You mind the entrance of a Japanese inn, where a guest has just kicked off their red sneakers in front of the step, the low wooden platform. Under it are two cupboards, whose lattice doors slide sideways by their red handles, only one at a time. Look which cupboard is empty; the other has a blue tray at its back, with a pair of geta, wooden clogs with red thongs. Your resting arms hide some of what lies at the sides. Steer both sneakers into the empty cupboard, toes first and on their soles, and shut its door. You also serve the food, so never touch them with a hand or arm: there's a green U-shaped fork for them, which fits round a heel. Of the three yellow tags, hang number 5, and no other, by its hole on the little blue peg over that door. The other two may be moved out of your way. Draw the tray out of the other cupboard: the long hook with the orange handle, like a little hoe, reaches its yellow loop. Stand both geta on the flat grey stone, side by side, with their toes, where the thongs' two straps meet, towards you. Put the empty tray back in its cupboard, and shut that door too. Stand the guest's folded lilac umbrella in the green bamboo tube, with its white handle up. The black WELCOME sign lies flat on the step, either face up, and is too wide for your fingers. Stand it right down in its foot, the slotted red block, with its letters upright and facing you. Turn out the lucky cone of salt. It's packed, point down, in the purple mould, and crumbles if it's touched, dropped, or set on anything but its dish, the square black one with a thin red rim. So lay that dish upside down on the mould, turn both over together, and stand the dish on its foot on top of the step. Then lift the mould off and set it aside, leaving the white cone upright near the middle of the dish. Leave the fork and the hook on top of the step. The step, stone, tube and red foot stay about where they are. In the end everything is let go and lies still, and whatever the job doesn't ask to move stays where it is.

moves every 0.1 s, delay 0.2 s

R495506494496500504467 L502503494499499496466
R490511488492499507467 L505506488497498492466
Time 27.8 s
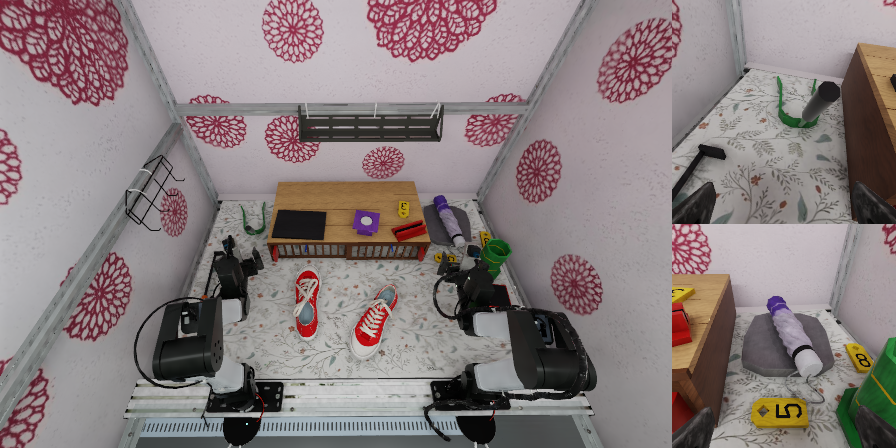C551 R602690374518519597598496483093 L421695382477530593596492526094

R482511480490498513483 L509507478497496485483
R473509474489497518500 L513503472498495479500
R469511470488497522500 L516500469499494475500
R468515468486498524500 L516503469498493473500
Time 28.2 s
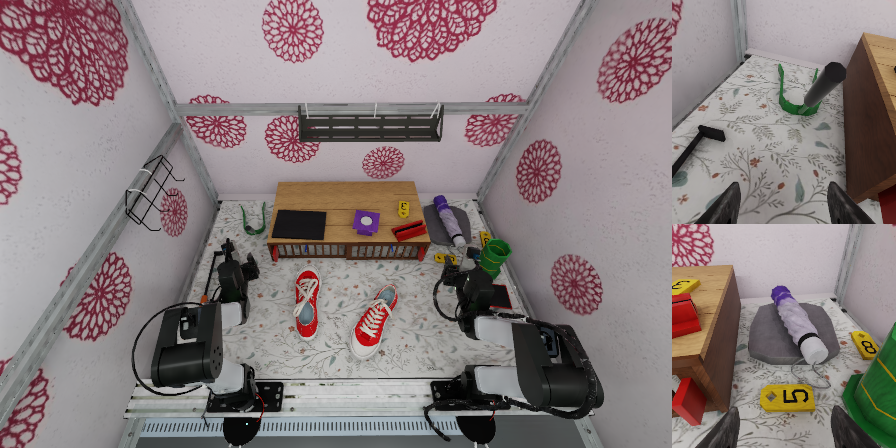C551 R599691371514525596599502485061 L422698378478536591595485528060

R469519467484498525500 L516507468497493472500
R470521466483499526500 L517511466495493472500
R471520465483499526500 L517512465495493471500
R469518466484499526500 L517511465495493471500
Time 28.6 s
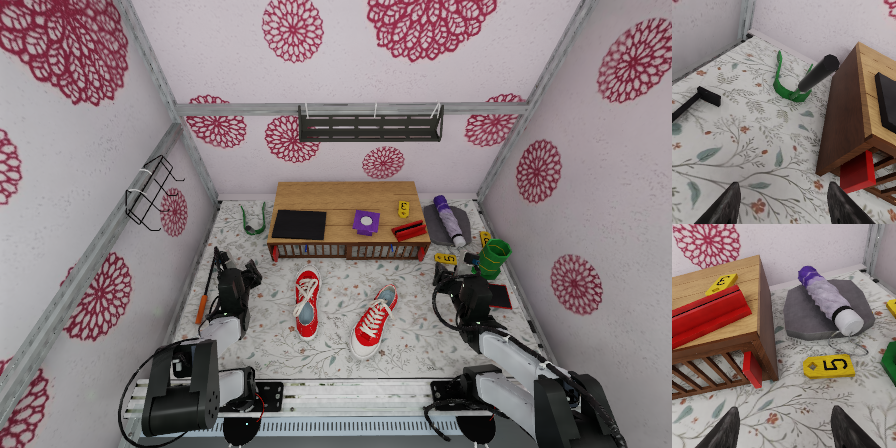C551 R587690362501535594596526489061 L427697367482541589585460535060

R469516466484498526500 L518512465494493471500
R469515467484498526500 L519514465493494471500
R470513468485499525500 L518514467494494472500
R472510471487499523500 L515514470494494475500
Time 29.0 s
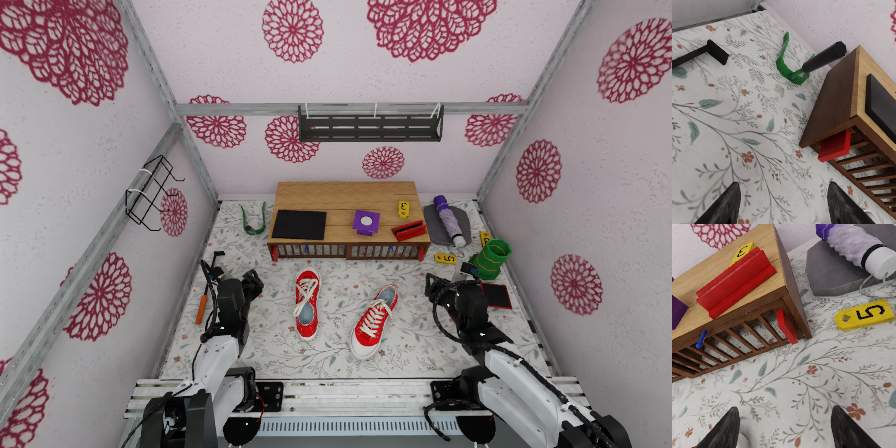C551 R578692353489544589589545489061 L431696358487545588571442540060

R479508477489500518500 L512513476494495480500
R484506482491501515500 L509511483495497485500
R486504485492501513500 L506509488496498490500
R488503487494500511500 L505507492498499493500
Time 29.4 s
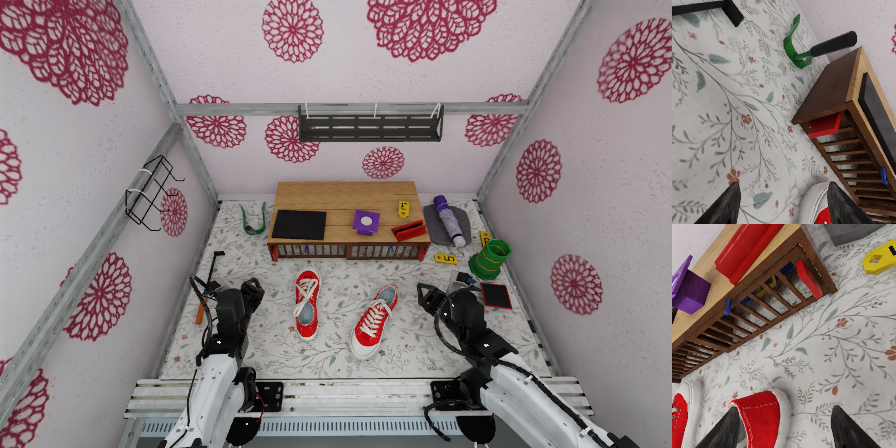C551 R569693345475549584576563486061 L435697350493549587553428545060

R491501490496501510500 L504503494499499495500
R492499492497501509500 L504501496500500496500
R492501493497500507500 L504500497500500496500
R493501493497500506500 L503500498
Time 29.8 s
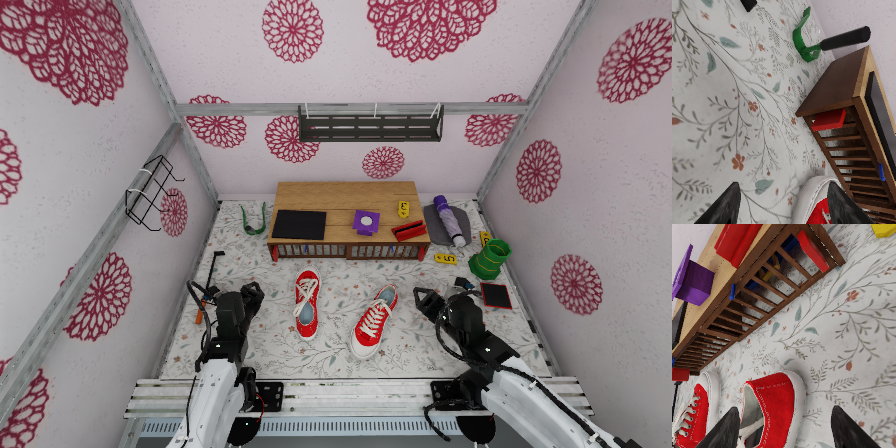C551 R565694342470550581570570483061 L436699348494551586548426547060

R493501493498500506500 L502500498
R492500492498499506500 L502500499
R495500494499500504500 L502499499
R498500497
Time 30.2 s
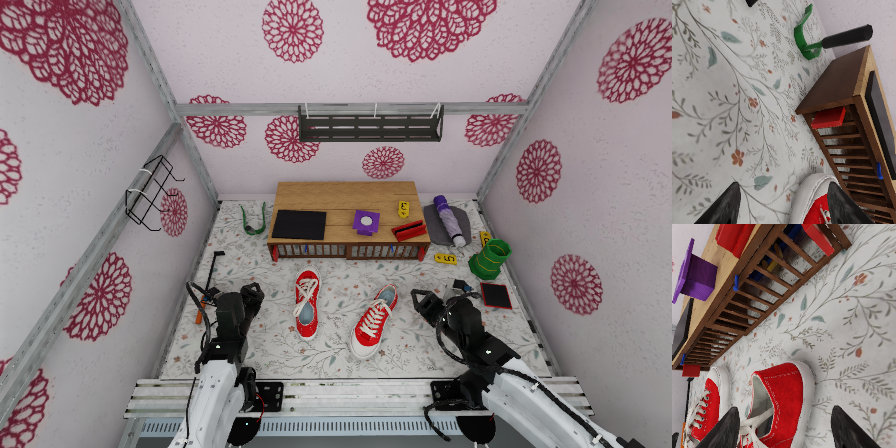C551 R563694340466550580565573482061 L437699348495551586546425548060

hold
L501499499
L501499499
L501499500
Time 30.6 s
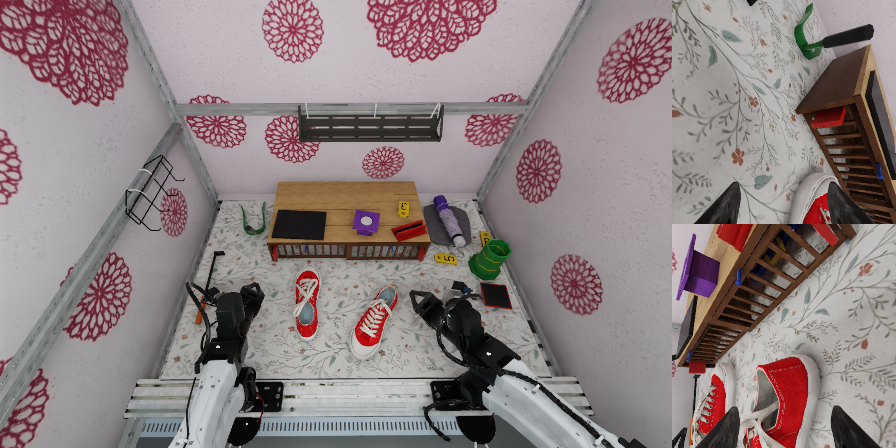C551 R562694339465550579564575481061 L437699348495551586546425548060

hold
hold
hold
hold
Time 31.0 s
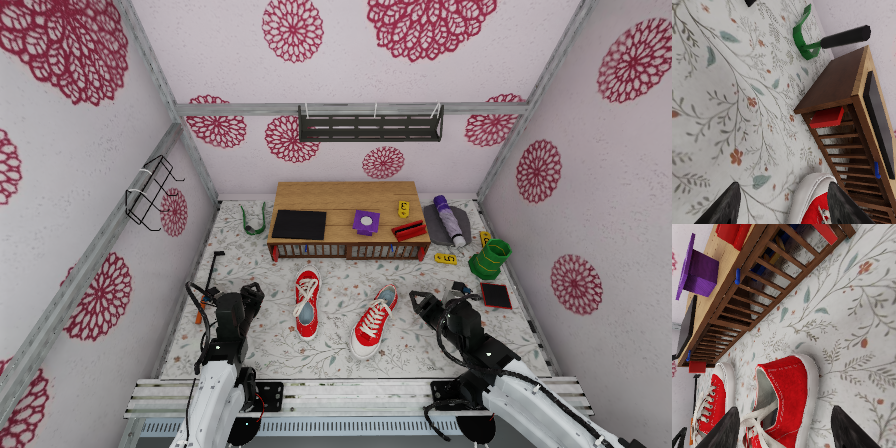C551 R562694339465550579564575481061 L437699348495551586546425547060

hold
hold
hold
R505499498498498496500 L502499503500502504476
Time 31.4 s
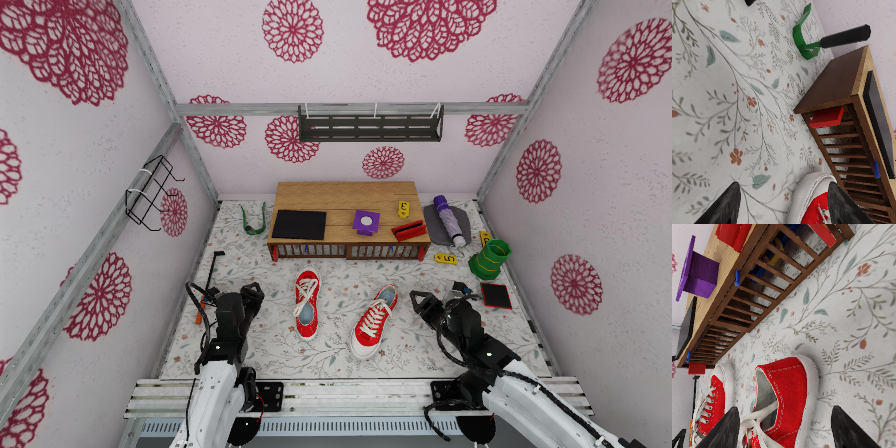C551 R562694339466550580564575481061 L437699348495551586546425547060

R510499497497496492500 L503497507501504508476
R518489499498494486500 L506496513500509514487
R522476502500492481500 L506494519501511519500
R524467503502490478500 L505491523501513523500
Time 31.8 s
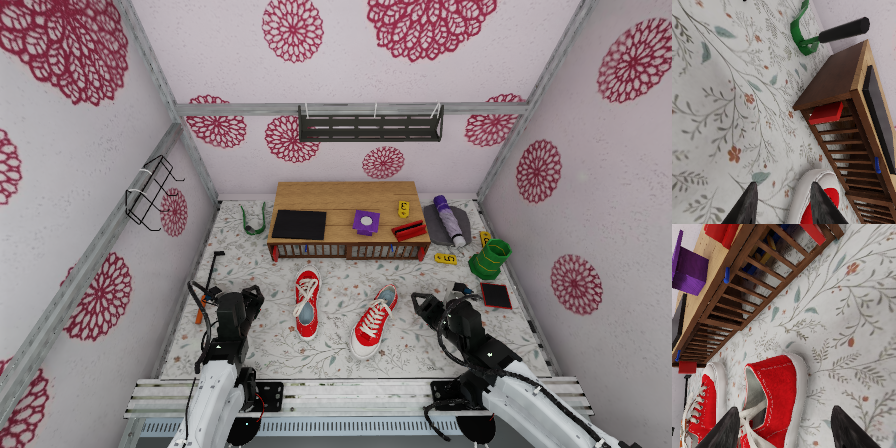C551 R565696338468554578567571479061 L438699348497552586549426546037

R525469502502488476500 L505482527504515525500
R527475500500488474500 L505476530506515526500
R527478500499487473500 L506477530506516526500
R525476500499486473500 L506479530506516526500
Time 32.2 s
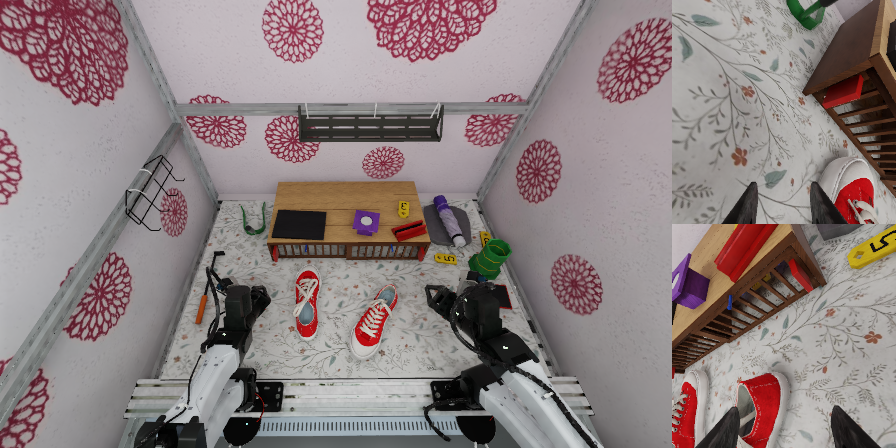C551 R576685341479558579582554482061 L441704352500559581570443542037

R525474501499486473500 L505481529505516526500
R525472501500486473500 L506482529504516527500
R526472502500487473500 L507482529504516527500
R526472502501487474500 L507483529504516527500
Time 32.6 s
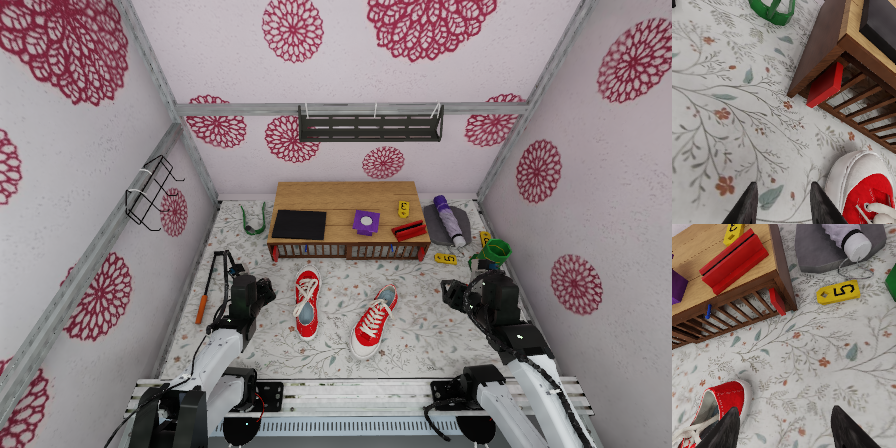C551 R585678342489562577593533486061 L444703358501560580586458530037

R524474503501488476500 L505485528504515526500
R514481502500489483500 L502486522504510519500
R507484502500490487500 L503486524505510518500
R504486502501492491500 L504486526505510517500
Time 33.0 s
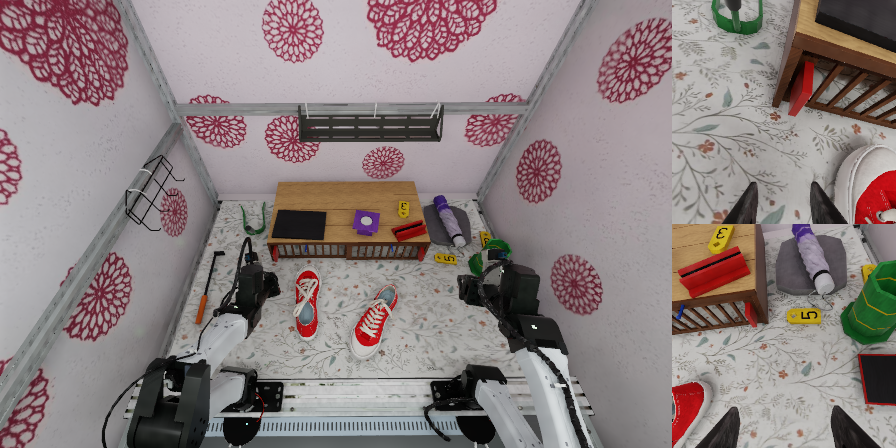C551 R595670342500564577599509492061 L447702364501561579597479515037

R504487503502494494500 L504487524505508514500
R501489503502496497500 L502488524505506511500
R499490503502496499500 L500490522506503508500
R498490503502497500500 L500491522505502506500
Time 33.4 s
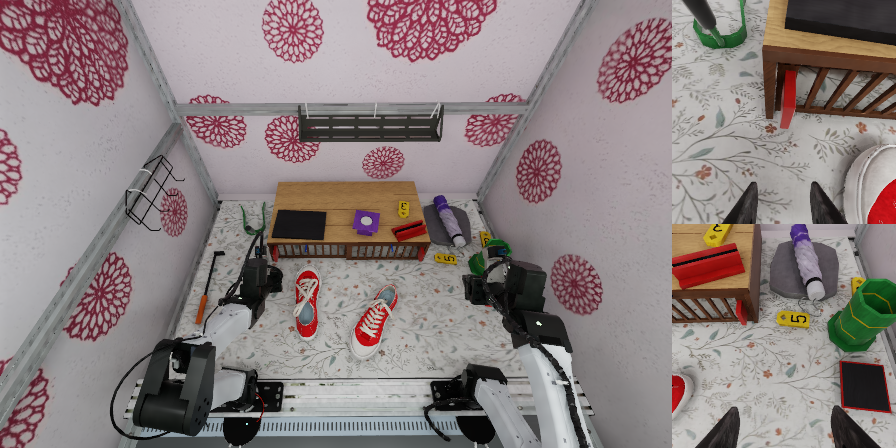C551 R597669342503564576600499497061 L448703368501562579600492505037

R498490503502497500500 L500491521505501504500
R498490503502497500500 L500489521506501504500
R498490503502497501500 L499488519506501503500
R498489503502498501500 L499490517505500502500
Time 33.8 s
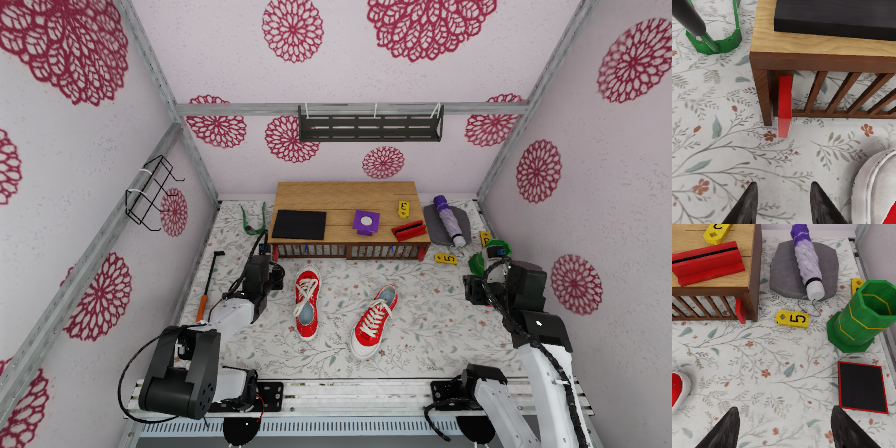C551 R597669342503565576600498498061 L448704371500562578600496502037

R498489503502498501500 L498491517505500502500
R498489503502498501500 L499492517504500502500
R498490503502498501500 L499492515504500502500
R498490503502498501500 L499490513505500501500
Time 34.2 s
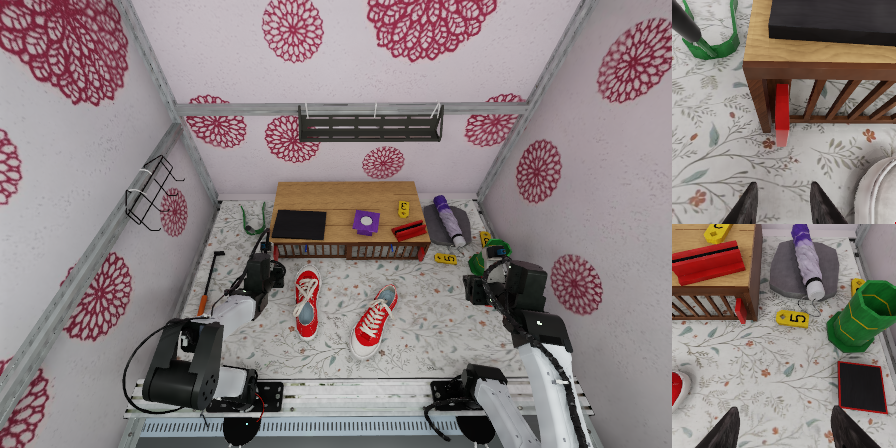C551 R597669342503565576600498499061 L449705373500562578600498501037

R498490503502498501500 L499489512505500501500
R498490503502498501500 L499489512505500501500
R498490504503498501500 L499490511504500501500
R498490504503498501500 L499490511504500501500
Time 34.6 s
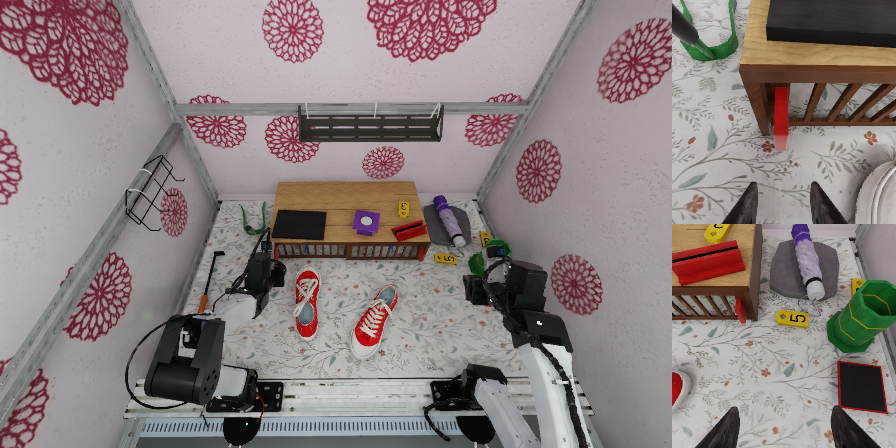C551 R597669342503565576600498499061 L449705374501562579600498501037

R498491503502498501500 L499490510504500501500
R498492503 L499490510504500501500
R499492503 L499490510504500501500
R499493502 L499490510504500501500
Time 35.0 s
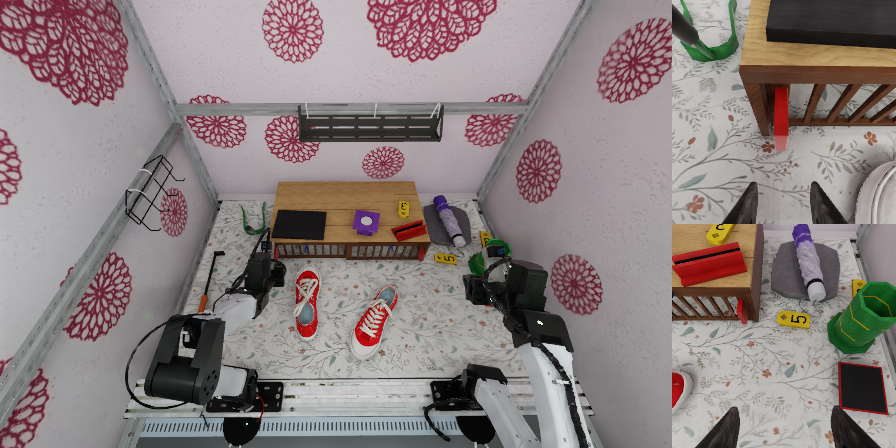C551 R597668342502565576600498499061 L449705374501562579600498501037

R499493502 L499490510504500501500
R498493502 L499492509504500501500
R499493502 L499494507
R499493502 L498498503
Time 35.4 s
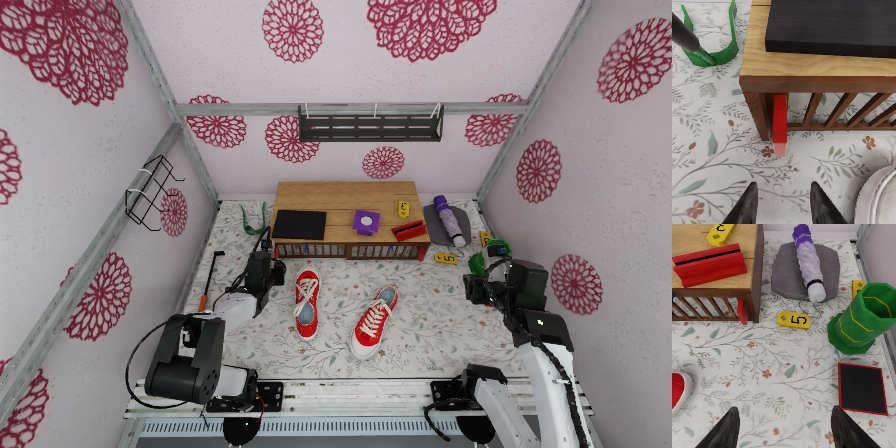C551 R597668342502565576600498499061 L449703376501560580600498501037

R499494502 L498499502
R499494502 L498499502
R499494502 L498499501
R499494502 L498499501
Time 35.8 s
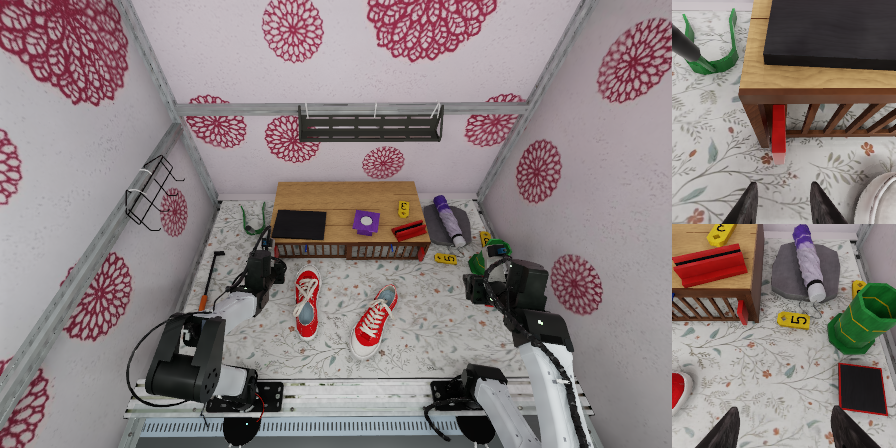C551 R597668342502565576600498499061 L449703376501559581600498500037

R498494502 L498499501
R498494502 L498499501
R499496502 L498500501
R499497501 L498499501
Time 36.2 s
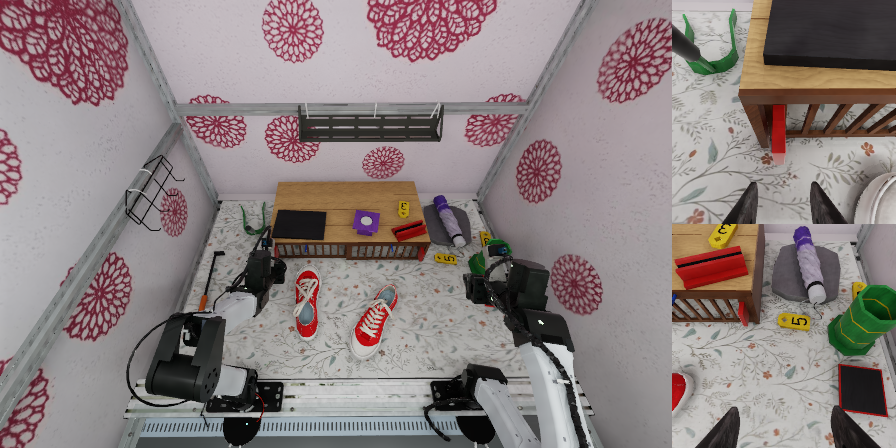C551 R597667343501564577600498500061 L449703376501559581600498500037

R499498501 L498499501
R499497501 L498500501
R499497501 L498500501
R500497501 L498501505
R500498501 L498502510
R499498501 L498505516
R499498501 L498507519
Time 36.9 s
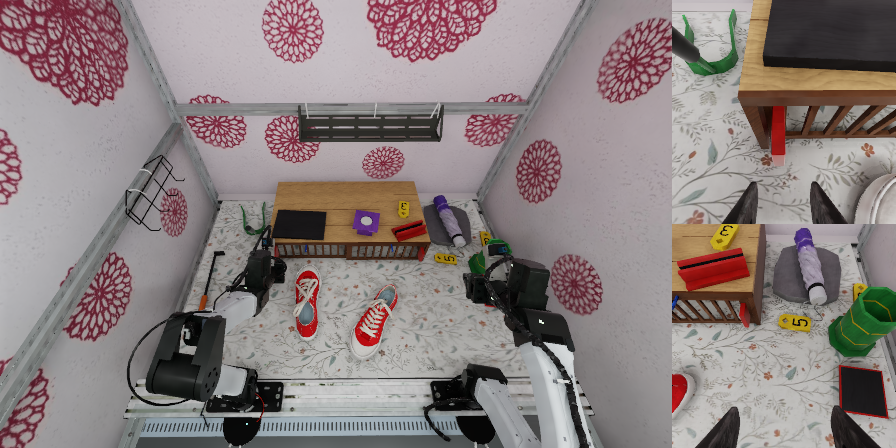C551 R597667343501564577600499500061 L449703378501559581600498500037

R499498501 L498507516
R500498501 L498505512
R499498501 L499501507502499500475
R499498501 L500499504502500500475
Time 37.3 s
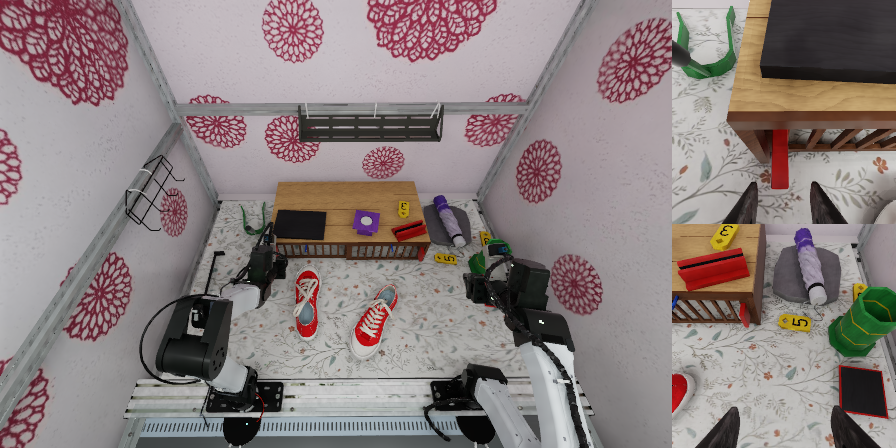C551 R597667343501564577600499500061 L449706382500560580600499501037

R499498501 L500498502501500500487
R499498501
R499498501
R500498501
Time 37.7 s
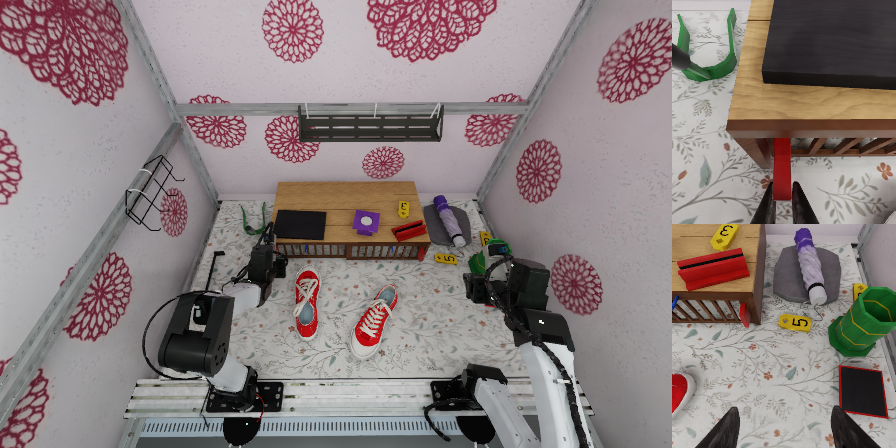C551 R597667343501564577600499500061 L448706383499559581600499501012

R500498501 L505500501
L510500501500499500500
L521501500
L530501500
L539501499
L541501499
L539502499
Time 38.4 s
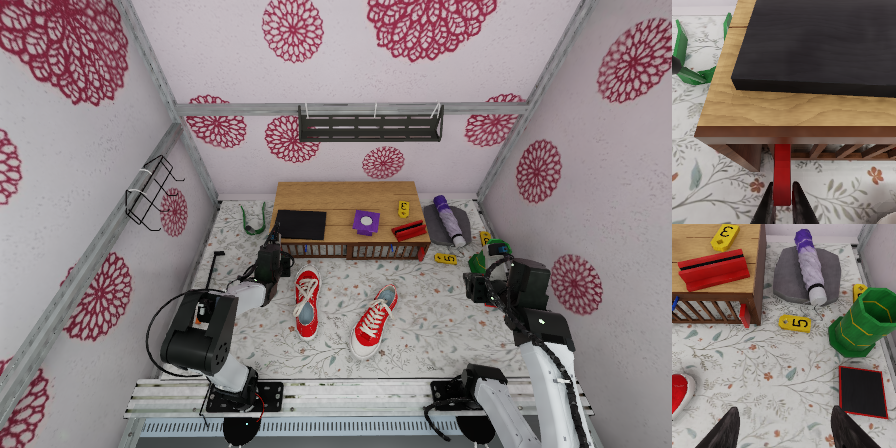C551 R597667343501564577600499500061 L455706384498558581600501502012

L538502498499498498500
L537503498498497498500
L536503497498497498500
L536503497498498498500
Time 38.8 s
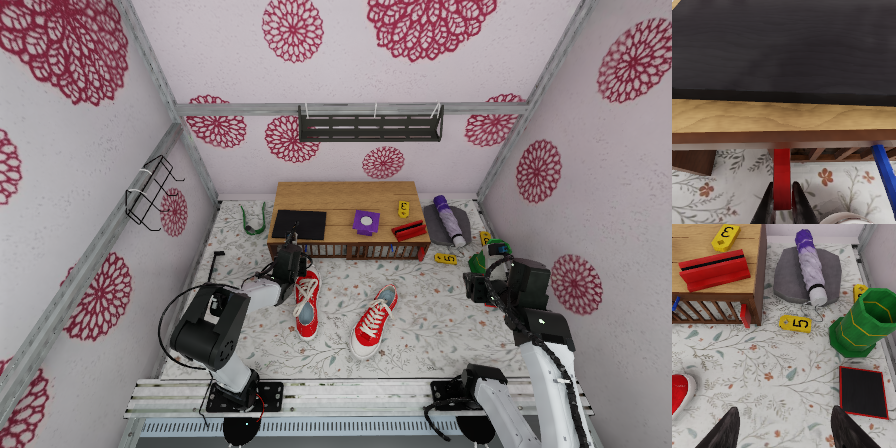C551 R597667343501564577600499500061 L466705384499558582600501501012

L536504496498498499500
L536504496
L537504496
L536504496498498499500
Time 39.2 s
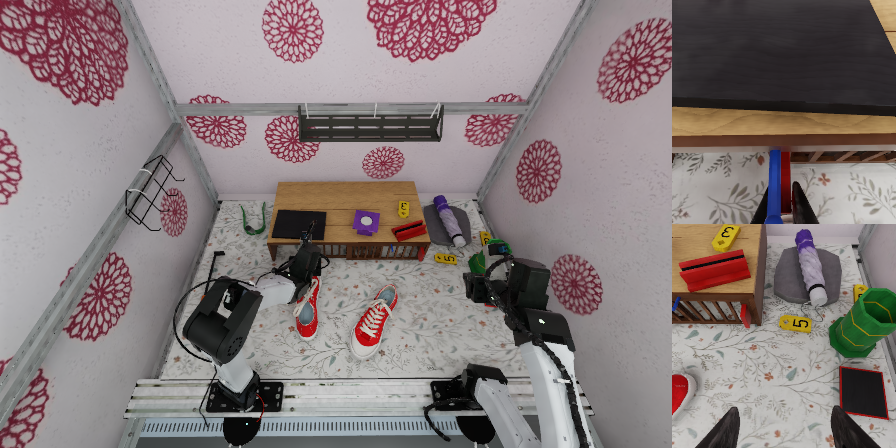C551 R597667343501564577600499500061 L478705385499558582600500501012

L535505496498498499500
L535505495498498500500
L535505495498498500500
L524505494498498500500
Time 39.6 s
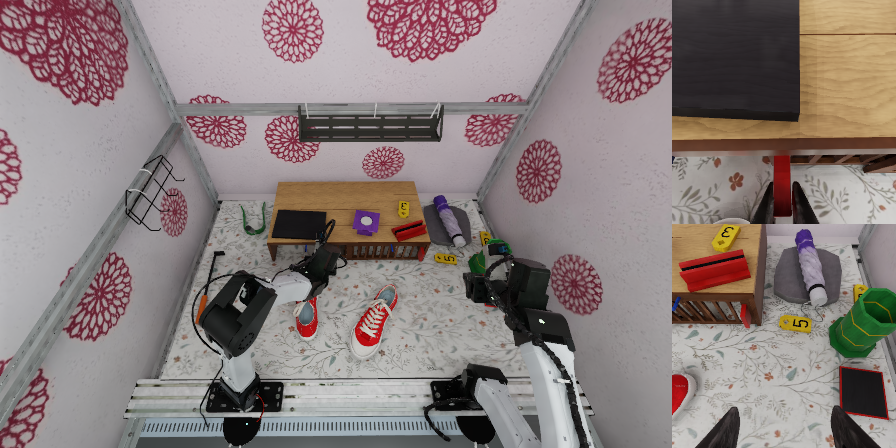C551 R597667343501564577600499500061 L491705385500558582600500501012

L520505494498498500500
L517505494498498500500
L520505495
L516506494
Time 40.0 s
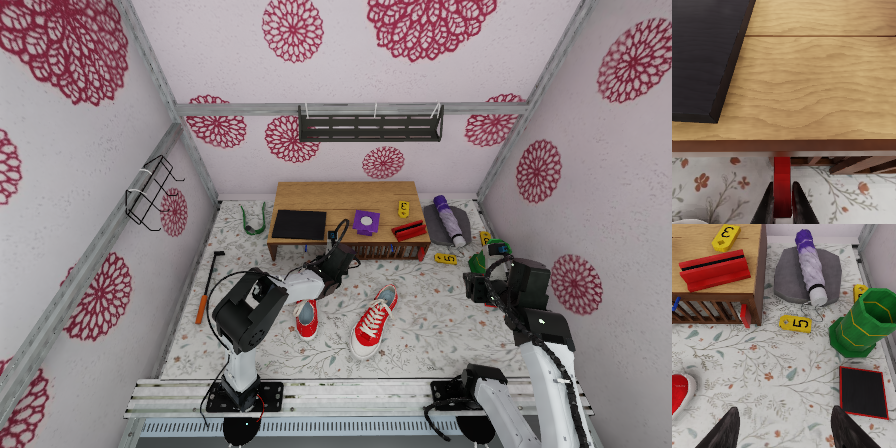C551 R597667343501564577600499500061 L499705385499558582600499502012

L512506494
L510506494
L512505494
L513506494
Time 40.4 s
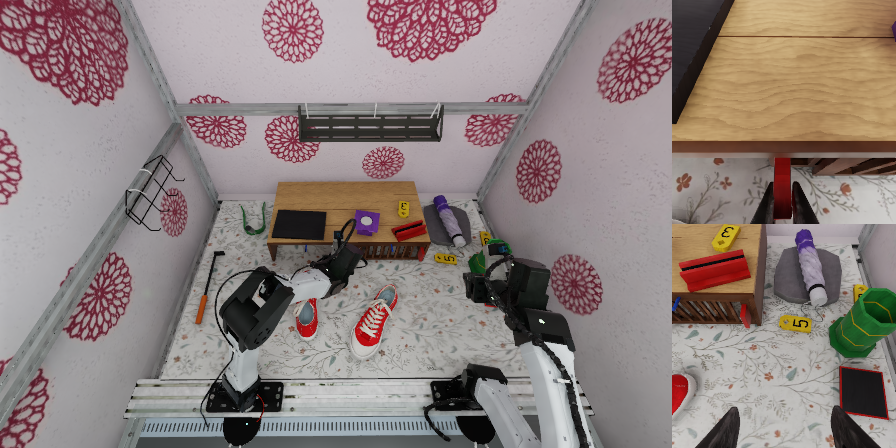C551 R597667343501564577600499500061 L503705385499558582600499502012

L512506494
L511505495
L511505495
L509505495
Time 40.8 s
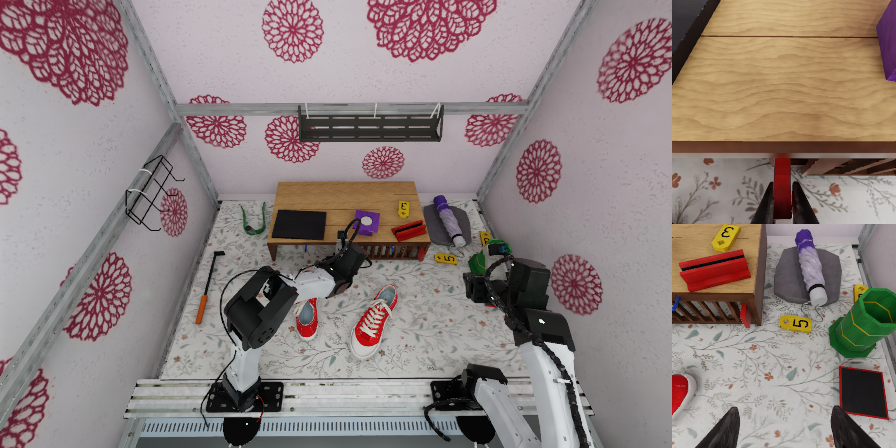C551 R597667343501564577600499500061 L506705385499558582600499502012

L506505494
L504505494
L503505494
L504505494
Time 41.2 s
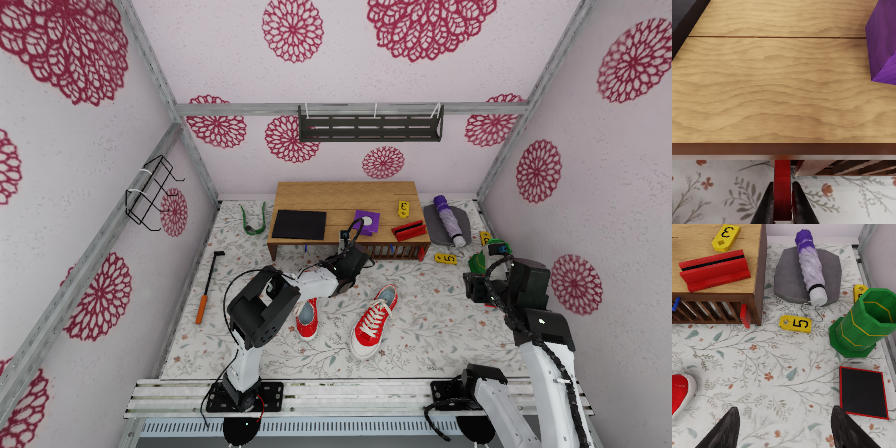C551 R597666343501564577600499500061 L508705385499558582600499502012

L504505494
L503505494
L504505494
L504505494
L503505494
L503505494
L504505494
L503505494
L503505494
L503505494
L503505494
L503505494
L503505495
L502505496
L501505497
L500505497
L500505497
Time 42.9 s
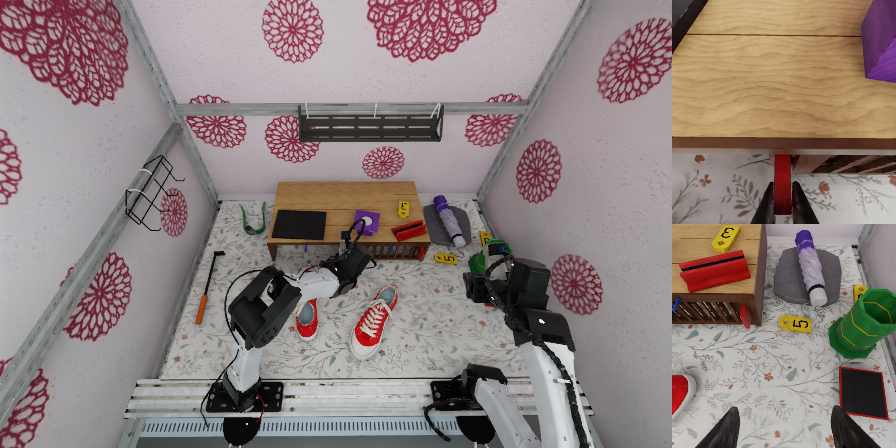C551 R597666343501564577600499500061 L509705385499558582600499503012

L500505497
L500505497
L500505497
L500505497
L500504498
L500503498
L500503499
L500502499
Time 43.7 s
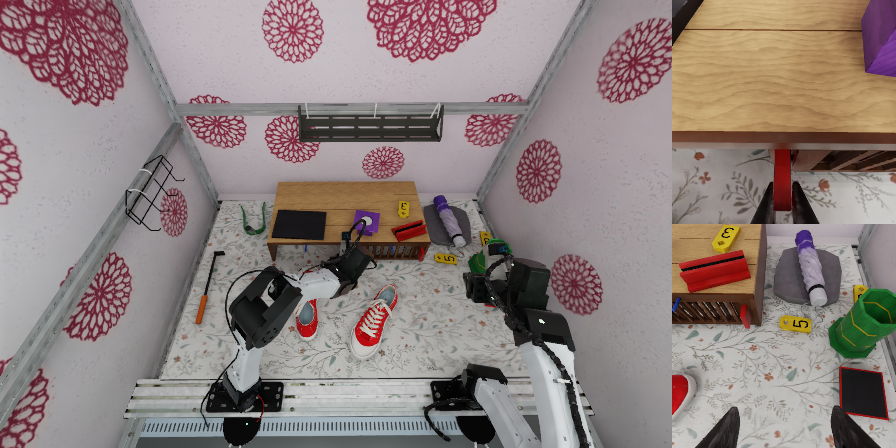C551 R597666343501564577600499500061 L509705384498558581600499503012

hold
L498499494499500500518
L496497489499500500518
L494492480499500501509
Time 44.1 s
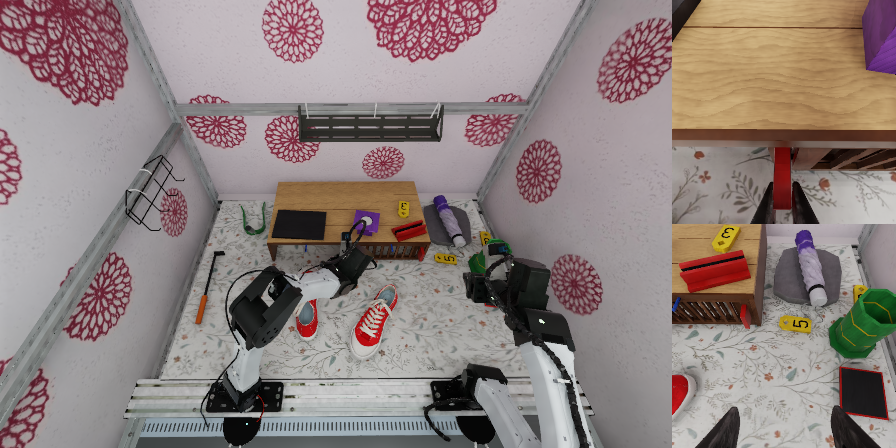C551 R597666343501564577600499500061 L509706384498558581600499503016

L490487473
L486475468498500502500
L484464468497500502500
L475451474495501504515
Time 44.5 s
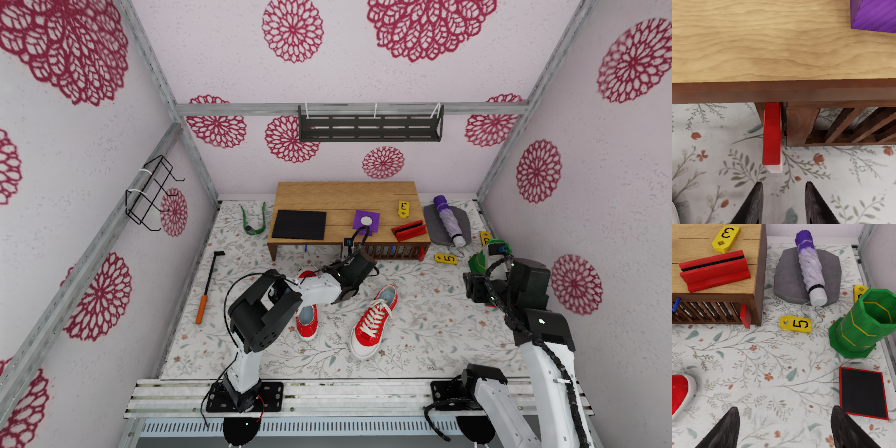C551 R597666343501564577600499500061 L510707377500561579600501500030

L466447476492502506515
L458443482490502507509
L453440487489502507500
L442444494488499507500
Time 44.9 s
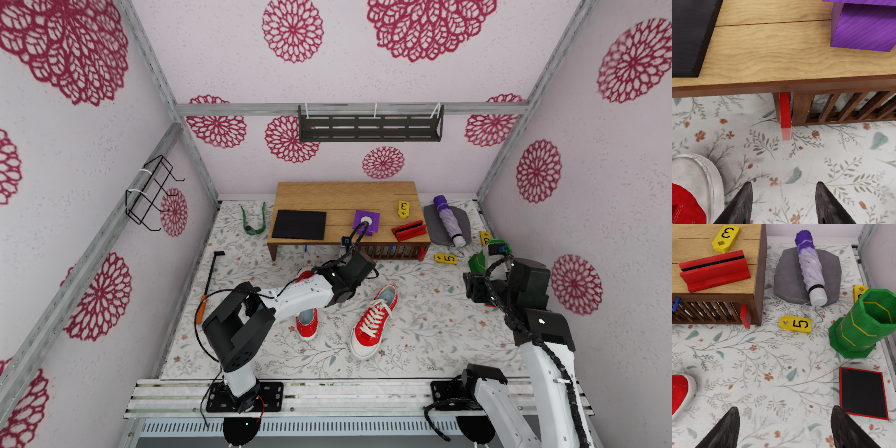C551 R597666343501564577600499500061 L507693369501565576600503496044

L435451496487498507500
L438464496487497507500
L443474496488497506500
L448479496489497505500
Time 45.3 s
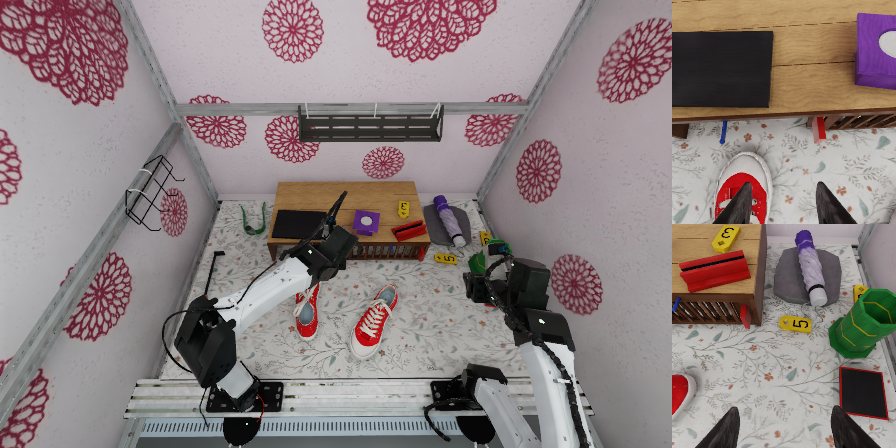C551 R597666343501564577600499500061 L493674370498571570600504499045

L463485495492499503500
L463484499493497502500
L461483502494496501500
L453481507494494500500
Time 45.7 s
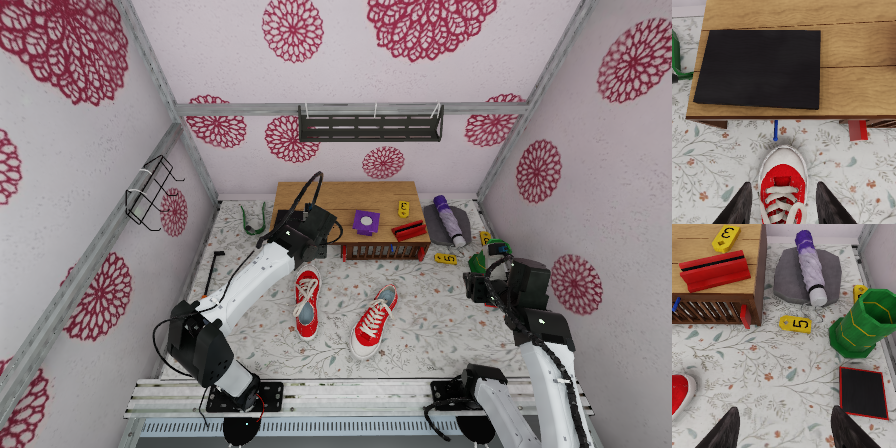C551 R597666343501564577600499500061 L480669371492578562600508503045

L463487505495496501500
L465495506493496501500
L464500508492496501500
L457499512491494500500
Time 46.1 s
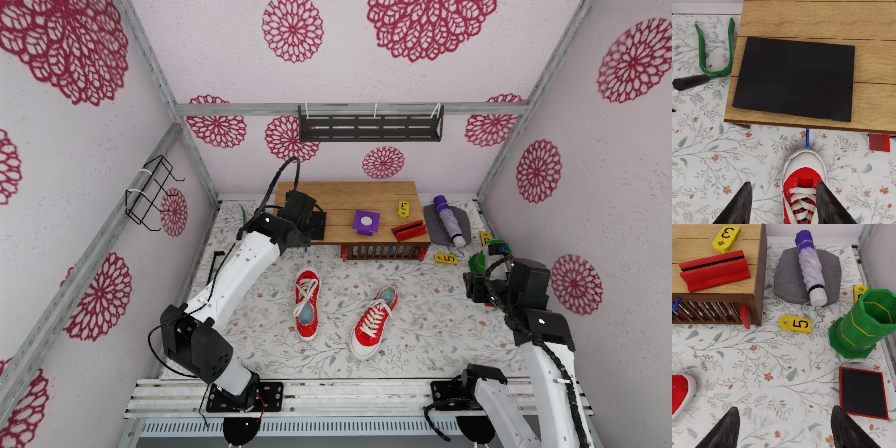C551 R597666343501564577600499500061 L468663375488580558599507510045

L463498508494495500500
L466500508494496500500
L466503509494497499500
L461504516493496498500
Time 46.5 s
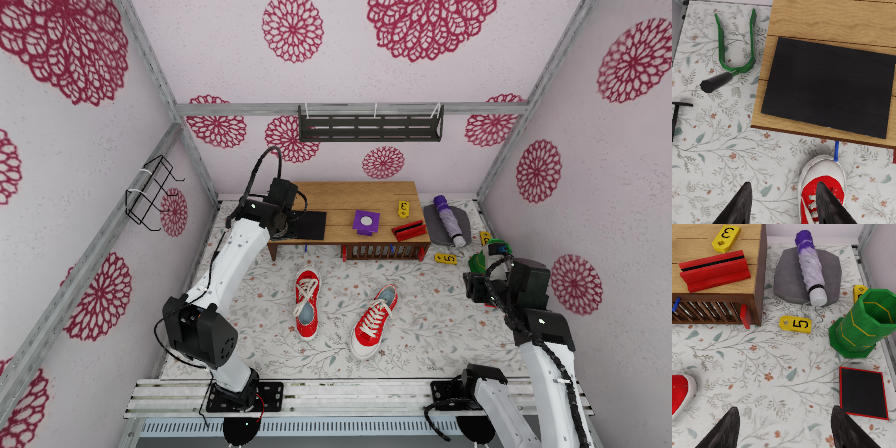C551 R597666343501564577600499500061 L458663379485584552598507517045

L466504511495496499500
L469506511495497499500
L470509512495498498500
L465511519495497497500
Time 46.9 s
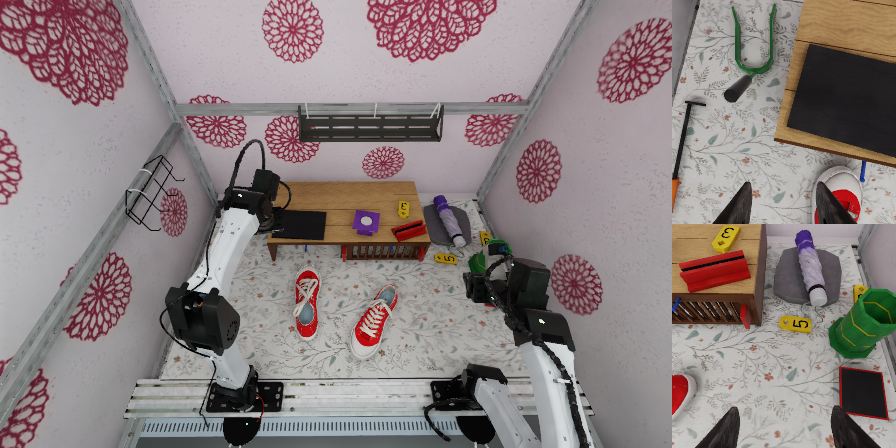C551 R597666343501564577600499500061 L447665385483587546597506523045

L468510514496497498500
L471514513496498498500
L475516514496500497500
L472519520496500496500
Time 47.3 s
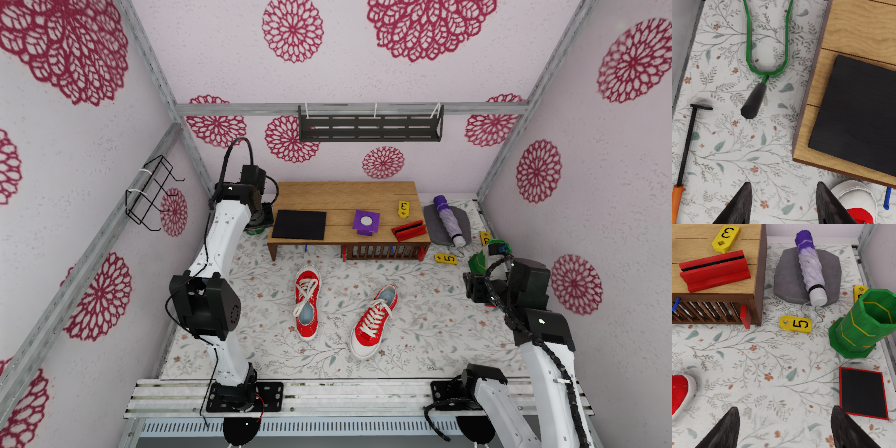C551 R597666343501564577600499500061 L438670391484590541596505527045

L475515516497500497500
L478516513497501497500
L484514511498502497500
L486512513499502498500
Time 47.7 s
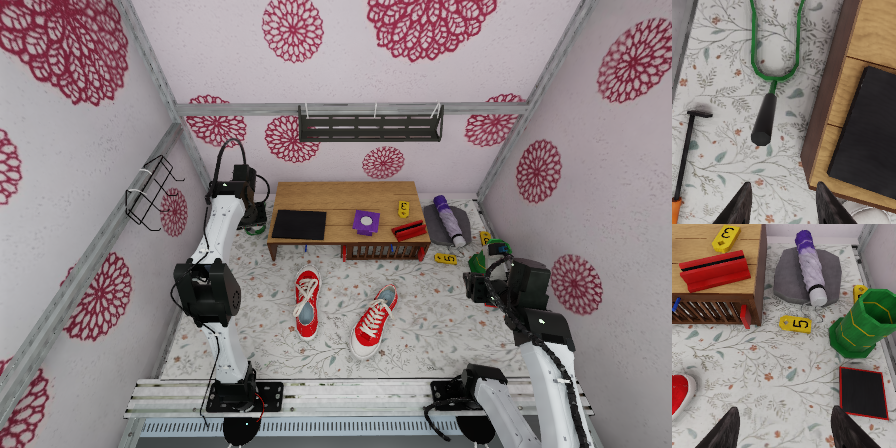C551 R597666343501564577600499500061 L432677396487592536596503528045

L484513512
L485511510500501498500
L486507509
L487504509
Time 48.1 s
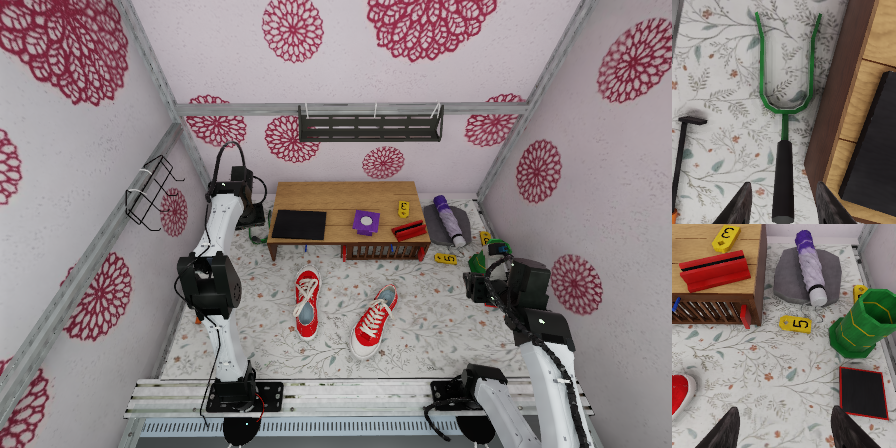C551 R597666343501564577600499500061 L431683399489594533596502527045

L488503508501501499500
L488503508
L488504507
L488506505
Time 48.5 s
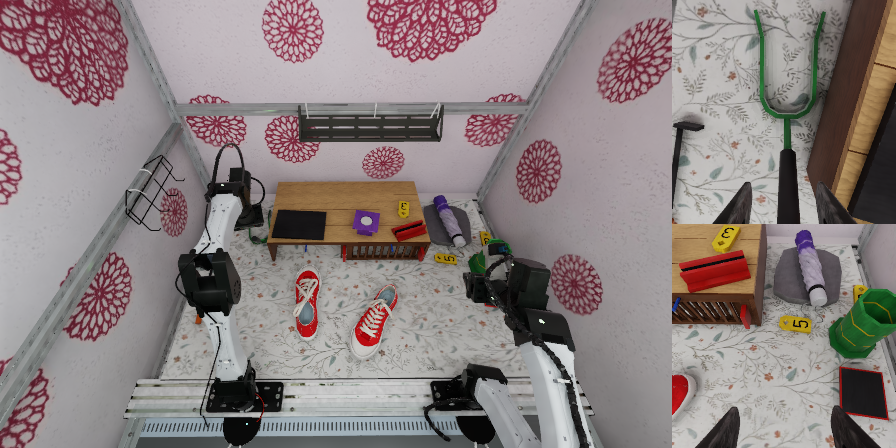C551 R597666343501564577600499500061 L429684401491594533597501526045

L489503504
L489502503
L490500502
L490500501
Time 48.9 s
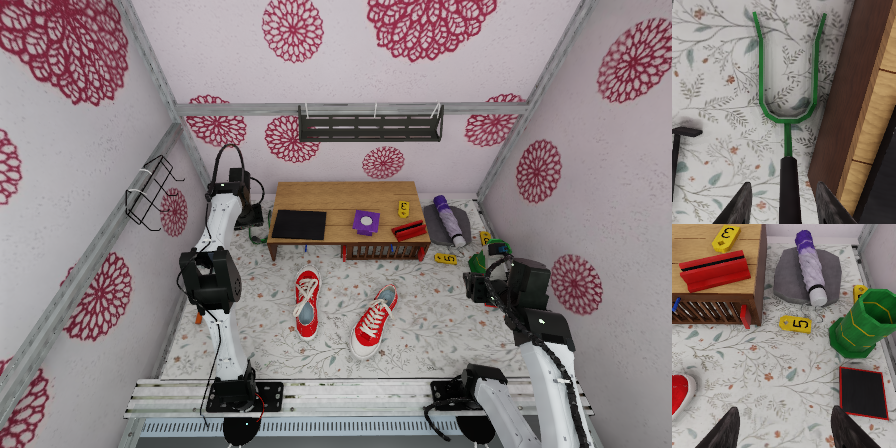C551 R597666343501563577600499500061 L429686402491594533597500526045

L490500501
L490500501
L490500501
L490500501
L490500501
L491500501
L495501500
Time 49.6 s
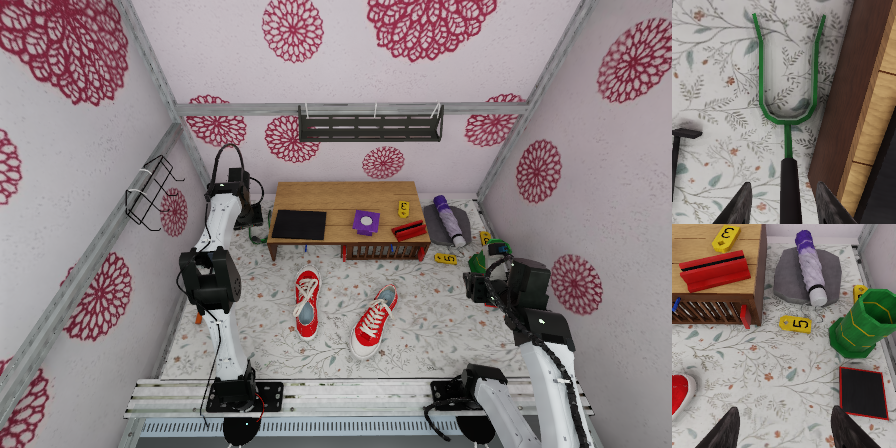C551 R597666343501563577600499500061 L427686402491594533597500526045

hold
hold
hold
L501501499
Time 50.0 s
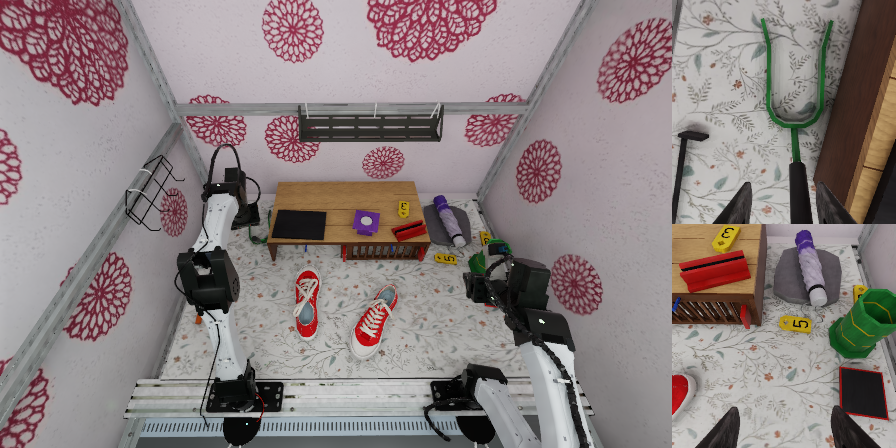C551 R597666343501563577600499500061 L426686403491594534597500526045

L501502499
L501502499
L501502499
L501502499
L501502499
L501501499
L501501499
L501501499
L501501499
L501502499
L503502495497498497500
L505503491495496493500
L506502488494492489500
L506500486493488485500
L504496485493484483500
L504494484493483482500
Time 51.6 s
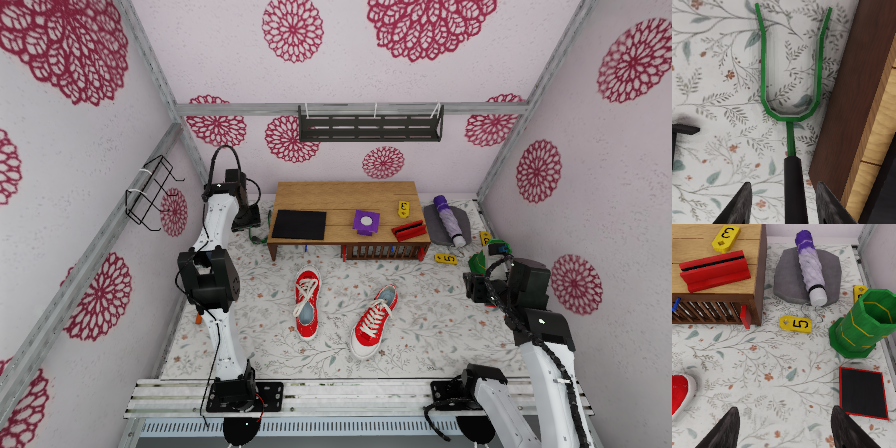C551 R597666343501563577600499500061 L427687401495595530596496528045

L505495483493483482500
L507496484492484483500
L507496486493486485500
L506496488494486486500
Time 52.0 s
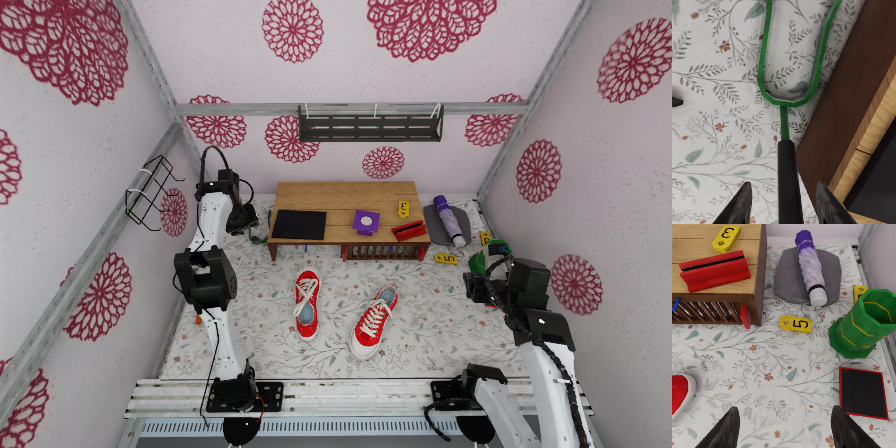C551 R597666343501563577600499500061 L428687398506597525589483542045

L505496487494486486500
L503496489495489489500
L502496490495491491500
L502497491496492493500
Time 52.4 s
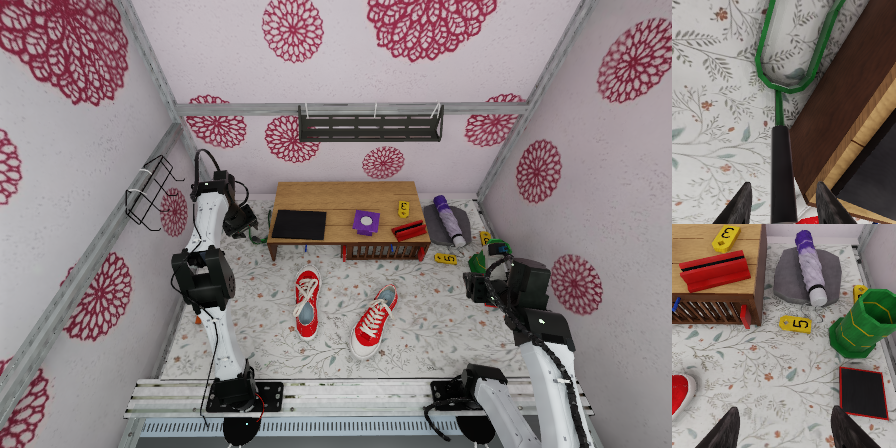C551 R597666343501563577600499500061 L429687395516596522580474554045

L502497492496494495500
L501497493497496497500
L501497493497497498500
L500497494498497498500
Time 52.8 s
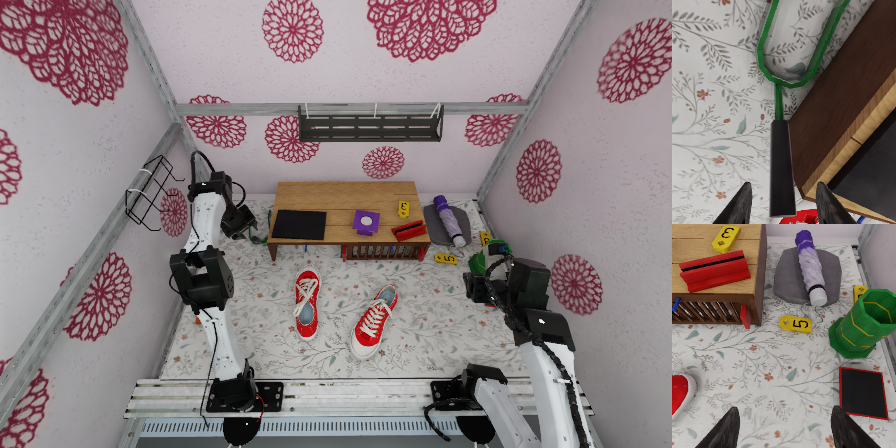C551 R597666343501563577600499500061 L430687394519596521576472558045

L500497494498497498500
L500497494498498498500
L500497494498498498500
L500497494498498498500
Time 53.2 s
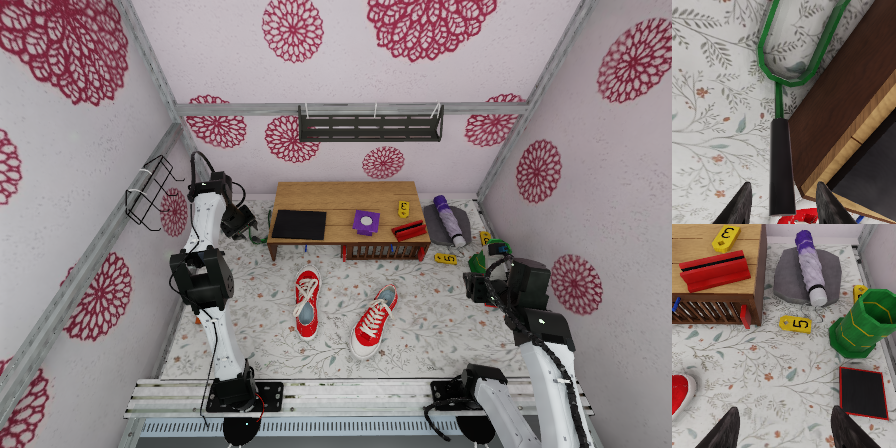C551 R597666343501563577600499500061 L430686394520596521576472559045

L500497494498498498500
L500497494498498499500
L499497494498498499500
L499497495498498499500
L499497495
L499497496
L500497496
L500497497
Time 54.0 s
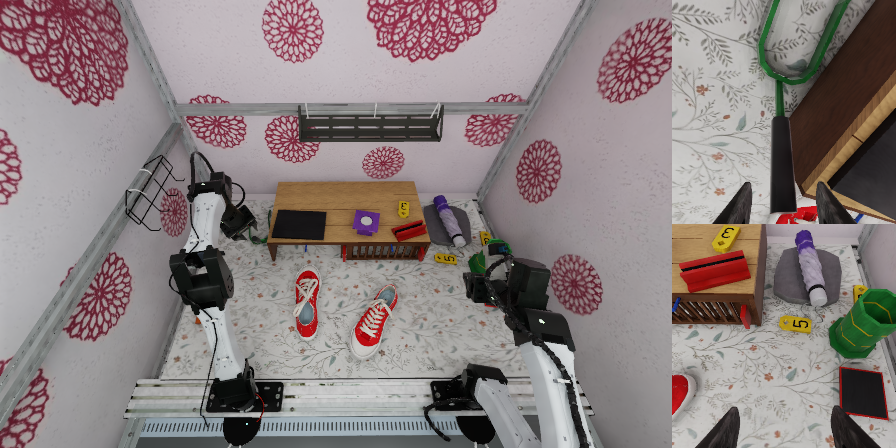C551 R597666343501563577600499500061 L430687394520596520575472559045

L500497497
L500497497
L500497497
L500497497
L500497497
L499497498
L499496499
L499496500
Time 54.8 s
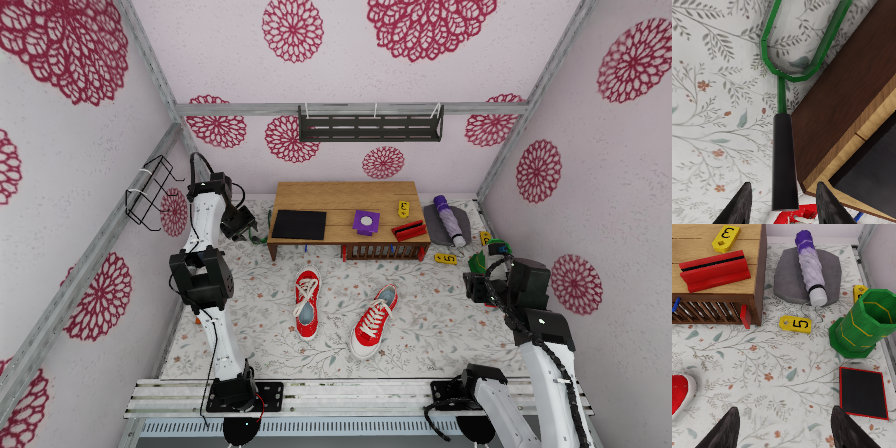C551 R597666343501563577600499500061 L430687393520596519575473561045

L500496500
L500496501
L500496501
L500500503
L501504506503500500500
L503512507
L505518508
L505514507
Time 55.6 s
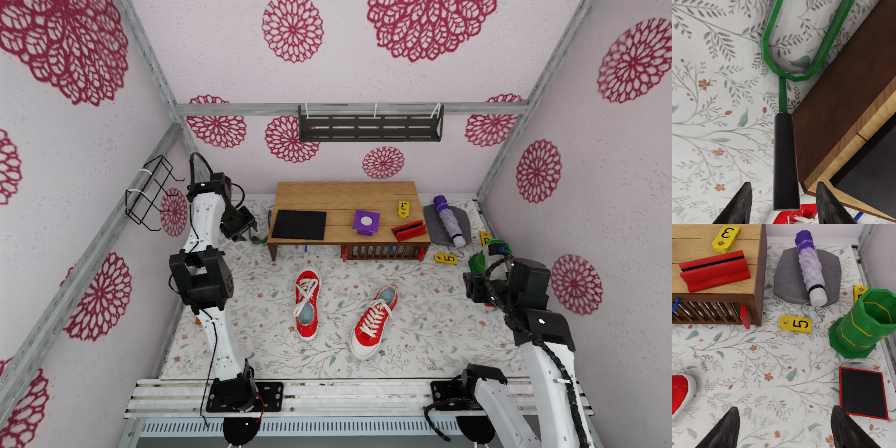C551 R597666343501563577600499500061 L430688393520596518574473561045

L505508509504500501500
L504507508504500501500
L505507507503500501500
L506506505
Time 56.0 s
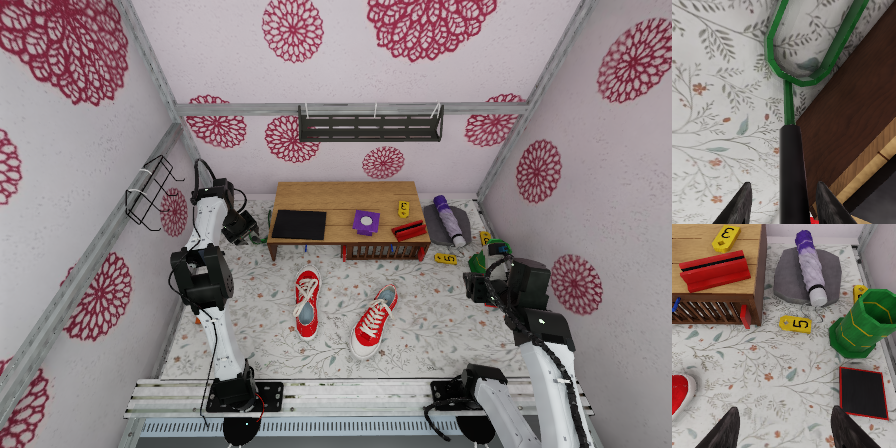C551 R597666343501563577600499500061 L430693393521596518573473562045

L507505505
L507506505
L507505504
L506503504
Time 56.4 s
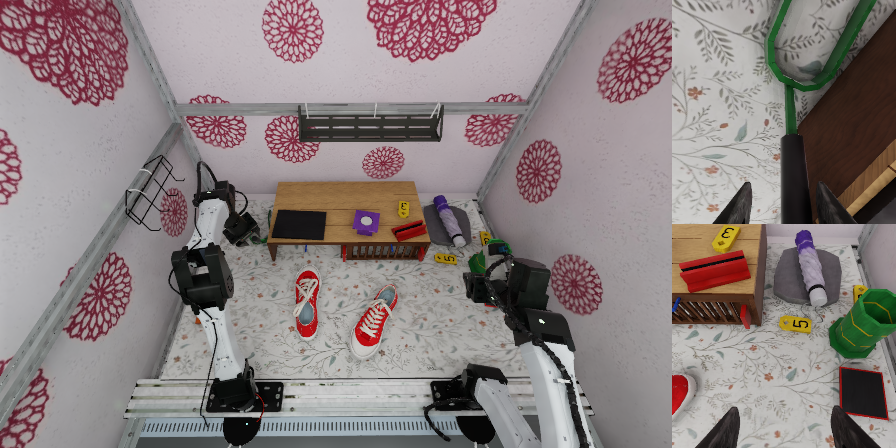C551 R597666343501563577600499500061 L430697394521596518573473563045

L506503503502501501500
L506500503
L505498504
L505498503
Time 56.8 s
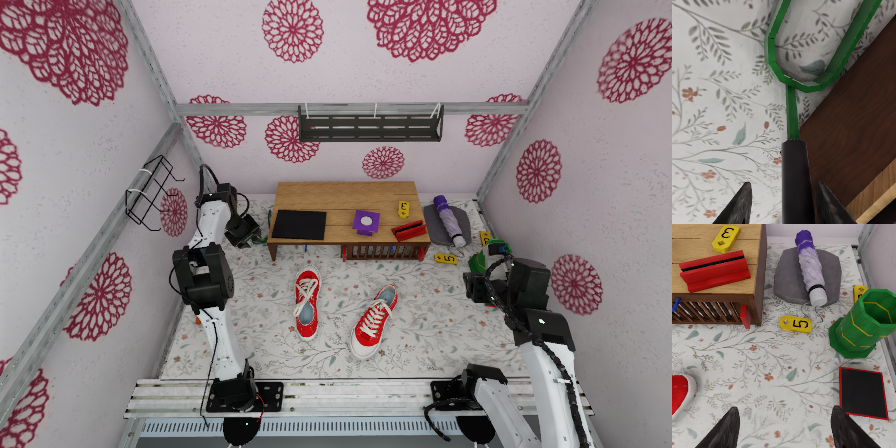C551 R597666343501563577600499500061 L431698394521596518572472563045

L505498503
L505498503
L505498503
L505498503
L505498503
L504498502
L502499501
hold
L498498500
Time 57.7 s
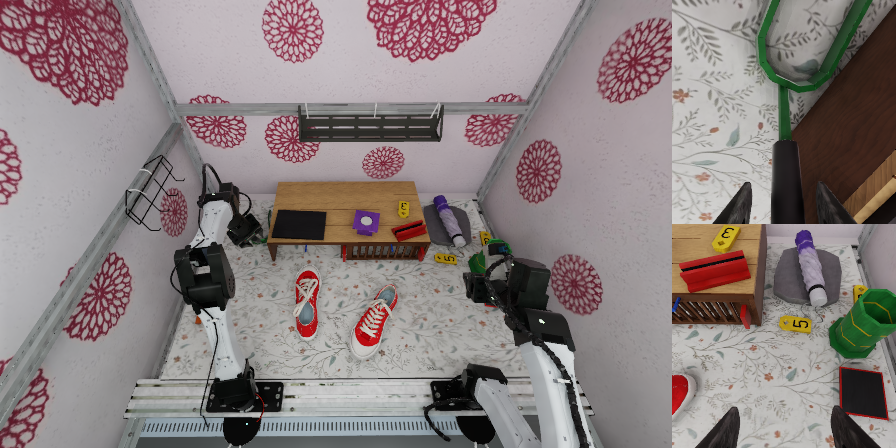C551 R597666343501563577600499500061 L432698395521596519573472562045

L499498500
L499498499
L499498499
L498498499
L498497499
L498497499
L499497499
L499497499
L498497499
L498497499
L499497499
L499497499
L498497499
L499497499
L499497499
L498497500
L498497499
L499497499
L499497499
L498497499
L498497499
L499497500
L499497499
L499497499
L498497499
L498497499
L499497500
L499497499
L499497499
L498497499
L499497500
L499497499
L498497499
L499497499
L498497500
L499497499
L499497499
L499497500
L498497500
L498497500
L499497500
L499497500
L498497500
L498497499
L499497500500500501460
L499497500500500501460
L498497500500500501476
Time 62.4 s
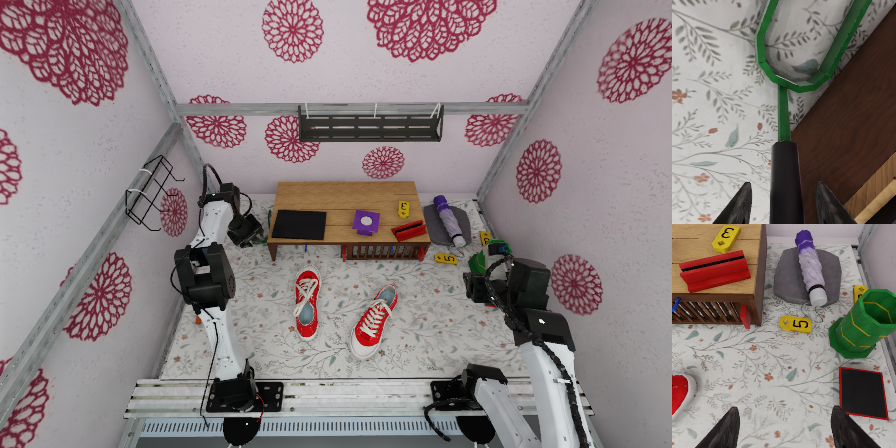C551 R597666343501563577600499500061 L432698395521596519573472562024

L498497500500500501481
L498497500500500501480
L498497500500500501480
L498497500
L498497500
L499497500
L499497500
L499497501
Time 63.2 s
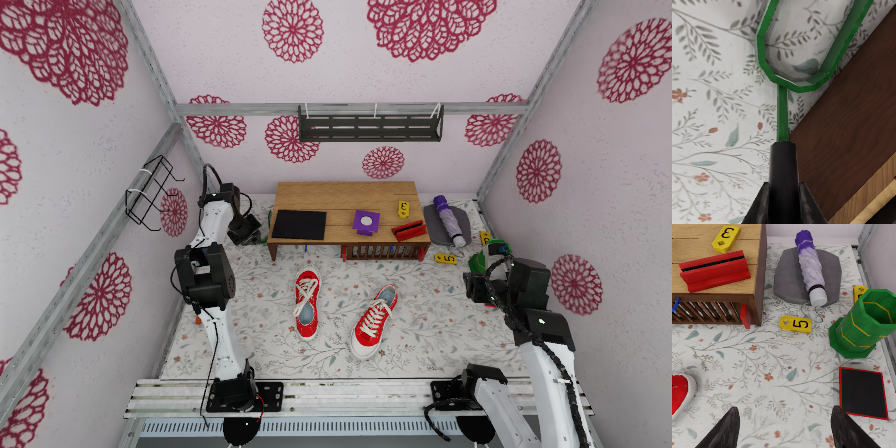C551 R597666343501563577600499500061 L432698394521596519573472562020

L499497501
L499497501
L500497501
L499497502
L500497502
L500497501
L499497502
L499497502
L499497502
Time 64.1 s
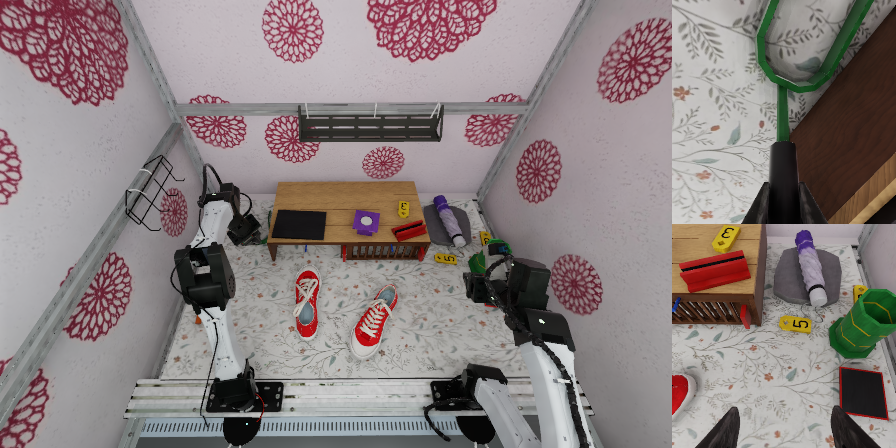C551 R597666343501563577600499500061 L432698394520596518573473562020

L499497502
L499498502
L499498502
L500498503
L499498503
L499498503
L499499503
L499499503
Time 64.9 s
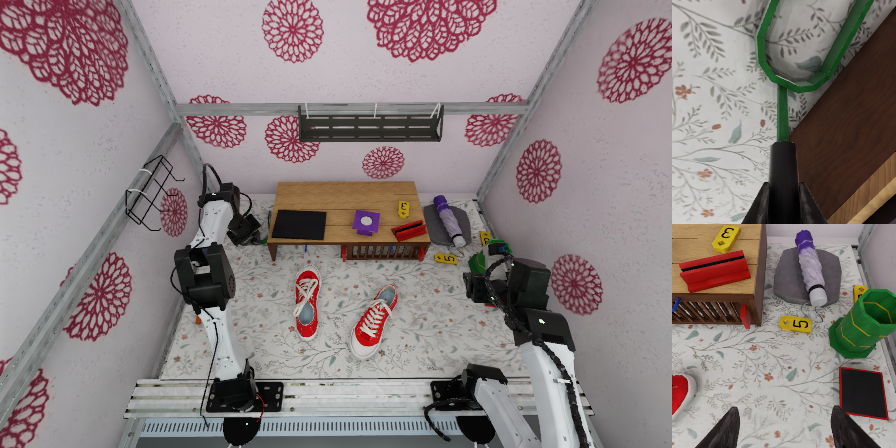C551 R597666343501563577600499500061 L432698394520596518573473562020

L499499503
L499499503
L499499503
L500493501
L500487499500500500490
L498477500501499501490
L496469503502499503490
L491475506504495508490
L487483507504491512490
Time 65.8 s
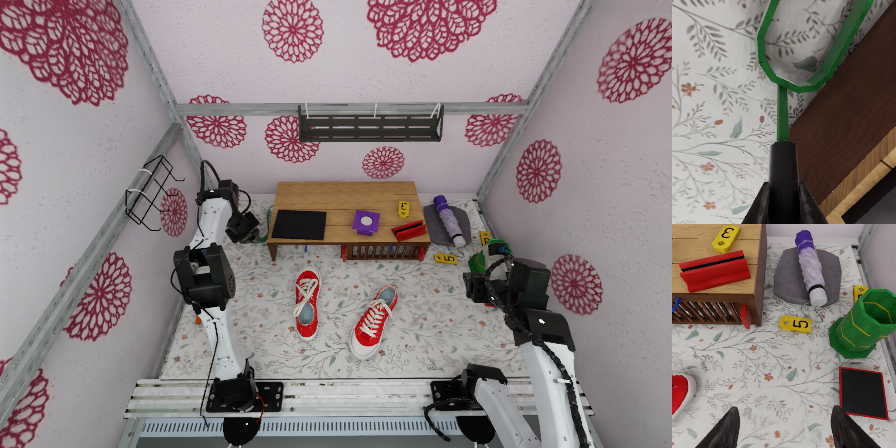C551 R597666343501563577600499500061 L432692395519596520574473562020

L485492503504487516490
L483490503507485519490
L484481499511483521490
L484468496515482522490
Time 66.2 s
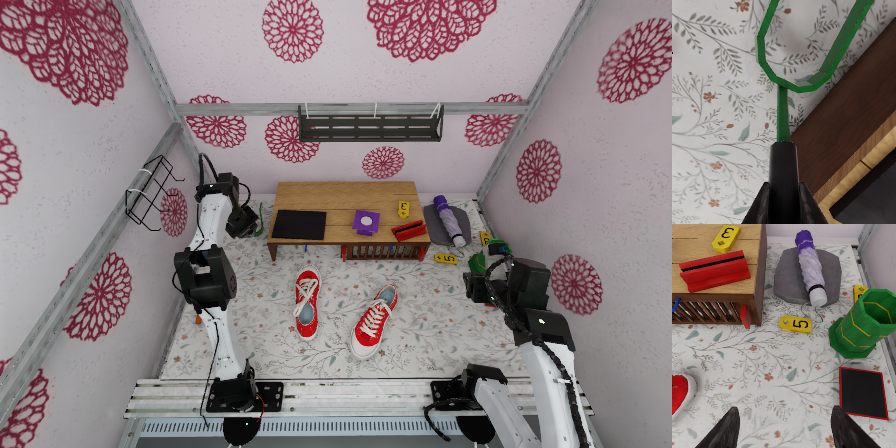C551 R597666343501563577600499500061 L429690396508597521572480567020

L490453488518484521490
L496444480520486520490
L508443469519490517490
L518446462517494513490
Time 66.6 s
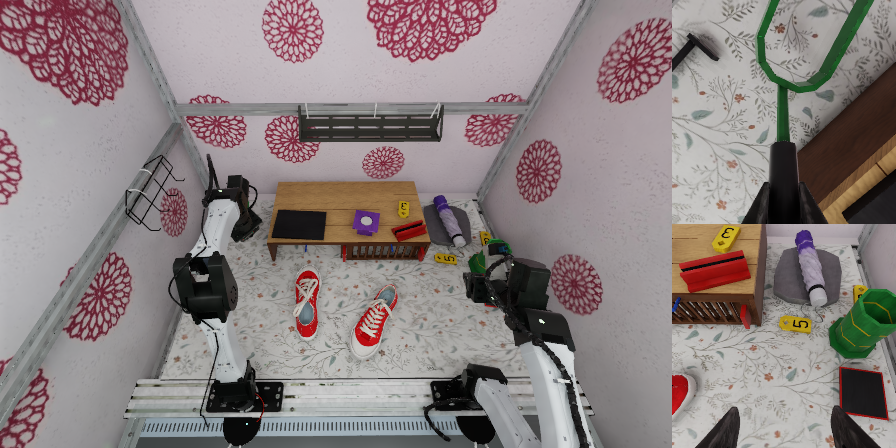C551 R597666343501563577600499500061 L428683390485595528565488575020

L520457464514498509490
L519467467510500506490
L516477468507501505490
L509486476504500504490
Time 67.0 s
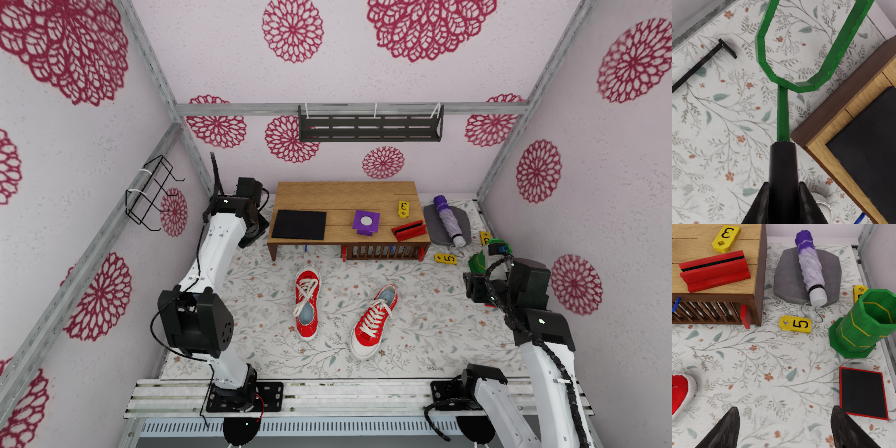C551 R597666343501563577600499500061 L438669378478588541567483572020

L511489474503502503490
L513488472504504502490
L519487466504506502490
L514487472504505502490
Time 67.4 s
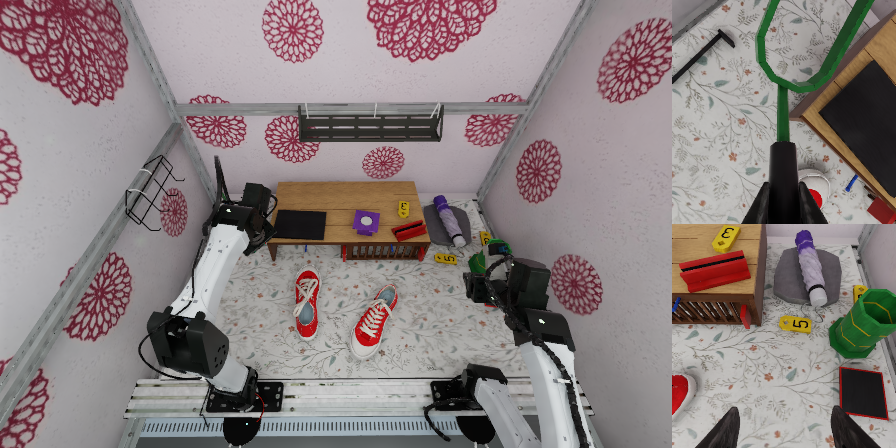C551 R597666343501563577600499500061 L443666371479588543570483569020

L514488473504505501490
L514492472502506500490
L519495466501508499490
L515495472502506499490
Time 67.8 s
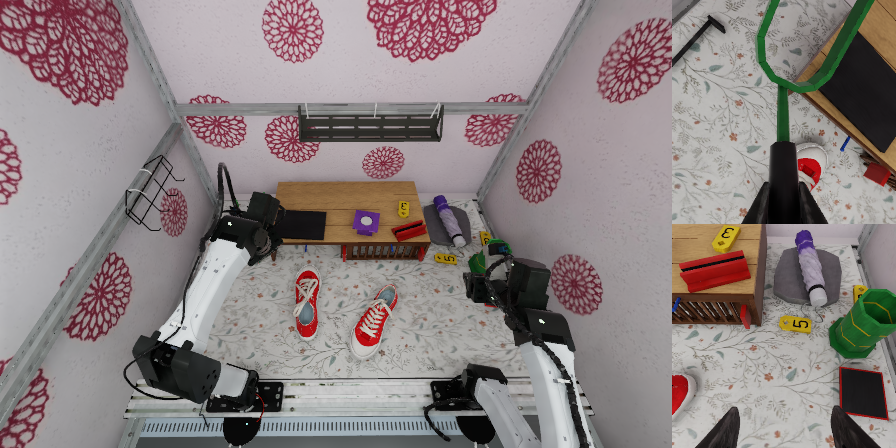C551 R597666343501563577600499500061 L451662361484587547576480562020

L516496471501507498490
L517498469501508498490
L522500464500510497490
L517500471500508497490
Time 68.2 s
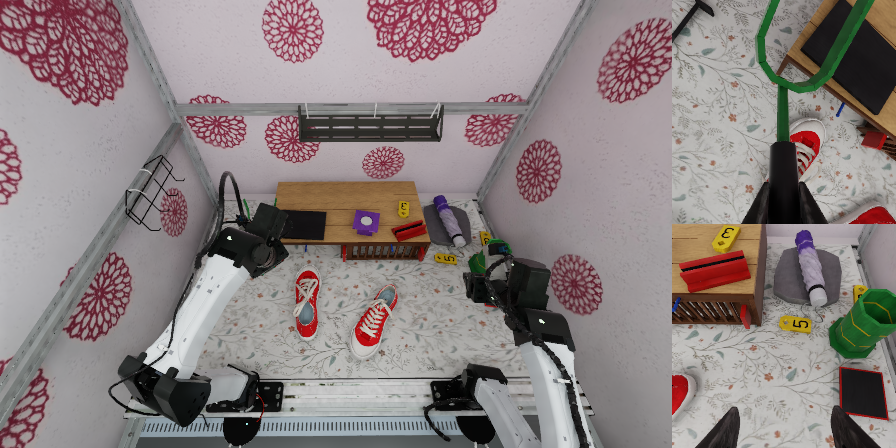C551 R597666343501563577600499500061 L458660351491587548582479553020

L514500471499508496490
L515502470499509496490
L519503463498511496490
L516502470498509496490
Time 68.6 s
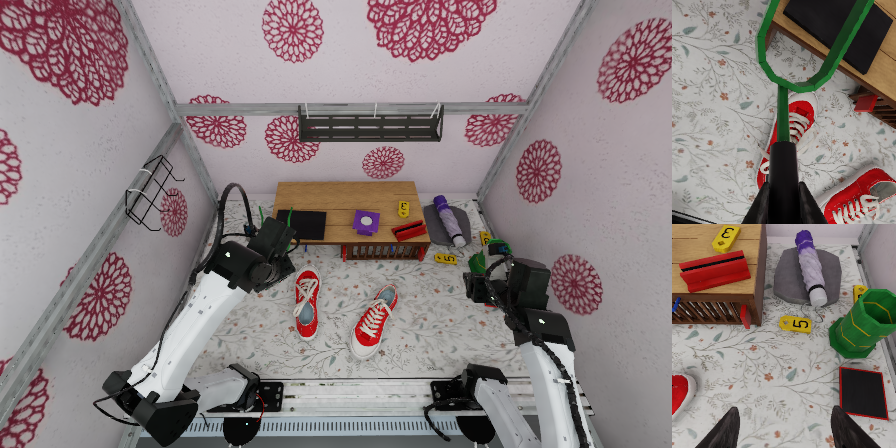C551 R597666343501563577600499500061 L464659340500588547587477543020

L513502470498509496490
L513505468497510496490
L515506461496512495490
L511505470497509496490
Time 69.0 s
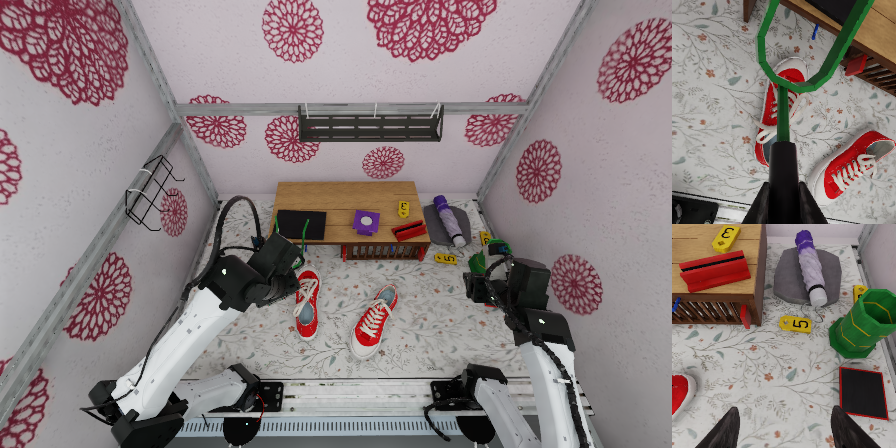C551 R597666343501563577600499500061 L470659330510589544591474532020

L509505470496508496490
L510506468495509496490
L512508462494512496490
L511508458493513495490
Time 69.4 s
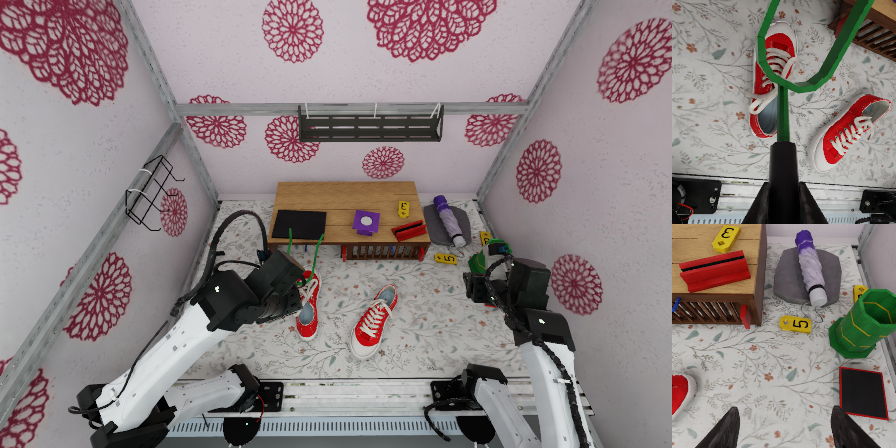C551 R597666343501563577600499500061 L475660319519590538594471521020

L508508457492513495490
L507508459492512496490
L505508458491512497490
L503509457490512497490
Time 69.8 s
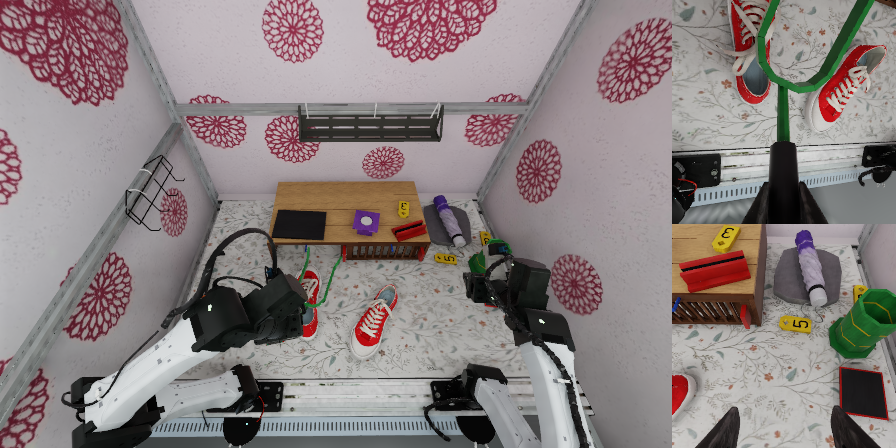C551 R597666343501563577600499500061 L479661304530592527594468506020

L502509459490511498490
L499509458488510499490
L497509457487510500490
L496510460487509500490
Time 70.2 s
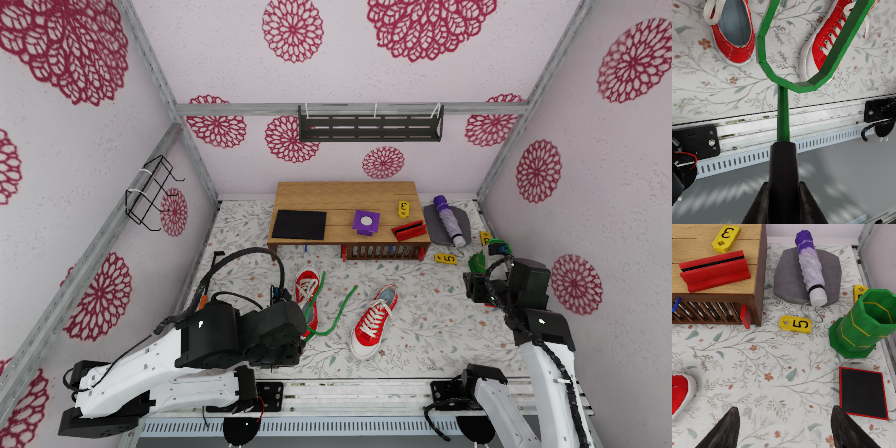C551 R597666343501563577600499500061 L480662292535593515594466496020

L493510459486508502490
L492509458485507503490
L492509460485506504490
L490510459483502507490
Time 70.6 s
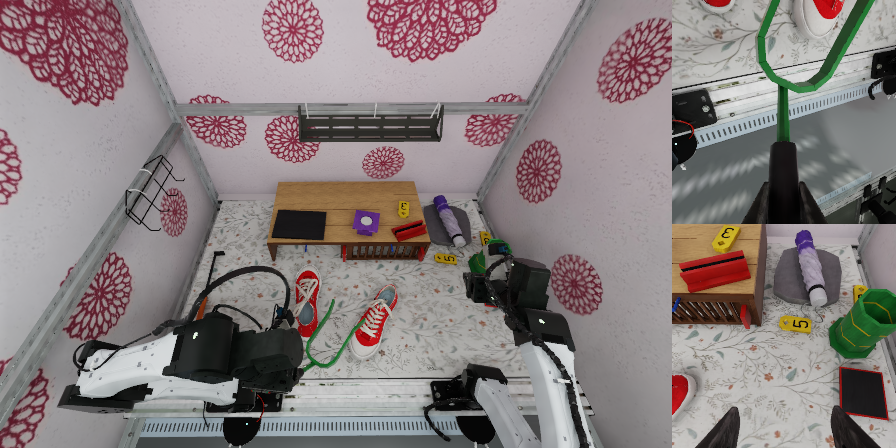C551 R597666343501563577600499500061 L478663277535594496593465486020

L489510458482499510490
L491508468485497509490
L494508475486491510490
L497509481486486512490
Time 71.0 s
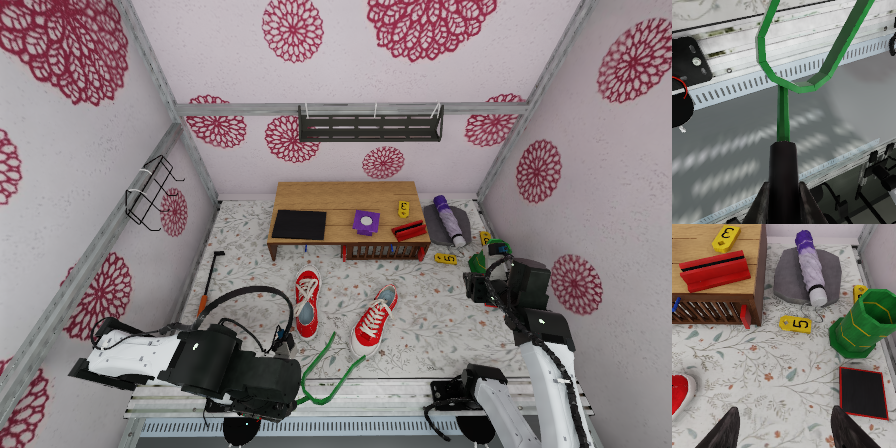C551 R597666343501563577600499500061 L475664265529594481593468485020

L502510487486482513490
L505511492487479513490
L508509499489479510490
L509507505491478508490
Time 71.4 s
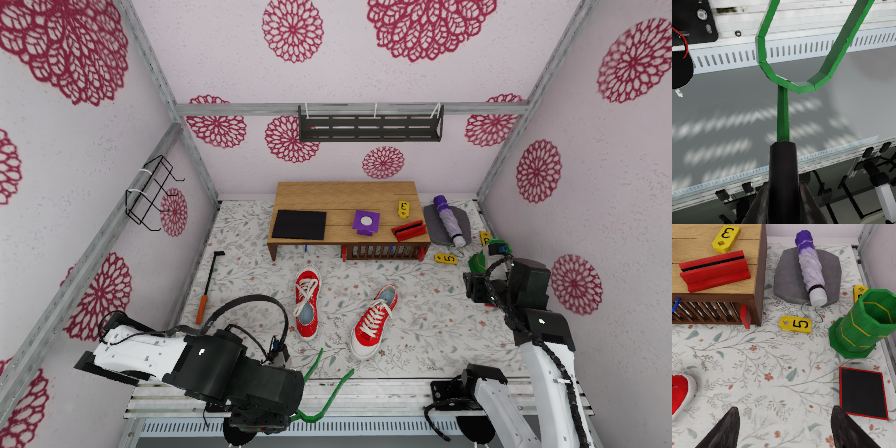C551 R597666343501563577600499500061 L474665260523593472597476500020

L509506507492481506490
L508506508493483505490
L507506508493485505490
L506507509494486504490
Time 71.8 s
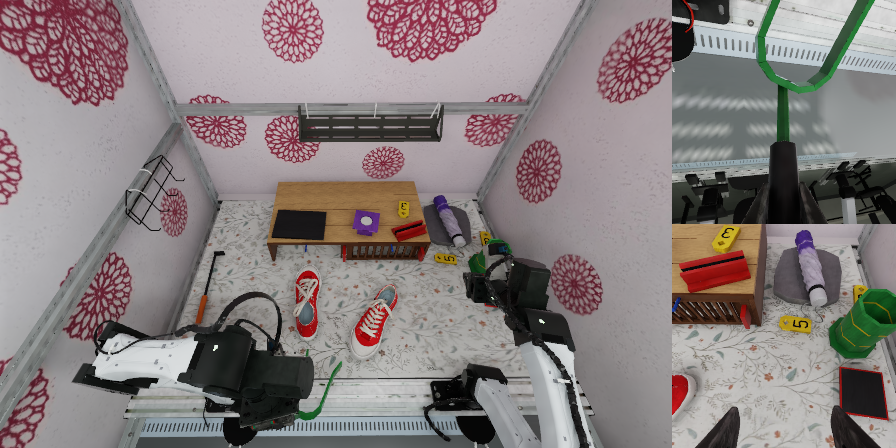C551 R597666343501563577600499500061 L477666263522593470596485525020

L505507510494487504490
L504507509495488504490
L503506507495490503490
L502506505496492503490
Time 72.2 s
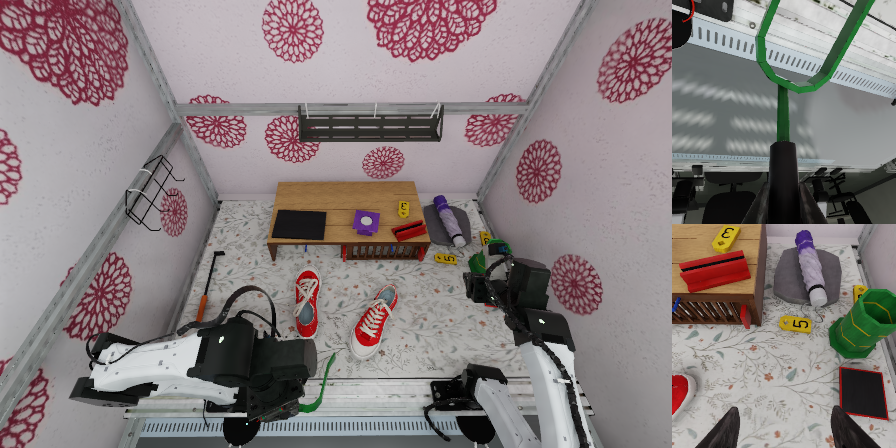C551 R597666343501563577600499500061 L479667267525592470591489540020

L502506505496492503490
L502506506496492503490
L501506504496493502490
L500506503496494503490
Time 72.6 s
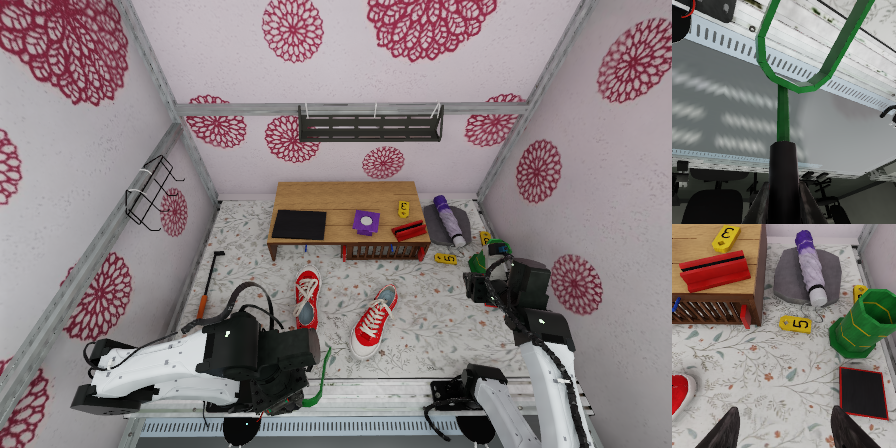C551 R597666343501563577600499500061 L481667269525592470588491547020

L500506502496495503490
L500505501496496502490
L499505500497497502490
L499505498497499502490
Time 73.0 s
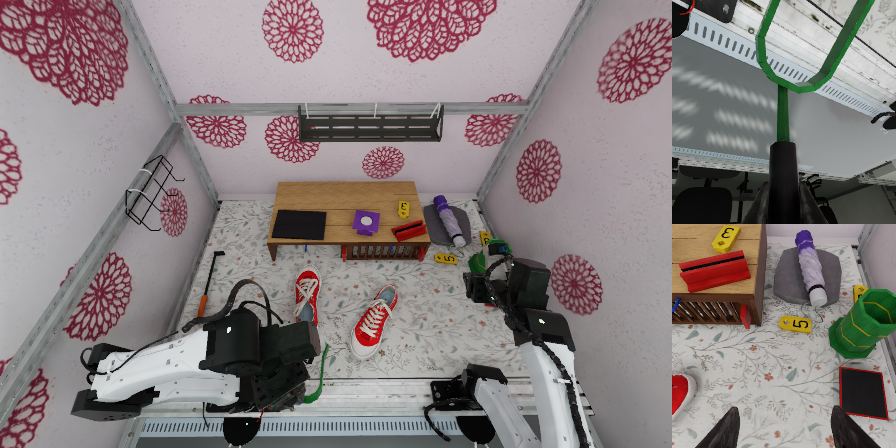C551 R597666343501563577600499500061 L481667271526592470585492552020

L499505498497499502490
L499505498497499502490
L499505498497499502490
L499505498498499502490
L499505498498499502490
L499505498
L499504499
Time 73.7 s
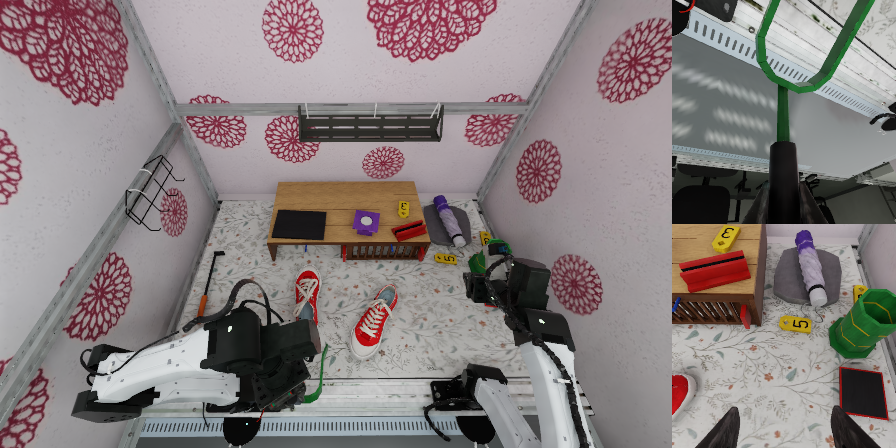C551 R597666343501563577600499500061 L481667271526592470585493552020

L499504499
L499504499
L499504498
L499504498
L499504499
L499504499
L499504499
L499504498
L499504499
L500503499
hold
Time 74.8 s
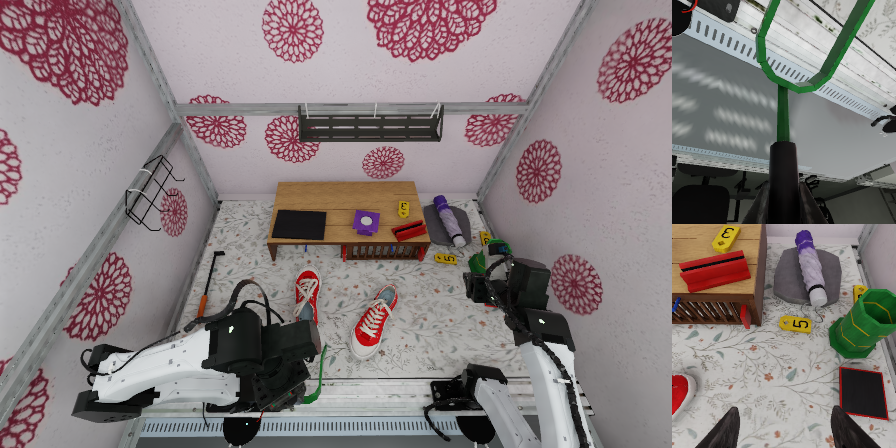C551 R597666343501563577600499500061 L481668271525592469585494552020

hold
hold
hold
hold
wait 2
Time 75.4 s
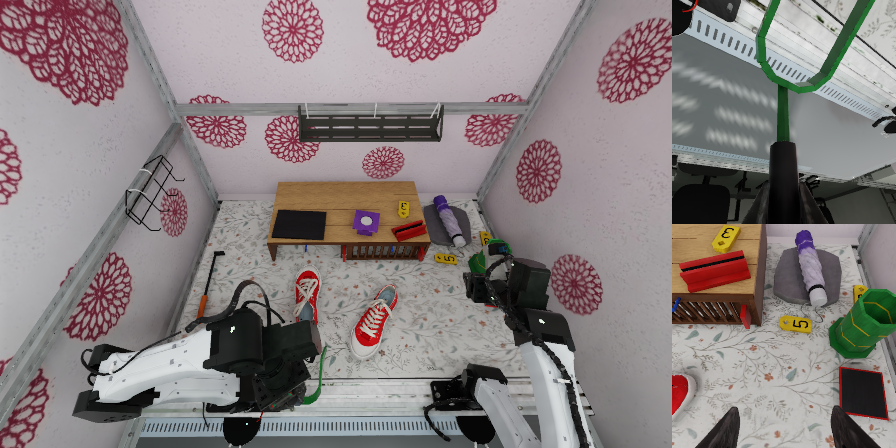C551 R597666343501563577600499500061 L481669271525592469585495552020

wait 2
L495503502501500499490
L490507504503500497490
L482514507507502496490
L478517509510504494490
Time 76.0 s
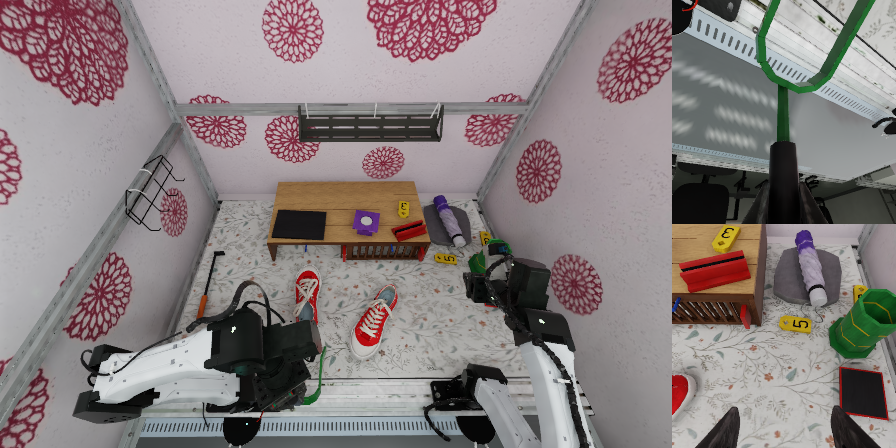C551 R597666343501563577600499500061 L481669271525591469584495553020

L481522513513507497490
L486526516516510500490
L495523520515510502490
L503520523513508503490
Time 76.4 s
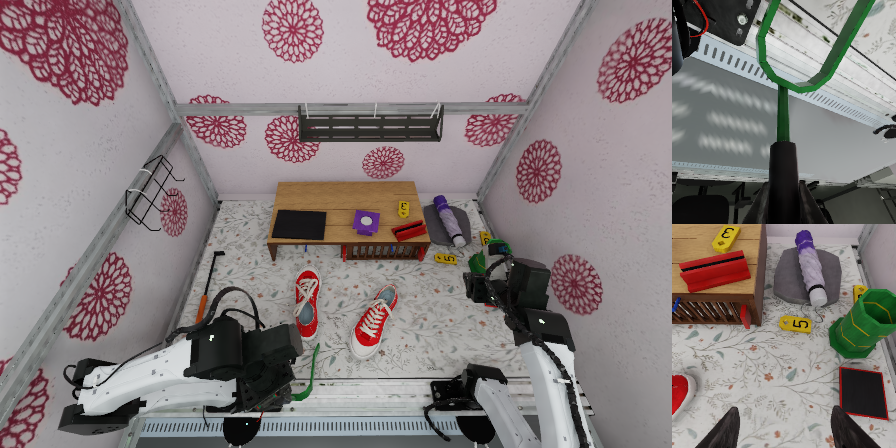C551 R597666343501563577600499500061 L473676272529592475585487550020

L511513531513503501490
L517510538513500500490
L517513540515498499490
L515517539518498498490
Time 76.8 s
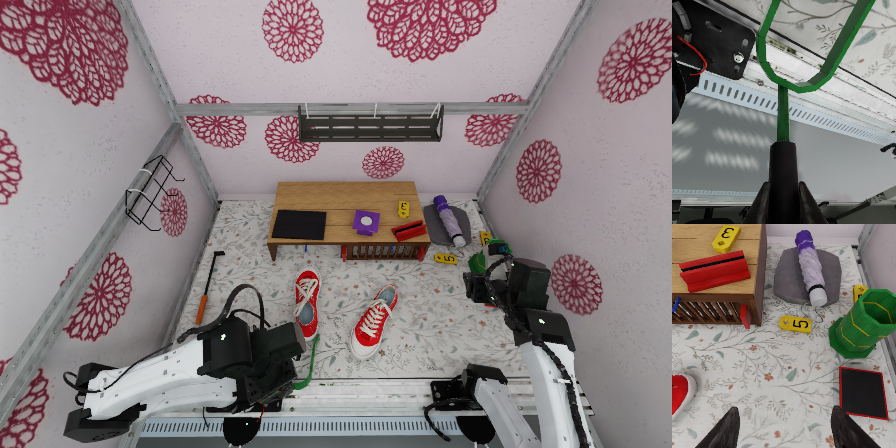C551 R597666343501563577600499500061 L474681278525595481587487548020

L512520537520498498490
L510521537521497499490
L507519539521497499490
L505518539521497499490
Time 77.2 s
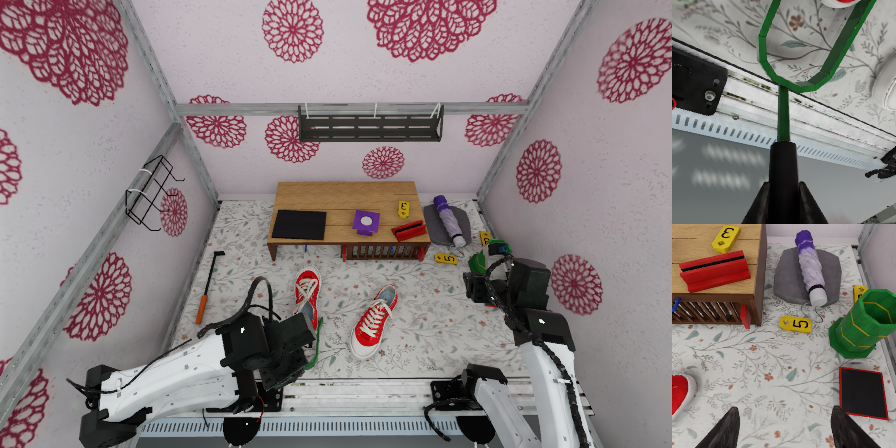C551 R597666343501563577600499500061 L478688287525597493585482550020

L496514534519498500490
L488512528516500501490
L479505522512501501490
L471502517510502502490
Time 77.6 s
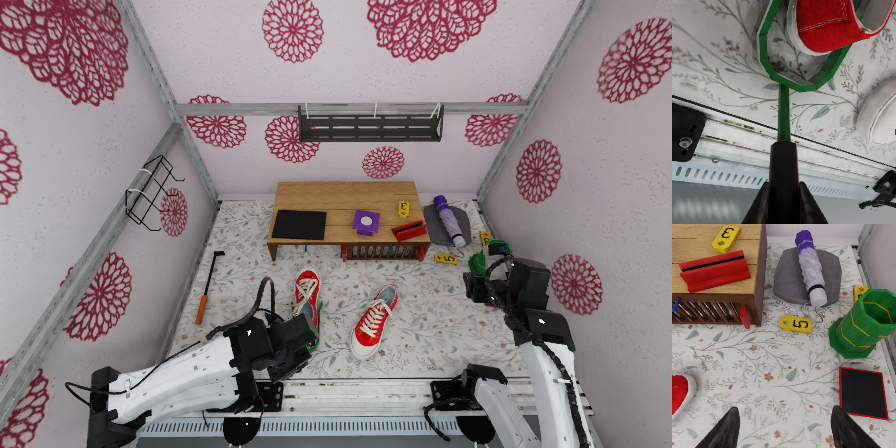C551 R597666343501563577600499500061 L478696296526596508583474549020

L470500514508503503490
L470500510506505504490
L476501513505505505490
L482500516505506505490
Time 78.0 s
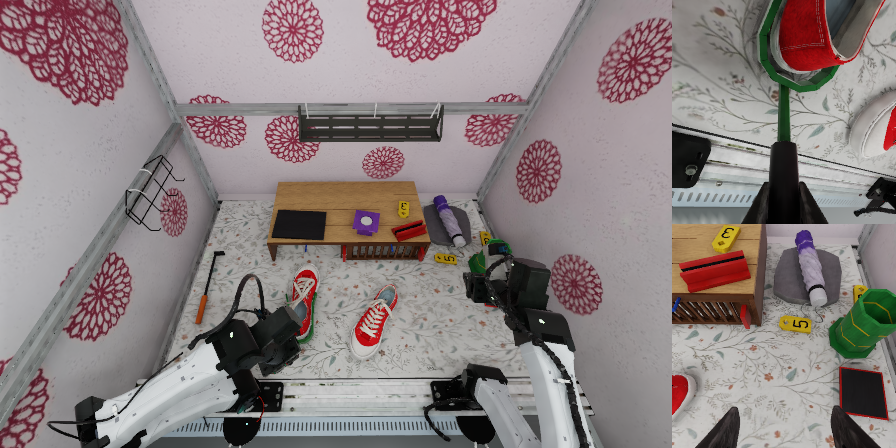C551 R597666343501563577600499500061 L473695300530594514581467549020

L488501521505507506490
L491500525505507505490
L493499531506507505490
L495495537508507503490
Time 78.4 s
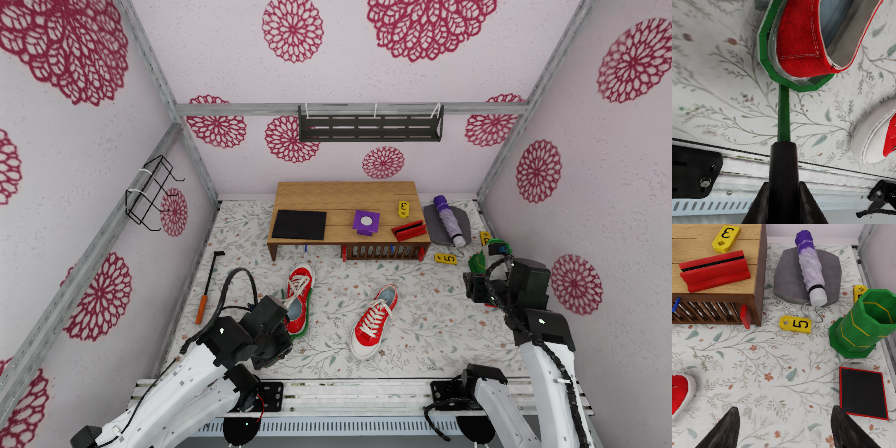C551 R597666343501563577600499500061 L468696304530595514582468547020

L497492543510508502490
L499490544511508501490
L501489539511508500490
L503489536511508500490
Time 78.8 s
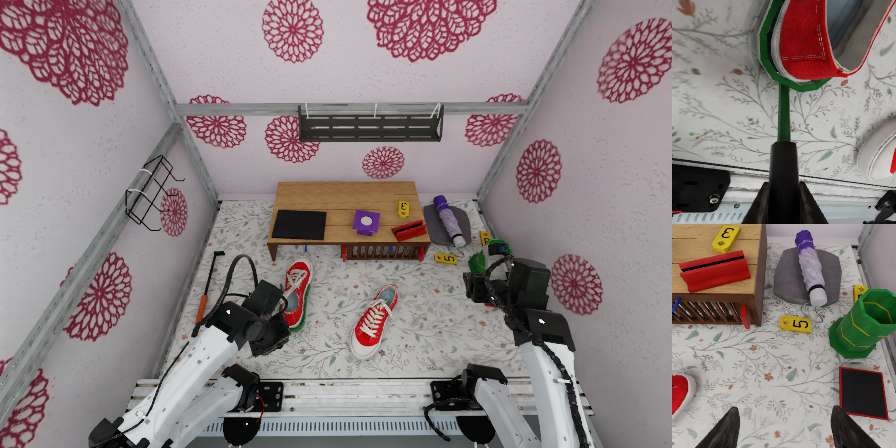C551 R597666343501563577600499500061 L465698311526596510584472546020

L503489532511508500490
L503488532511507500490
L503488530511506499490
L503488530511505499490
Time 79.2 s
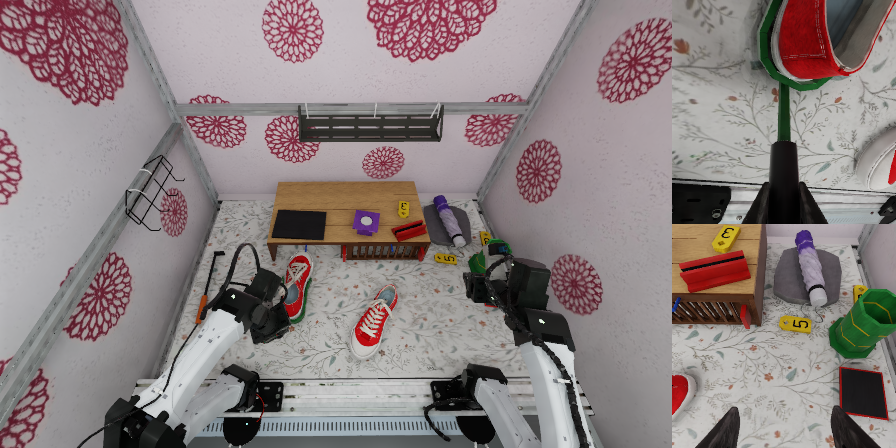C551 R597666343501563577600499500061 L465698317525596509587473542020

L503488528511505499490
L503488529511505500490
L503489529511505500490
L503489529511504500490
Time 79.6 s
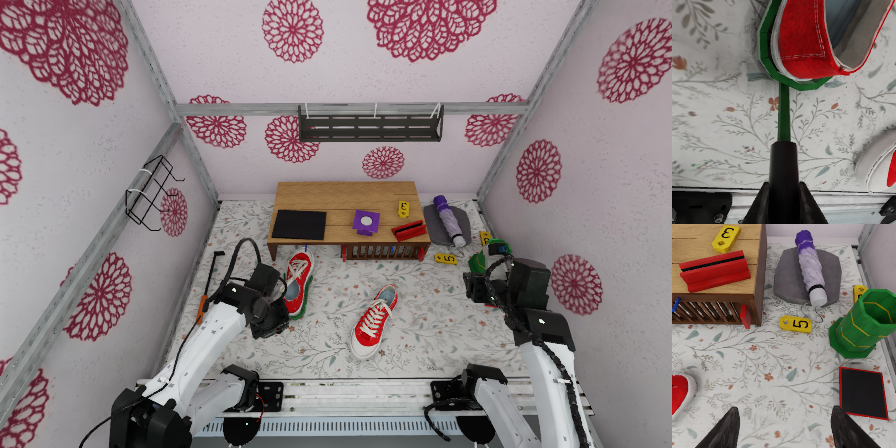C551 R597666343501563577600499500061 L464698320526596508588473540020

L503489526511504500490
L503489524511503500490
L503489522511503499490
L503489522510503499490
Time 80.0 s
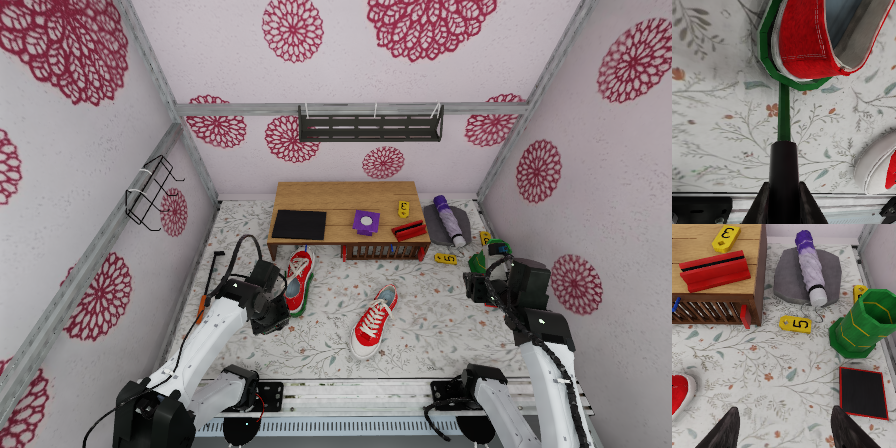C551 R597666343501563577600499500061 L464698322526596508588473539020

L503489522510503499490
L503489522510503500490
L503489521511503500490
L503489521511503500490
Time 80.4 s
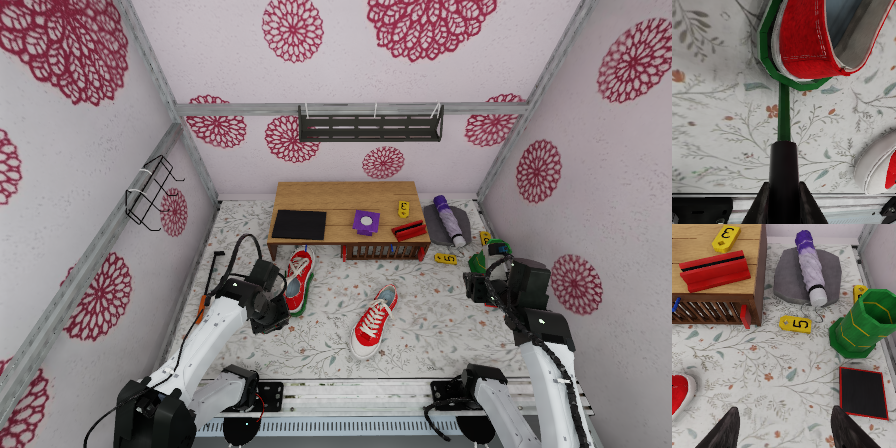C551 R597666343501563577600499500061 L464698322526596508588473539020

L503489521511503500490
L504489521511503500490
L504489521511503500490
L504489521510503500490
L504489521510503499490
L504489520510503500490
L504489520511503500490
L503489520511503500490
L504489520510503500490
L504489520510503499490
L504489520510503499490
L504489520511503500490
L503489520511503500490
L503489520511502500490
L504489520511503500490
L504489520510503500490
L504489520510503499490
L504489520510503499490
L504489520511503500490
L503489520511503500490
L503489520511503500490
L504489520510503500490
L504489520511503500490
L504489520511503500490
L504489520510503499490
L504489520510503499490
L504489520510503500490
L503489520511503500490
L503489520511502500490
L503489520510503500490
L504489520510503500490
L504489520510503500490
L504489520510503500490
L504489520511503499490
L504489520510503499490
L504489519510502499490
L504489518510502499490
L503489518510502500490
L503489518509502499490
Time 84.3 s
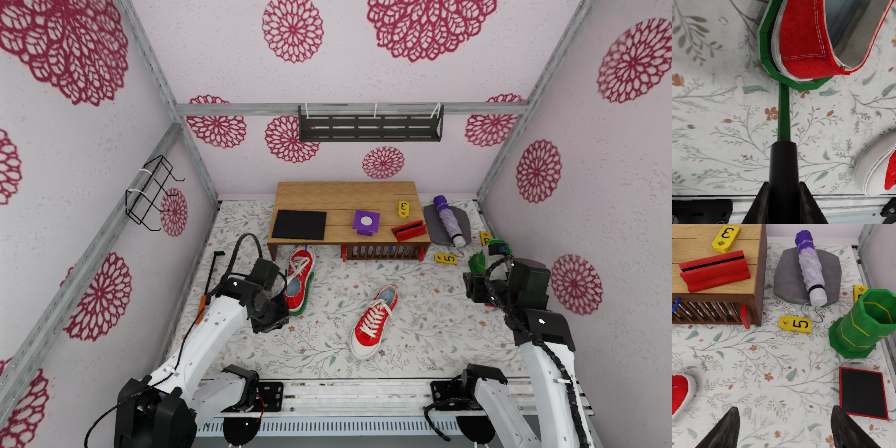C551 R597666343501563577600499500061 L464698323526596509589473538020

L504489518509502499490
L504489517509502499490
L503489517509502499490
L503490517509502499490
L503490517509502500490
L503490517509502500490
L503490517509502499490
L503489517509502499490
L503489517509502499490
L503490517509502499490
L503490517509502499490
L503490517509502500490
L503490517509502500490
L503489517509502499490
L503489517509502499490
L503490517509502499490
L503490517509502499490
L503490517509502499490
L503490517509502500490
L503490517509502500490
L503490516509502499490
L503492513507502499490
L503493511506501500490
L502493511506501500490
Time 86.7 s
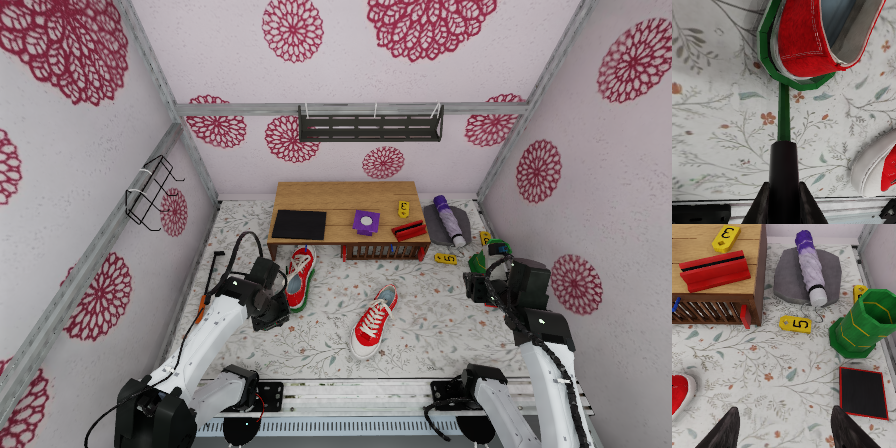C551 R597666343501563577600499500061 L464697324526596511589472537020

L502493511506501499490
L502493511506501499490
L503493511506501500490
L502493511506501500490
L502493511506501500490
L502493511506501499490
L502493511506501500490
L503493511506501499490
L503493516506501500490
L503492522506501500490
L502492531506502500490
L501493537506502501490
L501493540506502501490
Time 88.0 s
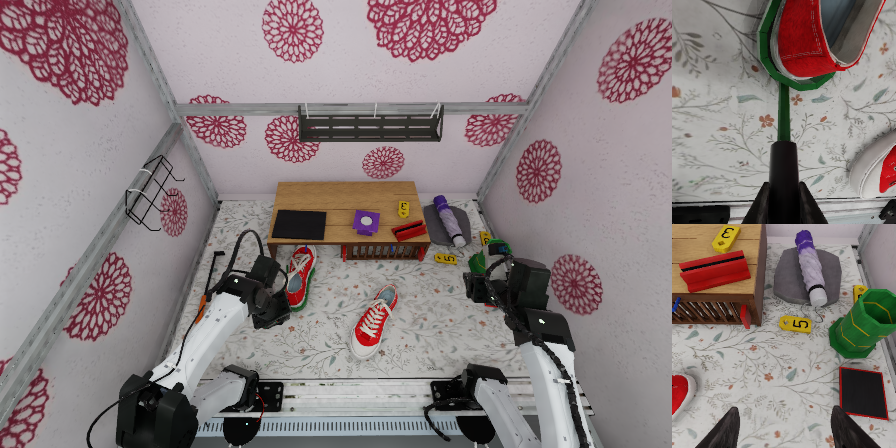C551 R597666343501563577600499500061 L465697327526596510589472536020

L502493541507502501490
L501493543507501501490
L500493544507501501490
L498493549506499501490
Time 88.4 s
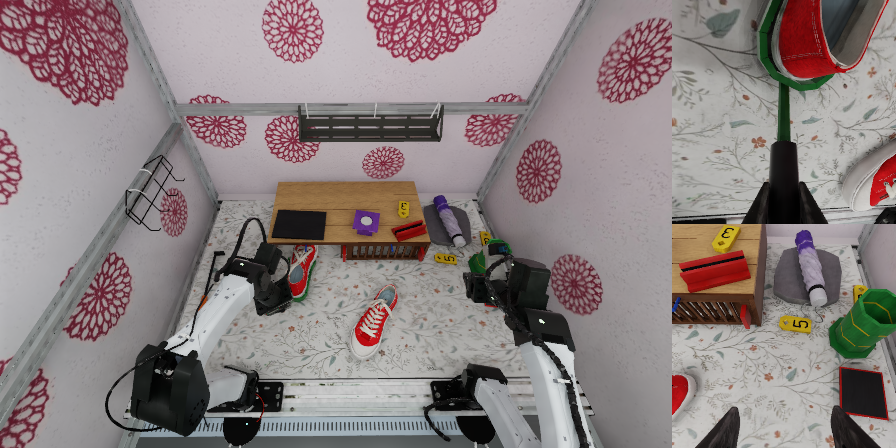C551 R597666343501563577600499500061 L465697336525596509590474536020

L497493552506498501490
L496494555506496501490
L495495555506495501490
L495495540505496501490
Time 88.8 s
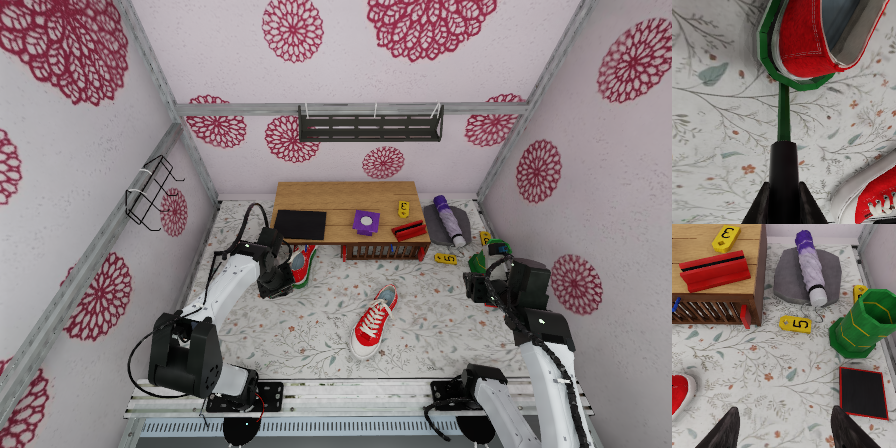C551 R597666343501563577600499500061 L465697347524597510589474537020

L495495540505496501490
L494496541504495501490
L495496534503496501490
L494497534503495501490
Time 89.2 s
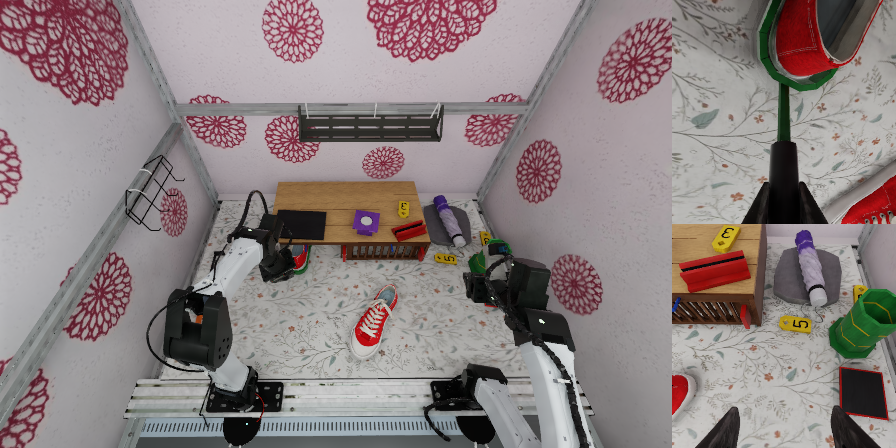C551 R597666343501563577600499500061 L465696361524596513588473539020

L494497530502495501490
L495497530502495501490
L495497528502496501490
L495497523502496502490
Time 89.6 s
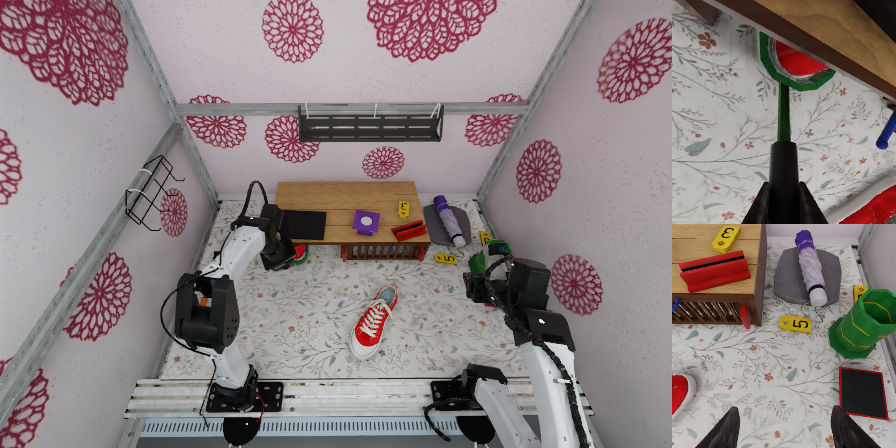C551 R597666343501563577600499500061 L464696371524596514587472541020

L495498519501497502490
L495499516501497502490
L495499514501497501490
L495499511500497501490
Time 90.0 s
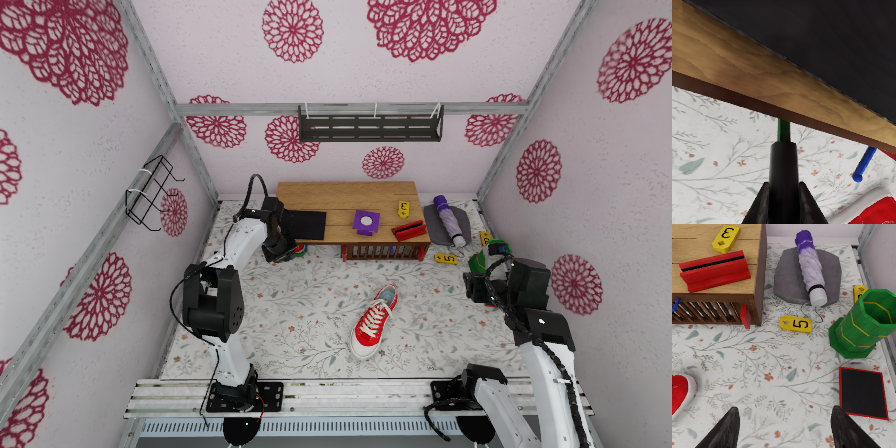C551 R597666343501563577600499500061 L464696376524596516586472542020

L495499512
L495499513
L496499512501498501490
L496499509
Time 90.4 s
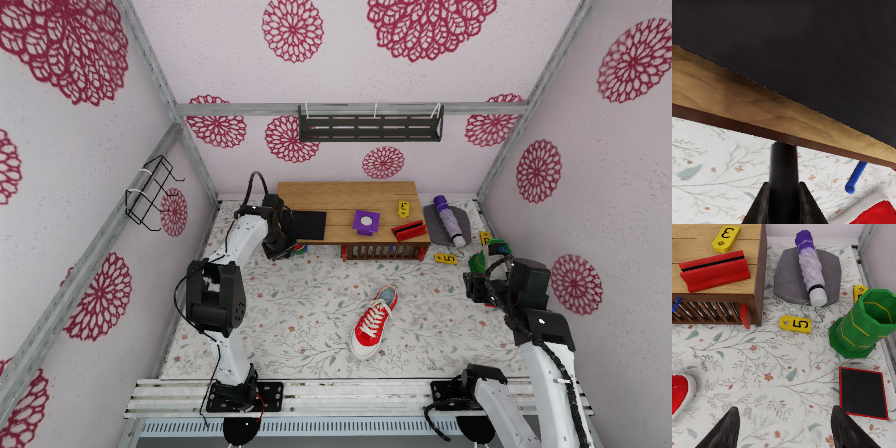C551 R597666343501563577600499500061 L464696379524596515586472542020

L496500506
L496500506
L496500506
L496500506
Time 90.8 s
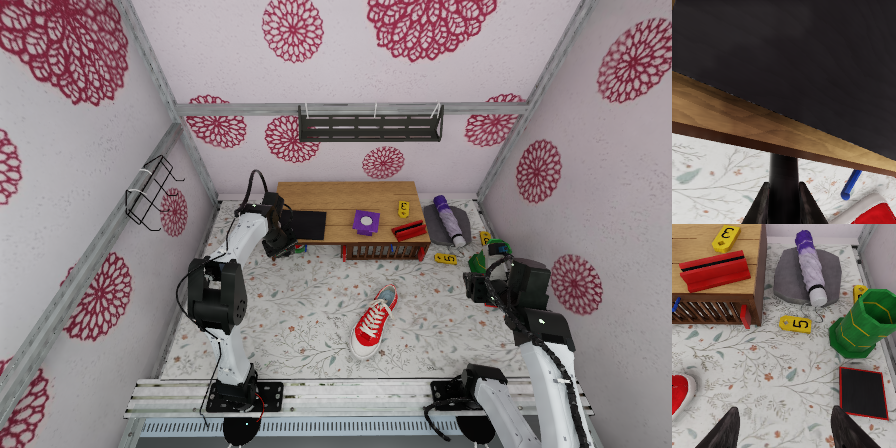C551 R597666343501563577600499500061 L464696380524596515586472543020

L496500506
L496500506
L496500505
L497500503
L497500502
L497500502
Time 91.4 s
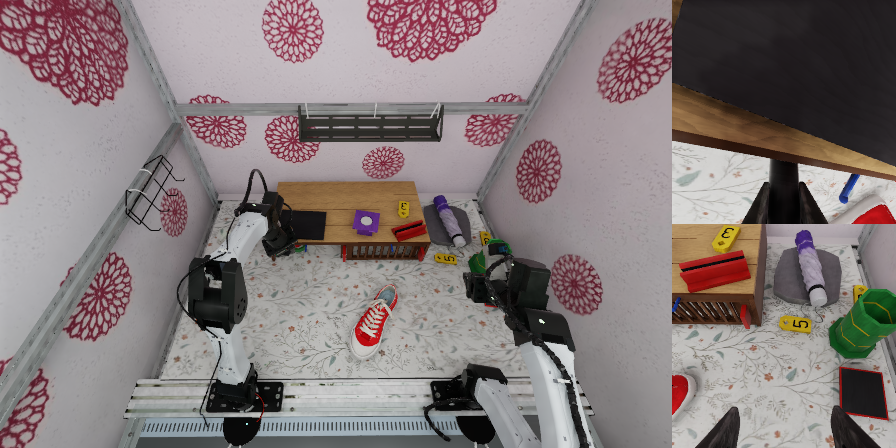C551 R597666343501563577600499500061 L464696381524596516586472543020

L497500502
L497500502
L497500502
L498500502
L498500502
L498500502
L498500502
L498500501
L498500501
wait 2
L499500491
L499500482501499501490
L499501467
L499499453
L500496449
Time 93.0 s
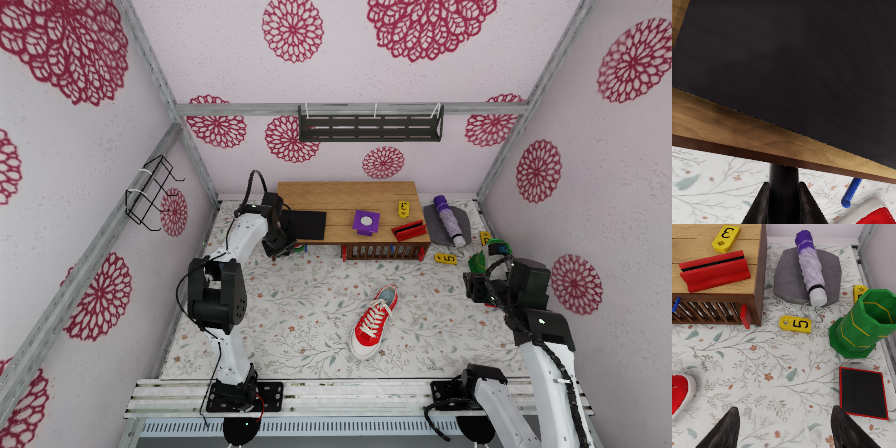C551 R597666343501563577600499500061 L463697380524596518586471543020

L502494447
L504496447
L505499446497501500490
L506500444496502500490
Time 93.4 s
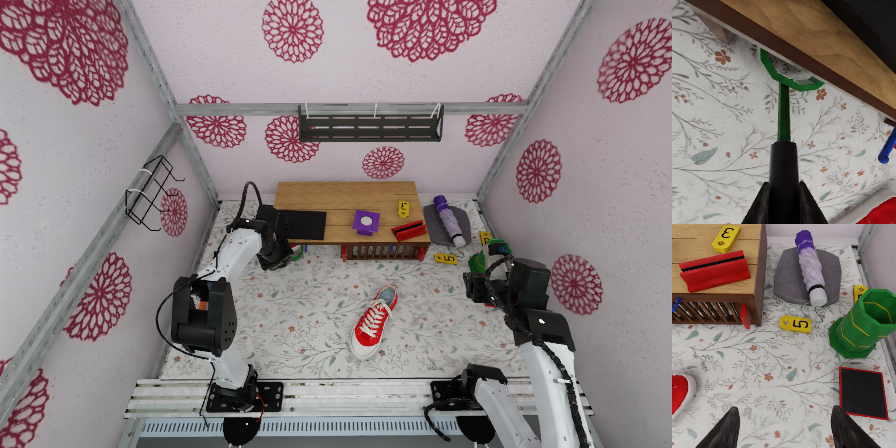C551 R597666343501563577600499500061 L461696367522595520585471545020

L507501444496502500490
L507502444496503499490
L507502442496503499490
L507503440495503499490
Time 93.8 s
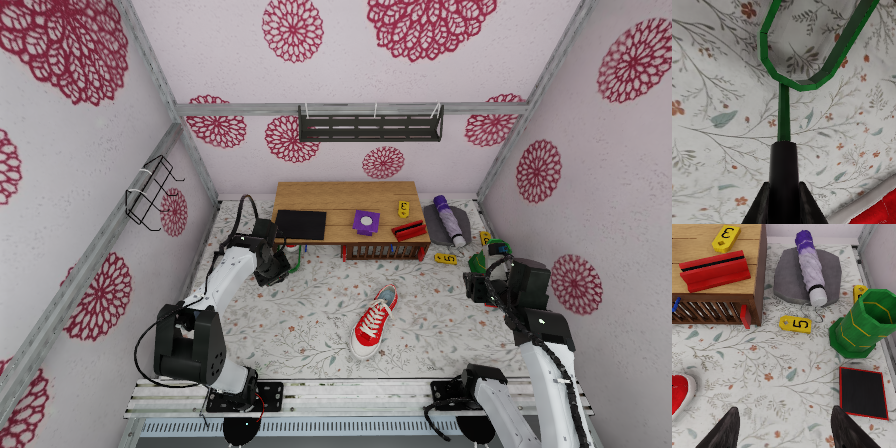C551 R597666343501563577600499500061 L460695355520596521585472545020

L506504441494503499490
L506501440493503499490
L504498441492503499490
L505489452492503499490
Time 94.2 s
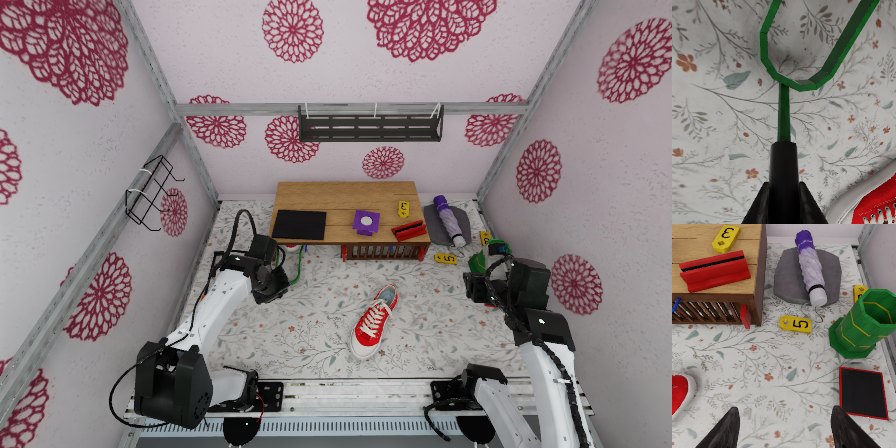C551 R597666343501563577600499500061 L461694341521595523585471545020

L505482463492502500490
L519485475492502500490
L533486484493503499490
L530494486493503499490
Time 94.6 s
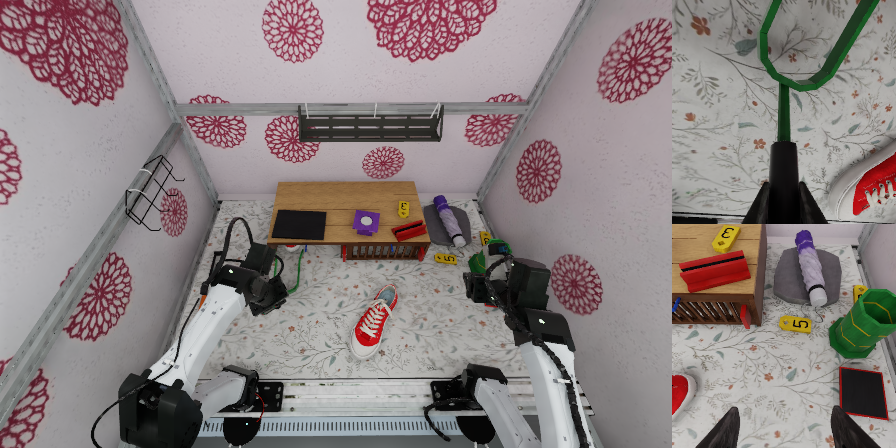C551 R597666343501563577600499500061 L462689334521595522584471545020

L531504485491501499490
L533508484491499500490
L541508485491500500490
L535505488493500499490
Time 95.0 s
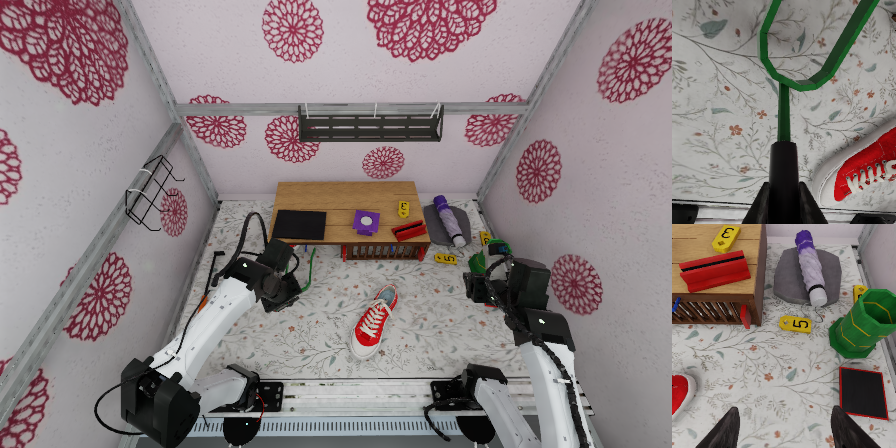C551 R597666343501563577600499500061 L472686334522596519585472544020

L532507491494499498490
L528509491495499499490
L527510491495500499490
L521508490496501499490
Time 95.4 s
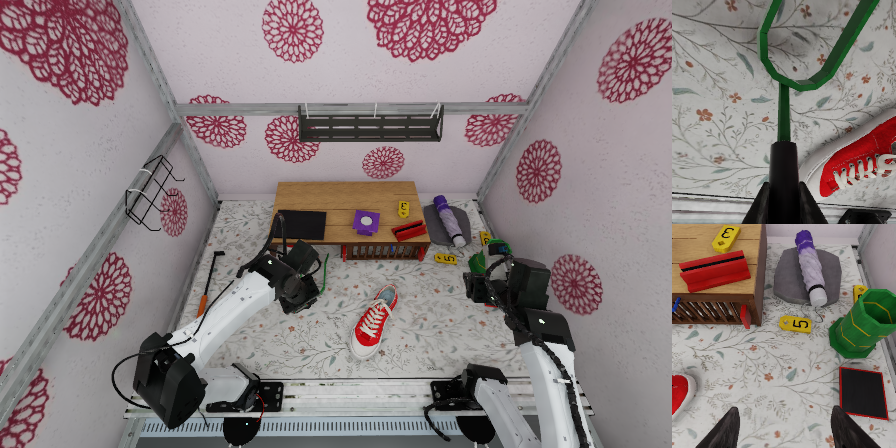C551 R597666343501563577600499500061 L484689333523596514585474546020

L512509490496501500490
L507511490497501500490
L505515488496502501490
L503515486496503501490
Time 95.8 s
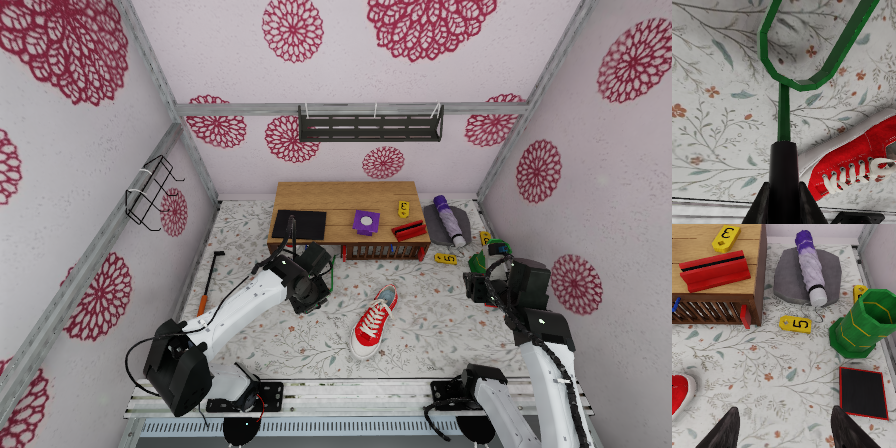C551 R597666343501563577600499500061 L489691334524596513584473547020

L499518484495503502490
L497519482494503503490
L497520482494503503490
L497518482494503503490
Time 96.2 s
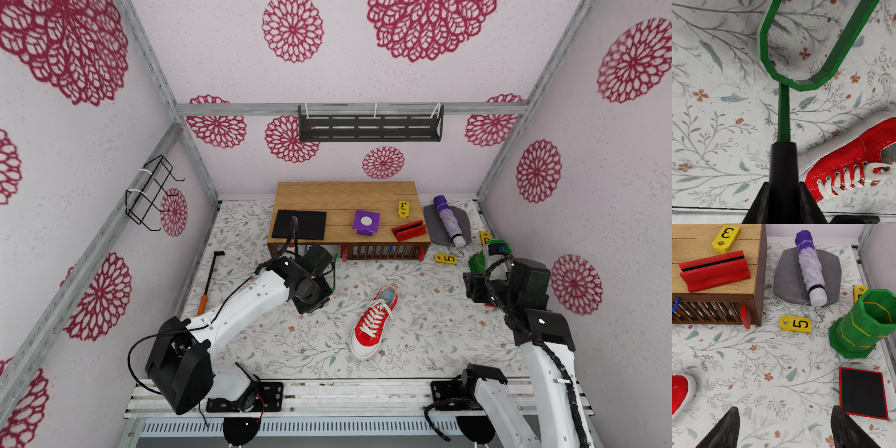C551 R597666343501563577600499500061 L491693335525596514583471548020

L497517482494504503490
L497516481494504503490
L497514481494504503490
L496513481494504503490
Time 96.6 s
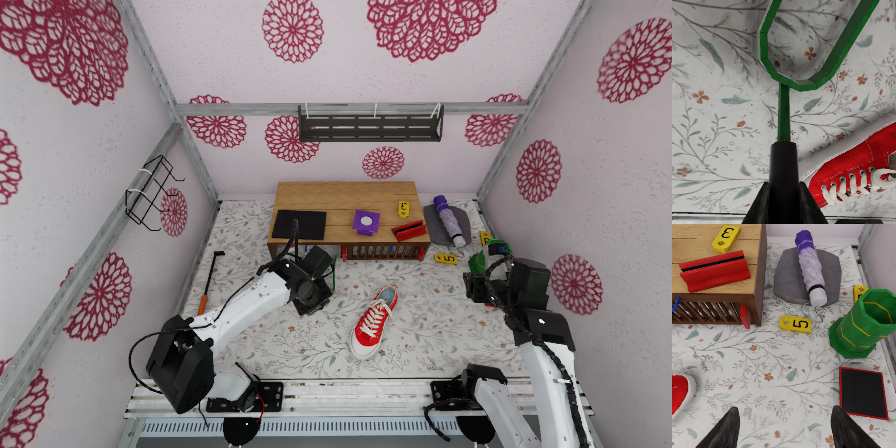C551 R597666343501563577600499500061 L491695335525596514583472548020

L497512482494504503490
L497512481494504503490
L496511481494504503490
L496511481494504503490
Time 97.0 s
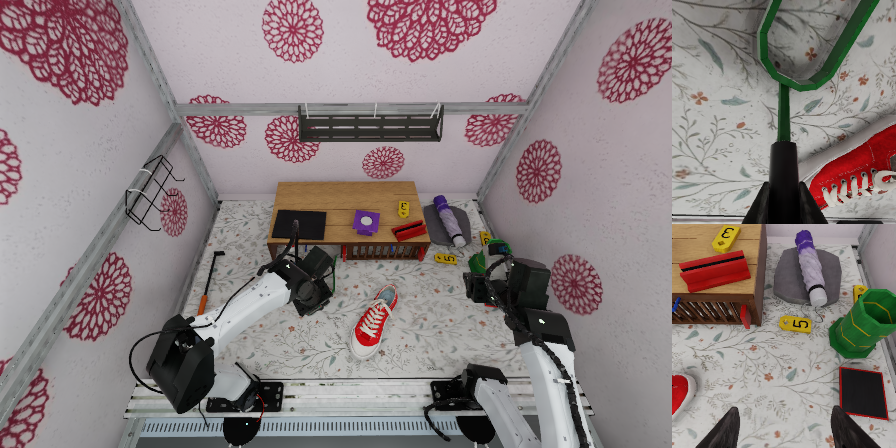C551 R597666343501563577600499500061 L491696335525596514583472548020

L496511481494504503490
L496511481494504503490
L496511481494504503490
L496511481494504503490
L497509483495503503490
L498504487496503502490
L498502491497502501490
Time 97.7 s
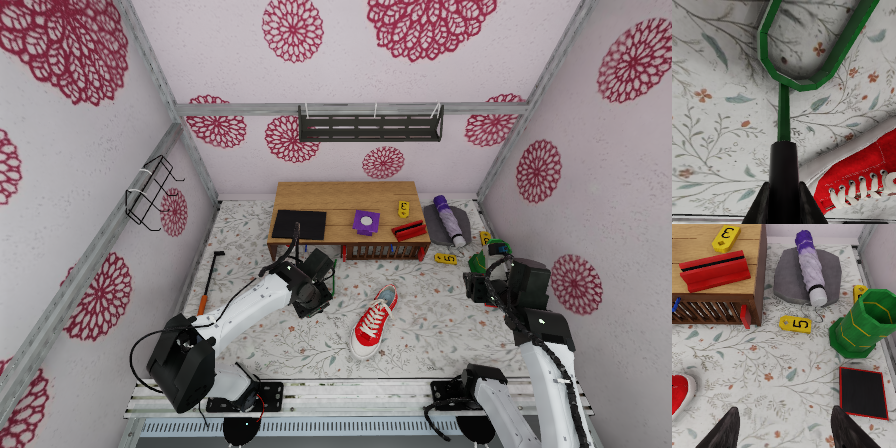C551 R597666343501563577600499500061 L490698332523597512584474547020

L497502491497501501490
L497502491497501501490
L497502491497501501490
L497502491497501501490
L497502491497501501490
L497502492497501501490
L497502492497501501490
L497502494497501501490
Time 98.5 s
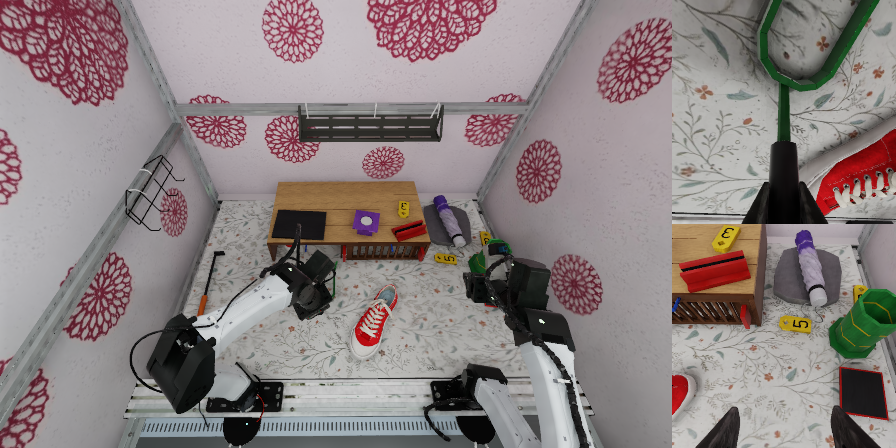C551 R597666343501563577600499500061 L491698332523597512585474547020

L497502494497501501490
L497502494497501501490
L497502494
L497502494
L498501495
L498501495
R496502498498502499485 L498501495498500501523
R492503496497503499485 L498501495498500501523
R481504494494504499492 L498501496498500501519
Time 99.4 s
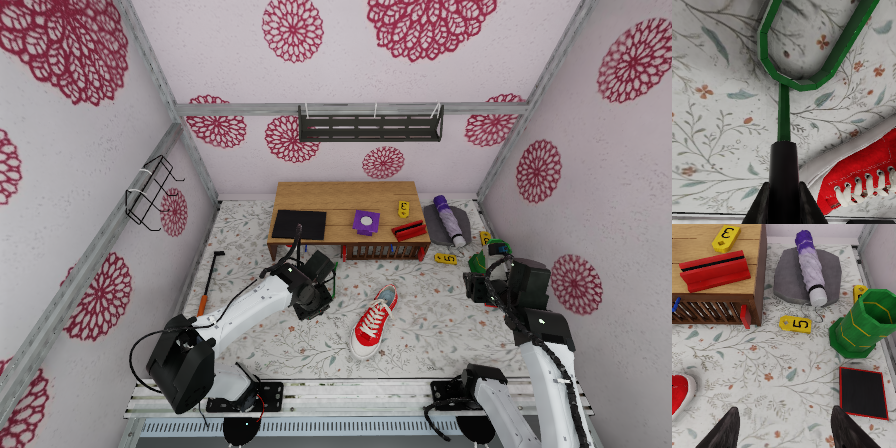C551 R596666343501564577600499500054 L491698332523597511585475546022

R474504492493505500500
R469501492491507501500 L501498503
R469499492491509502500 L501498504
R484498494494511501500 L501498504
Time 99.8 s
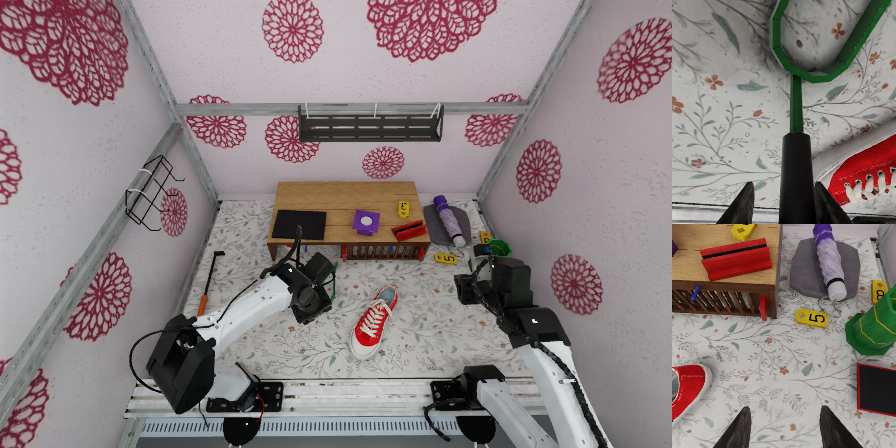C551 R585668342497568573600499506046 L489699329521597507586478547042

R485498493494512501500 L501498505
R481497491493511501500 L501498505
R477494492494508502500 L501498505
R475495493492508502500 L499493503
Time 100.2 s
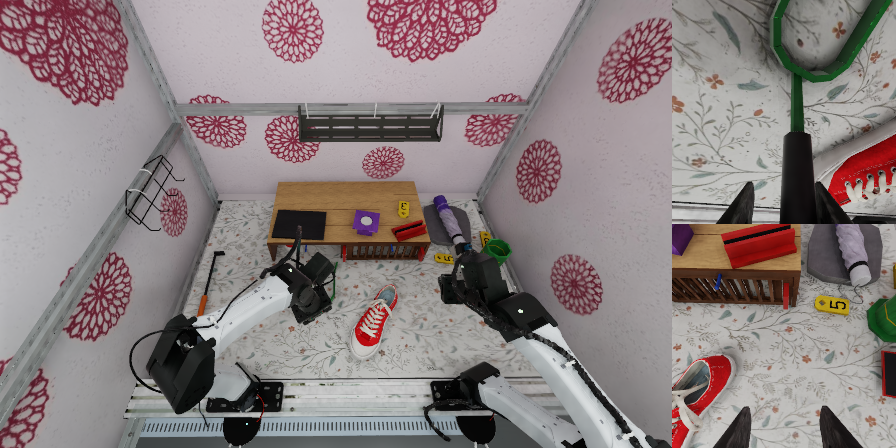C551 R576668341498573568600501503046 L489699329521597507586478547042

R475496491491509501500 L496488501501499501500
R469494490491508501500 L494484499
R468493490492508502500 L493475501
R469495490491509501500 L493467504503499500500
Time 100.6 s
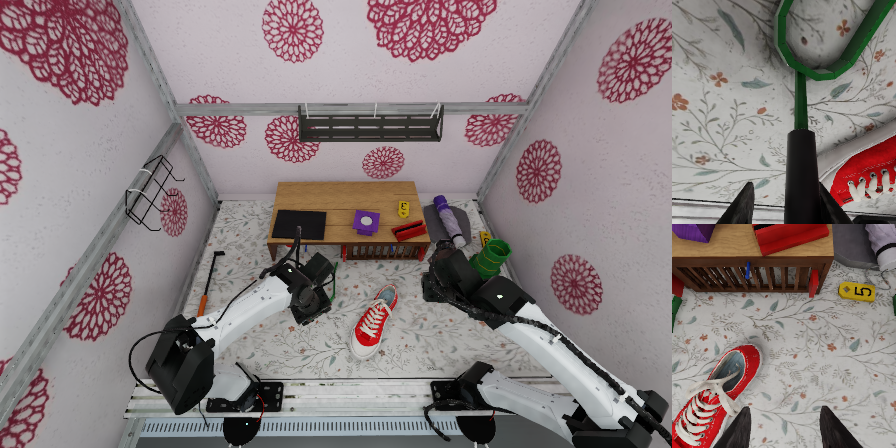C551 R563667339496580560600503502046 L489699328521598506586479547042

R469495490491508501500 L492463505504500500500
R482496492494507500500 L493472506504499500500
R482497491493507500500 L486478508507500502500
R478496490492507499500 L480480511510500504500
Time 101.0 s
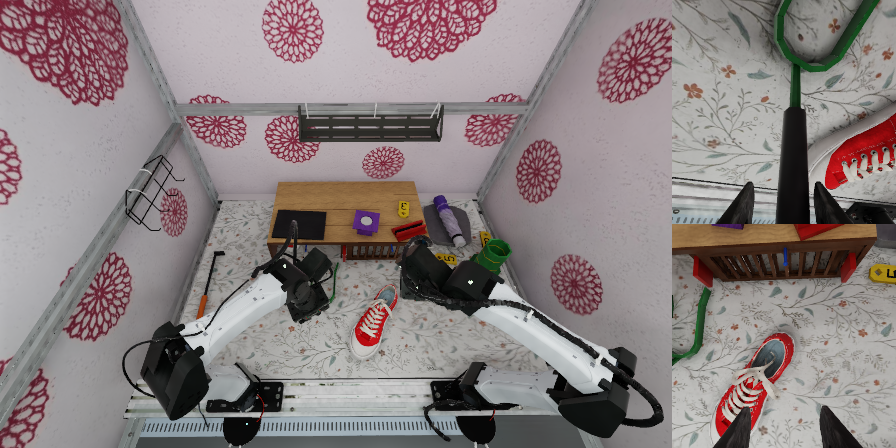C551 R549665338495585553600507499046 L488691327521598506587479545042

R466495490491505500500 L476477515513501505500
R478499491493504499500 L481480515512501504500
R480501489491504499500 L478482516514502506500
R476500488490504499500 L474483518515503507500
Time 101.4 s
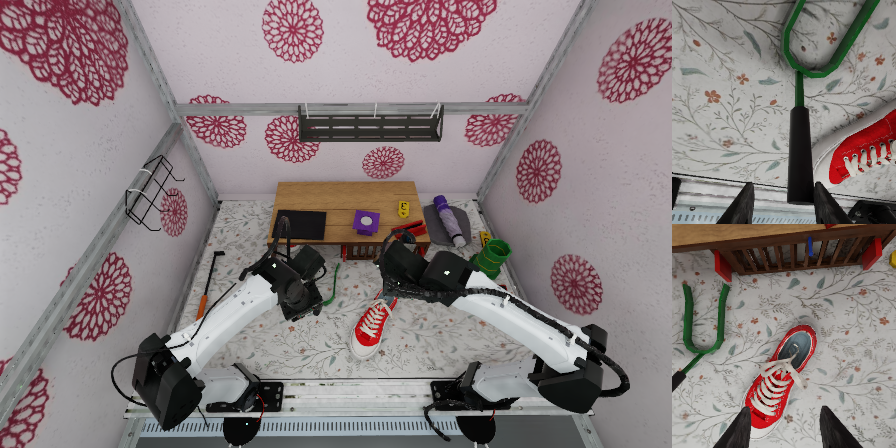C551 R539663337494587548599509495046 L483687327519598511588478542042

R464498488489504500500 L468482520518503508500
R461504486488503500500 L465483519519504509500
R464506485488504499500 L464486517519505510500
R466506484488504499500 L465487518518505511500
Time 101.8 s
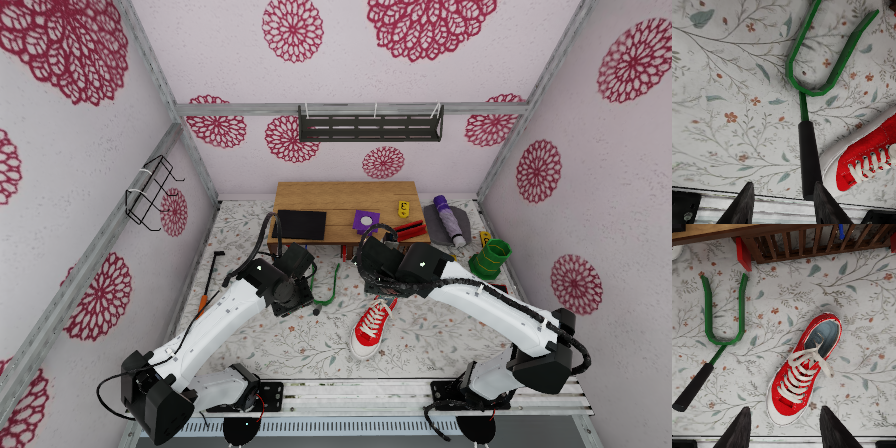C551 R525662335492591541599512492046 L475681331515596525591477535042

R480505487491503498500 L475490517514503508500
R480510487491503498500 L477488519515504508500
R478512487490503498500 L475488520517504508500
R466514488489503499500 L470485521519504508500
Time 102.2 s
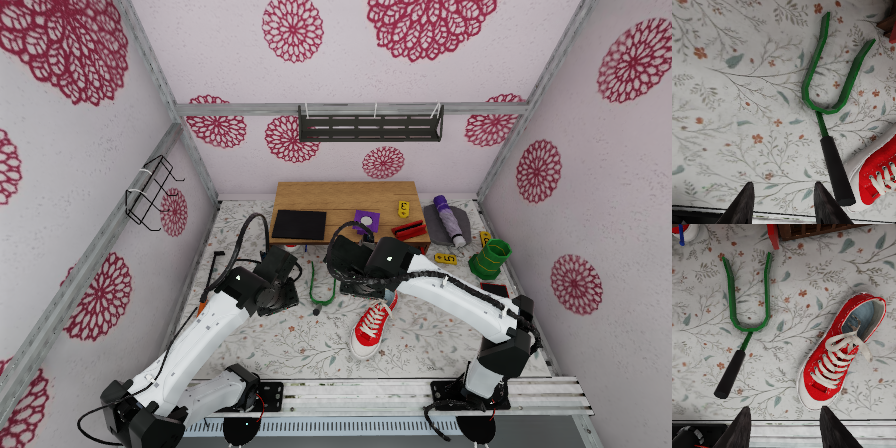C551 R514663333491594533598514488046 L466679332510593534594480527042

R476514489491502498500 L477485520516503506500
R480520489491502498500 L478484521517504507500
R480522488490502499500 L477484522518505507500
R471525490490502501500 L472483522520505508500
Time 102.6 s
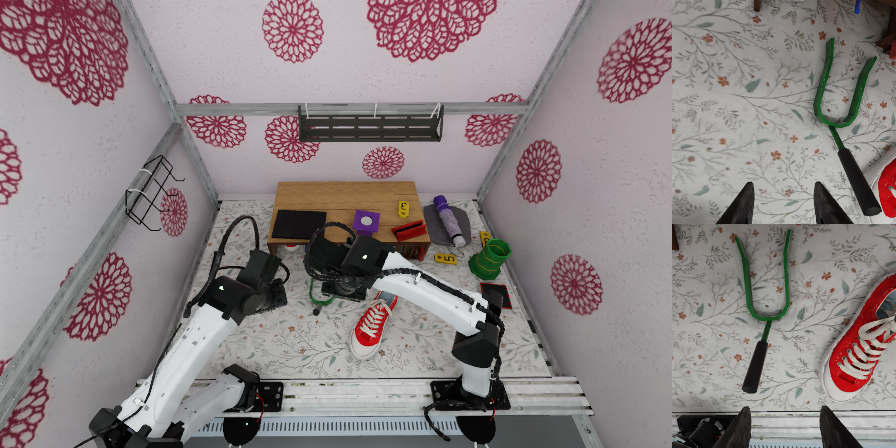C551 R503667332489596526598515486046 L459677334507589545596482521042

R477522491492501500500 L479482520517504506500
R480529491492501499500 L479480521518506507500
R483530492492501500500 L477480522519507508500
R482533493492502500500 L474480522520506508500
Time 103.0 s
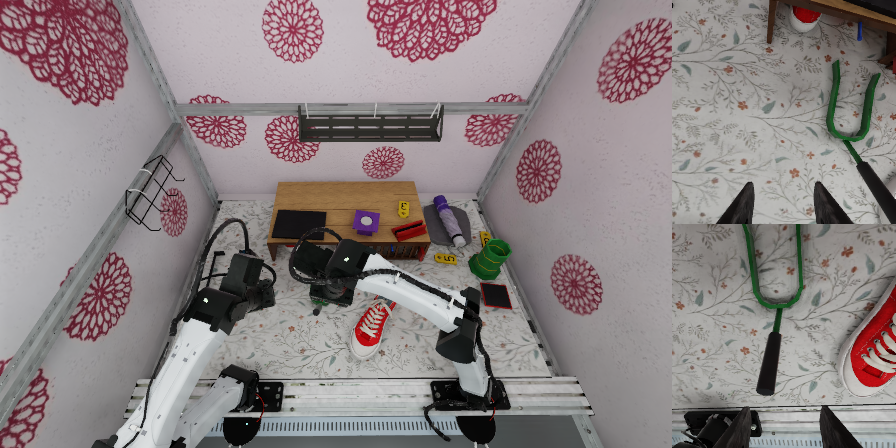C551 R496673331487597519597516483046 L451675336504583555598486514042

R488533493492501498500 L477478521520507507500
R494529494494501497500 L481478521518508507500
R499522494495501496500 L484480520516507507500
R501517495496501496500 L487481518515507506500
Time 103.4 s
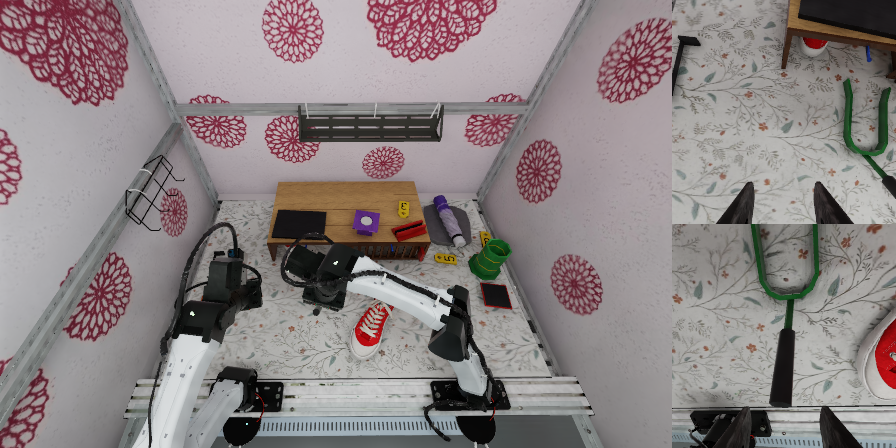C551 R491680330485598513597517481046 L442673339500576565599491510042

R502516495497501496500 L489482517514506505500
R503515495497500496500 L492483516513504504500
R504515495497500495500 L493483515511503503500
R504512496498500495500 L492484514511502503500
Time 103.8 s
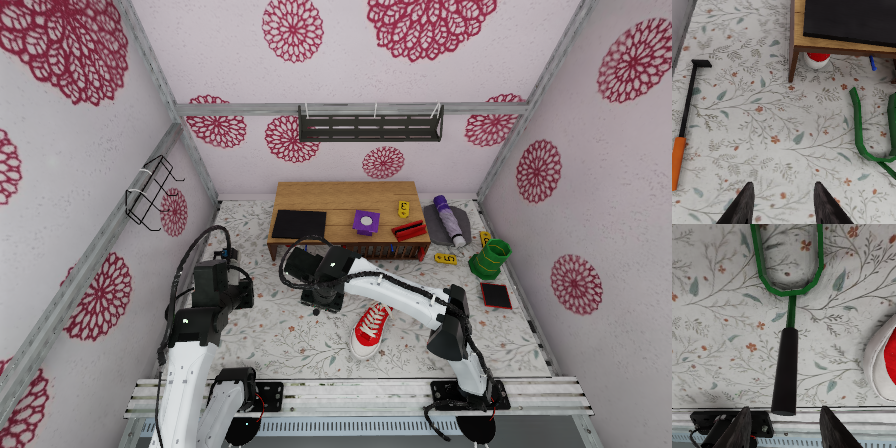C551 R490682330485598512596518480046 L438672340500572570600495504042

R504510496498500495500 L489484513510500503500
R504511496498500495500 L488485512510500504500
R504510496498500495500 L491485512510500504500
R504510496498500496500 L493486512509500503500
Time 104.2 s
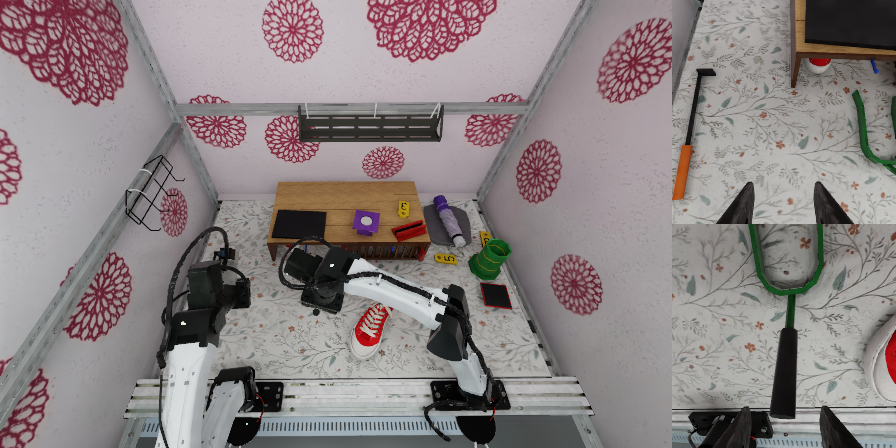C551 R490682330485598512596517480046 L436671340500570571600497503042

R504509496498500496500 L495486512508500502500
R504509496498500496500 L495485512508500501500
R505509496498500495500 L495485512508499501500
R505509496498500495500 L496485512508499501500
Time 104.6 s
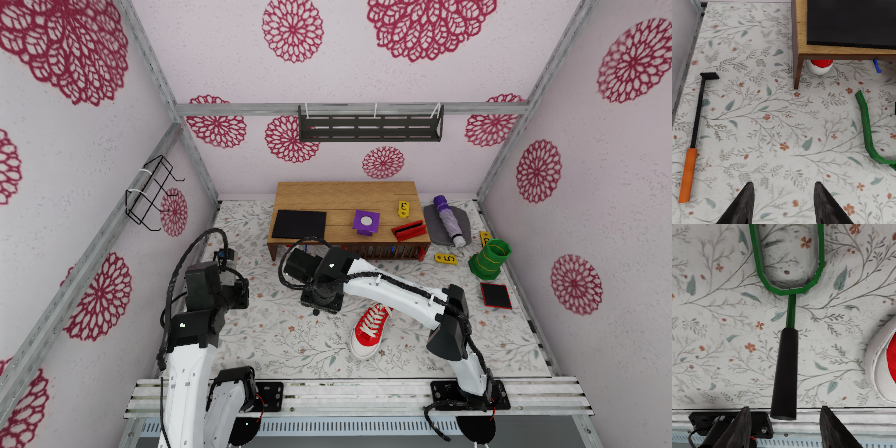C551 R490683330484598511596518480046 L436671341500569572600499501042

R505510496498500495500 L496485512508499501500
R505509496498500495500 L496485512508499501500
R505510496498500495500 L496485512508499501500
R505509496498500495500 L496485511508499501500
R505510496498500495500 L496485511508499501500
R505509496498500495500 L496486510507499501500
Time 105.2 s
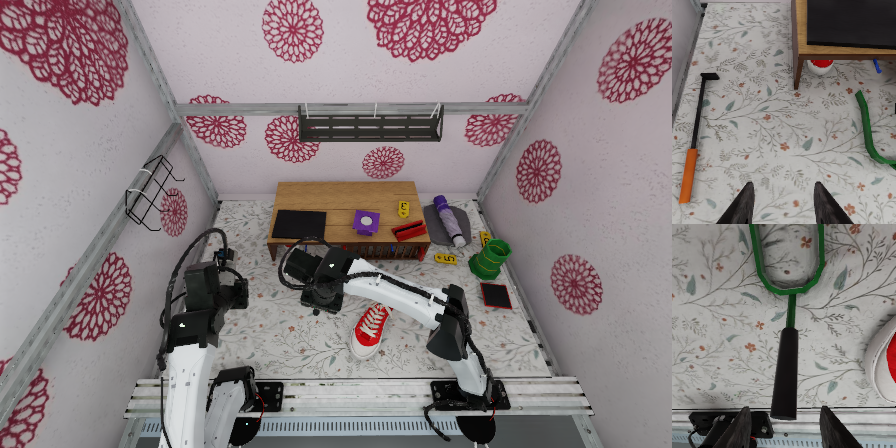C551 R490683330484598511596518480046 L435671341500569573600499501042

R505509496498500495500 L496488509507499501500
R505509496498500495500 L496488509506499501500
R505509496498500495500 L496488509506499500500
R505509496498500495500 L497489509506499500500
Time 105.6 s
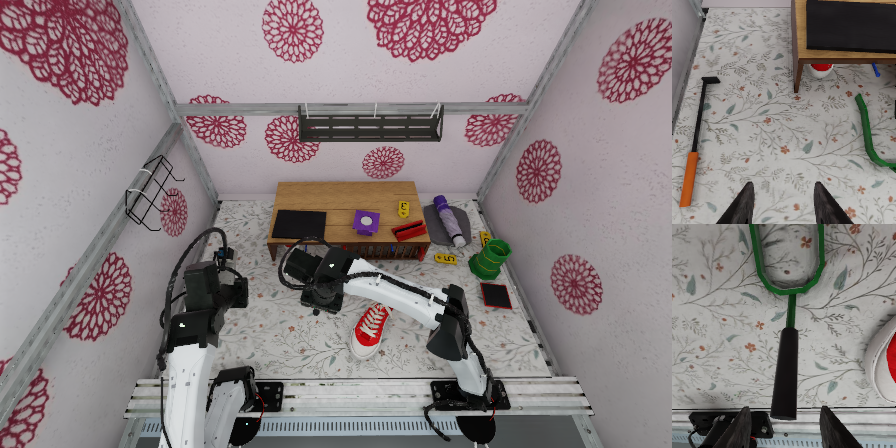C551 R490683330484598511596518480046 L435670341500568573600499501042

R505508496498500496500 L497488508506499501500
R504505497499500497500 L497488508506499501500
R503501497 L497489508506499501500
R503501498 L497489508506499501500
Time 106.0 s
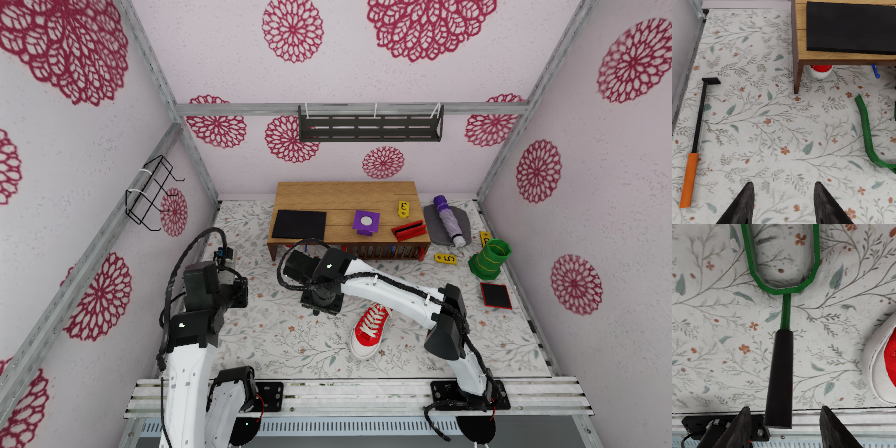C551 R490685330487599510597515480046 L435670341500568574600499501042

R503501497 L497489508506499501500
R503501498 L497490508505499501500
R503501498 L497490508505499501500
R503501498 L497491507505499500500
R502501498 L497491506504499500500
R503501498 L497492506504499500500
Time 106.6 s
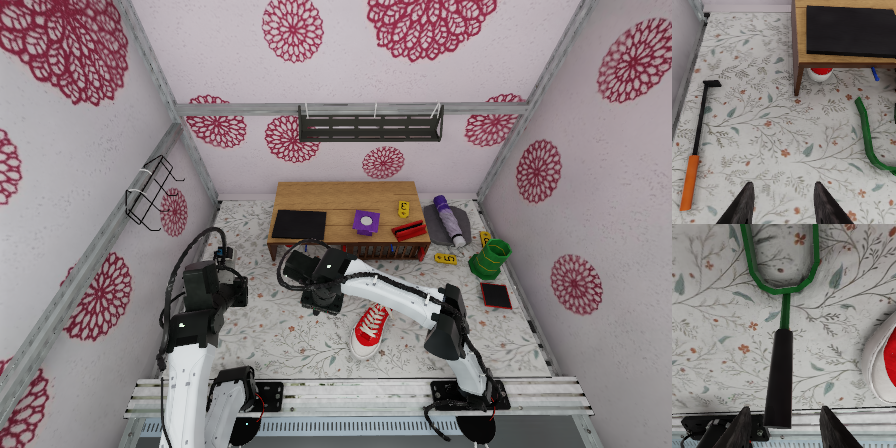C551 R491685329487599510597515479046 L435670342500567574600499501042

R502501498 L498493506504499500500
R502501498 L498492505504499501500
R500505500500501499500 L498492505504499500500
R497508502500503500500 L498493505503499500500
R495516504500505500500 L498493505503499500500
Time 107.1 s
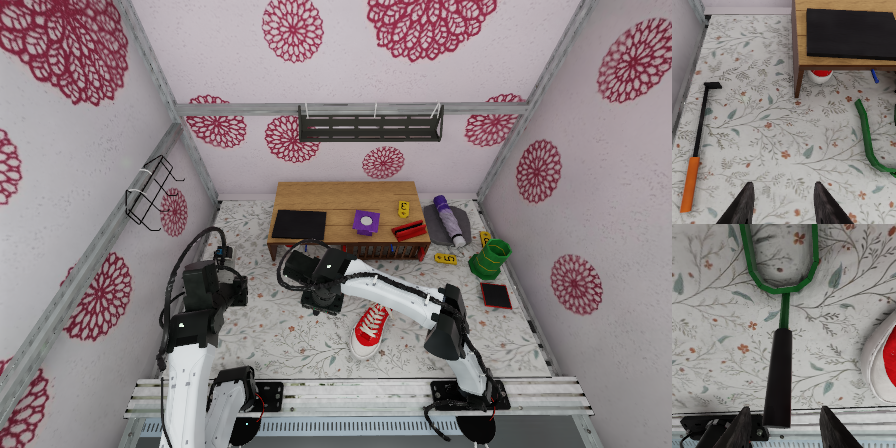C551 R491685329487599510597514479046 L435669342500566575600499501042

R493521505501506500500 L498493505503499500500
R494520505501505500500 L498493505504499500500
R494517505501505501500 L498493505504499500500
R495514505502504501500 L498493504503499500500
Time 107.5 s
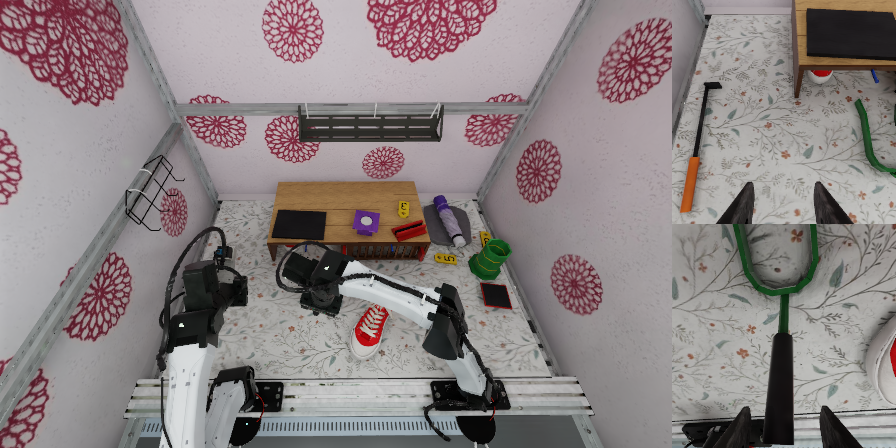C551 R490688330488599509596514475046 L435669342500566575600499501042

R495513505502503501500 L498495504
R496511505502503500500 L498495503
R497511504 L498494503
R498512504 L498494503503499500500
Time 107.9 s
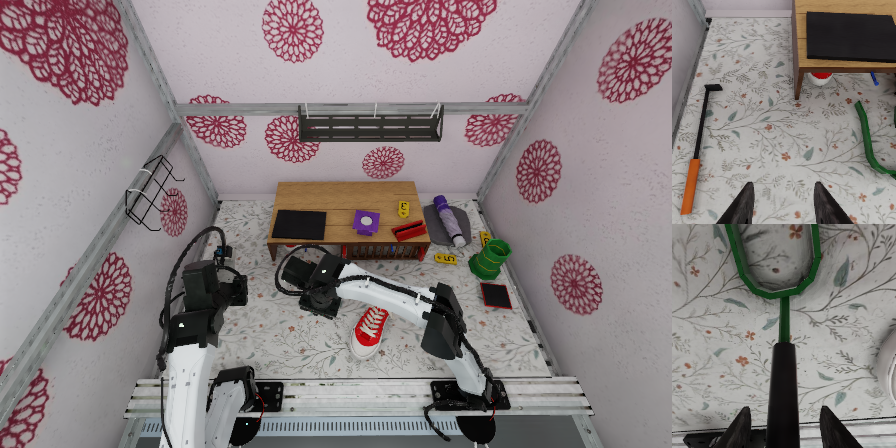C551 R489692330488599510595514472046 L435669343500565576600499501042

R500512504 L498494503
R500510503 L498494503
R500509503 L498495503
R500506504 L498495503
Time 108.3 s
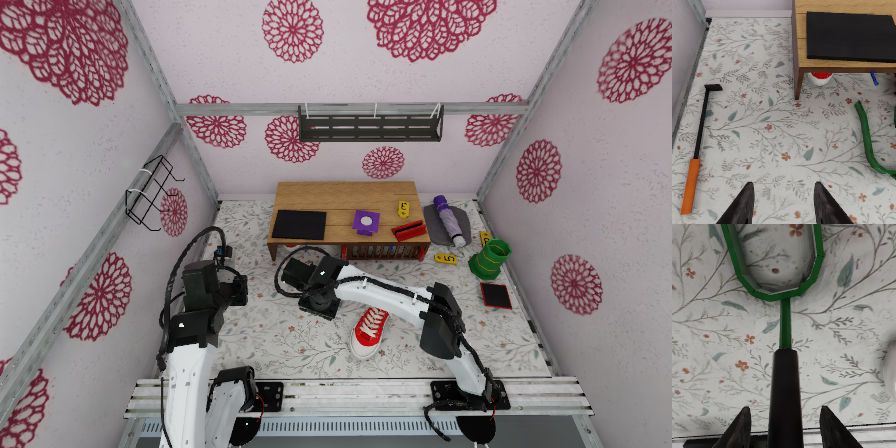C551 R488695330488599509595514471046 L435669343500565576600499501042

R500504504 L498495503
R500502503 L498495503
R500502503 L498495503
R501502503 L498496503
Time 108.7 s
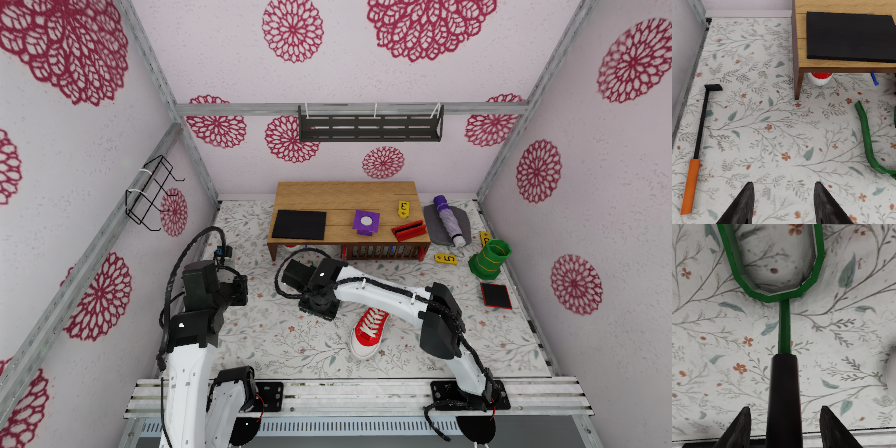C551 R488696330488599510595514471046 L435669343500565576600499501042

R501502503 L498496503
R500502503 L499496503
R500502503 L499496502
R501502503 L499496502
R501502503 L499496502
R501502503 L499497502
R501502503 L499496502
R501502503 L499497502
R500502503 L499497502
R500501502 L499497502
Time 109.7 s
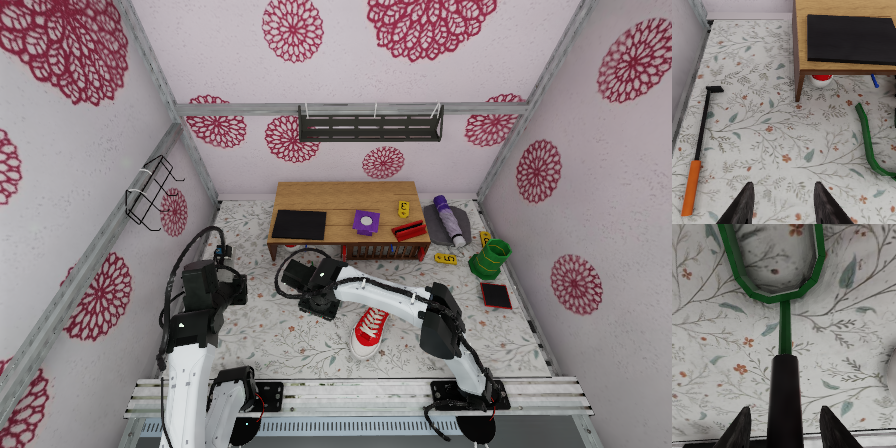C551 R488696331488599510595514471046 L435668343499565576600499502042

L499497502
L499497502
L499497502
L499497501
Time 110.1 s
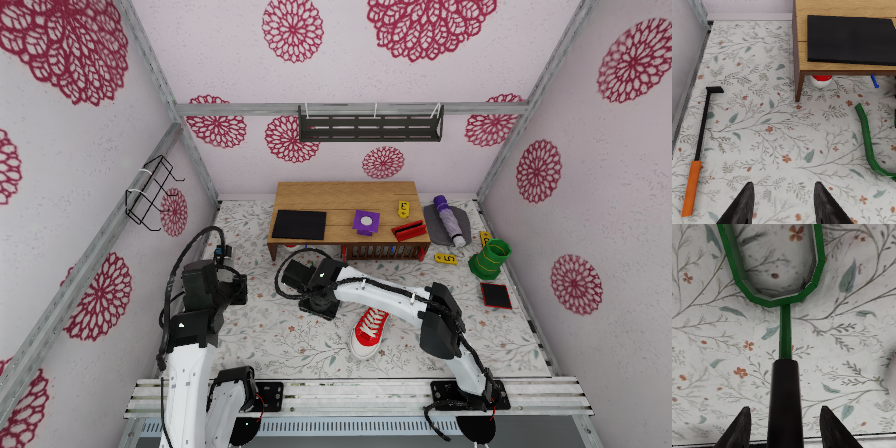C551 R488696331489599511595514471046 L435668343499565576600499502042

L499497501
L500498500
hold
hold
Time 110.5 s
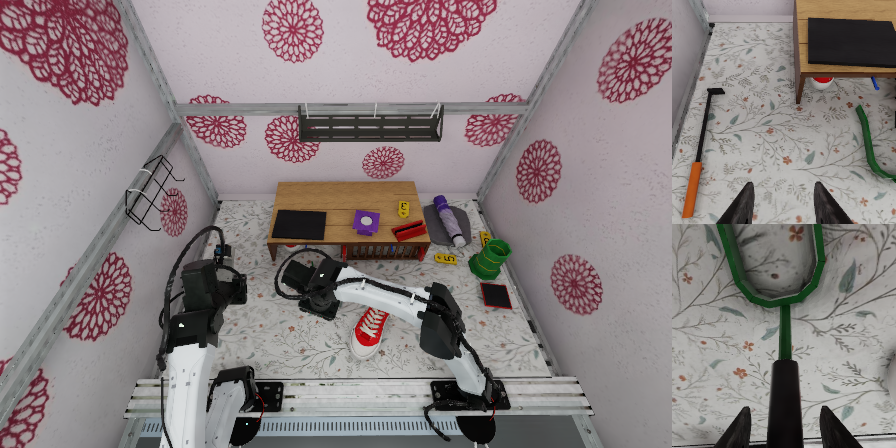C551 R488697331489599511595514471046 L434668343499564577600499502042

R500499500499500500460
R500500500499500500460
R500499500499500500476
R500499500499500500481
R500500500499500500481
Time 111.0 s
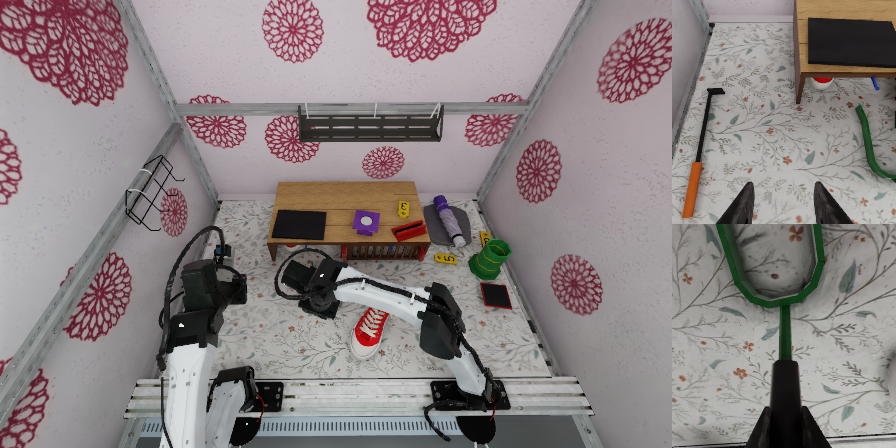C551 R488697331489599511595514471020 L434668343499564577600499502042

R500499500499500500481
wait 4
R502493499499500499490
R505488498498500498490
R504478499500500498490
R502469500502501498490
R501474498509503497490
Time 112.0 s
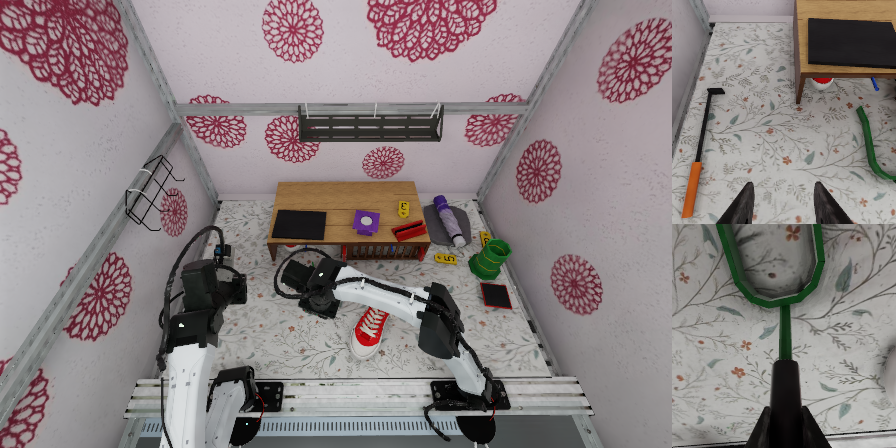C551 R489695331491599510595512471020 L434668343499564577600499502042

R502484495514506494490
R506497488519508490490
R507500487522510489490
R507498491526511491490
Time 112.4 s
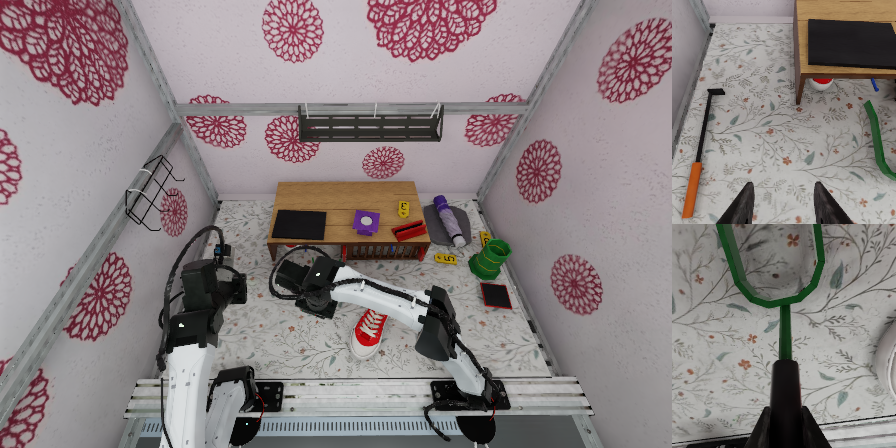C551 R488690327495598518595510469020 L434668343499564577600499502042

R510495495529510491490
R513481502530507494490
R514468508530503495490
R520451519525497496490
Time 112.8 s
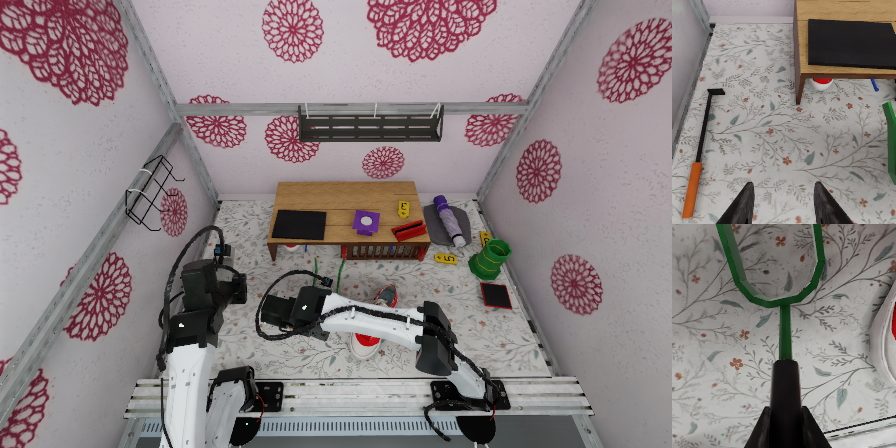C551 R487691320503593536594510467020 L434668343499564577600499502042

R526436528521492496490
R534425538514486496490
R530435533511489497490
R535437538507487495490
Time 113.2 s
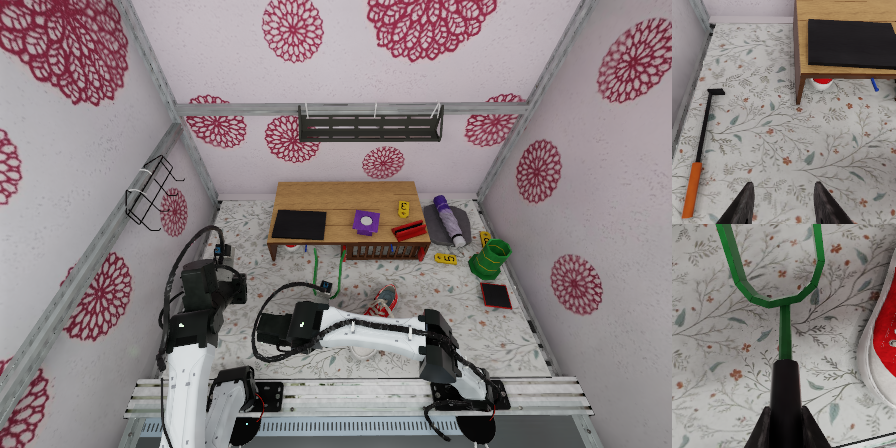C551 R490683322504586551596510475020 L434668343499564577600499502042

R538446538504483492490
R541446540501479490490
R542447538500479493490
R540448531499479495490
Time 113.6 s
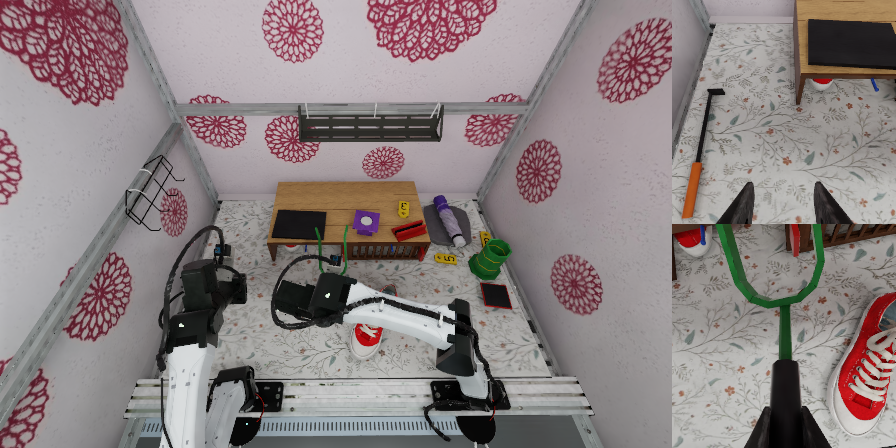C551 R499671332504585553599504485020 L434668344499564577600499502042

R533456521500480496490
R531461518499479496490
R532464519499479497490
R530465518500481498490
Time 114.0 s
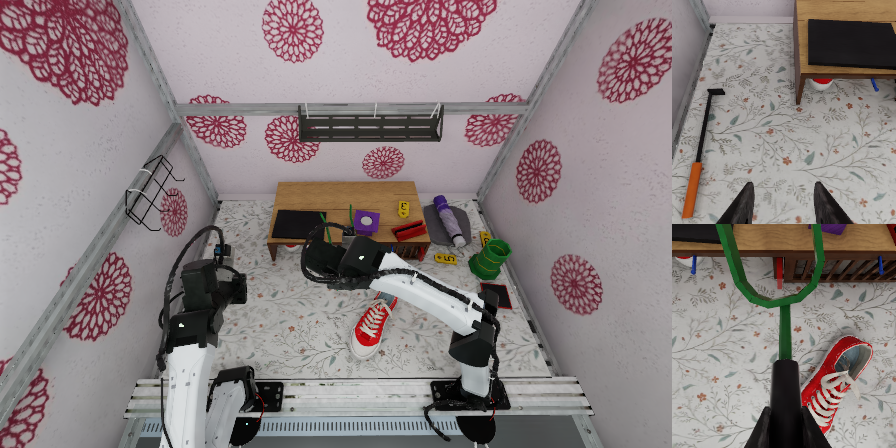C551 R510662343503587549600496501020 L434668344499564577600499502042

R532463518501481499490
R533461516502479500490
R529464514502481501490
R532464514503480501490
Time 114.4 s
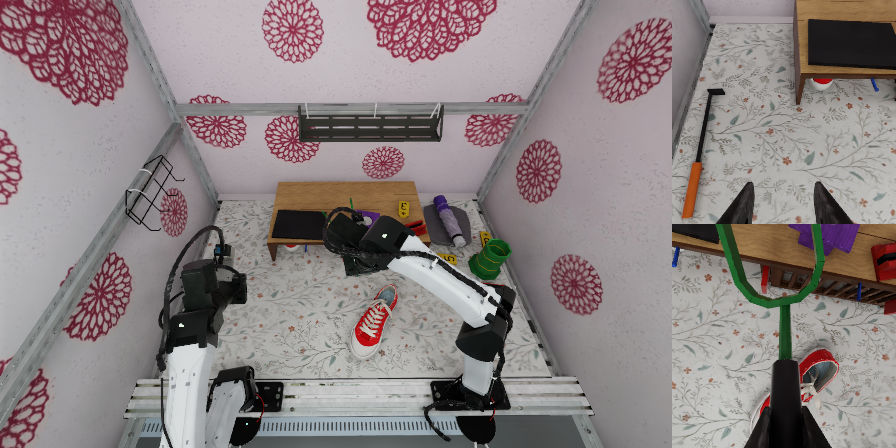C551 R520658349502590544598489517020 L434668344499564577600499502042

R533465514504479501490
R528468511504480501490
R531469511505480501490
R532470510505478501490
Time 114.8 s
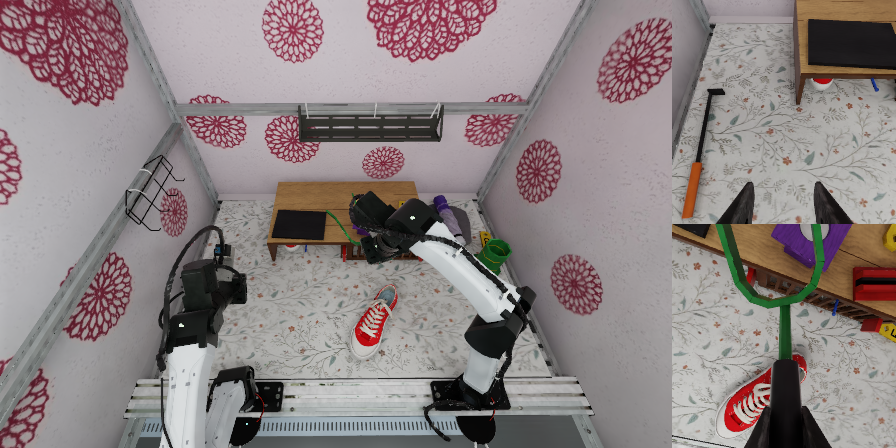C551 R533652356499592540593486534020 L434668344499564577600499502042

R526472508505480502490
R530472508506480501490
R531474507506477500490
R525475506506480501490
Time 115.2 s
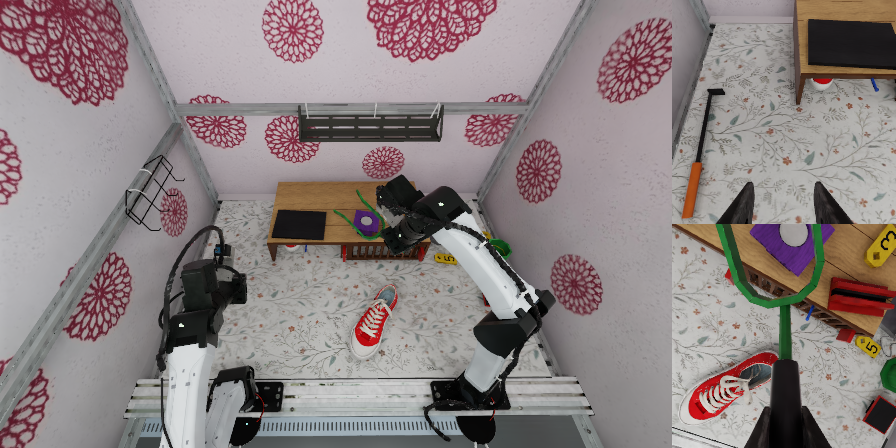C551 R544649360496592538587484547020 L434668344499564577600499502042

R529475506507480501490
R530476505507478500490
R523476503508480502490
R528477503509479501490
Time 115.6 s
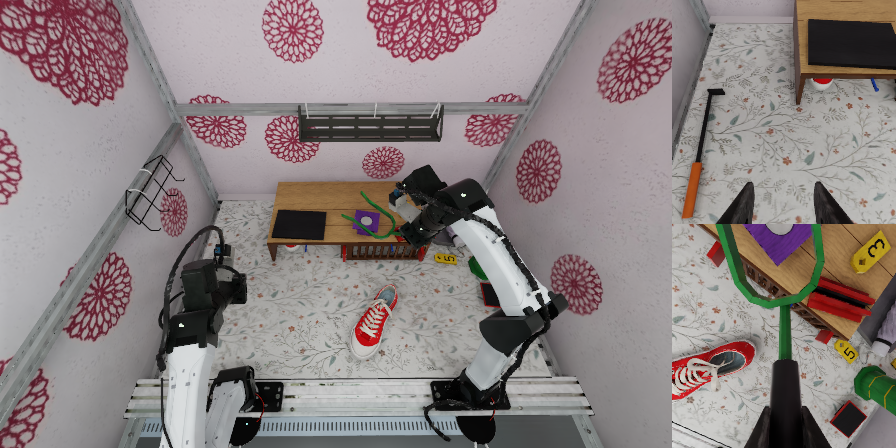C551 R554648363494593535577482561020 L434668344499564577600499502042

R529479503509477501490
R523481501508480501490
R526485502508480500490
R527488501507478499490
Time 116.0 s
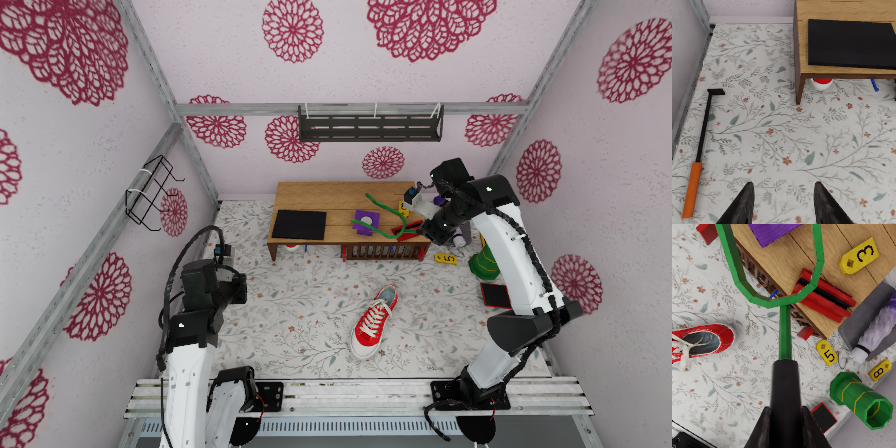C551 R567646365492593536567478571020 L434668344499564577600499502042

R521488499507480501490
R526488500507480500490
R527490499507479500490
R522490498507480501490
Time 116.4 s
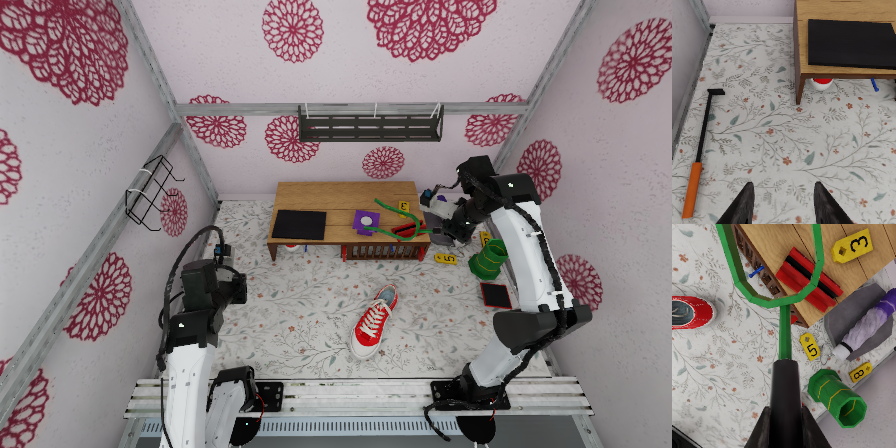C551 R578647366492594534555476580020 L434668344499564577600499502042

R525494497506481500490
R525497496506479500490
R522497495506480501490
R525500495505481501490
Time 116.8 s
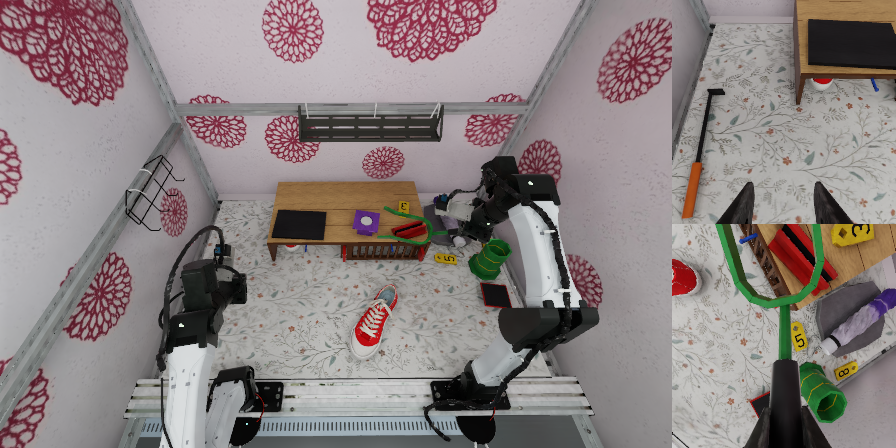C551 R588649367491594533545475586020 L434668344499564577600499502042

R525502495505481501490
R524504495505481501490
R525510495503482501490
R524513496503482502490
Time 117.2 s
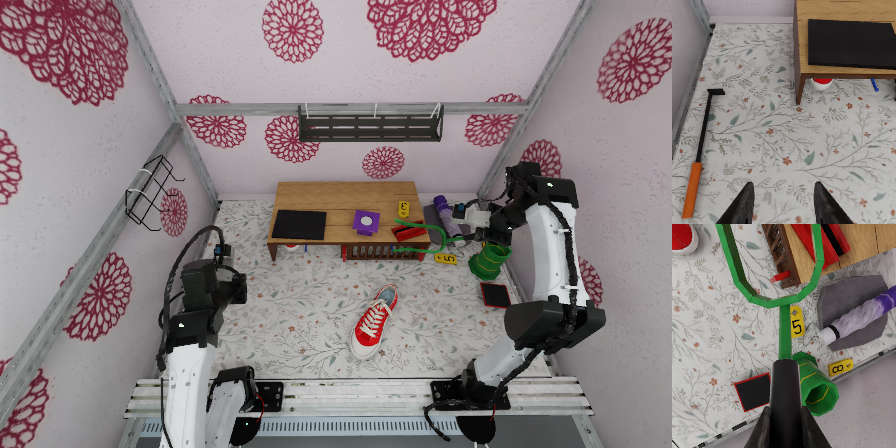C551 R602653364490595528531476592020 L434668344499564577600499502042

R525515497502483502490
R524520498500484503490
R523524498498484503490
R513518499500487504490
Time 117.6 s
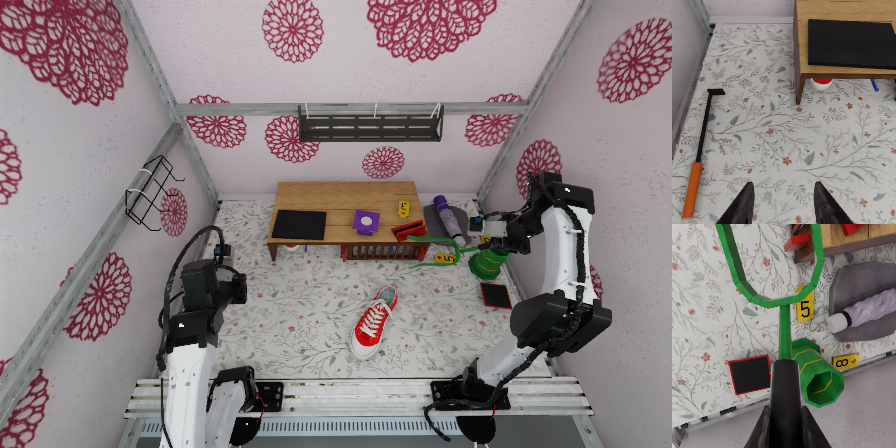C551 R613659362489597523519479596020 L434668344499564577600499502042

R510519498499489504490
R509521496497490504490
R509527495494491504490
R510533494491492504490
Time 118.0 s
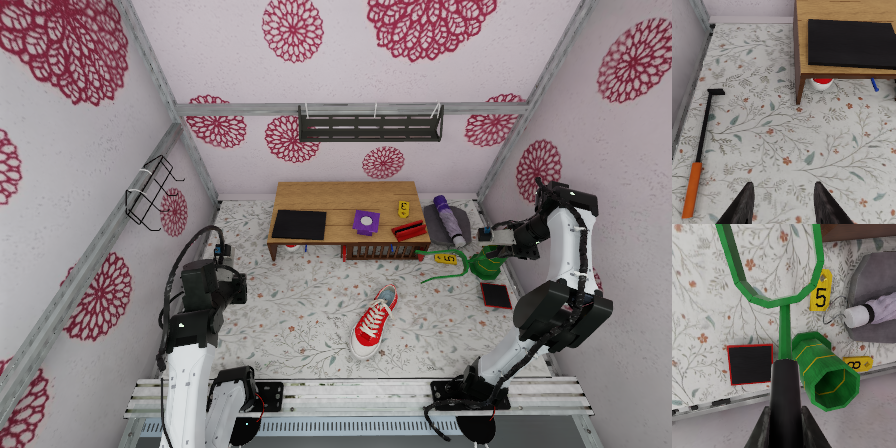C551 R619666360487598517511484598020 L434668344499564577600499502042

R505534496489494502490
R501531496489495500490
R495528499489496499490
R490523500489497498490
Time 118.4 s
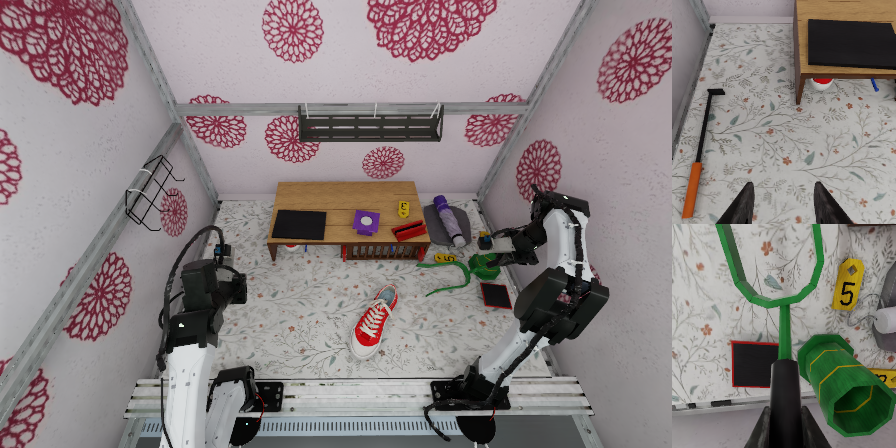C551 R623679360486599504505497600020 L434668344499564577600499502042

R488516501492498499490
R486512500493500499490
R488508499494501499490
R487508499494502499490
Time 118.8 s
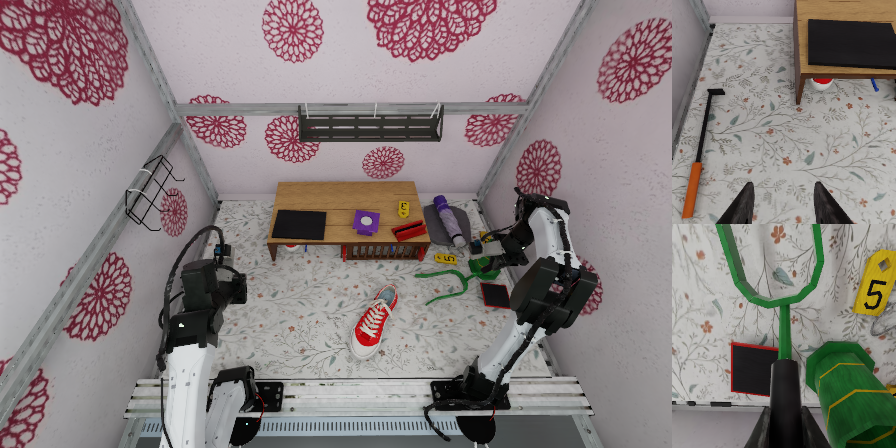C551 R622685362490599495501505600020 L434668344499564577600499502042

R487507499495502500490
R488506499495502501490
R490503497496502501490
R490503497496501502490
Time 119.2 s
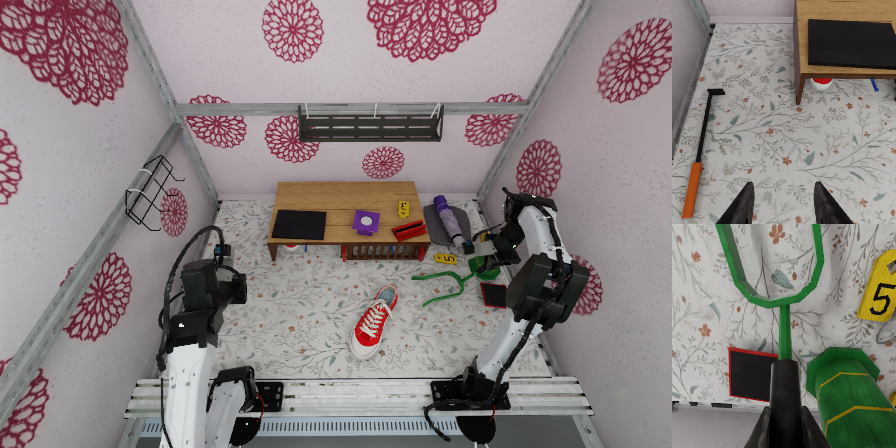C551 R620688363494599491502509600020 L434668344499564577600499502042

R489502498497501502490
R488501498497501502490
R489500498498501502490
R491499497498501502490
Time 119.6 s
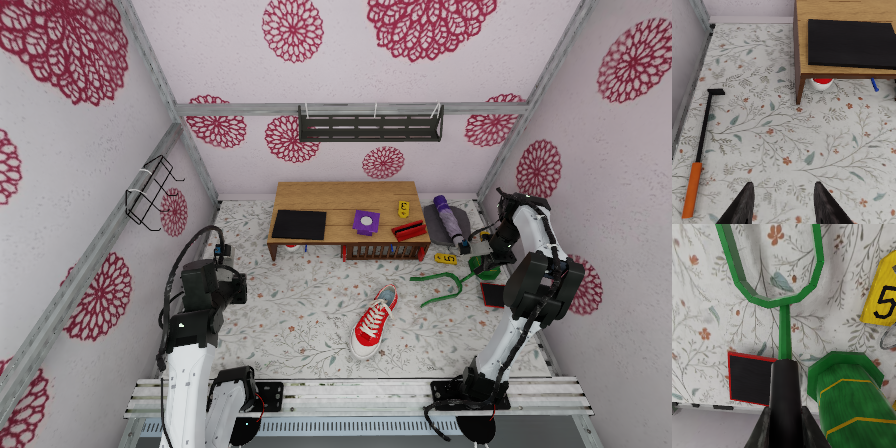C551 R618690364495599488503512599020 L434668344499564577600499502042

R493498496498501503490
R494498496498500503490
R494498496499500503490
R494497496499500503490
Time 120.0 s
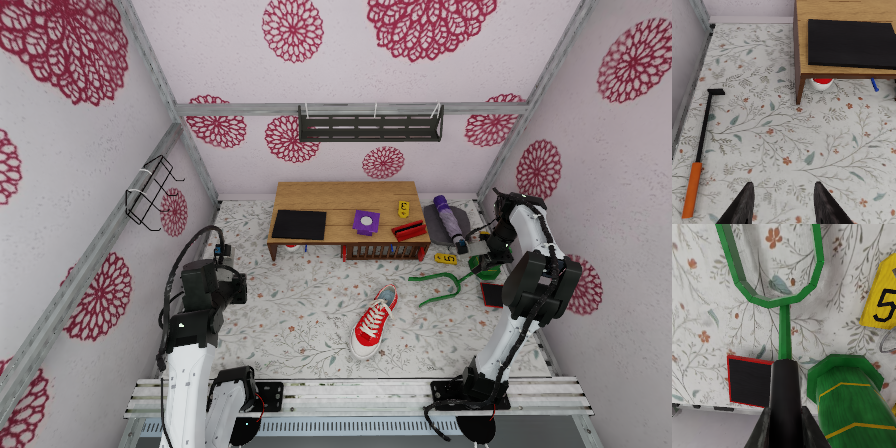C551 R618690364496599488504513599020 L434668344499564577600499502042

R494496496499500503490
R493496496499500503490
R493496496499500503490
R493496496499500503490
R493496495499500503490
R493496496499500503490
R494497496499500503490
R494497496499500503490
R494496496499500503490
R494496496499500503490
R494496496499500503490
R494496496499500503490
R494496496499500503490
R494497496499500503490
R494497496499500503490
R495497498
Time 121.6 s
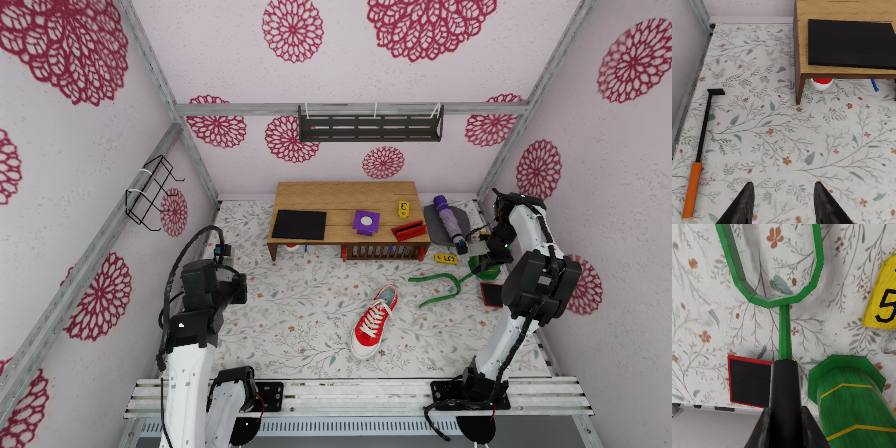C551 R617690364495599487504514599020 L434668344499564577600499502042

R496497499
R497497499
R497498500
R497498500
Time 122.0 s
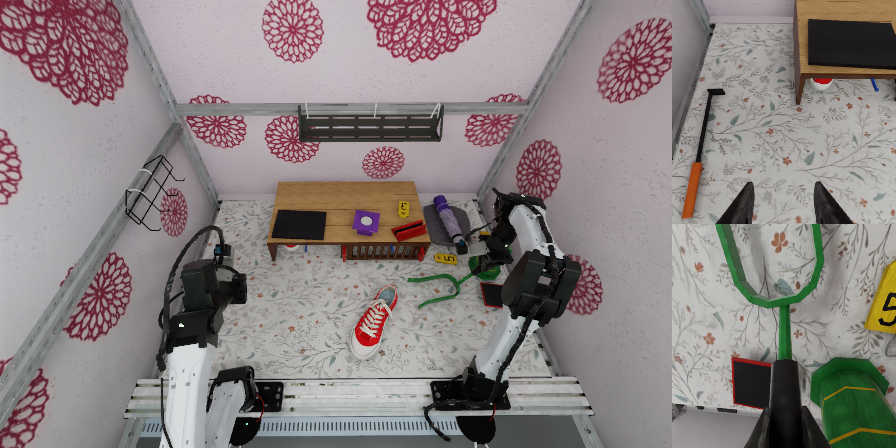C551 R617690363495599486503514599020 L434668344499564577600499502042

R497498500
R491499502501499502490
R486501505501498502490
R477503509501495502490
R470506512501494502490
R467509514500493502490
R467511516500492502490
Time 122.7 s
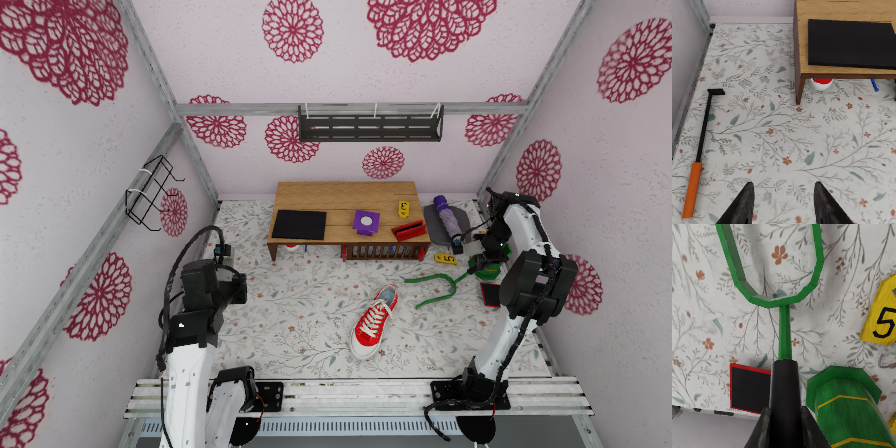C551 R612690364495599486499514599020 L434668344499564577600499502042

R469510517500491502490
R470507518501490501490
R469503519502488501490
R469502519501486502490
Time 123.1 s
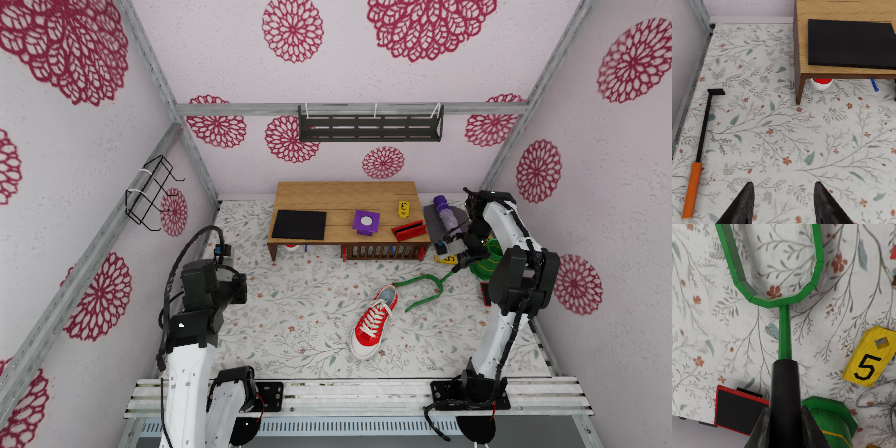C551 R602693368496599483488516598020 L434668344499564577600499502042

R468501515501483502490
R468502510499481502490
R467502500498481502490
R466501496498481502490
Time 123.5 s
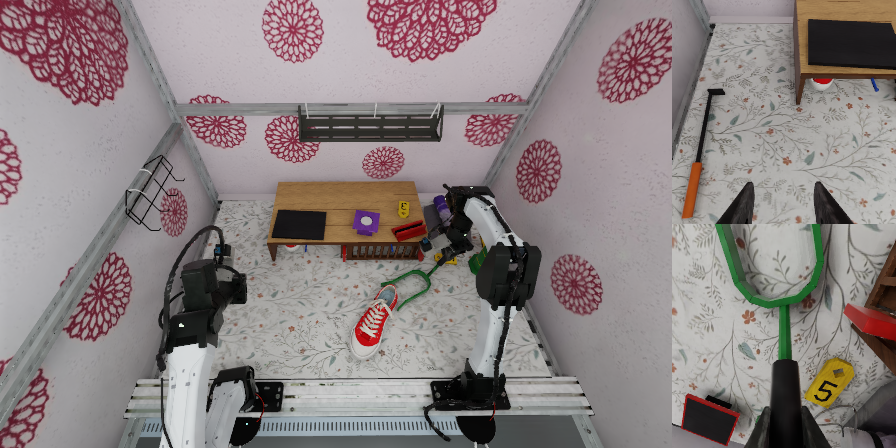C551 R590693375499599486472513595020 L434668344499564577600499502042

R467502491497482502490
R467502489497483503490
R468502484496485503490
R469502480496487503490
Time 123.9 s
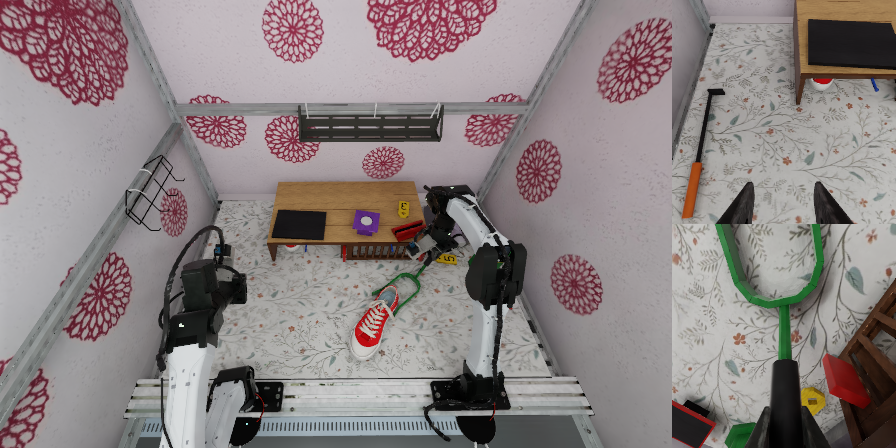C551 R579694375500599486457513589020 L434668344499564577600499502042

R473503475496491503490
R476500473497494503490
R486495475500500502490
R493491477501506502490
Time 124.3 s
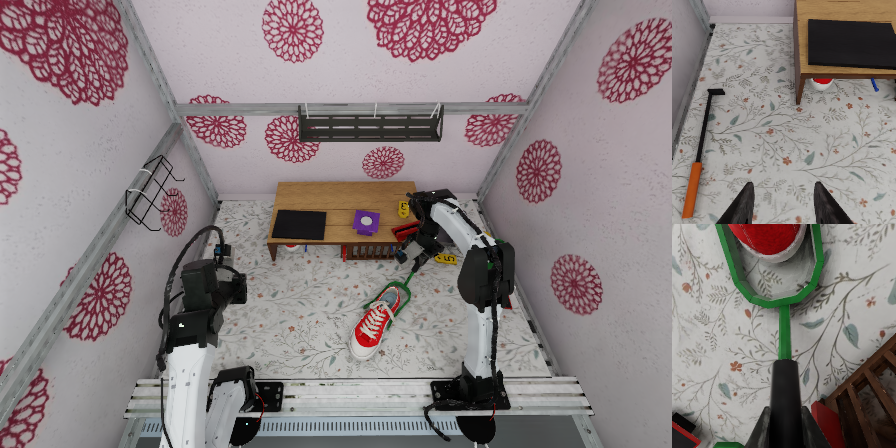C551 R568697369500598480445517582020 L434668343499564577600499502042

R501491478502512502490
R506492478502516502490
R507493477501518502490
R506494478502520503490
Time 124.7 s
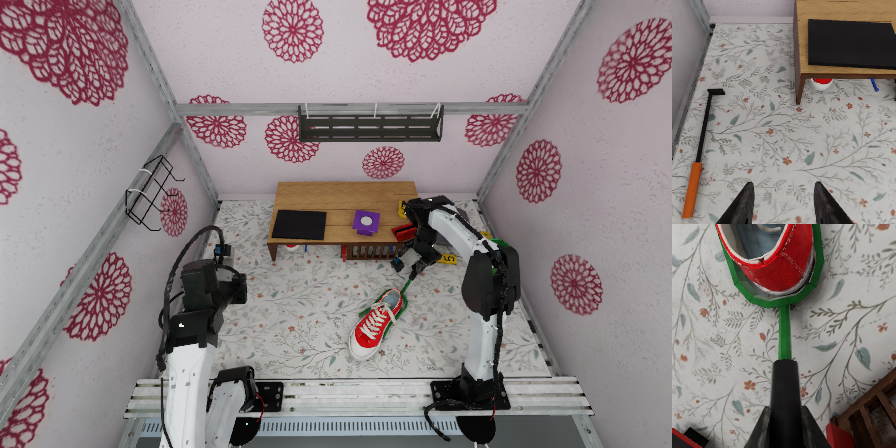C551 R567696363500598481450517585020 L434668343499564577600499502042

R504495478502521503490
R502495478502522504490
R499495479502522505490
R497496479503523505490
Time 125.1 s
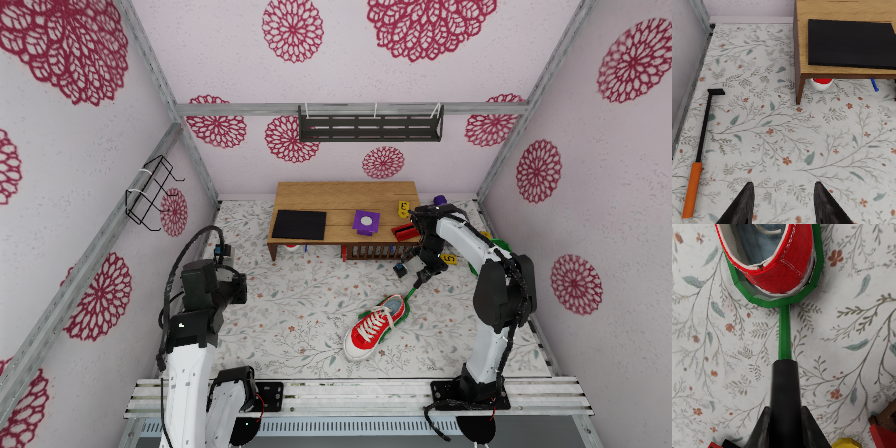C551 R570696354499598480466518592020 L434668343499564577600499502042

R495496479503524505490
R493496479503524505490
R490496480503524506490
R489497480504523506490
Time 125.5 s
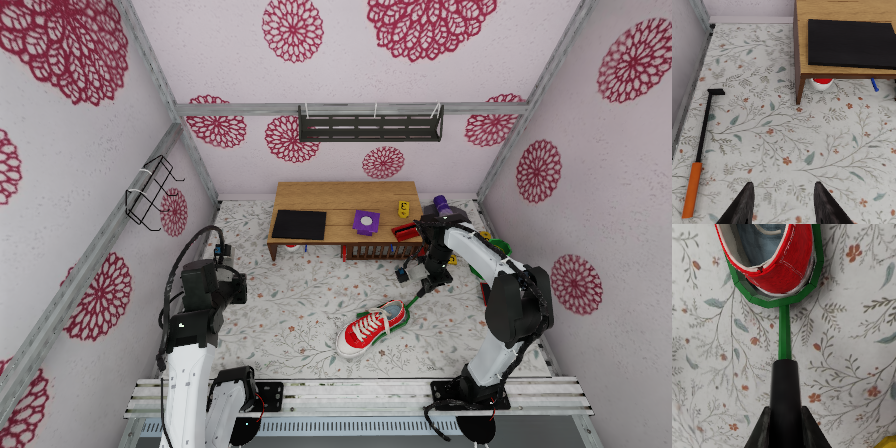C551 R571695347497598481481518597020 L434668343499564577600499502042

R487497480504523506490
R485498480504522505490
R483498482504521505490
R483499486504519506490
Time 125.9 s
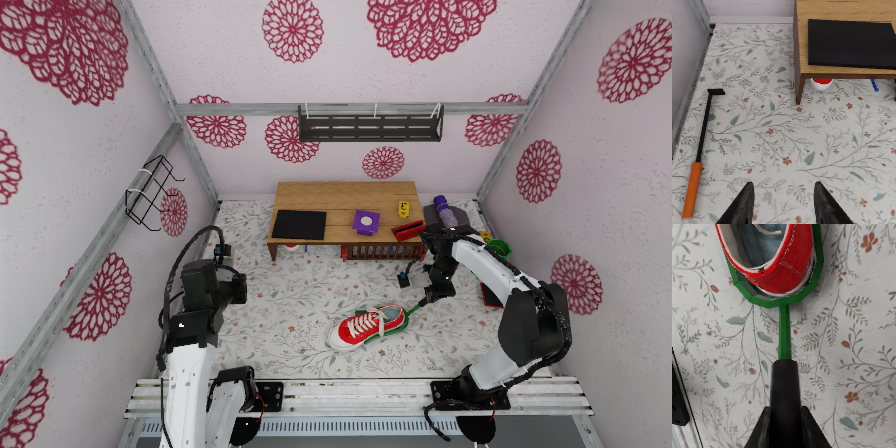C551 R571695338493598483503518598020 L434668343499564577600499502042

R484498491504517506490
R485499494504514506490
R485499496504512506490
R486499497504511506490
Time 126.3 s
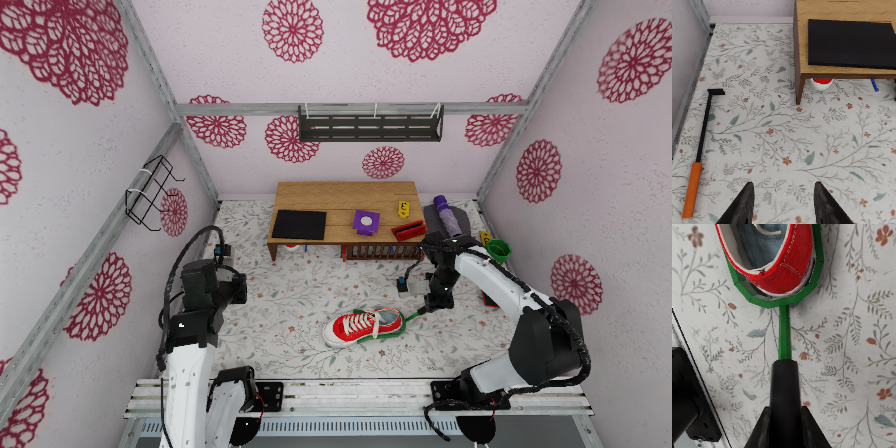C551 R568695332492598484517517597020 L434668343499564577600499502042

R486499498505510506490
R487499500505509507490
R488499500505508507490
R488499501504508506490
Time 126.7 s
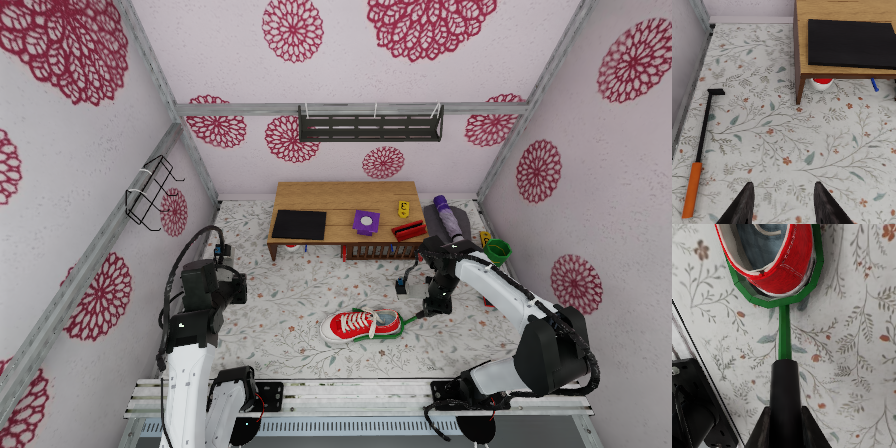C551 R567695328491598485525517595020 L434668343499564577600499502042

R489499502504506506490
R490499504504505506490
R491499505505504506490
R491499506505503506490
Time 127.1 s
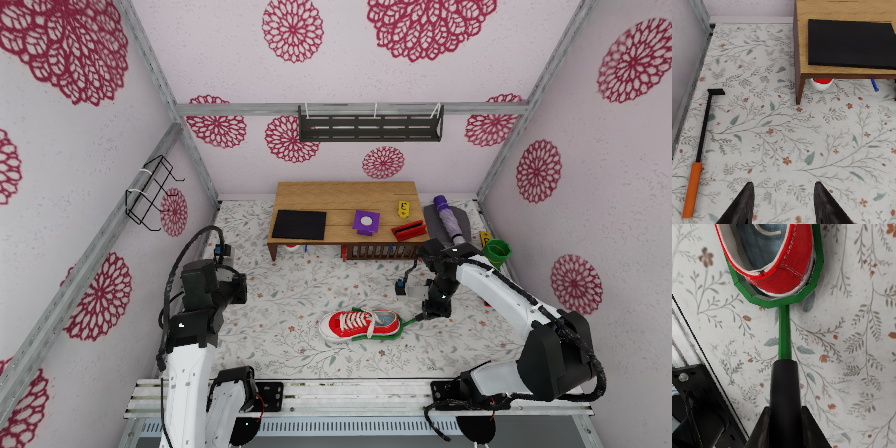C551 R566695327491598485529518594020 L434668343499564577600499502042

R491499506505503506490
R491499507505502506490
R491499507505502506490
R491499507505502506490
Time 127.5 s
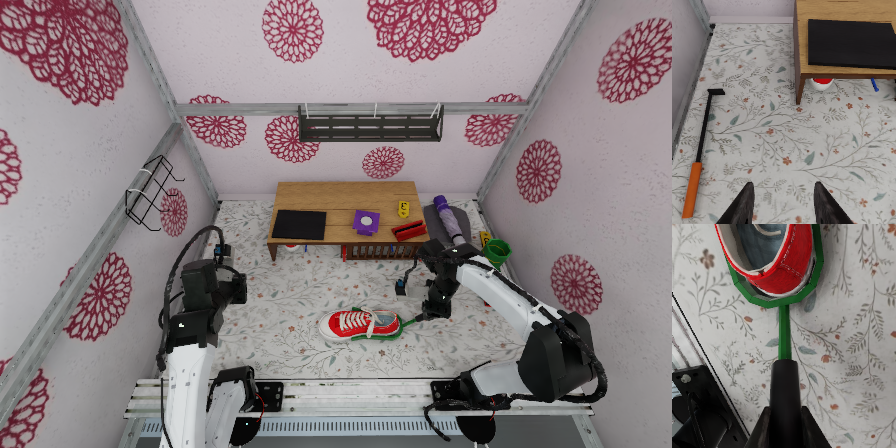C551 R566695327490598485529518594020 L434668343499564577600499502042

R491499507505502506490
R491499507505502506490
R492499507505502505490
R492498507504501505490
R494499506503501503490
R496499505502500502490
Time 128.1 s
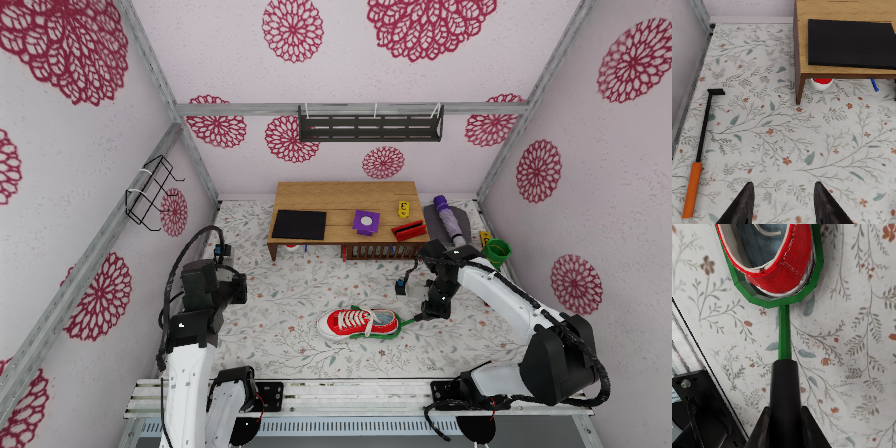C551 R566695327488598487530517594020 L434668343499564577600499502042

R497499504
R497499504
R497499504
R497499504
R497499504
R497499504
R498499503
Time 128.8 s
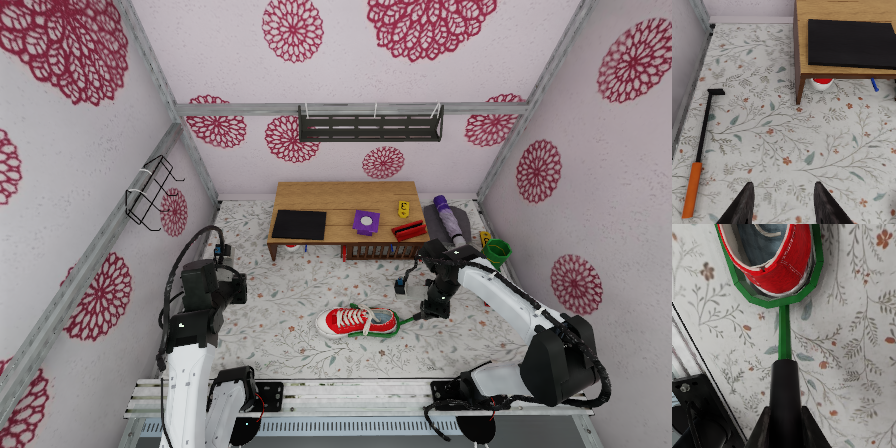C551 R565695328486598488531516594020 L434668343499564577600499502042

R499499502
hold
hold
hold
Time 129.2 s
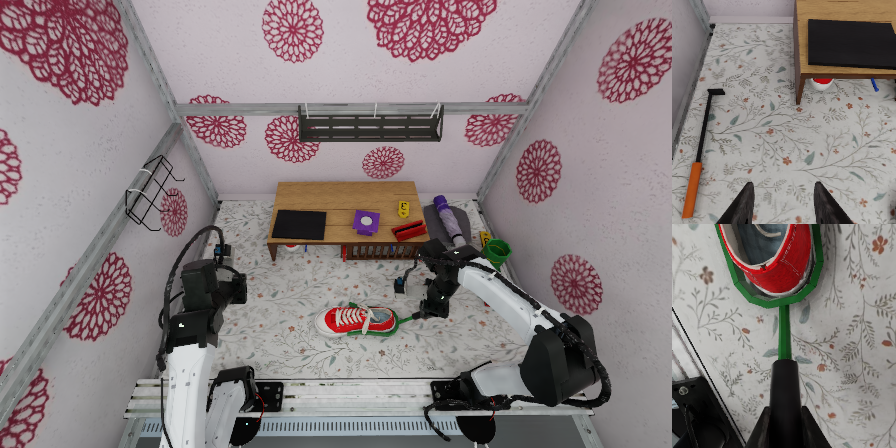C551 R564695328486598488531516594020 L434668343499564577600499502042

R498499499501502500490
R496499496501503500490
R493498491501507500490
R491499486500510499490
R491500483499512498490
R491501482498513498490
R492503482498514498490
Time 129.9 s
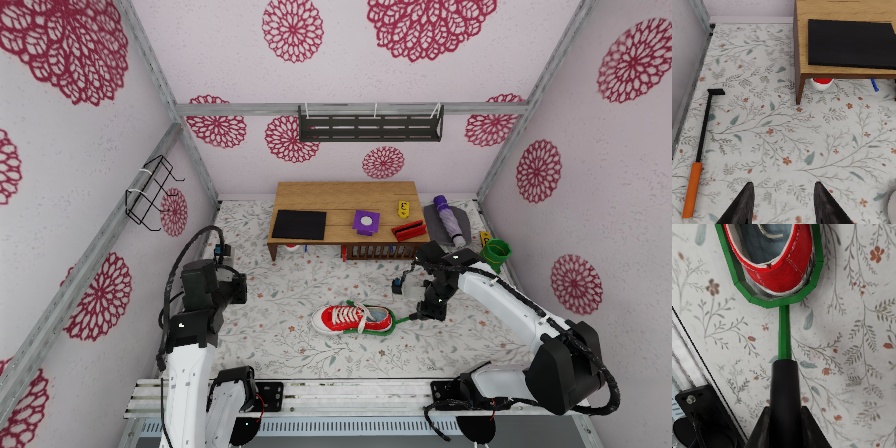C551 R561693326485598492535513593020 L434668343499564577600499502042

R492503482498514498490
R492504482498514498490
R492503483498514498490
R493504485499514498490
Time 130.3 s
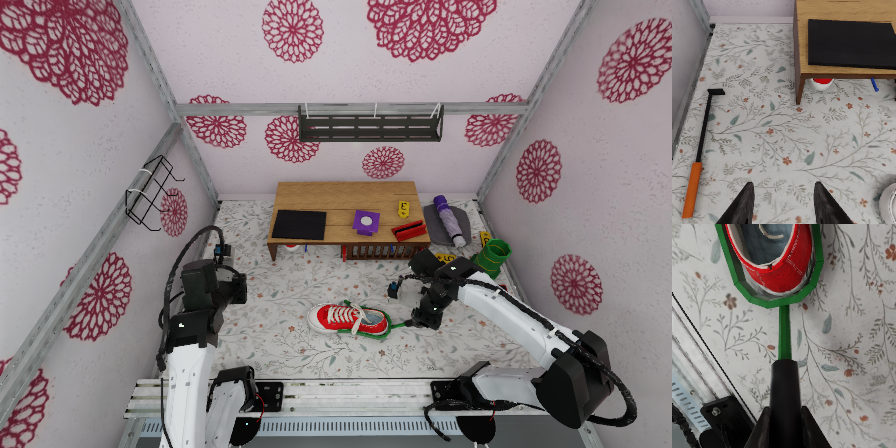C551 R557693321484598493545514588020 L434668343499564577600499502042

R492504486499514498490
R492504487500514498490
R491504488500514498490
R492504490500514498490
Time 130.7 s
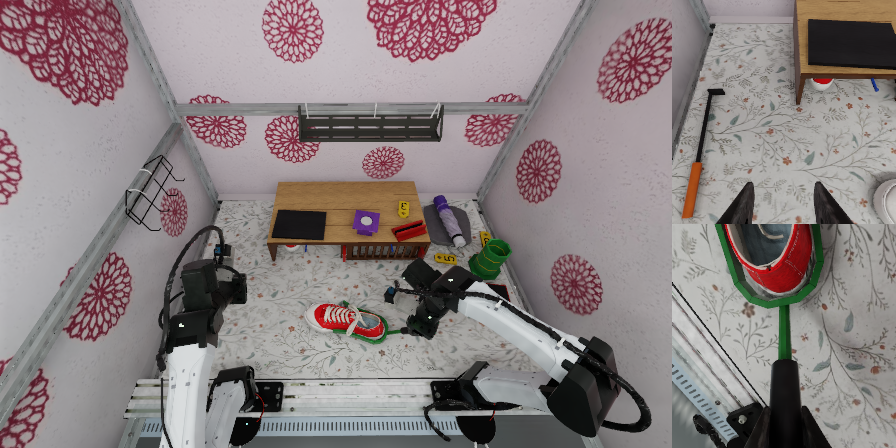C551 R553693314483598493555515582020 L434668343499564577600499502042

R492504491501514498490
R491504492502514498490
R491504493502514498490
R490504495503513498490
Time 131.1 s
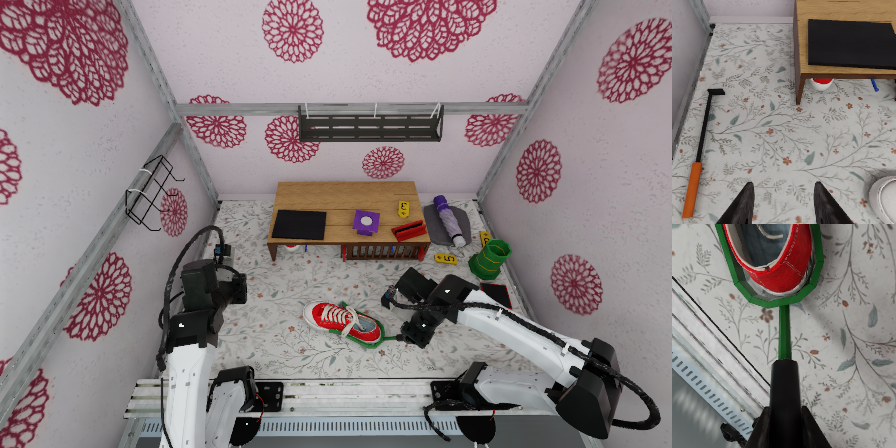C551 R549693310482598493563517576020 L434668343499564577600499502042

R490504496503513498490
R490504497504513498490
R489504498505514498490
R488504499505514498490
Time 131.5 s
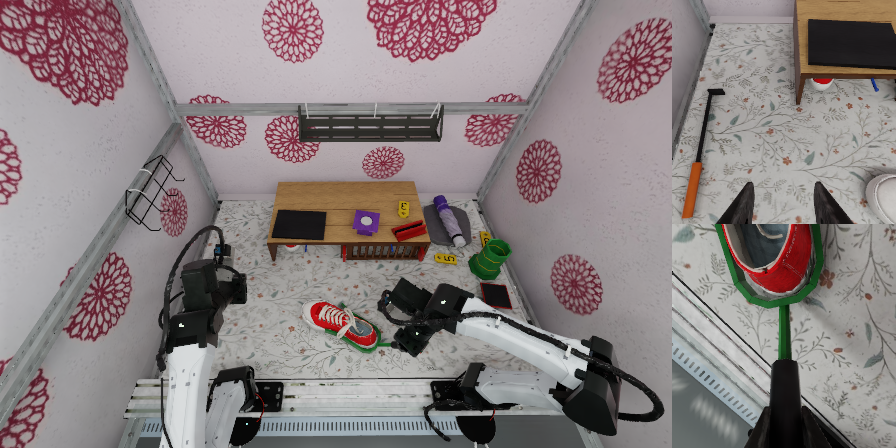C551 R545693305482598493571518569020 L434668343499564577600499502042

R487503500505514498490
R486503501506514498490
R485504502506514497490
R483503503506515497490
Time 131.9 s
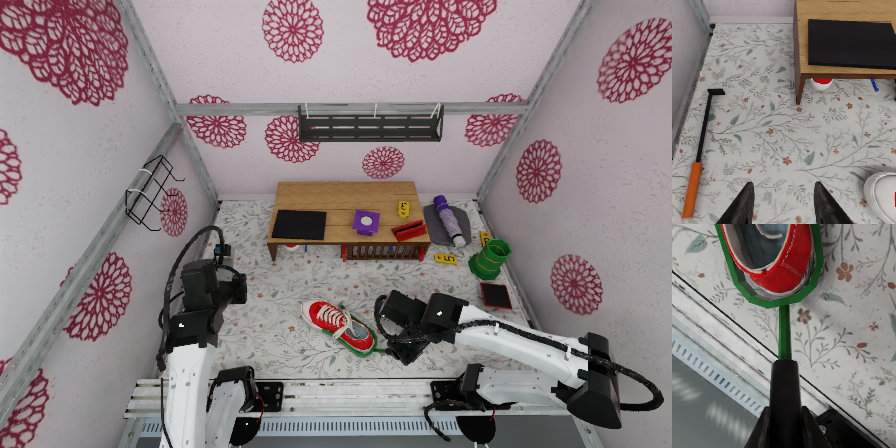C551 R540693300481598494578519560020 L434668343499564577600499502042

R481501504506516498490
R479499504507516499490
R478499505507516499490
R476499506508517499490
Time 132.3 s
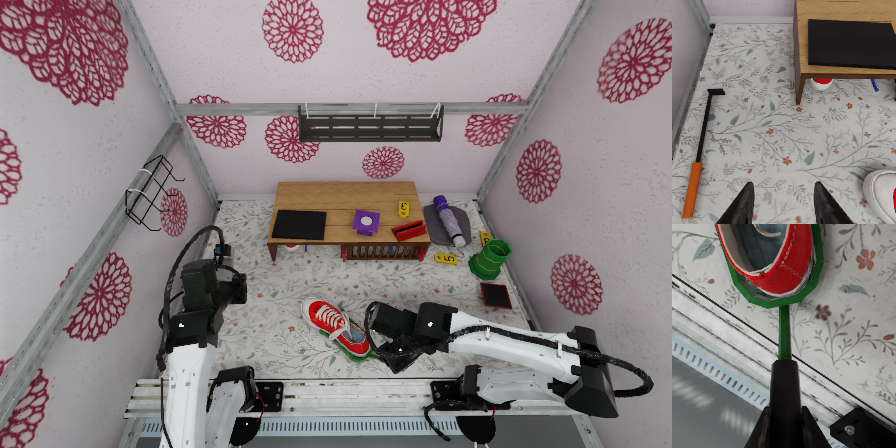C551 R536694296483598494583518552020 L434668343499564577600499502042

R475499507508517499490
R474499507508518499490
R473500508508518500490
R471500508509518500490
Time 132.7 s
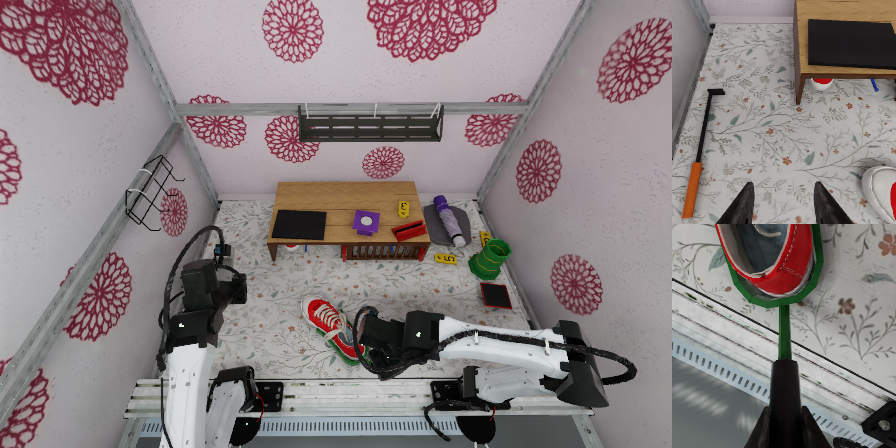C551 R529694292484599495589517541020 L434668343499564577600499502042

R470500508509519499490
R468501509509520499490
R467501510509520499490
R466501511509520499490
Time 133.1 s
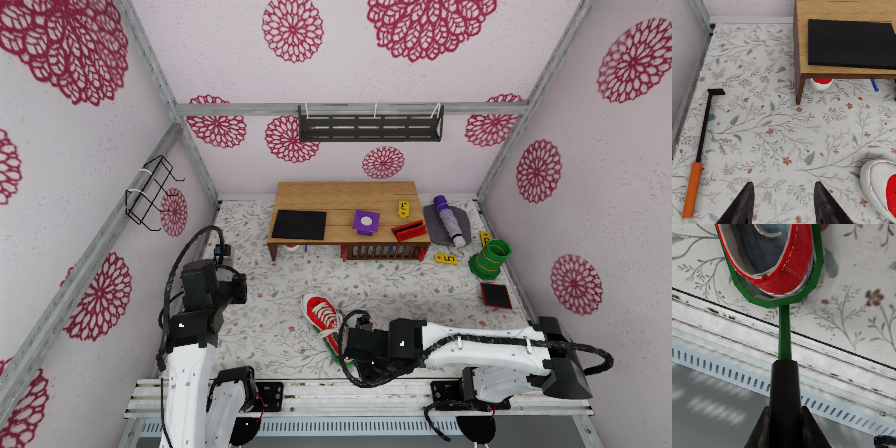C551 R519693289484599498595516526020 L434668343499564577600499502042

R465501511509521499490
R464502512509521499490
R465502513509521498490
R467502514509520498490
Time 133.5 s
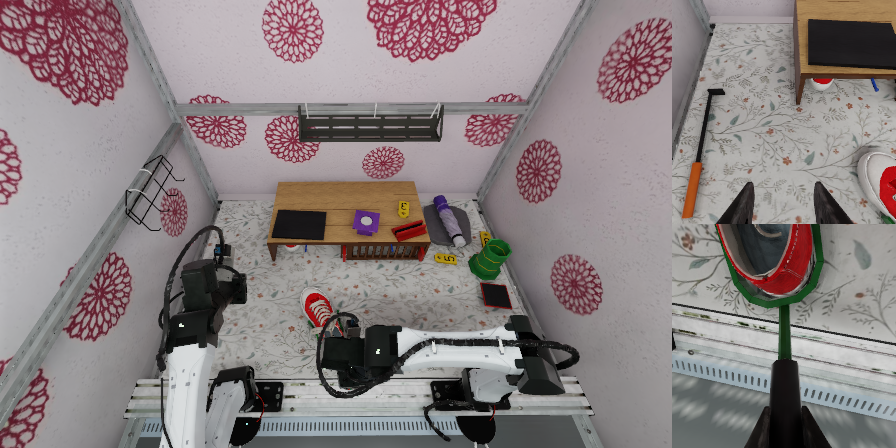C551 R510693287484599500598516511020 L434668343499564577600499502042

R468503515510520497490
R471503517510518497490
R473504519510518496490
R480504528510514496490
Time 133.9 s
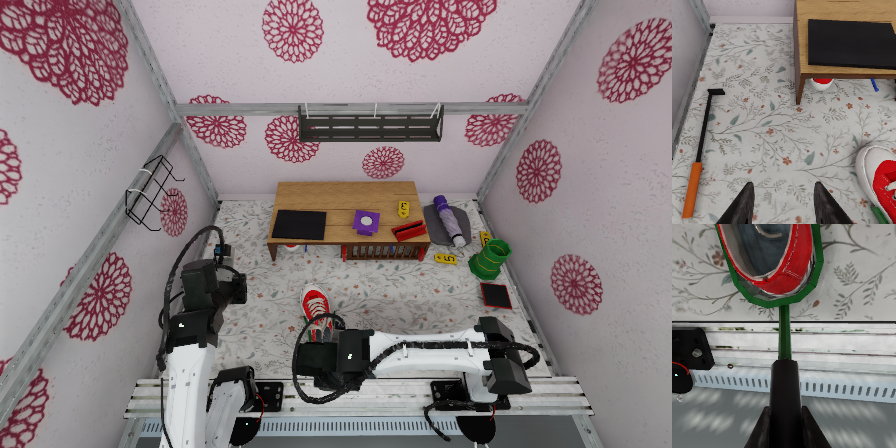C551 R496693286485599502598515490020 L434668343499564577600499502042

R486504535510511496490
R496505546511507496490
R501505555511505496490
R505506563512504495490
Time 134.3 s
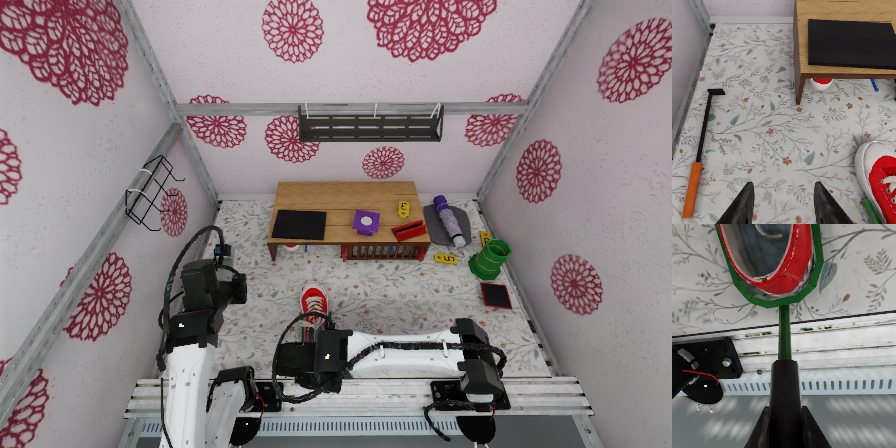C551 R488692288484599502597516481020 L434668343499564577600499502042

R506506565512502495490
R506507563513501494490
R506506561513499494490
R506506559512499494490
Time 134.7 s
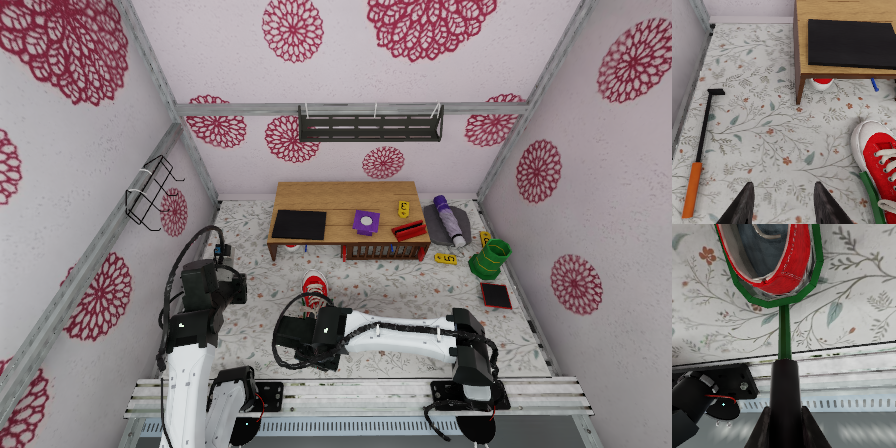C551 R488692299483599503596517476020 L434668343499564577600499502042

R508505556512499493490
R509505549512499493490
R510505543511499493490
R510506539511499493490
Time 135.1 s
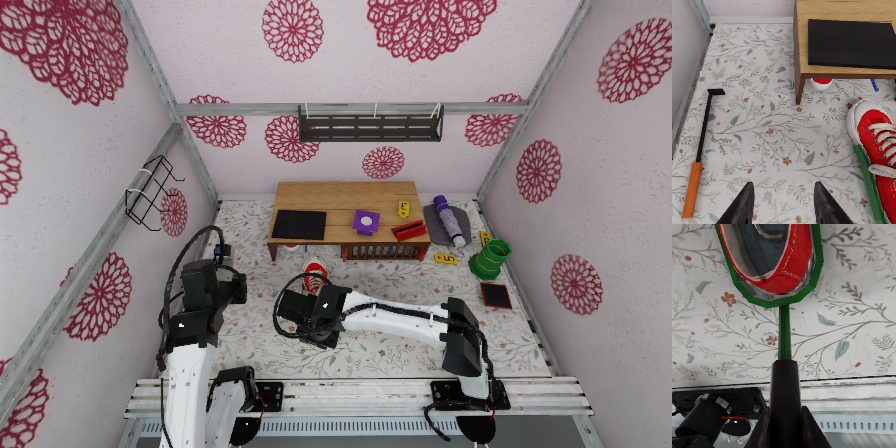C551 R487692312482598505595518476020 L434668343499564577600499502042

R510506538511500493490
R510506536511500493490
R510506535511500492490
R510506532510501492490
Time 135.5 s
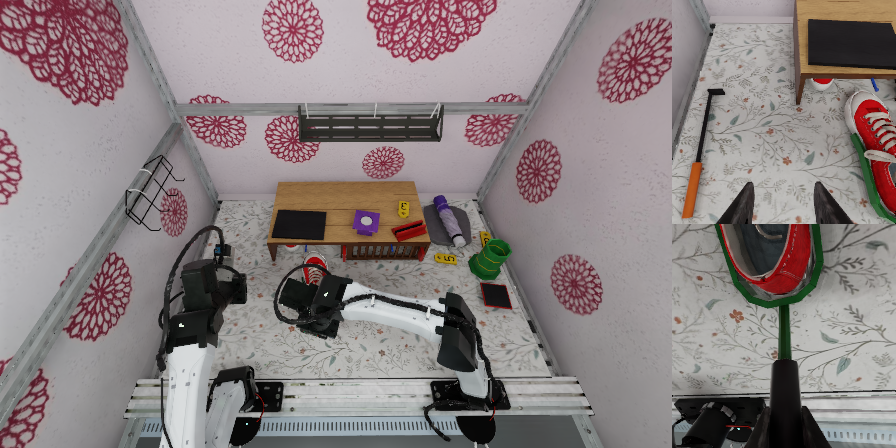C551 R487692317482598505596519478020 L434668343499564577600499502042

R510506532510501493490
R510506533511501493490
R510506533511501493490
R510506531511501493490
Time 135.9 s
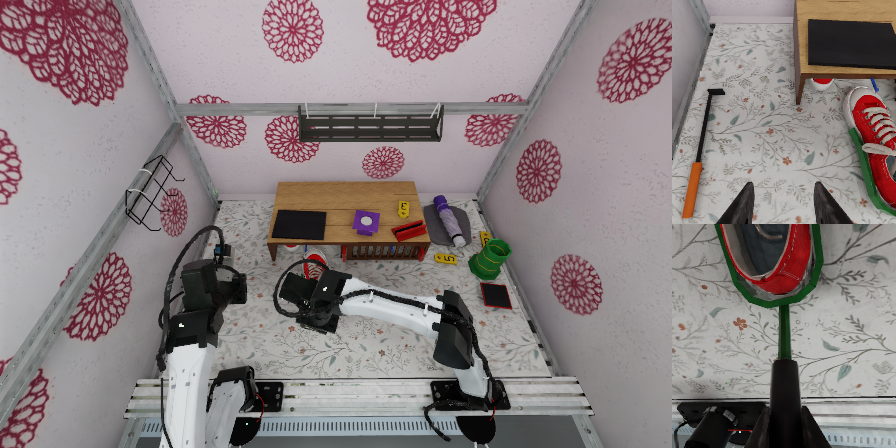C551 R487692319482598505596518478020 L434668343499564577600499502042

R510507528511501493490
R510507526510501493490
R510506526510502493490
R510506526510502493490
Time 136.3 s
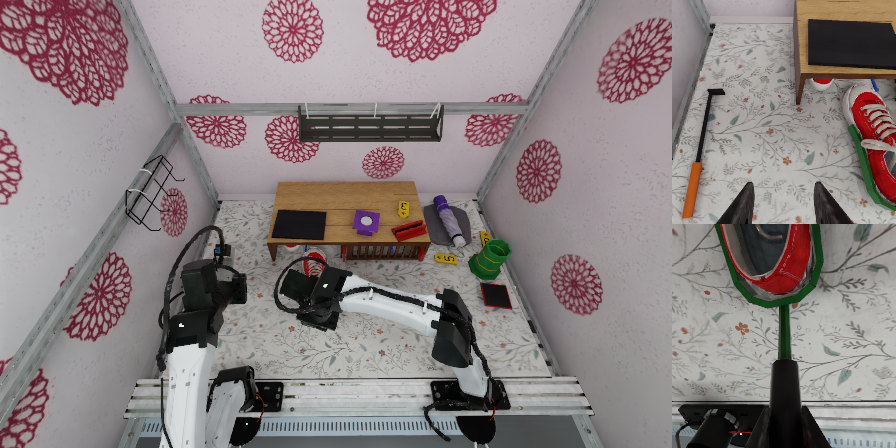C551 R487692320482598505596519479020 L434668343499564577600499502042

R510507525510502493490
R510507525510501493490
R510507525510501493490
R510507525510501493490
R510507525510502493490
R510507525510502493490
R510506524510502493490
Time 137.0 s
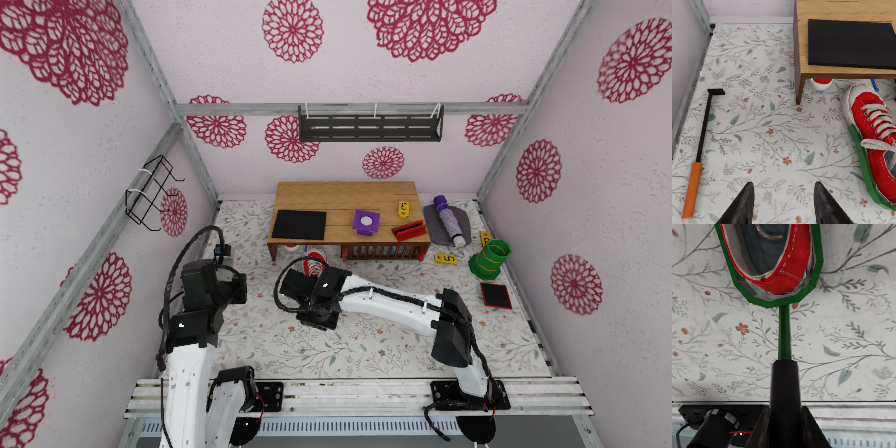C551 R487692321482598505596518479020 L434668343499564577600499502042

R510504522510502494490
R510504521510502494490
R510504521510502494490
R510504521510502494490
R510504521510502494490
R510504521510502494490
R509504520510502494490
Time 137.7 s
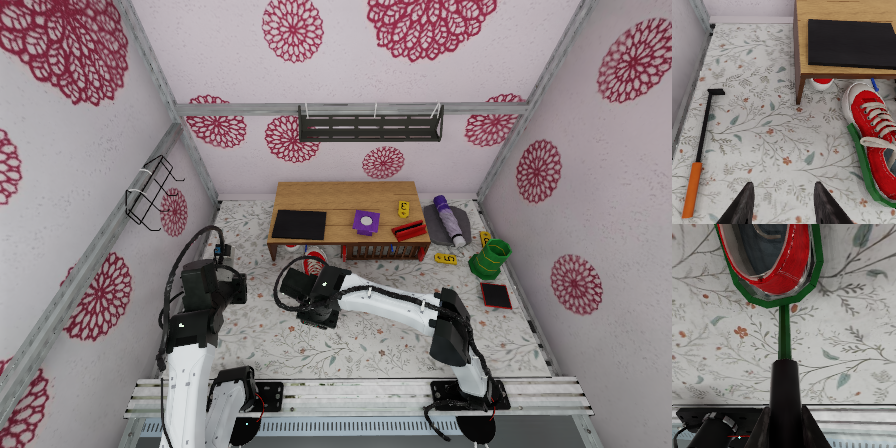C551 R487692322483598505596518479020 L434668343499564577600499502042

R508503518509502495490
R507502514508502496490
R505500511506502497490
R505500510506502497490
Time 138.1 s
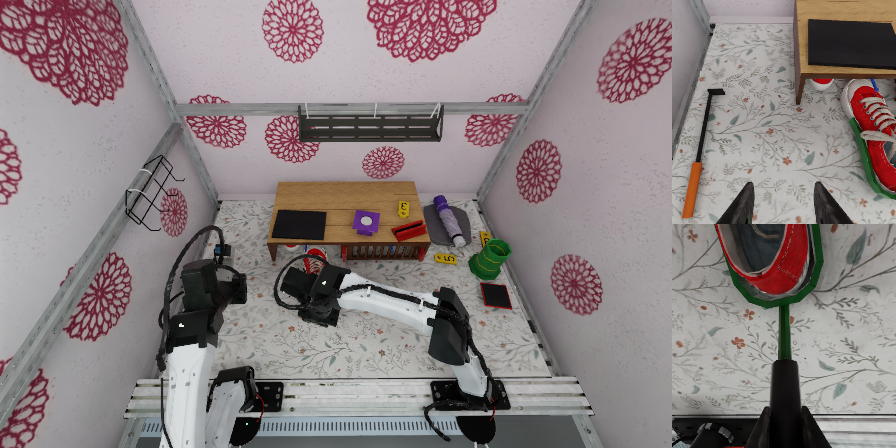C551 R488693324485599509597516480020 L434668343499564577600499502042

R505500510506502497490
R505500509506502497490
R504502510504502498490
R504503510502502499490
R505505512500502499490
R505507512498502499490
R504508510
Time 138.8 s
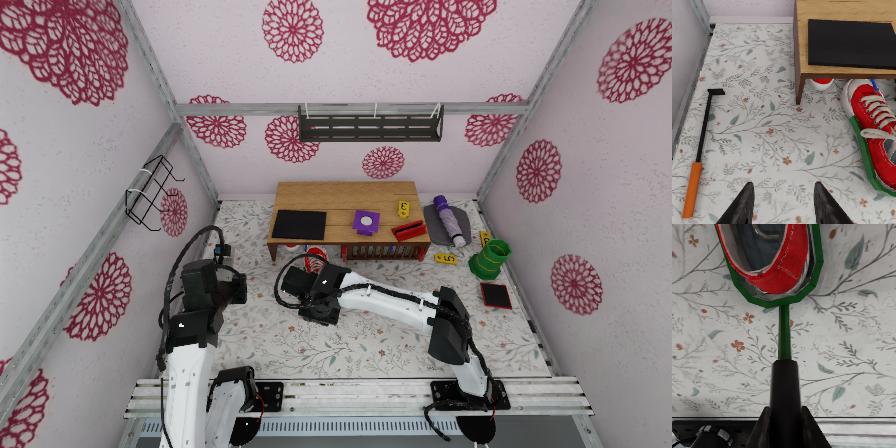C551 R488693325485599509597516480020 L434668343499564577600499502042

R504508507498501499490
R504507505
R503506504
R503506502
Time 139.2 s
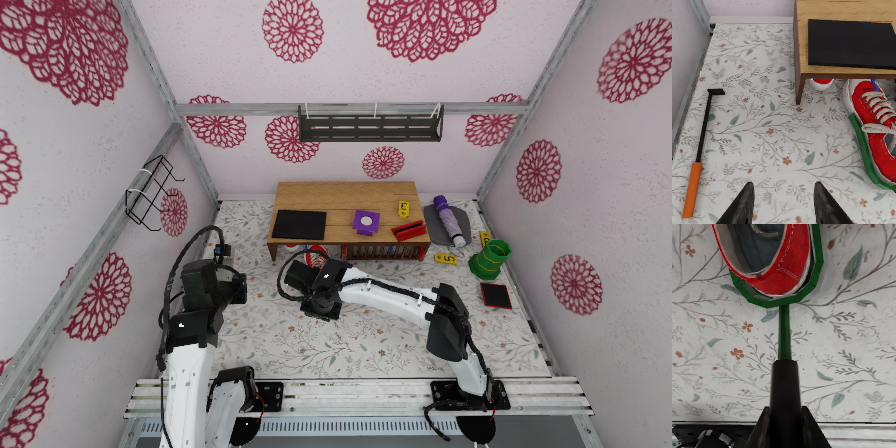C551 R489694328485599507596516479020 L434668343499564577600499502042

R502506501
R502506501
R502506501
R502506500
R502506500
R502506500
R502506500
R502506501
R502506500
R502506500
R502506500
R502506501
R502506500
R502506500
R502506501
R502506500
R502506500
R502506500
R502506501
R502506500
R502505500
R502506500
R502505500
R502505500
R503505500
R503505500499501499523
R502505500499501499523
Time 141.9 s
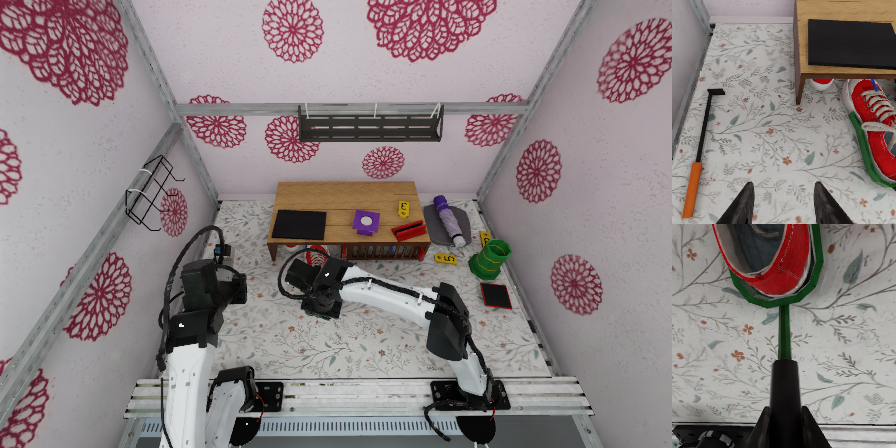C551 R489694329485599507596516479020 L434668343499564577600499502042

R503505500499501498519
R503504496
R502504494
R502504494
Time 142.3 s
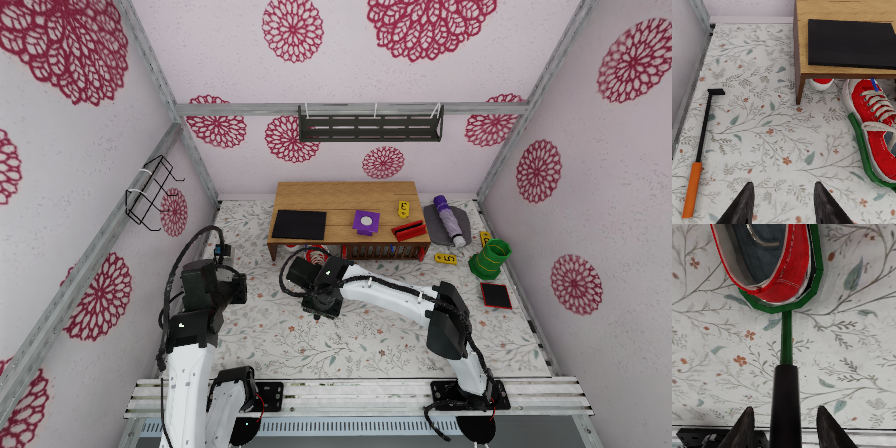C551 R489695330484598508596517478042 L434668343499564577600499502042

R502503496504501497500
R502502499510501496500
R502501499518502494500
R501498496523503493500
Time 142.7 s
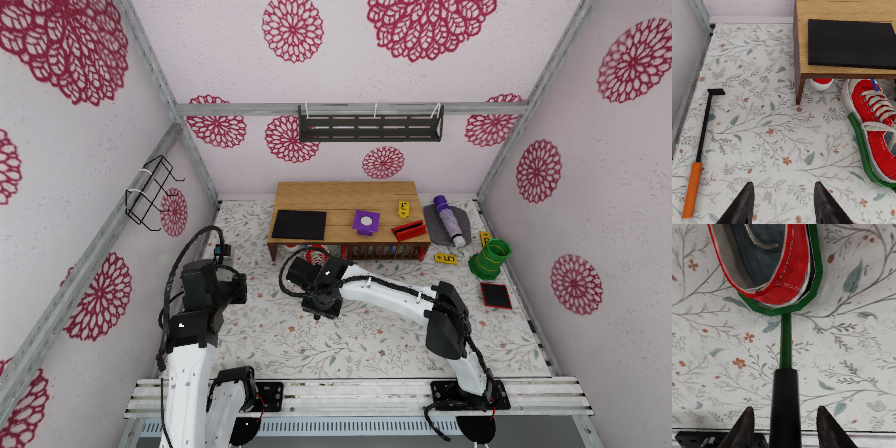C551 R490696332485598511596517478042 L434668343499564577600499502042

R499494493527503494500
R499490496529503495500
R502487499529504496500
R502483501528505497500
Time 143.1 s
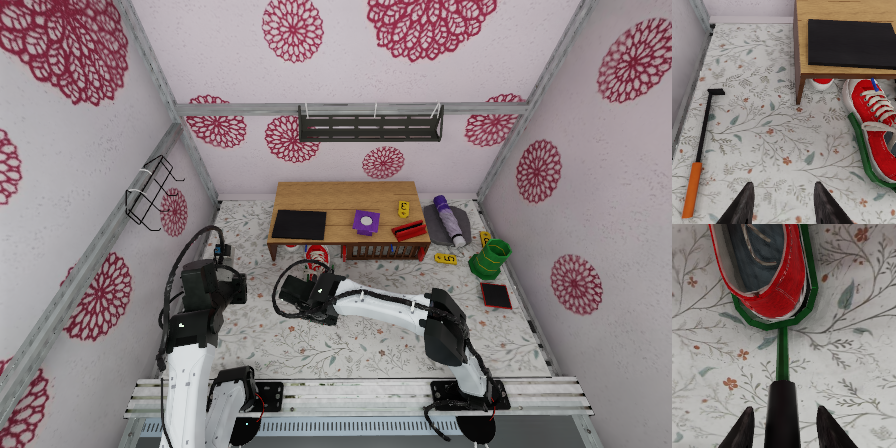C551 R489700330494595532597512481042 L434668343499564577600499502042

R502483500523504498500
R502484498517503499500
R503488498511503499500
R504490497507502499500
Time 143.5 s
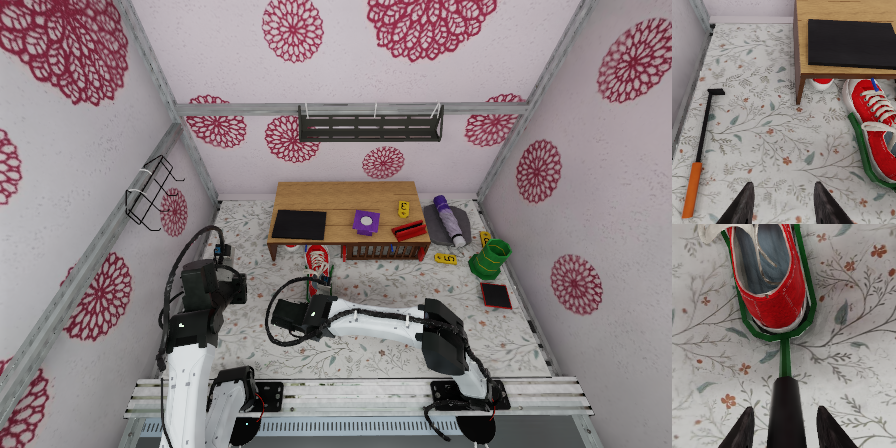C551 R488699329498587550598513482042 L434668343499564577600499502042

R504492496505501499500
R504493495503500499500
R503494494
R503494493
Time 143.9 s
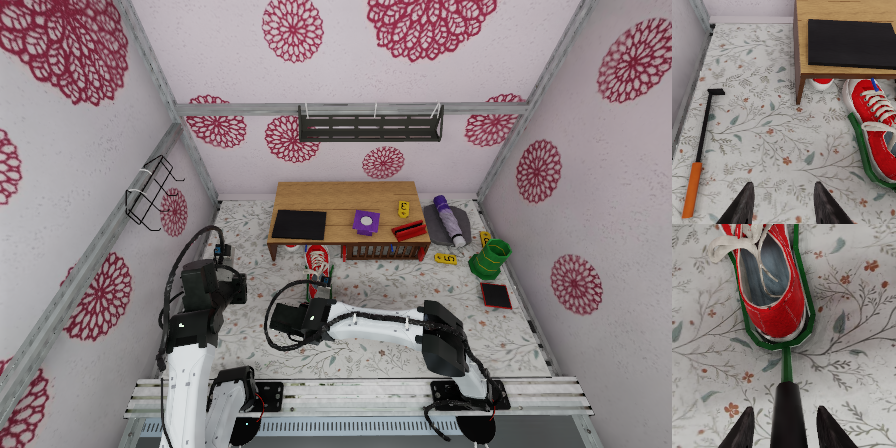C551 R488698330499583555597514481042 L434668343499564577600499502042

R503494493
R503494493
R503494493
R503494493
R503494493
R503495494
R504495496
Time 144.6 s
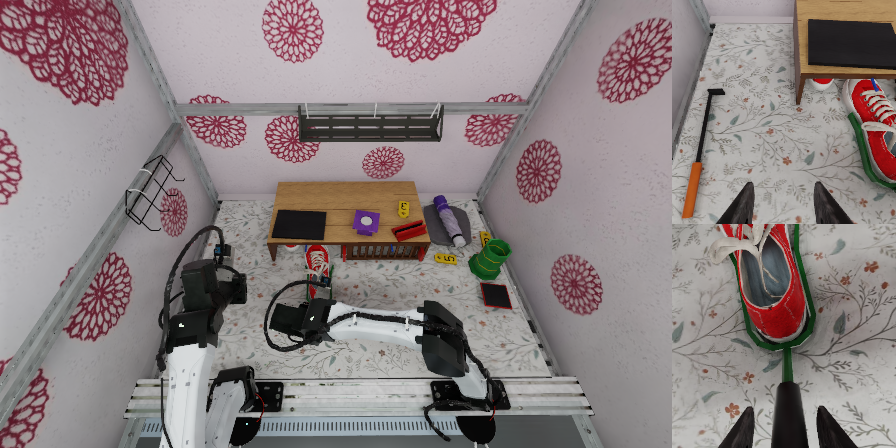C551 R488698330499583556597514481042 L434668343499564577600499502042

R505495498
R505495499
R504495499
R504495499
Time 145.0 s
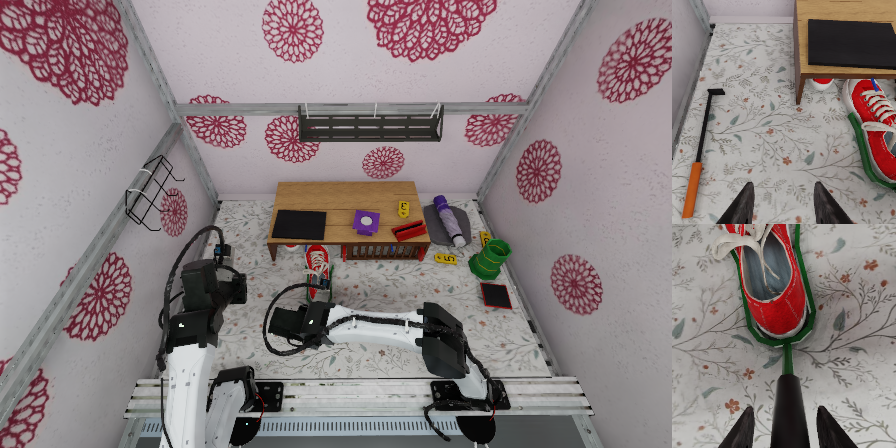C551 R488698329500582557597513482042 L434668343499564577600499502042

R503495499
R503495499
R503495499
R503495499
R503495499
R503495499
R503495499
R502495499
R501496499
R501498499
hold
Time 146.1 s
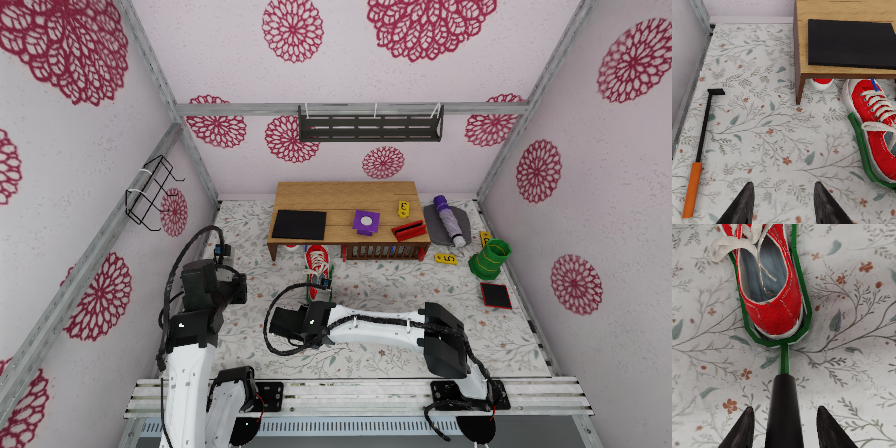C551 R489697329500582557597513482042 L434668343499564577600499502042

hold
R500498500
R500498500
R500498500500500501460
R500498500500500501460
R500498500500500501481
R499498500500500501481
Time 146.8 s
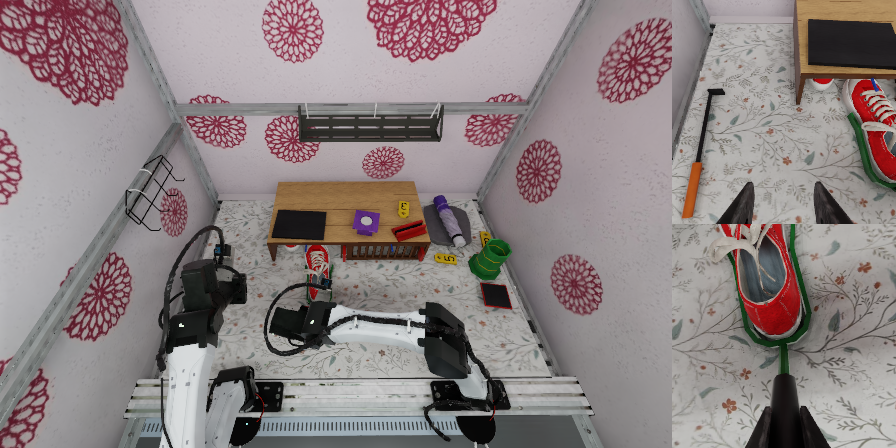C551 R489697329500582557597513482020 L434668343499564577600499502042

R499498500500500501481
R499498500
R499498500
R499498500
R499498500
R498498500
R498498500
R498498500
R498498500
R498499500
R498498500
R498499500
R498498500
R498498500
R498499500
R498499500
R498498500
R498498500
R498498500
R498499500
R498499500
R498499500
R498499500
R498499500
R498499500
R498498500
R498497505501501501490
R498496510
R499494519503501500490
R498492527504502500490
R498490534505502500490
R498490540506503500490
R499493545506503499490
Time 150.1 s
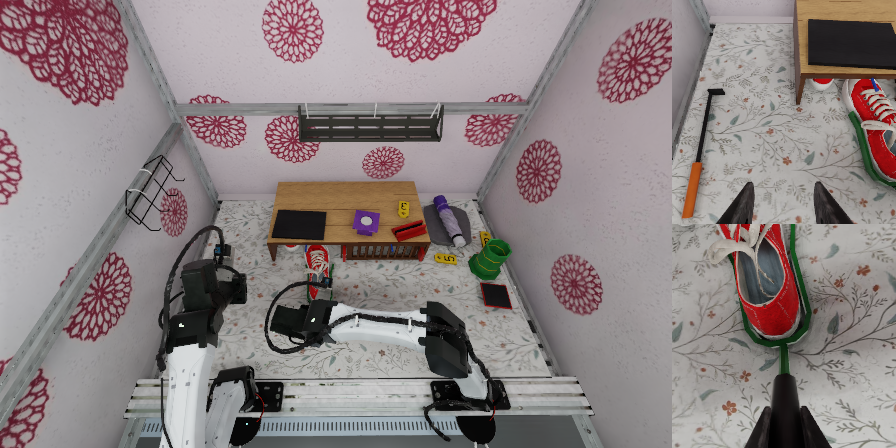C551 R489695331499582557597514481020 L434668343499564577600499502042

R499496547507502498490
R499501552506501497490
R499504556506501497490
R499504560505500497490
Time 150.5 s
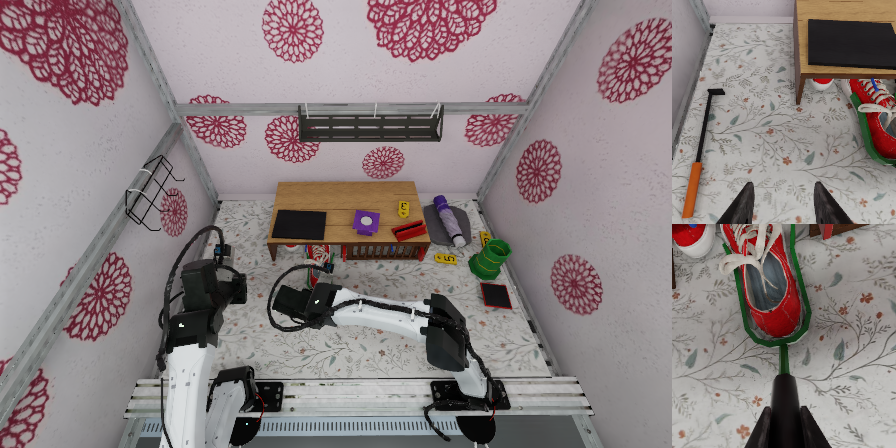C551 R489692340499582558596516479020 L434668343499564577600499502042

R498505561505500497490
R497505546504499498490
R497507545503499498490
R497508545502499498490
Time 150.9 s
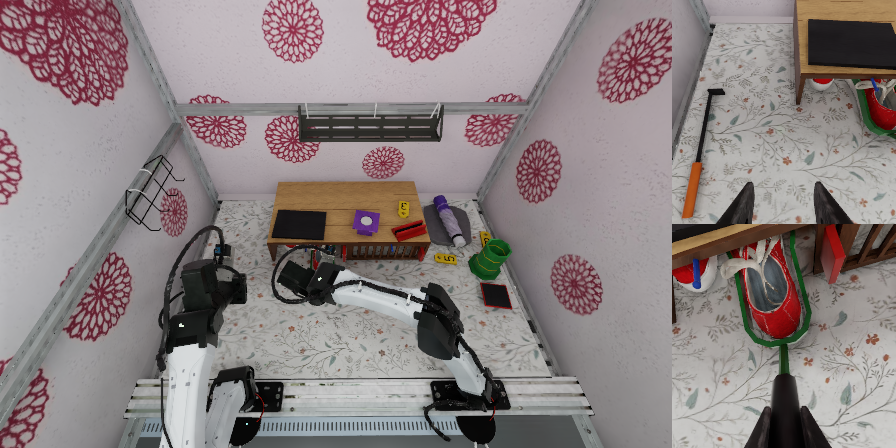C551 R491691356501580560596515478020 L434668343499564577600499502042

R496508540502499498490
R499508541502499498490
R500508538502499498490
R498508538
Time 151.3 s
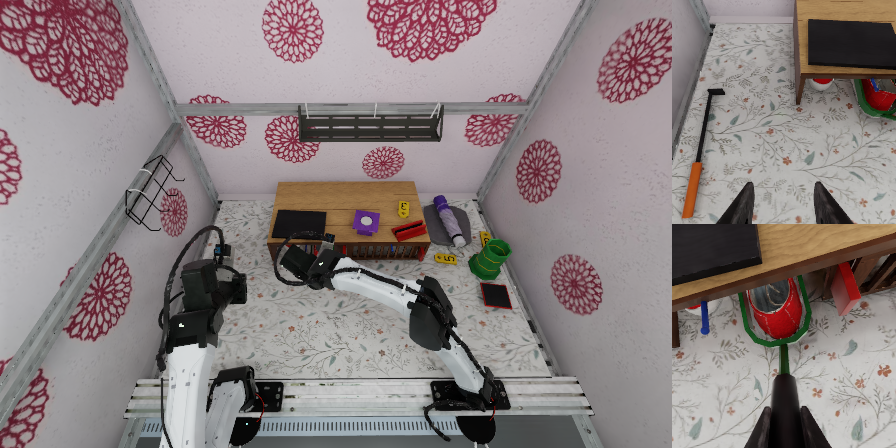C551 R491691365501580560597515478020 L434668343499564577600499502042

R498508532
R499508530
R499508527
R498508526
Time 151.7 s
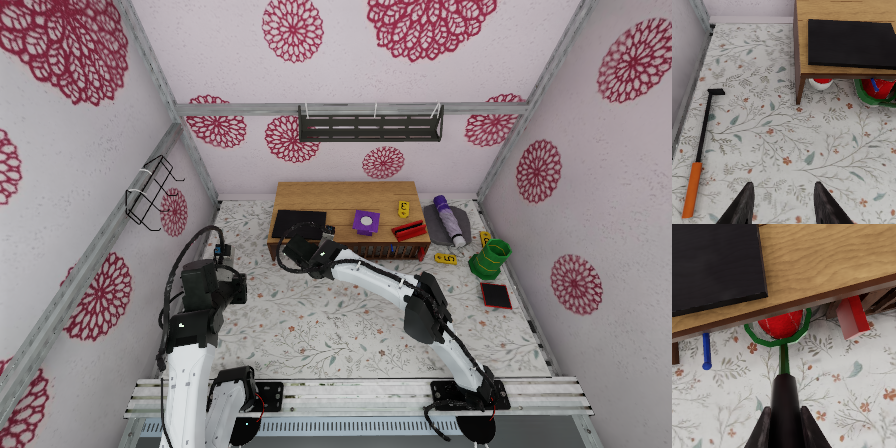C551 R491691371501580560597514479020 L434668343499564577600499502042

R498507526
R498508525
R499508523
R499508522
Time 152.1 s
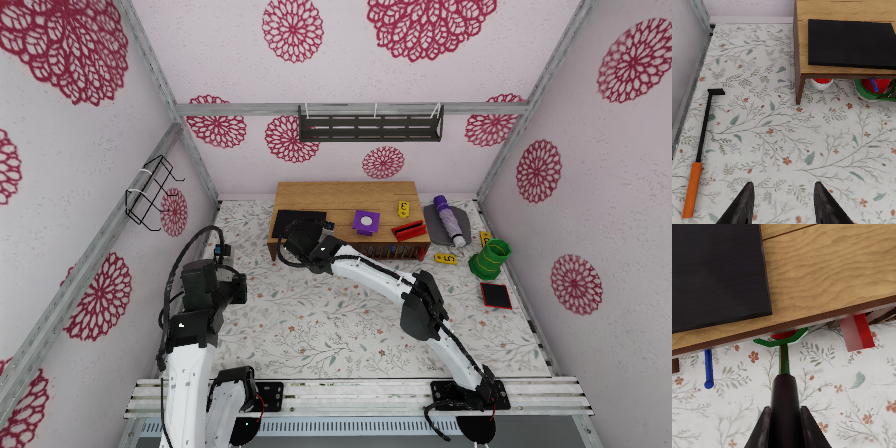C551 R490691374501580560597514479020 L434668343499564577600499502042

R498509523
R498509521
R498510519
R499509516
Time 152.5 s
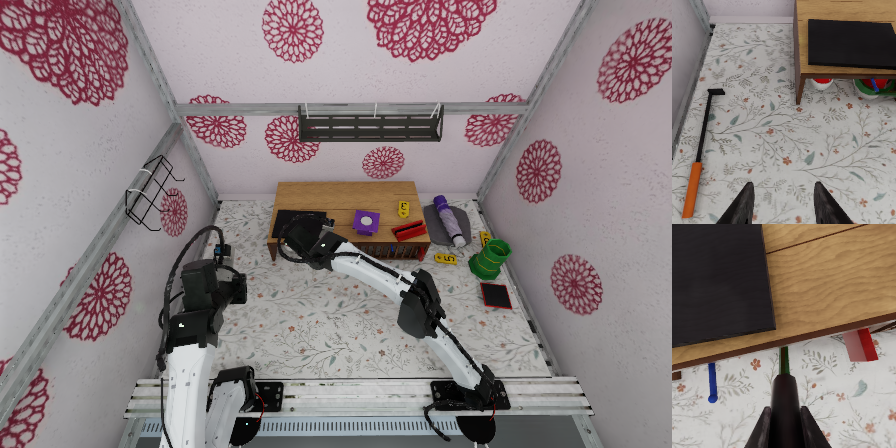C551 R490690377501580560597514479020 L434668343499564577600499502042

R499510515
R499510515
R499510515
R499510515
R499510515
R498509514
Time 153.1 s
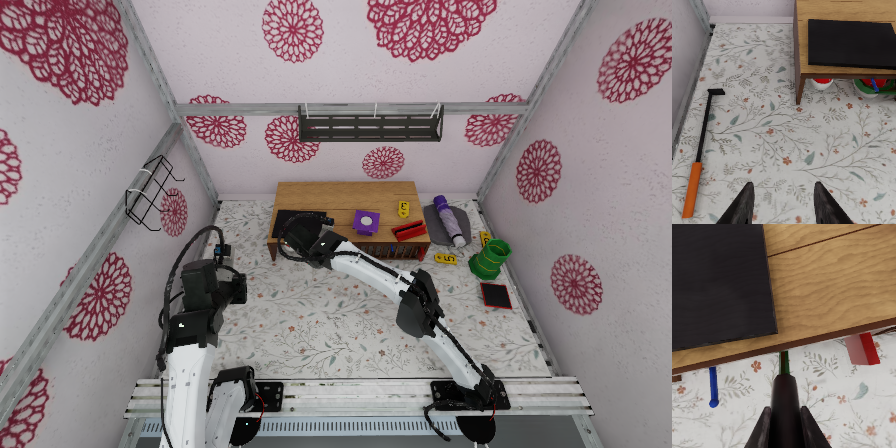C551 R490690378501580560597514480020 L434668343499564577600499502042

R498509514
R498509513
R498509512
R498509511
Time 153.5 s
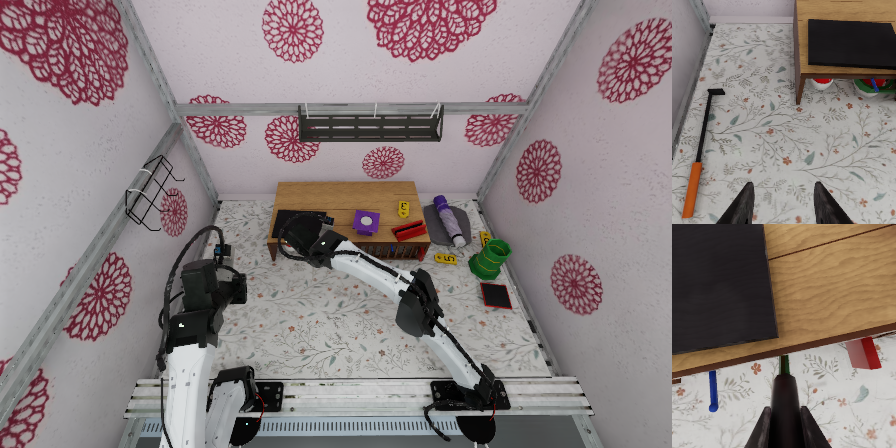C551 R490690378501580560597514480020 L434668343499564577600499502042

R498509511
R498509511
R498509511
R499509510
R499508508
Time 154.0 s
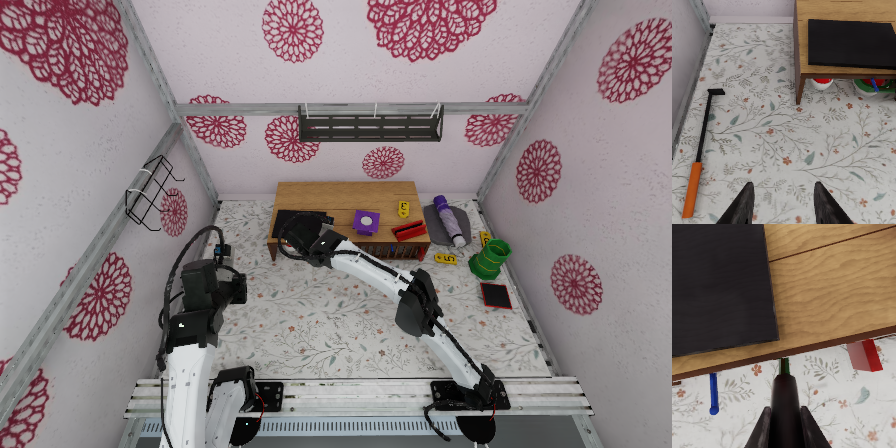C551 R490690379501580561597514480020 L434668343499564577600499502042

R499508506
R499508506
R499508505
R499508505
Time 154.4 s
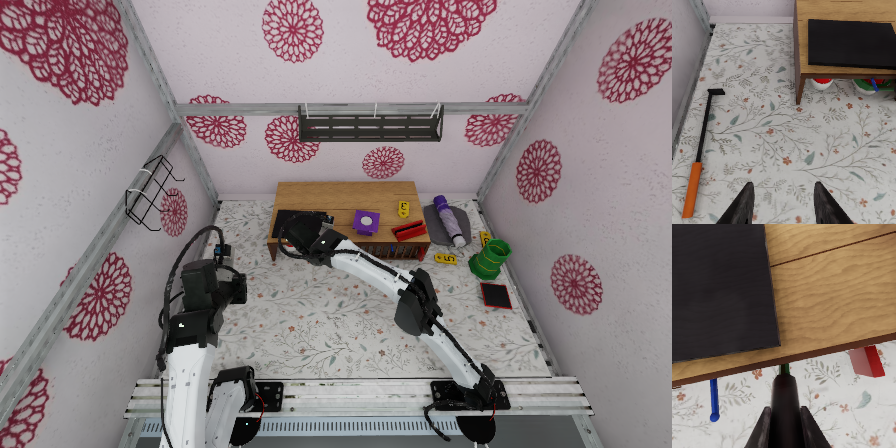C551 R490691380501579561597514480020 L434668343499564577600499502042

R499508505
R499508505
R499508505
R498508496502501500490
R498507486
R499507470
R501506454
R502504451495500500490
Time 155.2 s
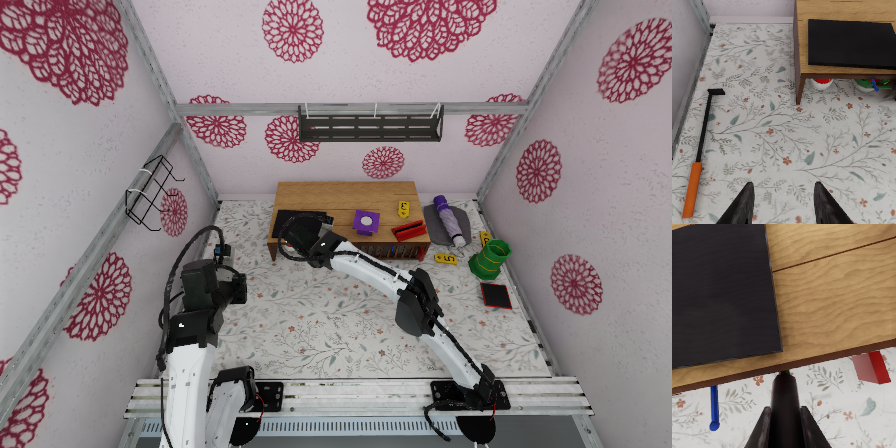C551 R490692381502576565597515480020 L434668343499564577600499502042

R503503441493499498490
R502494437494498499490
R503481442497499502490
R505481438495499502490
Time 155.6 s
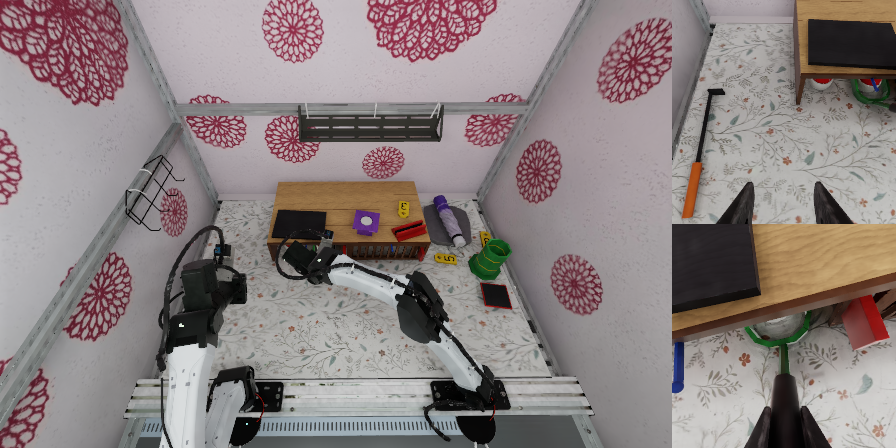C551 R490698370505576565597513478020 L434668343499564577600499502042

R506481439496500501490
R507481443496500501490
R509481441496500500490
R512481440496500499490
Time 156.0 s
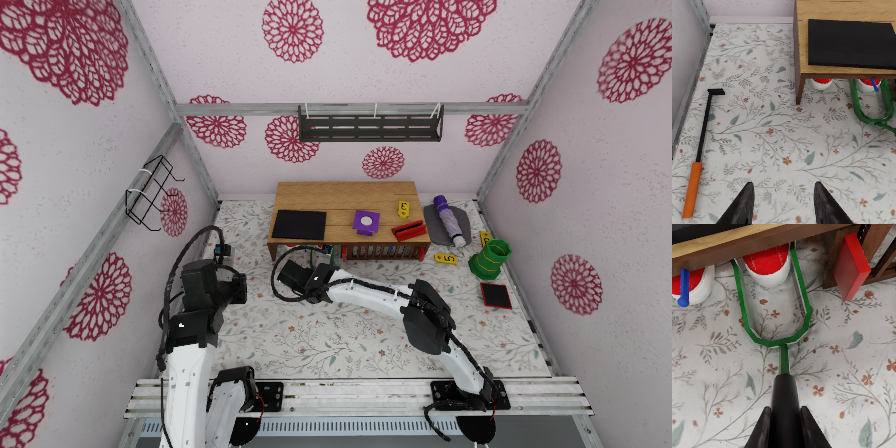C551 R489698358503577564597514479020 L434668343499564577600499502042

R514482444497501499490
R516479443497501498490
R518477443497501498490
R519467453497502498490
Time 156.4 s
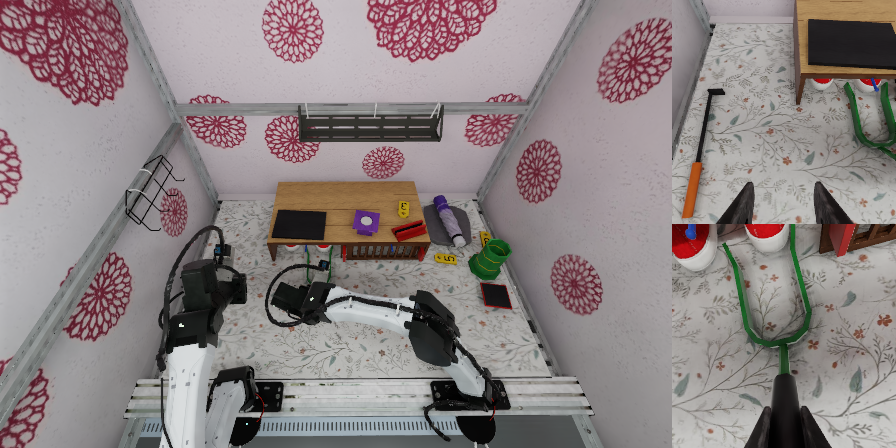C551 R487698343501577563597514480020 L434668343499564577600499502042

R520458464497502498490
R522446475496499498490
R523437480494496499490
R531431480490490498490
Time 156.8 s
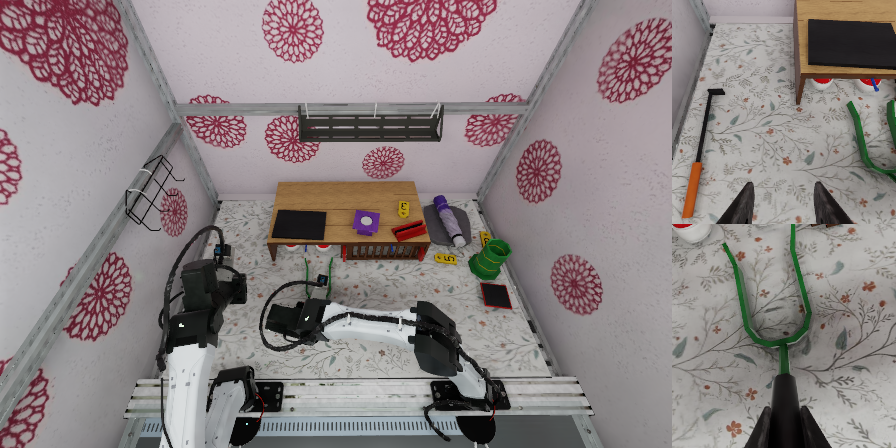C551 R487695333503579562597512481020 L434668343499564577600499502042

R539428480487484496490
R537442483489486495490
R542443485488484494490
R545444486487480493490
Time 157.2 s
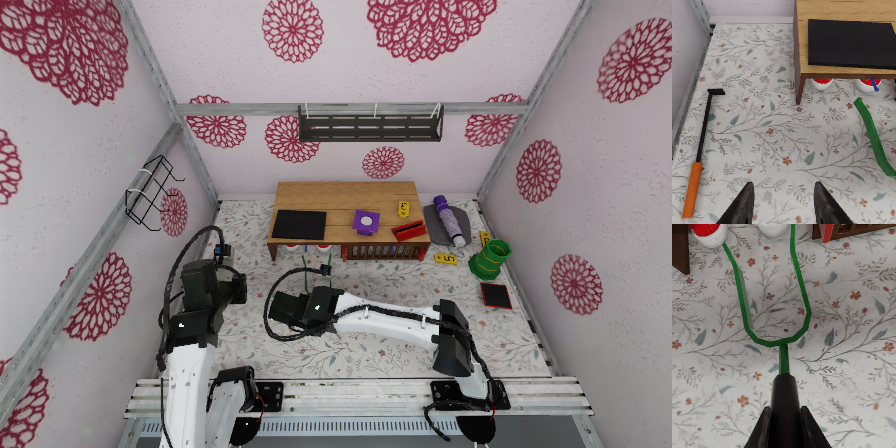C551 R490682332497583556598512487020 L434668343499564577600499502042

R552438490485477495490
R545446489489482497490
R547442489489480499490
R548442495491479501490
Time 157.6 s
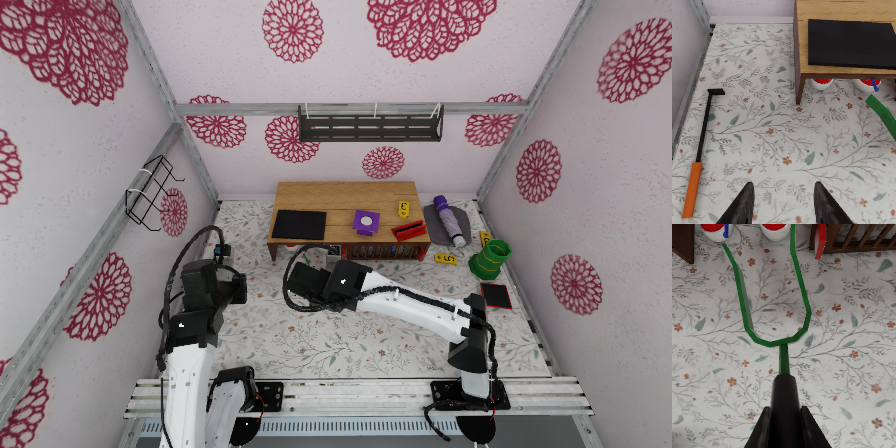C551 R500667336491589545600509502020 L434668343499564577600499502042

R551438502492477504490
R555436510496477508490
R553436509500476511490
R544445503503476511490
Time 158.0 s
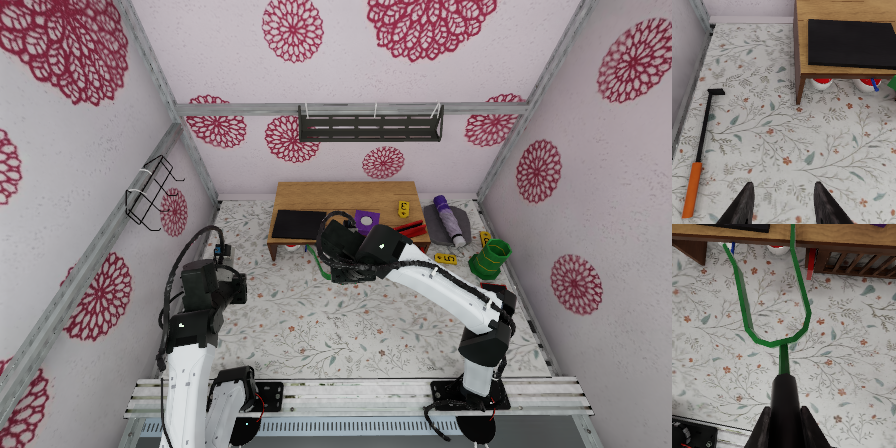C551 R512653345482590539598513515020 L434668343499564577600499502042

R535453499505477511490
R527459497506478510490
R514467490505481510490
R513467494507482510490
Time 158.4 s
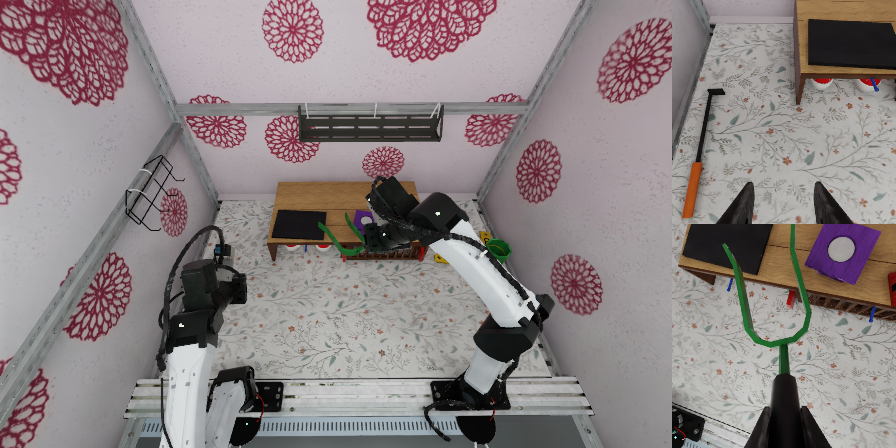C551 R526643355472587540595518526020 L434668343499564577600499502042

R515464498509483510490
R519461503510482511490
R513464497509486510490
R510465498509484509490
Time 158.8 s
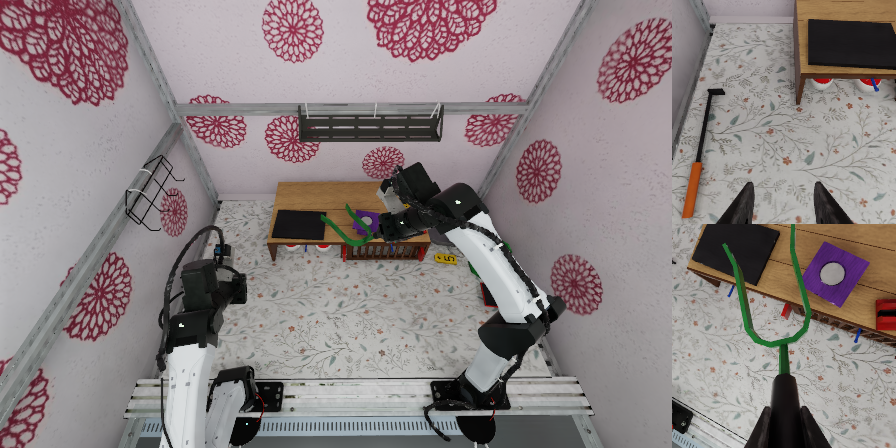C551 R535640363466584541591519537020 L434668343499564577600499502042

R508469501509482508490
R509471504508481508490
R512478512507483506490
R508484513507483505490
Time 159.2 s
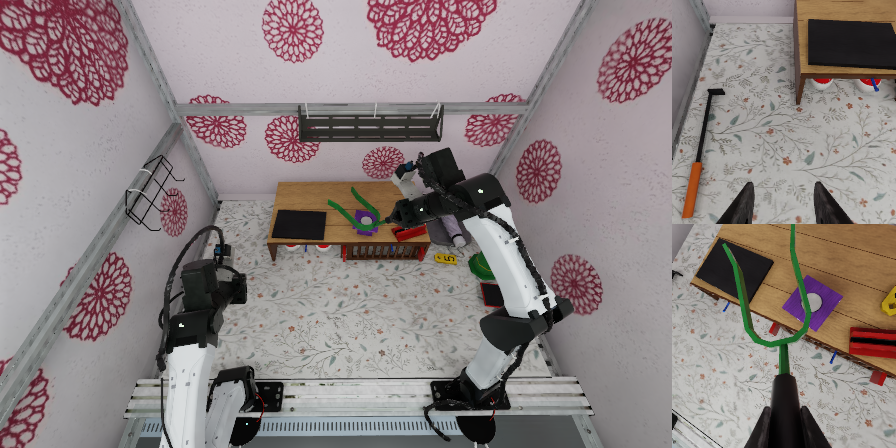C551 R541634370460579546588518545020 L434668343499564577600499502042

R504485512507482505490
R497485498505484505490
R497485500505487506490
R497487503505490506490
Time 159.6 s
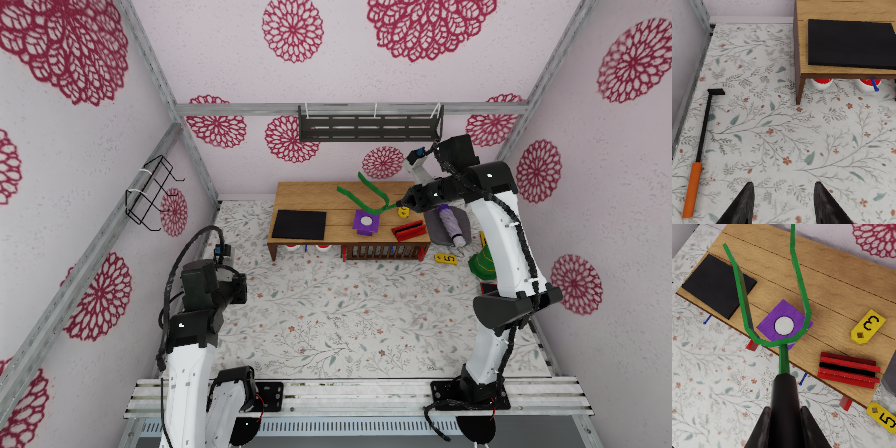C551 R550634383458576549584513552020 L434668343499564577600499502042

R500488512506492507490
R499488509505494507490
R496491511505495507490
R493492513506495508490
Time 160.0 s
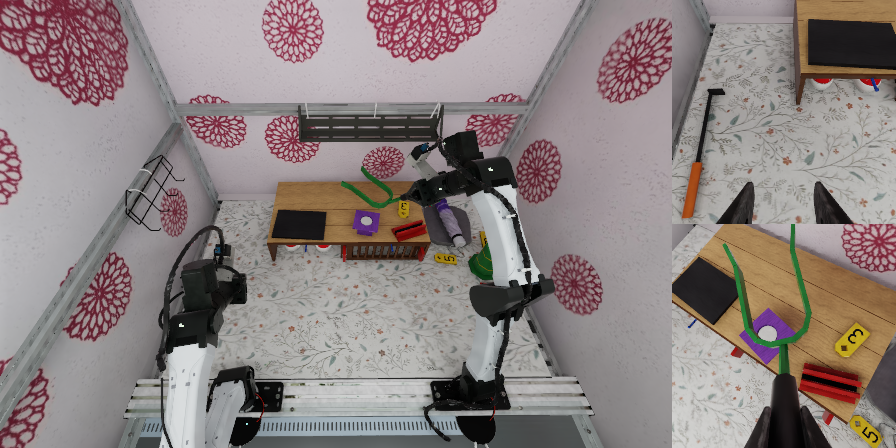C551 R554636390458575550583510555020 L434668343499564577600499502042

R492494519506496508490
R491493512504496508490
R489502512502495507490
R487504510501495507490
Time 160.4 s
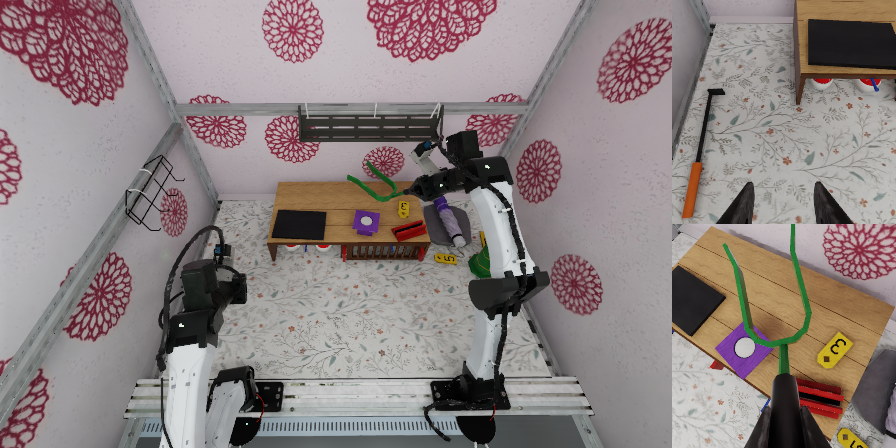C551 R558640399459574554585509553020 L434668343499564577600499502042

R488506513502495507490
R487501507501495507490
R485508508500495507490
R483511509500494507490
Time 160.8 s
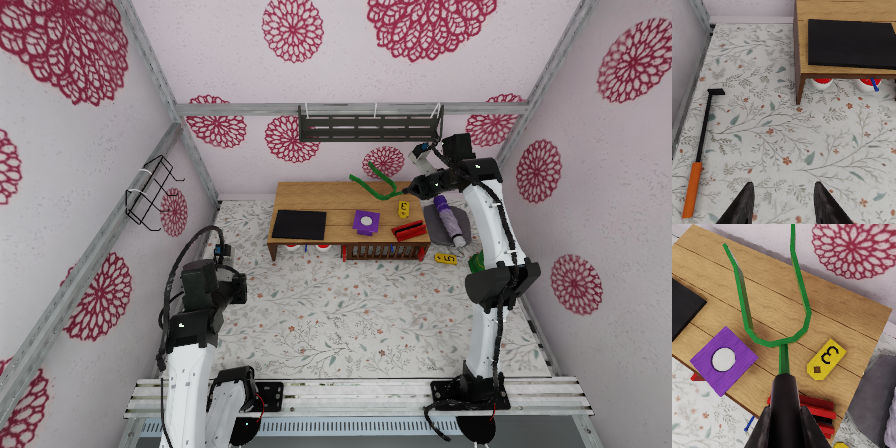C551 R560648408460574554586509551020 L434668343499564577600499502042

R481514512501494508490
R481518511501494508490
R481518507501494507490
R480512502501494508490
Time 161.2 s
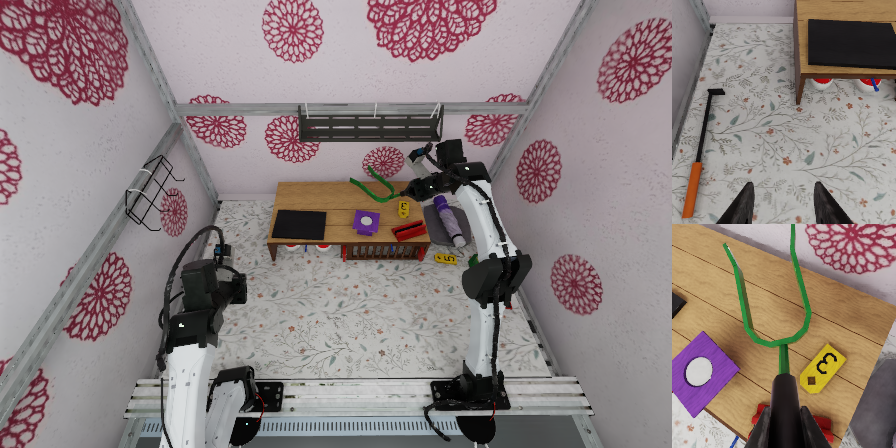C551 R560657414461575553586509550020 L434668343499564577600499502042

R480497499503494508490
R480493496503494508490
R481492492503494508490
R481495489501494508490
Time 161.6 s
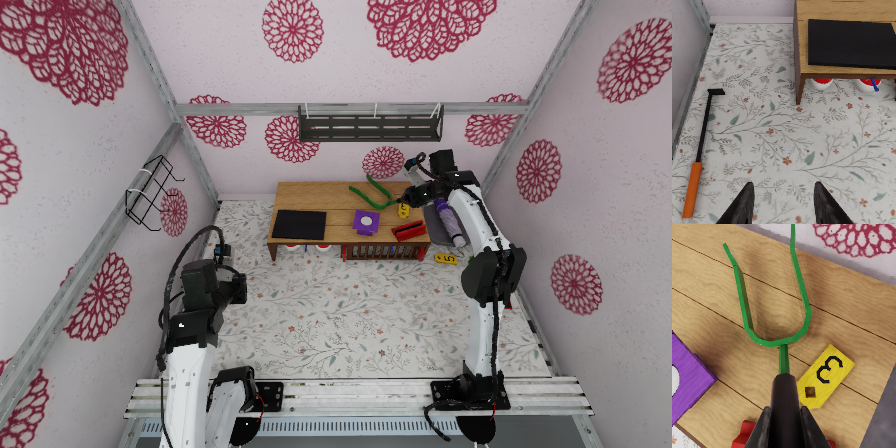C551 R560667417461576552586510550020 L434668343499564577600499502042

R481490487501494508490
R482492484499494506490
R482494481498494506490
R483497479496495505490
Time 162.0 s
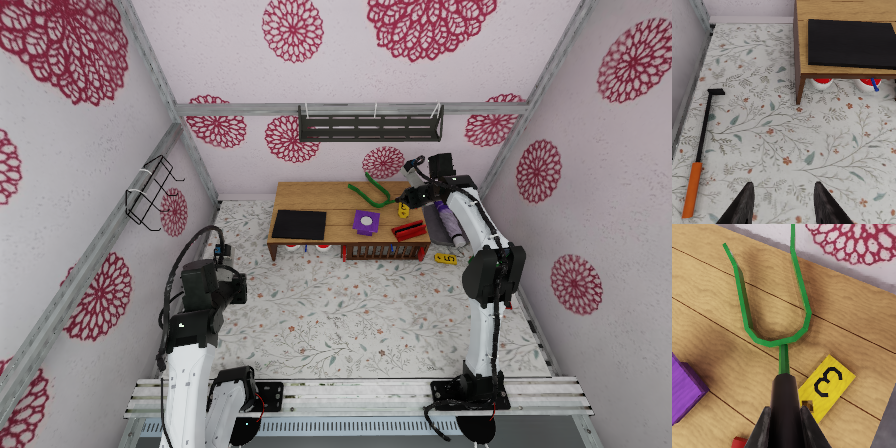C551 R560670420459573554586510551020 L434668343499564577600499502042

R484498478495495505490
R484499477495495505490
R485501477494495504490
R485501476493495504490
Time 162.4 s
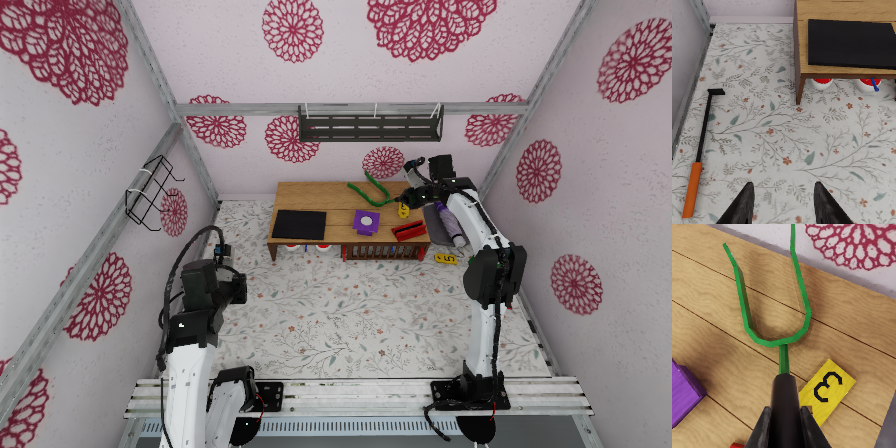C551 R559670420458572556585509551020 L434668343499564577600499502042

R485500477493495504490
R485500477493495504490
R485500477493495504490
R485500477492495504490
R485500477492495504490
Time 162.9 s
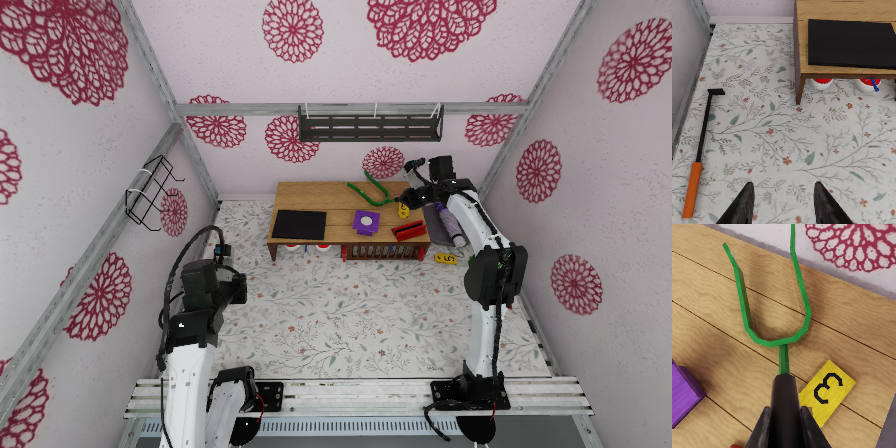C551 R559670420458571557585509552020 L434668343499564577600499502042

R488500477492496504490
R488500477492496504490
R487500477492496504490
R488500477492496504490
R488500477492496504490
R488500477492496504490
R488500478492496504490
R488500478492496504490
R488500478492496504490
R488500478492496504490
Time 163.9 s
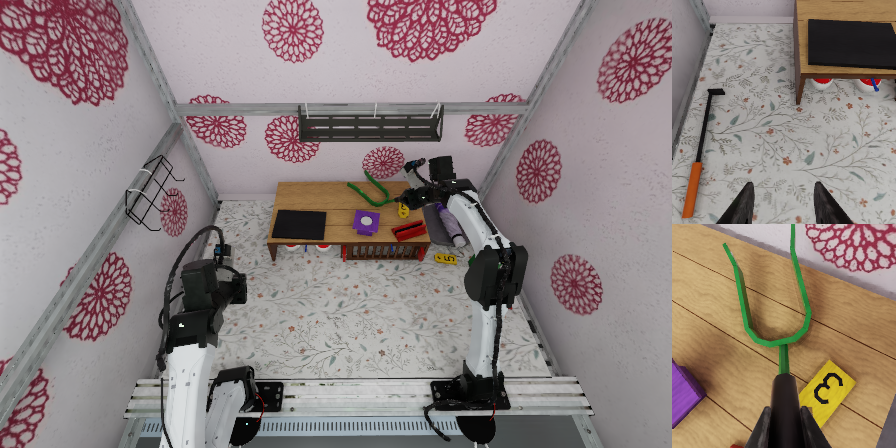C551 R559671420458571557585509552020 L434668343499564577600499502042

R488500478492496504490
R488500478493496503490
R488500478493496503490
R489500480493496503490
R490500483494497503490
R490500484494497502490
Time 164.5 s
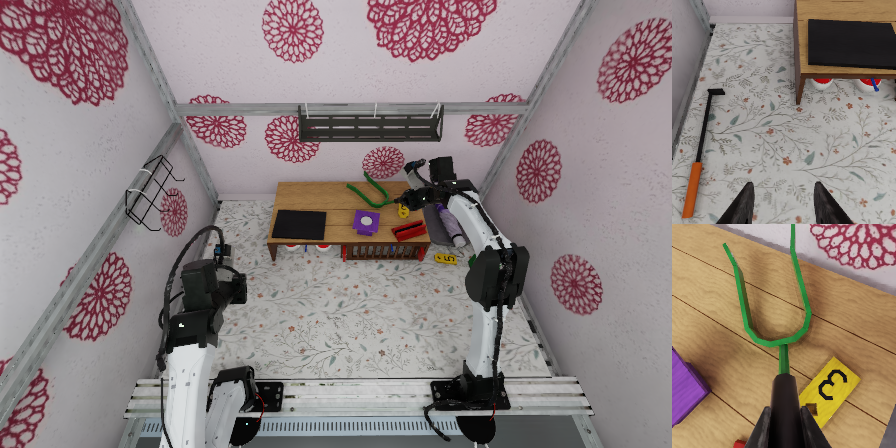C551 R559671419457571556585511552020 L434668343499564577600499502042

R490500484494497502490
R490500484494497502490
R490500485494497502490
R490500485494497502490
R490500485494497502490
R490500485494497502490
R490500485494497502490
R491500485494497502490
R492500487495498502490
R494500491497498501490
R496500494
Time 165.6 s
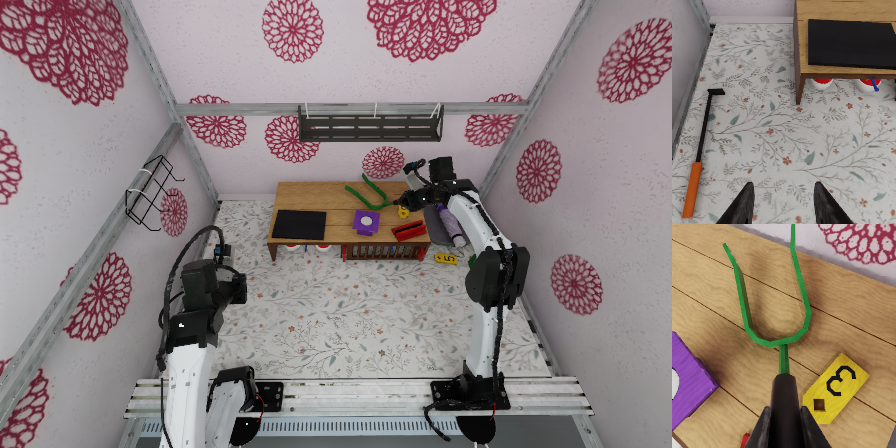C551 R558670417455572553584513553020 L434668343499564577600499502042

R498500496
R498500497
R498500497
R498500497
R498500497
R498500497
R498500497
R498500497
R499500498
hold
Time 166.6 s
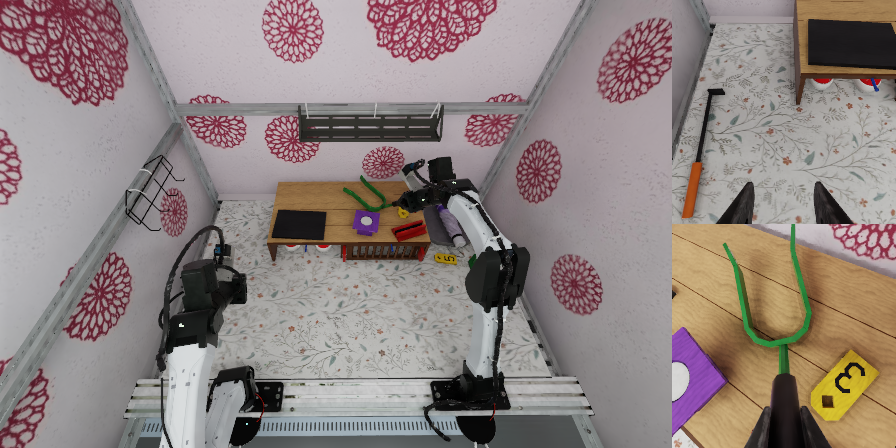C551 R557670415454573551583515554020 L434668343499564577600499502042

hold
hold
R501500500500500500523 L504502504501499501494
R501500500500501500523 L507503507502497502494
R501500500500501500519 L519508512503497502500
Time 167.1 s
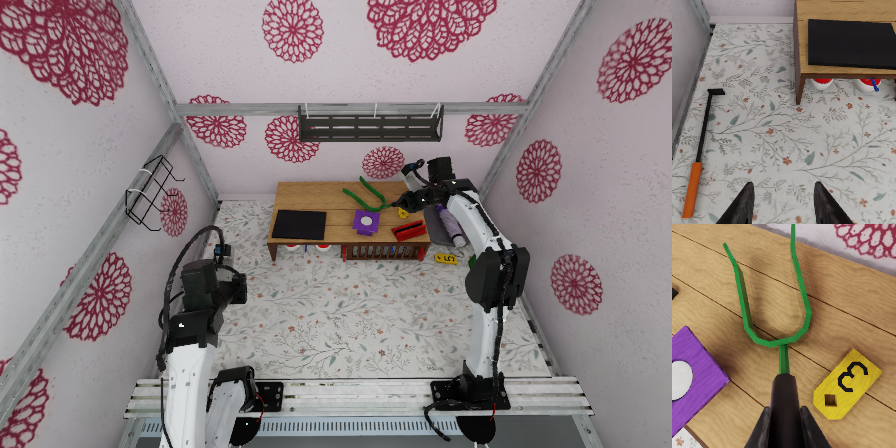C551 R556670415453573550583515554023 L434668344499564577600499502039

R503496506503502500500 L527513516503496501500
R506493509505502500500 L518510514503494500500
R507492511505502500500 L516508515504492499500
R507492511505502499500 L518509517505491498500
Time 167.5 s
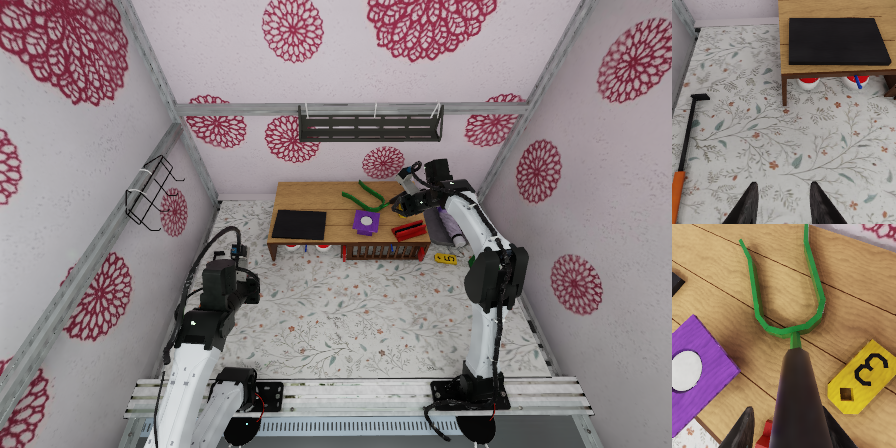C551 R554673412452575546581519555042 L446671346502563578600501496036

R508491512506503499500 L526511517505494498500
R508490513507503499500 L529513518504494498500
R507490514507503499500 L528512519505493497500
R507490514507503499500 L531513519505494497500
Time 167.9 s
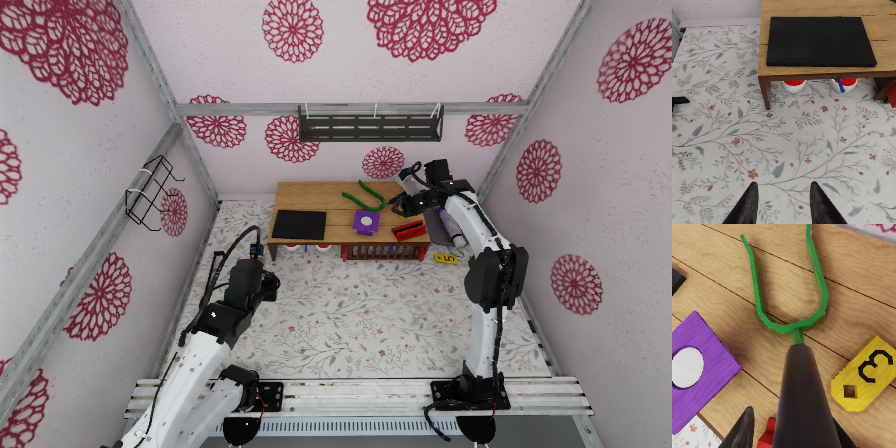C551 R554673411452576544581520555042 L453674349501562578600501498036

R508490514507503499500 L519508514505494497500
R510486510507503499500 L520507514505494497500
R513483507506503499500 L524508515505494498500
R515480503506503499500 L533514516503496498500
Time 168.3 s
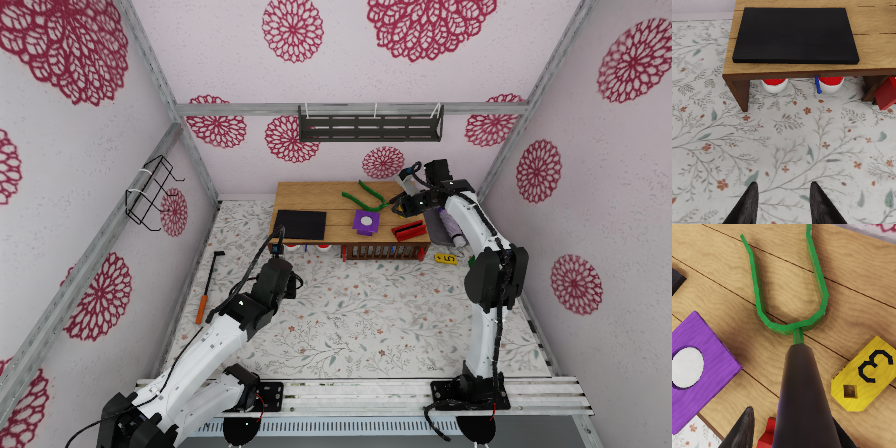C551 R554673411452576544581520555042 L463680354500562579600500500036

R515479504506503499500 L523510513503496498500
R519474501507503499500 L522506514505495497500
R524471499507503499500 L526504516506495497500
R529469497507503498500 L536509518505497498500
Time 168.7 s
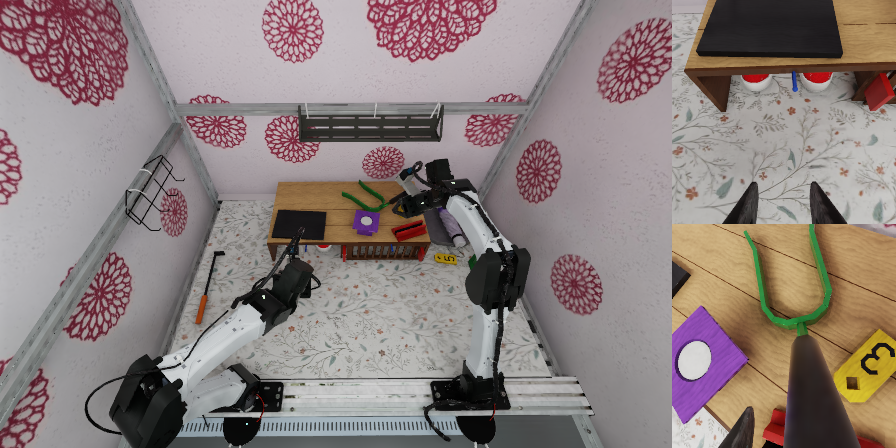C551 R555671409452576543581521555042 L472686357500562578600500500036

R537477493506506496538 L539510519504497498500
R541487491504507494538 L539506521506496497500
R544497488502508493520 L538504521506496496500
R548505492501509491500 L537505520506496497500
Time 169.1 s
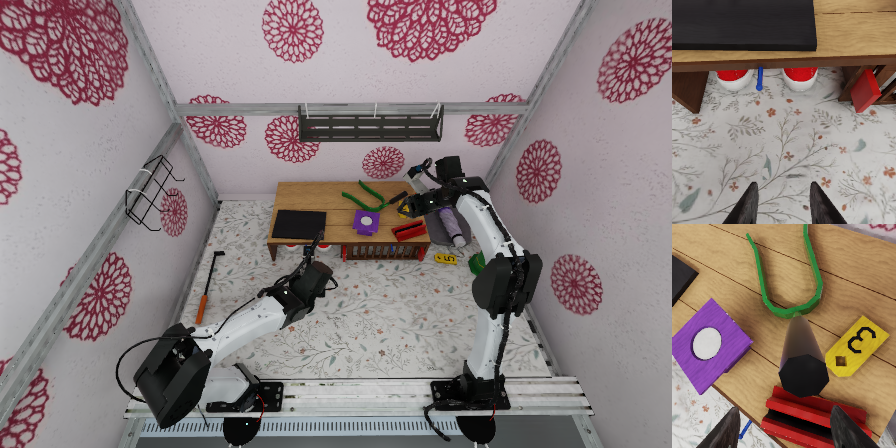C551 R560666404453577544582521553069 L483692360500563578600501499036

R552511494500510490500 L535506518505496497500
R554514495499511489500 L535508517505496498500
R545510499501509489500 L526505514504496498500
R547509503501509489500 L523506514504496498500
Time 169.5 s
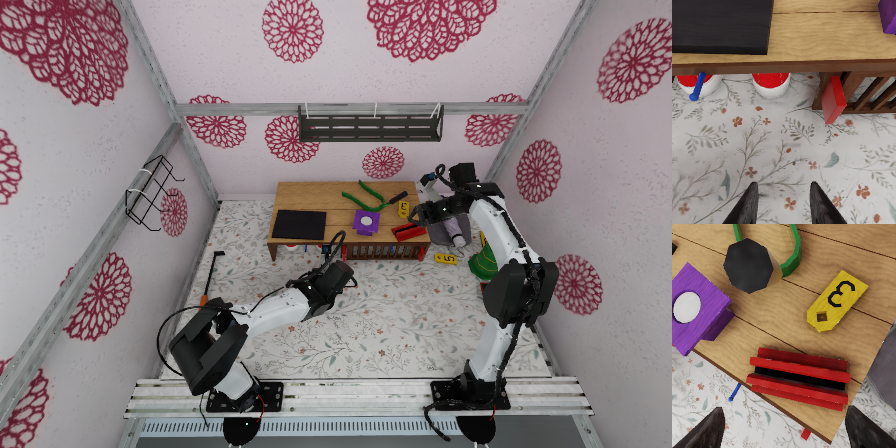C551 R570669397459581541586521546080 L495697365501561579600500499036

R549509506501509489500 L521506515504497498500
R556513506499510488500 L525509517503498499500
R550512506500509489500 L520508514503498499500
R549518509498509489500 L513506514502498500500
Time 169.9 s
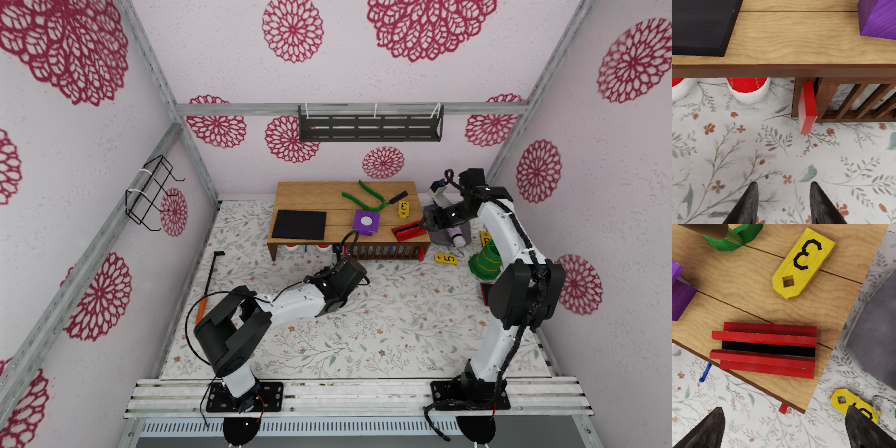C551 R582674394467586539591517538080 L504701369501560580600499500036

R549523513497509488500 L507506515502498500500
R554528517495510488500 L505507517502498500500
R549525518496509489500 L504507514
R548524522497509488500 L500506512
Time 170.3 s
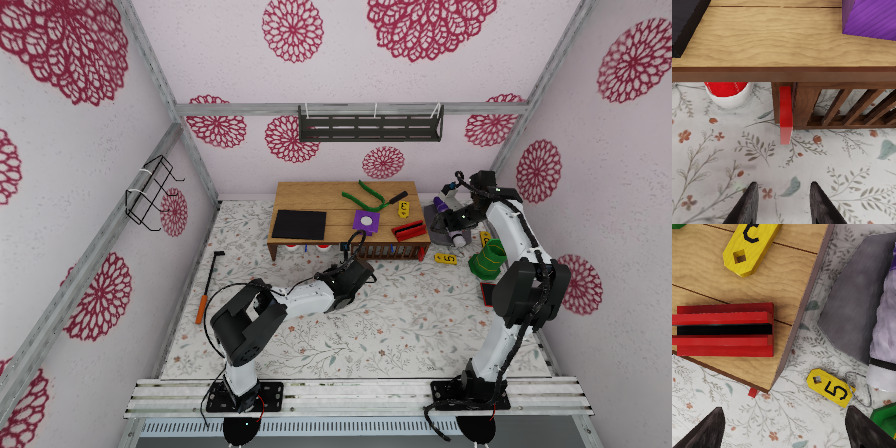C551 R591679394475590536594514531080 L509703372502560580600497500036

R548522525497509488500 L498504512
R550524529497509487500 L498504512501498502500
R546523524497509489500 L499504510
R541523520496508490500 L499504507
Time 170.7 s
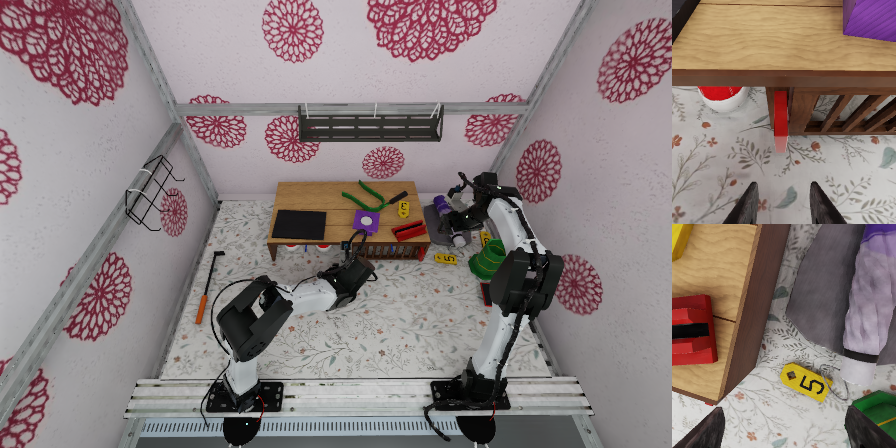C551 R599684398482593532596511525080 L509704374501559581600497501036

R537519520497508490500 L498503505
R535517522499508491500 L497503505
R534518519498508491500 L497503505
R532517515498507492500 L497503505
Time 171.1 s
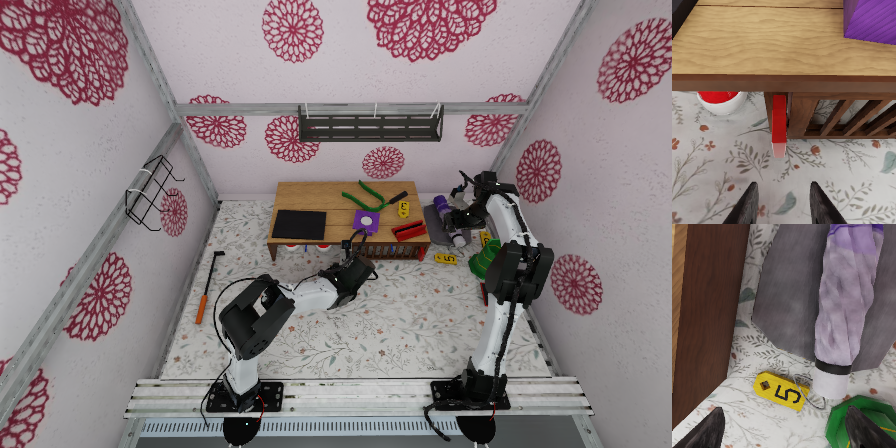C551 R606690403488595528598506520080 L509704375501559581600497501036

R531514515499507493500 L497503505
R528511511500506494500 L497503505
R526510512500506494500 L497503504
R526511513501506494500 L498501503
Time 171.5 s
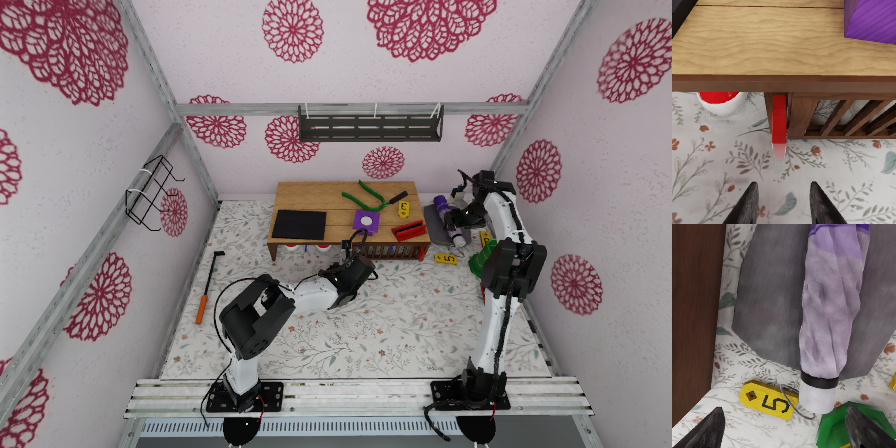C551 R609693406491596525598505518080 L509705375501559581600498501036

R526512515501506494500
R526513514501506494500 L499499501
R525512513501506494500
R524510511501505494500
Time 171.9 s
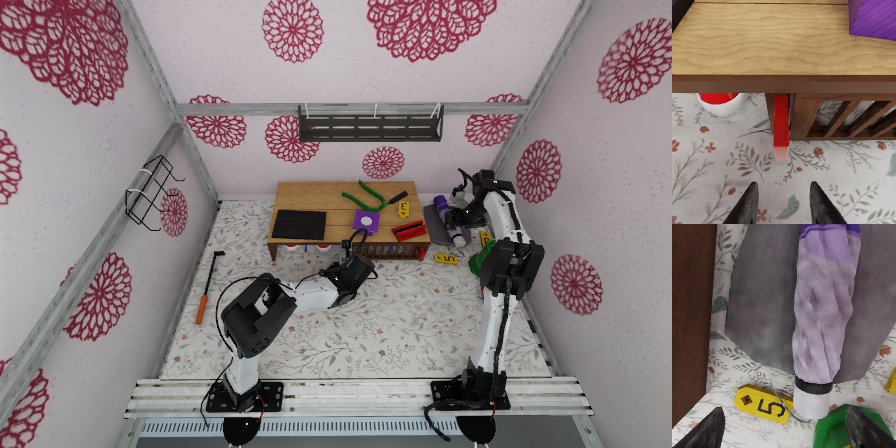C551 R610694408492597524599504516080 L509705376500559581600498501036

R524508510501505494500
R523508509502505494500
R523508508502505495500
R522509508501505495500
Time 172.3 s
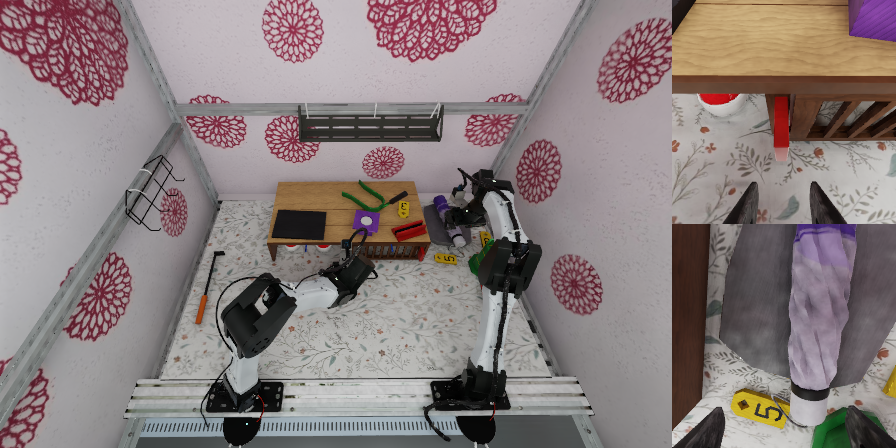C551 R610695408493597524599503516080 L509705376500559581600499501036

R522508508502504495500
R522508508502504495500
R522508509502504495500
R522508508502504495500
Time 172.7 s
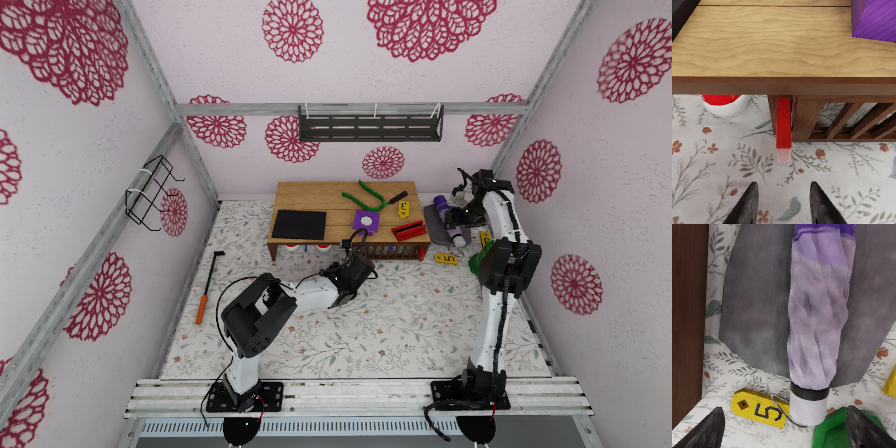C551 R610695408493597524599503515080 L509705376499559581600499502036

R522508509502504495500
R522508508502504495500
R522508508502504495500
R522508508502504495500
R522508509502504495500
R522508509502504495500
R520508508502504495500
R516507509502503496500
R514507509502503496500
R514507509502503496500
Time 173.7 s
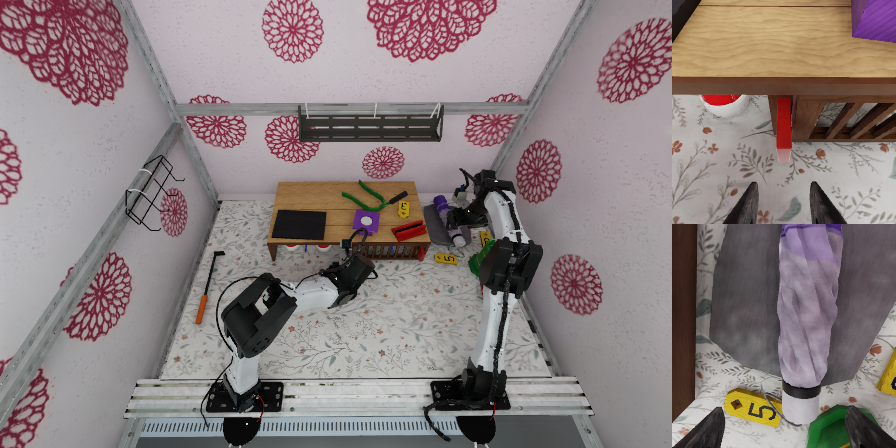C551 R612695408495597524599502514080 L509705376499559581600499502036

R514507509502503496500
R513507509502503496500
R513507509502502497500
R513507509502502497500
R513507509502502497500
R514507509502502496500
R514506509502502496500
R514506509502502496500
R513506509502502496500 L501502505
R513506509502502496500 L502503509500501499500
R513506509502502496500 L501506515
R513505509502502496500 L499509519
R513505509502502497500 L499508517
R512504508502502497500 L501506513
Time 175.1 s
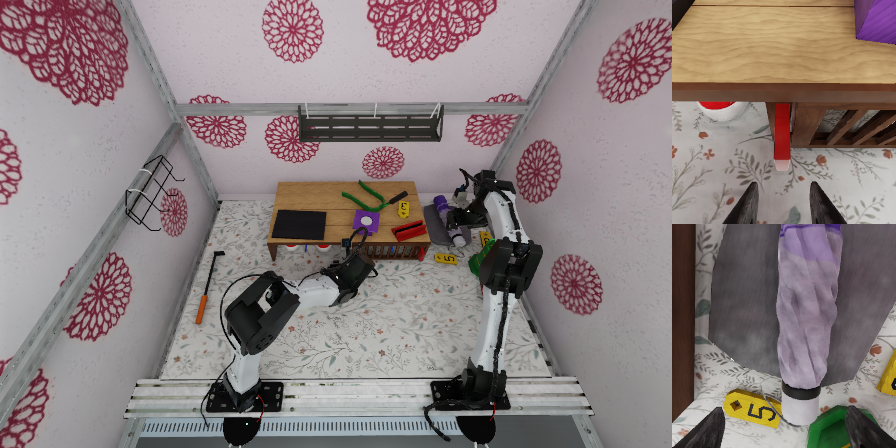C551 R613695408495597524599502514080 L509706379498558581600499502036

R511502507502502497500 L503502506500502499476
R510501507503502497500 L504500503500502499476
R510501507503502498500 L503499502499502499487
R510501506502502498500 L502500501
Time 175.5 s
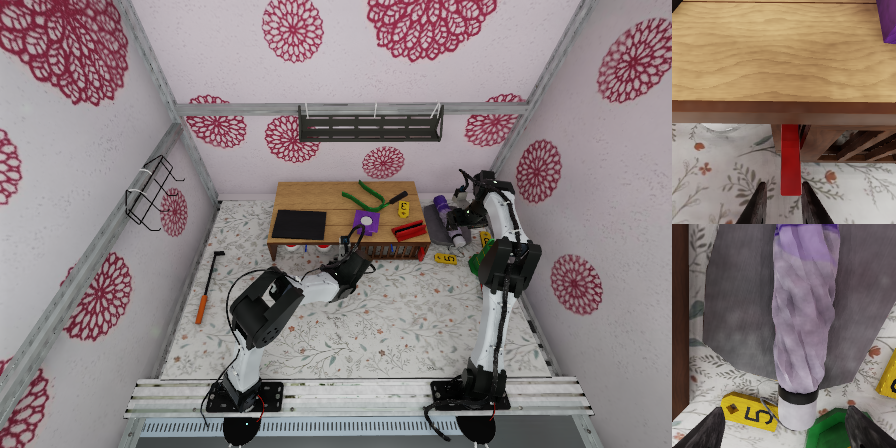C551 R613696409496597523599501513080 L508708383498558581600499503013

R509502505502502498500 L502501501
R509502505502502498500 L501502500
R509502505502502498500 L493502500
R509502504502502498500 L485501501499502499500
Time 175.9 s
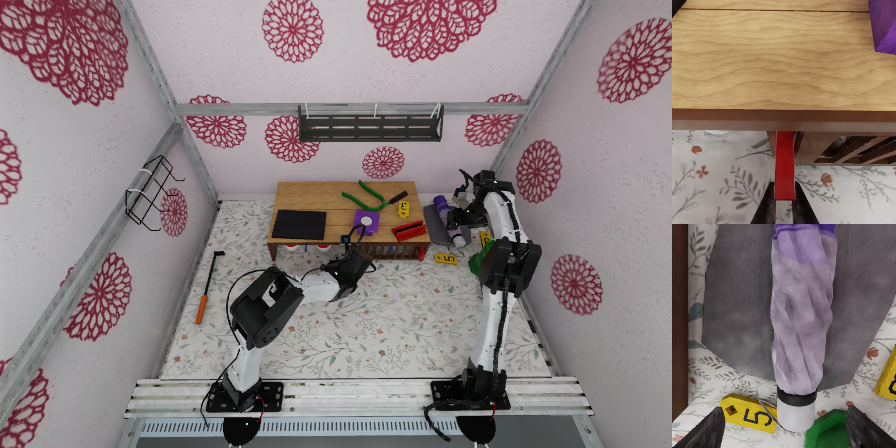C551 R613696409496597524599501513080 L509708383499558582600499502012

R509502504501502498500 L470501500
R509502504501502498500 L458501498
R509502504501502498500 L459497498
R509502504501502498500 L460493498
R509502504501502498500 L461493498
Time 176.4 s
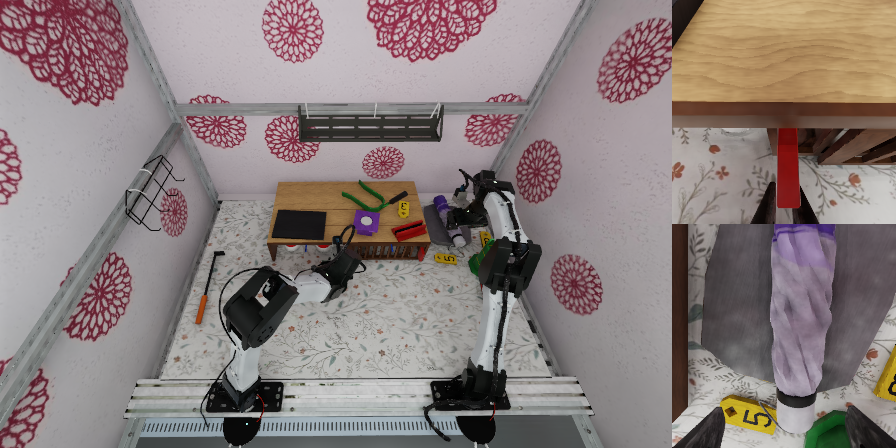C551 R613696409496597525599501513080 L498710384499559581600499503012

R509501504501502498500 L464493497
R508501503 L461493498
R506501502 L461493498502503499500
R504501502 L465493498502503499500
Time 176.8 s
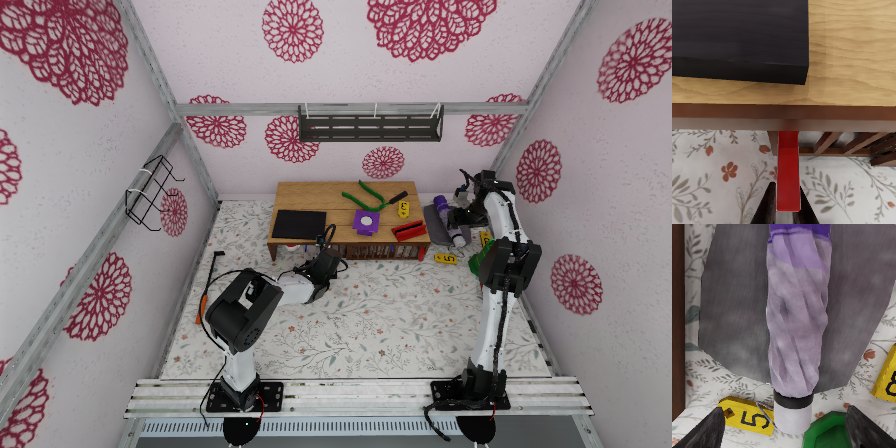C551 R614696410497597525599500513080 L488710384499560580600498503012

R503501502 L462493497502503500500
R503501502 L462493497501503500500
R503501502 L466493497501503500500
R503501502 L464493497501503500500
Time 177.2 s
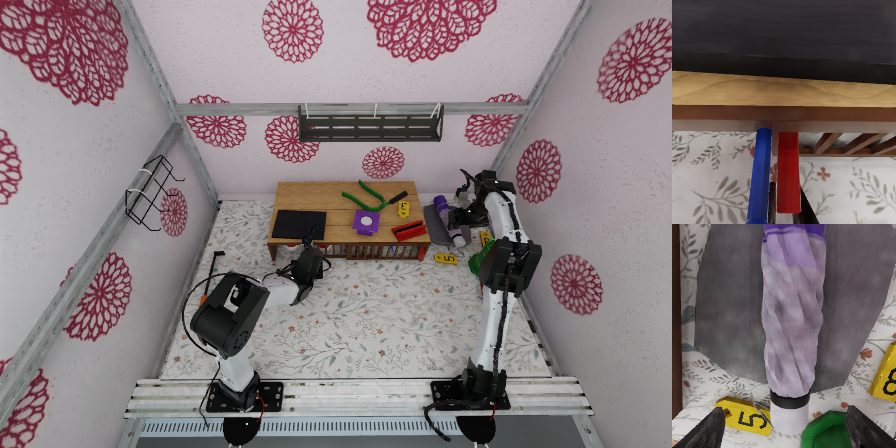C551 R615697410497597525599500512080 L475710384499560580600498502012

R503501502 L463493497502503499500
R503501502 L466493497502503499500
R503501502 L468493497502502500500
R502501502 L475493497502503500500
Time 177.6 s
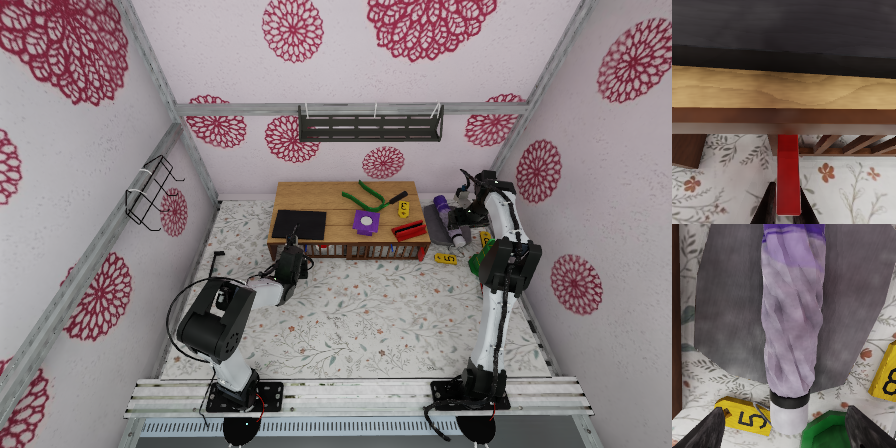C551 R615697410497597525599500512080 L462710384498561580600498503012

R501501502 L478493496503503500500
L481493496503503500500
L484493496503502500500
L487493496502502500500
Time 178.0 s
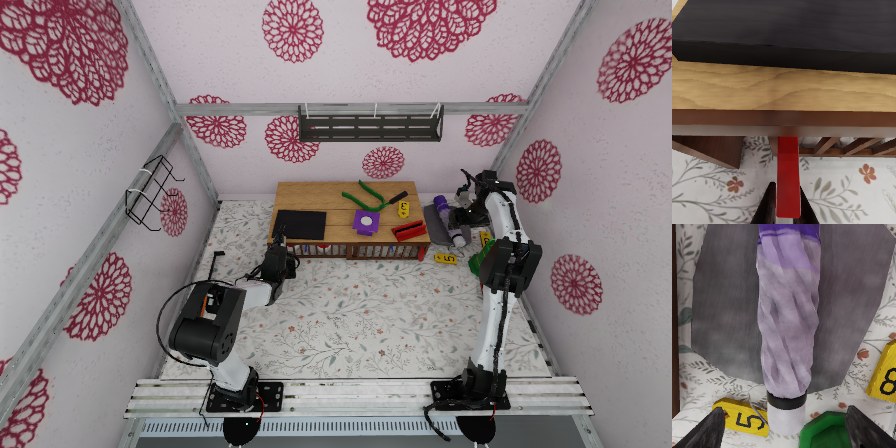C551 R616697410498597525599499512080 L454710384499561580600499503012

L488493496
L489493496
L489493496
L489493496
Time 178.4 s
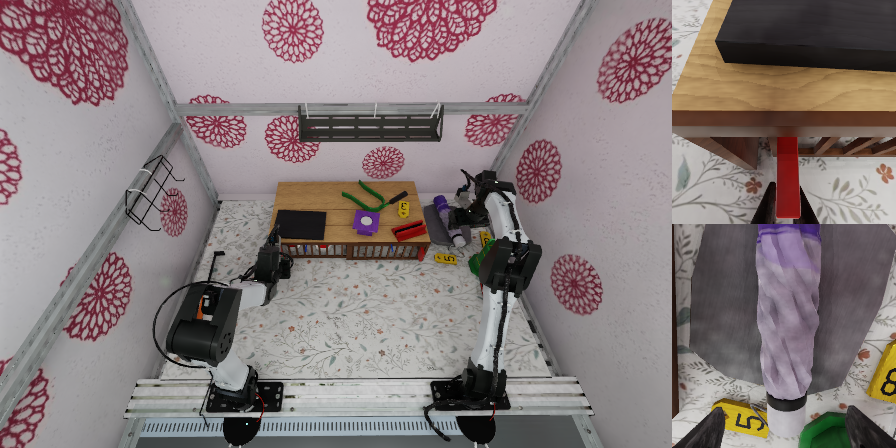C551 R616697410498597525599499512080 L451710384499561580600499502012

L489493495
L491493495
L494493495
L497493496
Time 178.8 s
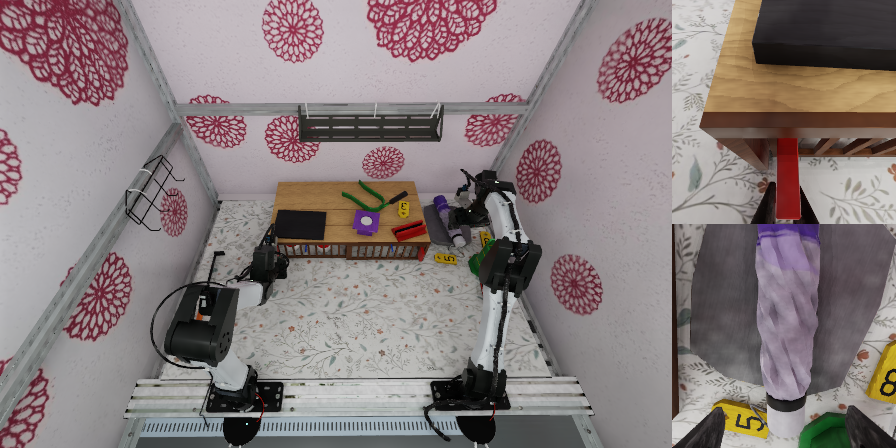C551 R616697410498597525599499512080 L448710384499561579600499502012

L497493496
L497493496
L497493496
L497493496
L497493496
L497494497
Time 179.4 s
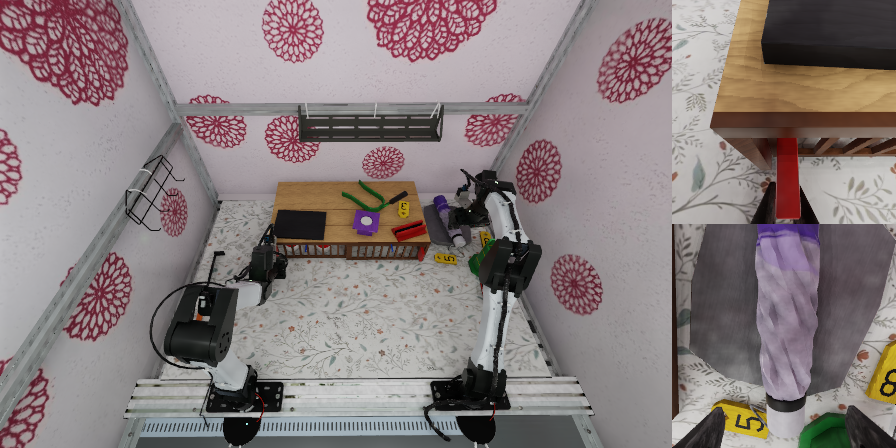C551 R616697410498597525599499512080 L448710384500561579600499501012

L497496498
L498497500
L498498500
L497498500
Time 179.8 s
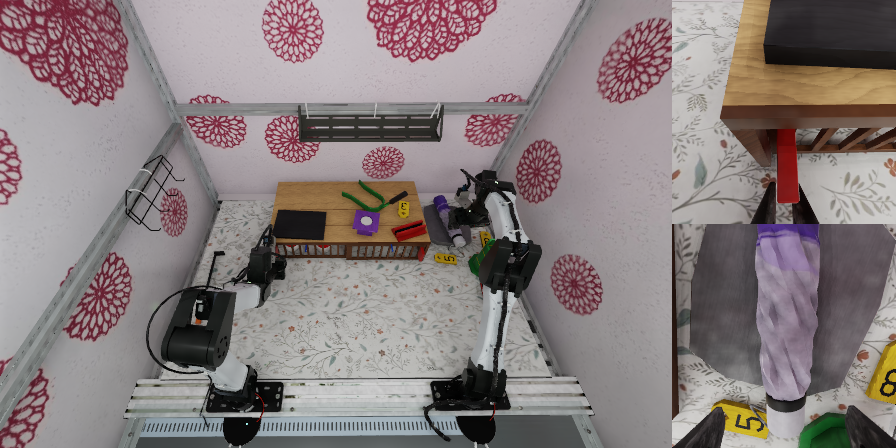C551 R616697410498597525599499512080 L448709383501560580600498500012

L497498500
L497498500
L497498500
L497498500
L497498500
L498498501
L498499501
L498499501
L498499501
L498499501
L498499501
L498499501
L498499501
L499497495500498501518
L500496490500498501518
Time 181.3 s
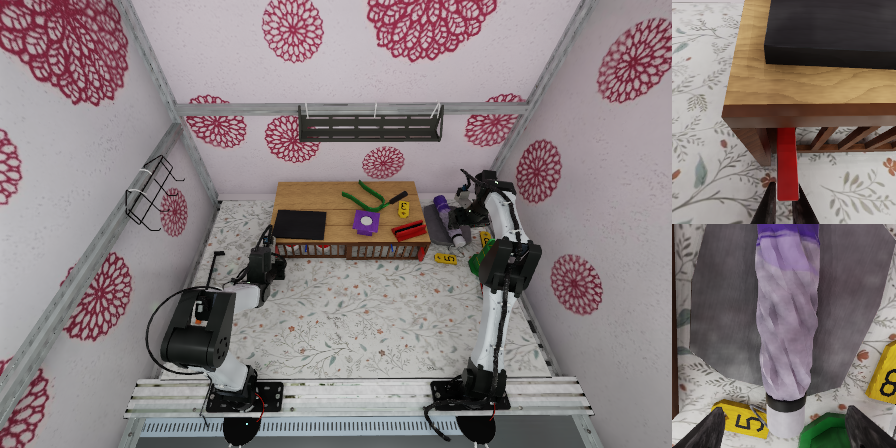C551 R616697410498597525599499512080 L448709383502560580600498500012

L504493480499499500510
L509493473497502499500
L511492470494502499500
L514491470492503499500
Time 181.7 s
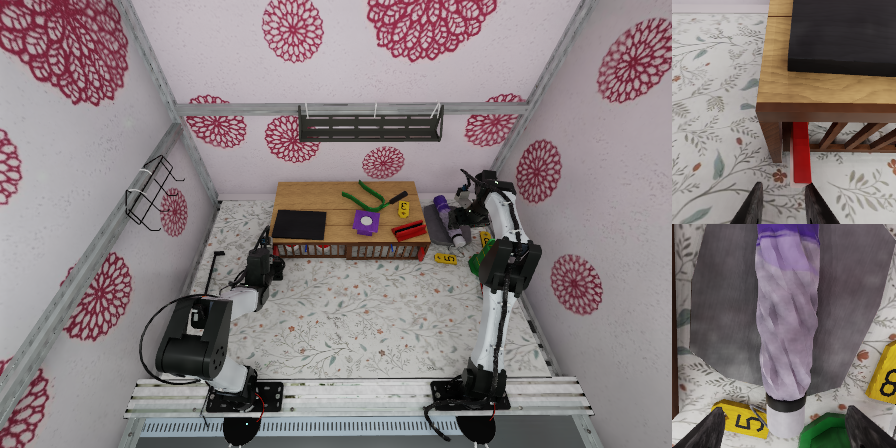C551 R616697410498597525599499512080 L445705380497557582600500504030

L524485484490504499540
L530479496489505499540
L534470518489505498521
L535464531491505498500
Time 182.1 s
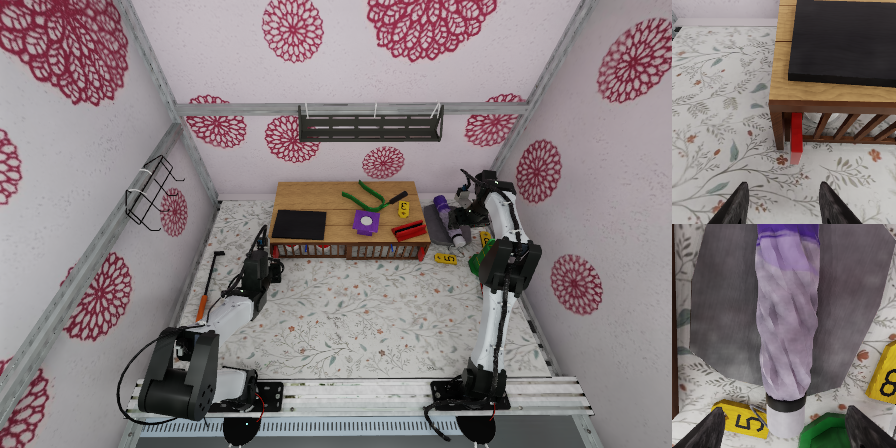C551 R616697410498597525599499512080 L448695375495557582600502505069

L532477533490505498500
L530495528488505499500
L527505524487505499500
L528507527488506499500
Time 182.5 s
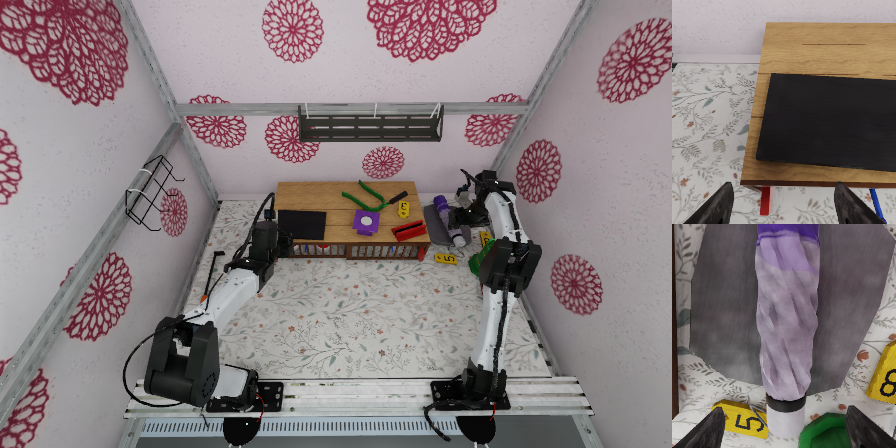C551 R616697410498597525599499512080 L454679388497555584600500504069

L528504531489506499500
L529503531490506498500
L529507532491506498500
L530512533491507498500
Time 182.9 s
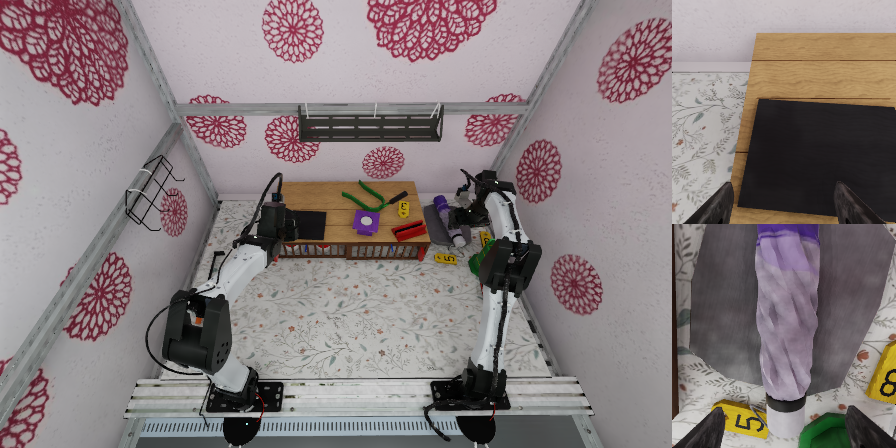C551 R616697410498597525599499512080 L458675401497559581600501504069

L529516531490507498500
L530520532490507498500
L530523533490508498500
L529524531491508498500
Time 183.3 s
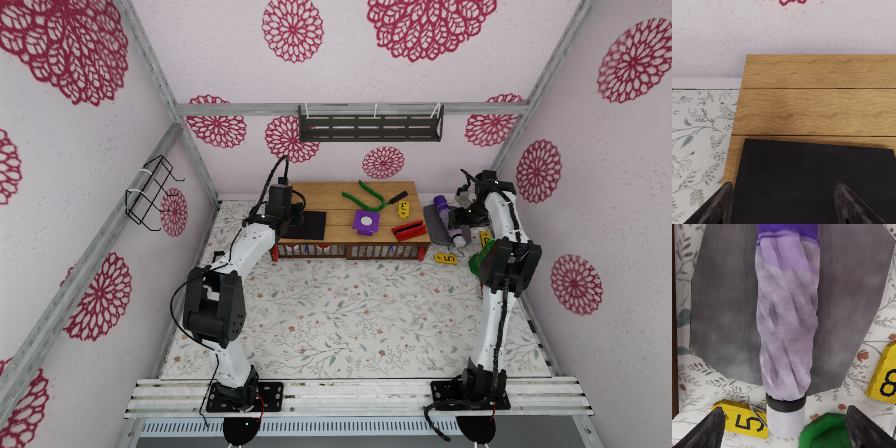C551 R616697410498597525599499512080 L461674414496560580600501503069

L527527526491508498500
L525528519491507498500
L523527515491507498500
L523525512492507498500
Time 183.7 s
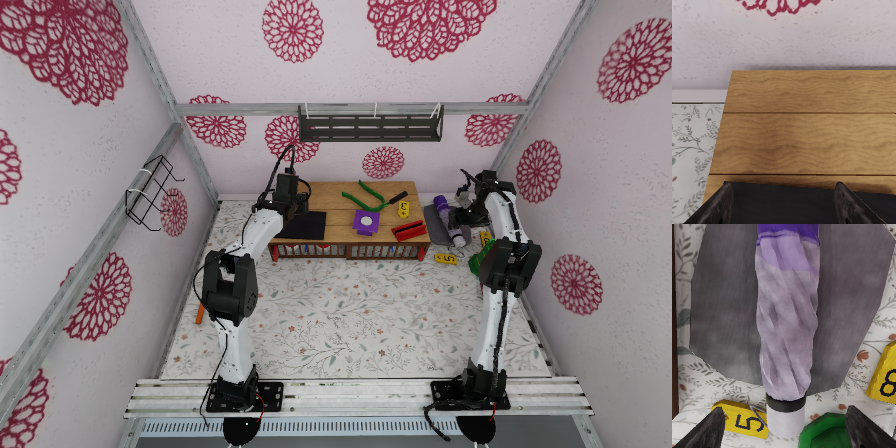C551 R616697410498597525599499511080 L464676425497561579600501503069

L522524509492507498500
L522524507492507498500
L521524505492507498500
L521524504493507498500
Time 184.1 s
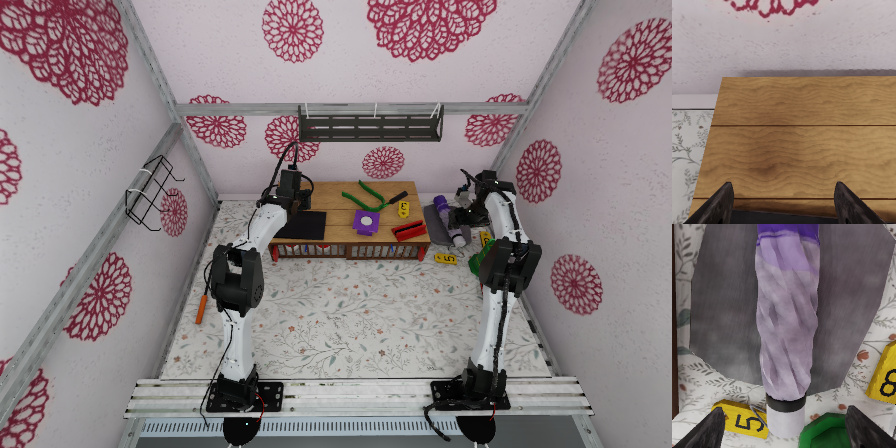C551 R616697410498597525599499511080 L466678431498562578600501502069

L521524504493507498500
L521524505493507498500
L521523504493507498500
L520522501493507498500
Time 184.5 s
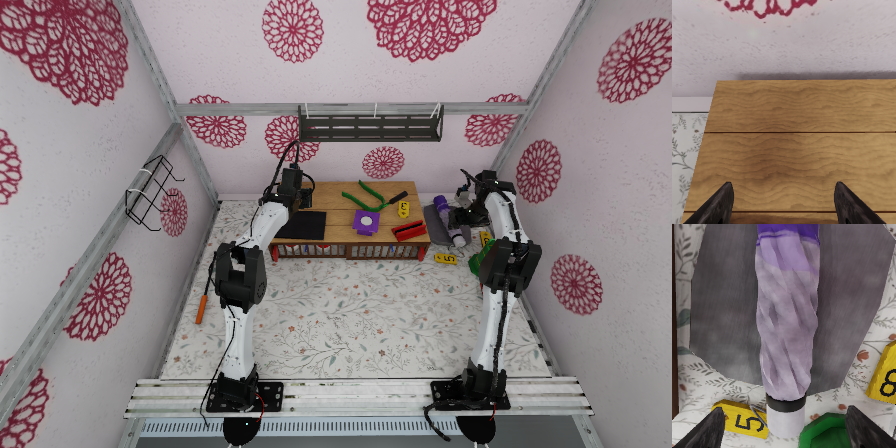C551 R616697410498597525599499511080 L466679433498562578600501502069

L519521498493507498500
L519521497493507498500
L519521497493507498500
L518520497493507498500
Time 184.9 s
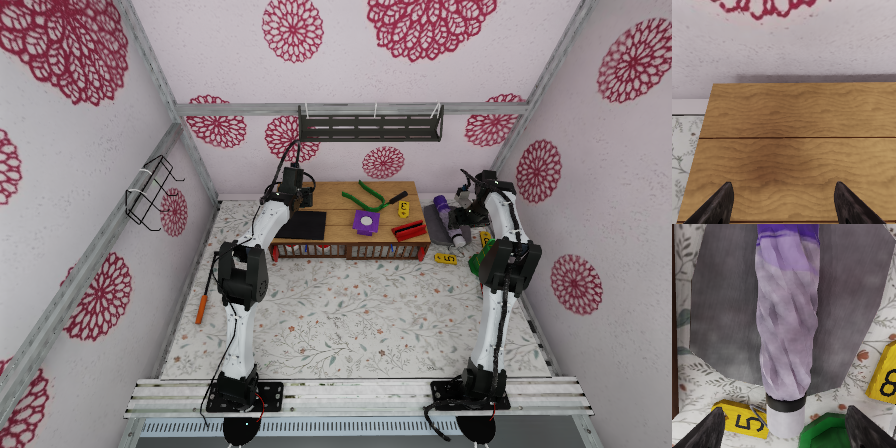C551 R616697410498597525599499511080 L467680434499562578600500502069

L518520497493507499500
L518520497493507499500
L518520497494507498500
L518521497494506498500
L518521497494506498500
L518521497494506498500
L518521497493506498500
L518521497494506498500
L515519498494506499500
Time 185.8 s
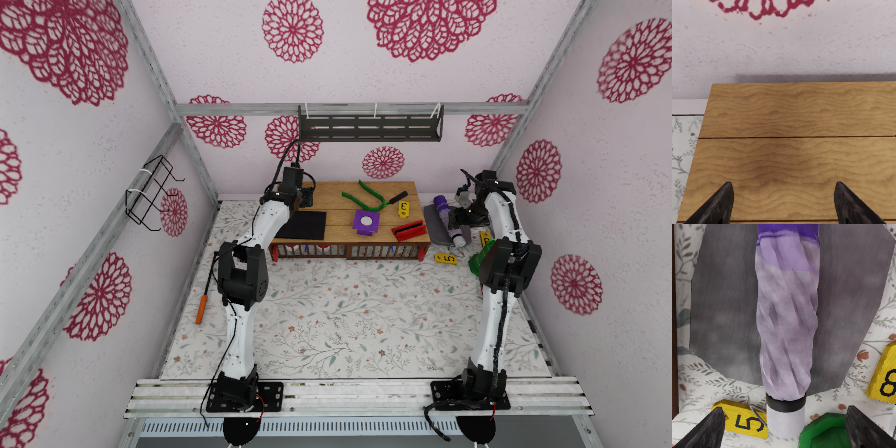C551 R616697410498597525599499511080 L467680434499563578600500501069

L514516498495505499500
L513515497495505499500
L513514497495505499500
L513514498495505499500
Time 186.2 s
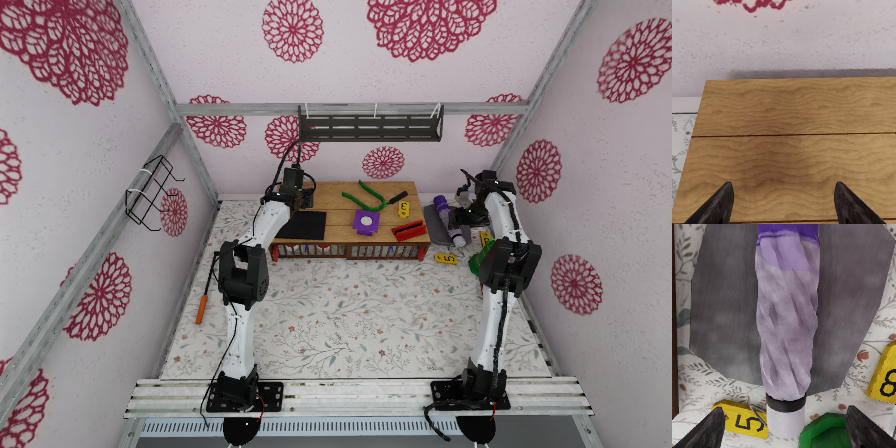C551 R616697410498597525599499511080 L468681434500564577600500500069

L513514497495505499500
L513514498495505499500
L513514498495504499500
L514514498495504499500
L513514498496504499500
L512513498496504499500
L512513498496504499500
R500505502501500500500 L512513498496504499500
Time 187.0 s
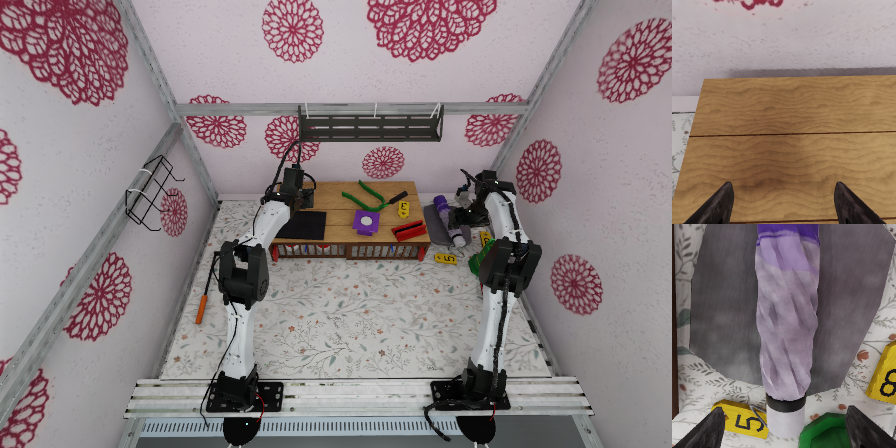C551 R616697410498597525599499511080 L468681434500564577600500500069

R501509504 L512513497496504499500
R501519505501500499500 L512513498496504499500
R501524504 L510512498496504499500
R501523503 L510512498496504499500
R502518504501501500500 L510511498496503499500
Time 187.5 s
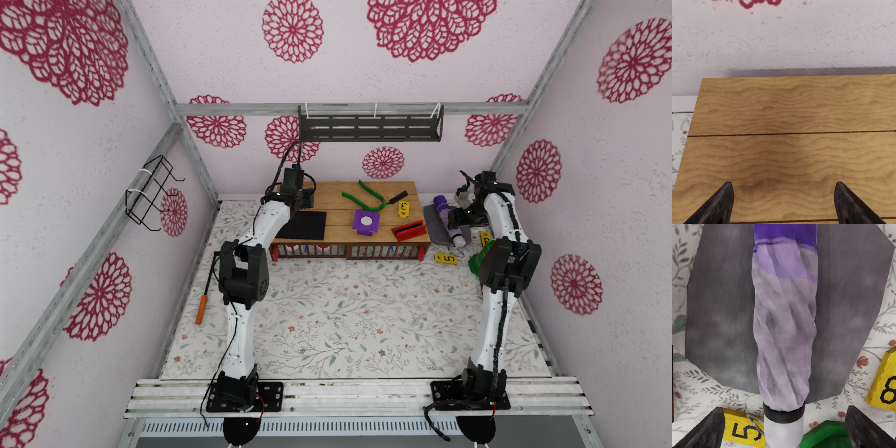C551 R616700412498596527599499511080 L468682434501564577600500499069

R501516504 L509510498496503500500
R500518501 L509509498497503500500
R500515500 L509509498497503500500
R500513501 L509508498497503499500
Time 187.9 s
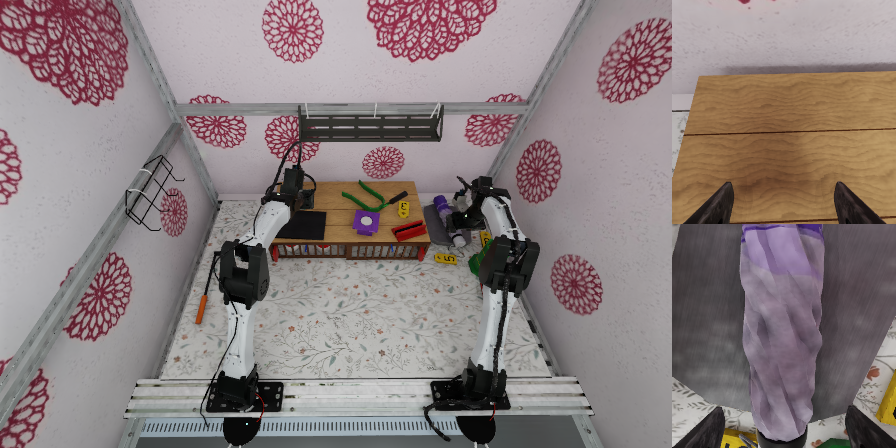C551 R616705412498596527599499511080 L468683434501565576600499499069

R500512501499501500500 L509508498497503500500
R499514500 L509508498497503500500
R500514499 L509508498497503500500
R500512498 L509508498497503500500
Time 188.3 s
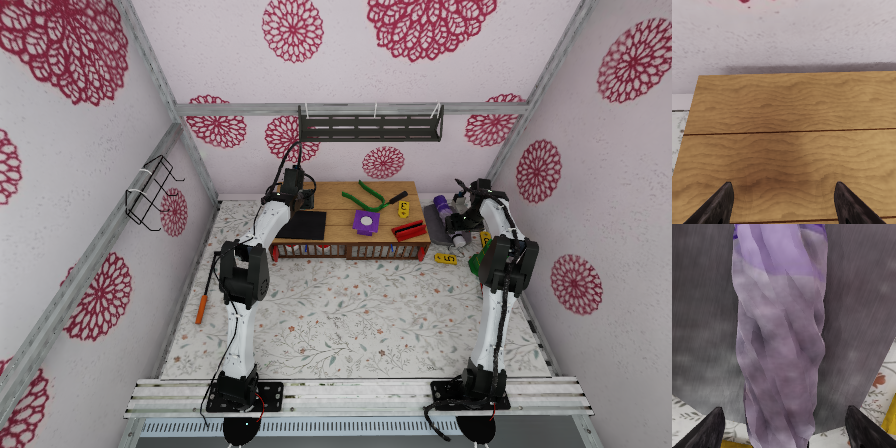C551 R617708413499596528599498511080 L468683434501565576600499499069

R500512497 L509508498497503500500
R499511496 L508507498498503499500
R500509496 L507505498
R500507497 L505502499
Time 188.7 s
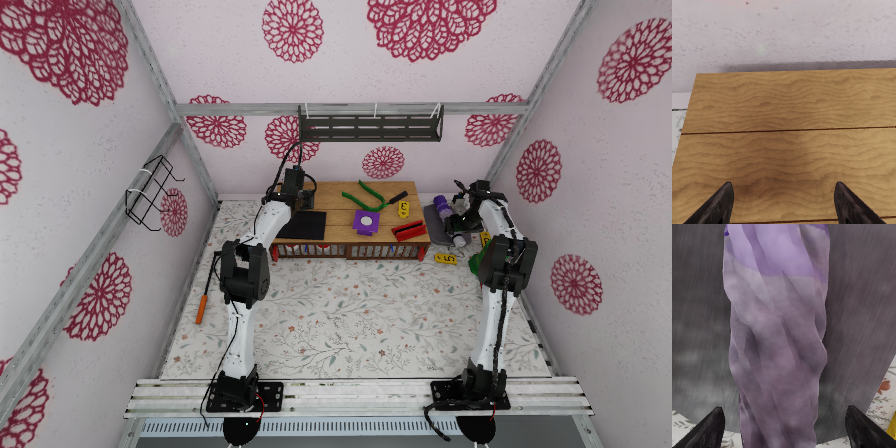C551 R617709414499596528599498510080 L469684434502566575600500498069

R500506497 L503502499
R499506497 L502502499
R500506497 L502502499
R500506497 L502502499
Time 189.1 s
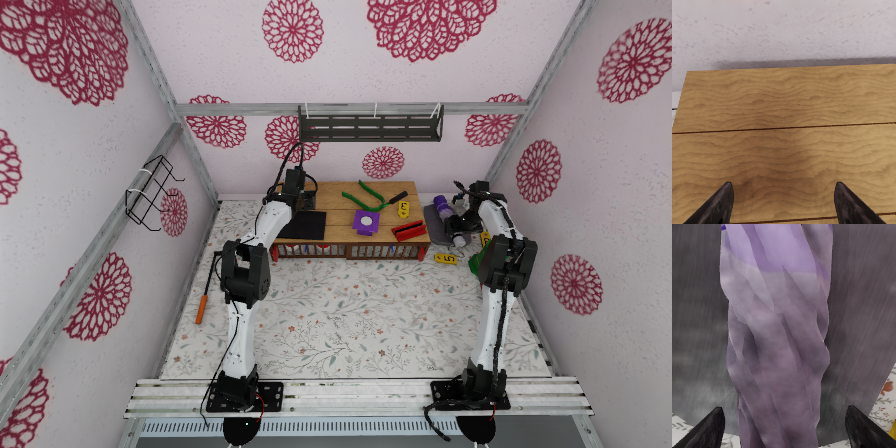C551 R617710414499596528599498510080 L470684434503566575600499497069

R500506497 L502502499
R500506497 L502502499
R500506497 L501502499
R500506497
R500505497
R499504498
R500502499
hold
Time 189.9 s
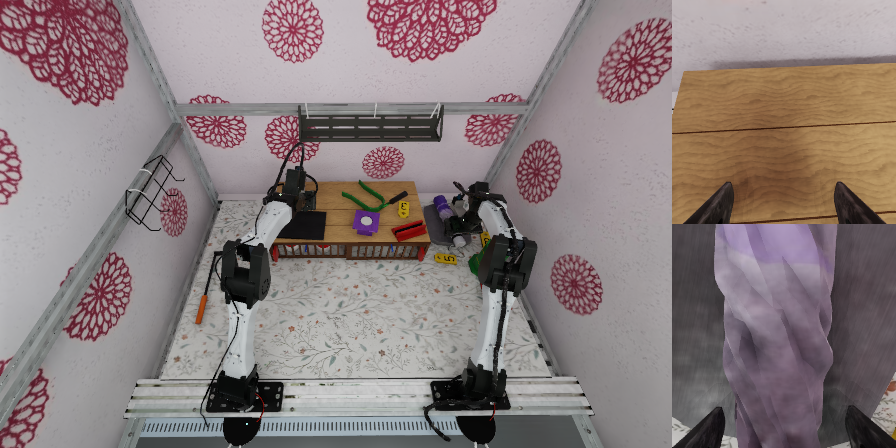C551 R617711413499596527600499510080 L471684433504566575600499496069

hold
L500498501
L500497501
L500497501
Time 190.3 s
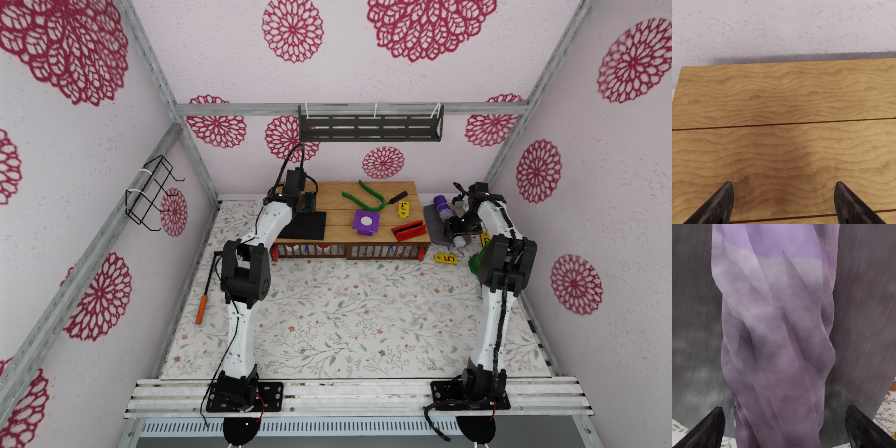C551 R617711413499596526600499510080 L471685433504567574600499496069

L500497501
L500497501
L500497501
L500497501
L500497501
L500498501
L500498501
L500498501
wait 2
R499500500499500500460
R499500500499500500460
R500499500499500500460
R500498500500500500460
R500498500500500500462
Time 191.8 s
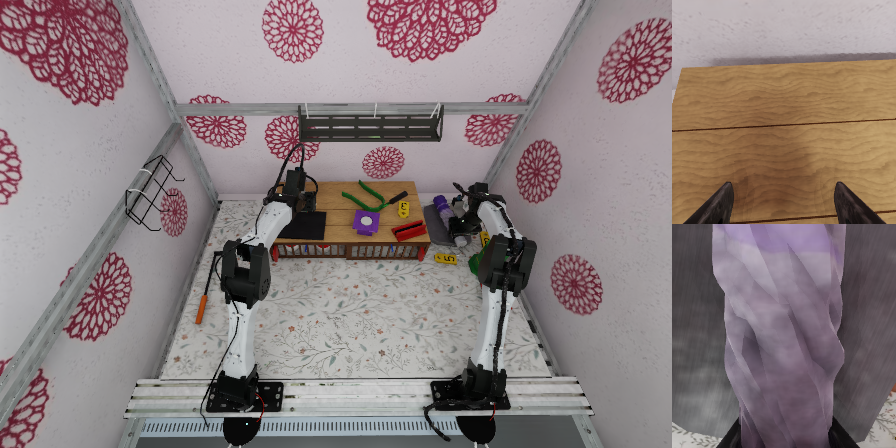C551 R617712413499597526600499510039 L471685433504567574600499496069

R500498500500500500463
R500498500500500500463
R500498500
R500498500
R500498500
R500498500
R500498500
R500498500
R500498500
R500498500
R500498500
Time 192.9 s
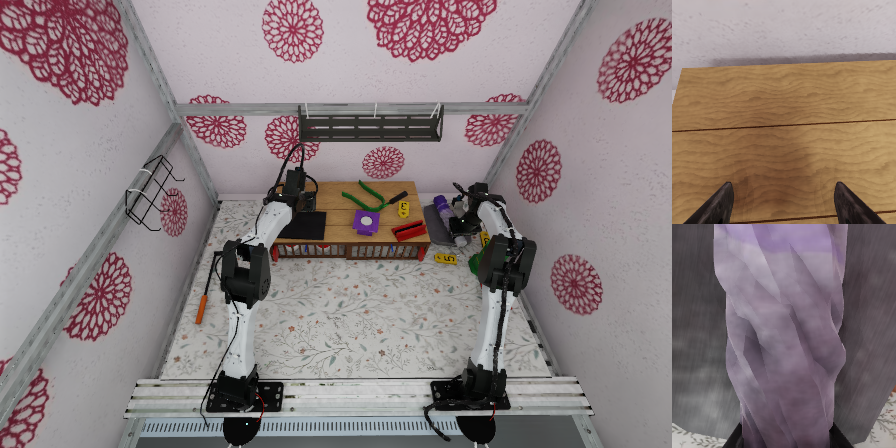C551 R617712413499597526600499510038 L471685433504567574600499496069

R500498500
R500498500
hold
hold
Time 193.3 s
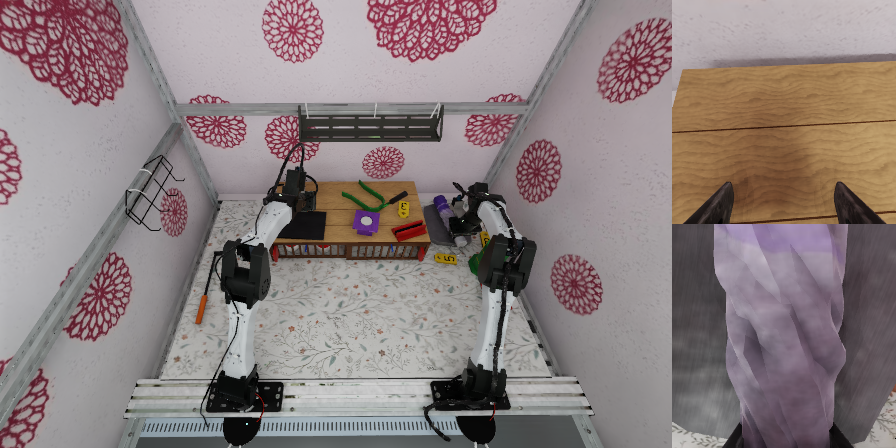C551 R617712413499597525600499510038 L471685433504567575600499496069

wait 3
R500493497
R499488494499500501490
R499477491
R499467488
R499457487
R499449487
R501436480504501499490
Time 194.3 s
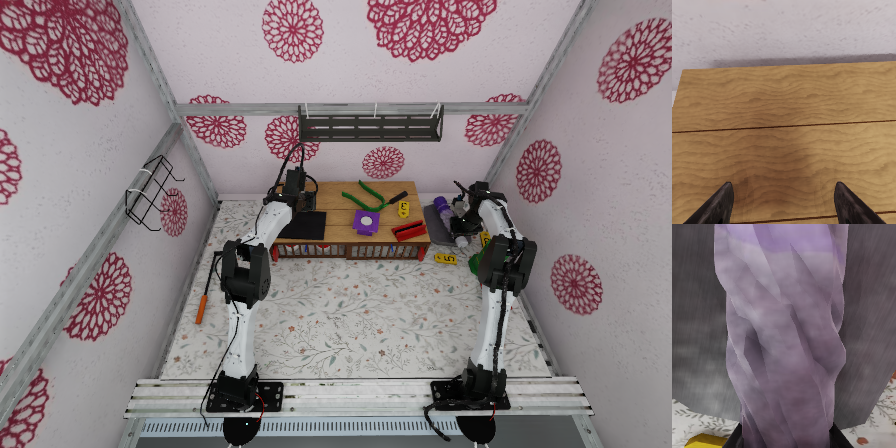C551 R616709410498598521600500510038 L471685433504567575600499496069

R503424473506501498490
R504430481509501498490
R506428474509502498490
R506432466507503499490
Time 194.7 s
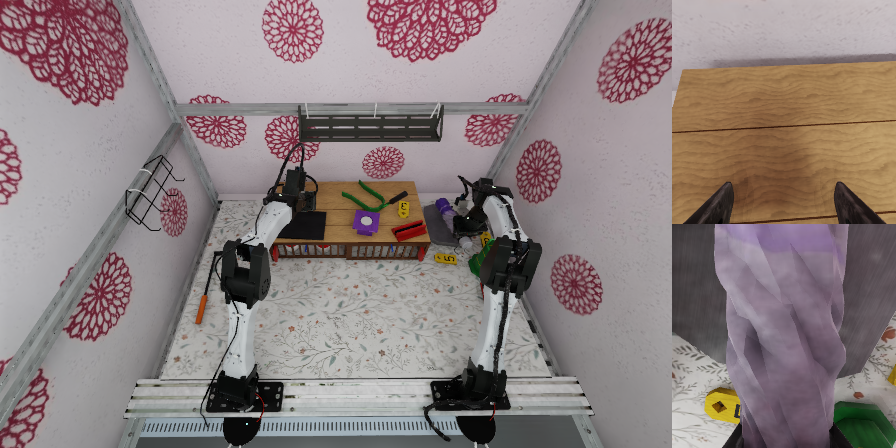C551 R616700403498599516600501509038 L471685433504567575600499496069

R508433457504503499490
R509429454504503498490
R510431462505499493490
R510435469506495489490
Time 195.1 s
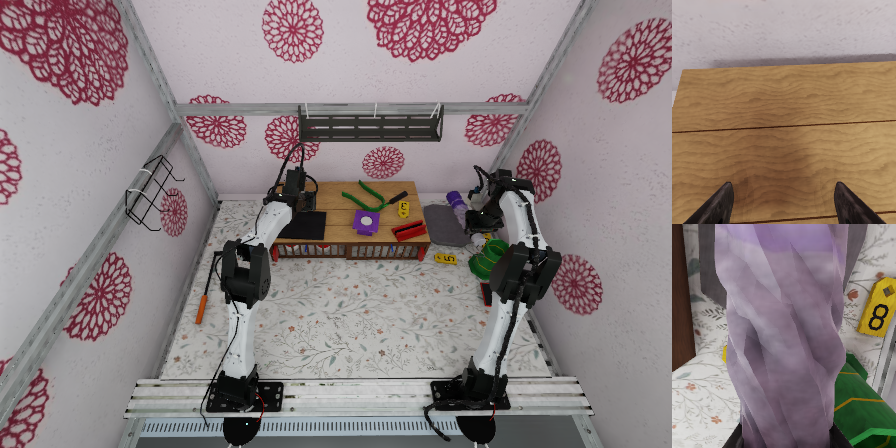C551 R618684393499598518600500505038 L471685433504567575600499496069

R509443479507489484490
R508450483507485480490
R508453484507483478490
R507453486508482476490
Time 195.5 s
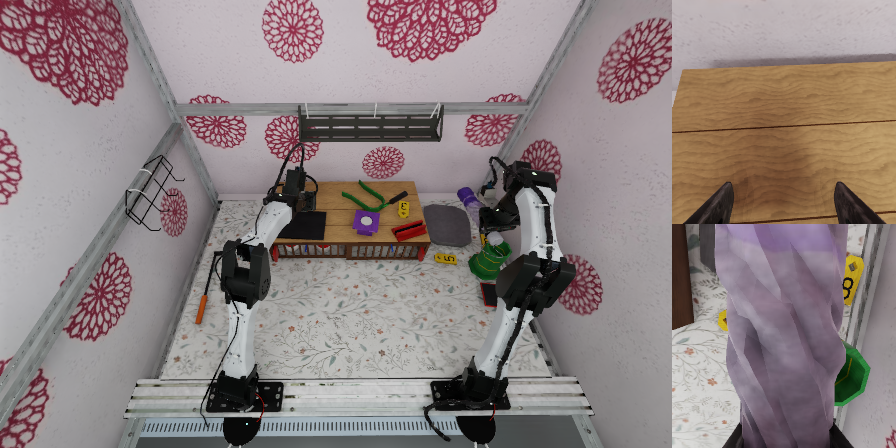C551 R621669384508598518599490511038 L471685433504567575600499496069

R506454486508482475490
R506456487508482475490
R509456490509483474490
R511456491509484473490
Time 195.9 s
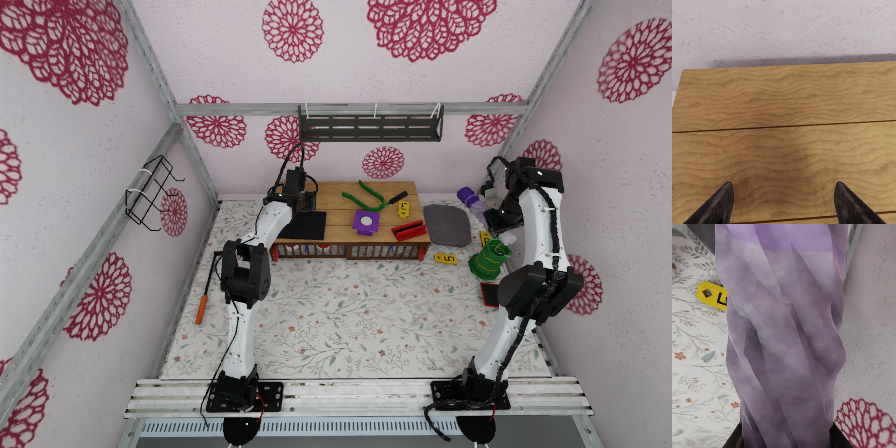C551 R622660377524595520592471528038 L471685433504567575600499496069

R511455491507484473490
R512454490506485473490
R512453491503485473490
R513454489500486474490
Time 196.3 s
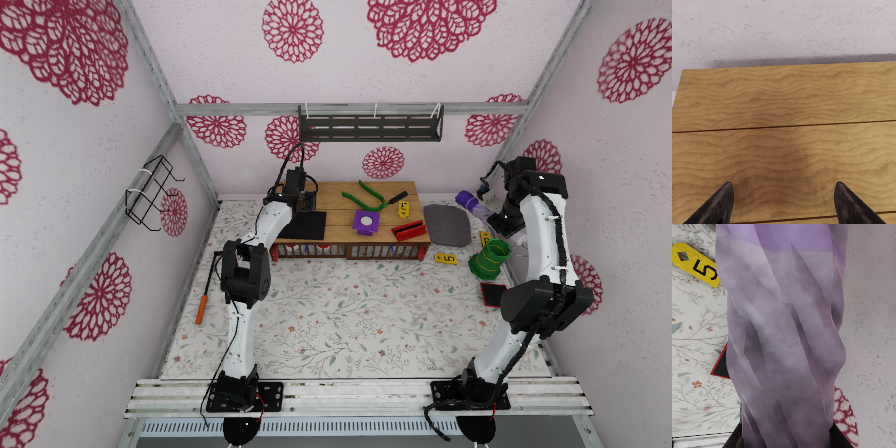C551 R624653372540588524577453543038 L471685433504567575600499496069

R513454489498487474490
R514451487497488474490
R514448486496490473490
R515447486495491473490
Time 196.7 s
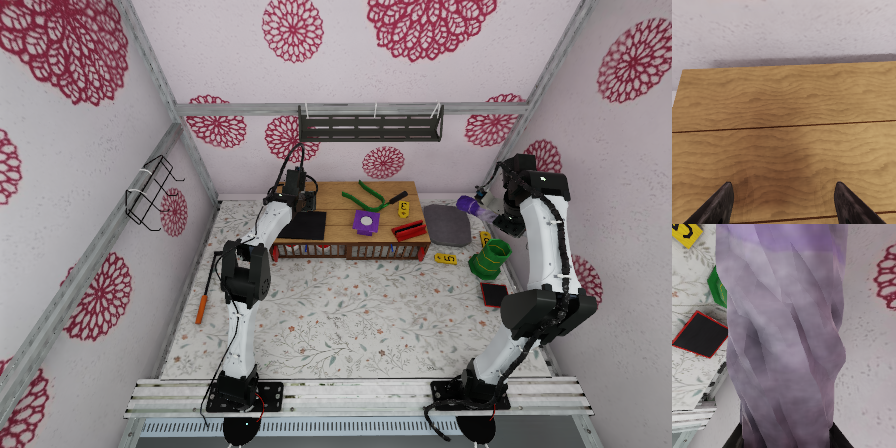C551 R626647370552582524561445557038 L471685433504567575600499496069

R517447487495492472490
R519451489494493472490
R521458494493495471490
R522459498492496471490
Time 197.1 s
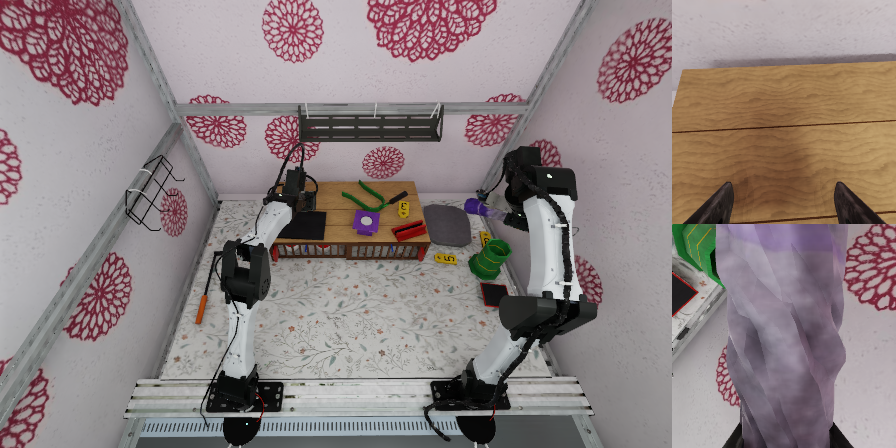C551 R629634366568569525538438569038 L471685433504567575600499496069

R521466506490497473490
R520471514489498474490
R517480521488498476490
R513487523487499477490
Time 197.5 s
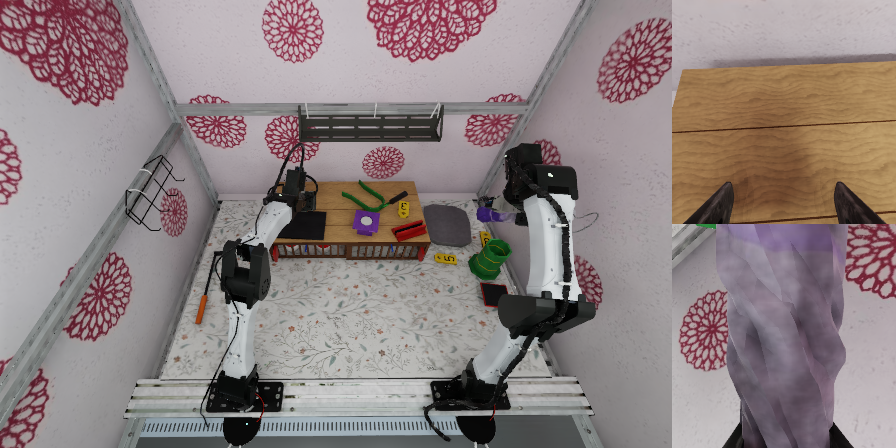C551 R634628367580557520521444580038 L471685433504567575600499496069

R510490521487499478490
R508490519489499478490
R506489513490499480490
R506489509490499482490
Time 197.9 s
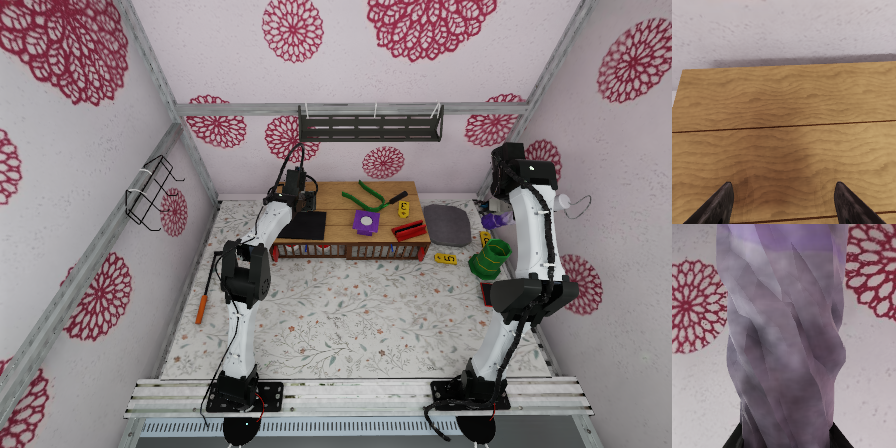C551 R637632375587548513509459591038 L471685433504567575600499496069

R505490508490500484490
R505492508489500485490
R504492508489501486490
R503490507490501486490
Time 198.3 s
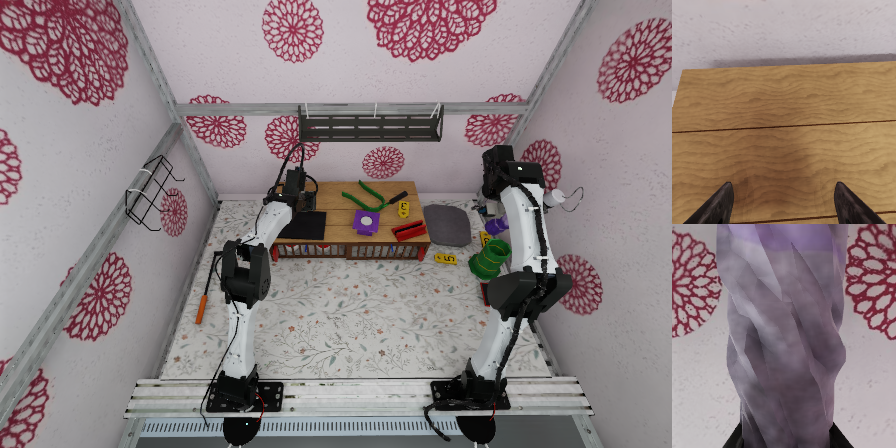C551 R638634377590542510503469595038 L471685433504567575600499496069

R502487504490501486490
R502486500489500486490
R502486500488500486490
R502487501489500486490
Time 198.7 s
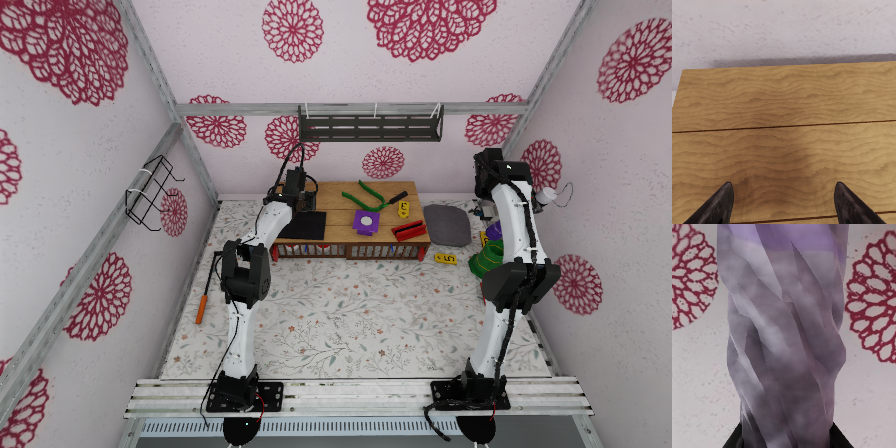C551 R638637381592538507501482598038 L471685433504567575600499496069

R501490502491501487490
R501492501494501489490
R500491499496501490490
R501488497498501490490
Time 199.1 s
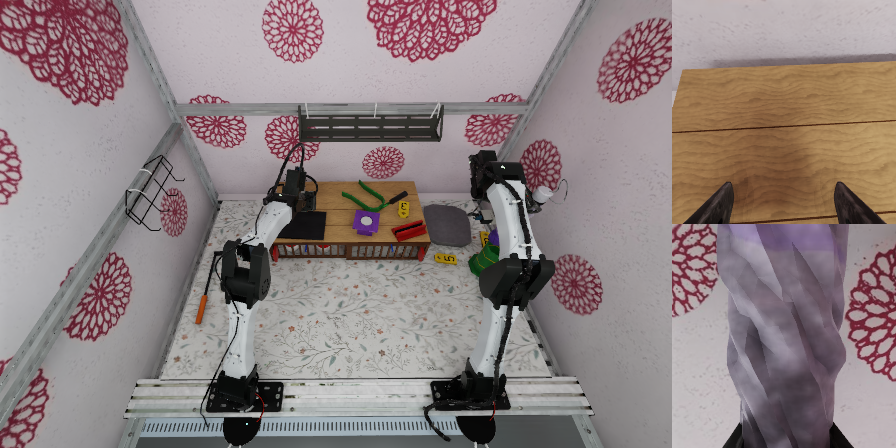C551 R639640383594534504499493600038 L471685433504567575600499496069

R501490496497501490490
R501491495498500491490
R500487495499500491490
R500481494502500491490
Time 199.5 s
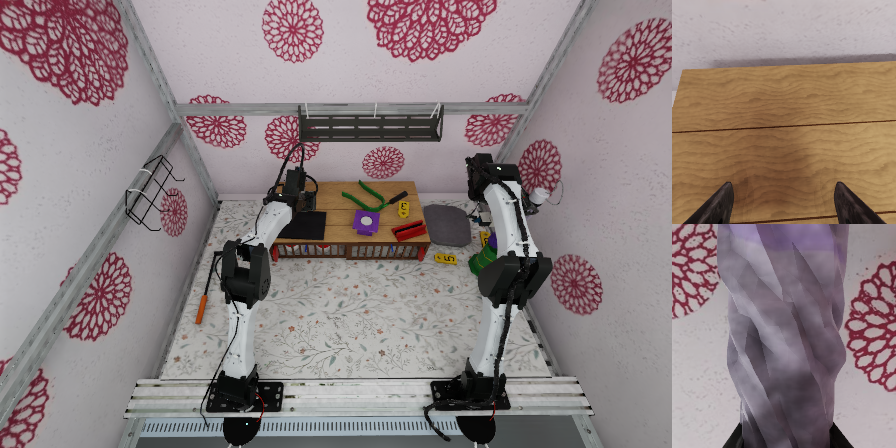C551 R639642384594534503498497600038 L471685433504567575600499496069

R499476492503500493490
R499475492504501493490
R499475491504501493490
R499475491504501493490
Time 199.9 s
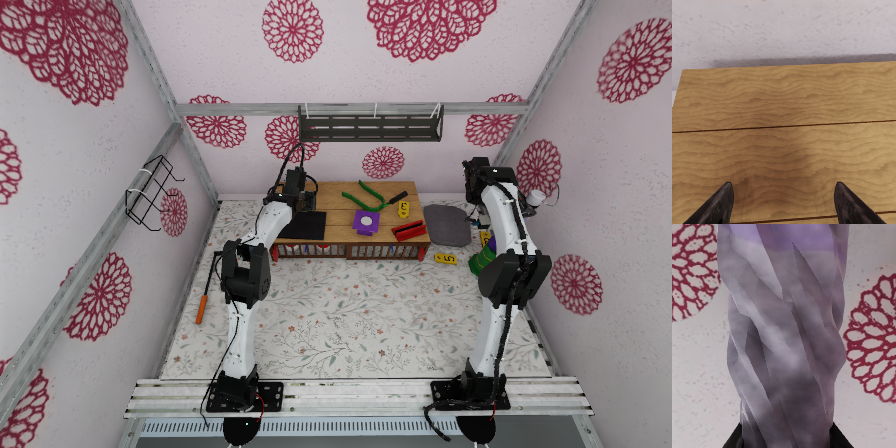C551 R639645384595532502498500600038 L471685433504567575600499496069

R499478492503501493490
R499478492503501493490
R499478492503501493490
R499478493503500493490
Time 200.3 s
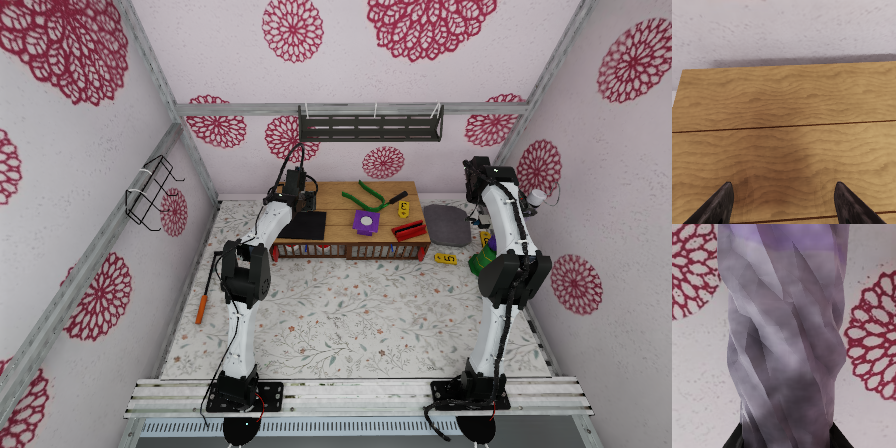C551 R639644384595532502498499600038 L471685433504567575600499496069

R499478493503500493490
R499478493503500493490
R499477493503501493490
R499477492503501493490
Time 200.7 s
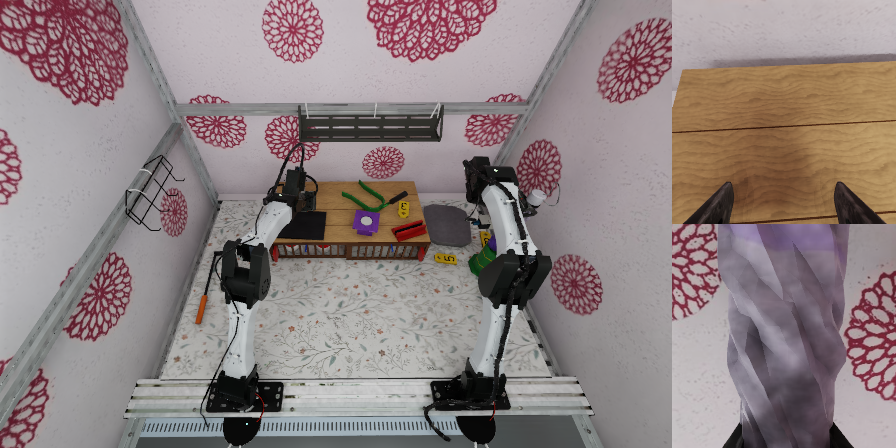C551 R639644384595532502498499600038 L471685433504567575600499496069

R499477492503501493490
R499480493503500493490
R499481493502500493490
R499481494503501493490
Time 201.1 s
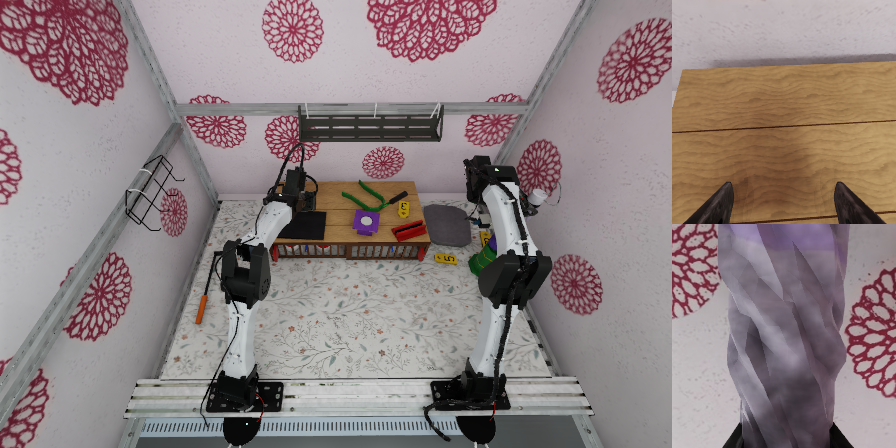C551 R639643384595532502498499600038 L471685433504567575600499496070

R499478492503501493490
R499477492503501493490
R499478493503500493490
R499478493503500493490
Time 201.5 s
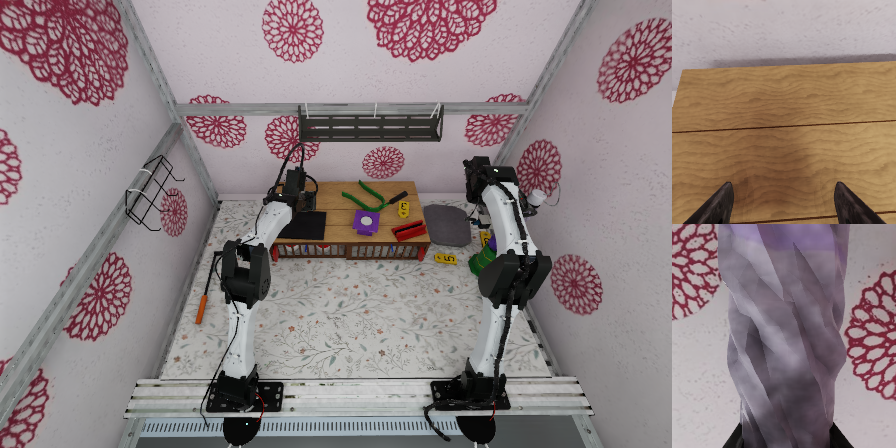C551 R639644384595532502498499600038 L471685433504567575600499496070

R499479493503500493490
R499478493503501493490
R499478493503501493490
R499477492503501493490
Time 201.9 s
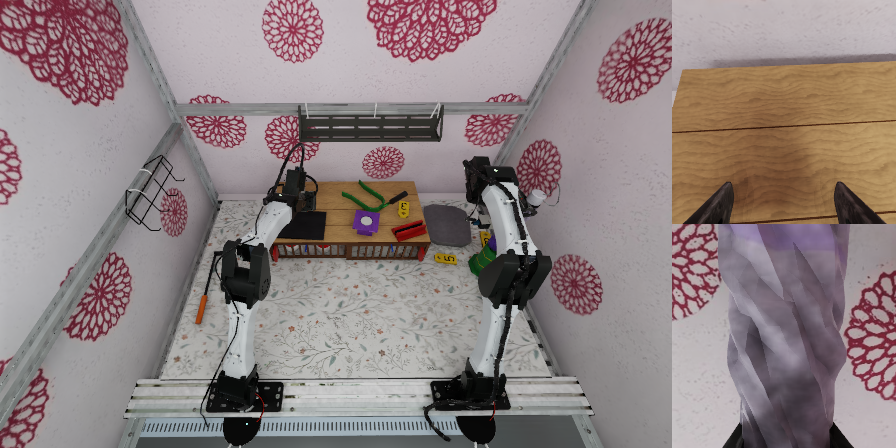C551 R639644384595532502498499600038 L471685433504567575600499496070

R499479493503500493490
R499480494502500493490
R499480494503500493490
R499479493503501493490
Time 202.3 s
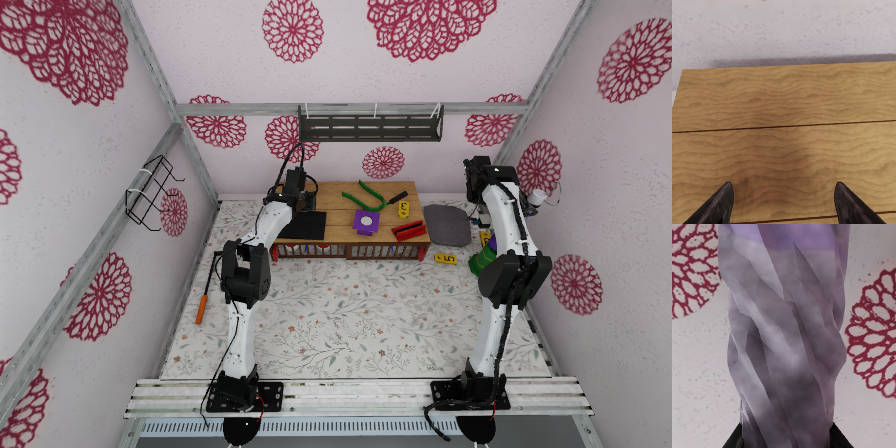C551 R639644384595532502498499600038 L471685433504567575600499496070

R499479493503501493490
R499479492503501493490
R499479493503500493490
R499479493503500493490
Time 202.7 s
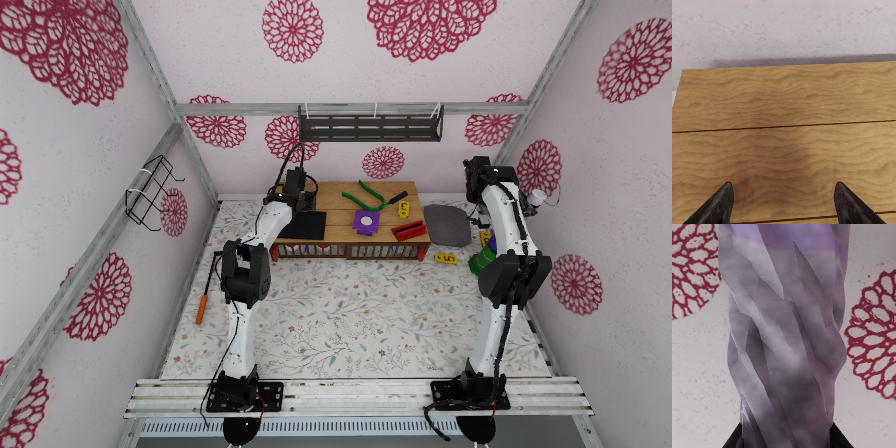C551 R639644384595532502498499600038 L471685433504567575600499496070

R499479493503501493490
R499477492503501493490
R499477492503501493490
R499478493503500493490
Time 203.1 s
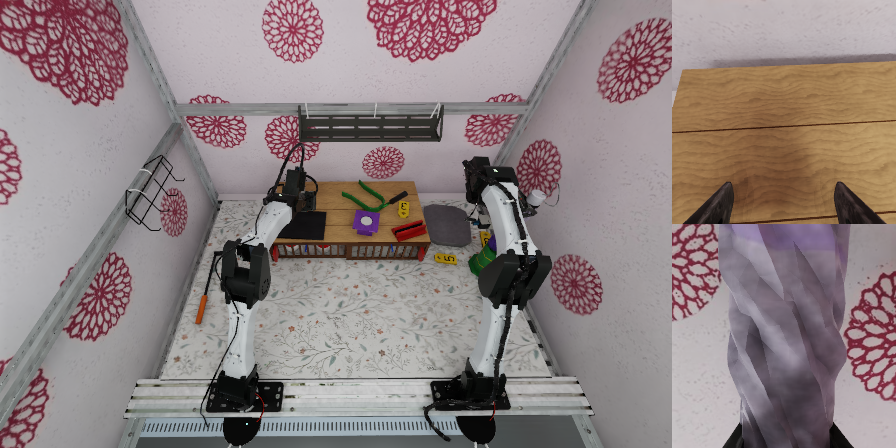C551 R639644384595532502498499600038 L471685433504567575600499496070

R500479493503500493490
R500479493503501493490
R499478493503501493490
R499477492503501493490
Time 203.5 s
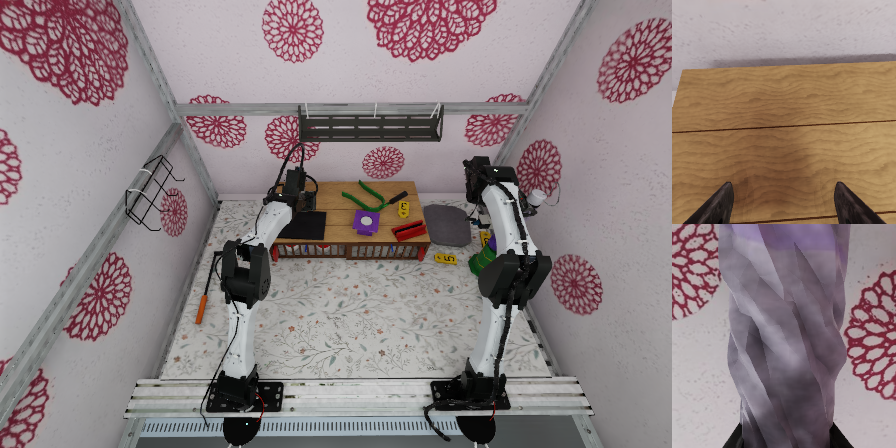C551 R639644384595532502498499600038 L471685433504567575600499496070

R499478493503501493490
R499480493502500493490
R500480493503500493490
R499480494503501493490
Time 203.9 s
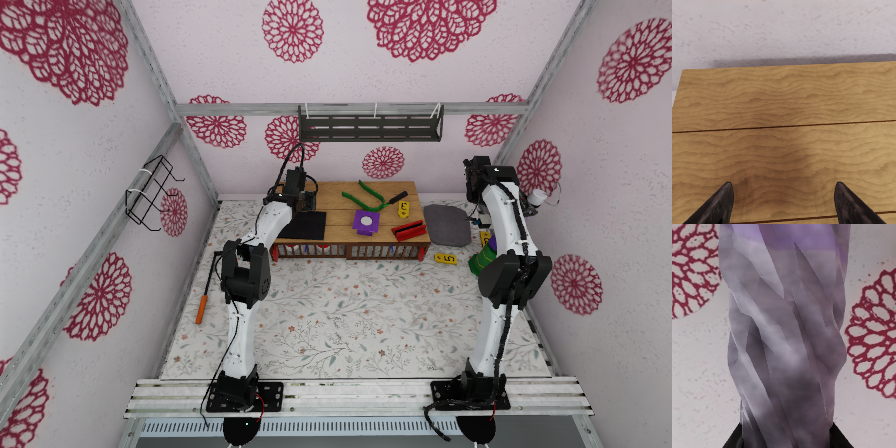C551 R639643384595532502498499600038 L471685433504567575600499496070

R499478493503501493490
R499477492503501493490
R499480493503500493490
R499481493502500493490
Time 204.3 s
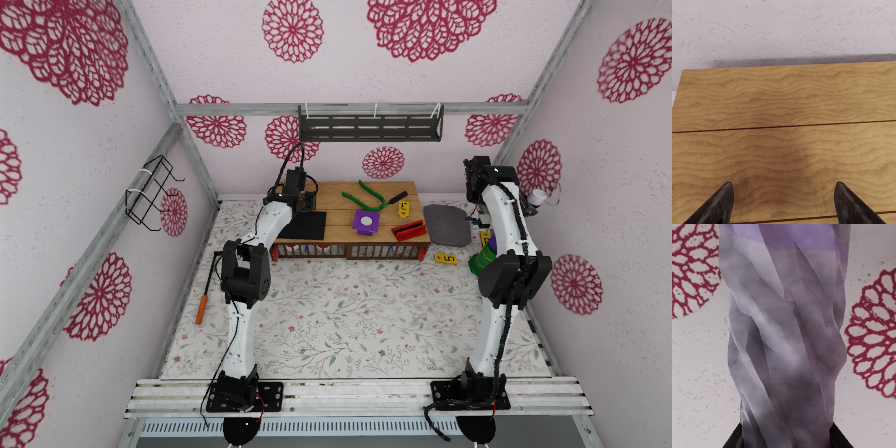C551 R639643384595532502498498600038 L471685433504567575600499496070

R499481493502501493490
R499478492503501493490
R499477492503501493490
R499479493503500493490
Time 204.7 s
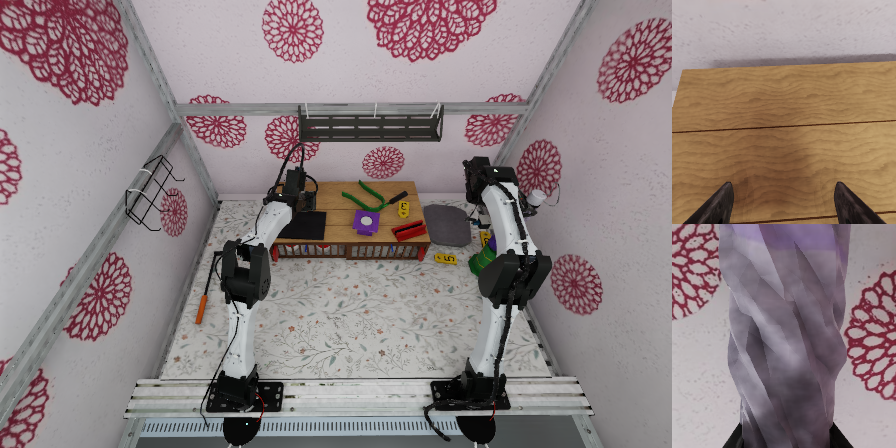C551 R639644384595532502498499600038 L471685433504567575600499496070

R499479493503500493490
R499479494503500493490
R499478493503500493490
R499477492504501493490
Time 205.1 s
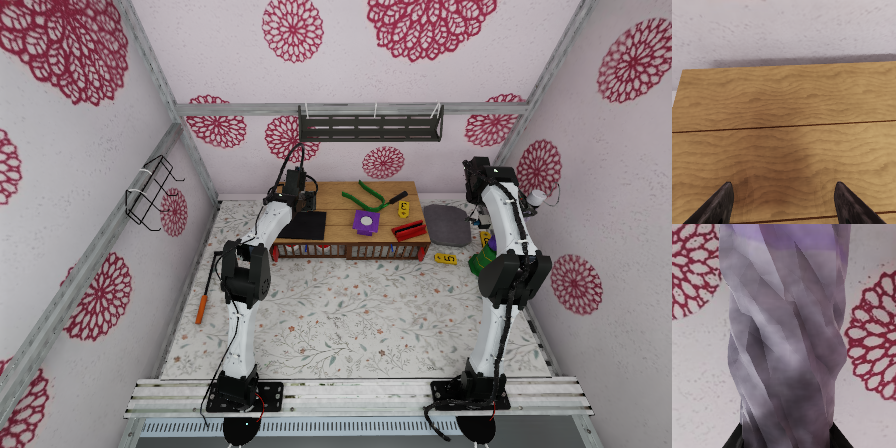C551 R639644384595532502498499600038 L471685433504567575600499496070

R499477492504501493490
R501478492505501493490
R503478493505501493490
R505481492505501493490
R506484490505501493490
R506488490505501493490
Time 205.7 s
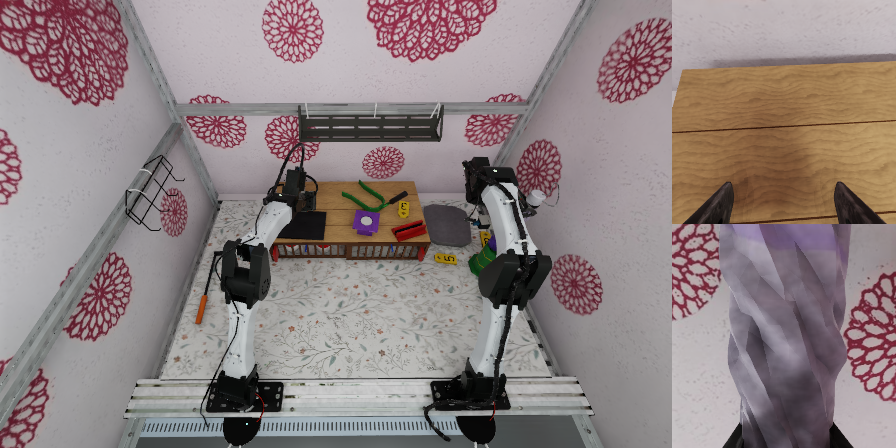C551 R639645384595532502498500600038 L471685433504567575600499496070

R504491492506501494490
R504493493507501494490
R503494494507501494490
R502497494508501494490
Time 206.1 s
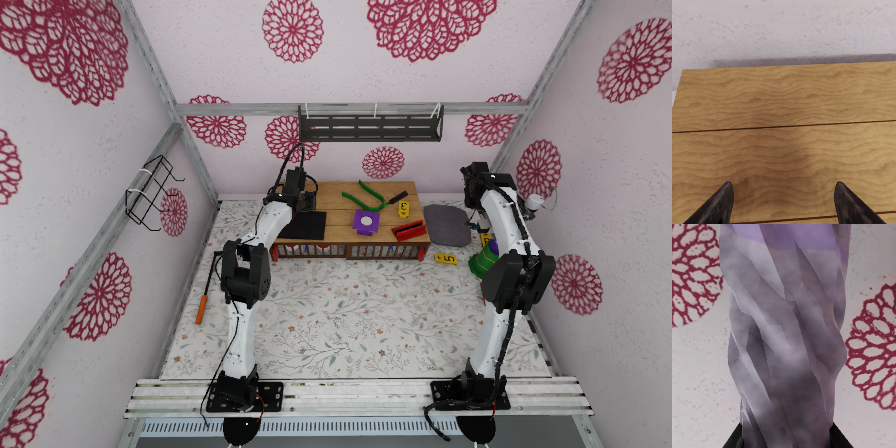C551 R640650384595531502497502600038 L471685433504567575600499496070

R503499494509501494490
R502504494509501494490
R502506494509501494490
R502507495508501494490
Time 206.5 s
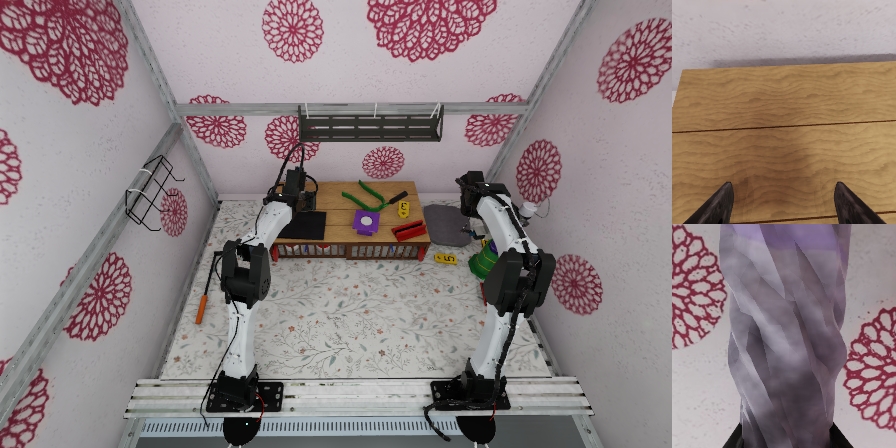C551 R640657383595531502497502600038 L471685433504567575600499496070

R502504495508501494490
R502496495508501494490
R502491495508501494490
R502489494508501494490
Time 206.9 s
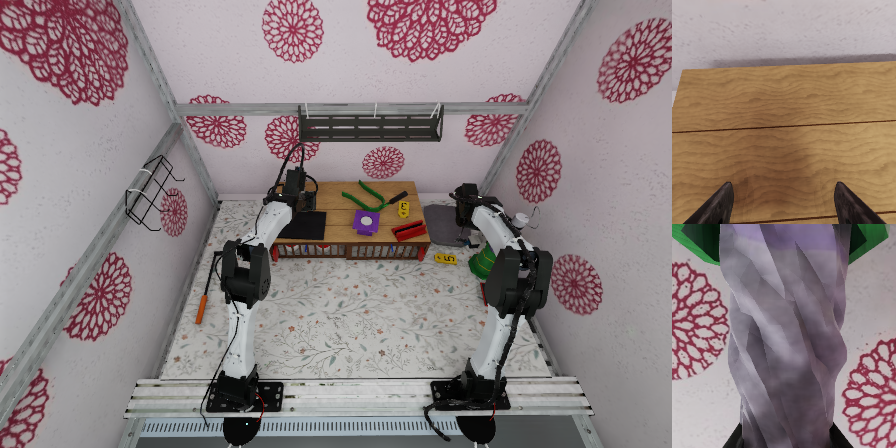C551 R640668383595531502497502600038 L471685433504567575600499496070

R502488494506501495490
R502486494506501495490
R502485494506501495490
R502487493505501495490
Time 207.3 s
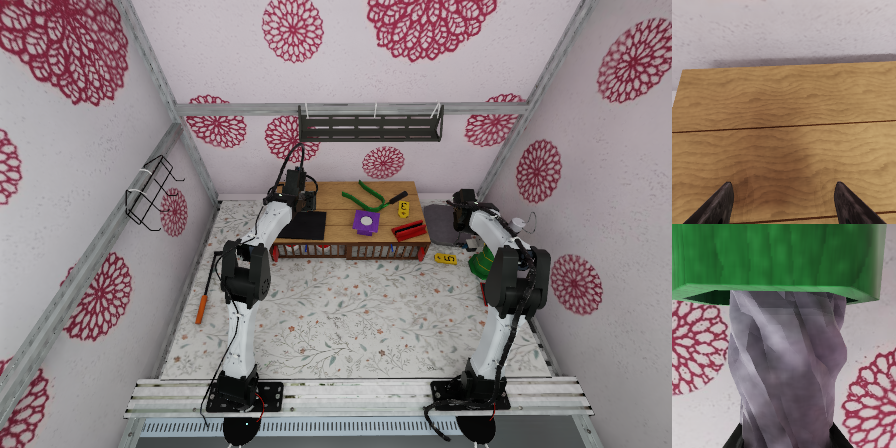C551 R640672383595531503497500600038 L471685433504567575600499496070

R502488493505502495490
R502488494505502495490
R502490494504501495490
R502492494504501495490
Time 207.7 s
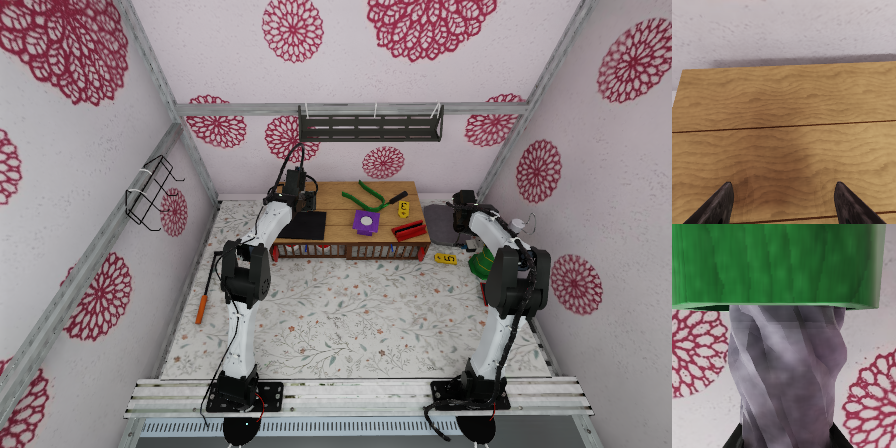C551 R640673383595531503497500600038 L471685433504567575600499496070

R501491494503501495490
R501491494503501496490
R501491495503501496490
R502492494502502496490
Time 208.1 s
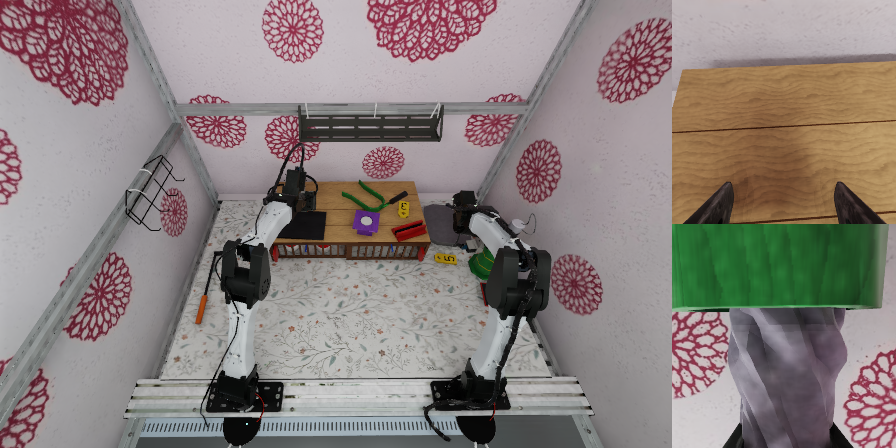C551 R640673383595529504497499600038 L471685433504567575600499496070

R502491494502502496490
R501491494502501496490
R501491495502501496490
R501491495502501496490
R502492494502501496490
R502492495502501496490
R502491495502501496490
R501491495502501496490
R501491494503501496490
R501492494503501496490
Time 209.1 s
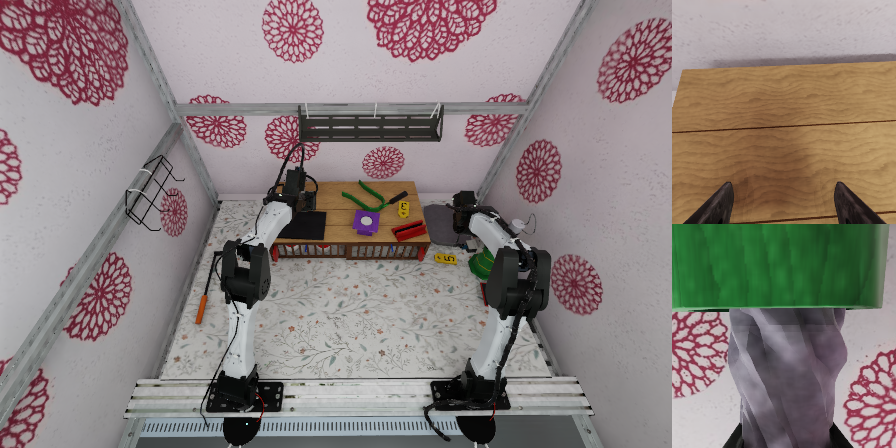C551 R640673383596529504497499600038 L471685433504567575600499496070

R501492494502501496490
R501492494502501497490
R501492495502501497490
R501492494502501497490
R501491494502501497490
R501492495502501497490
R501492495502501497490
R501492495502501497490
R501492495502501497490
R501492494502501497490
R501492495502501497490
R501492495502501497490
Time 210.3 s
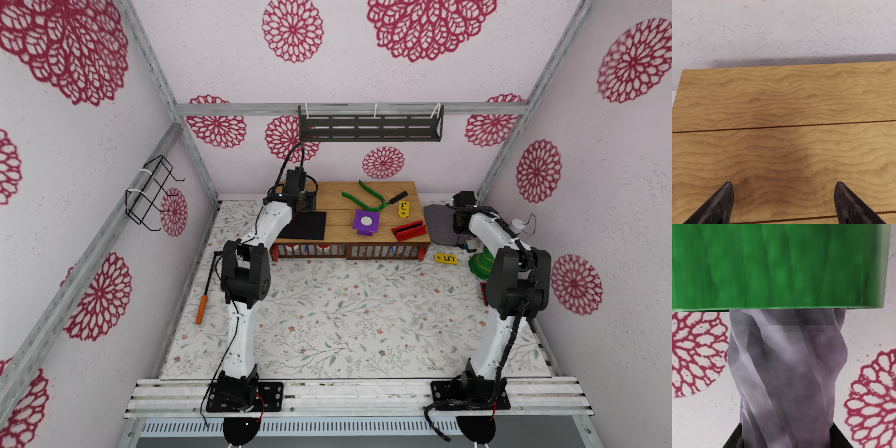C551 R640673383596529504497498600038 L471685433504567575600499496070

R501492496501501497490
R501492496501501497490
R501492496501501497538
R501492496501501497538
R501492496501501498532
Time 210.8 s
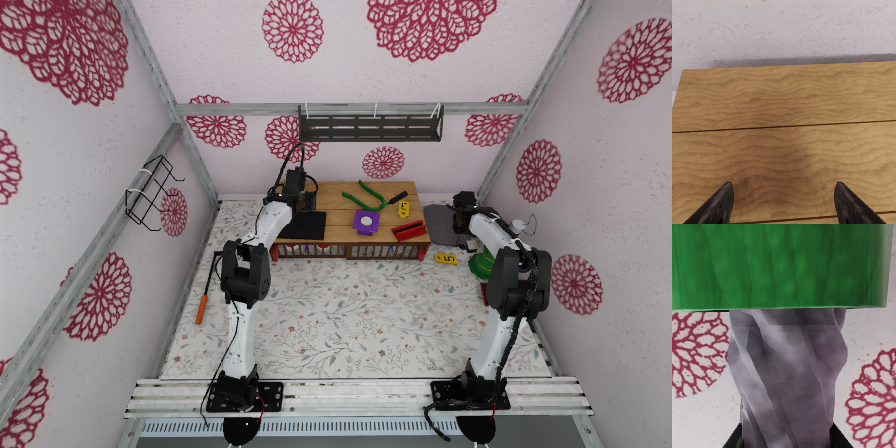C551 R640673382596528504497498600040 L471685433504567575600499496070

R500495496
R500496497
R500497497
R500498497
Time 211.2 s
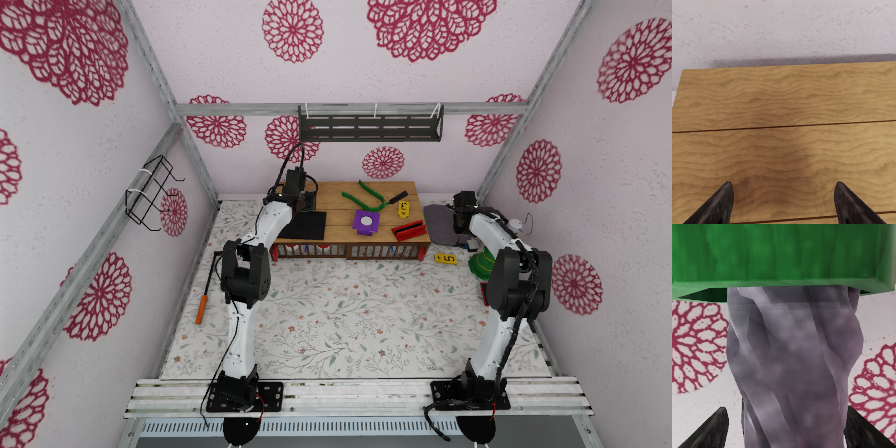C551 R640672382596526503497497600075 L471685433504567575600499496070

R495497495497500500500
R489496492495500500500
R481493492495500500500
R473490495496500499500
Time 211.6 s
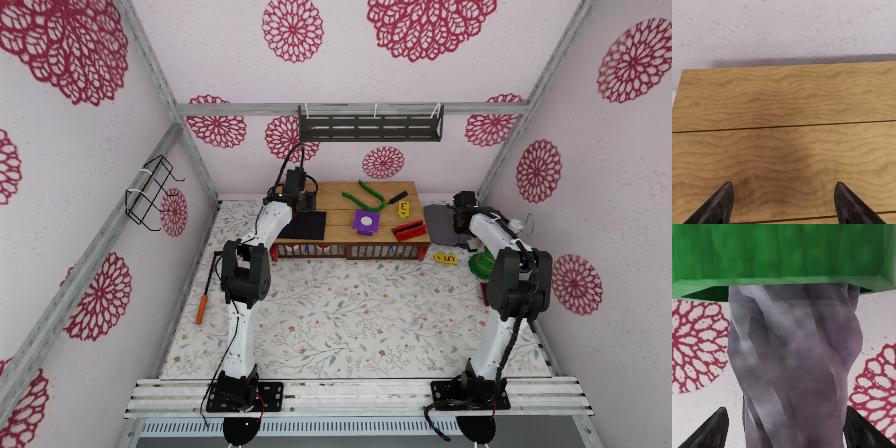C551 R640672381596526503498497600075 L471685433504567575600499496070

R468490497496500499500
R468497496494500499500
R469504495494501501500
R469504496496501501500
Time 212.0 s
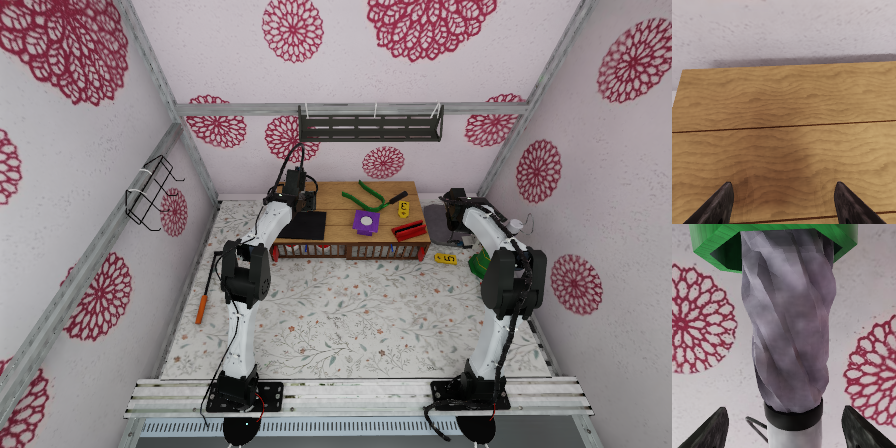C551 R632666381596526504497494600075 L471685433504567575600499496070

R468506497502498505460
R467509497505495508460
R466513493505491513474
R465511490507488517494
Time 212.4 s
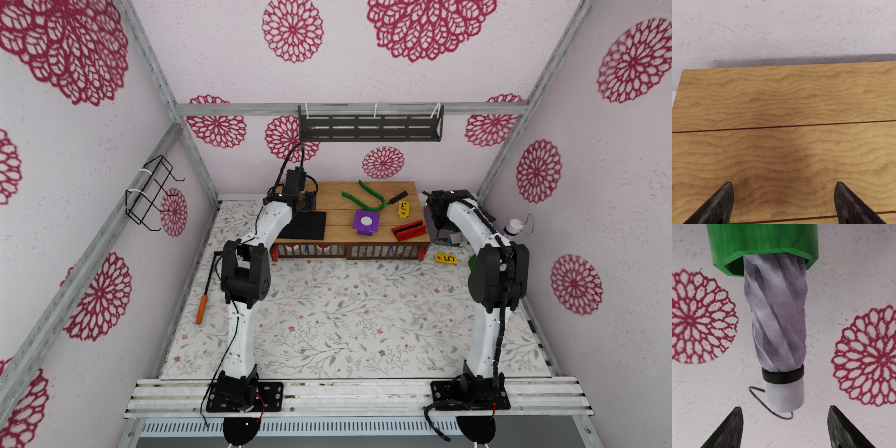C551 R622665382596526507495491599046 L471685433504567575600499496070

R463508490508485519500
R460508493508482520500
R458512496508481521500
R457516498507480521500
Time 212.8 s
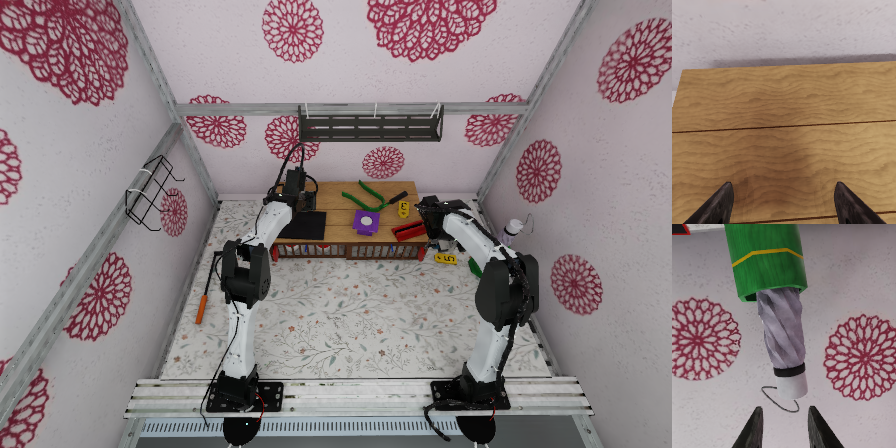C551 R612666377591536521485481597030 L471685433504567575600499496070

R456516500507480521500
R455515500507479521500
R454514500508479521500
R453513499509478521500
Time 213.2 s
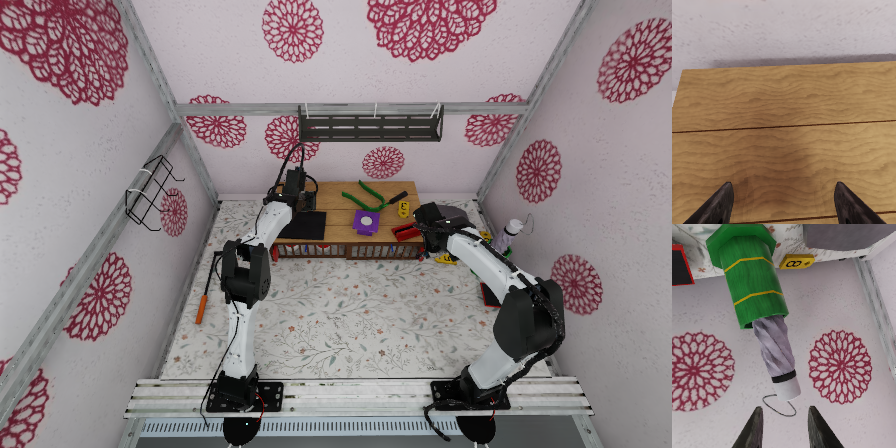C551 R600668373576549542471468590030 L471685433504567575600499496070

R453512499509478521500
R451511499509478521500
R450509500510478521500
R449508500510478521500
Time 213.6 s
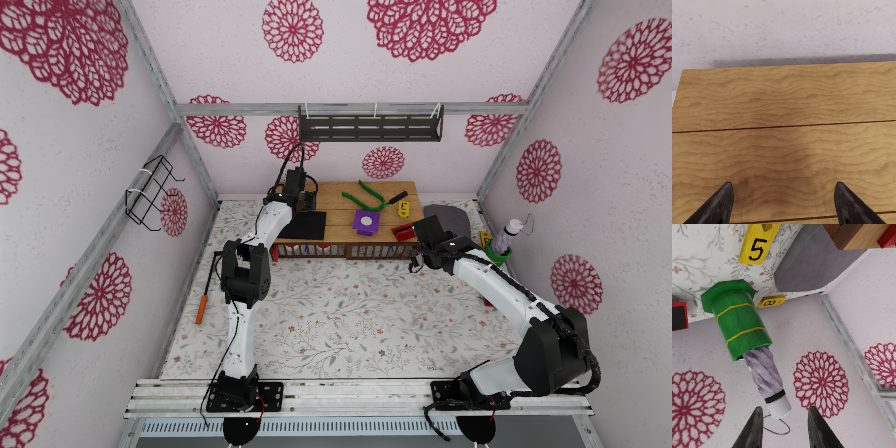C551 R589671369558555560462453580030 L471685433504567575600499496070

R449507500511478521500
R448506500511478521500
R447504499511477521500
R447502498512477522500
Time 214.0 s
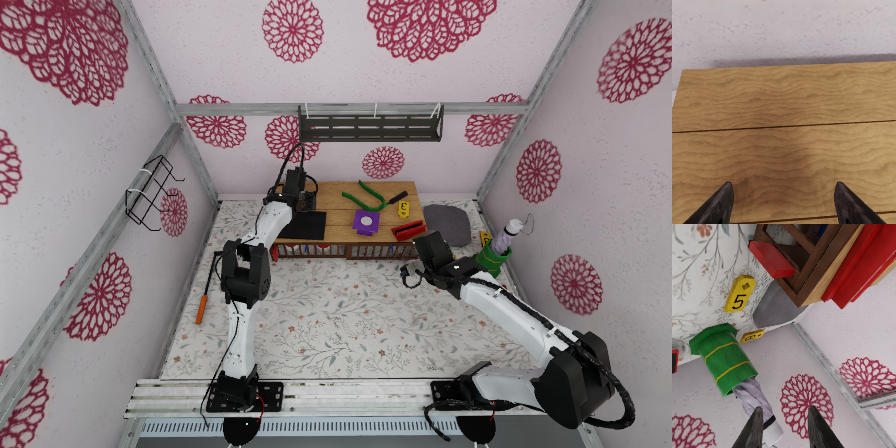C551 R578674365536556574457439567030 L471685433504567575600499496070

R446500498513477522500
R445498497513477522500
R444496497513476523500
R444494497514476523500
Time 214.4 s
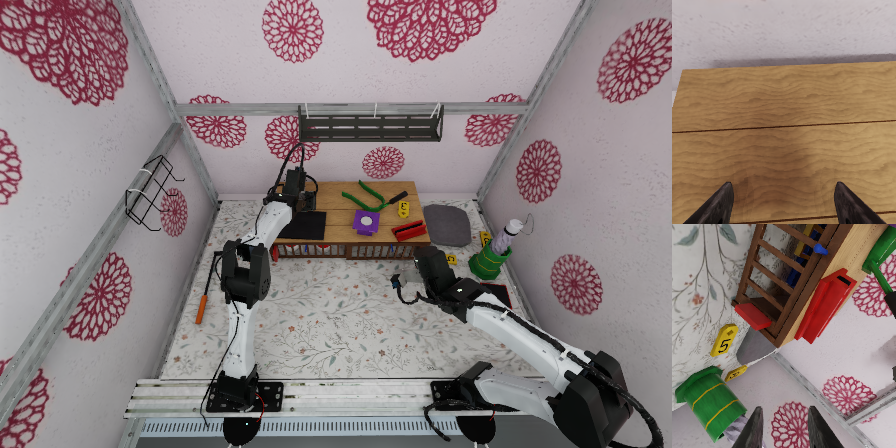C551 R568676362515553583458427554030 L471685433504567575600499496070

R445492496515476523500
R444489494515476523500
R444486493516476524500
R444483492516476525500
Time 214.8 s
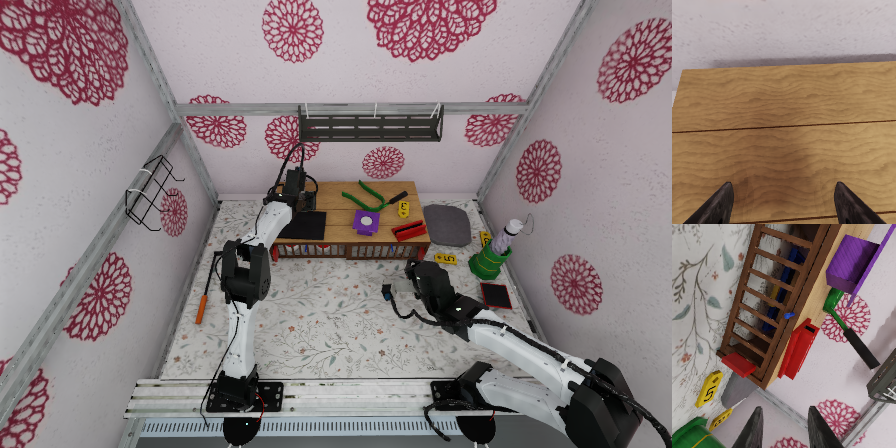C551 R555680359487544589463415537030 L471685433504567575600499496070

R447482491516477525500
R448482491516478524500
R451483490515478523500
R453481489515479523500
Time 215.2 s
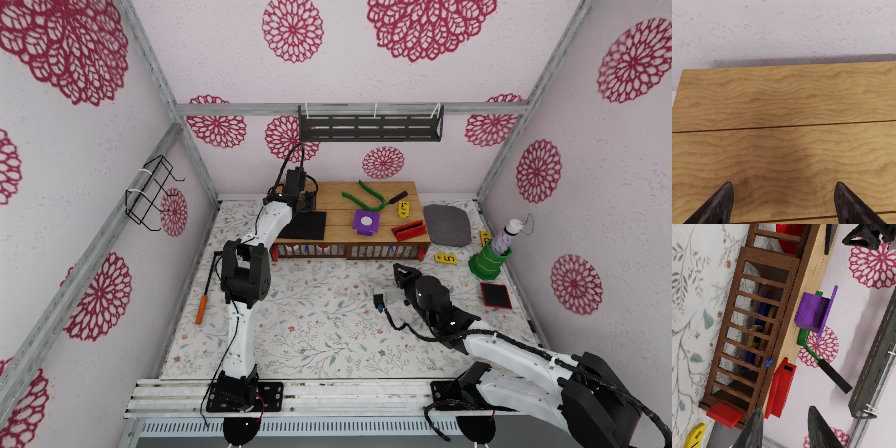C551 R544682356466530589473406521030 L471685433504567575600499496070

R457478489515480523500
R460476488514481522500
R468475489512484519500
R473476489511486516500
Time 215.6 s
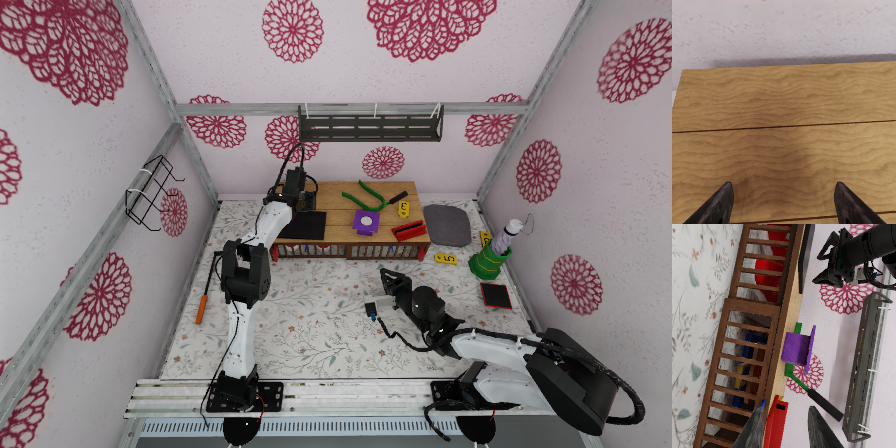C551 R535684354452519585482402512030 L471685433504567575600499496070

R476479490509487514500
R478486490507488512500
R480490490506489510500
R483490490505490509500
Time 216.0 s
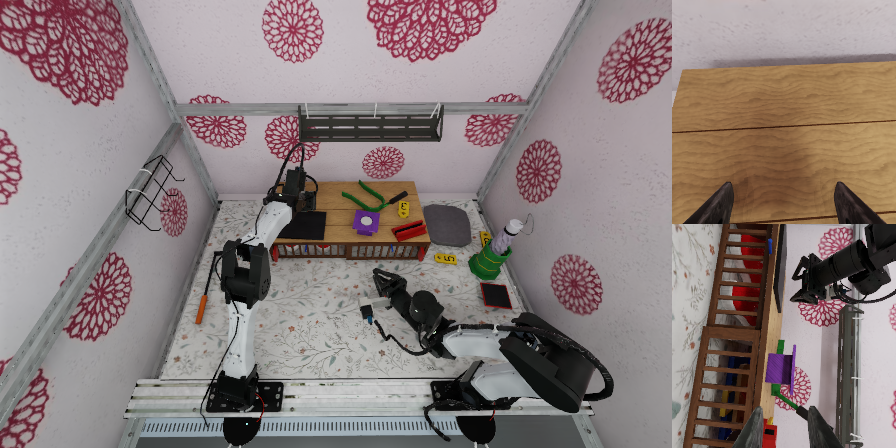C551 R530682353443507582493400503030 L471685433504567575600499496070

R485491490504491507500
R486493491503491506500
R485498491502491505500
R487500491501492504500
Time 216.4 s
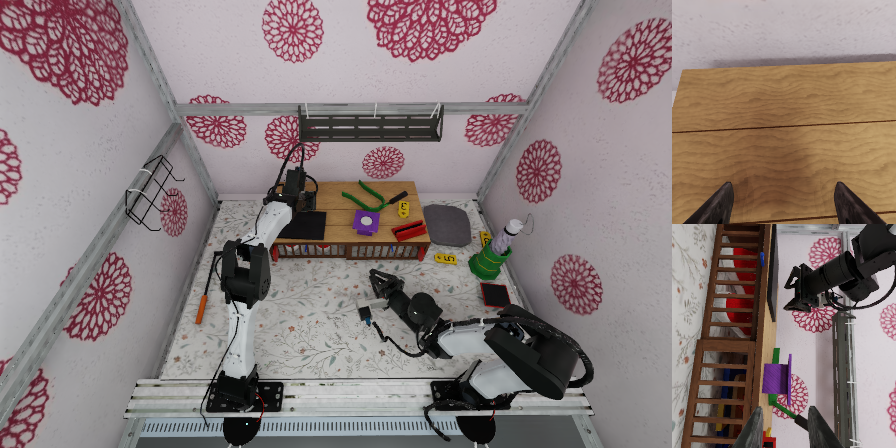C551 R527681353440503580496400501030 L471685433504567575600499496070

R488497491501493504500
R490494492502493504500
R491494493502494504500
R491494493502494504500
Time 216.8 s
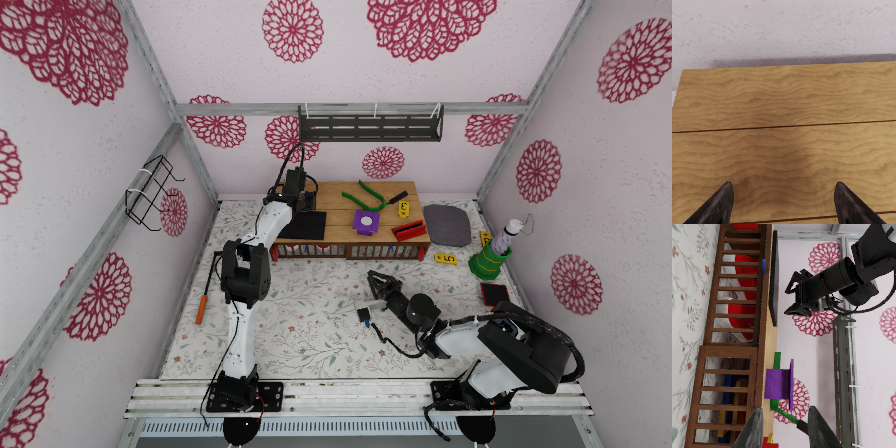C551 R526683352439503579497400501030 L471685433504567575600499496070

R492495493502494504500
R492496493501494503500
R492497493501494503500
R491498493501494503500
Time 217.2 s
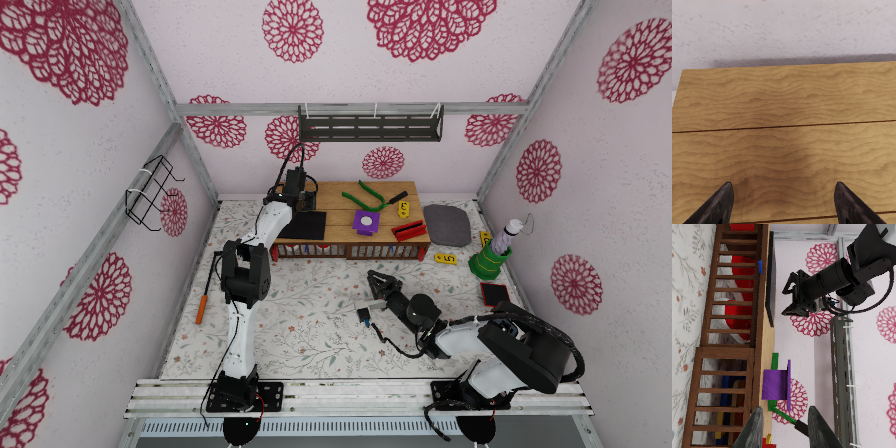C551 R526682352439502579498400500030 L471685433504567575600499496070

R491497493501494503500
R492497493501494503500
R492497493501494503500
R492497493501494503500
R492497493501494503500
R491497493501494503500
R491497493501494503500
R493498494501495502500
R494498495501495502500
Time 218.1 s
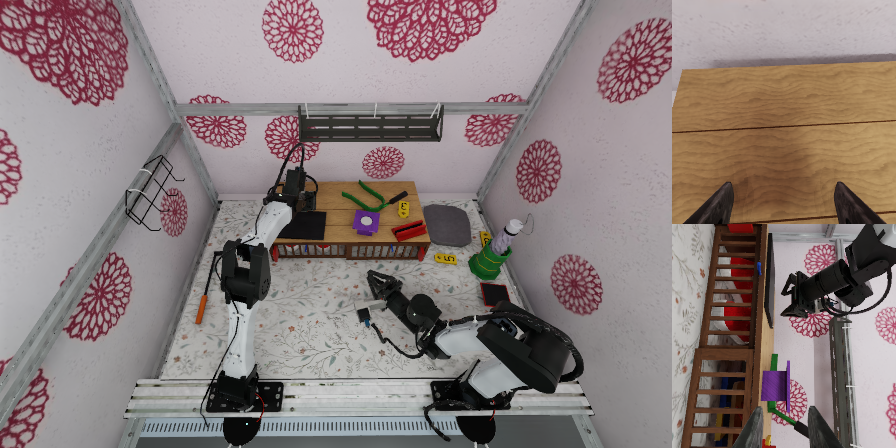C551 R526682352438501578498400500030 L471685433504567575600499496070

R494498495501496502500
R494499496500496502500
R495499496500496501500
R495499496500496501500
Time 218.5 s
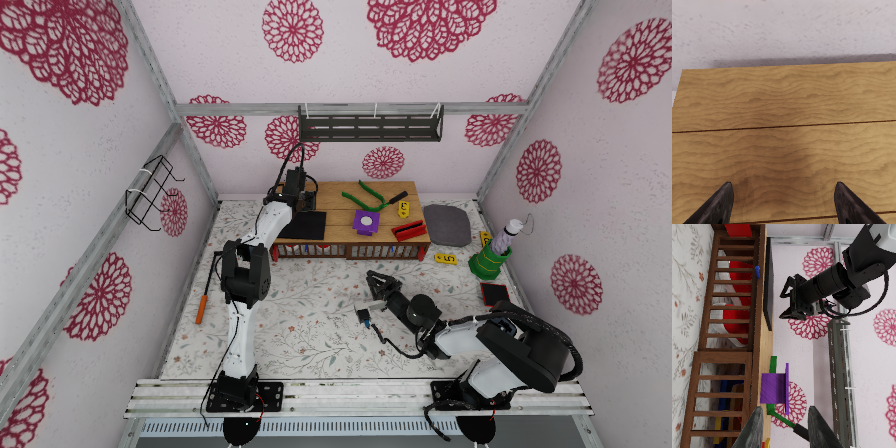C551 R526682352437501578499400500030 L471685433504567575600499496070

R495499496500496501500
R495499496500496501500
R495499496500497501500
R496499497500497501500
R496499497
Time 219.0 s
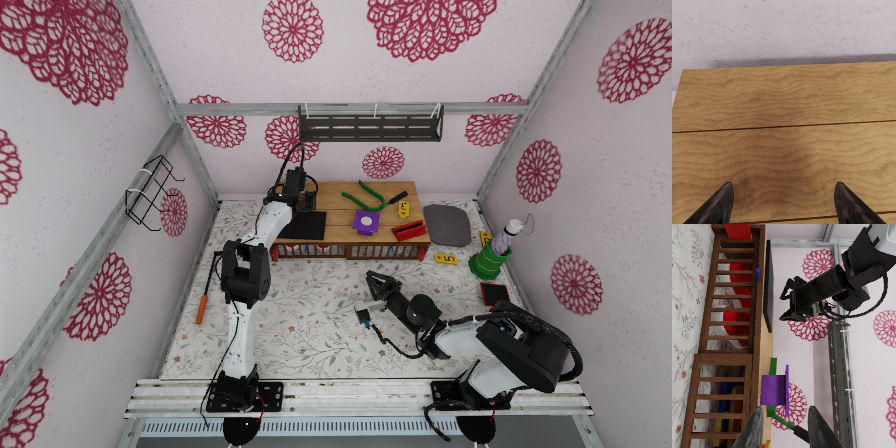C551 R525682351436501577499400500030 L471685433504567575600499496070

R496499497
R497499498 L500502500
R497499498 L500504501
R497499498 L500510500
R497499498 L500515499
R497499498 L500519499
R497499498 L500519498
R498499499 L500514500
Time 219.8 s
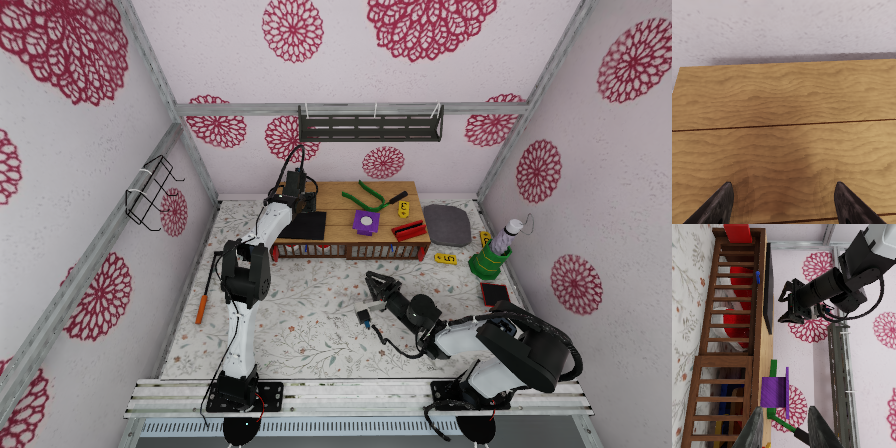C551 R525682351435501576499400500030 L471687433504567574600499496070

R498499499 L500513500
R498499499 L500509500
R498499499 L500510499
R498499499 L500510496
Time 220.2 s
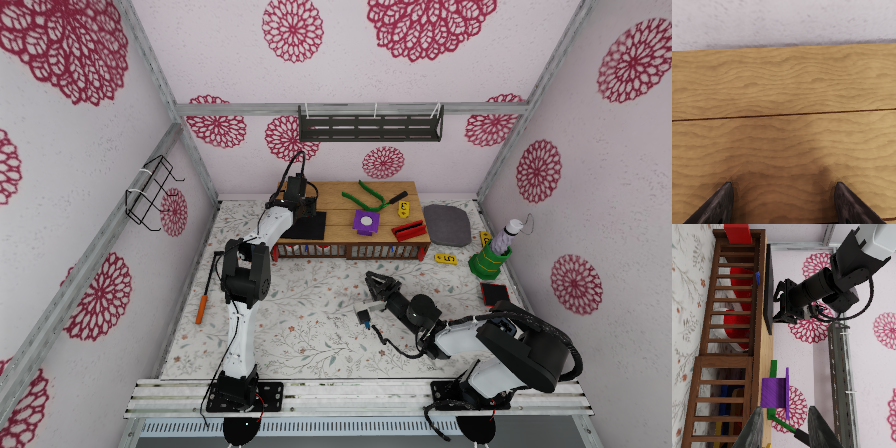C551 R525682351435501576499400500030 L471691433504566575600499496070

R498499499 L500510495
L499510494497500501500
L499510494496501501500
L499512490497500501500
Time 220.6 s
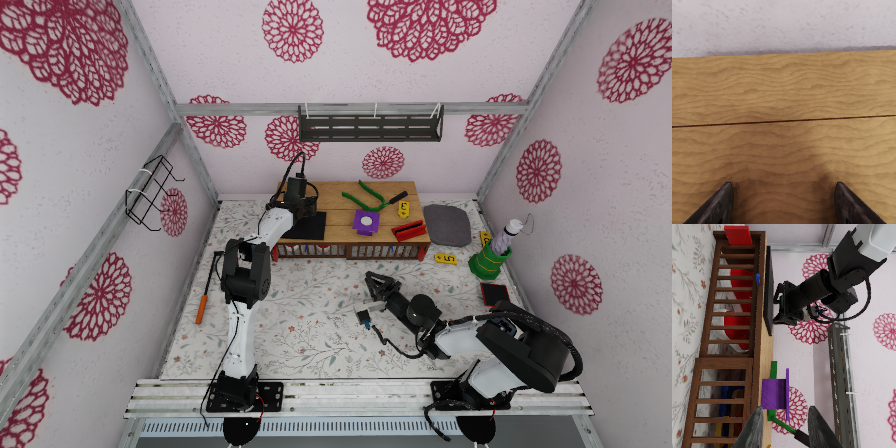C551 R525682351435501576499400500030 L471691434504564576600499496070

L500514486498500500500
L499518474
L499523463496500501500
L500523454493500501500
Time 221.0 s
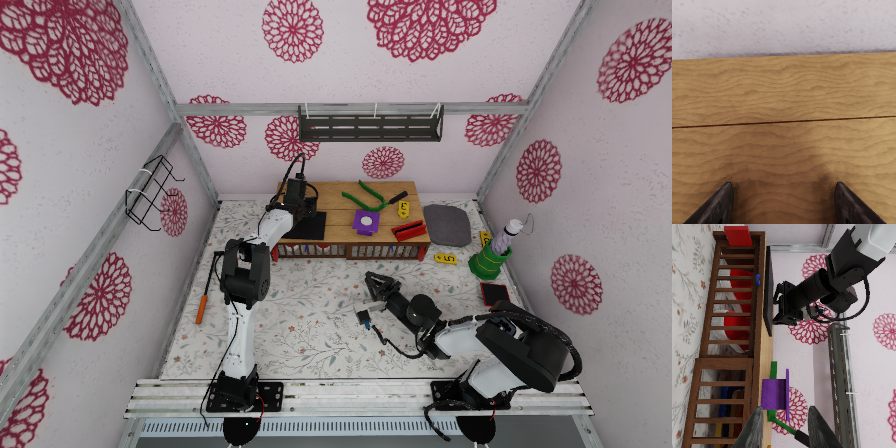C551 R524682351435500576500400500030 L470691433504561579600498496070

L500524454491500501500
L500525460490500501500
L500526463490500501500
L500527465489500501500
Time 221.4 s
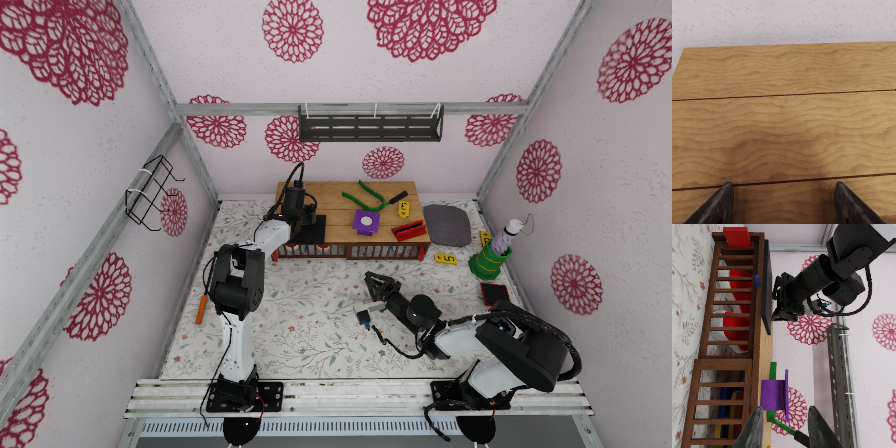C551 R524681351434500576500400500030 L470690424505559581600498495070

L500527466489500501500
L500528467488500502500
L500529469488500502500
L500529471488500502500
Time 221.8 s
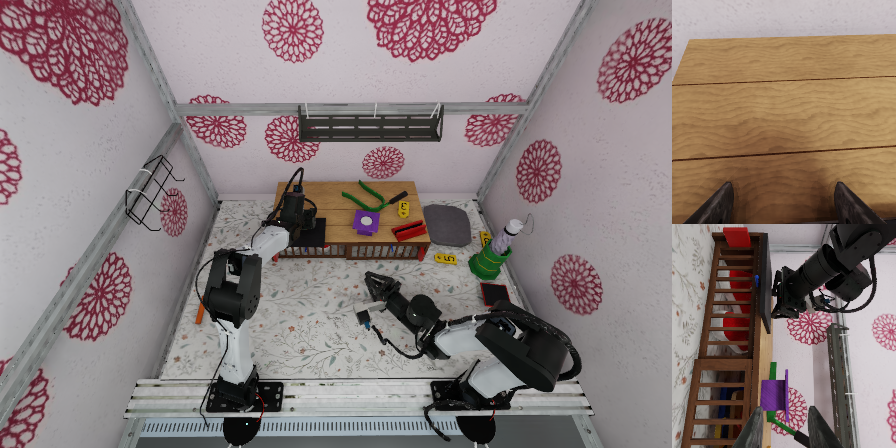C551 R524681351434500576500400500030 L470690420505558581600498495070

L499529471488500502500
L499530470487500502500
L499530469487500502500
L499530471487500502500
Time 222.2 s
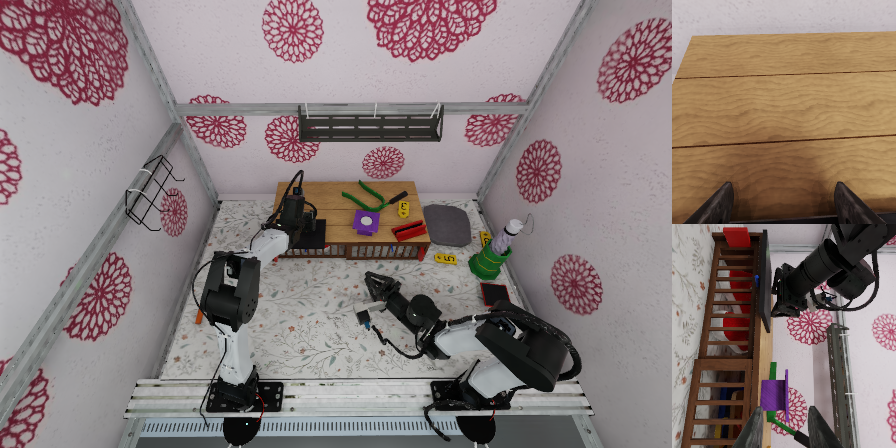C551 R524681351434500576500400500030 L471690418505557582600498496070

L499530474487500502500
L499530476487500502500
L499530477487500502500
L499530477487500502500
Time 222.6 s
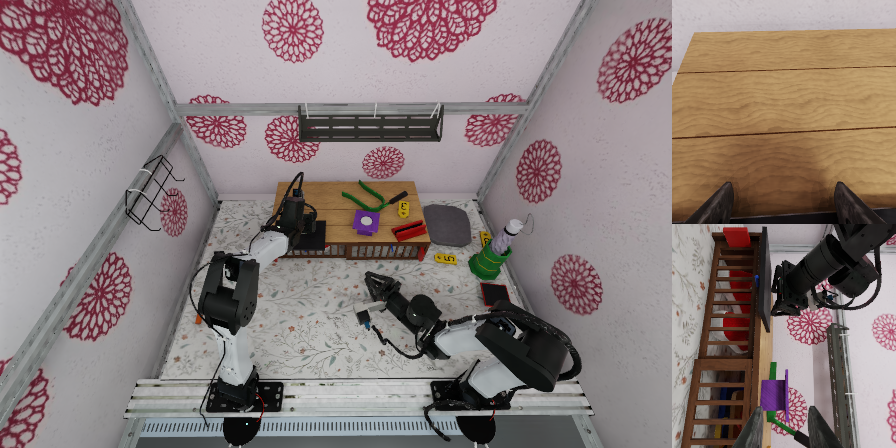C551 R524681351434500576500400500030 L471689416505557582600498496070

L499530477487500502500
L499530477487500502500
L499530477487500502500
L499530479487501502500
L498529481487501502500
L498529482488501502500
L498529482488501502500
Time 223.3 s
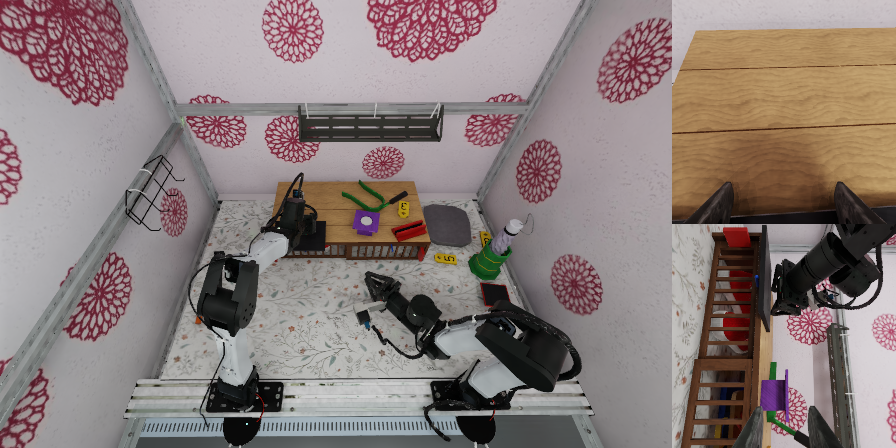C551 R524681351434500576500400500030 L471689415504557582600498496070

R492501506501500501500 L498526485487501502500
R484503512501499501500 L498524488486501502500
R475506520 L498519492486501502500
R471505524501498501500 L498514497487501502500
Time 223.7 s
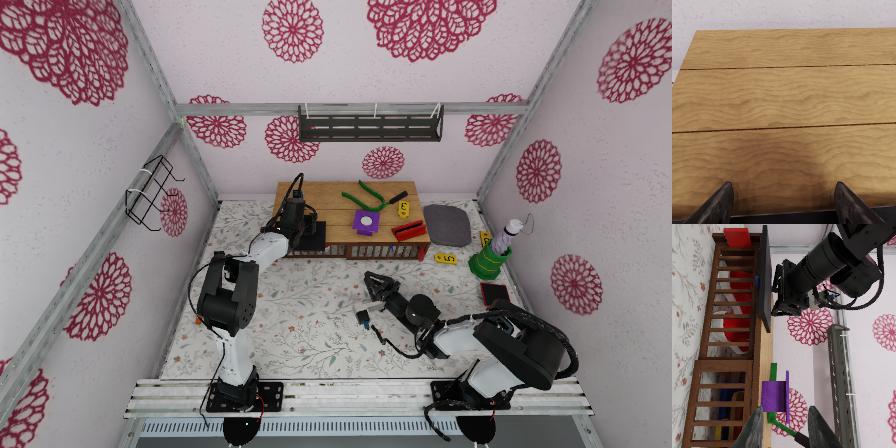C551 R522683352434501575499400500030 L471689414504558581600498496070

R470504523502498501500 L498511502489501502500
R469505523501497501500 L498505505492501502500
R469507523 L498500506494501502500
R468509524500497500500 L498494507496501502500
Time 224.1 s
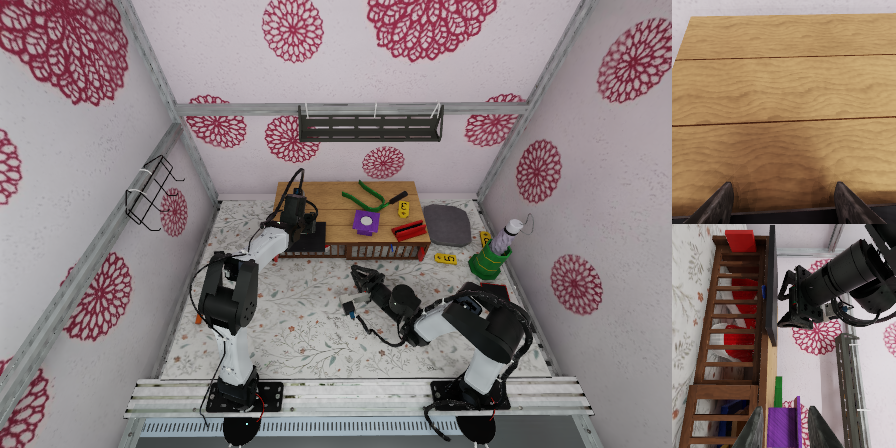C551 R512686361433501574499400500030 L471690414503565576600499497070

R468511524 L498486504
R468513525499497499500 L498478502
R473515521499498498500 L498474502
R479515516498498498500 L497464499504502499500
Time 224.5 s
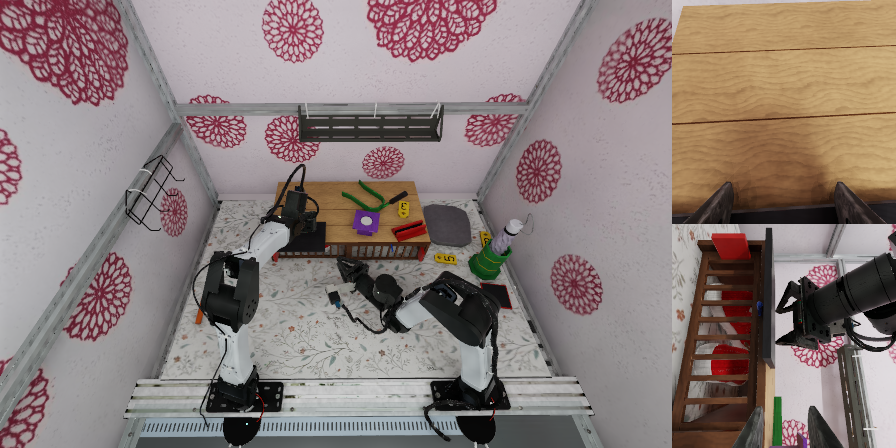C551 R501687369431497572502400498030 L471689413503570572600500496070

R485514512498499498500 L496453495507503498500
R491511507498499498500 L489450484508504497470
R495510504498500498500 L483448476510506497470
R499509501498500497500 L478456474510506498484
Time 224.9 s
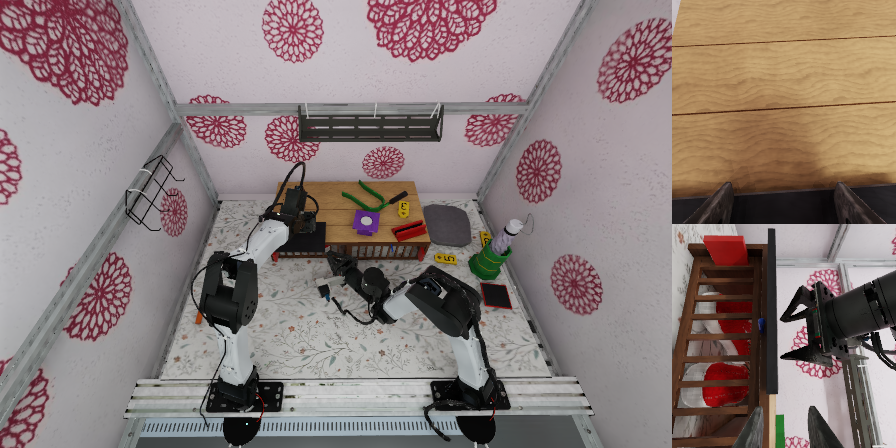C551 R495689374430496571503400497030 L471685410505571570600499494056

R499509501498500497500 L475465474509506499500
R500509501498500497500 L476471475508507499500
R500508501498500497500 L477473473508508499500
R500508501498500498500 L483472483509506499500
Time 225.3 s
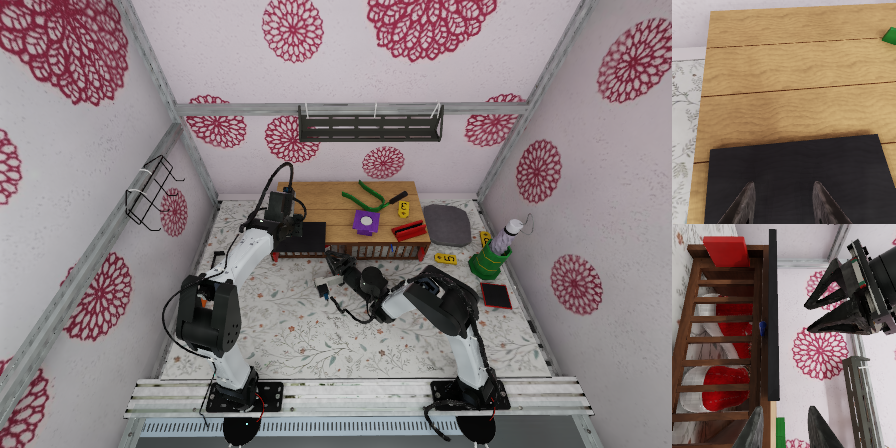C551 R495689374430496571502400497030 L463679398508570571600498491040

R500508501498500498500 L484470482510507500500
R500508501 L483471478509507500500
R500508501 L478473471508508500500
R500508501498500498500 L482473480508506500500
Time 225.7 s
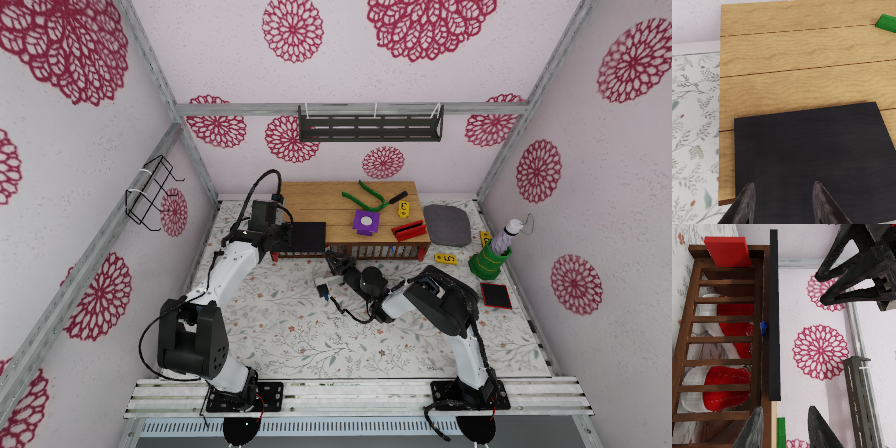C551 R495689374430497571502400497030 L458676389513569572599496486040

R500508501 L484473479509507500500
R500508501498500498500 L484477476508508500500
R500508501 L479479468507509500500
R500508501 L484478478507507500500
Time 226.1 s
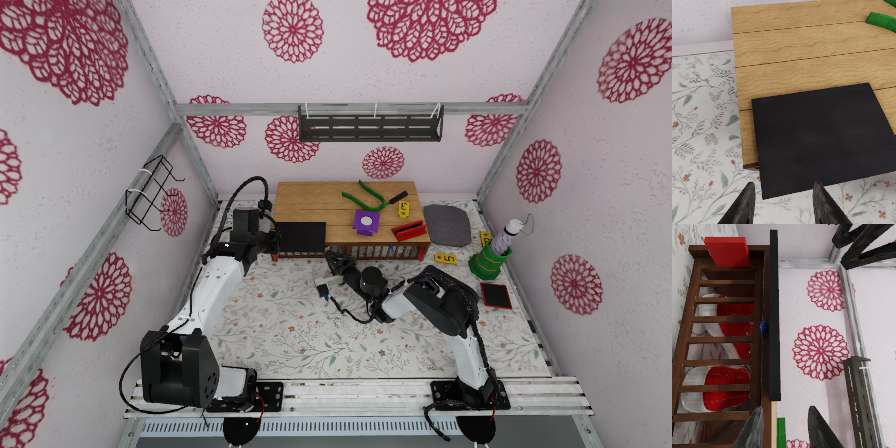C551 R495689374430497571502400497030 L452673380516567573598496482040

R500507501 L487476477508509500500
R500505501 L487479474507510499500
R500502501 L481480466506509499500
L487480475507508500500
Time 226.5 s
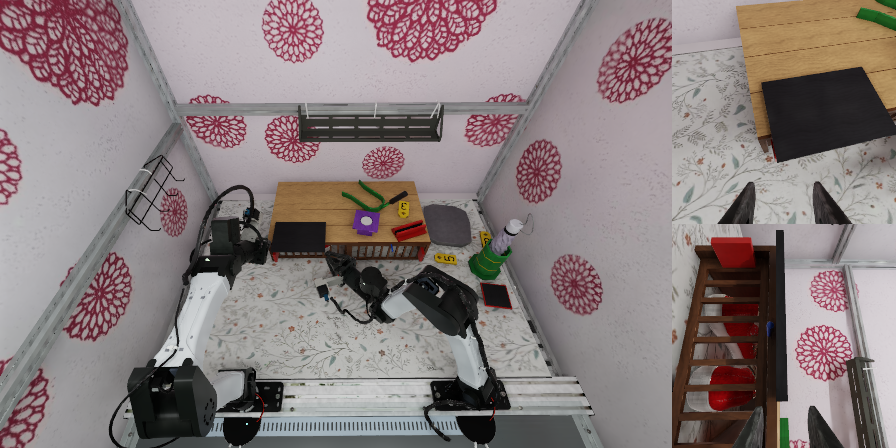C551 R495691374430498571501400499030 L446669372520565574597495478040

L491480478507509501500
L492484481507509501500
L488485481506507501500
L490483482507507502500
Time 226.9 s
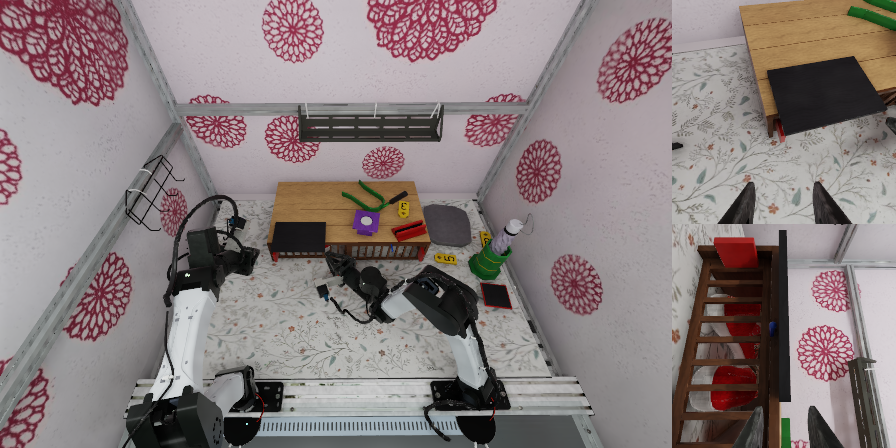C551 R494691374430499571501400499030 L440666363524563574596493475040

L494482486507507502500
L496483490507507502500
L496483493507506502500
L495482496508505503500
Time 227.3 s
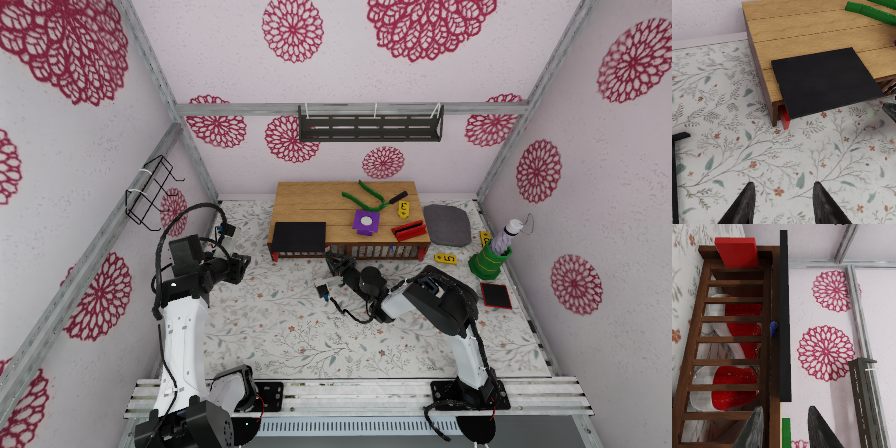C551 R494691375430499571501400499030 L436666357526563574596493472040

L494480497509504504500
L493478498510503504500
L493478498510503504500
L494479499509503504500
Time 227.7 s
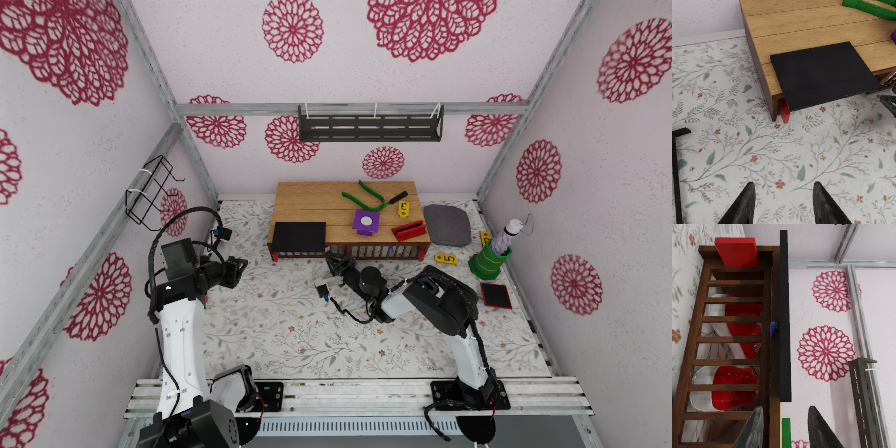C551 R494691375430499571501400499030 L434665354527562573595493471040

L497480501508503504500
L498480502508503504500
L498480503508503503500
L498479504509502503500
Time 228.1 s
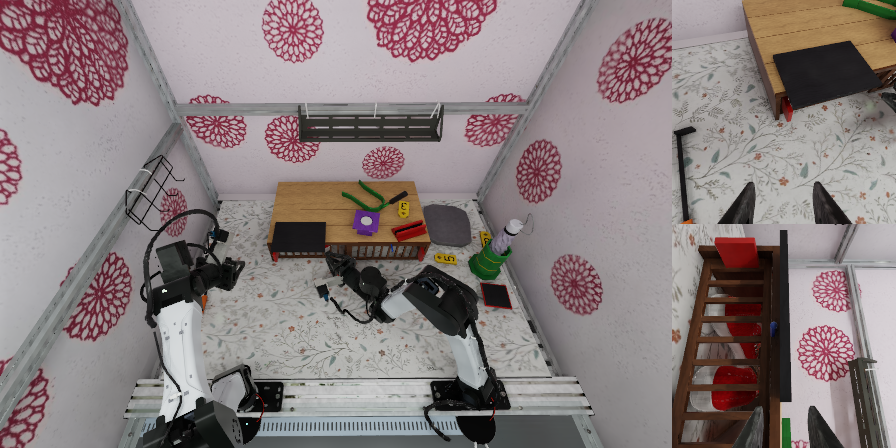C551 R494691375430499571501400499030 L433665353527562573595494470040

L498479504509502503500
L498479504509502503500
L498479504509502503500
L498479504508502503500
L497479504508502503500
L497480504508502503500
L497479505509502503500
L497479505509502503500
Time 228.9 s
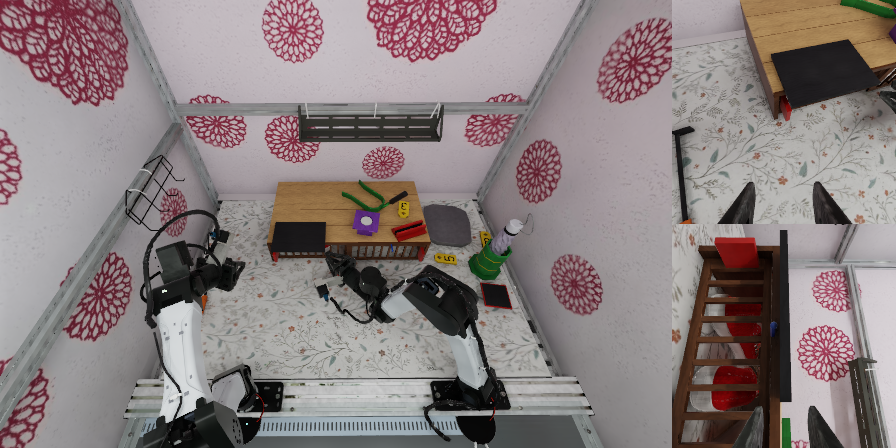C551 R494691375430499571501400499030 L433665353527562573595494470040

L497479505509502503500
L497479505509501503500
L497479505509501504500
L497479505509501504500
L497479505508501503500
L497480505508501503500
L497480505508501503500
L497480505508501503500
L497480505508501503500
L497480505508501503500
L497481505508501503500
L497484505507501503500
L498489504505501502500
L499493503503501502500
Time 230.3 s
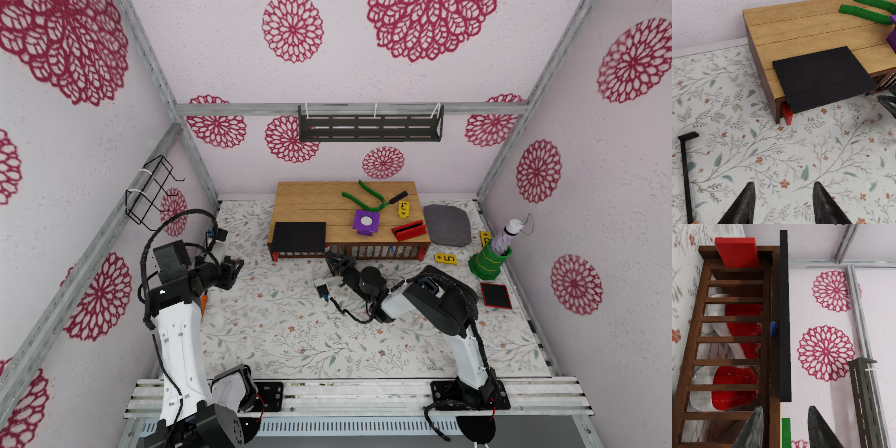C551 R494691375430499571501400499030 L433662353527559576595497469040

L499494503503501502500
L499495503503501502500
L499496503503501501500
L499496503
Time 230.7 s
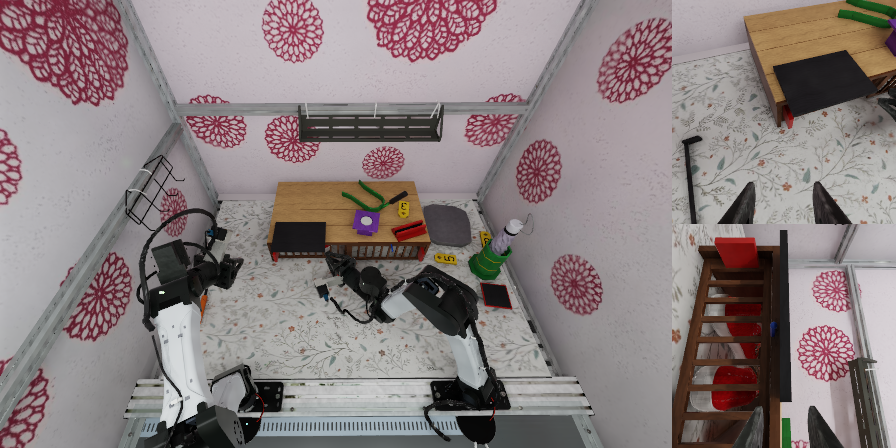C551 R494691375430499571501400499030 L433661354527559576595497469040

R498501503 L499496502
R495502507500500499500 L498496502
R491503513 L498496502
R489506515 L499497502
R492508512498501498500 L499497502
R494509511498501497500 L499497502
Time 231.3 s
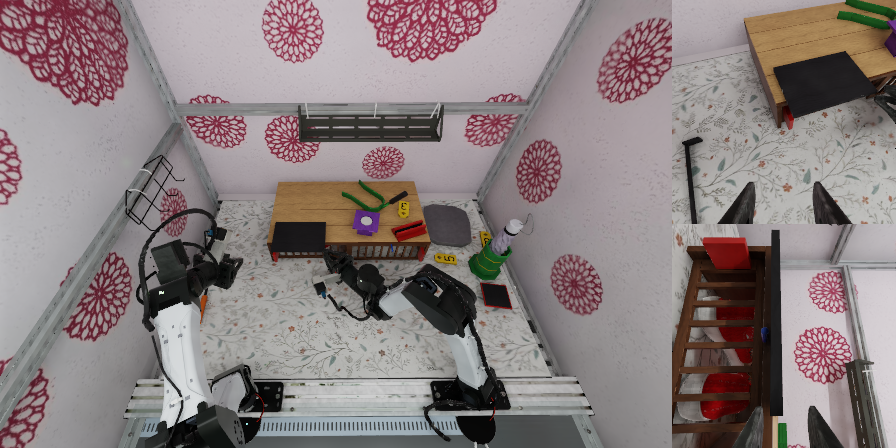C551 R491689377429497571502400498030 L433661354527558577595497468040

R496508510498501498500 L499497502
R496507510 L499497502
R498508509 L499497502
R498508508 L499497502
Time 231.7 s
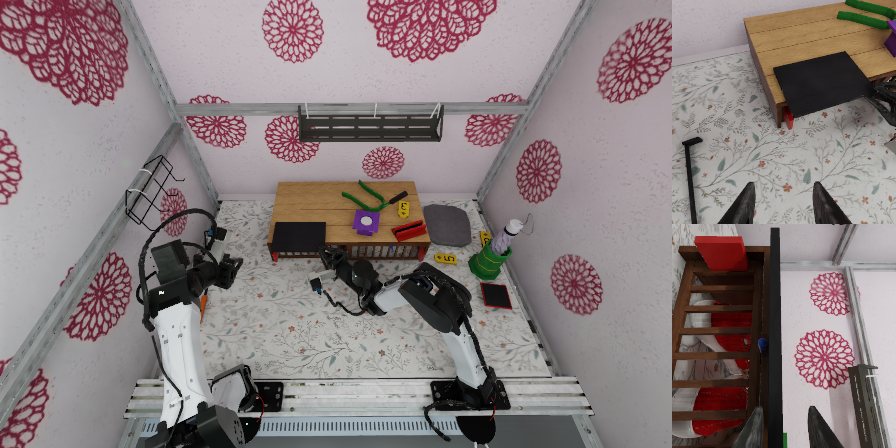C551 R488689380429497571502400498030 L433661354527558577595497468040

R498507509 L499498502
R498506508
R499506508
R500506507
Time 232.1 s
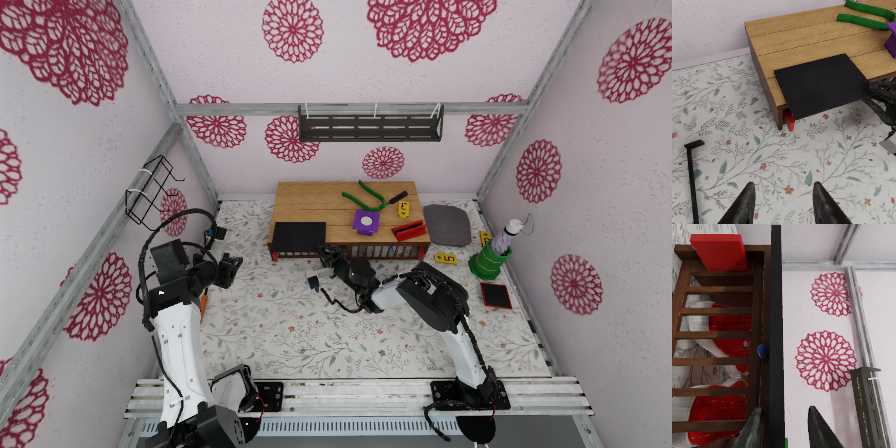C551 R487690381429498571502400498030 L433660354527557577595498468040

R501507506
R502507504
R503507503
R503507503
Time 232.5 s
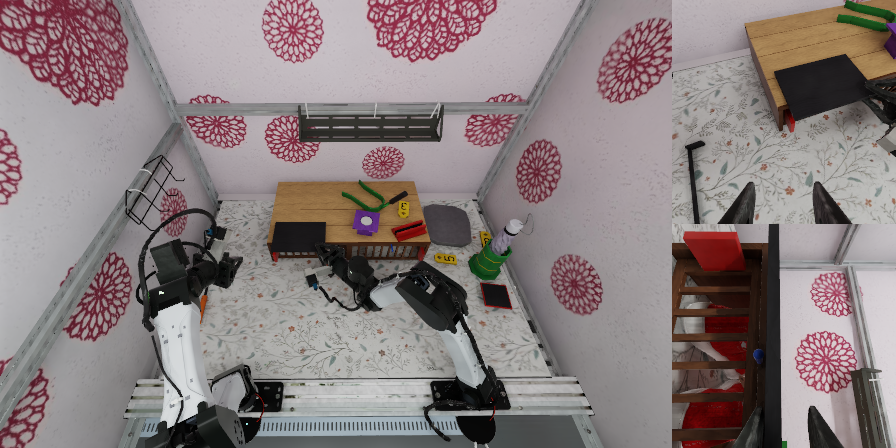C551 R486689383429498571501400499030 L433660354527557578595499468040

R503507503
R503507503
R503507503
R503507503
R503507503
R502506503
R501504502
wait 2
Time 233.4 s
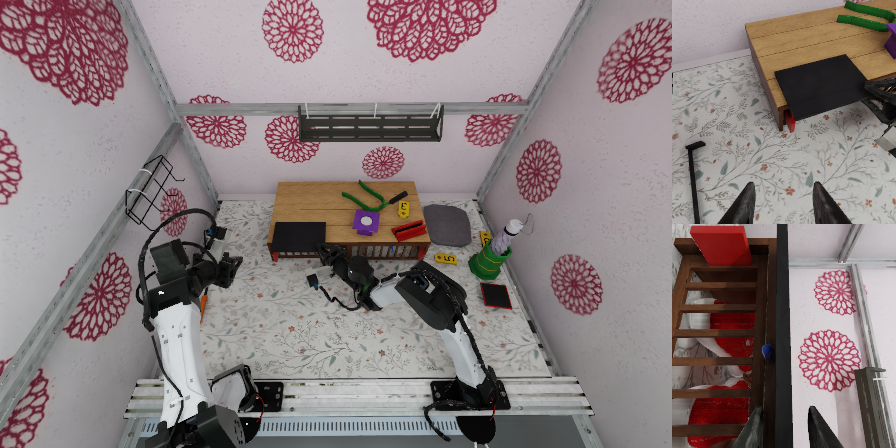C551 R487691383430499571500400500030 L433660354527557578595499468040

hold
hold
R500499500501500500470
R500499500501500500470
R500500500501500500489
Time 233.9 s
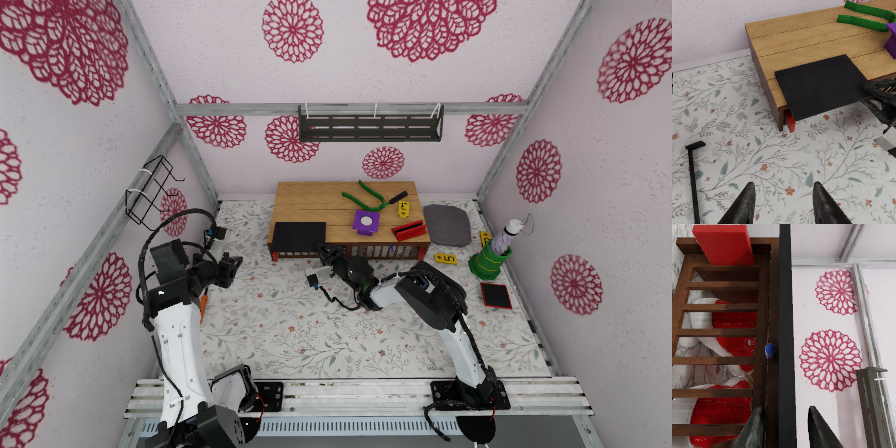C551 R487691383430500571500400500011 L433660354527557578595499468040

R500500500500500500492
R500500500500500500492
R500500500500500500492
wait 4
R500497499
R501494499
R501486495
R501478492499501499492
R501470485
R502464480498500499492
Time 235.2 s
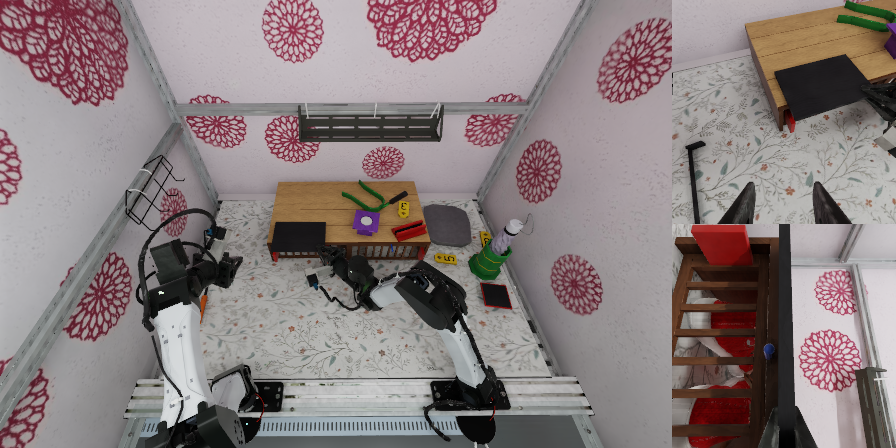C551 R487691383430500571500400500009 L433660354527557578595499468040

R506464475495500500492
R507463472491499501492
R511464471485499503492
R515464471481499505492
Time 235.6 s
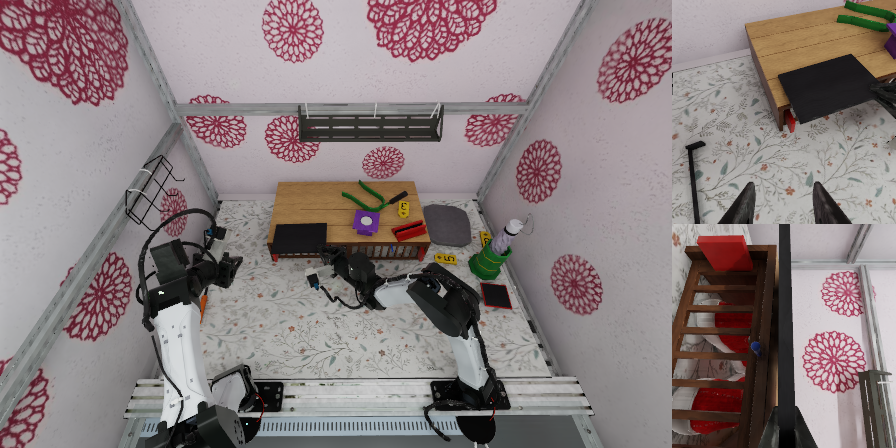C551 R488687380430508571495400507009 L433660354527557578595499468040

R518468471478498506492
R519473470476497506492
R521478471475497505492
R522481470474496505492
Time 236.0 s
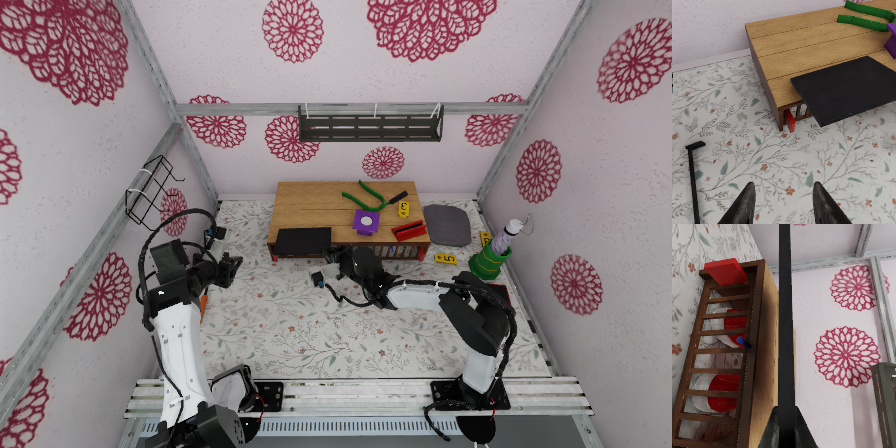C551 R493678372429522567497404529009 L433660354527557578595499468040

R527483473473497505492
R528482475473497505492
R528481476474497506492
R526478477474496506492
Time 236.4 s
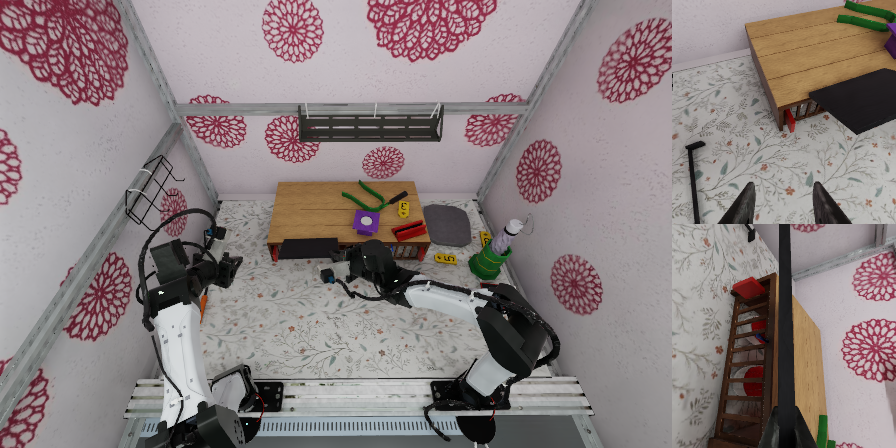C551 R499675366428536559499414551009 L433660354527557578595499468040

R526474480475495507492
R526473481475495507492
R527477482474494507492
R526478483474494507492
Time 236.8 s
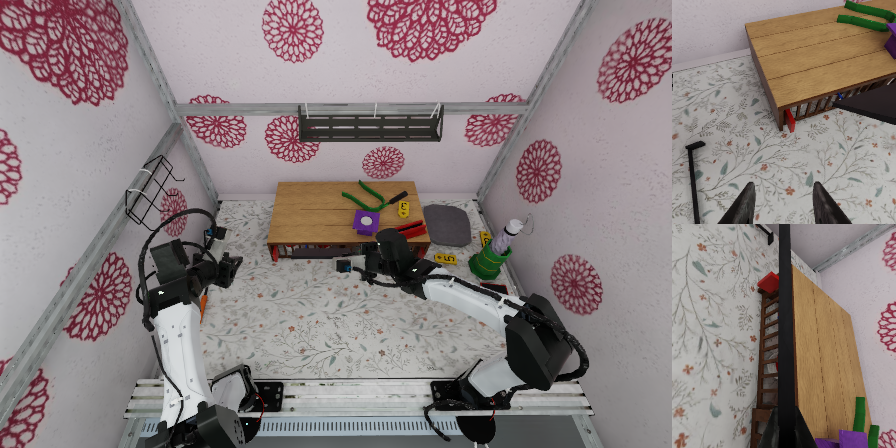C551 R511673363427550546502434575009 L433660354527557578595499468040

R525477485475493507492
R524477487475493508492
R523480489474493507492
R522486491472493506492
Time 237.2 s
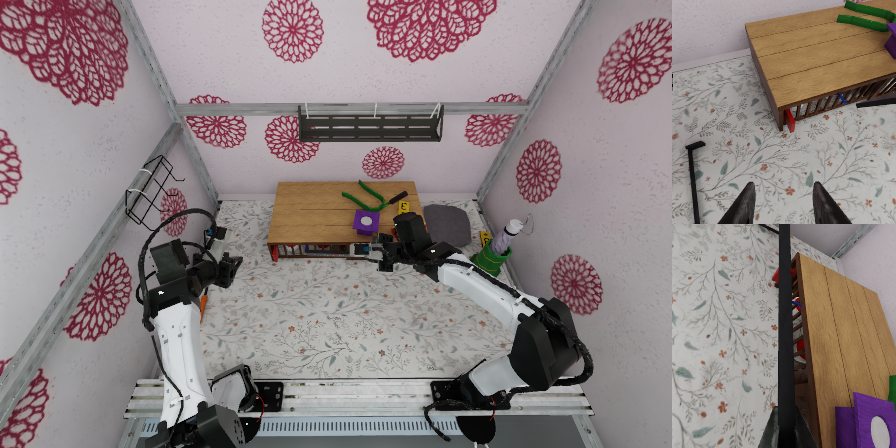C551 R521668364425557533505455589009 L433660354527557578595499468040

R520490492472492505492
R517490490475492505492
R511490486481492506492
R507489485485492506492
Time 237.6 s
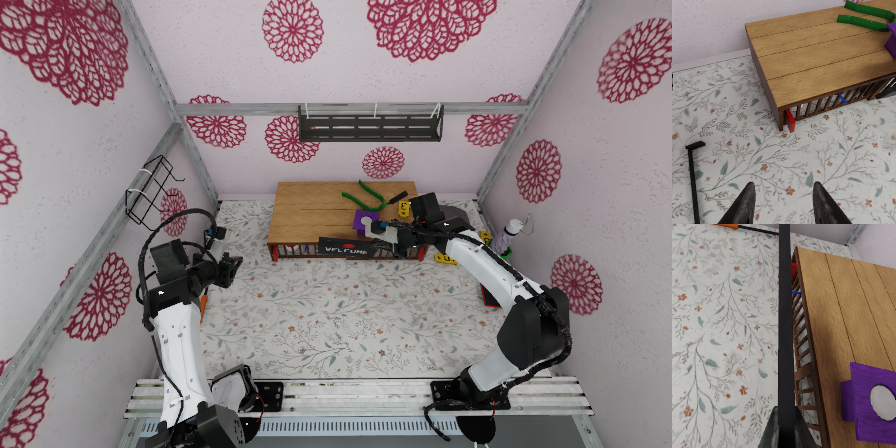C551 R529666369423561520507477597009 L433660354527557578595499468040

R504487487488492506492
R502486491491493506492
R502487492492494506492
R501488489493494505492
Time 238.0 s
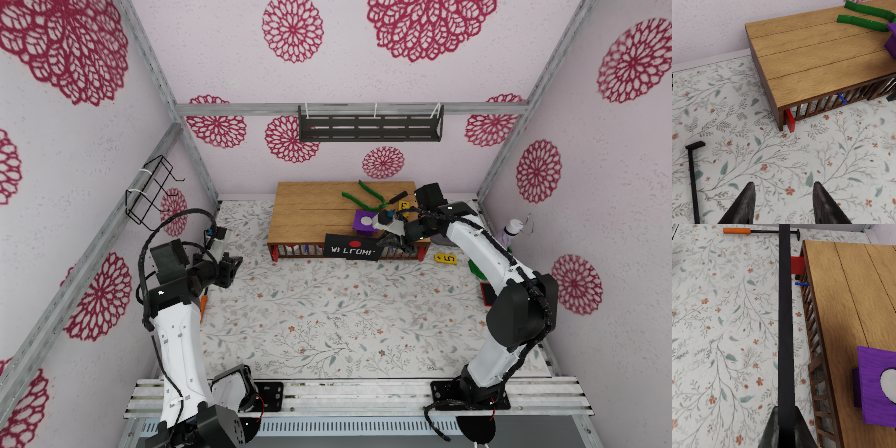C551 R533665371422562509505493600009 L433660354527557578595499468040

R499487491495494506492
R499487493497494506492
R499487494498495506492
R498487493498495506492
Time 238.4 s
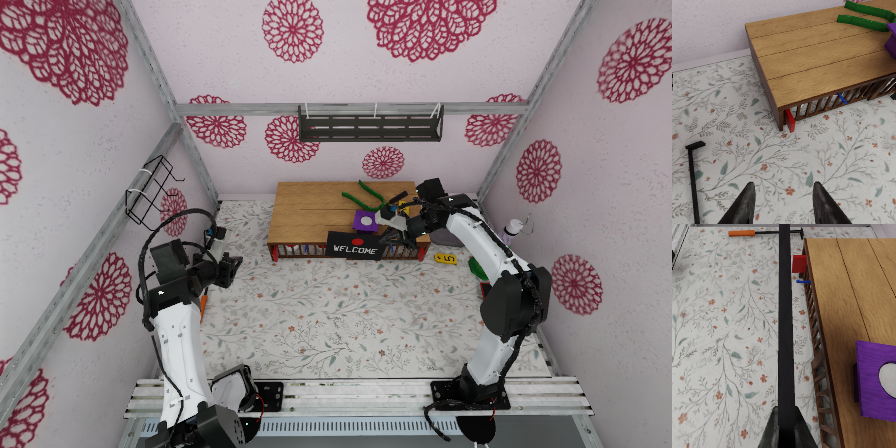C551 R535665372422562505504498600009 L433660354527557578595499468040

R496488491499496506492
R495488490499496506492
R495488490499496506492
R495488490499496506492
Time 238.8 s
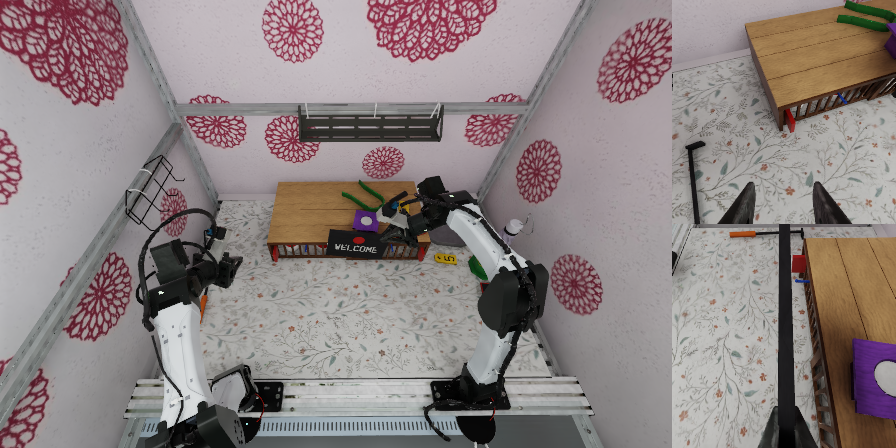C551 R535664373422562504504499600009 L433660354527557578595499468040

R495488490499496506492
R495488490500496506492
R495488490500496506492
R496489492500496505492
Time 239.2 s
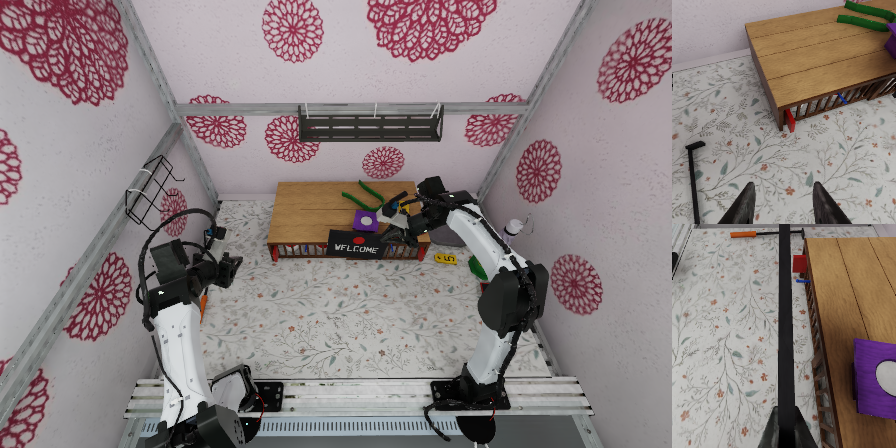C551 R535664372422562503504499600009 L433660354527557578595499468040

R496490492500497504492
R496490493500497504492
R496491493500497504492
R496491493500497504492
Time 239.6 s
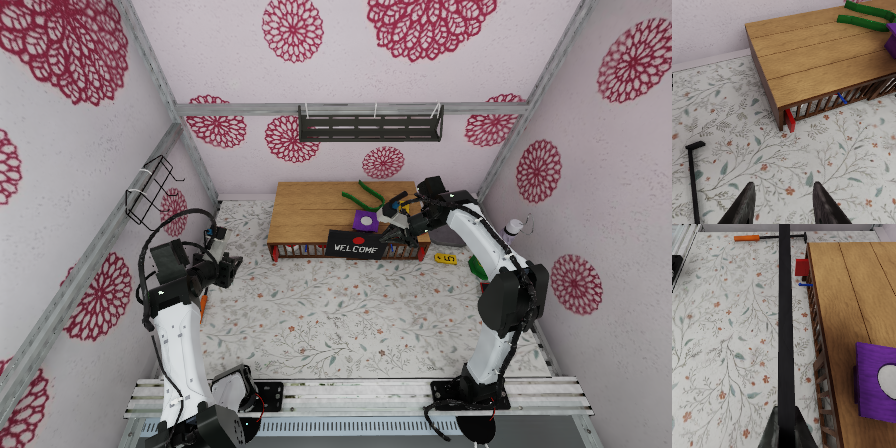C551 R535664372421561502503500600009 L433660354527557578595499468040

R496491494500497504492
R496492494500497504492
R496492494500497504492
R496493493500498504492
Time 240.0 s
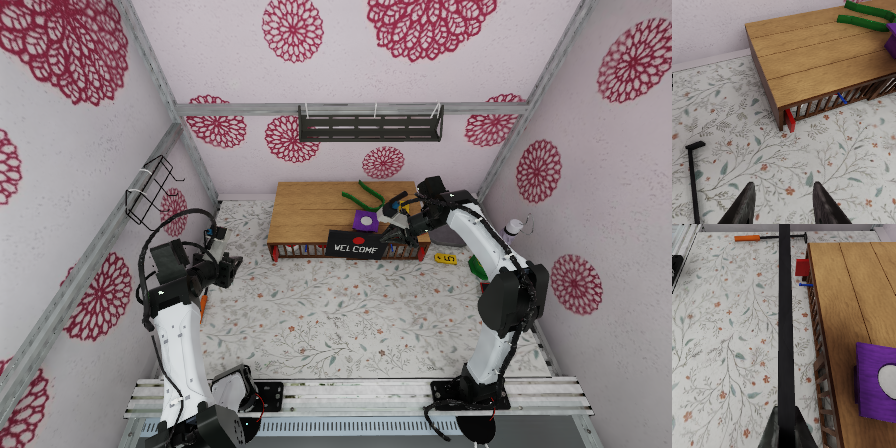C551 R535663372421561502502499600009 L433660354527557578595499468040

R496493494500498504492
R496493494500498504492
R496493493500498504492
R496493494500498504492
R496493494500498504492
R496493494500497504492
R496493494500497504492
R496493494500498504492
R496493493500498504492 L508499501500504500500
R496493494500498504492 L516498503500509499500
R496493494500498504492 L528498507501516498500
R496493494500498504492 L537496509501522498500
R496493494500498504492 L544495509502526498500
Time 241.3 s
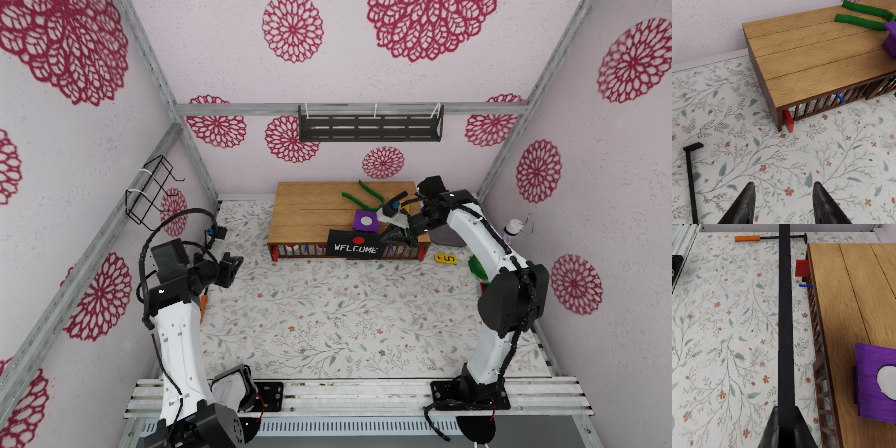C551 R535663372421561502502499600009 L434661355530557577594498465040

R496493494500498504492 L545493509502527498500
R497494494500498504492 L546494507502528498500
R498495495500498503492 L546494506501528498500
R499496495 L546495505501528498500
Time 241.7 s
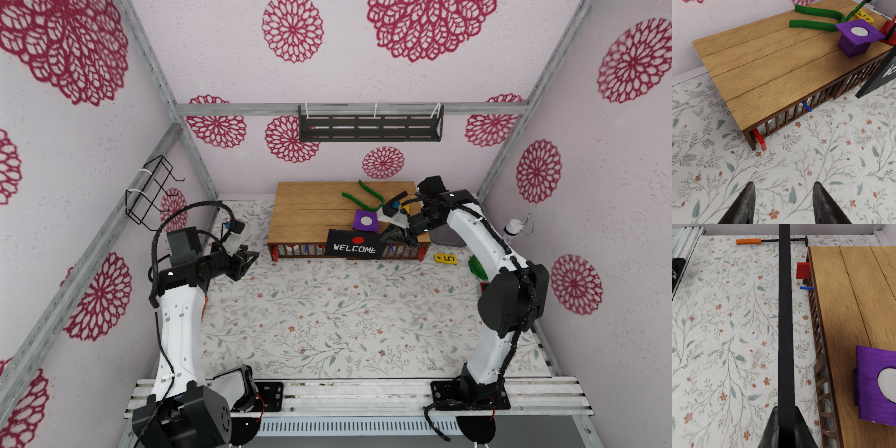C551 R534662371420559501502500600009 L447660360551555566580497440040

R499497496 L546496504501528498500
R500497496 L545497503500528497500
R500498497 L545497502500528497500
R500498497 L545497501499528497500
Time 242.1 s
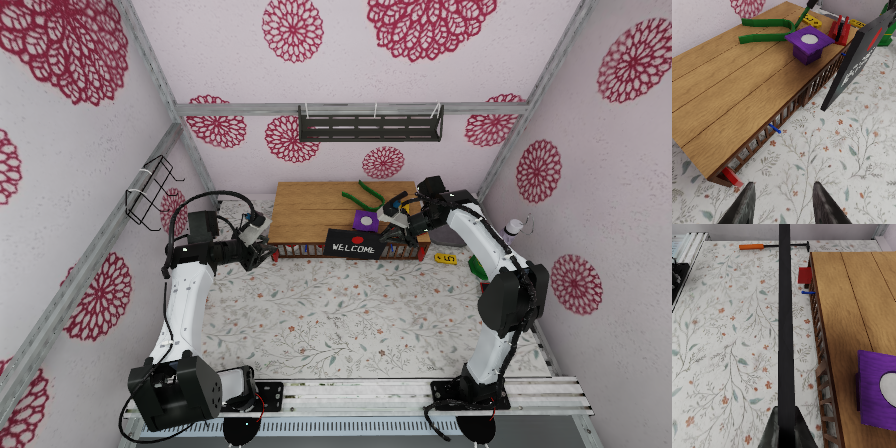C551 R534662371419558501501500600009 L460659364568554550561498421040

R500498497 L545497499499528497500
R500498497 L544497497498528497500
R500498497 L540498495498526497500
R500498497 L532500492497521497500
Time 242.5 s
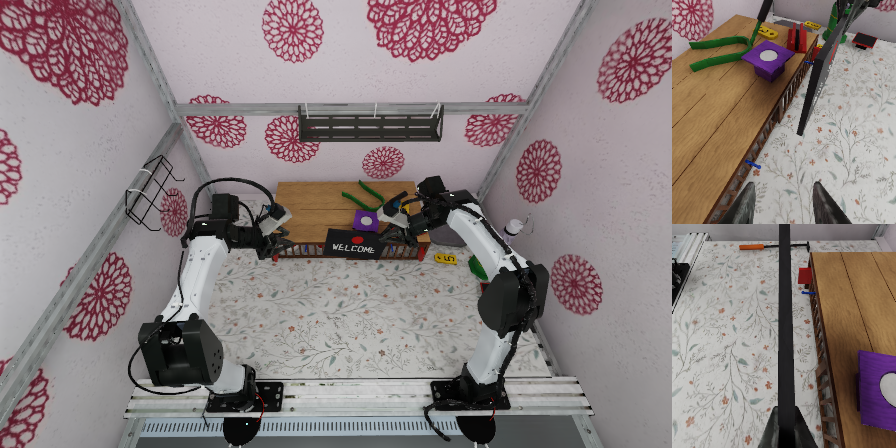C551 R534662371419558501501500600009 L473658369579552531537499407040

R500498497 L526500491497517497500
R500498497 L522499491496515498500
R501499497 L521498493496514498500
R501498497 L519500492496512498500
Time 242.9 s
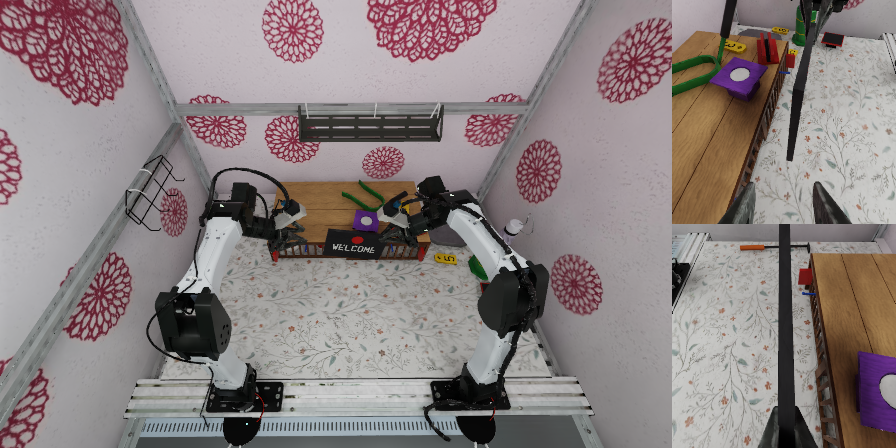C551 R534662371419558501500499600009 L481657370584551517520500402040

R500498498 L517502490495510498500
R500497498 L513502489495508498500
R500497498 L512500492496507498500
R500497498 L512500494496507498500
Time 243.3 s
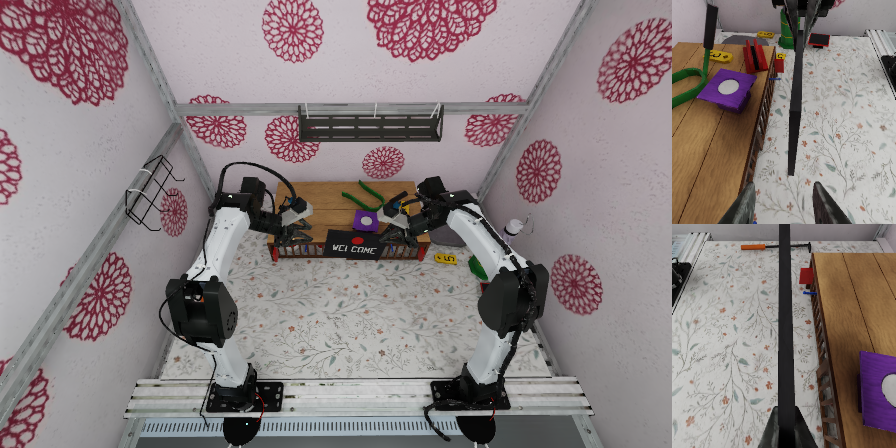C551 R534662371419558500500500600009 L485657371585551510511501401040

R500497498 L513500495497507498500
R500497498 L513501494496507498500
R500497498 L510502492495505498500
R501498499 L508501491495504499500
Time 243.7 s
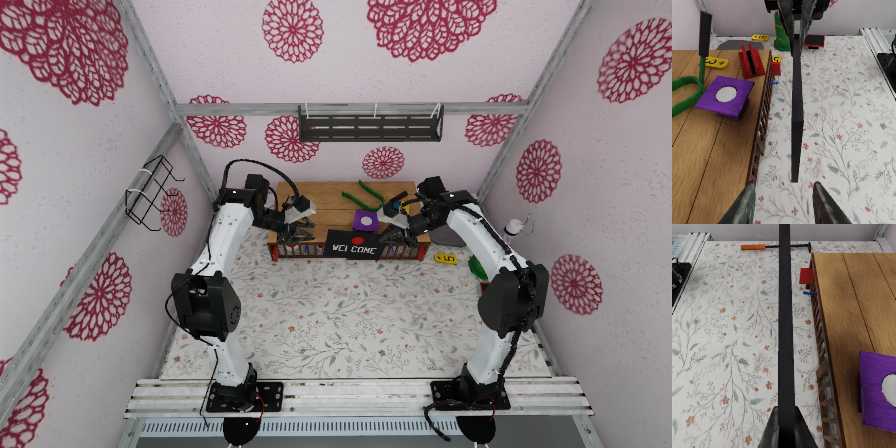C551 R534662371419558500500500600009 L486656372586551508507504400040

L506501490494503499500
L506501491494503499500
L506502491494502499500
L506503492494502499500
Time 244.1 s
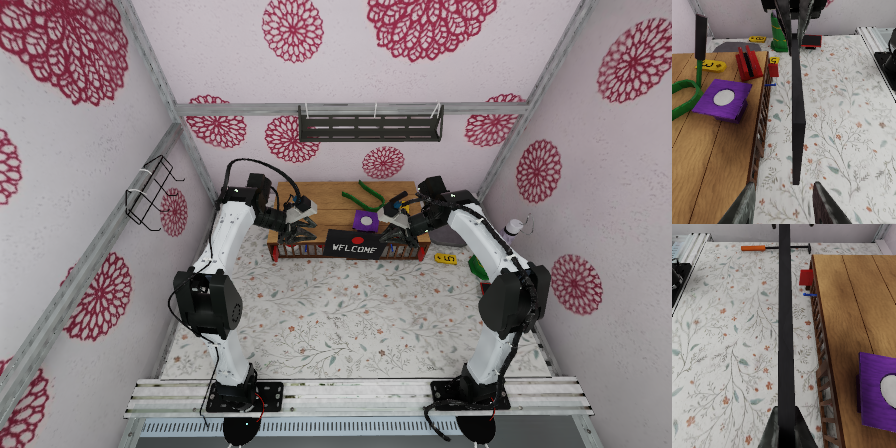C551 R534661370418558501500499600009 L487656372586551506505504400040

L506503491494502499500
L506503491494502498500
L506503491494502499500
L506503491494502499500
L506503491494502499500
L506503491494502499500
L506503491494502499500
L506503493495502498500
L504503495496501499500
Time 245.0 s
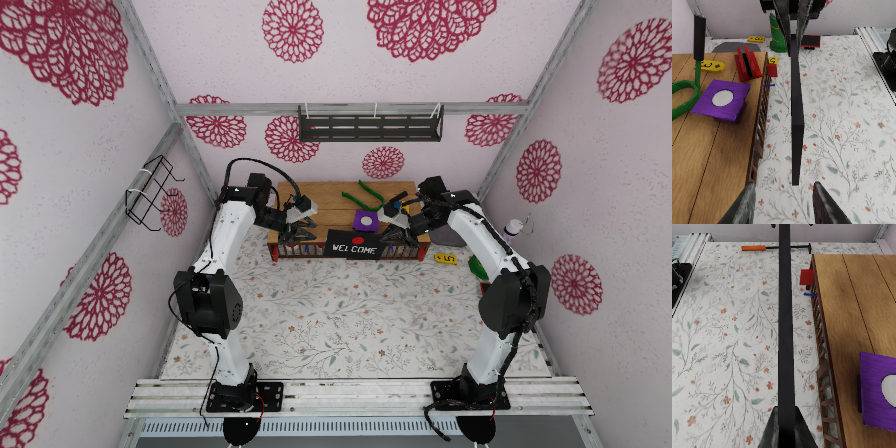C551 R534661370418558500500499600009 L487656372586551505504503400040

L502502497497500499500
L501502498
L500503498
L500503498
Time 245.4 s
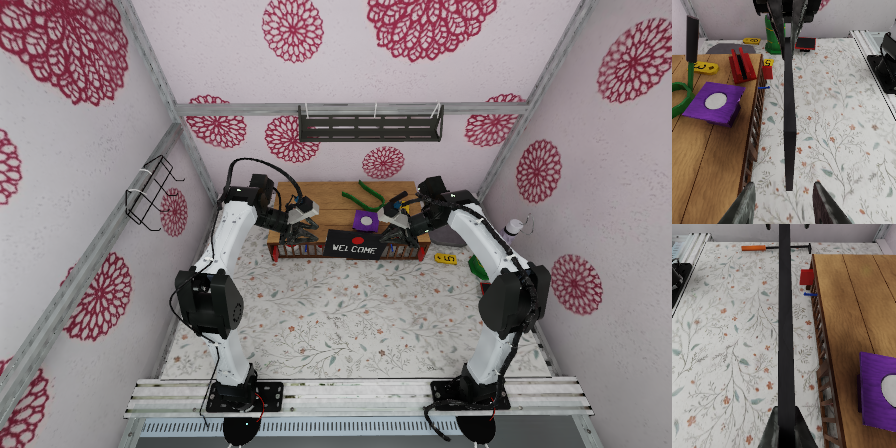C551 R534661370418558500500499600009 L489656371587550503503502400040

L500503498
L500503498
L500503498
L500503498
L500503498
L500502499
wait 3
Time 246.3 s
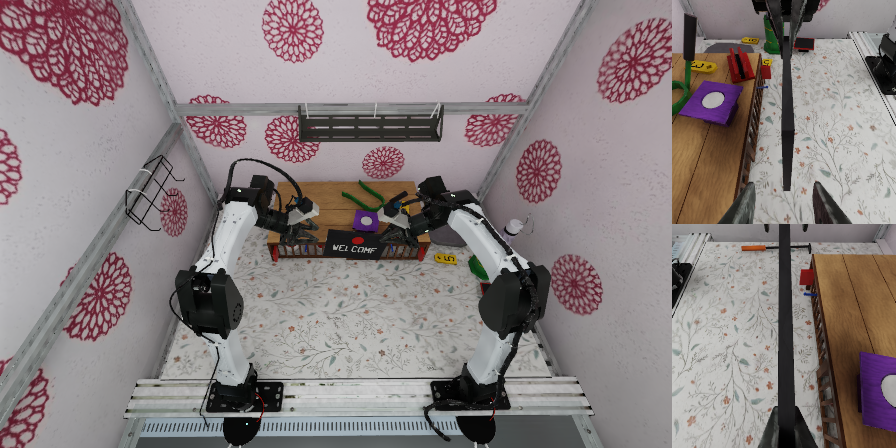C551 R534661370418558501500499600009 L489657370587550502503500400040

L504502501500500500500
L508503503502500500500
L515507503
L519507504
L515503505504499500500
L512499505505498500500
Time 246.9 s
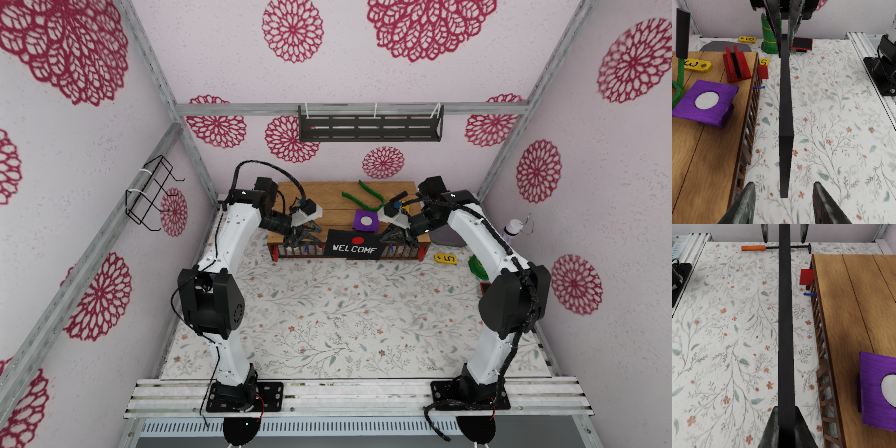C551 R534661370418558501500499600009 L492660370587550500502498400040

L509497506505498501500
L508497504505498501500
L507494503506499501500
L505496503506498501500
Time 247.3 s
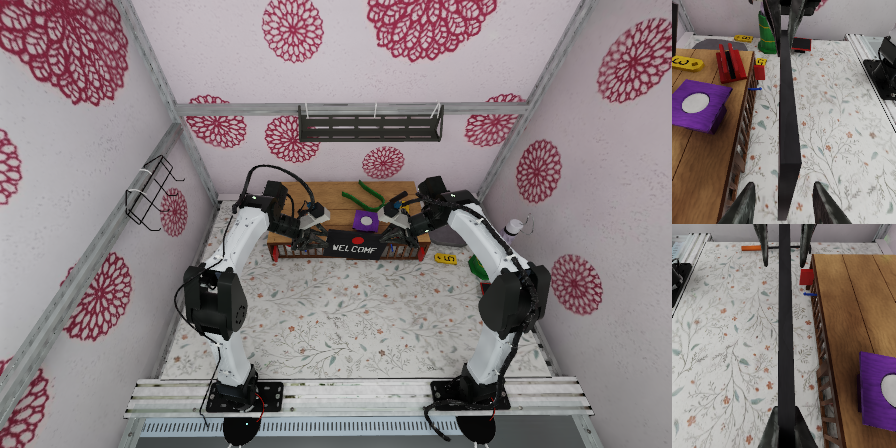C551 R534661370418558501500499600009 L497663370587549499501495400040

L505495502506498501500
L505495502506498502500
L504492502506499502500
L502491502507499502500
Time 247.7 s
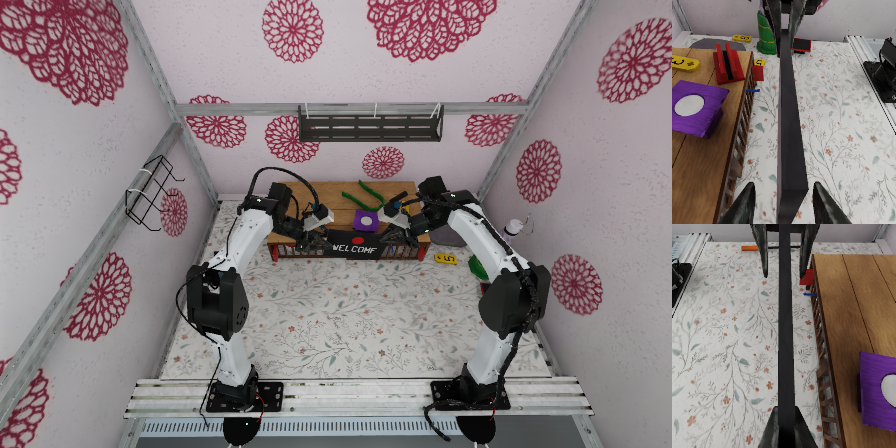C551 R534661370418558501500499600009 L499665370587549498502493400040

L500491503507498502500
L499491503507498502500
L498491503507498502500
L498491502507498502500
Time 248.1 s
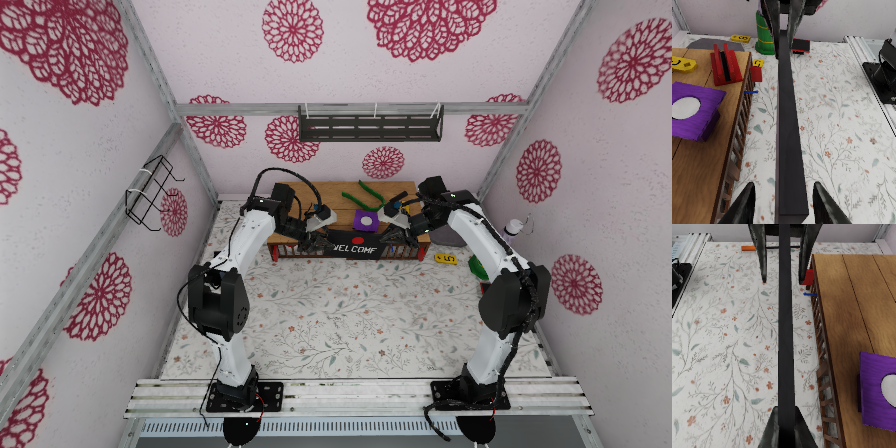C551 R534661370418558501500499600009 L500665370587549498501493400040

L498490502507499502500
L498490502507499502500
L498490502507499502500
L498490502507499502500
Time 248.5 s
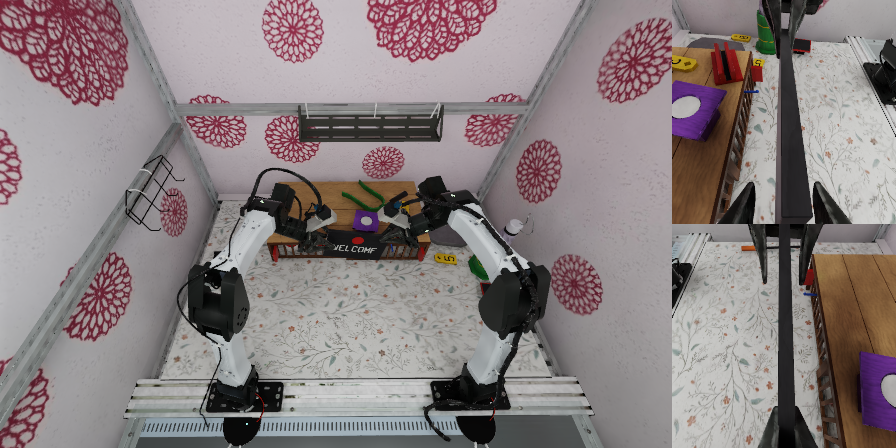C551 R534661370418558501500499600009 L500665370587549498502493400040

L498490502507499502500
L498490502507499502500
L498490502507499502500
L498490502507499501500
L499491502506499501500
L500495502504500500500
L500499502
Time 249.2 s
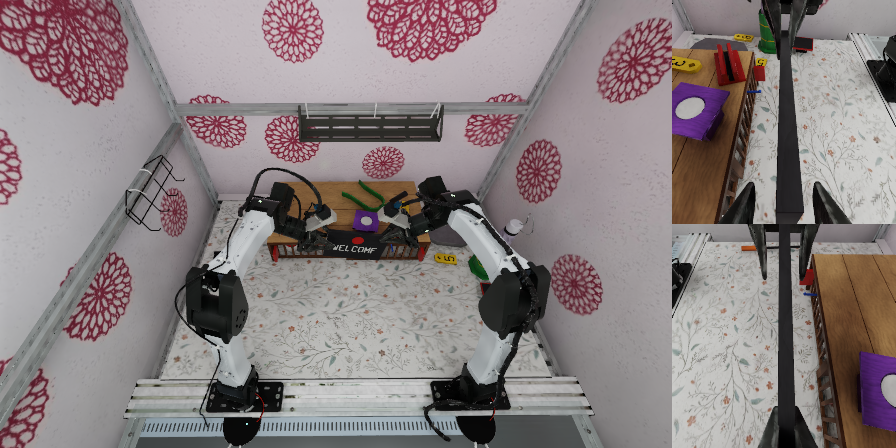C551 R534661370418558501500499600009 L500663370587550501503497400040

L500500502
L500500502
L500500502
L500500502
L500500502
L500500502
L500500502
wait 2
L500500501501500500460
L500500501500500500460
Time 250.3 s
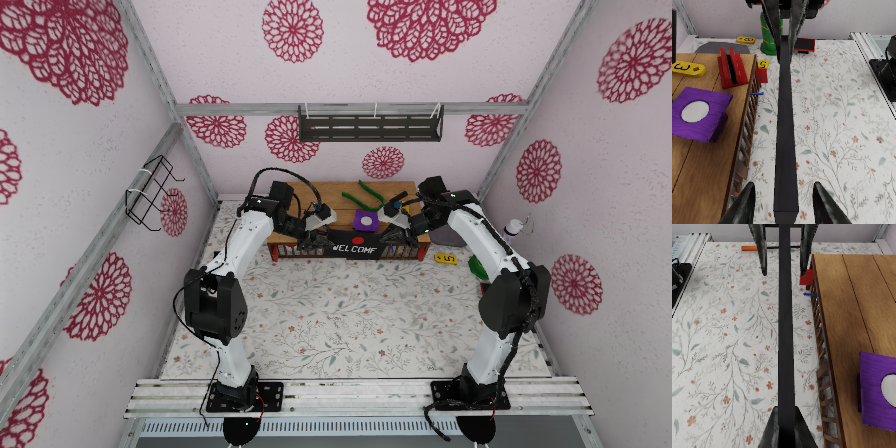C551 R534661370418558501500499600009 L500663370587550502503498400040

L500500501500500500483
L500500501500500500492
L500500501500500500492
L500500501500500500492
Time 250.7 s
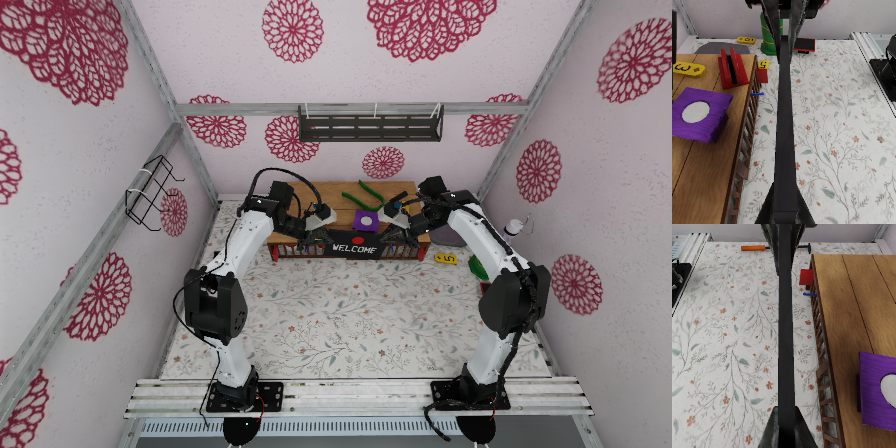C551 R534661370418558501500499600009 L500663370587550502503499400009

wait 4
R499500500500500500532
R499500499500500500532
R500501500500500499523
R501502500
R501502501
R501503501
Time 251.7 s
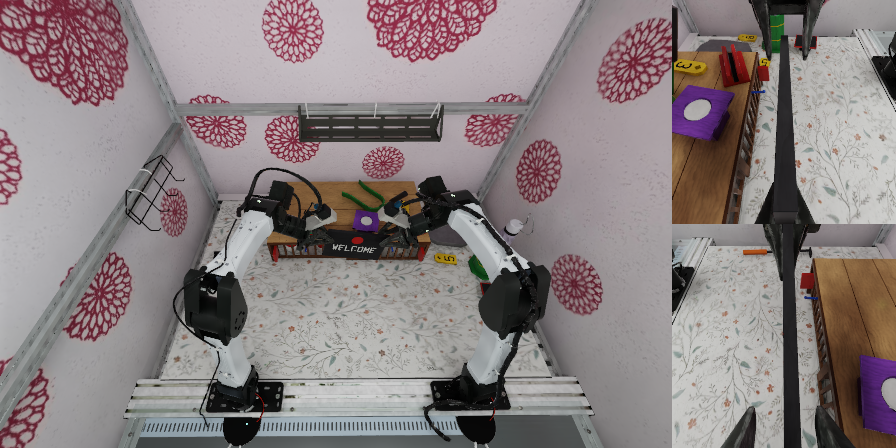C551 R534661370417556500500500600040 L499663370586551502503500400009

R501503501
R501503500
R501503500
R501503500
R501503500
R501504501
R510499497498501497500
R518494494496501497500
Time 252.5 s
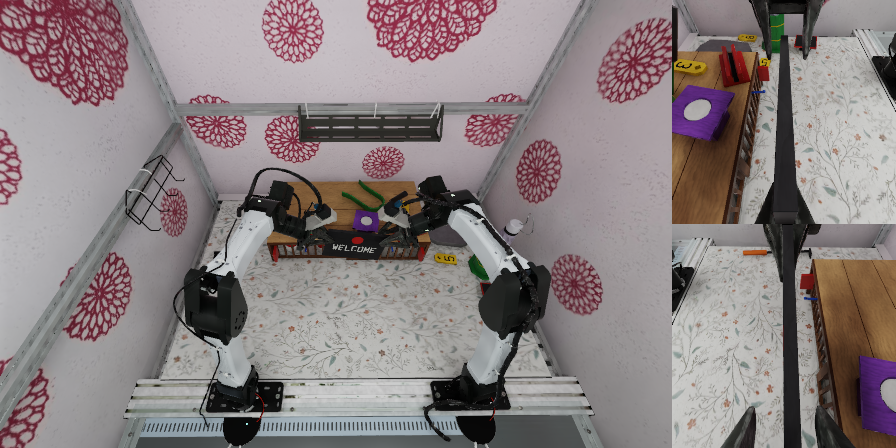C551 R534660370417556500500499600040 L499663370586551502503499400009

R529488498498502497500
R536485502501504498500
R536492500502509498500 L507497500502498499492
R533499496501513498500 L515494501505497499492
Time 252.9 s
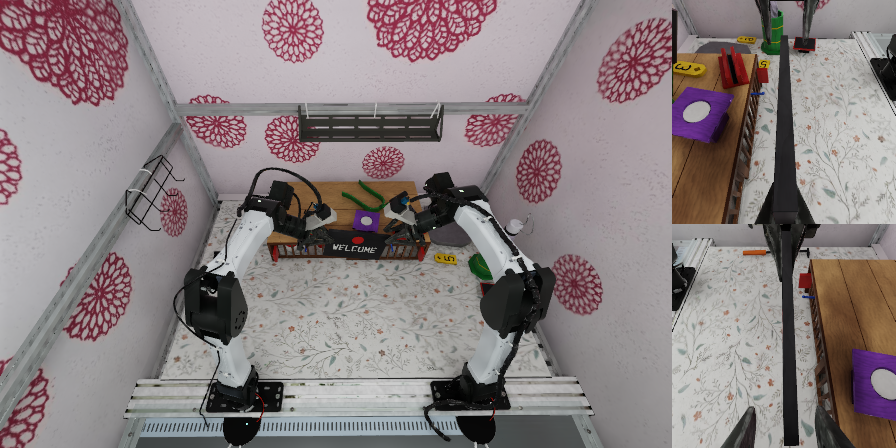C551 R541655371418557503502498600040 L500663370587550502503499400009

R529503488500518498500 L527489498505495498492
R528500487502522497500 L536482493504492497492
R522499493503519497500 L528479495505492498492
R521500499502519497500 L528473502505489497492
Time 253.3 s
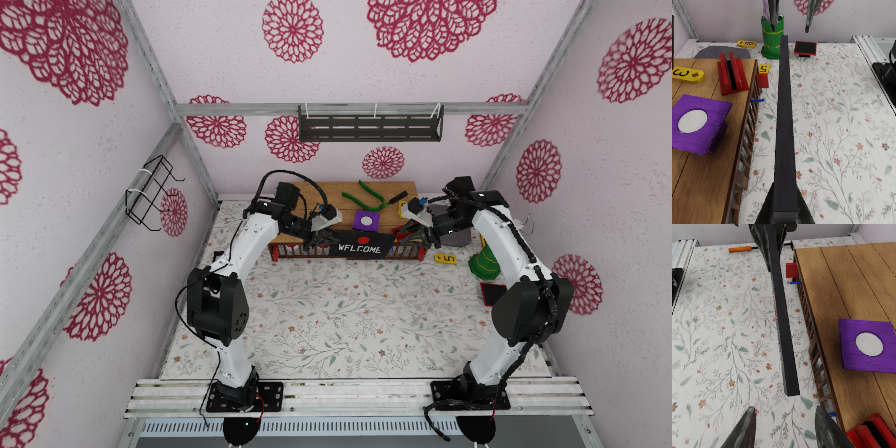C551 R549657368419557511514501599040 L506663370588548502503499400009

R522505502501520497500 L528472509504487497492
R524510500499521496500 L529475511503486498492
R525509496499521496500 L532473516504486498492
R523507494498521497500 L533468525506485496492
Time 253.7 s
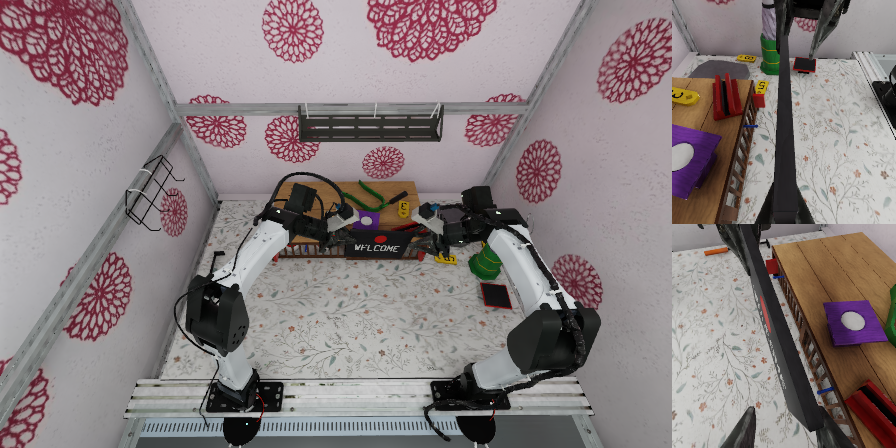C551 R556657365423558528534499594040 L518659366589546504506496400009

R522508492498521497500 L533464533508484495492
R521510489496520498500 L535467544509482494492
R518513485494519499500 L536469553511481493492
R514515480492517501500 L535467560513479492492
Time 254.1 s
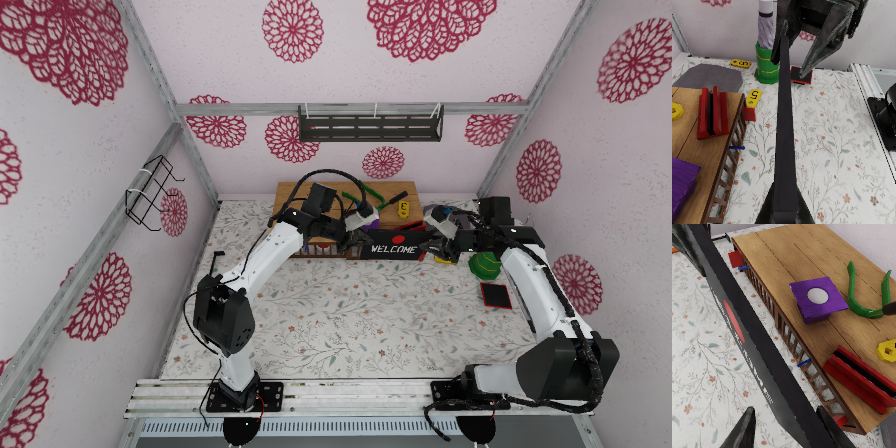C551 R564656365432558545551494586040 L528655364589546503508491401009

R509515475491515502500 L533470570515477491492
R498514472490507504500 L521469568517476491492
R486513471489500506500 L509469565518475492492
R485514469490500507500 L511470572518472491491
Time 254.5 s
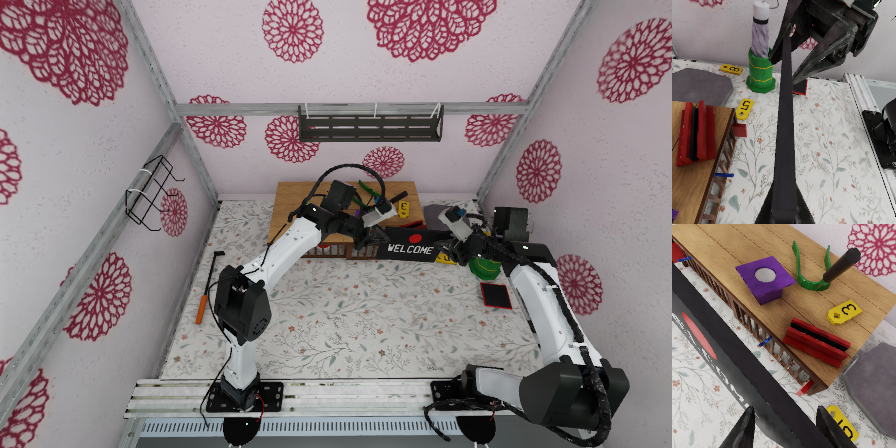C551 R576657366451559564573488567041 L541656366589545498505486401010

R483514468490498507500 L510470571518472492491
R482513469490497507500 L508469569518472492490
R482513467490497507500 L511470575518470491490
R479513468490495508500 L508470573517470492490
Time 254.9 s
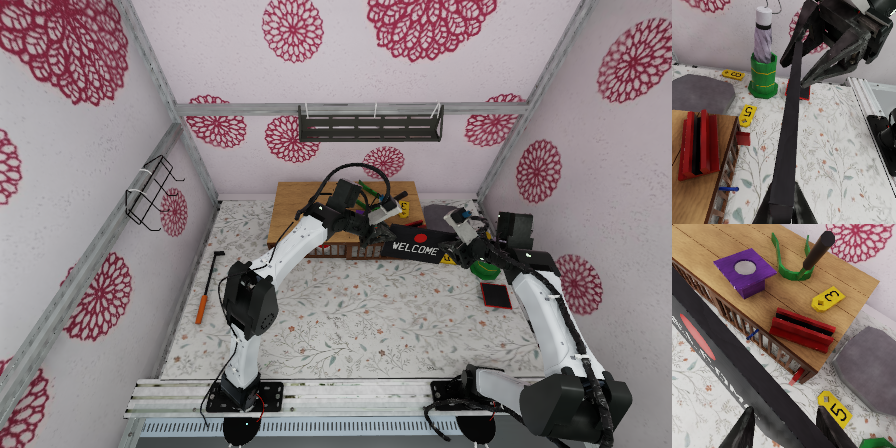C551 R579658366456559567578488562041 L543656368590544498505486401011

R478514468490494508500 L506470572517470492490
R473513469490490508500 L501470567516470493490
R478515465490495508500 L504478576516468492490
R478515465490495508500 L504478576516468492490
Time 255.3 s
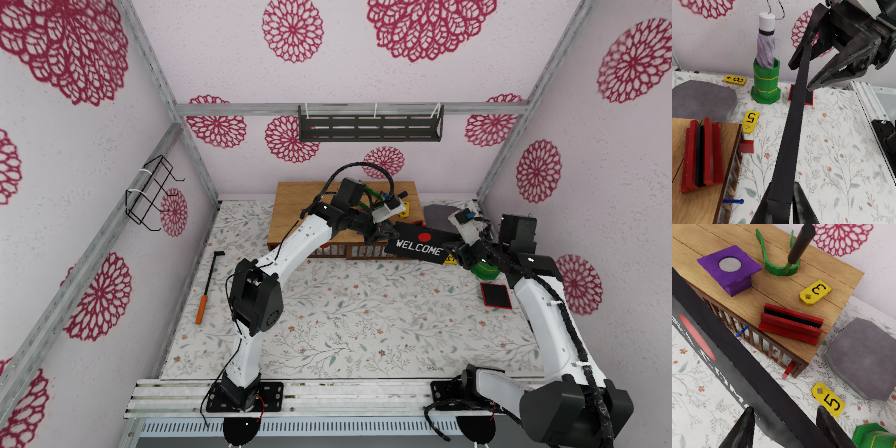C551 R581658365461559570582488556041 L546656370591542499505487401013

R477514465490494508500 L503477574516468493490
R472512468490490509500 L498475572516468494490
R470512469490488509500 L494474571515468494490
R469512469490488509500 L494474570515468495490
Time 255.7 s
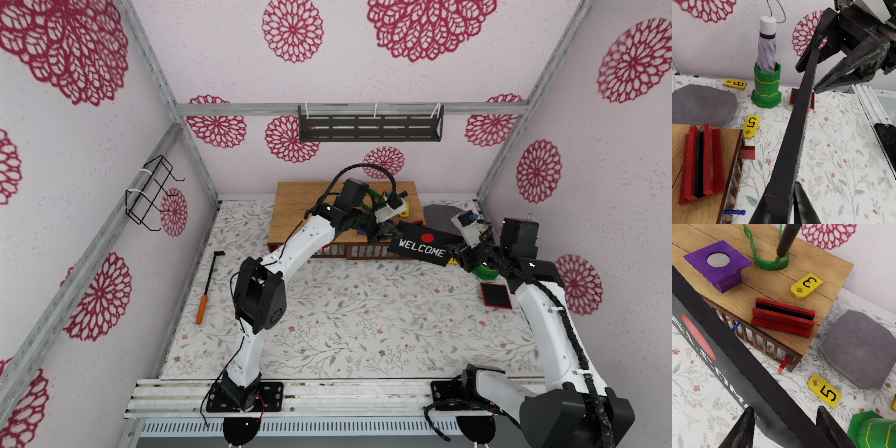C551 R584658364466560572585487551041 L549657372592540498504487401014

R469512469490488509500 L494475569515468495490
R469513469490488509500 L494474569515468495490
R469513469490487509500 L493474569515468495490
R469513469490487509500 L493475569515468495490
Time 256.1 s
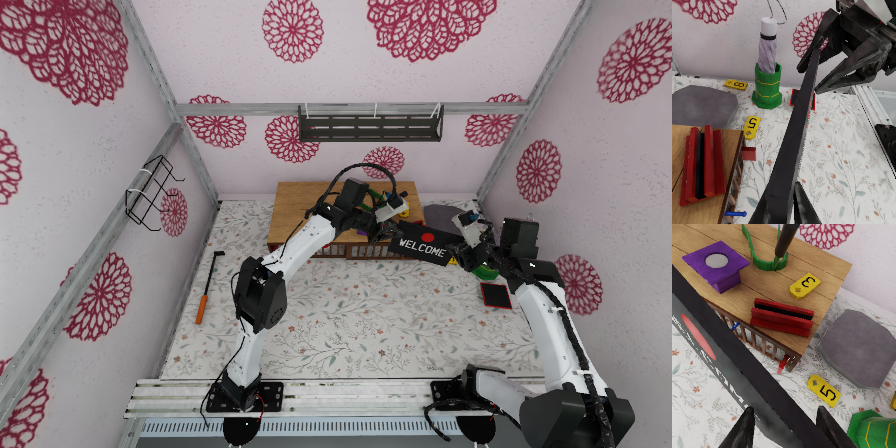C551 R584658364466560573586488550041 L549657372592540499504487401014

R468513469490487509500 L493475569515468495490
R469512469490487509500 L493475569515468495490
R469512469490487509500 L493475569515468495490
R469512469490487509500 L493475569515468495490
R500500500500500500500 L500500500500500500490
hold
R498501499 L499500503
R498499500 L500499508501496500490
R499498500 L501499510501495500490
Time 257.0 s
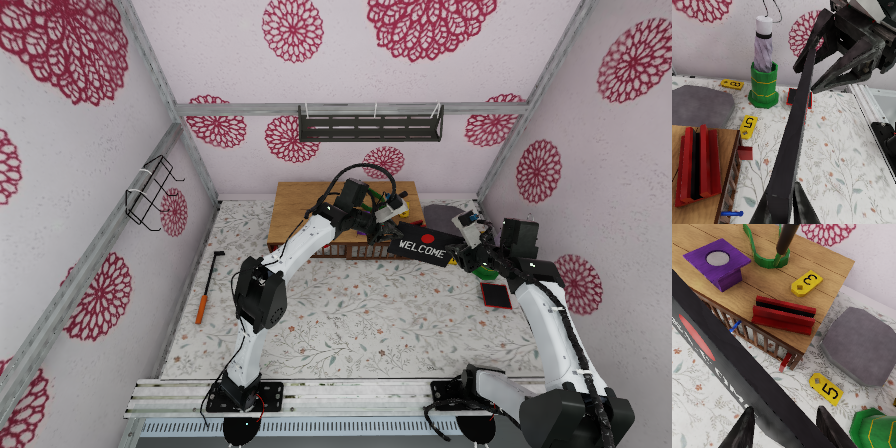C551 R584659363465561572586489551042 L549658371592540496501487401013

R499497501 L501498511501494500490
R499497501 L501498512501494500490
R498497501 L501498512501493500490
R499497501 L501498512501493500490
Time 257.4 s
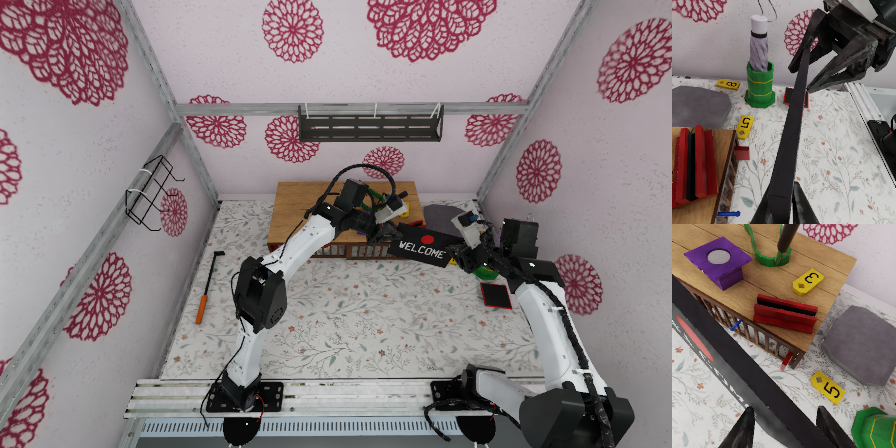C551 R584659363465561571586490551042 L548658370592540494500487401012

R499497501502500499540 L501498512501493500490
R499497501502500499540 L501498512501493500490
R498497501502500499533 L500499516503491502492
R499497501502500499513 L500499513504494501492
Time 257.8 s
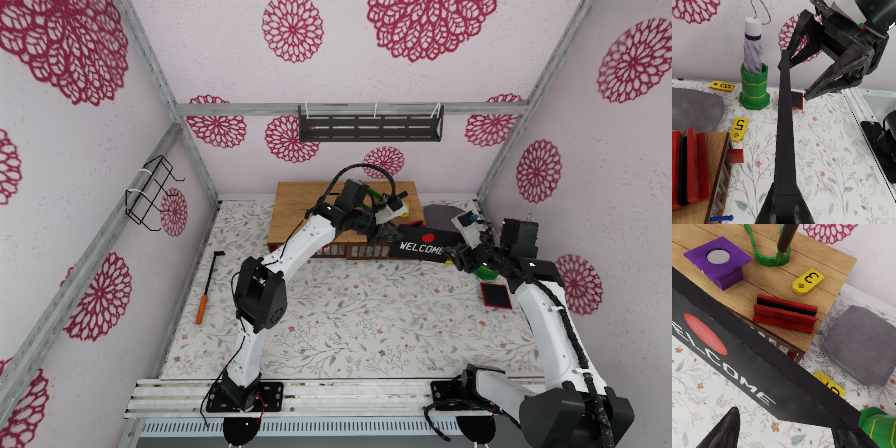C551 R583660363465561571585490551081 L549658370592539494500484401009

R500496502502500499506 L499499509504496500492
R500496502 L500498507504498500492
R501496502 L500498506504498500492
R502496502503501498500 L499499505503498500492
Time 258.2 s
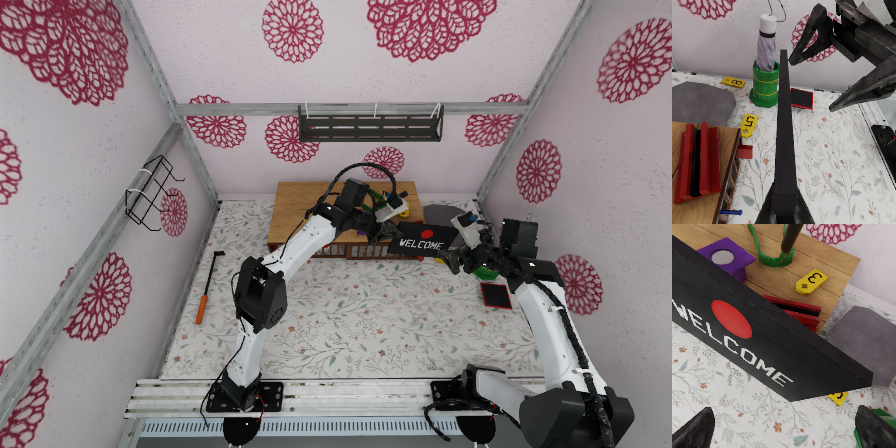C551 R583660363463561570585491552093 L549658372592540498504485401009

R504495500502501498500 L499499505503498500492
R507495496502501499500 L500499505503499500492
R513493492 L499499505504499500492
R517490490 L499499505504499500492
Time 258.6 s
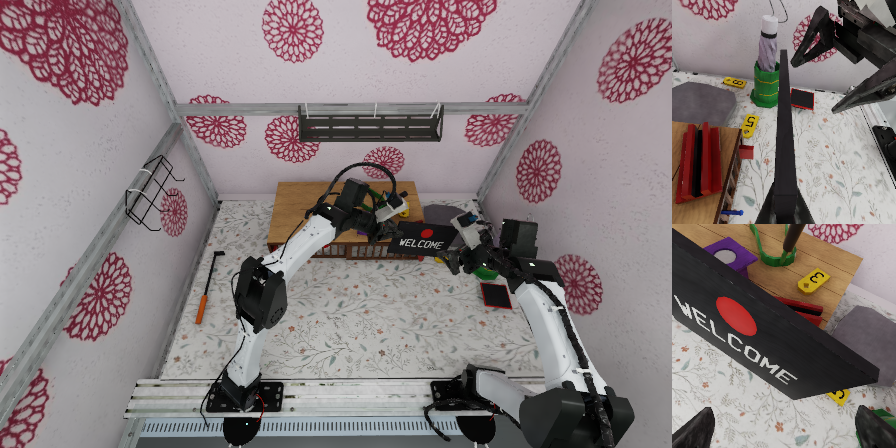C551 R582660362462562569585492553093 L549658372592540498505484401009

R520487488503500498500 L500499505504499500492
R519485486503499498500 L499499505504499500492
R519485486504500497500 L499499505504499500492
R519488486503501496500 L499499505504499500492
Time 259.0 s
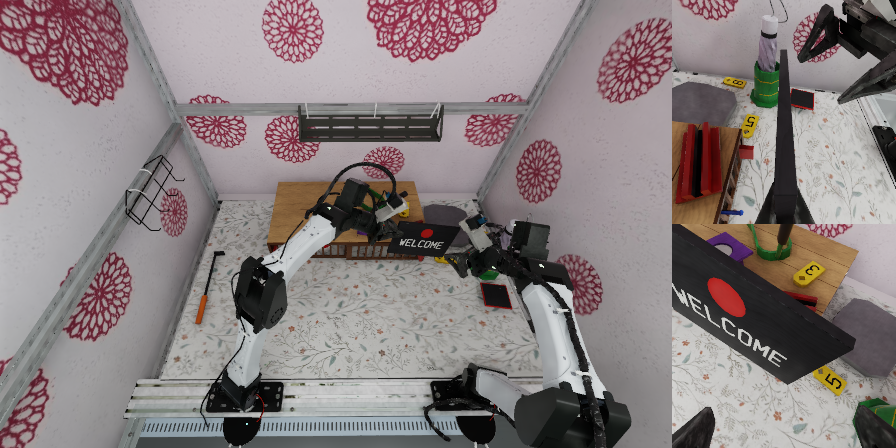C551 R588659360463562570586493551093 L549658372592540498505484401009

R517494485503506496500 L500499505504499500492
R517498486503511496500 L499499505504499500492
R512506484501518498500 L499499504503499500492
R512516483498525500500 L500498504503499500492
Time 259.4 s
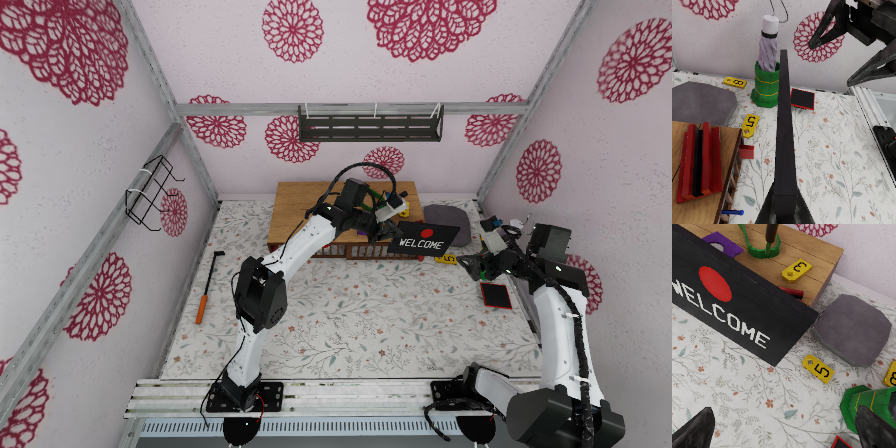C551 R594655355466560572587491548093 L549658372591540499505485401009

R514520485497529501500 L500498504503499500492
R515518489498529501500 L500498504503499500492
R517513494499526500500 L500498504503499500492
R517510497500523500500 L500498503503500500492
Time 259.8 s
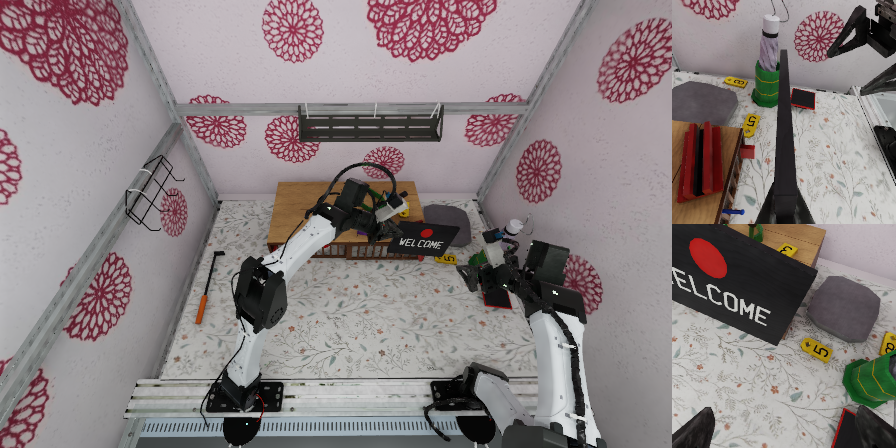C551 R594660348477562575594494533093 L549658372591540499505485401009

R516508498501521500500 L500498503503500499492
R514507498501519499500 L500498503
R513505498502517499500 L500498503
R512503499502515499500 L499499502
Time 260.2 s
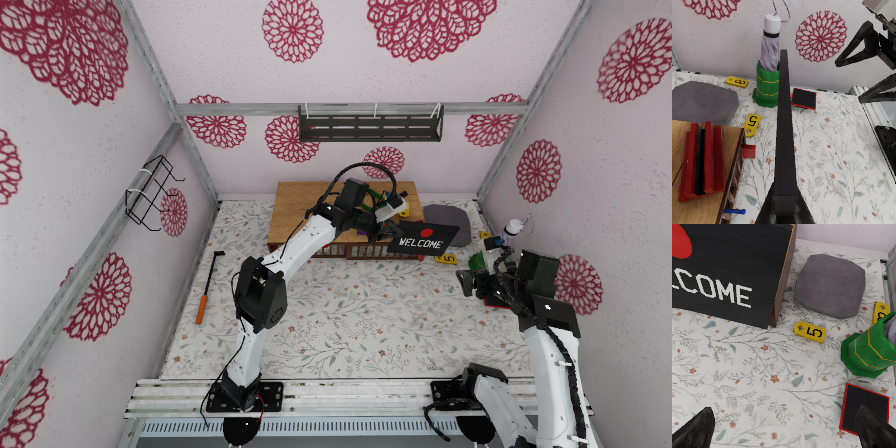C551 R595665345490565575599498516093 L549658372591540499506485401009

R511504499502514500500 L499499502
R508504499502513500500 L499499502
R508503500503511499500 L499500502
R509501502503509498500 L499500502
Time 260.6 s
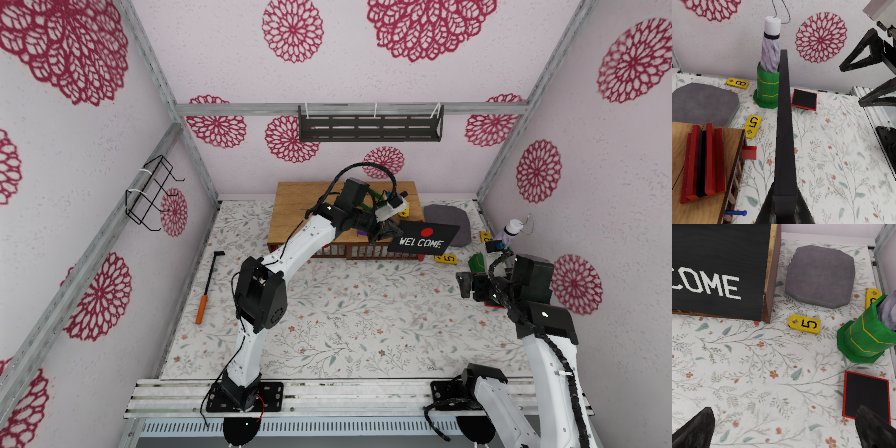C551 R595666343495566575600500507093 L549657373592540500506486401009

R510499503503508498500 L499499502
R509499504503506498500
R508499504503505497500 L499500502
R508499504503505497500
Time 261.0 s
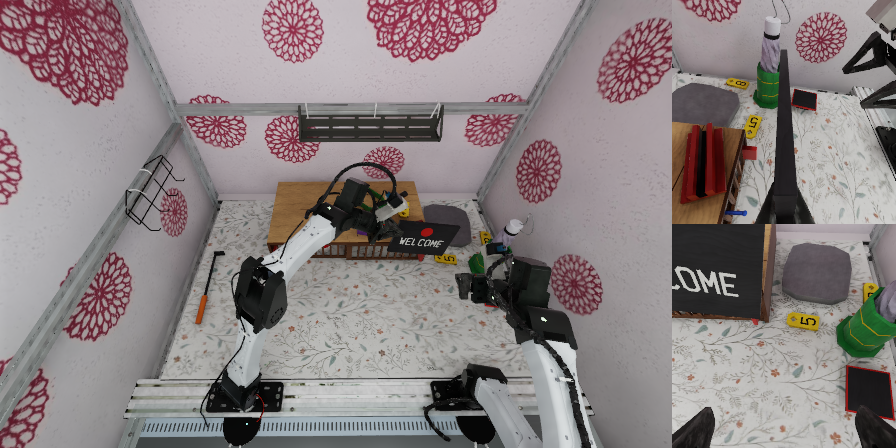C551 R595666342497565576600501504093 L549657373592540500506486401009

R508499504503505497500
R508499504503505497500
R508499504503505497500
R508499504503504497500
R507498504503504498500
R505497503503503498500
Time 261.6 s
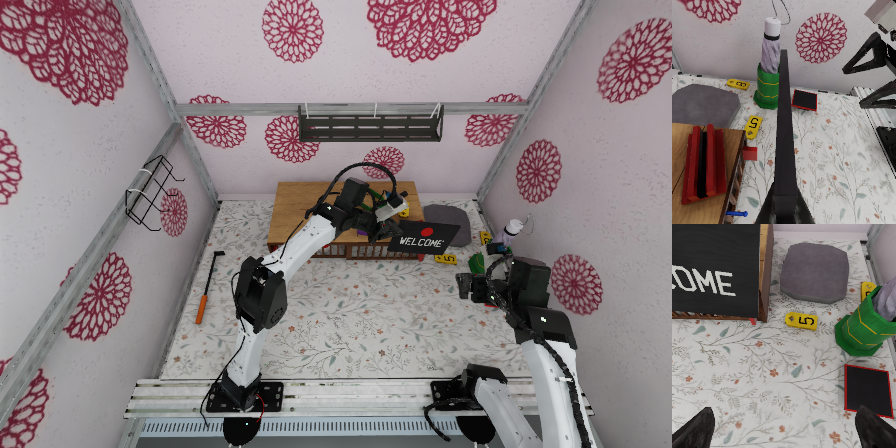C551 R596666343499565576600500502093 L549657373592540500506487401009

R504497503503502498500
R503497503503502499500
R503498502502501499500
R502498502
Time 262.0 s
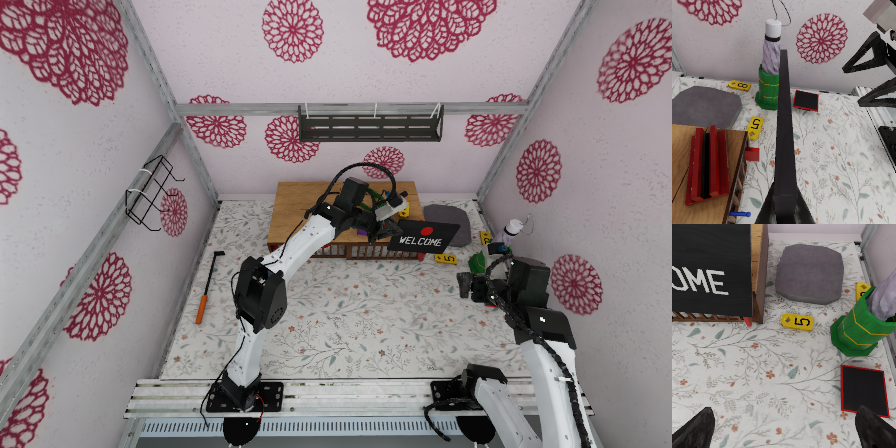C551 R596666343500565576600499501093 L549657373592539500505488401009

R502498502
R502498502
R502498502
R502498502
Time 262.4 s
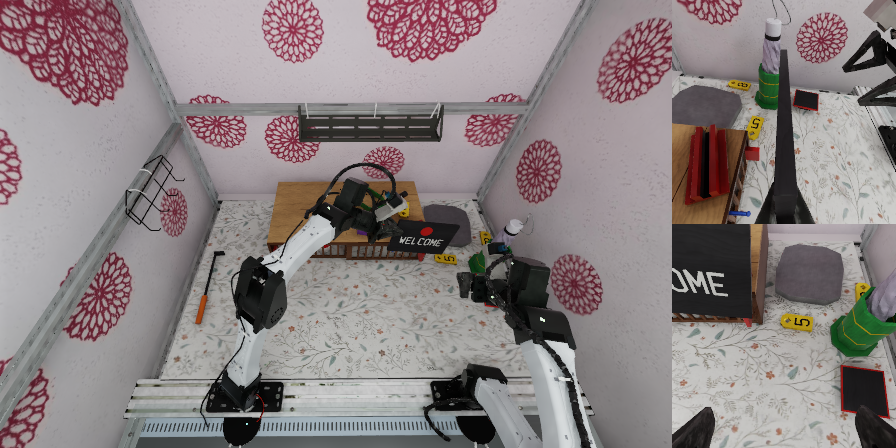C551 R596666343500565576600499501093 L549658373592540500505488401009

R502498502
R502499501
hold
hold
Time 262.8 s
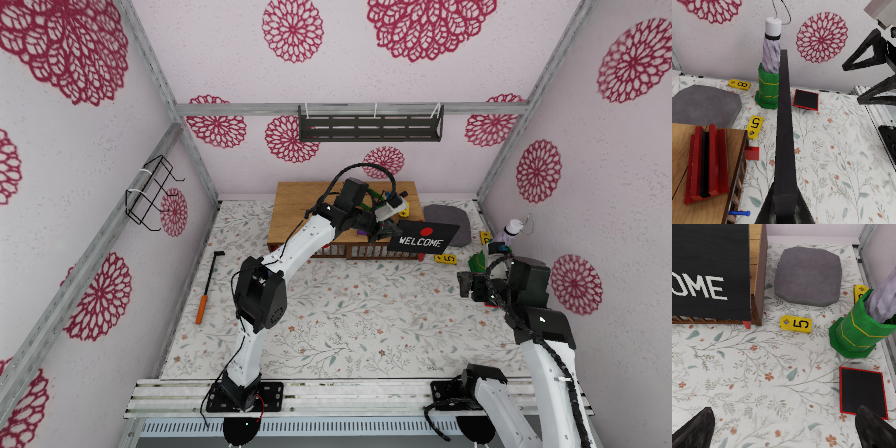C551 R596666343501564577600499500093 L549658373592540500505487401009

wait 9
L501496512504496497492
L502492523507491495492
L502489537510485492492
L501486545511481490492
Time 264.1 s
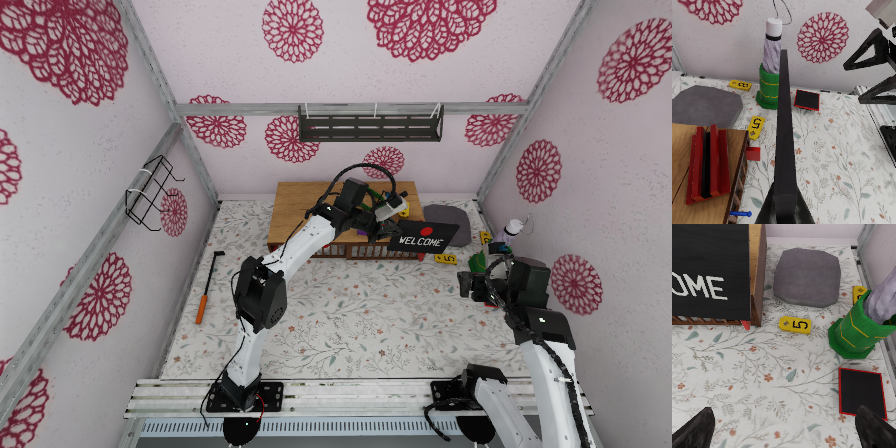C551 R597666343501564577600498500093 L549658375592539503507489401009

L500485539509484491492
L500485537508484491492
L502488534508486491492
L502494532506487492492
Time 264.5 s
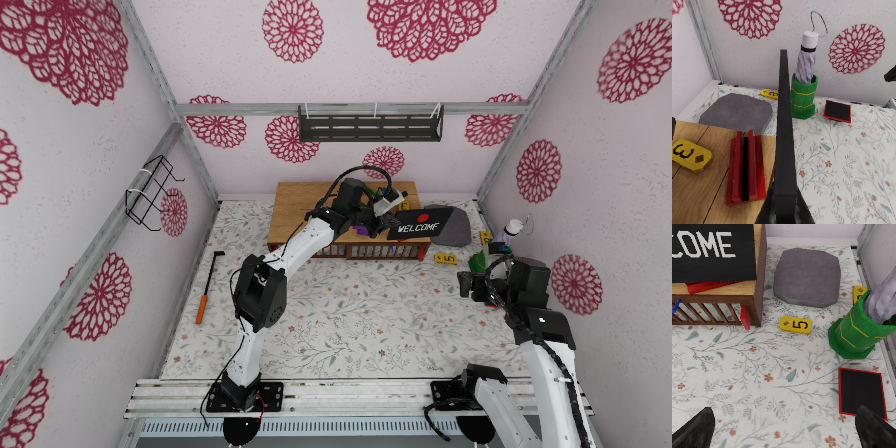C551 R597666343501564577600498500093 L549656385593532520522496403009

L502498524504490494492
L501505519502493496492
L501509514501494497492
L502510512501496498492
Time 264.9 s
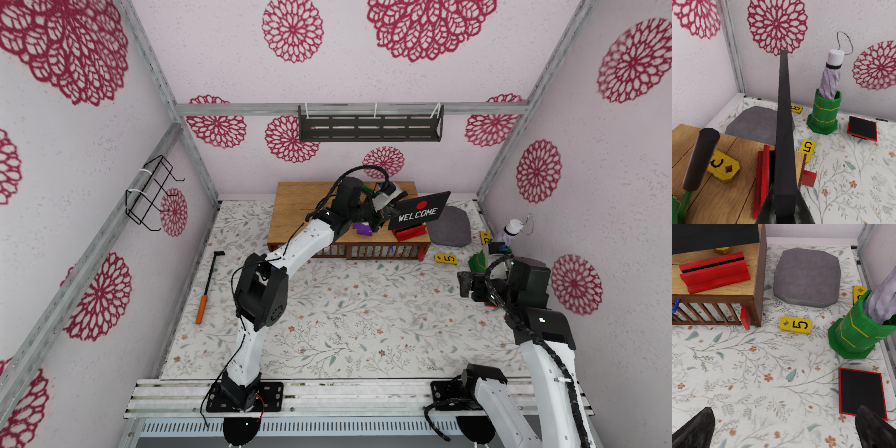C551 R597666343501564577600498500093 L549655391592526529530499405009

L502511511501496498492
L502509510501497498492
L501509508501497498492
L501508507
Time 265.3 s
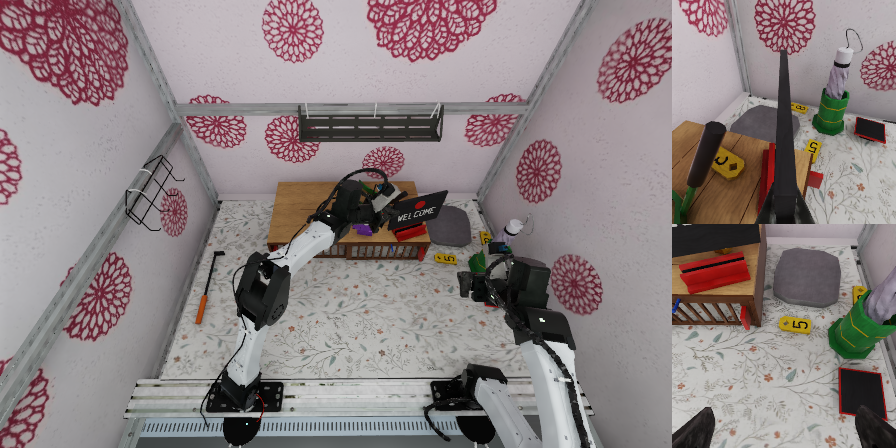C551 R597666343501564577600498500093 L549658393591526531533499406009

L501509507
L501506507
L501503507
L501501506
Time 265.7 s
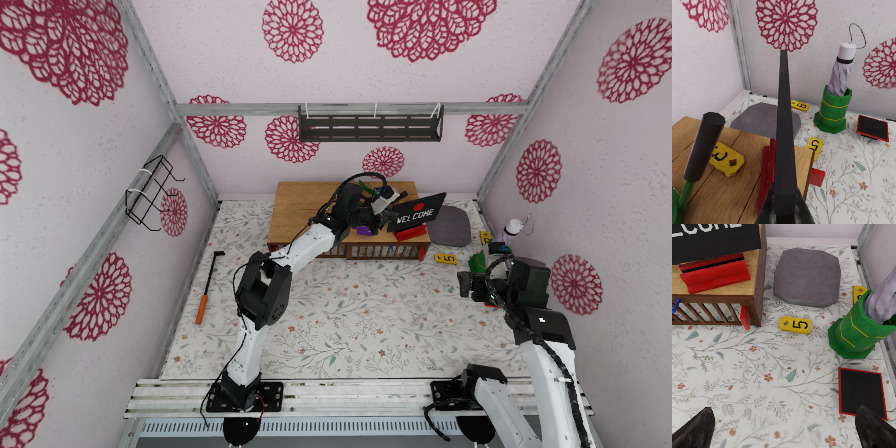C551 R597666343501564577600498500093 L549660393591525532533499406009

L501501506
L501502505
L501503505
L501503504
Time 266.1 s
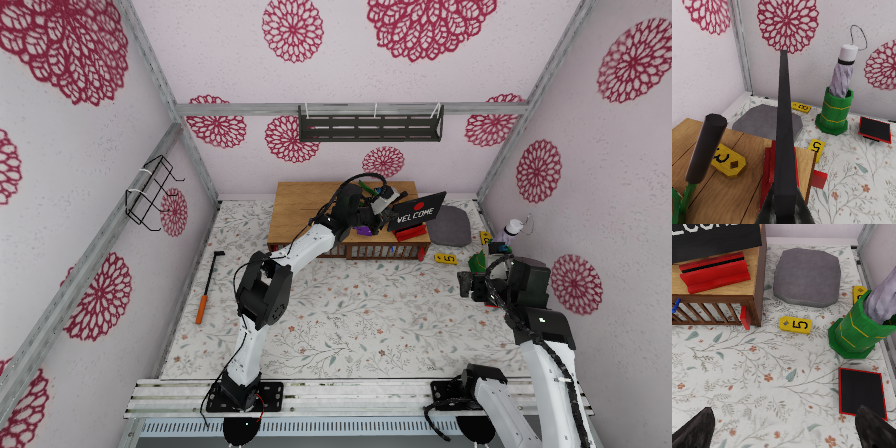C551 R597666343501564577600498500093 L549660393591524533534500406009

L501503504
L501502504
L501502504
L500502504
L501502504
L501502504
L500502504
L500502504
L501502504
L501502504
L501502504
L500502504
L500501503
L500501503
L500501503
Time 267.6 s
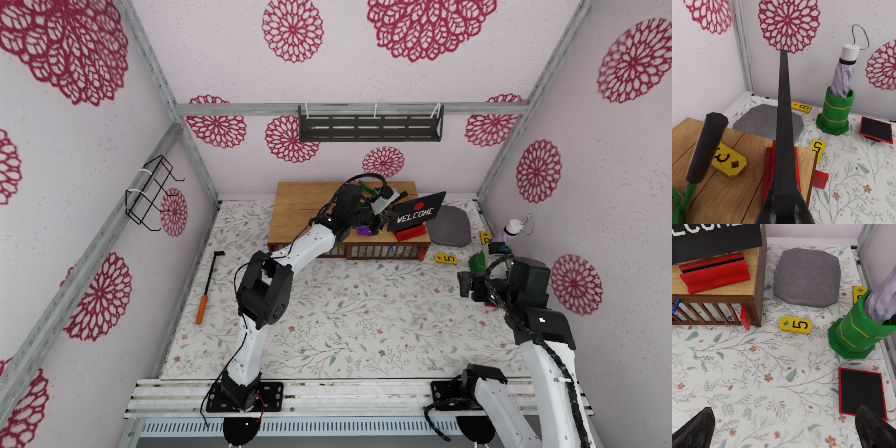C551 R597666343501564577600498500093 L549661394591524533534500406009

L500501502
L500501502
L500501502
L500503503
L500504503
L500506503499499500492
L500507503
L500506503
L500505503
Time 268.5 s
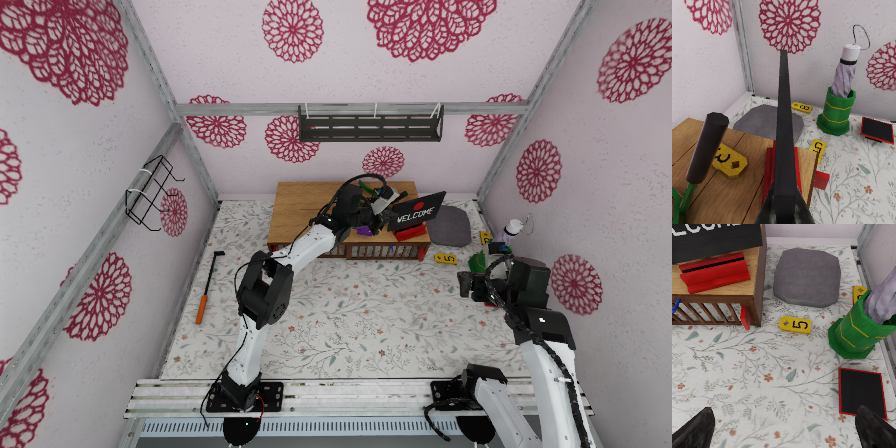C551 R597666343501564577600498500093 L549661394591524533534499406009

L500503503
L500502503
L500502502
L500502502
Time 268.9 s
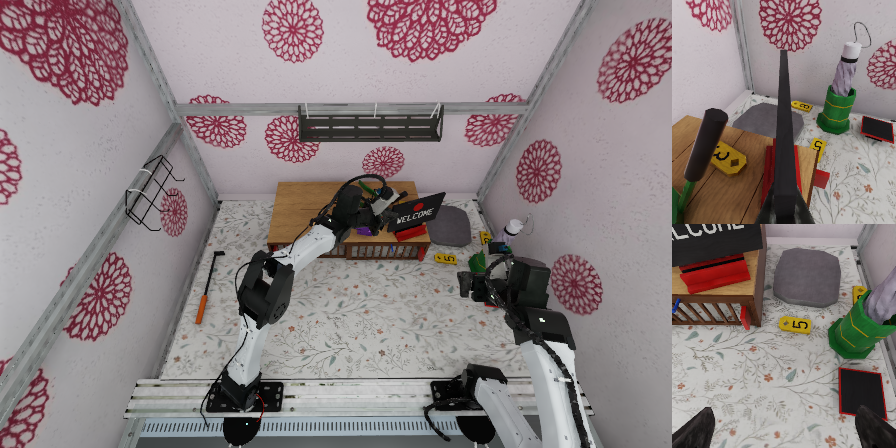C551 R597666343501564577600498500093 L549662394591524533534499406009

L500502502
L500502502
L500502502
L500502502
L500502502
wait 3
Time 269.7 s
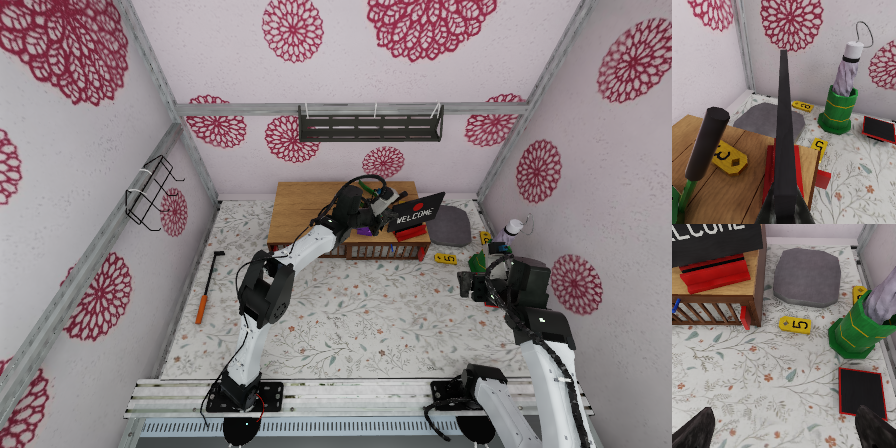C551 R597666343501564577600498500093 L549663395591524534535499406009

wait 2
L500500500
L500501500
L500505500
L500509500
L500512500
L500513501
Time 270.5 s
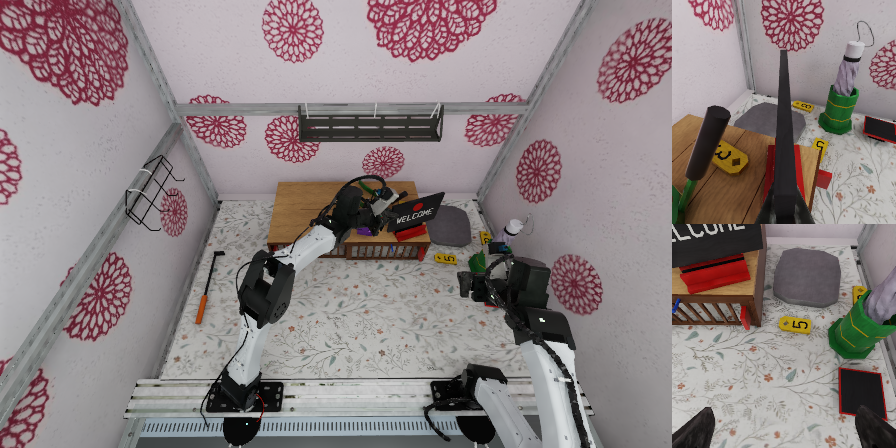C551 R597666343501564577600498500093 L549664395591524534535499406009

L500512501
L500511501
L500507500
L500506500
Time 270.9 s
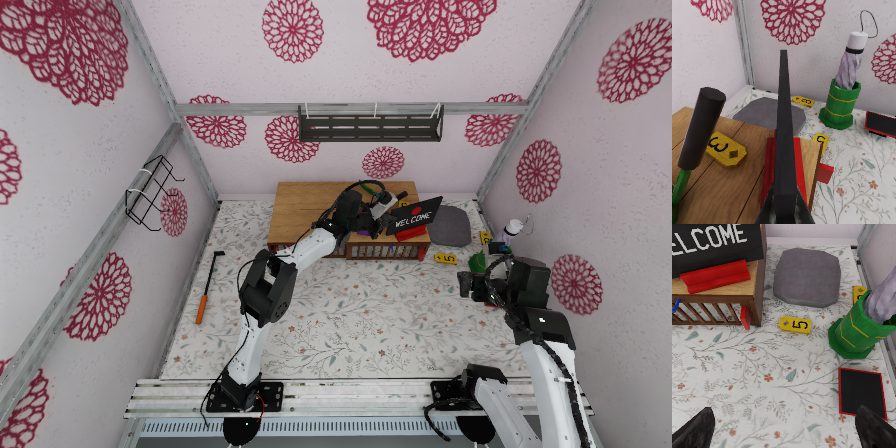C551 R597666343501564577600498500093 L549668395591525534535498406009

L501505500
L501506500
L501507500
L500508500
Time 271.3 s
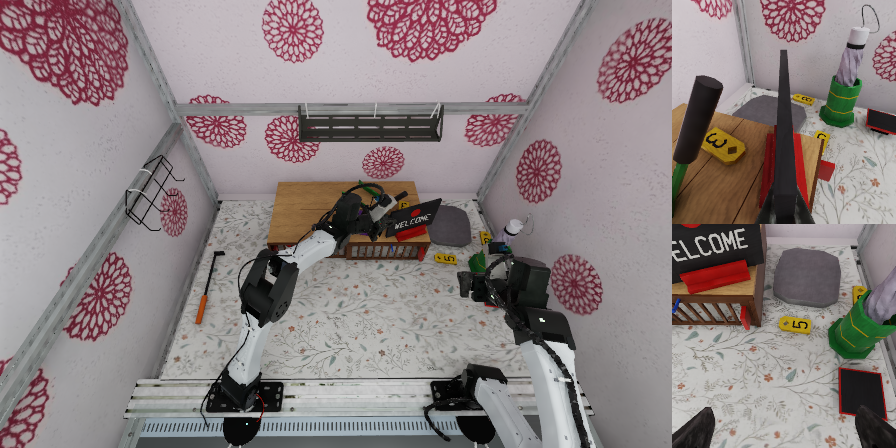C551 R597666343501564577600498500093 L549670395591524534535498406009

L500507500
L500507500
L500507501
L500507501
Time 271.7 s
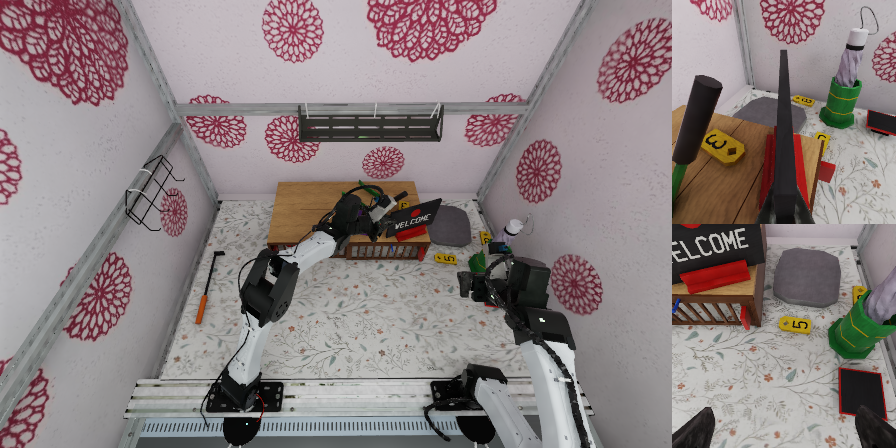C551 R597666343501564577600498500093 L549670395591523534535499406009

L500507501
L500507500
L500507500
L500507501
L500507501
L500507501
L500507501
L500507501
L500507500
L500506500
L500506500
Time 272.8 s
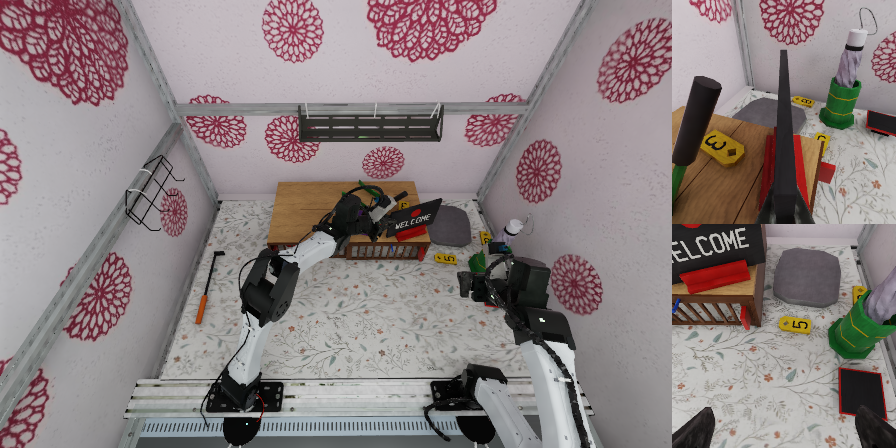C551 R597666343501564577600498500093 L549670395591522534535499406009

L500506500
L500506500
L500506500
L500506500
L500506500
L500506500
L500506500
L500506500
L500506500
L500506500
L499505500
L500505500
L500505500
L500505500
R498503509503501499460 L500505500498500501528
R495506517506502498460 L500505500498500501528
R489515525508502499463 L500504499498500501521
R485520529509503500483 L499492498
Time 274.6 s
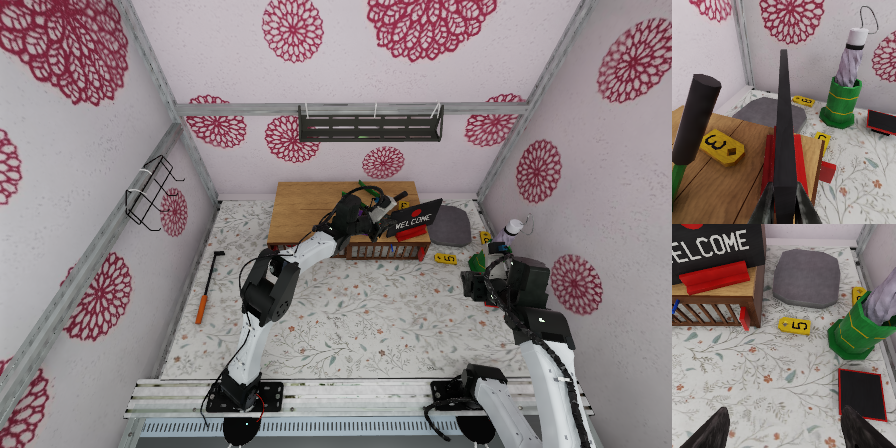C551 R596667344501563578600498500064 L549672395591524534535499406025

R488516528508504500491 L499483497
R488515529509504501500 L499483497
R487513531510505501500 L499483497
R488512527510504502500 L499483497
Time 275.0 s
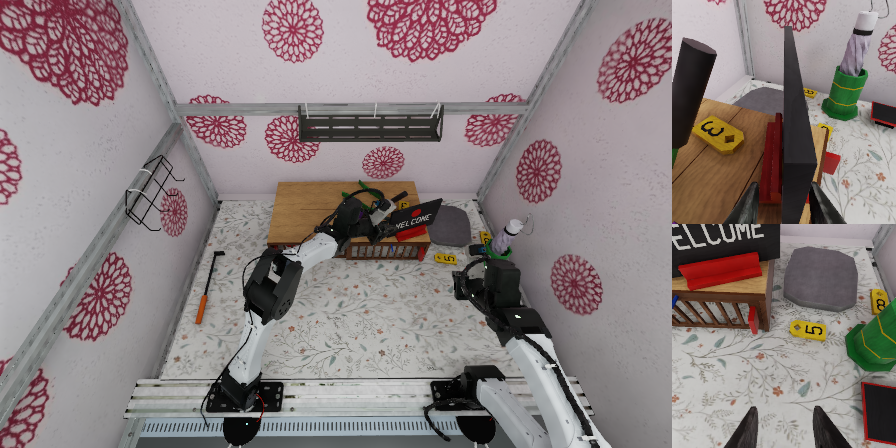C551 R590676351500561579600497502037 L549676396590526534536497407036

R487513528509504502500 L496481495
R487514529510504502500 L493479494
R488507525510503502500 L492479493
R487510525510503502500 L485474490
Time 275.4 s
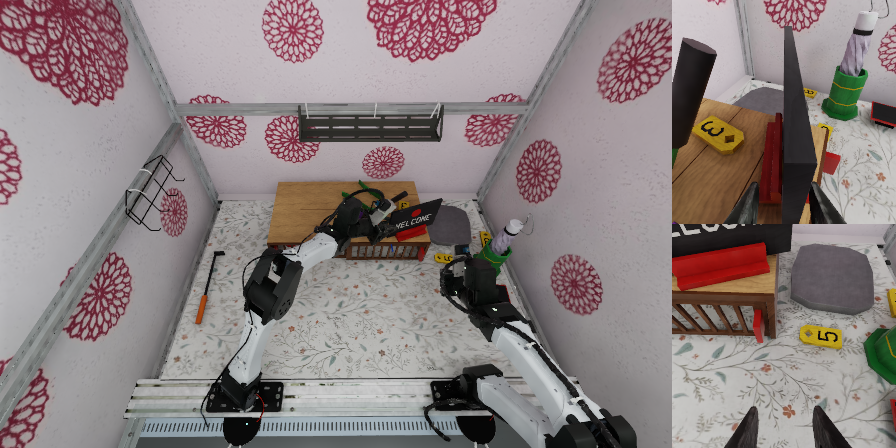C551 R586685358501559581600497501037 L549676396590526534536497407036

R485510527511503502500 L479468488
R487508522509502502500 L482467488502502498500
R489511522507502502500 L480461486503502497500
R489509525508502502500 L478458482503503497500
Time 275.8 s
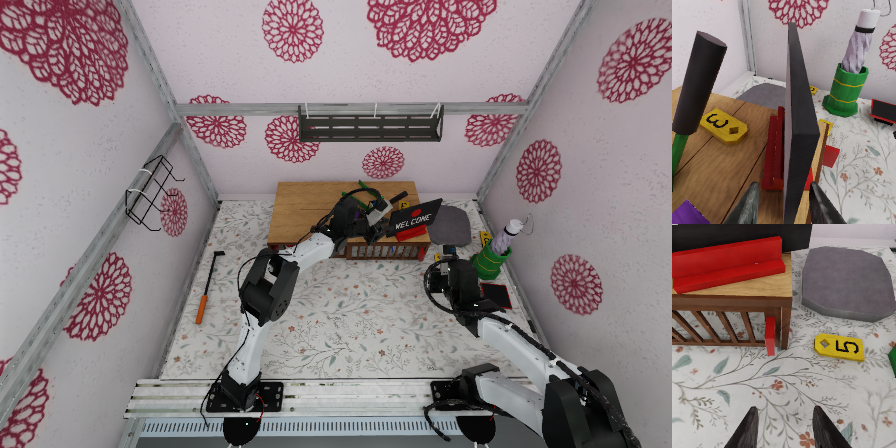C551 R581693364501556583600497501037 L546675395590528535537496407036

R490513528506502501500 L468461478502501498500
R493514527503501501500 L461462478502498498500
R497502520504502501500 L470468482503499498500
R498493518506502502500 L470478482502497499506
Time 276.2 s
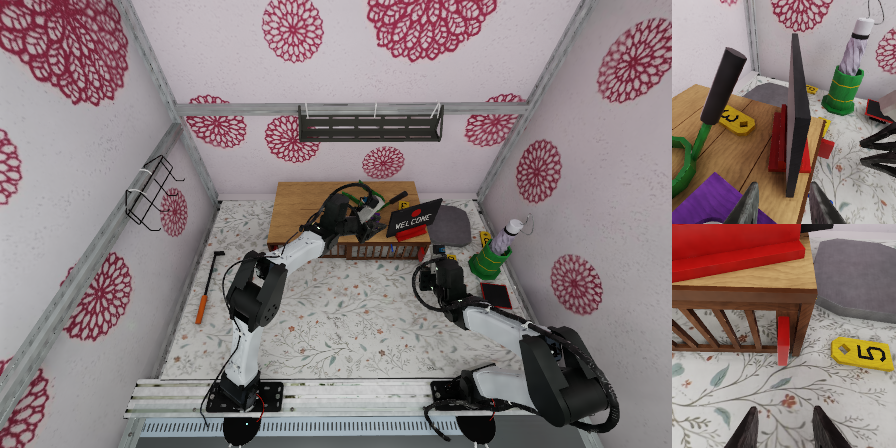C551 R578701370501556583600497501037 L538670393589529536539495408036

R498487516506501502500 L469488480500496500506
R500491515505502501500 L462496477498493501500
R499493512503501501500 L458493480499491501500
R499494510 L457489482499490501500
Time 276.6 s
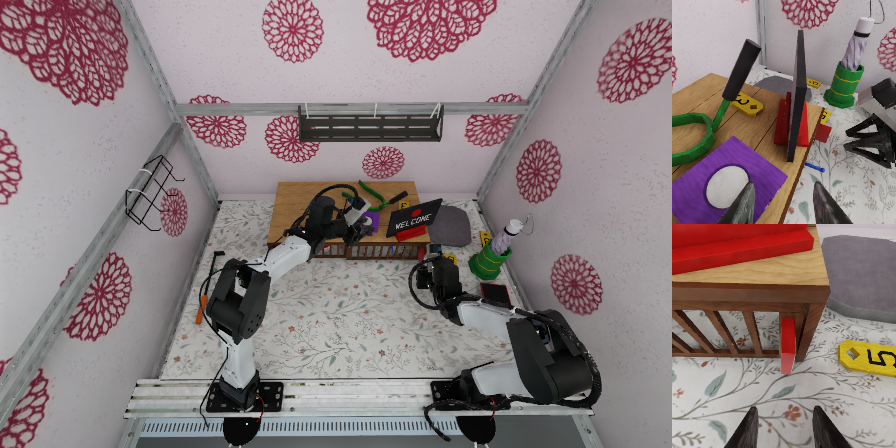C551 R577703373501555584600497501037 L527670388586532540544494410041

R499493508503501501500 L458490482499490501500
R500493508503501501500 L470490485500493500500
R500494507 L470493485499493500500
R500494507 L467496484498492500500
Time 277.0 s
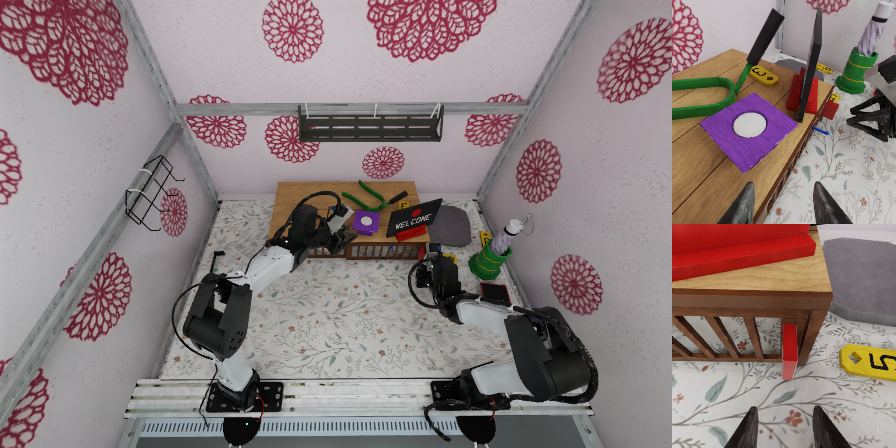C551 R577703374501554584600498501037 L513672384580537547553492416041

R500495506 L460499480497491501500
R500495506 L469494484498493500500
R500495506 L470493484499493500500
R500495506 L468497483498492501500
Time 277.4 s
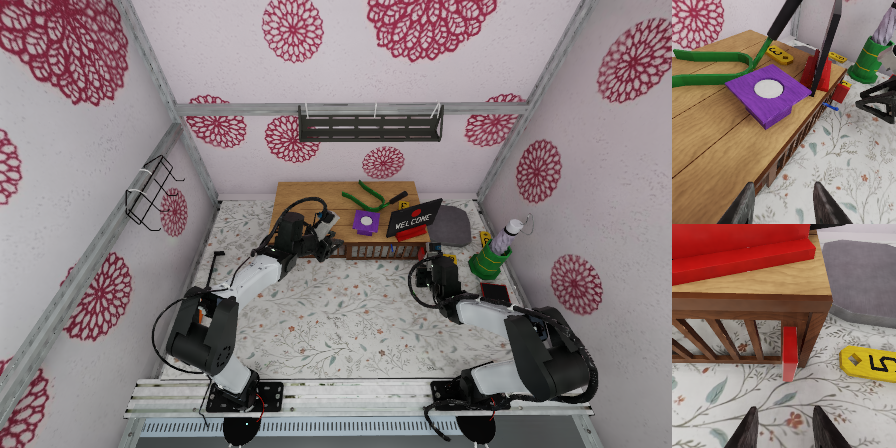C551 R577703374500554584600498501037 L501675380574541553561490422041

R500495506 L461502479496491501500
R500495506 L470498484498493501500
R500495506 L471498484498493501500
R501496505 L469501483497493501500
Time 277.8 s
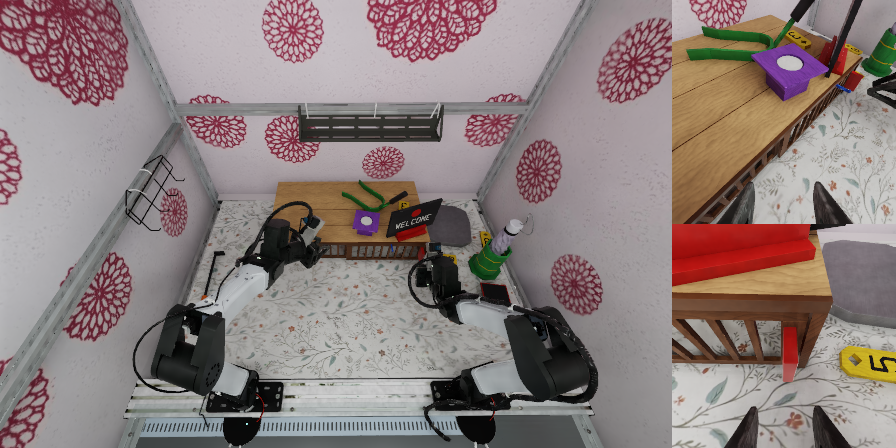C551 R577702374500554584600498501037 L491676376569545557568488427041

R501498503 L461505479496491502500
L471501483498493502500
L472501482498494502500
L470502482498494502500
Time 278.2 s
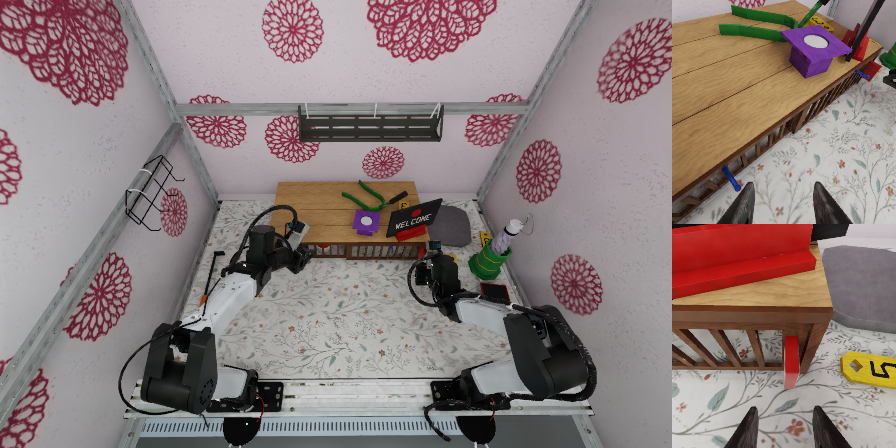C551 R576702375500553585600498501037 L480679373562549561575486435041

L461506479497492502500
L473503482498494502500
L476503482498495502500
L473504481498495502500
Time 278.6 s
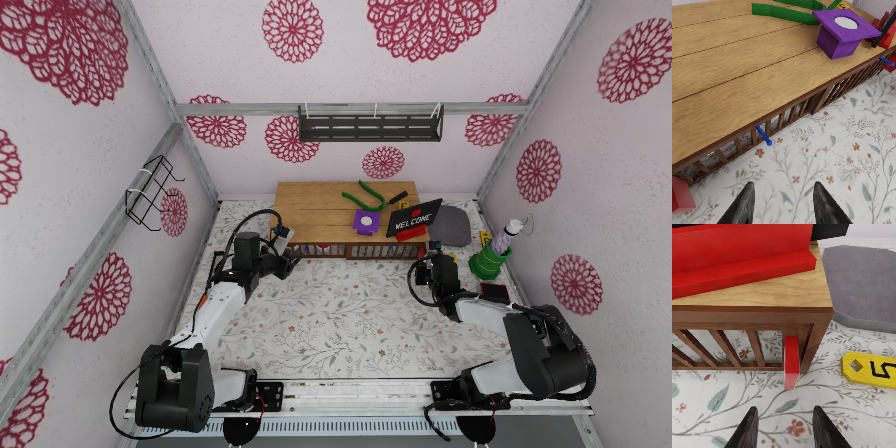C551 R576702375500553585600498501037 L469681369554554565581486443041

L463507479497493502500
L474504482498495501500
L478504481498497501500
L477506480497497501500
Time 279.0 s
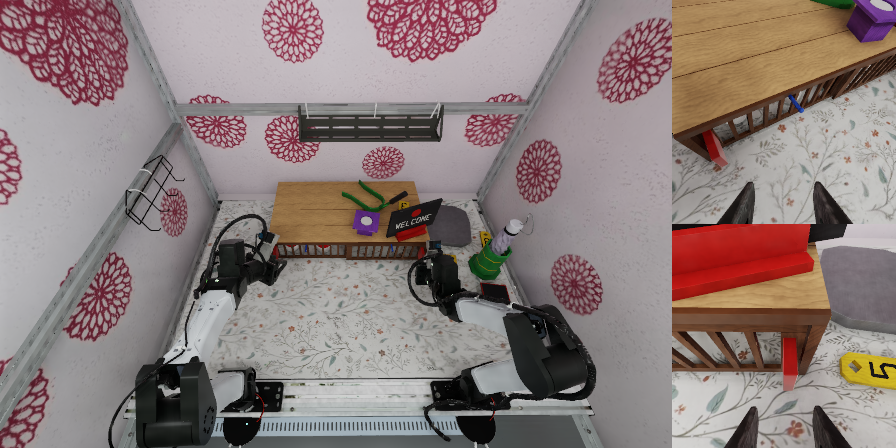C551 R576701375501553585600498500037 L457683366545558568587487453041

L468508478497494502500
L478504482498496501500
L481505482498497501500
L478506482498497501500
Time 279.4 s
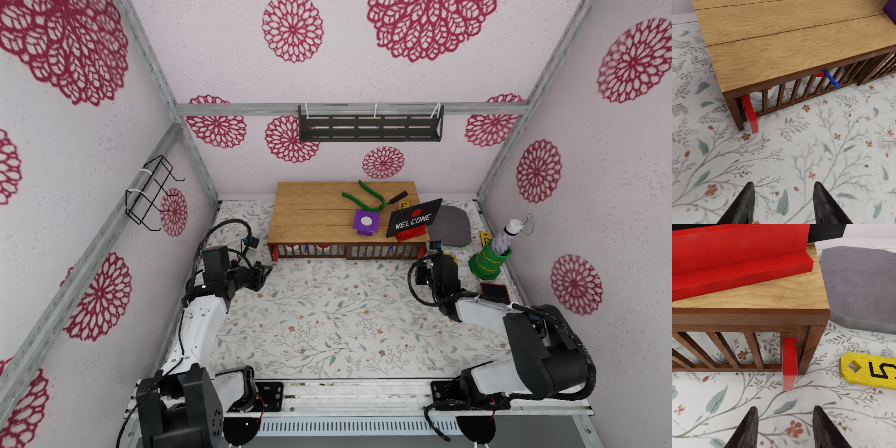C551 R577701375501553585600498500037 L444687361536563569592488463041

L469508480498494502500
L480505484499497501500
L482505484499498501500
L479506484499497502500
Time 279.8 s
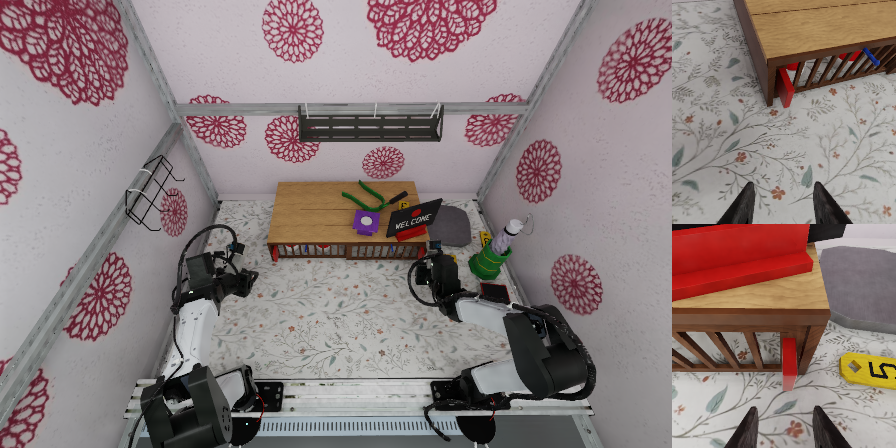C551 R577701375501553585600498500037 L434690357528567569596489472041

L470508482498494502500
L481507486499497501500
L481510486498498501500
L478512486497497501500
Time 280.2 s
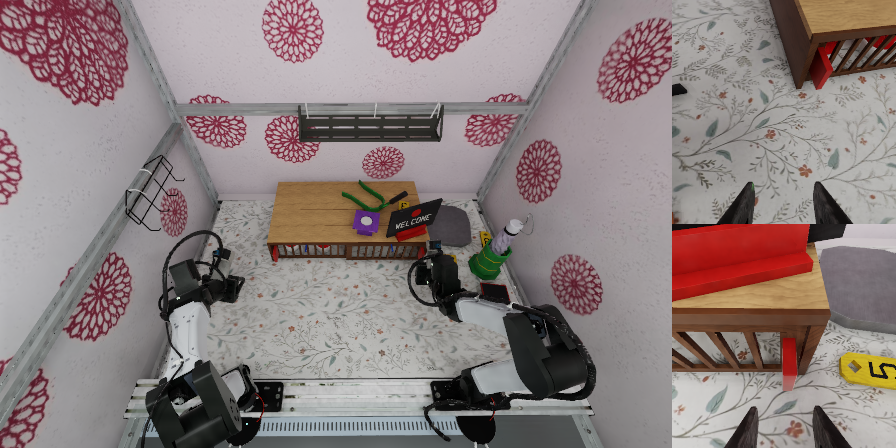C551 R577701375501553585600498500037 L423692353519569570598492481041

L470514484497494502500
L480509488498497501500
L480509489499497502500
L476511488498496503500
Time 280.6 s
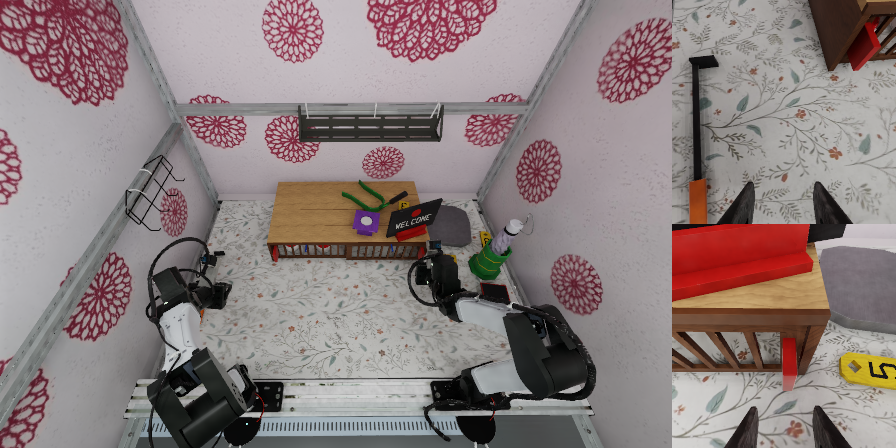C551 R577701375501553585600498500037 L413696349512573568599493489041

L468513487497493504500
L476509490498495504500
L478507493499496504500
L479505495501496505500
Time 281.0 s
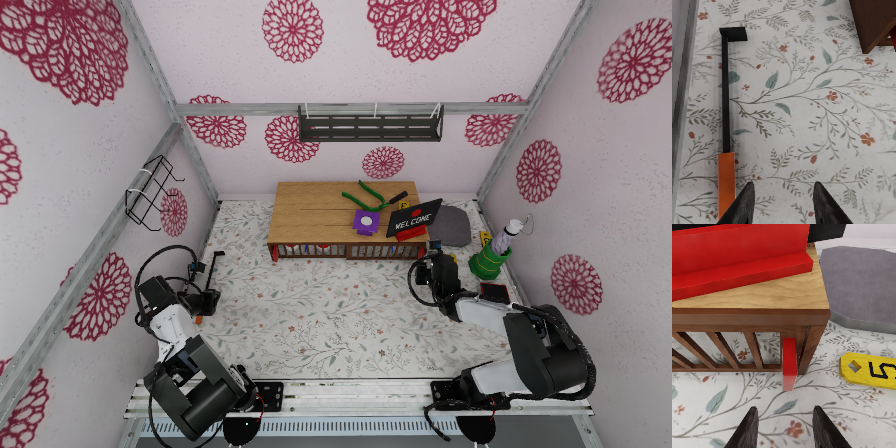C551 R577701375501553585600498500037 L404701345506577564600494497041

L477505495501496504500
L480504496501497504500
L484503497501498504500
L487500499501498504500
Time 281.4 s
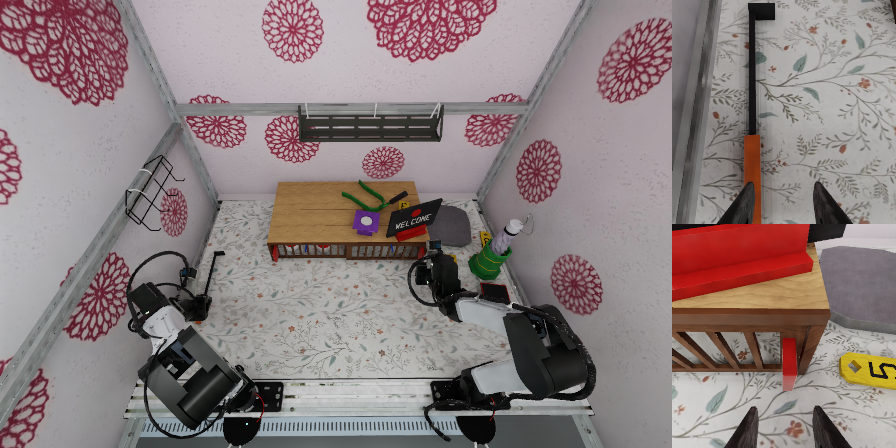C551 R577701375501553585600498500037 L398704342502578562600496502041

L491497501502499504500
L492497501502499503500
L492498501502499502500
L491499500
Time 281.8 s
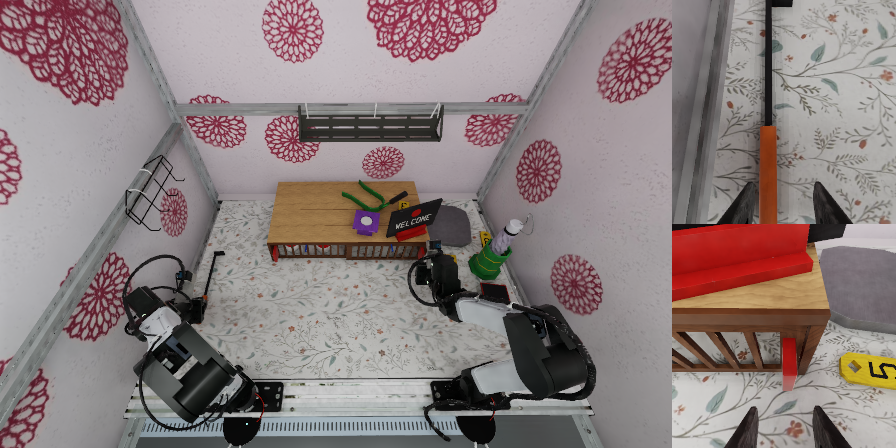C551 R577701375501553585600498500037 L395706341499579561600498505041

L491499500501498502500
L492497501502499502500
L494494502502499503500
L495493503503500502500
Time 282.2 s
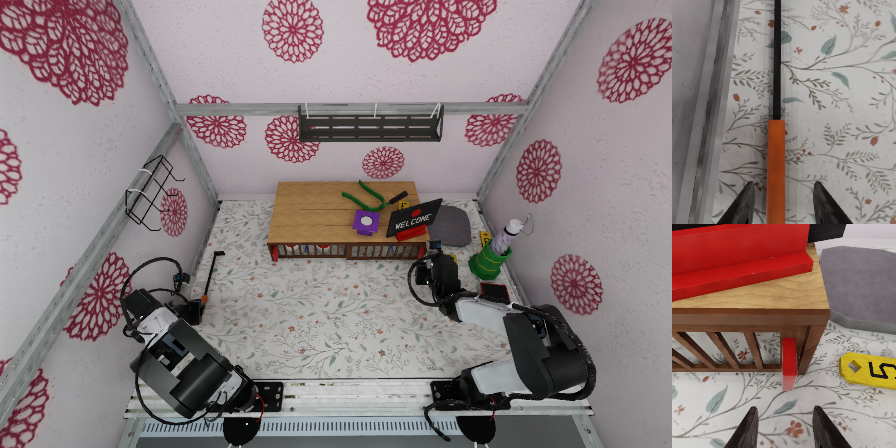C551 R577701375501553585600498500037 L393708340498580560600497507041

L497493504503500502500
L497492504503500502500
L497492504503501502500
L497492504503501502500
L498492504503501502500
L498492504503500502500
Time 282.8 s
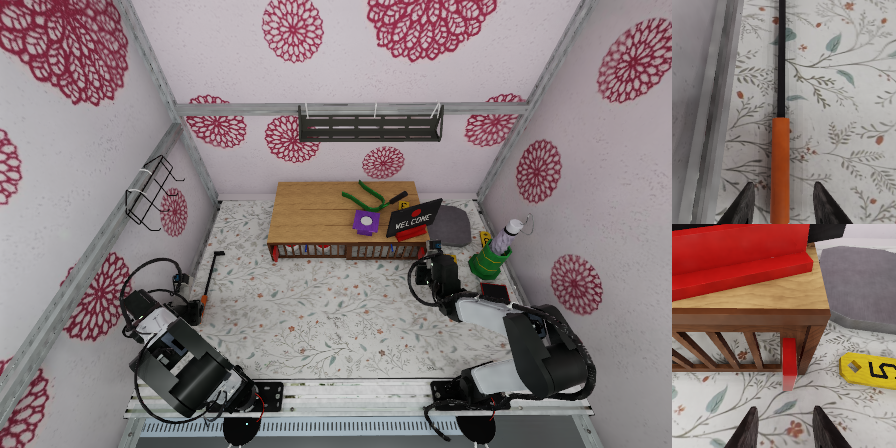C551 R577701375501552585600498500037 L392709339497580559600498508041

L498492504503500502500
L498492504503500502500
L498492504503500502500
L498492504503500502500
L498492504503500502500
L499492504503501502500
L499493503503501501500
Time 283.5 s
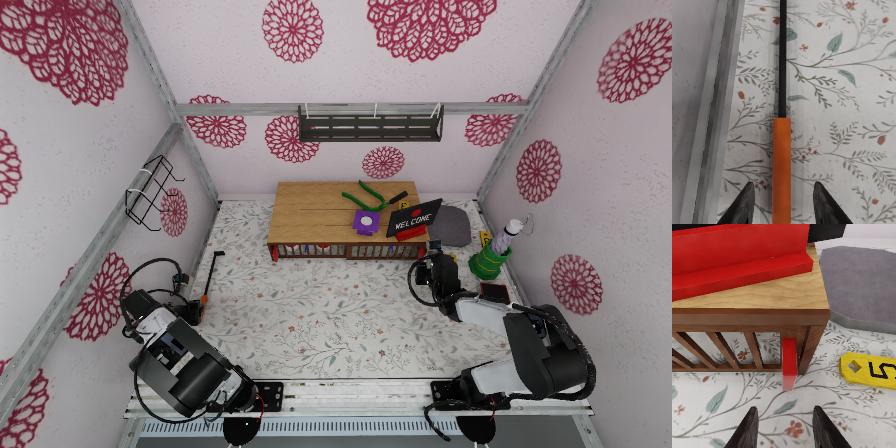C551 R577701375501552585600498500037 L392709340497580559600498508041

L500493503
L500493503
L500493503
L500493503
L500493503
L500493503
L500495503
L500497501
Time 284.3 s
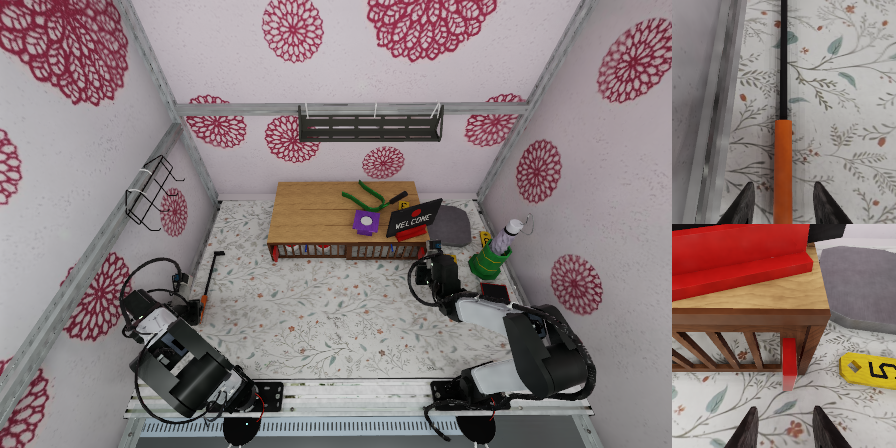C551 R577701375501552585600498500037 L391708340496580560600499507041

hold
hold
R500501504
R499501509
R499504515
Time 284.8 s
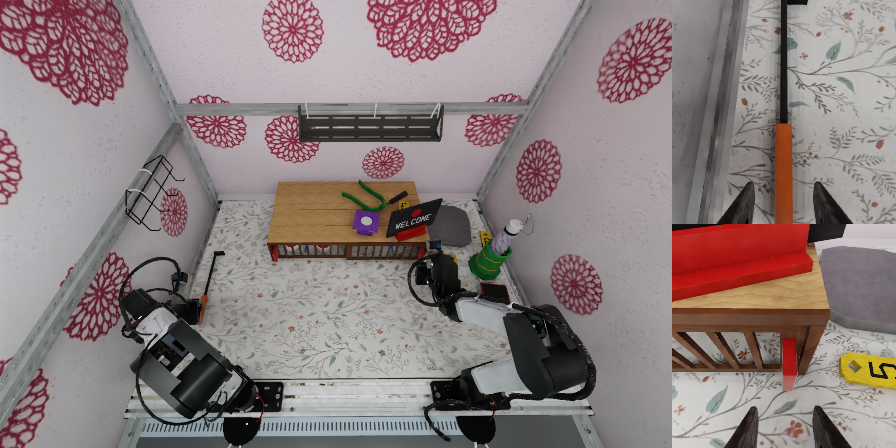C551 R577701376501553585600498500037 L391707340496579561600499507041

R499506519
R499506516
R499504512
R497499507502498500476
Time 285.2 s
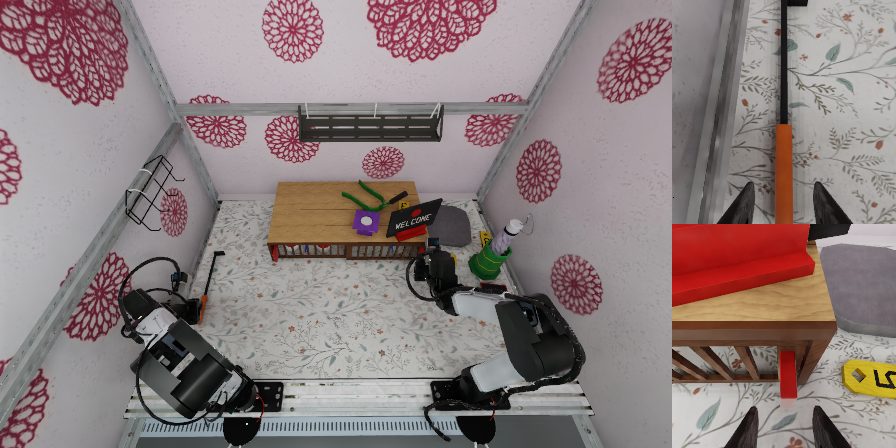C551 R577704380502554584600498498037 L391707340496579562600499507041

R496497504502498500476
R496497502501498500487
R497499501
R497499501
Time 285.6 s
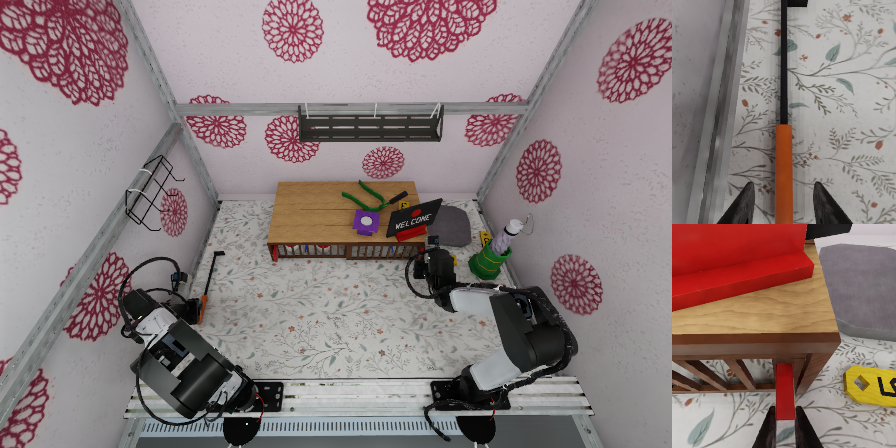C551 R577705382503553585600498498013 L391707340496579562600499507041

R497500500
R489500500
R481501499500499499500
R469501499
R458502498
R461502498
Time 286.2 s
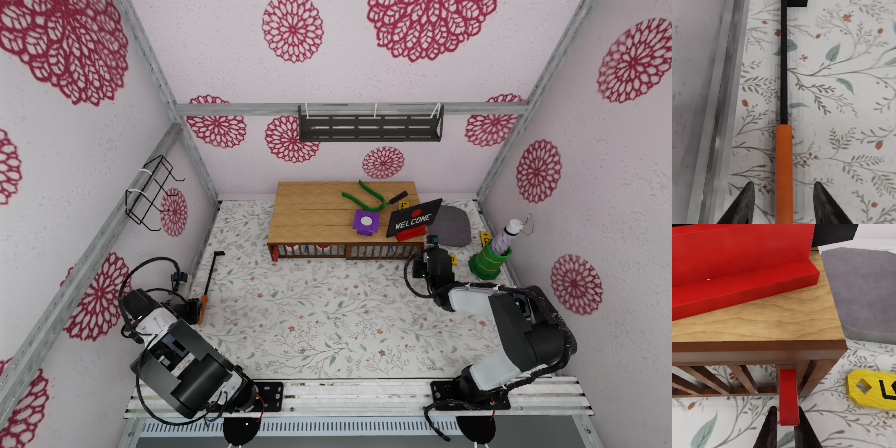C551 R576704383504552585600497497013 L391707340496579562600499507041

R461502498
R462502497
R464502497
R460502496
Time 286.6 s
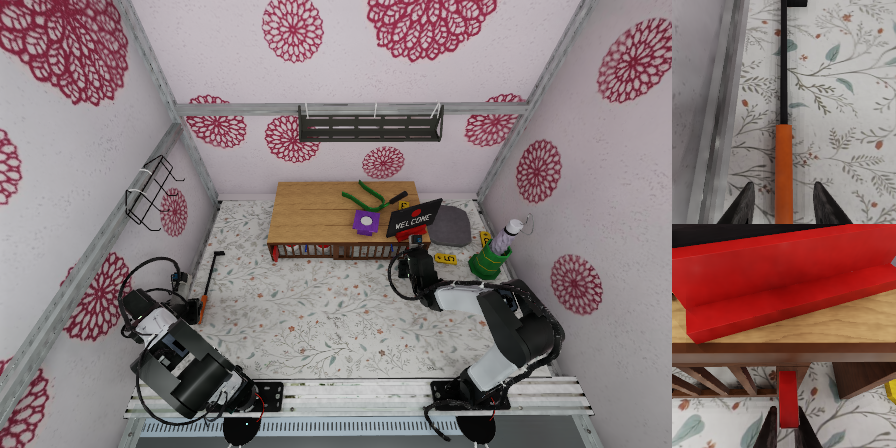C551 R562704383504552586600497498013 L391707340496579562600499507041

R460502496
R463503496
R461503495
R461503495
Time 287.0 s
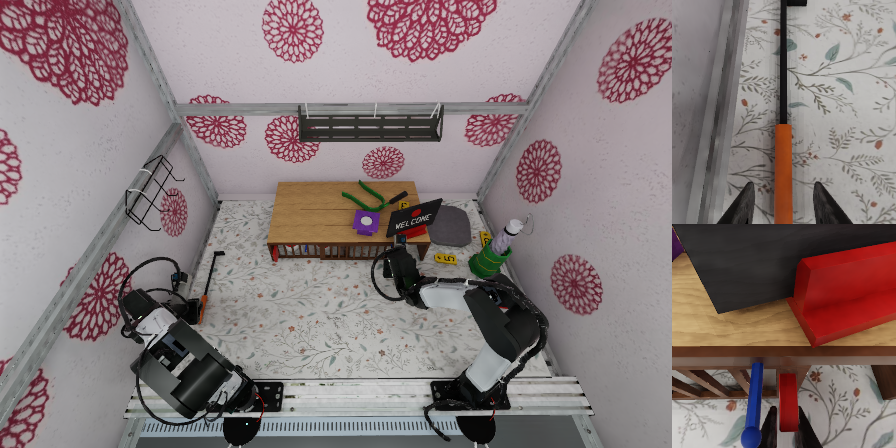C551 R551704383503552586600497498013 L391707340496579562600499507041

R465503495
R462503495
R462503494
R464503494
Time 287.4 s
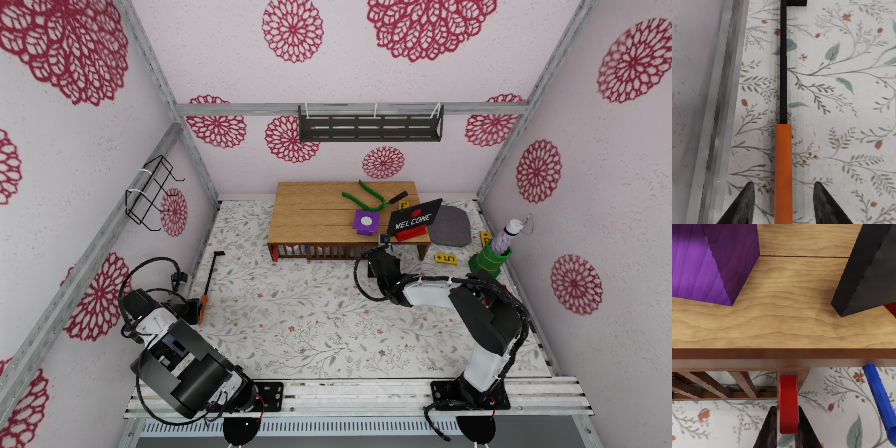C551 R538704383503551586600497498013 L391707340496579562600499507041

R466503493
R472503494498500499500
R475503494
R479503494
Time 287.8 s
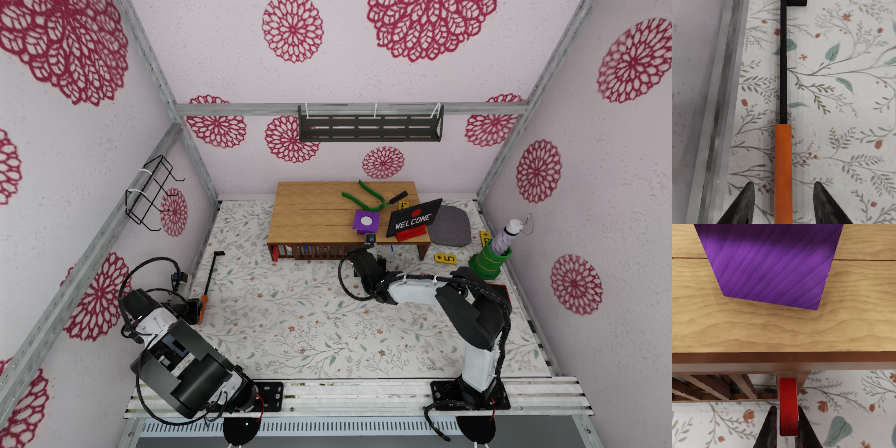C551 R527704384503551586600498498013 L391707340496579562600499507041

R482503494498499499500
R484504494
R485503494
R485503494
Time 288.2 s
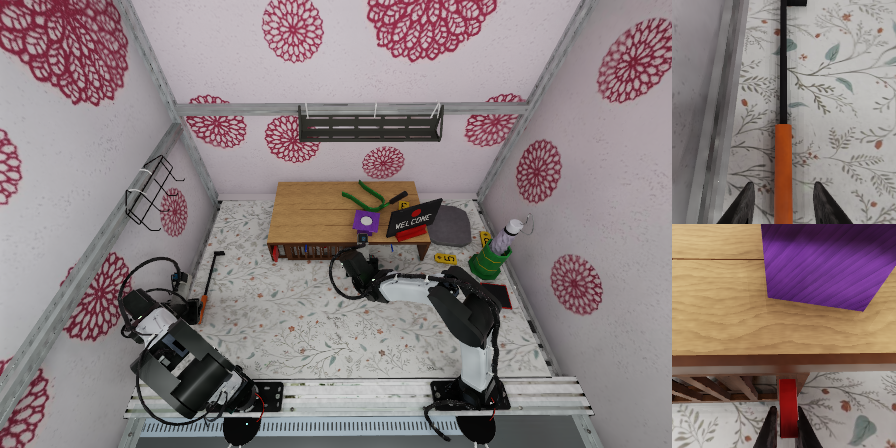C551 R523703384503552586600498498013 L391707340496579562600499507041

R486503494499499500500
R486503494
R486503494
R488503494
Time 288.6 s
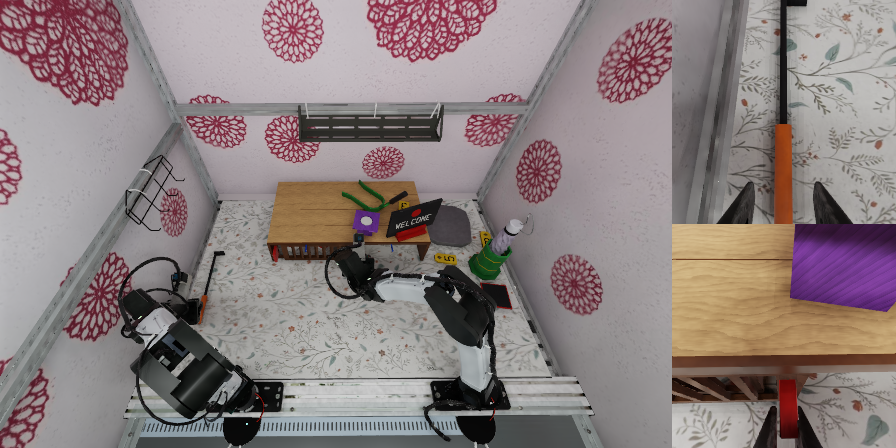C551 R519703384503552585600499498013 L391707340496579562600499507041

R490503494
R493503494
R493503494
R493503494
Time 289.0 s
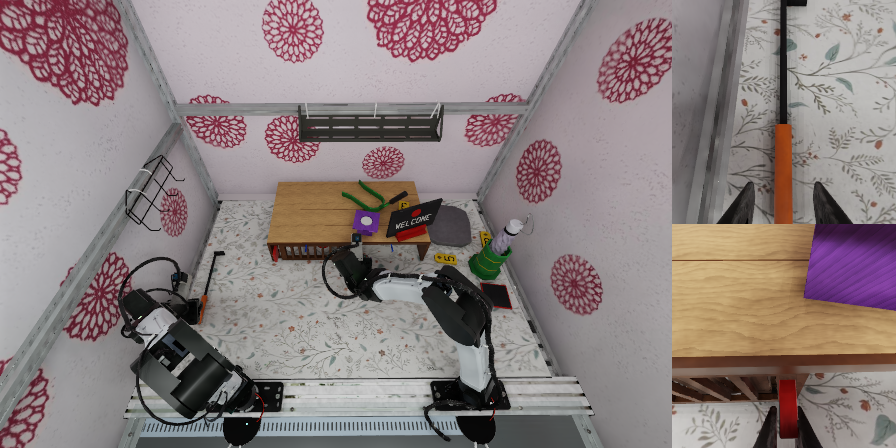C551 R518703384503552585600499498013 L391707340496579562600499507041

R493503494
R493503494
R494503494
R494503495
R496503496
R498503497
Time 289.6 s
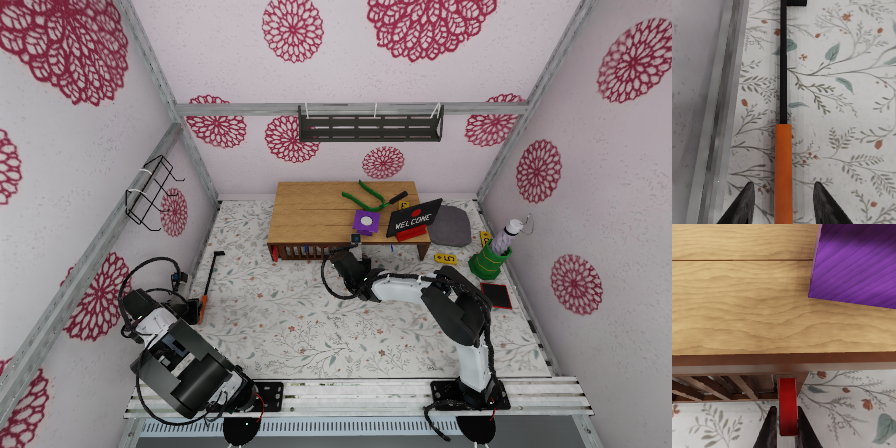C551 R517703384502552586600499498013 L391707340496579562600499507041

R498503497
R498503497
R499503497
R499503497
R499503497
R498503497
R499503497
R499503497
R499503497
R499503497
R499503497
R499503497
R499503497
R499503498
R499503498
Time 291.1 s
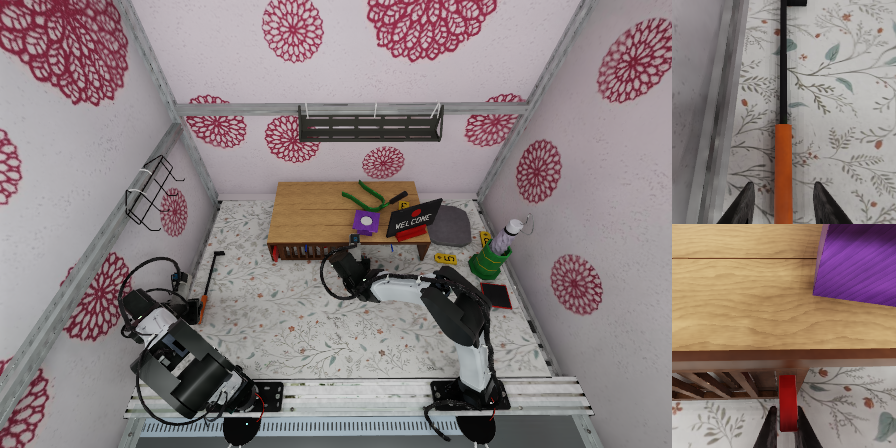C551 R517703383503552585600498498013 L391707340496579562600499507041

R499502498
R499502499
R500501494500499500518
R502500490499499499518
R505497484499500499509
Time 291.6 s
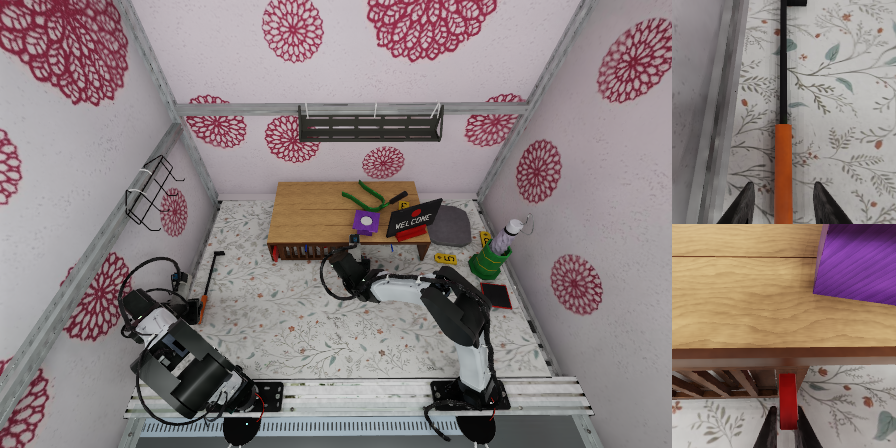C551 R516703383502552585600498499021 L391707340496579562600499507041

R511494482
R512490483
R511483486
R512482490502503501500
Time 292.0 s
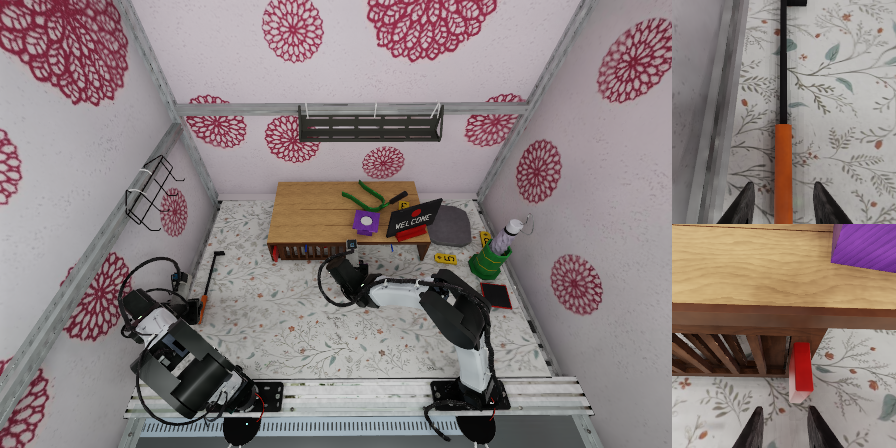C551 R515705378501554584600496501030 L391707340496579562600499507041

R513485491502503500500
R514487492502504499500
R514488493502504499500
R513488493503504500500
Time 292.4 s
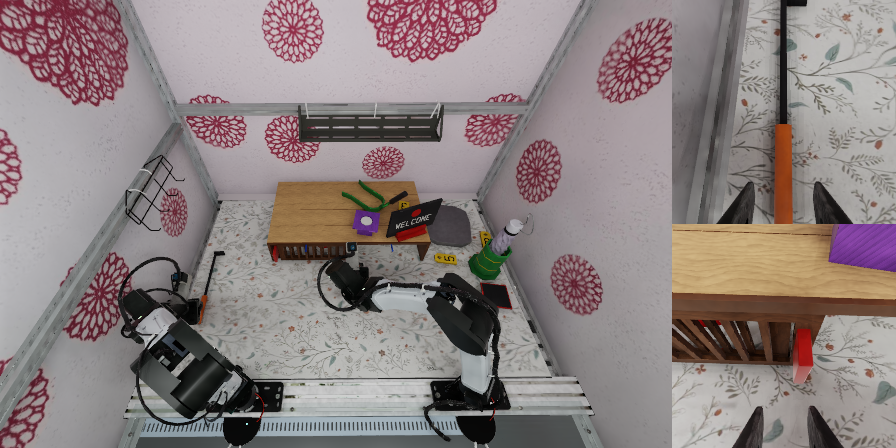C551 R514703374499554584600498503030 L391707340496579562600499507041

R513487494503504500500
R513487496503504500500
R513488499503504500500
R514489501502504500500
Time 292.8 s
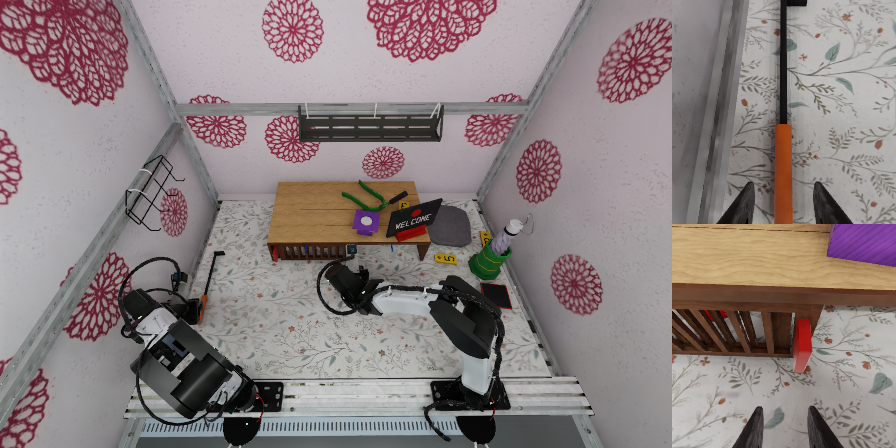C551 R513702371499554584600498503030 L391707340496579562600499507041

R515490501502504500500
R514490501502504500500
R514490502502503500500
R514490502502503500500
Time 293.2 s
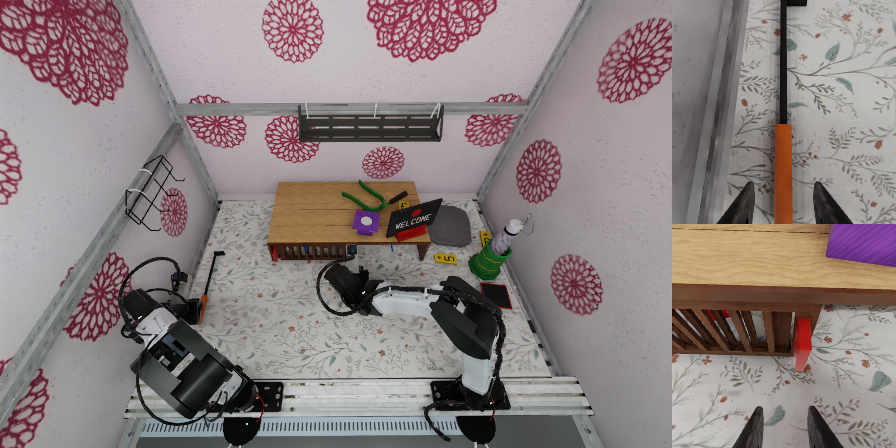C551 R514702371499554584600498502030 L391707340496579562600499507041

R513490502502503499500
R513490502503503500500
R513490502503503500500
R513490502503503500500
R512488503503503500500
R511488503503503500500
R510488504503503500500
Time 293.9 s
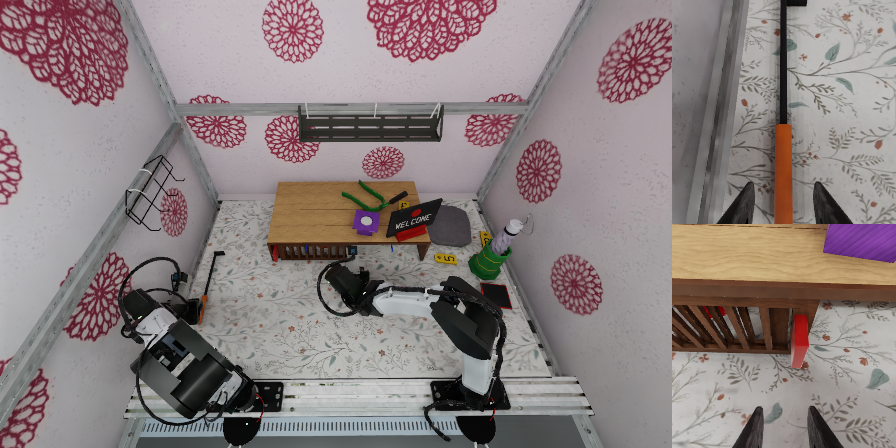C551 R514702370499555584600498502030 L391707340496579562600499507041

R509492504502503500500
R509493503502503500500
R509493503502503500500
R509493504502503500500
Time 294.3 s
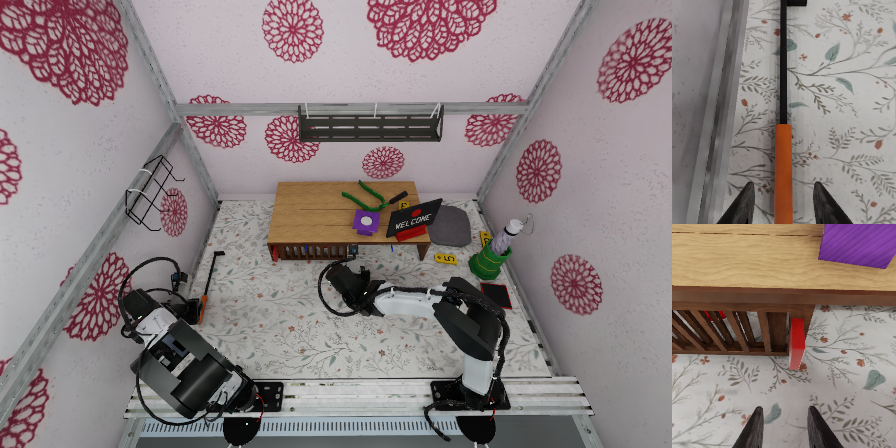C551 R515701370499554584600498502030 L391707340496579562600499507041

R509493504502503500500
R509493504502503500500
R509493503502503500500
R509493503502503500500
R507494502
R507495502
R507495502
R507495502
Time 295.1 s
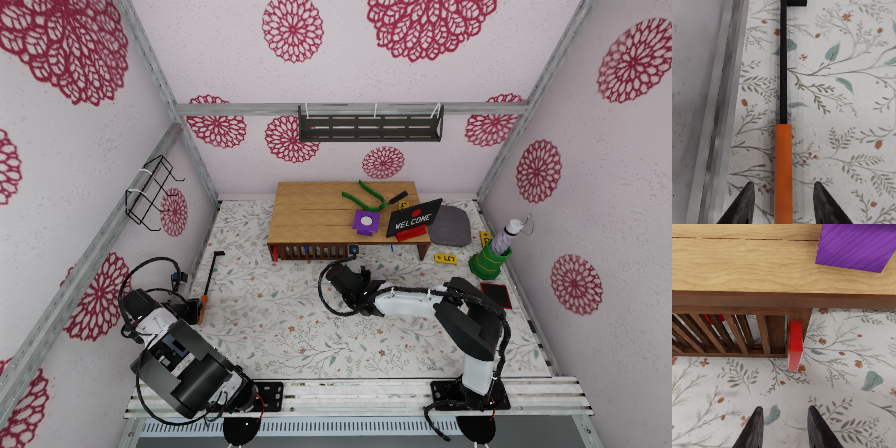C551 R515700370500553585600498501030 L391707340496579562600499507041

R506496502 L499504501500500501500
R506496501 L497508502501500502500
R506496501 L497516502
R507496502 L498524501
R507496502 L501525499
R507496502 L502525498
R506496501 L501521498
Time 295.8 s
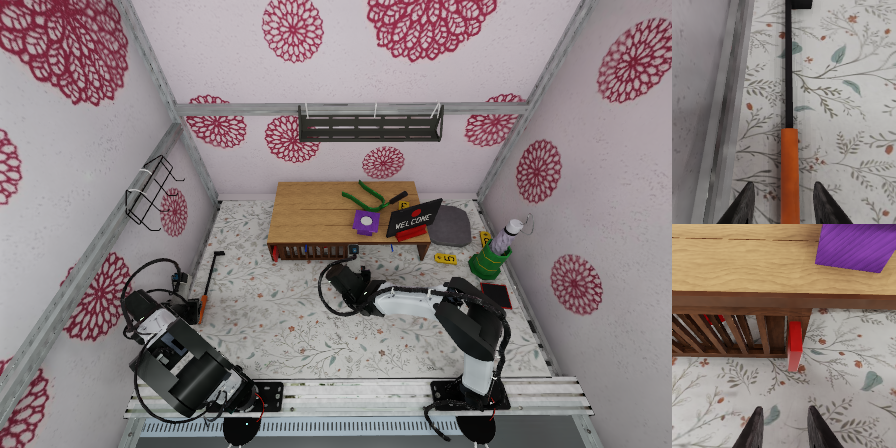C551 R515700370500553585600498501030 L390709341495577563600501507041

R506496501 L502522498
R506496501 L503520498
R507496502 L503518498498500498500
R507496502 L503518498
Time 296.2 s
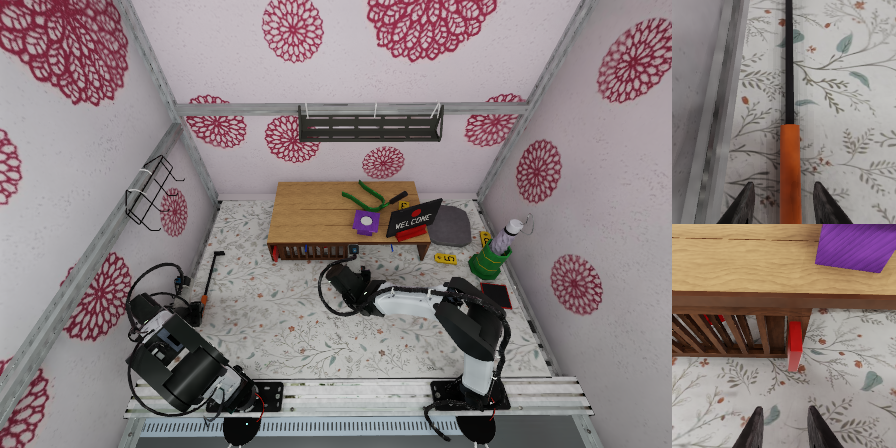C551 R515700370500553585600498501030 L390713341494577563600501507041

R505496501 L504519497
R505498501 L505519496
R505498501 L506518496498500498500
R505498501 L505515496
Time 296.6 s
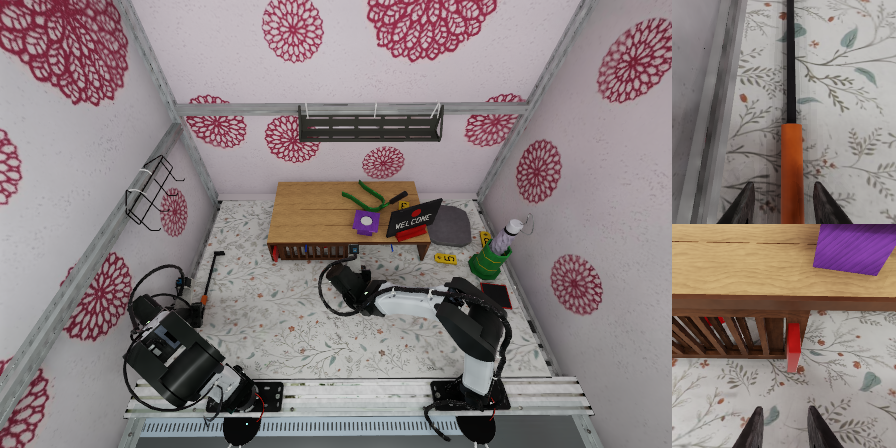C551 R515700370500553585600499501030 L390715341494578563600501507041

R505498501 L505514496
R505498501 L505512496
R505498501 L505513496498500498500
R504498501 L506513496498500497500
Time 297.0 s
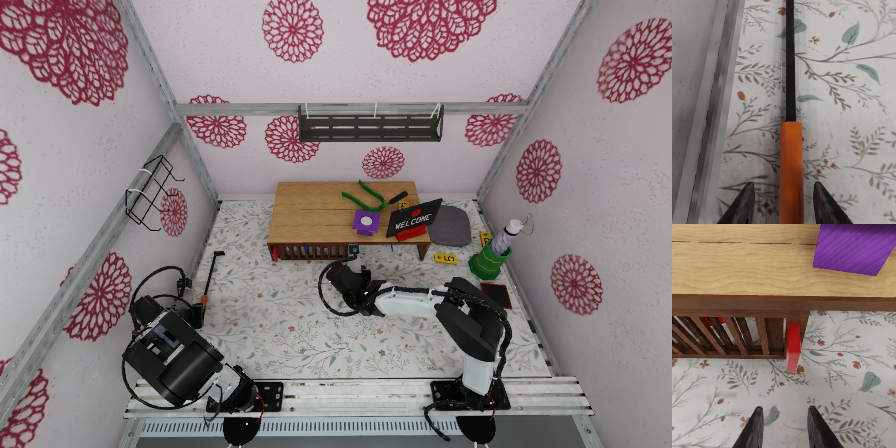C551 R515700370500553585600498501030 L390716341494577563600502507041

R503499501 L506513496498500497500
R503500501 L506513496498500497500
R502501501 L506512496498500498500
L506512496498500498500
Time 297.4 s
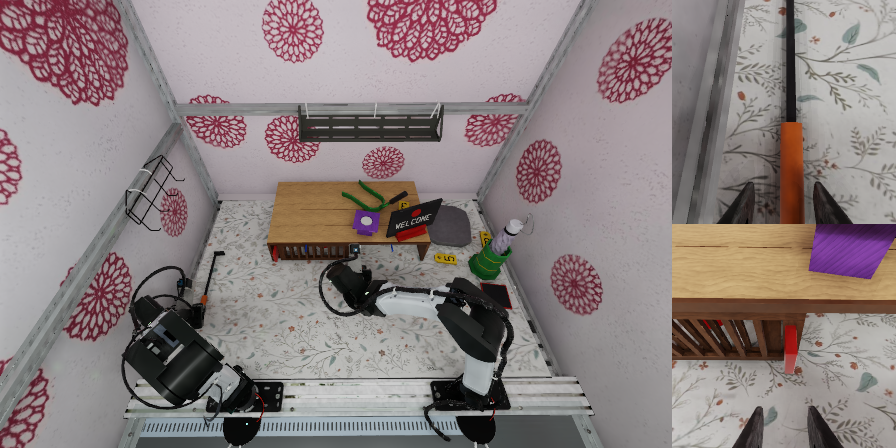C551 R516699370501552585600499500030 L390716341494577563600501507041

L505510496498500498500
L503508498
L503507498
L503507498
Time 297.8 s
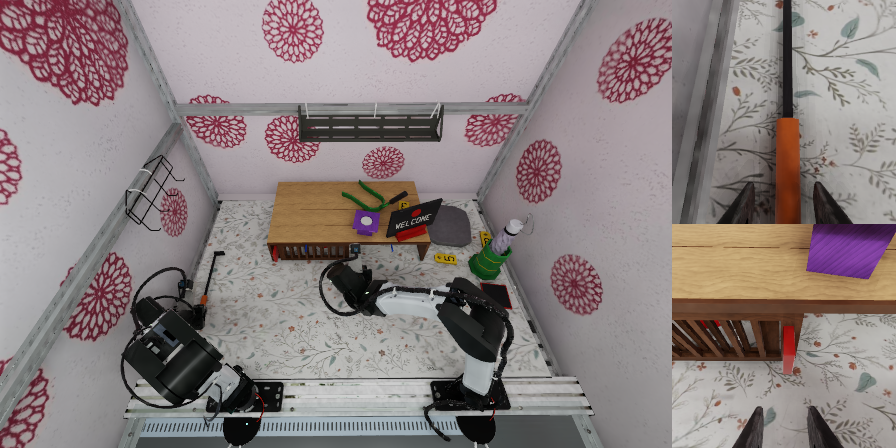C551 R516699371501552585600498500030 L391718341495578563600501507041

L503507498
L503507498
L503507498
L503507498
L503507498
L503507498
L503507498
L503506498
L502504498
L501502499
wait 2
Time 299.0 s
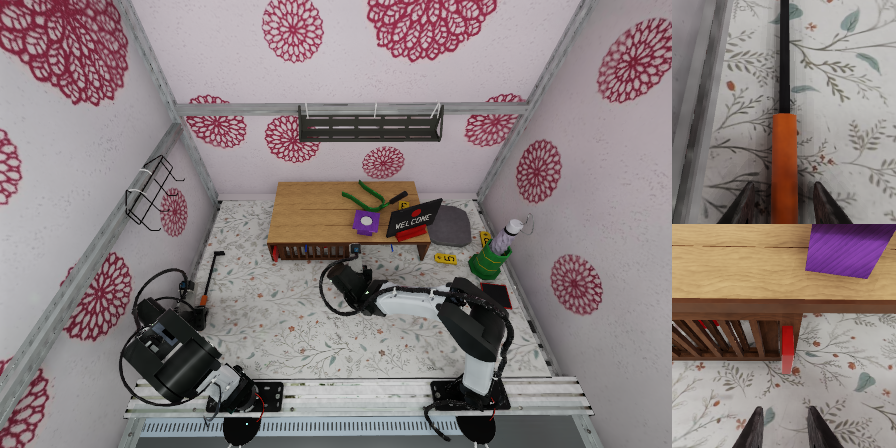C551 R516699371501552585600498500030 L391719340496578562600500507041

L500501499499500500460
L500501499499500500460
L500501499499500500481
L500501499499500500484
L500501499499500500484
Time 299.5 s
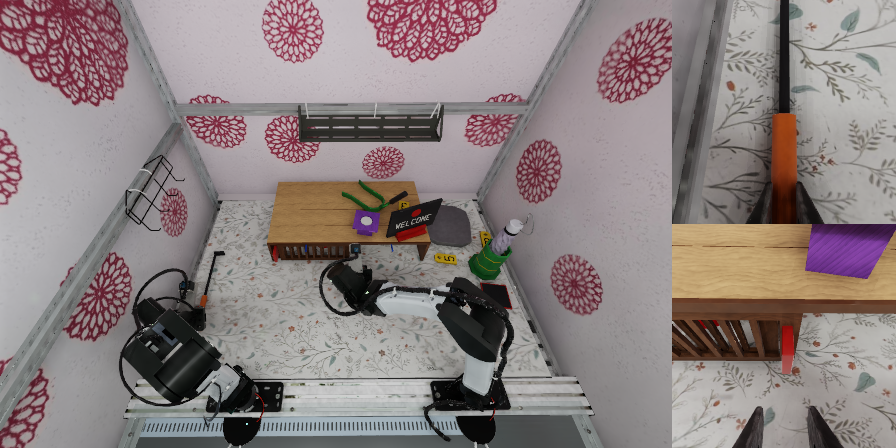C551 R516699371501552585600498500030 L391719340496578562600500507017

L500501499499500500484
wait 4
R501500496496501501510 L502496498499500499490
R502499492492502502510 L504492497498500498490
R500491489488504508506 L504481497498500498490
R497482487485506514500 L504470496
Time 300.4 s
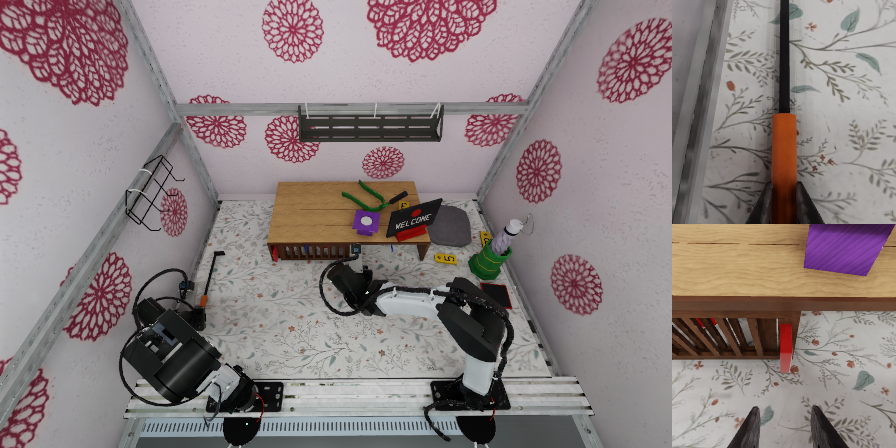C551 R517700370503554584600497498039 L391719340496579562600499507017

R496475485484507518500 L509459497500502501490
R496475483482508520500 L512451500502504504490
R498481482482508518500 L521451501504507507490
R499487482482507515500 L529454501505510508490
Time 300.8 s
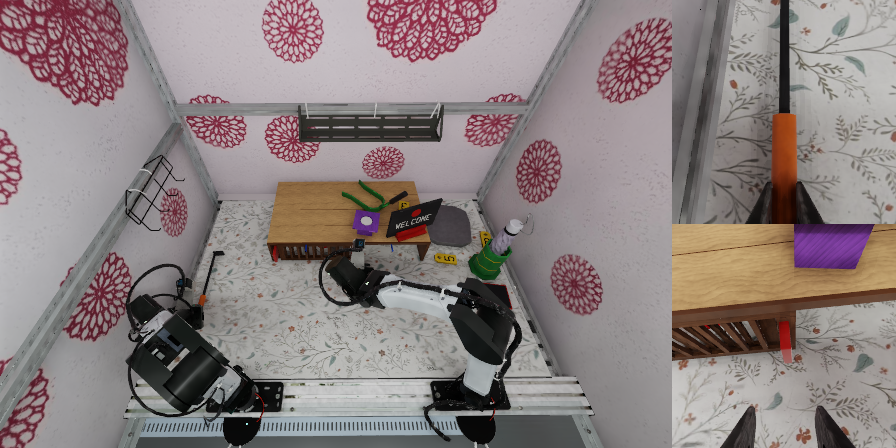C551 R516692368499564577599512490040 L393711338496580559600500508017

R500491483484506513500 L533460501505511508490
R499490483485506513500 L535464500505511509490
R498486484485506513500 L537467500505511510490
R496483485486506514500 L538468499505510510490
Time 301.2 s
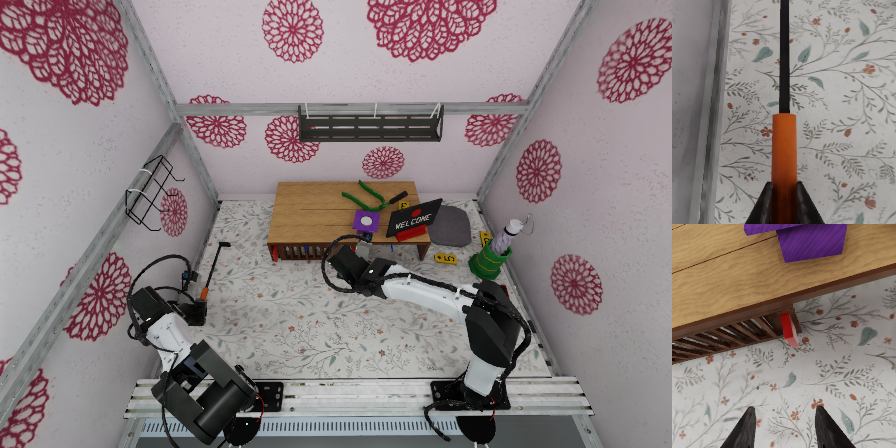C551 R515688365496573568595523481040 L400700338494578562600508499017

R496481485486506514500 L540473498505510510490
R497482484486506514500 L541477497504509510490
R498483484487505513500 L538482496503507508490
R497481483486505515500 L537483496504506508490
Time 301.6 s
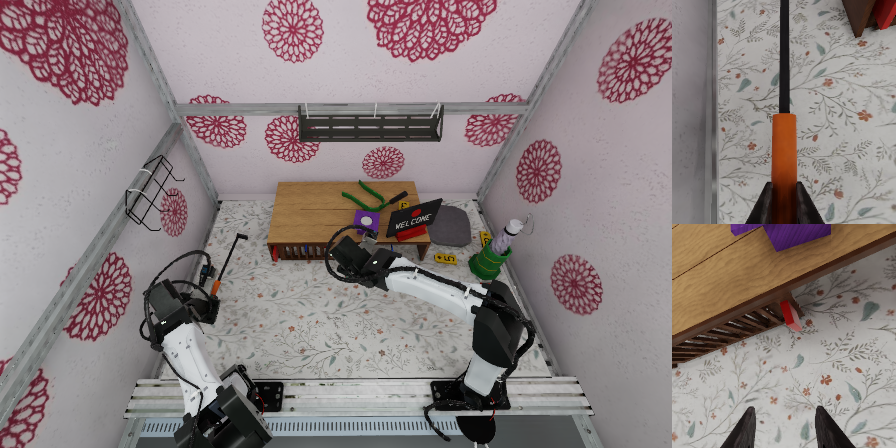C551 R515684363491580560590532471040 L412690339493574567597522486017

R497479482485506516500 L536484497505505508490
R496481485487505514500 L527487498504503506490
R495480484486505515500 L525487498505502506490
R495479482484506516500 L525487499505501506490
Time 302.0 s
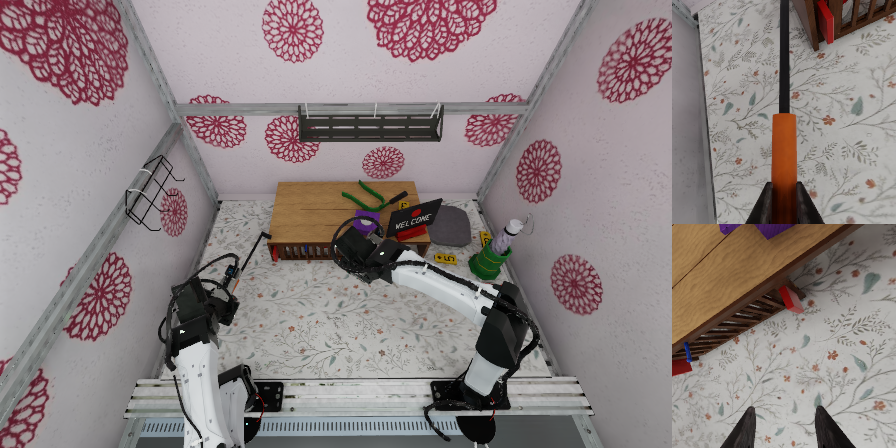C551 R514678360483585551581541459040 L428684338496570571590534472017

R495476482483507518500 L530486500506502507490
R495474482484507518500 L530485500507502506490
R496478484487506515500 L525484500509499506490
R497483487490504511500 L523483501509498506490
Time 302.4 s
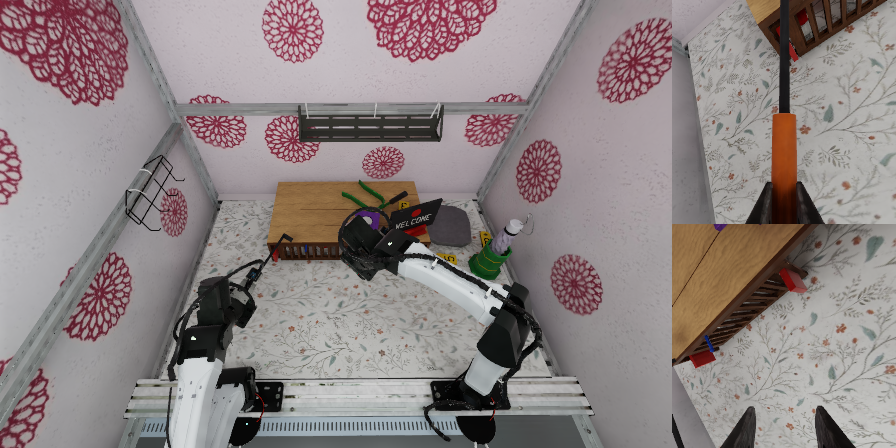C551 R513673358475587542572546448040 L438682337497569572584541464017

R497489490493502507500 L525482502510499505490
R497493492495500505500 L526481504510499505490
R498495493497499503500 L529479505511499505490
R498495494498499503500 L533477506512499504490
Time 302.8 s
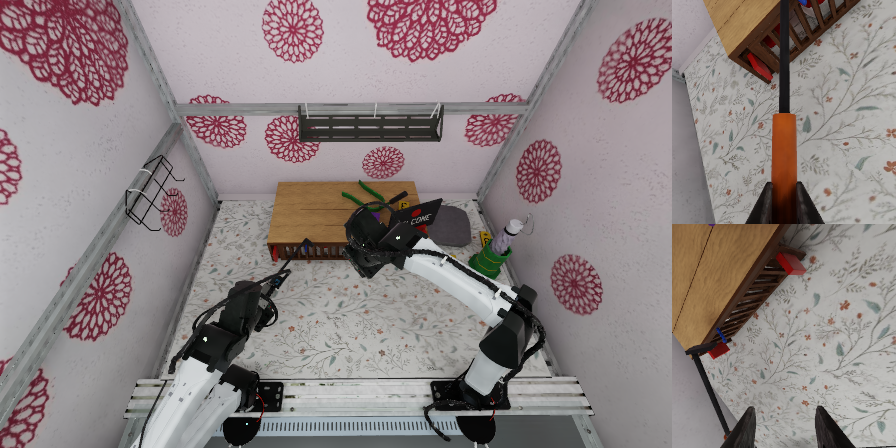C551 R513669356469588537564548440040 L450682336499567574576549457017

R498495495499498502500 L524475507512497501490
R498495495 L524476507512497499490
R498495495 L528476507512499499490
R498495495 L537477505512502500490
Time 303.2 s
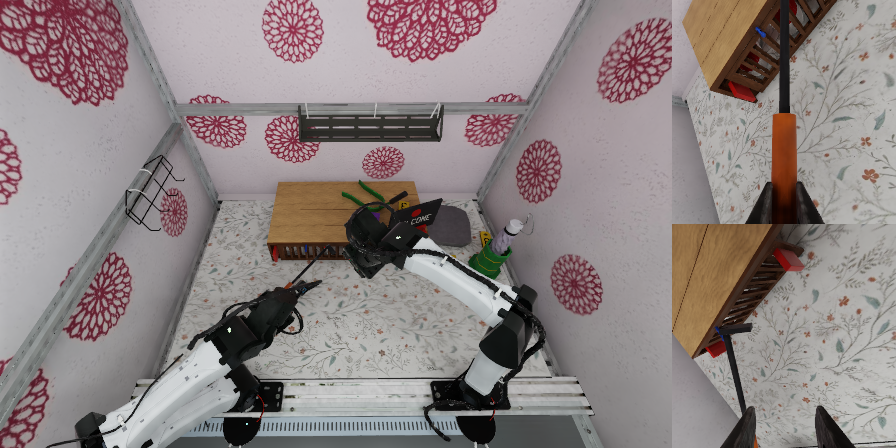C551 R513669355469588536563548439040 L462682335499565576565558451017

R498495495 L539477505512503499490
R499495496 L534478506512501497490
R499496497 L528478507511500495490
R499497498 L524478507510500494490
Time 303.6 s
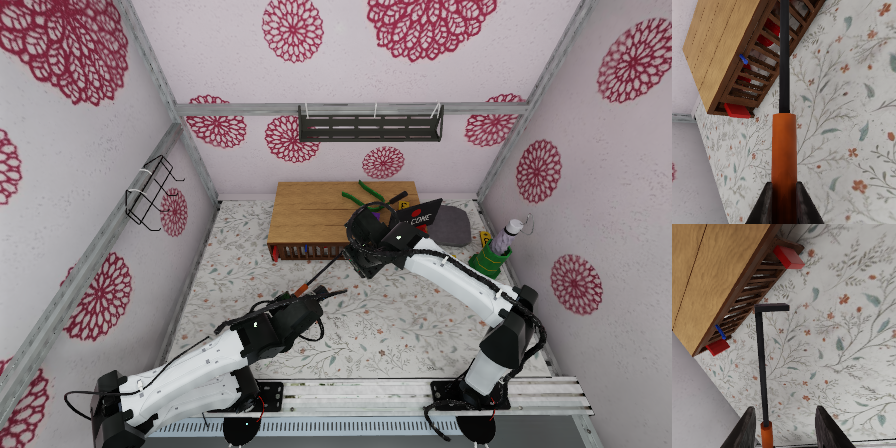C551 R513668355467588535563548439040 L474682335499563578554566448017

R499498499 L522478507509500494490
L519480506508500494490
L515480505508499493490
R499498500 L513481505507498493490
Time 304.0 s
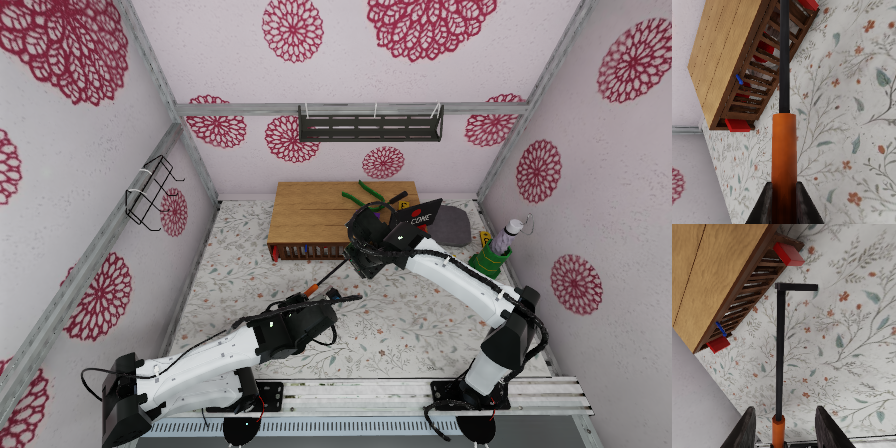C551 R513668354467588535563548439040 L479681335500561580550569447017

R499498500 L513481505507499493490
R499498500 L514482505506499493490
L514483504506500493490
L515483504506500494490
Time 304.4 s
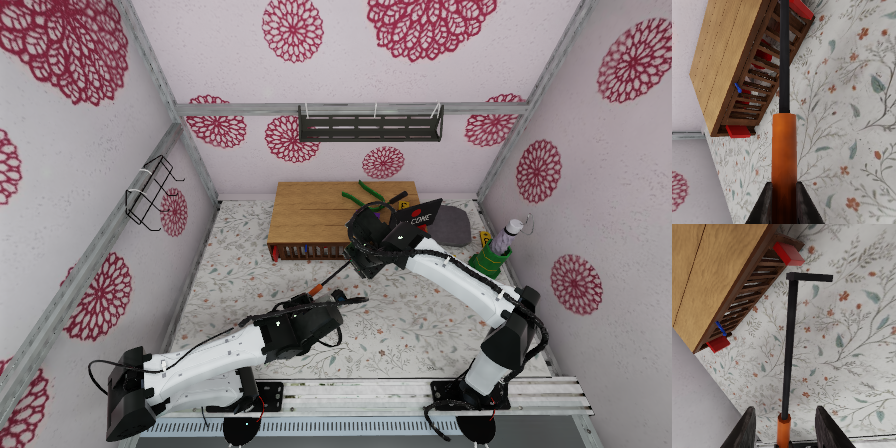C551 R513667354467588535563548439040 L482681335501560580548570447017

L513482504506499493490
L510482504506499493490
L507481505506498493490
L506482505506498492490
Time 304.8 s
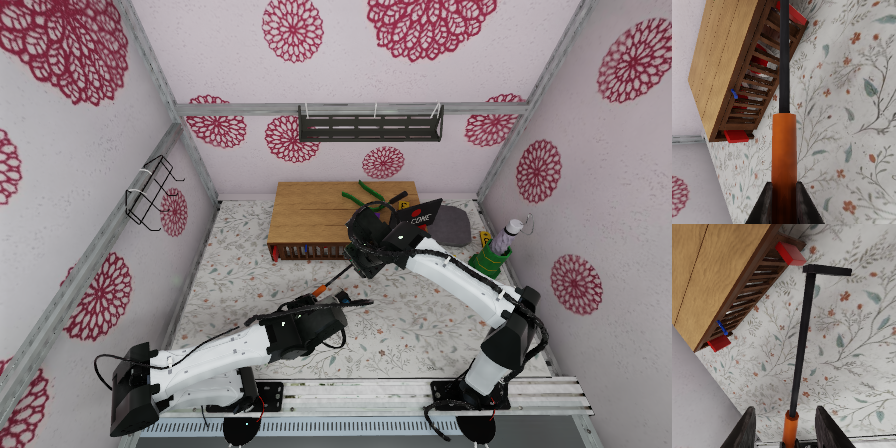C551 R513667354467588535563548440040 L484682335501560580546571446017

L506482505506498492490
L506482504506498492490
L506482504506498493490
L506482504506498493490
L506482504506498493490
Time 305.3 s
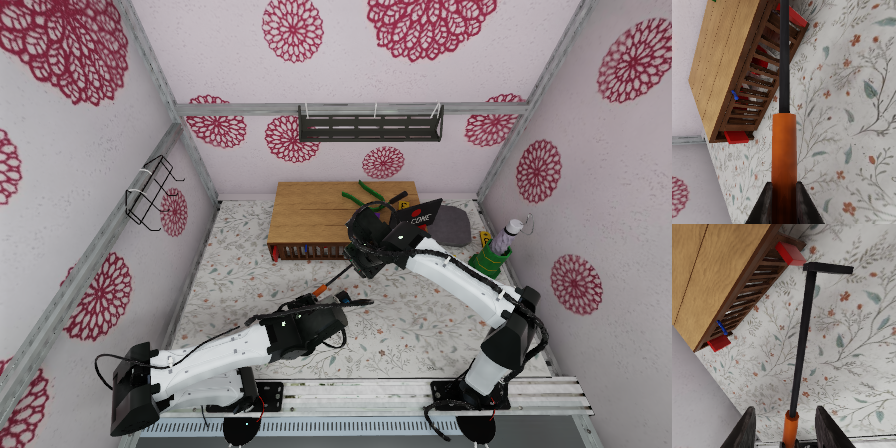C551 R513667354467588535563548440040 L484682335502560580546571447017

L505483504506498493490
L505483504506498493490
L506483504505498493490
L506483504505498493490
L506483504505498493490
L506483504505498493490
L505483504505498493490
L505485504505498493490
L503490503504498495490
L502492502503499496490
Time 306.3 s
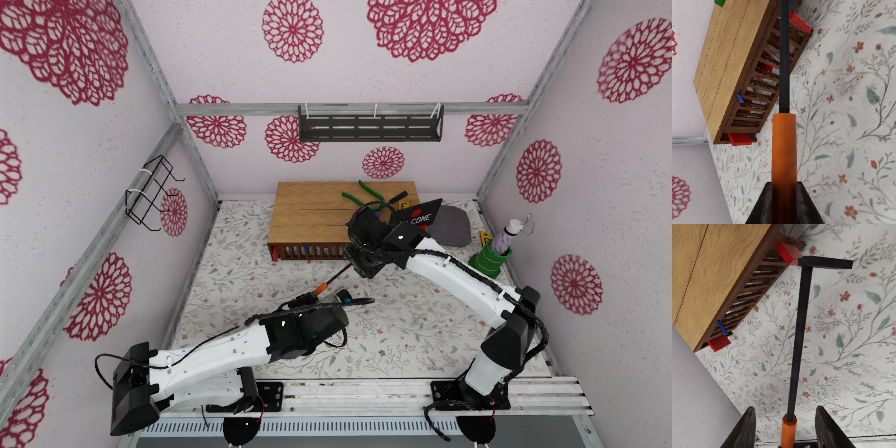C551 R513667354466588535563548440040 L485679335502558582548571449017

L501493501502499496490
L502493501502499496490
L502493501502499496490
L501494501502499496490
L501493501502499496490
L502493501502499496490
L502493501502499496490
L501493501502499496490
L501493501502499496490
L502493501502499496490
L501493501502499496490
L501493501502499496490
L502493501502499497490
L501493501502499497490
L501494501502499497490
L501494501502499497490
L501494501502499497490
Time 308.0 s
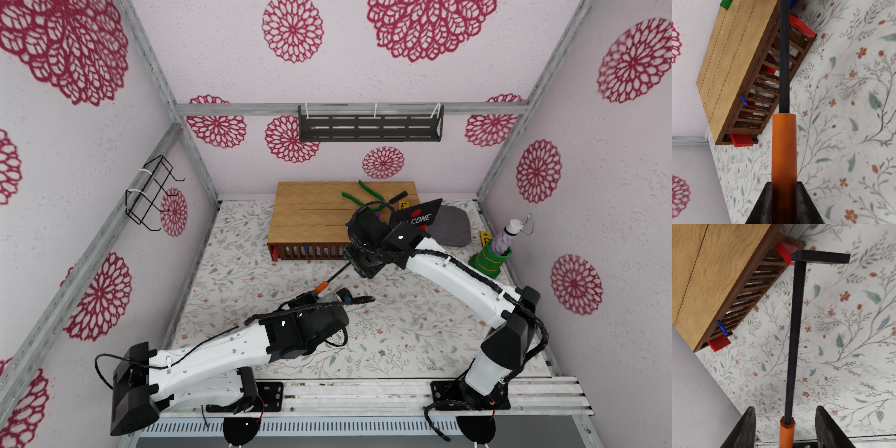C551 R513667354466588535563548440040 L485679336502557582550571450017

L501494501502499497490
L501494501502499497490
L501494501502499497490
L501495501502499497490
L501495501502500497490
L501496500
L500497500
hold
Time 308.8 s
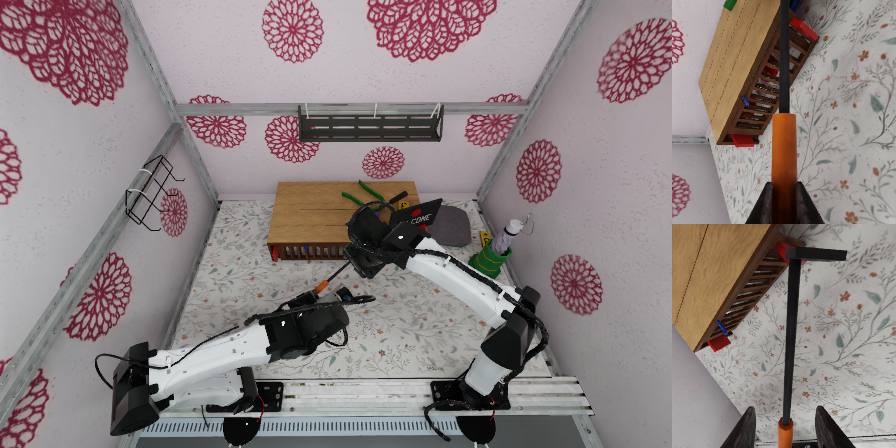C551 R513667354466588535563548440040 L486678336503556583551571451017

hold
hold
hold
hold
hold
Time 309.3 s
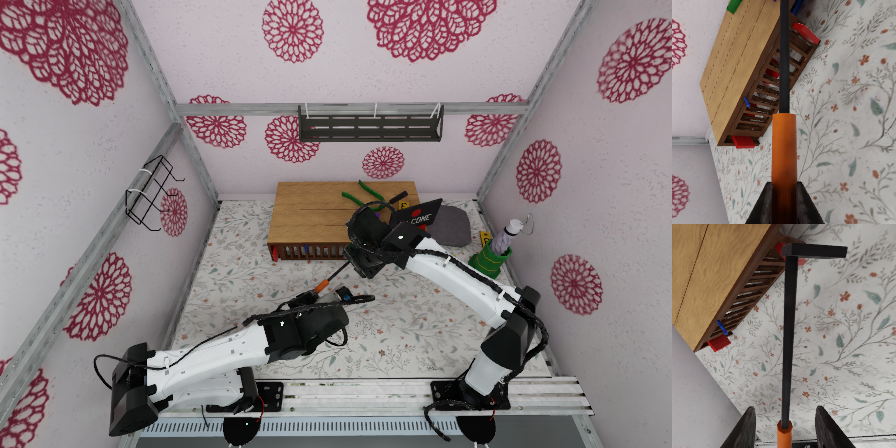C551 R513667354466588535563548440040 L486677336504555583552570451017

L499502500
L499503500
L499503500
R498503503 L499503500
R495506505501501501500 L499503499
R493512508 L499503499
R491518510 L499503500
R492521510 L499503499
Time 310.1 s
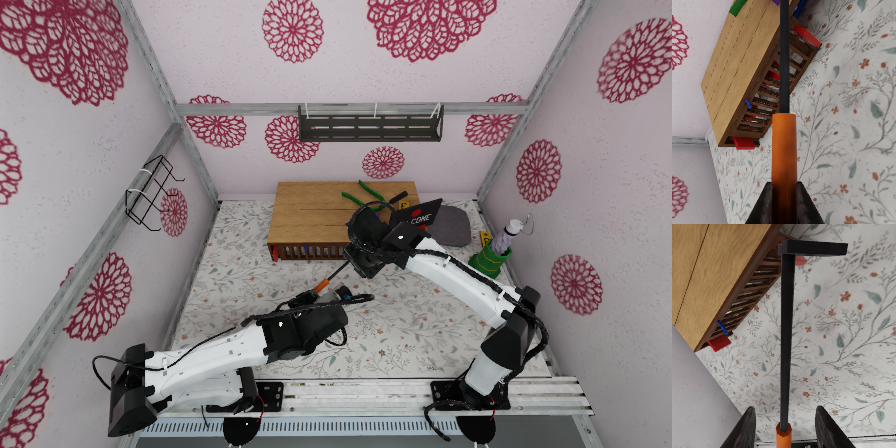C551 R512667355466587535563549440040 L486676336504555584553570452017

R493525509 L499503499
R493526508 L499503499
R494528508498501497500 L499503499
R496527507498501497500 L499503499
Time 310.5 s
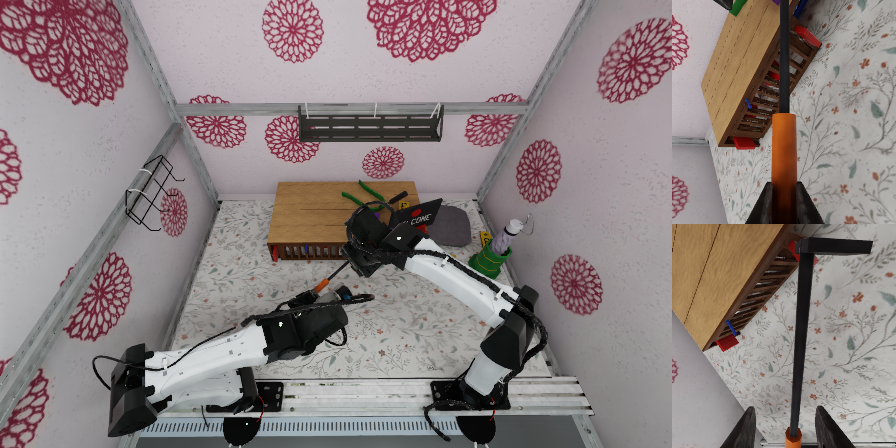C551 R511668356464585537562552441040 L486676336504555584553570452017

R496527506498501497500 L499503499
R496527506498501497500 L499503500
R496526506498501497500 L499503500
R497526506498501496500 L499502500
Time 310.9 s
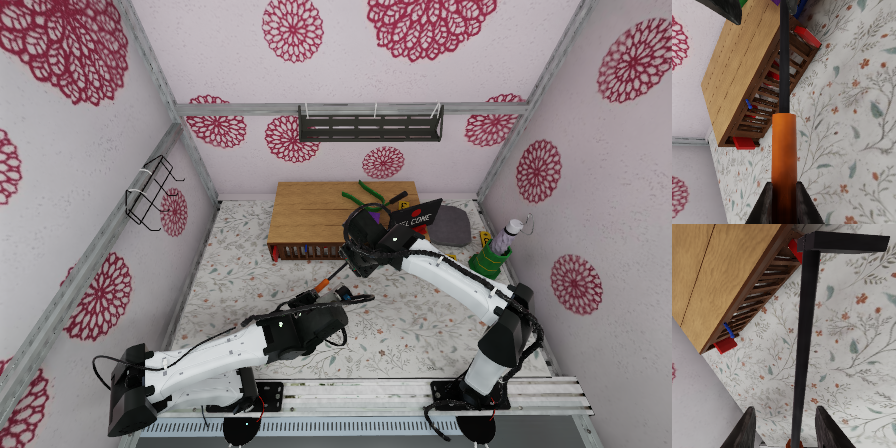C551 R510670357464585537562552441040 L486677336504555584553570452017

R498525504498501496500 L499502500
R499523504498501496500 L499502500
R500522504498501496500 L499502500
R501521504498501496500
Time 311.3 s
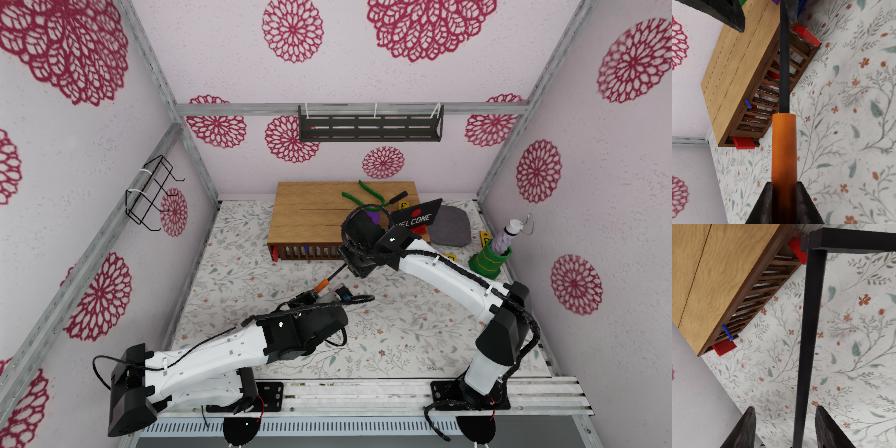C551 R509672358464586537562552441040 L486677336504555584552570451017

R501521504498501496500
R500520503498501497500
R500520503498501497500
R500521503498501496500
R500520503498501496500
R500520503498501496500
R500520503498501496500
R501520503498501496500
R501520503498501496500
R501518503498501497500
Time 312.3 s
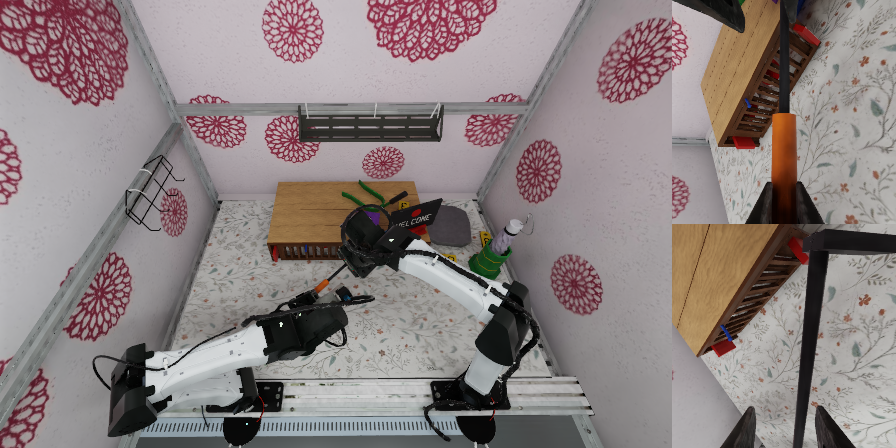C551 R509673358464586537562551441040 L486677336504555584552570451017

R501514502
R501512502
R501512502
R501512502
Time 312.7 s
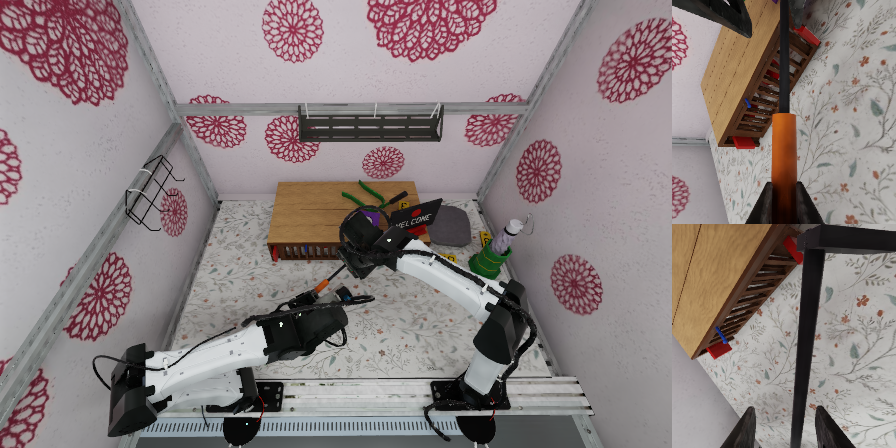C551 R509674358465586536562550440040 L486677336504555584552570451017

R501512502
R501512502
R500512502
R500511502
R501508501
R501505501
R501503501
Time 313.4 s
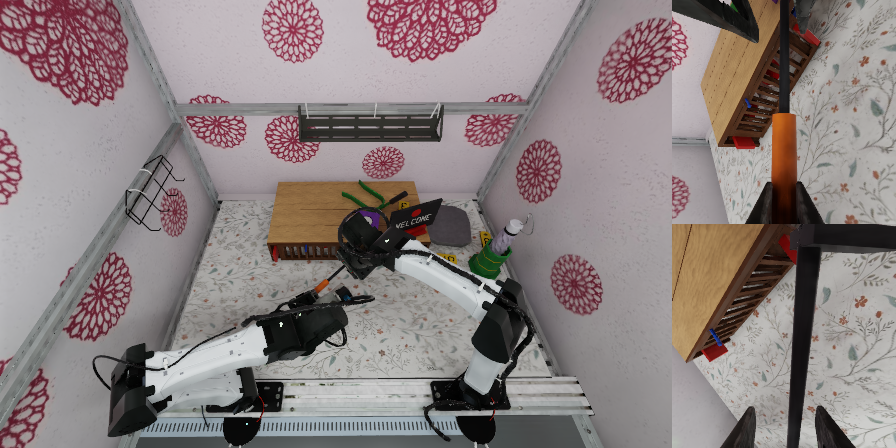C551 R508676358466587535563549440040 L486677336504555584552570451017

R501502501
R501502501
R501502501
R501502501
R501502501
R501502501
R501502501
R501502501
hold
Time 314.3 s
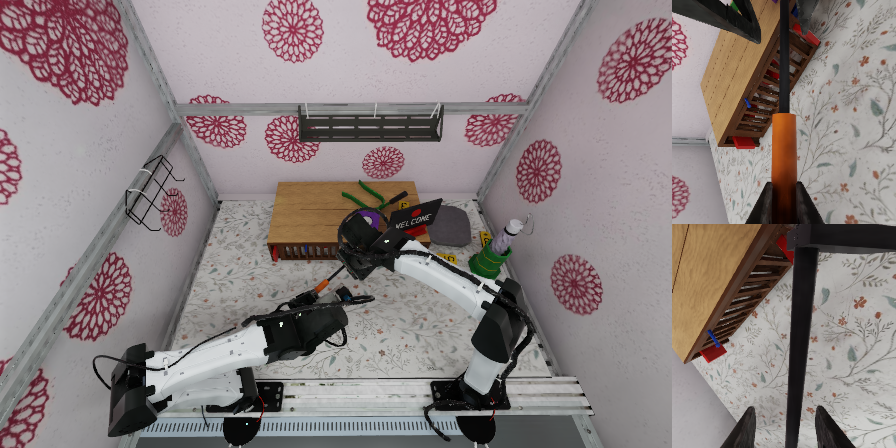C551 R509677358466587535563549440040 L486677336504555584552570451017

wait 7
R500500500500500500460
R500500500500500500460
R500500500500500500483
R499499501501500500493
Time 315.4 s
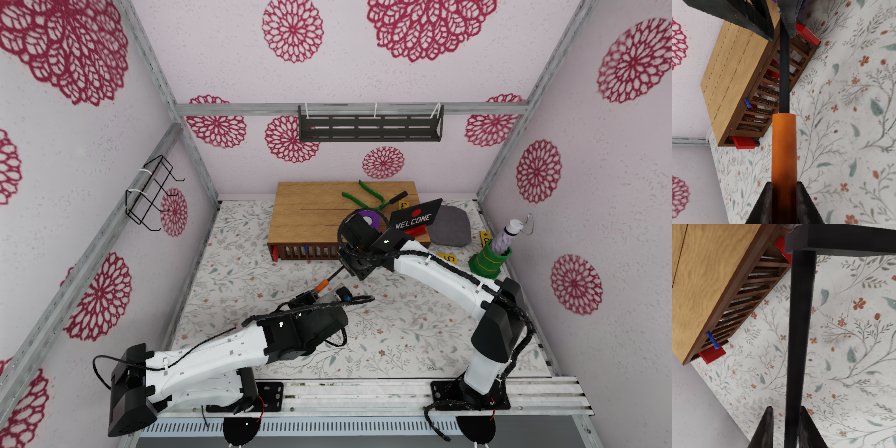C551 R509677358467588535563548439008 L486677336504554584552571452017

R499499501501500500493
R499499500501500500493
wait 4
L501501499499500500536
L501500499499500500536
L500500500499500500527
R499498500
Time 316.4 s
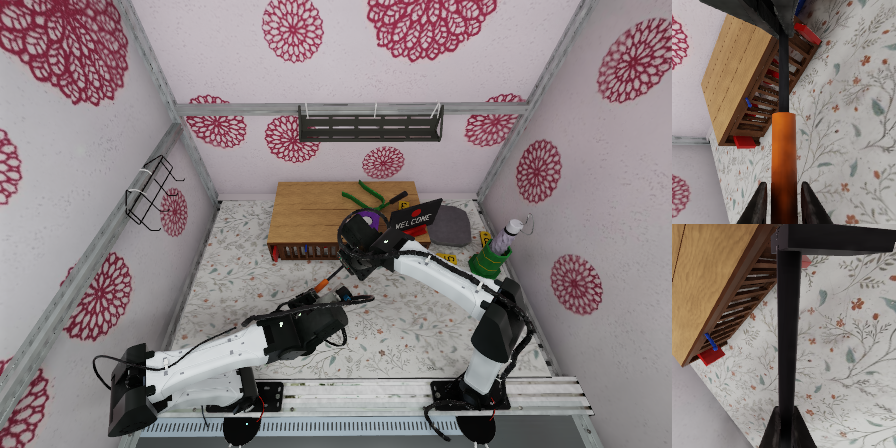C551 R509678359468588536563548439008 L486677336504555583552570451051

R498498499
R498498499 L500498500
R498498499 L503499501498501496500
R499498499 L505500501496502492500
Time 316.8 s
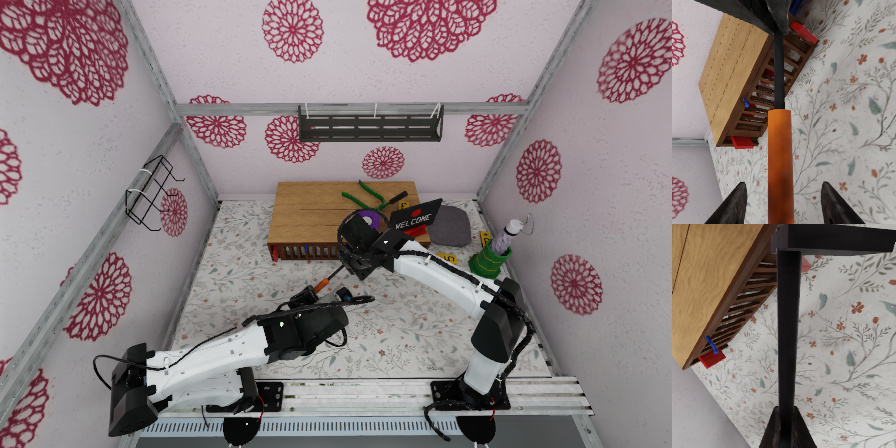C551 R509678359468587537563549439008 L486678336504556583551570450051

R499498499 L505501503493502488500
R498498498 L505500506491502484500
R498498498 L505499505489503482500
R498498498 L506499502488504481500
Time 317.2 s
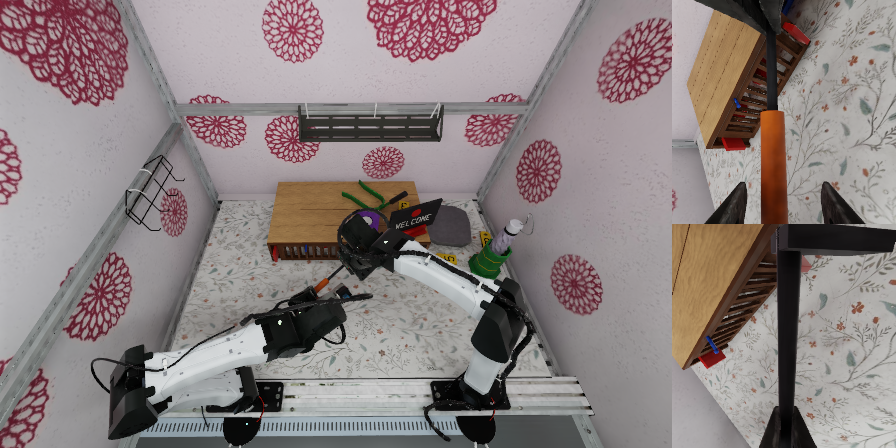C551 R509678359468587537563549439008 L486679336508560580554565446051

R499498499 L508498499488505480500
R499498499 L510497498488505480500
R498499499 L510497498488504479500
R498498498 L511496498488504479500
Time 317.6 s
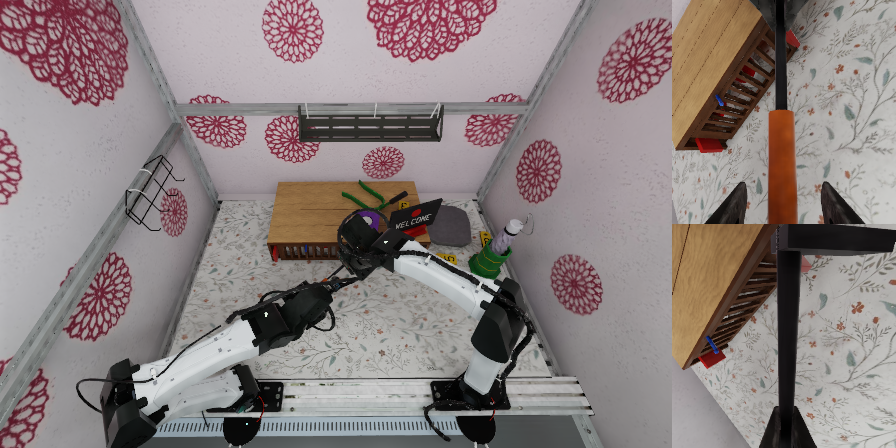C551 R509678359468587537563549439008 L485680337520569570564546438051

R498498498 L511494498489503478500
R498498499 L511492497489503478500
R499498499 L511492497489503478500
R499498499 L511492497489503478500
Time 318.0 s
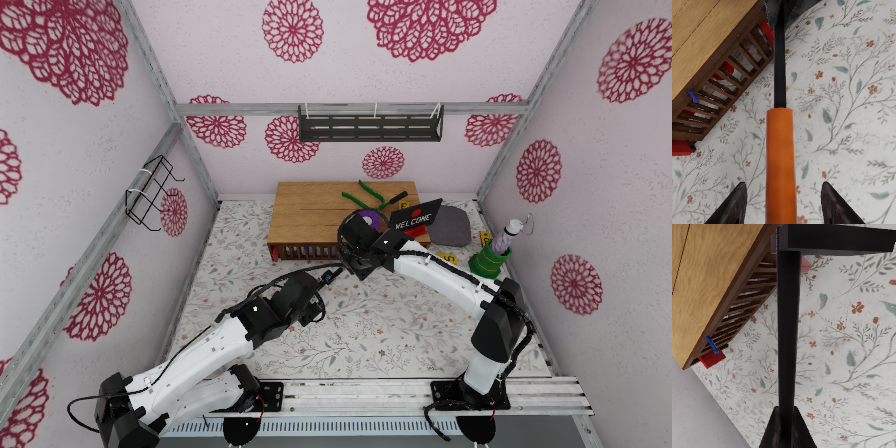C551 R509678359468587537563549439008 L486681337532573560569526432051

R498498498 L511491498489502478500
R498498498 L511491498489502477500
R498498498 L511491498489502477500
R499498499 L511491497489503477500
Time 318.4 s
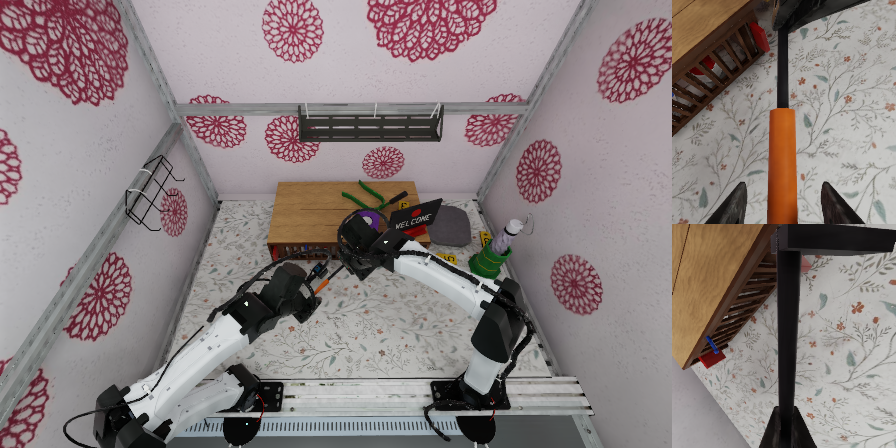C551 R509678359468587537563549439008 L486680337544574551572505431051

R499498499 L511491496489503477500
R499499499 L510491497489503477500
R498498498 L510491497489502477500
R498498498 L510491497488502477500
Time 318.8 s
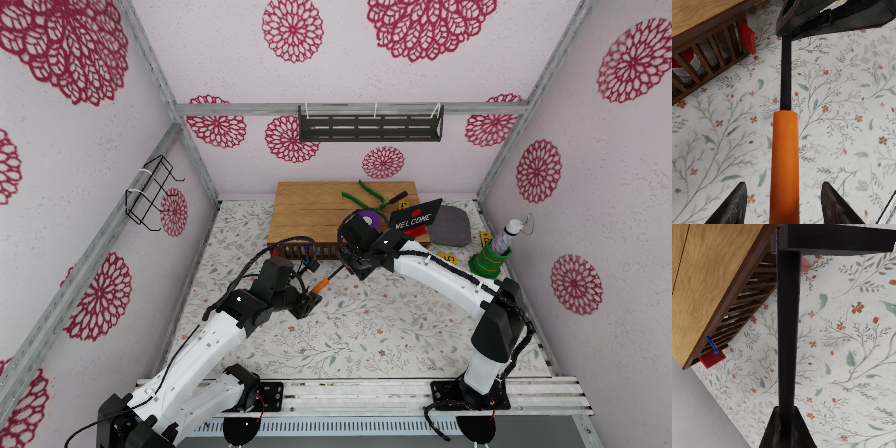C551 R509678359468587537563549439008 L486680336557571542572483432051

R498498499 L511492497487502476500
R499498499 L510492498487502476500
R499498499 L509492498487502476500
R498498499 L509490499487502476500
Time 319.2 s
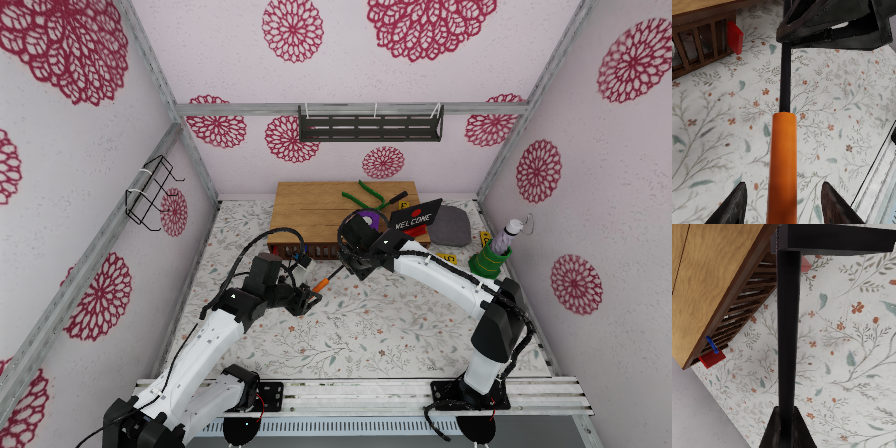C551 R509678359468587537563549439008 L487679336568565535568463437051

R498498498 L508490499487502476500
R498498498 L507491499487501477500
R499498499 L506493499490501482500
R499498499 L505493499492501486500
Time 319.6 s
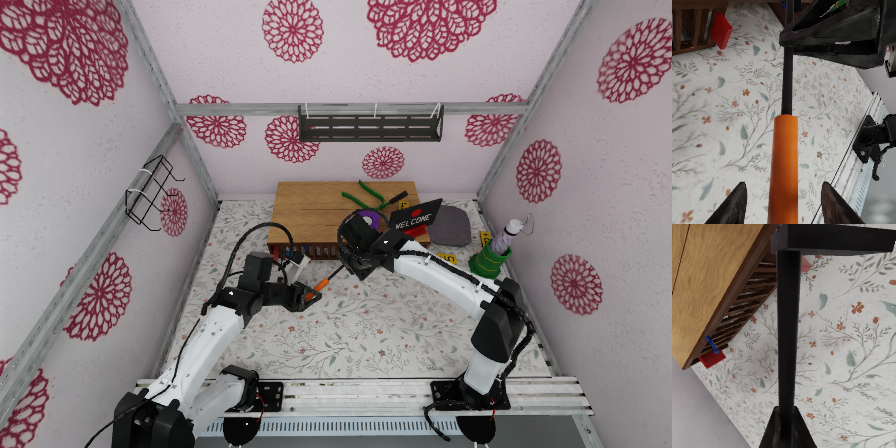C551 R509678359468587537563549439008 L487680336579555528560441446051

R499498499 L504492499496501490500
R498498498 L503493500499501493500
R498498498 L503495500500501495500
R498498499 L502495500501501496500
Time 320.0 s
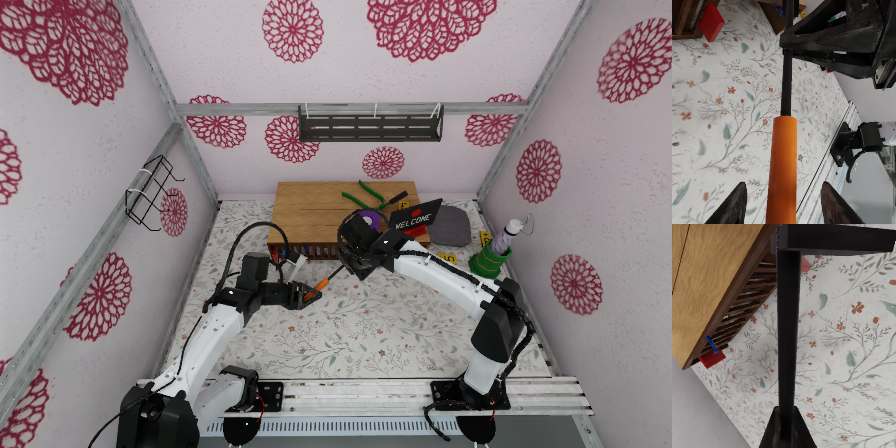C551 R509678359468587537563549439008 L488679336584548524554430452051

R499498499 L502495500501501496500
R499499499 L502496500501501496500
R499498499 L501496500501501497500
R499498499 L501496500501501497500
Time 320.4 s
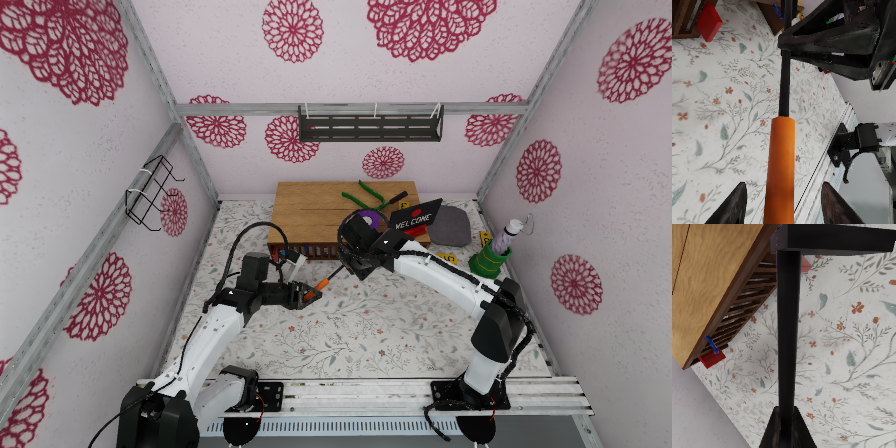C551 R509678359468587537563549439008 L488679336585548524553430453051

R498498498 L501495500501501497500
R498498498 L501495500501501497500
R498498498 L501495500501501497500
R499498499 L501495500501501497500
R499498499 L501495500501501497500
R499498499 L501496500501501497500
R498498498 L501497501
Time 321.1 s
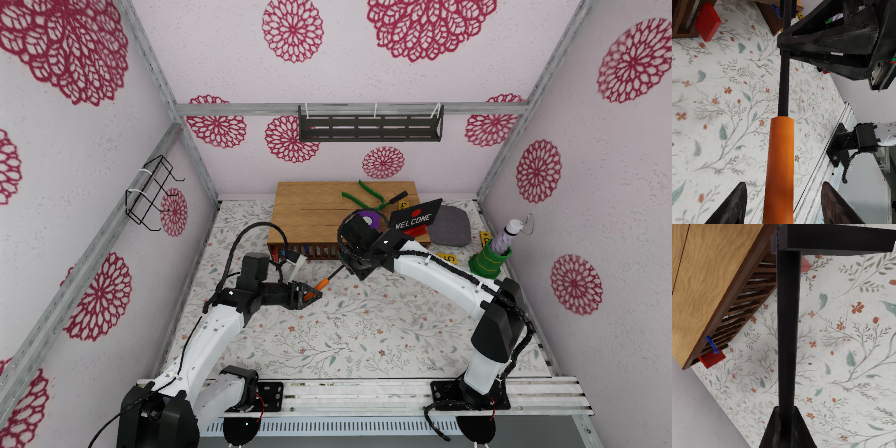C551 R509678359468587537563549439008 L488679336585547523552429453051

R498498498
R498498499
R499499499
R499498499
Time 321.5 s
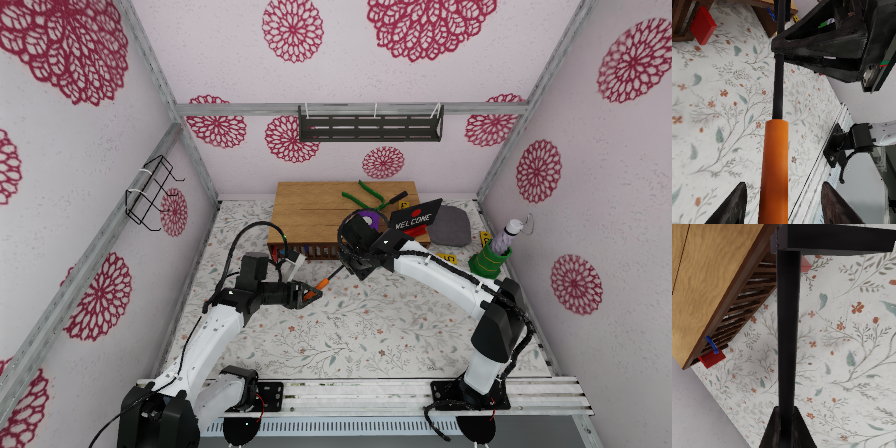C551 R509678359468587537563549439008 L489678336586545523551429452051

R498498499
R498498499
R498498499
R498498498
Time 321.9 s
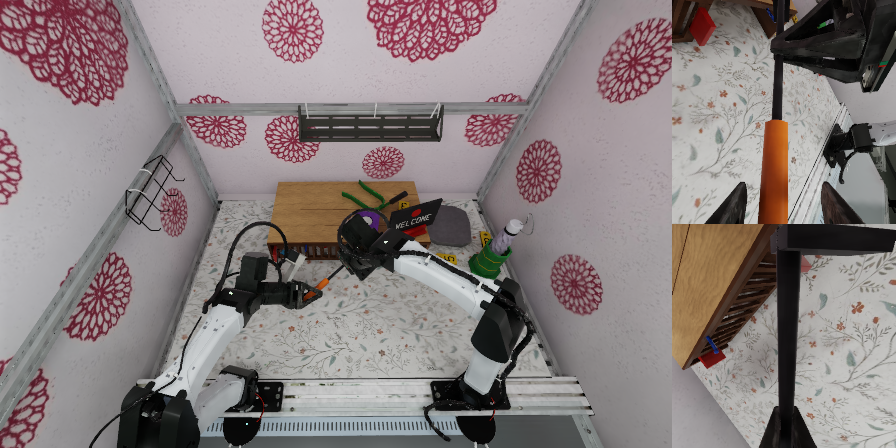C551 R509678359468587537563549439008 L489678336586545523550429451051

R498498499
R499498499
R499498499
R498498498
R498498498 L500502501
R498498499 L499503501501500501500
R499498499 L499504502
R499498499 L499504501
R498498499 L499502502
R498499499
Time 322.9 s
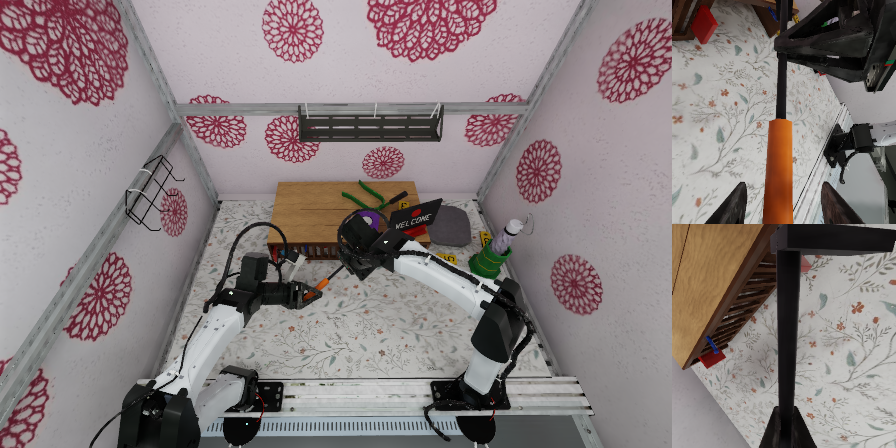C551 R509678359468587537563549439008 L489679336586545523550428452051

R498498498 L500500501503501501460
R499498499 L500499501503501501460
R499498499 L500499501503501501467
R499498499 L500499500502501500483
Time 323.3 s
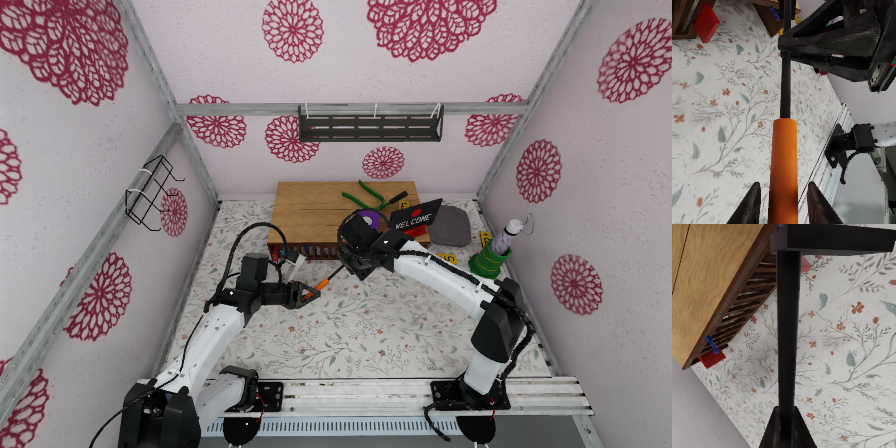C551 R509678359468587537563549439008 L488679336586545523551428452017

R498498498 L500499500503501500484
R498498498 L500499500503501500484
R498498499
R499498499
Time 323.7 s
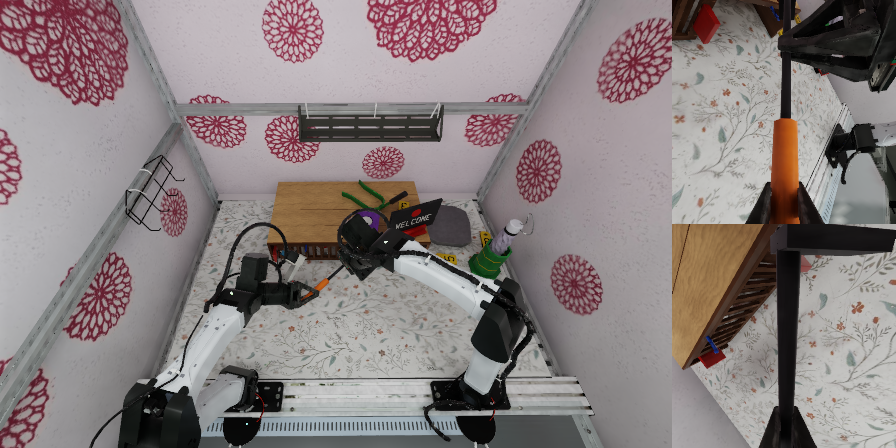C551 R509678359468587537563549439008 L488679336586545523551428452017

R499498499
R498498499
R498498498
R498498499
R499498499
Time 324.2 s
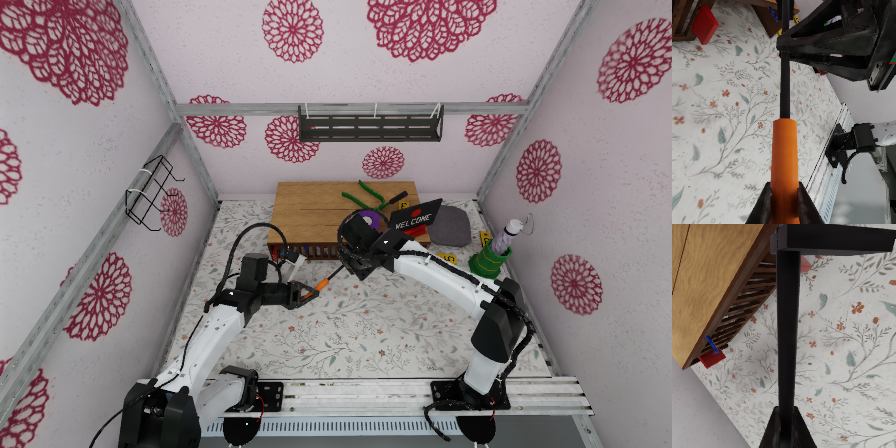C551 R509678359468587537563549439008 L488679336586545523550429451017

R499498499
R498498498
R498498498
R499498499
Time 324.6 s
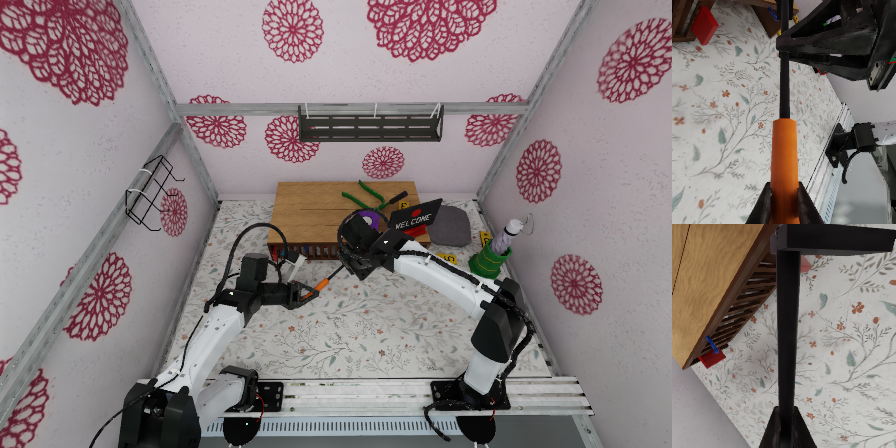C551 R509677359468587537563549439008 L488679337586545524550429450017

hold
R499498499
R498498498
R499499498
R499499499
hold
hold
R499499498
R499499498
hold
R500499499499500501535
R500499499499500501535
R500499499499500500524
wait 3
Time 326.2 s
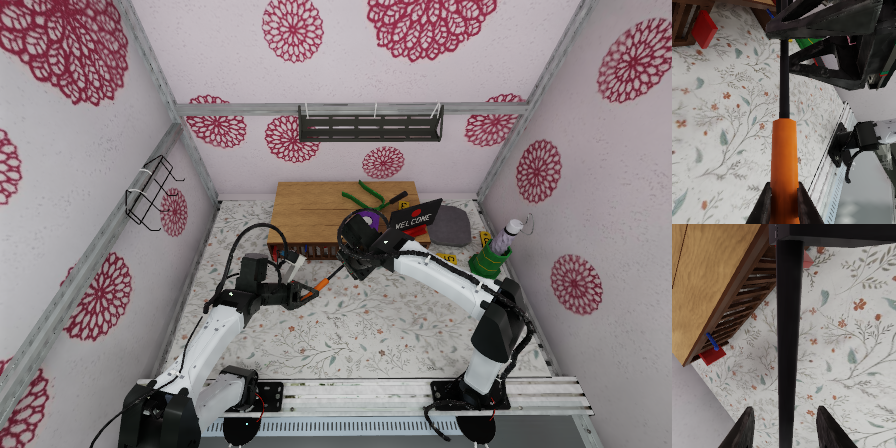C551 R509677359467587536563549439042 L488679336586545524550431448017

hold
hold
hold
R502501500
R502502500
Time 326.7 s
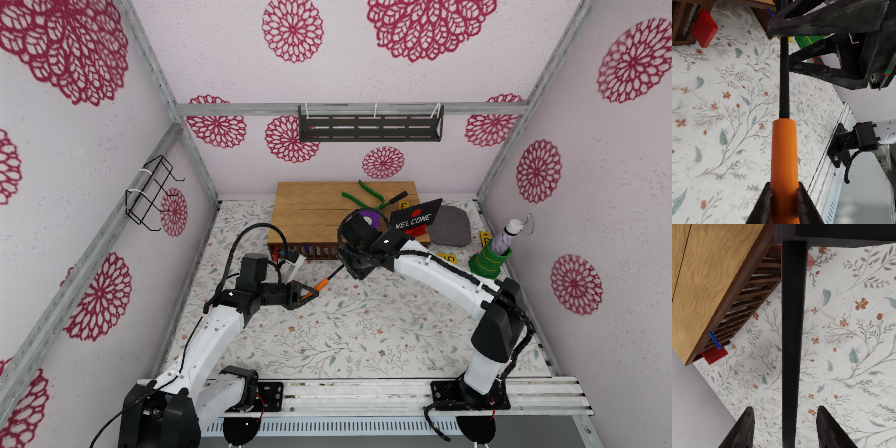C551 R508677359466587536562549439042 L488679336586545524550430449017

R501502500
R505495495
R510489491499500498500
R515477488500500499500
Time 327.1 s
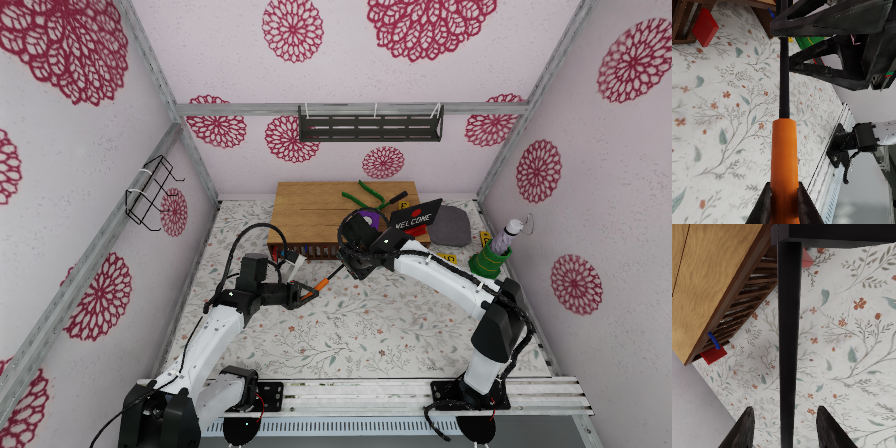C551 R509677359467587536563549439042 L488679336586545524550430450017

R519463487503500500500
R526464489507501502500
R533471491511502503500
R542491494513503501500
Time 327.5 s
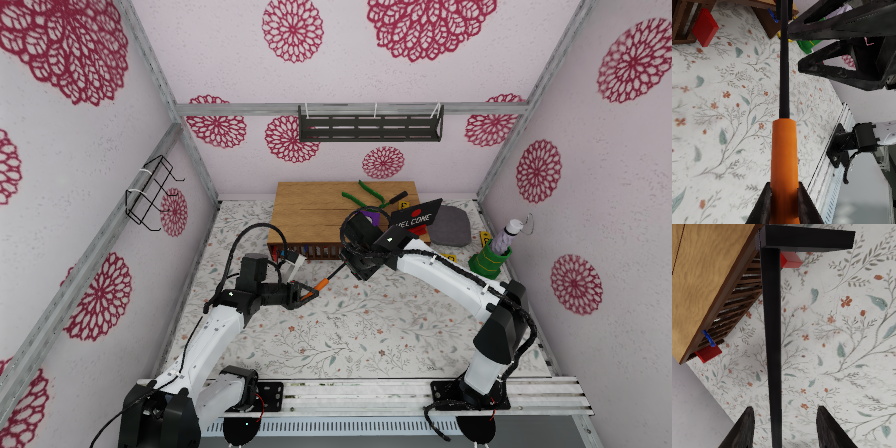C551 R511673356468588535563547438042 L488679336586545524550430450017

R546507499513503499500
R536509505513503498500
R533507507514502499500 L502502500501497503490
R533505507516502500500 L504504499502495505490
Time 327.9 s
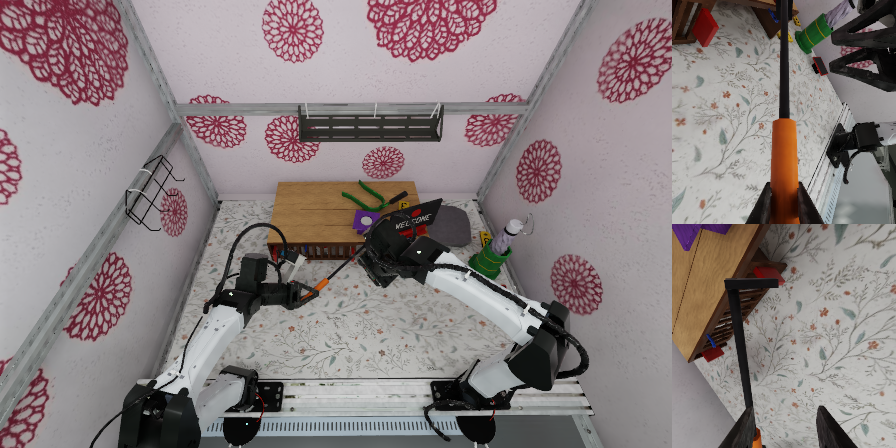C551 R524672351469585541561551440042 L488679336586545524550430450017

R535506506516502500500 L505505498503493506490
R537505506516502500500 L508505494504492507490
R537505507517502500500 L509506492504490508490
R538507505517502499500 L511506492504490508490
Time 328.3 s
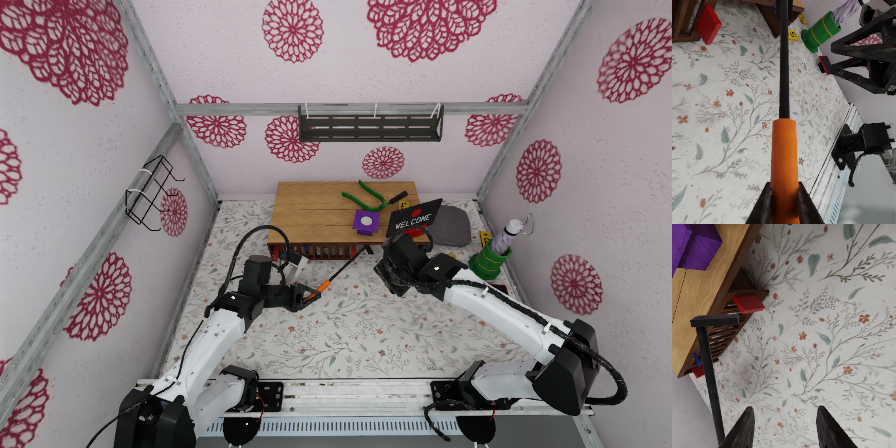C551 R537677350471581551560556444042 L490681335583549527556433451017

R539508504517501499500 L510506494503488507490
R539508505517501499500 L509506497503487507490
R540508505517501499500 L508506498504487507490
R525503505514500499500 L503503503504489505490
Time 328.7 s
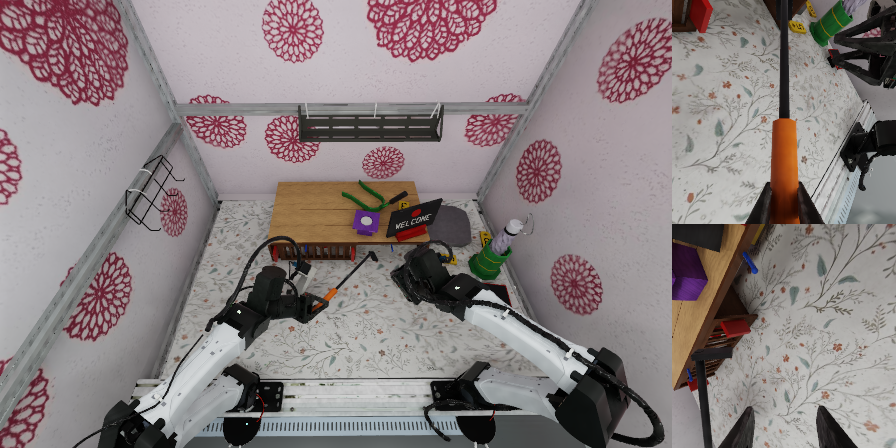C551 R548682349473577559559561447042 L495682330578554531562439451017

R523503504514498500500 L504502504504488504490
R526505503515498500500 L506502502504488505490
R536512500515499499500 L511502498505489505490
R523505501512498499500 L506501501504491503490
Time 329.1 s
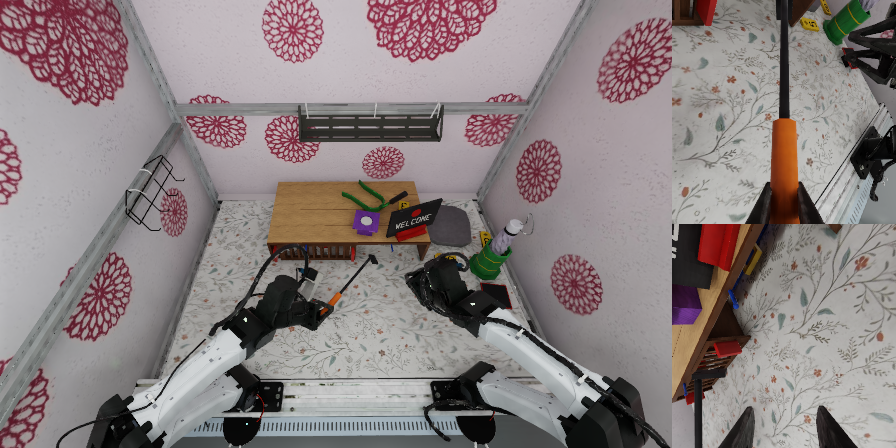C551 R561687349477570568558566452042 L499684327571559537570445454017

R520503502513496499500 L506501505505489504490
R523505503514496499500 L510502505505488505490
R531511499514497499500 L515503501506488506490
R532510499515498498500 L520500501507487506490
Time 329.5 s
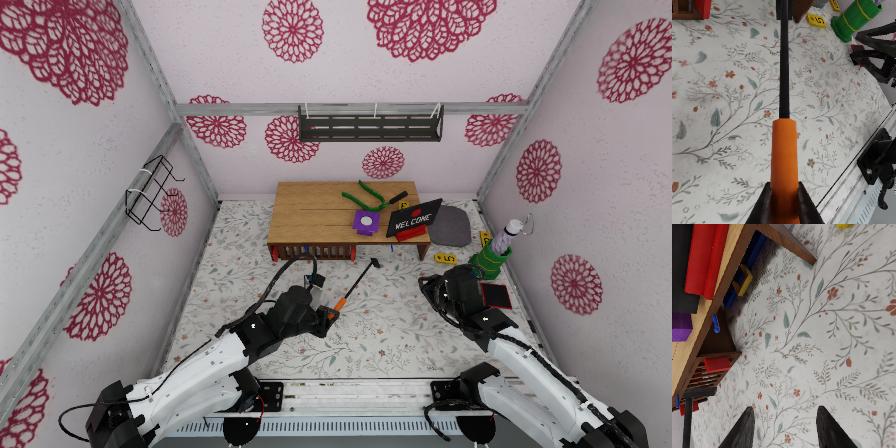C551 R571691348479564574557569456042 L503687323566563541575450456017

R530509500515496497500 L524496505509484506490
R522505501514495496500 L522491508509485504490
R514502501512495496500 L526493510509483506490
R508500502510495496500 L529496511509482508490
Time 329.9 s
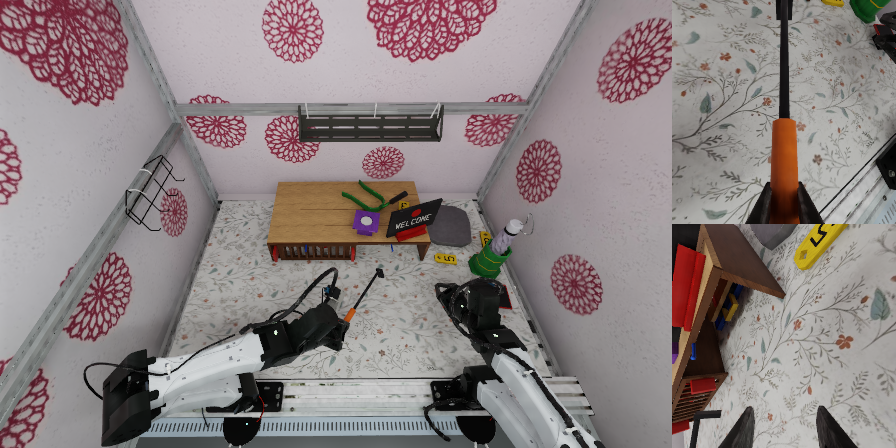C551 R586697346485557581555573458042 L511692318556569545582461457017

R505499502508496497500 L524497511508484507490
R503498502507497497500 L523502511508484509490
R498496502506496497500 L521505515509483512490
R497497502506496498500 L517503514508485511490
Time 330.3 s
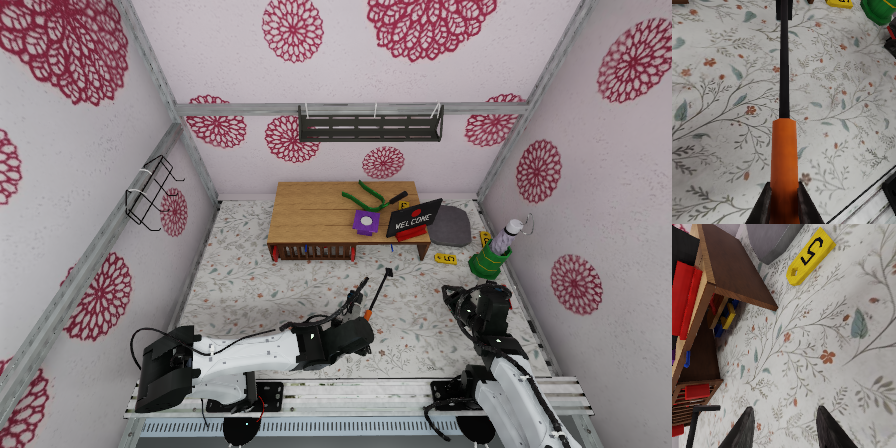C551 R588698346485555582557573462042 L521693318547571552588469463017

R498497502505497498500 L518504515509486512490
R498497502505497498500 L513504518509485513490
R499498502505498498500 L513503519509486513490
R499498502505498499500 L509504517508488513490
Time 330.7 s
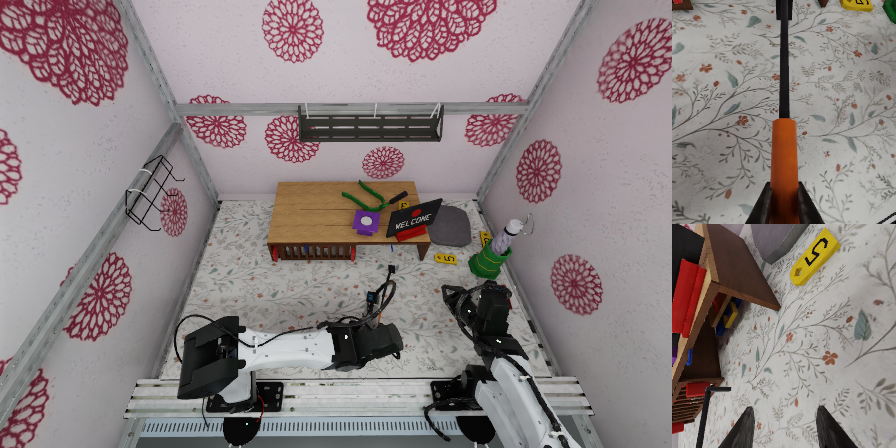C551 R588698346484554583558573464042 L532696322532572561594481473017

R499498502505498499500 L502503515507490512490
R499498501505498499500 L501501514507491511490
R499499501504498498500 L500501513507492510490
R500499501504498498500 L497501512506493509490
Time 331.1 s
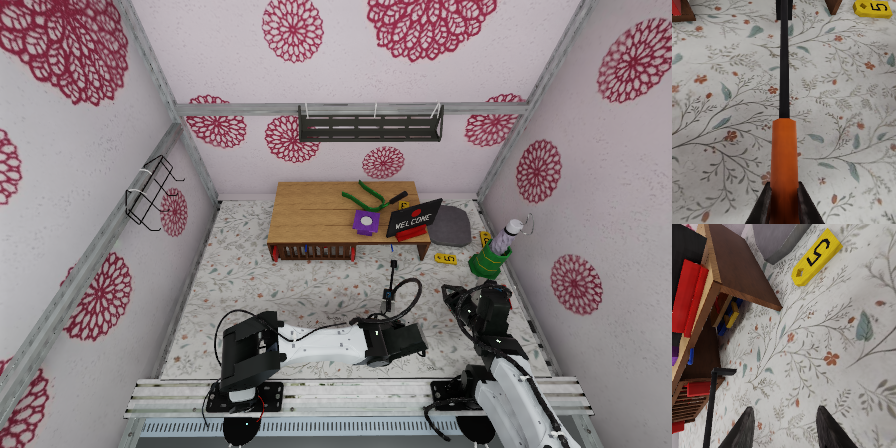C551 R587698346483553583558573464042 L539698325522573565597489480017

R500499501504499498500 L495500510506494508490
R500499501504499498500 L494500509506495507490
R500499501504499499500 L496499509506495507490
R500499501504499499500 L497499510506495506490
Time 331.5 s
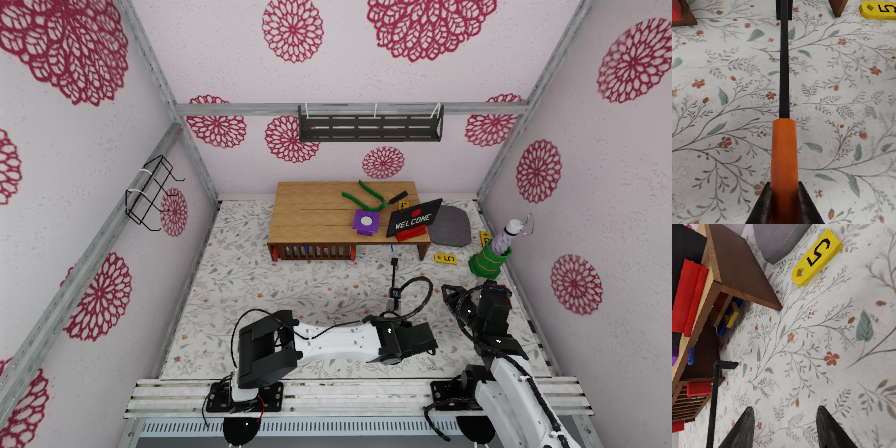C551 R588698346483553583558573464042 L541699327517573567598492483017

R499499501504499499500 L498499510505495506490
R500499501504499499500 L495499508505495506490
R500499501504499499500 L493499507505496506490
R500499501504499499500 L491499506505497506490
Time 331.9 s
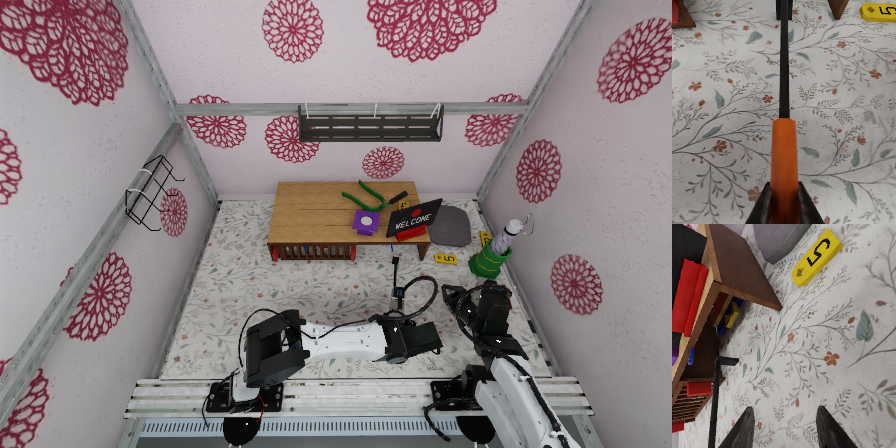C551 R588698346483553583558573464042 L544699328516572567599493484017

R500499501504499499500 L490498506505497506490
R500499501504499499500 L491498506505497505490
R499498501504499499500 L491498506505497505490
R499496502503499499500 L491498506505497505490
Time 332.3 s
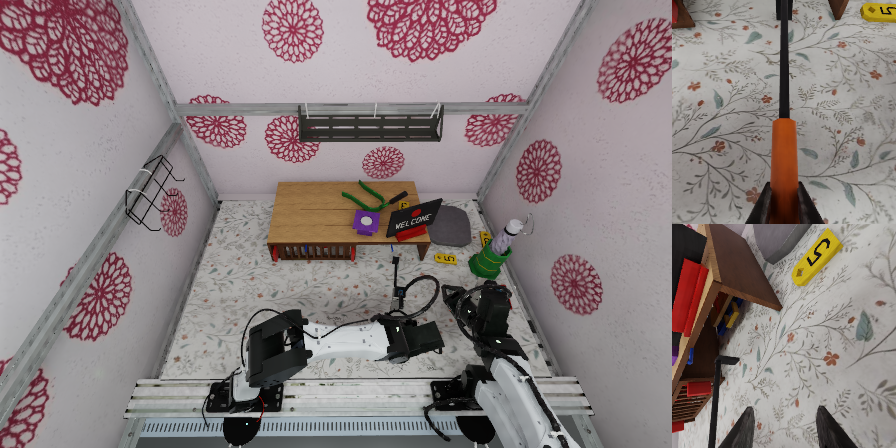C551 R588698346483553583558573465042 L544699328515573567599493485017

R499497502 L491498506505497505490
R499498501 L491498506505497505490
L491498506505497505490
L491498505505497505490
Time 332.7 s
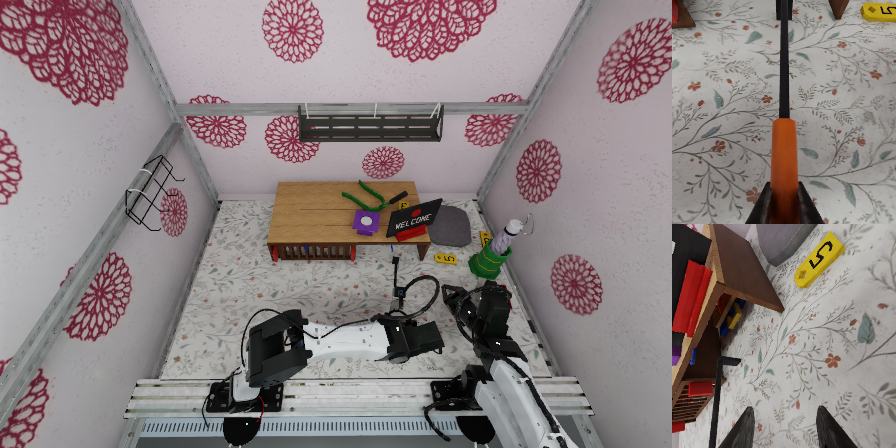C551 R588698346484551584558574466042 L544699328515573567599493485017

L493498505505497505490
L495499504503498504490
L496499503503499503490
L496499502502499502490
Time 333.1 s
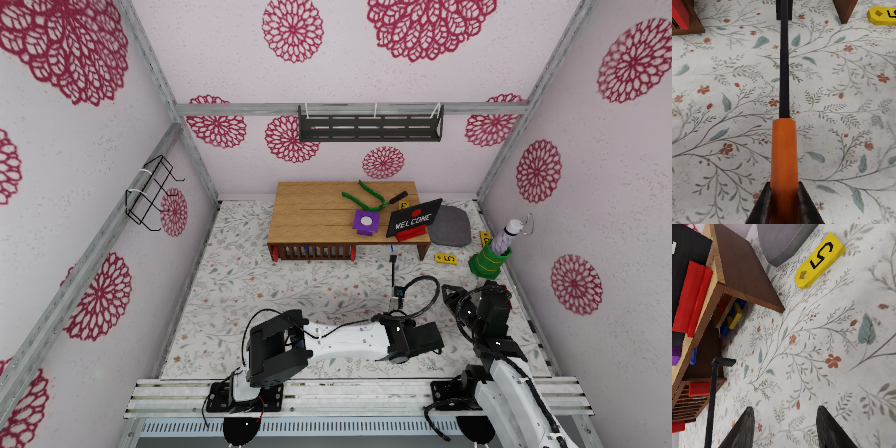C551 R588698346484551584559574467042 L542699329512571569599497486017

L496499502
L496500502
L496499502
L496500502
L496500502
L497499502
L497499502
L497500502
L497499502
L497499502
L498499507
L498499513502499501490
L499499523
L499499533
L499499539
L501499538
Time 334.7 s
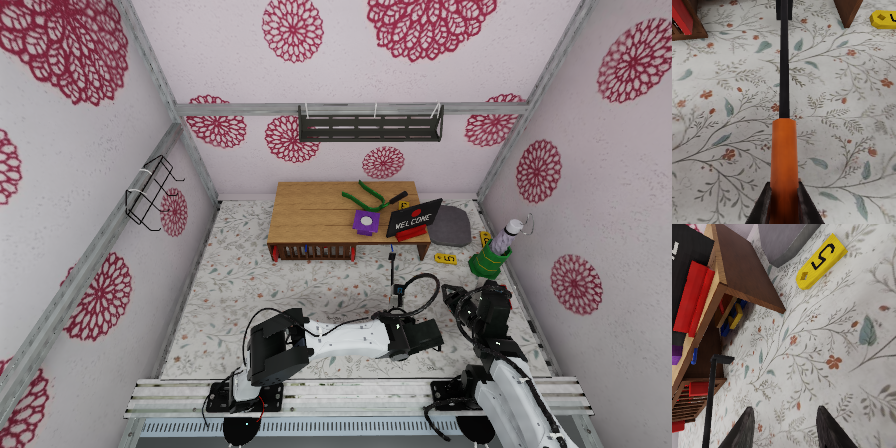C551 R588697347484551585559574467042 L541699333511570570599497488017

L503499536500502499490
L505500535500503498490
L505500535500503498490
L506500536500503499490
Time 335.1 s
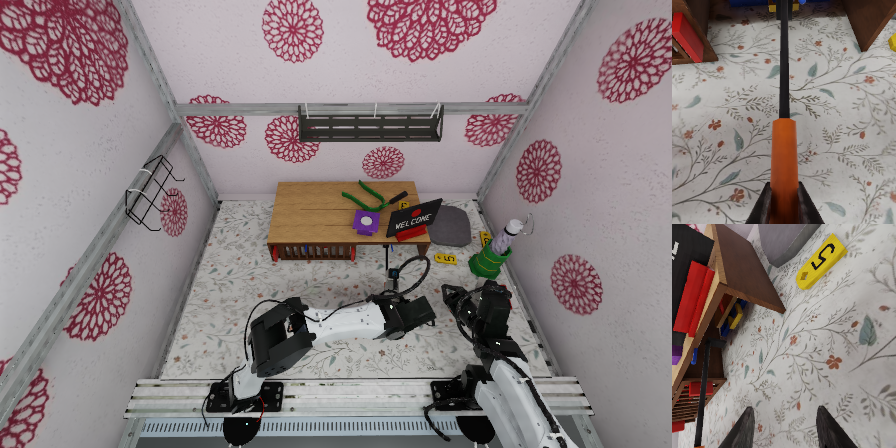C551 R588697347484551585559574467042 L540699345509570571599498490017

L507499536500503499490
L507499536500503498490
L505499534500503498490
L505499533500503499490
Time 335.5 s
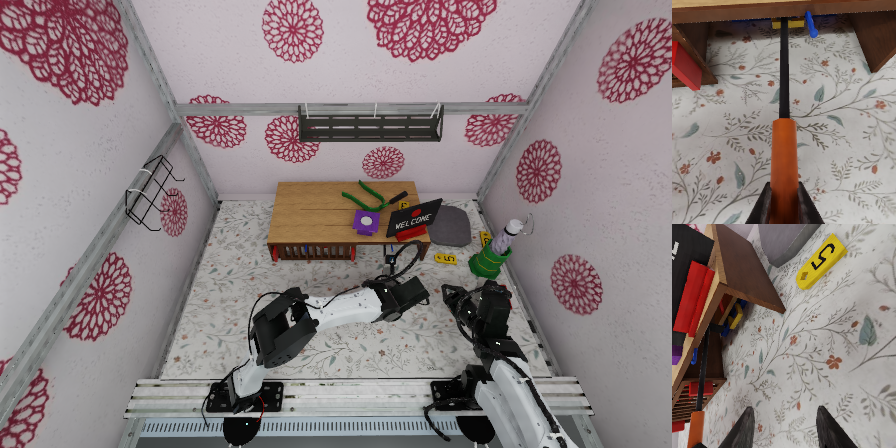C551 R588697347484551585559574467042 L540699356509570571599498490017

L505499526500503499490
L506499520500503499490
L506499511500503499490
L506499507500503498490
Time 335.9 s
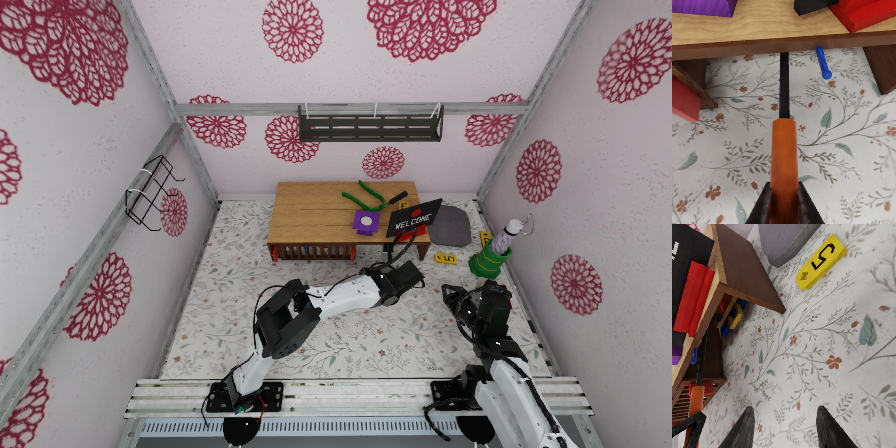C551 R588697347484551585559574467042 L539699364508570571600498490017

L506499505500502498490
L505499504
L505503505
L506507505500502498490
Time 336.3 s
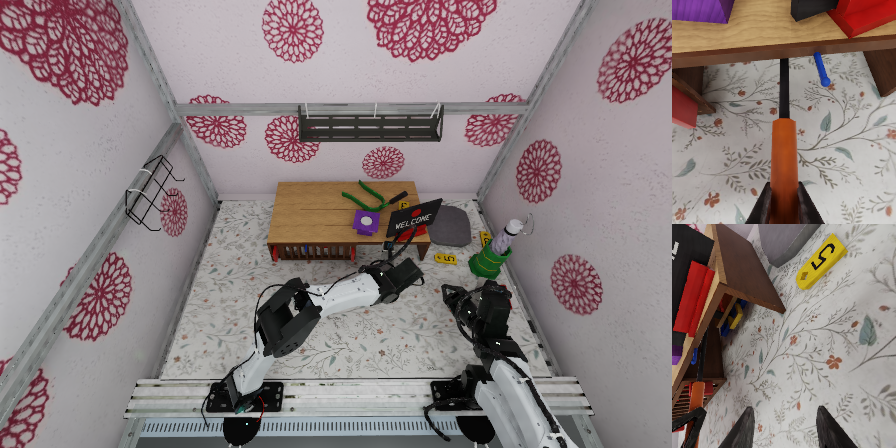C551 R588697347484551585559574467042 L540699365509570571599498489017

L506516506499502498490
L505523505498502498490
L503529505497501499490
L500532504497501500490
L499528503
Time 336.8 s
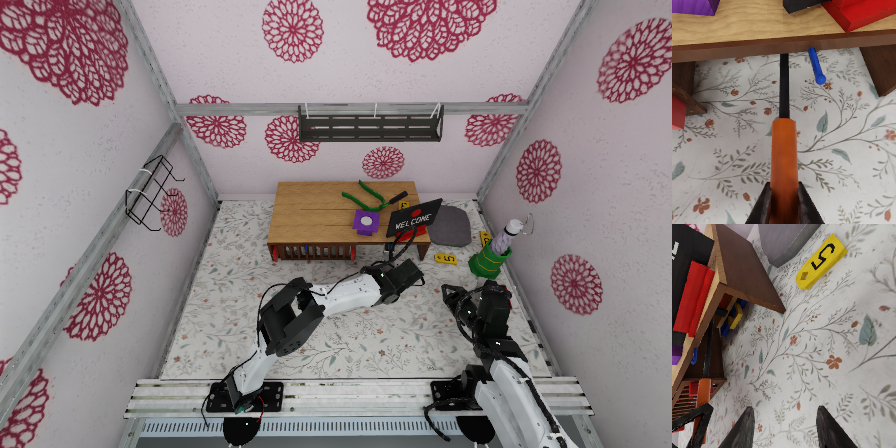C551 R588697347484551585559574467042 L541703366510570570599497488017

L499522502
L500513503
L500508503
L499507499
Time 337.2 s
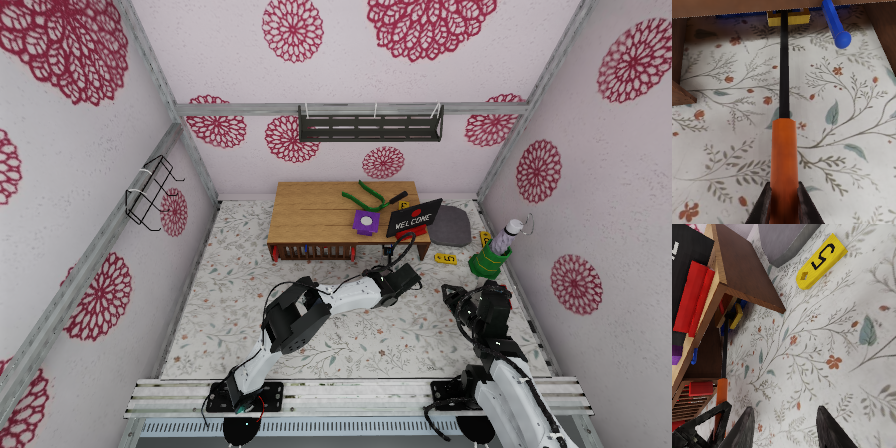C551 R588697347484551585559574467042 L541709366510572569599498488017

L498508494
L498507487
L500504480
L498503474
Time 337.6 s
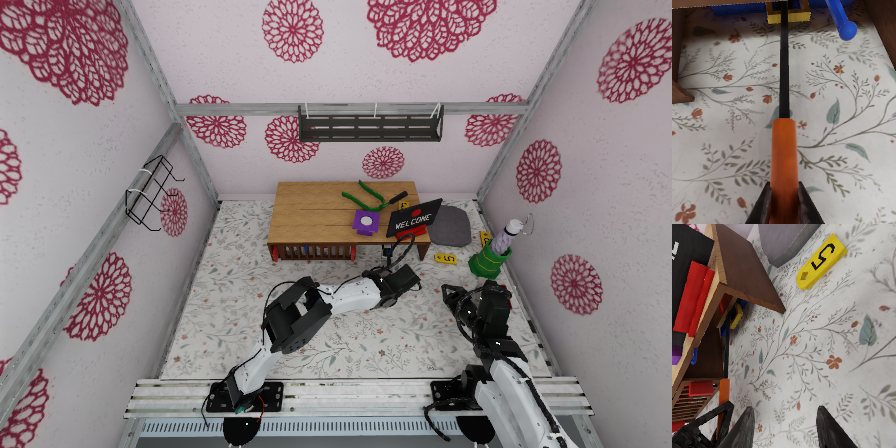C551 R588697347484551585559574467042 L541710366510571570599497488017

L497501468497501500490
L497499466496501500490
L496498466496502500490
L496498461496502501490
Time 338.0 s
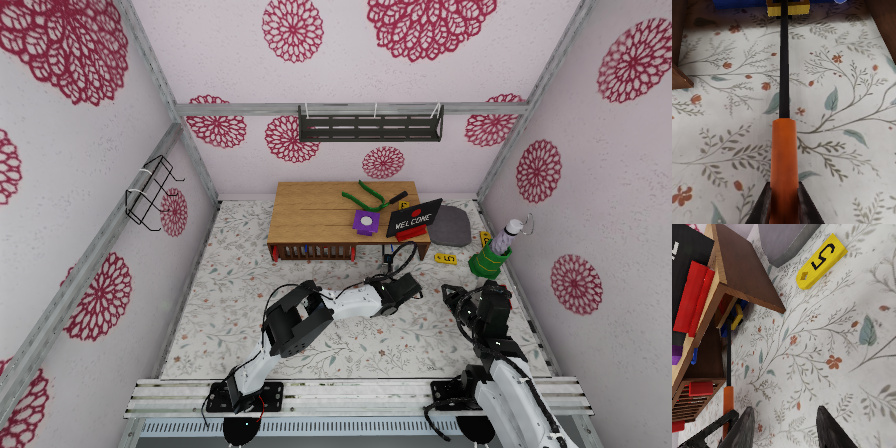C551 R588697347484551585559574467042 L541711361509570571599498489017

L495498456496502501490
L495497450496502501490
L494497446496502501490
L494497460497501501490
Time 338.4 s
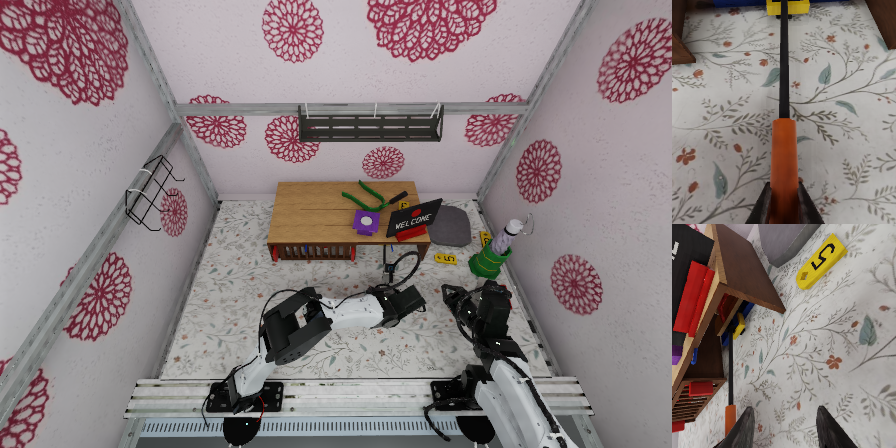C551 R588697347484551585559574467042 L541711352509570571599498489017

L494497460497501500490
L492497460
L491496467
L492496461497501501490
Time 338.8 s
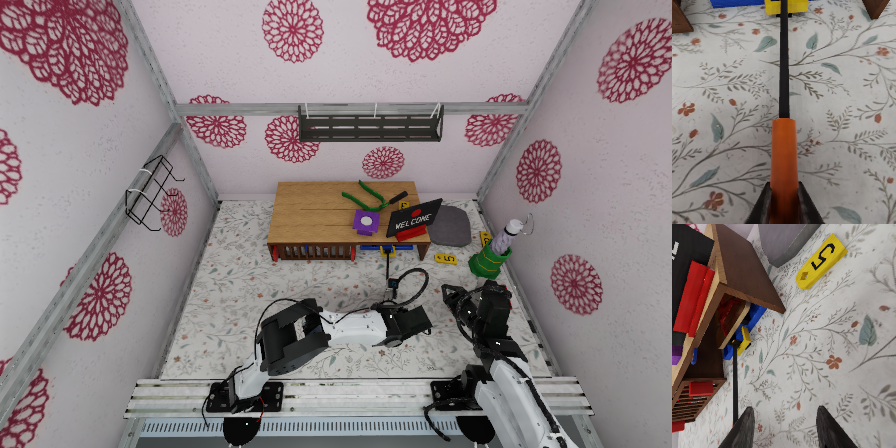C551 R588697347484551585559574467042 L541711339510571570599498488017

L492496458
L491496466
L491496461
L490495459
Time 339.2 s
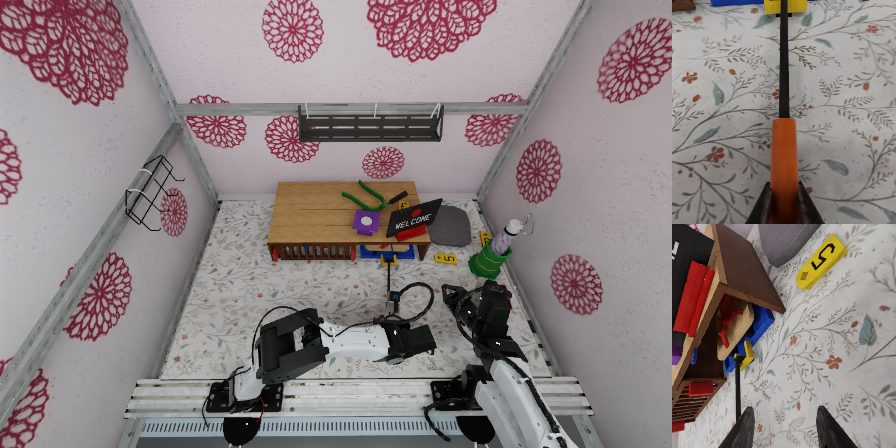C551 R588697347484551585559574467042 L541711330511571570599498487017

L490495468
L490494463
L490493460
L491493468
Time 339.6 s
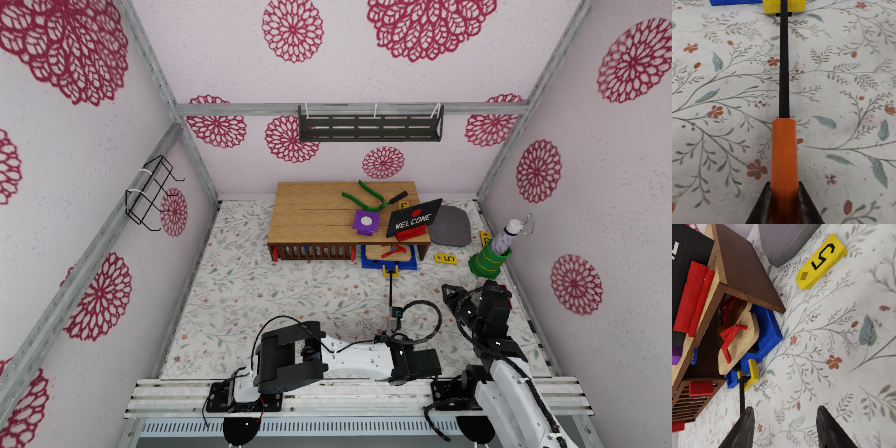C551 R588697347484551585559574467042 L541711318511571570599498487017

L493492463498501501490
L494491461
L495492469
L495493465
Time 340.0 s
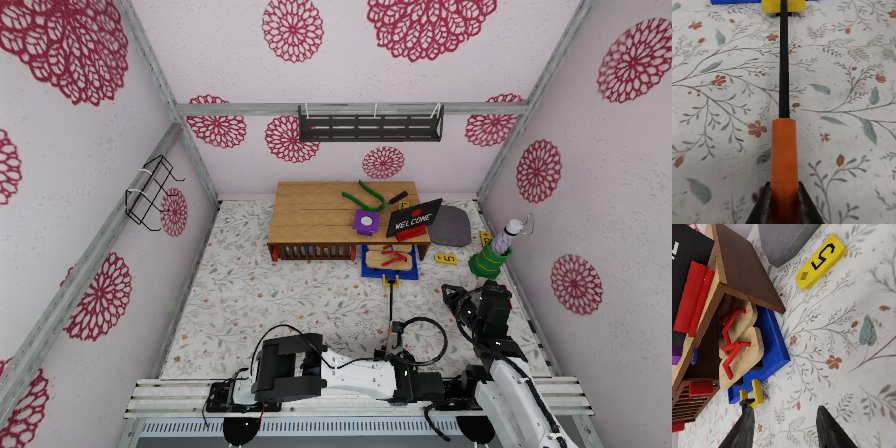C551 R588697347484551585559574467042 L540711308511571570599498486017

L493495463
L493497471
L492500466499500503490
L491502464499499504490
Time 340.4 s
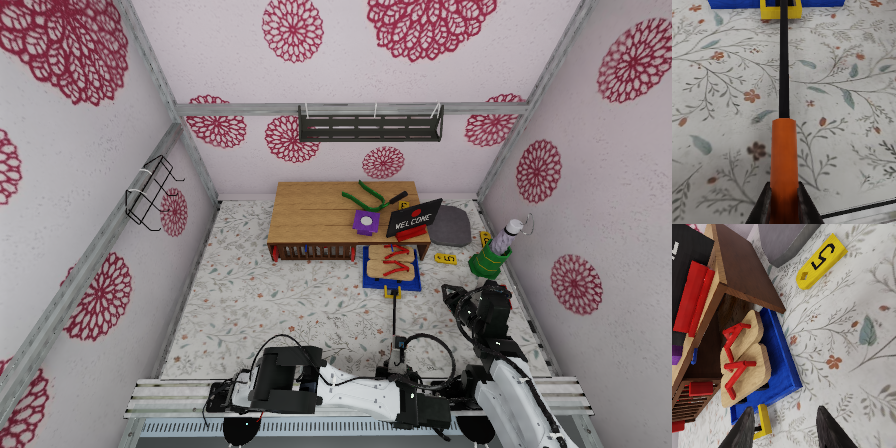C551 R588697347484551585559574467042 L541708297514571569599495485017

L490503473499499505490
L490503468499499505490
L489503469499499505490
L489503471499499505490
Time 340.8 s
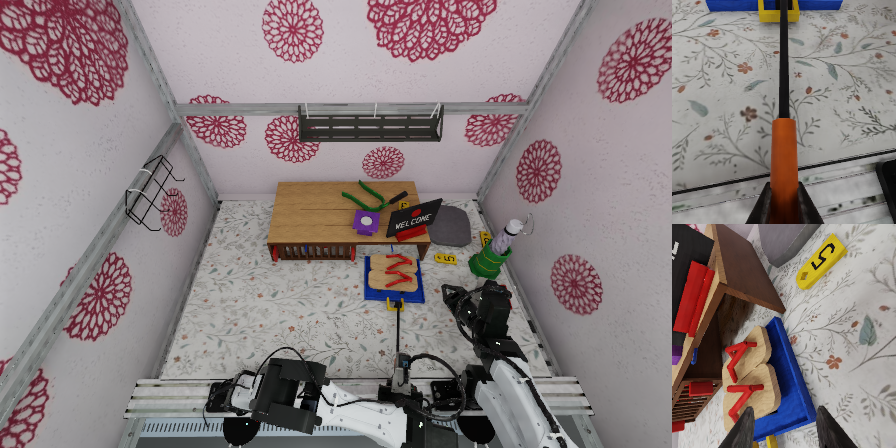C551 R588697347484551585559574467042 L541708288515571568599494485017

L489504472499500505490
L489504476499500505490
L490504480499499505490
L490504482499499505490
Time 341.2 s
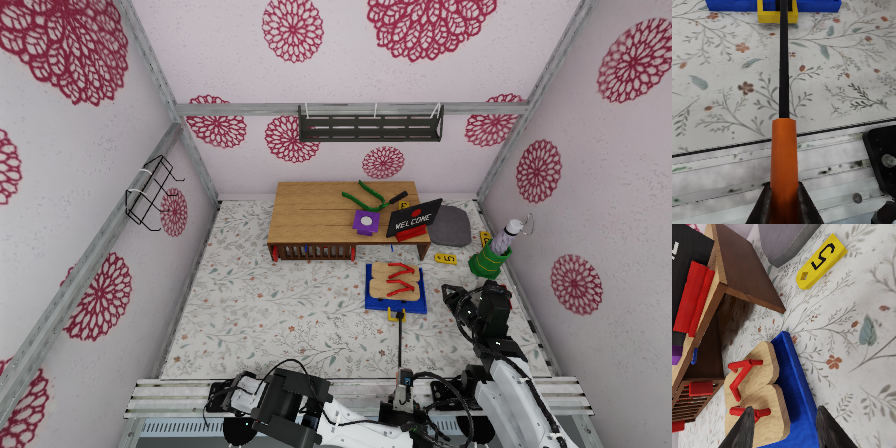C551 R588697347484551585559574467042 L542707279516571568599493485017

L490505485499500506490
L489505487500500506490
L490505488500500506490
L491505488500500505490
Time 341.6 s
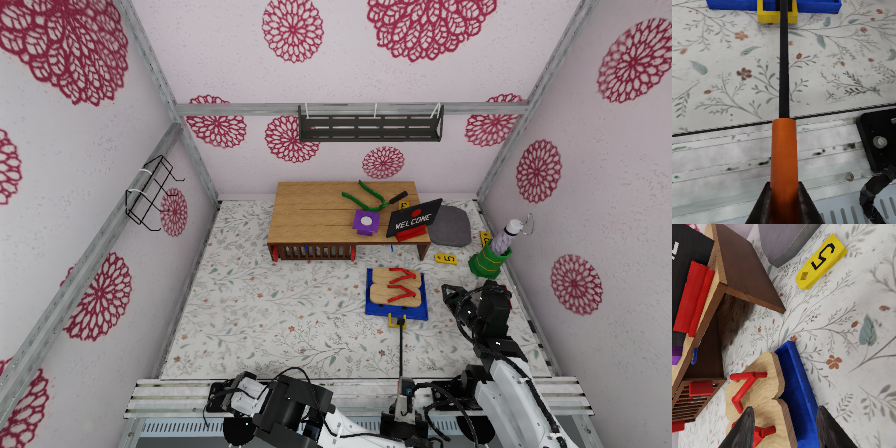C551 R588697347484551585559574467042 L542707275516571568599492485017

L492504488499500505490
L492504488499501505490
L492504491499501505490
L491505493499501505490
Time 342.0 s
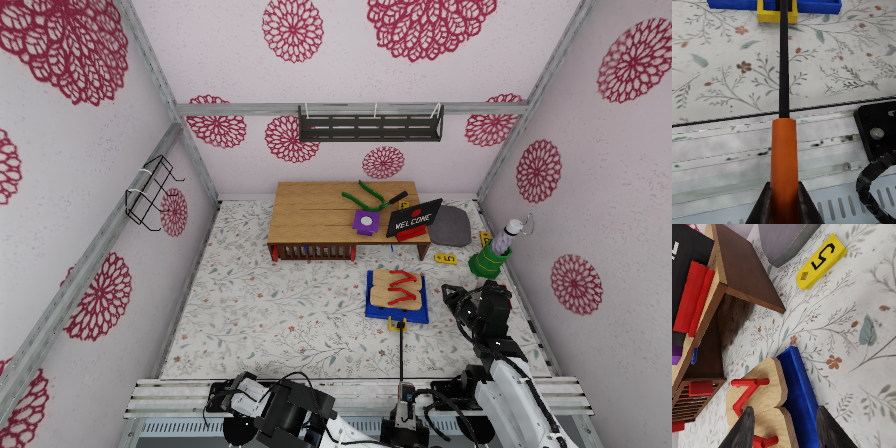C551 R588697347484551585559574467042 L542707272516571568599492486017

L491505495500501505490
L491505495500501506490
L491505495500501506490
L491505496500501506490
L491505496500501506490
L491505496500501506490
L491505496500501506490
L491505496500501506490
L491505496500501506490
L492504496500501505490
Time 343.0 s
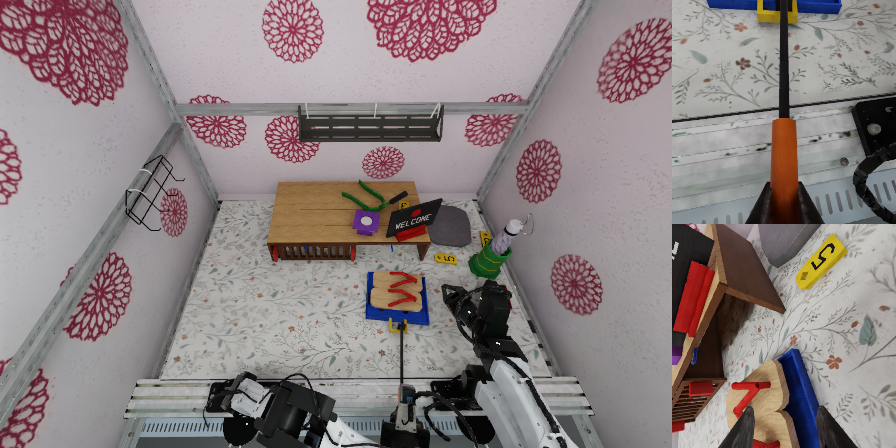C551 R588697347484551585559574467042 L542707272516571568599492486017

L493503497499500504490
L496502499
L497502500
L497502500
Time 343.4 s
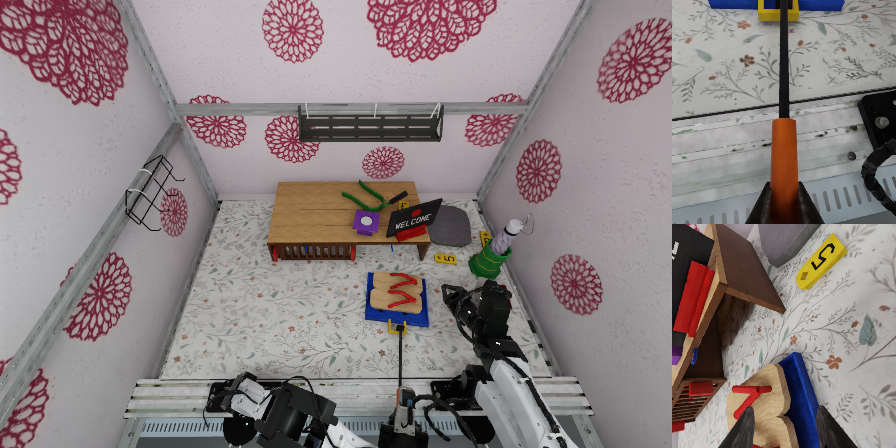C551 R588697347484551585559574467042 L540708271514572568599495485017

L497502500
L497502500
L497502500
L498502500
L498501500
hold
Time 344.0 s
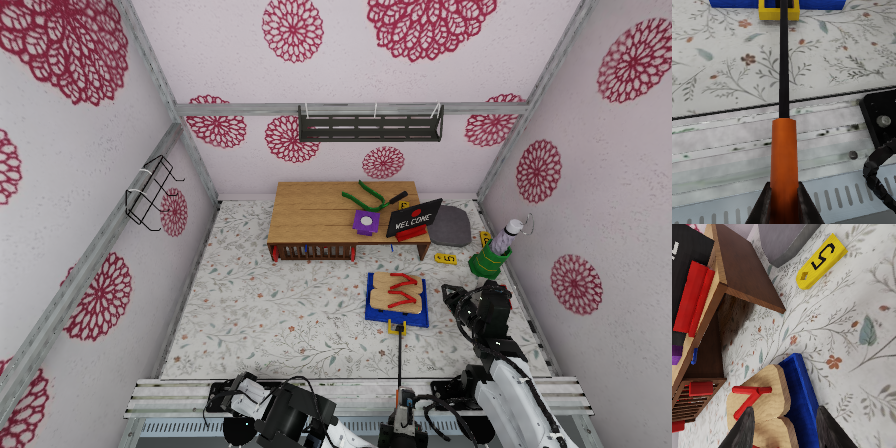C551 R588697347484551585559574467042 L540708270513572568599496485017

hold
hold
hold
R497498500501495498480
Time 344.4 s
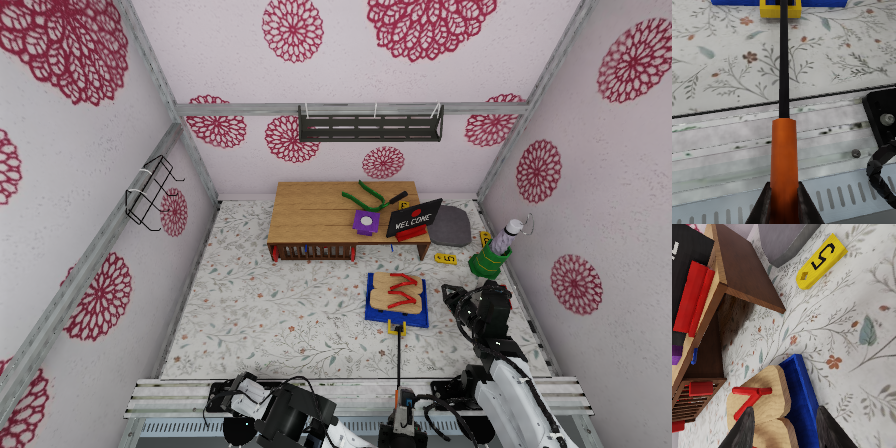C551 R588697347484551585559574467042 L540708270513573568599497485017

R493497499501491496480
R489493500501485492490
R487490500502480489500
R485488501503477486500
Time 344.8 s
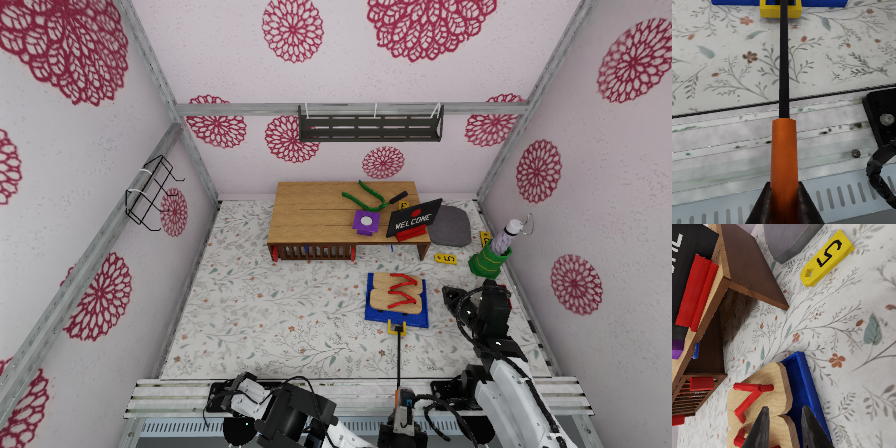C551 R586697346479550584563573472022 L540708270513573568599496485017

R483486502504475485500
R481489501504474484500
R480490501503474484500
R479492500503474484500
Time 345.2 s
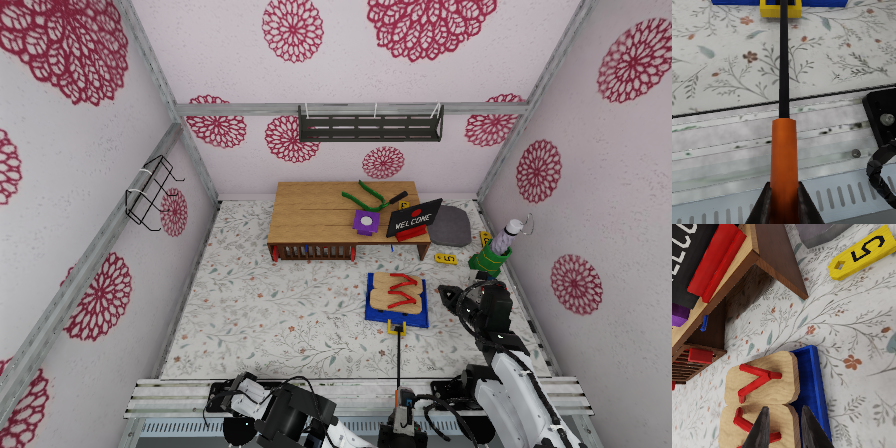C551 R583695347470552580574565486022 L540708270513573568599496485017

R479493500504474484500
R478495499504473484500
R478497498504473484500
R478498498504473485500
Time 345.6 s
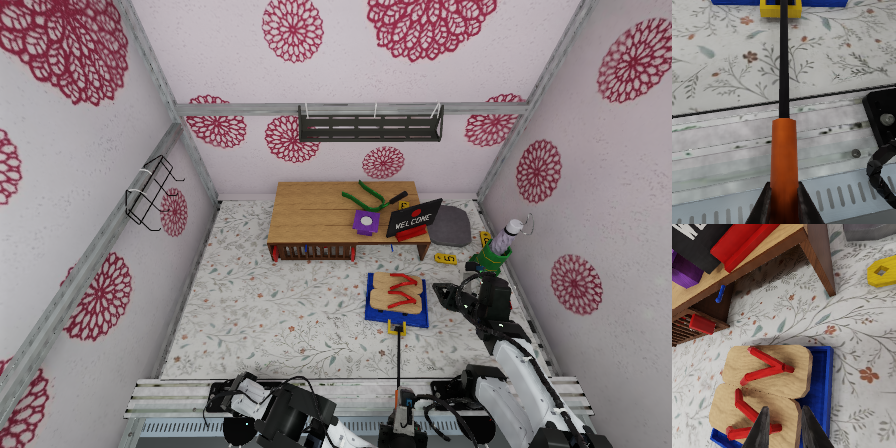C551 R577693348459555572585552509022 L540708270513573568599496485017

R477498498503473485500
R478499498503474485500
R478498498504474485500
R479501497503474485500
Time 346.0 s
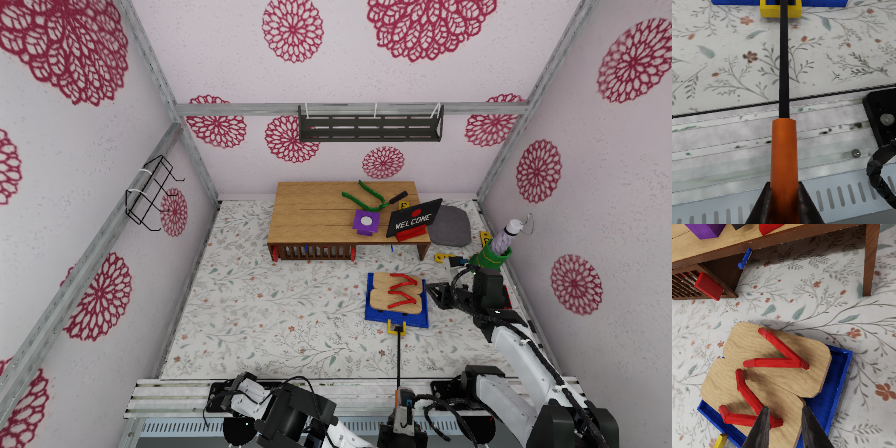C551 R572694349451561562587538531022 L540708270513573568599496485017

R479503497503474485500
R480503497502473485500
R481503496502474485500
R481502496502474485500
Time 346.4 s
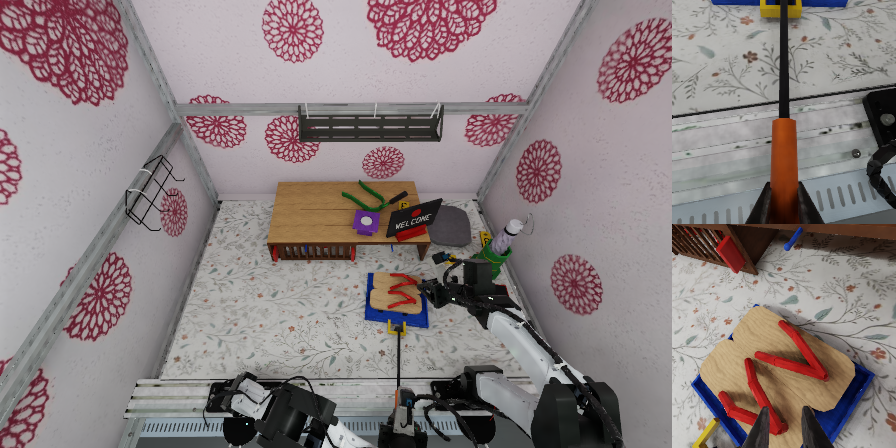C551 R565694350446567551581524553022 L540708270513573568599496485017

R482503495502474485500
R483504496502475484500
R486505495501477484500
R490505495500482487500
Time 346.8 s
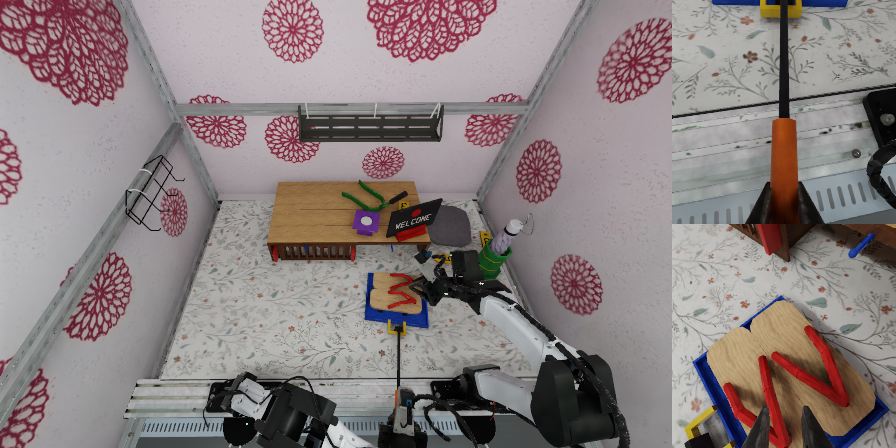C551 R559694351444572540567512573022 L540708270513573568599496485017

R493504495500485489500
R494504495499487490500
R493503495499487491500
R493502496499488492500
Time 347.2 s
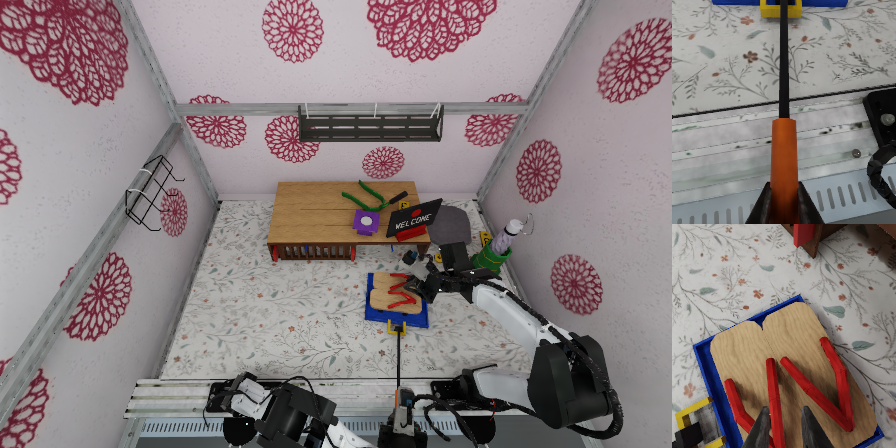C551 R556694351445577533555503584022 L540708270513573568599497485017

R494502496499490493500
R494501496499490493500
R496501496499493495500
R498502496498495496500
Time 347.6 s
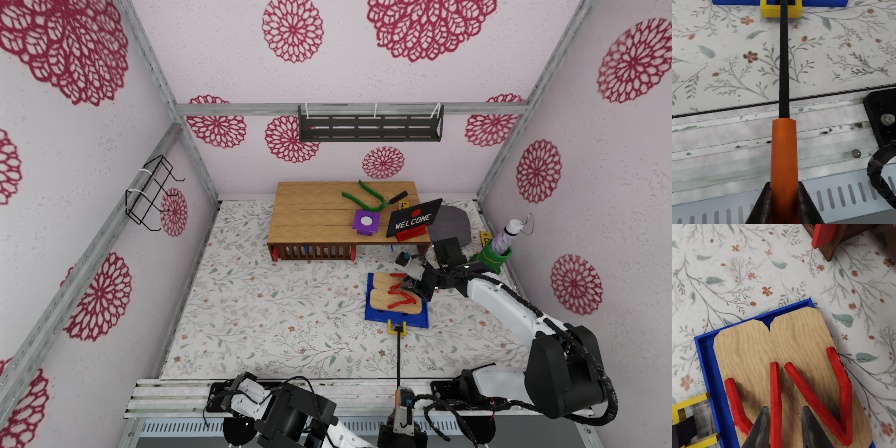C551 R553694351447579529546499589022 L540708270513573568599497485017

R500503495497498497500
R499502496497498497500
R499502496497499498500
R499502496497499498500
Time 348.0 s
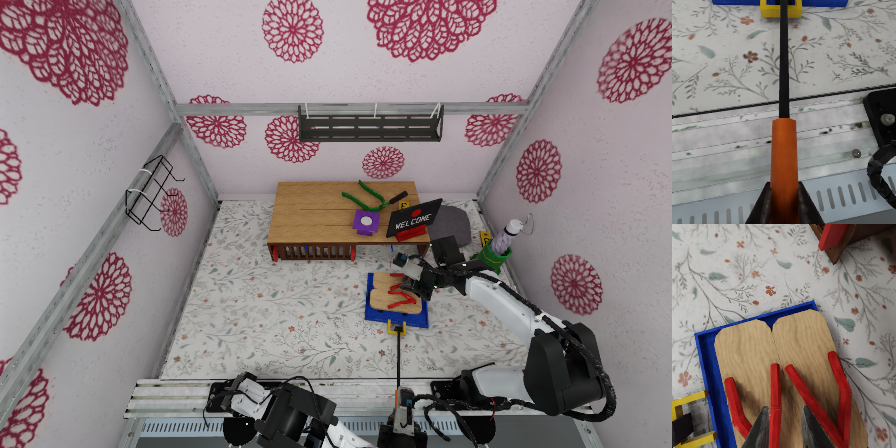C551 R553694351447580528543496590022 L540708270513573568599497485017

R499502496497499498500
R499502496497499498500
R499501496497499498500
R499501496496499499500
R499501496496499499500
R499501496497499499500
R499501496497499499500
R499501496497499499500
R499501496497499499500
R499501496497499499500
R499501496497499499500
R499501497497499499500
R499501498
R500501498
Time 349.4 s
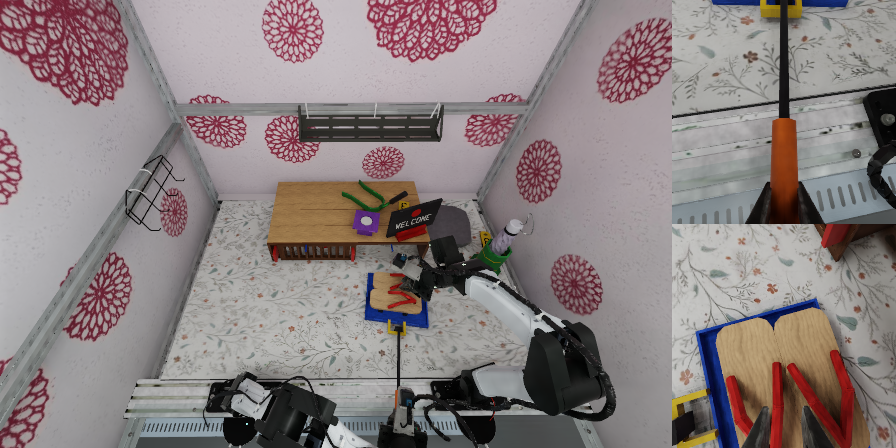C551 R553694351448581527542497590022 L540708270513573568599497485017

R500501498
hold
hold
hold
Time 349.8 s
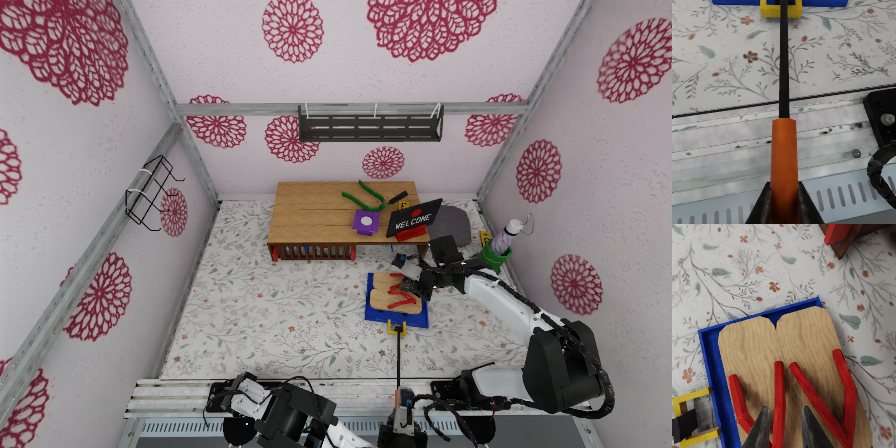C551 R553695350448582526542498591022 L540708270513573568599497485017

R499503501
R498506502501499500500
R498514502
R497518502
R498518501
R499518499
R500515501
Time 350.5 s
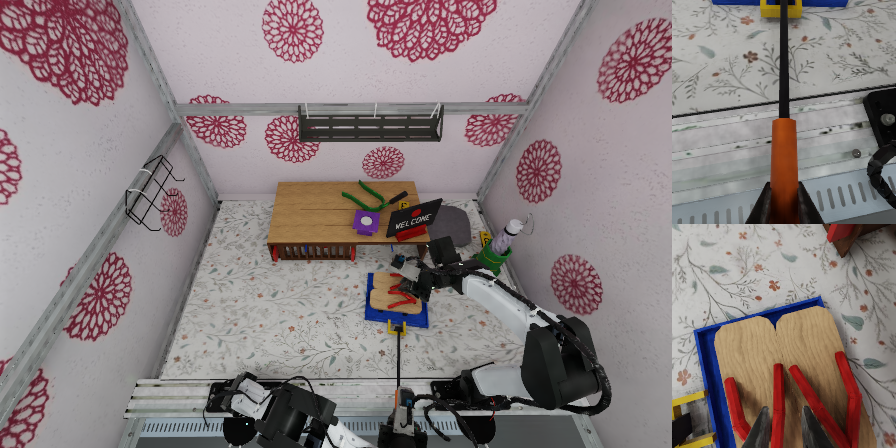C551 R552698351448582525541498591022 L540708270513573568599497485017

R500515500
R500514499
R500513499
R500513499
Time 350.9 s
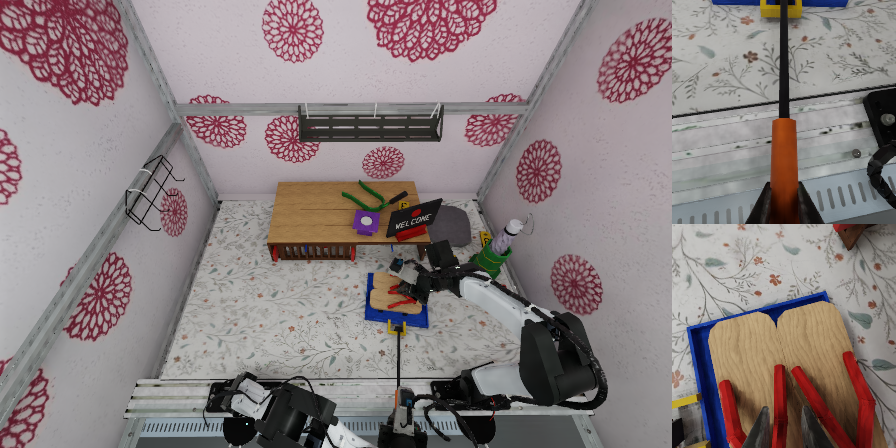C551 R552701351448582525541498591022 L540708270513573568599497485017

R501513499
R501513498499500500500
R501511497
R501509497
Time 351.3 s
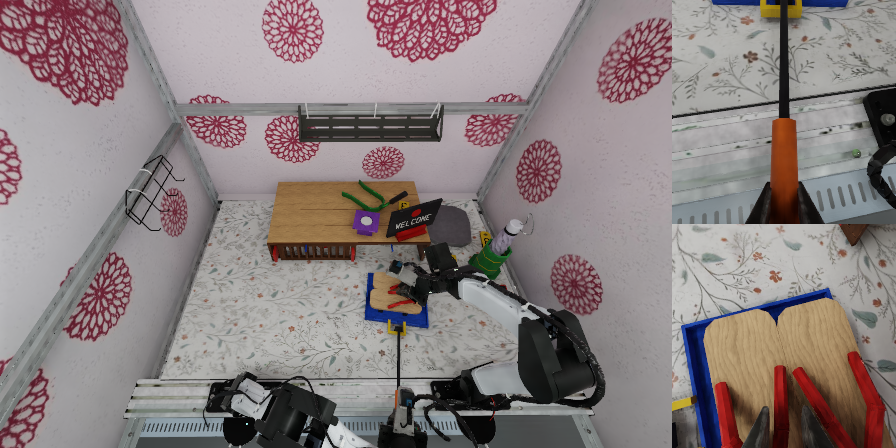C551 R552703351448581525541498591022 L540708270513573568599497485017

R501508497
R501507498
R501506498
R501507497
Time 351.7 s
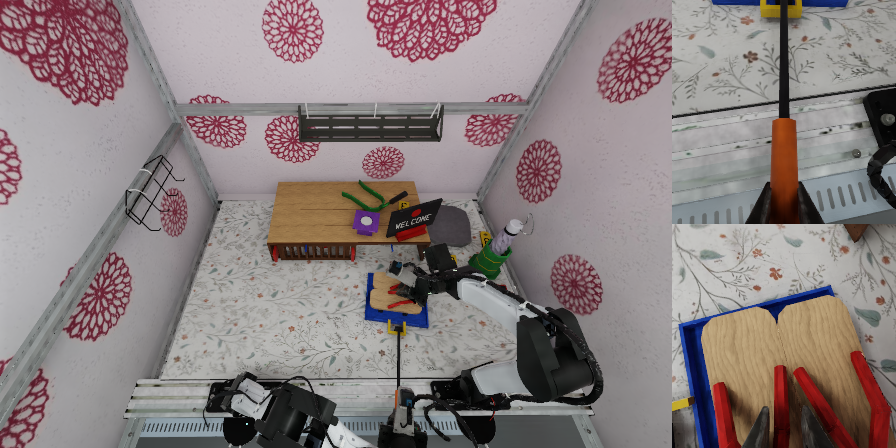C551 R552704351448582525541498591022 L540708270513573568599497485017

R501506497
R501506497
R501506497
R501506497
R501506497
R501505498
R501503499
hold
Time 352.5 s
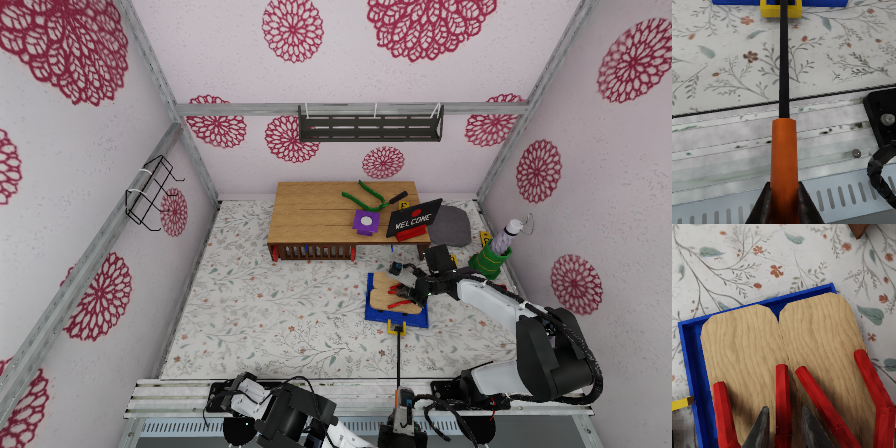C551 R552705350448582525541498591022 L540708270513573568599497485017

hold
R500501500499501500478
R500501500499501500478
R501501500500501500490
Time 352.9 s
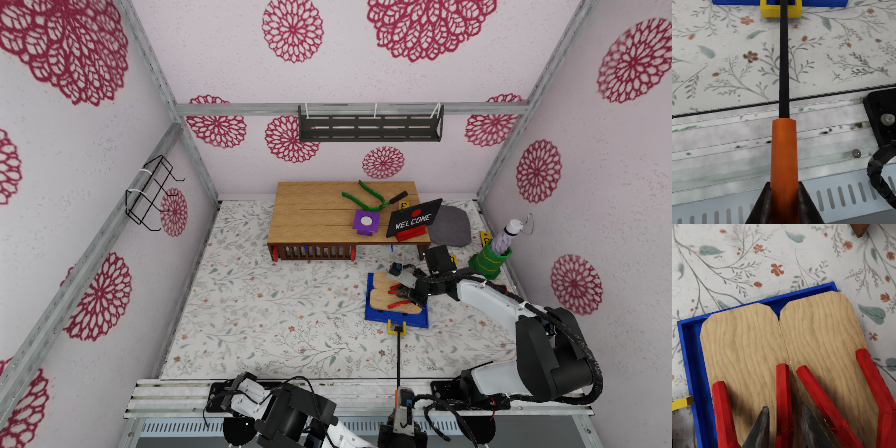C551 R552705350448582525541498591016 L540708270513573568599497485017

R501501500500501499491
R501501500500501499491
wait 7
R501496498499500499491
R502490496498500499491
R502479496
R502467496
R499456499
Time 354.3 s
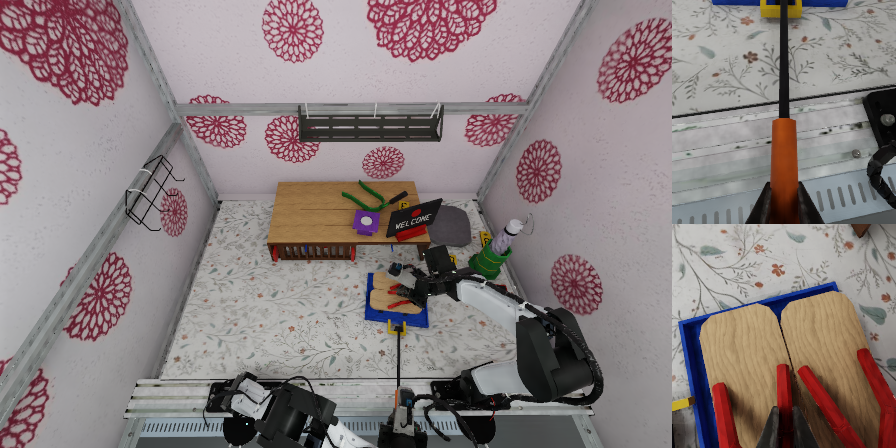C551 R552705349449583524541498591010 L540708270513573568599497485017

R496449502502500503491
R492451503503502507491
R491456501504505511491
R497456503506510514491
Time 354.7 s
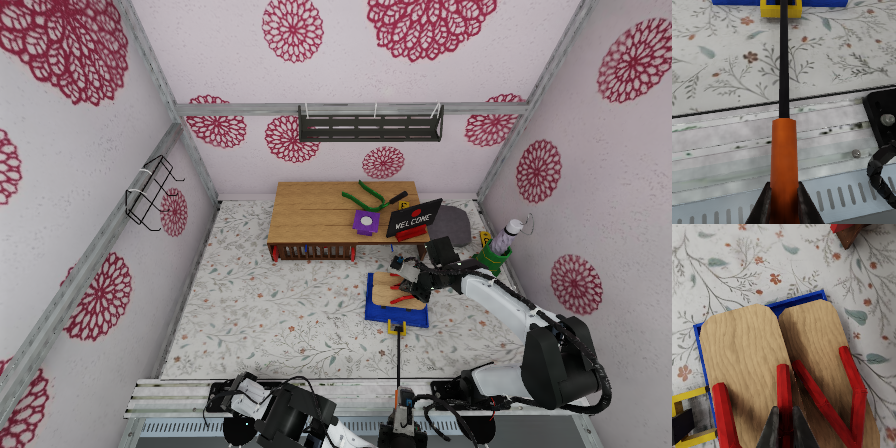C551 R552694350450583526542497591010 L540708270513573568599497485017

R504452505508514517491
R514446510511517517491
R522444515513519517491
R528440522515519515491
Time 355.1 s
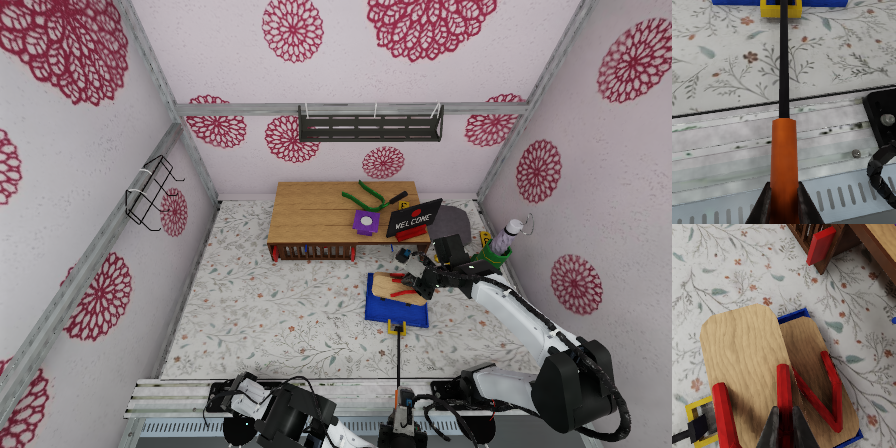C551 R553686351448577536551495586010 L540708270513573568599497485017

R531436525516519514491
R534431529517518511491
R535422533519518510491
R522435525517512508491
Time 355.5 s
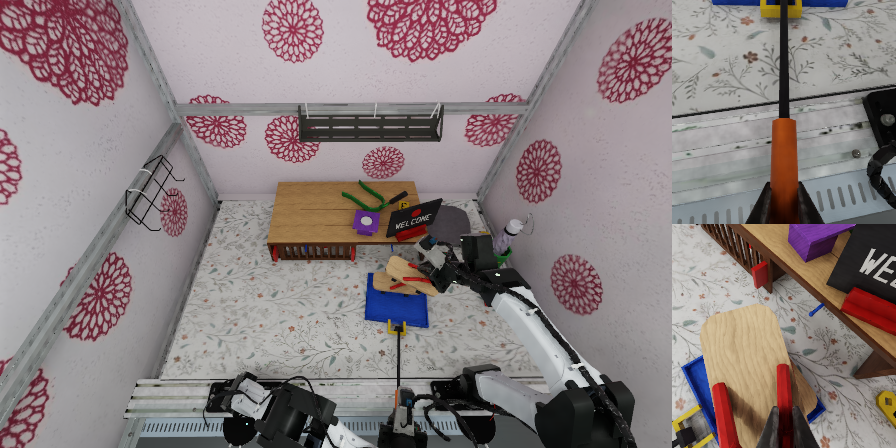C551 R565674355452568555571492570010 L540708270513573568599497485017

R524436525516512506491
R530437527514514504491
R540429536514518503491
R546429541513520502491
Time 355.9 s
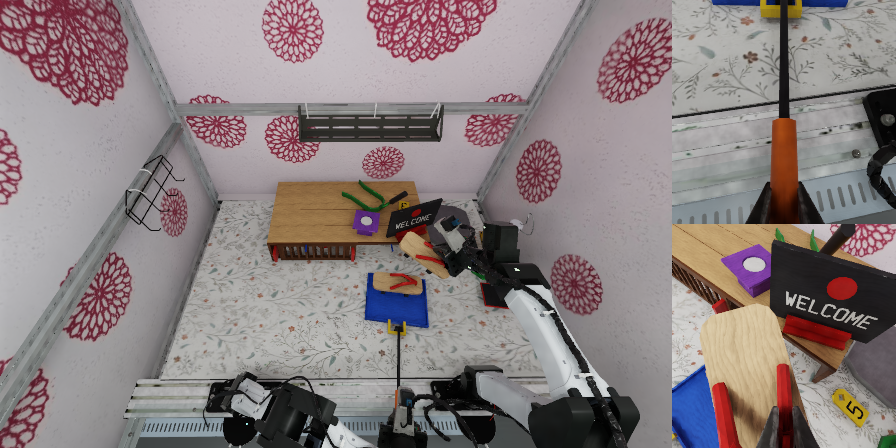C551 R574657364460557571582488556010 L540708270513573568599497485017

R541443537509518502491
R536455533507515502491
R533462529505514502491
R525469521505510502491
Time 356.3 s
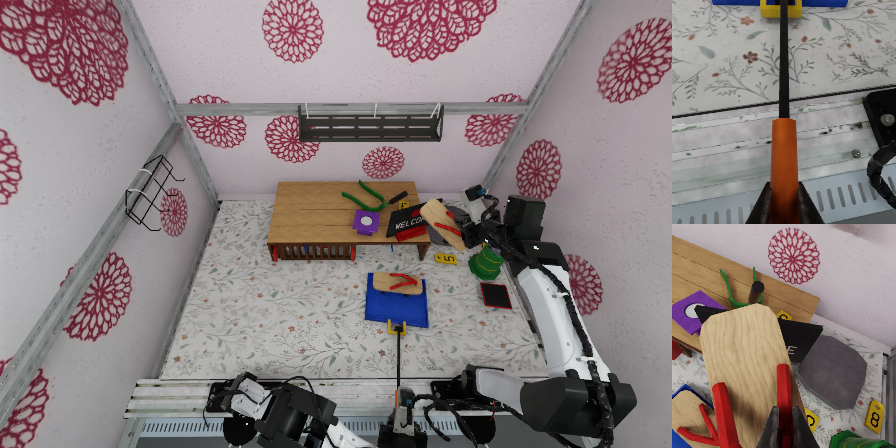C551 R586643375473551582591485539010 L540708270513573568599497485017

R525469523505511502491
R527471526505511502491
R531468533505513502491
R527472526505511501491
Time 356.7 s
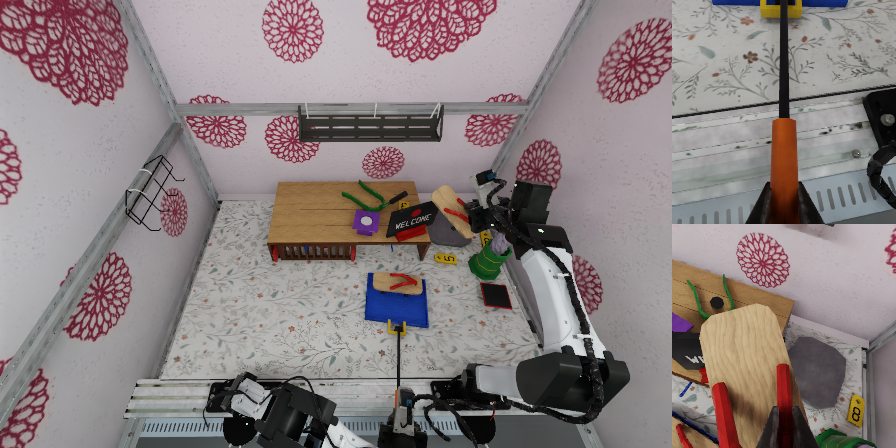C551 R594638384483551584595486528010 L540708270513573568599497485017

R526477526504511502491
R527481528503511502491
R530482536503513502491
R525484528503510502491
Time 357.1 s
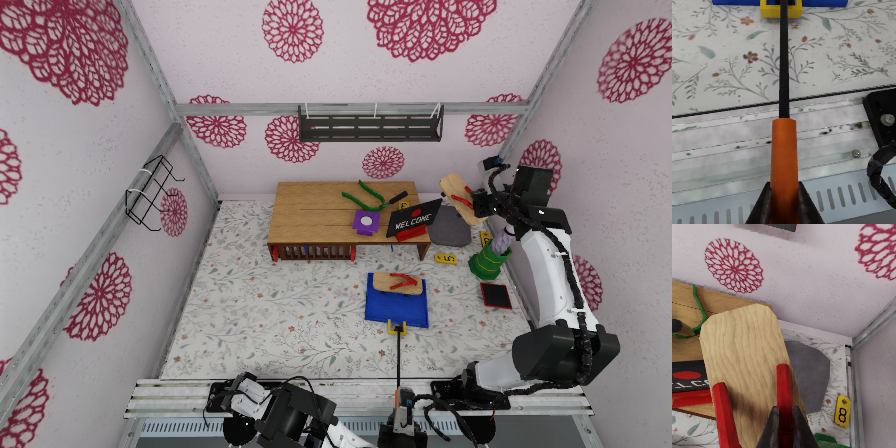C551 R601636394491552585598487518010 L540708270513573568599497485017

R524490527502510502491
R524493527502511502491
R526494534502512503491
R522494527502510502491
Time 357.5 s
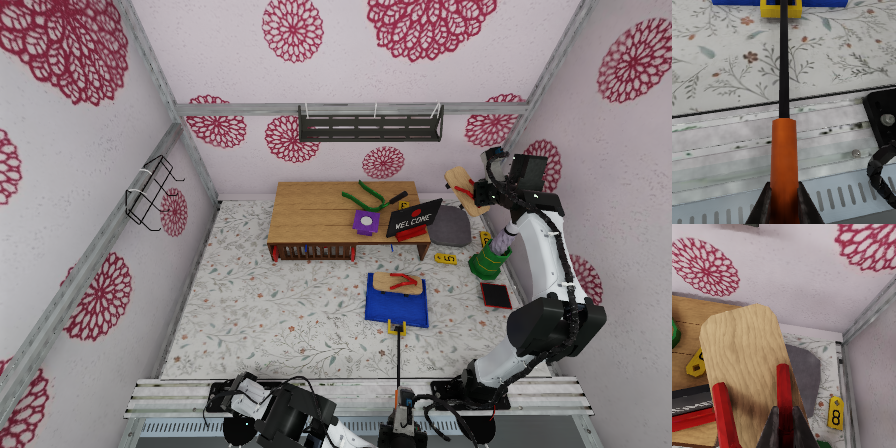C551 R606638402498555583599488510010 L540708270513573568599497485017

R519500525501510503491
R517503525501510503491
R518506530501511503491
R515502525501509502491
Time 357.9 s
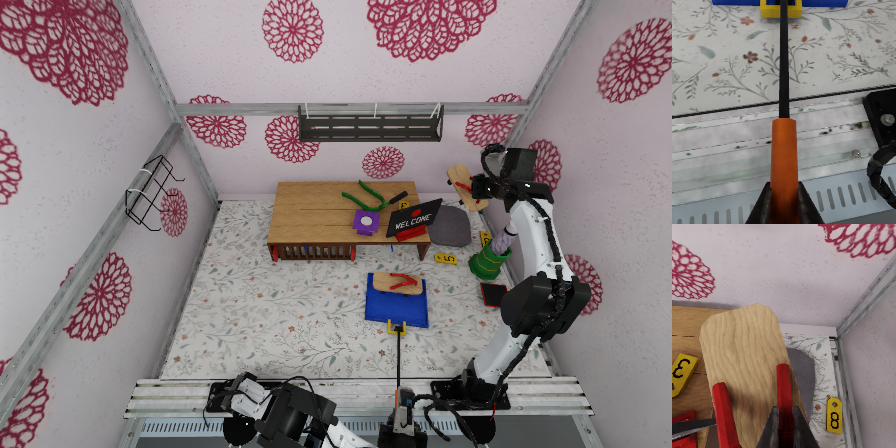C551 R611644411505559580600491501010 L540708270513573568599497485017

R513508522500509503491
R509511521500509503491
R506514524500510503491
R504509521501508502491
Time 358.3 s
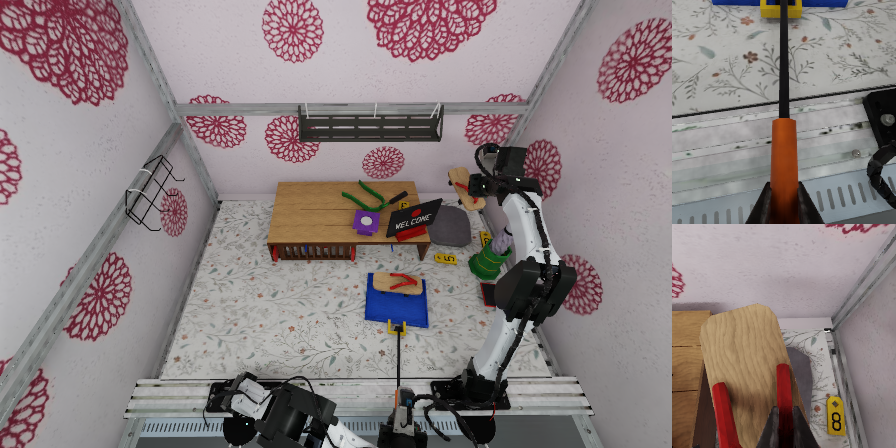C551 R615653419512564576599493491010 L540708270513573568599497485017

R502513519500508503491
R502515516499508503491
R501519518499509504491
R501512515500507503491
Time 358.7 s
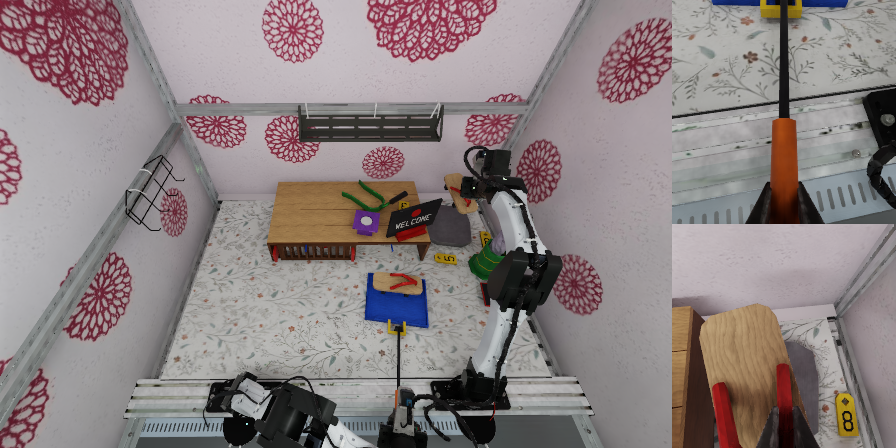C551 R615662424515569571599494485010 L540708270513573568599497485017

R498517512499508503491
R496519510498509503491
R496517511499509503491
R493523508497509504491
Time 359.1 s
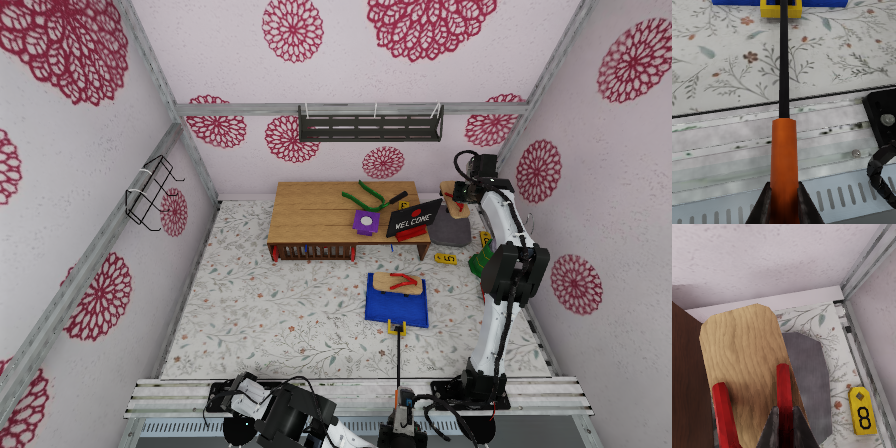C551 R614673426518574565597495478010 L540708270513573568599497485017

R493524504497509504491
R497513503499508503491
R497512502499507502491
R498514501499506502491
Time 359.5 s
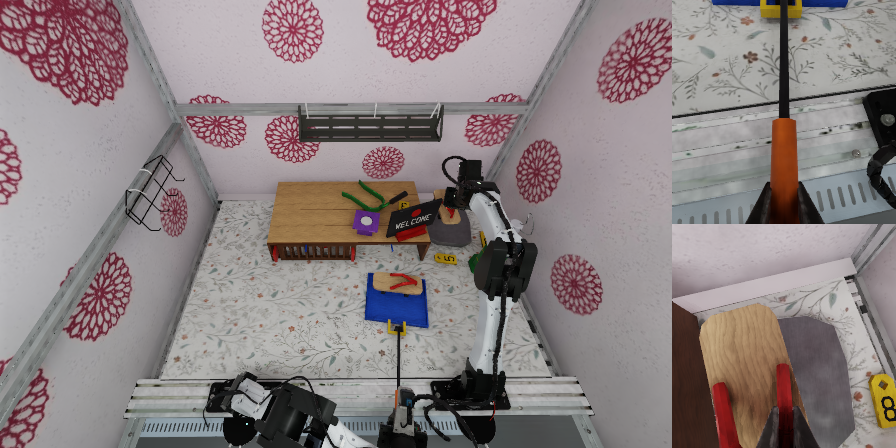C551 R610683427520579558596497471010 L540708270513573568599497485017

R499517500498506502491
R499519501499504502491
R501515503500503501491
R502512505502503501491
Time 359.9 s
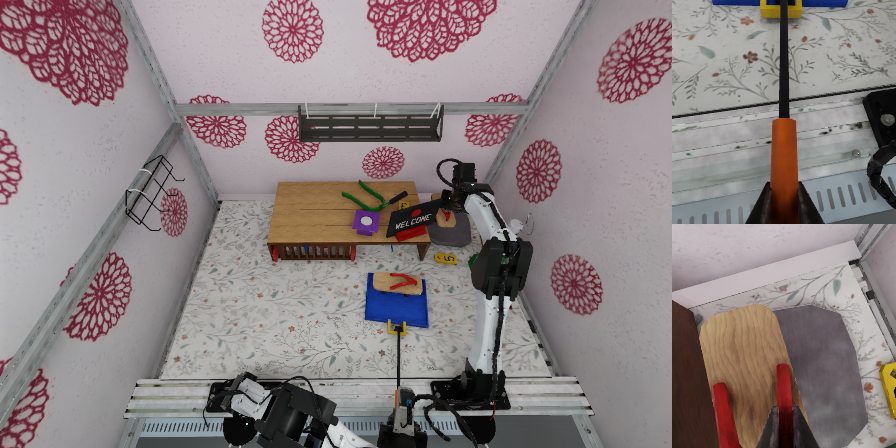C551 R608688426521581554594497467010 L540708270513573568599497485017

R503505508504502500491
R502503509504502500491
R502502509504501500491
R502502508504501500491
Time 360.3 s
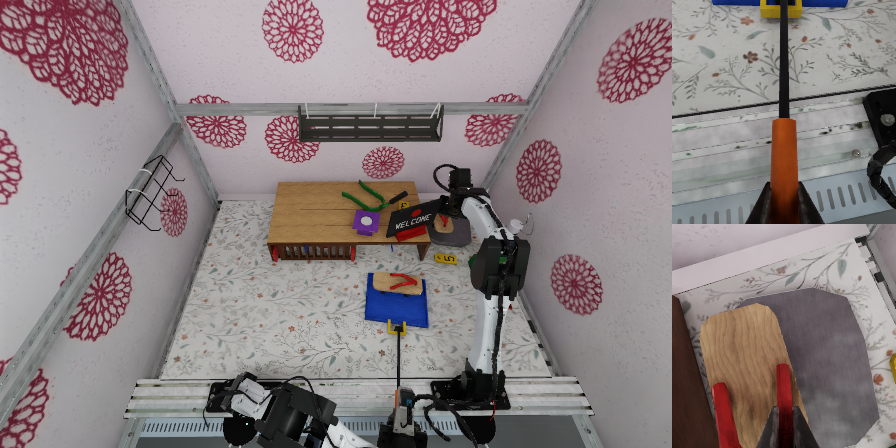C551 R608693425521583552594497466010 L540708270513573568599497485017

R503504507503501500491
R503501507503501500491
R503497508504501500491
R503496509504501500491
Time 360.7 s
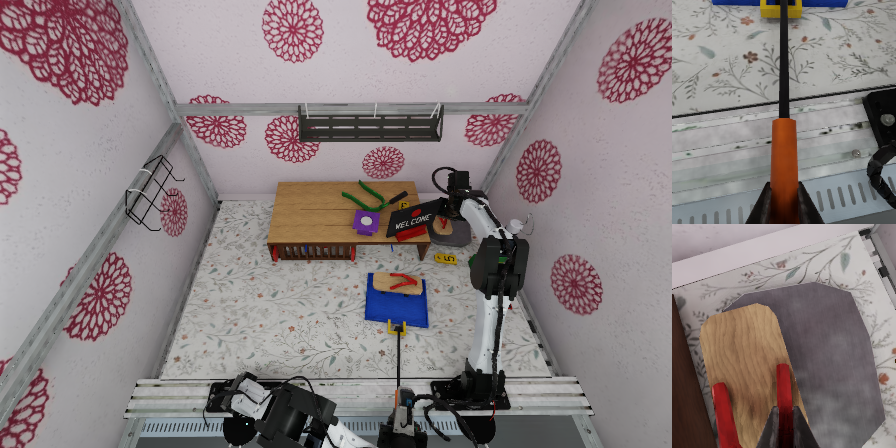C551 R607695425522583551594497466010 L540708270513573568599497485017

R503496508504501500491
R503496508504501500491
R503496508504501500491
R503496507503501500491
R503495507503501500491
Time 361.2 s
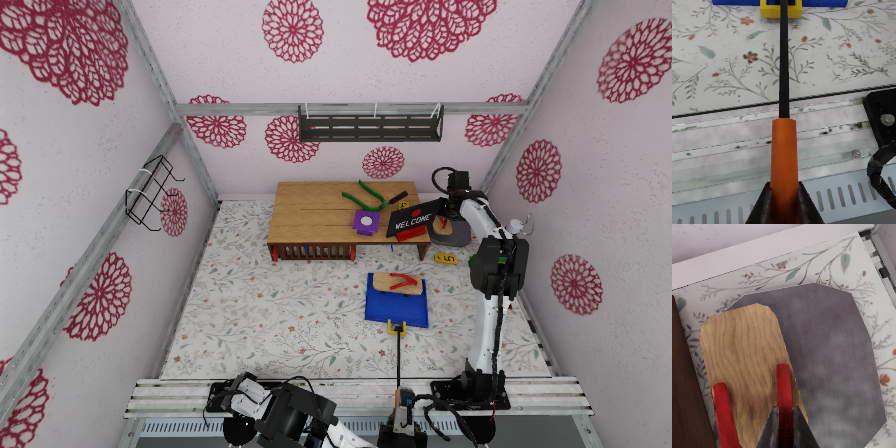C551 R608696425522583552594497465010 L540708270513573568599497485017

R503495507503501500491
R503496507503501500491
R503495507503501500491
R503495507503501500491
R503495507503501500491
R503495507503501500491
R503495507503501500491
R502495507503501500491
R502494507504501500491
R502493506504501500491
R502493505503500500491
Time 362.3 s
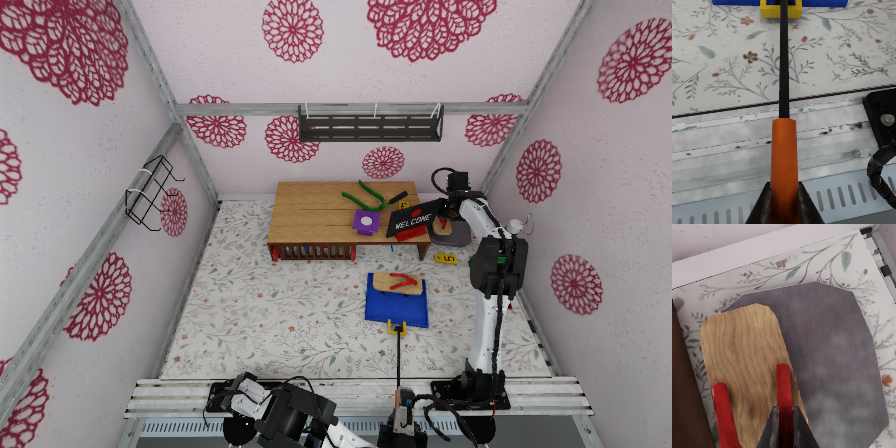C551 R608696425522583551594497465010 L540708270513573568599497485017

R502494504
R502494503
R502494503
R502494503
R502494503
R502494503
R502495506506501498491
R502497508509501496491
R501506504508501495491
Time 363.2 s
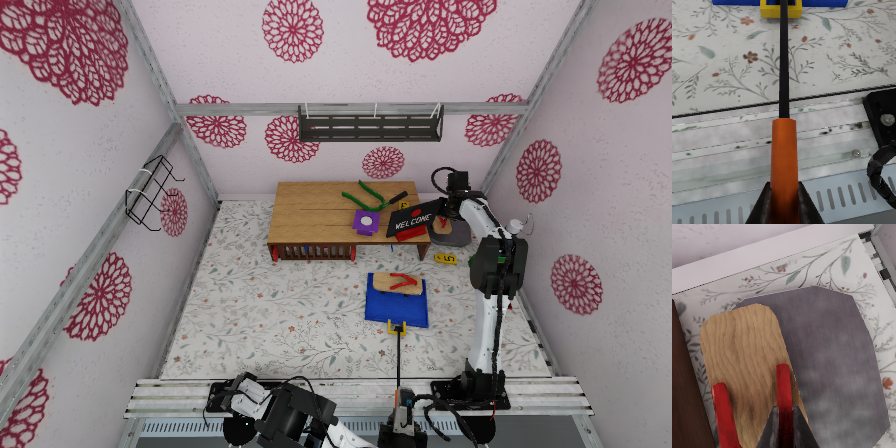C551 R608696426522582553593498464010 L540708270513573568599497485017

R498510498505501496491
R497500498505500497491
R496500498503500498491
R497501497
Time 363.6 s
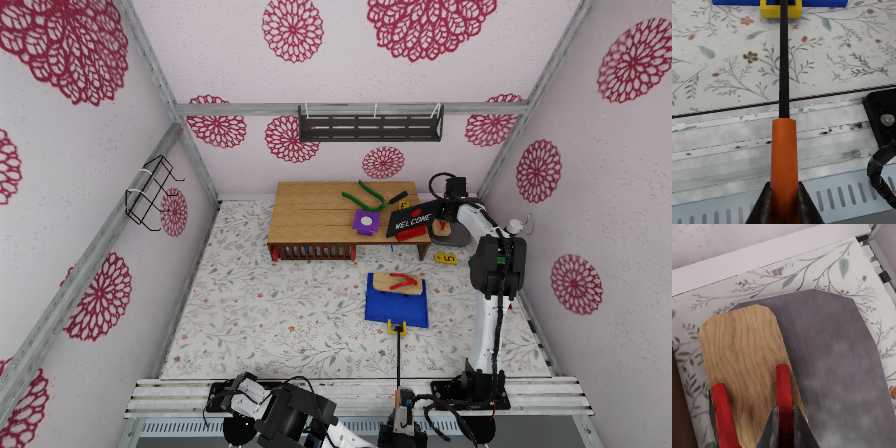C551 R609700427525578557593497463010 L540708270513573568599497485017

R497502496
R497502495
R497502495
R497502494
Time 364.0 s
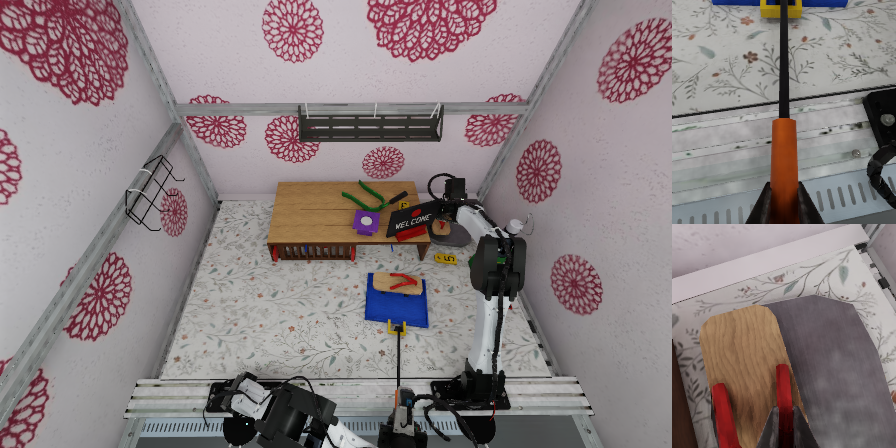C551 R609700428526577558593497463010 L540708270513573568599497485017

R497502494
R497502494499499499515
R497502494499499499515
R497502494499499499512
R497501493
R497502493
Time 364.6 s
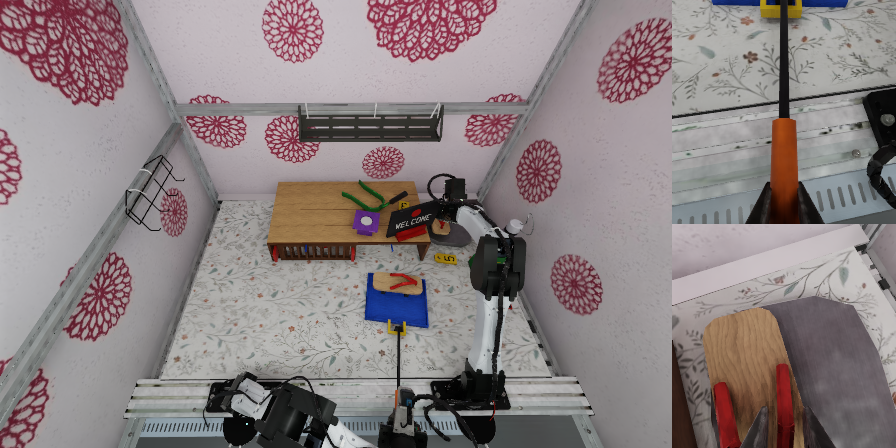C551 R609700428526576559593497463024 L540708270513573568599497485017

R497502492
R497495490497500499500
R496489487496500499500
R495474485496499500500
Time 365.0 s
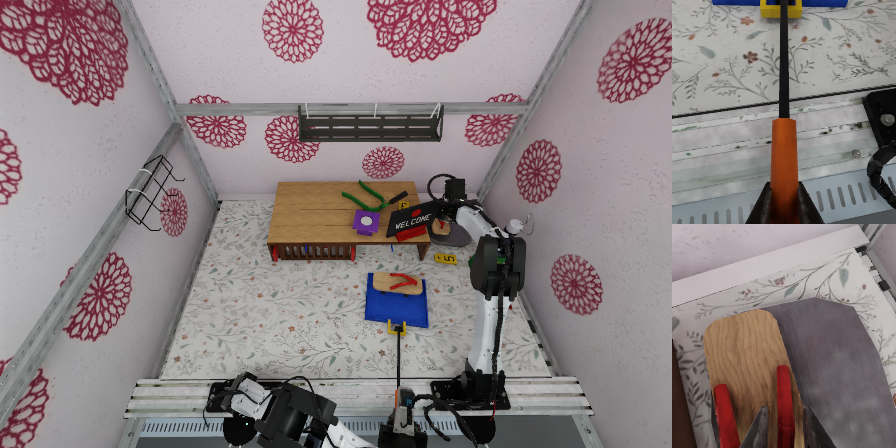C551 R609700428526576559593497463024 L540708270513573568599497485017

R494459485497499500500
R494448486499497500500
R493443485500494500500
R492451480499491501500
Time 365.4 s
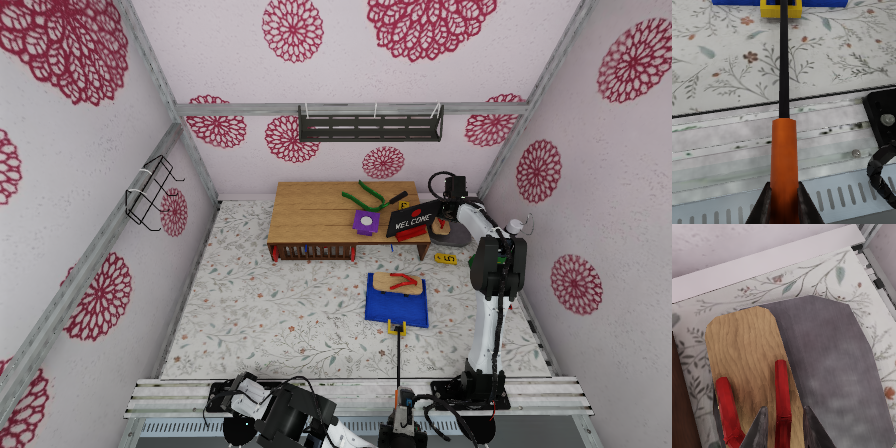C551 R608694427526577558593496463024 L540708270513573568599497485017

R492461477498488501500
R493469475497486501500
R492473474496485501500
R494476472496485501500
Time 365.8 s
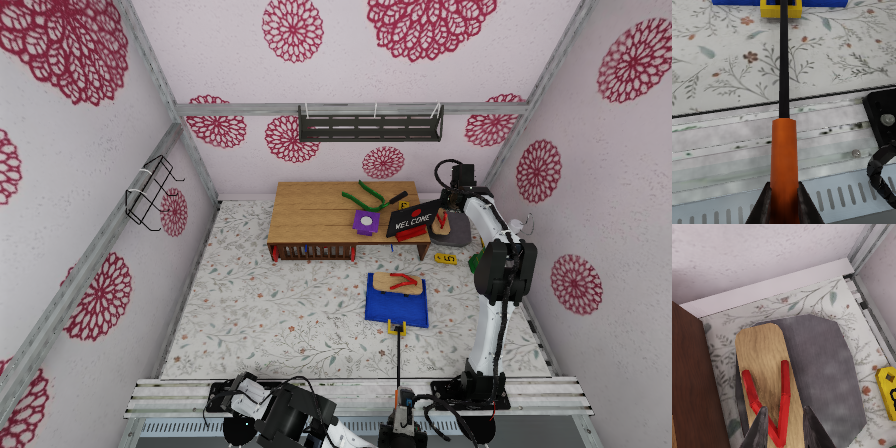C551 R606681426523575562595497468024 L540708270513573568599497485017

R495479470495485501500
R493479468495484501500
R491479467495483501500
R488477461496481501500
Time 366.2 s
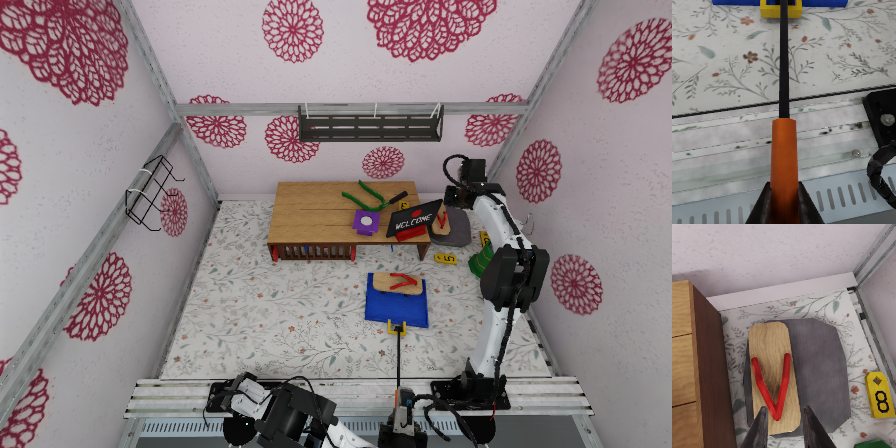C551 R606672422516575565598497480024 L540708270513573568599497485017

R485476455496478502500
R481478450496476501500
R478479449497475501500
R480487455497478501500
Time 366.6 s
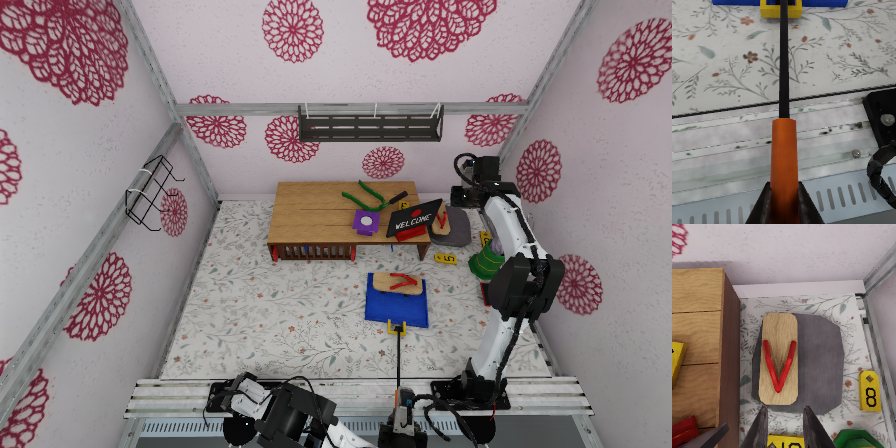C551 R604664414505575566600497496024 L540708270513573568599497485017

R477496455497478502500
R475504453497477502500
R476508456496480502500
R474509457498479502500
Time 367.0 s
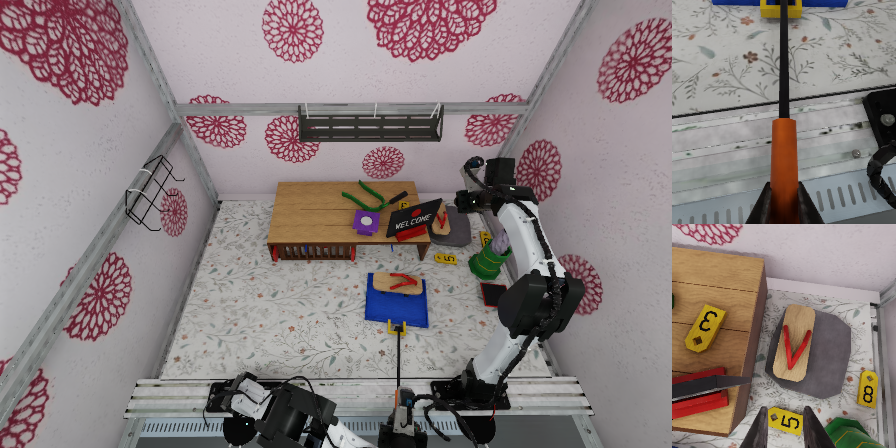C551 R598659401491575566598497517024 L540708270513573568599497485017

R473511458499478501500
R473514460499479502500
R472516464501478502500
R470518466502477502500
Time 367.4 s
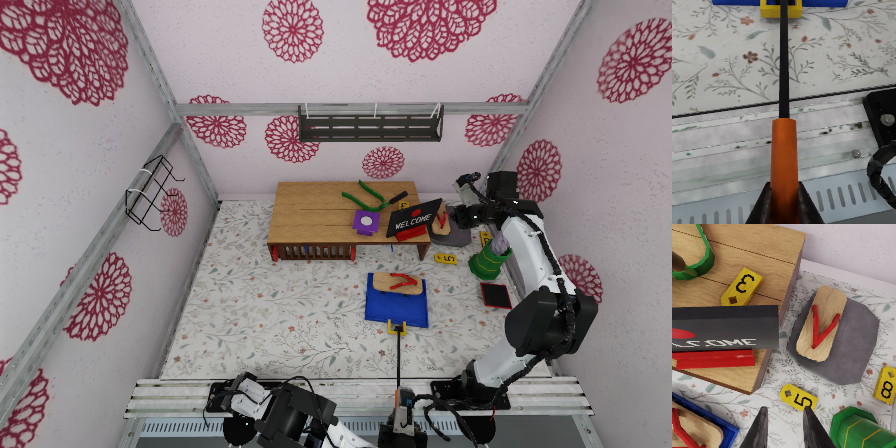C551 R593662391481576562595497532024 L540708270513573568599497485017

R471519468501479502500
R469520469502478502500
R466522470502477502500
R466522471502477503500
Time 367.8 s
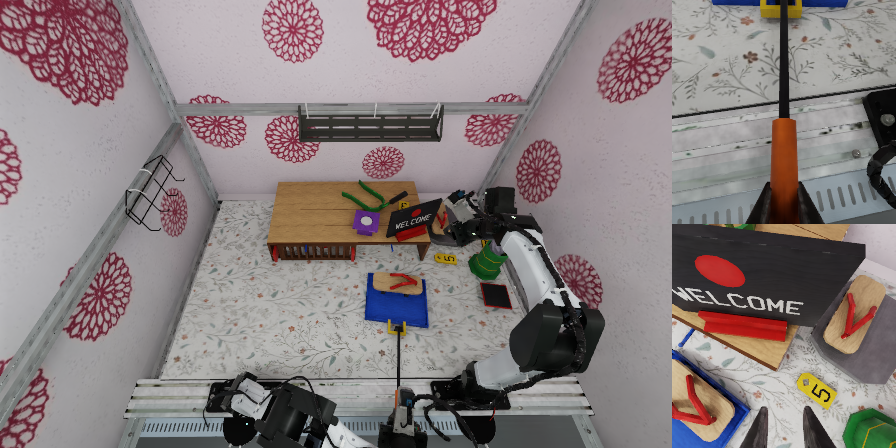C551 R588668382471576558588497547024 L540708270513573568599497485017

R465524473502477503500
R465525474502477503500
R466524474502478503500
R464524475502477503500
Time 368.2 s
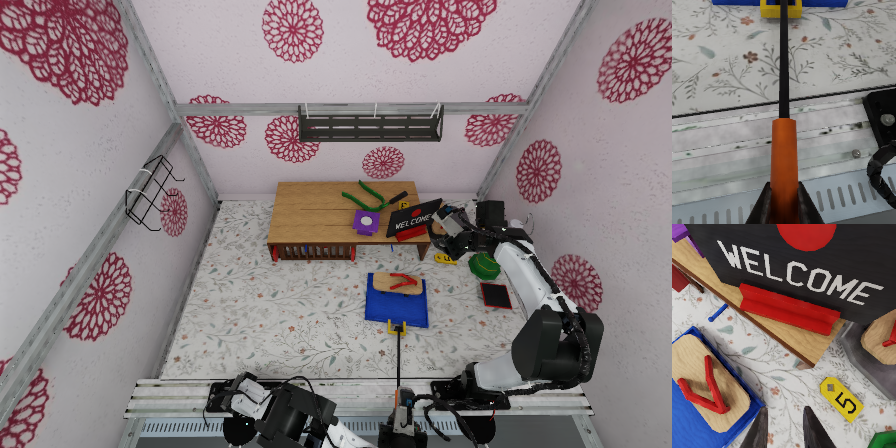C551 R579678375460576551577497564024 L540708270513573568599497485017

R464524476502477503500
R465522478502478503500
R467521480501480504500
R470520483500483504500
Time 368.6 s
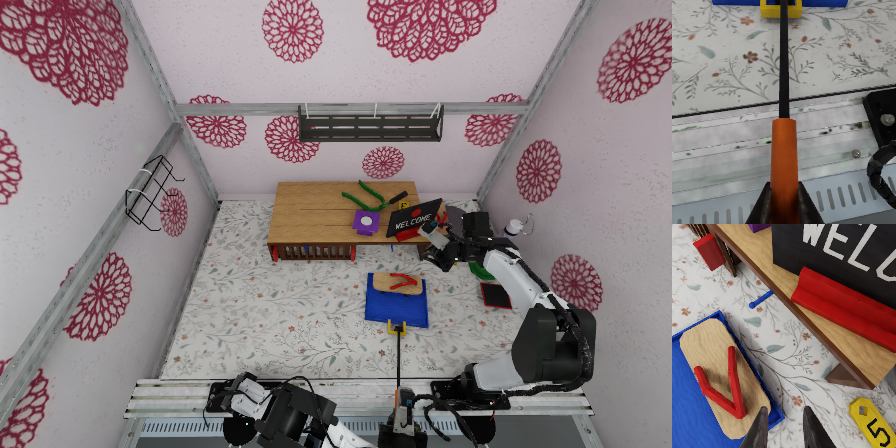C551 R570685371451576544563496578024 L540708270513573568599497485017

R473520484498485504500
R476519484496487503500
R480517485496489503500
R483515484496490503500
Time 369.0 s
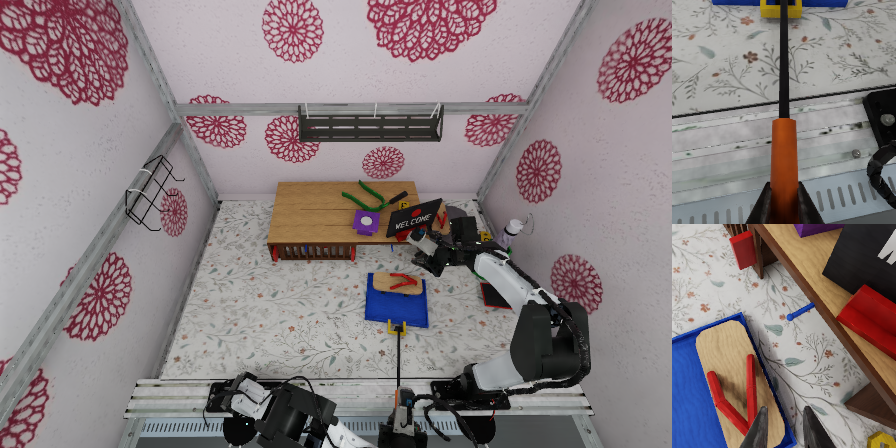C551 R564689370446574540553493584024 L540708270513573568599497485017

R487512485496492504500
R487512484495493504500
R486514484494493503500
R485515483494492503500
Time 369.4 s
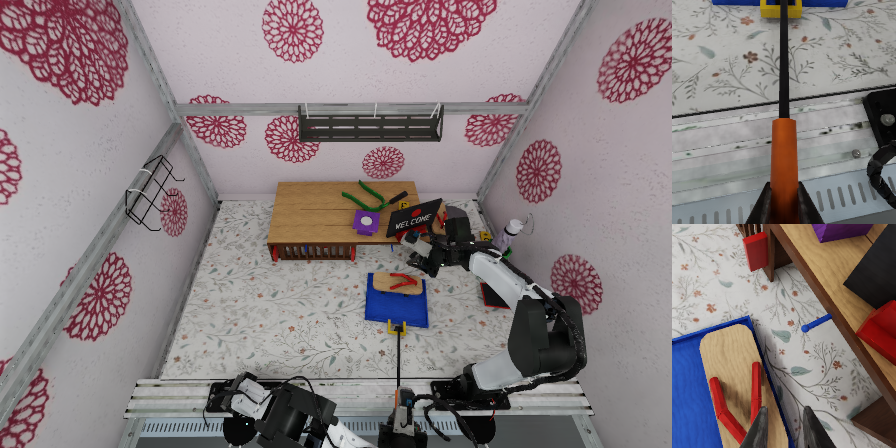C551 R561690370444574538548492587024 L540708270513573568599497485017

R485515483494492503500
R488512484494493503500
R490510484495494503500
R492508485495495503500
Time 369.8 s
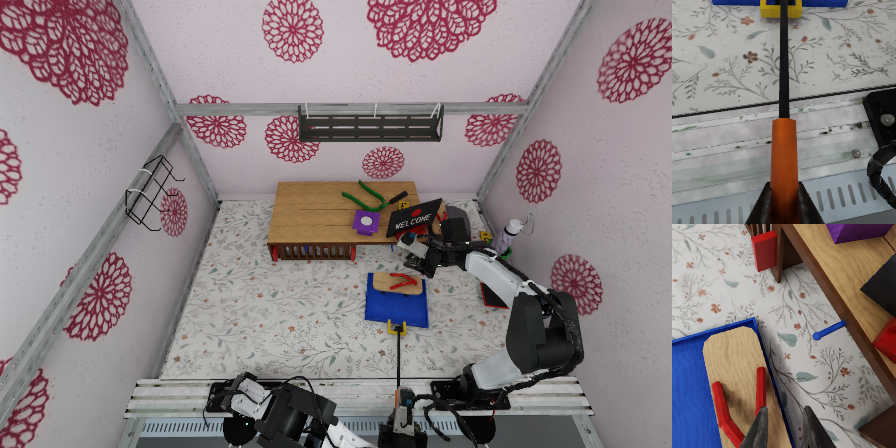C551 R558692370443575535545493589024 L540708270513573568599497485017

R493507485495496504500
R493507485495496504500
R493507485495496504500
R493508484494496503500
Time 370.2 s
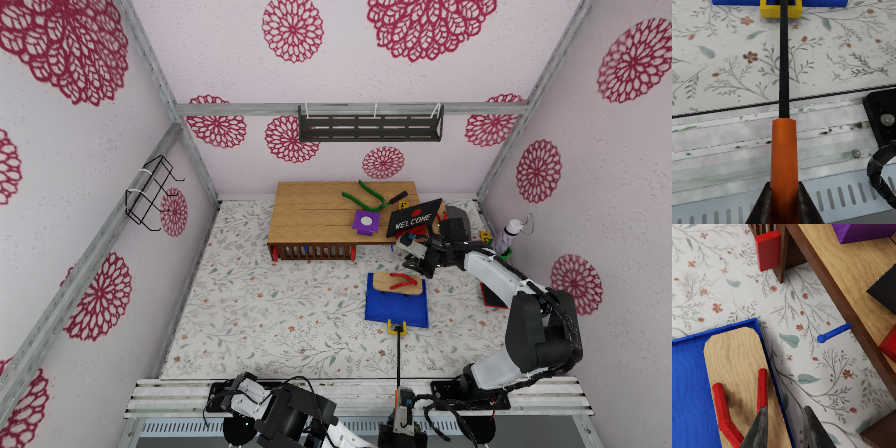C551 R558692370443575534544493589024 L540708270513573568599497485017

R494508484494496503500
R494508484494496503500
R494508484494496503500
R494508484494496503500
R494508484494496503500
R494508484494497503500
R496508487495498502500
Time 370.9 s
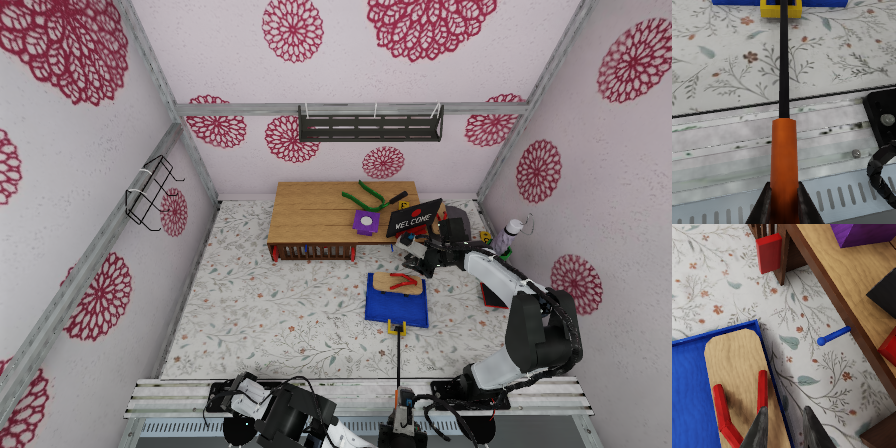C551 R557692370442574534543493590024 L540708270513573568599497485017

R498505491496499501500
R499502495
R499501496
R499501496
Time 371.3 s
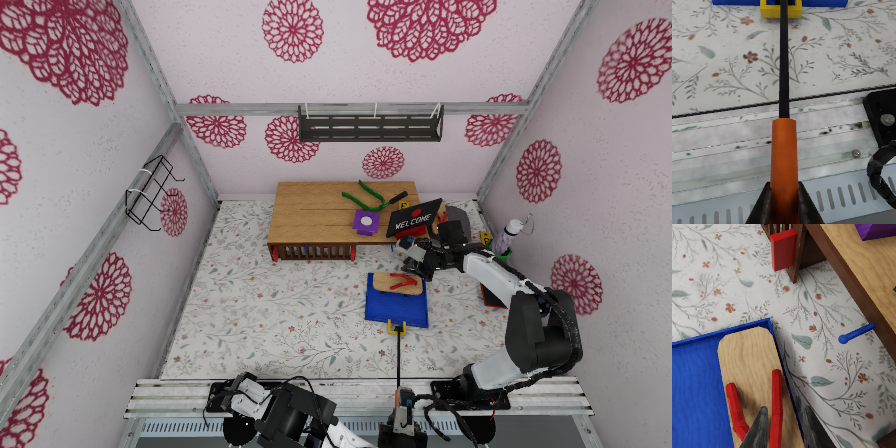C551 R556694367440574530542497591024 L540708270513573568599497485017

R499501497
R499501497
R499501497
R499501497
R499501497
R499501497
R500501498
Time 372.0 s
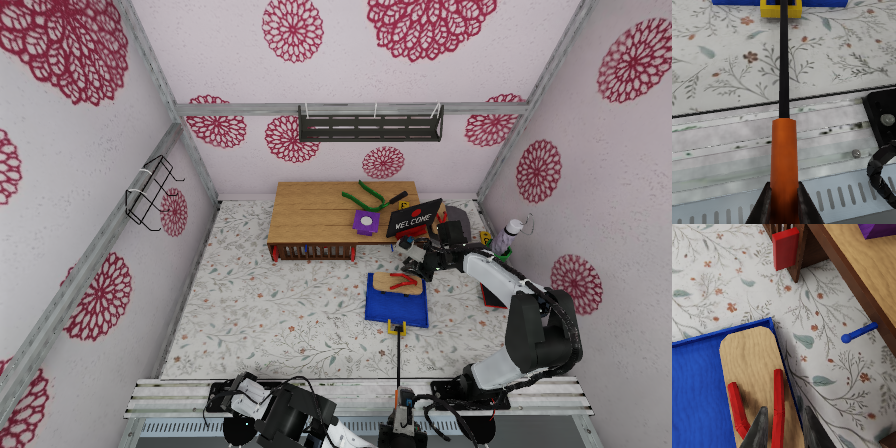C551 R556694367440574530542497591024 L540708270513573568599497485017

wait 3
R500504501501500500500
R499507503
R499514503
R498517505
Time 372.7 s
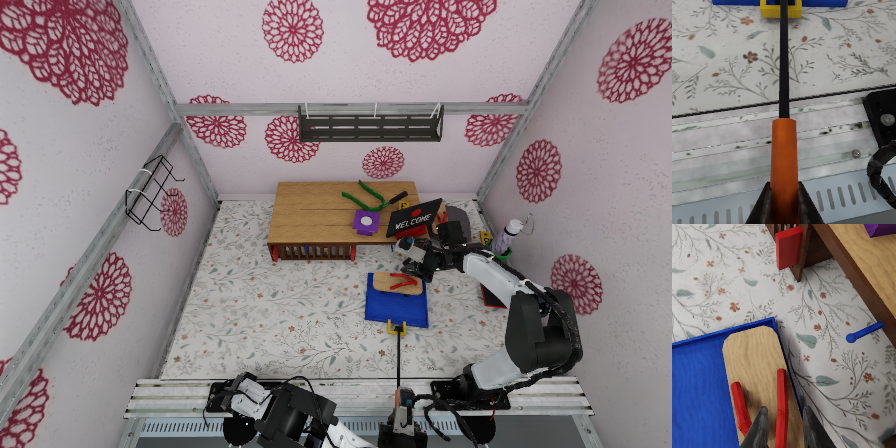C551 R556695366440575528541499591024 L540708270513573568599497485017

R499514505503500501500
R499511506504500501500
R499507506504500501500
R499507506503501501500
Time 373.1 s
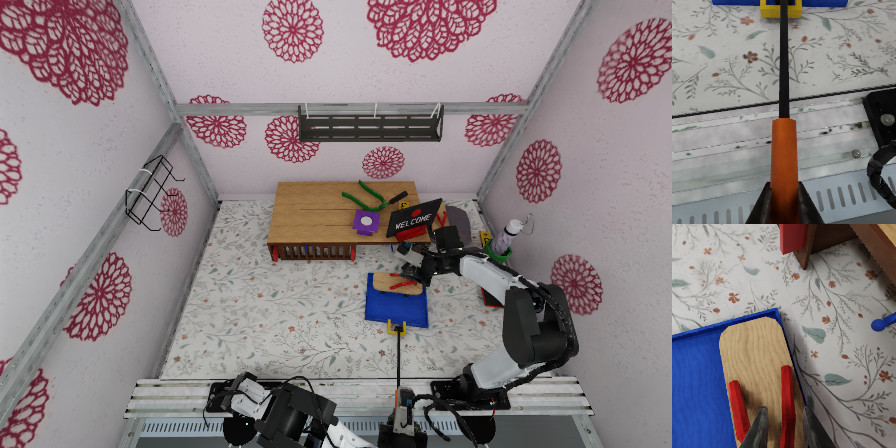C551 R556701365440575527541500591024 L540708270513573568599497485017

R499505506503501500500
R499506505
R499506504
R500507504
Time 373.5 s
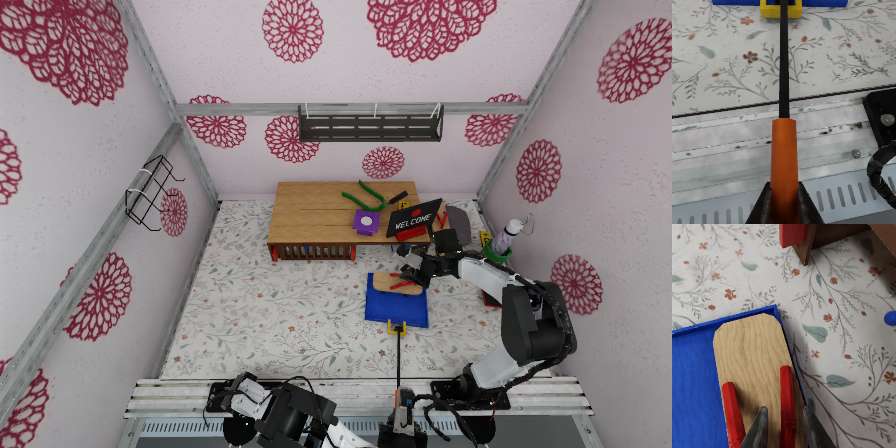C551 R556703366440575528541499591024 L540708270513573568599497485017

R500506504501501500500
R500504504
R500503504
R501502503
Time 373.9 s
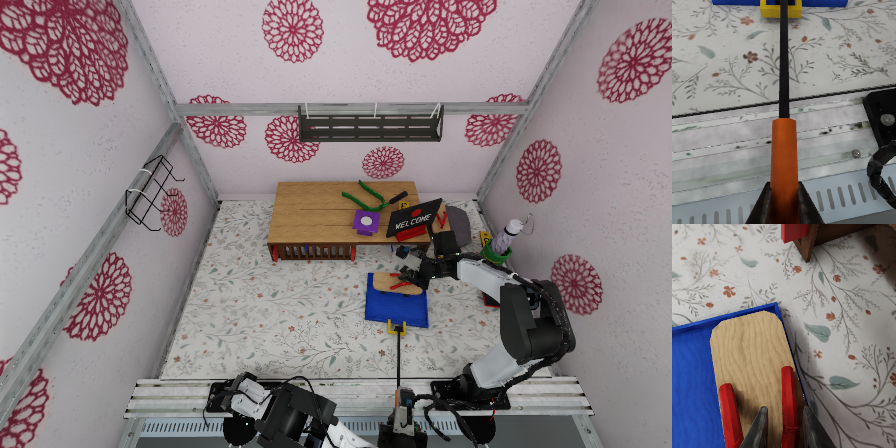C551 R556705366439575528541499591024 L540708270513573568599497485017

R501502503
R501502502
R501501502
R501502502
R501502502
R501502502
R501502502
R501502502
R501501502
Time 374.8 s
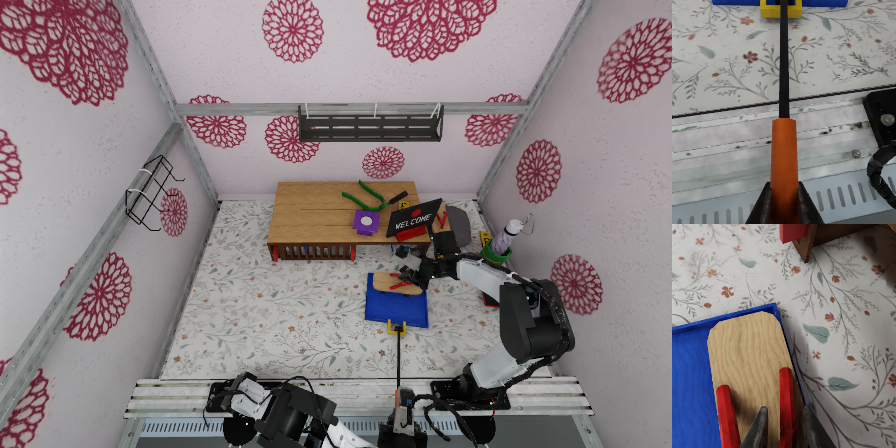C551 R555705366439574528541498591024 L540708270513573568599497485017

hold
hold
hold
hold
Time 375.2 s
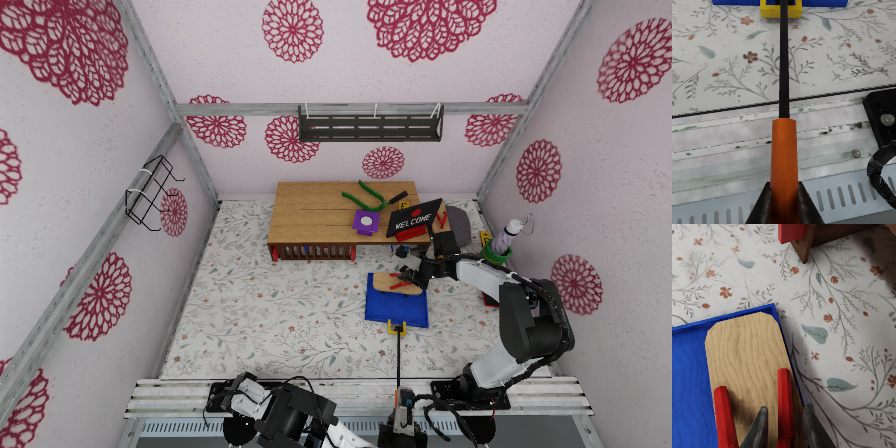C551 R555705366439574529541498591024 L540708270513573568599497485017

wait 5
R501501500500500500476
R501501500500500500476
R501500501500500500491
R501500501500500500491
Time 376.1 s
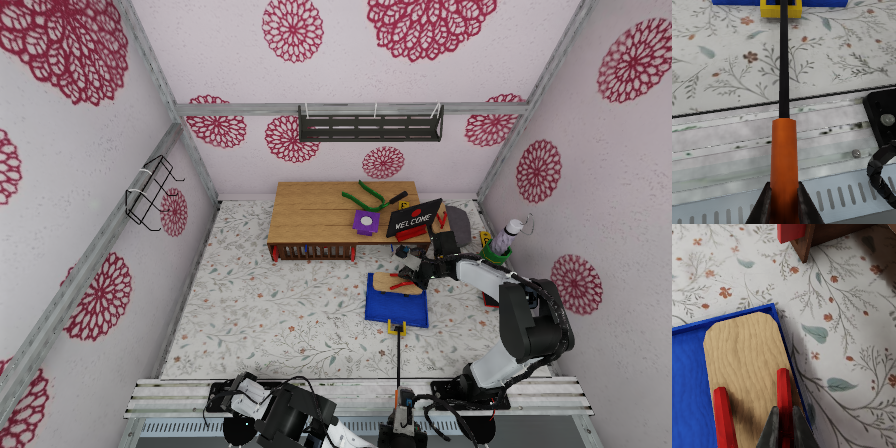C551 R555705366439574529541498591010 L540708270513573568599497485017

R500500500500500500491
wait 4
R501495499499500499491
R501489497
R501478497498500499491
R501466497
R501455497
R500447499503500501491
R500449487504500501491
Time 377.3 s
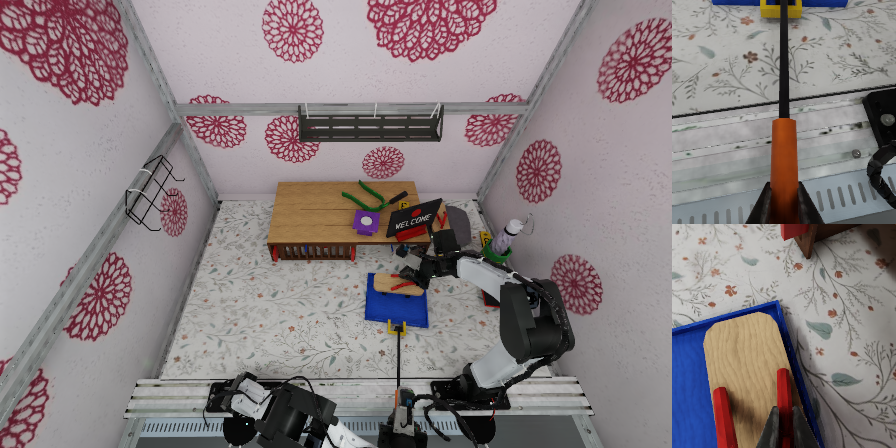C551 R556703365440576526542502591010 L540708270513573568599497485017

R500456473504500501491
R501467461
R500477453501499500491
R499486450
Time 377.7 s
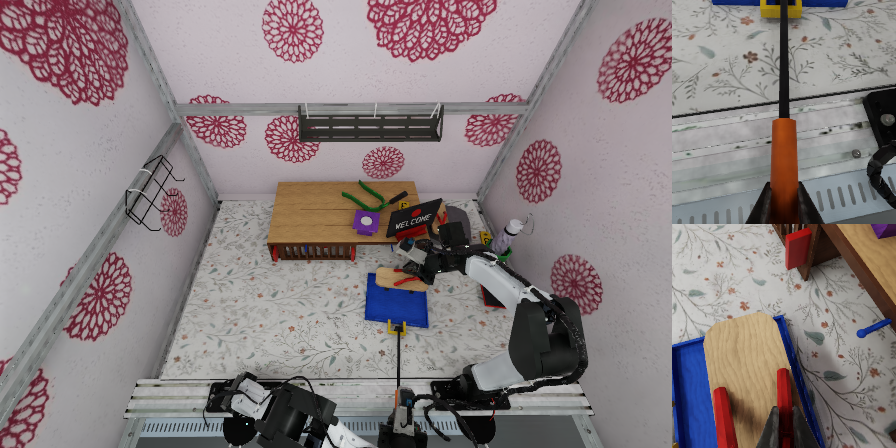C551 R556691362440575529542499591010 L540708270513573568599497485017

R499490462
R501488463499501500491
R502485462499502500491
R502484457499503499491
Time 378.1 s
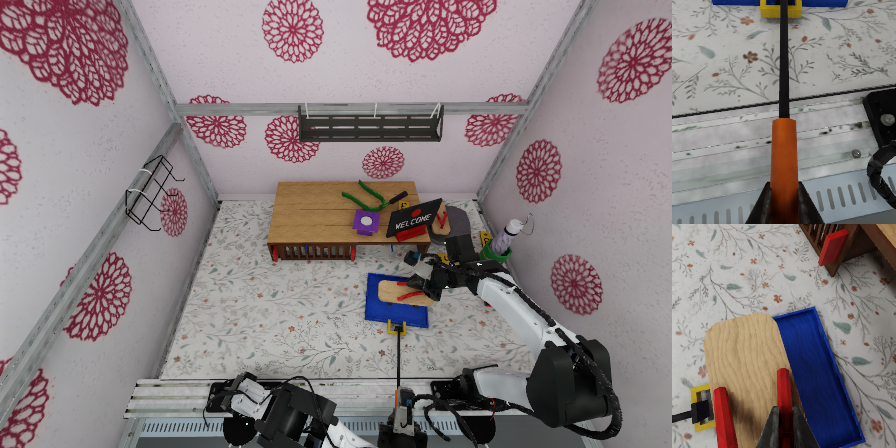C551 R556687347440575528541499591010 L540708270513573568599497485017

R504470462500508499491
R507460469500514499491
R513447483500521500491
R516435496500526500491
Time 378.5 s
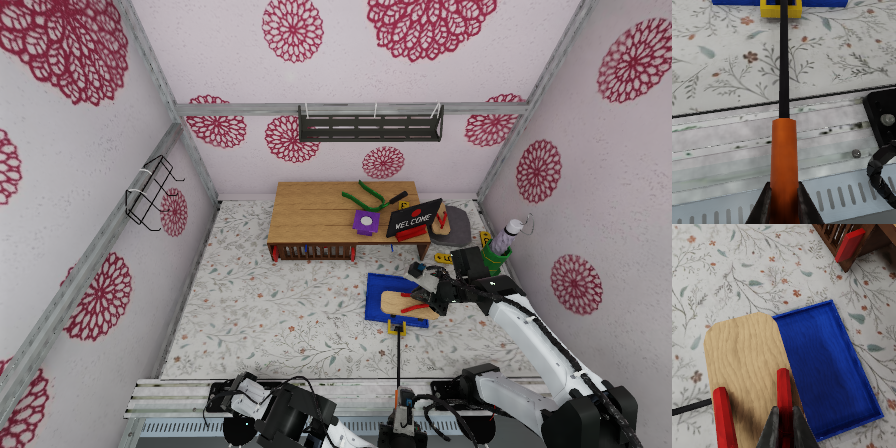C551 R557682336442576530545499589010 L540708270513573568599497485017

R521430507501528501491
R525433511500529501491
R531442517500530501491
R536447523500530500491
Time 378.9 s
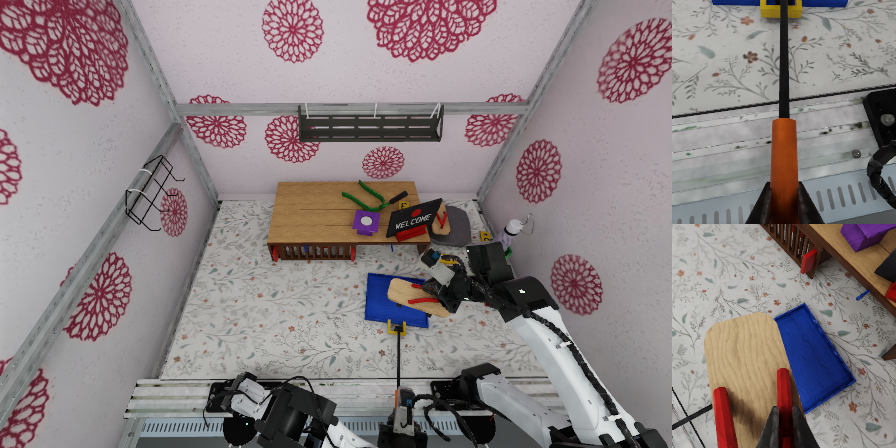C551 R560663335450575543563497577010 L540708270513573568599497485017

R541453530501530500491
R542455534502529500491
R540463534503526500491
R536469532504523500491
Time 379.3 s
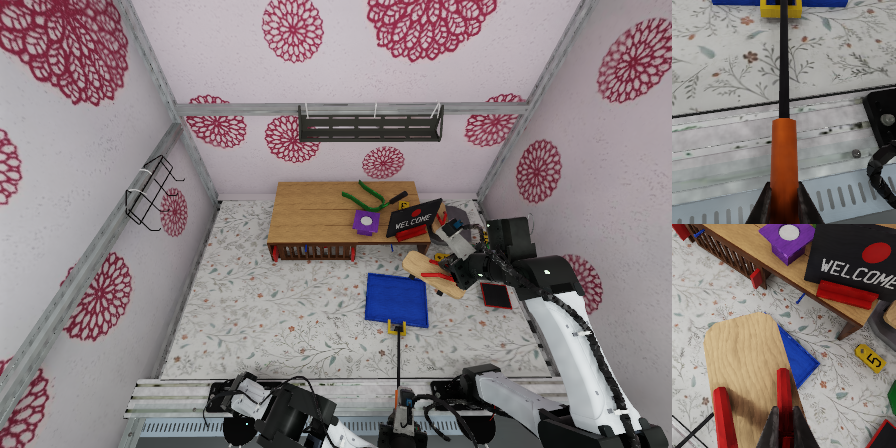C551 R572647346467576556585499552010 L540708270513573568599497485017

R533474528504521499491
R532476529505520499491
R533476532506521499491
R533477532507520499491
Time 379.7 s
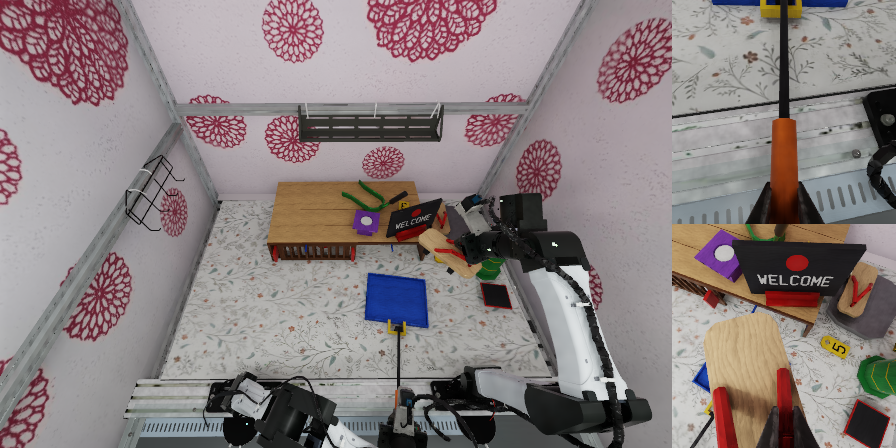C551 R581643356480577560594499533010 L540708270513573568599497485017

R533479535508521499491
R533479538509521498491
R533479538510520498491
R534480540511521498491
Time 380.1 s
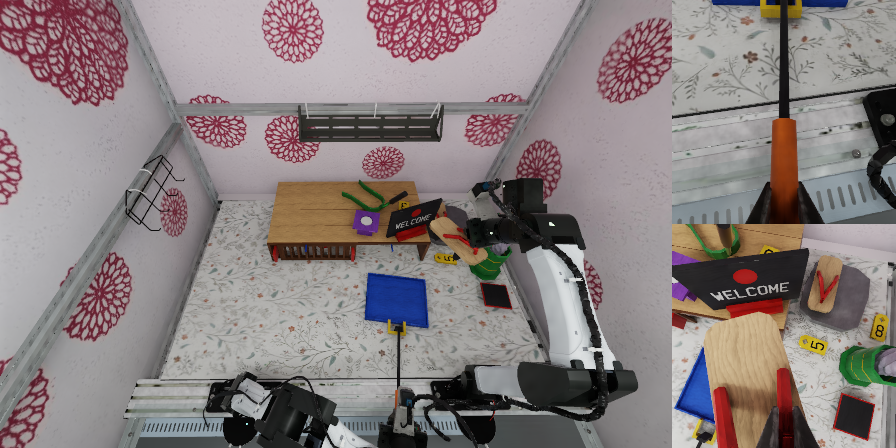C551 R590643366492579560599499514010 L540708270513573568599497485017

R535482541511522498491
R531481538511520498491
R531483539511520497491
R533484539511521497491
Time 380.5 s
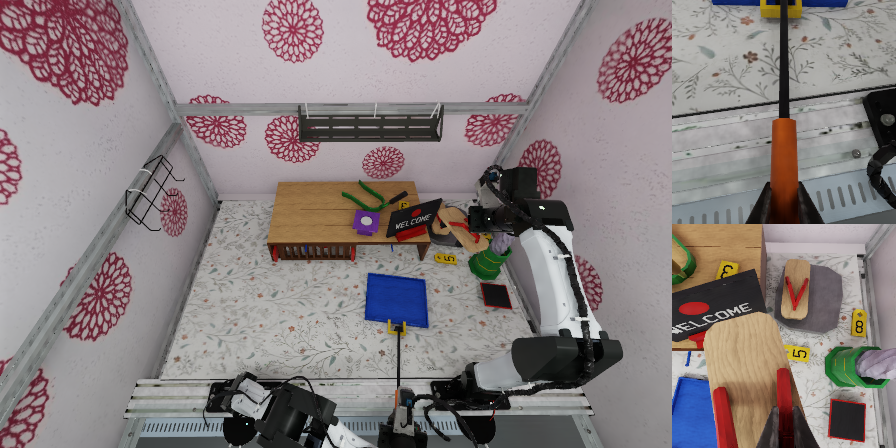C551 R598646376504580560600499496010 L540708270513573568599497485017

R530483533512519497491
R530486535512518497491
R529487537512517498491
R527487537512515498491
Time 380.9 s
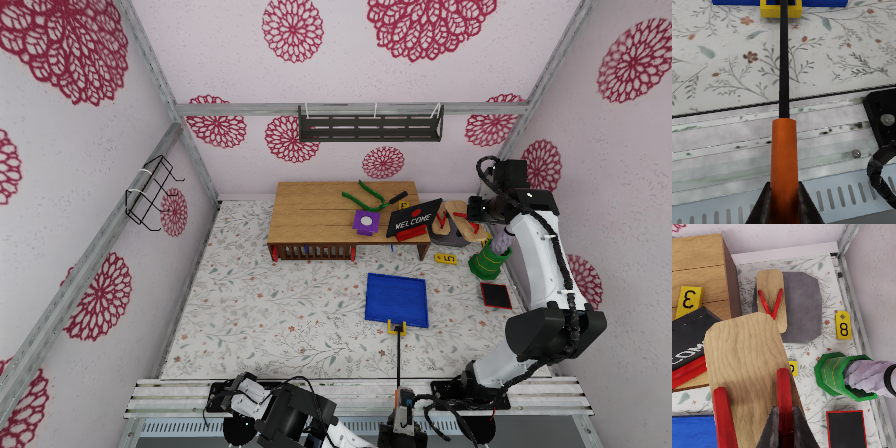C551 R604650385514580559598497480010 L540708270513573568599497485017

R528491539512512498491
R528493538511510497491
R527491537512507497491
R526493538512505497491
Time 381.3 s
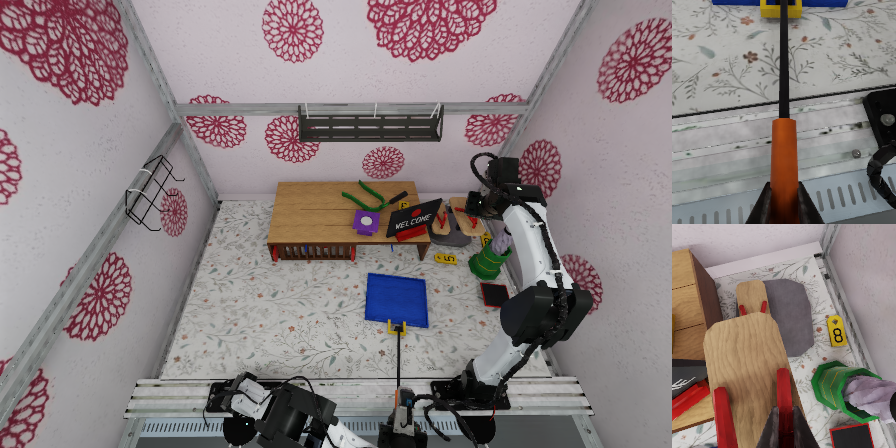C551 R610657395520580557595498470010 L540708270513573568599497485017

R525495537511504497491
R523495536511503497491
R521495535511502496491
R518495533511501496491
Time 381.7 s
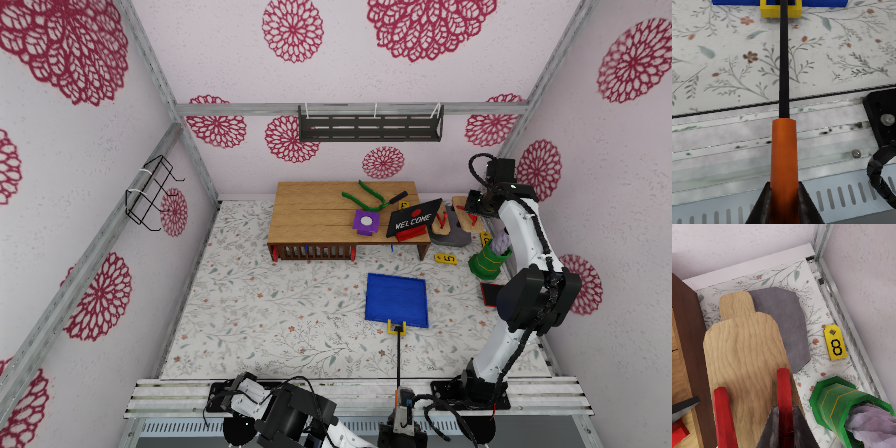C551 R615664402522580556594498466010 L540708270513573568599497485017

R517494533511500496491
R517496533511500496491
R517498533511500496491
R517501533511500497491
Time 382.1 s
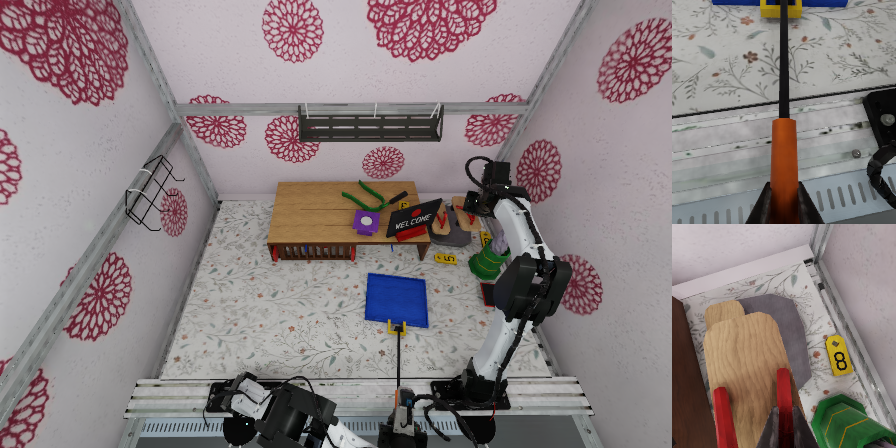C551 R619671409523579556593498465010 L540708270513573568599497485017

R516503534511499497491
R516509534510499497491
R515512533509499496491
R512503526509499496491
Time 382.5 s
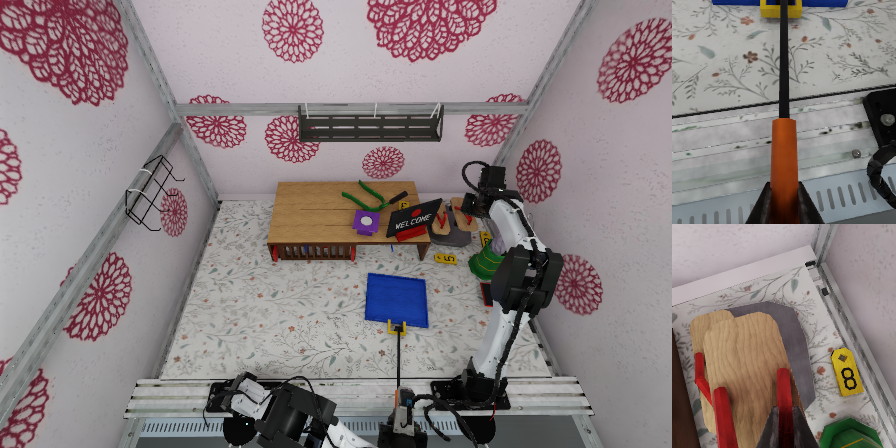C551 R622681417523578558593499464010 L540708270513573568599497485017

R511500523509500496491
R510498521509500496491
R510498520509500497491
R510503516507500497491
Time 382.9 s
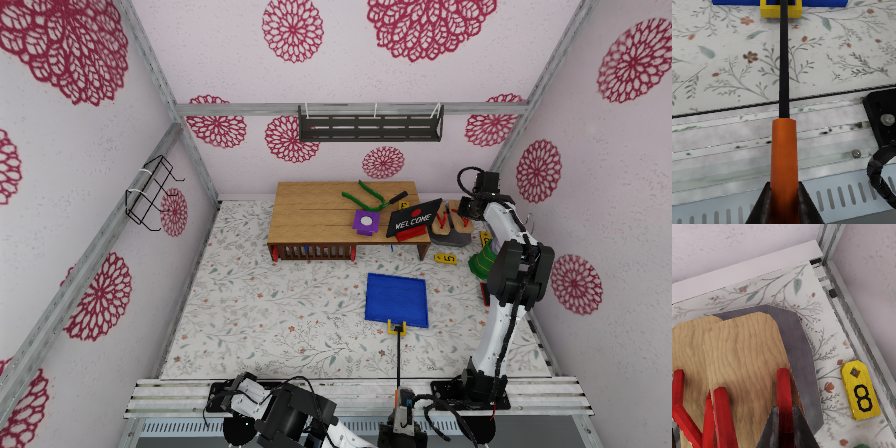C551 R624688421523578558594499465010 L540708270513573568599497485017

R509503513506500497491
R508501511506500497491
R507499510506500497491
R506502509504500497491
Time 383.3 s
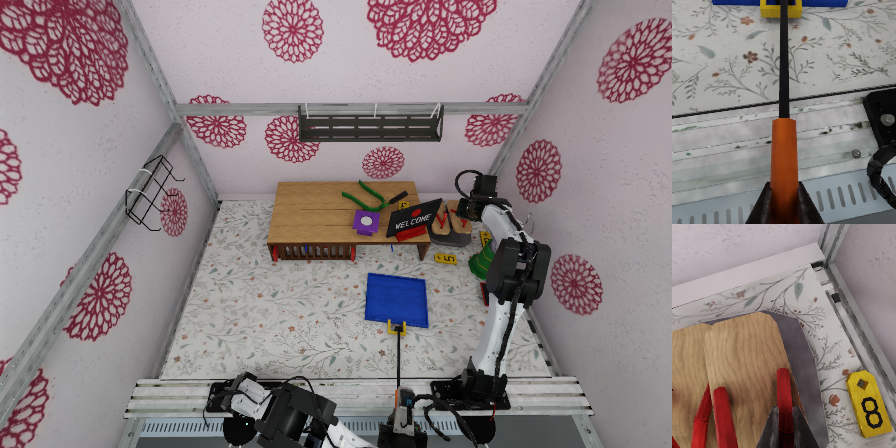C551 R625692424524576560593499464010 L540708270513573568599497485017

R506504506503500498491
R506507504
R506509503501500498491
R505508502
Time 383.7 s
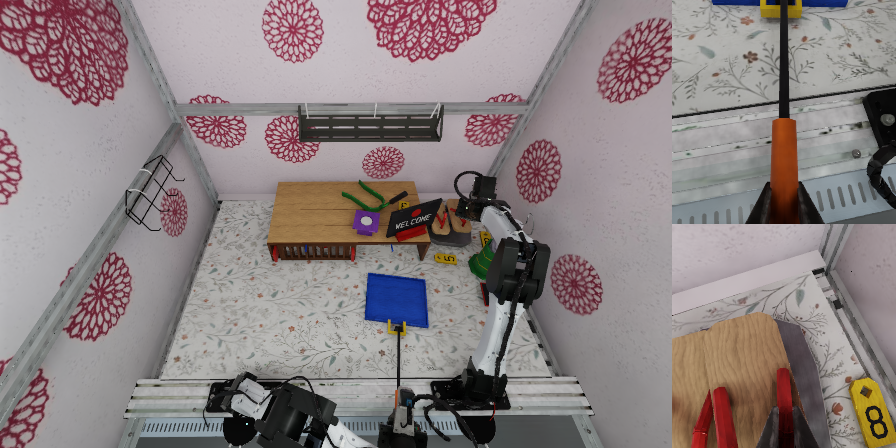C551 R625692425524574563593500464010 L540708270513573568599497485017

R505508500
R505508500
R505508500
R505508499
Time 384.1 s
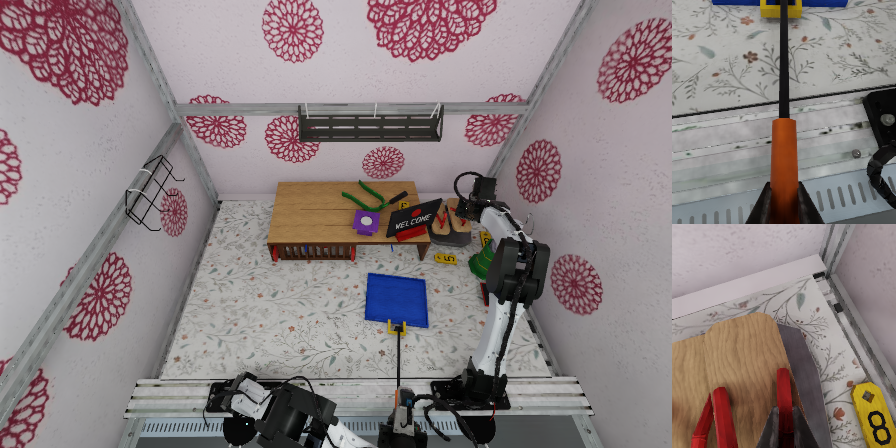C551 R625692426524573564593500464010 L540708270513573568599497485017

R505507499
R505508499
R505508499
R505507499
R505508499
R505508499
R505508499
R505507499
R505508499
R504507499
R504507499
R504507499
R505507499
R504507499
R504507499
R504507499
R504507499
R504507499
R504507499
R504507498
R502503498
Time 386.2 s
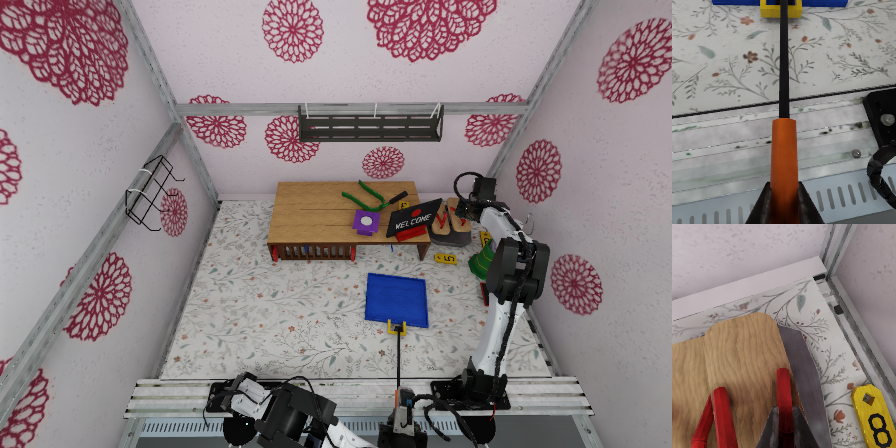C551 R625693426524573564594500465010 L540708270513573568599497485017

R502487501
R502478504505501499491
R502478504505501499491
R502479506508500496491
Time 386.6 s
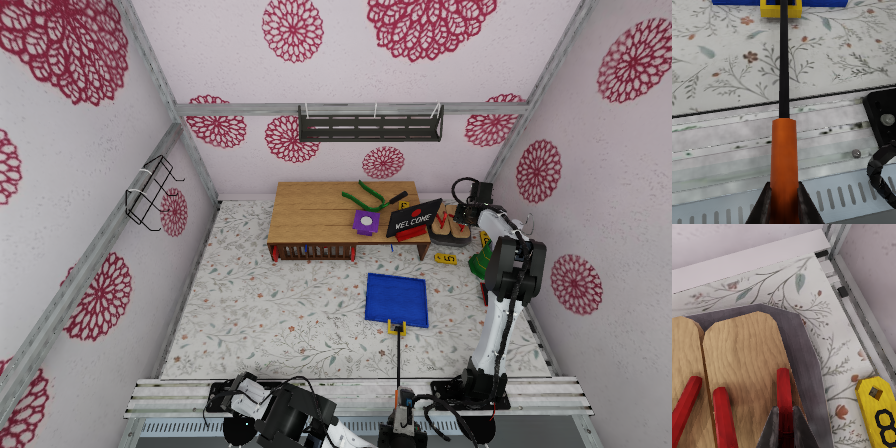C551 R626700424524576560594498465010 L540708270513573568599497485017

R503479507511500494491
R502485504511499493491
R500491500508499493491
R500493500506500494491
R502496500503500495491
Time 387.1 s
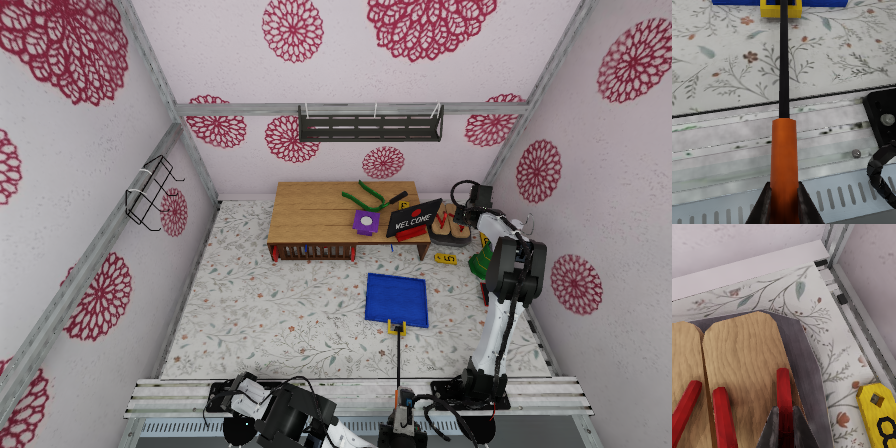C551 R626700425525571565594498466010 L540708270513573568599497485017

R503497501502501496491
R503497500501501496491
R502497500501501496491
R502498499501502497491
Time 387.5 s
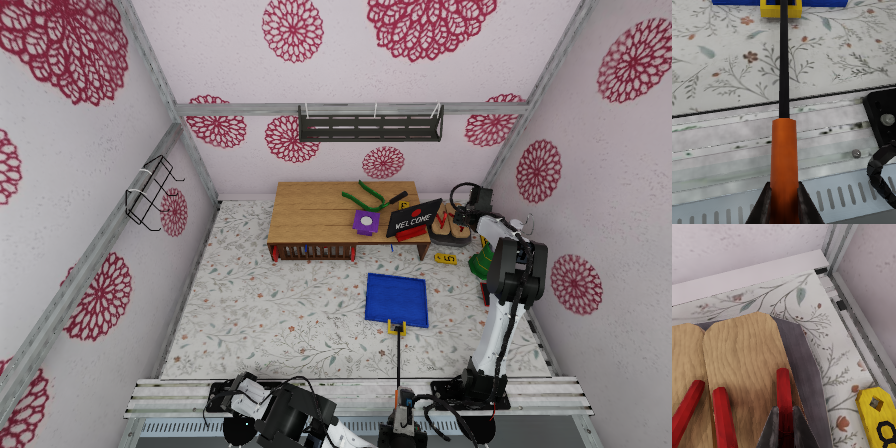C551 R626699425526570567594497467010 L540708270513573568599497485017

R503498499500502497491
R503498498500502497491
R503498498500502497515
R503498498500502497515
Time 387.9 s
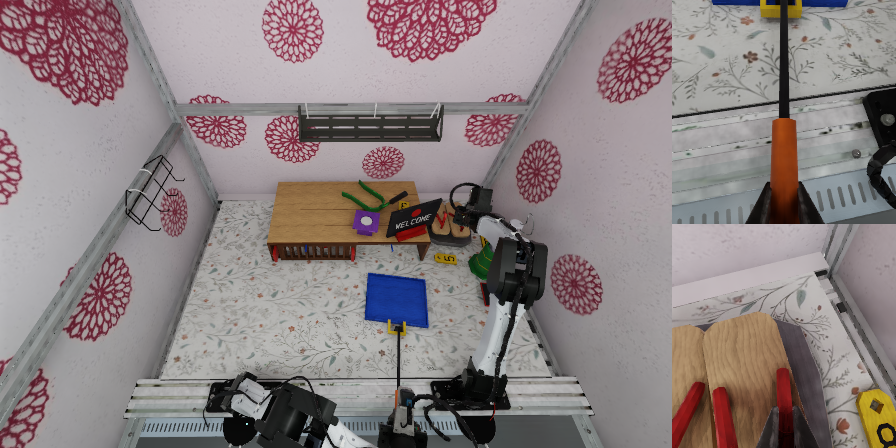C551 R626699425526569568594497467010 L540708270513573568599497485017

R502497499500502497512
R498496501
R498495501
R498495501
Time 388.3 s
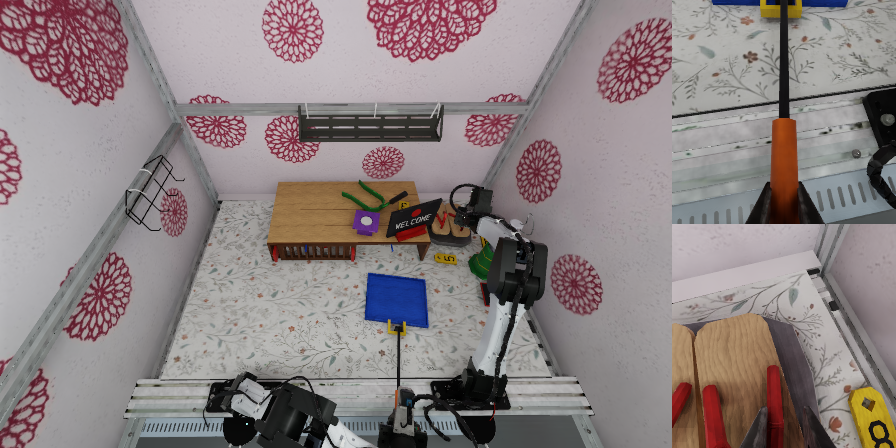C551 R627700424529569567594494465024 L540708270513573568599497485017

R497489498500500500500
R496483496499500500500
R495469494
R495454492
R491448488501499500500
R487442487504498500500
R482447481506496500476
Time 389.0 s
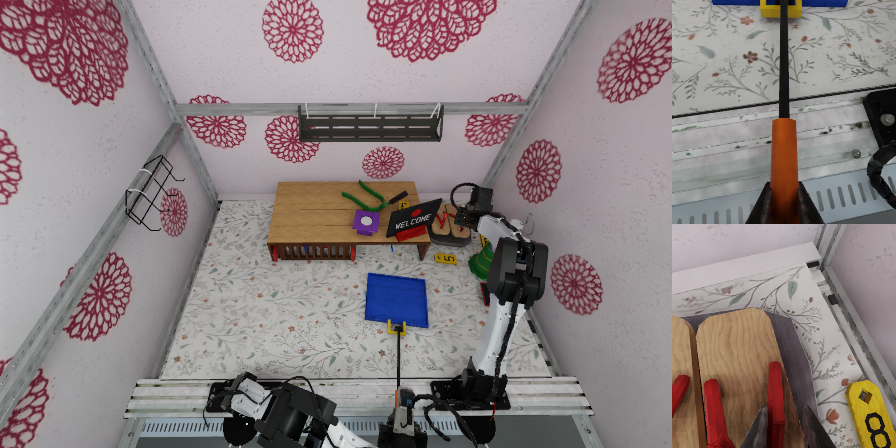C551 R627700422528573562594493466024 L540708270513573568599497485017

R476458475506495500476
R472471472505494501492
R471477476505493501500
R472475480507493501500
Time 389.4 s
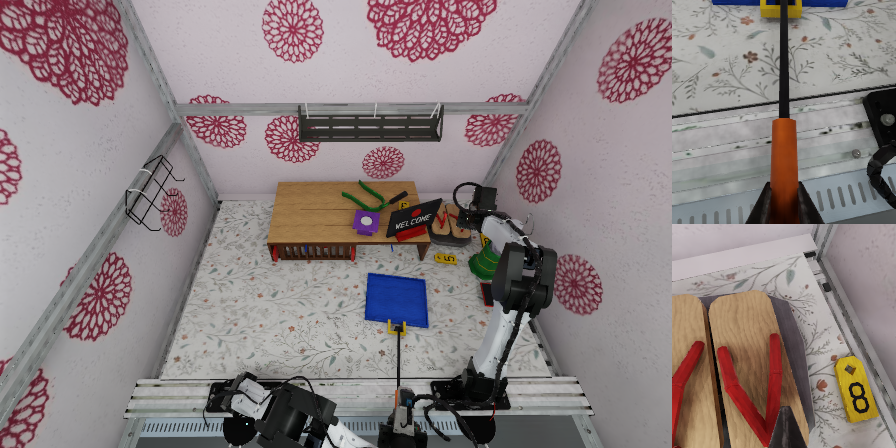C551 R623696412527576560594492468000 L540708270513573568599497485017

R473472482509493501500
R471470481510492501500
R469471480510492502500
R476469490510493502500
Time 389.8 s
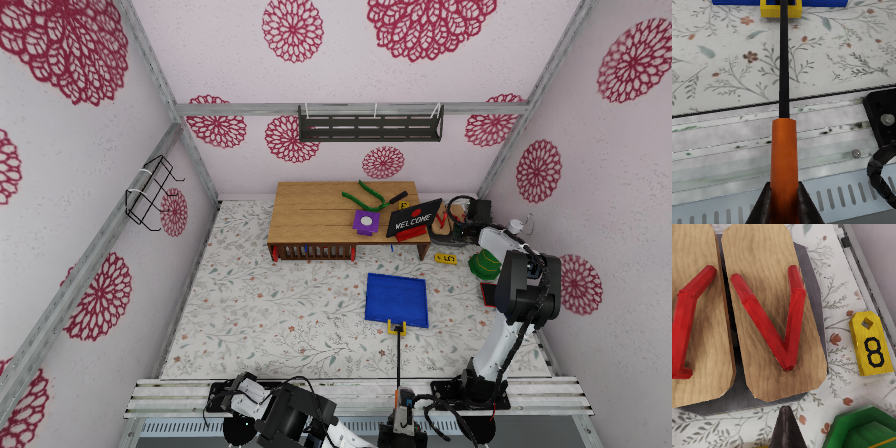C551 R617701401523579557596491474000 L540708270513573568599497485017

R476471490510493502500
R475475486509493502500
R472479479508493502500
R470479478508492502500
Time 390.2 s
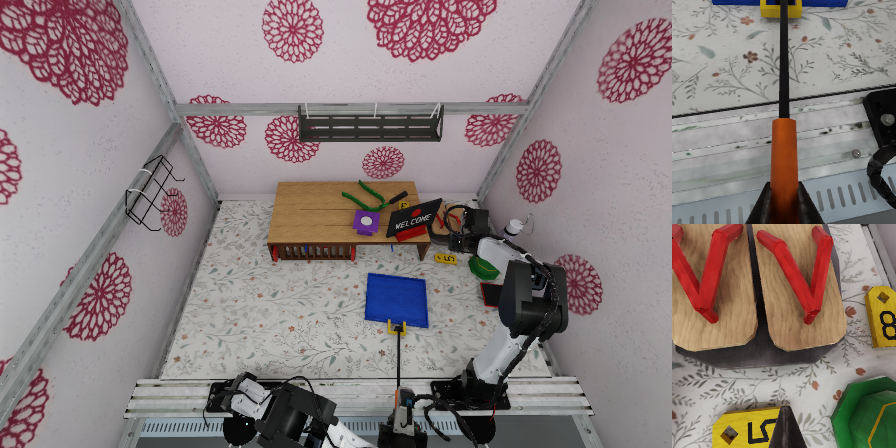C551 R611703393519580557597492478000 L540708270513573568599497485017

R470479480508492502500
R470481478508492503500
R476479488508494503500
R476480487508494503500
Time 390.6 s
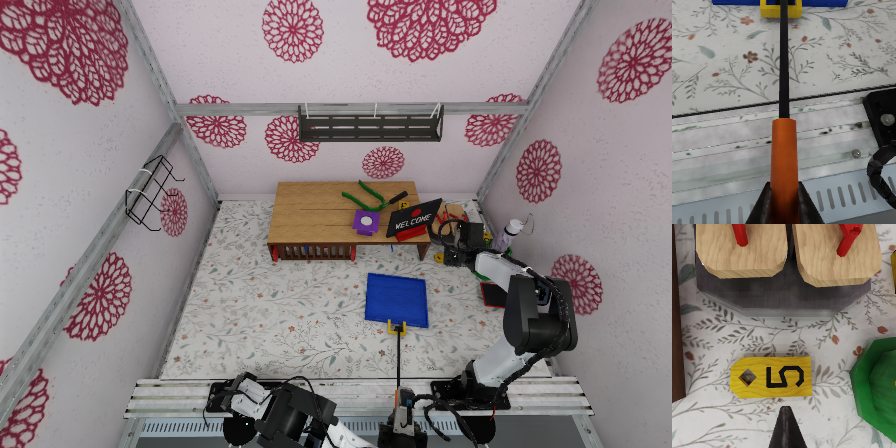C551 R604706383515582555598493484000 L540708270513573568599497485017

R474482485508494503500
R470487476506493503500
R476483485507495503500
R479482489507496504500
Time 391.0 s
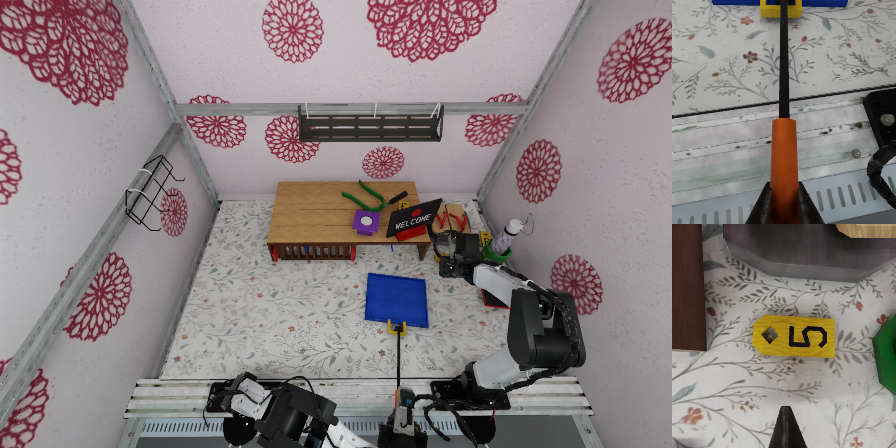C551 R597709372511583554599493491000 L540708270513573568599497485017

R481483491507496504500
R480486488506496504500
R481485491506497504500
R483484495507498504500
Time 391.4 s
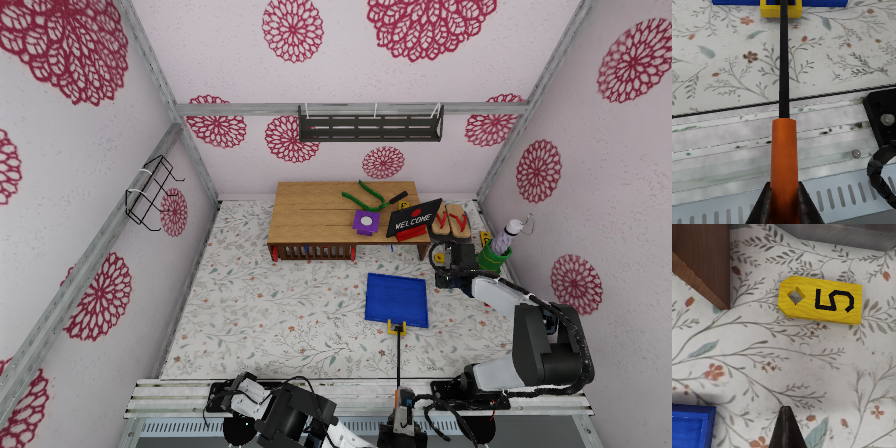C551 R593710367508584554600493496000 L540708270513573568599497485017

R485484497507499504500
R488483500507499504500
R488482502507499504500
R488481503507499504500
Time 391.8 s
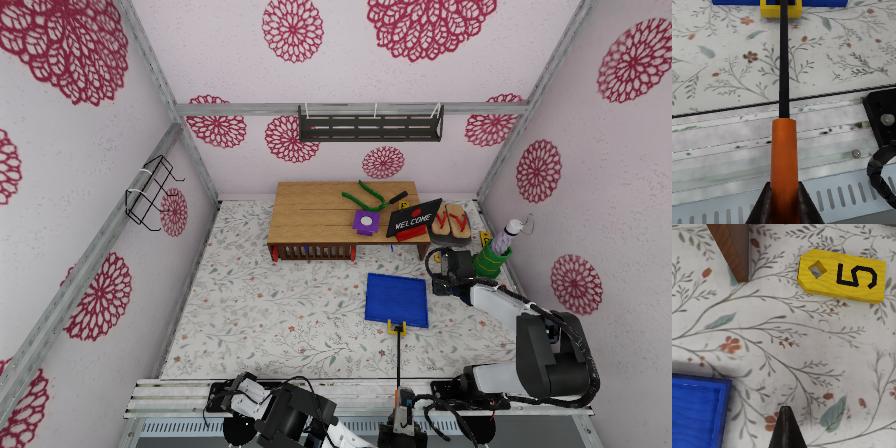C551 R590712362506585553600494499000 L540708270513573568599497485017

R487482501507499504500
R488483500507499504500
R488484499506499504500
R490483502507500504500
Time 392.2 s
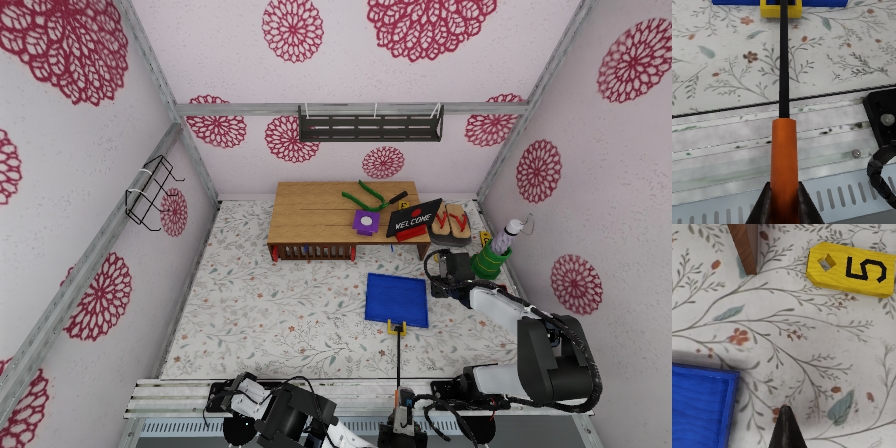C551 R589712360505585553600494500000 L540708270513573568599497485017

R491482505507500504500
R493481506507500504500
R493481507507500504500
R493481507507500504500
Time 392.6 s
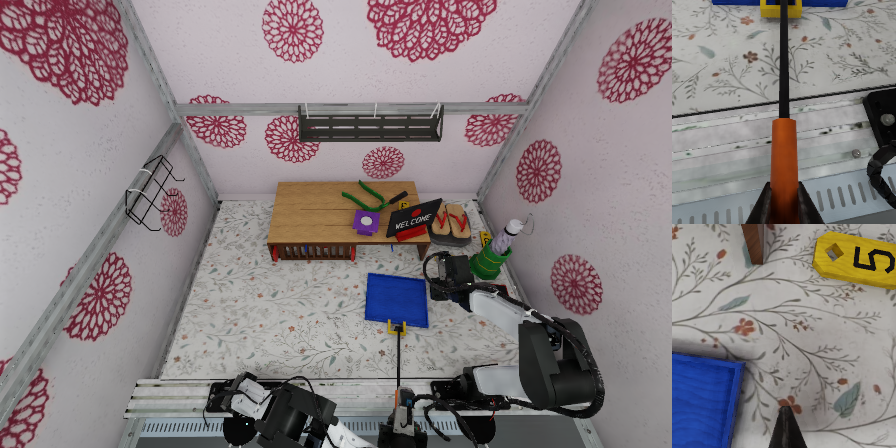C551 R588713359504585553600495501000 L540708270513573568599497485017

R493481507507500504500
R493481507507500504500
R493481507507500504500
R494484506506500503500
R495489505504500502500
R496494504
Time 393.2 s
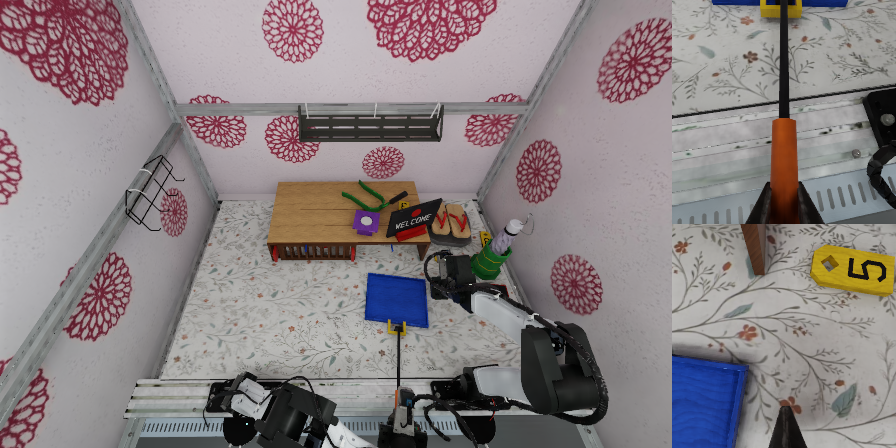C551 R587710360503583556600496500000 L540708270513573568599497485017

R497496504
R498496504
R499496504
R498496504
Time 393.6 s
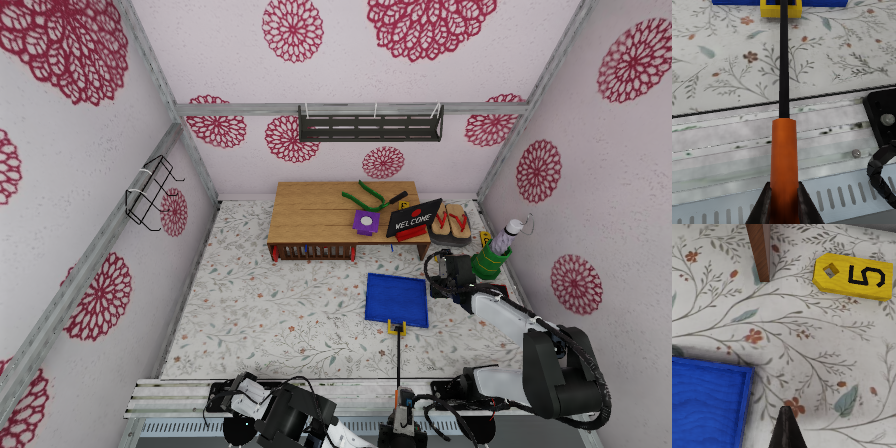C551 R587709360503582557600497500000 L540708270513573568599497485017

R498496504
R499496504
R499496504
R499496504
R499496504
R499496504
R499496503
R499496503
R499496503
R499496503
R498497504
R498499505
R498503505
R498507505
R498512503
R499516500500500500500
R499519498
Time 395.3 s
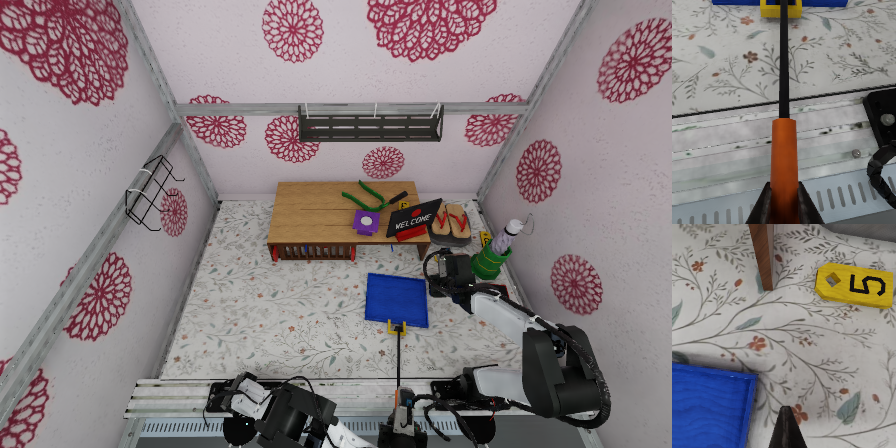C551 R586709361502581559600497500000 L540708270513573568599497485017

R500521496
R499521496
R499519496
R500517496
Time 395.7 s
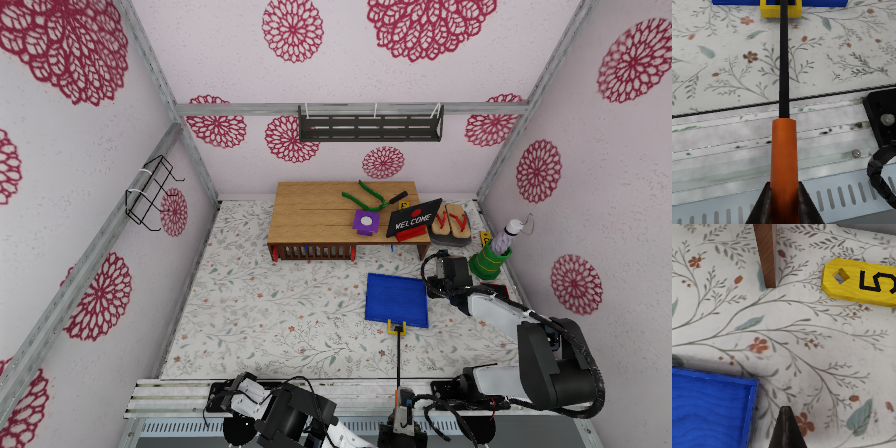C551 R585713362501580560600498501000 L540708270513573568599497485017

R500515496497501500500
R501512496
R501511495
R499509495
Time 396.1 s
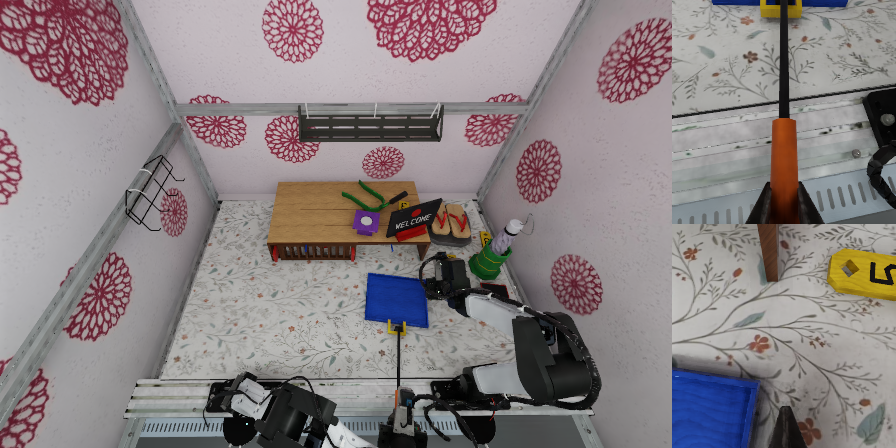C551 R585715362501580559600498500000 L540708270513573568599497485017

R498509495
R494509495
R493509495
R492508496498501498500
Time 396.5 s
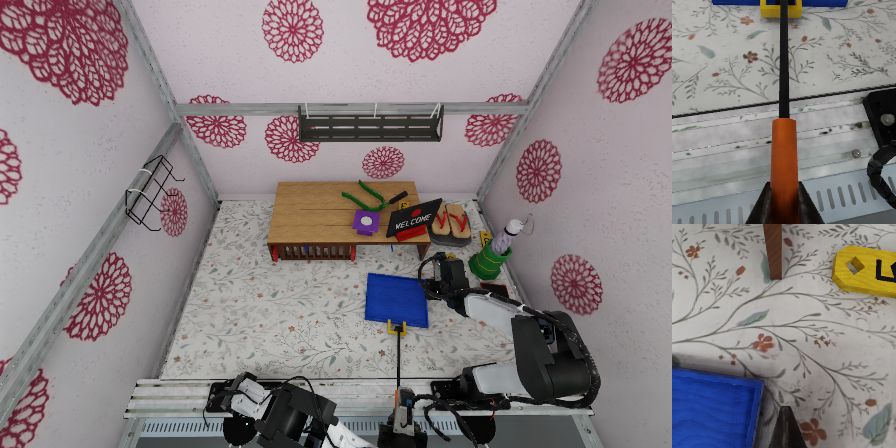C551 R583715362500580559600499501000 L540708270513573568599497485017

R493508497498502498500
R494507497498503497500
R494506498498503498500
R493505499499503498500
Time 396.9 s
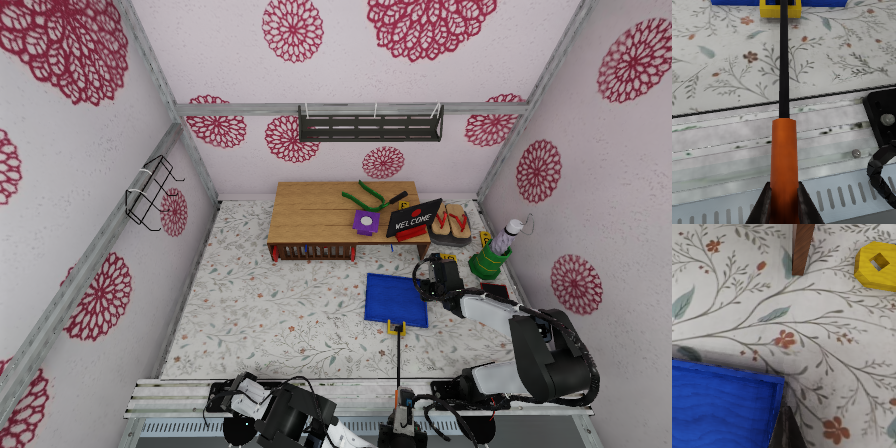C551 R579716361499581559600499502000 L540708270513573568599497485017

R493504500499502499500
R494504500
R496504500
R499504500
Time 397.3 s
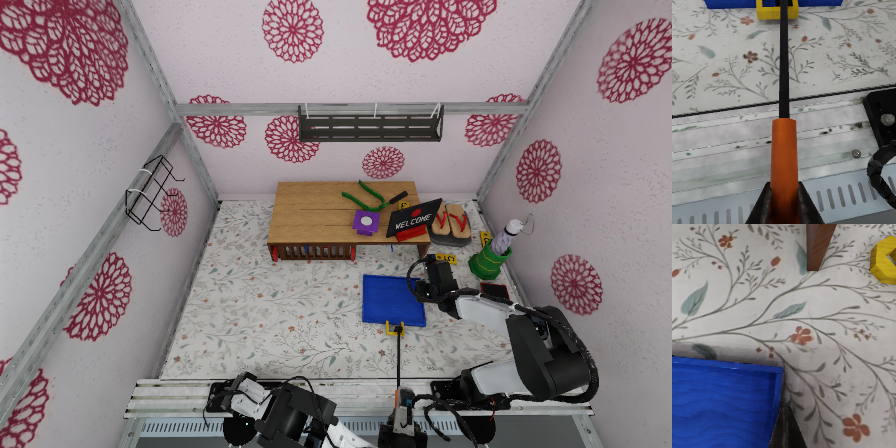C551 R576716361500581559600499502000 L540708270513573568599497485017

R501504500
R502504501
R502504501
R504503500498501498500
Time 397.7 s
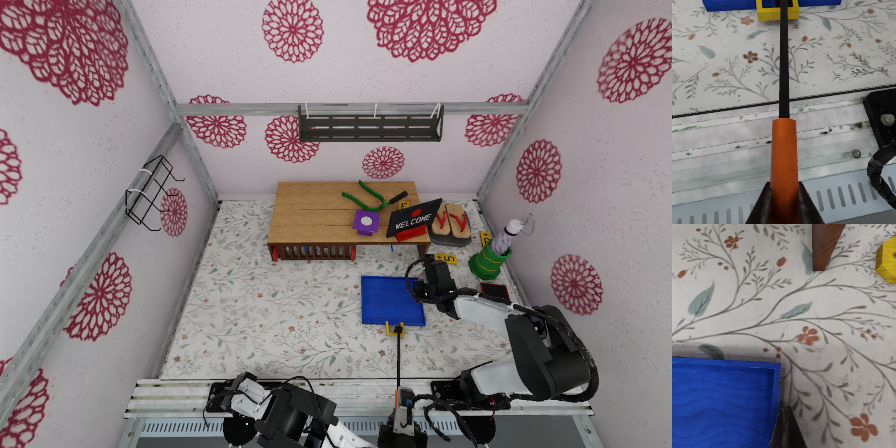C551 R575716360500581559600499501000 L540708270513573568599497485017

R506501498497501498500
R509495497497501498500
R513489495496501498500
R513478494497501498500
R513470494497500498500
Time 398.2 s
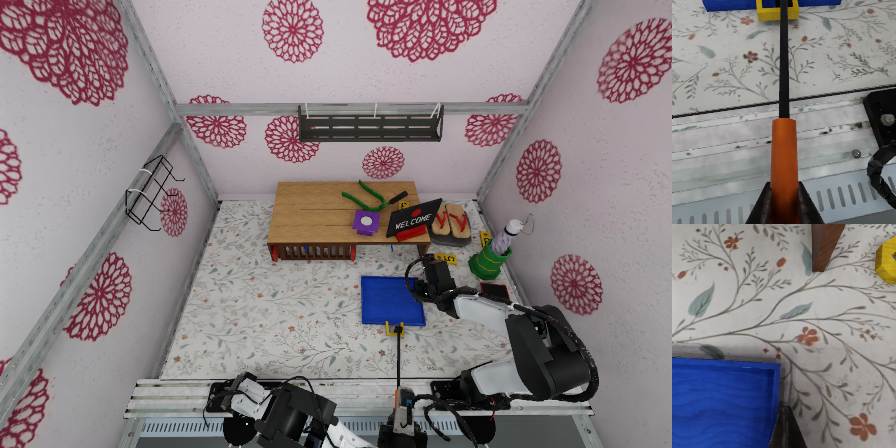C551 R575716360500581558600499501000 L540708270513573568599497485017

R515463487499499498500
R520460479500499497500
R526457470501499497500
R529454467503499497500
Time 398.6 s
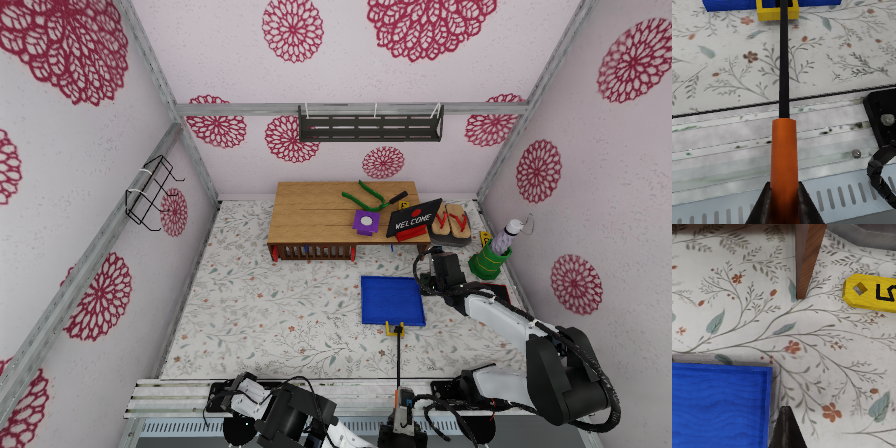C551 R579701360500578563600501500000 L540708270513573568599497485017

R529452466503498498500
R528452466504497498500
R526454468504496498500
R524456469504496497500
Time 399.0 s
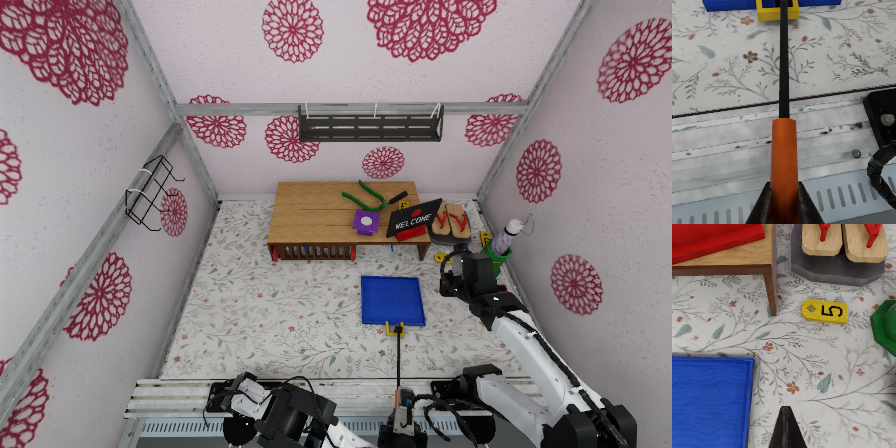C551 R589681352501569572600501498000 L540708270513573568599497485017

R517469476501496497500
R512479483500496497500
R504494489497496498500
R501504493496497498500
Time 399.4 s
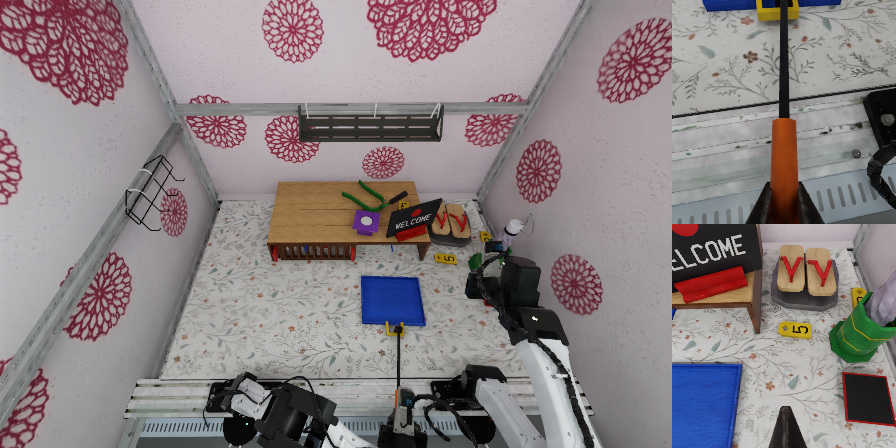C551 R596665345503560580600499497000 L540708270513573568599497485017

R499505495496497499500
R500503497497498499500
R501503498
R501502498
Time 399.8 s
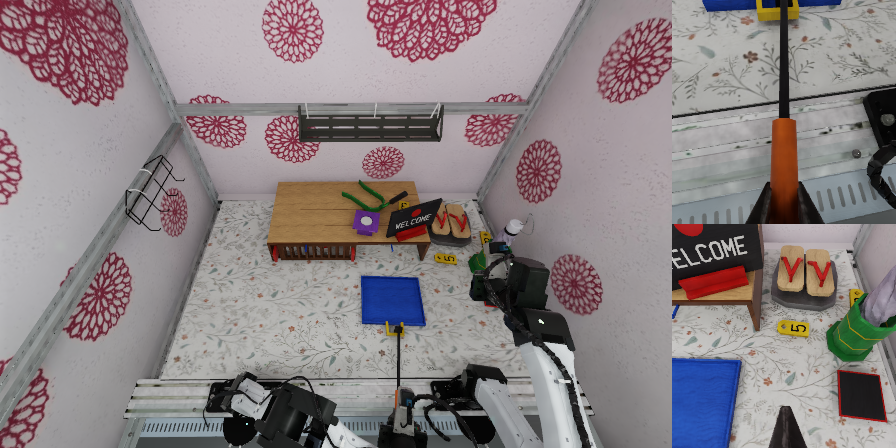C551 R596665344502562578600499499000 L540708270513573568599497485017

R501501499
R501501499
R501501499
R501501499
R502501499
R502501499
R501501499
R501501499
R502501499
R502501499
R501501499
R501501499
R502501499
R502501499
R502501499
R501501499
hold
R501501499
R502501499
R502501499 L499496501
L498492501501500501490
L498485501
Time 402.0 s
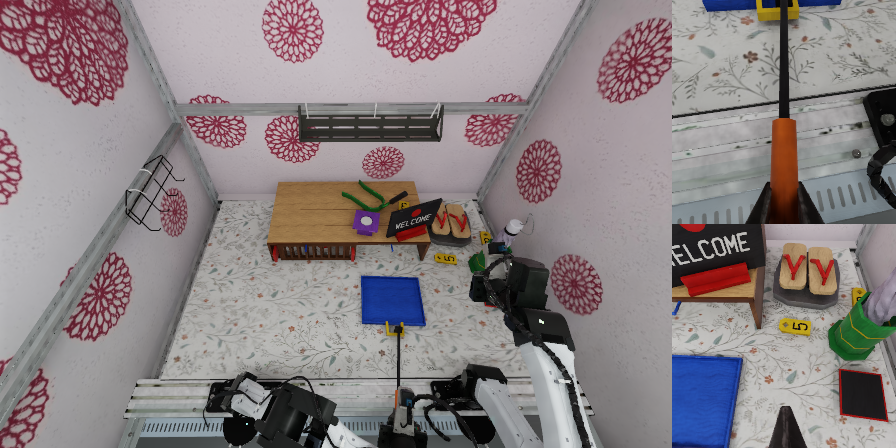C551 R596666344501563578600498500000 L540708270513573568599497485017

L497477501
L499473501
L499470501
L499473501500500499490
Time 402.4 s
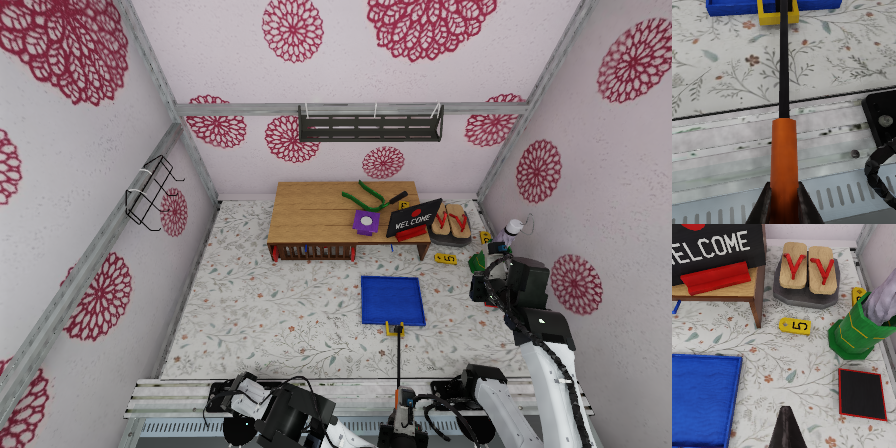C551 R596666344501563578600498500000 L539706270512572568599498485017

L499477501
L498482501
L498484501
L499485501
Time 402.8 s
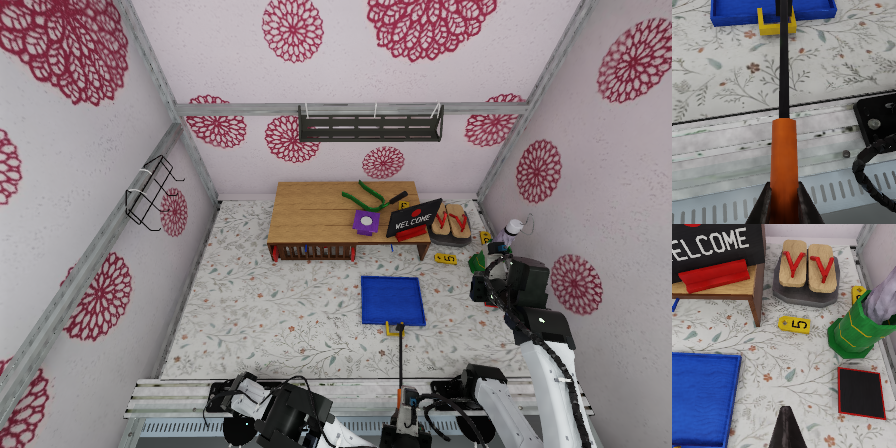C551 R596666343502564577600498500000 L540702270511572568599498485017

L499486501
L498486501499501497490
L497487501499503496490
L493488504498505496490
L490490506498506497490
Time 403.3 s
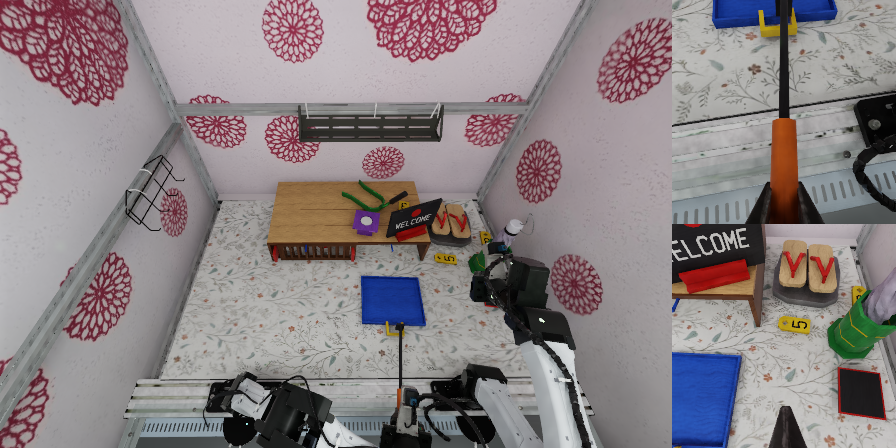C551 R596666343501564577600498500000 L539702270511572568599498485017

L489491507499508497490
L490493505498508497490
L494493503499507497490
L498493502499506497490
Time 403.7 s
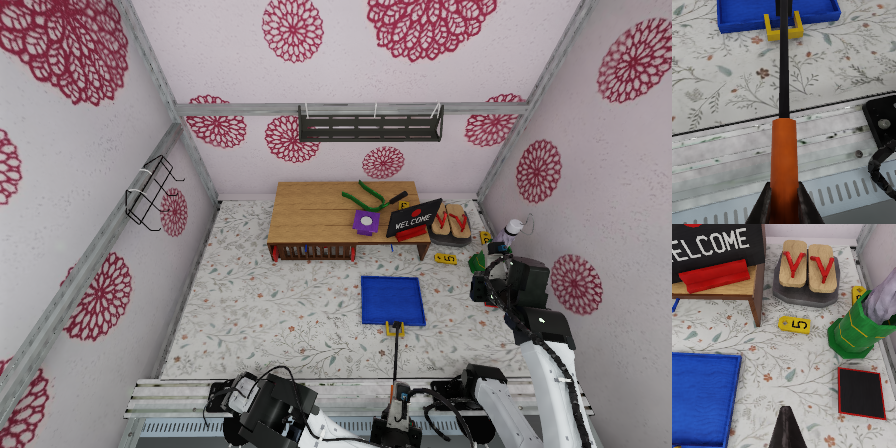C551 R596666343501564577600498500000 L534701273515573567598499479017

L499494502499506497490
L496495504499505498490
L495493504499505498490
L498492502499504497490
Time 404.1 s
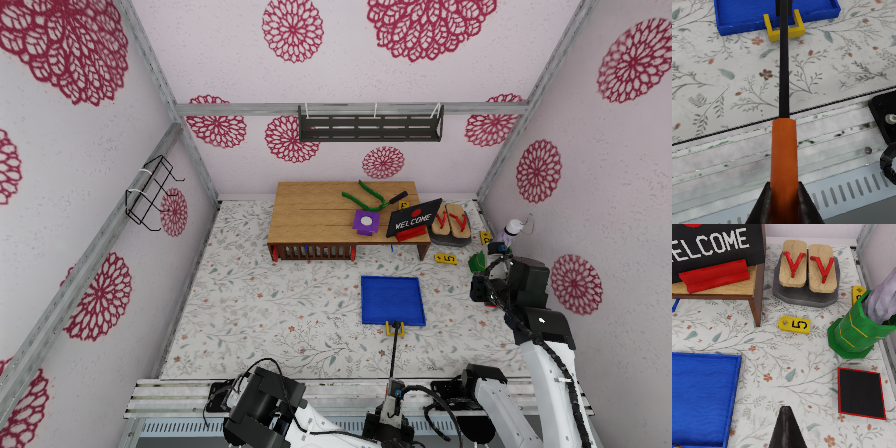C551 R596666343501564577600498500000 L532701273518573565597499475017

L498493503499503497490
L497494503499503498490
L498494503
L500494502
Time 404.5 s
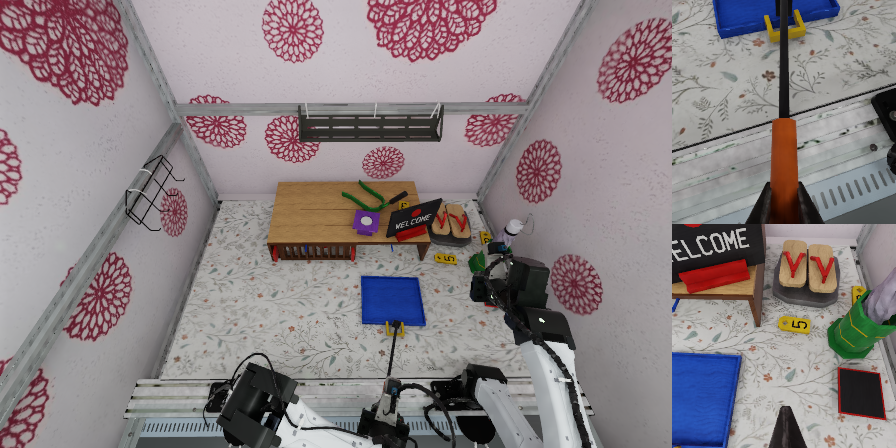C551 R596666343501564577600498500000 L530701274520574565596499471017

L501494501
L501494501
L501494502
L501494502
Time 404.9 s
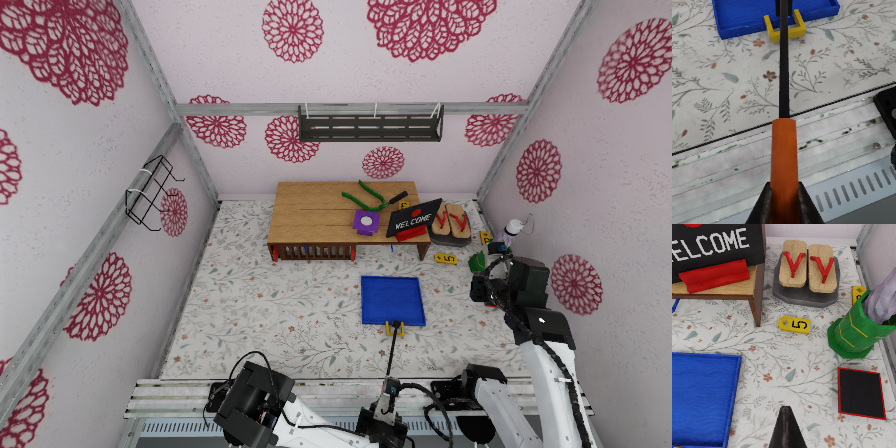C551 R596666343501564577600498500000 L529701274521574564595499470017

L501494502
L501494502
L501494502
L501494502
L501494502
L500494502
L501494502
L501496501
L501499501
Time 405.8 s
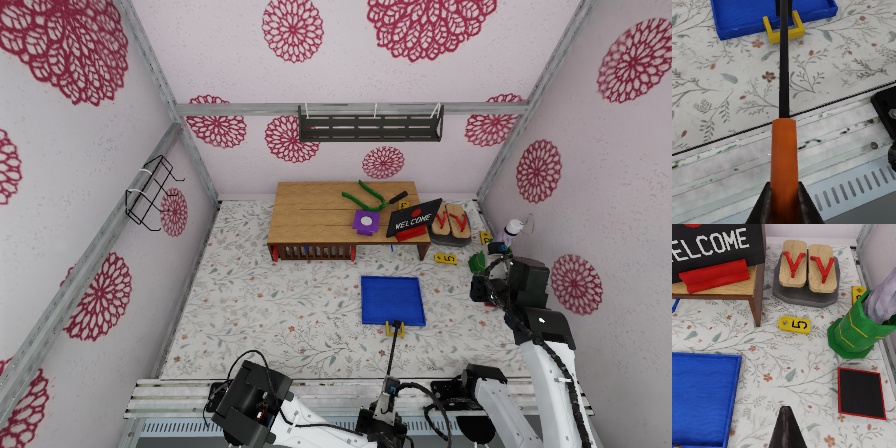C551 R596666343501564577600498500000 L529700274522574564595498469017

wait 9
L501502500501500499490
L502505500501499497490
L502512501
L502517501500499498490
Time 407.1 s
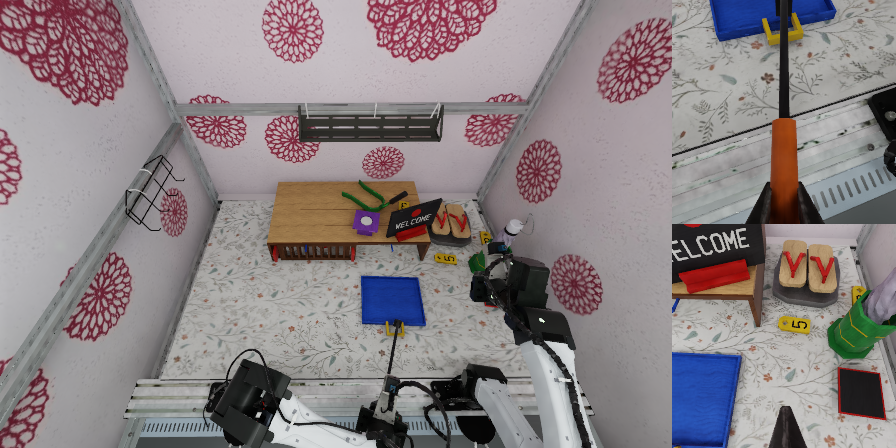C551 R596666343501564577600498500000 L530700275523574563595497470017

L503520501
L504523500499499498490
L503525501
L502528501499499501490
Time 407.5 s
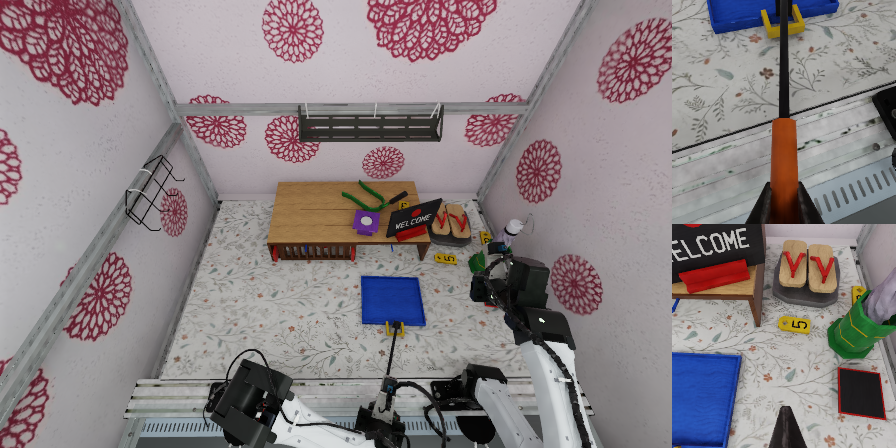C551 R596666343501564577600498500000 L530704275524574563595494470017

L501525501
L500523500500500503490
L499519499500500504490
L499516499500500504490
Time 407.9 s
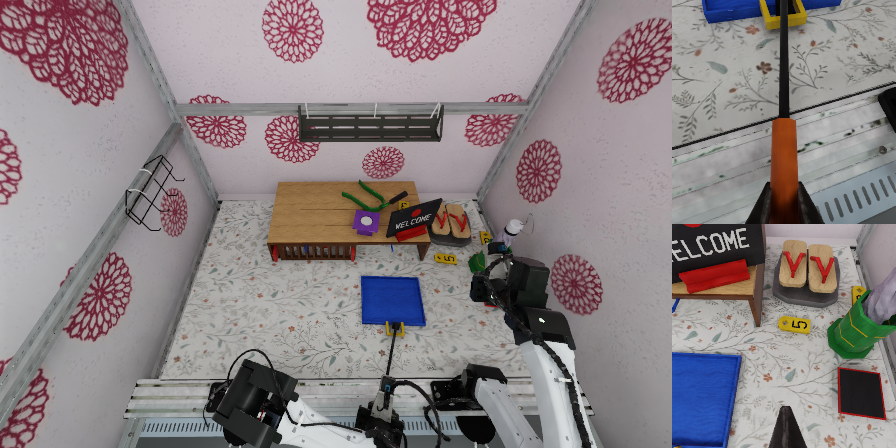C551 R596666343501564577600498500000 L530707276525574562595492471017

L499514499500500504490
L499513499501500504490
L501513503500501503490
L503513506
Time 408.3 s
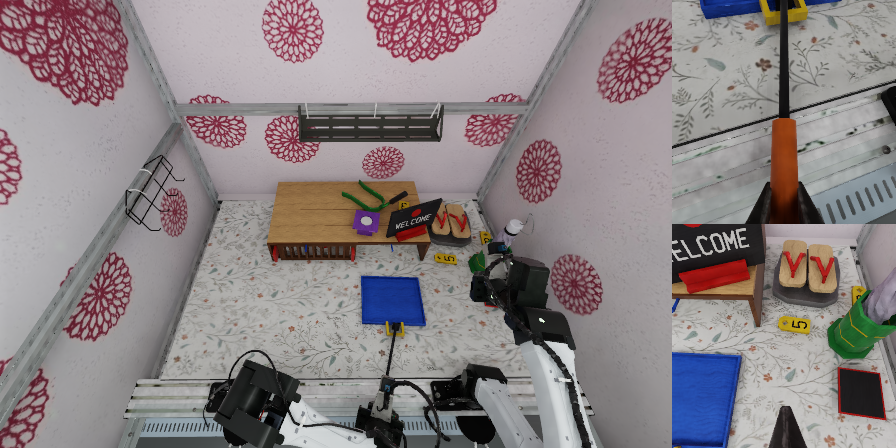C551 R596666343501564577600498500000 L530709275525574562595492471017

L503512513500502502490
L503511517500503502490
L501510520500504502490
L501507521499504502490
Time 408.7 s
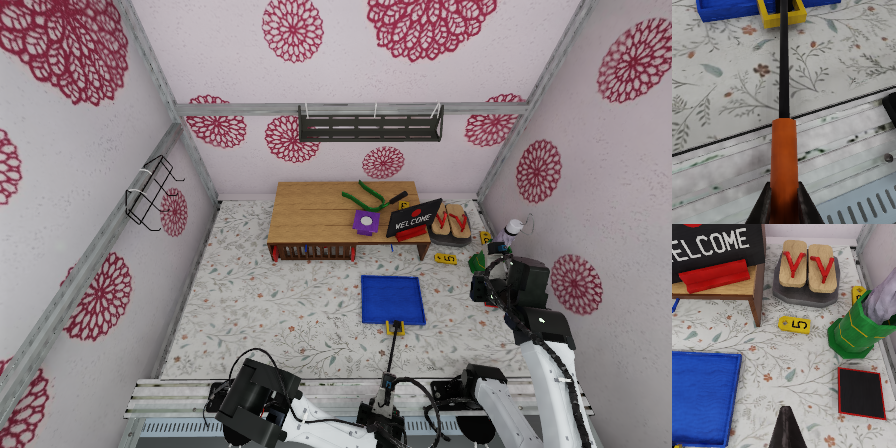C551 R596666343501564577600498500000 L531710278525573563595493470017

L502505521498505501490
L502504520498505501490
L502504519498506500490
L502504518498506500490
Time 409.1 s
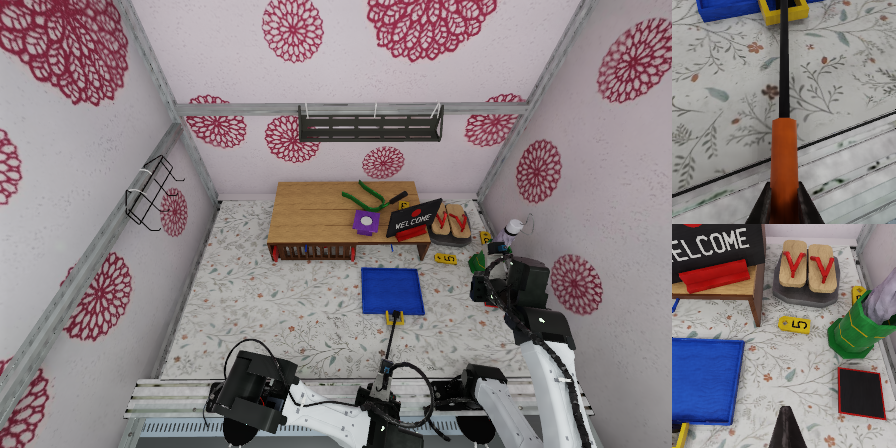C551 R596666343501564577600498500000 L530711287526573563594495467017

L501504518498506500490
L501503518498506500490
L501503518498506500490
L501503518498506499490
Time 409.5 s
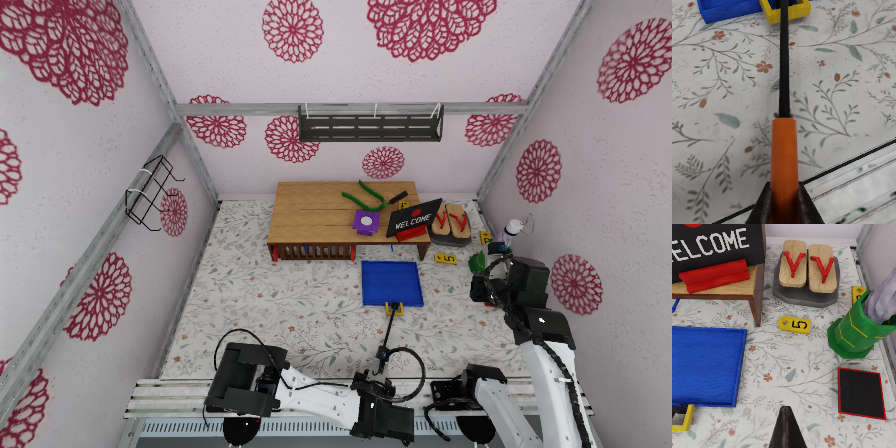C551 R596666343501564577600498500000 L529711294527573562593496464017

L501503518498506499490
L502503516498506499490
L504503511498505499490
L504503507498505499490
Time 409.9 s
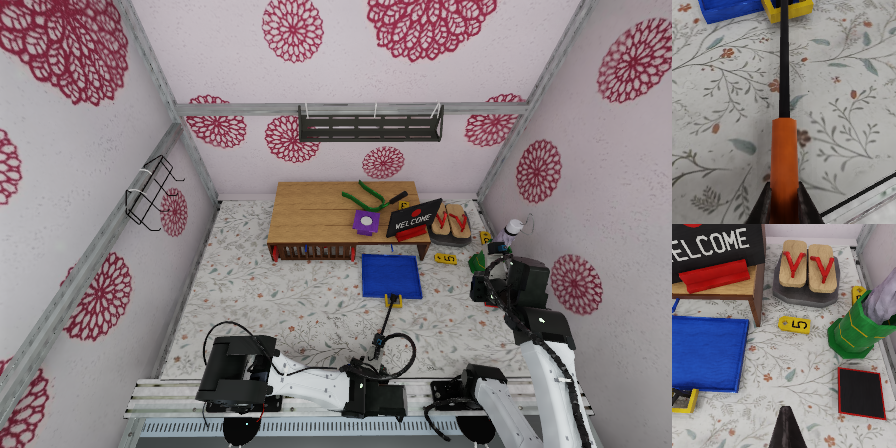C551 R596666343501564577600498500000 L527711302529574561592497461017

L504503505498505499490
L503503505498504499490
L503503506498503498490
L503503504498503498490
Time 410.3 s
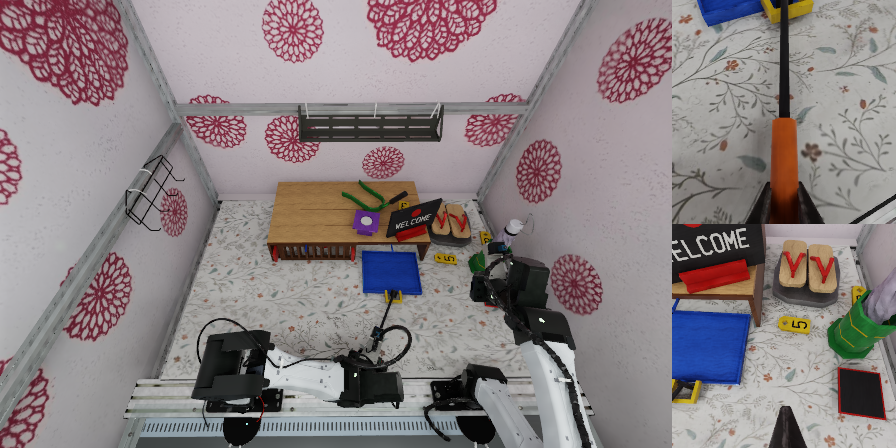C551 R596666343501564577600498500000 L526711306530574560591498458017

L502503504498503499490
L502503504498502499490
L503503502
L503504500
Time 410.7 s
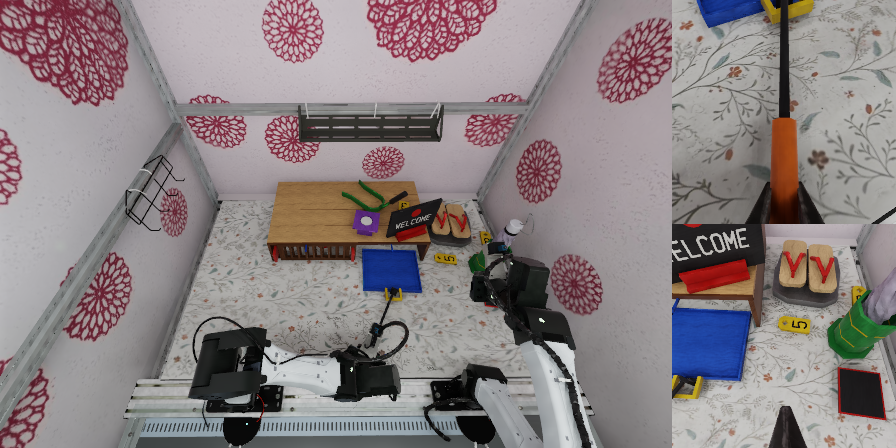C551 R596666343501564577600498500000 L526711308531574560590498456017

L503504498
L503504498
L503503498
L503504498
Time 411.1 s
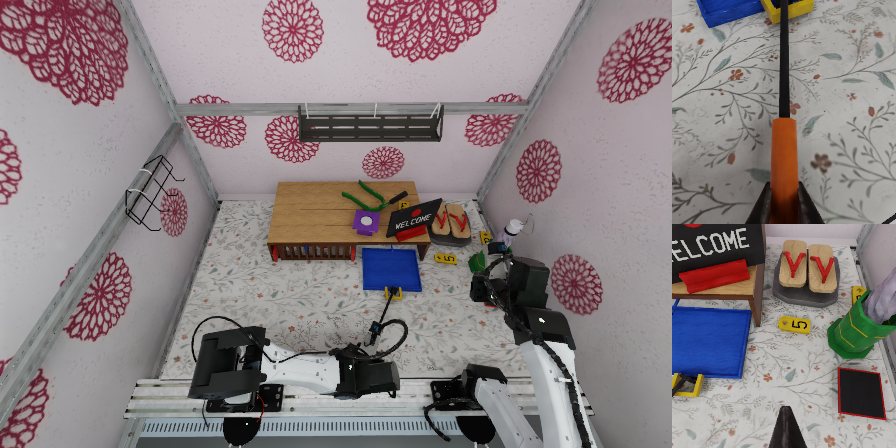C551 R596666343501564577600498500000 L525711309531574560590498456017

L504503498
L504503498
L503503498
L504503498
L503504498
L503503498
L504503498
L503504498
L503503498
L504503498
L503504498
L504503498
L504503498
L504503498
L504503498
L504503498
L503503498
L503503498
L502503497
L501504497
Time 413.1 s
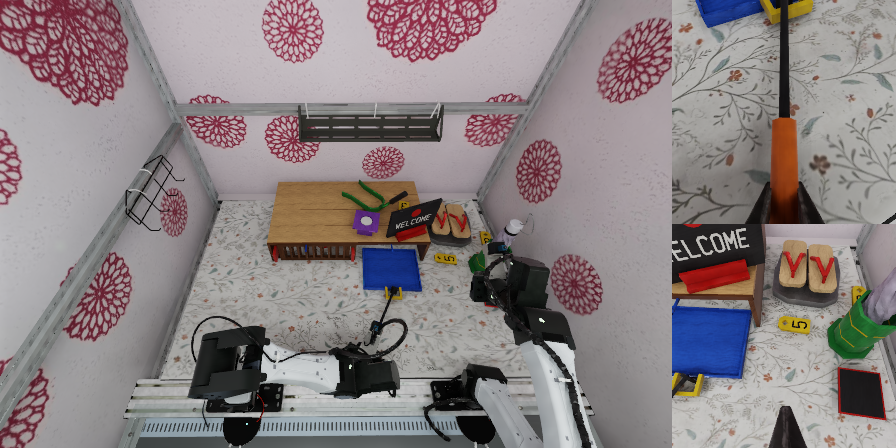C551 R596666343501564577600498500000 L526711309532574560590497456017

L501503497
L504503504497502500490
L506503510495502499490
L509503523495502499490
L511503531496502500490
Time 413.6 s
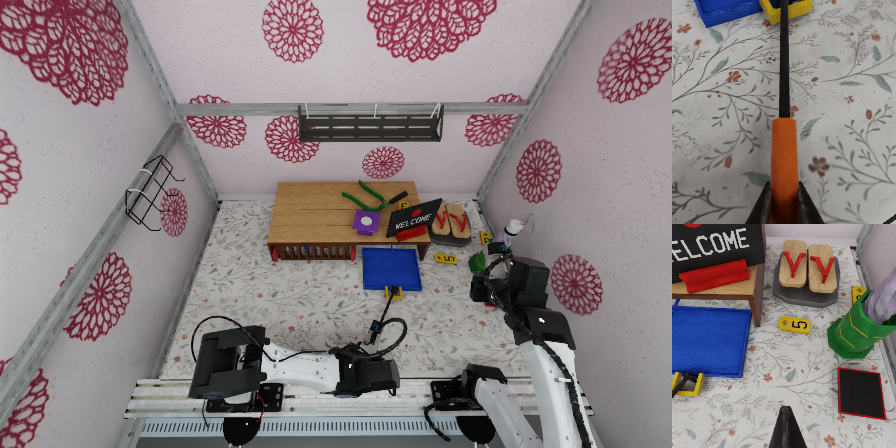C551 R596666343501564577600498500000 L527711311533574559590495456017

L512502536498503501490
L514503538499503501490
L512503538500504501490
L509502539500504500490
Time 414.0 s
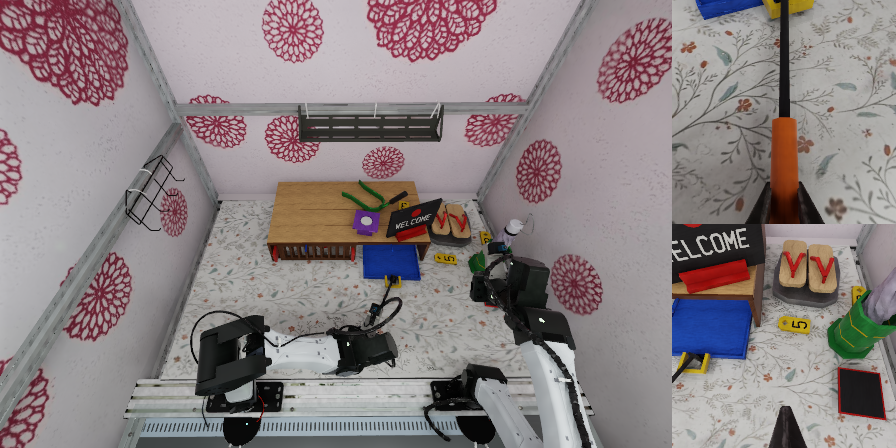C551 R596666343501564577600498500000 L527711321532576557590493457017

L506502540500504500490
L506501541500503500490
L506501542501503500490
L506500542501504500490
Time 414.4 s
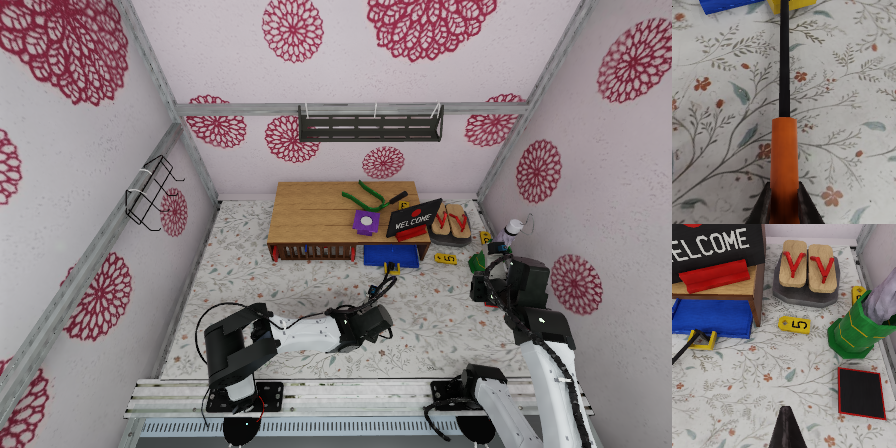C551 R596666343501564577600498500000 L527711334532577556590494457017

L506500542501504499490
L506500543501504499490
L507500542501503499490
L508499539501503499490
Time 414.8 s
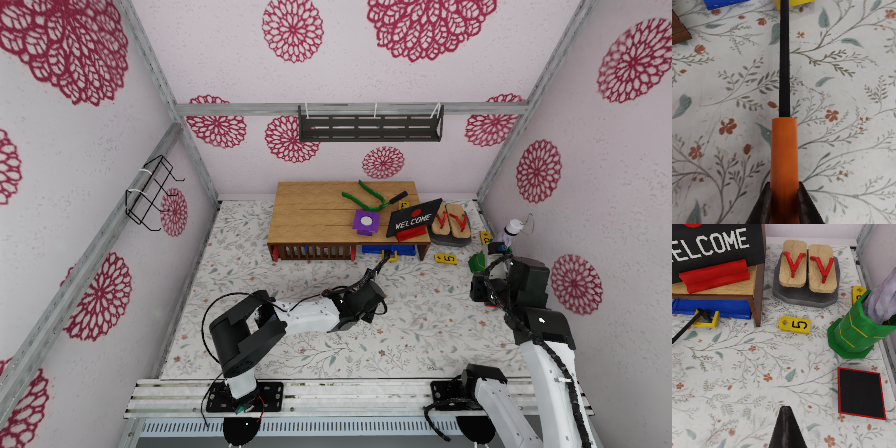C551 R596666343501564577600498500000 L525712349531577555590494457017

L509499530502503499490
L509499525502503499490
L509499521502503499490
L510499521
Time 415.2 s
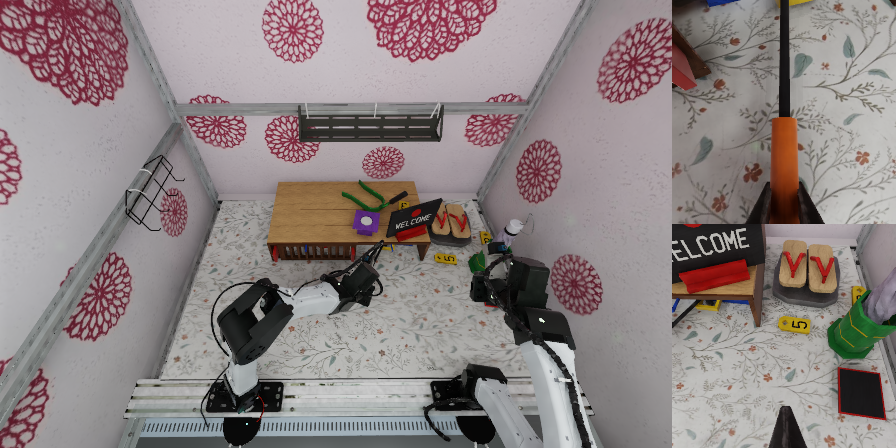C551 R596666343501564577600498500000 L524712359531577555590494457017

L509499520
L509498517
L509498514
L508498514
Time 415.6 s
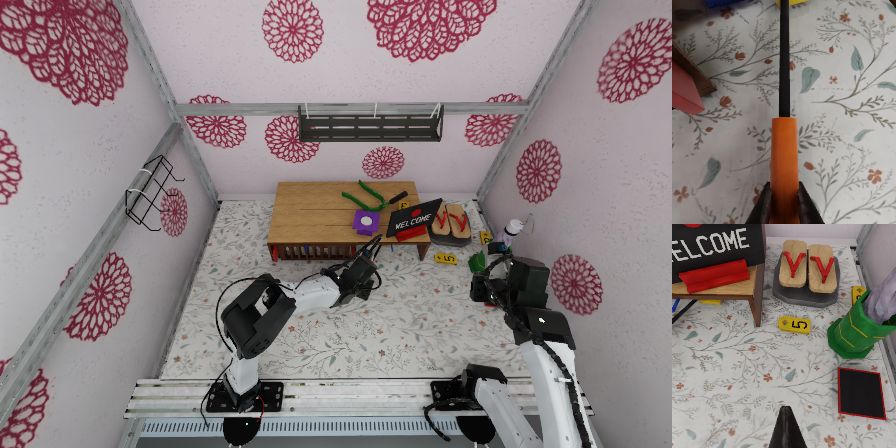C551 R596666343501564577600498500000 L524712364532577555589495456017

L508498514
L508499515
L508499513
L508499510
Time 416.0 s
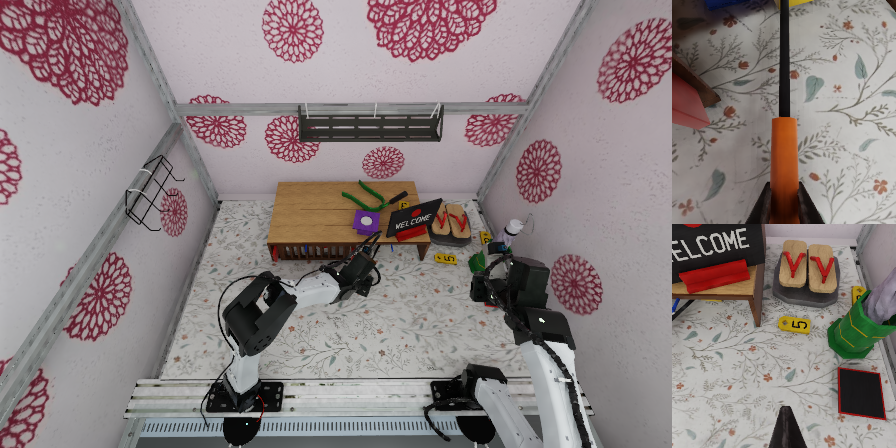C551 R596666343501564577600498500000 L524712366532577555589494455017

L508499508
L508500507
L508500507
L508500507
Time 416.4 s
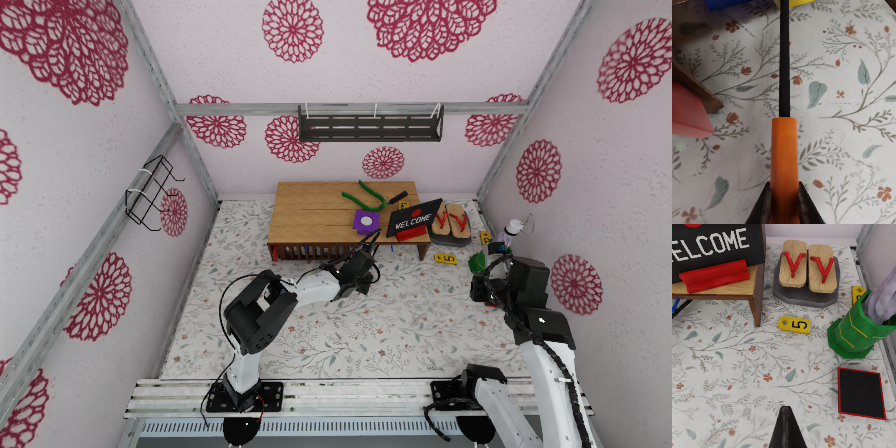C551 R596666343501564577600498500000 L524712368532577555589495455017

L508499506
L508499506
L507499505
L506499505
L506499505
L506499504
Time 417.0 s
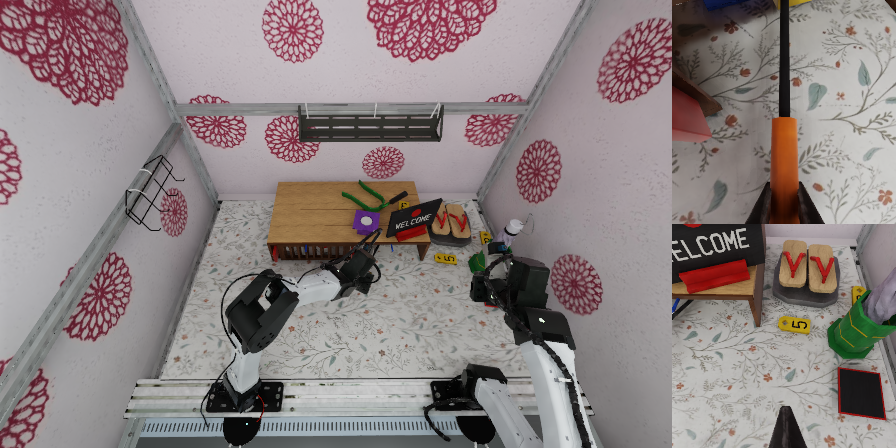C551 R596666343501564577600498500000 L524712368533577555589495455017

L506499504
L506498504
L506498504
L506498504
L506498504
L506498504
L505498504
L504499503
L503499502
L502499502
L502499501
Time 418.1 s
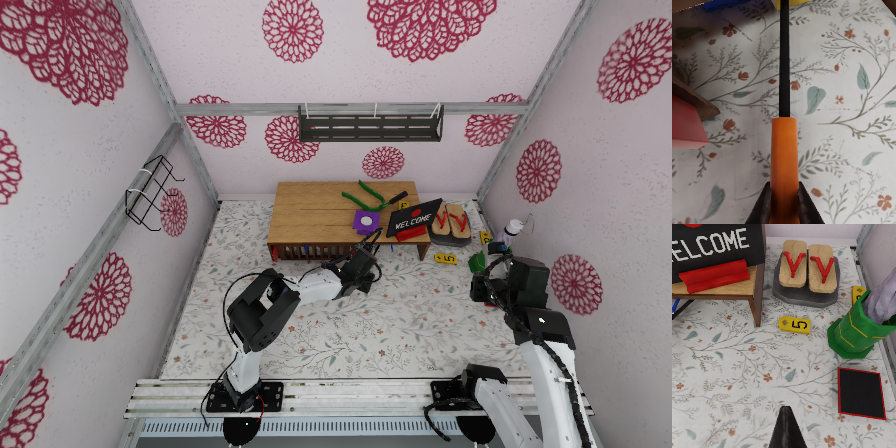C551 R596666343501564577600498500000 L525712369533577555589494455017

L503499502
L502499502
L502499501
L501494500
L500490499501499500490
L498481498
L497472497
L496463495502499499490
L495455495504499498490
L495451496505499497490
L496452496505499497490
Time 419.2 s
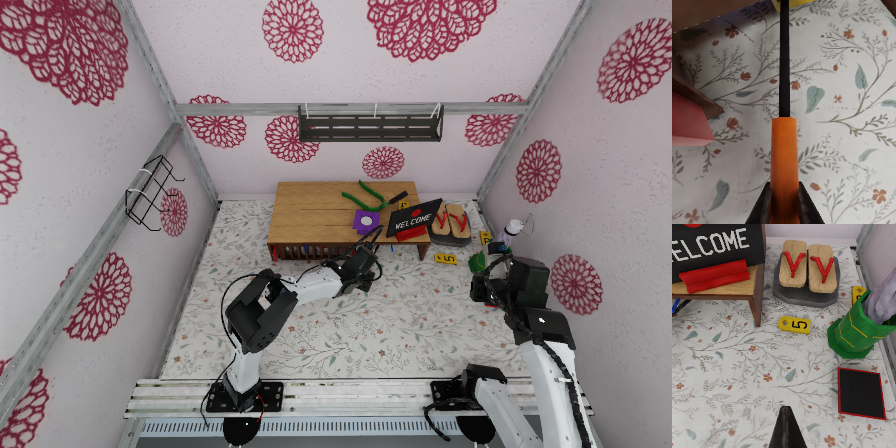C551 R596666343501564577600498500000 L525709368532578554589495455017

L497462496504500498490
L497471496503500499490
L497480496
L497483497
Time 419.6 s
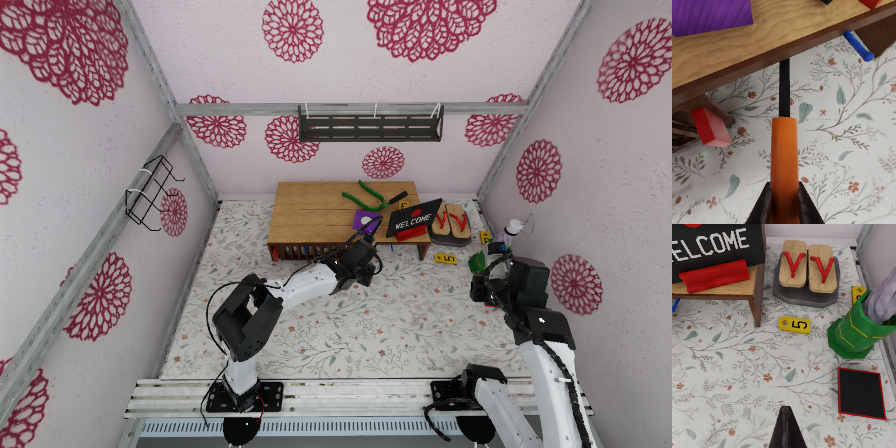C551 R596666343501564577600498500000 L524698368534575556589494455017

L498482498503499499490
L499482498503499498490
L500481499504500498490
L500481499504500498490
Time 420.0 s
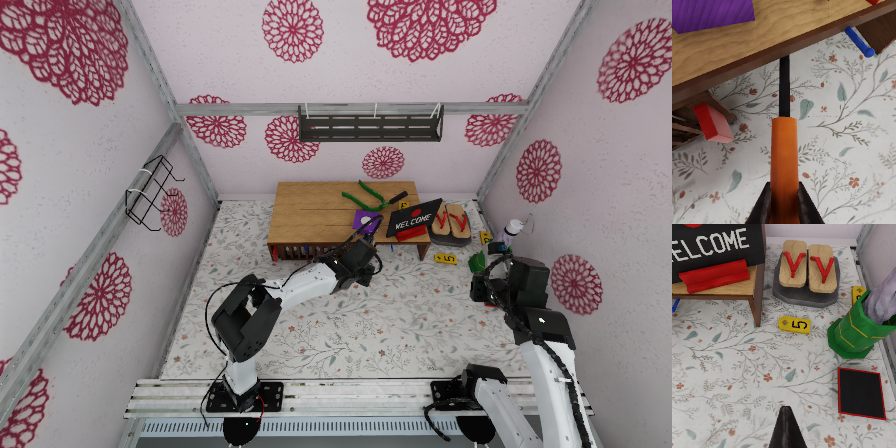C551 R596666343501564577600498500000 L524698368533576555589494455017

L499482490504499498490
L499483482504499498490
L498486468504498498490
L498490457503499499490
L499491462503498498490
L498493463503497498490
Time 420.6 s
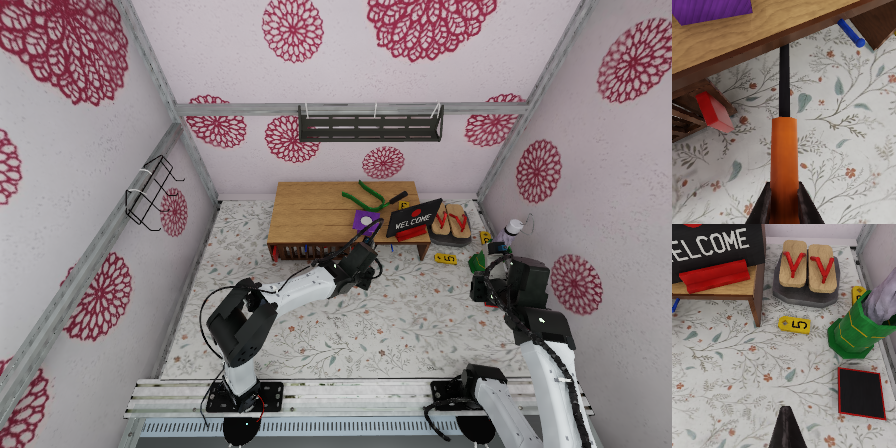C551 R596666343501564577600498500000 L524697361533576556589496454017

L495496463503496498490
L494496466503496498490
L496497463503497497490
L496498463503496497490
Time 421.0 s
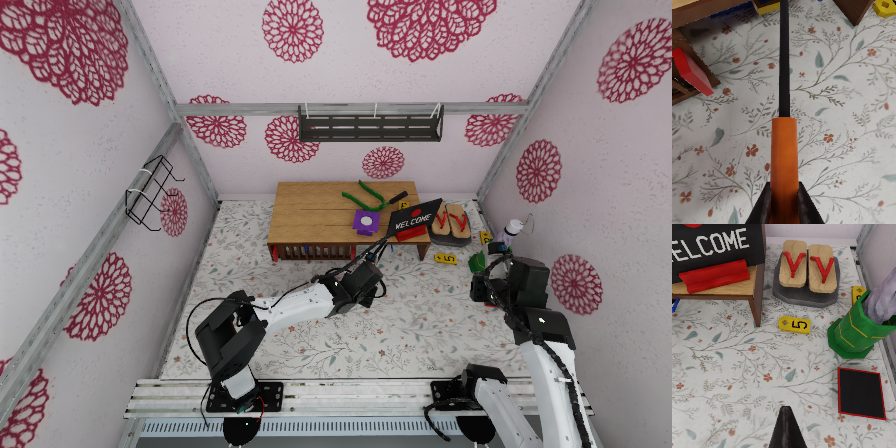C551 R596666343501564577600498500000 L524698348533576556588496453017

L494499467502496498490
L491495465502495499490
L486491464502494500490
L483492471502494501490
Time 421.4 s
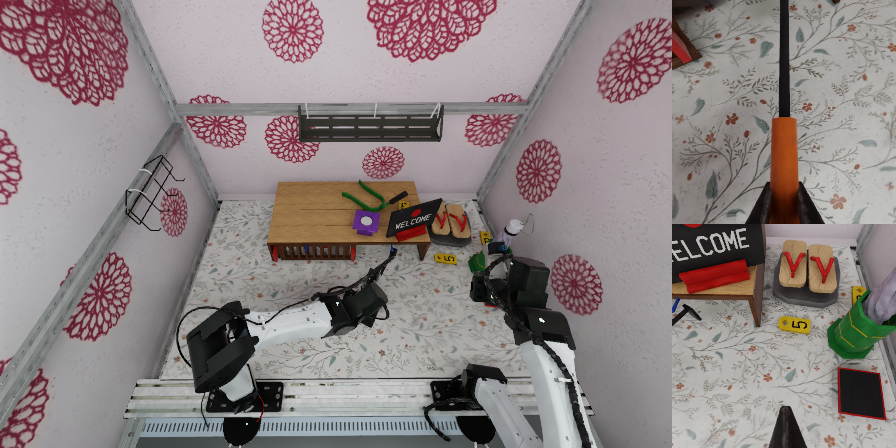C551 R596666343501564577600498500000 L525699337534575556588496452017

L476478477502493501490
L468464483502491502490
L460447488503490501490
L459433492505490499490
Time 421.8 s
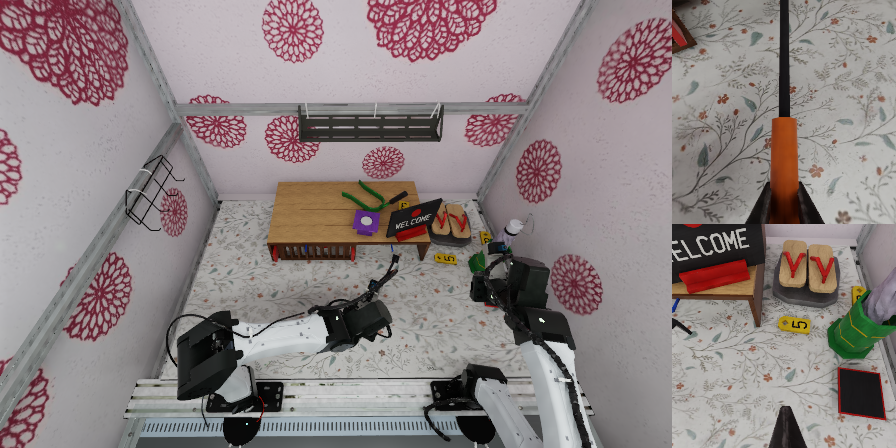C551 R596666343501564577600498500000 L522694329533575557589496455017

L454433500505491498490
L448442507505491500490
L447461513504492502490
L448473520503492503490
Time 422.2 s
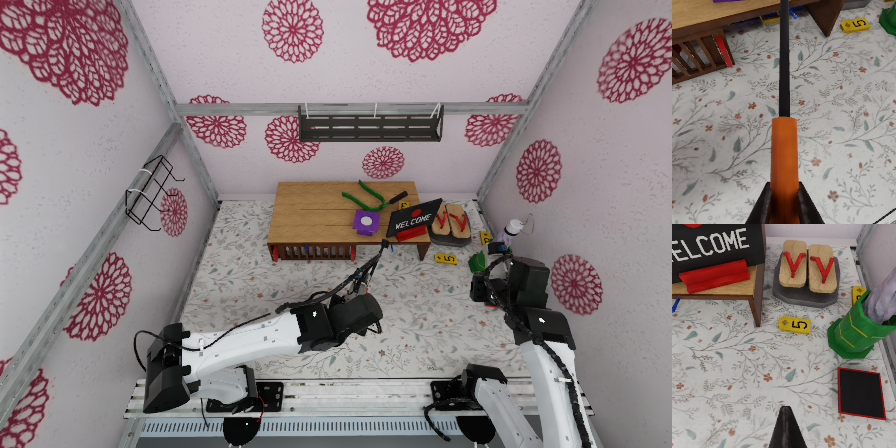C551 R596666343501564577600498500000 L514672328534570563591491460017

L453481520503495503490
L459487522503497502490
L464489523503499500490
L466493524504500499490
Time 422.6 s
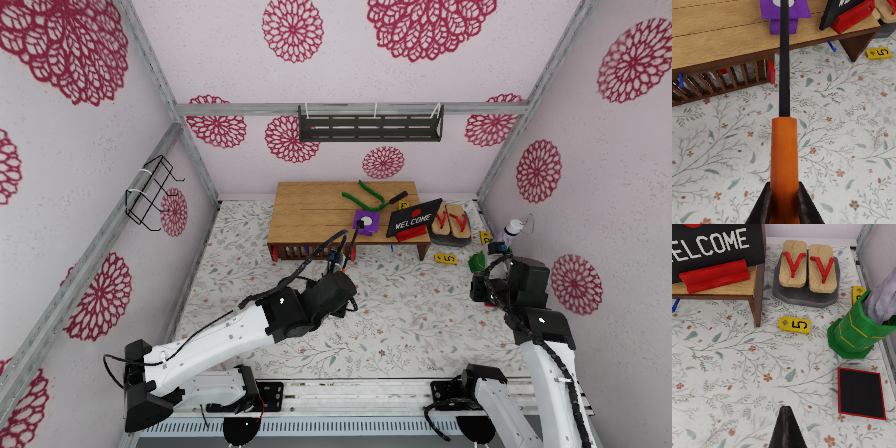C551 R596666343501564577600498500000 L499664337527568568595492470017

L478498515503502500490
L482502516503502500490
L483503521504502499490
L477505528505500498490
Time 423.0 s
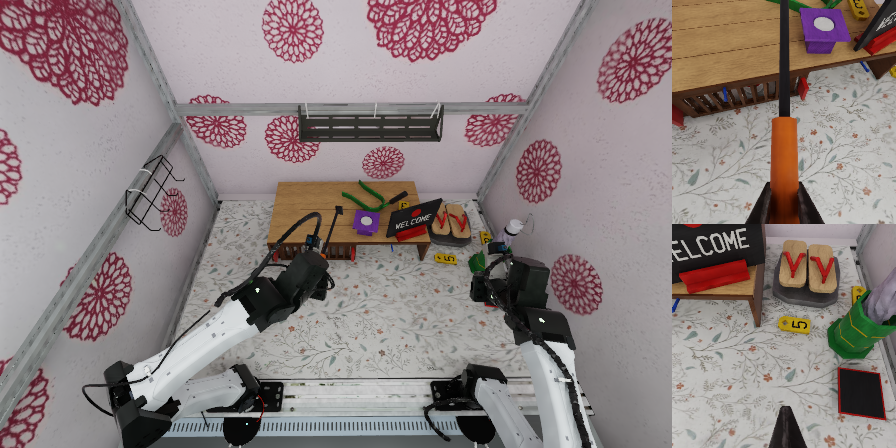C551 R596666343501564577600498500000 L489662344524567570596493474017

L482502522505501498490
L486500522505502498490
L487500525506502497490
L481505532506500498490
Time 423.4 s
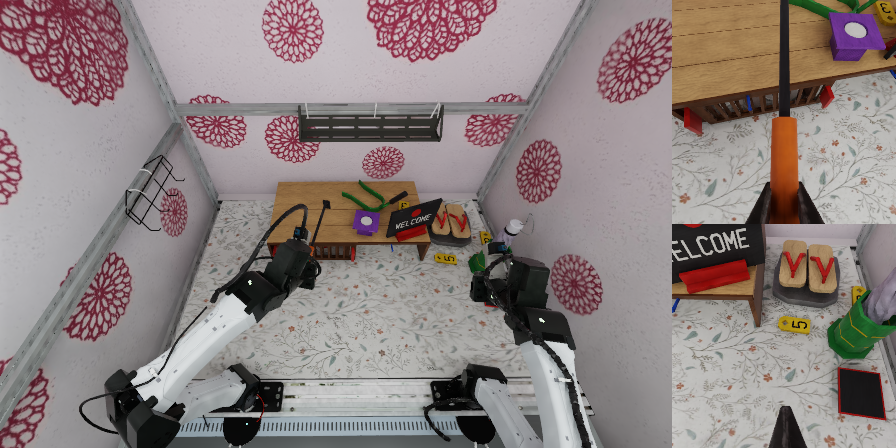C551 R596666343501564577600498500000 L481665353522566572597493477017

L487508525505501499490
L490510526504503499490
L490509529504503499490
L485510536504502499490
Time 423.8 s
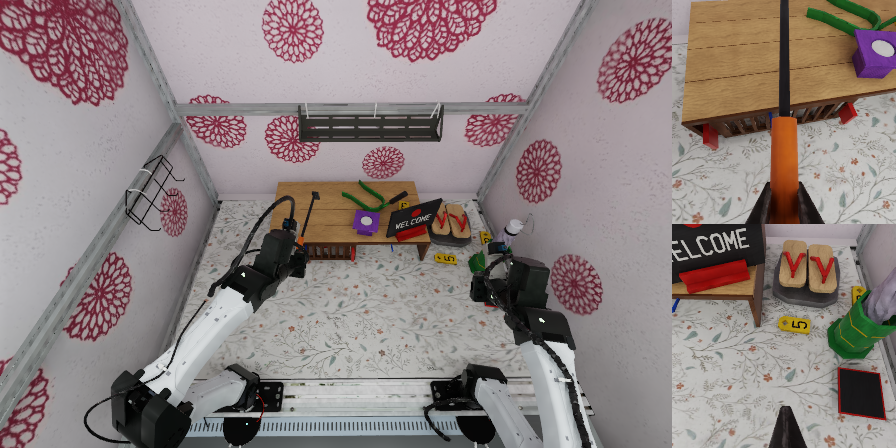C551 R596666343501564577600498500000 L474667362519564574598493481017

L491508527504502499490
L493507527504503499490
L493505529505504499490
L487508537504503499490
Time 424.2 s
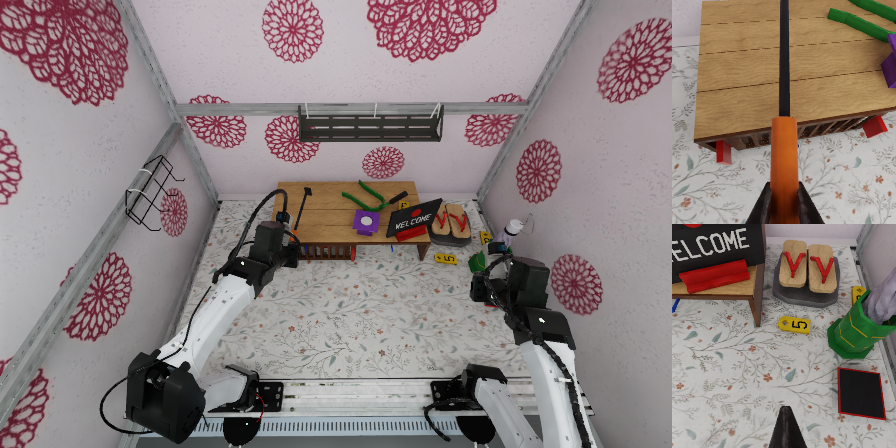C551 R596666343501564577600498500000 L468671371517564574598494483017

L490504530504503499490
L494497532506504499490
L496492536507504498490
L492493543507503498490
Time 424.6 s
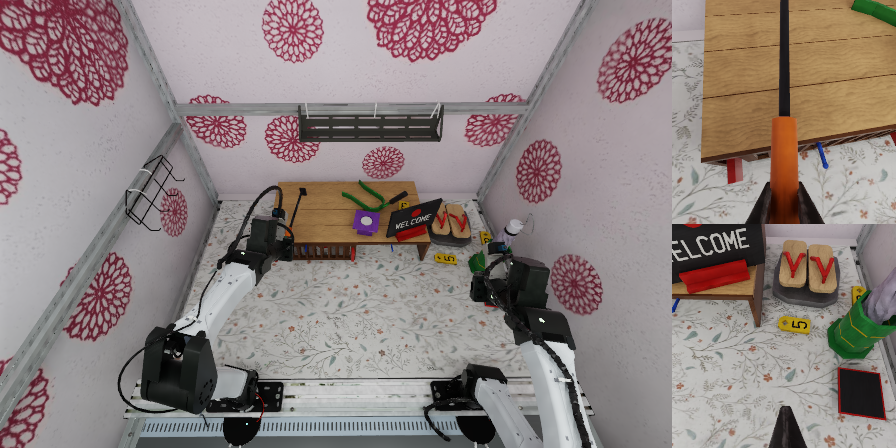C551 R596666343501564577600498500000 L462679381517567572598494483017

L494495534506503499490
L495497533506503499490
L497496536506503499490
L495496544506503499490
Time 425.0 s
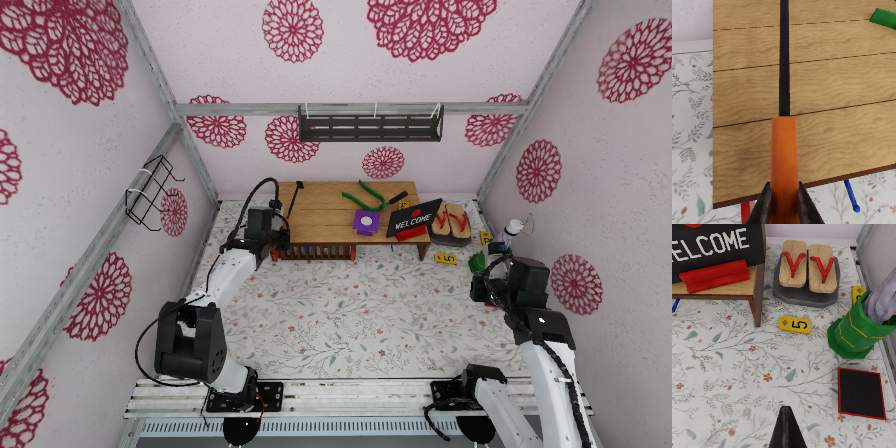C551 R596666343501564577600498500000 L458681392517566573598494483017

L496494533506502499490
L498498528506502499490
L500499524506502499490
L501499524506502499490
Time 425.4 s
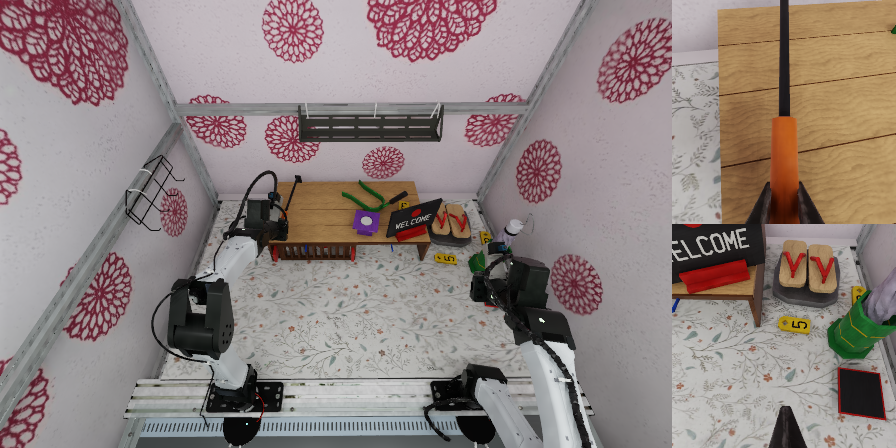C551 R596666343501564577600498500000 L455683402517566574598494483017

L501503517505502499490
L502504510505502499490
L503503507505502499490
L504504504504502499490
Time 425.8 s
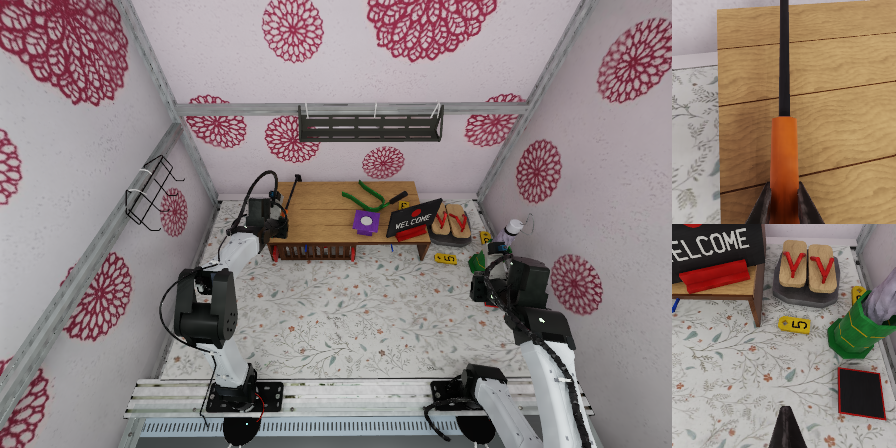C551 R596666343501564577600498500000 L455687407517565574598494483017

L503509501502502499490
L503512499
L503514498
L503513498
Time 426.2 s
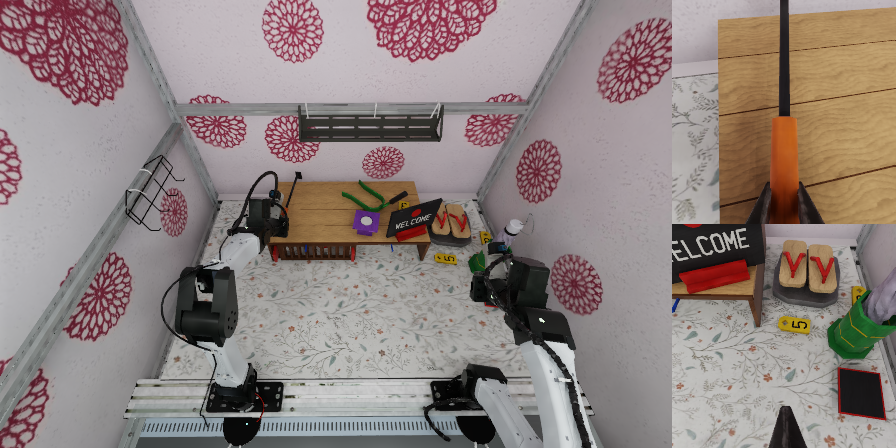C551 R596666343501564577600498500000 L455687408517563576598495482017

L503512498
L503510499
L502508499
L502506499
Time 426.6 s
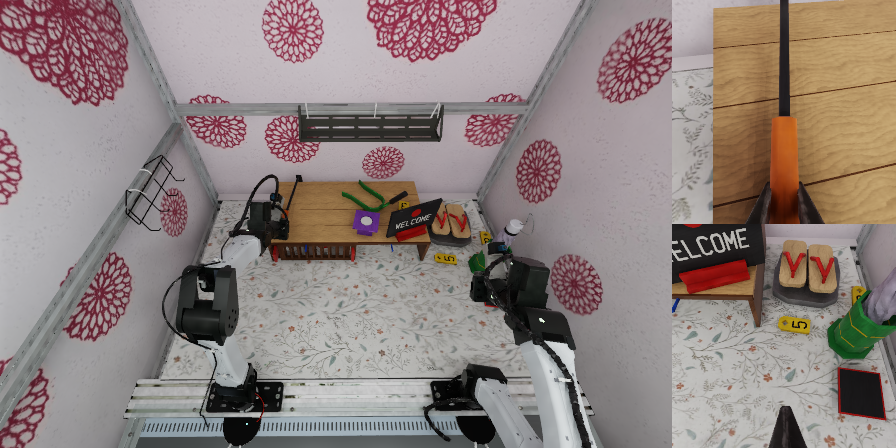C551 R596666343501564577600498500000 L455690408517563576598495482017

L503505499
L503505499
L502505498
L502505498
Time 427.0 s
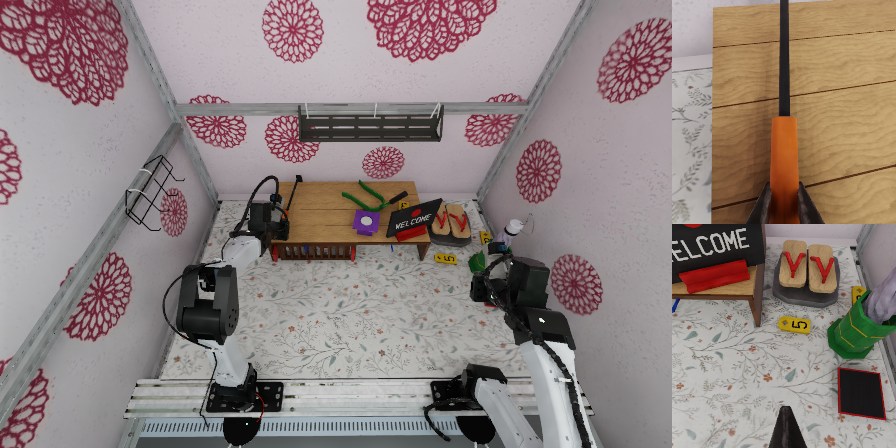C551 R596666343501564577600498500000 L455690408517563576598495482017

L503505498
L503505498
L503505498
L503505498
L503505498
L502505498
L502502499
L501502499
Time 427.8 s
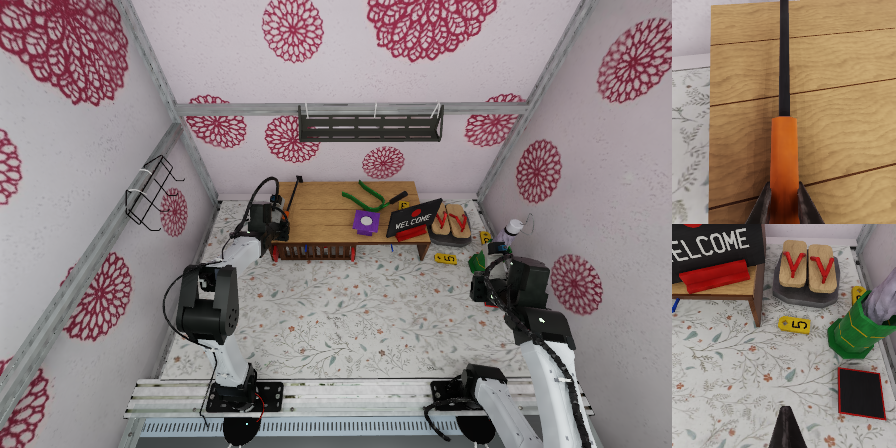C551 R596666343501564577600498500000 L455691408518562576598494481017

L501502498
L501502498
L500503498
L500502498
L500502498
L500502498
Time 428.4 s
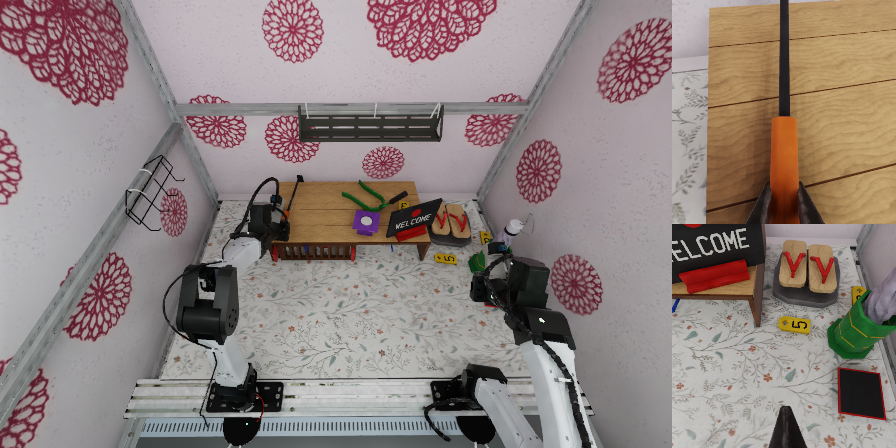C551 R596666343501564577600498500000 L455691408519562577598494481017

L500502498
L500503498
L500502498
L500502498
L500503498
L500502498
L500502498
R496501503501501499536 L500502498498500500522
R492503506503503498536 L500502498498500500522
R480507511504503498523 L500503498498500500518
R471513513504504499500 L499503498
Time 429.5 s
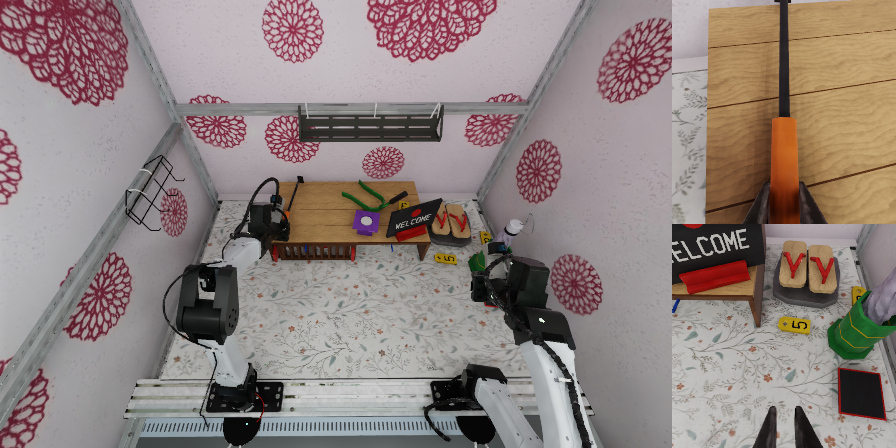C551 R596666344501563578600497500024 L456691408519561577598494480028

R480510510503506500500 L499503498
R482509512504508501500 L499503498
R481509514505509501500 L500503498
R474511514505507501500 L499503498
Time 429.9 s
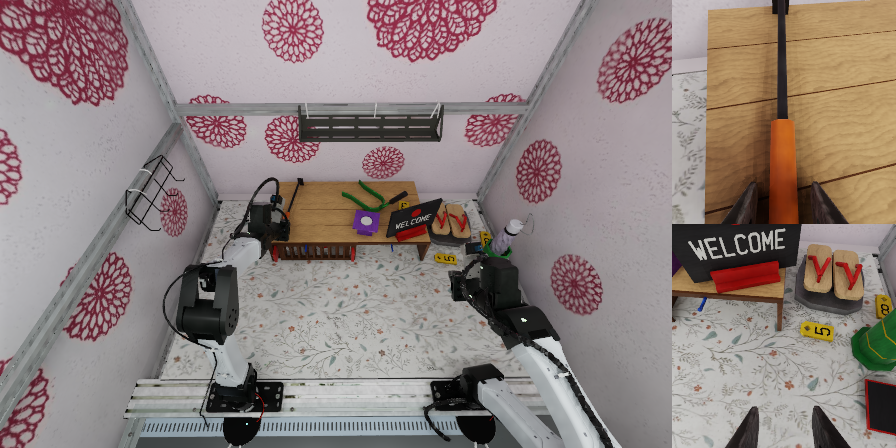C551 R585669347500561579600496503036 L456691408519561577598494480037

R472513514504507501500 L499499496
R472512515505507502500 L499496494496500500500
R469512515506507502500 L499492492496500500500
R480508511506507502500 L499492492496499500500
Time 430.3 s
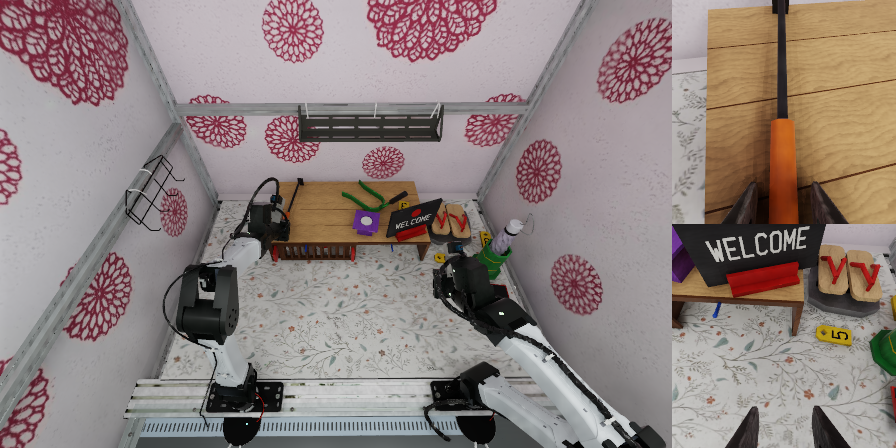C551 R574673350499561579600497504036 L456691408519561577598494480037

R479508511506507502500 L498483491497499500500
R476506512506506502500 L497474489
R467512513505504502500 L497466488
R476509511504504501500 L497465491
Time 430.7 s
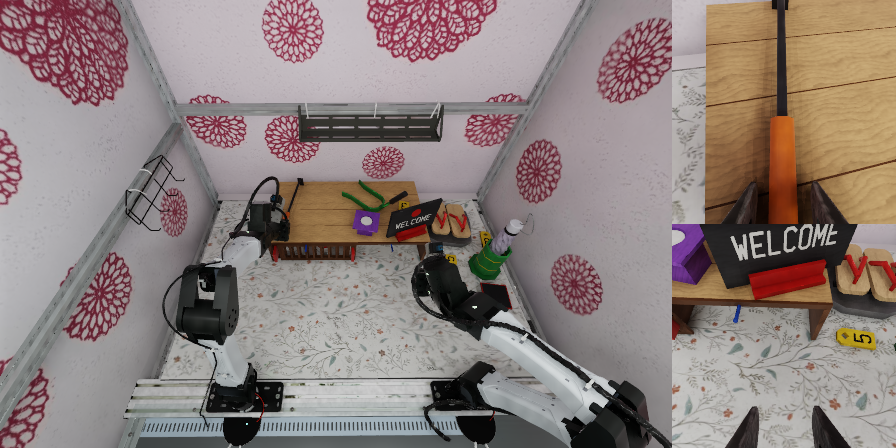C551 R565678354500559580600497502036 L456691407519563575598494480037

R476504511506505502500 L495463487
R472502513506505502500 L493466481502498501500
R464505514506504502500 L492466476501497501500
R473500513506504503500 L493473479501497501500
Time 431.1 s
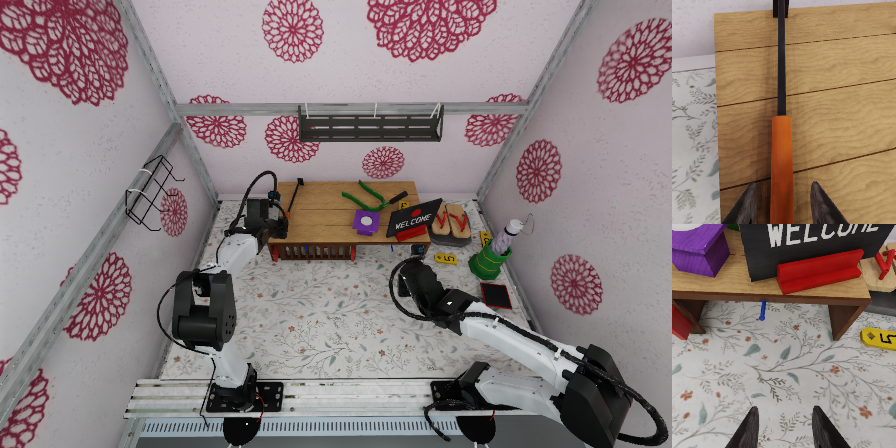C551 R554685357500559581600496502036 L454684404519564574598494481037

R473499512507504503500 L490483470499496501500
R470499513507504503500 L487493461497495502500
R461504515506503502500 L483497452496494502500
R472503511505503502500 L486493464498495502500
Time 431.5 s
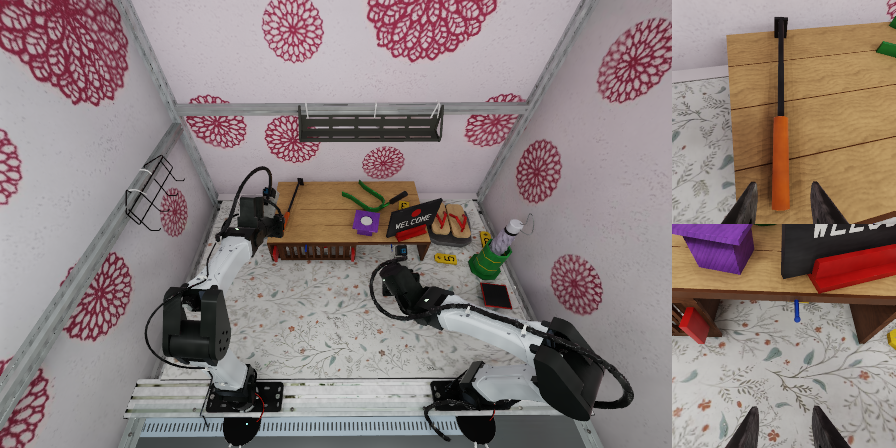C551 R544689360500558582600497502036 L453677398518563576598494482037

R474502511505504502500 L486490464499494501500
R471502512506504501500 L485493462499494502500
R462506514506504501500 L483497453497493502500
R472505509504503500500 L486496463497494502500
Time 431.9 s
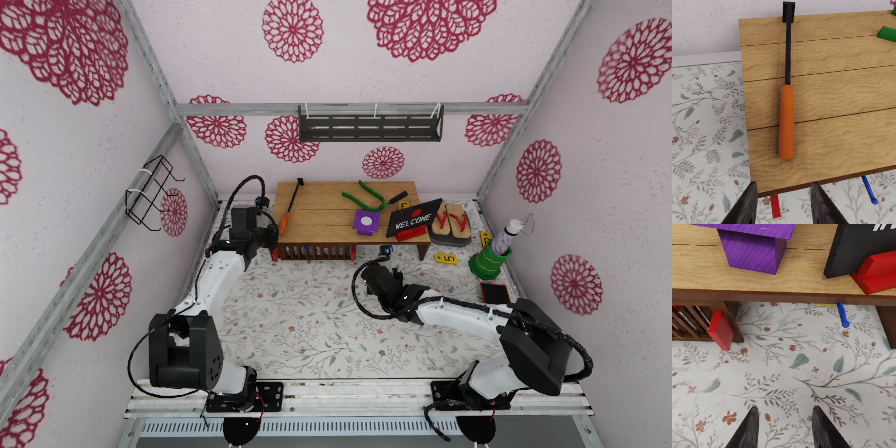C551 R535692363500557582600498502036 L450675388515563576599495484037

R477505509504503500500 L486494463498494501500
R478503512505503501500 L486497460497494501500
R471507515505503501500 L483500451496494501500
R478507510503502500500 L487499462496495501500
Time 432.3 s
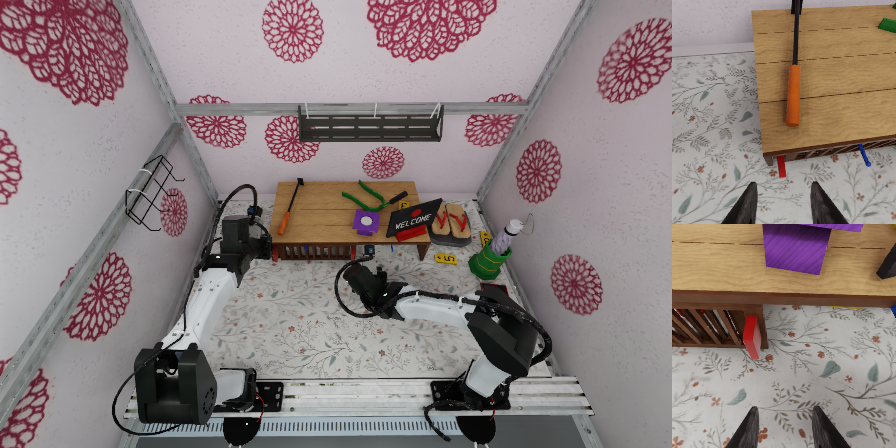C551 R524696367500555584600499501036 L446673376511563577599496489037

R486506510503502500500 L488499462496495501500
R493503512503502500500 L488502459495495501500
R493504516503502500500 L486504452495494502500
R495505513502502499500 L488502460496495502500
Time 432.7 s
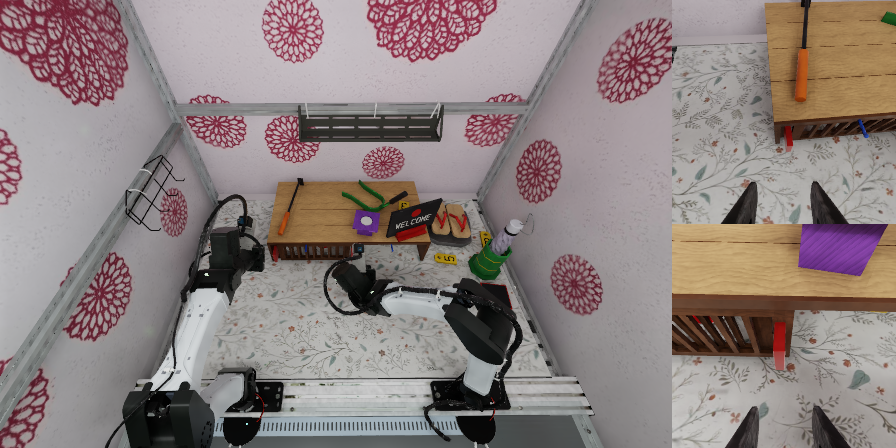C551 R518699370499554584600499502036 L443671367509563577600496492037

R499504510502502498500 L489501465496496502500
R502502508501502498500 L490504469496496502500
R502502507501501497500 L490505469495496501500
R502502507501501497500 L492504470496497501500
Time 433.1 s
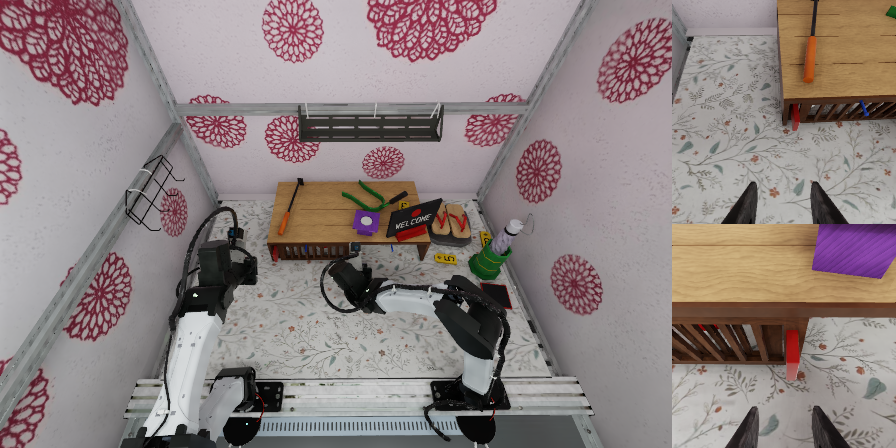C551 R516700373499553585600501501036 L439669356505563577600497497037

R502503506501501497500 L493503475497497501500
R502503505501501497500 L496504478497498501500
R501502504 L498506483496499501500
R501502504 L498505485497499501500
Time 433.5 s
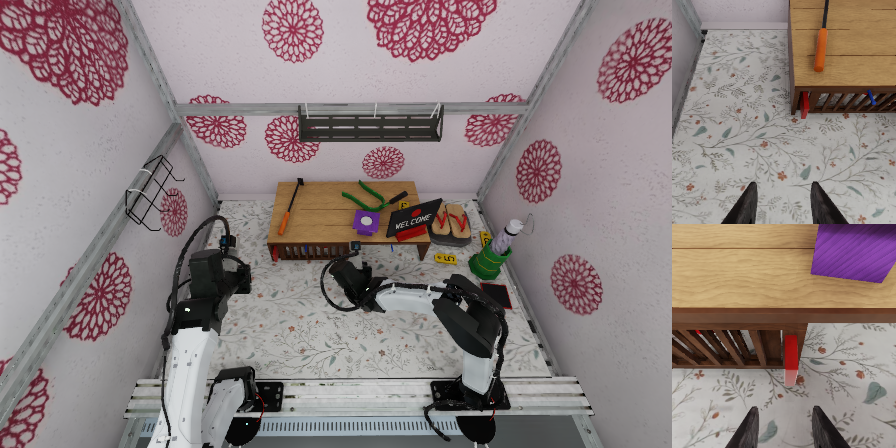C551 R516701374499553585600500501036 L436668349501563577600498500037

R502502503 L497504486
R502502503 L496501486
R502502503 L496500485499499501500
R502502503 L498500487
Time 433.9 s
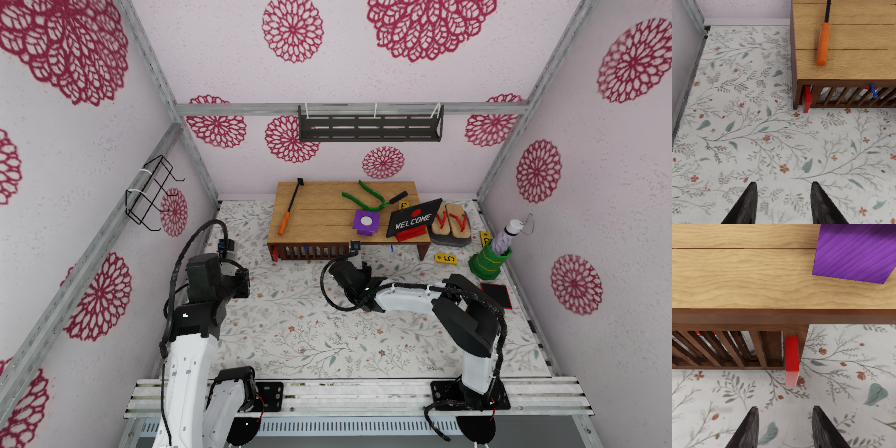C551 R516700374499552585600500501036 L435668347500564577600499502037

R502502503 L500500489
R502502503 L501502492
R502502503 L501503493
R502502503 L501502493
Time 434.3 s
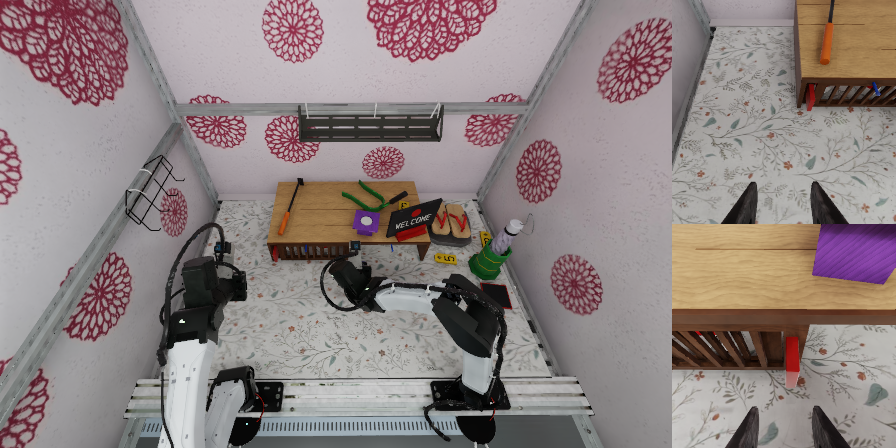C551 R516700374499552585600500501036 L434667345499564577600499502037

R503502502 L501502493
R503501501 L501502494
R503500501 L501502494
R503500500 L501502494
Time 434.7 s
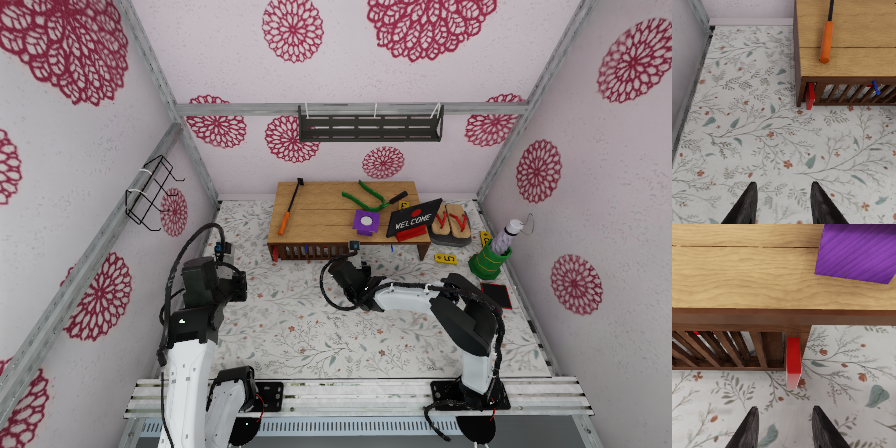C551 R515701375499552585600499501036 L434667345499564577600499502037

R503499501 L501502494
R503500500 L501502494
R503500500 L501502495
R502500500 L500502496
R502499500 L500502498
R503500500
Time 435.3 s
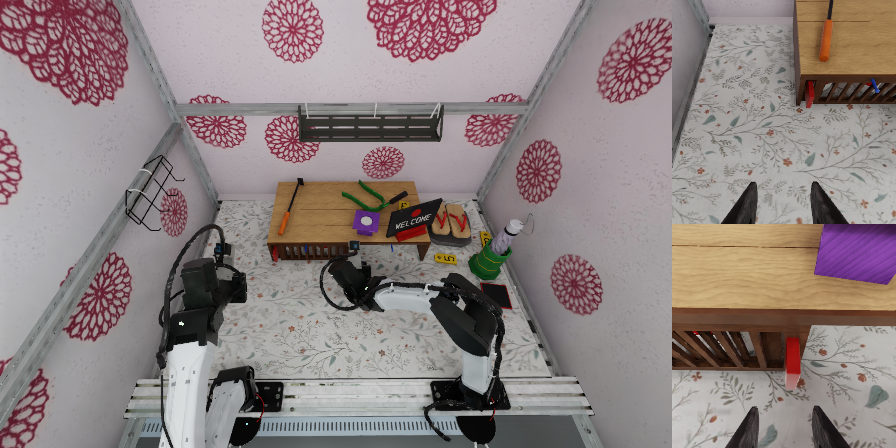C551 R516701375500552585600499501036 L434667344499564577600499502037

R502500500
R502500500
R502500500
R502500500
R502500500
R502500500
hold
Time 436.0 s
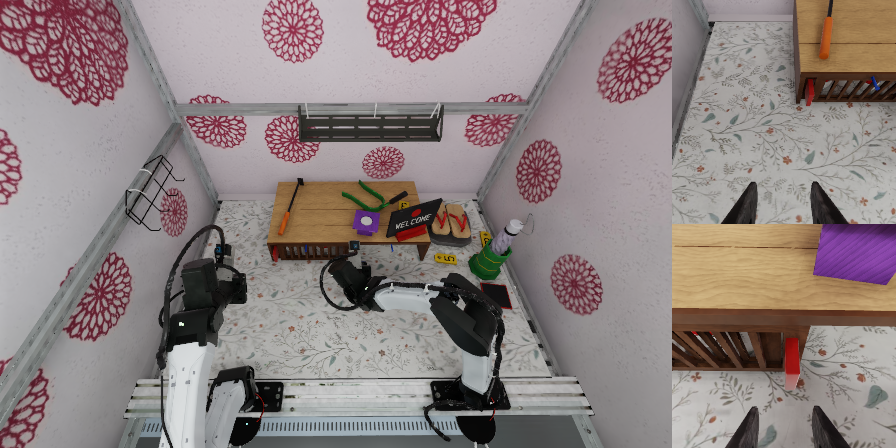C551 R516701375500552585600499501036 L434668344499565576600499502037

hold
hold
R500502504
R499503508500500501500
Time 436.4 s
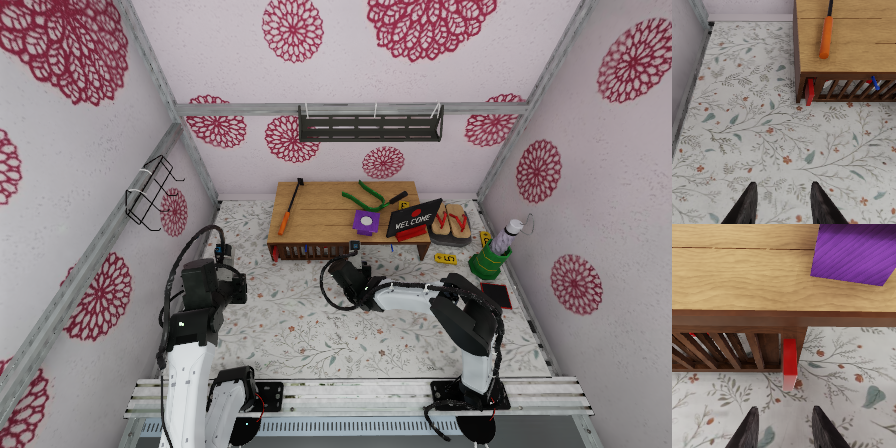C551 R516701375501552586600498500036 L434668344499565576600499502037

R500506515
R501508519
R500506517500499501500
R497504512
R494501506499497501476
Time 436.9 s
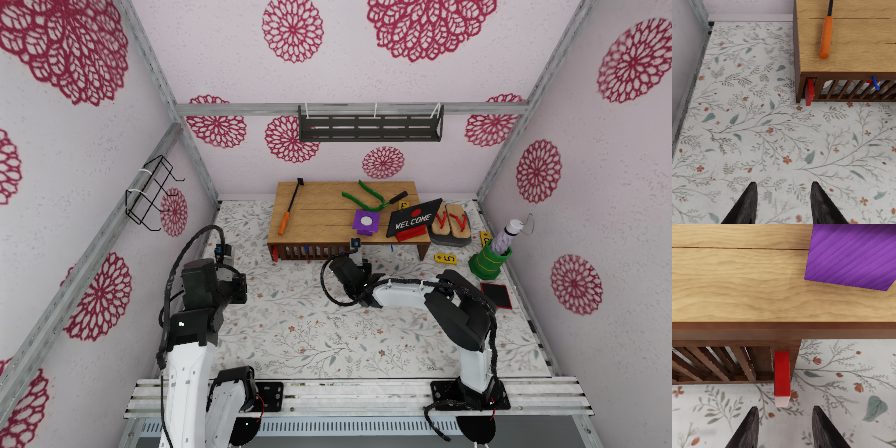C551 R518703380504552586600497497036 L434668344499565576600499502037

R492500502499496502476
R493500501499497502488
R496501500
R496501500
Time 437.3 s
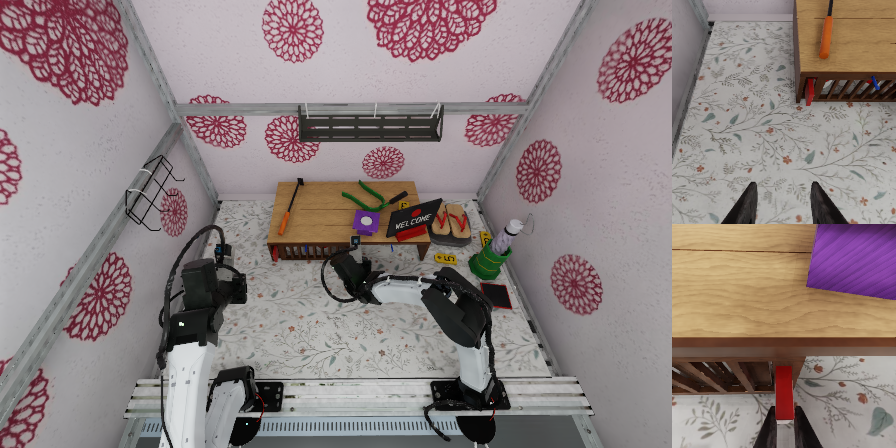C551 R518704382503551586600497498013 L434668344499565576600499502037

R496501500
R504500501499497502500
R512499501500497503500
R527500501500497503500
R540499498
R537494498
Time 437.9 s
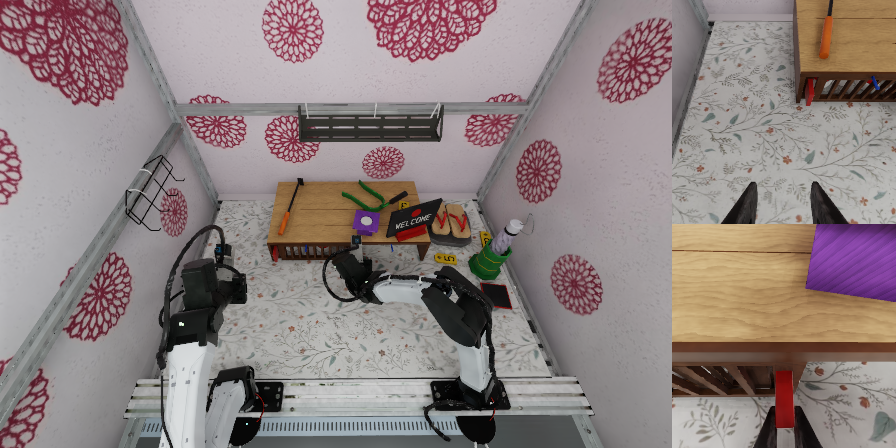C551 R519705383502552586600498499012 L434668344499565576600499502037

R536492499
R536492499
R534492498
R537492498
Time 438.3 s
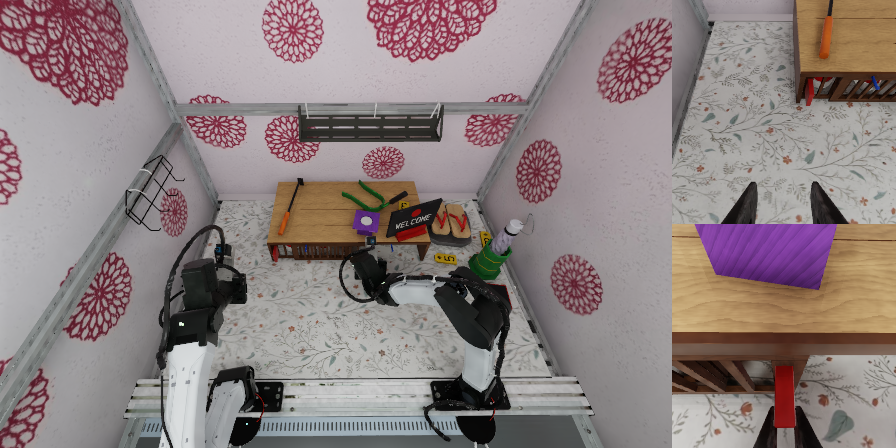C551 R532706383501553585600498500013 L434668344499565576600499502037

R538492498
R533492498
R536492498501498501500
R536493498501497501500
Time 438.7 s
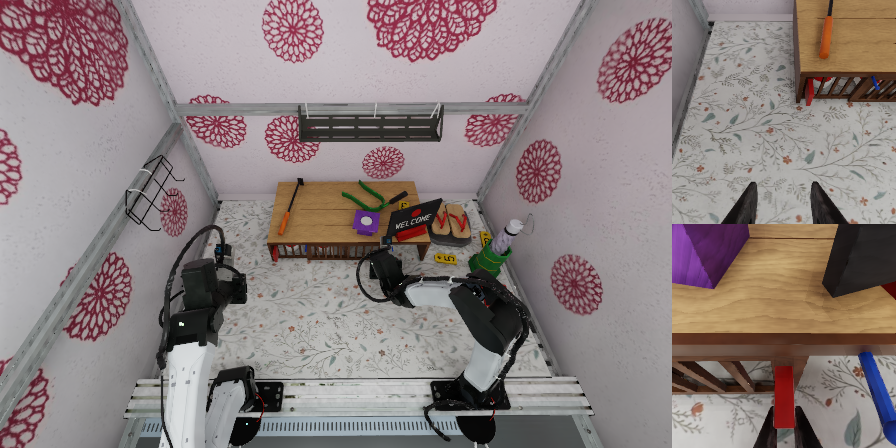C551 R544706383502553585600499499013 L434668344499565576600499502037

R533493498502497501500
R535493498502497500500
R535493498502497501500
R532493497502497501500
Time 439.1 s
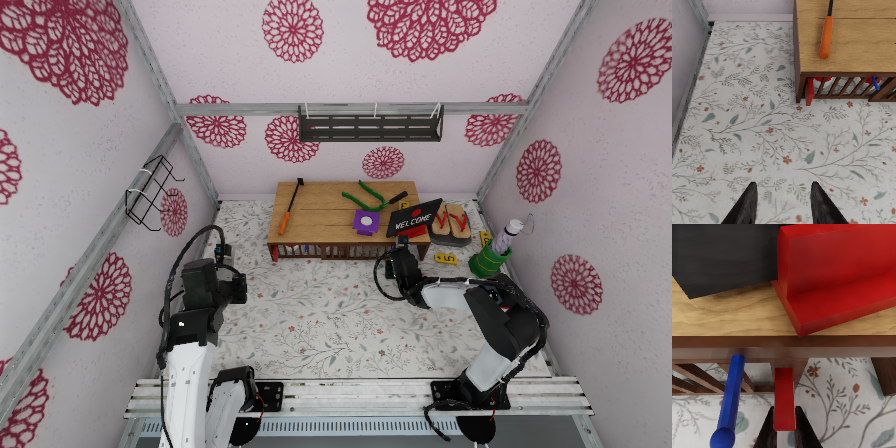C551 R556706383502554584600498499013 L434668344499565576600499502037

R530493497502497501500
R524493497502497500500
R521493496502497500500
R517493496502497500500
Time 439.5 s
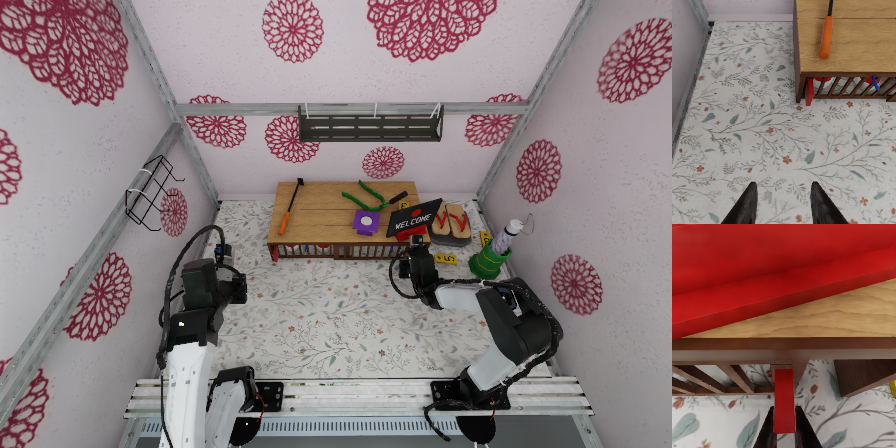C551 R567706383502554584600498499013 L434668344499565576600499502037

R514493496503498501500
R511493496503498501500
R510494496503498501500
R510494496
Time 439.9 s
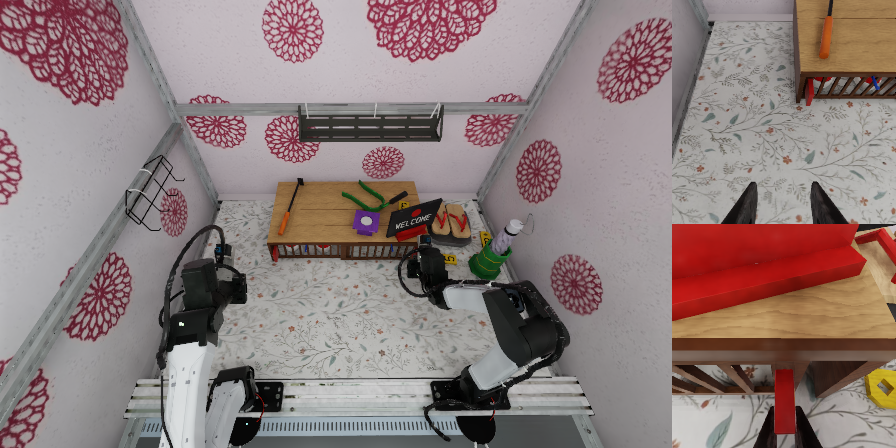C551 R573706383502554584600498499013 L434668344499565576600499502037

R509494496
R509494496
R509494496502499500500
R507494496
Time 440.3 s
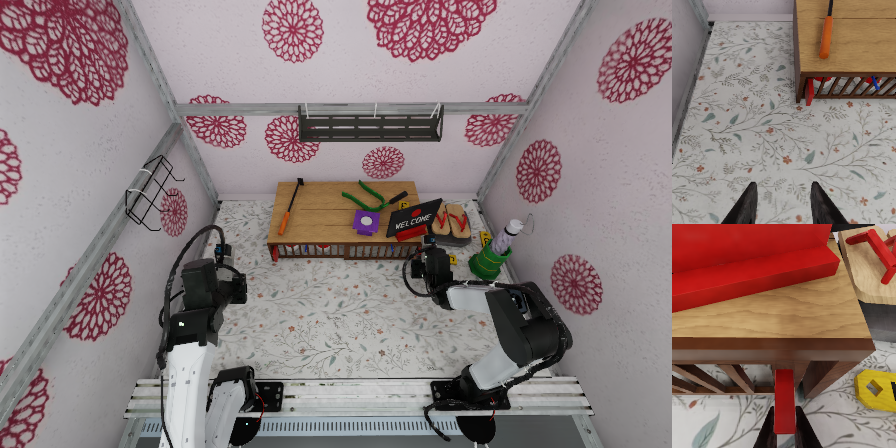C551 R576706383501554584600498500013 L434668344499565576600499502037

R505494496
R503494496
R502494496
R502494496
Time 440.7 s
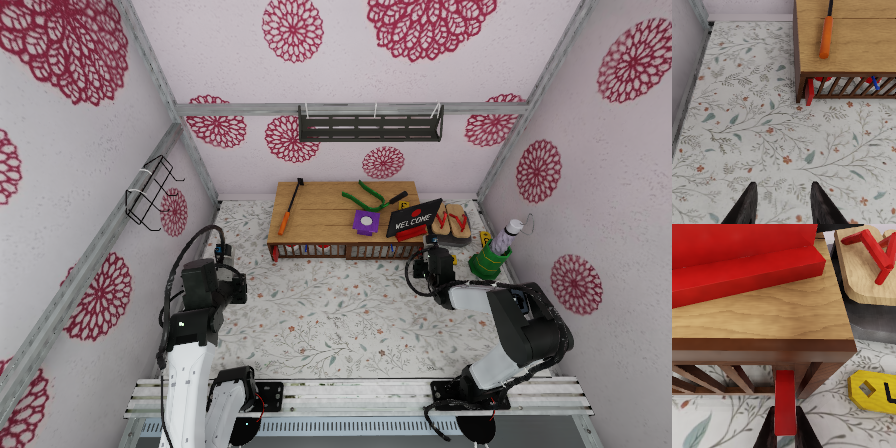C551 R577706383501554584600497500013 L434668344499565576600499502037

R502494495
R502494495
R502494496
R502494495
R502494495
R502494496
R502494496
R502494496
R502494495
R502494495
R502494496
R501495498
R501495498
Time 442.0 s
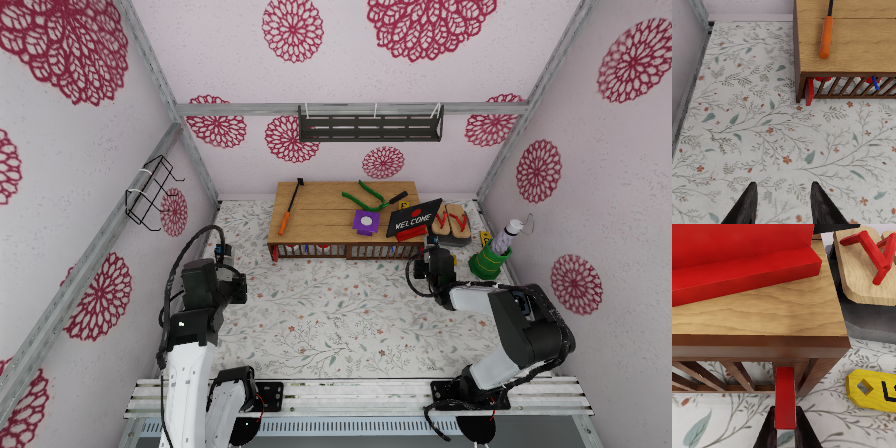C551 R578706383501554584600497500013 L434668344499565576600499502037

R501495498
R501495498
R501495498
R501495498
R500496498
R500497499
hold
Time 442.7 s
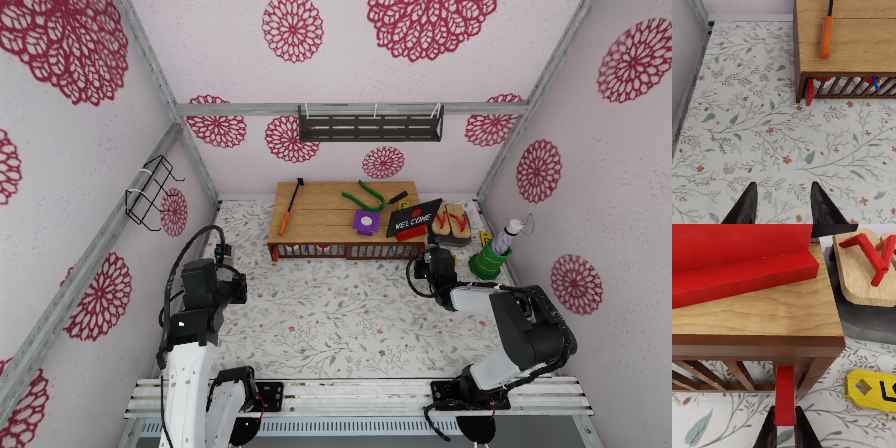C551 R578705382501553585600498501013 L434668344499565576600499502037

hold
hold
R500498494500501500518
R499497488499501500518
R497494479499501500509
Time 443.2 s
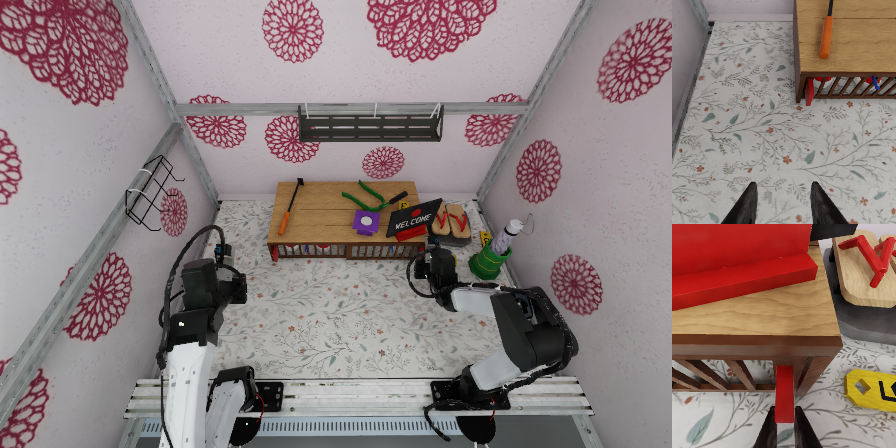C551 R578705382501553585600498500021 L434668344499565576600499502037

R496495472497500500500
R498501465492500500500
R500507461488500500500
R509513462482501501540
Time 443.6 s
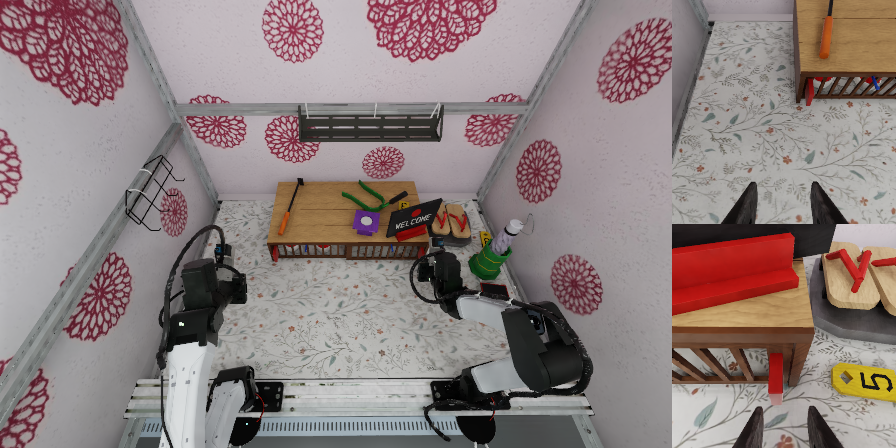C551 R579700377502550586600497499030 L434668344499565576600499502037

R517519462476501501540
R526521472472502502540
R532517482470503503524
R529512499470502503514
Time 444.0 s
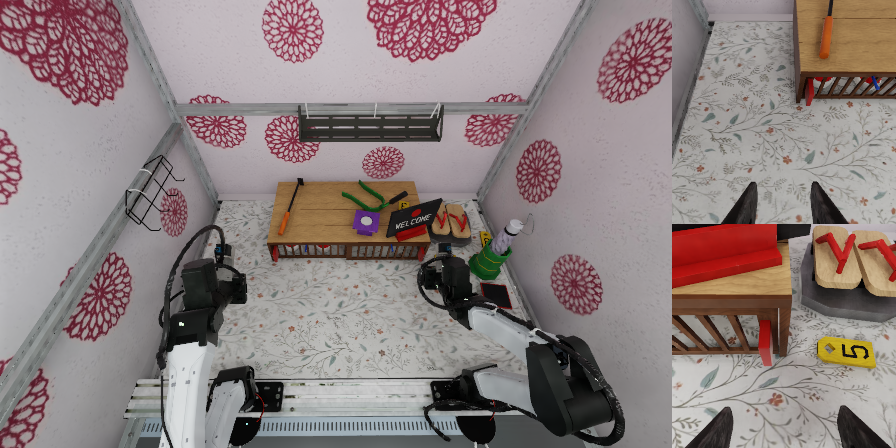C551 R583698368504559581600498497074 L434668344499565576600499502037

R525514508470501503500
R513519504474498503500
R509523506474498504500
R508522510474499504500
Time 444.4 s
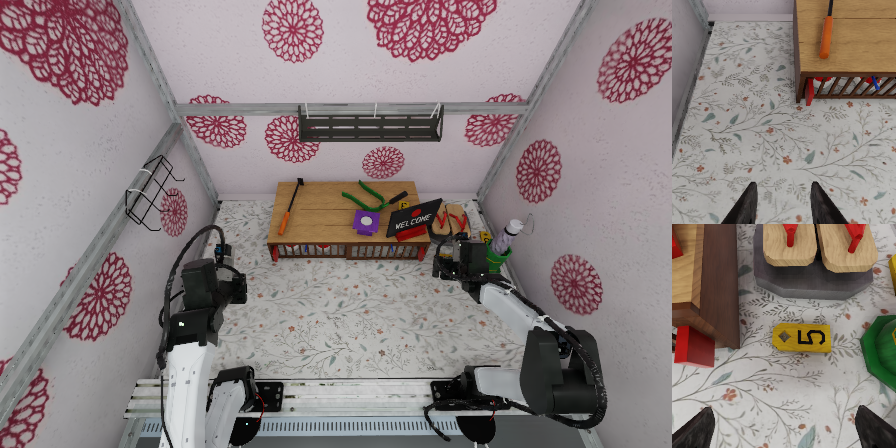C551 R597697371510575566599498488093 L434668344499565576600499502037

R505517512478499504500
R503517510480500504500
R500517505481499504500
R501517507482500504500
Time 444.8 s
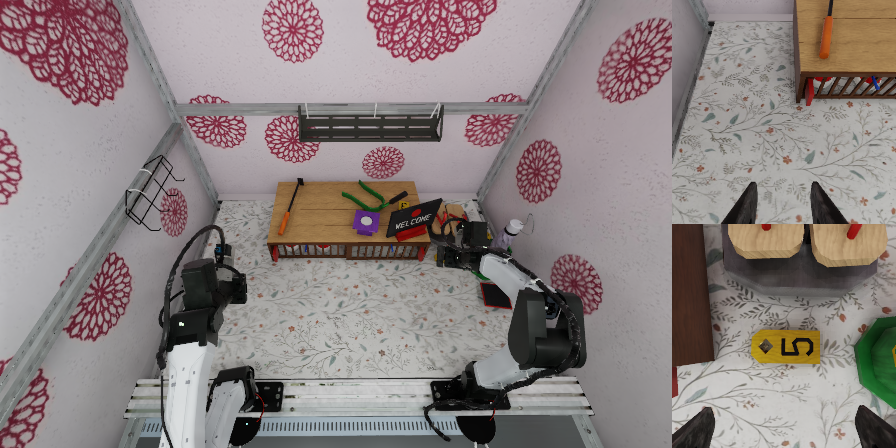C551 R602701378510585551599497486093 L434668344499565576600499502037

R499516502485500503500
R497515499487499503500
R496513499488499503500
R497512502489500503500
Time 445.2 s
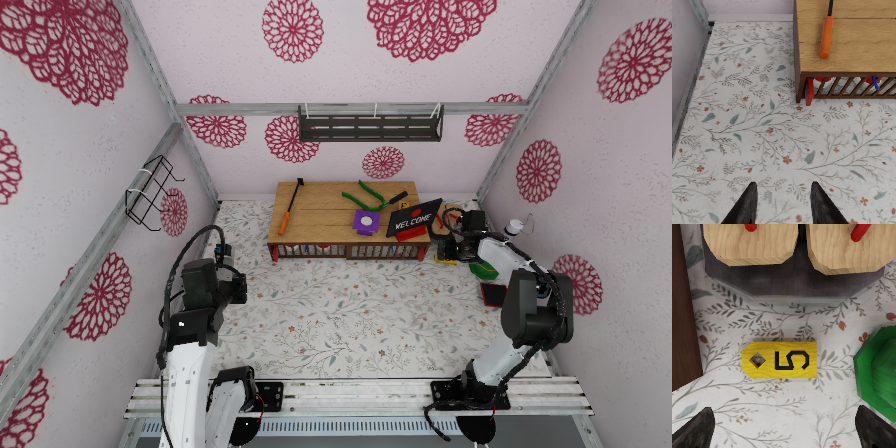C551 R604703383509591541599496485093 L434668344499565576600499502037

R497513502489500503500
R497513500490500503500
R497513500490500503500
R497512500491500503500
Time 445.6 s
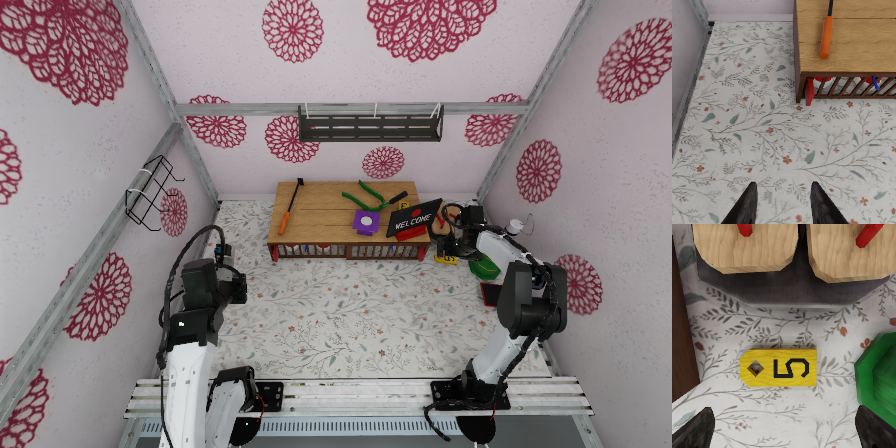C551 R605704386509593537599496485093 L434668344499565576600499502037

R496511499492500503500
R495510496493500503500
R494510494493499503500
R494510494493499503500
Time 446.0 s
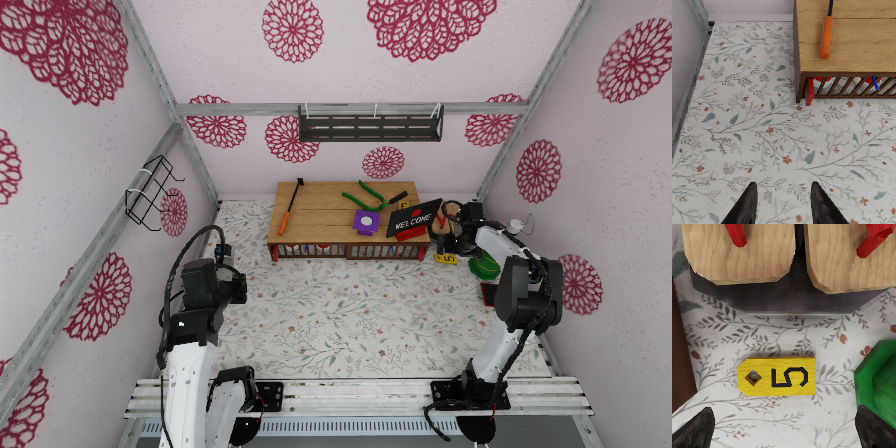C551 R605704388509593535599496485093 L434668344499565576600499502037

R494510495494499503500
R494510495494500503500
R494510495494500503500
R494510495494499503500
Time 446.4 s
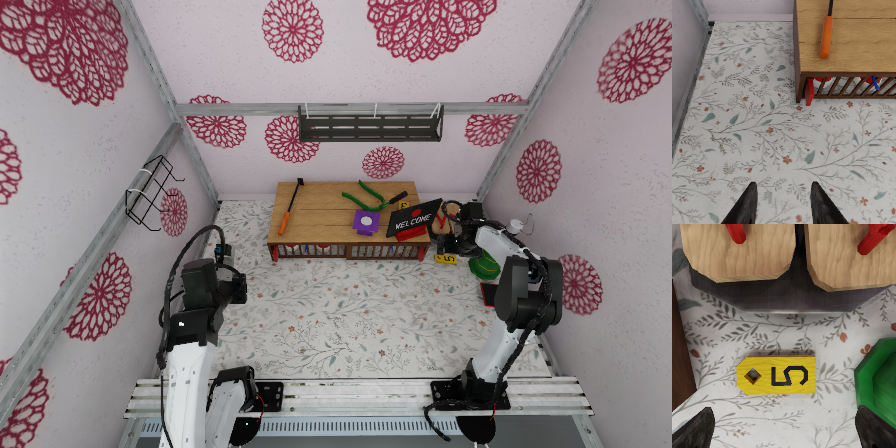C551 R605704388509593534599496485093 L434668344499565576600499502037

R494510495494499503500
R495510495494500503500
R494510495494500503500
R494510495494499503500
R494510495494499503500
R494510495494499503500
R494510495494499503500
R494510495494499503500
R495509496494500502500
R496505496496500502500
R497502498
R497500499
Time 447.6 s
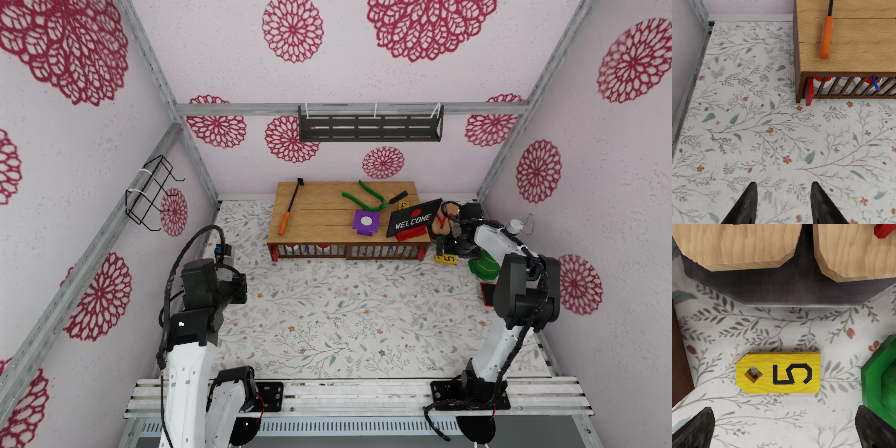C551 R605707387507595530599497485093 L434668344499565576600499502037

R498499500
R498499500
R498499500
R498499500
R498499500
R498499500
R498503502
R498507505502500500500
R498514506
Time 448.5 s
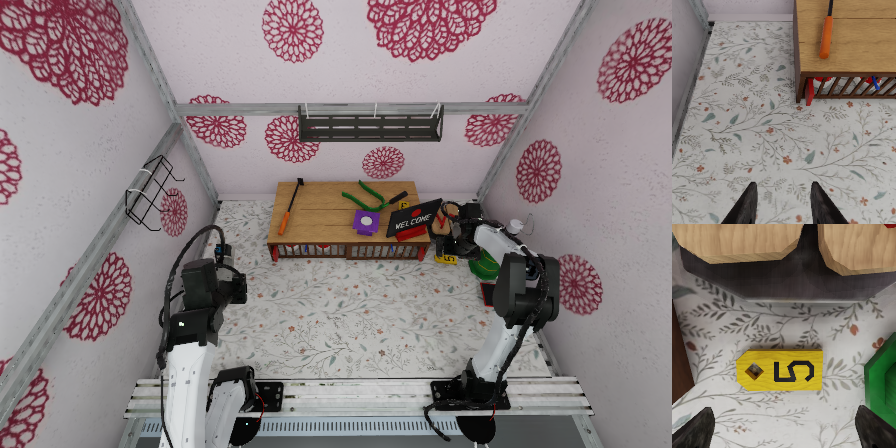C551 R604707386507595529599497485093 L434668344499565576600499502037

R498519507
R499520504
R499521502
R498518501
R498517501
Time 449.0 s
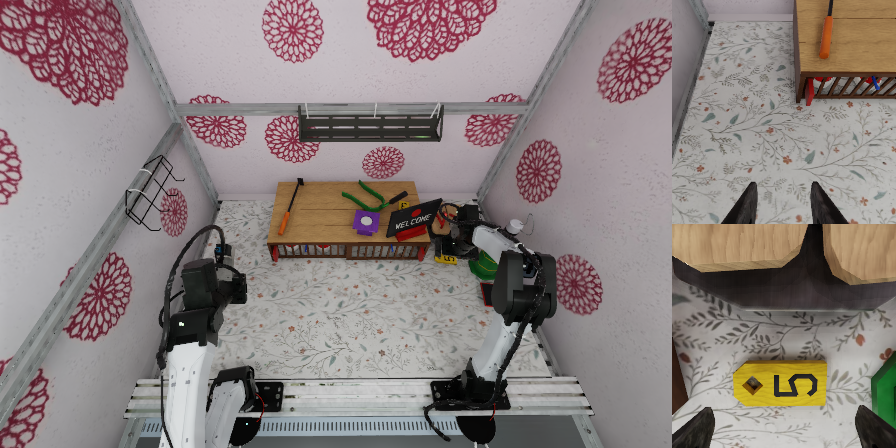C551 R605711388507595530599498485093 L434668344499565576600499502037

R498515500
R498515500499500500500
R498515500
R498515500
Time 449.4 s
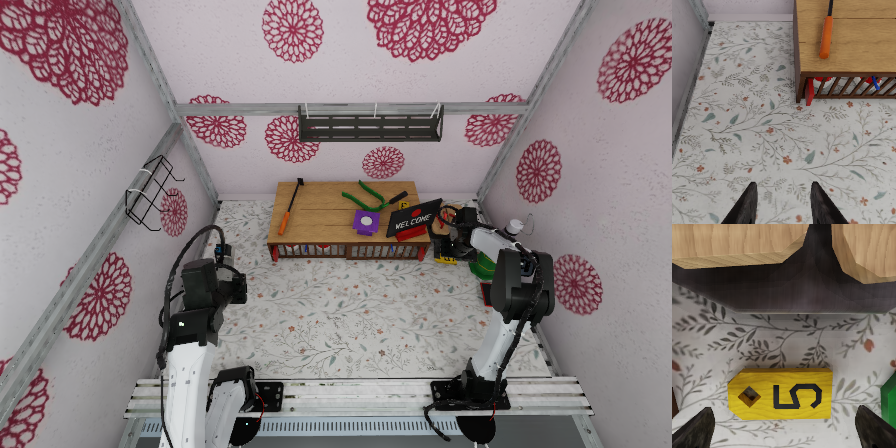C551 R605713389507595530599498485093 L434668344499565576600499502037

R498512500
R498511500
R498509499
R498509498
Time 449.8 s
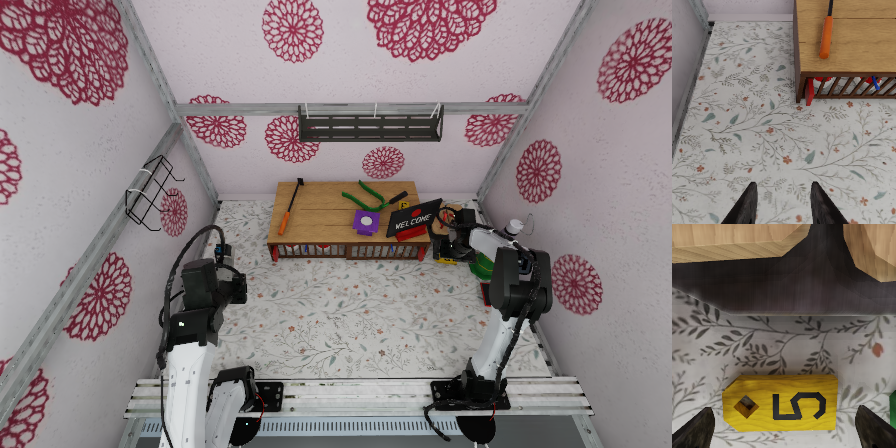C551 R605715389507595530599498485093 L434668344499565576600499502037

R498509497
R498509497
R497509497
R498508497
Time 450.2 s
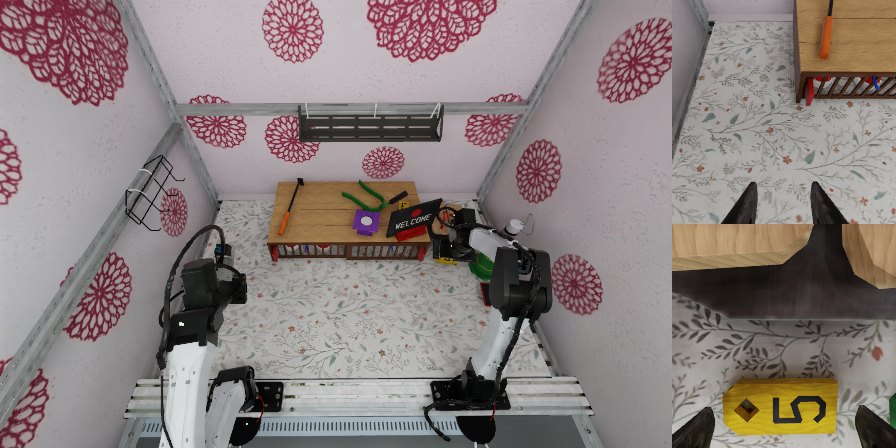C551 R605716390507595530599498485093 L434668344499565576600499502037

R498506498
R498505498
R498505498
R498505498
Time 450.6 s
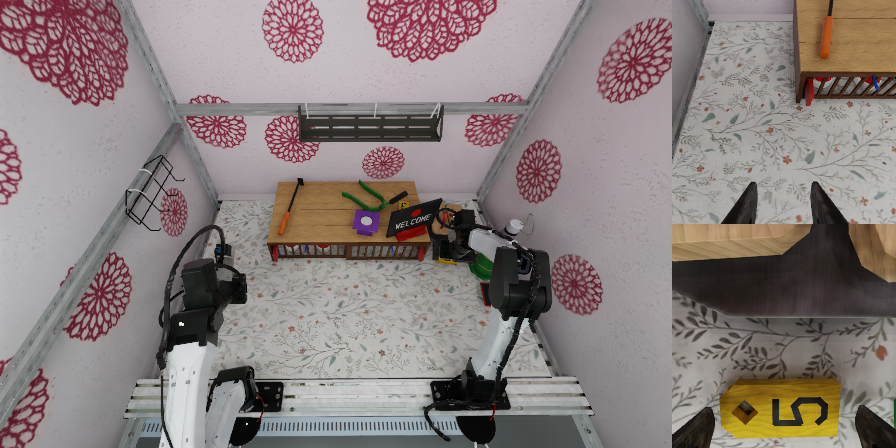C551 R605717389507595530599498485093 L434668344499565576600499502037

R498505498
R498505498
R498505498
R498504498
R498503499
R498501500
hold
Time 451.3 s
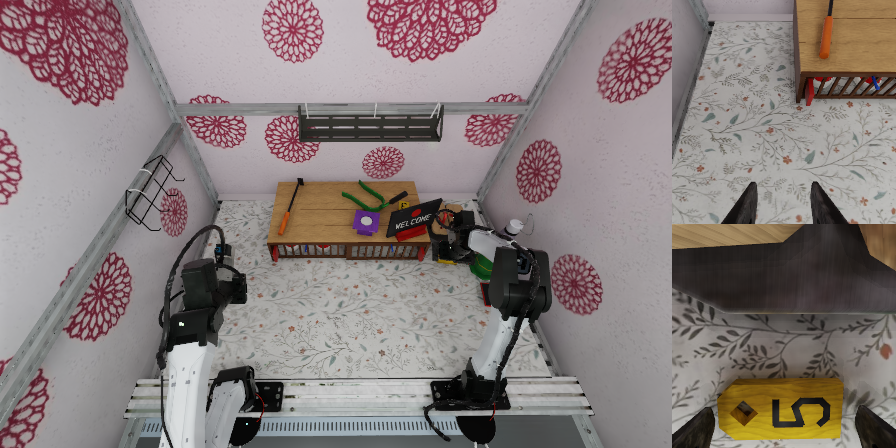C551 R605718389507595530599498485093 L434668344499565576600499502037

hold
hold
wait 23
R500500500500500500460
R500500500500500500460
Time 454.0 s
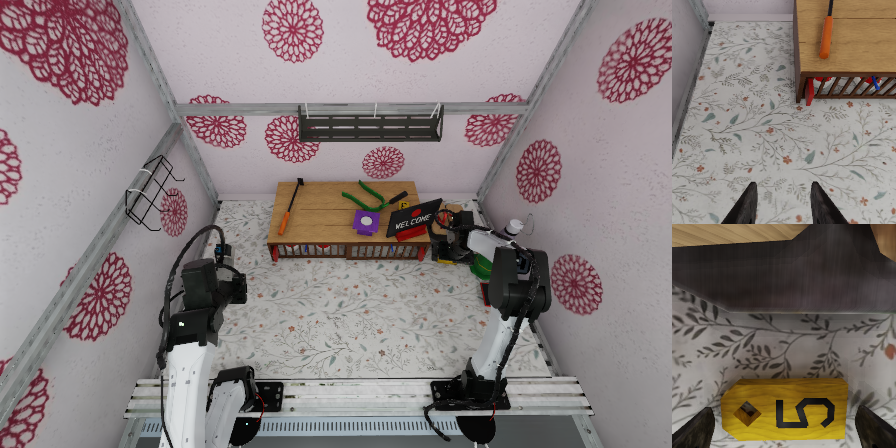C551 R604718389507595530599498485093 L434668344499565576600499502037

R500500500500500500460
R500500500500500500460
R500500500500500500460
hold
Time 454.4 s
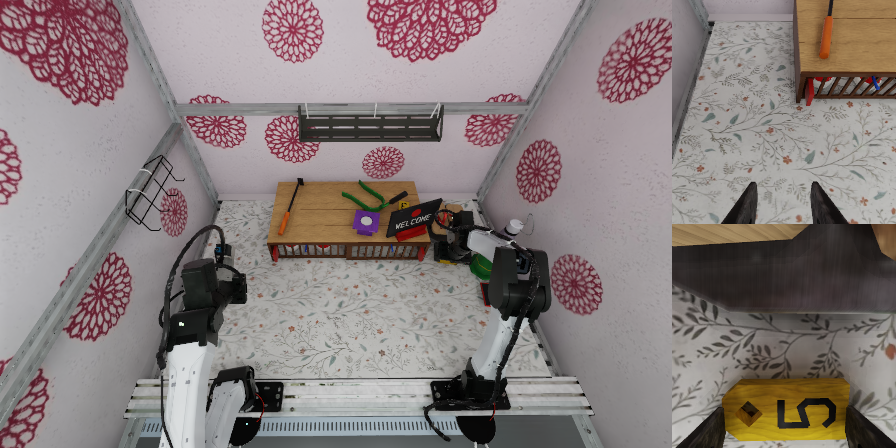C551 R604718389507595530599498485077 L434668344499565576600499502037

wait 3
R500495496499500500490
R499491492
R499481487
R498471482498500500490
R494462479500501502490
R490455481504502503490
R482458477509504507490
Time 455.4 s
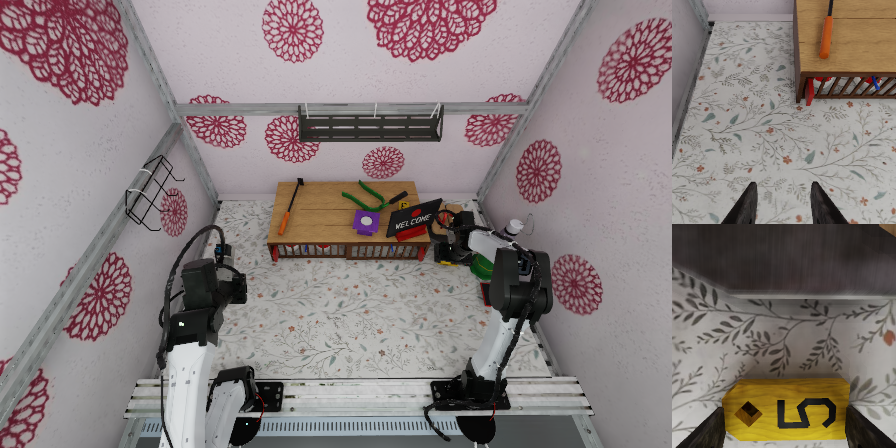C551 R604715386506596527599498485077 L434668344499565576600499502037

R474465471511506510490
R476474476509506510490
R473476482512507511490
R471477486514509512490
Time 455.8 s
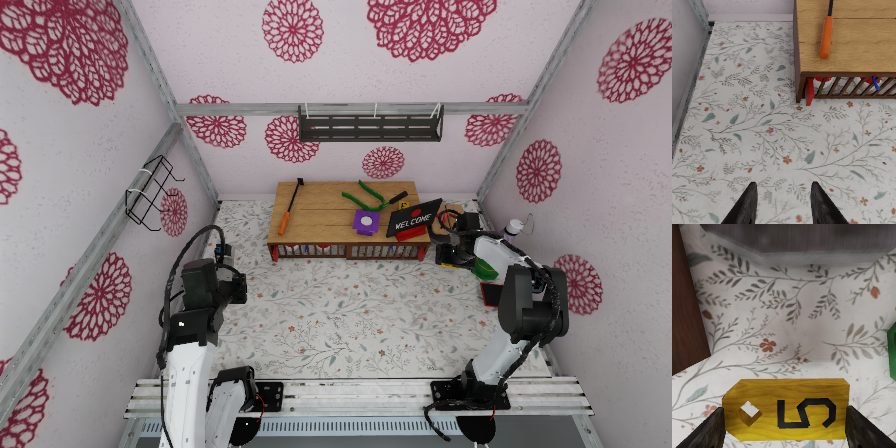C551 R598707377503595532598504482077 L434668344499565576600499502037

R471479483514509512490
R468475486515510513490
R466474490517511513490
R468477491516511513490
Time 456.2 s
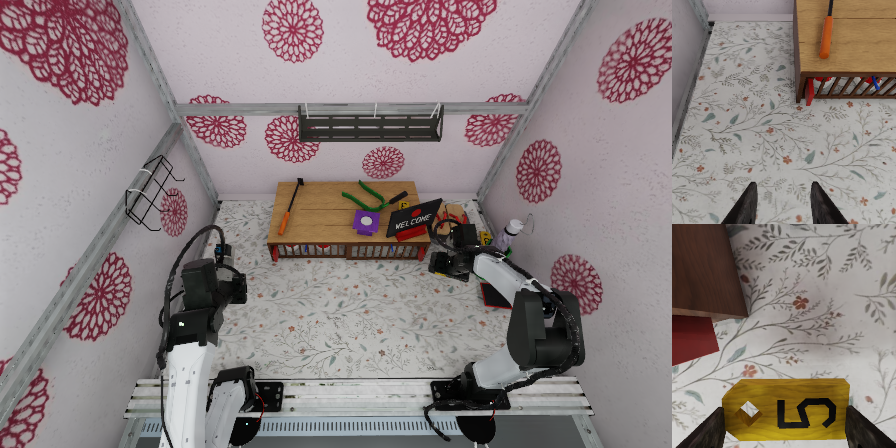C551 R589704369496592540596515476077 L434668344499565576600499502037

R466479492516512513490
R466479494517513514490
R469479496516513513490
R469478498517514513490
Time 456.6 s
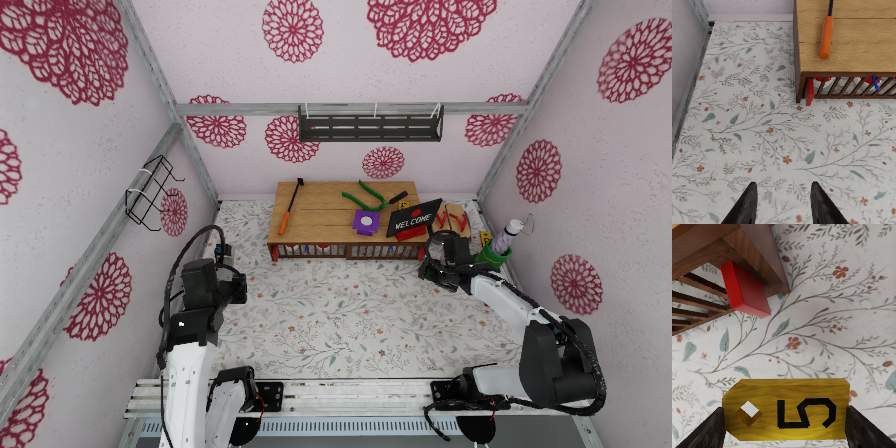C551 R577702362489586550591529471077 L434668344499565576600499502037

R468477501518516514490
R471478501517515513490
R471478503517516514490
R470476505518517515490
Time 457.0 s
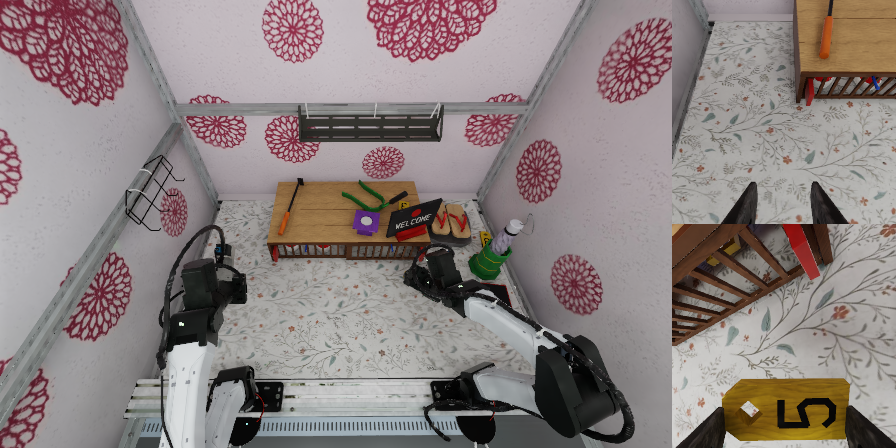C551 R562701356482578560584543468077 L434668344499565576600499502037

R470476505518516515490
R469476506518517516490
R468476507519518517490
R469478507517517516490
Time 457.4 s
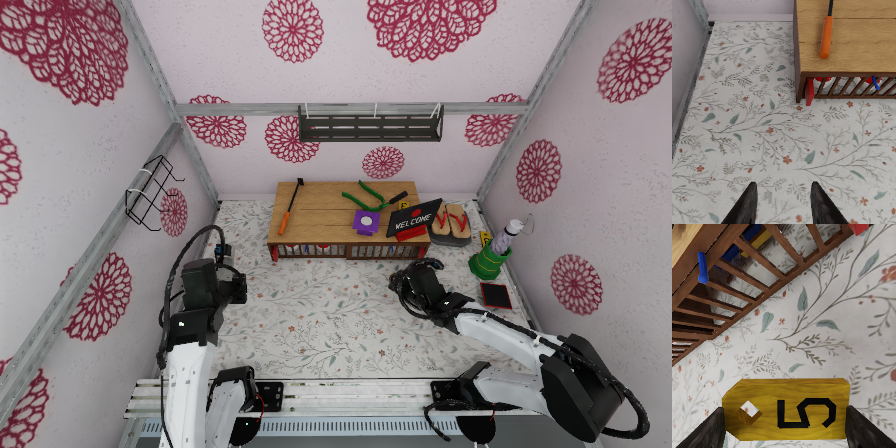C551 R550699354480569569576556466077 L434668344499565576600499502037

R469481507517517517490
R468479508517518518490
R469479508517517518490
R467476509517517518490
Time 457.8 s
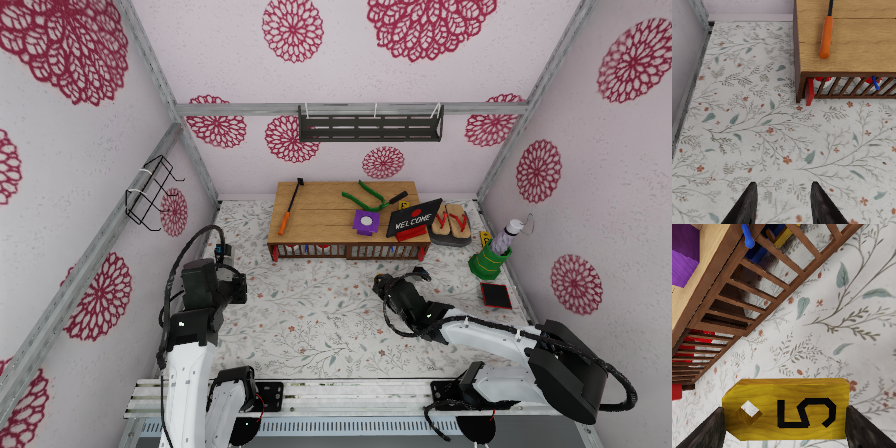C551 R539699352479560577567566467077 L434668344499565576600499502037

R464471512518517520490
R463468513517516520490
R462469513517516521490
R463471512517516520490
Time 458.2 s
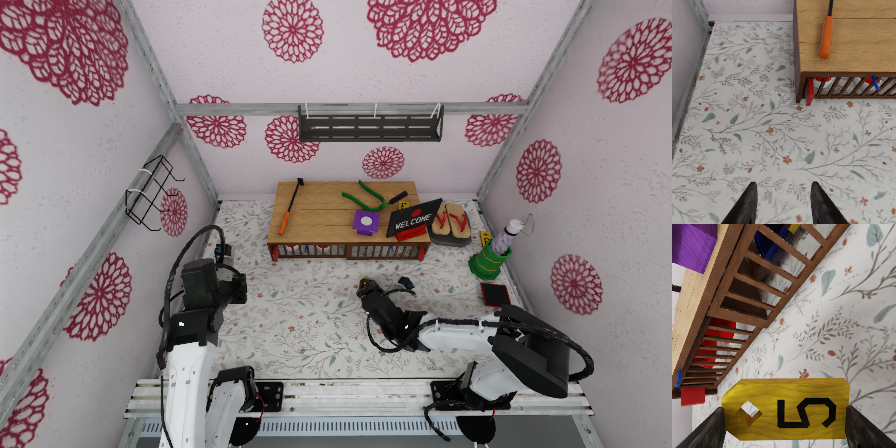C551 R526701351481550584556576468077 L434668344499565576600499502037

R465474511516515519490
R465475510516515519490
R464474511516516519490
R466474510515515518490
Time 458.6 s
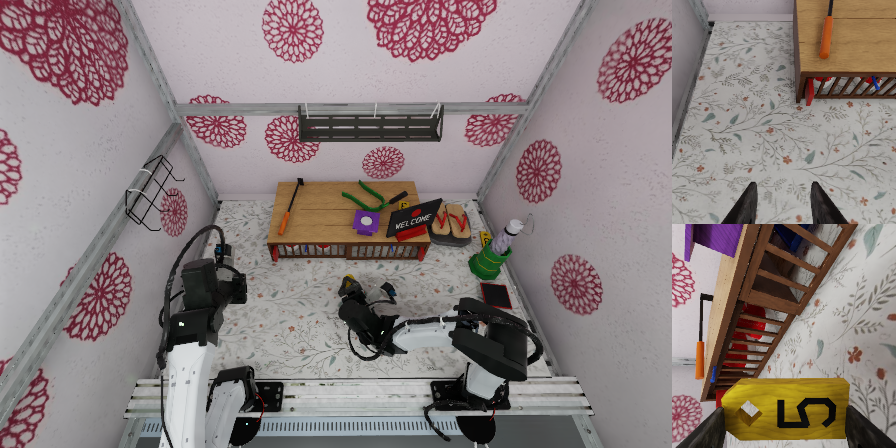C551 R511699352483536592541587474077 L434668344499565576600499502037

R466475510514515518490
R467476510514515518490
R469478510513514517490
R469481510513514516490
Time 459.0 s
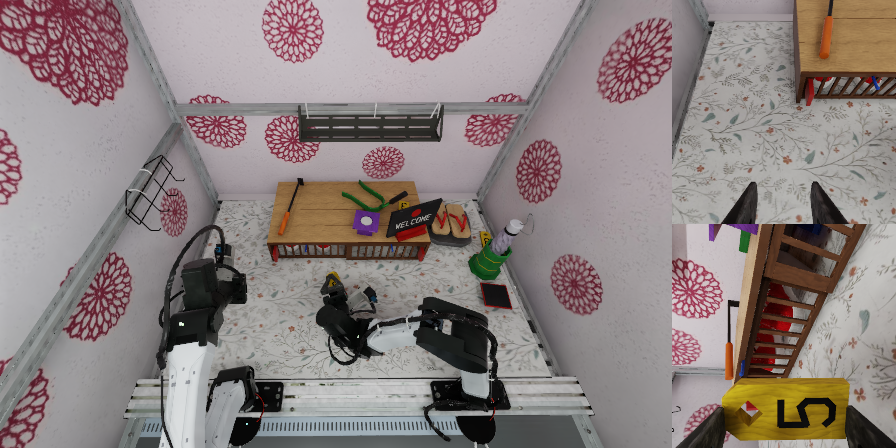C551 R499698354487524596527594480077 L434668344499565576600499502037

R468481510513514516490
R471481509512513514490
R474484510510512511490
R477487512509512509490
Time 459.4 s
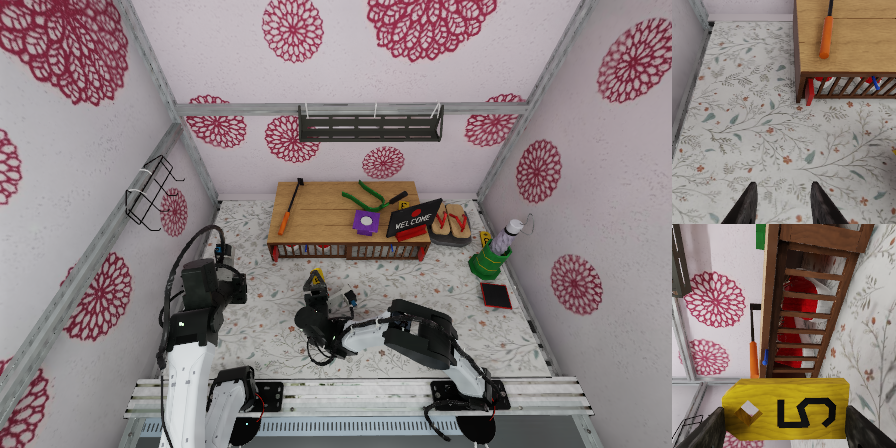C551 R484696357494510599509599490077 L434668344499565576600499502037

R485488511507510506490
R494495513504509502490
R501498516502509499490
R501499520502510500490
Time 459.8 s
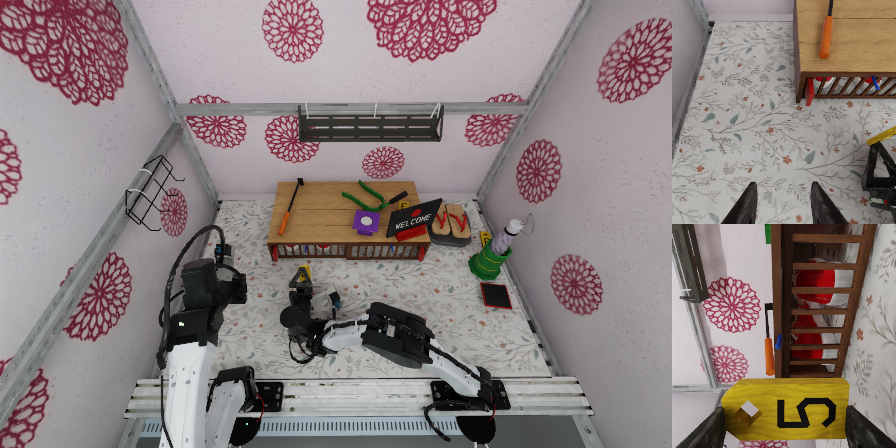C551 R476696360501503600501600497077 L434668344499565576600499502037

R502502521501509499490
R507503521501509498490
R509502519500508497490
R507500517500508497490
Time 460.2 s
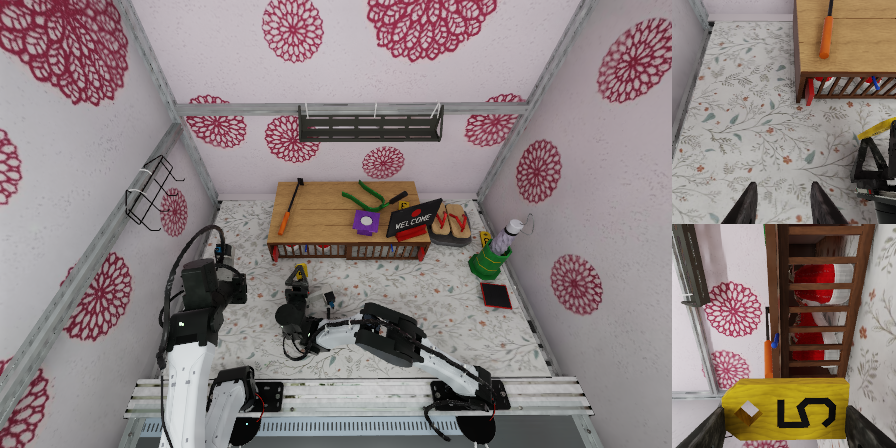C551 R474698363505502600499600498077 L434668344499565576600499502037

R505499515500507498490
R505500515500507498490
R506502513500506497490
R506502513500506497490
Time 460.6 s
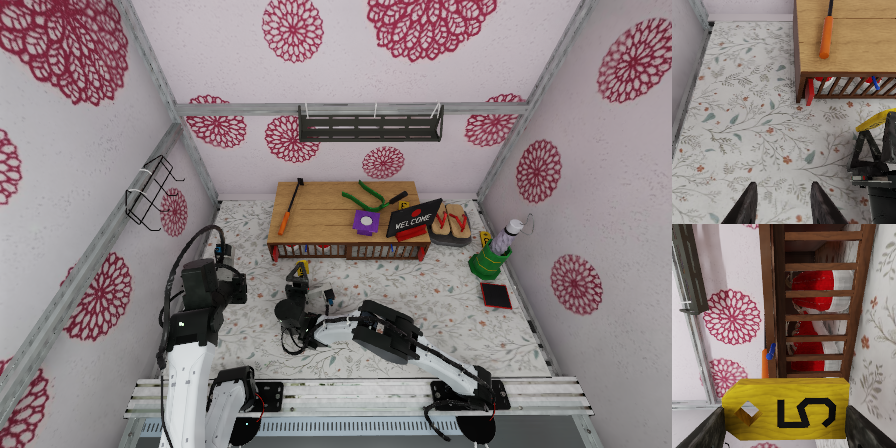C551 R474698366509501600498600499077 L434668344499565576600499502037

R506501513500506497490
R506499512500505498490
R506497510500504498490
R506497509500504497490
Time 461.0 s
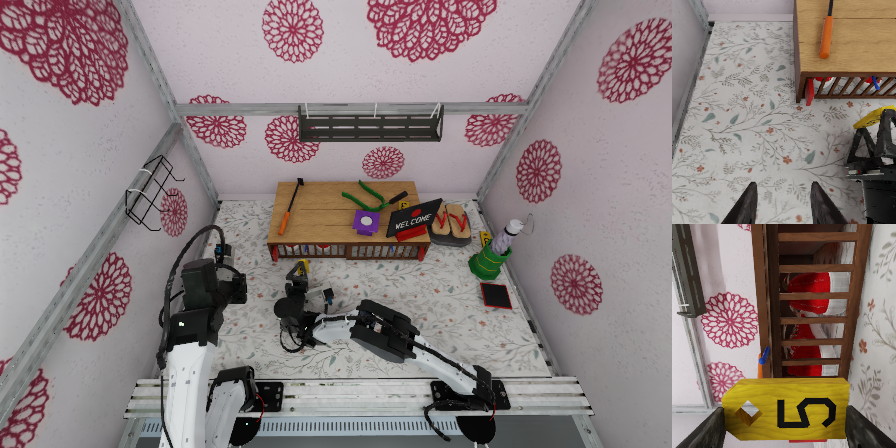C551 R474700368511501599498600499077 L434668344499565576600499502037

R506497508500504497490
R505497507500504498490
R505496508500504498490
R505496508500504498490
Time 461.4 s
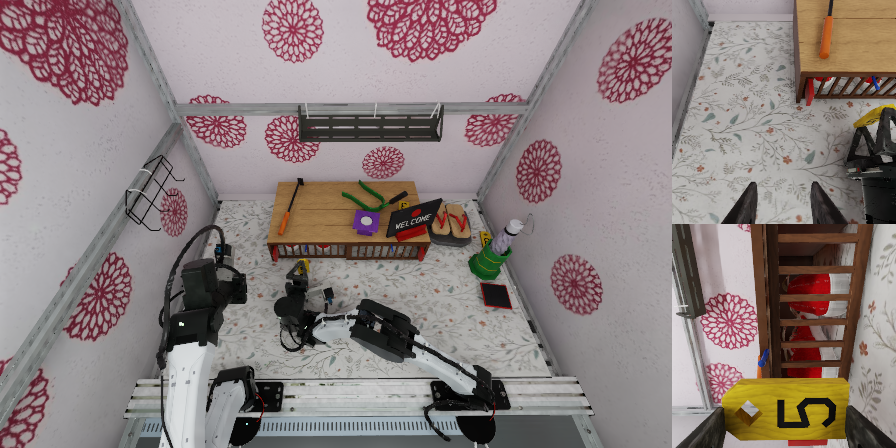C551 R474700368511501599499600499077 L434668344499565576600499502037

R505497507500504498490
R506497507500504498490
R506497507500504498490
R506498507500504498490
R506498507500504498490
R506497507500504498490
R505498507500503498490
R505497507500503498490
R505497507500503498490
R505498507500503498490
R505498507500503498490
R505497507500503498490
R506497508500504498490
R505498507500503498490
R505498507500503498490
R506497508500504498490
R505498507499503498490
R505497507500503498490
R505497507500503498490
R505496507500503498490
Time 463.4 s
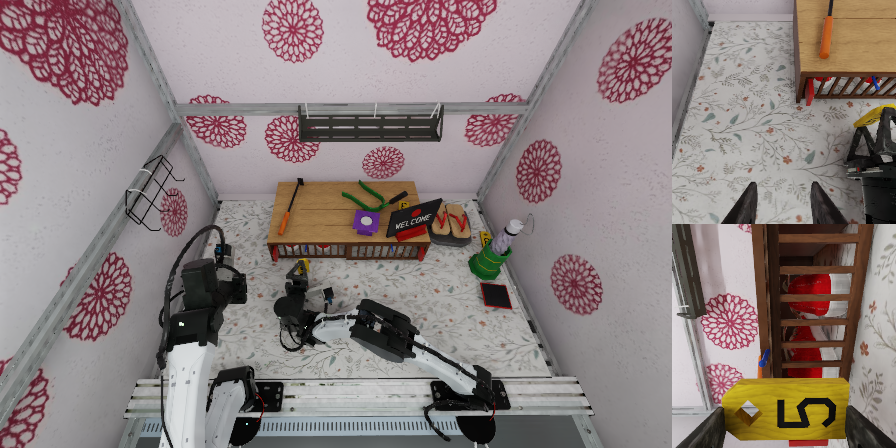C551 R474700368511501599499600499077 L434668344499565576600499502037

R505496507500503498490
R505496507500503498490
R506497507500503498490
R505496507500503498490
R505496507500503499490
R504497506500503499490
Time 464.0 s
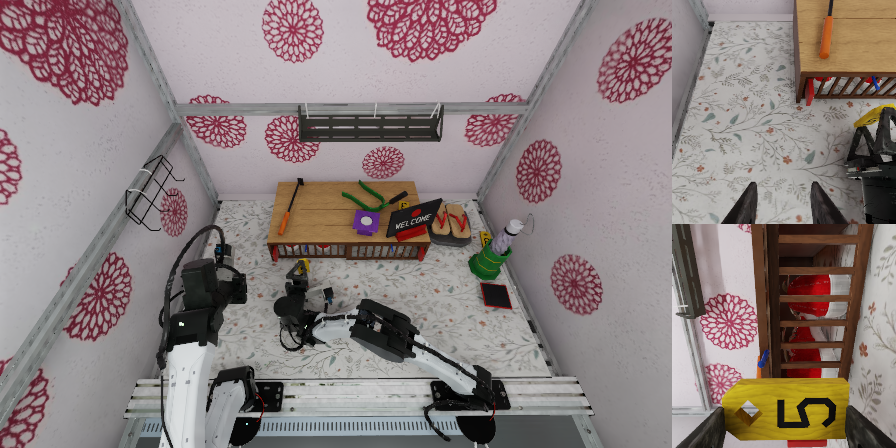C551 R475700368512501599500600499077 L434668344499565576600499502037

R504497505500503499490
R504496505
R504497505
R503497505
R504497505
R504497505
R504497505
R504498505
R504497505
R504497505
R504497505
R504497505500503499490
R504497505500503499490
R503498504
R503499503
R502499503
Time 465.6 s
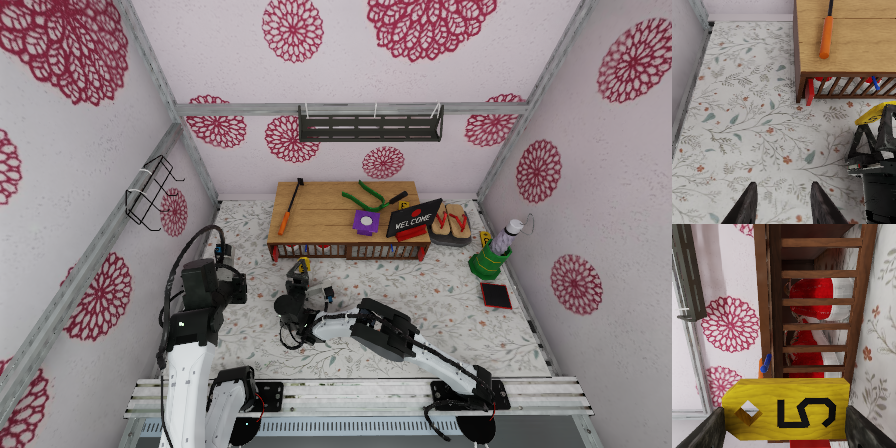C551 R475699369513501599499600499077 L434668344499565576600499502037

R502499503
R502499503
R502500503
R502499503
R502500503
R502501502
R501501502
R501501504
R501502507499500498490
R501503511
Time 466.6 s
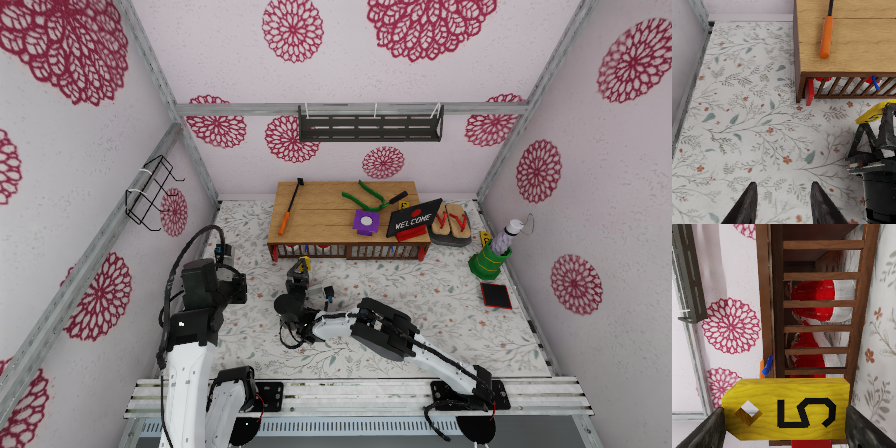C551 R475699370514501599499600499077 L434668344499565576600499502037

R501503513
R499503512
R498503511
R497504510500497499490
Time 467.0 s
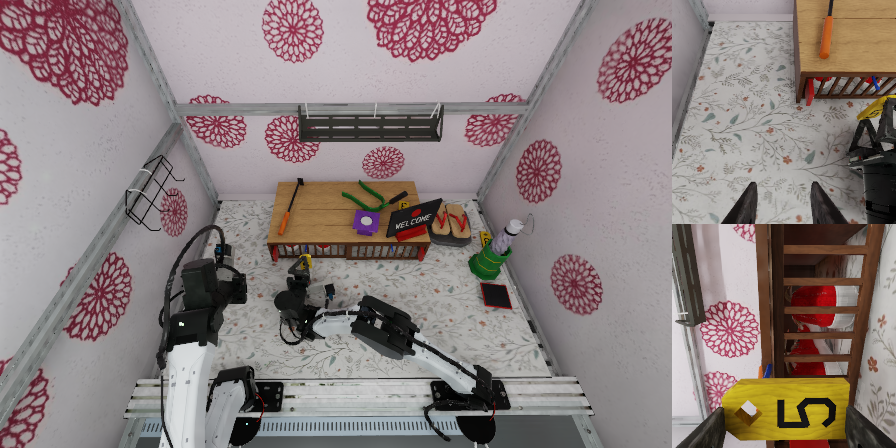C551 R476699373516501599500600499077 L434668344499565576600499502037

R497504510500497499490
R497503509
R497500508
R497498506
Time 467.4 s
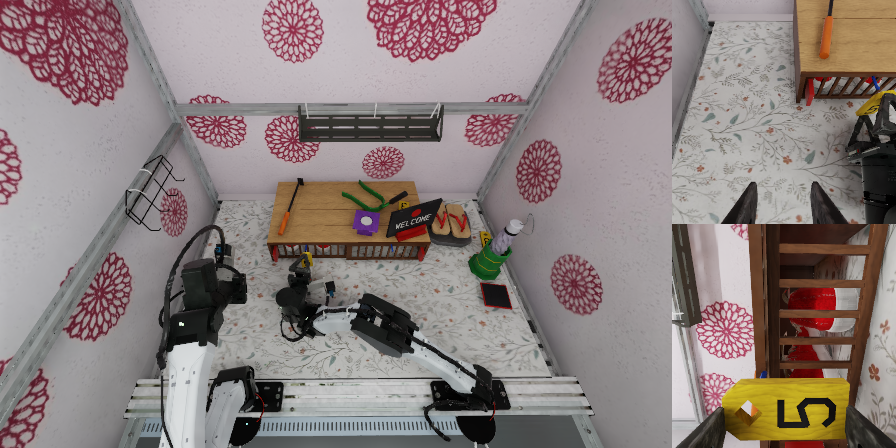C551 R477700375515502599502600498077 L434668344499565576600499502037

R497498504
R497498503
R497498502
R497498502
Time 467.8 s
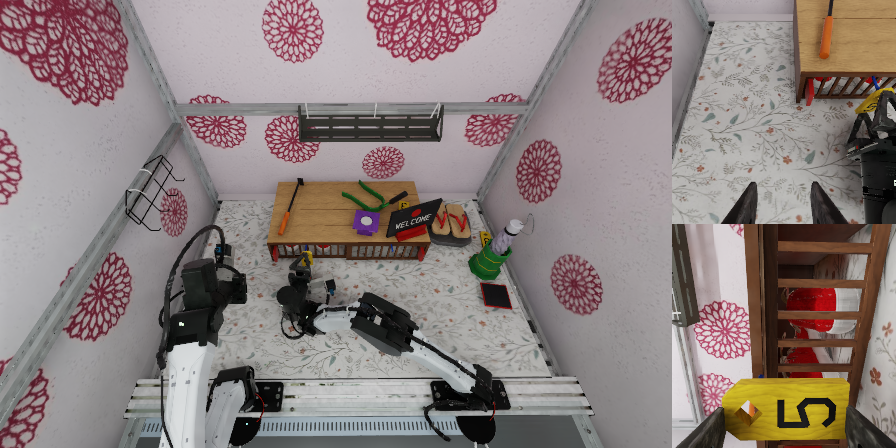C551 R477700376515502599502600498077 L434668344499565576600499502037

R497498502
R497498502
R497498502
R497498502
R498499502
R499500502
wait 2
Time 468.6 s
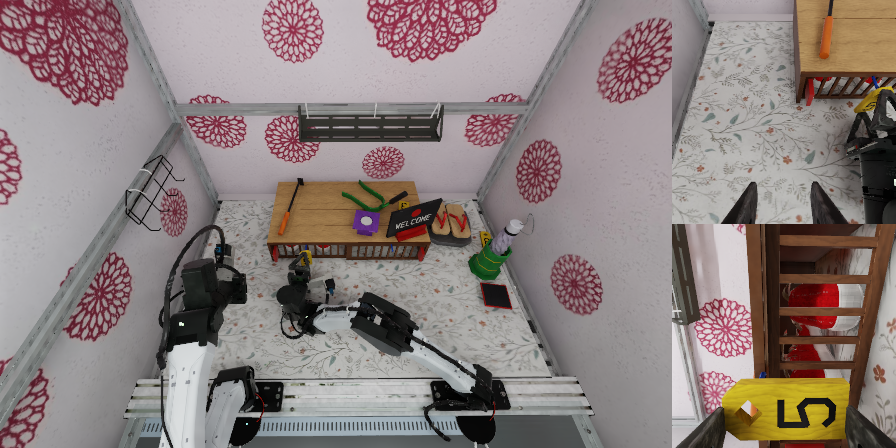C551 R476700376514501599501600498077 L434668344499565576600499502037

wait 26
R500500501
R499500503
R499500506
R500500508
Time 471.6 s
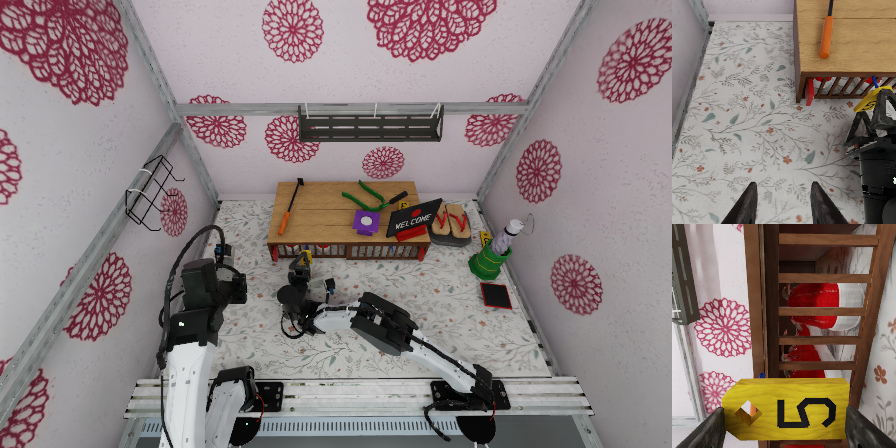C551 R476700377514501599501600499077 L434668344499565576600499502037

R501501507
R500502508
R499503508
R499503507
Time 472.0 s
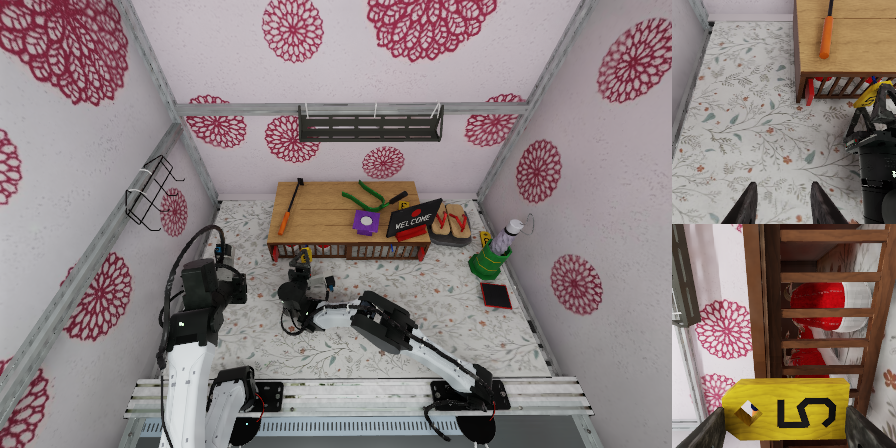C551 R476699379514501599499600499077 L434668344499565576600499502037

R500503507
R500502508
R499502506
R499504506
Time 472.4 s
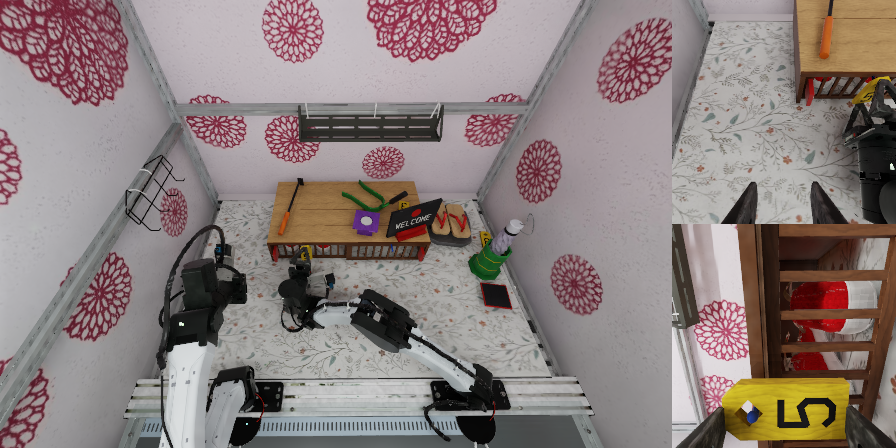C551 R476699381514501599499600499077 L434668344499565576600499502037

R500504505
R500505503
R500505502
R499505501
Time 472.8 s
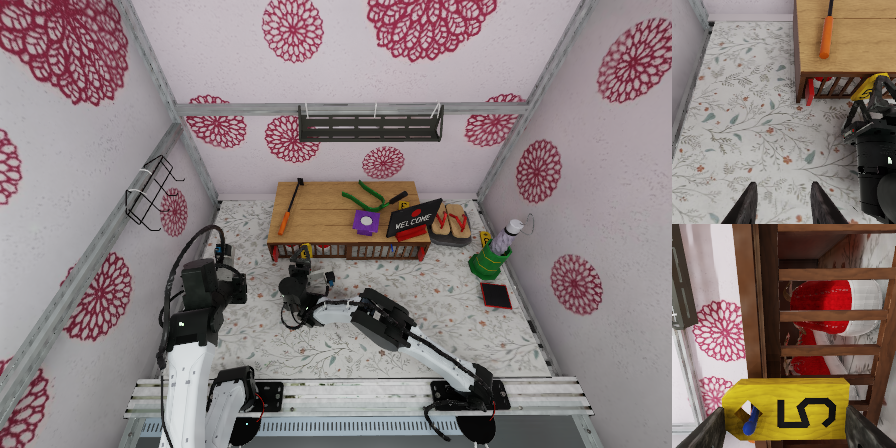C551 R476700383514501599499600499077 L434668344499565576600499502037

R499504500
R500503500
R500503500
R500503500
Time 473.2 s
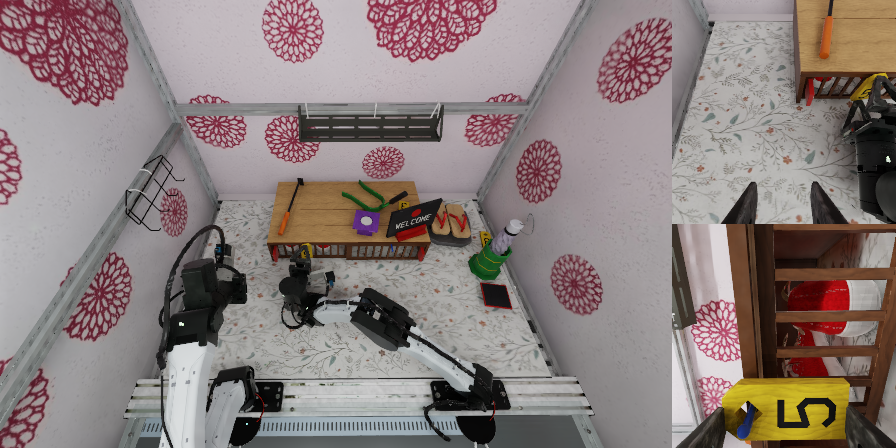C551 R476700383514501599499600499077 L434668344499565576600499502037

R500503500
R500503500
R500503500
R500503500
R500502500
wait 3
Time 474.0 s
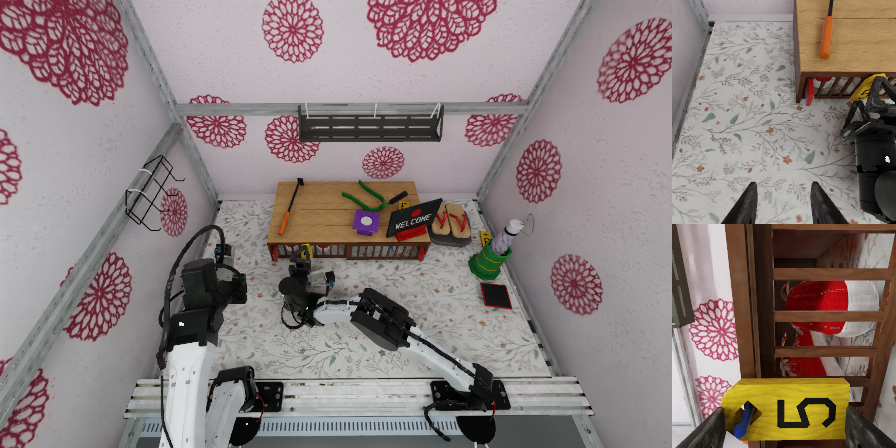C551 R476701383514501599501600499077 L434668344499565576600499502037

hold
R500500500500500500517
R500500500500500500517
R500500500500500500515
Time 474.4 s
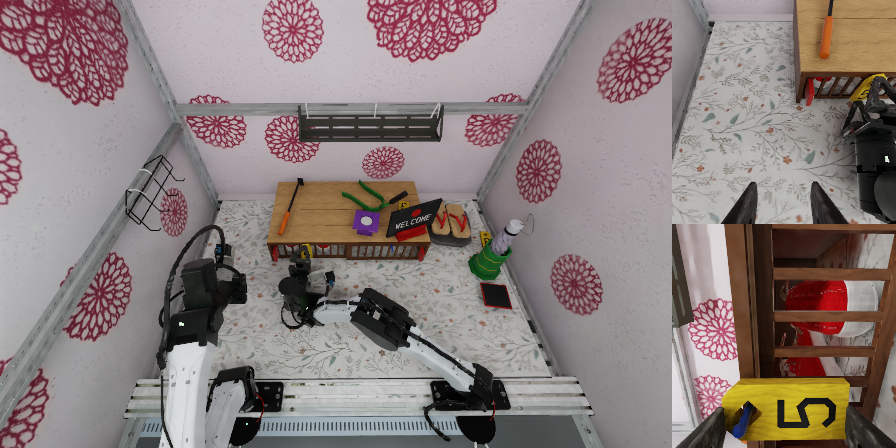C551 R476701383513501599501600498077 L434668344499565576600499502037

hold
hold
hold
R501500496
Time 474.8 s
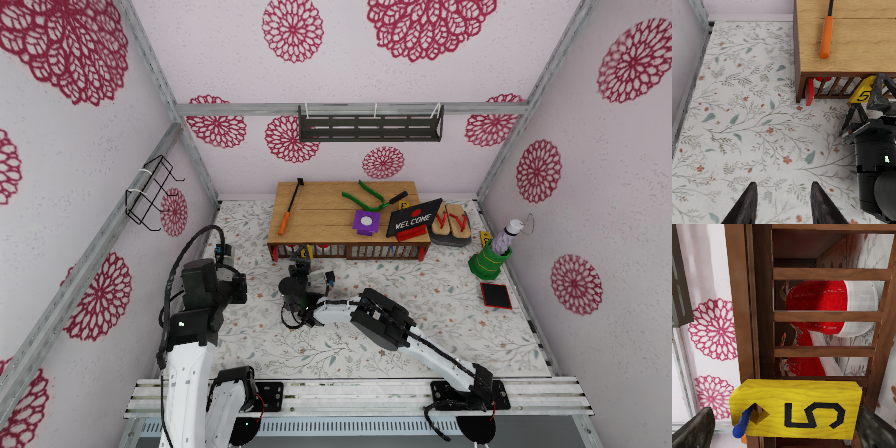C551 R476701383513501599501600498093 L434668344499565576600499502037

R501500493
R501500485500499501500
R500499478501497502500
R502493470501492503500
R500484461502488504500
R507482459500485500500
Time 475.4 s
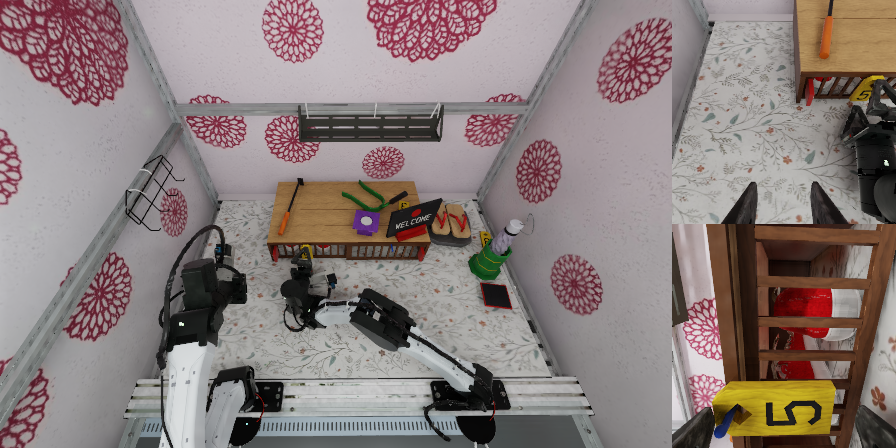C551 R478704381512502599502600498093 L434668344499565576600499502037

R512480461499484498500
R524479472497486495500
R531477481496489493500
R528476488496491495500
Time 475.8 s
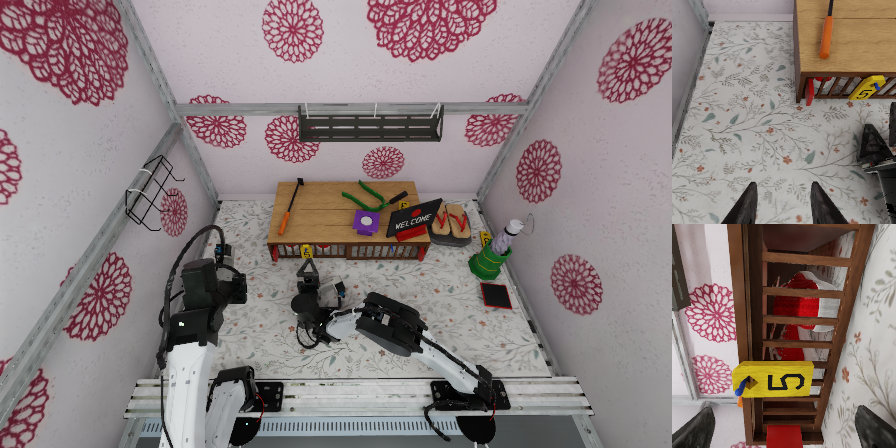C551 R484704369498506600510599494092 L434668344499565576600499502037

R529476491496492495500
R535479494496494494500
R542483494495494491500
R543485494494494490500
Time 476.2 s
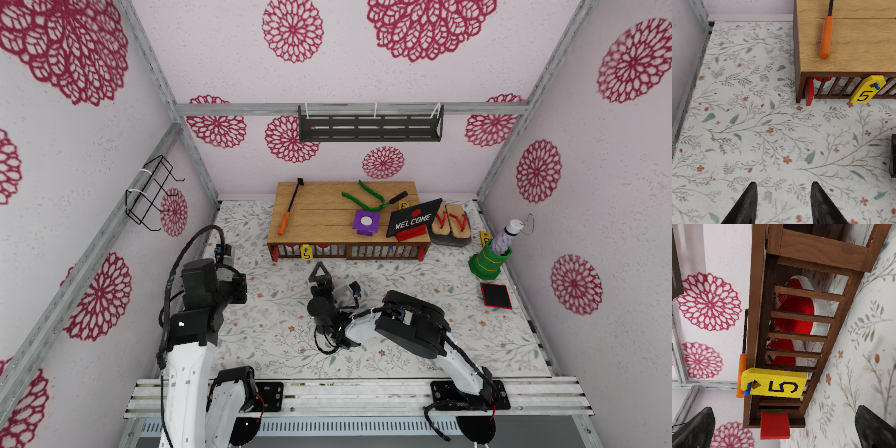C551 R494701365491512599520597490092 L434668344499565576600499502037

R542485493494494490500
R542486493494493490500
R529489493496495493500
R530492493496495492500
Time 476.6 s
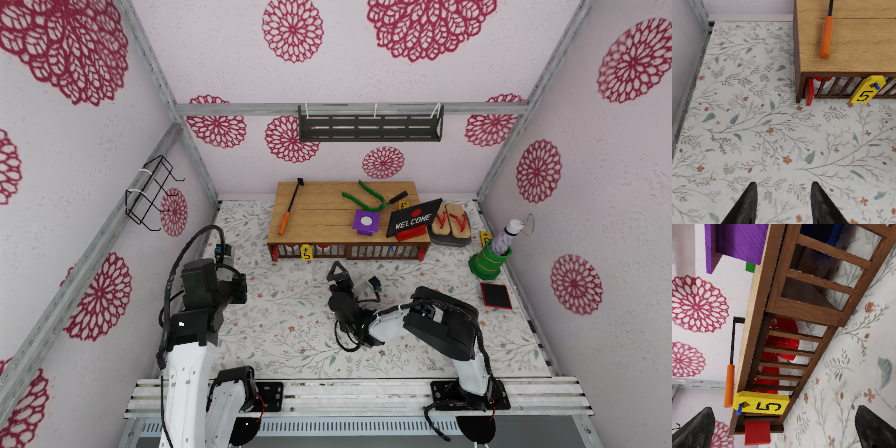C551 R509698364488521597532593484092 L434668344499565576600499502037

R533494492496494491500
R543495491494494489500
R532491494496495492500
R530491493496495492500
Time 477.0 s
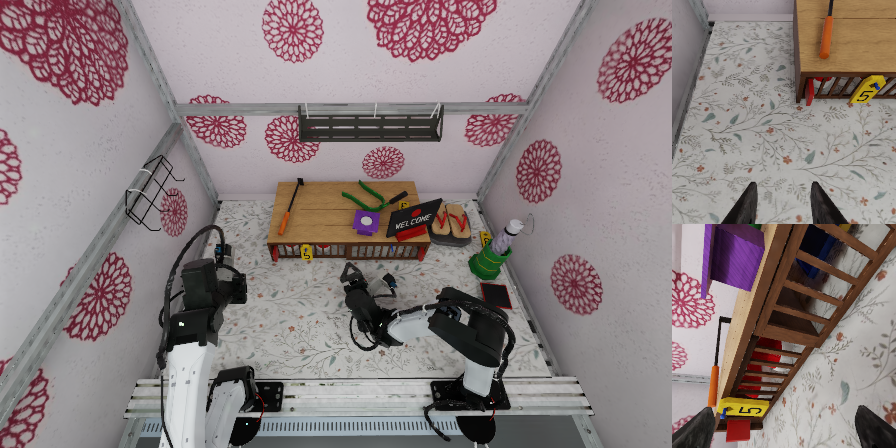C551 R521699363487529595543588479092 L434668344499565576600499502037

R533496491495494491500
R544499490494494488500
R533497492496495492500
R530497491496494491500
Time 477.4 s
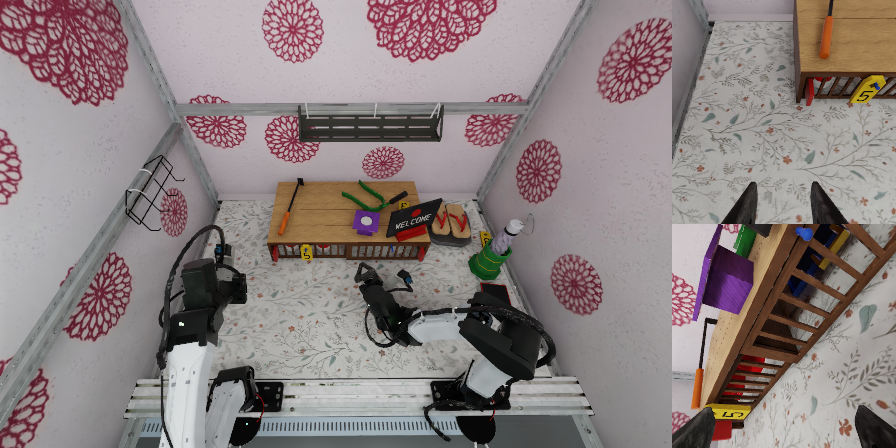C551 R532697361486535593552582476092 L434668344499565576600499502037

R532501490495493490500
R543502489493493488500
R532499491495494491500
R529501490495493491500
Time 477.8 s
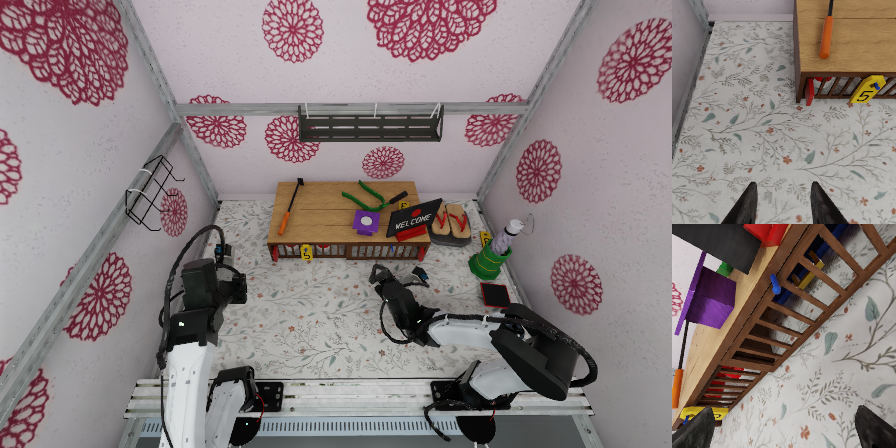C551 R544697360486542590560576474092 L434668344499565576600499502037

R532505488494492489500
R541506487493492488500
R530503489495494491500
R527504489495492491500
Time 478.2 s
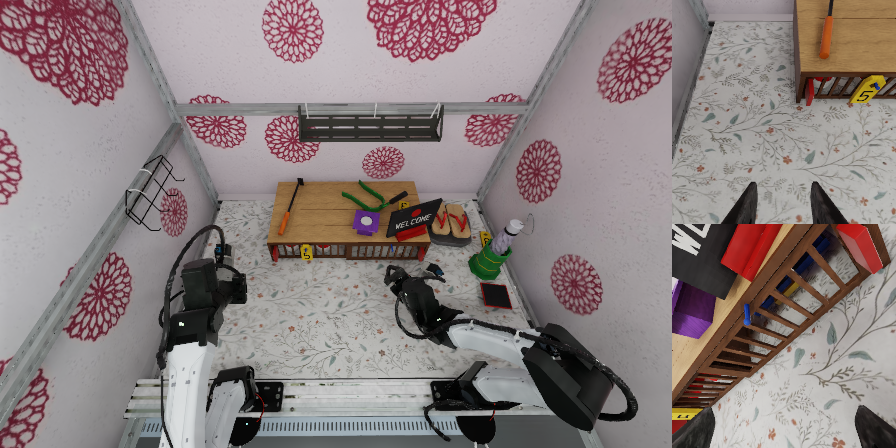C551 R554696359486547587567569473092 L434668344499565576600499502037

R530507488494491489500
R540506488494492489500
R540503488495491488500
R537505487495490488500
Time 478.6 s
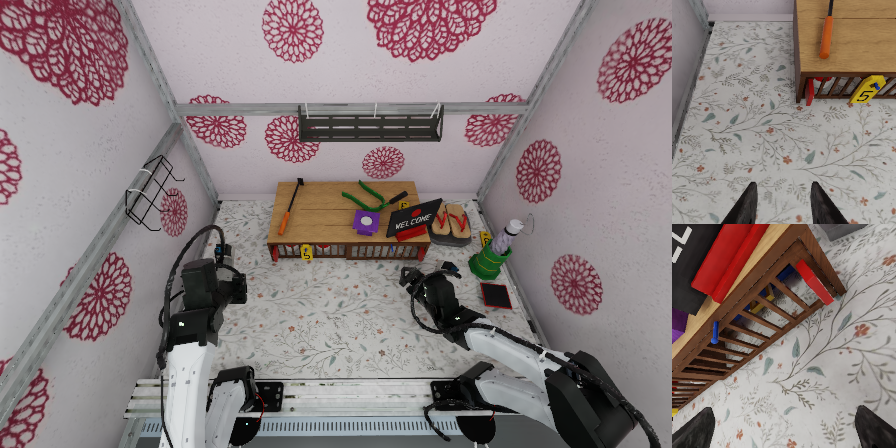C551 R566696358488554584574561471092 L434668344499565576600499502037

R534507487494489488500
R533507488494489487500
R533506489495489487500
R529501492497489489500
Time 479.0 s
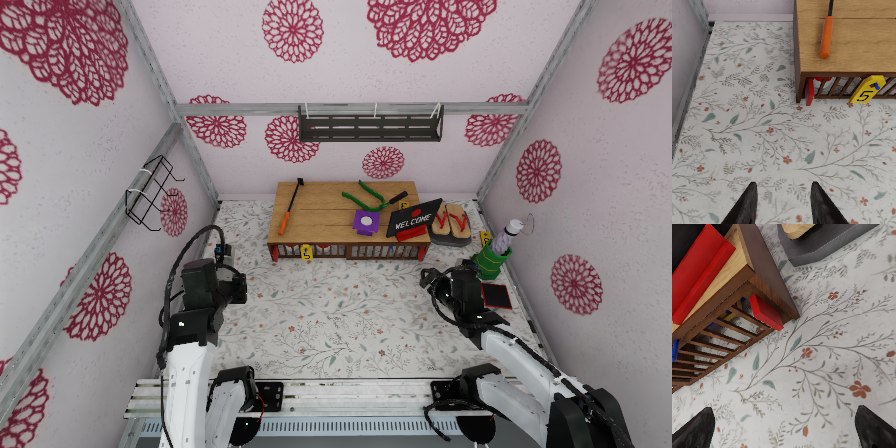C551 R583698356493561579582549470092 L434668344499565576600499502037

R529496495499489489500
R530492497500488488500
R527491499500489488500
R529494499499489488500
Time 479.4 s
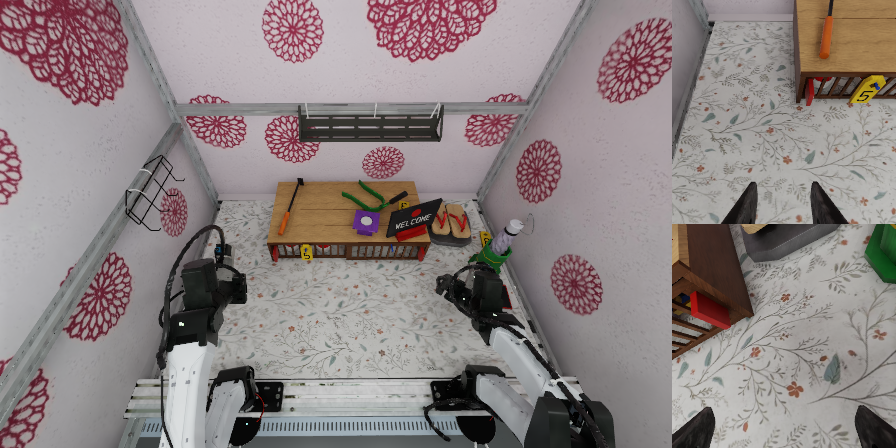C551 R596701353497568574588537470092 L434668344499565576600499502037

R531496499499489487500
R531496499499491488500
R531496499499490487500
R533495500499489486500
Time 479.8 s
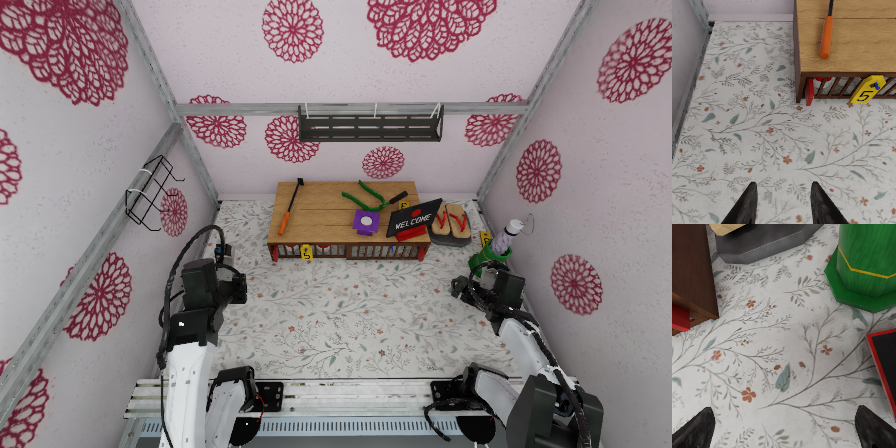C551 R609702351501572569593526472092 L434668344499565576600499502037

R535496500499490486500
R532497501499490487500
R527496501500491488500
R522495502501492489500
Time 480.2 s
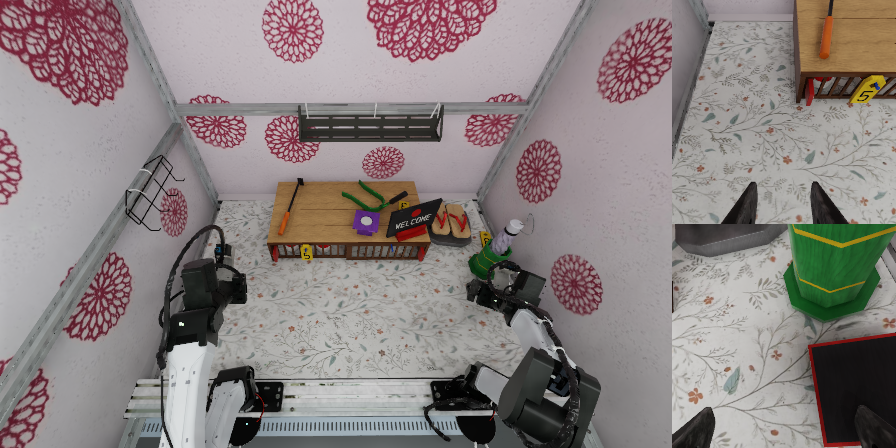C551 R621704350505576565596514477092 L434668344499565576600499502037

R518494502501493491500
R515493503502494492500
R513493504502495493500
R510493504502496495500
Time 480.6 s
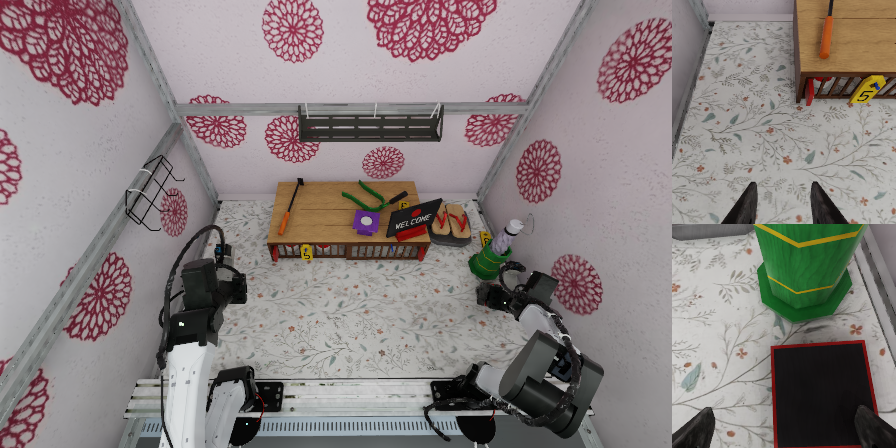C551 R627705349507578563598506481092 L434668344499565576600499502037

R509492505503497495500
R509492504503497496500
R509492504503498496500
R510492505503498496500
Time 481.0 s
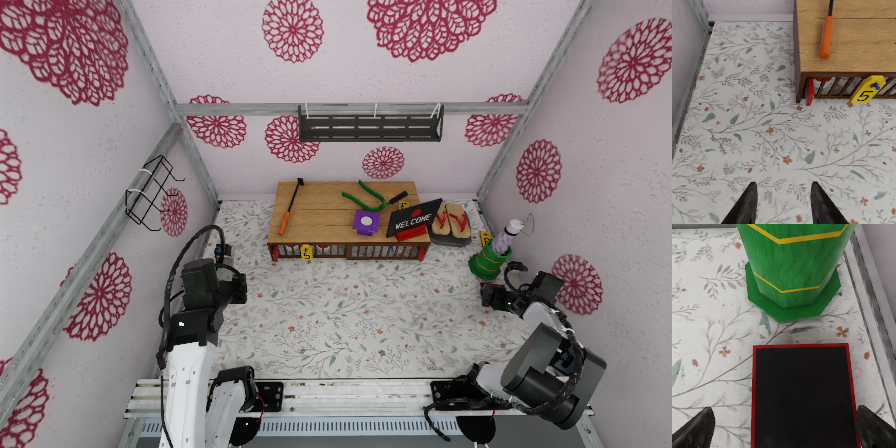C551 R631706348509579561599501484092 L434668344499565576600499502037

R507491505503498497500
R504490505504499497500
R502490505504499498500
R501490505504499498500
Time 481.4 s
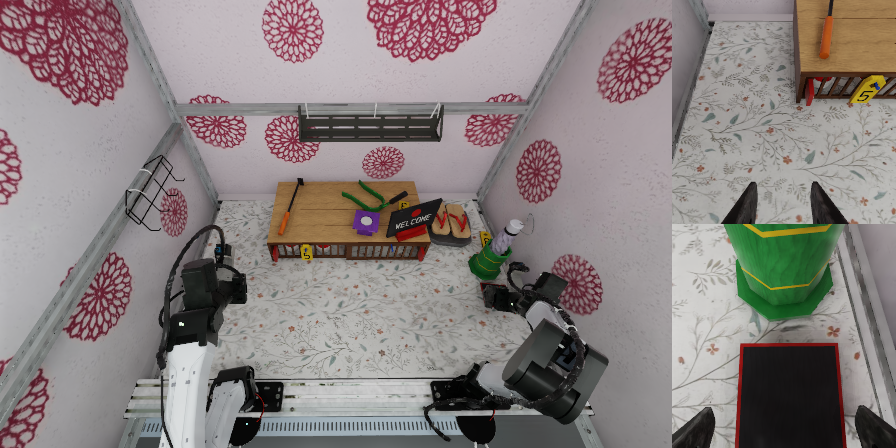C551 R633706348510579561599499486092 L434668344499565576600499502037

R501490505504499499500
R501490505504500499500
R501490505504500499500
R500491505504500499500
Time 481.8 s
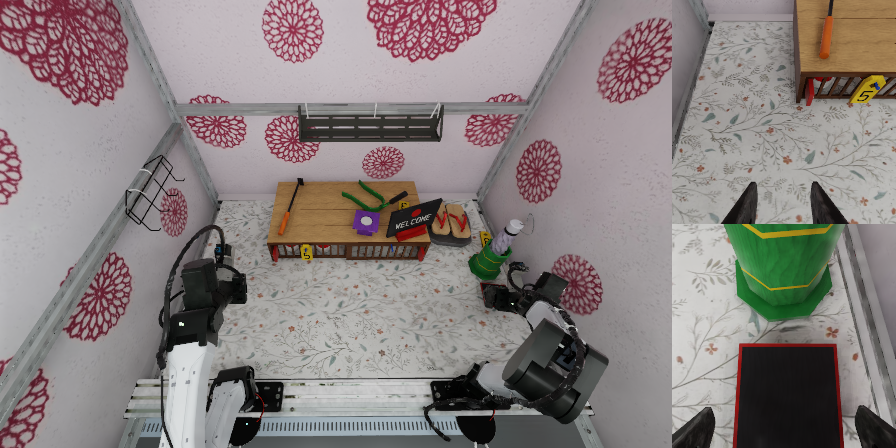C551 R633706348510579561599498486092 L434668344499565576600499502037

R501491505504500499500
R501491505504500499500
R500491505504500499500
R501491505504500499500
R501491505504500499500
R500491505504500499500
R500491505504500499500
R501491505504500499500
R501491505504500499500
R500491505504500499500
R500491505504500499500
R501491505504500499500
R501491505504500499500
R500491505504500499500
R500491505504500499500
R501491505504500499500
R501491505504500499500
R502494507505500498500
R504498509506500498500
R504505509506500498500
R502509508505500498500
R500510505504500499500
R500505505505500499500
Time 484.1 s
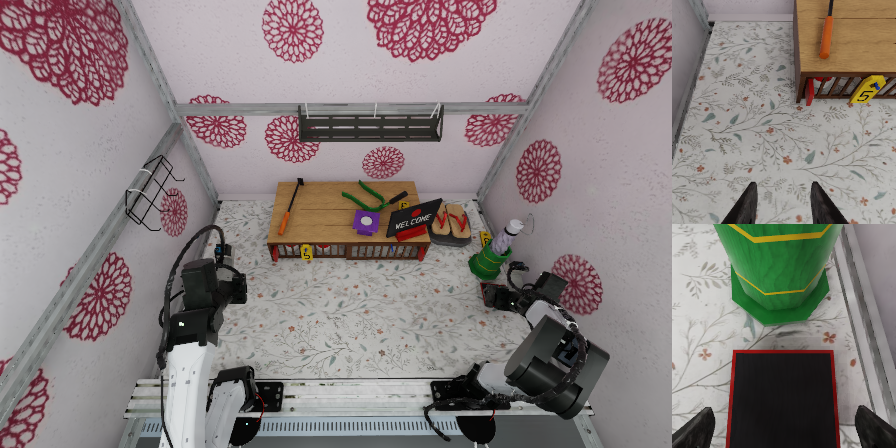C551 R634709349510578561599498486092 L434668344499565576600499502037

R501502506505500498500
R500502505504500499500
R499504505504500499500
R498504504503500500500
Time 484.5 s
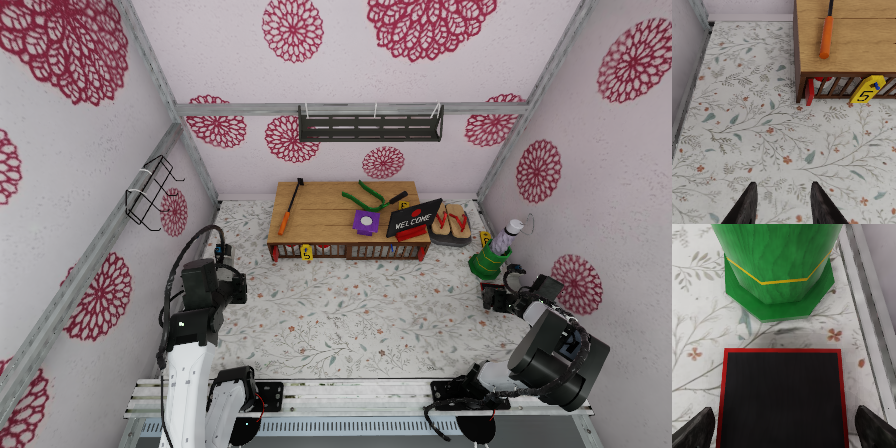C551 R634712350511578562599497486092 L434668344499565576600499502037

R497504503503500500500
R497502503503500500500
R497500503503501500500
R498499503503501500500
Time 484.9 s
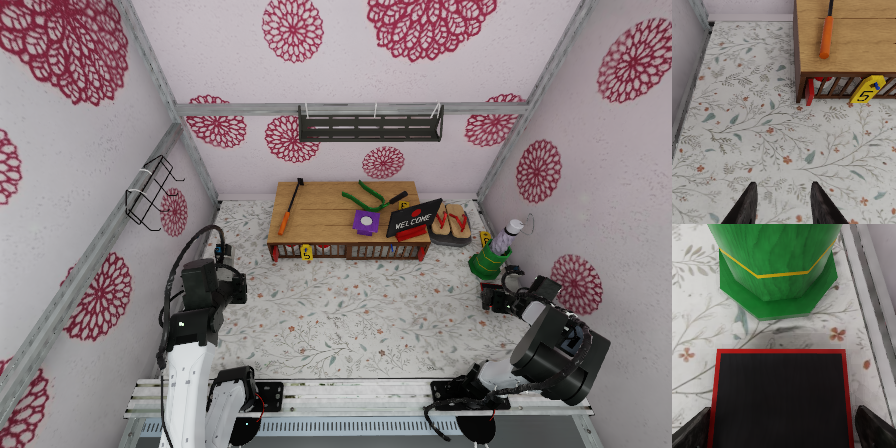C551 R635714350510578561599498486092 L434668344499565576600499502037

R498498502503501500500
R498498502503501500500
R498498502503501500500
R498498502503501500500
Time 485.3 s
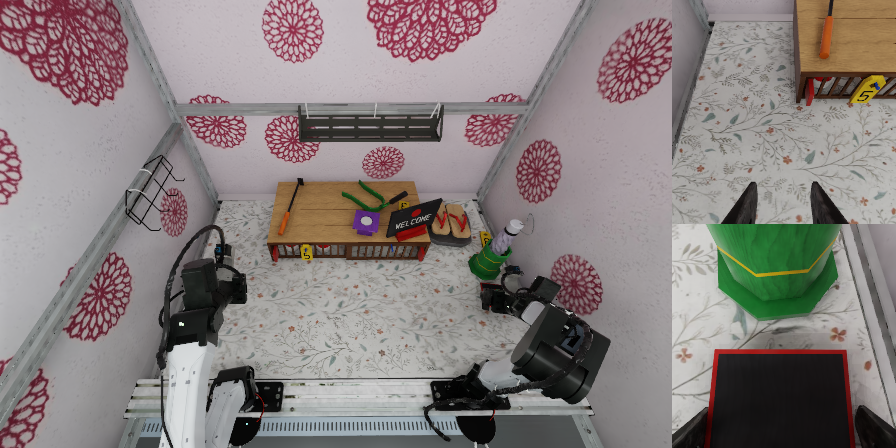C551 R635714350510578562599498486092 L434668344499565576600499502037

R498498502503501500500
R497498501503501500500
R497498501
R497498501
R498498502
R498497502503501500500
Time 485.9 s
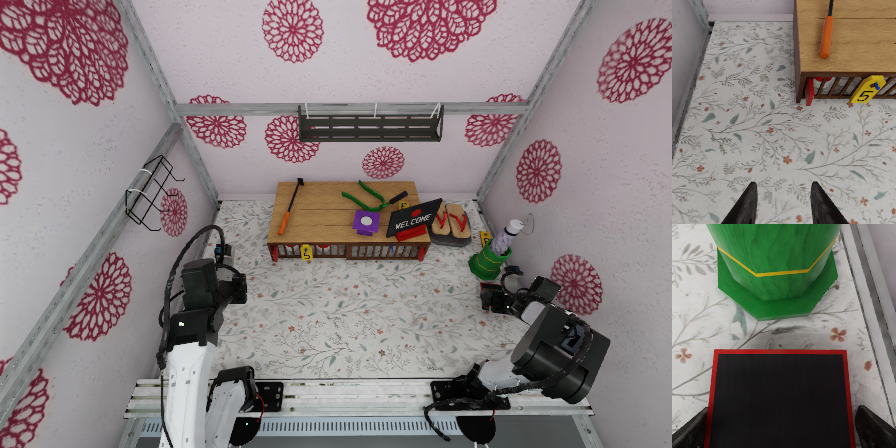C551 R635715350510578562599498486092 L434668344499565576600499502037

R498497502
R498496502
R498497502
R498497502
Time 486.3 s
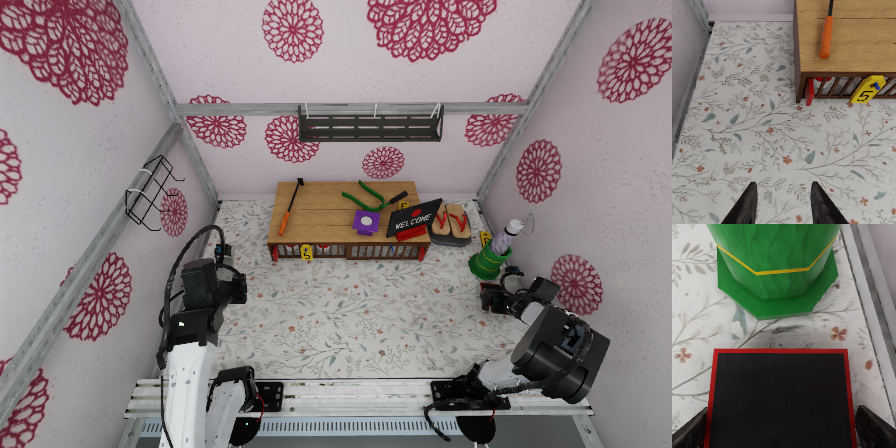C551 R635715350511578562599497486092 L434668344499565576600499502037

R498497502
R498497502
R498497502
R498496502
R499496502
R499496502
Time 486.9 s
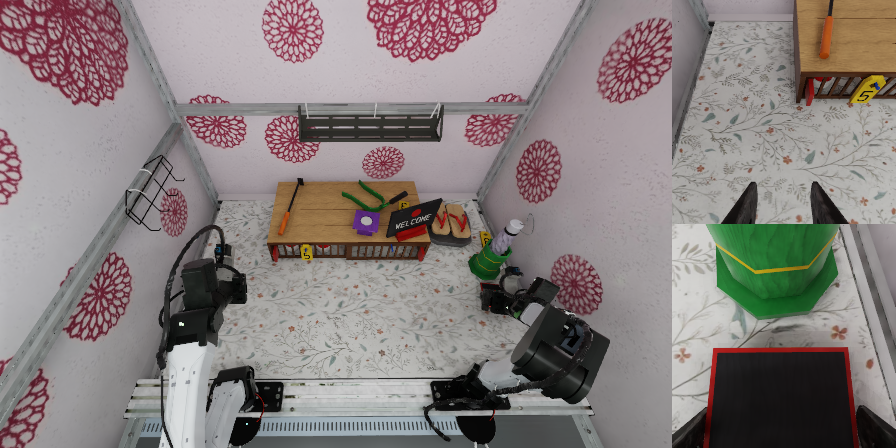C551 R634715350511578562599498485092 L434668344499565576600499502037

R498496502
R498496502
R498496502
R498496502
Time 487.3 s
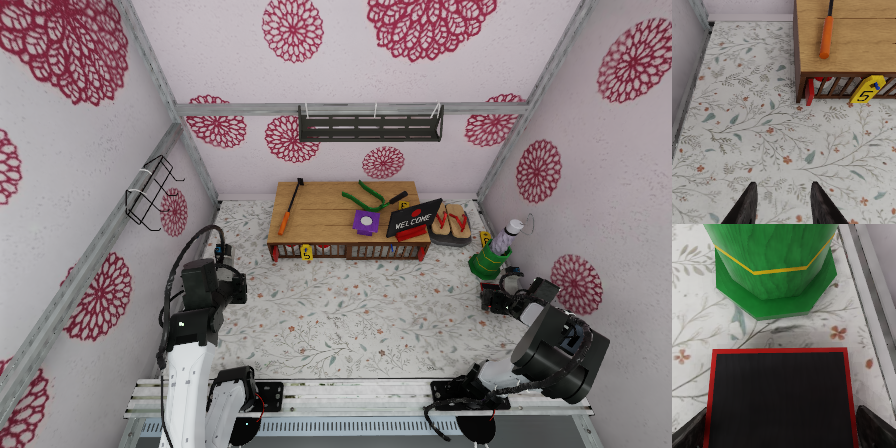C551 R634715350511577562599498485092 L434668344499565576600499502037

R498496502
R499496502
R499498501
hold
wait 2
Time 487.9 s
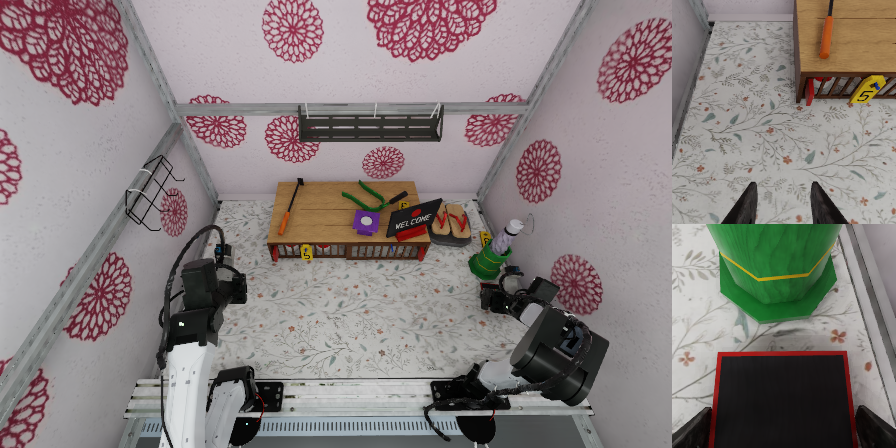C551 R634714350511577563599498485092 L434668344499565576600499502037

R500499500500499500460
R500500500500499500460
R500500500500500500460
R500500500500500500460
R500500500500500500460
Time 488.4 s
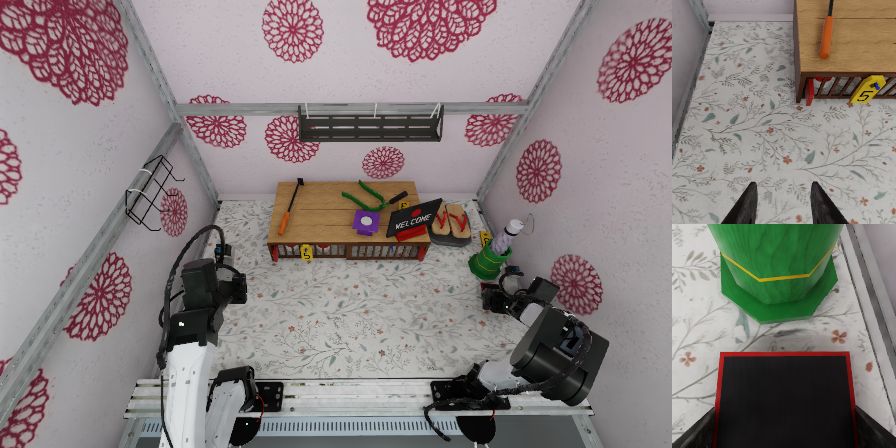C551 R634714350511577563599498485083 L434668344499565576600499502037

hold
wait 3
R498495497499500501490 L507500500502498497524
R496491493498499502490 L514499501503498494524
R496481490 L527500502505497488513
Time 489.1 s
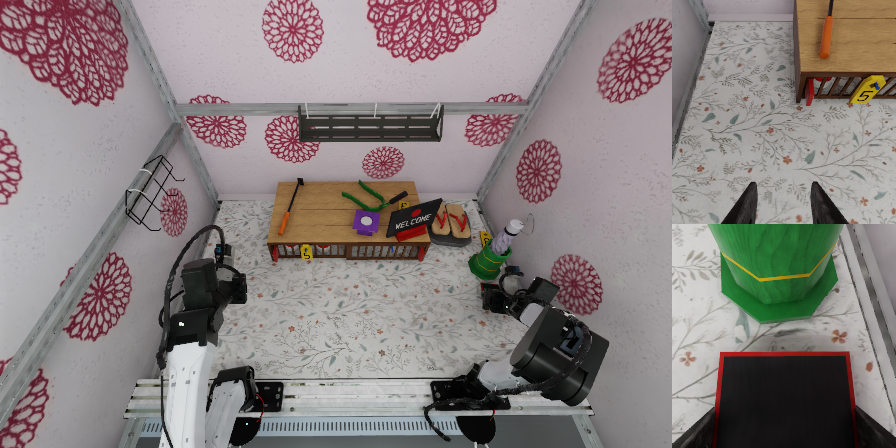C551 R634714350511577563599498485083 L434668344499565576600499502049

R497472488 L536501503507495484500
R499466489 L541502504507494480500
R501464489498500501490 L540500505508492478500
R500477490497500501490 L524497507507490482500
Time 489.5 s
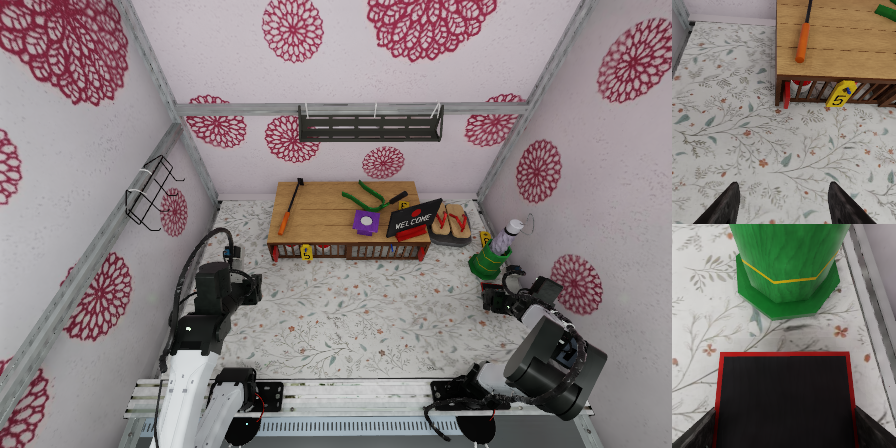C551 R632707348510576564599499486083 L447669343509561579599487498061

R494484490494502504490 L524495507507489481500
R488487489491503506490 L528496508507490480500
R491487491492504506490 L527497506507492482500
R484486495490506508490 L529498506507492481500
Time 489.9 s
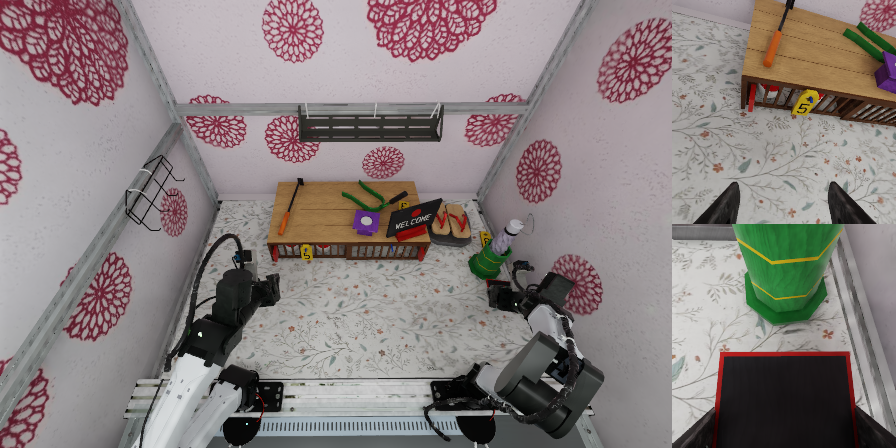C551 R631700346509578562599501485083 L458668343517554583595469501061

R478490496487508511490 L531496507507491479500
R477492496487508511490 L529496507507492481500
R477493495486511512490 L532496507507492479500
R475495494485513513490 L533495507507491478500
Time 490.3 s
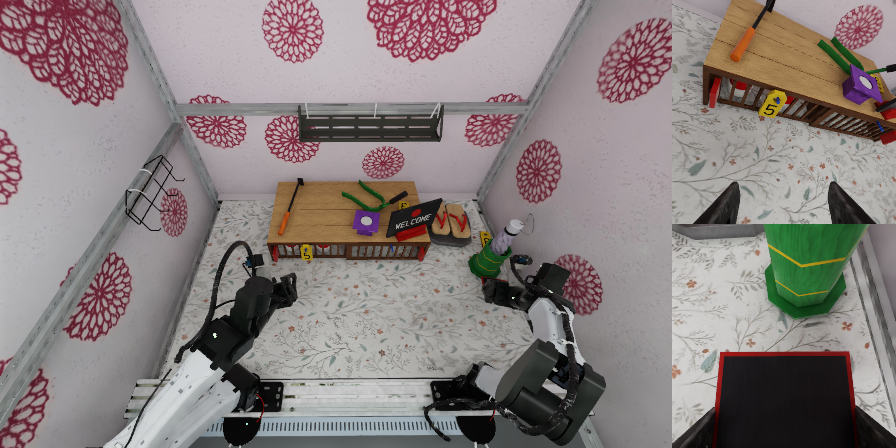C551 R623695347503583556598508483083 L470669343525547585588453500061

R478496495486512512490 L530494506507492480500
R477496495485512513490 L532494506507493479500
R475496495483513514490 L533494506507492477500
R478496496485511512490 L529495505506493480500
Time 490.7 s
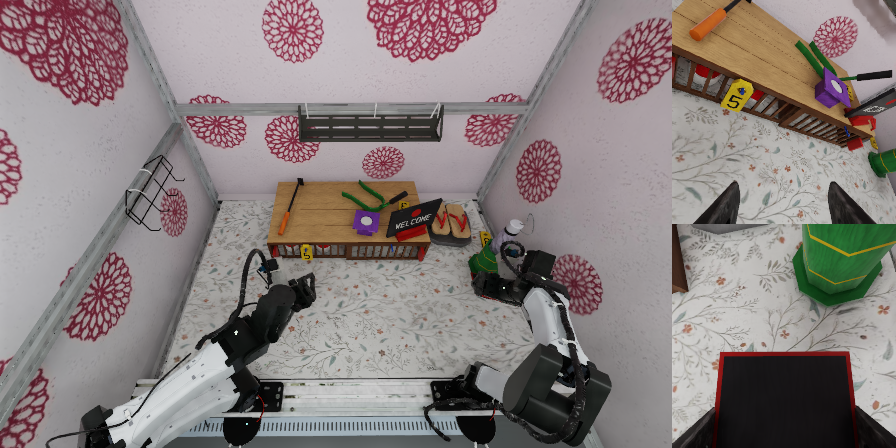C551 R616693348497587549596517476083 L480670344529540587581441501061

R475495496484512513490 L532493503507494478500
R472494495482513514490 L533492504507493477500
R478495496485511511490 L526494503506494481500
R475494496484512513490 L527495502506495481500
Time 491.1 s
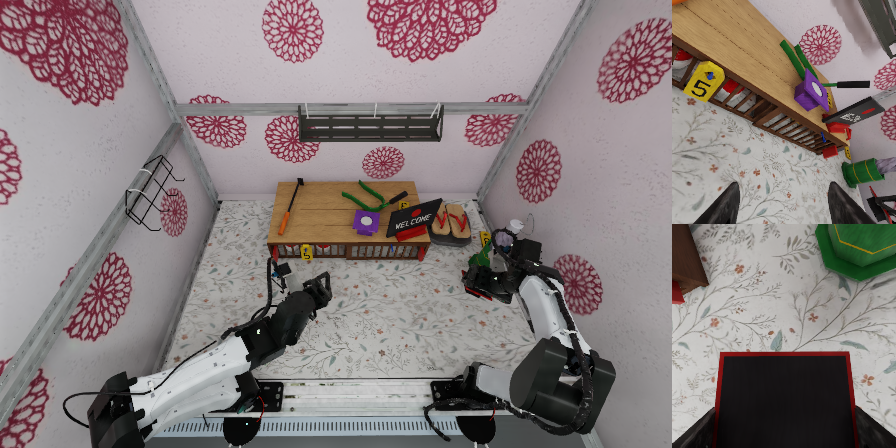C551 R607691349489592538590526466083 L492671344532532589569428501061

R470494495483513515490 L528493502506494478500
R461491498481513518490 L536495501506495477500
R457490498480513520490 L539497500506495476500
R457490497479514520490 L538493501507494475500
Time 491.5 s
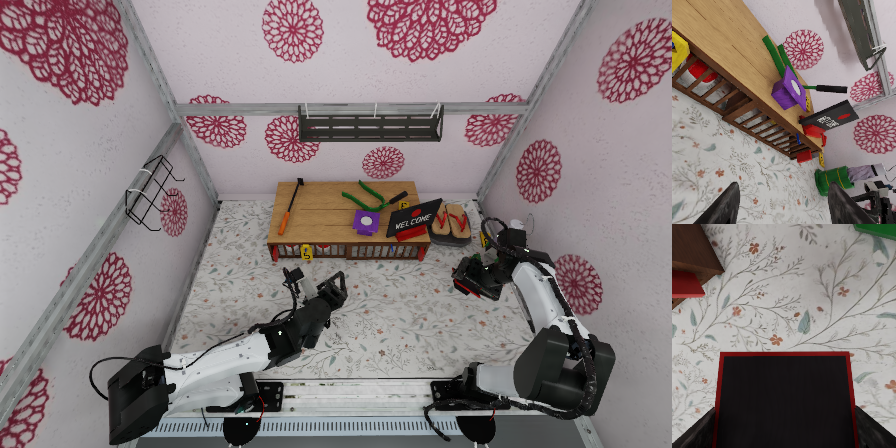C551 R598689350480594528583532454083 L503672345534523591557418499061

R457489496478514521490 L538488501508494473500
R457489496478514521490 L539485502508495473500
R456488496478514521490 L539483502507495473500
R456488497478514521490 L531486501505496479500
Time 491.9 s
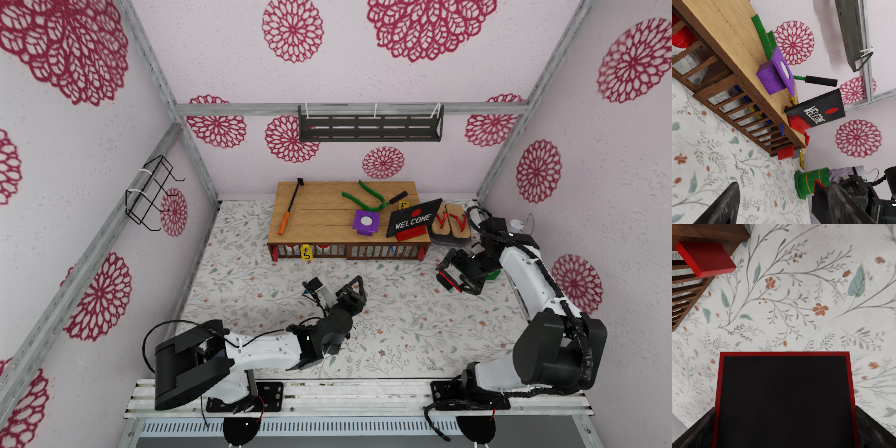C551 R583686352462591515569539439083 L518677345535512593541409497061

R455487498478514521490 L522489499504497484500
R456487499478514521490 L510491499503498490500
R455486499478513521490 L505494499502498494500
R455486500478513521490 L503497499501499496500
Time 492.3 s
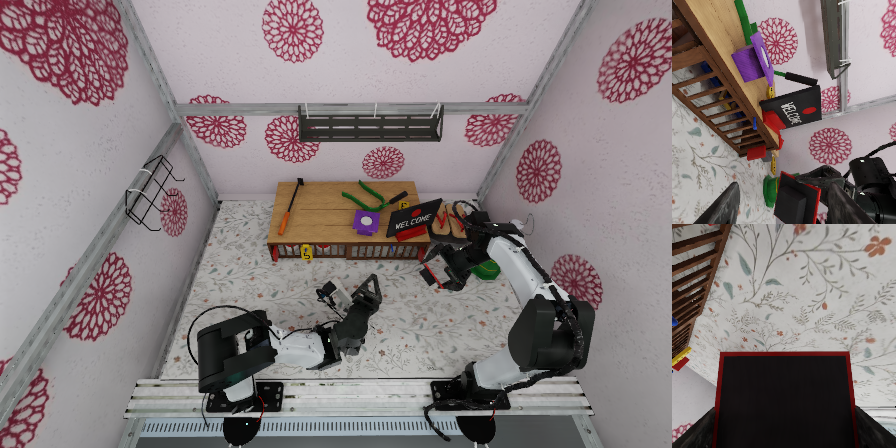C551 R570683354446584506553540425083 L526675345534503594526404493061

R455485502478513521490 L504499498
R456485505479513521490 L504501498
R456484508481512521490 L504502498
R469487507486509516490 L504502498
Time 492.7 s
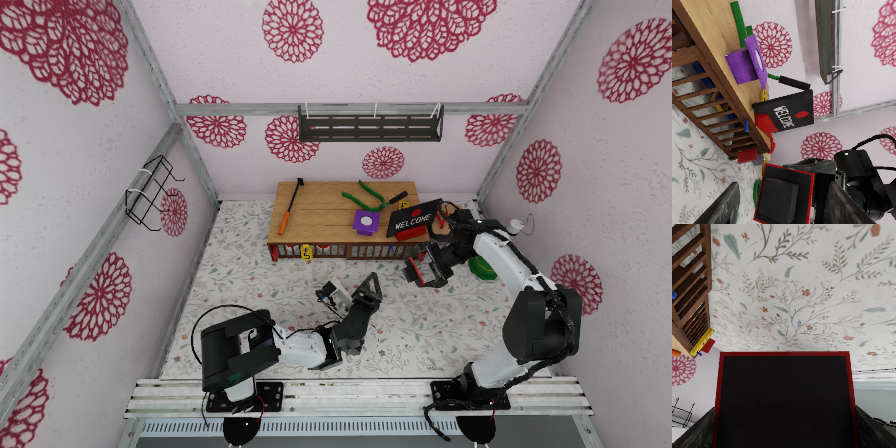C551 R556681354431572498537533413083 L526673345533501594523403493061

R472488507487508515490 L504502498
R475490507487508513490 L504503498
R474493505487507513490 L504503498
R481497503489505510490 L504503498
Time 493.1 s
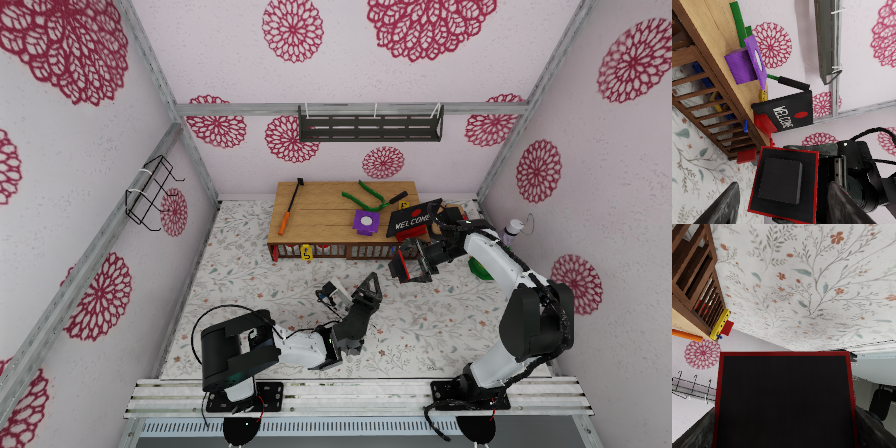C551 R547677355422562498526530408083 L526673345533501594523403493061

R485500502489505508490 L504503498
R487499502489505507490 L504503498
R486500501490504507490 L504502498
R487499500491503506490 L503500499
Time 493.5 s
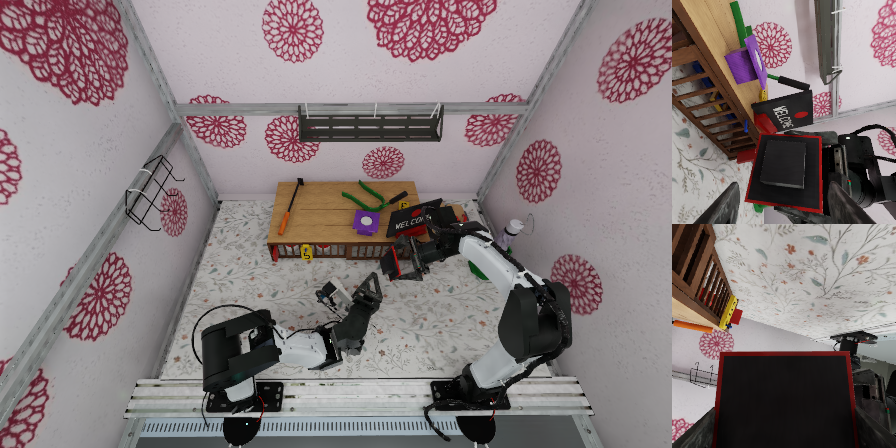C551 R541676357416554498518524405083 L526674345533501594523403493061

R489499501492503506490
R491498501493502505490
R492499499492502505490
R491500497491503504490
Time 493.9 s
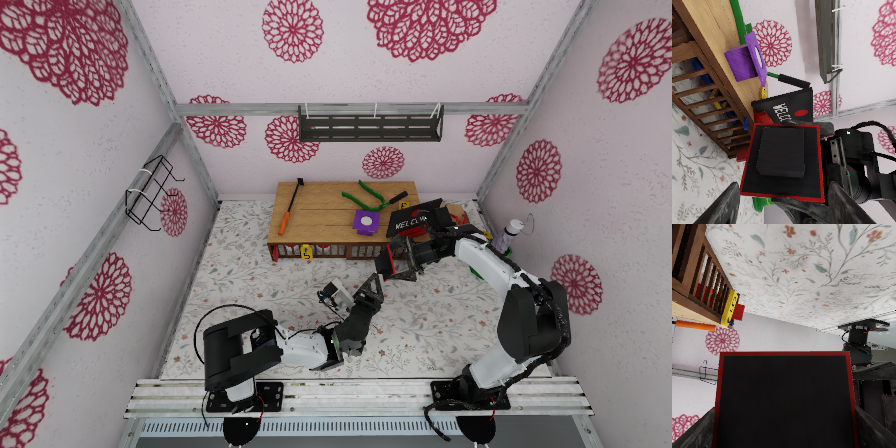C551 R538675357414550498514520403083 L527673345533501594522403493061

R494501496492502503490
R496500497494501502490
R499497499497500502490
R499497499
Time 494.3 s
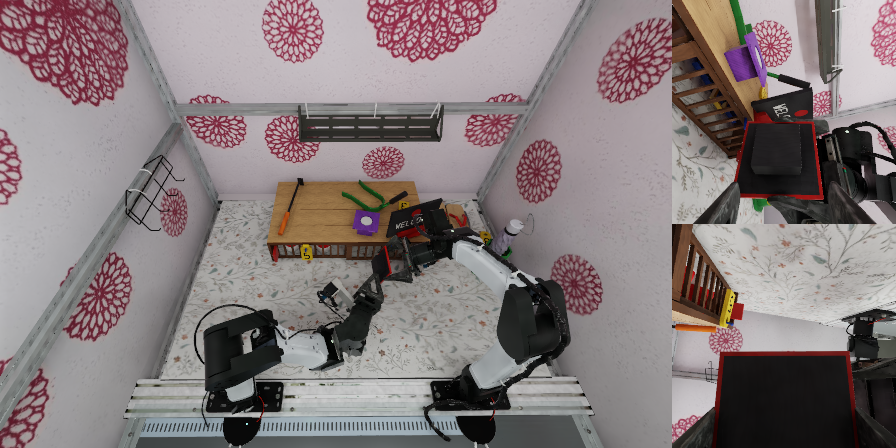C551 R536676357412548497511514402083 L527673345533501594522403493061

R499498499
R499498499
R500498499
R500498499
R500498499
R500498499
R500498499
R500498499
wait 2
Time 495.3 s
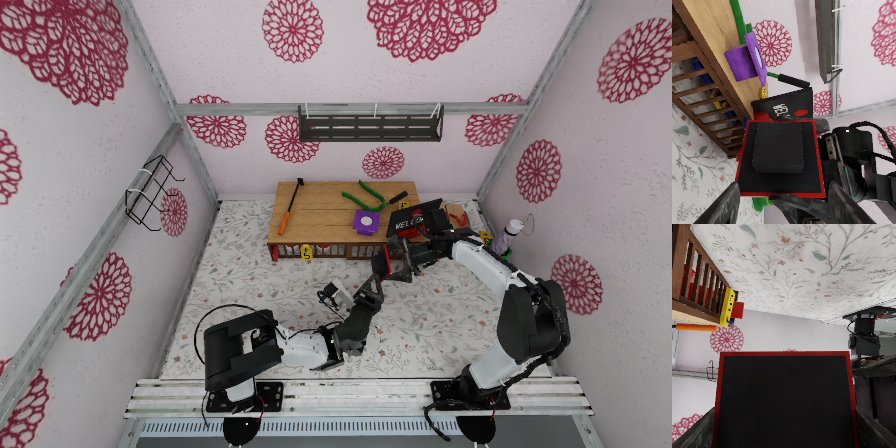C551 R535676357412547496511513401083 L527673345533501594522403493061

hold
hold
hold
hold
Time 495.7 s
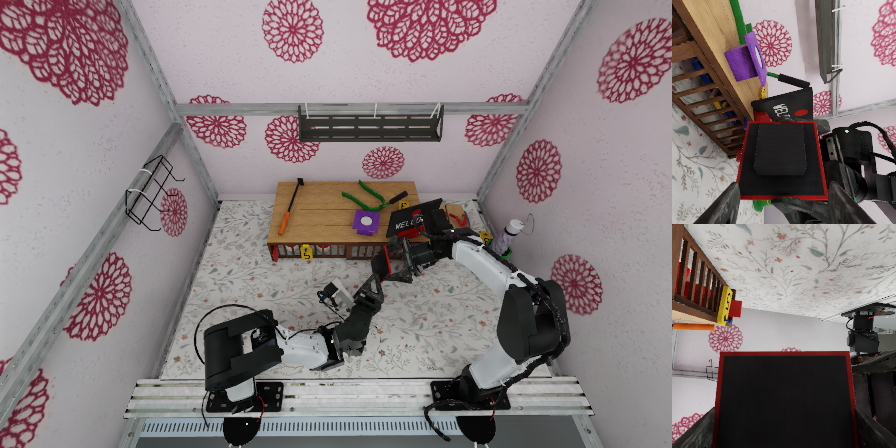C551 R535675356411546495511512401083 L527673345533501594522403493061

R500502501
hold
hold
hold
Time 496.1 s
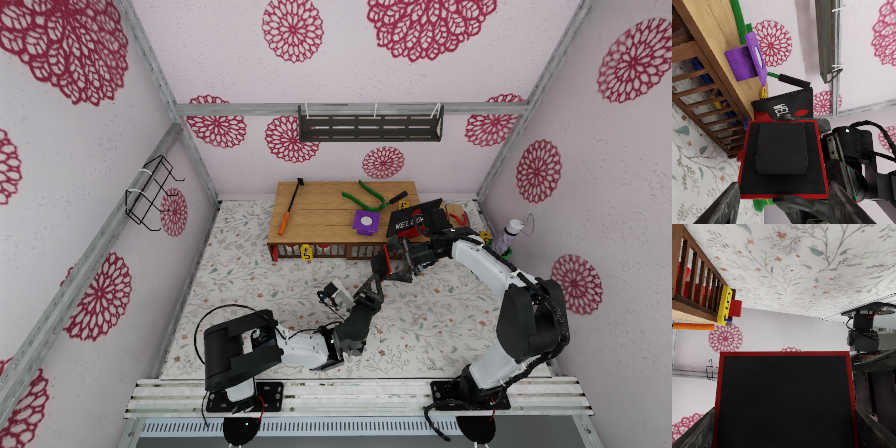C551 R535675356411546495511511401083 L527674345533501594523403493061

hold
L502500504
L505500508500501500500
L508501516
L509501520
L506501519
L505501517
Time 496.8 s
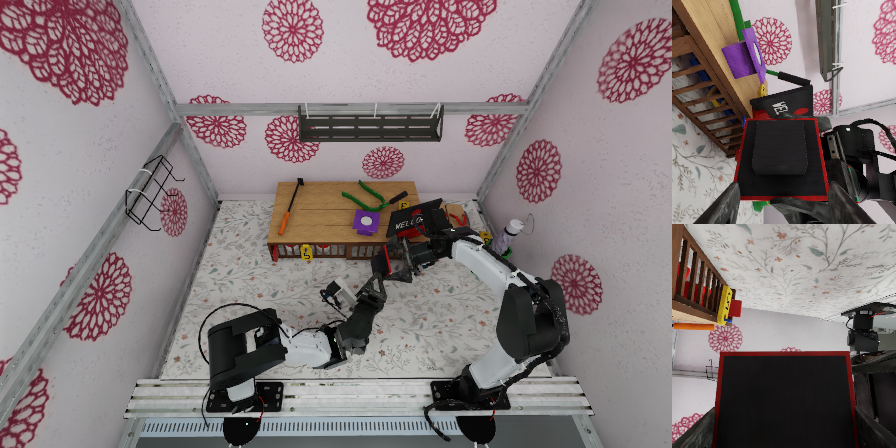C551 R535675356411546495511511401083 L529674348533501594523403493061

L505501514
L505501514500502499500
L504501512
L503500511
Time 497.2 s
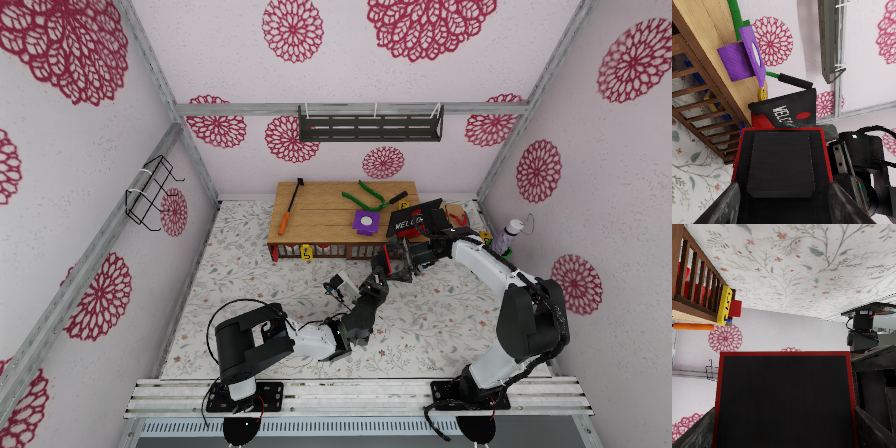C551 R535675356411546495511511401083 L531674352533501594523403493061

L503499511
L502499512
L501500510
L500500508
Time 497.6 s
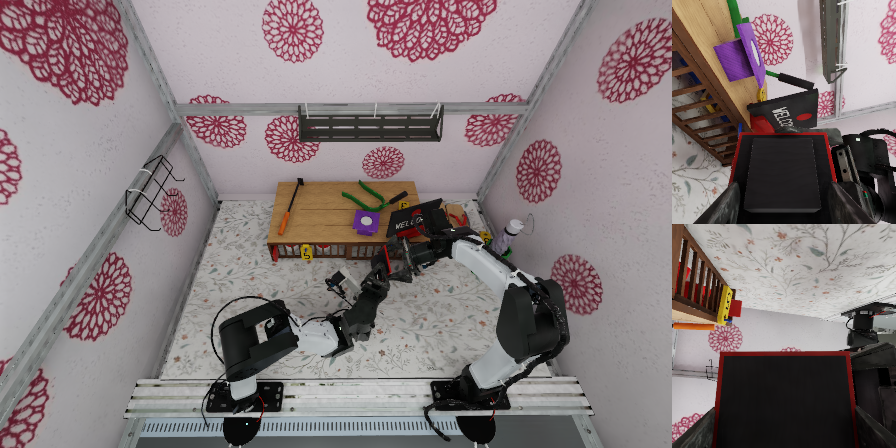C551 R535675356411546495511511401083 L532674354534501594522403493061

L500500507500500500500
L500499506
L500500506
L499500505
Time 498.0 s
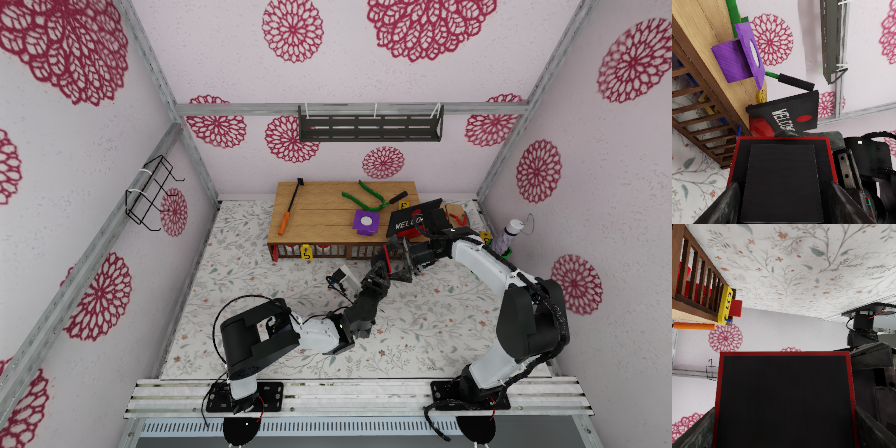C551 R535675356411546495511512401083 L533674356534501594522403493061

L498501505
L498500505
L498500505
L498500505
L498500505
L498500505
L498500504
hold
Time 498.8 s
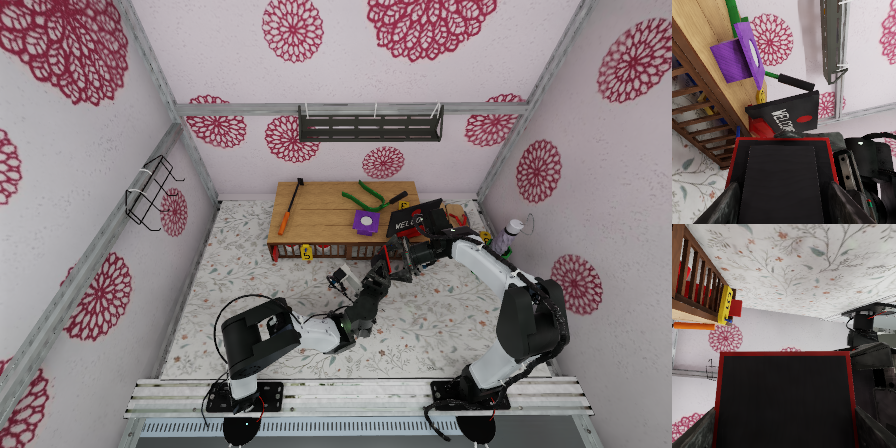C551 R535675356411546495511512401083 L532674356533501594522403493061

hold
hold
hold
L500500500500500500460
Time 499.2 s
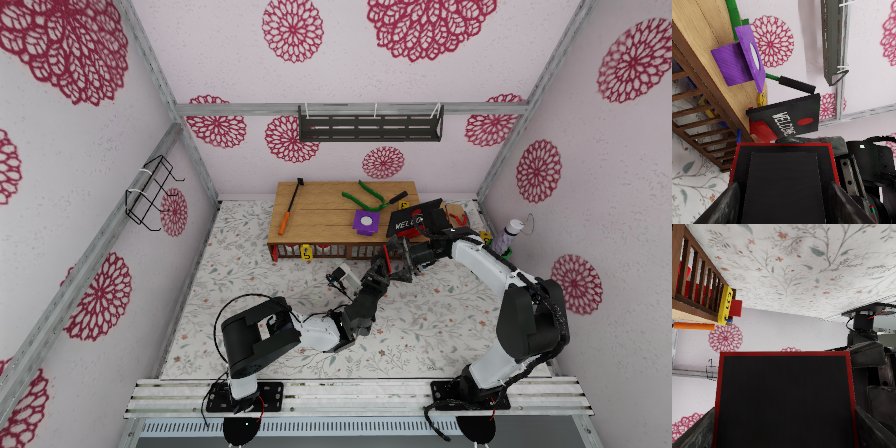C551 R535675356411546495511512401083 L532674357533501594522403493061

L500500500500500500460
L500500500500500500460
L500499500500500499460
L500499500500500499460
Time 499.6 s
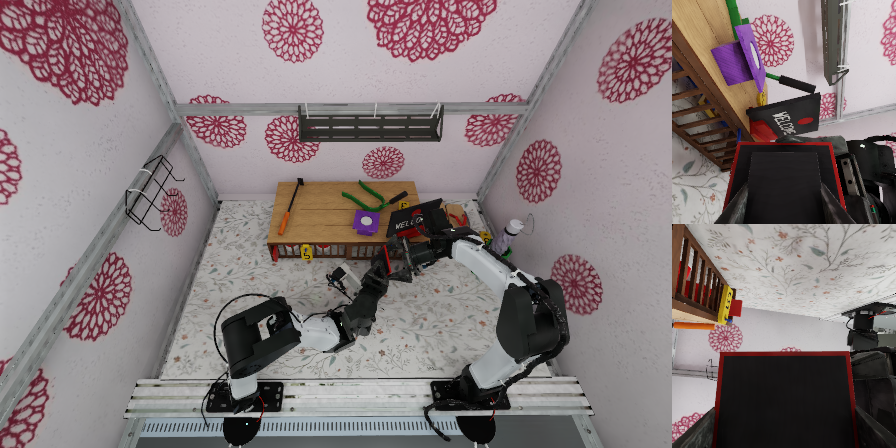C551 R535675356411546495511512401083 L532674357533501594522403493043

hold
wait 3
R500500500500501500514
R500500500500501500510
R500500500500501500510
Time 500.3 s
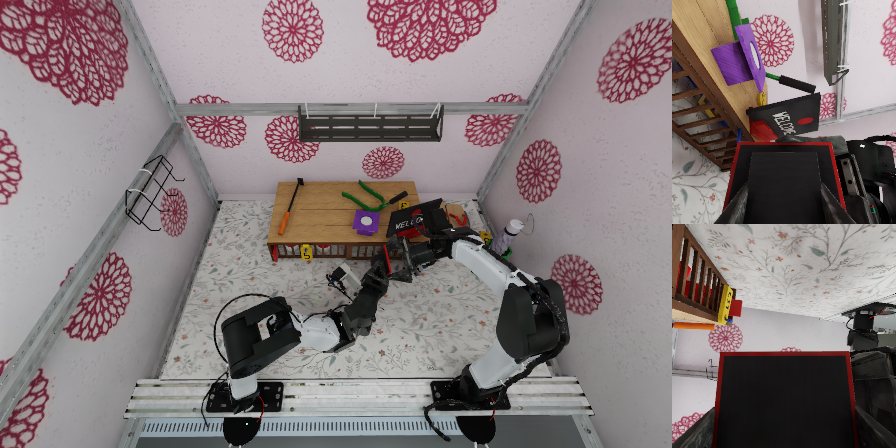C551 R535675356411546495511512401083 L532674357533501594522403493043

hold
R500498500
R500498500
R501498500
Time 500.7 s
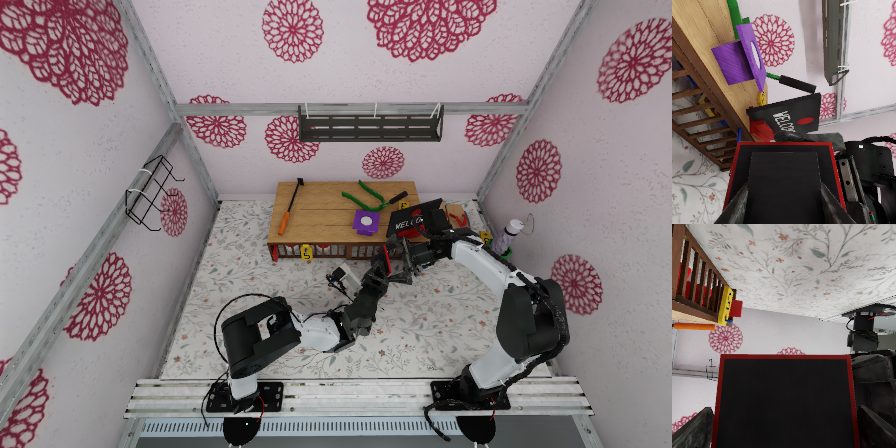C551 R535676356411546496511512401093 L532674357533501594521403493043

R501498499
R500498499
R500498499
R500497500
R500497500
R500497500
R500497500
R508495497497500499500
R515492494495500499500
R526485494495500499500 L495500499500502506490
R534480497497500500500 L490500499500503511490
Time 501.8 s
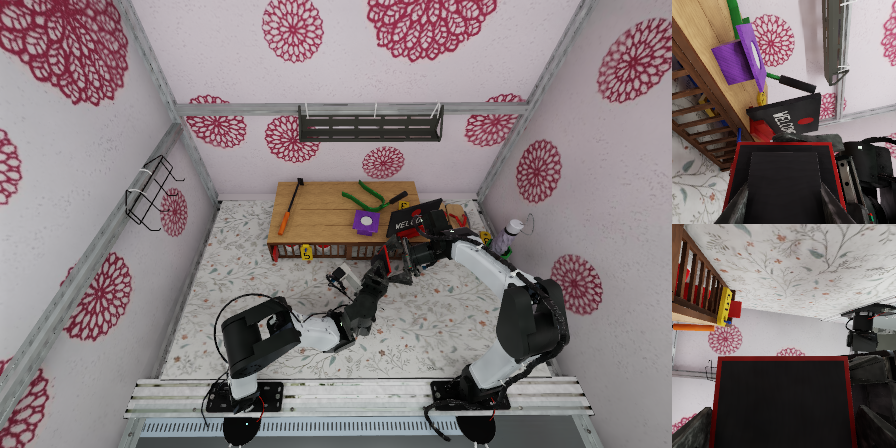C551 R536676355412547494511510401093 L532674357533501594521403493043

R535482497501497497500 L480495501500505519490
R532486494504494495500 L471489501500506524490
R527491490509491490500 L470481506500507526490
R525496488513489485500 L473481509500508528490
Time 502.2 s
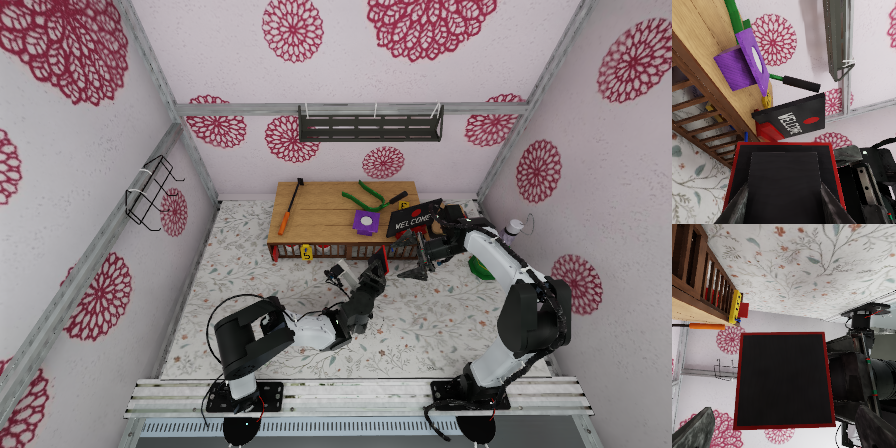C551 R547670358413548497510513401093 L528673358535505593533406492043

R523500487515488482500 L480487514499509531490
R523500488517488481500 L487488517498509532490
R525499489518488480500 L494485522499509532490
R526495490520488480500 L497482523499509531490
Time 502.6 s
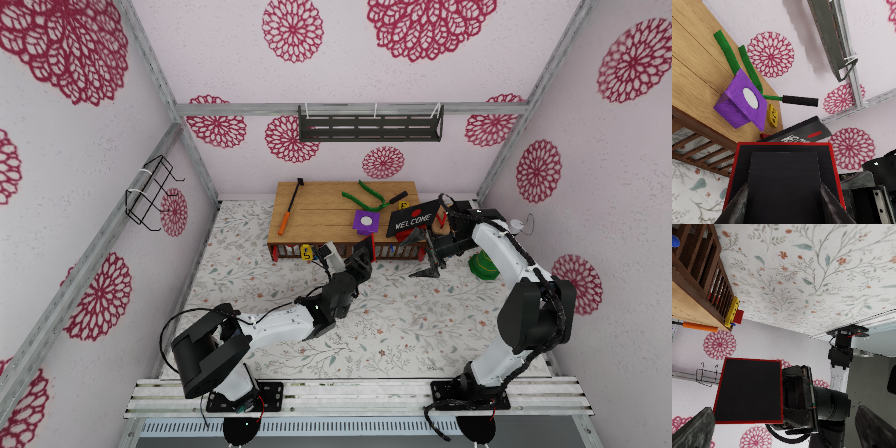C551 R552670356419558496521522405093 L519665364537511592551415490043

R526492491521488479500 L499485525500509530490
R527492491521489479500 L501490527500509530490
R527493492521489479500 L505499530499509531490
R527493492521489479500 L508509532498508533490
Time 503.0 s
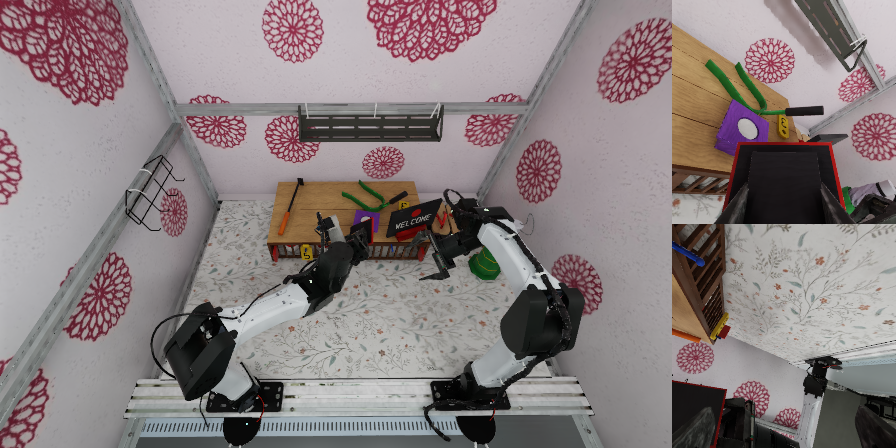C551 R558671355431572499536533413093 L518656374538519590570430485043

R527495493520489479500 L511514532498508533490
R528497492519489479500 L511514531498508532490
R528499493519489479500 L512514530499507530490
R528499494520489478500 L511515528499507528490
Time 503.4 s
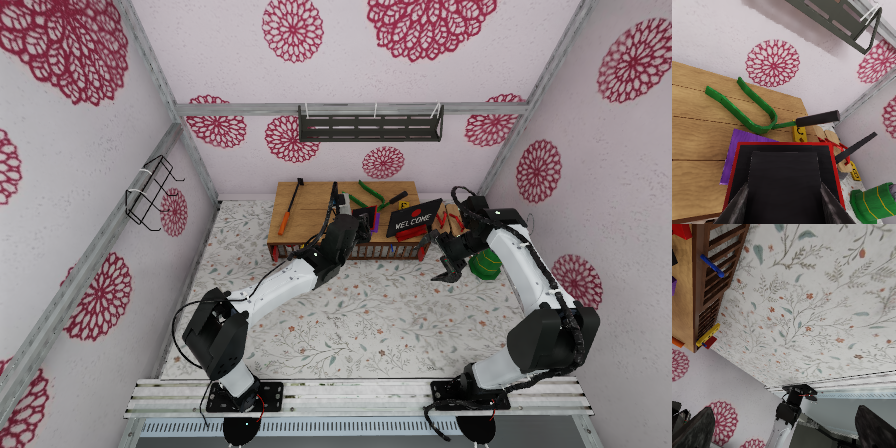C551 R565669352446584509553542427093 L521654388537530588587456478043

R527498497521489478500 L511517525500506527490
R527497498521489478500 L510519523500506526490
R527496499521489479500 L509519521500505523490
R527496500522489479500 L508517520500504521490
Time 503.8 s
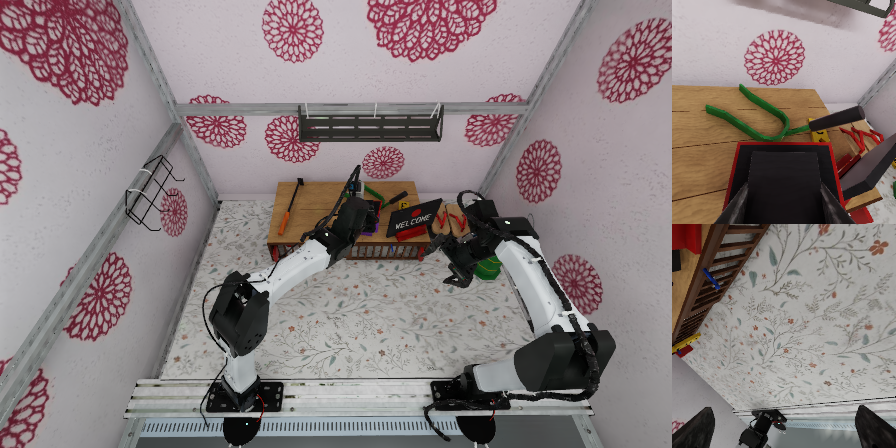C551 R571669350459589518566543439093 L525657397535537586593475473043

R526495500522489479500 L506517516501503516490
R526494501522489478500 L504516512501502512490
R526493503523490478500 L500520506501500508490
R527493504523490478500 L499520503501499505490
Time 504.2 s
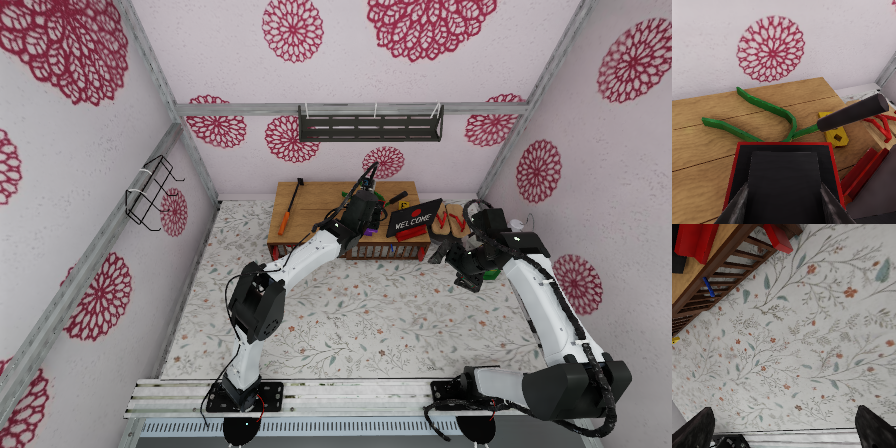C551 R577669347471591531580540455093 L529662403532542585594492468043

R526492504523490479500 L497516502501499503490
R527490505523490479500 L497515502500498502490
R526489505523490478500 L497511502
R526488505523490478500 L498507502
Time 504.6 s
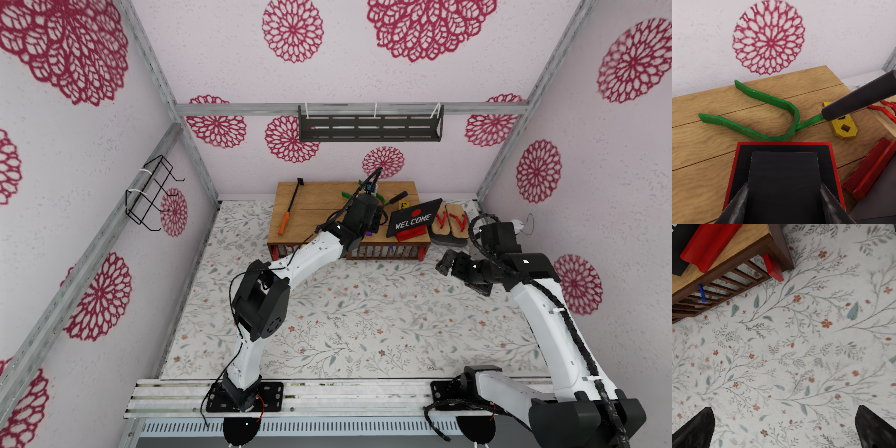C551 R583669345484587547591531473093 L529667404531544584594497466043

R525488505523490478500 L498507502
R524487506523490480500 L498507502
R518487507518492484500 L498507502
R515487508516493485500 L498507502
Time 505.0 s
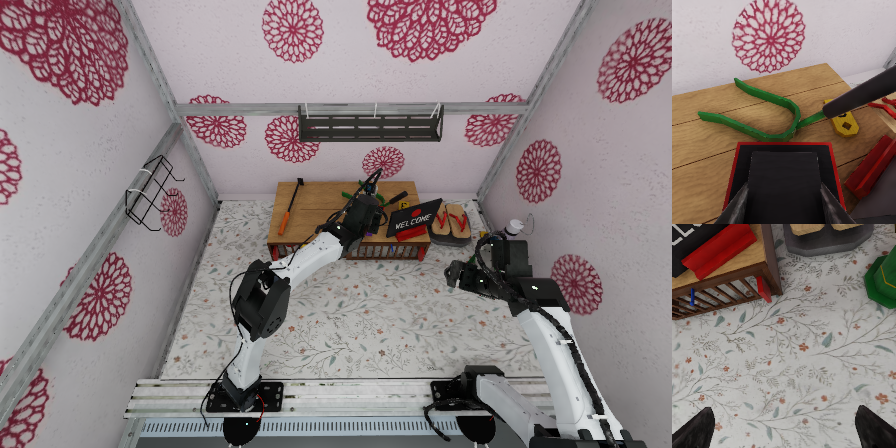C551 R589669343492580560597520486093 L529667404531544584594497466043

R513487507514494487500 L498507502
R514490505514495488500 L498506501
R513488504513496489500 L499503500
R510489504512496490500
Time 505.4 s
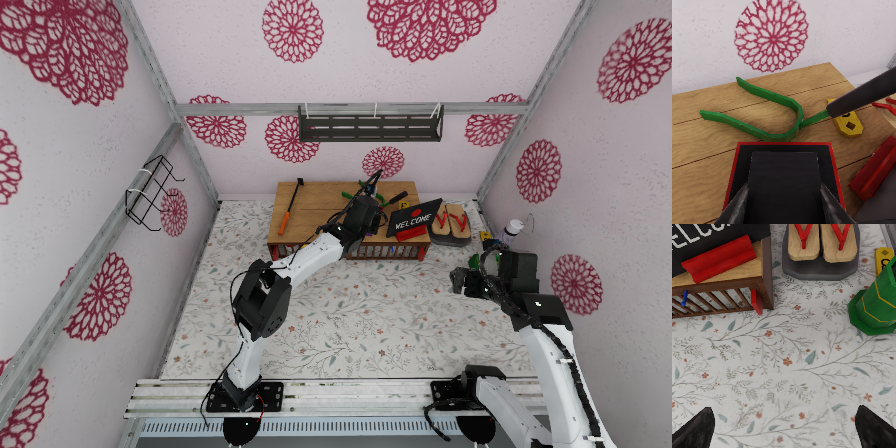C551 R593669343498573569600508495093 L528669404530544585595498468043

R509490503511496491500
R507491504509497493500
R504490504507498495500
R502489506506498497500
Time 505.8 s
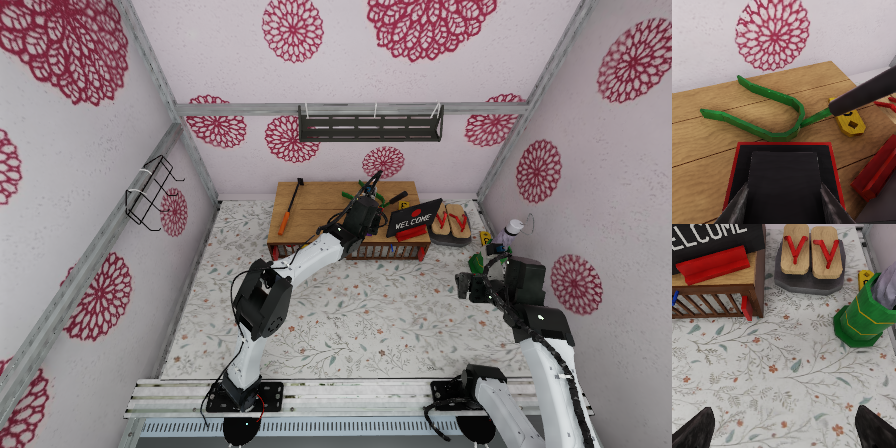C551 R596668342501567574600500498093 L528669404530544585595498468043

R501490505506499498500
R501490505505499498500
R502490505505500499500
R502491505505500499500
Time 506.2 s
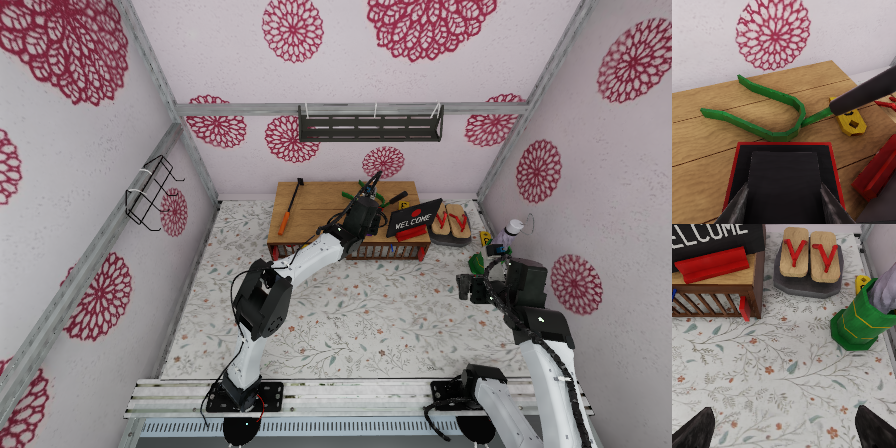C551 R596668342501567574600499500093 L528669404529544585595499468043

R501491505505500499500
R502491505505500499500
R502491505505500499500
R501491504505500499500
R501491504505500499500
R502491504505500499500
R502491504505500499500
R502491504505500499500
R501491504505500499500
R501491504505500499500
R501492504504500499500
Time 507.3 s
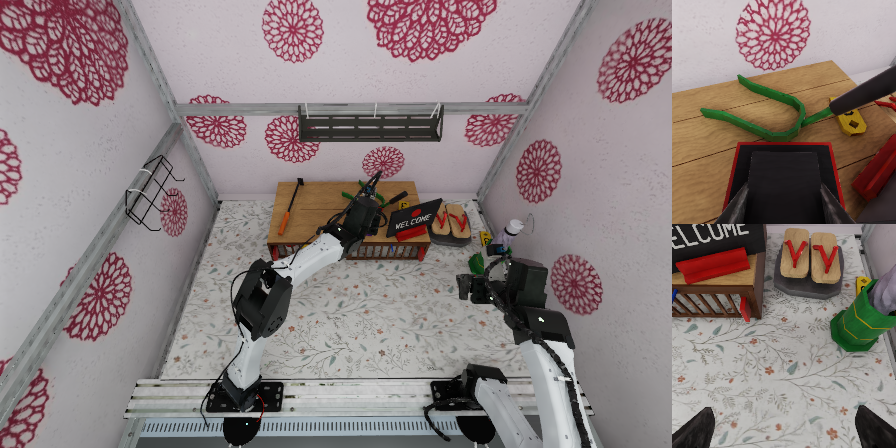C551 R596668342501566575600499500093 L528669404529544585595499468043

R501493504504500499500
R501493503503500499500
R501494503503500499500
R501494503503500499500
R501494503503500499500
R501494503503500499500
R501494503503501499500
R501494503503501499500 L501500500
R501494502503501499500 L501501500501500500490
R502495502 L500505499
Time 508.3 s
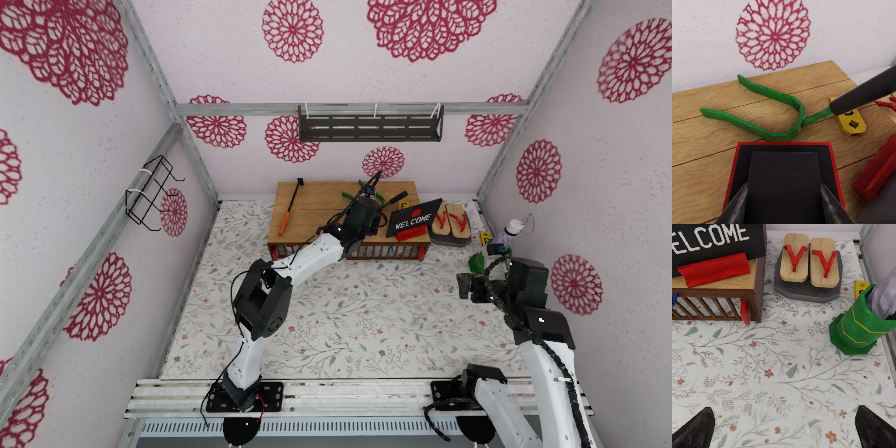C551 R596667343501565576600498500093 L528669404529544585595499468044

R502495502 L500508499501500499490
R502495502 L501506499
R502496502 L501502500
R502496502 L502500500
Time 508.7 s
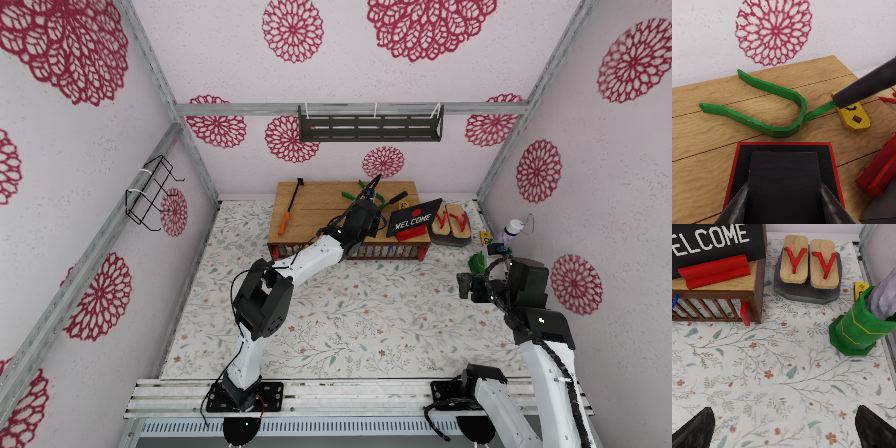C551 R596667343501565576600498500093 L528673404529545585595499468044

R502496501 L501502499
R501497501 L501503499500500498490
R501497501 L501501499
R501497501 L502498500
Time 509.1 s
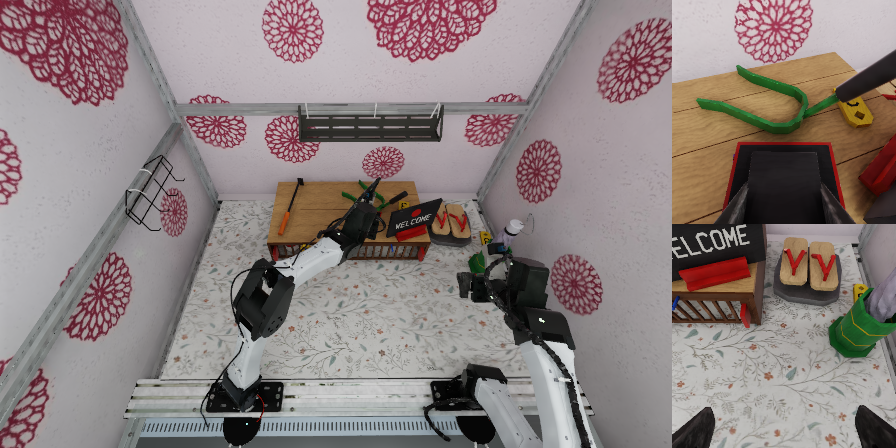C551 R596666343501564577600498500093 L527675404529545585595499468044

R501497501 L502497499
R501497501 L502497499
R501497501 L502497499
R501497500 L501497499
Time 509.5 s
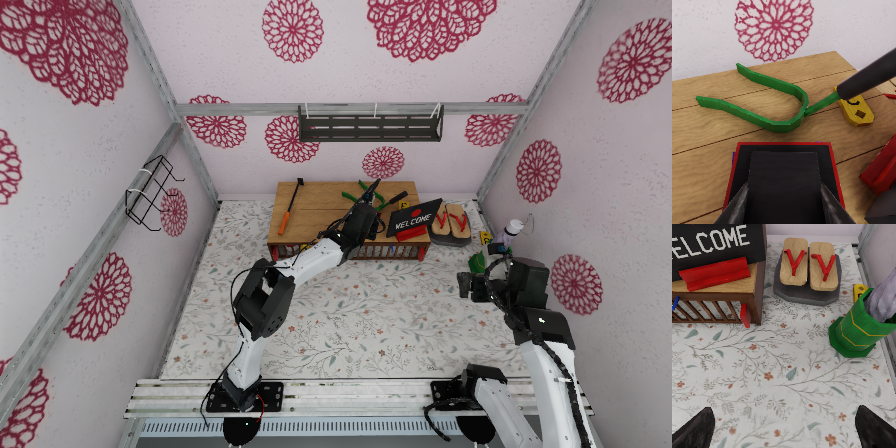C551 R596666343501564577600498500093 L527675404529544585595498468044

R501498500 L501498499
L501498499
L502497499
L502496500
L502496500
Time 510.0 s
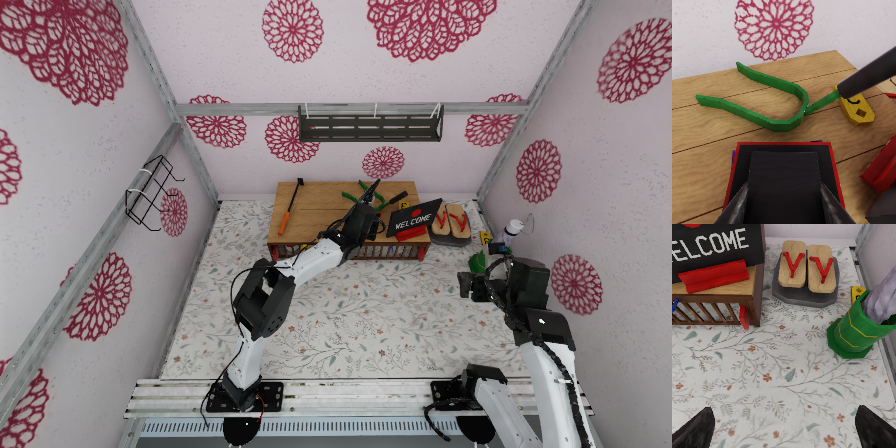C551 R597666343502563577600498500093 L527676404529545585595498468044

L502496500
L502496500
L502496500
L502496500
L502496500
L501496500
L501496500
L501496500
L501496500
L501496500
L501496500
L502496500
L501497500
L501497500
L501497500
L501498500
L501498500
L501501500
L501504500
L500505500
L500508500
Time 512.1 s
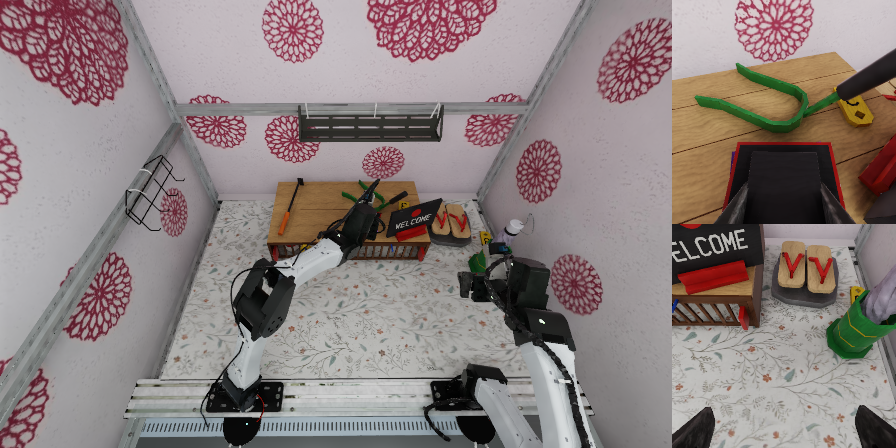C551 R597666343502563577600498499093 L528675404530544585595497469044

L499509499
L499510498
L499511498
L498511498
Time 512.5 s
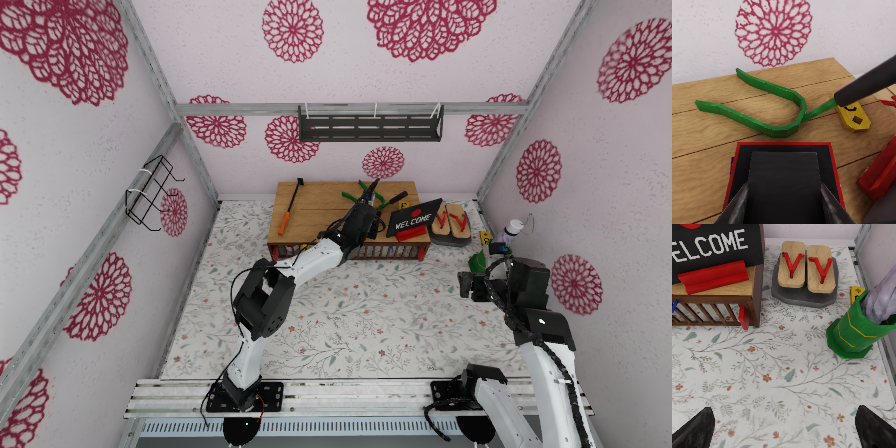C551 R597666343502563577600498499093 L528674404530542586595496468044

L498511498498500502523
L498511498498500502523
L499511498498500502521
L498512498498500502500
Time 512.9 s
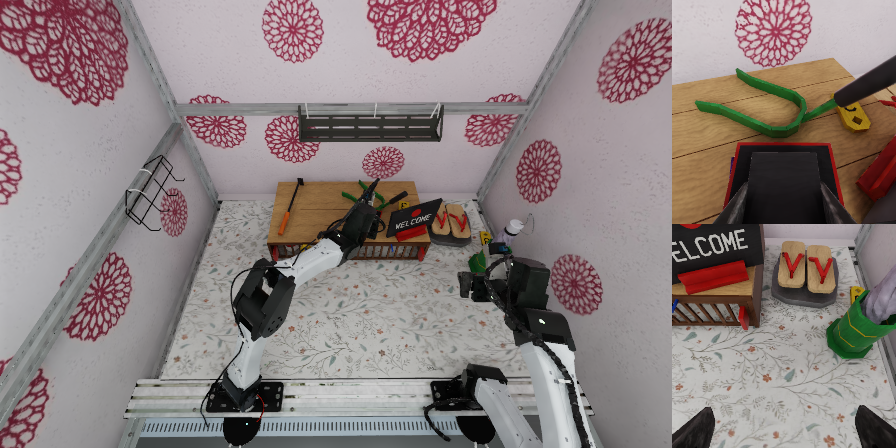C551 R597666343502563577600498499093 L528674404530542586595496468055

L498513498498500502500
L497513498497500502500
L495509493496500503500
L493505489496500504500
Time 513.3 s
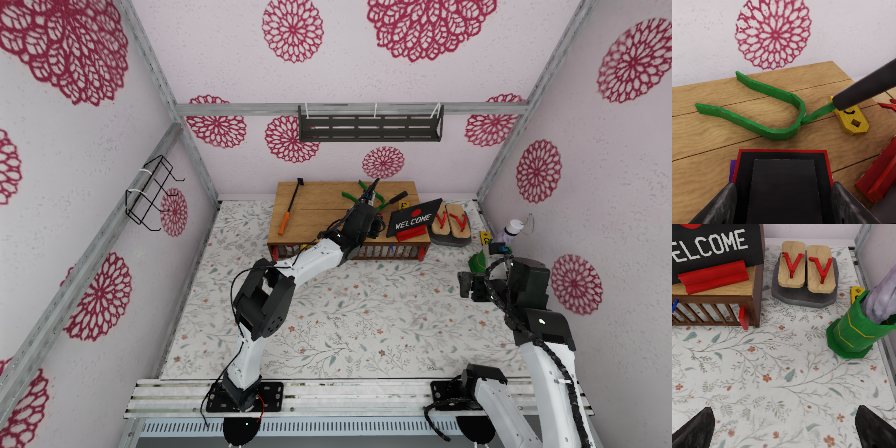C551 R597666343502563577600498499093 L528673404531541586595496468065

L491494482496500504500
L488482476496500504500
L489475473497499499500
L491476472498498495500
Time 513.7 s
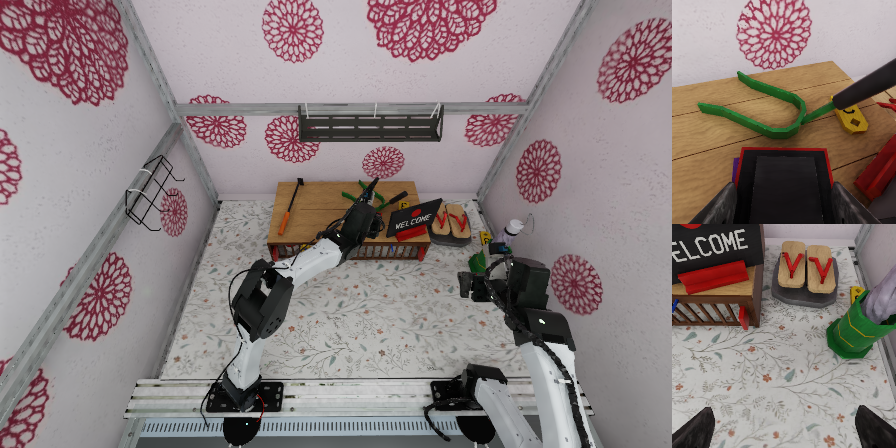C551 R597666343502563577600498499093 L527671403530541586595496468065

L493490473497496489464
L494504476495494485464
L495511478495492481481
L496508480496491478500
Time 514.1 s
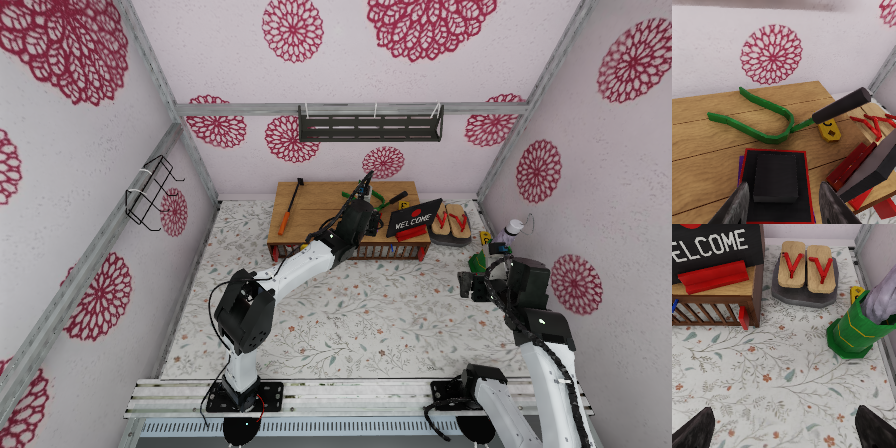C551 R597666343502563577600498499093 L526660396534536587594487469040

L496502480497491476500
L496495480499491474500
L496494480499491473500
L496496481499490473500
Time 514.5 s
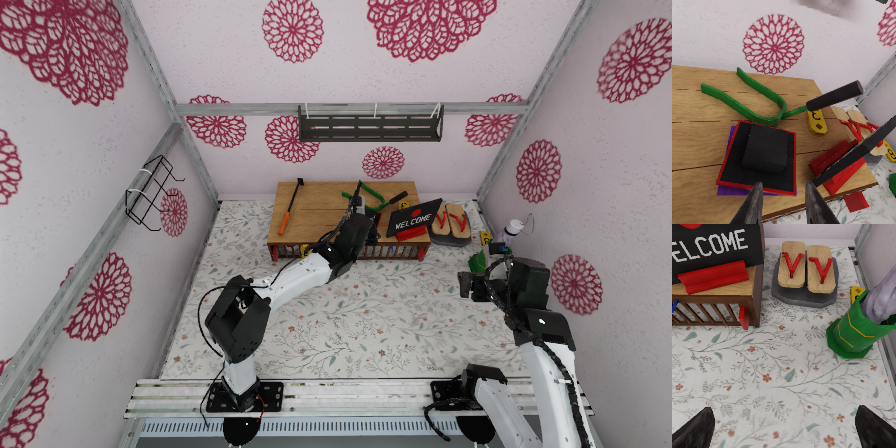C551 R597666343502563577600498499093 L526663389535534587591466476030

L497501482499490473500
L496504482499490473500
L495509485499491473500
L494510488499491472500
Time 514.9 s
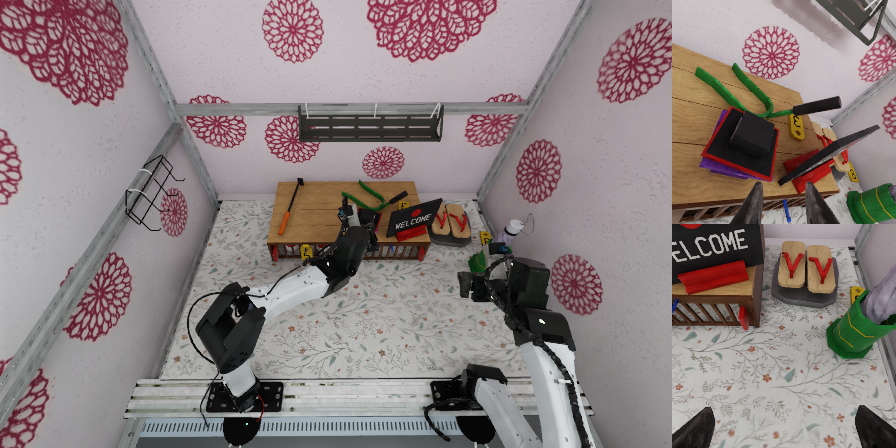C551 R597666343502563577600498499093 L526662382536525590580443483030

L494512493499491472500
L495514497499491472500
L496518501498491473500
L497526505497491474500
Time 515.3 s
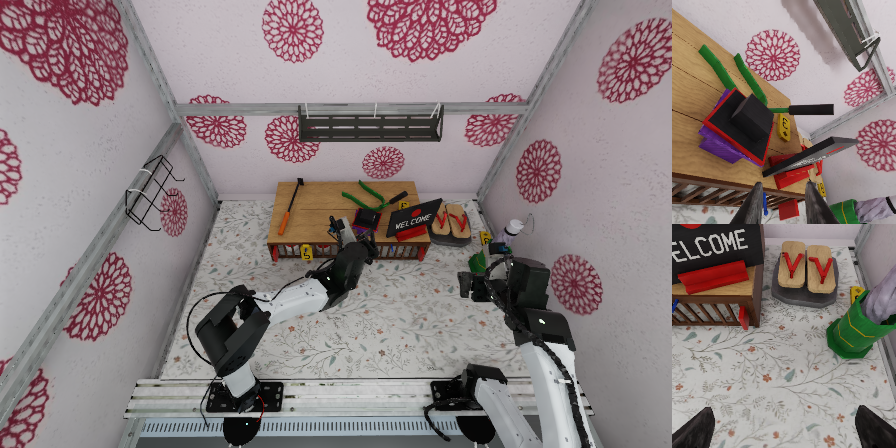C551 R597666343502563577600498499093 L525664378535514593560421489030

L497535508496491476500
L497537509495492477500
L497535510496492478500
L496531510496493478500
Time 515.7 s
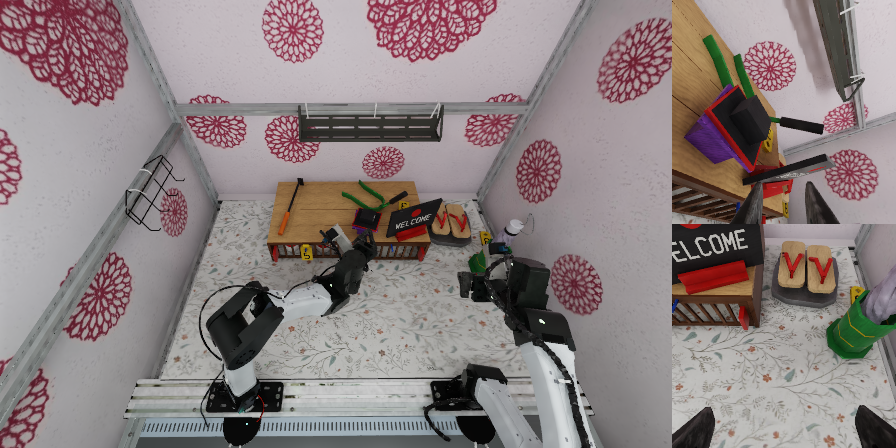C551 R597666343502563577600498499093 L525667380531506595539408493030

L496526507496494485500
L496525507496495487500
L496523506497495489500
L497525507496495491500
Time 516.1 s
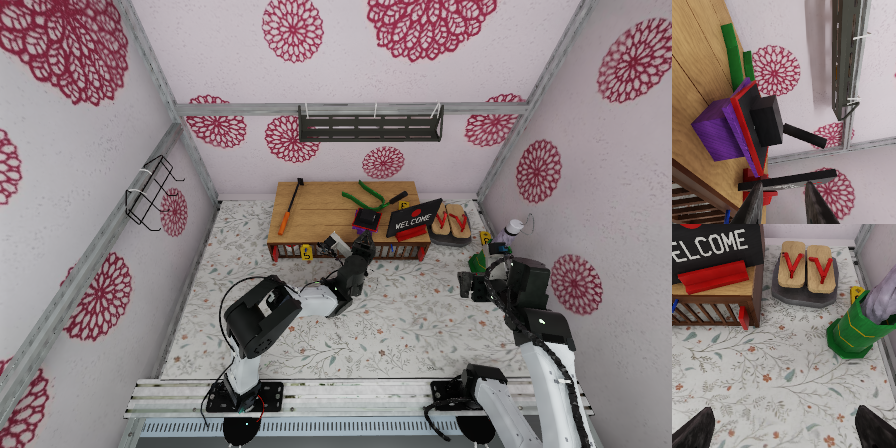C551 R597666343502563577600498499093 L525671383526501596516401497030

L498526507496495492500
L498524508496496492500
L499521508497496493500
L500521507497497495500
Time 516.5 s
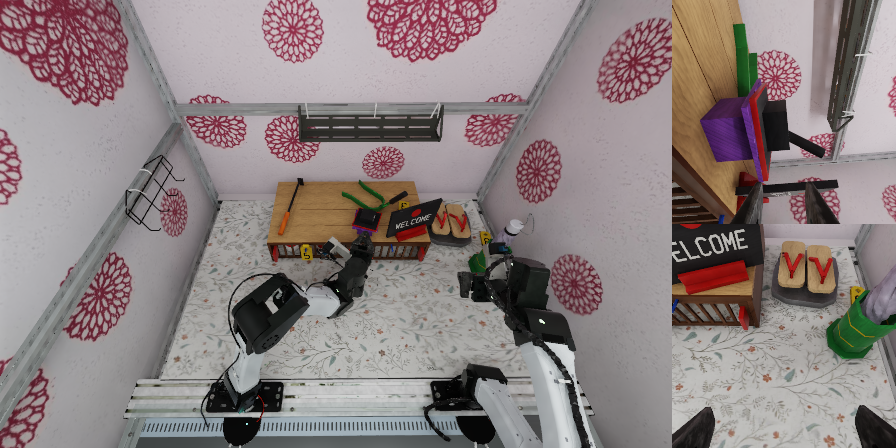C551 R597666343502563577600498499093 L525675384523499597504400498030

L500520506496497497500
L499519504496498499500
L499518504496498501500
L499519503497498503500
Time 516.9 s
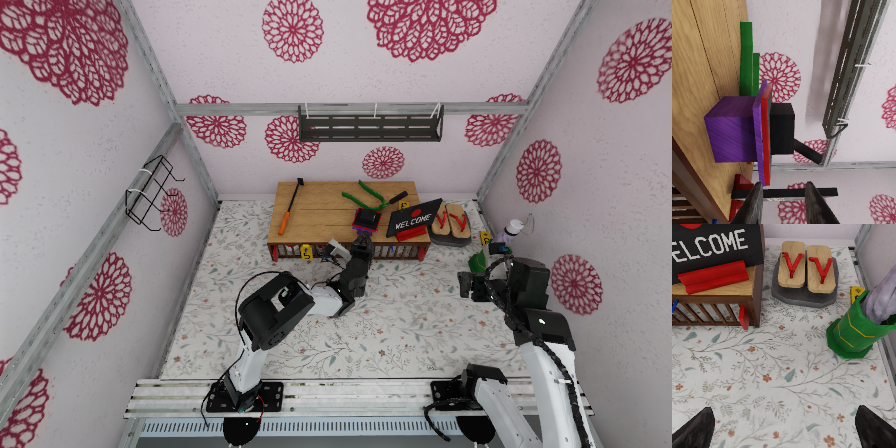C551 R597666343502563577600498499093 L525676385522498598497400499030

L499519503497498504500
L499520503497499505500
L500520503496499505500
L500520503496499505500
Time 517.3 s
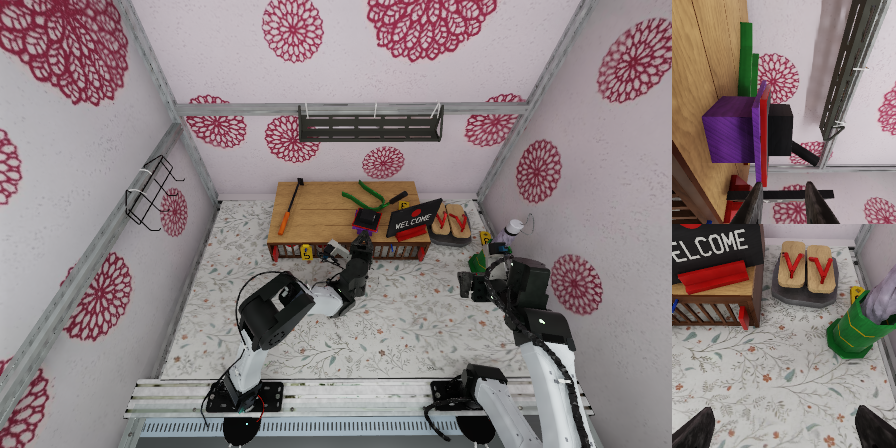C551 R597666343502563577600498499093 L525675385521497598494400499030

L500520503496499505500
L500520503496499505500
L500520503496499505500
L500520503496499505500
L500520503496499505500
L500520503496499506500
L499519502497499505500
L499515502497499505500
L499511501498499504500
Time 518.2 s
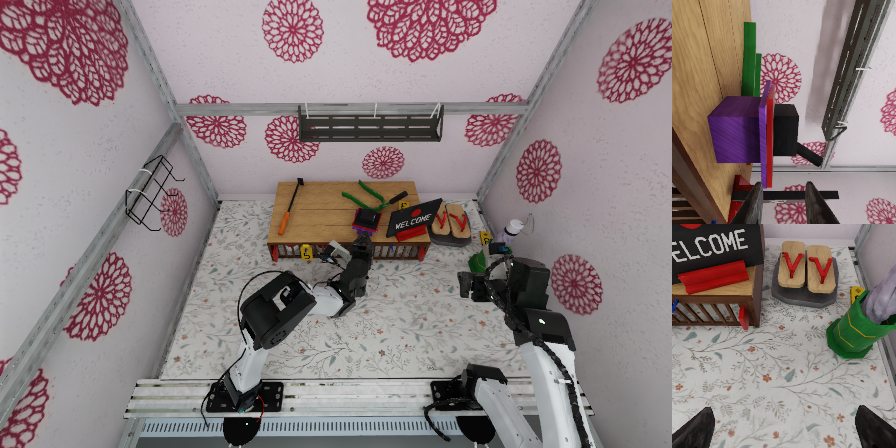C551 R597666343502563577600498499093 L525677386521498598495400500030

L498509501498499504500
L498509501498499504500
L499510501498499504500
L499510501498499504500
L499509501498499504500
L499509501498499504500
L499510501498499504500
L499509501498499504500
L499509501498500504500
L499510501498500504500
L499509501498500504500
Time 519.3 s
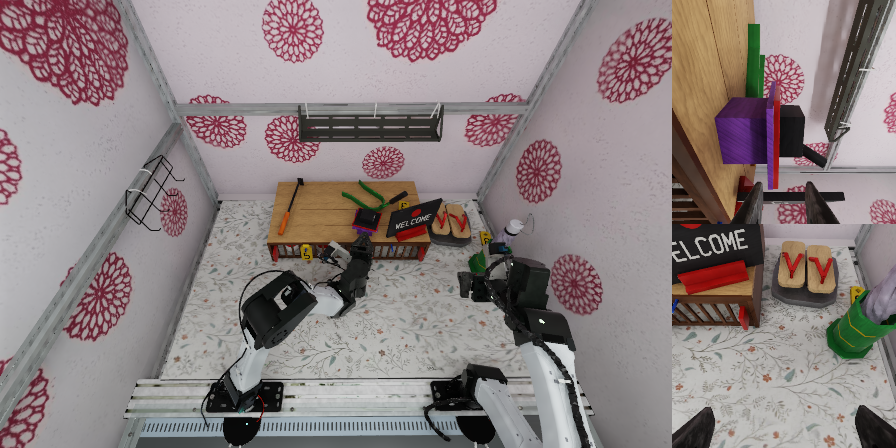C551 R597666343502563577600498499093 L525678386521499598495400500030

L499509501498500504500
L499509501498500504500
L499509501498500504500
L499510501498500504500
L499509501498499503500
L499508501498499503500
L499508501499500503500
L499507501
L499506501
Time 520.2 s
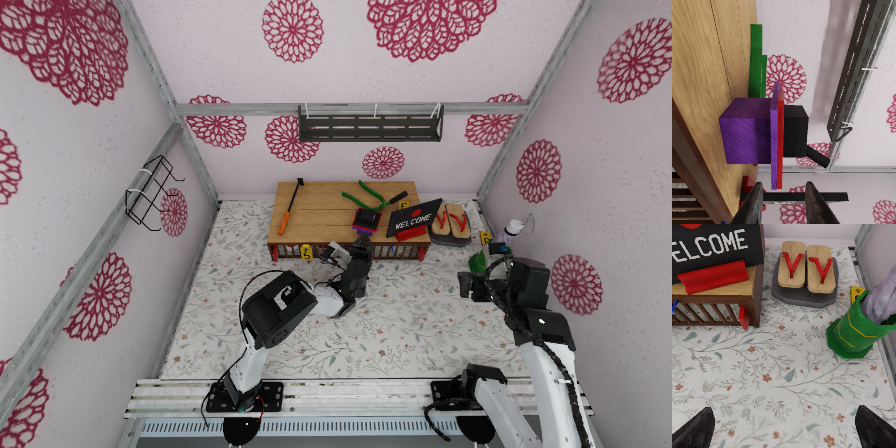C551 R597666343502563577600498499093 L525679386521500598496400501030

L499505501
L499504501
L499504501
L498504501
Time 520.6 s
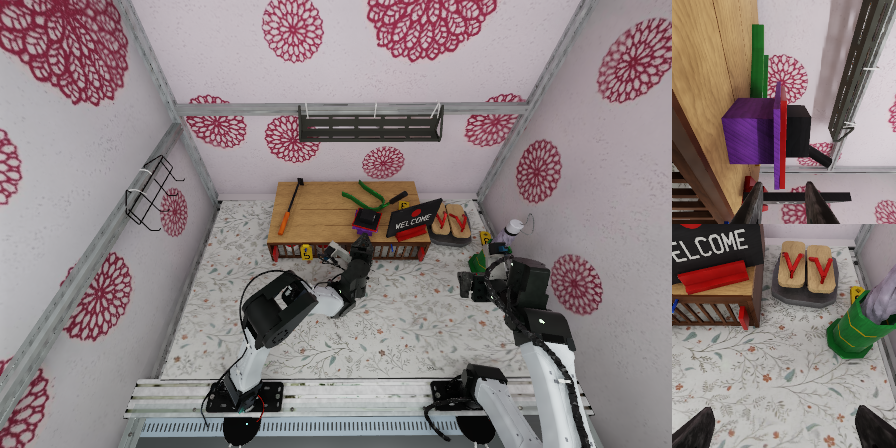C551 R597666343502563577600498499093 L525679386521500598497400501030

L498504501
L498503501
L498503501
L499503500
L498503501
L498503501
L499503500
L498503500
L498503501
L498504501
L498503501
L499503501
L500504505
L501504510
L503503516
L503501518
L504501516
L503503511
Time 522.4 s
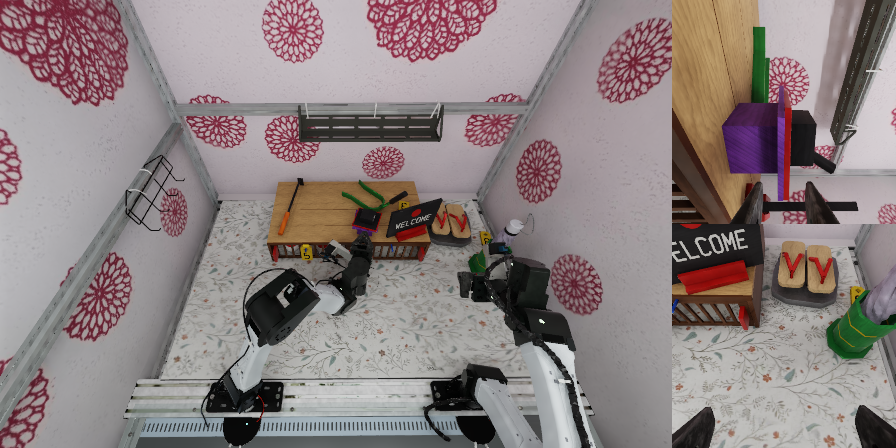C551 R597666343502563577600498499093 L525680390519500598497400501030

L504504509498501502500
L504504508498501502500
L504503509
L502503508
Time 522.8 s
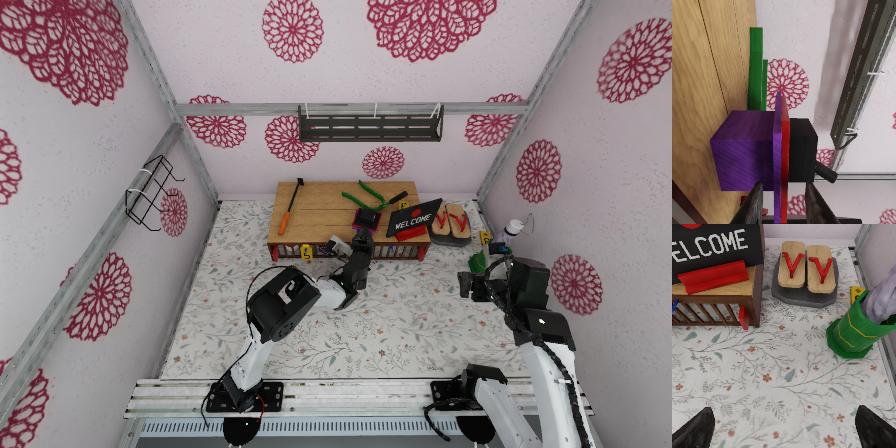C551 R597666343502563577600498499093 L526679393519500598497400501030

L502504507
L502504506
L502504505
L502503503
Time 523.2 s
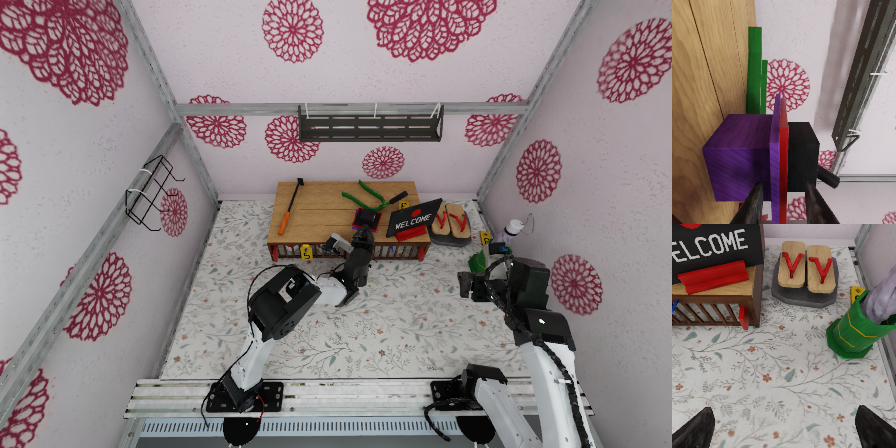C551 R597666343502563577600498499093 L526679395519501598498400501030

L501503502
L501503502
L501503502
L501503502
L501503502
L501503502
L501502502
hold
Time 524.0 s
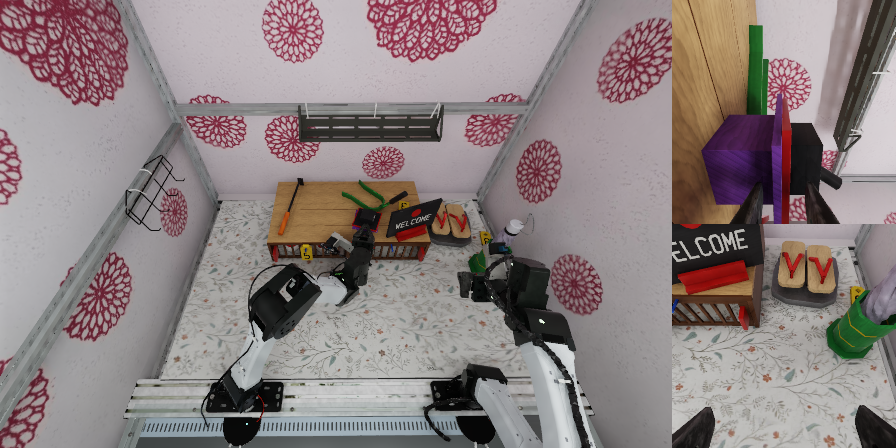C551 R597666343502563577600498499093 L526680396519501598498400502030

hold
hold
hold
L500500500501500500470
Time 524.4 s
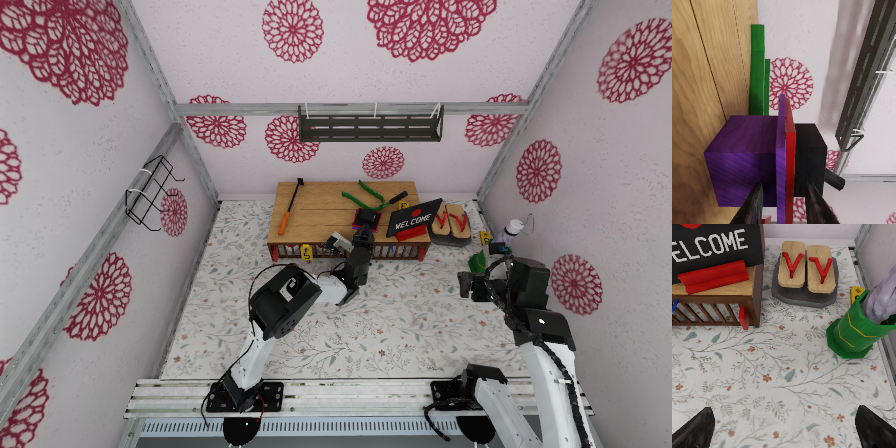C551 R597666343502563577600498499093 L527680396520502598499400502030

L500500500501500500470
L500500500501500500489
L499501499500500500491
L499501499500500500491
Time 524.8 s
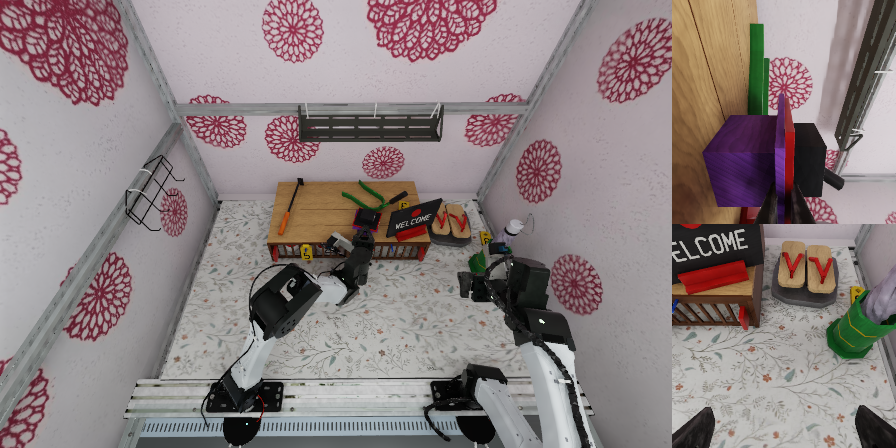C551 R597666343502563577600498499093 L527680396520501598498400502010

L499501499500500500491
L499501499
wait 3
L499497499
L499493499499500501491
L499483499
L499474499
L499464499
L499456499
L498452499502500501491
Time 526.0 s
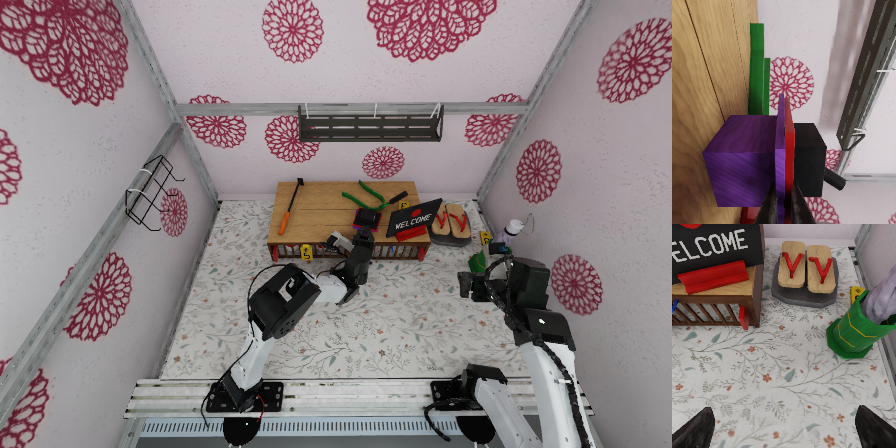C551 R597666343502563577600498499093 L527680396520504598500400504010

L497448498505500501491
L496451498507500505491
L495453498509499508491
L494457499509500511491
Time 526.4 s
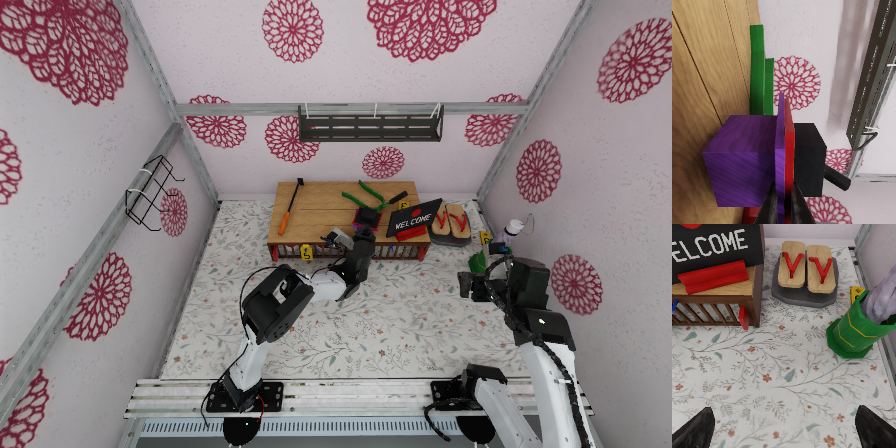C551 R597666343502563577600498499093 L527678396520510597508401508010

L494458499510500513491
L493457499510500514491
L492457498510500516491
L492459497510500518491
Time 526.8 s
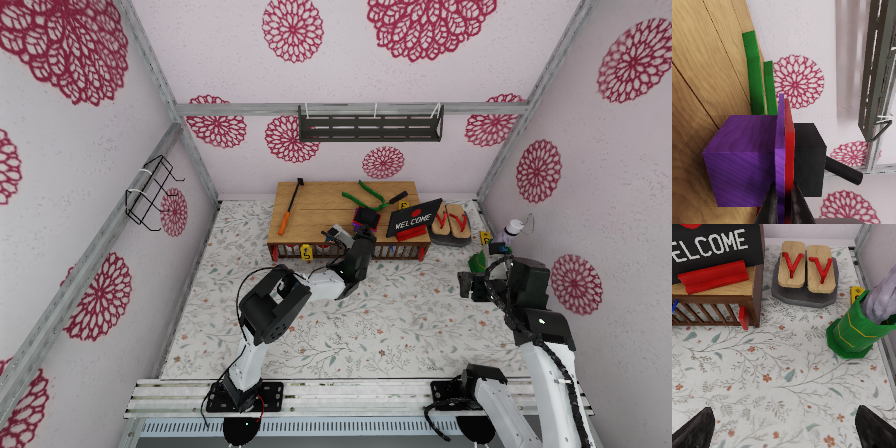C551 R597666343502563577600498499093 L526677396520512597526404506010

L491460497510500520491
L491462496510500522491
L490465496510500523491
L489466496510499524491
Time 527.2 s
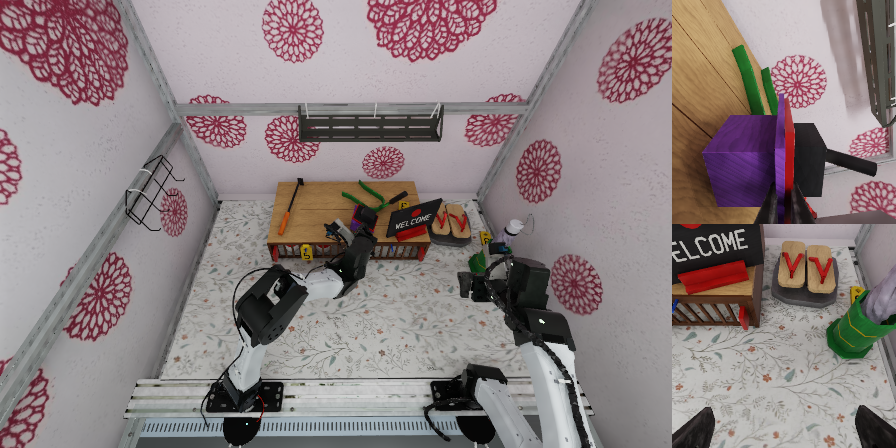C551 R597666343502563577600498499093 L524676396519513597548412503010

L488468496510499524491
L487469496510499525491
L486469496510498525491
L486468497510498525491
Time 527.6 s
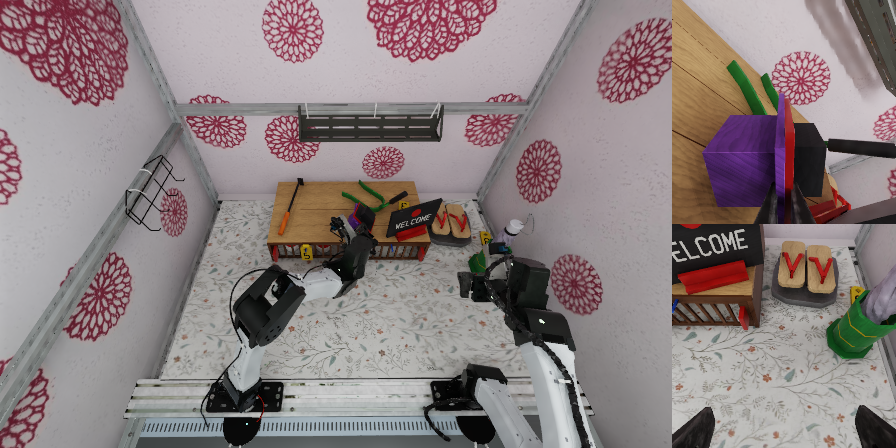C551 R597666343502563577600498499093 L523677396518515597570428498010

L486467497510498525491
L485467496510498525491
L485468496510497525491
L485468496510497525491
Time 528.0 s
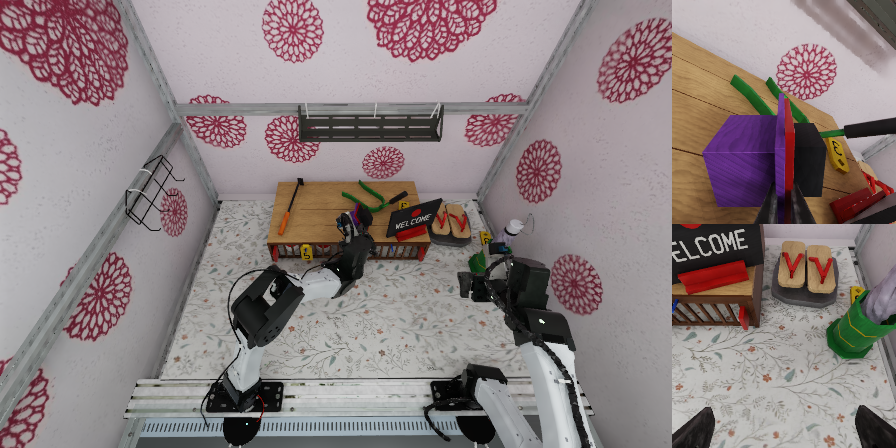C551 R597666343502563577600498499093 L521677396517516597587451493010

L485468497510497525491
L485469497510498525491
L485468497510498524491
L485467496510497524491
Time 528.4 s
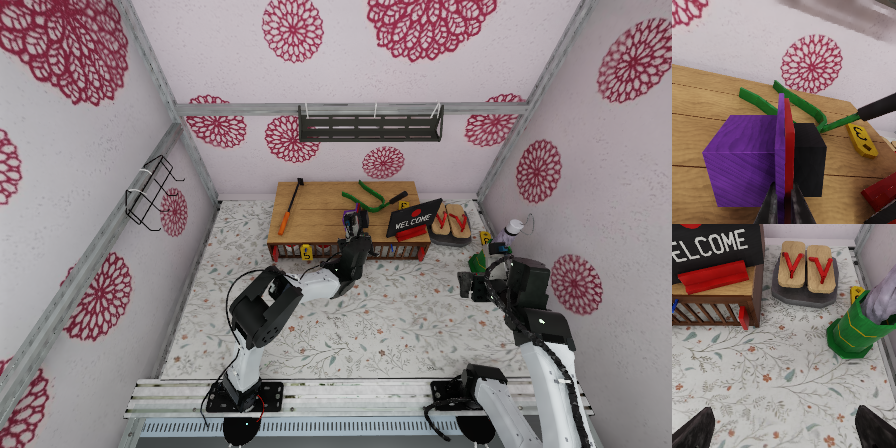C551 R597666343502563577600498499093 L519678395514517598597478490010

L485468496510497524491
L484469496510497525491
L484469497510497525491
L484470497510497525491
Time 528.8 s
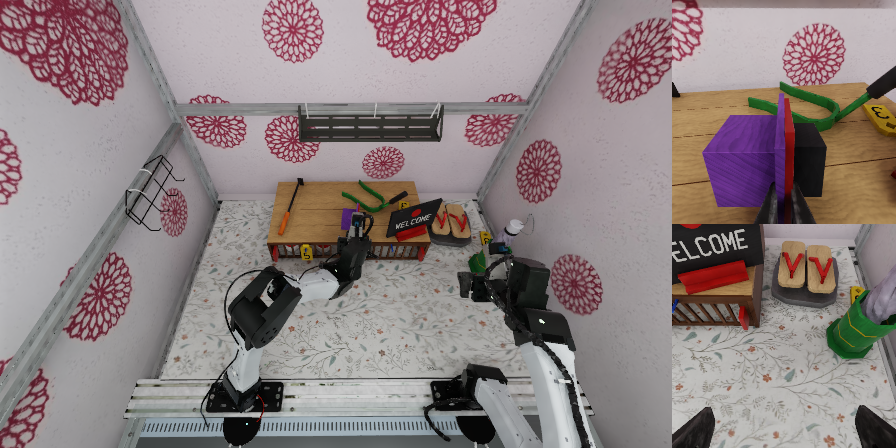C551 R597666343502563577600498499093 L518678395512516598599502488010

L484470497510497525491
L484470497510496524491
L483471497510496524491
L483470498511496524491
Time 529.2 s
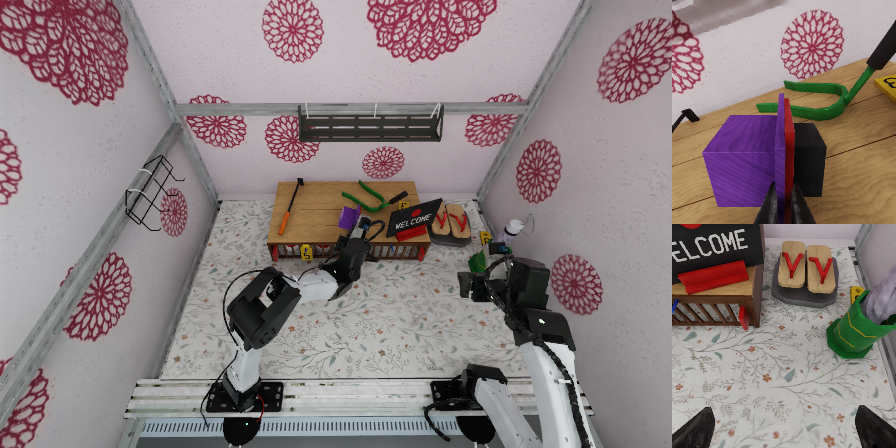C551 R597666343502563577600498499093 L516678395510516598593535485010

L484470498511496524491
L484469498511496523491
L485468498511497523491
L486467498512497522491
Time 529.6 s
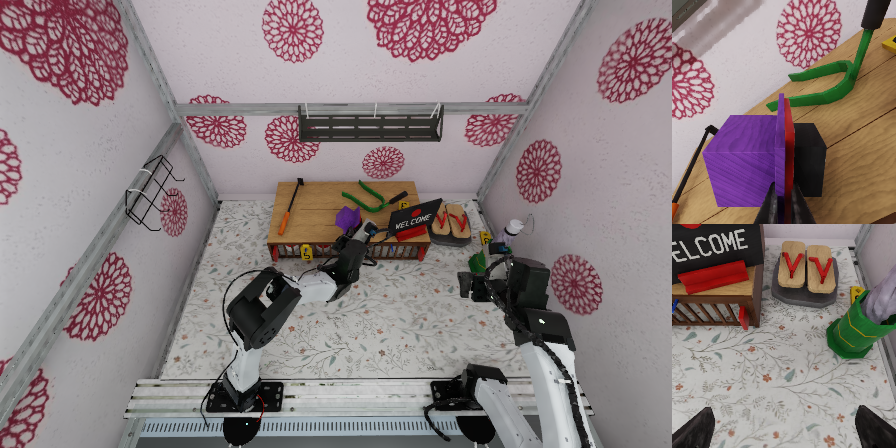C551 R597666343502563577600498499093 L513680394506515599578561486010

L487466498512498522491
L487465498513498521491
L487466498513498521491
L487466498513497521491
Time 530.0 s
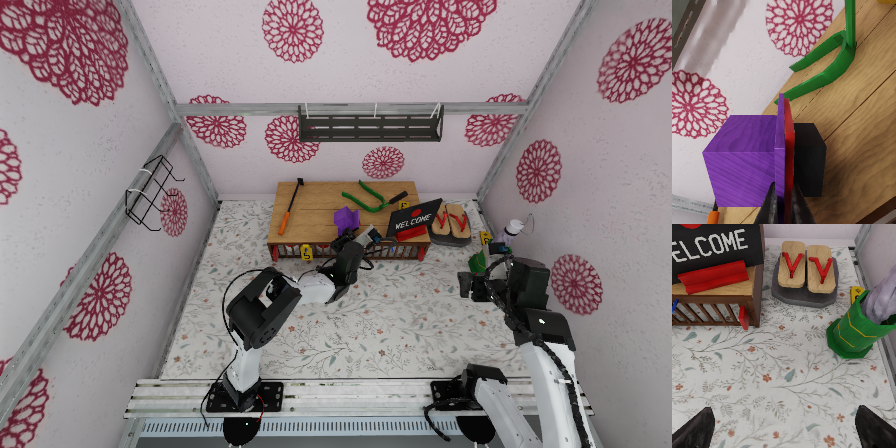C551 R597666343502563577600498499093 L511680394505514599557581486010

L488466498512497521491
L488467498512497521491
L488469498512498521491
L488470498512498521491
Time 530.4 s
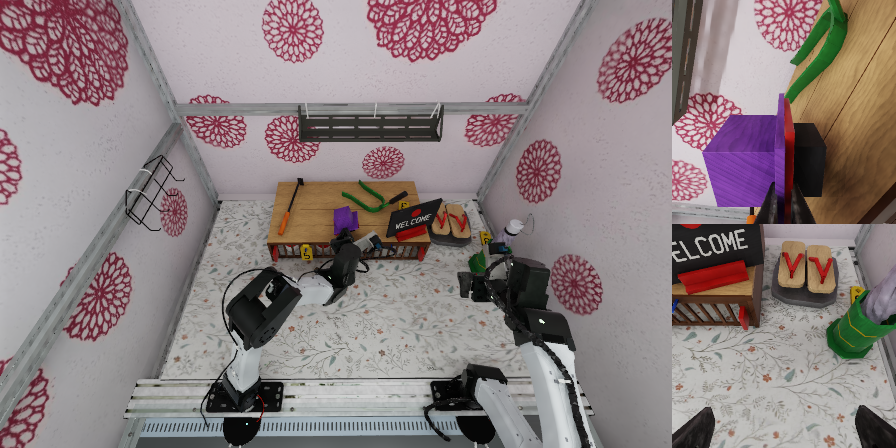C551 R597666343502563577600498499093 L509680394503511599535593489010

L488471498512498521491
L491474498511498515491
L493477498510498509491
L495481499509498504491
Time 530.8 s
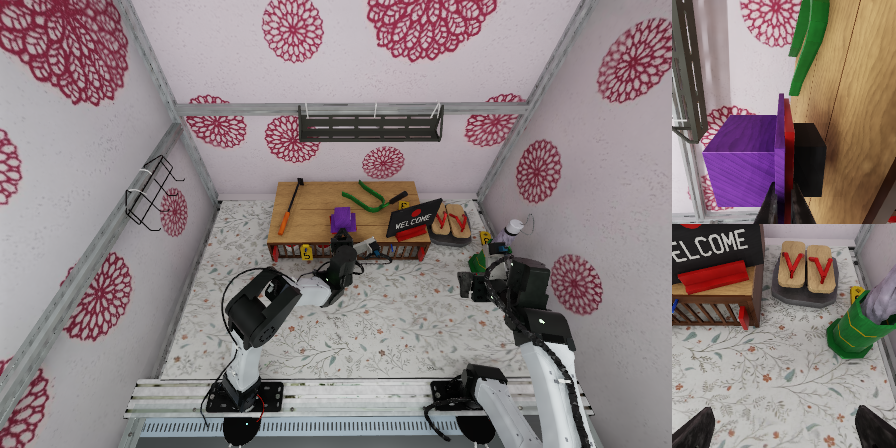C551 R597666343502563577600498499093 L506680394503507600505600493010

L495482499509498500491
L496486500507498498491
L496489499506498496491
L496488499506498495491
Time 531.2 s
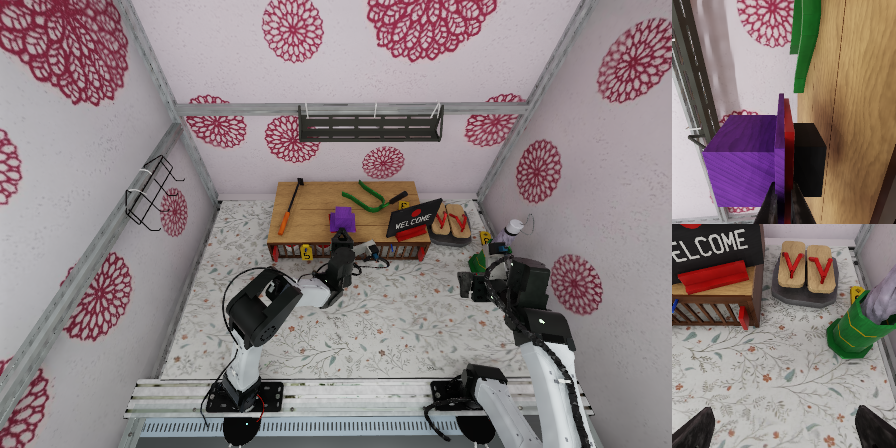C551 R597666343502563577600498499093 L506680393503505600497600495010

L496486499506498494491
L496484499507498494491
L497482500507498494491
L496482500507498494491
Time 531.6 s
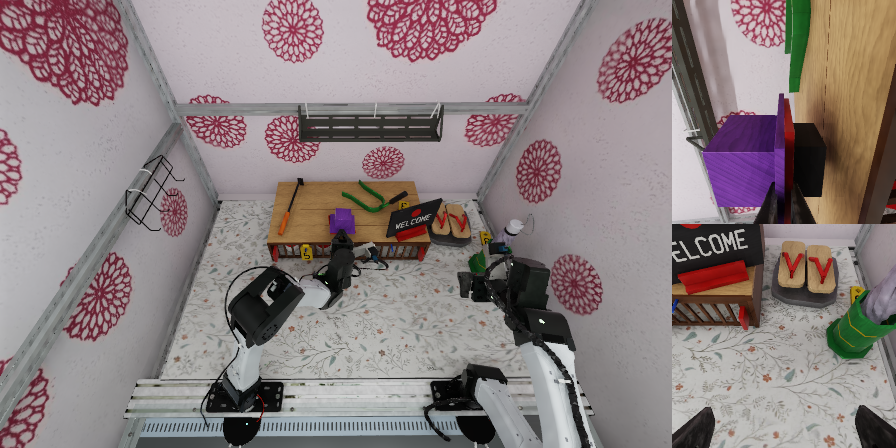C551 R597666343502563577600498499093 L506681393503505600496600495010

L496482500506498494491
L496482499506498493491
L497482499506498493491
L497482499506498493491
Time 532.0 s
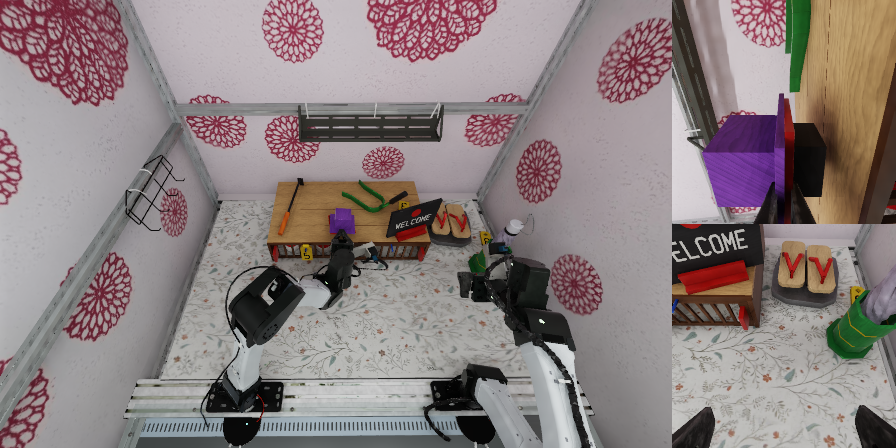C551 R597666343502563577600498499093 L506681394503505600495600495010

L497482499506498493491
L497482499506498493491
L497482499506498493491
L497483499506498494491
L498485499505498495491
L499489499503499496491
L499492499502500497491
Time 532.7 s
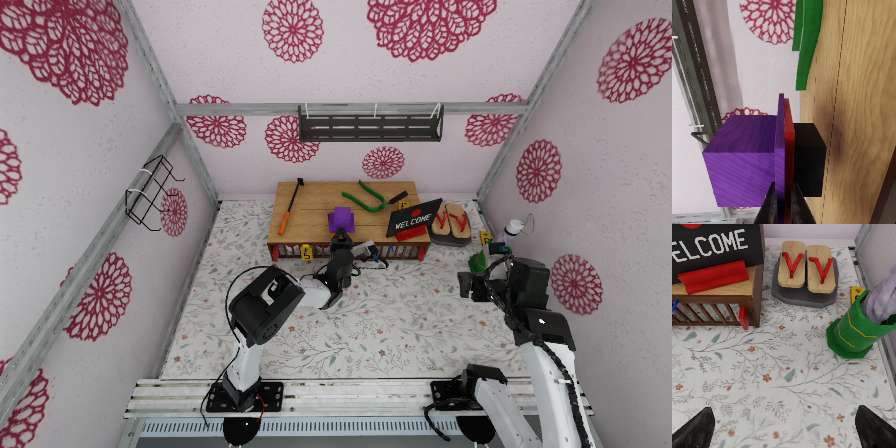C551 R597666343502563577600498499093 L505679394501502600498600498010

L500493499502500498491
L500493499502500498491
L500493499
L500494499
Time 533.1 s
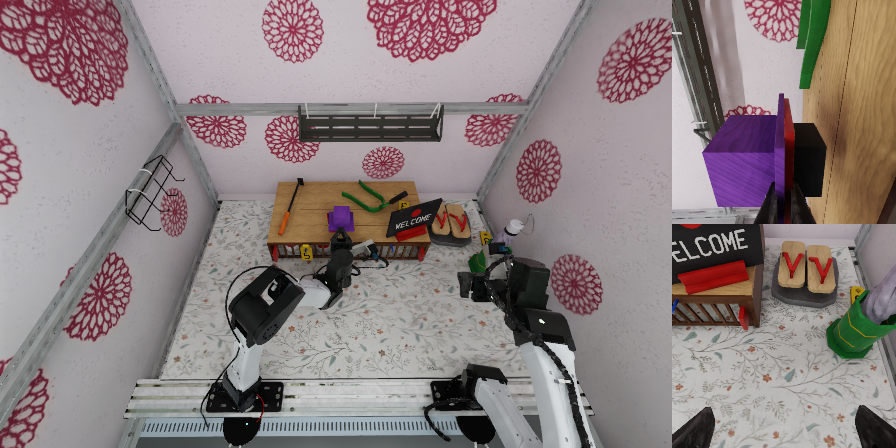C551 R597666343502563577600498499093 L505678394501501600499600499010

L500494499
L500494499
L501495499
L500495499
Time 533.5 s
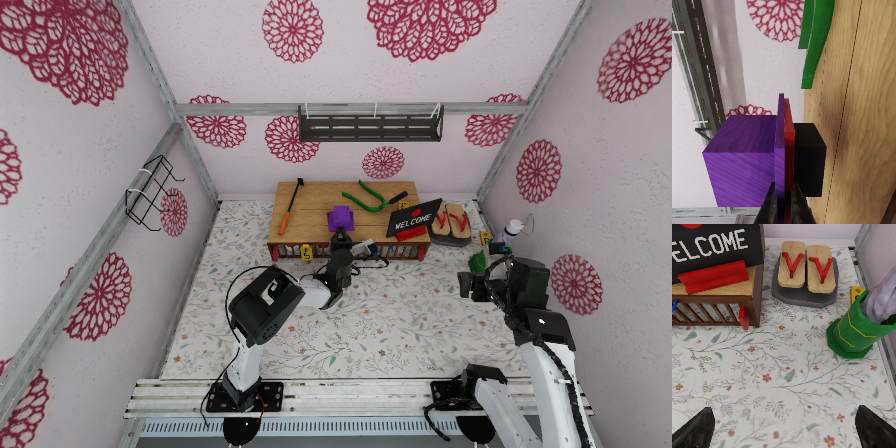C551 R597666343502563577600498499093 L505678394501500600500600500010

L501495499
L501495499
L501497499
L501499499501501498491
L501504499
L501510499
L501514500
L502517500
L502514500
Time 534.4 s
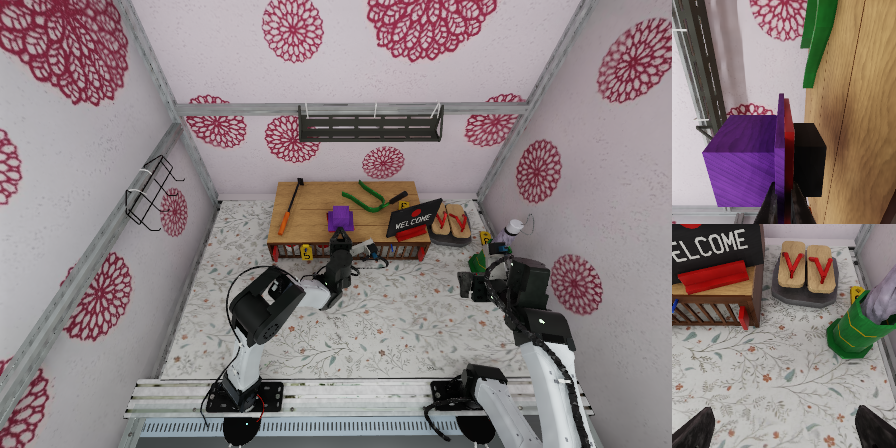C551 R597666343502563577600498499093 L505679393501499600501600501010

L502510500
L502508500
L502507500
L502509500
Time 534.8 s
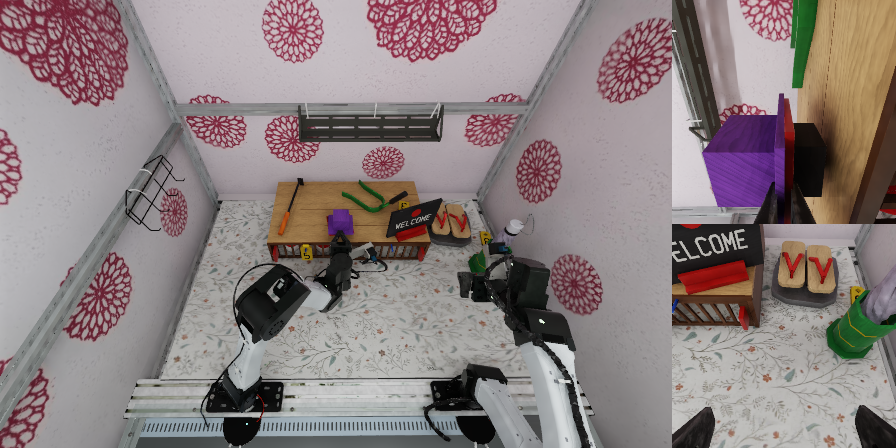C551 R597666343502563577600498499093 L505683394501499600500600501010

L501510500
L501509499
L501508499
L502505500
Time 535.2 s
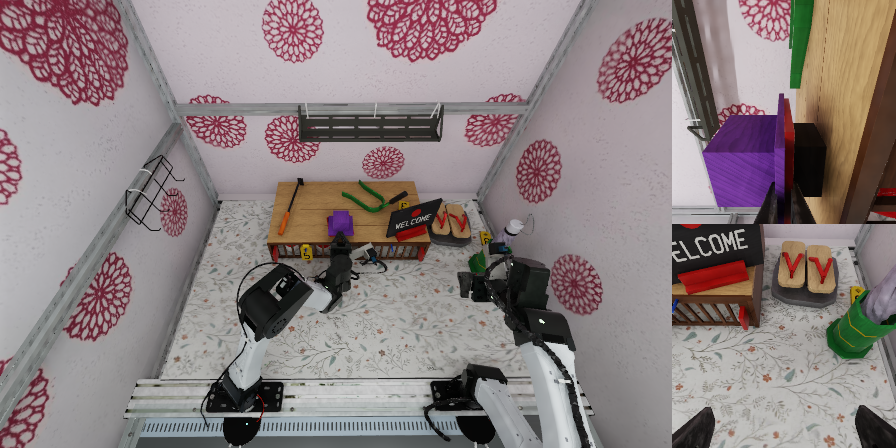C551 R597666343502563577600498499093 L505685394501499600501600501010

L502505500
L502505500
L502505500
L502505500
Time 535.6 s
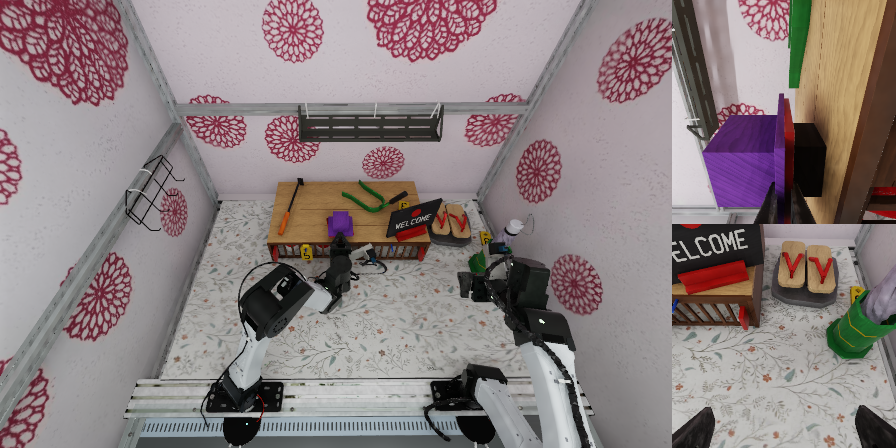C551 R597666343502563577600498499093 L505685393501499600501600501010

L502505500
L502505500
L502504500
L501504500
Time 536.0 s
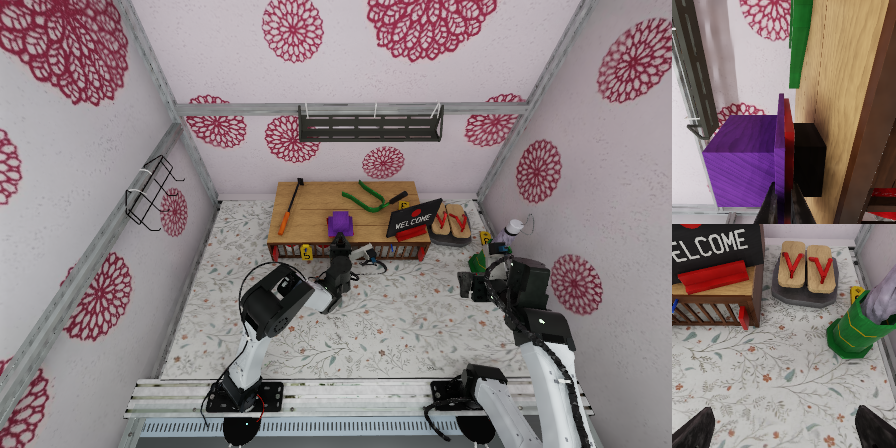C551 R597666343502563577600498499093 L505685394501498600502600502010

L501504500
L501504500
L501504500
L501504500
L501504500
L501504500
L501504500
L501504500
L501504500
L501504500
L501504500
L501504500
L501504500
L501504500
L501504500
L500503500
L500503500
L501504500
L501503500
L500503500
L500503500499500501517
L500503500499500501517
L500503500499500501514
hold
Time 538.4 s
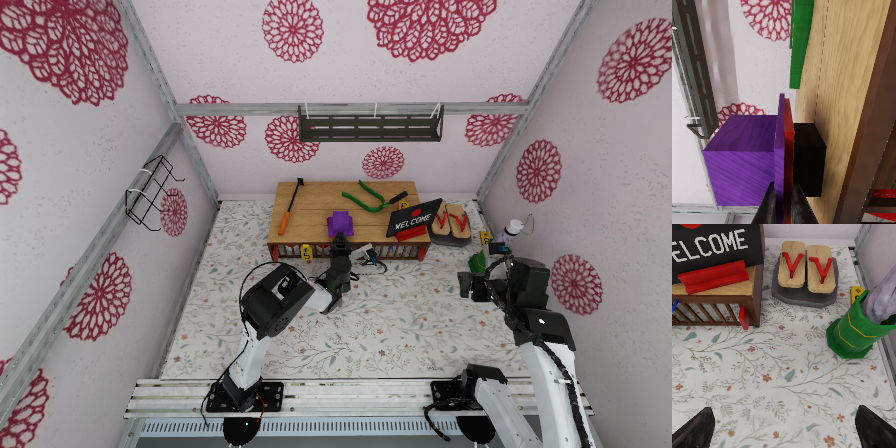C551 R597666343502563577600498499093 L505686394501499600502600501025

L500496499
L500496499
L499496494
L499496489
L498496480500499500500
L497496472
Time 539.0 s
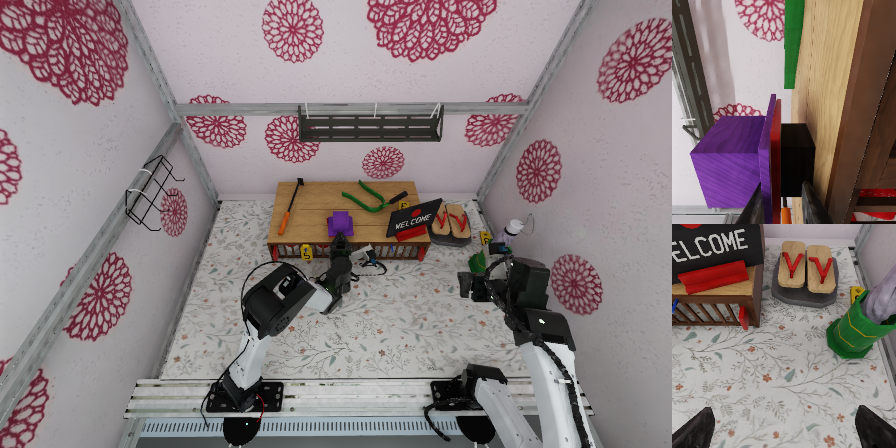C551 R597666343502563577600498499093 L505687393501499600502600501025

L497497467499497501500
L495496467498496500500
L494493471496493495540
L492485476495491489540
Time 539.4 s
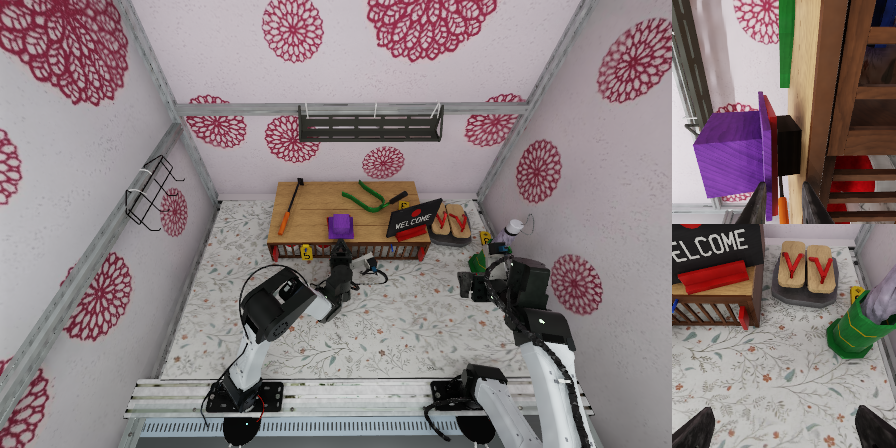C551 R597666343502563577600498499093 L506690385502502600500600498026

L491474481495489483531
L491473483494488480511
L491475485493488479506
L493476488493488479500
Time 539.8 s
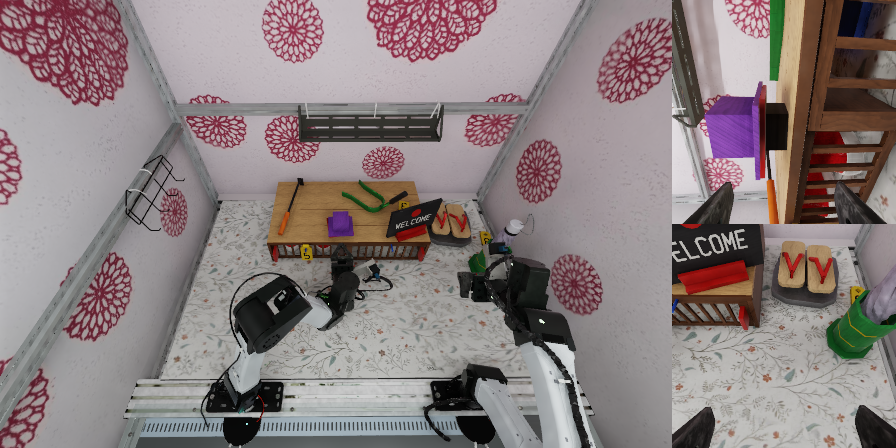C551 R597666343502563577600498499093 L505689379497509600509599492072

L493475490494488479500
L492475491494488480500
L492474492493488480500
L492473493493489480500
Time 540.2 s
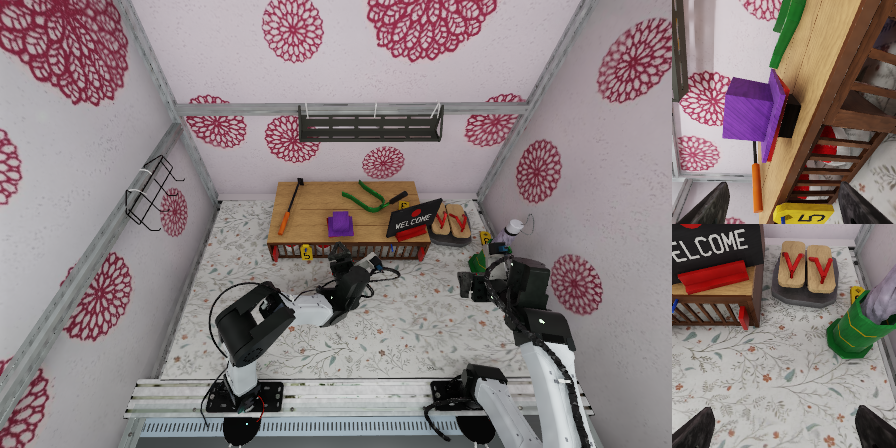C551 R597666343502563577600498499093 L505684376490520598532594485075

L492471496493488479500
L491472497493488478500
L492473501492489476500
L492473502492489475500
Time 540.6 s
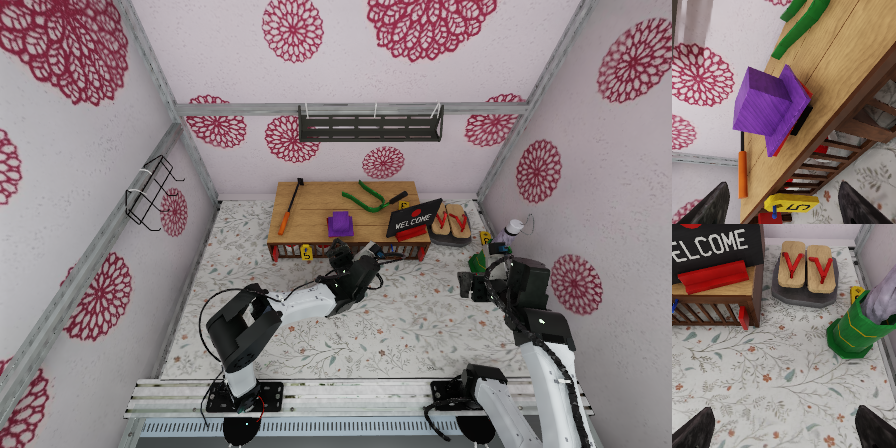C551 R597666343502563577600498499093 L506680376486529595549585482075

L490475507491488475500
L490477509491488475500
L491483511490488475500
L493492512489489477500
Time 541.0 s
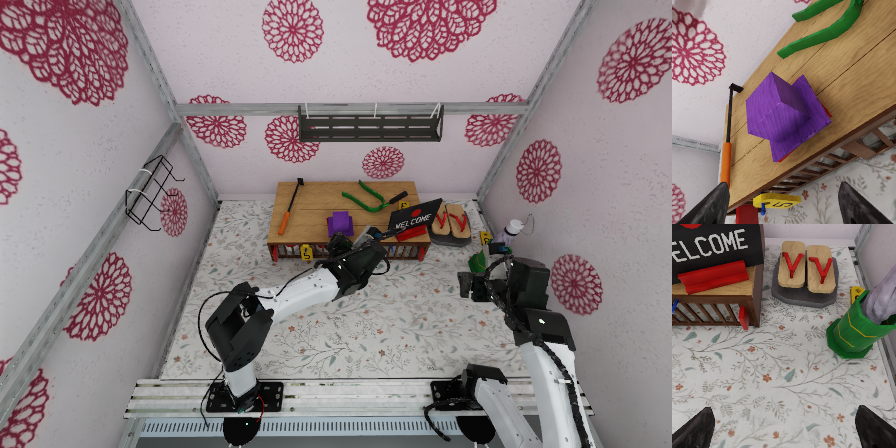C551 R597666343502563577600498499093 L506671379485541590574565482075

L494498513488490478500
L494499513488490479500
L494497512490491480500
L495496511491491481500
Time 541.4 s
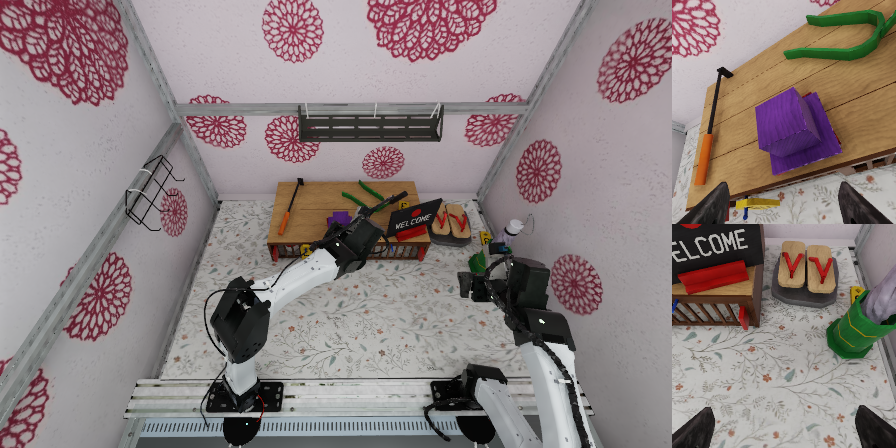C551 R597666343502563577600498499093 L506669384487552584588545485075

L496496509492492483500
L496496509493493484500
L496496508494494486500
L496496508494494487500
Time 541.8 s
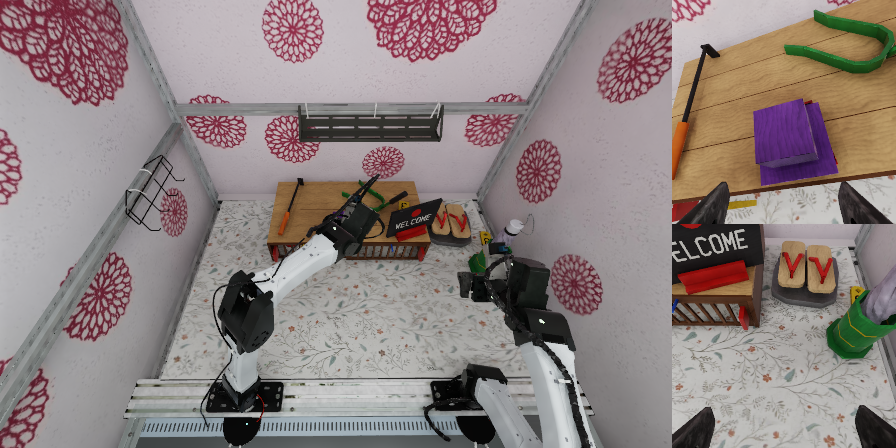C551 R597666343502563577600498499093 L506669389491562578596525491075

L497495508495495489500
L497495508496495489500
L496495504497497493500
L496494505498497493500
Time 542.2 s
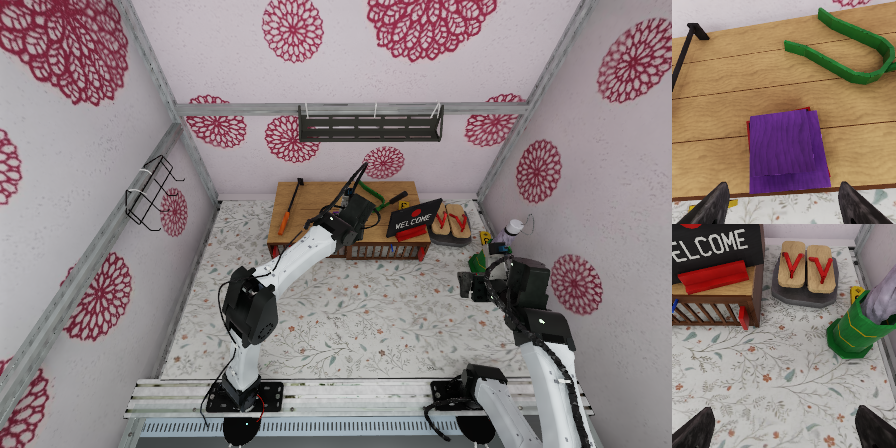C551 R597666343502563577600498499093 L506670392496568573599509496075

L496493506498497493500
L496492507499496494500
L495492507499497496500
L495492504
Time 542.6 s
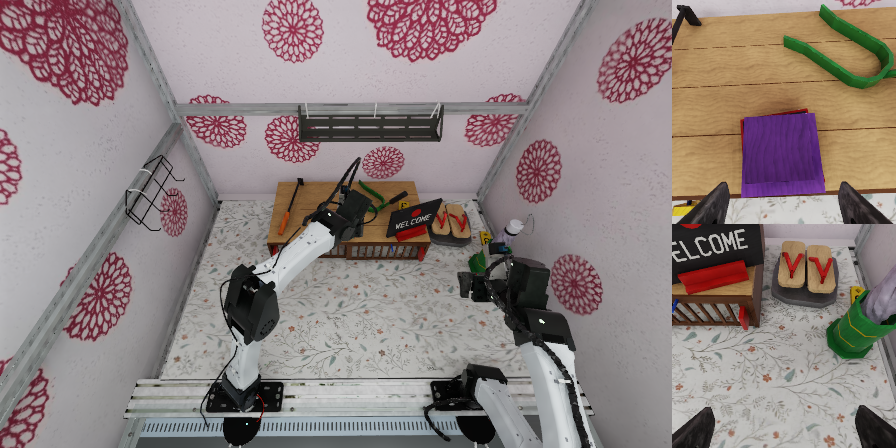C551 R597666343502563577600498499093 L506670394500571571600501499075

L495492502
L494492501
L494491501
L494490502
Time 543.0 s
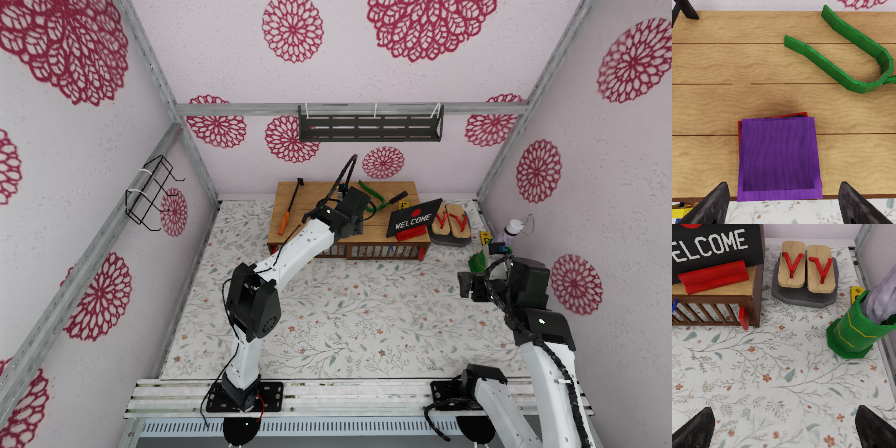C551 R597666343502563577600498499093 L506671394501572570600499501075

L494490502
L494490502
L494490502
L494490502
L494490502
L494490502
L494491502
L495493502
L497495501
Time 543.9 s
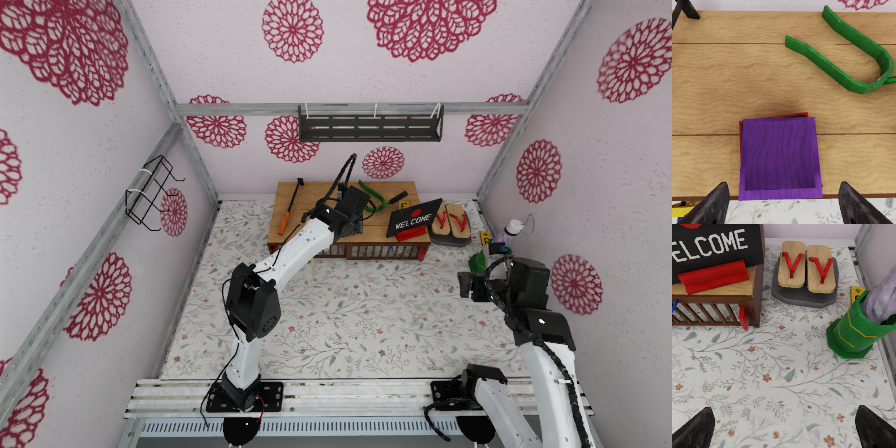C551 R597666343502563577600498499093 L506670395500572570600498501075

L498495500
L498495500
L498495500
L498495500
L498495500
L498495500
L498495500
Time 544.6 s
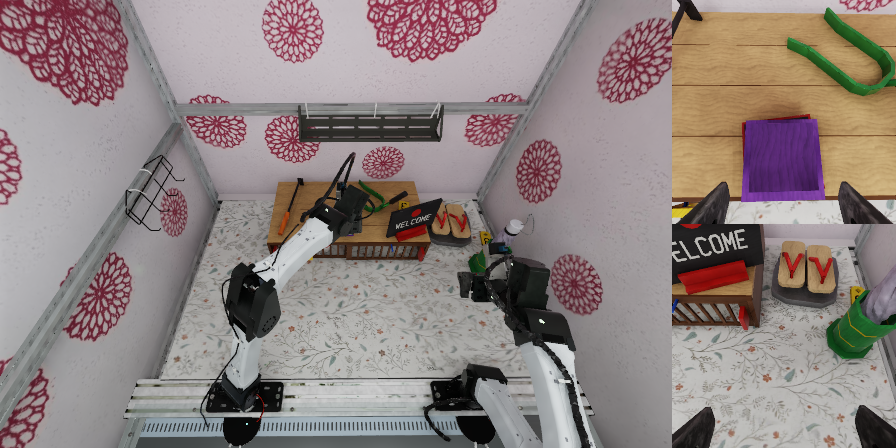C551 R597666343502563577600498499093 L505670395500572570600499501075

L498495500
L499496500
L499496500
L500496499
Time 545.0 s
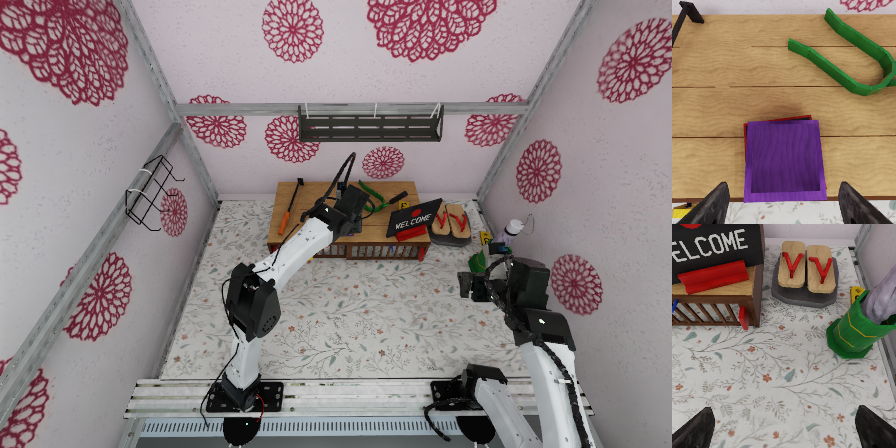C551 R597666343502563577600498499093 L505670395499572570600500501075

L500497499
L500498499
L500497499
L501500502501499499500
L501503506
L502510510502498498500
L502515514
L503517514
L502523513
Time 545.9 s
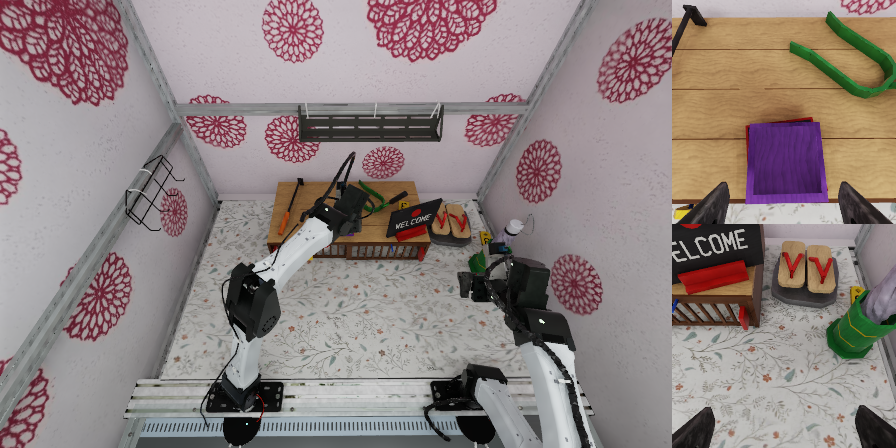C551 R597666343502563577600498499093 L505668396499570571600499502075

L502526511
L502527510498499501500
L502525508
L503524507
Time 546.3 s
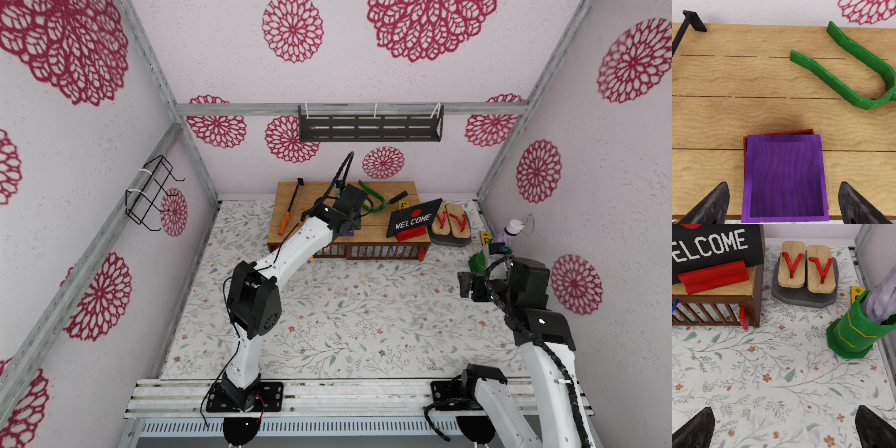C551 R597666343502563577600498499093 L505671399499569572600498503075

L502522507
L501521507
L501522507
L501523506
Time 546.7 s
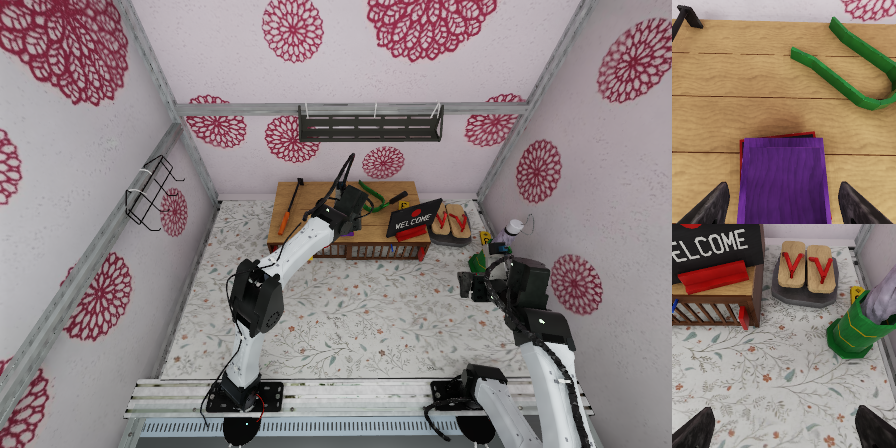C551 R597666343502563577600498499093 L505673401499569572600498503075

L501522504
L502520503
L502519503
L502518502
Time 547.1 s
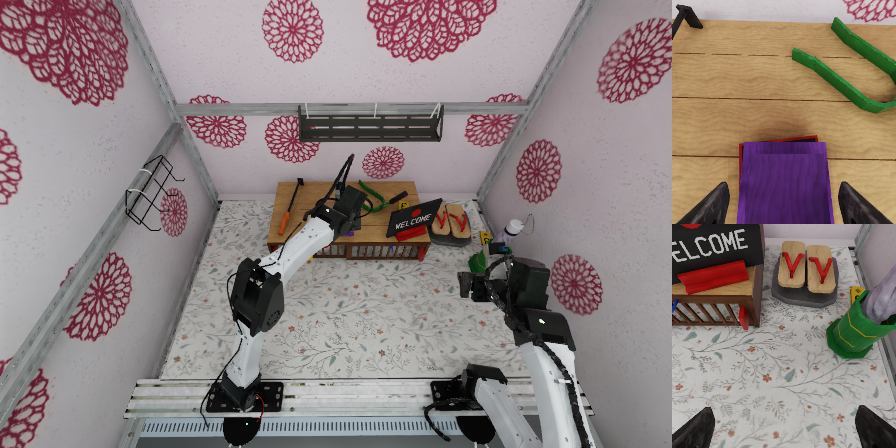C551 R597666343502563577600498499093 L505674401498569572600498504075

L502518502
L502518502
L501518502
L501518502
L501516502
L501512502
L501511502
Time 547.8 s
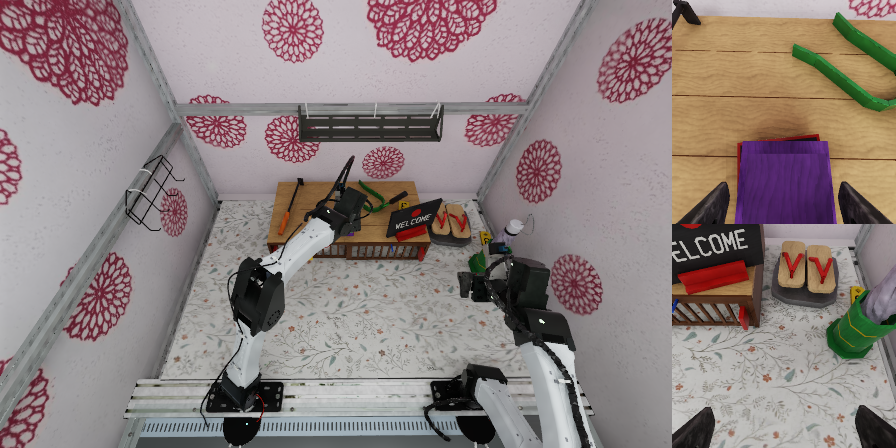C551 R597666343502563577600498499093 L505676402498570572600499504075

L501510502
L502510501
L502510501
L502511501
L501510501
L502510501
L502510501
L502511501
L501511501
L502510501
L502510501
L501511501
L501511501
L501511501
L502511501
L502511501
L501510501
L501508501
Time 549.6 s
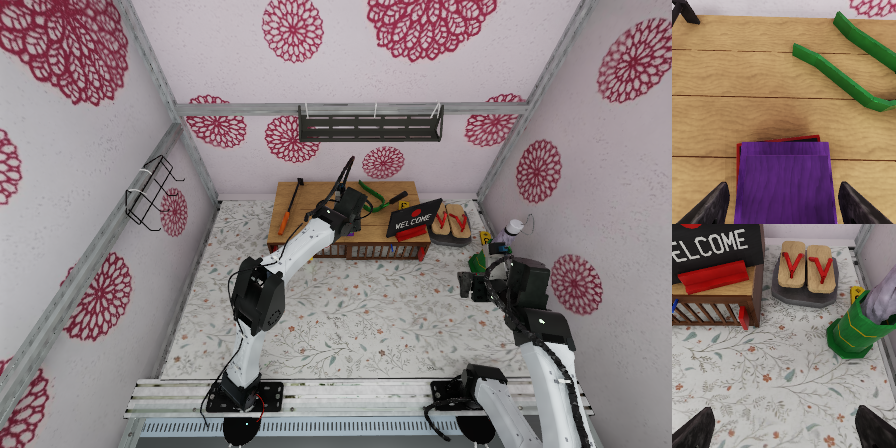C551 R597666343502563577600498499093 L505676402498569572600499504075

L501507500
L501507500
L501507500
L501507500
L501507500
L501507500
L501505501
L501503501
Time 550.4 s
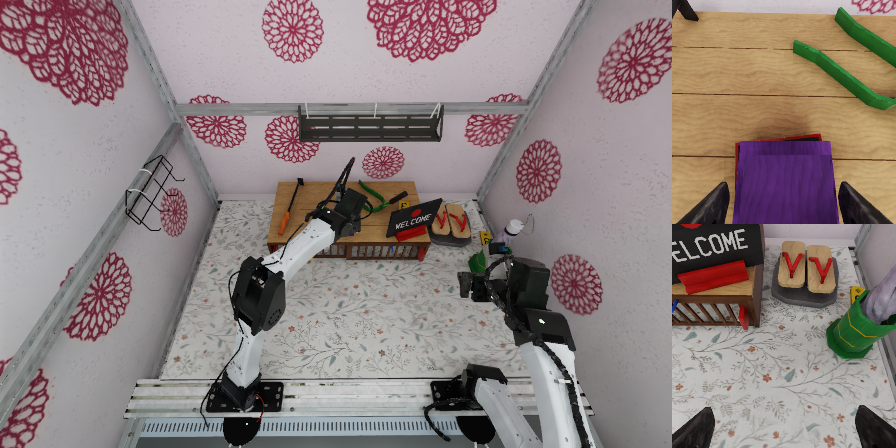C551 R597666343502563577600498499093 L505677402498570572600499504075

hold
hold
hold
L501500500499500500460
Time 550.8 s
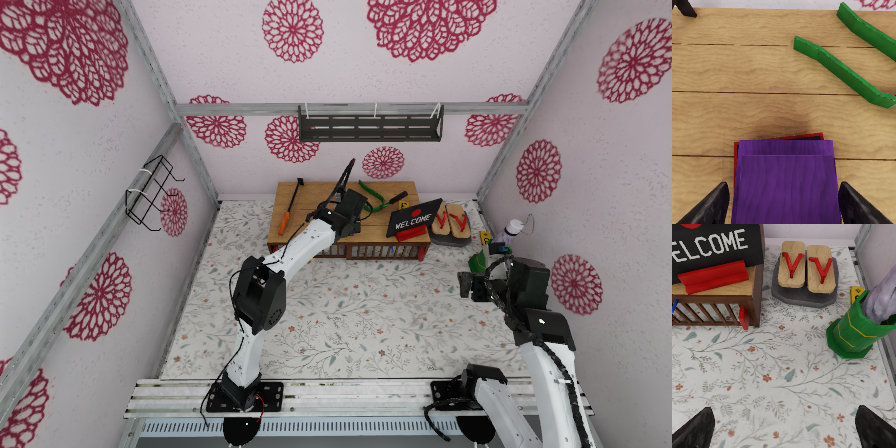C551 R597666343502563577600498499093 L505678402497570571600500504075

L501500500499500500460
L501499500499500500460
L501499500499500500460
L501499500499500500460
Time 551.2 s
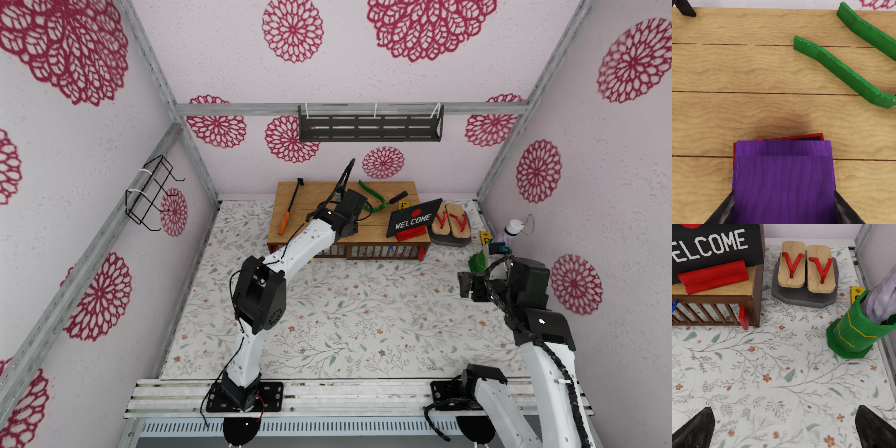C551 R597666343502563577600498499093 L505679402498570571600500504052

L501499499499500500460
hold
hold
hold
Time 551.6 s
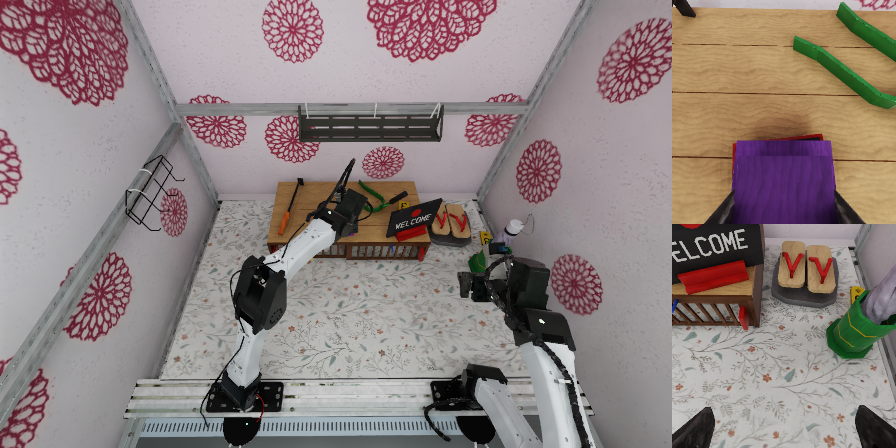C551 R597666343502563577600498499093 L505679402498570571600500504052

hold
hold
hold
hold
L500498498
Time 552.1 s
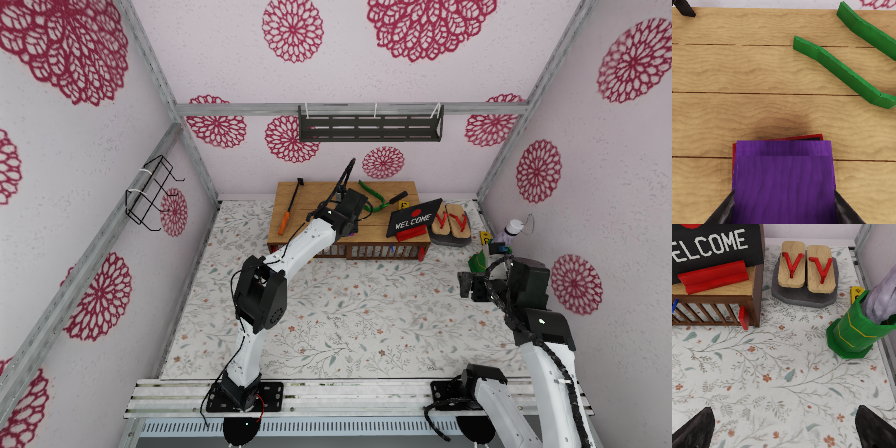C551 R597666343502563577600498499093 L505679402497571571600500504052

L500496498
L499493498
L499490498
L499484499
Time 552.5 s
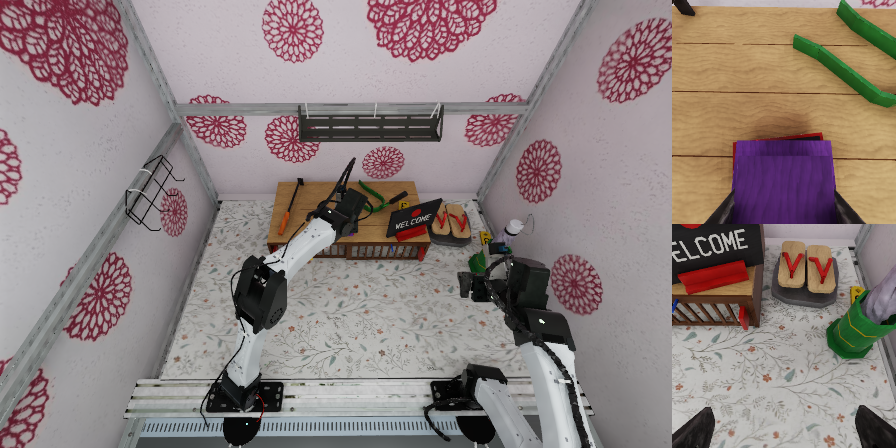C551 R597666343502563577600498499093 L505679402497571570600500504052

L499479499500500500490
L499472500
L499468500
L497468499
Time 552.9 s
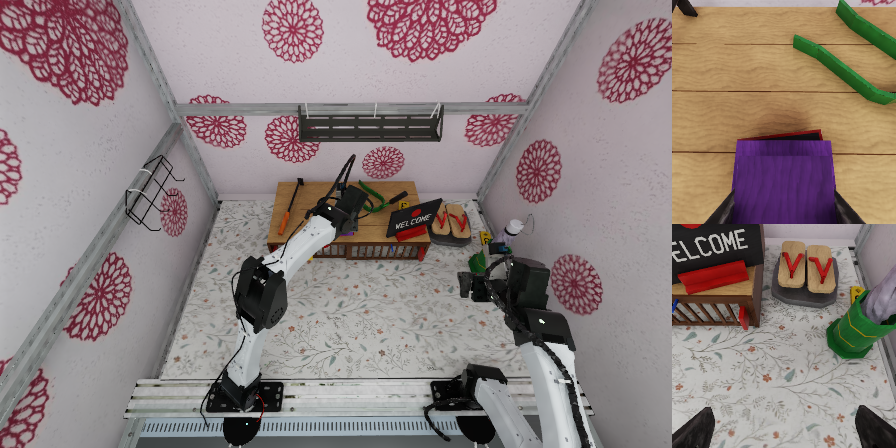C551 R597666343502563577600498499093 L505674401498572569600501503052

L496469498
L496472498
L497473498
L497478500501499501490
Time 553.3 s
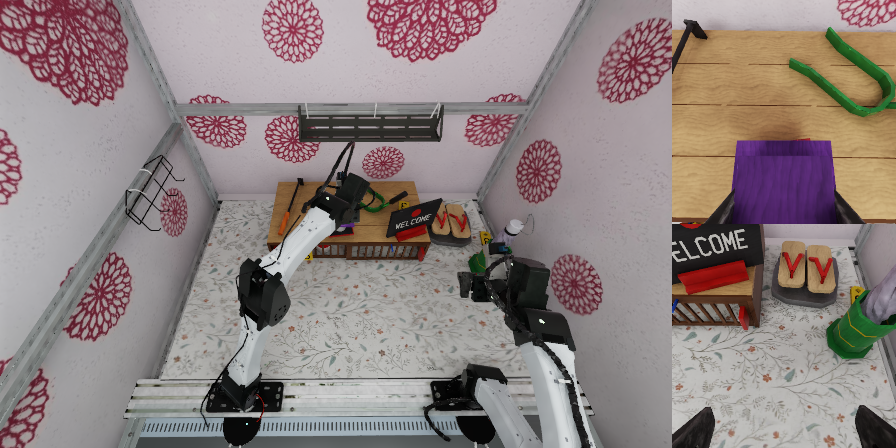C551 R597666343502563577600498499093 L505665402498572570600499503052

L497483500501499500490
L497492499
L497495500
L498497501
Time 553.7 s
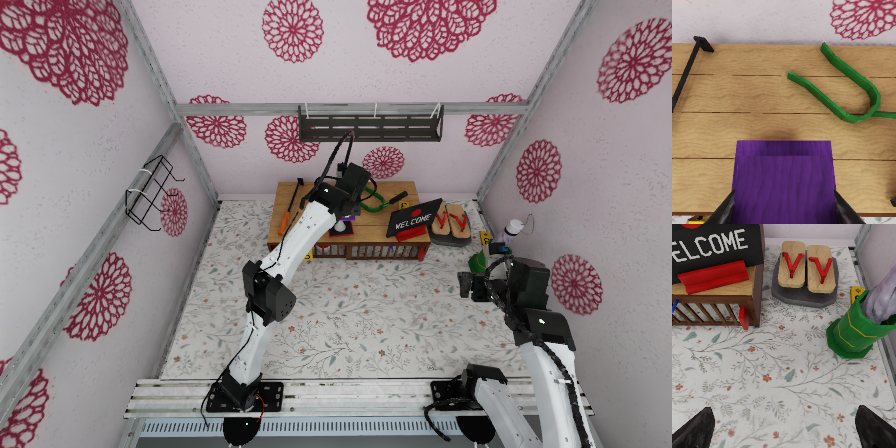C551 R597666343502563577600498499093 L506658402499571570600499503052

L499495502
L499494503503499499490
L500493503503499499490
L500492503503499499490
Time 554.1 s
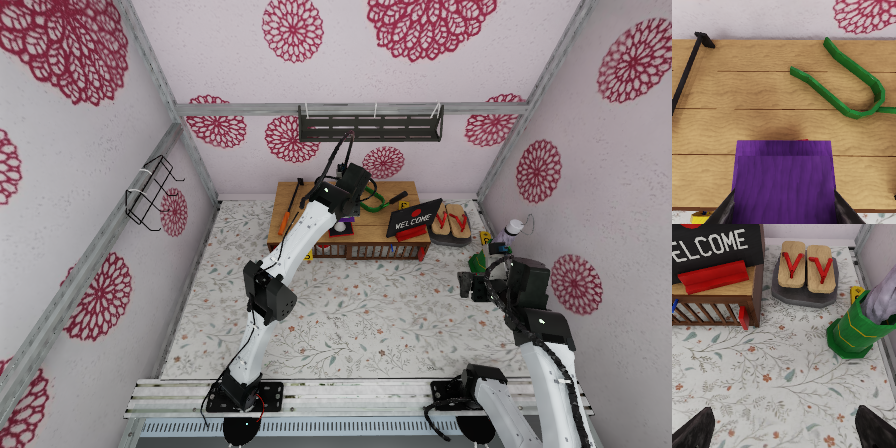C551 R597666343502563577600498499093 L505659401498573569600501503052

L500492503503499499490
L500492503503499499490
L499493503503499499490
L500493503503499499490
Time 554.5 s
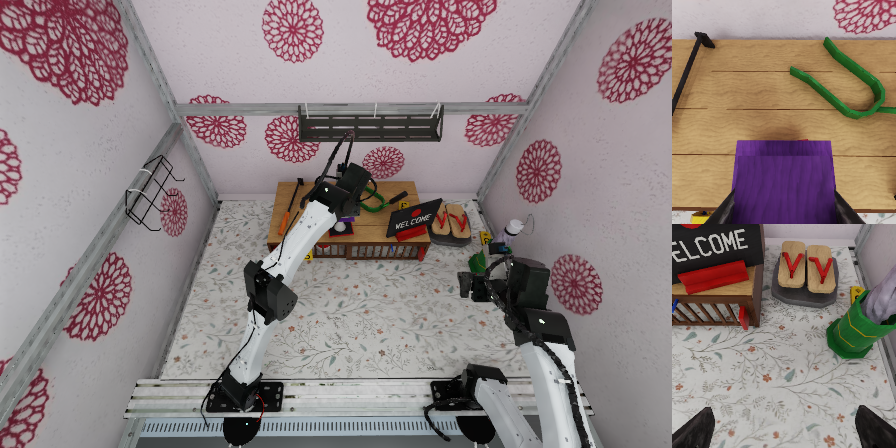C551 R597666343502563577600498499093 L505659401498573569600501503052

L500493503503499499490
L500493503503499499490
L500493503504499499490
L500492503504499499490
L500492503504499499490
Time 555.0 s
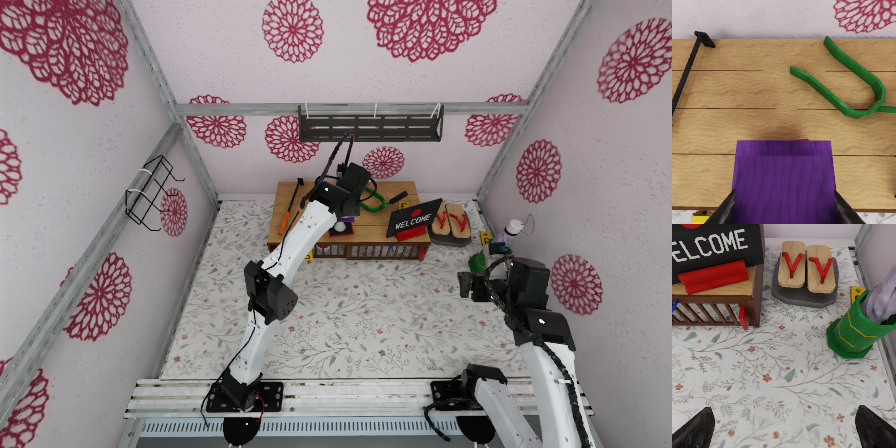C551 R597666343502563577600498499093 L505659401497573568600501503052

L500492503504499498490
L500492503504499498490
L500492503504499498490
L500490503504499498490
L500489503504499498490
L500489503504499498490
L500490503504499498490
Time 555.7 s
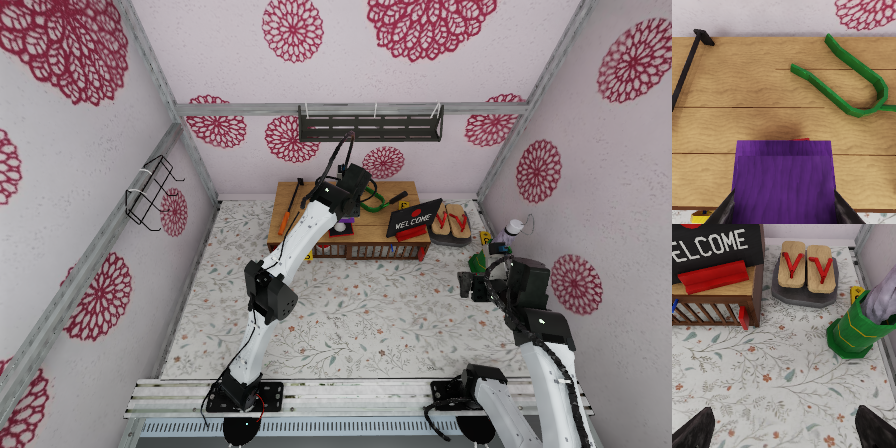C551 R597666343502563577600498499093 L505660401497573568600501503052

L500489503504499498490
L500489503504499498490
L494488506505501497490
L489487509505503496490
L475485511505506496490
L464475512507508496490
L459465512509509496490
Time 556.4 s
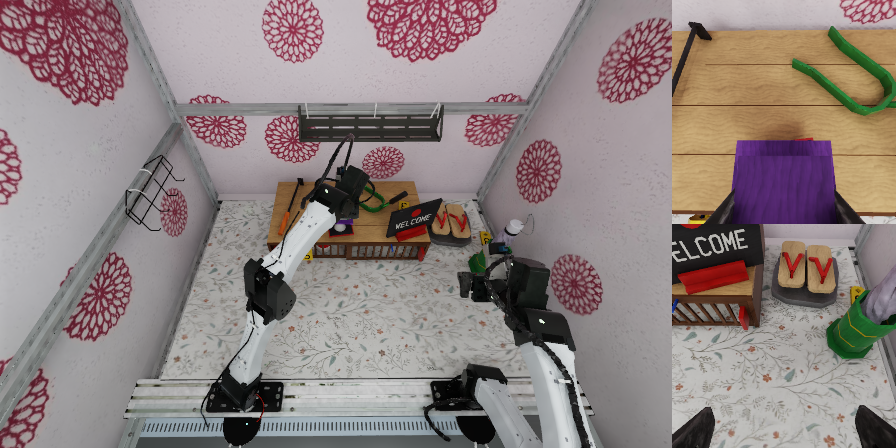C551 R597666343502563577600498499093 L502665403497576565600502502052

L460460513511511495490
L478464509511510496490
L482476508510509497490
L482485509509509498490
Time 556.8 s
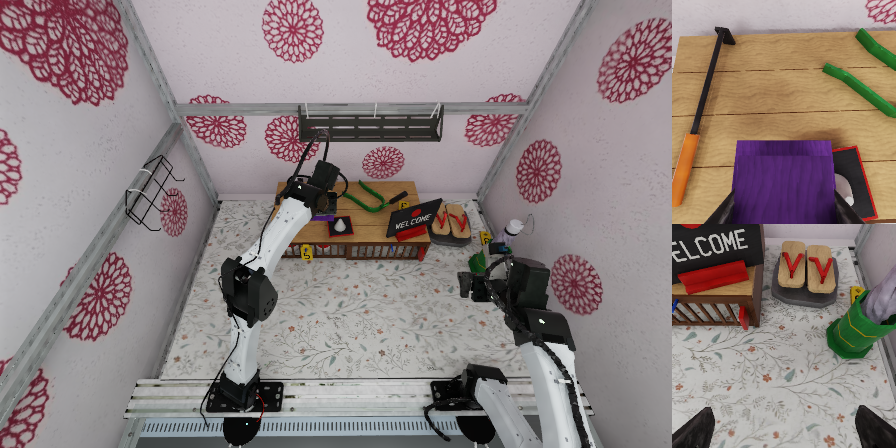C551 R597666343502563577600498499093 L486662407502575566600500498052

L480495509508507499490
L476498510509505499490
L482499510510503498490
L491499508511503498490
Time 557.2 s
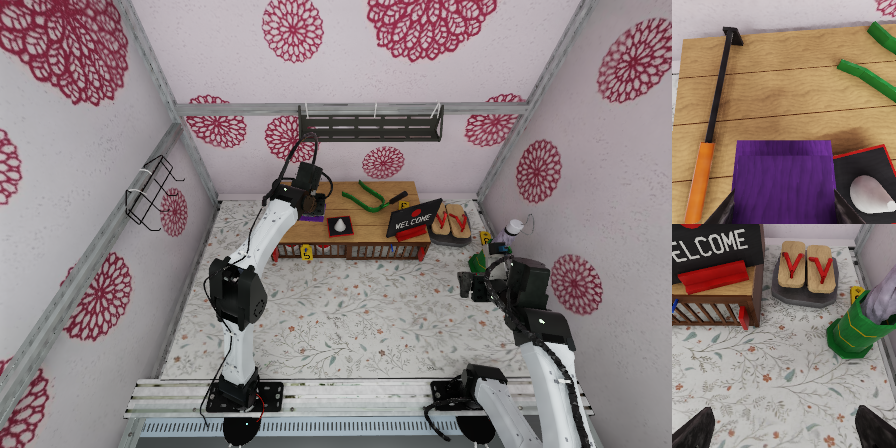C551 R597666343502563577600498499093 L480667408505576565600500493052

L500498507511503497490
L504498507512503497490
L504497507512503497490
L503495507511502497490
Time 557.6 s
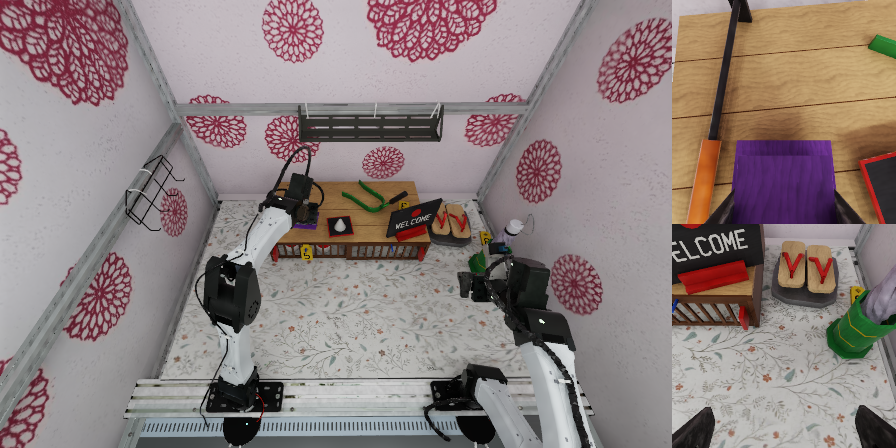C551 R597666343502563577600498499093 L476680408505577564600501492052

L503487508511502497490
L502484508511501497490
L502487506510501497490
L501490504508501498490
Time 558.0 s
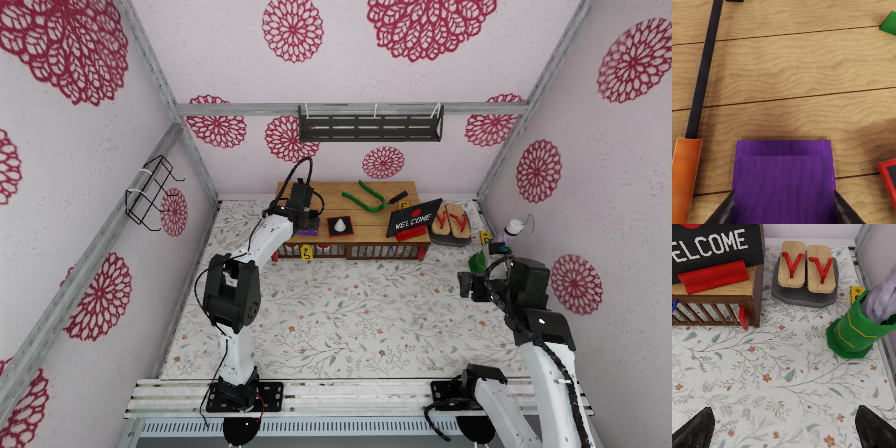C551 R597666343502563577600498499093 L476685409506576565600500491052

L500491502507501498490
L500493501505501499490
L500496500504501499490
L499499499503501499490
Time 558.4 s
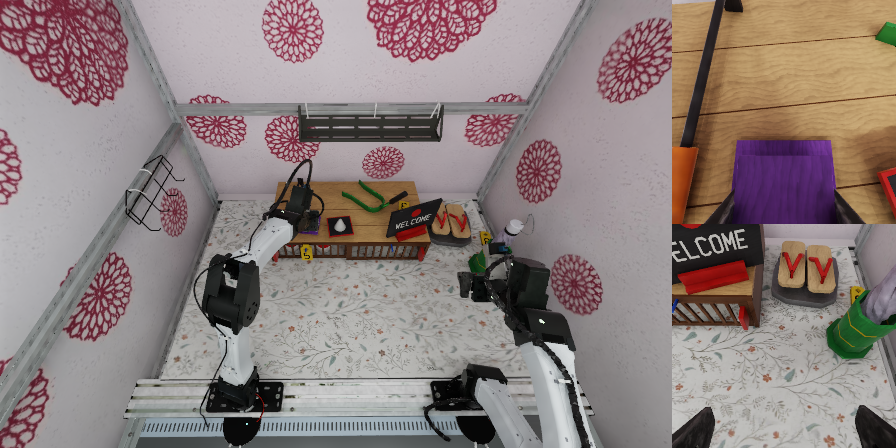C551 R597666343502563577600498499093 L476686410507572569600499491052

L499499498
L499501497
L498502496
L498502496
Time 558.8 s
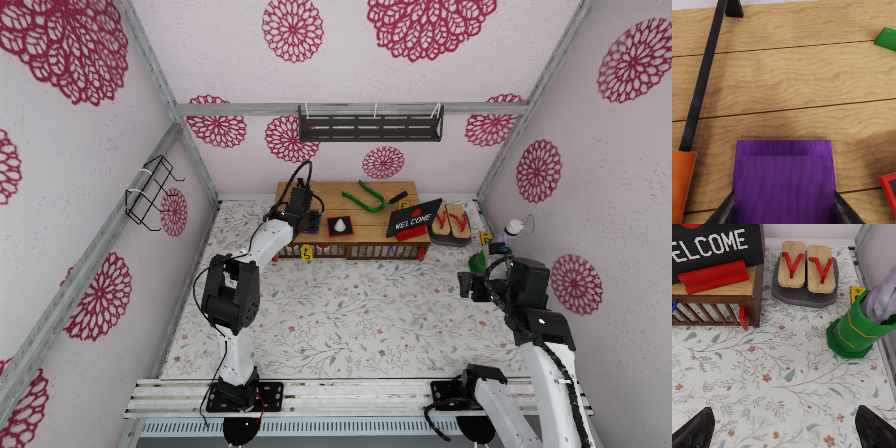C551 R597666343502563577600498499093 L476686411507571570600499491052

L498502495
L498502495
L498502495
L498502495
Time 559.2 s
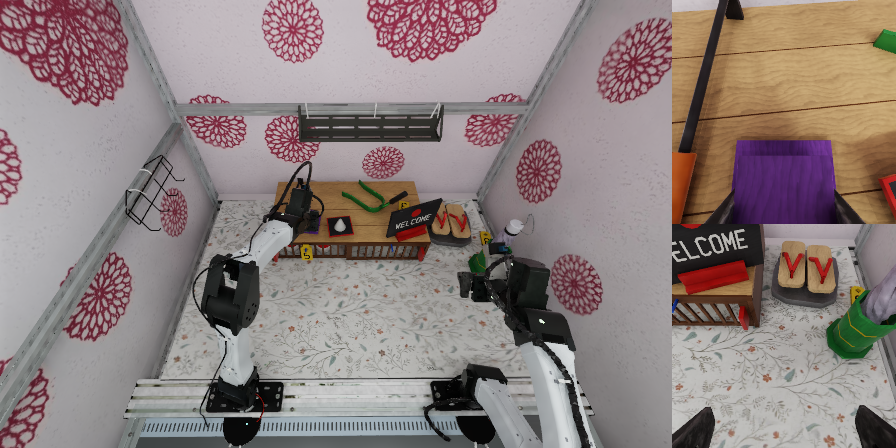C551 R597666343502563577600498499093 L476686411507570571600499491052

L498502495
L498502495
L498503496
L498503496
L498503496
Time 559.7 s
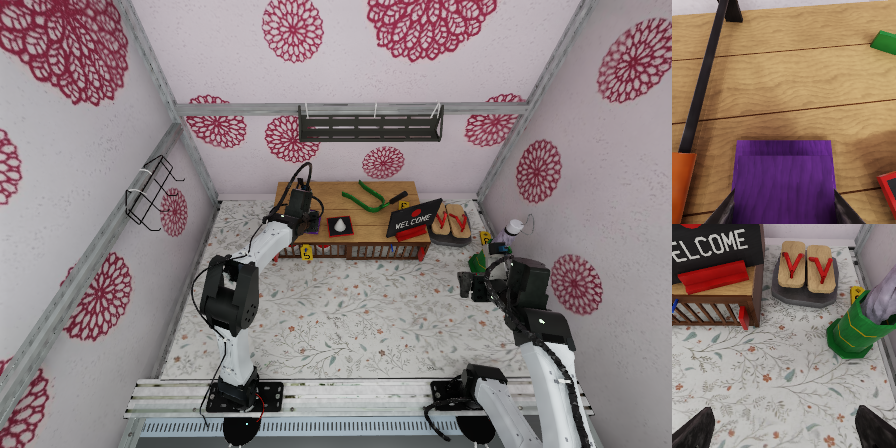C551 R597666343502563577600498499093 L477686411508569572599499490052

L498503496
L498503496
L498503496
L498503496497500501490
L498503497
L498503497
L498503497
L498503497
L498503497
L498503497
L498502497
L498502498
L499502499
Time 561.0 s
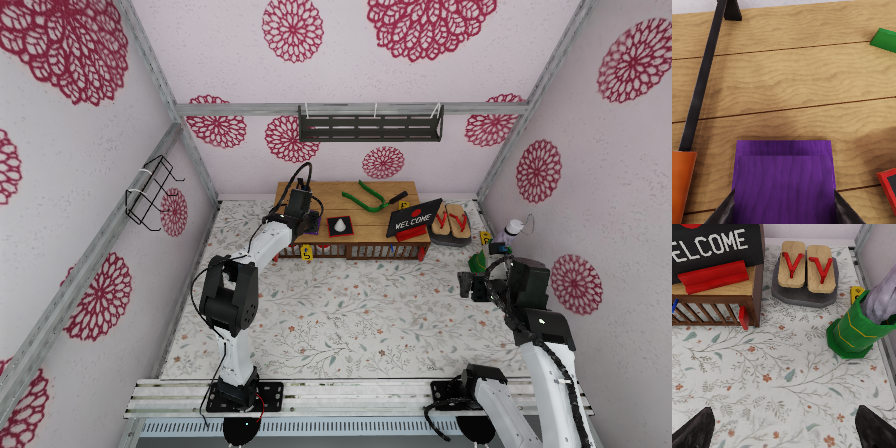C551 R597666343502563577600498499093 L476686410508570571599499489052

hold
hold
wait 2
L500501499499499500521
L500501499500499500521
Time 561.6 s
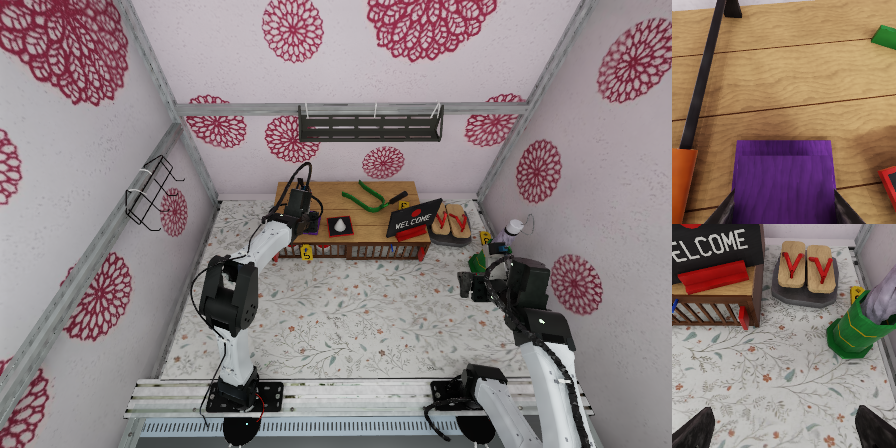C551 R597666343502563577600498499093 L476686410508570571599499489052

L500501500500499500519
L503494506504500499500
L504491509506500498500
L505489511507500498500
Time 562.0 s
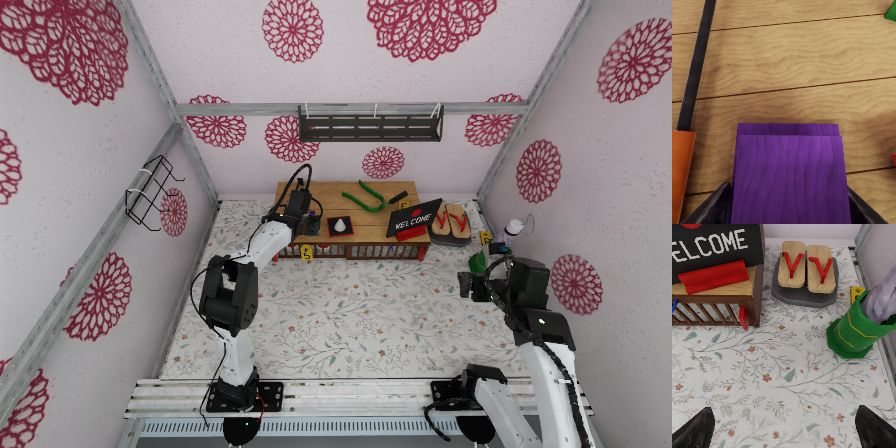C551 R597666343502563577600498499093 L475689407507575566599500490072

L504482509507500498500
L504476505506500498500
L504461503506500498500
L504445502507500498500
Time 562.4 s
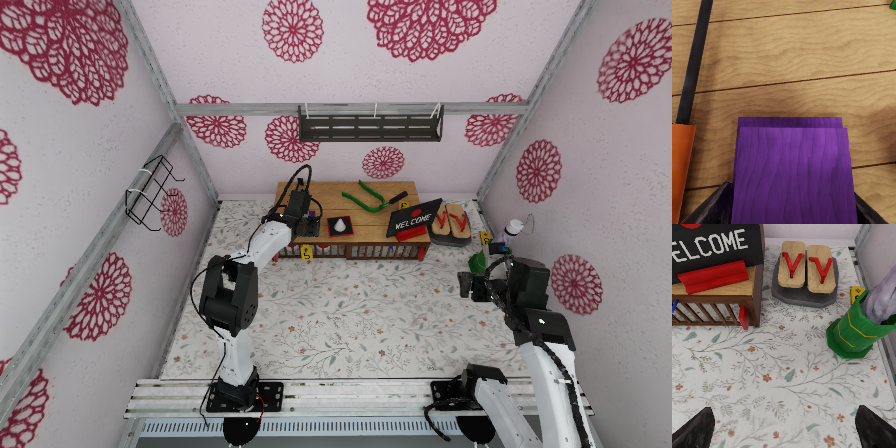C551 R597666343502563577600498499093 L474690406506577564599501490072

L503434500510500497500
L502428499514500496500
L494440488514499496500
L488454481514499496500
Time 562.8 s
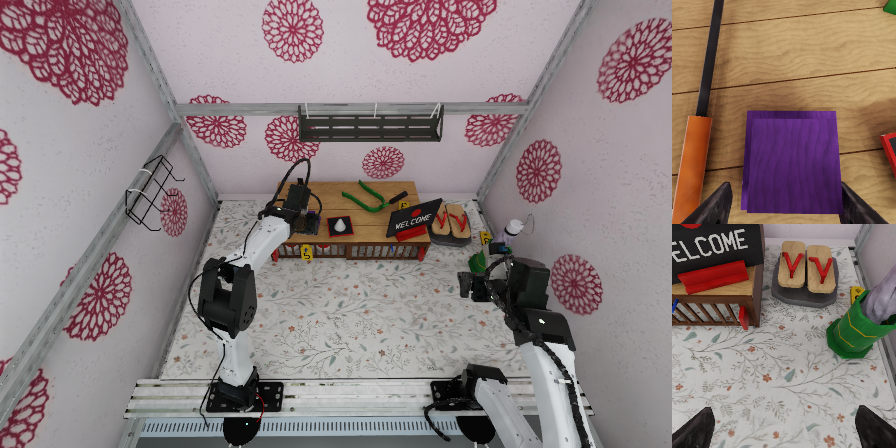C551 R597666343502563577600498499093 L473681403505578563599501490072

L487468482512498497500
L485478481511498498500
L485480482511499498500
L483481478511499498500
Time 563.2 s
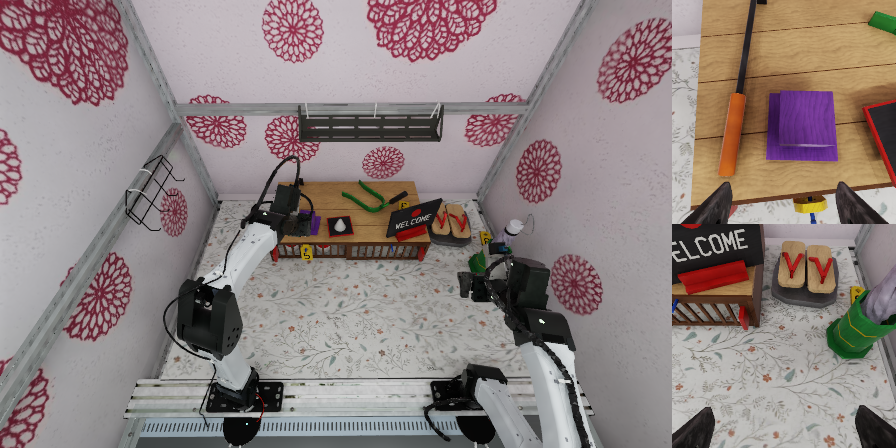C551 R597666343502563577600498499093 L468673393505576565600501492072

L488476488513499497500
L489474488514500497500
L488477486513500498500
L484480480513500498500
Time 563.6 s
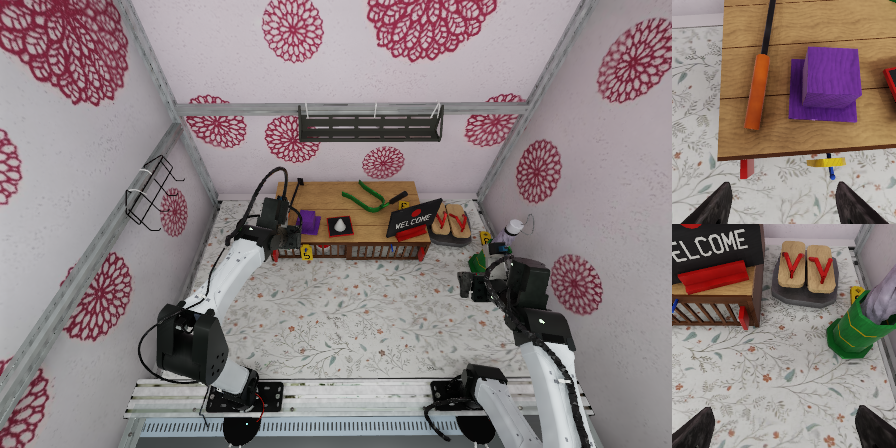C551 R597666343502563577600498499093 L461674383503576565600500495072

L489478487513500498500
L489478486513501498500
L488481485512501499500
L483485478510501499500
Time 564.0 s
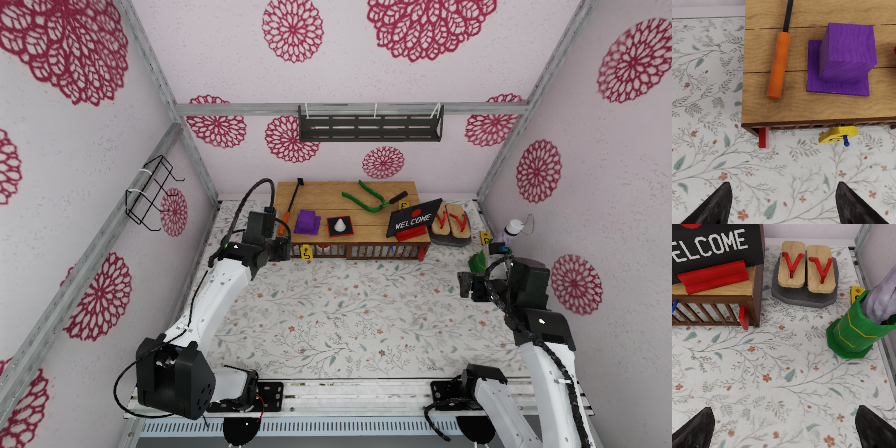C551 R597666343502563577600498499093 L455673372502574567600499498072

L488483485510501500500
L488483484510501500500
L488486481509502500500
L483489474508501499500
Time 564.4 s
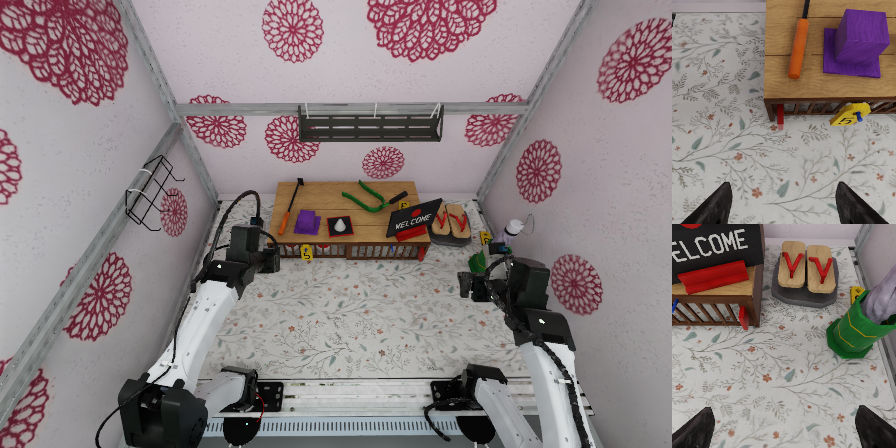C551 R597666343502563577600498499093 L448672363501572569600499500072

L488487482509502500500
L490486485509503500500
L492488488508503500500
L491490488508502501500
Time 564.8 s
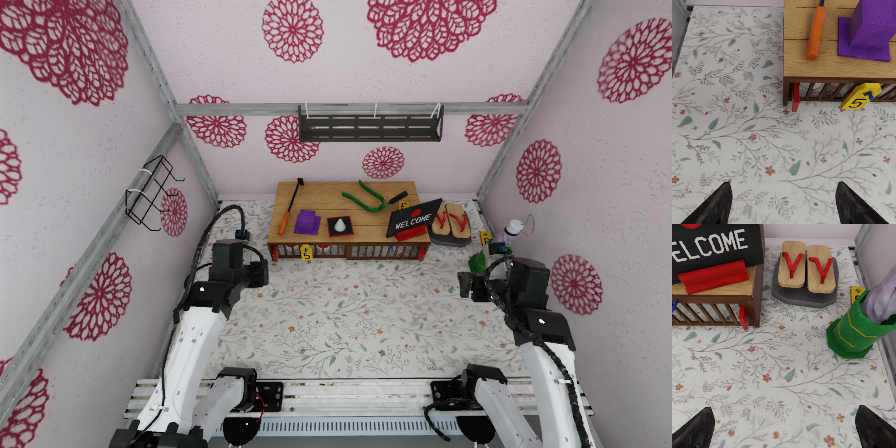C551 R597666343502563577600498499093 L442671353500571570600498502072

L493488491509503501500
L495488495509504501500
L496488499508503501500
L498487502508503502500
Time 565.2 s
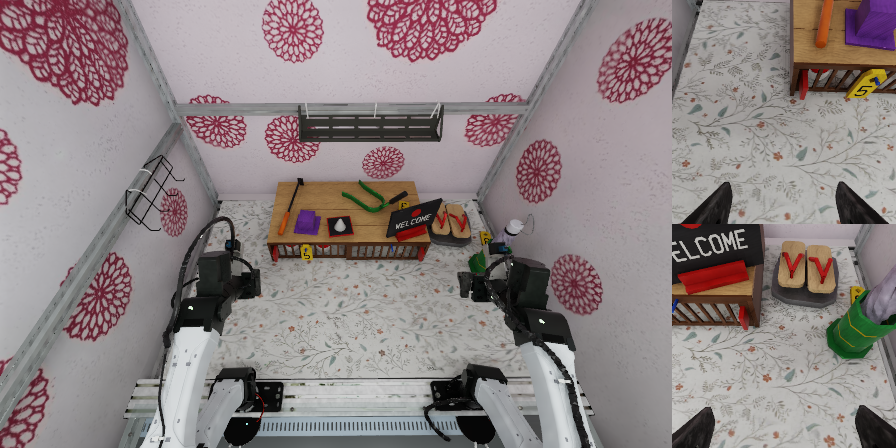C551 R597666343502563577600498499093 L438671346499571571600497504072

L498487504508503502500
L497486505509503502500
L496486505509502503500
L496486505510502503500
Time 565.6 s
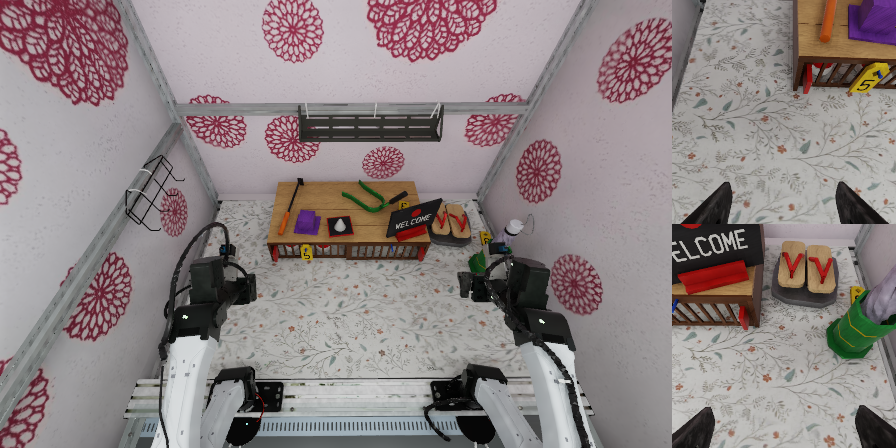C551 R597666343502563577600498499093 L436671342499571571600497504072

L497486507510502503500
L498486509509502502500
L500486511509503502500
L501486512509503502500
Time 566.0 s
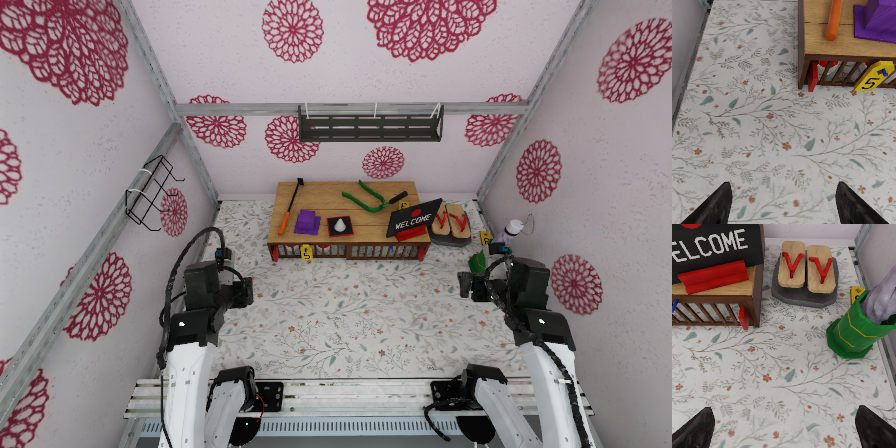C551 R597666343502563577600498499093 L434671340498570572600498505072

L501485513509503502500
L501486513508503503500
L501486513509503503500
L500485512509502503500
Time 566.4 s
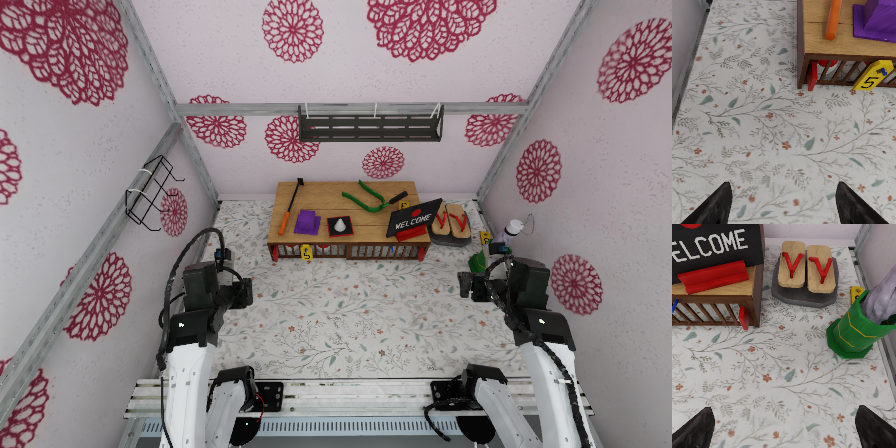C551 R597666343502563577600498499093 L434671340499570572600497505072

L500484513509502502500
L500485513509502502500
L500485513509502502500
L500484513509502503500
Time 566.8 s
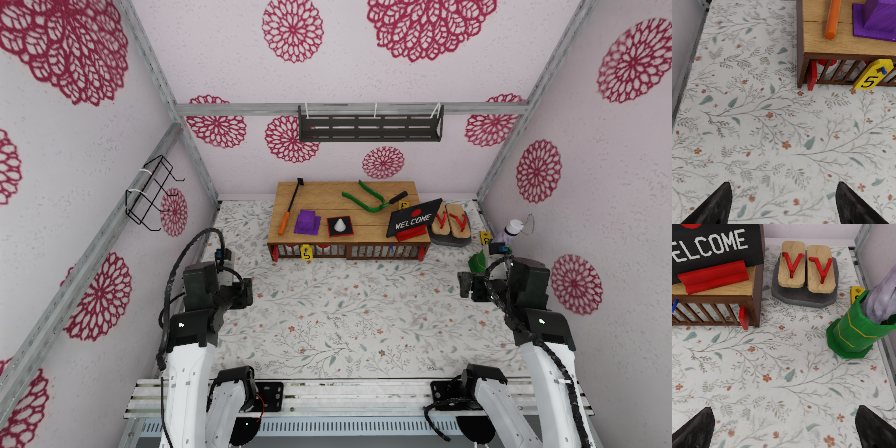C551 R597666343502563577600498499093 L434671340499570571600497504072

L500485513509502503500
L500484513509502503500
L500484513509502503500
L500484513509502503500
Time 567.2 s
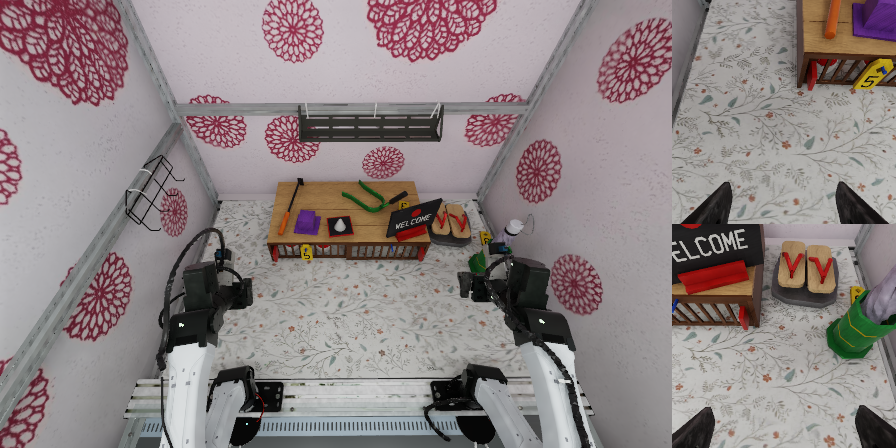C551 R597666343502563577600498499093 L434671340499570571600497504072

L500484513510502503500
L500484513510502503500
L500484513509502503500
L500485513509502502500
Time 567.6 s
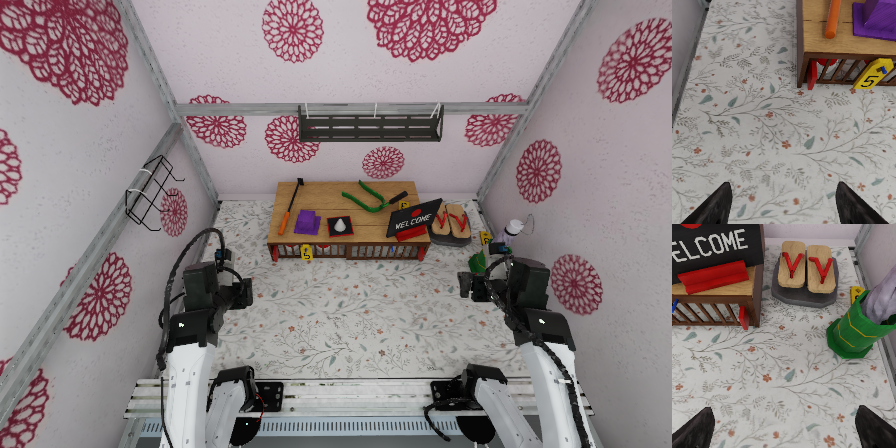C551 R597666343502563577600498499093 L434671340499570571600497504072

L500485513509502502500
L500484513510502503500
L500484513509502503500
L500485513509502503500
L500485513509502502500
L500484513509502503500
L500485513509502503500
L500484513509502503500
L500484513510502503500
L500484513509502503500
L500484513509502503500
L500485514509502503500
L500484513510502503500
L500484513510502503500
L500484514509502503500
L500485514509502503500
L500484514509502503500
L500483513510502503500
L500484513510502503500
L500484513510502503500
L500485514509502503500
done
